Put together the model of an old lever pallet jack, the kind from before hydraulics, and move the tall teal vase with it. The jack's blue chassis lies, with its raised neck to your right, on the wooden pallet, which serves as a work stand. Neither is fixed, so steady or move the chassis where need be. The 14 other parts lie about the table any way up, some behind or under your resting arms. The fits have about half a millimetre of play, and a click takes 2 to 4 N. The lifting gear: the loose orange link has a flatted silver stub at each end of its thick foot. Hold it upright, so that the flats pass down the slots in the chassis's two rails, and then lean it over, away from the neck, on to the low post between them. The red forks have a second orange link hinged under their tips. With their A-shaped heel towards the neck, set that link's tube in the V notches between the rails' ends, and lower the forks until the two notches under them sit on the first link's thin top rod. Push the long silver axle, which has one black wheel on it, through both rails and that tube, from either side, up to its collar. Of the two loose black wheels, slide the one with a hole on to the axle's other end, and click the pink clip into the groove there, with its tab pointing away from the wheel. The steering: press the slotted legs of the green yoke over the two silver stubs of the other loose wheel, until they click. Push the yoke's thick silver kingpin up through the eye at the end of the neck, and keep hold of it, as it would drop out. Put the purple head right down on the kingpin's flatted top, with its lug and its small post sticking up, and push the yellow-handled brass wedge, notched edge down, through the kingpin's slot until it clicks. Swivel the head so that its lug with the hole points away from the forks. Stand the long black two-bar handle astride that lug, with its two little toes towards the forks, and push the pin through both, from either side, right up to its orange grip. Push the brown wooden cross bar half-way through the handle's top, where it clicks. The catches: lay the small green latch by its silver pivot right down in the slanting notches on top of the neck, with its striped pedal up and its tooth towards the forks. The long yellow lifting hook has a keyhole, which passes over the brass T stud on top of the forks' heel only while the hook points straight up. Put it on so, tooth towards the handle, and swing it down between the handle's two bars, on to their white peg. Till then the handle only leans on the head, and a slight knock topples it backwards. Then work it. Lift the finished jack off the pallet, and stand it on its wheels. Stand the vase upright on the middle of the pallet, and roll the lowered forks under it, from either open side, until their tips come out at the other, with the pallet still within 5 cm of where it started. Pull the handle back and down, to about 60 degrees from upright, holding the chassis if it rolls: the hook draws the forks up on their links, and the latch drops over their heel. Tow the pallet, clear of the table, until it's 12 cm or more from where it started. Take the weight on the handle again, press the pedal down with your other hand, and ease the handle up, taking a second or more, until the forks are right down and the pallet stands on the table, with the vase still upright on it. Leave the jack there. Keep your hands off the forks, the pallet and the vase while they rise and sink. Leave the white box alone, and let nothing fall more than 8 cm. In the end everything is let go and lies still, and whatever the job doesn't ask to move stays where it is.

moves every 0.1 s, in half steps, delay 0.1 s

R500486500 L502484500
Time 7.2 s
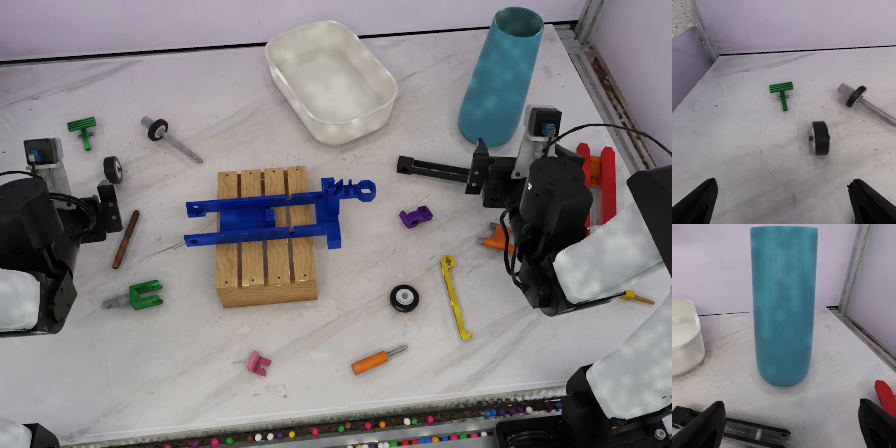C556 R566647380506518598600498495093 L410655366475535590597510523093

R502474500 L504468502
R493470507488496497500 L510464505482508500500
R484474518477492494500 L517464510466514499500
R472506521451484485500 L531478493442522496500
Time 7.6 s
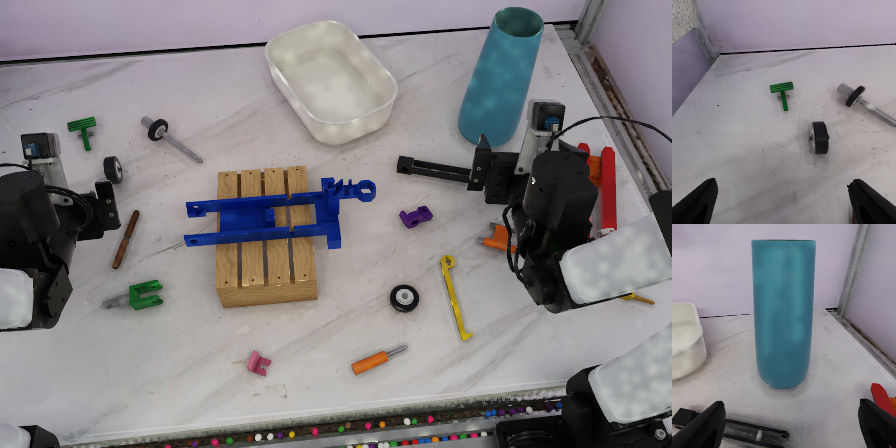C556 R566642381505519598600498495093 L411650368476539589597511522093

R463544512428476479500 L540506462418528494500
R462568476406470476500 L549520413400532492500
R463572444396466477500 L553518373393532489500
R474552397393466481500 L555502339397532485500
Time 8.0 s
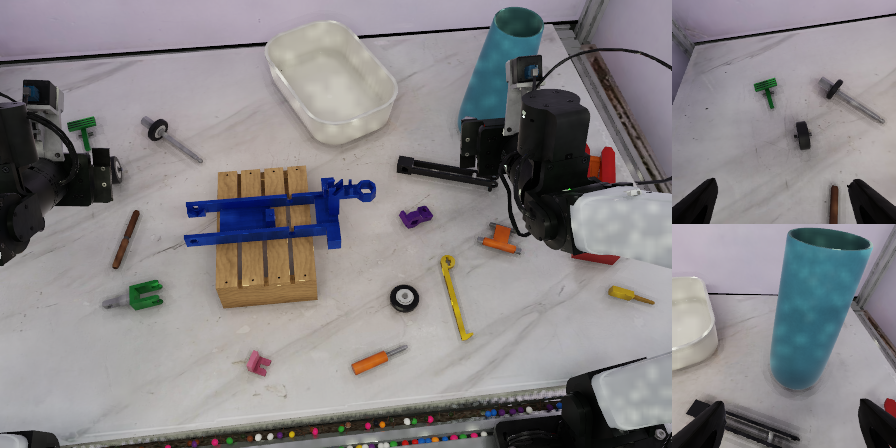C556 R560642385496548587599490510093 L415643366487567574599513505093

R482534363391466483500 L554486321403530484500
R493514332395470485500 L550482324417524484500
R499498315399472490500 L543478337429520485500
R506494324412478493500 L532490379449514489500
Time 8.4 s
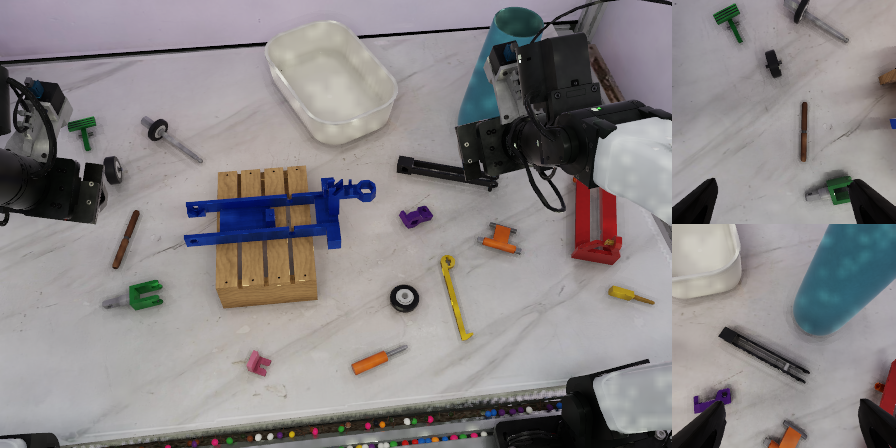C556 R557640370490581558596492527093 L421638346499589545599506491093

R508490340426482494500 L522494418465510492500
R508498382448488497500 L515498451481506494500
R504502420466492499500 L511494471490504497500
R503500452480494500500 L510490485496504498500
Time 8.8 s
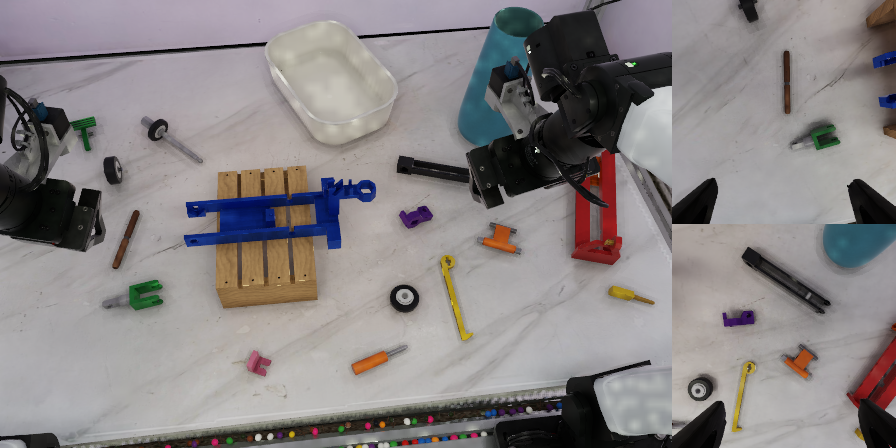C556 R558639355489593535594498534093 L423639338503594533599502487093

R499494472490496499500 L507488489
R498490482494496499500 L507488493
R497490488 L504490496
R499490492 L502494498
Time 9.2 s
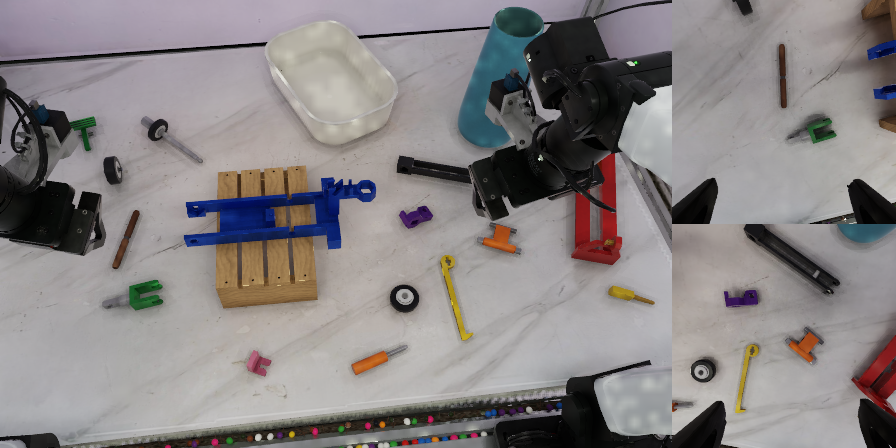C556 R558639351489595529593500536093 L424637336504595531599501486093

R498492496
R498496498
hold
hold
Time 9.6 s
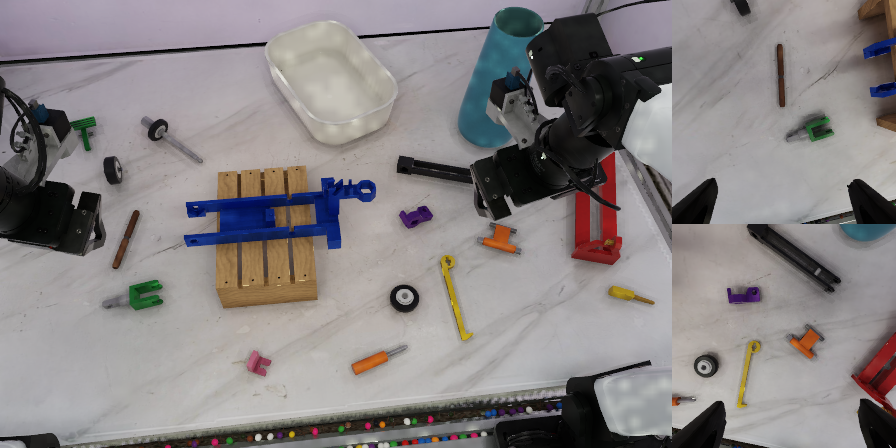C556 R558638350489595528593500536093 L424637336504595531599500486093

hold
L527506493494514503460
L554512485489528507460
L592520463480552514470
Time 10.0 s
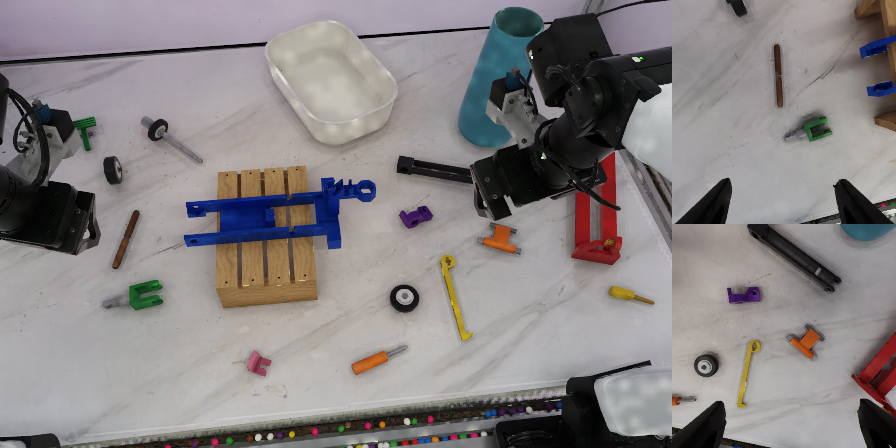C556 R558638350489595528593500536093 L426637335505595531598500482064

L608528445474564521490
L606532422471574529495
L596532409470576533500
L576528405474576538500
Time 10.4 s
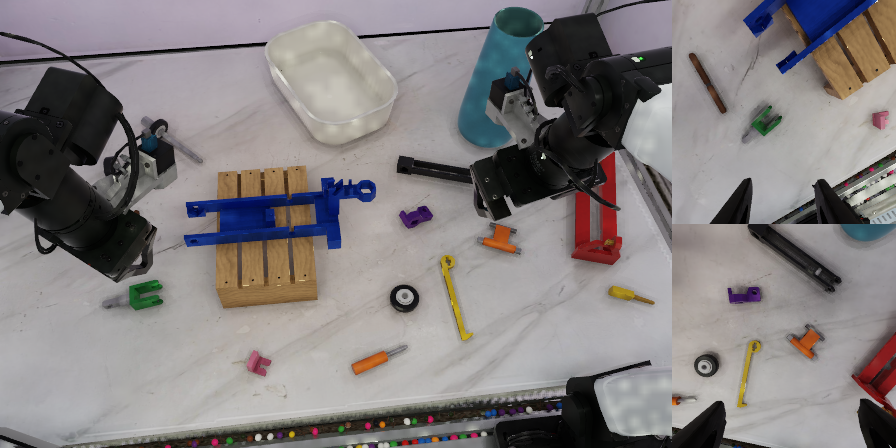C556 R558638350489595528593500536093 L447639327508598519583504445044

L564526408478576542500
L555536437481578544500
L552546467485580545500
L552558487487582545500
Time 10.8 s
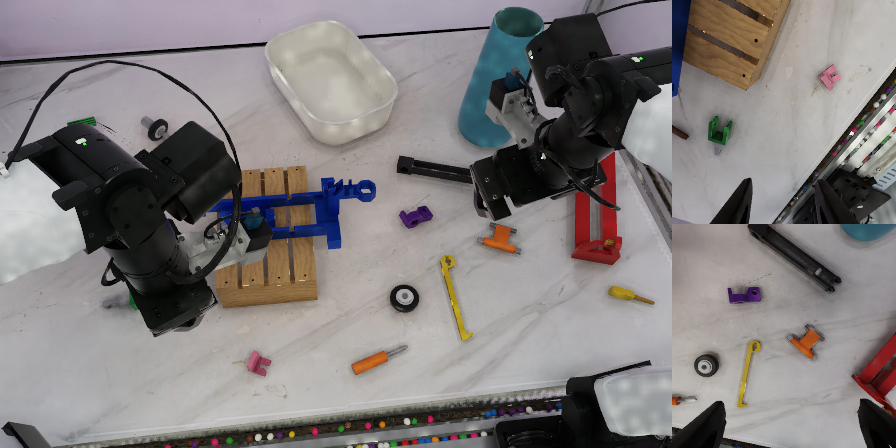C556 R558638350489595528593500536093 L463643313498600508549508413044

L555564496490584543500
L559568492490588541500
L561570490490590539500
L551564489492578535500
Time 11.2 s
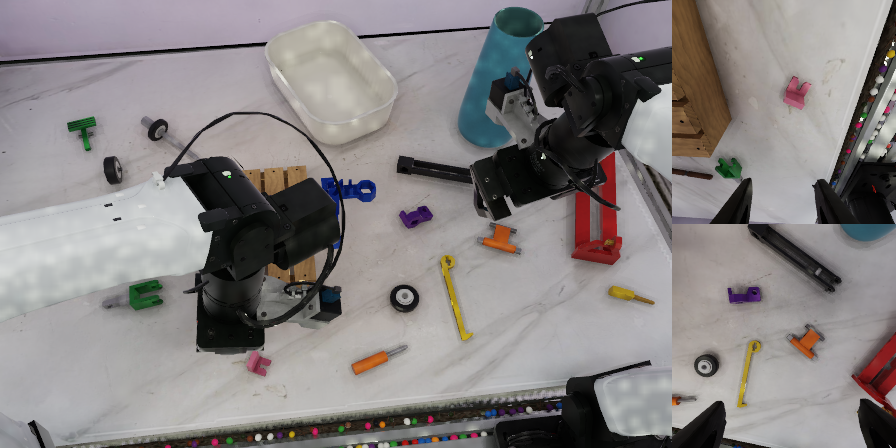C556 R558638350489595528593500536093 L476654310479598506498506400044

L539556490495568532500
L514536497498542522500
L498520504500524516500
L489510507501510512500
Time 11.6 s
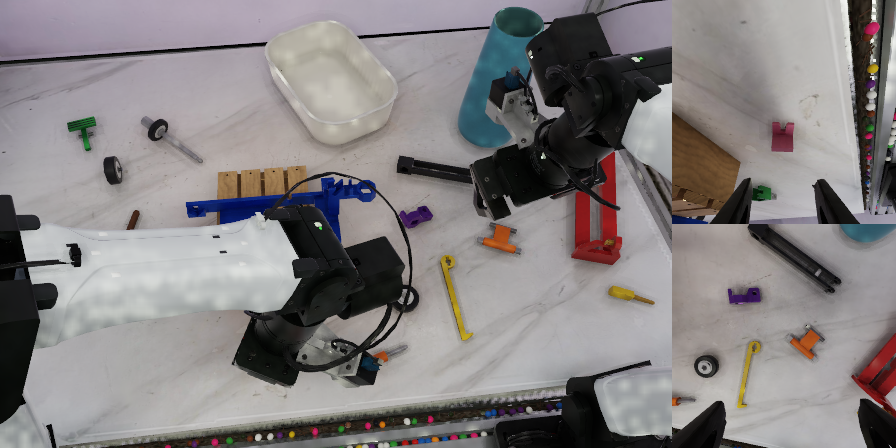C556 R558638350489595529593500536093 L483661308473596511470502404044

L487508505501504510500
L485508505499502510500
L484510502499502512500
L486510501499500510500
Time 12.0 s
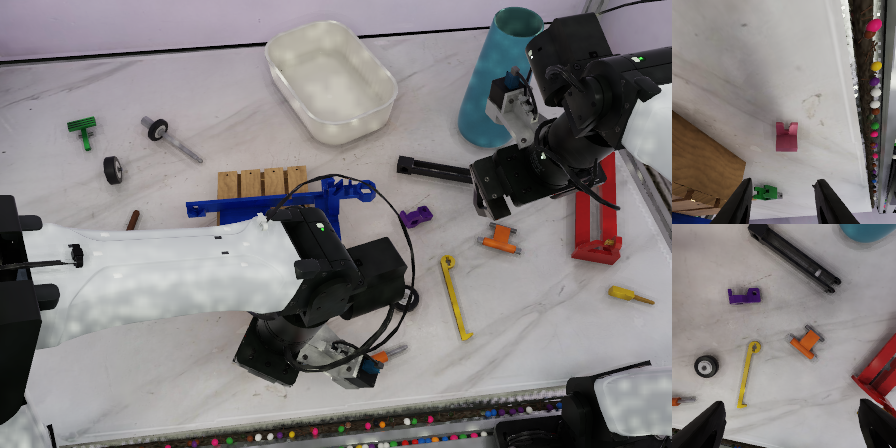C556 R558638350489595529593500536093 L483661308472595512468503405044

L488506499499500508500
L488502499
L490500497
L492500497
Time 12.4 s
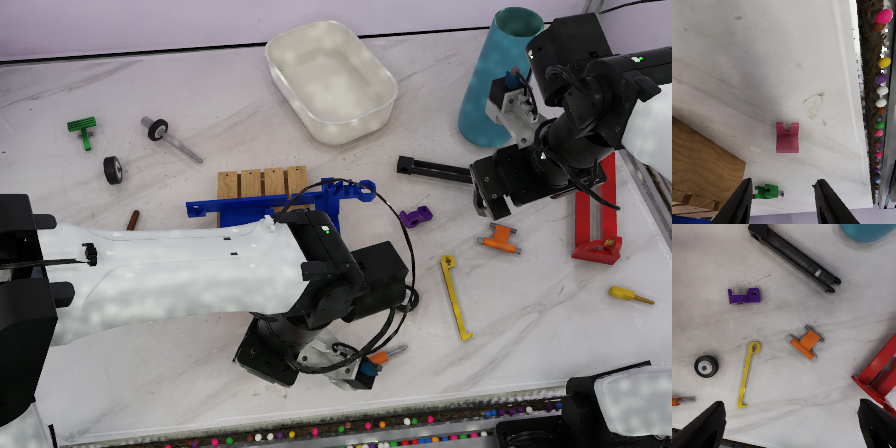C556 R558638350489595529593500536093 L482662309470595512468502405044

L494500497
L494502497
L496502498
hold
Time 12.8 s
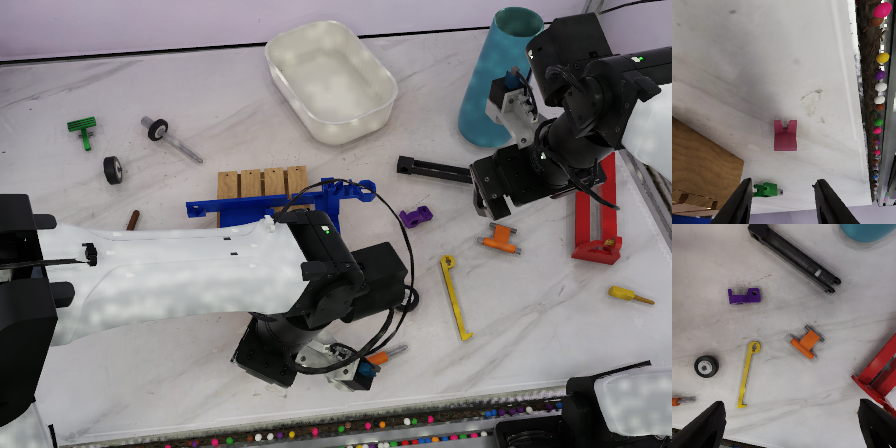C556 R558638350489595529593500537093 L482661308469594512468501405044

hold
hold
hold
hold
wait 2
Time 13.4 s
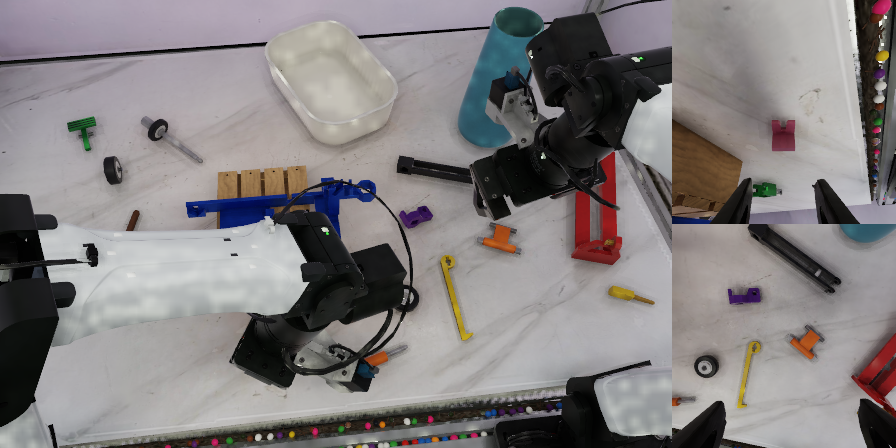C556 R558638350489595529593500537093 L481662308468594512468501405044

hold
L496512504
L489526507
L485544511
L489554513
L499548514
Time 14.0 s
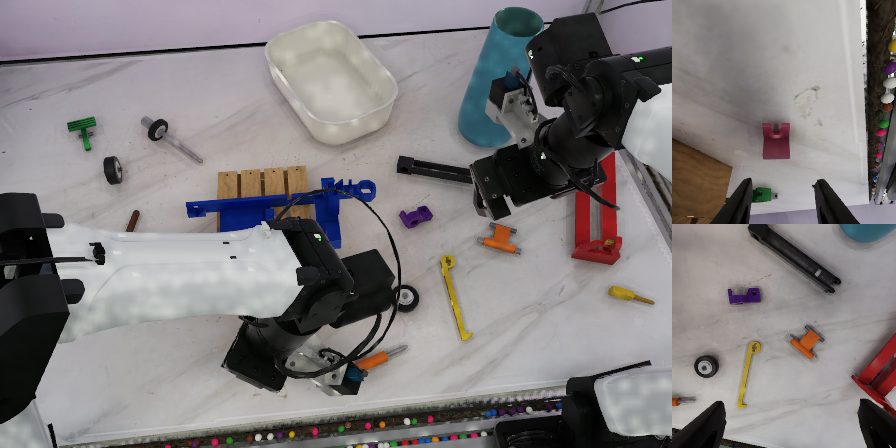C556 R558638350489595529593500537093 L477667308466594510470499405044

L505540515505502494500
L511530515505502494500
L509526515
L507518513
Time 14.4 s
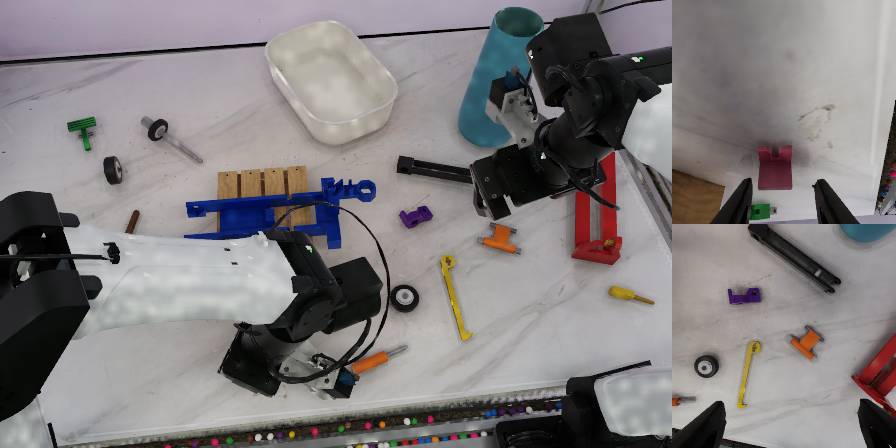C556 R558638350489595529593500537093 L476672309467594510470500405044

L507512509
L507506507
L505506507
L506506505
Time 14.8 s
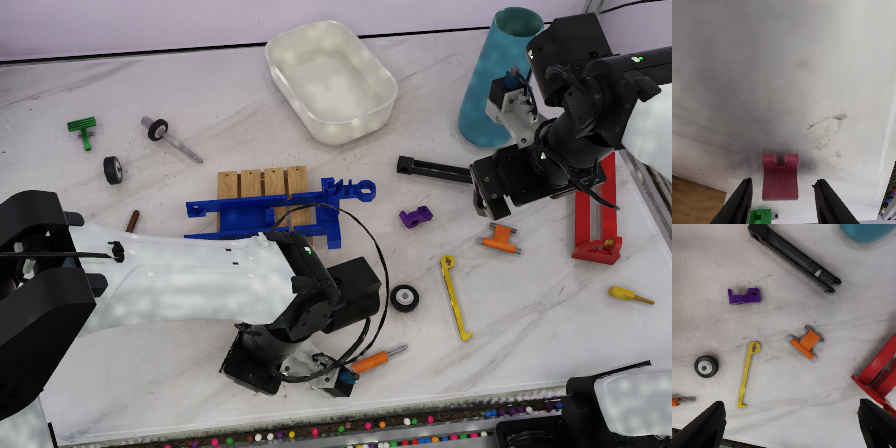C556 R558638350489595529593500537093 L476673309468594511470500405044

L506506505
L504504504
L502502502
L502500502
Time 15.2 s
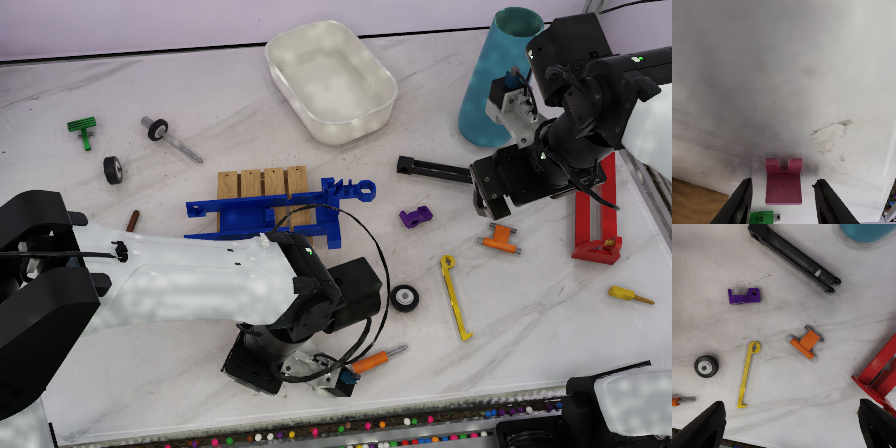C556 R558638350489595529593500537093 L477673310468594511469501405044

L500500500500500500460
L500500500500500500460
L500500500500500500478
L500500500500500500480
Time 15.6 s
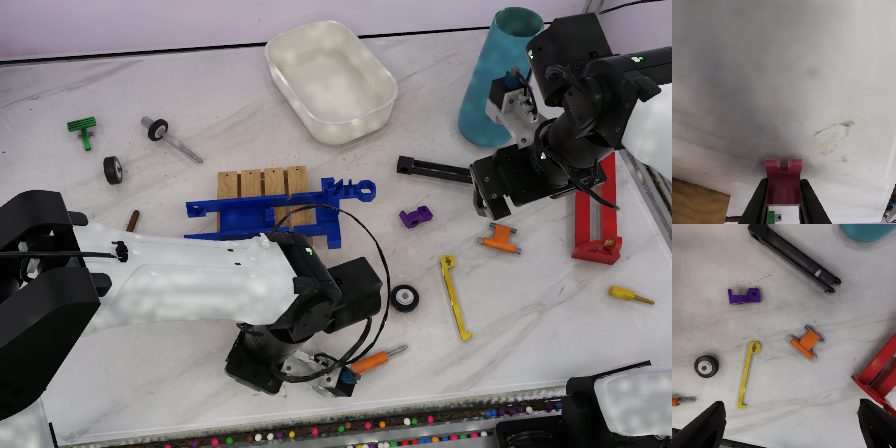C556 R558638350489595529593500537093 L477673310469594512469501405021

L500500500500500500480
L500500500500500500480
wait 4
L500488500
L498478498498500502490
L483458504498502500490
L471438511498506498490
L431438525499514494490
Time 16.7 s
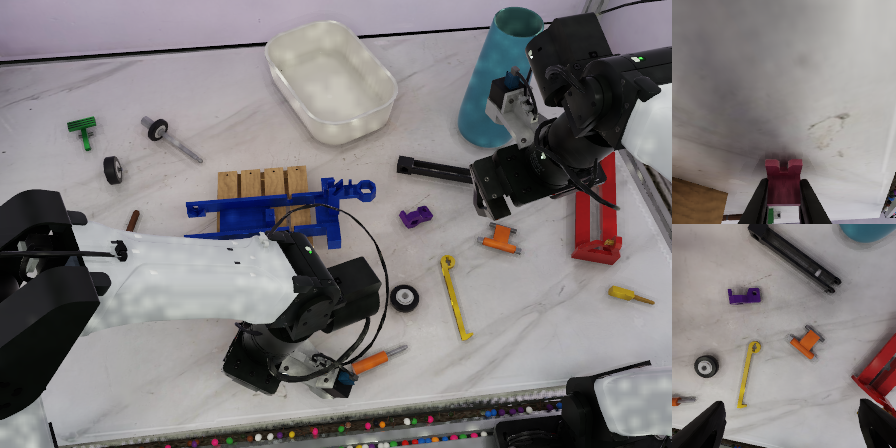C556 R558638350489595529593500537093 L475672310467594510468499405021

L396444534499524490490
L361466524499532494490
L359482518499540494490
L369498505502546496490
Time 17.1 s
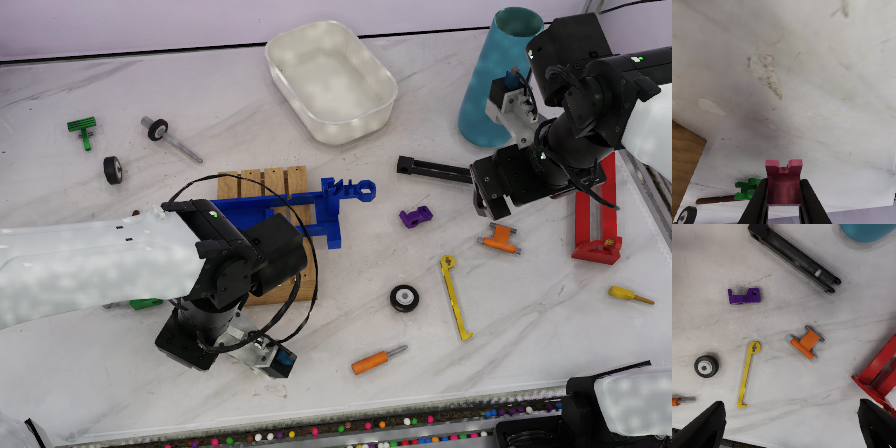C556 R558638350489595529593500537093 L456666313470595510463499407021

L373506499506550497490
L396512493508548499490
L420512496508544501490
L463506506508536501490
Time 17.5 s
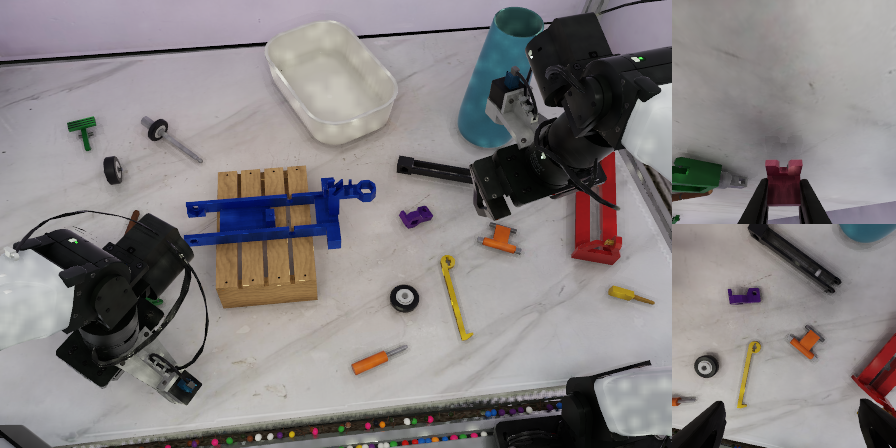C556 R558638350489595529593500537093 L432668310473595516447499415021

L491500513506526501490
L504494517506516499490
L507494515506508497490
L505494511506504497490
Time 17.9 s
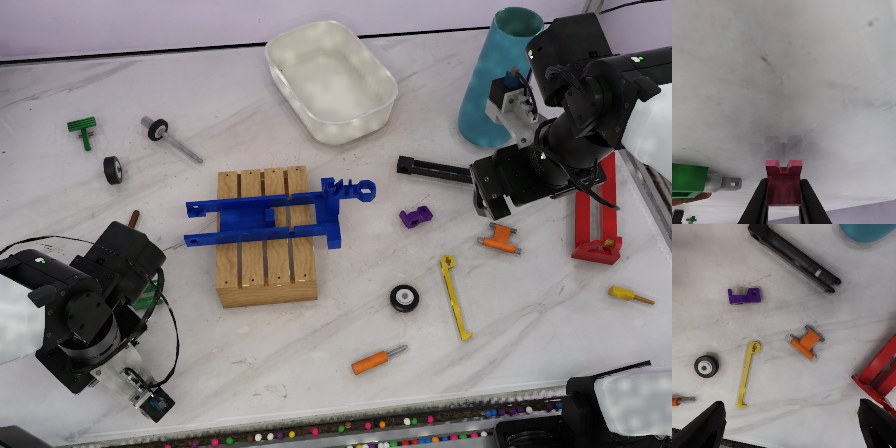C556 R558638350489595529593500537093 L430669310474595519439499421021

L505494509506502497490
L503494506
L502496504
hold
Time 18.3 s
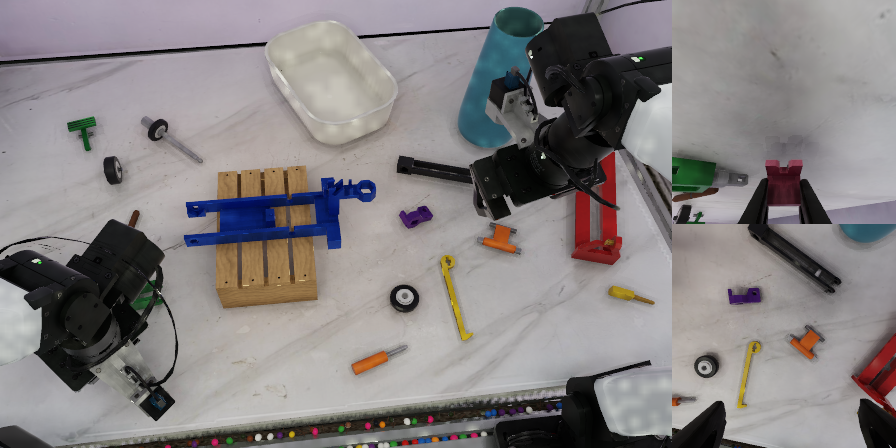C556 R558638350489595529593500537093 L431668311475594521438501422021

hold
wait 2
L502508498
L504516498
L504524498500500502490
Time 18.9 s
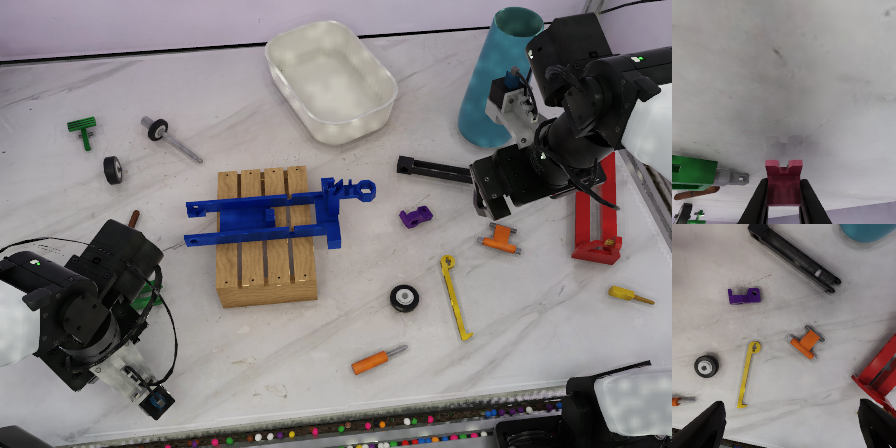C556 R558638350489595529593500537093 L430669311475594522438502422021

L504528500
L504524502
L504516504
L504508504
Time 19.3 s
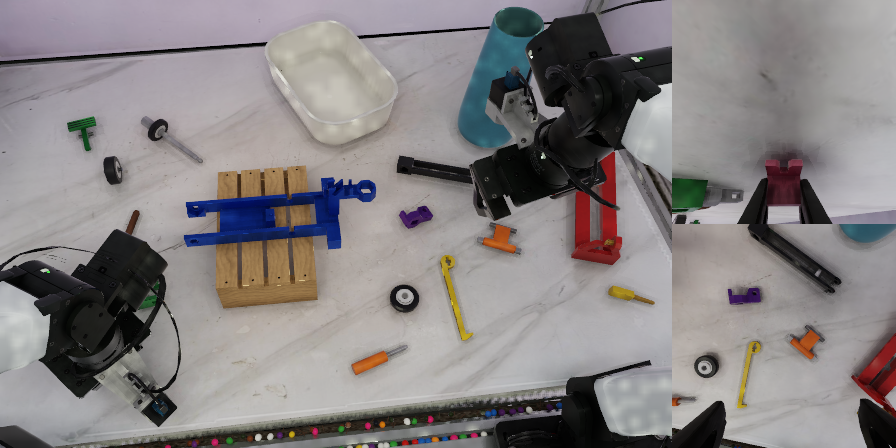C556 R558638350489595529593500537093 L430673311475594521438501422021

L504504504
L502504500
hold
hold
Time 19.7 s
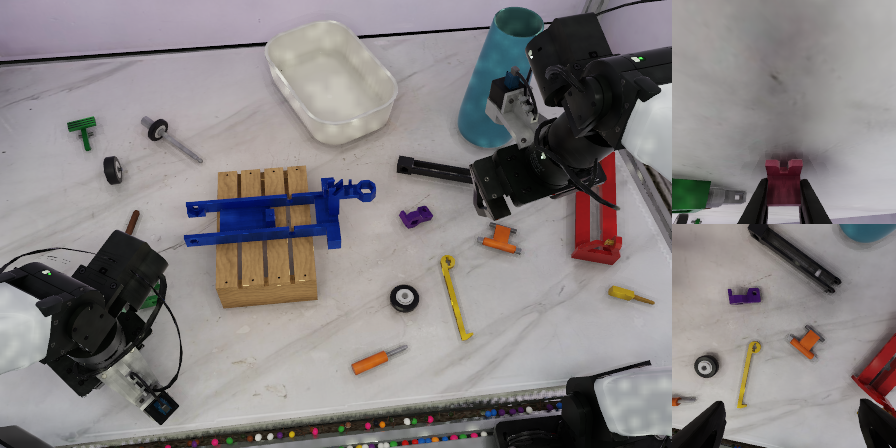C556 R558638350489595529593500537093 L431673311475594522438502422021

hold
hold
hold
hold
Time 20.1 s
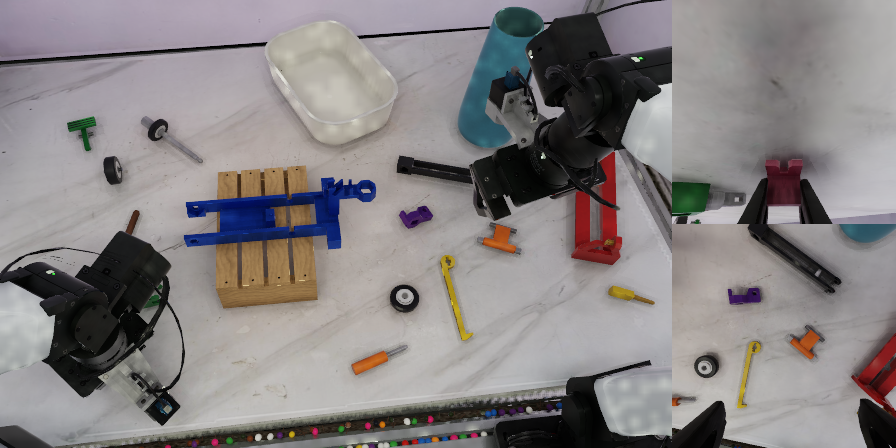C556 R558638350489595529593500537093 L431673311474594522438501421021

hold
L500500500500500500540
L500500500500500500540
L500500500500500500540
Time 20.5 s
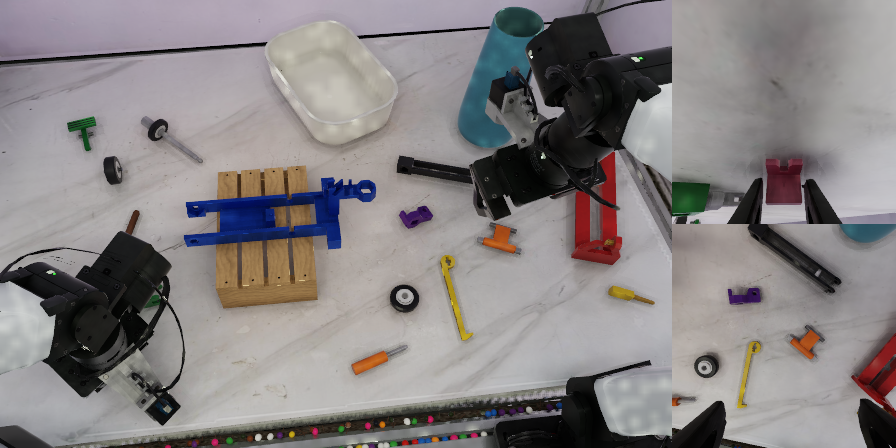C556 R558638350489595529593500537093 L431673311474594522438501421059

L500500500500500500521
L500500500500500500515
L500500500500500500505
hold
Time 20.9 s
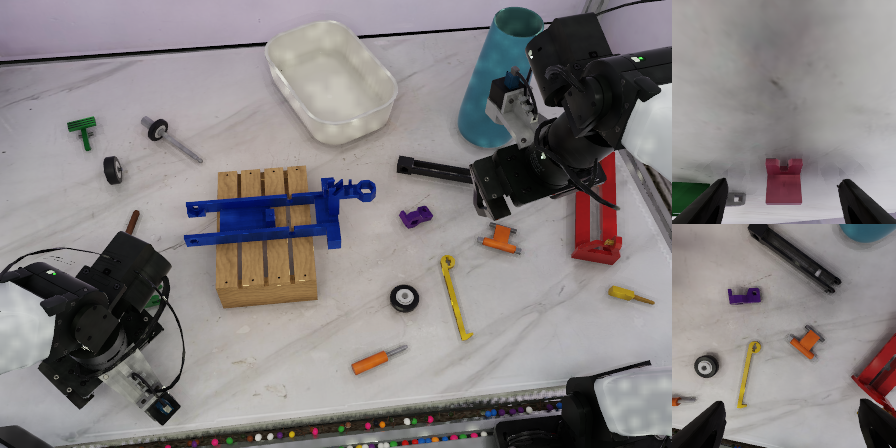C556 R558638350489595529593500537093 L431673311474594522438501421078

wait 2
L502494498
L502490496
L509470495
L515450493500498498500
L538416520501488490500
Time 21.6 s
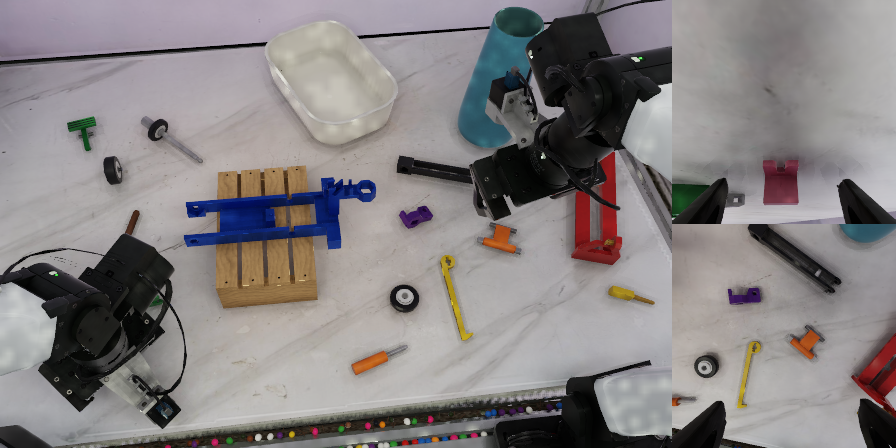C556 R558638350489595529593500537093 L432672310474594521438500422078

L556396542500476482500
L574394562497464474500
L582408565491456467500
L592430568486450462500
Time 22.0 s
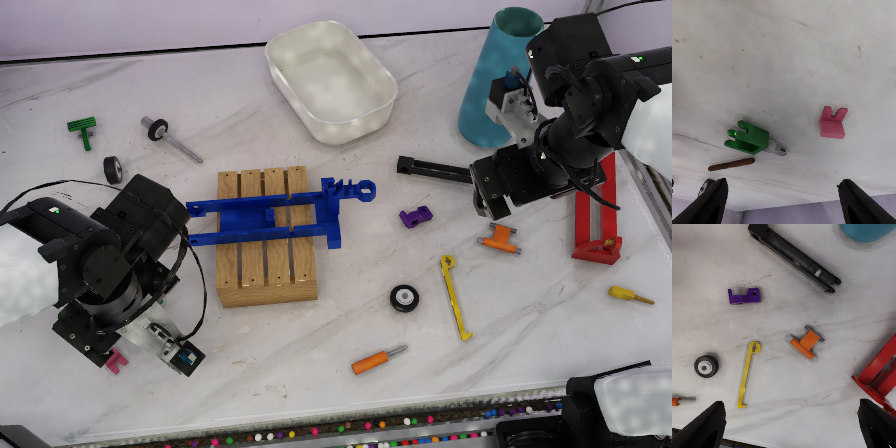C556 R558638350489595529593500537093 L443655322481596522449510415078

L601446575484446460500
L608460581482442458500
L612468588482440456500
L613478590481438454500
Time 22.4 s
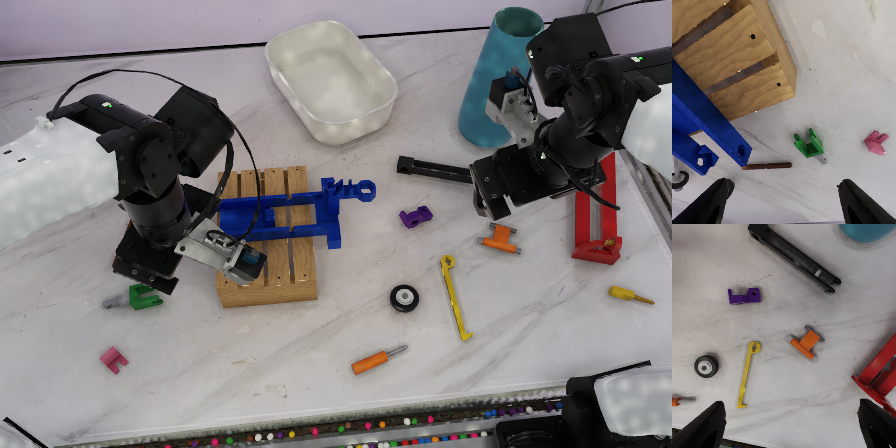C556 R558638350489595529593500537093 L460648338495599514474512404078

L613484592477436453500
L599492578476442459500
L586496563478448464500
L551494529483466474500
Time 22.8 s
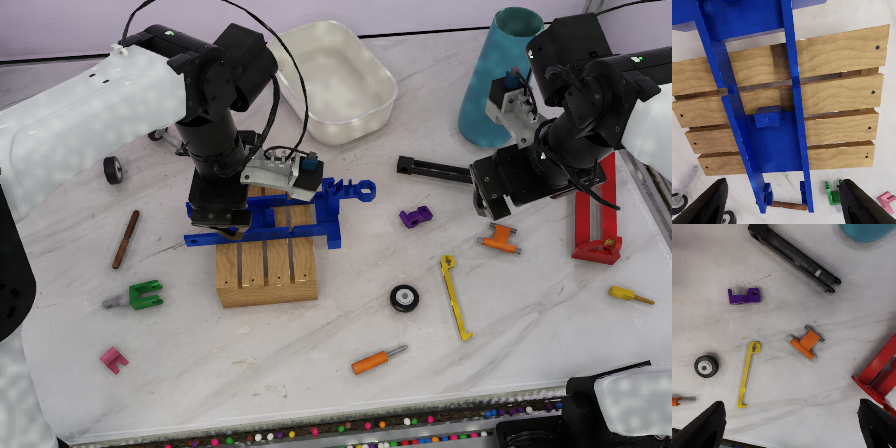C556 R558638350489595529593500537093 L476648354511599507503506400078

L527490509488478483500
L510488499491488489500
L506486501495494491500
L506488505497496492500
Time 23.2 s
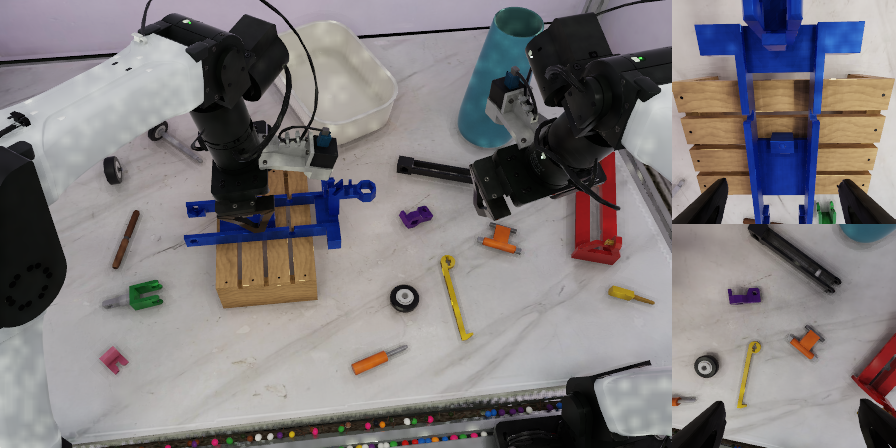C556 R558638350489595529593500537093 L479648354514599503511502401078

L506490505497496492500
L503492506499498494500
L504496502
hold
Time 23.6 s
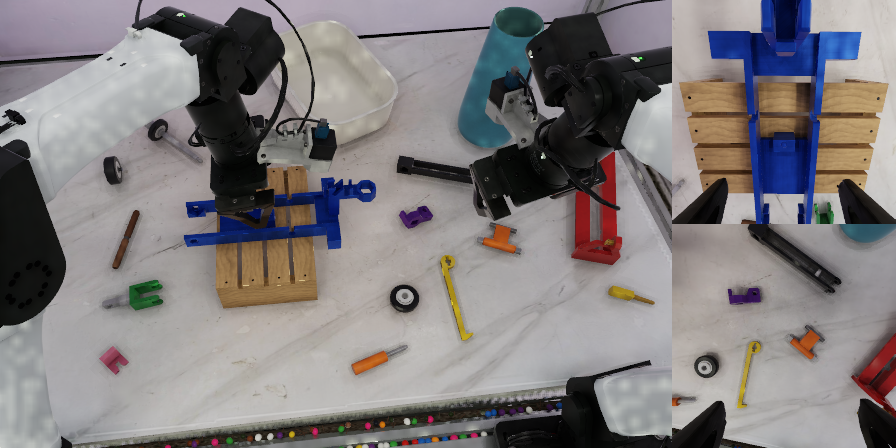C556 R558638350489595529593500537093 L479647355517598503512501401078

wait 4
L504512500
L510524501
L512542503
L510560501
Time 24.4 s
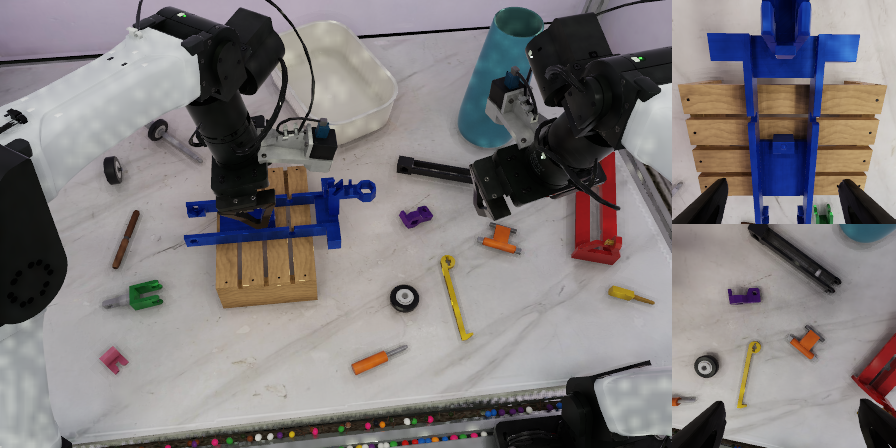C556 R558638350489595529593500537093 L480648355518598503513500401078

L510558499
L512548499
L512532501
L510526501
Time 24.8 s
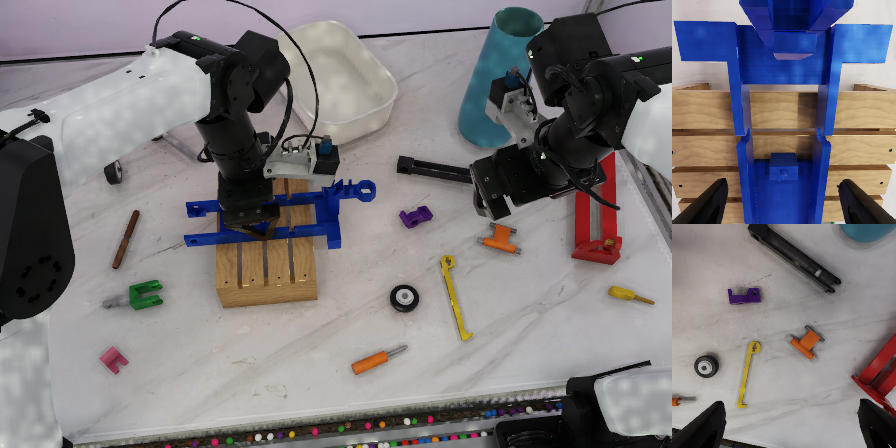C556 R558638350489595529593500537093 L481655355518598502513499401079

L508520499
L504518496
L505516494
L503514494
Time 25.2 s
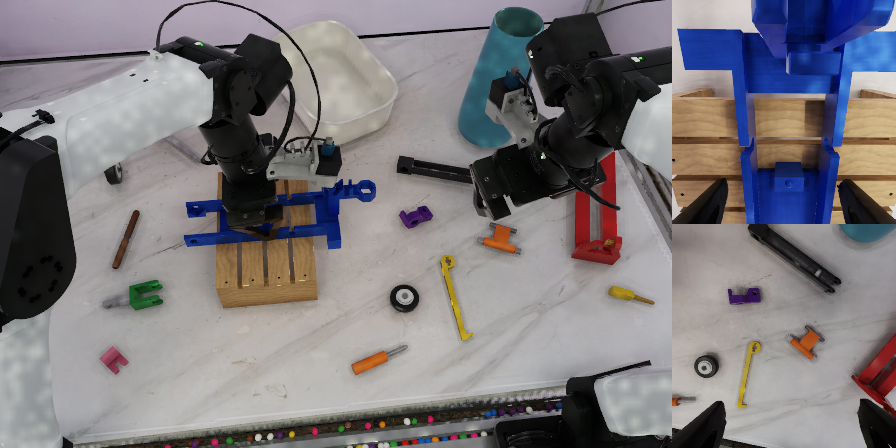C556 R558638350489595529593500537093 L481656356518598503513500401079

L503514492
L503514492
L503512494
L500506498
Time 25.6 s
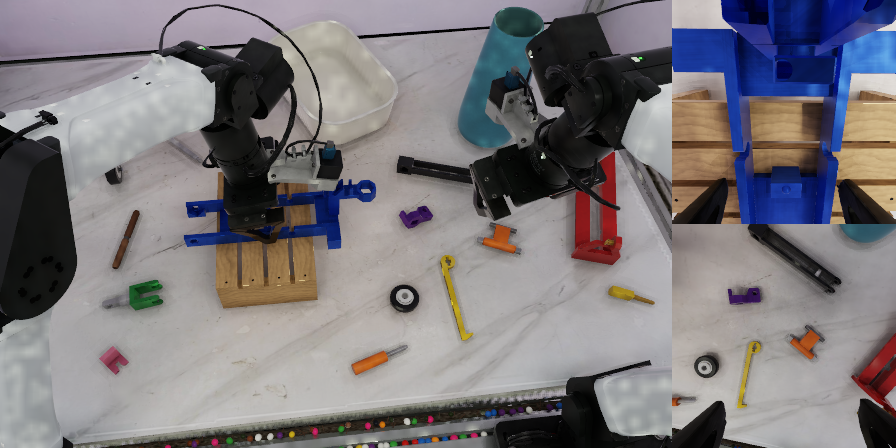C556 R558638350489595529593500537093 L482657355518598502512500401079

hold
hold
L498500500500500500460
L498500500500502500460
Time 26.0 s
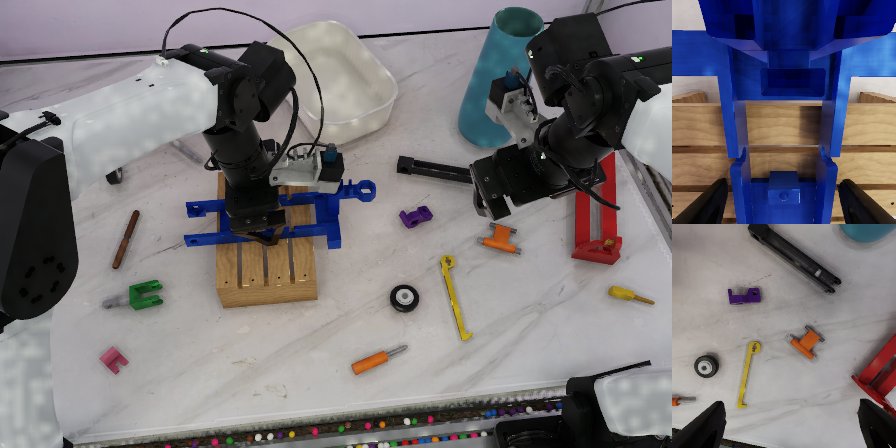C556 R558638350489595529593500537093 L482658355518598502512500401059

L498500500500500500460
L498500500500502500460
L498500500500502500460
hold
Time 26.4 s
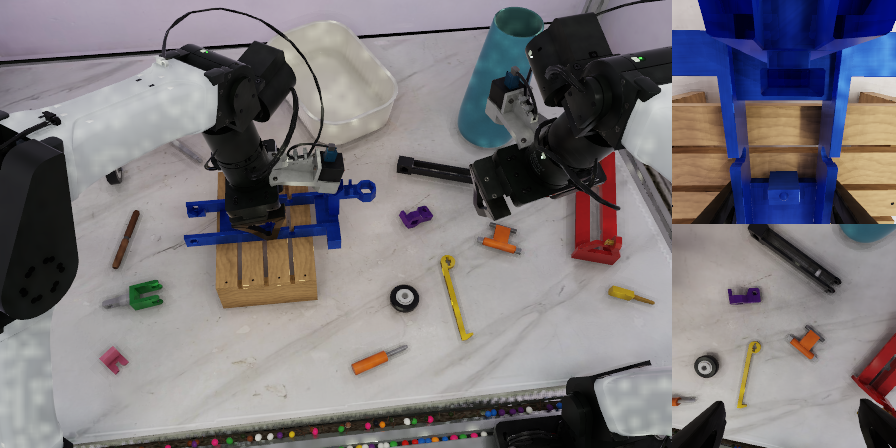C556 R558638350489595529593500537093 L482658355518598502512500401060

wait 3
L498488500
L496478498
L498460500
L498442500
L500430498500488502490
L506422503504474500490
L508426503506444501490
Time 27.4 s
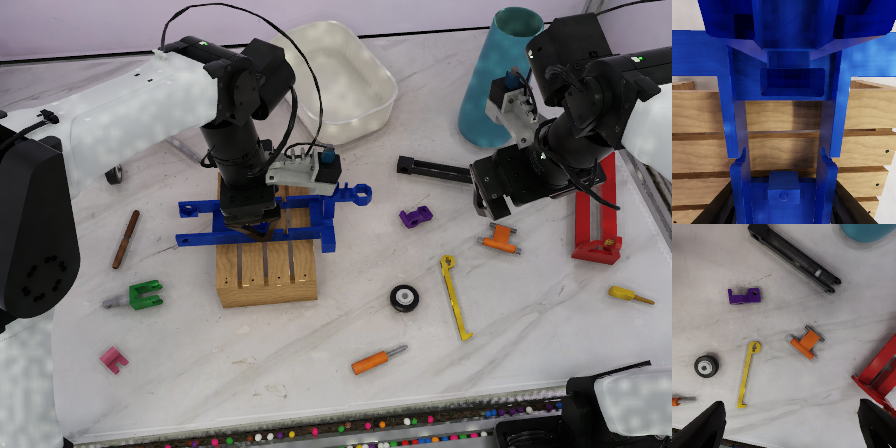C556 R558638350489595529593500537093 L480655353513599498515496401060

L510434499506420501490
L511434495508402501490
L511430495510392499490
L508424497516386498490
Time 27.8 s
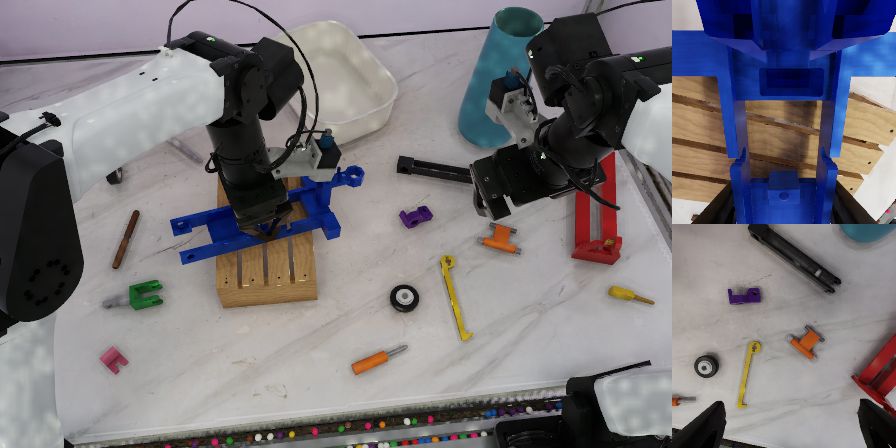C556 R558638350489595529593500537093 L480654351506600499551496414060

L504420496521382496490
L498418496522380496490
L498420498525380494490
L498440502527382493490
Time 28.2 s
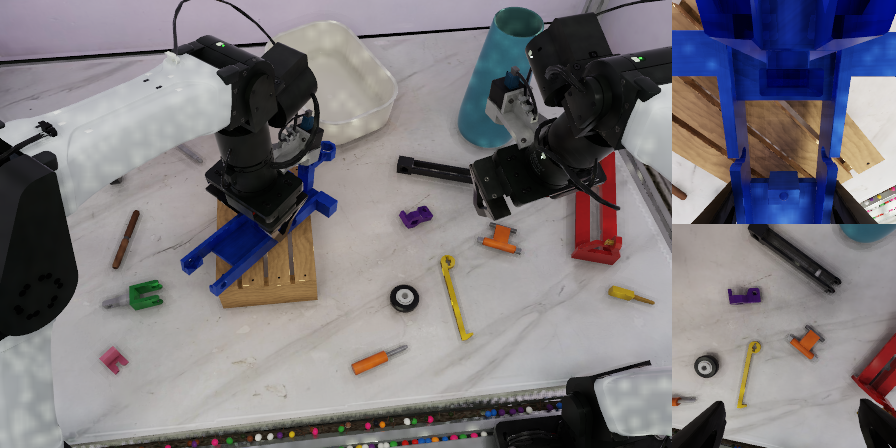C556 R558638350489595529593500537093 L480652349502600503584500446060

L498462504529382491490
L497482508529402491490
L502490518531420491490
L505482529533446491490
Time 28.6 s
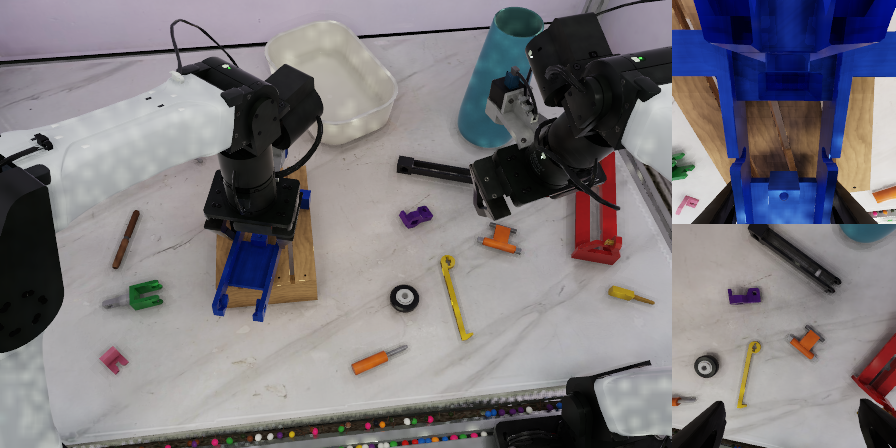C556 R558638350489595529593500537093 L479655344497600505600503492060

L499484532529464495490
L495478532524476498490
L491474529520484500490
L492472523516488500490
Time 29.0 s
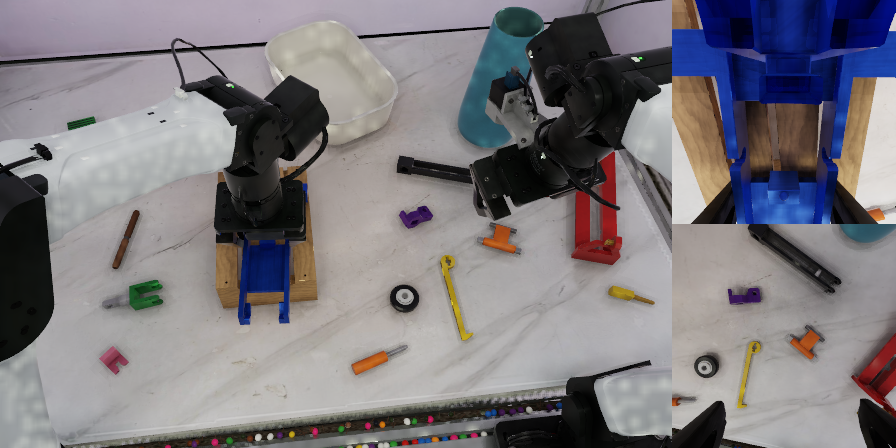C556 R558638350489595529593500537093 L481657345499599511600501507060

L492470521514490499490
L490472519514490499490
L490470519514490499490
L490472517514492499490
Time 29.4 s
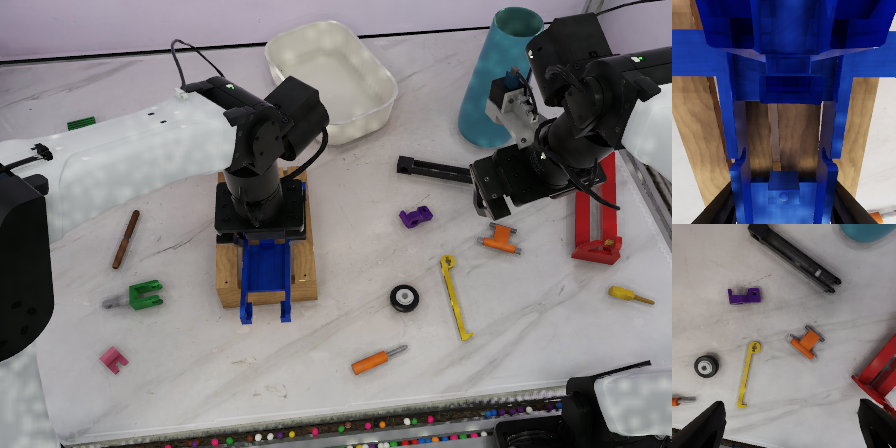C556 R558638350489595529593500537093 L481657346498599512600501509060

L492472515512494499490
L497472514510498499490
L505474513510500497490
L507480509506502497490
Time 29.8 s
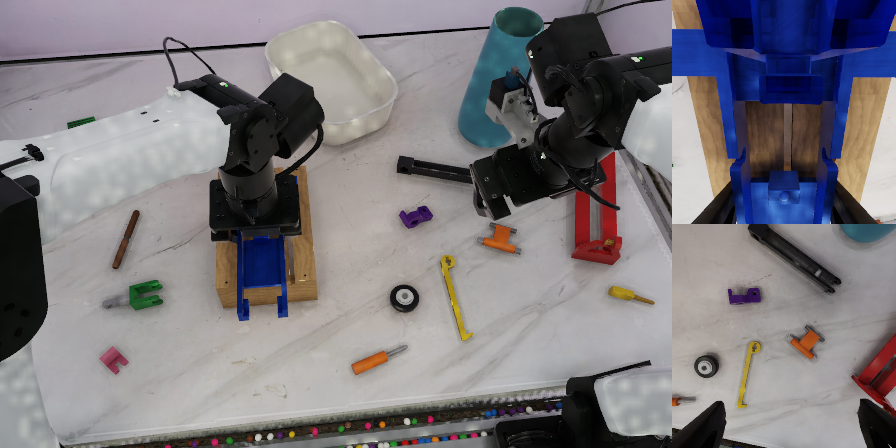C556 R558638350489595529593500537093 L479655347496599515599502512060

L509488507
L510492505
L510494505
L508494505
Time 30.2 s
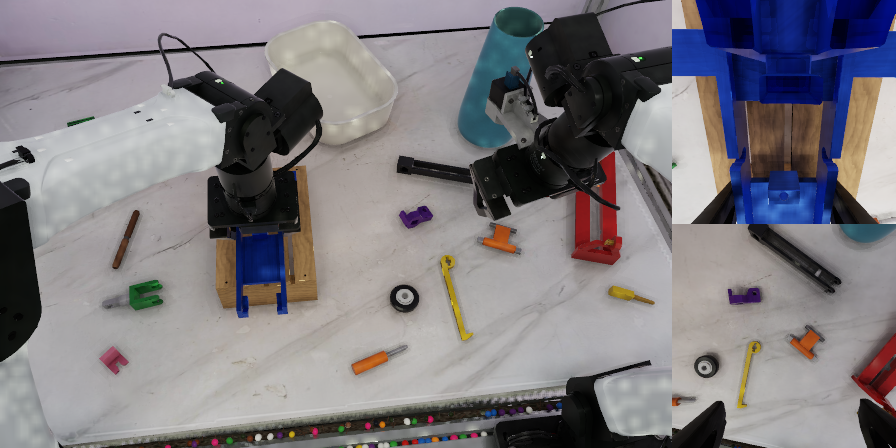C556 R558638350489595529593500537093 L479654347497599516599501512060

L506496505
hold
hold
L500504498
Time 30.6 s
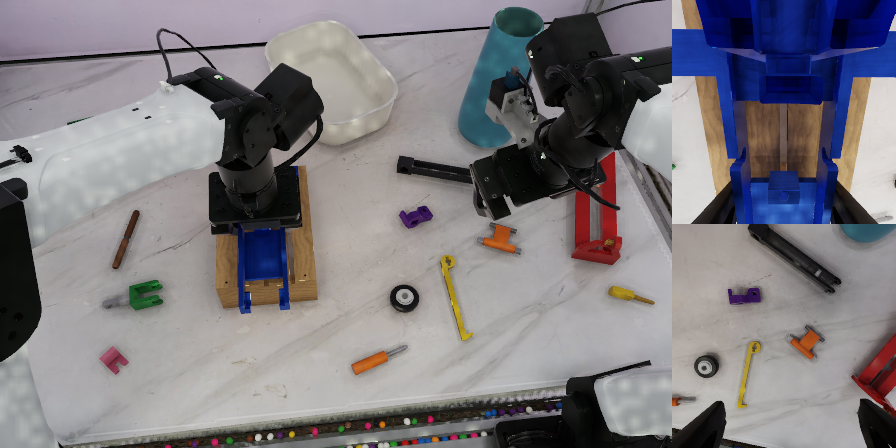C556 R558638350489595529593500537093 L479653348498598518599500512060

L500504498
L500504498
L500504498
L500504498
L500504498
L500504498
L500504498
L500510500
L500514500
L500522500
L500528498
L500534498
L498538496
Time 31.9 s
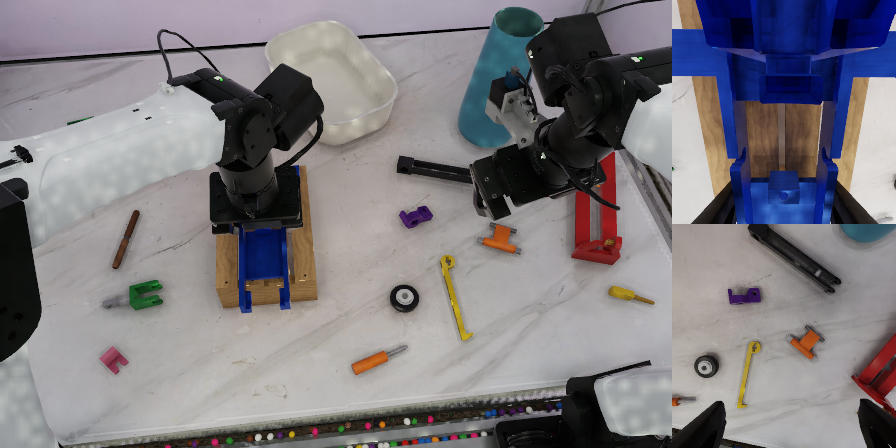C556 R558638350489595529593500537093 L480653348498598518599500512060

L500534498
L500532498
L500528498
L500526498
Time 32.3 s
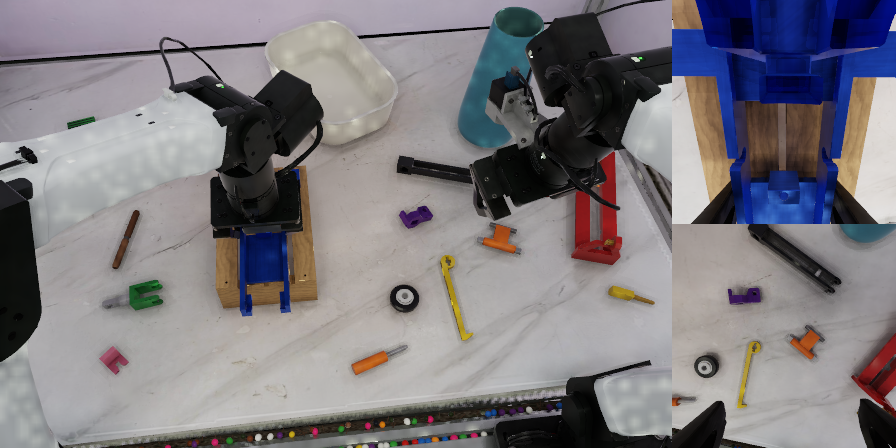C556 R558638350489595529593500537093 L480655348499598519599499512060

L498524496
L498524496
L498522496
L498518496
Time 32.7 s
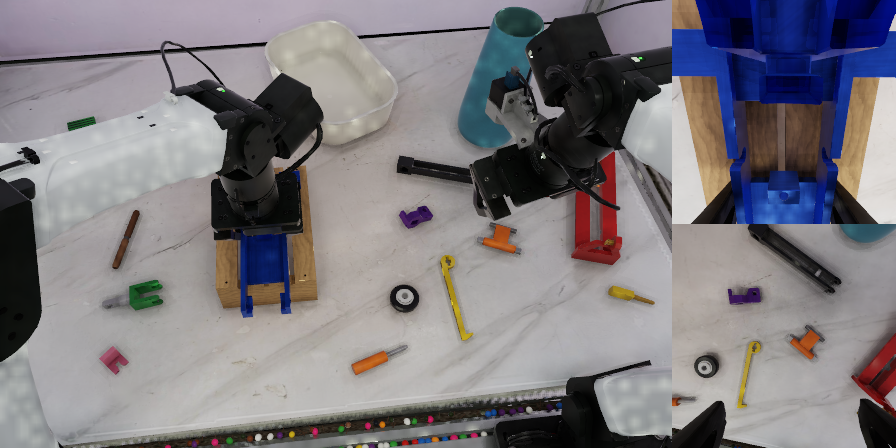C556 R558638350489595529593500537093 L480657348498598518599500512060

L500512498
L500506498
L500506498
L500506498
L500506500
L500506500
L500506498
L500506498
L500506500
L500506500
L500506500
R503514506496516502460 L500506500500498500520
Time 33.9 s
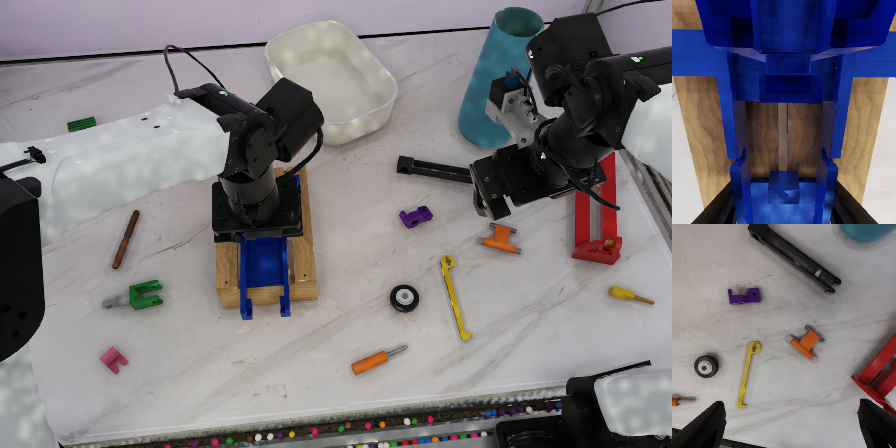C556 R558638350489595529593500537093 L480658348498598518599500511060

R509530515492532503460 L498506500498498500520
R515558528483556504468 L496502500498498500518
R523580534479574504488 L489496487494498503500
R531596535478586502494 L490476481493498505500
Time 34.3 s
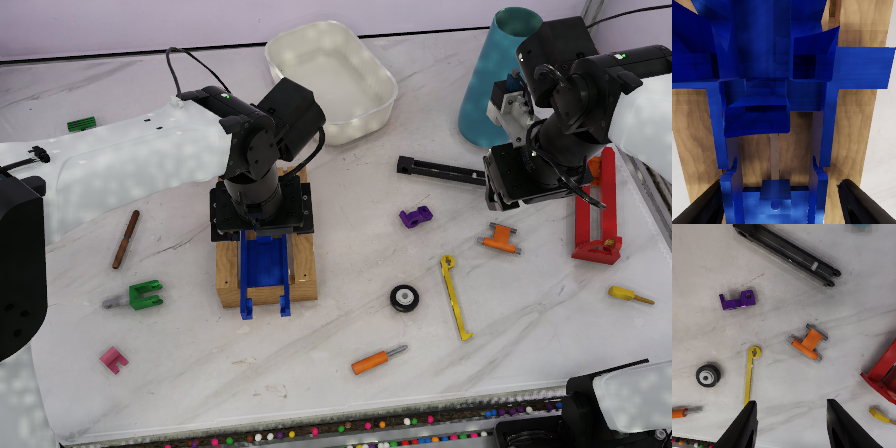C556 R558645353492597522598504519043 L481658350500598520599498511078

R539600532480592498500 L490460475493498505500
R538584526486584497500 L492446475494498503500
R534570520490574495500 L490436477
R525540513496550496500 L490446477
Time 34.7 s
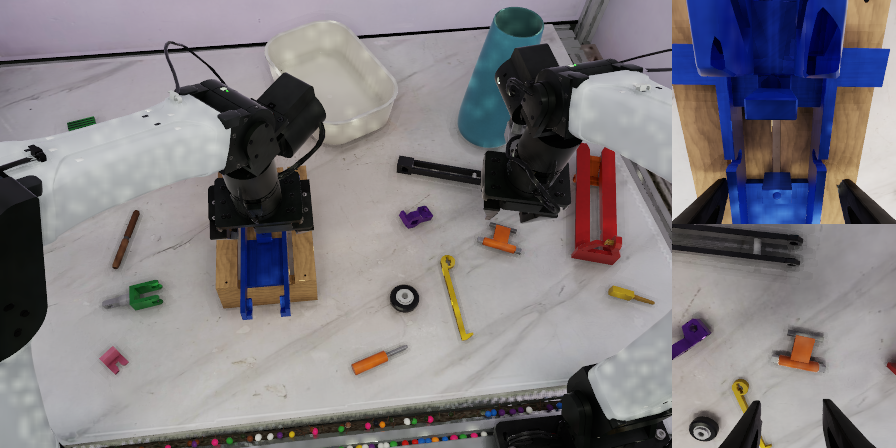C556 R562658356499599513599503484043 L481656349499598519599498513078

R519520508500532496500 L490456477
R516508502500518496500 L490464477
R514508497500512496500 L492464481
R515508495498508496500 L494464483
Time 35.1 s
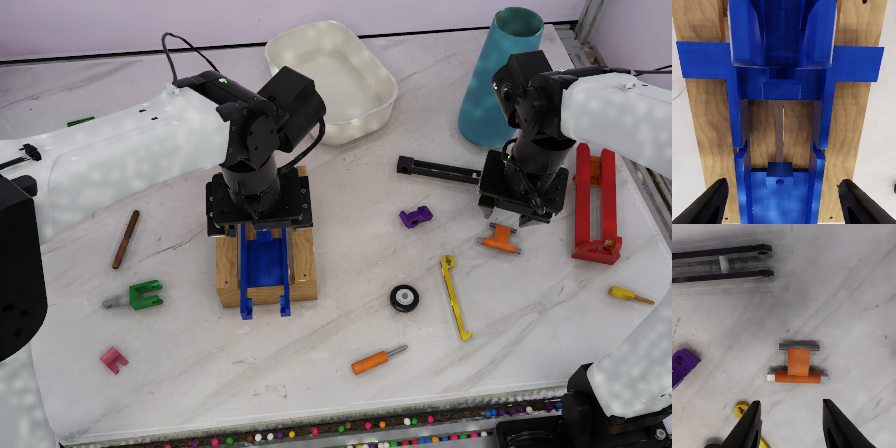C556 R563661358501599512595503469043 L480654349498598518599500513078

R515508495498508496500 L496464483
R513506495498506496500 L495466485
R509504495 L495476487
R504502496 L495490491
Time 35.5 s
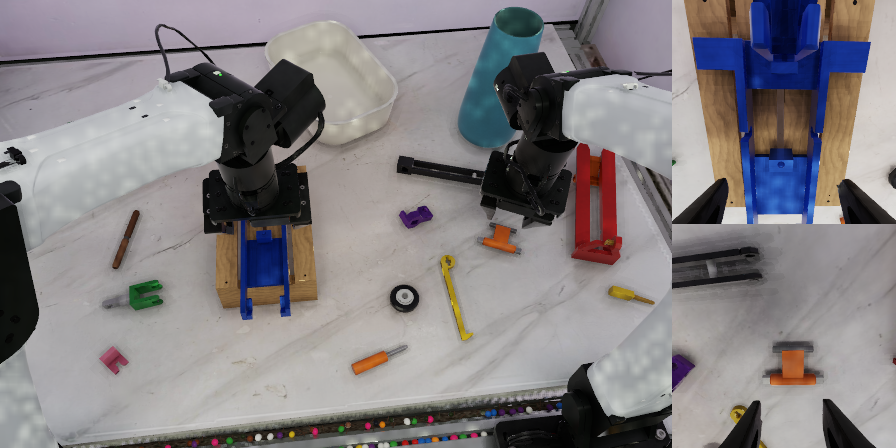C556 R564662357503599512594502466043 L480650347499598518599499513078

L496502496
L500506498
L502504502
L502504502
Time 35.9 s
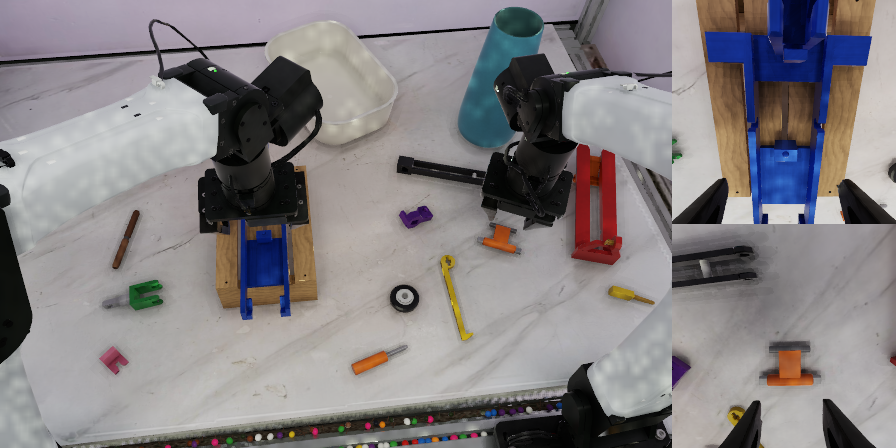C556 R565662357503599512594501466043 L479649346498598517599500513078

L502504502
L502506502
L502506502
L502504502
L502504502
L502504502
R500516502500498502500 L502504502
R500530502 L500504500
R500548504 L500504500
R499560510 L500504500
R497552514 L500504500
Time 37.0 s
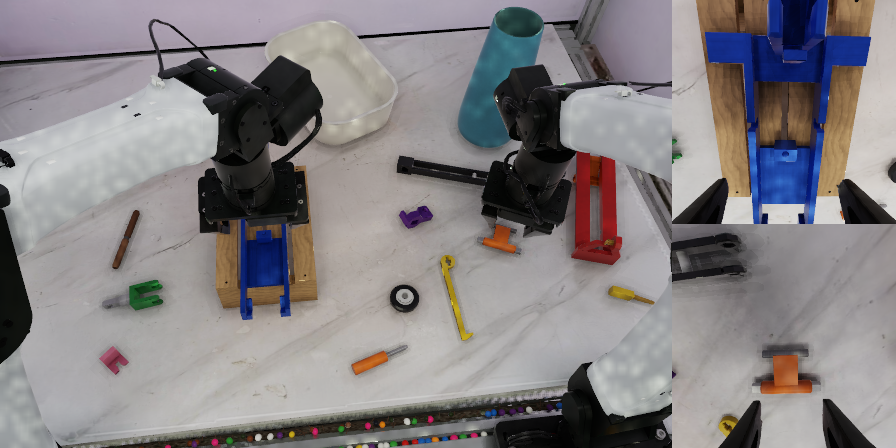C556 R565668356504599510594500465043 L479649346498598517599500513078

R496540516 L500504500
R494524518504496502500
R494518516
R495514510
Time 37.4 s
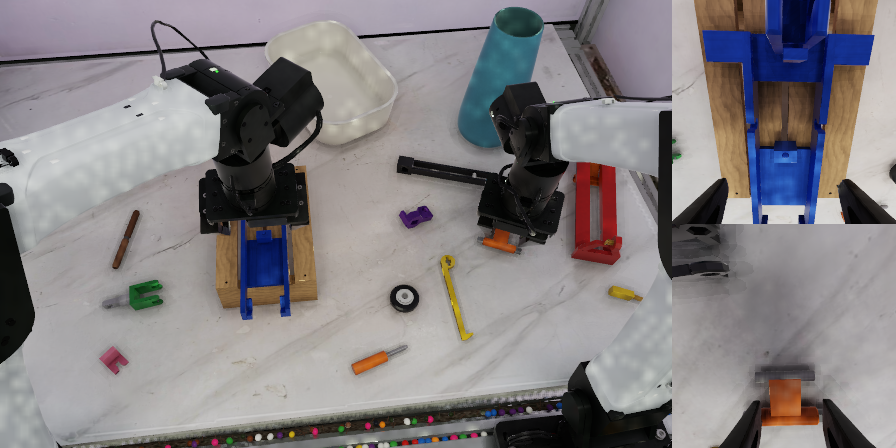C556 R566673357504599510594500465043 L479650346498599517599500513078

R495508506
R496506504
R496506502
R496506500
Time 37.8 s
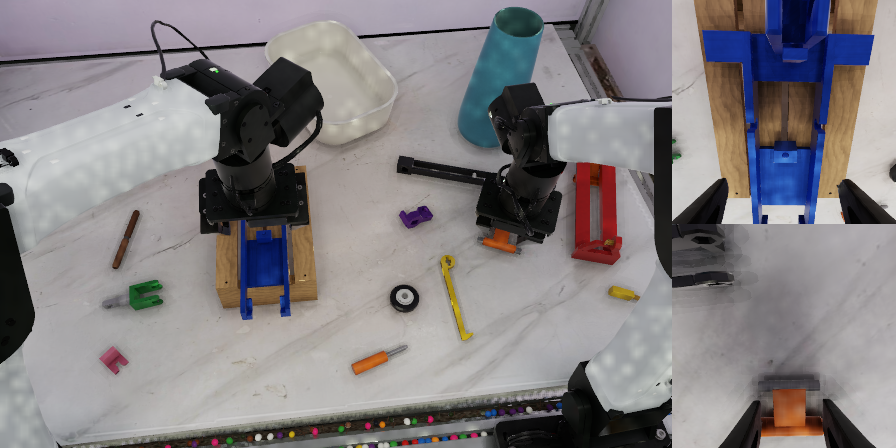C556 R565674358504599511594501465043 L479650346498599517599500513078

R496504500
R496504500
hold
hold
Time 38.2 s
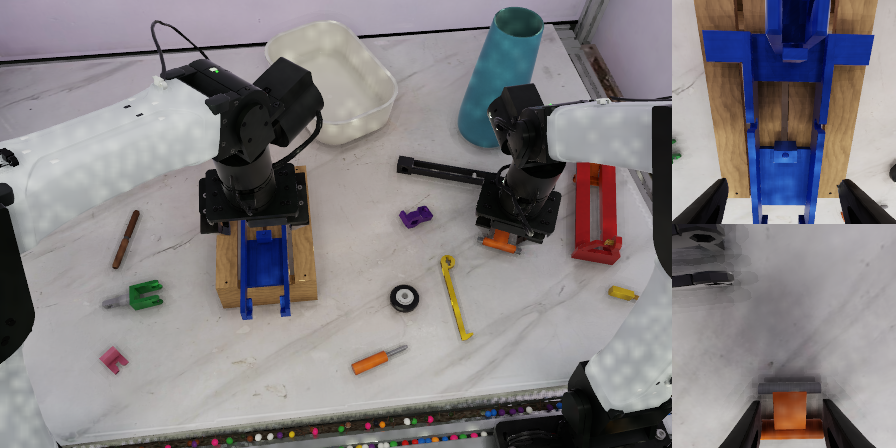C556 R565675358504599511594500466043 L479650346498599517599500513078

hold
R498500500500500502460
R500498500500500500460
R500498500500500500479
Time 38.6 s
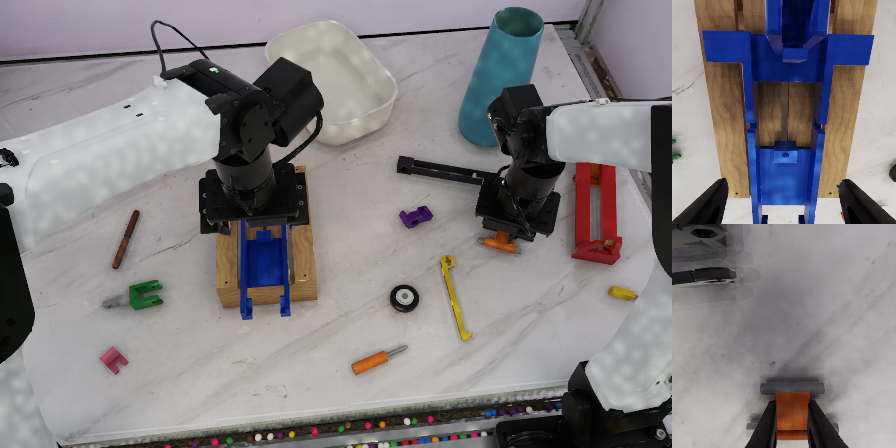C556 R565675358503599511594501466020 L479650346498599517599500513078

R500498500500500500480
R500498500502500500480
R500498502502500500480
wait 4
R502486498 L505478507499486488483
R502472498 L509456513498470476483
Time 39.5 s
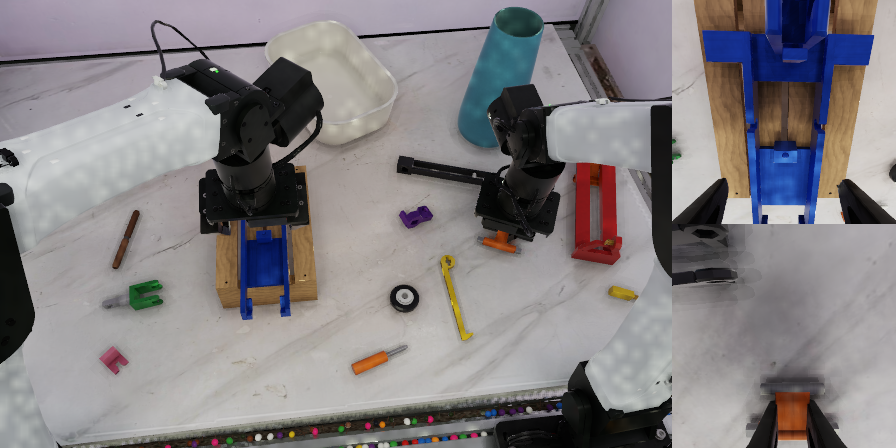C556 R565675358503599511594501466020 L480649346499599517599499513071

R483448506508488501490 L516420518494448457491
R464424516516476504490 L513396515488430444500
R426410533532450505490 L512372505481422434500
R395408544543428508490 L511356495477420429500
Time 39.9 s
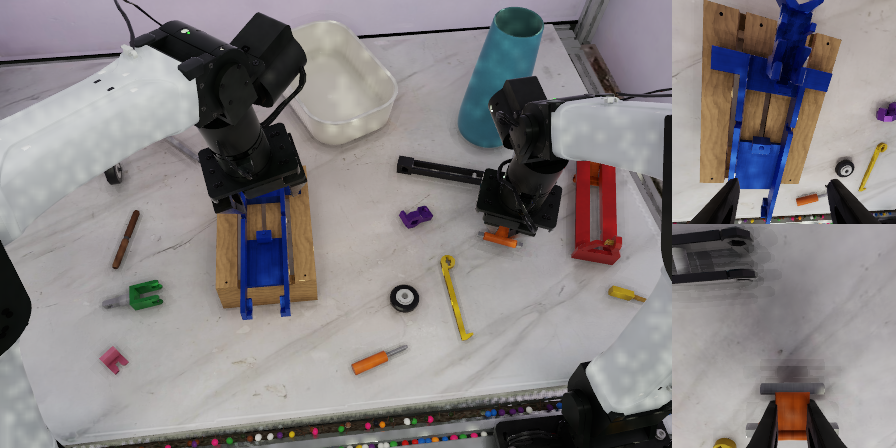C556 R563669359501599515596503472020 L482639352514597517591480536062

R376410538550416507490 L508338481471420425500
R369408539556412508490 L507330473468422422500
R368400531561410508490 L503352466467436432500
R365392522565410509490 L502376462468448442500
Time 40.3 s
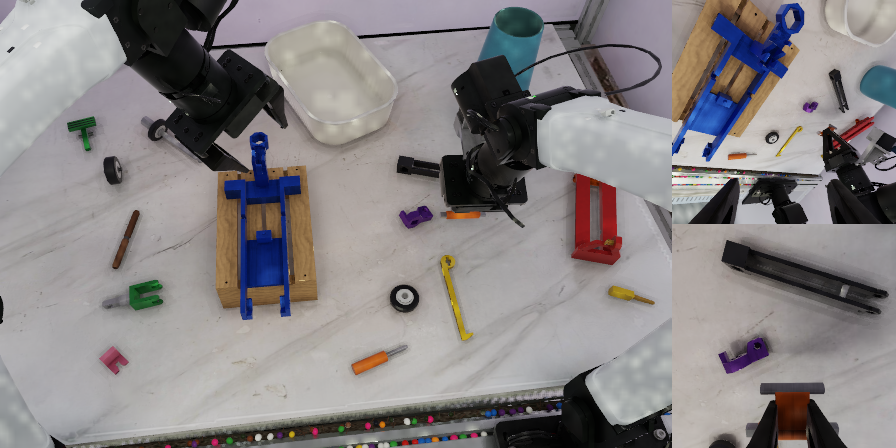C556 R543655363485592536598507521020 L482613354544588520553457573062

R365386506567412509490 L504424464476468461500
R364382494569412509490 L503458470482482476500
R368374478571416509490 L502478476489492487500
R371368467575418512490 L500482482495496491500
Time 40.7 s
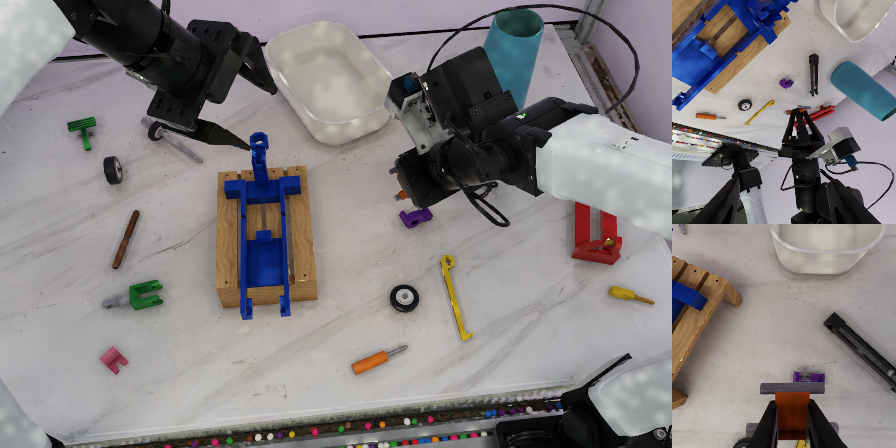C556 R523640361462577551578497563021 L483606351553583518538458583062

R378360453577422514490 L497482486499496494500
R385356444579424514490 L495482487
R391366447575432516490 L495484489
R394374451573440517490 L495490491
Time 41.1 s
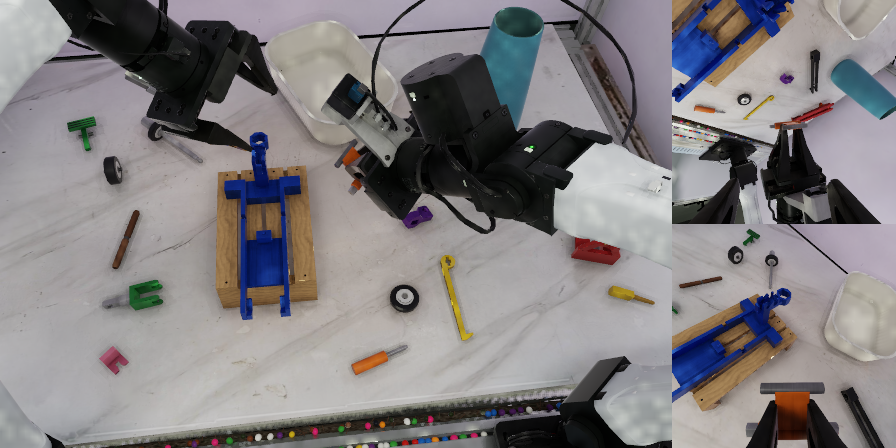C556 R505623352438557554548474584021 L483604350555581518535458583062

R405420486553460515490 L496498496
R412458515535476514490 L500508498
R439476526521490510490 L500510500
R458472518515494512490 L500508502
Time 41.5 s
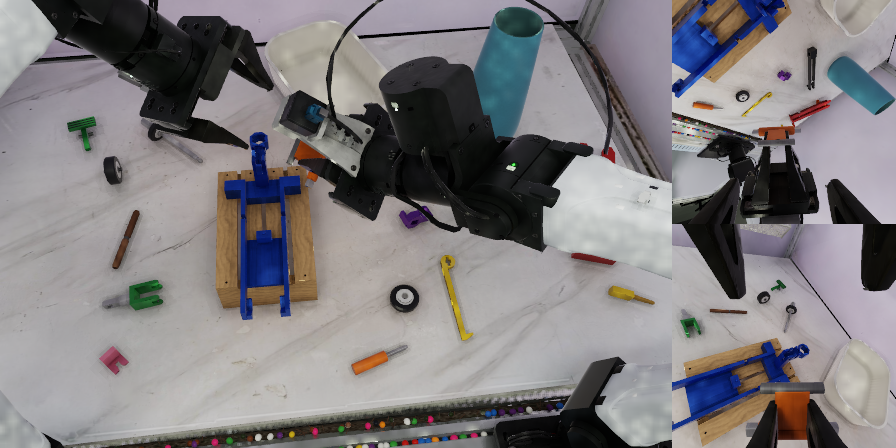C556 R494621351429549551534460585021 L483603349556581518535457584062

R473446509514496516490 L502504502
R477440506514496518490
R479446504513496515490
R479448504511498515490
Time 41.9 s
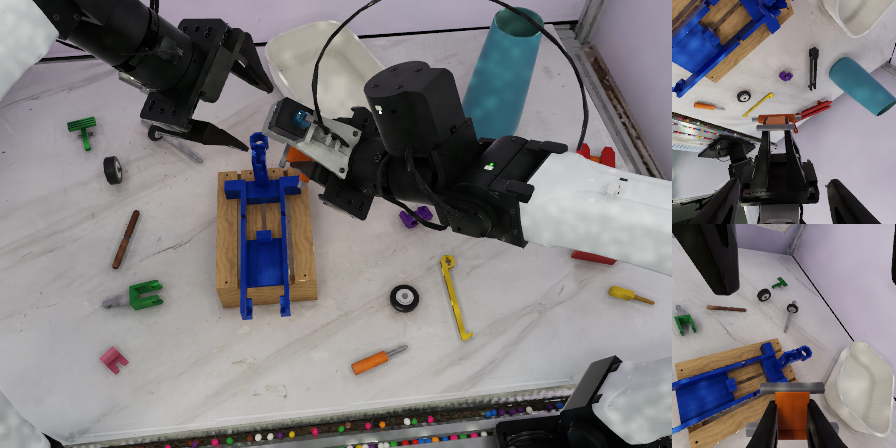C556 R493620351428547551534459585021 L483603349556581518535458584062

R484452502509498513490
R488466501507498511490
R496484502503500506490
hold
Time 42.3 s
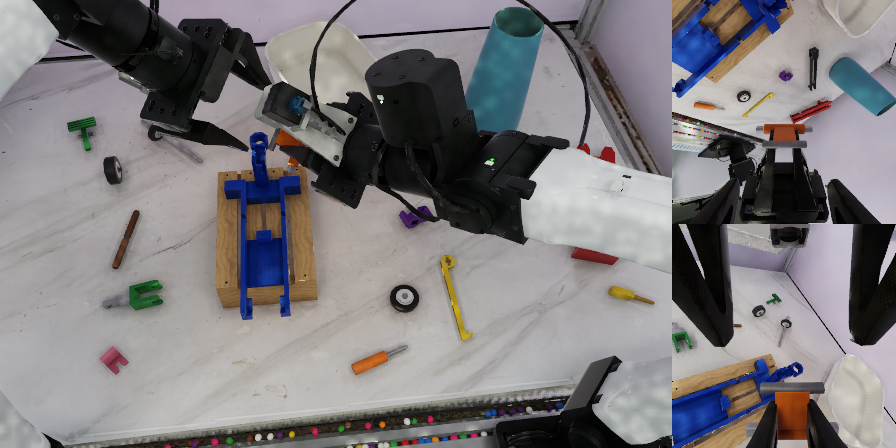C556 R490614352425540553535457583021 L483603349556581518535458584062

hold
R502504496
R502504496
R502504496
R502506498
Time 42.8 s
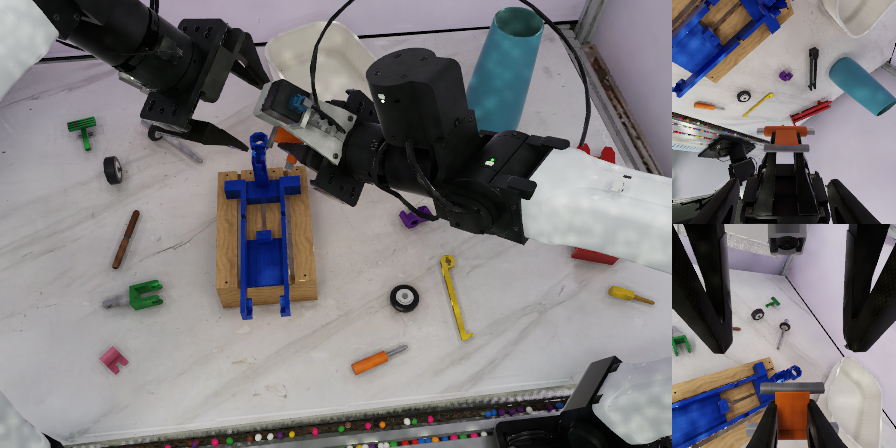C556 R490613352425539553536456583021 L483603349556581518535458584062

R502508498
R502508498
R502508498
R502508500
R502508500 L508512505500502502500
R502508500 L514520505
R502508500 L521530510502500504500
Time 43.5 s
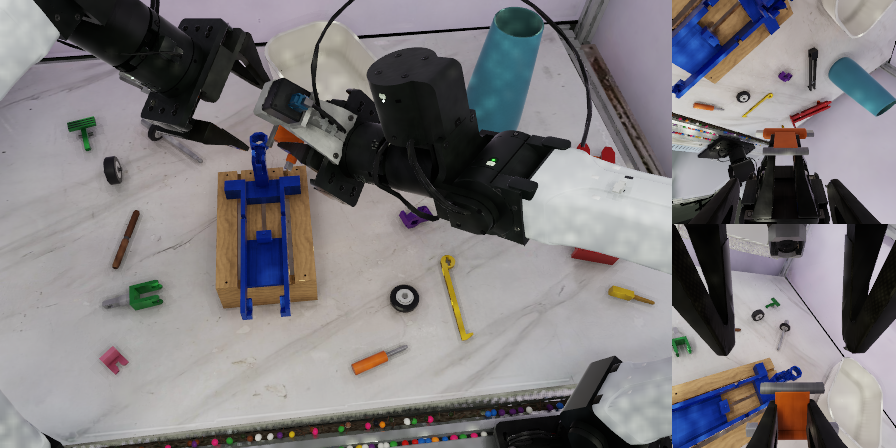C556 R490613352424539553536457583021 L483604349555581518535457584062

R502508500 L527534511
R502506500 L527526511
R502504500 L521518512
L515512512
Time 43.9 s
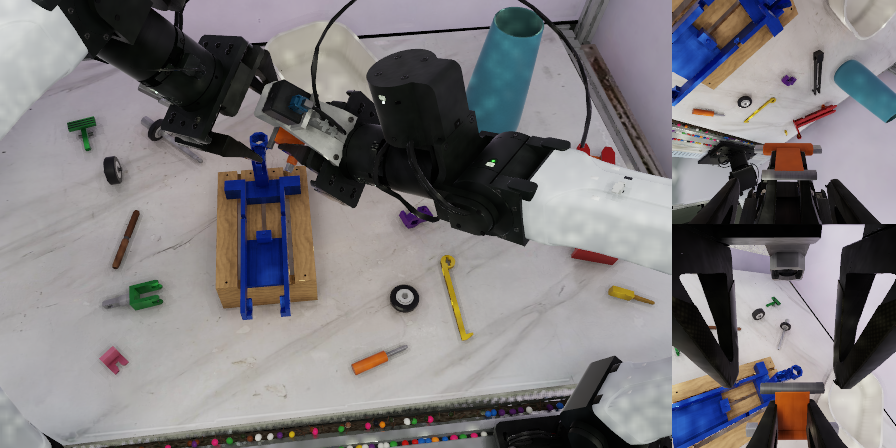C556 R490614352425539553536457583021 L486610350554582518536458584062

L511508509
L510506505
L508504503
L506502501
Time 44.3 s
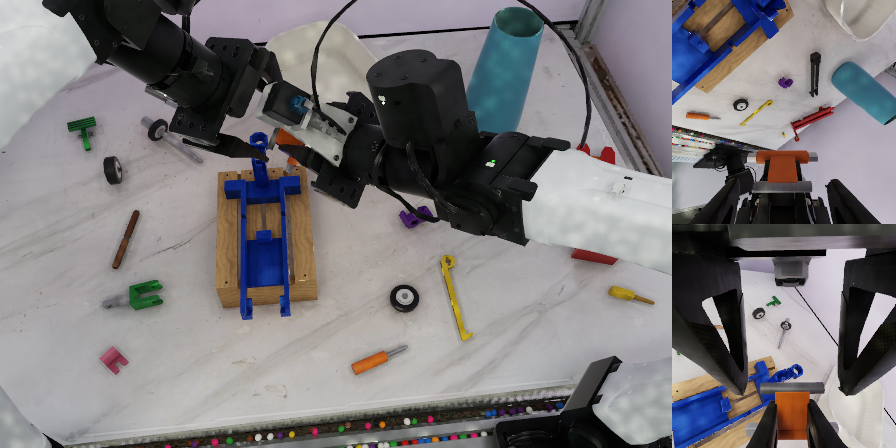C556 R490614352425540553535457583021 L487611352554582519535457583062

L506502499
L506502499
L504502498
hold
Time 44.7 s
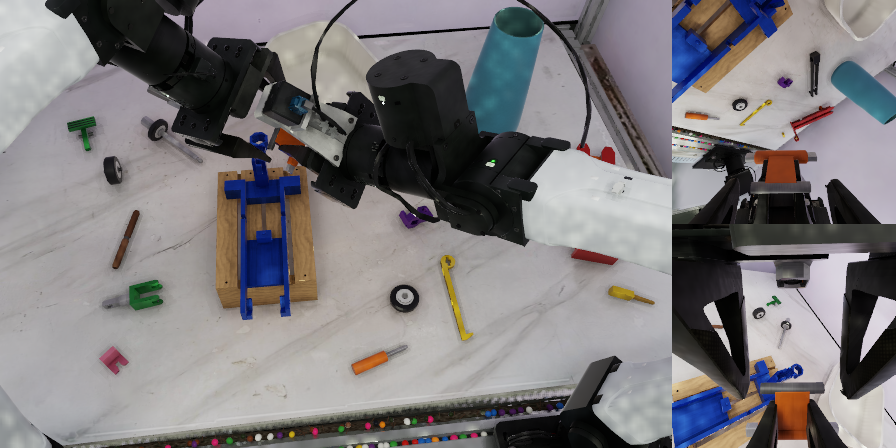C556 R490614352425540553535457583021 L488611351554582519536457583062

hold
L500498500500500500460
L500498500500500500460
L500498500500500500460
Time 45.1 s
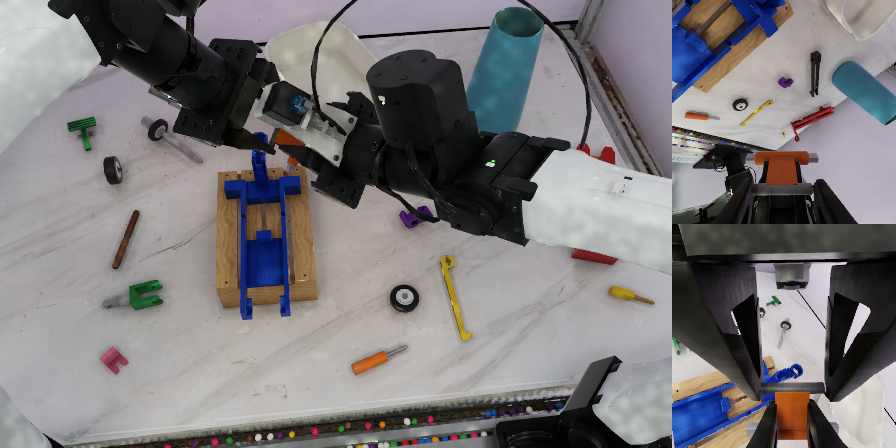C556 R490614352425540553536457583021 L488611351554582519536458583041

L500498500502500500461
L500498500502500500461
L500498500502500500461
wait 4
R500502498498498500520
R501502494498498500520
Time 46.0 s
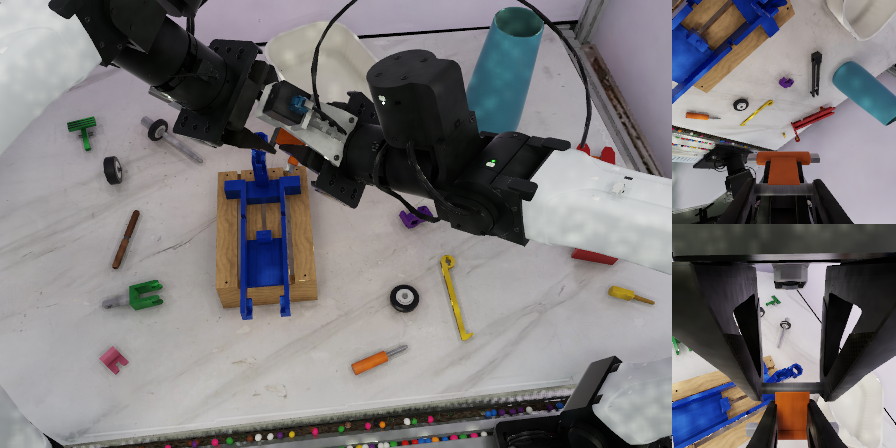C556 R491614352425540553536457583022 L488611351554582519536458583039

R503500492498498500517
R507498491 L498496498
R523492488 L498496498
R536488486498504498500 L498496498
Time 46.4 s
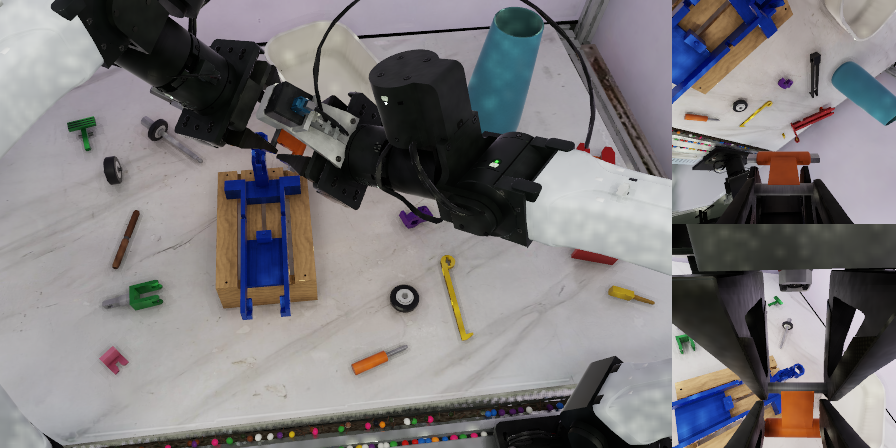C556 R491614350424540552535458584039 L488612352554582519536457583039

R552500499490510495500 L498498498
R565514517481518490500 L496500500500502502490
R586540539468532483500 L494522503507514515490
R600552546456542477500 L489544507515528530490
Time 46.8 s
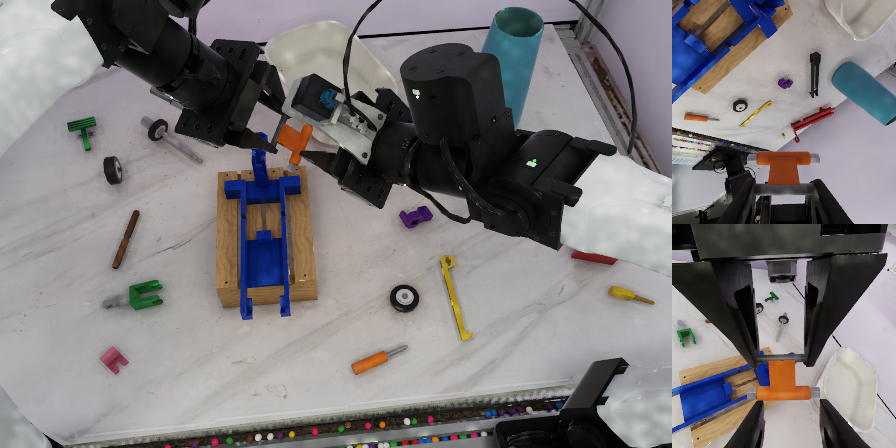C556 R501614351429545554539461583039 L488612352553582520537457582039

R620548544446550478500 L483572510521544546490
R637544540442558478500 L480596514524556561490
R644560523438562478500 L473608513521566568490
R644576505434562477500 L465608512521570572490
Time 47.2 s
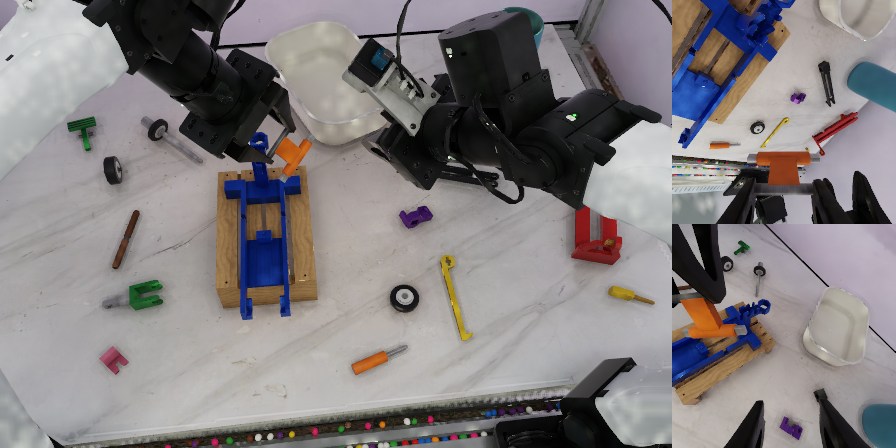C556 R521619359450564558559477577039 L487621353538590519564459565039

R642586484432562479500 L459600510519574572490
R641584474434562481500 L455592507517576572490
R637576458437564484500 L457584506511574569490
R634568447437564486500 L457580506507572567490
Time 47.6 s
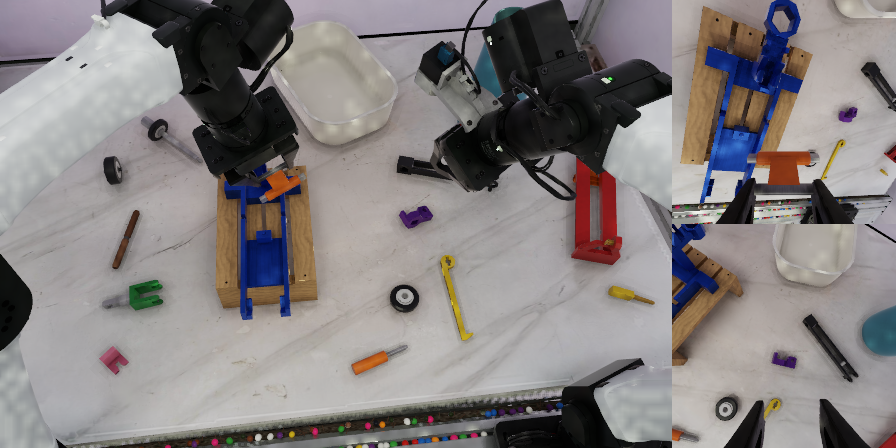C556 R543631357472584546580495559039 L483634354515597519591479535039

R606552448449554487500 L463568504503554551490
R581542454457542490500 L470558501500536536490
R546524466473524491500 L479538504502520522490
R526514479483514492500 L487524507501512514490
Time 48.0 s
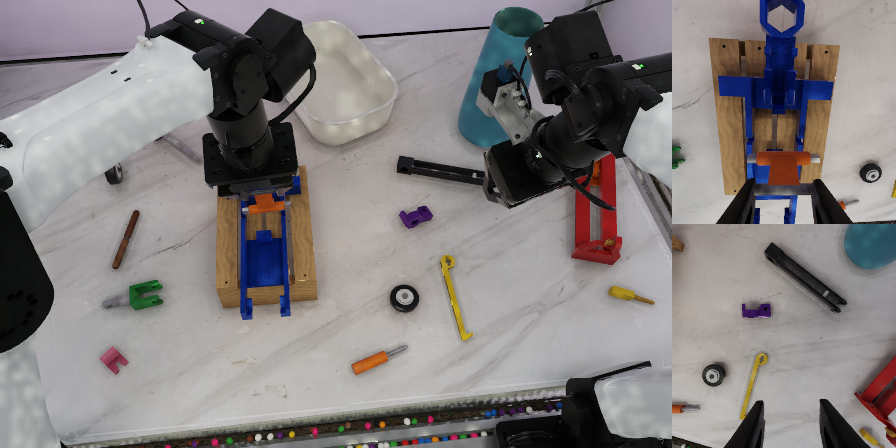C556 R556637351484593532592502539039 L480642354501598519599496514039

R515508489488508495500 L493514507501508510490
R513506495492506495500 L493512505499506508490
R510504497494504495500 L494514503499504508490
R510504497494504495500 L494514503499502508490
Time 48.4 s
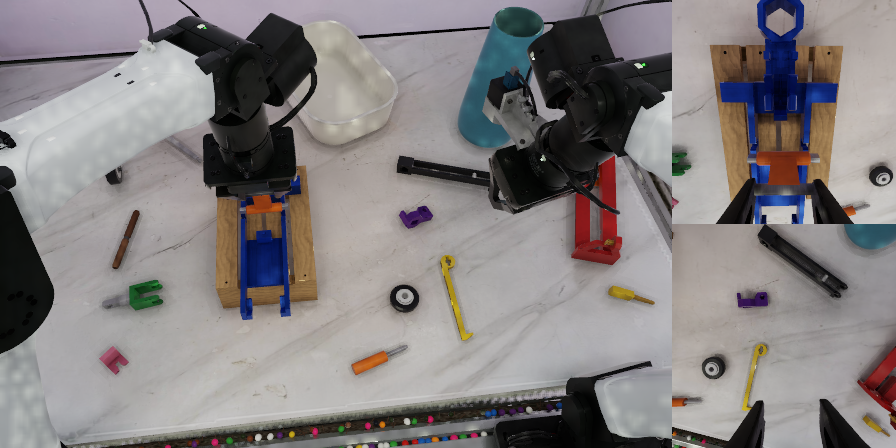C556 R557638350485594530593503538039 L479643355500598520599498512039

R508502499494502495500 L496512502497502506490
R506498501 L498510500
R504496502 L498504498
R502496502
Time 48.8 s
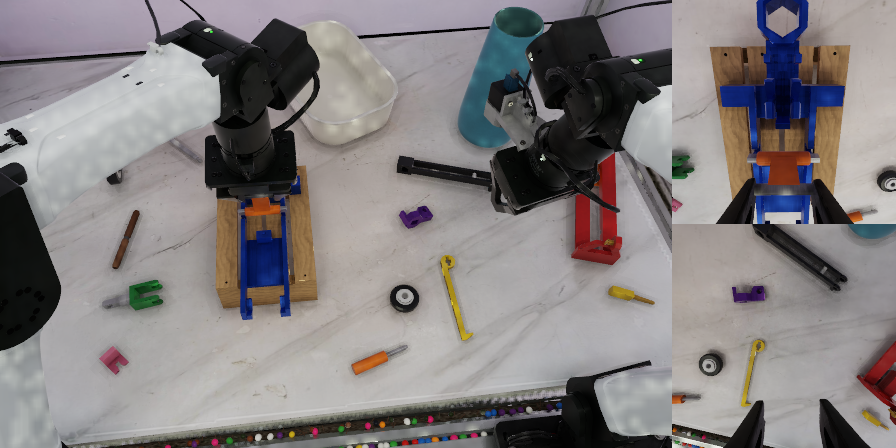C556 R558638349487595527593502537039 L479645355498598519599500511039

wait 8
L500498500
L500500498502498500490
hold
L500502498
L498504498
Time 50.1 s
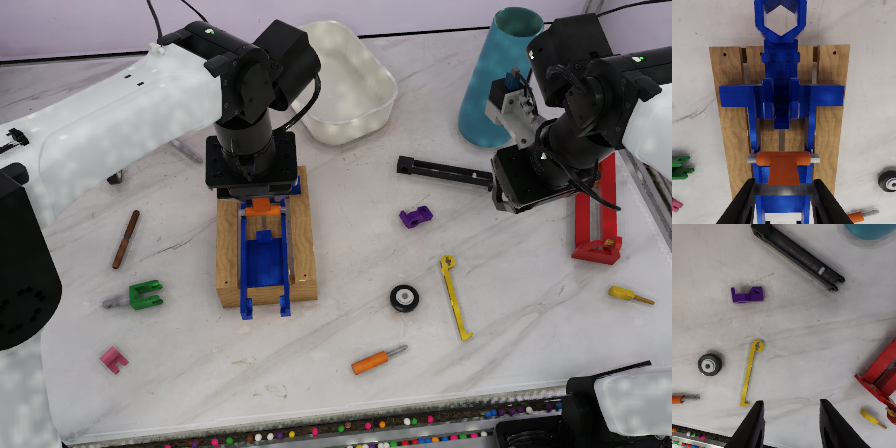C556 R558638349487595528593502536039 L479645355497598519599501510039

L496506498
L496508498
L496508500
L498508502
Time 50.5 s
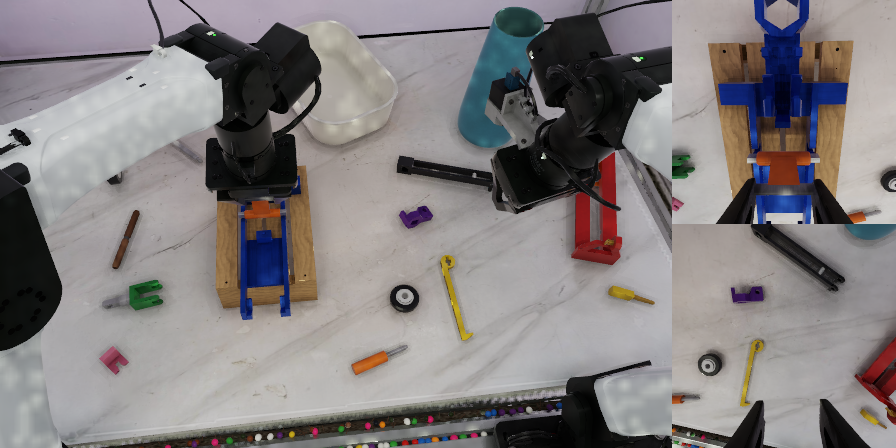C556 R558638349487595528593502536039 L479645354497598519599501510039

L498508502
L498508502
L498510500
L498510498
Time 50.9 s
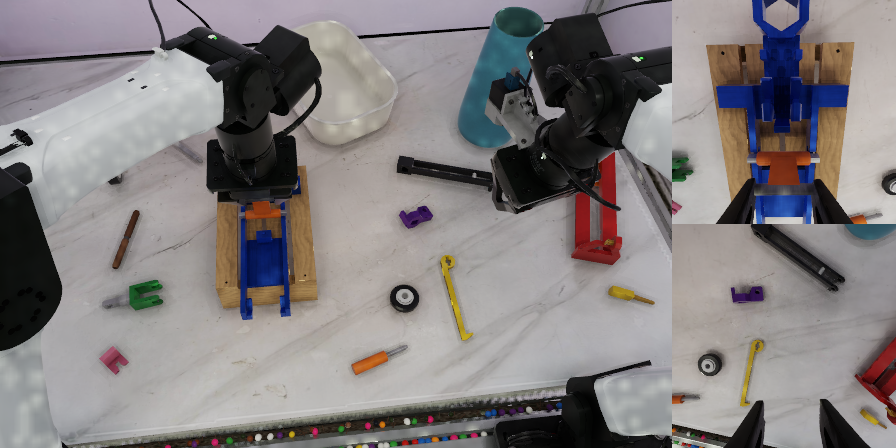C556 R558638349487595528593502536039 L479646355497598519599501510039

L498510498
L498508498
L498504498
L498504498
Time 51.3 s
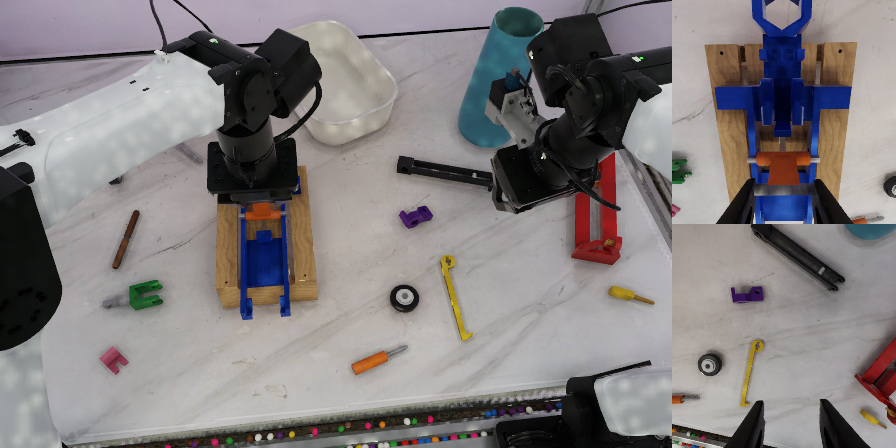C556 R558638349487595528593502536039 L479647355497598519599501510039

L498504498
L498504498
hold
hold
L498496498
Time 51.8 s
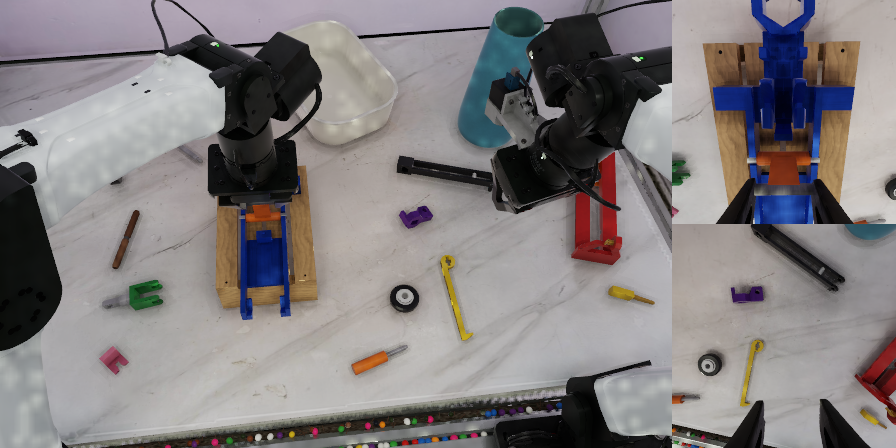C556 R558638349487595528593502536039 L479648355497598519599501511039

L498496498
L498494498
L500494498
L500494500
L500494500
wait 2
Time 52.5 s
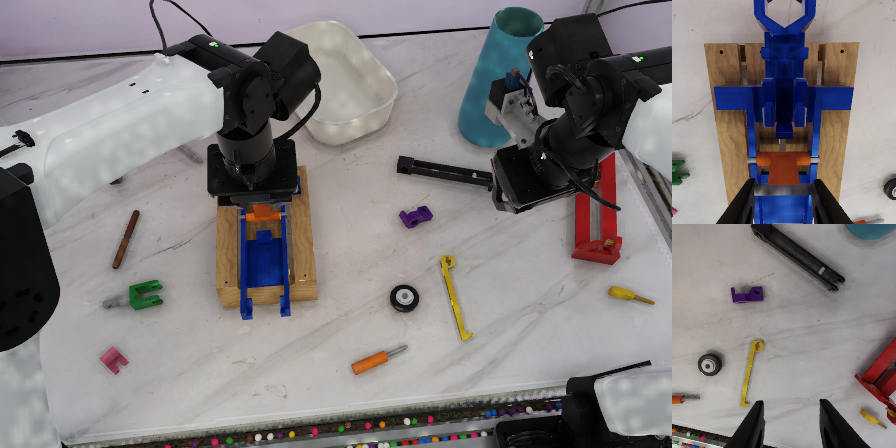C556 R558638349487595528593502536039 L479648355497598520599501511039

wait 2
L500504500
L500508500
L500512500
L500514500
L500514500
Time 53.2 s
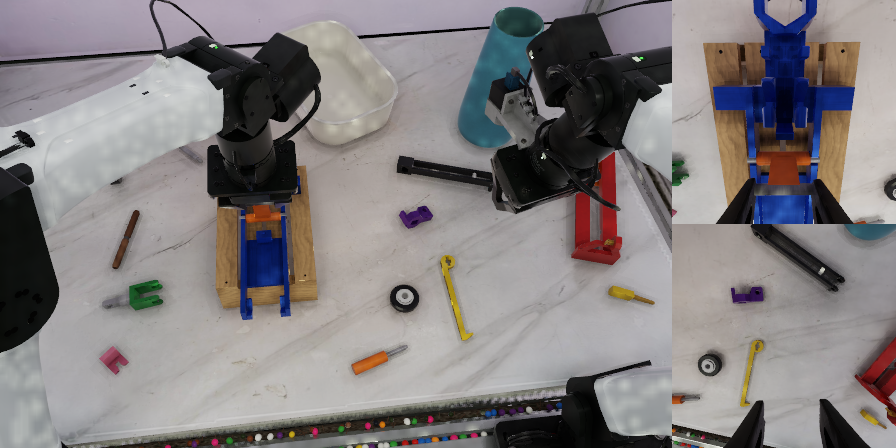C556 R558638350487595528593502536039 L479649355497598520599501511039

L500512500
L500508500
L500508500
L500508498504500500490
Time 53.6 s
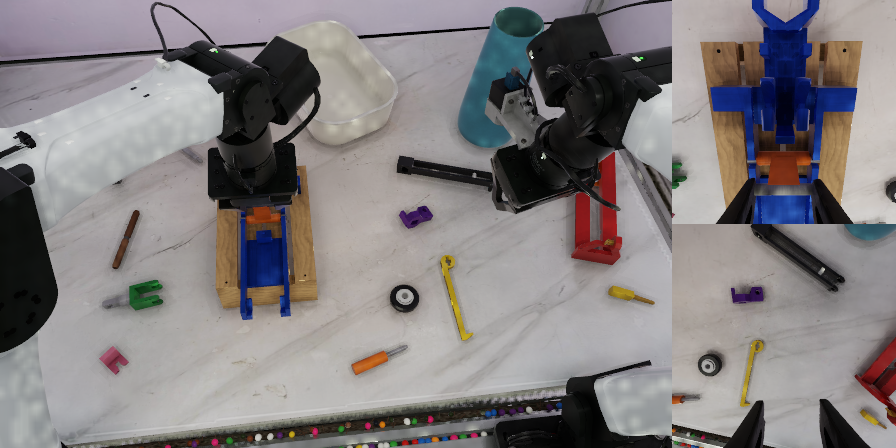C556 R558638350487595528593502536039 L479649355497598520599500511039

L500508496508500501490
L500508496512500503490
L502508498514500503490
L502506498514500503490
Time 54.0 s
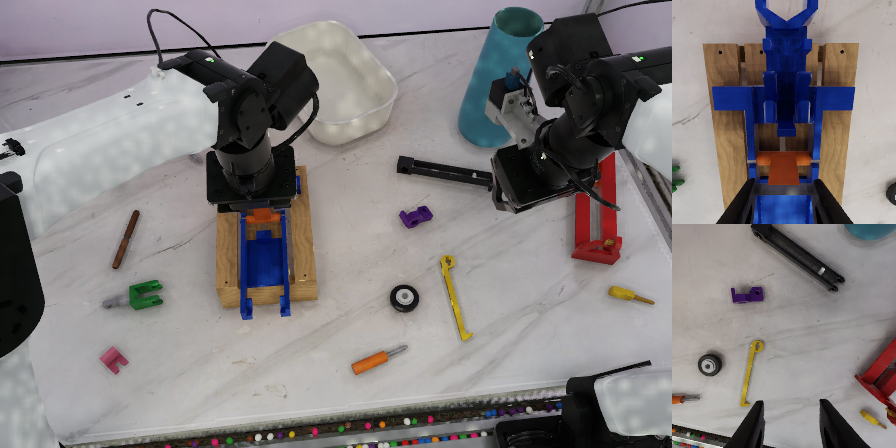C556 R558638350487595528593502536039 L479649354498596526599500511039

L502506498516500504490
L502506498516500504490
L502506498516500504490
L502506498516500504490
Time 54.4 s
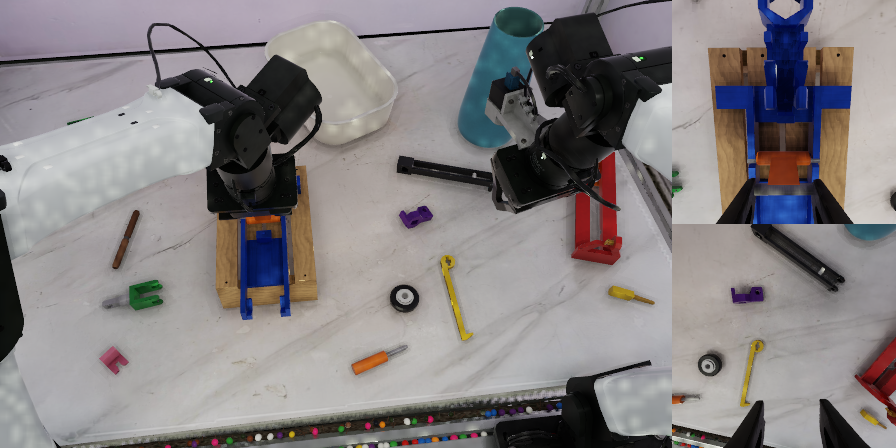C556 R558638350487595528593502536039 L479649354497594533599499511039

L502506498516500504490
L500506496524498504490
L503506494530498505490
L503506494536498504490
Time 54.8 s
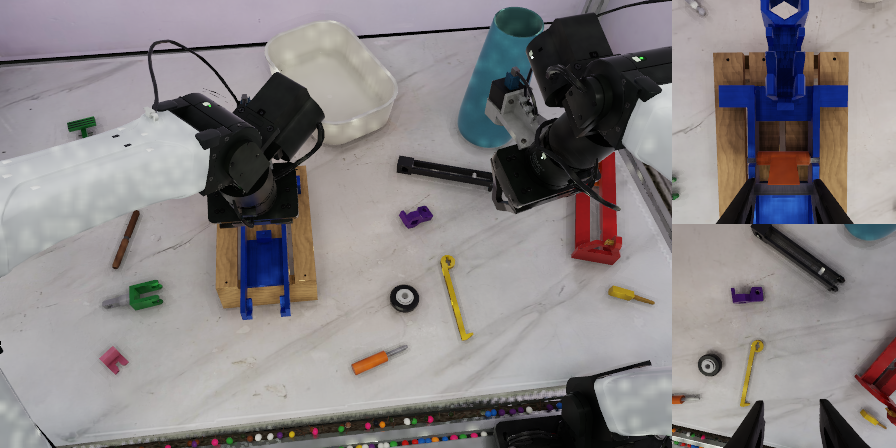C556 R558638350487595528593502536039 L479649352496589545599499511039

L503508494540500504490
L503508494540500504490
L502506496540498506490
L504506498538498506490
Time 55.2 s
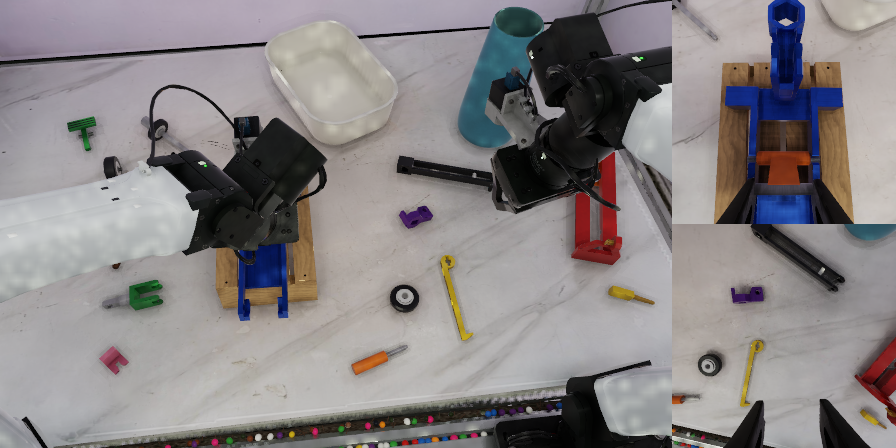C556 R558638350487595528593502536039 L479650351495579561599499510039

L504506498538498506490
L502506498536498504490
L502506498534498503490
L502506498534498505490
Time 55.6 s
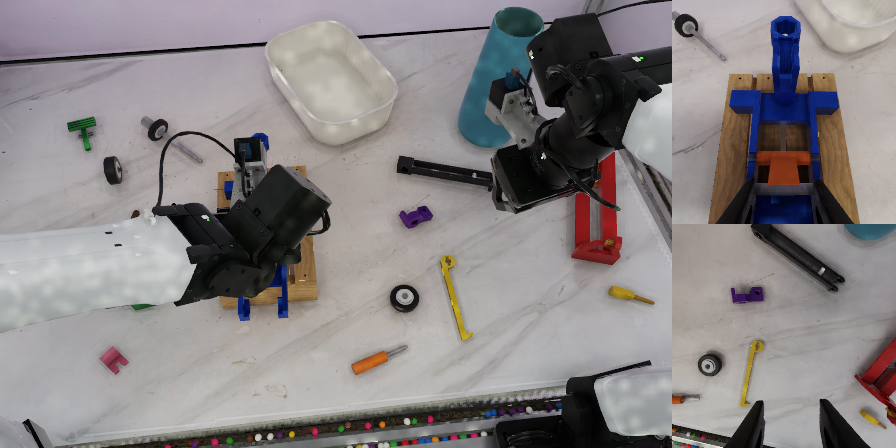C556 R558638350487595528593502536039 L479650349493566575599498511039

L502506498532498505490
L502506498530498505490
L502506500528500505490
L502504502519500506490
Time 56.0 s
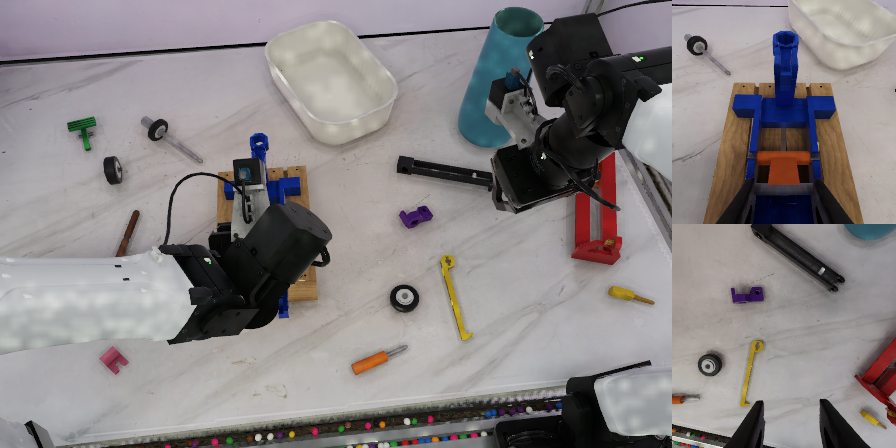C556 R558638350487595528593502536039 L479651348492552585599497511039

L502504504512500505490
L504502504506498505490
L504502504506498505490
L501502506506498505490
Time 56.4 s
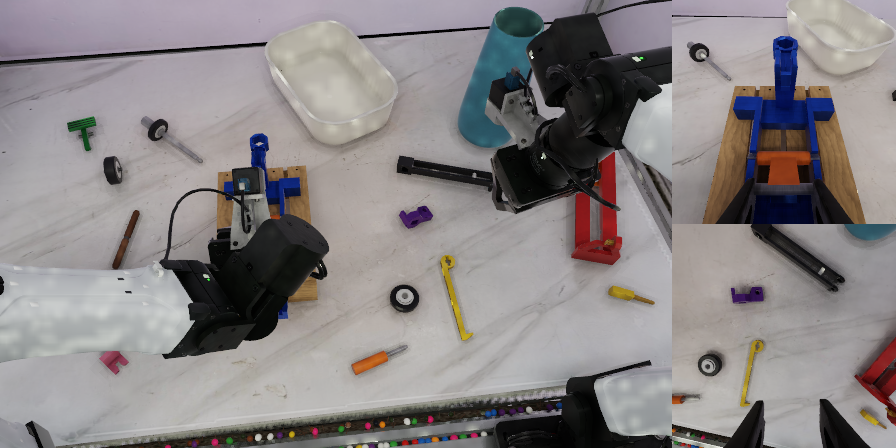C556 R558638350487595528593502536039 L479651348492549587599497510039

L501502506506498505490
L501502506
L502502504
L502502504
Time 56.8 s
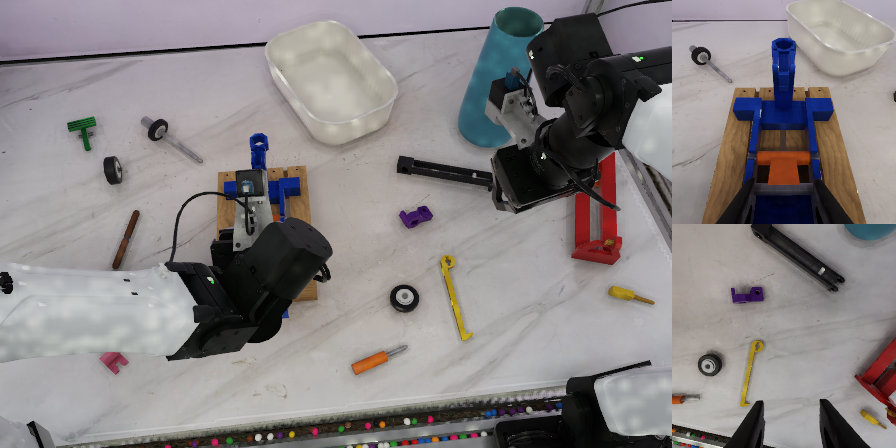C556 R558638350487595528593502536039 L479652348491547588599499511039

hold
hold
hold
hold
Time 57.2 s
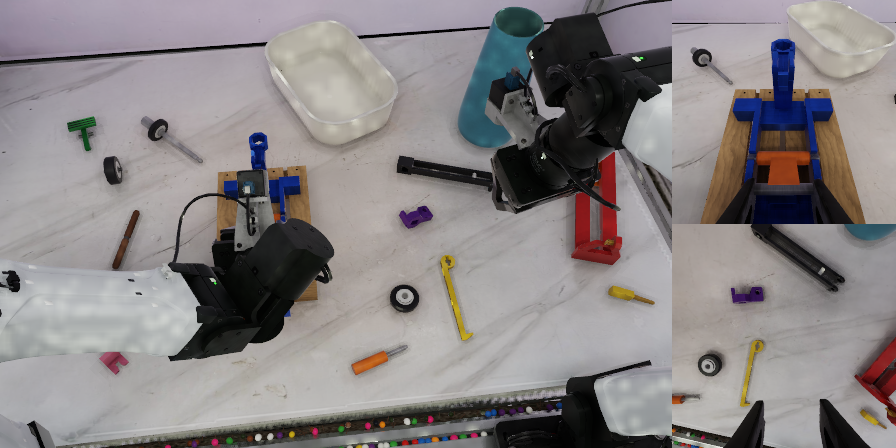C556 R558638350487595528593502536039 L480652348490547588599499511039

R516488522498510500540 L498502502498500500520
R534478546496518498540 L498502502498500500520
R563466577490530497522 L501500494498500500518
R581462589484538494500 L503496488
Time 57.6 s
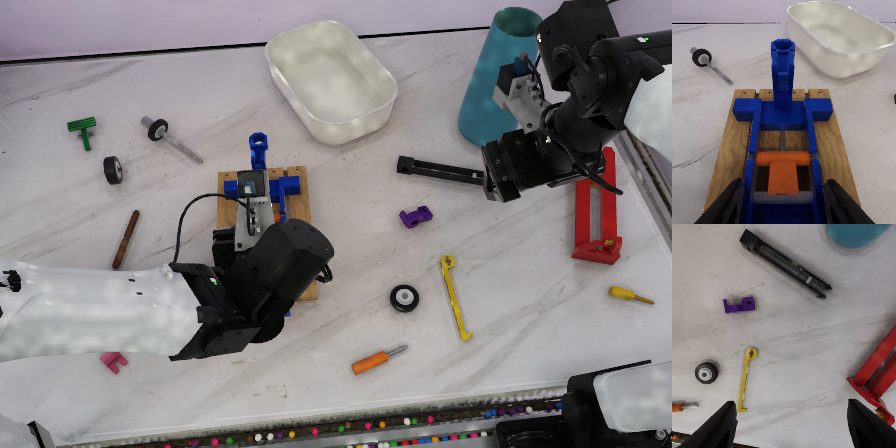C556 R562635358490595529596502529079 L480652348491547588599499511057

R600472585478542496500 L503488474
R609482573474542495500 L502480460
R617498552472542497500 L502476462
R620510542470542499500 L497472474
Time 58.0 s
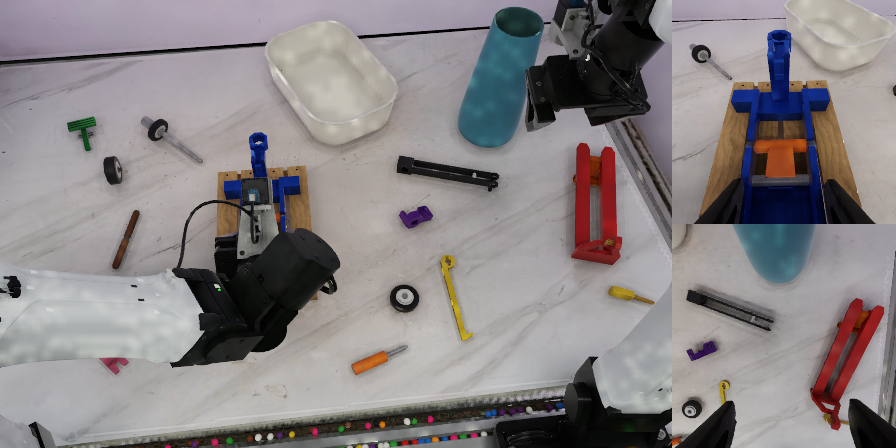C556 R578630375497597525600501509079 L481652345491548587600501510057

R602550520458536502500 L491476487
R584586507447530505500 L493480493
R560624486435522507500 L496478496
R549640473431520511500 L498478496
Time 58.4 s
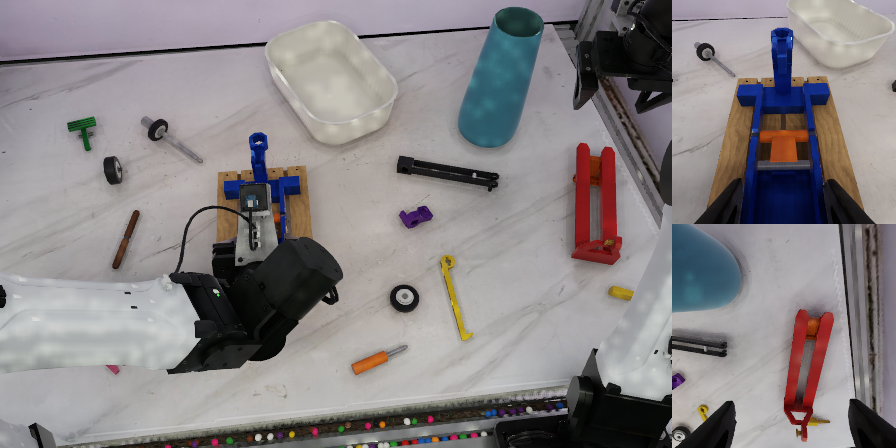C556 R596637385500599511599501490079 L480652343490548587599502511057

R538620464439516510500 L500478496
R530596459447514509500 L502480498
R514548459463510506500 L502486500
R501514466478506504500 L502494500
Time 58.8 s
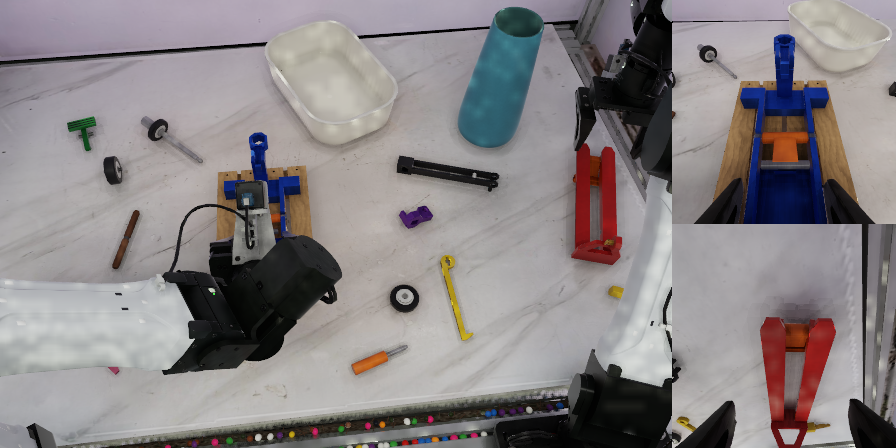C556 R604659384494598482598503481079 L480649342490547588599499512057

R495496469484504502500
R493492473486502501500
R494494475488502501500
R493498473488502501500
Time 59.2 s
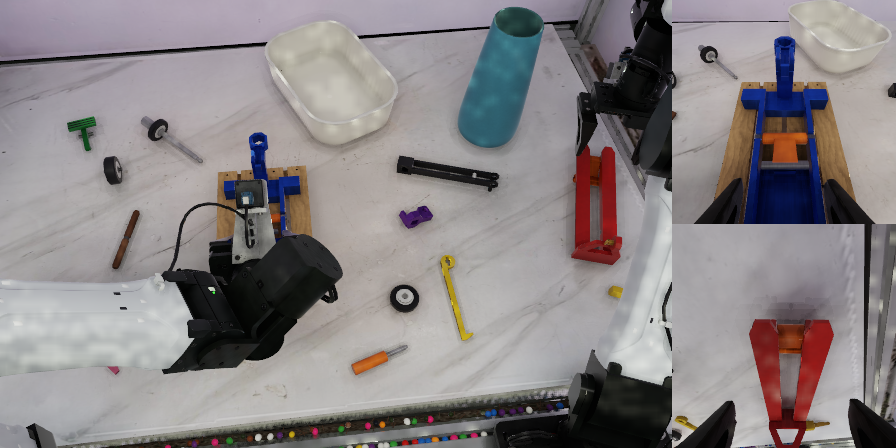C556 R604659383494598481598502480079 L480649342490547587599500512057

R494500477488502501500
R496500481490502501500
R495502485494500501500
R497502492
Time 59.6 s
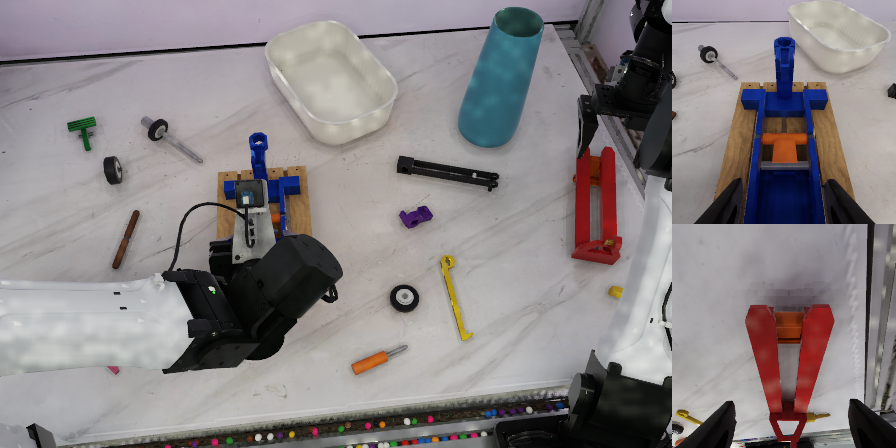C556 R604658381493597477598502479079 L480649342490547587599500512057

R497504494
R498502496
R498502496
hold
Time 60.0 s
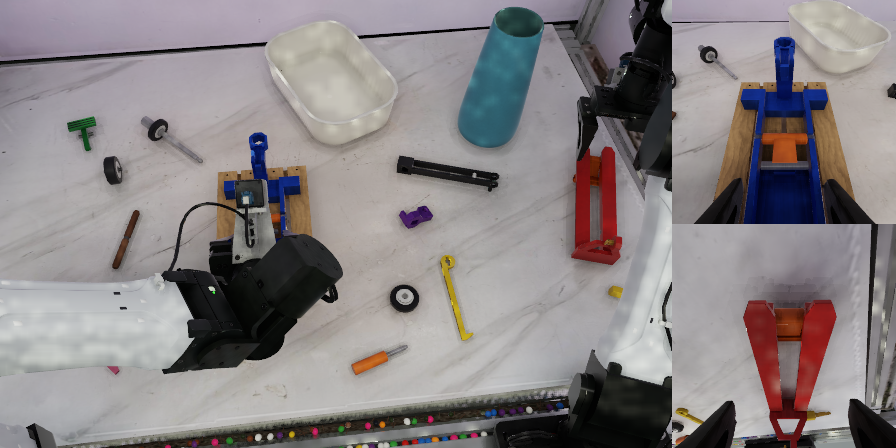C556 R603659380493597476598502479079 L480649342490547587599500512057

hold
hold
hold
R498512500
R494526497
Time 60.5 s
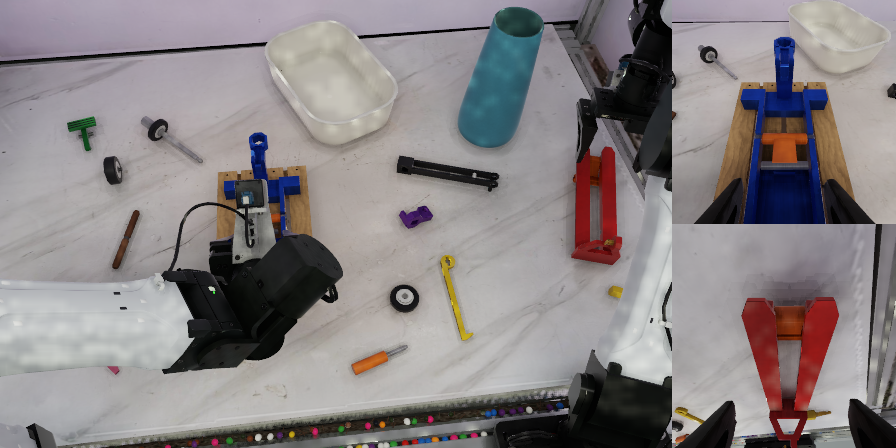C556 R603659379493596475598502479079 L480649342490547587599500512057

R494542495504498498500
R498548504511498495500
R503536514517498494500
R505520527521498494500
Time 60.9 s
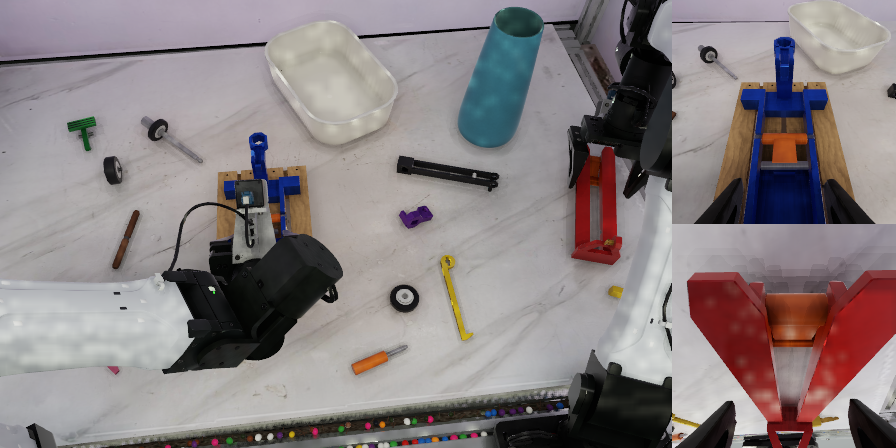C556 R601669373491594467598502479079 L480649342490547587599499512057

R507506533523498494500
R505502531521500494500
R505496529517500496500
R505490527517500496500
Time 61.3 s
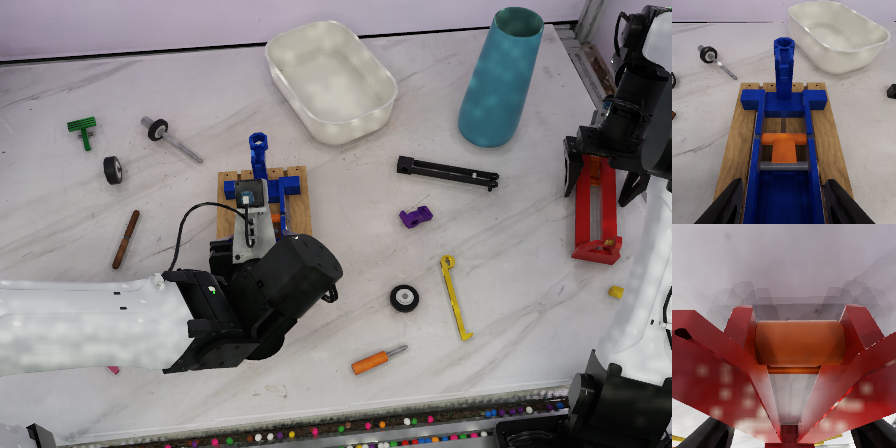C556 R602672374492595470598502479079 L480649342490547588599499512057

R503486526515498495500
R504486524515498495500
R504486522513500495500
R504486522513500495500
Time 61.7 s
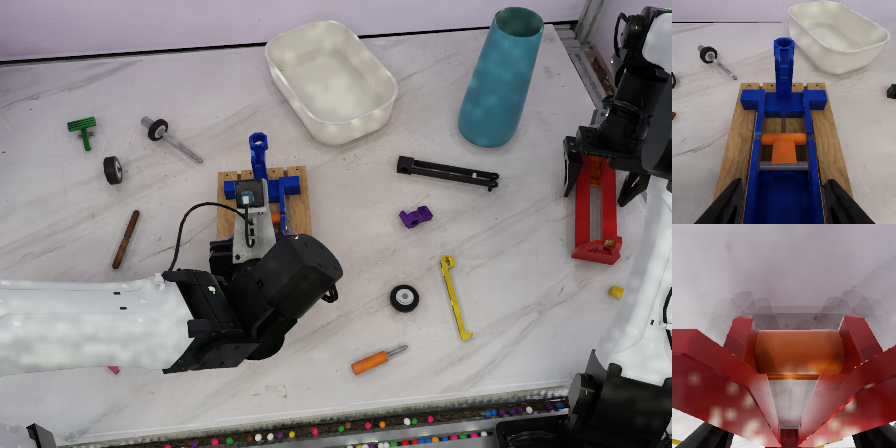C556 R602672374492596472598502479079 L480649342490547588599499512057

R502486520510500497500
R501490514508500497500
R501494510
R501498506
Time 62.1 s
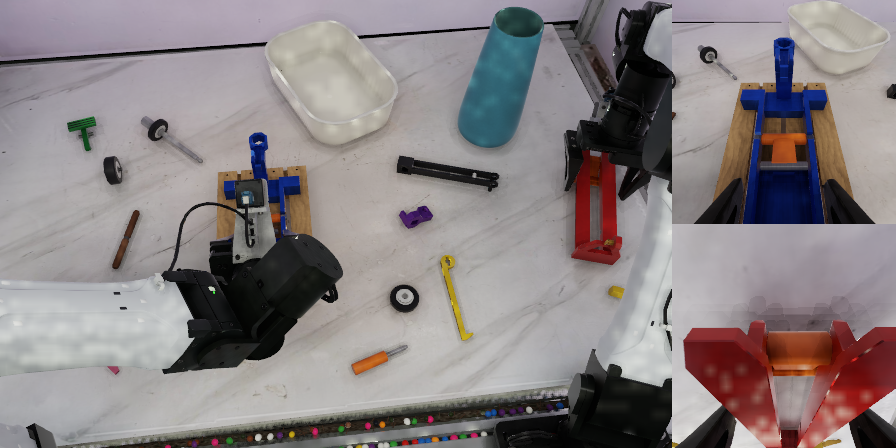C556 R602671377494597476598501480079 L480649342490547588599499512057

hold
hold
hold
R500500500500500502460
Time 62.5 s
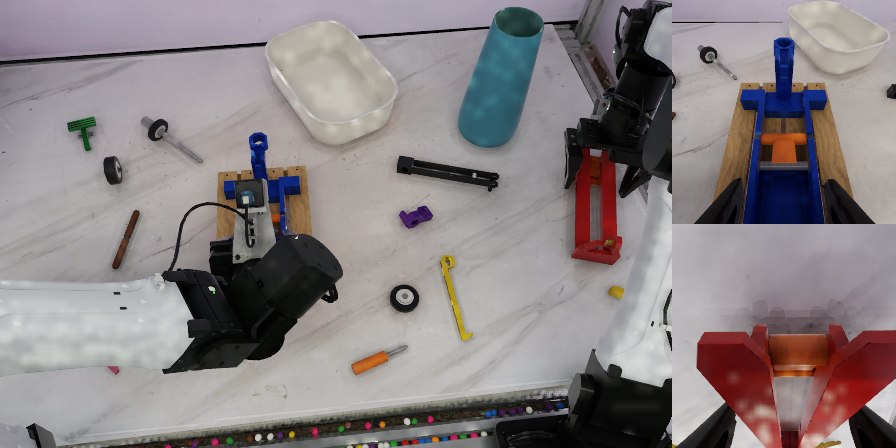C556 R602671377494597476598501479079 L480649342490547588599499512057

R500500500500500502460
R500500500500500502460
R500500500500500502460
R500500500500500502460
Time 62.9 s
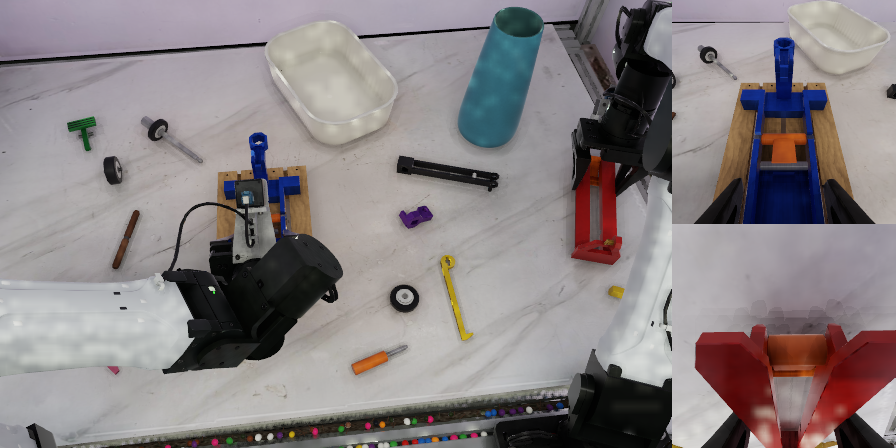C556 R602671377494597476598501479058 L480649342490547588599499512057

R500500500500500502460
hold
hold
hold
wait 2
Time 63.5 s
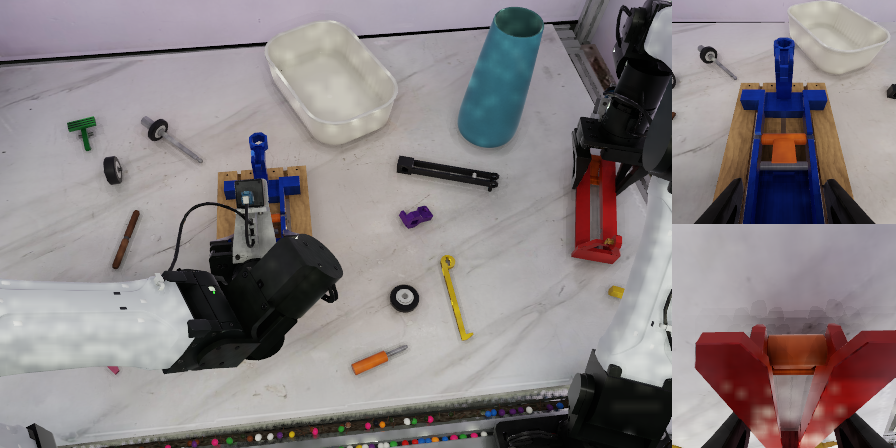C556 R602670377494597477598501479058 L480649342490547588599499512057

hold
R500488496 L487488511494502503500
R501476494 L474476521489500509500
R500448496500500500490 L446450533476502516500
R500426498504500500490 L420432540464504522500
R503390506517500496490 L391454527449510529500
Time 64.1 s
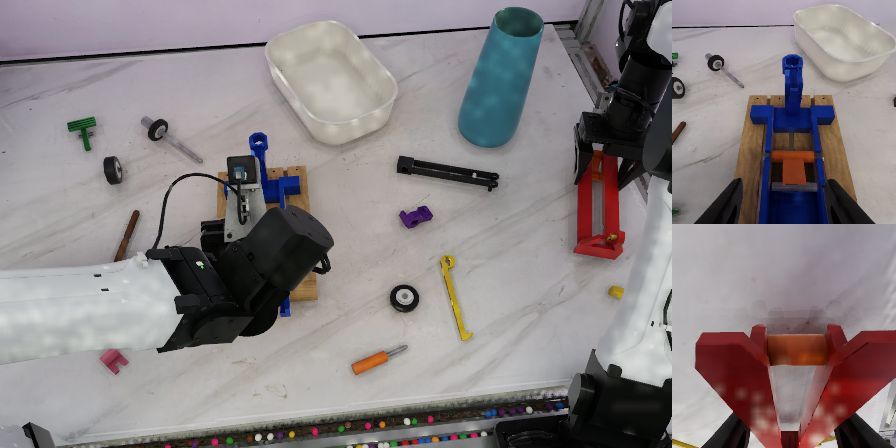C556 R603667378494597478598501480058 L476642347487550586599502514057

R505364511529500493490 L372488511436516532500
R505338509537500490490 L357534481425522531500
R503328506543500488490 L355554463417528524500
R502328498543502488490 L366548438417532506500
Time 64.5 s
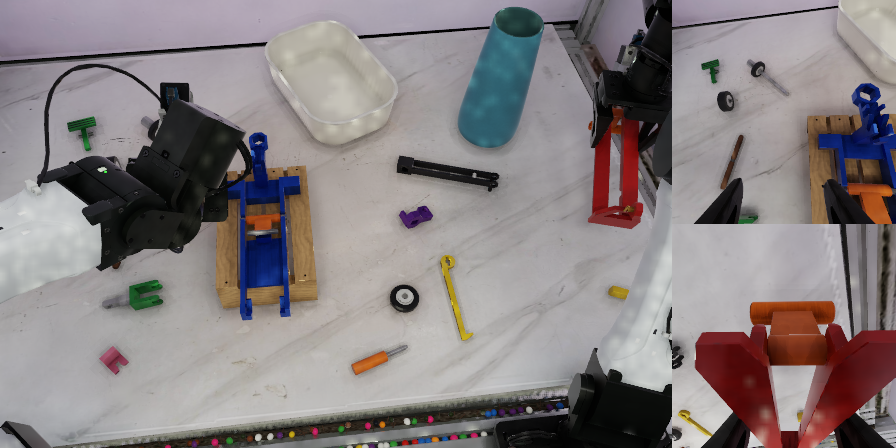C556 R603643382500600497598500480058 L450636354478570568598518513057

R501334490543502488490 L377532423420536492500
R494344483543498488490 L397514403432540475500
R488350479542496486490 L415504391440540462500
R459386492534472483490 L458502403455538463500
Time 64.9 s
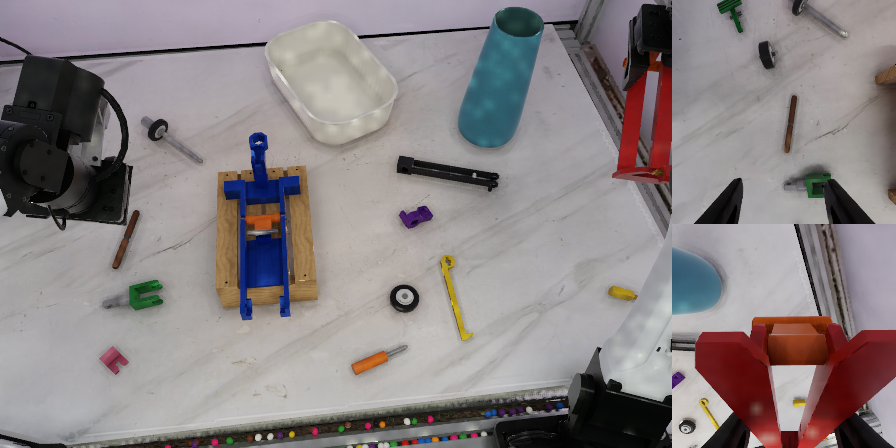C556 R603617380506598520598498481058 L425638345486589543599515501057

R431420511524450478490 L496500425469534469500
R401458528515426471490 L527506452480530476500
R387478539511414467490 L527504469488520483500
R388480537514410461490 L520500482493512487500
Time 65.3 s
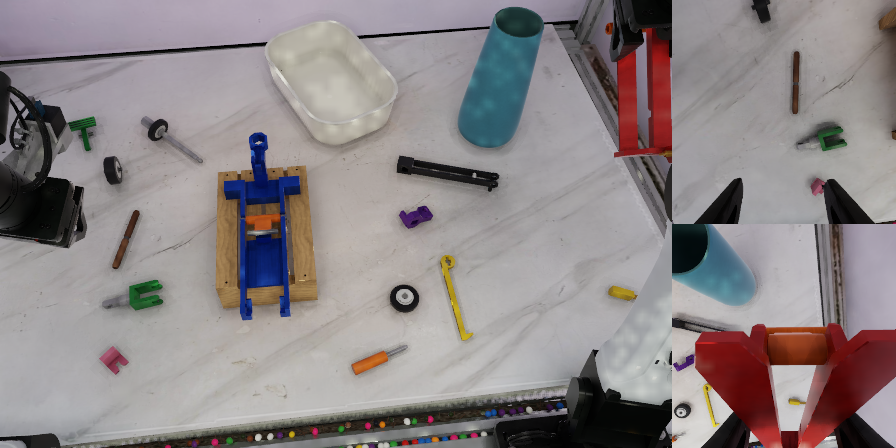C556 R590608380506595529599491507058 L422638338498594533599506490057

R390474535518408460490 L513498487495506489500
R389470527520408458490 L511498491497504490500
R387468525522408458490 L509498491497502492500
R384468516524408458490 L509500493499502494500
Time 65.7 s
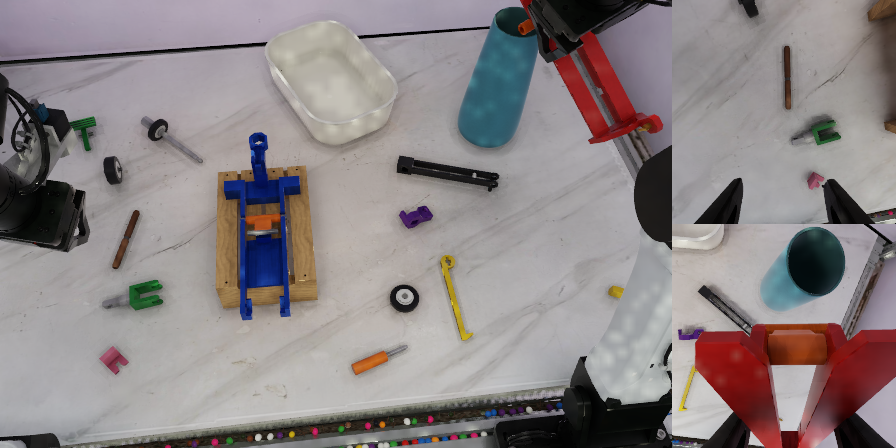C556 R568606382505594535581475553058 L423638336502595532599503487057

R380468512526408460490 L507498495
R379466502528408461490 L502498498
R378464498530410461490
R377464487532410459490
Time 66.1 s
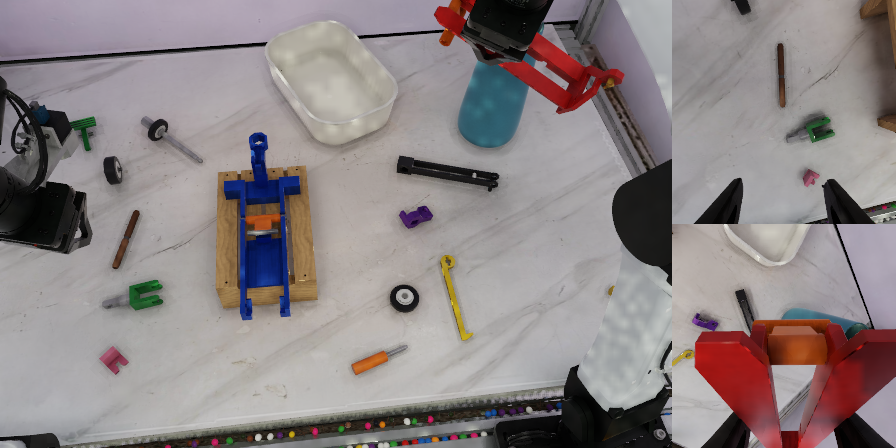C556 R547603380501590543539460583058 L424638336504595531599500486057

R375462481534412461490
R376460471536412461490
R377458465538412464490
R381472460536416463490
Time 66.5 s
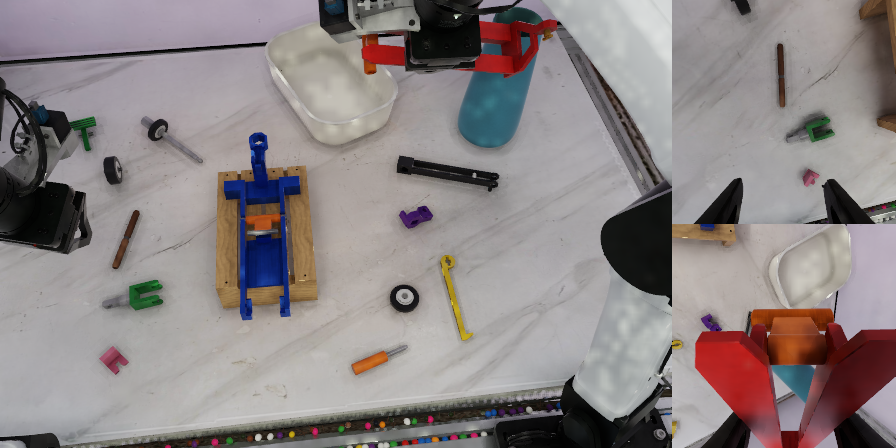C556 R525599372494586551486449585058 L424638336504595531599500486057

R384486458534418463490
R393528463524426460490
R399560468516432457490
R405588466509436455490
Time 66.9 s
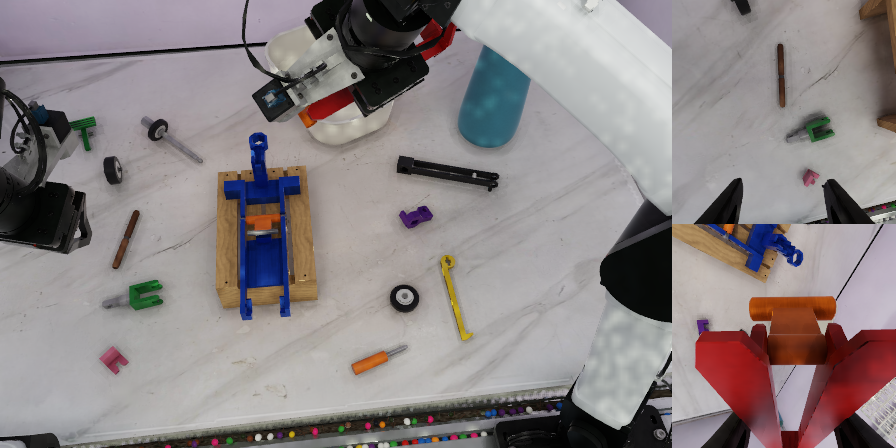C556 R505602360486584552437451560058 L424638336504595531599500486057

R405604464507436454490
R408618456505436454490
R415622447505434454490
R424618440505434454490
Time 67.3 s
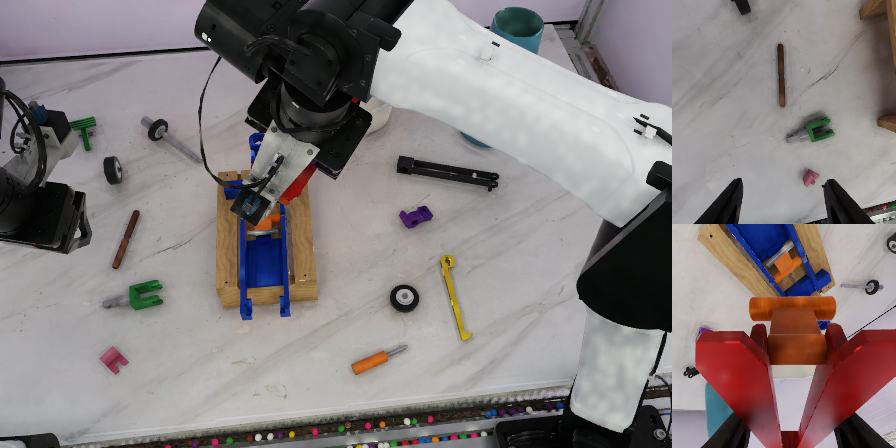C556 R492620349490589545410473534058 L424638336504595531599500486057

R428616434505432454490
R444602442506440460490
R459590452505448466490
R475564471506464477490
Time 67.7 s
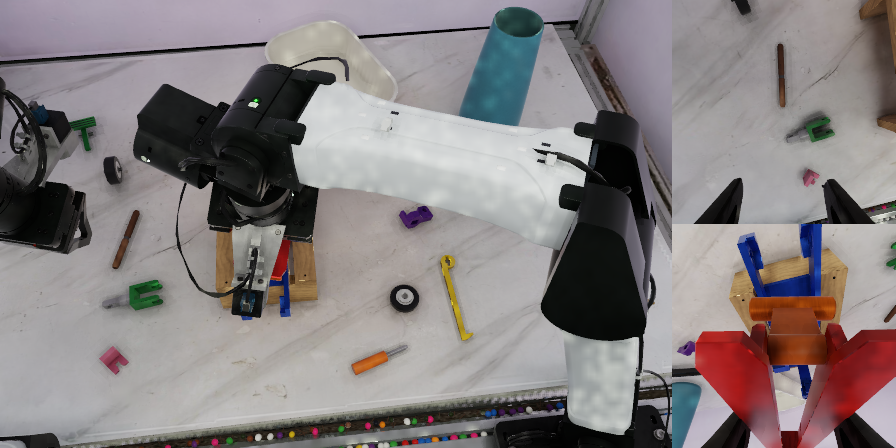C556 R483636336495592540400494502058 L424638336504595531599500486057

R483546486508476485490
R488530501509486491490
R491524507509492493490
R495520510509496495490
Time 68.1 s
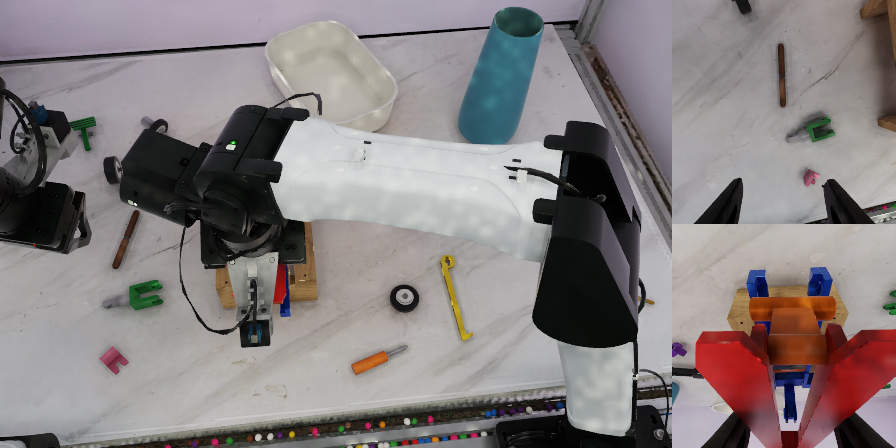C556 R481639333495592540400498491058 L424638336504595531599500486057

R495520510506498497490
R495520510506500497490
R495520508506500497490
R497518508506500497490
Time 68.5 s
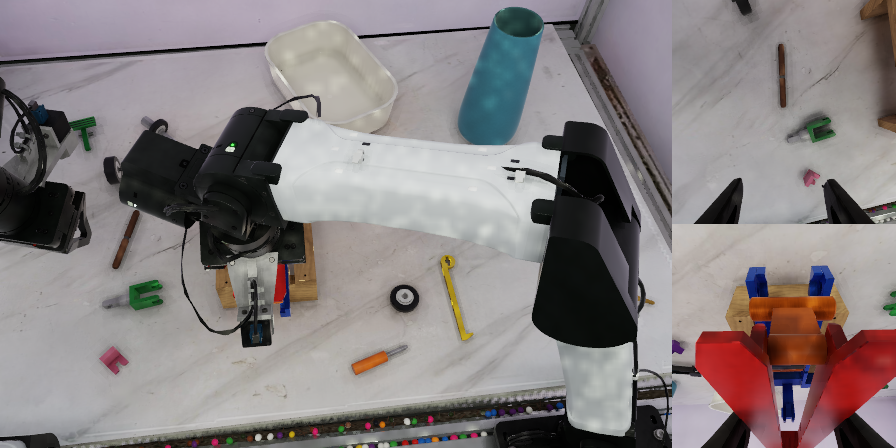C556 R481640334495591541400499491058 L424638336504595531599501486057

R498512504
R498504502
hold
hold
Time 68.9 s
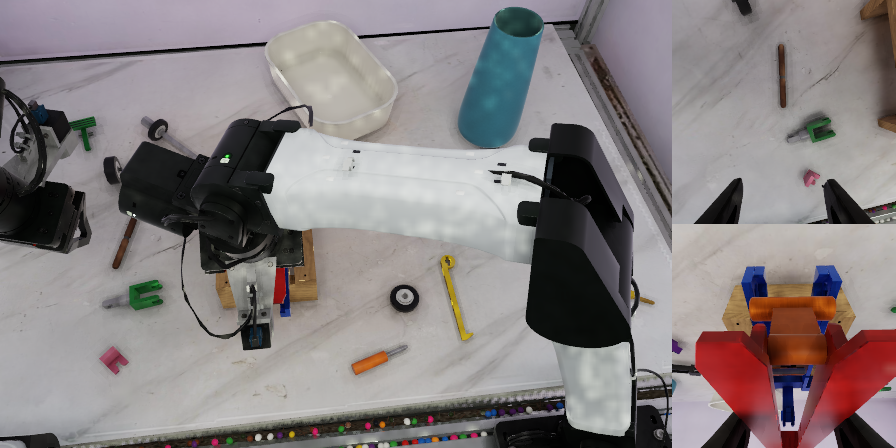C556 R481641334496590543400500490058 L424638336504595531599501486057

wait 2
R504502500
R504506502498502500490
R504510500
R500510496
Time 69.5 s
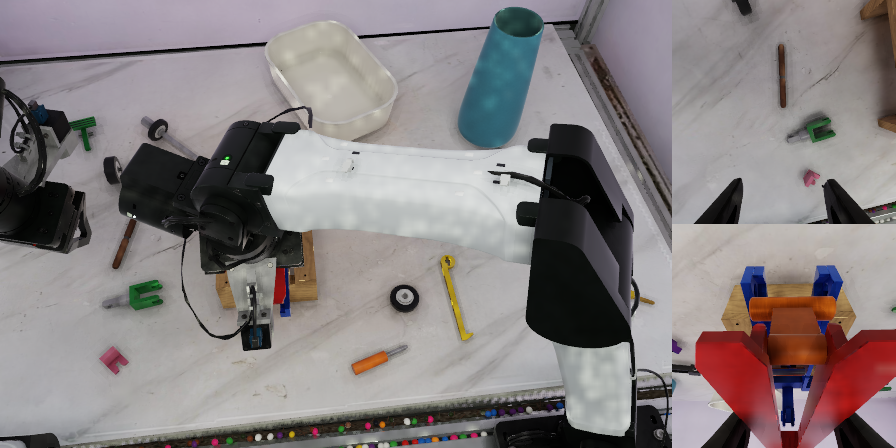C556 R481642334496590543400501490058 L424638336504595531599501486057

R502510496
R502508498
R500506498
R500504498
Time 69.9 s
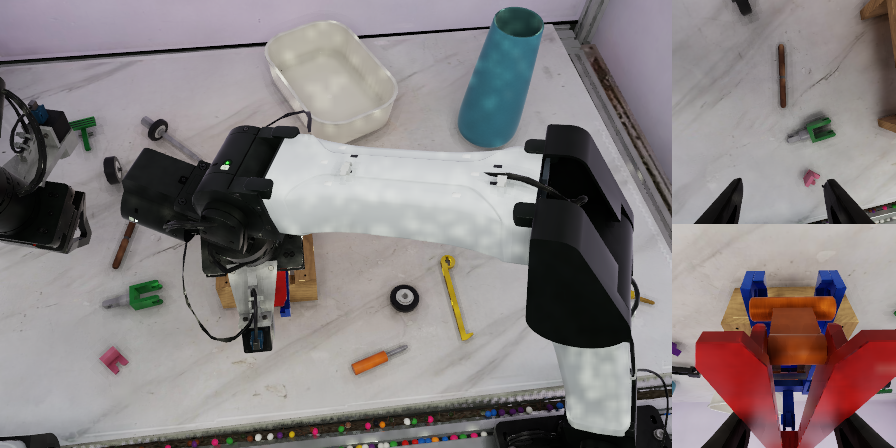C556 R481643334496590543400501490058 L424638336504595531599501486057

R498504498
R498504498
R500506498
R500508498
R500512498
R500516496
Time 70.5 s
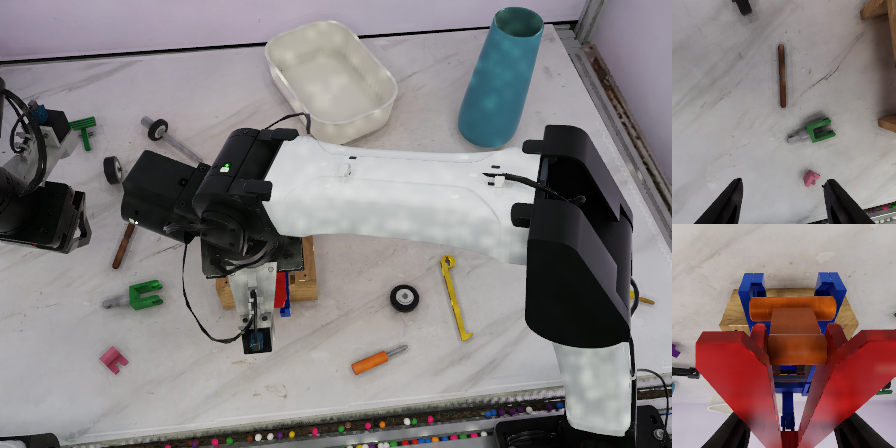C556 R481644334497590543400501490058 L424638336504595531599501486057

R500518496
R500518496
R500512498
R500506498
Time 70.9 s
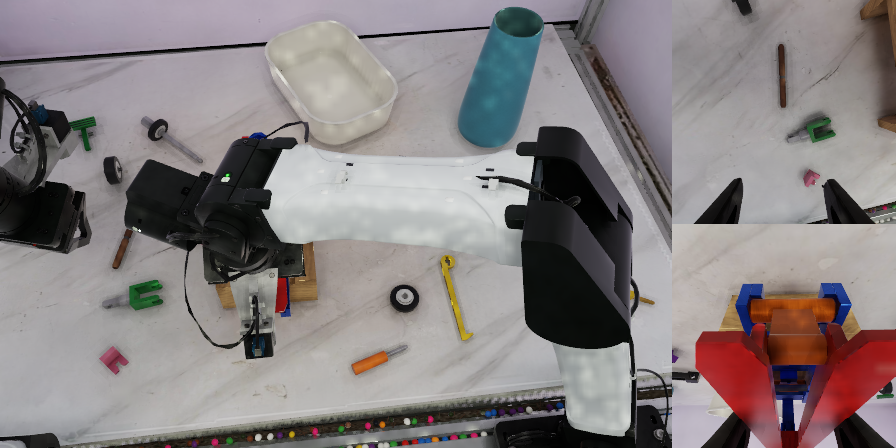C556 R481647334497590543401501490058 L424638336504595531599501486057

hold
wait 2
R503506494498502500490
R503510488496500500490
R502514484494500499490
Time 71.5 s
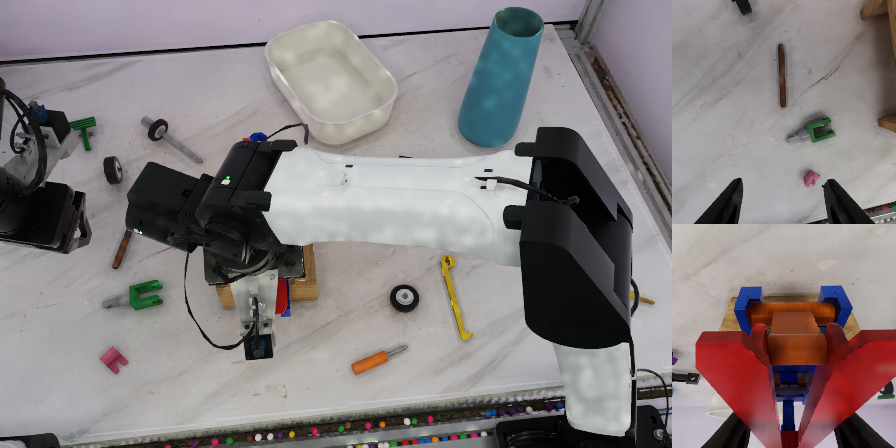C556 R481647333497590543400501490058 L424638336504595531599501486057

R502516480492500499490
R502520480492500501490
R502522480492502501490
R503522486492502501490
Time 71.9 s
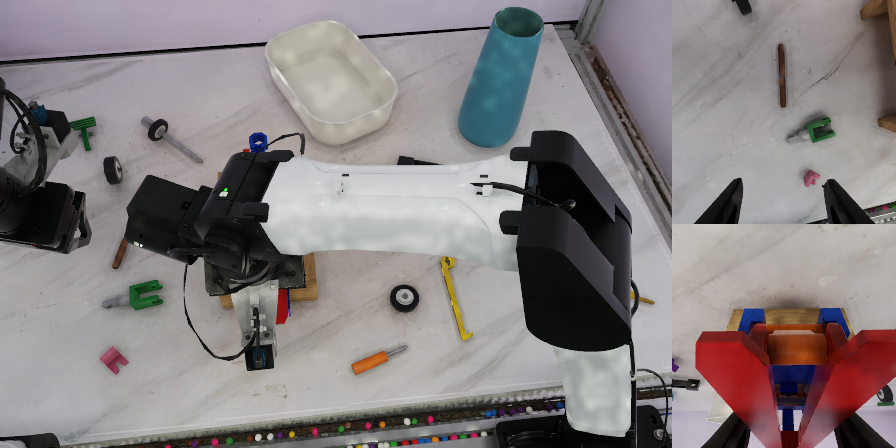C556 R481650330497591540401502490058 L424638336504595531599501486057

R502518496492504501490
R504514498488502501490
R504514498484502498490
R502512498484500498490
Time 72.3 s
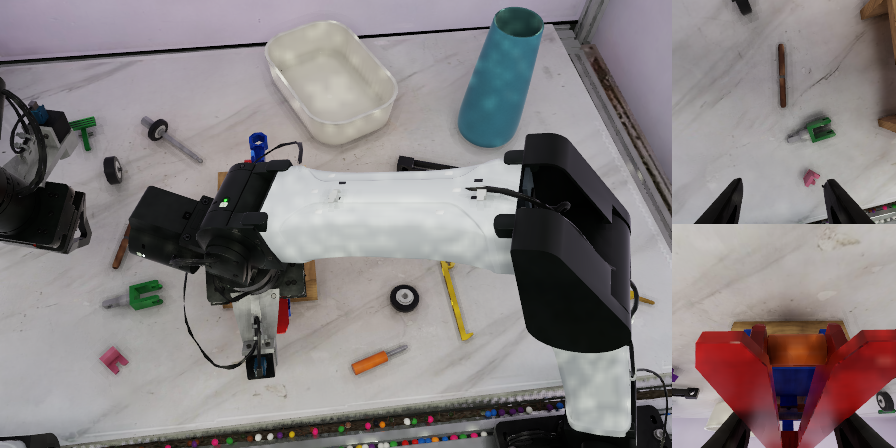C556 R481652329497592538401501490058 L424638336504595531599501486057

R502508498488500499490
R502500500492500499490
R502500500492500499490
R502500500492500499490
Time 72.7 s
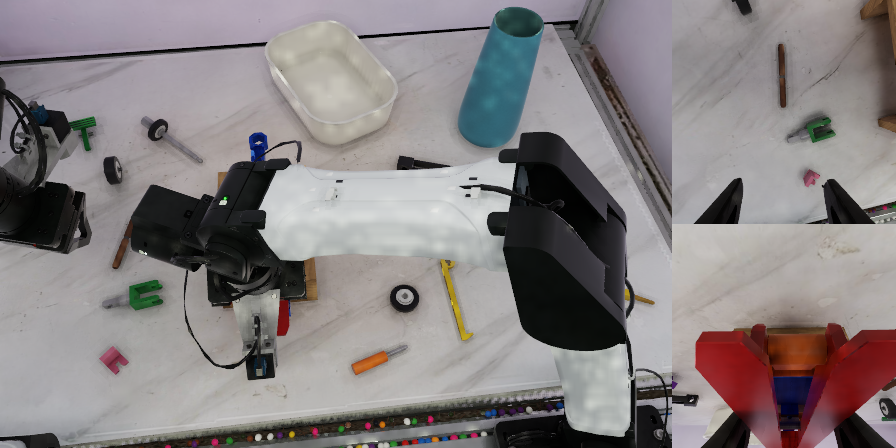C556 R481653329498594535400501490058 L424638336504595531599501486057

R502500500494500499490
hold
hold
hold
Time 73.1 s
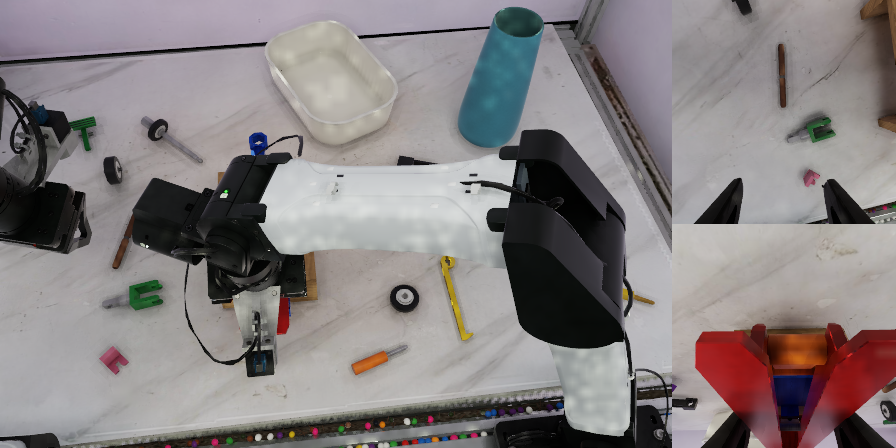C556 R481653329498594533400501490058 L424638336504595531599501486057

hold
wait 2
R500500500502500498520 L499500532498484502472
R500498502504500498520 L497498564495470506472
R500494498504500498518 L498502614497446512485
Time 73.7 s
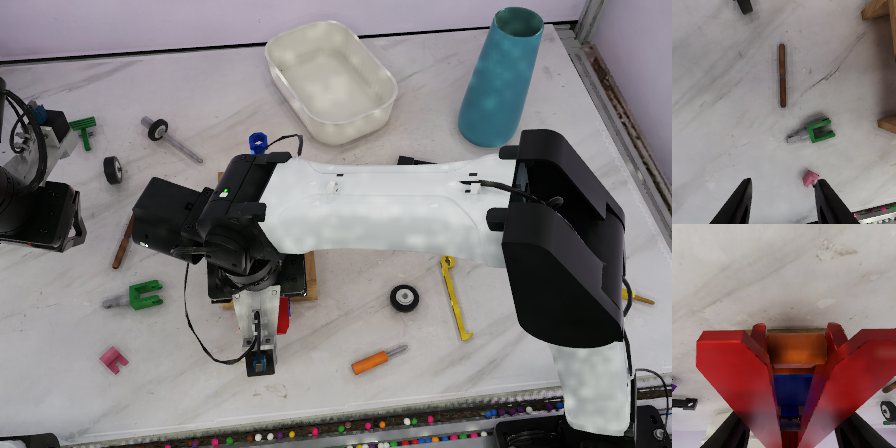C556 R481653329498594533400501490067 L423638337503595530599500489038

R499486494 L501504649502430516500
R501468492504502502500 L505516663510418519500
R505454492504506504500 L509524664518412522500
R525452513501528512500 L518538655524410523500
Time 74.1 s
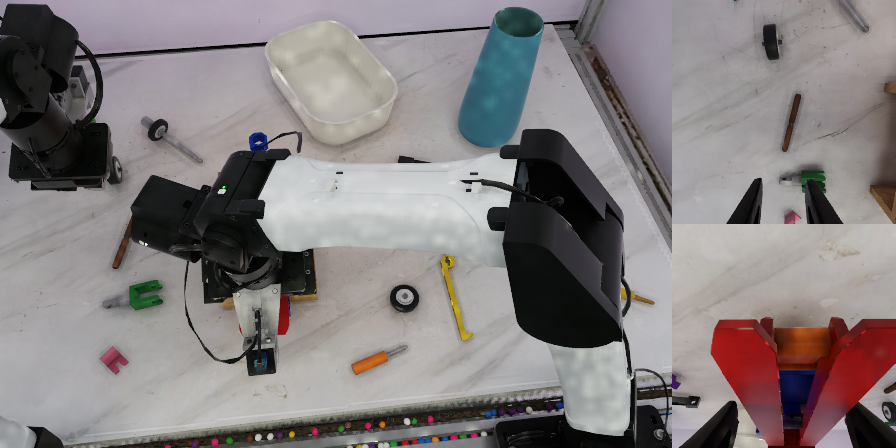C556 R482652329499595533400502491076 L426641359488596527598507517030

R543452533498548518500 L527546650530412523500
R563454549495570528500 L536558636538414522500
R576456560493584531500 L543566629544416523500
R589464555492594535500 L551574614550420521500
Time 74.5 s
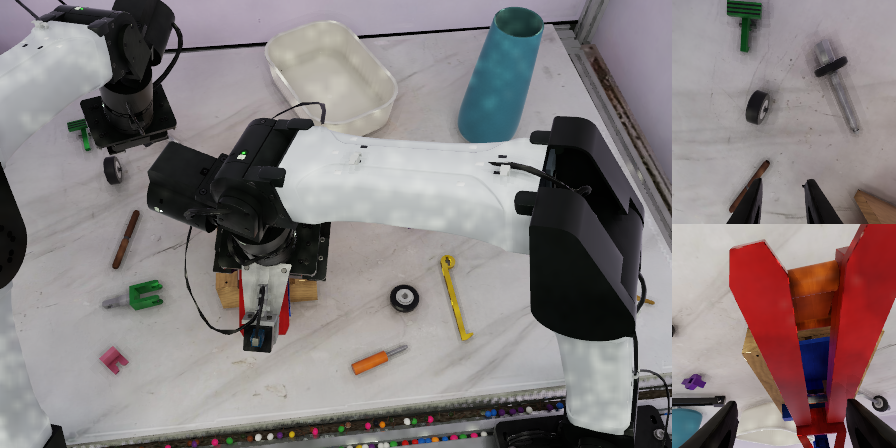C556 R490646337500595531402494519076 L434652385466589530581512558030

R589470549490598537500 L558578604554426520500
R590474541490602539500 L539558570545442517500
R586474539492604541500 L520536544533458513500
R585476533494604542500 L498508520521472510500
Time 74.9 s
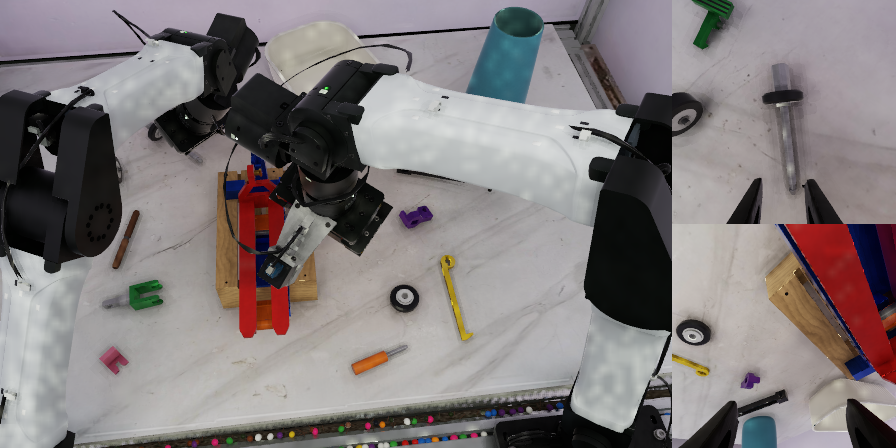C556 R505643345501596527421484559076 L443663397453581535563503578030

R584478527494604542500 L489496513515482510500
R582478524496606542500 L489500505507490509500
R580480522498606542500 L492504501503494508500
R577482516498606542500 L494506501501496508500
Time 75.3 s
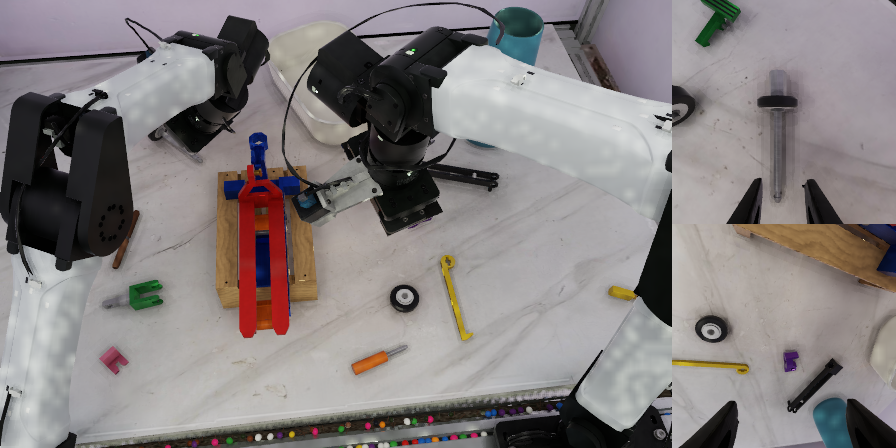C556 R524640351500597523472478593076 L444663399449578537556497583030

R575484512500606542500 L494508499499496508500
R574484508500606542500 L494508499497496508500
R572486503500606542500 L496510500497498506500
R568488501502606542500 L496508498
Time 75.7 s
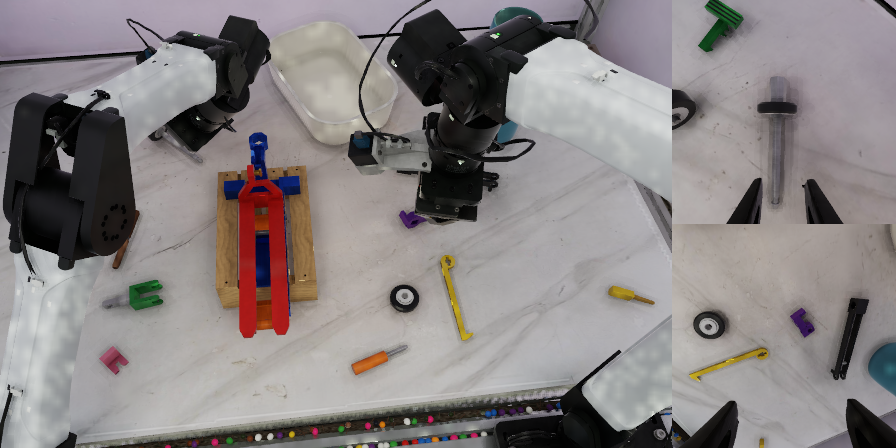C556 R539639352497598521527480594076 L443663400447576537554497584030

R566490499502606542500 L499504494
R563492494504606543500 L498502496
R563494494504606543500 L500502496
R549494495506594539500
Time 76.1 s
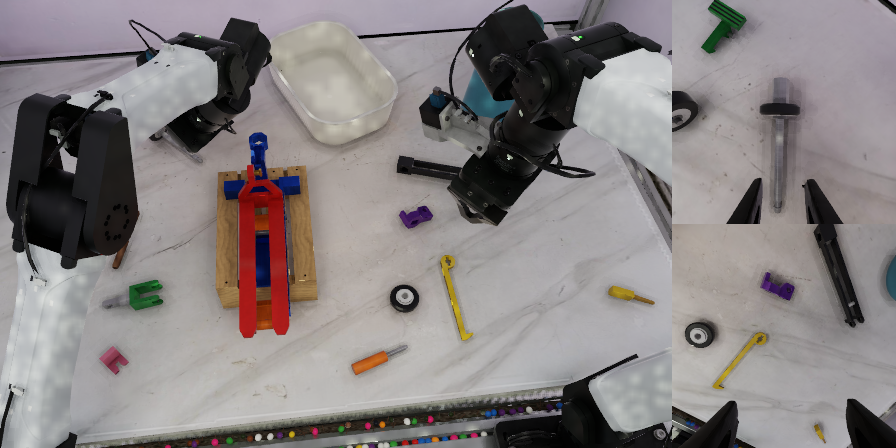C556 R552639350494597522569488571076 L442663400446576536554498584030

R538494498507582535500
R514496503508552525500
R499496506508530517500
R491496509509514513500
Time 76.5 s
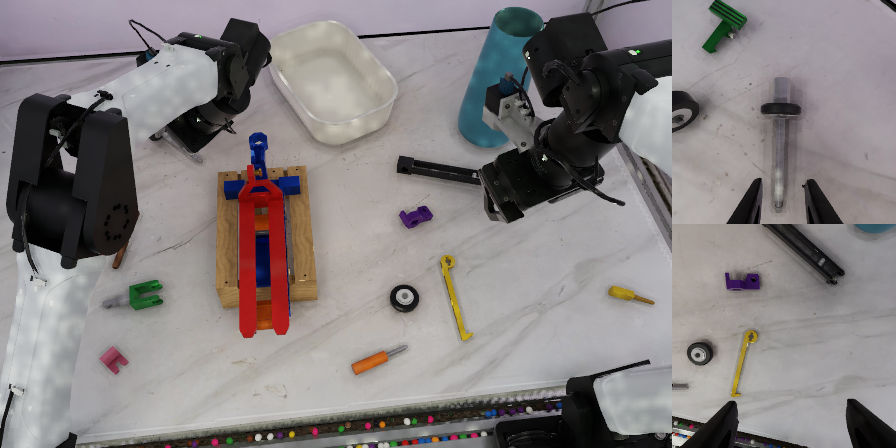C556 R559639348491597524592499540076 L442663399446576536554499584030

R491496511509508509500
R491494511511506507500
R493494511511506507500
R493494509510504505500
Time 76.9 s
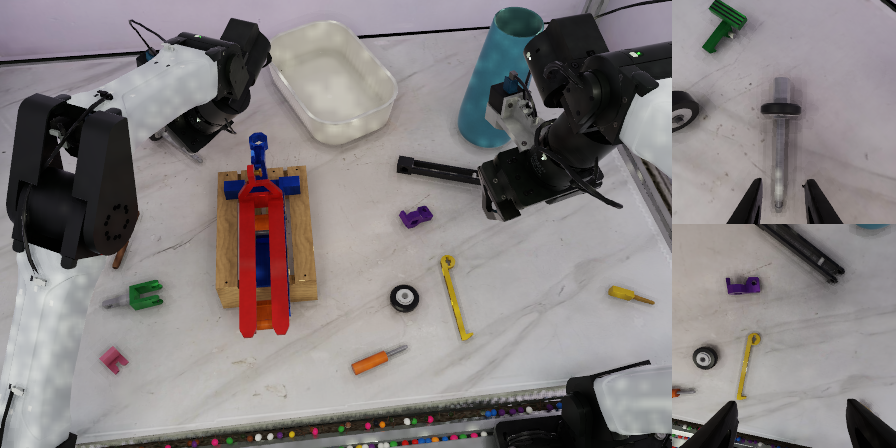C556 R559639348490596526593500537076 L442663399446576536554499584030

R495494508508502505500
R495498506
hold
hold
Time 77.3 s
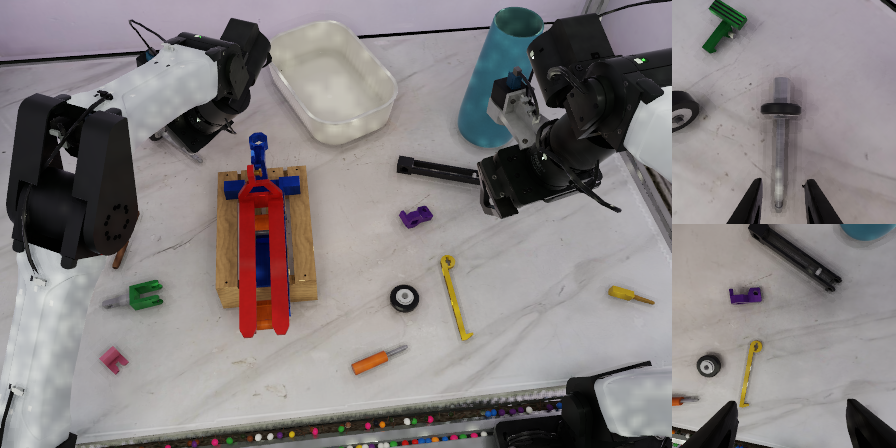C556 R558638350488595529594501535076 L442663399446576536554499584030

hold
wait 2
L489514505
L479526508
L468540515500504500500
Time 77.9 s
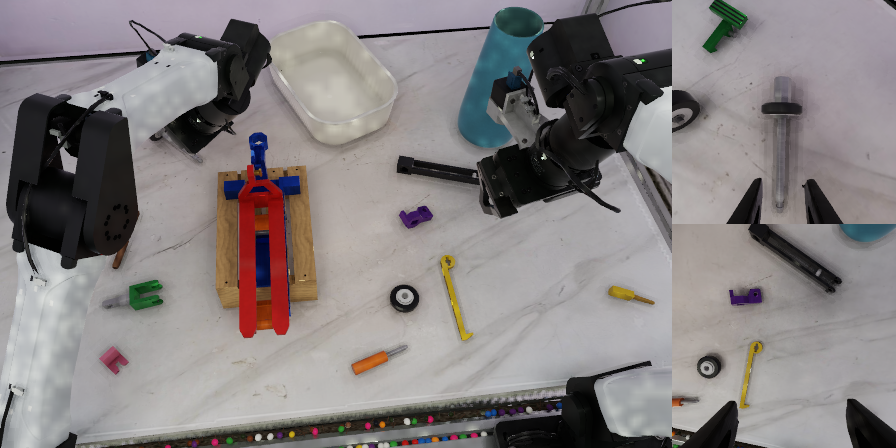C556 R558638350488595529594501535076 L442665399445576536555500584030

L462546522
L463538526
L473528529
L487520525504504496500
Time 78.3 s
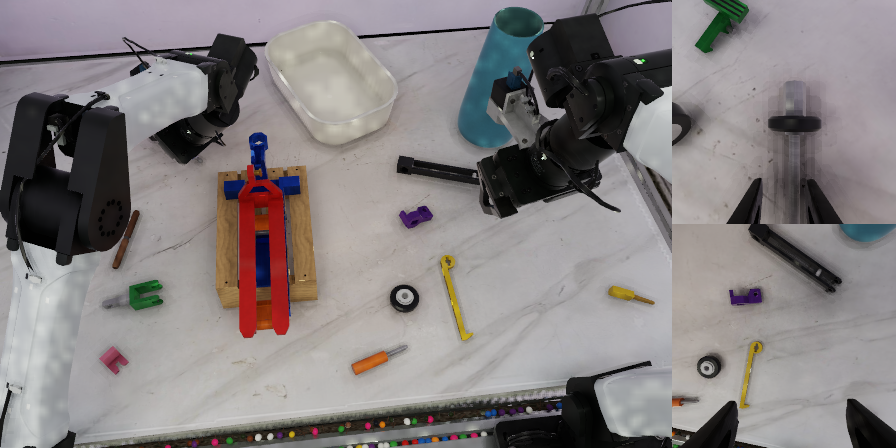C556 R558638350488595529594501535076 L436671401445575535555501584030

L492518519
L497514514
L497510510
L495508508
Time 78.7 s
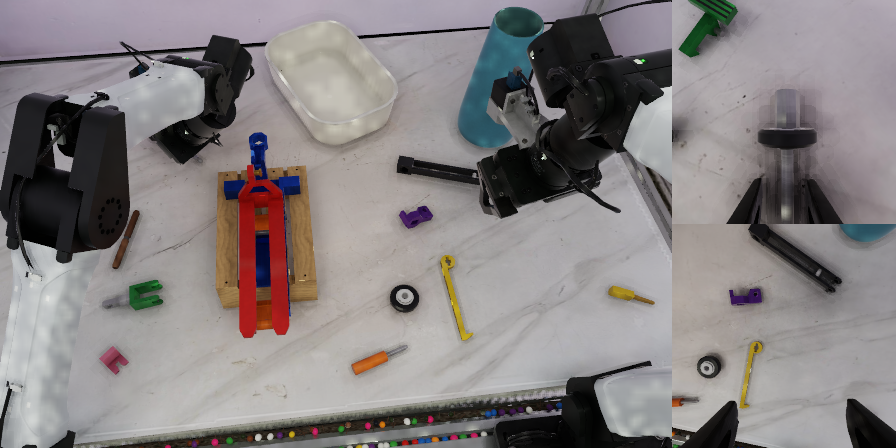C556 R558638350488595529594501535076 L436672402446575537556500583030

L493506505
L493506505
L493506505
L496506504
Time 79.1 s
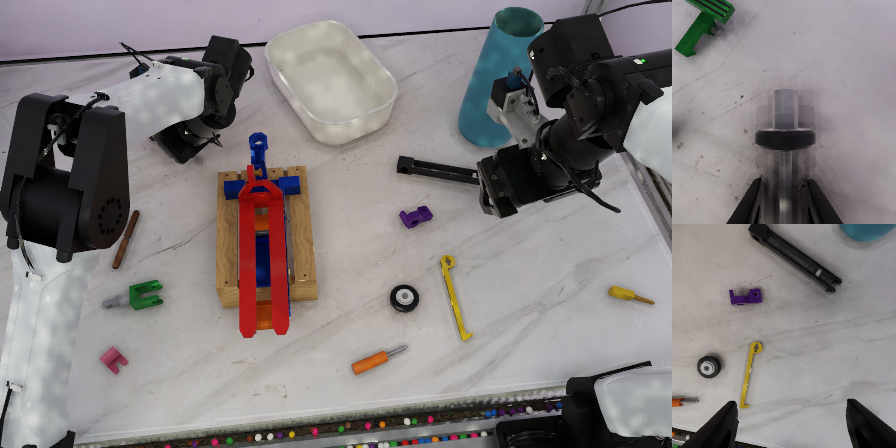C556 R558638350488595529594501535076 L436673403446576537556500583030

L498504504
hold
hold
hold
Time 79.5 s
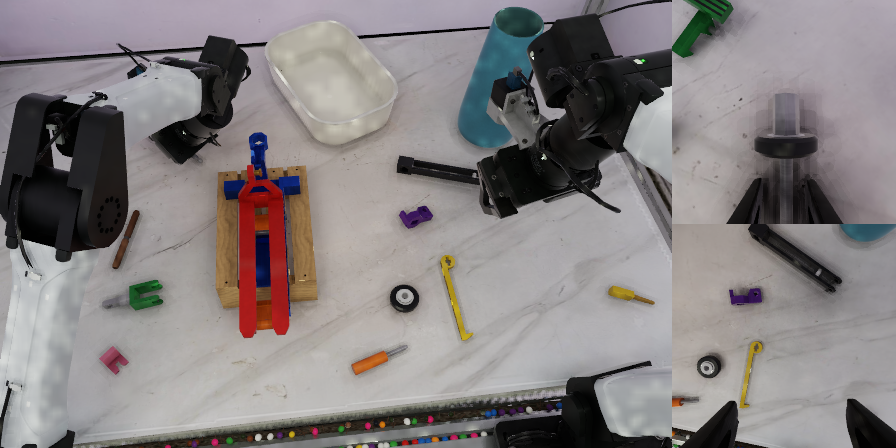C556 R558638350488595529594501535076 L435674403446576537556500583030

hold
hold
L500498500500500500469
L500498500500500500470
L500498500500500500490
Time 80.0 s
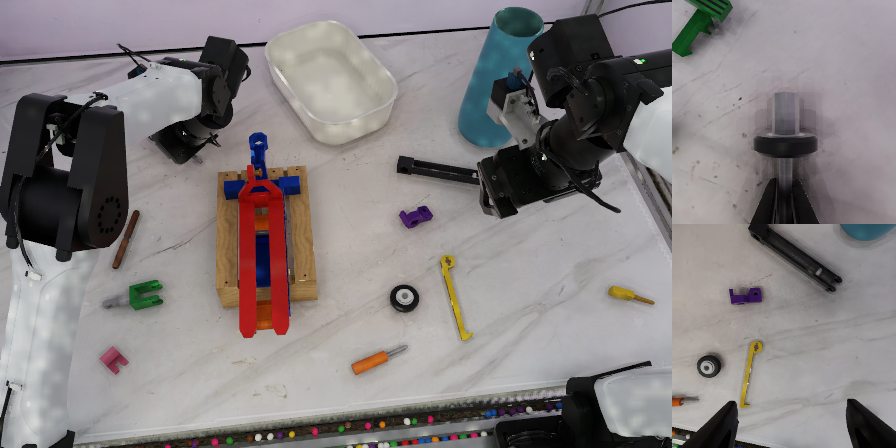C556 R558638349488595529594501535076 L435674403447576537556500583009

L500498500500500500493
L500498500500500500493
L500498500500500500493
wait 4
R476498504507486509462 L504486500
R451496507514472520462 L508474501
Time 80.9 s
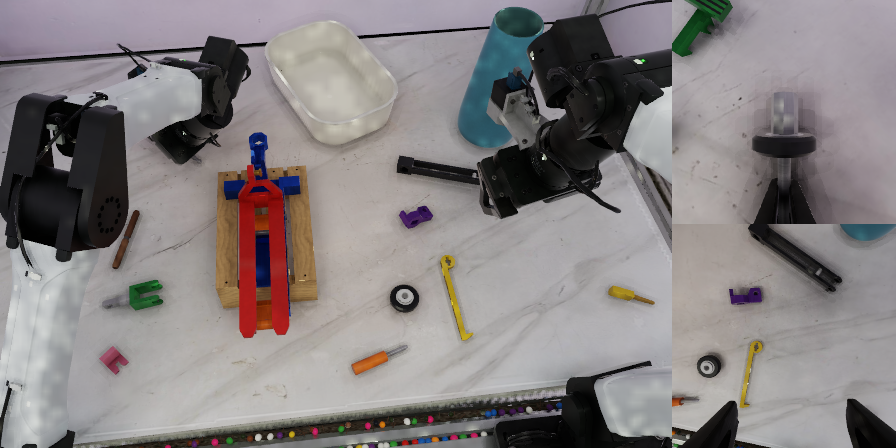C556 R558638349487595529593501536059 L435674403447576537556500583007

R414488511527450533480 L520442498498508500493
R388476517538434546500 L531416495496516500493
R374470511547424551500 L558388484492536499493
R373464505553420554500 L585360473488556499493
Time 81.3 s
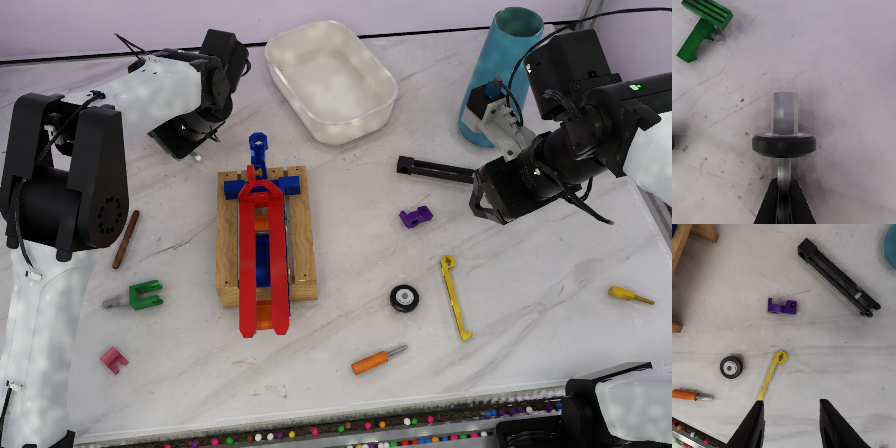C556 R546639348464588533580511559039 L437670402448578535561505579007

R376462491559418554500 L604332462488570497493
R381456484563418555500 L607326453488576497493
R393452469569418555500 L601342438486580499493
R400444460571418553500 L592360429484582502493
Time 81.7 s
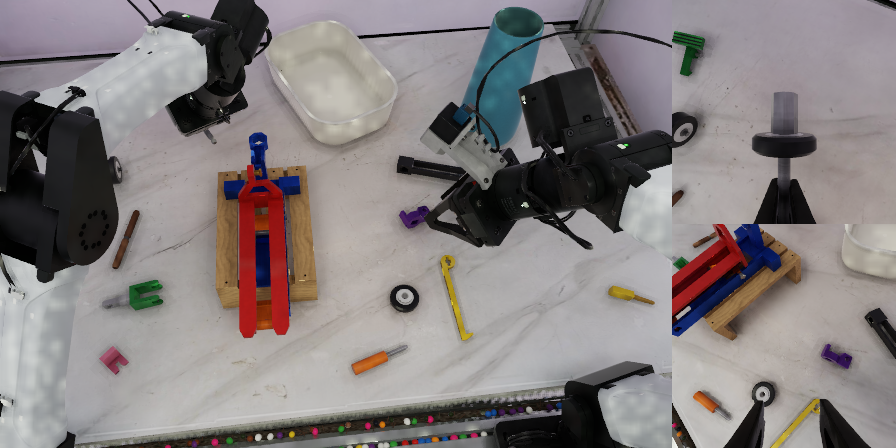C556 R533639344437571532554511584039 L451651397462581544582508557007

R413440443575420554500 L593384417485588505493
R422436434577420552500 L596402407487594505493
R437446423577424550500 L599420396489602505493
R450452419576426548500 L601430394494604503493
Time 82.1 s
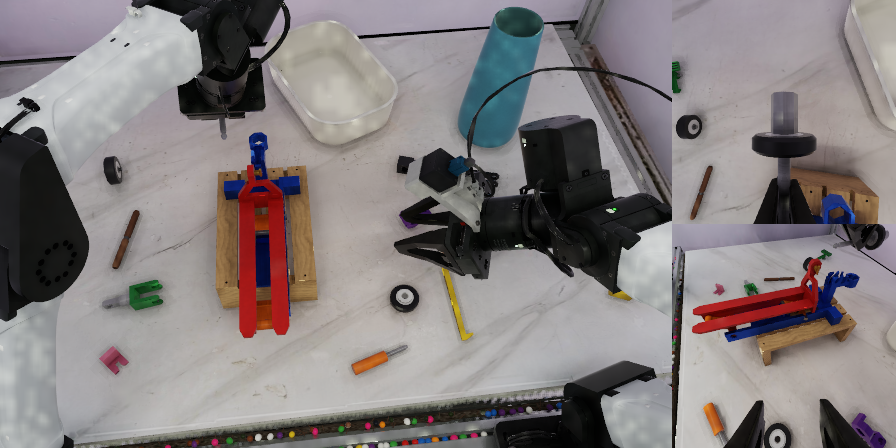C556 R520636333411542519515489598039 L467635383483585549599514510007

R466478438558444538500 L595434393502606504493
R478498460543460529500 L595434395508608501493
R484496482530476519500 L589434394514608499493
R487488493521486514500 L585434396519608496493
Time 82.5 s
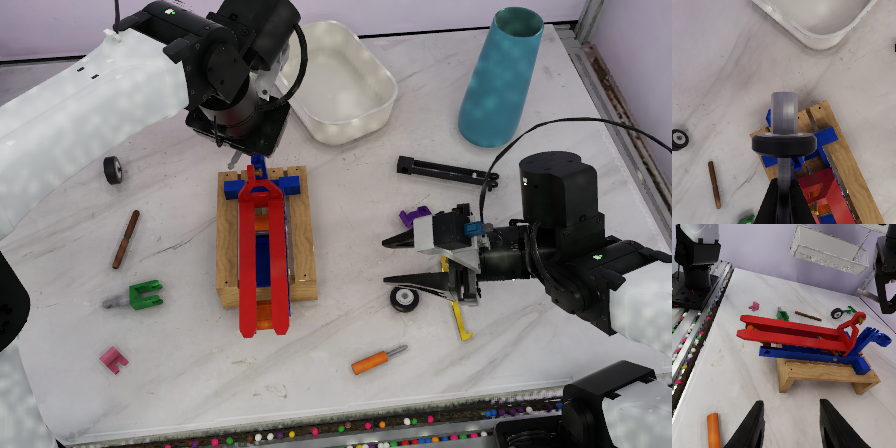C556 R517638326404528506498471596039 L478631366502588547592517464007

R490478499517490512500 L579438391523608494493
R492480497511492509500 L576442389525606494493
R494488497508494505500 L570446385529606493493
R494492497504496504500 L566448382533606491493
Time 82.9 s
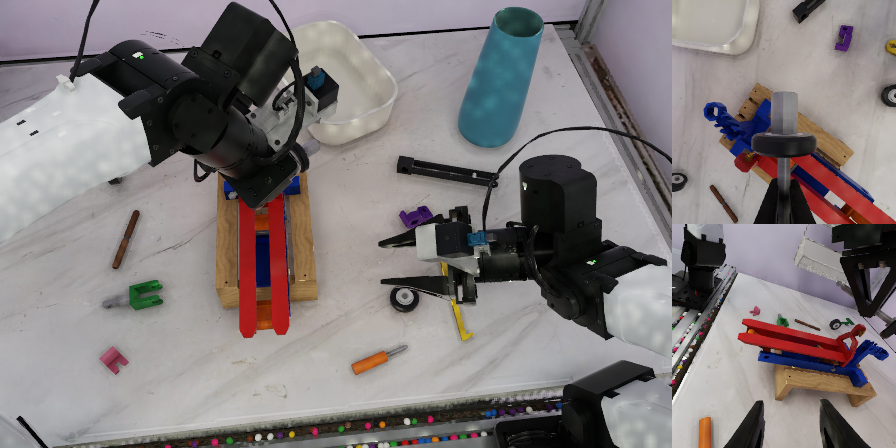C556 R516636325403524505496464593039 L488626345527586543556522420007

R496494498 L556462387533602487493
R498496498 L551470395536596486493
L543516430528572485493
L540554462524548484493
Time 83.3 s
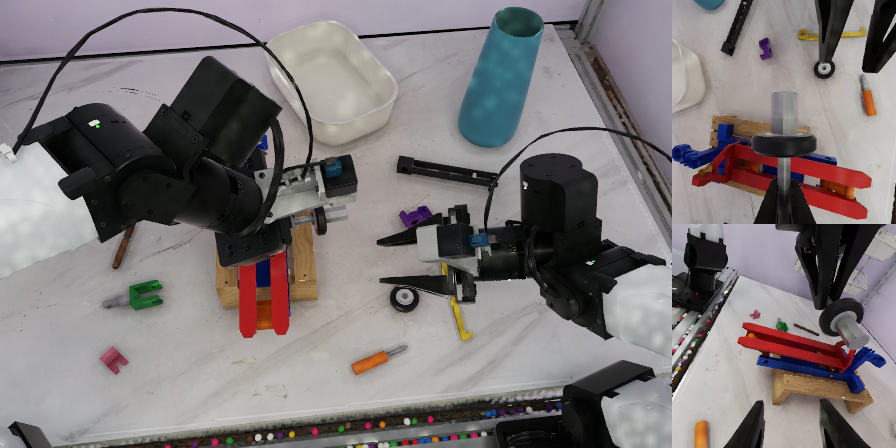C556 R516635325403522504495462592039 L492627328545583534515531406007

L531570489516526484493
L528560501516514482493
L533510509516510478493
L535478514517508476493
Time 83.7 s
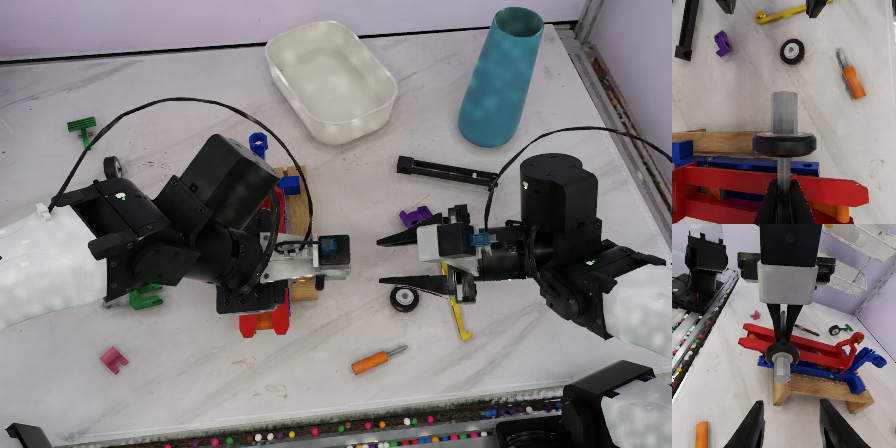C556 R516635325403522503495463593039 L491645324545584531506532405007

L535460514514506477493
L529466509510504481493
L524470504508504483493
L520472502508504485493
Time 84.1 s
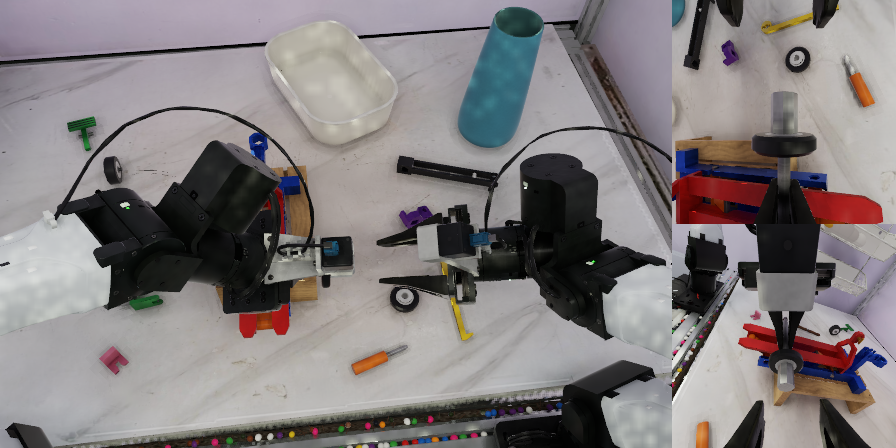C556 R516635325403522503495463593039 L494643326549581533506535406007

L516476500505504486493
L510482499503502490493
L506488499503502494493
L502496498
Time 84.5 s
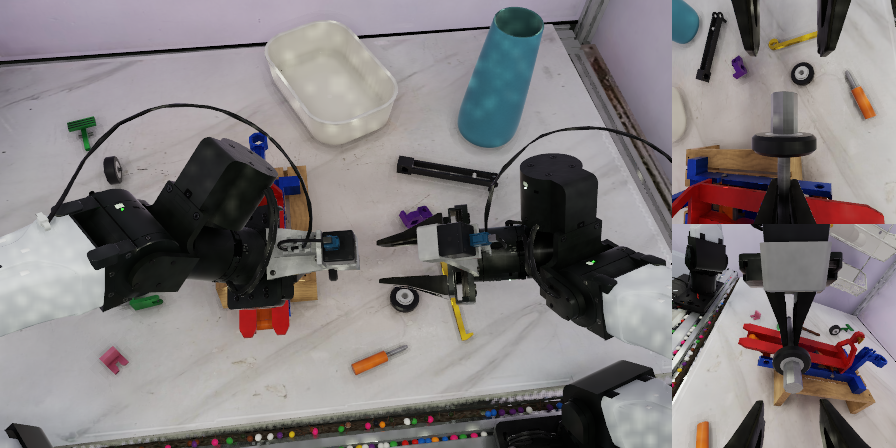C556 R516635325403522503495463593039 L496640327554577535507537407007

hold
hold
hold
hold
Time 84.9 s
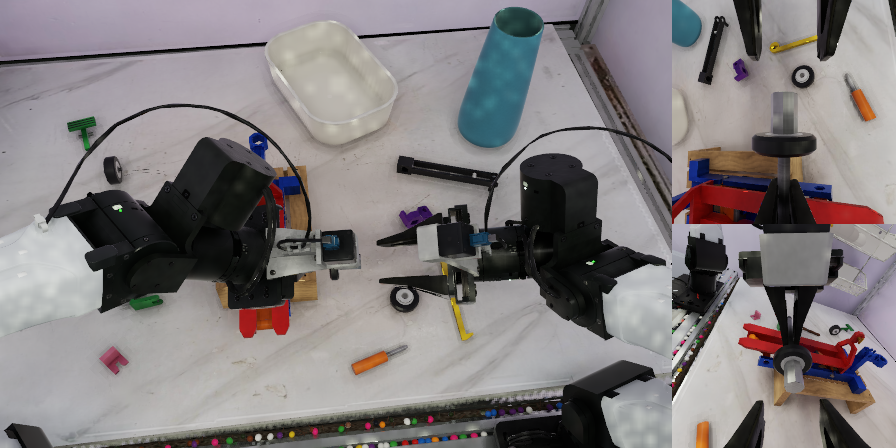C556 R516635325403522503495463593039 L496640326554576535507537407007

R492504503
R483504504
R471506507
R465502512
R464498514508504503500
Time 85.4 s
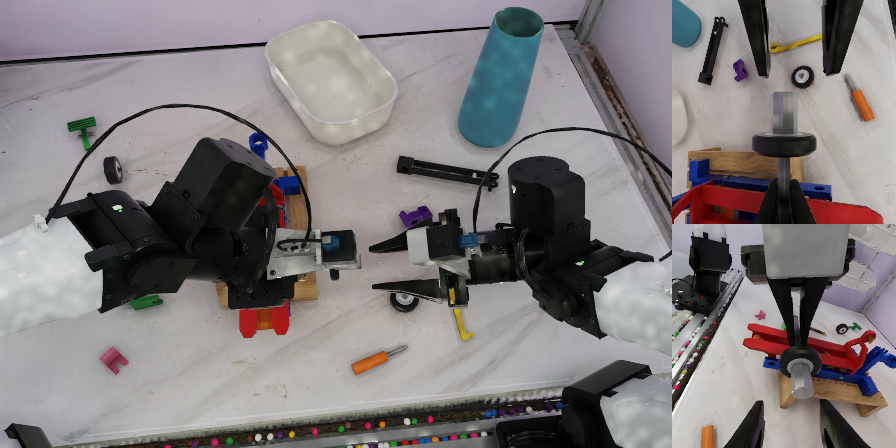C556 R513638324403524500492467594039 L496640326555576535507537407007

R468494517510504505500
R474490517510506505500
R476490518510506505500
R480488514510506505500
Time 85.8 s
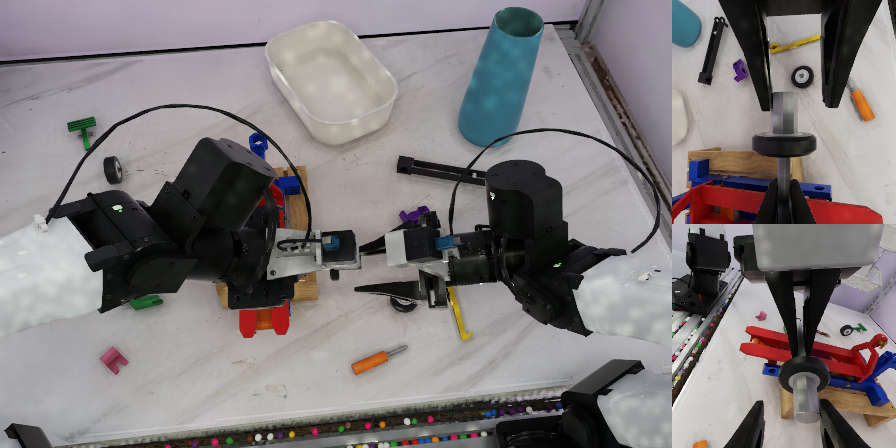C556 R508639324403524500492467594039 L496640326555576535507537407007

R484488514508504503500
R489488513508504503500
R493488513508504503500
R493486511508504505500
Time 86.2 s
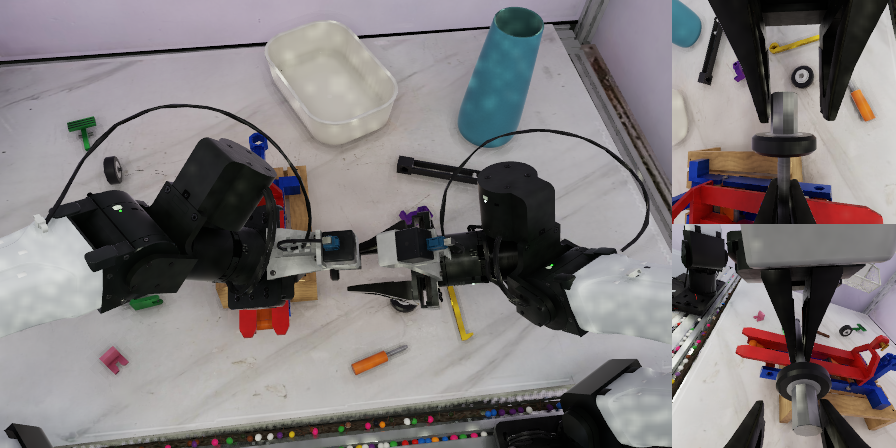C556 R507640325403524501492466594039 L496640326555576535507537407007

R495484512508504505500
R495486510508502505500
R495488510506502503500
R495490508506502503500
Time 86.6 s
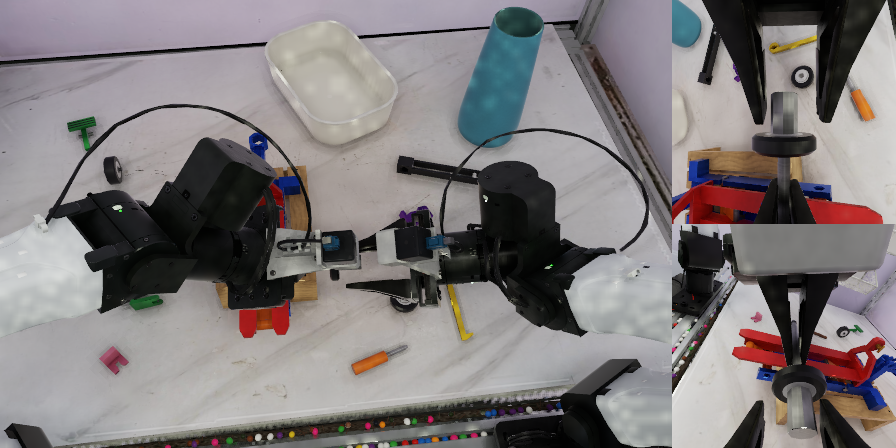C556 R507639325403523502493465593039 L496640326555576534507537407007

R495492506
R497492506
R500494504
R500496502
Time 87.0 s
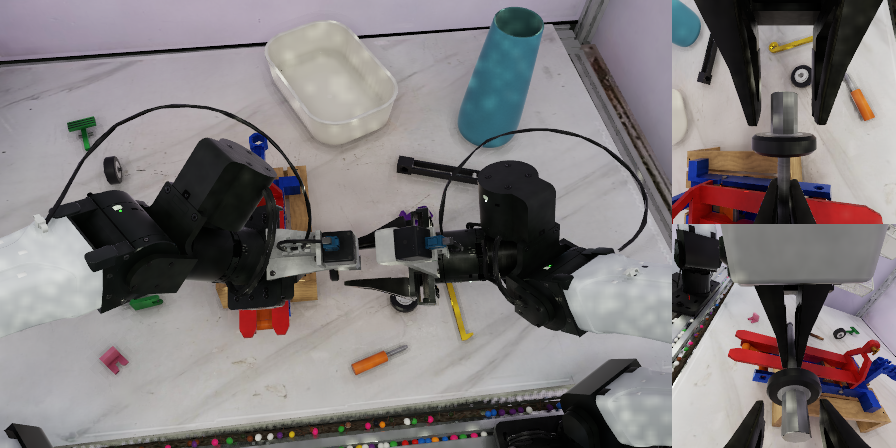C556 R506638326403523503494463593039 L496640326554577534507537407007

R500496502
R500496502
R500496502
R500496502
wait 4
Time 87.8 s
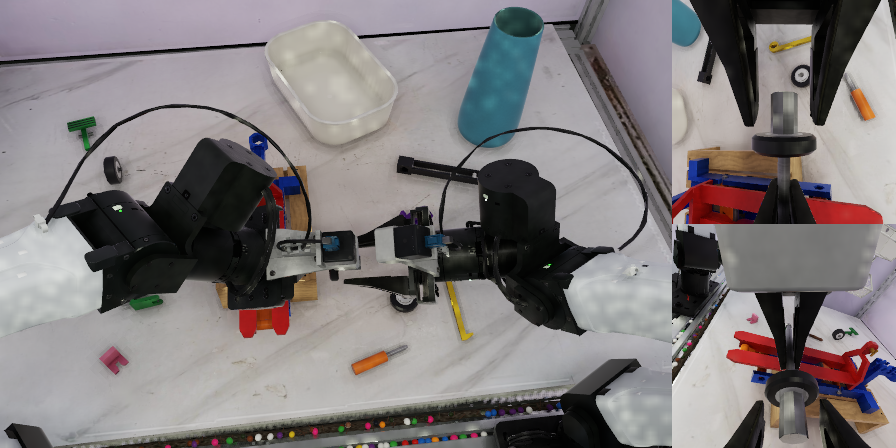C556 R506638326403522503494463593039 L496640326554577535507537407007

R500500500500500500461
R500500498500500500461
R500500498500500500484
R500500500500500500484
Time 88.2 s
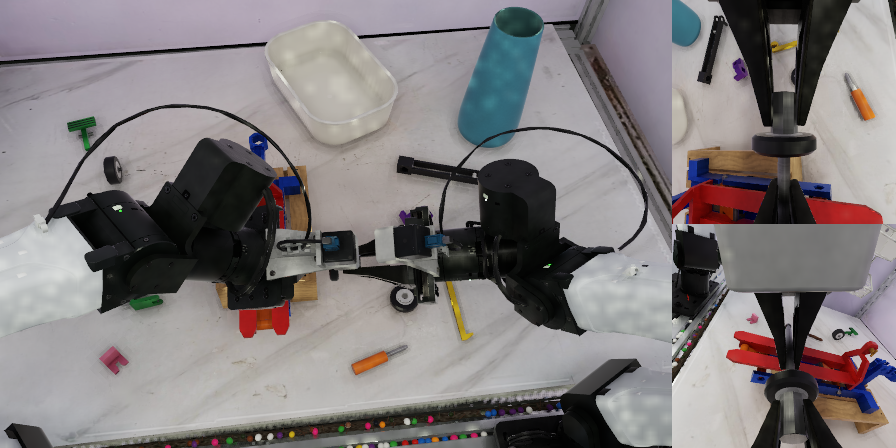C556 R506638326403522503494463593017 L496640326554577535507537407007

R500500500500500500484
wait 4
L502500498500500500540
L503500494498502500540
L503500494498500500540
L500500496498500500516
L498498498498500500509
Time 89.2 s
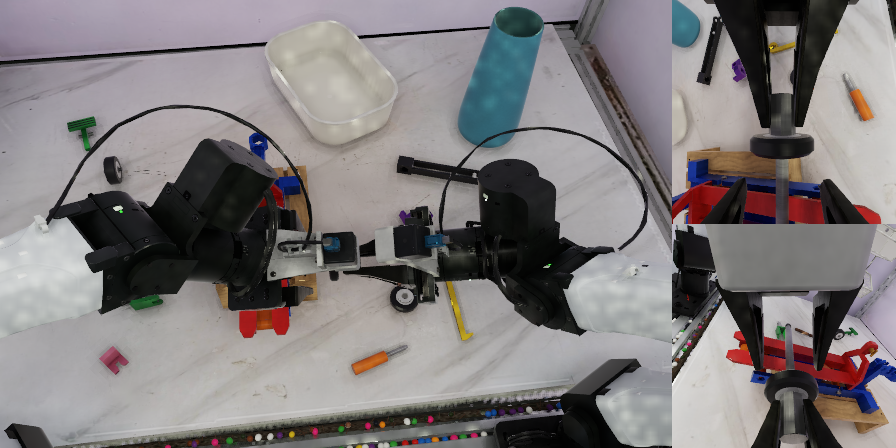C556 R506638326403522503494463593017 L496640326554577534506537407059

L494496499
R503500506498502498490 L485484492
R505500513496506498490 L475470487
R519498550483524488490 L487466489505510513500
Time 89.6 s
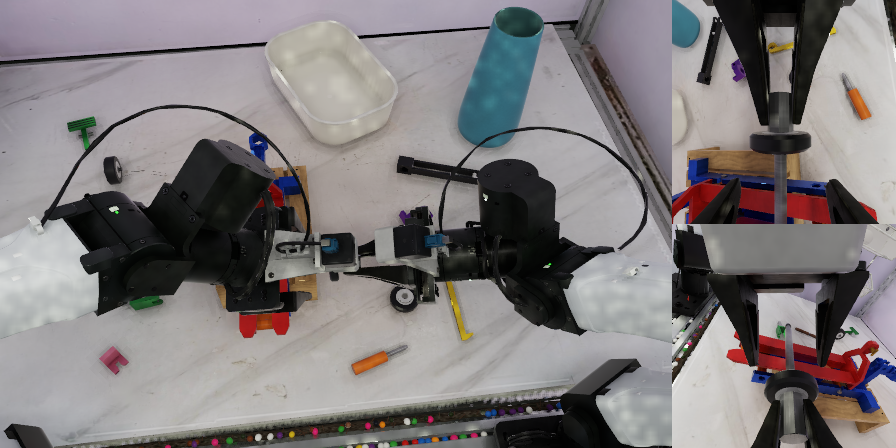C556 R506638326403523503494464593017 L495638325554577534506537407060

R533494588470544479490 L502468496510522523500
R559492613457562471490 L535490516518540544500
R577502612445572466490 L556522524522554561500
R603516591434576461490 L566554527523564573500
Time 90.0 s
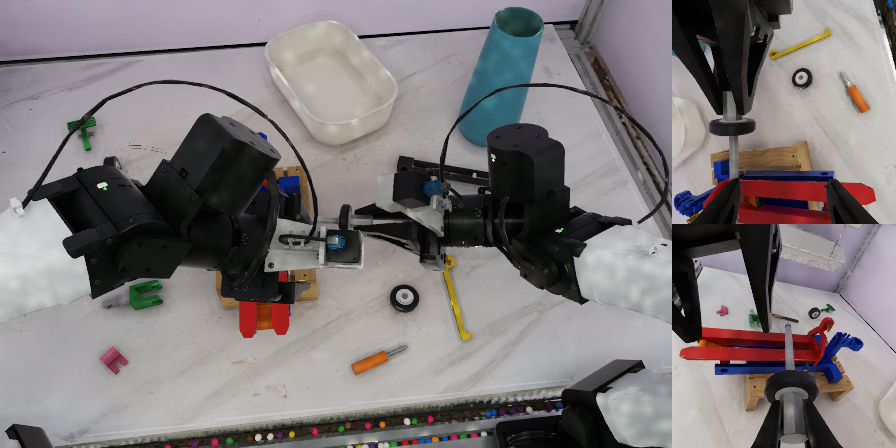C556 R513633343409533525517475595017 L500633326549580533487545411060

R619524570428578460490 L562566522524570577500
R637526540426580460490 L558566520526574577500
R645526517426580460490 L557566516527576575500
R652544487426580460490 L554576507522578577500
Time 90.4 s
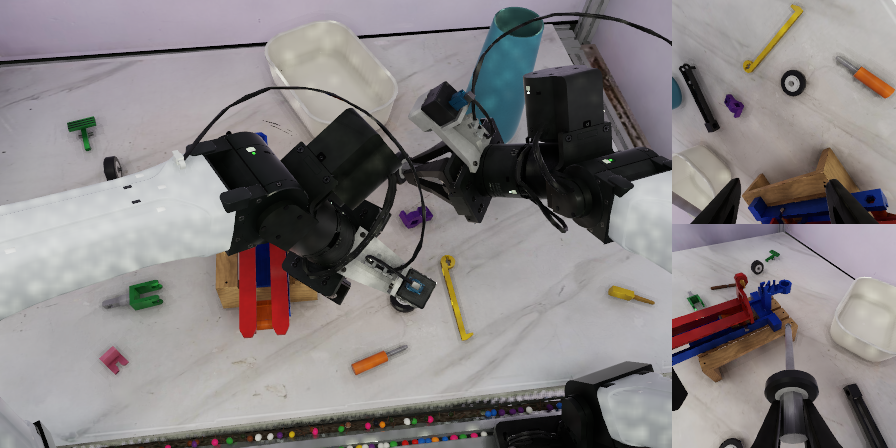C556 R531630356431557545553497585017 L514642329530590530442543431060

R656560470425580462490 L548584503520580578500
R661570444425580462490 L543590496518582578500
R660566428427580462490 L535594492516582580500
R654548409430578461490 L519580490511568567500
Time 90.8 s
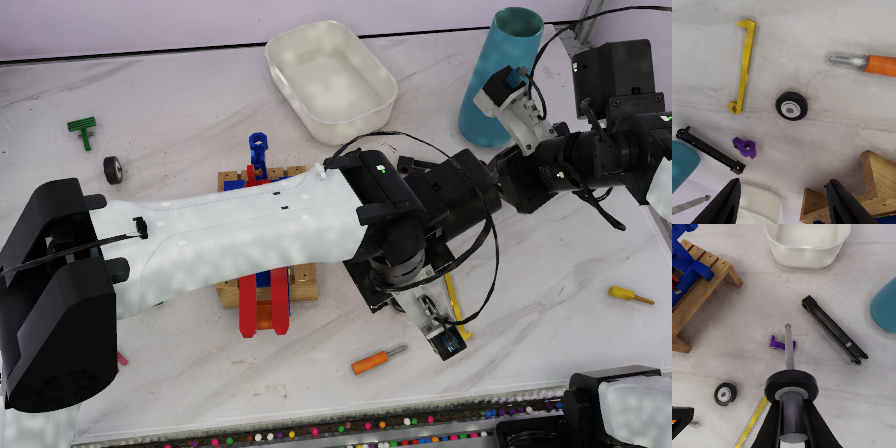C556 R556637353463582544584509554017 L527654329512594532409523465060

R649536395432576461490 L505564492506552557500
R626524392437566465490 L486540499502532540500
R603516394443556470490 L480524502501518528500
R562512420460534482490 L478520502500508520500
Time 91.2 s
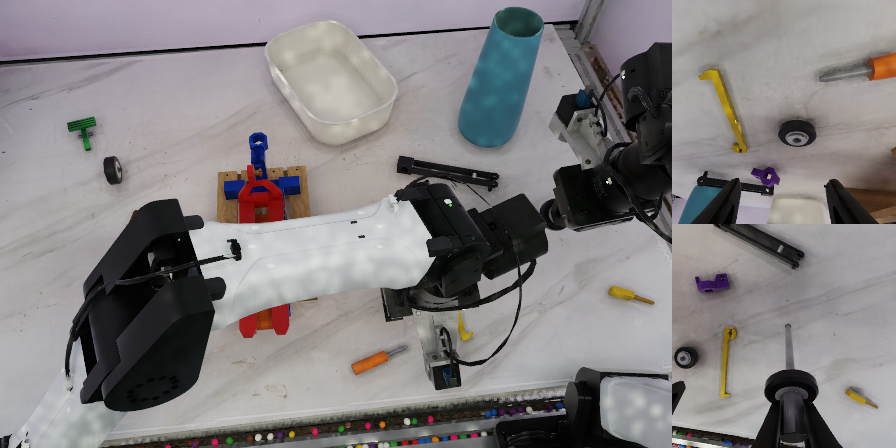C556 R576639341491596528598503518017 L530659328503594535401508486060

R534510447473518489490 L480520500498504516500
R513510467482506494490 L482520498497502514500
R506506479488502497490 L484520498497502514500
R504506484490502497490 L486520499497502512500
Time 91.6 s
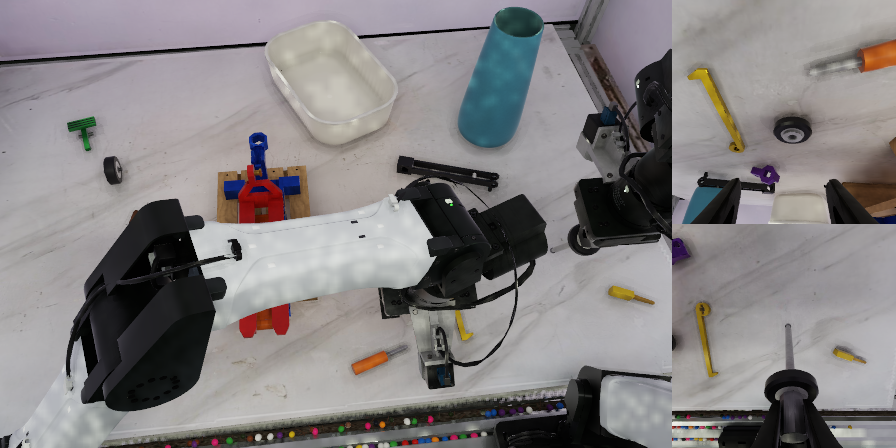C556 R579640335497598520599501511017 L529660328500594535401505488060

R503504488492502499490 L490518499497500508500
R503504492494500499490 L494508499
R500502496
hold
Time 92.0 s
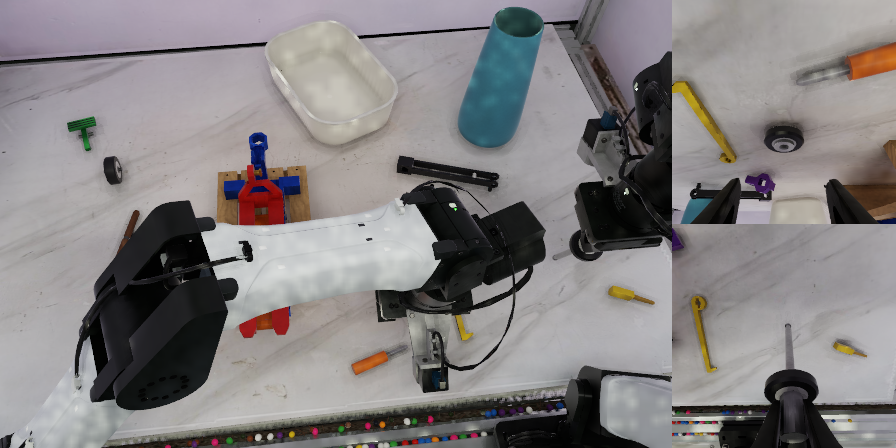C556 R580641334497598517599501510017 L528662328497594534401501488060

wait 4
L501514508
L500528516
L500546520
L497562526
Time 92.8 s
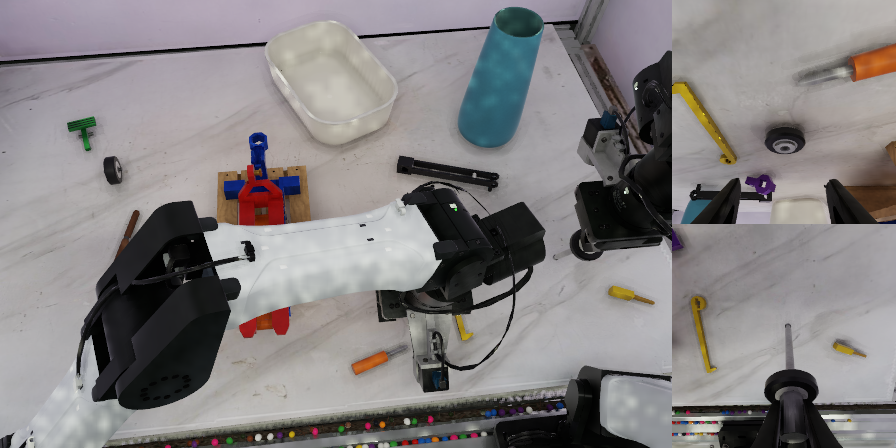C556 R580640334497598518599501510017 L528663328497594534401501488060

L494560521
L498552516
L501536510
L501526508
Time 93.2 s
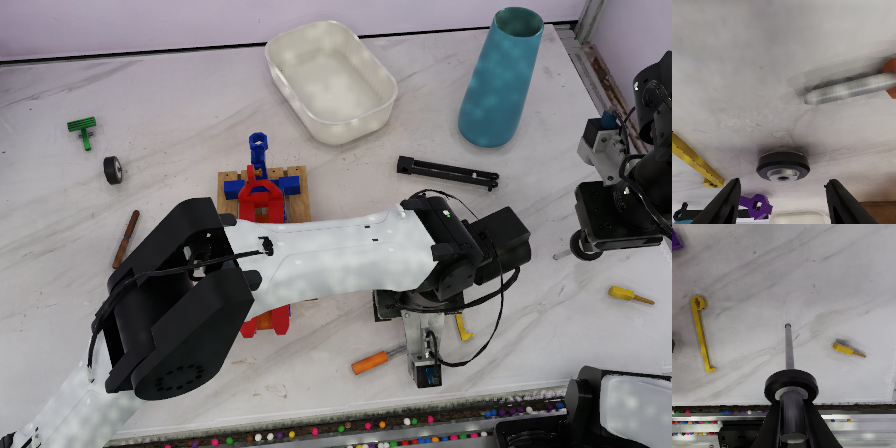C556 R580640334497598518599501511017 L528671332496594534401501488060

L497520506
L496518504
L494518501
L494516499
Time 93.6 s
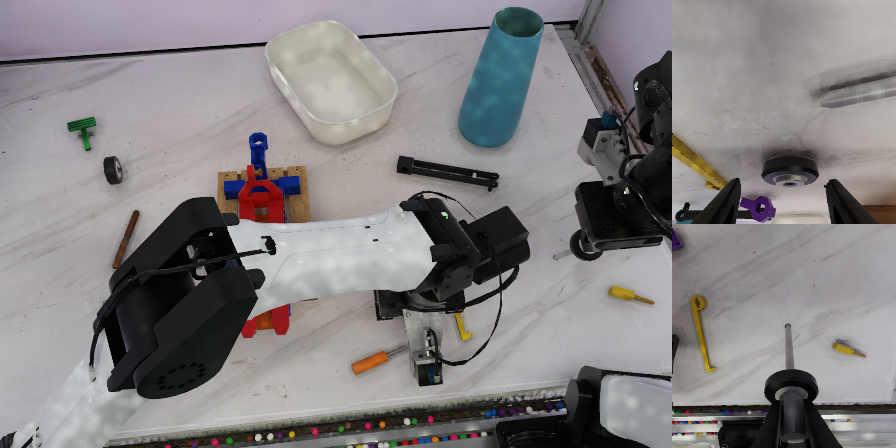C556 R580640334497598518599501511017 L528671333498594535401502488061

L494516497
L492516497
L494514497
L496508500
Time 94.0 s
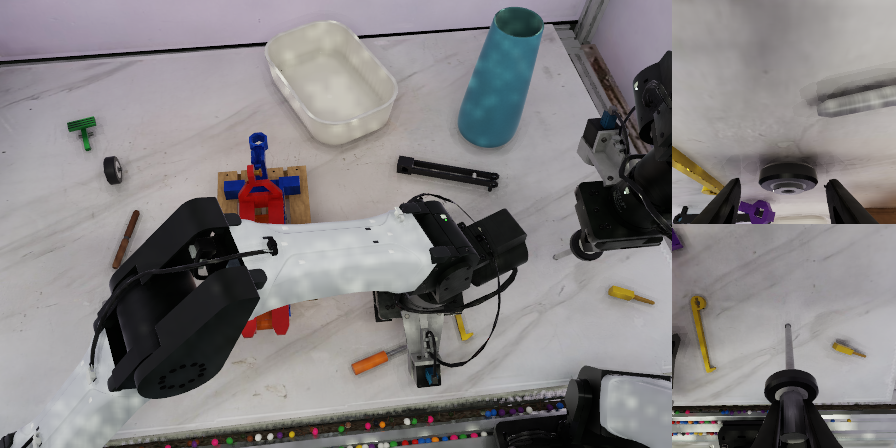C556 R580640334497598518599501511017 L527673332497594534401501488061

hold
hold
hold
L500498498500498500460
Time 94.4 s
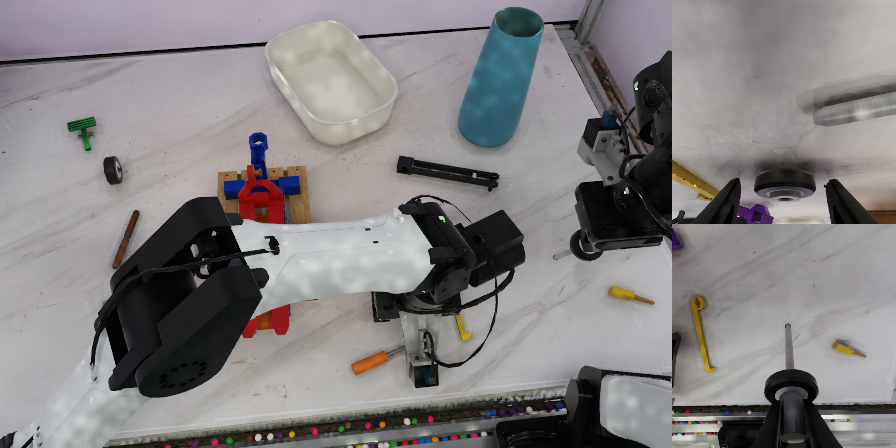C556 R580640334497598518599501511017 L527674333497594534401501488061

L500498498500498500460
L500498498500498500460
L500498498500500500461
L500498498500500500461
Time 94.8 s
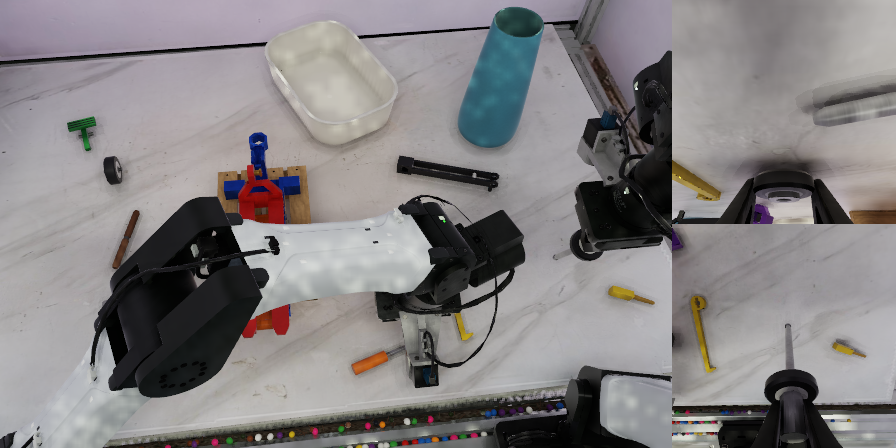C556 R580640334497598518599501511017 L527674333497594534401501488039

L500498498500500500461
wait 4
R472504519507486511490 L498486500
R446506539512470523490 L496474498
R405506561522448540490 L487440507495492493490
R371506577531432553490 L480406516489484485490
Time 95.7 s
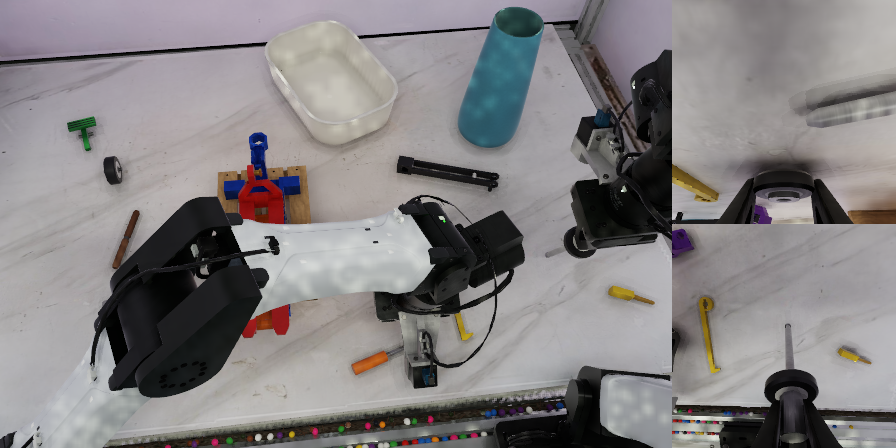C556 R576641337489598519598507520017 L526674332495594533401499488039

R354508572540422562490 L460368534482468464490
R345512559543418567490 L445334549477454447490
R350520531545418567490 L429316545474448437490
R352518515549416567490 L423326530470448435490
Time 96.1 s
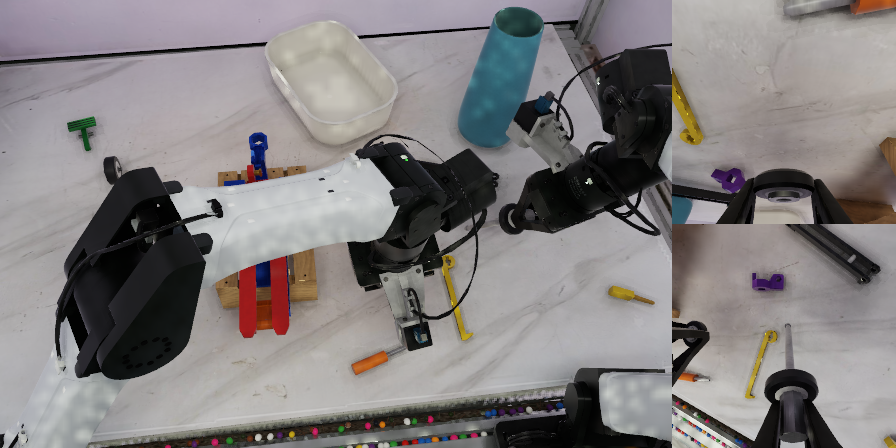C556 R556645346455586523579527555017 L517655341507597524407515466039

R360508494555418570490 L417362504467450432490
R366498478557418572490 L415390489465452430490
R377486459561420575490 L412412475466452422490
R387478444563422577490 L414414475471450413490
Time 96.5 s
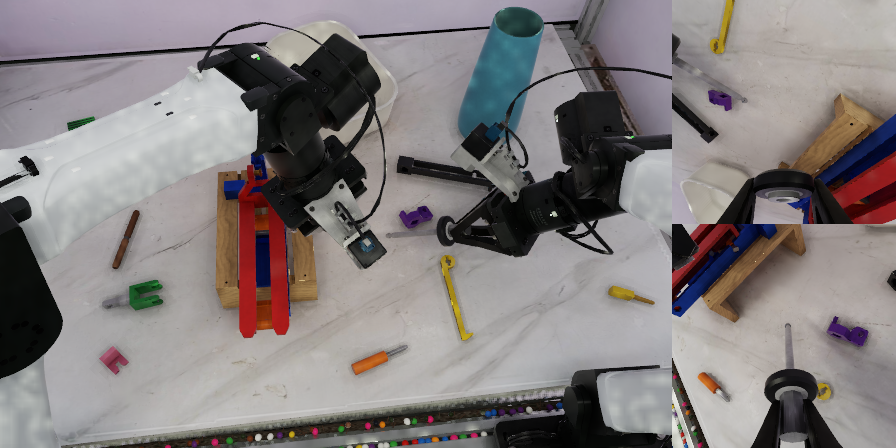C556 R540650344428567517548531582017 L500640343526595514425530440039

R405470422562424579490 L419418464478452403490
R419462407564426581490 L428416458484454398490
R440488417555438570490 L436424441491460393490
R459518431546450559490 L441428432497464391490
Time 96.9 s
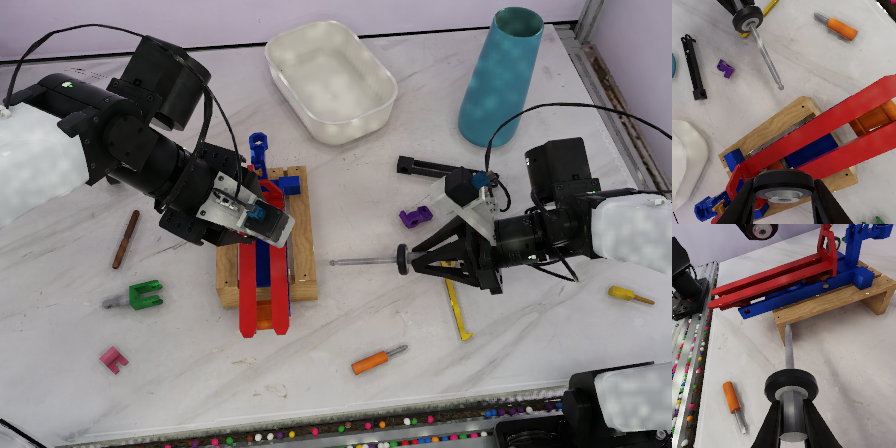C556 R527651333407538501509518598017 L479634335557581514464540416039

R474536457532468541490 L453454427505474396490
R483536472525480529490 L465472430512482403490
R484508484524486523490 L492520465515494429490
R481490488518488518490 L508554499519504454490
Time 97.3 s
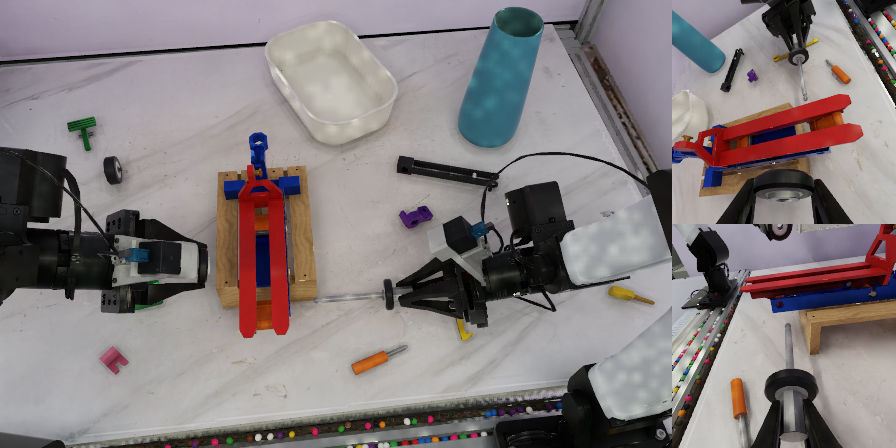C556 R523660327403524492494508599017 L466637322581551528505542410039

R481480486513490515490 L519576512523510472490
R484484482503492512490 L513590509526508483490
R488490479497492510490 L517554508531506487490
R490492479495494508490 L522510516537506488490
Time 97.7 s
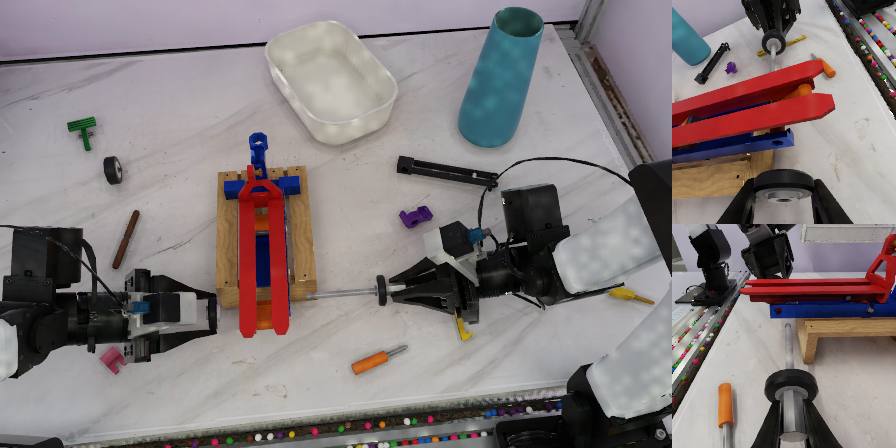C556 R521659328402521492492499600017 L467661317587543525510534406039

R494494477495494508490 L525472529539506490490
R496496478493494505490 L526464525533506491490
R498498478493494505490 L518466520525504492490
R498498478493492505490 L511476513517502496490
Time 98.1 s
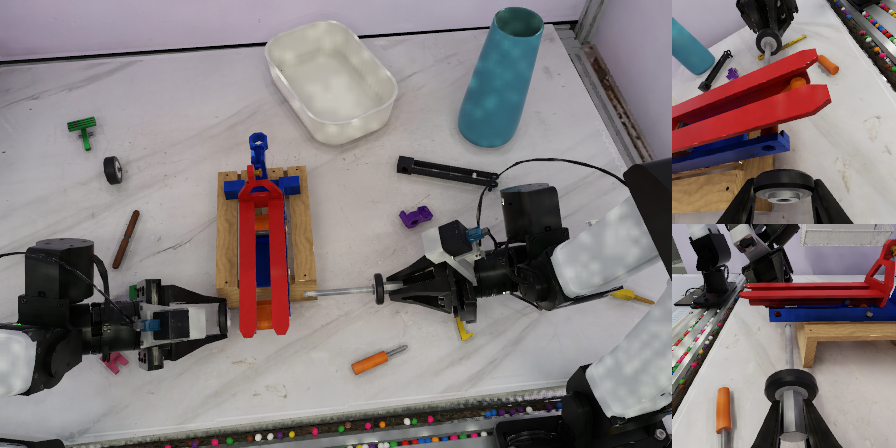C556 R520658329402520493492498600017 L470660319589538527509543410039

R498498478495494506490 L507482511512500497490
R498498484496494504490 L505486509512500497490
R499498490 L505486509512502497490
L503486506512502497490
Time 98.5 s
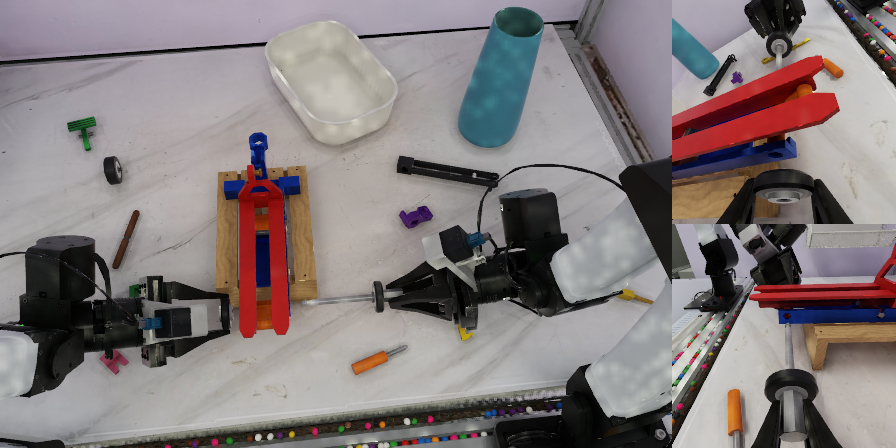C556 R520658326402518489489501599017 L470659320589536528510545411039

L503488506510502499490
L504490502506502499490
L502492500
R500498504 L502494500
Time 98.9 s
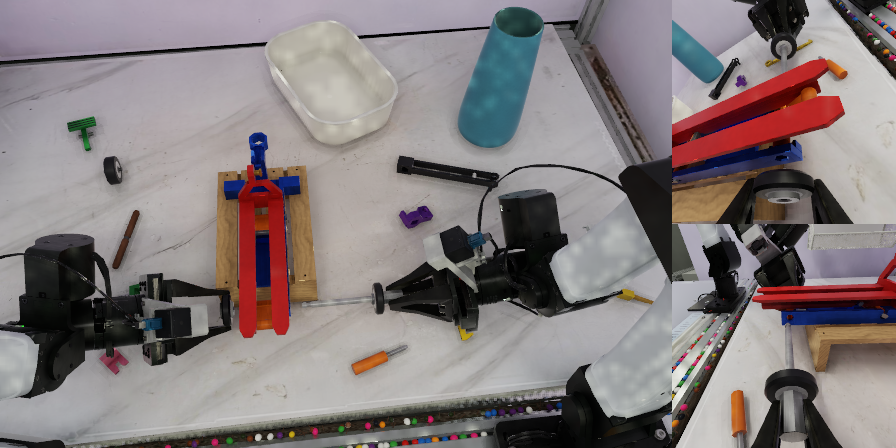C556 R520658325402517489489502599017 L471658321589535529510548413039

R500498504 L500494500
R500498504 L500496500
hold
hold
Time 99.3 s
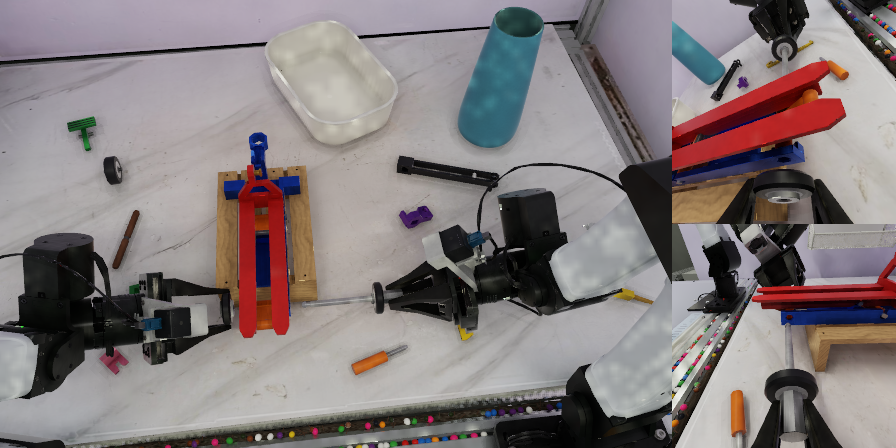C556 R520658325402517488489502599017 L471657321589535529510549413039

hold
L502500500
R498498504502502500490 L502500500500502498490
R498498504 L504500500
R496498502 L504500500500502496490
R496500500 L506500501
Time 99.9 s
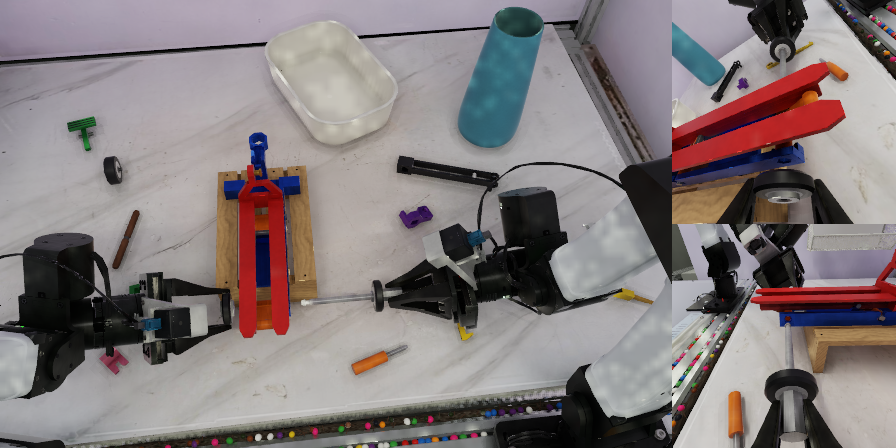C556 R520658326402517489489500599017 L471657321589534529509549413039

R496502498 L506502501500502496490
R496506496 L506502499
R496508496 L506506499498502496490
R496508496 L506506497496502496490
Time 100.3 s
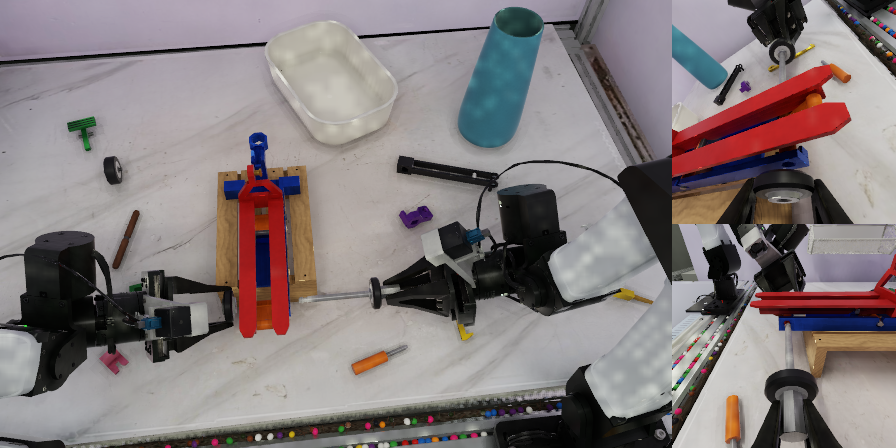C556 R519656326402516488488499599017 L472657321590532529509551414039

R496510498 L507506495496502496490
R496512498 L507504495
R496514498 L507504495
R498514498496504496490 L506504497
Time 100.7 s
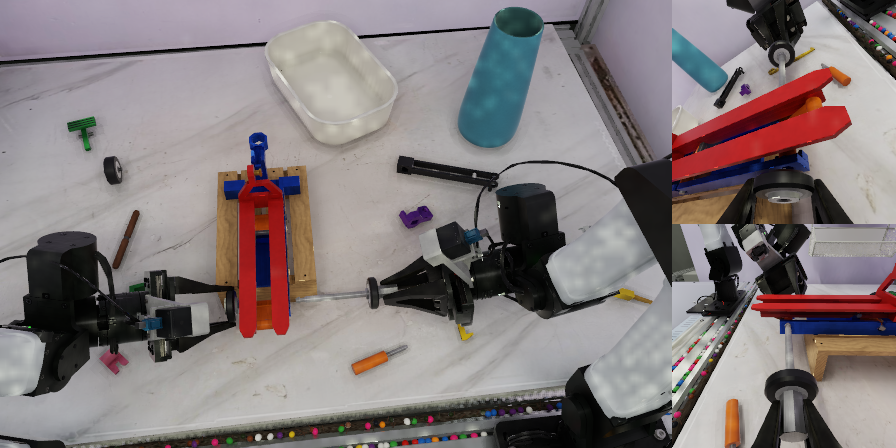C556 R518656326402516488488498599017 L472657321591531528509551414039

R500514498496504496490 L506506497
R500512498496504496490 L504508496
R502514496496504496490 L502508498
R500512498 L500508498
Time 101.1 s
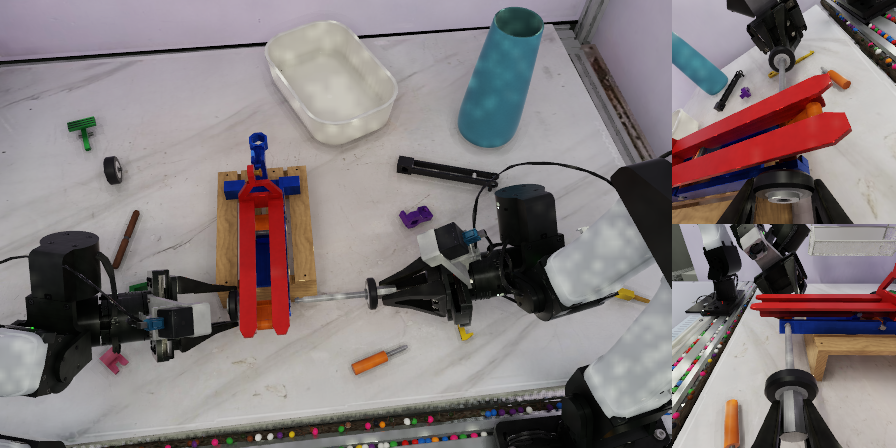C556 R518657326402516489488499599017 L473656321591530527509551414039

R500508500 L500508498
L500508498
L500508498
L500508498
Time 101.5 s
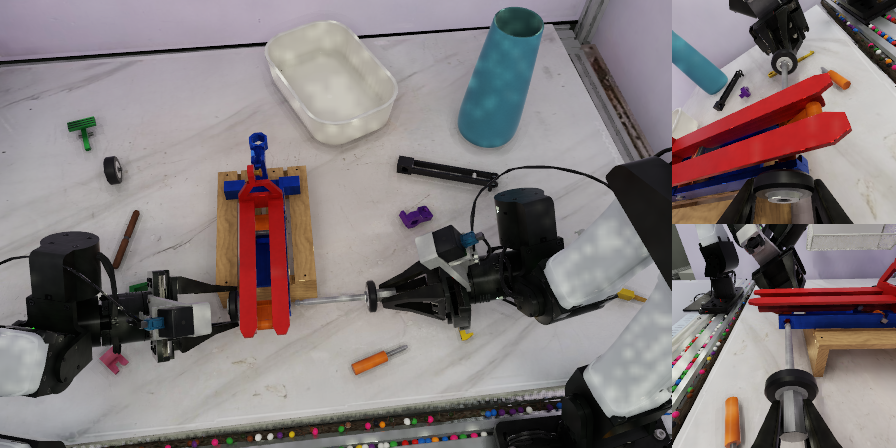C556 R518658326402518490489500599017 L473657321591530527509550414039

L500504500
hold
hold
hold
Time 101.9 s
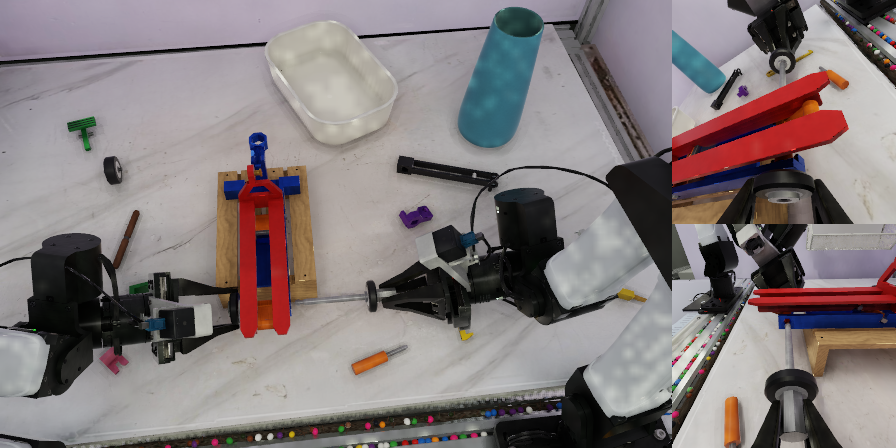C556 R518658326402518490489500599017 L473657321591531527509549413039

hold
R498498500
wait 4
R498500500 L498500500
L498502500500498498490
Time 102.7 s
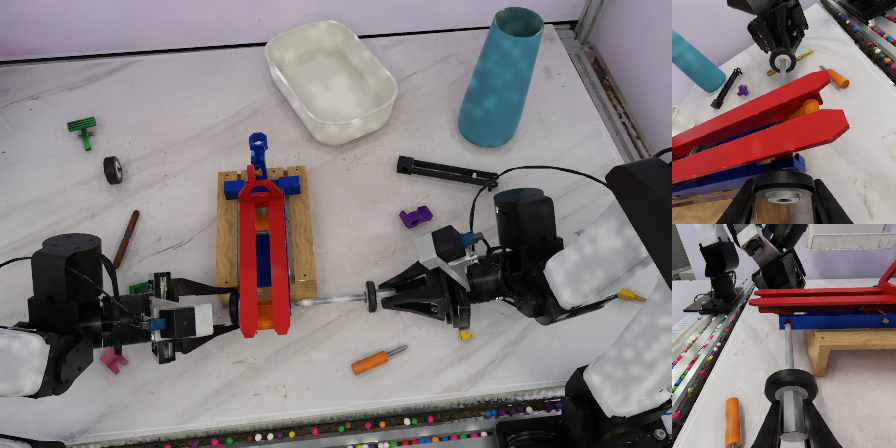C556 R518658326402517489489500599017 L473657321591531527510549413039

R496500500
R496502500
hold
R498500500 L498498504
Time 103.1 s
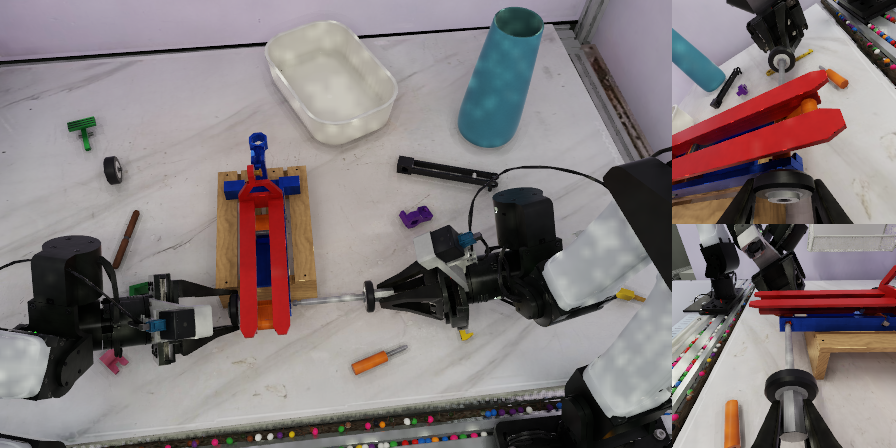C556 R517657326402517489489500599017 L473658321591530528510549413039

R498500502
hold
hold
R498502502
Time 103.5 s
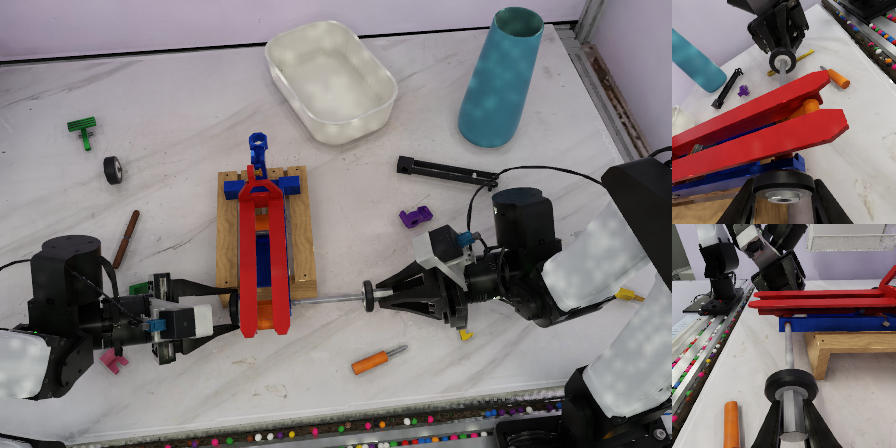C556 R517657326402517489489500599017 L473658321591530528510549413039

R498504500
R498504500
R498502498
hold
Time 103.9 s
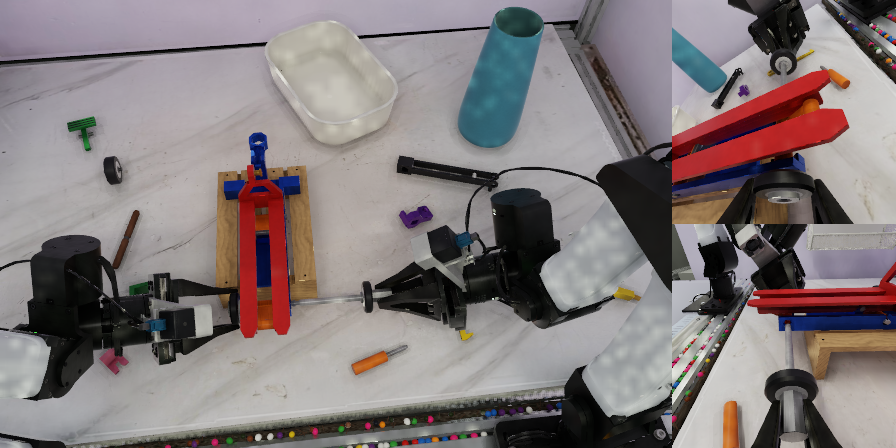C556 R517658326402517489489500599017 L473658321591530528510549414039

hold
R498498500
hold
R498498500
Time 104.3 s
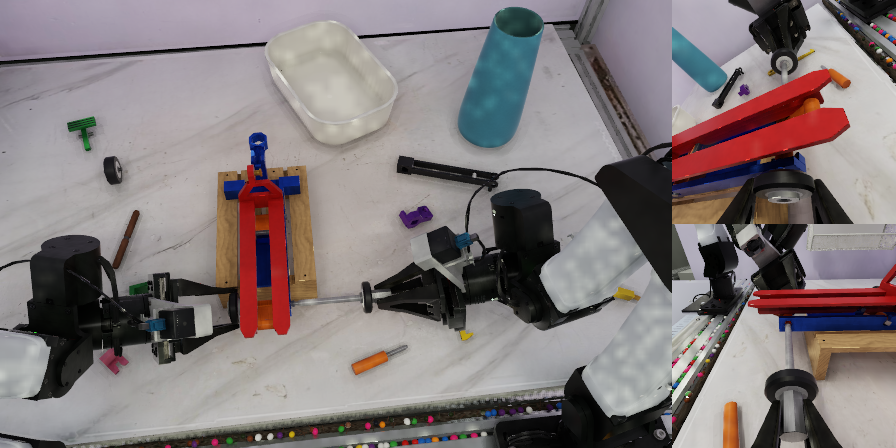C556 R516658325402517489489500599017 L473658321591530528510549414039

hold
R498498502
hold
hold
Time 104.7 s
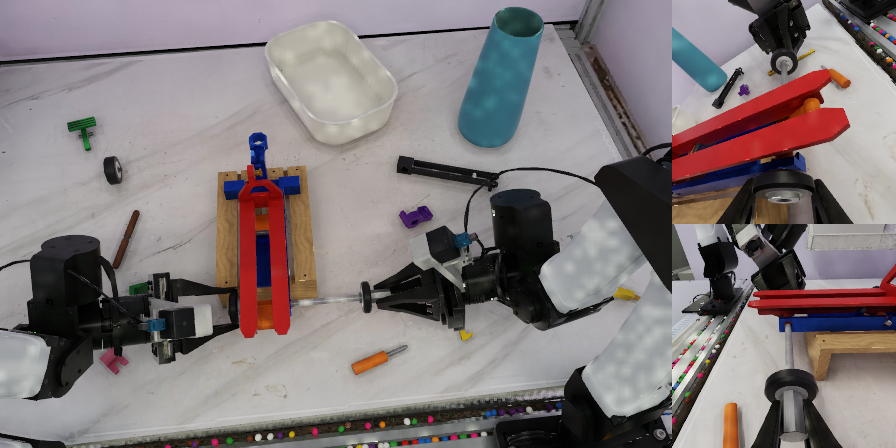C556 R516658325402517489489500599017 L473658321591530528510549414039

R498500500
R496500500
R496500500
R496500500
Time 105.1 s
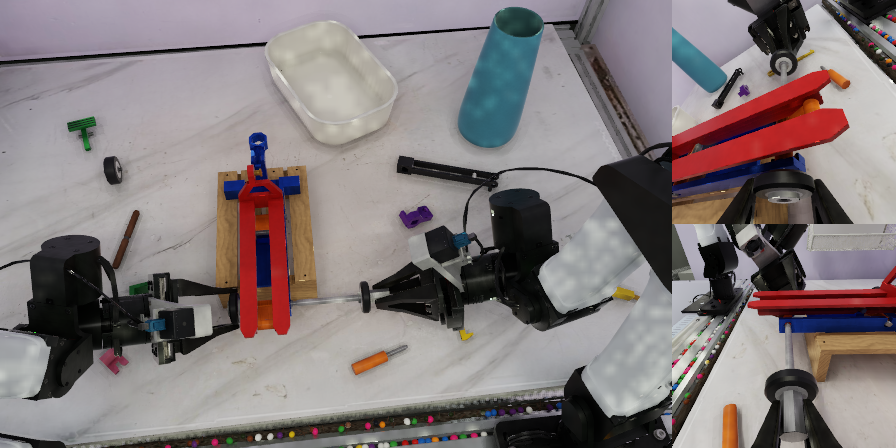C556 R516658325402517489489500599017 L473657321591530528510549413039

hold
hold
hold
hold
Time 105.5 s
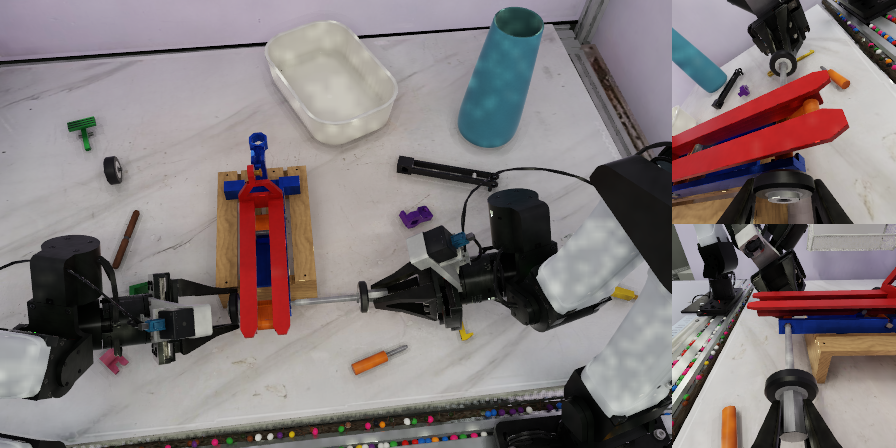C556 R515658325402517489489500599017 L473657321591530528510549413039

hold
R498500500
R496500500
R494500499
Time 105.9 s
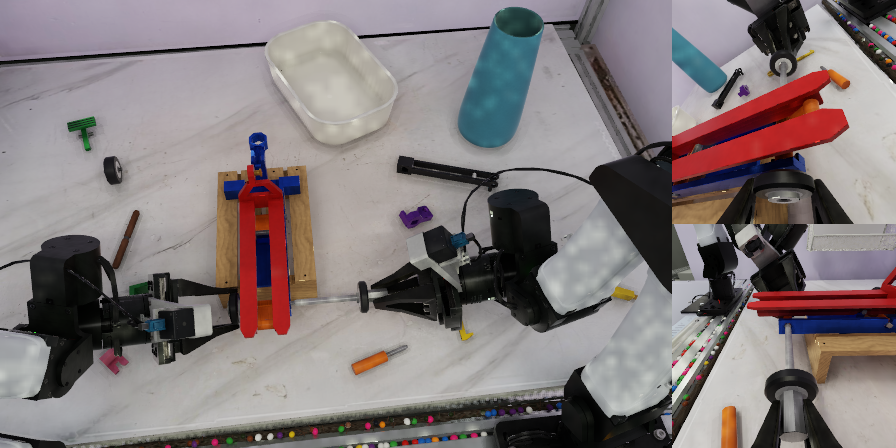C556 R515658325402517489489500599017 L473657321591530528510549413039

R494500499
R494500499
R494500499
R494500499
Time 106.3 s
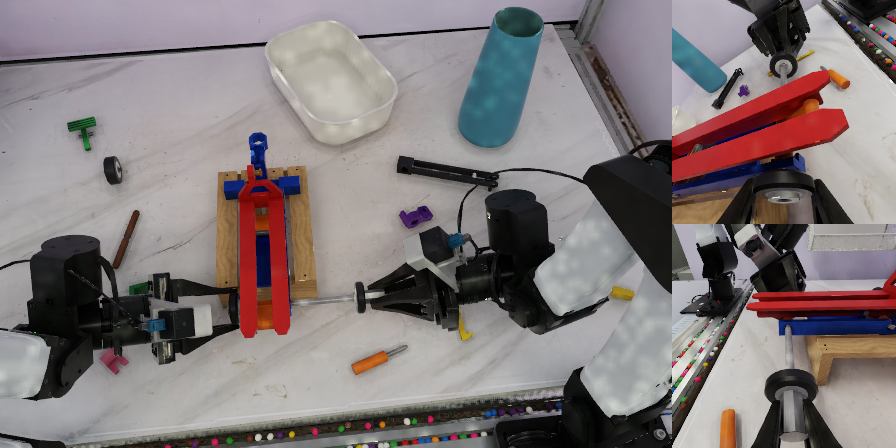C556 R514658325402517489489500599017 L473657321591530528510549413039

R494500499
R496500500
hold
hold
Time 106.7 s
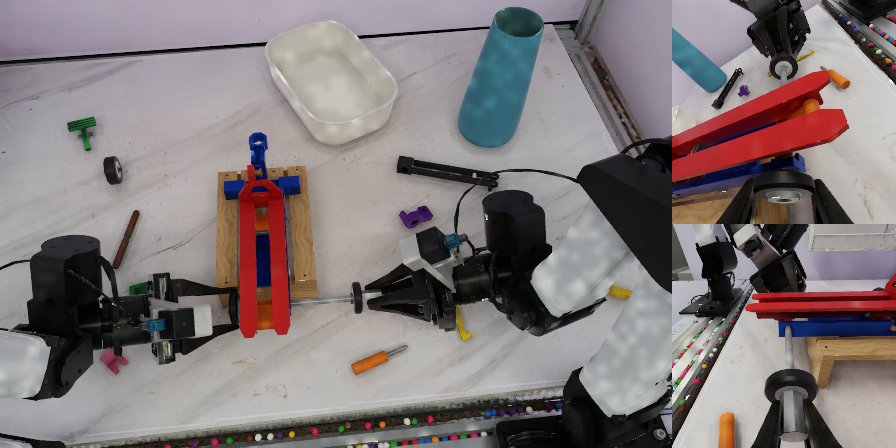C556 R513658325402517489489500599017 L473657321591530528510549413039

hold
hold
R494500499500500500509
R490500499
R484500498
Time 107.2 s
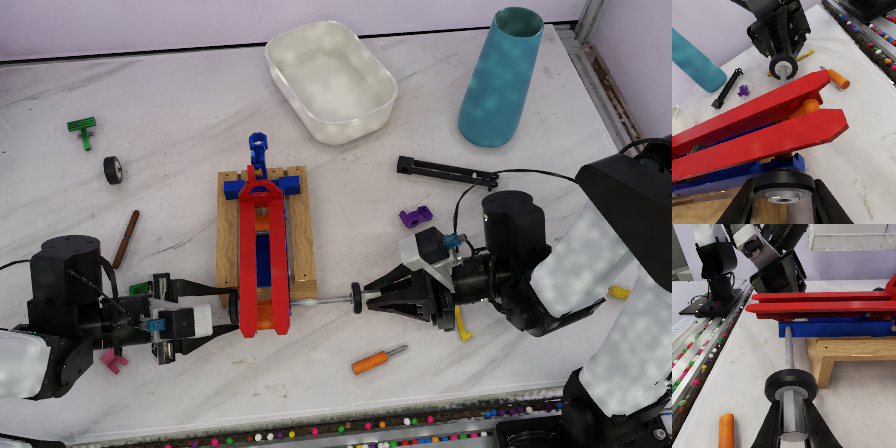C556 R513658325402517489489500599017 L473658321591530528510549413039

R482500498
R480500498
R480500498
R480498498
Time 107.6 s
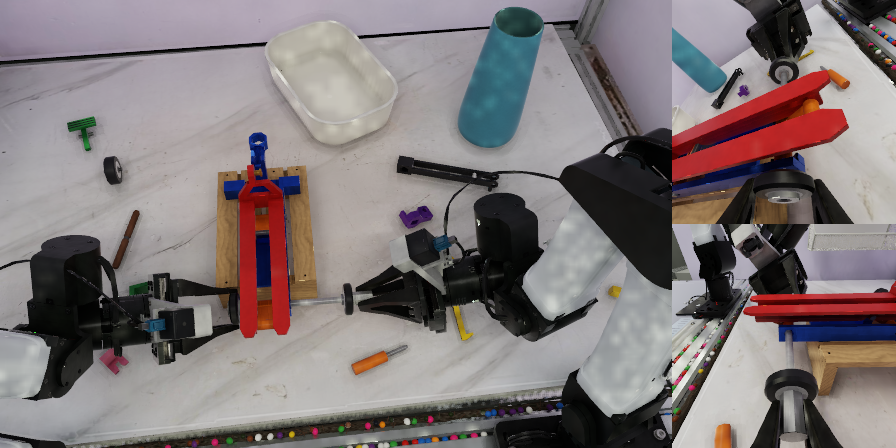C556 R510658325402518490489500599017 L473658321591530528510549413039

R478496500
R478496500
R476496500
R476494500
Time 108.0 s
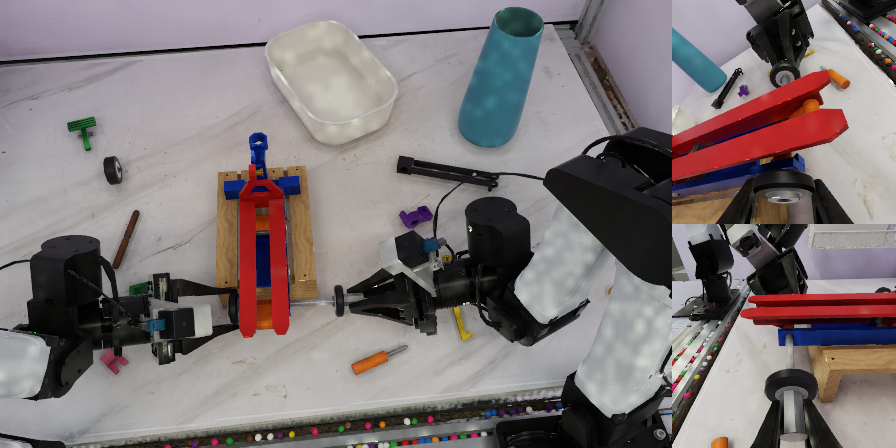C556 R507658324402518490490501600017 L473658321591530528510549413039

R476494500
R480494500
R484494500
R486494501
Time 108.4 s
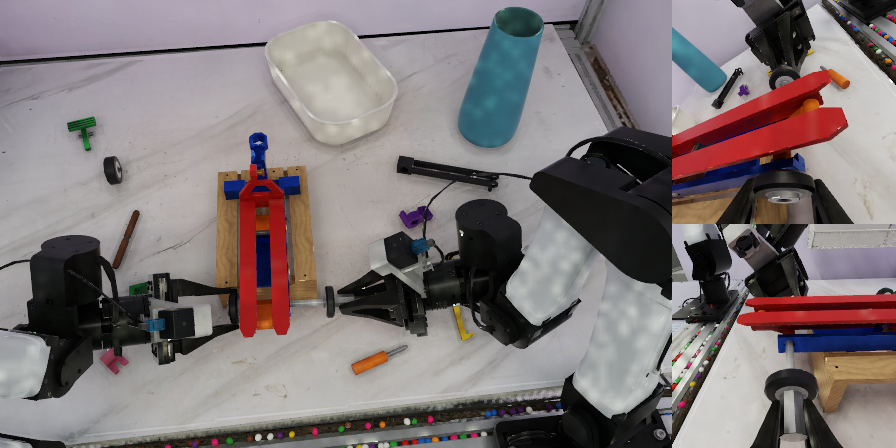C556 R505658324402518491490501600017 L473658321591530528510549413039

R486494501
R488494501
R490494501
R492494501
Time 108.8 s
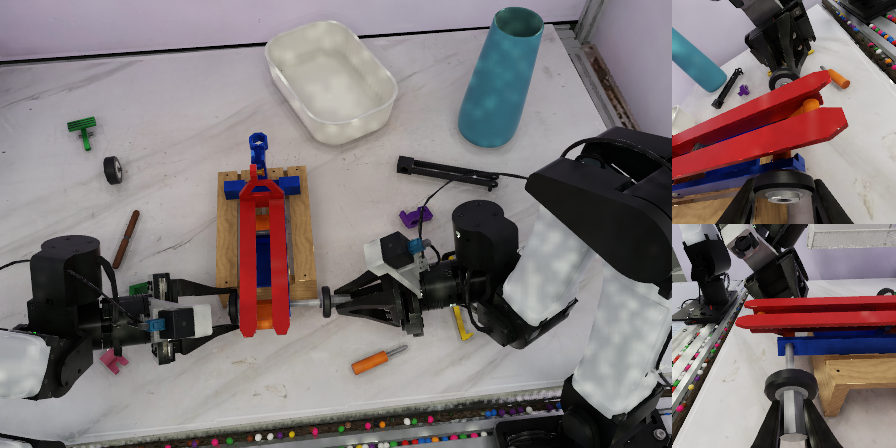C556 R504658324402518491491501600017 L473658321591530528510549413039

R494496501
R494496501
R498496502
R500496500
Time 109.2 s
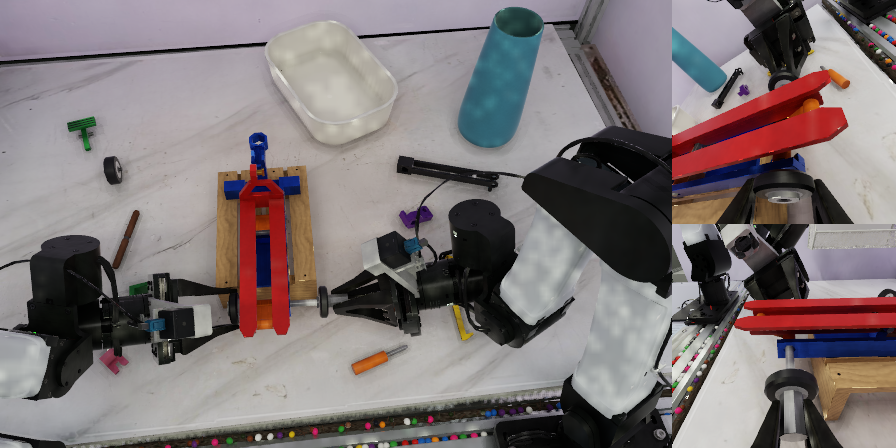C556 R503658324402518490490501599017 L473658321591530528510549413039

R500496500
R500496500
hold
R500496500
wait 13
R500498502
R500496504 L500502500
R500498504
hold
R498498500
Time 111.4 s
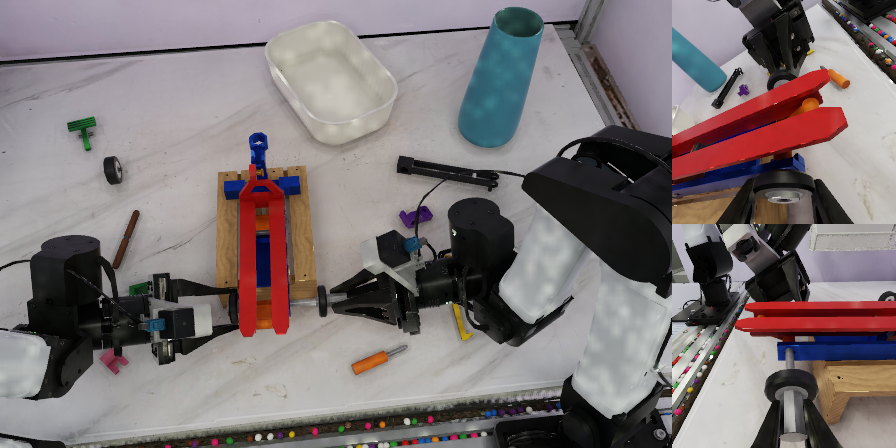C556 R503658324402518489489500599017 L473658321591530528510549413039

R496500498
R496500498502500498500
hold
R496500500500500496500
R496502500501502494500
R496504500
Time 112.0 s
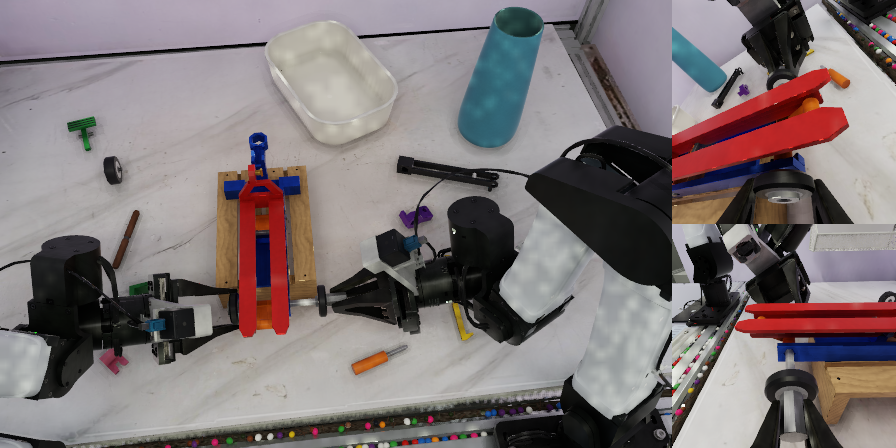C556 R502657324402518489489501599017 L473658321591530528510549413039

R496504500
R496506500
R496506500
R496506500
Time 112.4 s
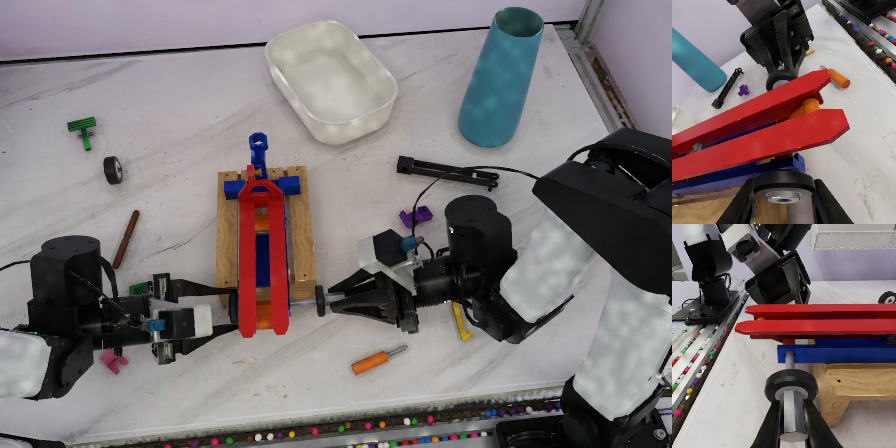C556 R502657324402519489489500599017 L473658321591530528510549413039

R498504500
R498504500
R500504500
R500504502
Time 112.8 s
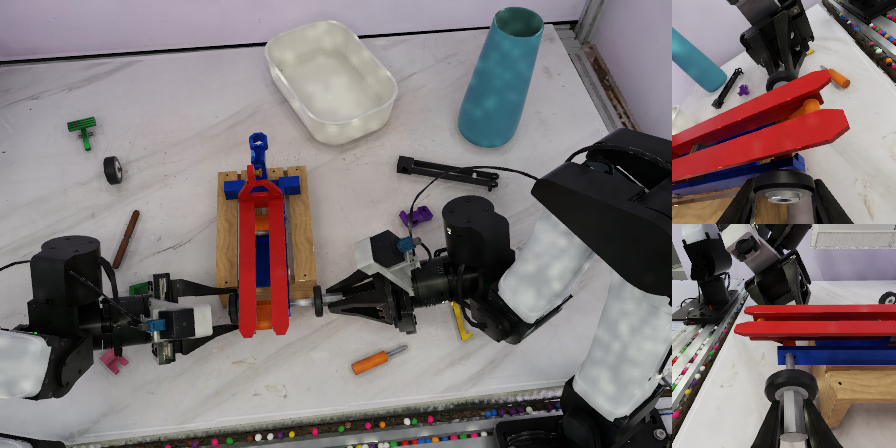C556 R501657324403520489489499599017 L473658321591530528510549413039

R498504500
R498504500
R498504500
R498504500
R498504500
R496504500
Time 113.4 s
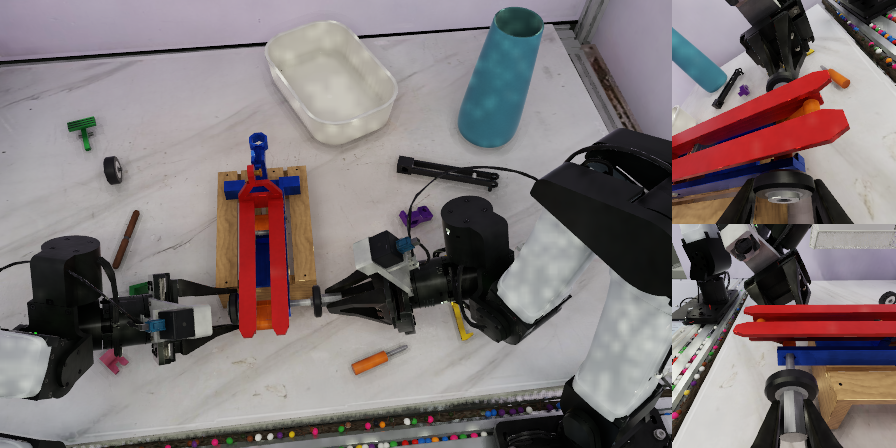C556 R501657324403520490489499599017 L473658321591530528510549414039

R496504500
R496502502
R496502502
R496502502
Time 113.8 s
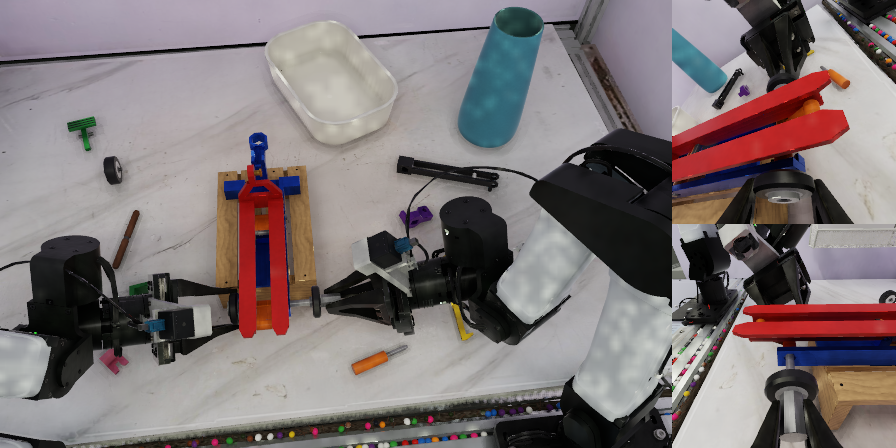C556 R501658324403520490490500599017 L473658321591529528510549414039

R494502501
R492502501
R492502501
R494504499
R496504500
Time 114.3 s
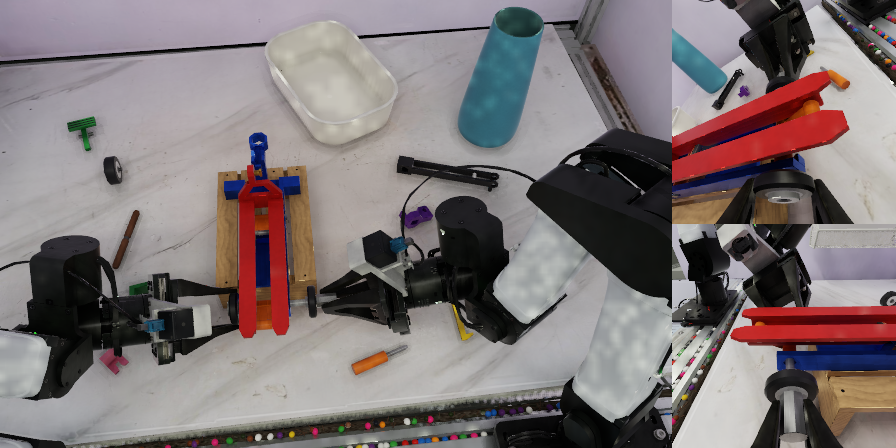C556 R499657324403520490489500599017 L473658321591529528510549414039

R498504500
hold
hold
hold
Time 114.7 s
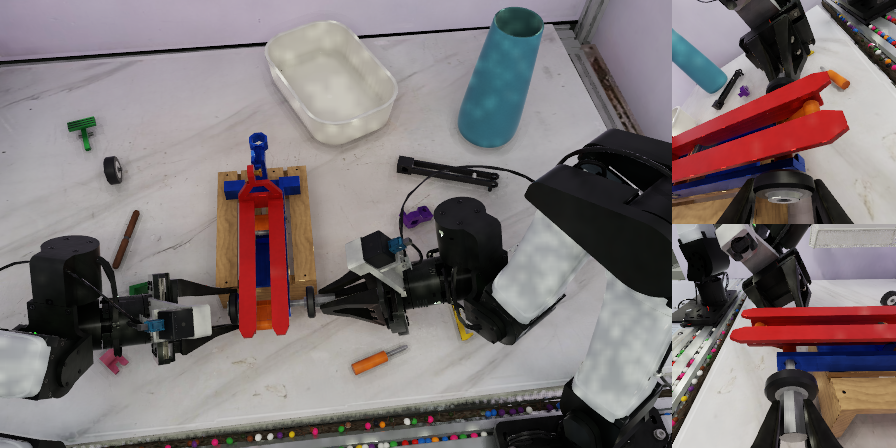C556 R499658324403520490490500599017 L473657321591529528510549414039

hold
hold
hold
R498502500 L502502500498502500509
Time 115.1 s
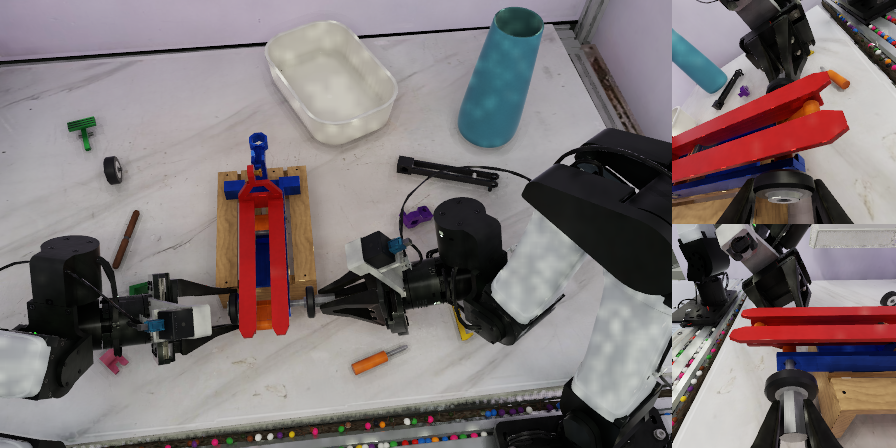C556 R499658324403520490490500599017 L473657321591529528510549414039

R494502499 L504502498
R490502499 L504502498
R486502499 L504502498
R482502498 L506502499
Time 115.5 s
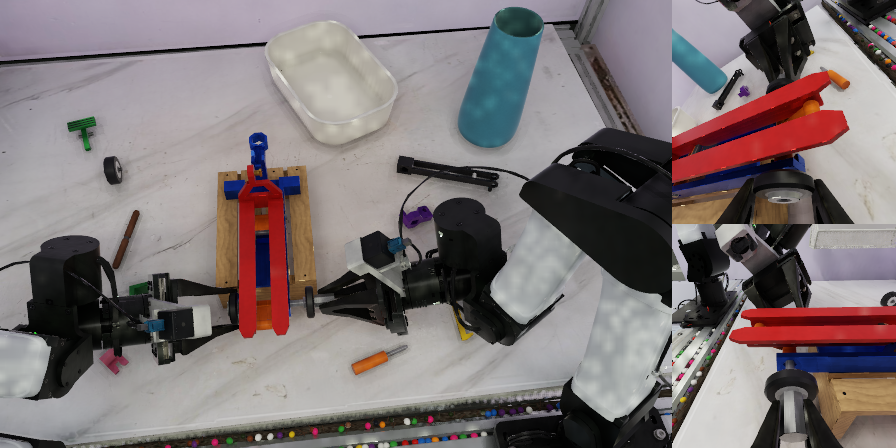C556 R498658324402520490489500599017 L473657321592529528510549414040

R482502498 L506502499
R484502498500500500500 L508502499
R484502498 L508502499
R484502500 L508502499
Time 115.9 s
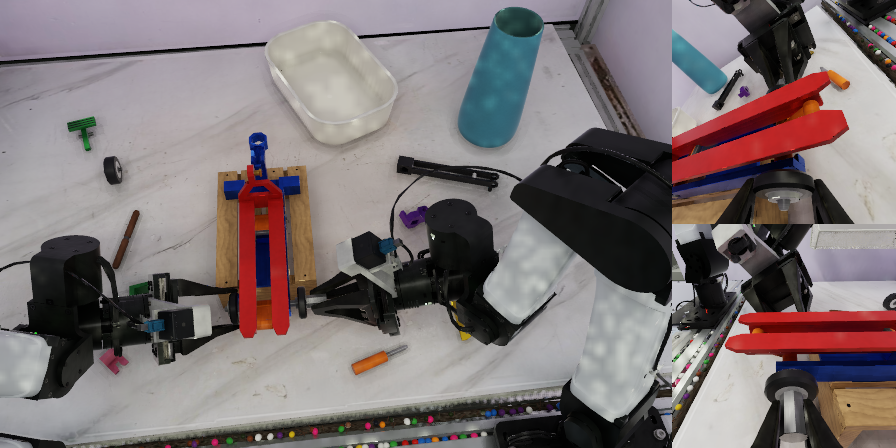C556 R496658323402519489489499599017 L473657321592529528510549414040

R486502501 L508502499
R490502501 L508502499
R492502499 L508502499
R494502499 L508502499
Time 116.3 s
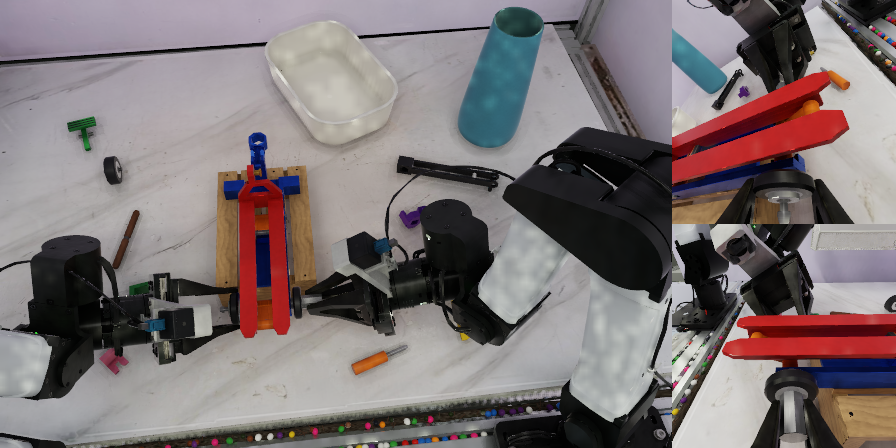C556 R495658323402519489489500599017 L473658321592529527511549413040

R494502501 L508502499
R494502501 L508502499
R494502499 L508502499
R494502499 L508502499
R494502501 L508502499
R494502501 L508502499
R494502501 L508502499
R494504499 L508502499
R494502501 L508502499
R494502501 L508502499
R498502500500500500490 L506502501500500500520
R500502498 L502500500500500502520
R502502498 L496496502502500500511
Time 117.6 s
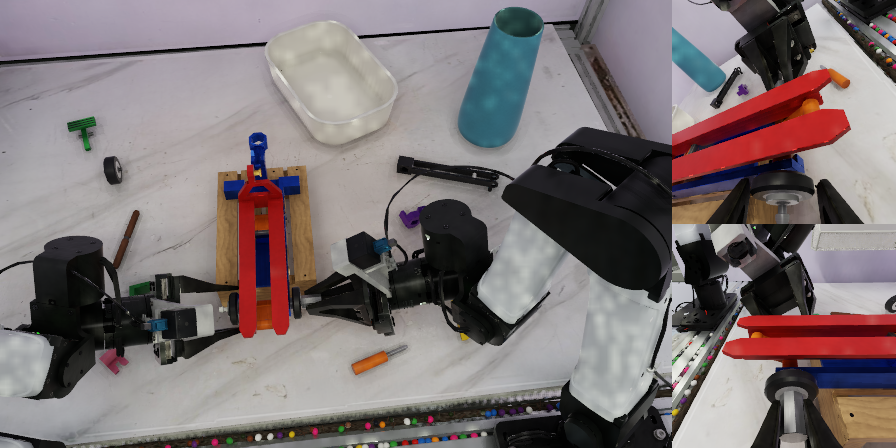C556 R495658323402519489489499599017 L474659321591531528510548413058

R502502496 L492490503
R502502496 L486484501506500497500
R502502498 L482478498506502497500
R502502498 L477474494507504495500
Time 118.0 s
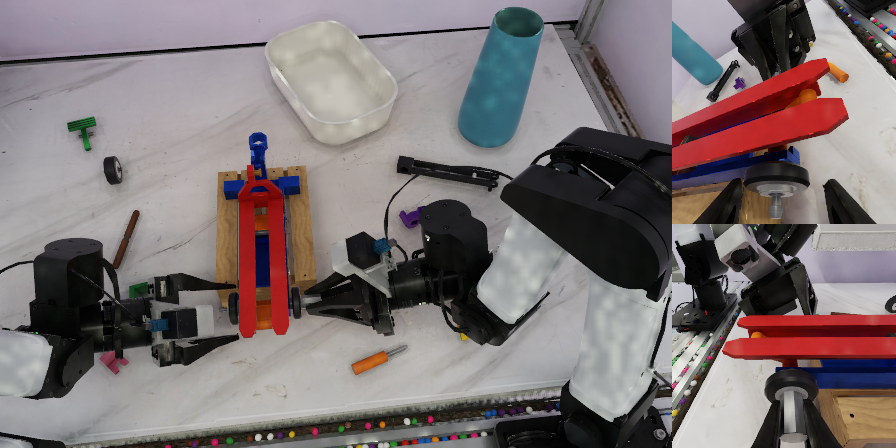C556 R495658323402519489489499599017 L471660321590533530512547413058

R502502496 L475474485505508494500
R502502498 L472472483505508494500
R502502498 L472468483507510493500
R502502496 L473468489493504493500
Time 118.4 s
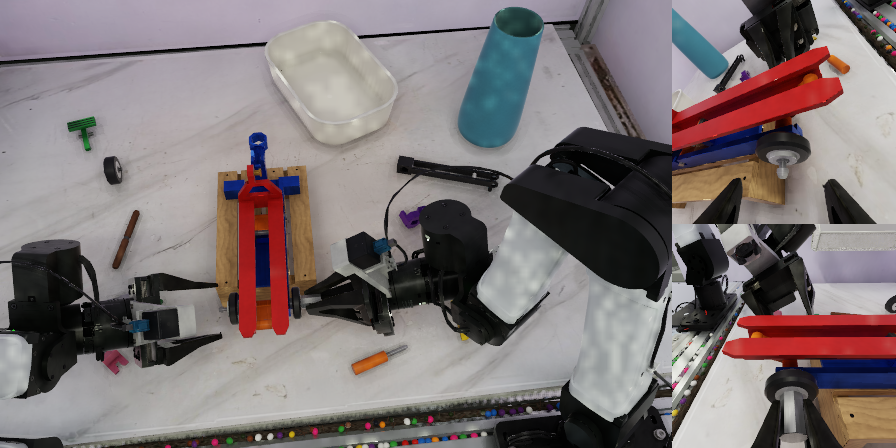C556 R495658323402519489489499599017 L466658321589533532513548413058

R502502498 L474470495477500492500
L475470510451486491500
L474472519429474491500
L474476521412464491500
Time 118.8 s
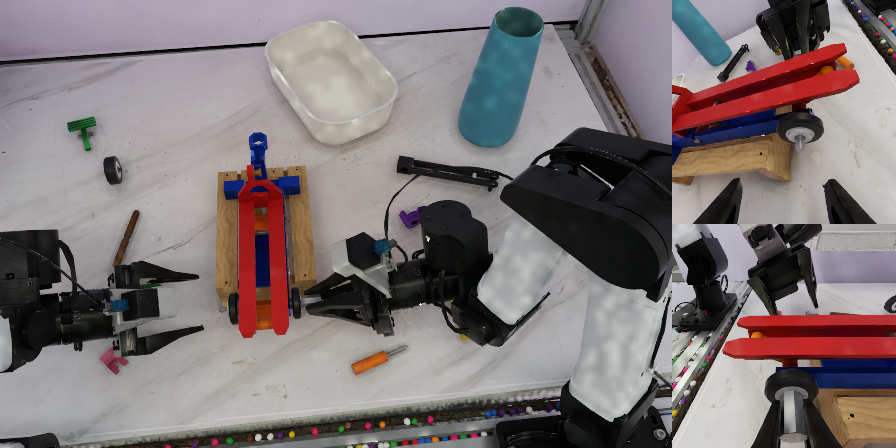C556 R495658323402519489489499599017 L461655323587538532519532407058

L468482521402456494500
L465484512398450496500
L461484506396446497500
L460480496396442497500
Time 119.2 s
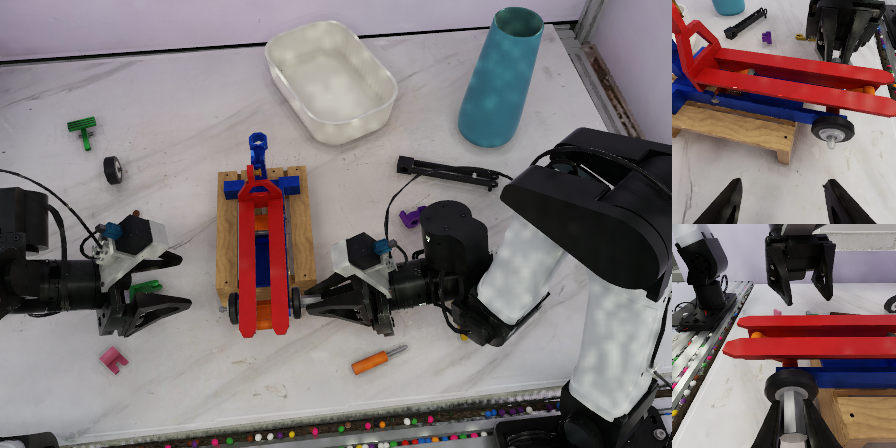C556 R495658323402519489489499599017 L456652328579553530541491409058

L459478490398440498500
L460474480398438500500
L460470474397436502500
L459484470399434504500
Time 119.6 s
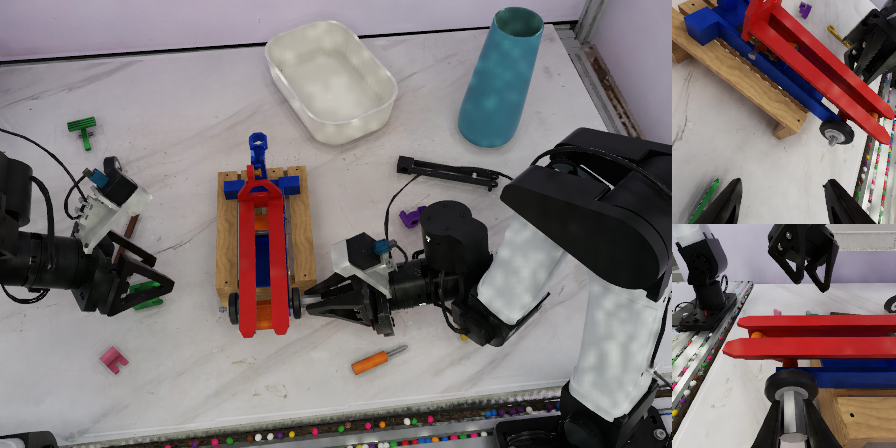C556 R495658323402519489489499599017 L450649329571566525562459433058

L457502467401434506500
L455524463403432508500
L453534465404432512500
L451532467410430517500
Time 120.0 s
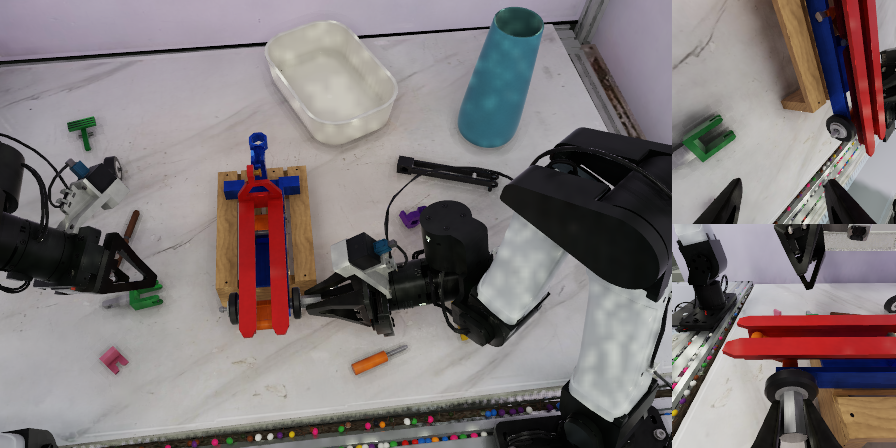C556 R495658323402519489489499599017 L443652325560579509580441488058

L451530471414430519500
L449526469417428524500
L449524467417428528500
L448520462416428532500
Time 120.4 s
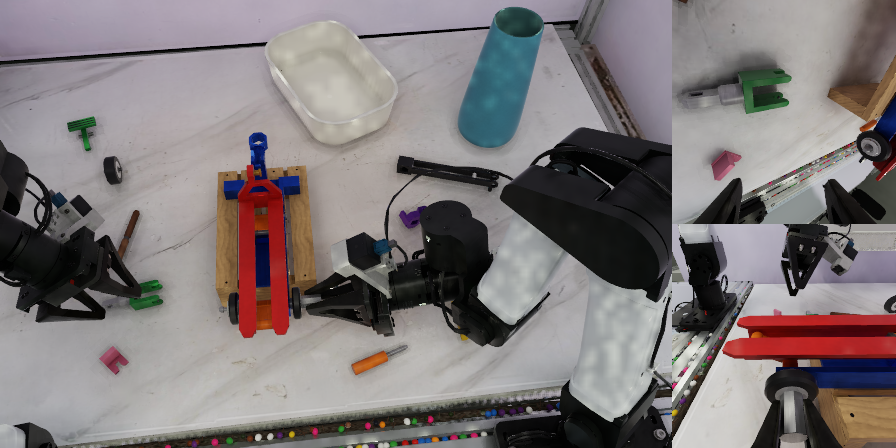C556 R495658323402519489489499599017 L435658321550586492582456537058

L446518458416430536500
L452512459426438533500
L460504460434444532500
L475494467456462522500
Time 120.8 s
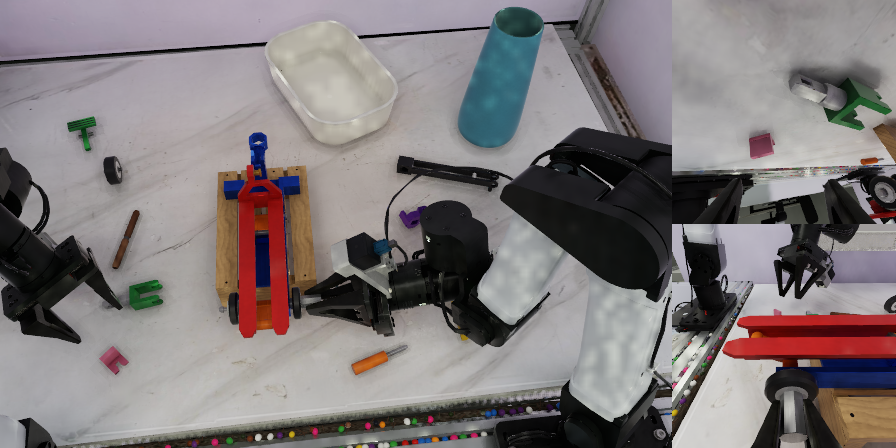C556 R495658323402519489489499599017 L429663318541588476572485568058

L486488476473476513500
L494486483483486504500
L497486488488490501500
L499486490492492499500
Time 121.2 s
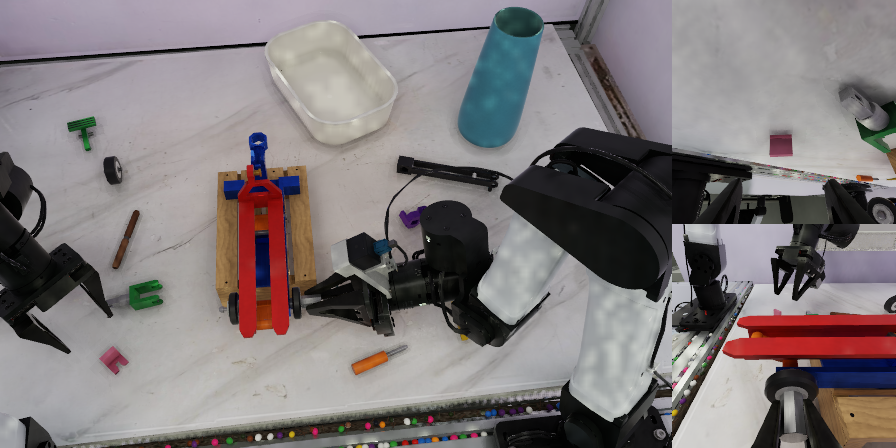C556 R495658323402519489489499599017 L426664316537588470564499577058

L501486492492494497500
L501488492494496497500
L501492494
L502496496
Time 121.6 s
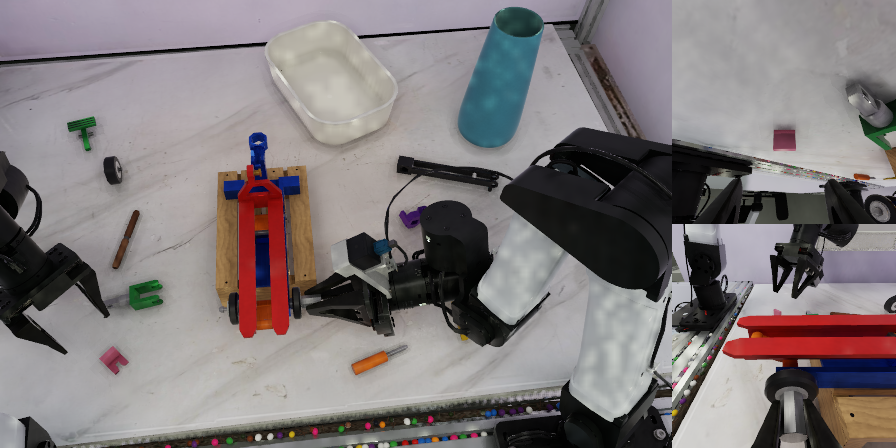C556 R495658323402519489489499599017 L426662315538587469562501578058

hold
hold
hold
hold
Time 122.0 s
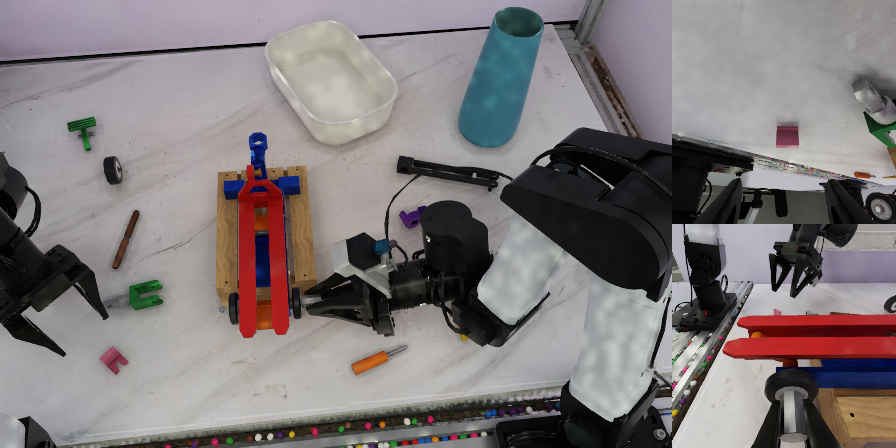C556 R495658323402519489489499599017 L426662314538587468562502579058

L508514501502502498485
L516526500502502498485
L523544492502504500492
L528558485
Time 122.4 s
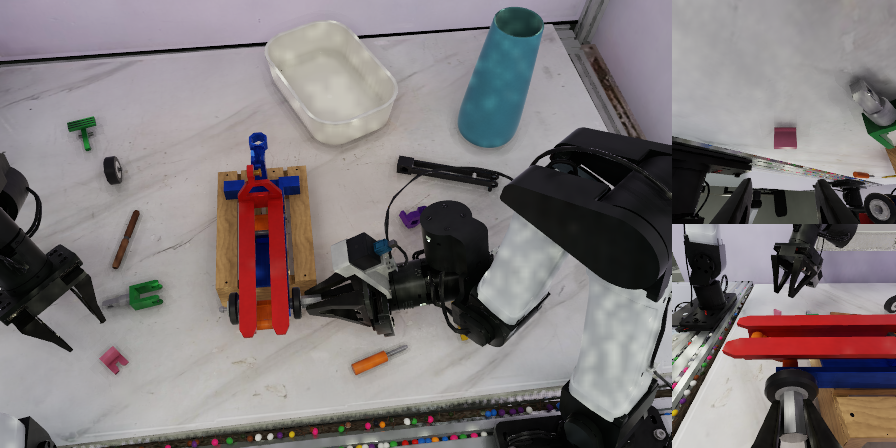C556 R495658323402519489489499599017 L427664314539586468562502578045

L525556487
L519548496
L512536503506500501500
L510530501506500501500
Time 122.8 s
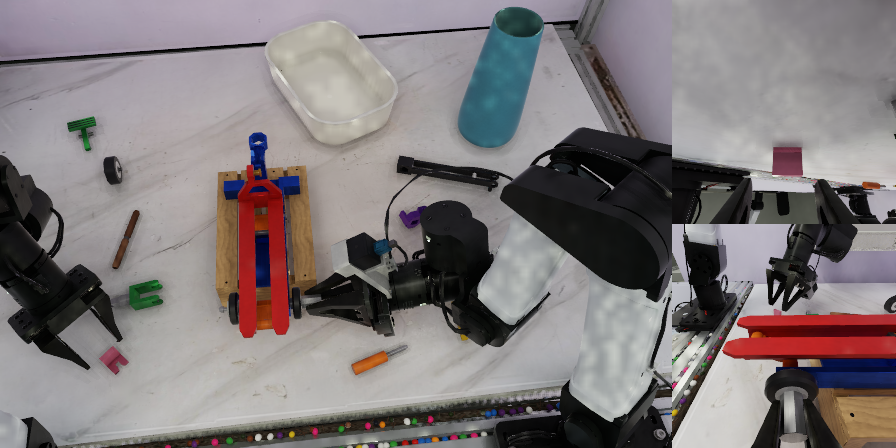C556 R495658323402519489489499599017 L430670311538586467563502578045

L508522501
L506516499
L506512499
L504510496
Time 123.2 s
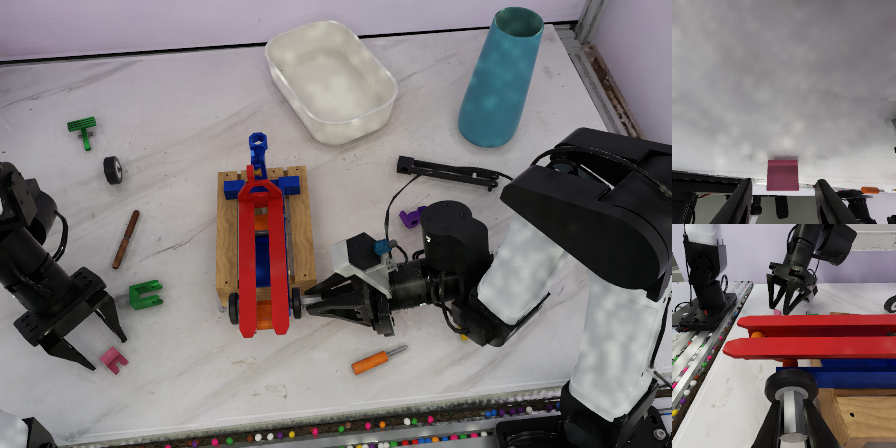C556 R495658323402519489489499599017 L431671312538587468562501578045

L504510496
L505510494
L504508496
L504506498
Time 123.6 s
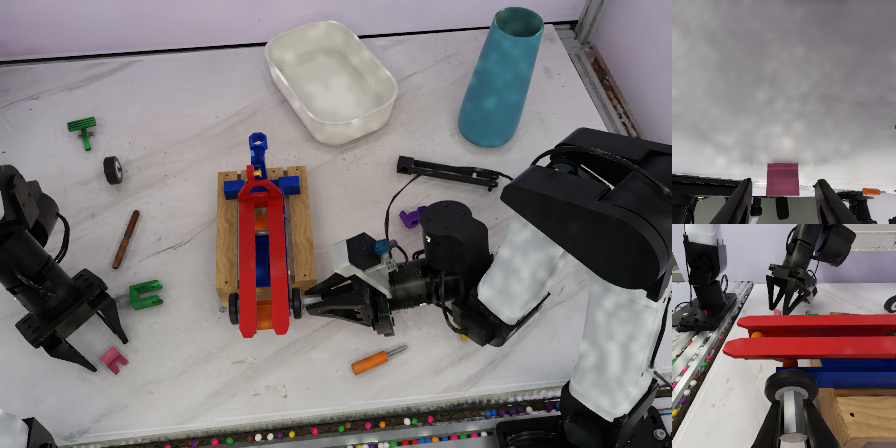C556 R495658323402519489489499599017 L431672311538587468563501578045

L502502502
hold
hold
L500500500500500500460
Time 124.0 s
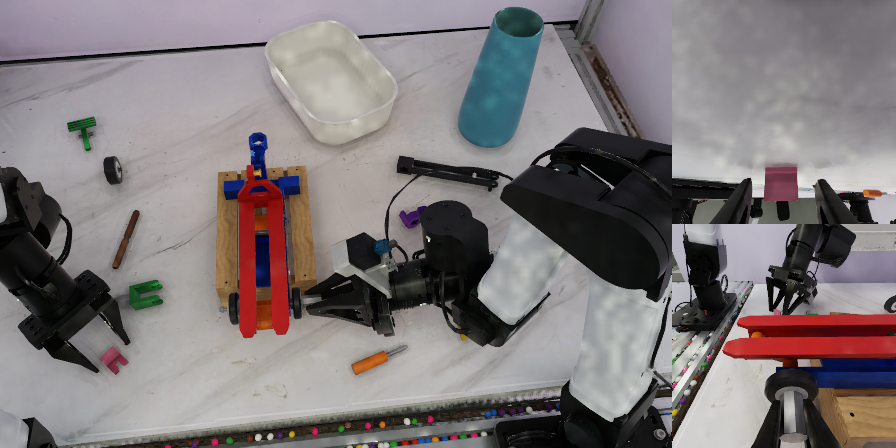C556 R495658323402519489489499599017 L431673312538587468563501578045

L500500500500500500460
L500500500500500500477
L500500500500500500480
L500500500500500500480
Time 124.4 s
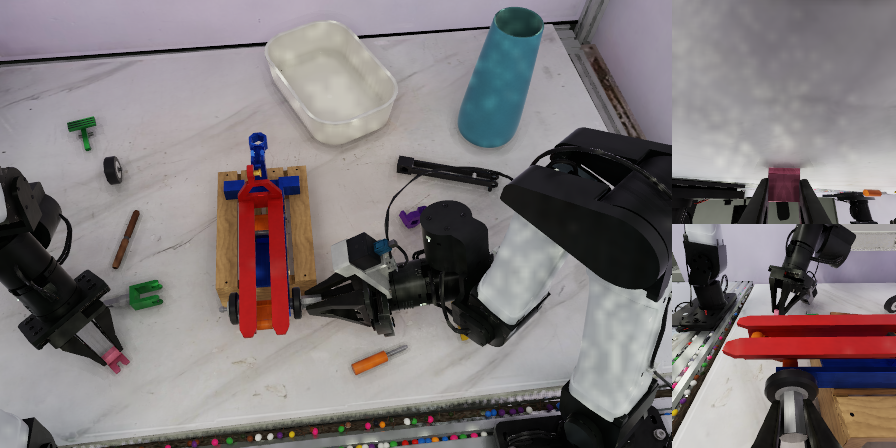C556 R495658323402519489489499599017 L431673312538587468563501578021

L500500500500500500480
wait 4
L498488498
L498474496
L504456500505508494490
L510438505513514491490
L522440518532532479490
L536450524547548469490
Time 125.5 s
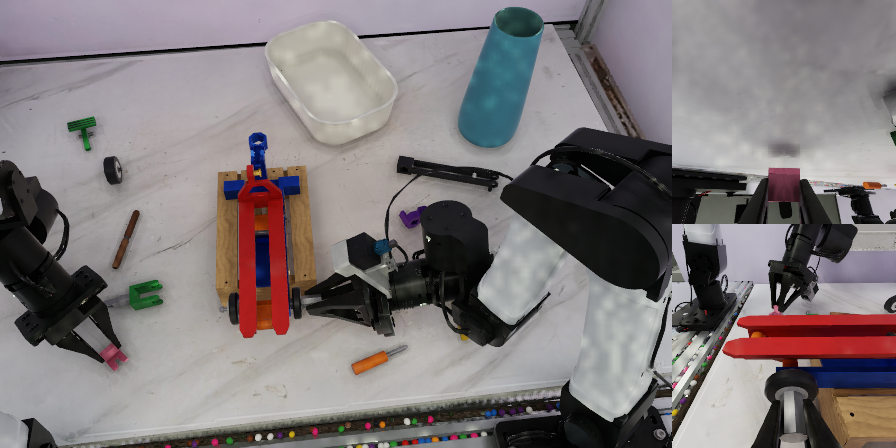C556 R495658323402519489489499599017 L432668312539587471566495575021

L546460523556562462490
L550464525565568458490
L550466527571570459490
L549466529575570459490
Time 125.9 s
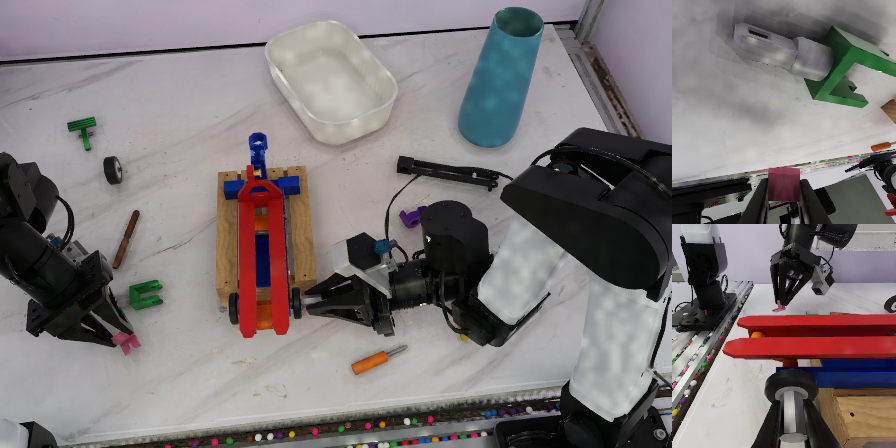C556 R495658323402519489489499599017 L438664315547586479580469552021

L551464529578570462490
L551462531582570464490
L551458529584570464490
L549456529588570465490
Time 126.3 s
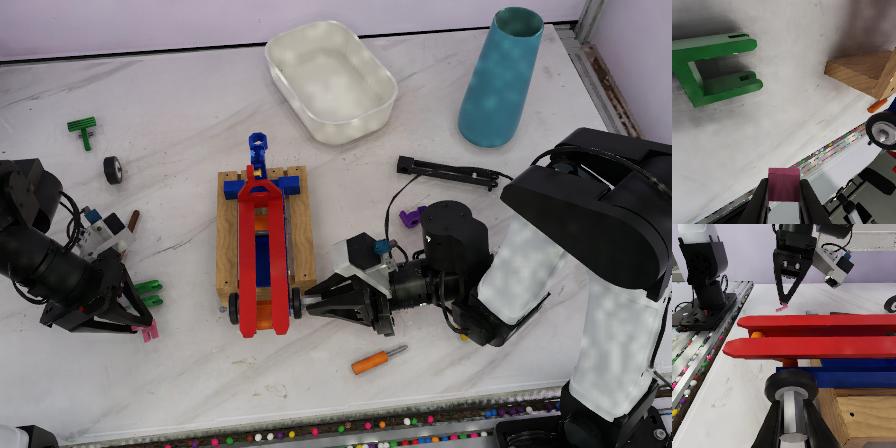C556 R495658323402519489489499599017 L446659318558581491582443504021

L550454527590570467490
L550452523590568469490
L550448523594568469490
L548446521594566469490
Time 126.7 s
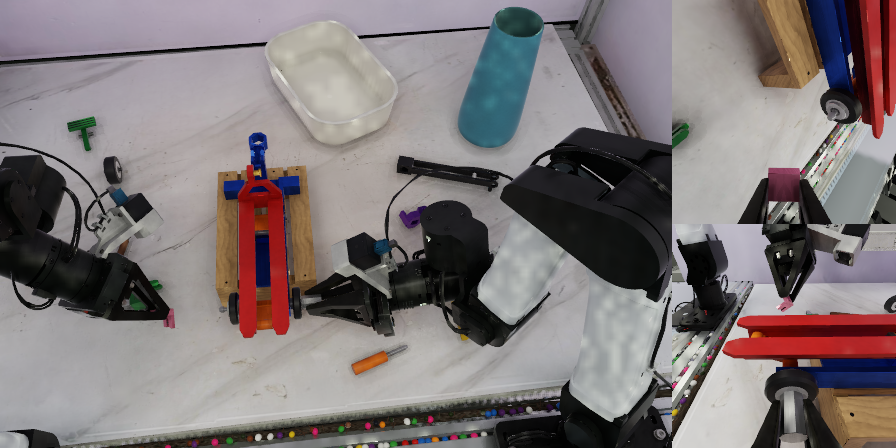C556 R495658323402519489489499599017 L453654319567574500567439457021

L547450517594564469490
L547452515593562471490
L543464512591558473490
L541470512591554473490
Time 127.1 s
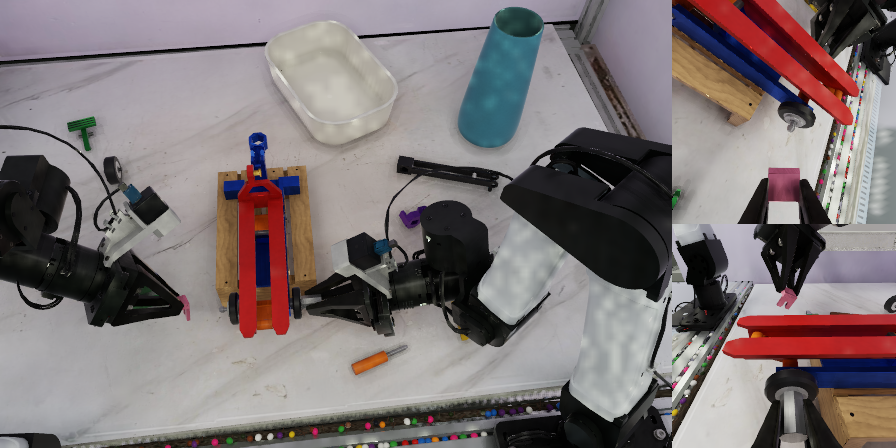C556 R495658323402519489489499599017 L459650319576565505542456420021

L537476510589550475490
L537478510589546475490
L533484513572536479490
L531492515558526484490
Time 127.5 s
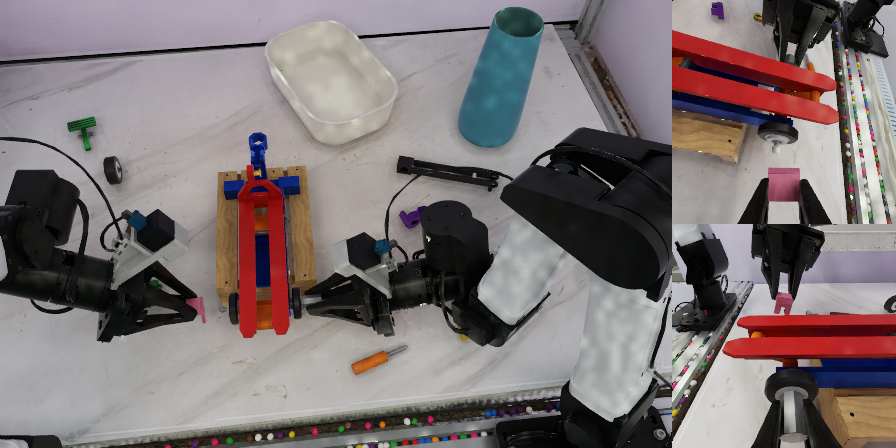C556 R495658323402519489489499599017 L463651318583556507520482404021

L524494519542516486490
L518498518529510489490
L512492519523506490490
L511488515519504492490
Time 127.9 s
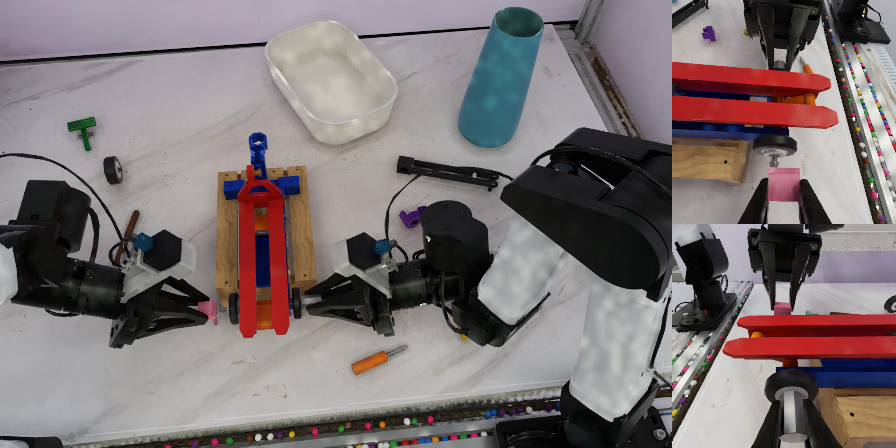C556 R495658323402519489489499599017 L465653318584553508514492401021

L509486511515504491490
L507484509513504491490
L507484509511504493490
L507484507511504493490
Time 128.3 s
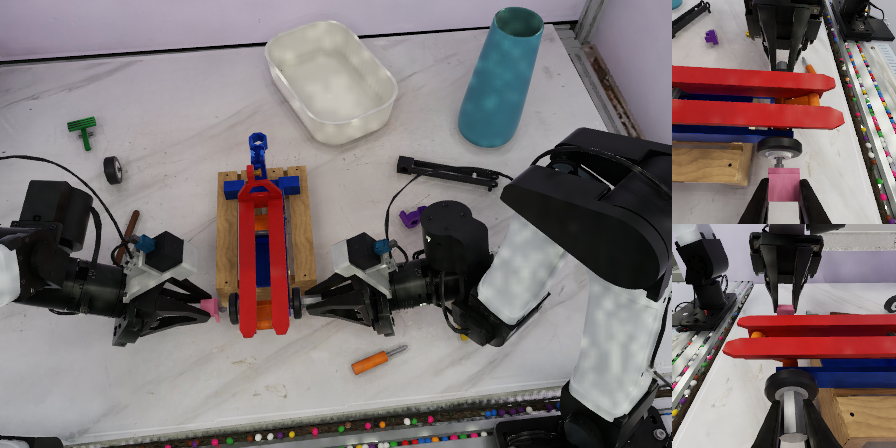C556 R495658323402519489489499599017 L466653319585552509514494401021

L507484507511502493490
L505486507509502493490
L506486505507502495490
L506486505507502495490
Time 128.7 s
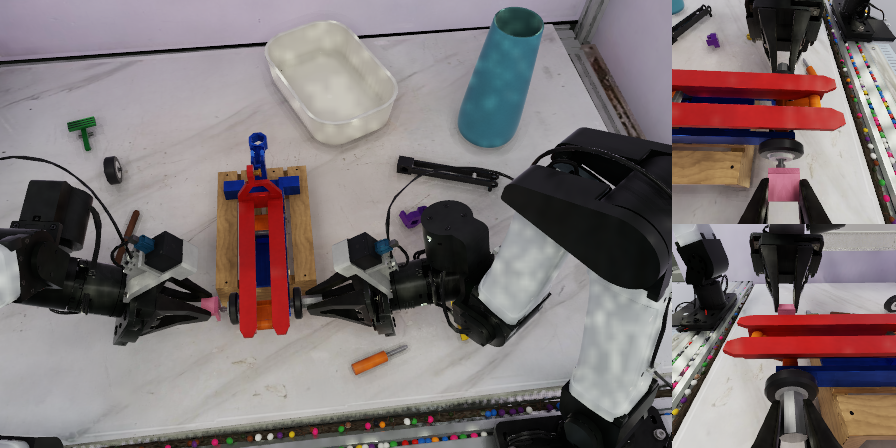C556 R495658323402519489489499599017 L466653319585552509513496401021

L504488504507502495490
L504488504505502494490
L504488504505502494490
L504488504503502494490
L504490504
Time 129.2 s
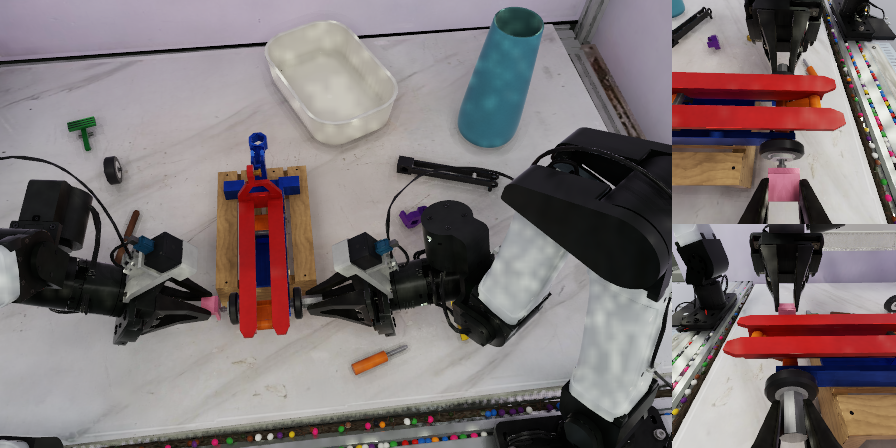C556 R495658323402519489489499599017 L466653320585552509513497401021

L504490504
L504490502
L504492502
L504492502
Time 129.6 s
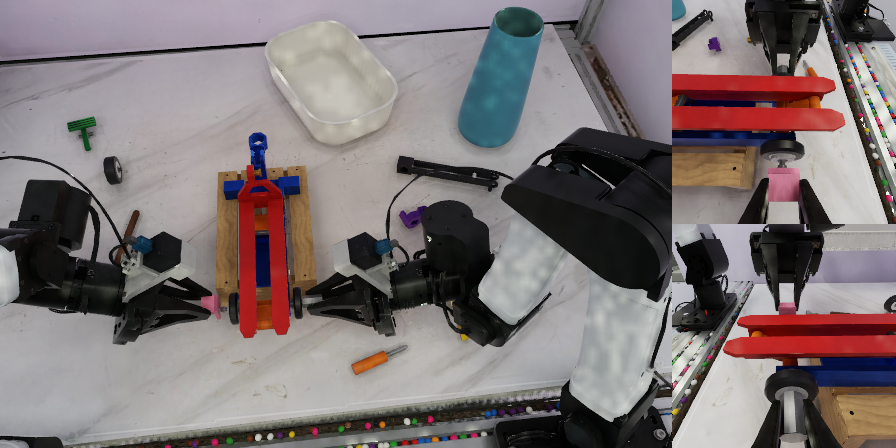C556 R495658323402519489489499599017 L466652320586551510513498401021

L504492502
L504492502
L504492502
L504492502
L504494502
L504494502
L504494502
L504494502
L506492503
L508490503
L508490503
L510490503
L512492503
L512492503
L514492503
L514492503504502496490
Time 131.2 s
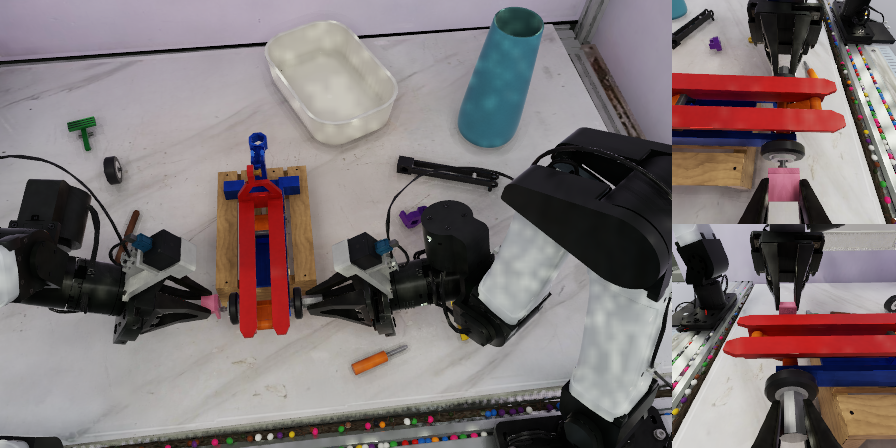C556 R495658323402519489489500599017 L466652320586551510514496401021

L514492503506502497490
L512492503506504497490
L512492503508504497490
L512492503508504497490
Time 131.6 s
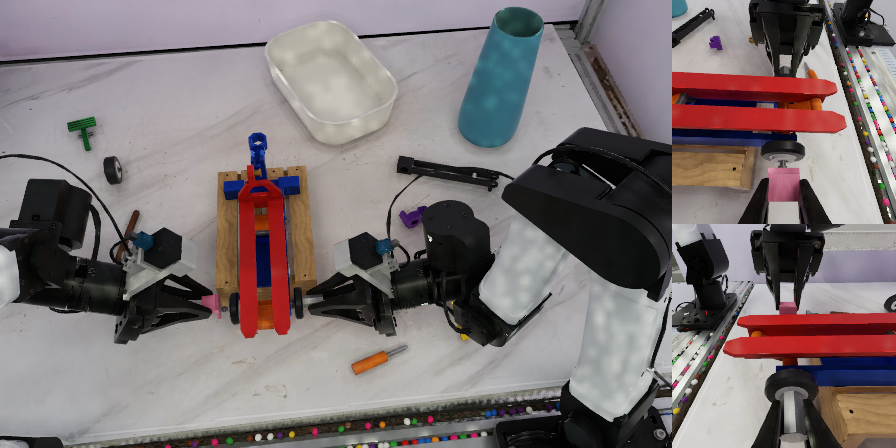C556 R495658323402519489489500599017 L466652320586550510514495401021

L512492503508504497490
L512492503508504497490
L512492503508504497490
L512492503508504497490
L512492503508504497490
L512492503508504497490
L512492503508504497490
L512492503508504497490
L512492503508504497490
L512492503508504497490
L512492503508504497490
L512492503508504497490
L512492503508504497490
L512492503508504497490
L512492503508504497490
L512492503508504497490
L512492503508504497490
L512492503508504497490
L512492503508504497490
L512492503508504497490
L512492503508504497490
L512492503508504497490
L512492503508504497490
L512492503508504497490
L510492503508504497490
L506494503508504497490
L502494502508504497490
L498496502508502497490
L482520498501496510490
L472538495494494518490
L471542493492492523490
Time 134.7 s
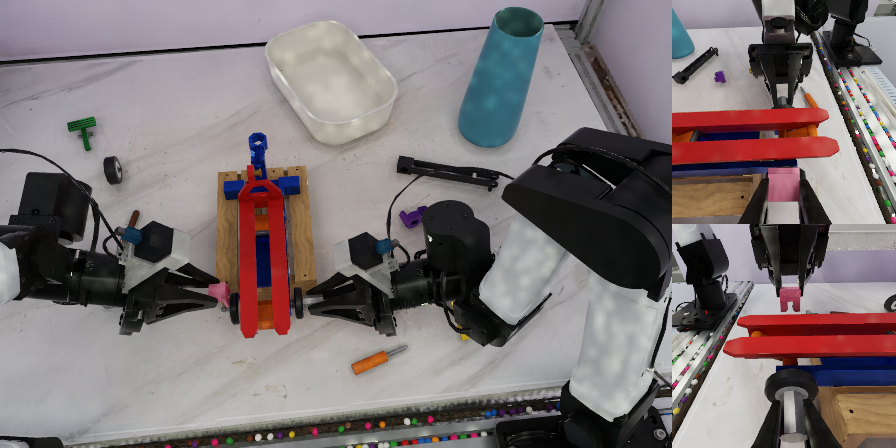C556 R495658323402519489489500599017 L469646321592538509508503400021

L471544491487492525490
L473542489485492525490
L473540489485490525490
L477542490485490527490
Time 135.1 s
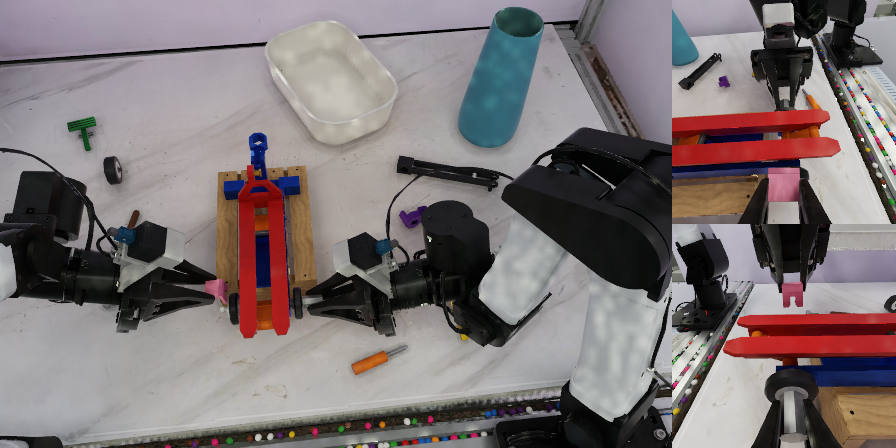C556 R495658323402519489489500599017 L468645321592538509508505400021

L483542490485492527490
L485544490485492527490
L487546493485492527490
L487546493485490527490
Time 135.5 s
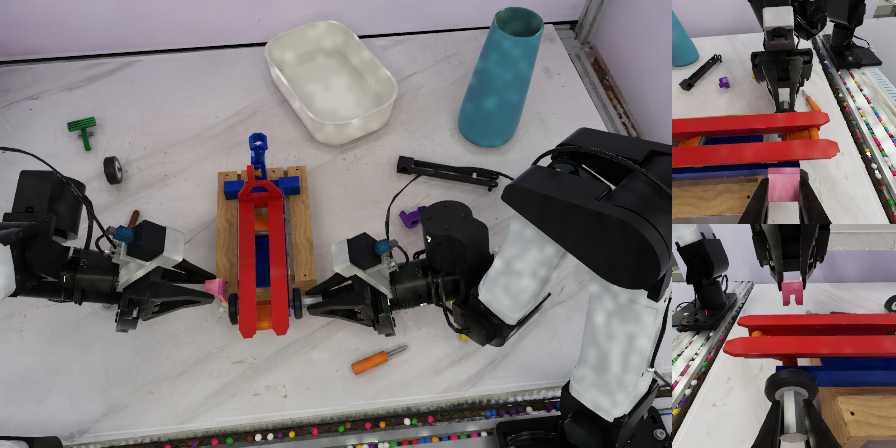C556 R495658323402519489489500599017 L469644321592537509508504400021

L486546495485490527490
L482548494487488527490
L481550494487488527490
L479550494487488527490
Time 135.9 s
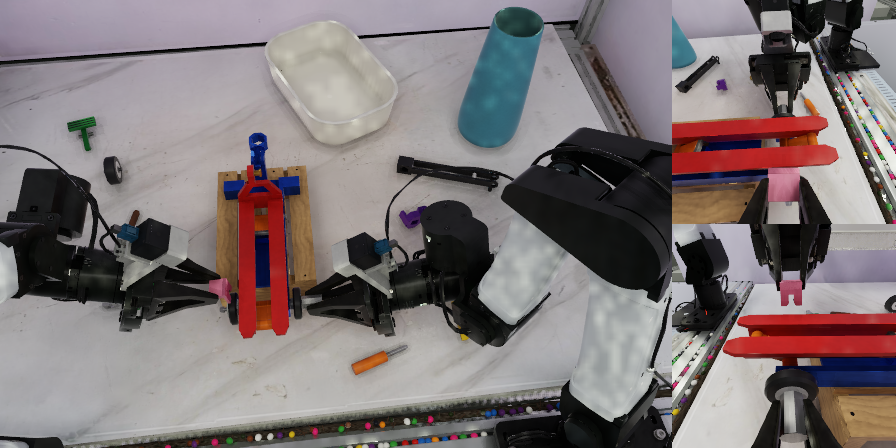C556 R495658323402519489489500599017 L470643321593537509507504400021

L479554492485490527490
L479554492485490529490
L479554492485490527490
L479550494487490527490
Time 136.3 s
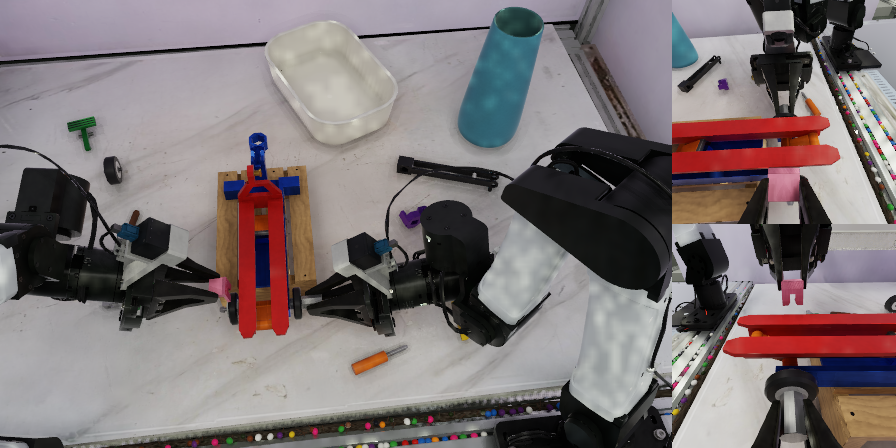C556 R495658323402519489489500599017 L469645321592539509508503400021

L482542496492492523490
L484532502496494520490
L487522505498496516490
L489516505501496512490
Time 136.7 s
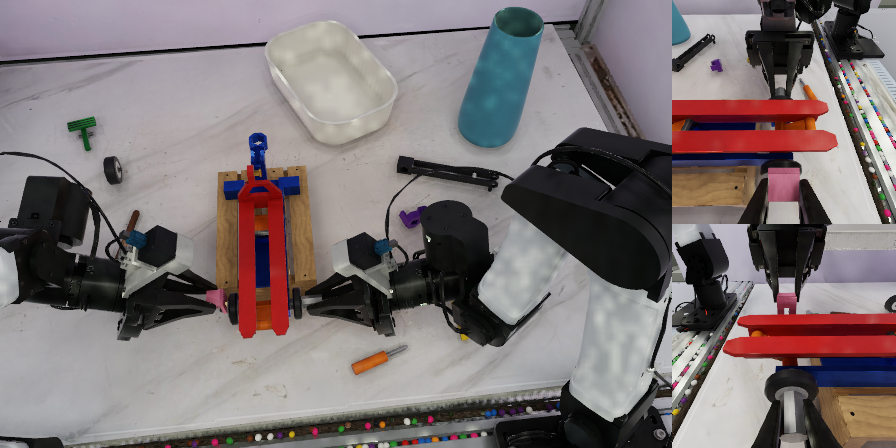C556 R495658323402519489489500599017 L468648320589545509511499401021

L493508505501498506490
L498504504
hold
hold
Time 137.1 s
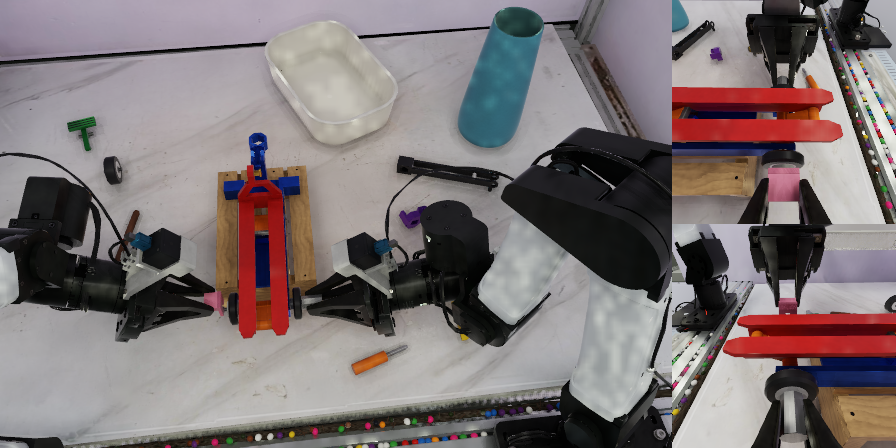C556 R495658323402519489489500599017 L467650320587549510512499401021

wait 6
L502500502500500500490
L502500502500500502490
L504502502
L504502502
L506502503
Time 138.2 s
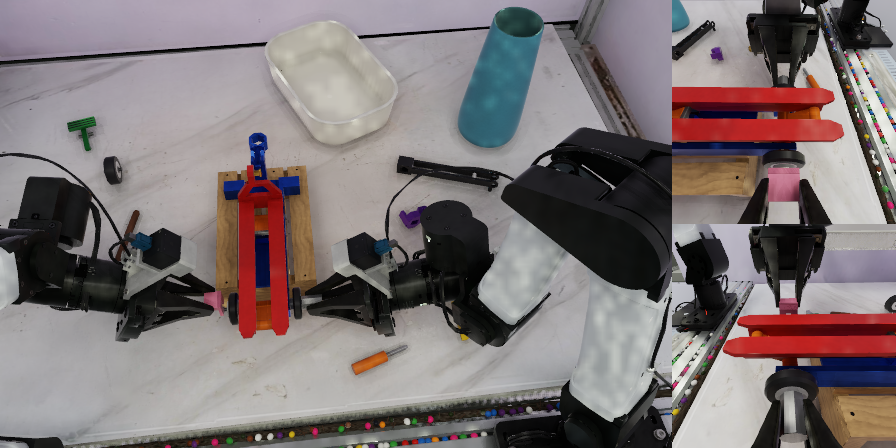C556 R495658323402519489489500599017 L467650320587548510512499401021

L506504501500500504490
L504504500
L504506500
L500508500
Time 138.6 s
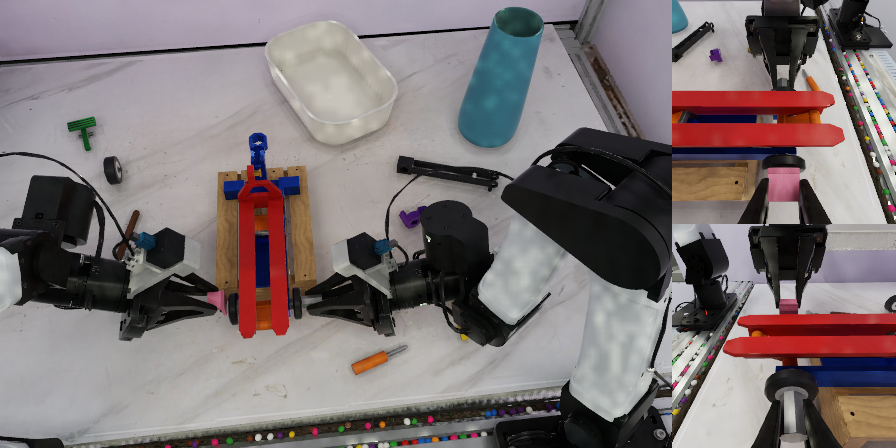C556 R495658323402519489489500599017 L468650320587549510511499401021

L500508500
L500508502
L498508504
L498508502
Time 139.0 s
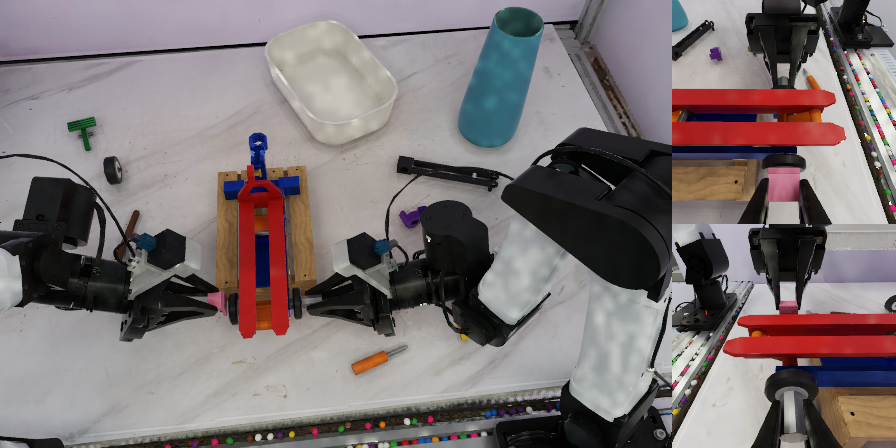C556 R495658323402519489489500599017 L468651320587549510512499401021

L496510502
L496510502
L496510502
L496508502
L494508501
L494508501
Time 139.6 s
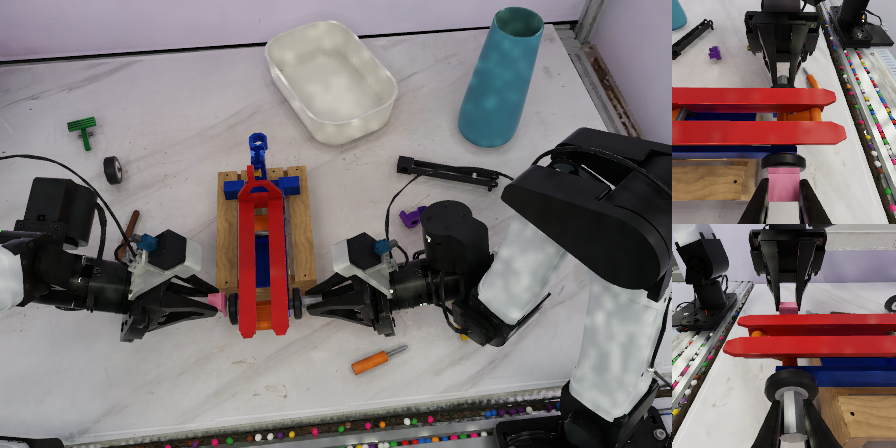C556 R495658323402519489489500599017 L468651320587549509511499401021

L494508501
L496508500
L498508498
L498508498
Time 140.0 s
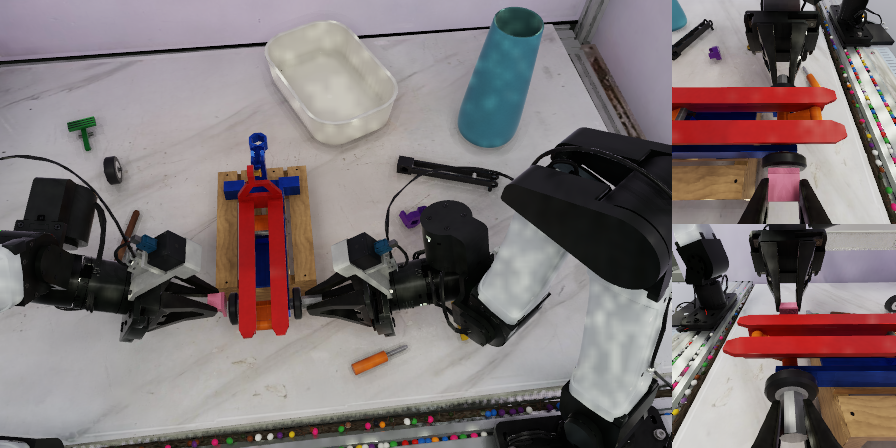C556 R495658323402519489489499599017 L468651320587549509511500401021

L500508500
L500506500
L500508500
L500508502
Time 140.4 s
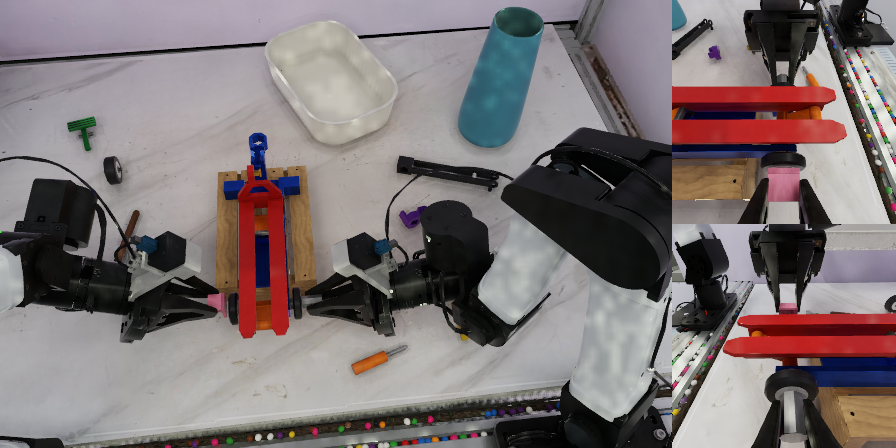C556 R495658323402519489489499599017 L468652320587549510511500401021

L500508502
L500508502
L500508502
L498508502
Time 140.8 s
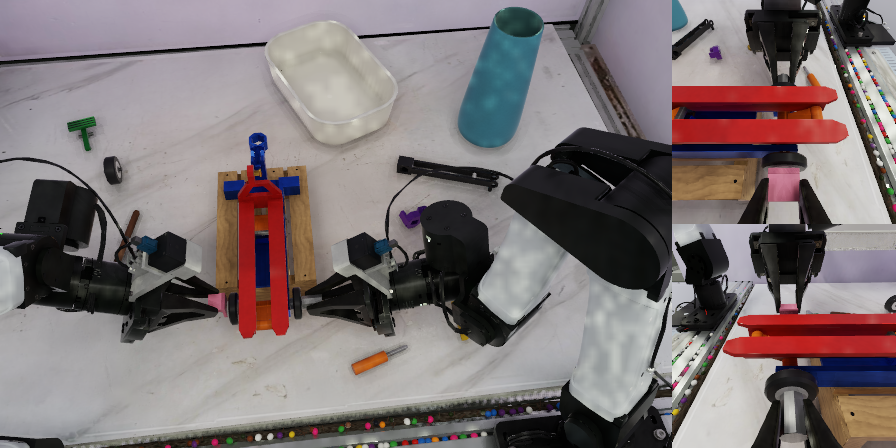C556 R495658323402519489489499599017 L468652320587549510512500401021

L496506502
L496506502
L494506501
L494502501
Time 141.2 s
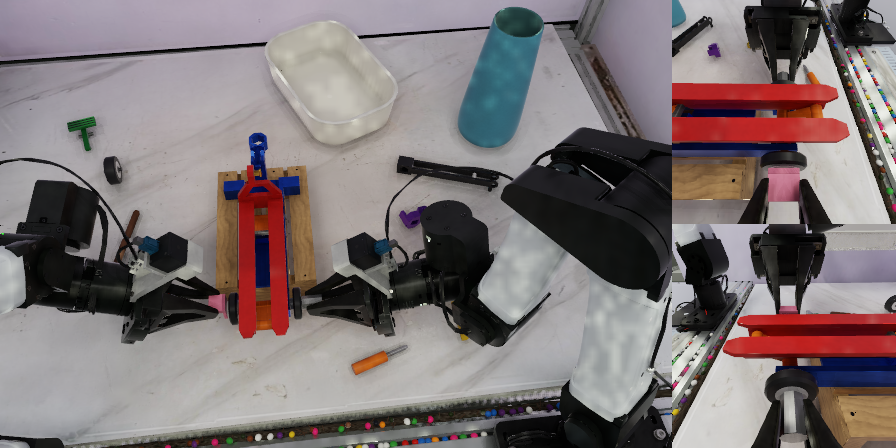C556 R495658323402519489489499599017 L468653320587549510512499401021

L494502501
L496502500
L498504500
L500504500
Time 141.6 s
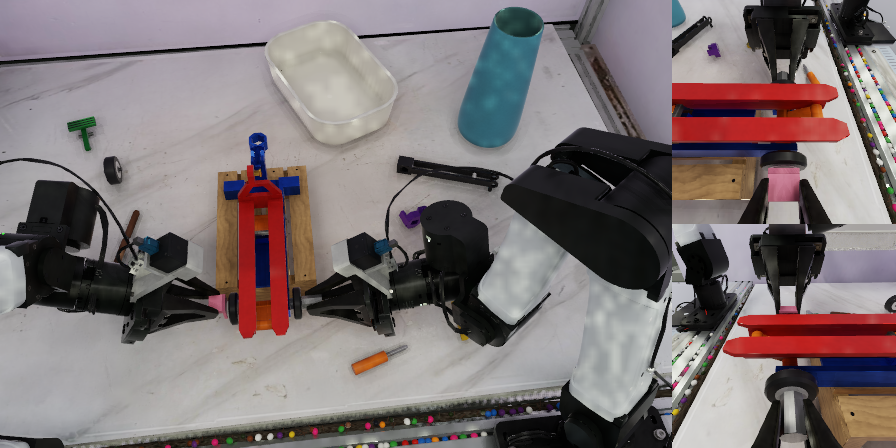C556 R495658323402519489489499599017 L468653320587549509511499401021

L500506500
L498508500
L498510500
L498510500
L498512500
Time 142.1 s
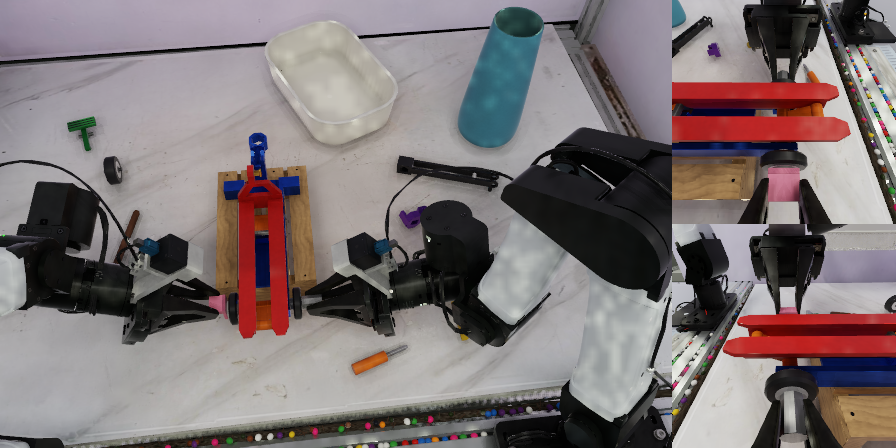C556 R495658323402519489489499599017 L468653320587549510512500401021

L498512502
L498512500
L498508500
L498508500
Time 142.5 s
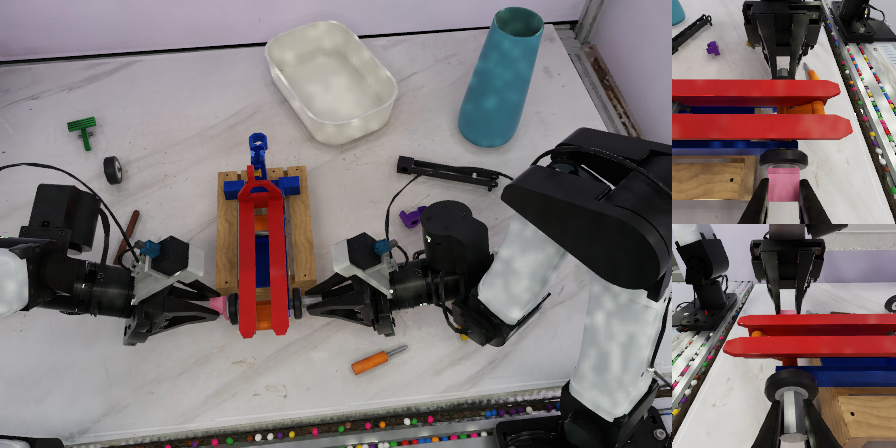C556 R495658323402519489489499599017 L468654320587549510511500401021

L498508500
L498508500
L498508500
L498508500
L498508500
L498506500
L498506502
L498508500
L498508500
L498508500
L498506502
R500500498500498500528 L498506500500500502540
R500502498502498498528 L500504500500500500540
R500498500502498500519 L496500500500500500540
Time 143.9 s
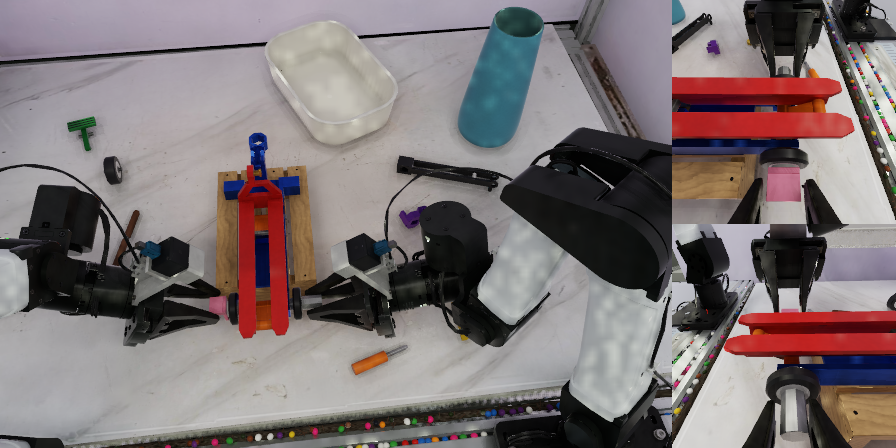C556 R495660322403521487487503599042 L468656320586550510512499401058

R499486508508502505500 L494488501502500496521
R501480514509504507500 L488482501502500496515
R502480516509504507500 L482476498502502496506
R513478515509504507500 L480460502
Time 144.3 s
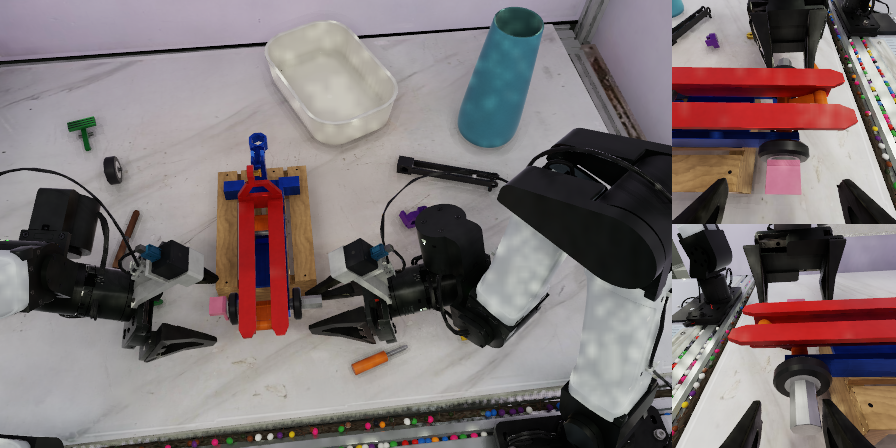C556 R495661321403522486487504599043 L467656320585551510513499401078

R525476515509502507500 L479442508502504496500
R543472514509502507500 L508404521502506496500
R555474512508500505500 L536374526500506498500
R544482504 L558350520
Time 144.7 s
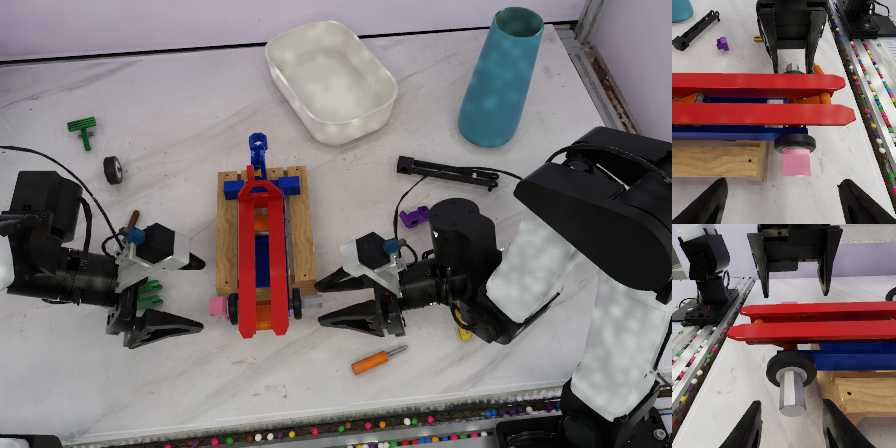C556 R500658324403520489489500599043 L465647324585552510511501401079

R526488499 L567336511
R511496491 L563336494494496495500
R507498493 L558338482490494495500
R504494496 L549366477484486498500
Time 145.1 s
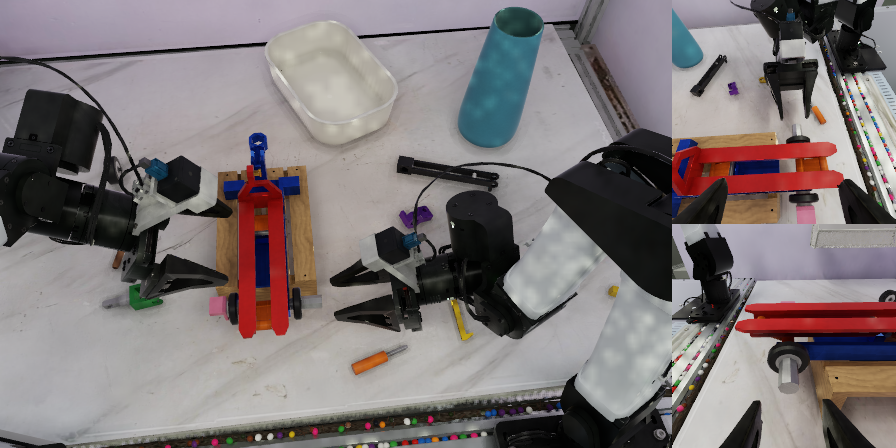C556 R503657324403520488488500599043 L477623326586551508507504400079

R504492498 L540388478478480502500
R504492500 L524462496460460516500
R504492500 L512520519449444529500
R502496502 L500564536442430538500
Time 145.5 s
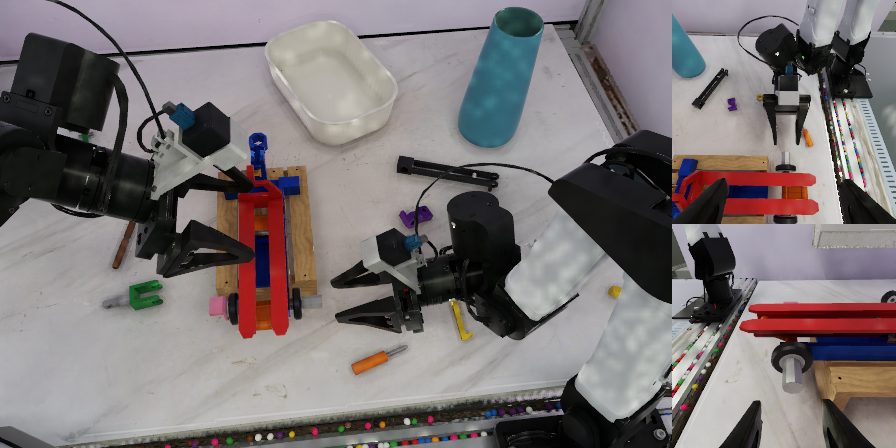C556 R503657324403520488487499599043 L484615324581558511519491402079

L495580550443420542500
L490576555453412543500
L486568557465406543500
L484558559478400540500
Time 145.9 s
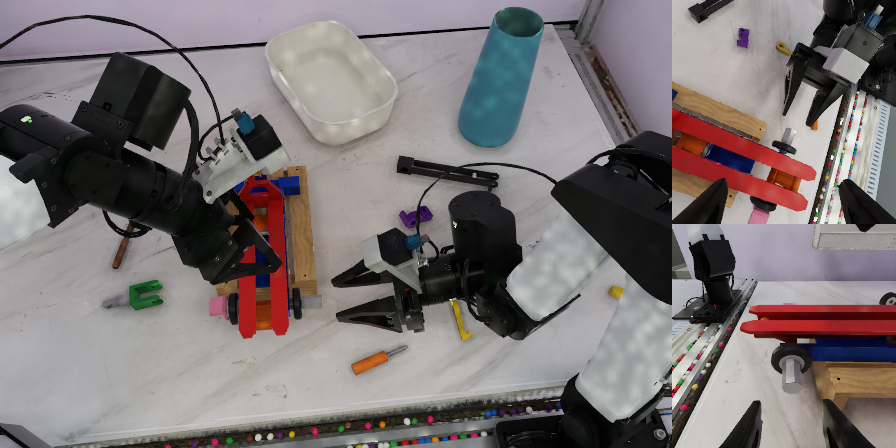C556 R504656324403520488488499599043 L484632328557581515557474422079

L482550562488396537500
L481540564501394532500
L481534566511392529500
L484520563524396525500
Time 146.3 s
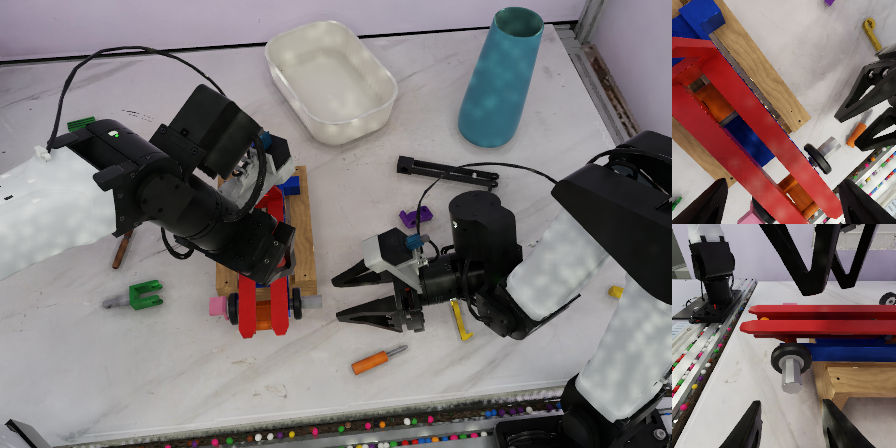C556 R504656324403520488488499599043 L482645333526593526590486459079

L484510561532400519500
L486494557537412512500
L489482553540424506500
L492472543532448501500
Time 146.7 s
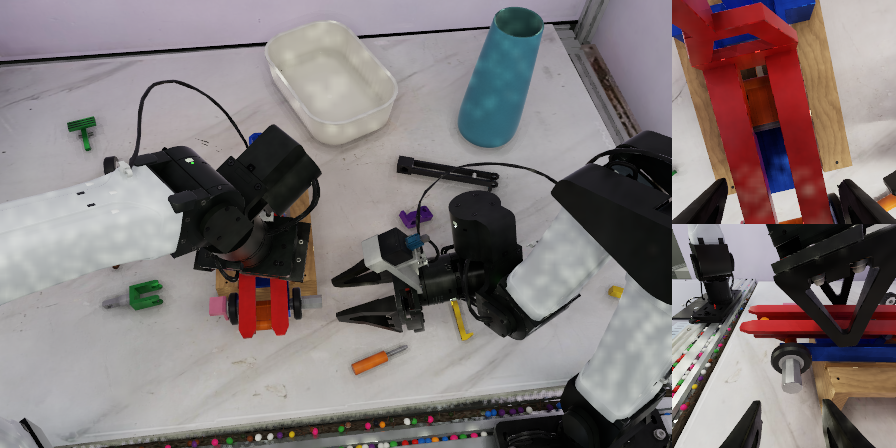C556 R504656324403520488488499599043 L481652337500591541600501497079

L496468536524468498500
L497466528517482496500
L502468522513488495500
L502472518510492497500
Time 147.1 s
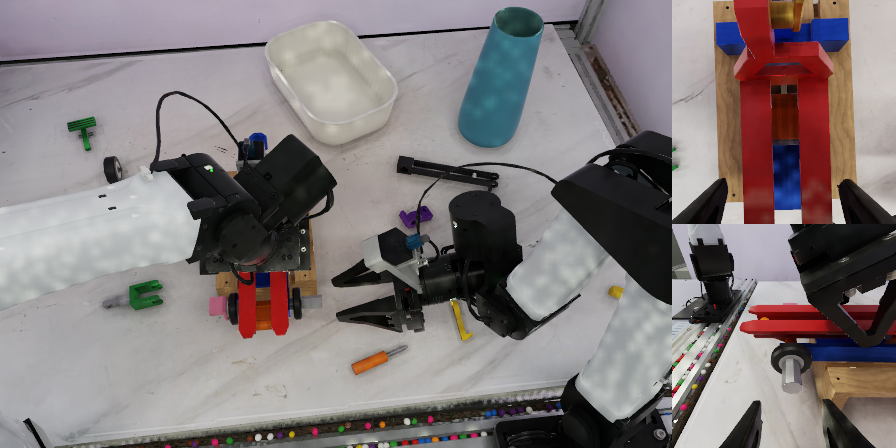C556 R504656324403520488488499599043 L480651340494588547600501509079

L504472519510494497500
L503478514508498499500
L499488506
L498494502
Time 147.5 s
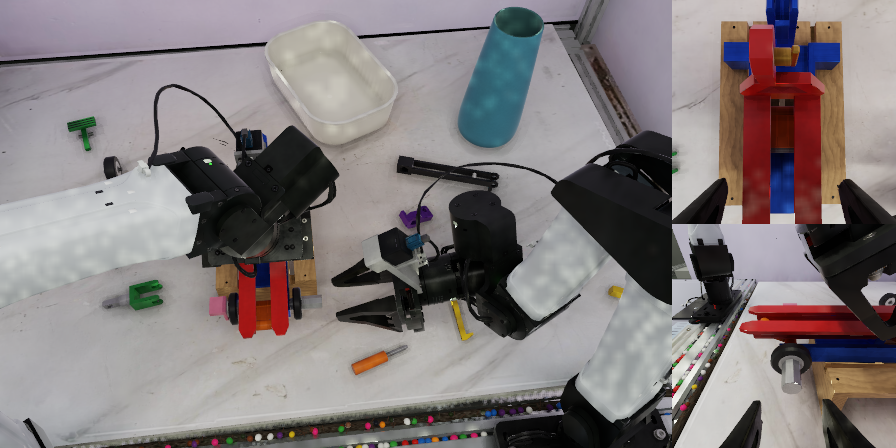C556 R503656324403520488488499599043 L480648342494586550599500512079

hold
hold
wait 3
L497508506
L497520514
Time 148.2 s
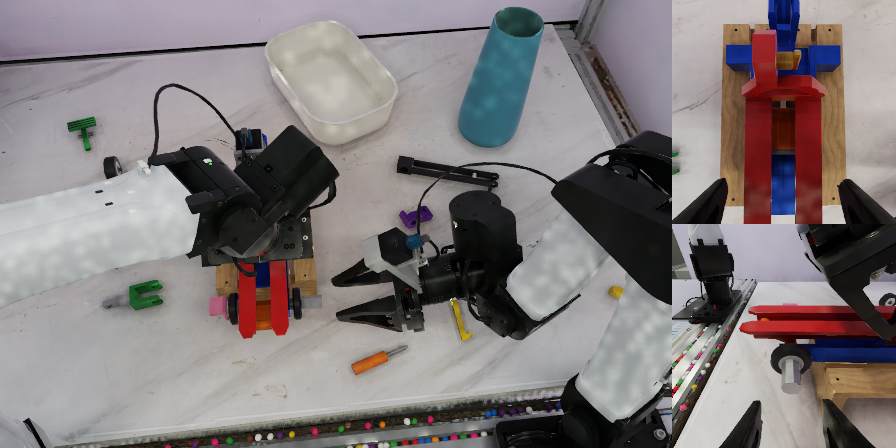C556 R503656324403520488488499599043 L480648342494586551599500512079

L496534522
L495552528
L494560521
L497562514494500503500
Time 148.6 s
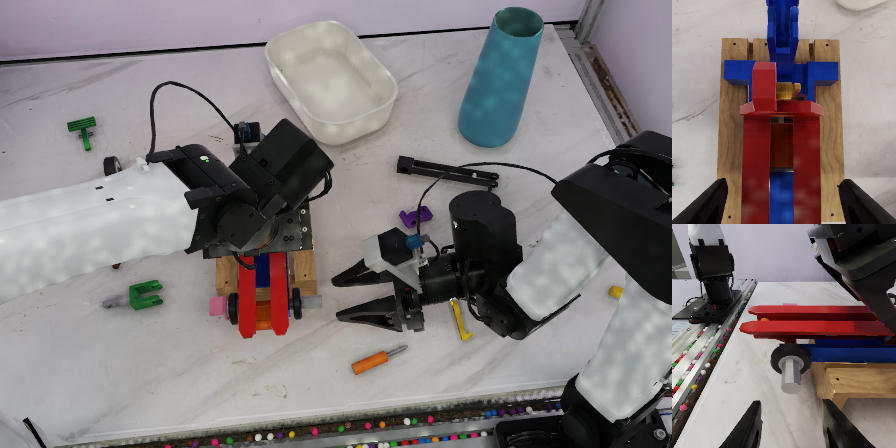C556 R503656324403520488488499599043 L480650346494585553599499512079

L499550506494502501500
L500542504494502499500
L498536500494502499500
L496534496492502501500
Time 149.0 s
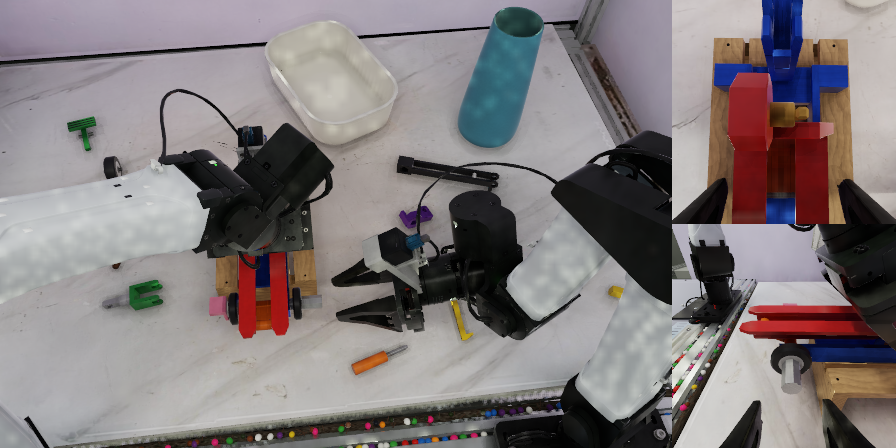C556 R503656324403520488488499599043 L480653349495584553599498512079

L497534492492502501500
L497534490492502501500
L497534490492502501500
L495534489492502503500
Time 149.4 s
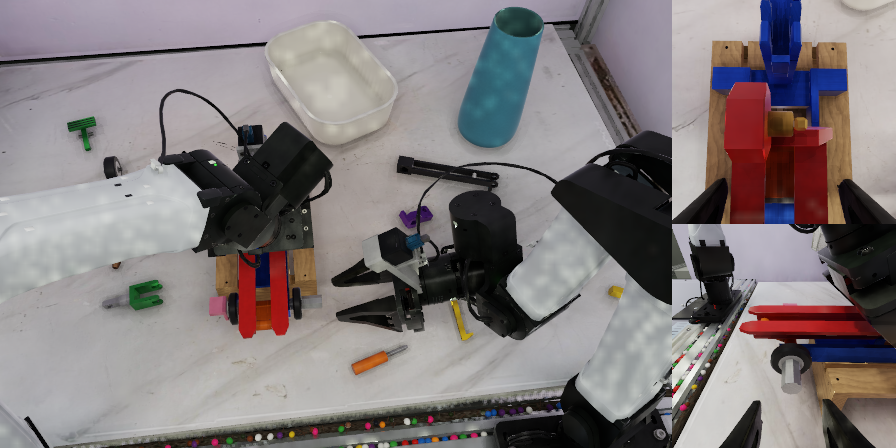C556 R503656324403520488488499599043 L480654349495584553599498512079

L497528492492502503500
L498516496
L500504498
hold
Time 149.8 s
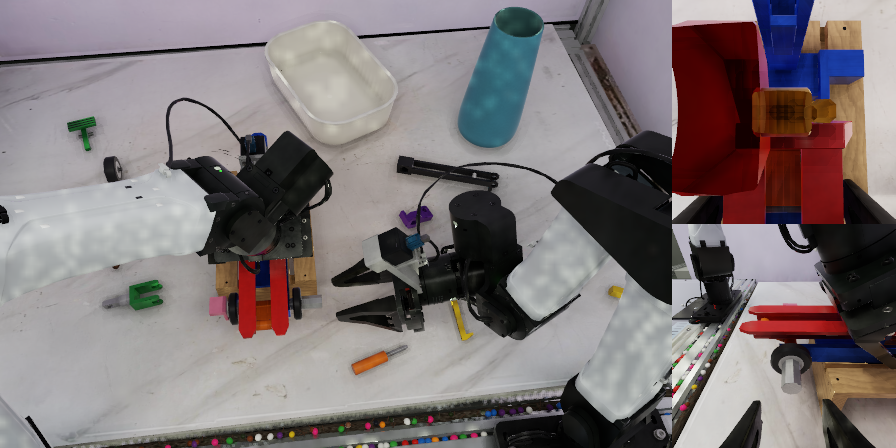C556 R503656324403520488488499599043 L480657348494586550599500511079

L498500498500500500460
L498500500500500500460
L500498500500500500460
L500498500500500500460
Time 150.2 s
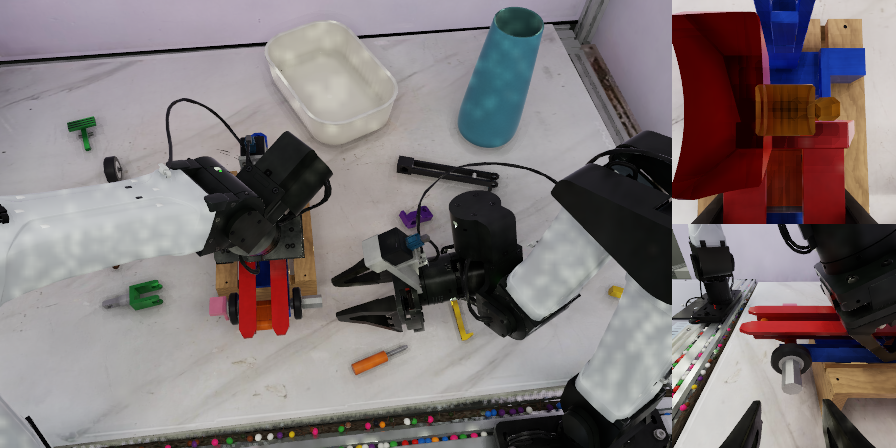C556 R503656324403520488488499599043 L480657348494586550599500511060

L500498500500500500460
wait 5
L502488498
L502476496
L502458496
L504440498
L502424504496512502490
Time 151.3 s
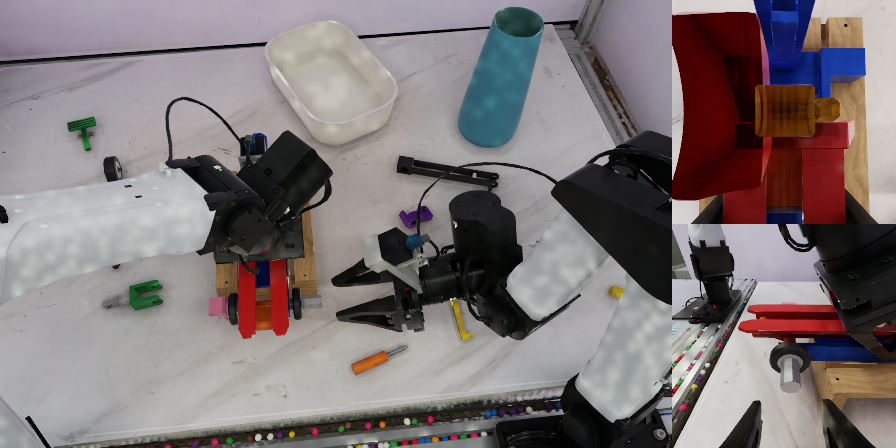C556 R503656324403520488488499599043 L479657347494587549599501511060

L501412514494524503490
L503398526490552503490
L508388537486574503490
L512380539488594499490
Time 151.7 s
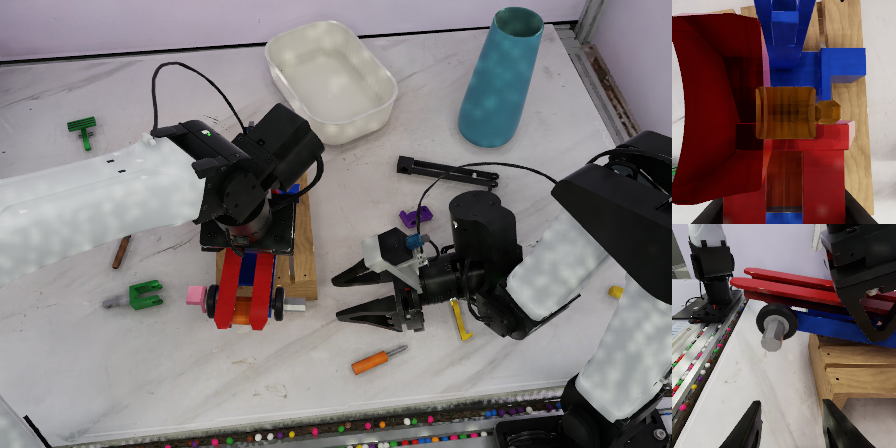C556 R503656324403520488488499599043 L477650346497594534600506492060

L515380532490606495490
L516410522493614489490
L515438514495618485490
L518482516502620478490
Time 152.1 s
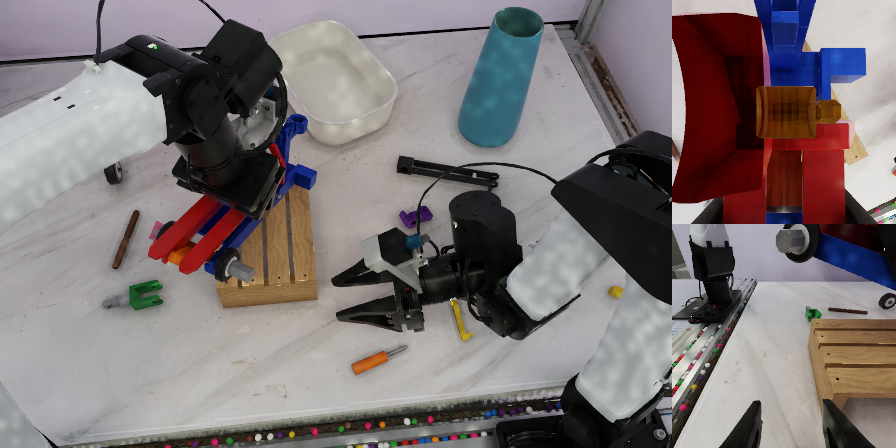C556 R503656324403520488488499599043 L475640350511597523588502452060

L522510522509618471490
L529520527522618458490
L531524529531616451490
L537518530535598449490
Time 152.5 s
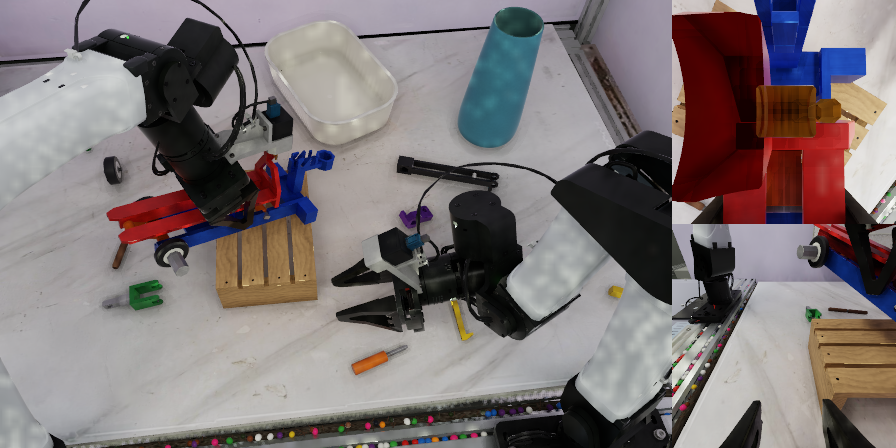C556 R503656324403520488488499599043 L471649350528596505547491412060

L543506533537580452490
L550494527530554459490
L552494519522536466490
L555488512515524471490
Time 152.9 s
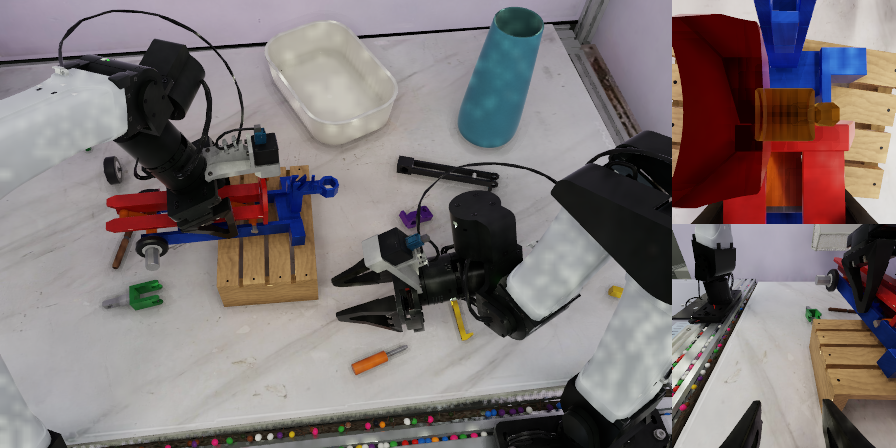C556 R503656324403520488488499599043 L470655354540592505520497402060

L548480505509516475490
L540476502506512479490
L538474500504510478490
L538474498502508480490
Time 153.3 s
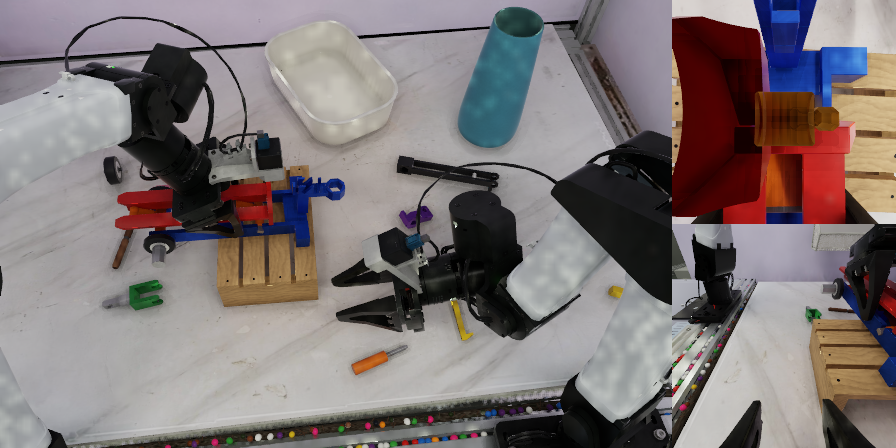C556 R503656324403520488488499599043 L471655355542591506515500401060

L538474498502506480490
L536474500502506480490
L532474501502504482490
L524474504504502484490
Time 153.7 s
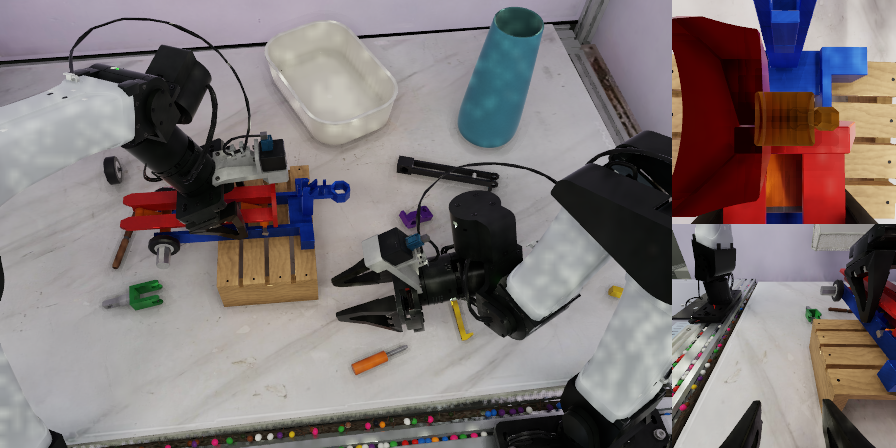C556 R503656324403520488488499599043 L474655354546589504513498401060

L515478508505502488490
L511480509505500492490
L507484509505500494490
L503486508
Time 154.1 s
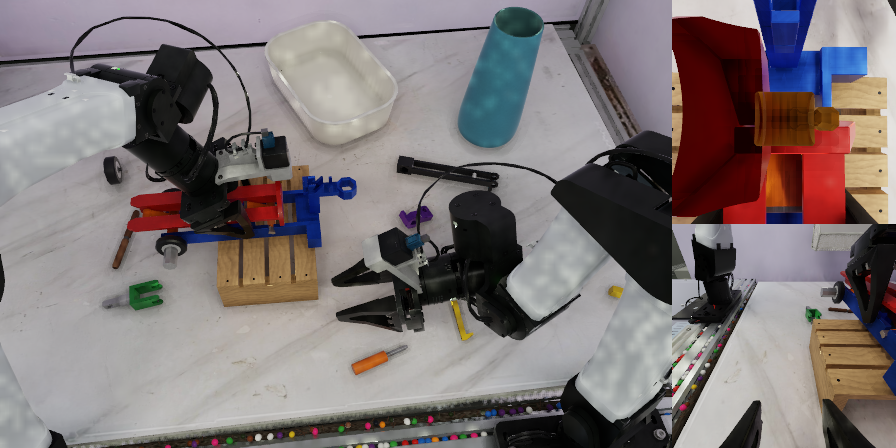C556 R503656324403520488488499599043 L475654354549587504512497401060

L501486508
L501488508
L499488508
L499490506
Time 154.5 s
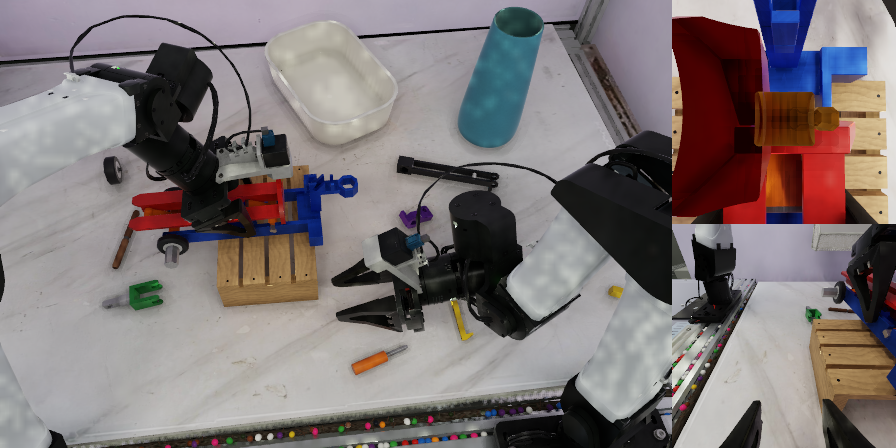C556 R503656324403520488488499599043 L476654354550587504512498401060

L498494502
L498496500
L498496500
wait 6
L502502498
L504508498
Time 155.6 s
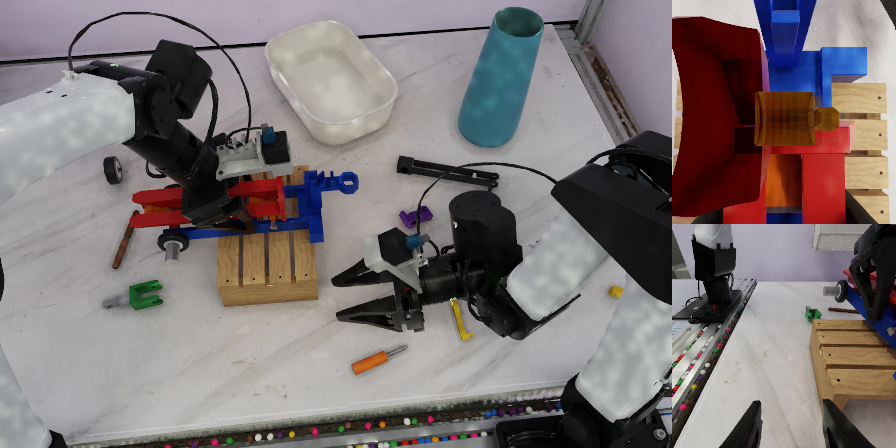C556 R503656324403520488488499599043 L476653355550586505512499401060

L502516498502500502490
L502524498
L500530496
L501536492
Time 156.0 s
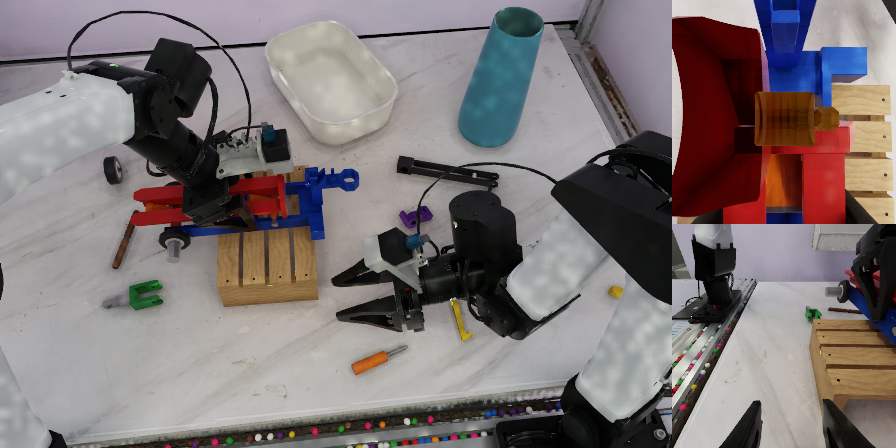C556 R503656324403520488488499599043 L476653356551586507512501401060

L499534490495500506490
L499532492495500506490
L499530492495500506490
L499530494495500506490
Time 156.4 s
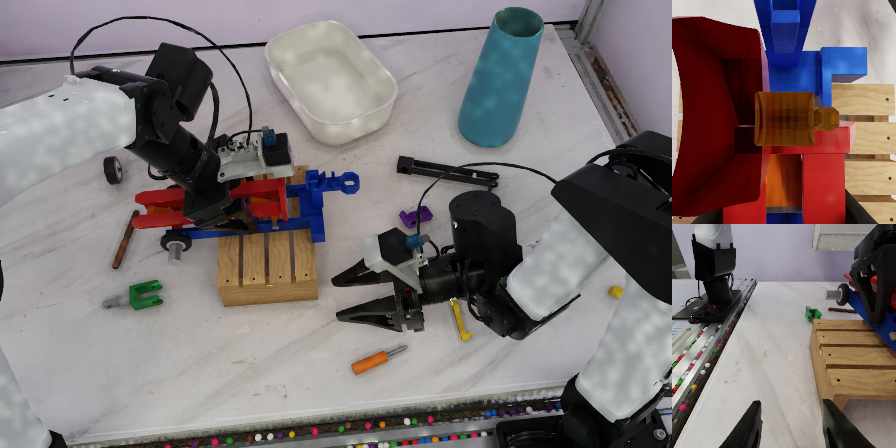C556 R503656324403520488488499599043 L476654355551586507512501401060

L499530494495500506490
L499530492495500506490
L499530492495500506490
L499530492495500506490
L497528492495500506490
L495524493495498506490
L494520499495498506490
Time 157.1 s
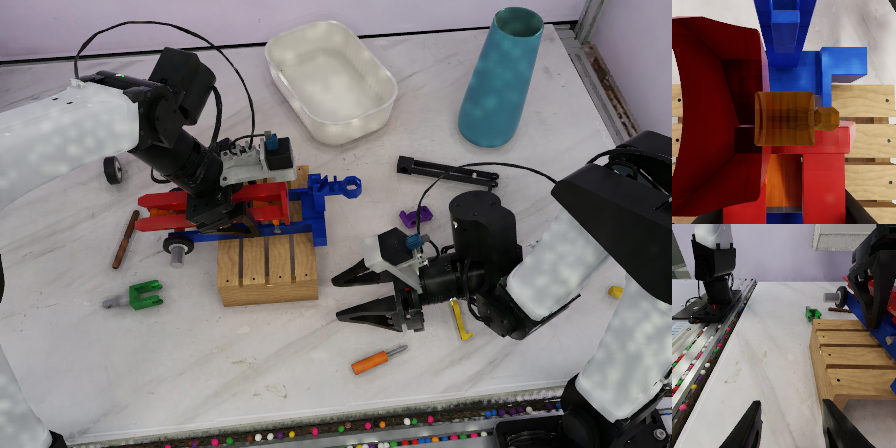C556 R503656324403520488488499599043 L477655354551586506511501401060

L496516502
L498512502
L498508502
hold
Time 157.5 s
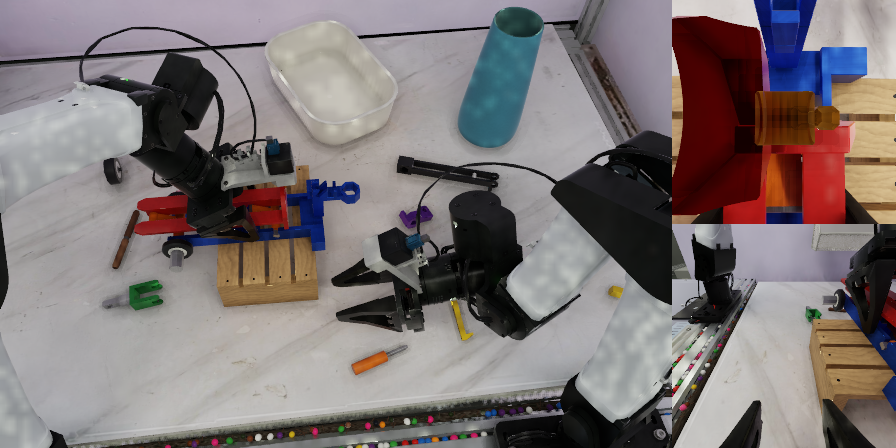C556 R503656324403520488488499599043 L476657354549587506512500401060

hold
R521476506498500500489 L500500500500500500520
R541454512498500498489 L500500500500500500520
R562438526501508494493 L494496501500500500518
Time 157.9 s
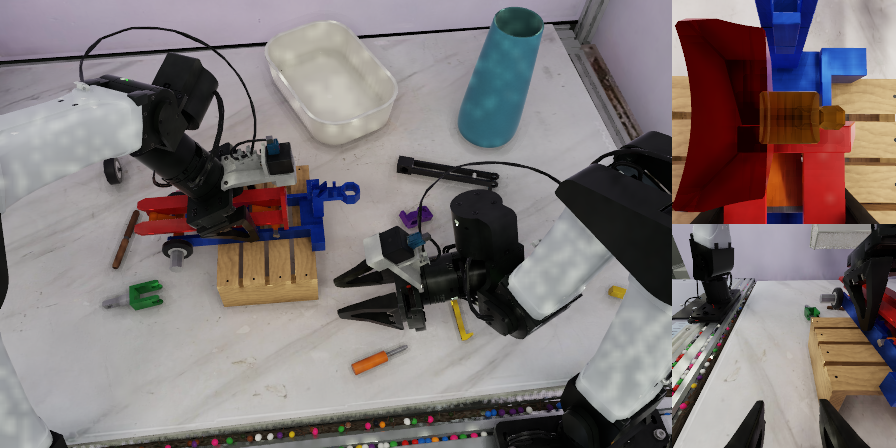C556 R506654326402520491491499600033 L477656356551586507512501401078

R569440529501512488500 L483498492
R573502552495528467500 L465482484493498507500
R575554574489542453500 L454462479493498507500
R588590585486550436500 L444444476493498507500
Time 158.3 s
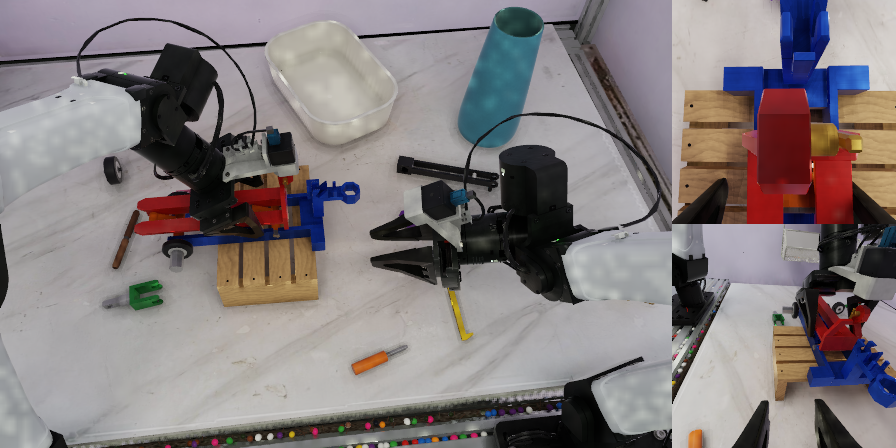C556 R517645338404528509506490599032 L477653357552585508512502401078

R606598589491554429500 L438432476493500507500
R627592577494550421500 L452454473493502507500
R640588563493544415500 L463480472491502509500
R655580536485536410500 L474506463487502509500
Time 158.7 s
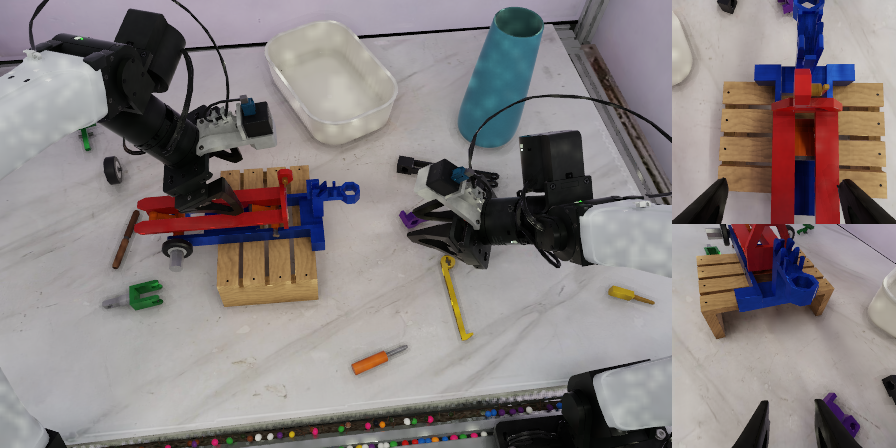C556 R535658353426558533531486594032 L472643358553584512513506401078

R665572515479530409500 L477514466485502509500
R675558484471522409500 L481512470489502509500
R677548462463516410500 L481512472489502507500
R674532433455506411500 L482510478491500507500
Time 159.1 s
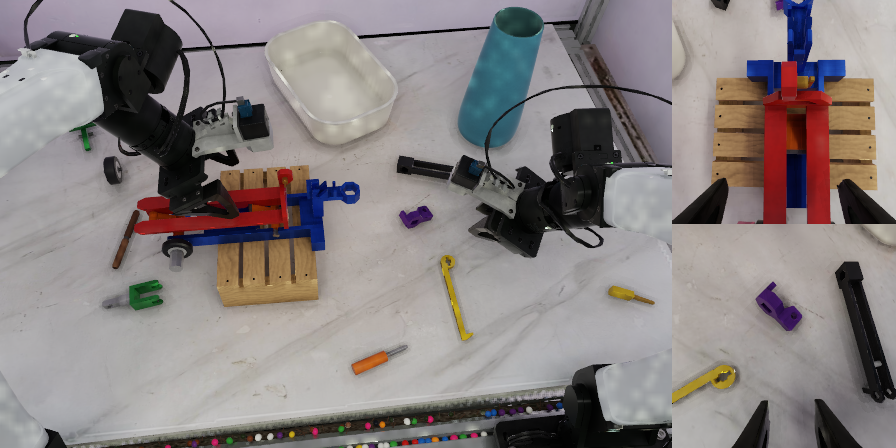C556 R560665358464586537539478589032 L471643356552585508512503401078

R671518417448500414500 L486508484493500505500
R665498396440494419500 L489508489495498506500
R659482383433492425500 L493506493
R630472387436488437500 L494506495
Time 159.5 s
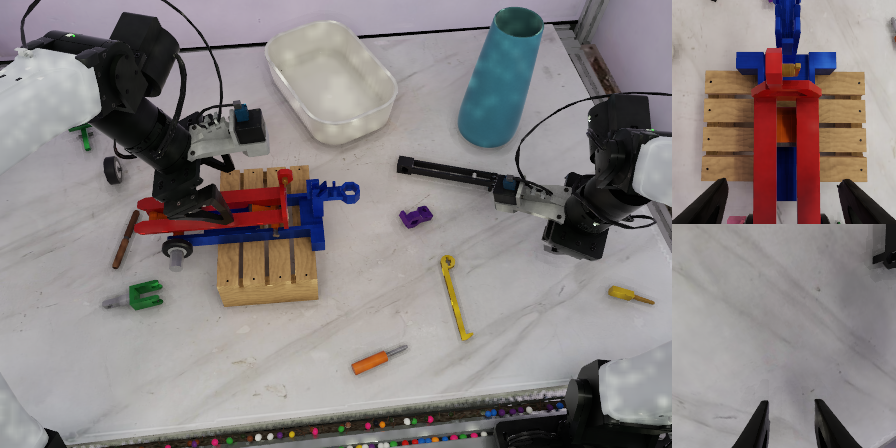C556 R583666351498598521535481592032 L470644354550586506512500401078

R606468390439486450500 L498504500
R563476414453488469500
R534484439468490483500
R512490461479492492500
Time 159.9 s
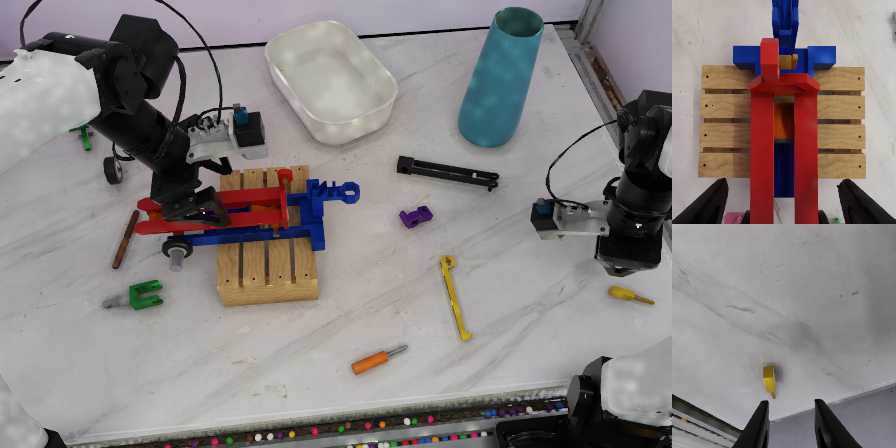C556 R599662339522598499529495595032 L469644354549587506512500401078

R505492472484494496500
R502494478488496499500
R500494480490498499500
R500494484492498499500
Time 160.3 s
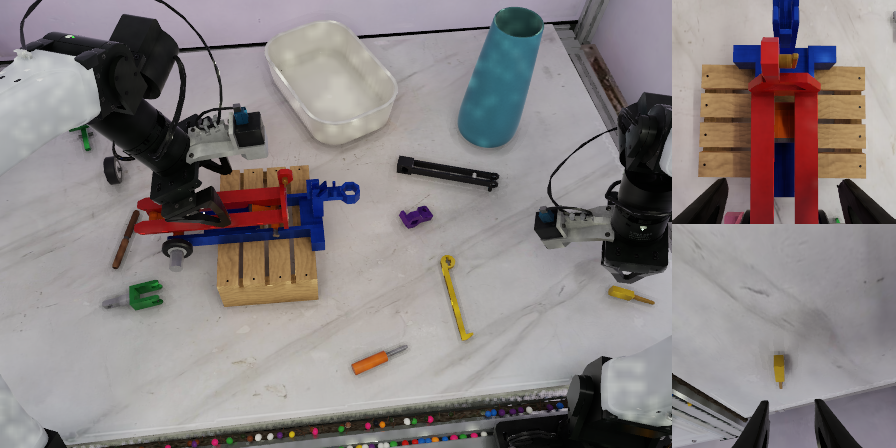C556 R599662337523597495527498596032 L469644354549587506512500401078

R499496488
R499496494
hold
hold
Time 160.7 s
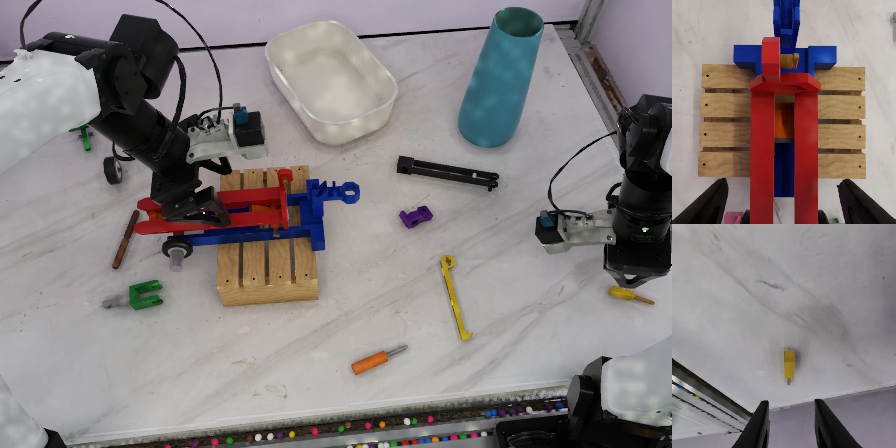C556 R599662336524597492527501596032 L469644354549587506513500401078

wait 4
R504514504
R508528505
R512548503
R515566495
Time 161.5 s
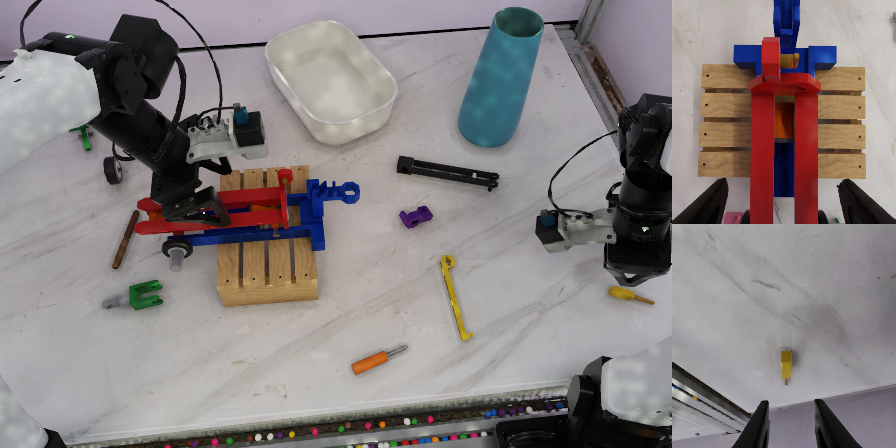C556 R600663337524597494527499596032 L469644354549587506513500401078

R513566493
R510554499
R510540505
R508534503
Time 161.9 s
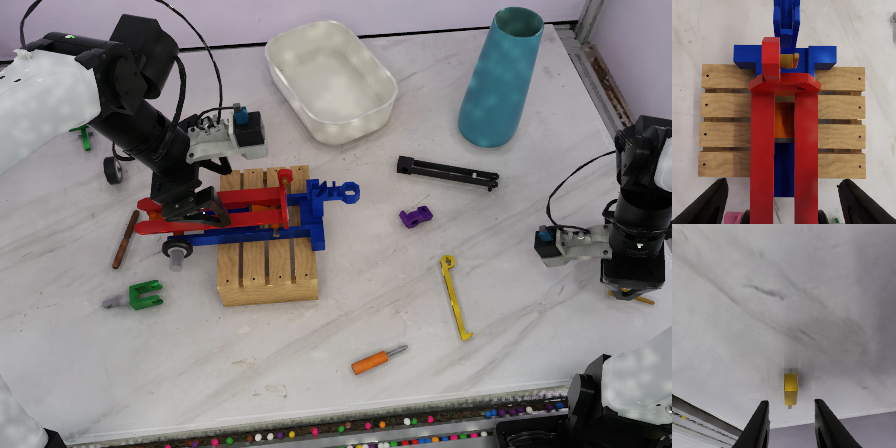C556 R601670336524597493527500596032 L469644354549587506513500401078

R504526498
R503522494
R501518492
R499518490
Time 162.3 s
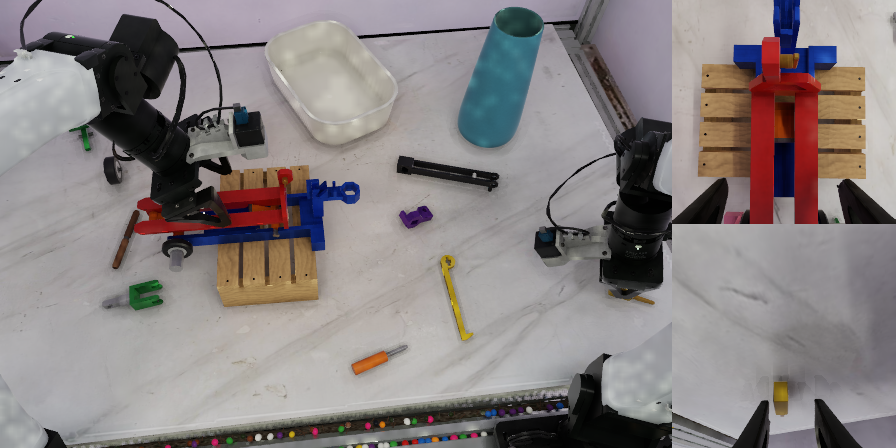C556 R602671337524597495526499596032 L469644354549587506513500401078

R499518488
R499518488
R499514490
R500508496
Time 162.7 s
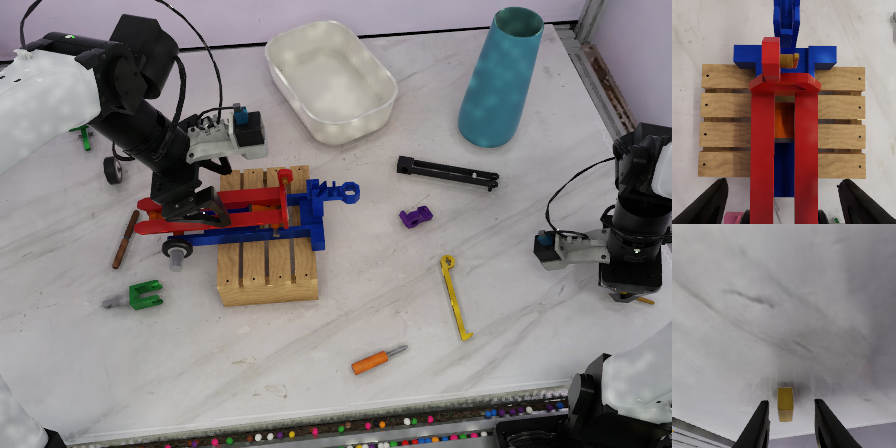C556 R602673336524597493527500596032 L469644354549587506513500401078

hold
R500500500502500502468
R500500498500500502468
R498500498500500502488
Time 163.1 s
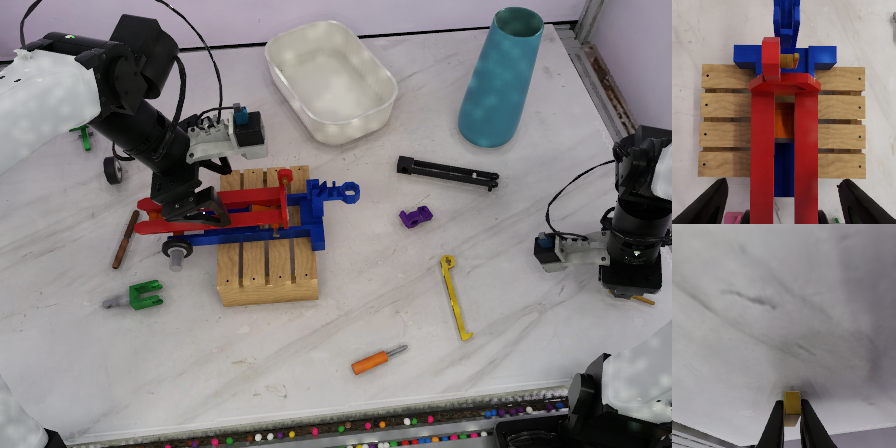C556 R602674336524597493527500596009 L469644354549587506513500401078

R498500500500500502492
R498500500500500502492
R498500500500500500492
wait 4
R498486498 L492474501
R498474496 L486446503
R479454504500496502492 L476410498
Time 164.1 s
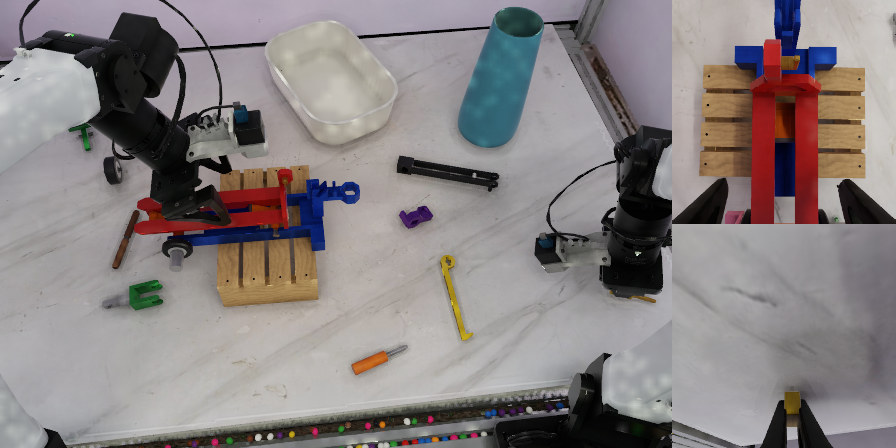C556 R602673335524597492527501596009 L469641355549587507513501401078

R460436516502490500492 L467390489
R416436534502480502492 L470418477494502501500
R378448536502472502492 L479450470492504501500
R355460517498470504492 L489486467488504501500
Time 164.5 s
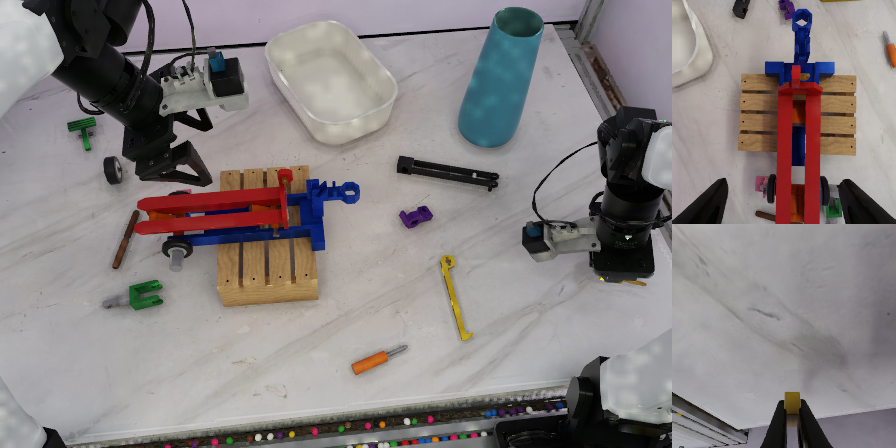C556 R594666339524597496517500599009 L465627357549586511514504401078

R349464503498472504492 L495496473490504499500
R353464483498474502492 L497494486
R354464471498476502492 L499494492
R357468461498476500492 L500494496
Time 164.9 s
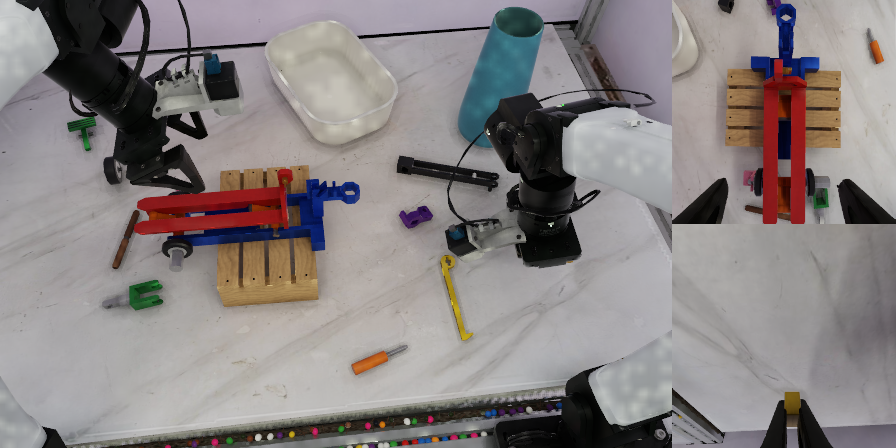C556 R565661340523597503489500599009 L464626354549587506513500401078

R362472458496478500492 L500494498
R360484470498478500492 L500494498
R357494481498480500492 L500496498
R355506483500480500492
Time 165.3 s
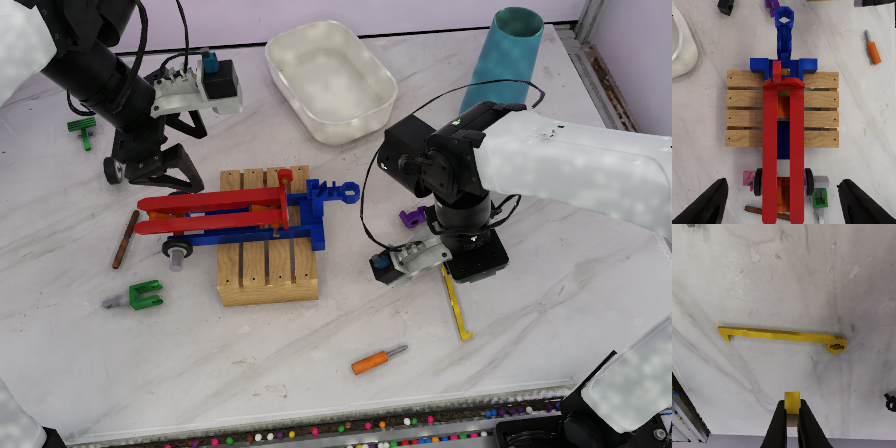C556 R541659335523597506470501595009 L464626353549587506512500401078

R352512477502478502492
R355518461502478502492
R356520451502476502492
R362524438502478502492
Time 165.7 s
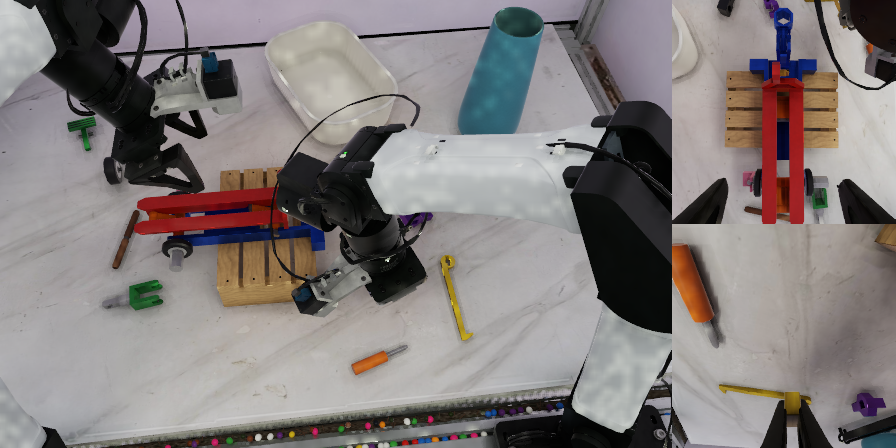C556 R520662331523597510456501590009 L464626353550587505512499401078

R369528426502478502492
R393526427500482502492
R414522435500486502492
R450512463
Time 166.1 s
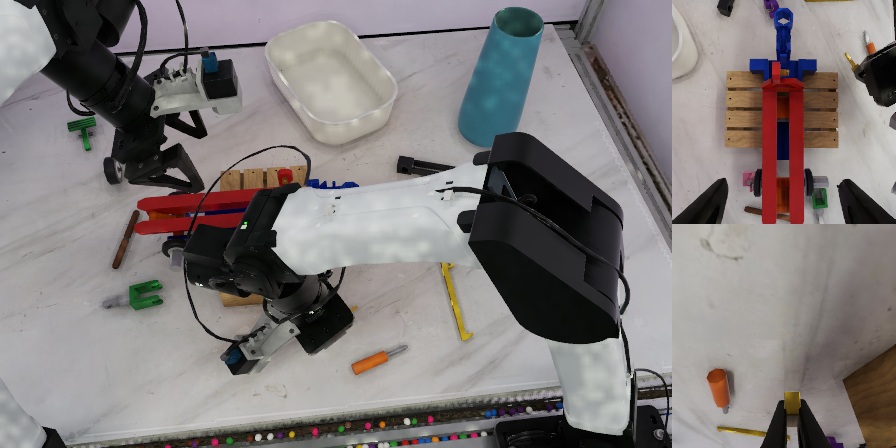C556 R498669317521597514441501581009 L464626353550587505512499401078

R474502483
R490496497
R492494499
R492494501
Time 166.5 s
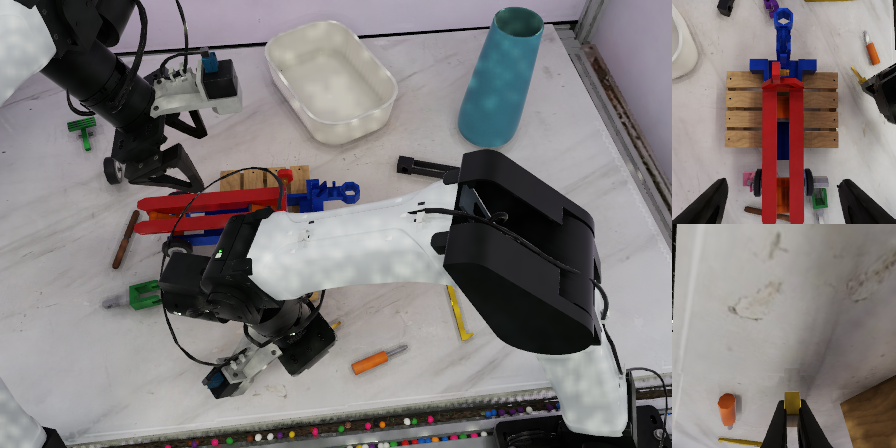C556 R495669315520597514440501580009 L464626353550587505512499401078

R492496499
hold
hold
R504502498
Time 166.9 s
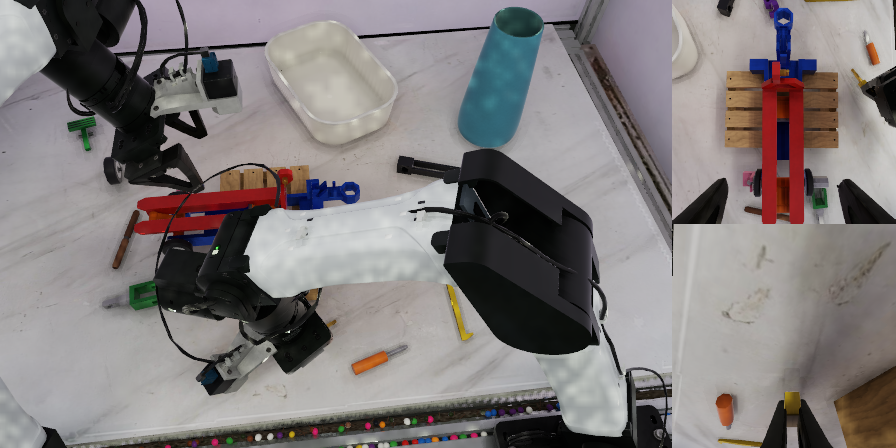C556 R494669315520597514441500581009 L464626353550587505512499401078

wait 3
R500506502
R502514504
R502522504
R500530502
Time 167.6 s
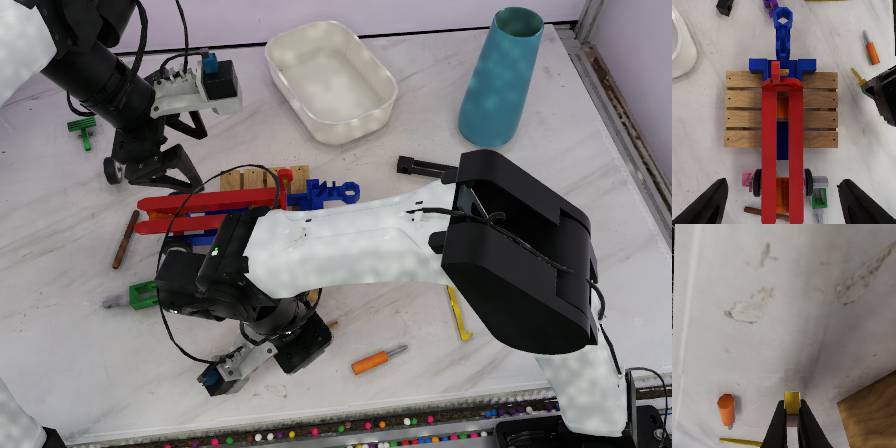C556 R495669315520597514441501581009 L464626353550587505512499401078

R502530502
R502528502
R500520504
R500514504
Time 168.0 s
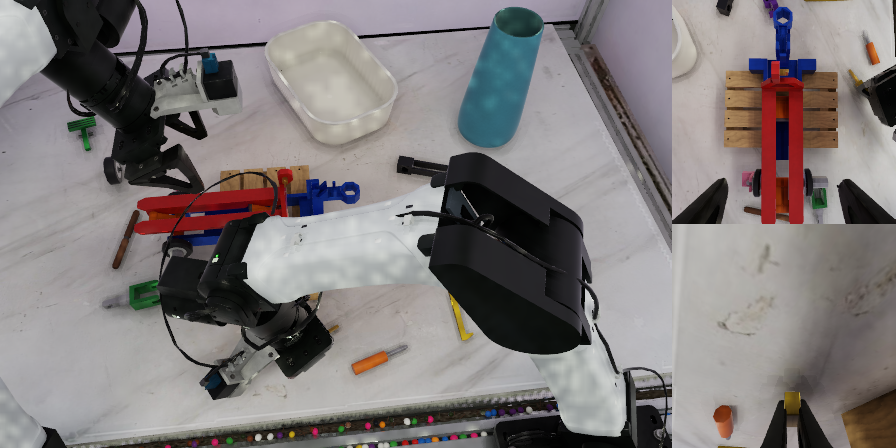C556 R495672315521597514441501581009 L464626353550587505512499401078

R500510504
R502510502
R502510502
R502510502
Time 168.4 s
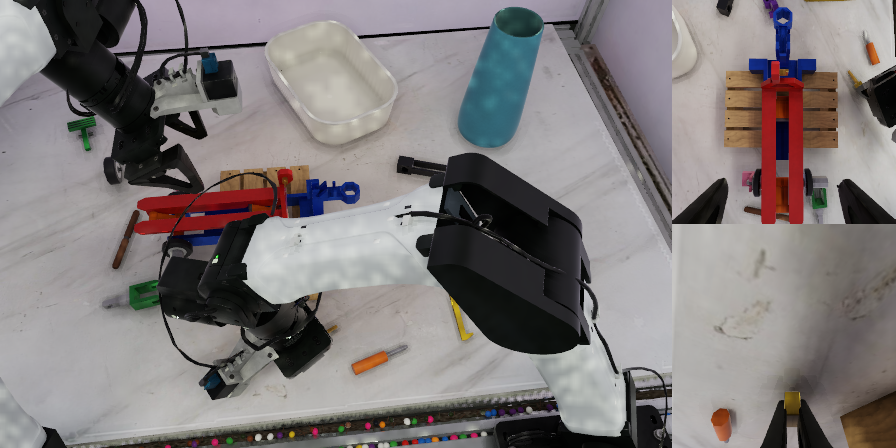C556 R494673315520597514441501581009 L464626353550587505512499401078

R502508502
R502506502
R500504502
hold
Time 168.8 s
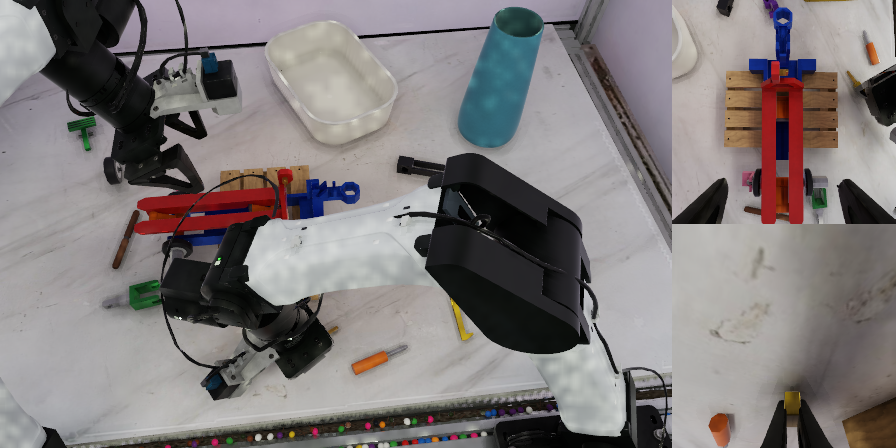C556 R495674315520597514441500581009 L464626353550587505512499401078

hold
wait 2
R502500500500500500536 L478504496497482506500
R502500500500500500536 L456508494495464510500
R500494498500500500525 L421514486490436515500
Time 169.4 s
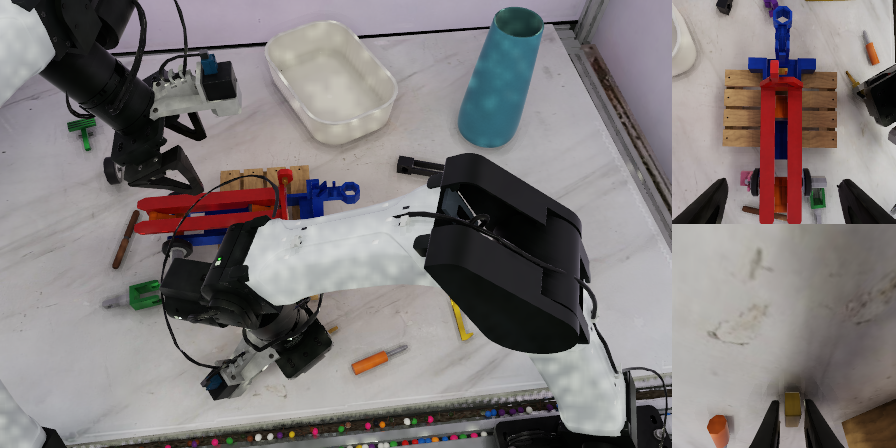C556 R495674315520597514441501581042 L463627351548587506517497401078

R499486494 L399516484488416519500
R494464495500504500500 L389524481488402521500
R490442495502506502500 L387528480488396521500
R490402515507530513500 L390532477490392519500
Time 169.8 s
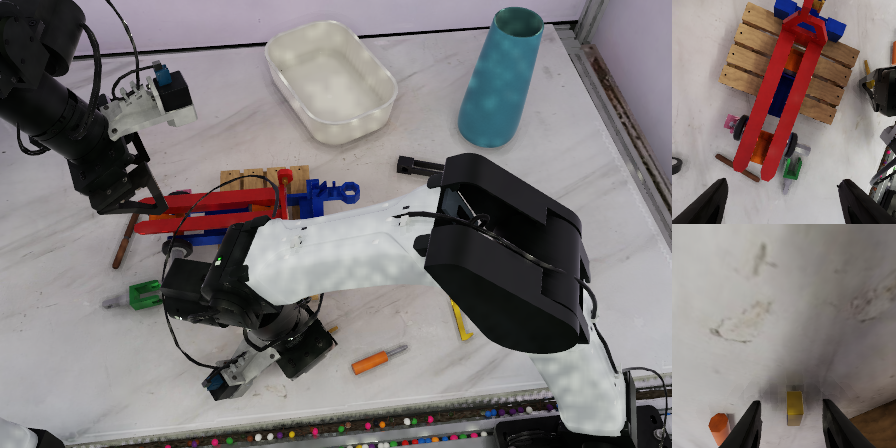C556 R494672316521597514441501581043 L447629345536592517557494418078

R499372534510556521500 L388534477492390517500
R513342550513578527500 L392536471496390516500
R524322559515592534500 L394534471498390516500
R537336554515598534500 L417526482503412512500
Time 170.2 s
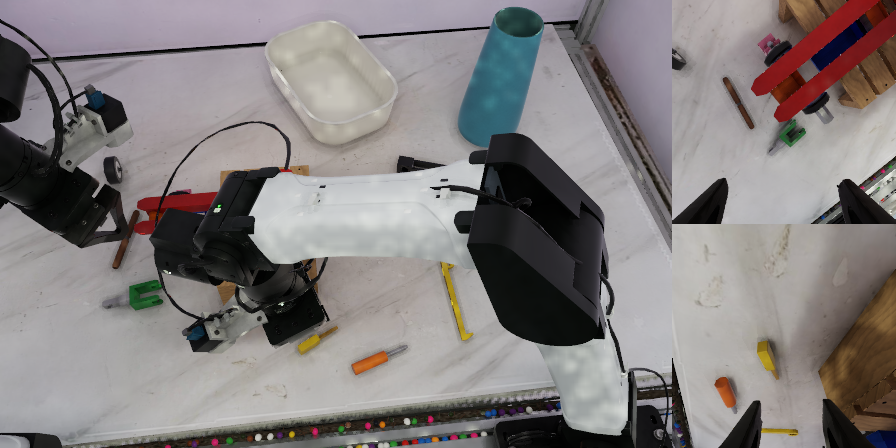C556 R493658322515598514463492593043 L433634338520595525588495452078

R548358545511600529500 L436518494503432510500
R552406541506602521500 L459508508505458509500
R548440545502604516500 L475504513503476506500
R543464549503608514500 L482502514503486506500
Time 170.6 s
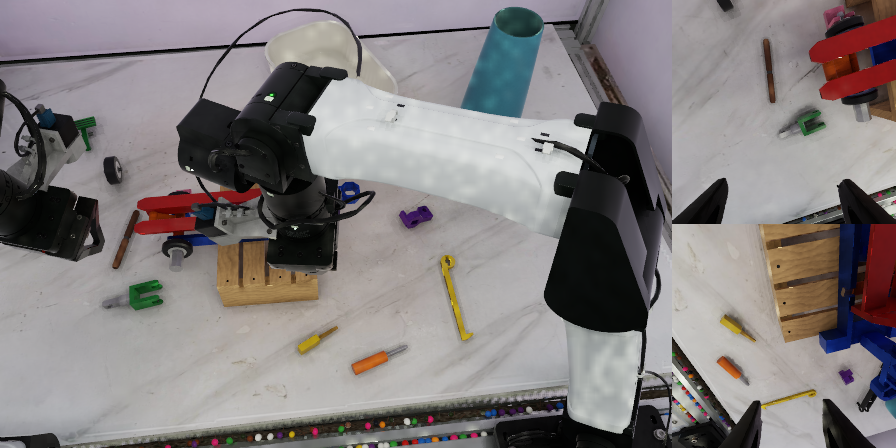C556 R500639333509599514519485597043 L426637334508595530598498482078

R539470550503608514500 L485502513503490506500
R537472550505610515500 L487502513503492506500
R535476550505610515500 L487502511501494506500
R537482550505610513500 L489500509502496504500
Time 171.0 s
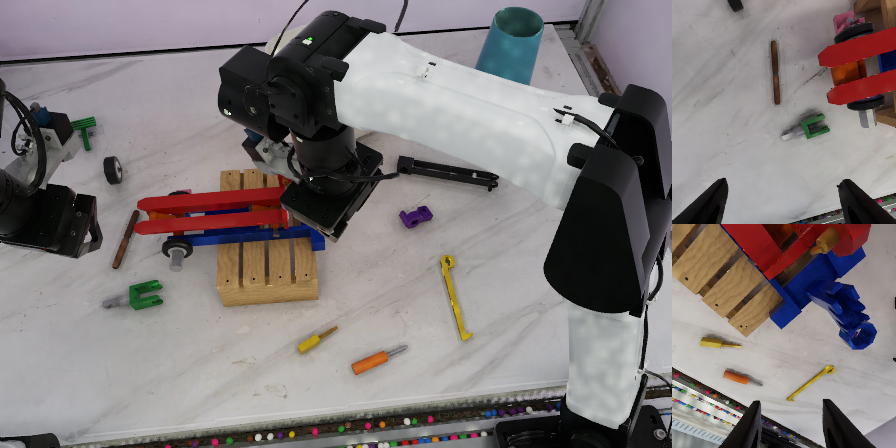C556 R507637342509599510567486573043 L424637335505595531599499485078

R539482550505608513500 L493502507
R541482548505608511500 L495502506
R541480548505610511500 L498502504
R542480546507610509500
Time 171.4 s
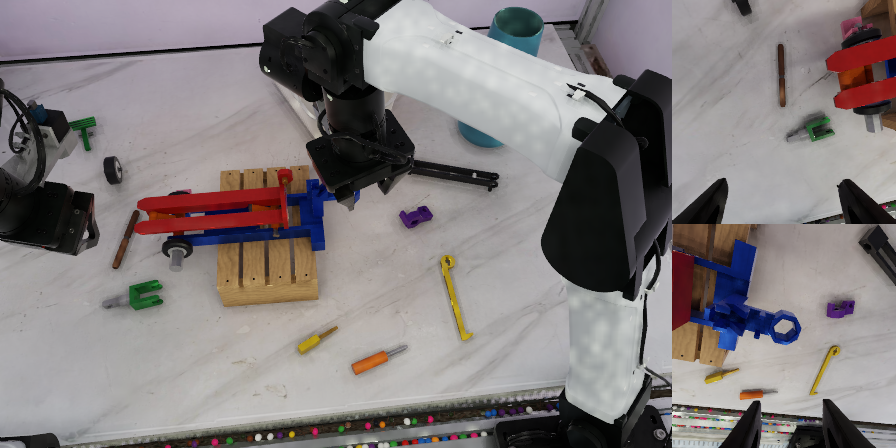C556 R515636350509599506595489529043 L424637336504595532599501486078

R544482545505610509500
R546488545507610507500
R547494547507610507500
R545534549507608509500
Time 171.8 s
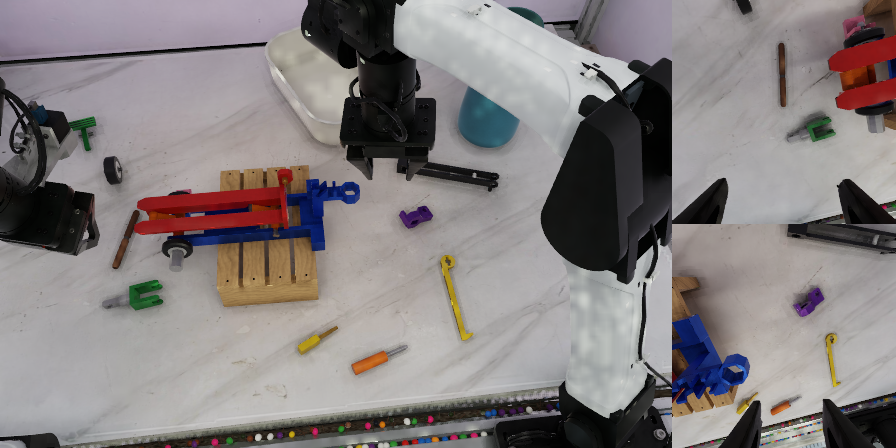C556 R523636358509600503597492476043 L423638336504595531599500486078

R541570550509604509500
R541606548511602509500
R539616550517602510500
R531598549521590512500
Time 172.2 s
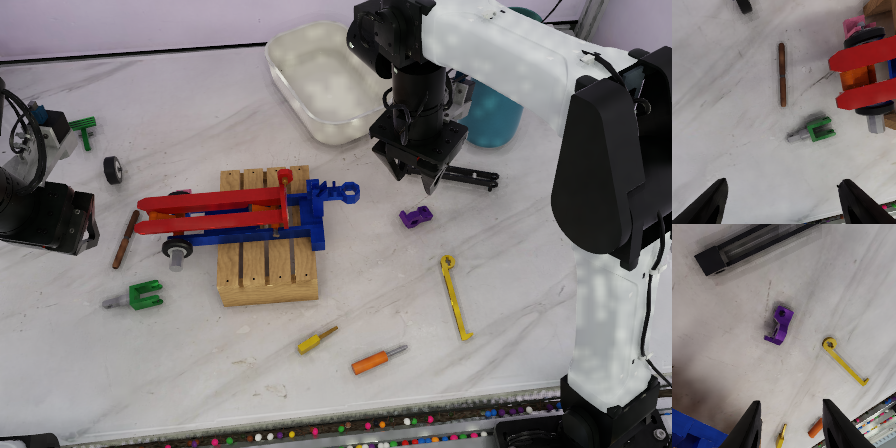C556 R533652362510599496572489432043 L423638336504595531599500486078

R523576549525580513500
R506536543523554510500
R492508535519532508500
R487490529518516506500
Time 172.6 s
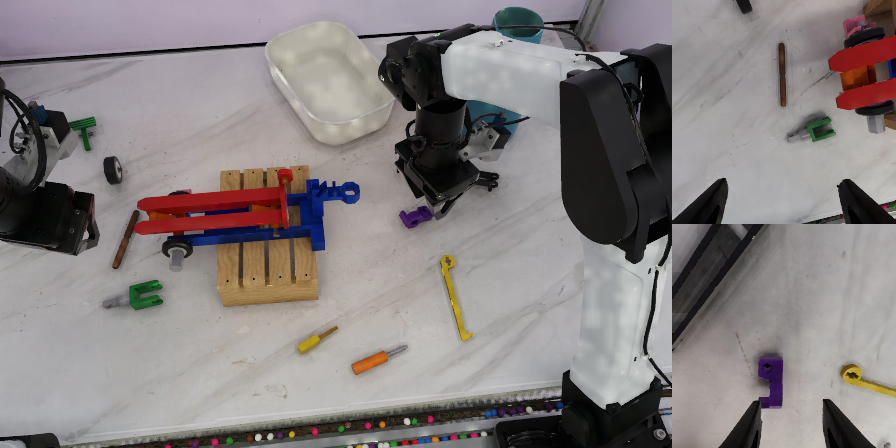C556 R538663364507600498550494413043 L423638336504595531599500486078

R490488519512510503500
R495488514510506503500
R495488510508504503500
R497488508506502501500
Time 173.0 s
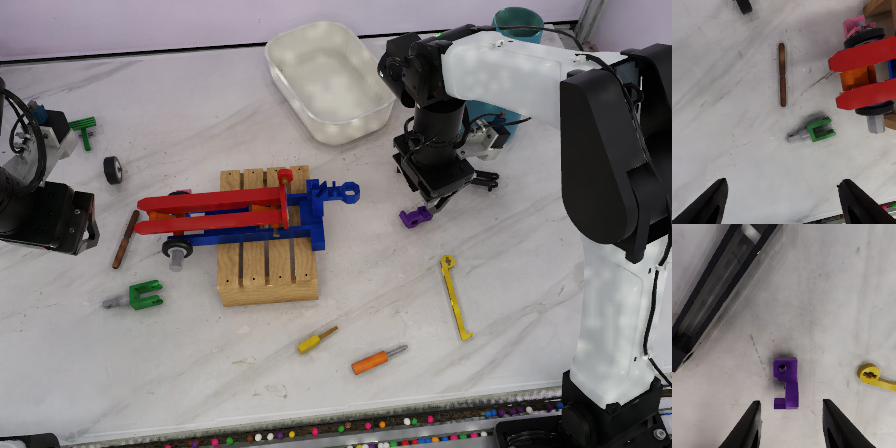C556 R536664367505600501546499411043 L423637336504595531599501486078

R498488504
R500488504
R502488504
R502490504
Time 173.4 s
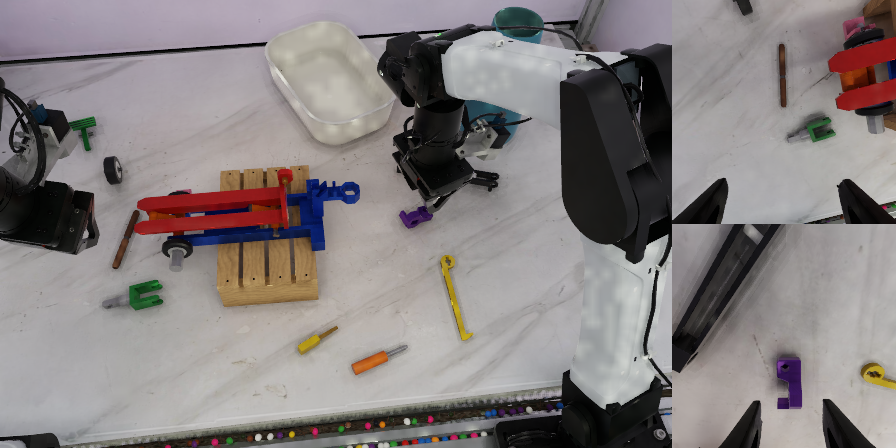C556 R536663367505600502545499411043 L423637336504595531599501486078

R500490504
R502494502
R502496502
R502496502
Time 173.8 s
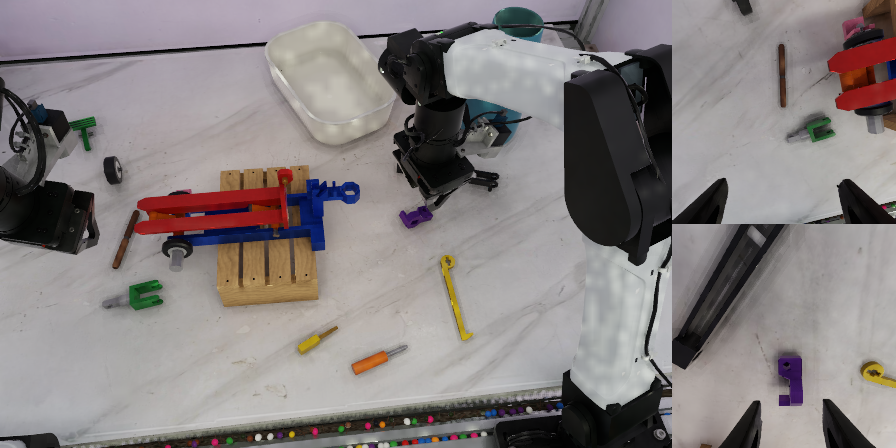C556 R536663367505600503545500411043 L423637336504595531599500486078

hold
hold
hold
hold
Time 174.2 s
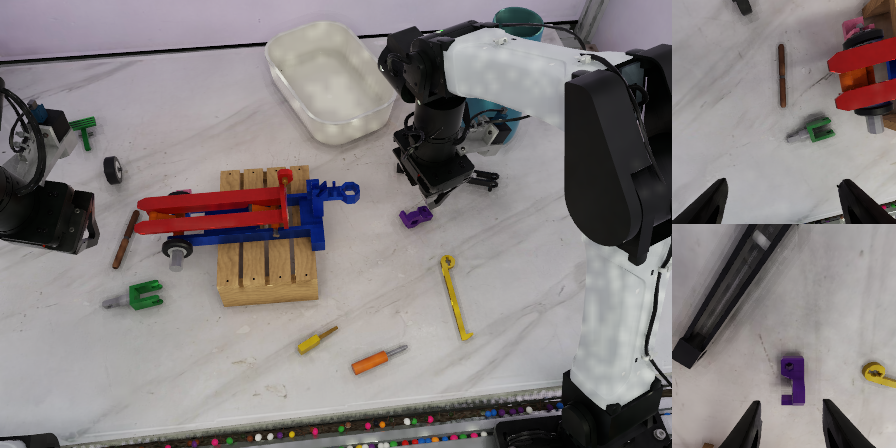C556 R536662368505600504545501411043 L424637336504595531599500486078

hold
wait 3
R502516500
R502530498
R504550500
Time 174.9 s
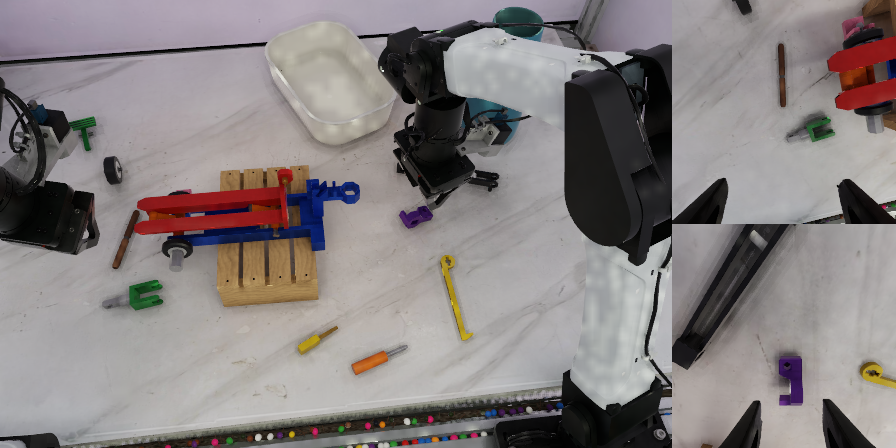C556 R536662368505600504545501411043 L424637336504595531599500486078

R504568498
R504566500
R502562504
R502556504
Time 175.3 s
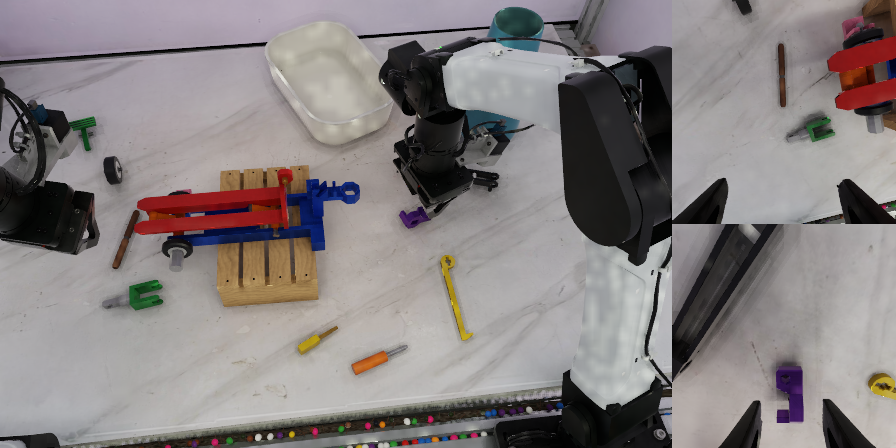C556 R537667368505600505545502411043 L424637336504595531599500486078

R504556500
R506548497
R507542495494500495500
R507538495494500495500
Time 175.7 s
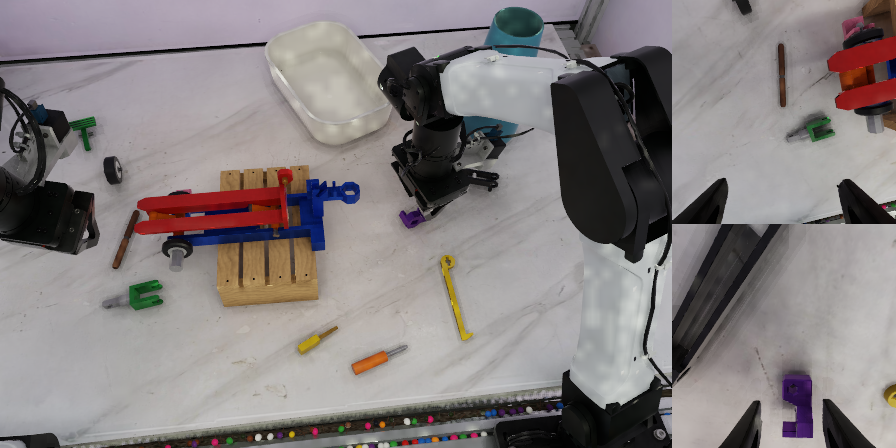C556 R536670368504600506545504411043 L424637336504595531599500486078

R507538493494500495500
R507536493494500497500
R507536491492500497500
R507532491492500497500
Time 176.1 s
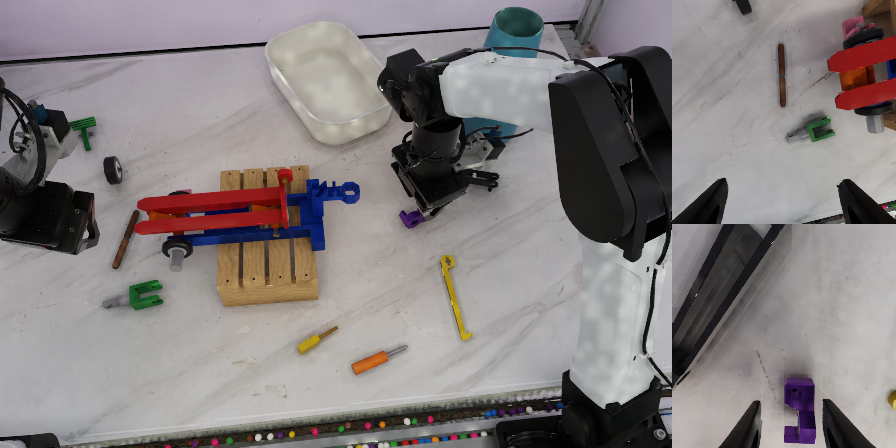C556 R537672368505600505545503411043 L424637336504595531599500486078

R505518494
R502506498
hold
R500500500500500500460
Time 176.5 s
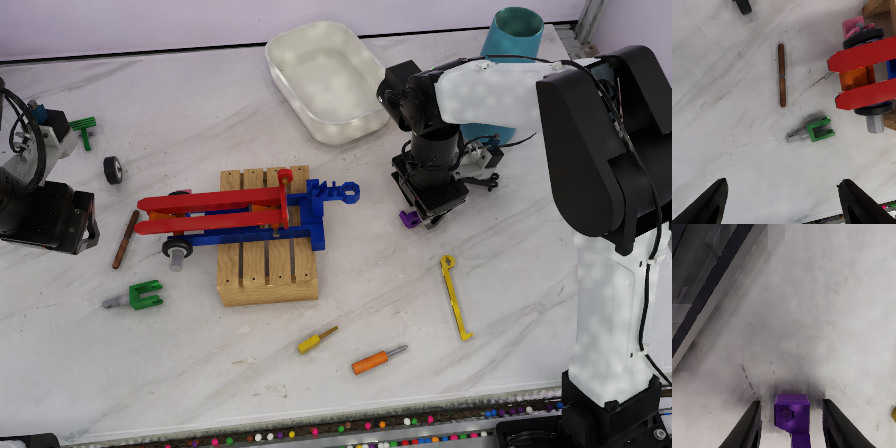C556 R537674368506600503545500411043 L424637336504595531599500486078

R500500500500500500460
R500498500500500500478
R500500500500500500479
R500500498500500500479
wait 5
R500486498 L514488503500518496490
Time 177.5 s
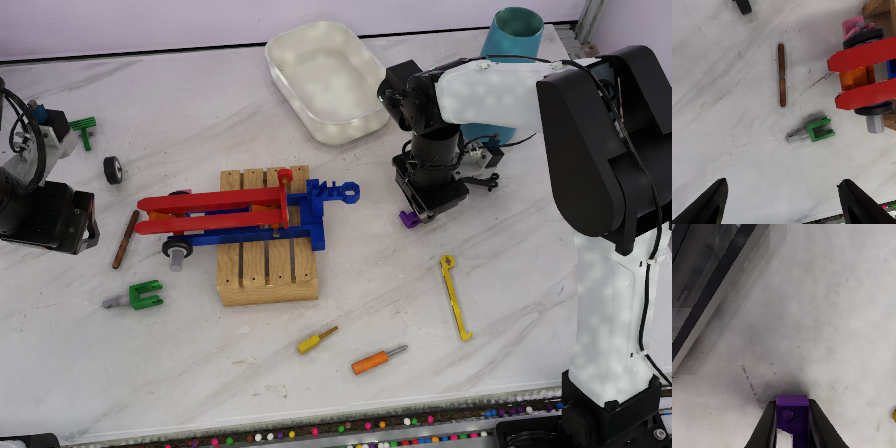C556 R537674368506600504545501411022 L424637336504595531599500486078

R500476496 L526476505499536492490
R485448505504498504490 L543456508502562484494
R473422513507494509490 L558446506502580480500
R437394542520484518490 L566442499506592477500
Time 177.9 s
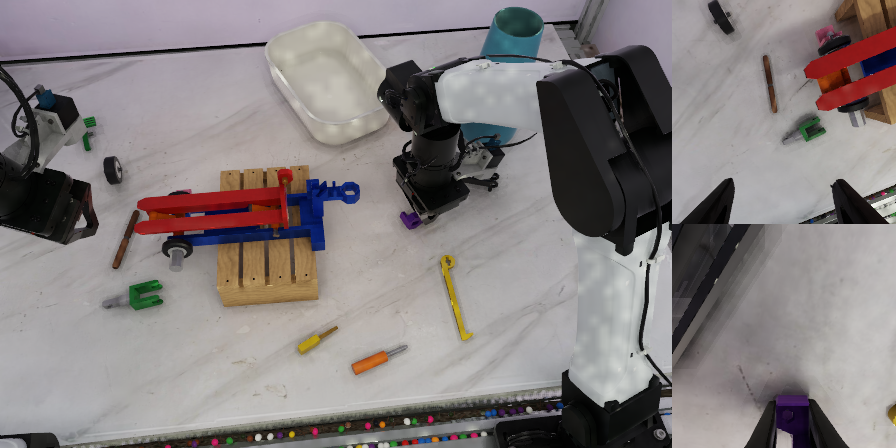C556 R537673367506600502545499411022 L427631339515594531593496465069

R407376565531476529490 L573442493511600473500
R387368567537470536490 L572454487515598469500
R379368560536466538490 L572466487519596468500
R382362550536464538490 L570474487524590466500
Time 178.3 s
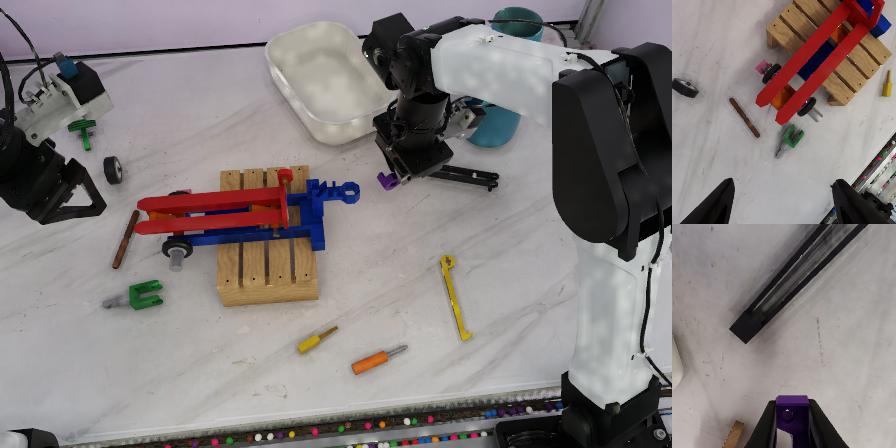C556 R526659377495599516553517417022 L435623341536590526571492430069

R381354548540464538490 L565474493530584465500
R381344540542464538490 L557470498534572465500
R384338532544462539490 L550468499533564467500
R387328525546462539490 L541474496525546474500
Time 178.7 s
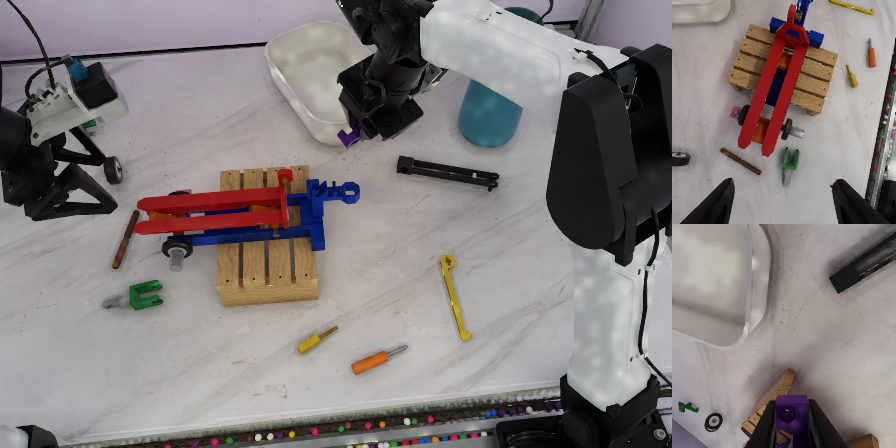C556 R509641384475592530562539432022 L443620341558579520535498406069

R390320519548462541490 L531480493516530480500
R391318507548462541490 L521488490508516485500
R392320497548460541490 L515492491501510488500
R378366470543456536490 L513494491499506490500
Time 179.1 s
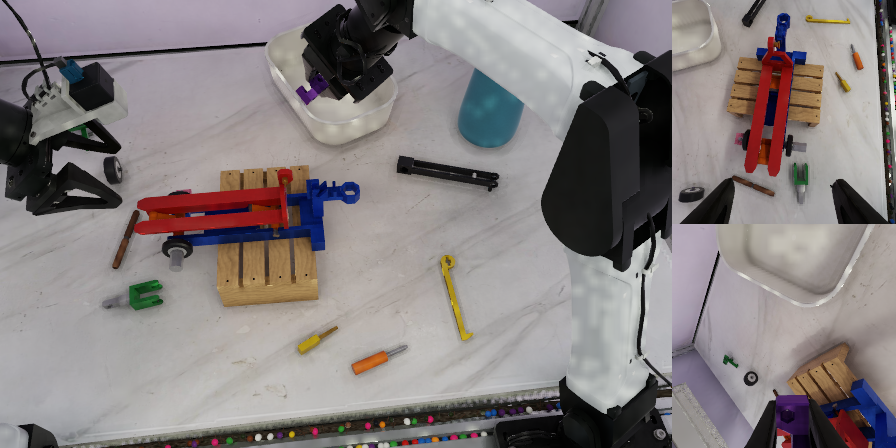C556 R496625387459582539565557449022 L445618342564575519524504403069

R367410448539452534490 L511496491497504492500
R359452421535450532490 L509498493497502494500
R356478409531448531490 L505500494
R365480402531450533490 L502500496
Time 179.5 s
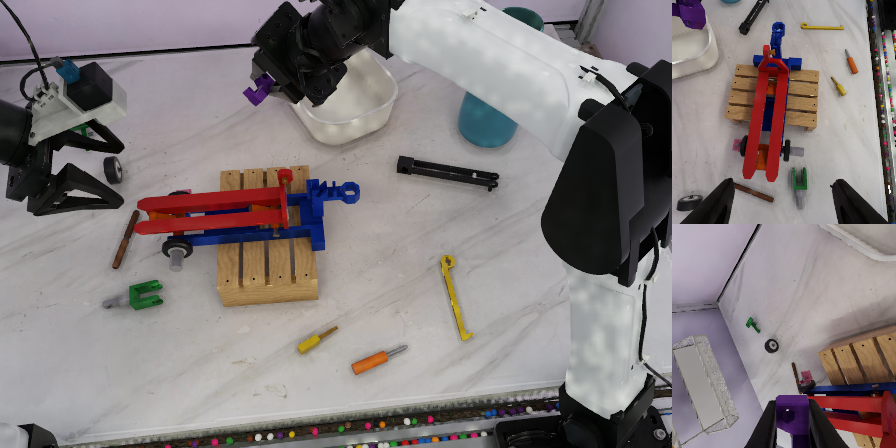C556 R479621377443573537568567471022 L446617341566573517522503402069

R369468402534452538490
R380456393534452542490
R385448388536452546490
R404438400532458543490
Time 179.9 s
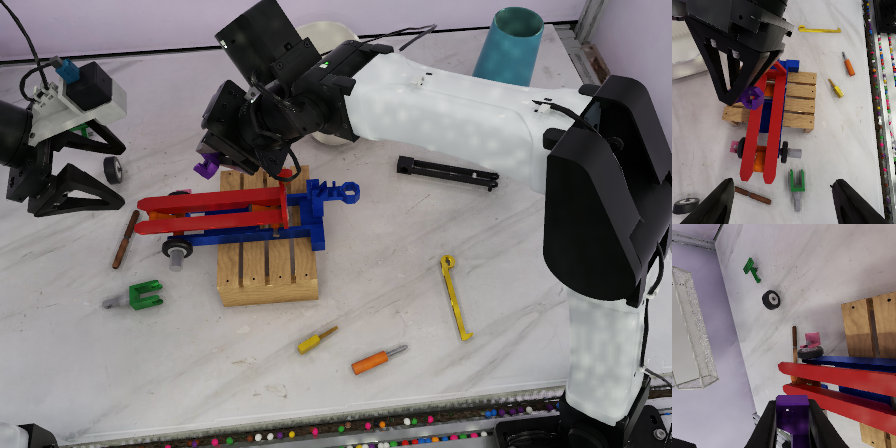C556 R461633356430567524568573493022 L446617341567572516522502402069

R420434415528464543490
R442422454524476537490
R460416480521486532490
R470414495517490530490
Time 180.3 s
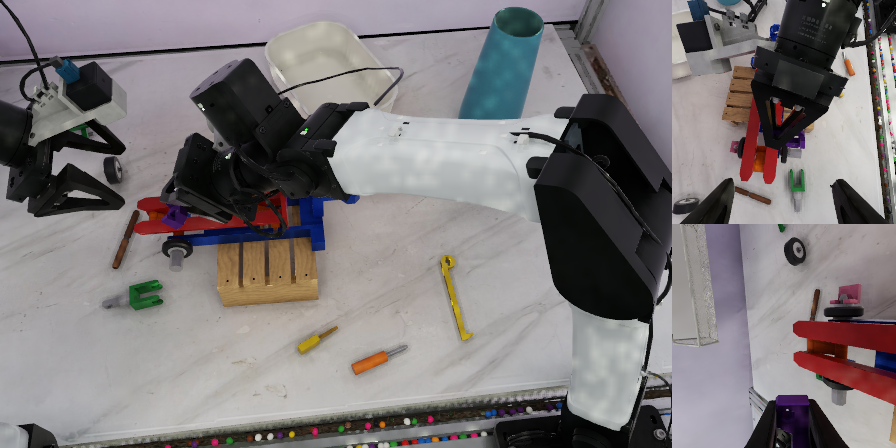C556 R454635346423561519563578505022 L446617341567572516522502402069

R476420498513492525490
R481428494512492523490
R482432494510494521490
R484438494510494519490
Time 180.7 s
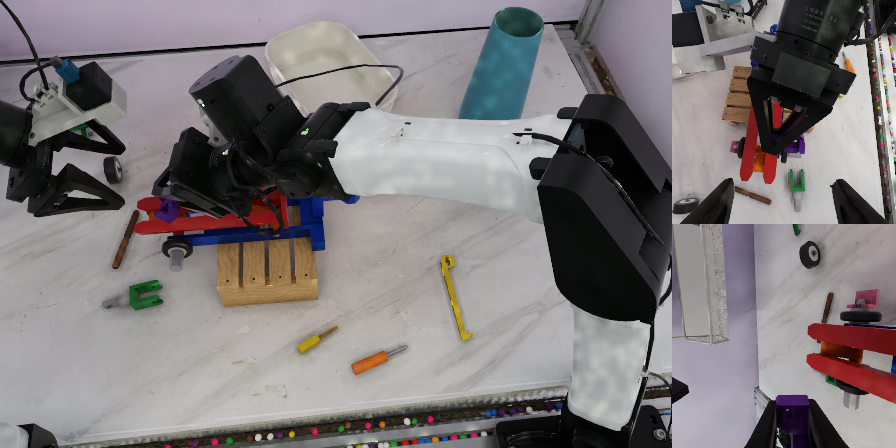C556 R453631347420557519559580509022 L446617341567572516522502402069

R488456495507496513490
R490480495503496506490
R492496497
R496502500
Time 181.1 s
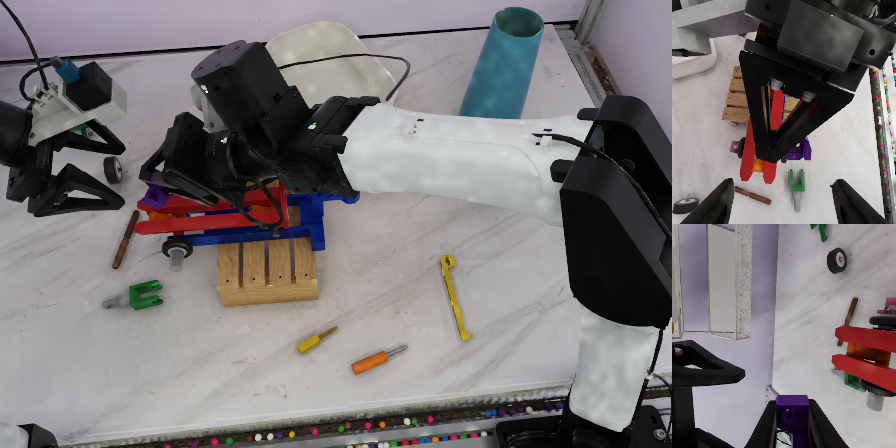C556 R451624346416550519553584513022 L446617341567572516522502402069

hold
hold
R498502502
R498502502
R498506502
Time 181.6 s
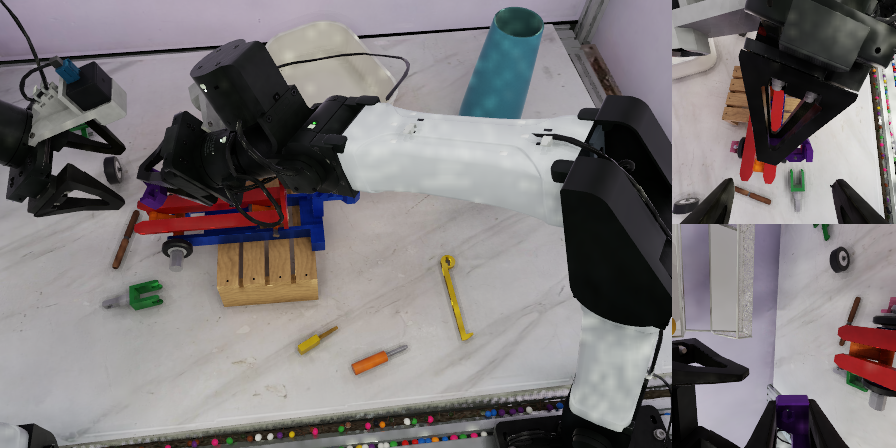C556 R451624346415549519552584514022 L446617341567572516522502402069

R500508502
R500510500
R500512500
R500512500
R502512500 L502504502503500492500
R502510500 L504506502506500482500
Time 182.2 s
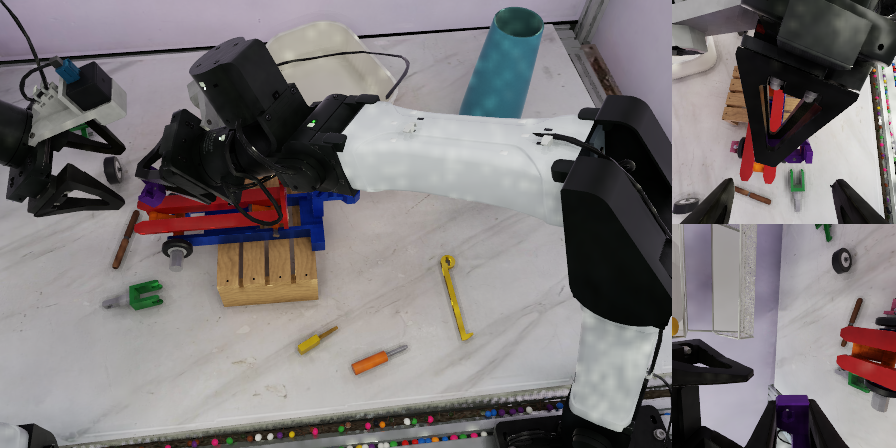C556 R451623346415549519552584514022 L446617341567572517522502402069

R502506500 L506510503509500469500
R502506500 L512506505512502457500
R502504500 L518498506519504452500
L521492508521506448500
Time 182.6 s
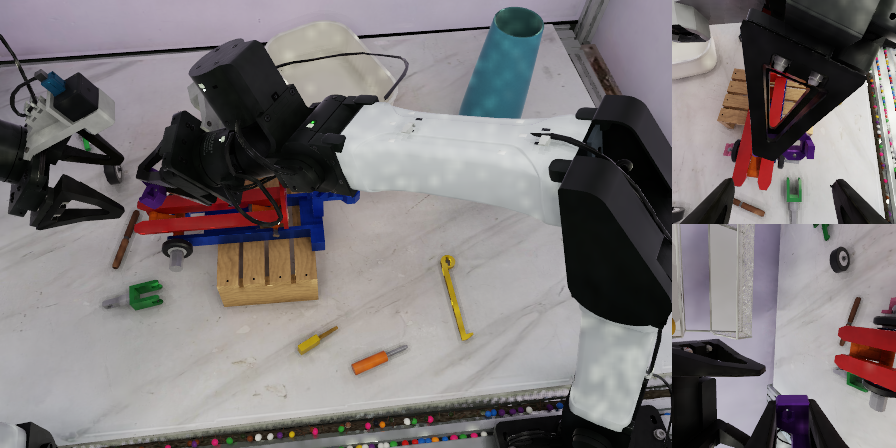C556 R451624346415550519553584513022 L445621340577562518525498403069

L521494508521506448500
L521494510521504450500
L521492508521504456500
L521488508520504460500
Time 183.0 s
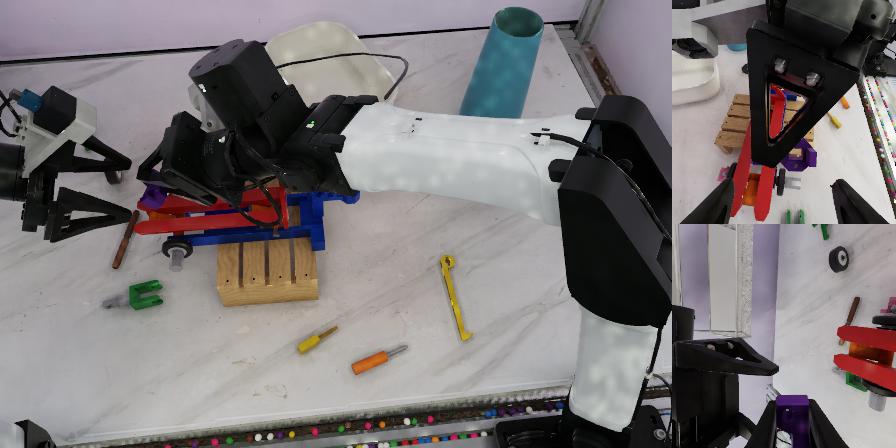C556 R451624346416550519553584513022 L447623341587545520523498403069

L517488508520502464500
L515492508518500466500
L518494504516500465500
L518494504514502465500
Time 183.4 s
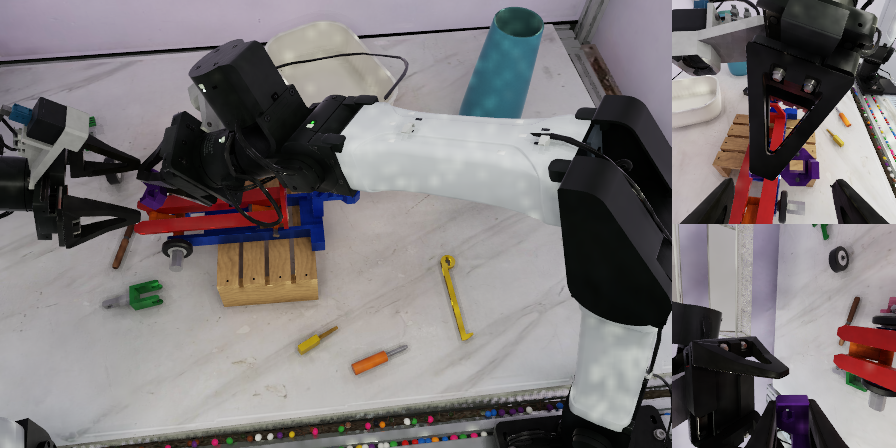C556 R451624346416550519553584513022 L449623341593530521522500402069

L516494504511502469500
L516492502509500473500
L512488497506500479500
L511486495506498484500
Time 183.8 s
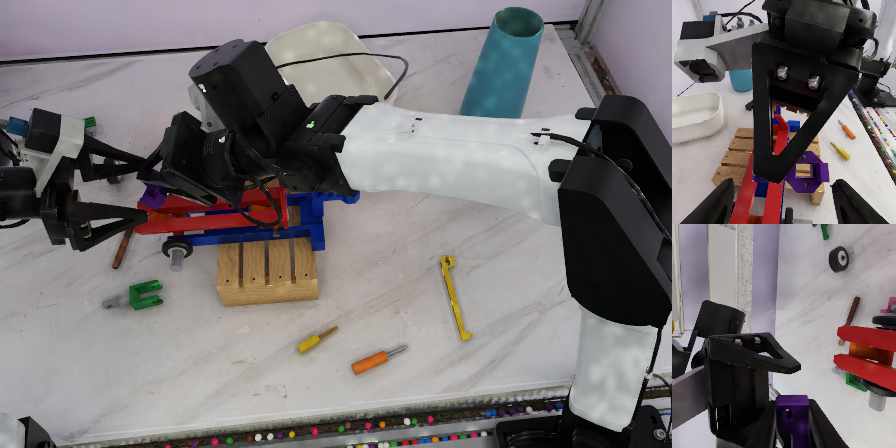C556 R451624346416550519553584513022 L450625342596517521521502402069

L508488497503500488500
L509488495501500492500
L507488495501500492500
L506488497499500494500
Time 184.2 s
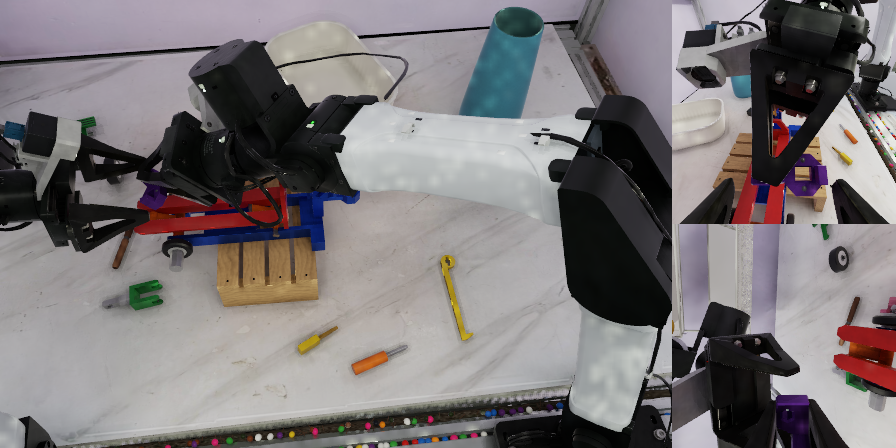C556 R451624346416550519553584513022 L450624342597514522522503402069

L506490497499500494500
L506494497
L504496496
hold
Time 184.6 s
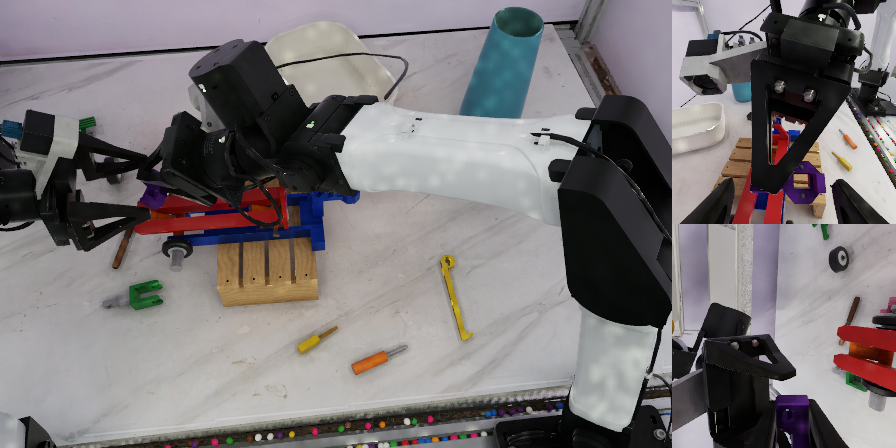C556 R451624346416550519553584513022 L451623342597512522522502402069

hold
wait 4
L500504500
L500504500
L500506500
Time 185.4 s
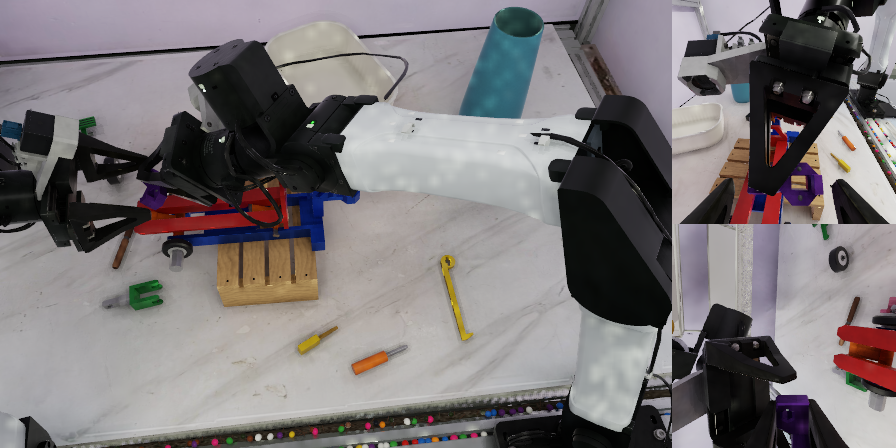C556 R451624346416550519553584513022 L451623342597512522522501402069

L500508502502500498500
L500506502
L500506502
L500506502
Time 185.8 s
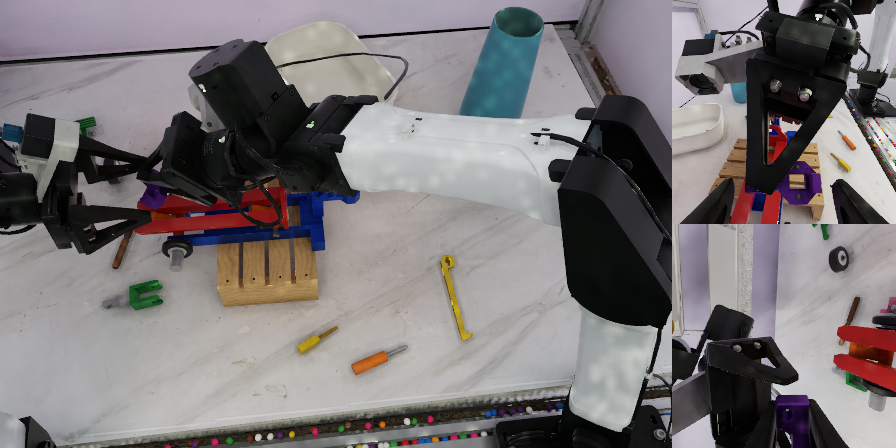C556 R451624346416550519553584513022 L451623342597511522522503402069

L500504504
L500504504
L500504504
L500504504
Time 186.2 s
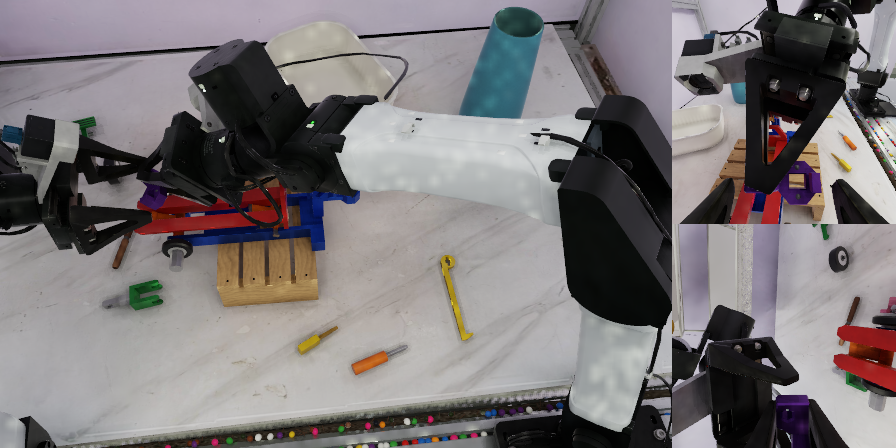C556 R451624346416550519553584513022 L451624342597511522522503402069

hold
hold
hold
hold
L500500502502500500460
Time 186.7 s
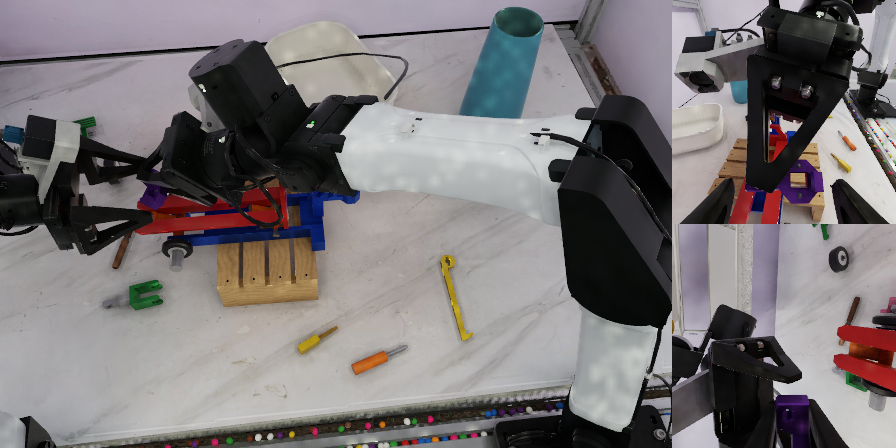C556 R451624346416550519553584513022 L451624342597511522522502402069

L500500502502500500460
L500500502502500500460
L500500500500500500460
L500500500500500500460
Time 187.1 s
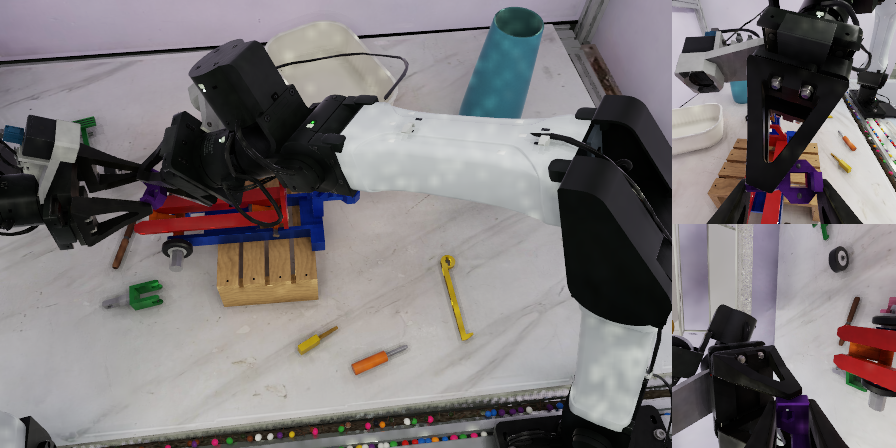C556 R451624346416550519553584513022 L451624342597510522522502402047

L498500502500500500460
hold
hold
hold
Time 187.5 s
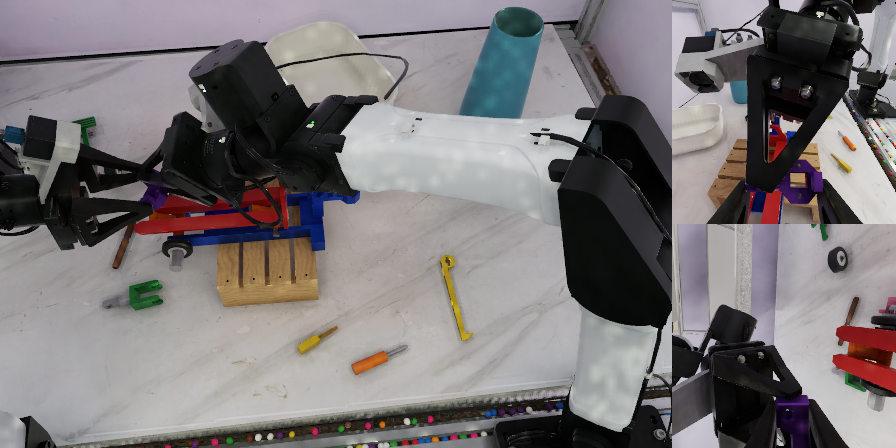C556 R451625346416550519553584513022 L452624342597510522522502402047

hold
hold
R500500502500502500520 L500498500
R500500502500502500520
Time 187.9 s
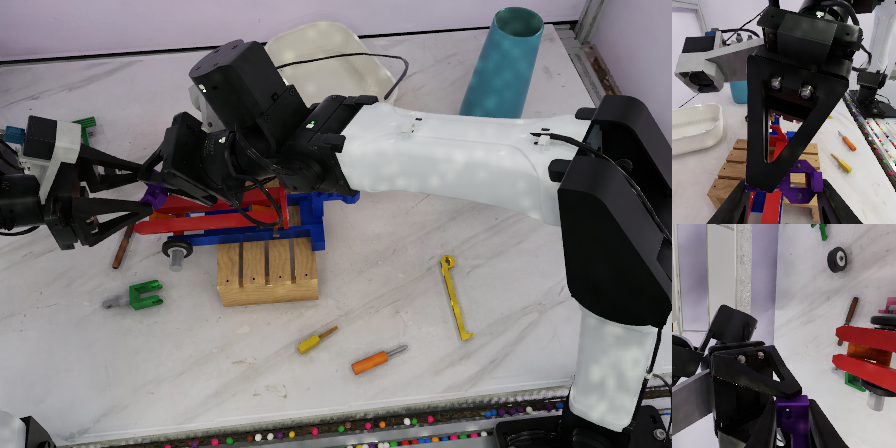C556 R451625346416550519553584513023 L452624342597510521521502402047

R506498503500502500518
R512496503
R530486499
R547472495
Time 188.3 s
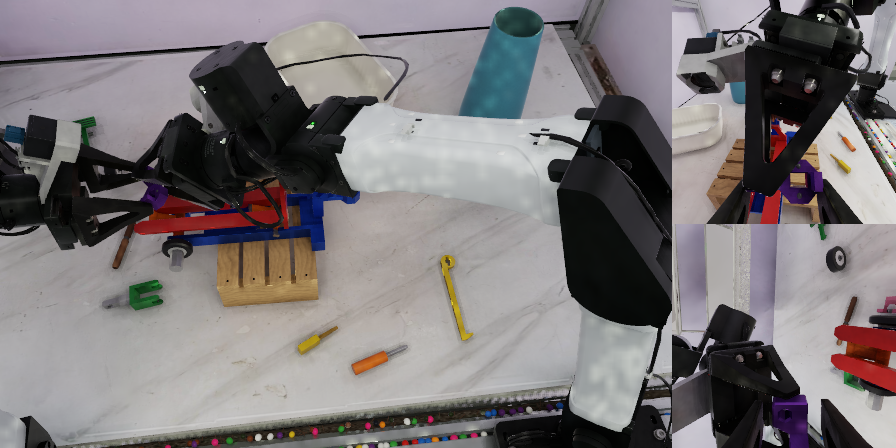C556 R452626346416552519554583513041 L452624342597510522522501402047

R564458501515486493500 L496500496502498504490
R579450514528474485500 L493502491501498506490
R588462525543456476500 L479520454492490521490
R592476523551442469500 L464540416480482534490
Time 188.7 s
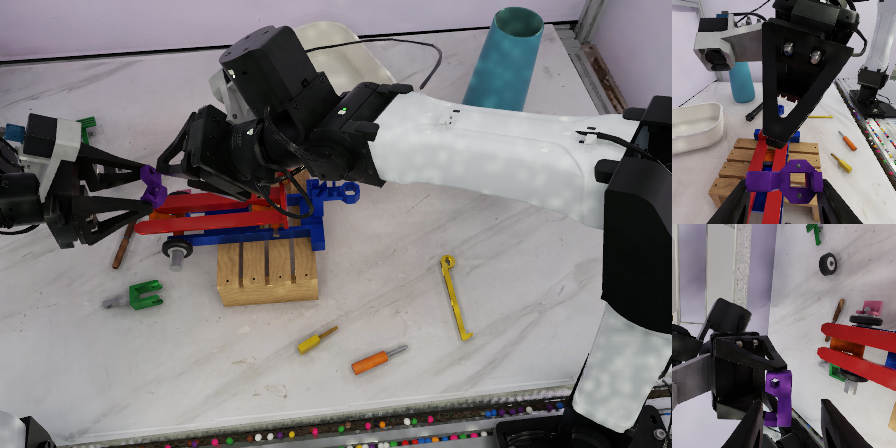C556 R462622348418554517557578524041 L451625341597512523523501403047

R597488512557426470500 L453572387469468549490
R604500501561414472500 L451594384462462556490
R612504489560406480500 L443622428458454554490
R614500484562402488500 L432638473457450552490
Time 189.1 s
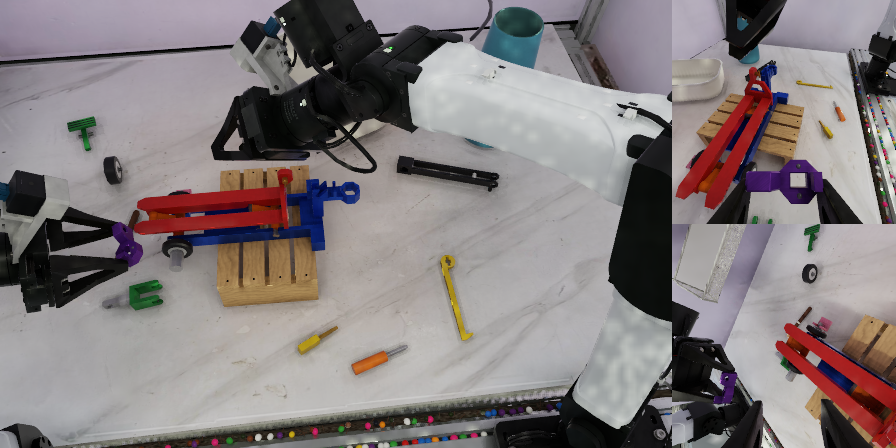C556 R477624355423564506553558562041 L444634323584538538542496409047

R613484475562398502500 L415640527463438545490
R610472467563398514500 L399632562472430541490
R607454461564400527500 L382604589486416537490
R603442456564404539500 L369580603497406532490
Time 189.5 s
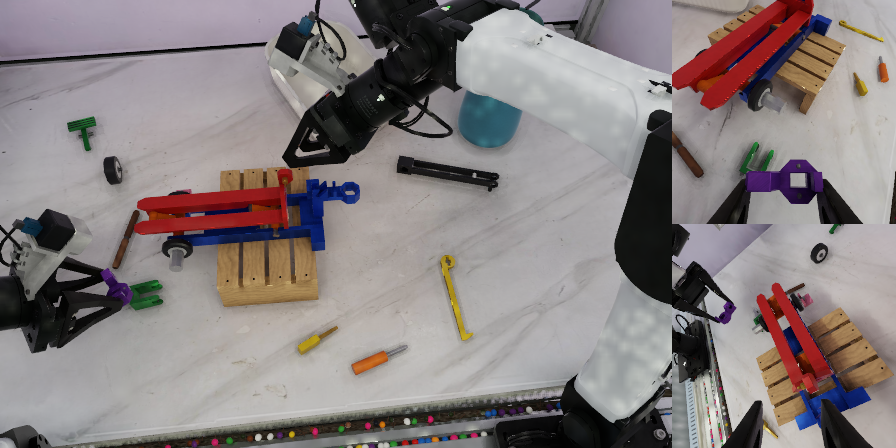C556 R496625356425565491519535592041 L433654326563561549568489427047

R587432455560416544500 L376556592506416525490
R575428453555426548500 L385538579512430519490
R545440452536448538500 L404530555513454513490
R523450456521466528500 L422532532513474511490
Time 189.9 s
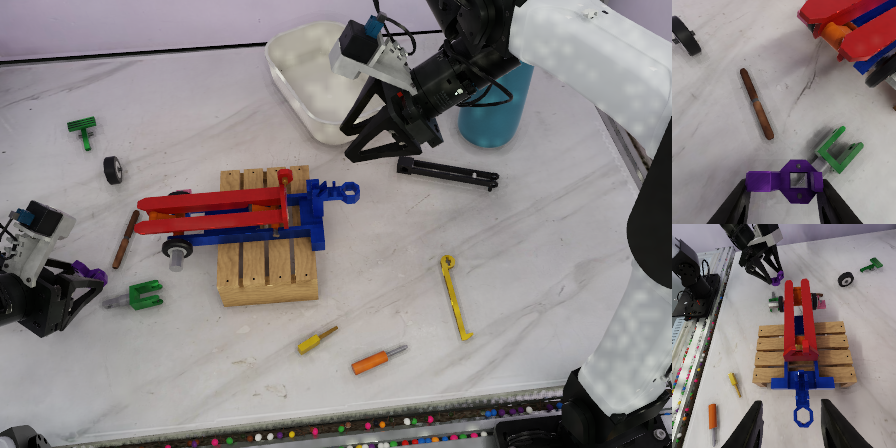C556 R508620356420557482485509598041 L420662335539566564588493453047

R508464463506480519500 L442528518511488511490
R503468468499488512500 L457526508511496511490
R503472472495494510500 L475514506511500511490
R500472476493496507500 L487506505511502509490
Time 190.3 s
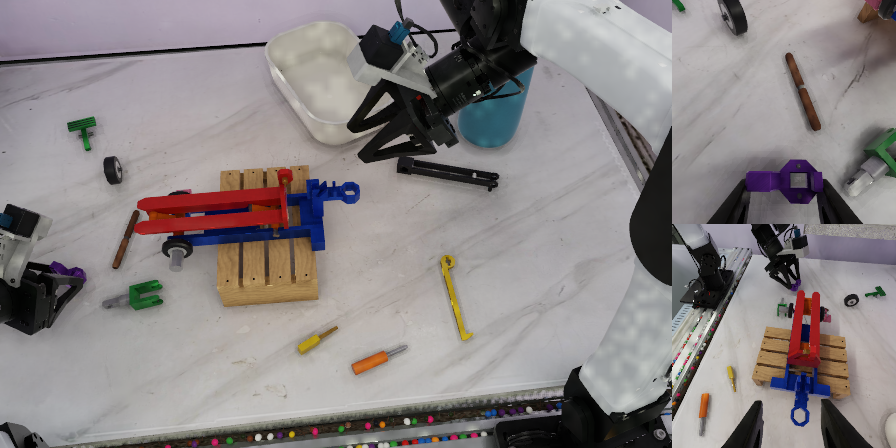C556 R509618353418553478474499596041 L412667337532566568592494462047

R502476482493498505500 L495500506509504507490
R501482486494500503500 L498500504507504507490
R501492492 L498500504508504505490
L498500504508504505490
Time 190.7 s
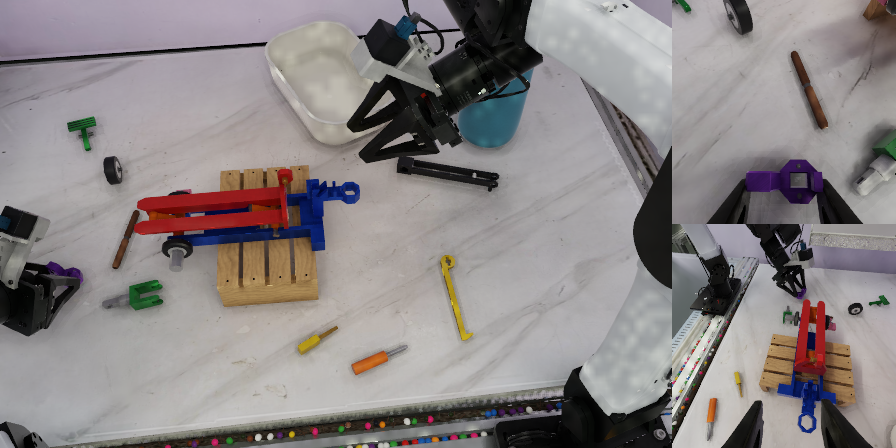C556 R509614351417550476472500596041 L411667338531565569592497462047

L500502502506502505490
R500504502
R500504502
R500504502
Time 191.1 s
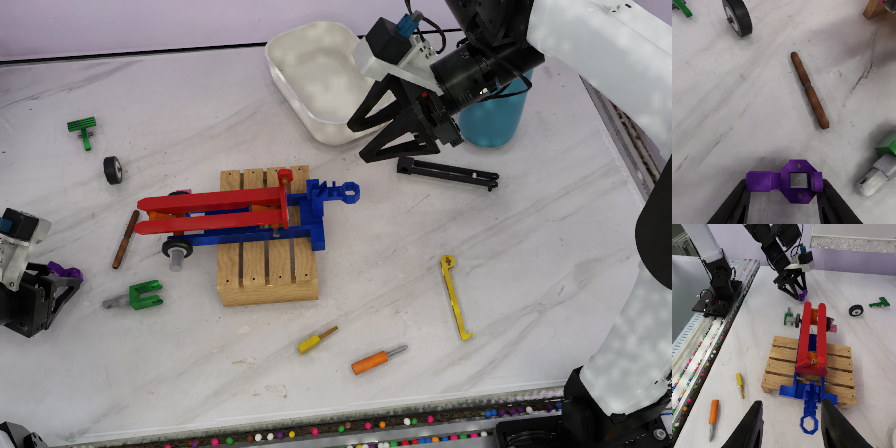C556 R509614350416549476472500596041 L411668338530564570592499461047

R500504502
R500504502
R500504502
R500504502
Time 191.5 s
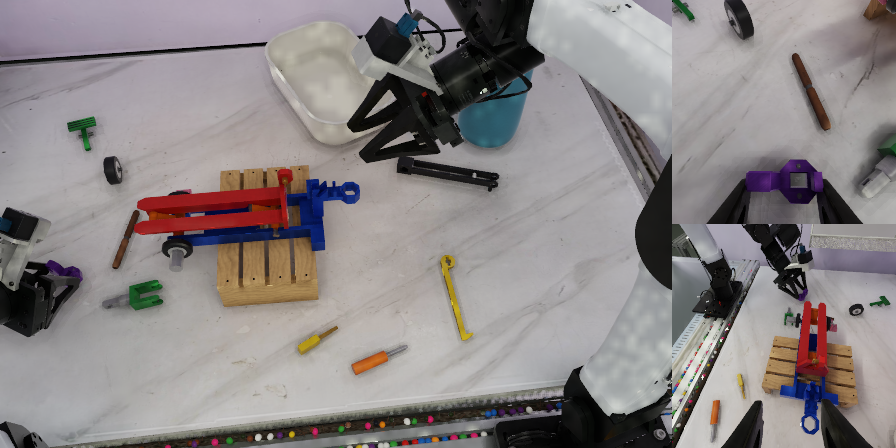C556 R509614350416549476472501596041 L410668338530564571592500461047

R500504502
R500504502 L500508498
R500504502 L500516498
R502504502 L498524500
R500504502 L498528502
R500504502 L498522502
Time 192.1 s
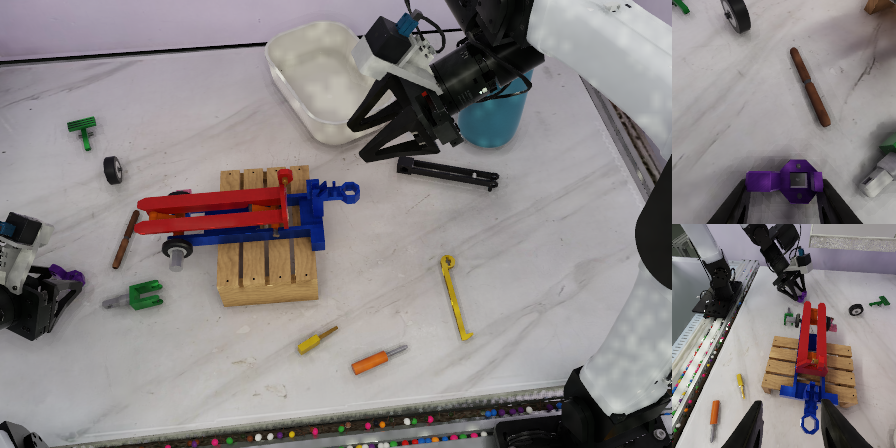C556 R509614351416549476473501596041 L411671337531564570592499461047

R500504502 L496514504
R502504500 L495506506
L496504504
R500504500 L498504502
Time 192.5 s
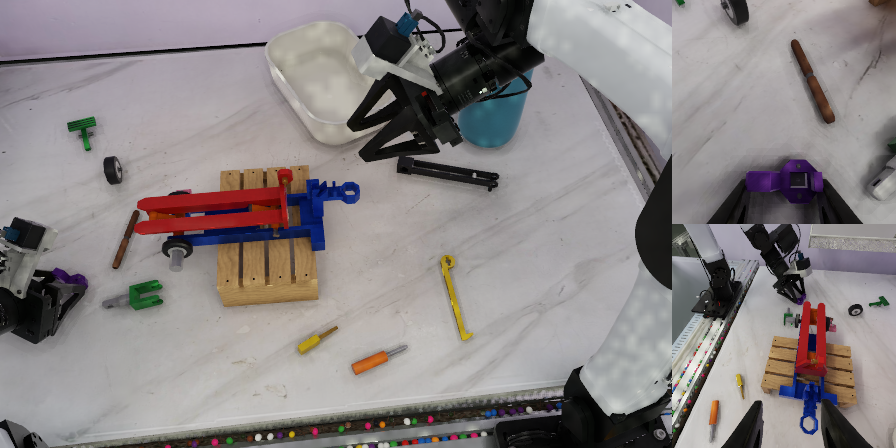C556 R509614351416549476473500596041 L411672338530564571592500461047

hold
L500504500
L500504500
L500504500
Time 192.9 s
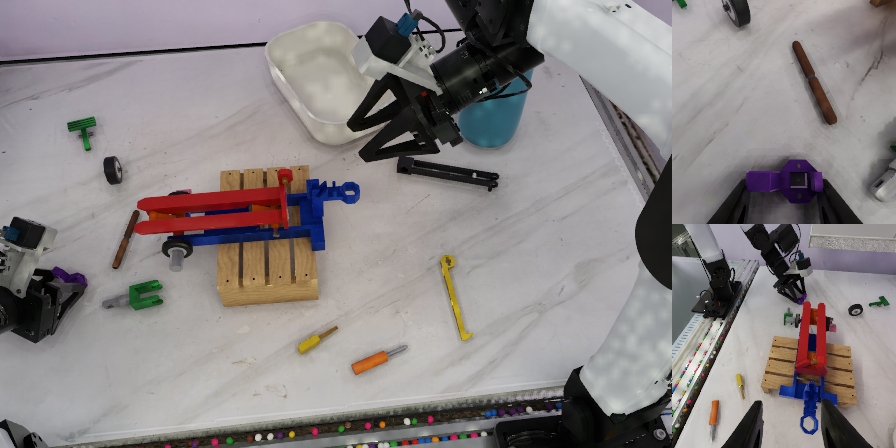C556 R509614351416549476473500596041 L411672338530564571592500461047

hold
hold
hold
hold
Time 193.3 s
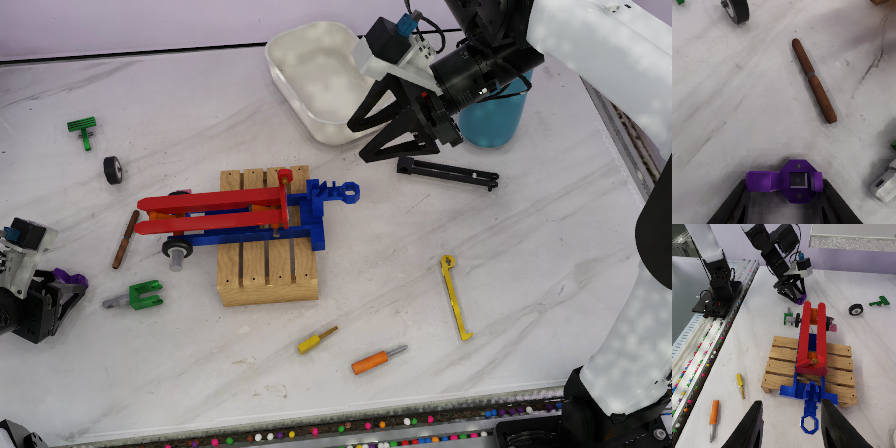C556 R509614351416549476473500596041 L411673338530564570592499461047

L500500500500500500520
L500500500500500500520
L498496498500500500518
L497494494
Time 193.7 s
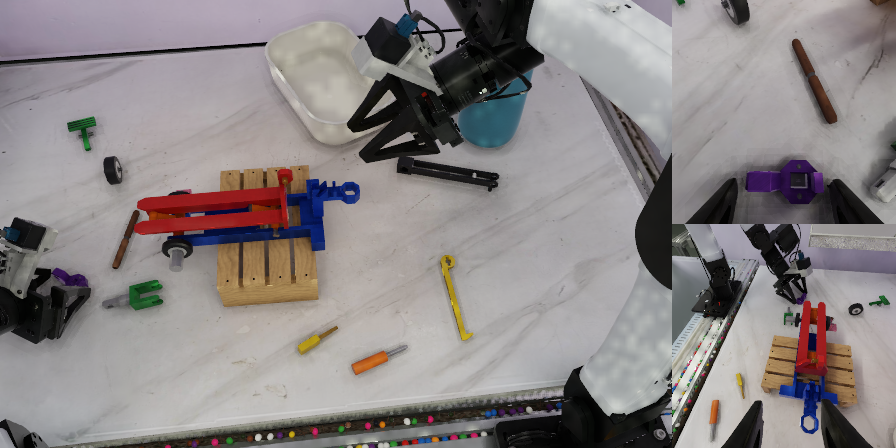C556 R509614351416550476473500596041 L411673338530564571592500461065

L493486485
L490478477
L490462477
L490452481
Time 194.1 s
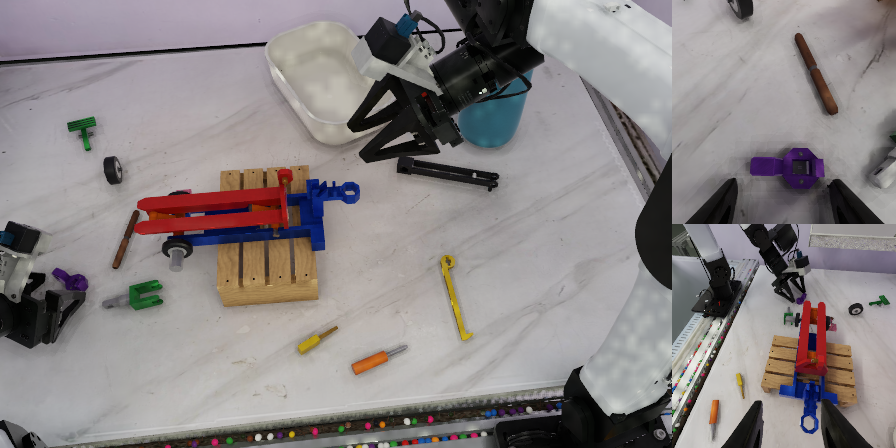C556 R509614351417550476473500596041 L409671335529565571593500462065

L493442493
L496436500
L502434500498504496500
L502432498499502494500
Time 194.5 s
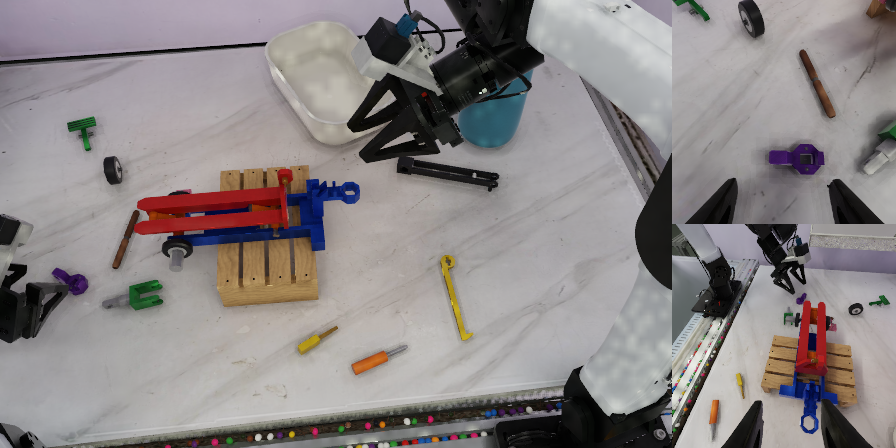C556 R509614351417550476473500596041 L406662336528564571592502461065

L505434494497502494500
L507434493497500494500
L511432491497500494500
L513430487497500494500
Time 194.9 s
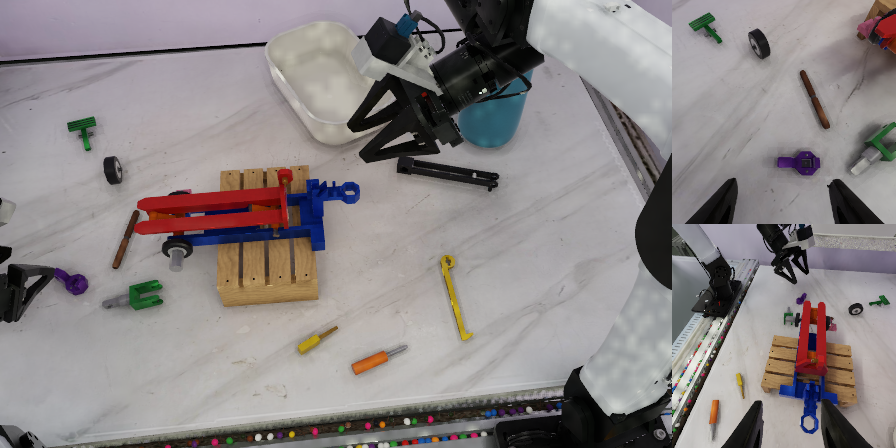C556 R509614351417550476473500596041 L406653336529564571592502461065

L516430486497500494500
L516432484497500494500
L528436485491496487500
L537438488486492478500
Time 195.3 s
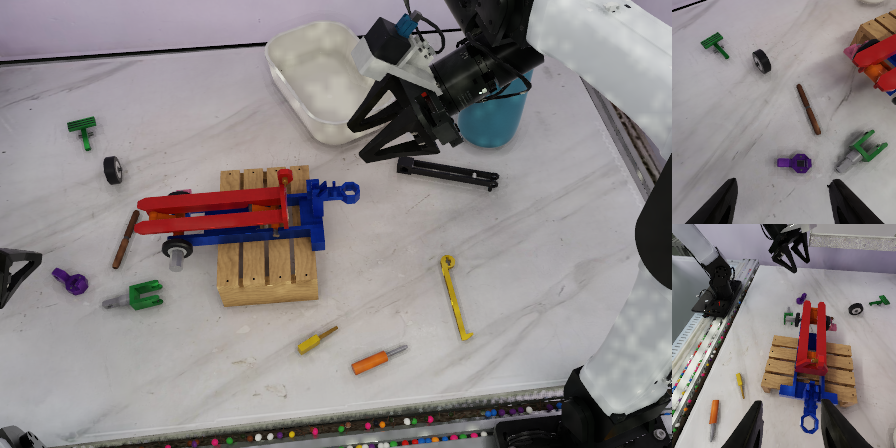C556 R509614351417550476473500596041 L406643335529564571592501461065

L557442496470478459500
L572448503456464443500
L580454504442448434500
L578458500433436431500
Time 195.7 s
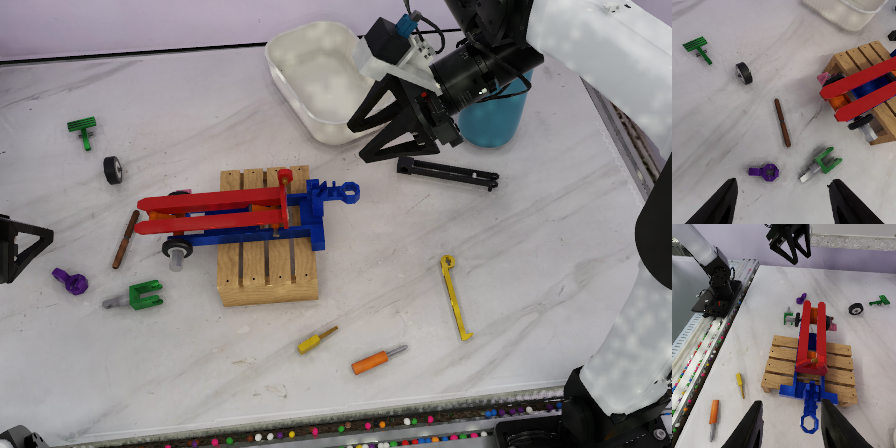C556 R509614351417550476473501596041 L417634338538567564593477470065

L575460494426428432500
L573458491422422436500
L572462483420418440500
L570464479419414446500
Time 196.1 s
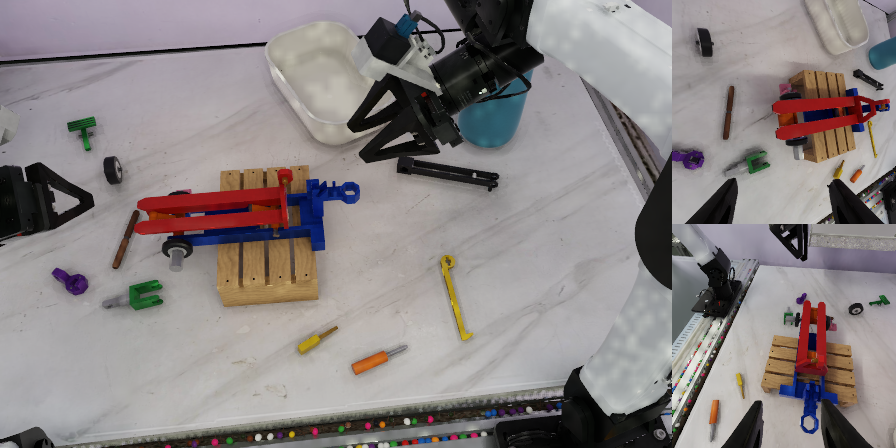C556 R509614351417550476473501596041 L430627339543572554585447502065

L540498478418410453500
L514528481418408459500
L480568484415406465500
L465586484417408469500
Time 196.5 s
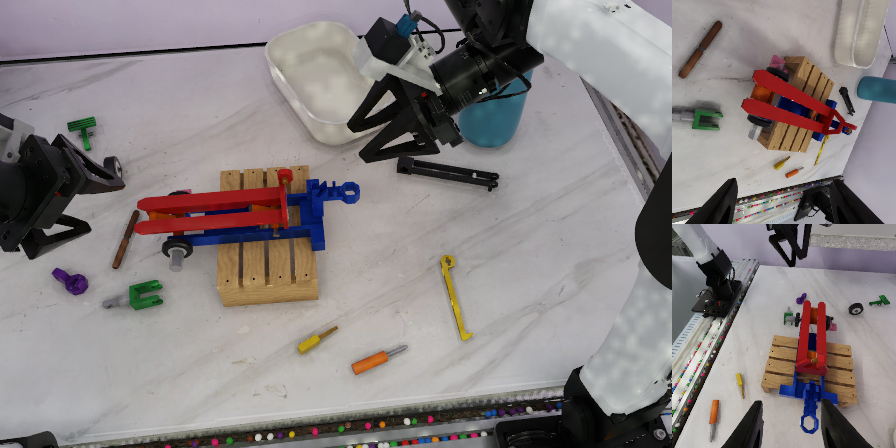C556 R509614351417550476473501596041 L439627338544579541560439552065

L462594480420412472500
L461600472420412476500
L465596464422414478500
L470592463423416482500
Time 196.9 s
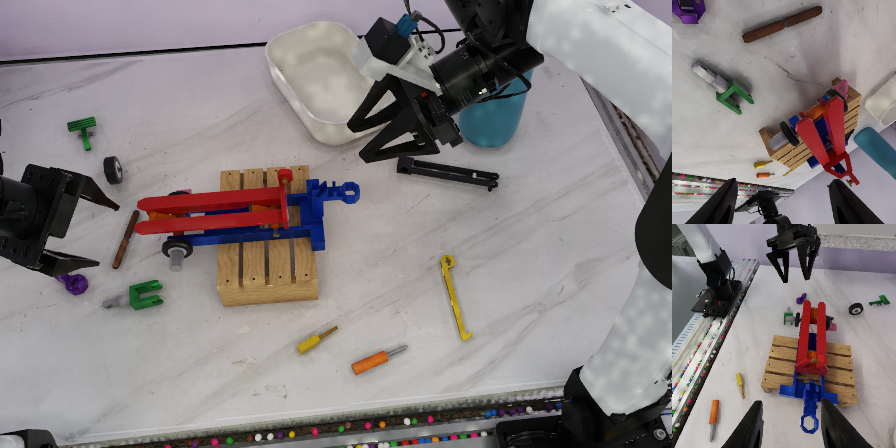C556 R509614351417550476473501596041 L434642336544586526522462590065

L468584461433424485500
L466578462441434490500
L459564470458454496500
L456554475474472499500
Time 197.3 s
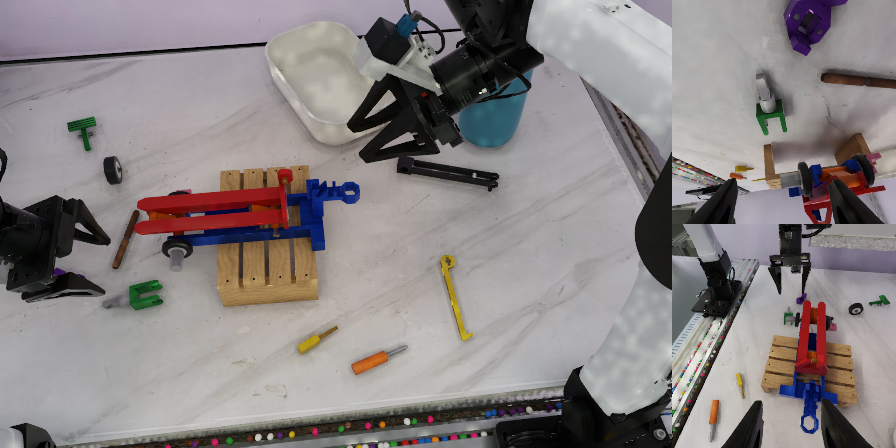C556 R509614351417550476473501596041 L429656332545588514484493598065

L460544480484486502500
L464536478490494503500
L478524480492500503500
L488516479492502503500
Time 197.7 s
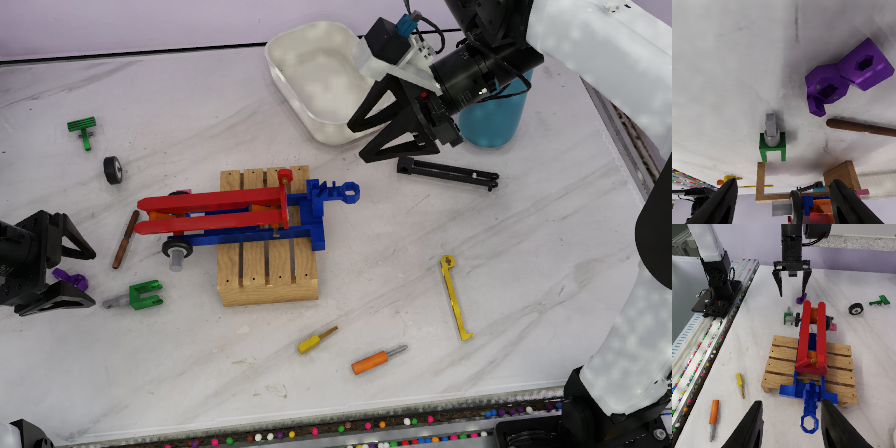C556 R509614351417550476473501596041 L423661332545588514477496597065

L496508479492502503500
L498508478490500503500
L498508478488500503500
L498508476488500503500
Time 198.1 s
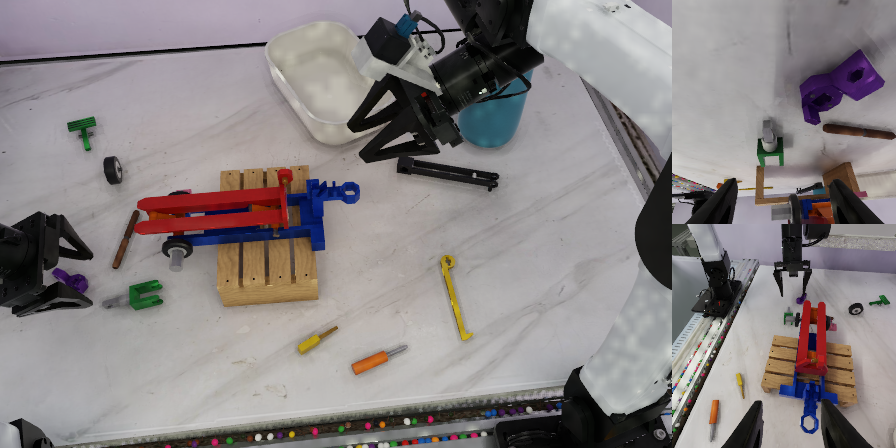C556 R509614351417550476473501596041 L422662332544589515478495597065

L500506478488500501500
L502504482490500499500
L501502486492500499500
L501500492
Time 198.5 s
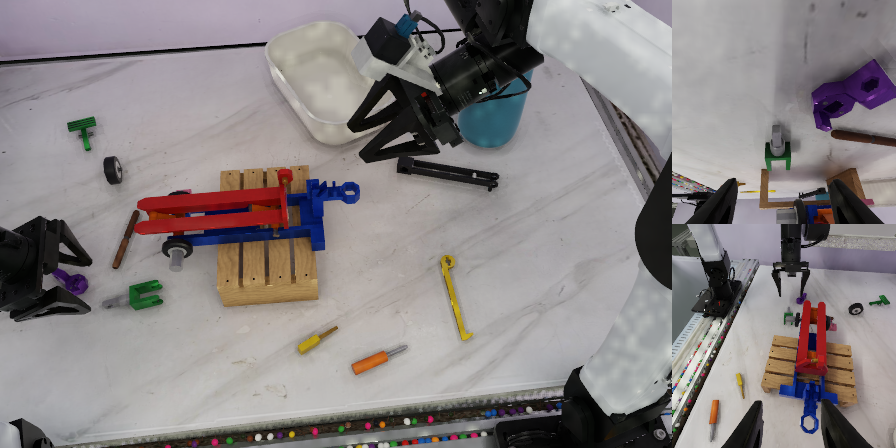C556 R509614351417550476473501596041 L422663330543590511478499598065

hold
hold
hold
hold
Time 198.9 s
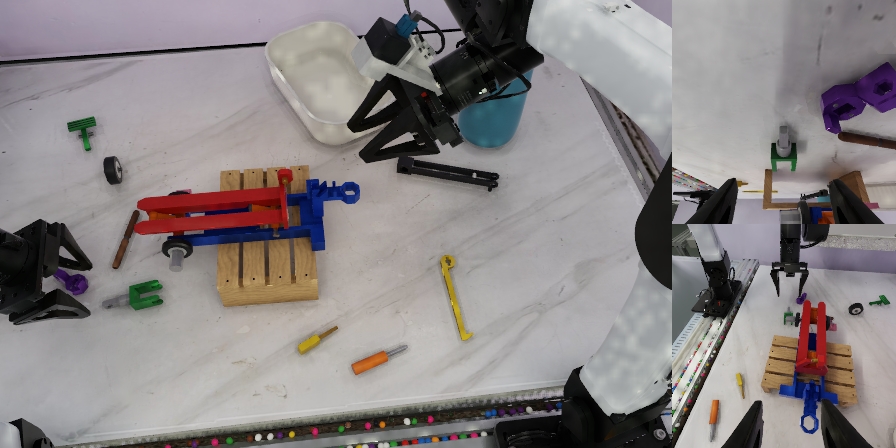C556 R509614351417550476473501596041 L422663329543590509478501598065

hold
L504506502502500500464
L510512503502500498464
L518530506502500498482
L523542510
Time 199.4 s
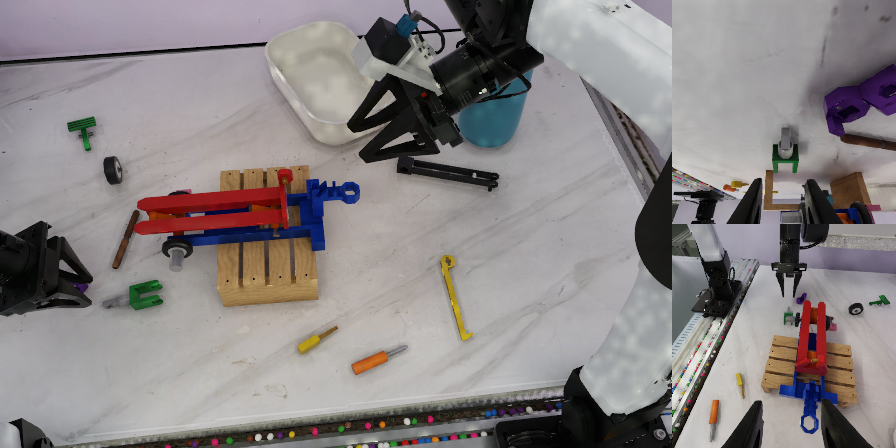C556 R509614351417550476473501596041 L423664328543590509478501598030

L525546515
L522542520
L518530524508496501500
L514522524508496501500
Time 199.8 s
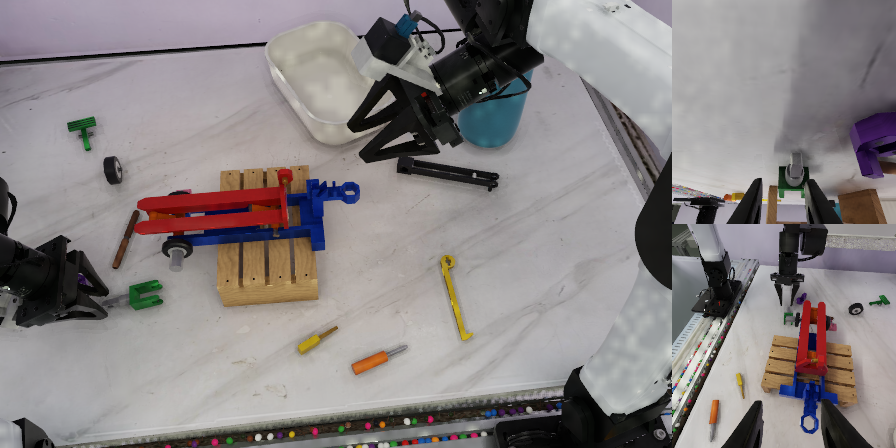C556 R509615351417550476473501596041 L426671328544590507479503598030

L512516519506496501500
L510514517506498499500
L509510513
L507504511
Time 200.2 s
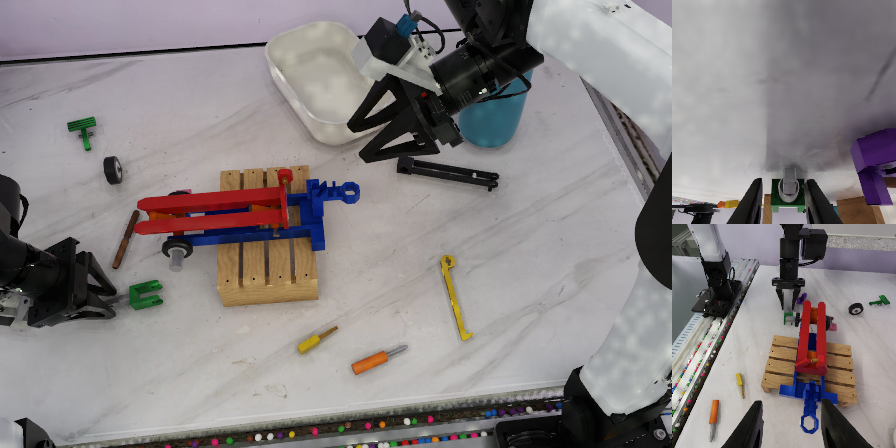C556 R509615351417550476473501596041 L427673329543590508478501598030

L507502509
L507500509
L507500507
L507500507
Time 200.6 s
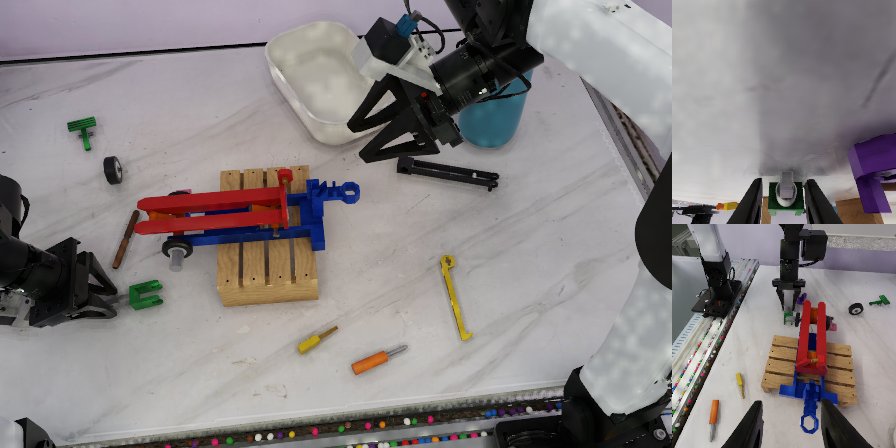C556 R509615351417550476473501596041 L427674330543590509478500598030

L506500505
L504500502
hold
hold
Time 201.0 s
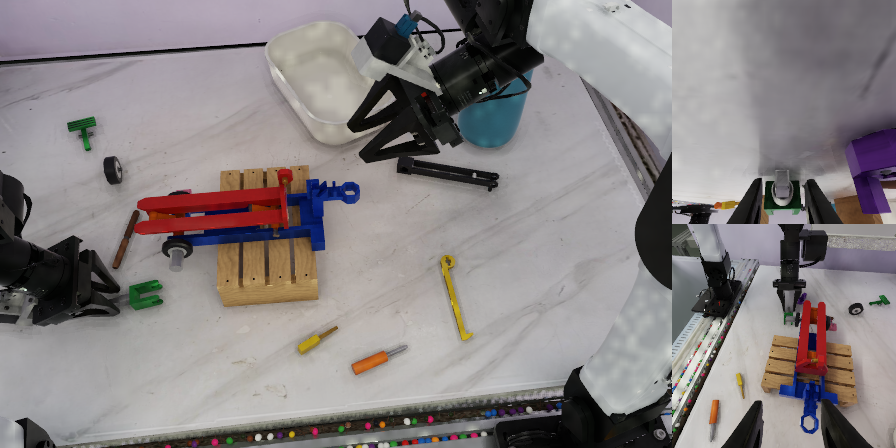C556 R509615351417550476473501596041 L428674331544589510478500597030

L500500500500500500469
L500500500500500500469
L500500500500500500489
L500500500500500500492
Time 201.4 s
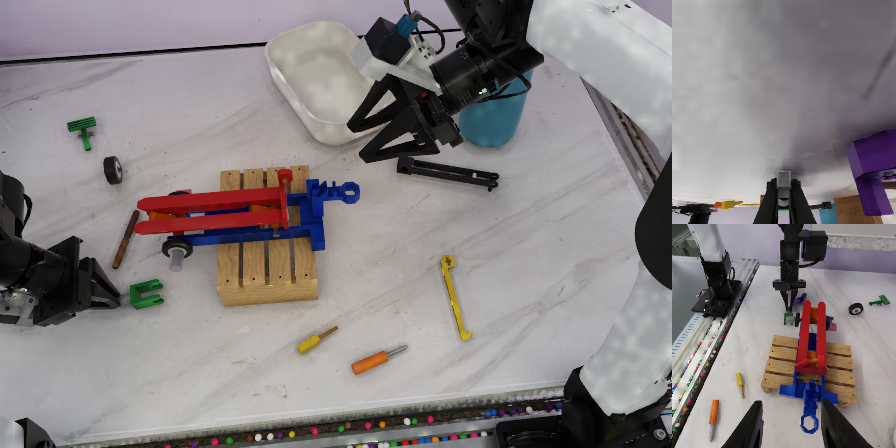C556 R509615351417550476473501596041 L428674331544589510477500597008

L500500500500500502492
L500500500500500502492
hold
hold
hold
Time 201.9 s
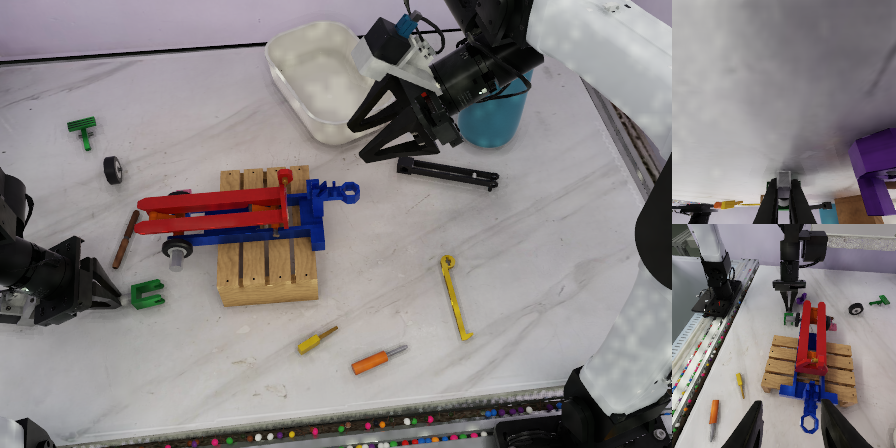C556 R509615351417550476473501596041 L428674331544589510477500597008

hold
L496488498
L494476497498498500492
L493444493504504504492
L491410493511508507492
L484374480528522517492
L482358462538532526492
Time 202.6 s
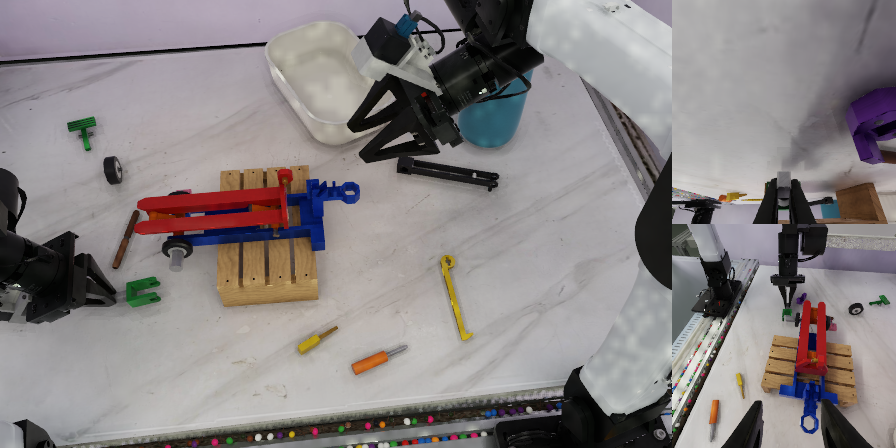C556 R509615351417550476473501596041 L428667330543590512479497598008

L480380456541542534492
L478404462542550540492
L470450499545556549492
L462478536551558555492
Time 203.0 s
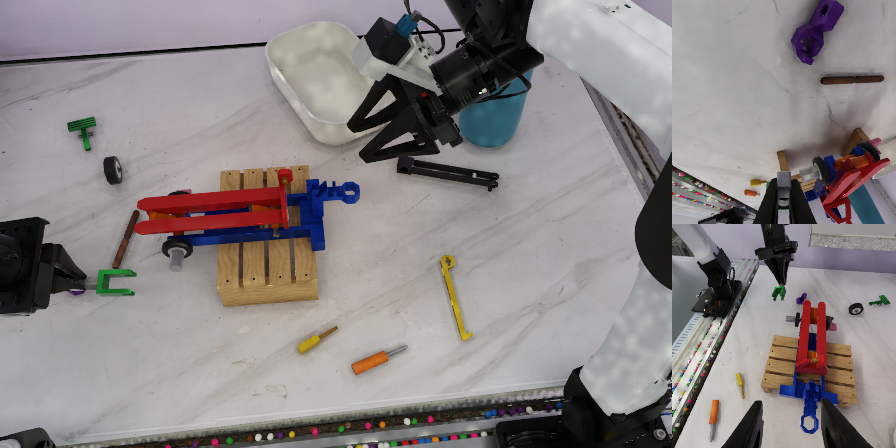C556 R509615351417550476473501596041 L426648324530591528504470595008

L457488566556560562492
L455490582562560567492
L452472594567560573492
L452456600571558576492
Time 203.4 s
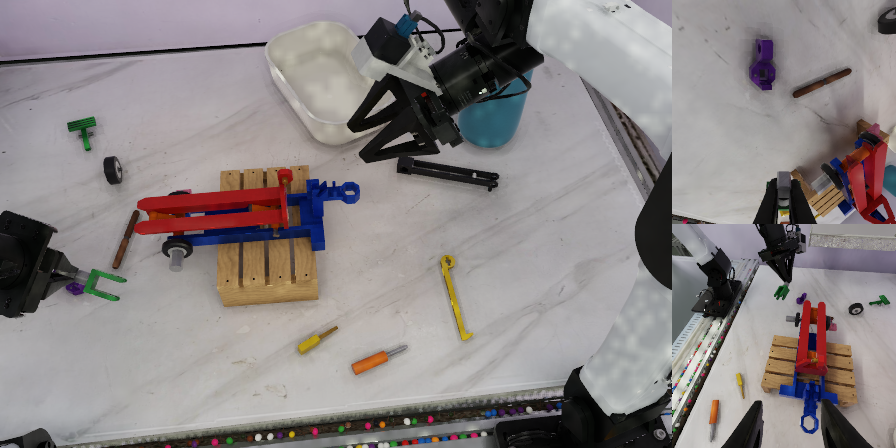C556 R509615351417550476473501596041 L422649330518590539535457583008

L453440604572554582492
L455430602572550584492
L458414598573546588492
L458400594573542590492
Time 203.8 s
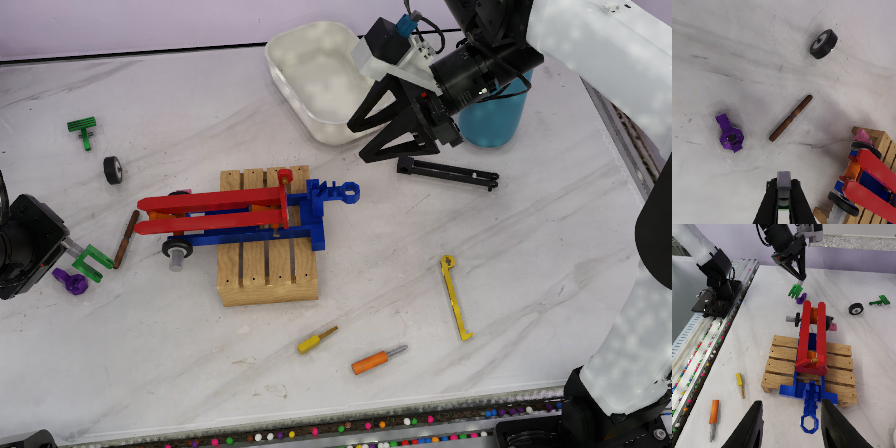C556 R509615351417550476473501596041 L418647341501578563573457553008

L459410604569534587492
L462424615566528581492
L463470631559520572492
L463502643556514566492
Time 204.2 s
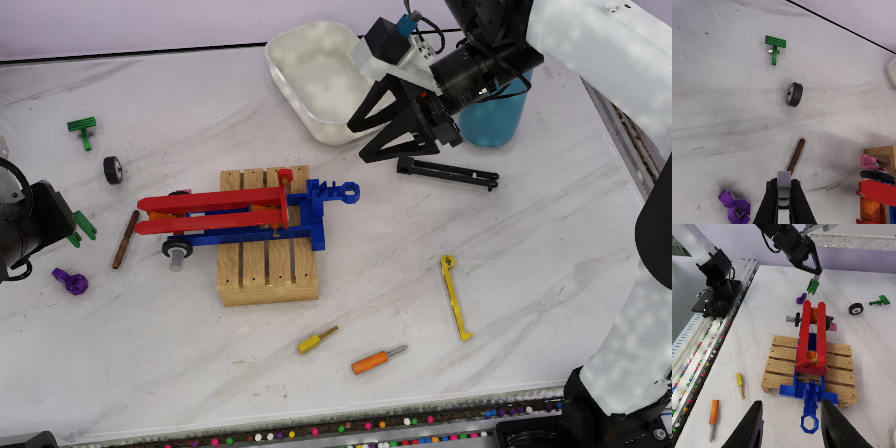C556 R509615351417550476473501596041 L414645354490561579592477530008

L469508628554510558492
L473486612557508554492
L477438584558504540492
L480422558548500527492
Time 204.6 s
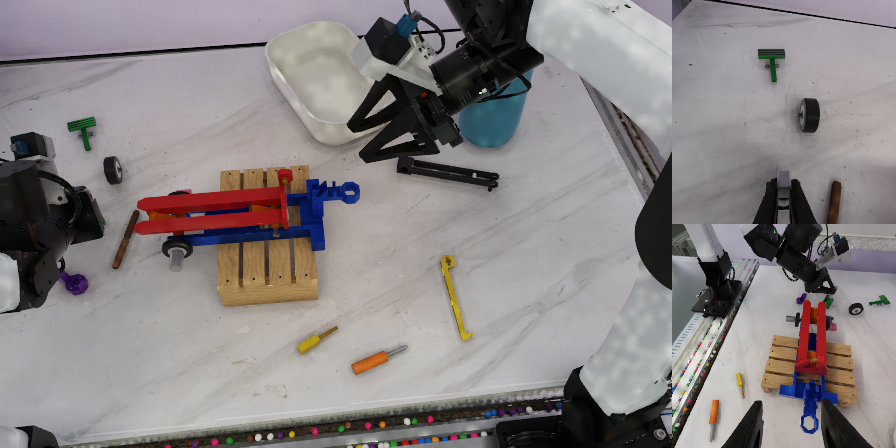C556 R509615351417550476473501596041 L411659367483550585597494522008

L486424537536500518492
L489434529529500513492
L492446521523500510492
L492454519519498508492
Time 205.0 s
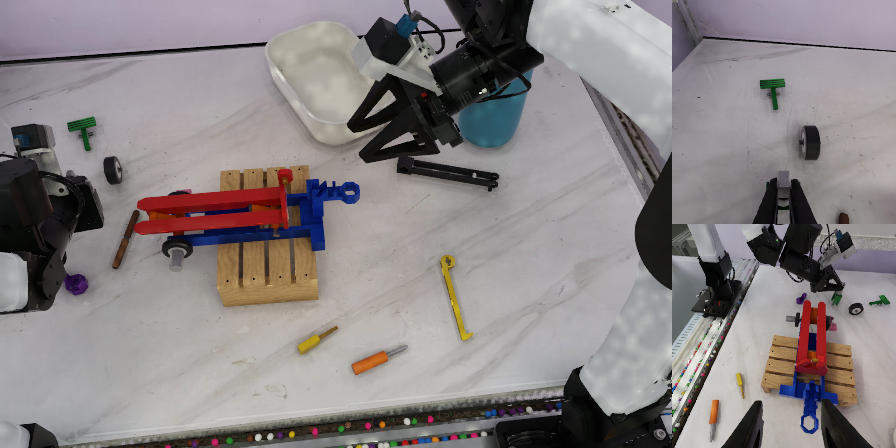C556 R509615351417550476473501596041 L411655369482542589598497522008

L492460515518498506492
L495468514514500505492
L497478510510500503492
L499486506
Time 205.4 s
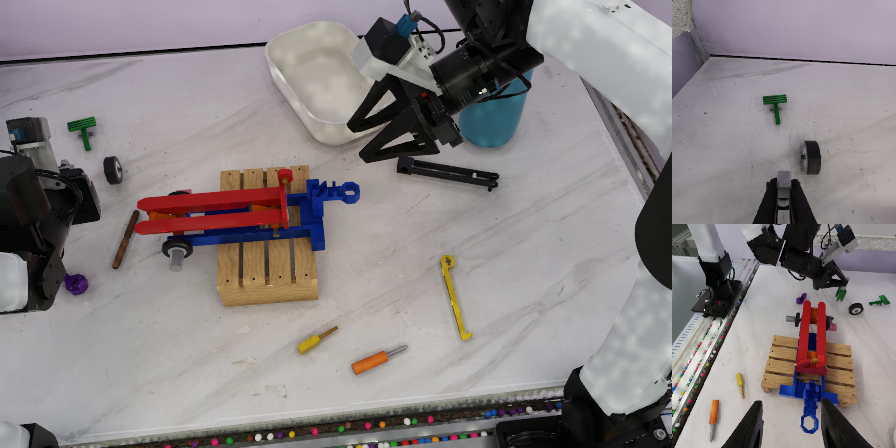C556 R509615351417550476473501596041 L410650371480535592598499522008

L500494504
hold
hold
hold
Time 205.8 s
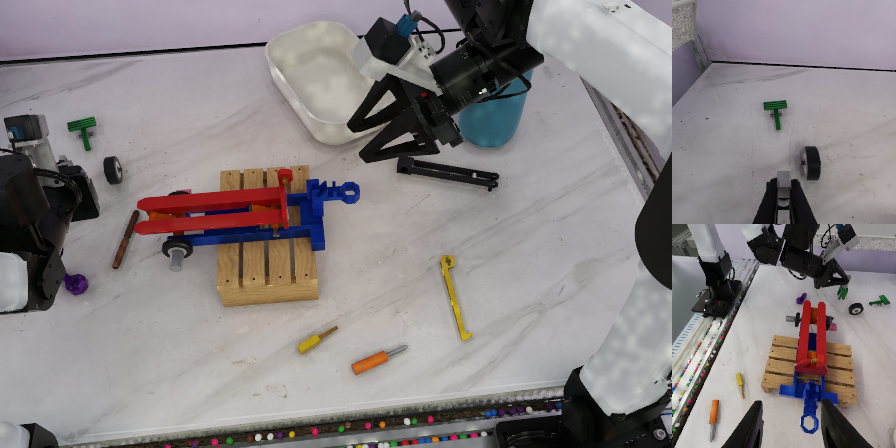C556 R509615351417550476473501596041 L410649371480534592598499522008

L505498511
L510494521
L517492532
L523500534494500497492
L523508532490498497492
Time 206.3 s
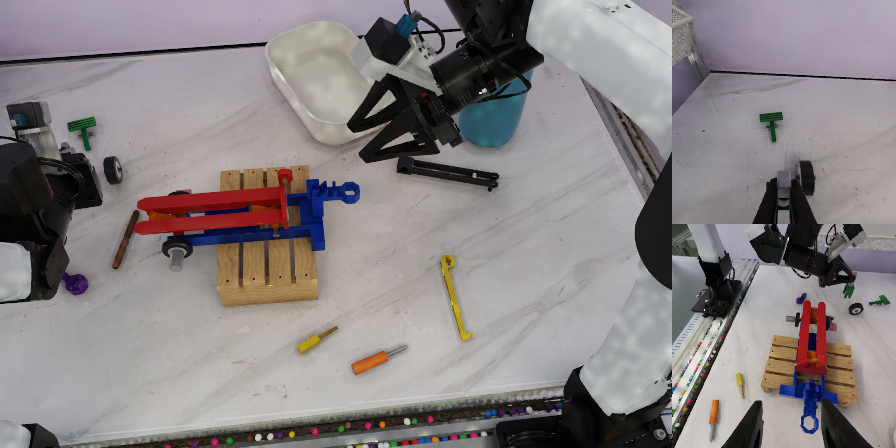C556 R509615351417550476473501596041 L412645376480530593598499521008

L521514530488498497492
L514520522488496497492
L507526515490496497492
L503528510490496497492
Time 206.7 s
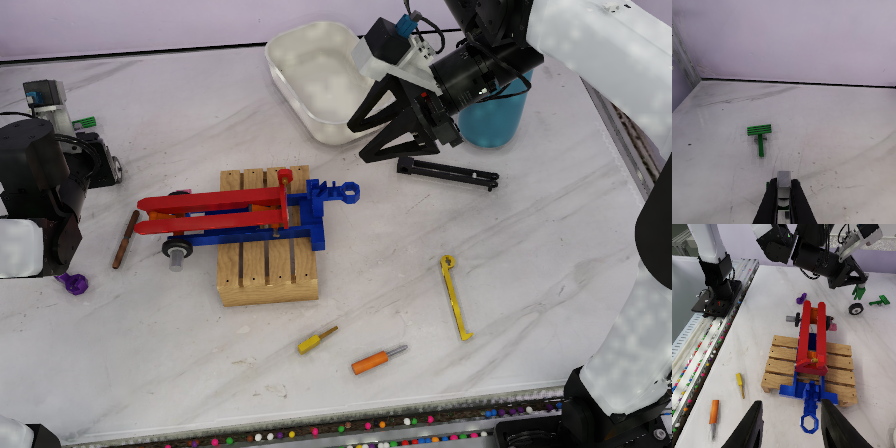C556 R509615351417550476473501596041 L415644382480531593598499521008

L503526510490498497492
L507520515492498495492
L509516515494500495492
L509520513494500497492
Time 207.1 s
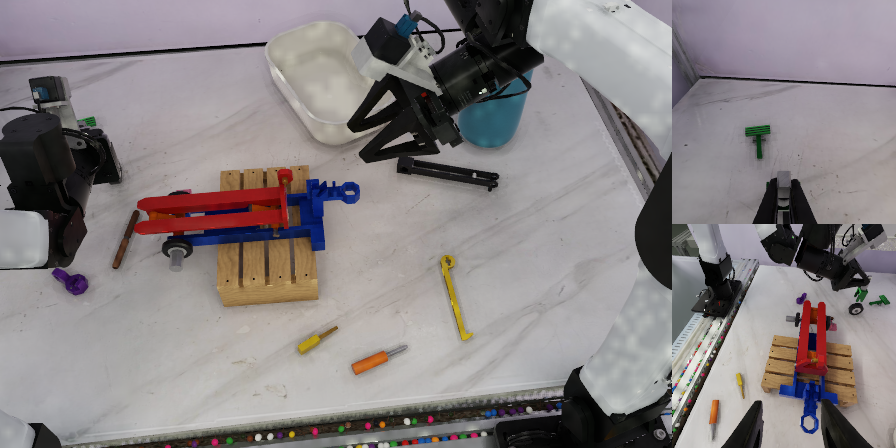C556 R509615351417550476473501596041 L415645384480532593598499522008

L507522511492500497492
L505520507492498497492
L504516502494498497492
L502520498494498497492
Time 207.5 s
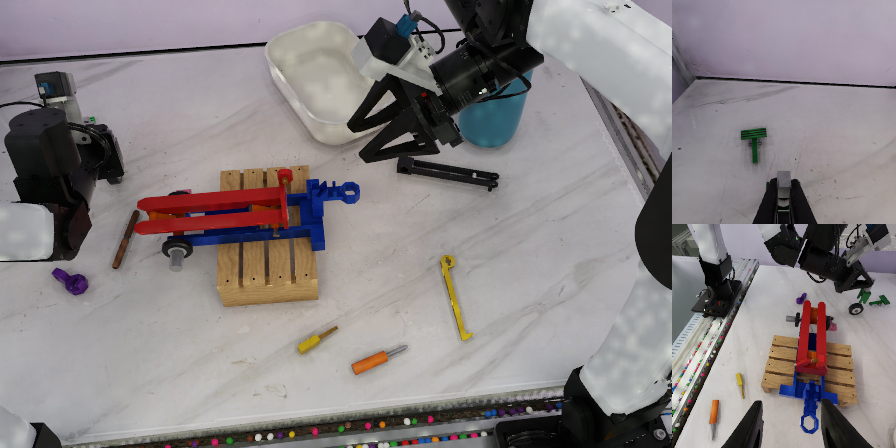C556 R509615351417550476473501596041 L416645386480532593598499522008

L502522498494500497492
L502524498494500497492
L502524498494500497492
L502524498494500497492
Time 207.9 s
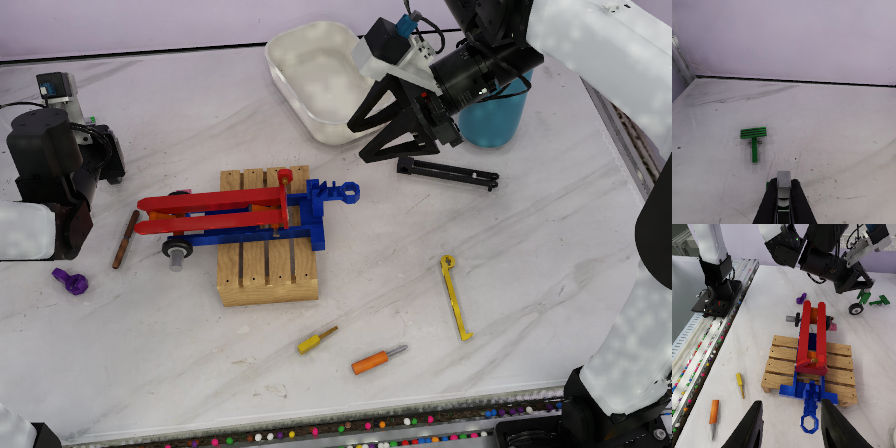C556 R509615351417550476473501596041 L416646386480533592598499522008

L502522498
L502522498
L502522498
L502524498
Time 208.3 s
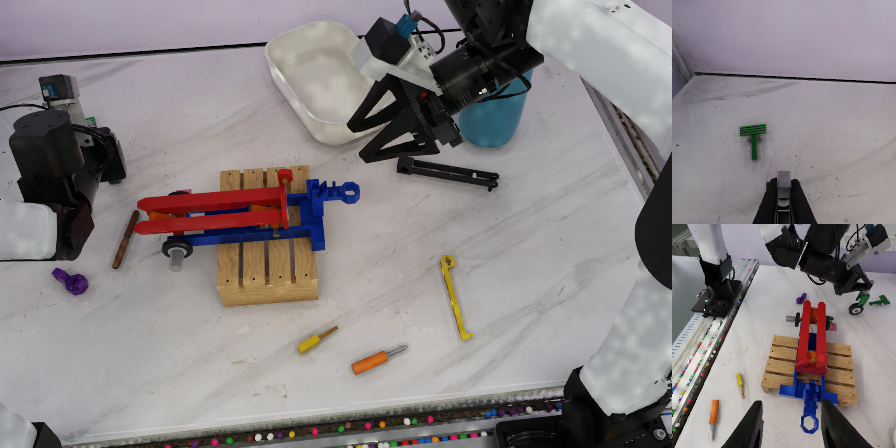C556 R509615351417550476473501596041 L416648386480534592598500522008

L502528496
L502530496
L503532494
L503534492
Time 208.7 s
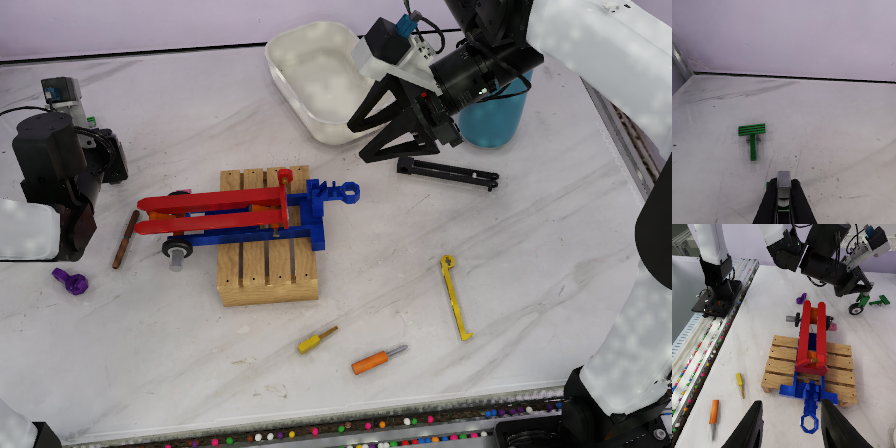C556 R509615351417550476473501596041 L416649387480533592598499522008

L501534490
L501534490
L501534488
L501532488
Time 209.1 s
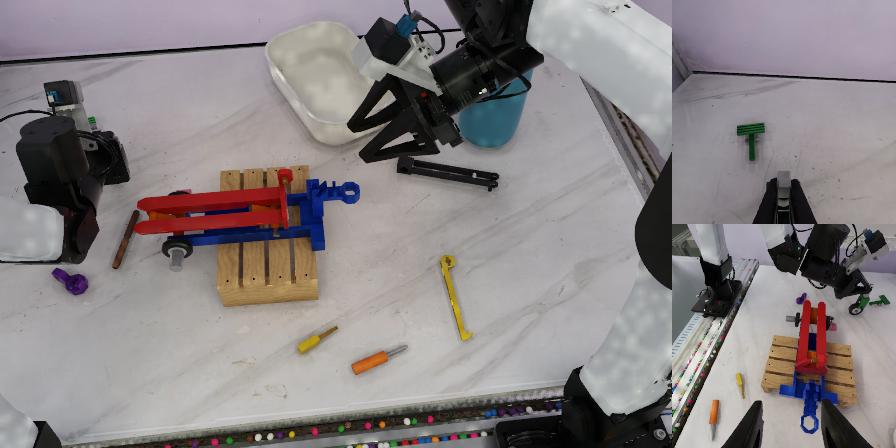C556 R509615351417550476473501596041 L416650387480533592598499522008

L501534488494500497492
L501534488494500497492
L501534488494500497492
L501534488494500497492
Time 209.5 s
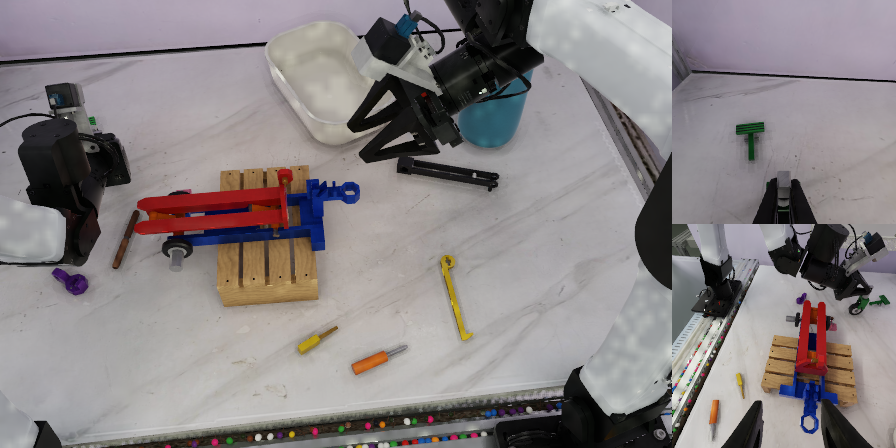C556 R509615351417550476473501596041 L416652387479532592598499522008

L501534488494500497492
L501534488494500497492
L501534486494500497492
L501534488494500497492
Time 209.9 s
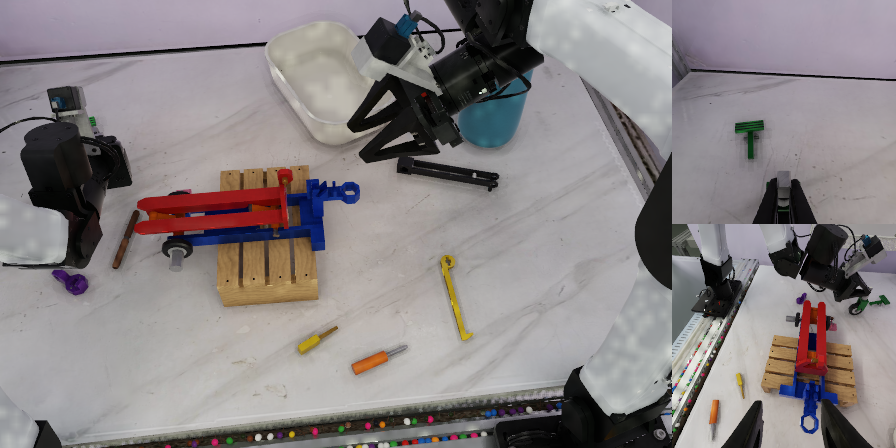C556 R509615351417550476473501596041 L416653387479532593598499522008

L501534488492500497492
L501534488492500497492
L501536486492500497492
L501536486492500497492
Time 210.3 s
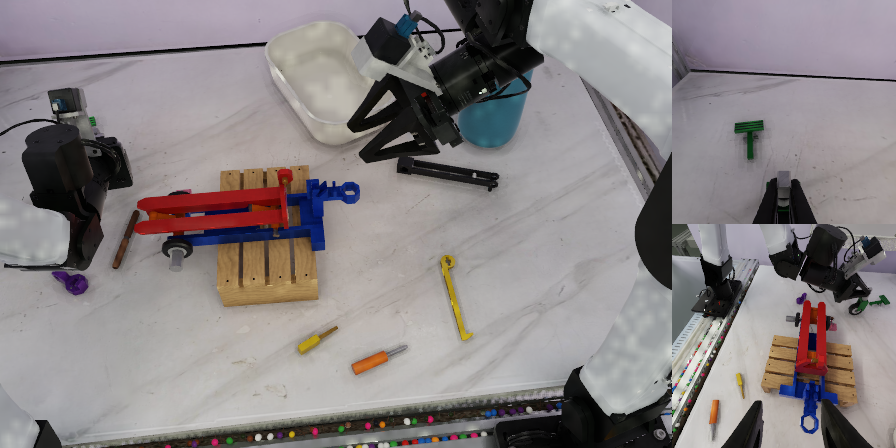C556 R509615351417550476473501596041 L416653387479531593598499522008

L501534486490500497492
L501530486492500497492
L501528486492500497492
L501528486492500497492
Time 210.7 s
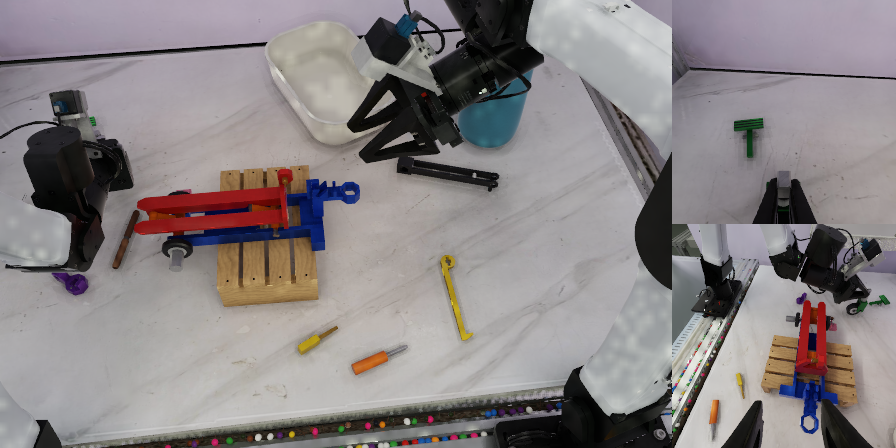C556 R509615351417550476473501596041 L416654387479532593598499522008

L501524488492500497492
L501516494
L502510496
L502508498
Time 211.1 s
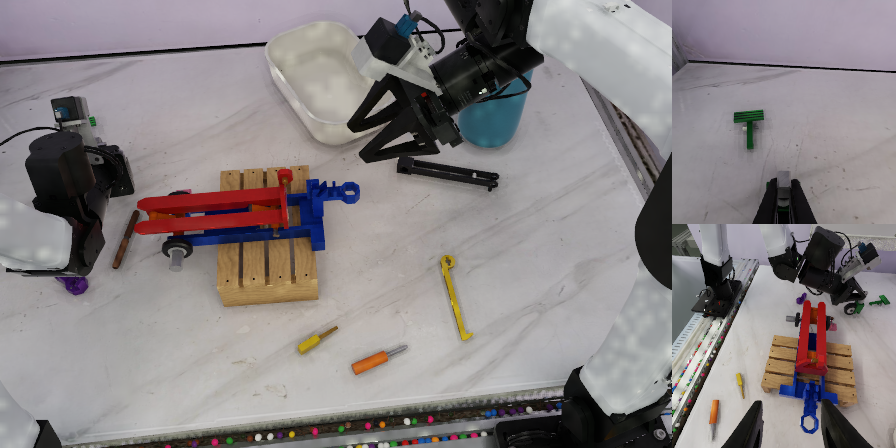C556 R509615351417550476473501596041 L416656386480534592597499522008

L500508498
L500506498
L500504498
hold
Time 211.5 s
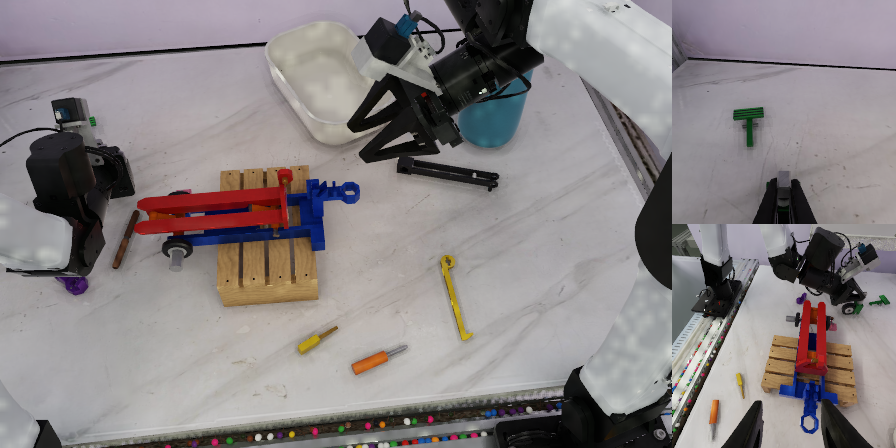C556 R509615351417550476473501596041 L416657386480535591597499522008

hold
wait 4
L500494500
L502490498
L502486498502500500492
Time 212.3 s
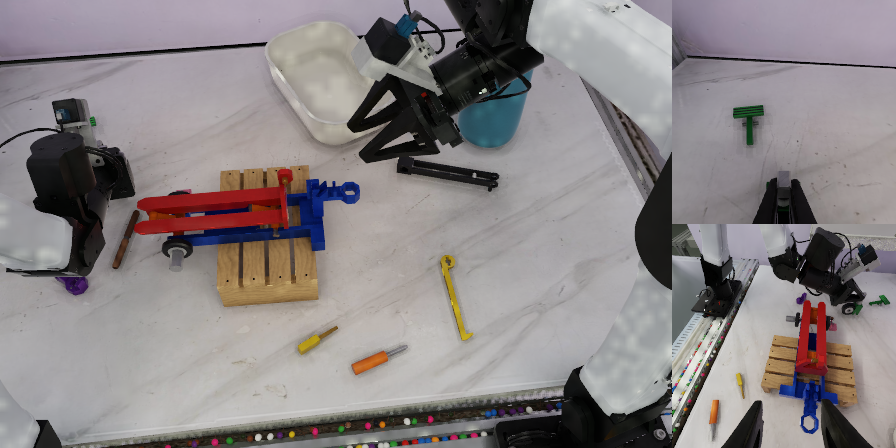C556 R509615351417550476473501596041 L416658385480536591597499522008

L502480498
L504474496
L504466496506502501492
L504460496508502501492
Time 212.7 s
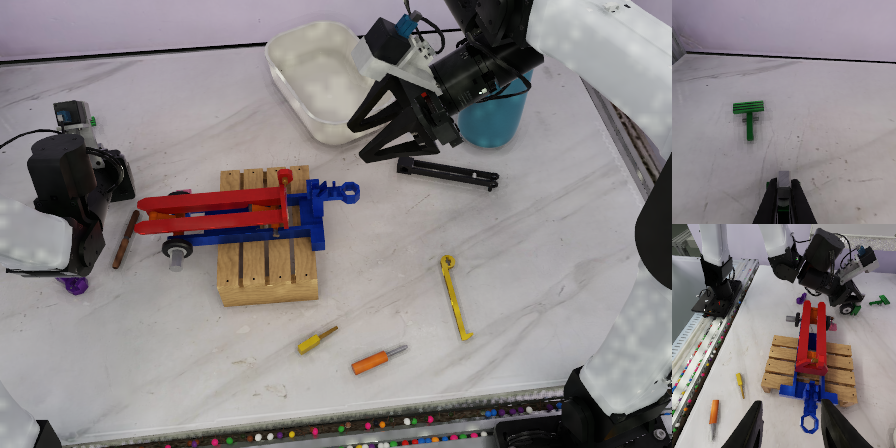C556 R509615351417550476473501596041 L416658385480537590597499522008

L504458496508502501492
L505462494506502501492
L505464492506500501492
L505468492506500501492
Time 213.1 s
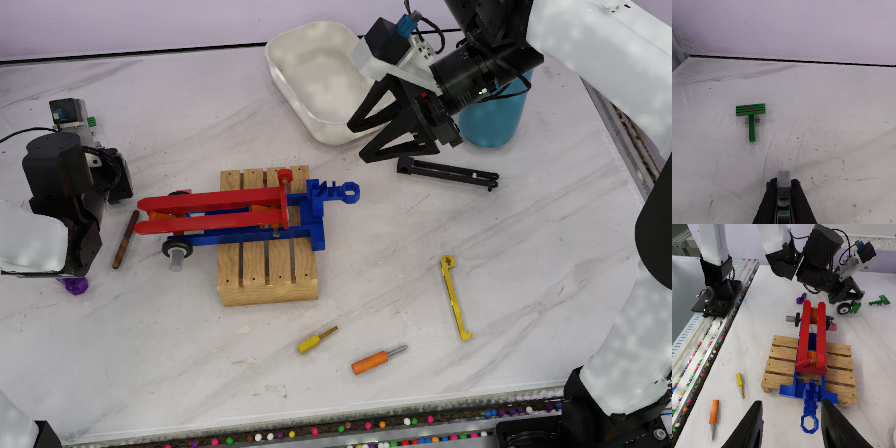C556 R509615351417550476473501596041 L416656383480537591597499522008

L507472491506500501492
L507474491506502501492
L507472491506500501492
L507470493508500501492
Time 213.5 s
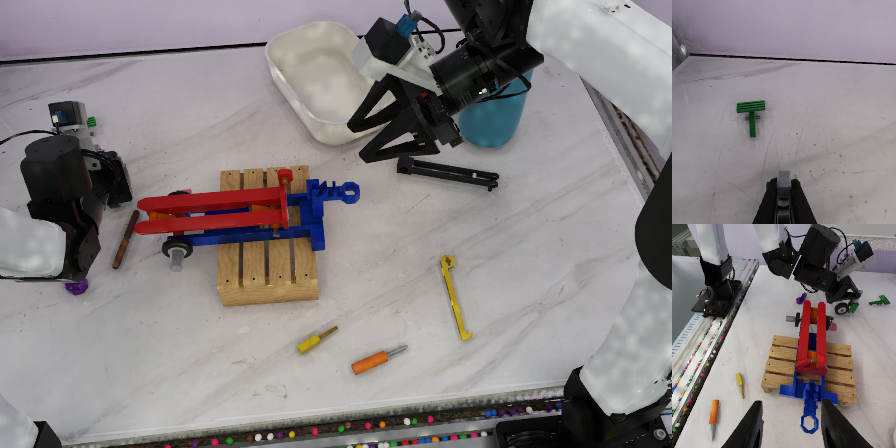C556 R509615351417550476473501596041 L417656381480537591598499522008

L507470493508500499492
L505472494508500499492
L502470496508500501492
L502468498508500501492
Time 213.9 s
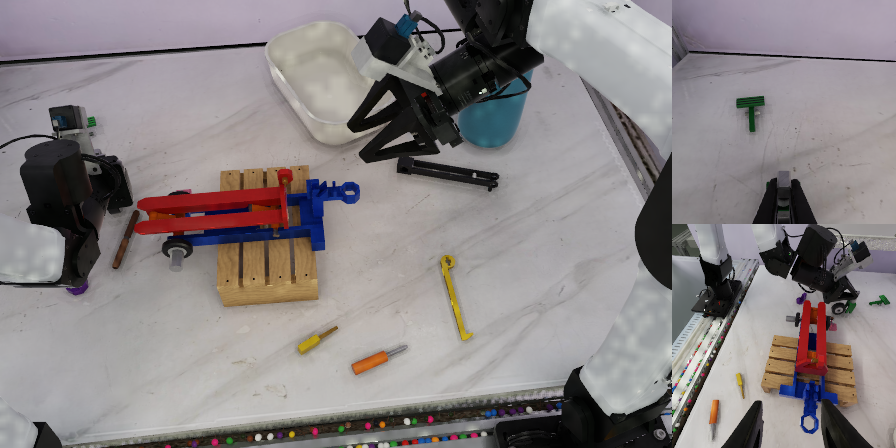C556 R509615351417550476473501596041 L417656380480538590598499522008

L504468498510500501492
L504470500508500501492
L504472500508500501492
L502470502510500501492
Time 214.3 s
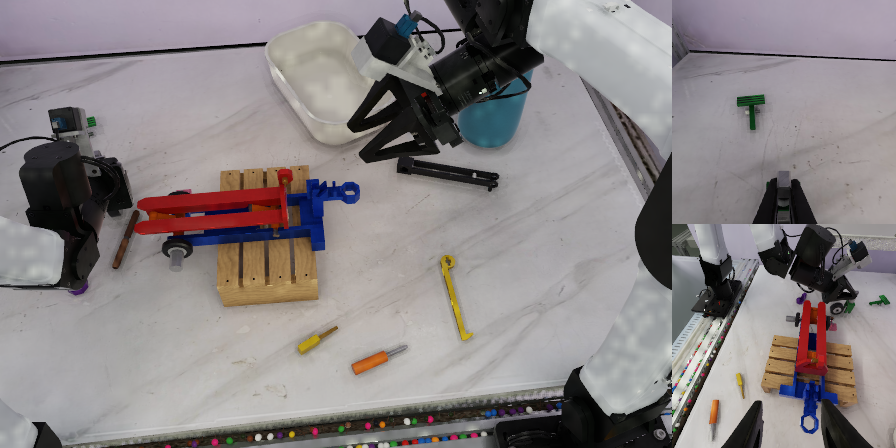C556 R509615351417550476473501596041 L417656379481538590598499521008

L502470502510500501492
L504468502510500501492
L502468504510500501492
L502478504508498501492
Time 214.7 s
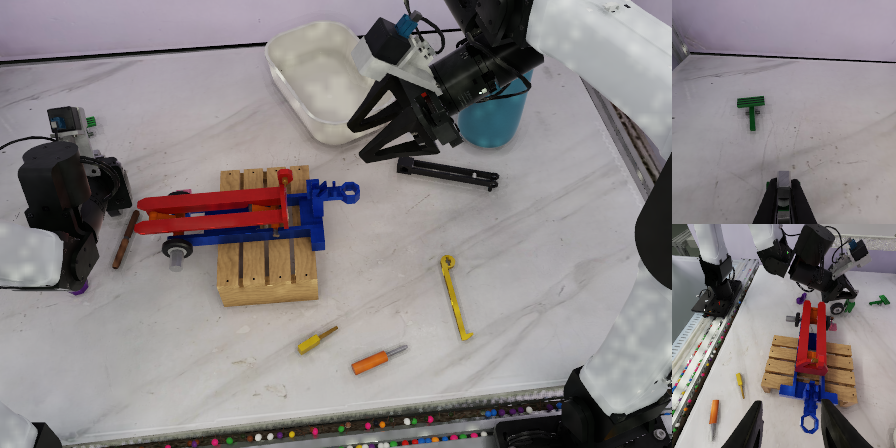C556 R509615351417550476473501596041 L418654379481537591598499521008

L498490504
hold
hold
hold
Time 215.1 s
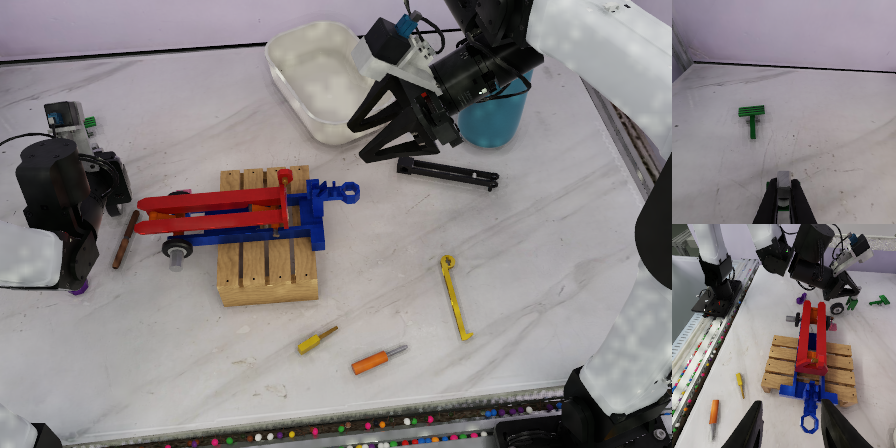C556 R509615351417550476473501596041 L418652380480534592598498522008

hold
hold
hold
L500504500
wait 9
R470494503503494514510 L496488502
R437490506505488529510 L492472503
R396478497505474551505 L505442509498508500492
R369466485503464569500 L522408516500516502492
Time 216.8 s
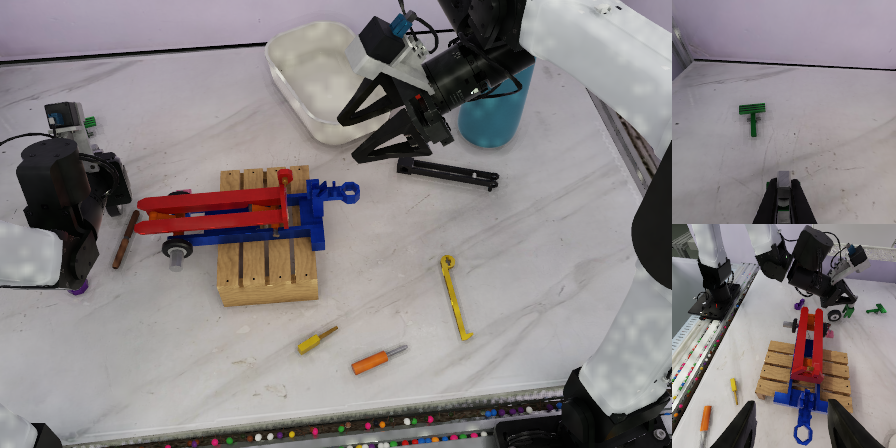C556 R502614351414543473468495595050 L418652379480536591598499522008

R391462483504468563500 L553376517502530504492
R427460487503474551500 L577372512497542508492
R464458498505484535500 L603390492489554511492
R484468502504492522500 L621410474485564513492
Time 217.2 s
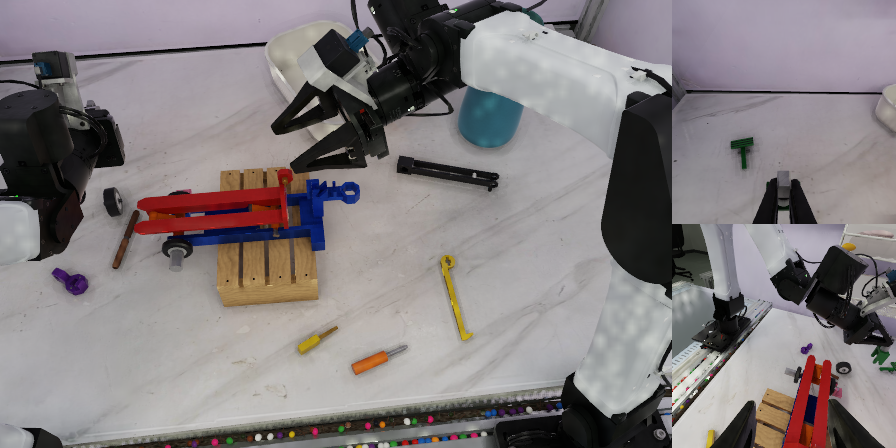C556 R488612348411522460457487589050 L426629384493530595600500508008

R492476503501496514500 L640436452484574514492
R496482502501496510500 L651452437486582517492
R500488500499498508500 L655456419490588517492
R500490498499498506500 L654450409496590516492
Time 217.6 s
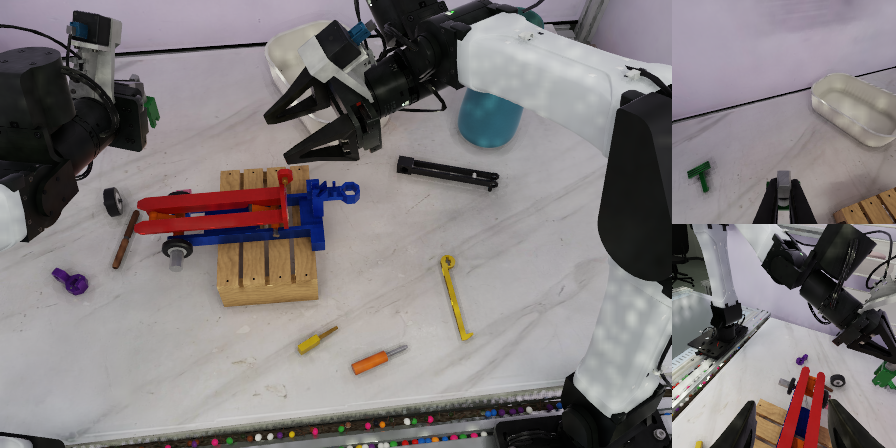C556 R487610348410518460457484589050 L447620378525536590596505471008

R500492498 L643436394503590512492
R500494498 L637428383507590511492
R500496498 L624426370509588507492
L617426361512588505492
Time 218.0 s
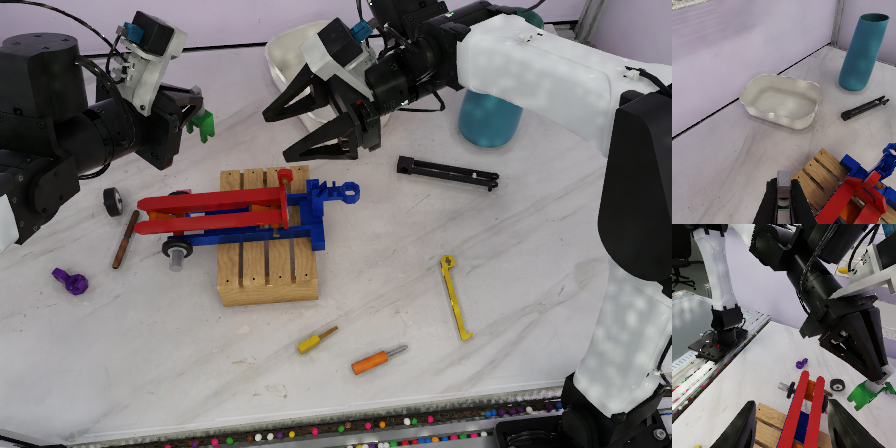C556 R487610349410516459456484588050 L468611364558537573575511435008

L594436367512578503492
L575444379510568501492
L543462414508546501492
L524474444504530498492
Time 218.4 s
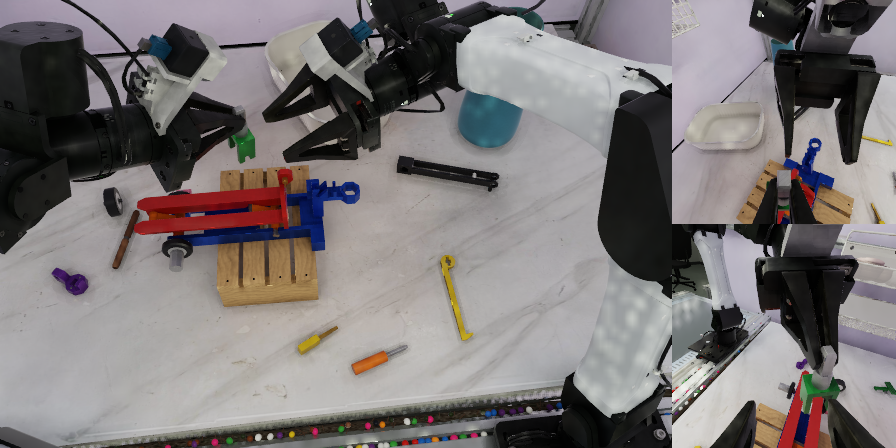C556 R487610348410516459456484589050 L480604348578535552551515415008

L510482465504518498492
L507480475504512498492
L504480478504510498492
L504480480504508498492
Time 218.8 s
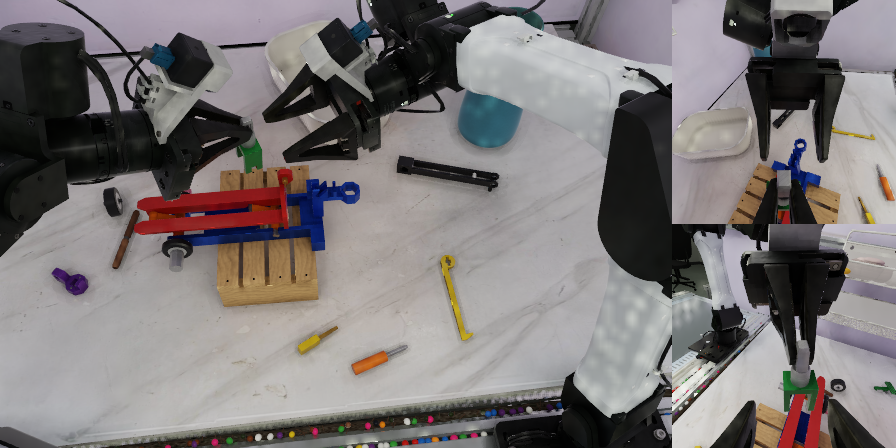C556 R487610348410516459456484589050 L481604346580535549547515413008

L504480482504508498492
L501482488504504498492
L503490494
hold
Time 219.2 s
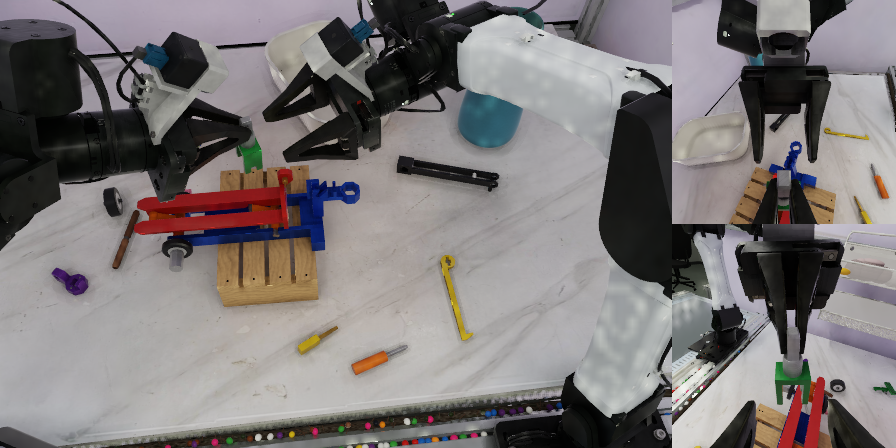C556 R487609348410516459456484589050 L481602344582533547544516412008

hold
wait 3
R496502498
R490504497
R483504492
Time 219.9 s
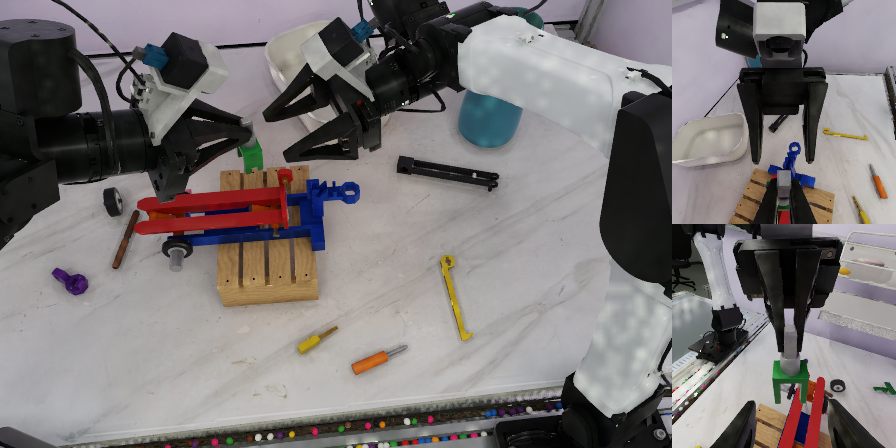C556 R487610348410516459457484589050 L482602344582533547544516412008

R473504489
R469504489
R467502493504502502500
R470502499506502503500
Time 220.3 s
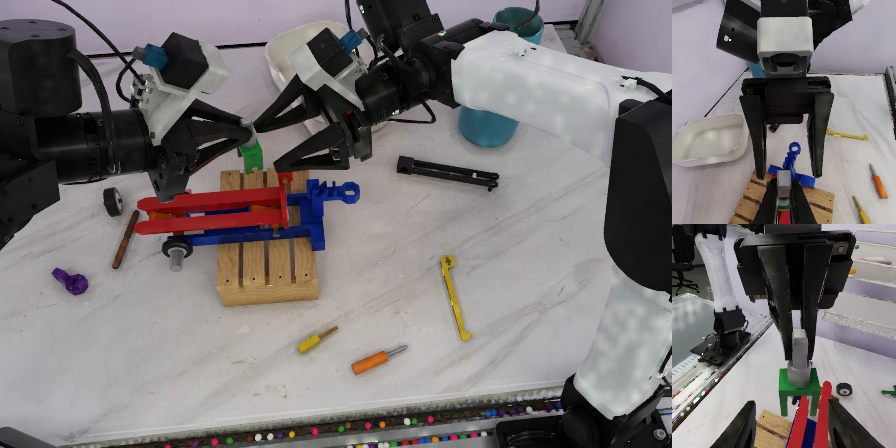C556 R484611345411516457455485588050 L482602344582533547544516412008

R474500501506504503500
R476496504506504503500
R478500502
R480498502
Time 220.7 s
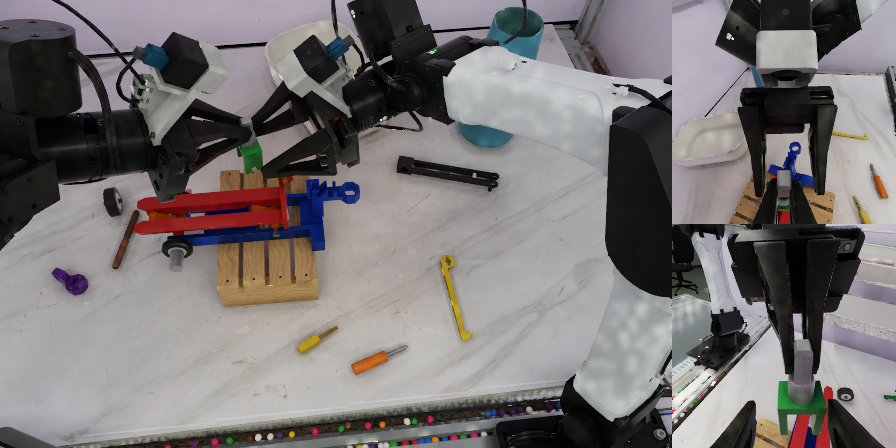C556 R481612344411515458456485588050 L482602344582534547544516412008

R482498502
R486498503
R490500503
R492500503
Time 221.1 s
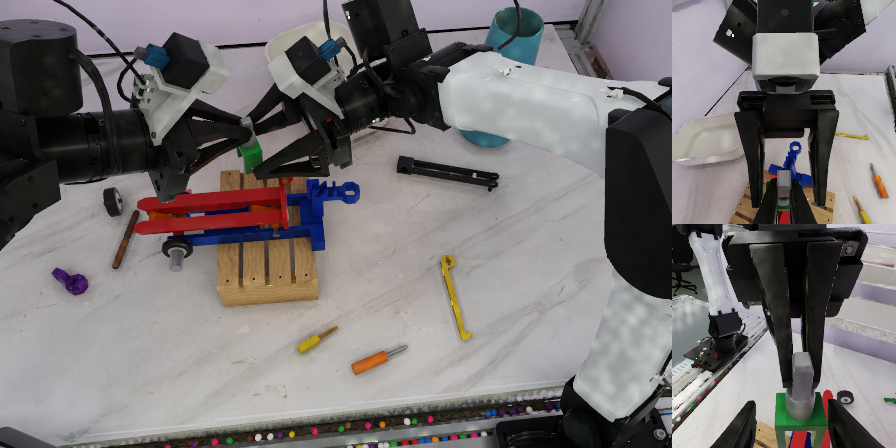C556 R480611344410515458456484588050 L482602344582534547544516412008

R494500503
R494500503
R494500503
R494500501
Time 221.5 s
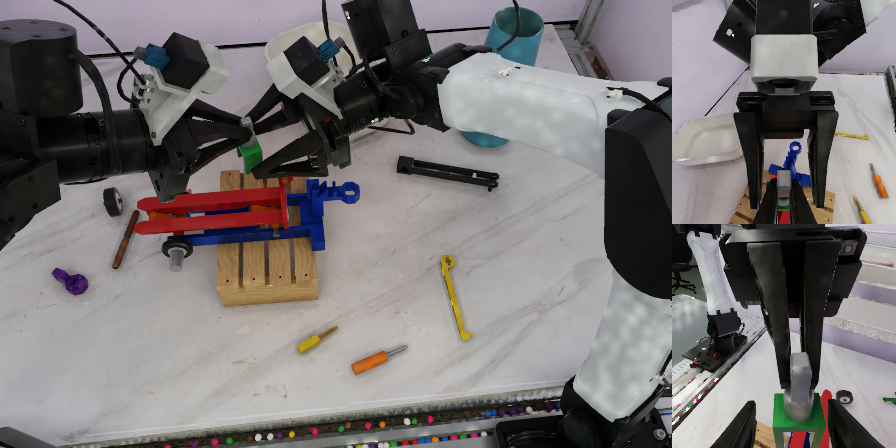C556 R479612344410515459457484589050 L482602344582534547544516412008

R496500502
hold
hold
R500500500500500500460
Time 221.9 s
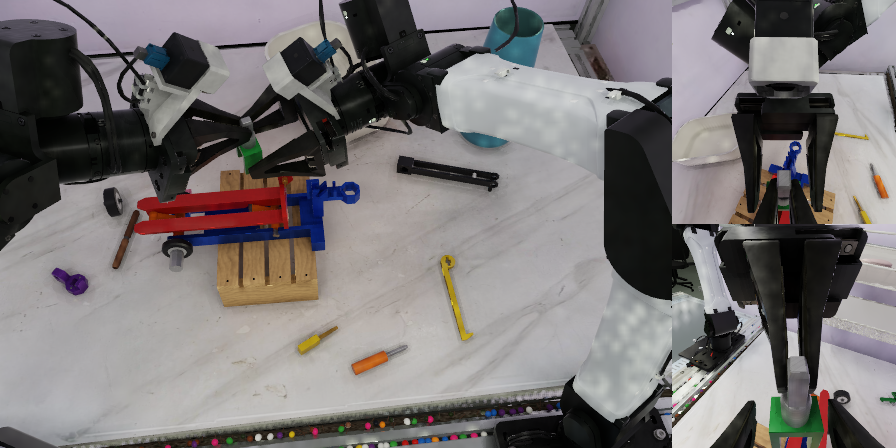C556 R478612344410515459457483589050 L482602344582534547544516412008

R500500500500500500460
R502500500500500500468
R502500500500498500472
R502500500500498500472
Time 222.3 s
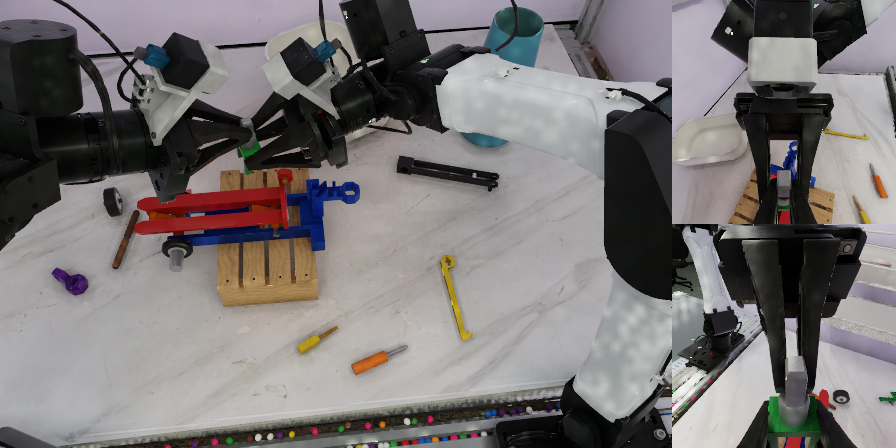C556 R478612345410516460457483589028 L482602344582534547544516412008

R500500500500498500472
hold
hold
hold
hold
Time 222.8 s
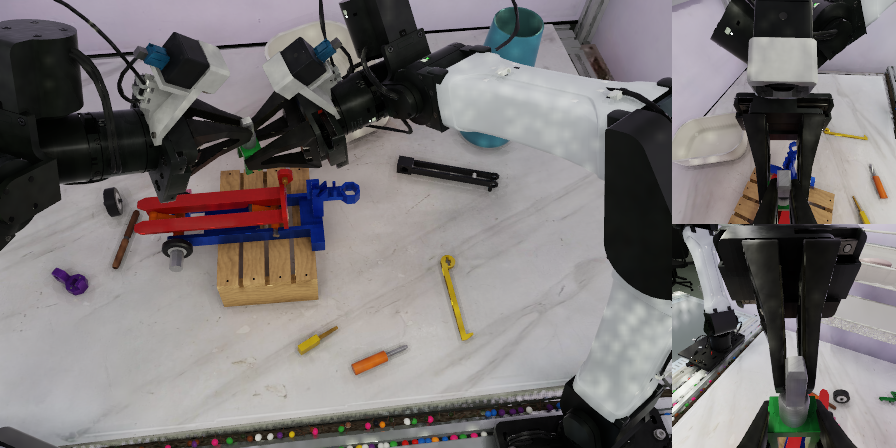C556 R479611344410516460457483589028 L482602344582534547544516412008

hold
hold
hold
L496500502500500500530
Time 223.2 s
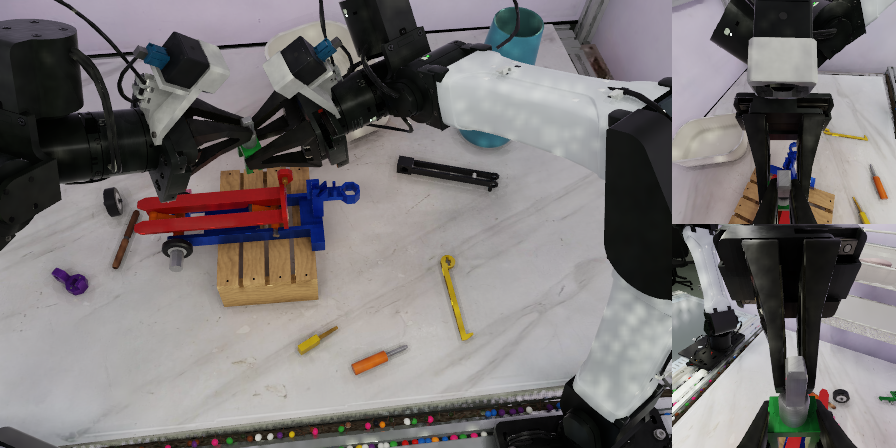C556 R479611345410516460457483589028 L482602344582533547544516412008

L494500501500500500530
L492500499500500500522
L490500495
L475492489498500500500
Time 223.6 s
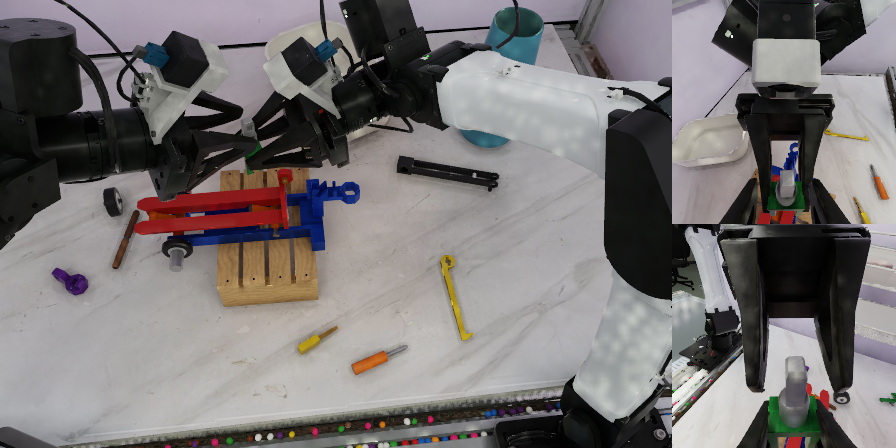C556 R479611344410516459456482588029 L481601344582533547544517412037

L464486480
L456468496484492502500
L457454510472484503500
L452454535453470505500
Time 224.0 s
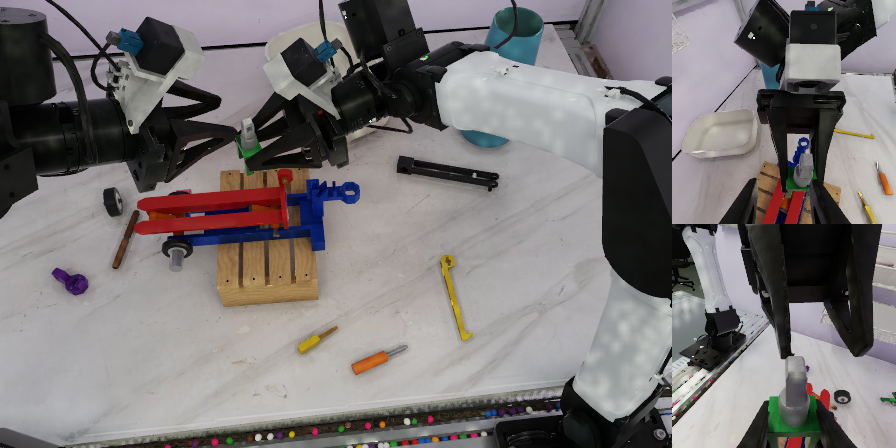C556 R479612344410516459456483588029 L475594346579533552549517414037

L444480555435458509500
L433550562420450512500
L426604559414444513500
L415652546412440513500
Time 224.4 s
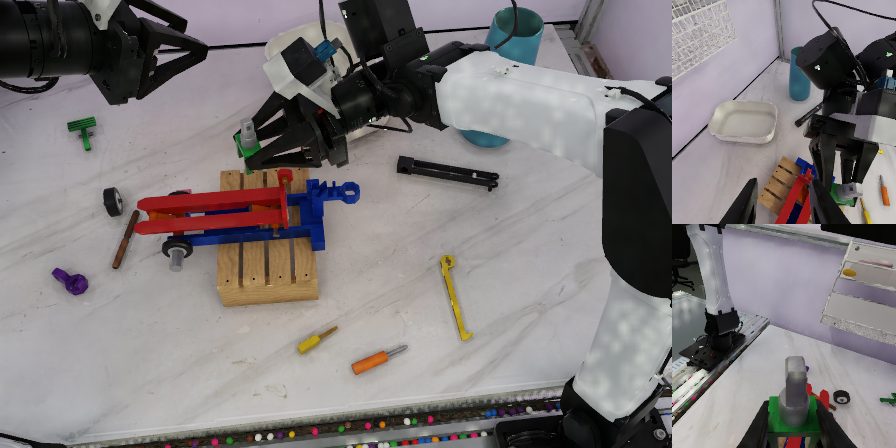C556 R479611344410516459457482588029 L467588360566548558566500425037

L411662543416438514500
L406656535424438514500
L404644532430438515500
L399640520434436517500
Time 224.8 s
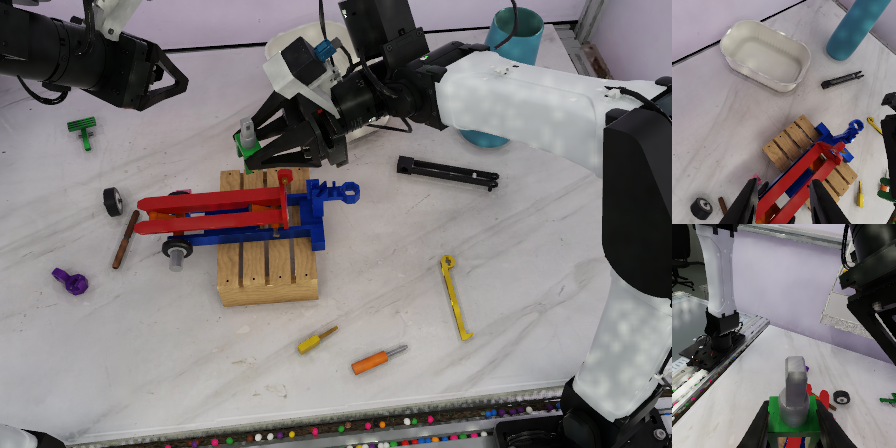C556 R479611344410515459457482588029 L455612369545573552586482452037

L396638514436436518500
L392638497436436520500
L391638489437436522500
L388634475437436526500
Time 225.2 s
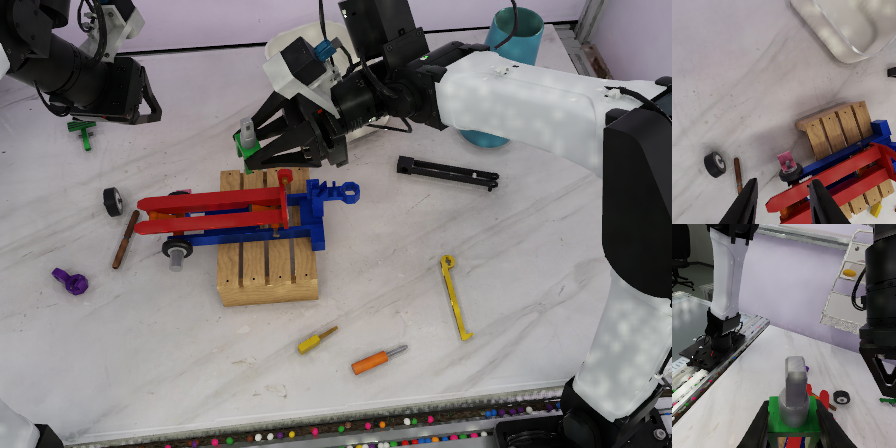C556 R479611344410515459457482588029 L439632375523589539597482485037

L387632464437436528500
L400612456443442526500
L413594449449450523500
L443558450462466516500
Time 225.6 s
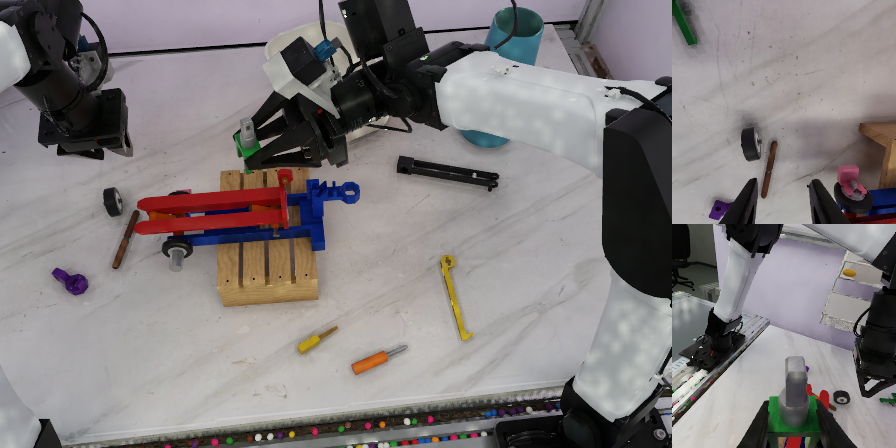C556 R479611344410515459457482588029 L426648374505598522599492513037

L468528459475480510500
L484512464481488506500
L491510469484492502500
L493510467484494502500
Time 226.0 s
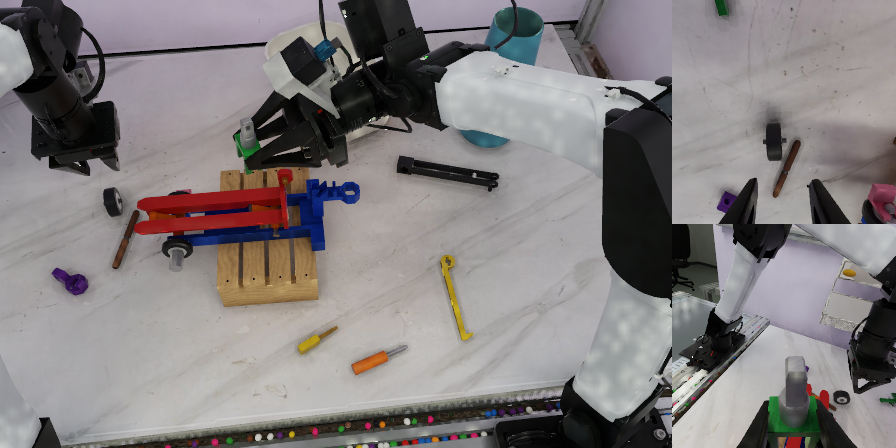C556 R479611344410515459457482588029 L421652373499599516597498523037

L495512467484496500500
L495512469486496501500
L496512478488498501500
L497510486492498501500
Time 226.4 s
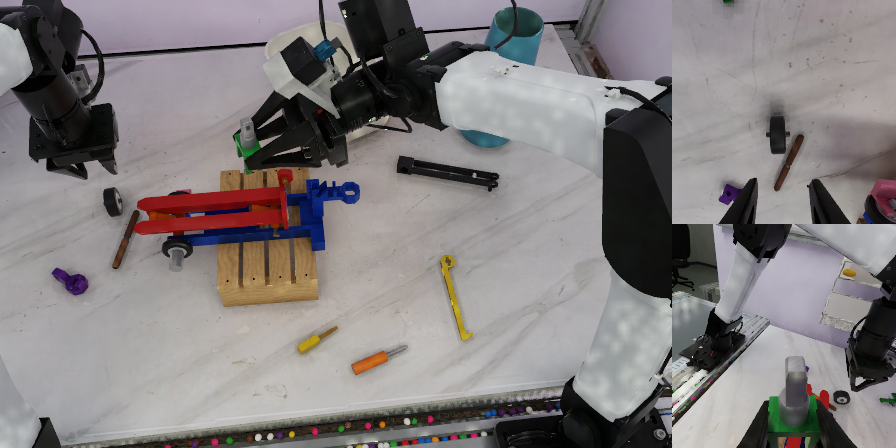C556 R479611344410515459457482588029 L421653370498599511597499525037

L499508490
L500504496
hold
hold
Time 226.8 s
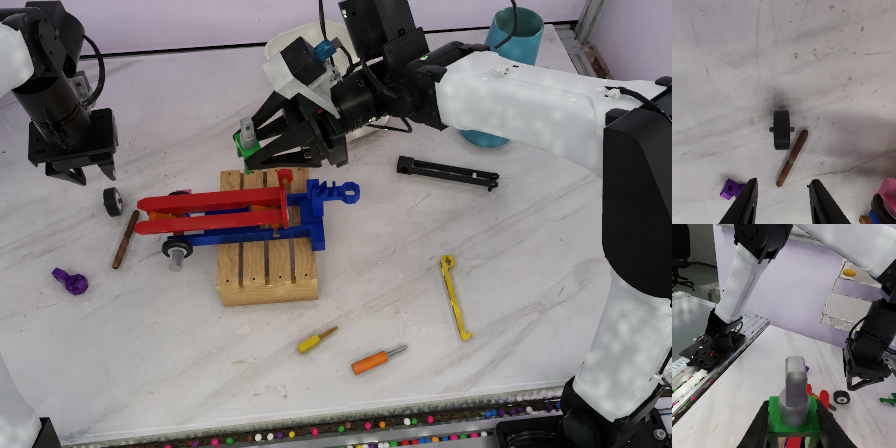C556 R479611344410515459457482588029 L420654369498600508597500526037

L500516502
L499528506502498498500
L497548508502496498500
L497560514504494498500
L498556516504496498500
L500544518506496499500
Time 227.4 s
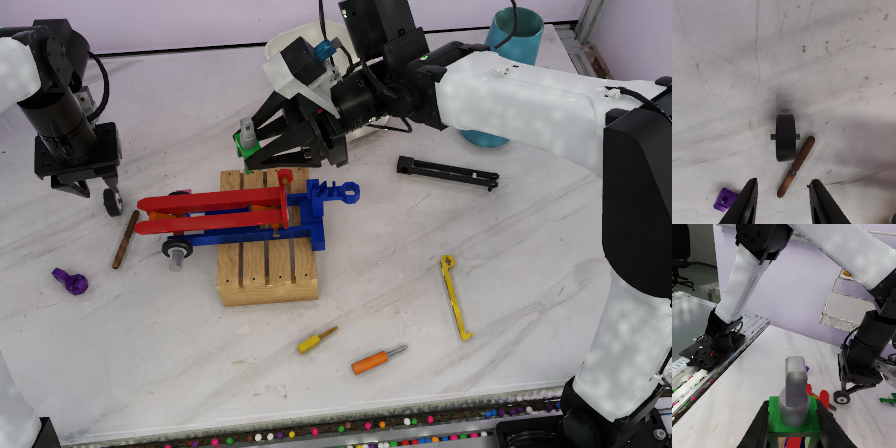C556 R479611344410515459457482588029 L420662368498600506596501527037

L500528518508498499500
L500520516506498499500
L501514514
L501508510
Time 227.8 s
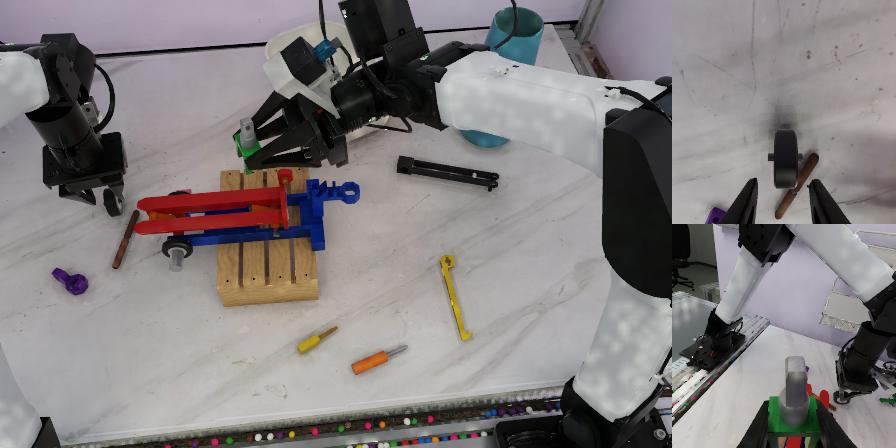C556 R479611344410515459457482588029 L420665369498600507596500528037

L501506508
L501502508
L501502508
L501502506
L501502506
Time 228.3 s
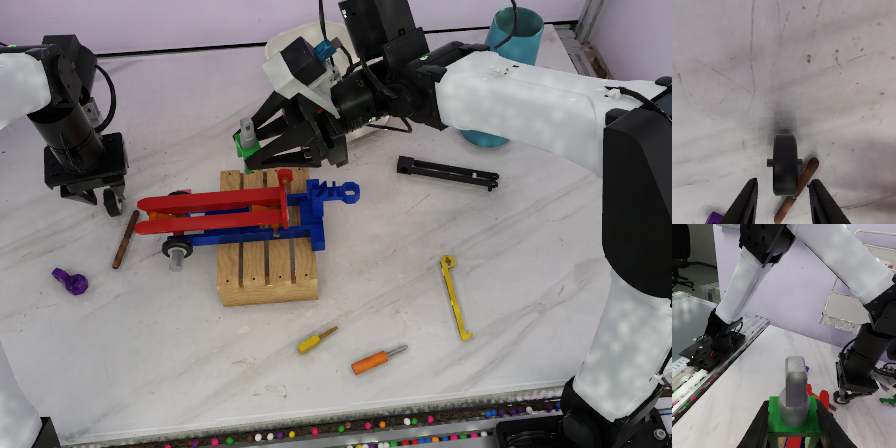C556 R479611344410515459457482588029 L420666370498600508596500529037

L502502504
hold
hold
L502500500500502500462
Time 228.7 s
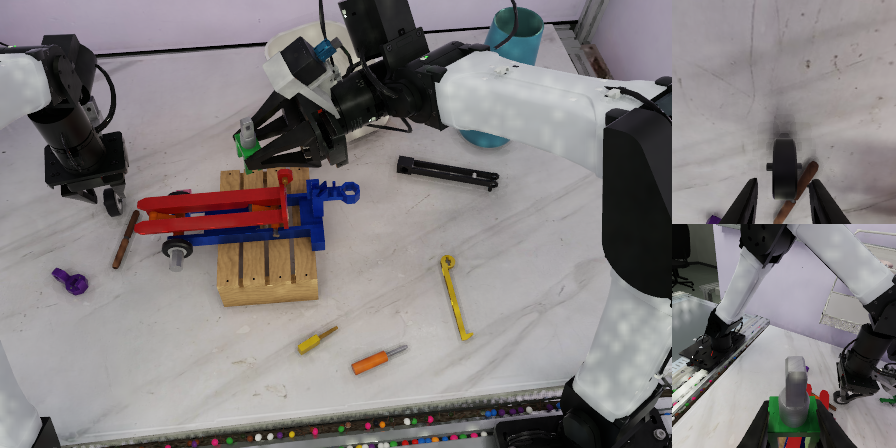C556 R479611344410515459457482588029 L420666370498600509596500529037

L500500498500500500462
L500500498500500500485
L500500498500500500485
L500500498500500500485
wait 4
L502488498
L504476496500502500490
L517460508509506495490
L528444521519510490490
L560440542543524476490
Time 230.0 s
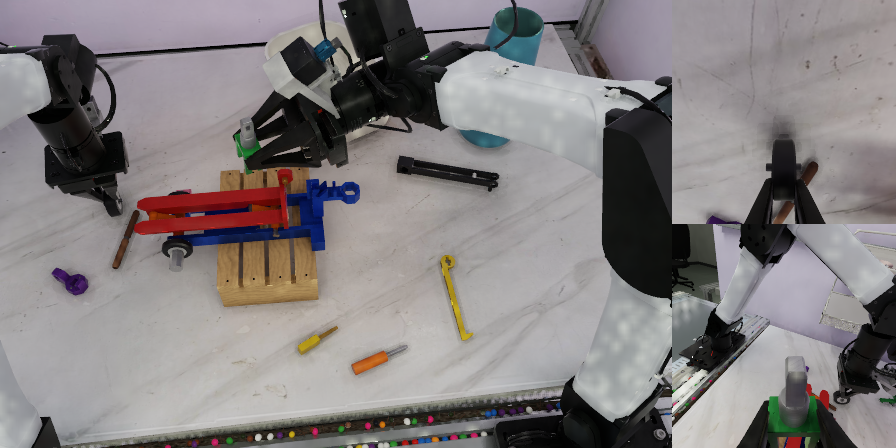C556 R479611344410515459457482588029 L420666370499600509596498528015

L586438561566534466490
L608432569582546462490
L618422580593552459490
L619402576601556460490
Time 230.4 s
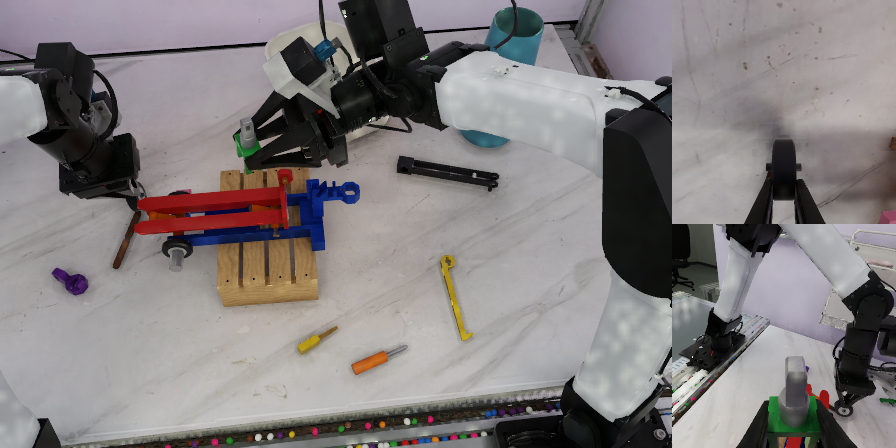C556 R479611344410515459457482588029 L432664372519593531597477511015

L618384568604560462490
L616366546608562467490
L616352530612564469490
L613344499613566473490
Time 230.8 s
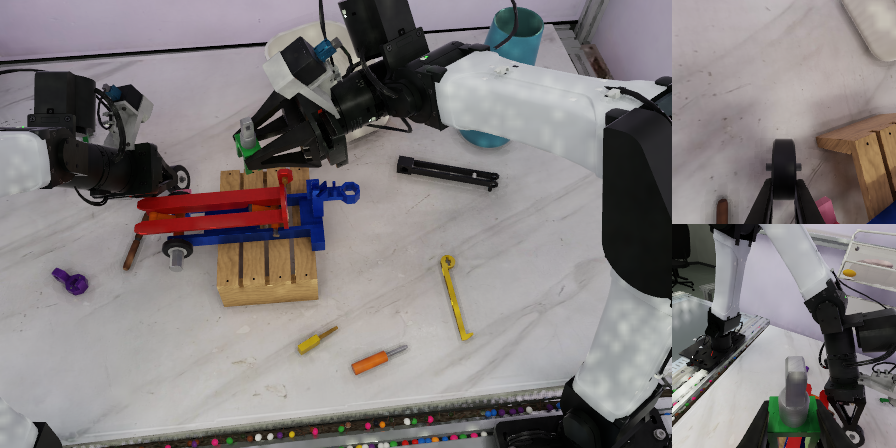C556 R479611344410515459457482588029 L447657373544571555590463476015

L607340477615568476490
L602340448615570480490
L604340422614574482490
L591344401616572486490
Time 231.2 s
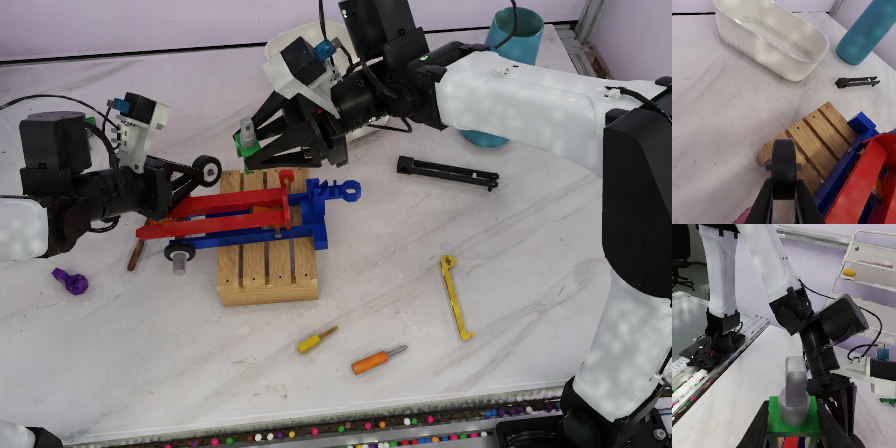C556 R479611344410515459457482588029 L460646364568539562573471438015

L578348387618568490490
L567366394607558493490
L559382410595550496490
L551404449571532497490
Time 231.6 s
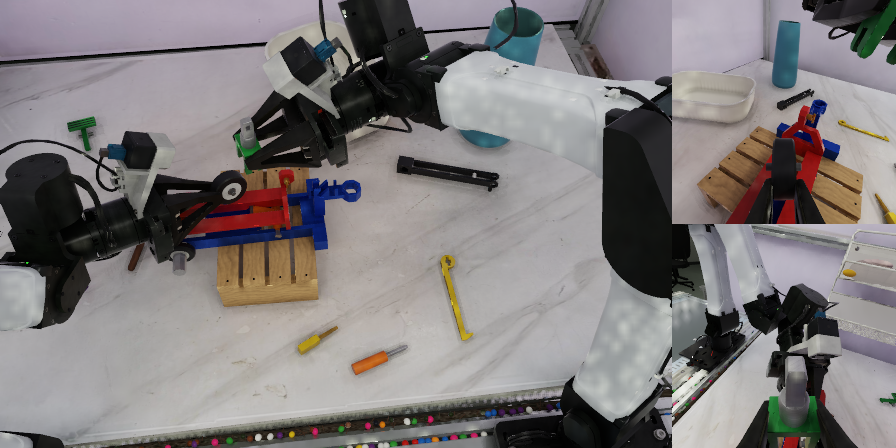C556 R479611344410515459457482588029 L469634348585512551552497414015

L544422480551520497490
L536436498536510498490
L527446507528506499490
L517452512524502498490
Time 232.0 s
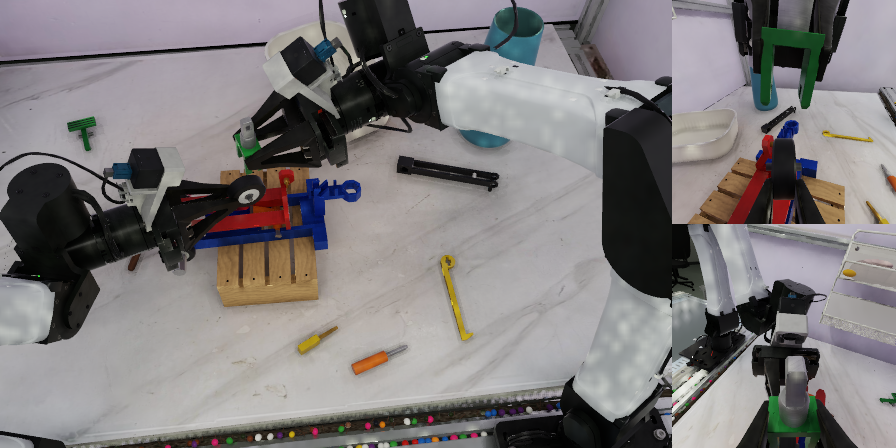C556 R479611344410515459457482588029 L475630344589505545544507411015

L511454513524500498490
L509458513522500498490
L509458511520500498490
L509460511520502500490
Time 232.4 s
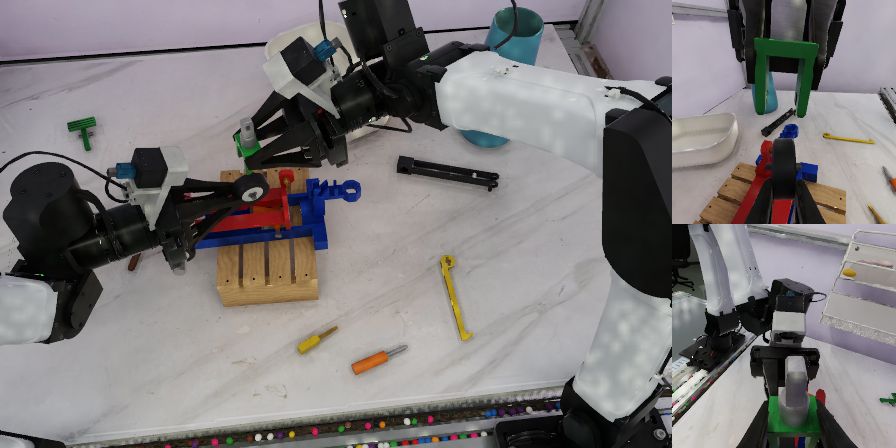C556 R479611344410515459457482588029 L475629344589505545545508411015

L507460511520502500490
L505464509518502500490
L504476504512500499490
L502488500506500499490
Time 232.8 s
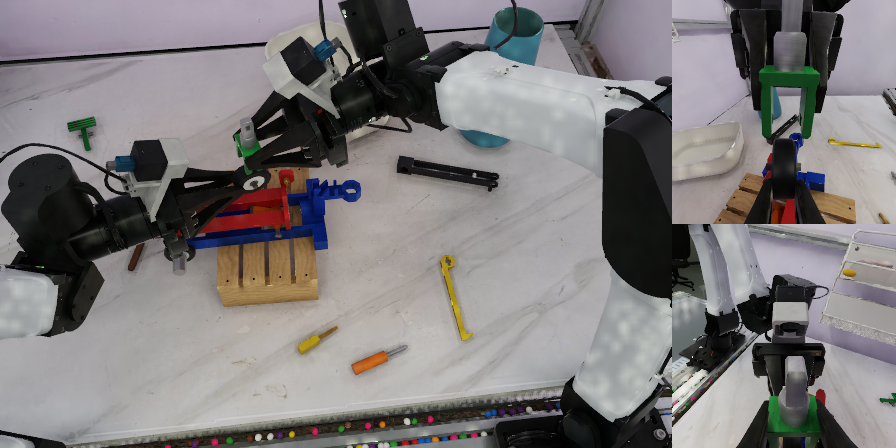C556 R479611344410515459457482588029 L476625346589502545544515411015

L502492498
L500496500
hold
hold
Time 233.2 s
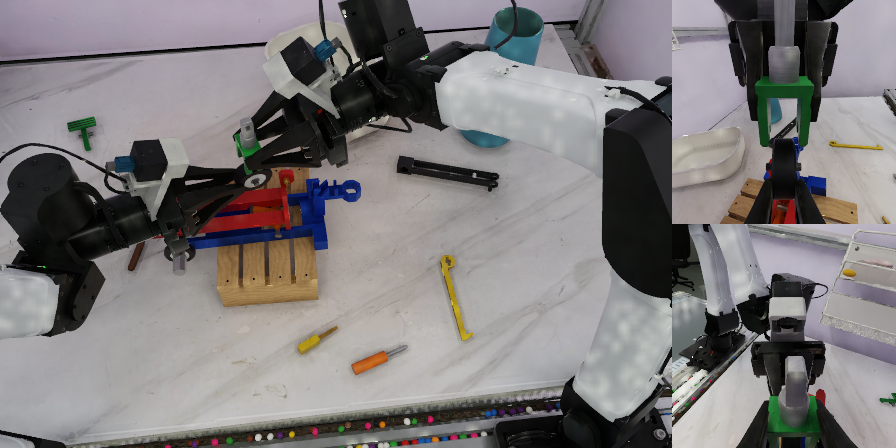C556 R479611344410515459457482588029 L476625346590500544544516412015

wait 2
L500496500
L498494500
L498492498
L500490498
L500490498
L500492498
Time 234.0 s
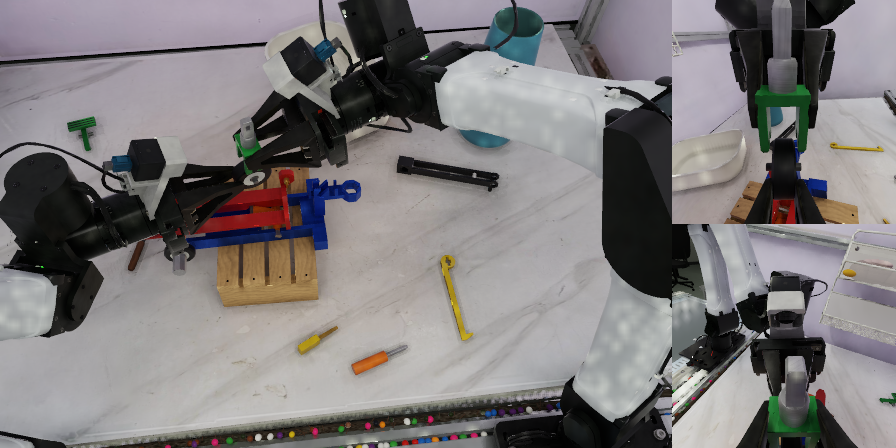C556 R479611344410515459457482588029 L476623345590499544544518412016

L500490498
L500488498
L502488498
L502490498
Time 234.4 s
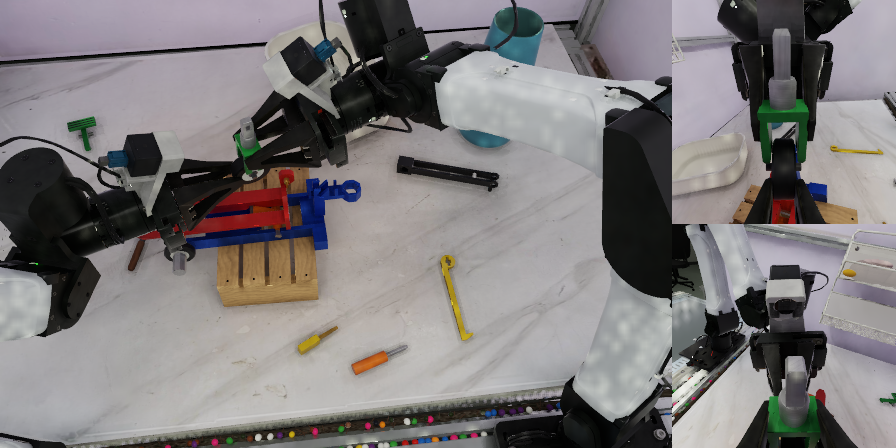C556 R479611344410515459457482588029 L476620345590499544544519412016

L502494498494500503490
L500496500494498503490
L500496500494498501490
L500498500
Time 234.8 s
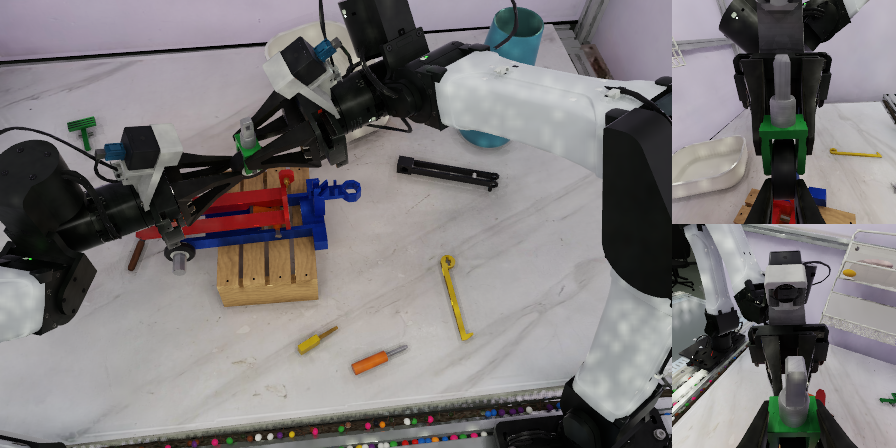C556 R479611344410515459457482588029 L476618344590499544544518412016

L500498500
L500496500
L500494500
L502494500
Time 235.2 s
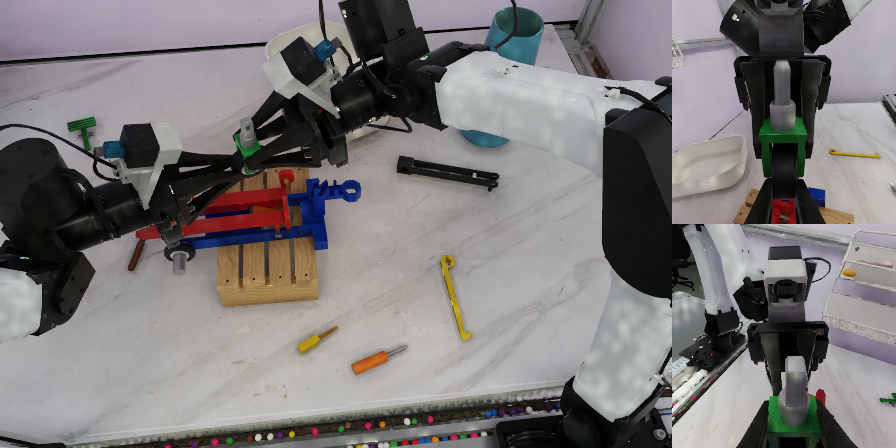C556 R479611344410515459456482588029 L477617344590500545544518412016

L502494500
L502490498
L502488498
L502486498
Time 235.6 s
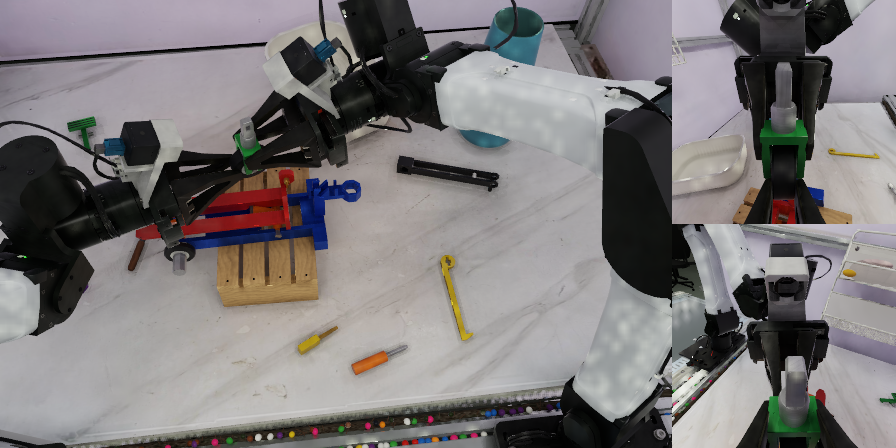C556 R479611344410515459456482588029 L477617344589501545545516412016

L502484498
L502480498
L502478498
L502478498
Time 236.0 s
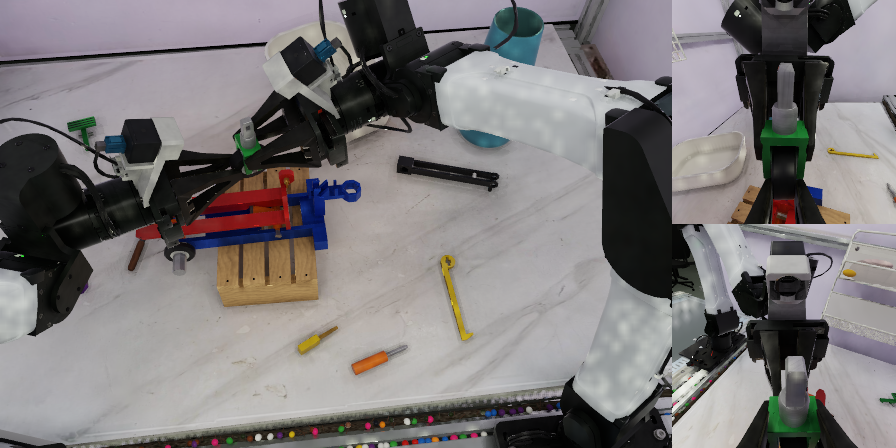C556 R479611344410515459456482588029 L477617344589502546545515412016

L502478498
L502478498506502499490
L502478498506502499490
L502480498506502499490
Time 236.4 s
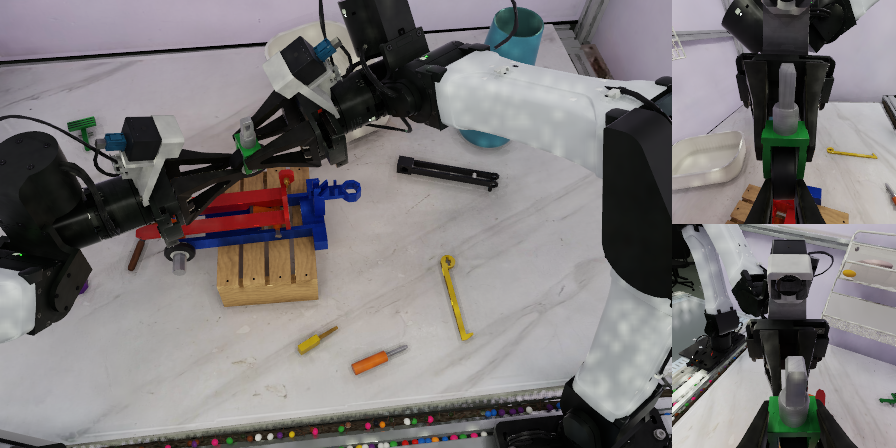C556 R478611345410515459456482588029 L477616344589503546545514412016

L500480498506502499490
L500492498
L500492500
L500492500
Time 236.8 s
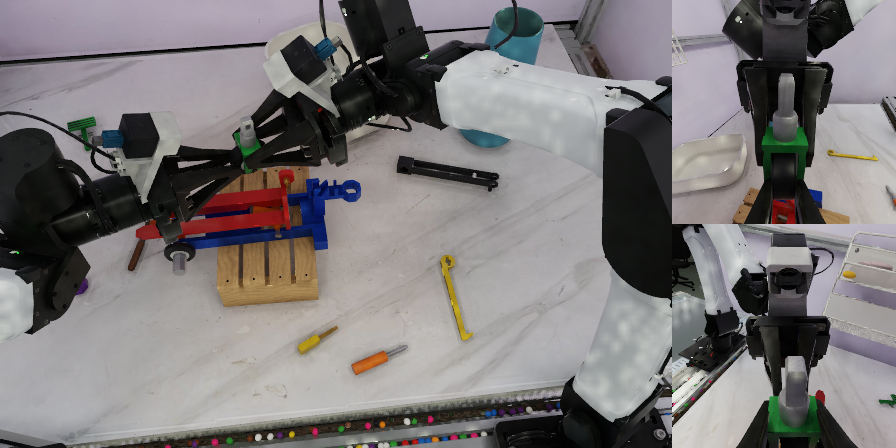C556 R479611344410515459456482588029 L477615344589502545545515412016

L500492500
L500494500
L500494500
L500494500
L500494500
L500494500
L500494500
L500494500
L500496500
L502498498
L500500500
L498504502
L496508504
L498510504
L498512502
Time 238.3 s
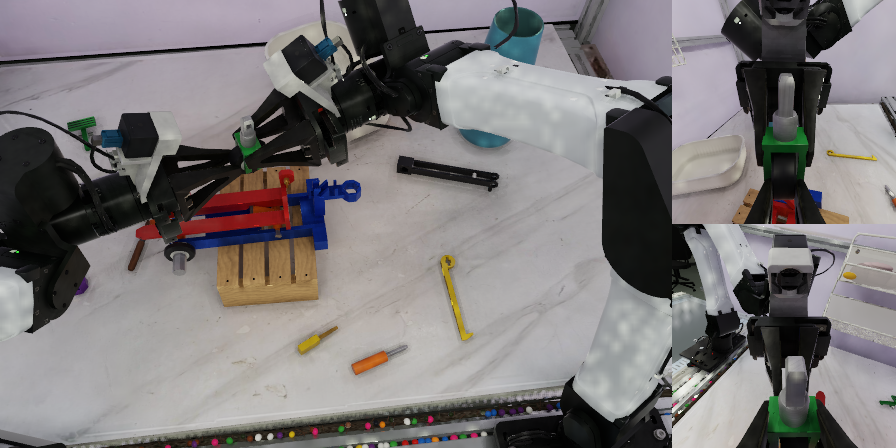C556 R479611344410515458456482588029 L477615344590501544544516411016

L498516504
L498516504
L498514504
L498514504
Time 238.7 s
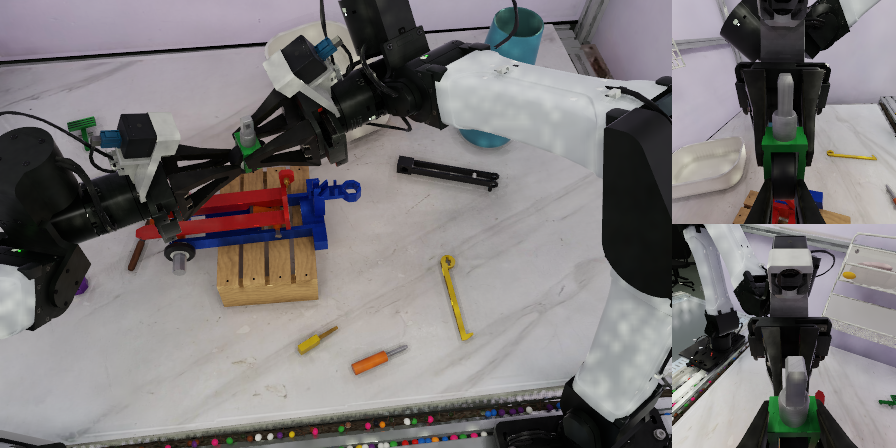C556 R479611345410515459456482588029 L477615344590501544543516411016

L498514504
L498514504
L496514502
L496514502
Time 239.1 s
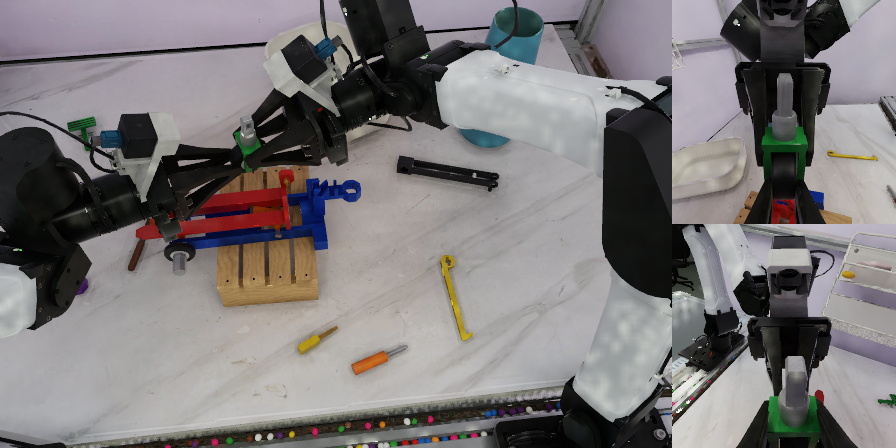C556 R479611345410515459457481588029 L477615344590500544543517411016

L496514500
L498512502
L498512502
L498510502
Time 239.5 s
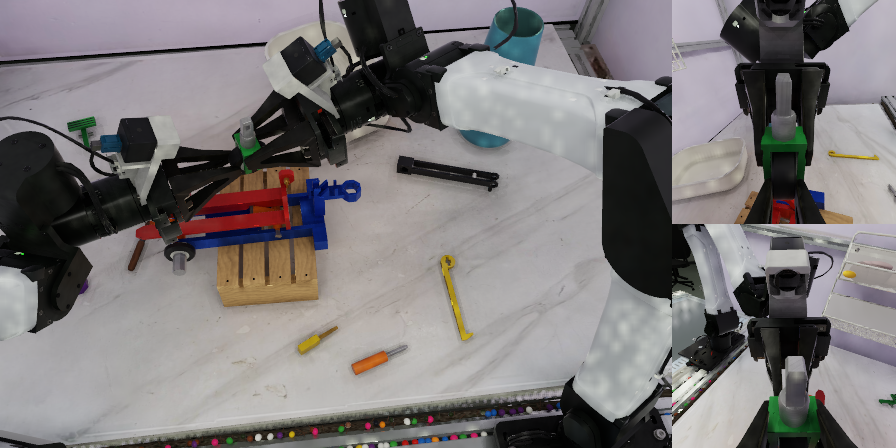C556 R478611344410515459456482588029 L477615344590500544543518412016

L500510502
L500510500
L500508500
L498508502
L500508502
L500506500
L500506500
L498506502
L500506500
L500506500
L500506500
L498506502
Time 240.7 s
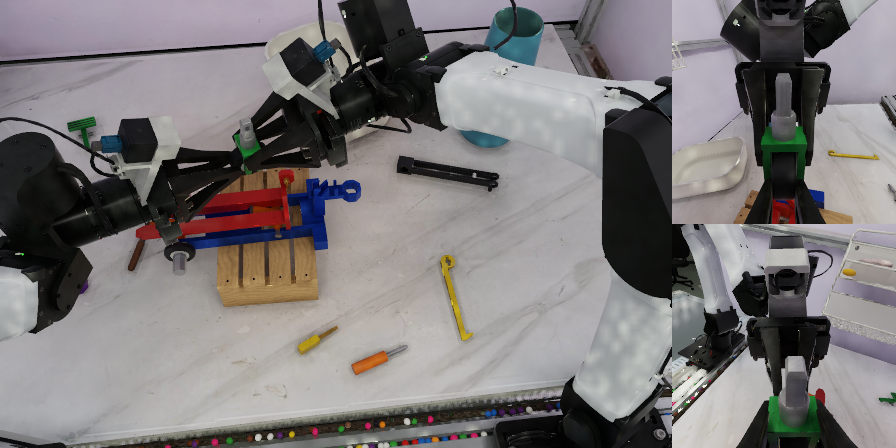C556 R478612345410516459457482588029 L477616344590500544543517412016

L500506500
L500506500
R502496498 L500504500
R502496500 L498504502
R502496500 L498504502
R500496498 L500504500
R500496498
R500496498
R500496500
R500496498
R500496500
R500496500
R500496500
R502500502500500500490 L498500500500500500534
R504504504 L498500500500500500534
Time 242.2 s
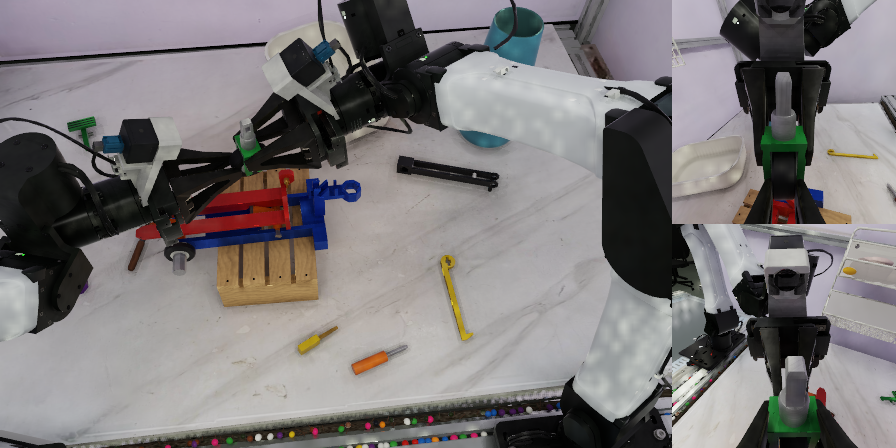C556 R478612344410516459457483589029 L477616344590501545544517412023

R504504504 L494500495500500500526
R502502504 L493500489
R502502504 L478496480496504500500
R500502504 L466490476494504499500
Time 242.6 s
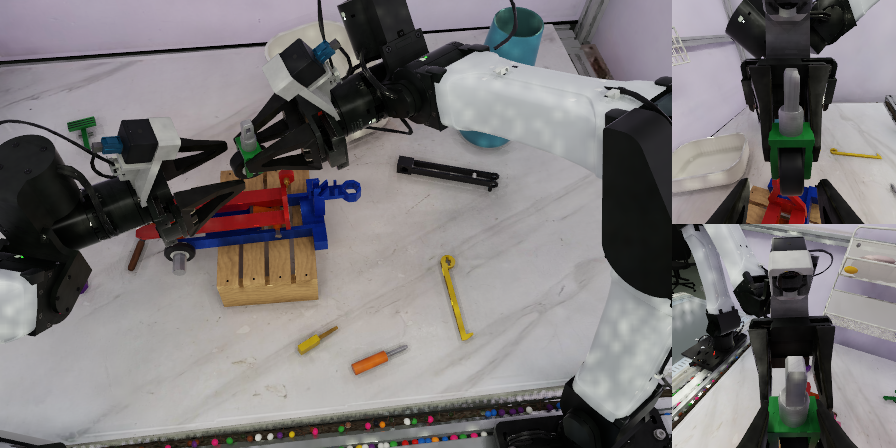C556 R479612344410516459456485589029 L475616345588501547546516413048

R501502506 L473460469473492493500
R503502506504502500490 L490436461451486489500
R537518510500508498490 L493430449429474485500
R569534511496514496490 L487438446415462485500
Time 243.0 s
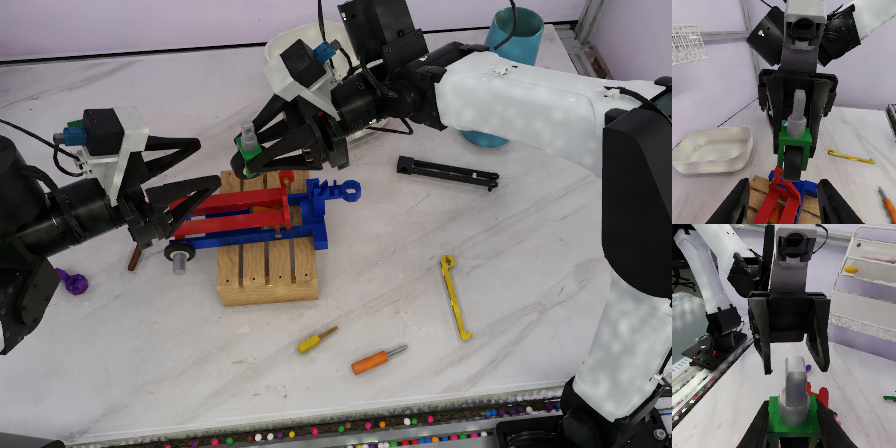C556 R479613344410516459456485589029 L470608340585503553553507415048

R610550505493522493490 L477512473399454486500
R633542495494526495490 L468578501389448489500
R639534476496526500490 L460626522388442491500
R634536463496526502490 L455634524392438493500
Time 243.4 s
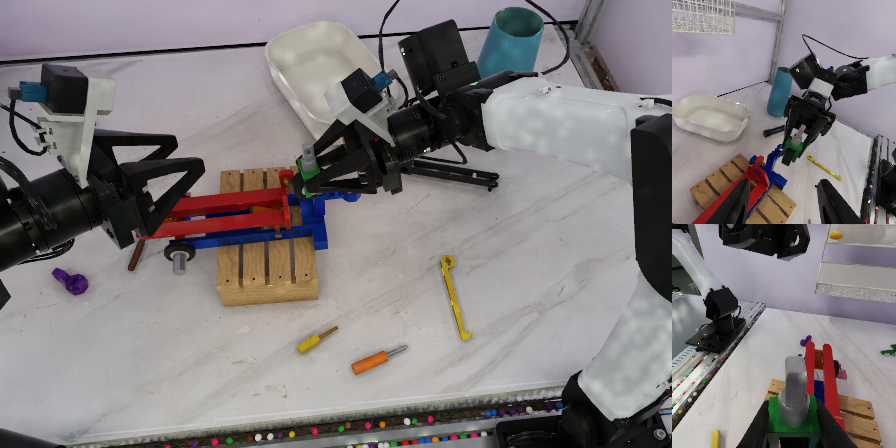C556 R500625346406519473471496596029 L467607336570525567571467439048

R619546456494524503490 L450614513406434494500
R605554456492522503490 L445594504418430496500
R562572500498514504490 L438582494428426501500
R528586541502506504490 L431582487431422503500
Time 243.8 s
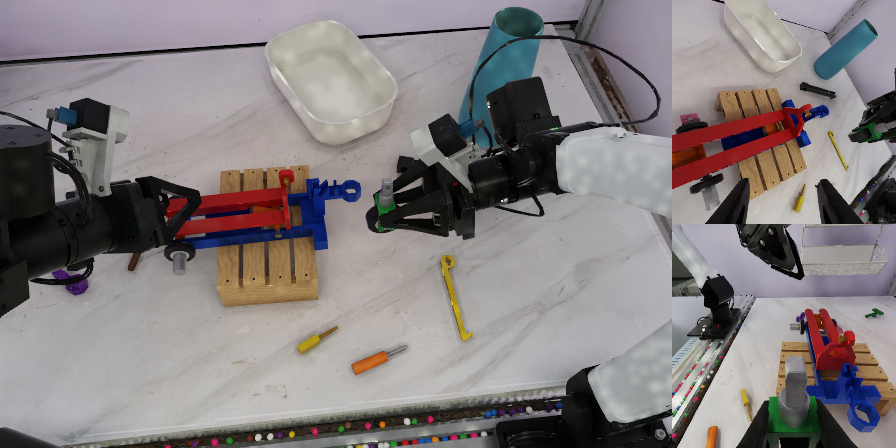C556 R519636341403519486487503599029 L459626338546558567584448487048

R501602568506498505490 L422576476437418510500
R492610578510498505490 L415572467442414516500
R485582573518498506490 L406556456449412525500
R478558562521498508490 L397548449457408532500
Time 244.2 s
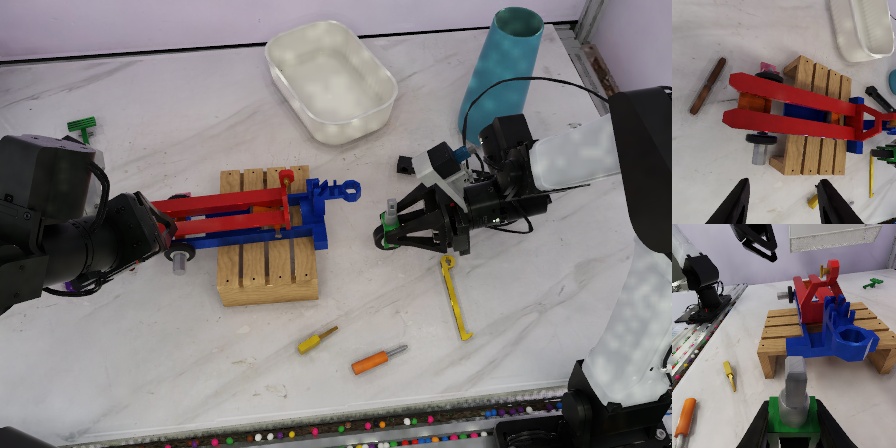C556 R519657350403519485487509599029 L448639333514580558584459536048

R468534553519498508490 L388534450468408539500
R461522550516498506490 L384526452475410546500
R460510540512496505490 L393546487485422549500
R466502535510498505490 L403566522491432547500
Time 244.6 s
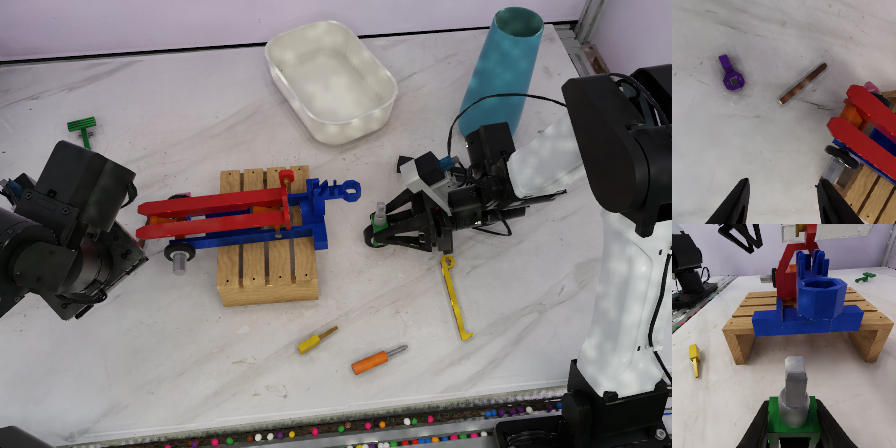C556 R515664356403518485486504599029 L433646327475587542566484573048

R479496526508500503490 L416582540498448542500
R488494517 L423588542502456538500
R491494511 L442568536507470529500
R491496507 L457550532508478521500
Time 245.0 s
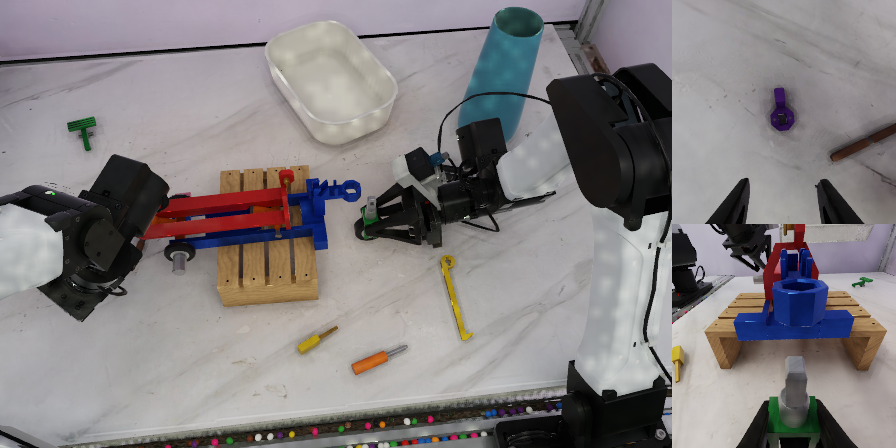C556 R513664358402517486486502599029 L421661332449581528549500587048

R491496505 L474524521509486513500
R493498505 L485510513505492509500
R495498506 L492504503501496506500
R497500506 L492504497
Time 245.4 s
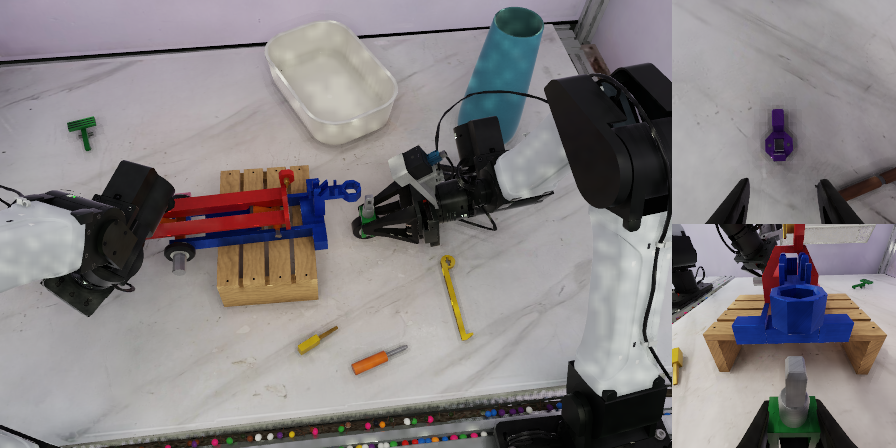C556 R512663359402517486486501599029 L419663336444577530544497590048

L493506493496498504500
L493508493496498504500
L495508493496498504500
L495506493
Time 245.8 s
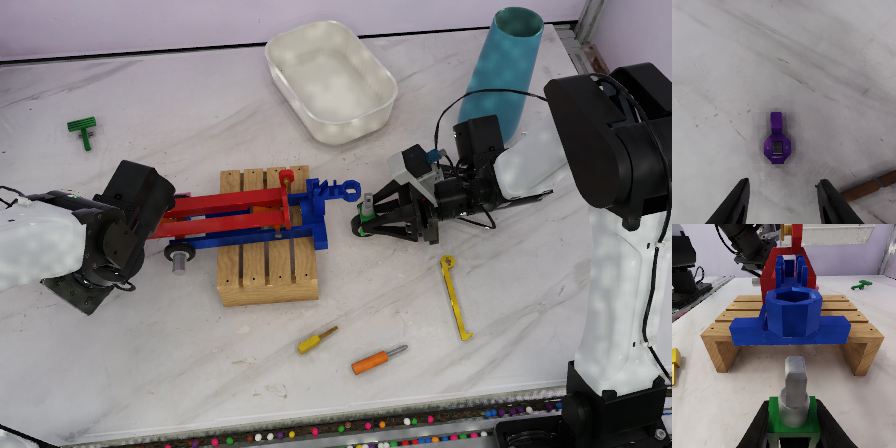C556 R512663359402517486486501599029 L419663336443577530544497590048

L497502494
L498500496
L498500496
L498500496
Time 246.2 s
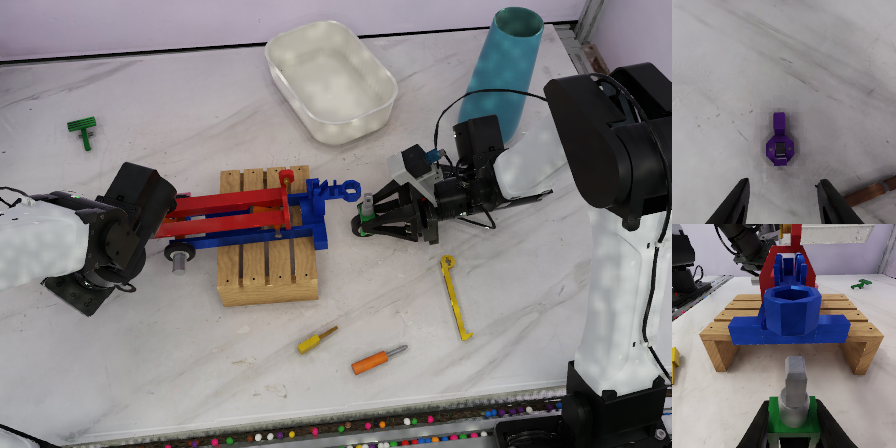C556 R512664359402517486486501599029 L418664336442576529543498590048

hold
hold
hold
hold
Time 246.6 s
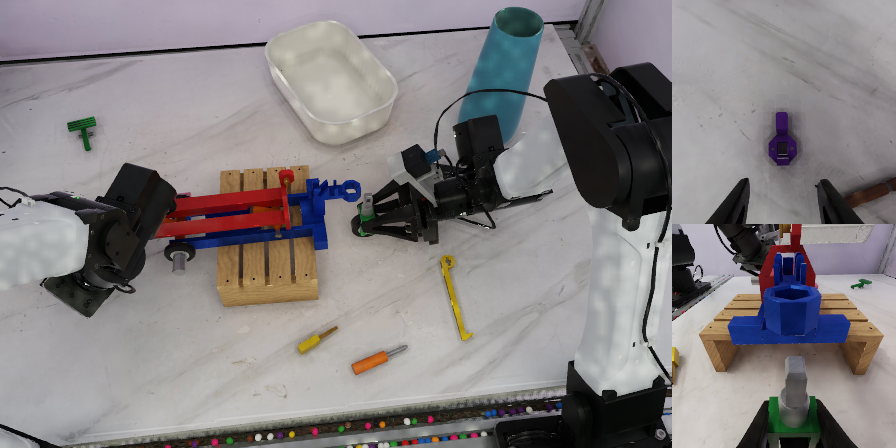C556 R512664359402517486486501599029 L418664335442577528543499590048

hold
L496508504
L489516507
L480530514
L476540522
L479538526
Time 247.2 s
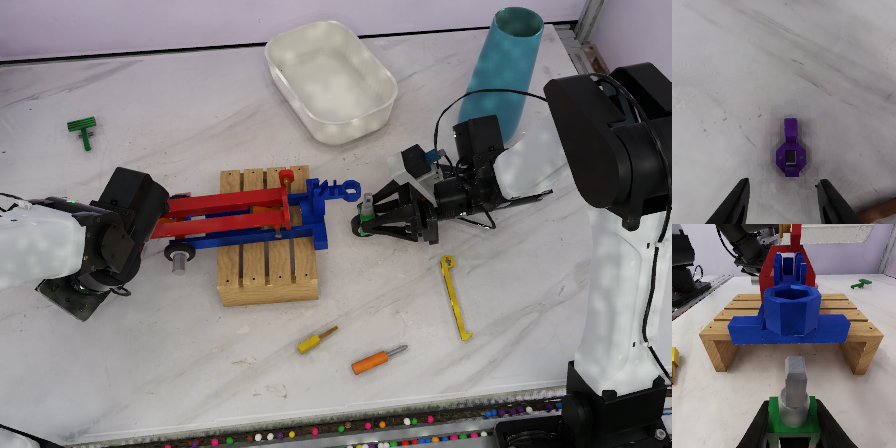C556 R512664359402517486486501599029 L414668334441576525541501591048

L487530529504506496500
L497520532506506497500
L499518528504506496500
L502516524502506496500
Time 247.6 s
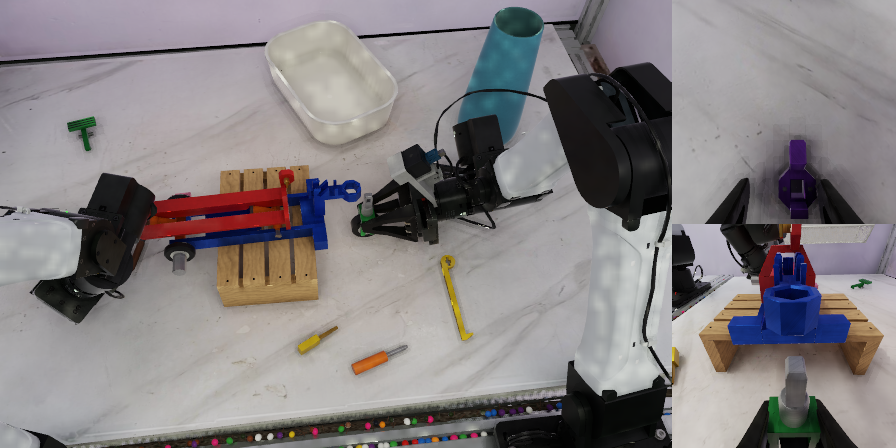C556 R512664359402517486486501599029 L411672336440576526541501591048

L502514518502506496500
L505510515503506494500
L507508513503504494500
L509508513503504494500
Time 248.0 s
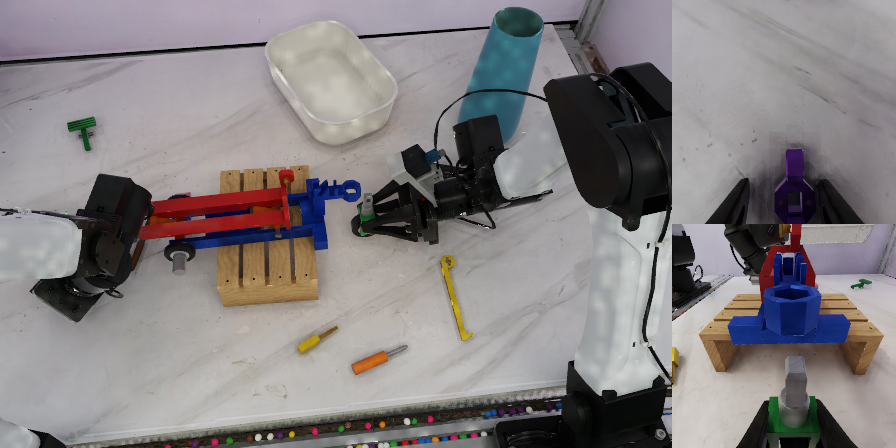C556 R512664359402517486486501599029 L410673337440576526541502591048

L511506511503504494500
L511506511503504494500
L509506509501504494500
L509506509
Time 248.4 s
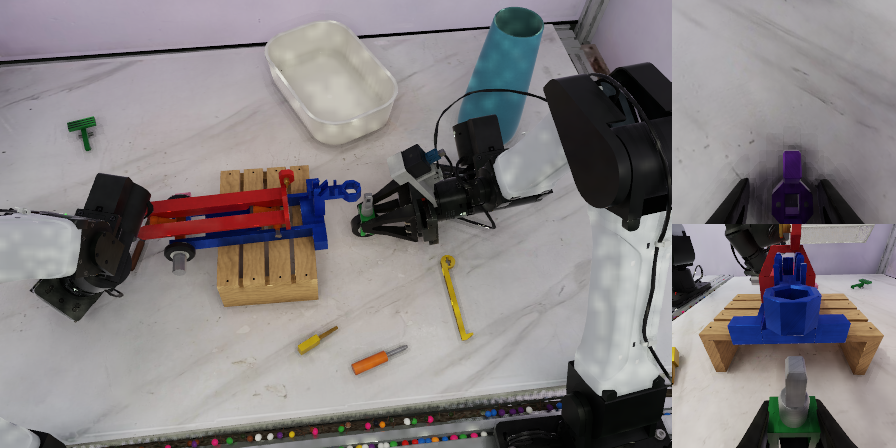C556 R512664359402517486486501599029 L410673338441576527542500591048

L507506507
L504502504
L502498504
L502498504
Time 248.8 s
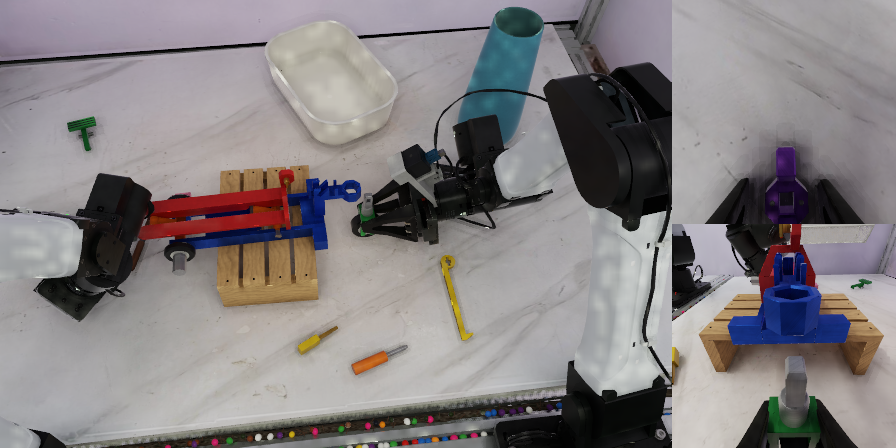C556 R512664359402517486486501599029 L411674338442577527543500590048

hold
L500496502
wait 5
L500496502
L500496502502500500460
L500496504502500500460
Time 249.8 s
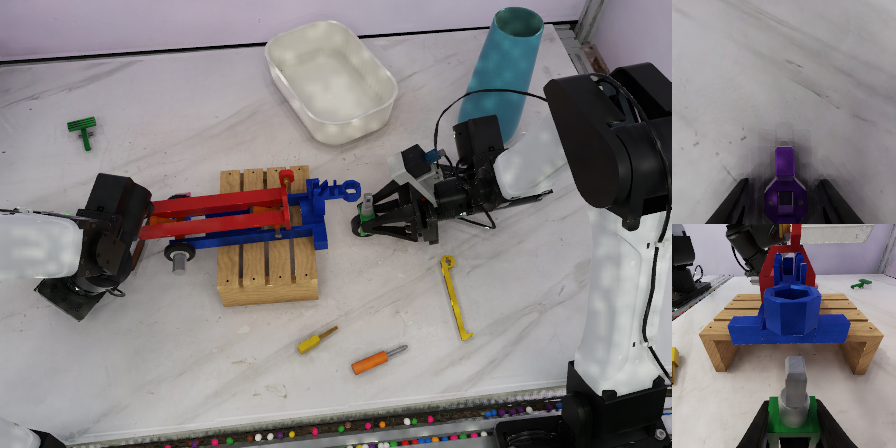C556 R512664359402517486486501599029 L411674338443577527543500590038

L500496504502500500471
L500498502502500500474
L500498502502500500474
L500498502502500500474
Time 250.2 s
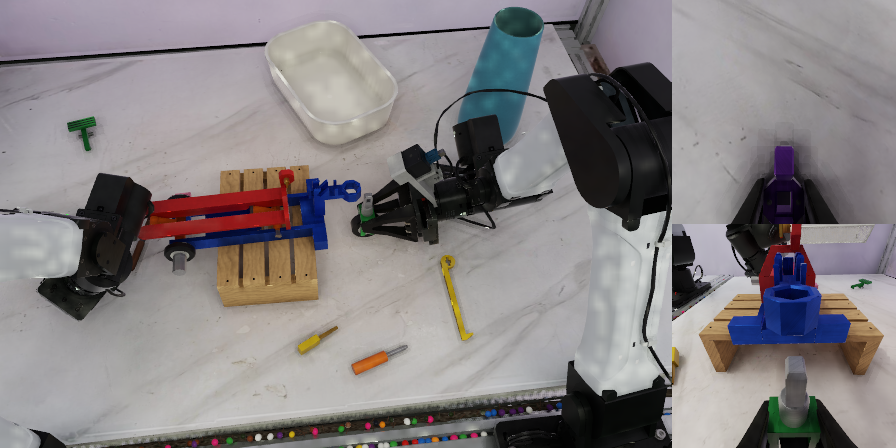C556 R512664359402517486486501599029 L411674338443577527543500590026

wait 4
R498500500 L502486500
R496500500 L502474500
R492500499 L502454496
R490502499 L501440488
R490502499 L501444472
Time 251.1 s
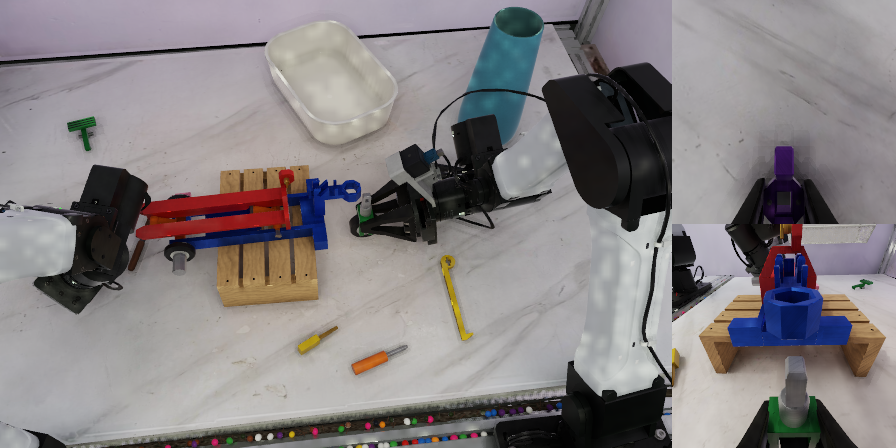C556 R511663359403517485485501599029 L411669340443577530543497590026

R490504497 L502456458492500503490
R490506497 L507468452486504503490
R490508495 L509470455484508502490
R490508495 L524466482474530495490
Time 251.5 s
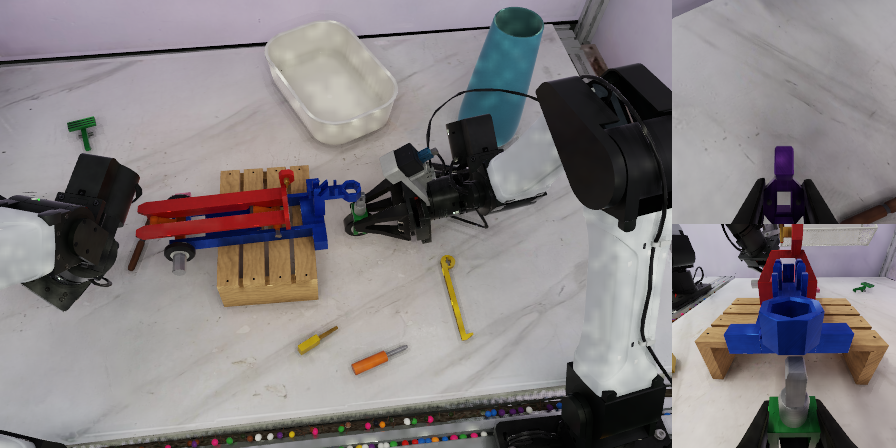C556 R509663359403517485485500599029 L412660335444577530544497590026

R492506495 L540462506465550488490
R494506497 L558458526457572484490
R494506497 L567460529456586481490
R494506497 L574460524456596481490
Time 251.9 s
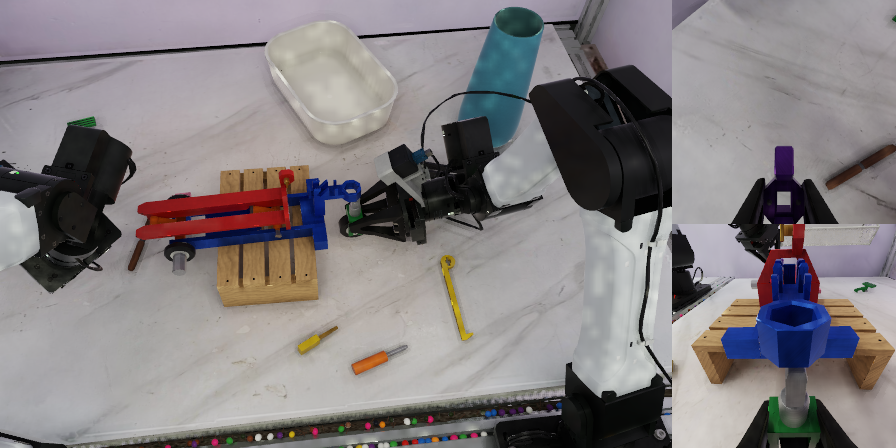C556 R508663359403517485485500599029 L419651340457583534567504574026

R492506495 L575458518458602482490
R494506497 L577454514466606482490
R494506497 L579452512472610483490
R498506498 L588452507477612486490
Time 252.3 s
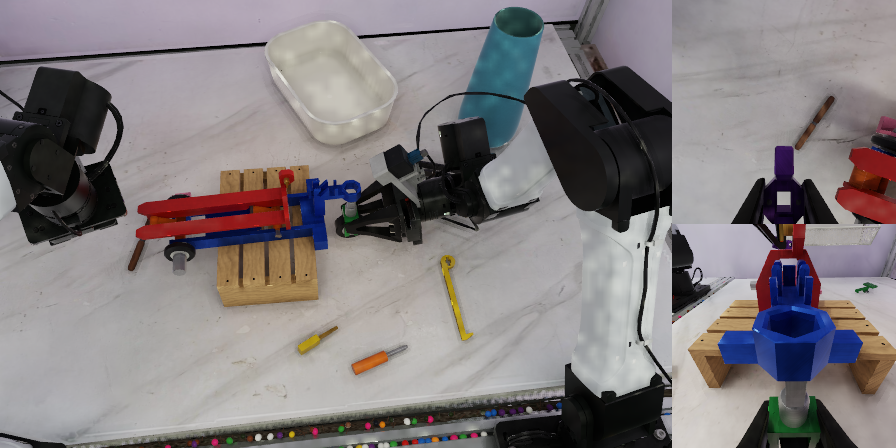C556 R506663359403517485485501599029 L429640345481590539594505534026

R500506498 L598448508484612484490
R502506496 L624452509489612485490
R502506496 L644460509493610485490
R502506496 L665464501498610484490
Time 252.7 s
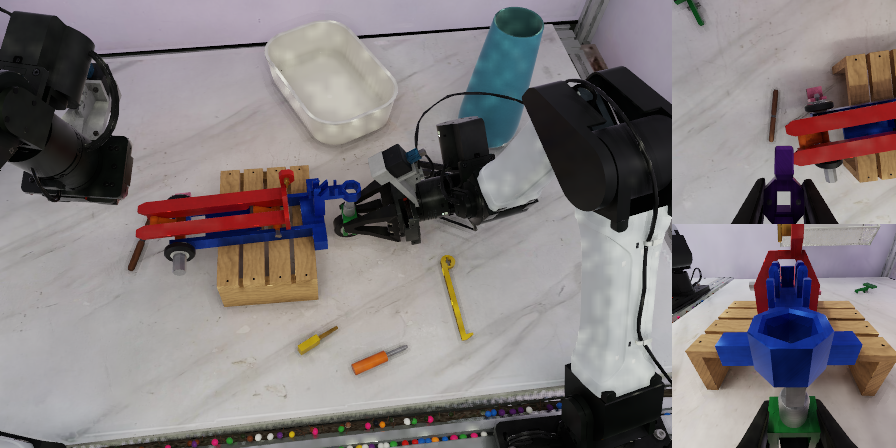C556 R506663359403517485485501599029 L443629349506591540599501483026

R502504498 L672464493502608484490
L669460483506604482490
L669458477508602481490
L664456464508600479490
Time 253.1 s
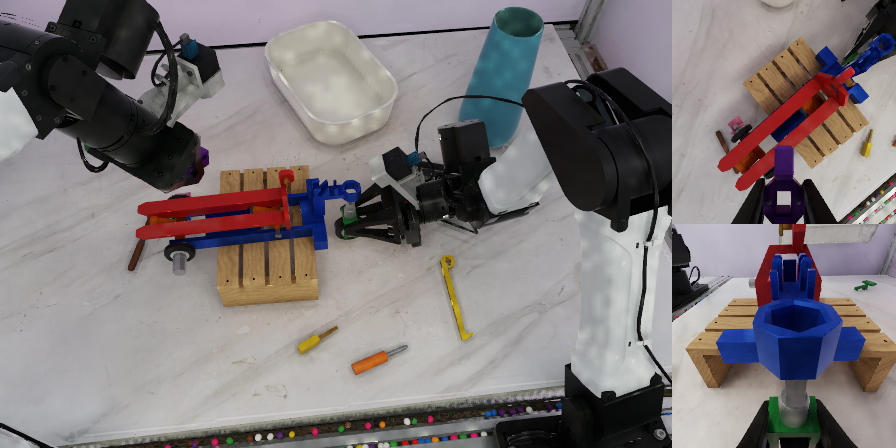C556 R506664358402517486486501599029 L468622348531589534577498436026

L663456456510600479490
L659456444510598477490
L653456435510596477490
L617478454508576481490
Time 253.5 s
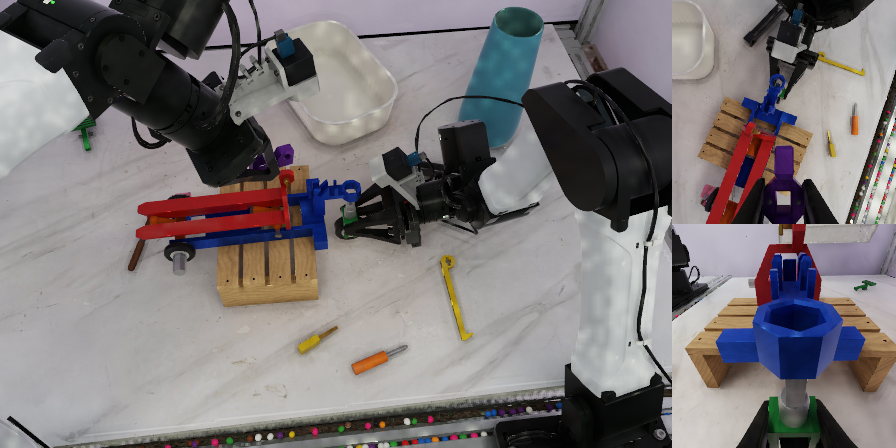C556 R506664358402517486486501599029 L492613342551583522539500408026

L585500476504556484490
L548526507499534490490
L529536529497520492490
L522538540497512490490
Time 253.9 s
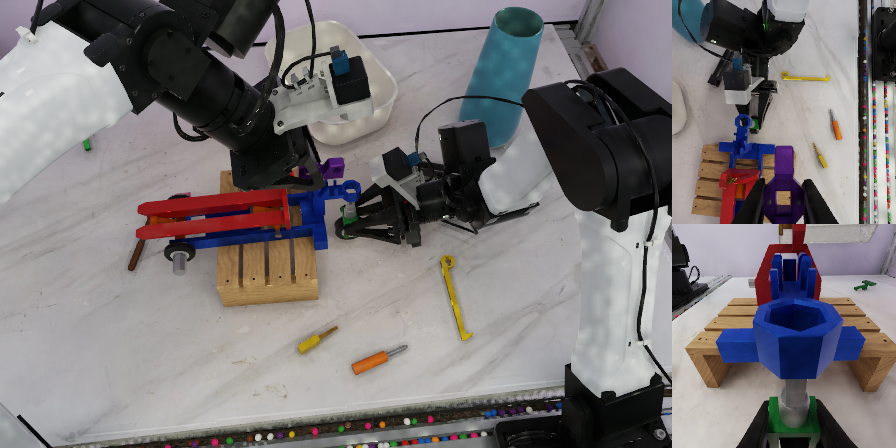C556 R506664358402517486486501599029 L500615340556582512519501402026

L519536546499508490490
L520538544499508488490
L520546542497510490490
L518550542495508489490
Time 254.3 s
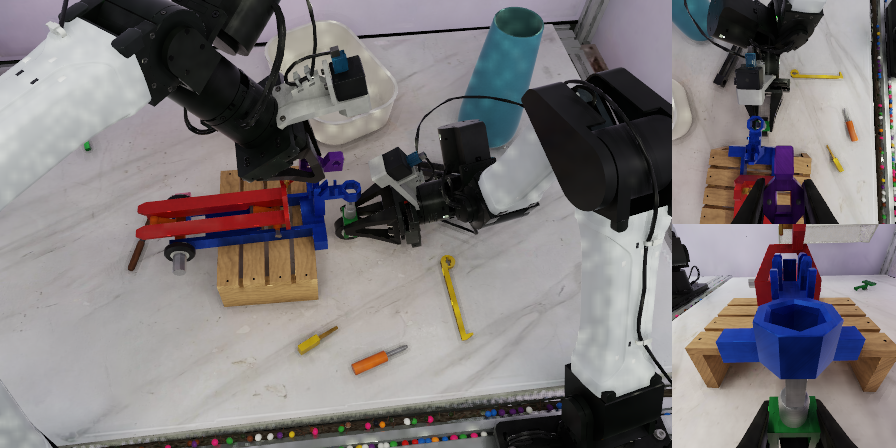C556 R506664358402517486486501599029 L499619347557581513519503402026

L514556540495508491490
L514558538495508491490
L512558537495508491490
L513552531495508491490
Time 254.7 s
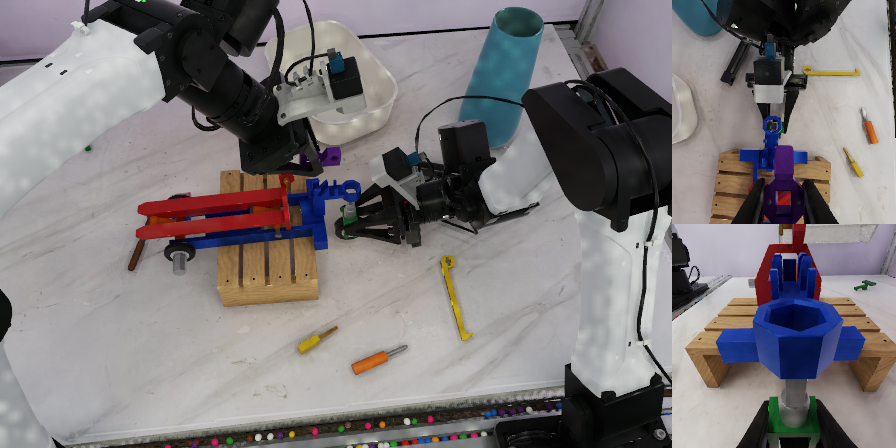C556 R506664358402517486486501599029 L498626354557581513519503402026

L511548525493508491490
L515536514493508489490
L516526504493508489490
L518520498493508491490
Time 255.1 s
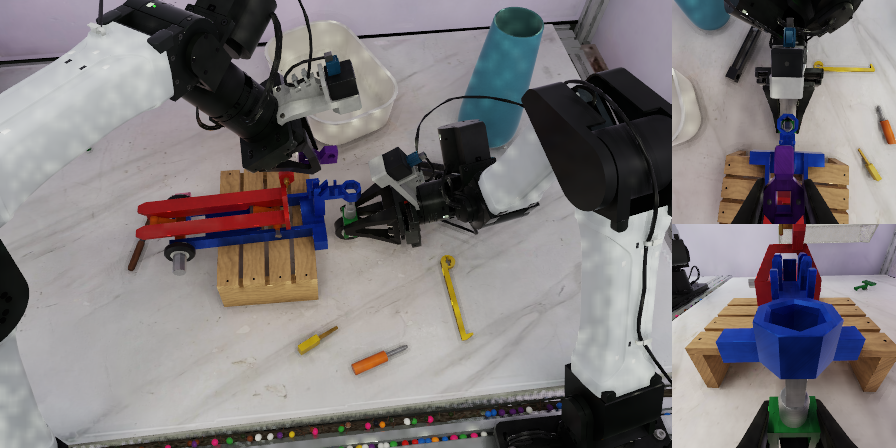C556 R506664358402517486486501599029 L497629357557581513519503402026

L517520496493508491490
L517520496493506491490
L517520496493506491490
L515518495493506493490
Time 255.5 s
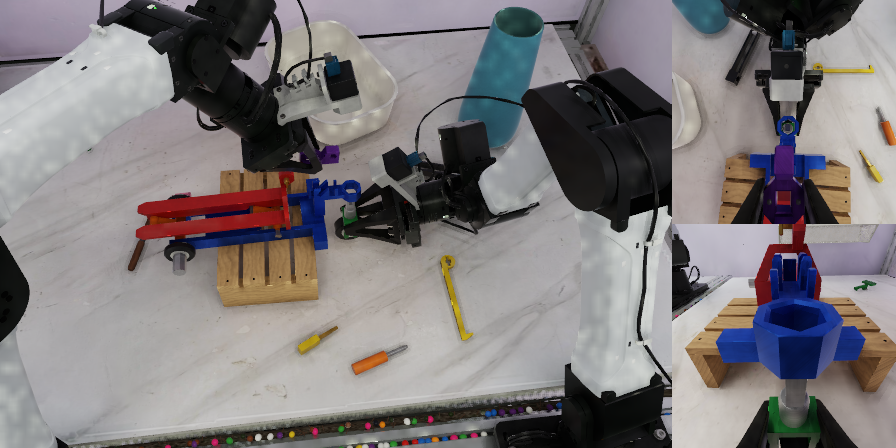C556 R506664358402517486486501599029 L498630357559580512517502401026

L510512497494504495490
L504504498
hold
hold
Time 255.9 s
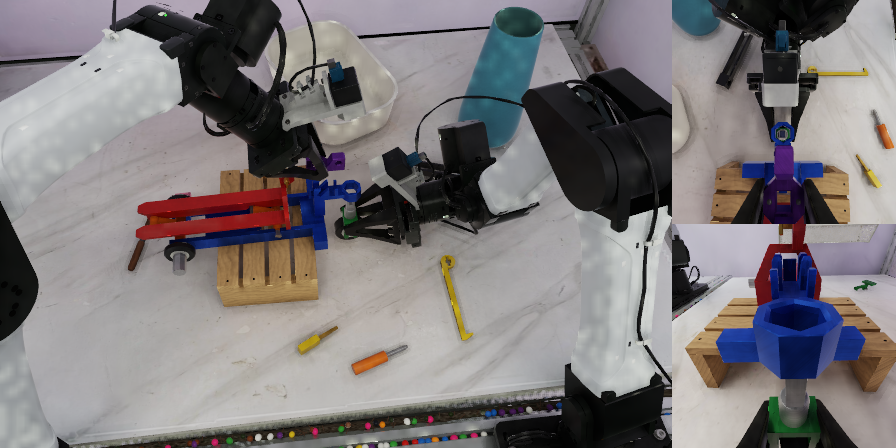C556 R506664358402517486486501599029 L500632357561579509515499401026

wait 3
R500496500
R500492500502500502490
R500486500
R500480502
R498472504
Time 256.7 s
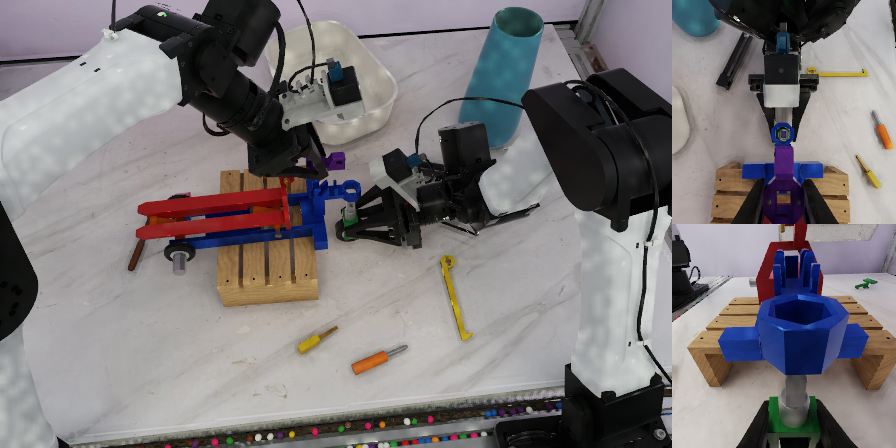C556 R506664358403517486486502599029 L500632357561579509515499401026

R498464504
R498460504
R500460502
R500466502
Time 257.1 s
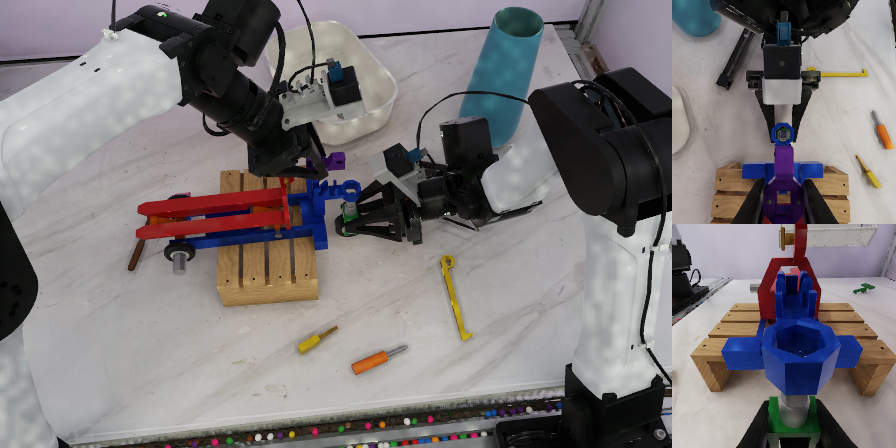C556 R506661358402517486486500599029 L500632357561579509515499401026

R500470502
R498474502
R498476504
R498476504
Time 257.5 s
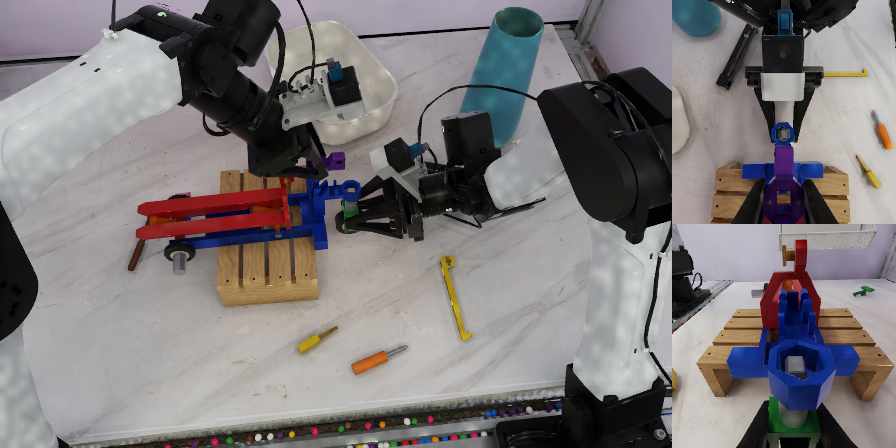C556 R506659358402517486486501599029 L500632357561579509515499401026

R498476504
R497474506
R497474506
R497476506
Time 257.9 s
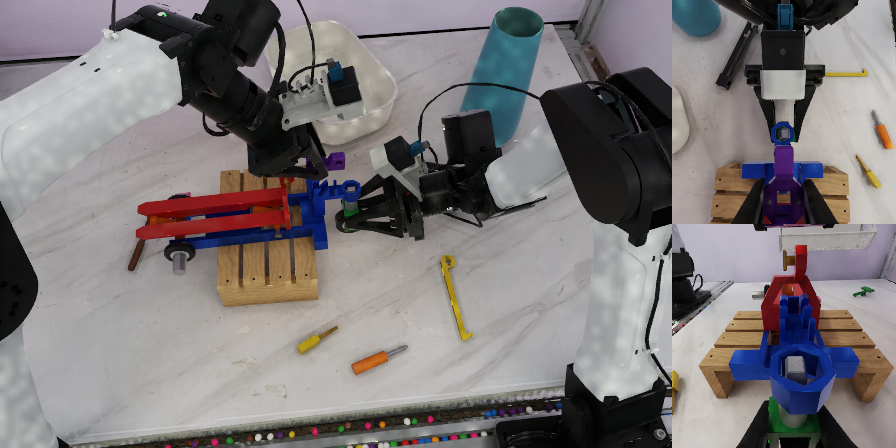C556 R506658358402517486486502599029 L500632357561579509515499401026

R497478506
R497478506
R497478506
R497480508
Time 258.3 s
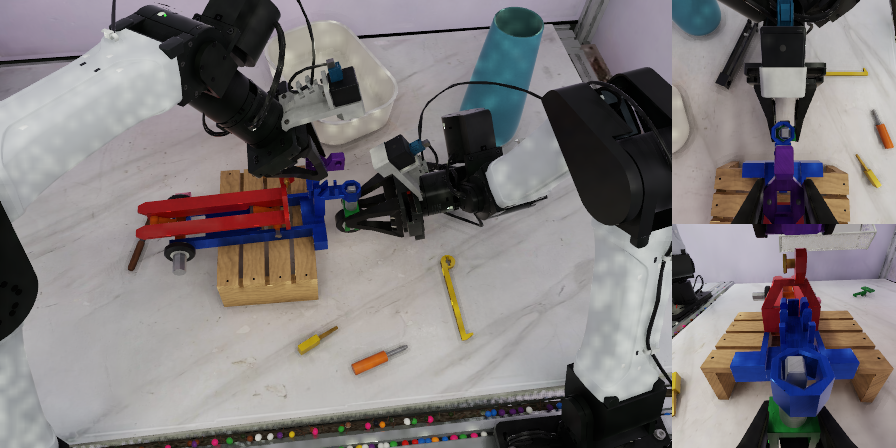C556 R506657358402517486486502599029 L500632357561579509515499401026

R497486506
R498492504
R500496502
hold
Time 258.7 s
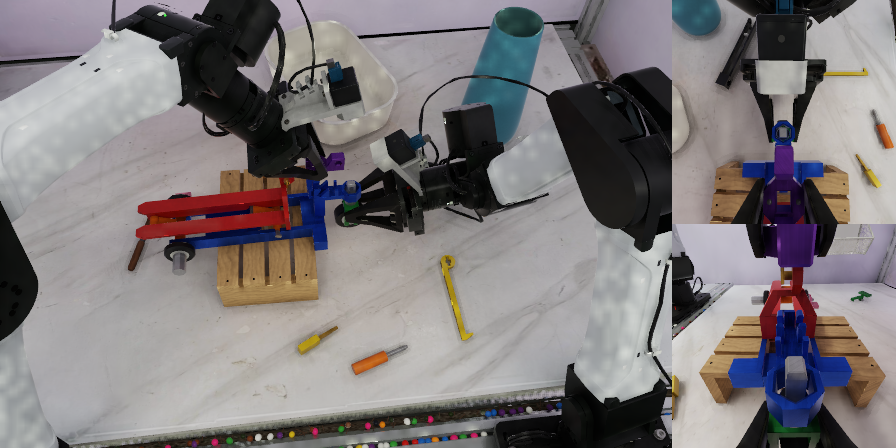C556 R506656358402517486486501599029 L500632357561579509515499401027

hold
R500494500
R500490500
R500486500
R500484500
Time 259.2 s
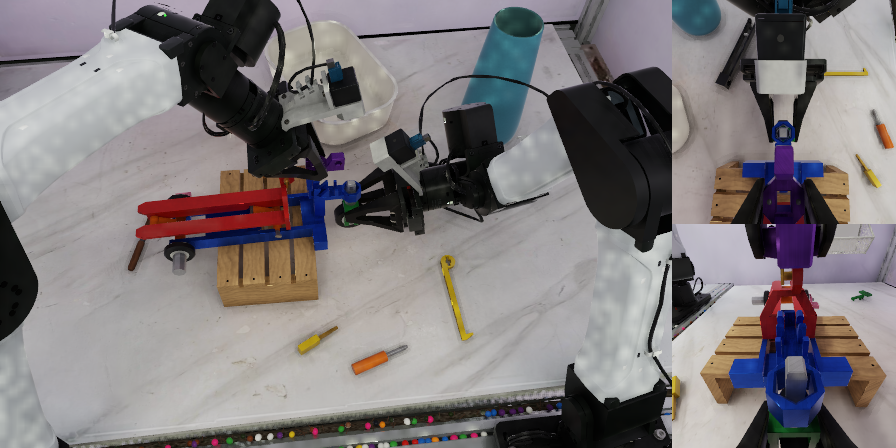C556 R506655358402517486486501599029 L500632357561579509515499401027

R500484500
R500488500
R500492500
R500494500
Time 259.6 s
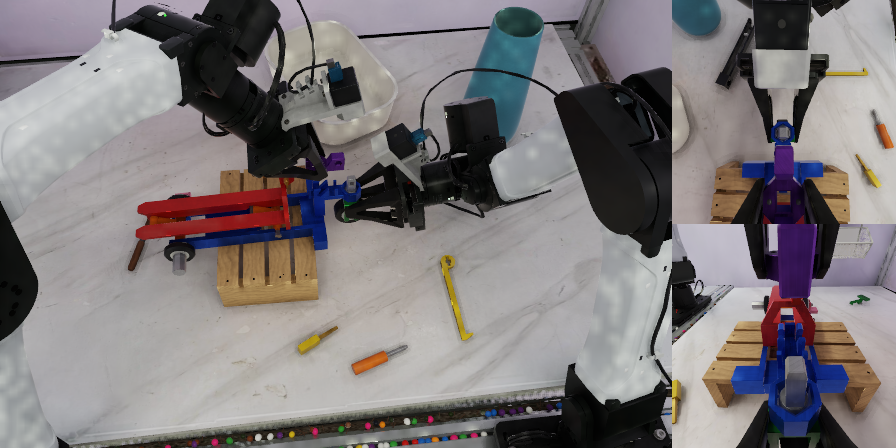C556 R506653358402517486486500599029 L500632357561579509515499401027

R500494500
R500496500
hold
hold
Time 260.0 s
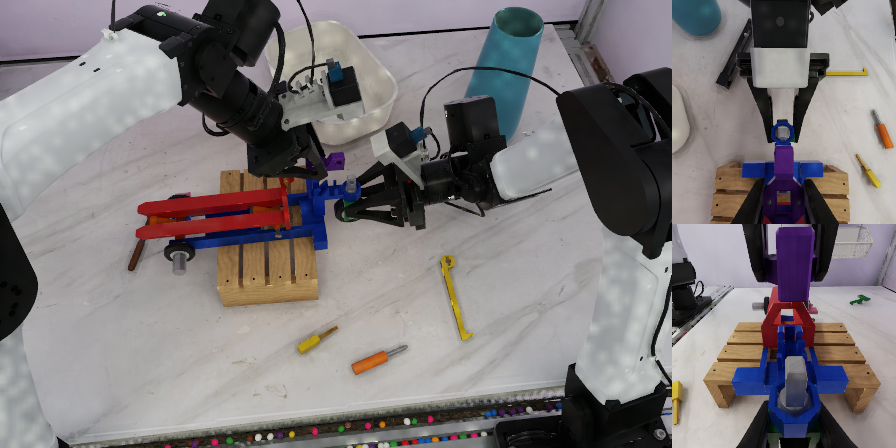C556 R506652358402517486486501599029 L500632357561579509515499401027

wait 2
L510504499
L520508500
L530510501
L540514504500500502490
L548518507
L549522513
L542524518
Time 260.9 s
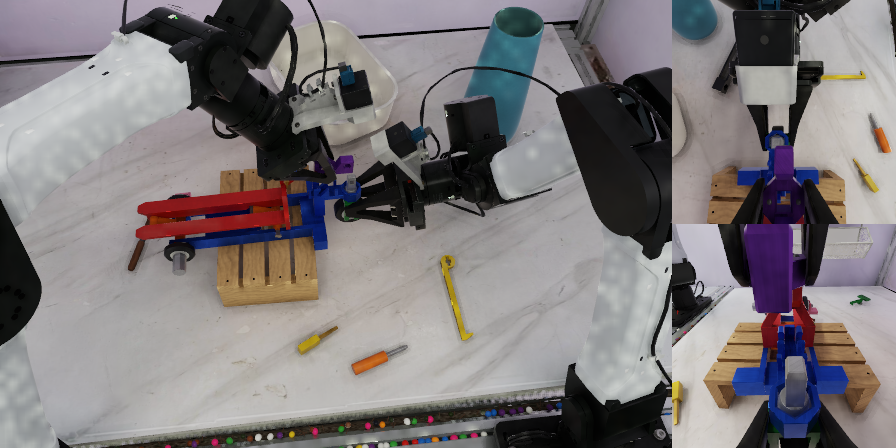C556 R506652358402517486486501599029 L504632356560579509514500401027

L536524520
L534520520
L536516518
L535516516
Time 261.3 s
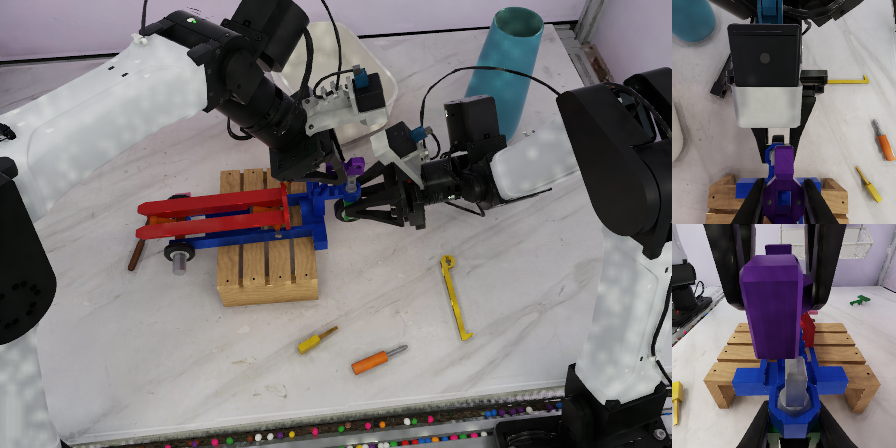C556 R506652358402517486486501599029 L506634357560580509515500401027

L533518513
L527518515
L525516515
L523516514
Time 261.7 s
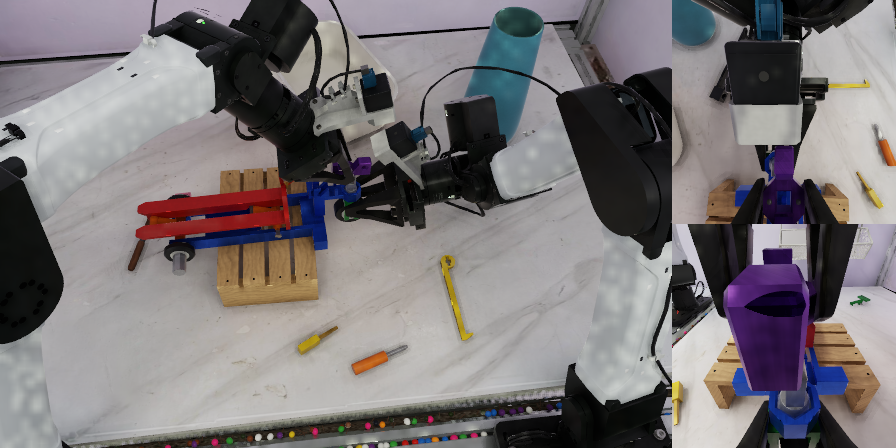C556 R506652358402517486486501599029 L508634357560580509515500401027

L521514514
L521516512
L521516512
L517516510
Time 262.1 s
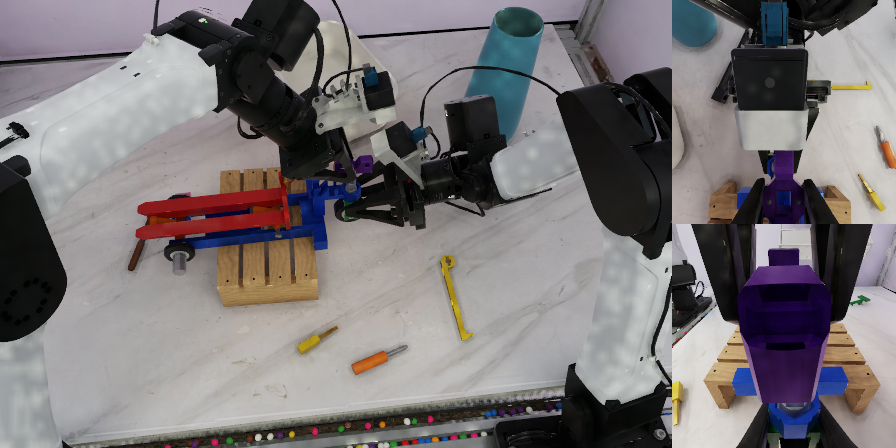C556 R506652358402517486486501599029 L509635358560579509515500401027

L510508505
L504500504
L502494502
L500496502
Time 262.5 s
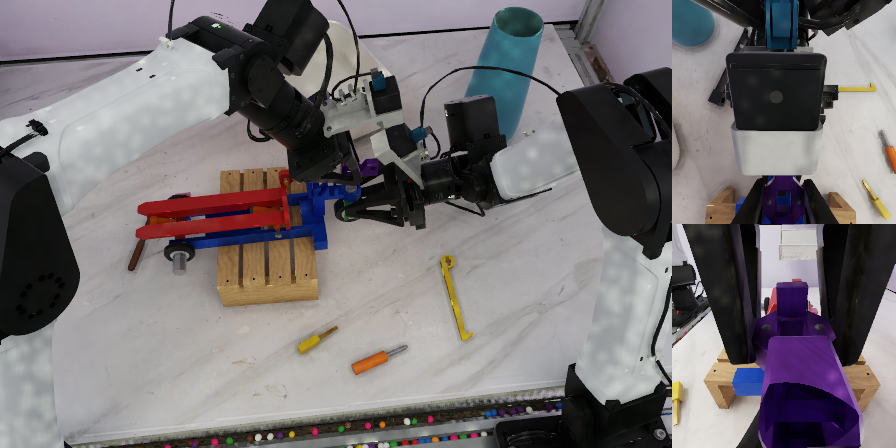C556 R506652358402517486486501599029 L510636359560580509515499401027

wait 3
L500502500
L500504500500500502490
L500506498
L500506498
L500508496
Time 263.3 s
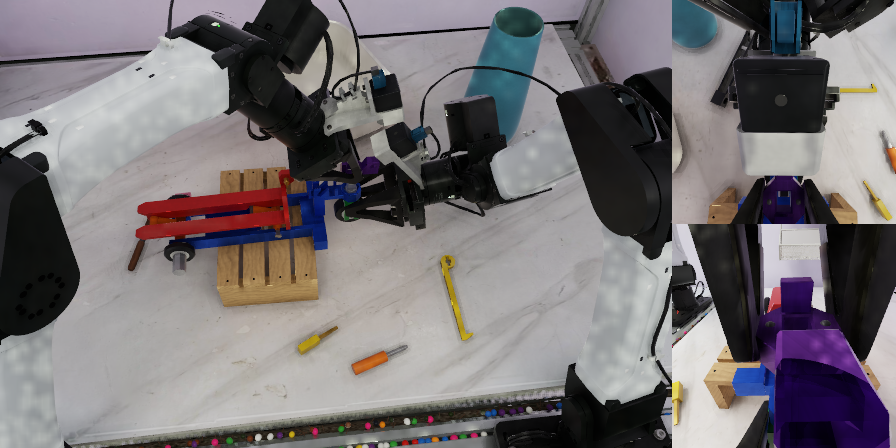C556 R506652358402517486486501599029 L510636359560580509516500401027

L500508496
L496508498
L494510499
L494510499
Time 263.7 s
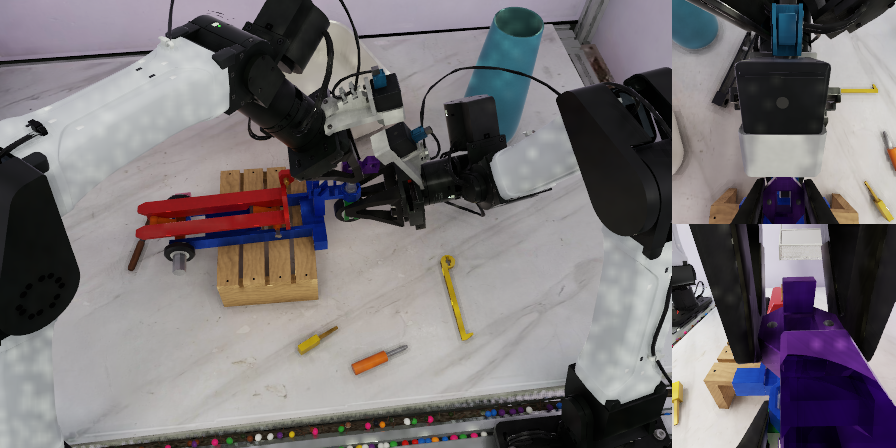C556 R506652358402517486486501599029 L511636359560579510516501401027

L494510501
L494510501
L496512502
L500512498
L502512496
L500512496
L501514494
L499514494
L499516492
L495516493
L490518497
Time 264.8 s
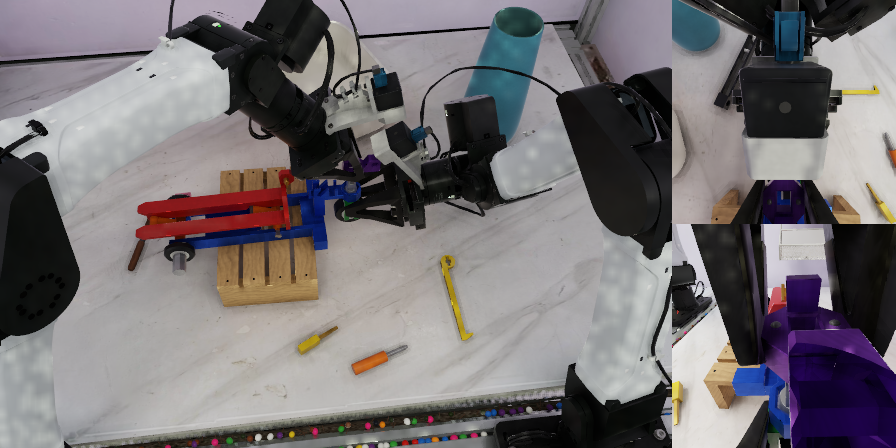C556 R506652358402517486486501599029 L511636359560579511516501401027

L492518497
L492518497
L494520495
L492522495
L492524495
L492528495
L492526495
L492522497
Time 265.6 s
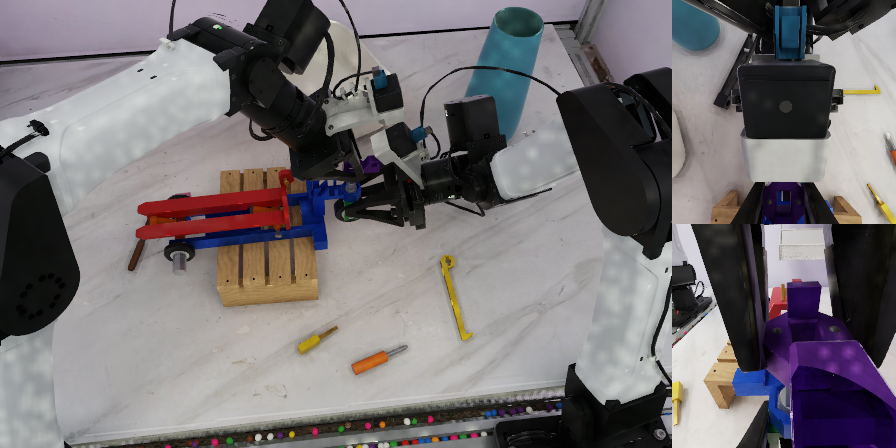C556 R506652358402517486486501599029 L511636359560579511516501401027

L492520497
L492520495
L492520495
L494518495
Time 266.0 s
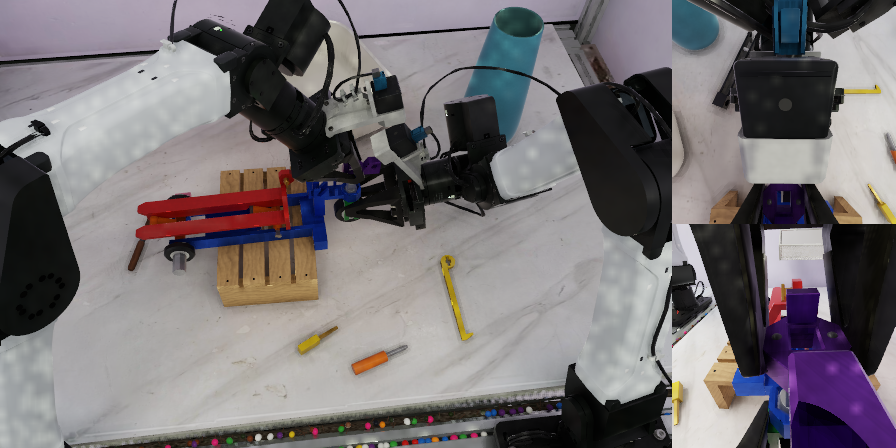C556 R506652358402517486486501599029 L511637359560579510516501401027

L496512498
L498506500
L498504500
hold
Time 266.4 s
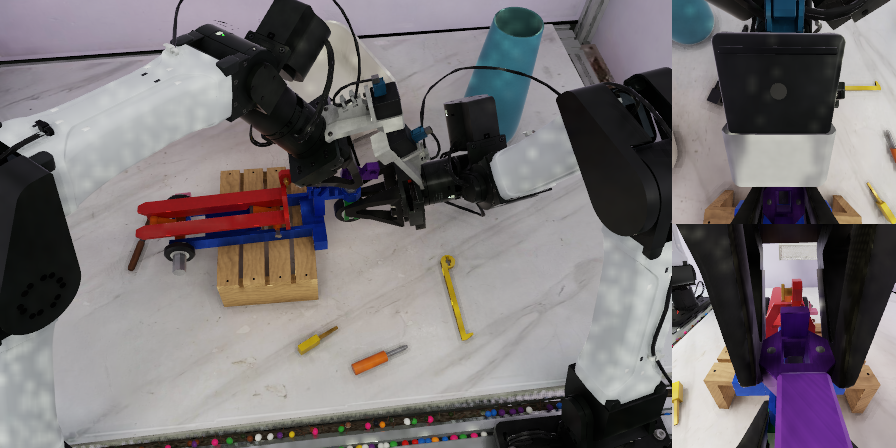C556 R506652358402517486486501599029 L511639359559580509515500401027

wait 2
L500504500
L500508500
L500514500
R500502500 L500518500
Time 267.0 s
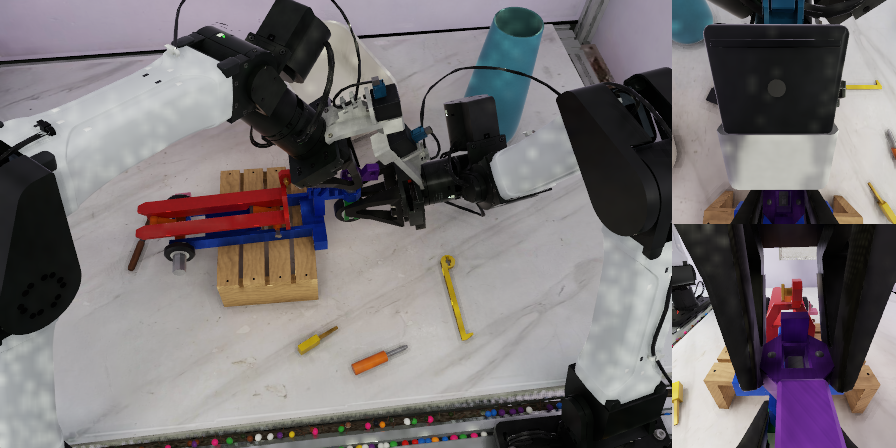C556 R506652358402517486486501599029 L511640359559580509515500401027

L500518500
L500516500
L500514500
L498516498
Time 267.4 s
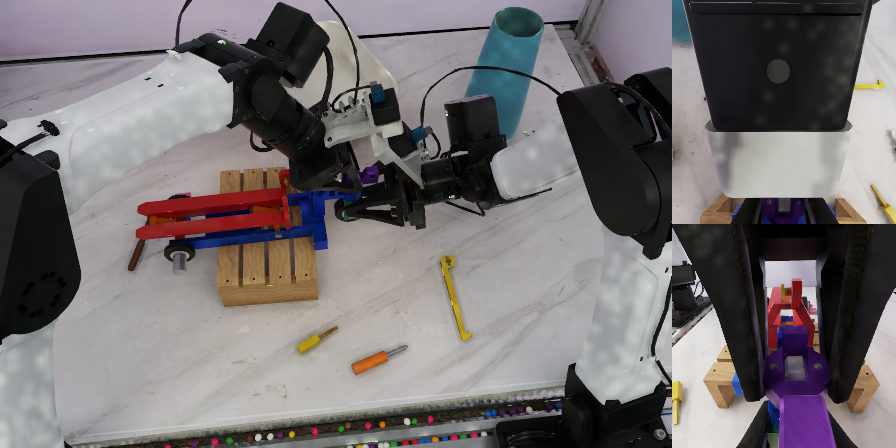C556 R506652358402517486486501599029 L511641359560579509515500401027

L498514498
L498512498
L498508498
L498506498
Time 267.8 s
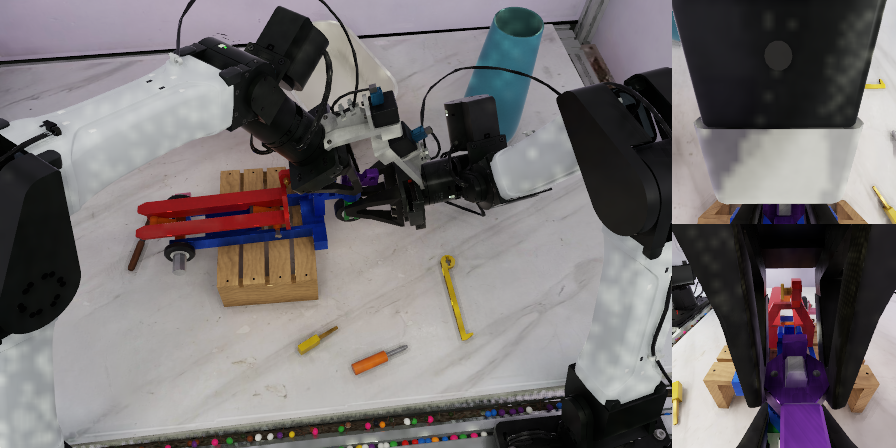C556 R506652358402517486486500599029 L511642359561579509515500401027

L498506498
L498506500
L498504500
L498504500
L498504500
L498502500
L496502502
L496502500
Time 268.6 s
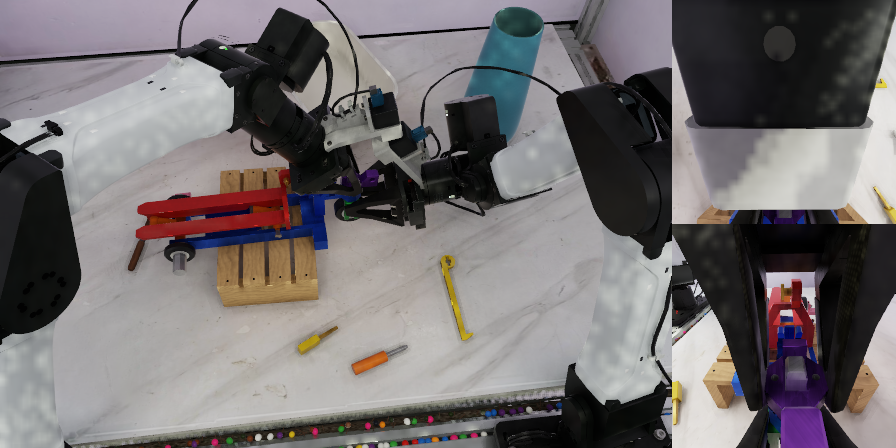C556 R506652359402517486486500599029 L511643359560579509515500401027

L500502496500500502520
L505502492500502500520
L499496494500502500518
L496488496
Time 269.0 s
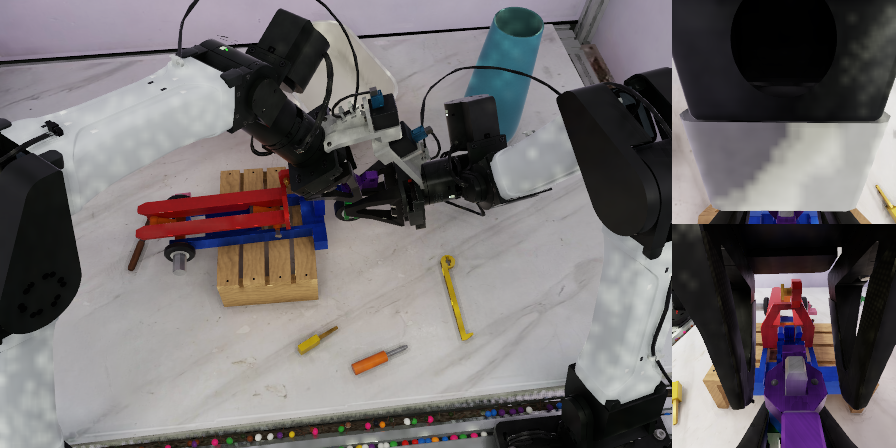C556 R506652359402517486486500599029 L510643359558581510516500401045

L482466494
L471446491
L472430477500498496500
L479414466503494494500
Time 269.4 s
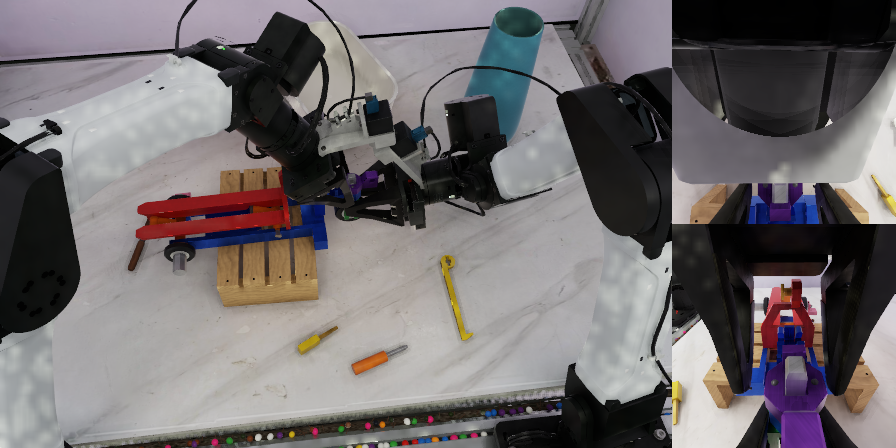C556 R506652359402517486486500599029 L507645358556583507516498401045

L495410447505490494500
L503422432504486496500
L506458420500482498500
L504486420498478500500
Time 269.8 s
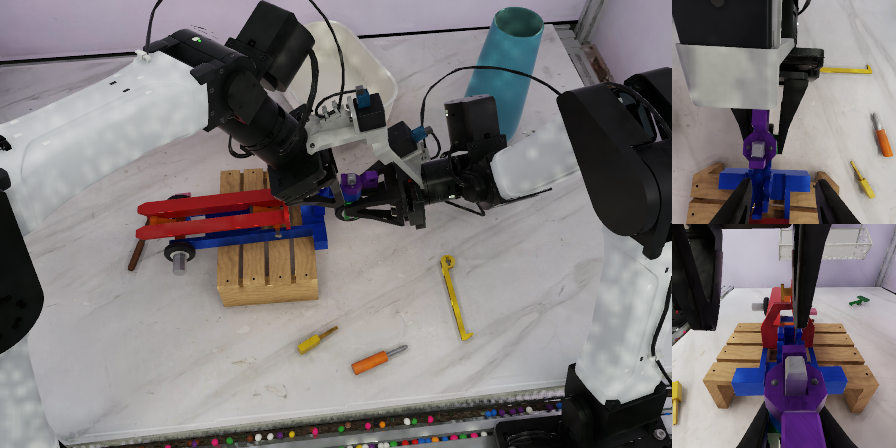C556 R506652359402517486486500599029 L504637349553584510521499402045

L499502432500474498500
L500502444507472495500
L499500450511472491500
L501500454513472487500
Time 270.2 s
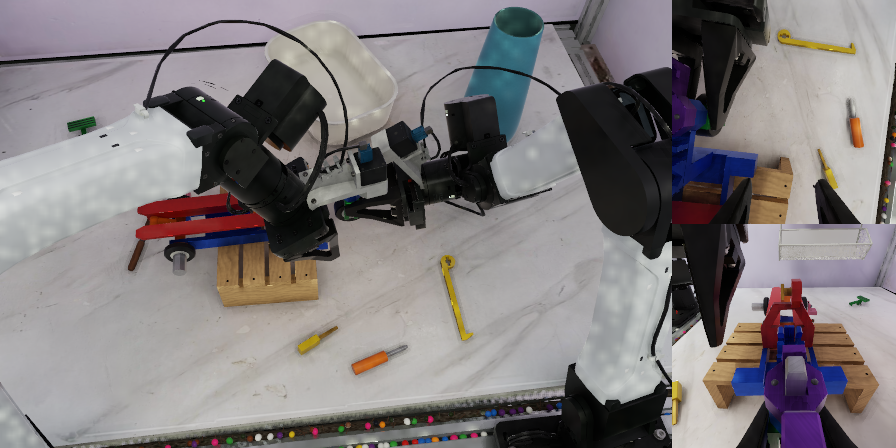C556 R506652359402517486486500599029 L501646335545589511531496405045

L498500458514472485500
L498502460514472483500
L496502463514472483500
L496502463514472481500
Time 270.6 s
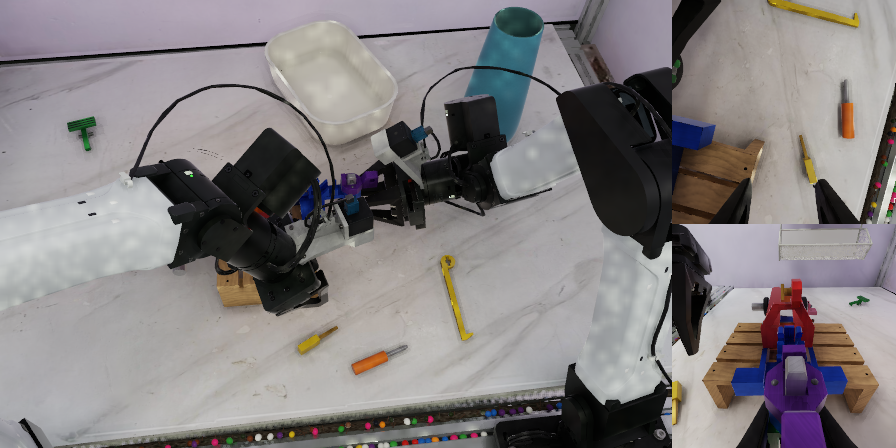C556 R506652359402517486486500599029 L497653325542589517540499408045

L493504465514472481500
L491506467512472479500
L487508469512472477500
L487510471512472477500
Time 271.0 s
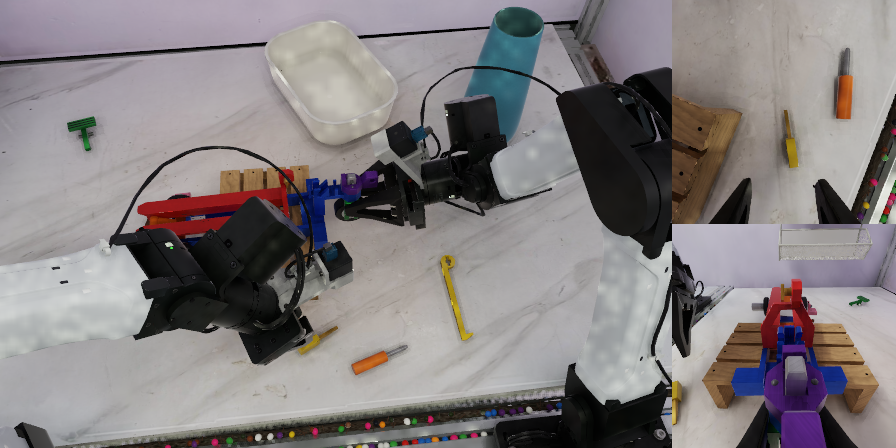C556 R506652359402517486486500599029 L491661315540589524551501414045

L490504479512474477500
L497496486512478477500
L510482501510484477500
L519472510510488479500
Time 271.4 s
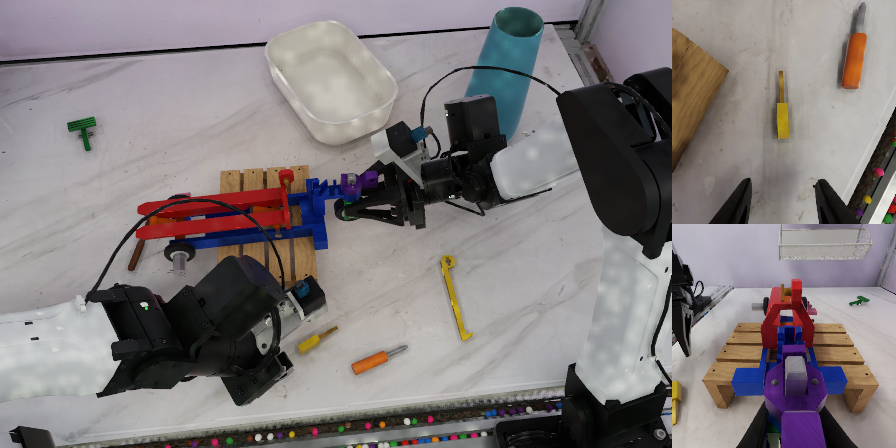C556 R506652359402517486486500599029 L486667309539587530558502419045

L525466515508492481500
L523468510508496483500
L521470508506498484500
L521472506506498484500
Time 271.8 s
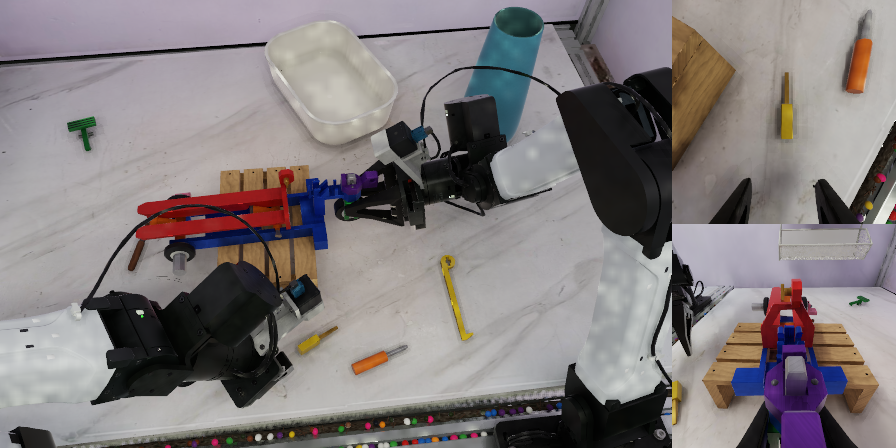C556 R506652359402517486486500599029 L487666310540586532561502421045

L518476506505500486500
L514484503503500490500
L506492501
hold
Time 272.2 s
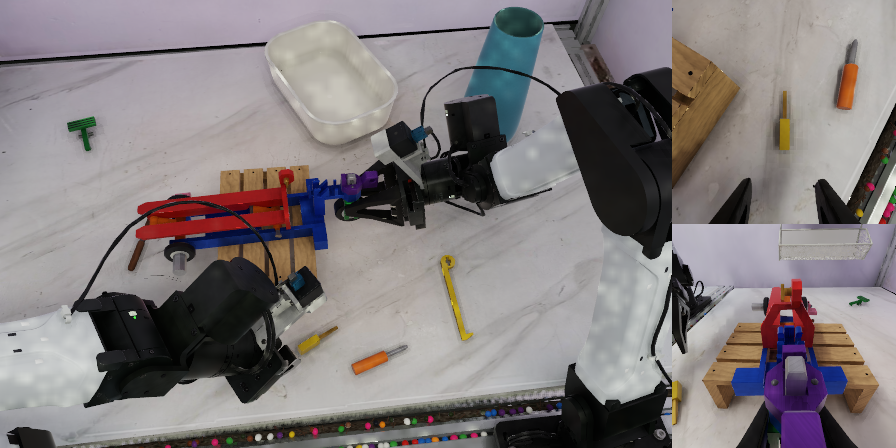C556 R506652359402517486486500599029 L489663311544582535562500421045

hold
hold
L506514505500502500486
L511526509498502500486
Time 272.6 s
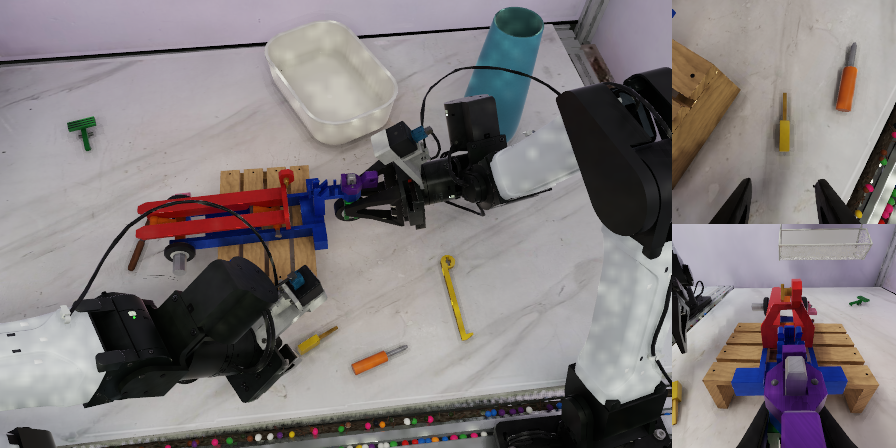C556 R506652359402517486486500599029 L489663311545582535562500421042

L518544516498502500492
L524556521
L522550520
L520534522
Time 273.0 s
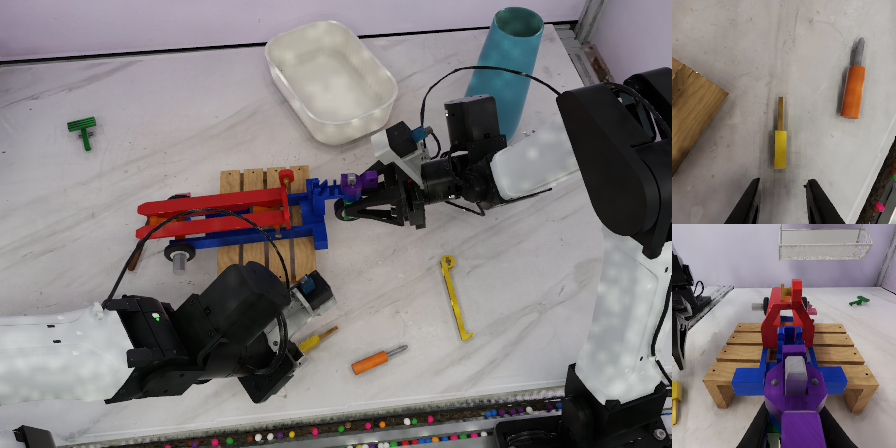C556 R506652359402517486486500599029 L492669312545583533561499421032

L516520520
L513518515
L505514511
L501512508
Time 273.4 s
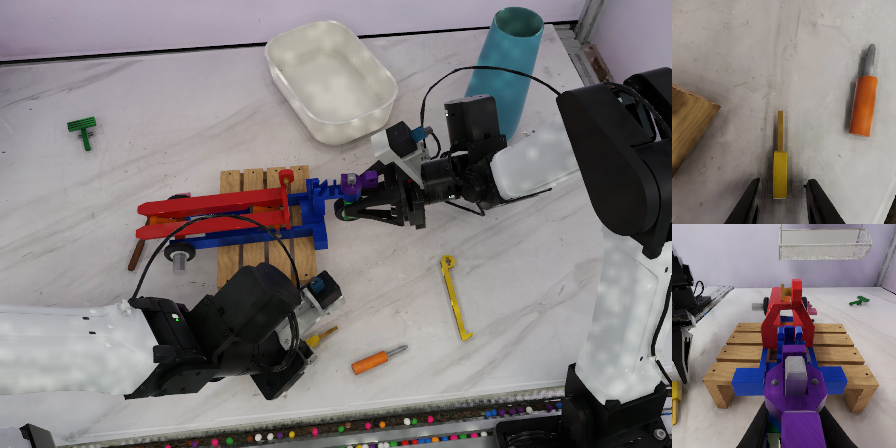C556 R506652359402517486486500599029 L495672314546582534561498421032

L497510506
L496512504
L496512504
L494514503
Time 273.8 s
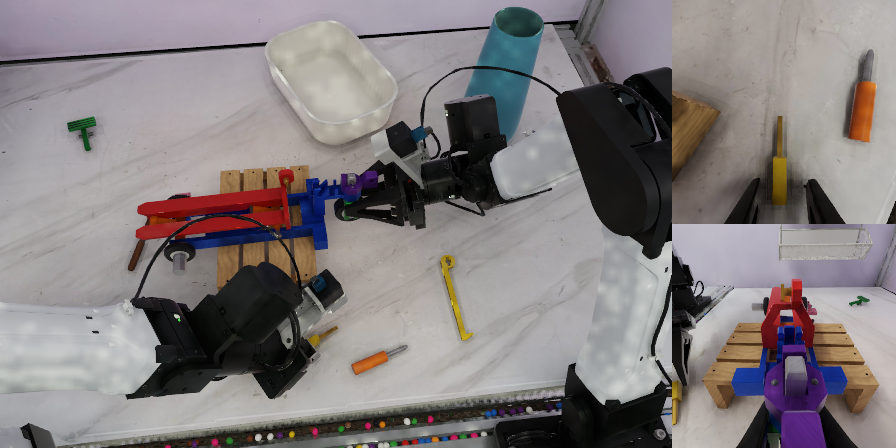C556 R506652359402517486486500599029 L495672315547581535561498421032

L494512501
L498506502
hold
L500500500500500502468
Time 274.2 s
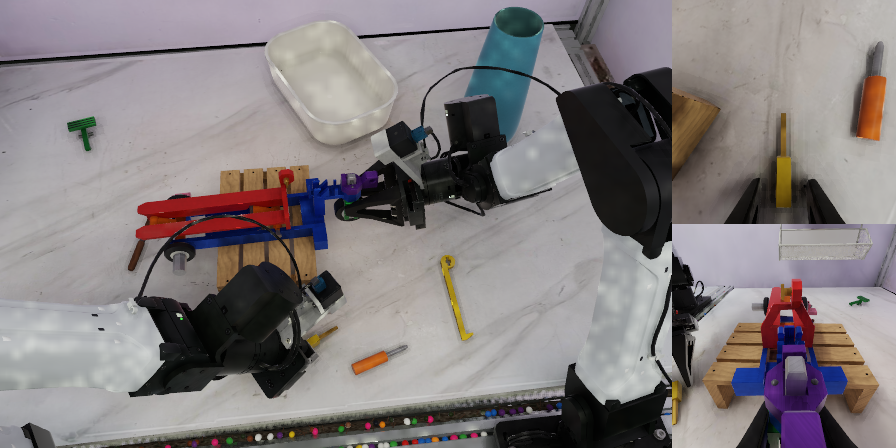C556 R506652359402517486486500599029 L494673315546582534561499421032

L500500500500500500468
L500500500500500500488
L500500500500500500491
L500500500500500500491
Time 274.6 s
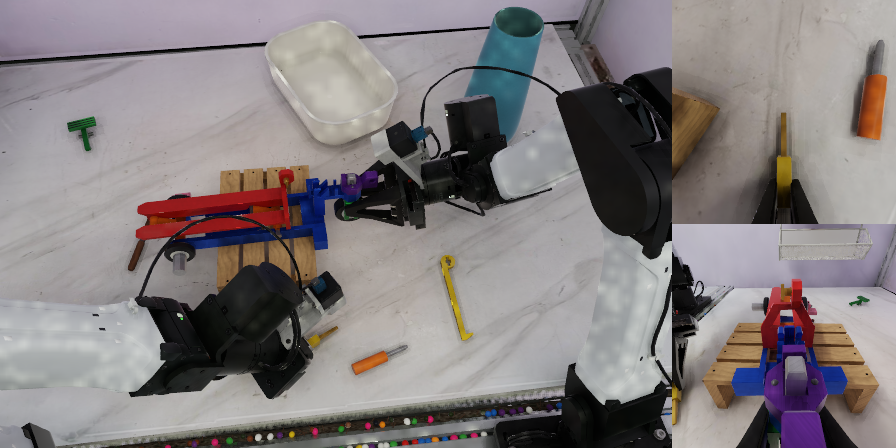C556 R506652359402517486486500599029 L494673315545582534561499420009

L500500500500500500491
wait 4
L500486500
L502472498
L505450507500492502491
L513428515498486502491
L525418535496468502491
L528426545493452505491
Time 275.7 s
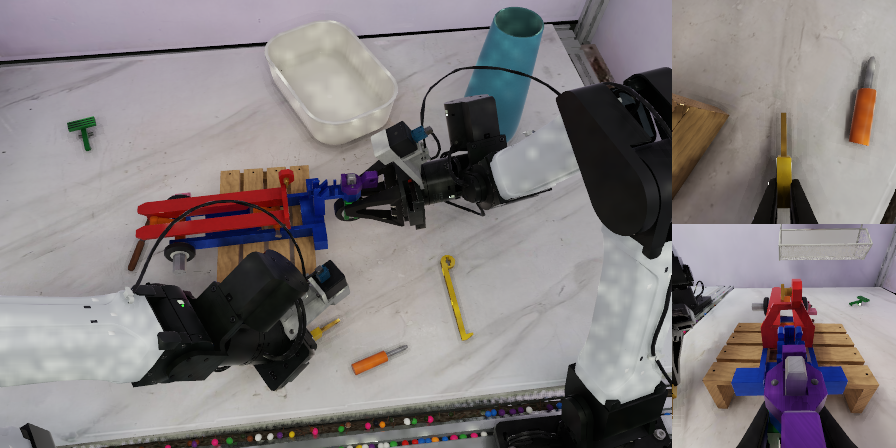C556 R506652359402517486486500599029 L497665318544583535564498423009

L524438545491440511491
L516454544490432515491
L506456541492428515491
L500450540497426514491
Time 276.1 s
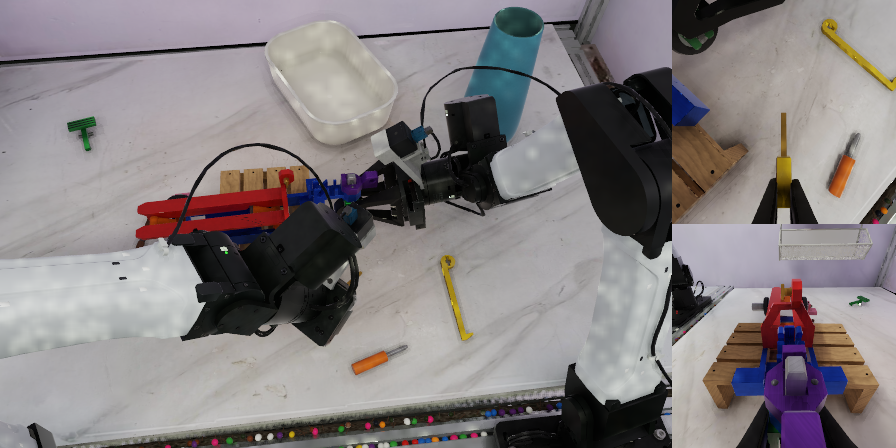C556 R506652359402517486486500599029 L505654327532584543583497444009

L498442538501424510491
L496438538505424511491
L493442533511424509491
L491446531515424508491
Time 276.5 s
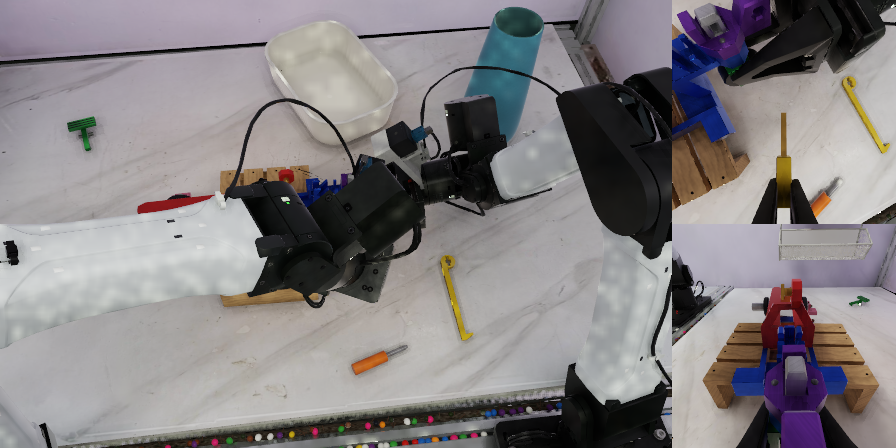C556 R506652359402517486486500599029 L510645333518584551596497471009

L485468529519428508491
L485486529521430506491
L477498532519446508491
L470498533515462508491
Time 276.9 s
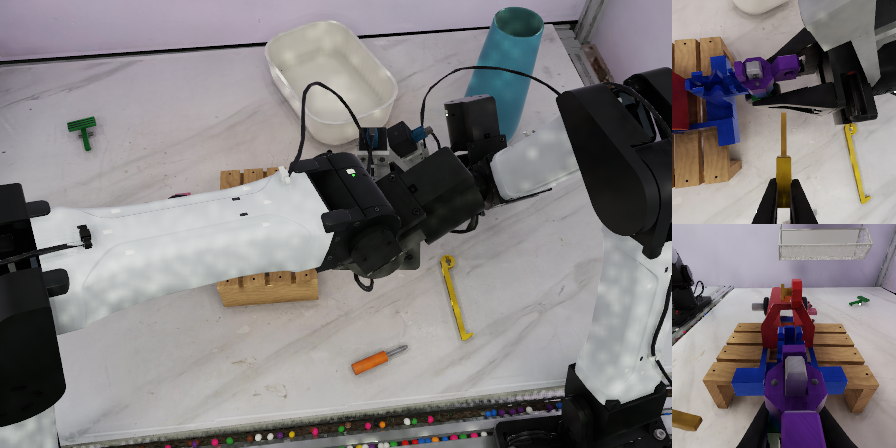C556 R506652359402517486486500599029 L514642339499580560600497506009

L471490523511478507491
L476482514510486505491
L481484510508490505491
L483488506507492507491
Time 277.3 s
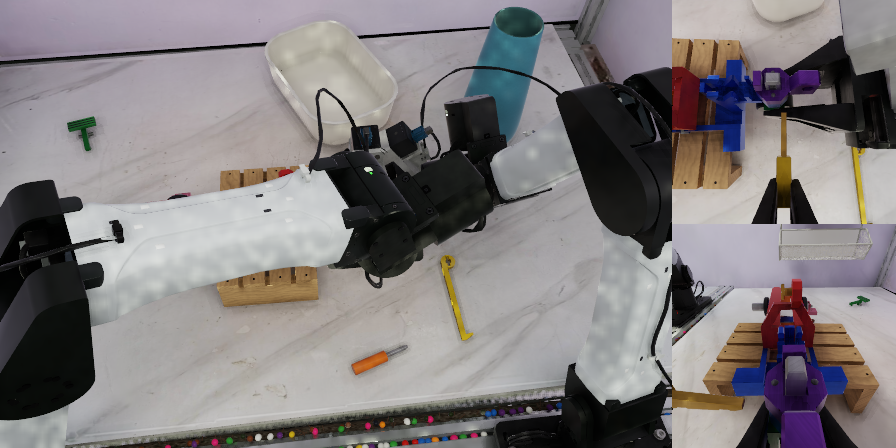C556 R506652359402516486486500599029 L512642341495579561599497512009

L483488506507494507491
L483488506507494509491
L487490505505496507491
L492492503
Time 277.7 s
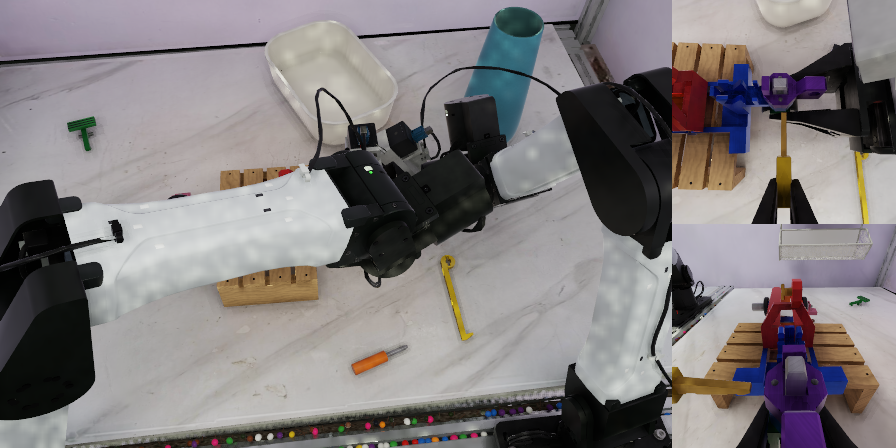C556 R506652358402516486486500599029 L511641342492577563599499515009

L496498500
hold
hold
hold
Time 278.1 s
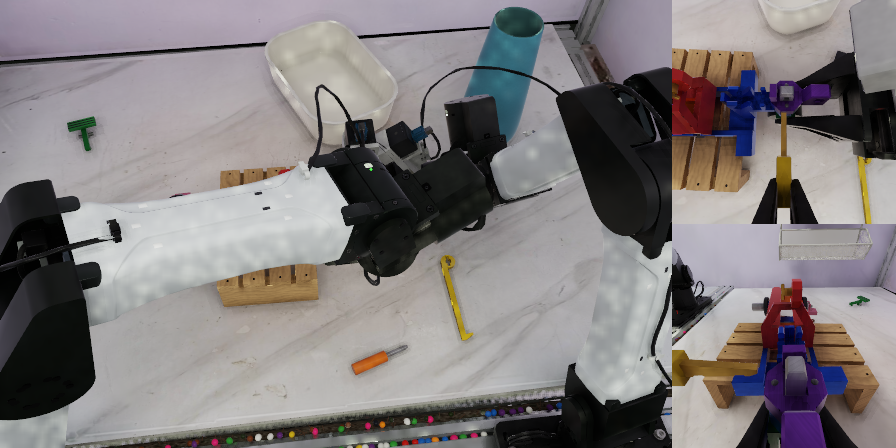C556 R506652358402516486486500599029 L510640342490576564599500515009

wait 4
L502502504
L501502506
L501502510
L501502512
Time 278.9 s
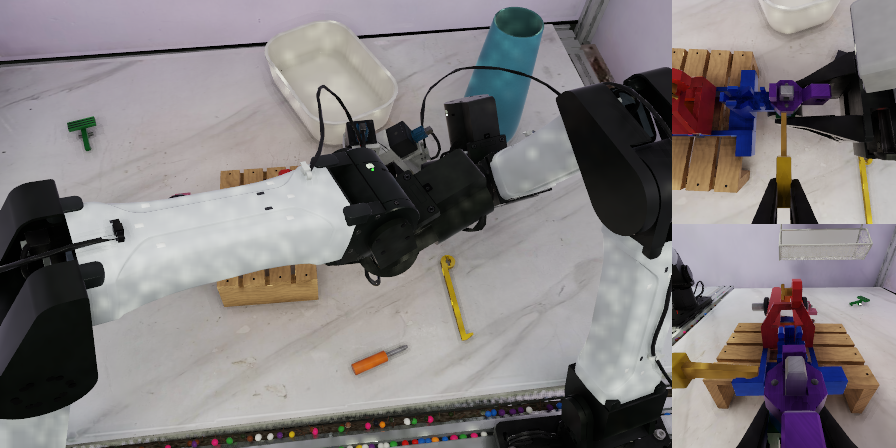C556 R506652358402516486486500599029 L510640342490576564599500515009

L501500514
L501500514
L503500510
L503500508
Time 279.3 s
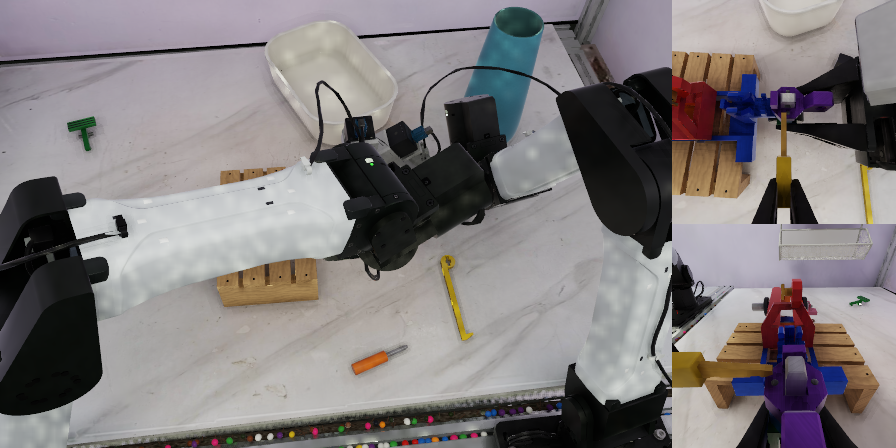C556 R506652358402516486486500599029 L510640344489576564599500516009

L505500507
L507502507
L507502507
L505502507
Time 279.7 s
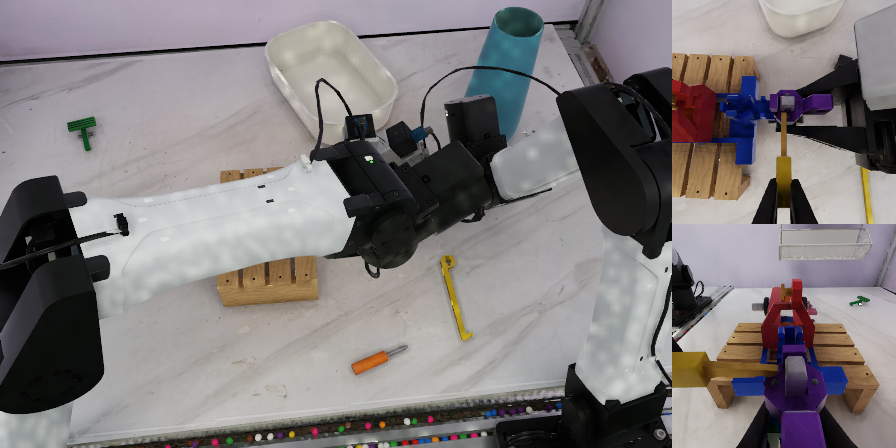C556 R506652358402516486486500599029 L510641344489576564599501516009

L503500506
L503500506
L501500506
L502500504
hold
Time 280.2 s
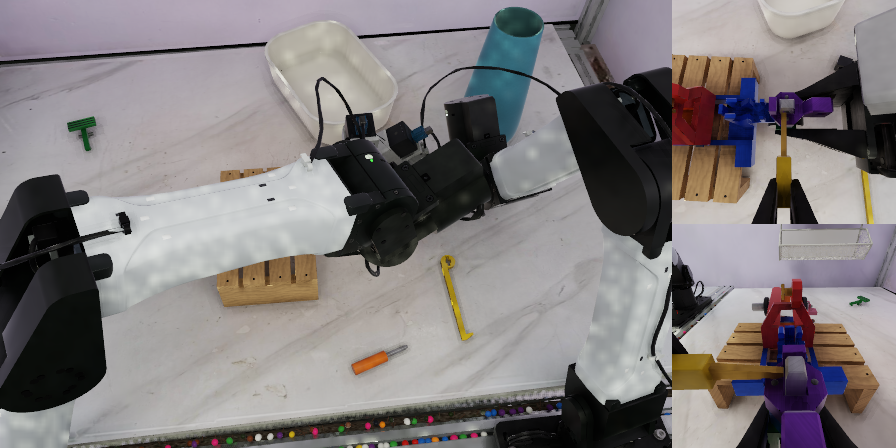C556 R506652358402516486486500599029 L510641345489576564599501516009

L500500502
L502500502
hold
L500500502
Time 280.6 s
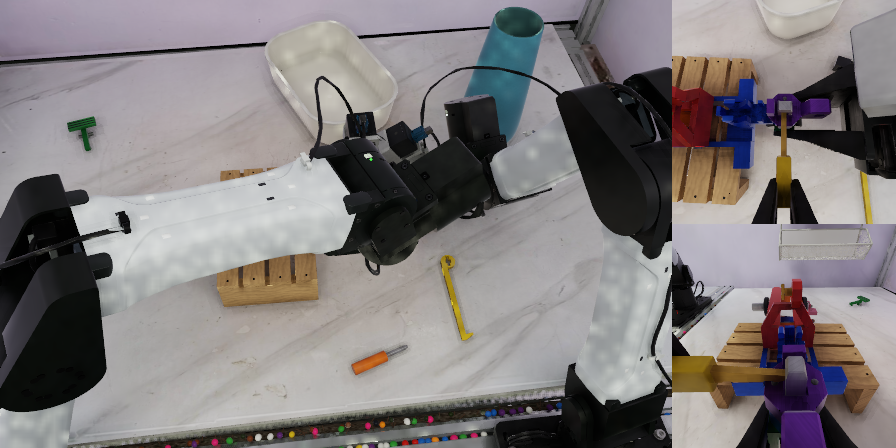C556 R506652358402516486486500599029 L510641346490576564599500515009

L500500500
L502500498
L502500498
L500500500
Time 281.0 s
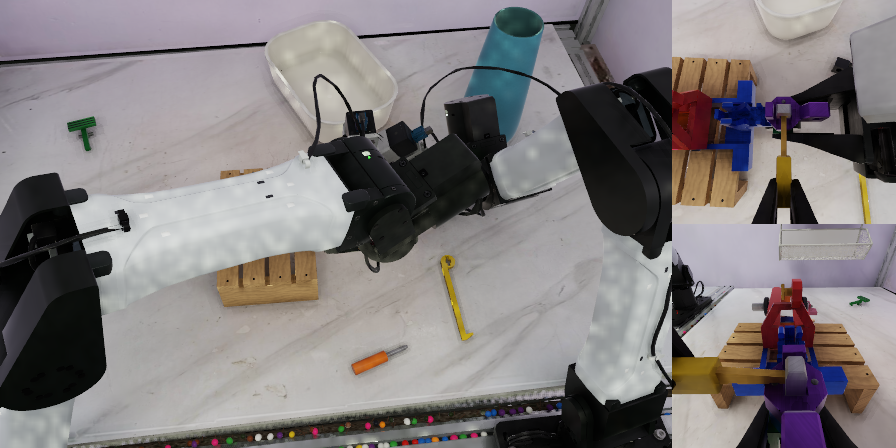C556 R506652358402516486486500599029 L510641346490577564599500515009

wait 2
L500500502
hold
L500500504
L499500506
L499500506
L499500506
hold
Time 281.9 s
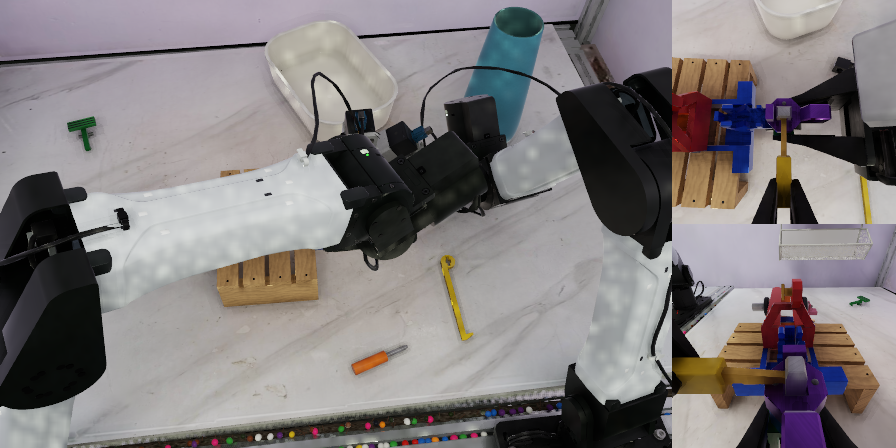C556 R506652358402516486486500599029 L510641346491577563599500515009

hold
hold
hold
hold
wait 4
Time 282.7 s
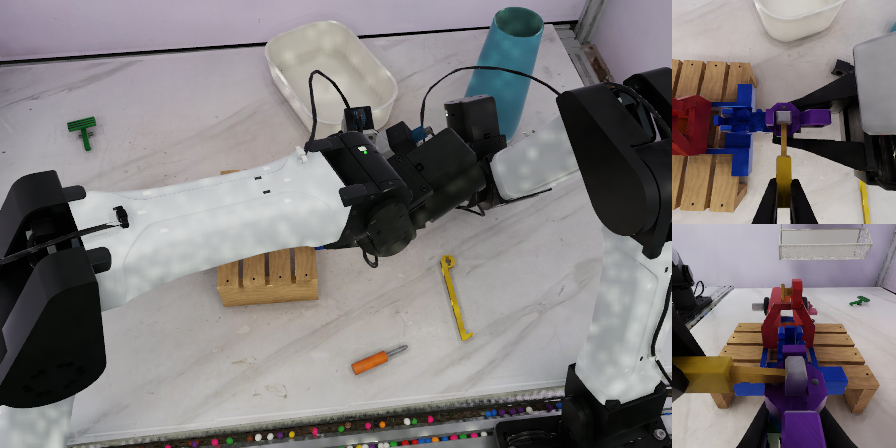C556 R506652358402516486486500599029 L510641347491577564599499515009

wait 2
L498504500498502504491
L498502504
L497502510
L497502514
L497502514
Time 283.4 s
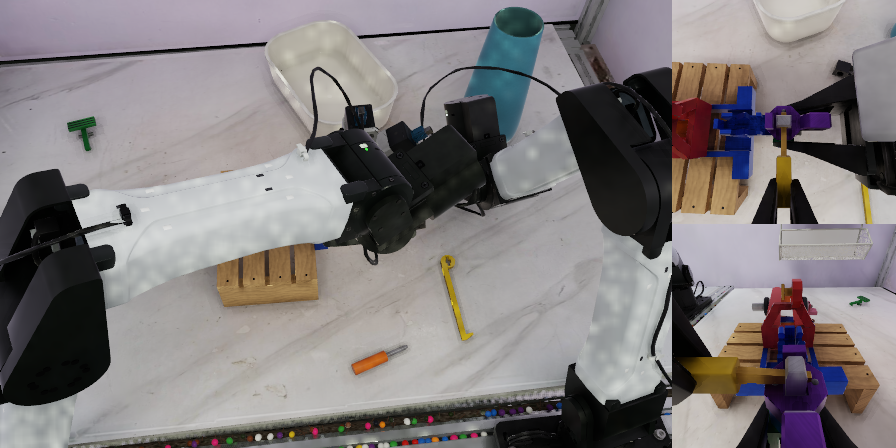C556 R506652358402516486486500599029 L510641349490577563599500515009

L499502512
L499502510
L499502510
L499502510
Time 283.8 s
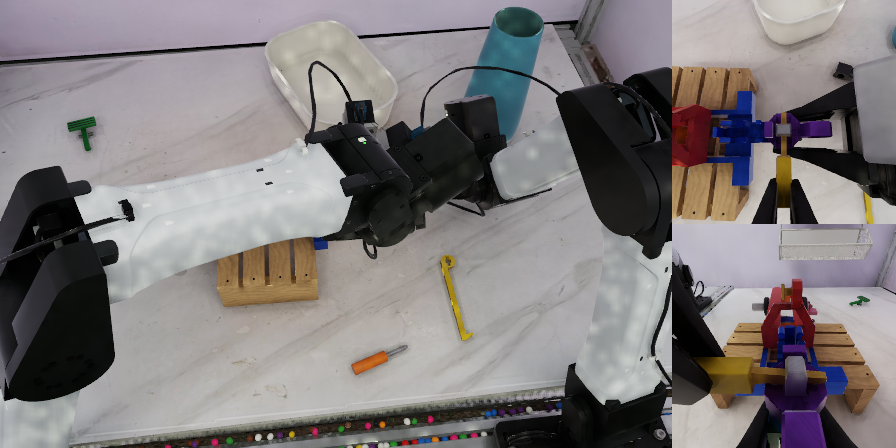C556 R506652358402516486486500599029 L510641350490577563599501514009

L499502510
L499502508
L500502504
hold
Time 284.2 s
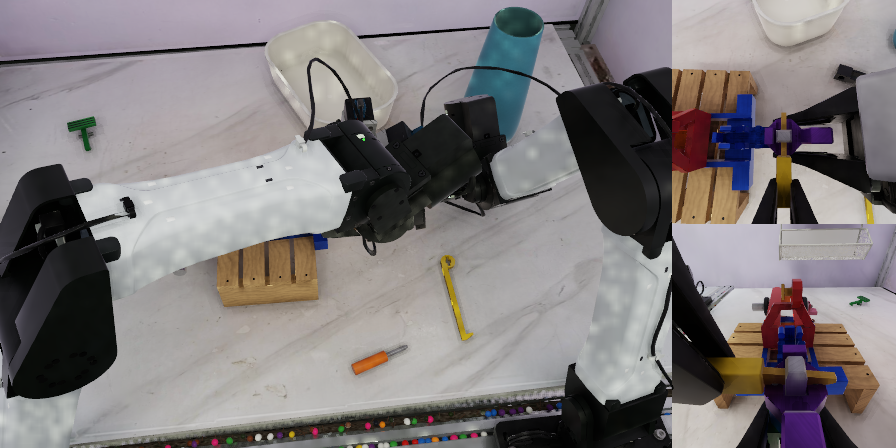C556 R506652358402516486486500599029 L510641351490577563599501514009

hold
R500502500500500500520 L500500502500500498520
R502502500500500500520 L502498502500500498520
R506502501500500500518 L502494496500500498516
R508504505 L505492488
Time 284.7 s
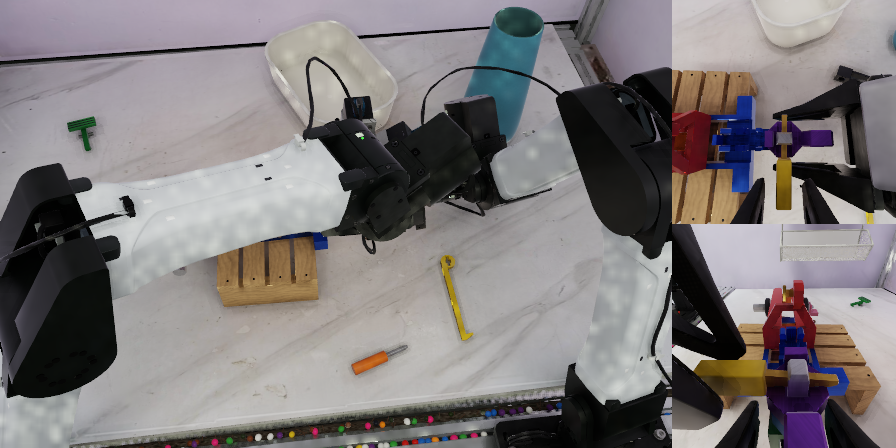C556 R506652358402516485485500599047 L509641351490577563599501515027

R516504506 L506478481
R519502508 L507464473
R527498511 L493450493498498498500
R531492515 L478444516498496498500
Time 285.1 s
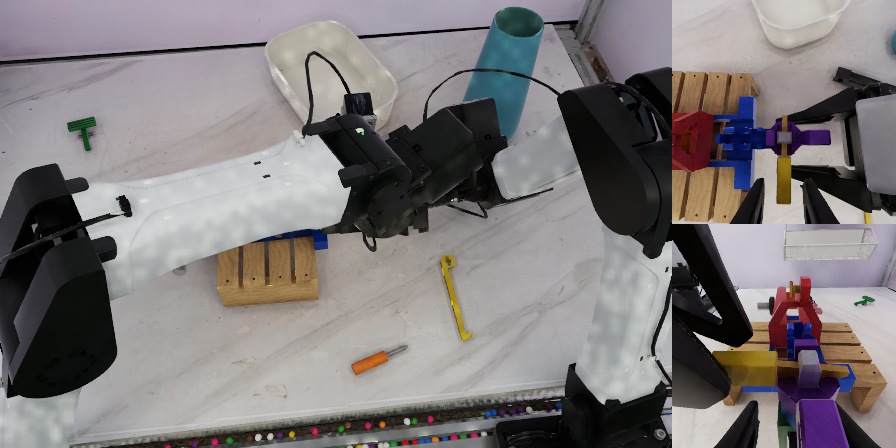C556 R508653357403516484484501599047 L510637351490577563599500514027

R533490515 L451436551496492498500
R535488514 L428432577494490499500
R535486510 L412448592494490501500
R538486506500502498500 L412472590492494503500
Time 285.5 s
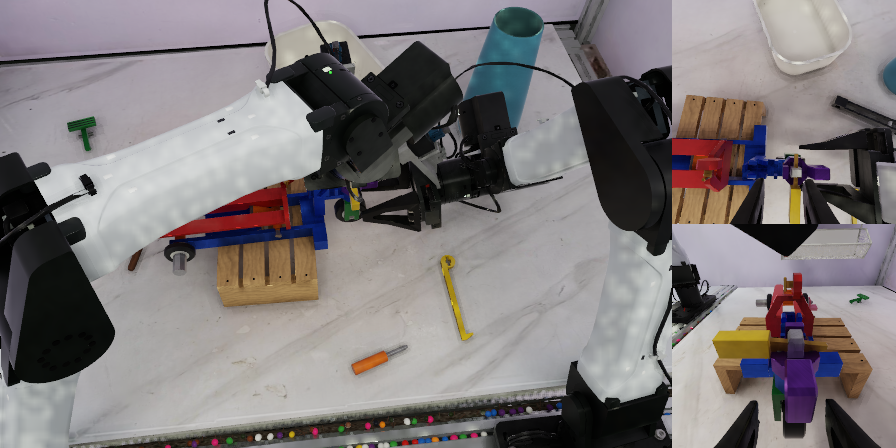C556 R513652359402516485485500599047 L501625364489576564597495523027

R530490503 L415522584489498505500
R522492500 L419554586492500503500
R514494497 L417570588494500501500
R510496499 L416574590498502498500
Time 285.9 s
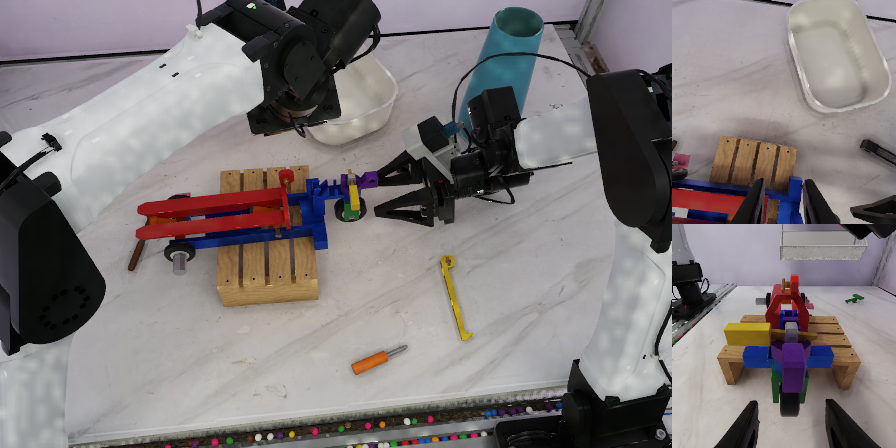C556 R516651360402517486485499599047 L485628377484578560596498528027

R508496503 L415568588502502496500
R507494507 L411562585507502495500
R505494509 L405558581511502495500
R505494509 L402556576513502495500
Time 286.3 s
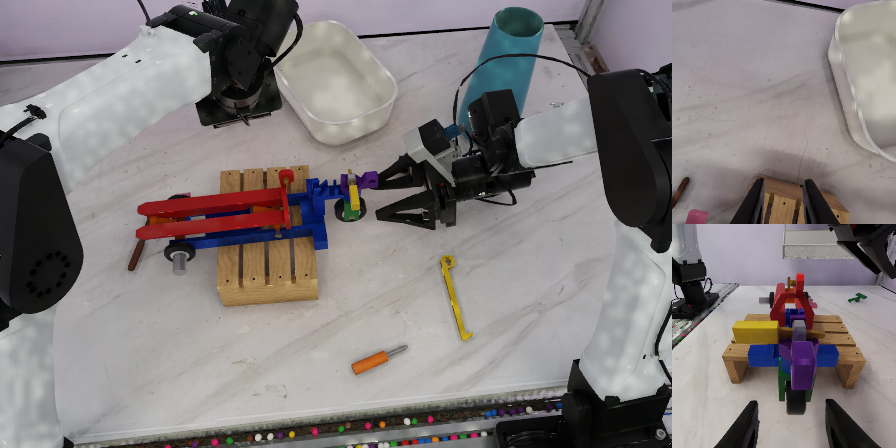C556 R516652359403517485485500599047 L466639390481579558594499533027

R505494509 L395554568512502497500
R504496504 L391548563514504497500
L388546553516504500500
L383546546516504502500
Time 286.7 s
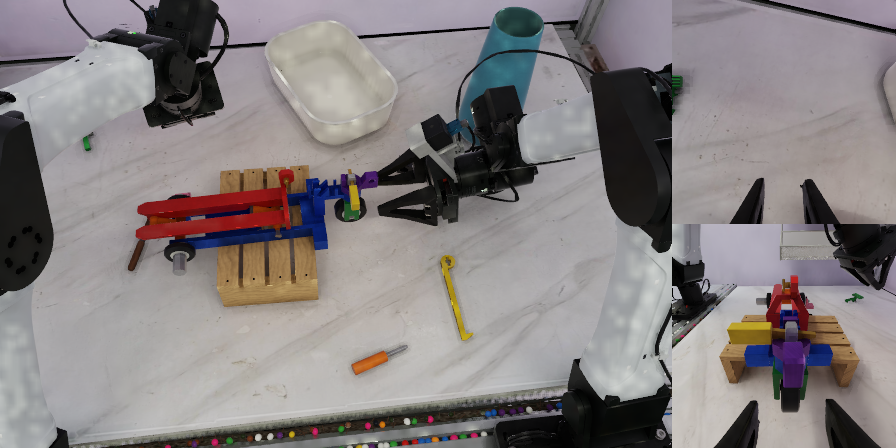C556 R517651360402517486486500599047 L441650400478577559593498538027

L382542536516504502500
L380536530518504502500
L377536520518504504500
L376536512519504506500
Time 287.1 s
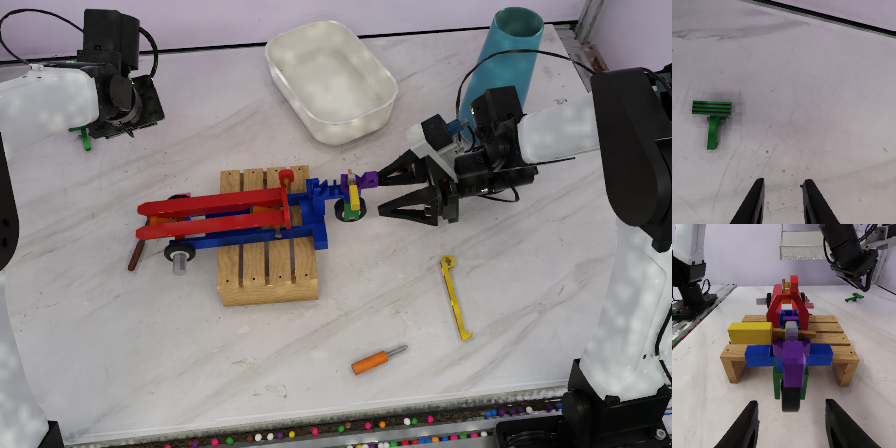C556 R517651360402517486486500599047 L417658402473575561591499541027

L397526508519504508500
L417518506517506508500
L461504512516508506500
L494496516514510503500
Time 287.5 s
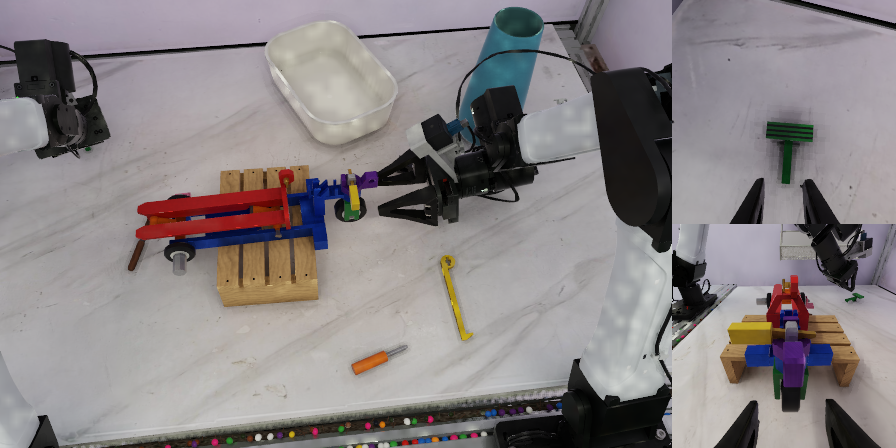C556 R517651360402517486486500599047 L398663400469571563590500544027

L514494516510510501500
L517498510506508499500
L518502506504506498500
L518502506504506498500
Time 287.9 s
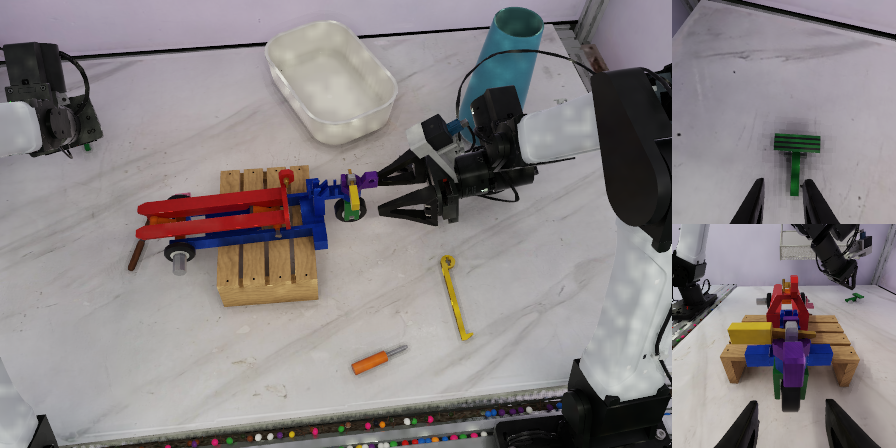C556 R517651360402517486486500599047 L398662402469569566591500542027

L516502504
L512502503
L508500503
hold
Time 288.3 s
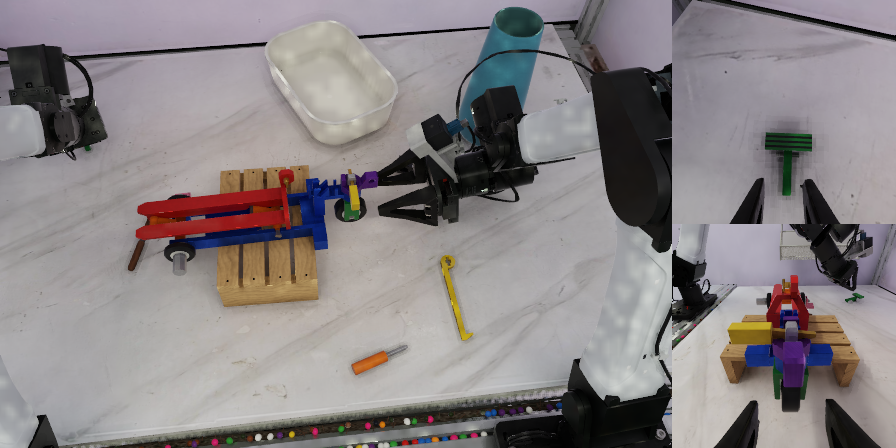C556 R517651360402517486486500599047 L400662402471568568592499540027

hold
hold
hold
L502504502500500500538
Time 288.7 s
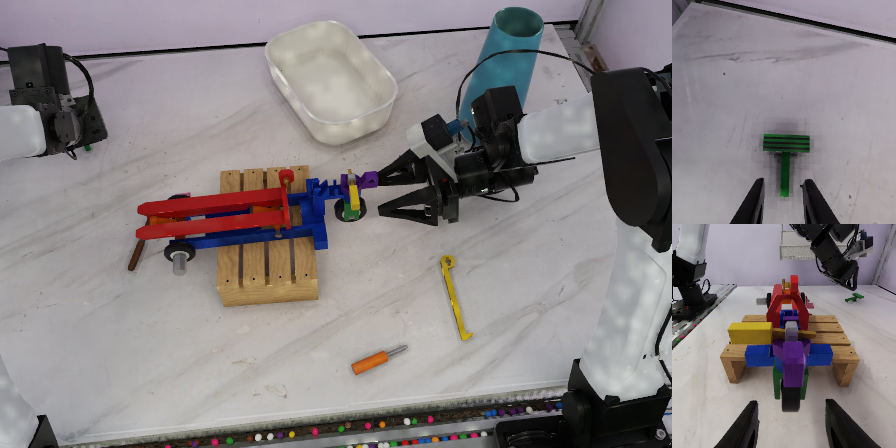C556 R517651360402517486486500599047 L400662403471568568592499540027

L503506506500500500538
L496518518502502500519
L489530529504504500500
L484530539506504503500
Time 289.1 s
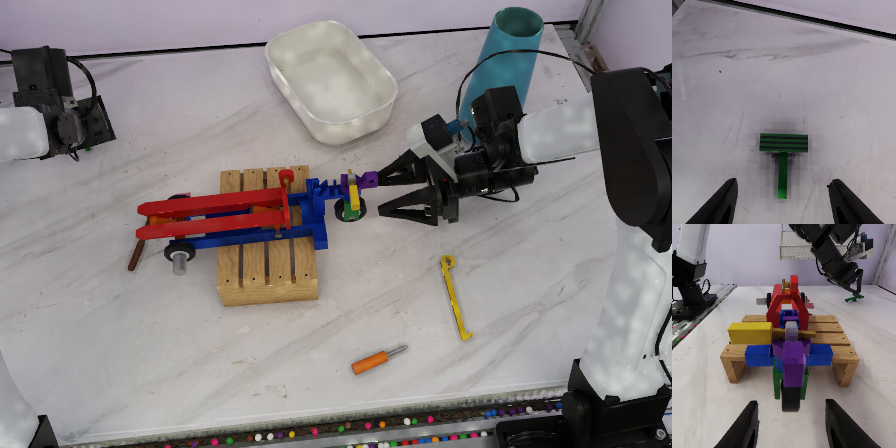C556 R517651360402517486486500599047 L401666403472568567592499539065

L479518546508504503500
L477496546510502503500
L476484542512500501500
L478482534510500501500
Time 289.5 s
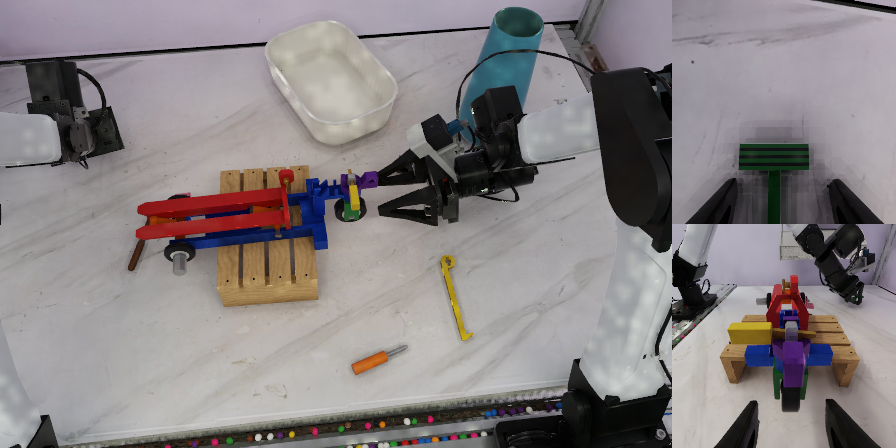C556 R517651360402517486486500599047 L400672407474569568593500536065

L481488528508498501500
L484488520506498501500
L484486516
L484482514
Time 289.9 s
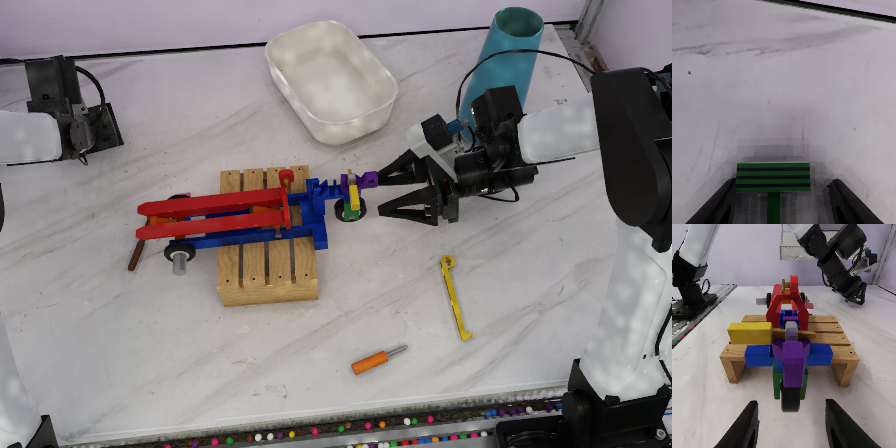C556 R517651360402517486486500599047 L400673409474568569593499536065

L484482514506498501500
L484482514506498501500
L484482514
L487486511
L491492505
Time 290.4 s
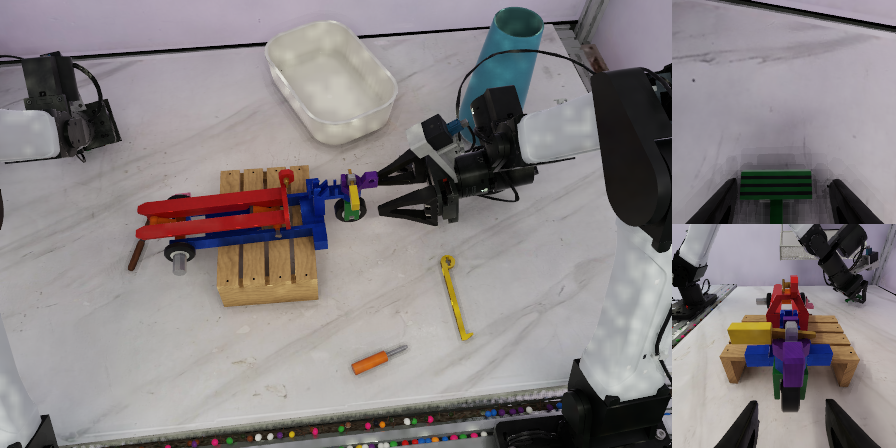C556 R517651360402517486486500599047 L398671411473566570593498537065

hold
hold
hold
L500502500500500500460
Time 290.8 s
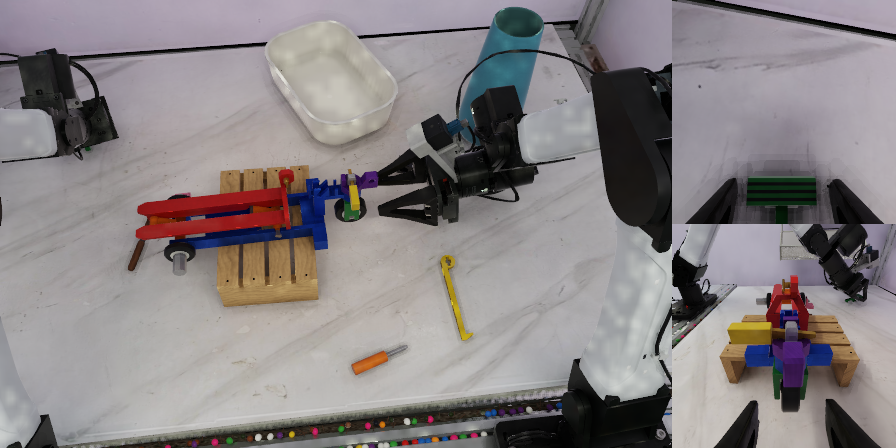C556 R517651360402517486486500599047 L398671411473566570593498537065

L500500500500500500460
L500500500500500500460
L500500500500500500460
L500500500500500500460
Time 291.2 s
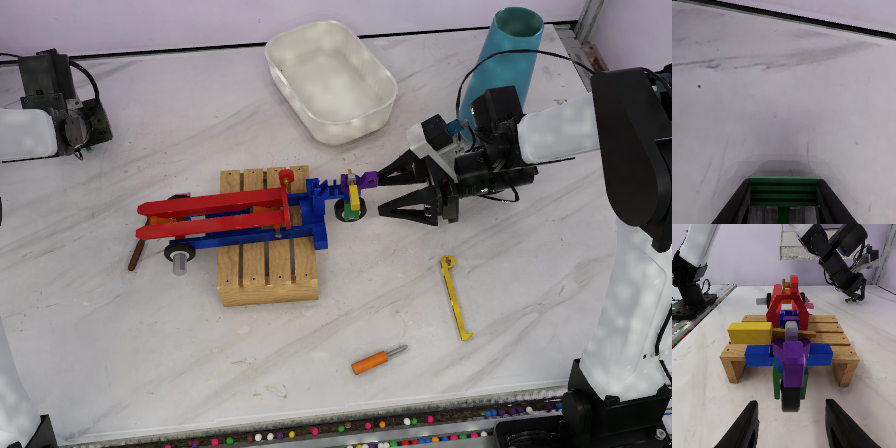C556 R517651360402517486486500599047 L398671411473566570593498537043

L500500500500500500460
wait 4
L502488500
L504476500
L522454502498508502490
L540436500496516502490
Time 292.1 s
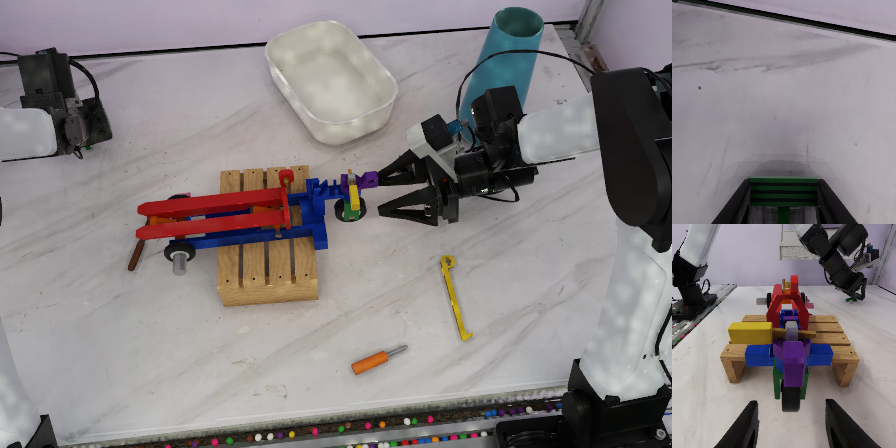C556 R517651360402517486486500599047 L398670411473566570593499537043

L585424499492536503490
L629412497490552503490
L662402492490566503490
L671404481490572503490
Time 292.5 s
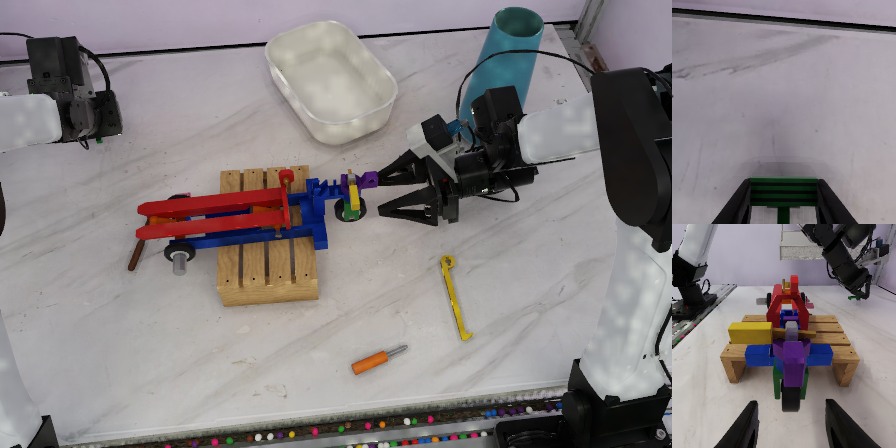C556 R517651360402517486486500599047 L412664412486570570598502517043

L665412463490574503490
L658420450487572505490
L653420439490572503490
L654416431492572503490
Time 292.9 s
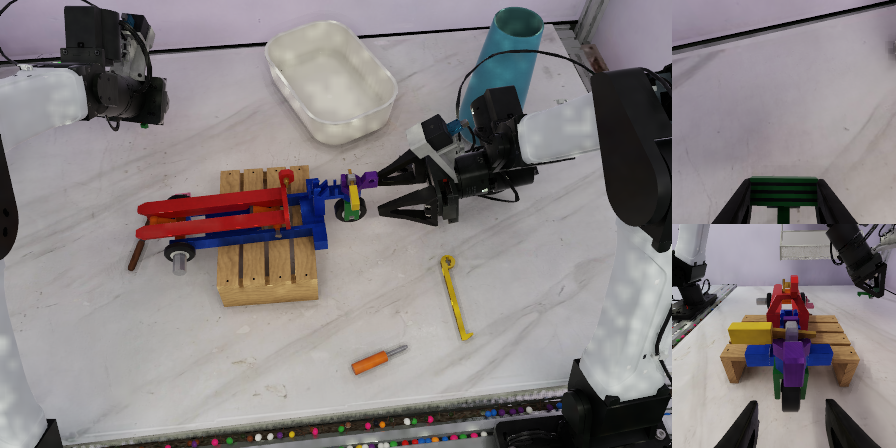C556 R517651360402517486486500599047 L434656409507573568599503485043

L649410419494574501490
L644406410494574499490
L637406401496574498490
L632406393496572498490
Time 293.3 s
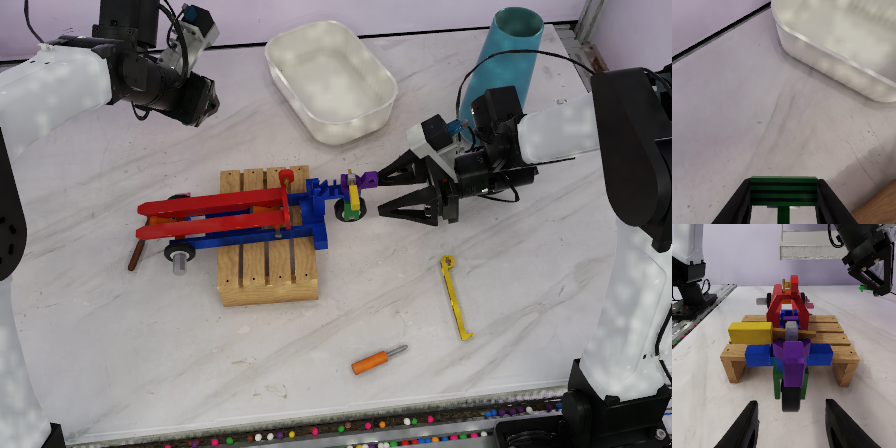C556 R517651360402517486486500599047 L456647401529576558587503451043

L625408380496572496490
L622408372499572494490
L613406363499572492490
L605404358499572492490
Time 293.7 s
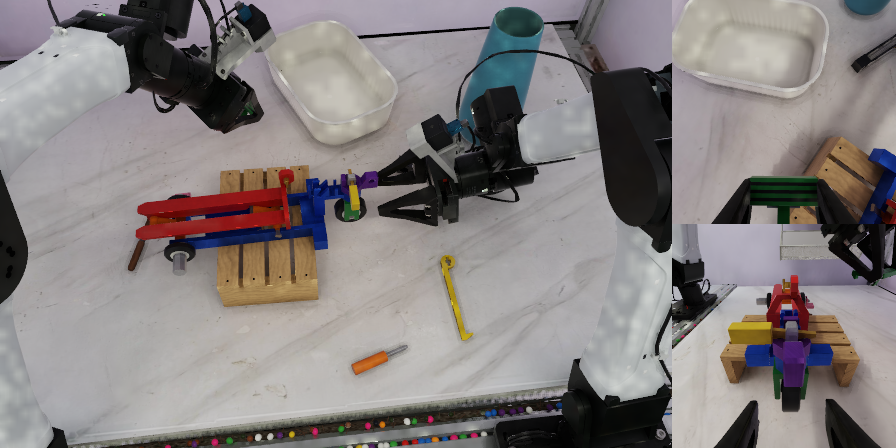C556 R517651360402517486486500599047 L476637387548576543565502424043

L595402353499570490490
L588402346499570488490
L575426353499562488490
L568446366499556488490
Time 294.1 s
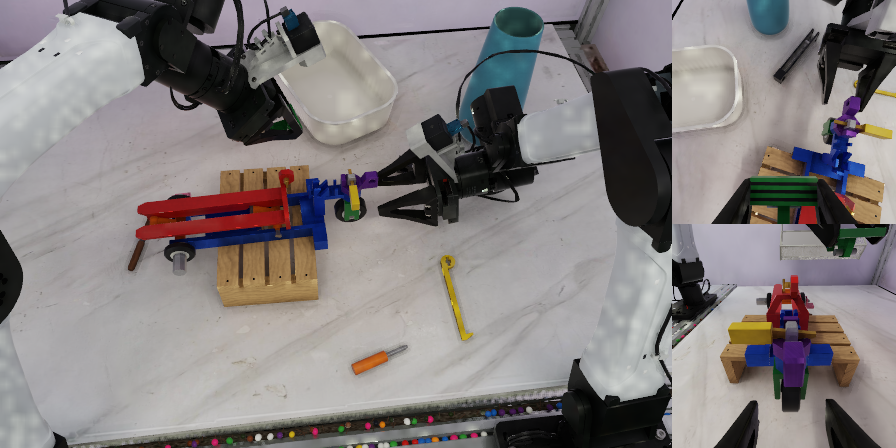C556 R517651360402517486486500599047 L493624367563574523532502405043

L558502405497538490490
L550552439495522493490
L536574463494512495490
L530564481499506494490
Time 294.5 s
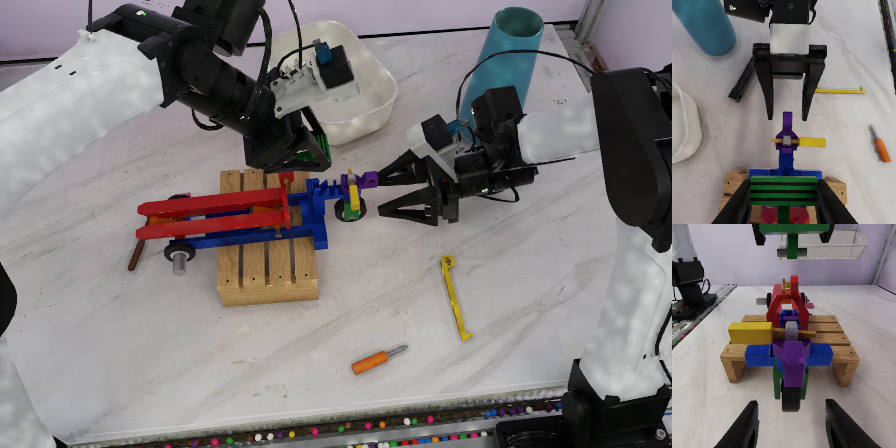C556 R517651360402517486486500599047 L501628357567573513518500402043

L520540498501502494490
L512530503
L506520499
L503514490494502497490
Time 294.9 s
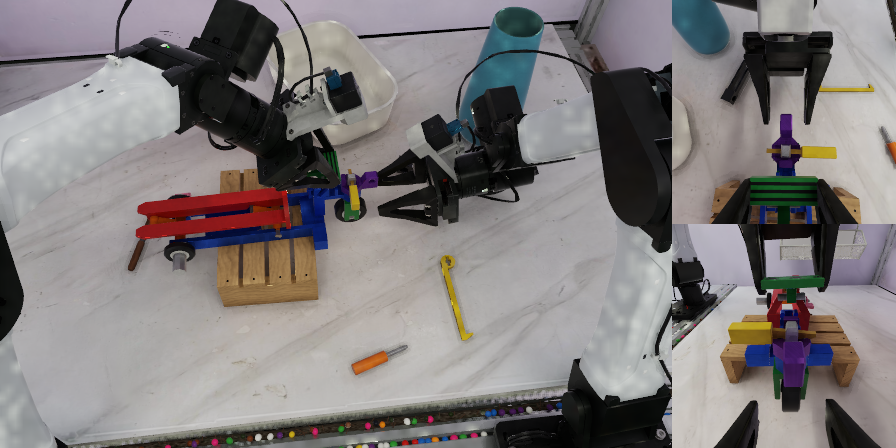C556 R517651360402517486486500599047 L503635359569571514517503401043

L500512484492502497490
L500512482492502499490
L500512480492502499490
L500512478492502499490
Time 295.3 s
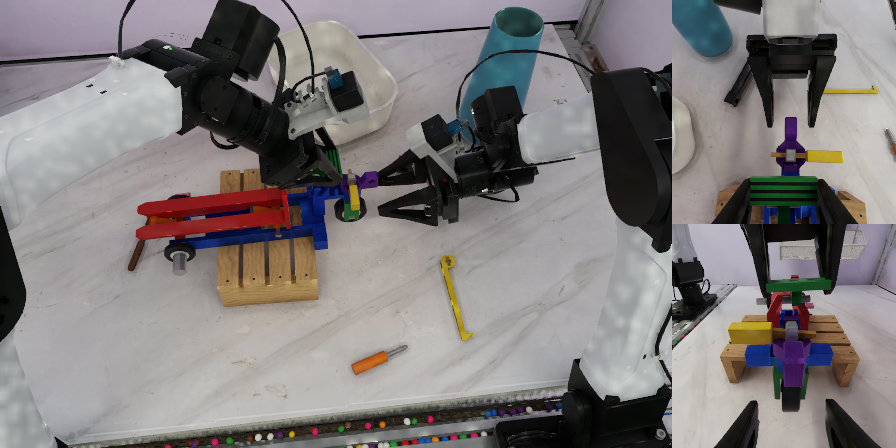C556 R517651360402517486486500599047 L504635359569571514517503401043

L500508482492502499490
L501500488
L501494492
L499494494
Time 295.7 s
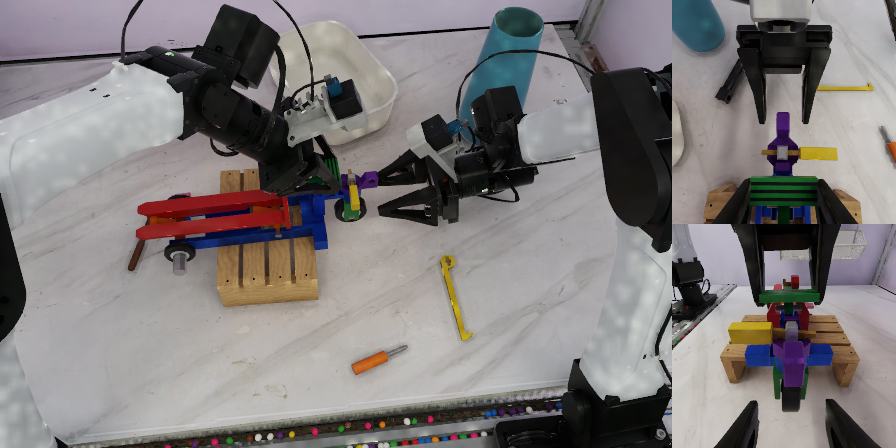C556 R517651360402517486486500599047 L504637357569571512516500401043

L498496496
L498496496
L498496496
L498496498
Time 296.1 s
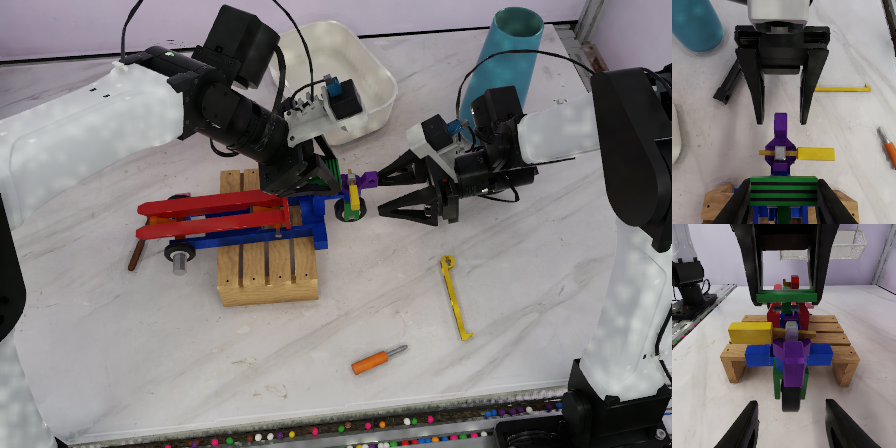C556 R517651360402517486486500599047 L503637357569571511516499401043

L498496498
L500494500
L500494500
L500494500
L500494500
L500494500
L502496498
L506498497502502500490
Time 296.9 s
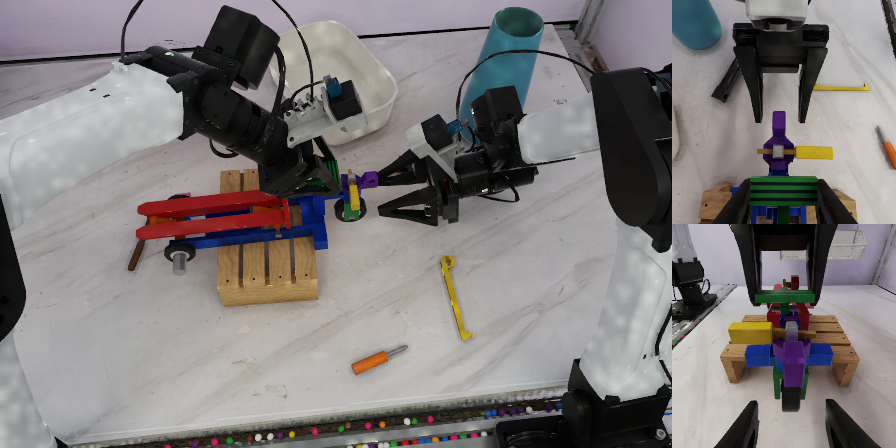C556 R517651360402517486486500599047 L503637357569571511516499401043

L506502497
L506506497
L504508498
L502508500
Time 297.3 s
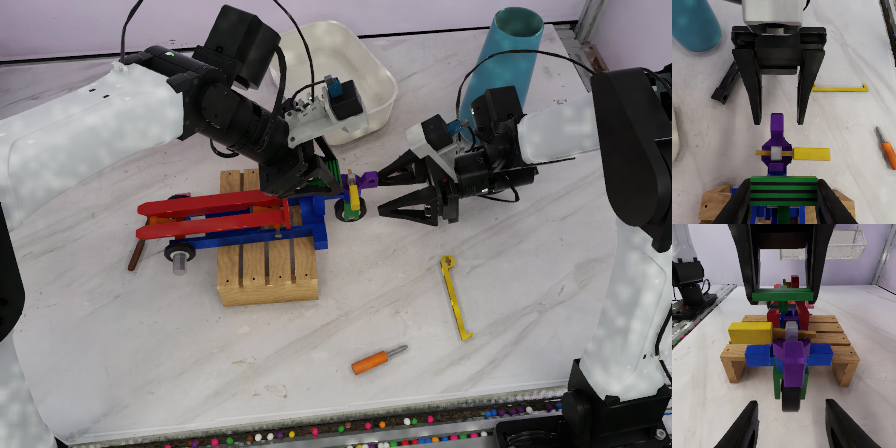C556 R517651360402517486486500599047 L504637356569571510516499401043

L504508500
L504508502
L502508504
L501508506
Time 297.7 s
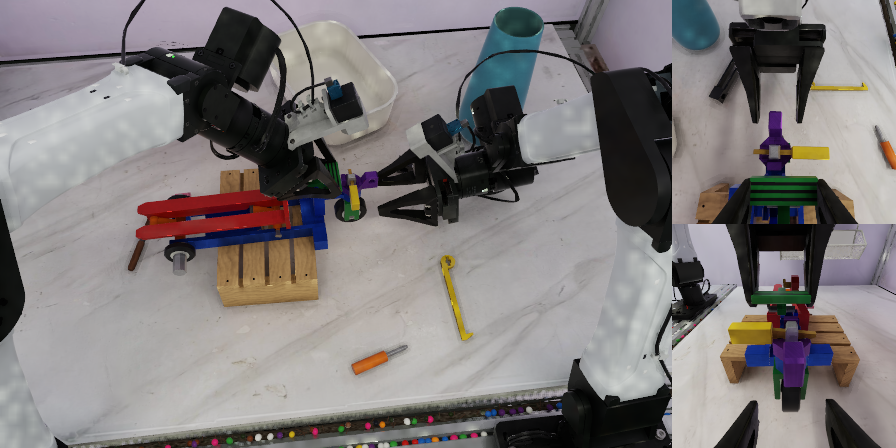C556 R517651360402517486486500599047 L503637356569572510516498401043

L501506508
L501506508
L501506510
L501506510
L501506510
L503506510
L503506510
L503506512
L503506512
L503506512
L503506512
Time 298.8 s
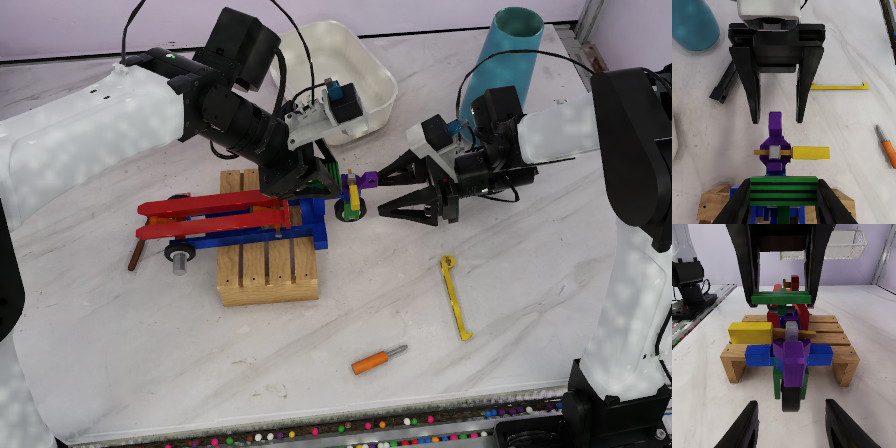C556 R517651360402517486486500599047 L504637356569571510515499401043

L503508514
L503508512
L501508512500498502490
L503508508
L503510506
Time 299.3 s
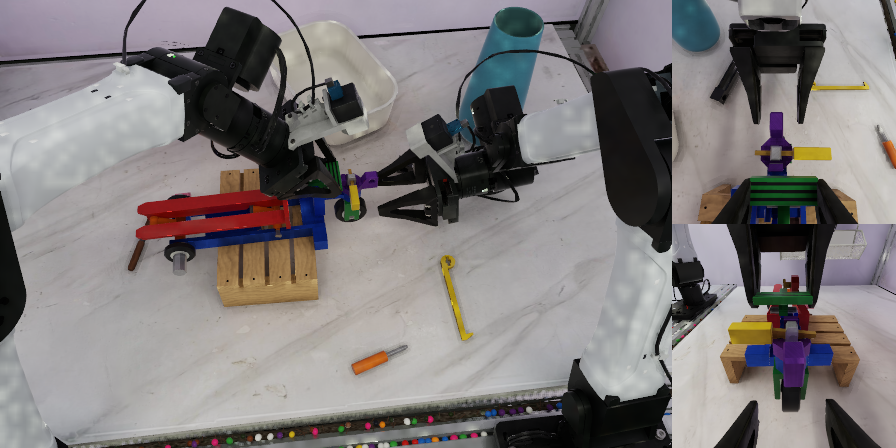C556 R517651360402517486486500599047 L504637357569571510515500401043

L504510504500500504490
L502512504499500506490
L500512504499500508490
L496514502497498510490
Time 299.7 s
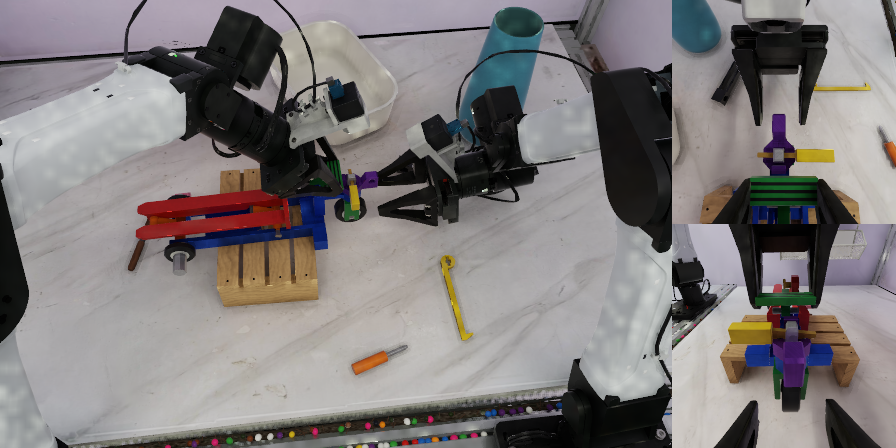C556 R517651360402517486486500599047 L504637357569571510515500401043

L496514502497498510490
L496516500497498508490
L496516500497498508490
L498516500497500508490
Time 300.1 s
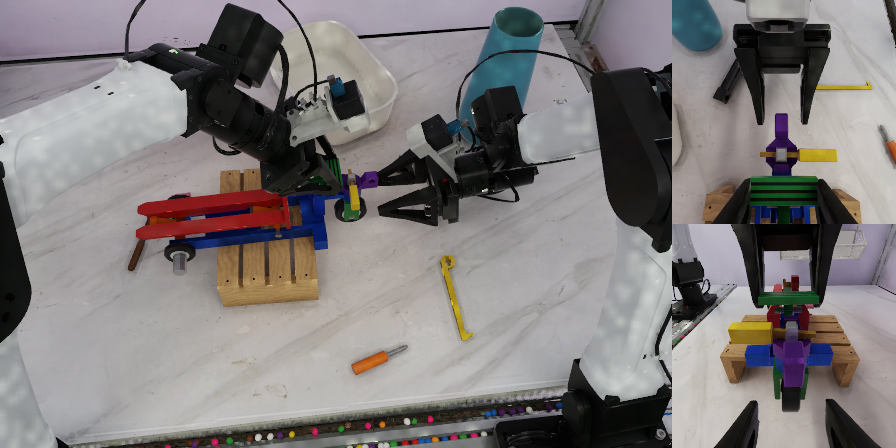C556 R517651360402517486486500599047 L504637357568572511515500401043

L498514498497500506490
L500508498
L500502496
hold
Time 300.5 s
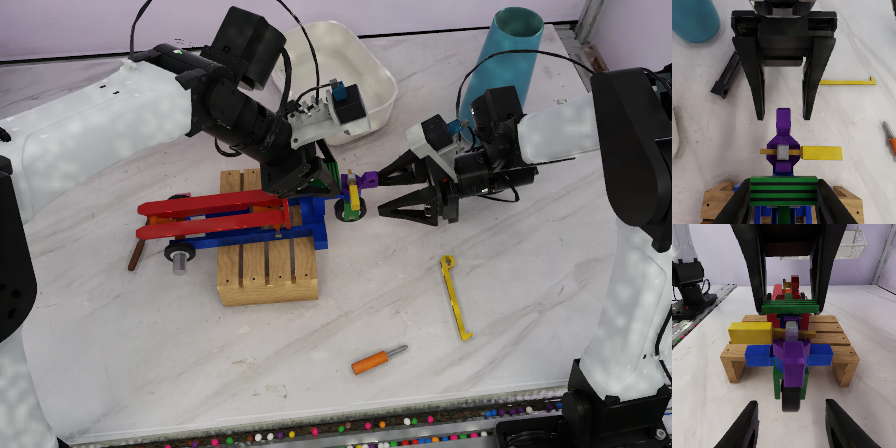C556 R517651360402517486486500599047 L503639358566574510516500401043

hold
L500502498500500502490
L498504498499500506490
L496506498499500508490
L496508498497500510490
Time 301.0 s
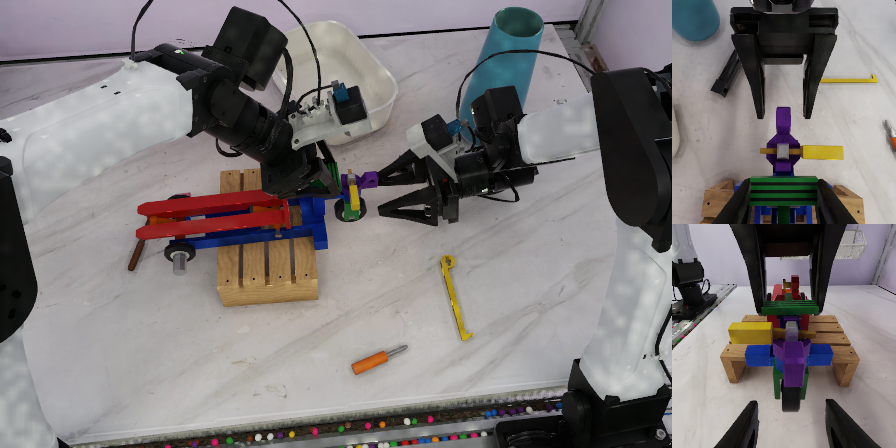C556 R517651360402517486486500599047 L503639358565576511516501401043

L494510497497500510490
L494512497497500510490
L492514497497500510490
L492512497497500510490
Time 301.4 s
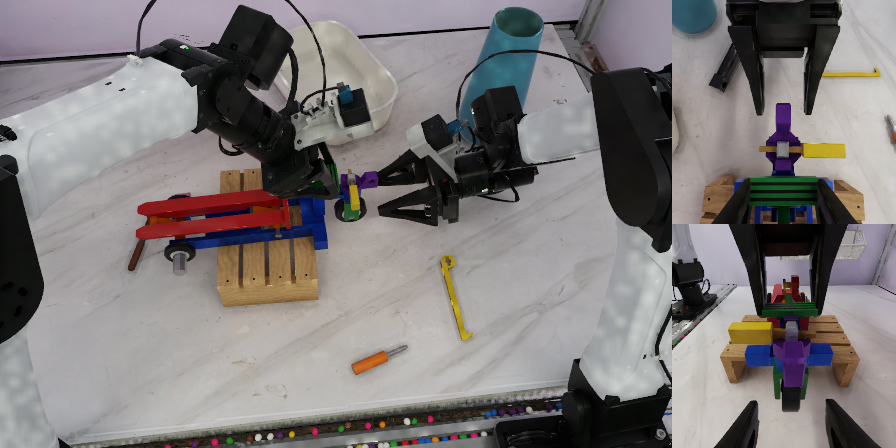C556 R517651360402517486486500599047 L503640358561578510516501401043

L494510497497500506490
L496506498
L498504498
L498504498
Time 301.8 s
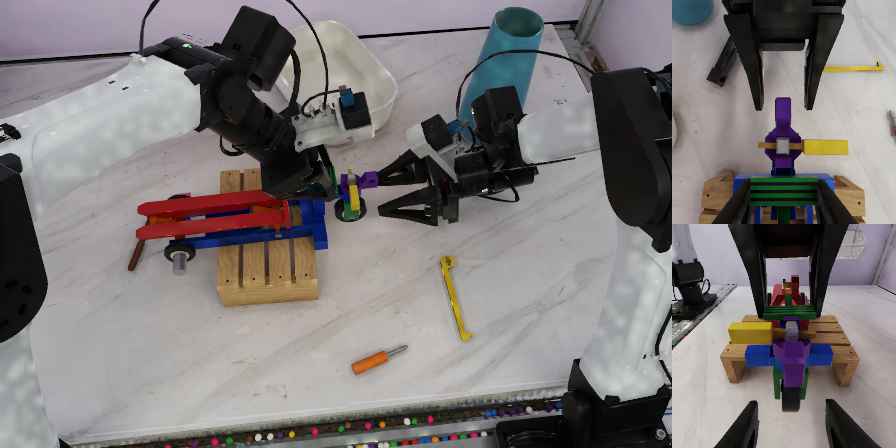C556 R517651360402517486486500599047 L502641358559580510516501401043

L498504498
L498504498
L498504498
L498504498
L498504498
L500502498
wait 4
R502508500495504485492 L500500500500500500520
R504518500491508469492 L500500500500500500520
R521530496484514444500 L494494501500498500518
R537540492478518423500 L491488505
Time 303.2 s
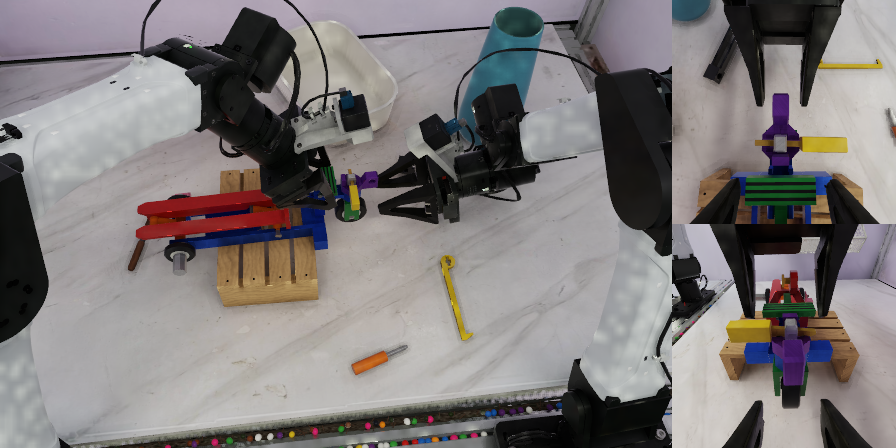C556 R518652360404526488489503599040 L502642357558581508516499401061

R560542482473518407500 L479468506
R579540470470518396500 L467448505
R599506476473518395500 L453418503506500497500
R614474482474518397500 L443392502509500495500
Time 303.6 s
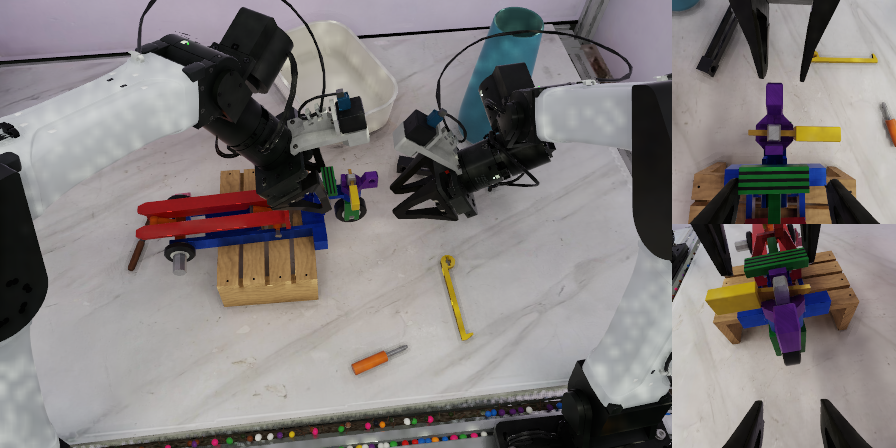C556 R526654358422562493502514599040 L498641356556582506516497401061

R622436486477516405500 L436376497511496493500
R625416477477514409500 L433374489511494493500
R604448486476512405500 L425404482511484493500
R584484505474510399500 L418434480509474495500
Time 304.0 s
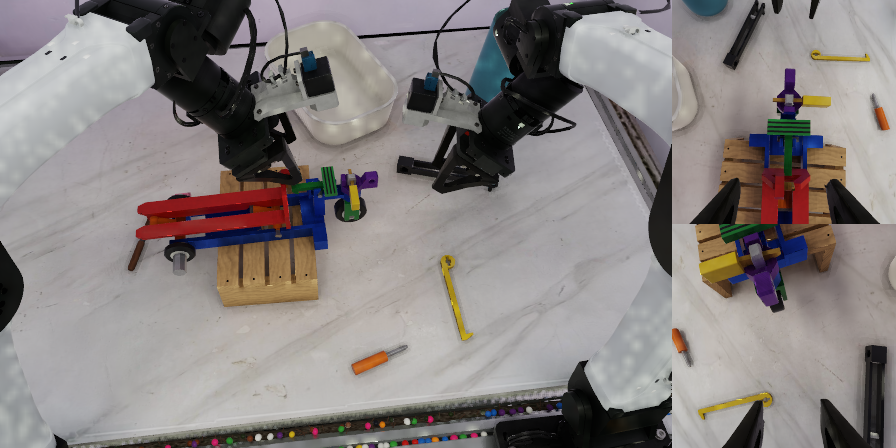C556 R540639362453588497514511598040 L489626357557581511520500402061

R555530534479512391500 L414462475509464495500
R537560554486512384500 L412476479508458497500
R530562559496512399500 L413484487513454495500
R532548562504512418500 L414484495517452496500
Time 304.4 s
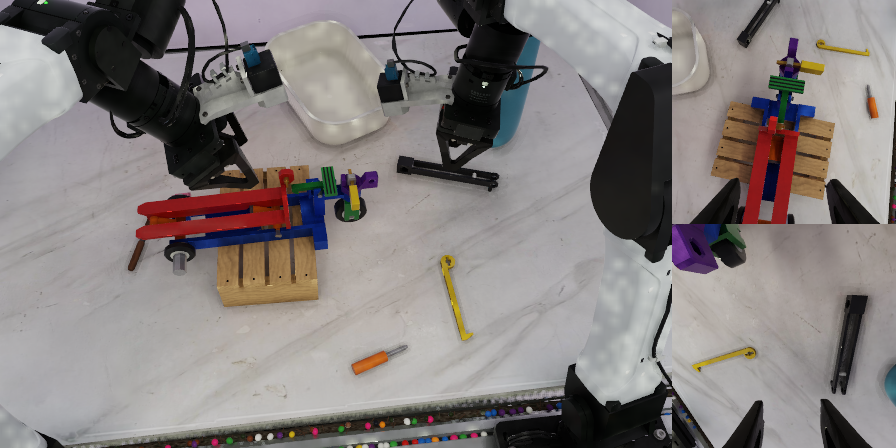C556 R540644371498600492520508598040 L475624351555581520536498407061

R539538554506512444500 L416488493519450494500
R539536552504510464500 L418490494521450494500
R532542545500506476500 L420496492521448494500
R524548545498504484500 L420498494523448494500
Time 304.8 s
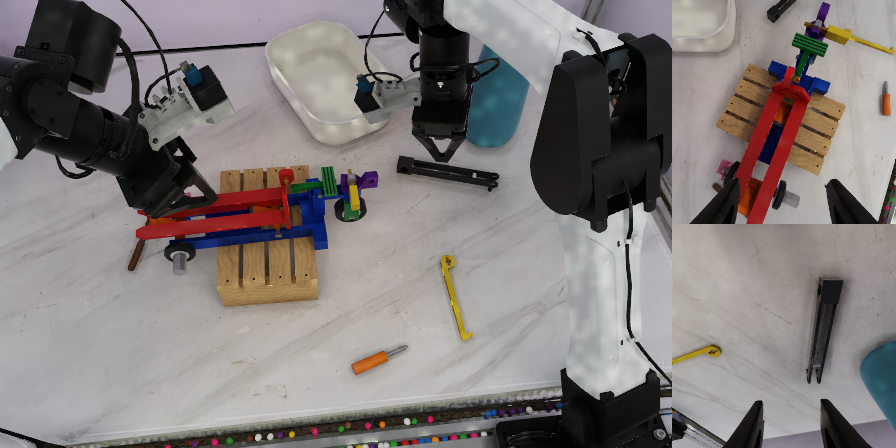C556 R542649379515599496524501597040 L463626345549580534557500418061

R520552544497502486500 L422504494523448492500
R515554546497502488500 L422508492523448492500
R514548542499500490500 L424512492523448492500
R514544538501500490500 L426516492523448492500
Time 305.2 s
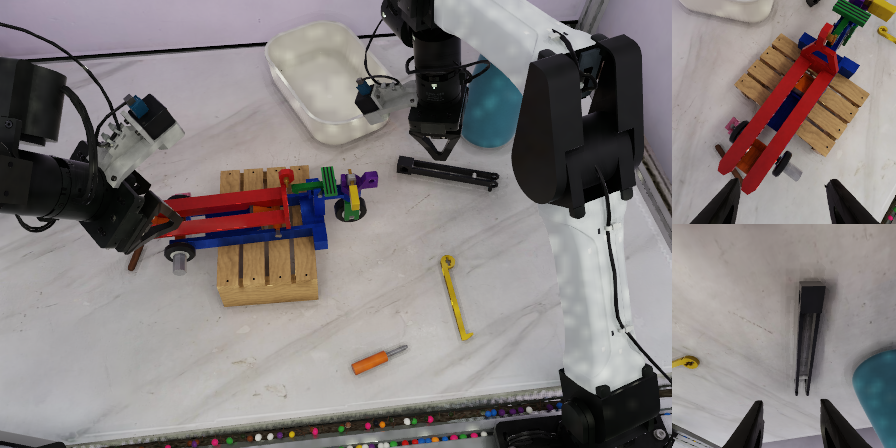C556 R542655385517598494526501597040 L451631339541578548574501433061

R515530526501500490500 L430520493525448492500
R514522520501500492500 L430522493525448492500
R514516516499498492500 L432524493527448491500
R515516512499498492500 L432524495527448491500
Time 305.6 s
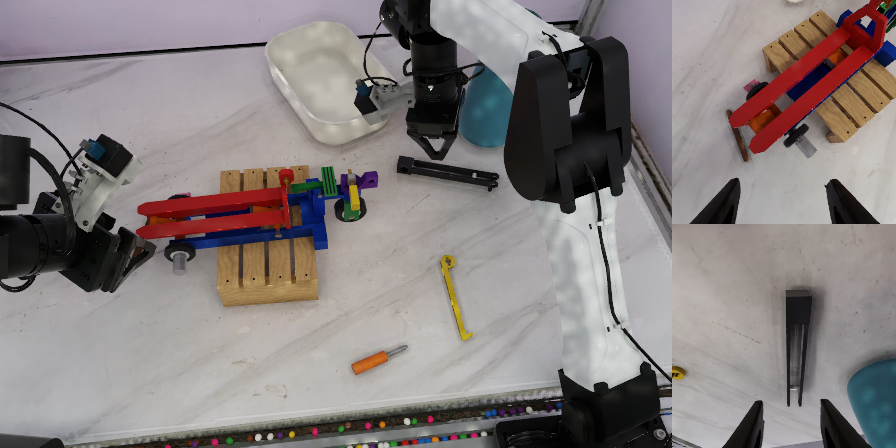C556 R542657387517598495526501597040 L442639333531574560588501452061

R515516510499498492500 L434528495527448491500
R515518508497500490500 L436530497527448491500
R514516505497500492500 L441532504529452491500
R512510503499500494500 L444534512529456493500
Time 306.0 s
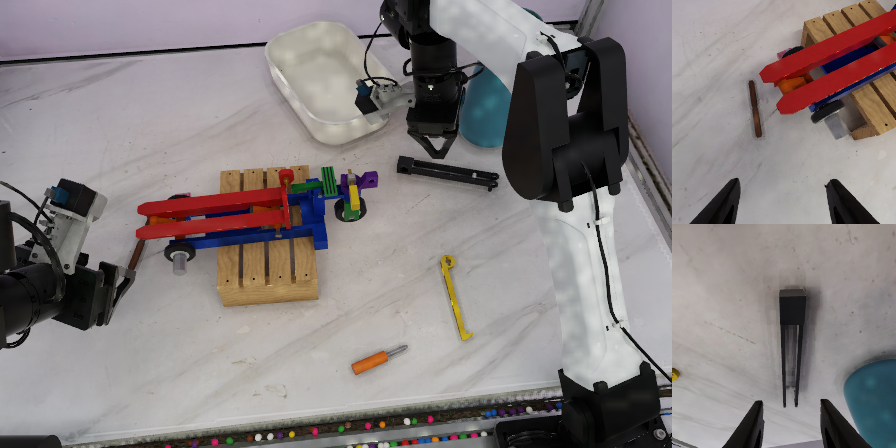C556 R543659388519598495526500597040 L434649328520569569596499473061

R508502497 L460532534525468494500
R504498496 L474530554524478498500
R500498496 L484532563522486500500
R501498494 L487534565524490502500
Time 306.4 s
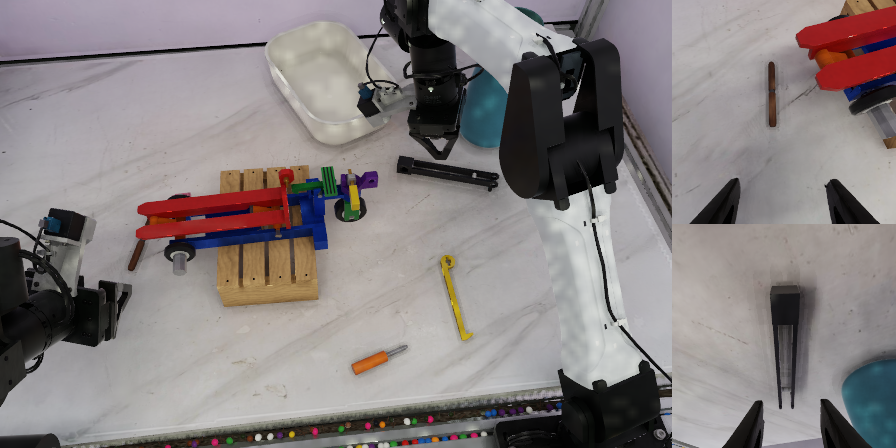C556 R544660389521598495526500597040 L431659330514569571599497483061

R500498496 L492518557528492503500
R500498496 L493504554532492503500
R498496496 L491480547534492503500
R498496496 L490466543532492501500
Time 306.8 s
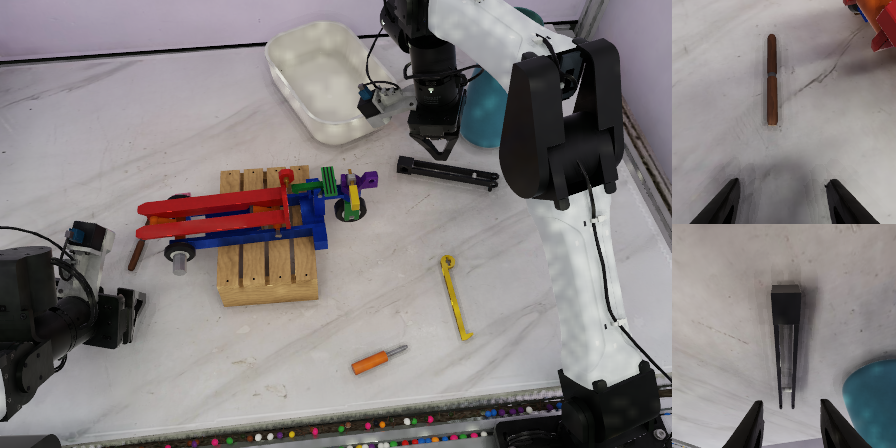C556 R544660388521598494526500597040 L431670333513570570599497485061

R498496498 L488460535528492501500
R498496498 L489468525522494502500
R498494500 L490476517518494502500
R498494500 L490480515516494502500
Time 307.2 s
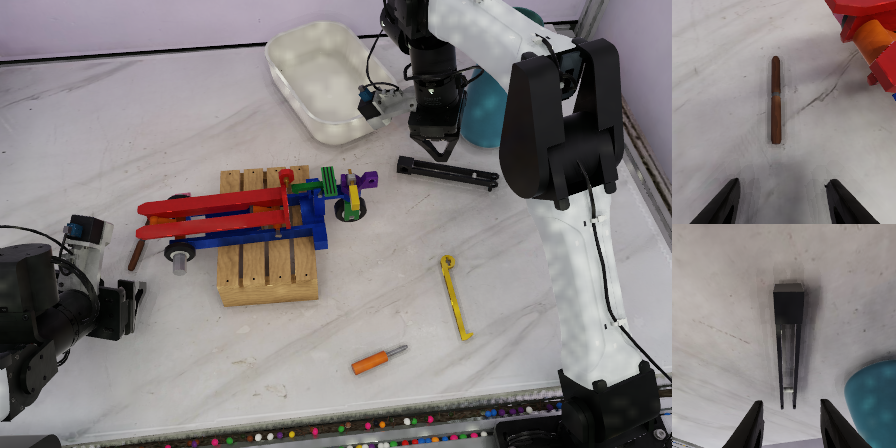C556 R544660388521597494526500597040 L431668336513566574599498485061

R498494500 L491480513514494501500
R498494500 L493482511510496501500
R498496500 L495486508508498501500
R498496500 L498494504
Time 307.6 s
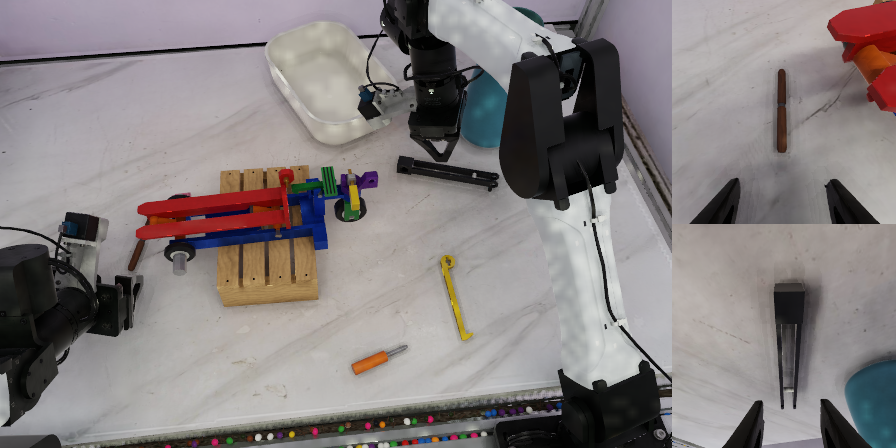C556 R544660388521597494526501597040 L430666337511561578599499487061

R498496500
R500496500
L500504498
L500504498
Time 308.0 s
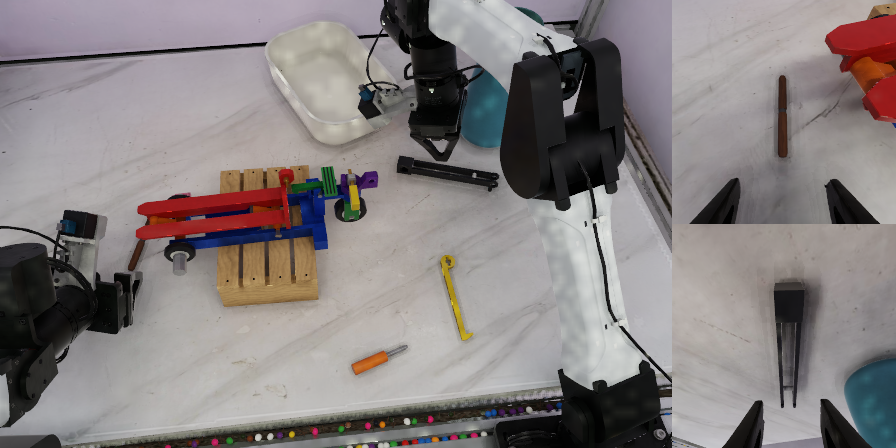C556 R544659388521598494526500597040 L430665338511560579599499487061

L500504498
L500504498
L500504498
L500504498
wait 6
R500510502 L500502500498498500462
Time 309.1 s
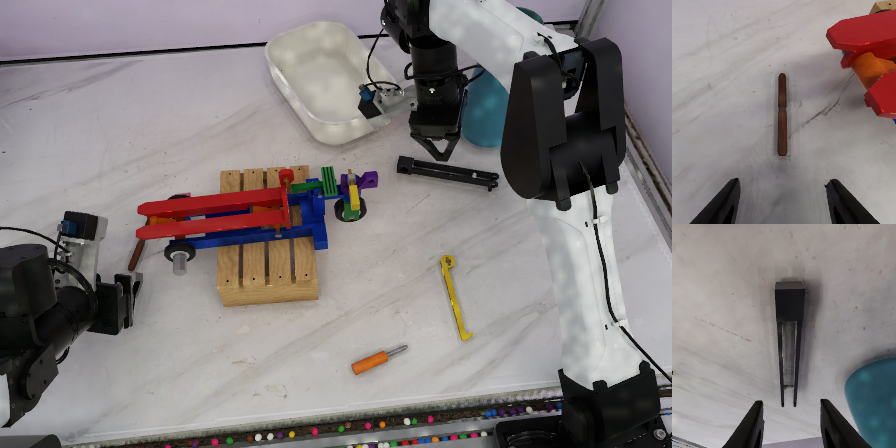C556 R544659388521598494526500597040 L430666338511561579599499487061

R502520500 L500502500498498500462
R506534501 L499506508500500500480
R508544503 L501510514
R509546509 L502512522
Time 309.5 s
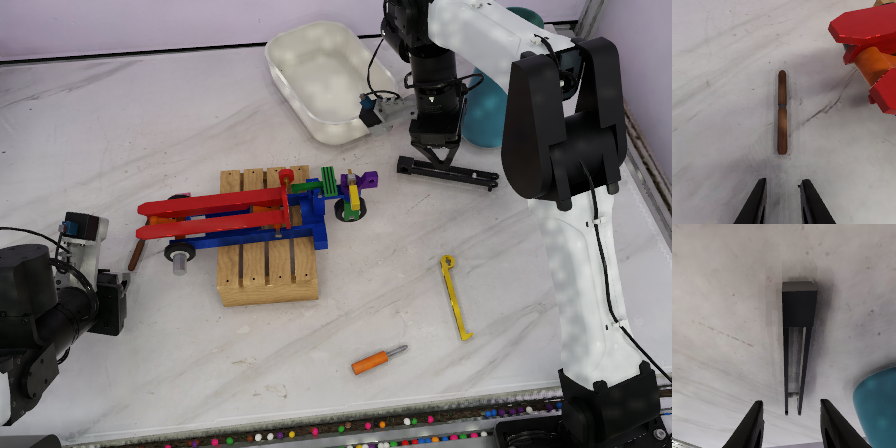C556 R545665386522597492526502597040 L430668338511563577599499487024

R511546513 L503506530
R509536515506500503500 L505502535508498501500
R506528517506500503500 L504498539510498501500
R504520517506500503500 L506492541512500499500
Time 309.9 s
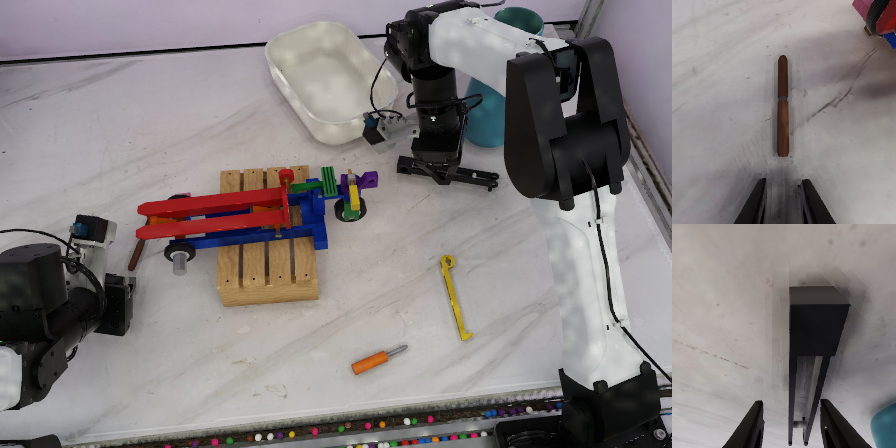C556 R546671386522597492526502597040 L430673339510566575599499487024

R505520513 L504488543512500499500
R507518507 L504484541512500499500
R505512507 L505488535510500499500
R505508507 L505490529508500499500
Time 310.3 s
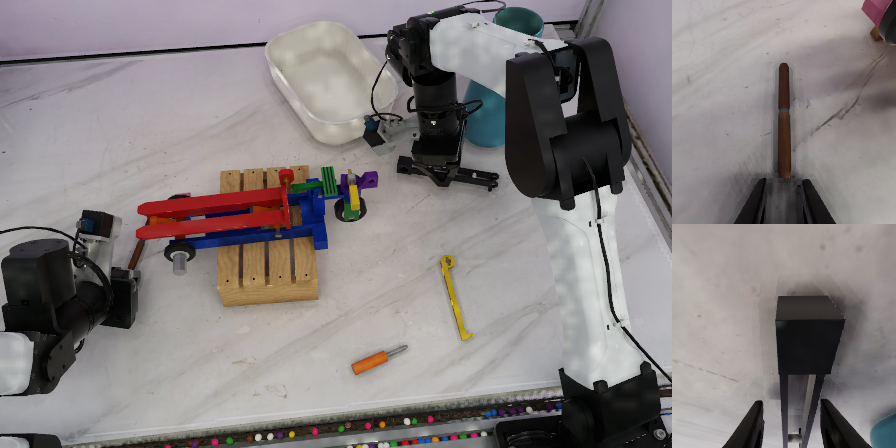C556 R547673386521597493526501597040 L430674343511563577599499487024

R503504506 L505494527
R504504504 L506494525
R504504504 L506496521
R504504502 L505496515
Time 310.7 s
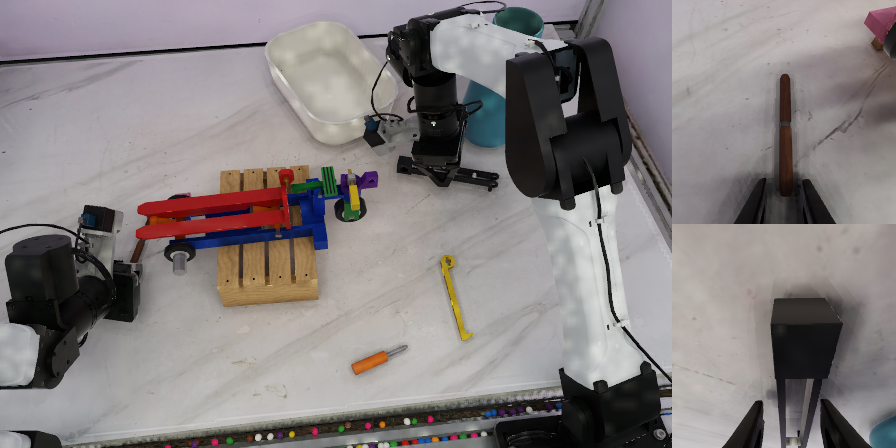C556 R547674387521598494526501597040 L430674345511561578599499487024

R504504502 L505496511
L505496511
L505496511
L505496511
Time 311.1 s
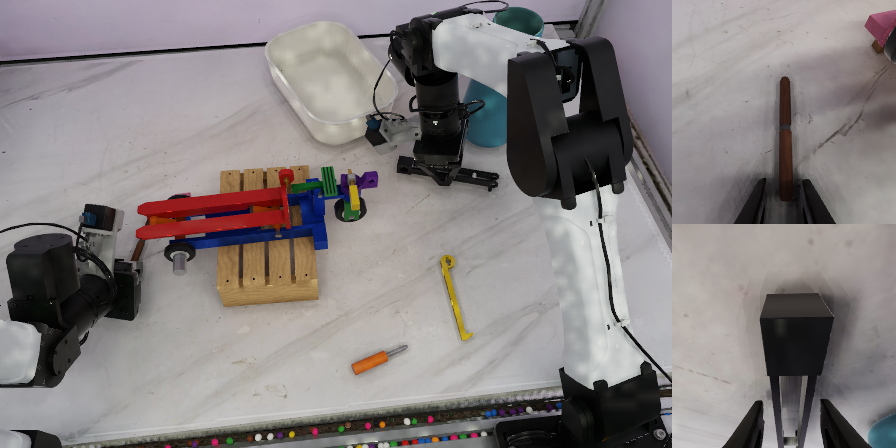C556 R547674387521598494526500597040 L431674346511561578599499487024

L503496508
L502498504
hold
hold
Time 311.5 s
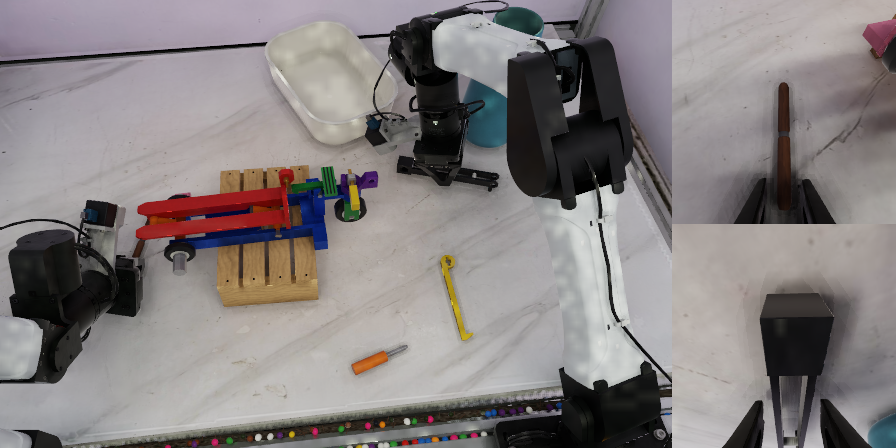C556 R547674387521598494526500597040 L431673347511561579599499487024

R500502500500500500460 L500500500500500500476
R500502500500500500460 L500500500500500500476
R500502500500500500482 L500500500500500500491
R500502498500500500482 L500500500500500500492
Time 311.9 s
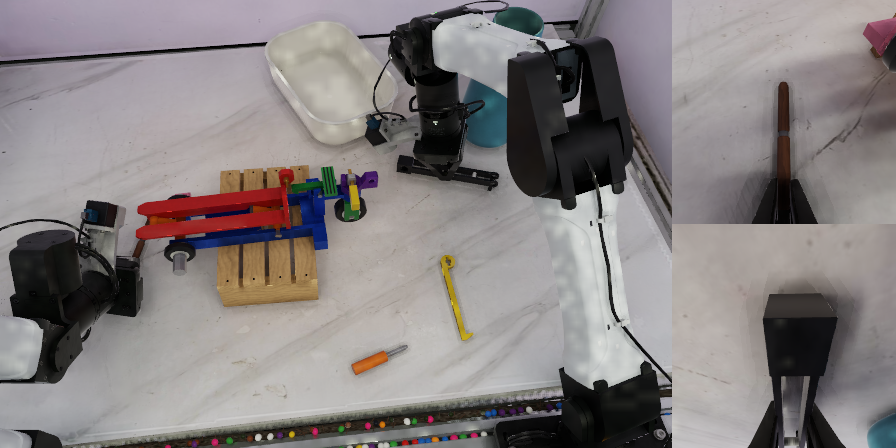C556 R547674387521598494526500597019 L431673347511561579599499487009

R500502498500500500482 L500500500500500500492
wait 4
R499492494 L496494500
R497484490498498500490 L492490497
R500458480 L483480492
R503432472 L477470488
R495414469505506513490 L467452485
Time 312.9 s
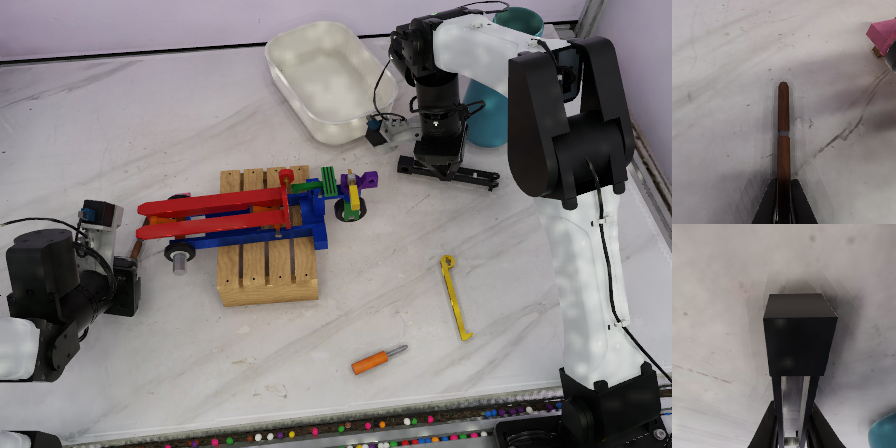C556 R548673386522597493526501597019 L429671346509561579599499489009

R484406476513514527490 L466444482
R459414484525522553490 L479420490494510501492
R440426498533528572490 L496402496488516501492
R427428509539530588490 L517386488484522498492
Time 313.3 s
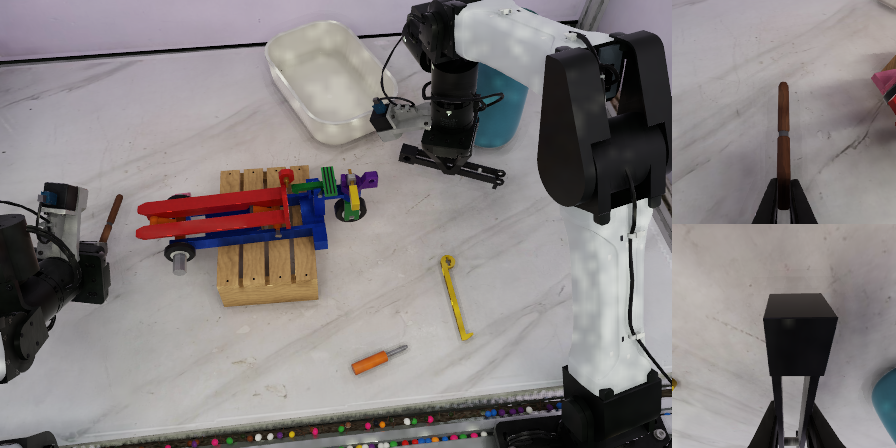C556 R546662381508600498531499595019 L423659347508558581600500490009

R414418519544526597490 L525384468480524498492
R408398517548520603490 L550410465475522493492
R404380512549512608490 L573430475475520489492
R410364495551500610490 L607456497475518485492
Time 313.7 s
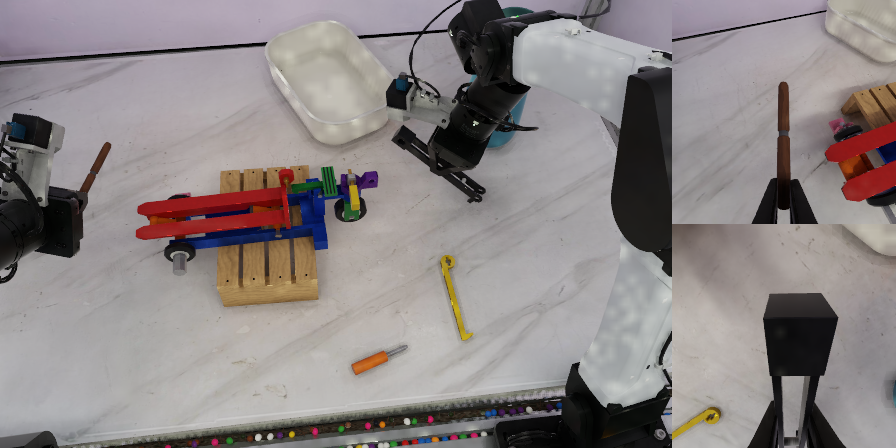C556 R538654376464592518546500589019 L429633349517559579598499479009

R418350480553492610490 L621468516480512484492
R432362477547486591490 L626468527484504482492
R442374480541484575490 L624460531490498483492
R456400500531486551490 L624450525494496481492
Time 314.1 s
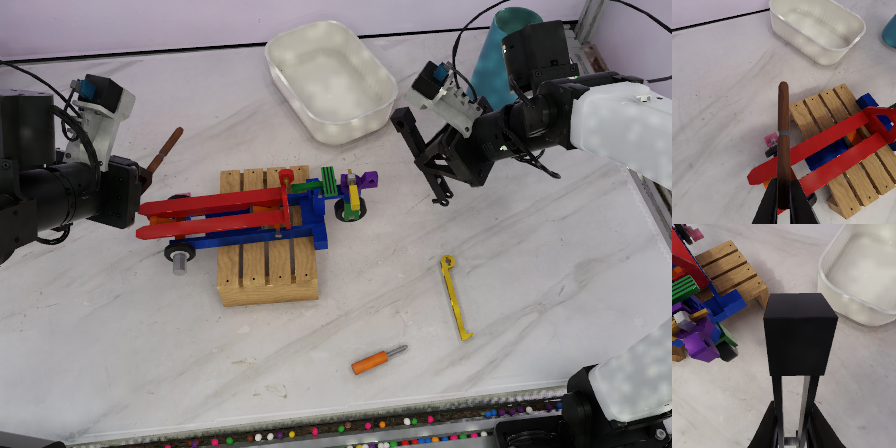C556 R530640369430564533544503590019 L453628352531565569594490467009

R469430507521490532490 L625448519496496479492
R481446512514494522490 L628452509498494480492
R485458511513496515490 L629456501496494479492
R489464509511496511490 L630458489496494479492
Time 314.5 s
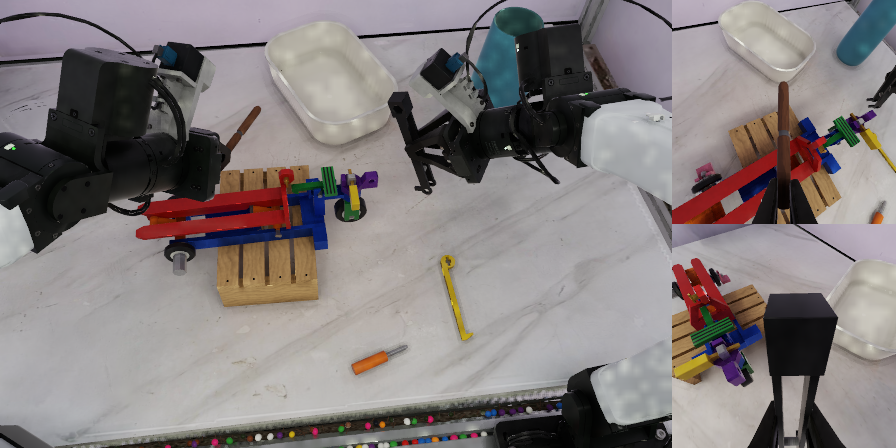C556 R528636369423555534542502591019 L474622353540563566591481464009

R491466509509496509490 L628458485498494480492
R493470507507498507490 L625460473498496480492
R495474508505498507490 L624462466496496479492
R497478508506500505490 L597470478498494482492
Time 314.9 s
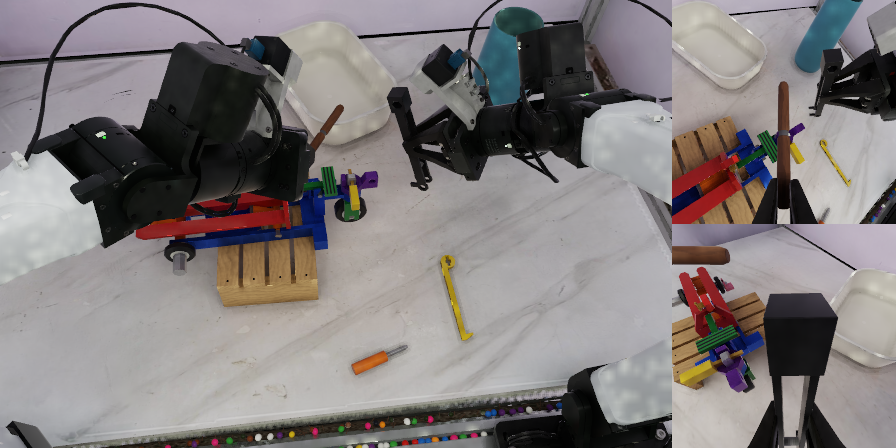C556 R527634369421551533540503591019 L502616347549561562587471460009

R497482508 L571480489499492486492
R499488506 L531494509501490490492
R500494504 L514496524503490492492
L504490524505492494492
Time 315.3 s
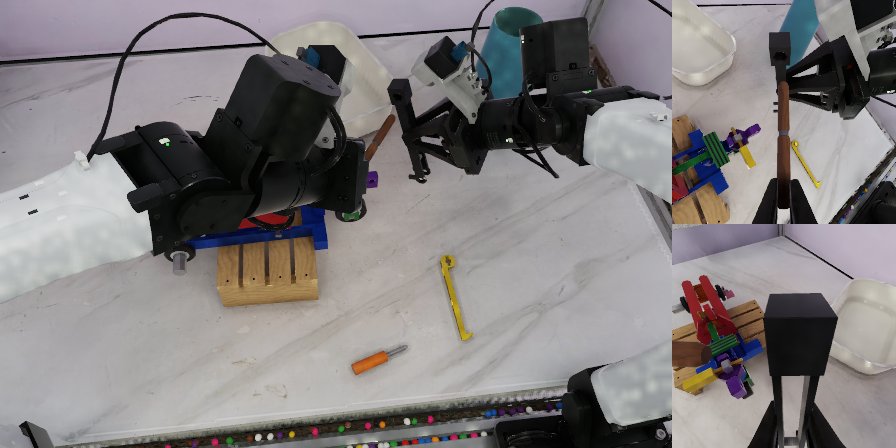C556 R526631370420549535540501592019 L511616344551561561586466462009

L502484520505494494492
L500480516507496495492
L501480514507496495492
L499484512507496495492
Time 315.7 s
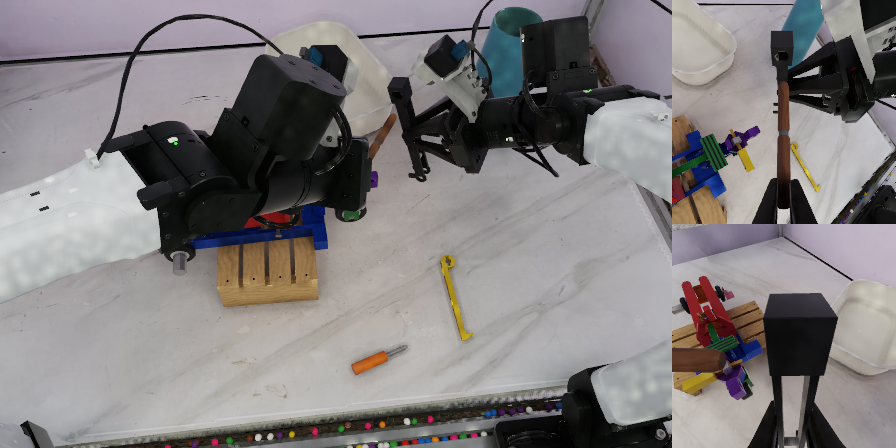C556 R526631370420549535540501592019 L511616345551561561586466462009

L499484514507496495492
L499486512504496496492
L499490508
L497492506
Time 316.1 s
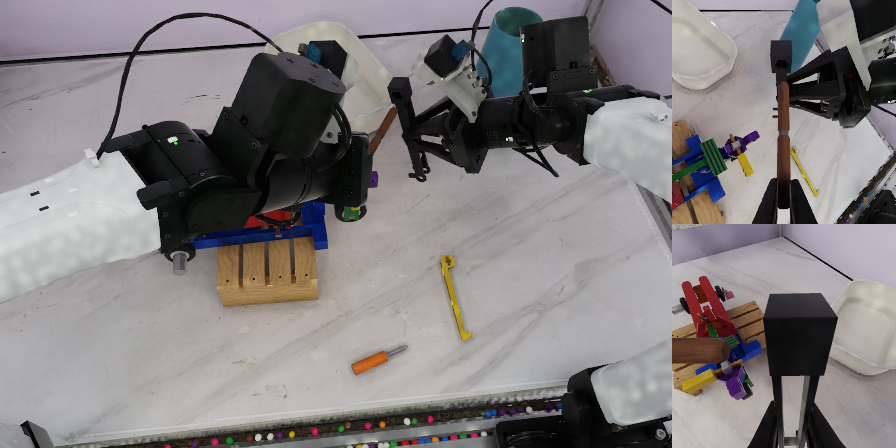C556 R526631370420549535540501592019 L511615346551559563586465463009

L498496504
hold
hold
hold
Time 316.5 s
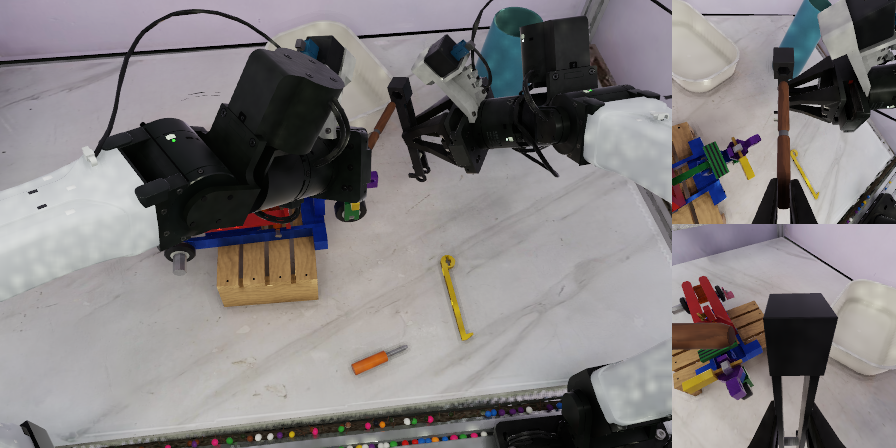C556 R526631370420549535540501592019 L511614347551558564586465463009

hold
L502500504500502500506
L503500508
L507500513
L511504513
L511506511
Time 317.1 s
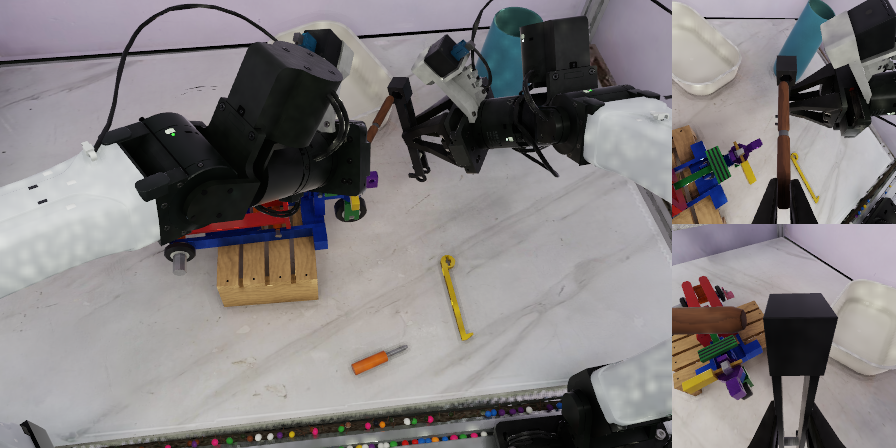C556 R526631370420549535540501592019 L511613349550557565586465464009

L509506507
L510504505
L510504505
L510504505
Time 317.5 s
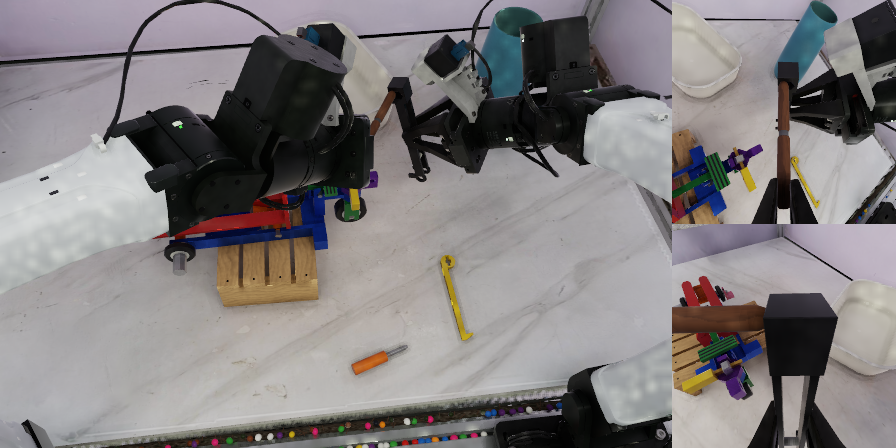C556 R526631370420549535541501591019 L512613350550558565587464465009

L510506505
R498500496 L509504507
R496500496 L509504507
R496500496 L509504509
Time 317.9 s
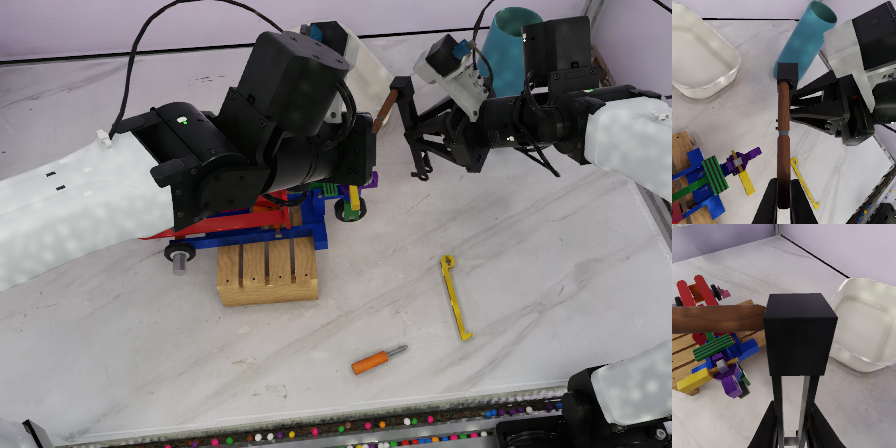C556 R527631371421550536542501591019 L512614351550558564586464465009

R496500496 L511504511
R495498493 L511504513
R495498493 L511504515
R491498491500494502490 L510504517
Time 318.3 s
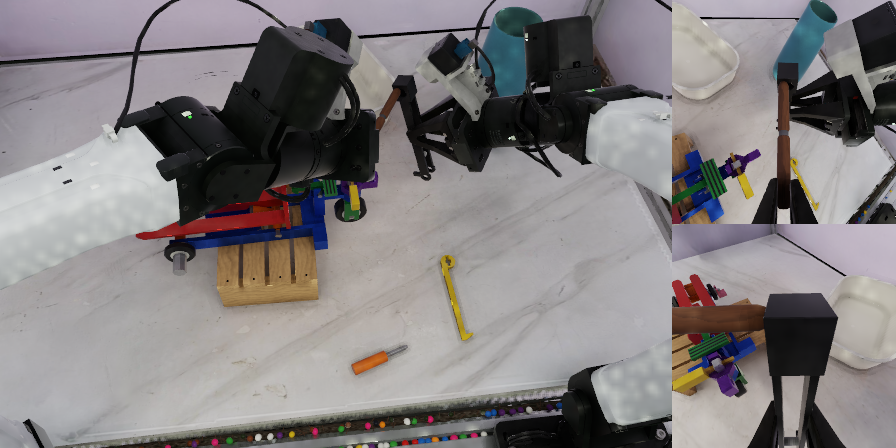C556 R528632372422551537544501590019 L513614352550559564586464464009

R491498491502494502490 L512502519
R491496491502492502490 L512502521
R489496489502492502490 L514502522
R489496489502492502490 L512502521
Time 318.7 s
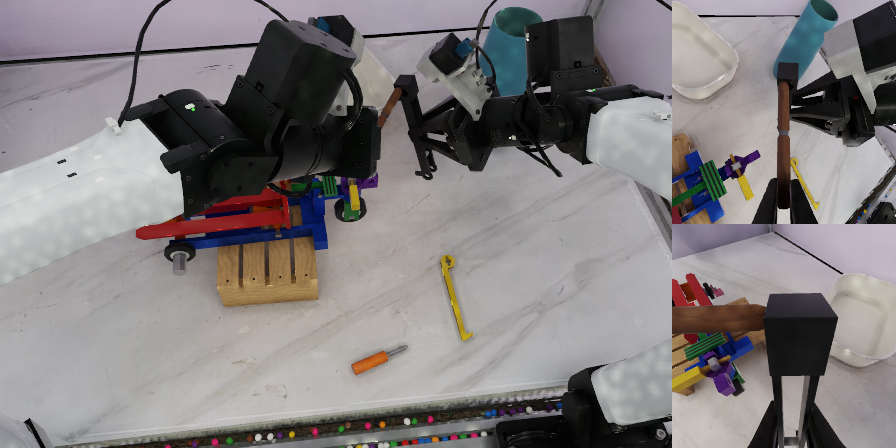C556 R529632372423551538545501589019 L513614353550560563587465464009

R487496489502492502490 L512502519
R487496489502492502490 L510502519
R487496489502492502490 L510502519
R487496489502492502490 L510502519
R487496489502492502490 L510502519
R487496489502492502490 L510502519
R489496489502492502490 L510502519
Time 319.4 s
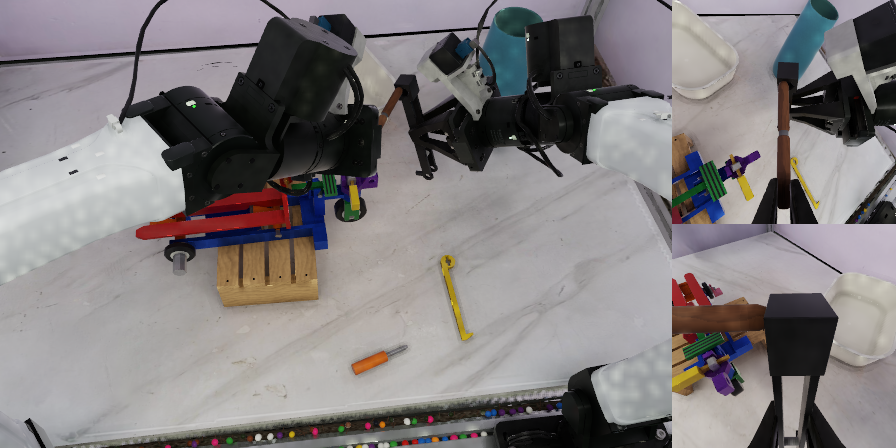C556 R529632372423551539545500589019 L513614353550560562586465464009

R487496489502492504490 L510502517
R487496489502492504490 L510502517
R487496489502492504490 L510502517
R487496489502492504490 L510502517
R487496489502492504490 L510502517
R487496489500492504490 L511502511504500498500
R487496489500492504490 L510504505
R487496489502492504490 L506504499
R487496489502492504490 L503504490
R487496489500492504490 L500504484
R487496489500492504490 L494504479
R491496489500492504490 L492504477
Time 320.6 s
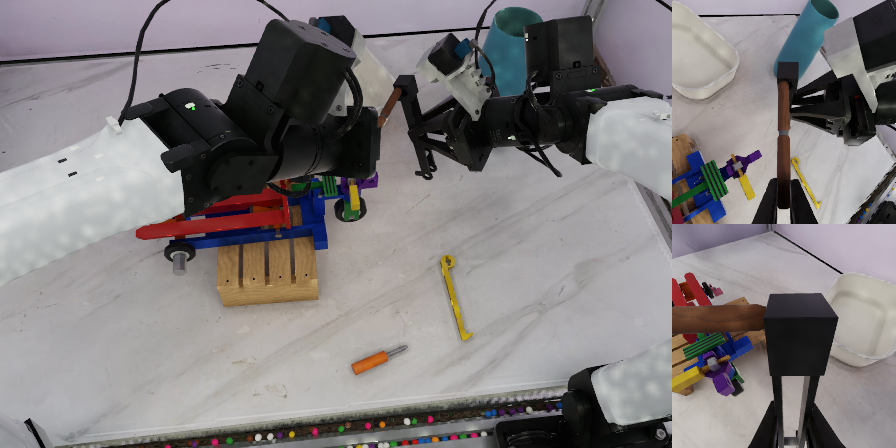C556 R528632372423551538544500590019 L513614352550560563587466464009

R495496493500494502490 L494504477
L498506482
L499506486
R504500504 L501506490
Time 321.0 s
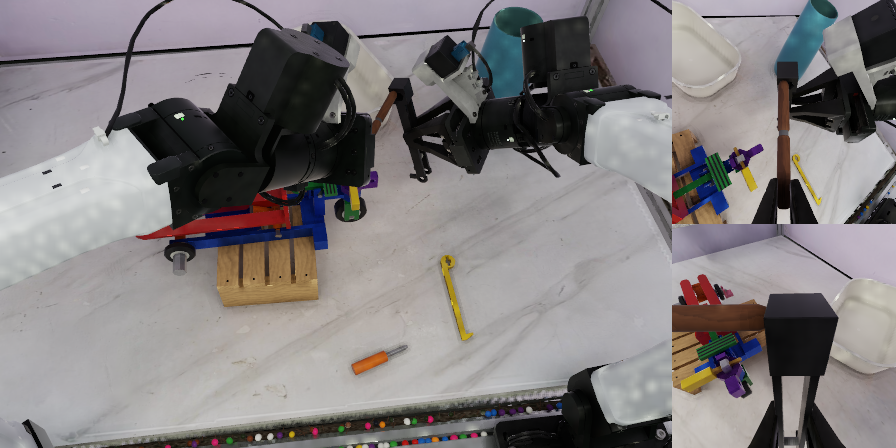C556 R527631370420550535540501592019 L512614350550559563587466464009

R504500504 L501506490
R504500504 L501506490
R504500504 L501506490
R503500506 L501504492
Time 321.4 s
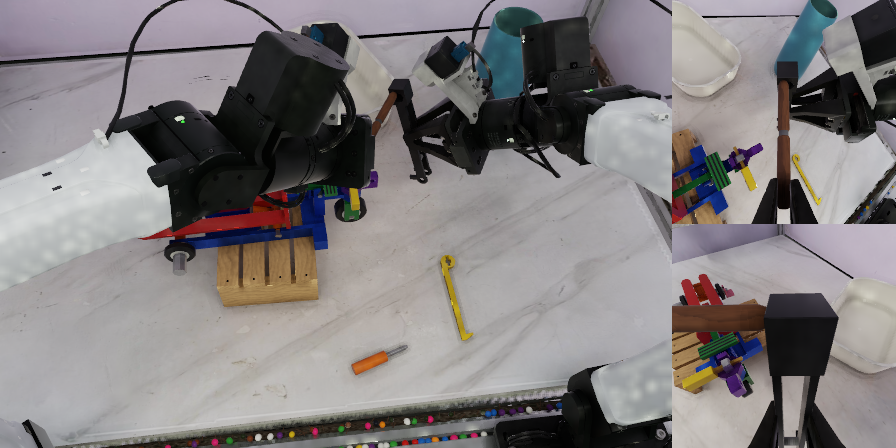C556 R527632370420550534540501592019 L512614350550559564587466464009

R503498506 L501502492
R503498506 L501502494
R503498506 L501500494
R505498509 L500500496
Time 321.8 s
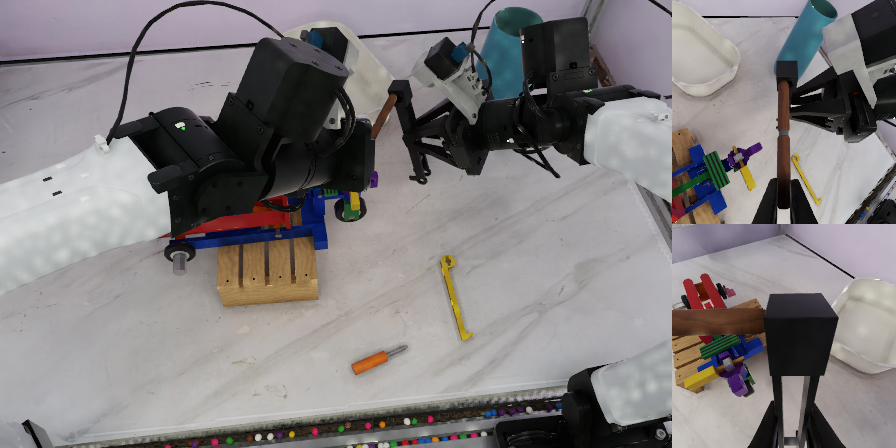C556 R526632369420550534540501592019 L512614350550558564587465464009

R505498509
R505500507
R511506509500508498490 L496502498
R515508514498510496490 L496504496
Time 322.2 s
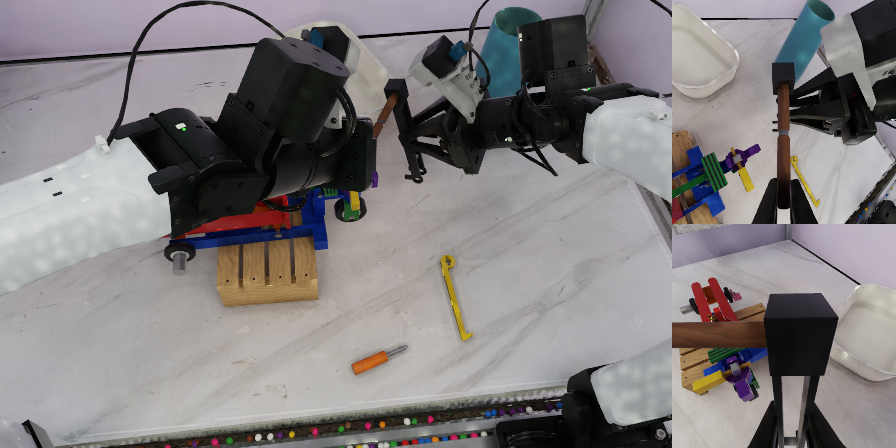C556 R525630369418548532537501593019 L512614350550557564586465464009

R515508514498510496490 L496504496
R515508514500510496490 L496504496
R513508511500510496490 L496504496
R511508509500508496490 L496504496
R509508507498506498490 L496504498
R508506503 L496502498
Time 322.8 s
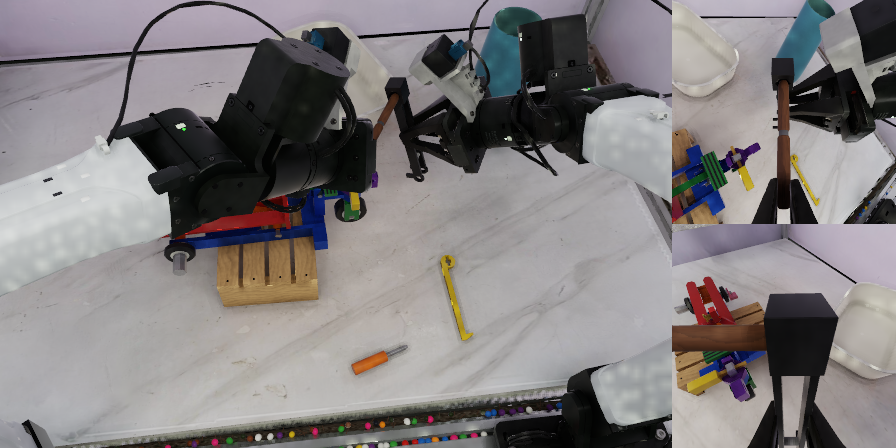C556 R526631370420549534539500592019 L512614349551558564586465463009

R506506501
R502506500
R500504498
R500504498
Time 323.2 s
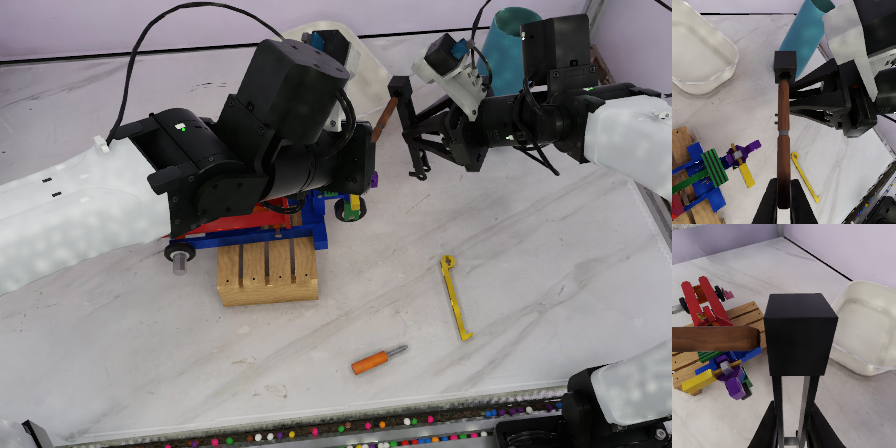C556 R526631370420549535540501592020 L512615349550559563586465463009

R500504498
R500504498
R500504498
R498504498
R498504498
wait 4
L500498502
L500498504
L501498506
L501498506498500502500
L503498506
L505496507
L507494509
L507494509
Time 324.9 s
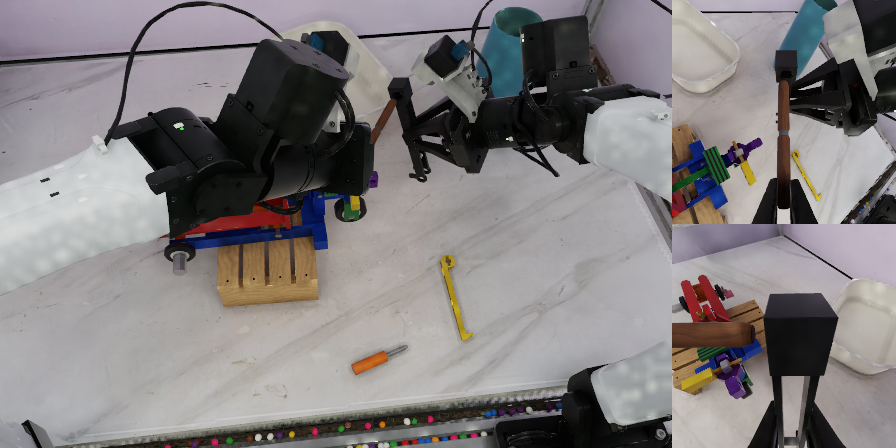C556 R527631370420550535540501592020 L512614349550559563587466464009

L507498509
L507498509
L507498509
L507500507
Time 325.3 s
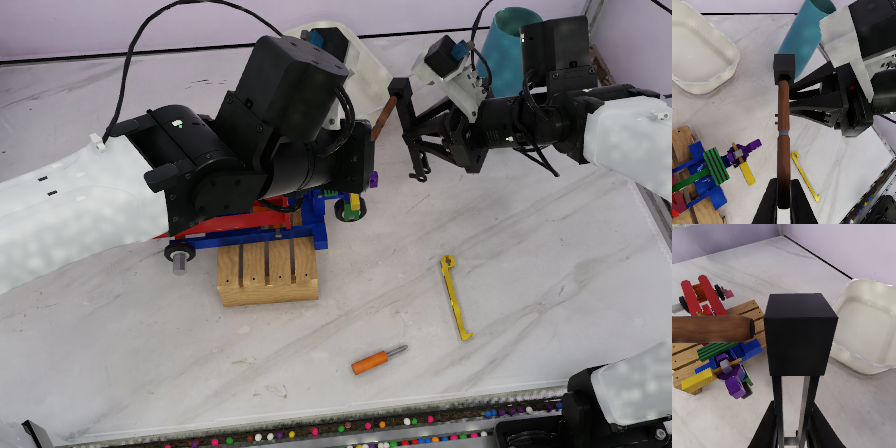C556 R527631370420550535540501592020 L512614349550559563586465463009

L504508504
L502510502
L500506500
hold
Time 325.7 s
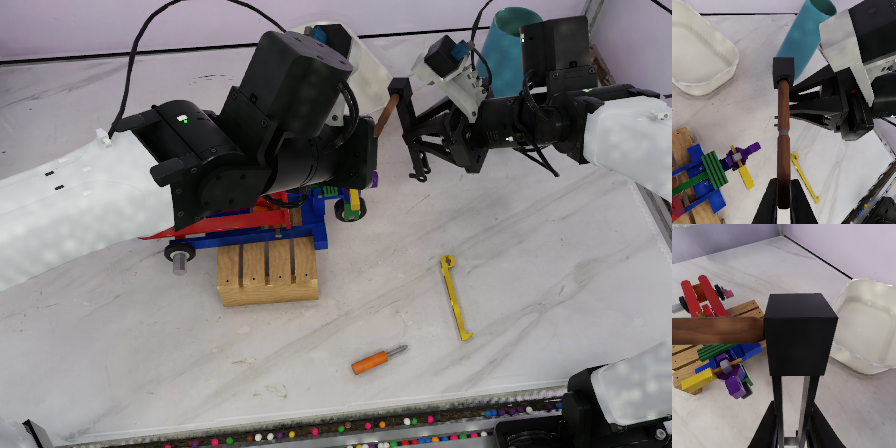C556 R527631370420550535540501592020 L512614350550560563587466464009

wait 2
L502498500
L502500502
hold
L502500504
L504500504
L503500506
L503500506
L503500506
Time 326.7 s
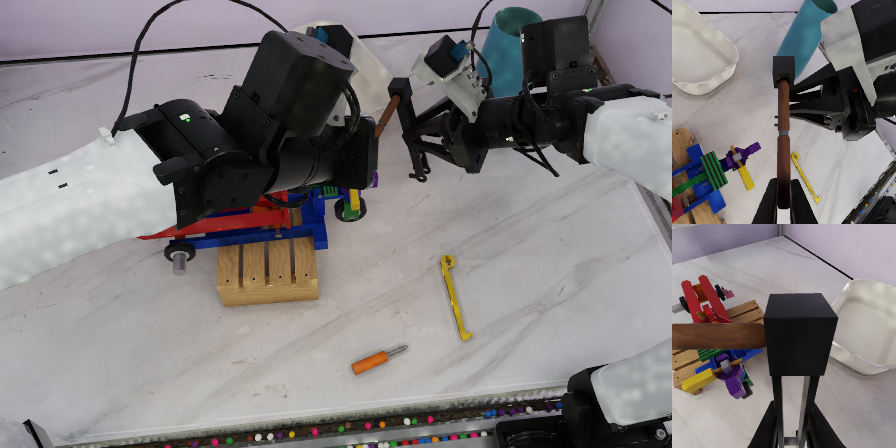C556 R526631370420550534540501592020 L513614350550560562587466464009

L503498506
L503498508
L503500508
L503500510
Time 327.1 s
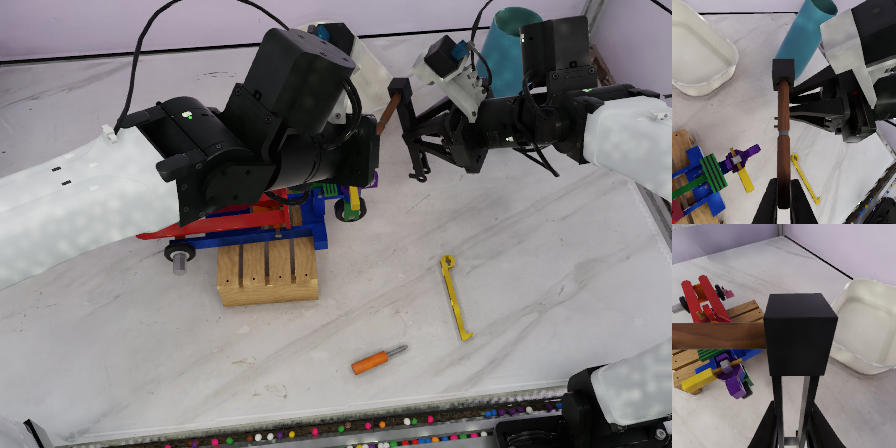C556 R526631370420550534540501592020 L513614351550560562587466464009

L505500509
L505500509
L503500506
L502500504
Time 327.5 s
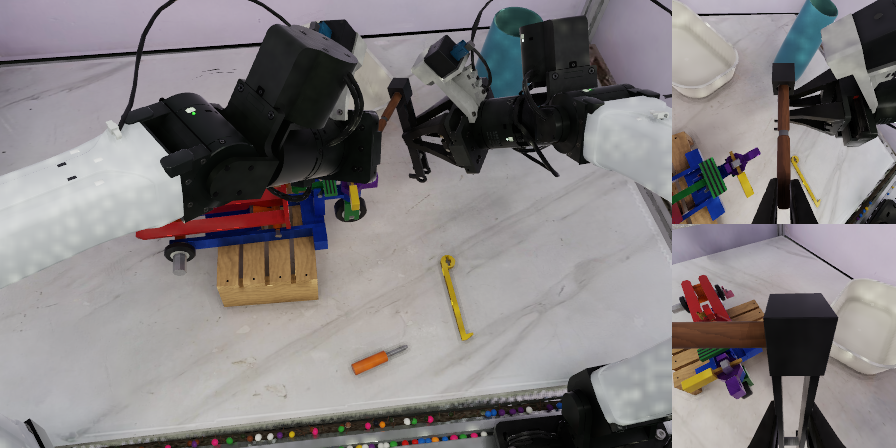C556 R526631370420550534540501592020 L513614352550560562587466464009

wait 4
L502500504
L501500506
L503500508
L503500508
L503500510
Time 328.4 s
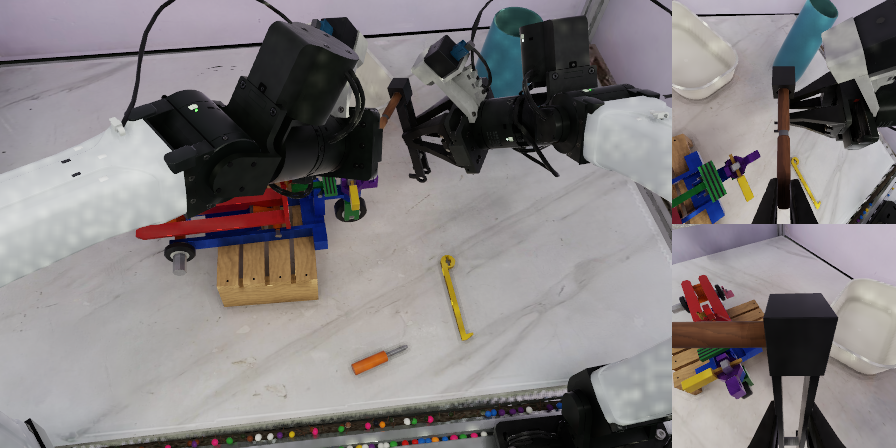C556 R527631370420550534540501591020 L514614353550560562586466463009

L503500510
L503500512
L503500512
L503500512
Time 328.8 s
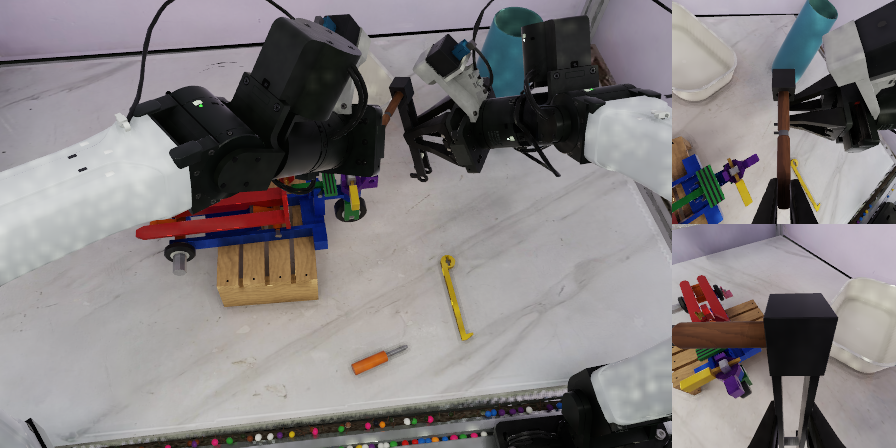C556 R527631370421550535541501591020 L515614354550560562586465463009

L501500510
L501500510
L501500510
L501500508
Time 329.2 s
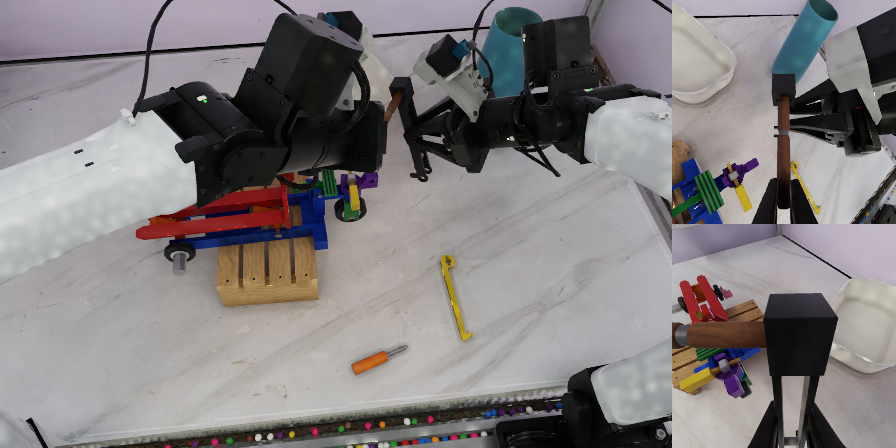C556 R527631370421550535541501591020 L515614355551560562586465463009

L499500506
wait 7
L499500506
L501500508
L503500510
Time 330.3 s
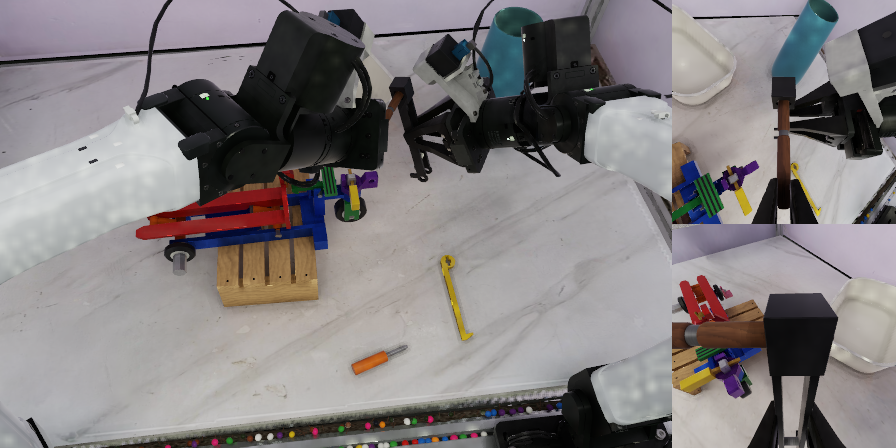C556 R527631370421550535541501591020 L515614356551560562586465463009

L503500512
L503500512
L503500510
L503500510
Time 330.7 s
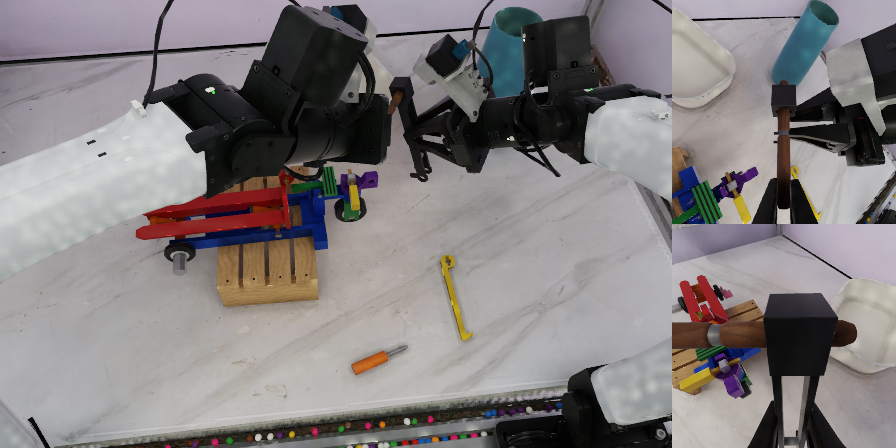C556 R527631370420550535541501591020 L516614358551560562586465463009

L503500510
L503500510
L503500510
L503500510498502502500
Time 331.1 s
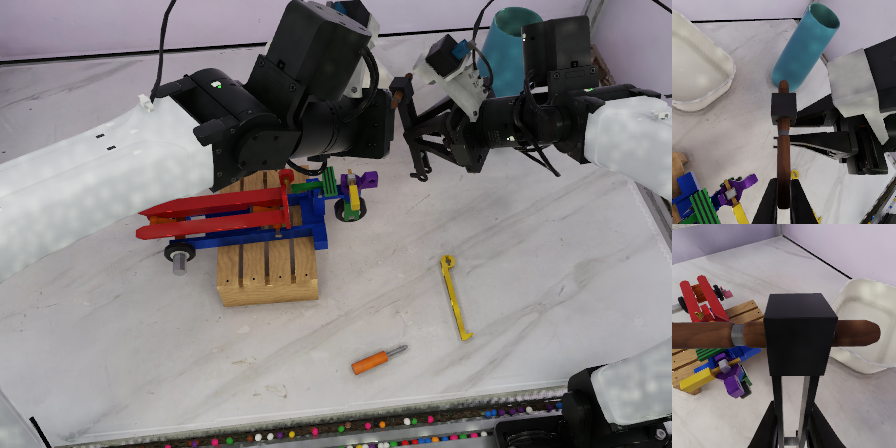C556 R527631370420550535541501591020 L517614360550560563586465463009

L503500508
L503500508
L501500506
L501500506
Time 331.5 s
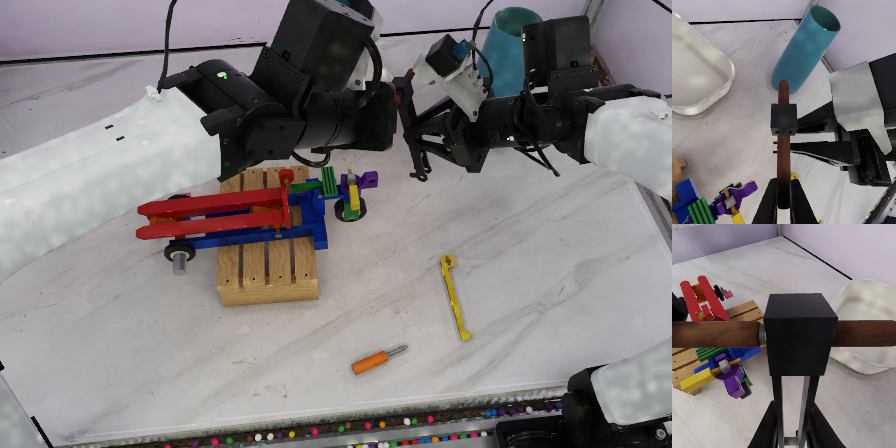C556 R527631370420549535541501591020 L518614362551560562586465463009

L503500506
L503500506
L503500506
L502500504
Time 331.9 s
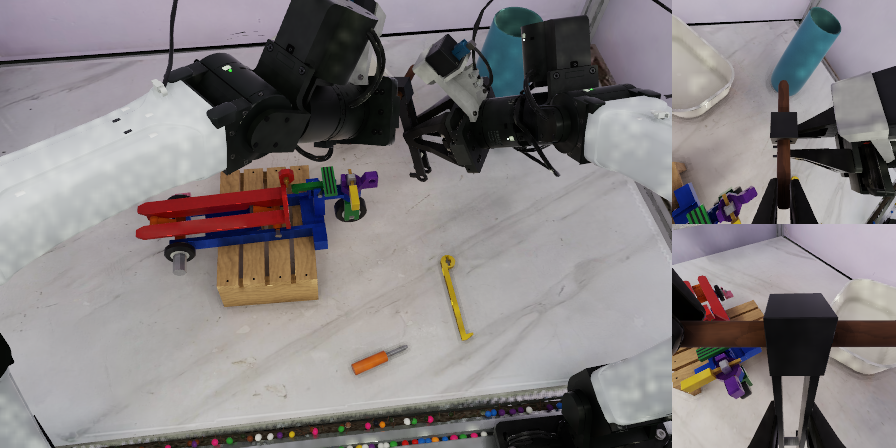C556 R527631370420549535540501591020 L519614364551560562586465463009

L502500502
hold
L502500500
hold
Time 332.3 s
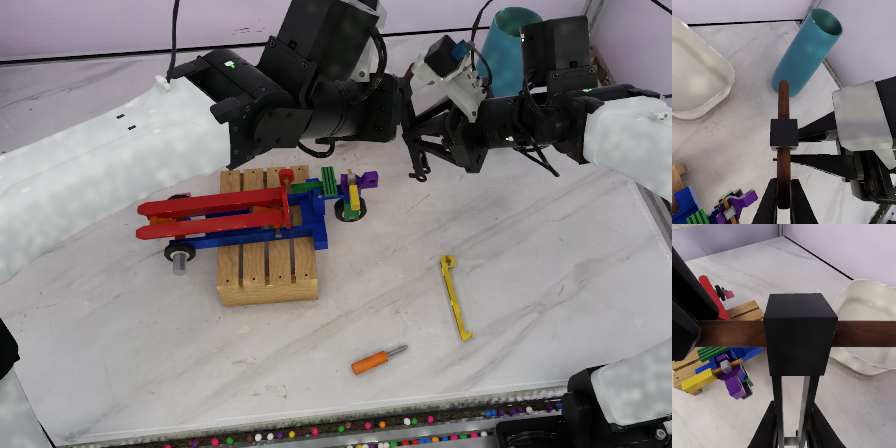C556 R526631370420549534540501592020 L519614364550560562586465463009

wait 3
L502500496
L505500492
L503500492502500498500
L503500492
L503500492
L503500492
L503500492
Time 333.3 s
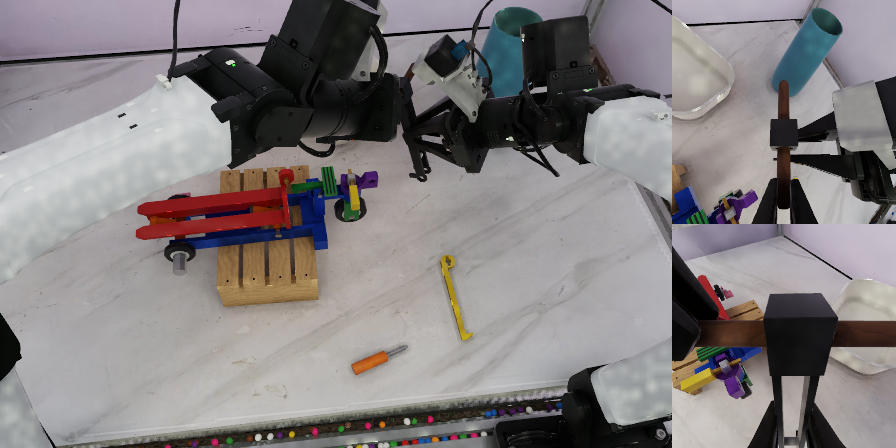C556 R527631370420550535541501591019 L519614364550560562586466463009

L501500494
L496498496
L497496494
R498496500 L495496493
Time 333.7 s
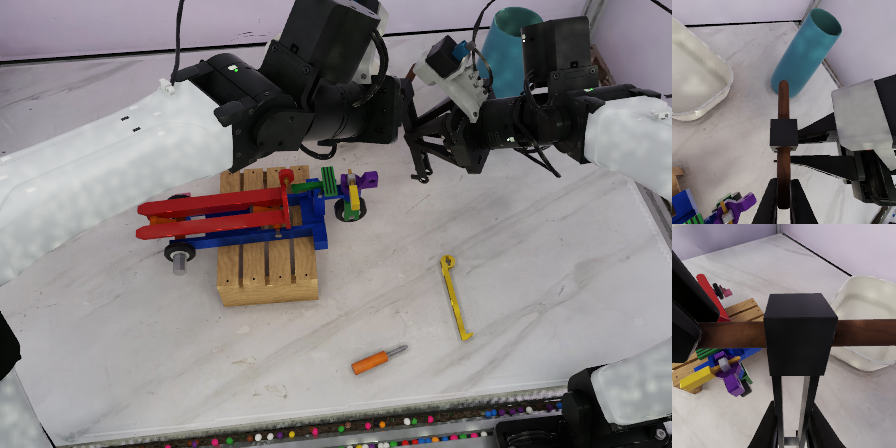C556 R527632370421550535541502591019 L519615365551560562586465463009

R498496500 L495496493
R498496500 L494496495
R498496500 L496496496
L496498496
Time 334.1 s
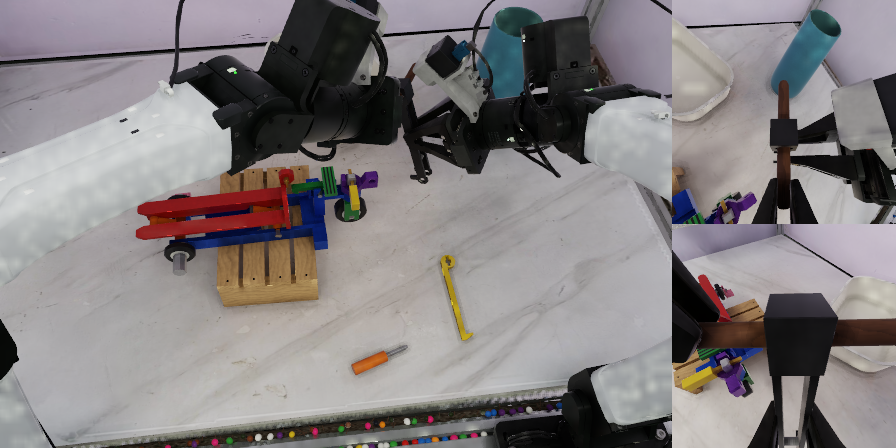C556 R527632370420550534541502591019 L519615364551559563586465463009

L496498496
L496498498
hold
R502500504
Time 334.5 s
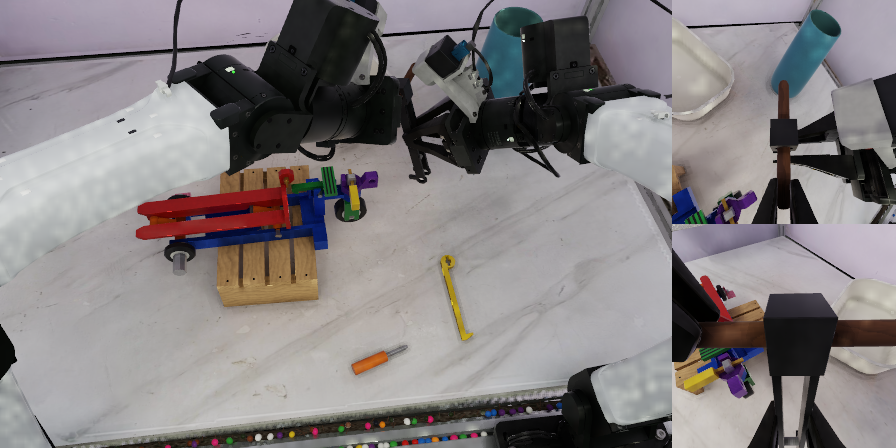C556 R527631370420549534540502592019 L519615364551559563586465463009

R502500504
R504500502 L498500498
R504500504
L498500496
L498502496
L498502496
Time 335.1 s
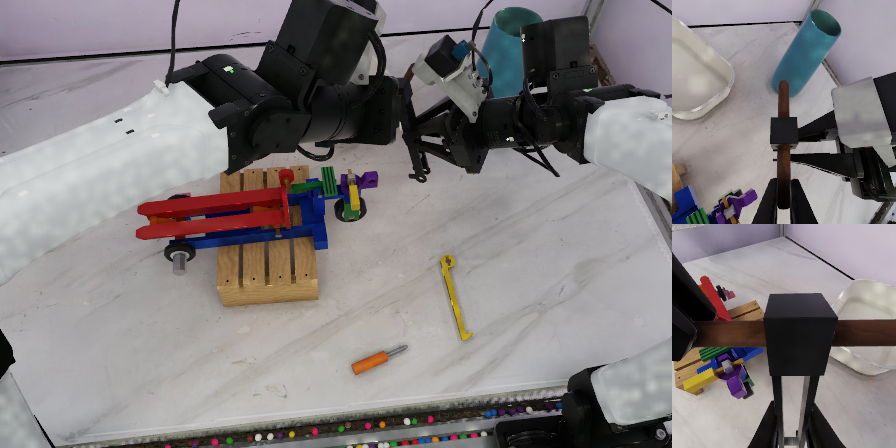C556 R526631370420549534540501592019 L519614364551560562586465463009

hold
hold
hold
L500502500
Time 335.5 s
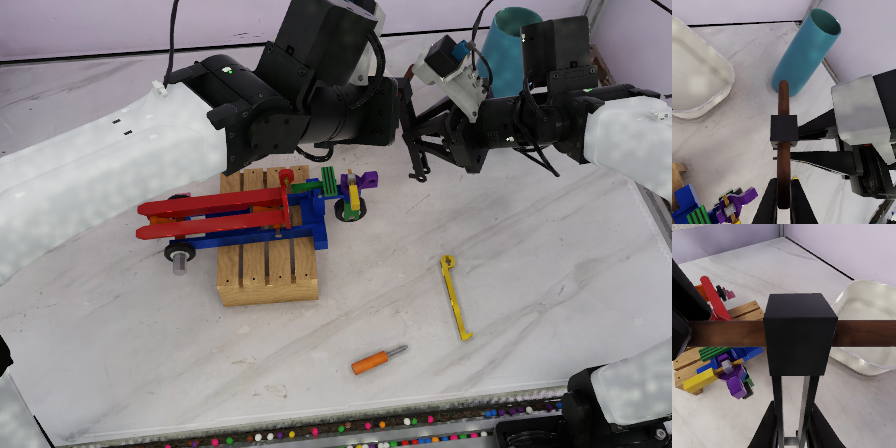C556 R526631370420549534540501592019 L518614363551560562586465463009

L502502502
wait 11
L499502506
L499502510500498500500
L499502508
L501502506
L501502506
L501502506
L501502506
L501502506
L502500504
L502500504
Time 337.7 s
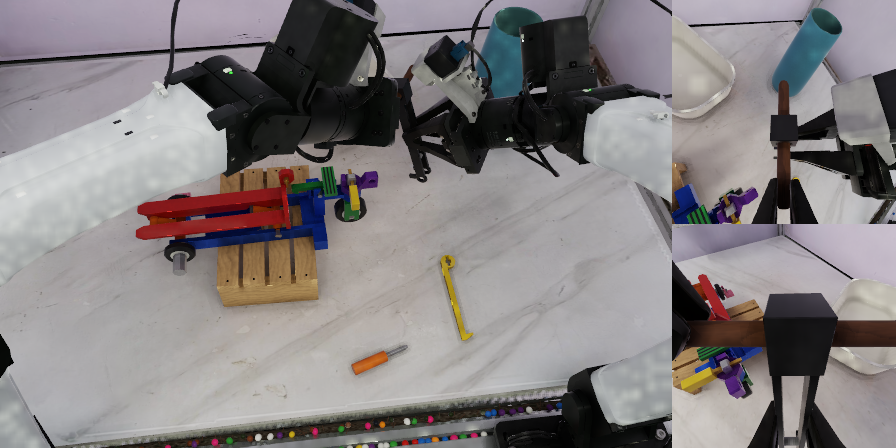C556 R527632370421550535540501592019 L518615363550560562586466463009

L502498504
R498498498
R498496498
R498496498
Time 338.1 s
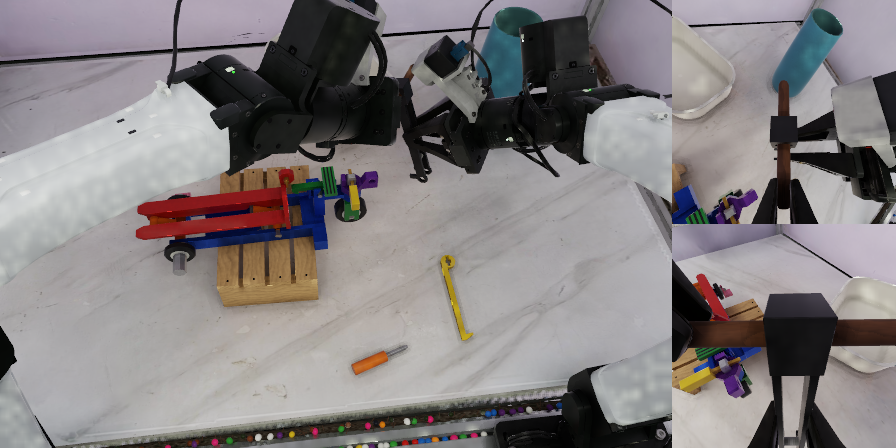C556 R527632370421550535541501591019 L519615364550560563587466464009

R496498498
R496500498 L500498500500500500525
R496502498500500500490 L500500502500500500525
R496502498 L499498494500502500515
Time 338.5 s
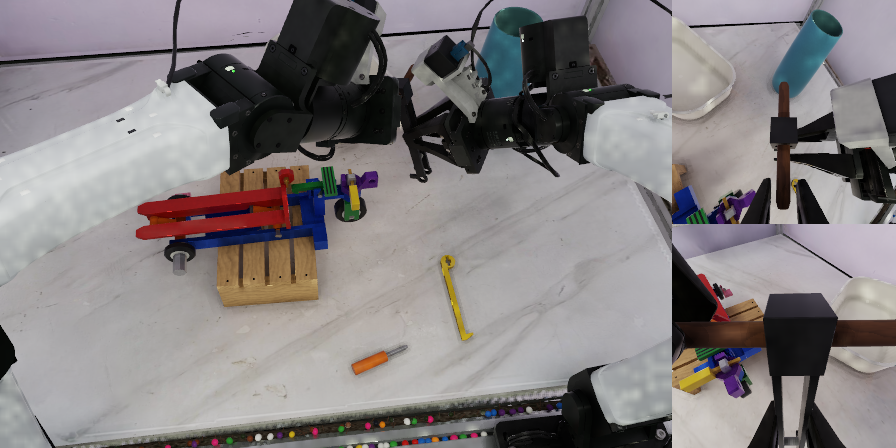C556 R527632370421550535541501591019 L519614364550559563587466464025

L499498486
L493490469500504502500
L485482454500508502500
R496496498502496500490 L490498419507522507500
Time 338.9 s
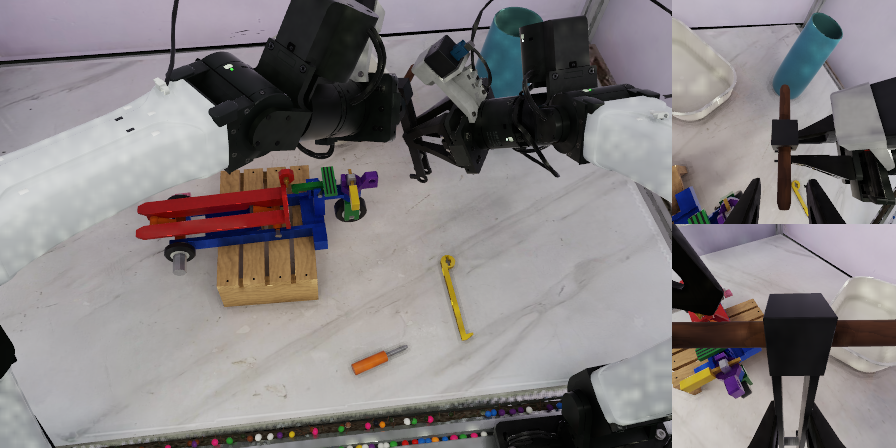C556 R527632370421550535541501591019 L518614364550560563587466464033

R494492497502494500490 L502514384513538511500
R475452485501474506490 L515536355521554514500
R456412473503456512490 L525546350527564513500
R444388458506440523490 L520572367529560509500
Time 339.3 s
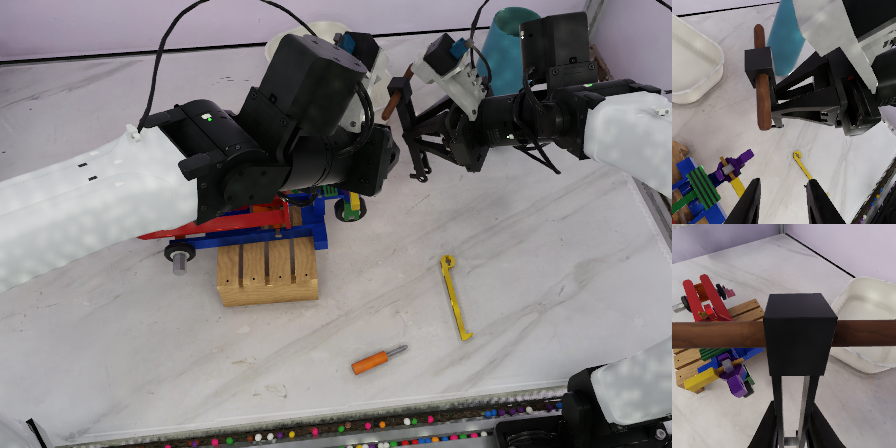C556 R525626371418549531536501593019 L517621345556562555581475446033

R438396437503432528490 L517586389530554503500
R442450422496426538490 L510600406528546499500
R444490420496424544490 L503604414526542497500
R461508434494442538490 L491594411527540493500
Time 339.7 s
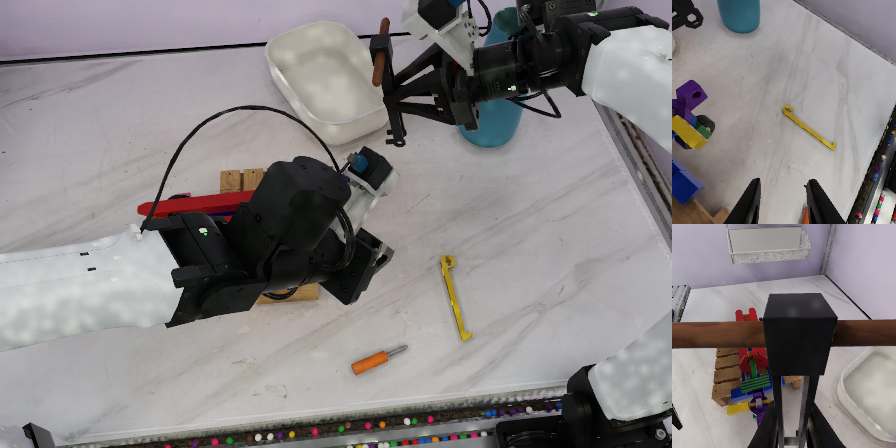C556 R517614366408538509509498600019 L516640330562563547569485430033

R475498451497460532490 L481580408527540489500
R487480467502476524490 L468566404527540487500
R492478475500484518490 L460558403528540485500
R494486481499488512490 L459538413526536483500
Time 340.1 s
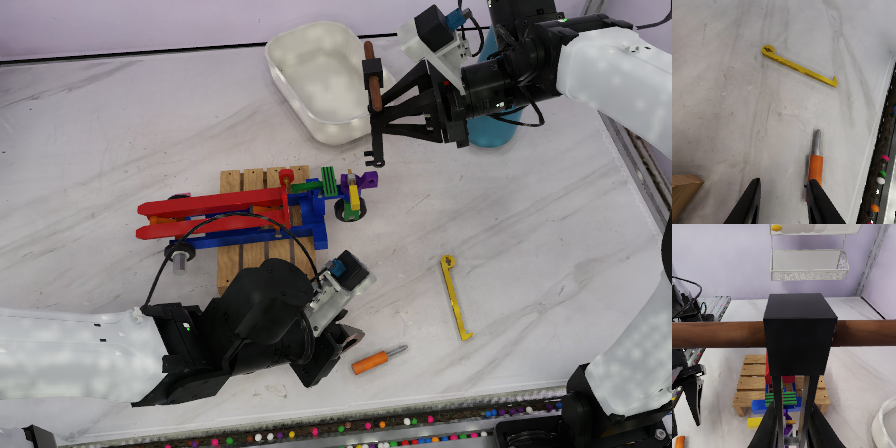C556 R513615361404526491490499600019 L506664313567562540555494417033

R493490485497492508490 L464522424524532482500
R495492487495492508490 L489492455520524482500
R495494491495494506490 L507474475516518482500
R497496494 L515468487512512483500
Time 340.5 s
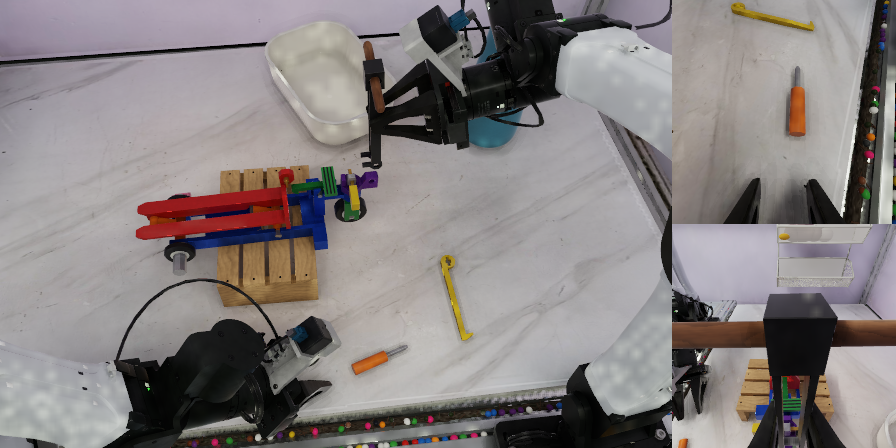C556 R513614360403523488487499599019 L501669306573558538547499412033

R498498496 L510478485507510489500
L502490480503510494500
L498494480500510496500
L498498482500508498500
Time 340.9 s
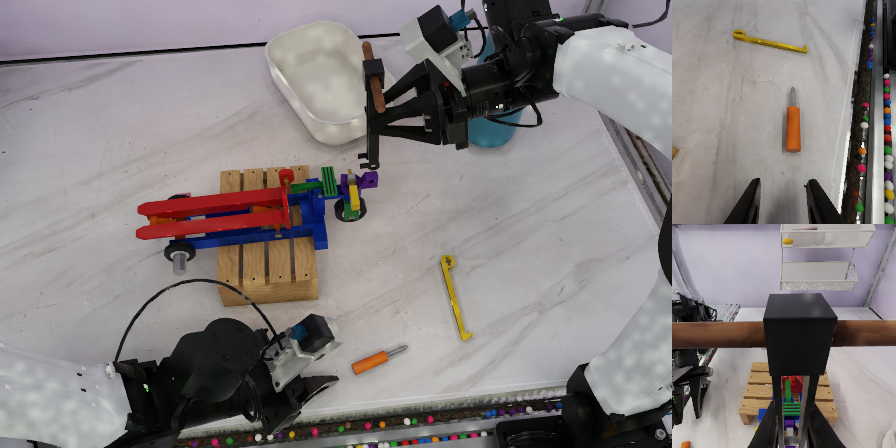C556 R513614359403522487486500599019 L502667306575554538545499411033

L499500488
L501500494
hold
hold
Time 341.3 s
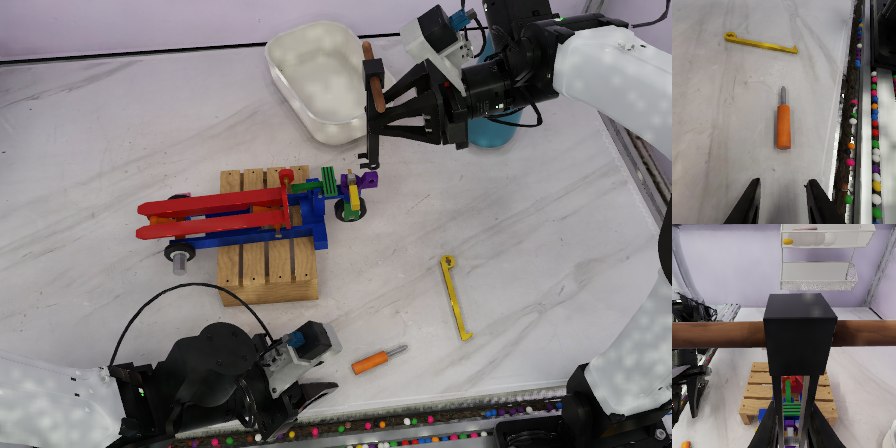C556 R513614359403522487486500599019 L502667304577553536542499409033

hold
L498502500
L498502500
L496504502
L496504500
L496504500
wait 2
L506508505
L513514509
L525520515
L540520520
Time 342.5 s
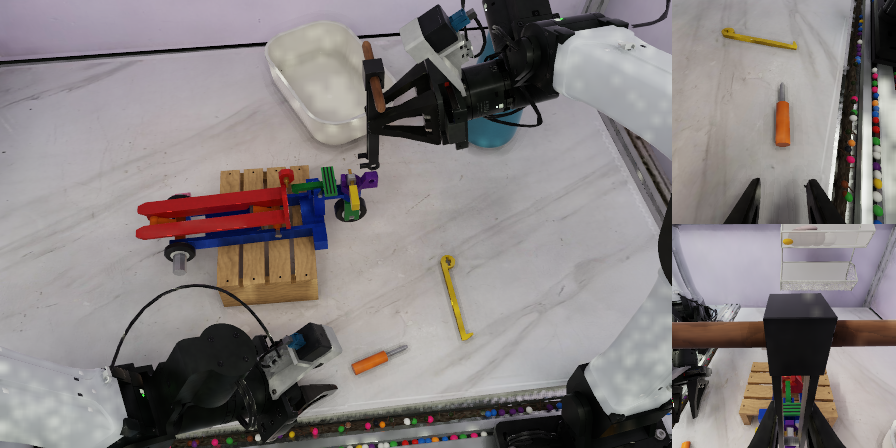C556 R513614359403522487486500599019 L502669304576555535542499409033

L550506525503498492500
L553498528505498490500
L546494523505498488500
L540494520505498490500
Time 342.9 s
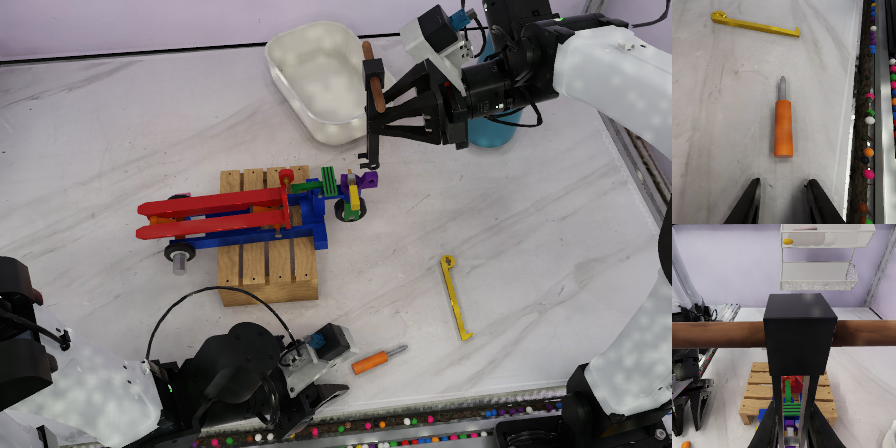C556 R513614359403522487486500599020 L507673306575556534542499409033

L533496515505498492500
L529498513503500494500
L521498510
L517498508
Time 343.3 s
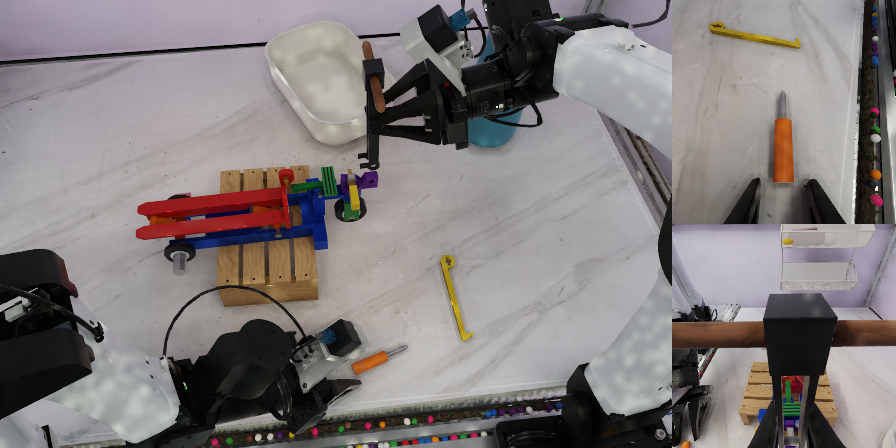C556 R513614359403522487486500599020 L510674307576554535542499409033

L513498507
L513498507
L511498507
L511498507
L509498507
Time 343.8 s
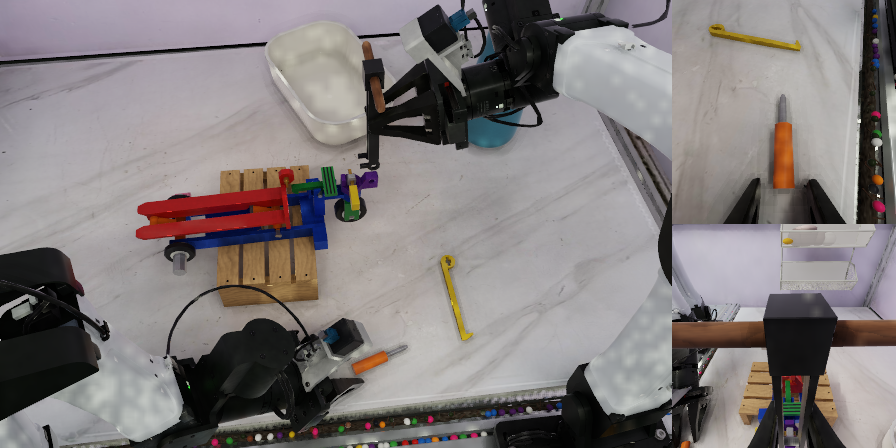C556 R513614359403522487486500599020 L511674308577554535542499409033

L506498505
L504498502
hold
L502498500500498500467
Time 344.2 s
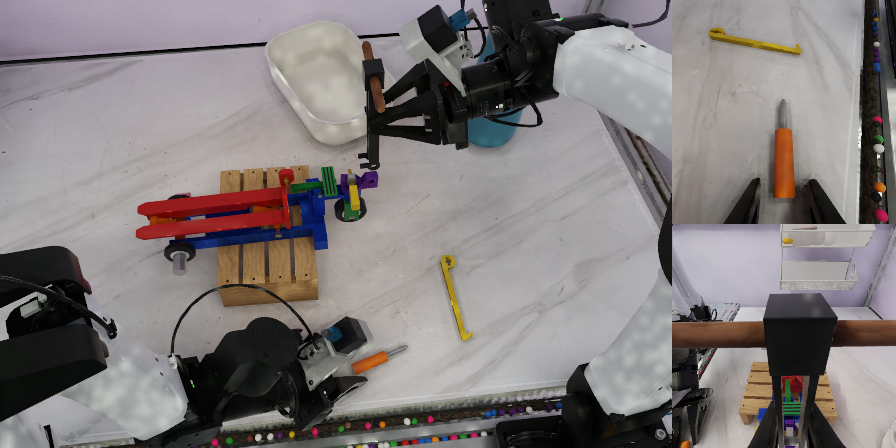C556 R513614359403522487486500599020 L511673308577553535542499409033

L500500500500498500467
L500500500500500500487
L500500500500500500488
L500500500500500500488
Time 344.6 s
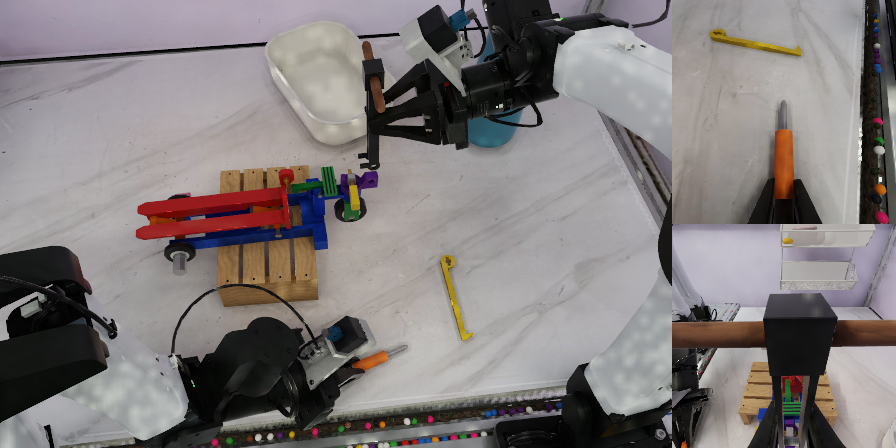C556 R513614359403522487486500599020 L511673308577553535542499409013

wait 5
L500490498
L500482500
L502460504496494498490
L505438511495486493490
L513432531484462482490
L517446548472440475490
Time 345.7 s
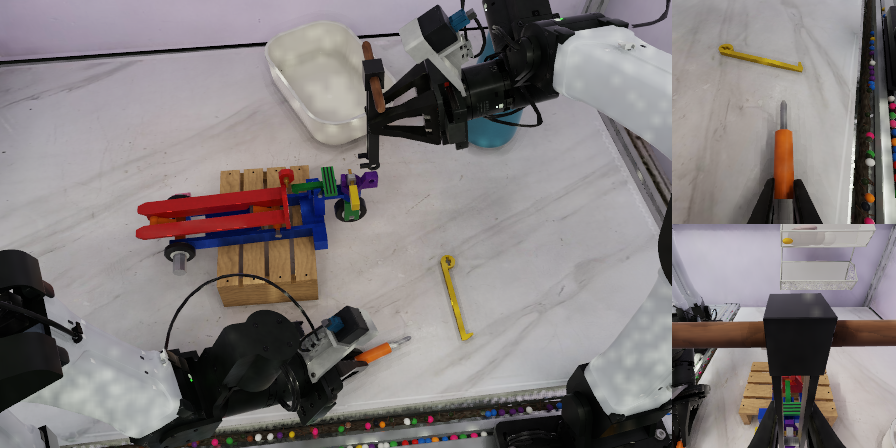C556 R513614359403522487486500599020 L514664310578549539547495412013

L512462560461424468490
L507466565458416460490
L501466566457414451490
L499466564457412445490
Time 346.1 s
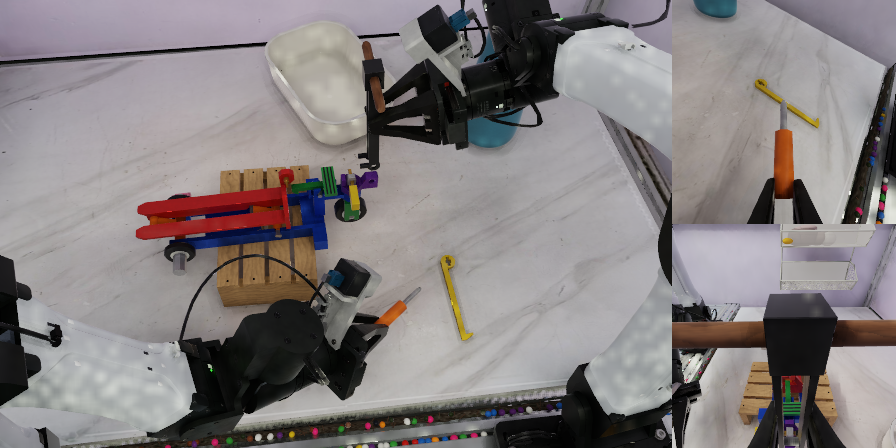C556 R513614359403522487486500599020 L518657317571543555569473432013

L496460560462414438490
L494454556465416434490
R500510500 L487454549469418428490
R500518500 L485452545471420425490
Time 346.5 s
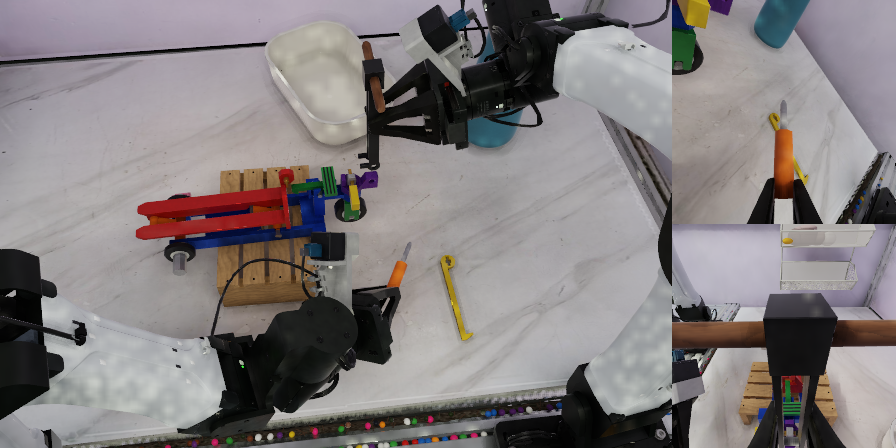C556 R513614359403522487486500599020 L521648326557533575572436474013

R500524500 L480458538475428427490
R500530500 L478460536481434432490
R500528498 L474476540487452454490
R500524500 L474492542492468475490
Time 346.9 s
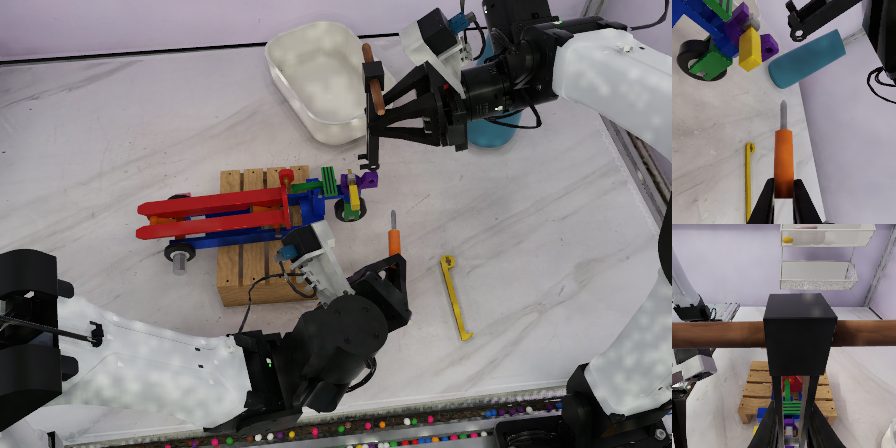C556 R513615359403522487486499599020 L521641331542524588548412501013

R500520500 L476504538495482491490
R500520500 L480508534496488500490
R500520498 L487506525498492502490
R500520498 L493504513
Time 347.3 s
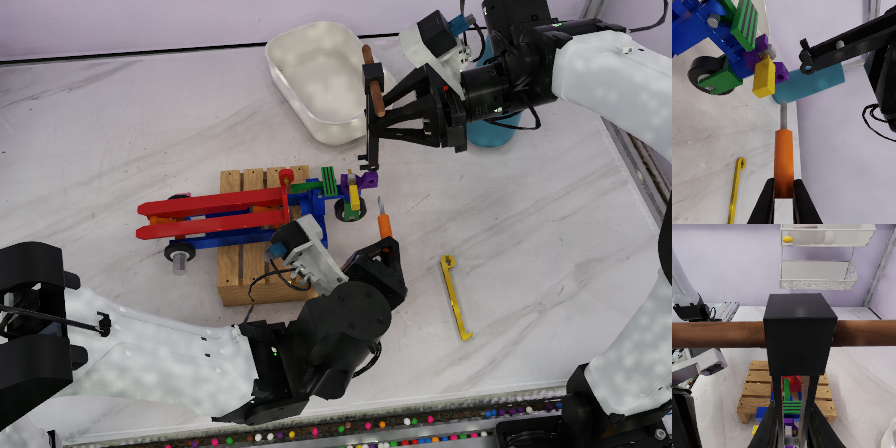C556 R513616359403522487486498599020 L519640335537523590542410506013

R500516498 L493508507
R500512500 L493510507
R500508502 L493508507
R500506502 L493508507
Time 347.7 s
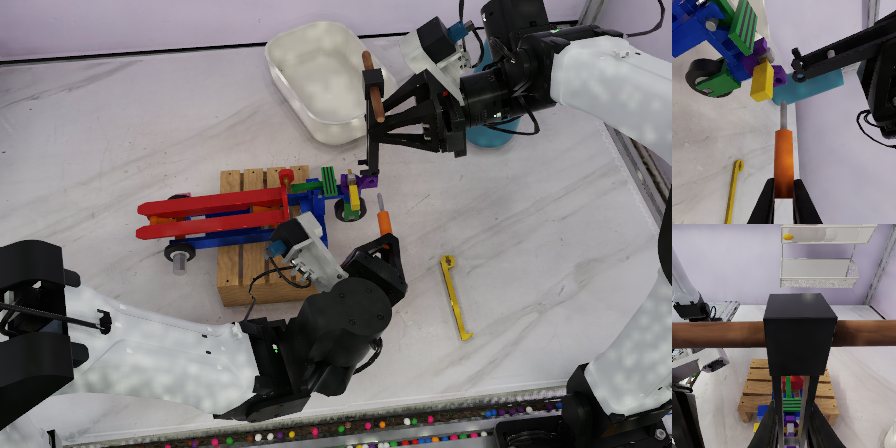C556 R513618359403522487486499599020 L519640336537523590542410506013

L493508505
L496506504
L496506502
L498504502
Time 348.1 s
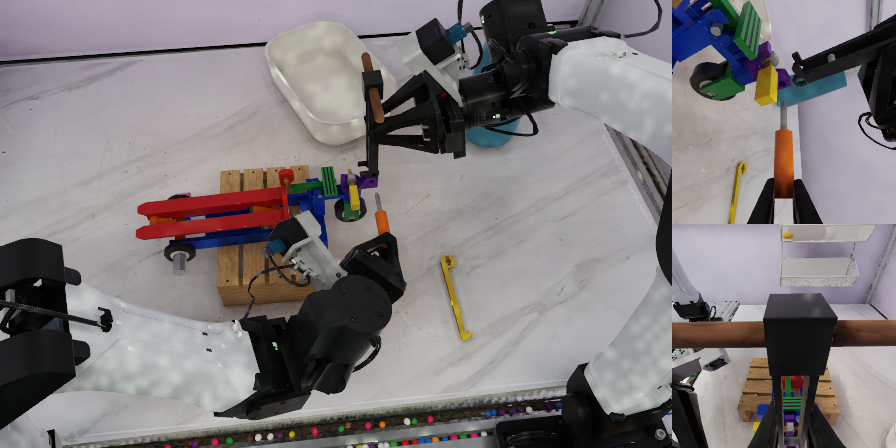C556 R513618359403522487486500599020 L518641336536524590543410507013

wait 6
R500502500
hold
R500504500
R500506500
R500506500
R500506500
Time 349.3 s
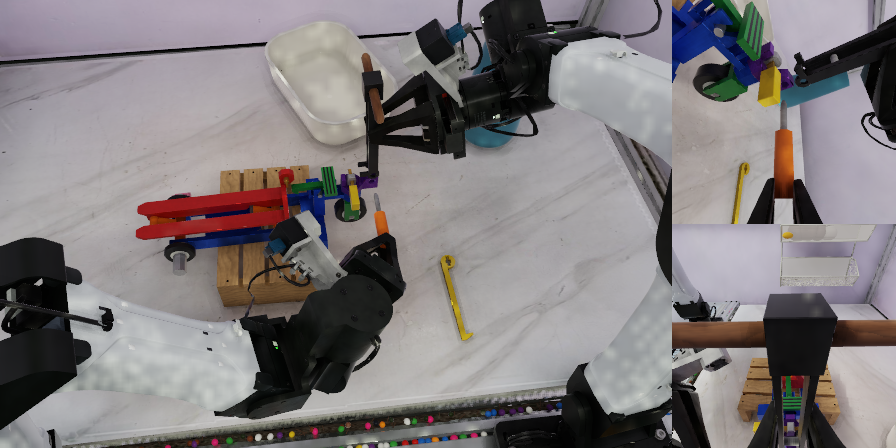C556 R513618359403522487486500599020 L518641336536525590545411507013

R500506500
R500506500
R500504500
R500504502
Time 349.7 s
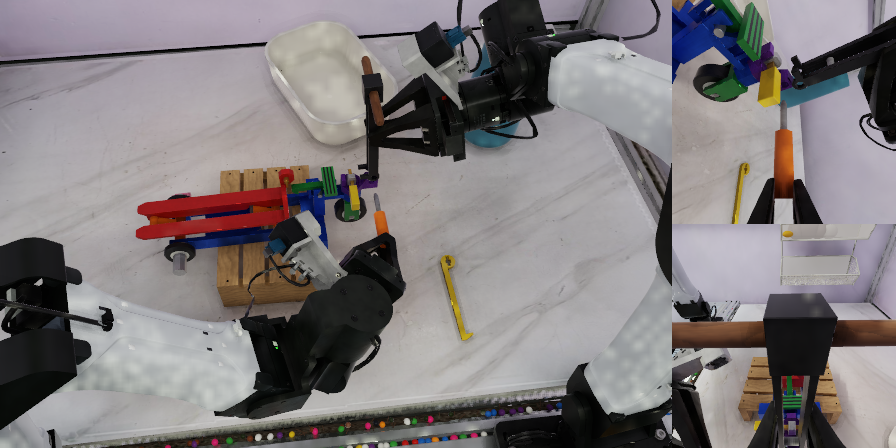C556 R513619359403522487486501599020 L518641336536525590545411507013

hold
R500504504
R500504504
R500504504
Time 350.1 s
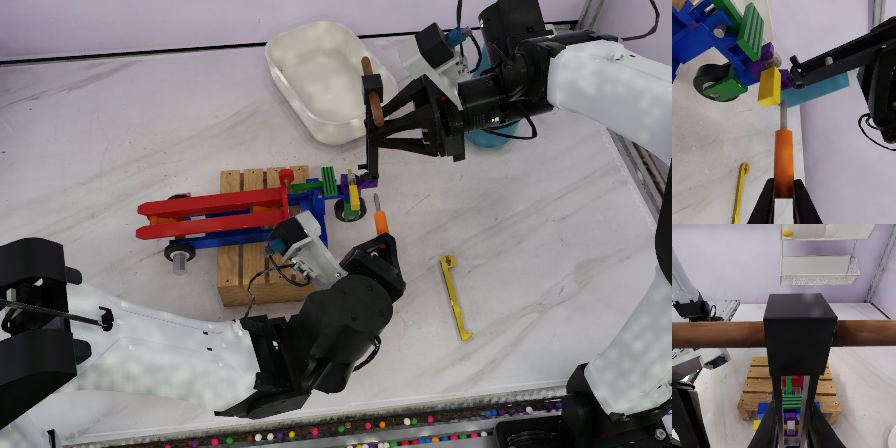C556 R513619359403522487486500599020 L518641336536525590545411507013

hold
hold
R500502500
hold
R500504498
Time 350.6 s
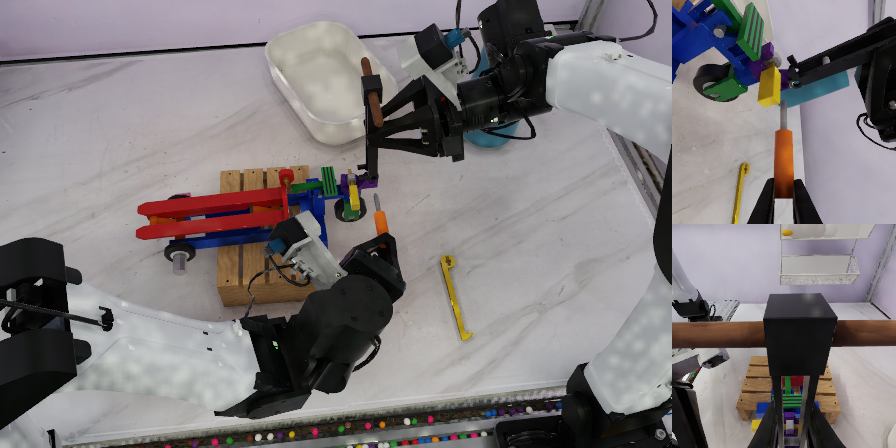C556 R513620359403522487486500599020 L518641336536525590545411507013

R500504498
R500504498
R500504500
hold
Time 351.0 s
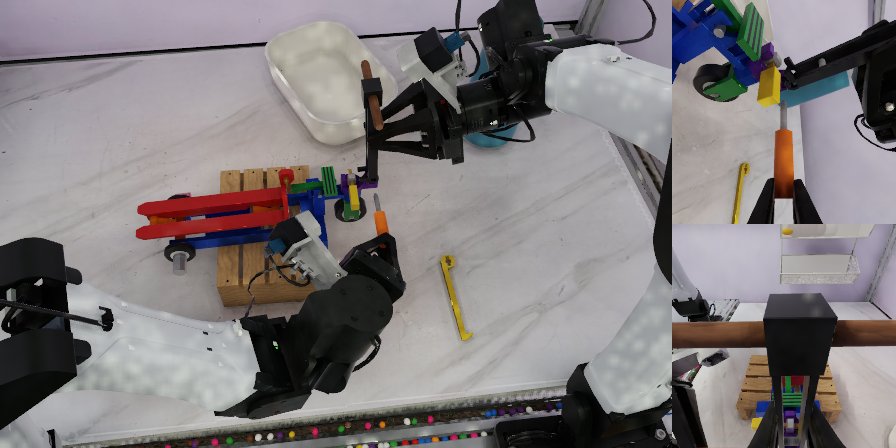C556 R513621359403522487486500599020 L518641336536525590545411507013

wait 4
R500504500 L500498502
R500506500 L498500504
R500506500 L497500506
R500506500 L499500506
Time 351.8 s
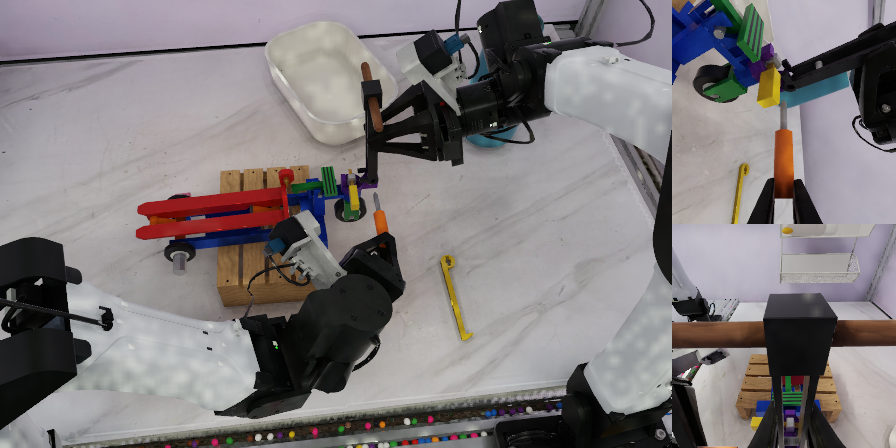C556 R513622359403522487486500599020 L518641337535525590544411507013

R500504500 L501502506
R500504500 L503502506
R500506500 L503502506500502500490
R500506500 L504502504
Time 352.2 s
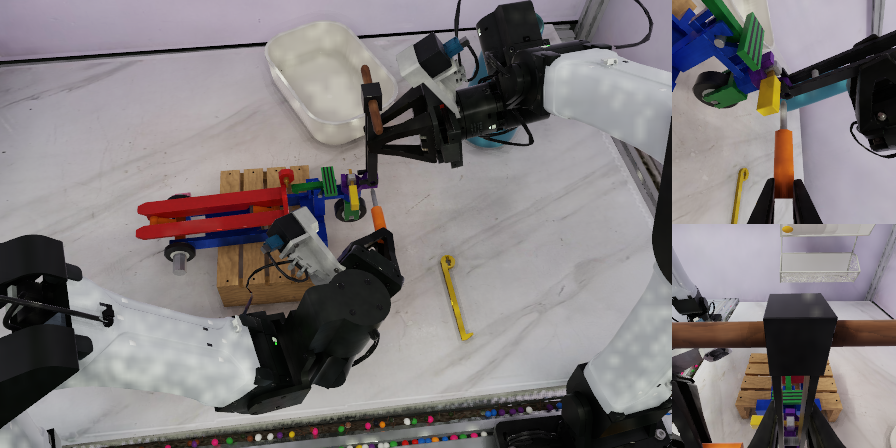C556 R513623359403522487486500599020 L517641338534524591544410507013

R500504500 L504502502
L506502505500502500490
L506504503
L506504501
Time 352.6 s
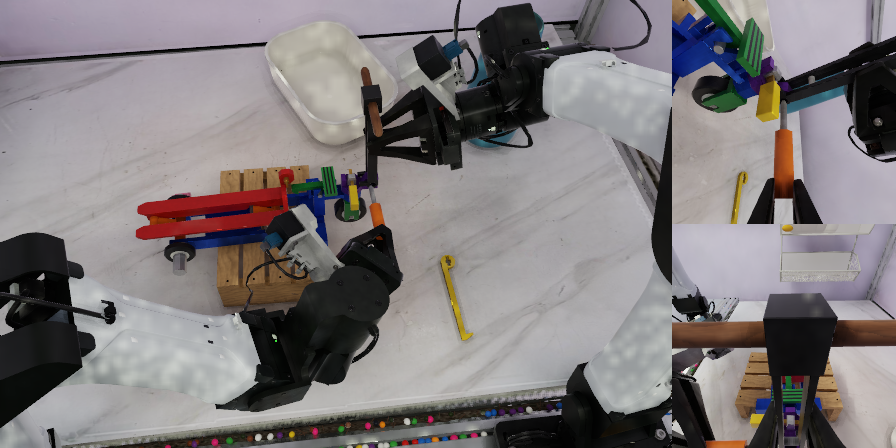C556 R513623359403522487486500599020 L517641339534524591544410507013

L504504498
L504502498
L504502498
L504502498
L504502498
hold
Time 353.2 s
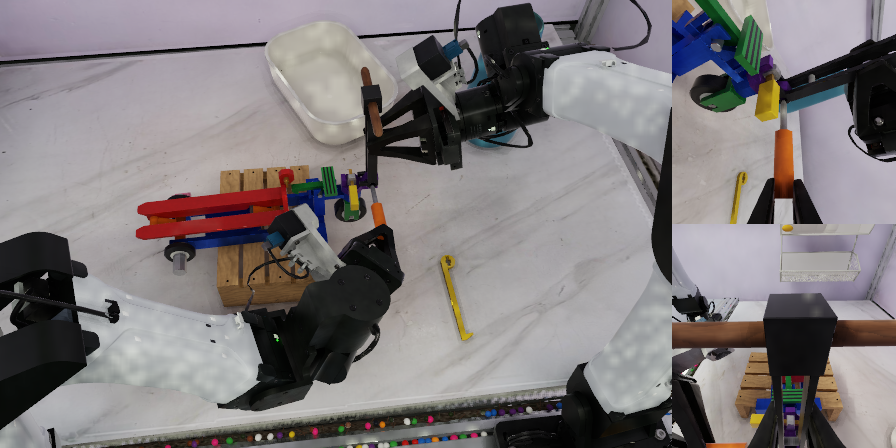C556 R513623359403522487486500599020 L517641339534524591544410507013

hold
hold
hold
hold
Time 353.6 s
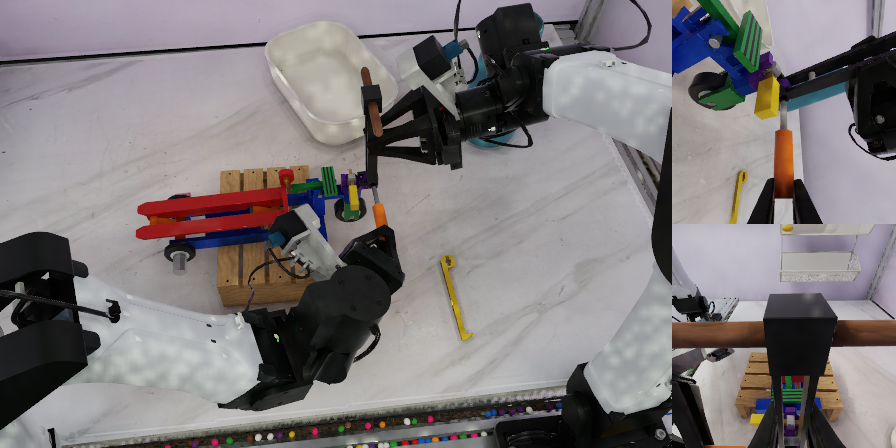C556 R513623359403522487486500599020 L518641339535524591544410507013

hold
L498500502
L496500504500498500490
L496500504
L498500504
hold
L498500504
L498502504
L498502504
hold
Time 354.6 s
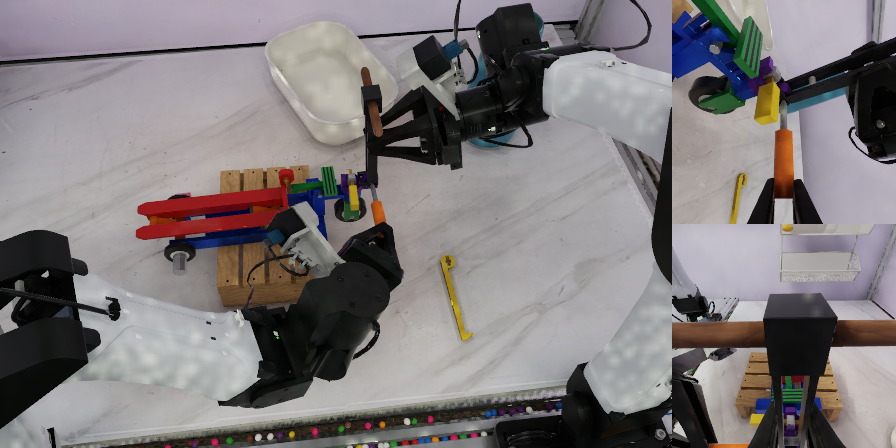C556 R513623359403522487486500599020 L517641340534524591544410507013

L500500502
L500500502
L500500504
L499500506
L499500506
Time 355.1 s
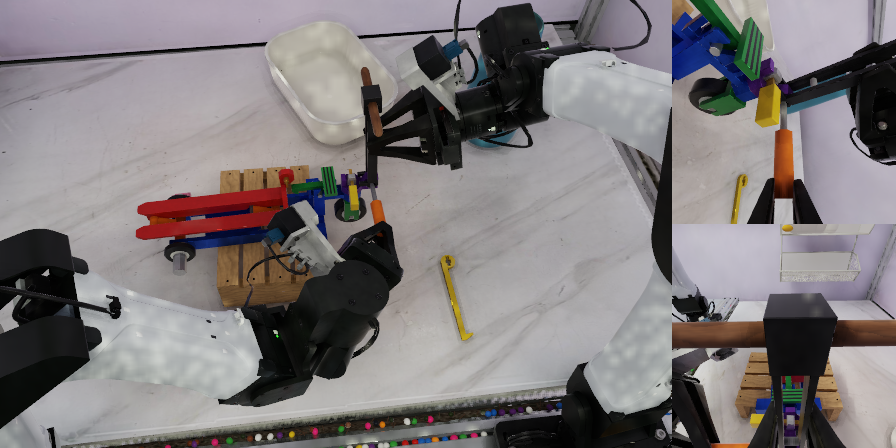C556 R513623359403522487486500599020 L517641341534524591544410507013

L499500506
L499500506
L499500506
L499500506
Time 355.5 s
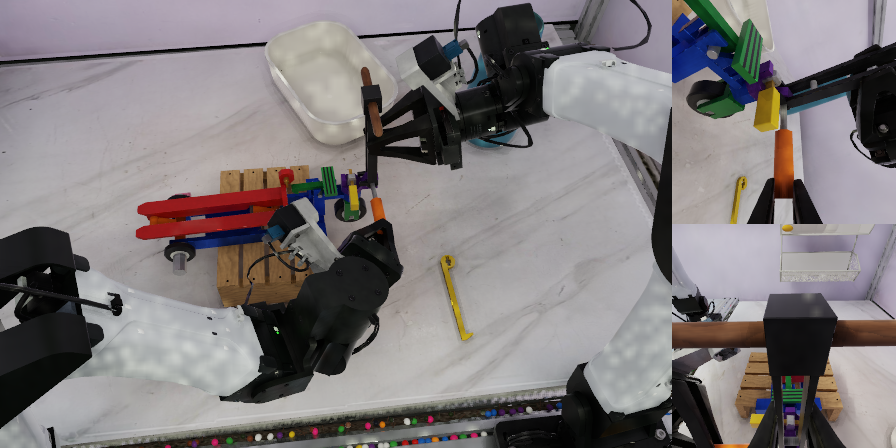C556 R513623359403522487486500599020 L517641341534524591544410507013

L500500504
L498500504
L498500504
hold
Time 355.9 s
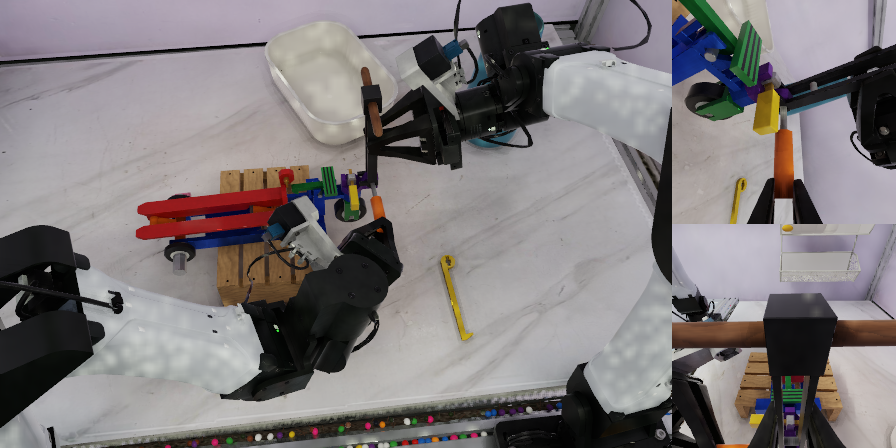C556 R513623359403522487486500599020 L517641342534524591544410507013

hold
hold
L500500504500498500507
L499500506
L499500508
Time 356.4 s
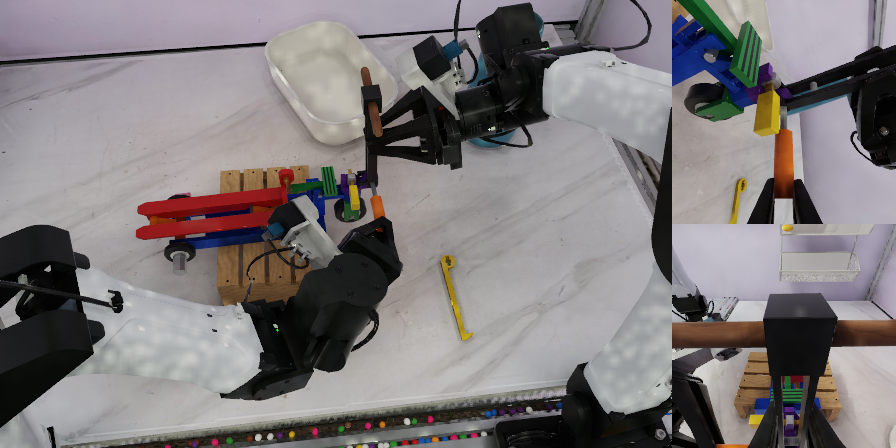C556 R513623359403522487486499599019 L517641342534524591544410507013

L499500508
L499500510
L499500510
L499500508
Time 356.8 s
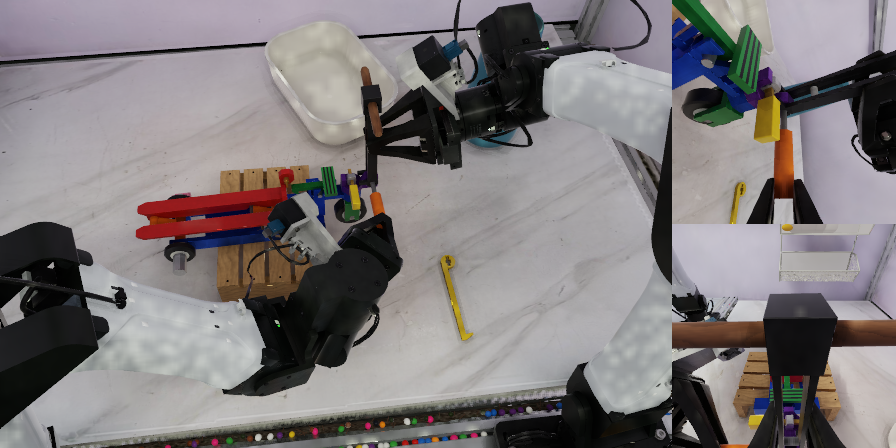C556 R513623359403522487486499599019 L517641344534524591544410508013

L499500508
L499500508
L499500508
L499500508
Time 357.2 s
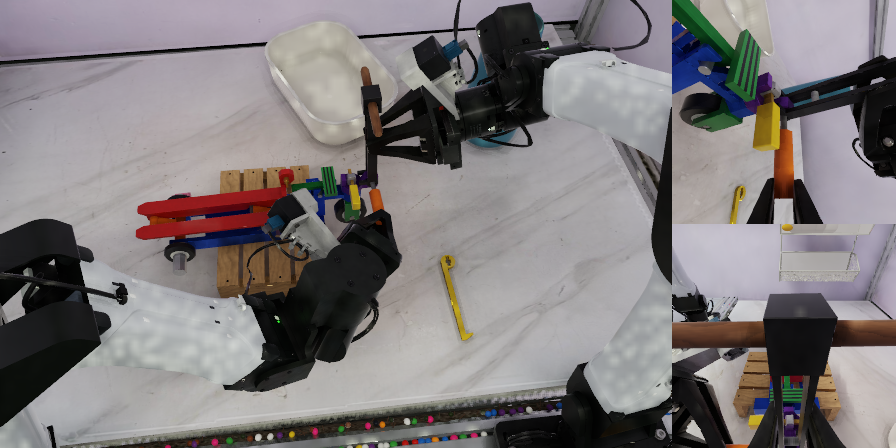C556 R513623359403522487486499599019 L517641345534524591544410508013

L499500506
hold
hold
hold
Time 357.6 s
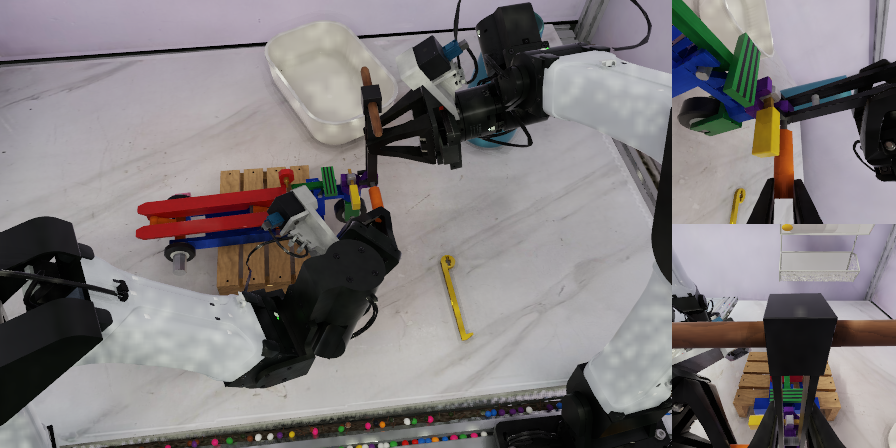C556 R513623359403522487486499599019 L517641346534524591544410508013

hold
R500500498 L500502504
R500500498498502500490 L500502504
L499502506
L499502506502502500500
R498500496 L499502510
R498500496 L499502510
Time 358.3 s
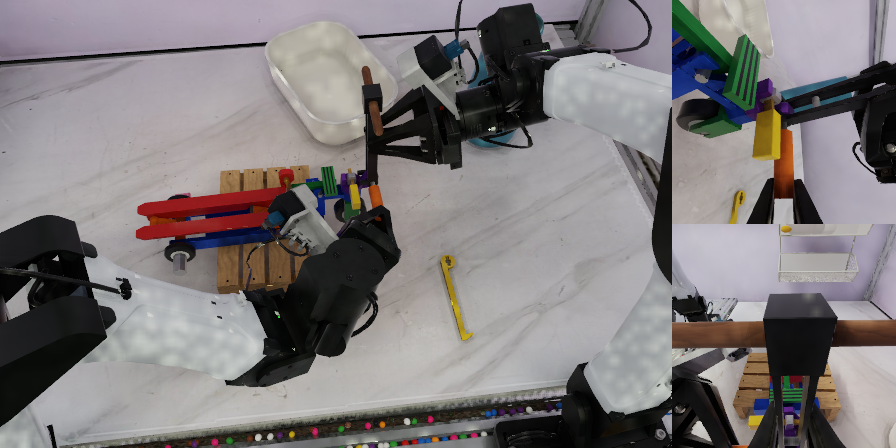C556 R513623360403522488487499599019 L517641346533524591544411507013

R499500494 L499500512
R499500492 L497500512
R499500492 L497500512
R499500490 L497500514
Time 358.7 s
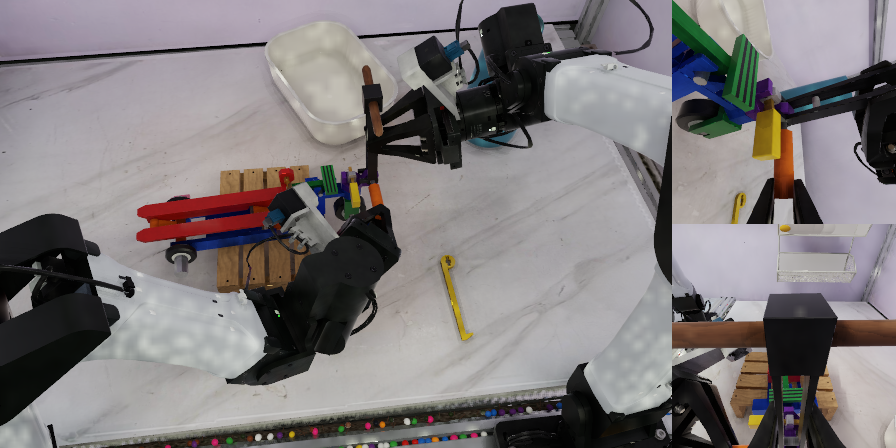C556 R513623360403522489488498599019 L517642347534524591545411506013

R499500490 L497500514
R499500490 L496500516
R499500490494498499490 L497500514
R499500490494498501490 L497500514
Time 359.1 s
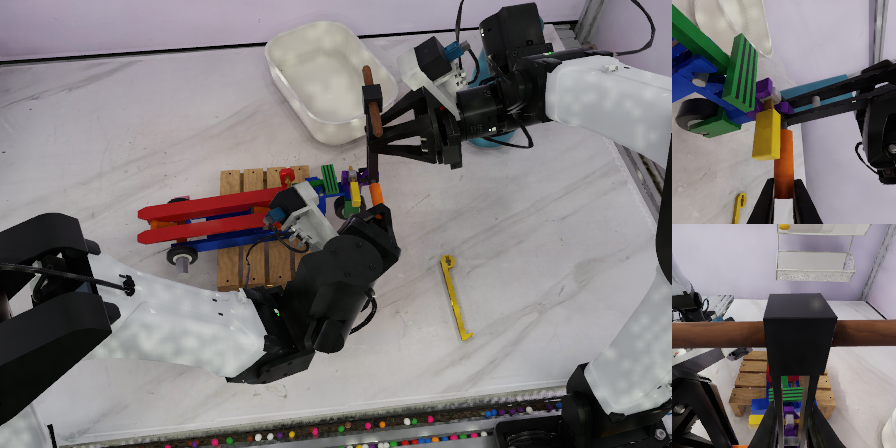C556 R513623360403523489488497599019 L517642347534524591545411506013

R499500490494498501490 L497500514
R499500490494498501490 L497500514
R499500490494498501490 L497498514
R499500492494498501490 L495498514
R499500492494498501490 L495498514
R499500492494498501490 L495498514
R499500492494498501490 L495498514
R499500492494498501490 L495498514
R499500492494498501490 L495498514
R499500492494498501490 L495498514
R499500492494498501490 L495498514
R497498490490498501490 L495498514
R497498486488498501490 L495496514498496498500
R497498486486498501490 L492496515
R497498486484498500490 L492496515
R497498486484498500490 L494494516
R497498486486498501490 L494494516
R497498486486498501490 L494494516
R497498486486498501490 L496494518
R497498486486498501490 L496496518
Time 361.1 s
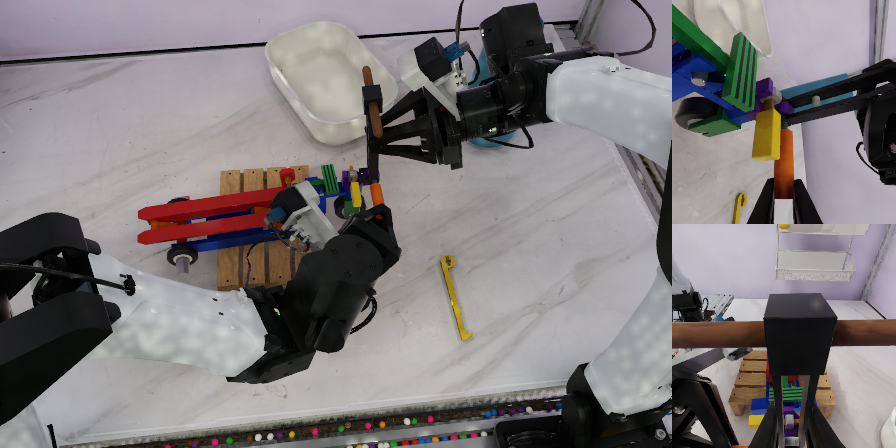C556 R513623360403523490488496599019 L517642347535524591546411506013

R497498486484498500490 L496496518
R497498486484498500490 L494496518
R497498486484498500490 L494496518
R497498486486498501490 L494496518
R497498486484498500490 L494496518
R497498486484498500490 L494496518
R497498486484498500490 L494496518
R497498486484498500490 L494496518
R497498486484498500490 L494496518
R497498486486498501490 L494496518
R497498486484498500490 L494496518
R497498486484498500490 L494496518
R497498486486498501490 L494496518
R497498486486498501490 L494496518
R497498486486498501490 L494496518
R497498486484498500490 L494496518
R495496485484498500490 L492496517
R495496485484498500490 L492496519
R495494487486498501490 L492496519
R495494487486498501490 L490496517
R495494487486498501490 L490494517
R495492487486498501490 L490494519
R493492487486498501490 L490494519
R493492487486498501490 L490494517
R493492487486498501490 L488494517
R493492487486496501490 L488494517
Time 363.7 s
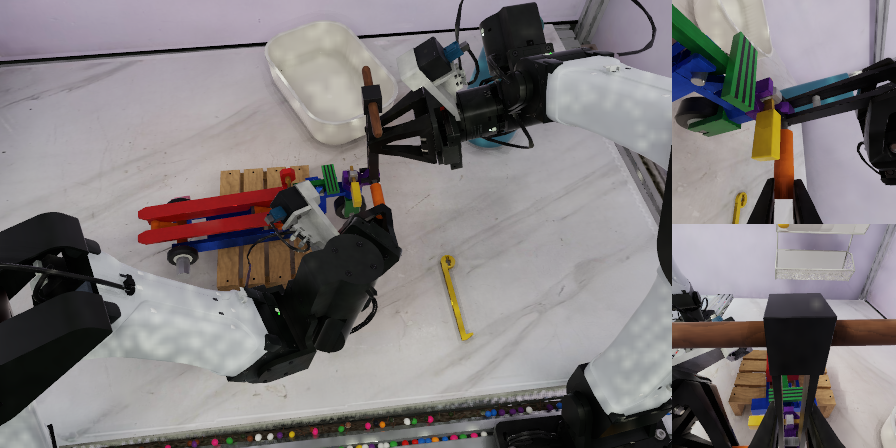C556 R513623360403524490489497599019 L517642347535524591546411506013

R493492487486496501490 L490494517
R493490487486496503490 L490494517
R493492487486496503490 L488494519
R493492487486496503490 L488494517
R493490487486496503490 L490494517
R495490487486496503490 L488494519
R495490487486496503490 L488494519
R493490487486496503490 L488494517
R493490487486496503490 L488494517
R493490487486496503490 L488494517
R493492487486496503490 L488494517
R493492487484498502490 L488494521
R493492485482498502490 L488494523
R493492485480498502490 L487494525
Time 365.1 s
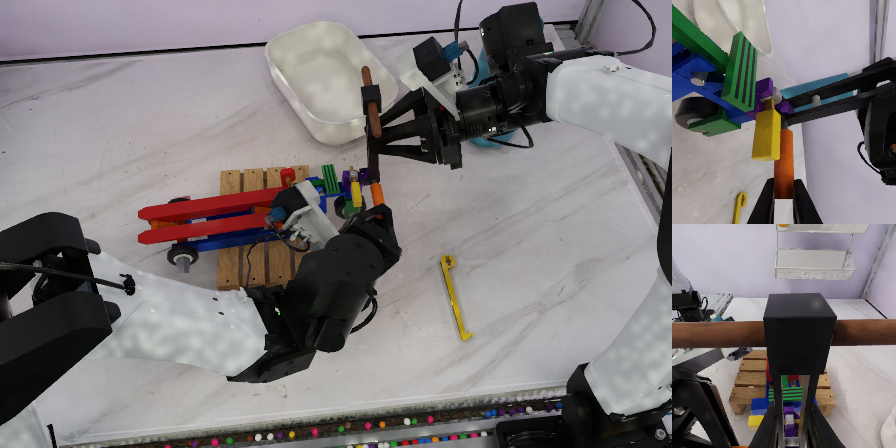C556 R513623360403524490489497599019 L517642347535524591546411506013

R494492483480496502490 L487494525
R494494481478496502490 L487492527
R494494481478496502490 L487492529
R494494481478496502490 L487492529500494498500
R494494481478496502490 L487492529500494498500
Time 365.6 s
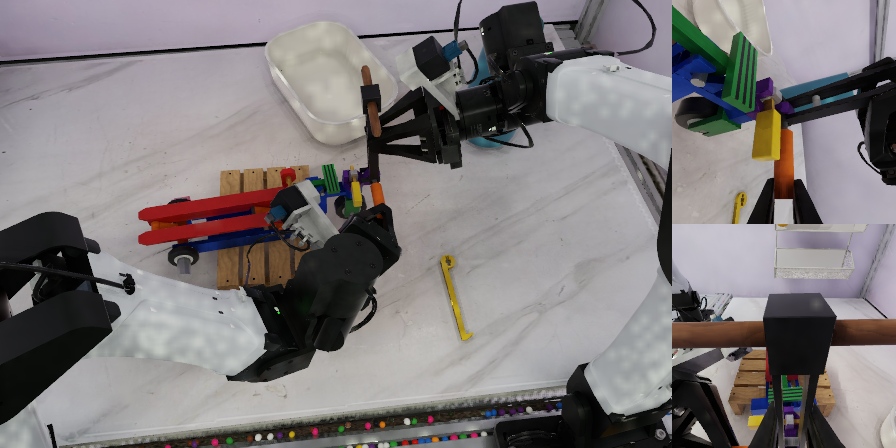C556 R513623360404524490489497599019 L517642347535524590546411506013

R494494479478496502490 L487492527500494496500
R494494479478496502490 L487492527500494496500
R494494479478496504490 L487492527500494496500
R494494479478496504490 L487492527500494496500
R494494479478496502490 L487492527500494496500
R494494479478496502490 L487492527500494496500
R494494479478496504490 L487492527500494496500
R494494479478496504490 L487492527500494496500
R494494479478496502490 L487492527500494496500
R494494479478496502490 L487492527500494496500
R494494479478496504490 L487492527500494496500
R494494479476496504490 L487492527500494496500
R496494479474496503490 L487492527500494496500
R498494482473498505490 L487492527500494496500
R500494484471498505490 L487492527500494496500
R500494484469498505490 L487492527500494496500
R500492484469498507490 L487492527500494496500
R502492484467498507490 L487492527500494496500
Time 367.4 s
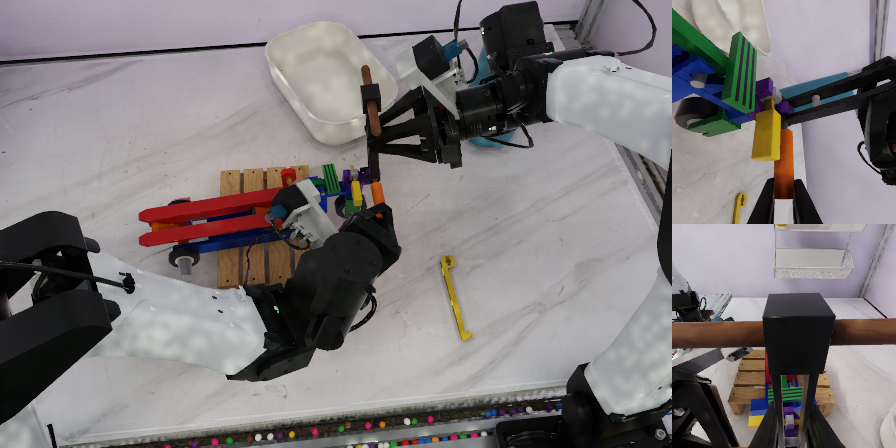C556 R513623361403524491490497599019 L517642348536524590546411506013

R502494484467498507490 L487492527500494498500
R502492484467496509490 L485494525500494498500
R502492484465496508490 L485494525500492498500
R500492484465496508490 L485494525500492498500
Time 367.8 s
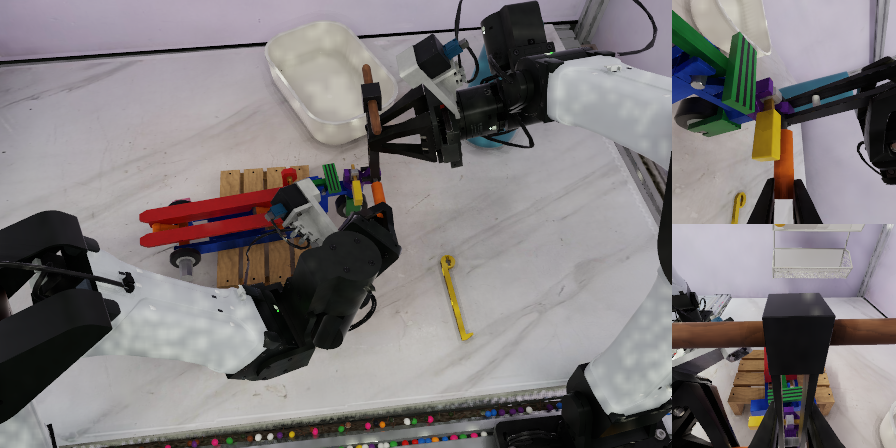C556 R513623361403524491490499600019 L518642348536524590545411506013

R500492484465496508490 L485494525500492498500
R500492484465496508490 L485494525500492498500
R500492484467496509490 L485494525500492498500
R500492482467496509490 L485494525500492498500
R500492482467496509490 L485494525500492498500
R500492482467496509490 L485494525500492498500
R500494482467496509490 L485494525500492498500
R500494482467496509490 L485494525500492498500
R500492482467496509490 L485494525500492498500
R500492482467496509490 L485494525500492498500
R500492482467496509490 L485494525500492498500
R500492482467496509490 L485494525500492498500
R498492480467494509490 L485494525500492498500
R496492478467494509490 L485494525500492498500
R496492476467494509490 L488494521500494498500
R496492476467494509490 L488494519500494498500
R497492474467494509490 L490494519500494498500
R497492474467494509490 L488494517500494498500
R497494472465494508490 L488494517500494498500
R497494472465494508490 L488494517500494498500
R497494470465494508490 L488494517500494498500
R497494470465494508490 L488494515500494498500
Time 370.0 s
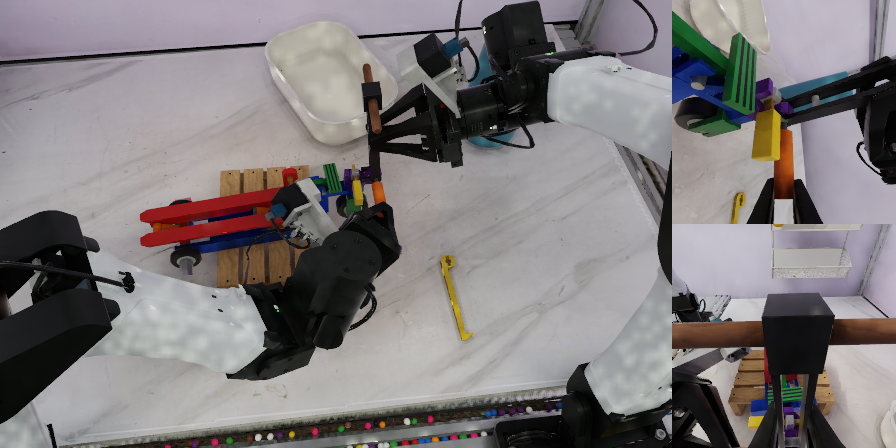C556 R513623361403524491491499600019 L518642348536524590545411506013

R497494470465494508490 L488494515500494498500
R497494470465494508490 L488494515500494498500
R497494470465494508490 L488494515500494498500
R497494470467494509490 L488494515500494498500
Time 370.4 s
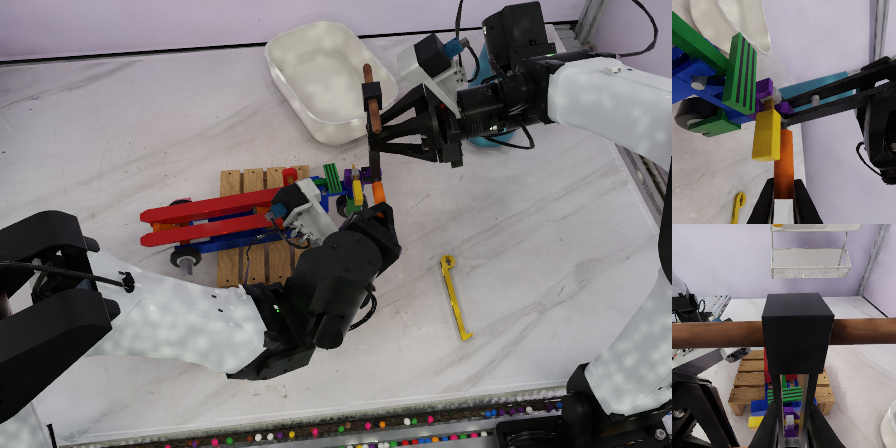C556 R513623361403524492491499600019 L518642348536524590546411506013

R497492470467492509490 L488494515500494496500
R497492470465492508490 L488494517500494496500
R497494470465492508490 L488494515500494496500
R497492470465492508490 L488494515500494496500
R497492470465492508490 L488494515500494496500
R497492470465492508490 L488494515500494496500
R497492470465492508490 L488494515500494496500
R497492470465492508490 L488494517500494496500
R497492470465492508490 L488494515500494496500
R497494474471494507490 L491494513500494498500
R498496480475496506490 L493496511
R498496484481496504490 L493496509500496498500
R499498488486498503490 L495498508
R499498492490498503490 L497498506500498500500
R498500496494500501490 L498500504
R500500498496500500490 L498500502500500500500
R500500500498500500490 L500500502
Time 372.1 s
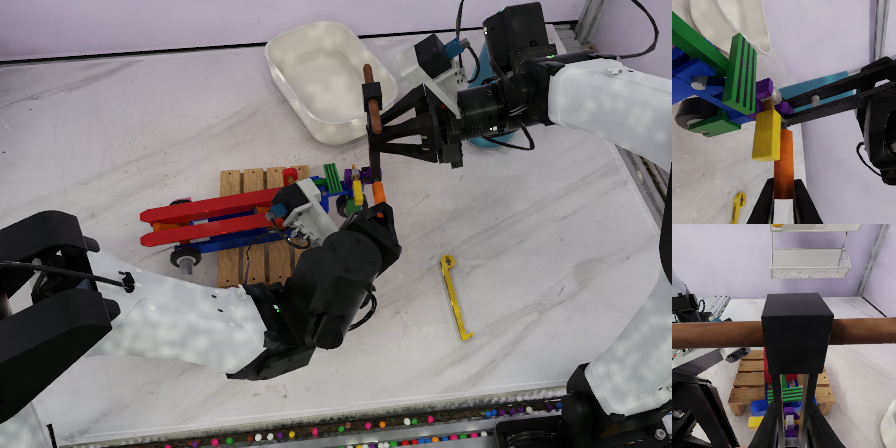C556 R513623361403524492491499600019 L518642348536524590546411505013

hold
hold
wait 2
R500502502500500500540 L500500500500500500517
R502502502502500500540 L502500500500502500517
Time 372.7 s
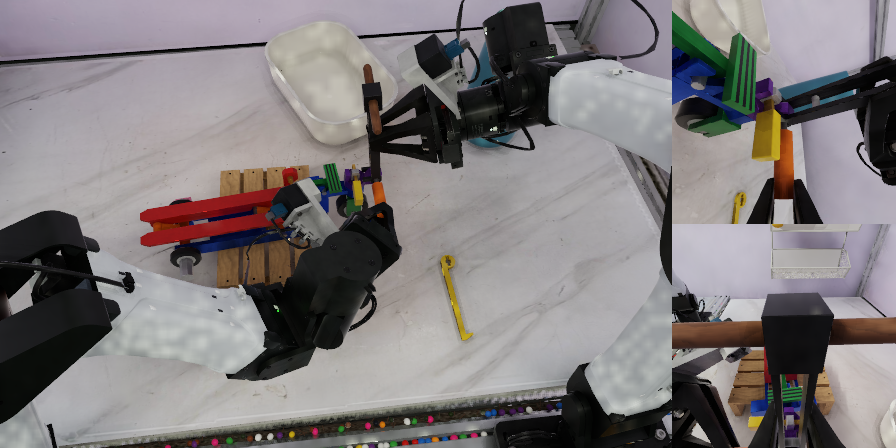C556 R513623360403524491491501600023 L518642348536524590546411505016

R501500508508502499540 L499498494500502500510
R505496527522504500532 L498496484
R512492535528506501526 L490490461
R516490538532506501511 L480486442
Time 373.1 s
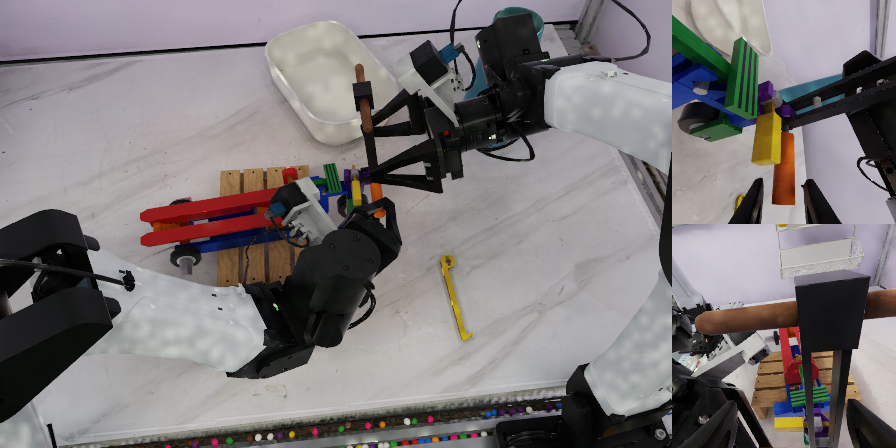C556 R513625356404523486489513599087 L517642348536525590546412506029

R520488536532506501500 L462466422
R528486539532506501500 L451444413
R534482540532506501500 L438430415
R536478542532504501500 L430434418
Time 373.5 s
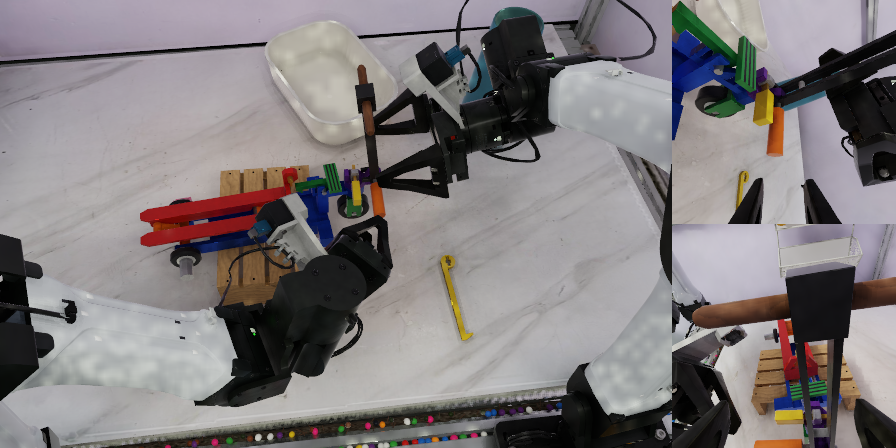C556 R515625356404523487490512599087 L514636337539523589545411503029

R533488535532504501500 L440464442498496504500
R529502527528504501500 L452494461495494508500
R521536512522504498500 L466520478495496510500
R514558501520506498500 L476528483495498512500
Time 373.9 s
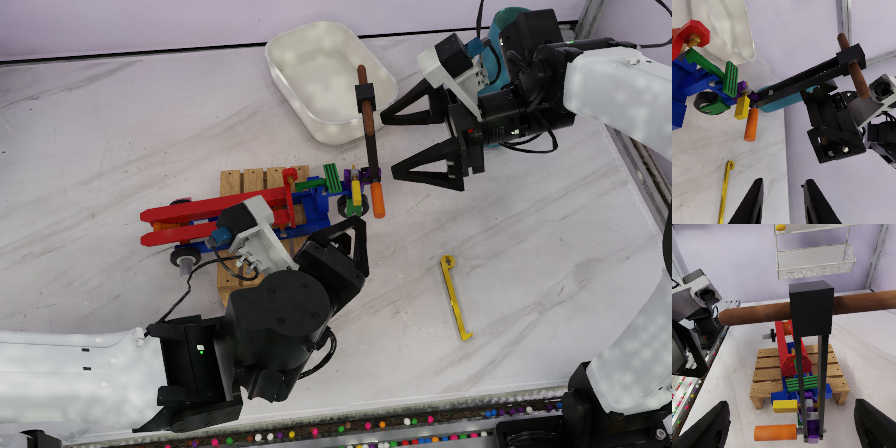C556 R519623356403523489491510599087 L507626330538521590543410503029

R510570497522508496500 L482520484495498508500
R508562505528508497500 L485508486
R506546525536508498500 L487504487
R504542539538508498500 L487502487
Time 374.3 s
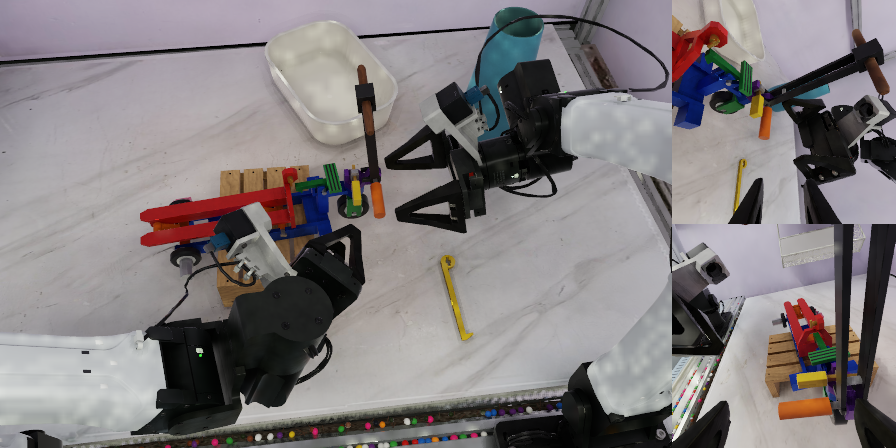C556 R520635349403523489493517598087 L506628329537524590546411505029

R503536545536506498500 L489502491
R503532545537506496500 L490504495
R503524545533506495500 L494506497
R504522541529506495500 L498504498
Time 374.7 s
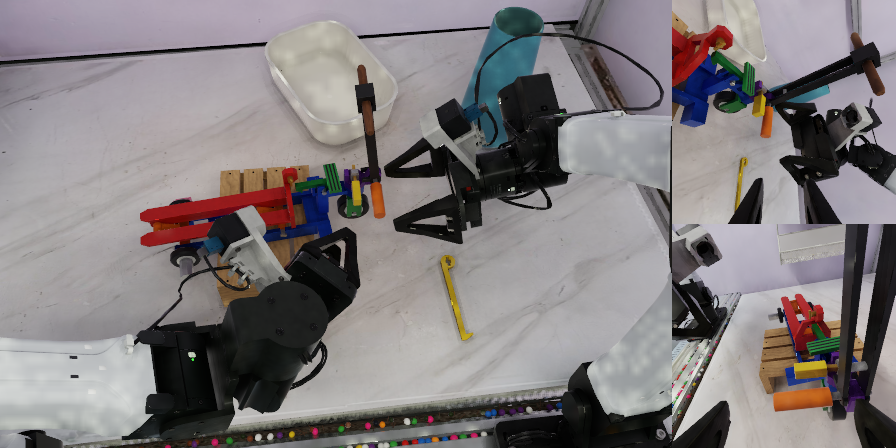C556 R520638350403522491493512599087 L505628328537524590545411505029

R506518541527506495500
R506516539527506495500
R506516537525506494500
R506516537525506494500
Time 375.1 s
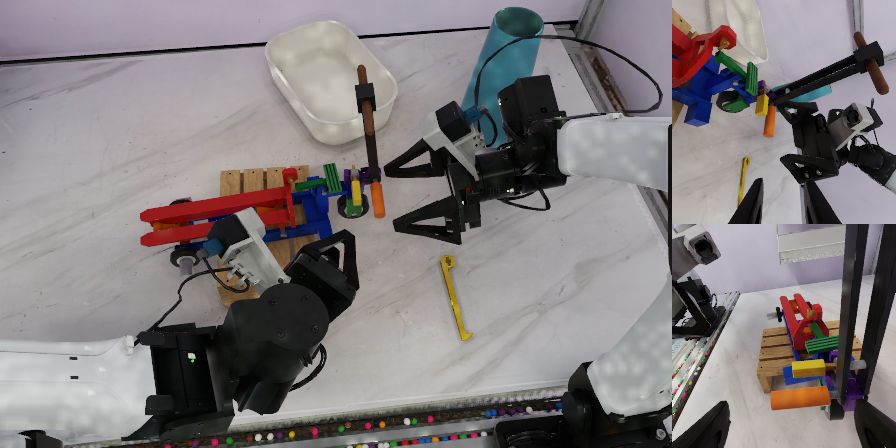C556 R520639350403523491493511599087 L505629328537524590546411505029

R505514533523504494500
R503508526521504496500
R502500520518502498500
R502496516514502499500
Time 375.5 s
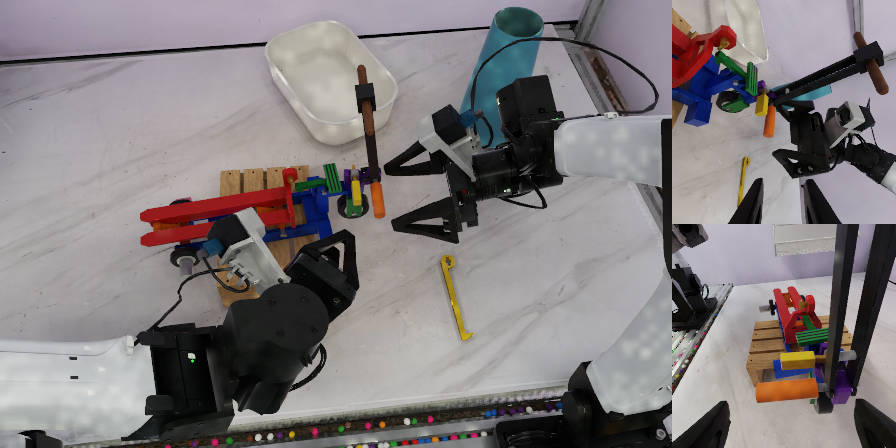C556 R520641353404526494495504600087 L505629328537524590546411505029

R501494510508500501500
R500494504
R500494502
R500494502
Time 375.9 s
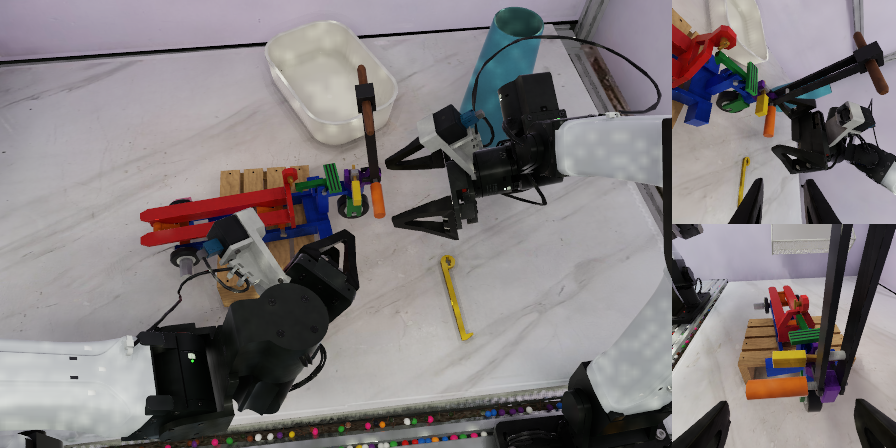C556 R521641354404526495495501600087 L505629328537524590546411505029

R500496502
R500496500
hold
hold
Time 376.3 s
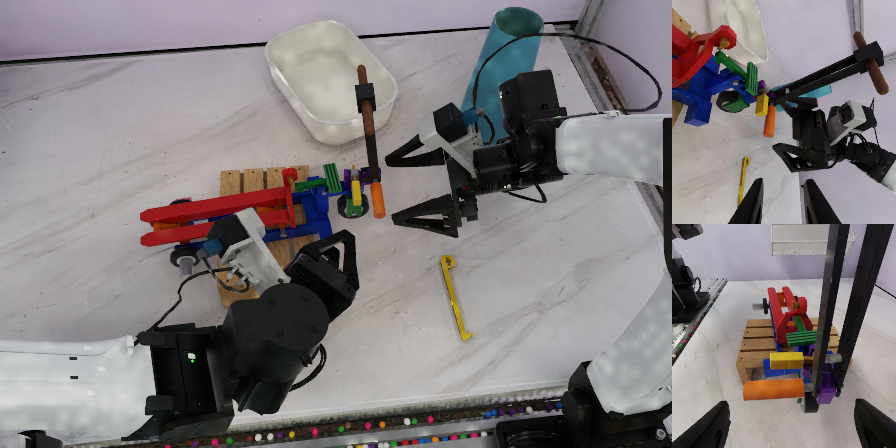C556 R521641355404526496495499600087 L505629328537524590546411505029

hold
R500498502498502500500
R501500506
R500500504
R496500502
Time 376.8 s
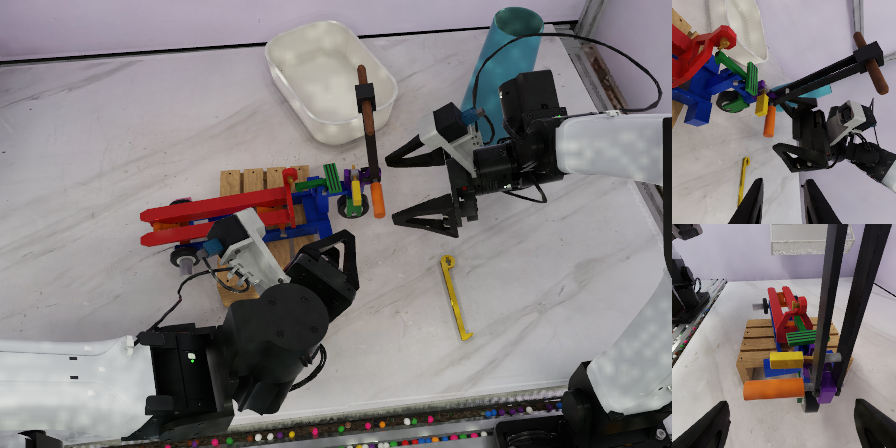C556 R521641355404526496495500600087 L505629328537524590546411505029

R494500501
R492500501
R492502499500502500500
R492504499
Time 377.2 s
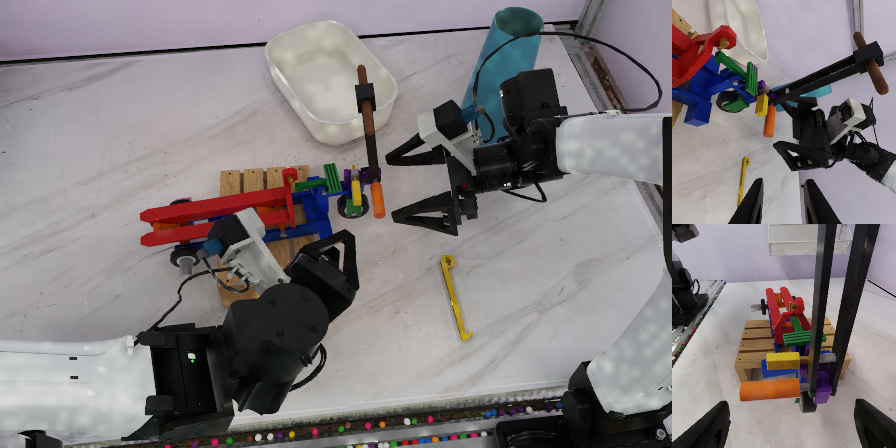C556 R521640356403526496496500600087 L505629328537524590546411505029

R492506497
R491508493
R489508491498502498500
R489508489
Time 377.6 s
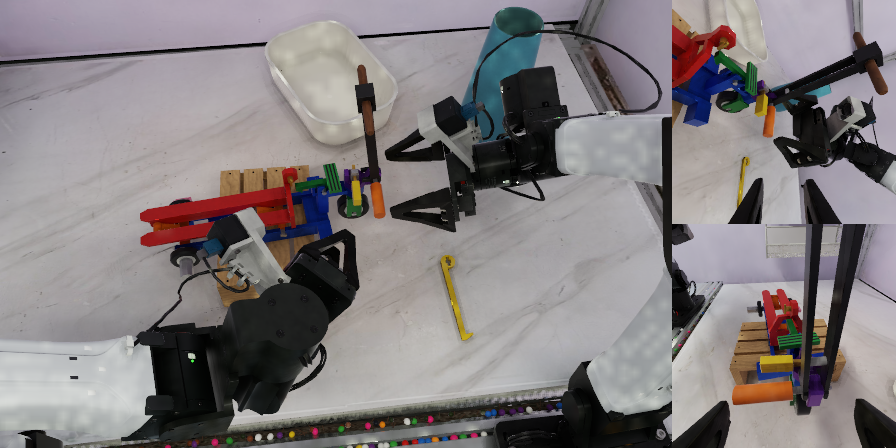C556 R520640357403525497497500600087 L505629328537524590546411505029

R489508491
R491504493
R491504493
R489504491
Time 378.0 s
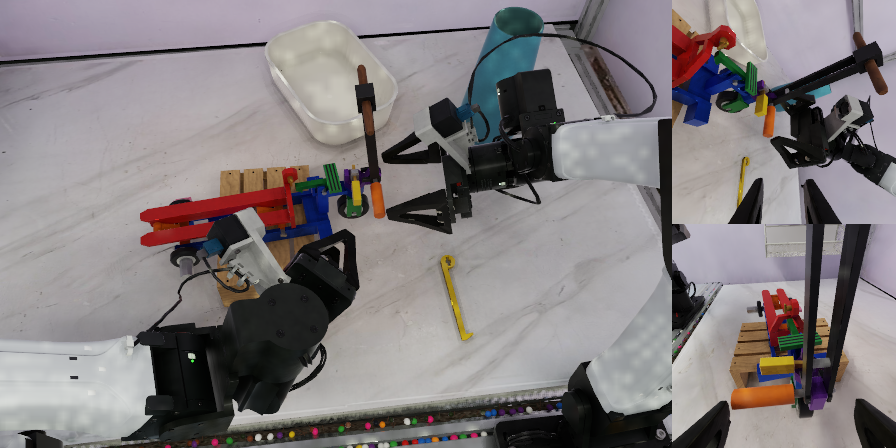C556 R519641357403525498498501600087 L505629328537524590546411505029

R489506491
R491506491
R493504491
R495504491
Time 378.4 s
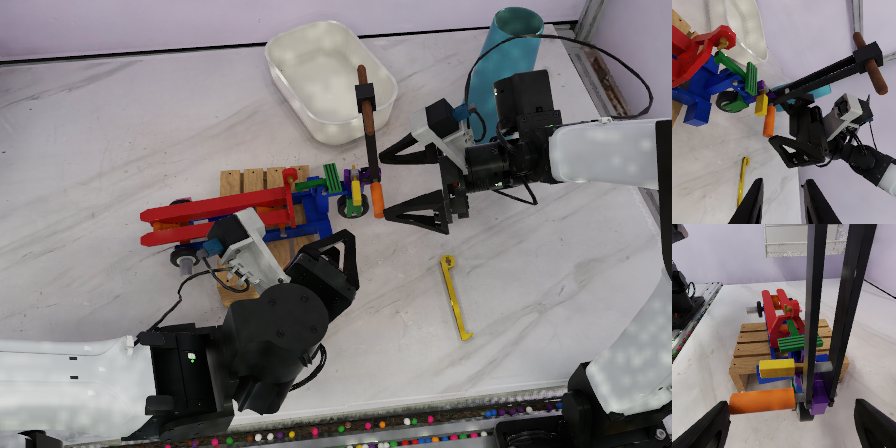C556 R518641356403525498498501600087 L505629328537524590546411505029

R495504491
R497500494
R498496498
R498496498
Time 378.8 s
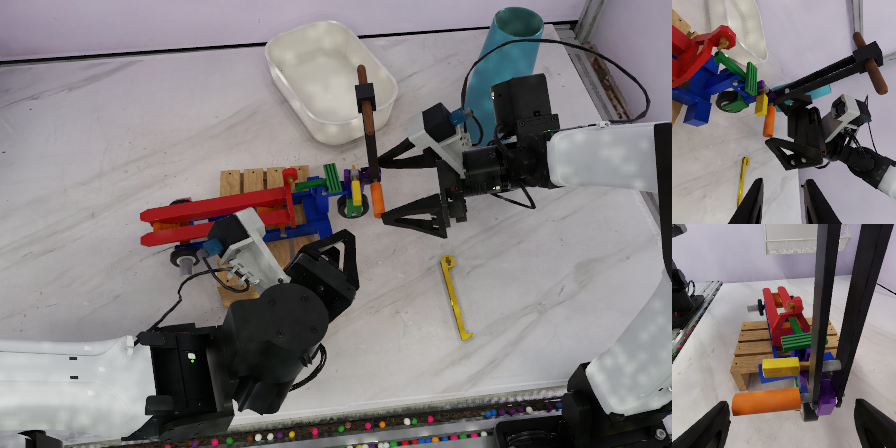C556 R518642356404526498498501600087 L505629328537524590546411505029

hold
hold
hold
hold
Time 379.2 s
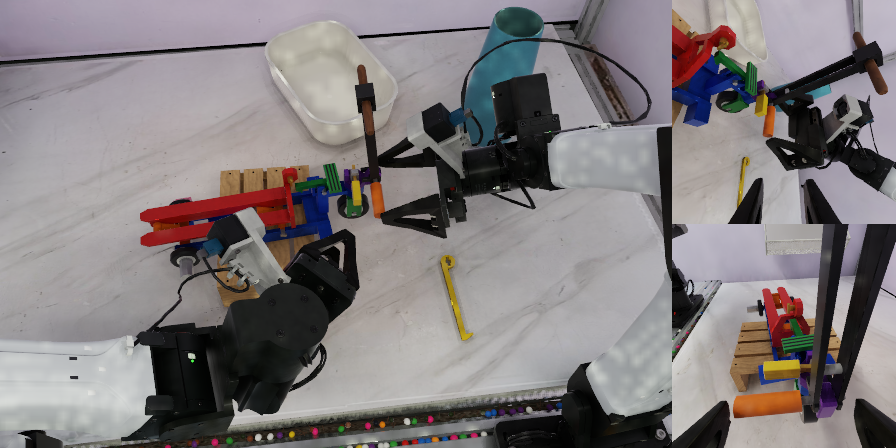C556 R518641355404526498498501600087 L505629328537524590546411505029

hold
R500500498500500500495
R498500496500500500495
R498500496500500500494
R498500498502500500494
R498498500502500500494
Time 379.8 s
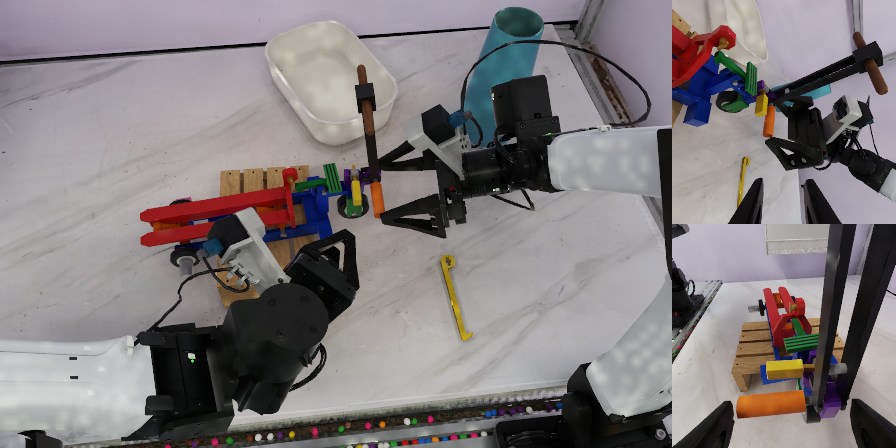C556 R517642355404526498498501600080 L505629328537524590546411505029

R500498500502500500494
R500498500500500500494
R500500500500500500494
R500500500500500500494
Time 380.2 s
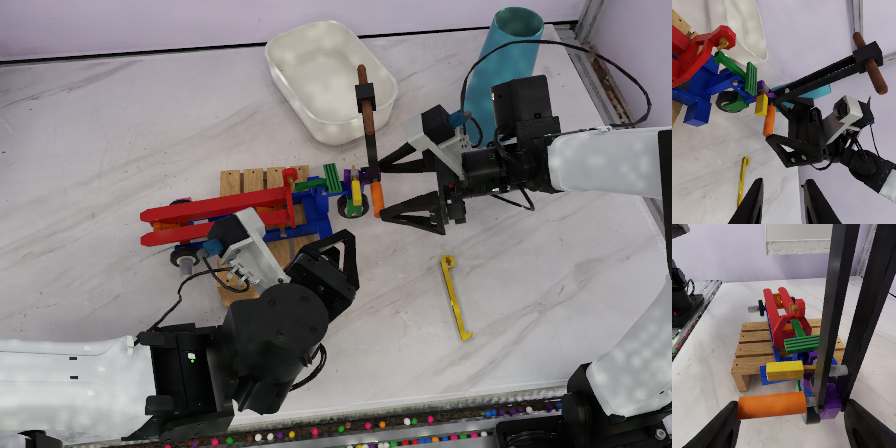C556 R517641355404526498498500600073 L505629328537524590546411505029

R500500500500500500494
R500500500500500502494
R500500498498500502494
R500500498498500500494
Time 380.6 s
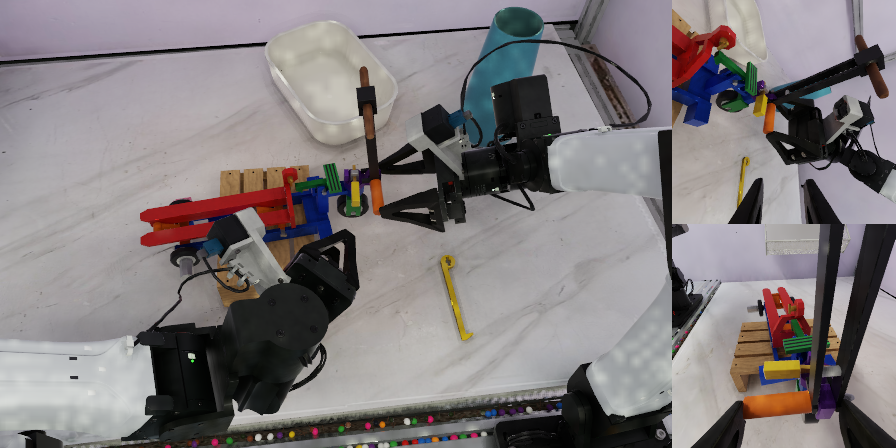C556 R517641355404526499499500600066 L505629328537524590546411505029

R500500498498500500495
R500500498498500500495
R500500498500498500507
hold
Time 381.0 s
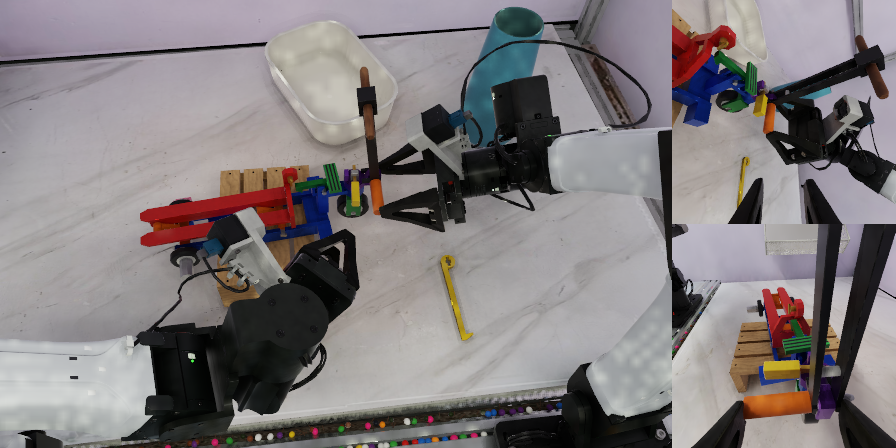C556 R517641355404526499499500600066 L505629328537524590546411505029

R502502500
R504500502
R504500504
R504500504498496502500
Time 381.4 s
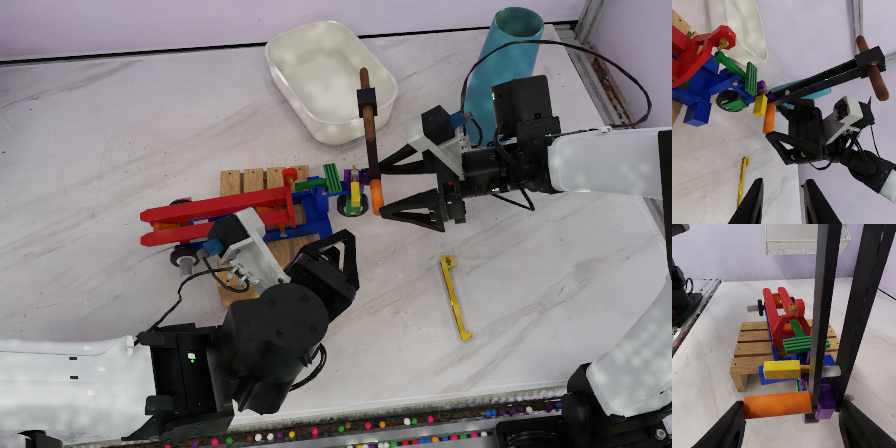C556 R517641355404527498498499600066 L505629328537524590546411505029

R502500504
R502500504
R502502504498494502500
R502500504498494502500
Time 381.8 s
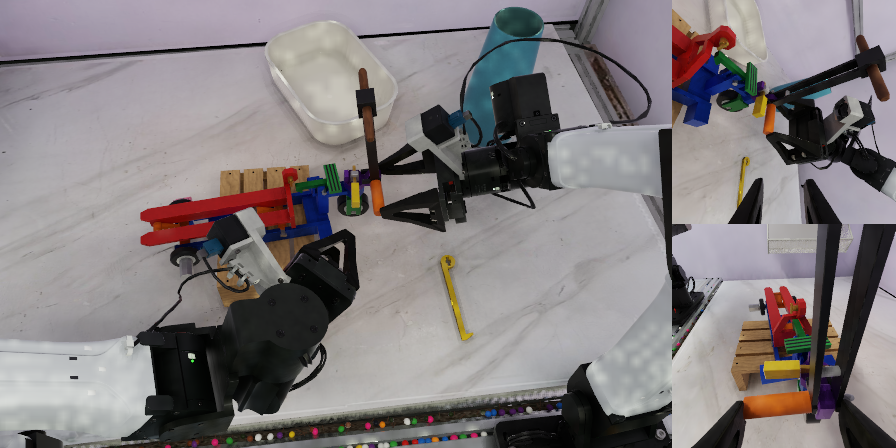C556 R517641355404527497497499600066 L505629328537524590546411505029

R502500504
hold
R502500502500496500500
hold
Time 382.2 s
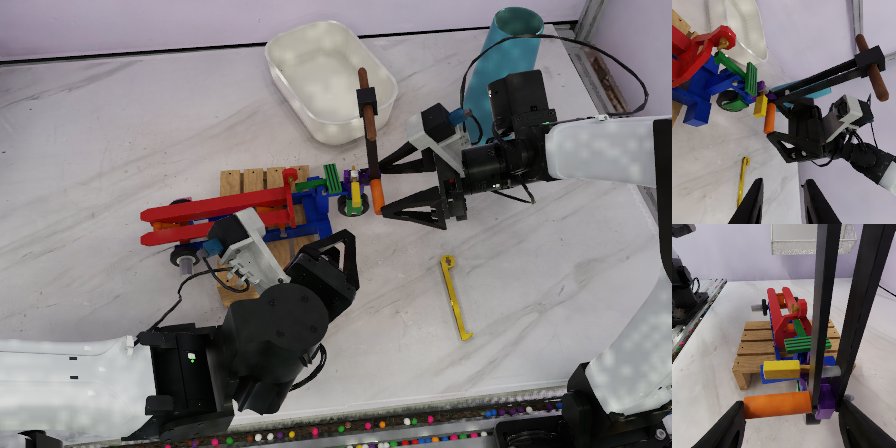C556 R518641355404526495494499600066 L505629328537524590546411505029

hold
hold
R502500502502498500500
hold
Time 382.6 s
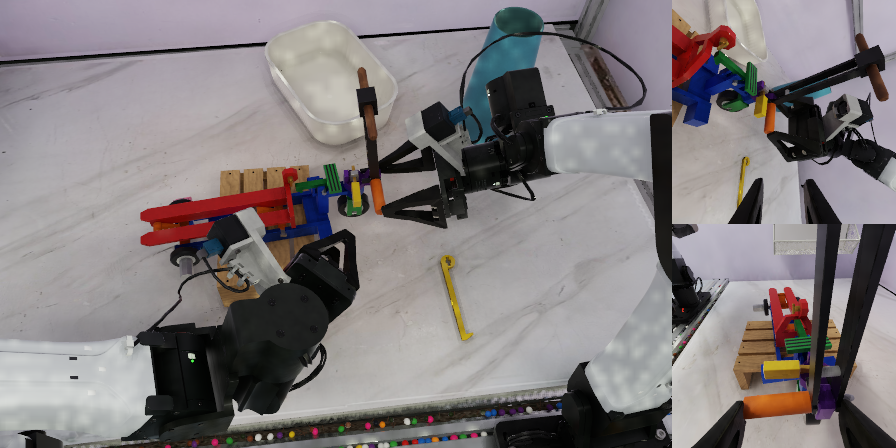C556 R518641355404526493493500600066 L505629328537524590546411505029

R500500504500496500500
hold
R502500504
R502500502500496500500
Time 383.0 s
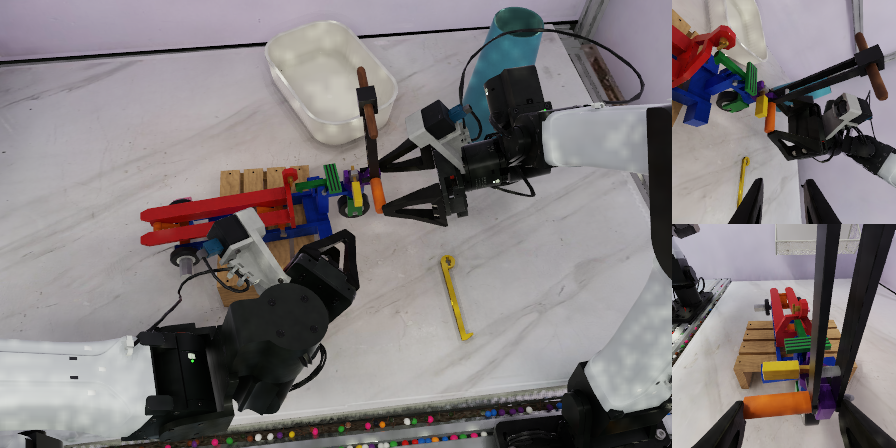C556 R518641356404526492491500600066 L505629328537524590546411505029

hold
hold
hold
R500500502500496500500
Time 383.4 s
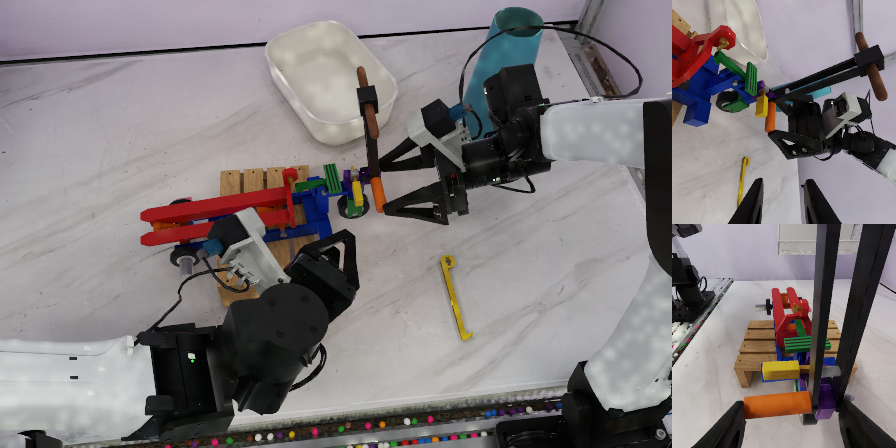C556 R518641356404526490490499599066 L505629328537524590546411505029

hold
hold
R502500500
R502500500500496500500
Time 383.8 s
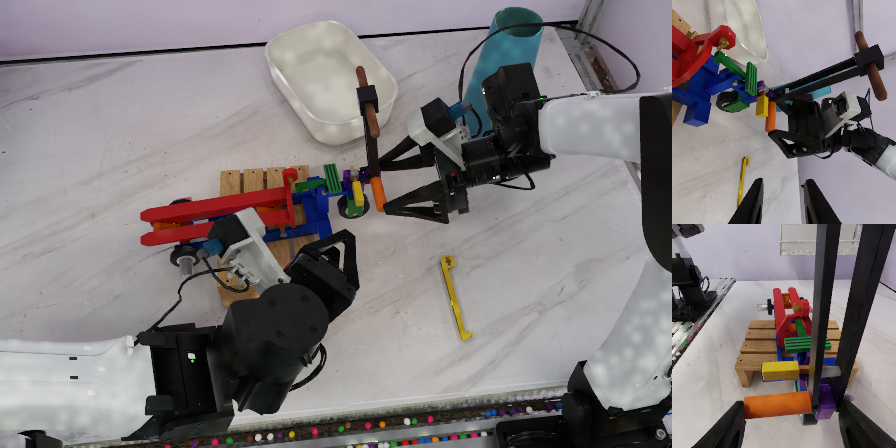C556 R518641356404526489488499599066 L505629328537524590546411505029

hold
hold
hold
R502500500500496500500
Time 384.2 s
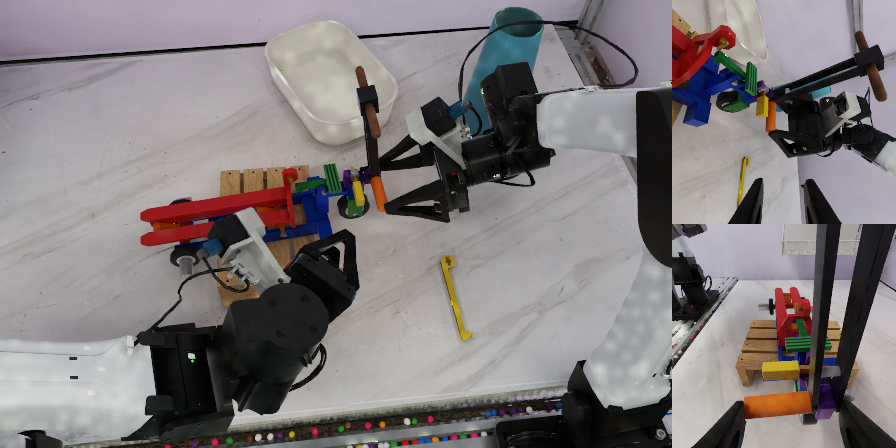C556 R518641356404526487487499599066 L505629328537524590546411505029

hold
hold
hold
R500500500500498500500
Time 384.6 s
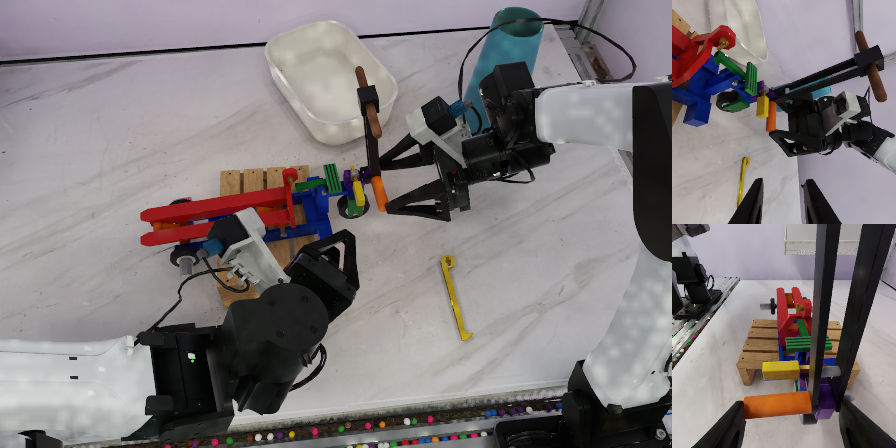C556 R518641356405526486485499599066 L505629328537524590546411505029

hold
hold
hold
hold
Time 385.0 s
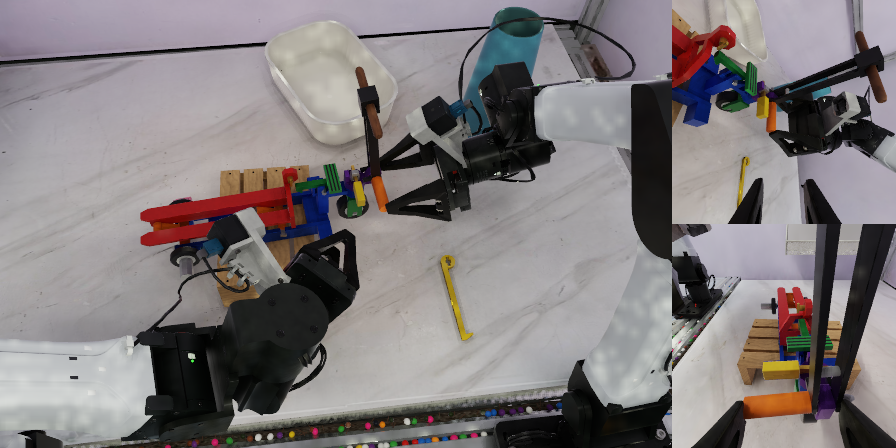C556 R518641356405526485485499599066 L505629328537524590546411505029

hold
R500500502500500500517
R500502502500500500517
R500502502500500500510
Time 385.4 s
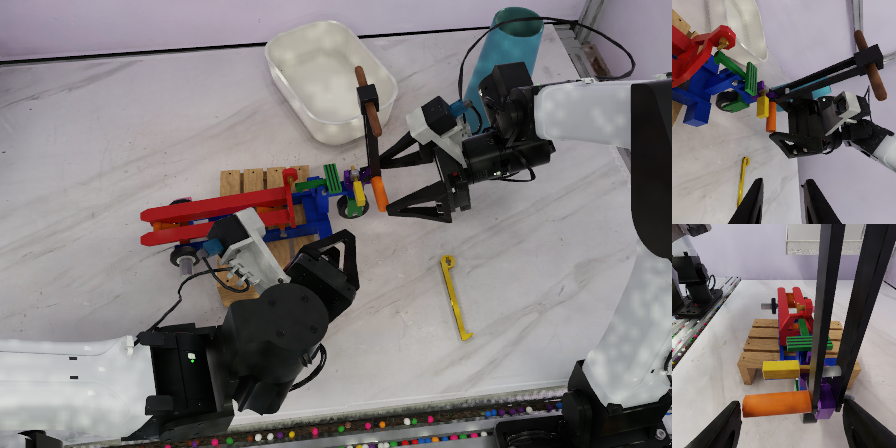C556 R518642356405526485484500599081 L505629328537524590546411505029

hold
R504498500
R508496501
R514496501
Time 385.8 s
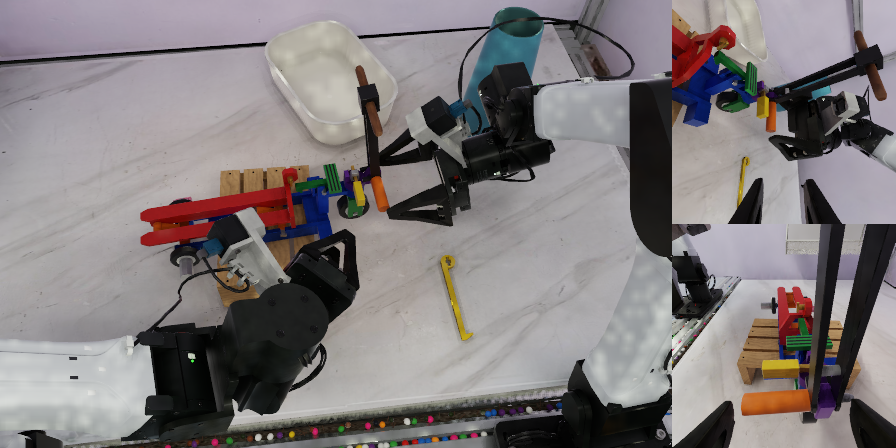C556 R518641357405526485484499599082 L505629328537524590546411505029

R516496500
R522496498
R526494497
R533492495
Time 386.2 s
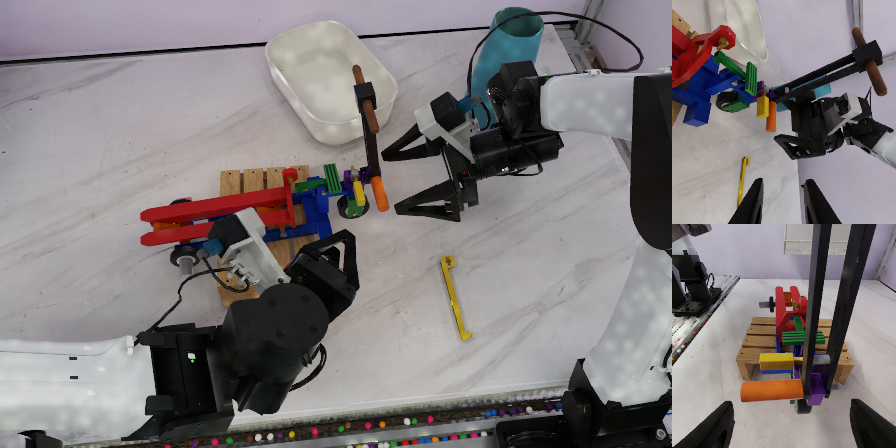C556 R522641358405527486485498599082 L505629328537524590546411505029

R539490494
R541500476480500484500
R542512460465502468500
R546528438447506446500
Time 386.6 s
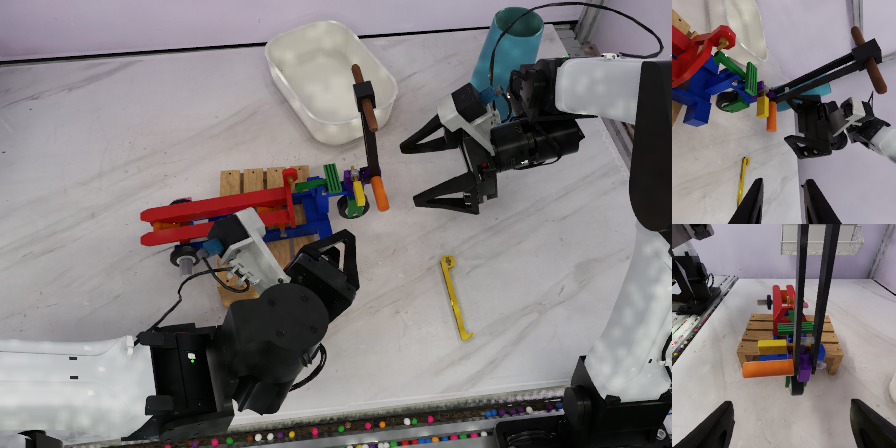C556 R528640359405529486487504599082 L505629328537524590546411505029

R552534427437508431500
R565534418432516421500
R573538411426522414500
R586540408427528408500
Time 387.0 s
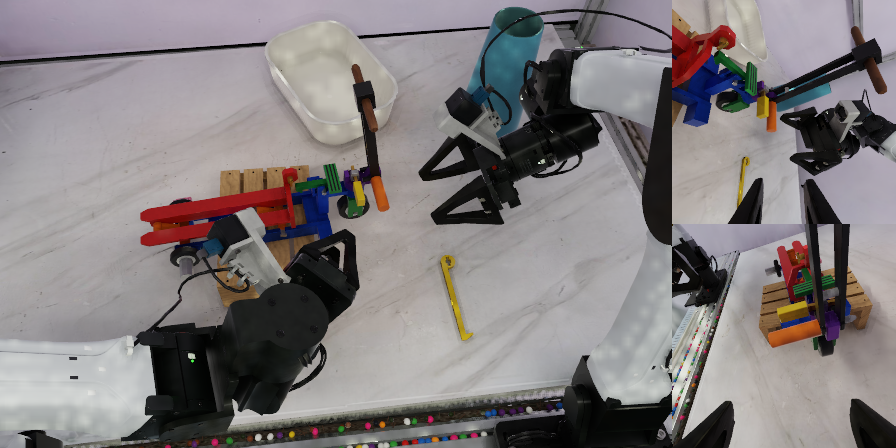C556 R535643351417552481498532595082 L505629328537524590546411505029

R592540407427532406500
R580544410436538403500
R565548412442542402500
R542556424454552401500
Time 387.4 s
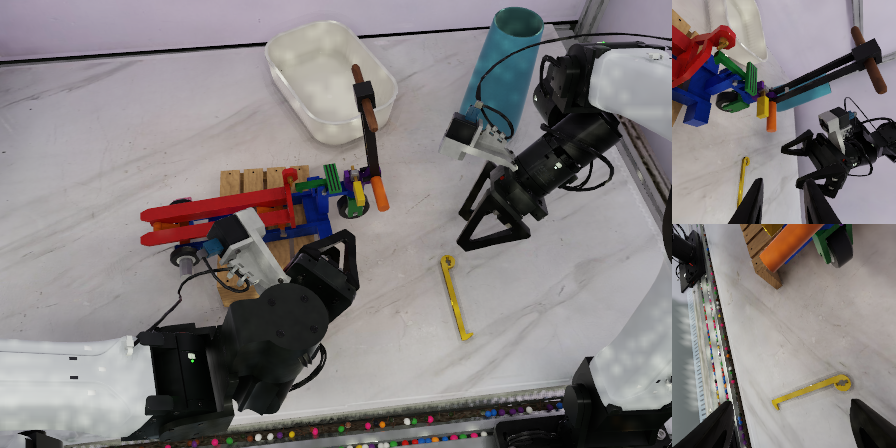C556 R545649340440576474532553579082 L505629328537524590546411505029

R523560434466558400500
R517562455484570404500
R516558478501580408500
R514552497520590418500
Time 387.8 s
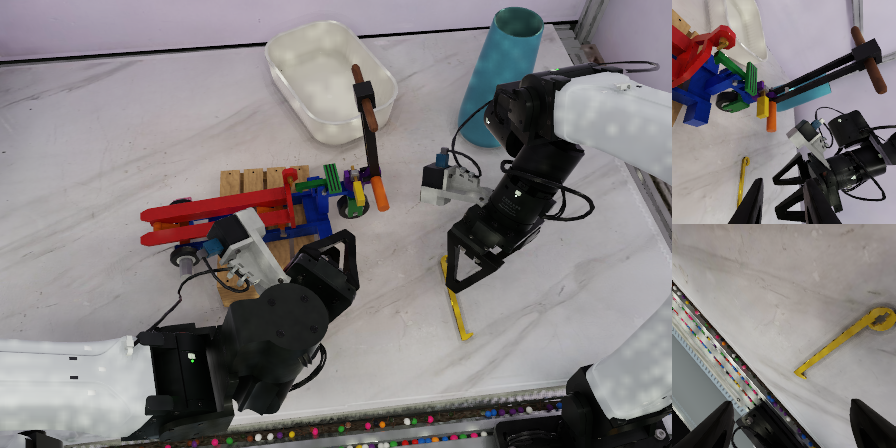C556 R545656329471591470570541559082 L505629328537524590546411505029

R511546507534596425500
R510534517542592442500
R510524525545584456500
R513514529537562472500
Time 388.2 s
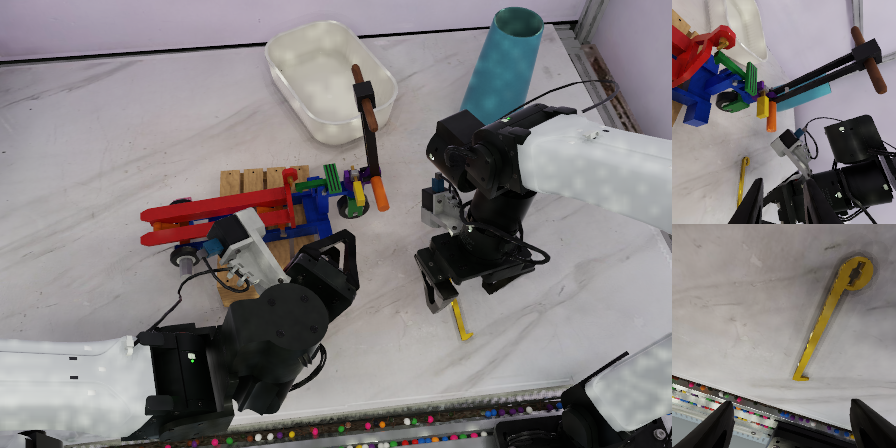C556 R543661326491599486593514534082 L505629328537524590546411505029

R513506529528540483500
R513504525519524490500
R514502518515514491500
R513502513513508493500
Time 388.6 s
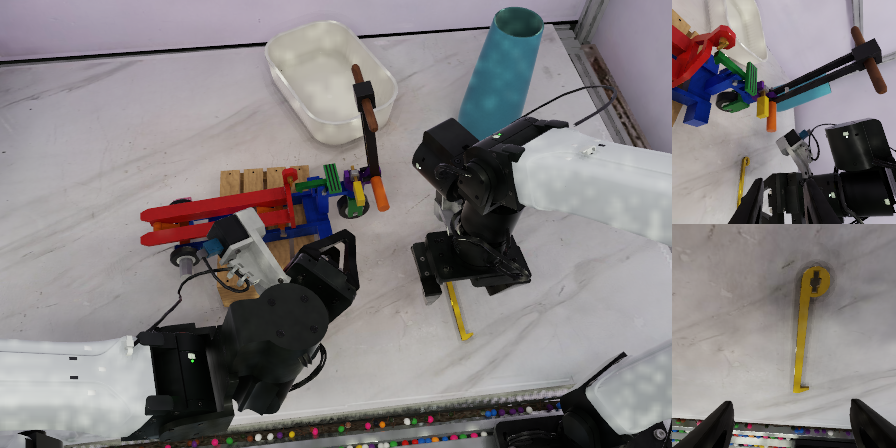C556 R543662329496600495599505516082 L505629328537524590546411505029

R513502511513504493500
R511502509511502493500
R505500507507500495500
R502500504
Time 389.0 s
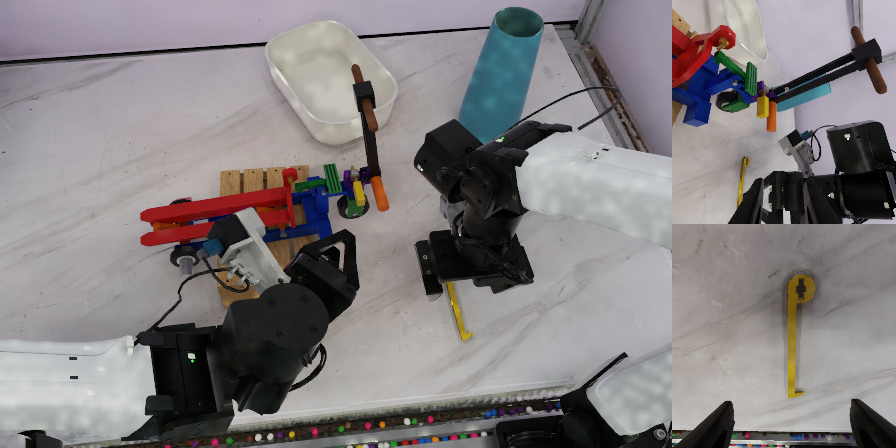C556 R545663330499600500599501513082 L505629328537524590546411505029

hold
hold
hold
hold
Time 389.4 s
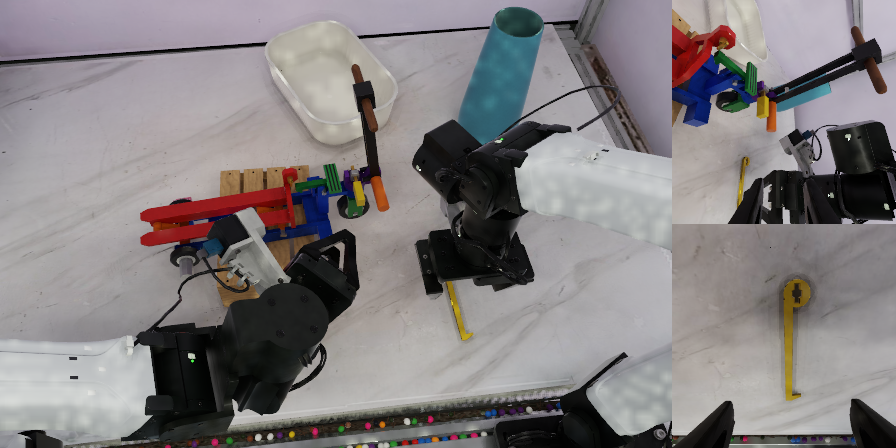C556 R545663330500600501599500513082 L505629328537524590546411505029

R498500498500500502460
R498500498500498502460
R498506498500498502466
R498512496498498502486
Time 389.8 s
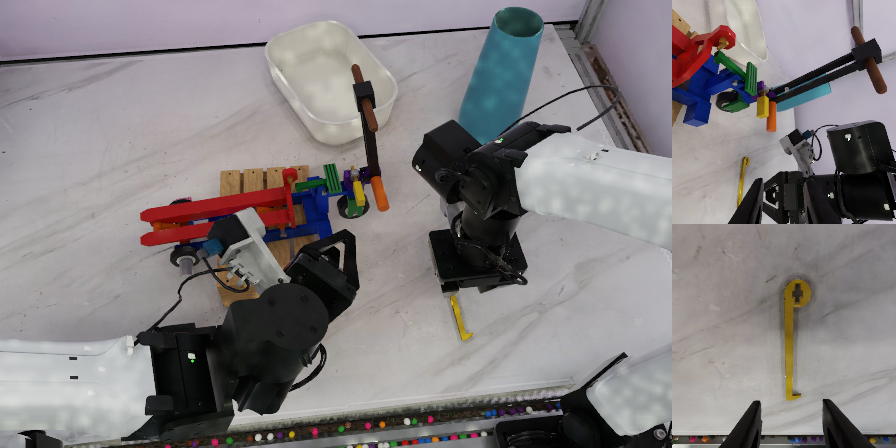C556 R545663330500600501599500513036 L505629328537524590546411505029

R500530498498500502493
R500546500
R500554500
R498554502
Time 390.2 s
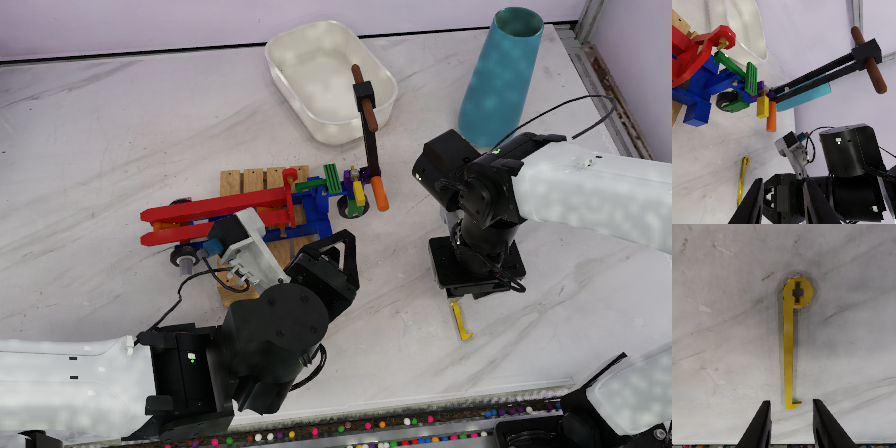C556 R546668329500600500599500513030 L505629328537524590546411505029

R493540507
R493532509
R493524507
R496520504
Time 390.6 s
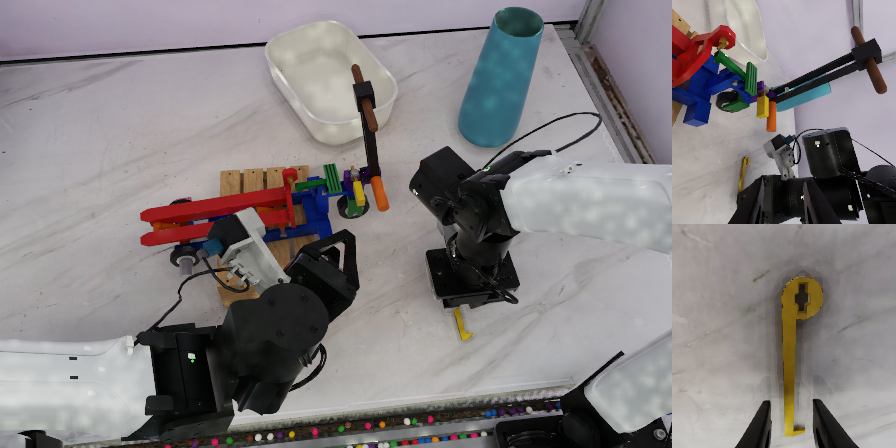C556 R545673330500600501599500513030 L505629328537524590546411505029

R498514500
R500510500
R500508498
R500508496
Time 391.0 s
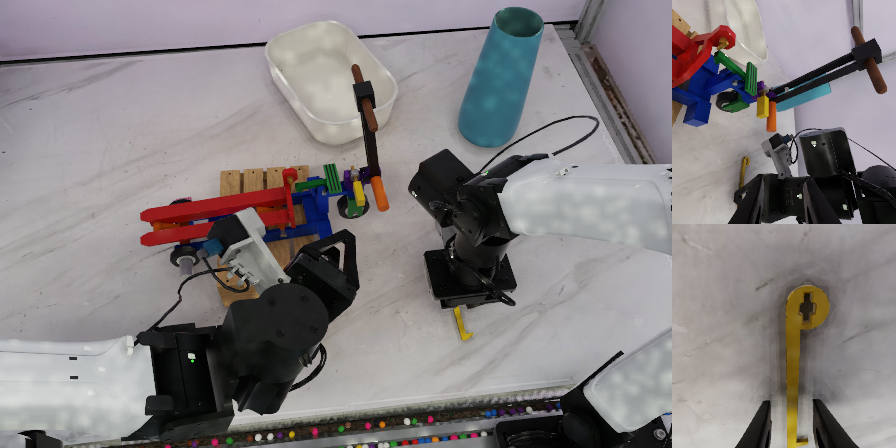C556 R545674331499600502599501513030 L505629328537524590546411505029

R501508494
R503508494
R500504496
hold
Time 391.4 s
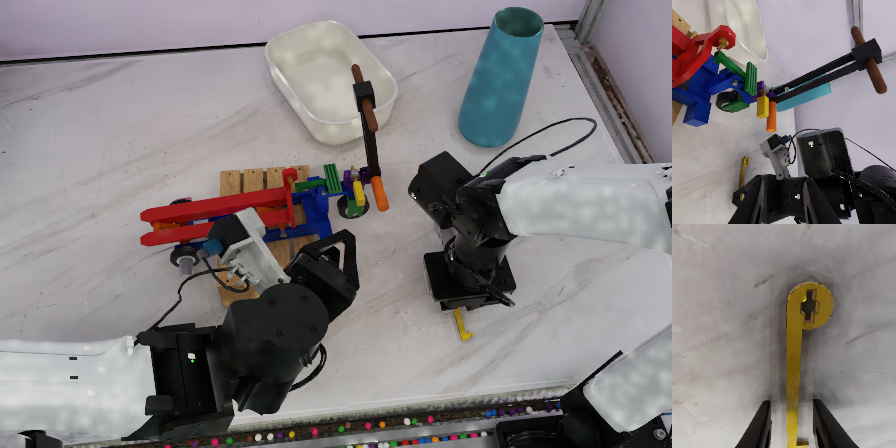C556 R545675330499600501599501514030 L505629328537524590546411505029

hold
R500500502500502500470
R502500502500502500470
R502500502500502500489
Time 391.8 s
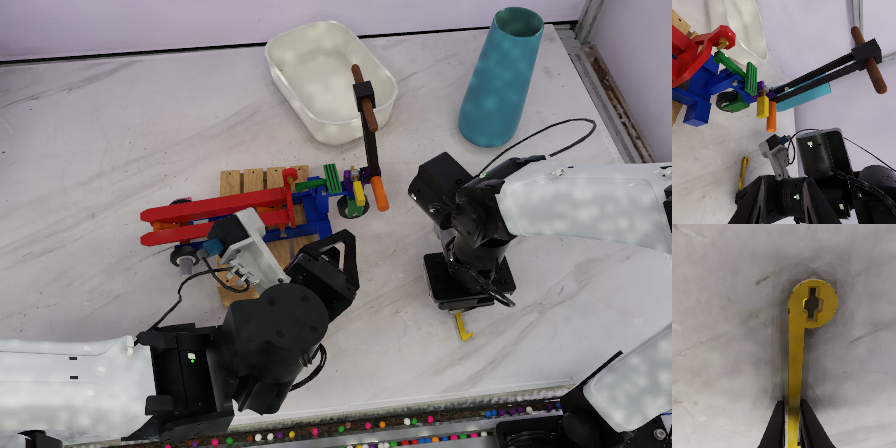C556 R545675330499600500599501514009 L505629328537524590546411505029

R500498500500500500494
R500498500500500500494
R500500500500500500494
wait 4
R500486498 L479484504496506496500
R500472498 L459468508495512493500
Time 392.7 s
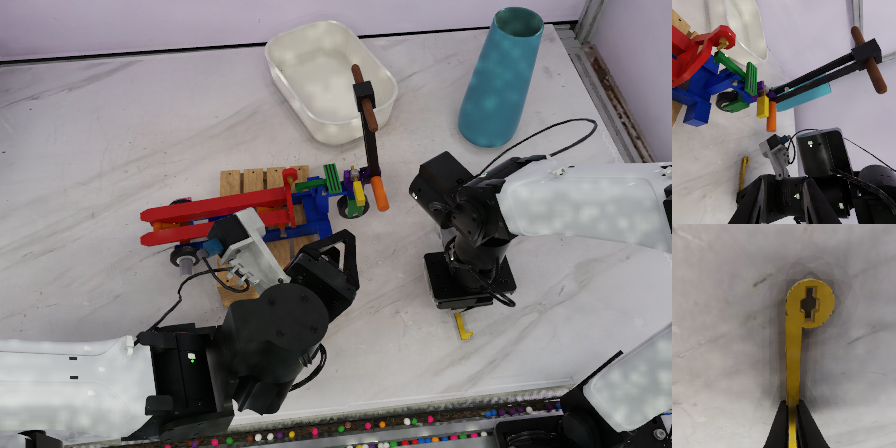C556 R545675330499600500599501514007 L505628328537524590545411505029

R508446505503492506494 L424448500487520489500
R514420516506484517494 L402444492483528488500
R529402535523466532494 L430458477471546487500
R540400544534448542494 L467478468461564488500
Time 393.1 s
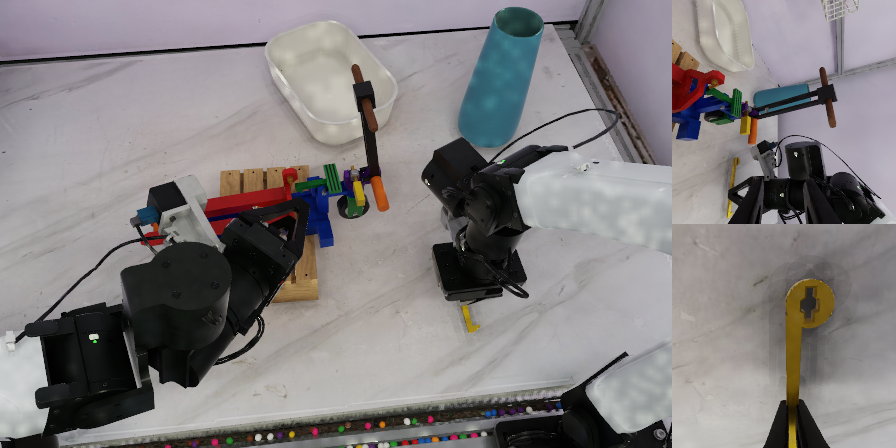C556 R548667333492600504598507517007 L488612329547519586531405504029

R512408543547434547494 L505488448449582487500
R472418539555424548494 L521466428444594478500
R428422533564420547494 L517438395443602466500
R408418535571422549494 L503410370446602458500
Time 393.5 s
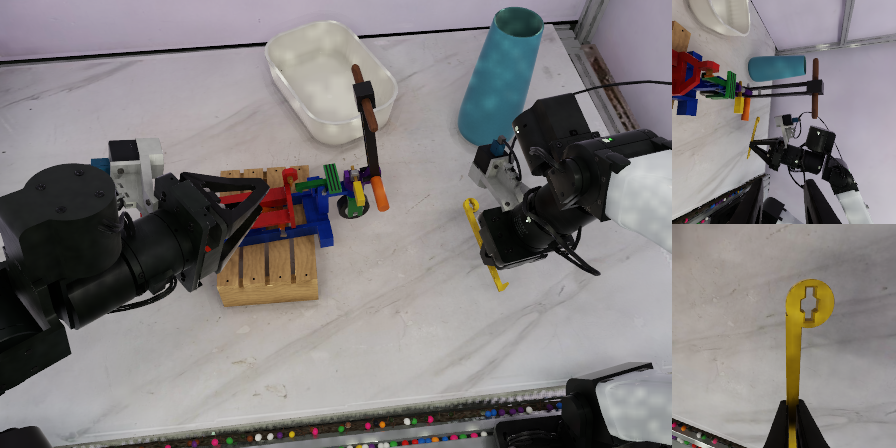C556 R550654339467592522586520546007 L484606327574529561525404515029

R406404533578426548494 L517414357450598457500
R406388533583430549494 L535424355454594459500
R413378521588432545494 L573458371461582468500
R419372510592432544494 L595478395466568476500
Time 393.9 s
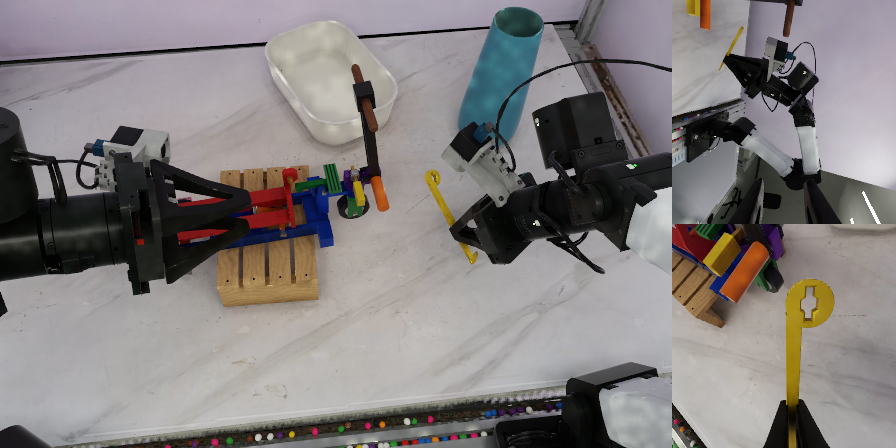C556 R540644343443575534565516574007 L486595312594521526515404524029

R426368492594432540494 L577482431480544482500
R430364479597432538494 L543490472487522489500
R439366464599434534494 L512492499493504493500
R447368452599434530494 L504484498499502492500
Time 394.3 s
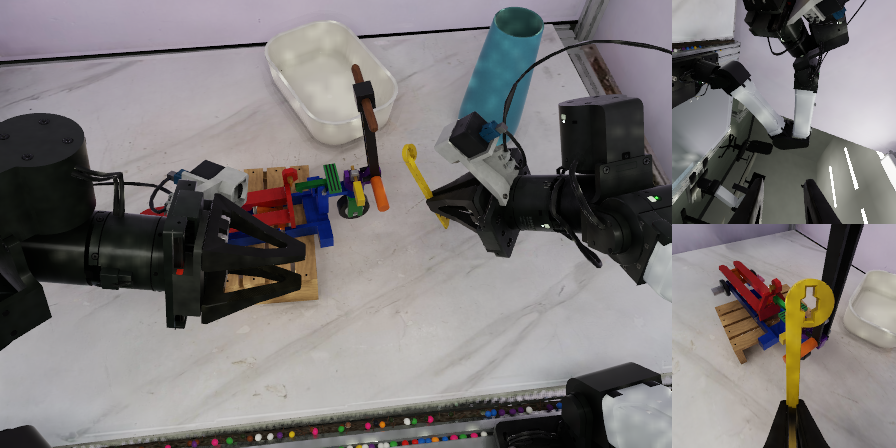C556 R529626341418543538536486592007 L497595301599516500515407532029

R458374437602436528494 L502488500499502494500
R465380426604438527494 L502490500
R464396416604440523494 L500494500
R461406412606442521494 L500496498
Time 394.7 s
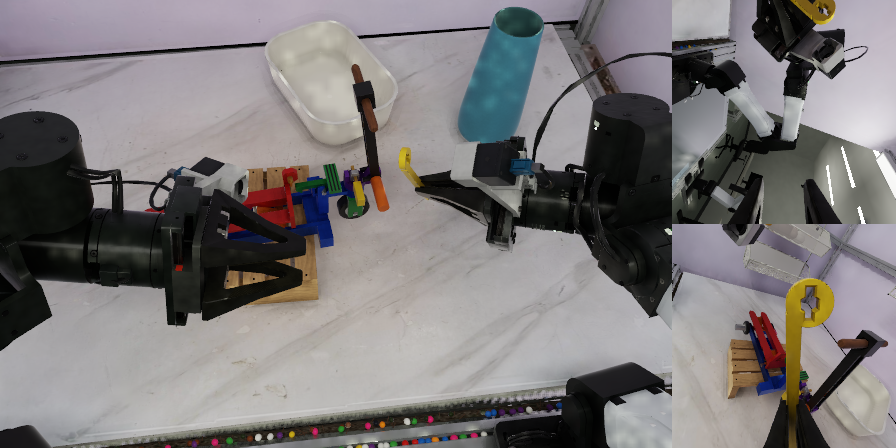C556 R524611333405518527515448584007 L497594302599515500514406533029

R431424409608450523494
R403440408610458527494
R406446414597472532494
R428436434584488541494
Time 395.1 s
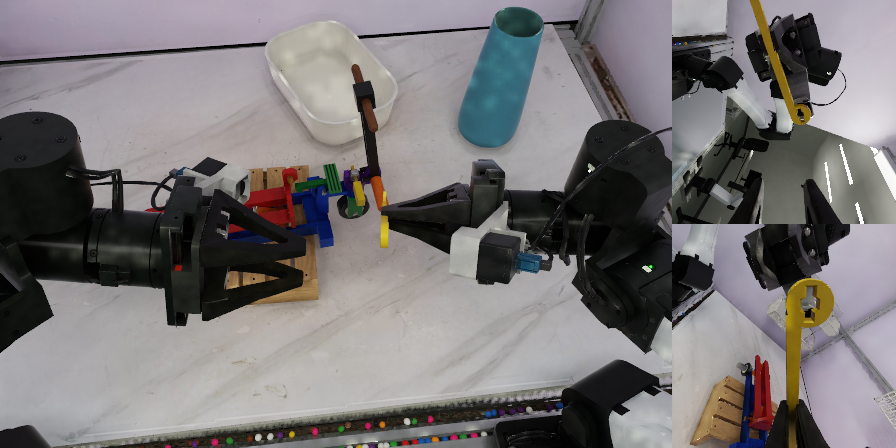C556 R509605315400502498498416554007 L497593301599513499513406533029

R465436472561504536494
R490444497539510528494
R503454508524512521494
R505466507516510516494
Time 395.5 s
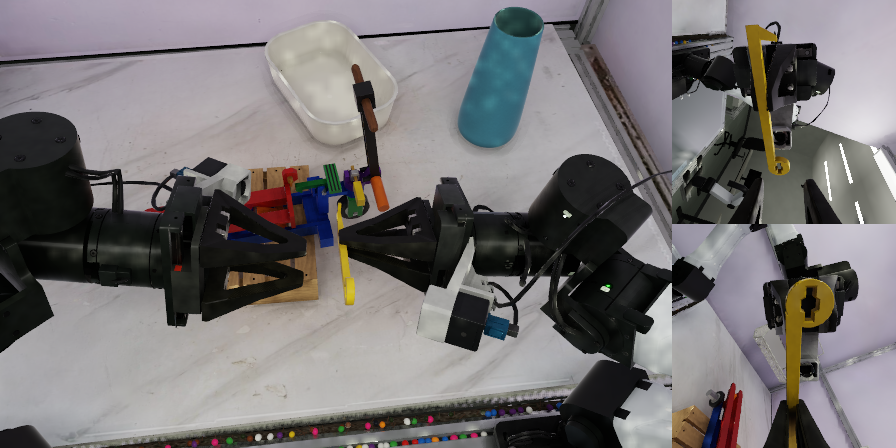C556 R505601311400492495506407536007 L497593301599513499513406533029

R504474504511508511494
R504480502509506509494
R504486502505504507494
R502492502
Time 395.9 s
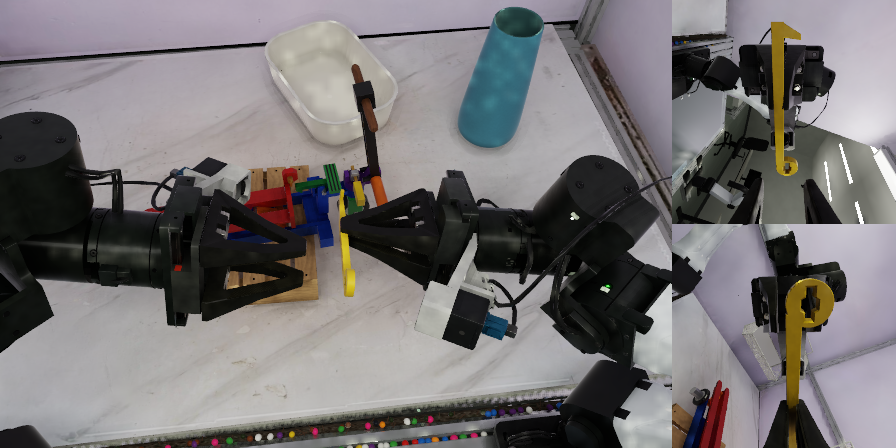C556 R505598312401488499511406531007 L497593301599513499513406533029

R500496500
hold
hold
hold
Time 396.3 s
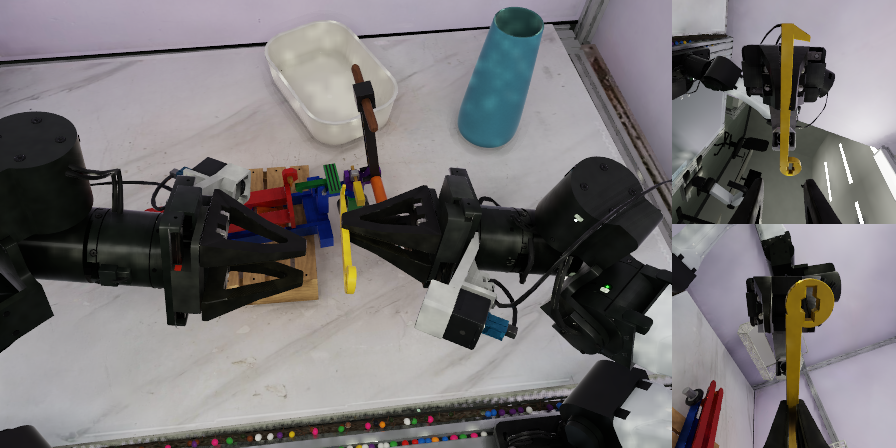C556 R505598312401487499513405530007 L497593301599513499513406533029

hold
L512500501502500500500
L526502501502498502500
L540504502
L550502503504496502500
L543494508506494499500
L535488510506492497500
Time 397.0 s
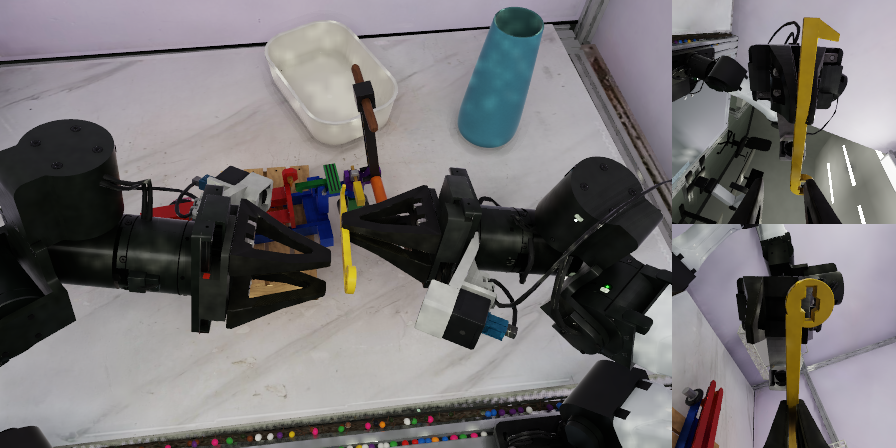C556 R505598312401487499513405530007 L503597300599516498516407533029

L525480511507492495500
L521478508507494495500
L519484510504494496500
R498506500 L517486512504494496500
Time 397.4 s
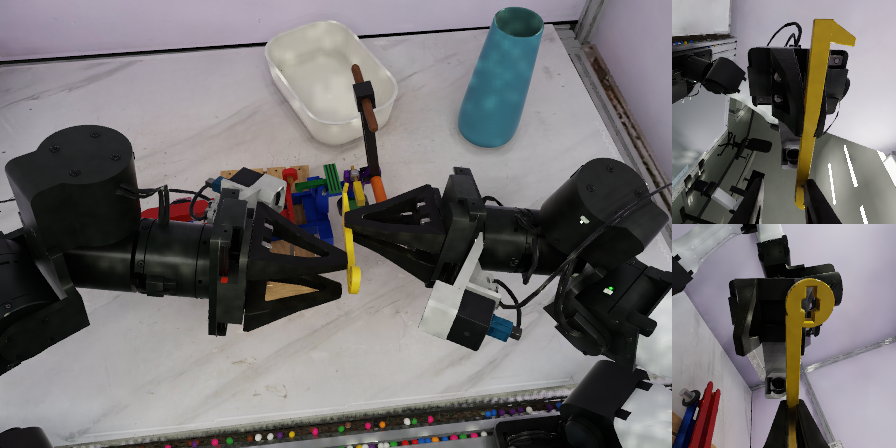C556 R506597312401485499514405529007 L505596300599516499515407532029

R498506500 L515484510504496496500
R498506500 L515484510504496496500
R496506500 L515484510504496496500
R496508500 L515484510504496496500
R496508500 L513484509504496496500
R496508500 L513482507504496496500
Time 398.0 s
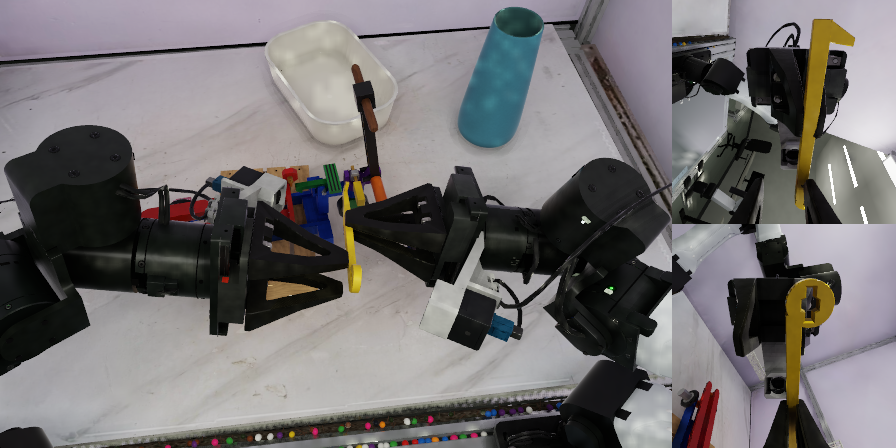C556 R506596312401485499514405529007 L505596300599515499515406532029

R496508500 L511484507504496496500
R496508500 L511484507504496496500
R496510500 L511484507
R496510500 L511484507
R496510500 L511484507
R496510500 L511484507
R496510500 L511484507
R496510500 L511484507
R496510500 L511484507
R496510500 L511484507
R496510500 L511484507
R496510500 L511484507
R496510500 L511484507
R496510500 L511484507
R496510500 L511484507
R496510500 L511484507
R496510500 L511484507
R496510500 L511484507
R496510500 L511484507
R496510500 L511484507
R496510500 L511484507
R496510500 L511484507
R496510500 L511484507
R496510500 L511484507
R496510500 L511484507
R496510500 L511484507
R496510500 L511484507
R496510500 L511484507
R496510500 L511484507
R496510500 L511484507
R496510500 L511484507
R496510500 L511484507
R496510500 L511484507
R496510500 L511484507
R496510500 L511484507
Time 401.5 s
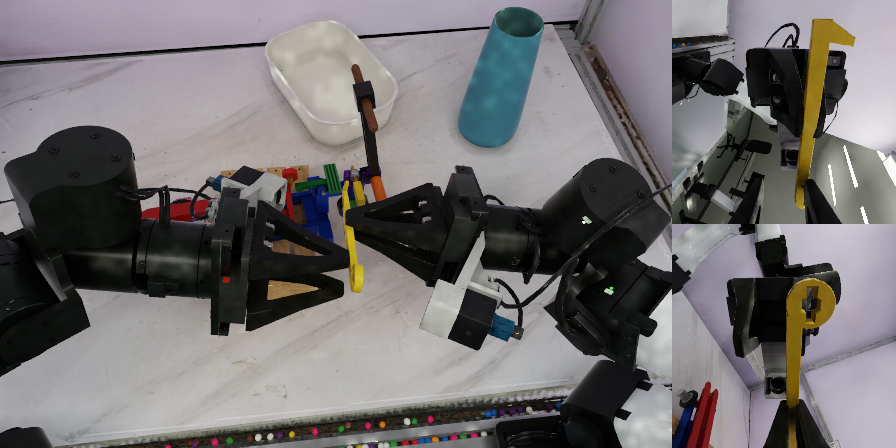C556 R506596312401485499515405529007 L506596300599515500515406532029

R496510500 L511484507
R496510500 L511484507
R496510500 L511484507
R496510500 L511484507
R496510500 L511484507
R496510500 L501484508
R496510500 L491482509
R496510500 L475480510
R496510500 L463484508
R498506500 L460482502
L461482488
L476490481502508500500
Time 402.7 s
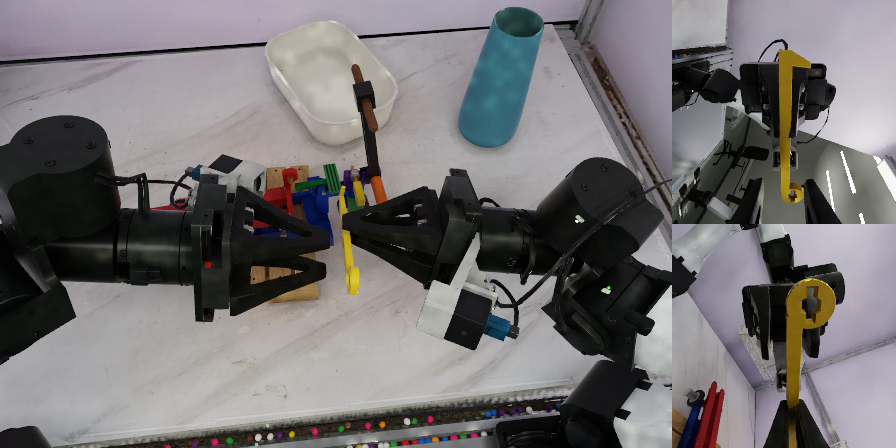C556 R505598312401487499512406531007 L501594303599514504512406531029

L486494484500506502500
L491496485500506502500
L493494487
L493492489
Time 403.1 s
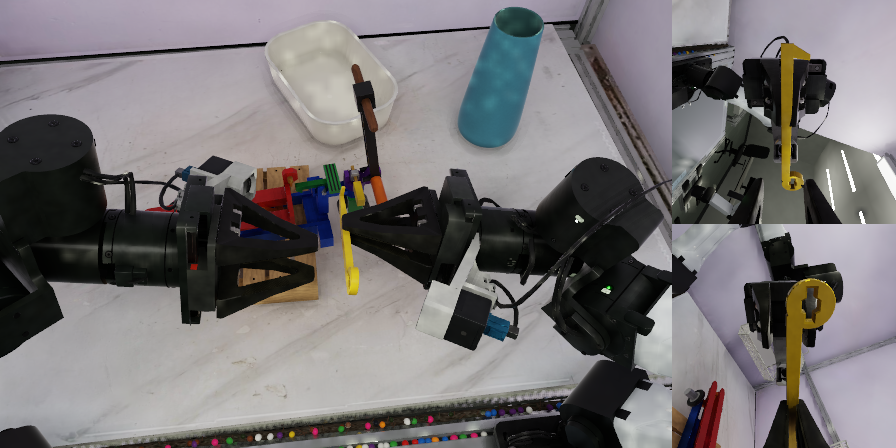C556 R505598312401487499512406530007 L500595303599515503513406532029

L493490489
L495490491
L496490496
L498492498
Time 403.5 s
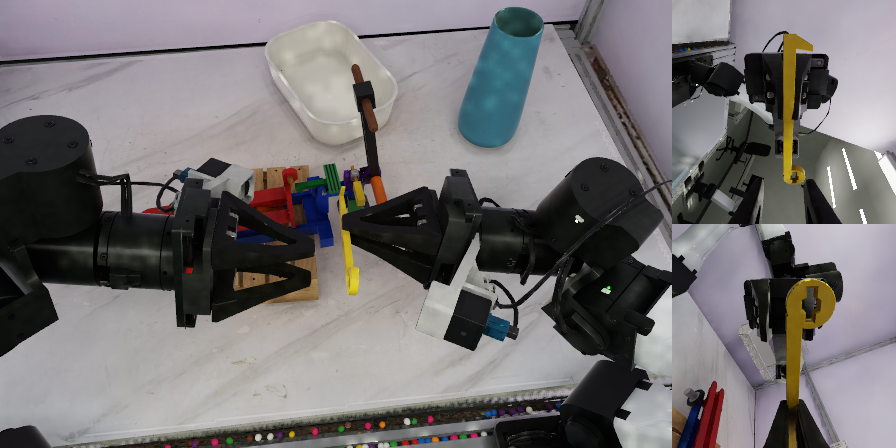C556 R505598312401487499512406530007 L499594301599515501514406531029

hold
hold
hold
L510500499
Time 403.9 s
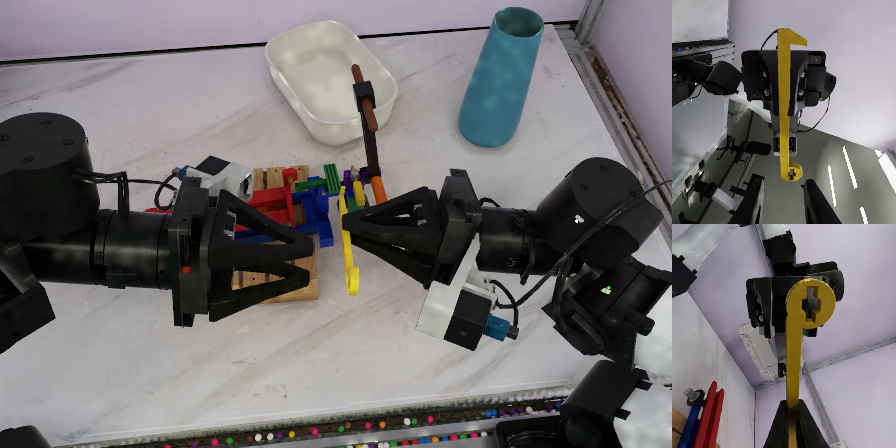C556 R505598312401487499512406530007 L499594301599515501514406531029

L522500496500496500500
L534502497500494500500
L544504502498490500500
L541504514498488500500
L536502518498488498500
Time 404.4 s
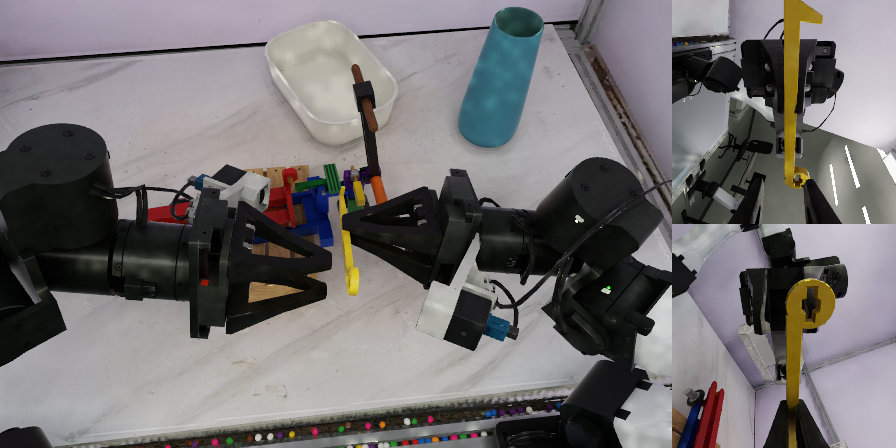C556 R505598312401487499512405530007 L504595299599517500516406531029

L526498519500490496500
L523494514500492496500
L517494512500494496500
L513494507
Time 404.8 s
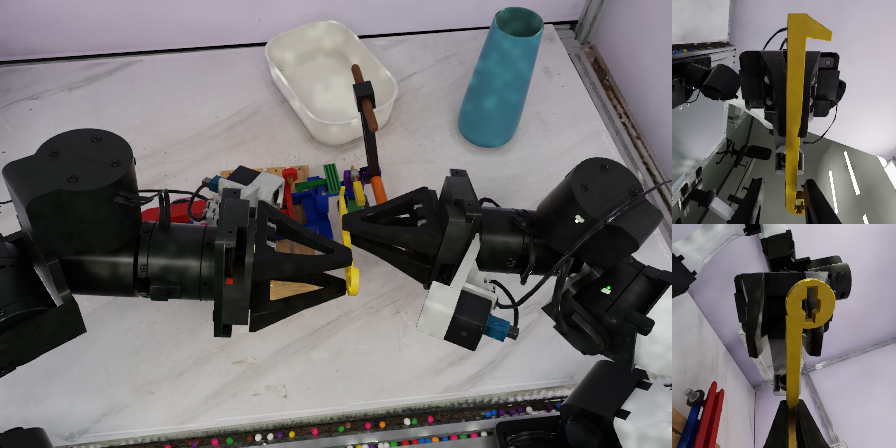C556 R505598312401487499512405530007 L506595300599517504515406532029

L509494507
L510494505
L510496505
L510496505
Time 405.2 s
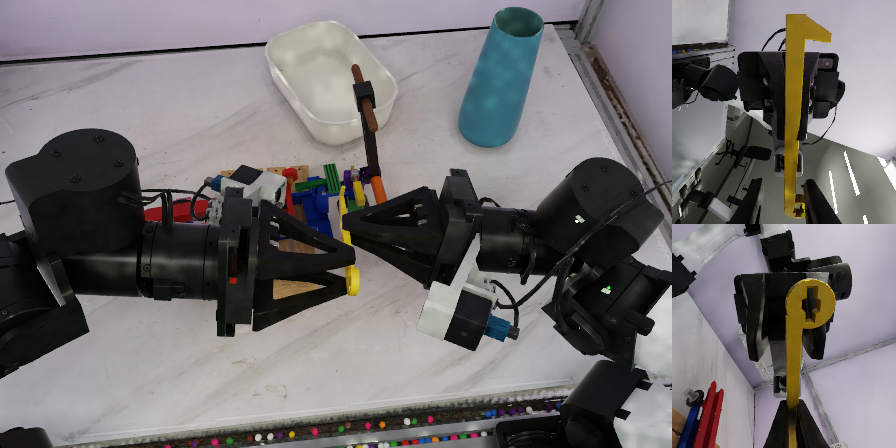C556 R505598312401486499513405530007 L507595300599516504514406531029

L508496505
L504498502
hold
hold
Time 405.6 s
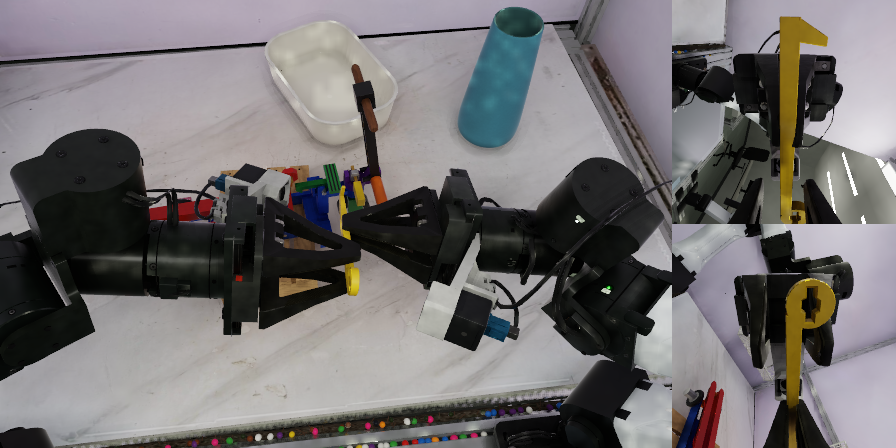C556 R505598312401486499513405530007 L508595301599515505513406532029

hold
L500502500500500500470
L500502500500500500470
L500502500500500502490
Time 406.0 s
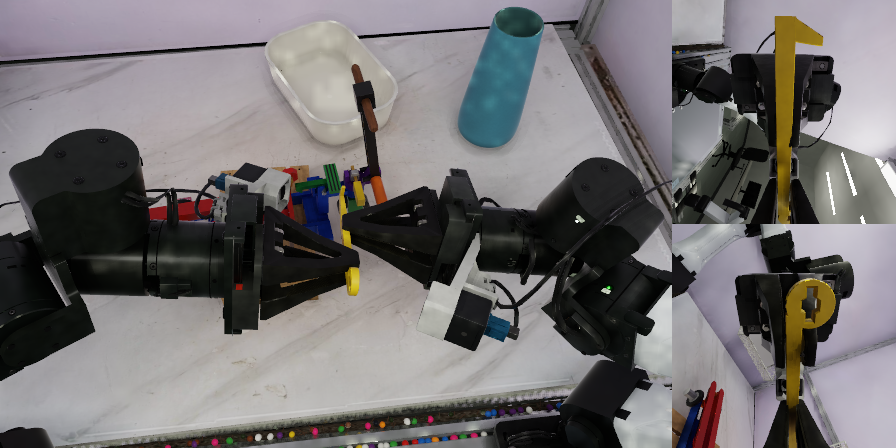C556 R505597312401486499513405530007 L508594301599515505513406532006

L500502500500500502494
L500502500500500500494
L500502500500500500494
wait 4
R500500500500500500520
R500502500500500500520
R506502501500500500515
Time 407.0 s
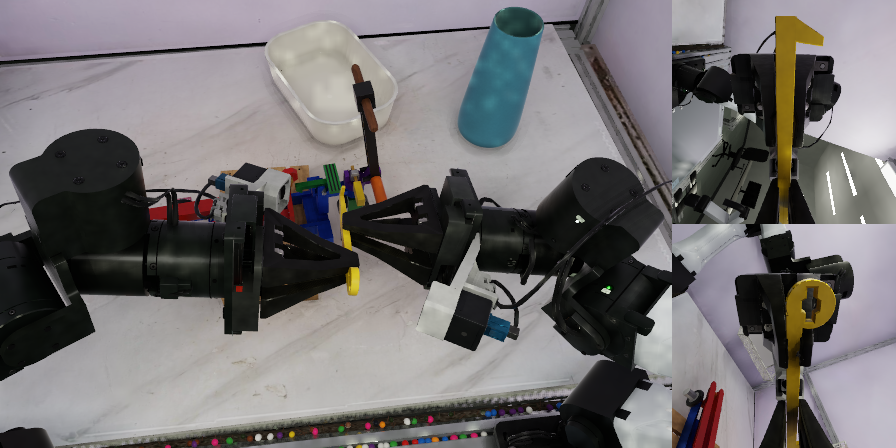C556 R505597312401486499513405530024 L508594301599515505513406532006

R512504501
R529510507496502496500
R543520514493504493500
R541546552476512477500 L501502508504498500494
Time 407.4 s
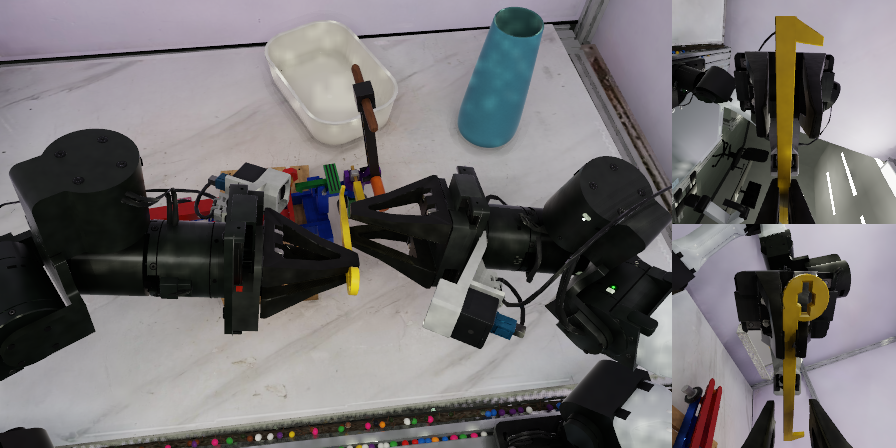C556 R508597313401486500514405528025 L508594301599515505512406532006

R529578585458518462500 L500504516508494501494
R533602612437526449500 L499510548532478503494
R542606617427528446500 L496514578554464505494
R566606597418530451500 L489518605573452511494
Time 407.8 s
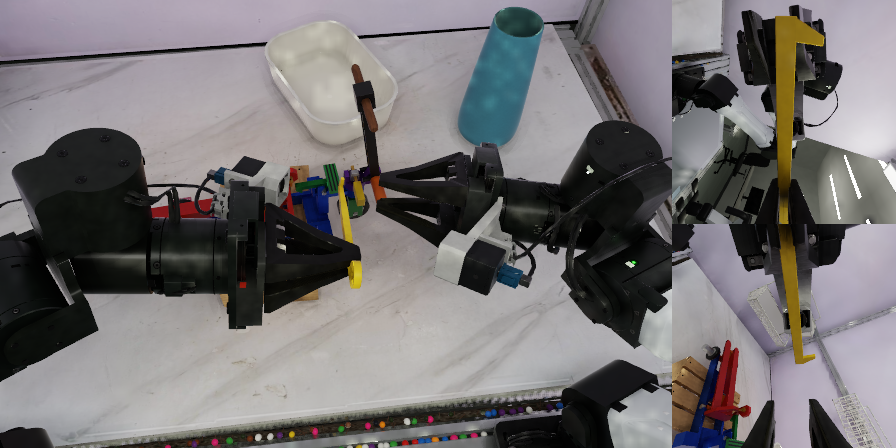C556 R516606332402507519503411546025 L508594305598514513511403523006

R582610579410528457500 L482522619583444516494
R598604546401528466500 L467518625588438523494
R605590519394526475500 L457512626592436527494
R604560488390524491500 L443506621589432535494
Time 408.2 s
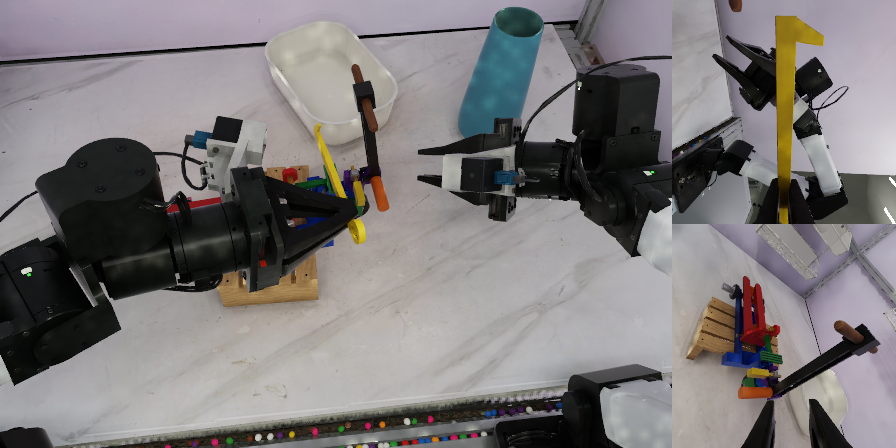C556 R532621349412537531502439580025 L506599321590512543518402488006

R600540466387524505500 L434504618586430541494
R582514448398520516500 L435506608582428549494
R562494440409518525500 L437510604575426552494
R526484442435508524500 L456524598567424557494
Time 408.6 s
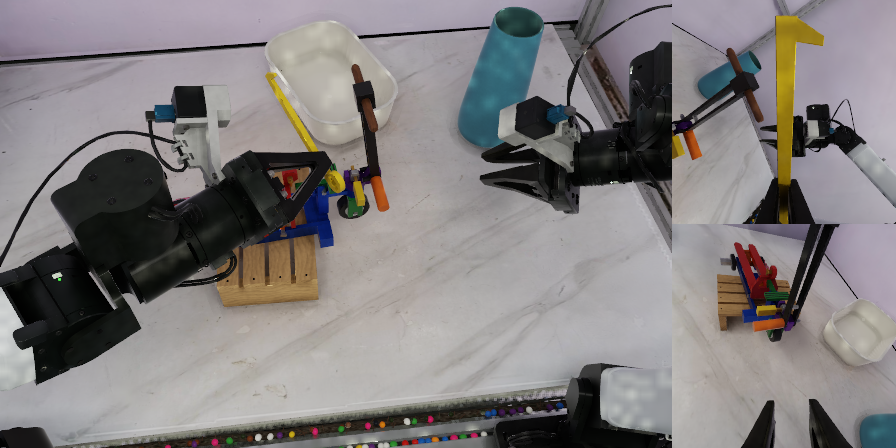C556 R550627350418551526519481596025 L499601337569505573545419463006

R501482450458502520500 L471534591562422561494
R486482460474498517500 L478546574552420566494
R485482472482498514500 L472552559545416567494
R486482478489498513500 L456556538537414566494
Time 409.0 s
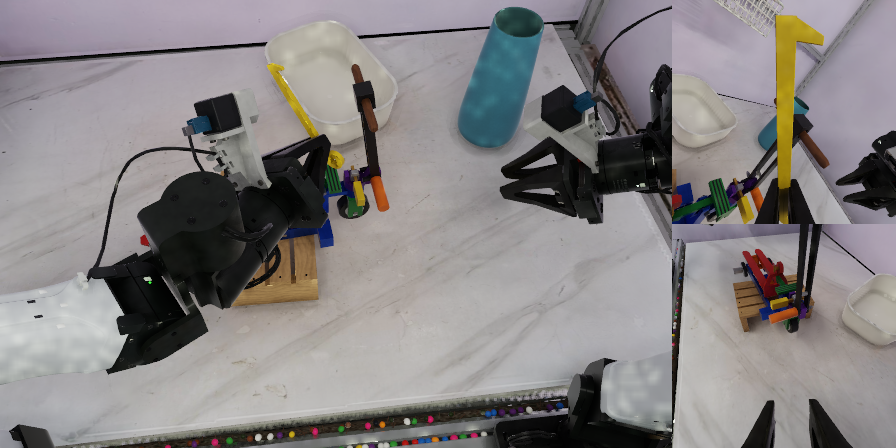C556 R552627346416551520521495598025 L500612348539502592580450467007

R488482483491498513500 L448560521532412566494
R491486487491500511500 L436566499520412564494
R493490491493500507500 L431574485510414561494
R496496496496500504500 L434548497504432543494
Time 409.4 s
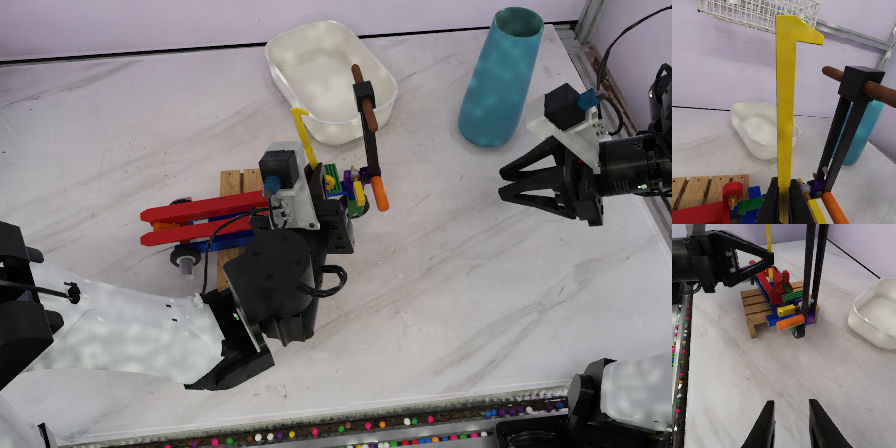C556 R550625344414547518521499598025 L496628349502498600599486498007

L442526516502450524494
L455502528501470510494
L468500533502482504494
L481506524499490506494
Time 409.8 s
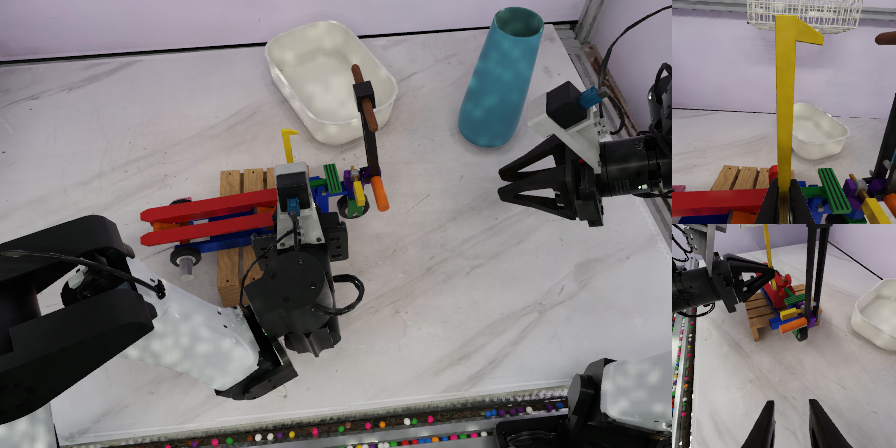C556 R550624344413547518521501598025 L490630351484496599599494516007

L492512515497496508494
L497512510497498508494
L499510508497498508494
L499510508497498508494
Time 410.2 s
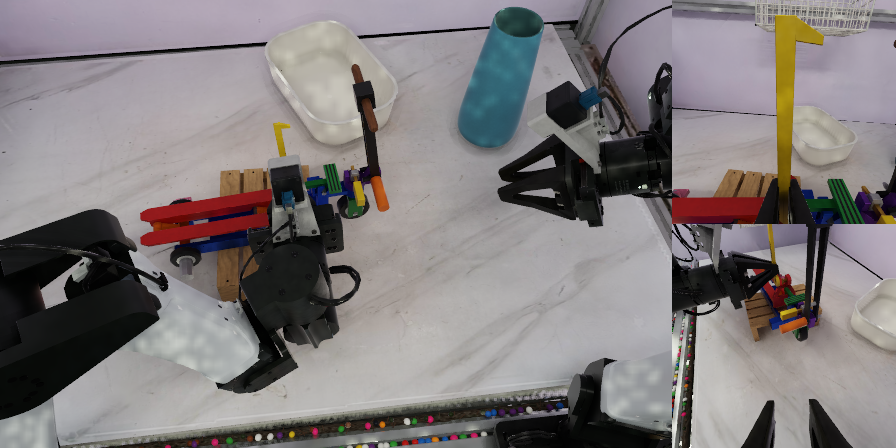C556 R550624344413547518521501598025 L489630352482495598598493518007

L499512508497498508494
L497510508497498506494
L497508506
L500504502
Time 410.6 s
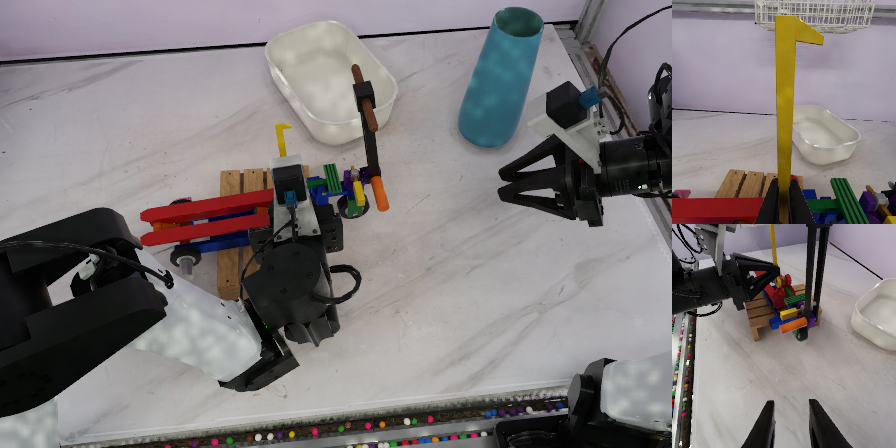C556 R550624344413547518521501598025 L488631353481496598598495519007

hold
hold
hold
hold
hold
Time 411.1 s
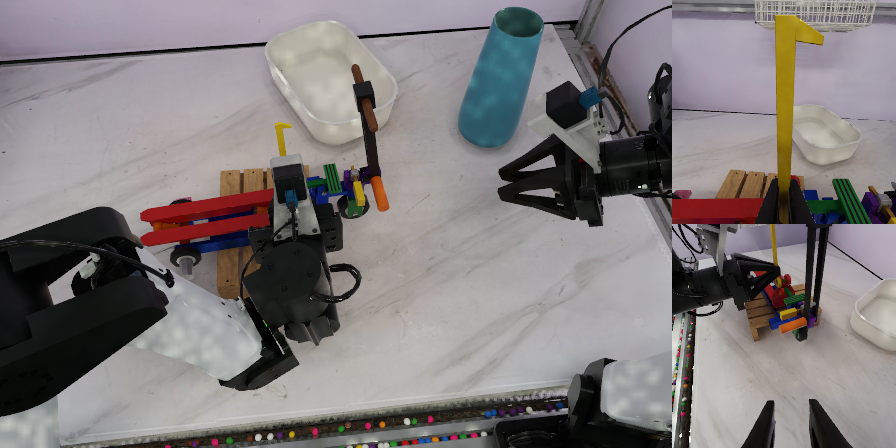C556 R550624344413547518521500598025 L489632353481496598598496519007

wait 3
L500498500
L500498502
L498498504
L498498504498500500494
L498498504
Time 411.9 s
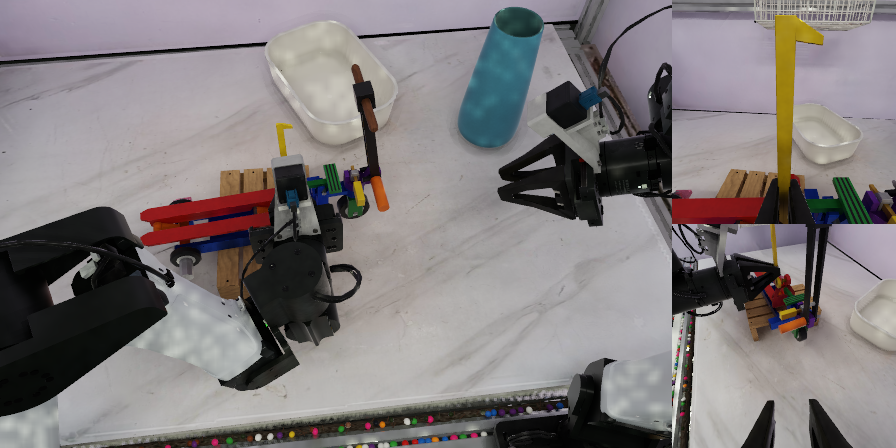C556 R550624344413547518521500598025 L489632353481496598598497519007

L495496506
L495492506
L496492504
L494492503
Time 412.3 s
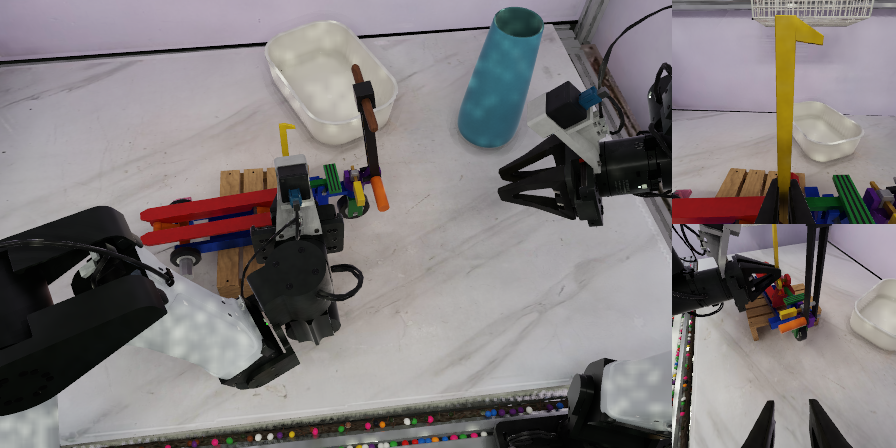C556 R550624344414547518521500598025 L489633354481497598598499519007

L494492501
L494492501
L494492501
L494492501
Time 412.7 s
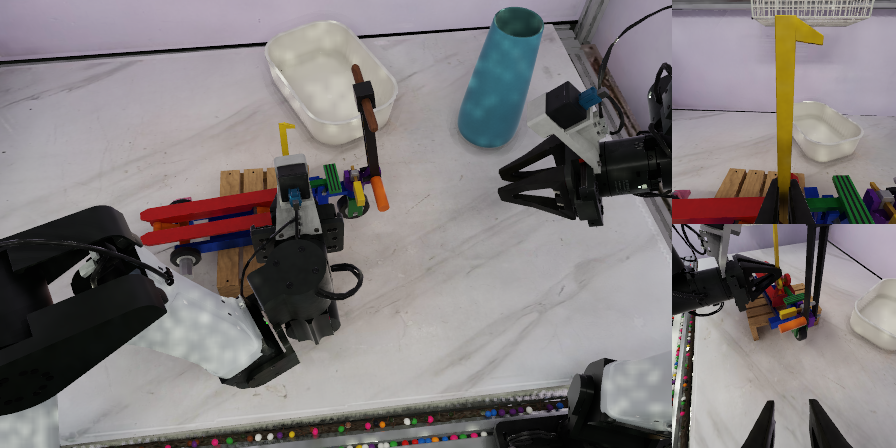C556 R550624344414547518521500598025 L489633354481497598598498519007

L494492499
L496492498
L498494498
hold
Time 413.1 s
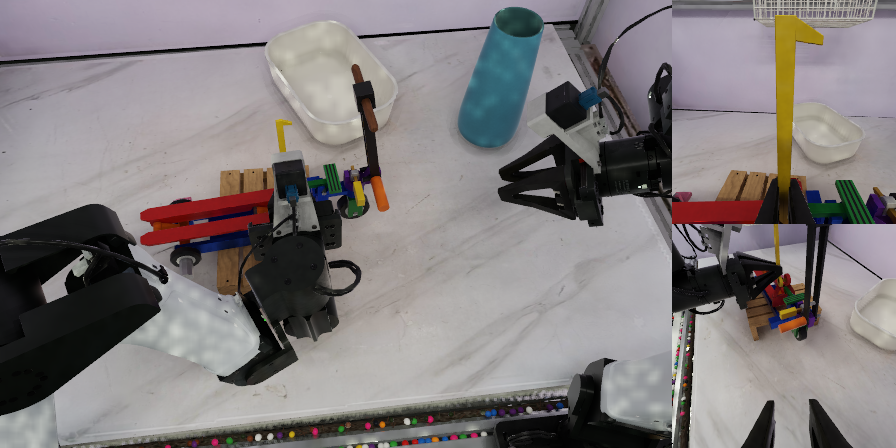C556 R550624344414547518521500598025 L488632354480497598598497519007

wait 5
L500502500
L498502500500502500494
L498500502
hold
L502496504
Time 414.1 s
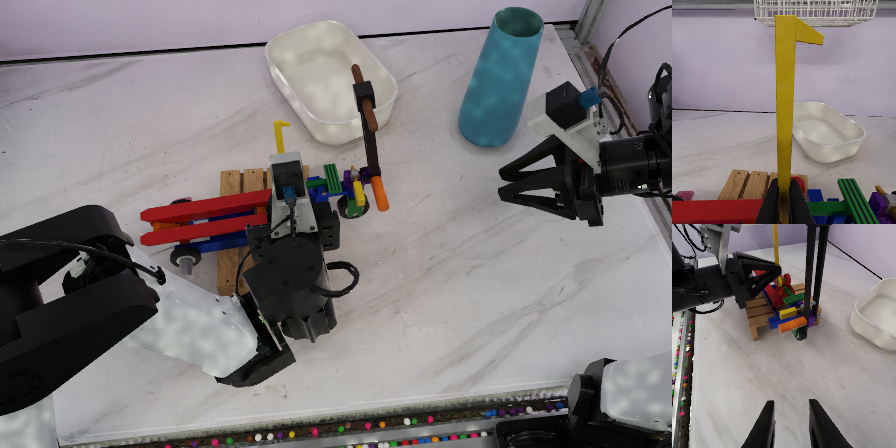C556 R550624344414547518521500598025 L488632354481497598598498519007

L502498504
L501498506
L501498506
L501498506
L503498506
L504498504
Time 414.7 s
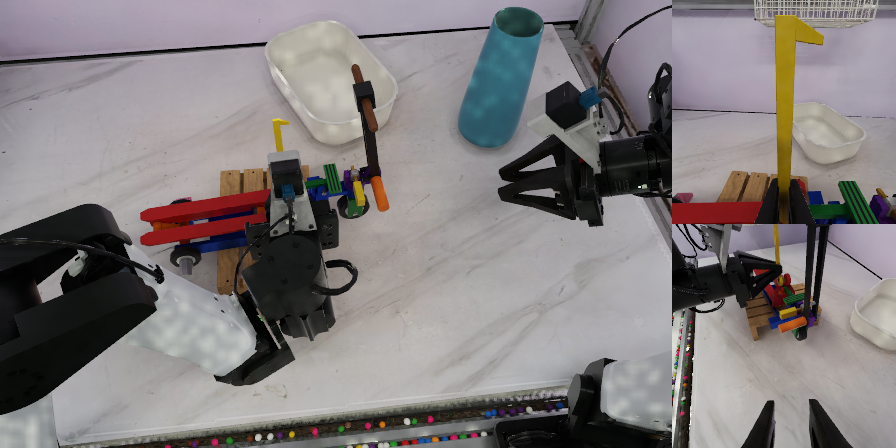C556 R550624344414547518521500598025 L488632355481497598598497519007

L504498504
L502500504
L502500504
L502500504
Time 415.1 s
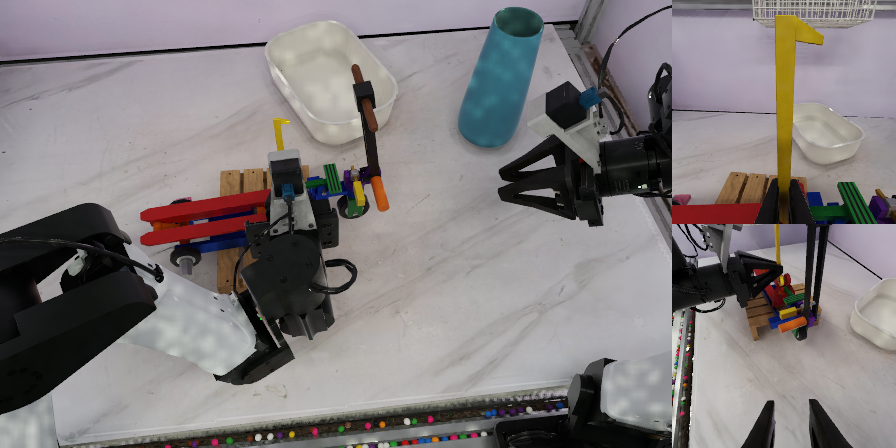C556 R550624344414547518521500598025 L488632355482497598598497518007

hold
hold
hold
hold
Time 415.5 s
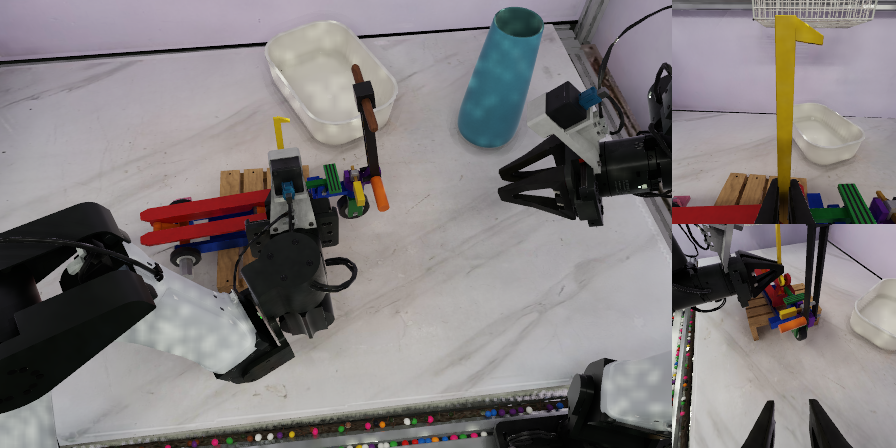C556 R550624344414547518521500598025 L488632355482497598598498518007

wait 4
L500502502
hold
L500502504
L500502504
L499502506
L501502506
L501504506
L501504506
L501504508
L499504508
L499504510
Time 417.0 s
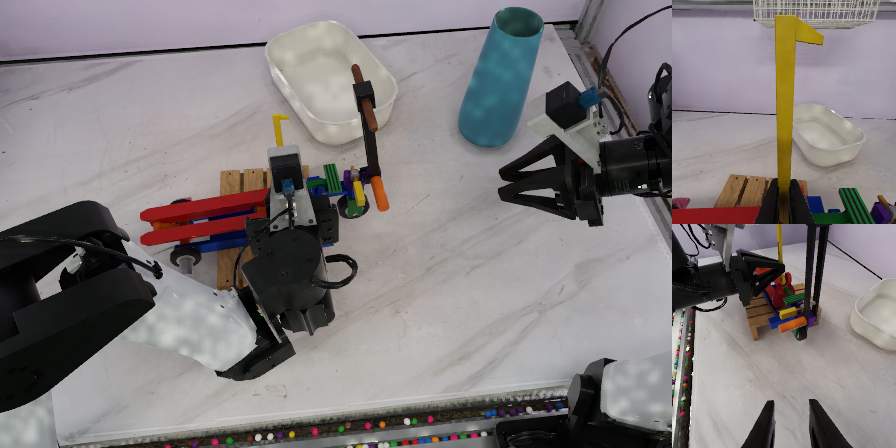C556 R550624344414547518521500598025 L487631356480497598598497520007

L503506506
L506506503
L506506501
L506506501
L506506501
L504506500
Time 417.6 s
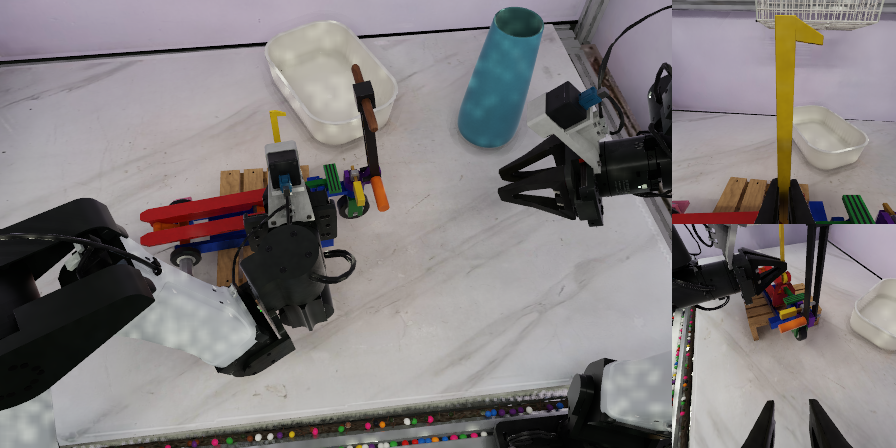C556 R550624344414547518521500598025 L487631357480497598598497519007

L504504500
hold
hold
hold
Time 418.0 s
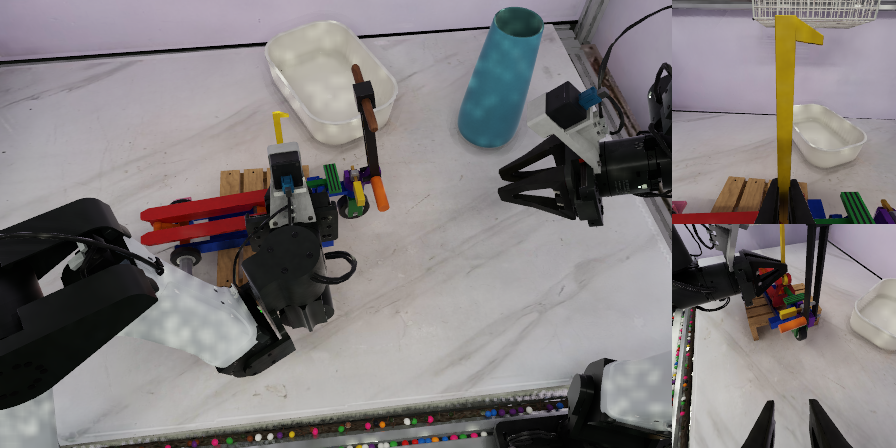C556 R550624344414547518521500598025 L487632357481497598598497519007

hold
L500500500498502504494
L502500502497502508494
L502500502497500512494
L500498502494498516494
L502498500494498518494
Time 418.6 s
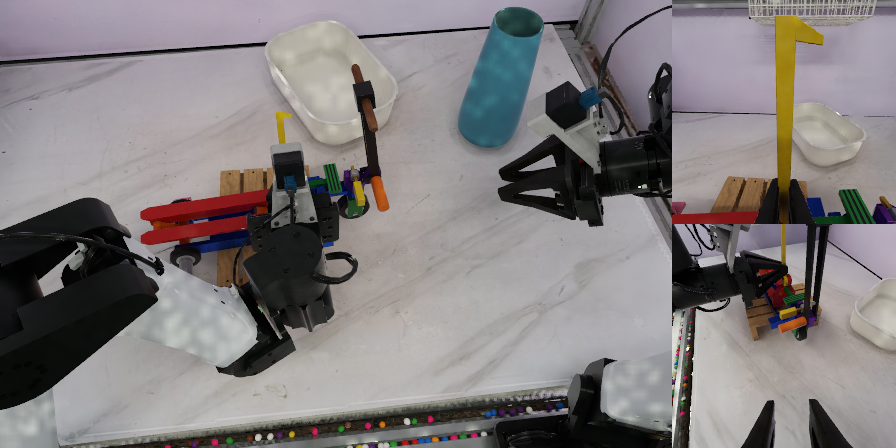C556 R550624344414547518521500598025 L488632357482498598598500518007

L504498498494500519494
L504498496494500523494
L504498498493500525494
L502498498493500527494
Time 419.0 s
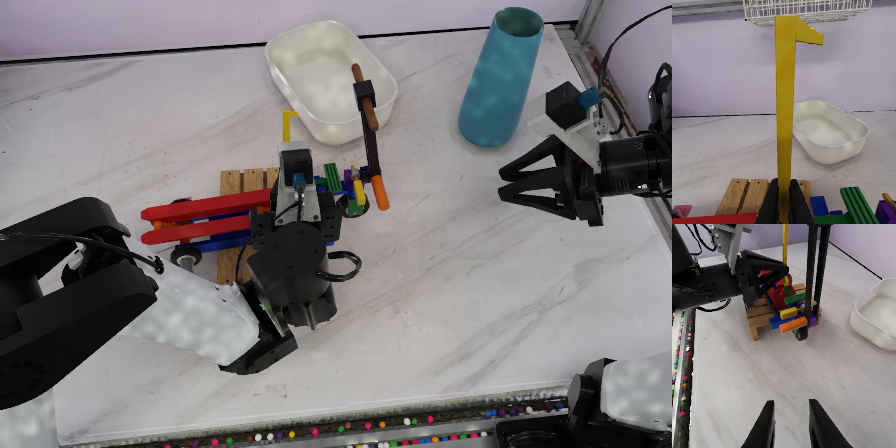C556 R550624344414547518521500598025 L488632358482498598598507518007

L504498498493500529494
L504498498491500531494
L504498498491498533494
L504498498491500533494
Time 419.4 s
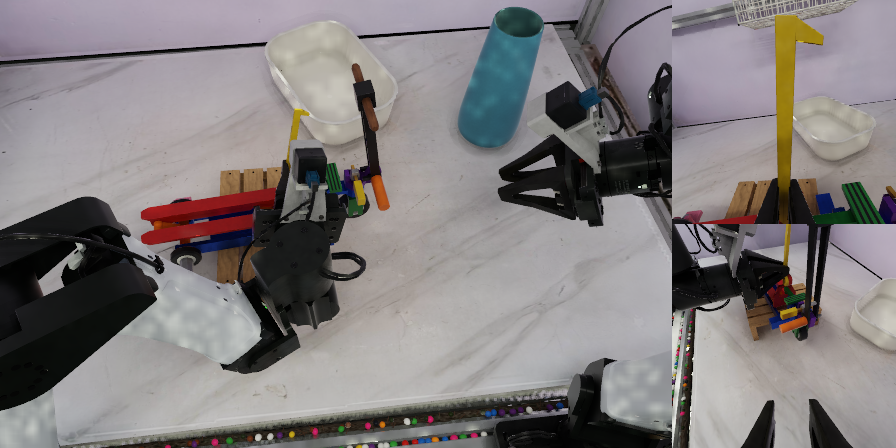C556 R550624344414547518521500598025 L489632358482498598597517518007

L504498498493500533494
L504498498493500533494
L504498498493500533494
L506498499493500533494
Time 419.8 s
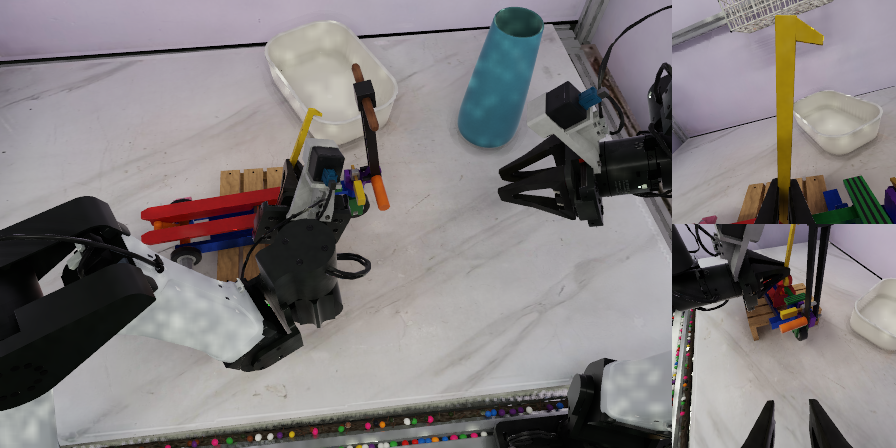C556 R550624344414547518521500598025 L490632358482499598593533518007

L504500498493500533494
L504500498493500533494
L506500499493500531494
L504500498493498529494
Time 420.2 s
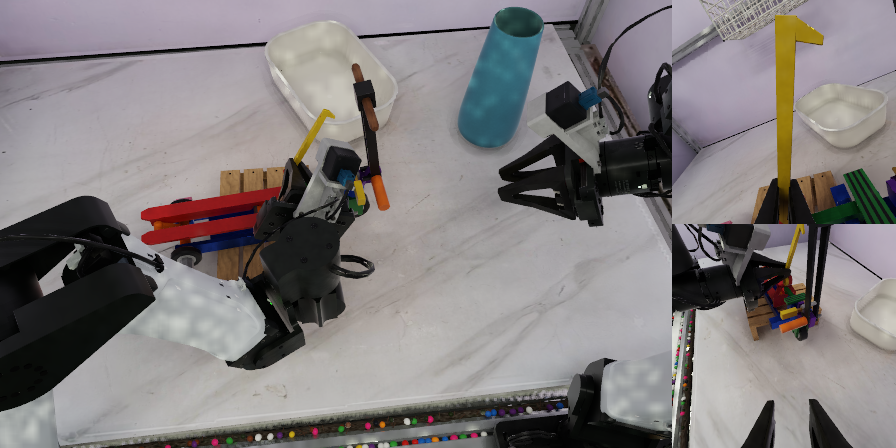C556 R550624344414547518521500598025 L491632358482500598588544516007

L504500498493498529494
L502500498496498522494
L500498498499498514494
L500498496499498508494
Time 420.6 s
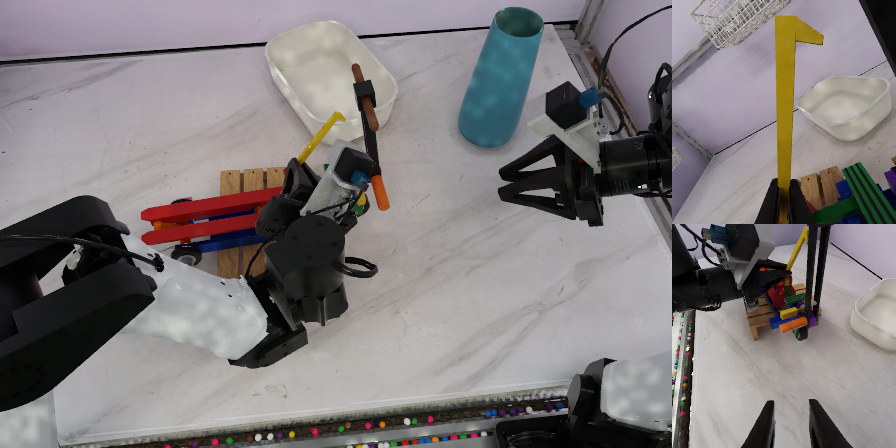C556 R550624344414547518521500598025 L492632358482500598582555514007

hold
hold
hold
hold
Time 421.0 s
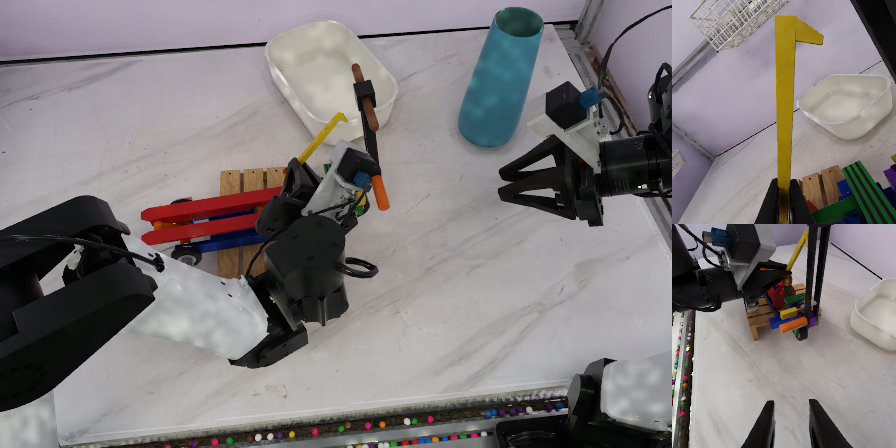C556 R550624344414547518521500598025 L492632358483500598581557514007

hold
hold
hold
hold
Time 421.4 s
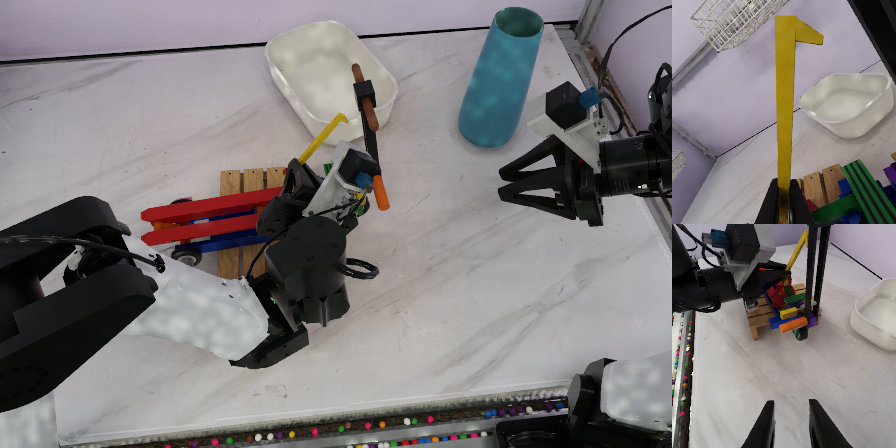C556 R550624344414547518521500598025 L492632358482500598580558515007

L502500502500500500494
L504500502500502504494
L504502502499504508494
L504502502499504510494
L504502500499504512494
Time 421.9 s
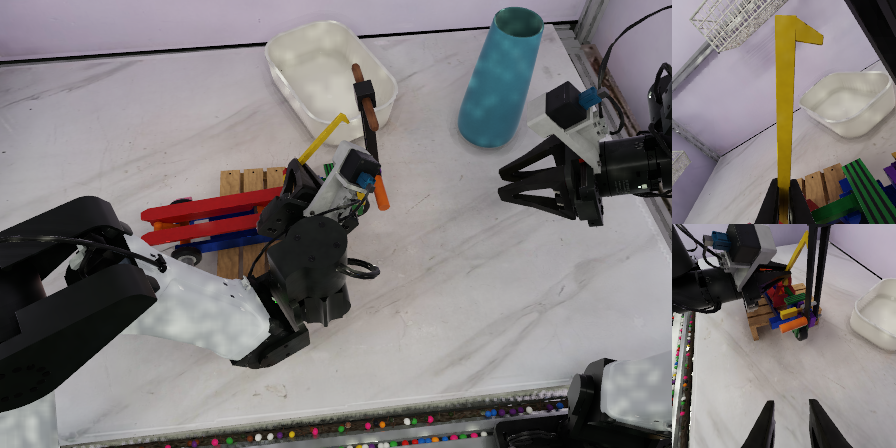C556 R550624344414547518521500598025 L492632358482500598579560515007

L504502500499504514494
L504502500499504514494
L506502501499506514494
L506502501499504514494
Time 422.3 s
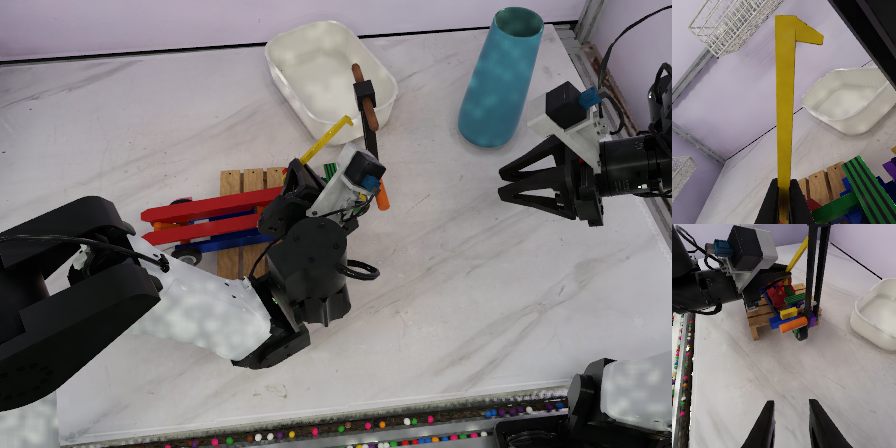C556 R550624344414547518521500598025 L492632358482500598575565514007

L506502501499504514494
L506502501499504514494
L504502502497504512494
L504502502497504508494
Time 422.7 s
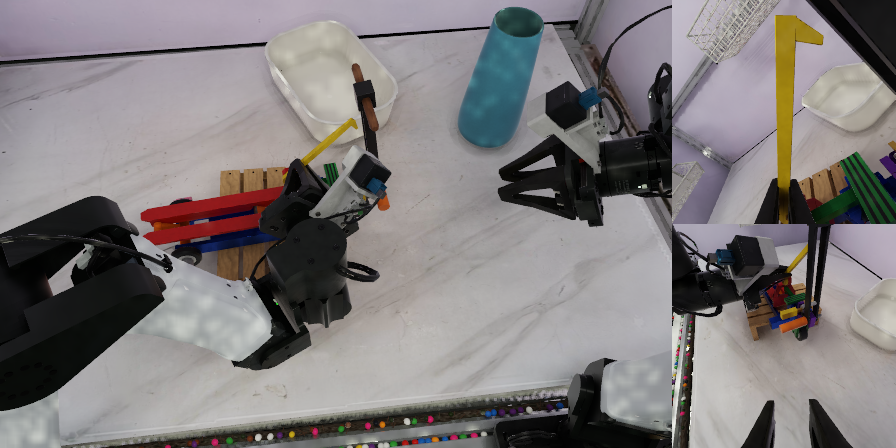C556 R550624344414547518521500598025 L492632358483499598571569513007

L504502502497504506494
L504502502
L504502502
hold
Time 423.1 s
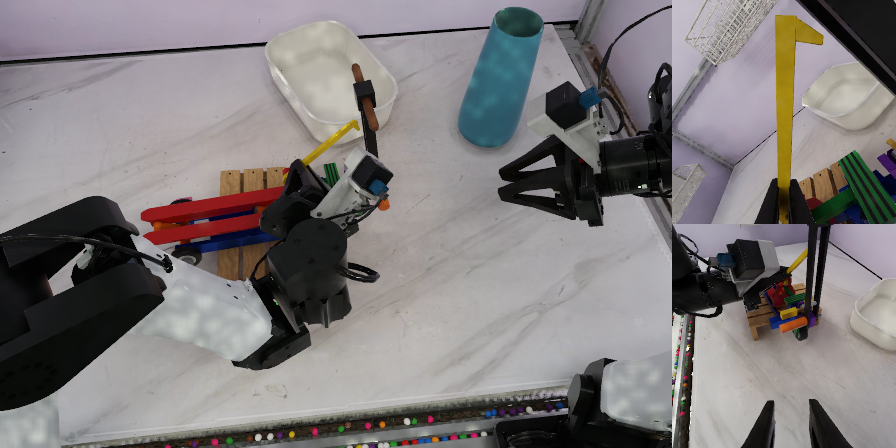C556 R550624344414547518521500598025 L493633358483500599569571512007

hold
hold
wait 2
L498498502500500504494
L496498502499500506494
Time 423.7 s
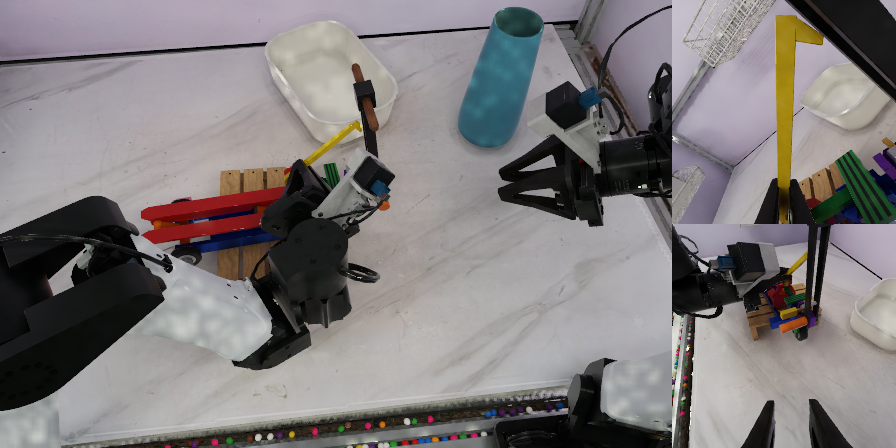C556 R550624344414547518521500598025 L493633358484500599569572511007

L498500502499500510494
L498500500499500510494
L500500500499500512494
L500500500499500512494
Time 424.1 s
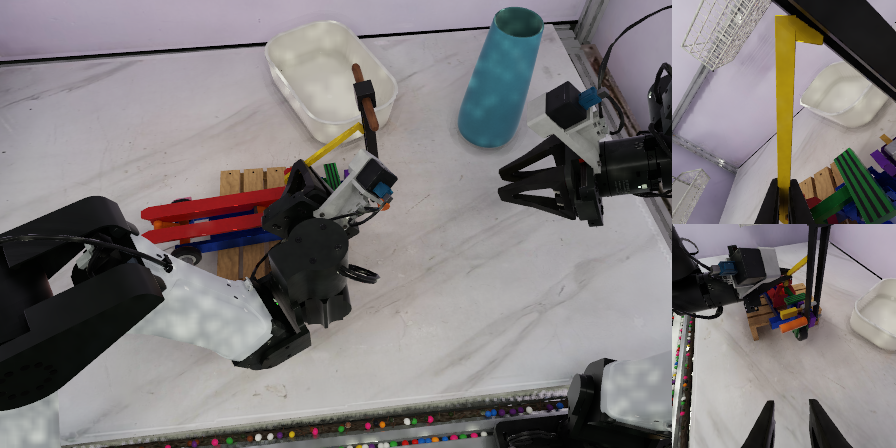C556 R550624344414547518521500598025 L493633358485500599565575510007

L500500500499500514494
L502500498499500514494
L502500498499498514494
L502500498499498514494
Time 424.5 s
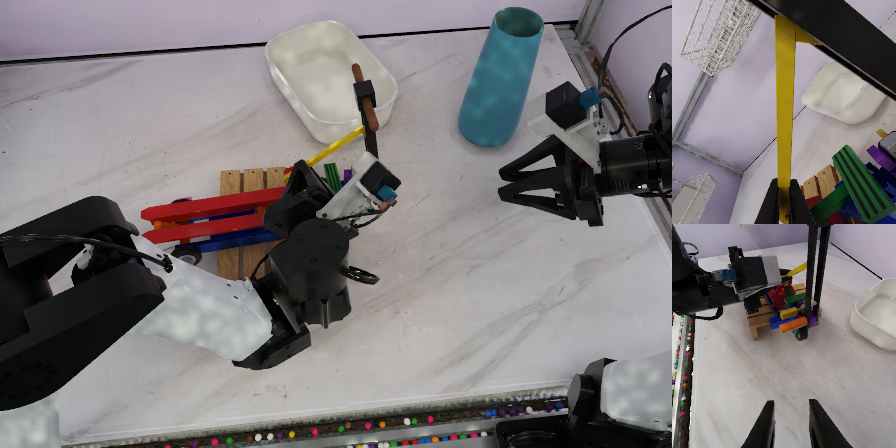C556 R550624344414547518521500598025 L494633358485500599560580509007

L500500500499498514494
L500500500499498512494
L500500500499496508494
L498500500499496506494
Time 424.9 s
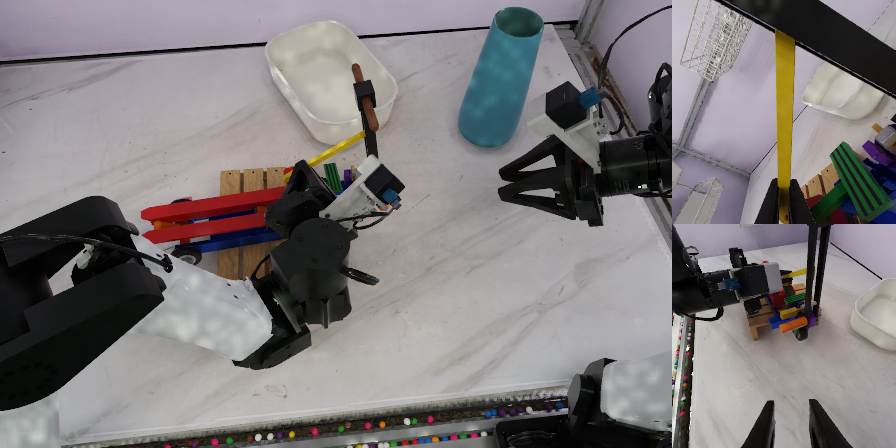C556 R550624344414547518521500598025 L494634359486501599554584507006

hold
hold
hold
L498500500500496504494
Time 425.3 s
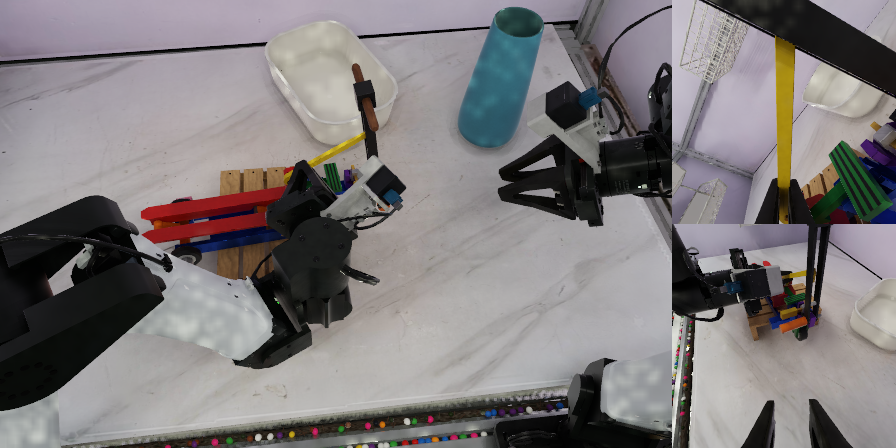C556 R550624344414547518521500598025 L494634359485501599553585507006

L500502500497496510494
L502504500494496516494
L504506500494498521494
L504506500494498521494
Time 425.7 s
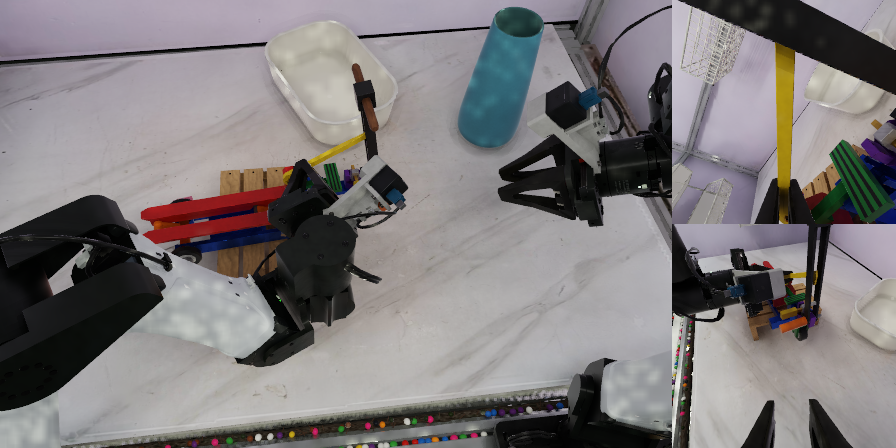C556 R550624344414547518521500598025 L494634359484502599548587506007

L504506500496500522494
L504506500496500522494
L504506500496500522494
L504506500496500520494
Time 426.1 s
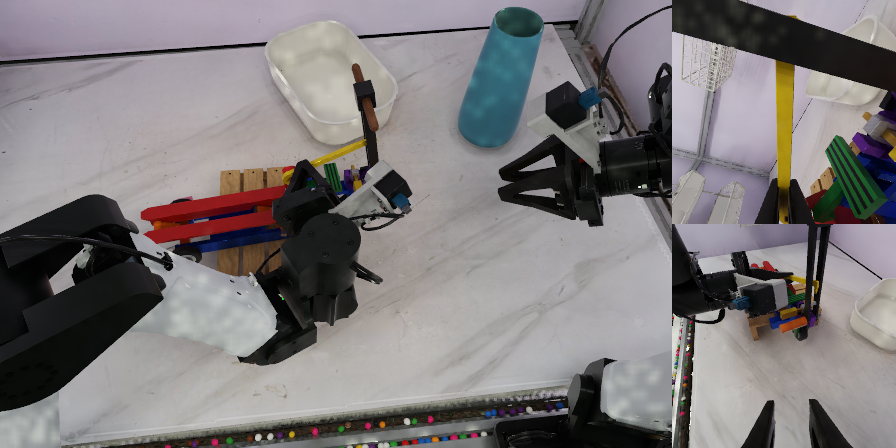C556 R550624344414547518521500598025 L494634359483503599537593504007

L504506500496500518494
L504506498496500516494
L504506498497500514494
L504506500497500512494
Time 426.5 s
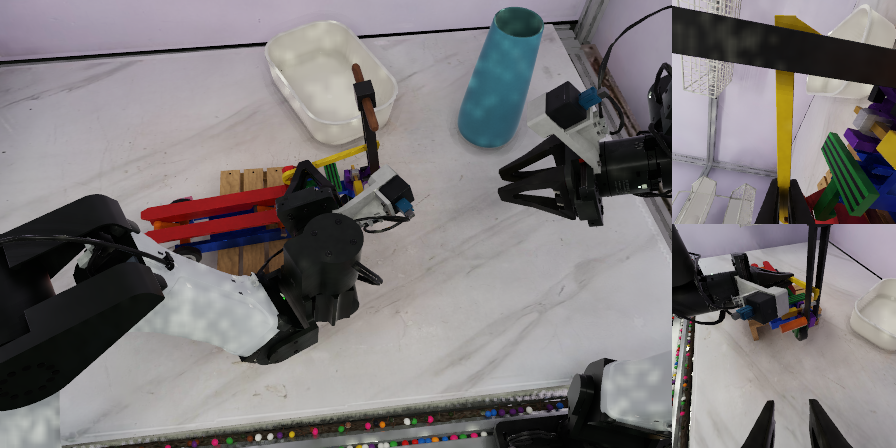C556 R550624344414547518521500598025 L495634359483503599529596502006

L504506500499500512494
L504506498499500508494
L502506498
hold
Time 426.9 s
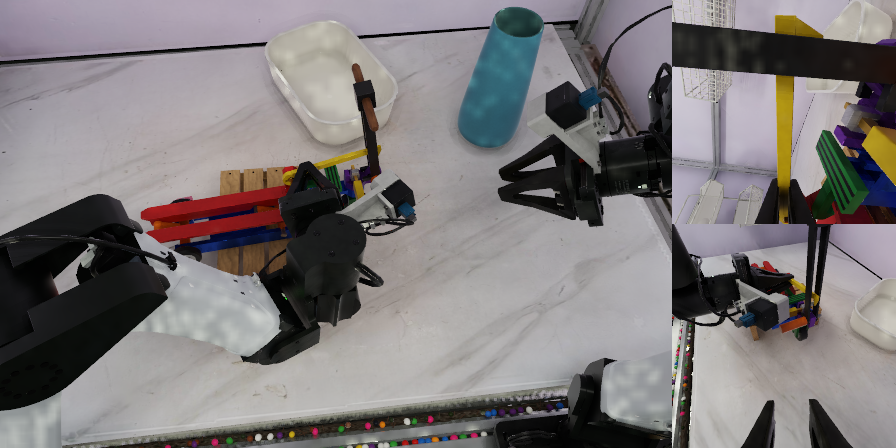C556 R550624344414547518521500598025 L495635359483504598523597500007

hold
hold
L502502500500500500494
L504500498500498504494
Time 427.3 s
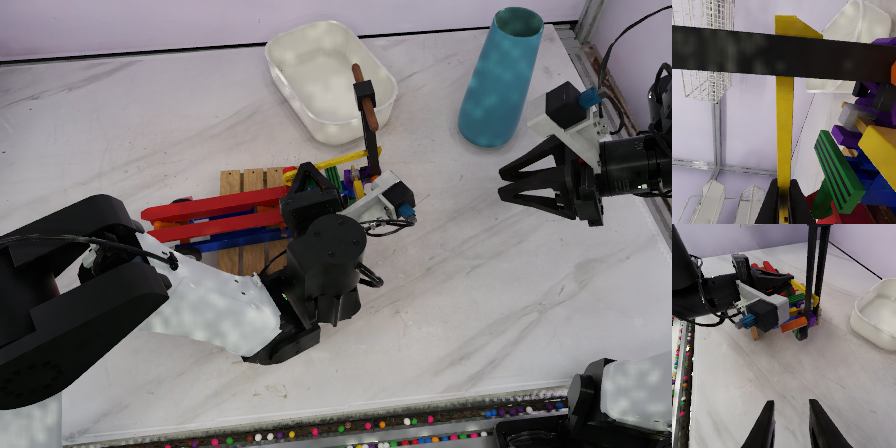C556 R550624344414547518521500598025 L495635359483503599522597500007

L502500498
hold
hold
hold
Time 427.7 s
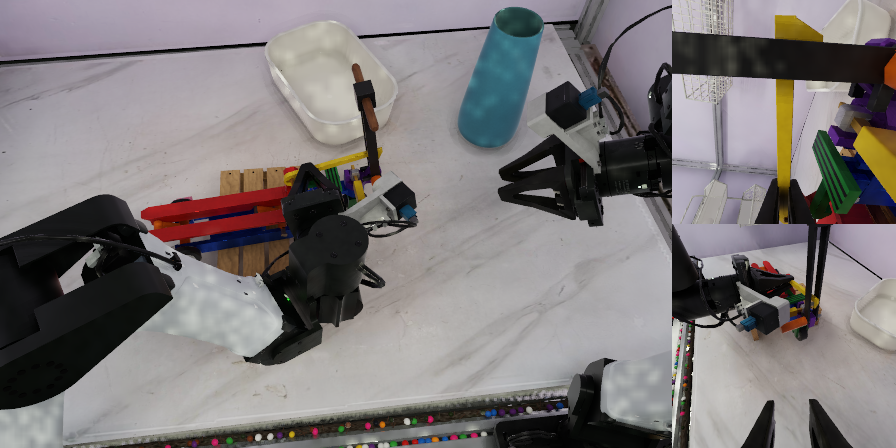C556 R550624344414547518521500598025 L495636359483503598521598500007

hold
R500500498498500500540 L500500500500500500514
R498500498498500500540 L500502500500500500509
R502496504498500500540 L501502494500500500507
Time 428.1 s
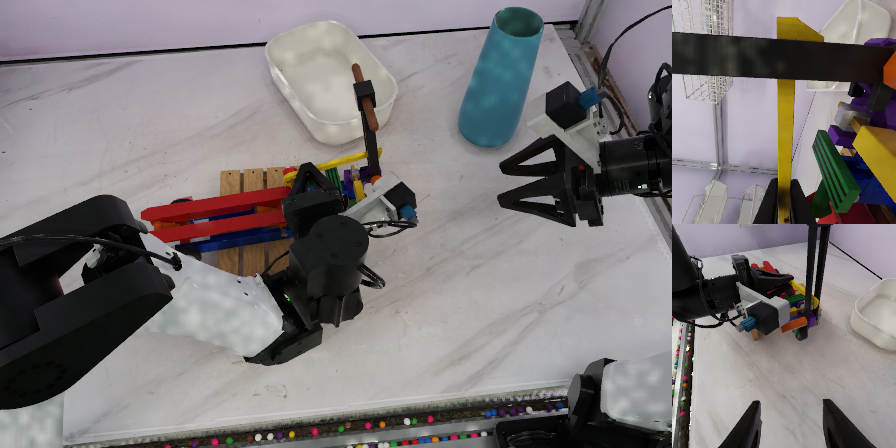C556 R550624344414547518521500598064 L495635359483503598521598500017

R503490510498502500529 L501504488
R517466548498508498519 L501498468496500502500
R532440582498516496505 L499492454494500501500
R550442620498522496500 L469470453478498500500
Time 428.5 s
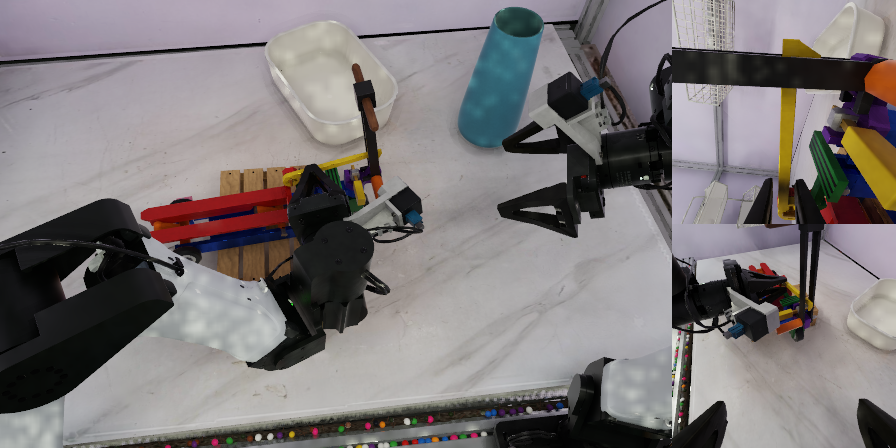C556 R551622348414547519522500598092 L498635356484504599521598500016

R561460633496528496500 L434444459464498496500
R570486640492532497500 L399446468454494497500
R574500646494532495500 L388472473446494500500
R579504651498534496500 L395544501424506514500
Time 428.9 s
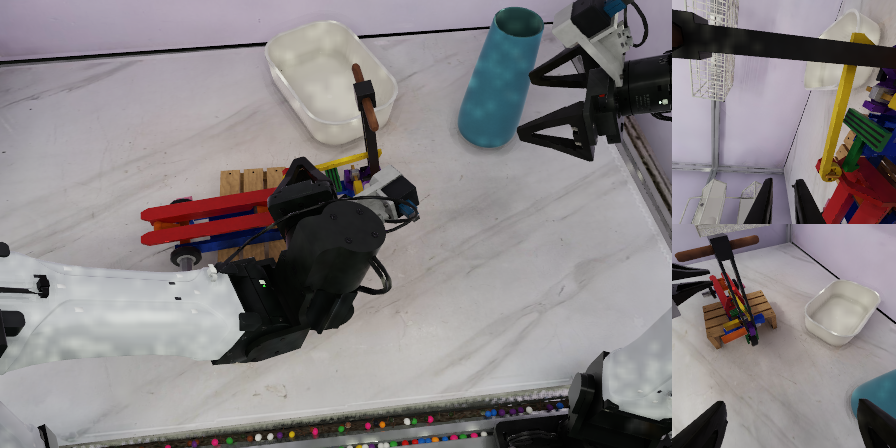C556 R560615369417549529534501594092 L493623351487515598527596489016

R585504653502534496500 L407596525405516523500
R587508648502534496500 L417620530394526517500
R590508646504534496500 L432622517387534505500
R567506607504528496500 L447612491387540486500
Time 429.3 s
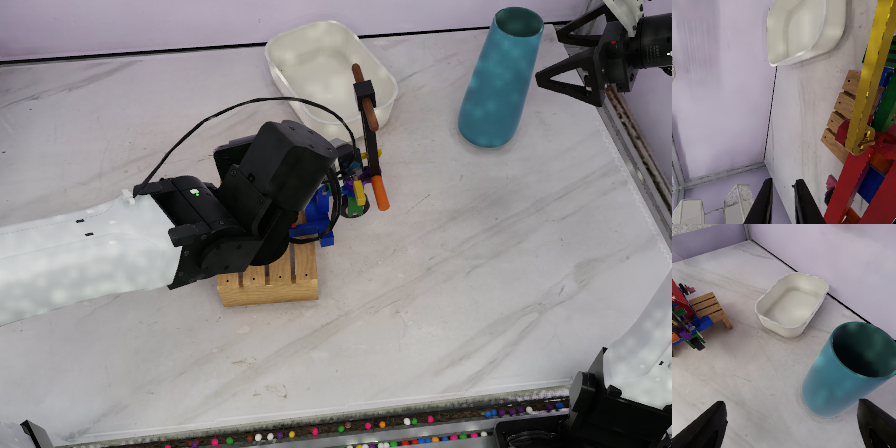C556 R572617392423550540548503588092 L479628359489549586522586454016

R547502571504520498500 L455600467386544474500
R526496537504512498500 L462570442392542457500
R518490524506508497500 L467544426397538443500
R516492520506506497500 L476508417409534430500
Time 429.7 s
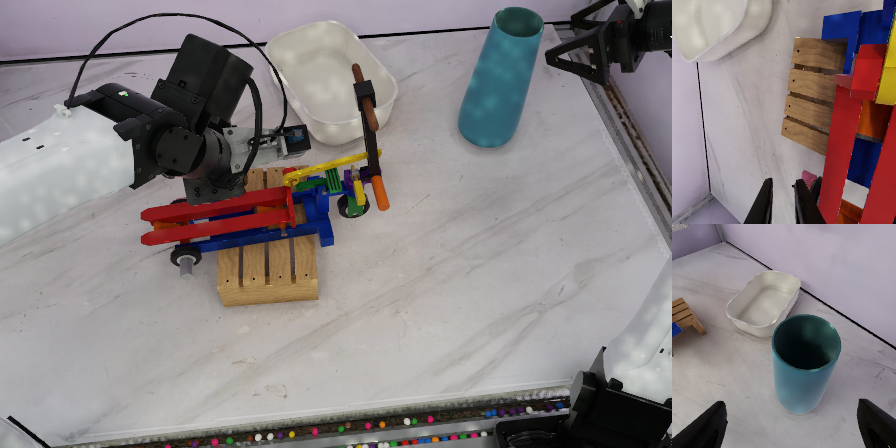C556 R578619401427550546555504583092 L468638363508584554523551417016

R514494516506504497500 L485482412416528419500
R514496516506504497500 L514498421435522431500
R514496516506504497500 L539520432449518445500
R513496513506502497500 L558548442463516464500
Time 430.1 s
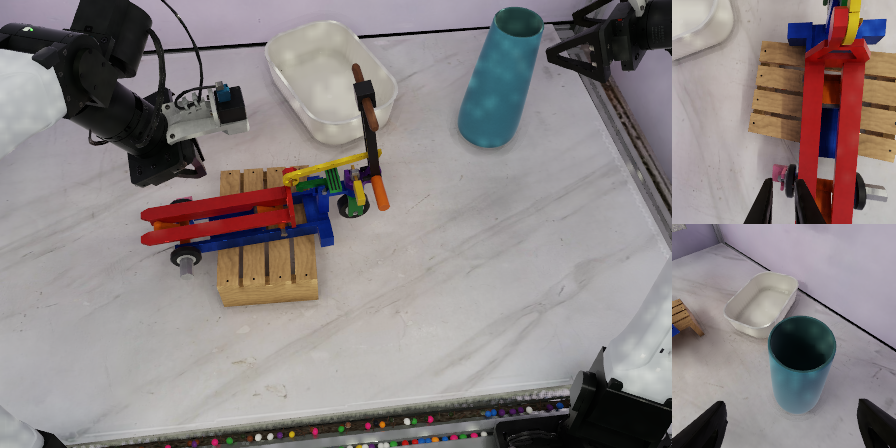C556 R579619402428550548556503583092 L463637358543587523526513404016

R509498509 L559560454474510477500
R504500504 L540548462481506486500
L523528474487502491500
L508512483489500491500
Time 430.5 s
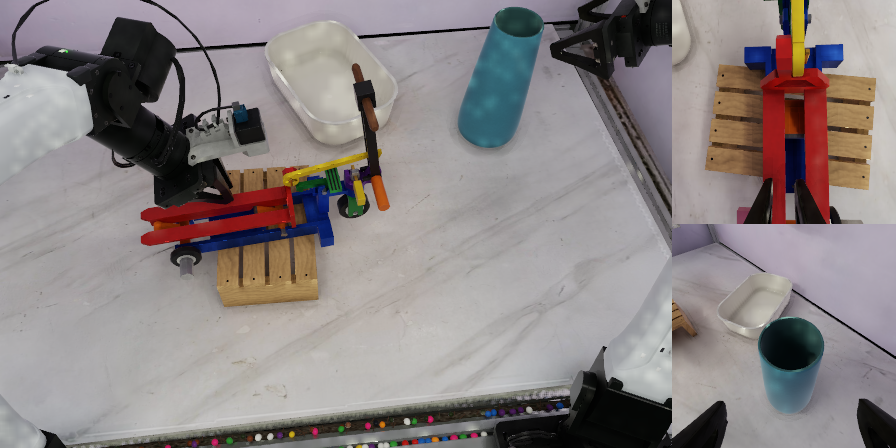C556 R580618403428550549557501582092 L470643355550585515521505402016

L502510480489498493500
L500512478486498495500
L498514476486498495500
L498512478486498497500
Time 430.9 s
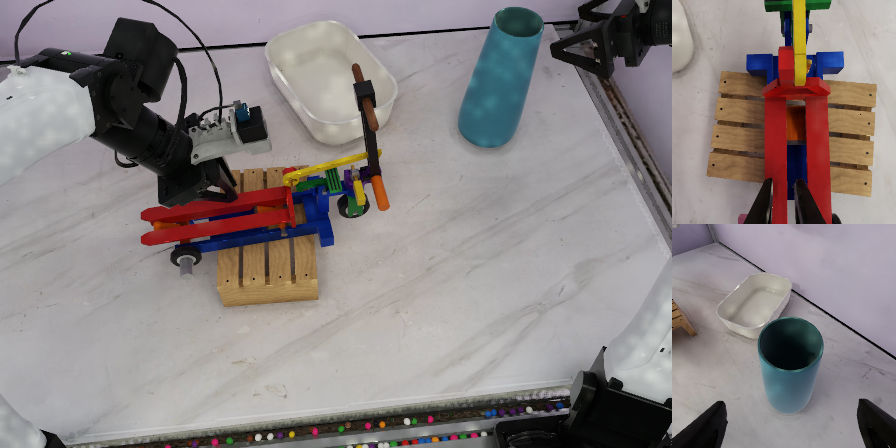C556 R580618404428550549557501582092 L471643354552584514521504402016

L498510482490500499500
L497504488492500499500
L497504492
L496504496
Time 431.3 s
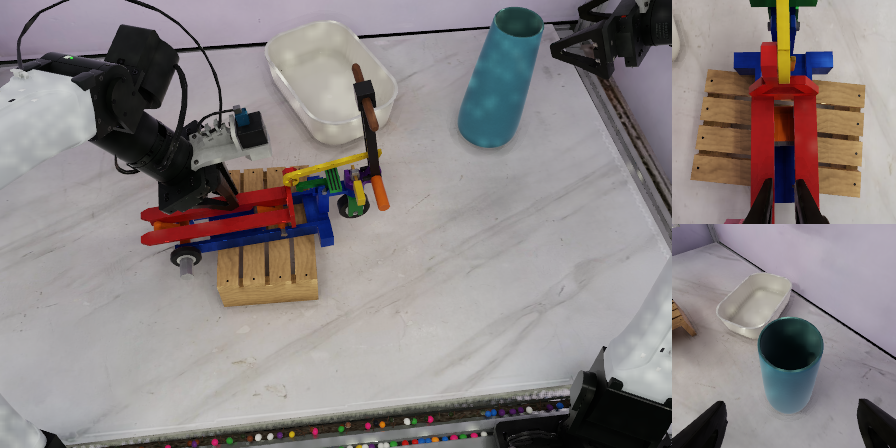C556 R580618404428550549557500582092 L471644352553584511521499402016

L496502500
hold
hold
hold
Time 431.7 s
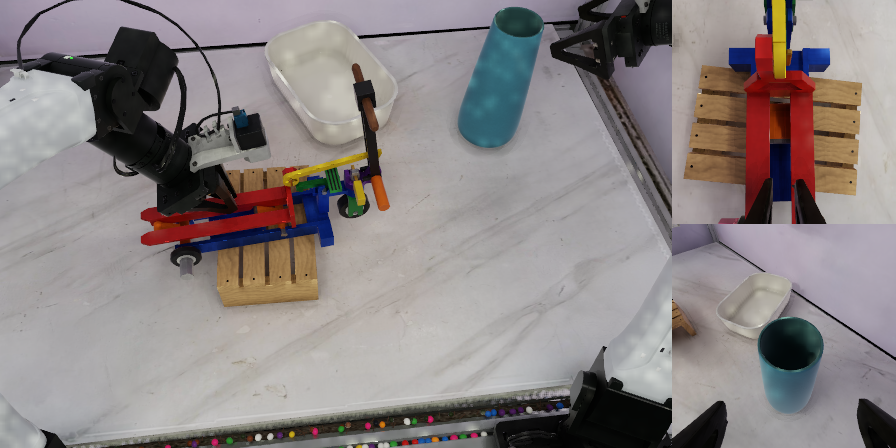C556 R580618404428550549557500582092 L471645352553584510521498402016

hold
L498498504504500500540
L493498505504498500540
L495498506504498500540
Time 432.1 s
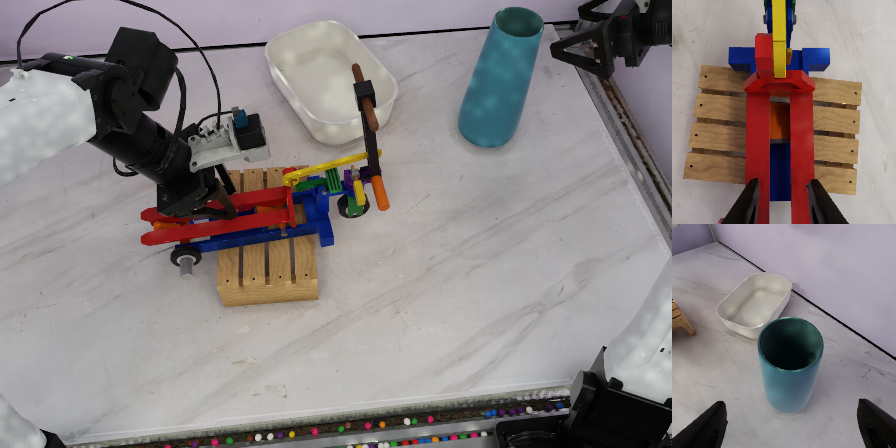C556 R580618404428550549557500582092 L471645352553585510522498402055

L495498506504498500525
L508508505504500500515
L516520504
L525536507
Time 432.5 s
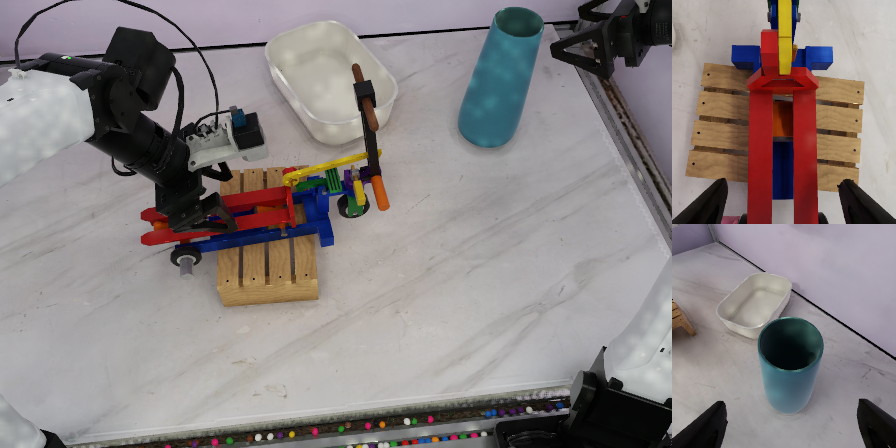C556 R580618404428550549557500582092 L470645352553584511522498403079

L533548509
L537550512
L533546513
L525532515508498503500
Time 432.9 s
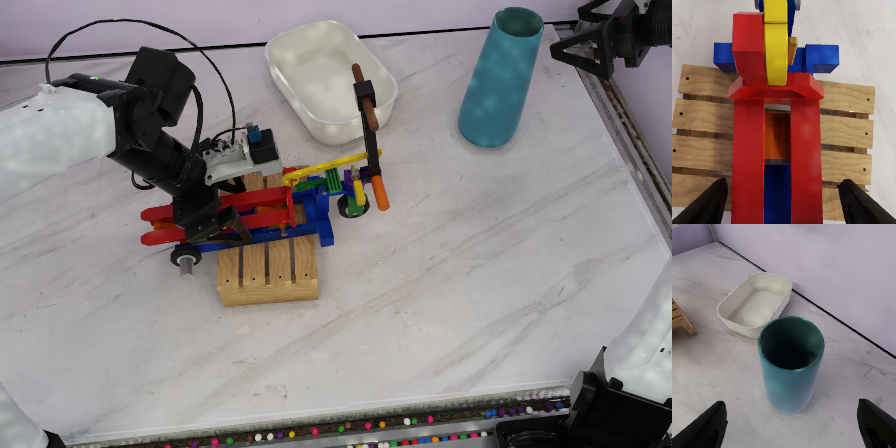C556 R580618403428550549557501582092 L475653352553584508521496402079

L520524516508498503500
L515518514508498503500
L513516511506498503500
L507512507
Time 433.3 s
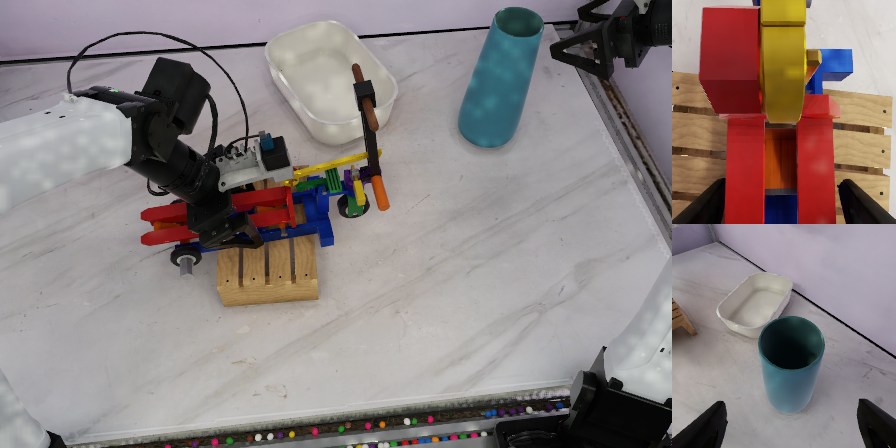C556 R580618403428550549557501582092 L477656353553584510522498402079

L505508507
L504506504
L504506504
L504508502
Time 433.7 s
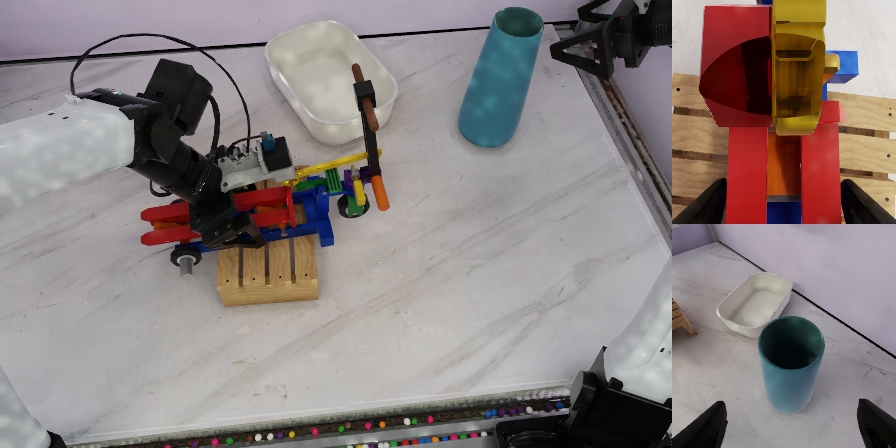C556 R580618403428550549557501582092 L478656354553584511522498403079

L502506502
L502504500
hold
L500502500500500500460
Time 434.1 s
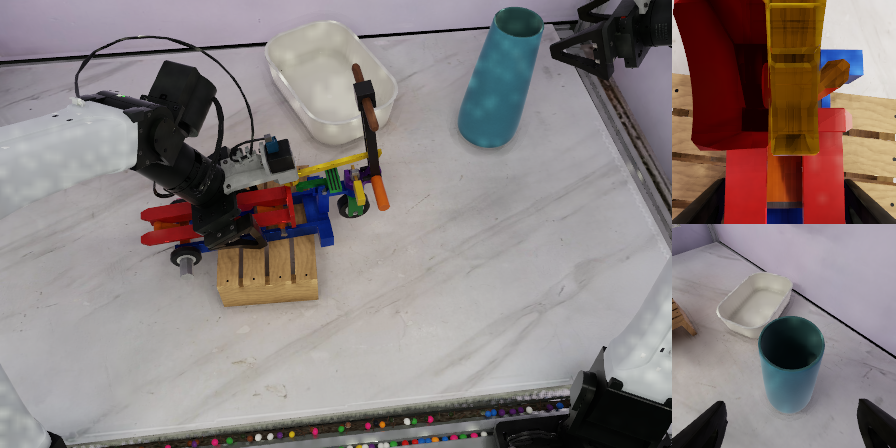C556 R580618403428550549557501582092 L478657354552585512522500403079

L500500500500500500460
L500500500500500500460
L500500500500500500460
L500500502500500500460
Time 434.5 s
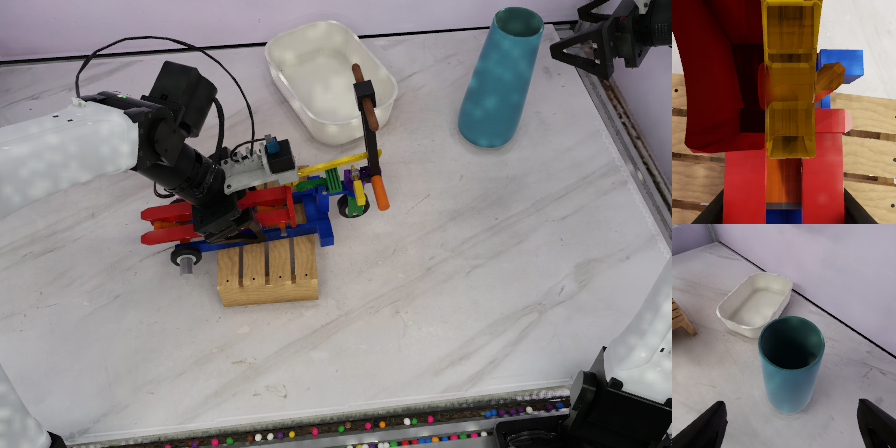C556 R580618403428550549557501582092 L478657354552585512522500403060

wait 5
L498496502
L498492502
L498478502
L498466502
L502448500
L508430501
L536426504502502496490
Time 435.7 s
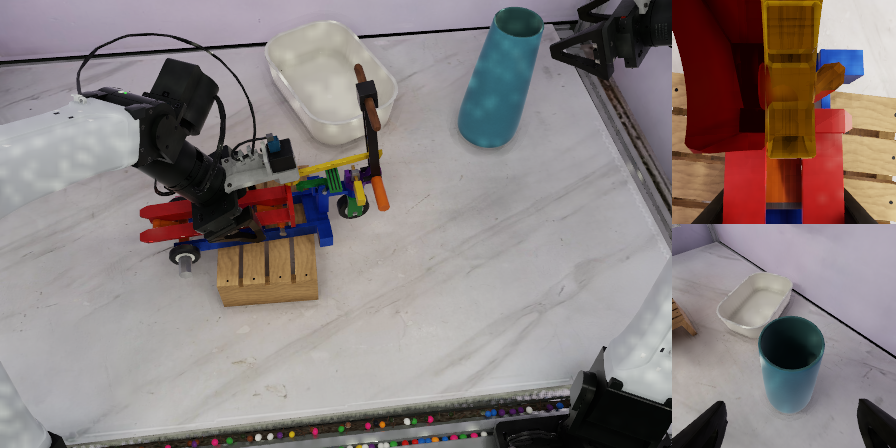C556 R580618403428550549557501582092 L477656354549587510522499403060

L567424509503504492490
L607428517507508487490
L634432522510510481490
L648428525512510477490
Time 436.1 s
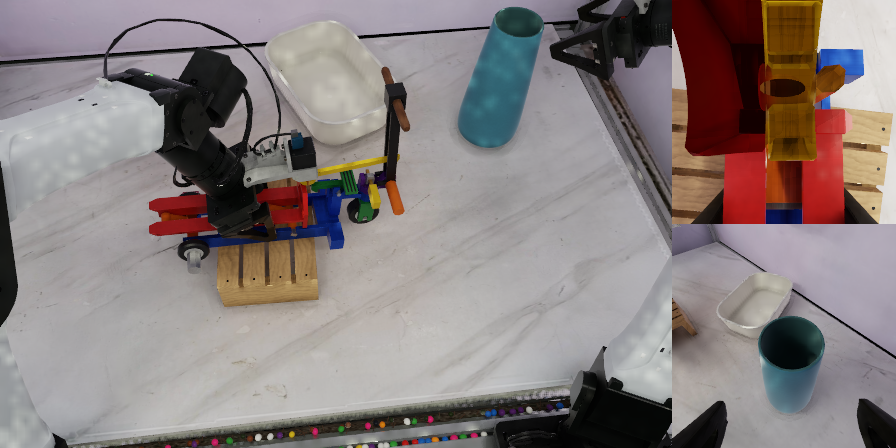C556 R580618403428550549557501582092 L486656353543590505520496402060

L650424531513508475490
L649420535513506475490
L649416539515506473490
L649410539515506471490
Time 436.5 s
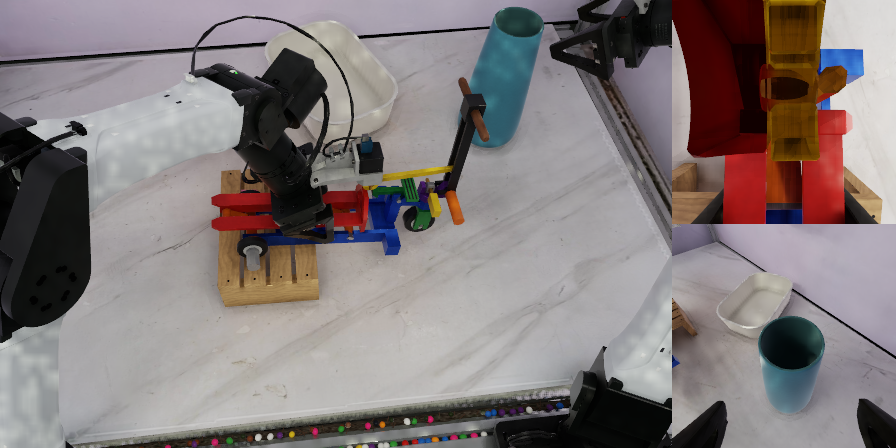C556 R580618403428550549557501582092 L505658354541591501515494401060

L651404538515506469490
L643408535515506469490
L635416532517506468490
L614438528515504467490
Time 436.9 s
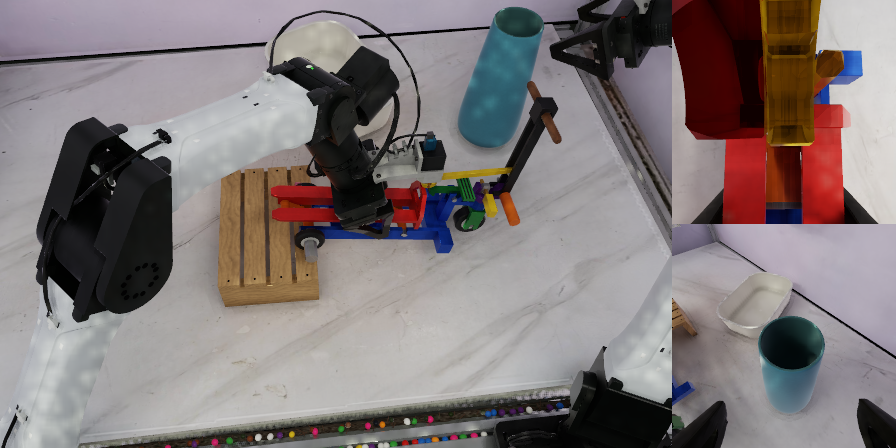C556 R580618403428550549557501582092 L523659357541591500512495401060

L594460526515502469490
L574462528515502469490
L569452537520500466490
L553464534517500472490
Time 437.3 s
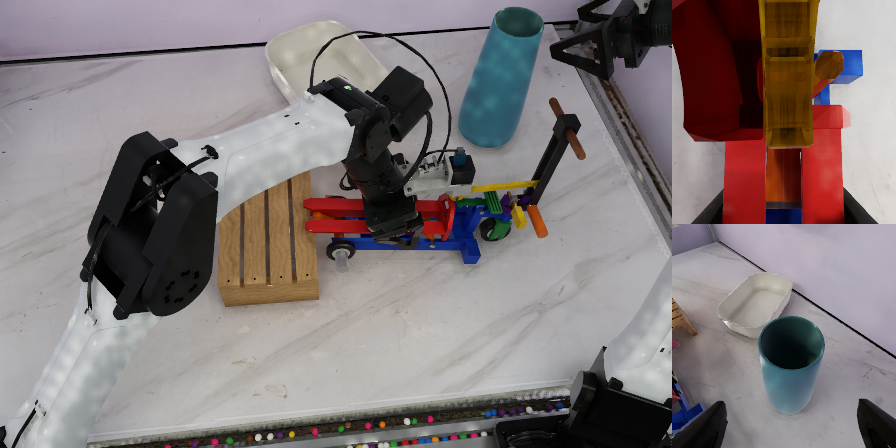C556 R580618403428550549557501582092 L531666357543590500511494401060

L543476531515500473490
L533480528512498477490
L525482527512498481490
L518476524511496487490
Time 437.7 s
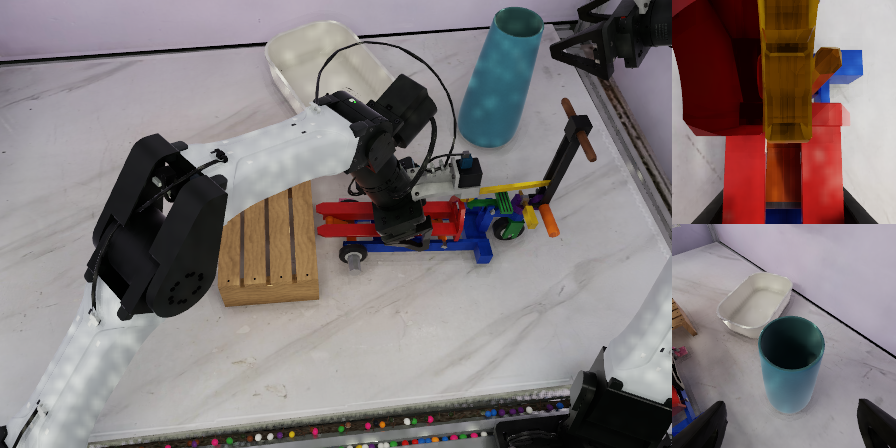C556 R580618403428550549557501582092 L535668357549587501509496401060

L512472523511496489490
L510470523509496491490
L508468523509494493490
L506468521509496493490
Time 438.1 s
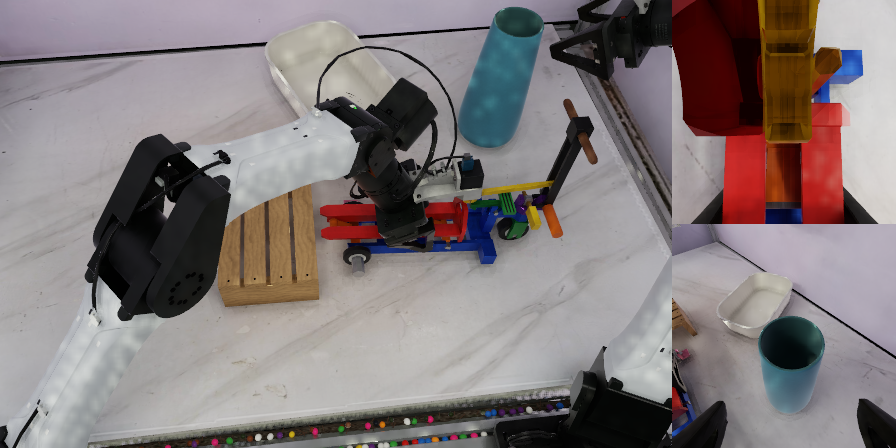C556 R580618403428550549557501582092 L536669358551586501508496400060

L506468521509496493490
L506468519509496493490
L506468519509496495490
L506470519509496495490
L506470517507496495490
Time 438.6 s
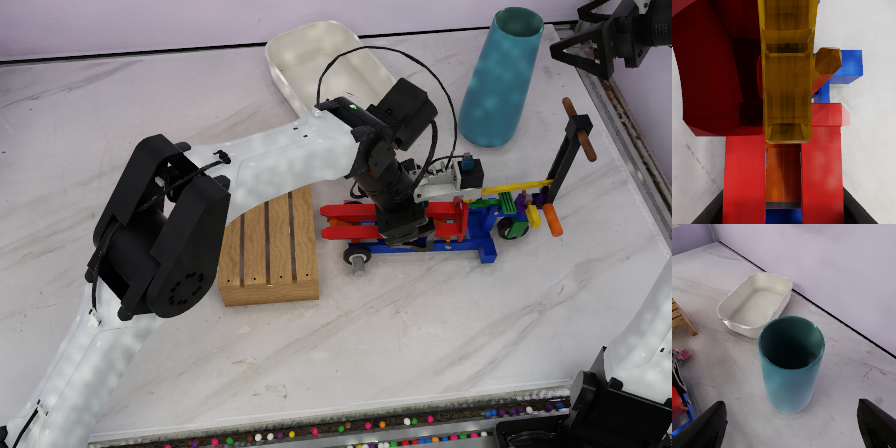C556 R580618403428550549557501582092 L536669358551586502509496400060

L507470515507498495490
L507470515507498495490
L507472513507500495490
L507472509505500492490
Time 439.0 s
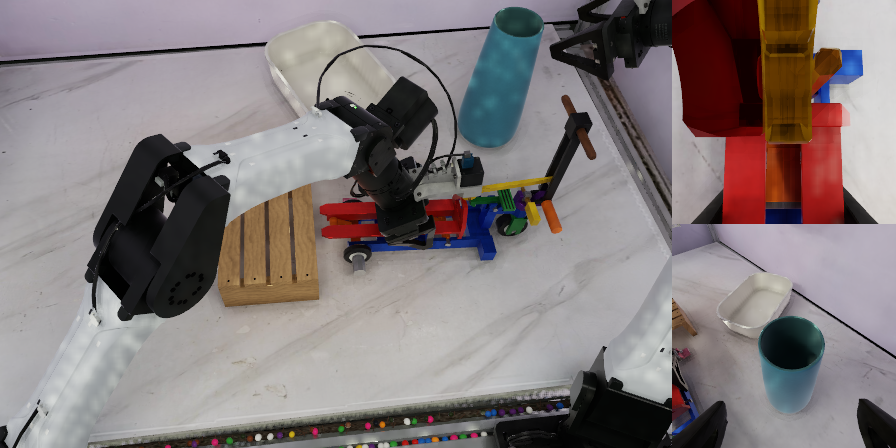C556 R580618403428550549557501582092 L536669359550587504511499401060

L510474505503502492490
L510476501503502492490
L510476501503502492490
L510476501503502492490
L510476501503502492490
L510478501503504492490
L510478501503504492490
L510478499503504492490
L510478499503504492490
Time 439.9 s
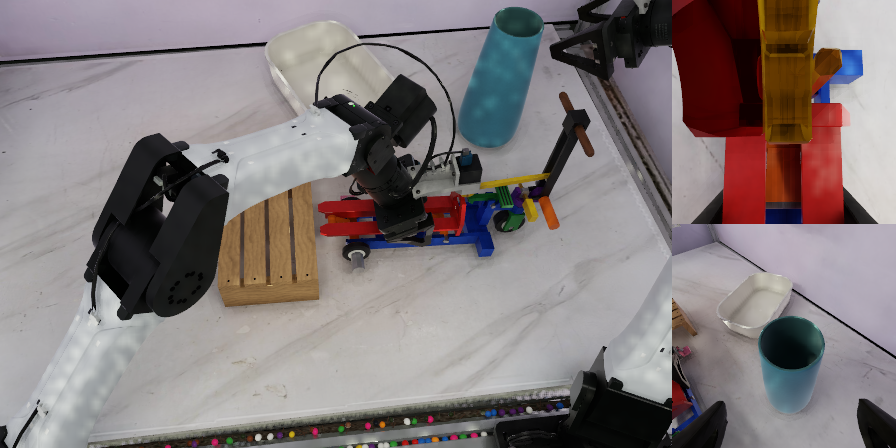C556 R580618403428550549557501582092 L535668360549587505512499401060

L512480497503504492490
L512484497501504494490
L511488495501504494490
L511494495
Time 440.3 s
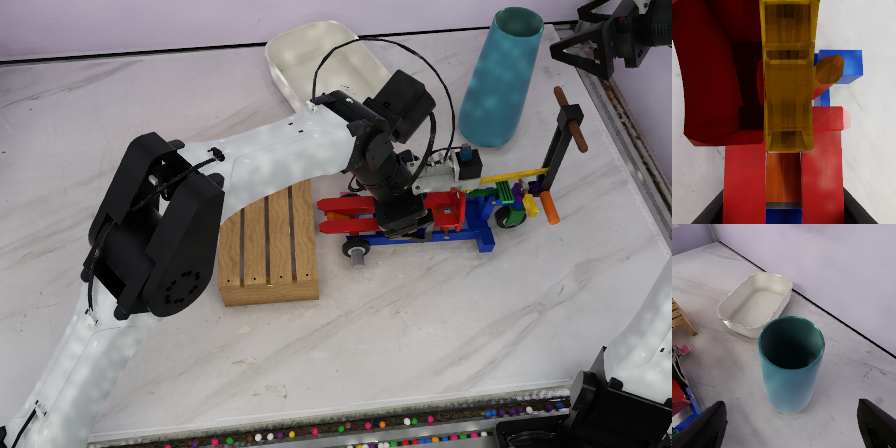C556 R580618403428550549557501582092 L535667360550586506512500401060

L510494497
L508494499
L506496501
L504496500
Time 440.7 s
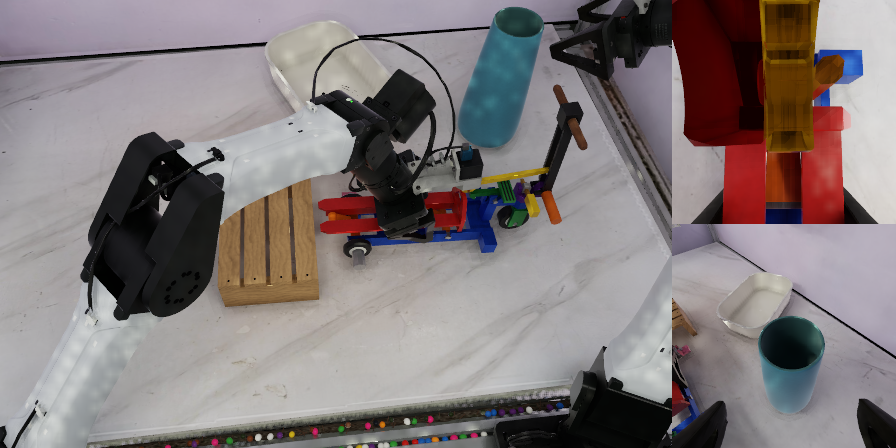C556 R580618403428550549557501582092 L536666360552586505511499401060

L504498502
hold
hold
hold
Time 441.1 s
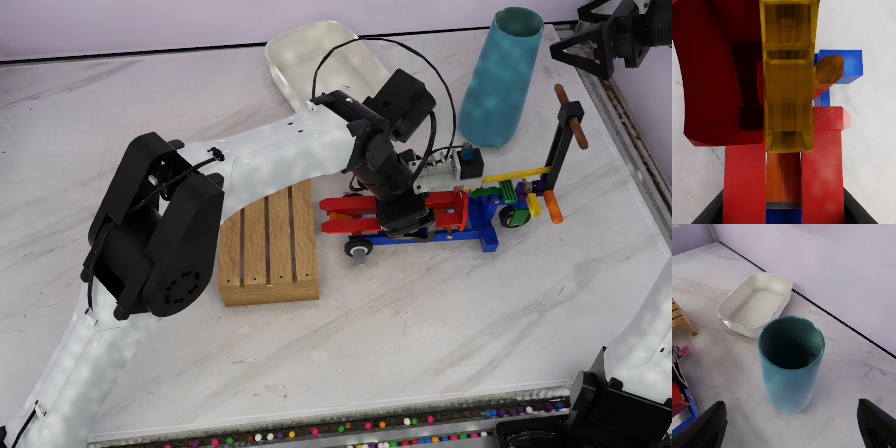C556 R580618403428550549557501582092 L536666360552585505511499401060

L500504504
L497508506502500498490
L497516506
L500526502500500496490
L496532500
L490536495
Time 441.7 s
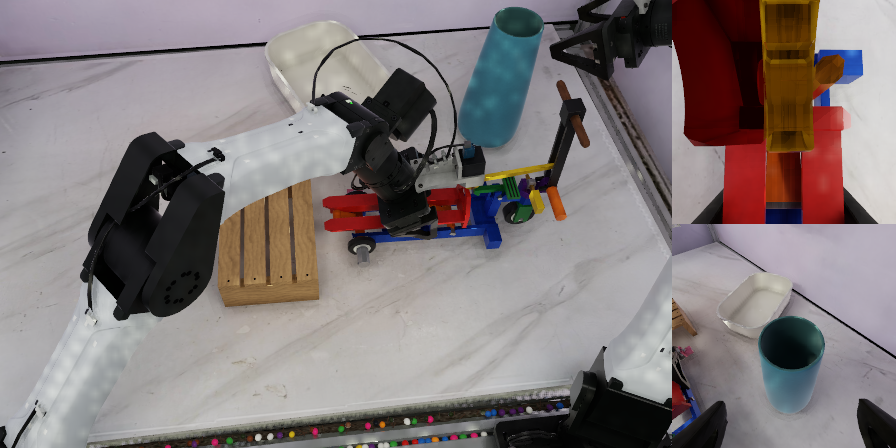C556 R580618403428550549557501582092 L537666361555584507510501401060

L490532495
L490530497
L492526497
L492526495
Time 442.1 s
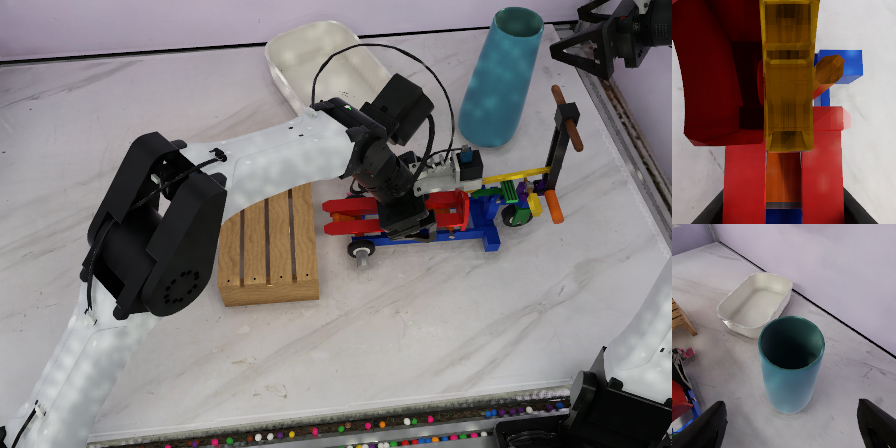C556 R580618403428550549557501582092 L537667361555583507510501401060

L490526495
L489526493
L489526493
L489524493496500504490
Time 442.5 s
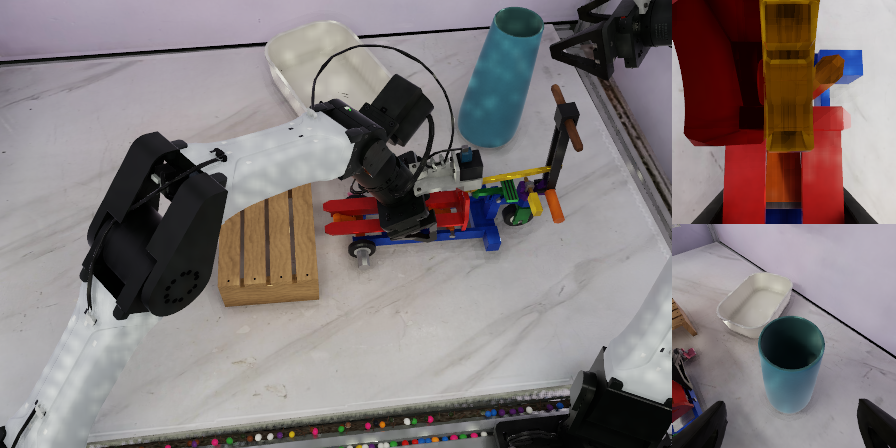C556 R580618403428550549557501582092 L537669361555583506510501401060

L492516497
L498508500
L500504500
L498506500
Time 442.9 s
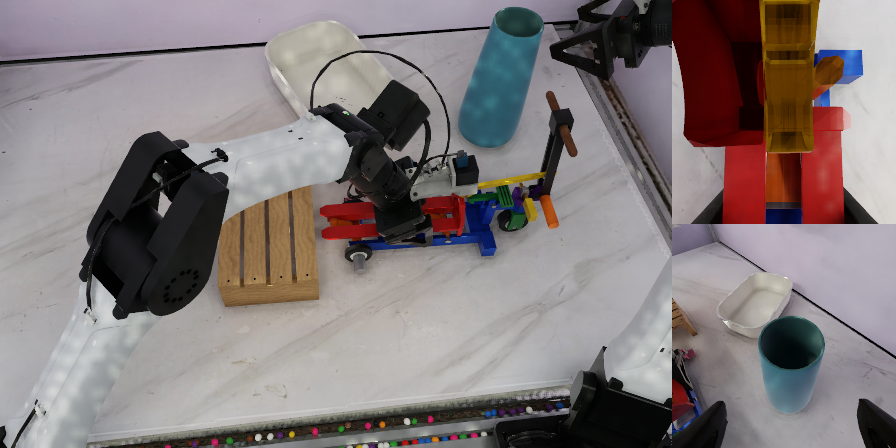C556 R580618403428550549557501582092 L536670361555584506510500401060

L498506500
L498506500
L498506500
L500506500
L500504500
L500504500
L500506500
L500504498
L500502500500500502520
R502500502 L502500500500500500520
L498496500500500500518
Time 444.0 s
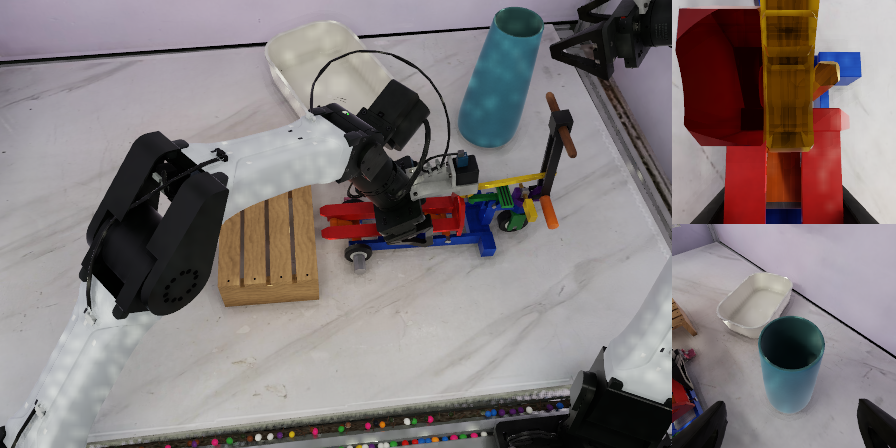C556 R580618403428550549557501582092 L540665362561579507509502400078

L473528489494498516500
L440558476485494531500
L418572472478492538500
R491504505 L403560466476492542500
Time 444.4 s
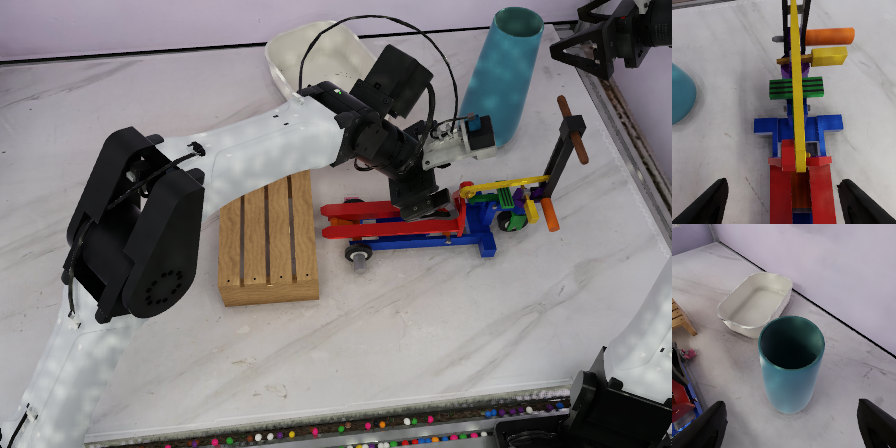C556 R580619403428550549557501582092 L543652364570571512507509401078

R483508510 L394550457473492544500
R470516519 L410564433473492546500
R461524526 L429582408469494545500
R456528534 L442604394467492547500
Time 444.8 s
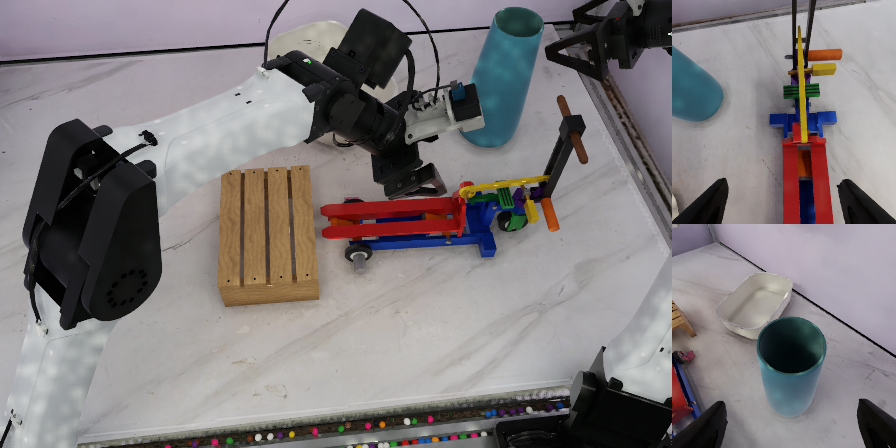C556 R576621405427549548556502583092 L536638363571569514508512401078

R460526538 L453612387467492549500
R464530541 L453610389471490549500
R466534541500504496500 L448602400475488548500
R470530537500504496500 L429596412485482553500
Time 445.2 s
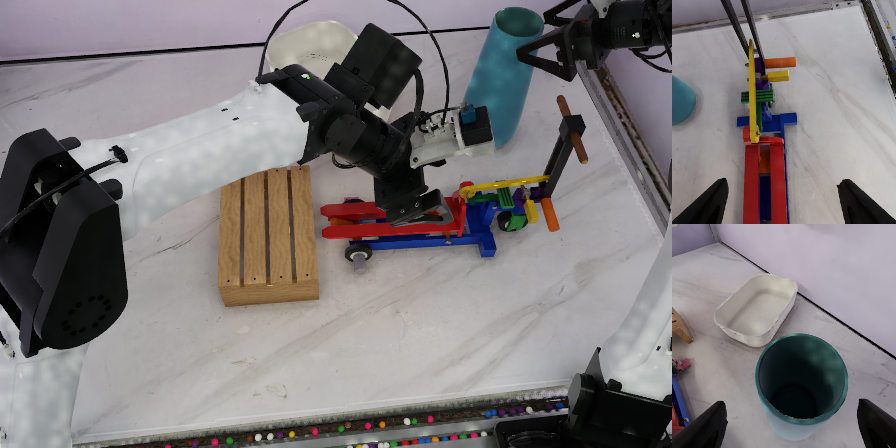C556 R570624409427549547555502583092 L537637349571570509504509400078

R476524534502506496500 L417592423494478556500
R483518526502506496500 L405592430504476559500
R488514523502506498500 L398592435510476561500
R492510519 L389596442512474564500
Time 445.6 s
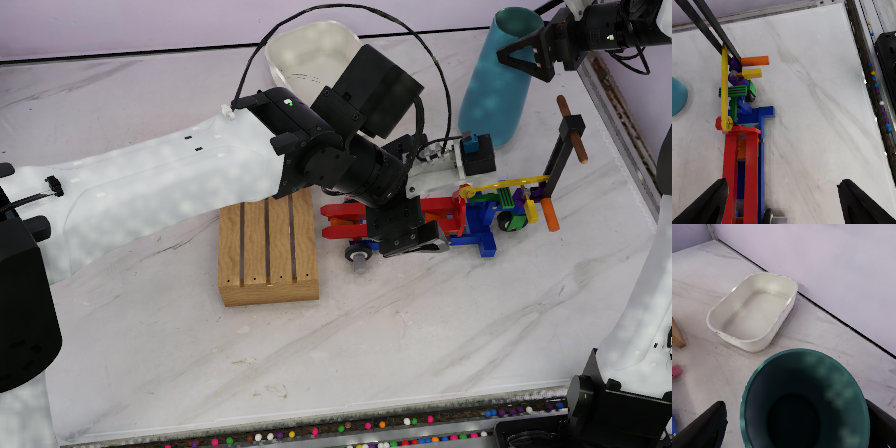C556 R566628413427550548556502583092 L532631336567572516506516401078

R495512514 L384598450514472564500
R497510510 L378602455516472564500
R497508508 L375602459518472562500
R497506508 L371600463520472562500
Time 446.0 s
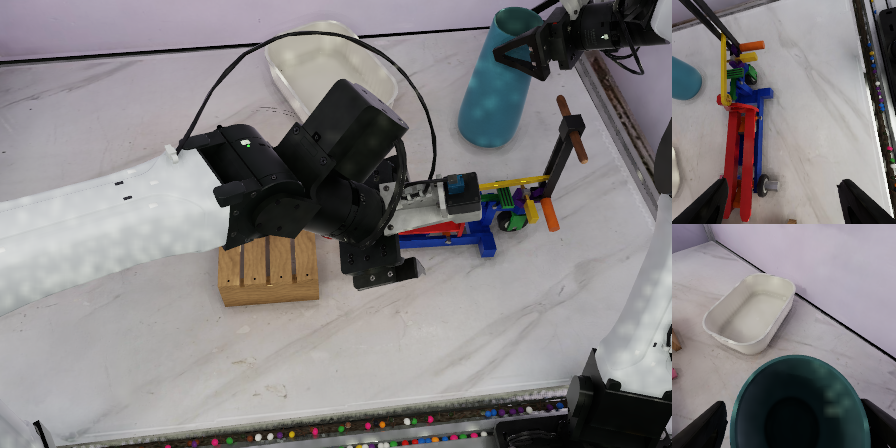C556 R565628413428549548556502583092 L523628327561574529510529405078

R497506506 L371596467520470560500
R497506506 L368596470522470559500
R500506504 L366594474524470559500
L361596480524468559500
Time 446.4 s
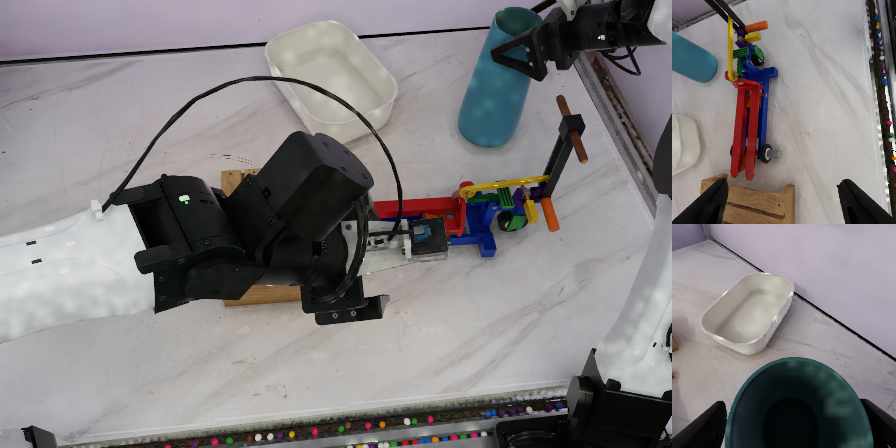C556 R565629414428550549557501582092 L513626319556572542513542410078

L361594484526468557500
L358594490529468555500
L358594492531468555500
L358592496533466554500
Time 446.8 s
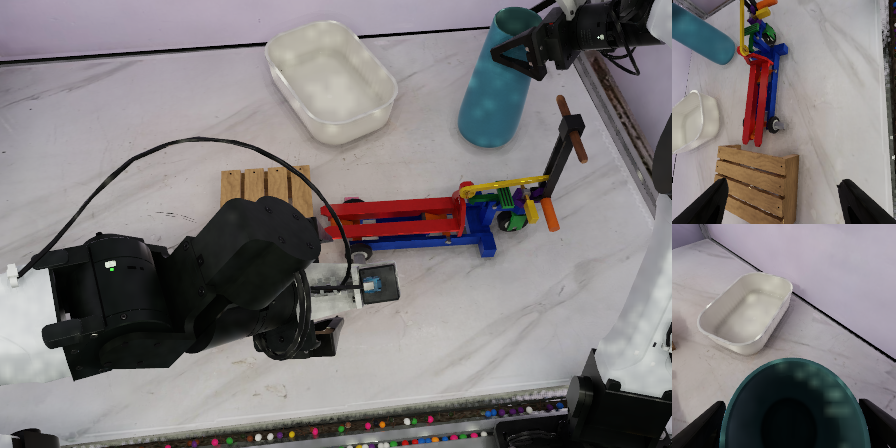C556 R565629415429550549557501582092 L500627313551567555518554418078

L357588500533466554500
L357588504535466552500
L357586507537464550500
L366584510535466550500
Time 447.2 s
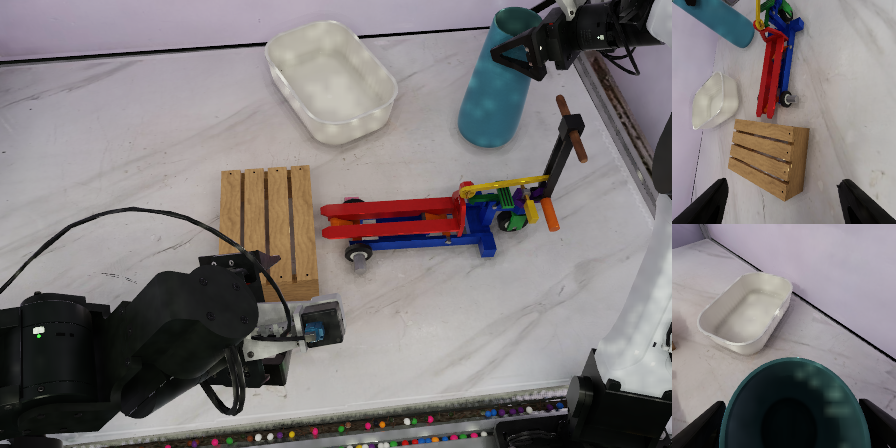C556 R565629415429550549557501582092 L489629310547559566522564426078

L378580514531466549500
L404572518523470549500
L422568518517474548500
L434566517511476549500
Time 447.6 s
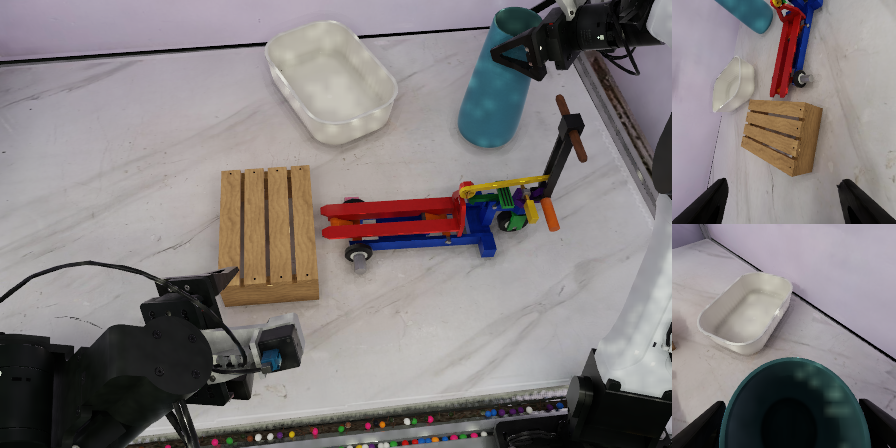C556 R565629415429550549557501582092 L480631310542552574526571435078

L436568516509478549500
L438568514507480549500
L438570514507480549500
L440562512507482547500
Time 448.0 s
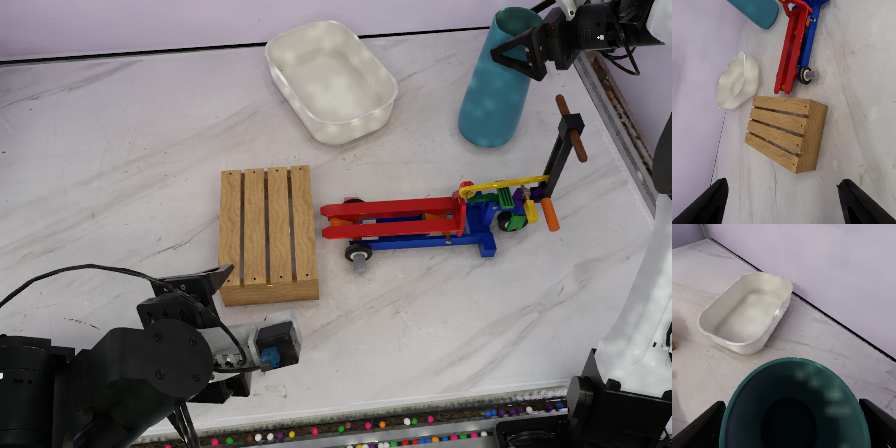C556 R565629415429550549557501582092 L479633310538552577527573437078

L447548511508486541500
L455526509507488531500
L465508508508490521500
L475502506505494515500
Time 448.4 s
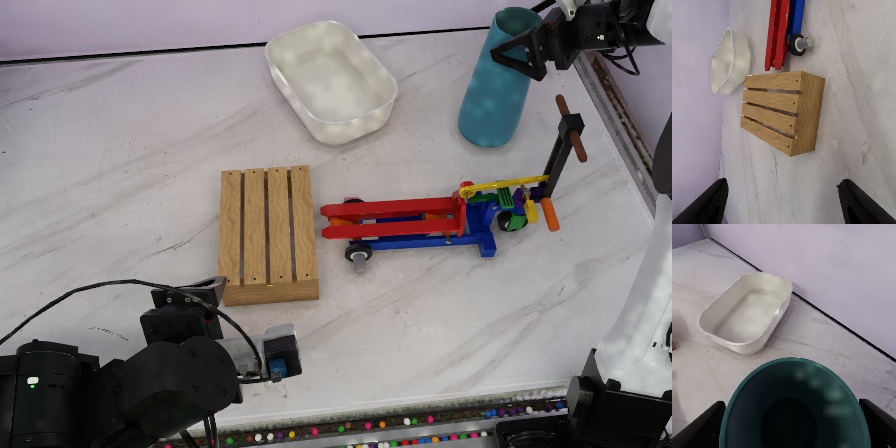C556 R565629415429550549557501582092 L474639311526555579519577439078

L484502502503496508500
L492500501
hold
hold
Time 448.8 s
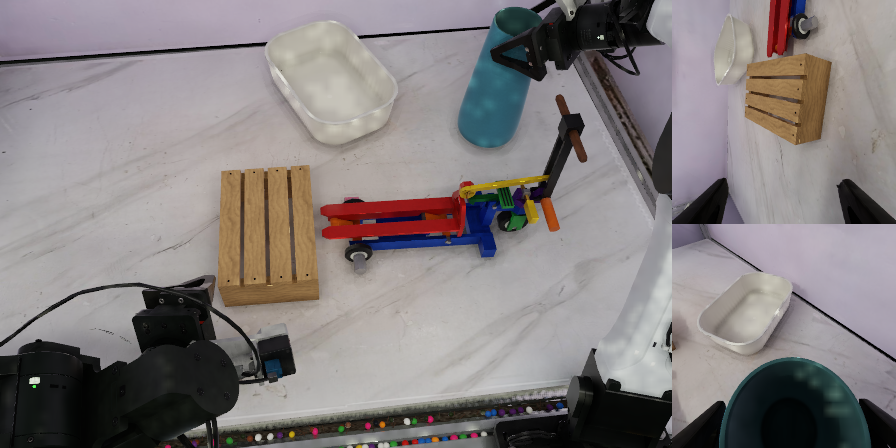C556 R565629415429550549557501582092 L472640312522555580516579441078

L504498500
L504498500
L504498500
L504498500
L504498500
L504498500
L504498498
L504498498
R500500498500500500460 L504498500
R500500500500500500460
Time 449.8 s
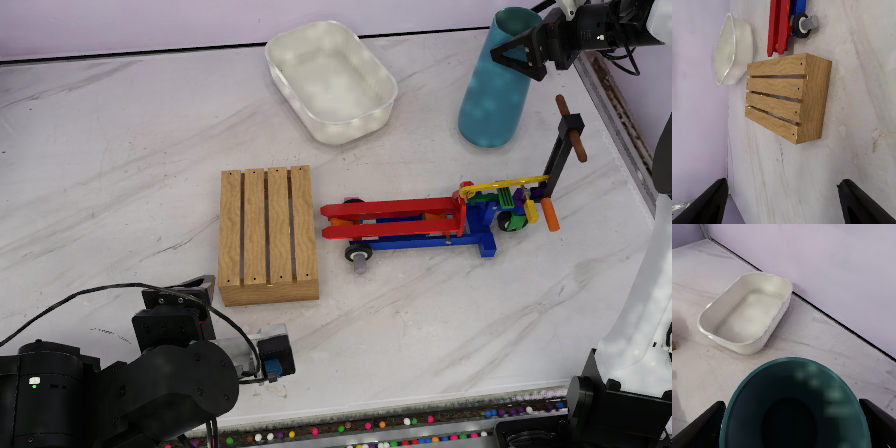C556 R565629414429550549557501582075 L472640312522555580516579441078

R500498500500500500460
R500498500500500500460
R500498500500500500460
hold
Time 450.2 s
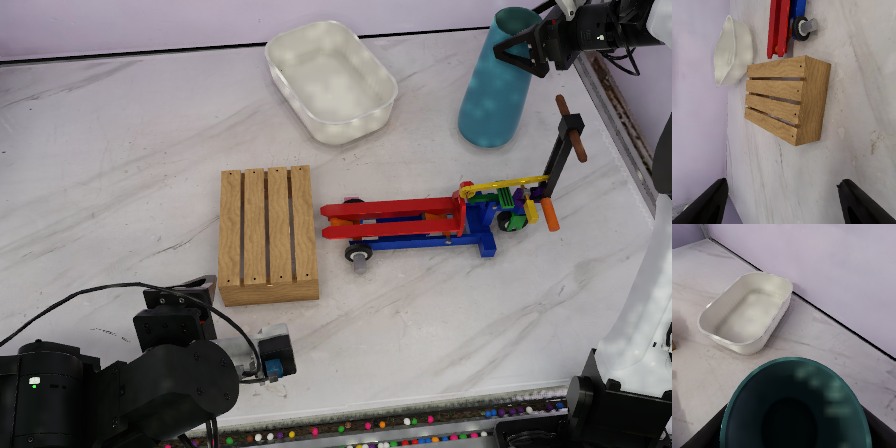C556 R565629414429550549557501582075 L472640312523555580516579441078

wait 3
R504494500
R506488499
R502476498
R496462498
R481450486502494500490
R468438479504490500490
R445428464508484501490
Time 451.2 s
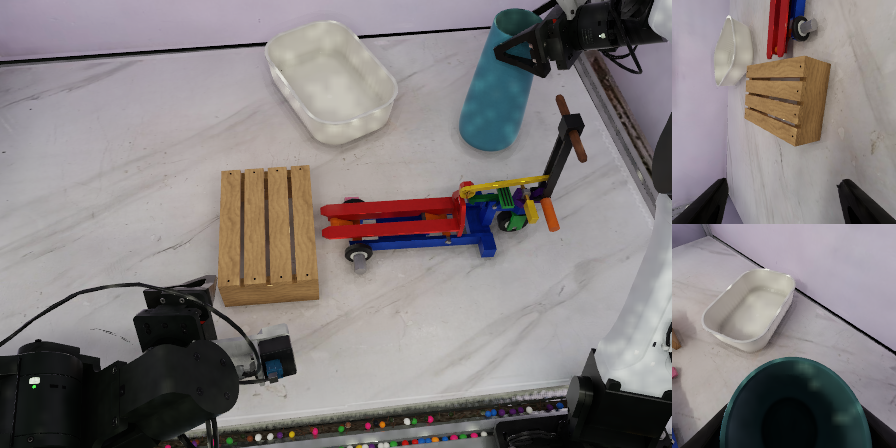C556 R564629413429552547557504582075 L472640312523555580516579441078

R427418450510480501490
R416408437512476503490
R413400431514474503490
R415390431520474504490
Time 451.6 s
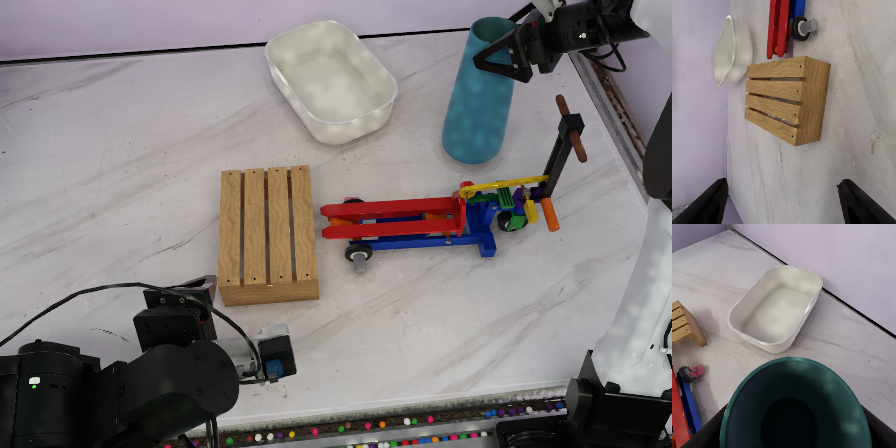C556 R552627405425556535548509587075 L472640312523555580516579441078

R419388431523474506490
R415392429523474506490
R411398427521474508490
R407402426519474510490
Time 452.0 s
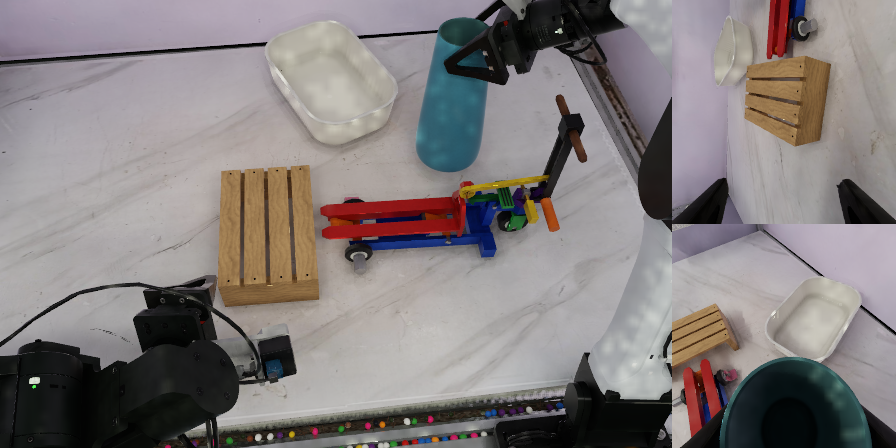C556 R539620395421556527537508593075 L472640312523555580516579441078

R407402426519476510490
R407406426519476510490
R407410428517478512490
R407418430517478512490
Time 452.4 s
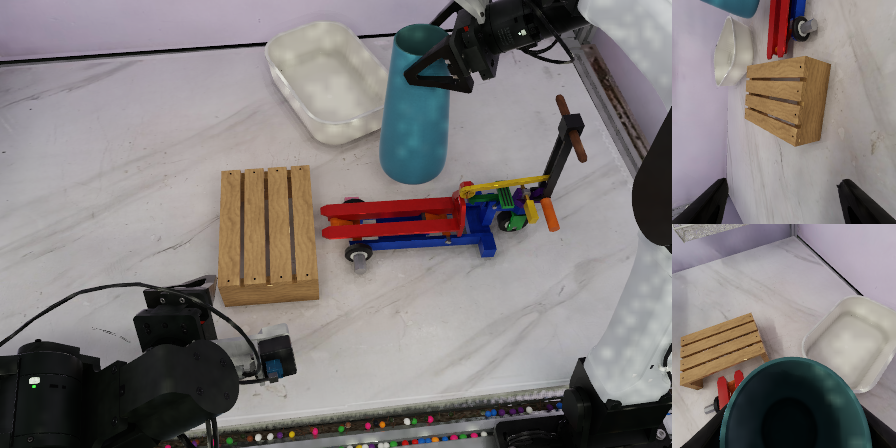C556 R526616386418555517525508596075 L472640312523555580516579441078

R406428432517480512490
R406436436517482512490
R404436440519482512490
R403430446521482514490
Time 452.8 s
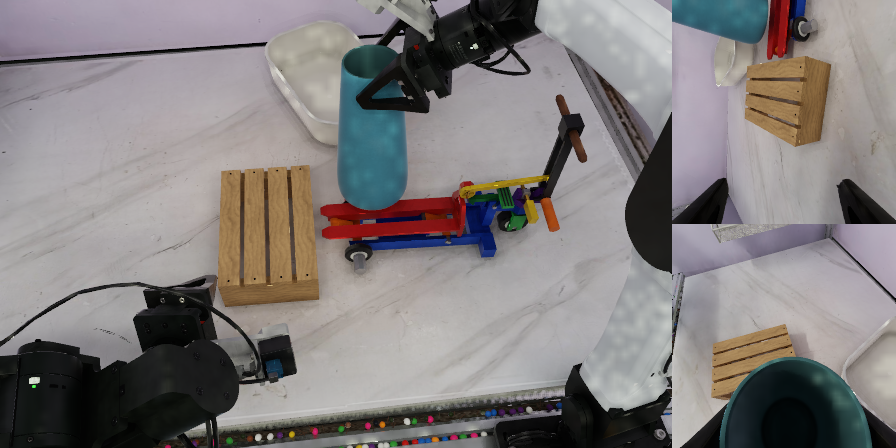C556 R508616373417556503512511599075 L472640312523555580516579441078

R403426448522482516490
R403426450522484518490
R401430448520484518490
R395434441516480520490
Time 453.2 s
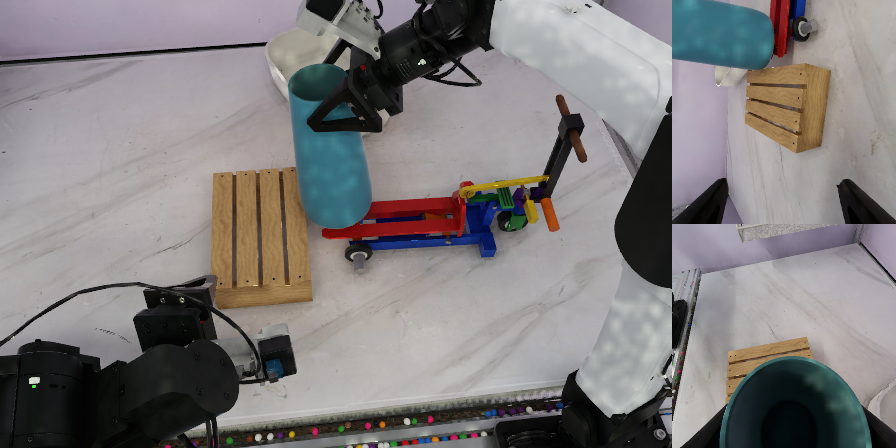C556 R495615366418557498504508600075 L472640312523555580516579441078

R394434439514478520490
R412436453510482521490
R427438470510488521490
R453440489510494521490
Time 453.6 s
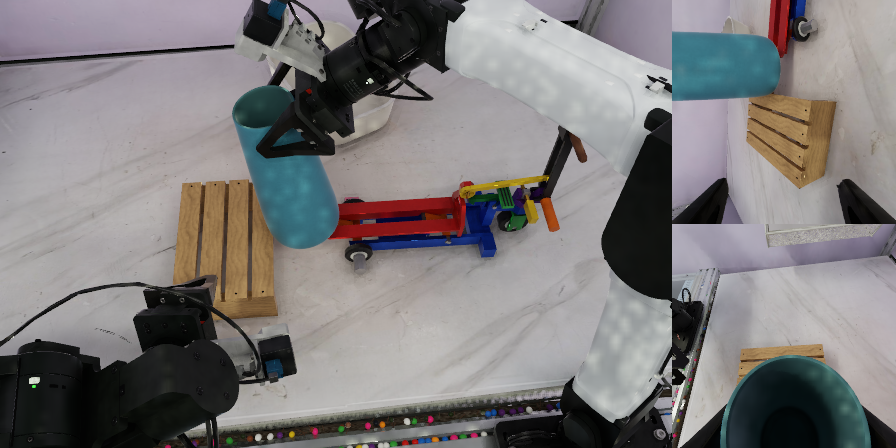C556 R482614356418557491494507600075 L472640312523555580516579441078

R468440501512496519490
R475440506512496519490
R476440504512496519490
R476440504512496519490
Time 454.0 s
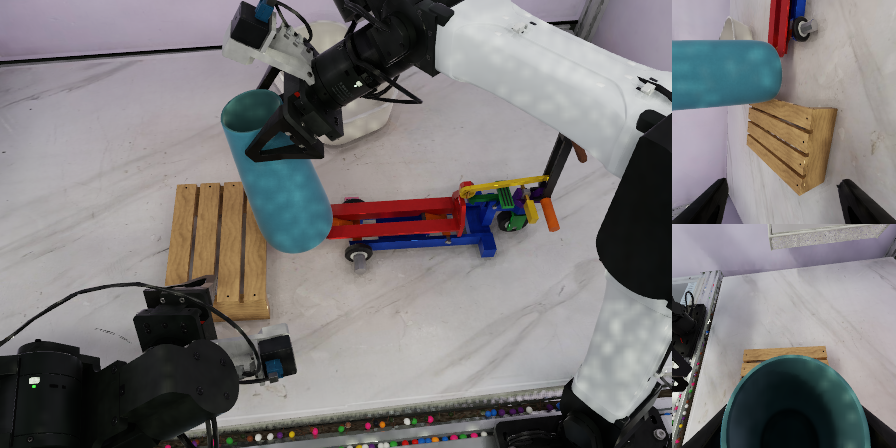C556 R480614355418557490494508599075 L472640312523555580516579441078

R476440502514496520490
R478442502514496520490
R483448504512496519490
R493458507511498515490
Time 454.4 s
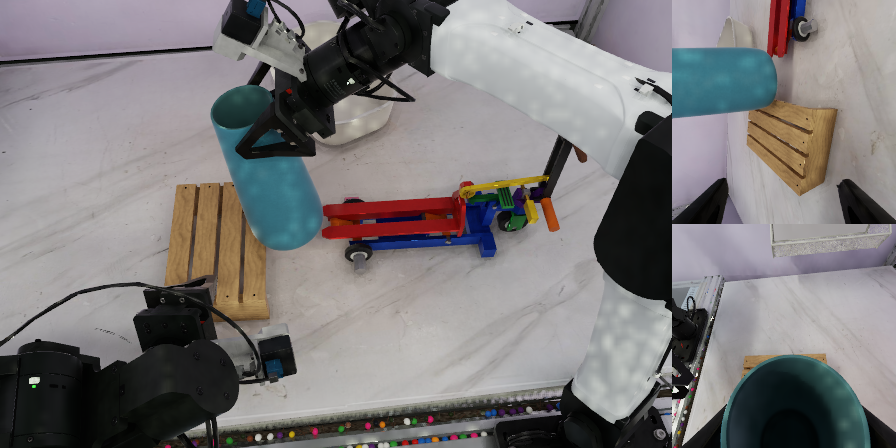C556 R477611354416554490492506599075 L472640312523555580516579441078

R501470506507500509490
R504480502506500505490
R506486501
R506488501
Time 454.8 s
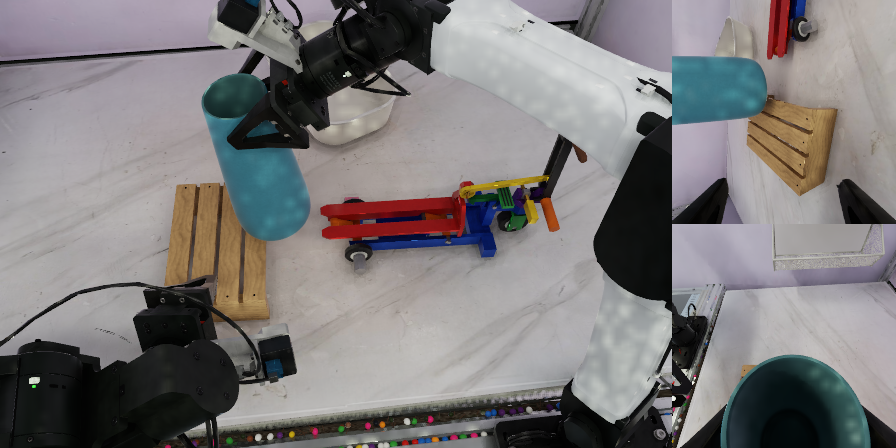C556 R476608355414550490490503599075 L472640312523555580516579441078

R506490501
R506490501
R506492501
R504494500
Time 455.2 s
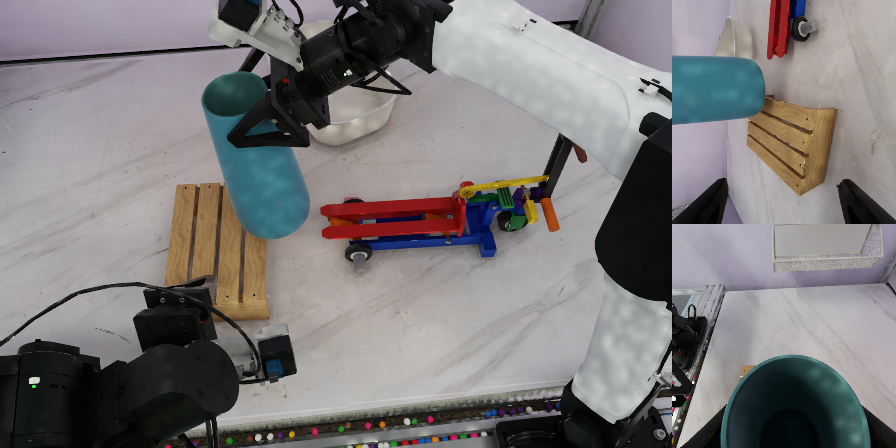C556 R476607355414550491491502600075 L472640312523555580516579441078

hold
R502504498
R502506498
R502506498
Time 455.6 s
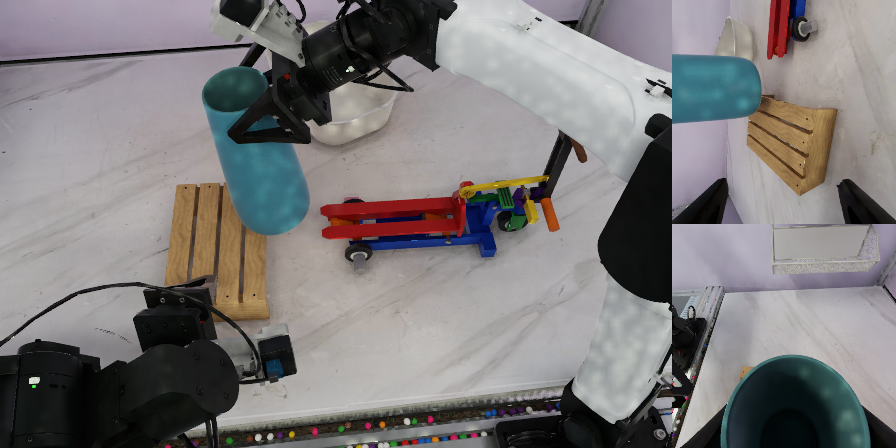C556 R476606355414550491491501600075 L472640312523555580516579441078

R502506498
R502506498
R500506498
R500504500
R500504500
R500504500
L484512514486494499460
L471524529470488497460
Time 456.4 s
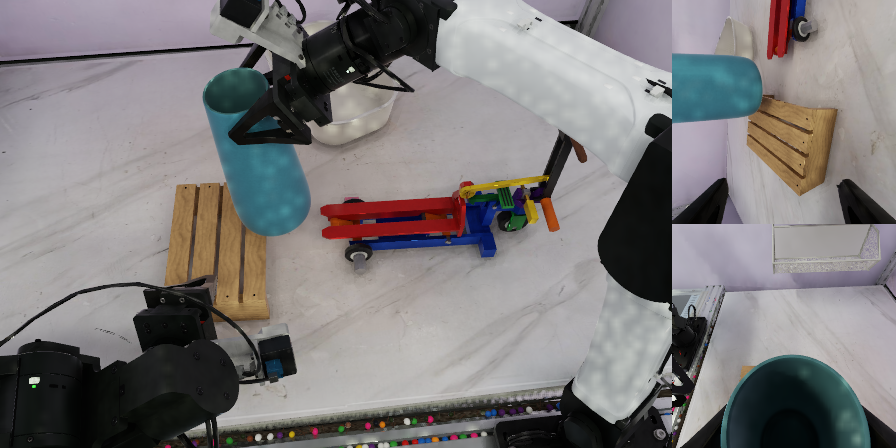C556 R476607355414550491491502600075 L472640312523556580517578440069

L449538543449480489460
L441548542432480481460
L440544534427484464470
L448534521429490449495
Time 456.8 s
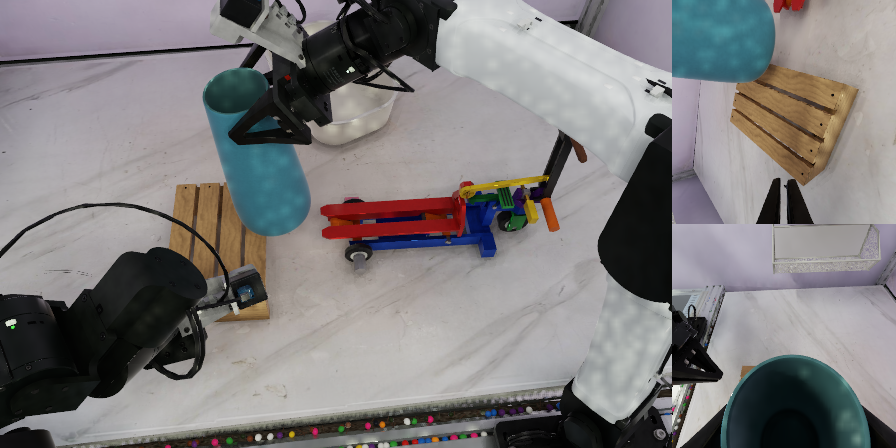C556 R476607355414550491491502600075 L458643324512573567540558430000

L457514510440496434500
L465496507454498423500
L477514506472502421500
L485540509486504422500
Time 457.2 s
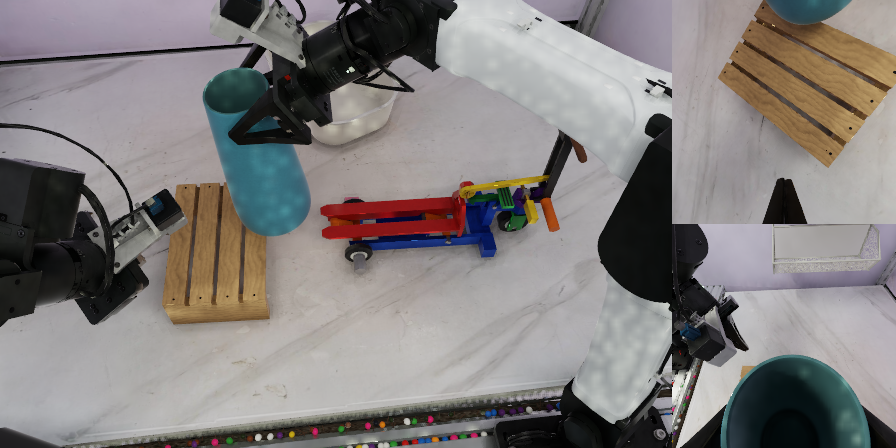C556 R476607355414550491491502600075 L443643331526580554568525431000

L494578501497506429500
L496598498506506436500
L516574502513510453500
L531538513519512468500
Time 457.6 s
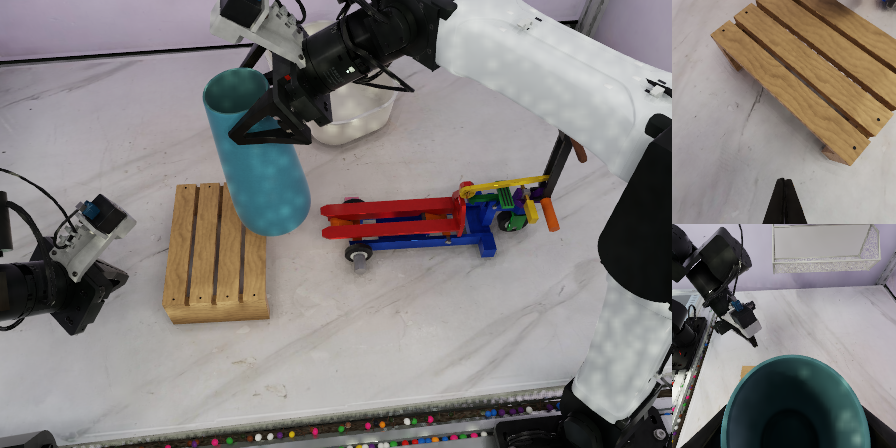C556 R476607355414550491491502600075 L437657330543574552577501436000

L542510524522514480500
L540510522515512487500
L537516512507508489500
L530520505501506490500
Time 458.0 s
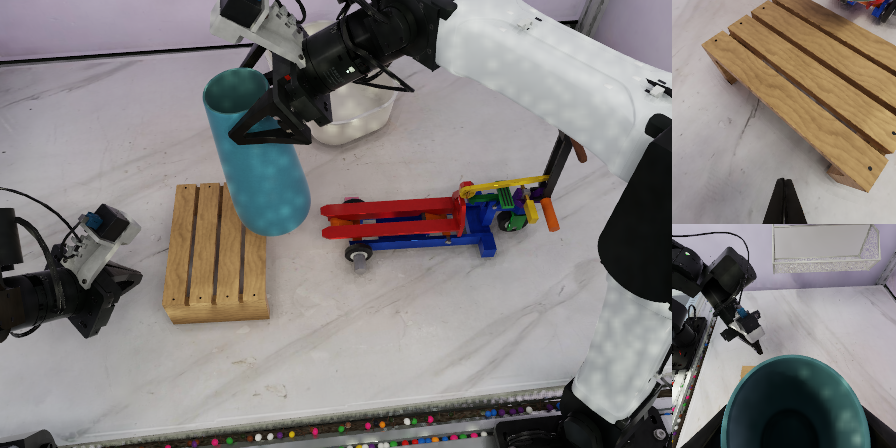C556 R476607355414550491491502600075 L441660335550565557574502432000

L521518496499502492500
L515516491497502494500
L513516487497502494500
L512516485495502493500
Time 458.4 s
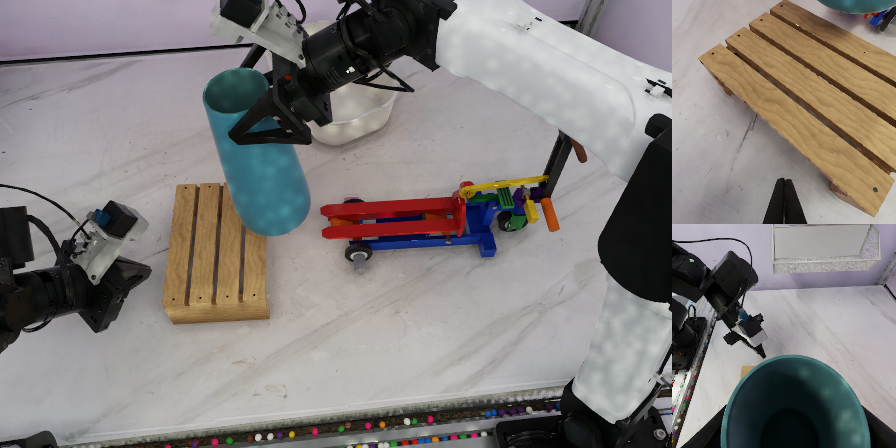C556 R476607355414550491491502600075 L442660336551563558574503432000

L512518485494502495500
L512518483492504495500
L510516485494504495500
L505510490496502496500
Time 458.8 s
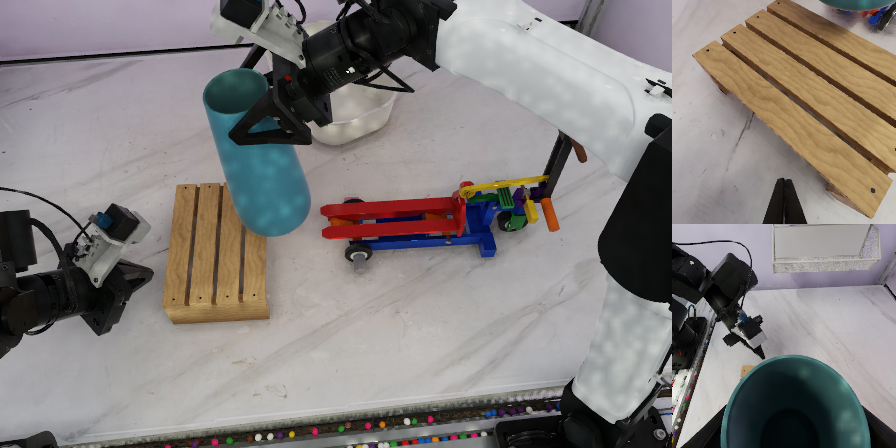C556 R476607355414550491491502600075 L443662335552564557574501432000

L505504492
L504500498
hold
hold
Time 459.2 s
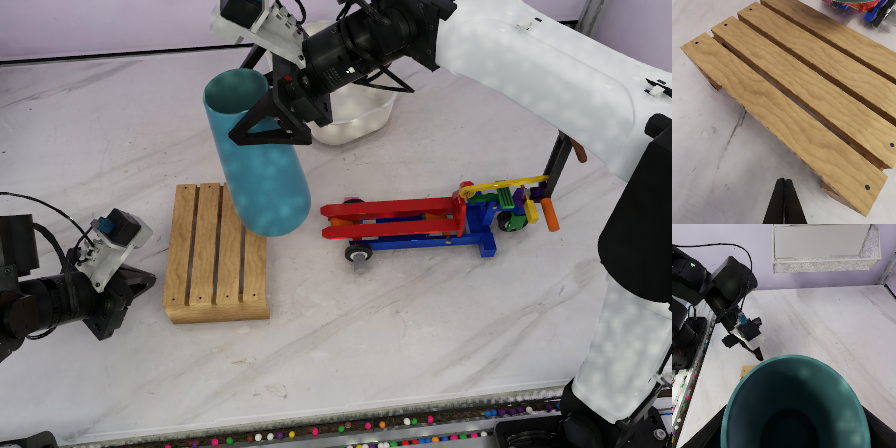C556 R476607355414550491491502600075 L443663334553564556573499432000

hold
hold
L502500500
L504502502
L508502505
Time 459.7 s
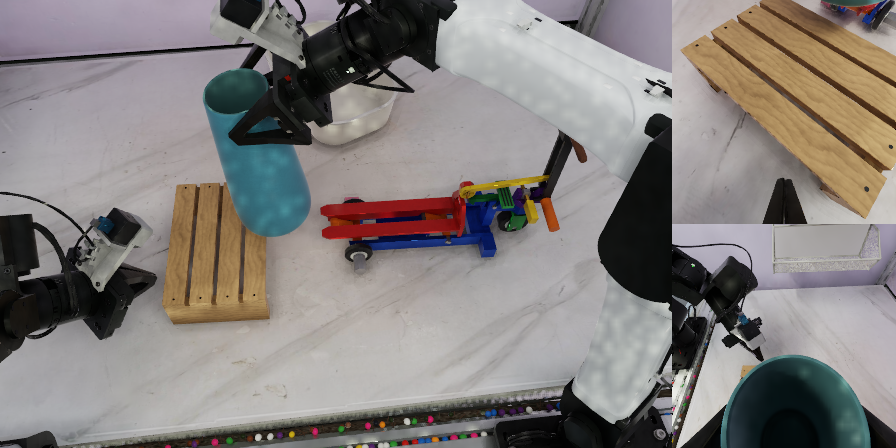C556 R476607355414550491491502600075 L444663334554563556573499432000

L513502507
L515502510
L513502511
L511502515500496504500
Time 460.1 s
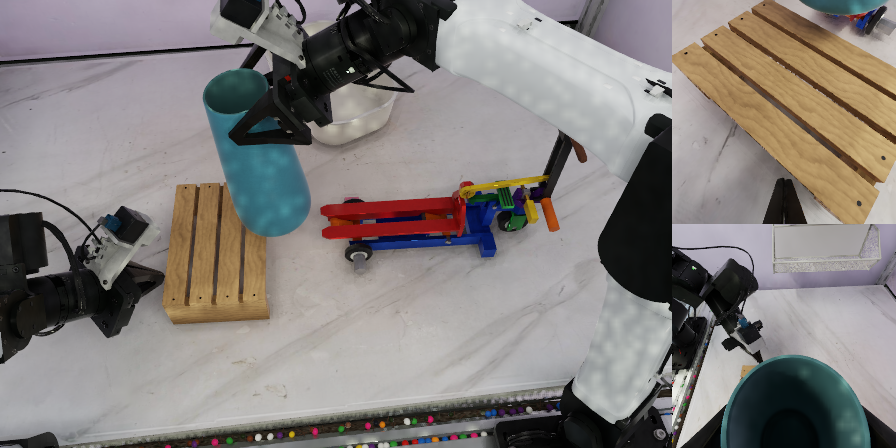C556 R476607355414550491491502600075 L447663335555563555572498430000

L512500519500496504500
L516498522
L517496526
L517490530504496504500
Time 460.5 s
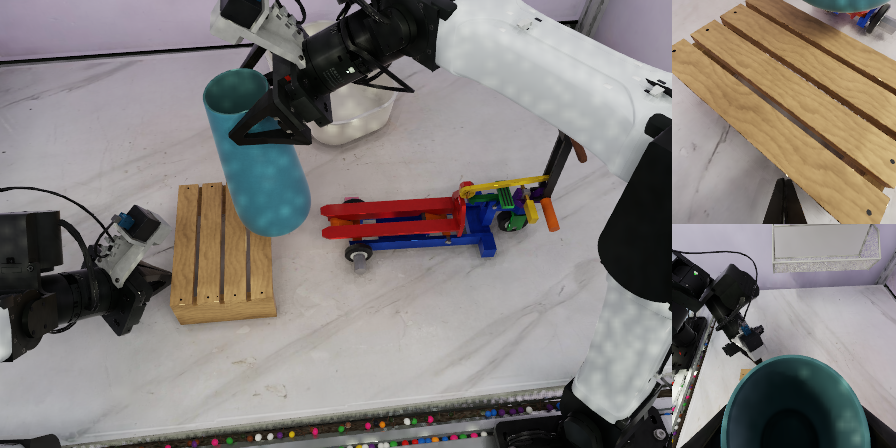C556 R476607355414550491491502600075 L450665335555565553572496431000

L516484536508496503500
L518480540510496503500
L518478542510496503500
L516476542510496503500
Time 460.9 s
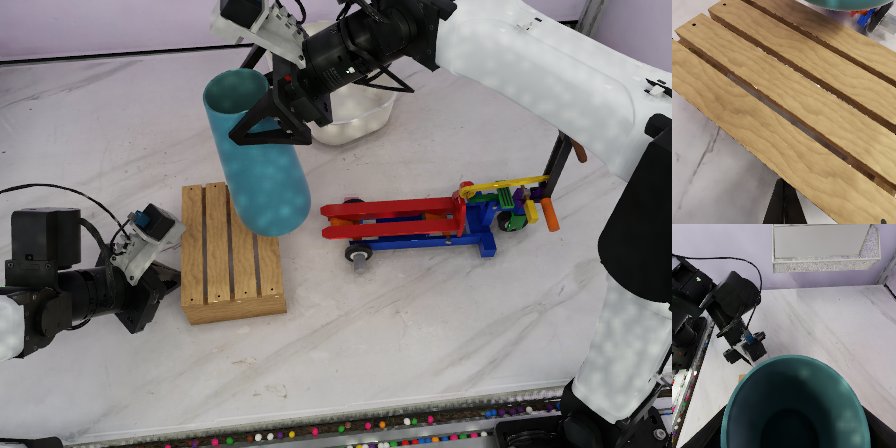C556 R476607355414550491491502600075 L453666337555566552572495431000

L512474541512496503500
L506474537512496501500
L503474532512498501500
L501474530512498501500
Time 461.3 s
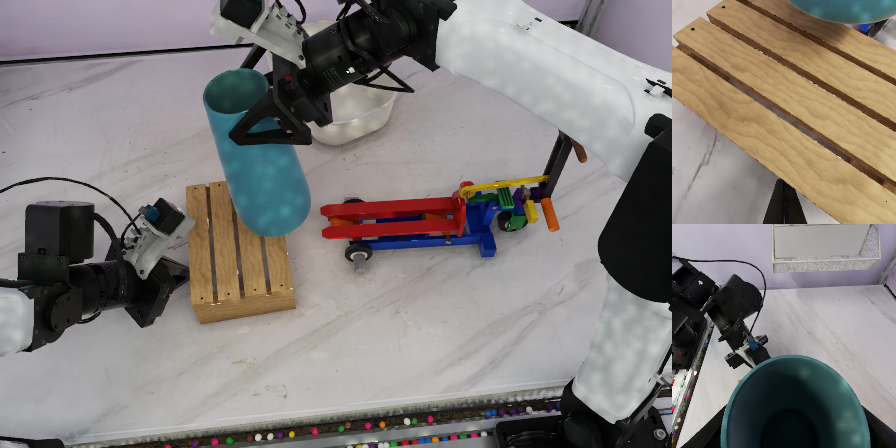C556 R476607355414550491491502600075 L455666338554566552572495431000

L501476528512498501500
L499476528512498501500
L501476528512498503500
L500478524510500503500
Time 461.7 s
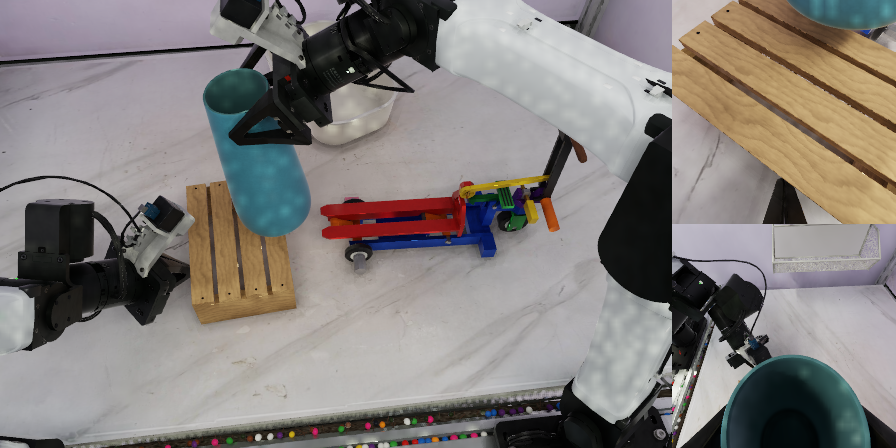C556 R476607355414550491491502600075 L454665339554566553573496431000

L500484516508500501500
L499492508
hold
L500504496
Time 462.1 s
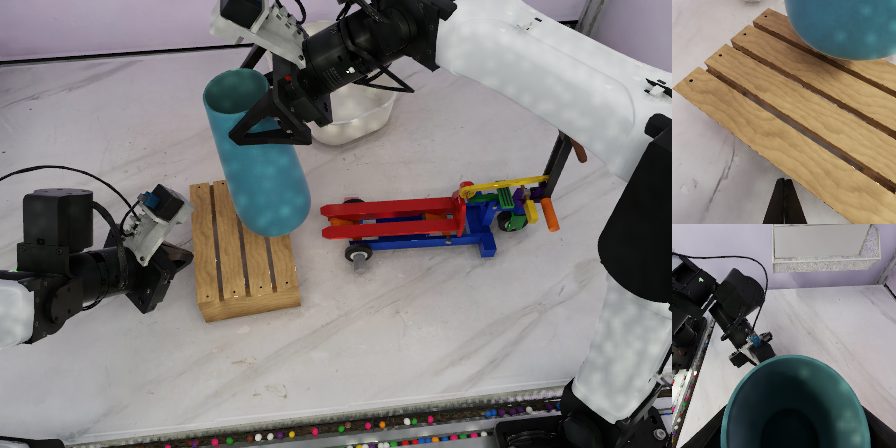C556 R476607355414550491491502600075 L455662342553563556573499432000

L500504496
L500504496
L500504496
L500504496
L500504496
L500504496
L500504496
L500504496
L493502489
L486502482
L479502468498498502500
L477502453
L486506438492488503500
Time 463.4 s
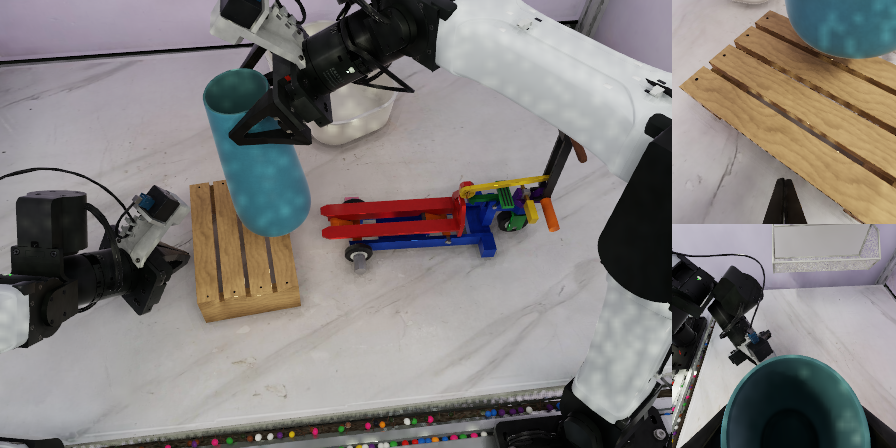C556 R476607355414550491491502600075 L453661340553562558573501432000

L497512429487478505500
L500520424481466506500
L496526425479458508500
L485530430475448510500
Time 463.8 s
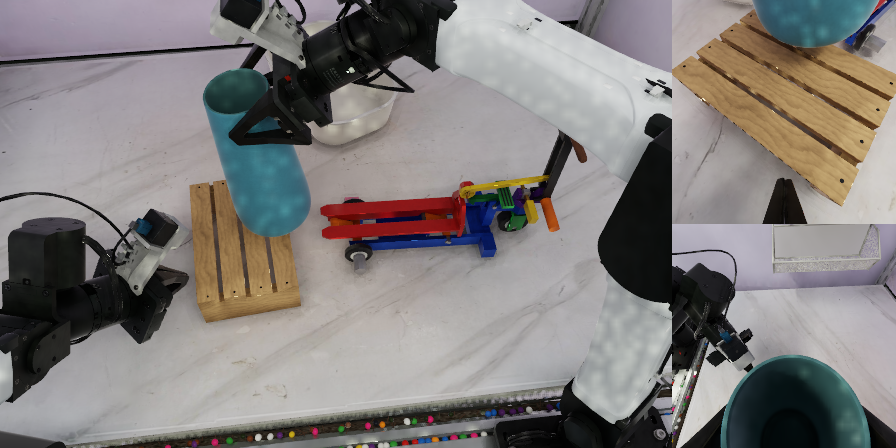C556 R476607355414550491491502600075 L456659330549562561577501436000

L477534429475442511500
L474538437475442511500
L469542447477442512500
L473544471481450512500
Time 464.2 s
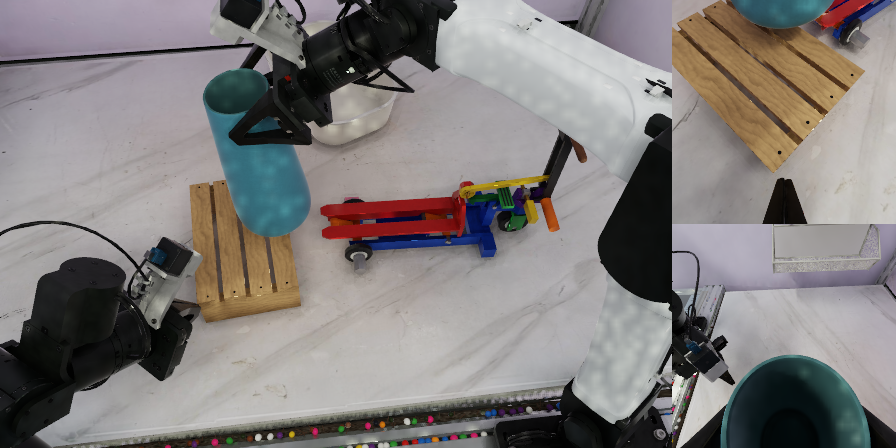C556 R476607355414550491491502600075 L461659319541567562585497448000

L483540490487460513500
L491534507495468510500
L504520519501476506500
L507500529508480499500
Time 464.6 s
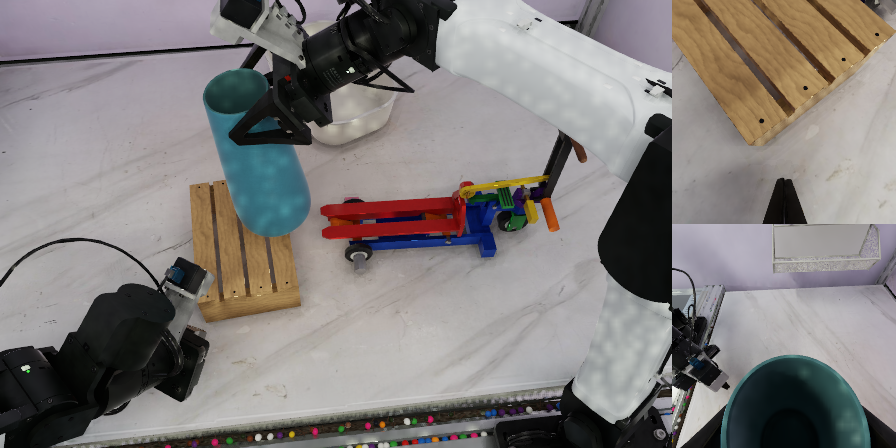C556 R476607355414550491491502600075 L462667316530575559590498457000

L500492536510484497500
L496482542510486497500
L494482542510488499500
L492482539508492499500
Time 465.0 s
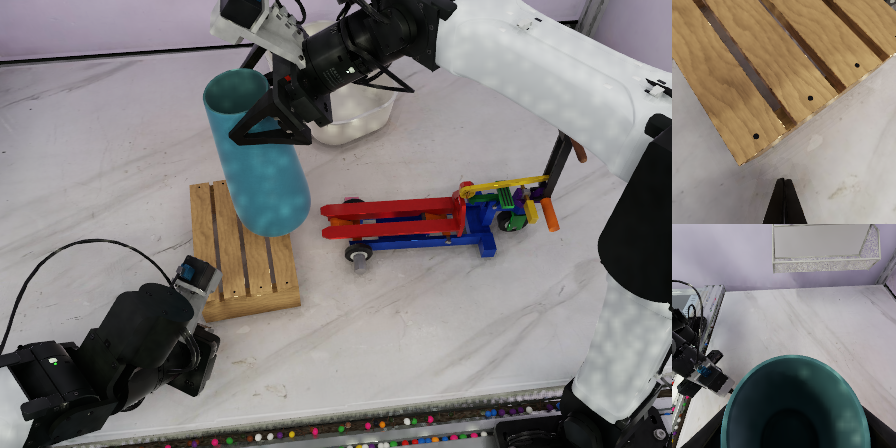C556 R476607355414550491491502600075 L463669319527575560592498461000

L494482538508496499500
L494482536508496499500
L497484534506498501500
L497484534506498501500
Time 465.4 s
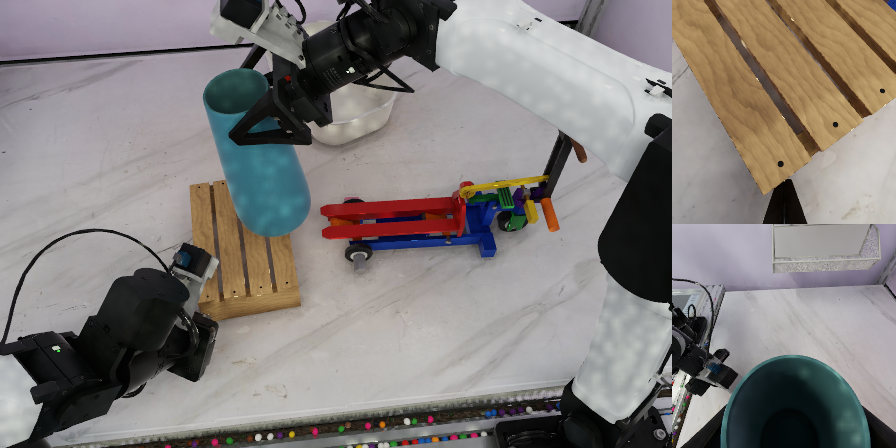C556 R476607355414550491491502600075 L462668322526575561593498463000

L496484536506498501500
L496482536508498501500
L496480536510496501500
L497478530510496499500
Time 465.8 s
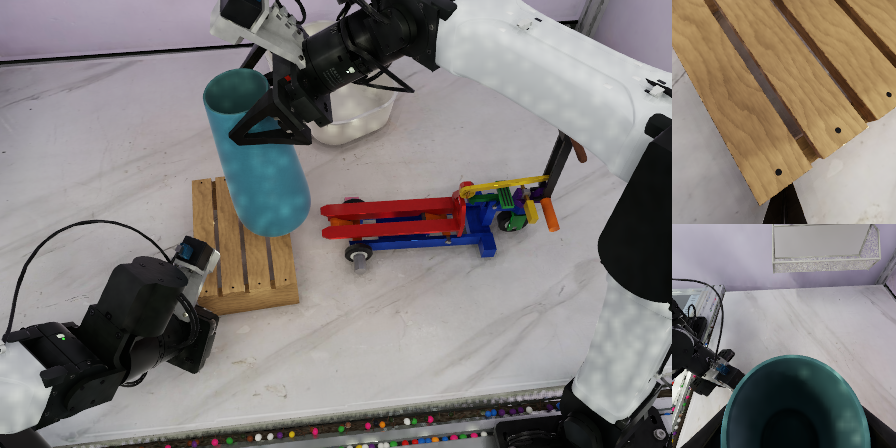C556 R476607355414550491491502600075 L462669325527576559592497462000

L497478526510496499500
L498478524510496499500
L498478524510494499500
L498478524510494499500
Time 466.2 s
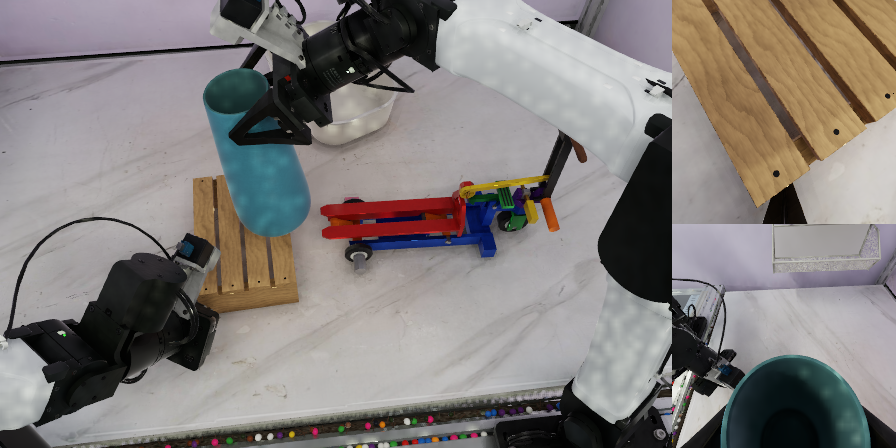C556 R476607355414550491491502600075 L462669325527576559592497461000

L496478524510494501500
L496480522510494501500
L496484516508496501500
L495492510506496501500
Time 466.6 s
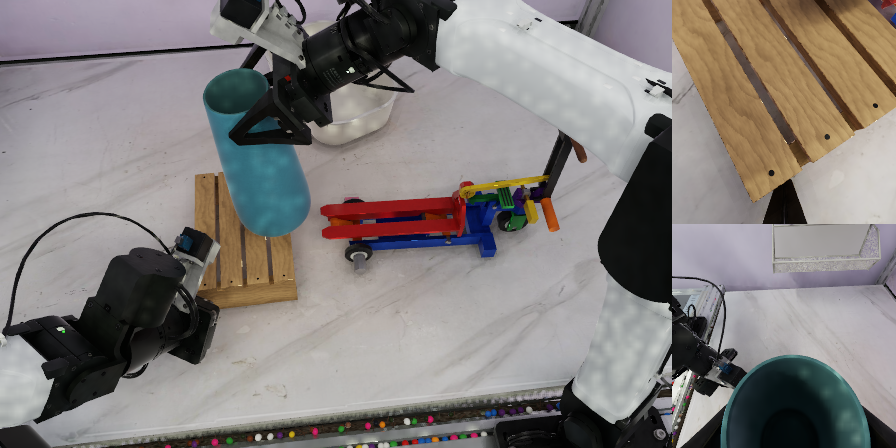C556 R476607355414550491491502600075 L462667328527574562593498463000

L495496506
L496498502
hold
hold
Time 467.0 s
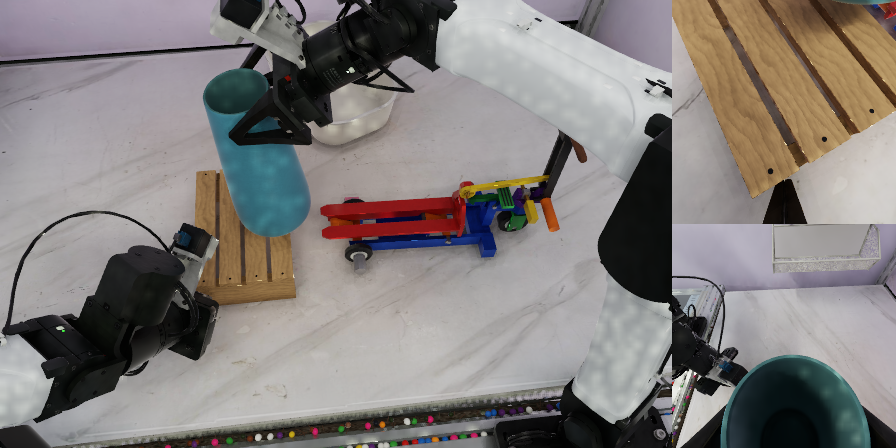C556 R476607355414550491491502600075 L462666328526573564593499464000

hold
hold
L500502496
L498504496
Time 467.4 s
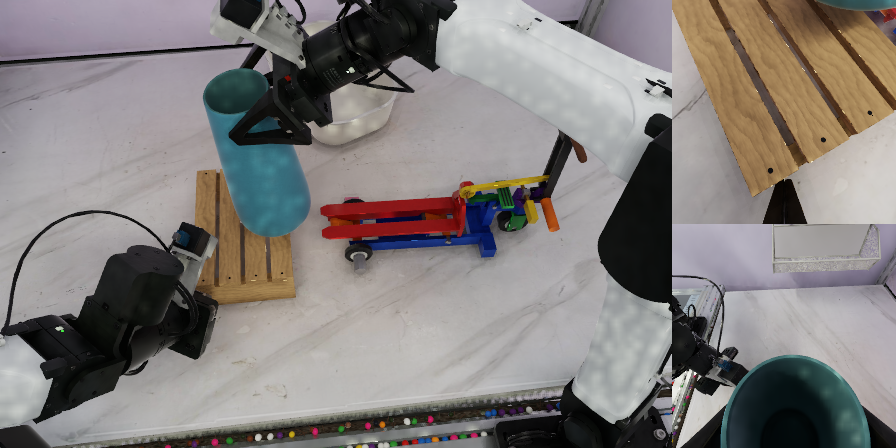C556 R476607355414550491491502600075 L462666329526572564593499464000

L498506496
L500506496
R504500504 L501506488
R505500509 L502504480
R505500507 L501492468
R505500507 L501486454494500503500
R504500504 L500478444493504509500
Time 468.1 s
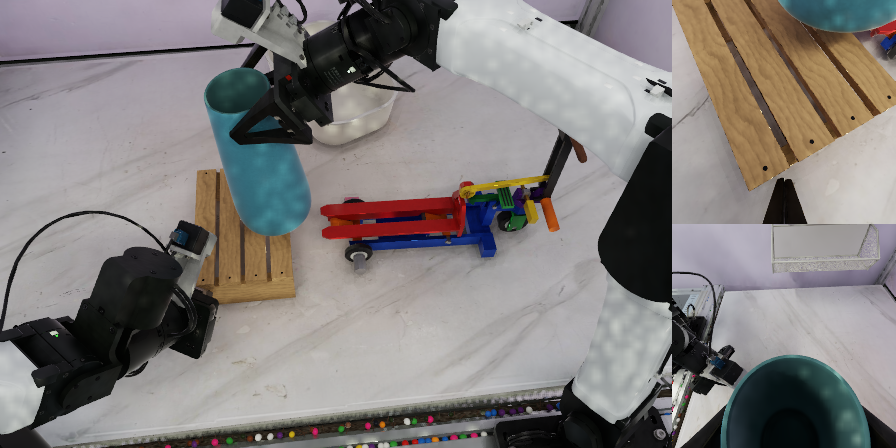C556 R477607355414550492491501600075 L463661327528568567593498463000

L500470444490504515500
R502500502500500502490 L516464459501518534500
R500500502 L529464475511532553500
R490498499500500504490 L540472482521544570500
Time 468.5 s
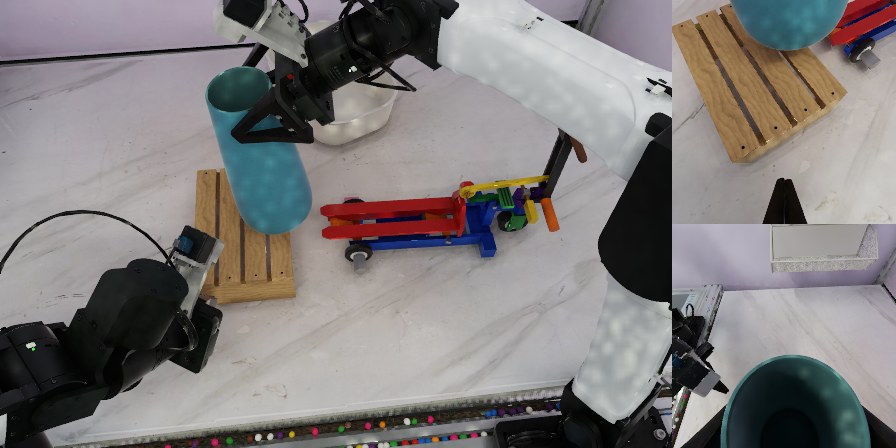C556 R477607356414550492491501600075 L469652321530567568589506454000

R480498498499500506490 L543476488528550579500
R470496497499498510490 L552472487534554582500
R464496498499498514490 L558462486540554580500
R456498496499498514490 L566456481544554581500
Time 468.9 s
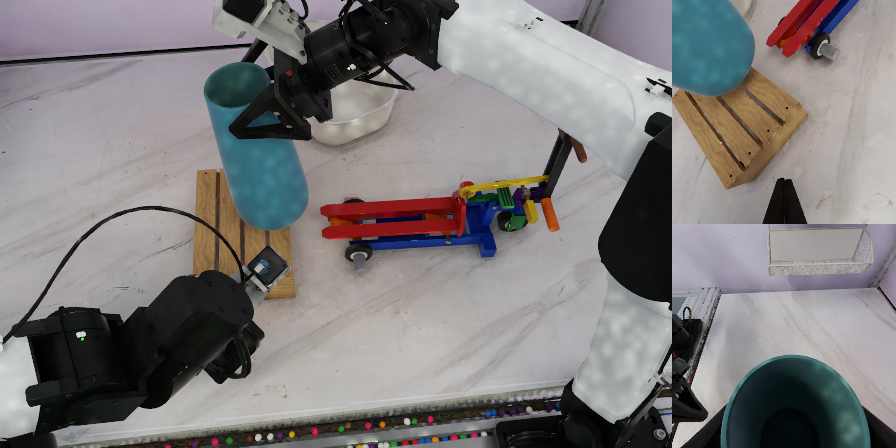C556 R476606357412548494492500600075 L481646319526565571564543437000

R452500493498496516490 L569458475548554581500
R456506494497496514490 L553468475543544573500
R464512496497496512490 L538474478536536562500
R474518497497498508490 L513488489524520545500
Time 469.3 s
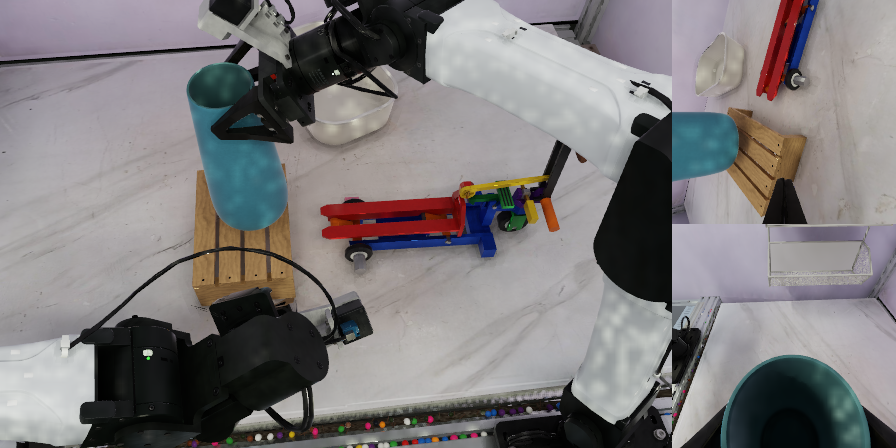C556 R471607356410543493492500600075 L493640314527557578529572437000

R480522498499498506490 L498496496515510530500
R484522494 L490506499508504521500
R484520494 L492510497502502516500
R484510494499496506490 L492512495501502514500
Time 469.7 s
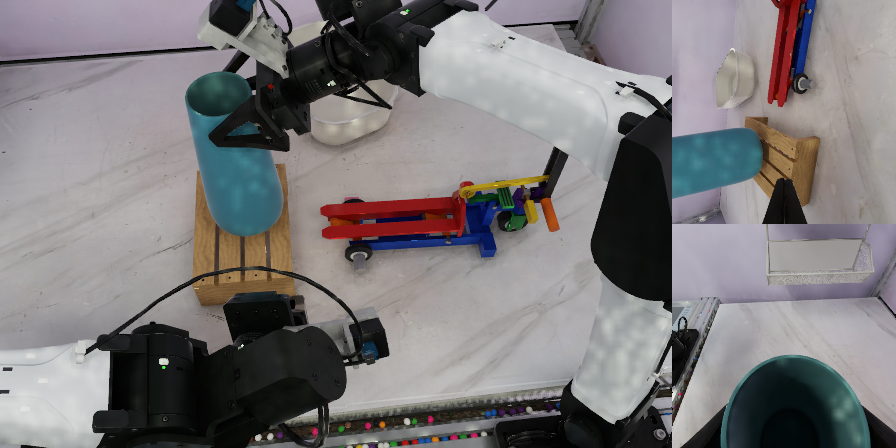C556 R471610357410543493492500600075 L494638315525554580521578441000

R484502494499496506490 L495512493499502512500
R484498494501496506490 L497510494499502510500
R486500495 L498506496499502506500
R487502493
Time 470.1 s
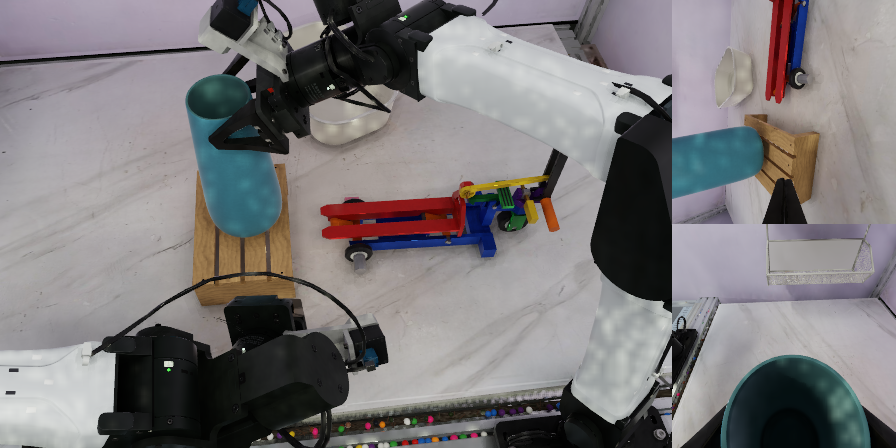C556 R470610357409542493492500600075 L493639314524555580517579441000

R487502493
R489504493
R492504495
R496502498
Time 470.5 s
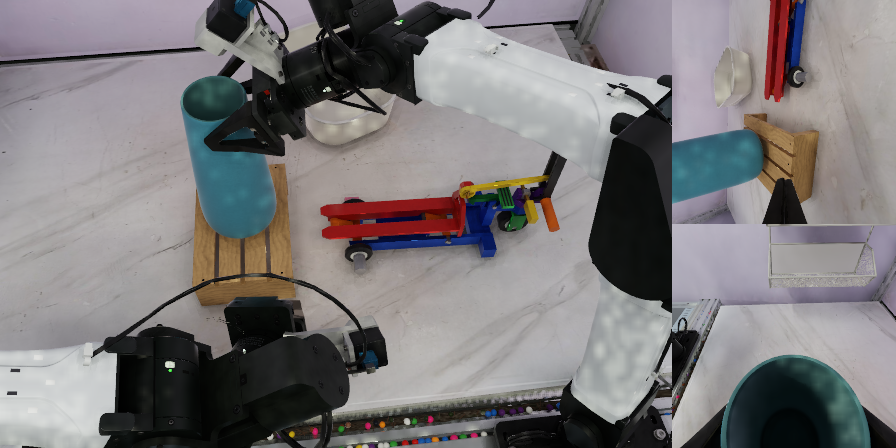C556 R469611356409540491490500600075 L493640314523555580516579441000

hold
hold
hold
hold
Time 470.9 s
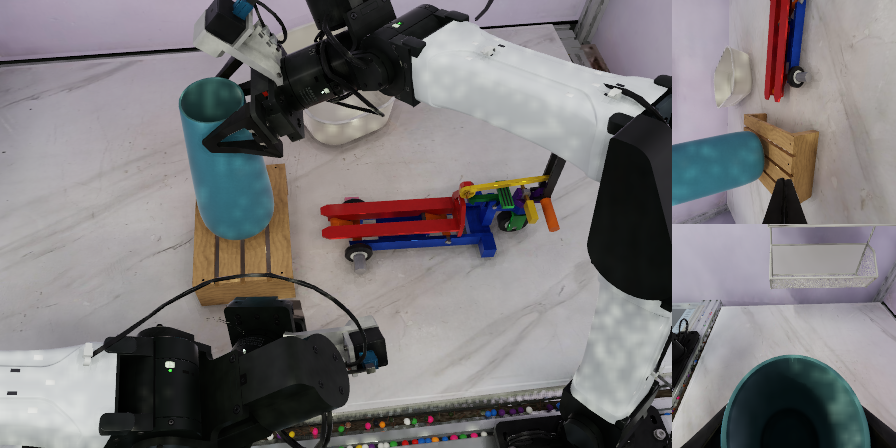C556 R469611356409540491490500600075 L493640314523555580516579441000

R500502500
R500506498
R500510498
R500512498
R502508500
R504506504
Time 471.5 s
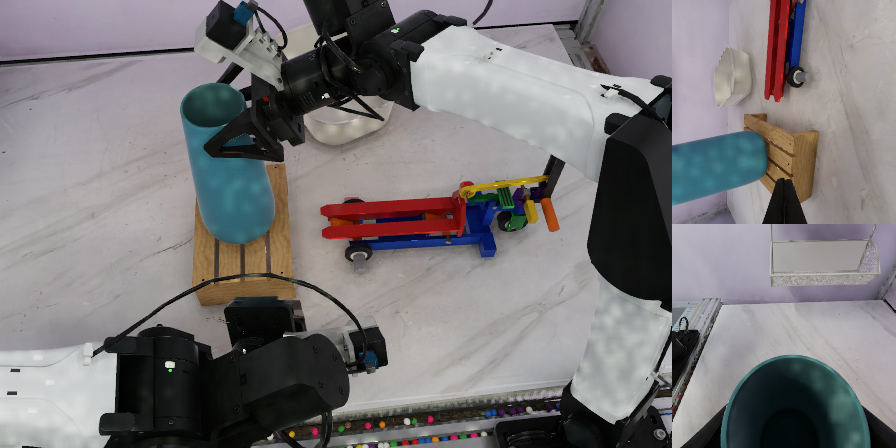C556 R469613356409540491490500600075 L493640314523555580516579441000

R504504504
R504504504
R504502504
R504502504
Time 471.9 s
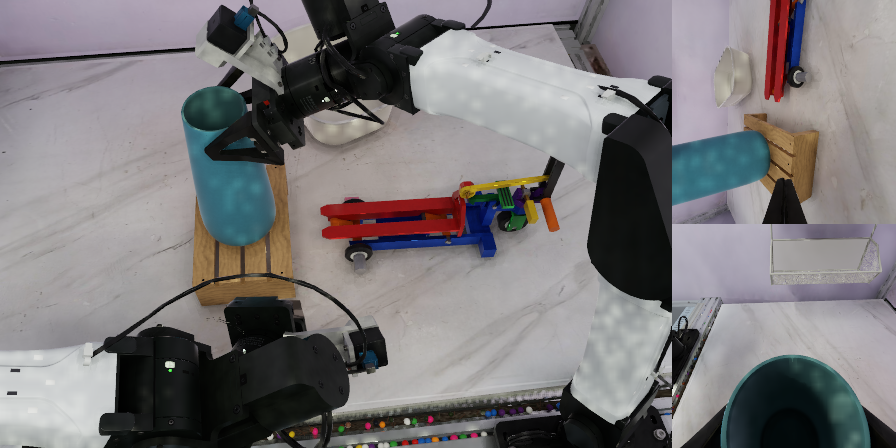C556 R469614356409540491490500600075 L493640314523555580516579441000

R504502504
R504502504
R504502504
R504502504
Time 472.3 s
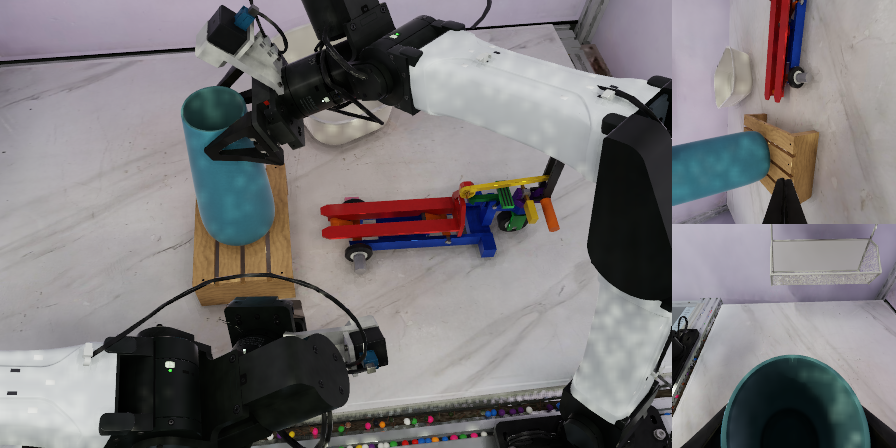C556 R469614356409540491490500600075 L493639314523555580516579441000

R504502502
hold
R500502500500500500519
R498500498500500500519
R500500498500500500517
R508512499495502493500
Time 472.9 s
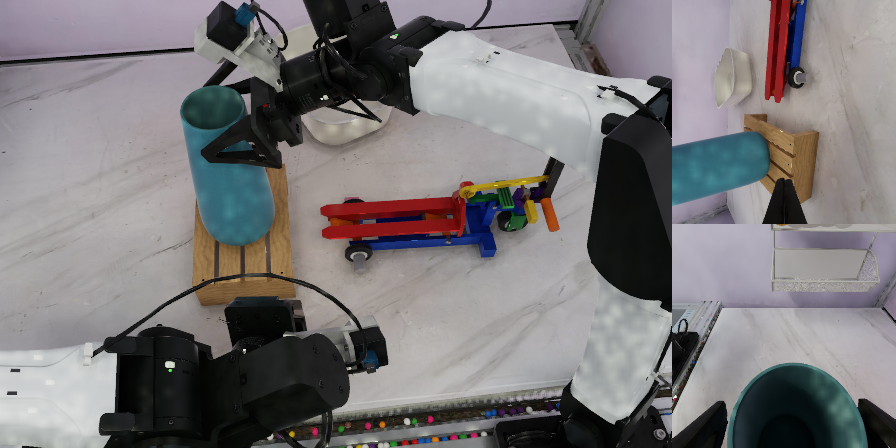C556 R467611356407536490488496599092 L493639314523555580516579441000

R524514500493504489500
R538510500491504487500
R564500505491506487500
R584492505491506487500
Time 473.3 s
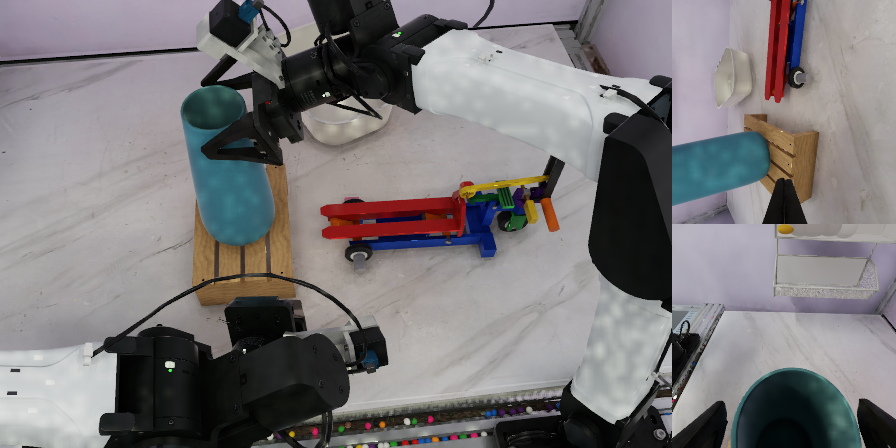C556 R470609356407535490487496599092 L493639314523555580516579441000

R598488504491510485500
R602494502490510483500
R615508520486532476500
R626520541485552472500
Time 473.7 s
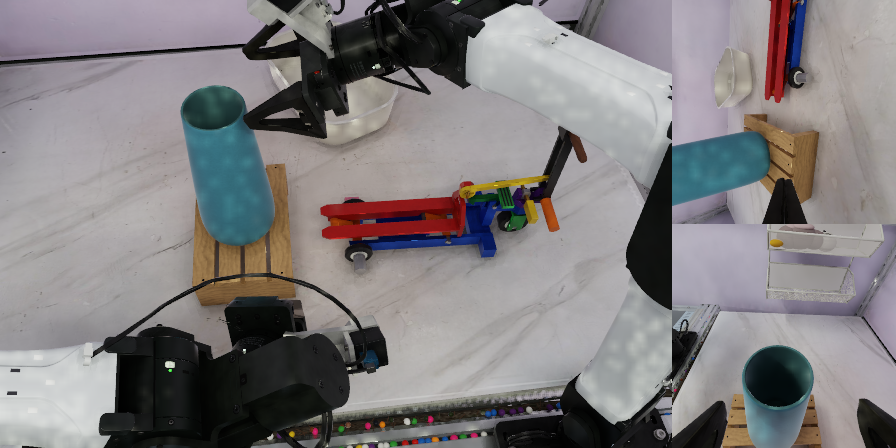C556 R484601360406534496493491599092 L493639314523555580516579441000

R641524557485572472500
R648522567485586472500
R654524566484594476500
R660524567484598480500
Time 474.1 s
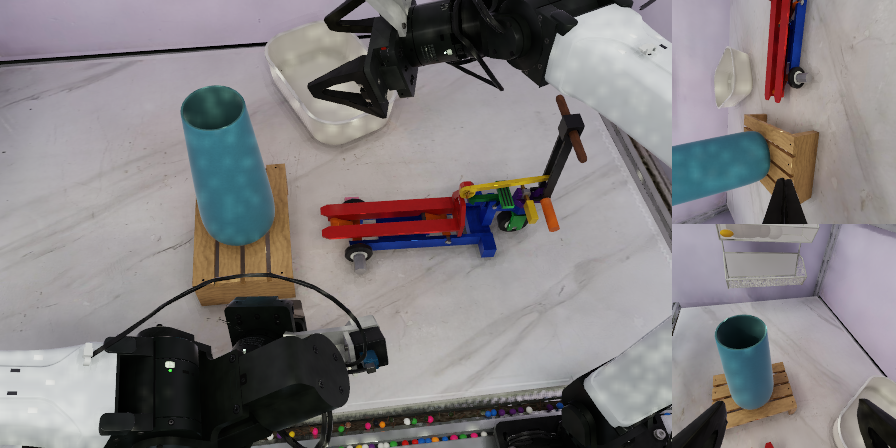C556 R502597367410538524521490597092 L493639314523555580516579441000

R667524559486600484500
R673520556487600489500
R679518542489602493500
R682516531490602497500
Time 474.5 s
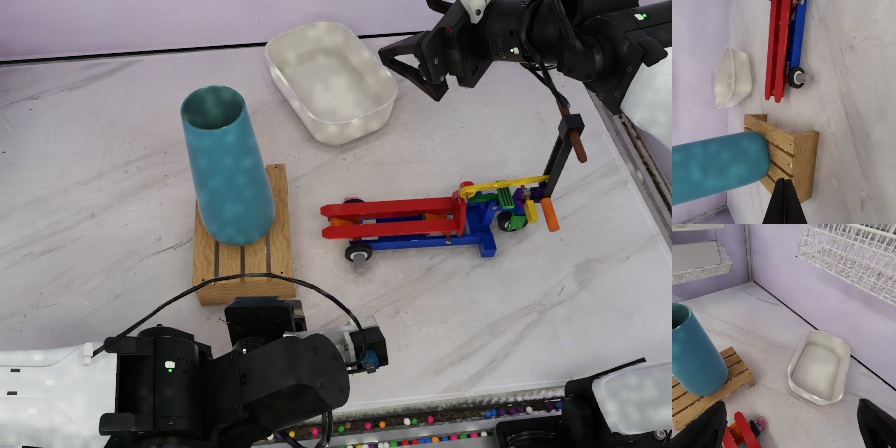C556 R529594375433539563565488575092 L493639314523555580516579441000

R683516515494600501500
R684514505495600506500
R682518490497598508500
R677520478499596510500
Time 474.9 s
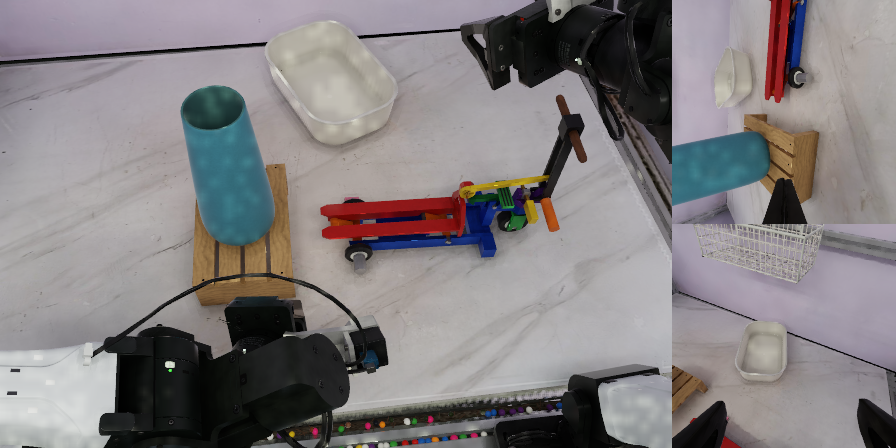C556 R553591375464533588591490541092 L493639314523555580516579441000

R639556454495576508500
R605588434493556505500
R568626423490536503500
R550642423488526501500
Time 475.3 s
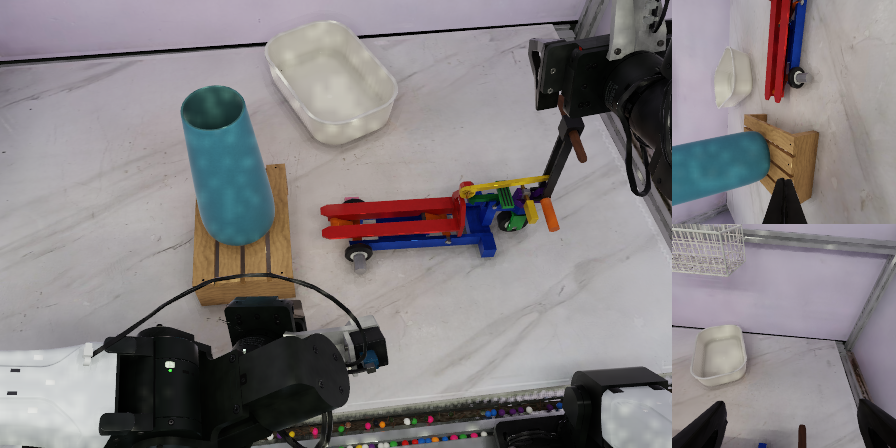C556 R568599365486528595598493516092 L493639314523555580516579441000

R539628438488520499500
R533612453488518497500
R531568475492518497500
R529550489488518497500
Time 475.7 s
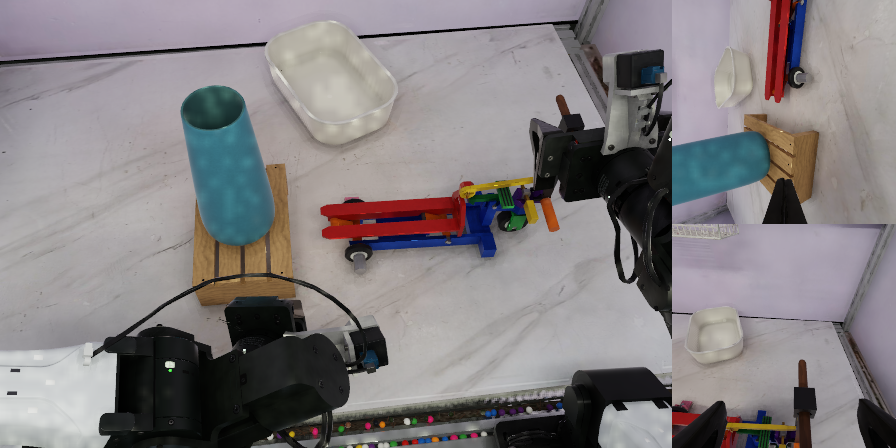C556 R570613356488527595599493514092 L493639314523555580516579441000

R528530497488516497500
R526526499488516499500
R526528497488516499500
R524528496488516499500
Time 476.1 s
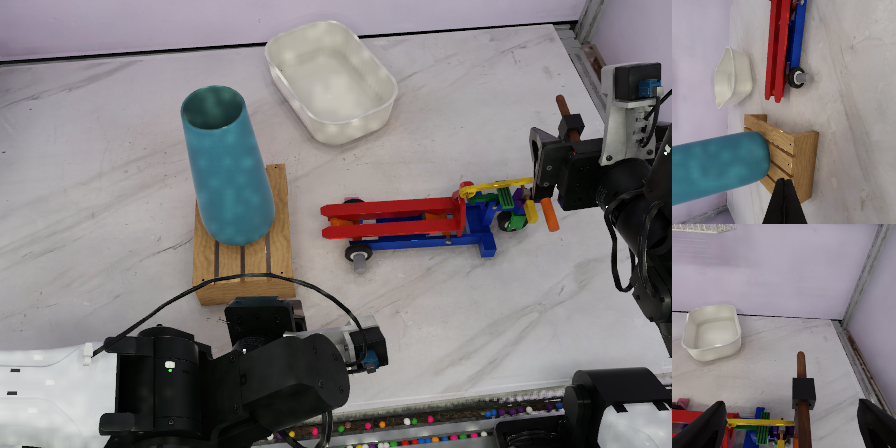C556 R570614356489527596599494513092 L493639314523555580516579441000

R522528496488514497500
R519528496488510497500
R512524497490506499500
R506518499492504499500
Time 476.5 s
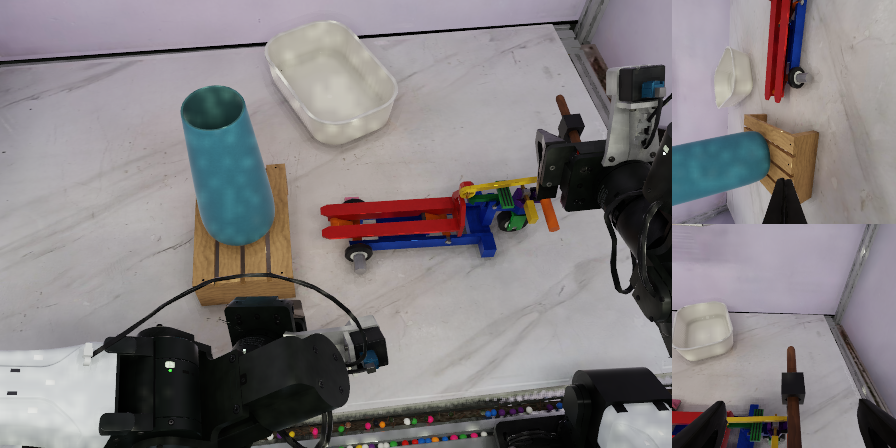C556 R573616356495530595599493508092 L493639314523555580516579441000

R500512498
R498506500
hold
R496498500
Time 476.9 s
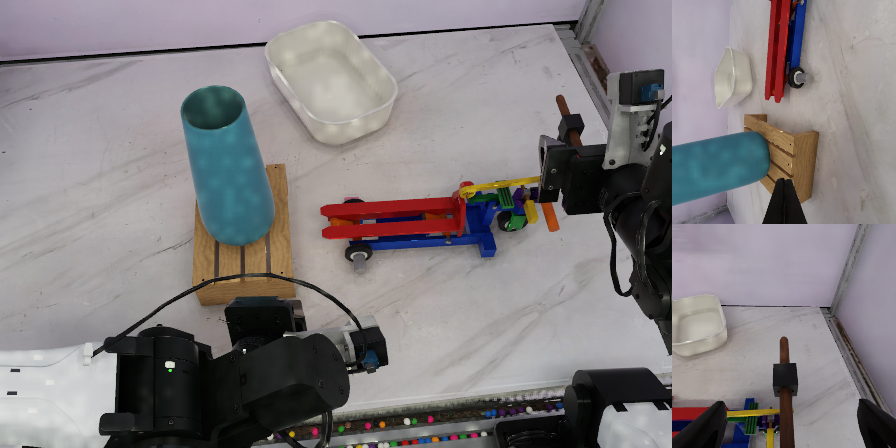C556 R574617355497533595600493506092 L493639314523555580516579441000

R496498500
R496498500
R496498500
R496496500
R496496500
R496496500
R498496500
hold
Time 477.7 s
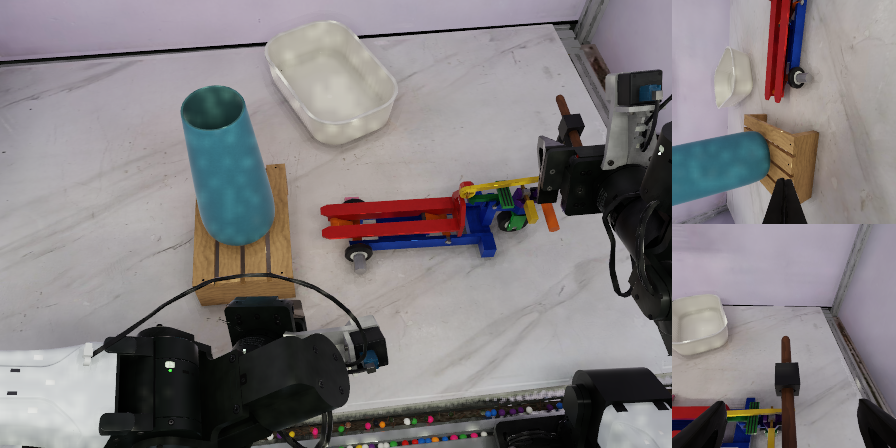C556 R574617355496533594600493507092 L493639314523555580516579441000

hold
hold
R499500506502500500460
R499504512502500498460
R498508522504498498466
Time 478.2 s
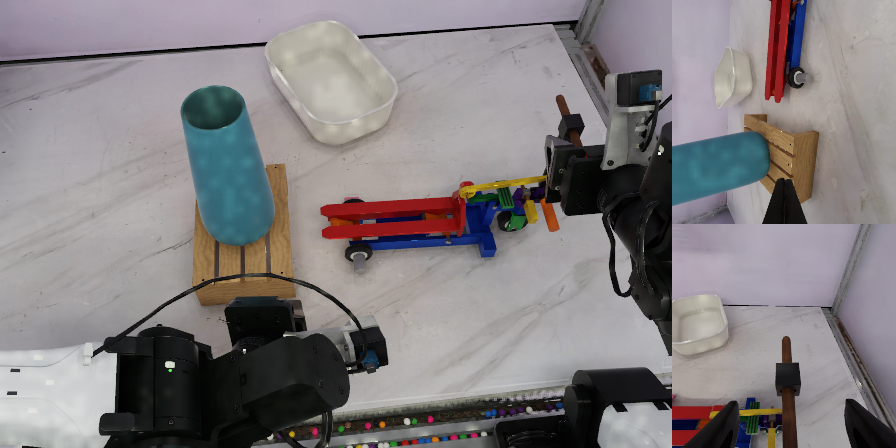C556 R574617355496532595600493507054 L493639314523555580516579441000

R495510530506498499487
R495508534506498497493
R495502534508498497500
R497494530510498497500
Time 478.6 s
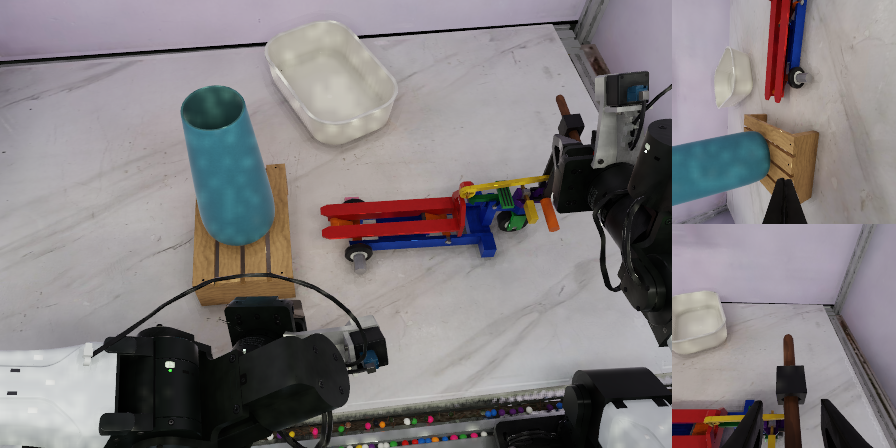C556 R573621359496534594599493507041 L493639314523555580516579441000

R497492528510500497500
R500490522508500497500
R502490520508500497500
R505490513506502497500
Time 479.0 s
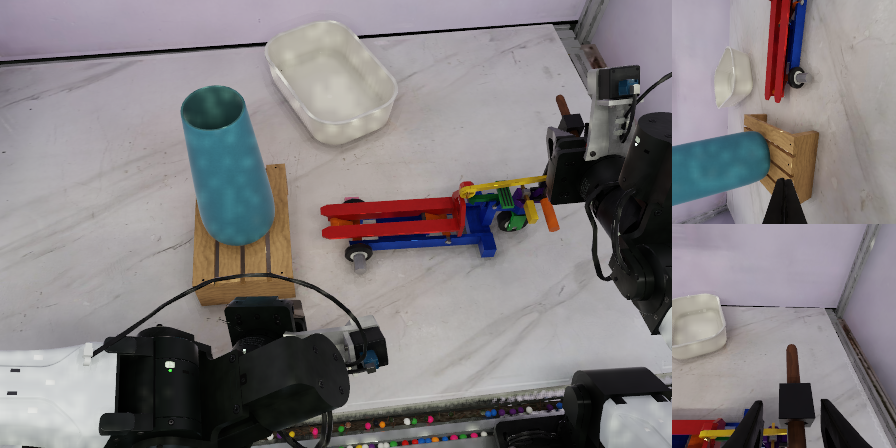C556 R572622362495532595599493508041 L493639314523555580516579441000

R503490508506502497500
R503492506
R506494505
R504496504
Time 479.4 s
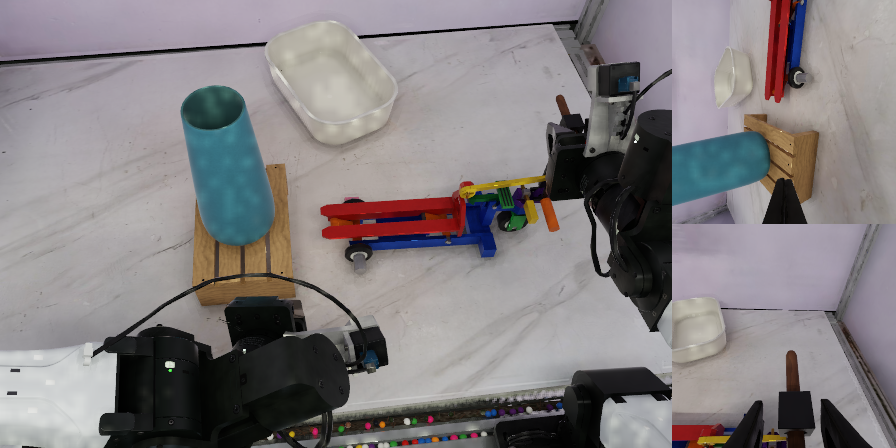C556 R572621363495530595599493507041 L493639314523555580516579441000

R504498504
R504498504
hold
hold
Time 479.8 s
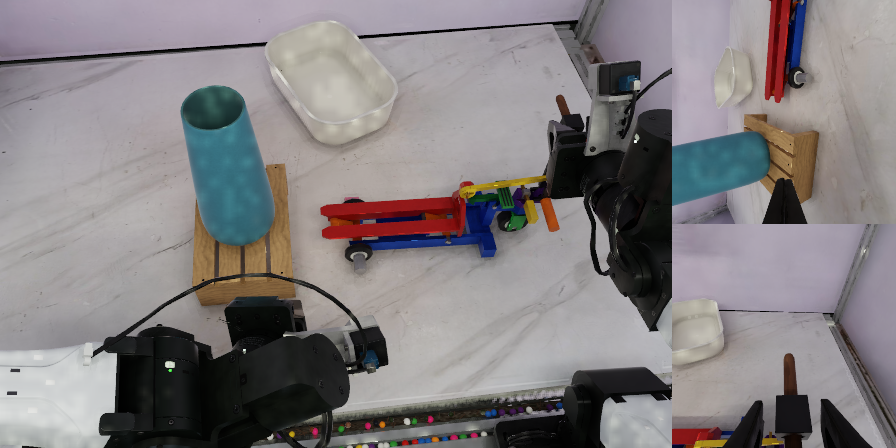C556 R573620364496529595599492507041 L493639314523555580516579441000

hold
hold
hold
R500500500498498502460
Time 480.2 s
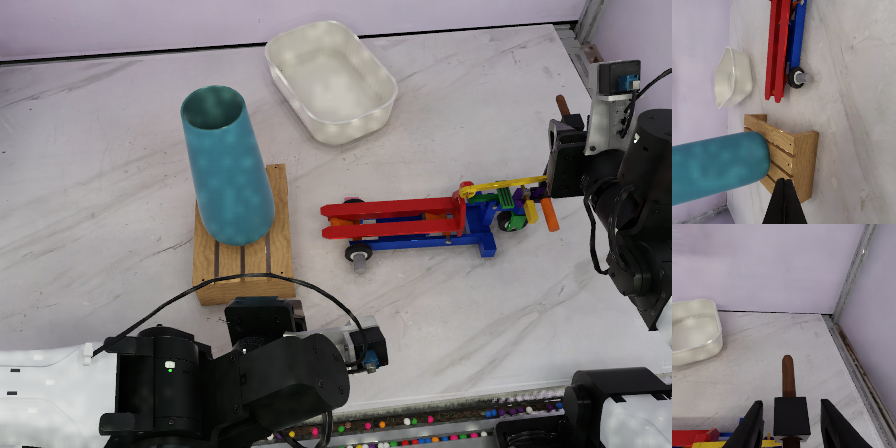C556 R573620364497529596599491506041 L493639314523555580516579441000

R500502500498498502460
R500500500500500502481
R498500500500498500481
R498500500500500500481
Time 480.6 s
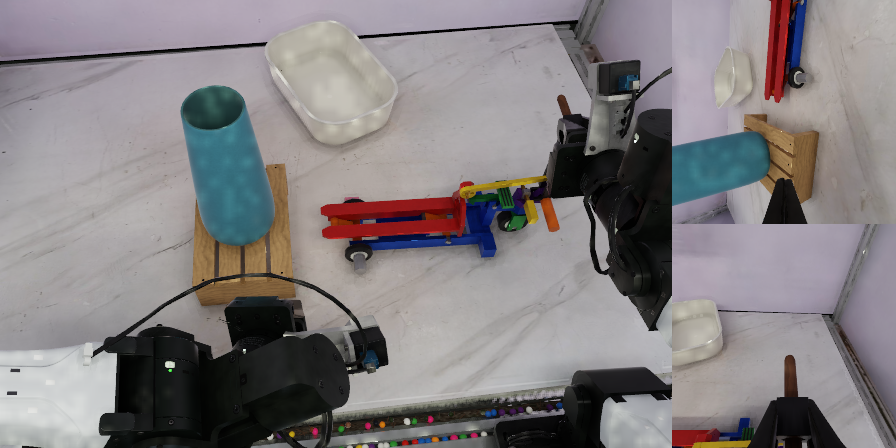C556 R573620364496529596599491506020 L493639314523555580516579441000

R500500498
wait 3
R492502499498500500490
R486504501496498500490
R476502502
R470500503494500499490
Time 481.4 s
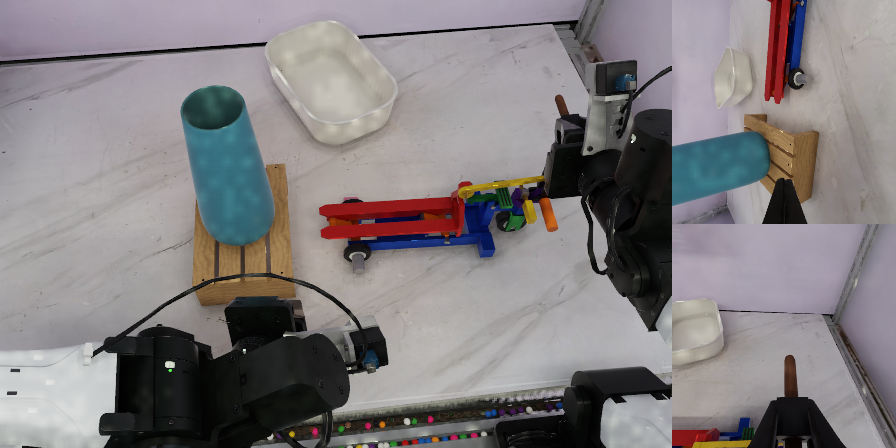C556 R571620364495529596599490508020 L493639314523555580516579441000

R468500503494504501490
R472500503494506501490
R474500501494508501490
R478500500496510502490
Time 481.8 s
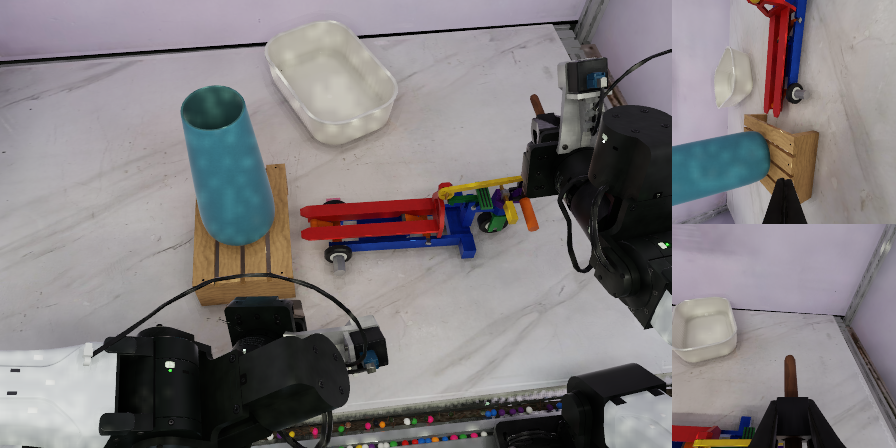C556 R565620364493530595599490511020 L493639314523555580516579441000

R476500500496510502490
R474498497496510502490
R472498499496510502490
R470498499498510502490
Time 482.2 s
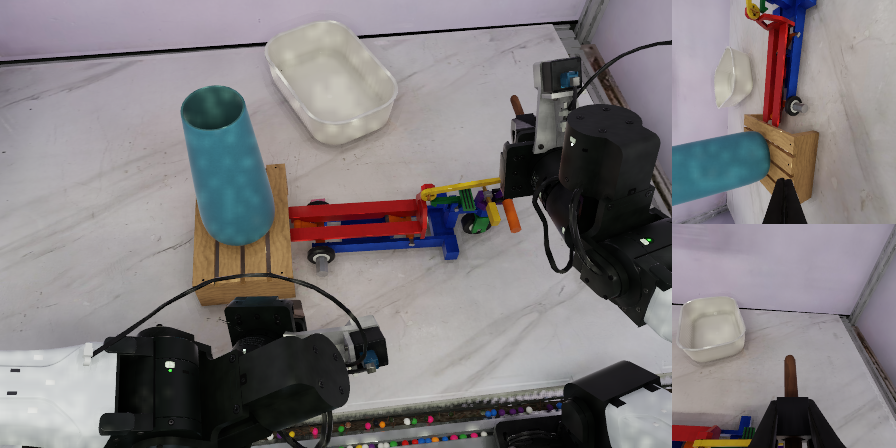C556 R558620364493531595599490511020 L493639314523555580516579441000

R472498497498510502490
R472498497498510502490
R480498500498510502490
R486498501498510502490
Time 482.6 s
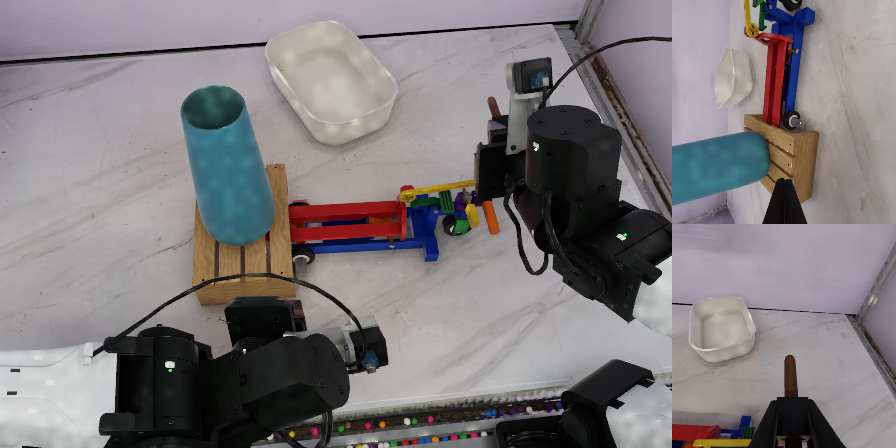C556 R551620363493532594599490511020 L493639314523555580516579441000

R498498500500510502490
R506502501498508500490
R508504501498508500490
R508504501498506500490
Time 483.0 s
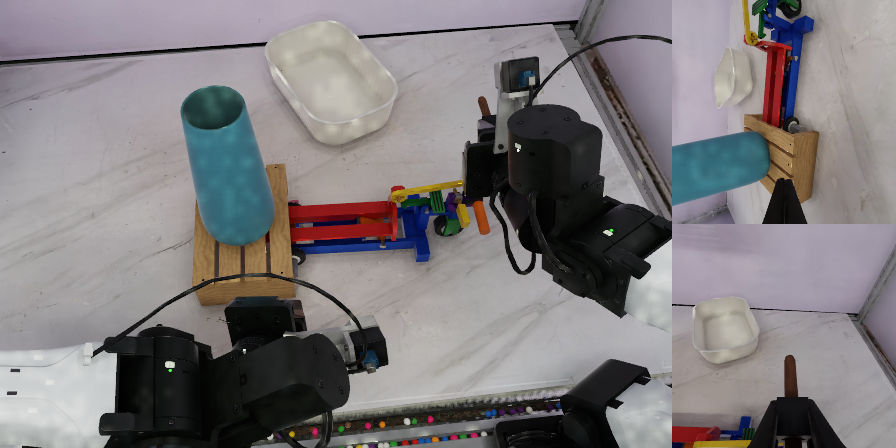C556 R549620363494532595599491510020 L493639314523555580516579441000

R508504501498506500490
R506504501498506498490
R506504501498506498490
R506504501
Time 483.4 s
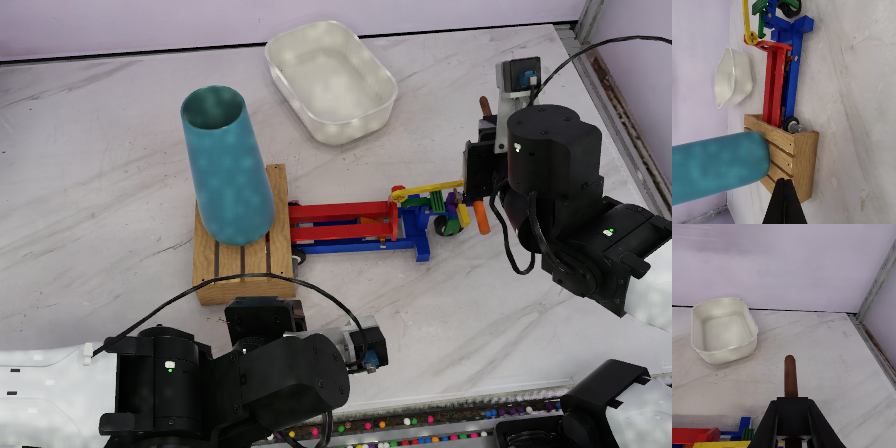C556 R550620363495532595599491508020 L493639314523555580516579441000

R504502500
hold
hold
hold
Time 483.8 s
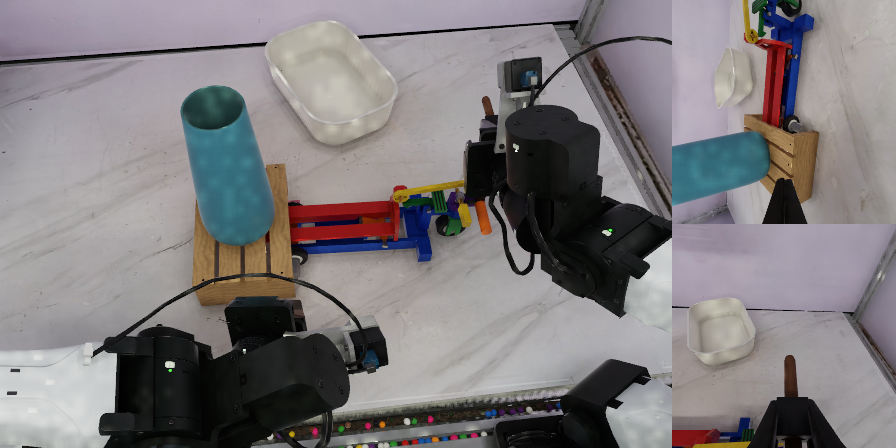C556 R550620363497532595599491506020 L493639314523555580516579441000

hold
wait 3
R492502499
R484502498498498500490
R470500497
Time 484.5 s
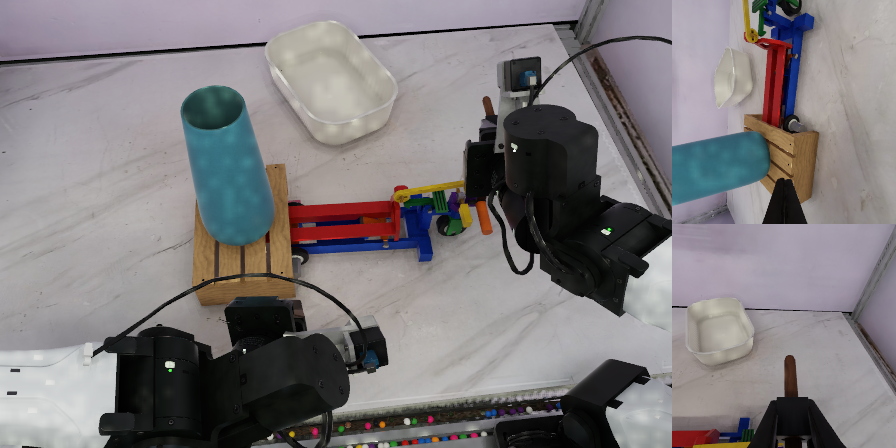C556 R550620363497532595599490506020 L493639314523555580516579441000

R458498496
R452498495
R452498495
R456504496
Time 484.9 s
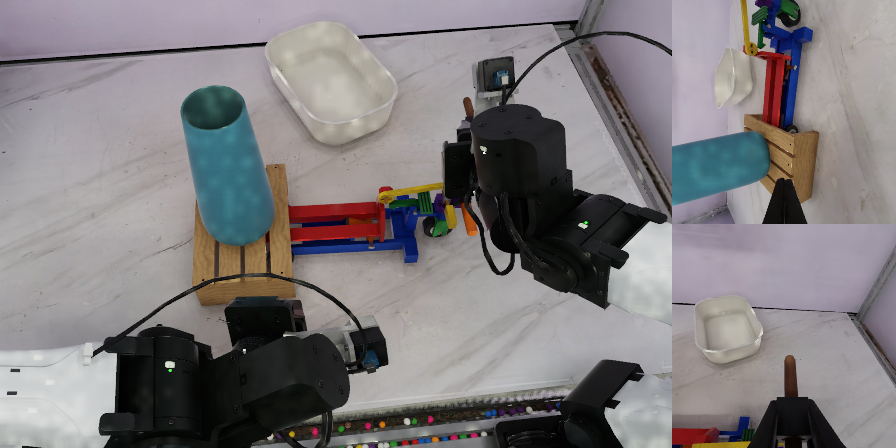C556 R543620363497533594599489507020 L493639314523555580516579441000

R460504494
R460504496
R460504496
R460504496
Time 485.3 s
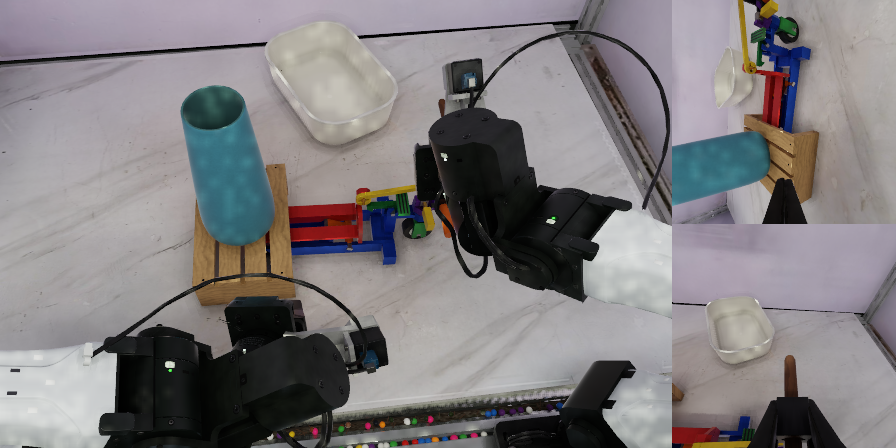C556 R536620362496533594599489508020 L493639314523555580516579441000

R460504496
R458504496
R458504498
R458504498
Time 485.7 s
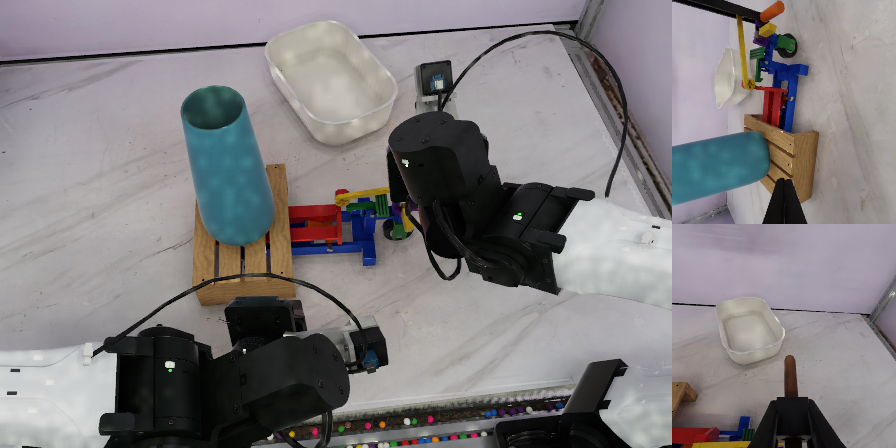C556 R528620362496533594599489508020 L493639314523555580516579441000

R460504498
R460504496
R460504496
R466504497
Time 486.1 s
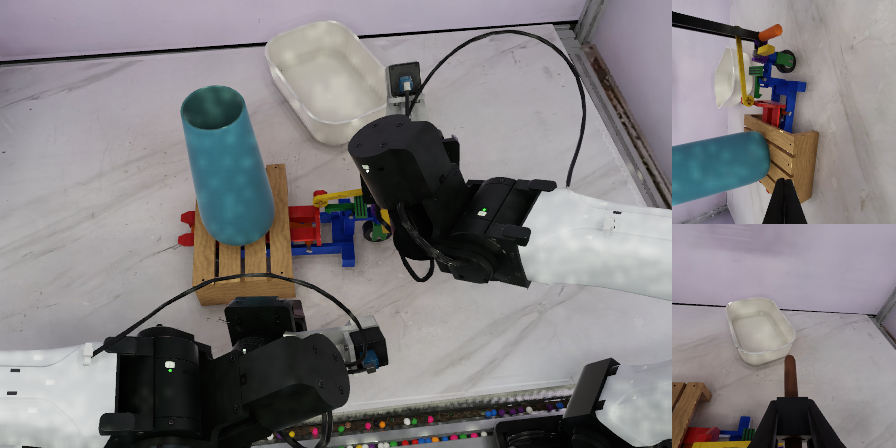C556 R521620361496533594599489508020 L493639314523555580516579441000

R474502499
R486502501
R496504502
hold
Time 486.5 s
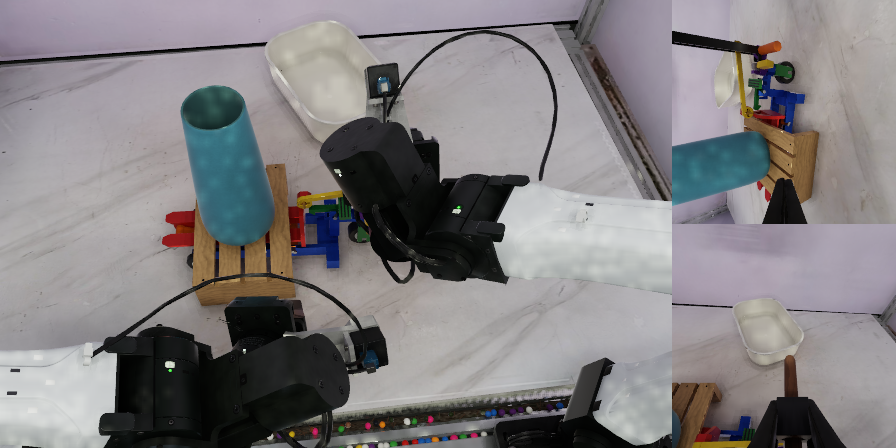C556 R517620361496533594599490508020 L493639314523555580516579441000

hold
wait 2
R506502501499502506490
R512500501499502510490
R520500500498504516490
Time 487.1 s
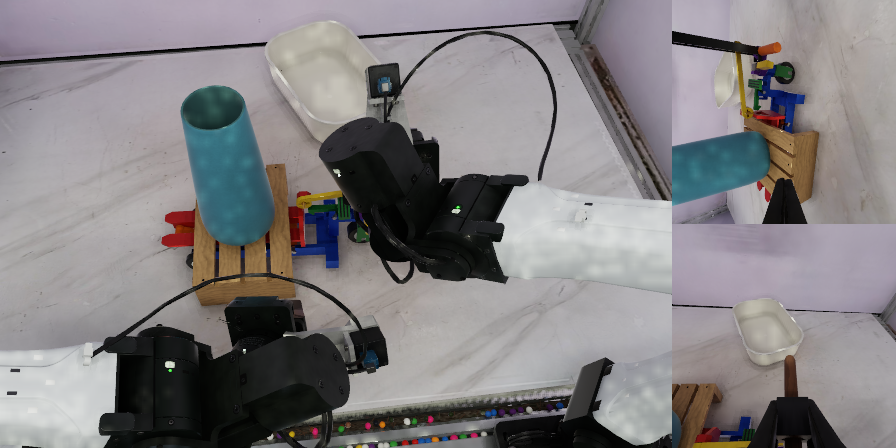C556 R517620361496533594599491507020 L493639314523555580516579441000

R526500497498504524490
R532500497497502530490
R532500499497500532490
R530502499499498530490
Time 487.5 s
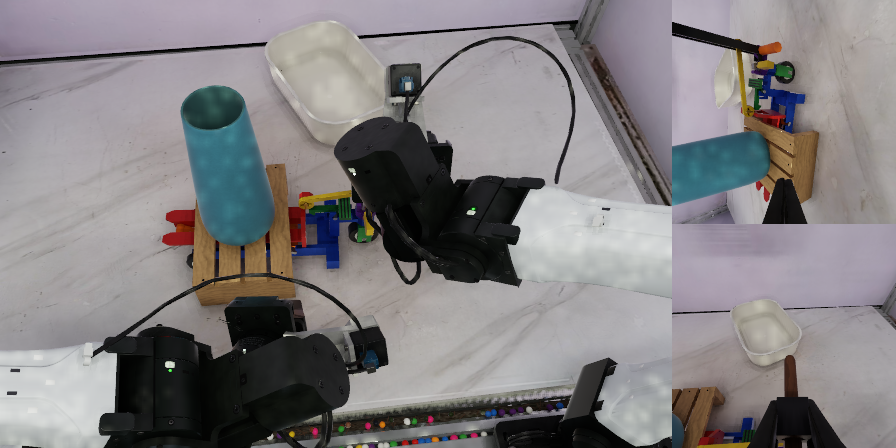C556 R522620361496533594600501504020 L493639314523555580516579441000

R524502498499496532490
R520502498499494532490
R518504500499494532490
R520508500499494532490
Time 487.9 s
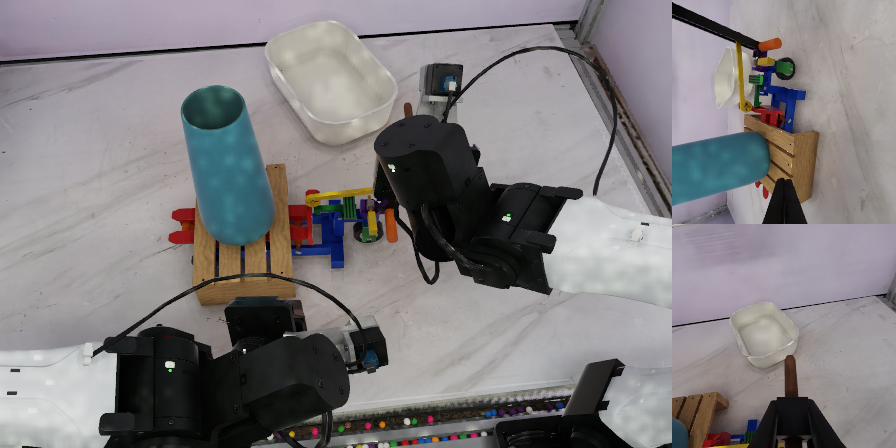C556 R527620361492533594599513503020 L493639314523555580516579441000

R522510500499494532490
R522512500499496534490
R520512500497496534490
R520514500497496534490
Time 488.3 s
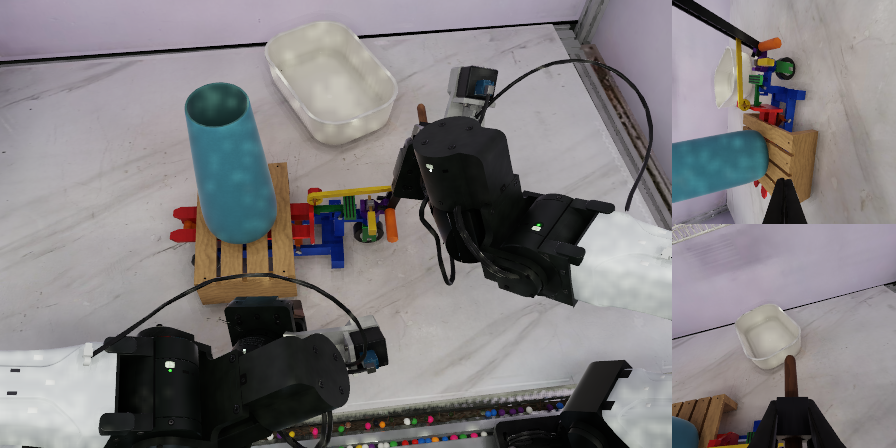C556 R531621361488532594596526504020 L493639314523555580516579441000

R520514500499496534490
R520516500498494536490
R520518500498494536490
R522522500498494538490
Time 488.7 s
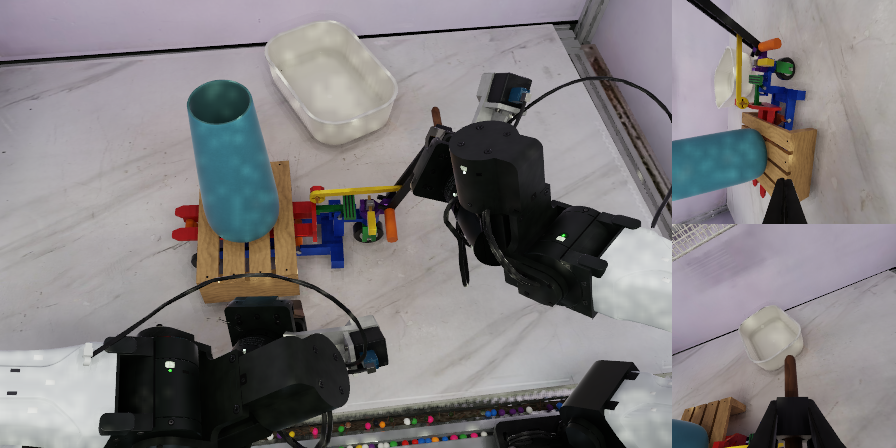C556 R535623361484531594592538503020 L493639314523555580516579441000

R524524500498494540490
R524526498498494542490
R524528498498494540490
R520528498500492540490
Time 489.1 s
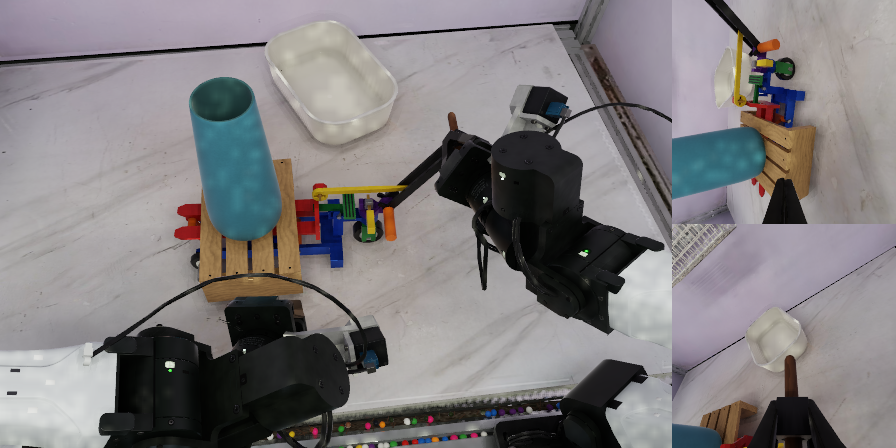C556 R541626362479528594583555502020 L493639314523555580516579441000

R520530498500492538490
R517528496500492536490
R517526496501492534490
R515526495501492532490
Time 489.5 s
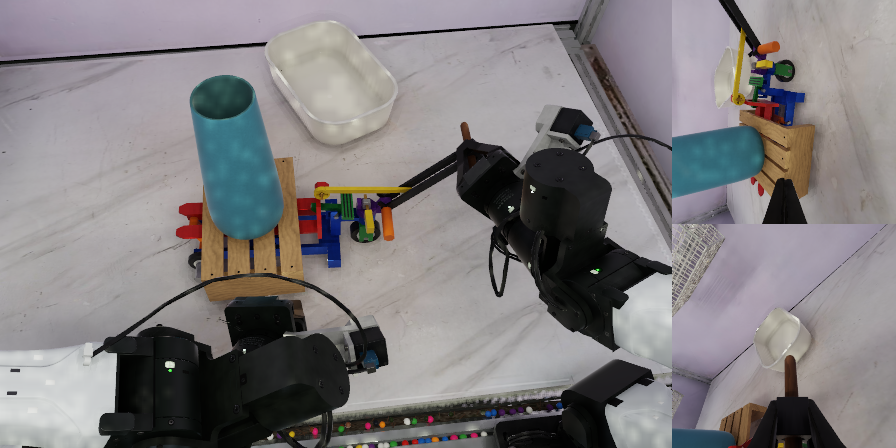C556 R546631362473524593569573501020 L493639314523555580516579441000

R513526495501492530490
R509522495503492528490
R507514495505494527490
R504510496506494523490
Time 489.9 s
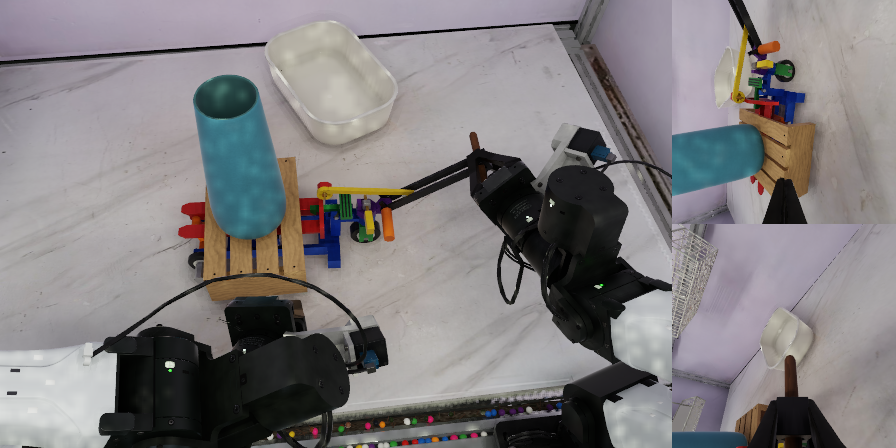C556 R549636362470521593556583500020 L493639314523555580516579441000

R502506496506494517490
R500498496507494511490
R499492494508494505490
R499494494506496501490
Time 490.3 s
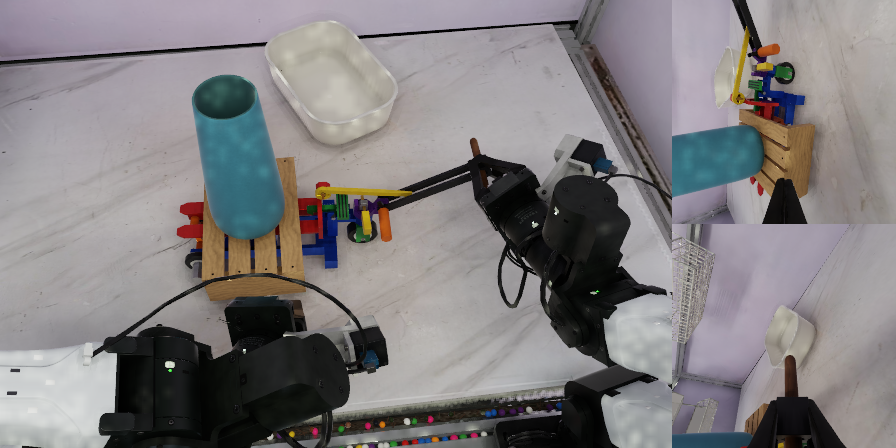C556 R549638363467519593550587499020 L493639314523555580516579441000

R501494494506496499490
R499494494506496499490
R499494494506496499490
R499494494506496499490
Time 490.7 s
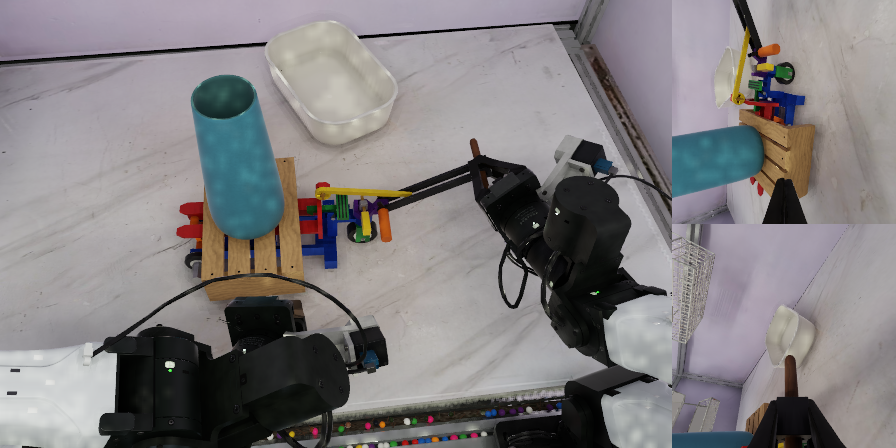C556 R550638362467519593550587500020 L493639314523555580516579441000

R498494496506496499490
R498494498
R496496500
R494496499
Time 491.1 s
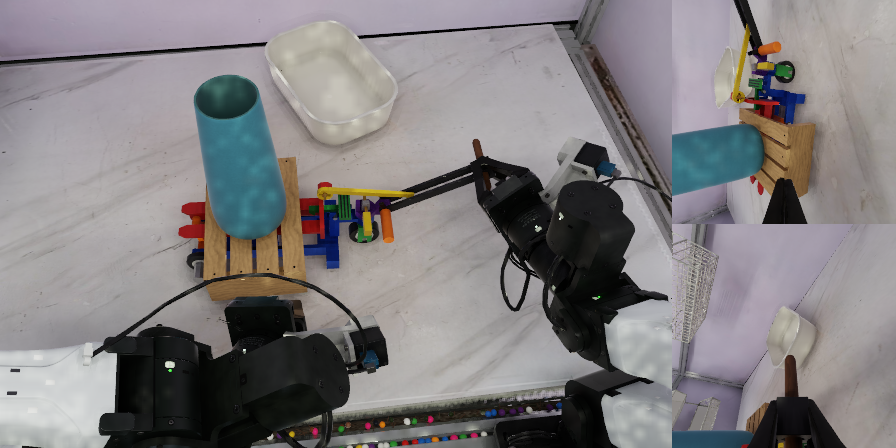C556 R550637362467517593550586502020 L493639314523555580516579441000

R496498500
hold
hold
R494498499500500498490
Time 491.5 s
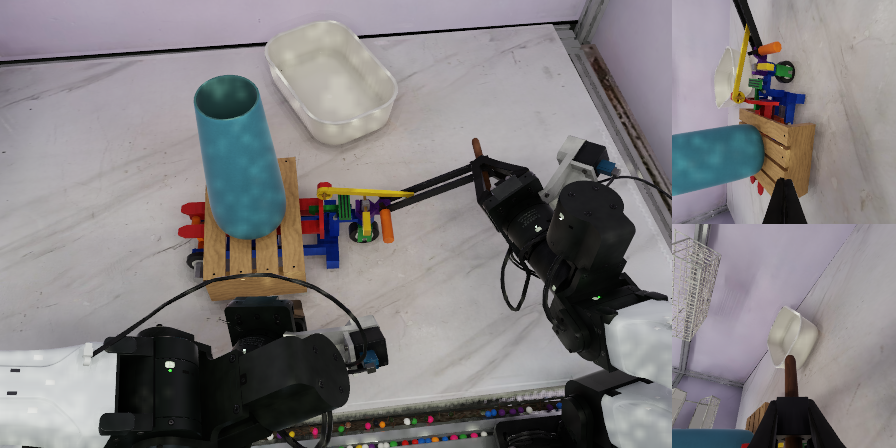C556 R550637362467517593551586503020 L493639314523555580516579441000

R492496499500500496490
R492490499499502490490
R490486499499502486490
R490482499500502482490
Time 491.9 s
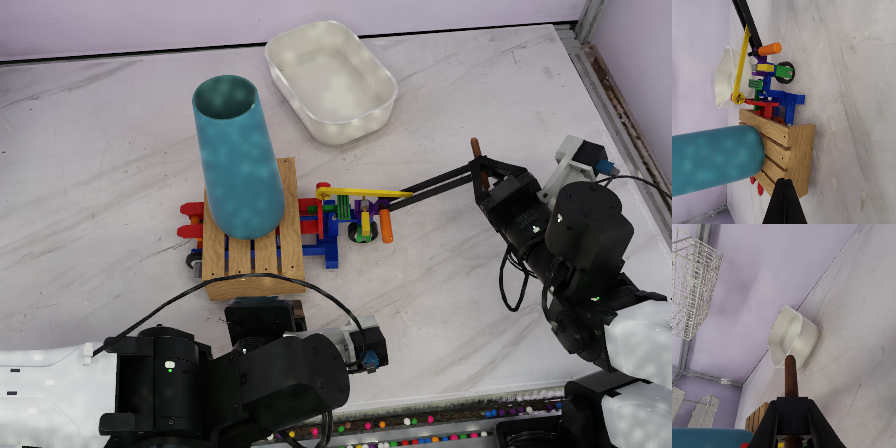C556 R549636361468517593553585504020 L493639314523555580516579441000

R488480501498502480490
R486480501498502478490
R484478500499502474490
R482476500499502472490
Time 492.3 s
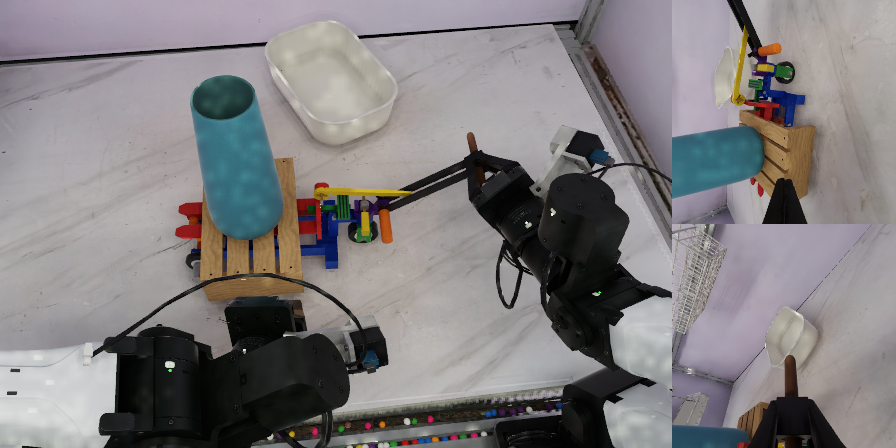C556 R547634361469518593560580505020 L493639314523555580516579441000

R482476500497504472490
R482476500497504470490
R480478500497504470490
R482478500497504470490
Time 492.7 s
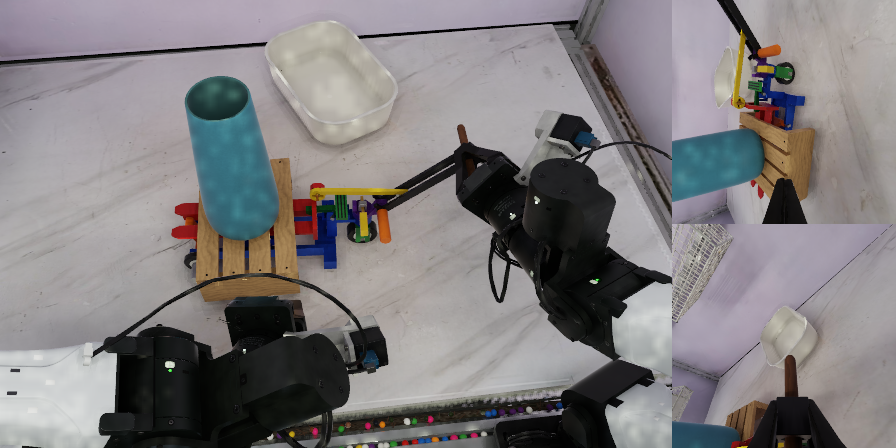C556 R543630361472522593572569505020 L493639314523555580516579441000

R482480500499504470490
R496484502499506474490
R506488503498506480490
R518492504497506486490
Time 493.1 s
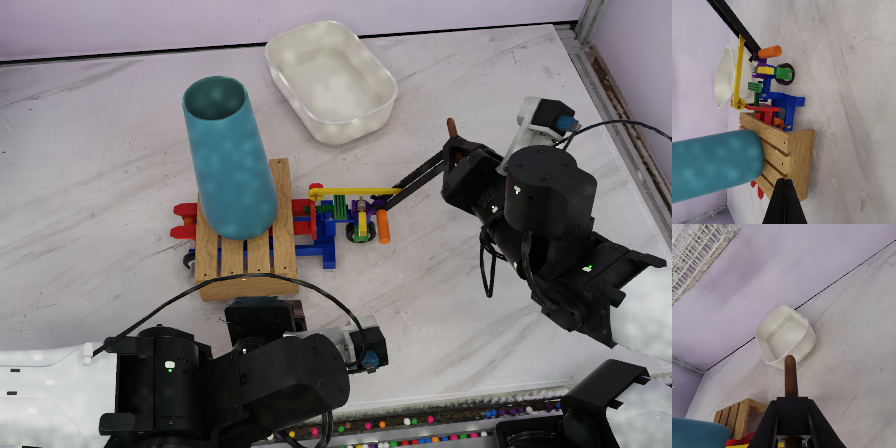C556 R540627361474525593580560506020 L493639314523555580516579441000

R524494502497504492490
R532494501499504494490
R536496502499504494490
R540496500
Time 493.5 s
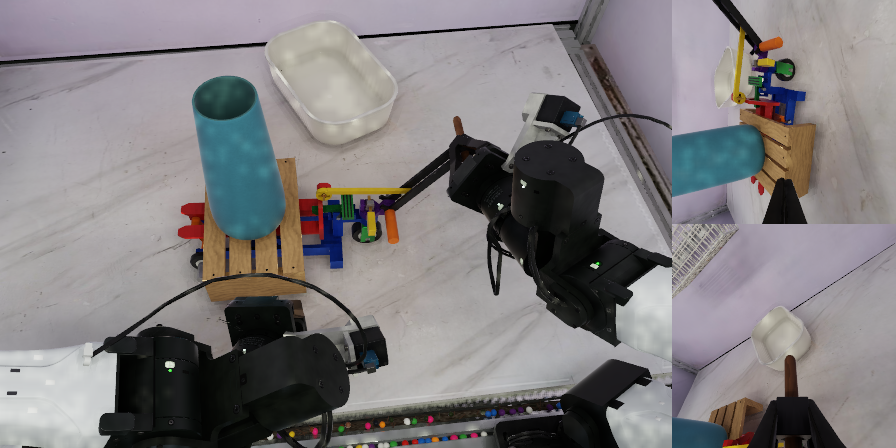C556 R544627361475526593581558505020 L493639314523555580516579441000

R542498500
R546500501
R546500501
R544500500
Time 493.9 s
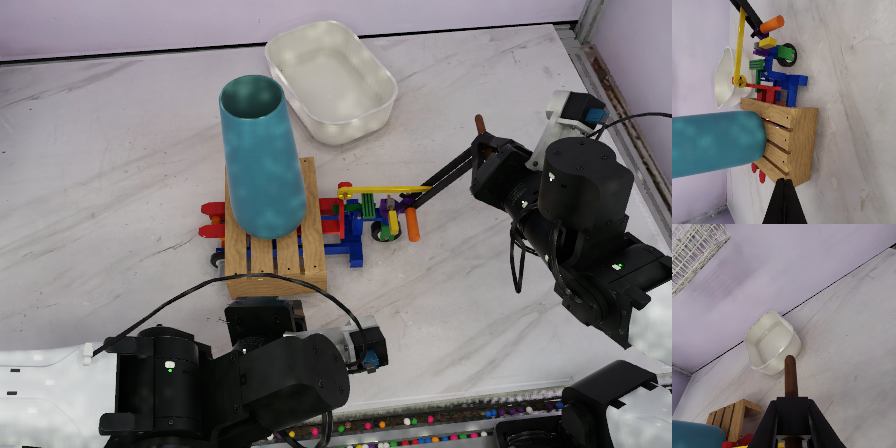C556 R551627362477526594582557504020 L493639314523555580516579441000

R540498498
R540498498
R540498498
R540498500
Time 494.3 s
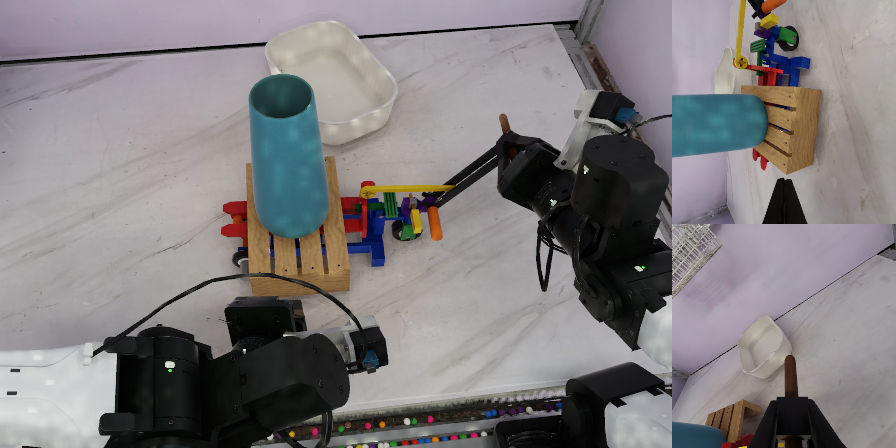C556 R558627362478527594582557503020 L493639314523555580516579441000

R538498500
R536498500
R536498498
R536498498
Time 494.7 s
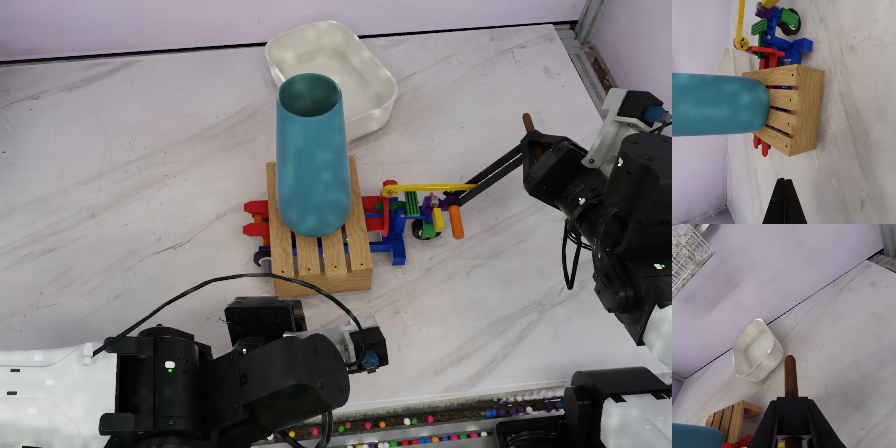C556 R565627363478527594582558503020 L493639314523555580516579441000

R536498498500496498490
R536498500
R536498500
R536494500
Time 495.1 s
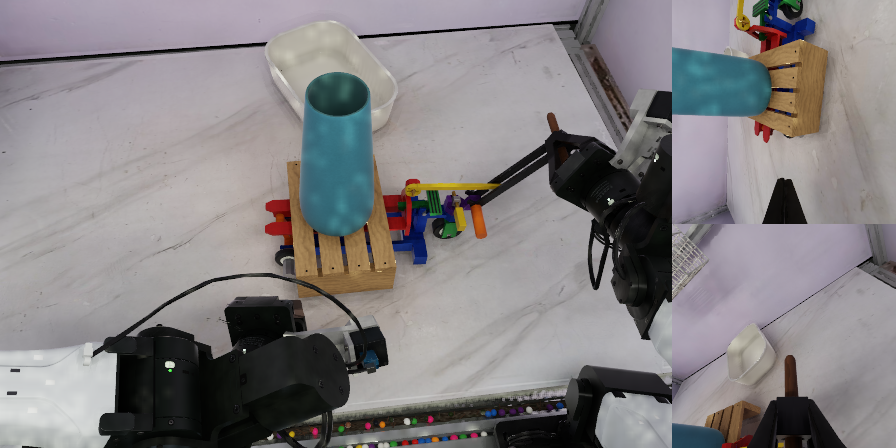C556 R572627363479526594582557503020 L493639314523555580516579441000

R534492501
R532490501500494498490
R530490503500494496490
R526490503500494496490
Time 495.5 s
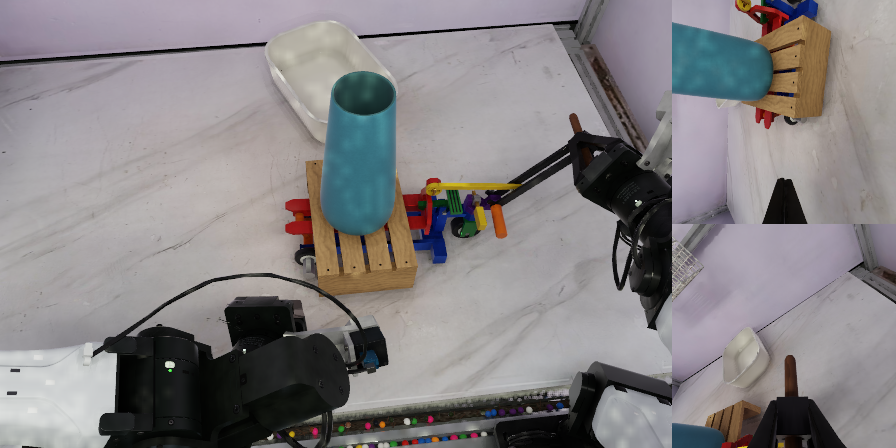C556 R580627363478526594582558503020 L493639314523555580516579441000

R524490502
R522490502
R520490502
R516490502
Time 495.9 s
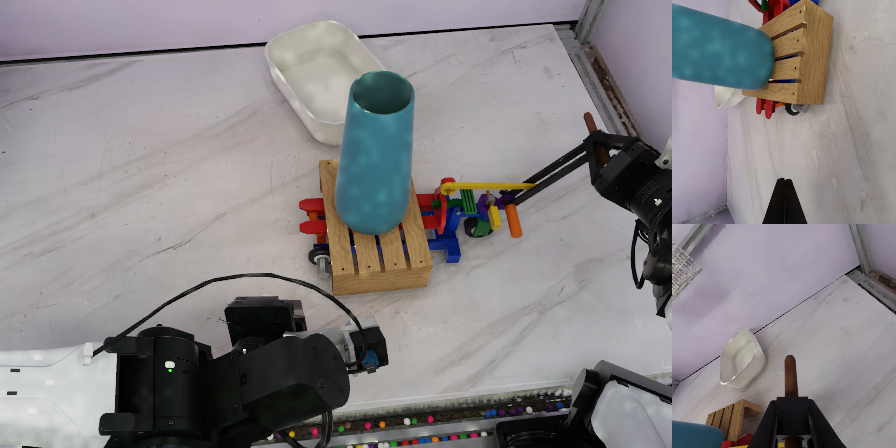C556 R583627363478526594582557504020 L493639314523555580516579441000

R510492501
R506494501
R504496500
R504496500
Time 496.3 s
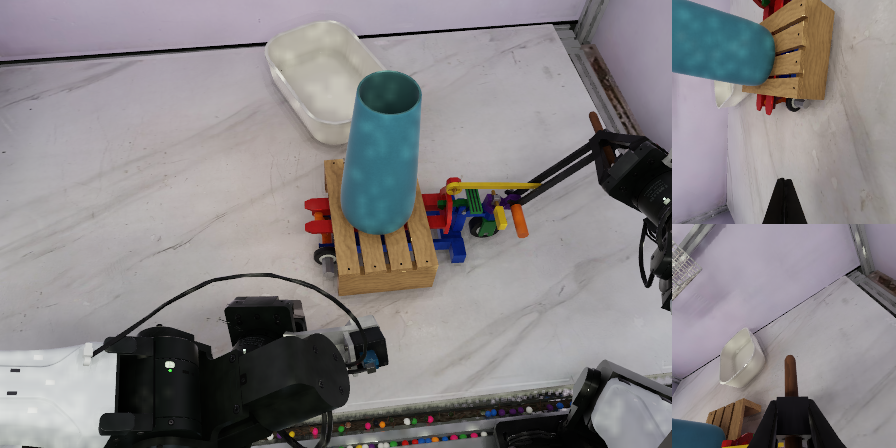C556 R585627363476526594582557505020 L493639314523555580516579441000

R504496500
R504498500
R504498500
R504498500
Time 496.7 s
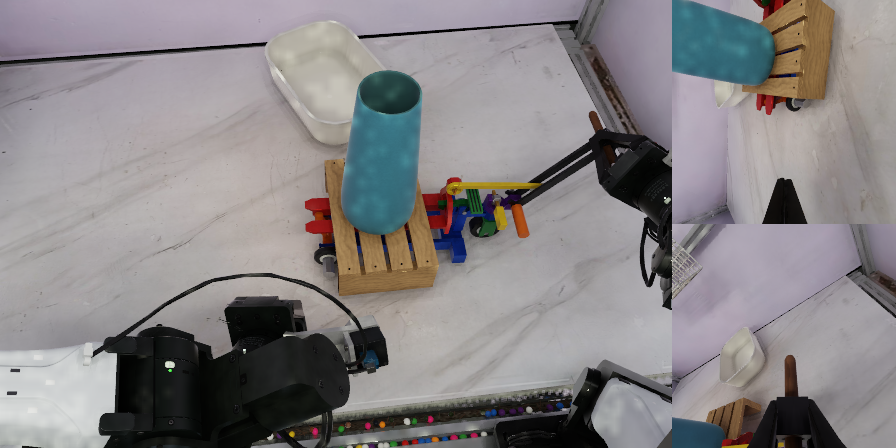C556 R585626363476526594582556505020 L493639314523555580516579441000

hold
hold
hold
hold
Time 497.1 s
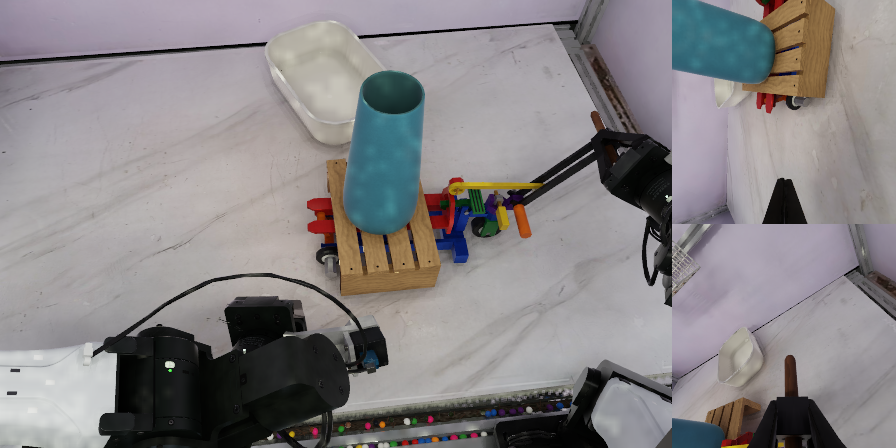C556 R585626363477527593583556505020 L493639314523555580516579441000

hold
R504502500499502506490 L527490511
R506504501499500510490 L552480523502498498500
R512510501498500516490 L596470540
R514512501500498520490 L623466553506498497500
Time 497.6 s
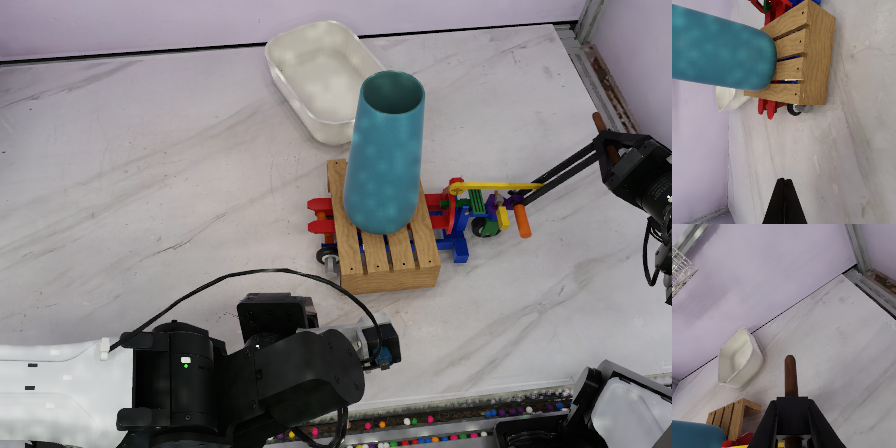C556 R587627363477527593581559502020 L500637316523555580516579441000

R512514501502496522490 L640472565507500495500
R510514501502496522490 L642482569509500495500
R506514501504496522490 L639494573509500495500
R506516499504496522490 L639504574509502495500
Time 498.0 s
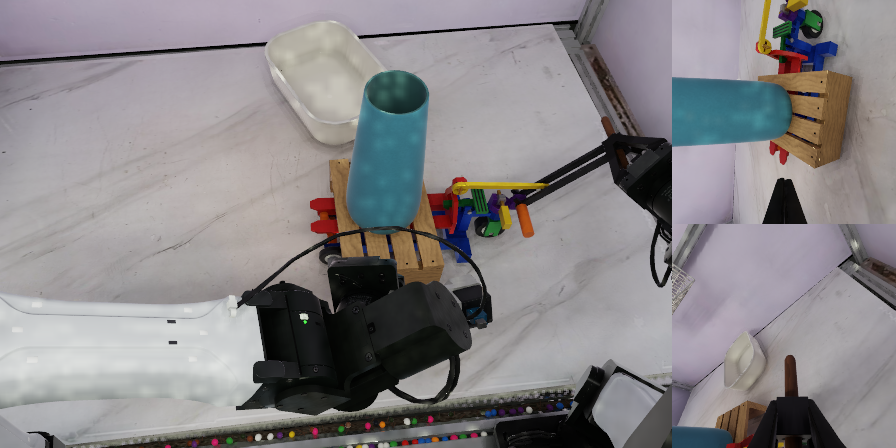C556 R590629364475527593574567500020 L520635324523553582517581443000

R506516499504496521490 L635518580510502497500
R506518499504496521490 L632528584510502497500
R504516498506496519490 L611540590508502497500
R504516496506496517490 L591548596506502497500
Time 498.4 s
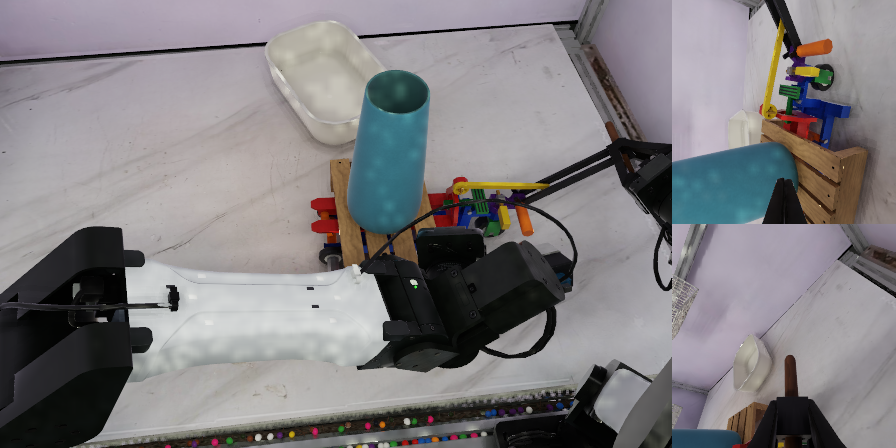C556 R593632364472524593565576500020 L544639338524548584518583447000

R502514496504496517490 L557544588
R502514496505496515490 L538536578
R502514498505496515490 L524524557
R500514496505496515490 L524514541
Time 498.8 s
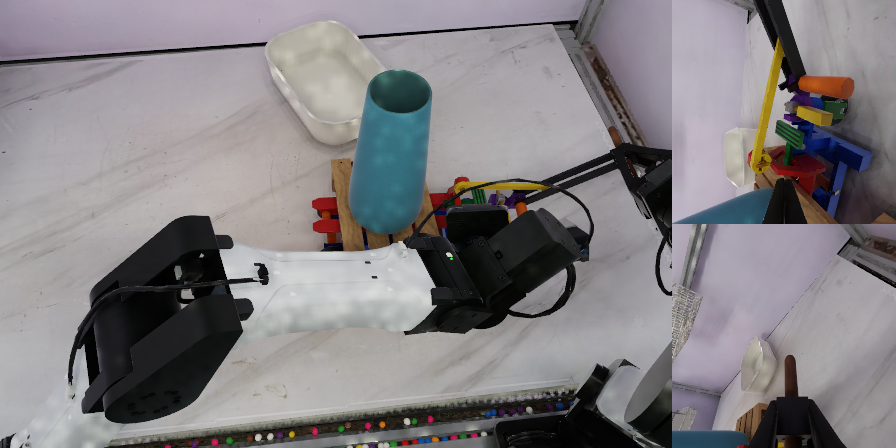C556 R594634364470521593559581500020 L550646349523548585518584448000

R500514496505498515490 L523514532
R498514496505498513490 L523516532
R496508496505498509490 L517520532
R494504495504498504490 L513522531
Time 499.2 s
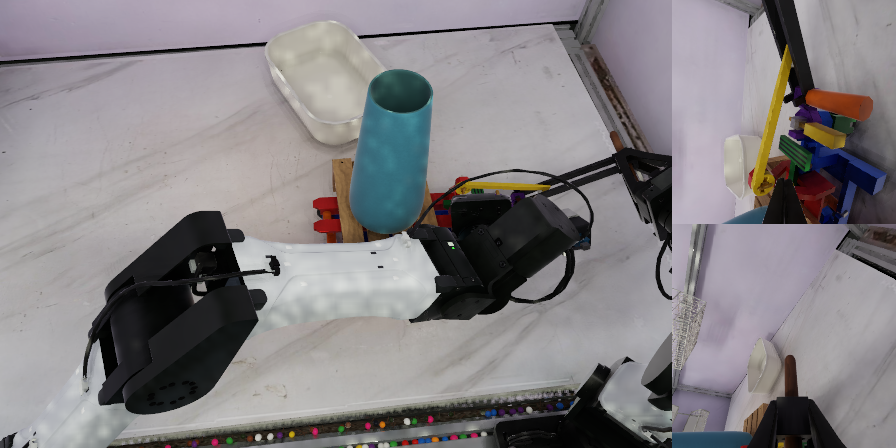C556 R595637365468519593551586500020 L552647353524547585519584449000

R494502495 L512516523
R494500495 L510512517
R494500495 L511508511
R494500495 L509508511
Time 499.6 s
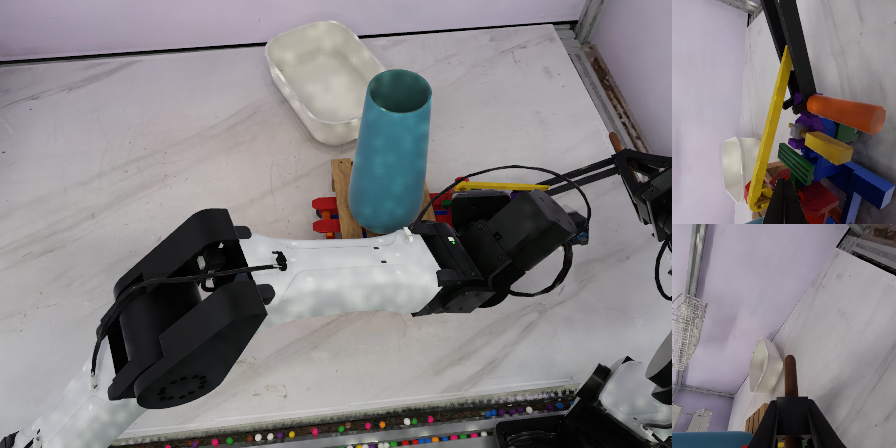C556 R595637364468518593551586500020 L552648355524547585518584448000

R496500496 L509508511
R496500498 L509508511
R496502498 L507508511
R496502500 L503508508
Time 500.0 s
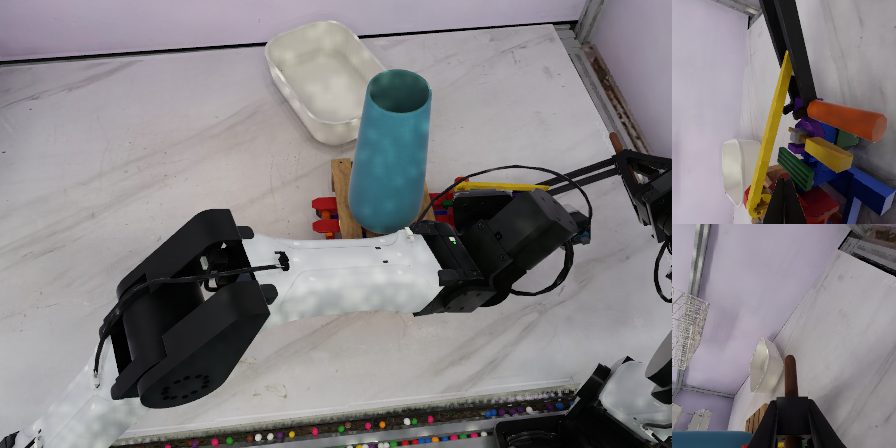C556 R595637364468517593551586502020 L553649356525547585519584449000

L502504504
hold
R498504500
hold
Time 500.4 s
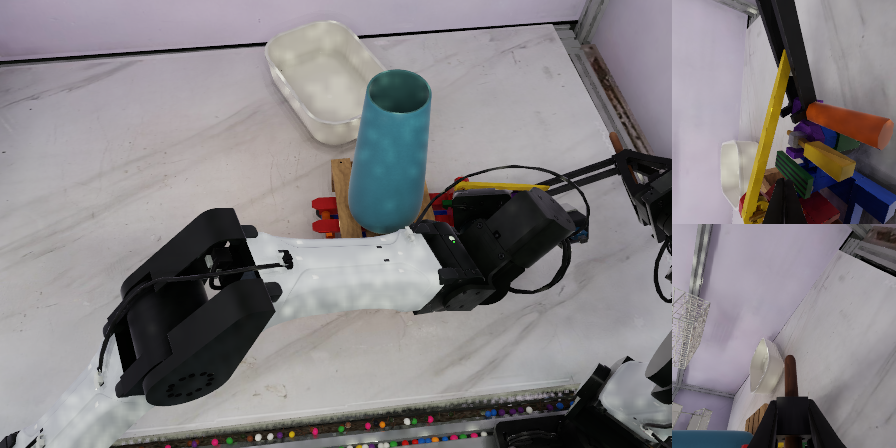C556 R595637364468517593552586502020 L553649356525546585519584449000

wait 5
L500504496
L503506494
L503510494
L502514496
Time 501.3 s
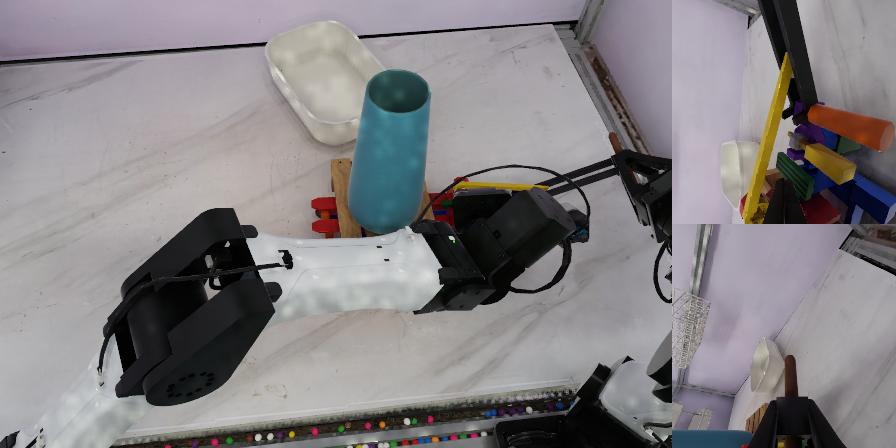C556 R595637364468517593551586502020 L553649357525547585519584449000

L502514496
L502514496
L502512496
L502512496
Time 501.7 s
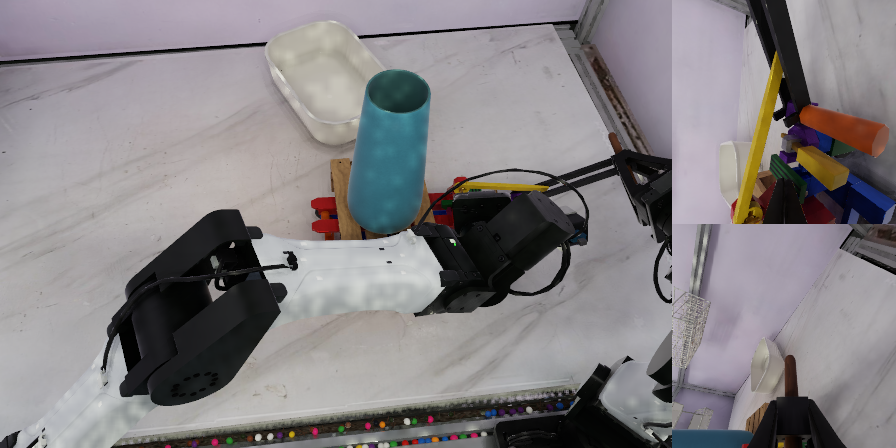C556 R595637364467517593551586502020 L554651357525547585519584449000

L500514496
L501514494
L499514494
L499516494
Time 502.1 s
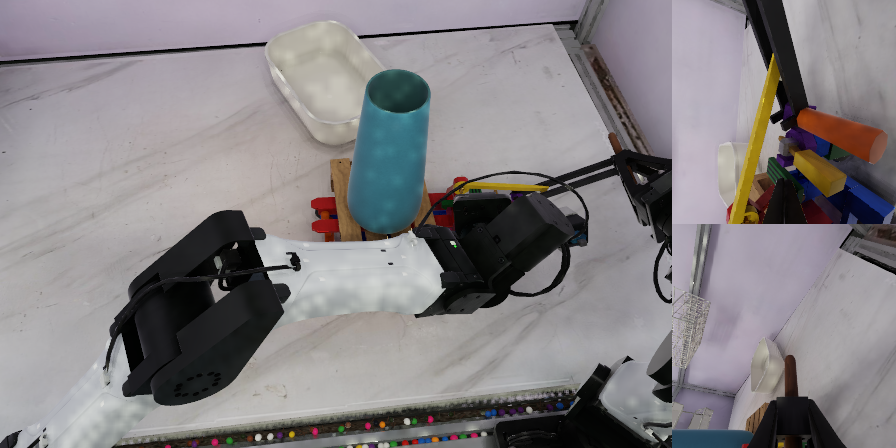C556 R595637364467517593551586502020 L554652357525546585519584449000

L497516494
L497516494
L497516494
L495516493
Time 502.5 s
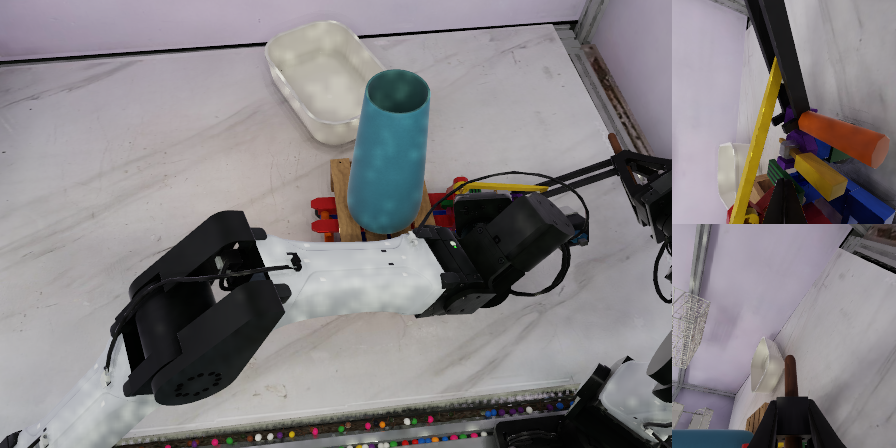C556 R595637364467517593551586502020 L554652357525546585520584449000

L495516493
L495514493
L497512494
L496508496
L496506498
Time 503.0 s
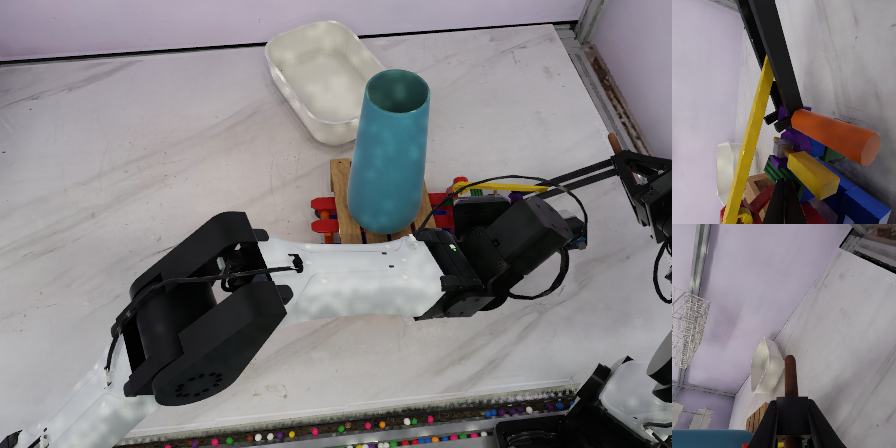C556 R595637364467517593551586502020 L554653356525546585520584449000

L496506500
L496506500
L496506500
L496506500
L496506500
L496506500
L496504500
L496504500
L496504500
L496504500
R498498500 L496504500
R494496499500500496490 L496504500
R492492499501500492490 L496504500
R492488499501500488490 L498504500
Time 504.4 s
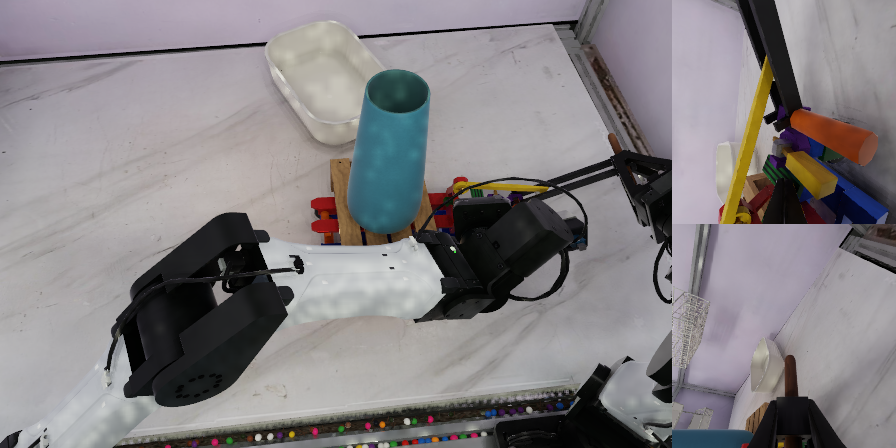C556 R595637364468517593552586502020 L554653356525546585520584449000

R490486499501500486490 L498504500
R490486499500500484490 L498504500
R488484499500500484490 L498504500
R488484501500500482490 L498504500
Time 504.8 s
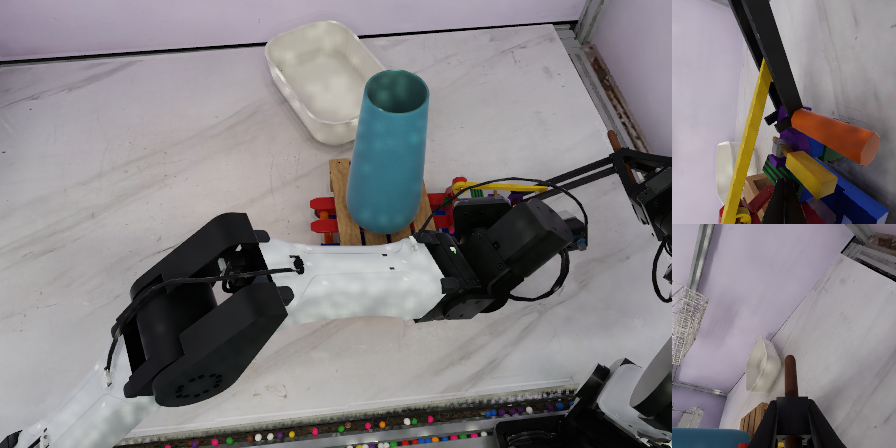C556 R593635363470518593559581503020 L554653356525546585520584449000

R486484501498500482490 L498504500
R486482501498500482490 L498504500
R486482501498500480490
R486482501498500480490 L500504498
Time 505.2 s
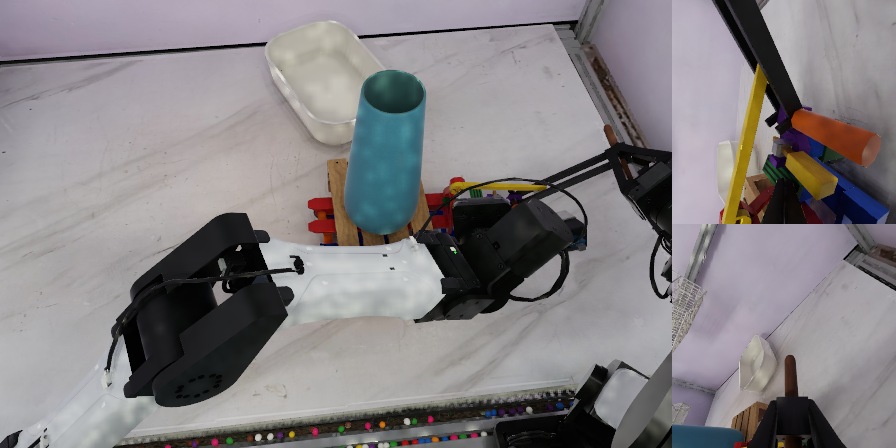C556 R591632363471521594566575504020 L554653356525546586520584449000

R484482500498500478490 L500504498
R484482500498502478490 L500504498
R482482500498502478490
R484484500496502478490 L502504498
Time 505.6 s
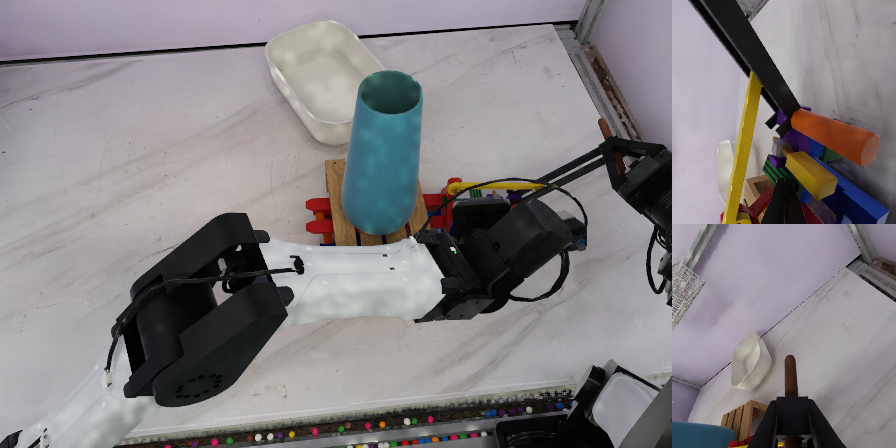C556 R588629363473523594575566505020 L554653356524546586520584450000

R484486500496502478490
R484486500496504479490
R486488499496504479490
R486488499496506481490
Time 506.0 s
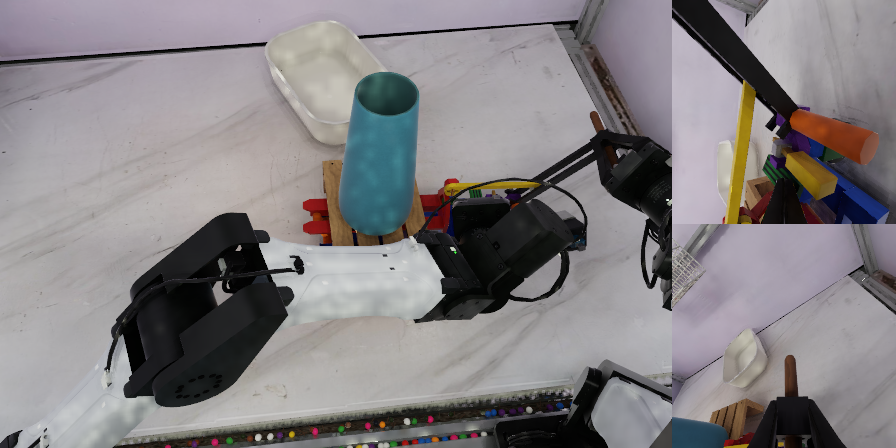C556 R585626363475524594582557507020 L554653356524546586520584450000

R488490499496506481490
R488490499496506481490
R488492499496506481490
R488492499496506483490
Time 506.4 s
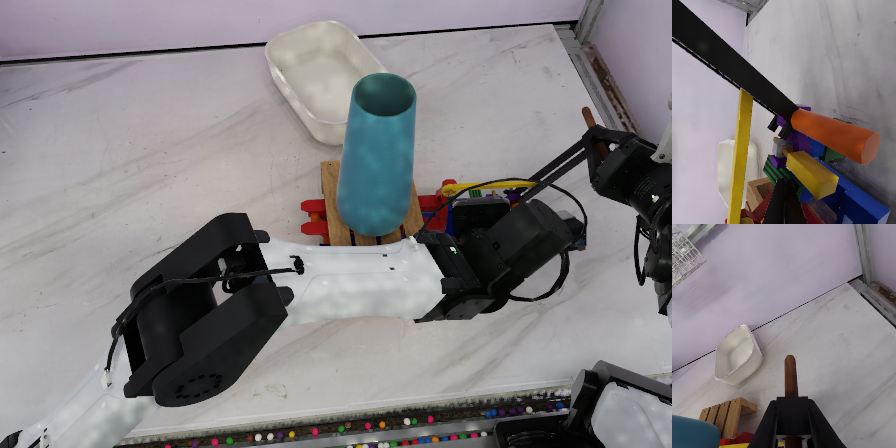C556 R581624363478527594588547507020 L554653356524545586520584450000

R490494499495506485490
R492494499495506487490
R494492499497506488490
R494490499497506488490
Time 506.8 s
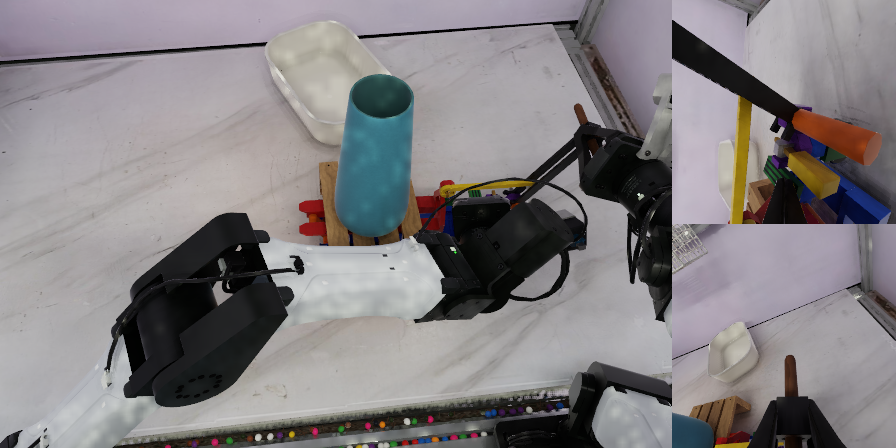C556 R578623363481528594592538508020 L554653356524545586520584450000

R494490499497506490490
R492490499497506490490
R492492497497506490490
R492492497497506490490
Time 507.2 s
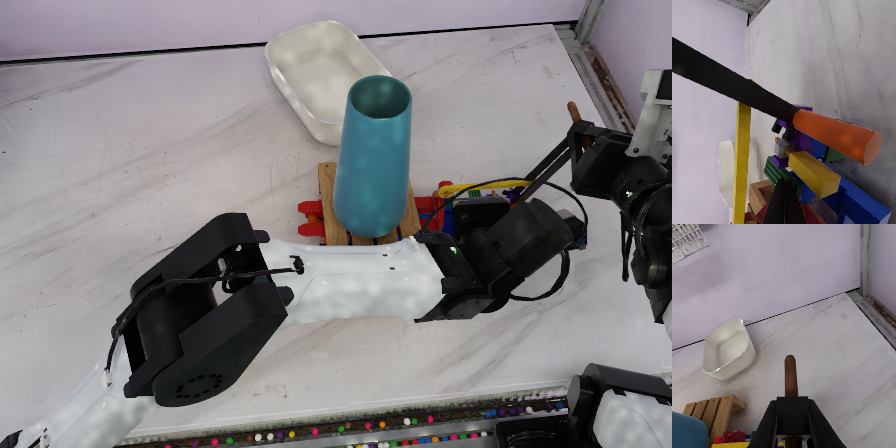C556 R576622363483528594595532508020 L554652356524545586520584450000

R494492497497506492490
R494492497497508492490
R496494498497508492490
R496494498497508492490
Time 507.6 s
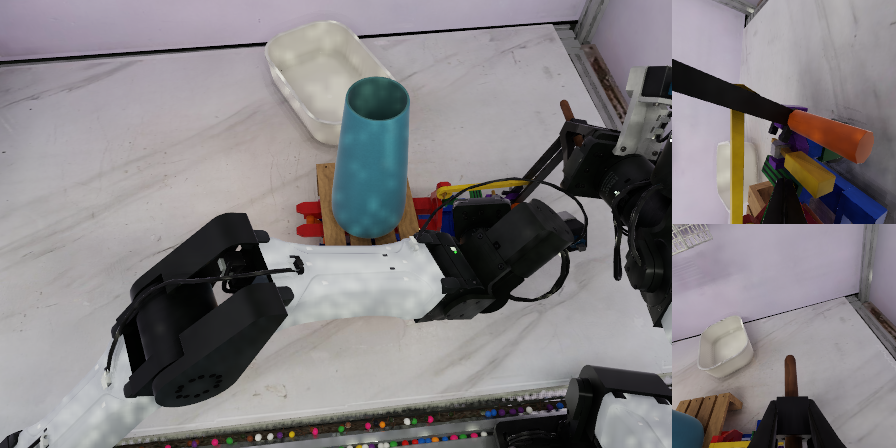C556 R573621362484529594597524509020 L554653356525546585520584449000

R498494498497508494490
R498494498497508494490
R498494498497508494490
R496494498497508494490
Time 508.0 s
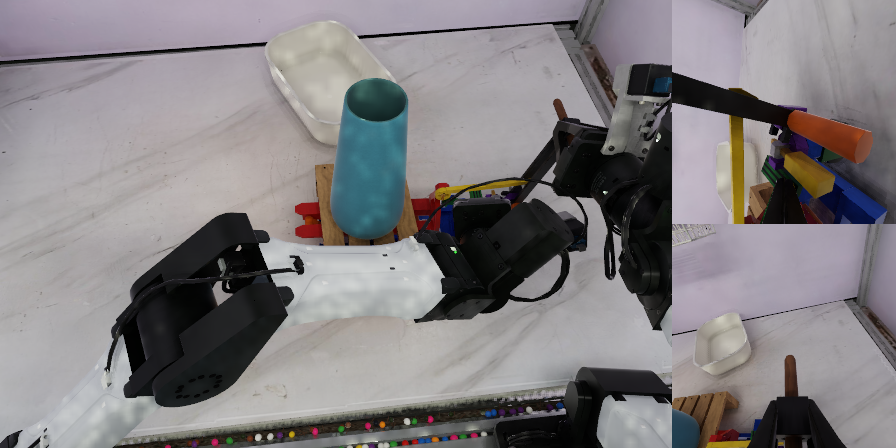C556 R571621362486530594598519509020 L554653356525546585520584449000

R496494498497508492490
R496494498497508492490
R496494498499510494490
R498494498499510494490
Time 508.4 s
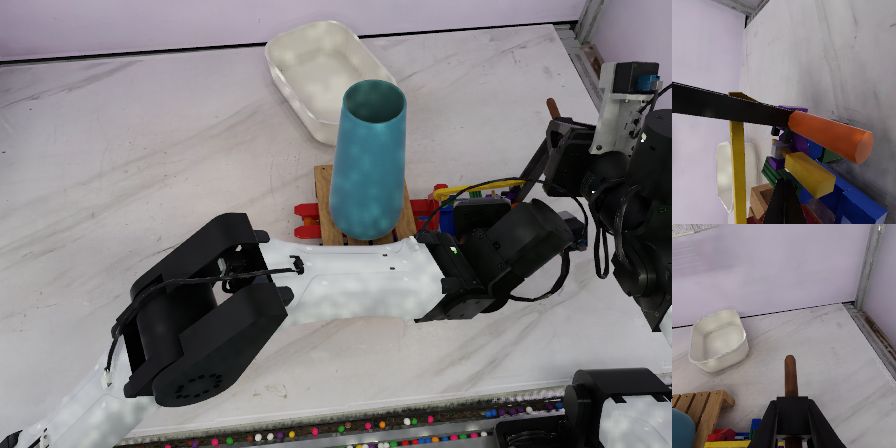C556 R569620362488530595599512509020 L554653356525546585520584449000

R498494498499510494490
R498494498499508494490
R496494498499508494490
R494492497499506494490
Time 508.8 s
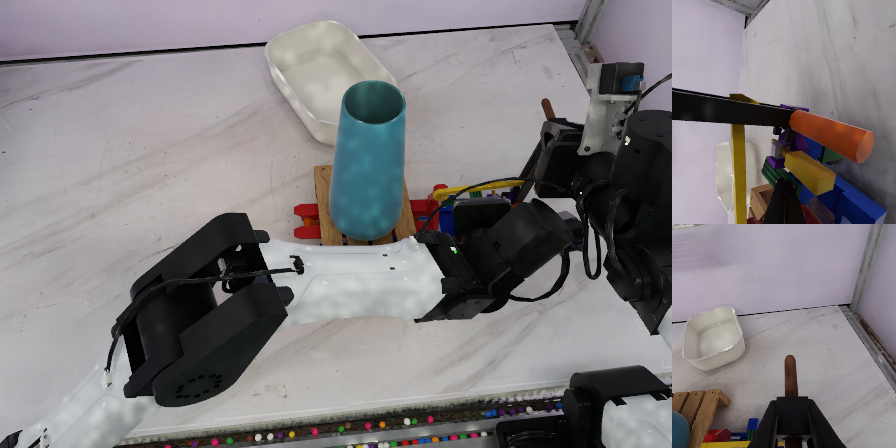C556 R568620362491531595599507508020 L554653356525546585520584449000

R498492498498506496490
R502492500498506500490
R506492501498506502490
R506492501498506504490
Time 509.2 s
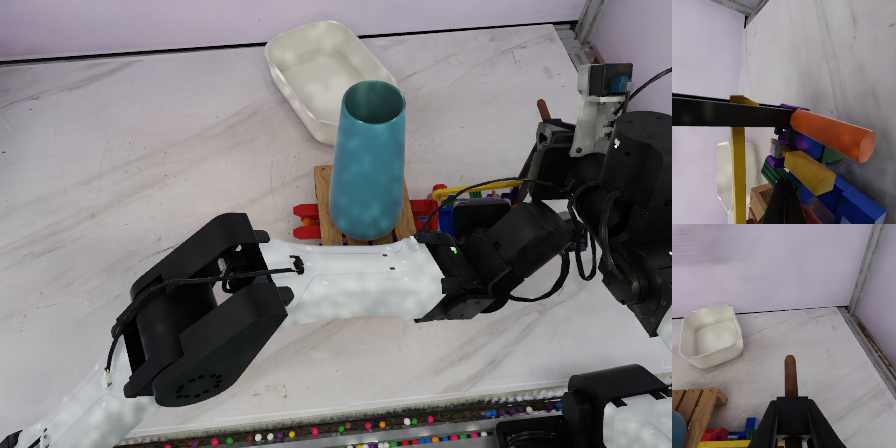C556 R567620362492531595600504508020 L554653356525546585520584449000

R506492499498506504490
R506492499498506504490
R506492499500506504490
R506492499
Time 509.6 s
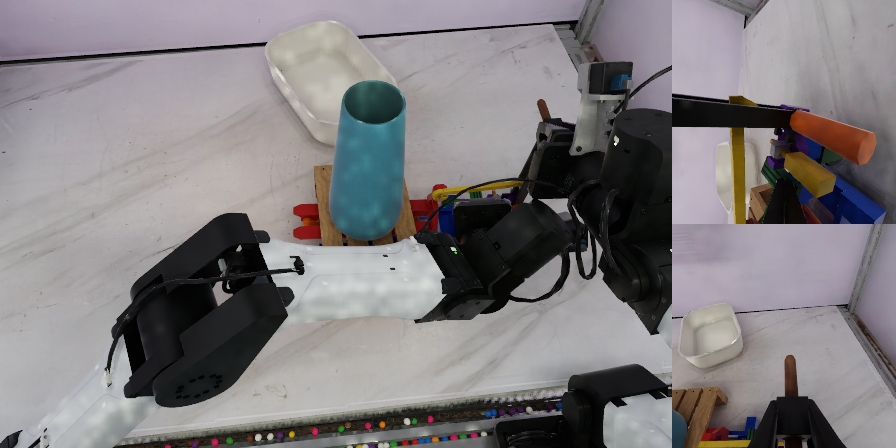C556 R567620362492532595600504507020 L554653356525546585520584449000

R504494498
R502494500
R502496500
R502496500
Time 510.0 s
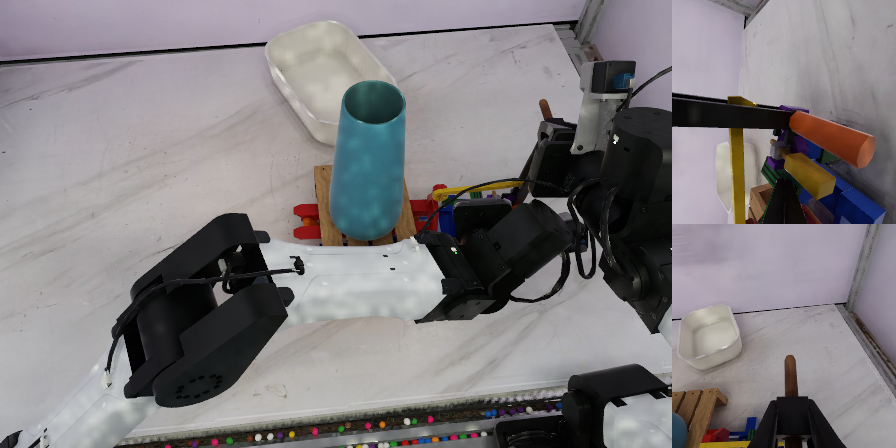C556 R567620362493532594600506505020 L554653356525546585520584449000

R502496500
hold
R498498500500500498490
R496498500
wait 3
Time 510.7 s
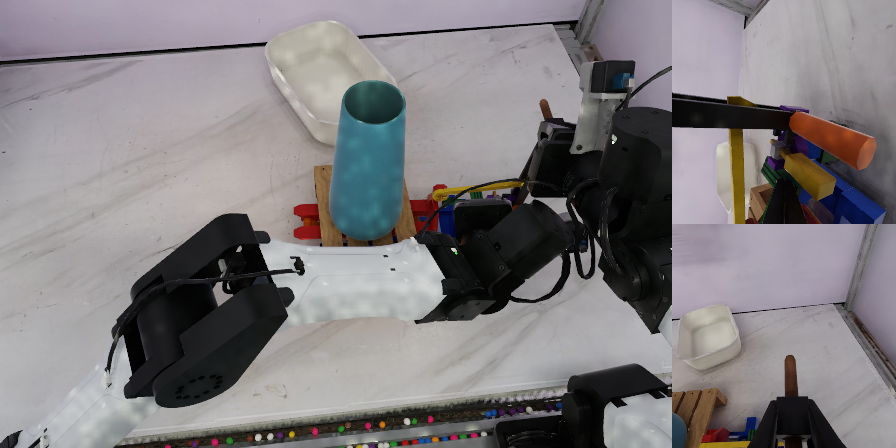C556 R567620362494532594600505505020 L554653356525546585520584449000

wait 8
R500498502 L496500502
R502500502500500498490 L491498505500498502500
L490494499
L491490493
L486488482
L477488473
L462488462
L451490449
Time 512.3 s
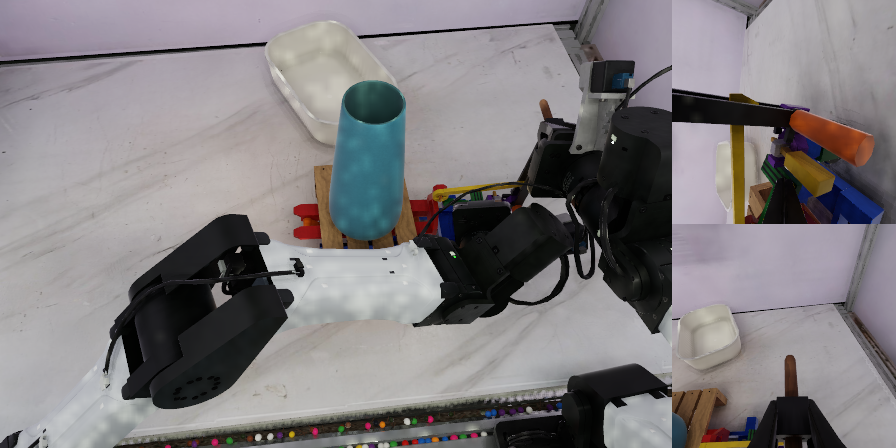C556 R567620362494532594600505505020 L553653354525545585521584449000

L438490441500500504500
L447438444508498485500
R496498500 L459376446516498465500
R494498499 L455358449518494460500
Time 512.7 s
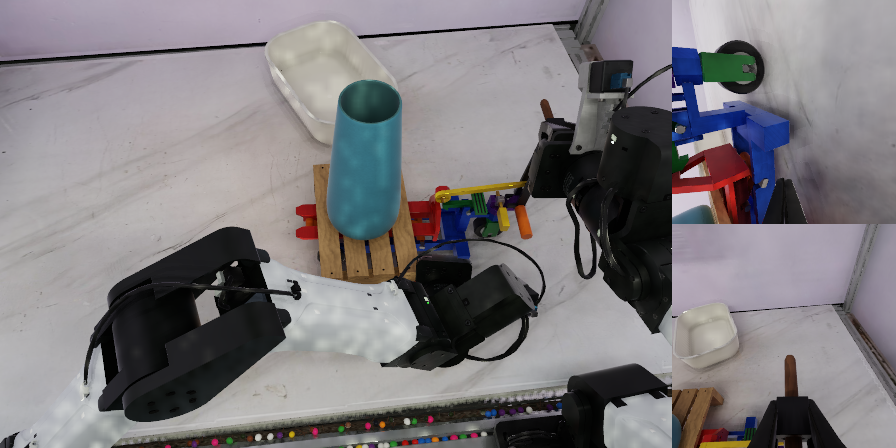C556 R567620362495532594600503505020 L539669341518557580502581441000

R492498499502500500490 L448362455520492458500
R490498501502500498490 L442366458520490460500
R488498501502500496490 L436370461520490462500
R488498501502500496490 L440368460520492460500
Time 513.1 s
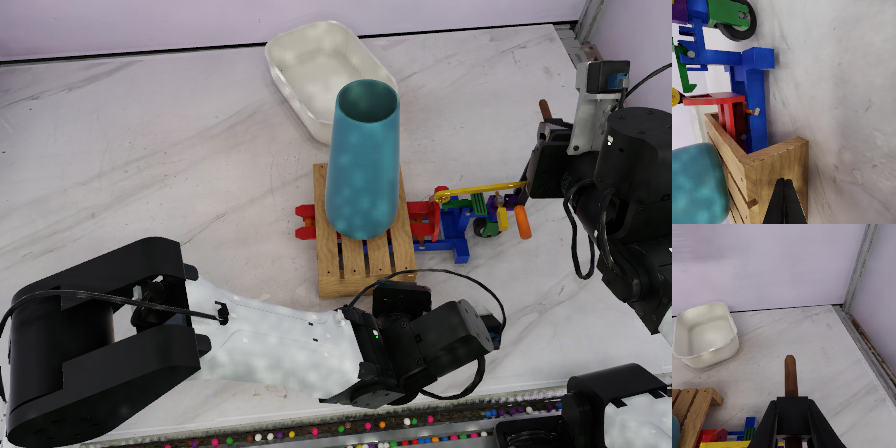C556 R566620362495532595600502504020 L523664329518557580502581442000

R490498501503500494490 L452372463518492460500
R490498501503500494490 L461382468518492460500
R488498501503500494490 L485396486516492463500
R488498503503500494490 L500410500515494467500
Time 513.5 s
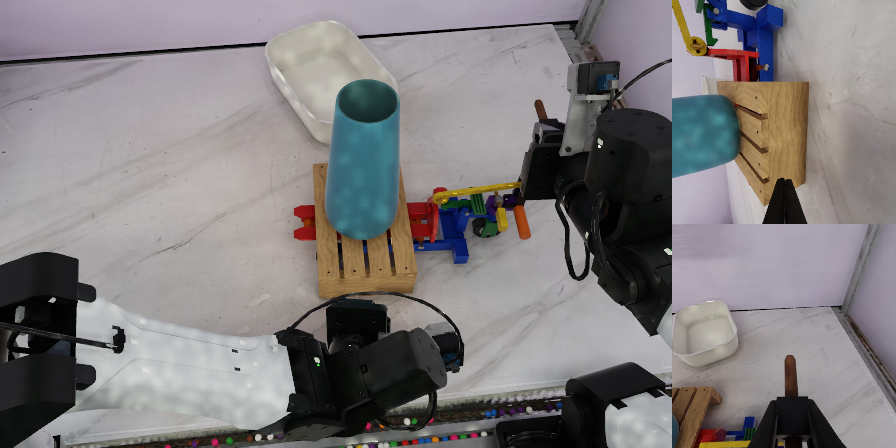C556 R565620361497532595600498504020 L513658322520555581506582443000

R488498503501500492490 L513416509513494467500
R488498503501500492490 L517418510513494467500
R490498501503500492490 L519416510513494467500
R490498501503500492490 L521414510513494467500
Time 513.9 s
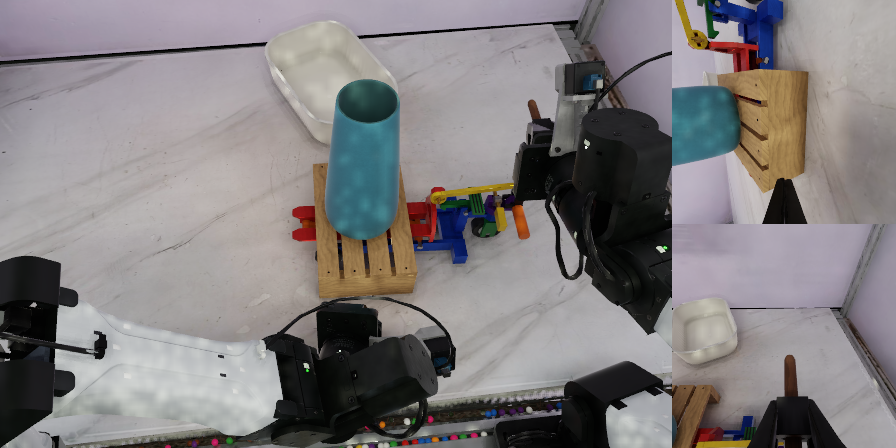C556 R563620362497532595600494505020 L512658322519554582506582444000

R492498501503500494490 L521420510513496469500
R492498501503500494490 L521436508511498473500
R494498501 L518458504506498481500
R496498502 L512480501503500490500
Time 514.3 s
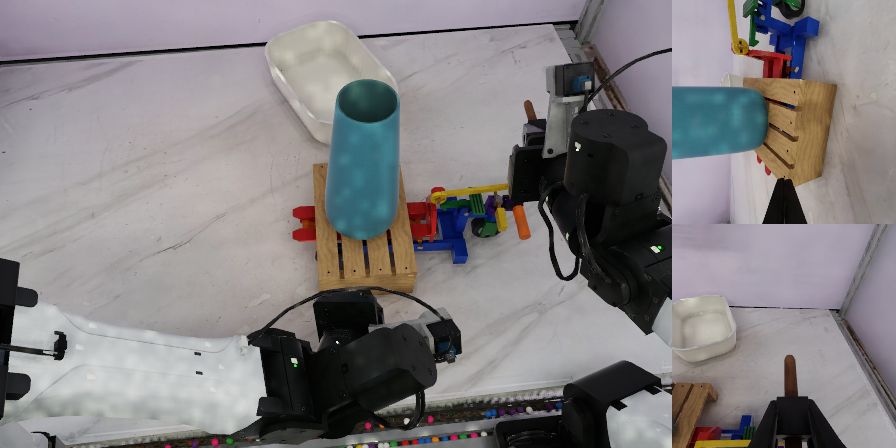C556 R562620361498532595599490505020 L513648323523547585518584449000

R498498502 L508492501
R498498502 L506496501
R498498502 L504496500
R498498502 L504498500
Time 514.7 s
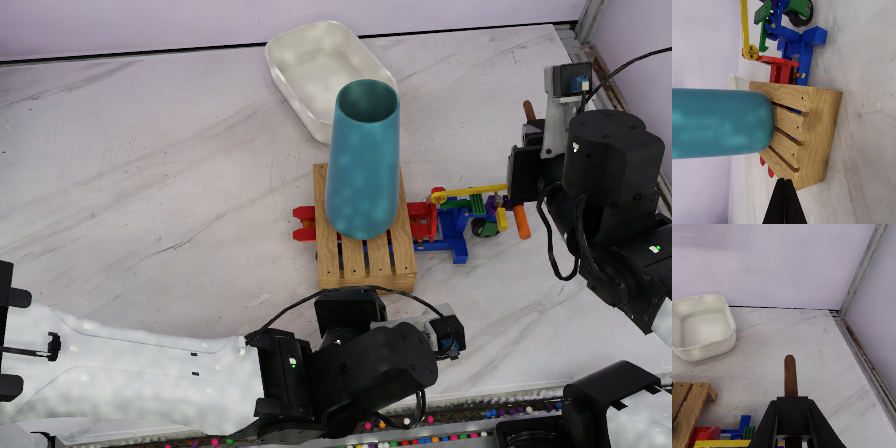C556 R562620362499532595599489505020 L514648323524546585519584449000

R498498502
R498498502
hold
hold
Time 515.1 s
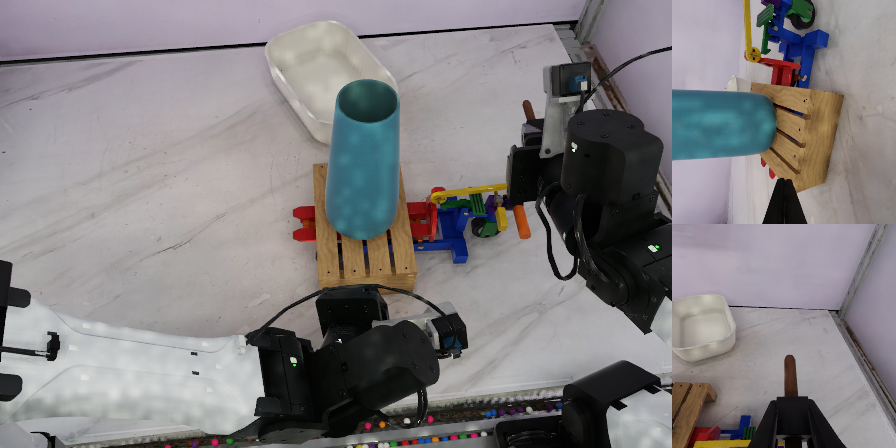C556 R562620362499532595599489505020 L514647323524546585519584449000

hold
hold
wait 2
R498502500500500502540 L490496495500500502540
R498502500500500502540 L481488490500500502540
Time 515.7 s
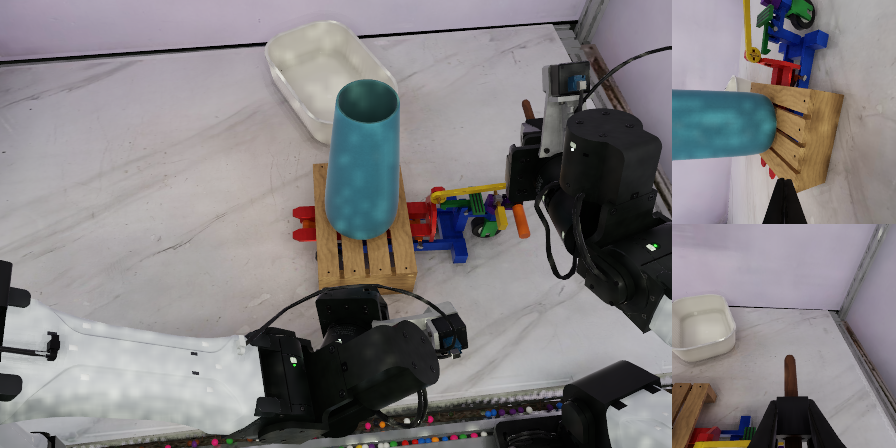C556 R562620362499532595599489505024 L514647323524546585519584449007

R498504498500500500540 L466478482500500502540
R500504498498500500536 L450470475500500502540
R502504496498502500530 L439474472500500504540
R503502494498502500513 L431484471499498508526
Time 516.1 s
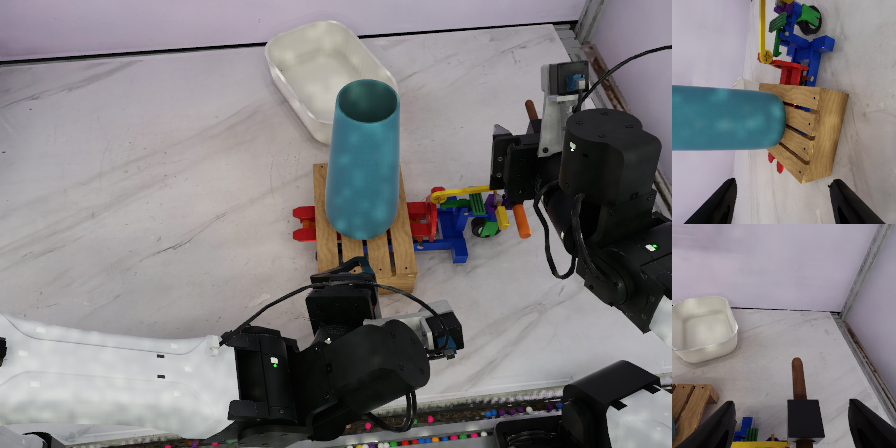C556 R561620362498531595599489505092 L511640320528545585521583449082

R503492486 L438496478499496510510
R504484480 L447506485499496510500
R507466469 L461516492499496510500
R508448463 L468520495499496510500
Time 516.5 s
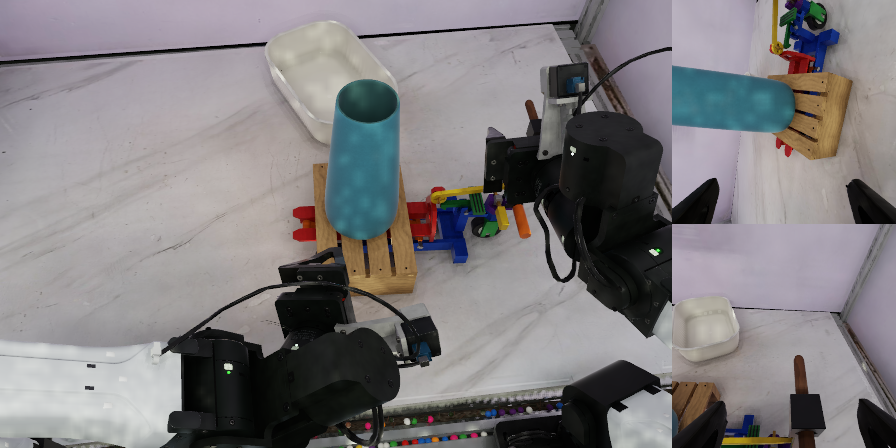C556 R561618360497531595599489506092 L506636317528545585521583449091

R508434457 L476520498499496508500
R511432453494504499500 L478518498499496508500
R515450455490506499500 L480516498499496506500
R518462460490506497500 L482516498499496506500
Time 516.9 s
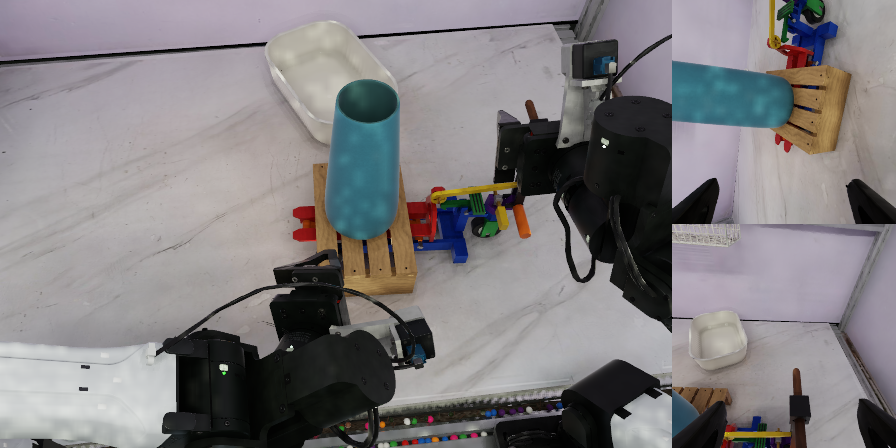C556 R560603354495526596599492507092 L505637317527546585520583449091

R517494474488506495500 L484512498
R516508482488506495500 L490508499
R513510489490506497500 L494504499
R511504491494504497500
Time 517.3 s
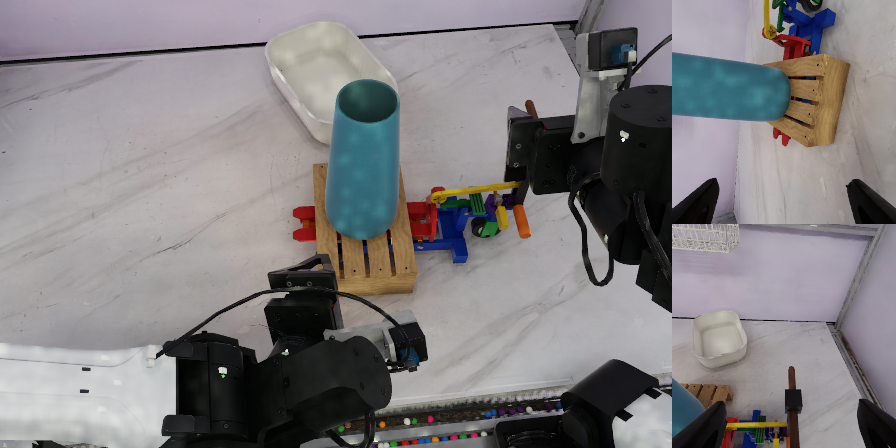C556 R561602351497529596599491506092 L503639317524547585519584449091

R509498493
R509496495
R507496495
R504498496
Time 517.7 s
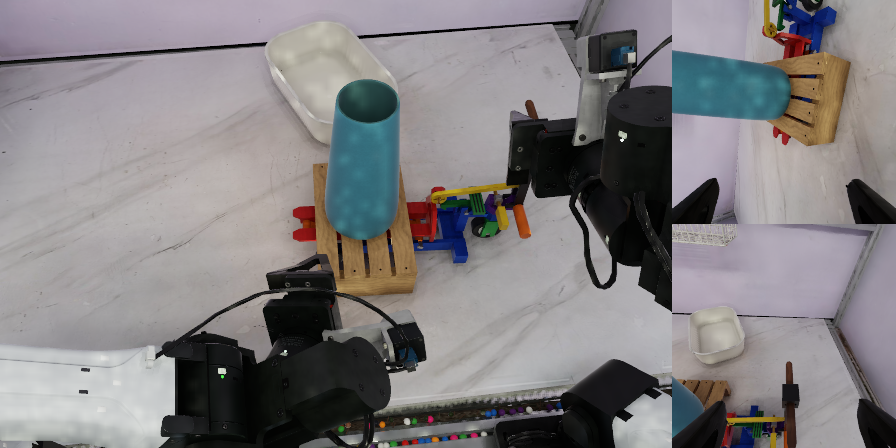C556 R561602350498531595599490506092 L502639317524547585519584449091

hold
hold
hold
hold
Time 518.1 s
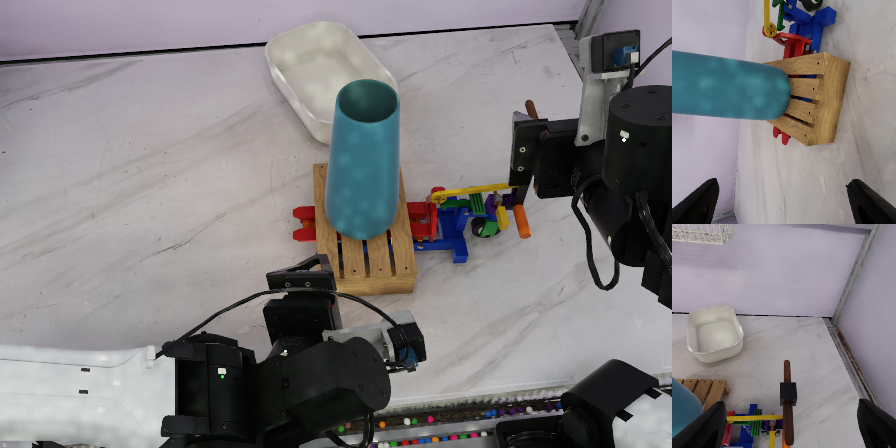C556 R562603350499532595599490505092 L502639317524547585519584449091

hold
hold
hold
hold
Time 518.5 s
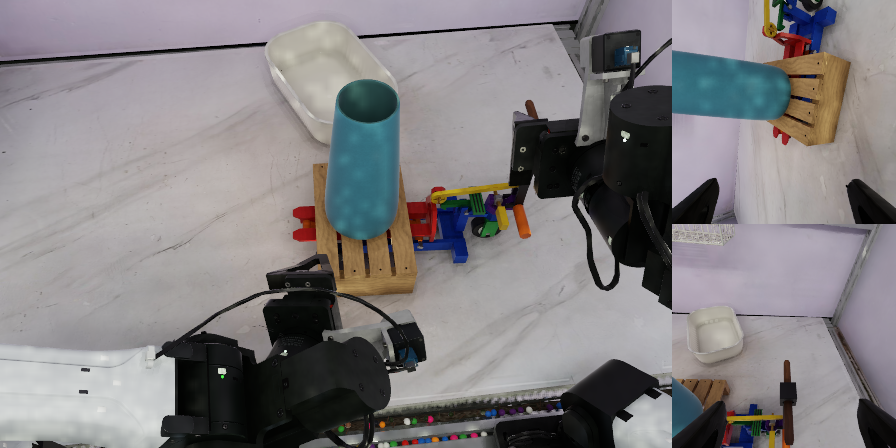C556 R562603350498532595599490505092 L502639317524547585519584449091

hold
hold
hold
hold
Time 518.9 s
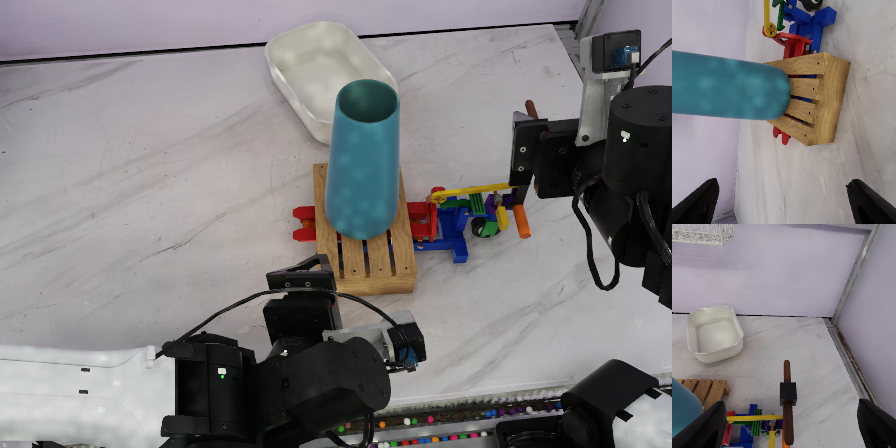C556 R562603350498531595599490505092 L502639317524547585519584449091

hold
hold
hold
hold
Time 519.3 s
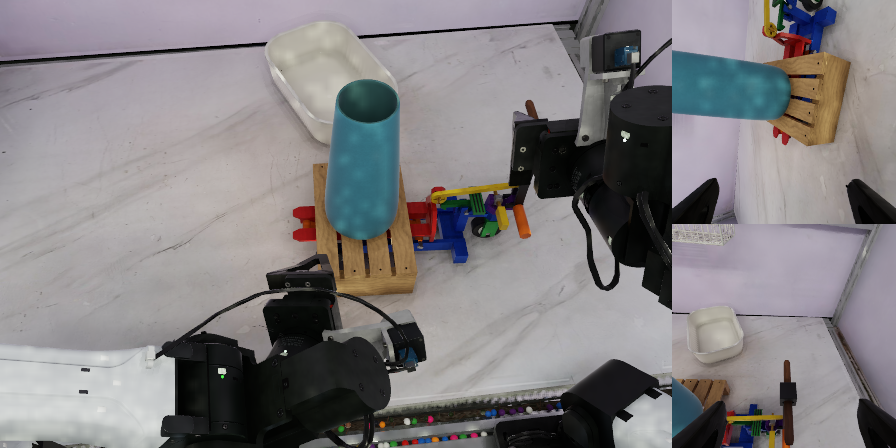C556 R562603350498531595599490505092 L502639317524547585519584449091

done
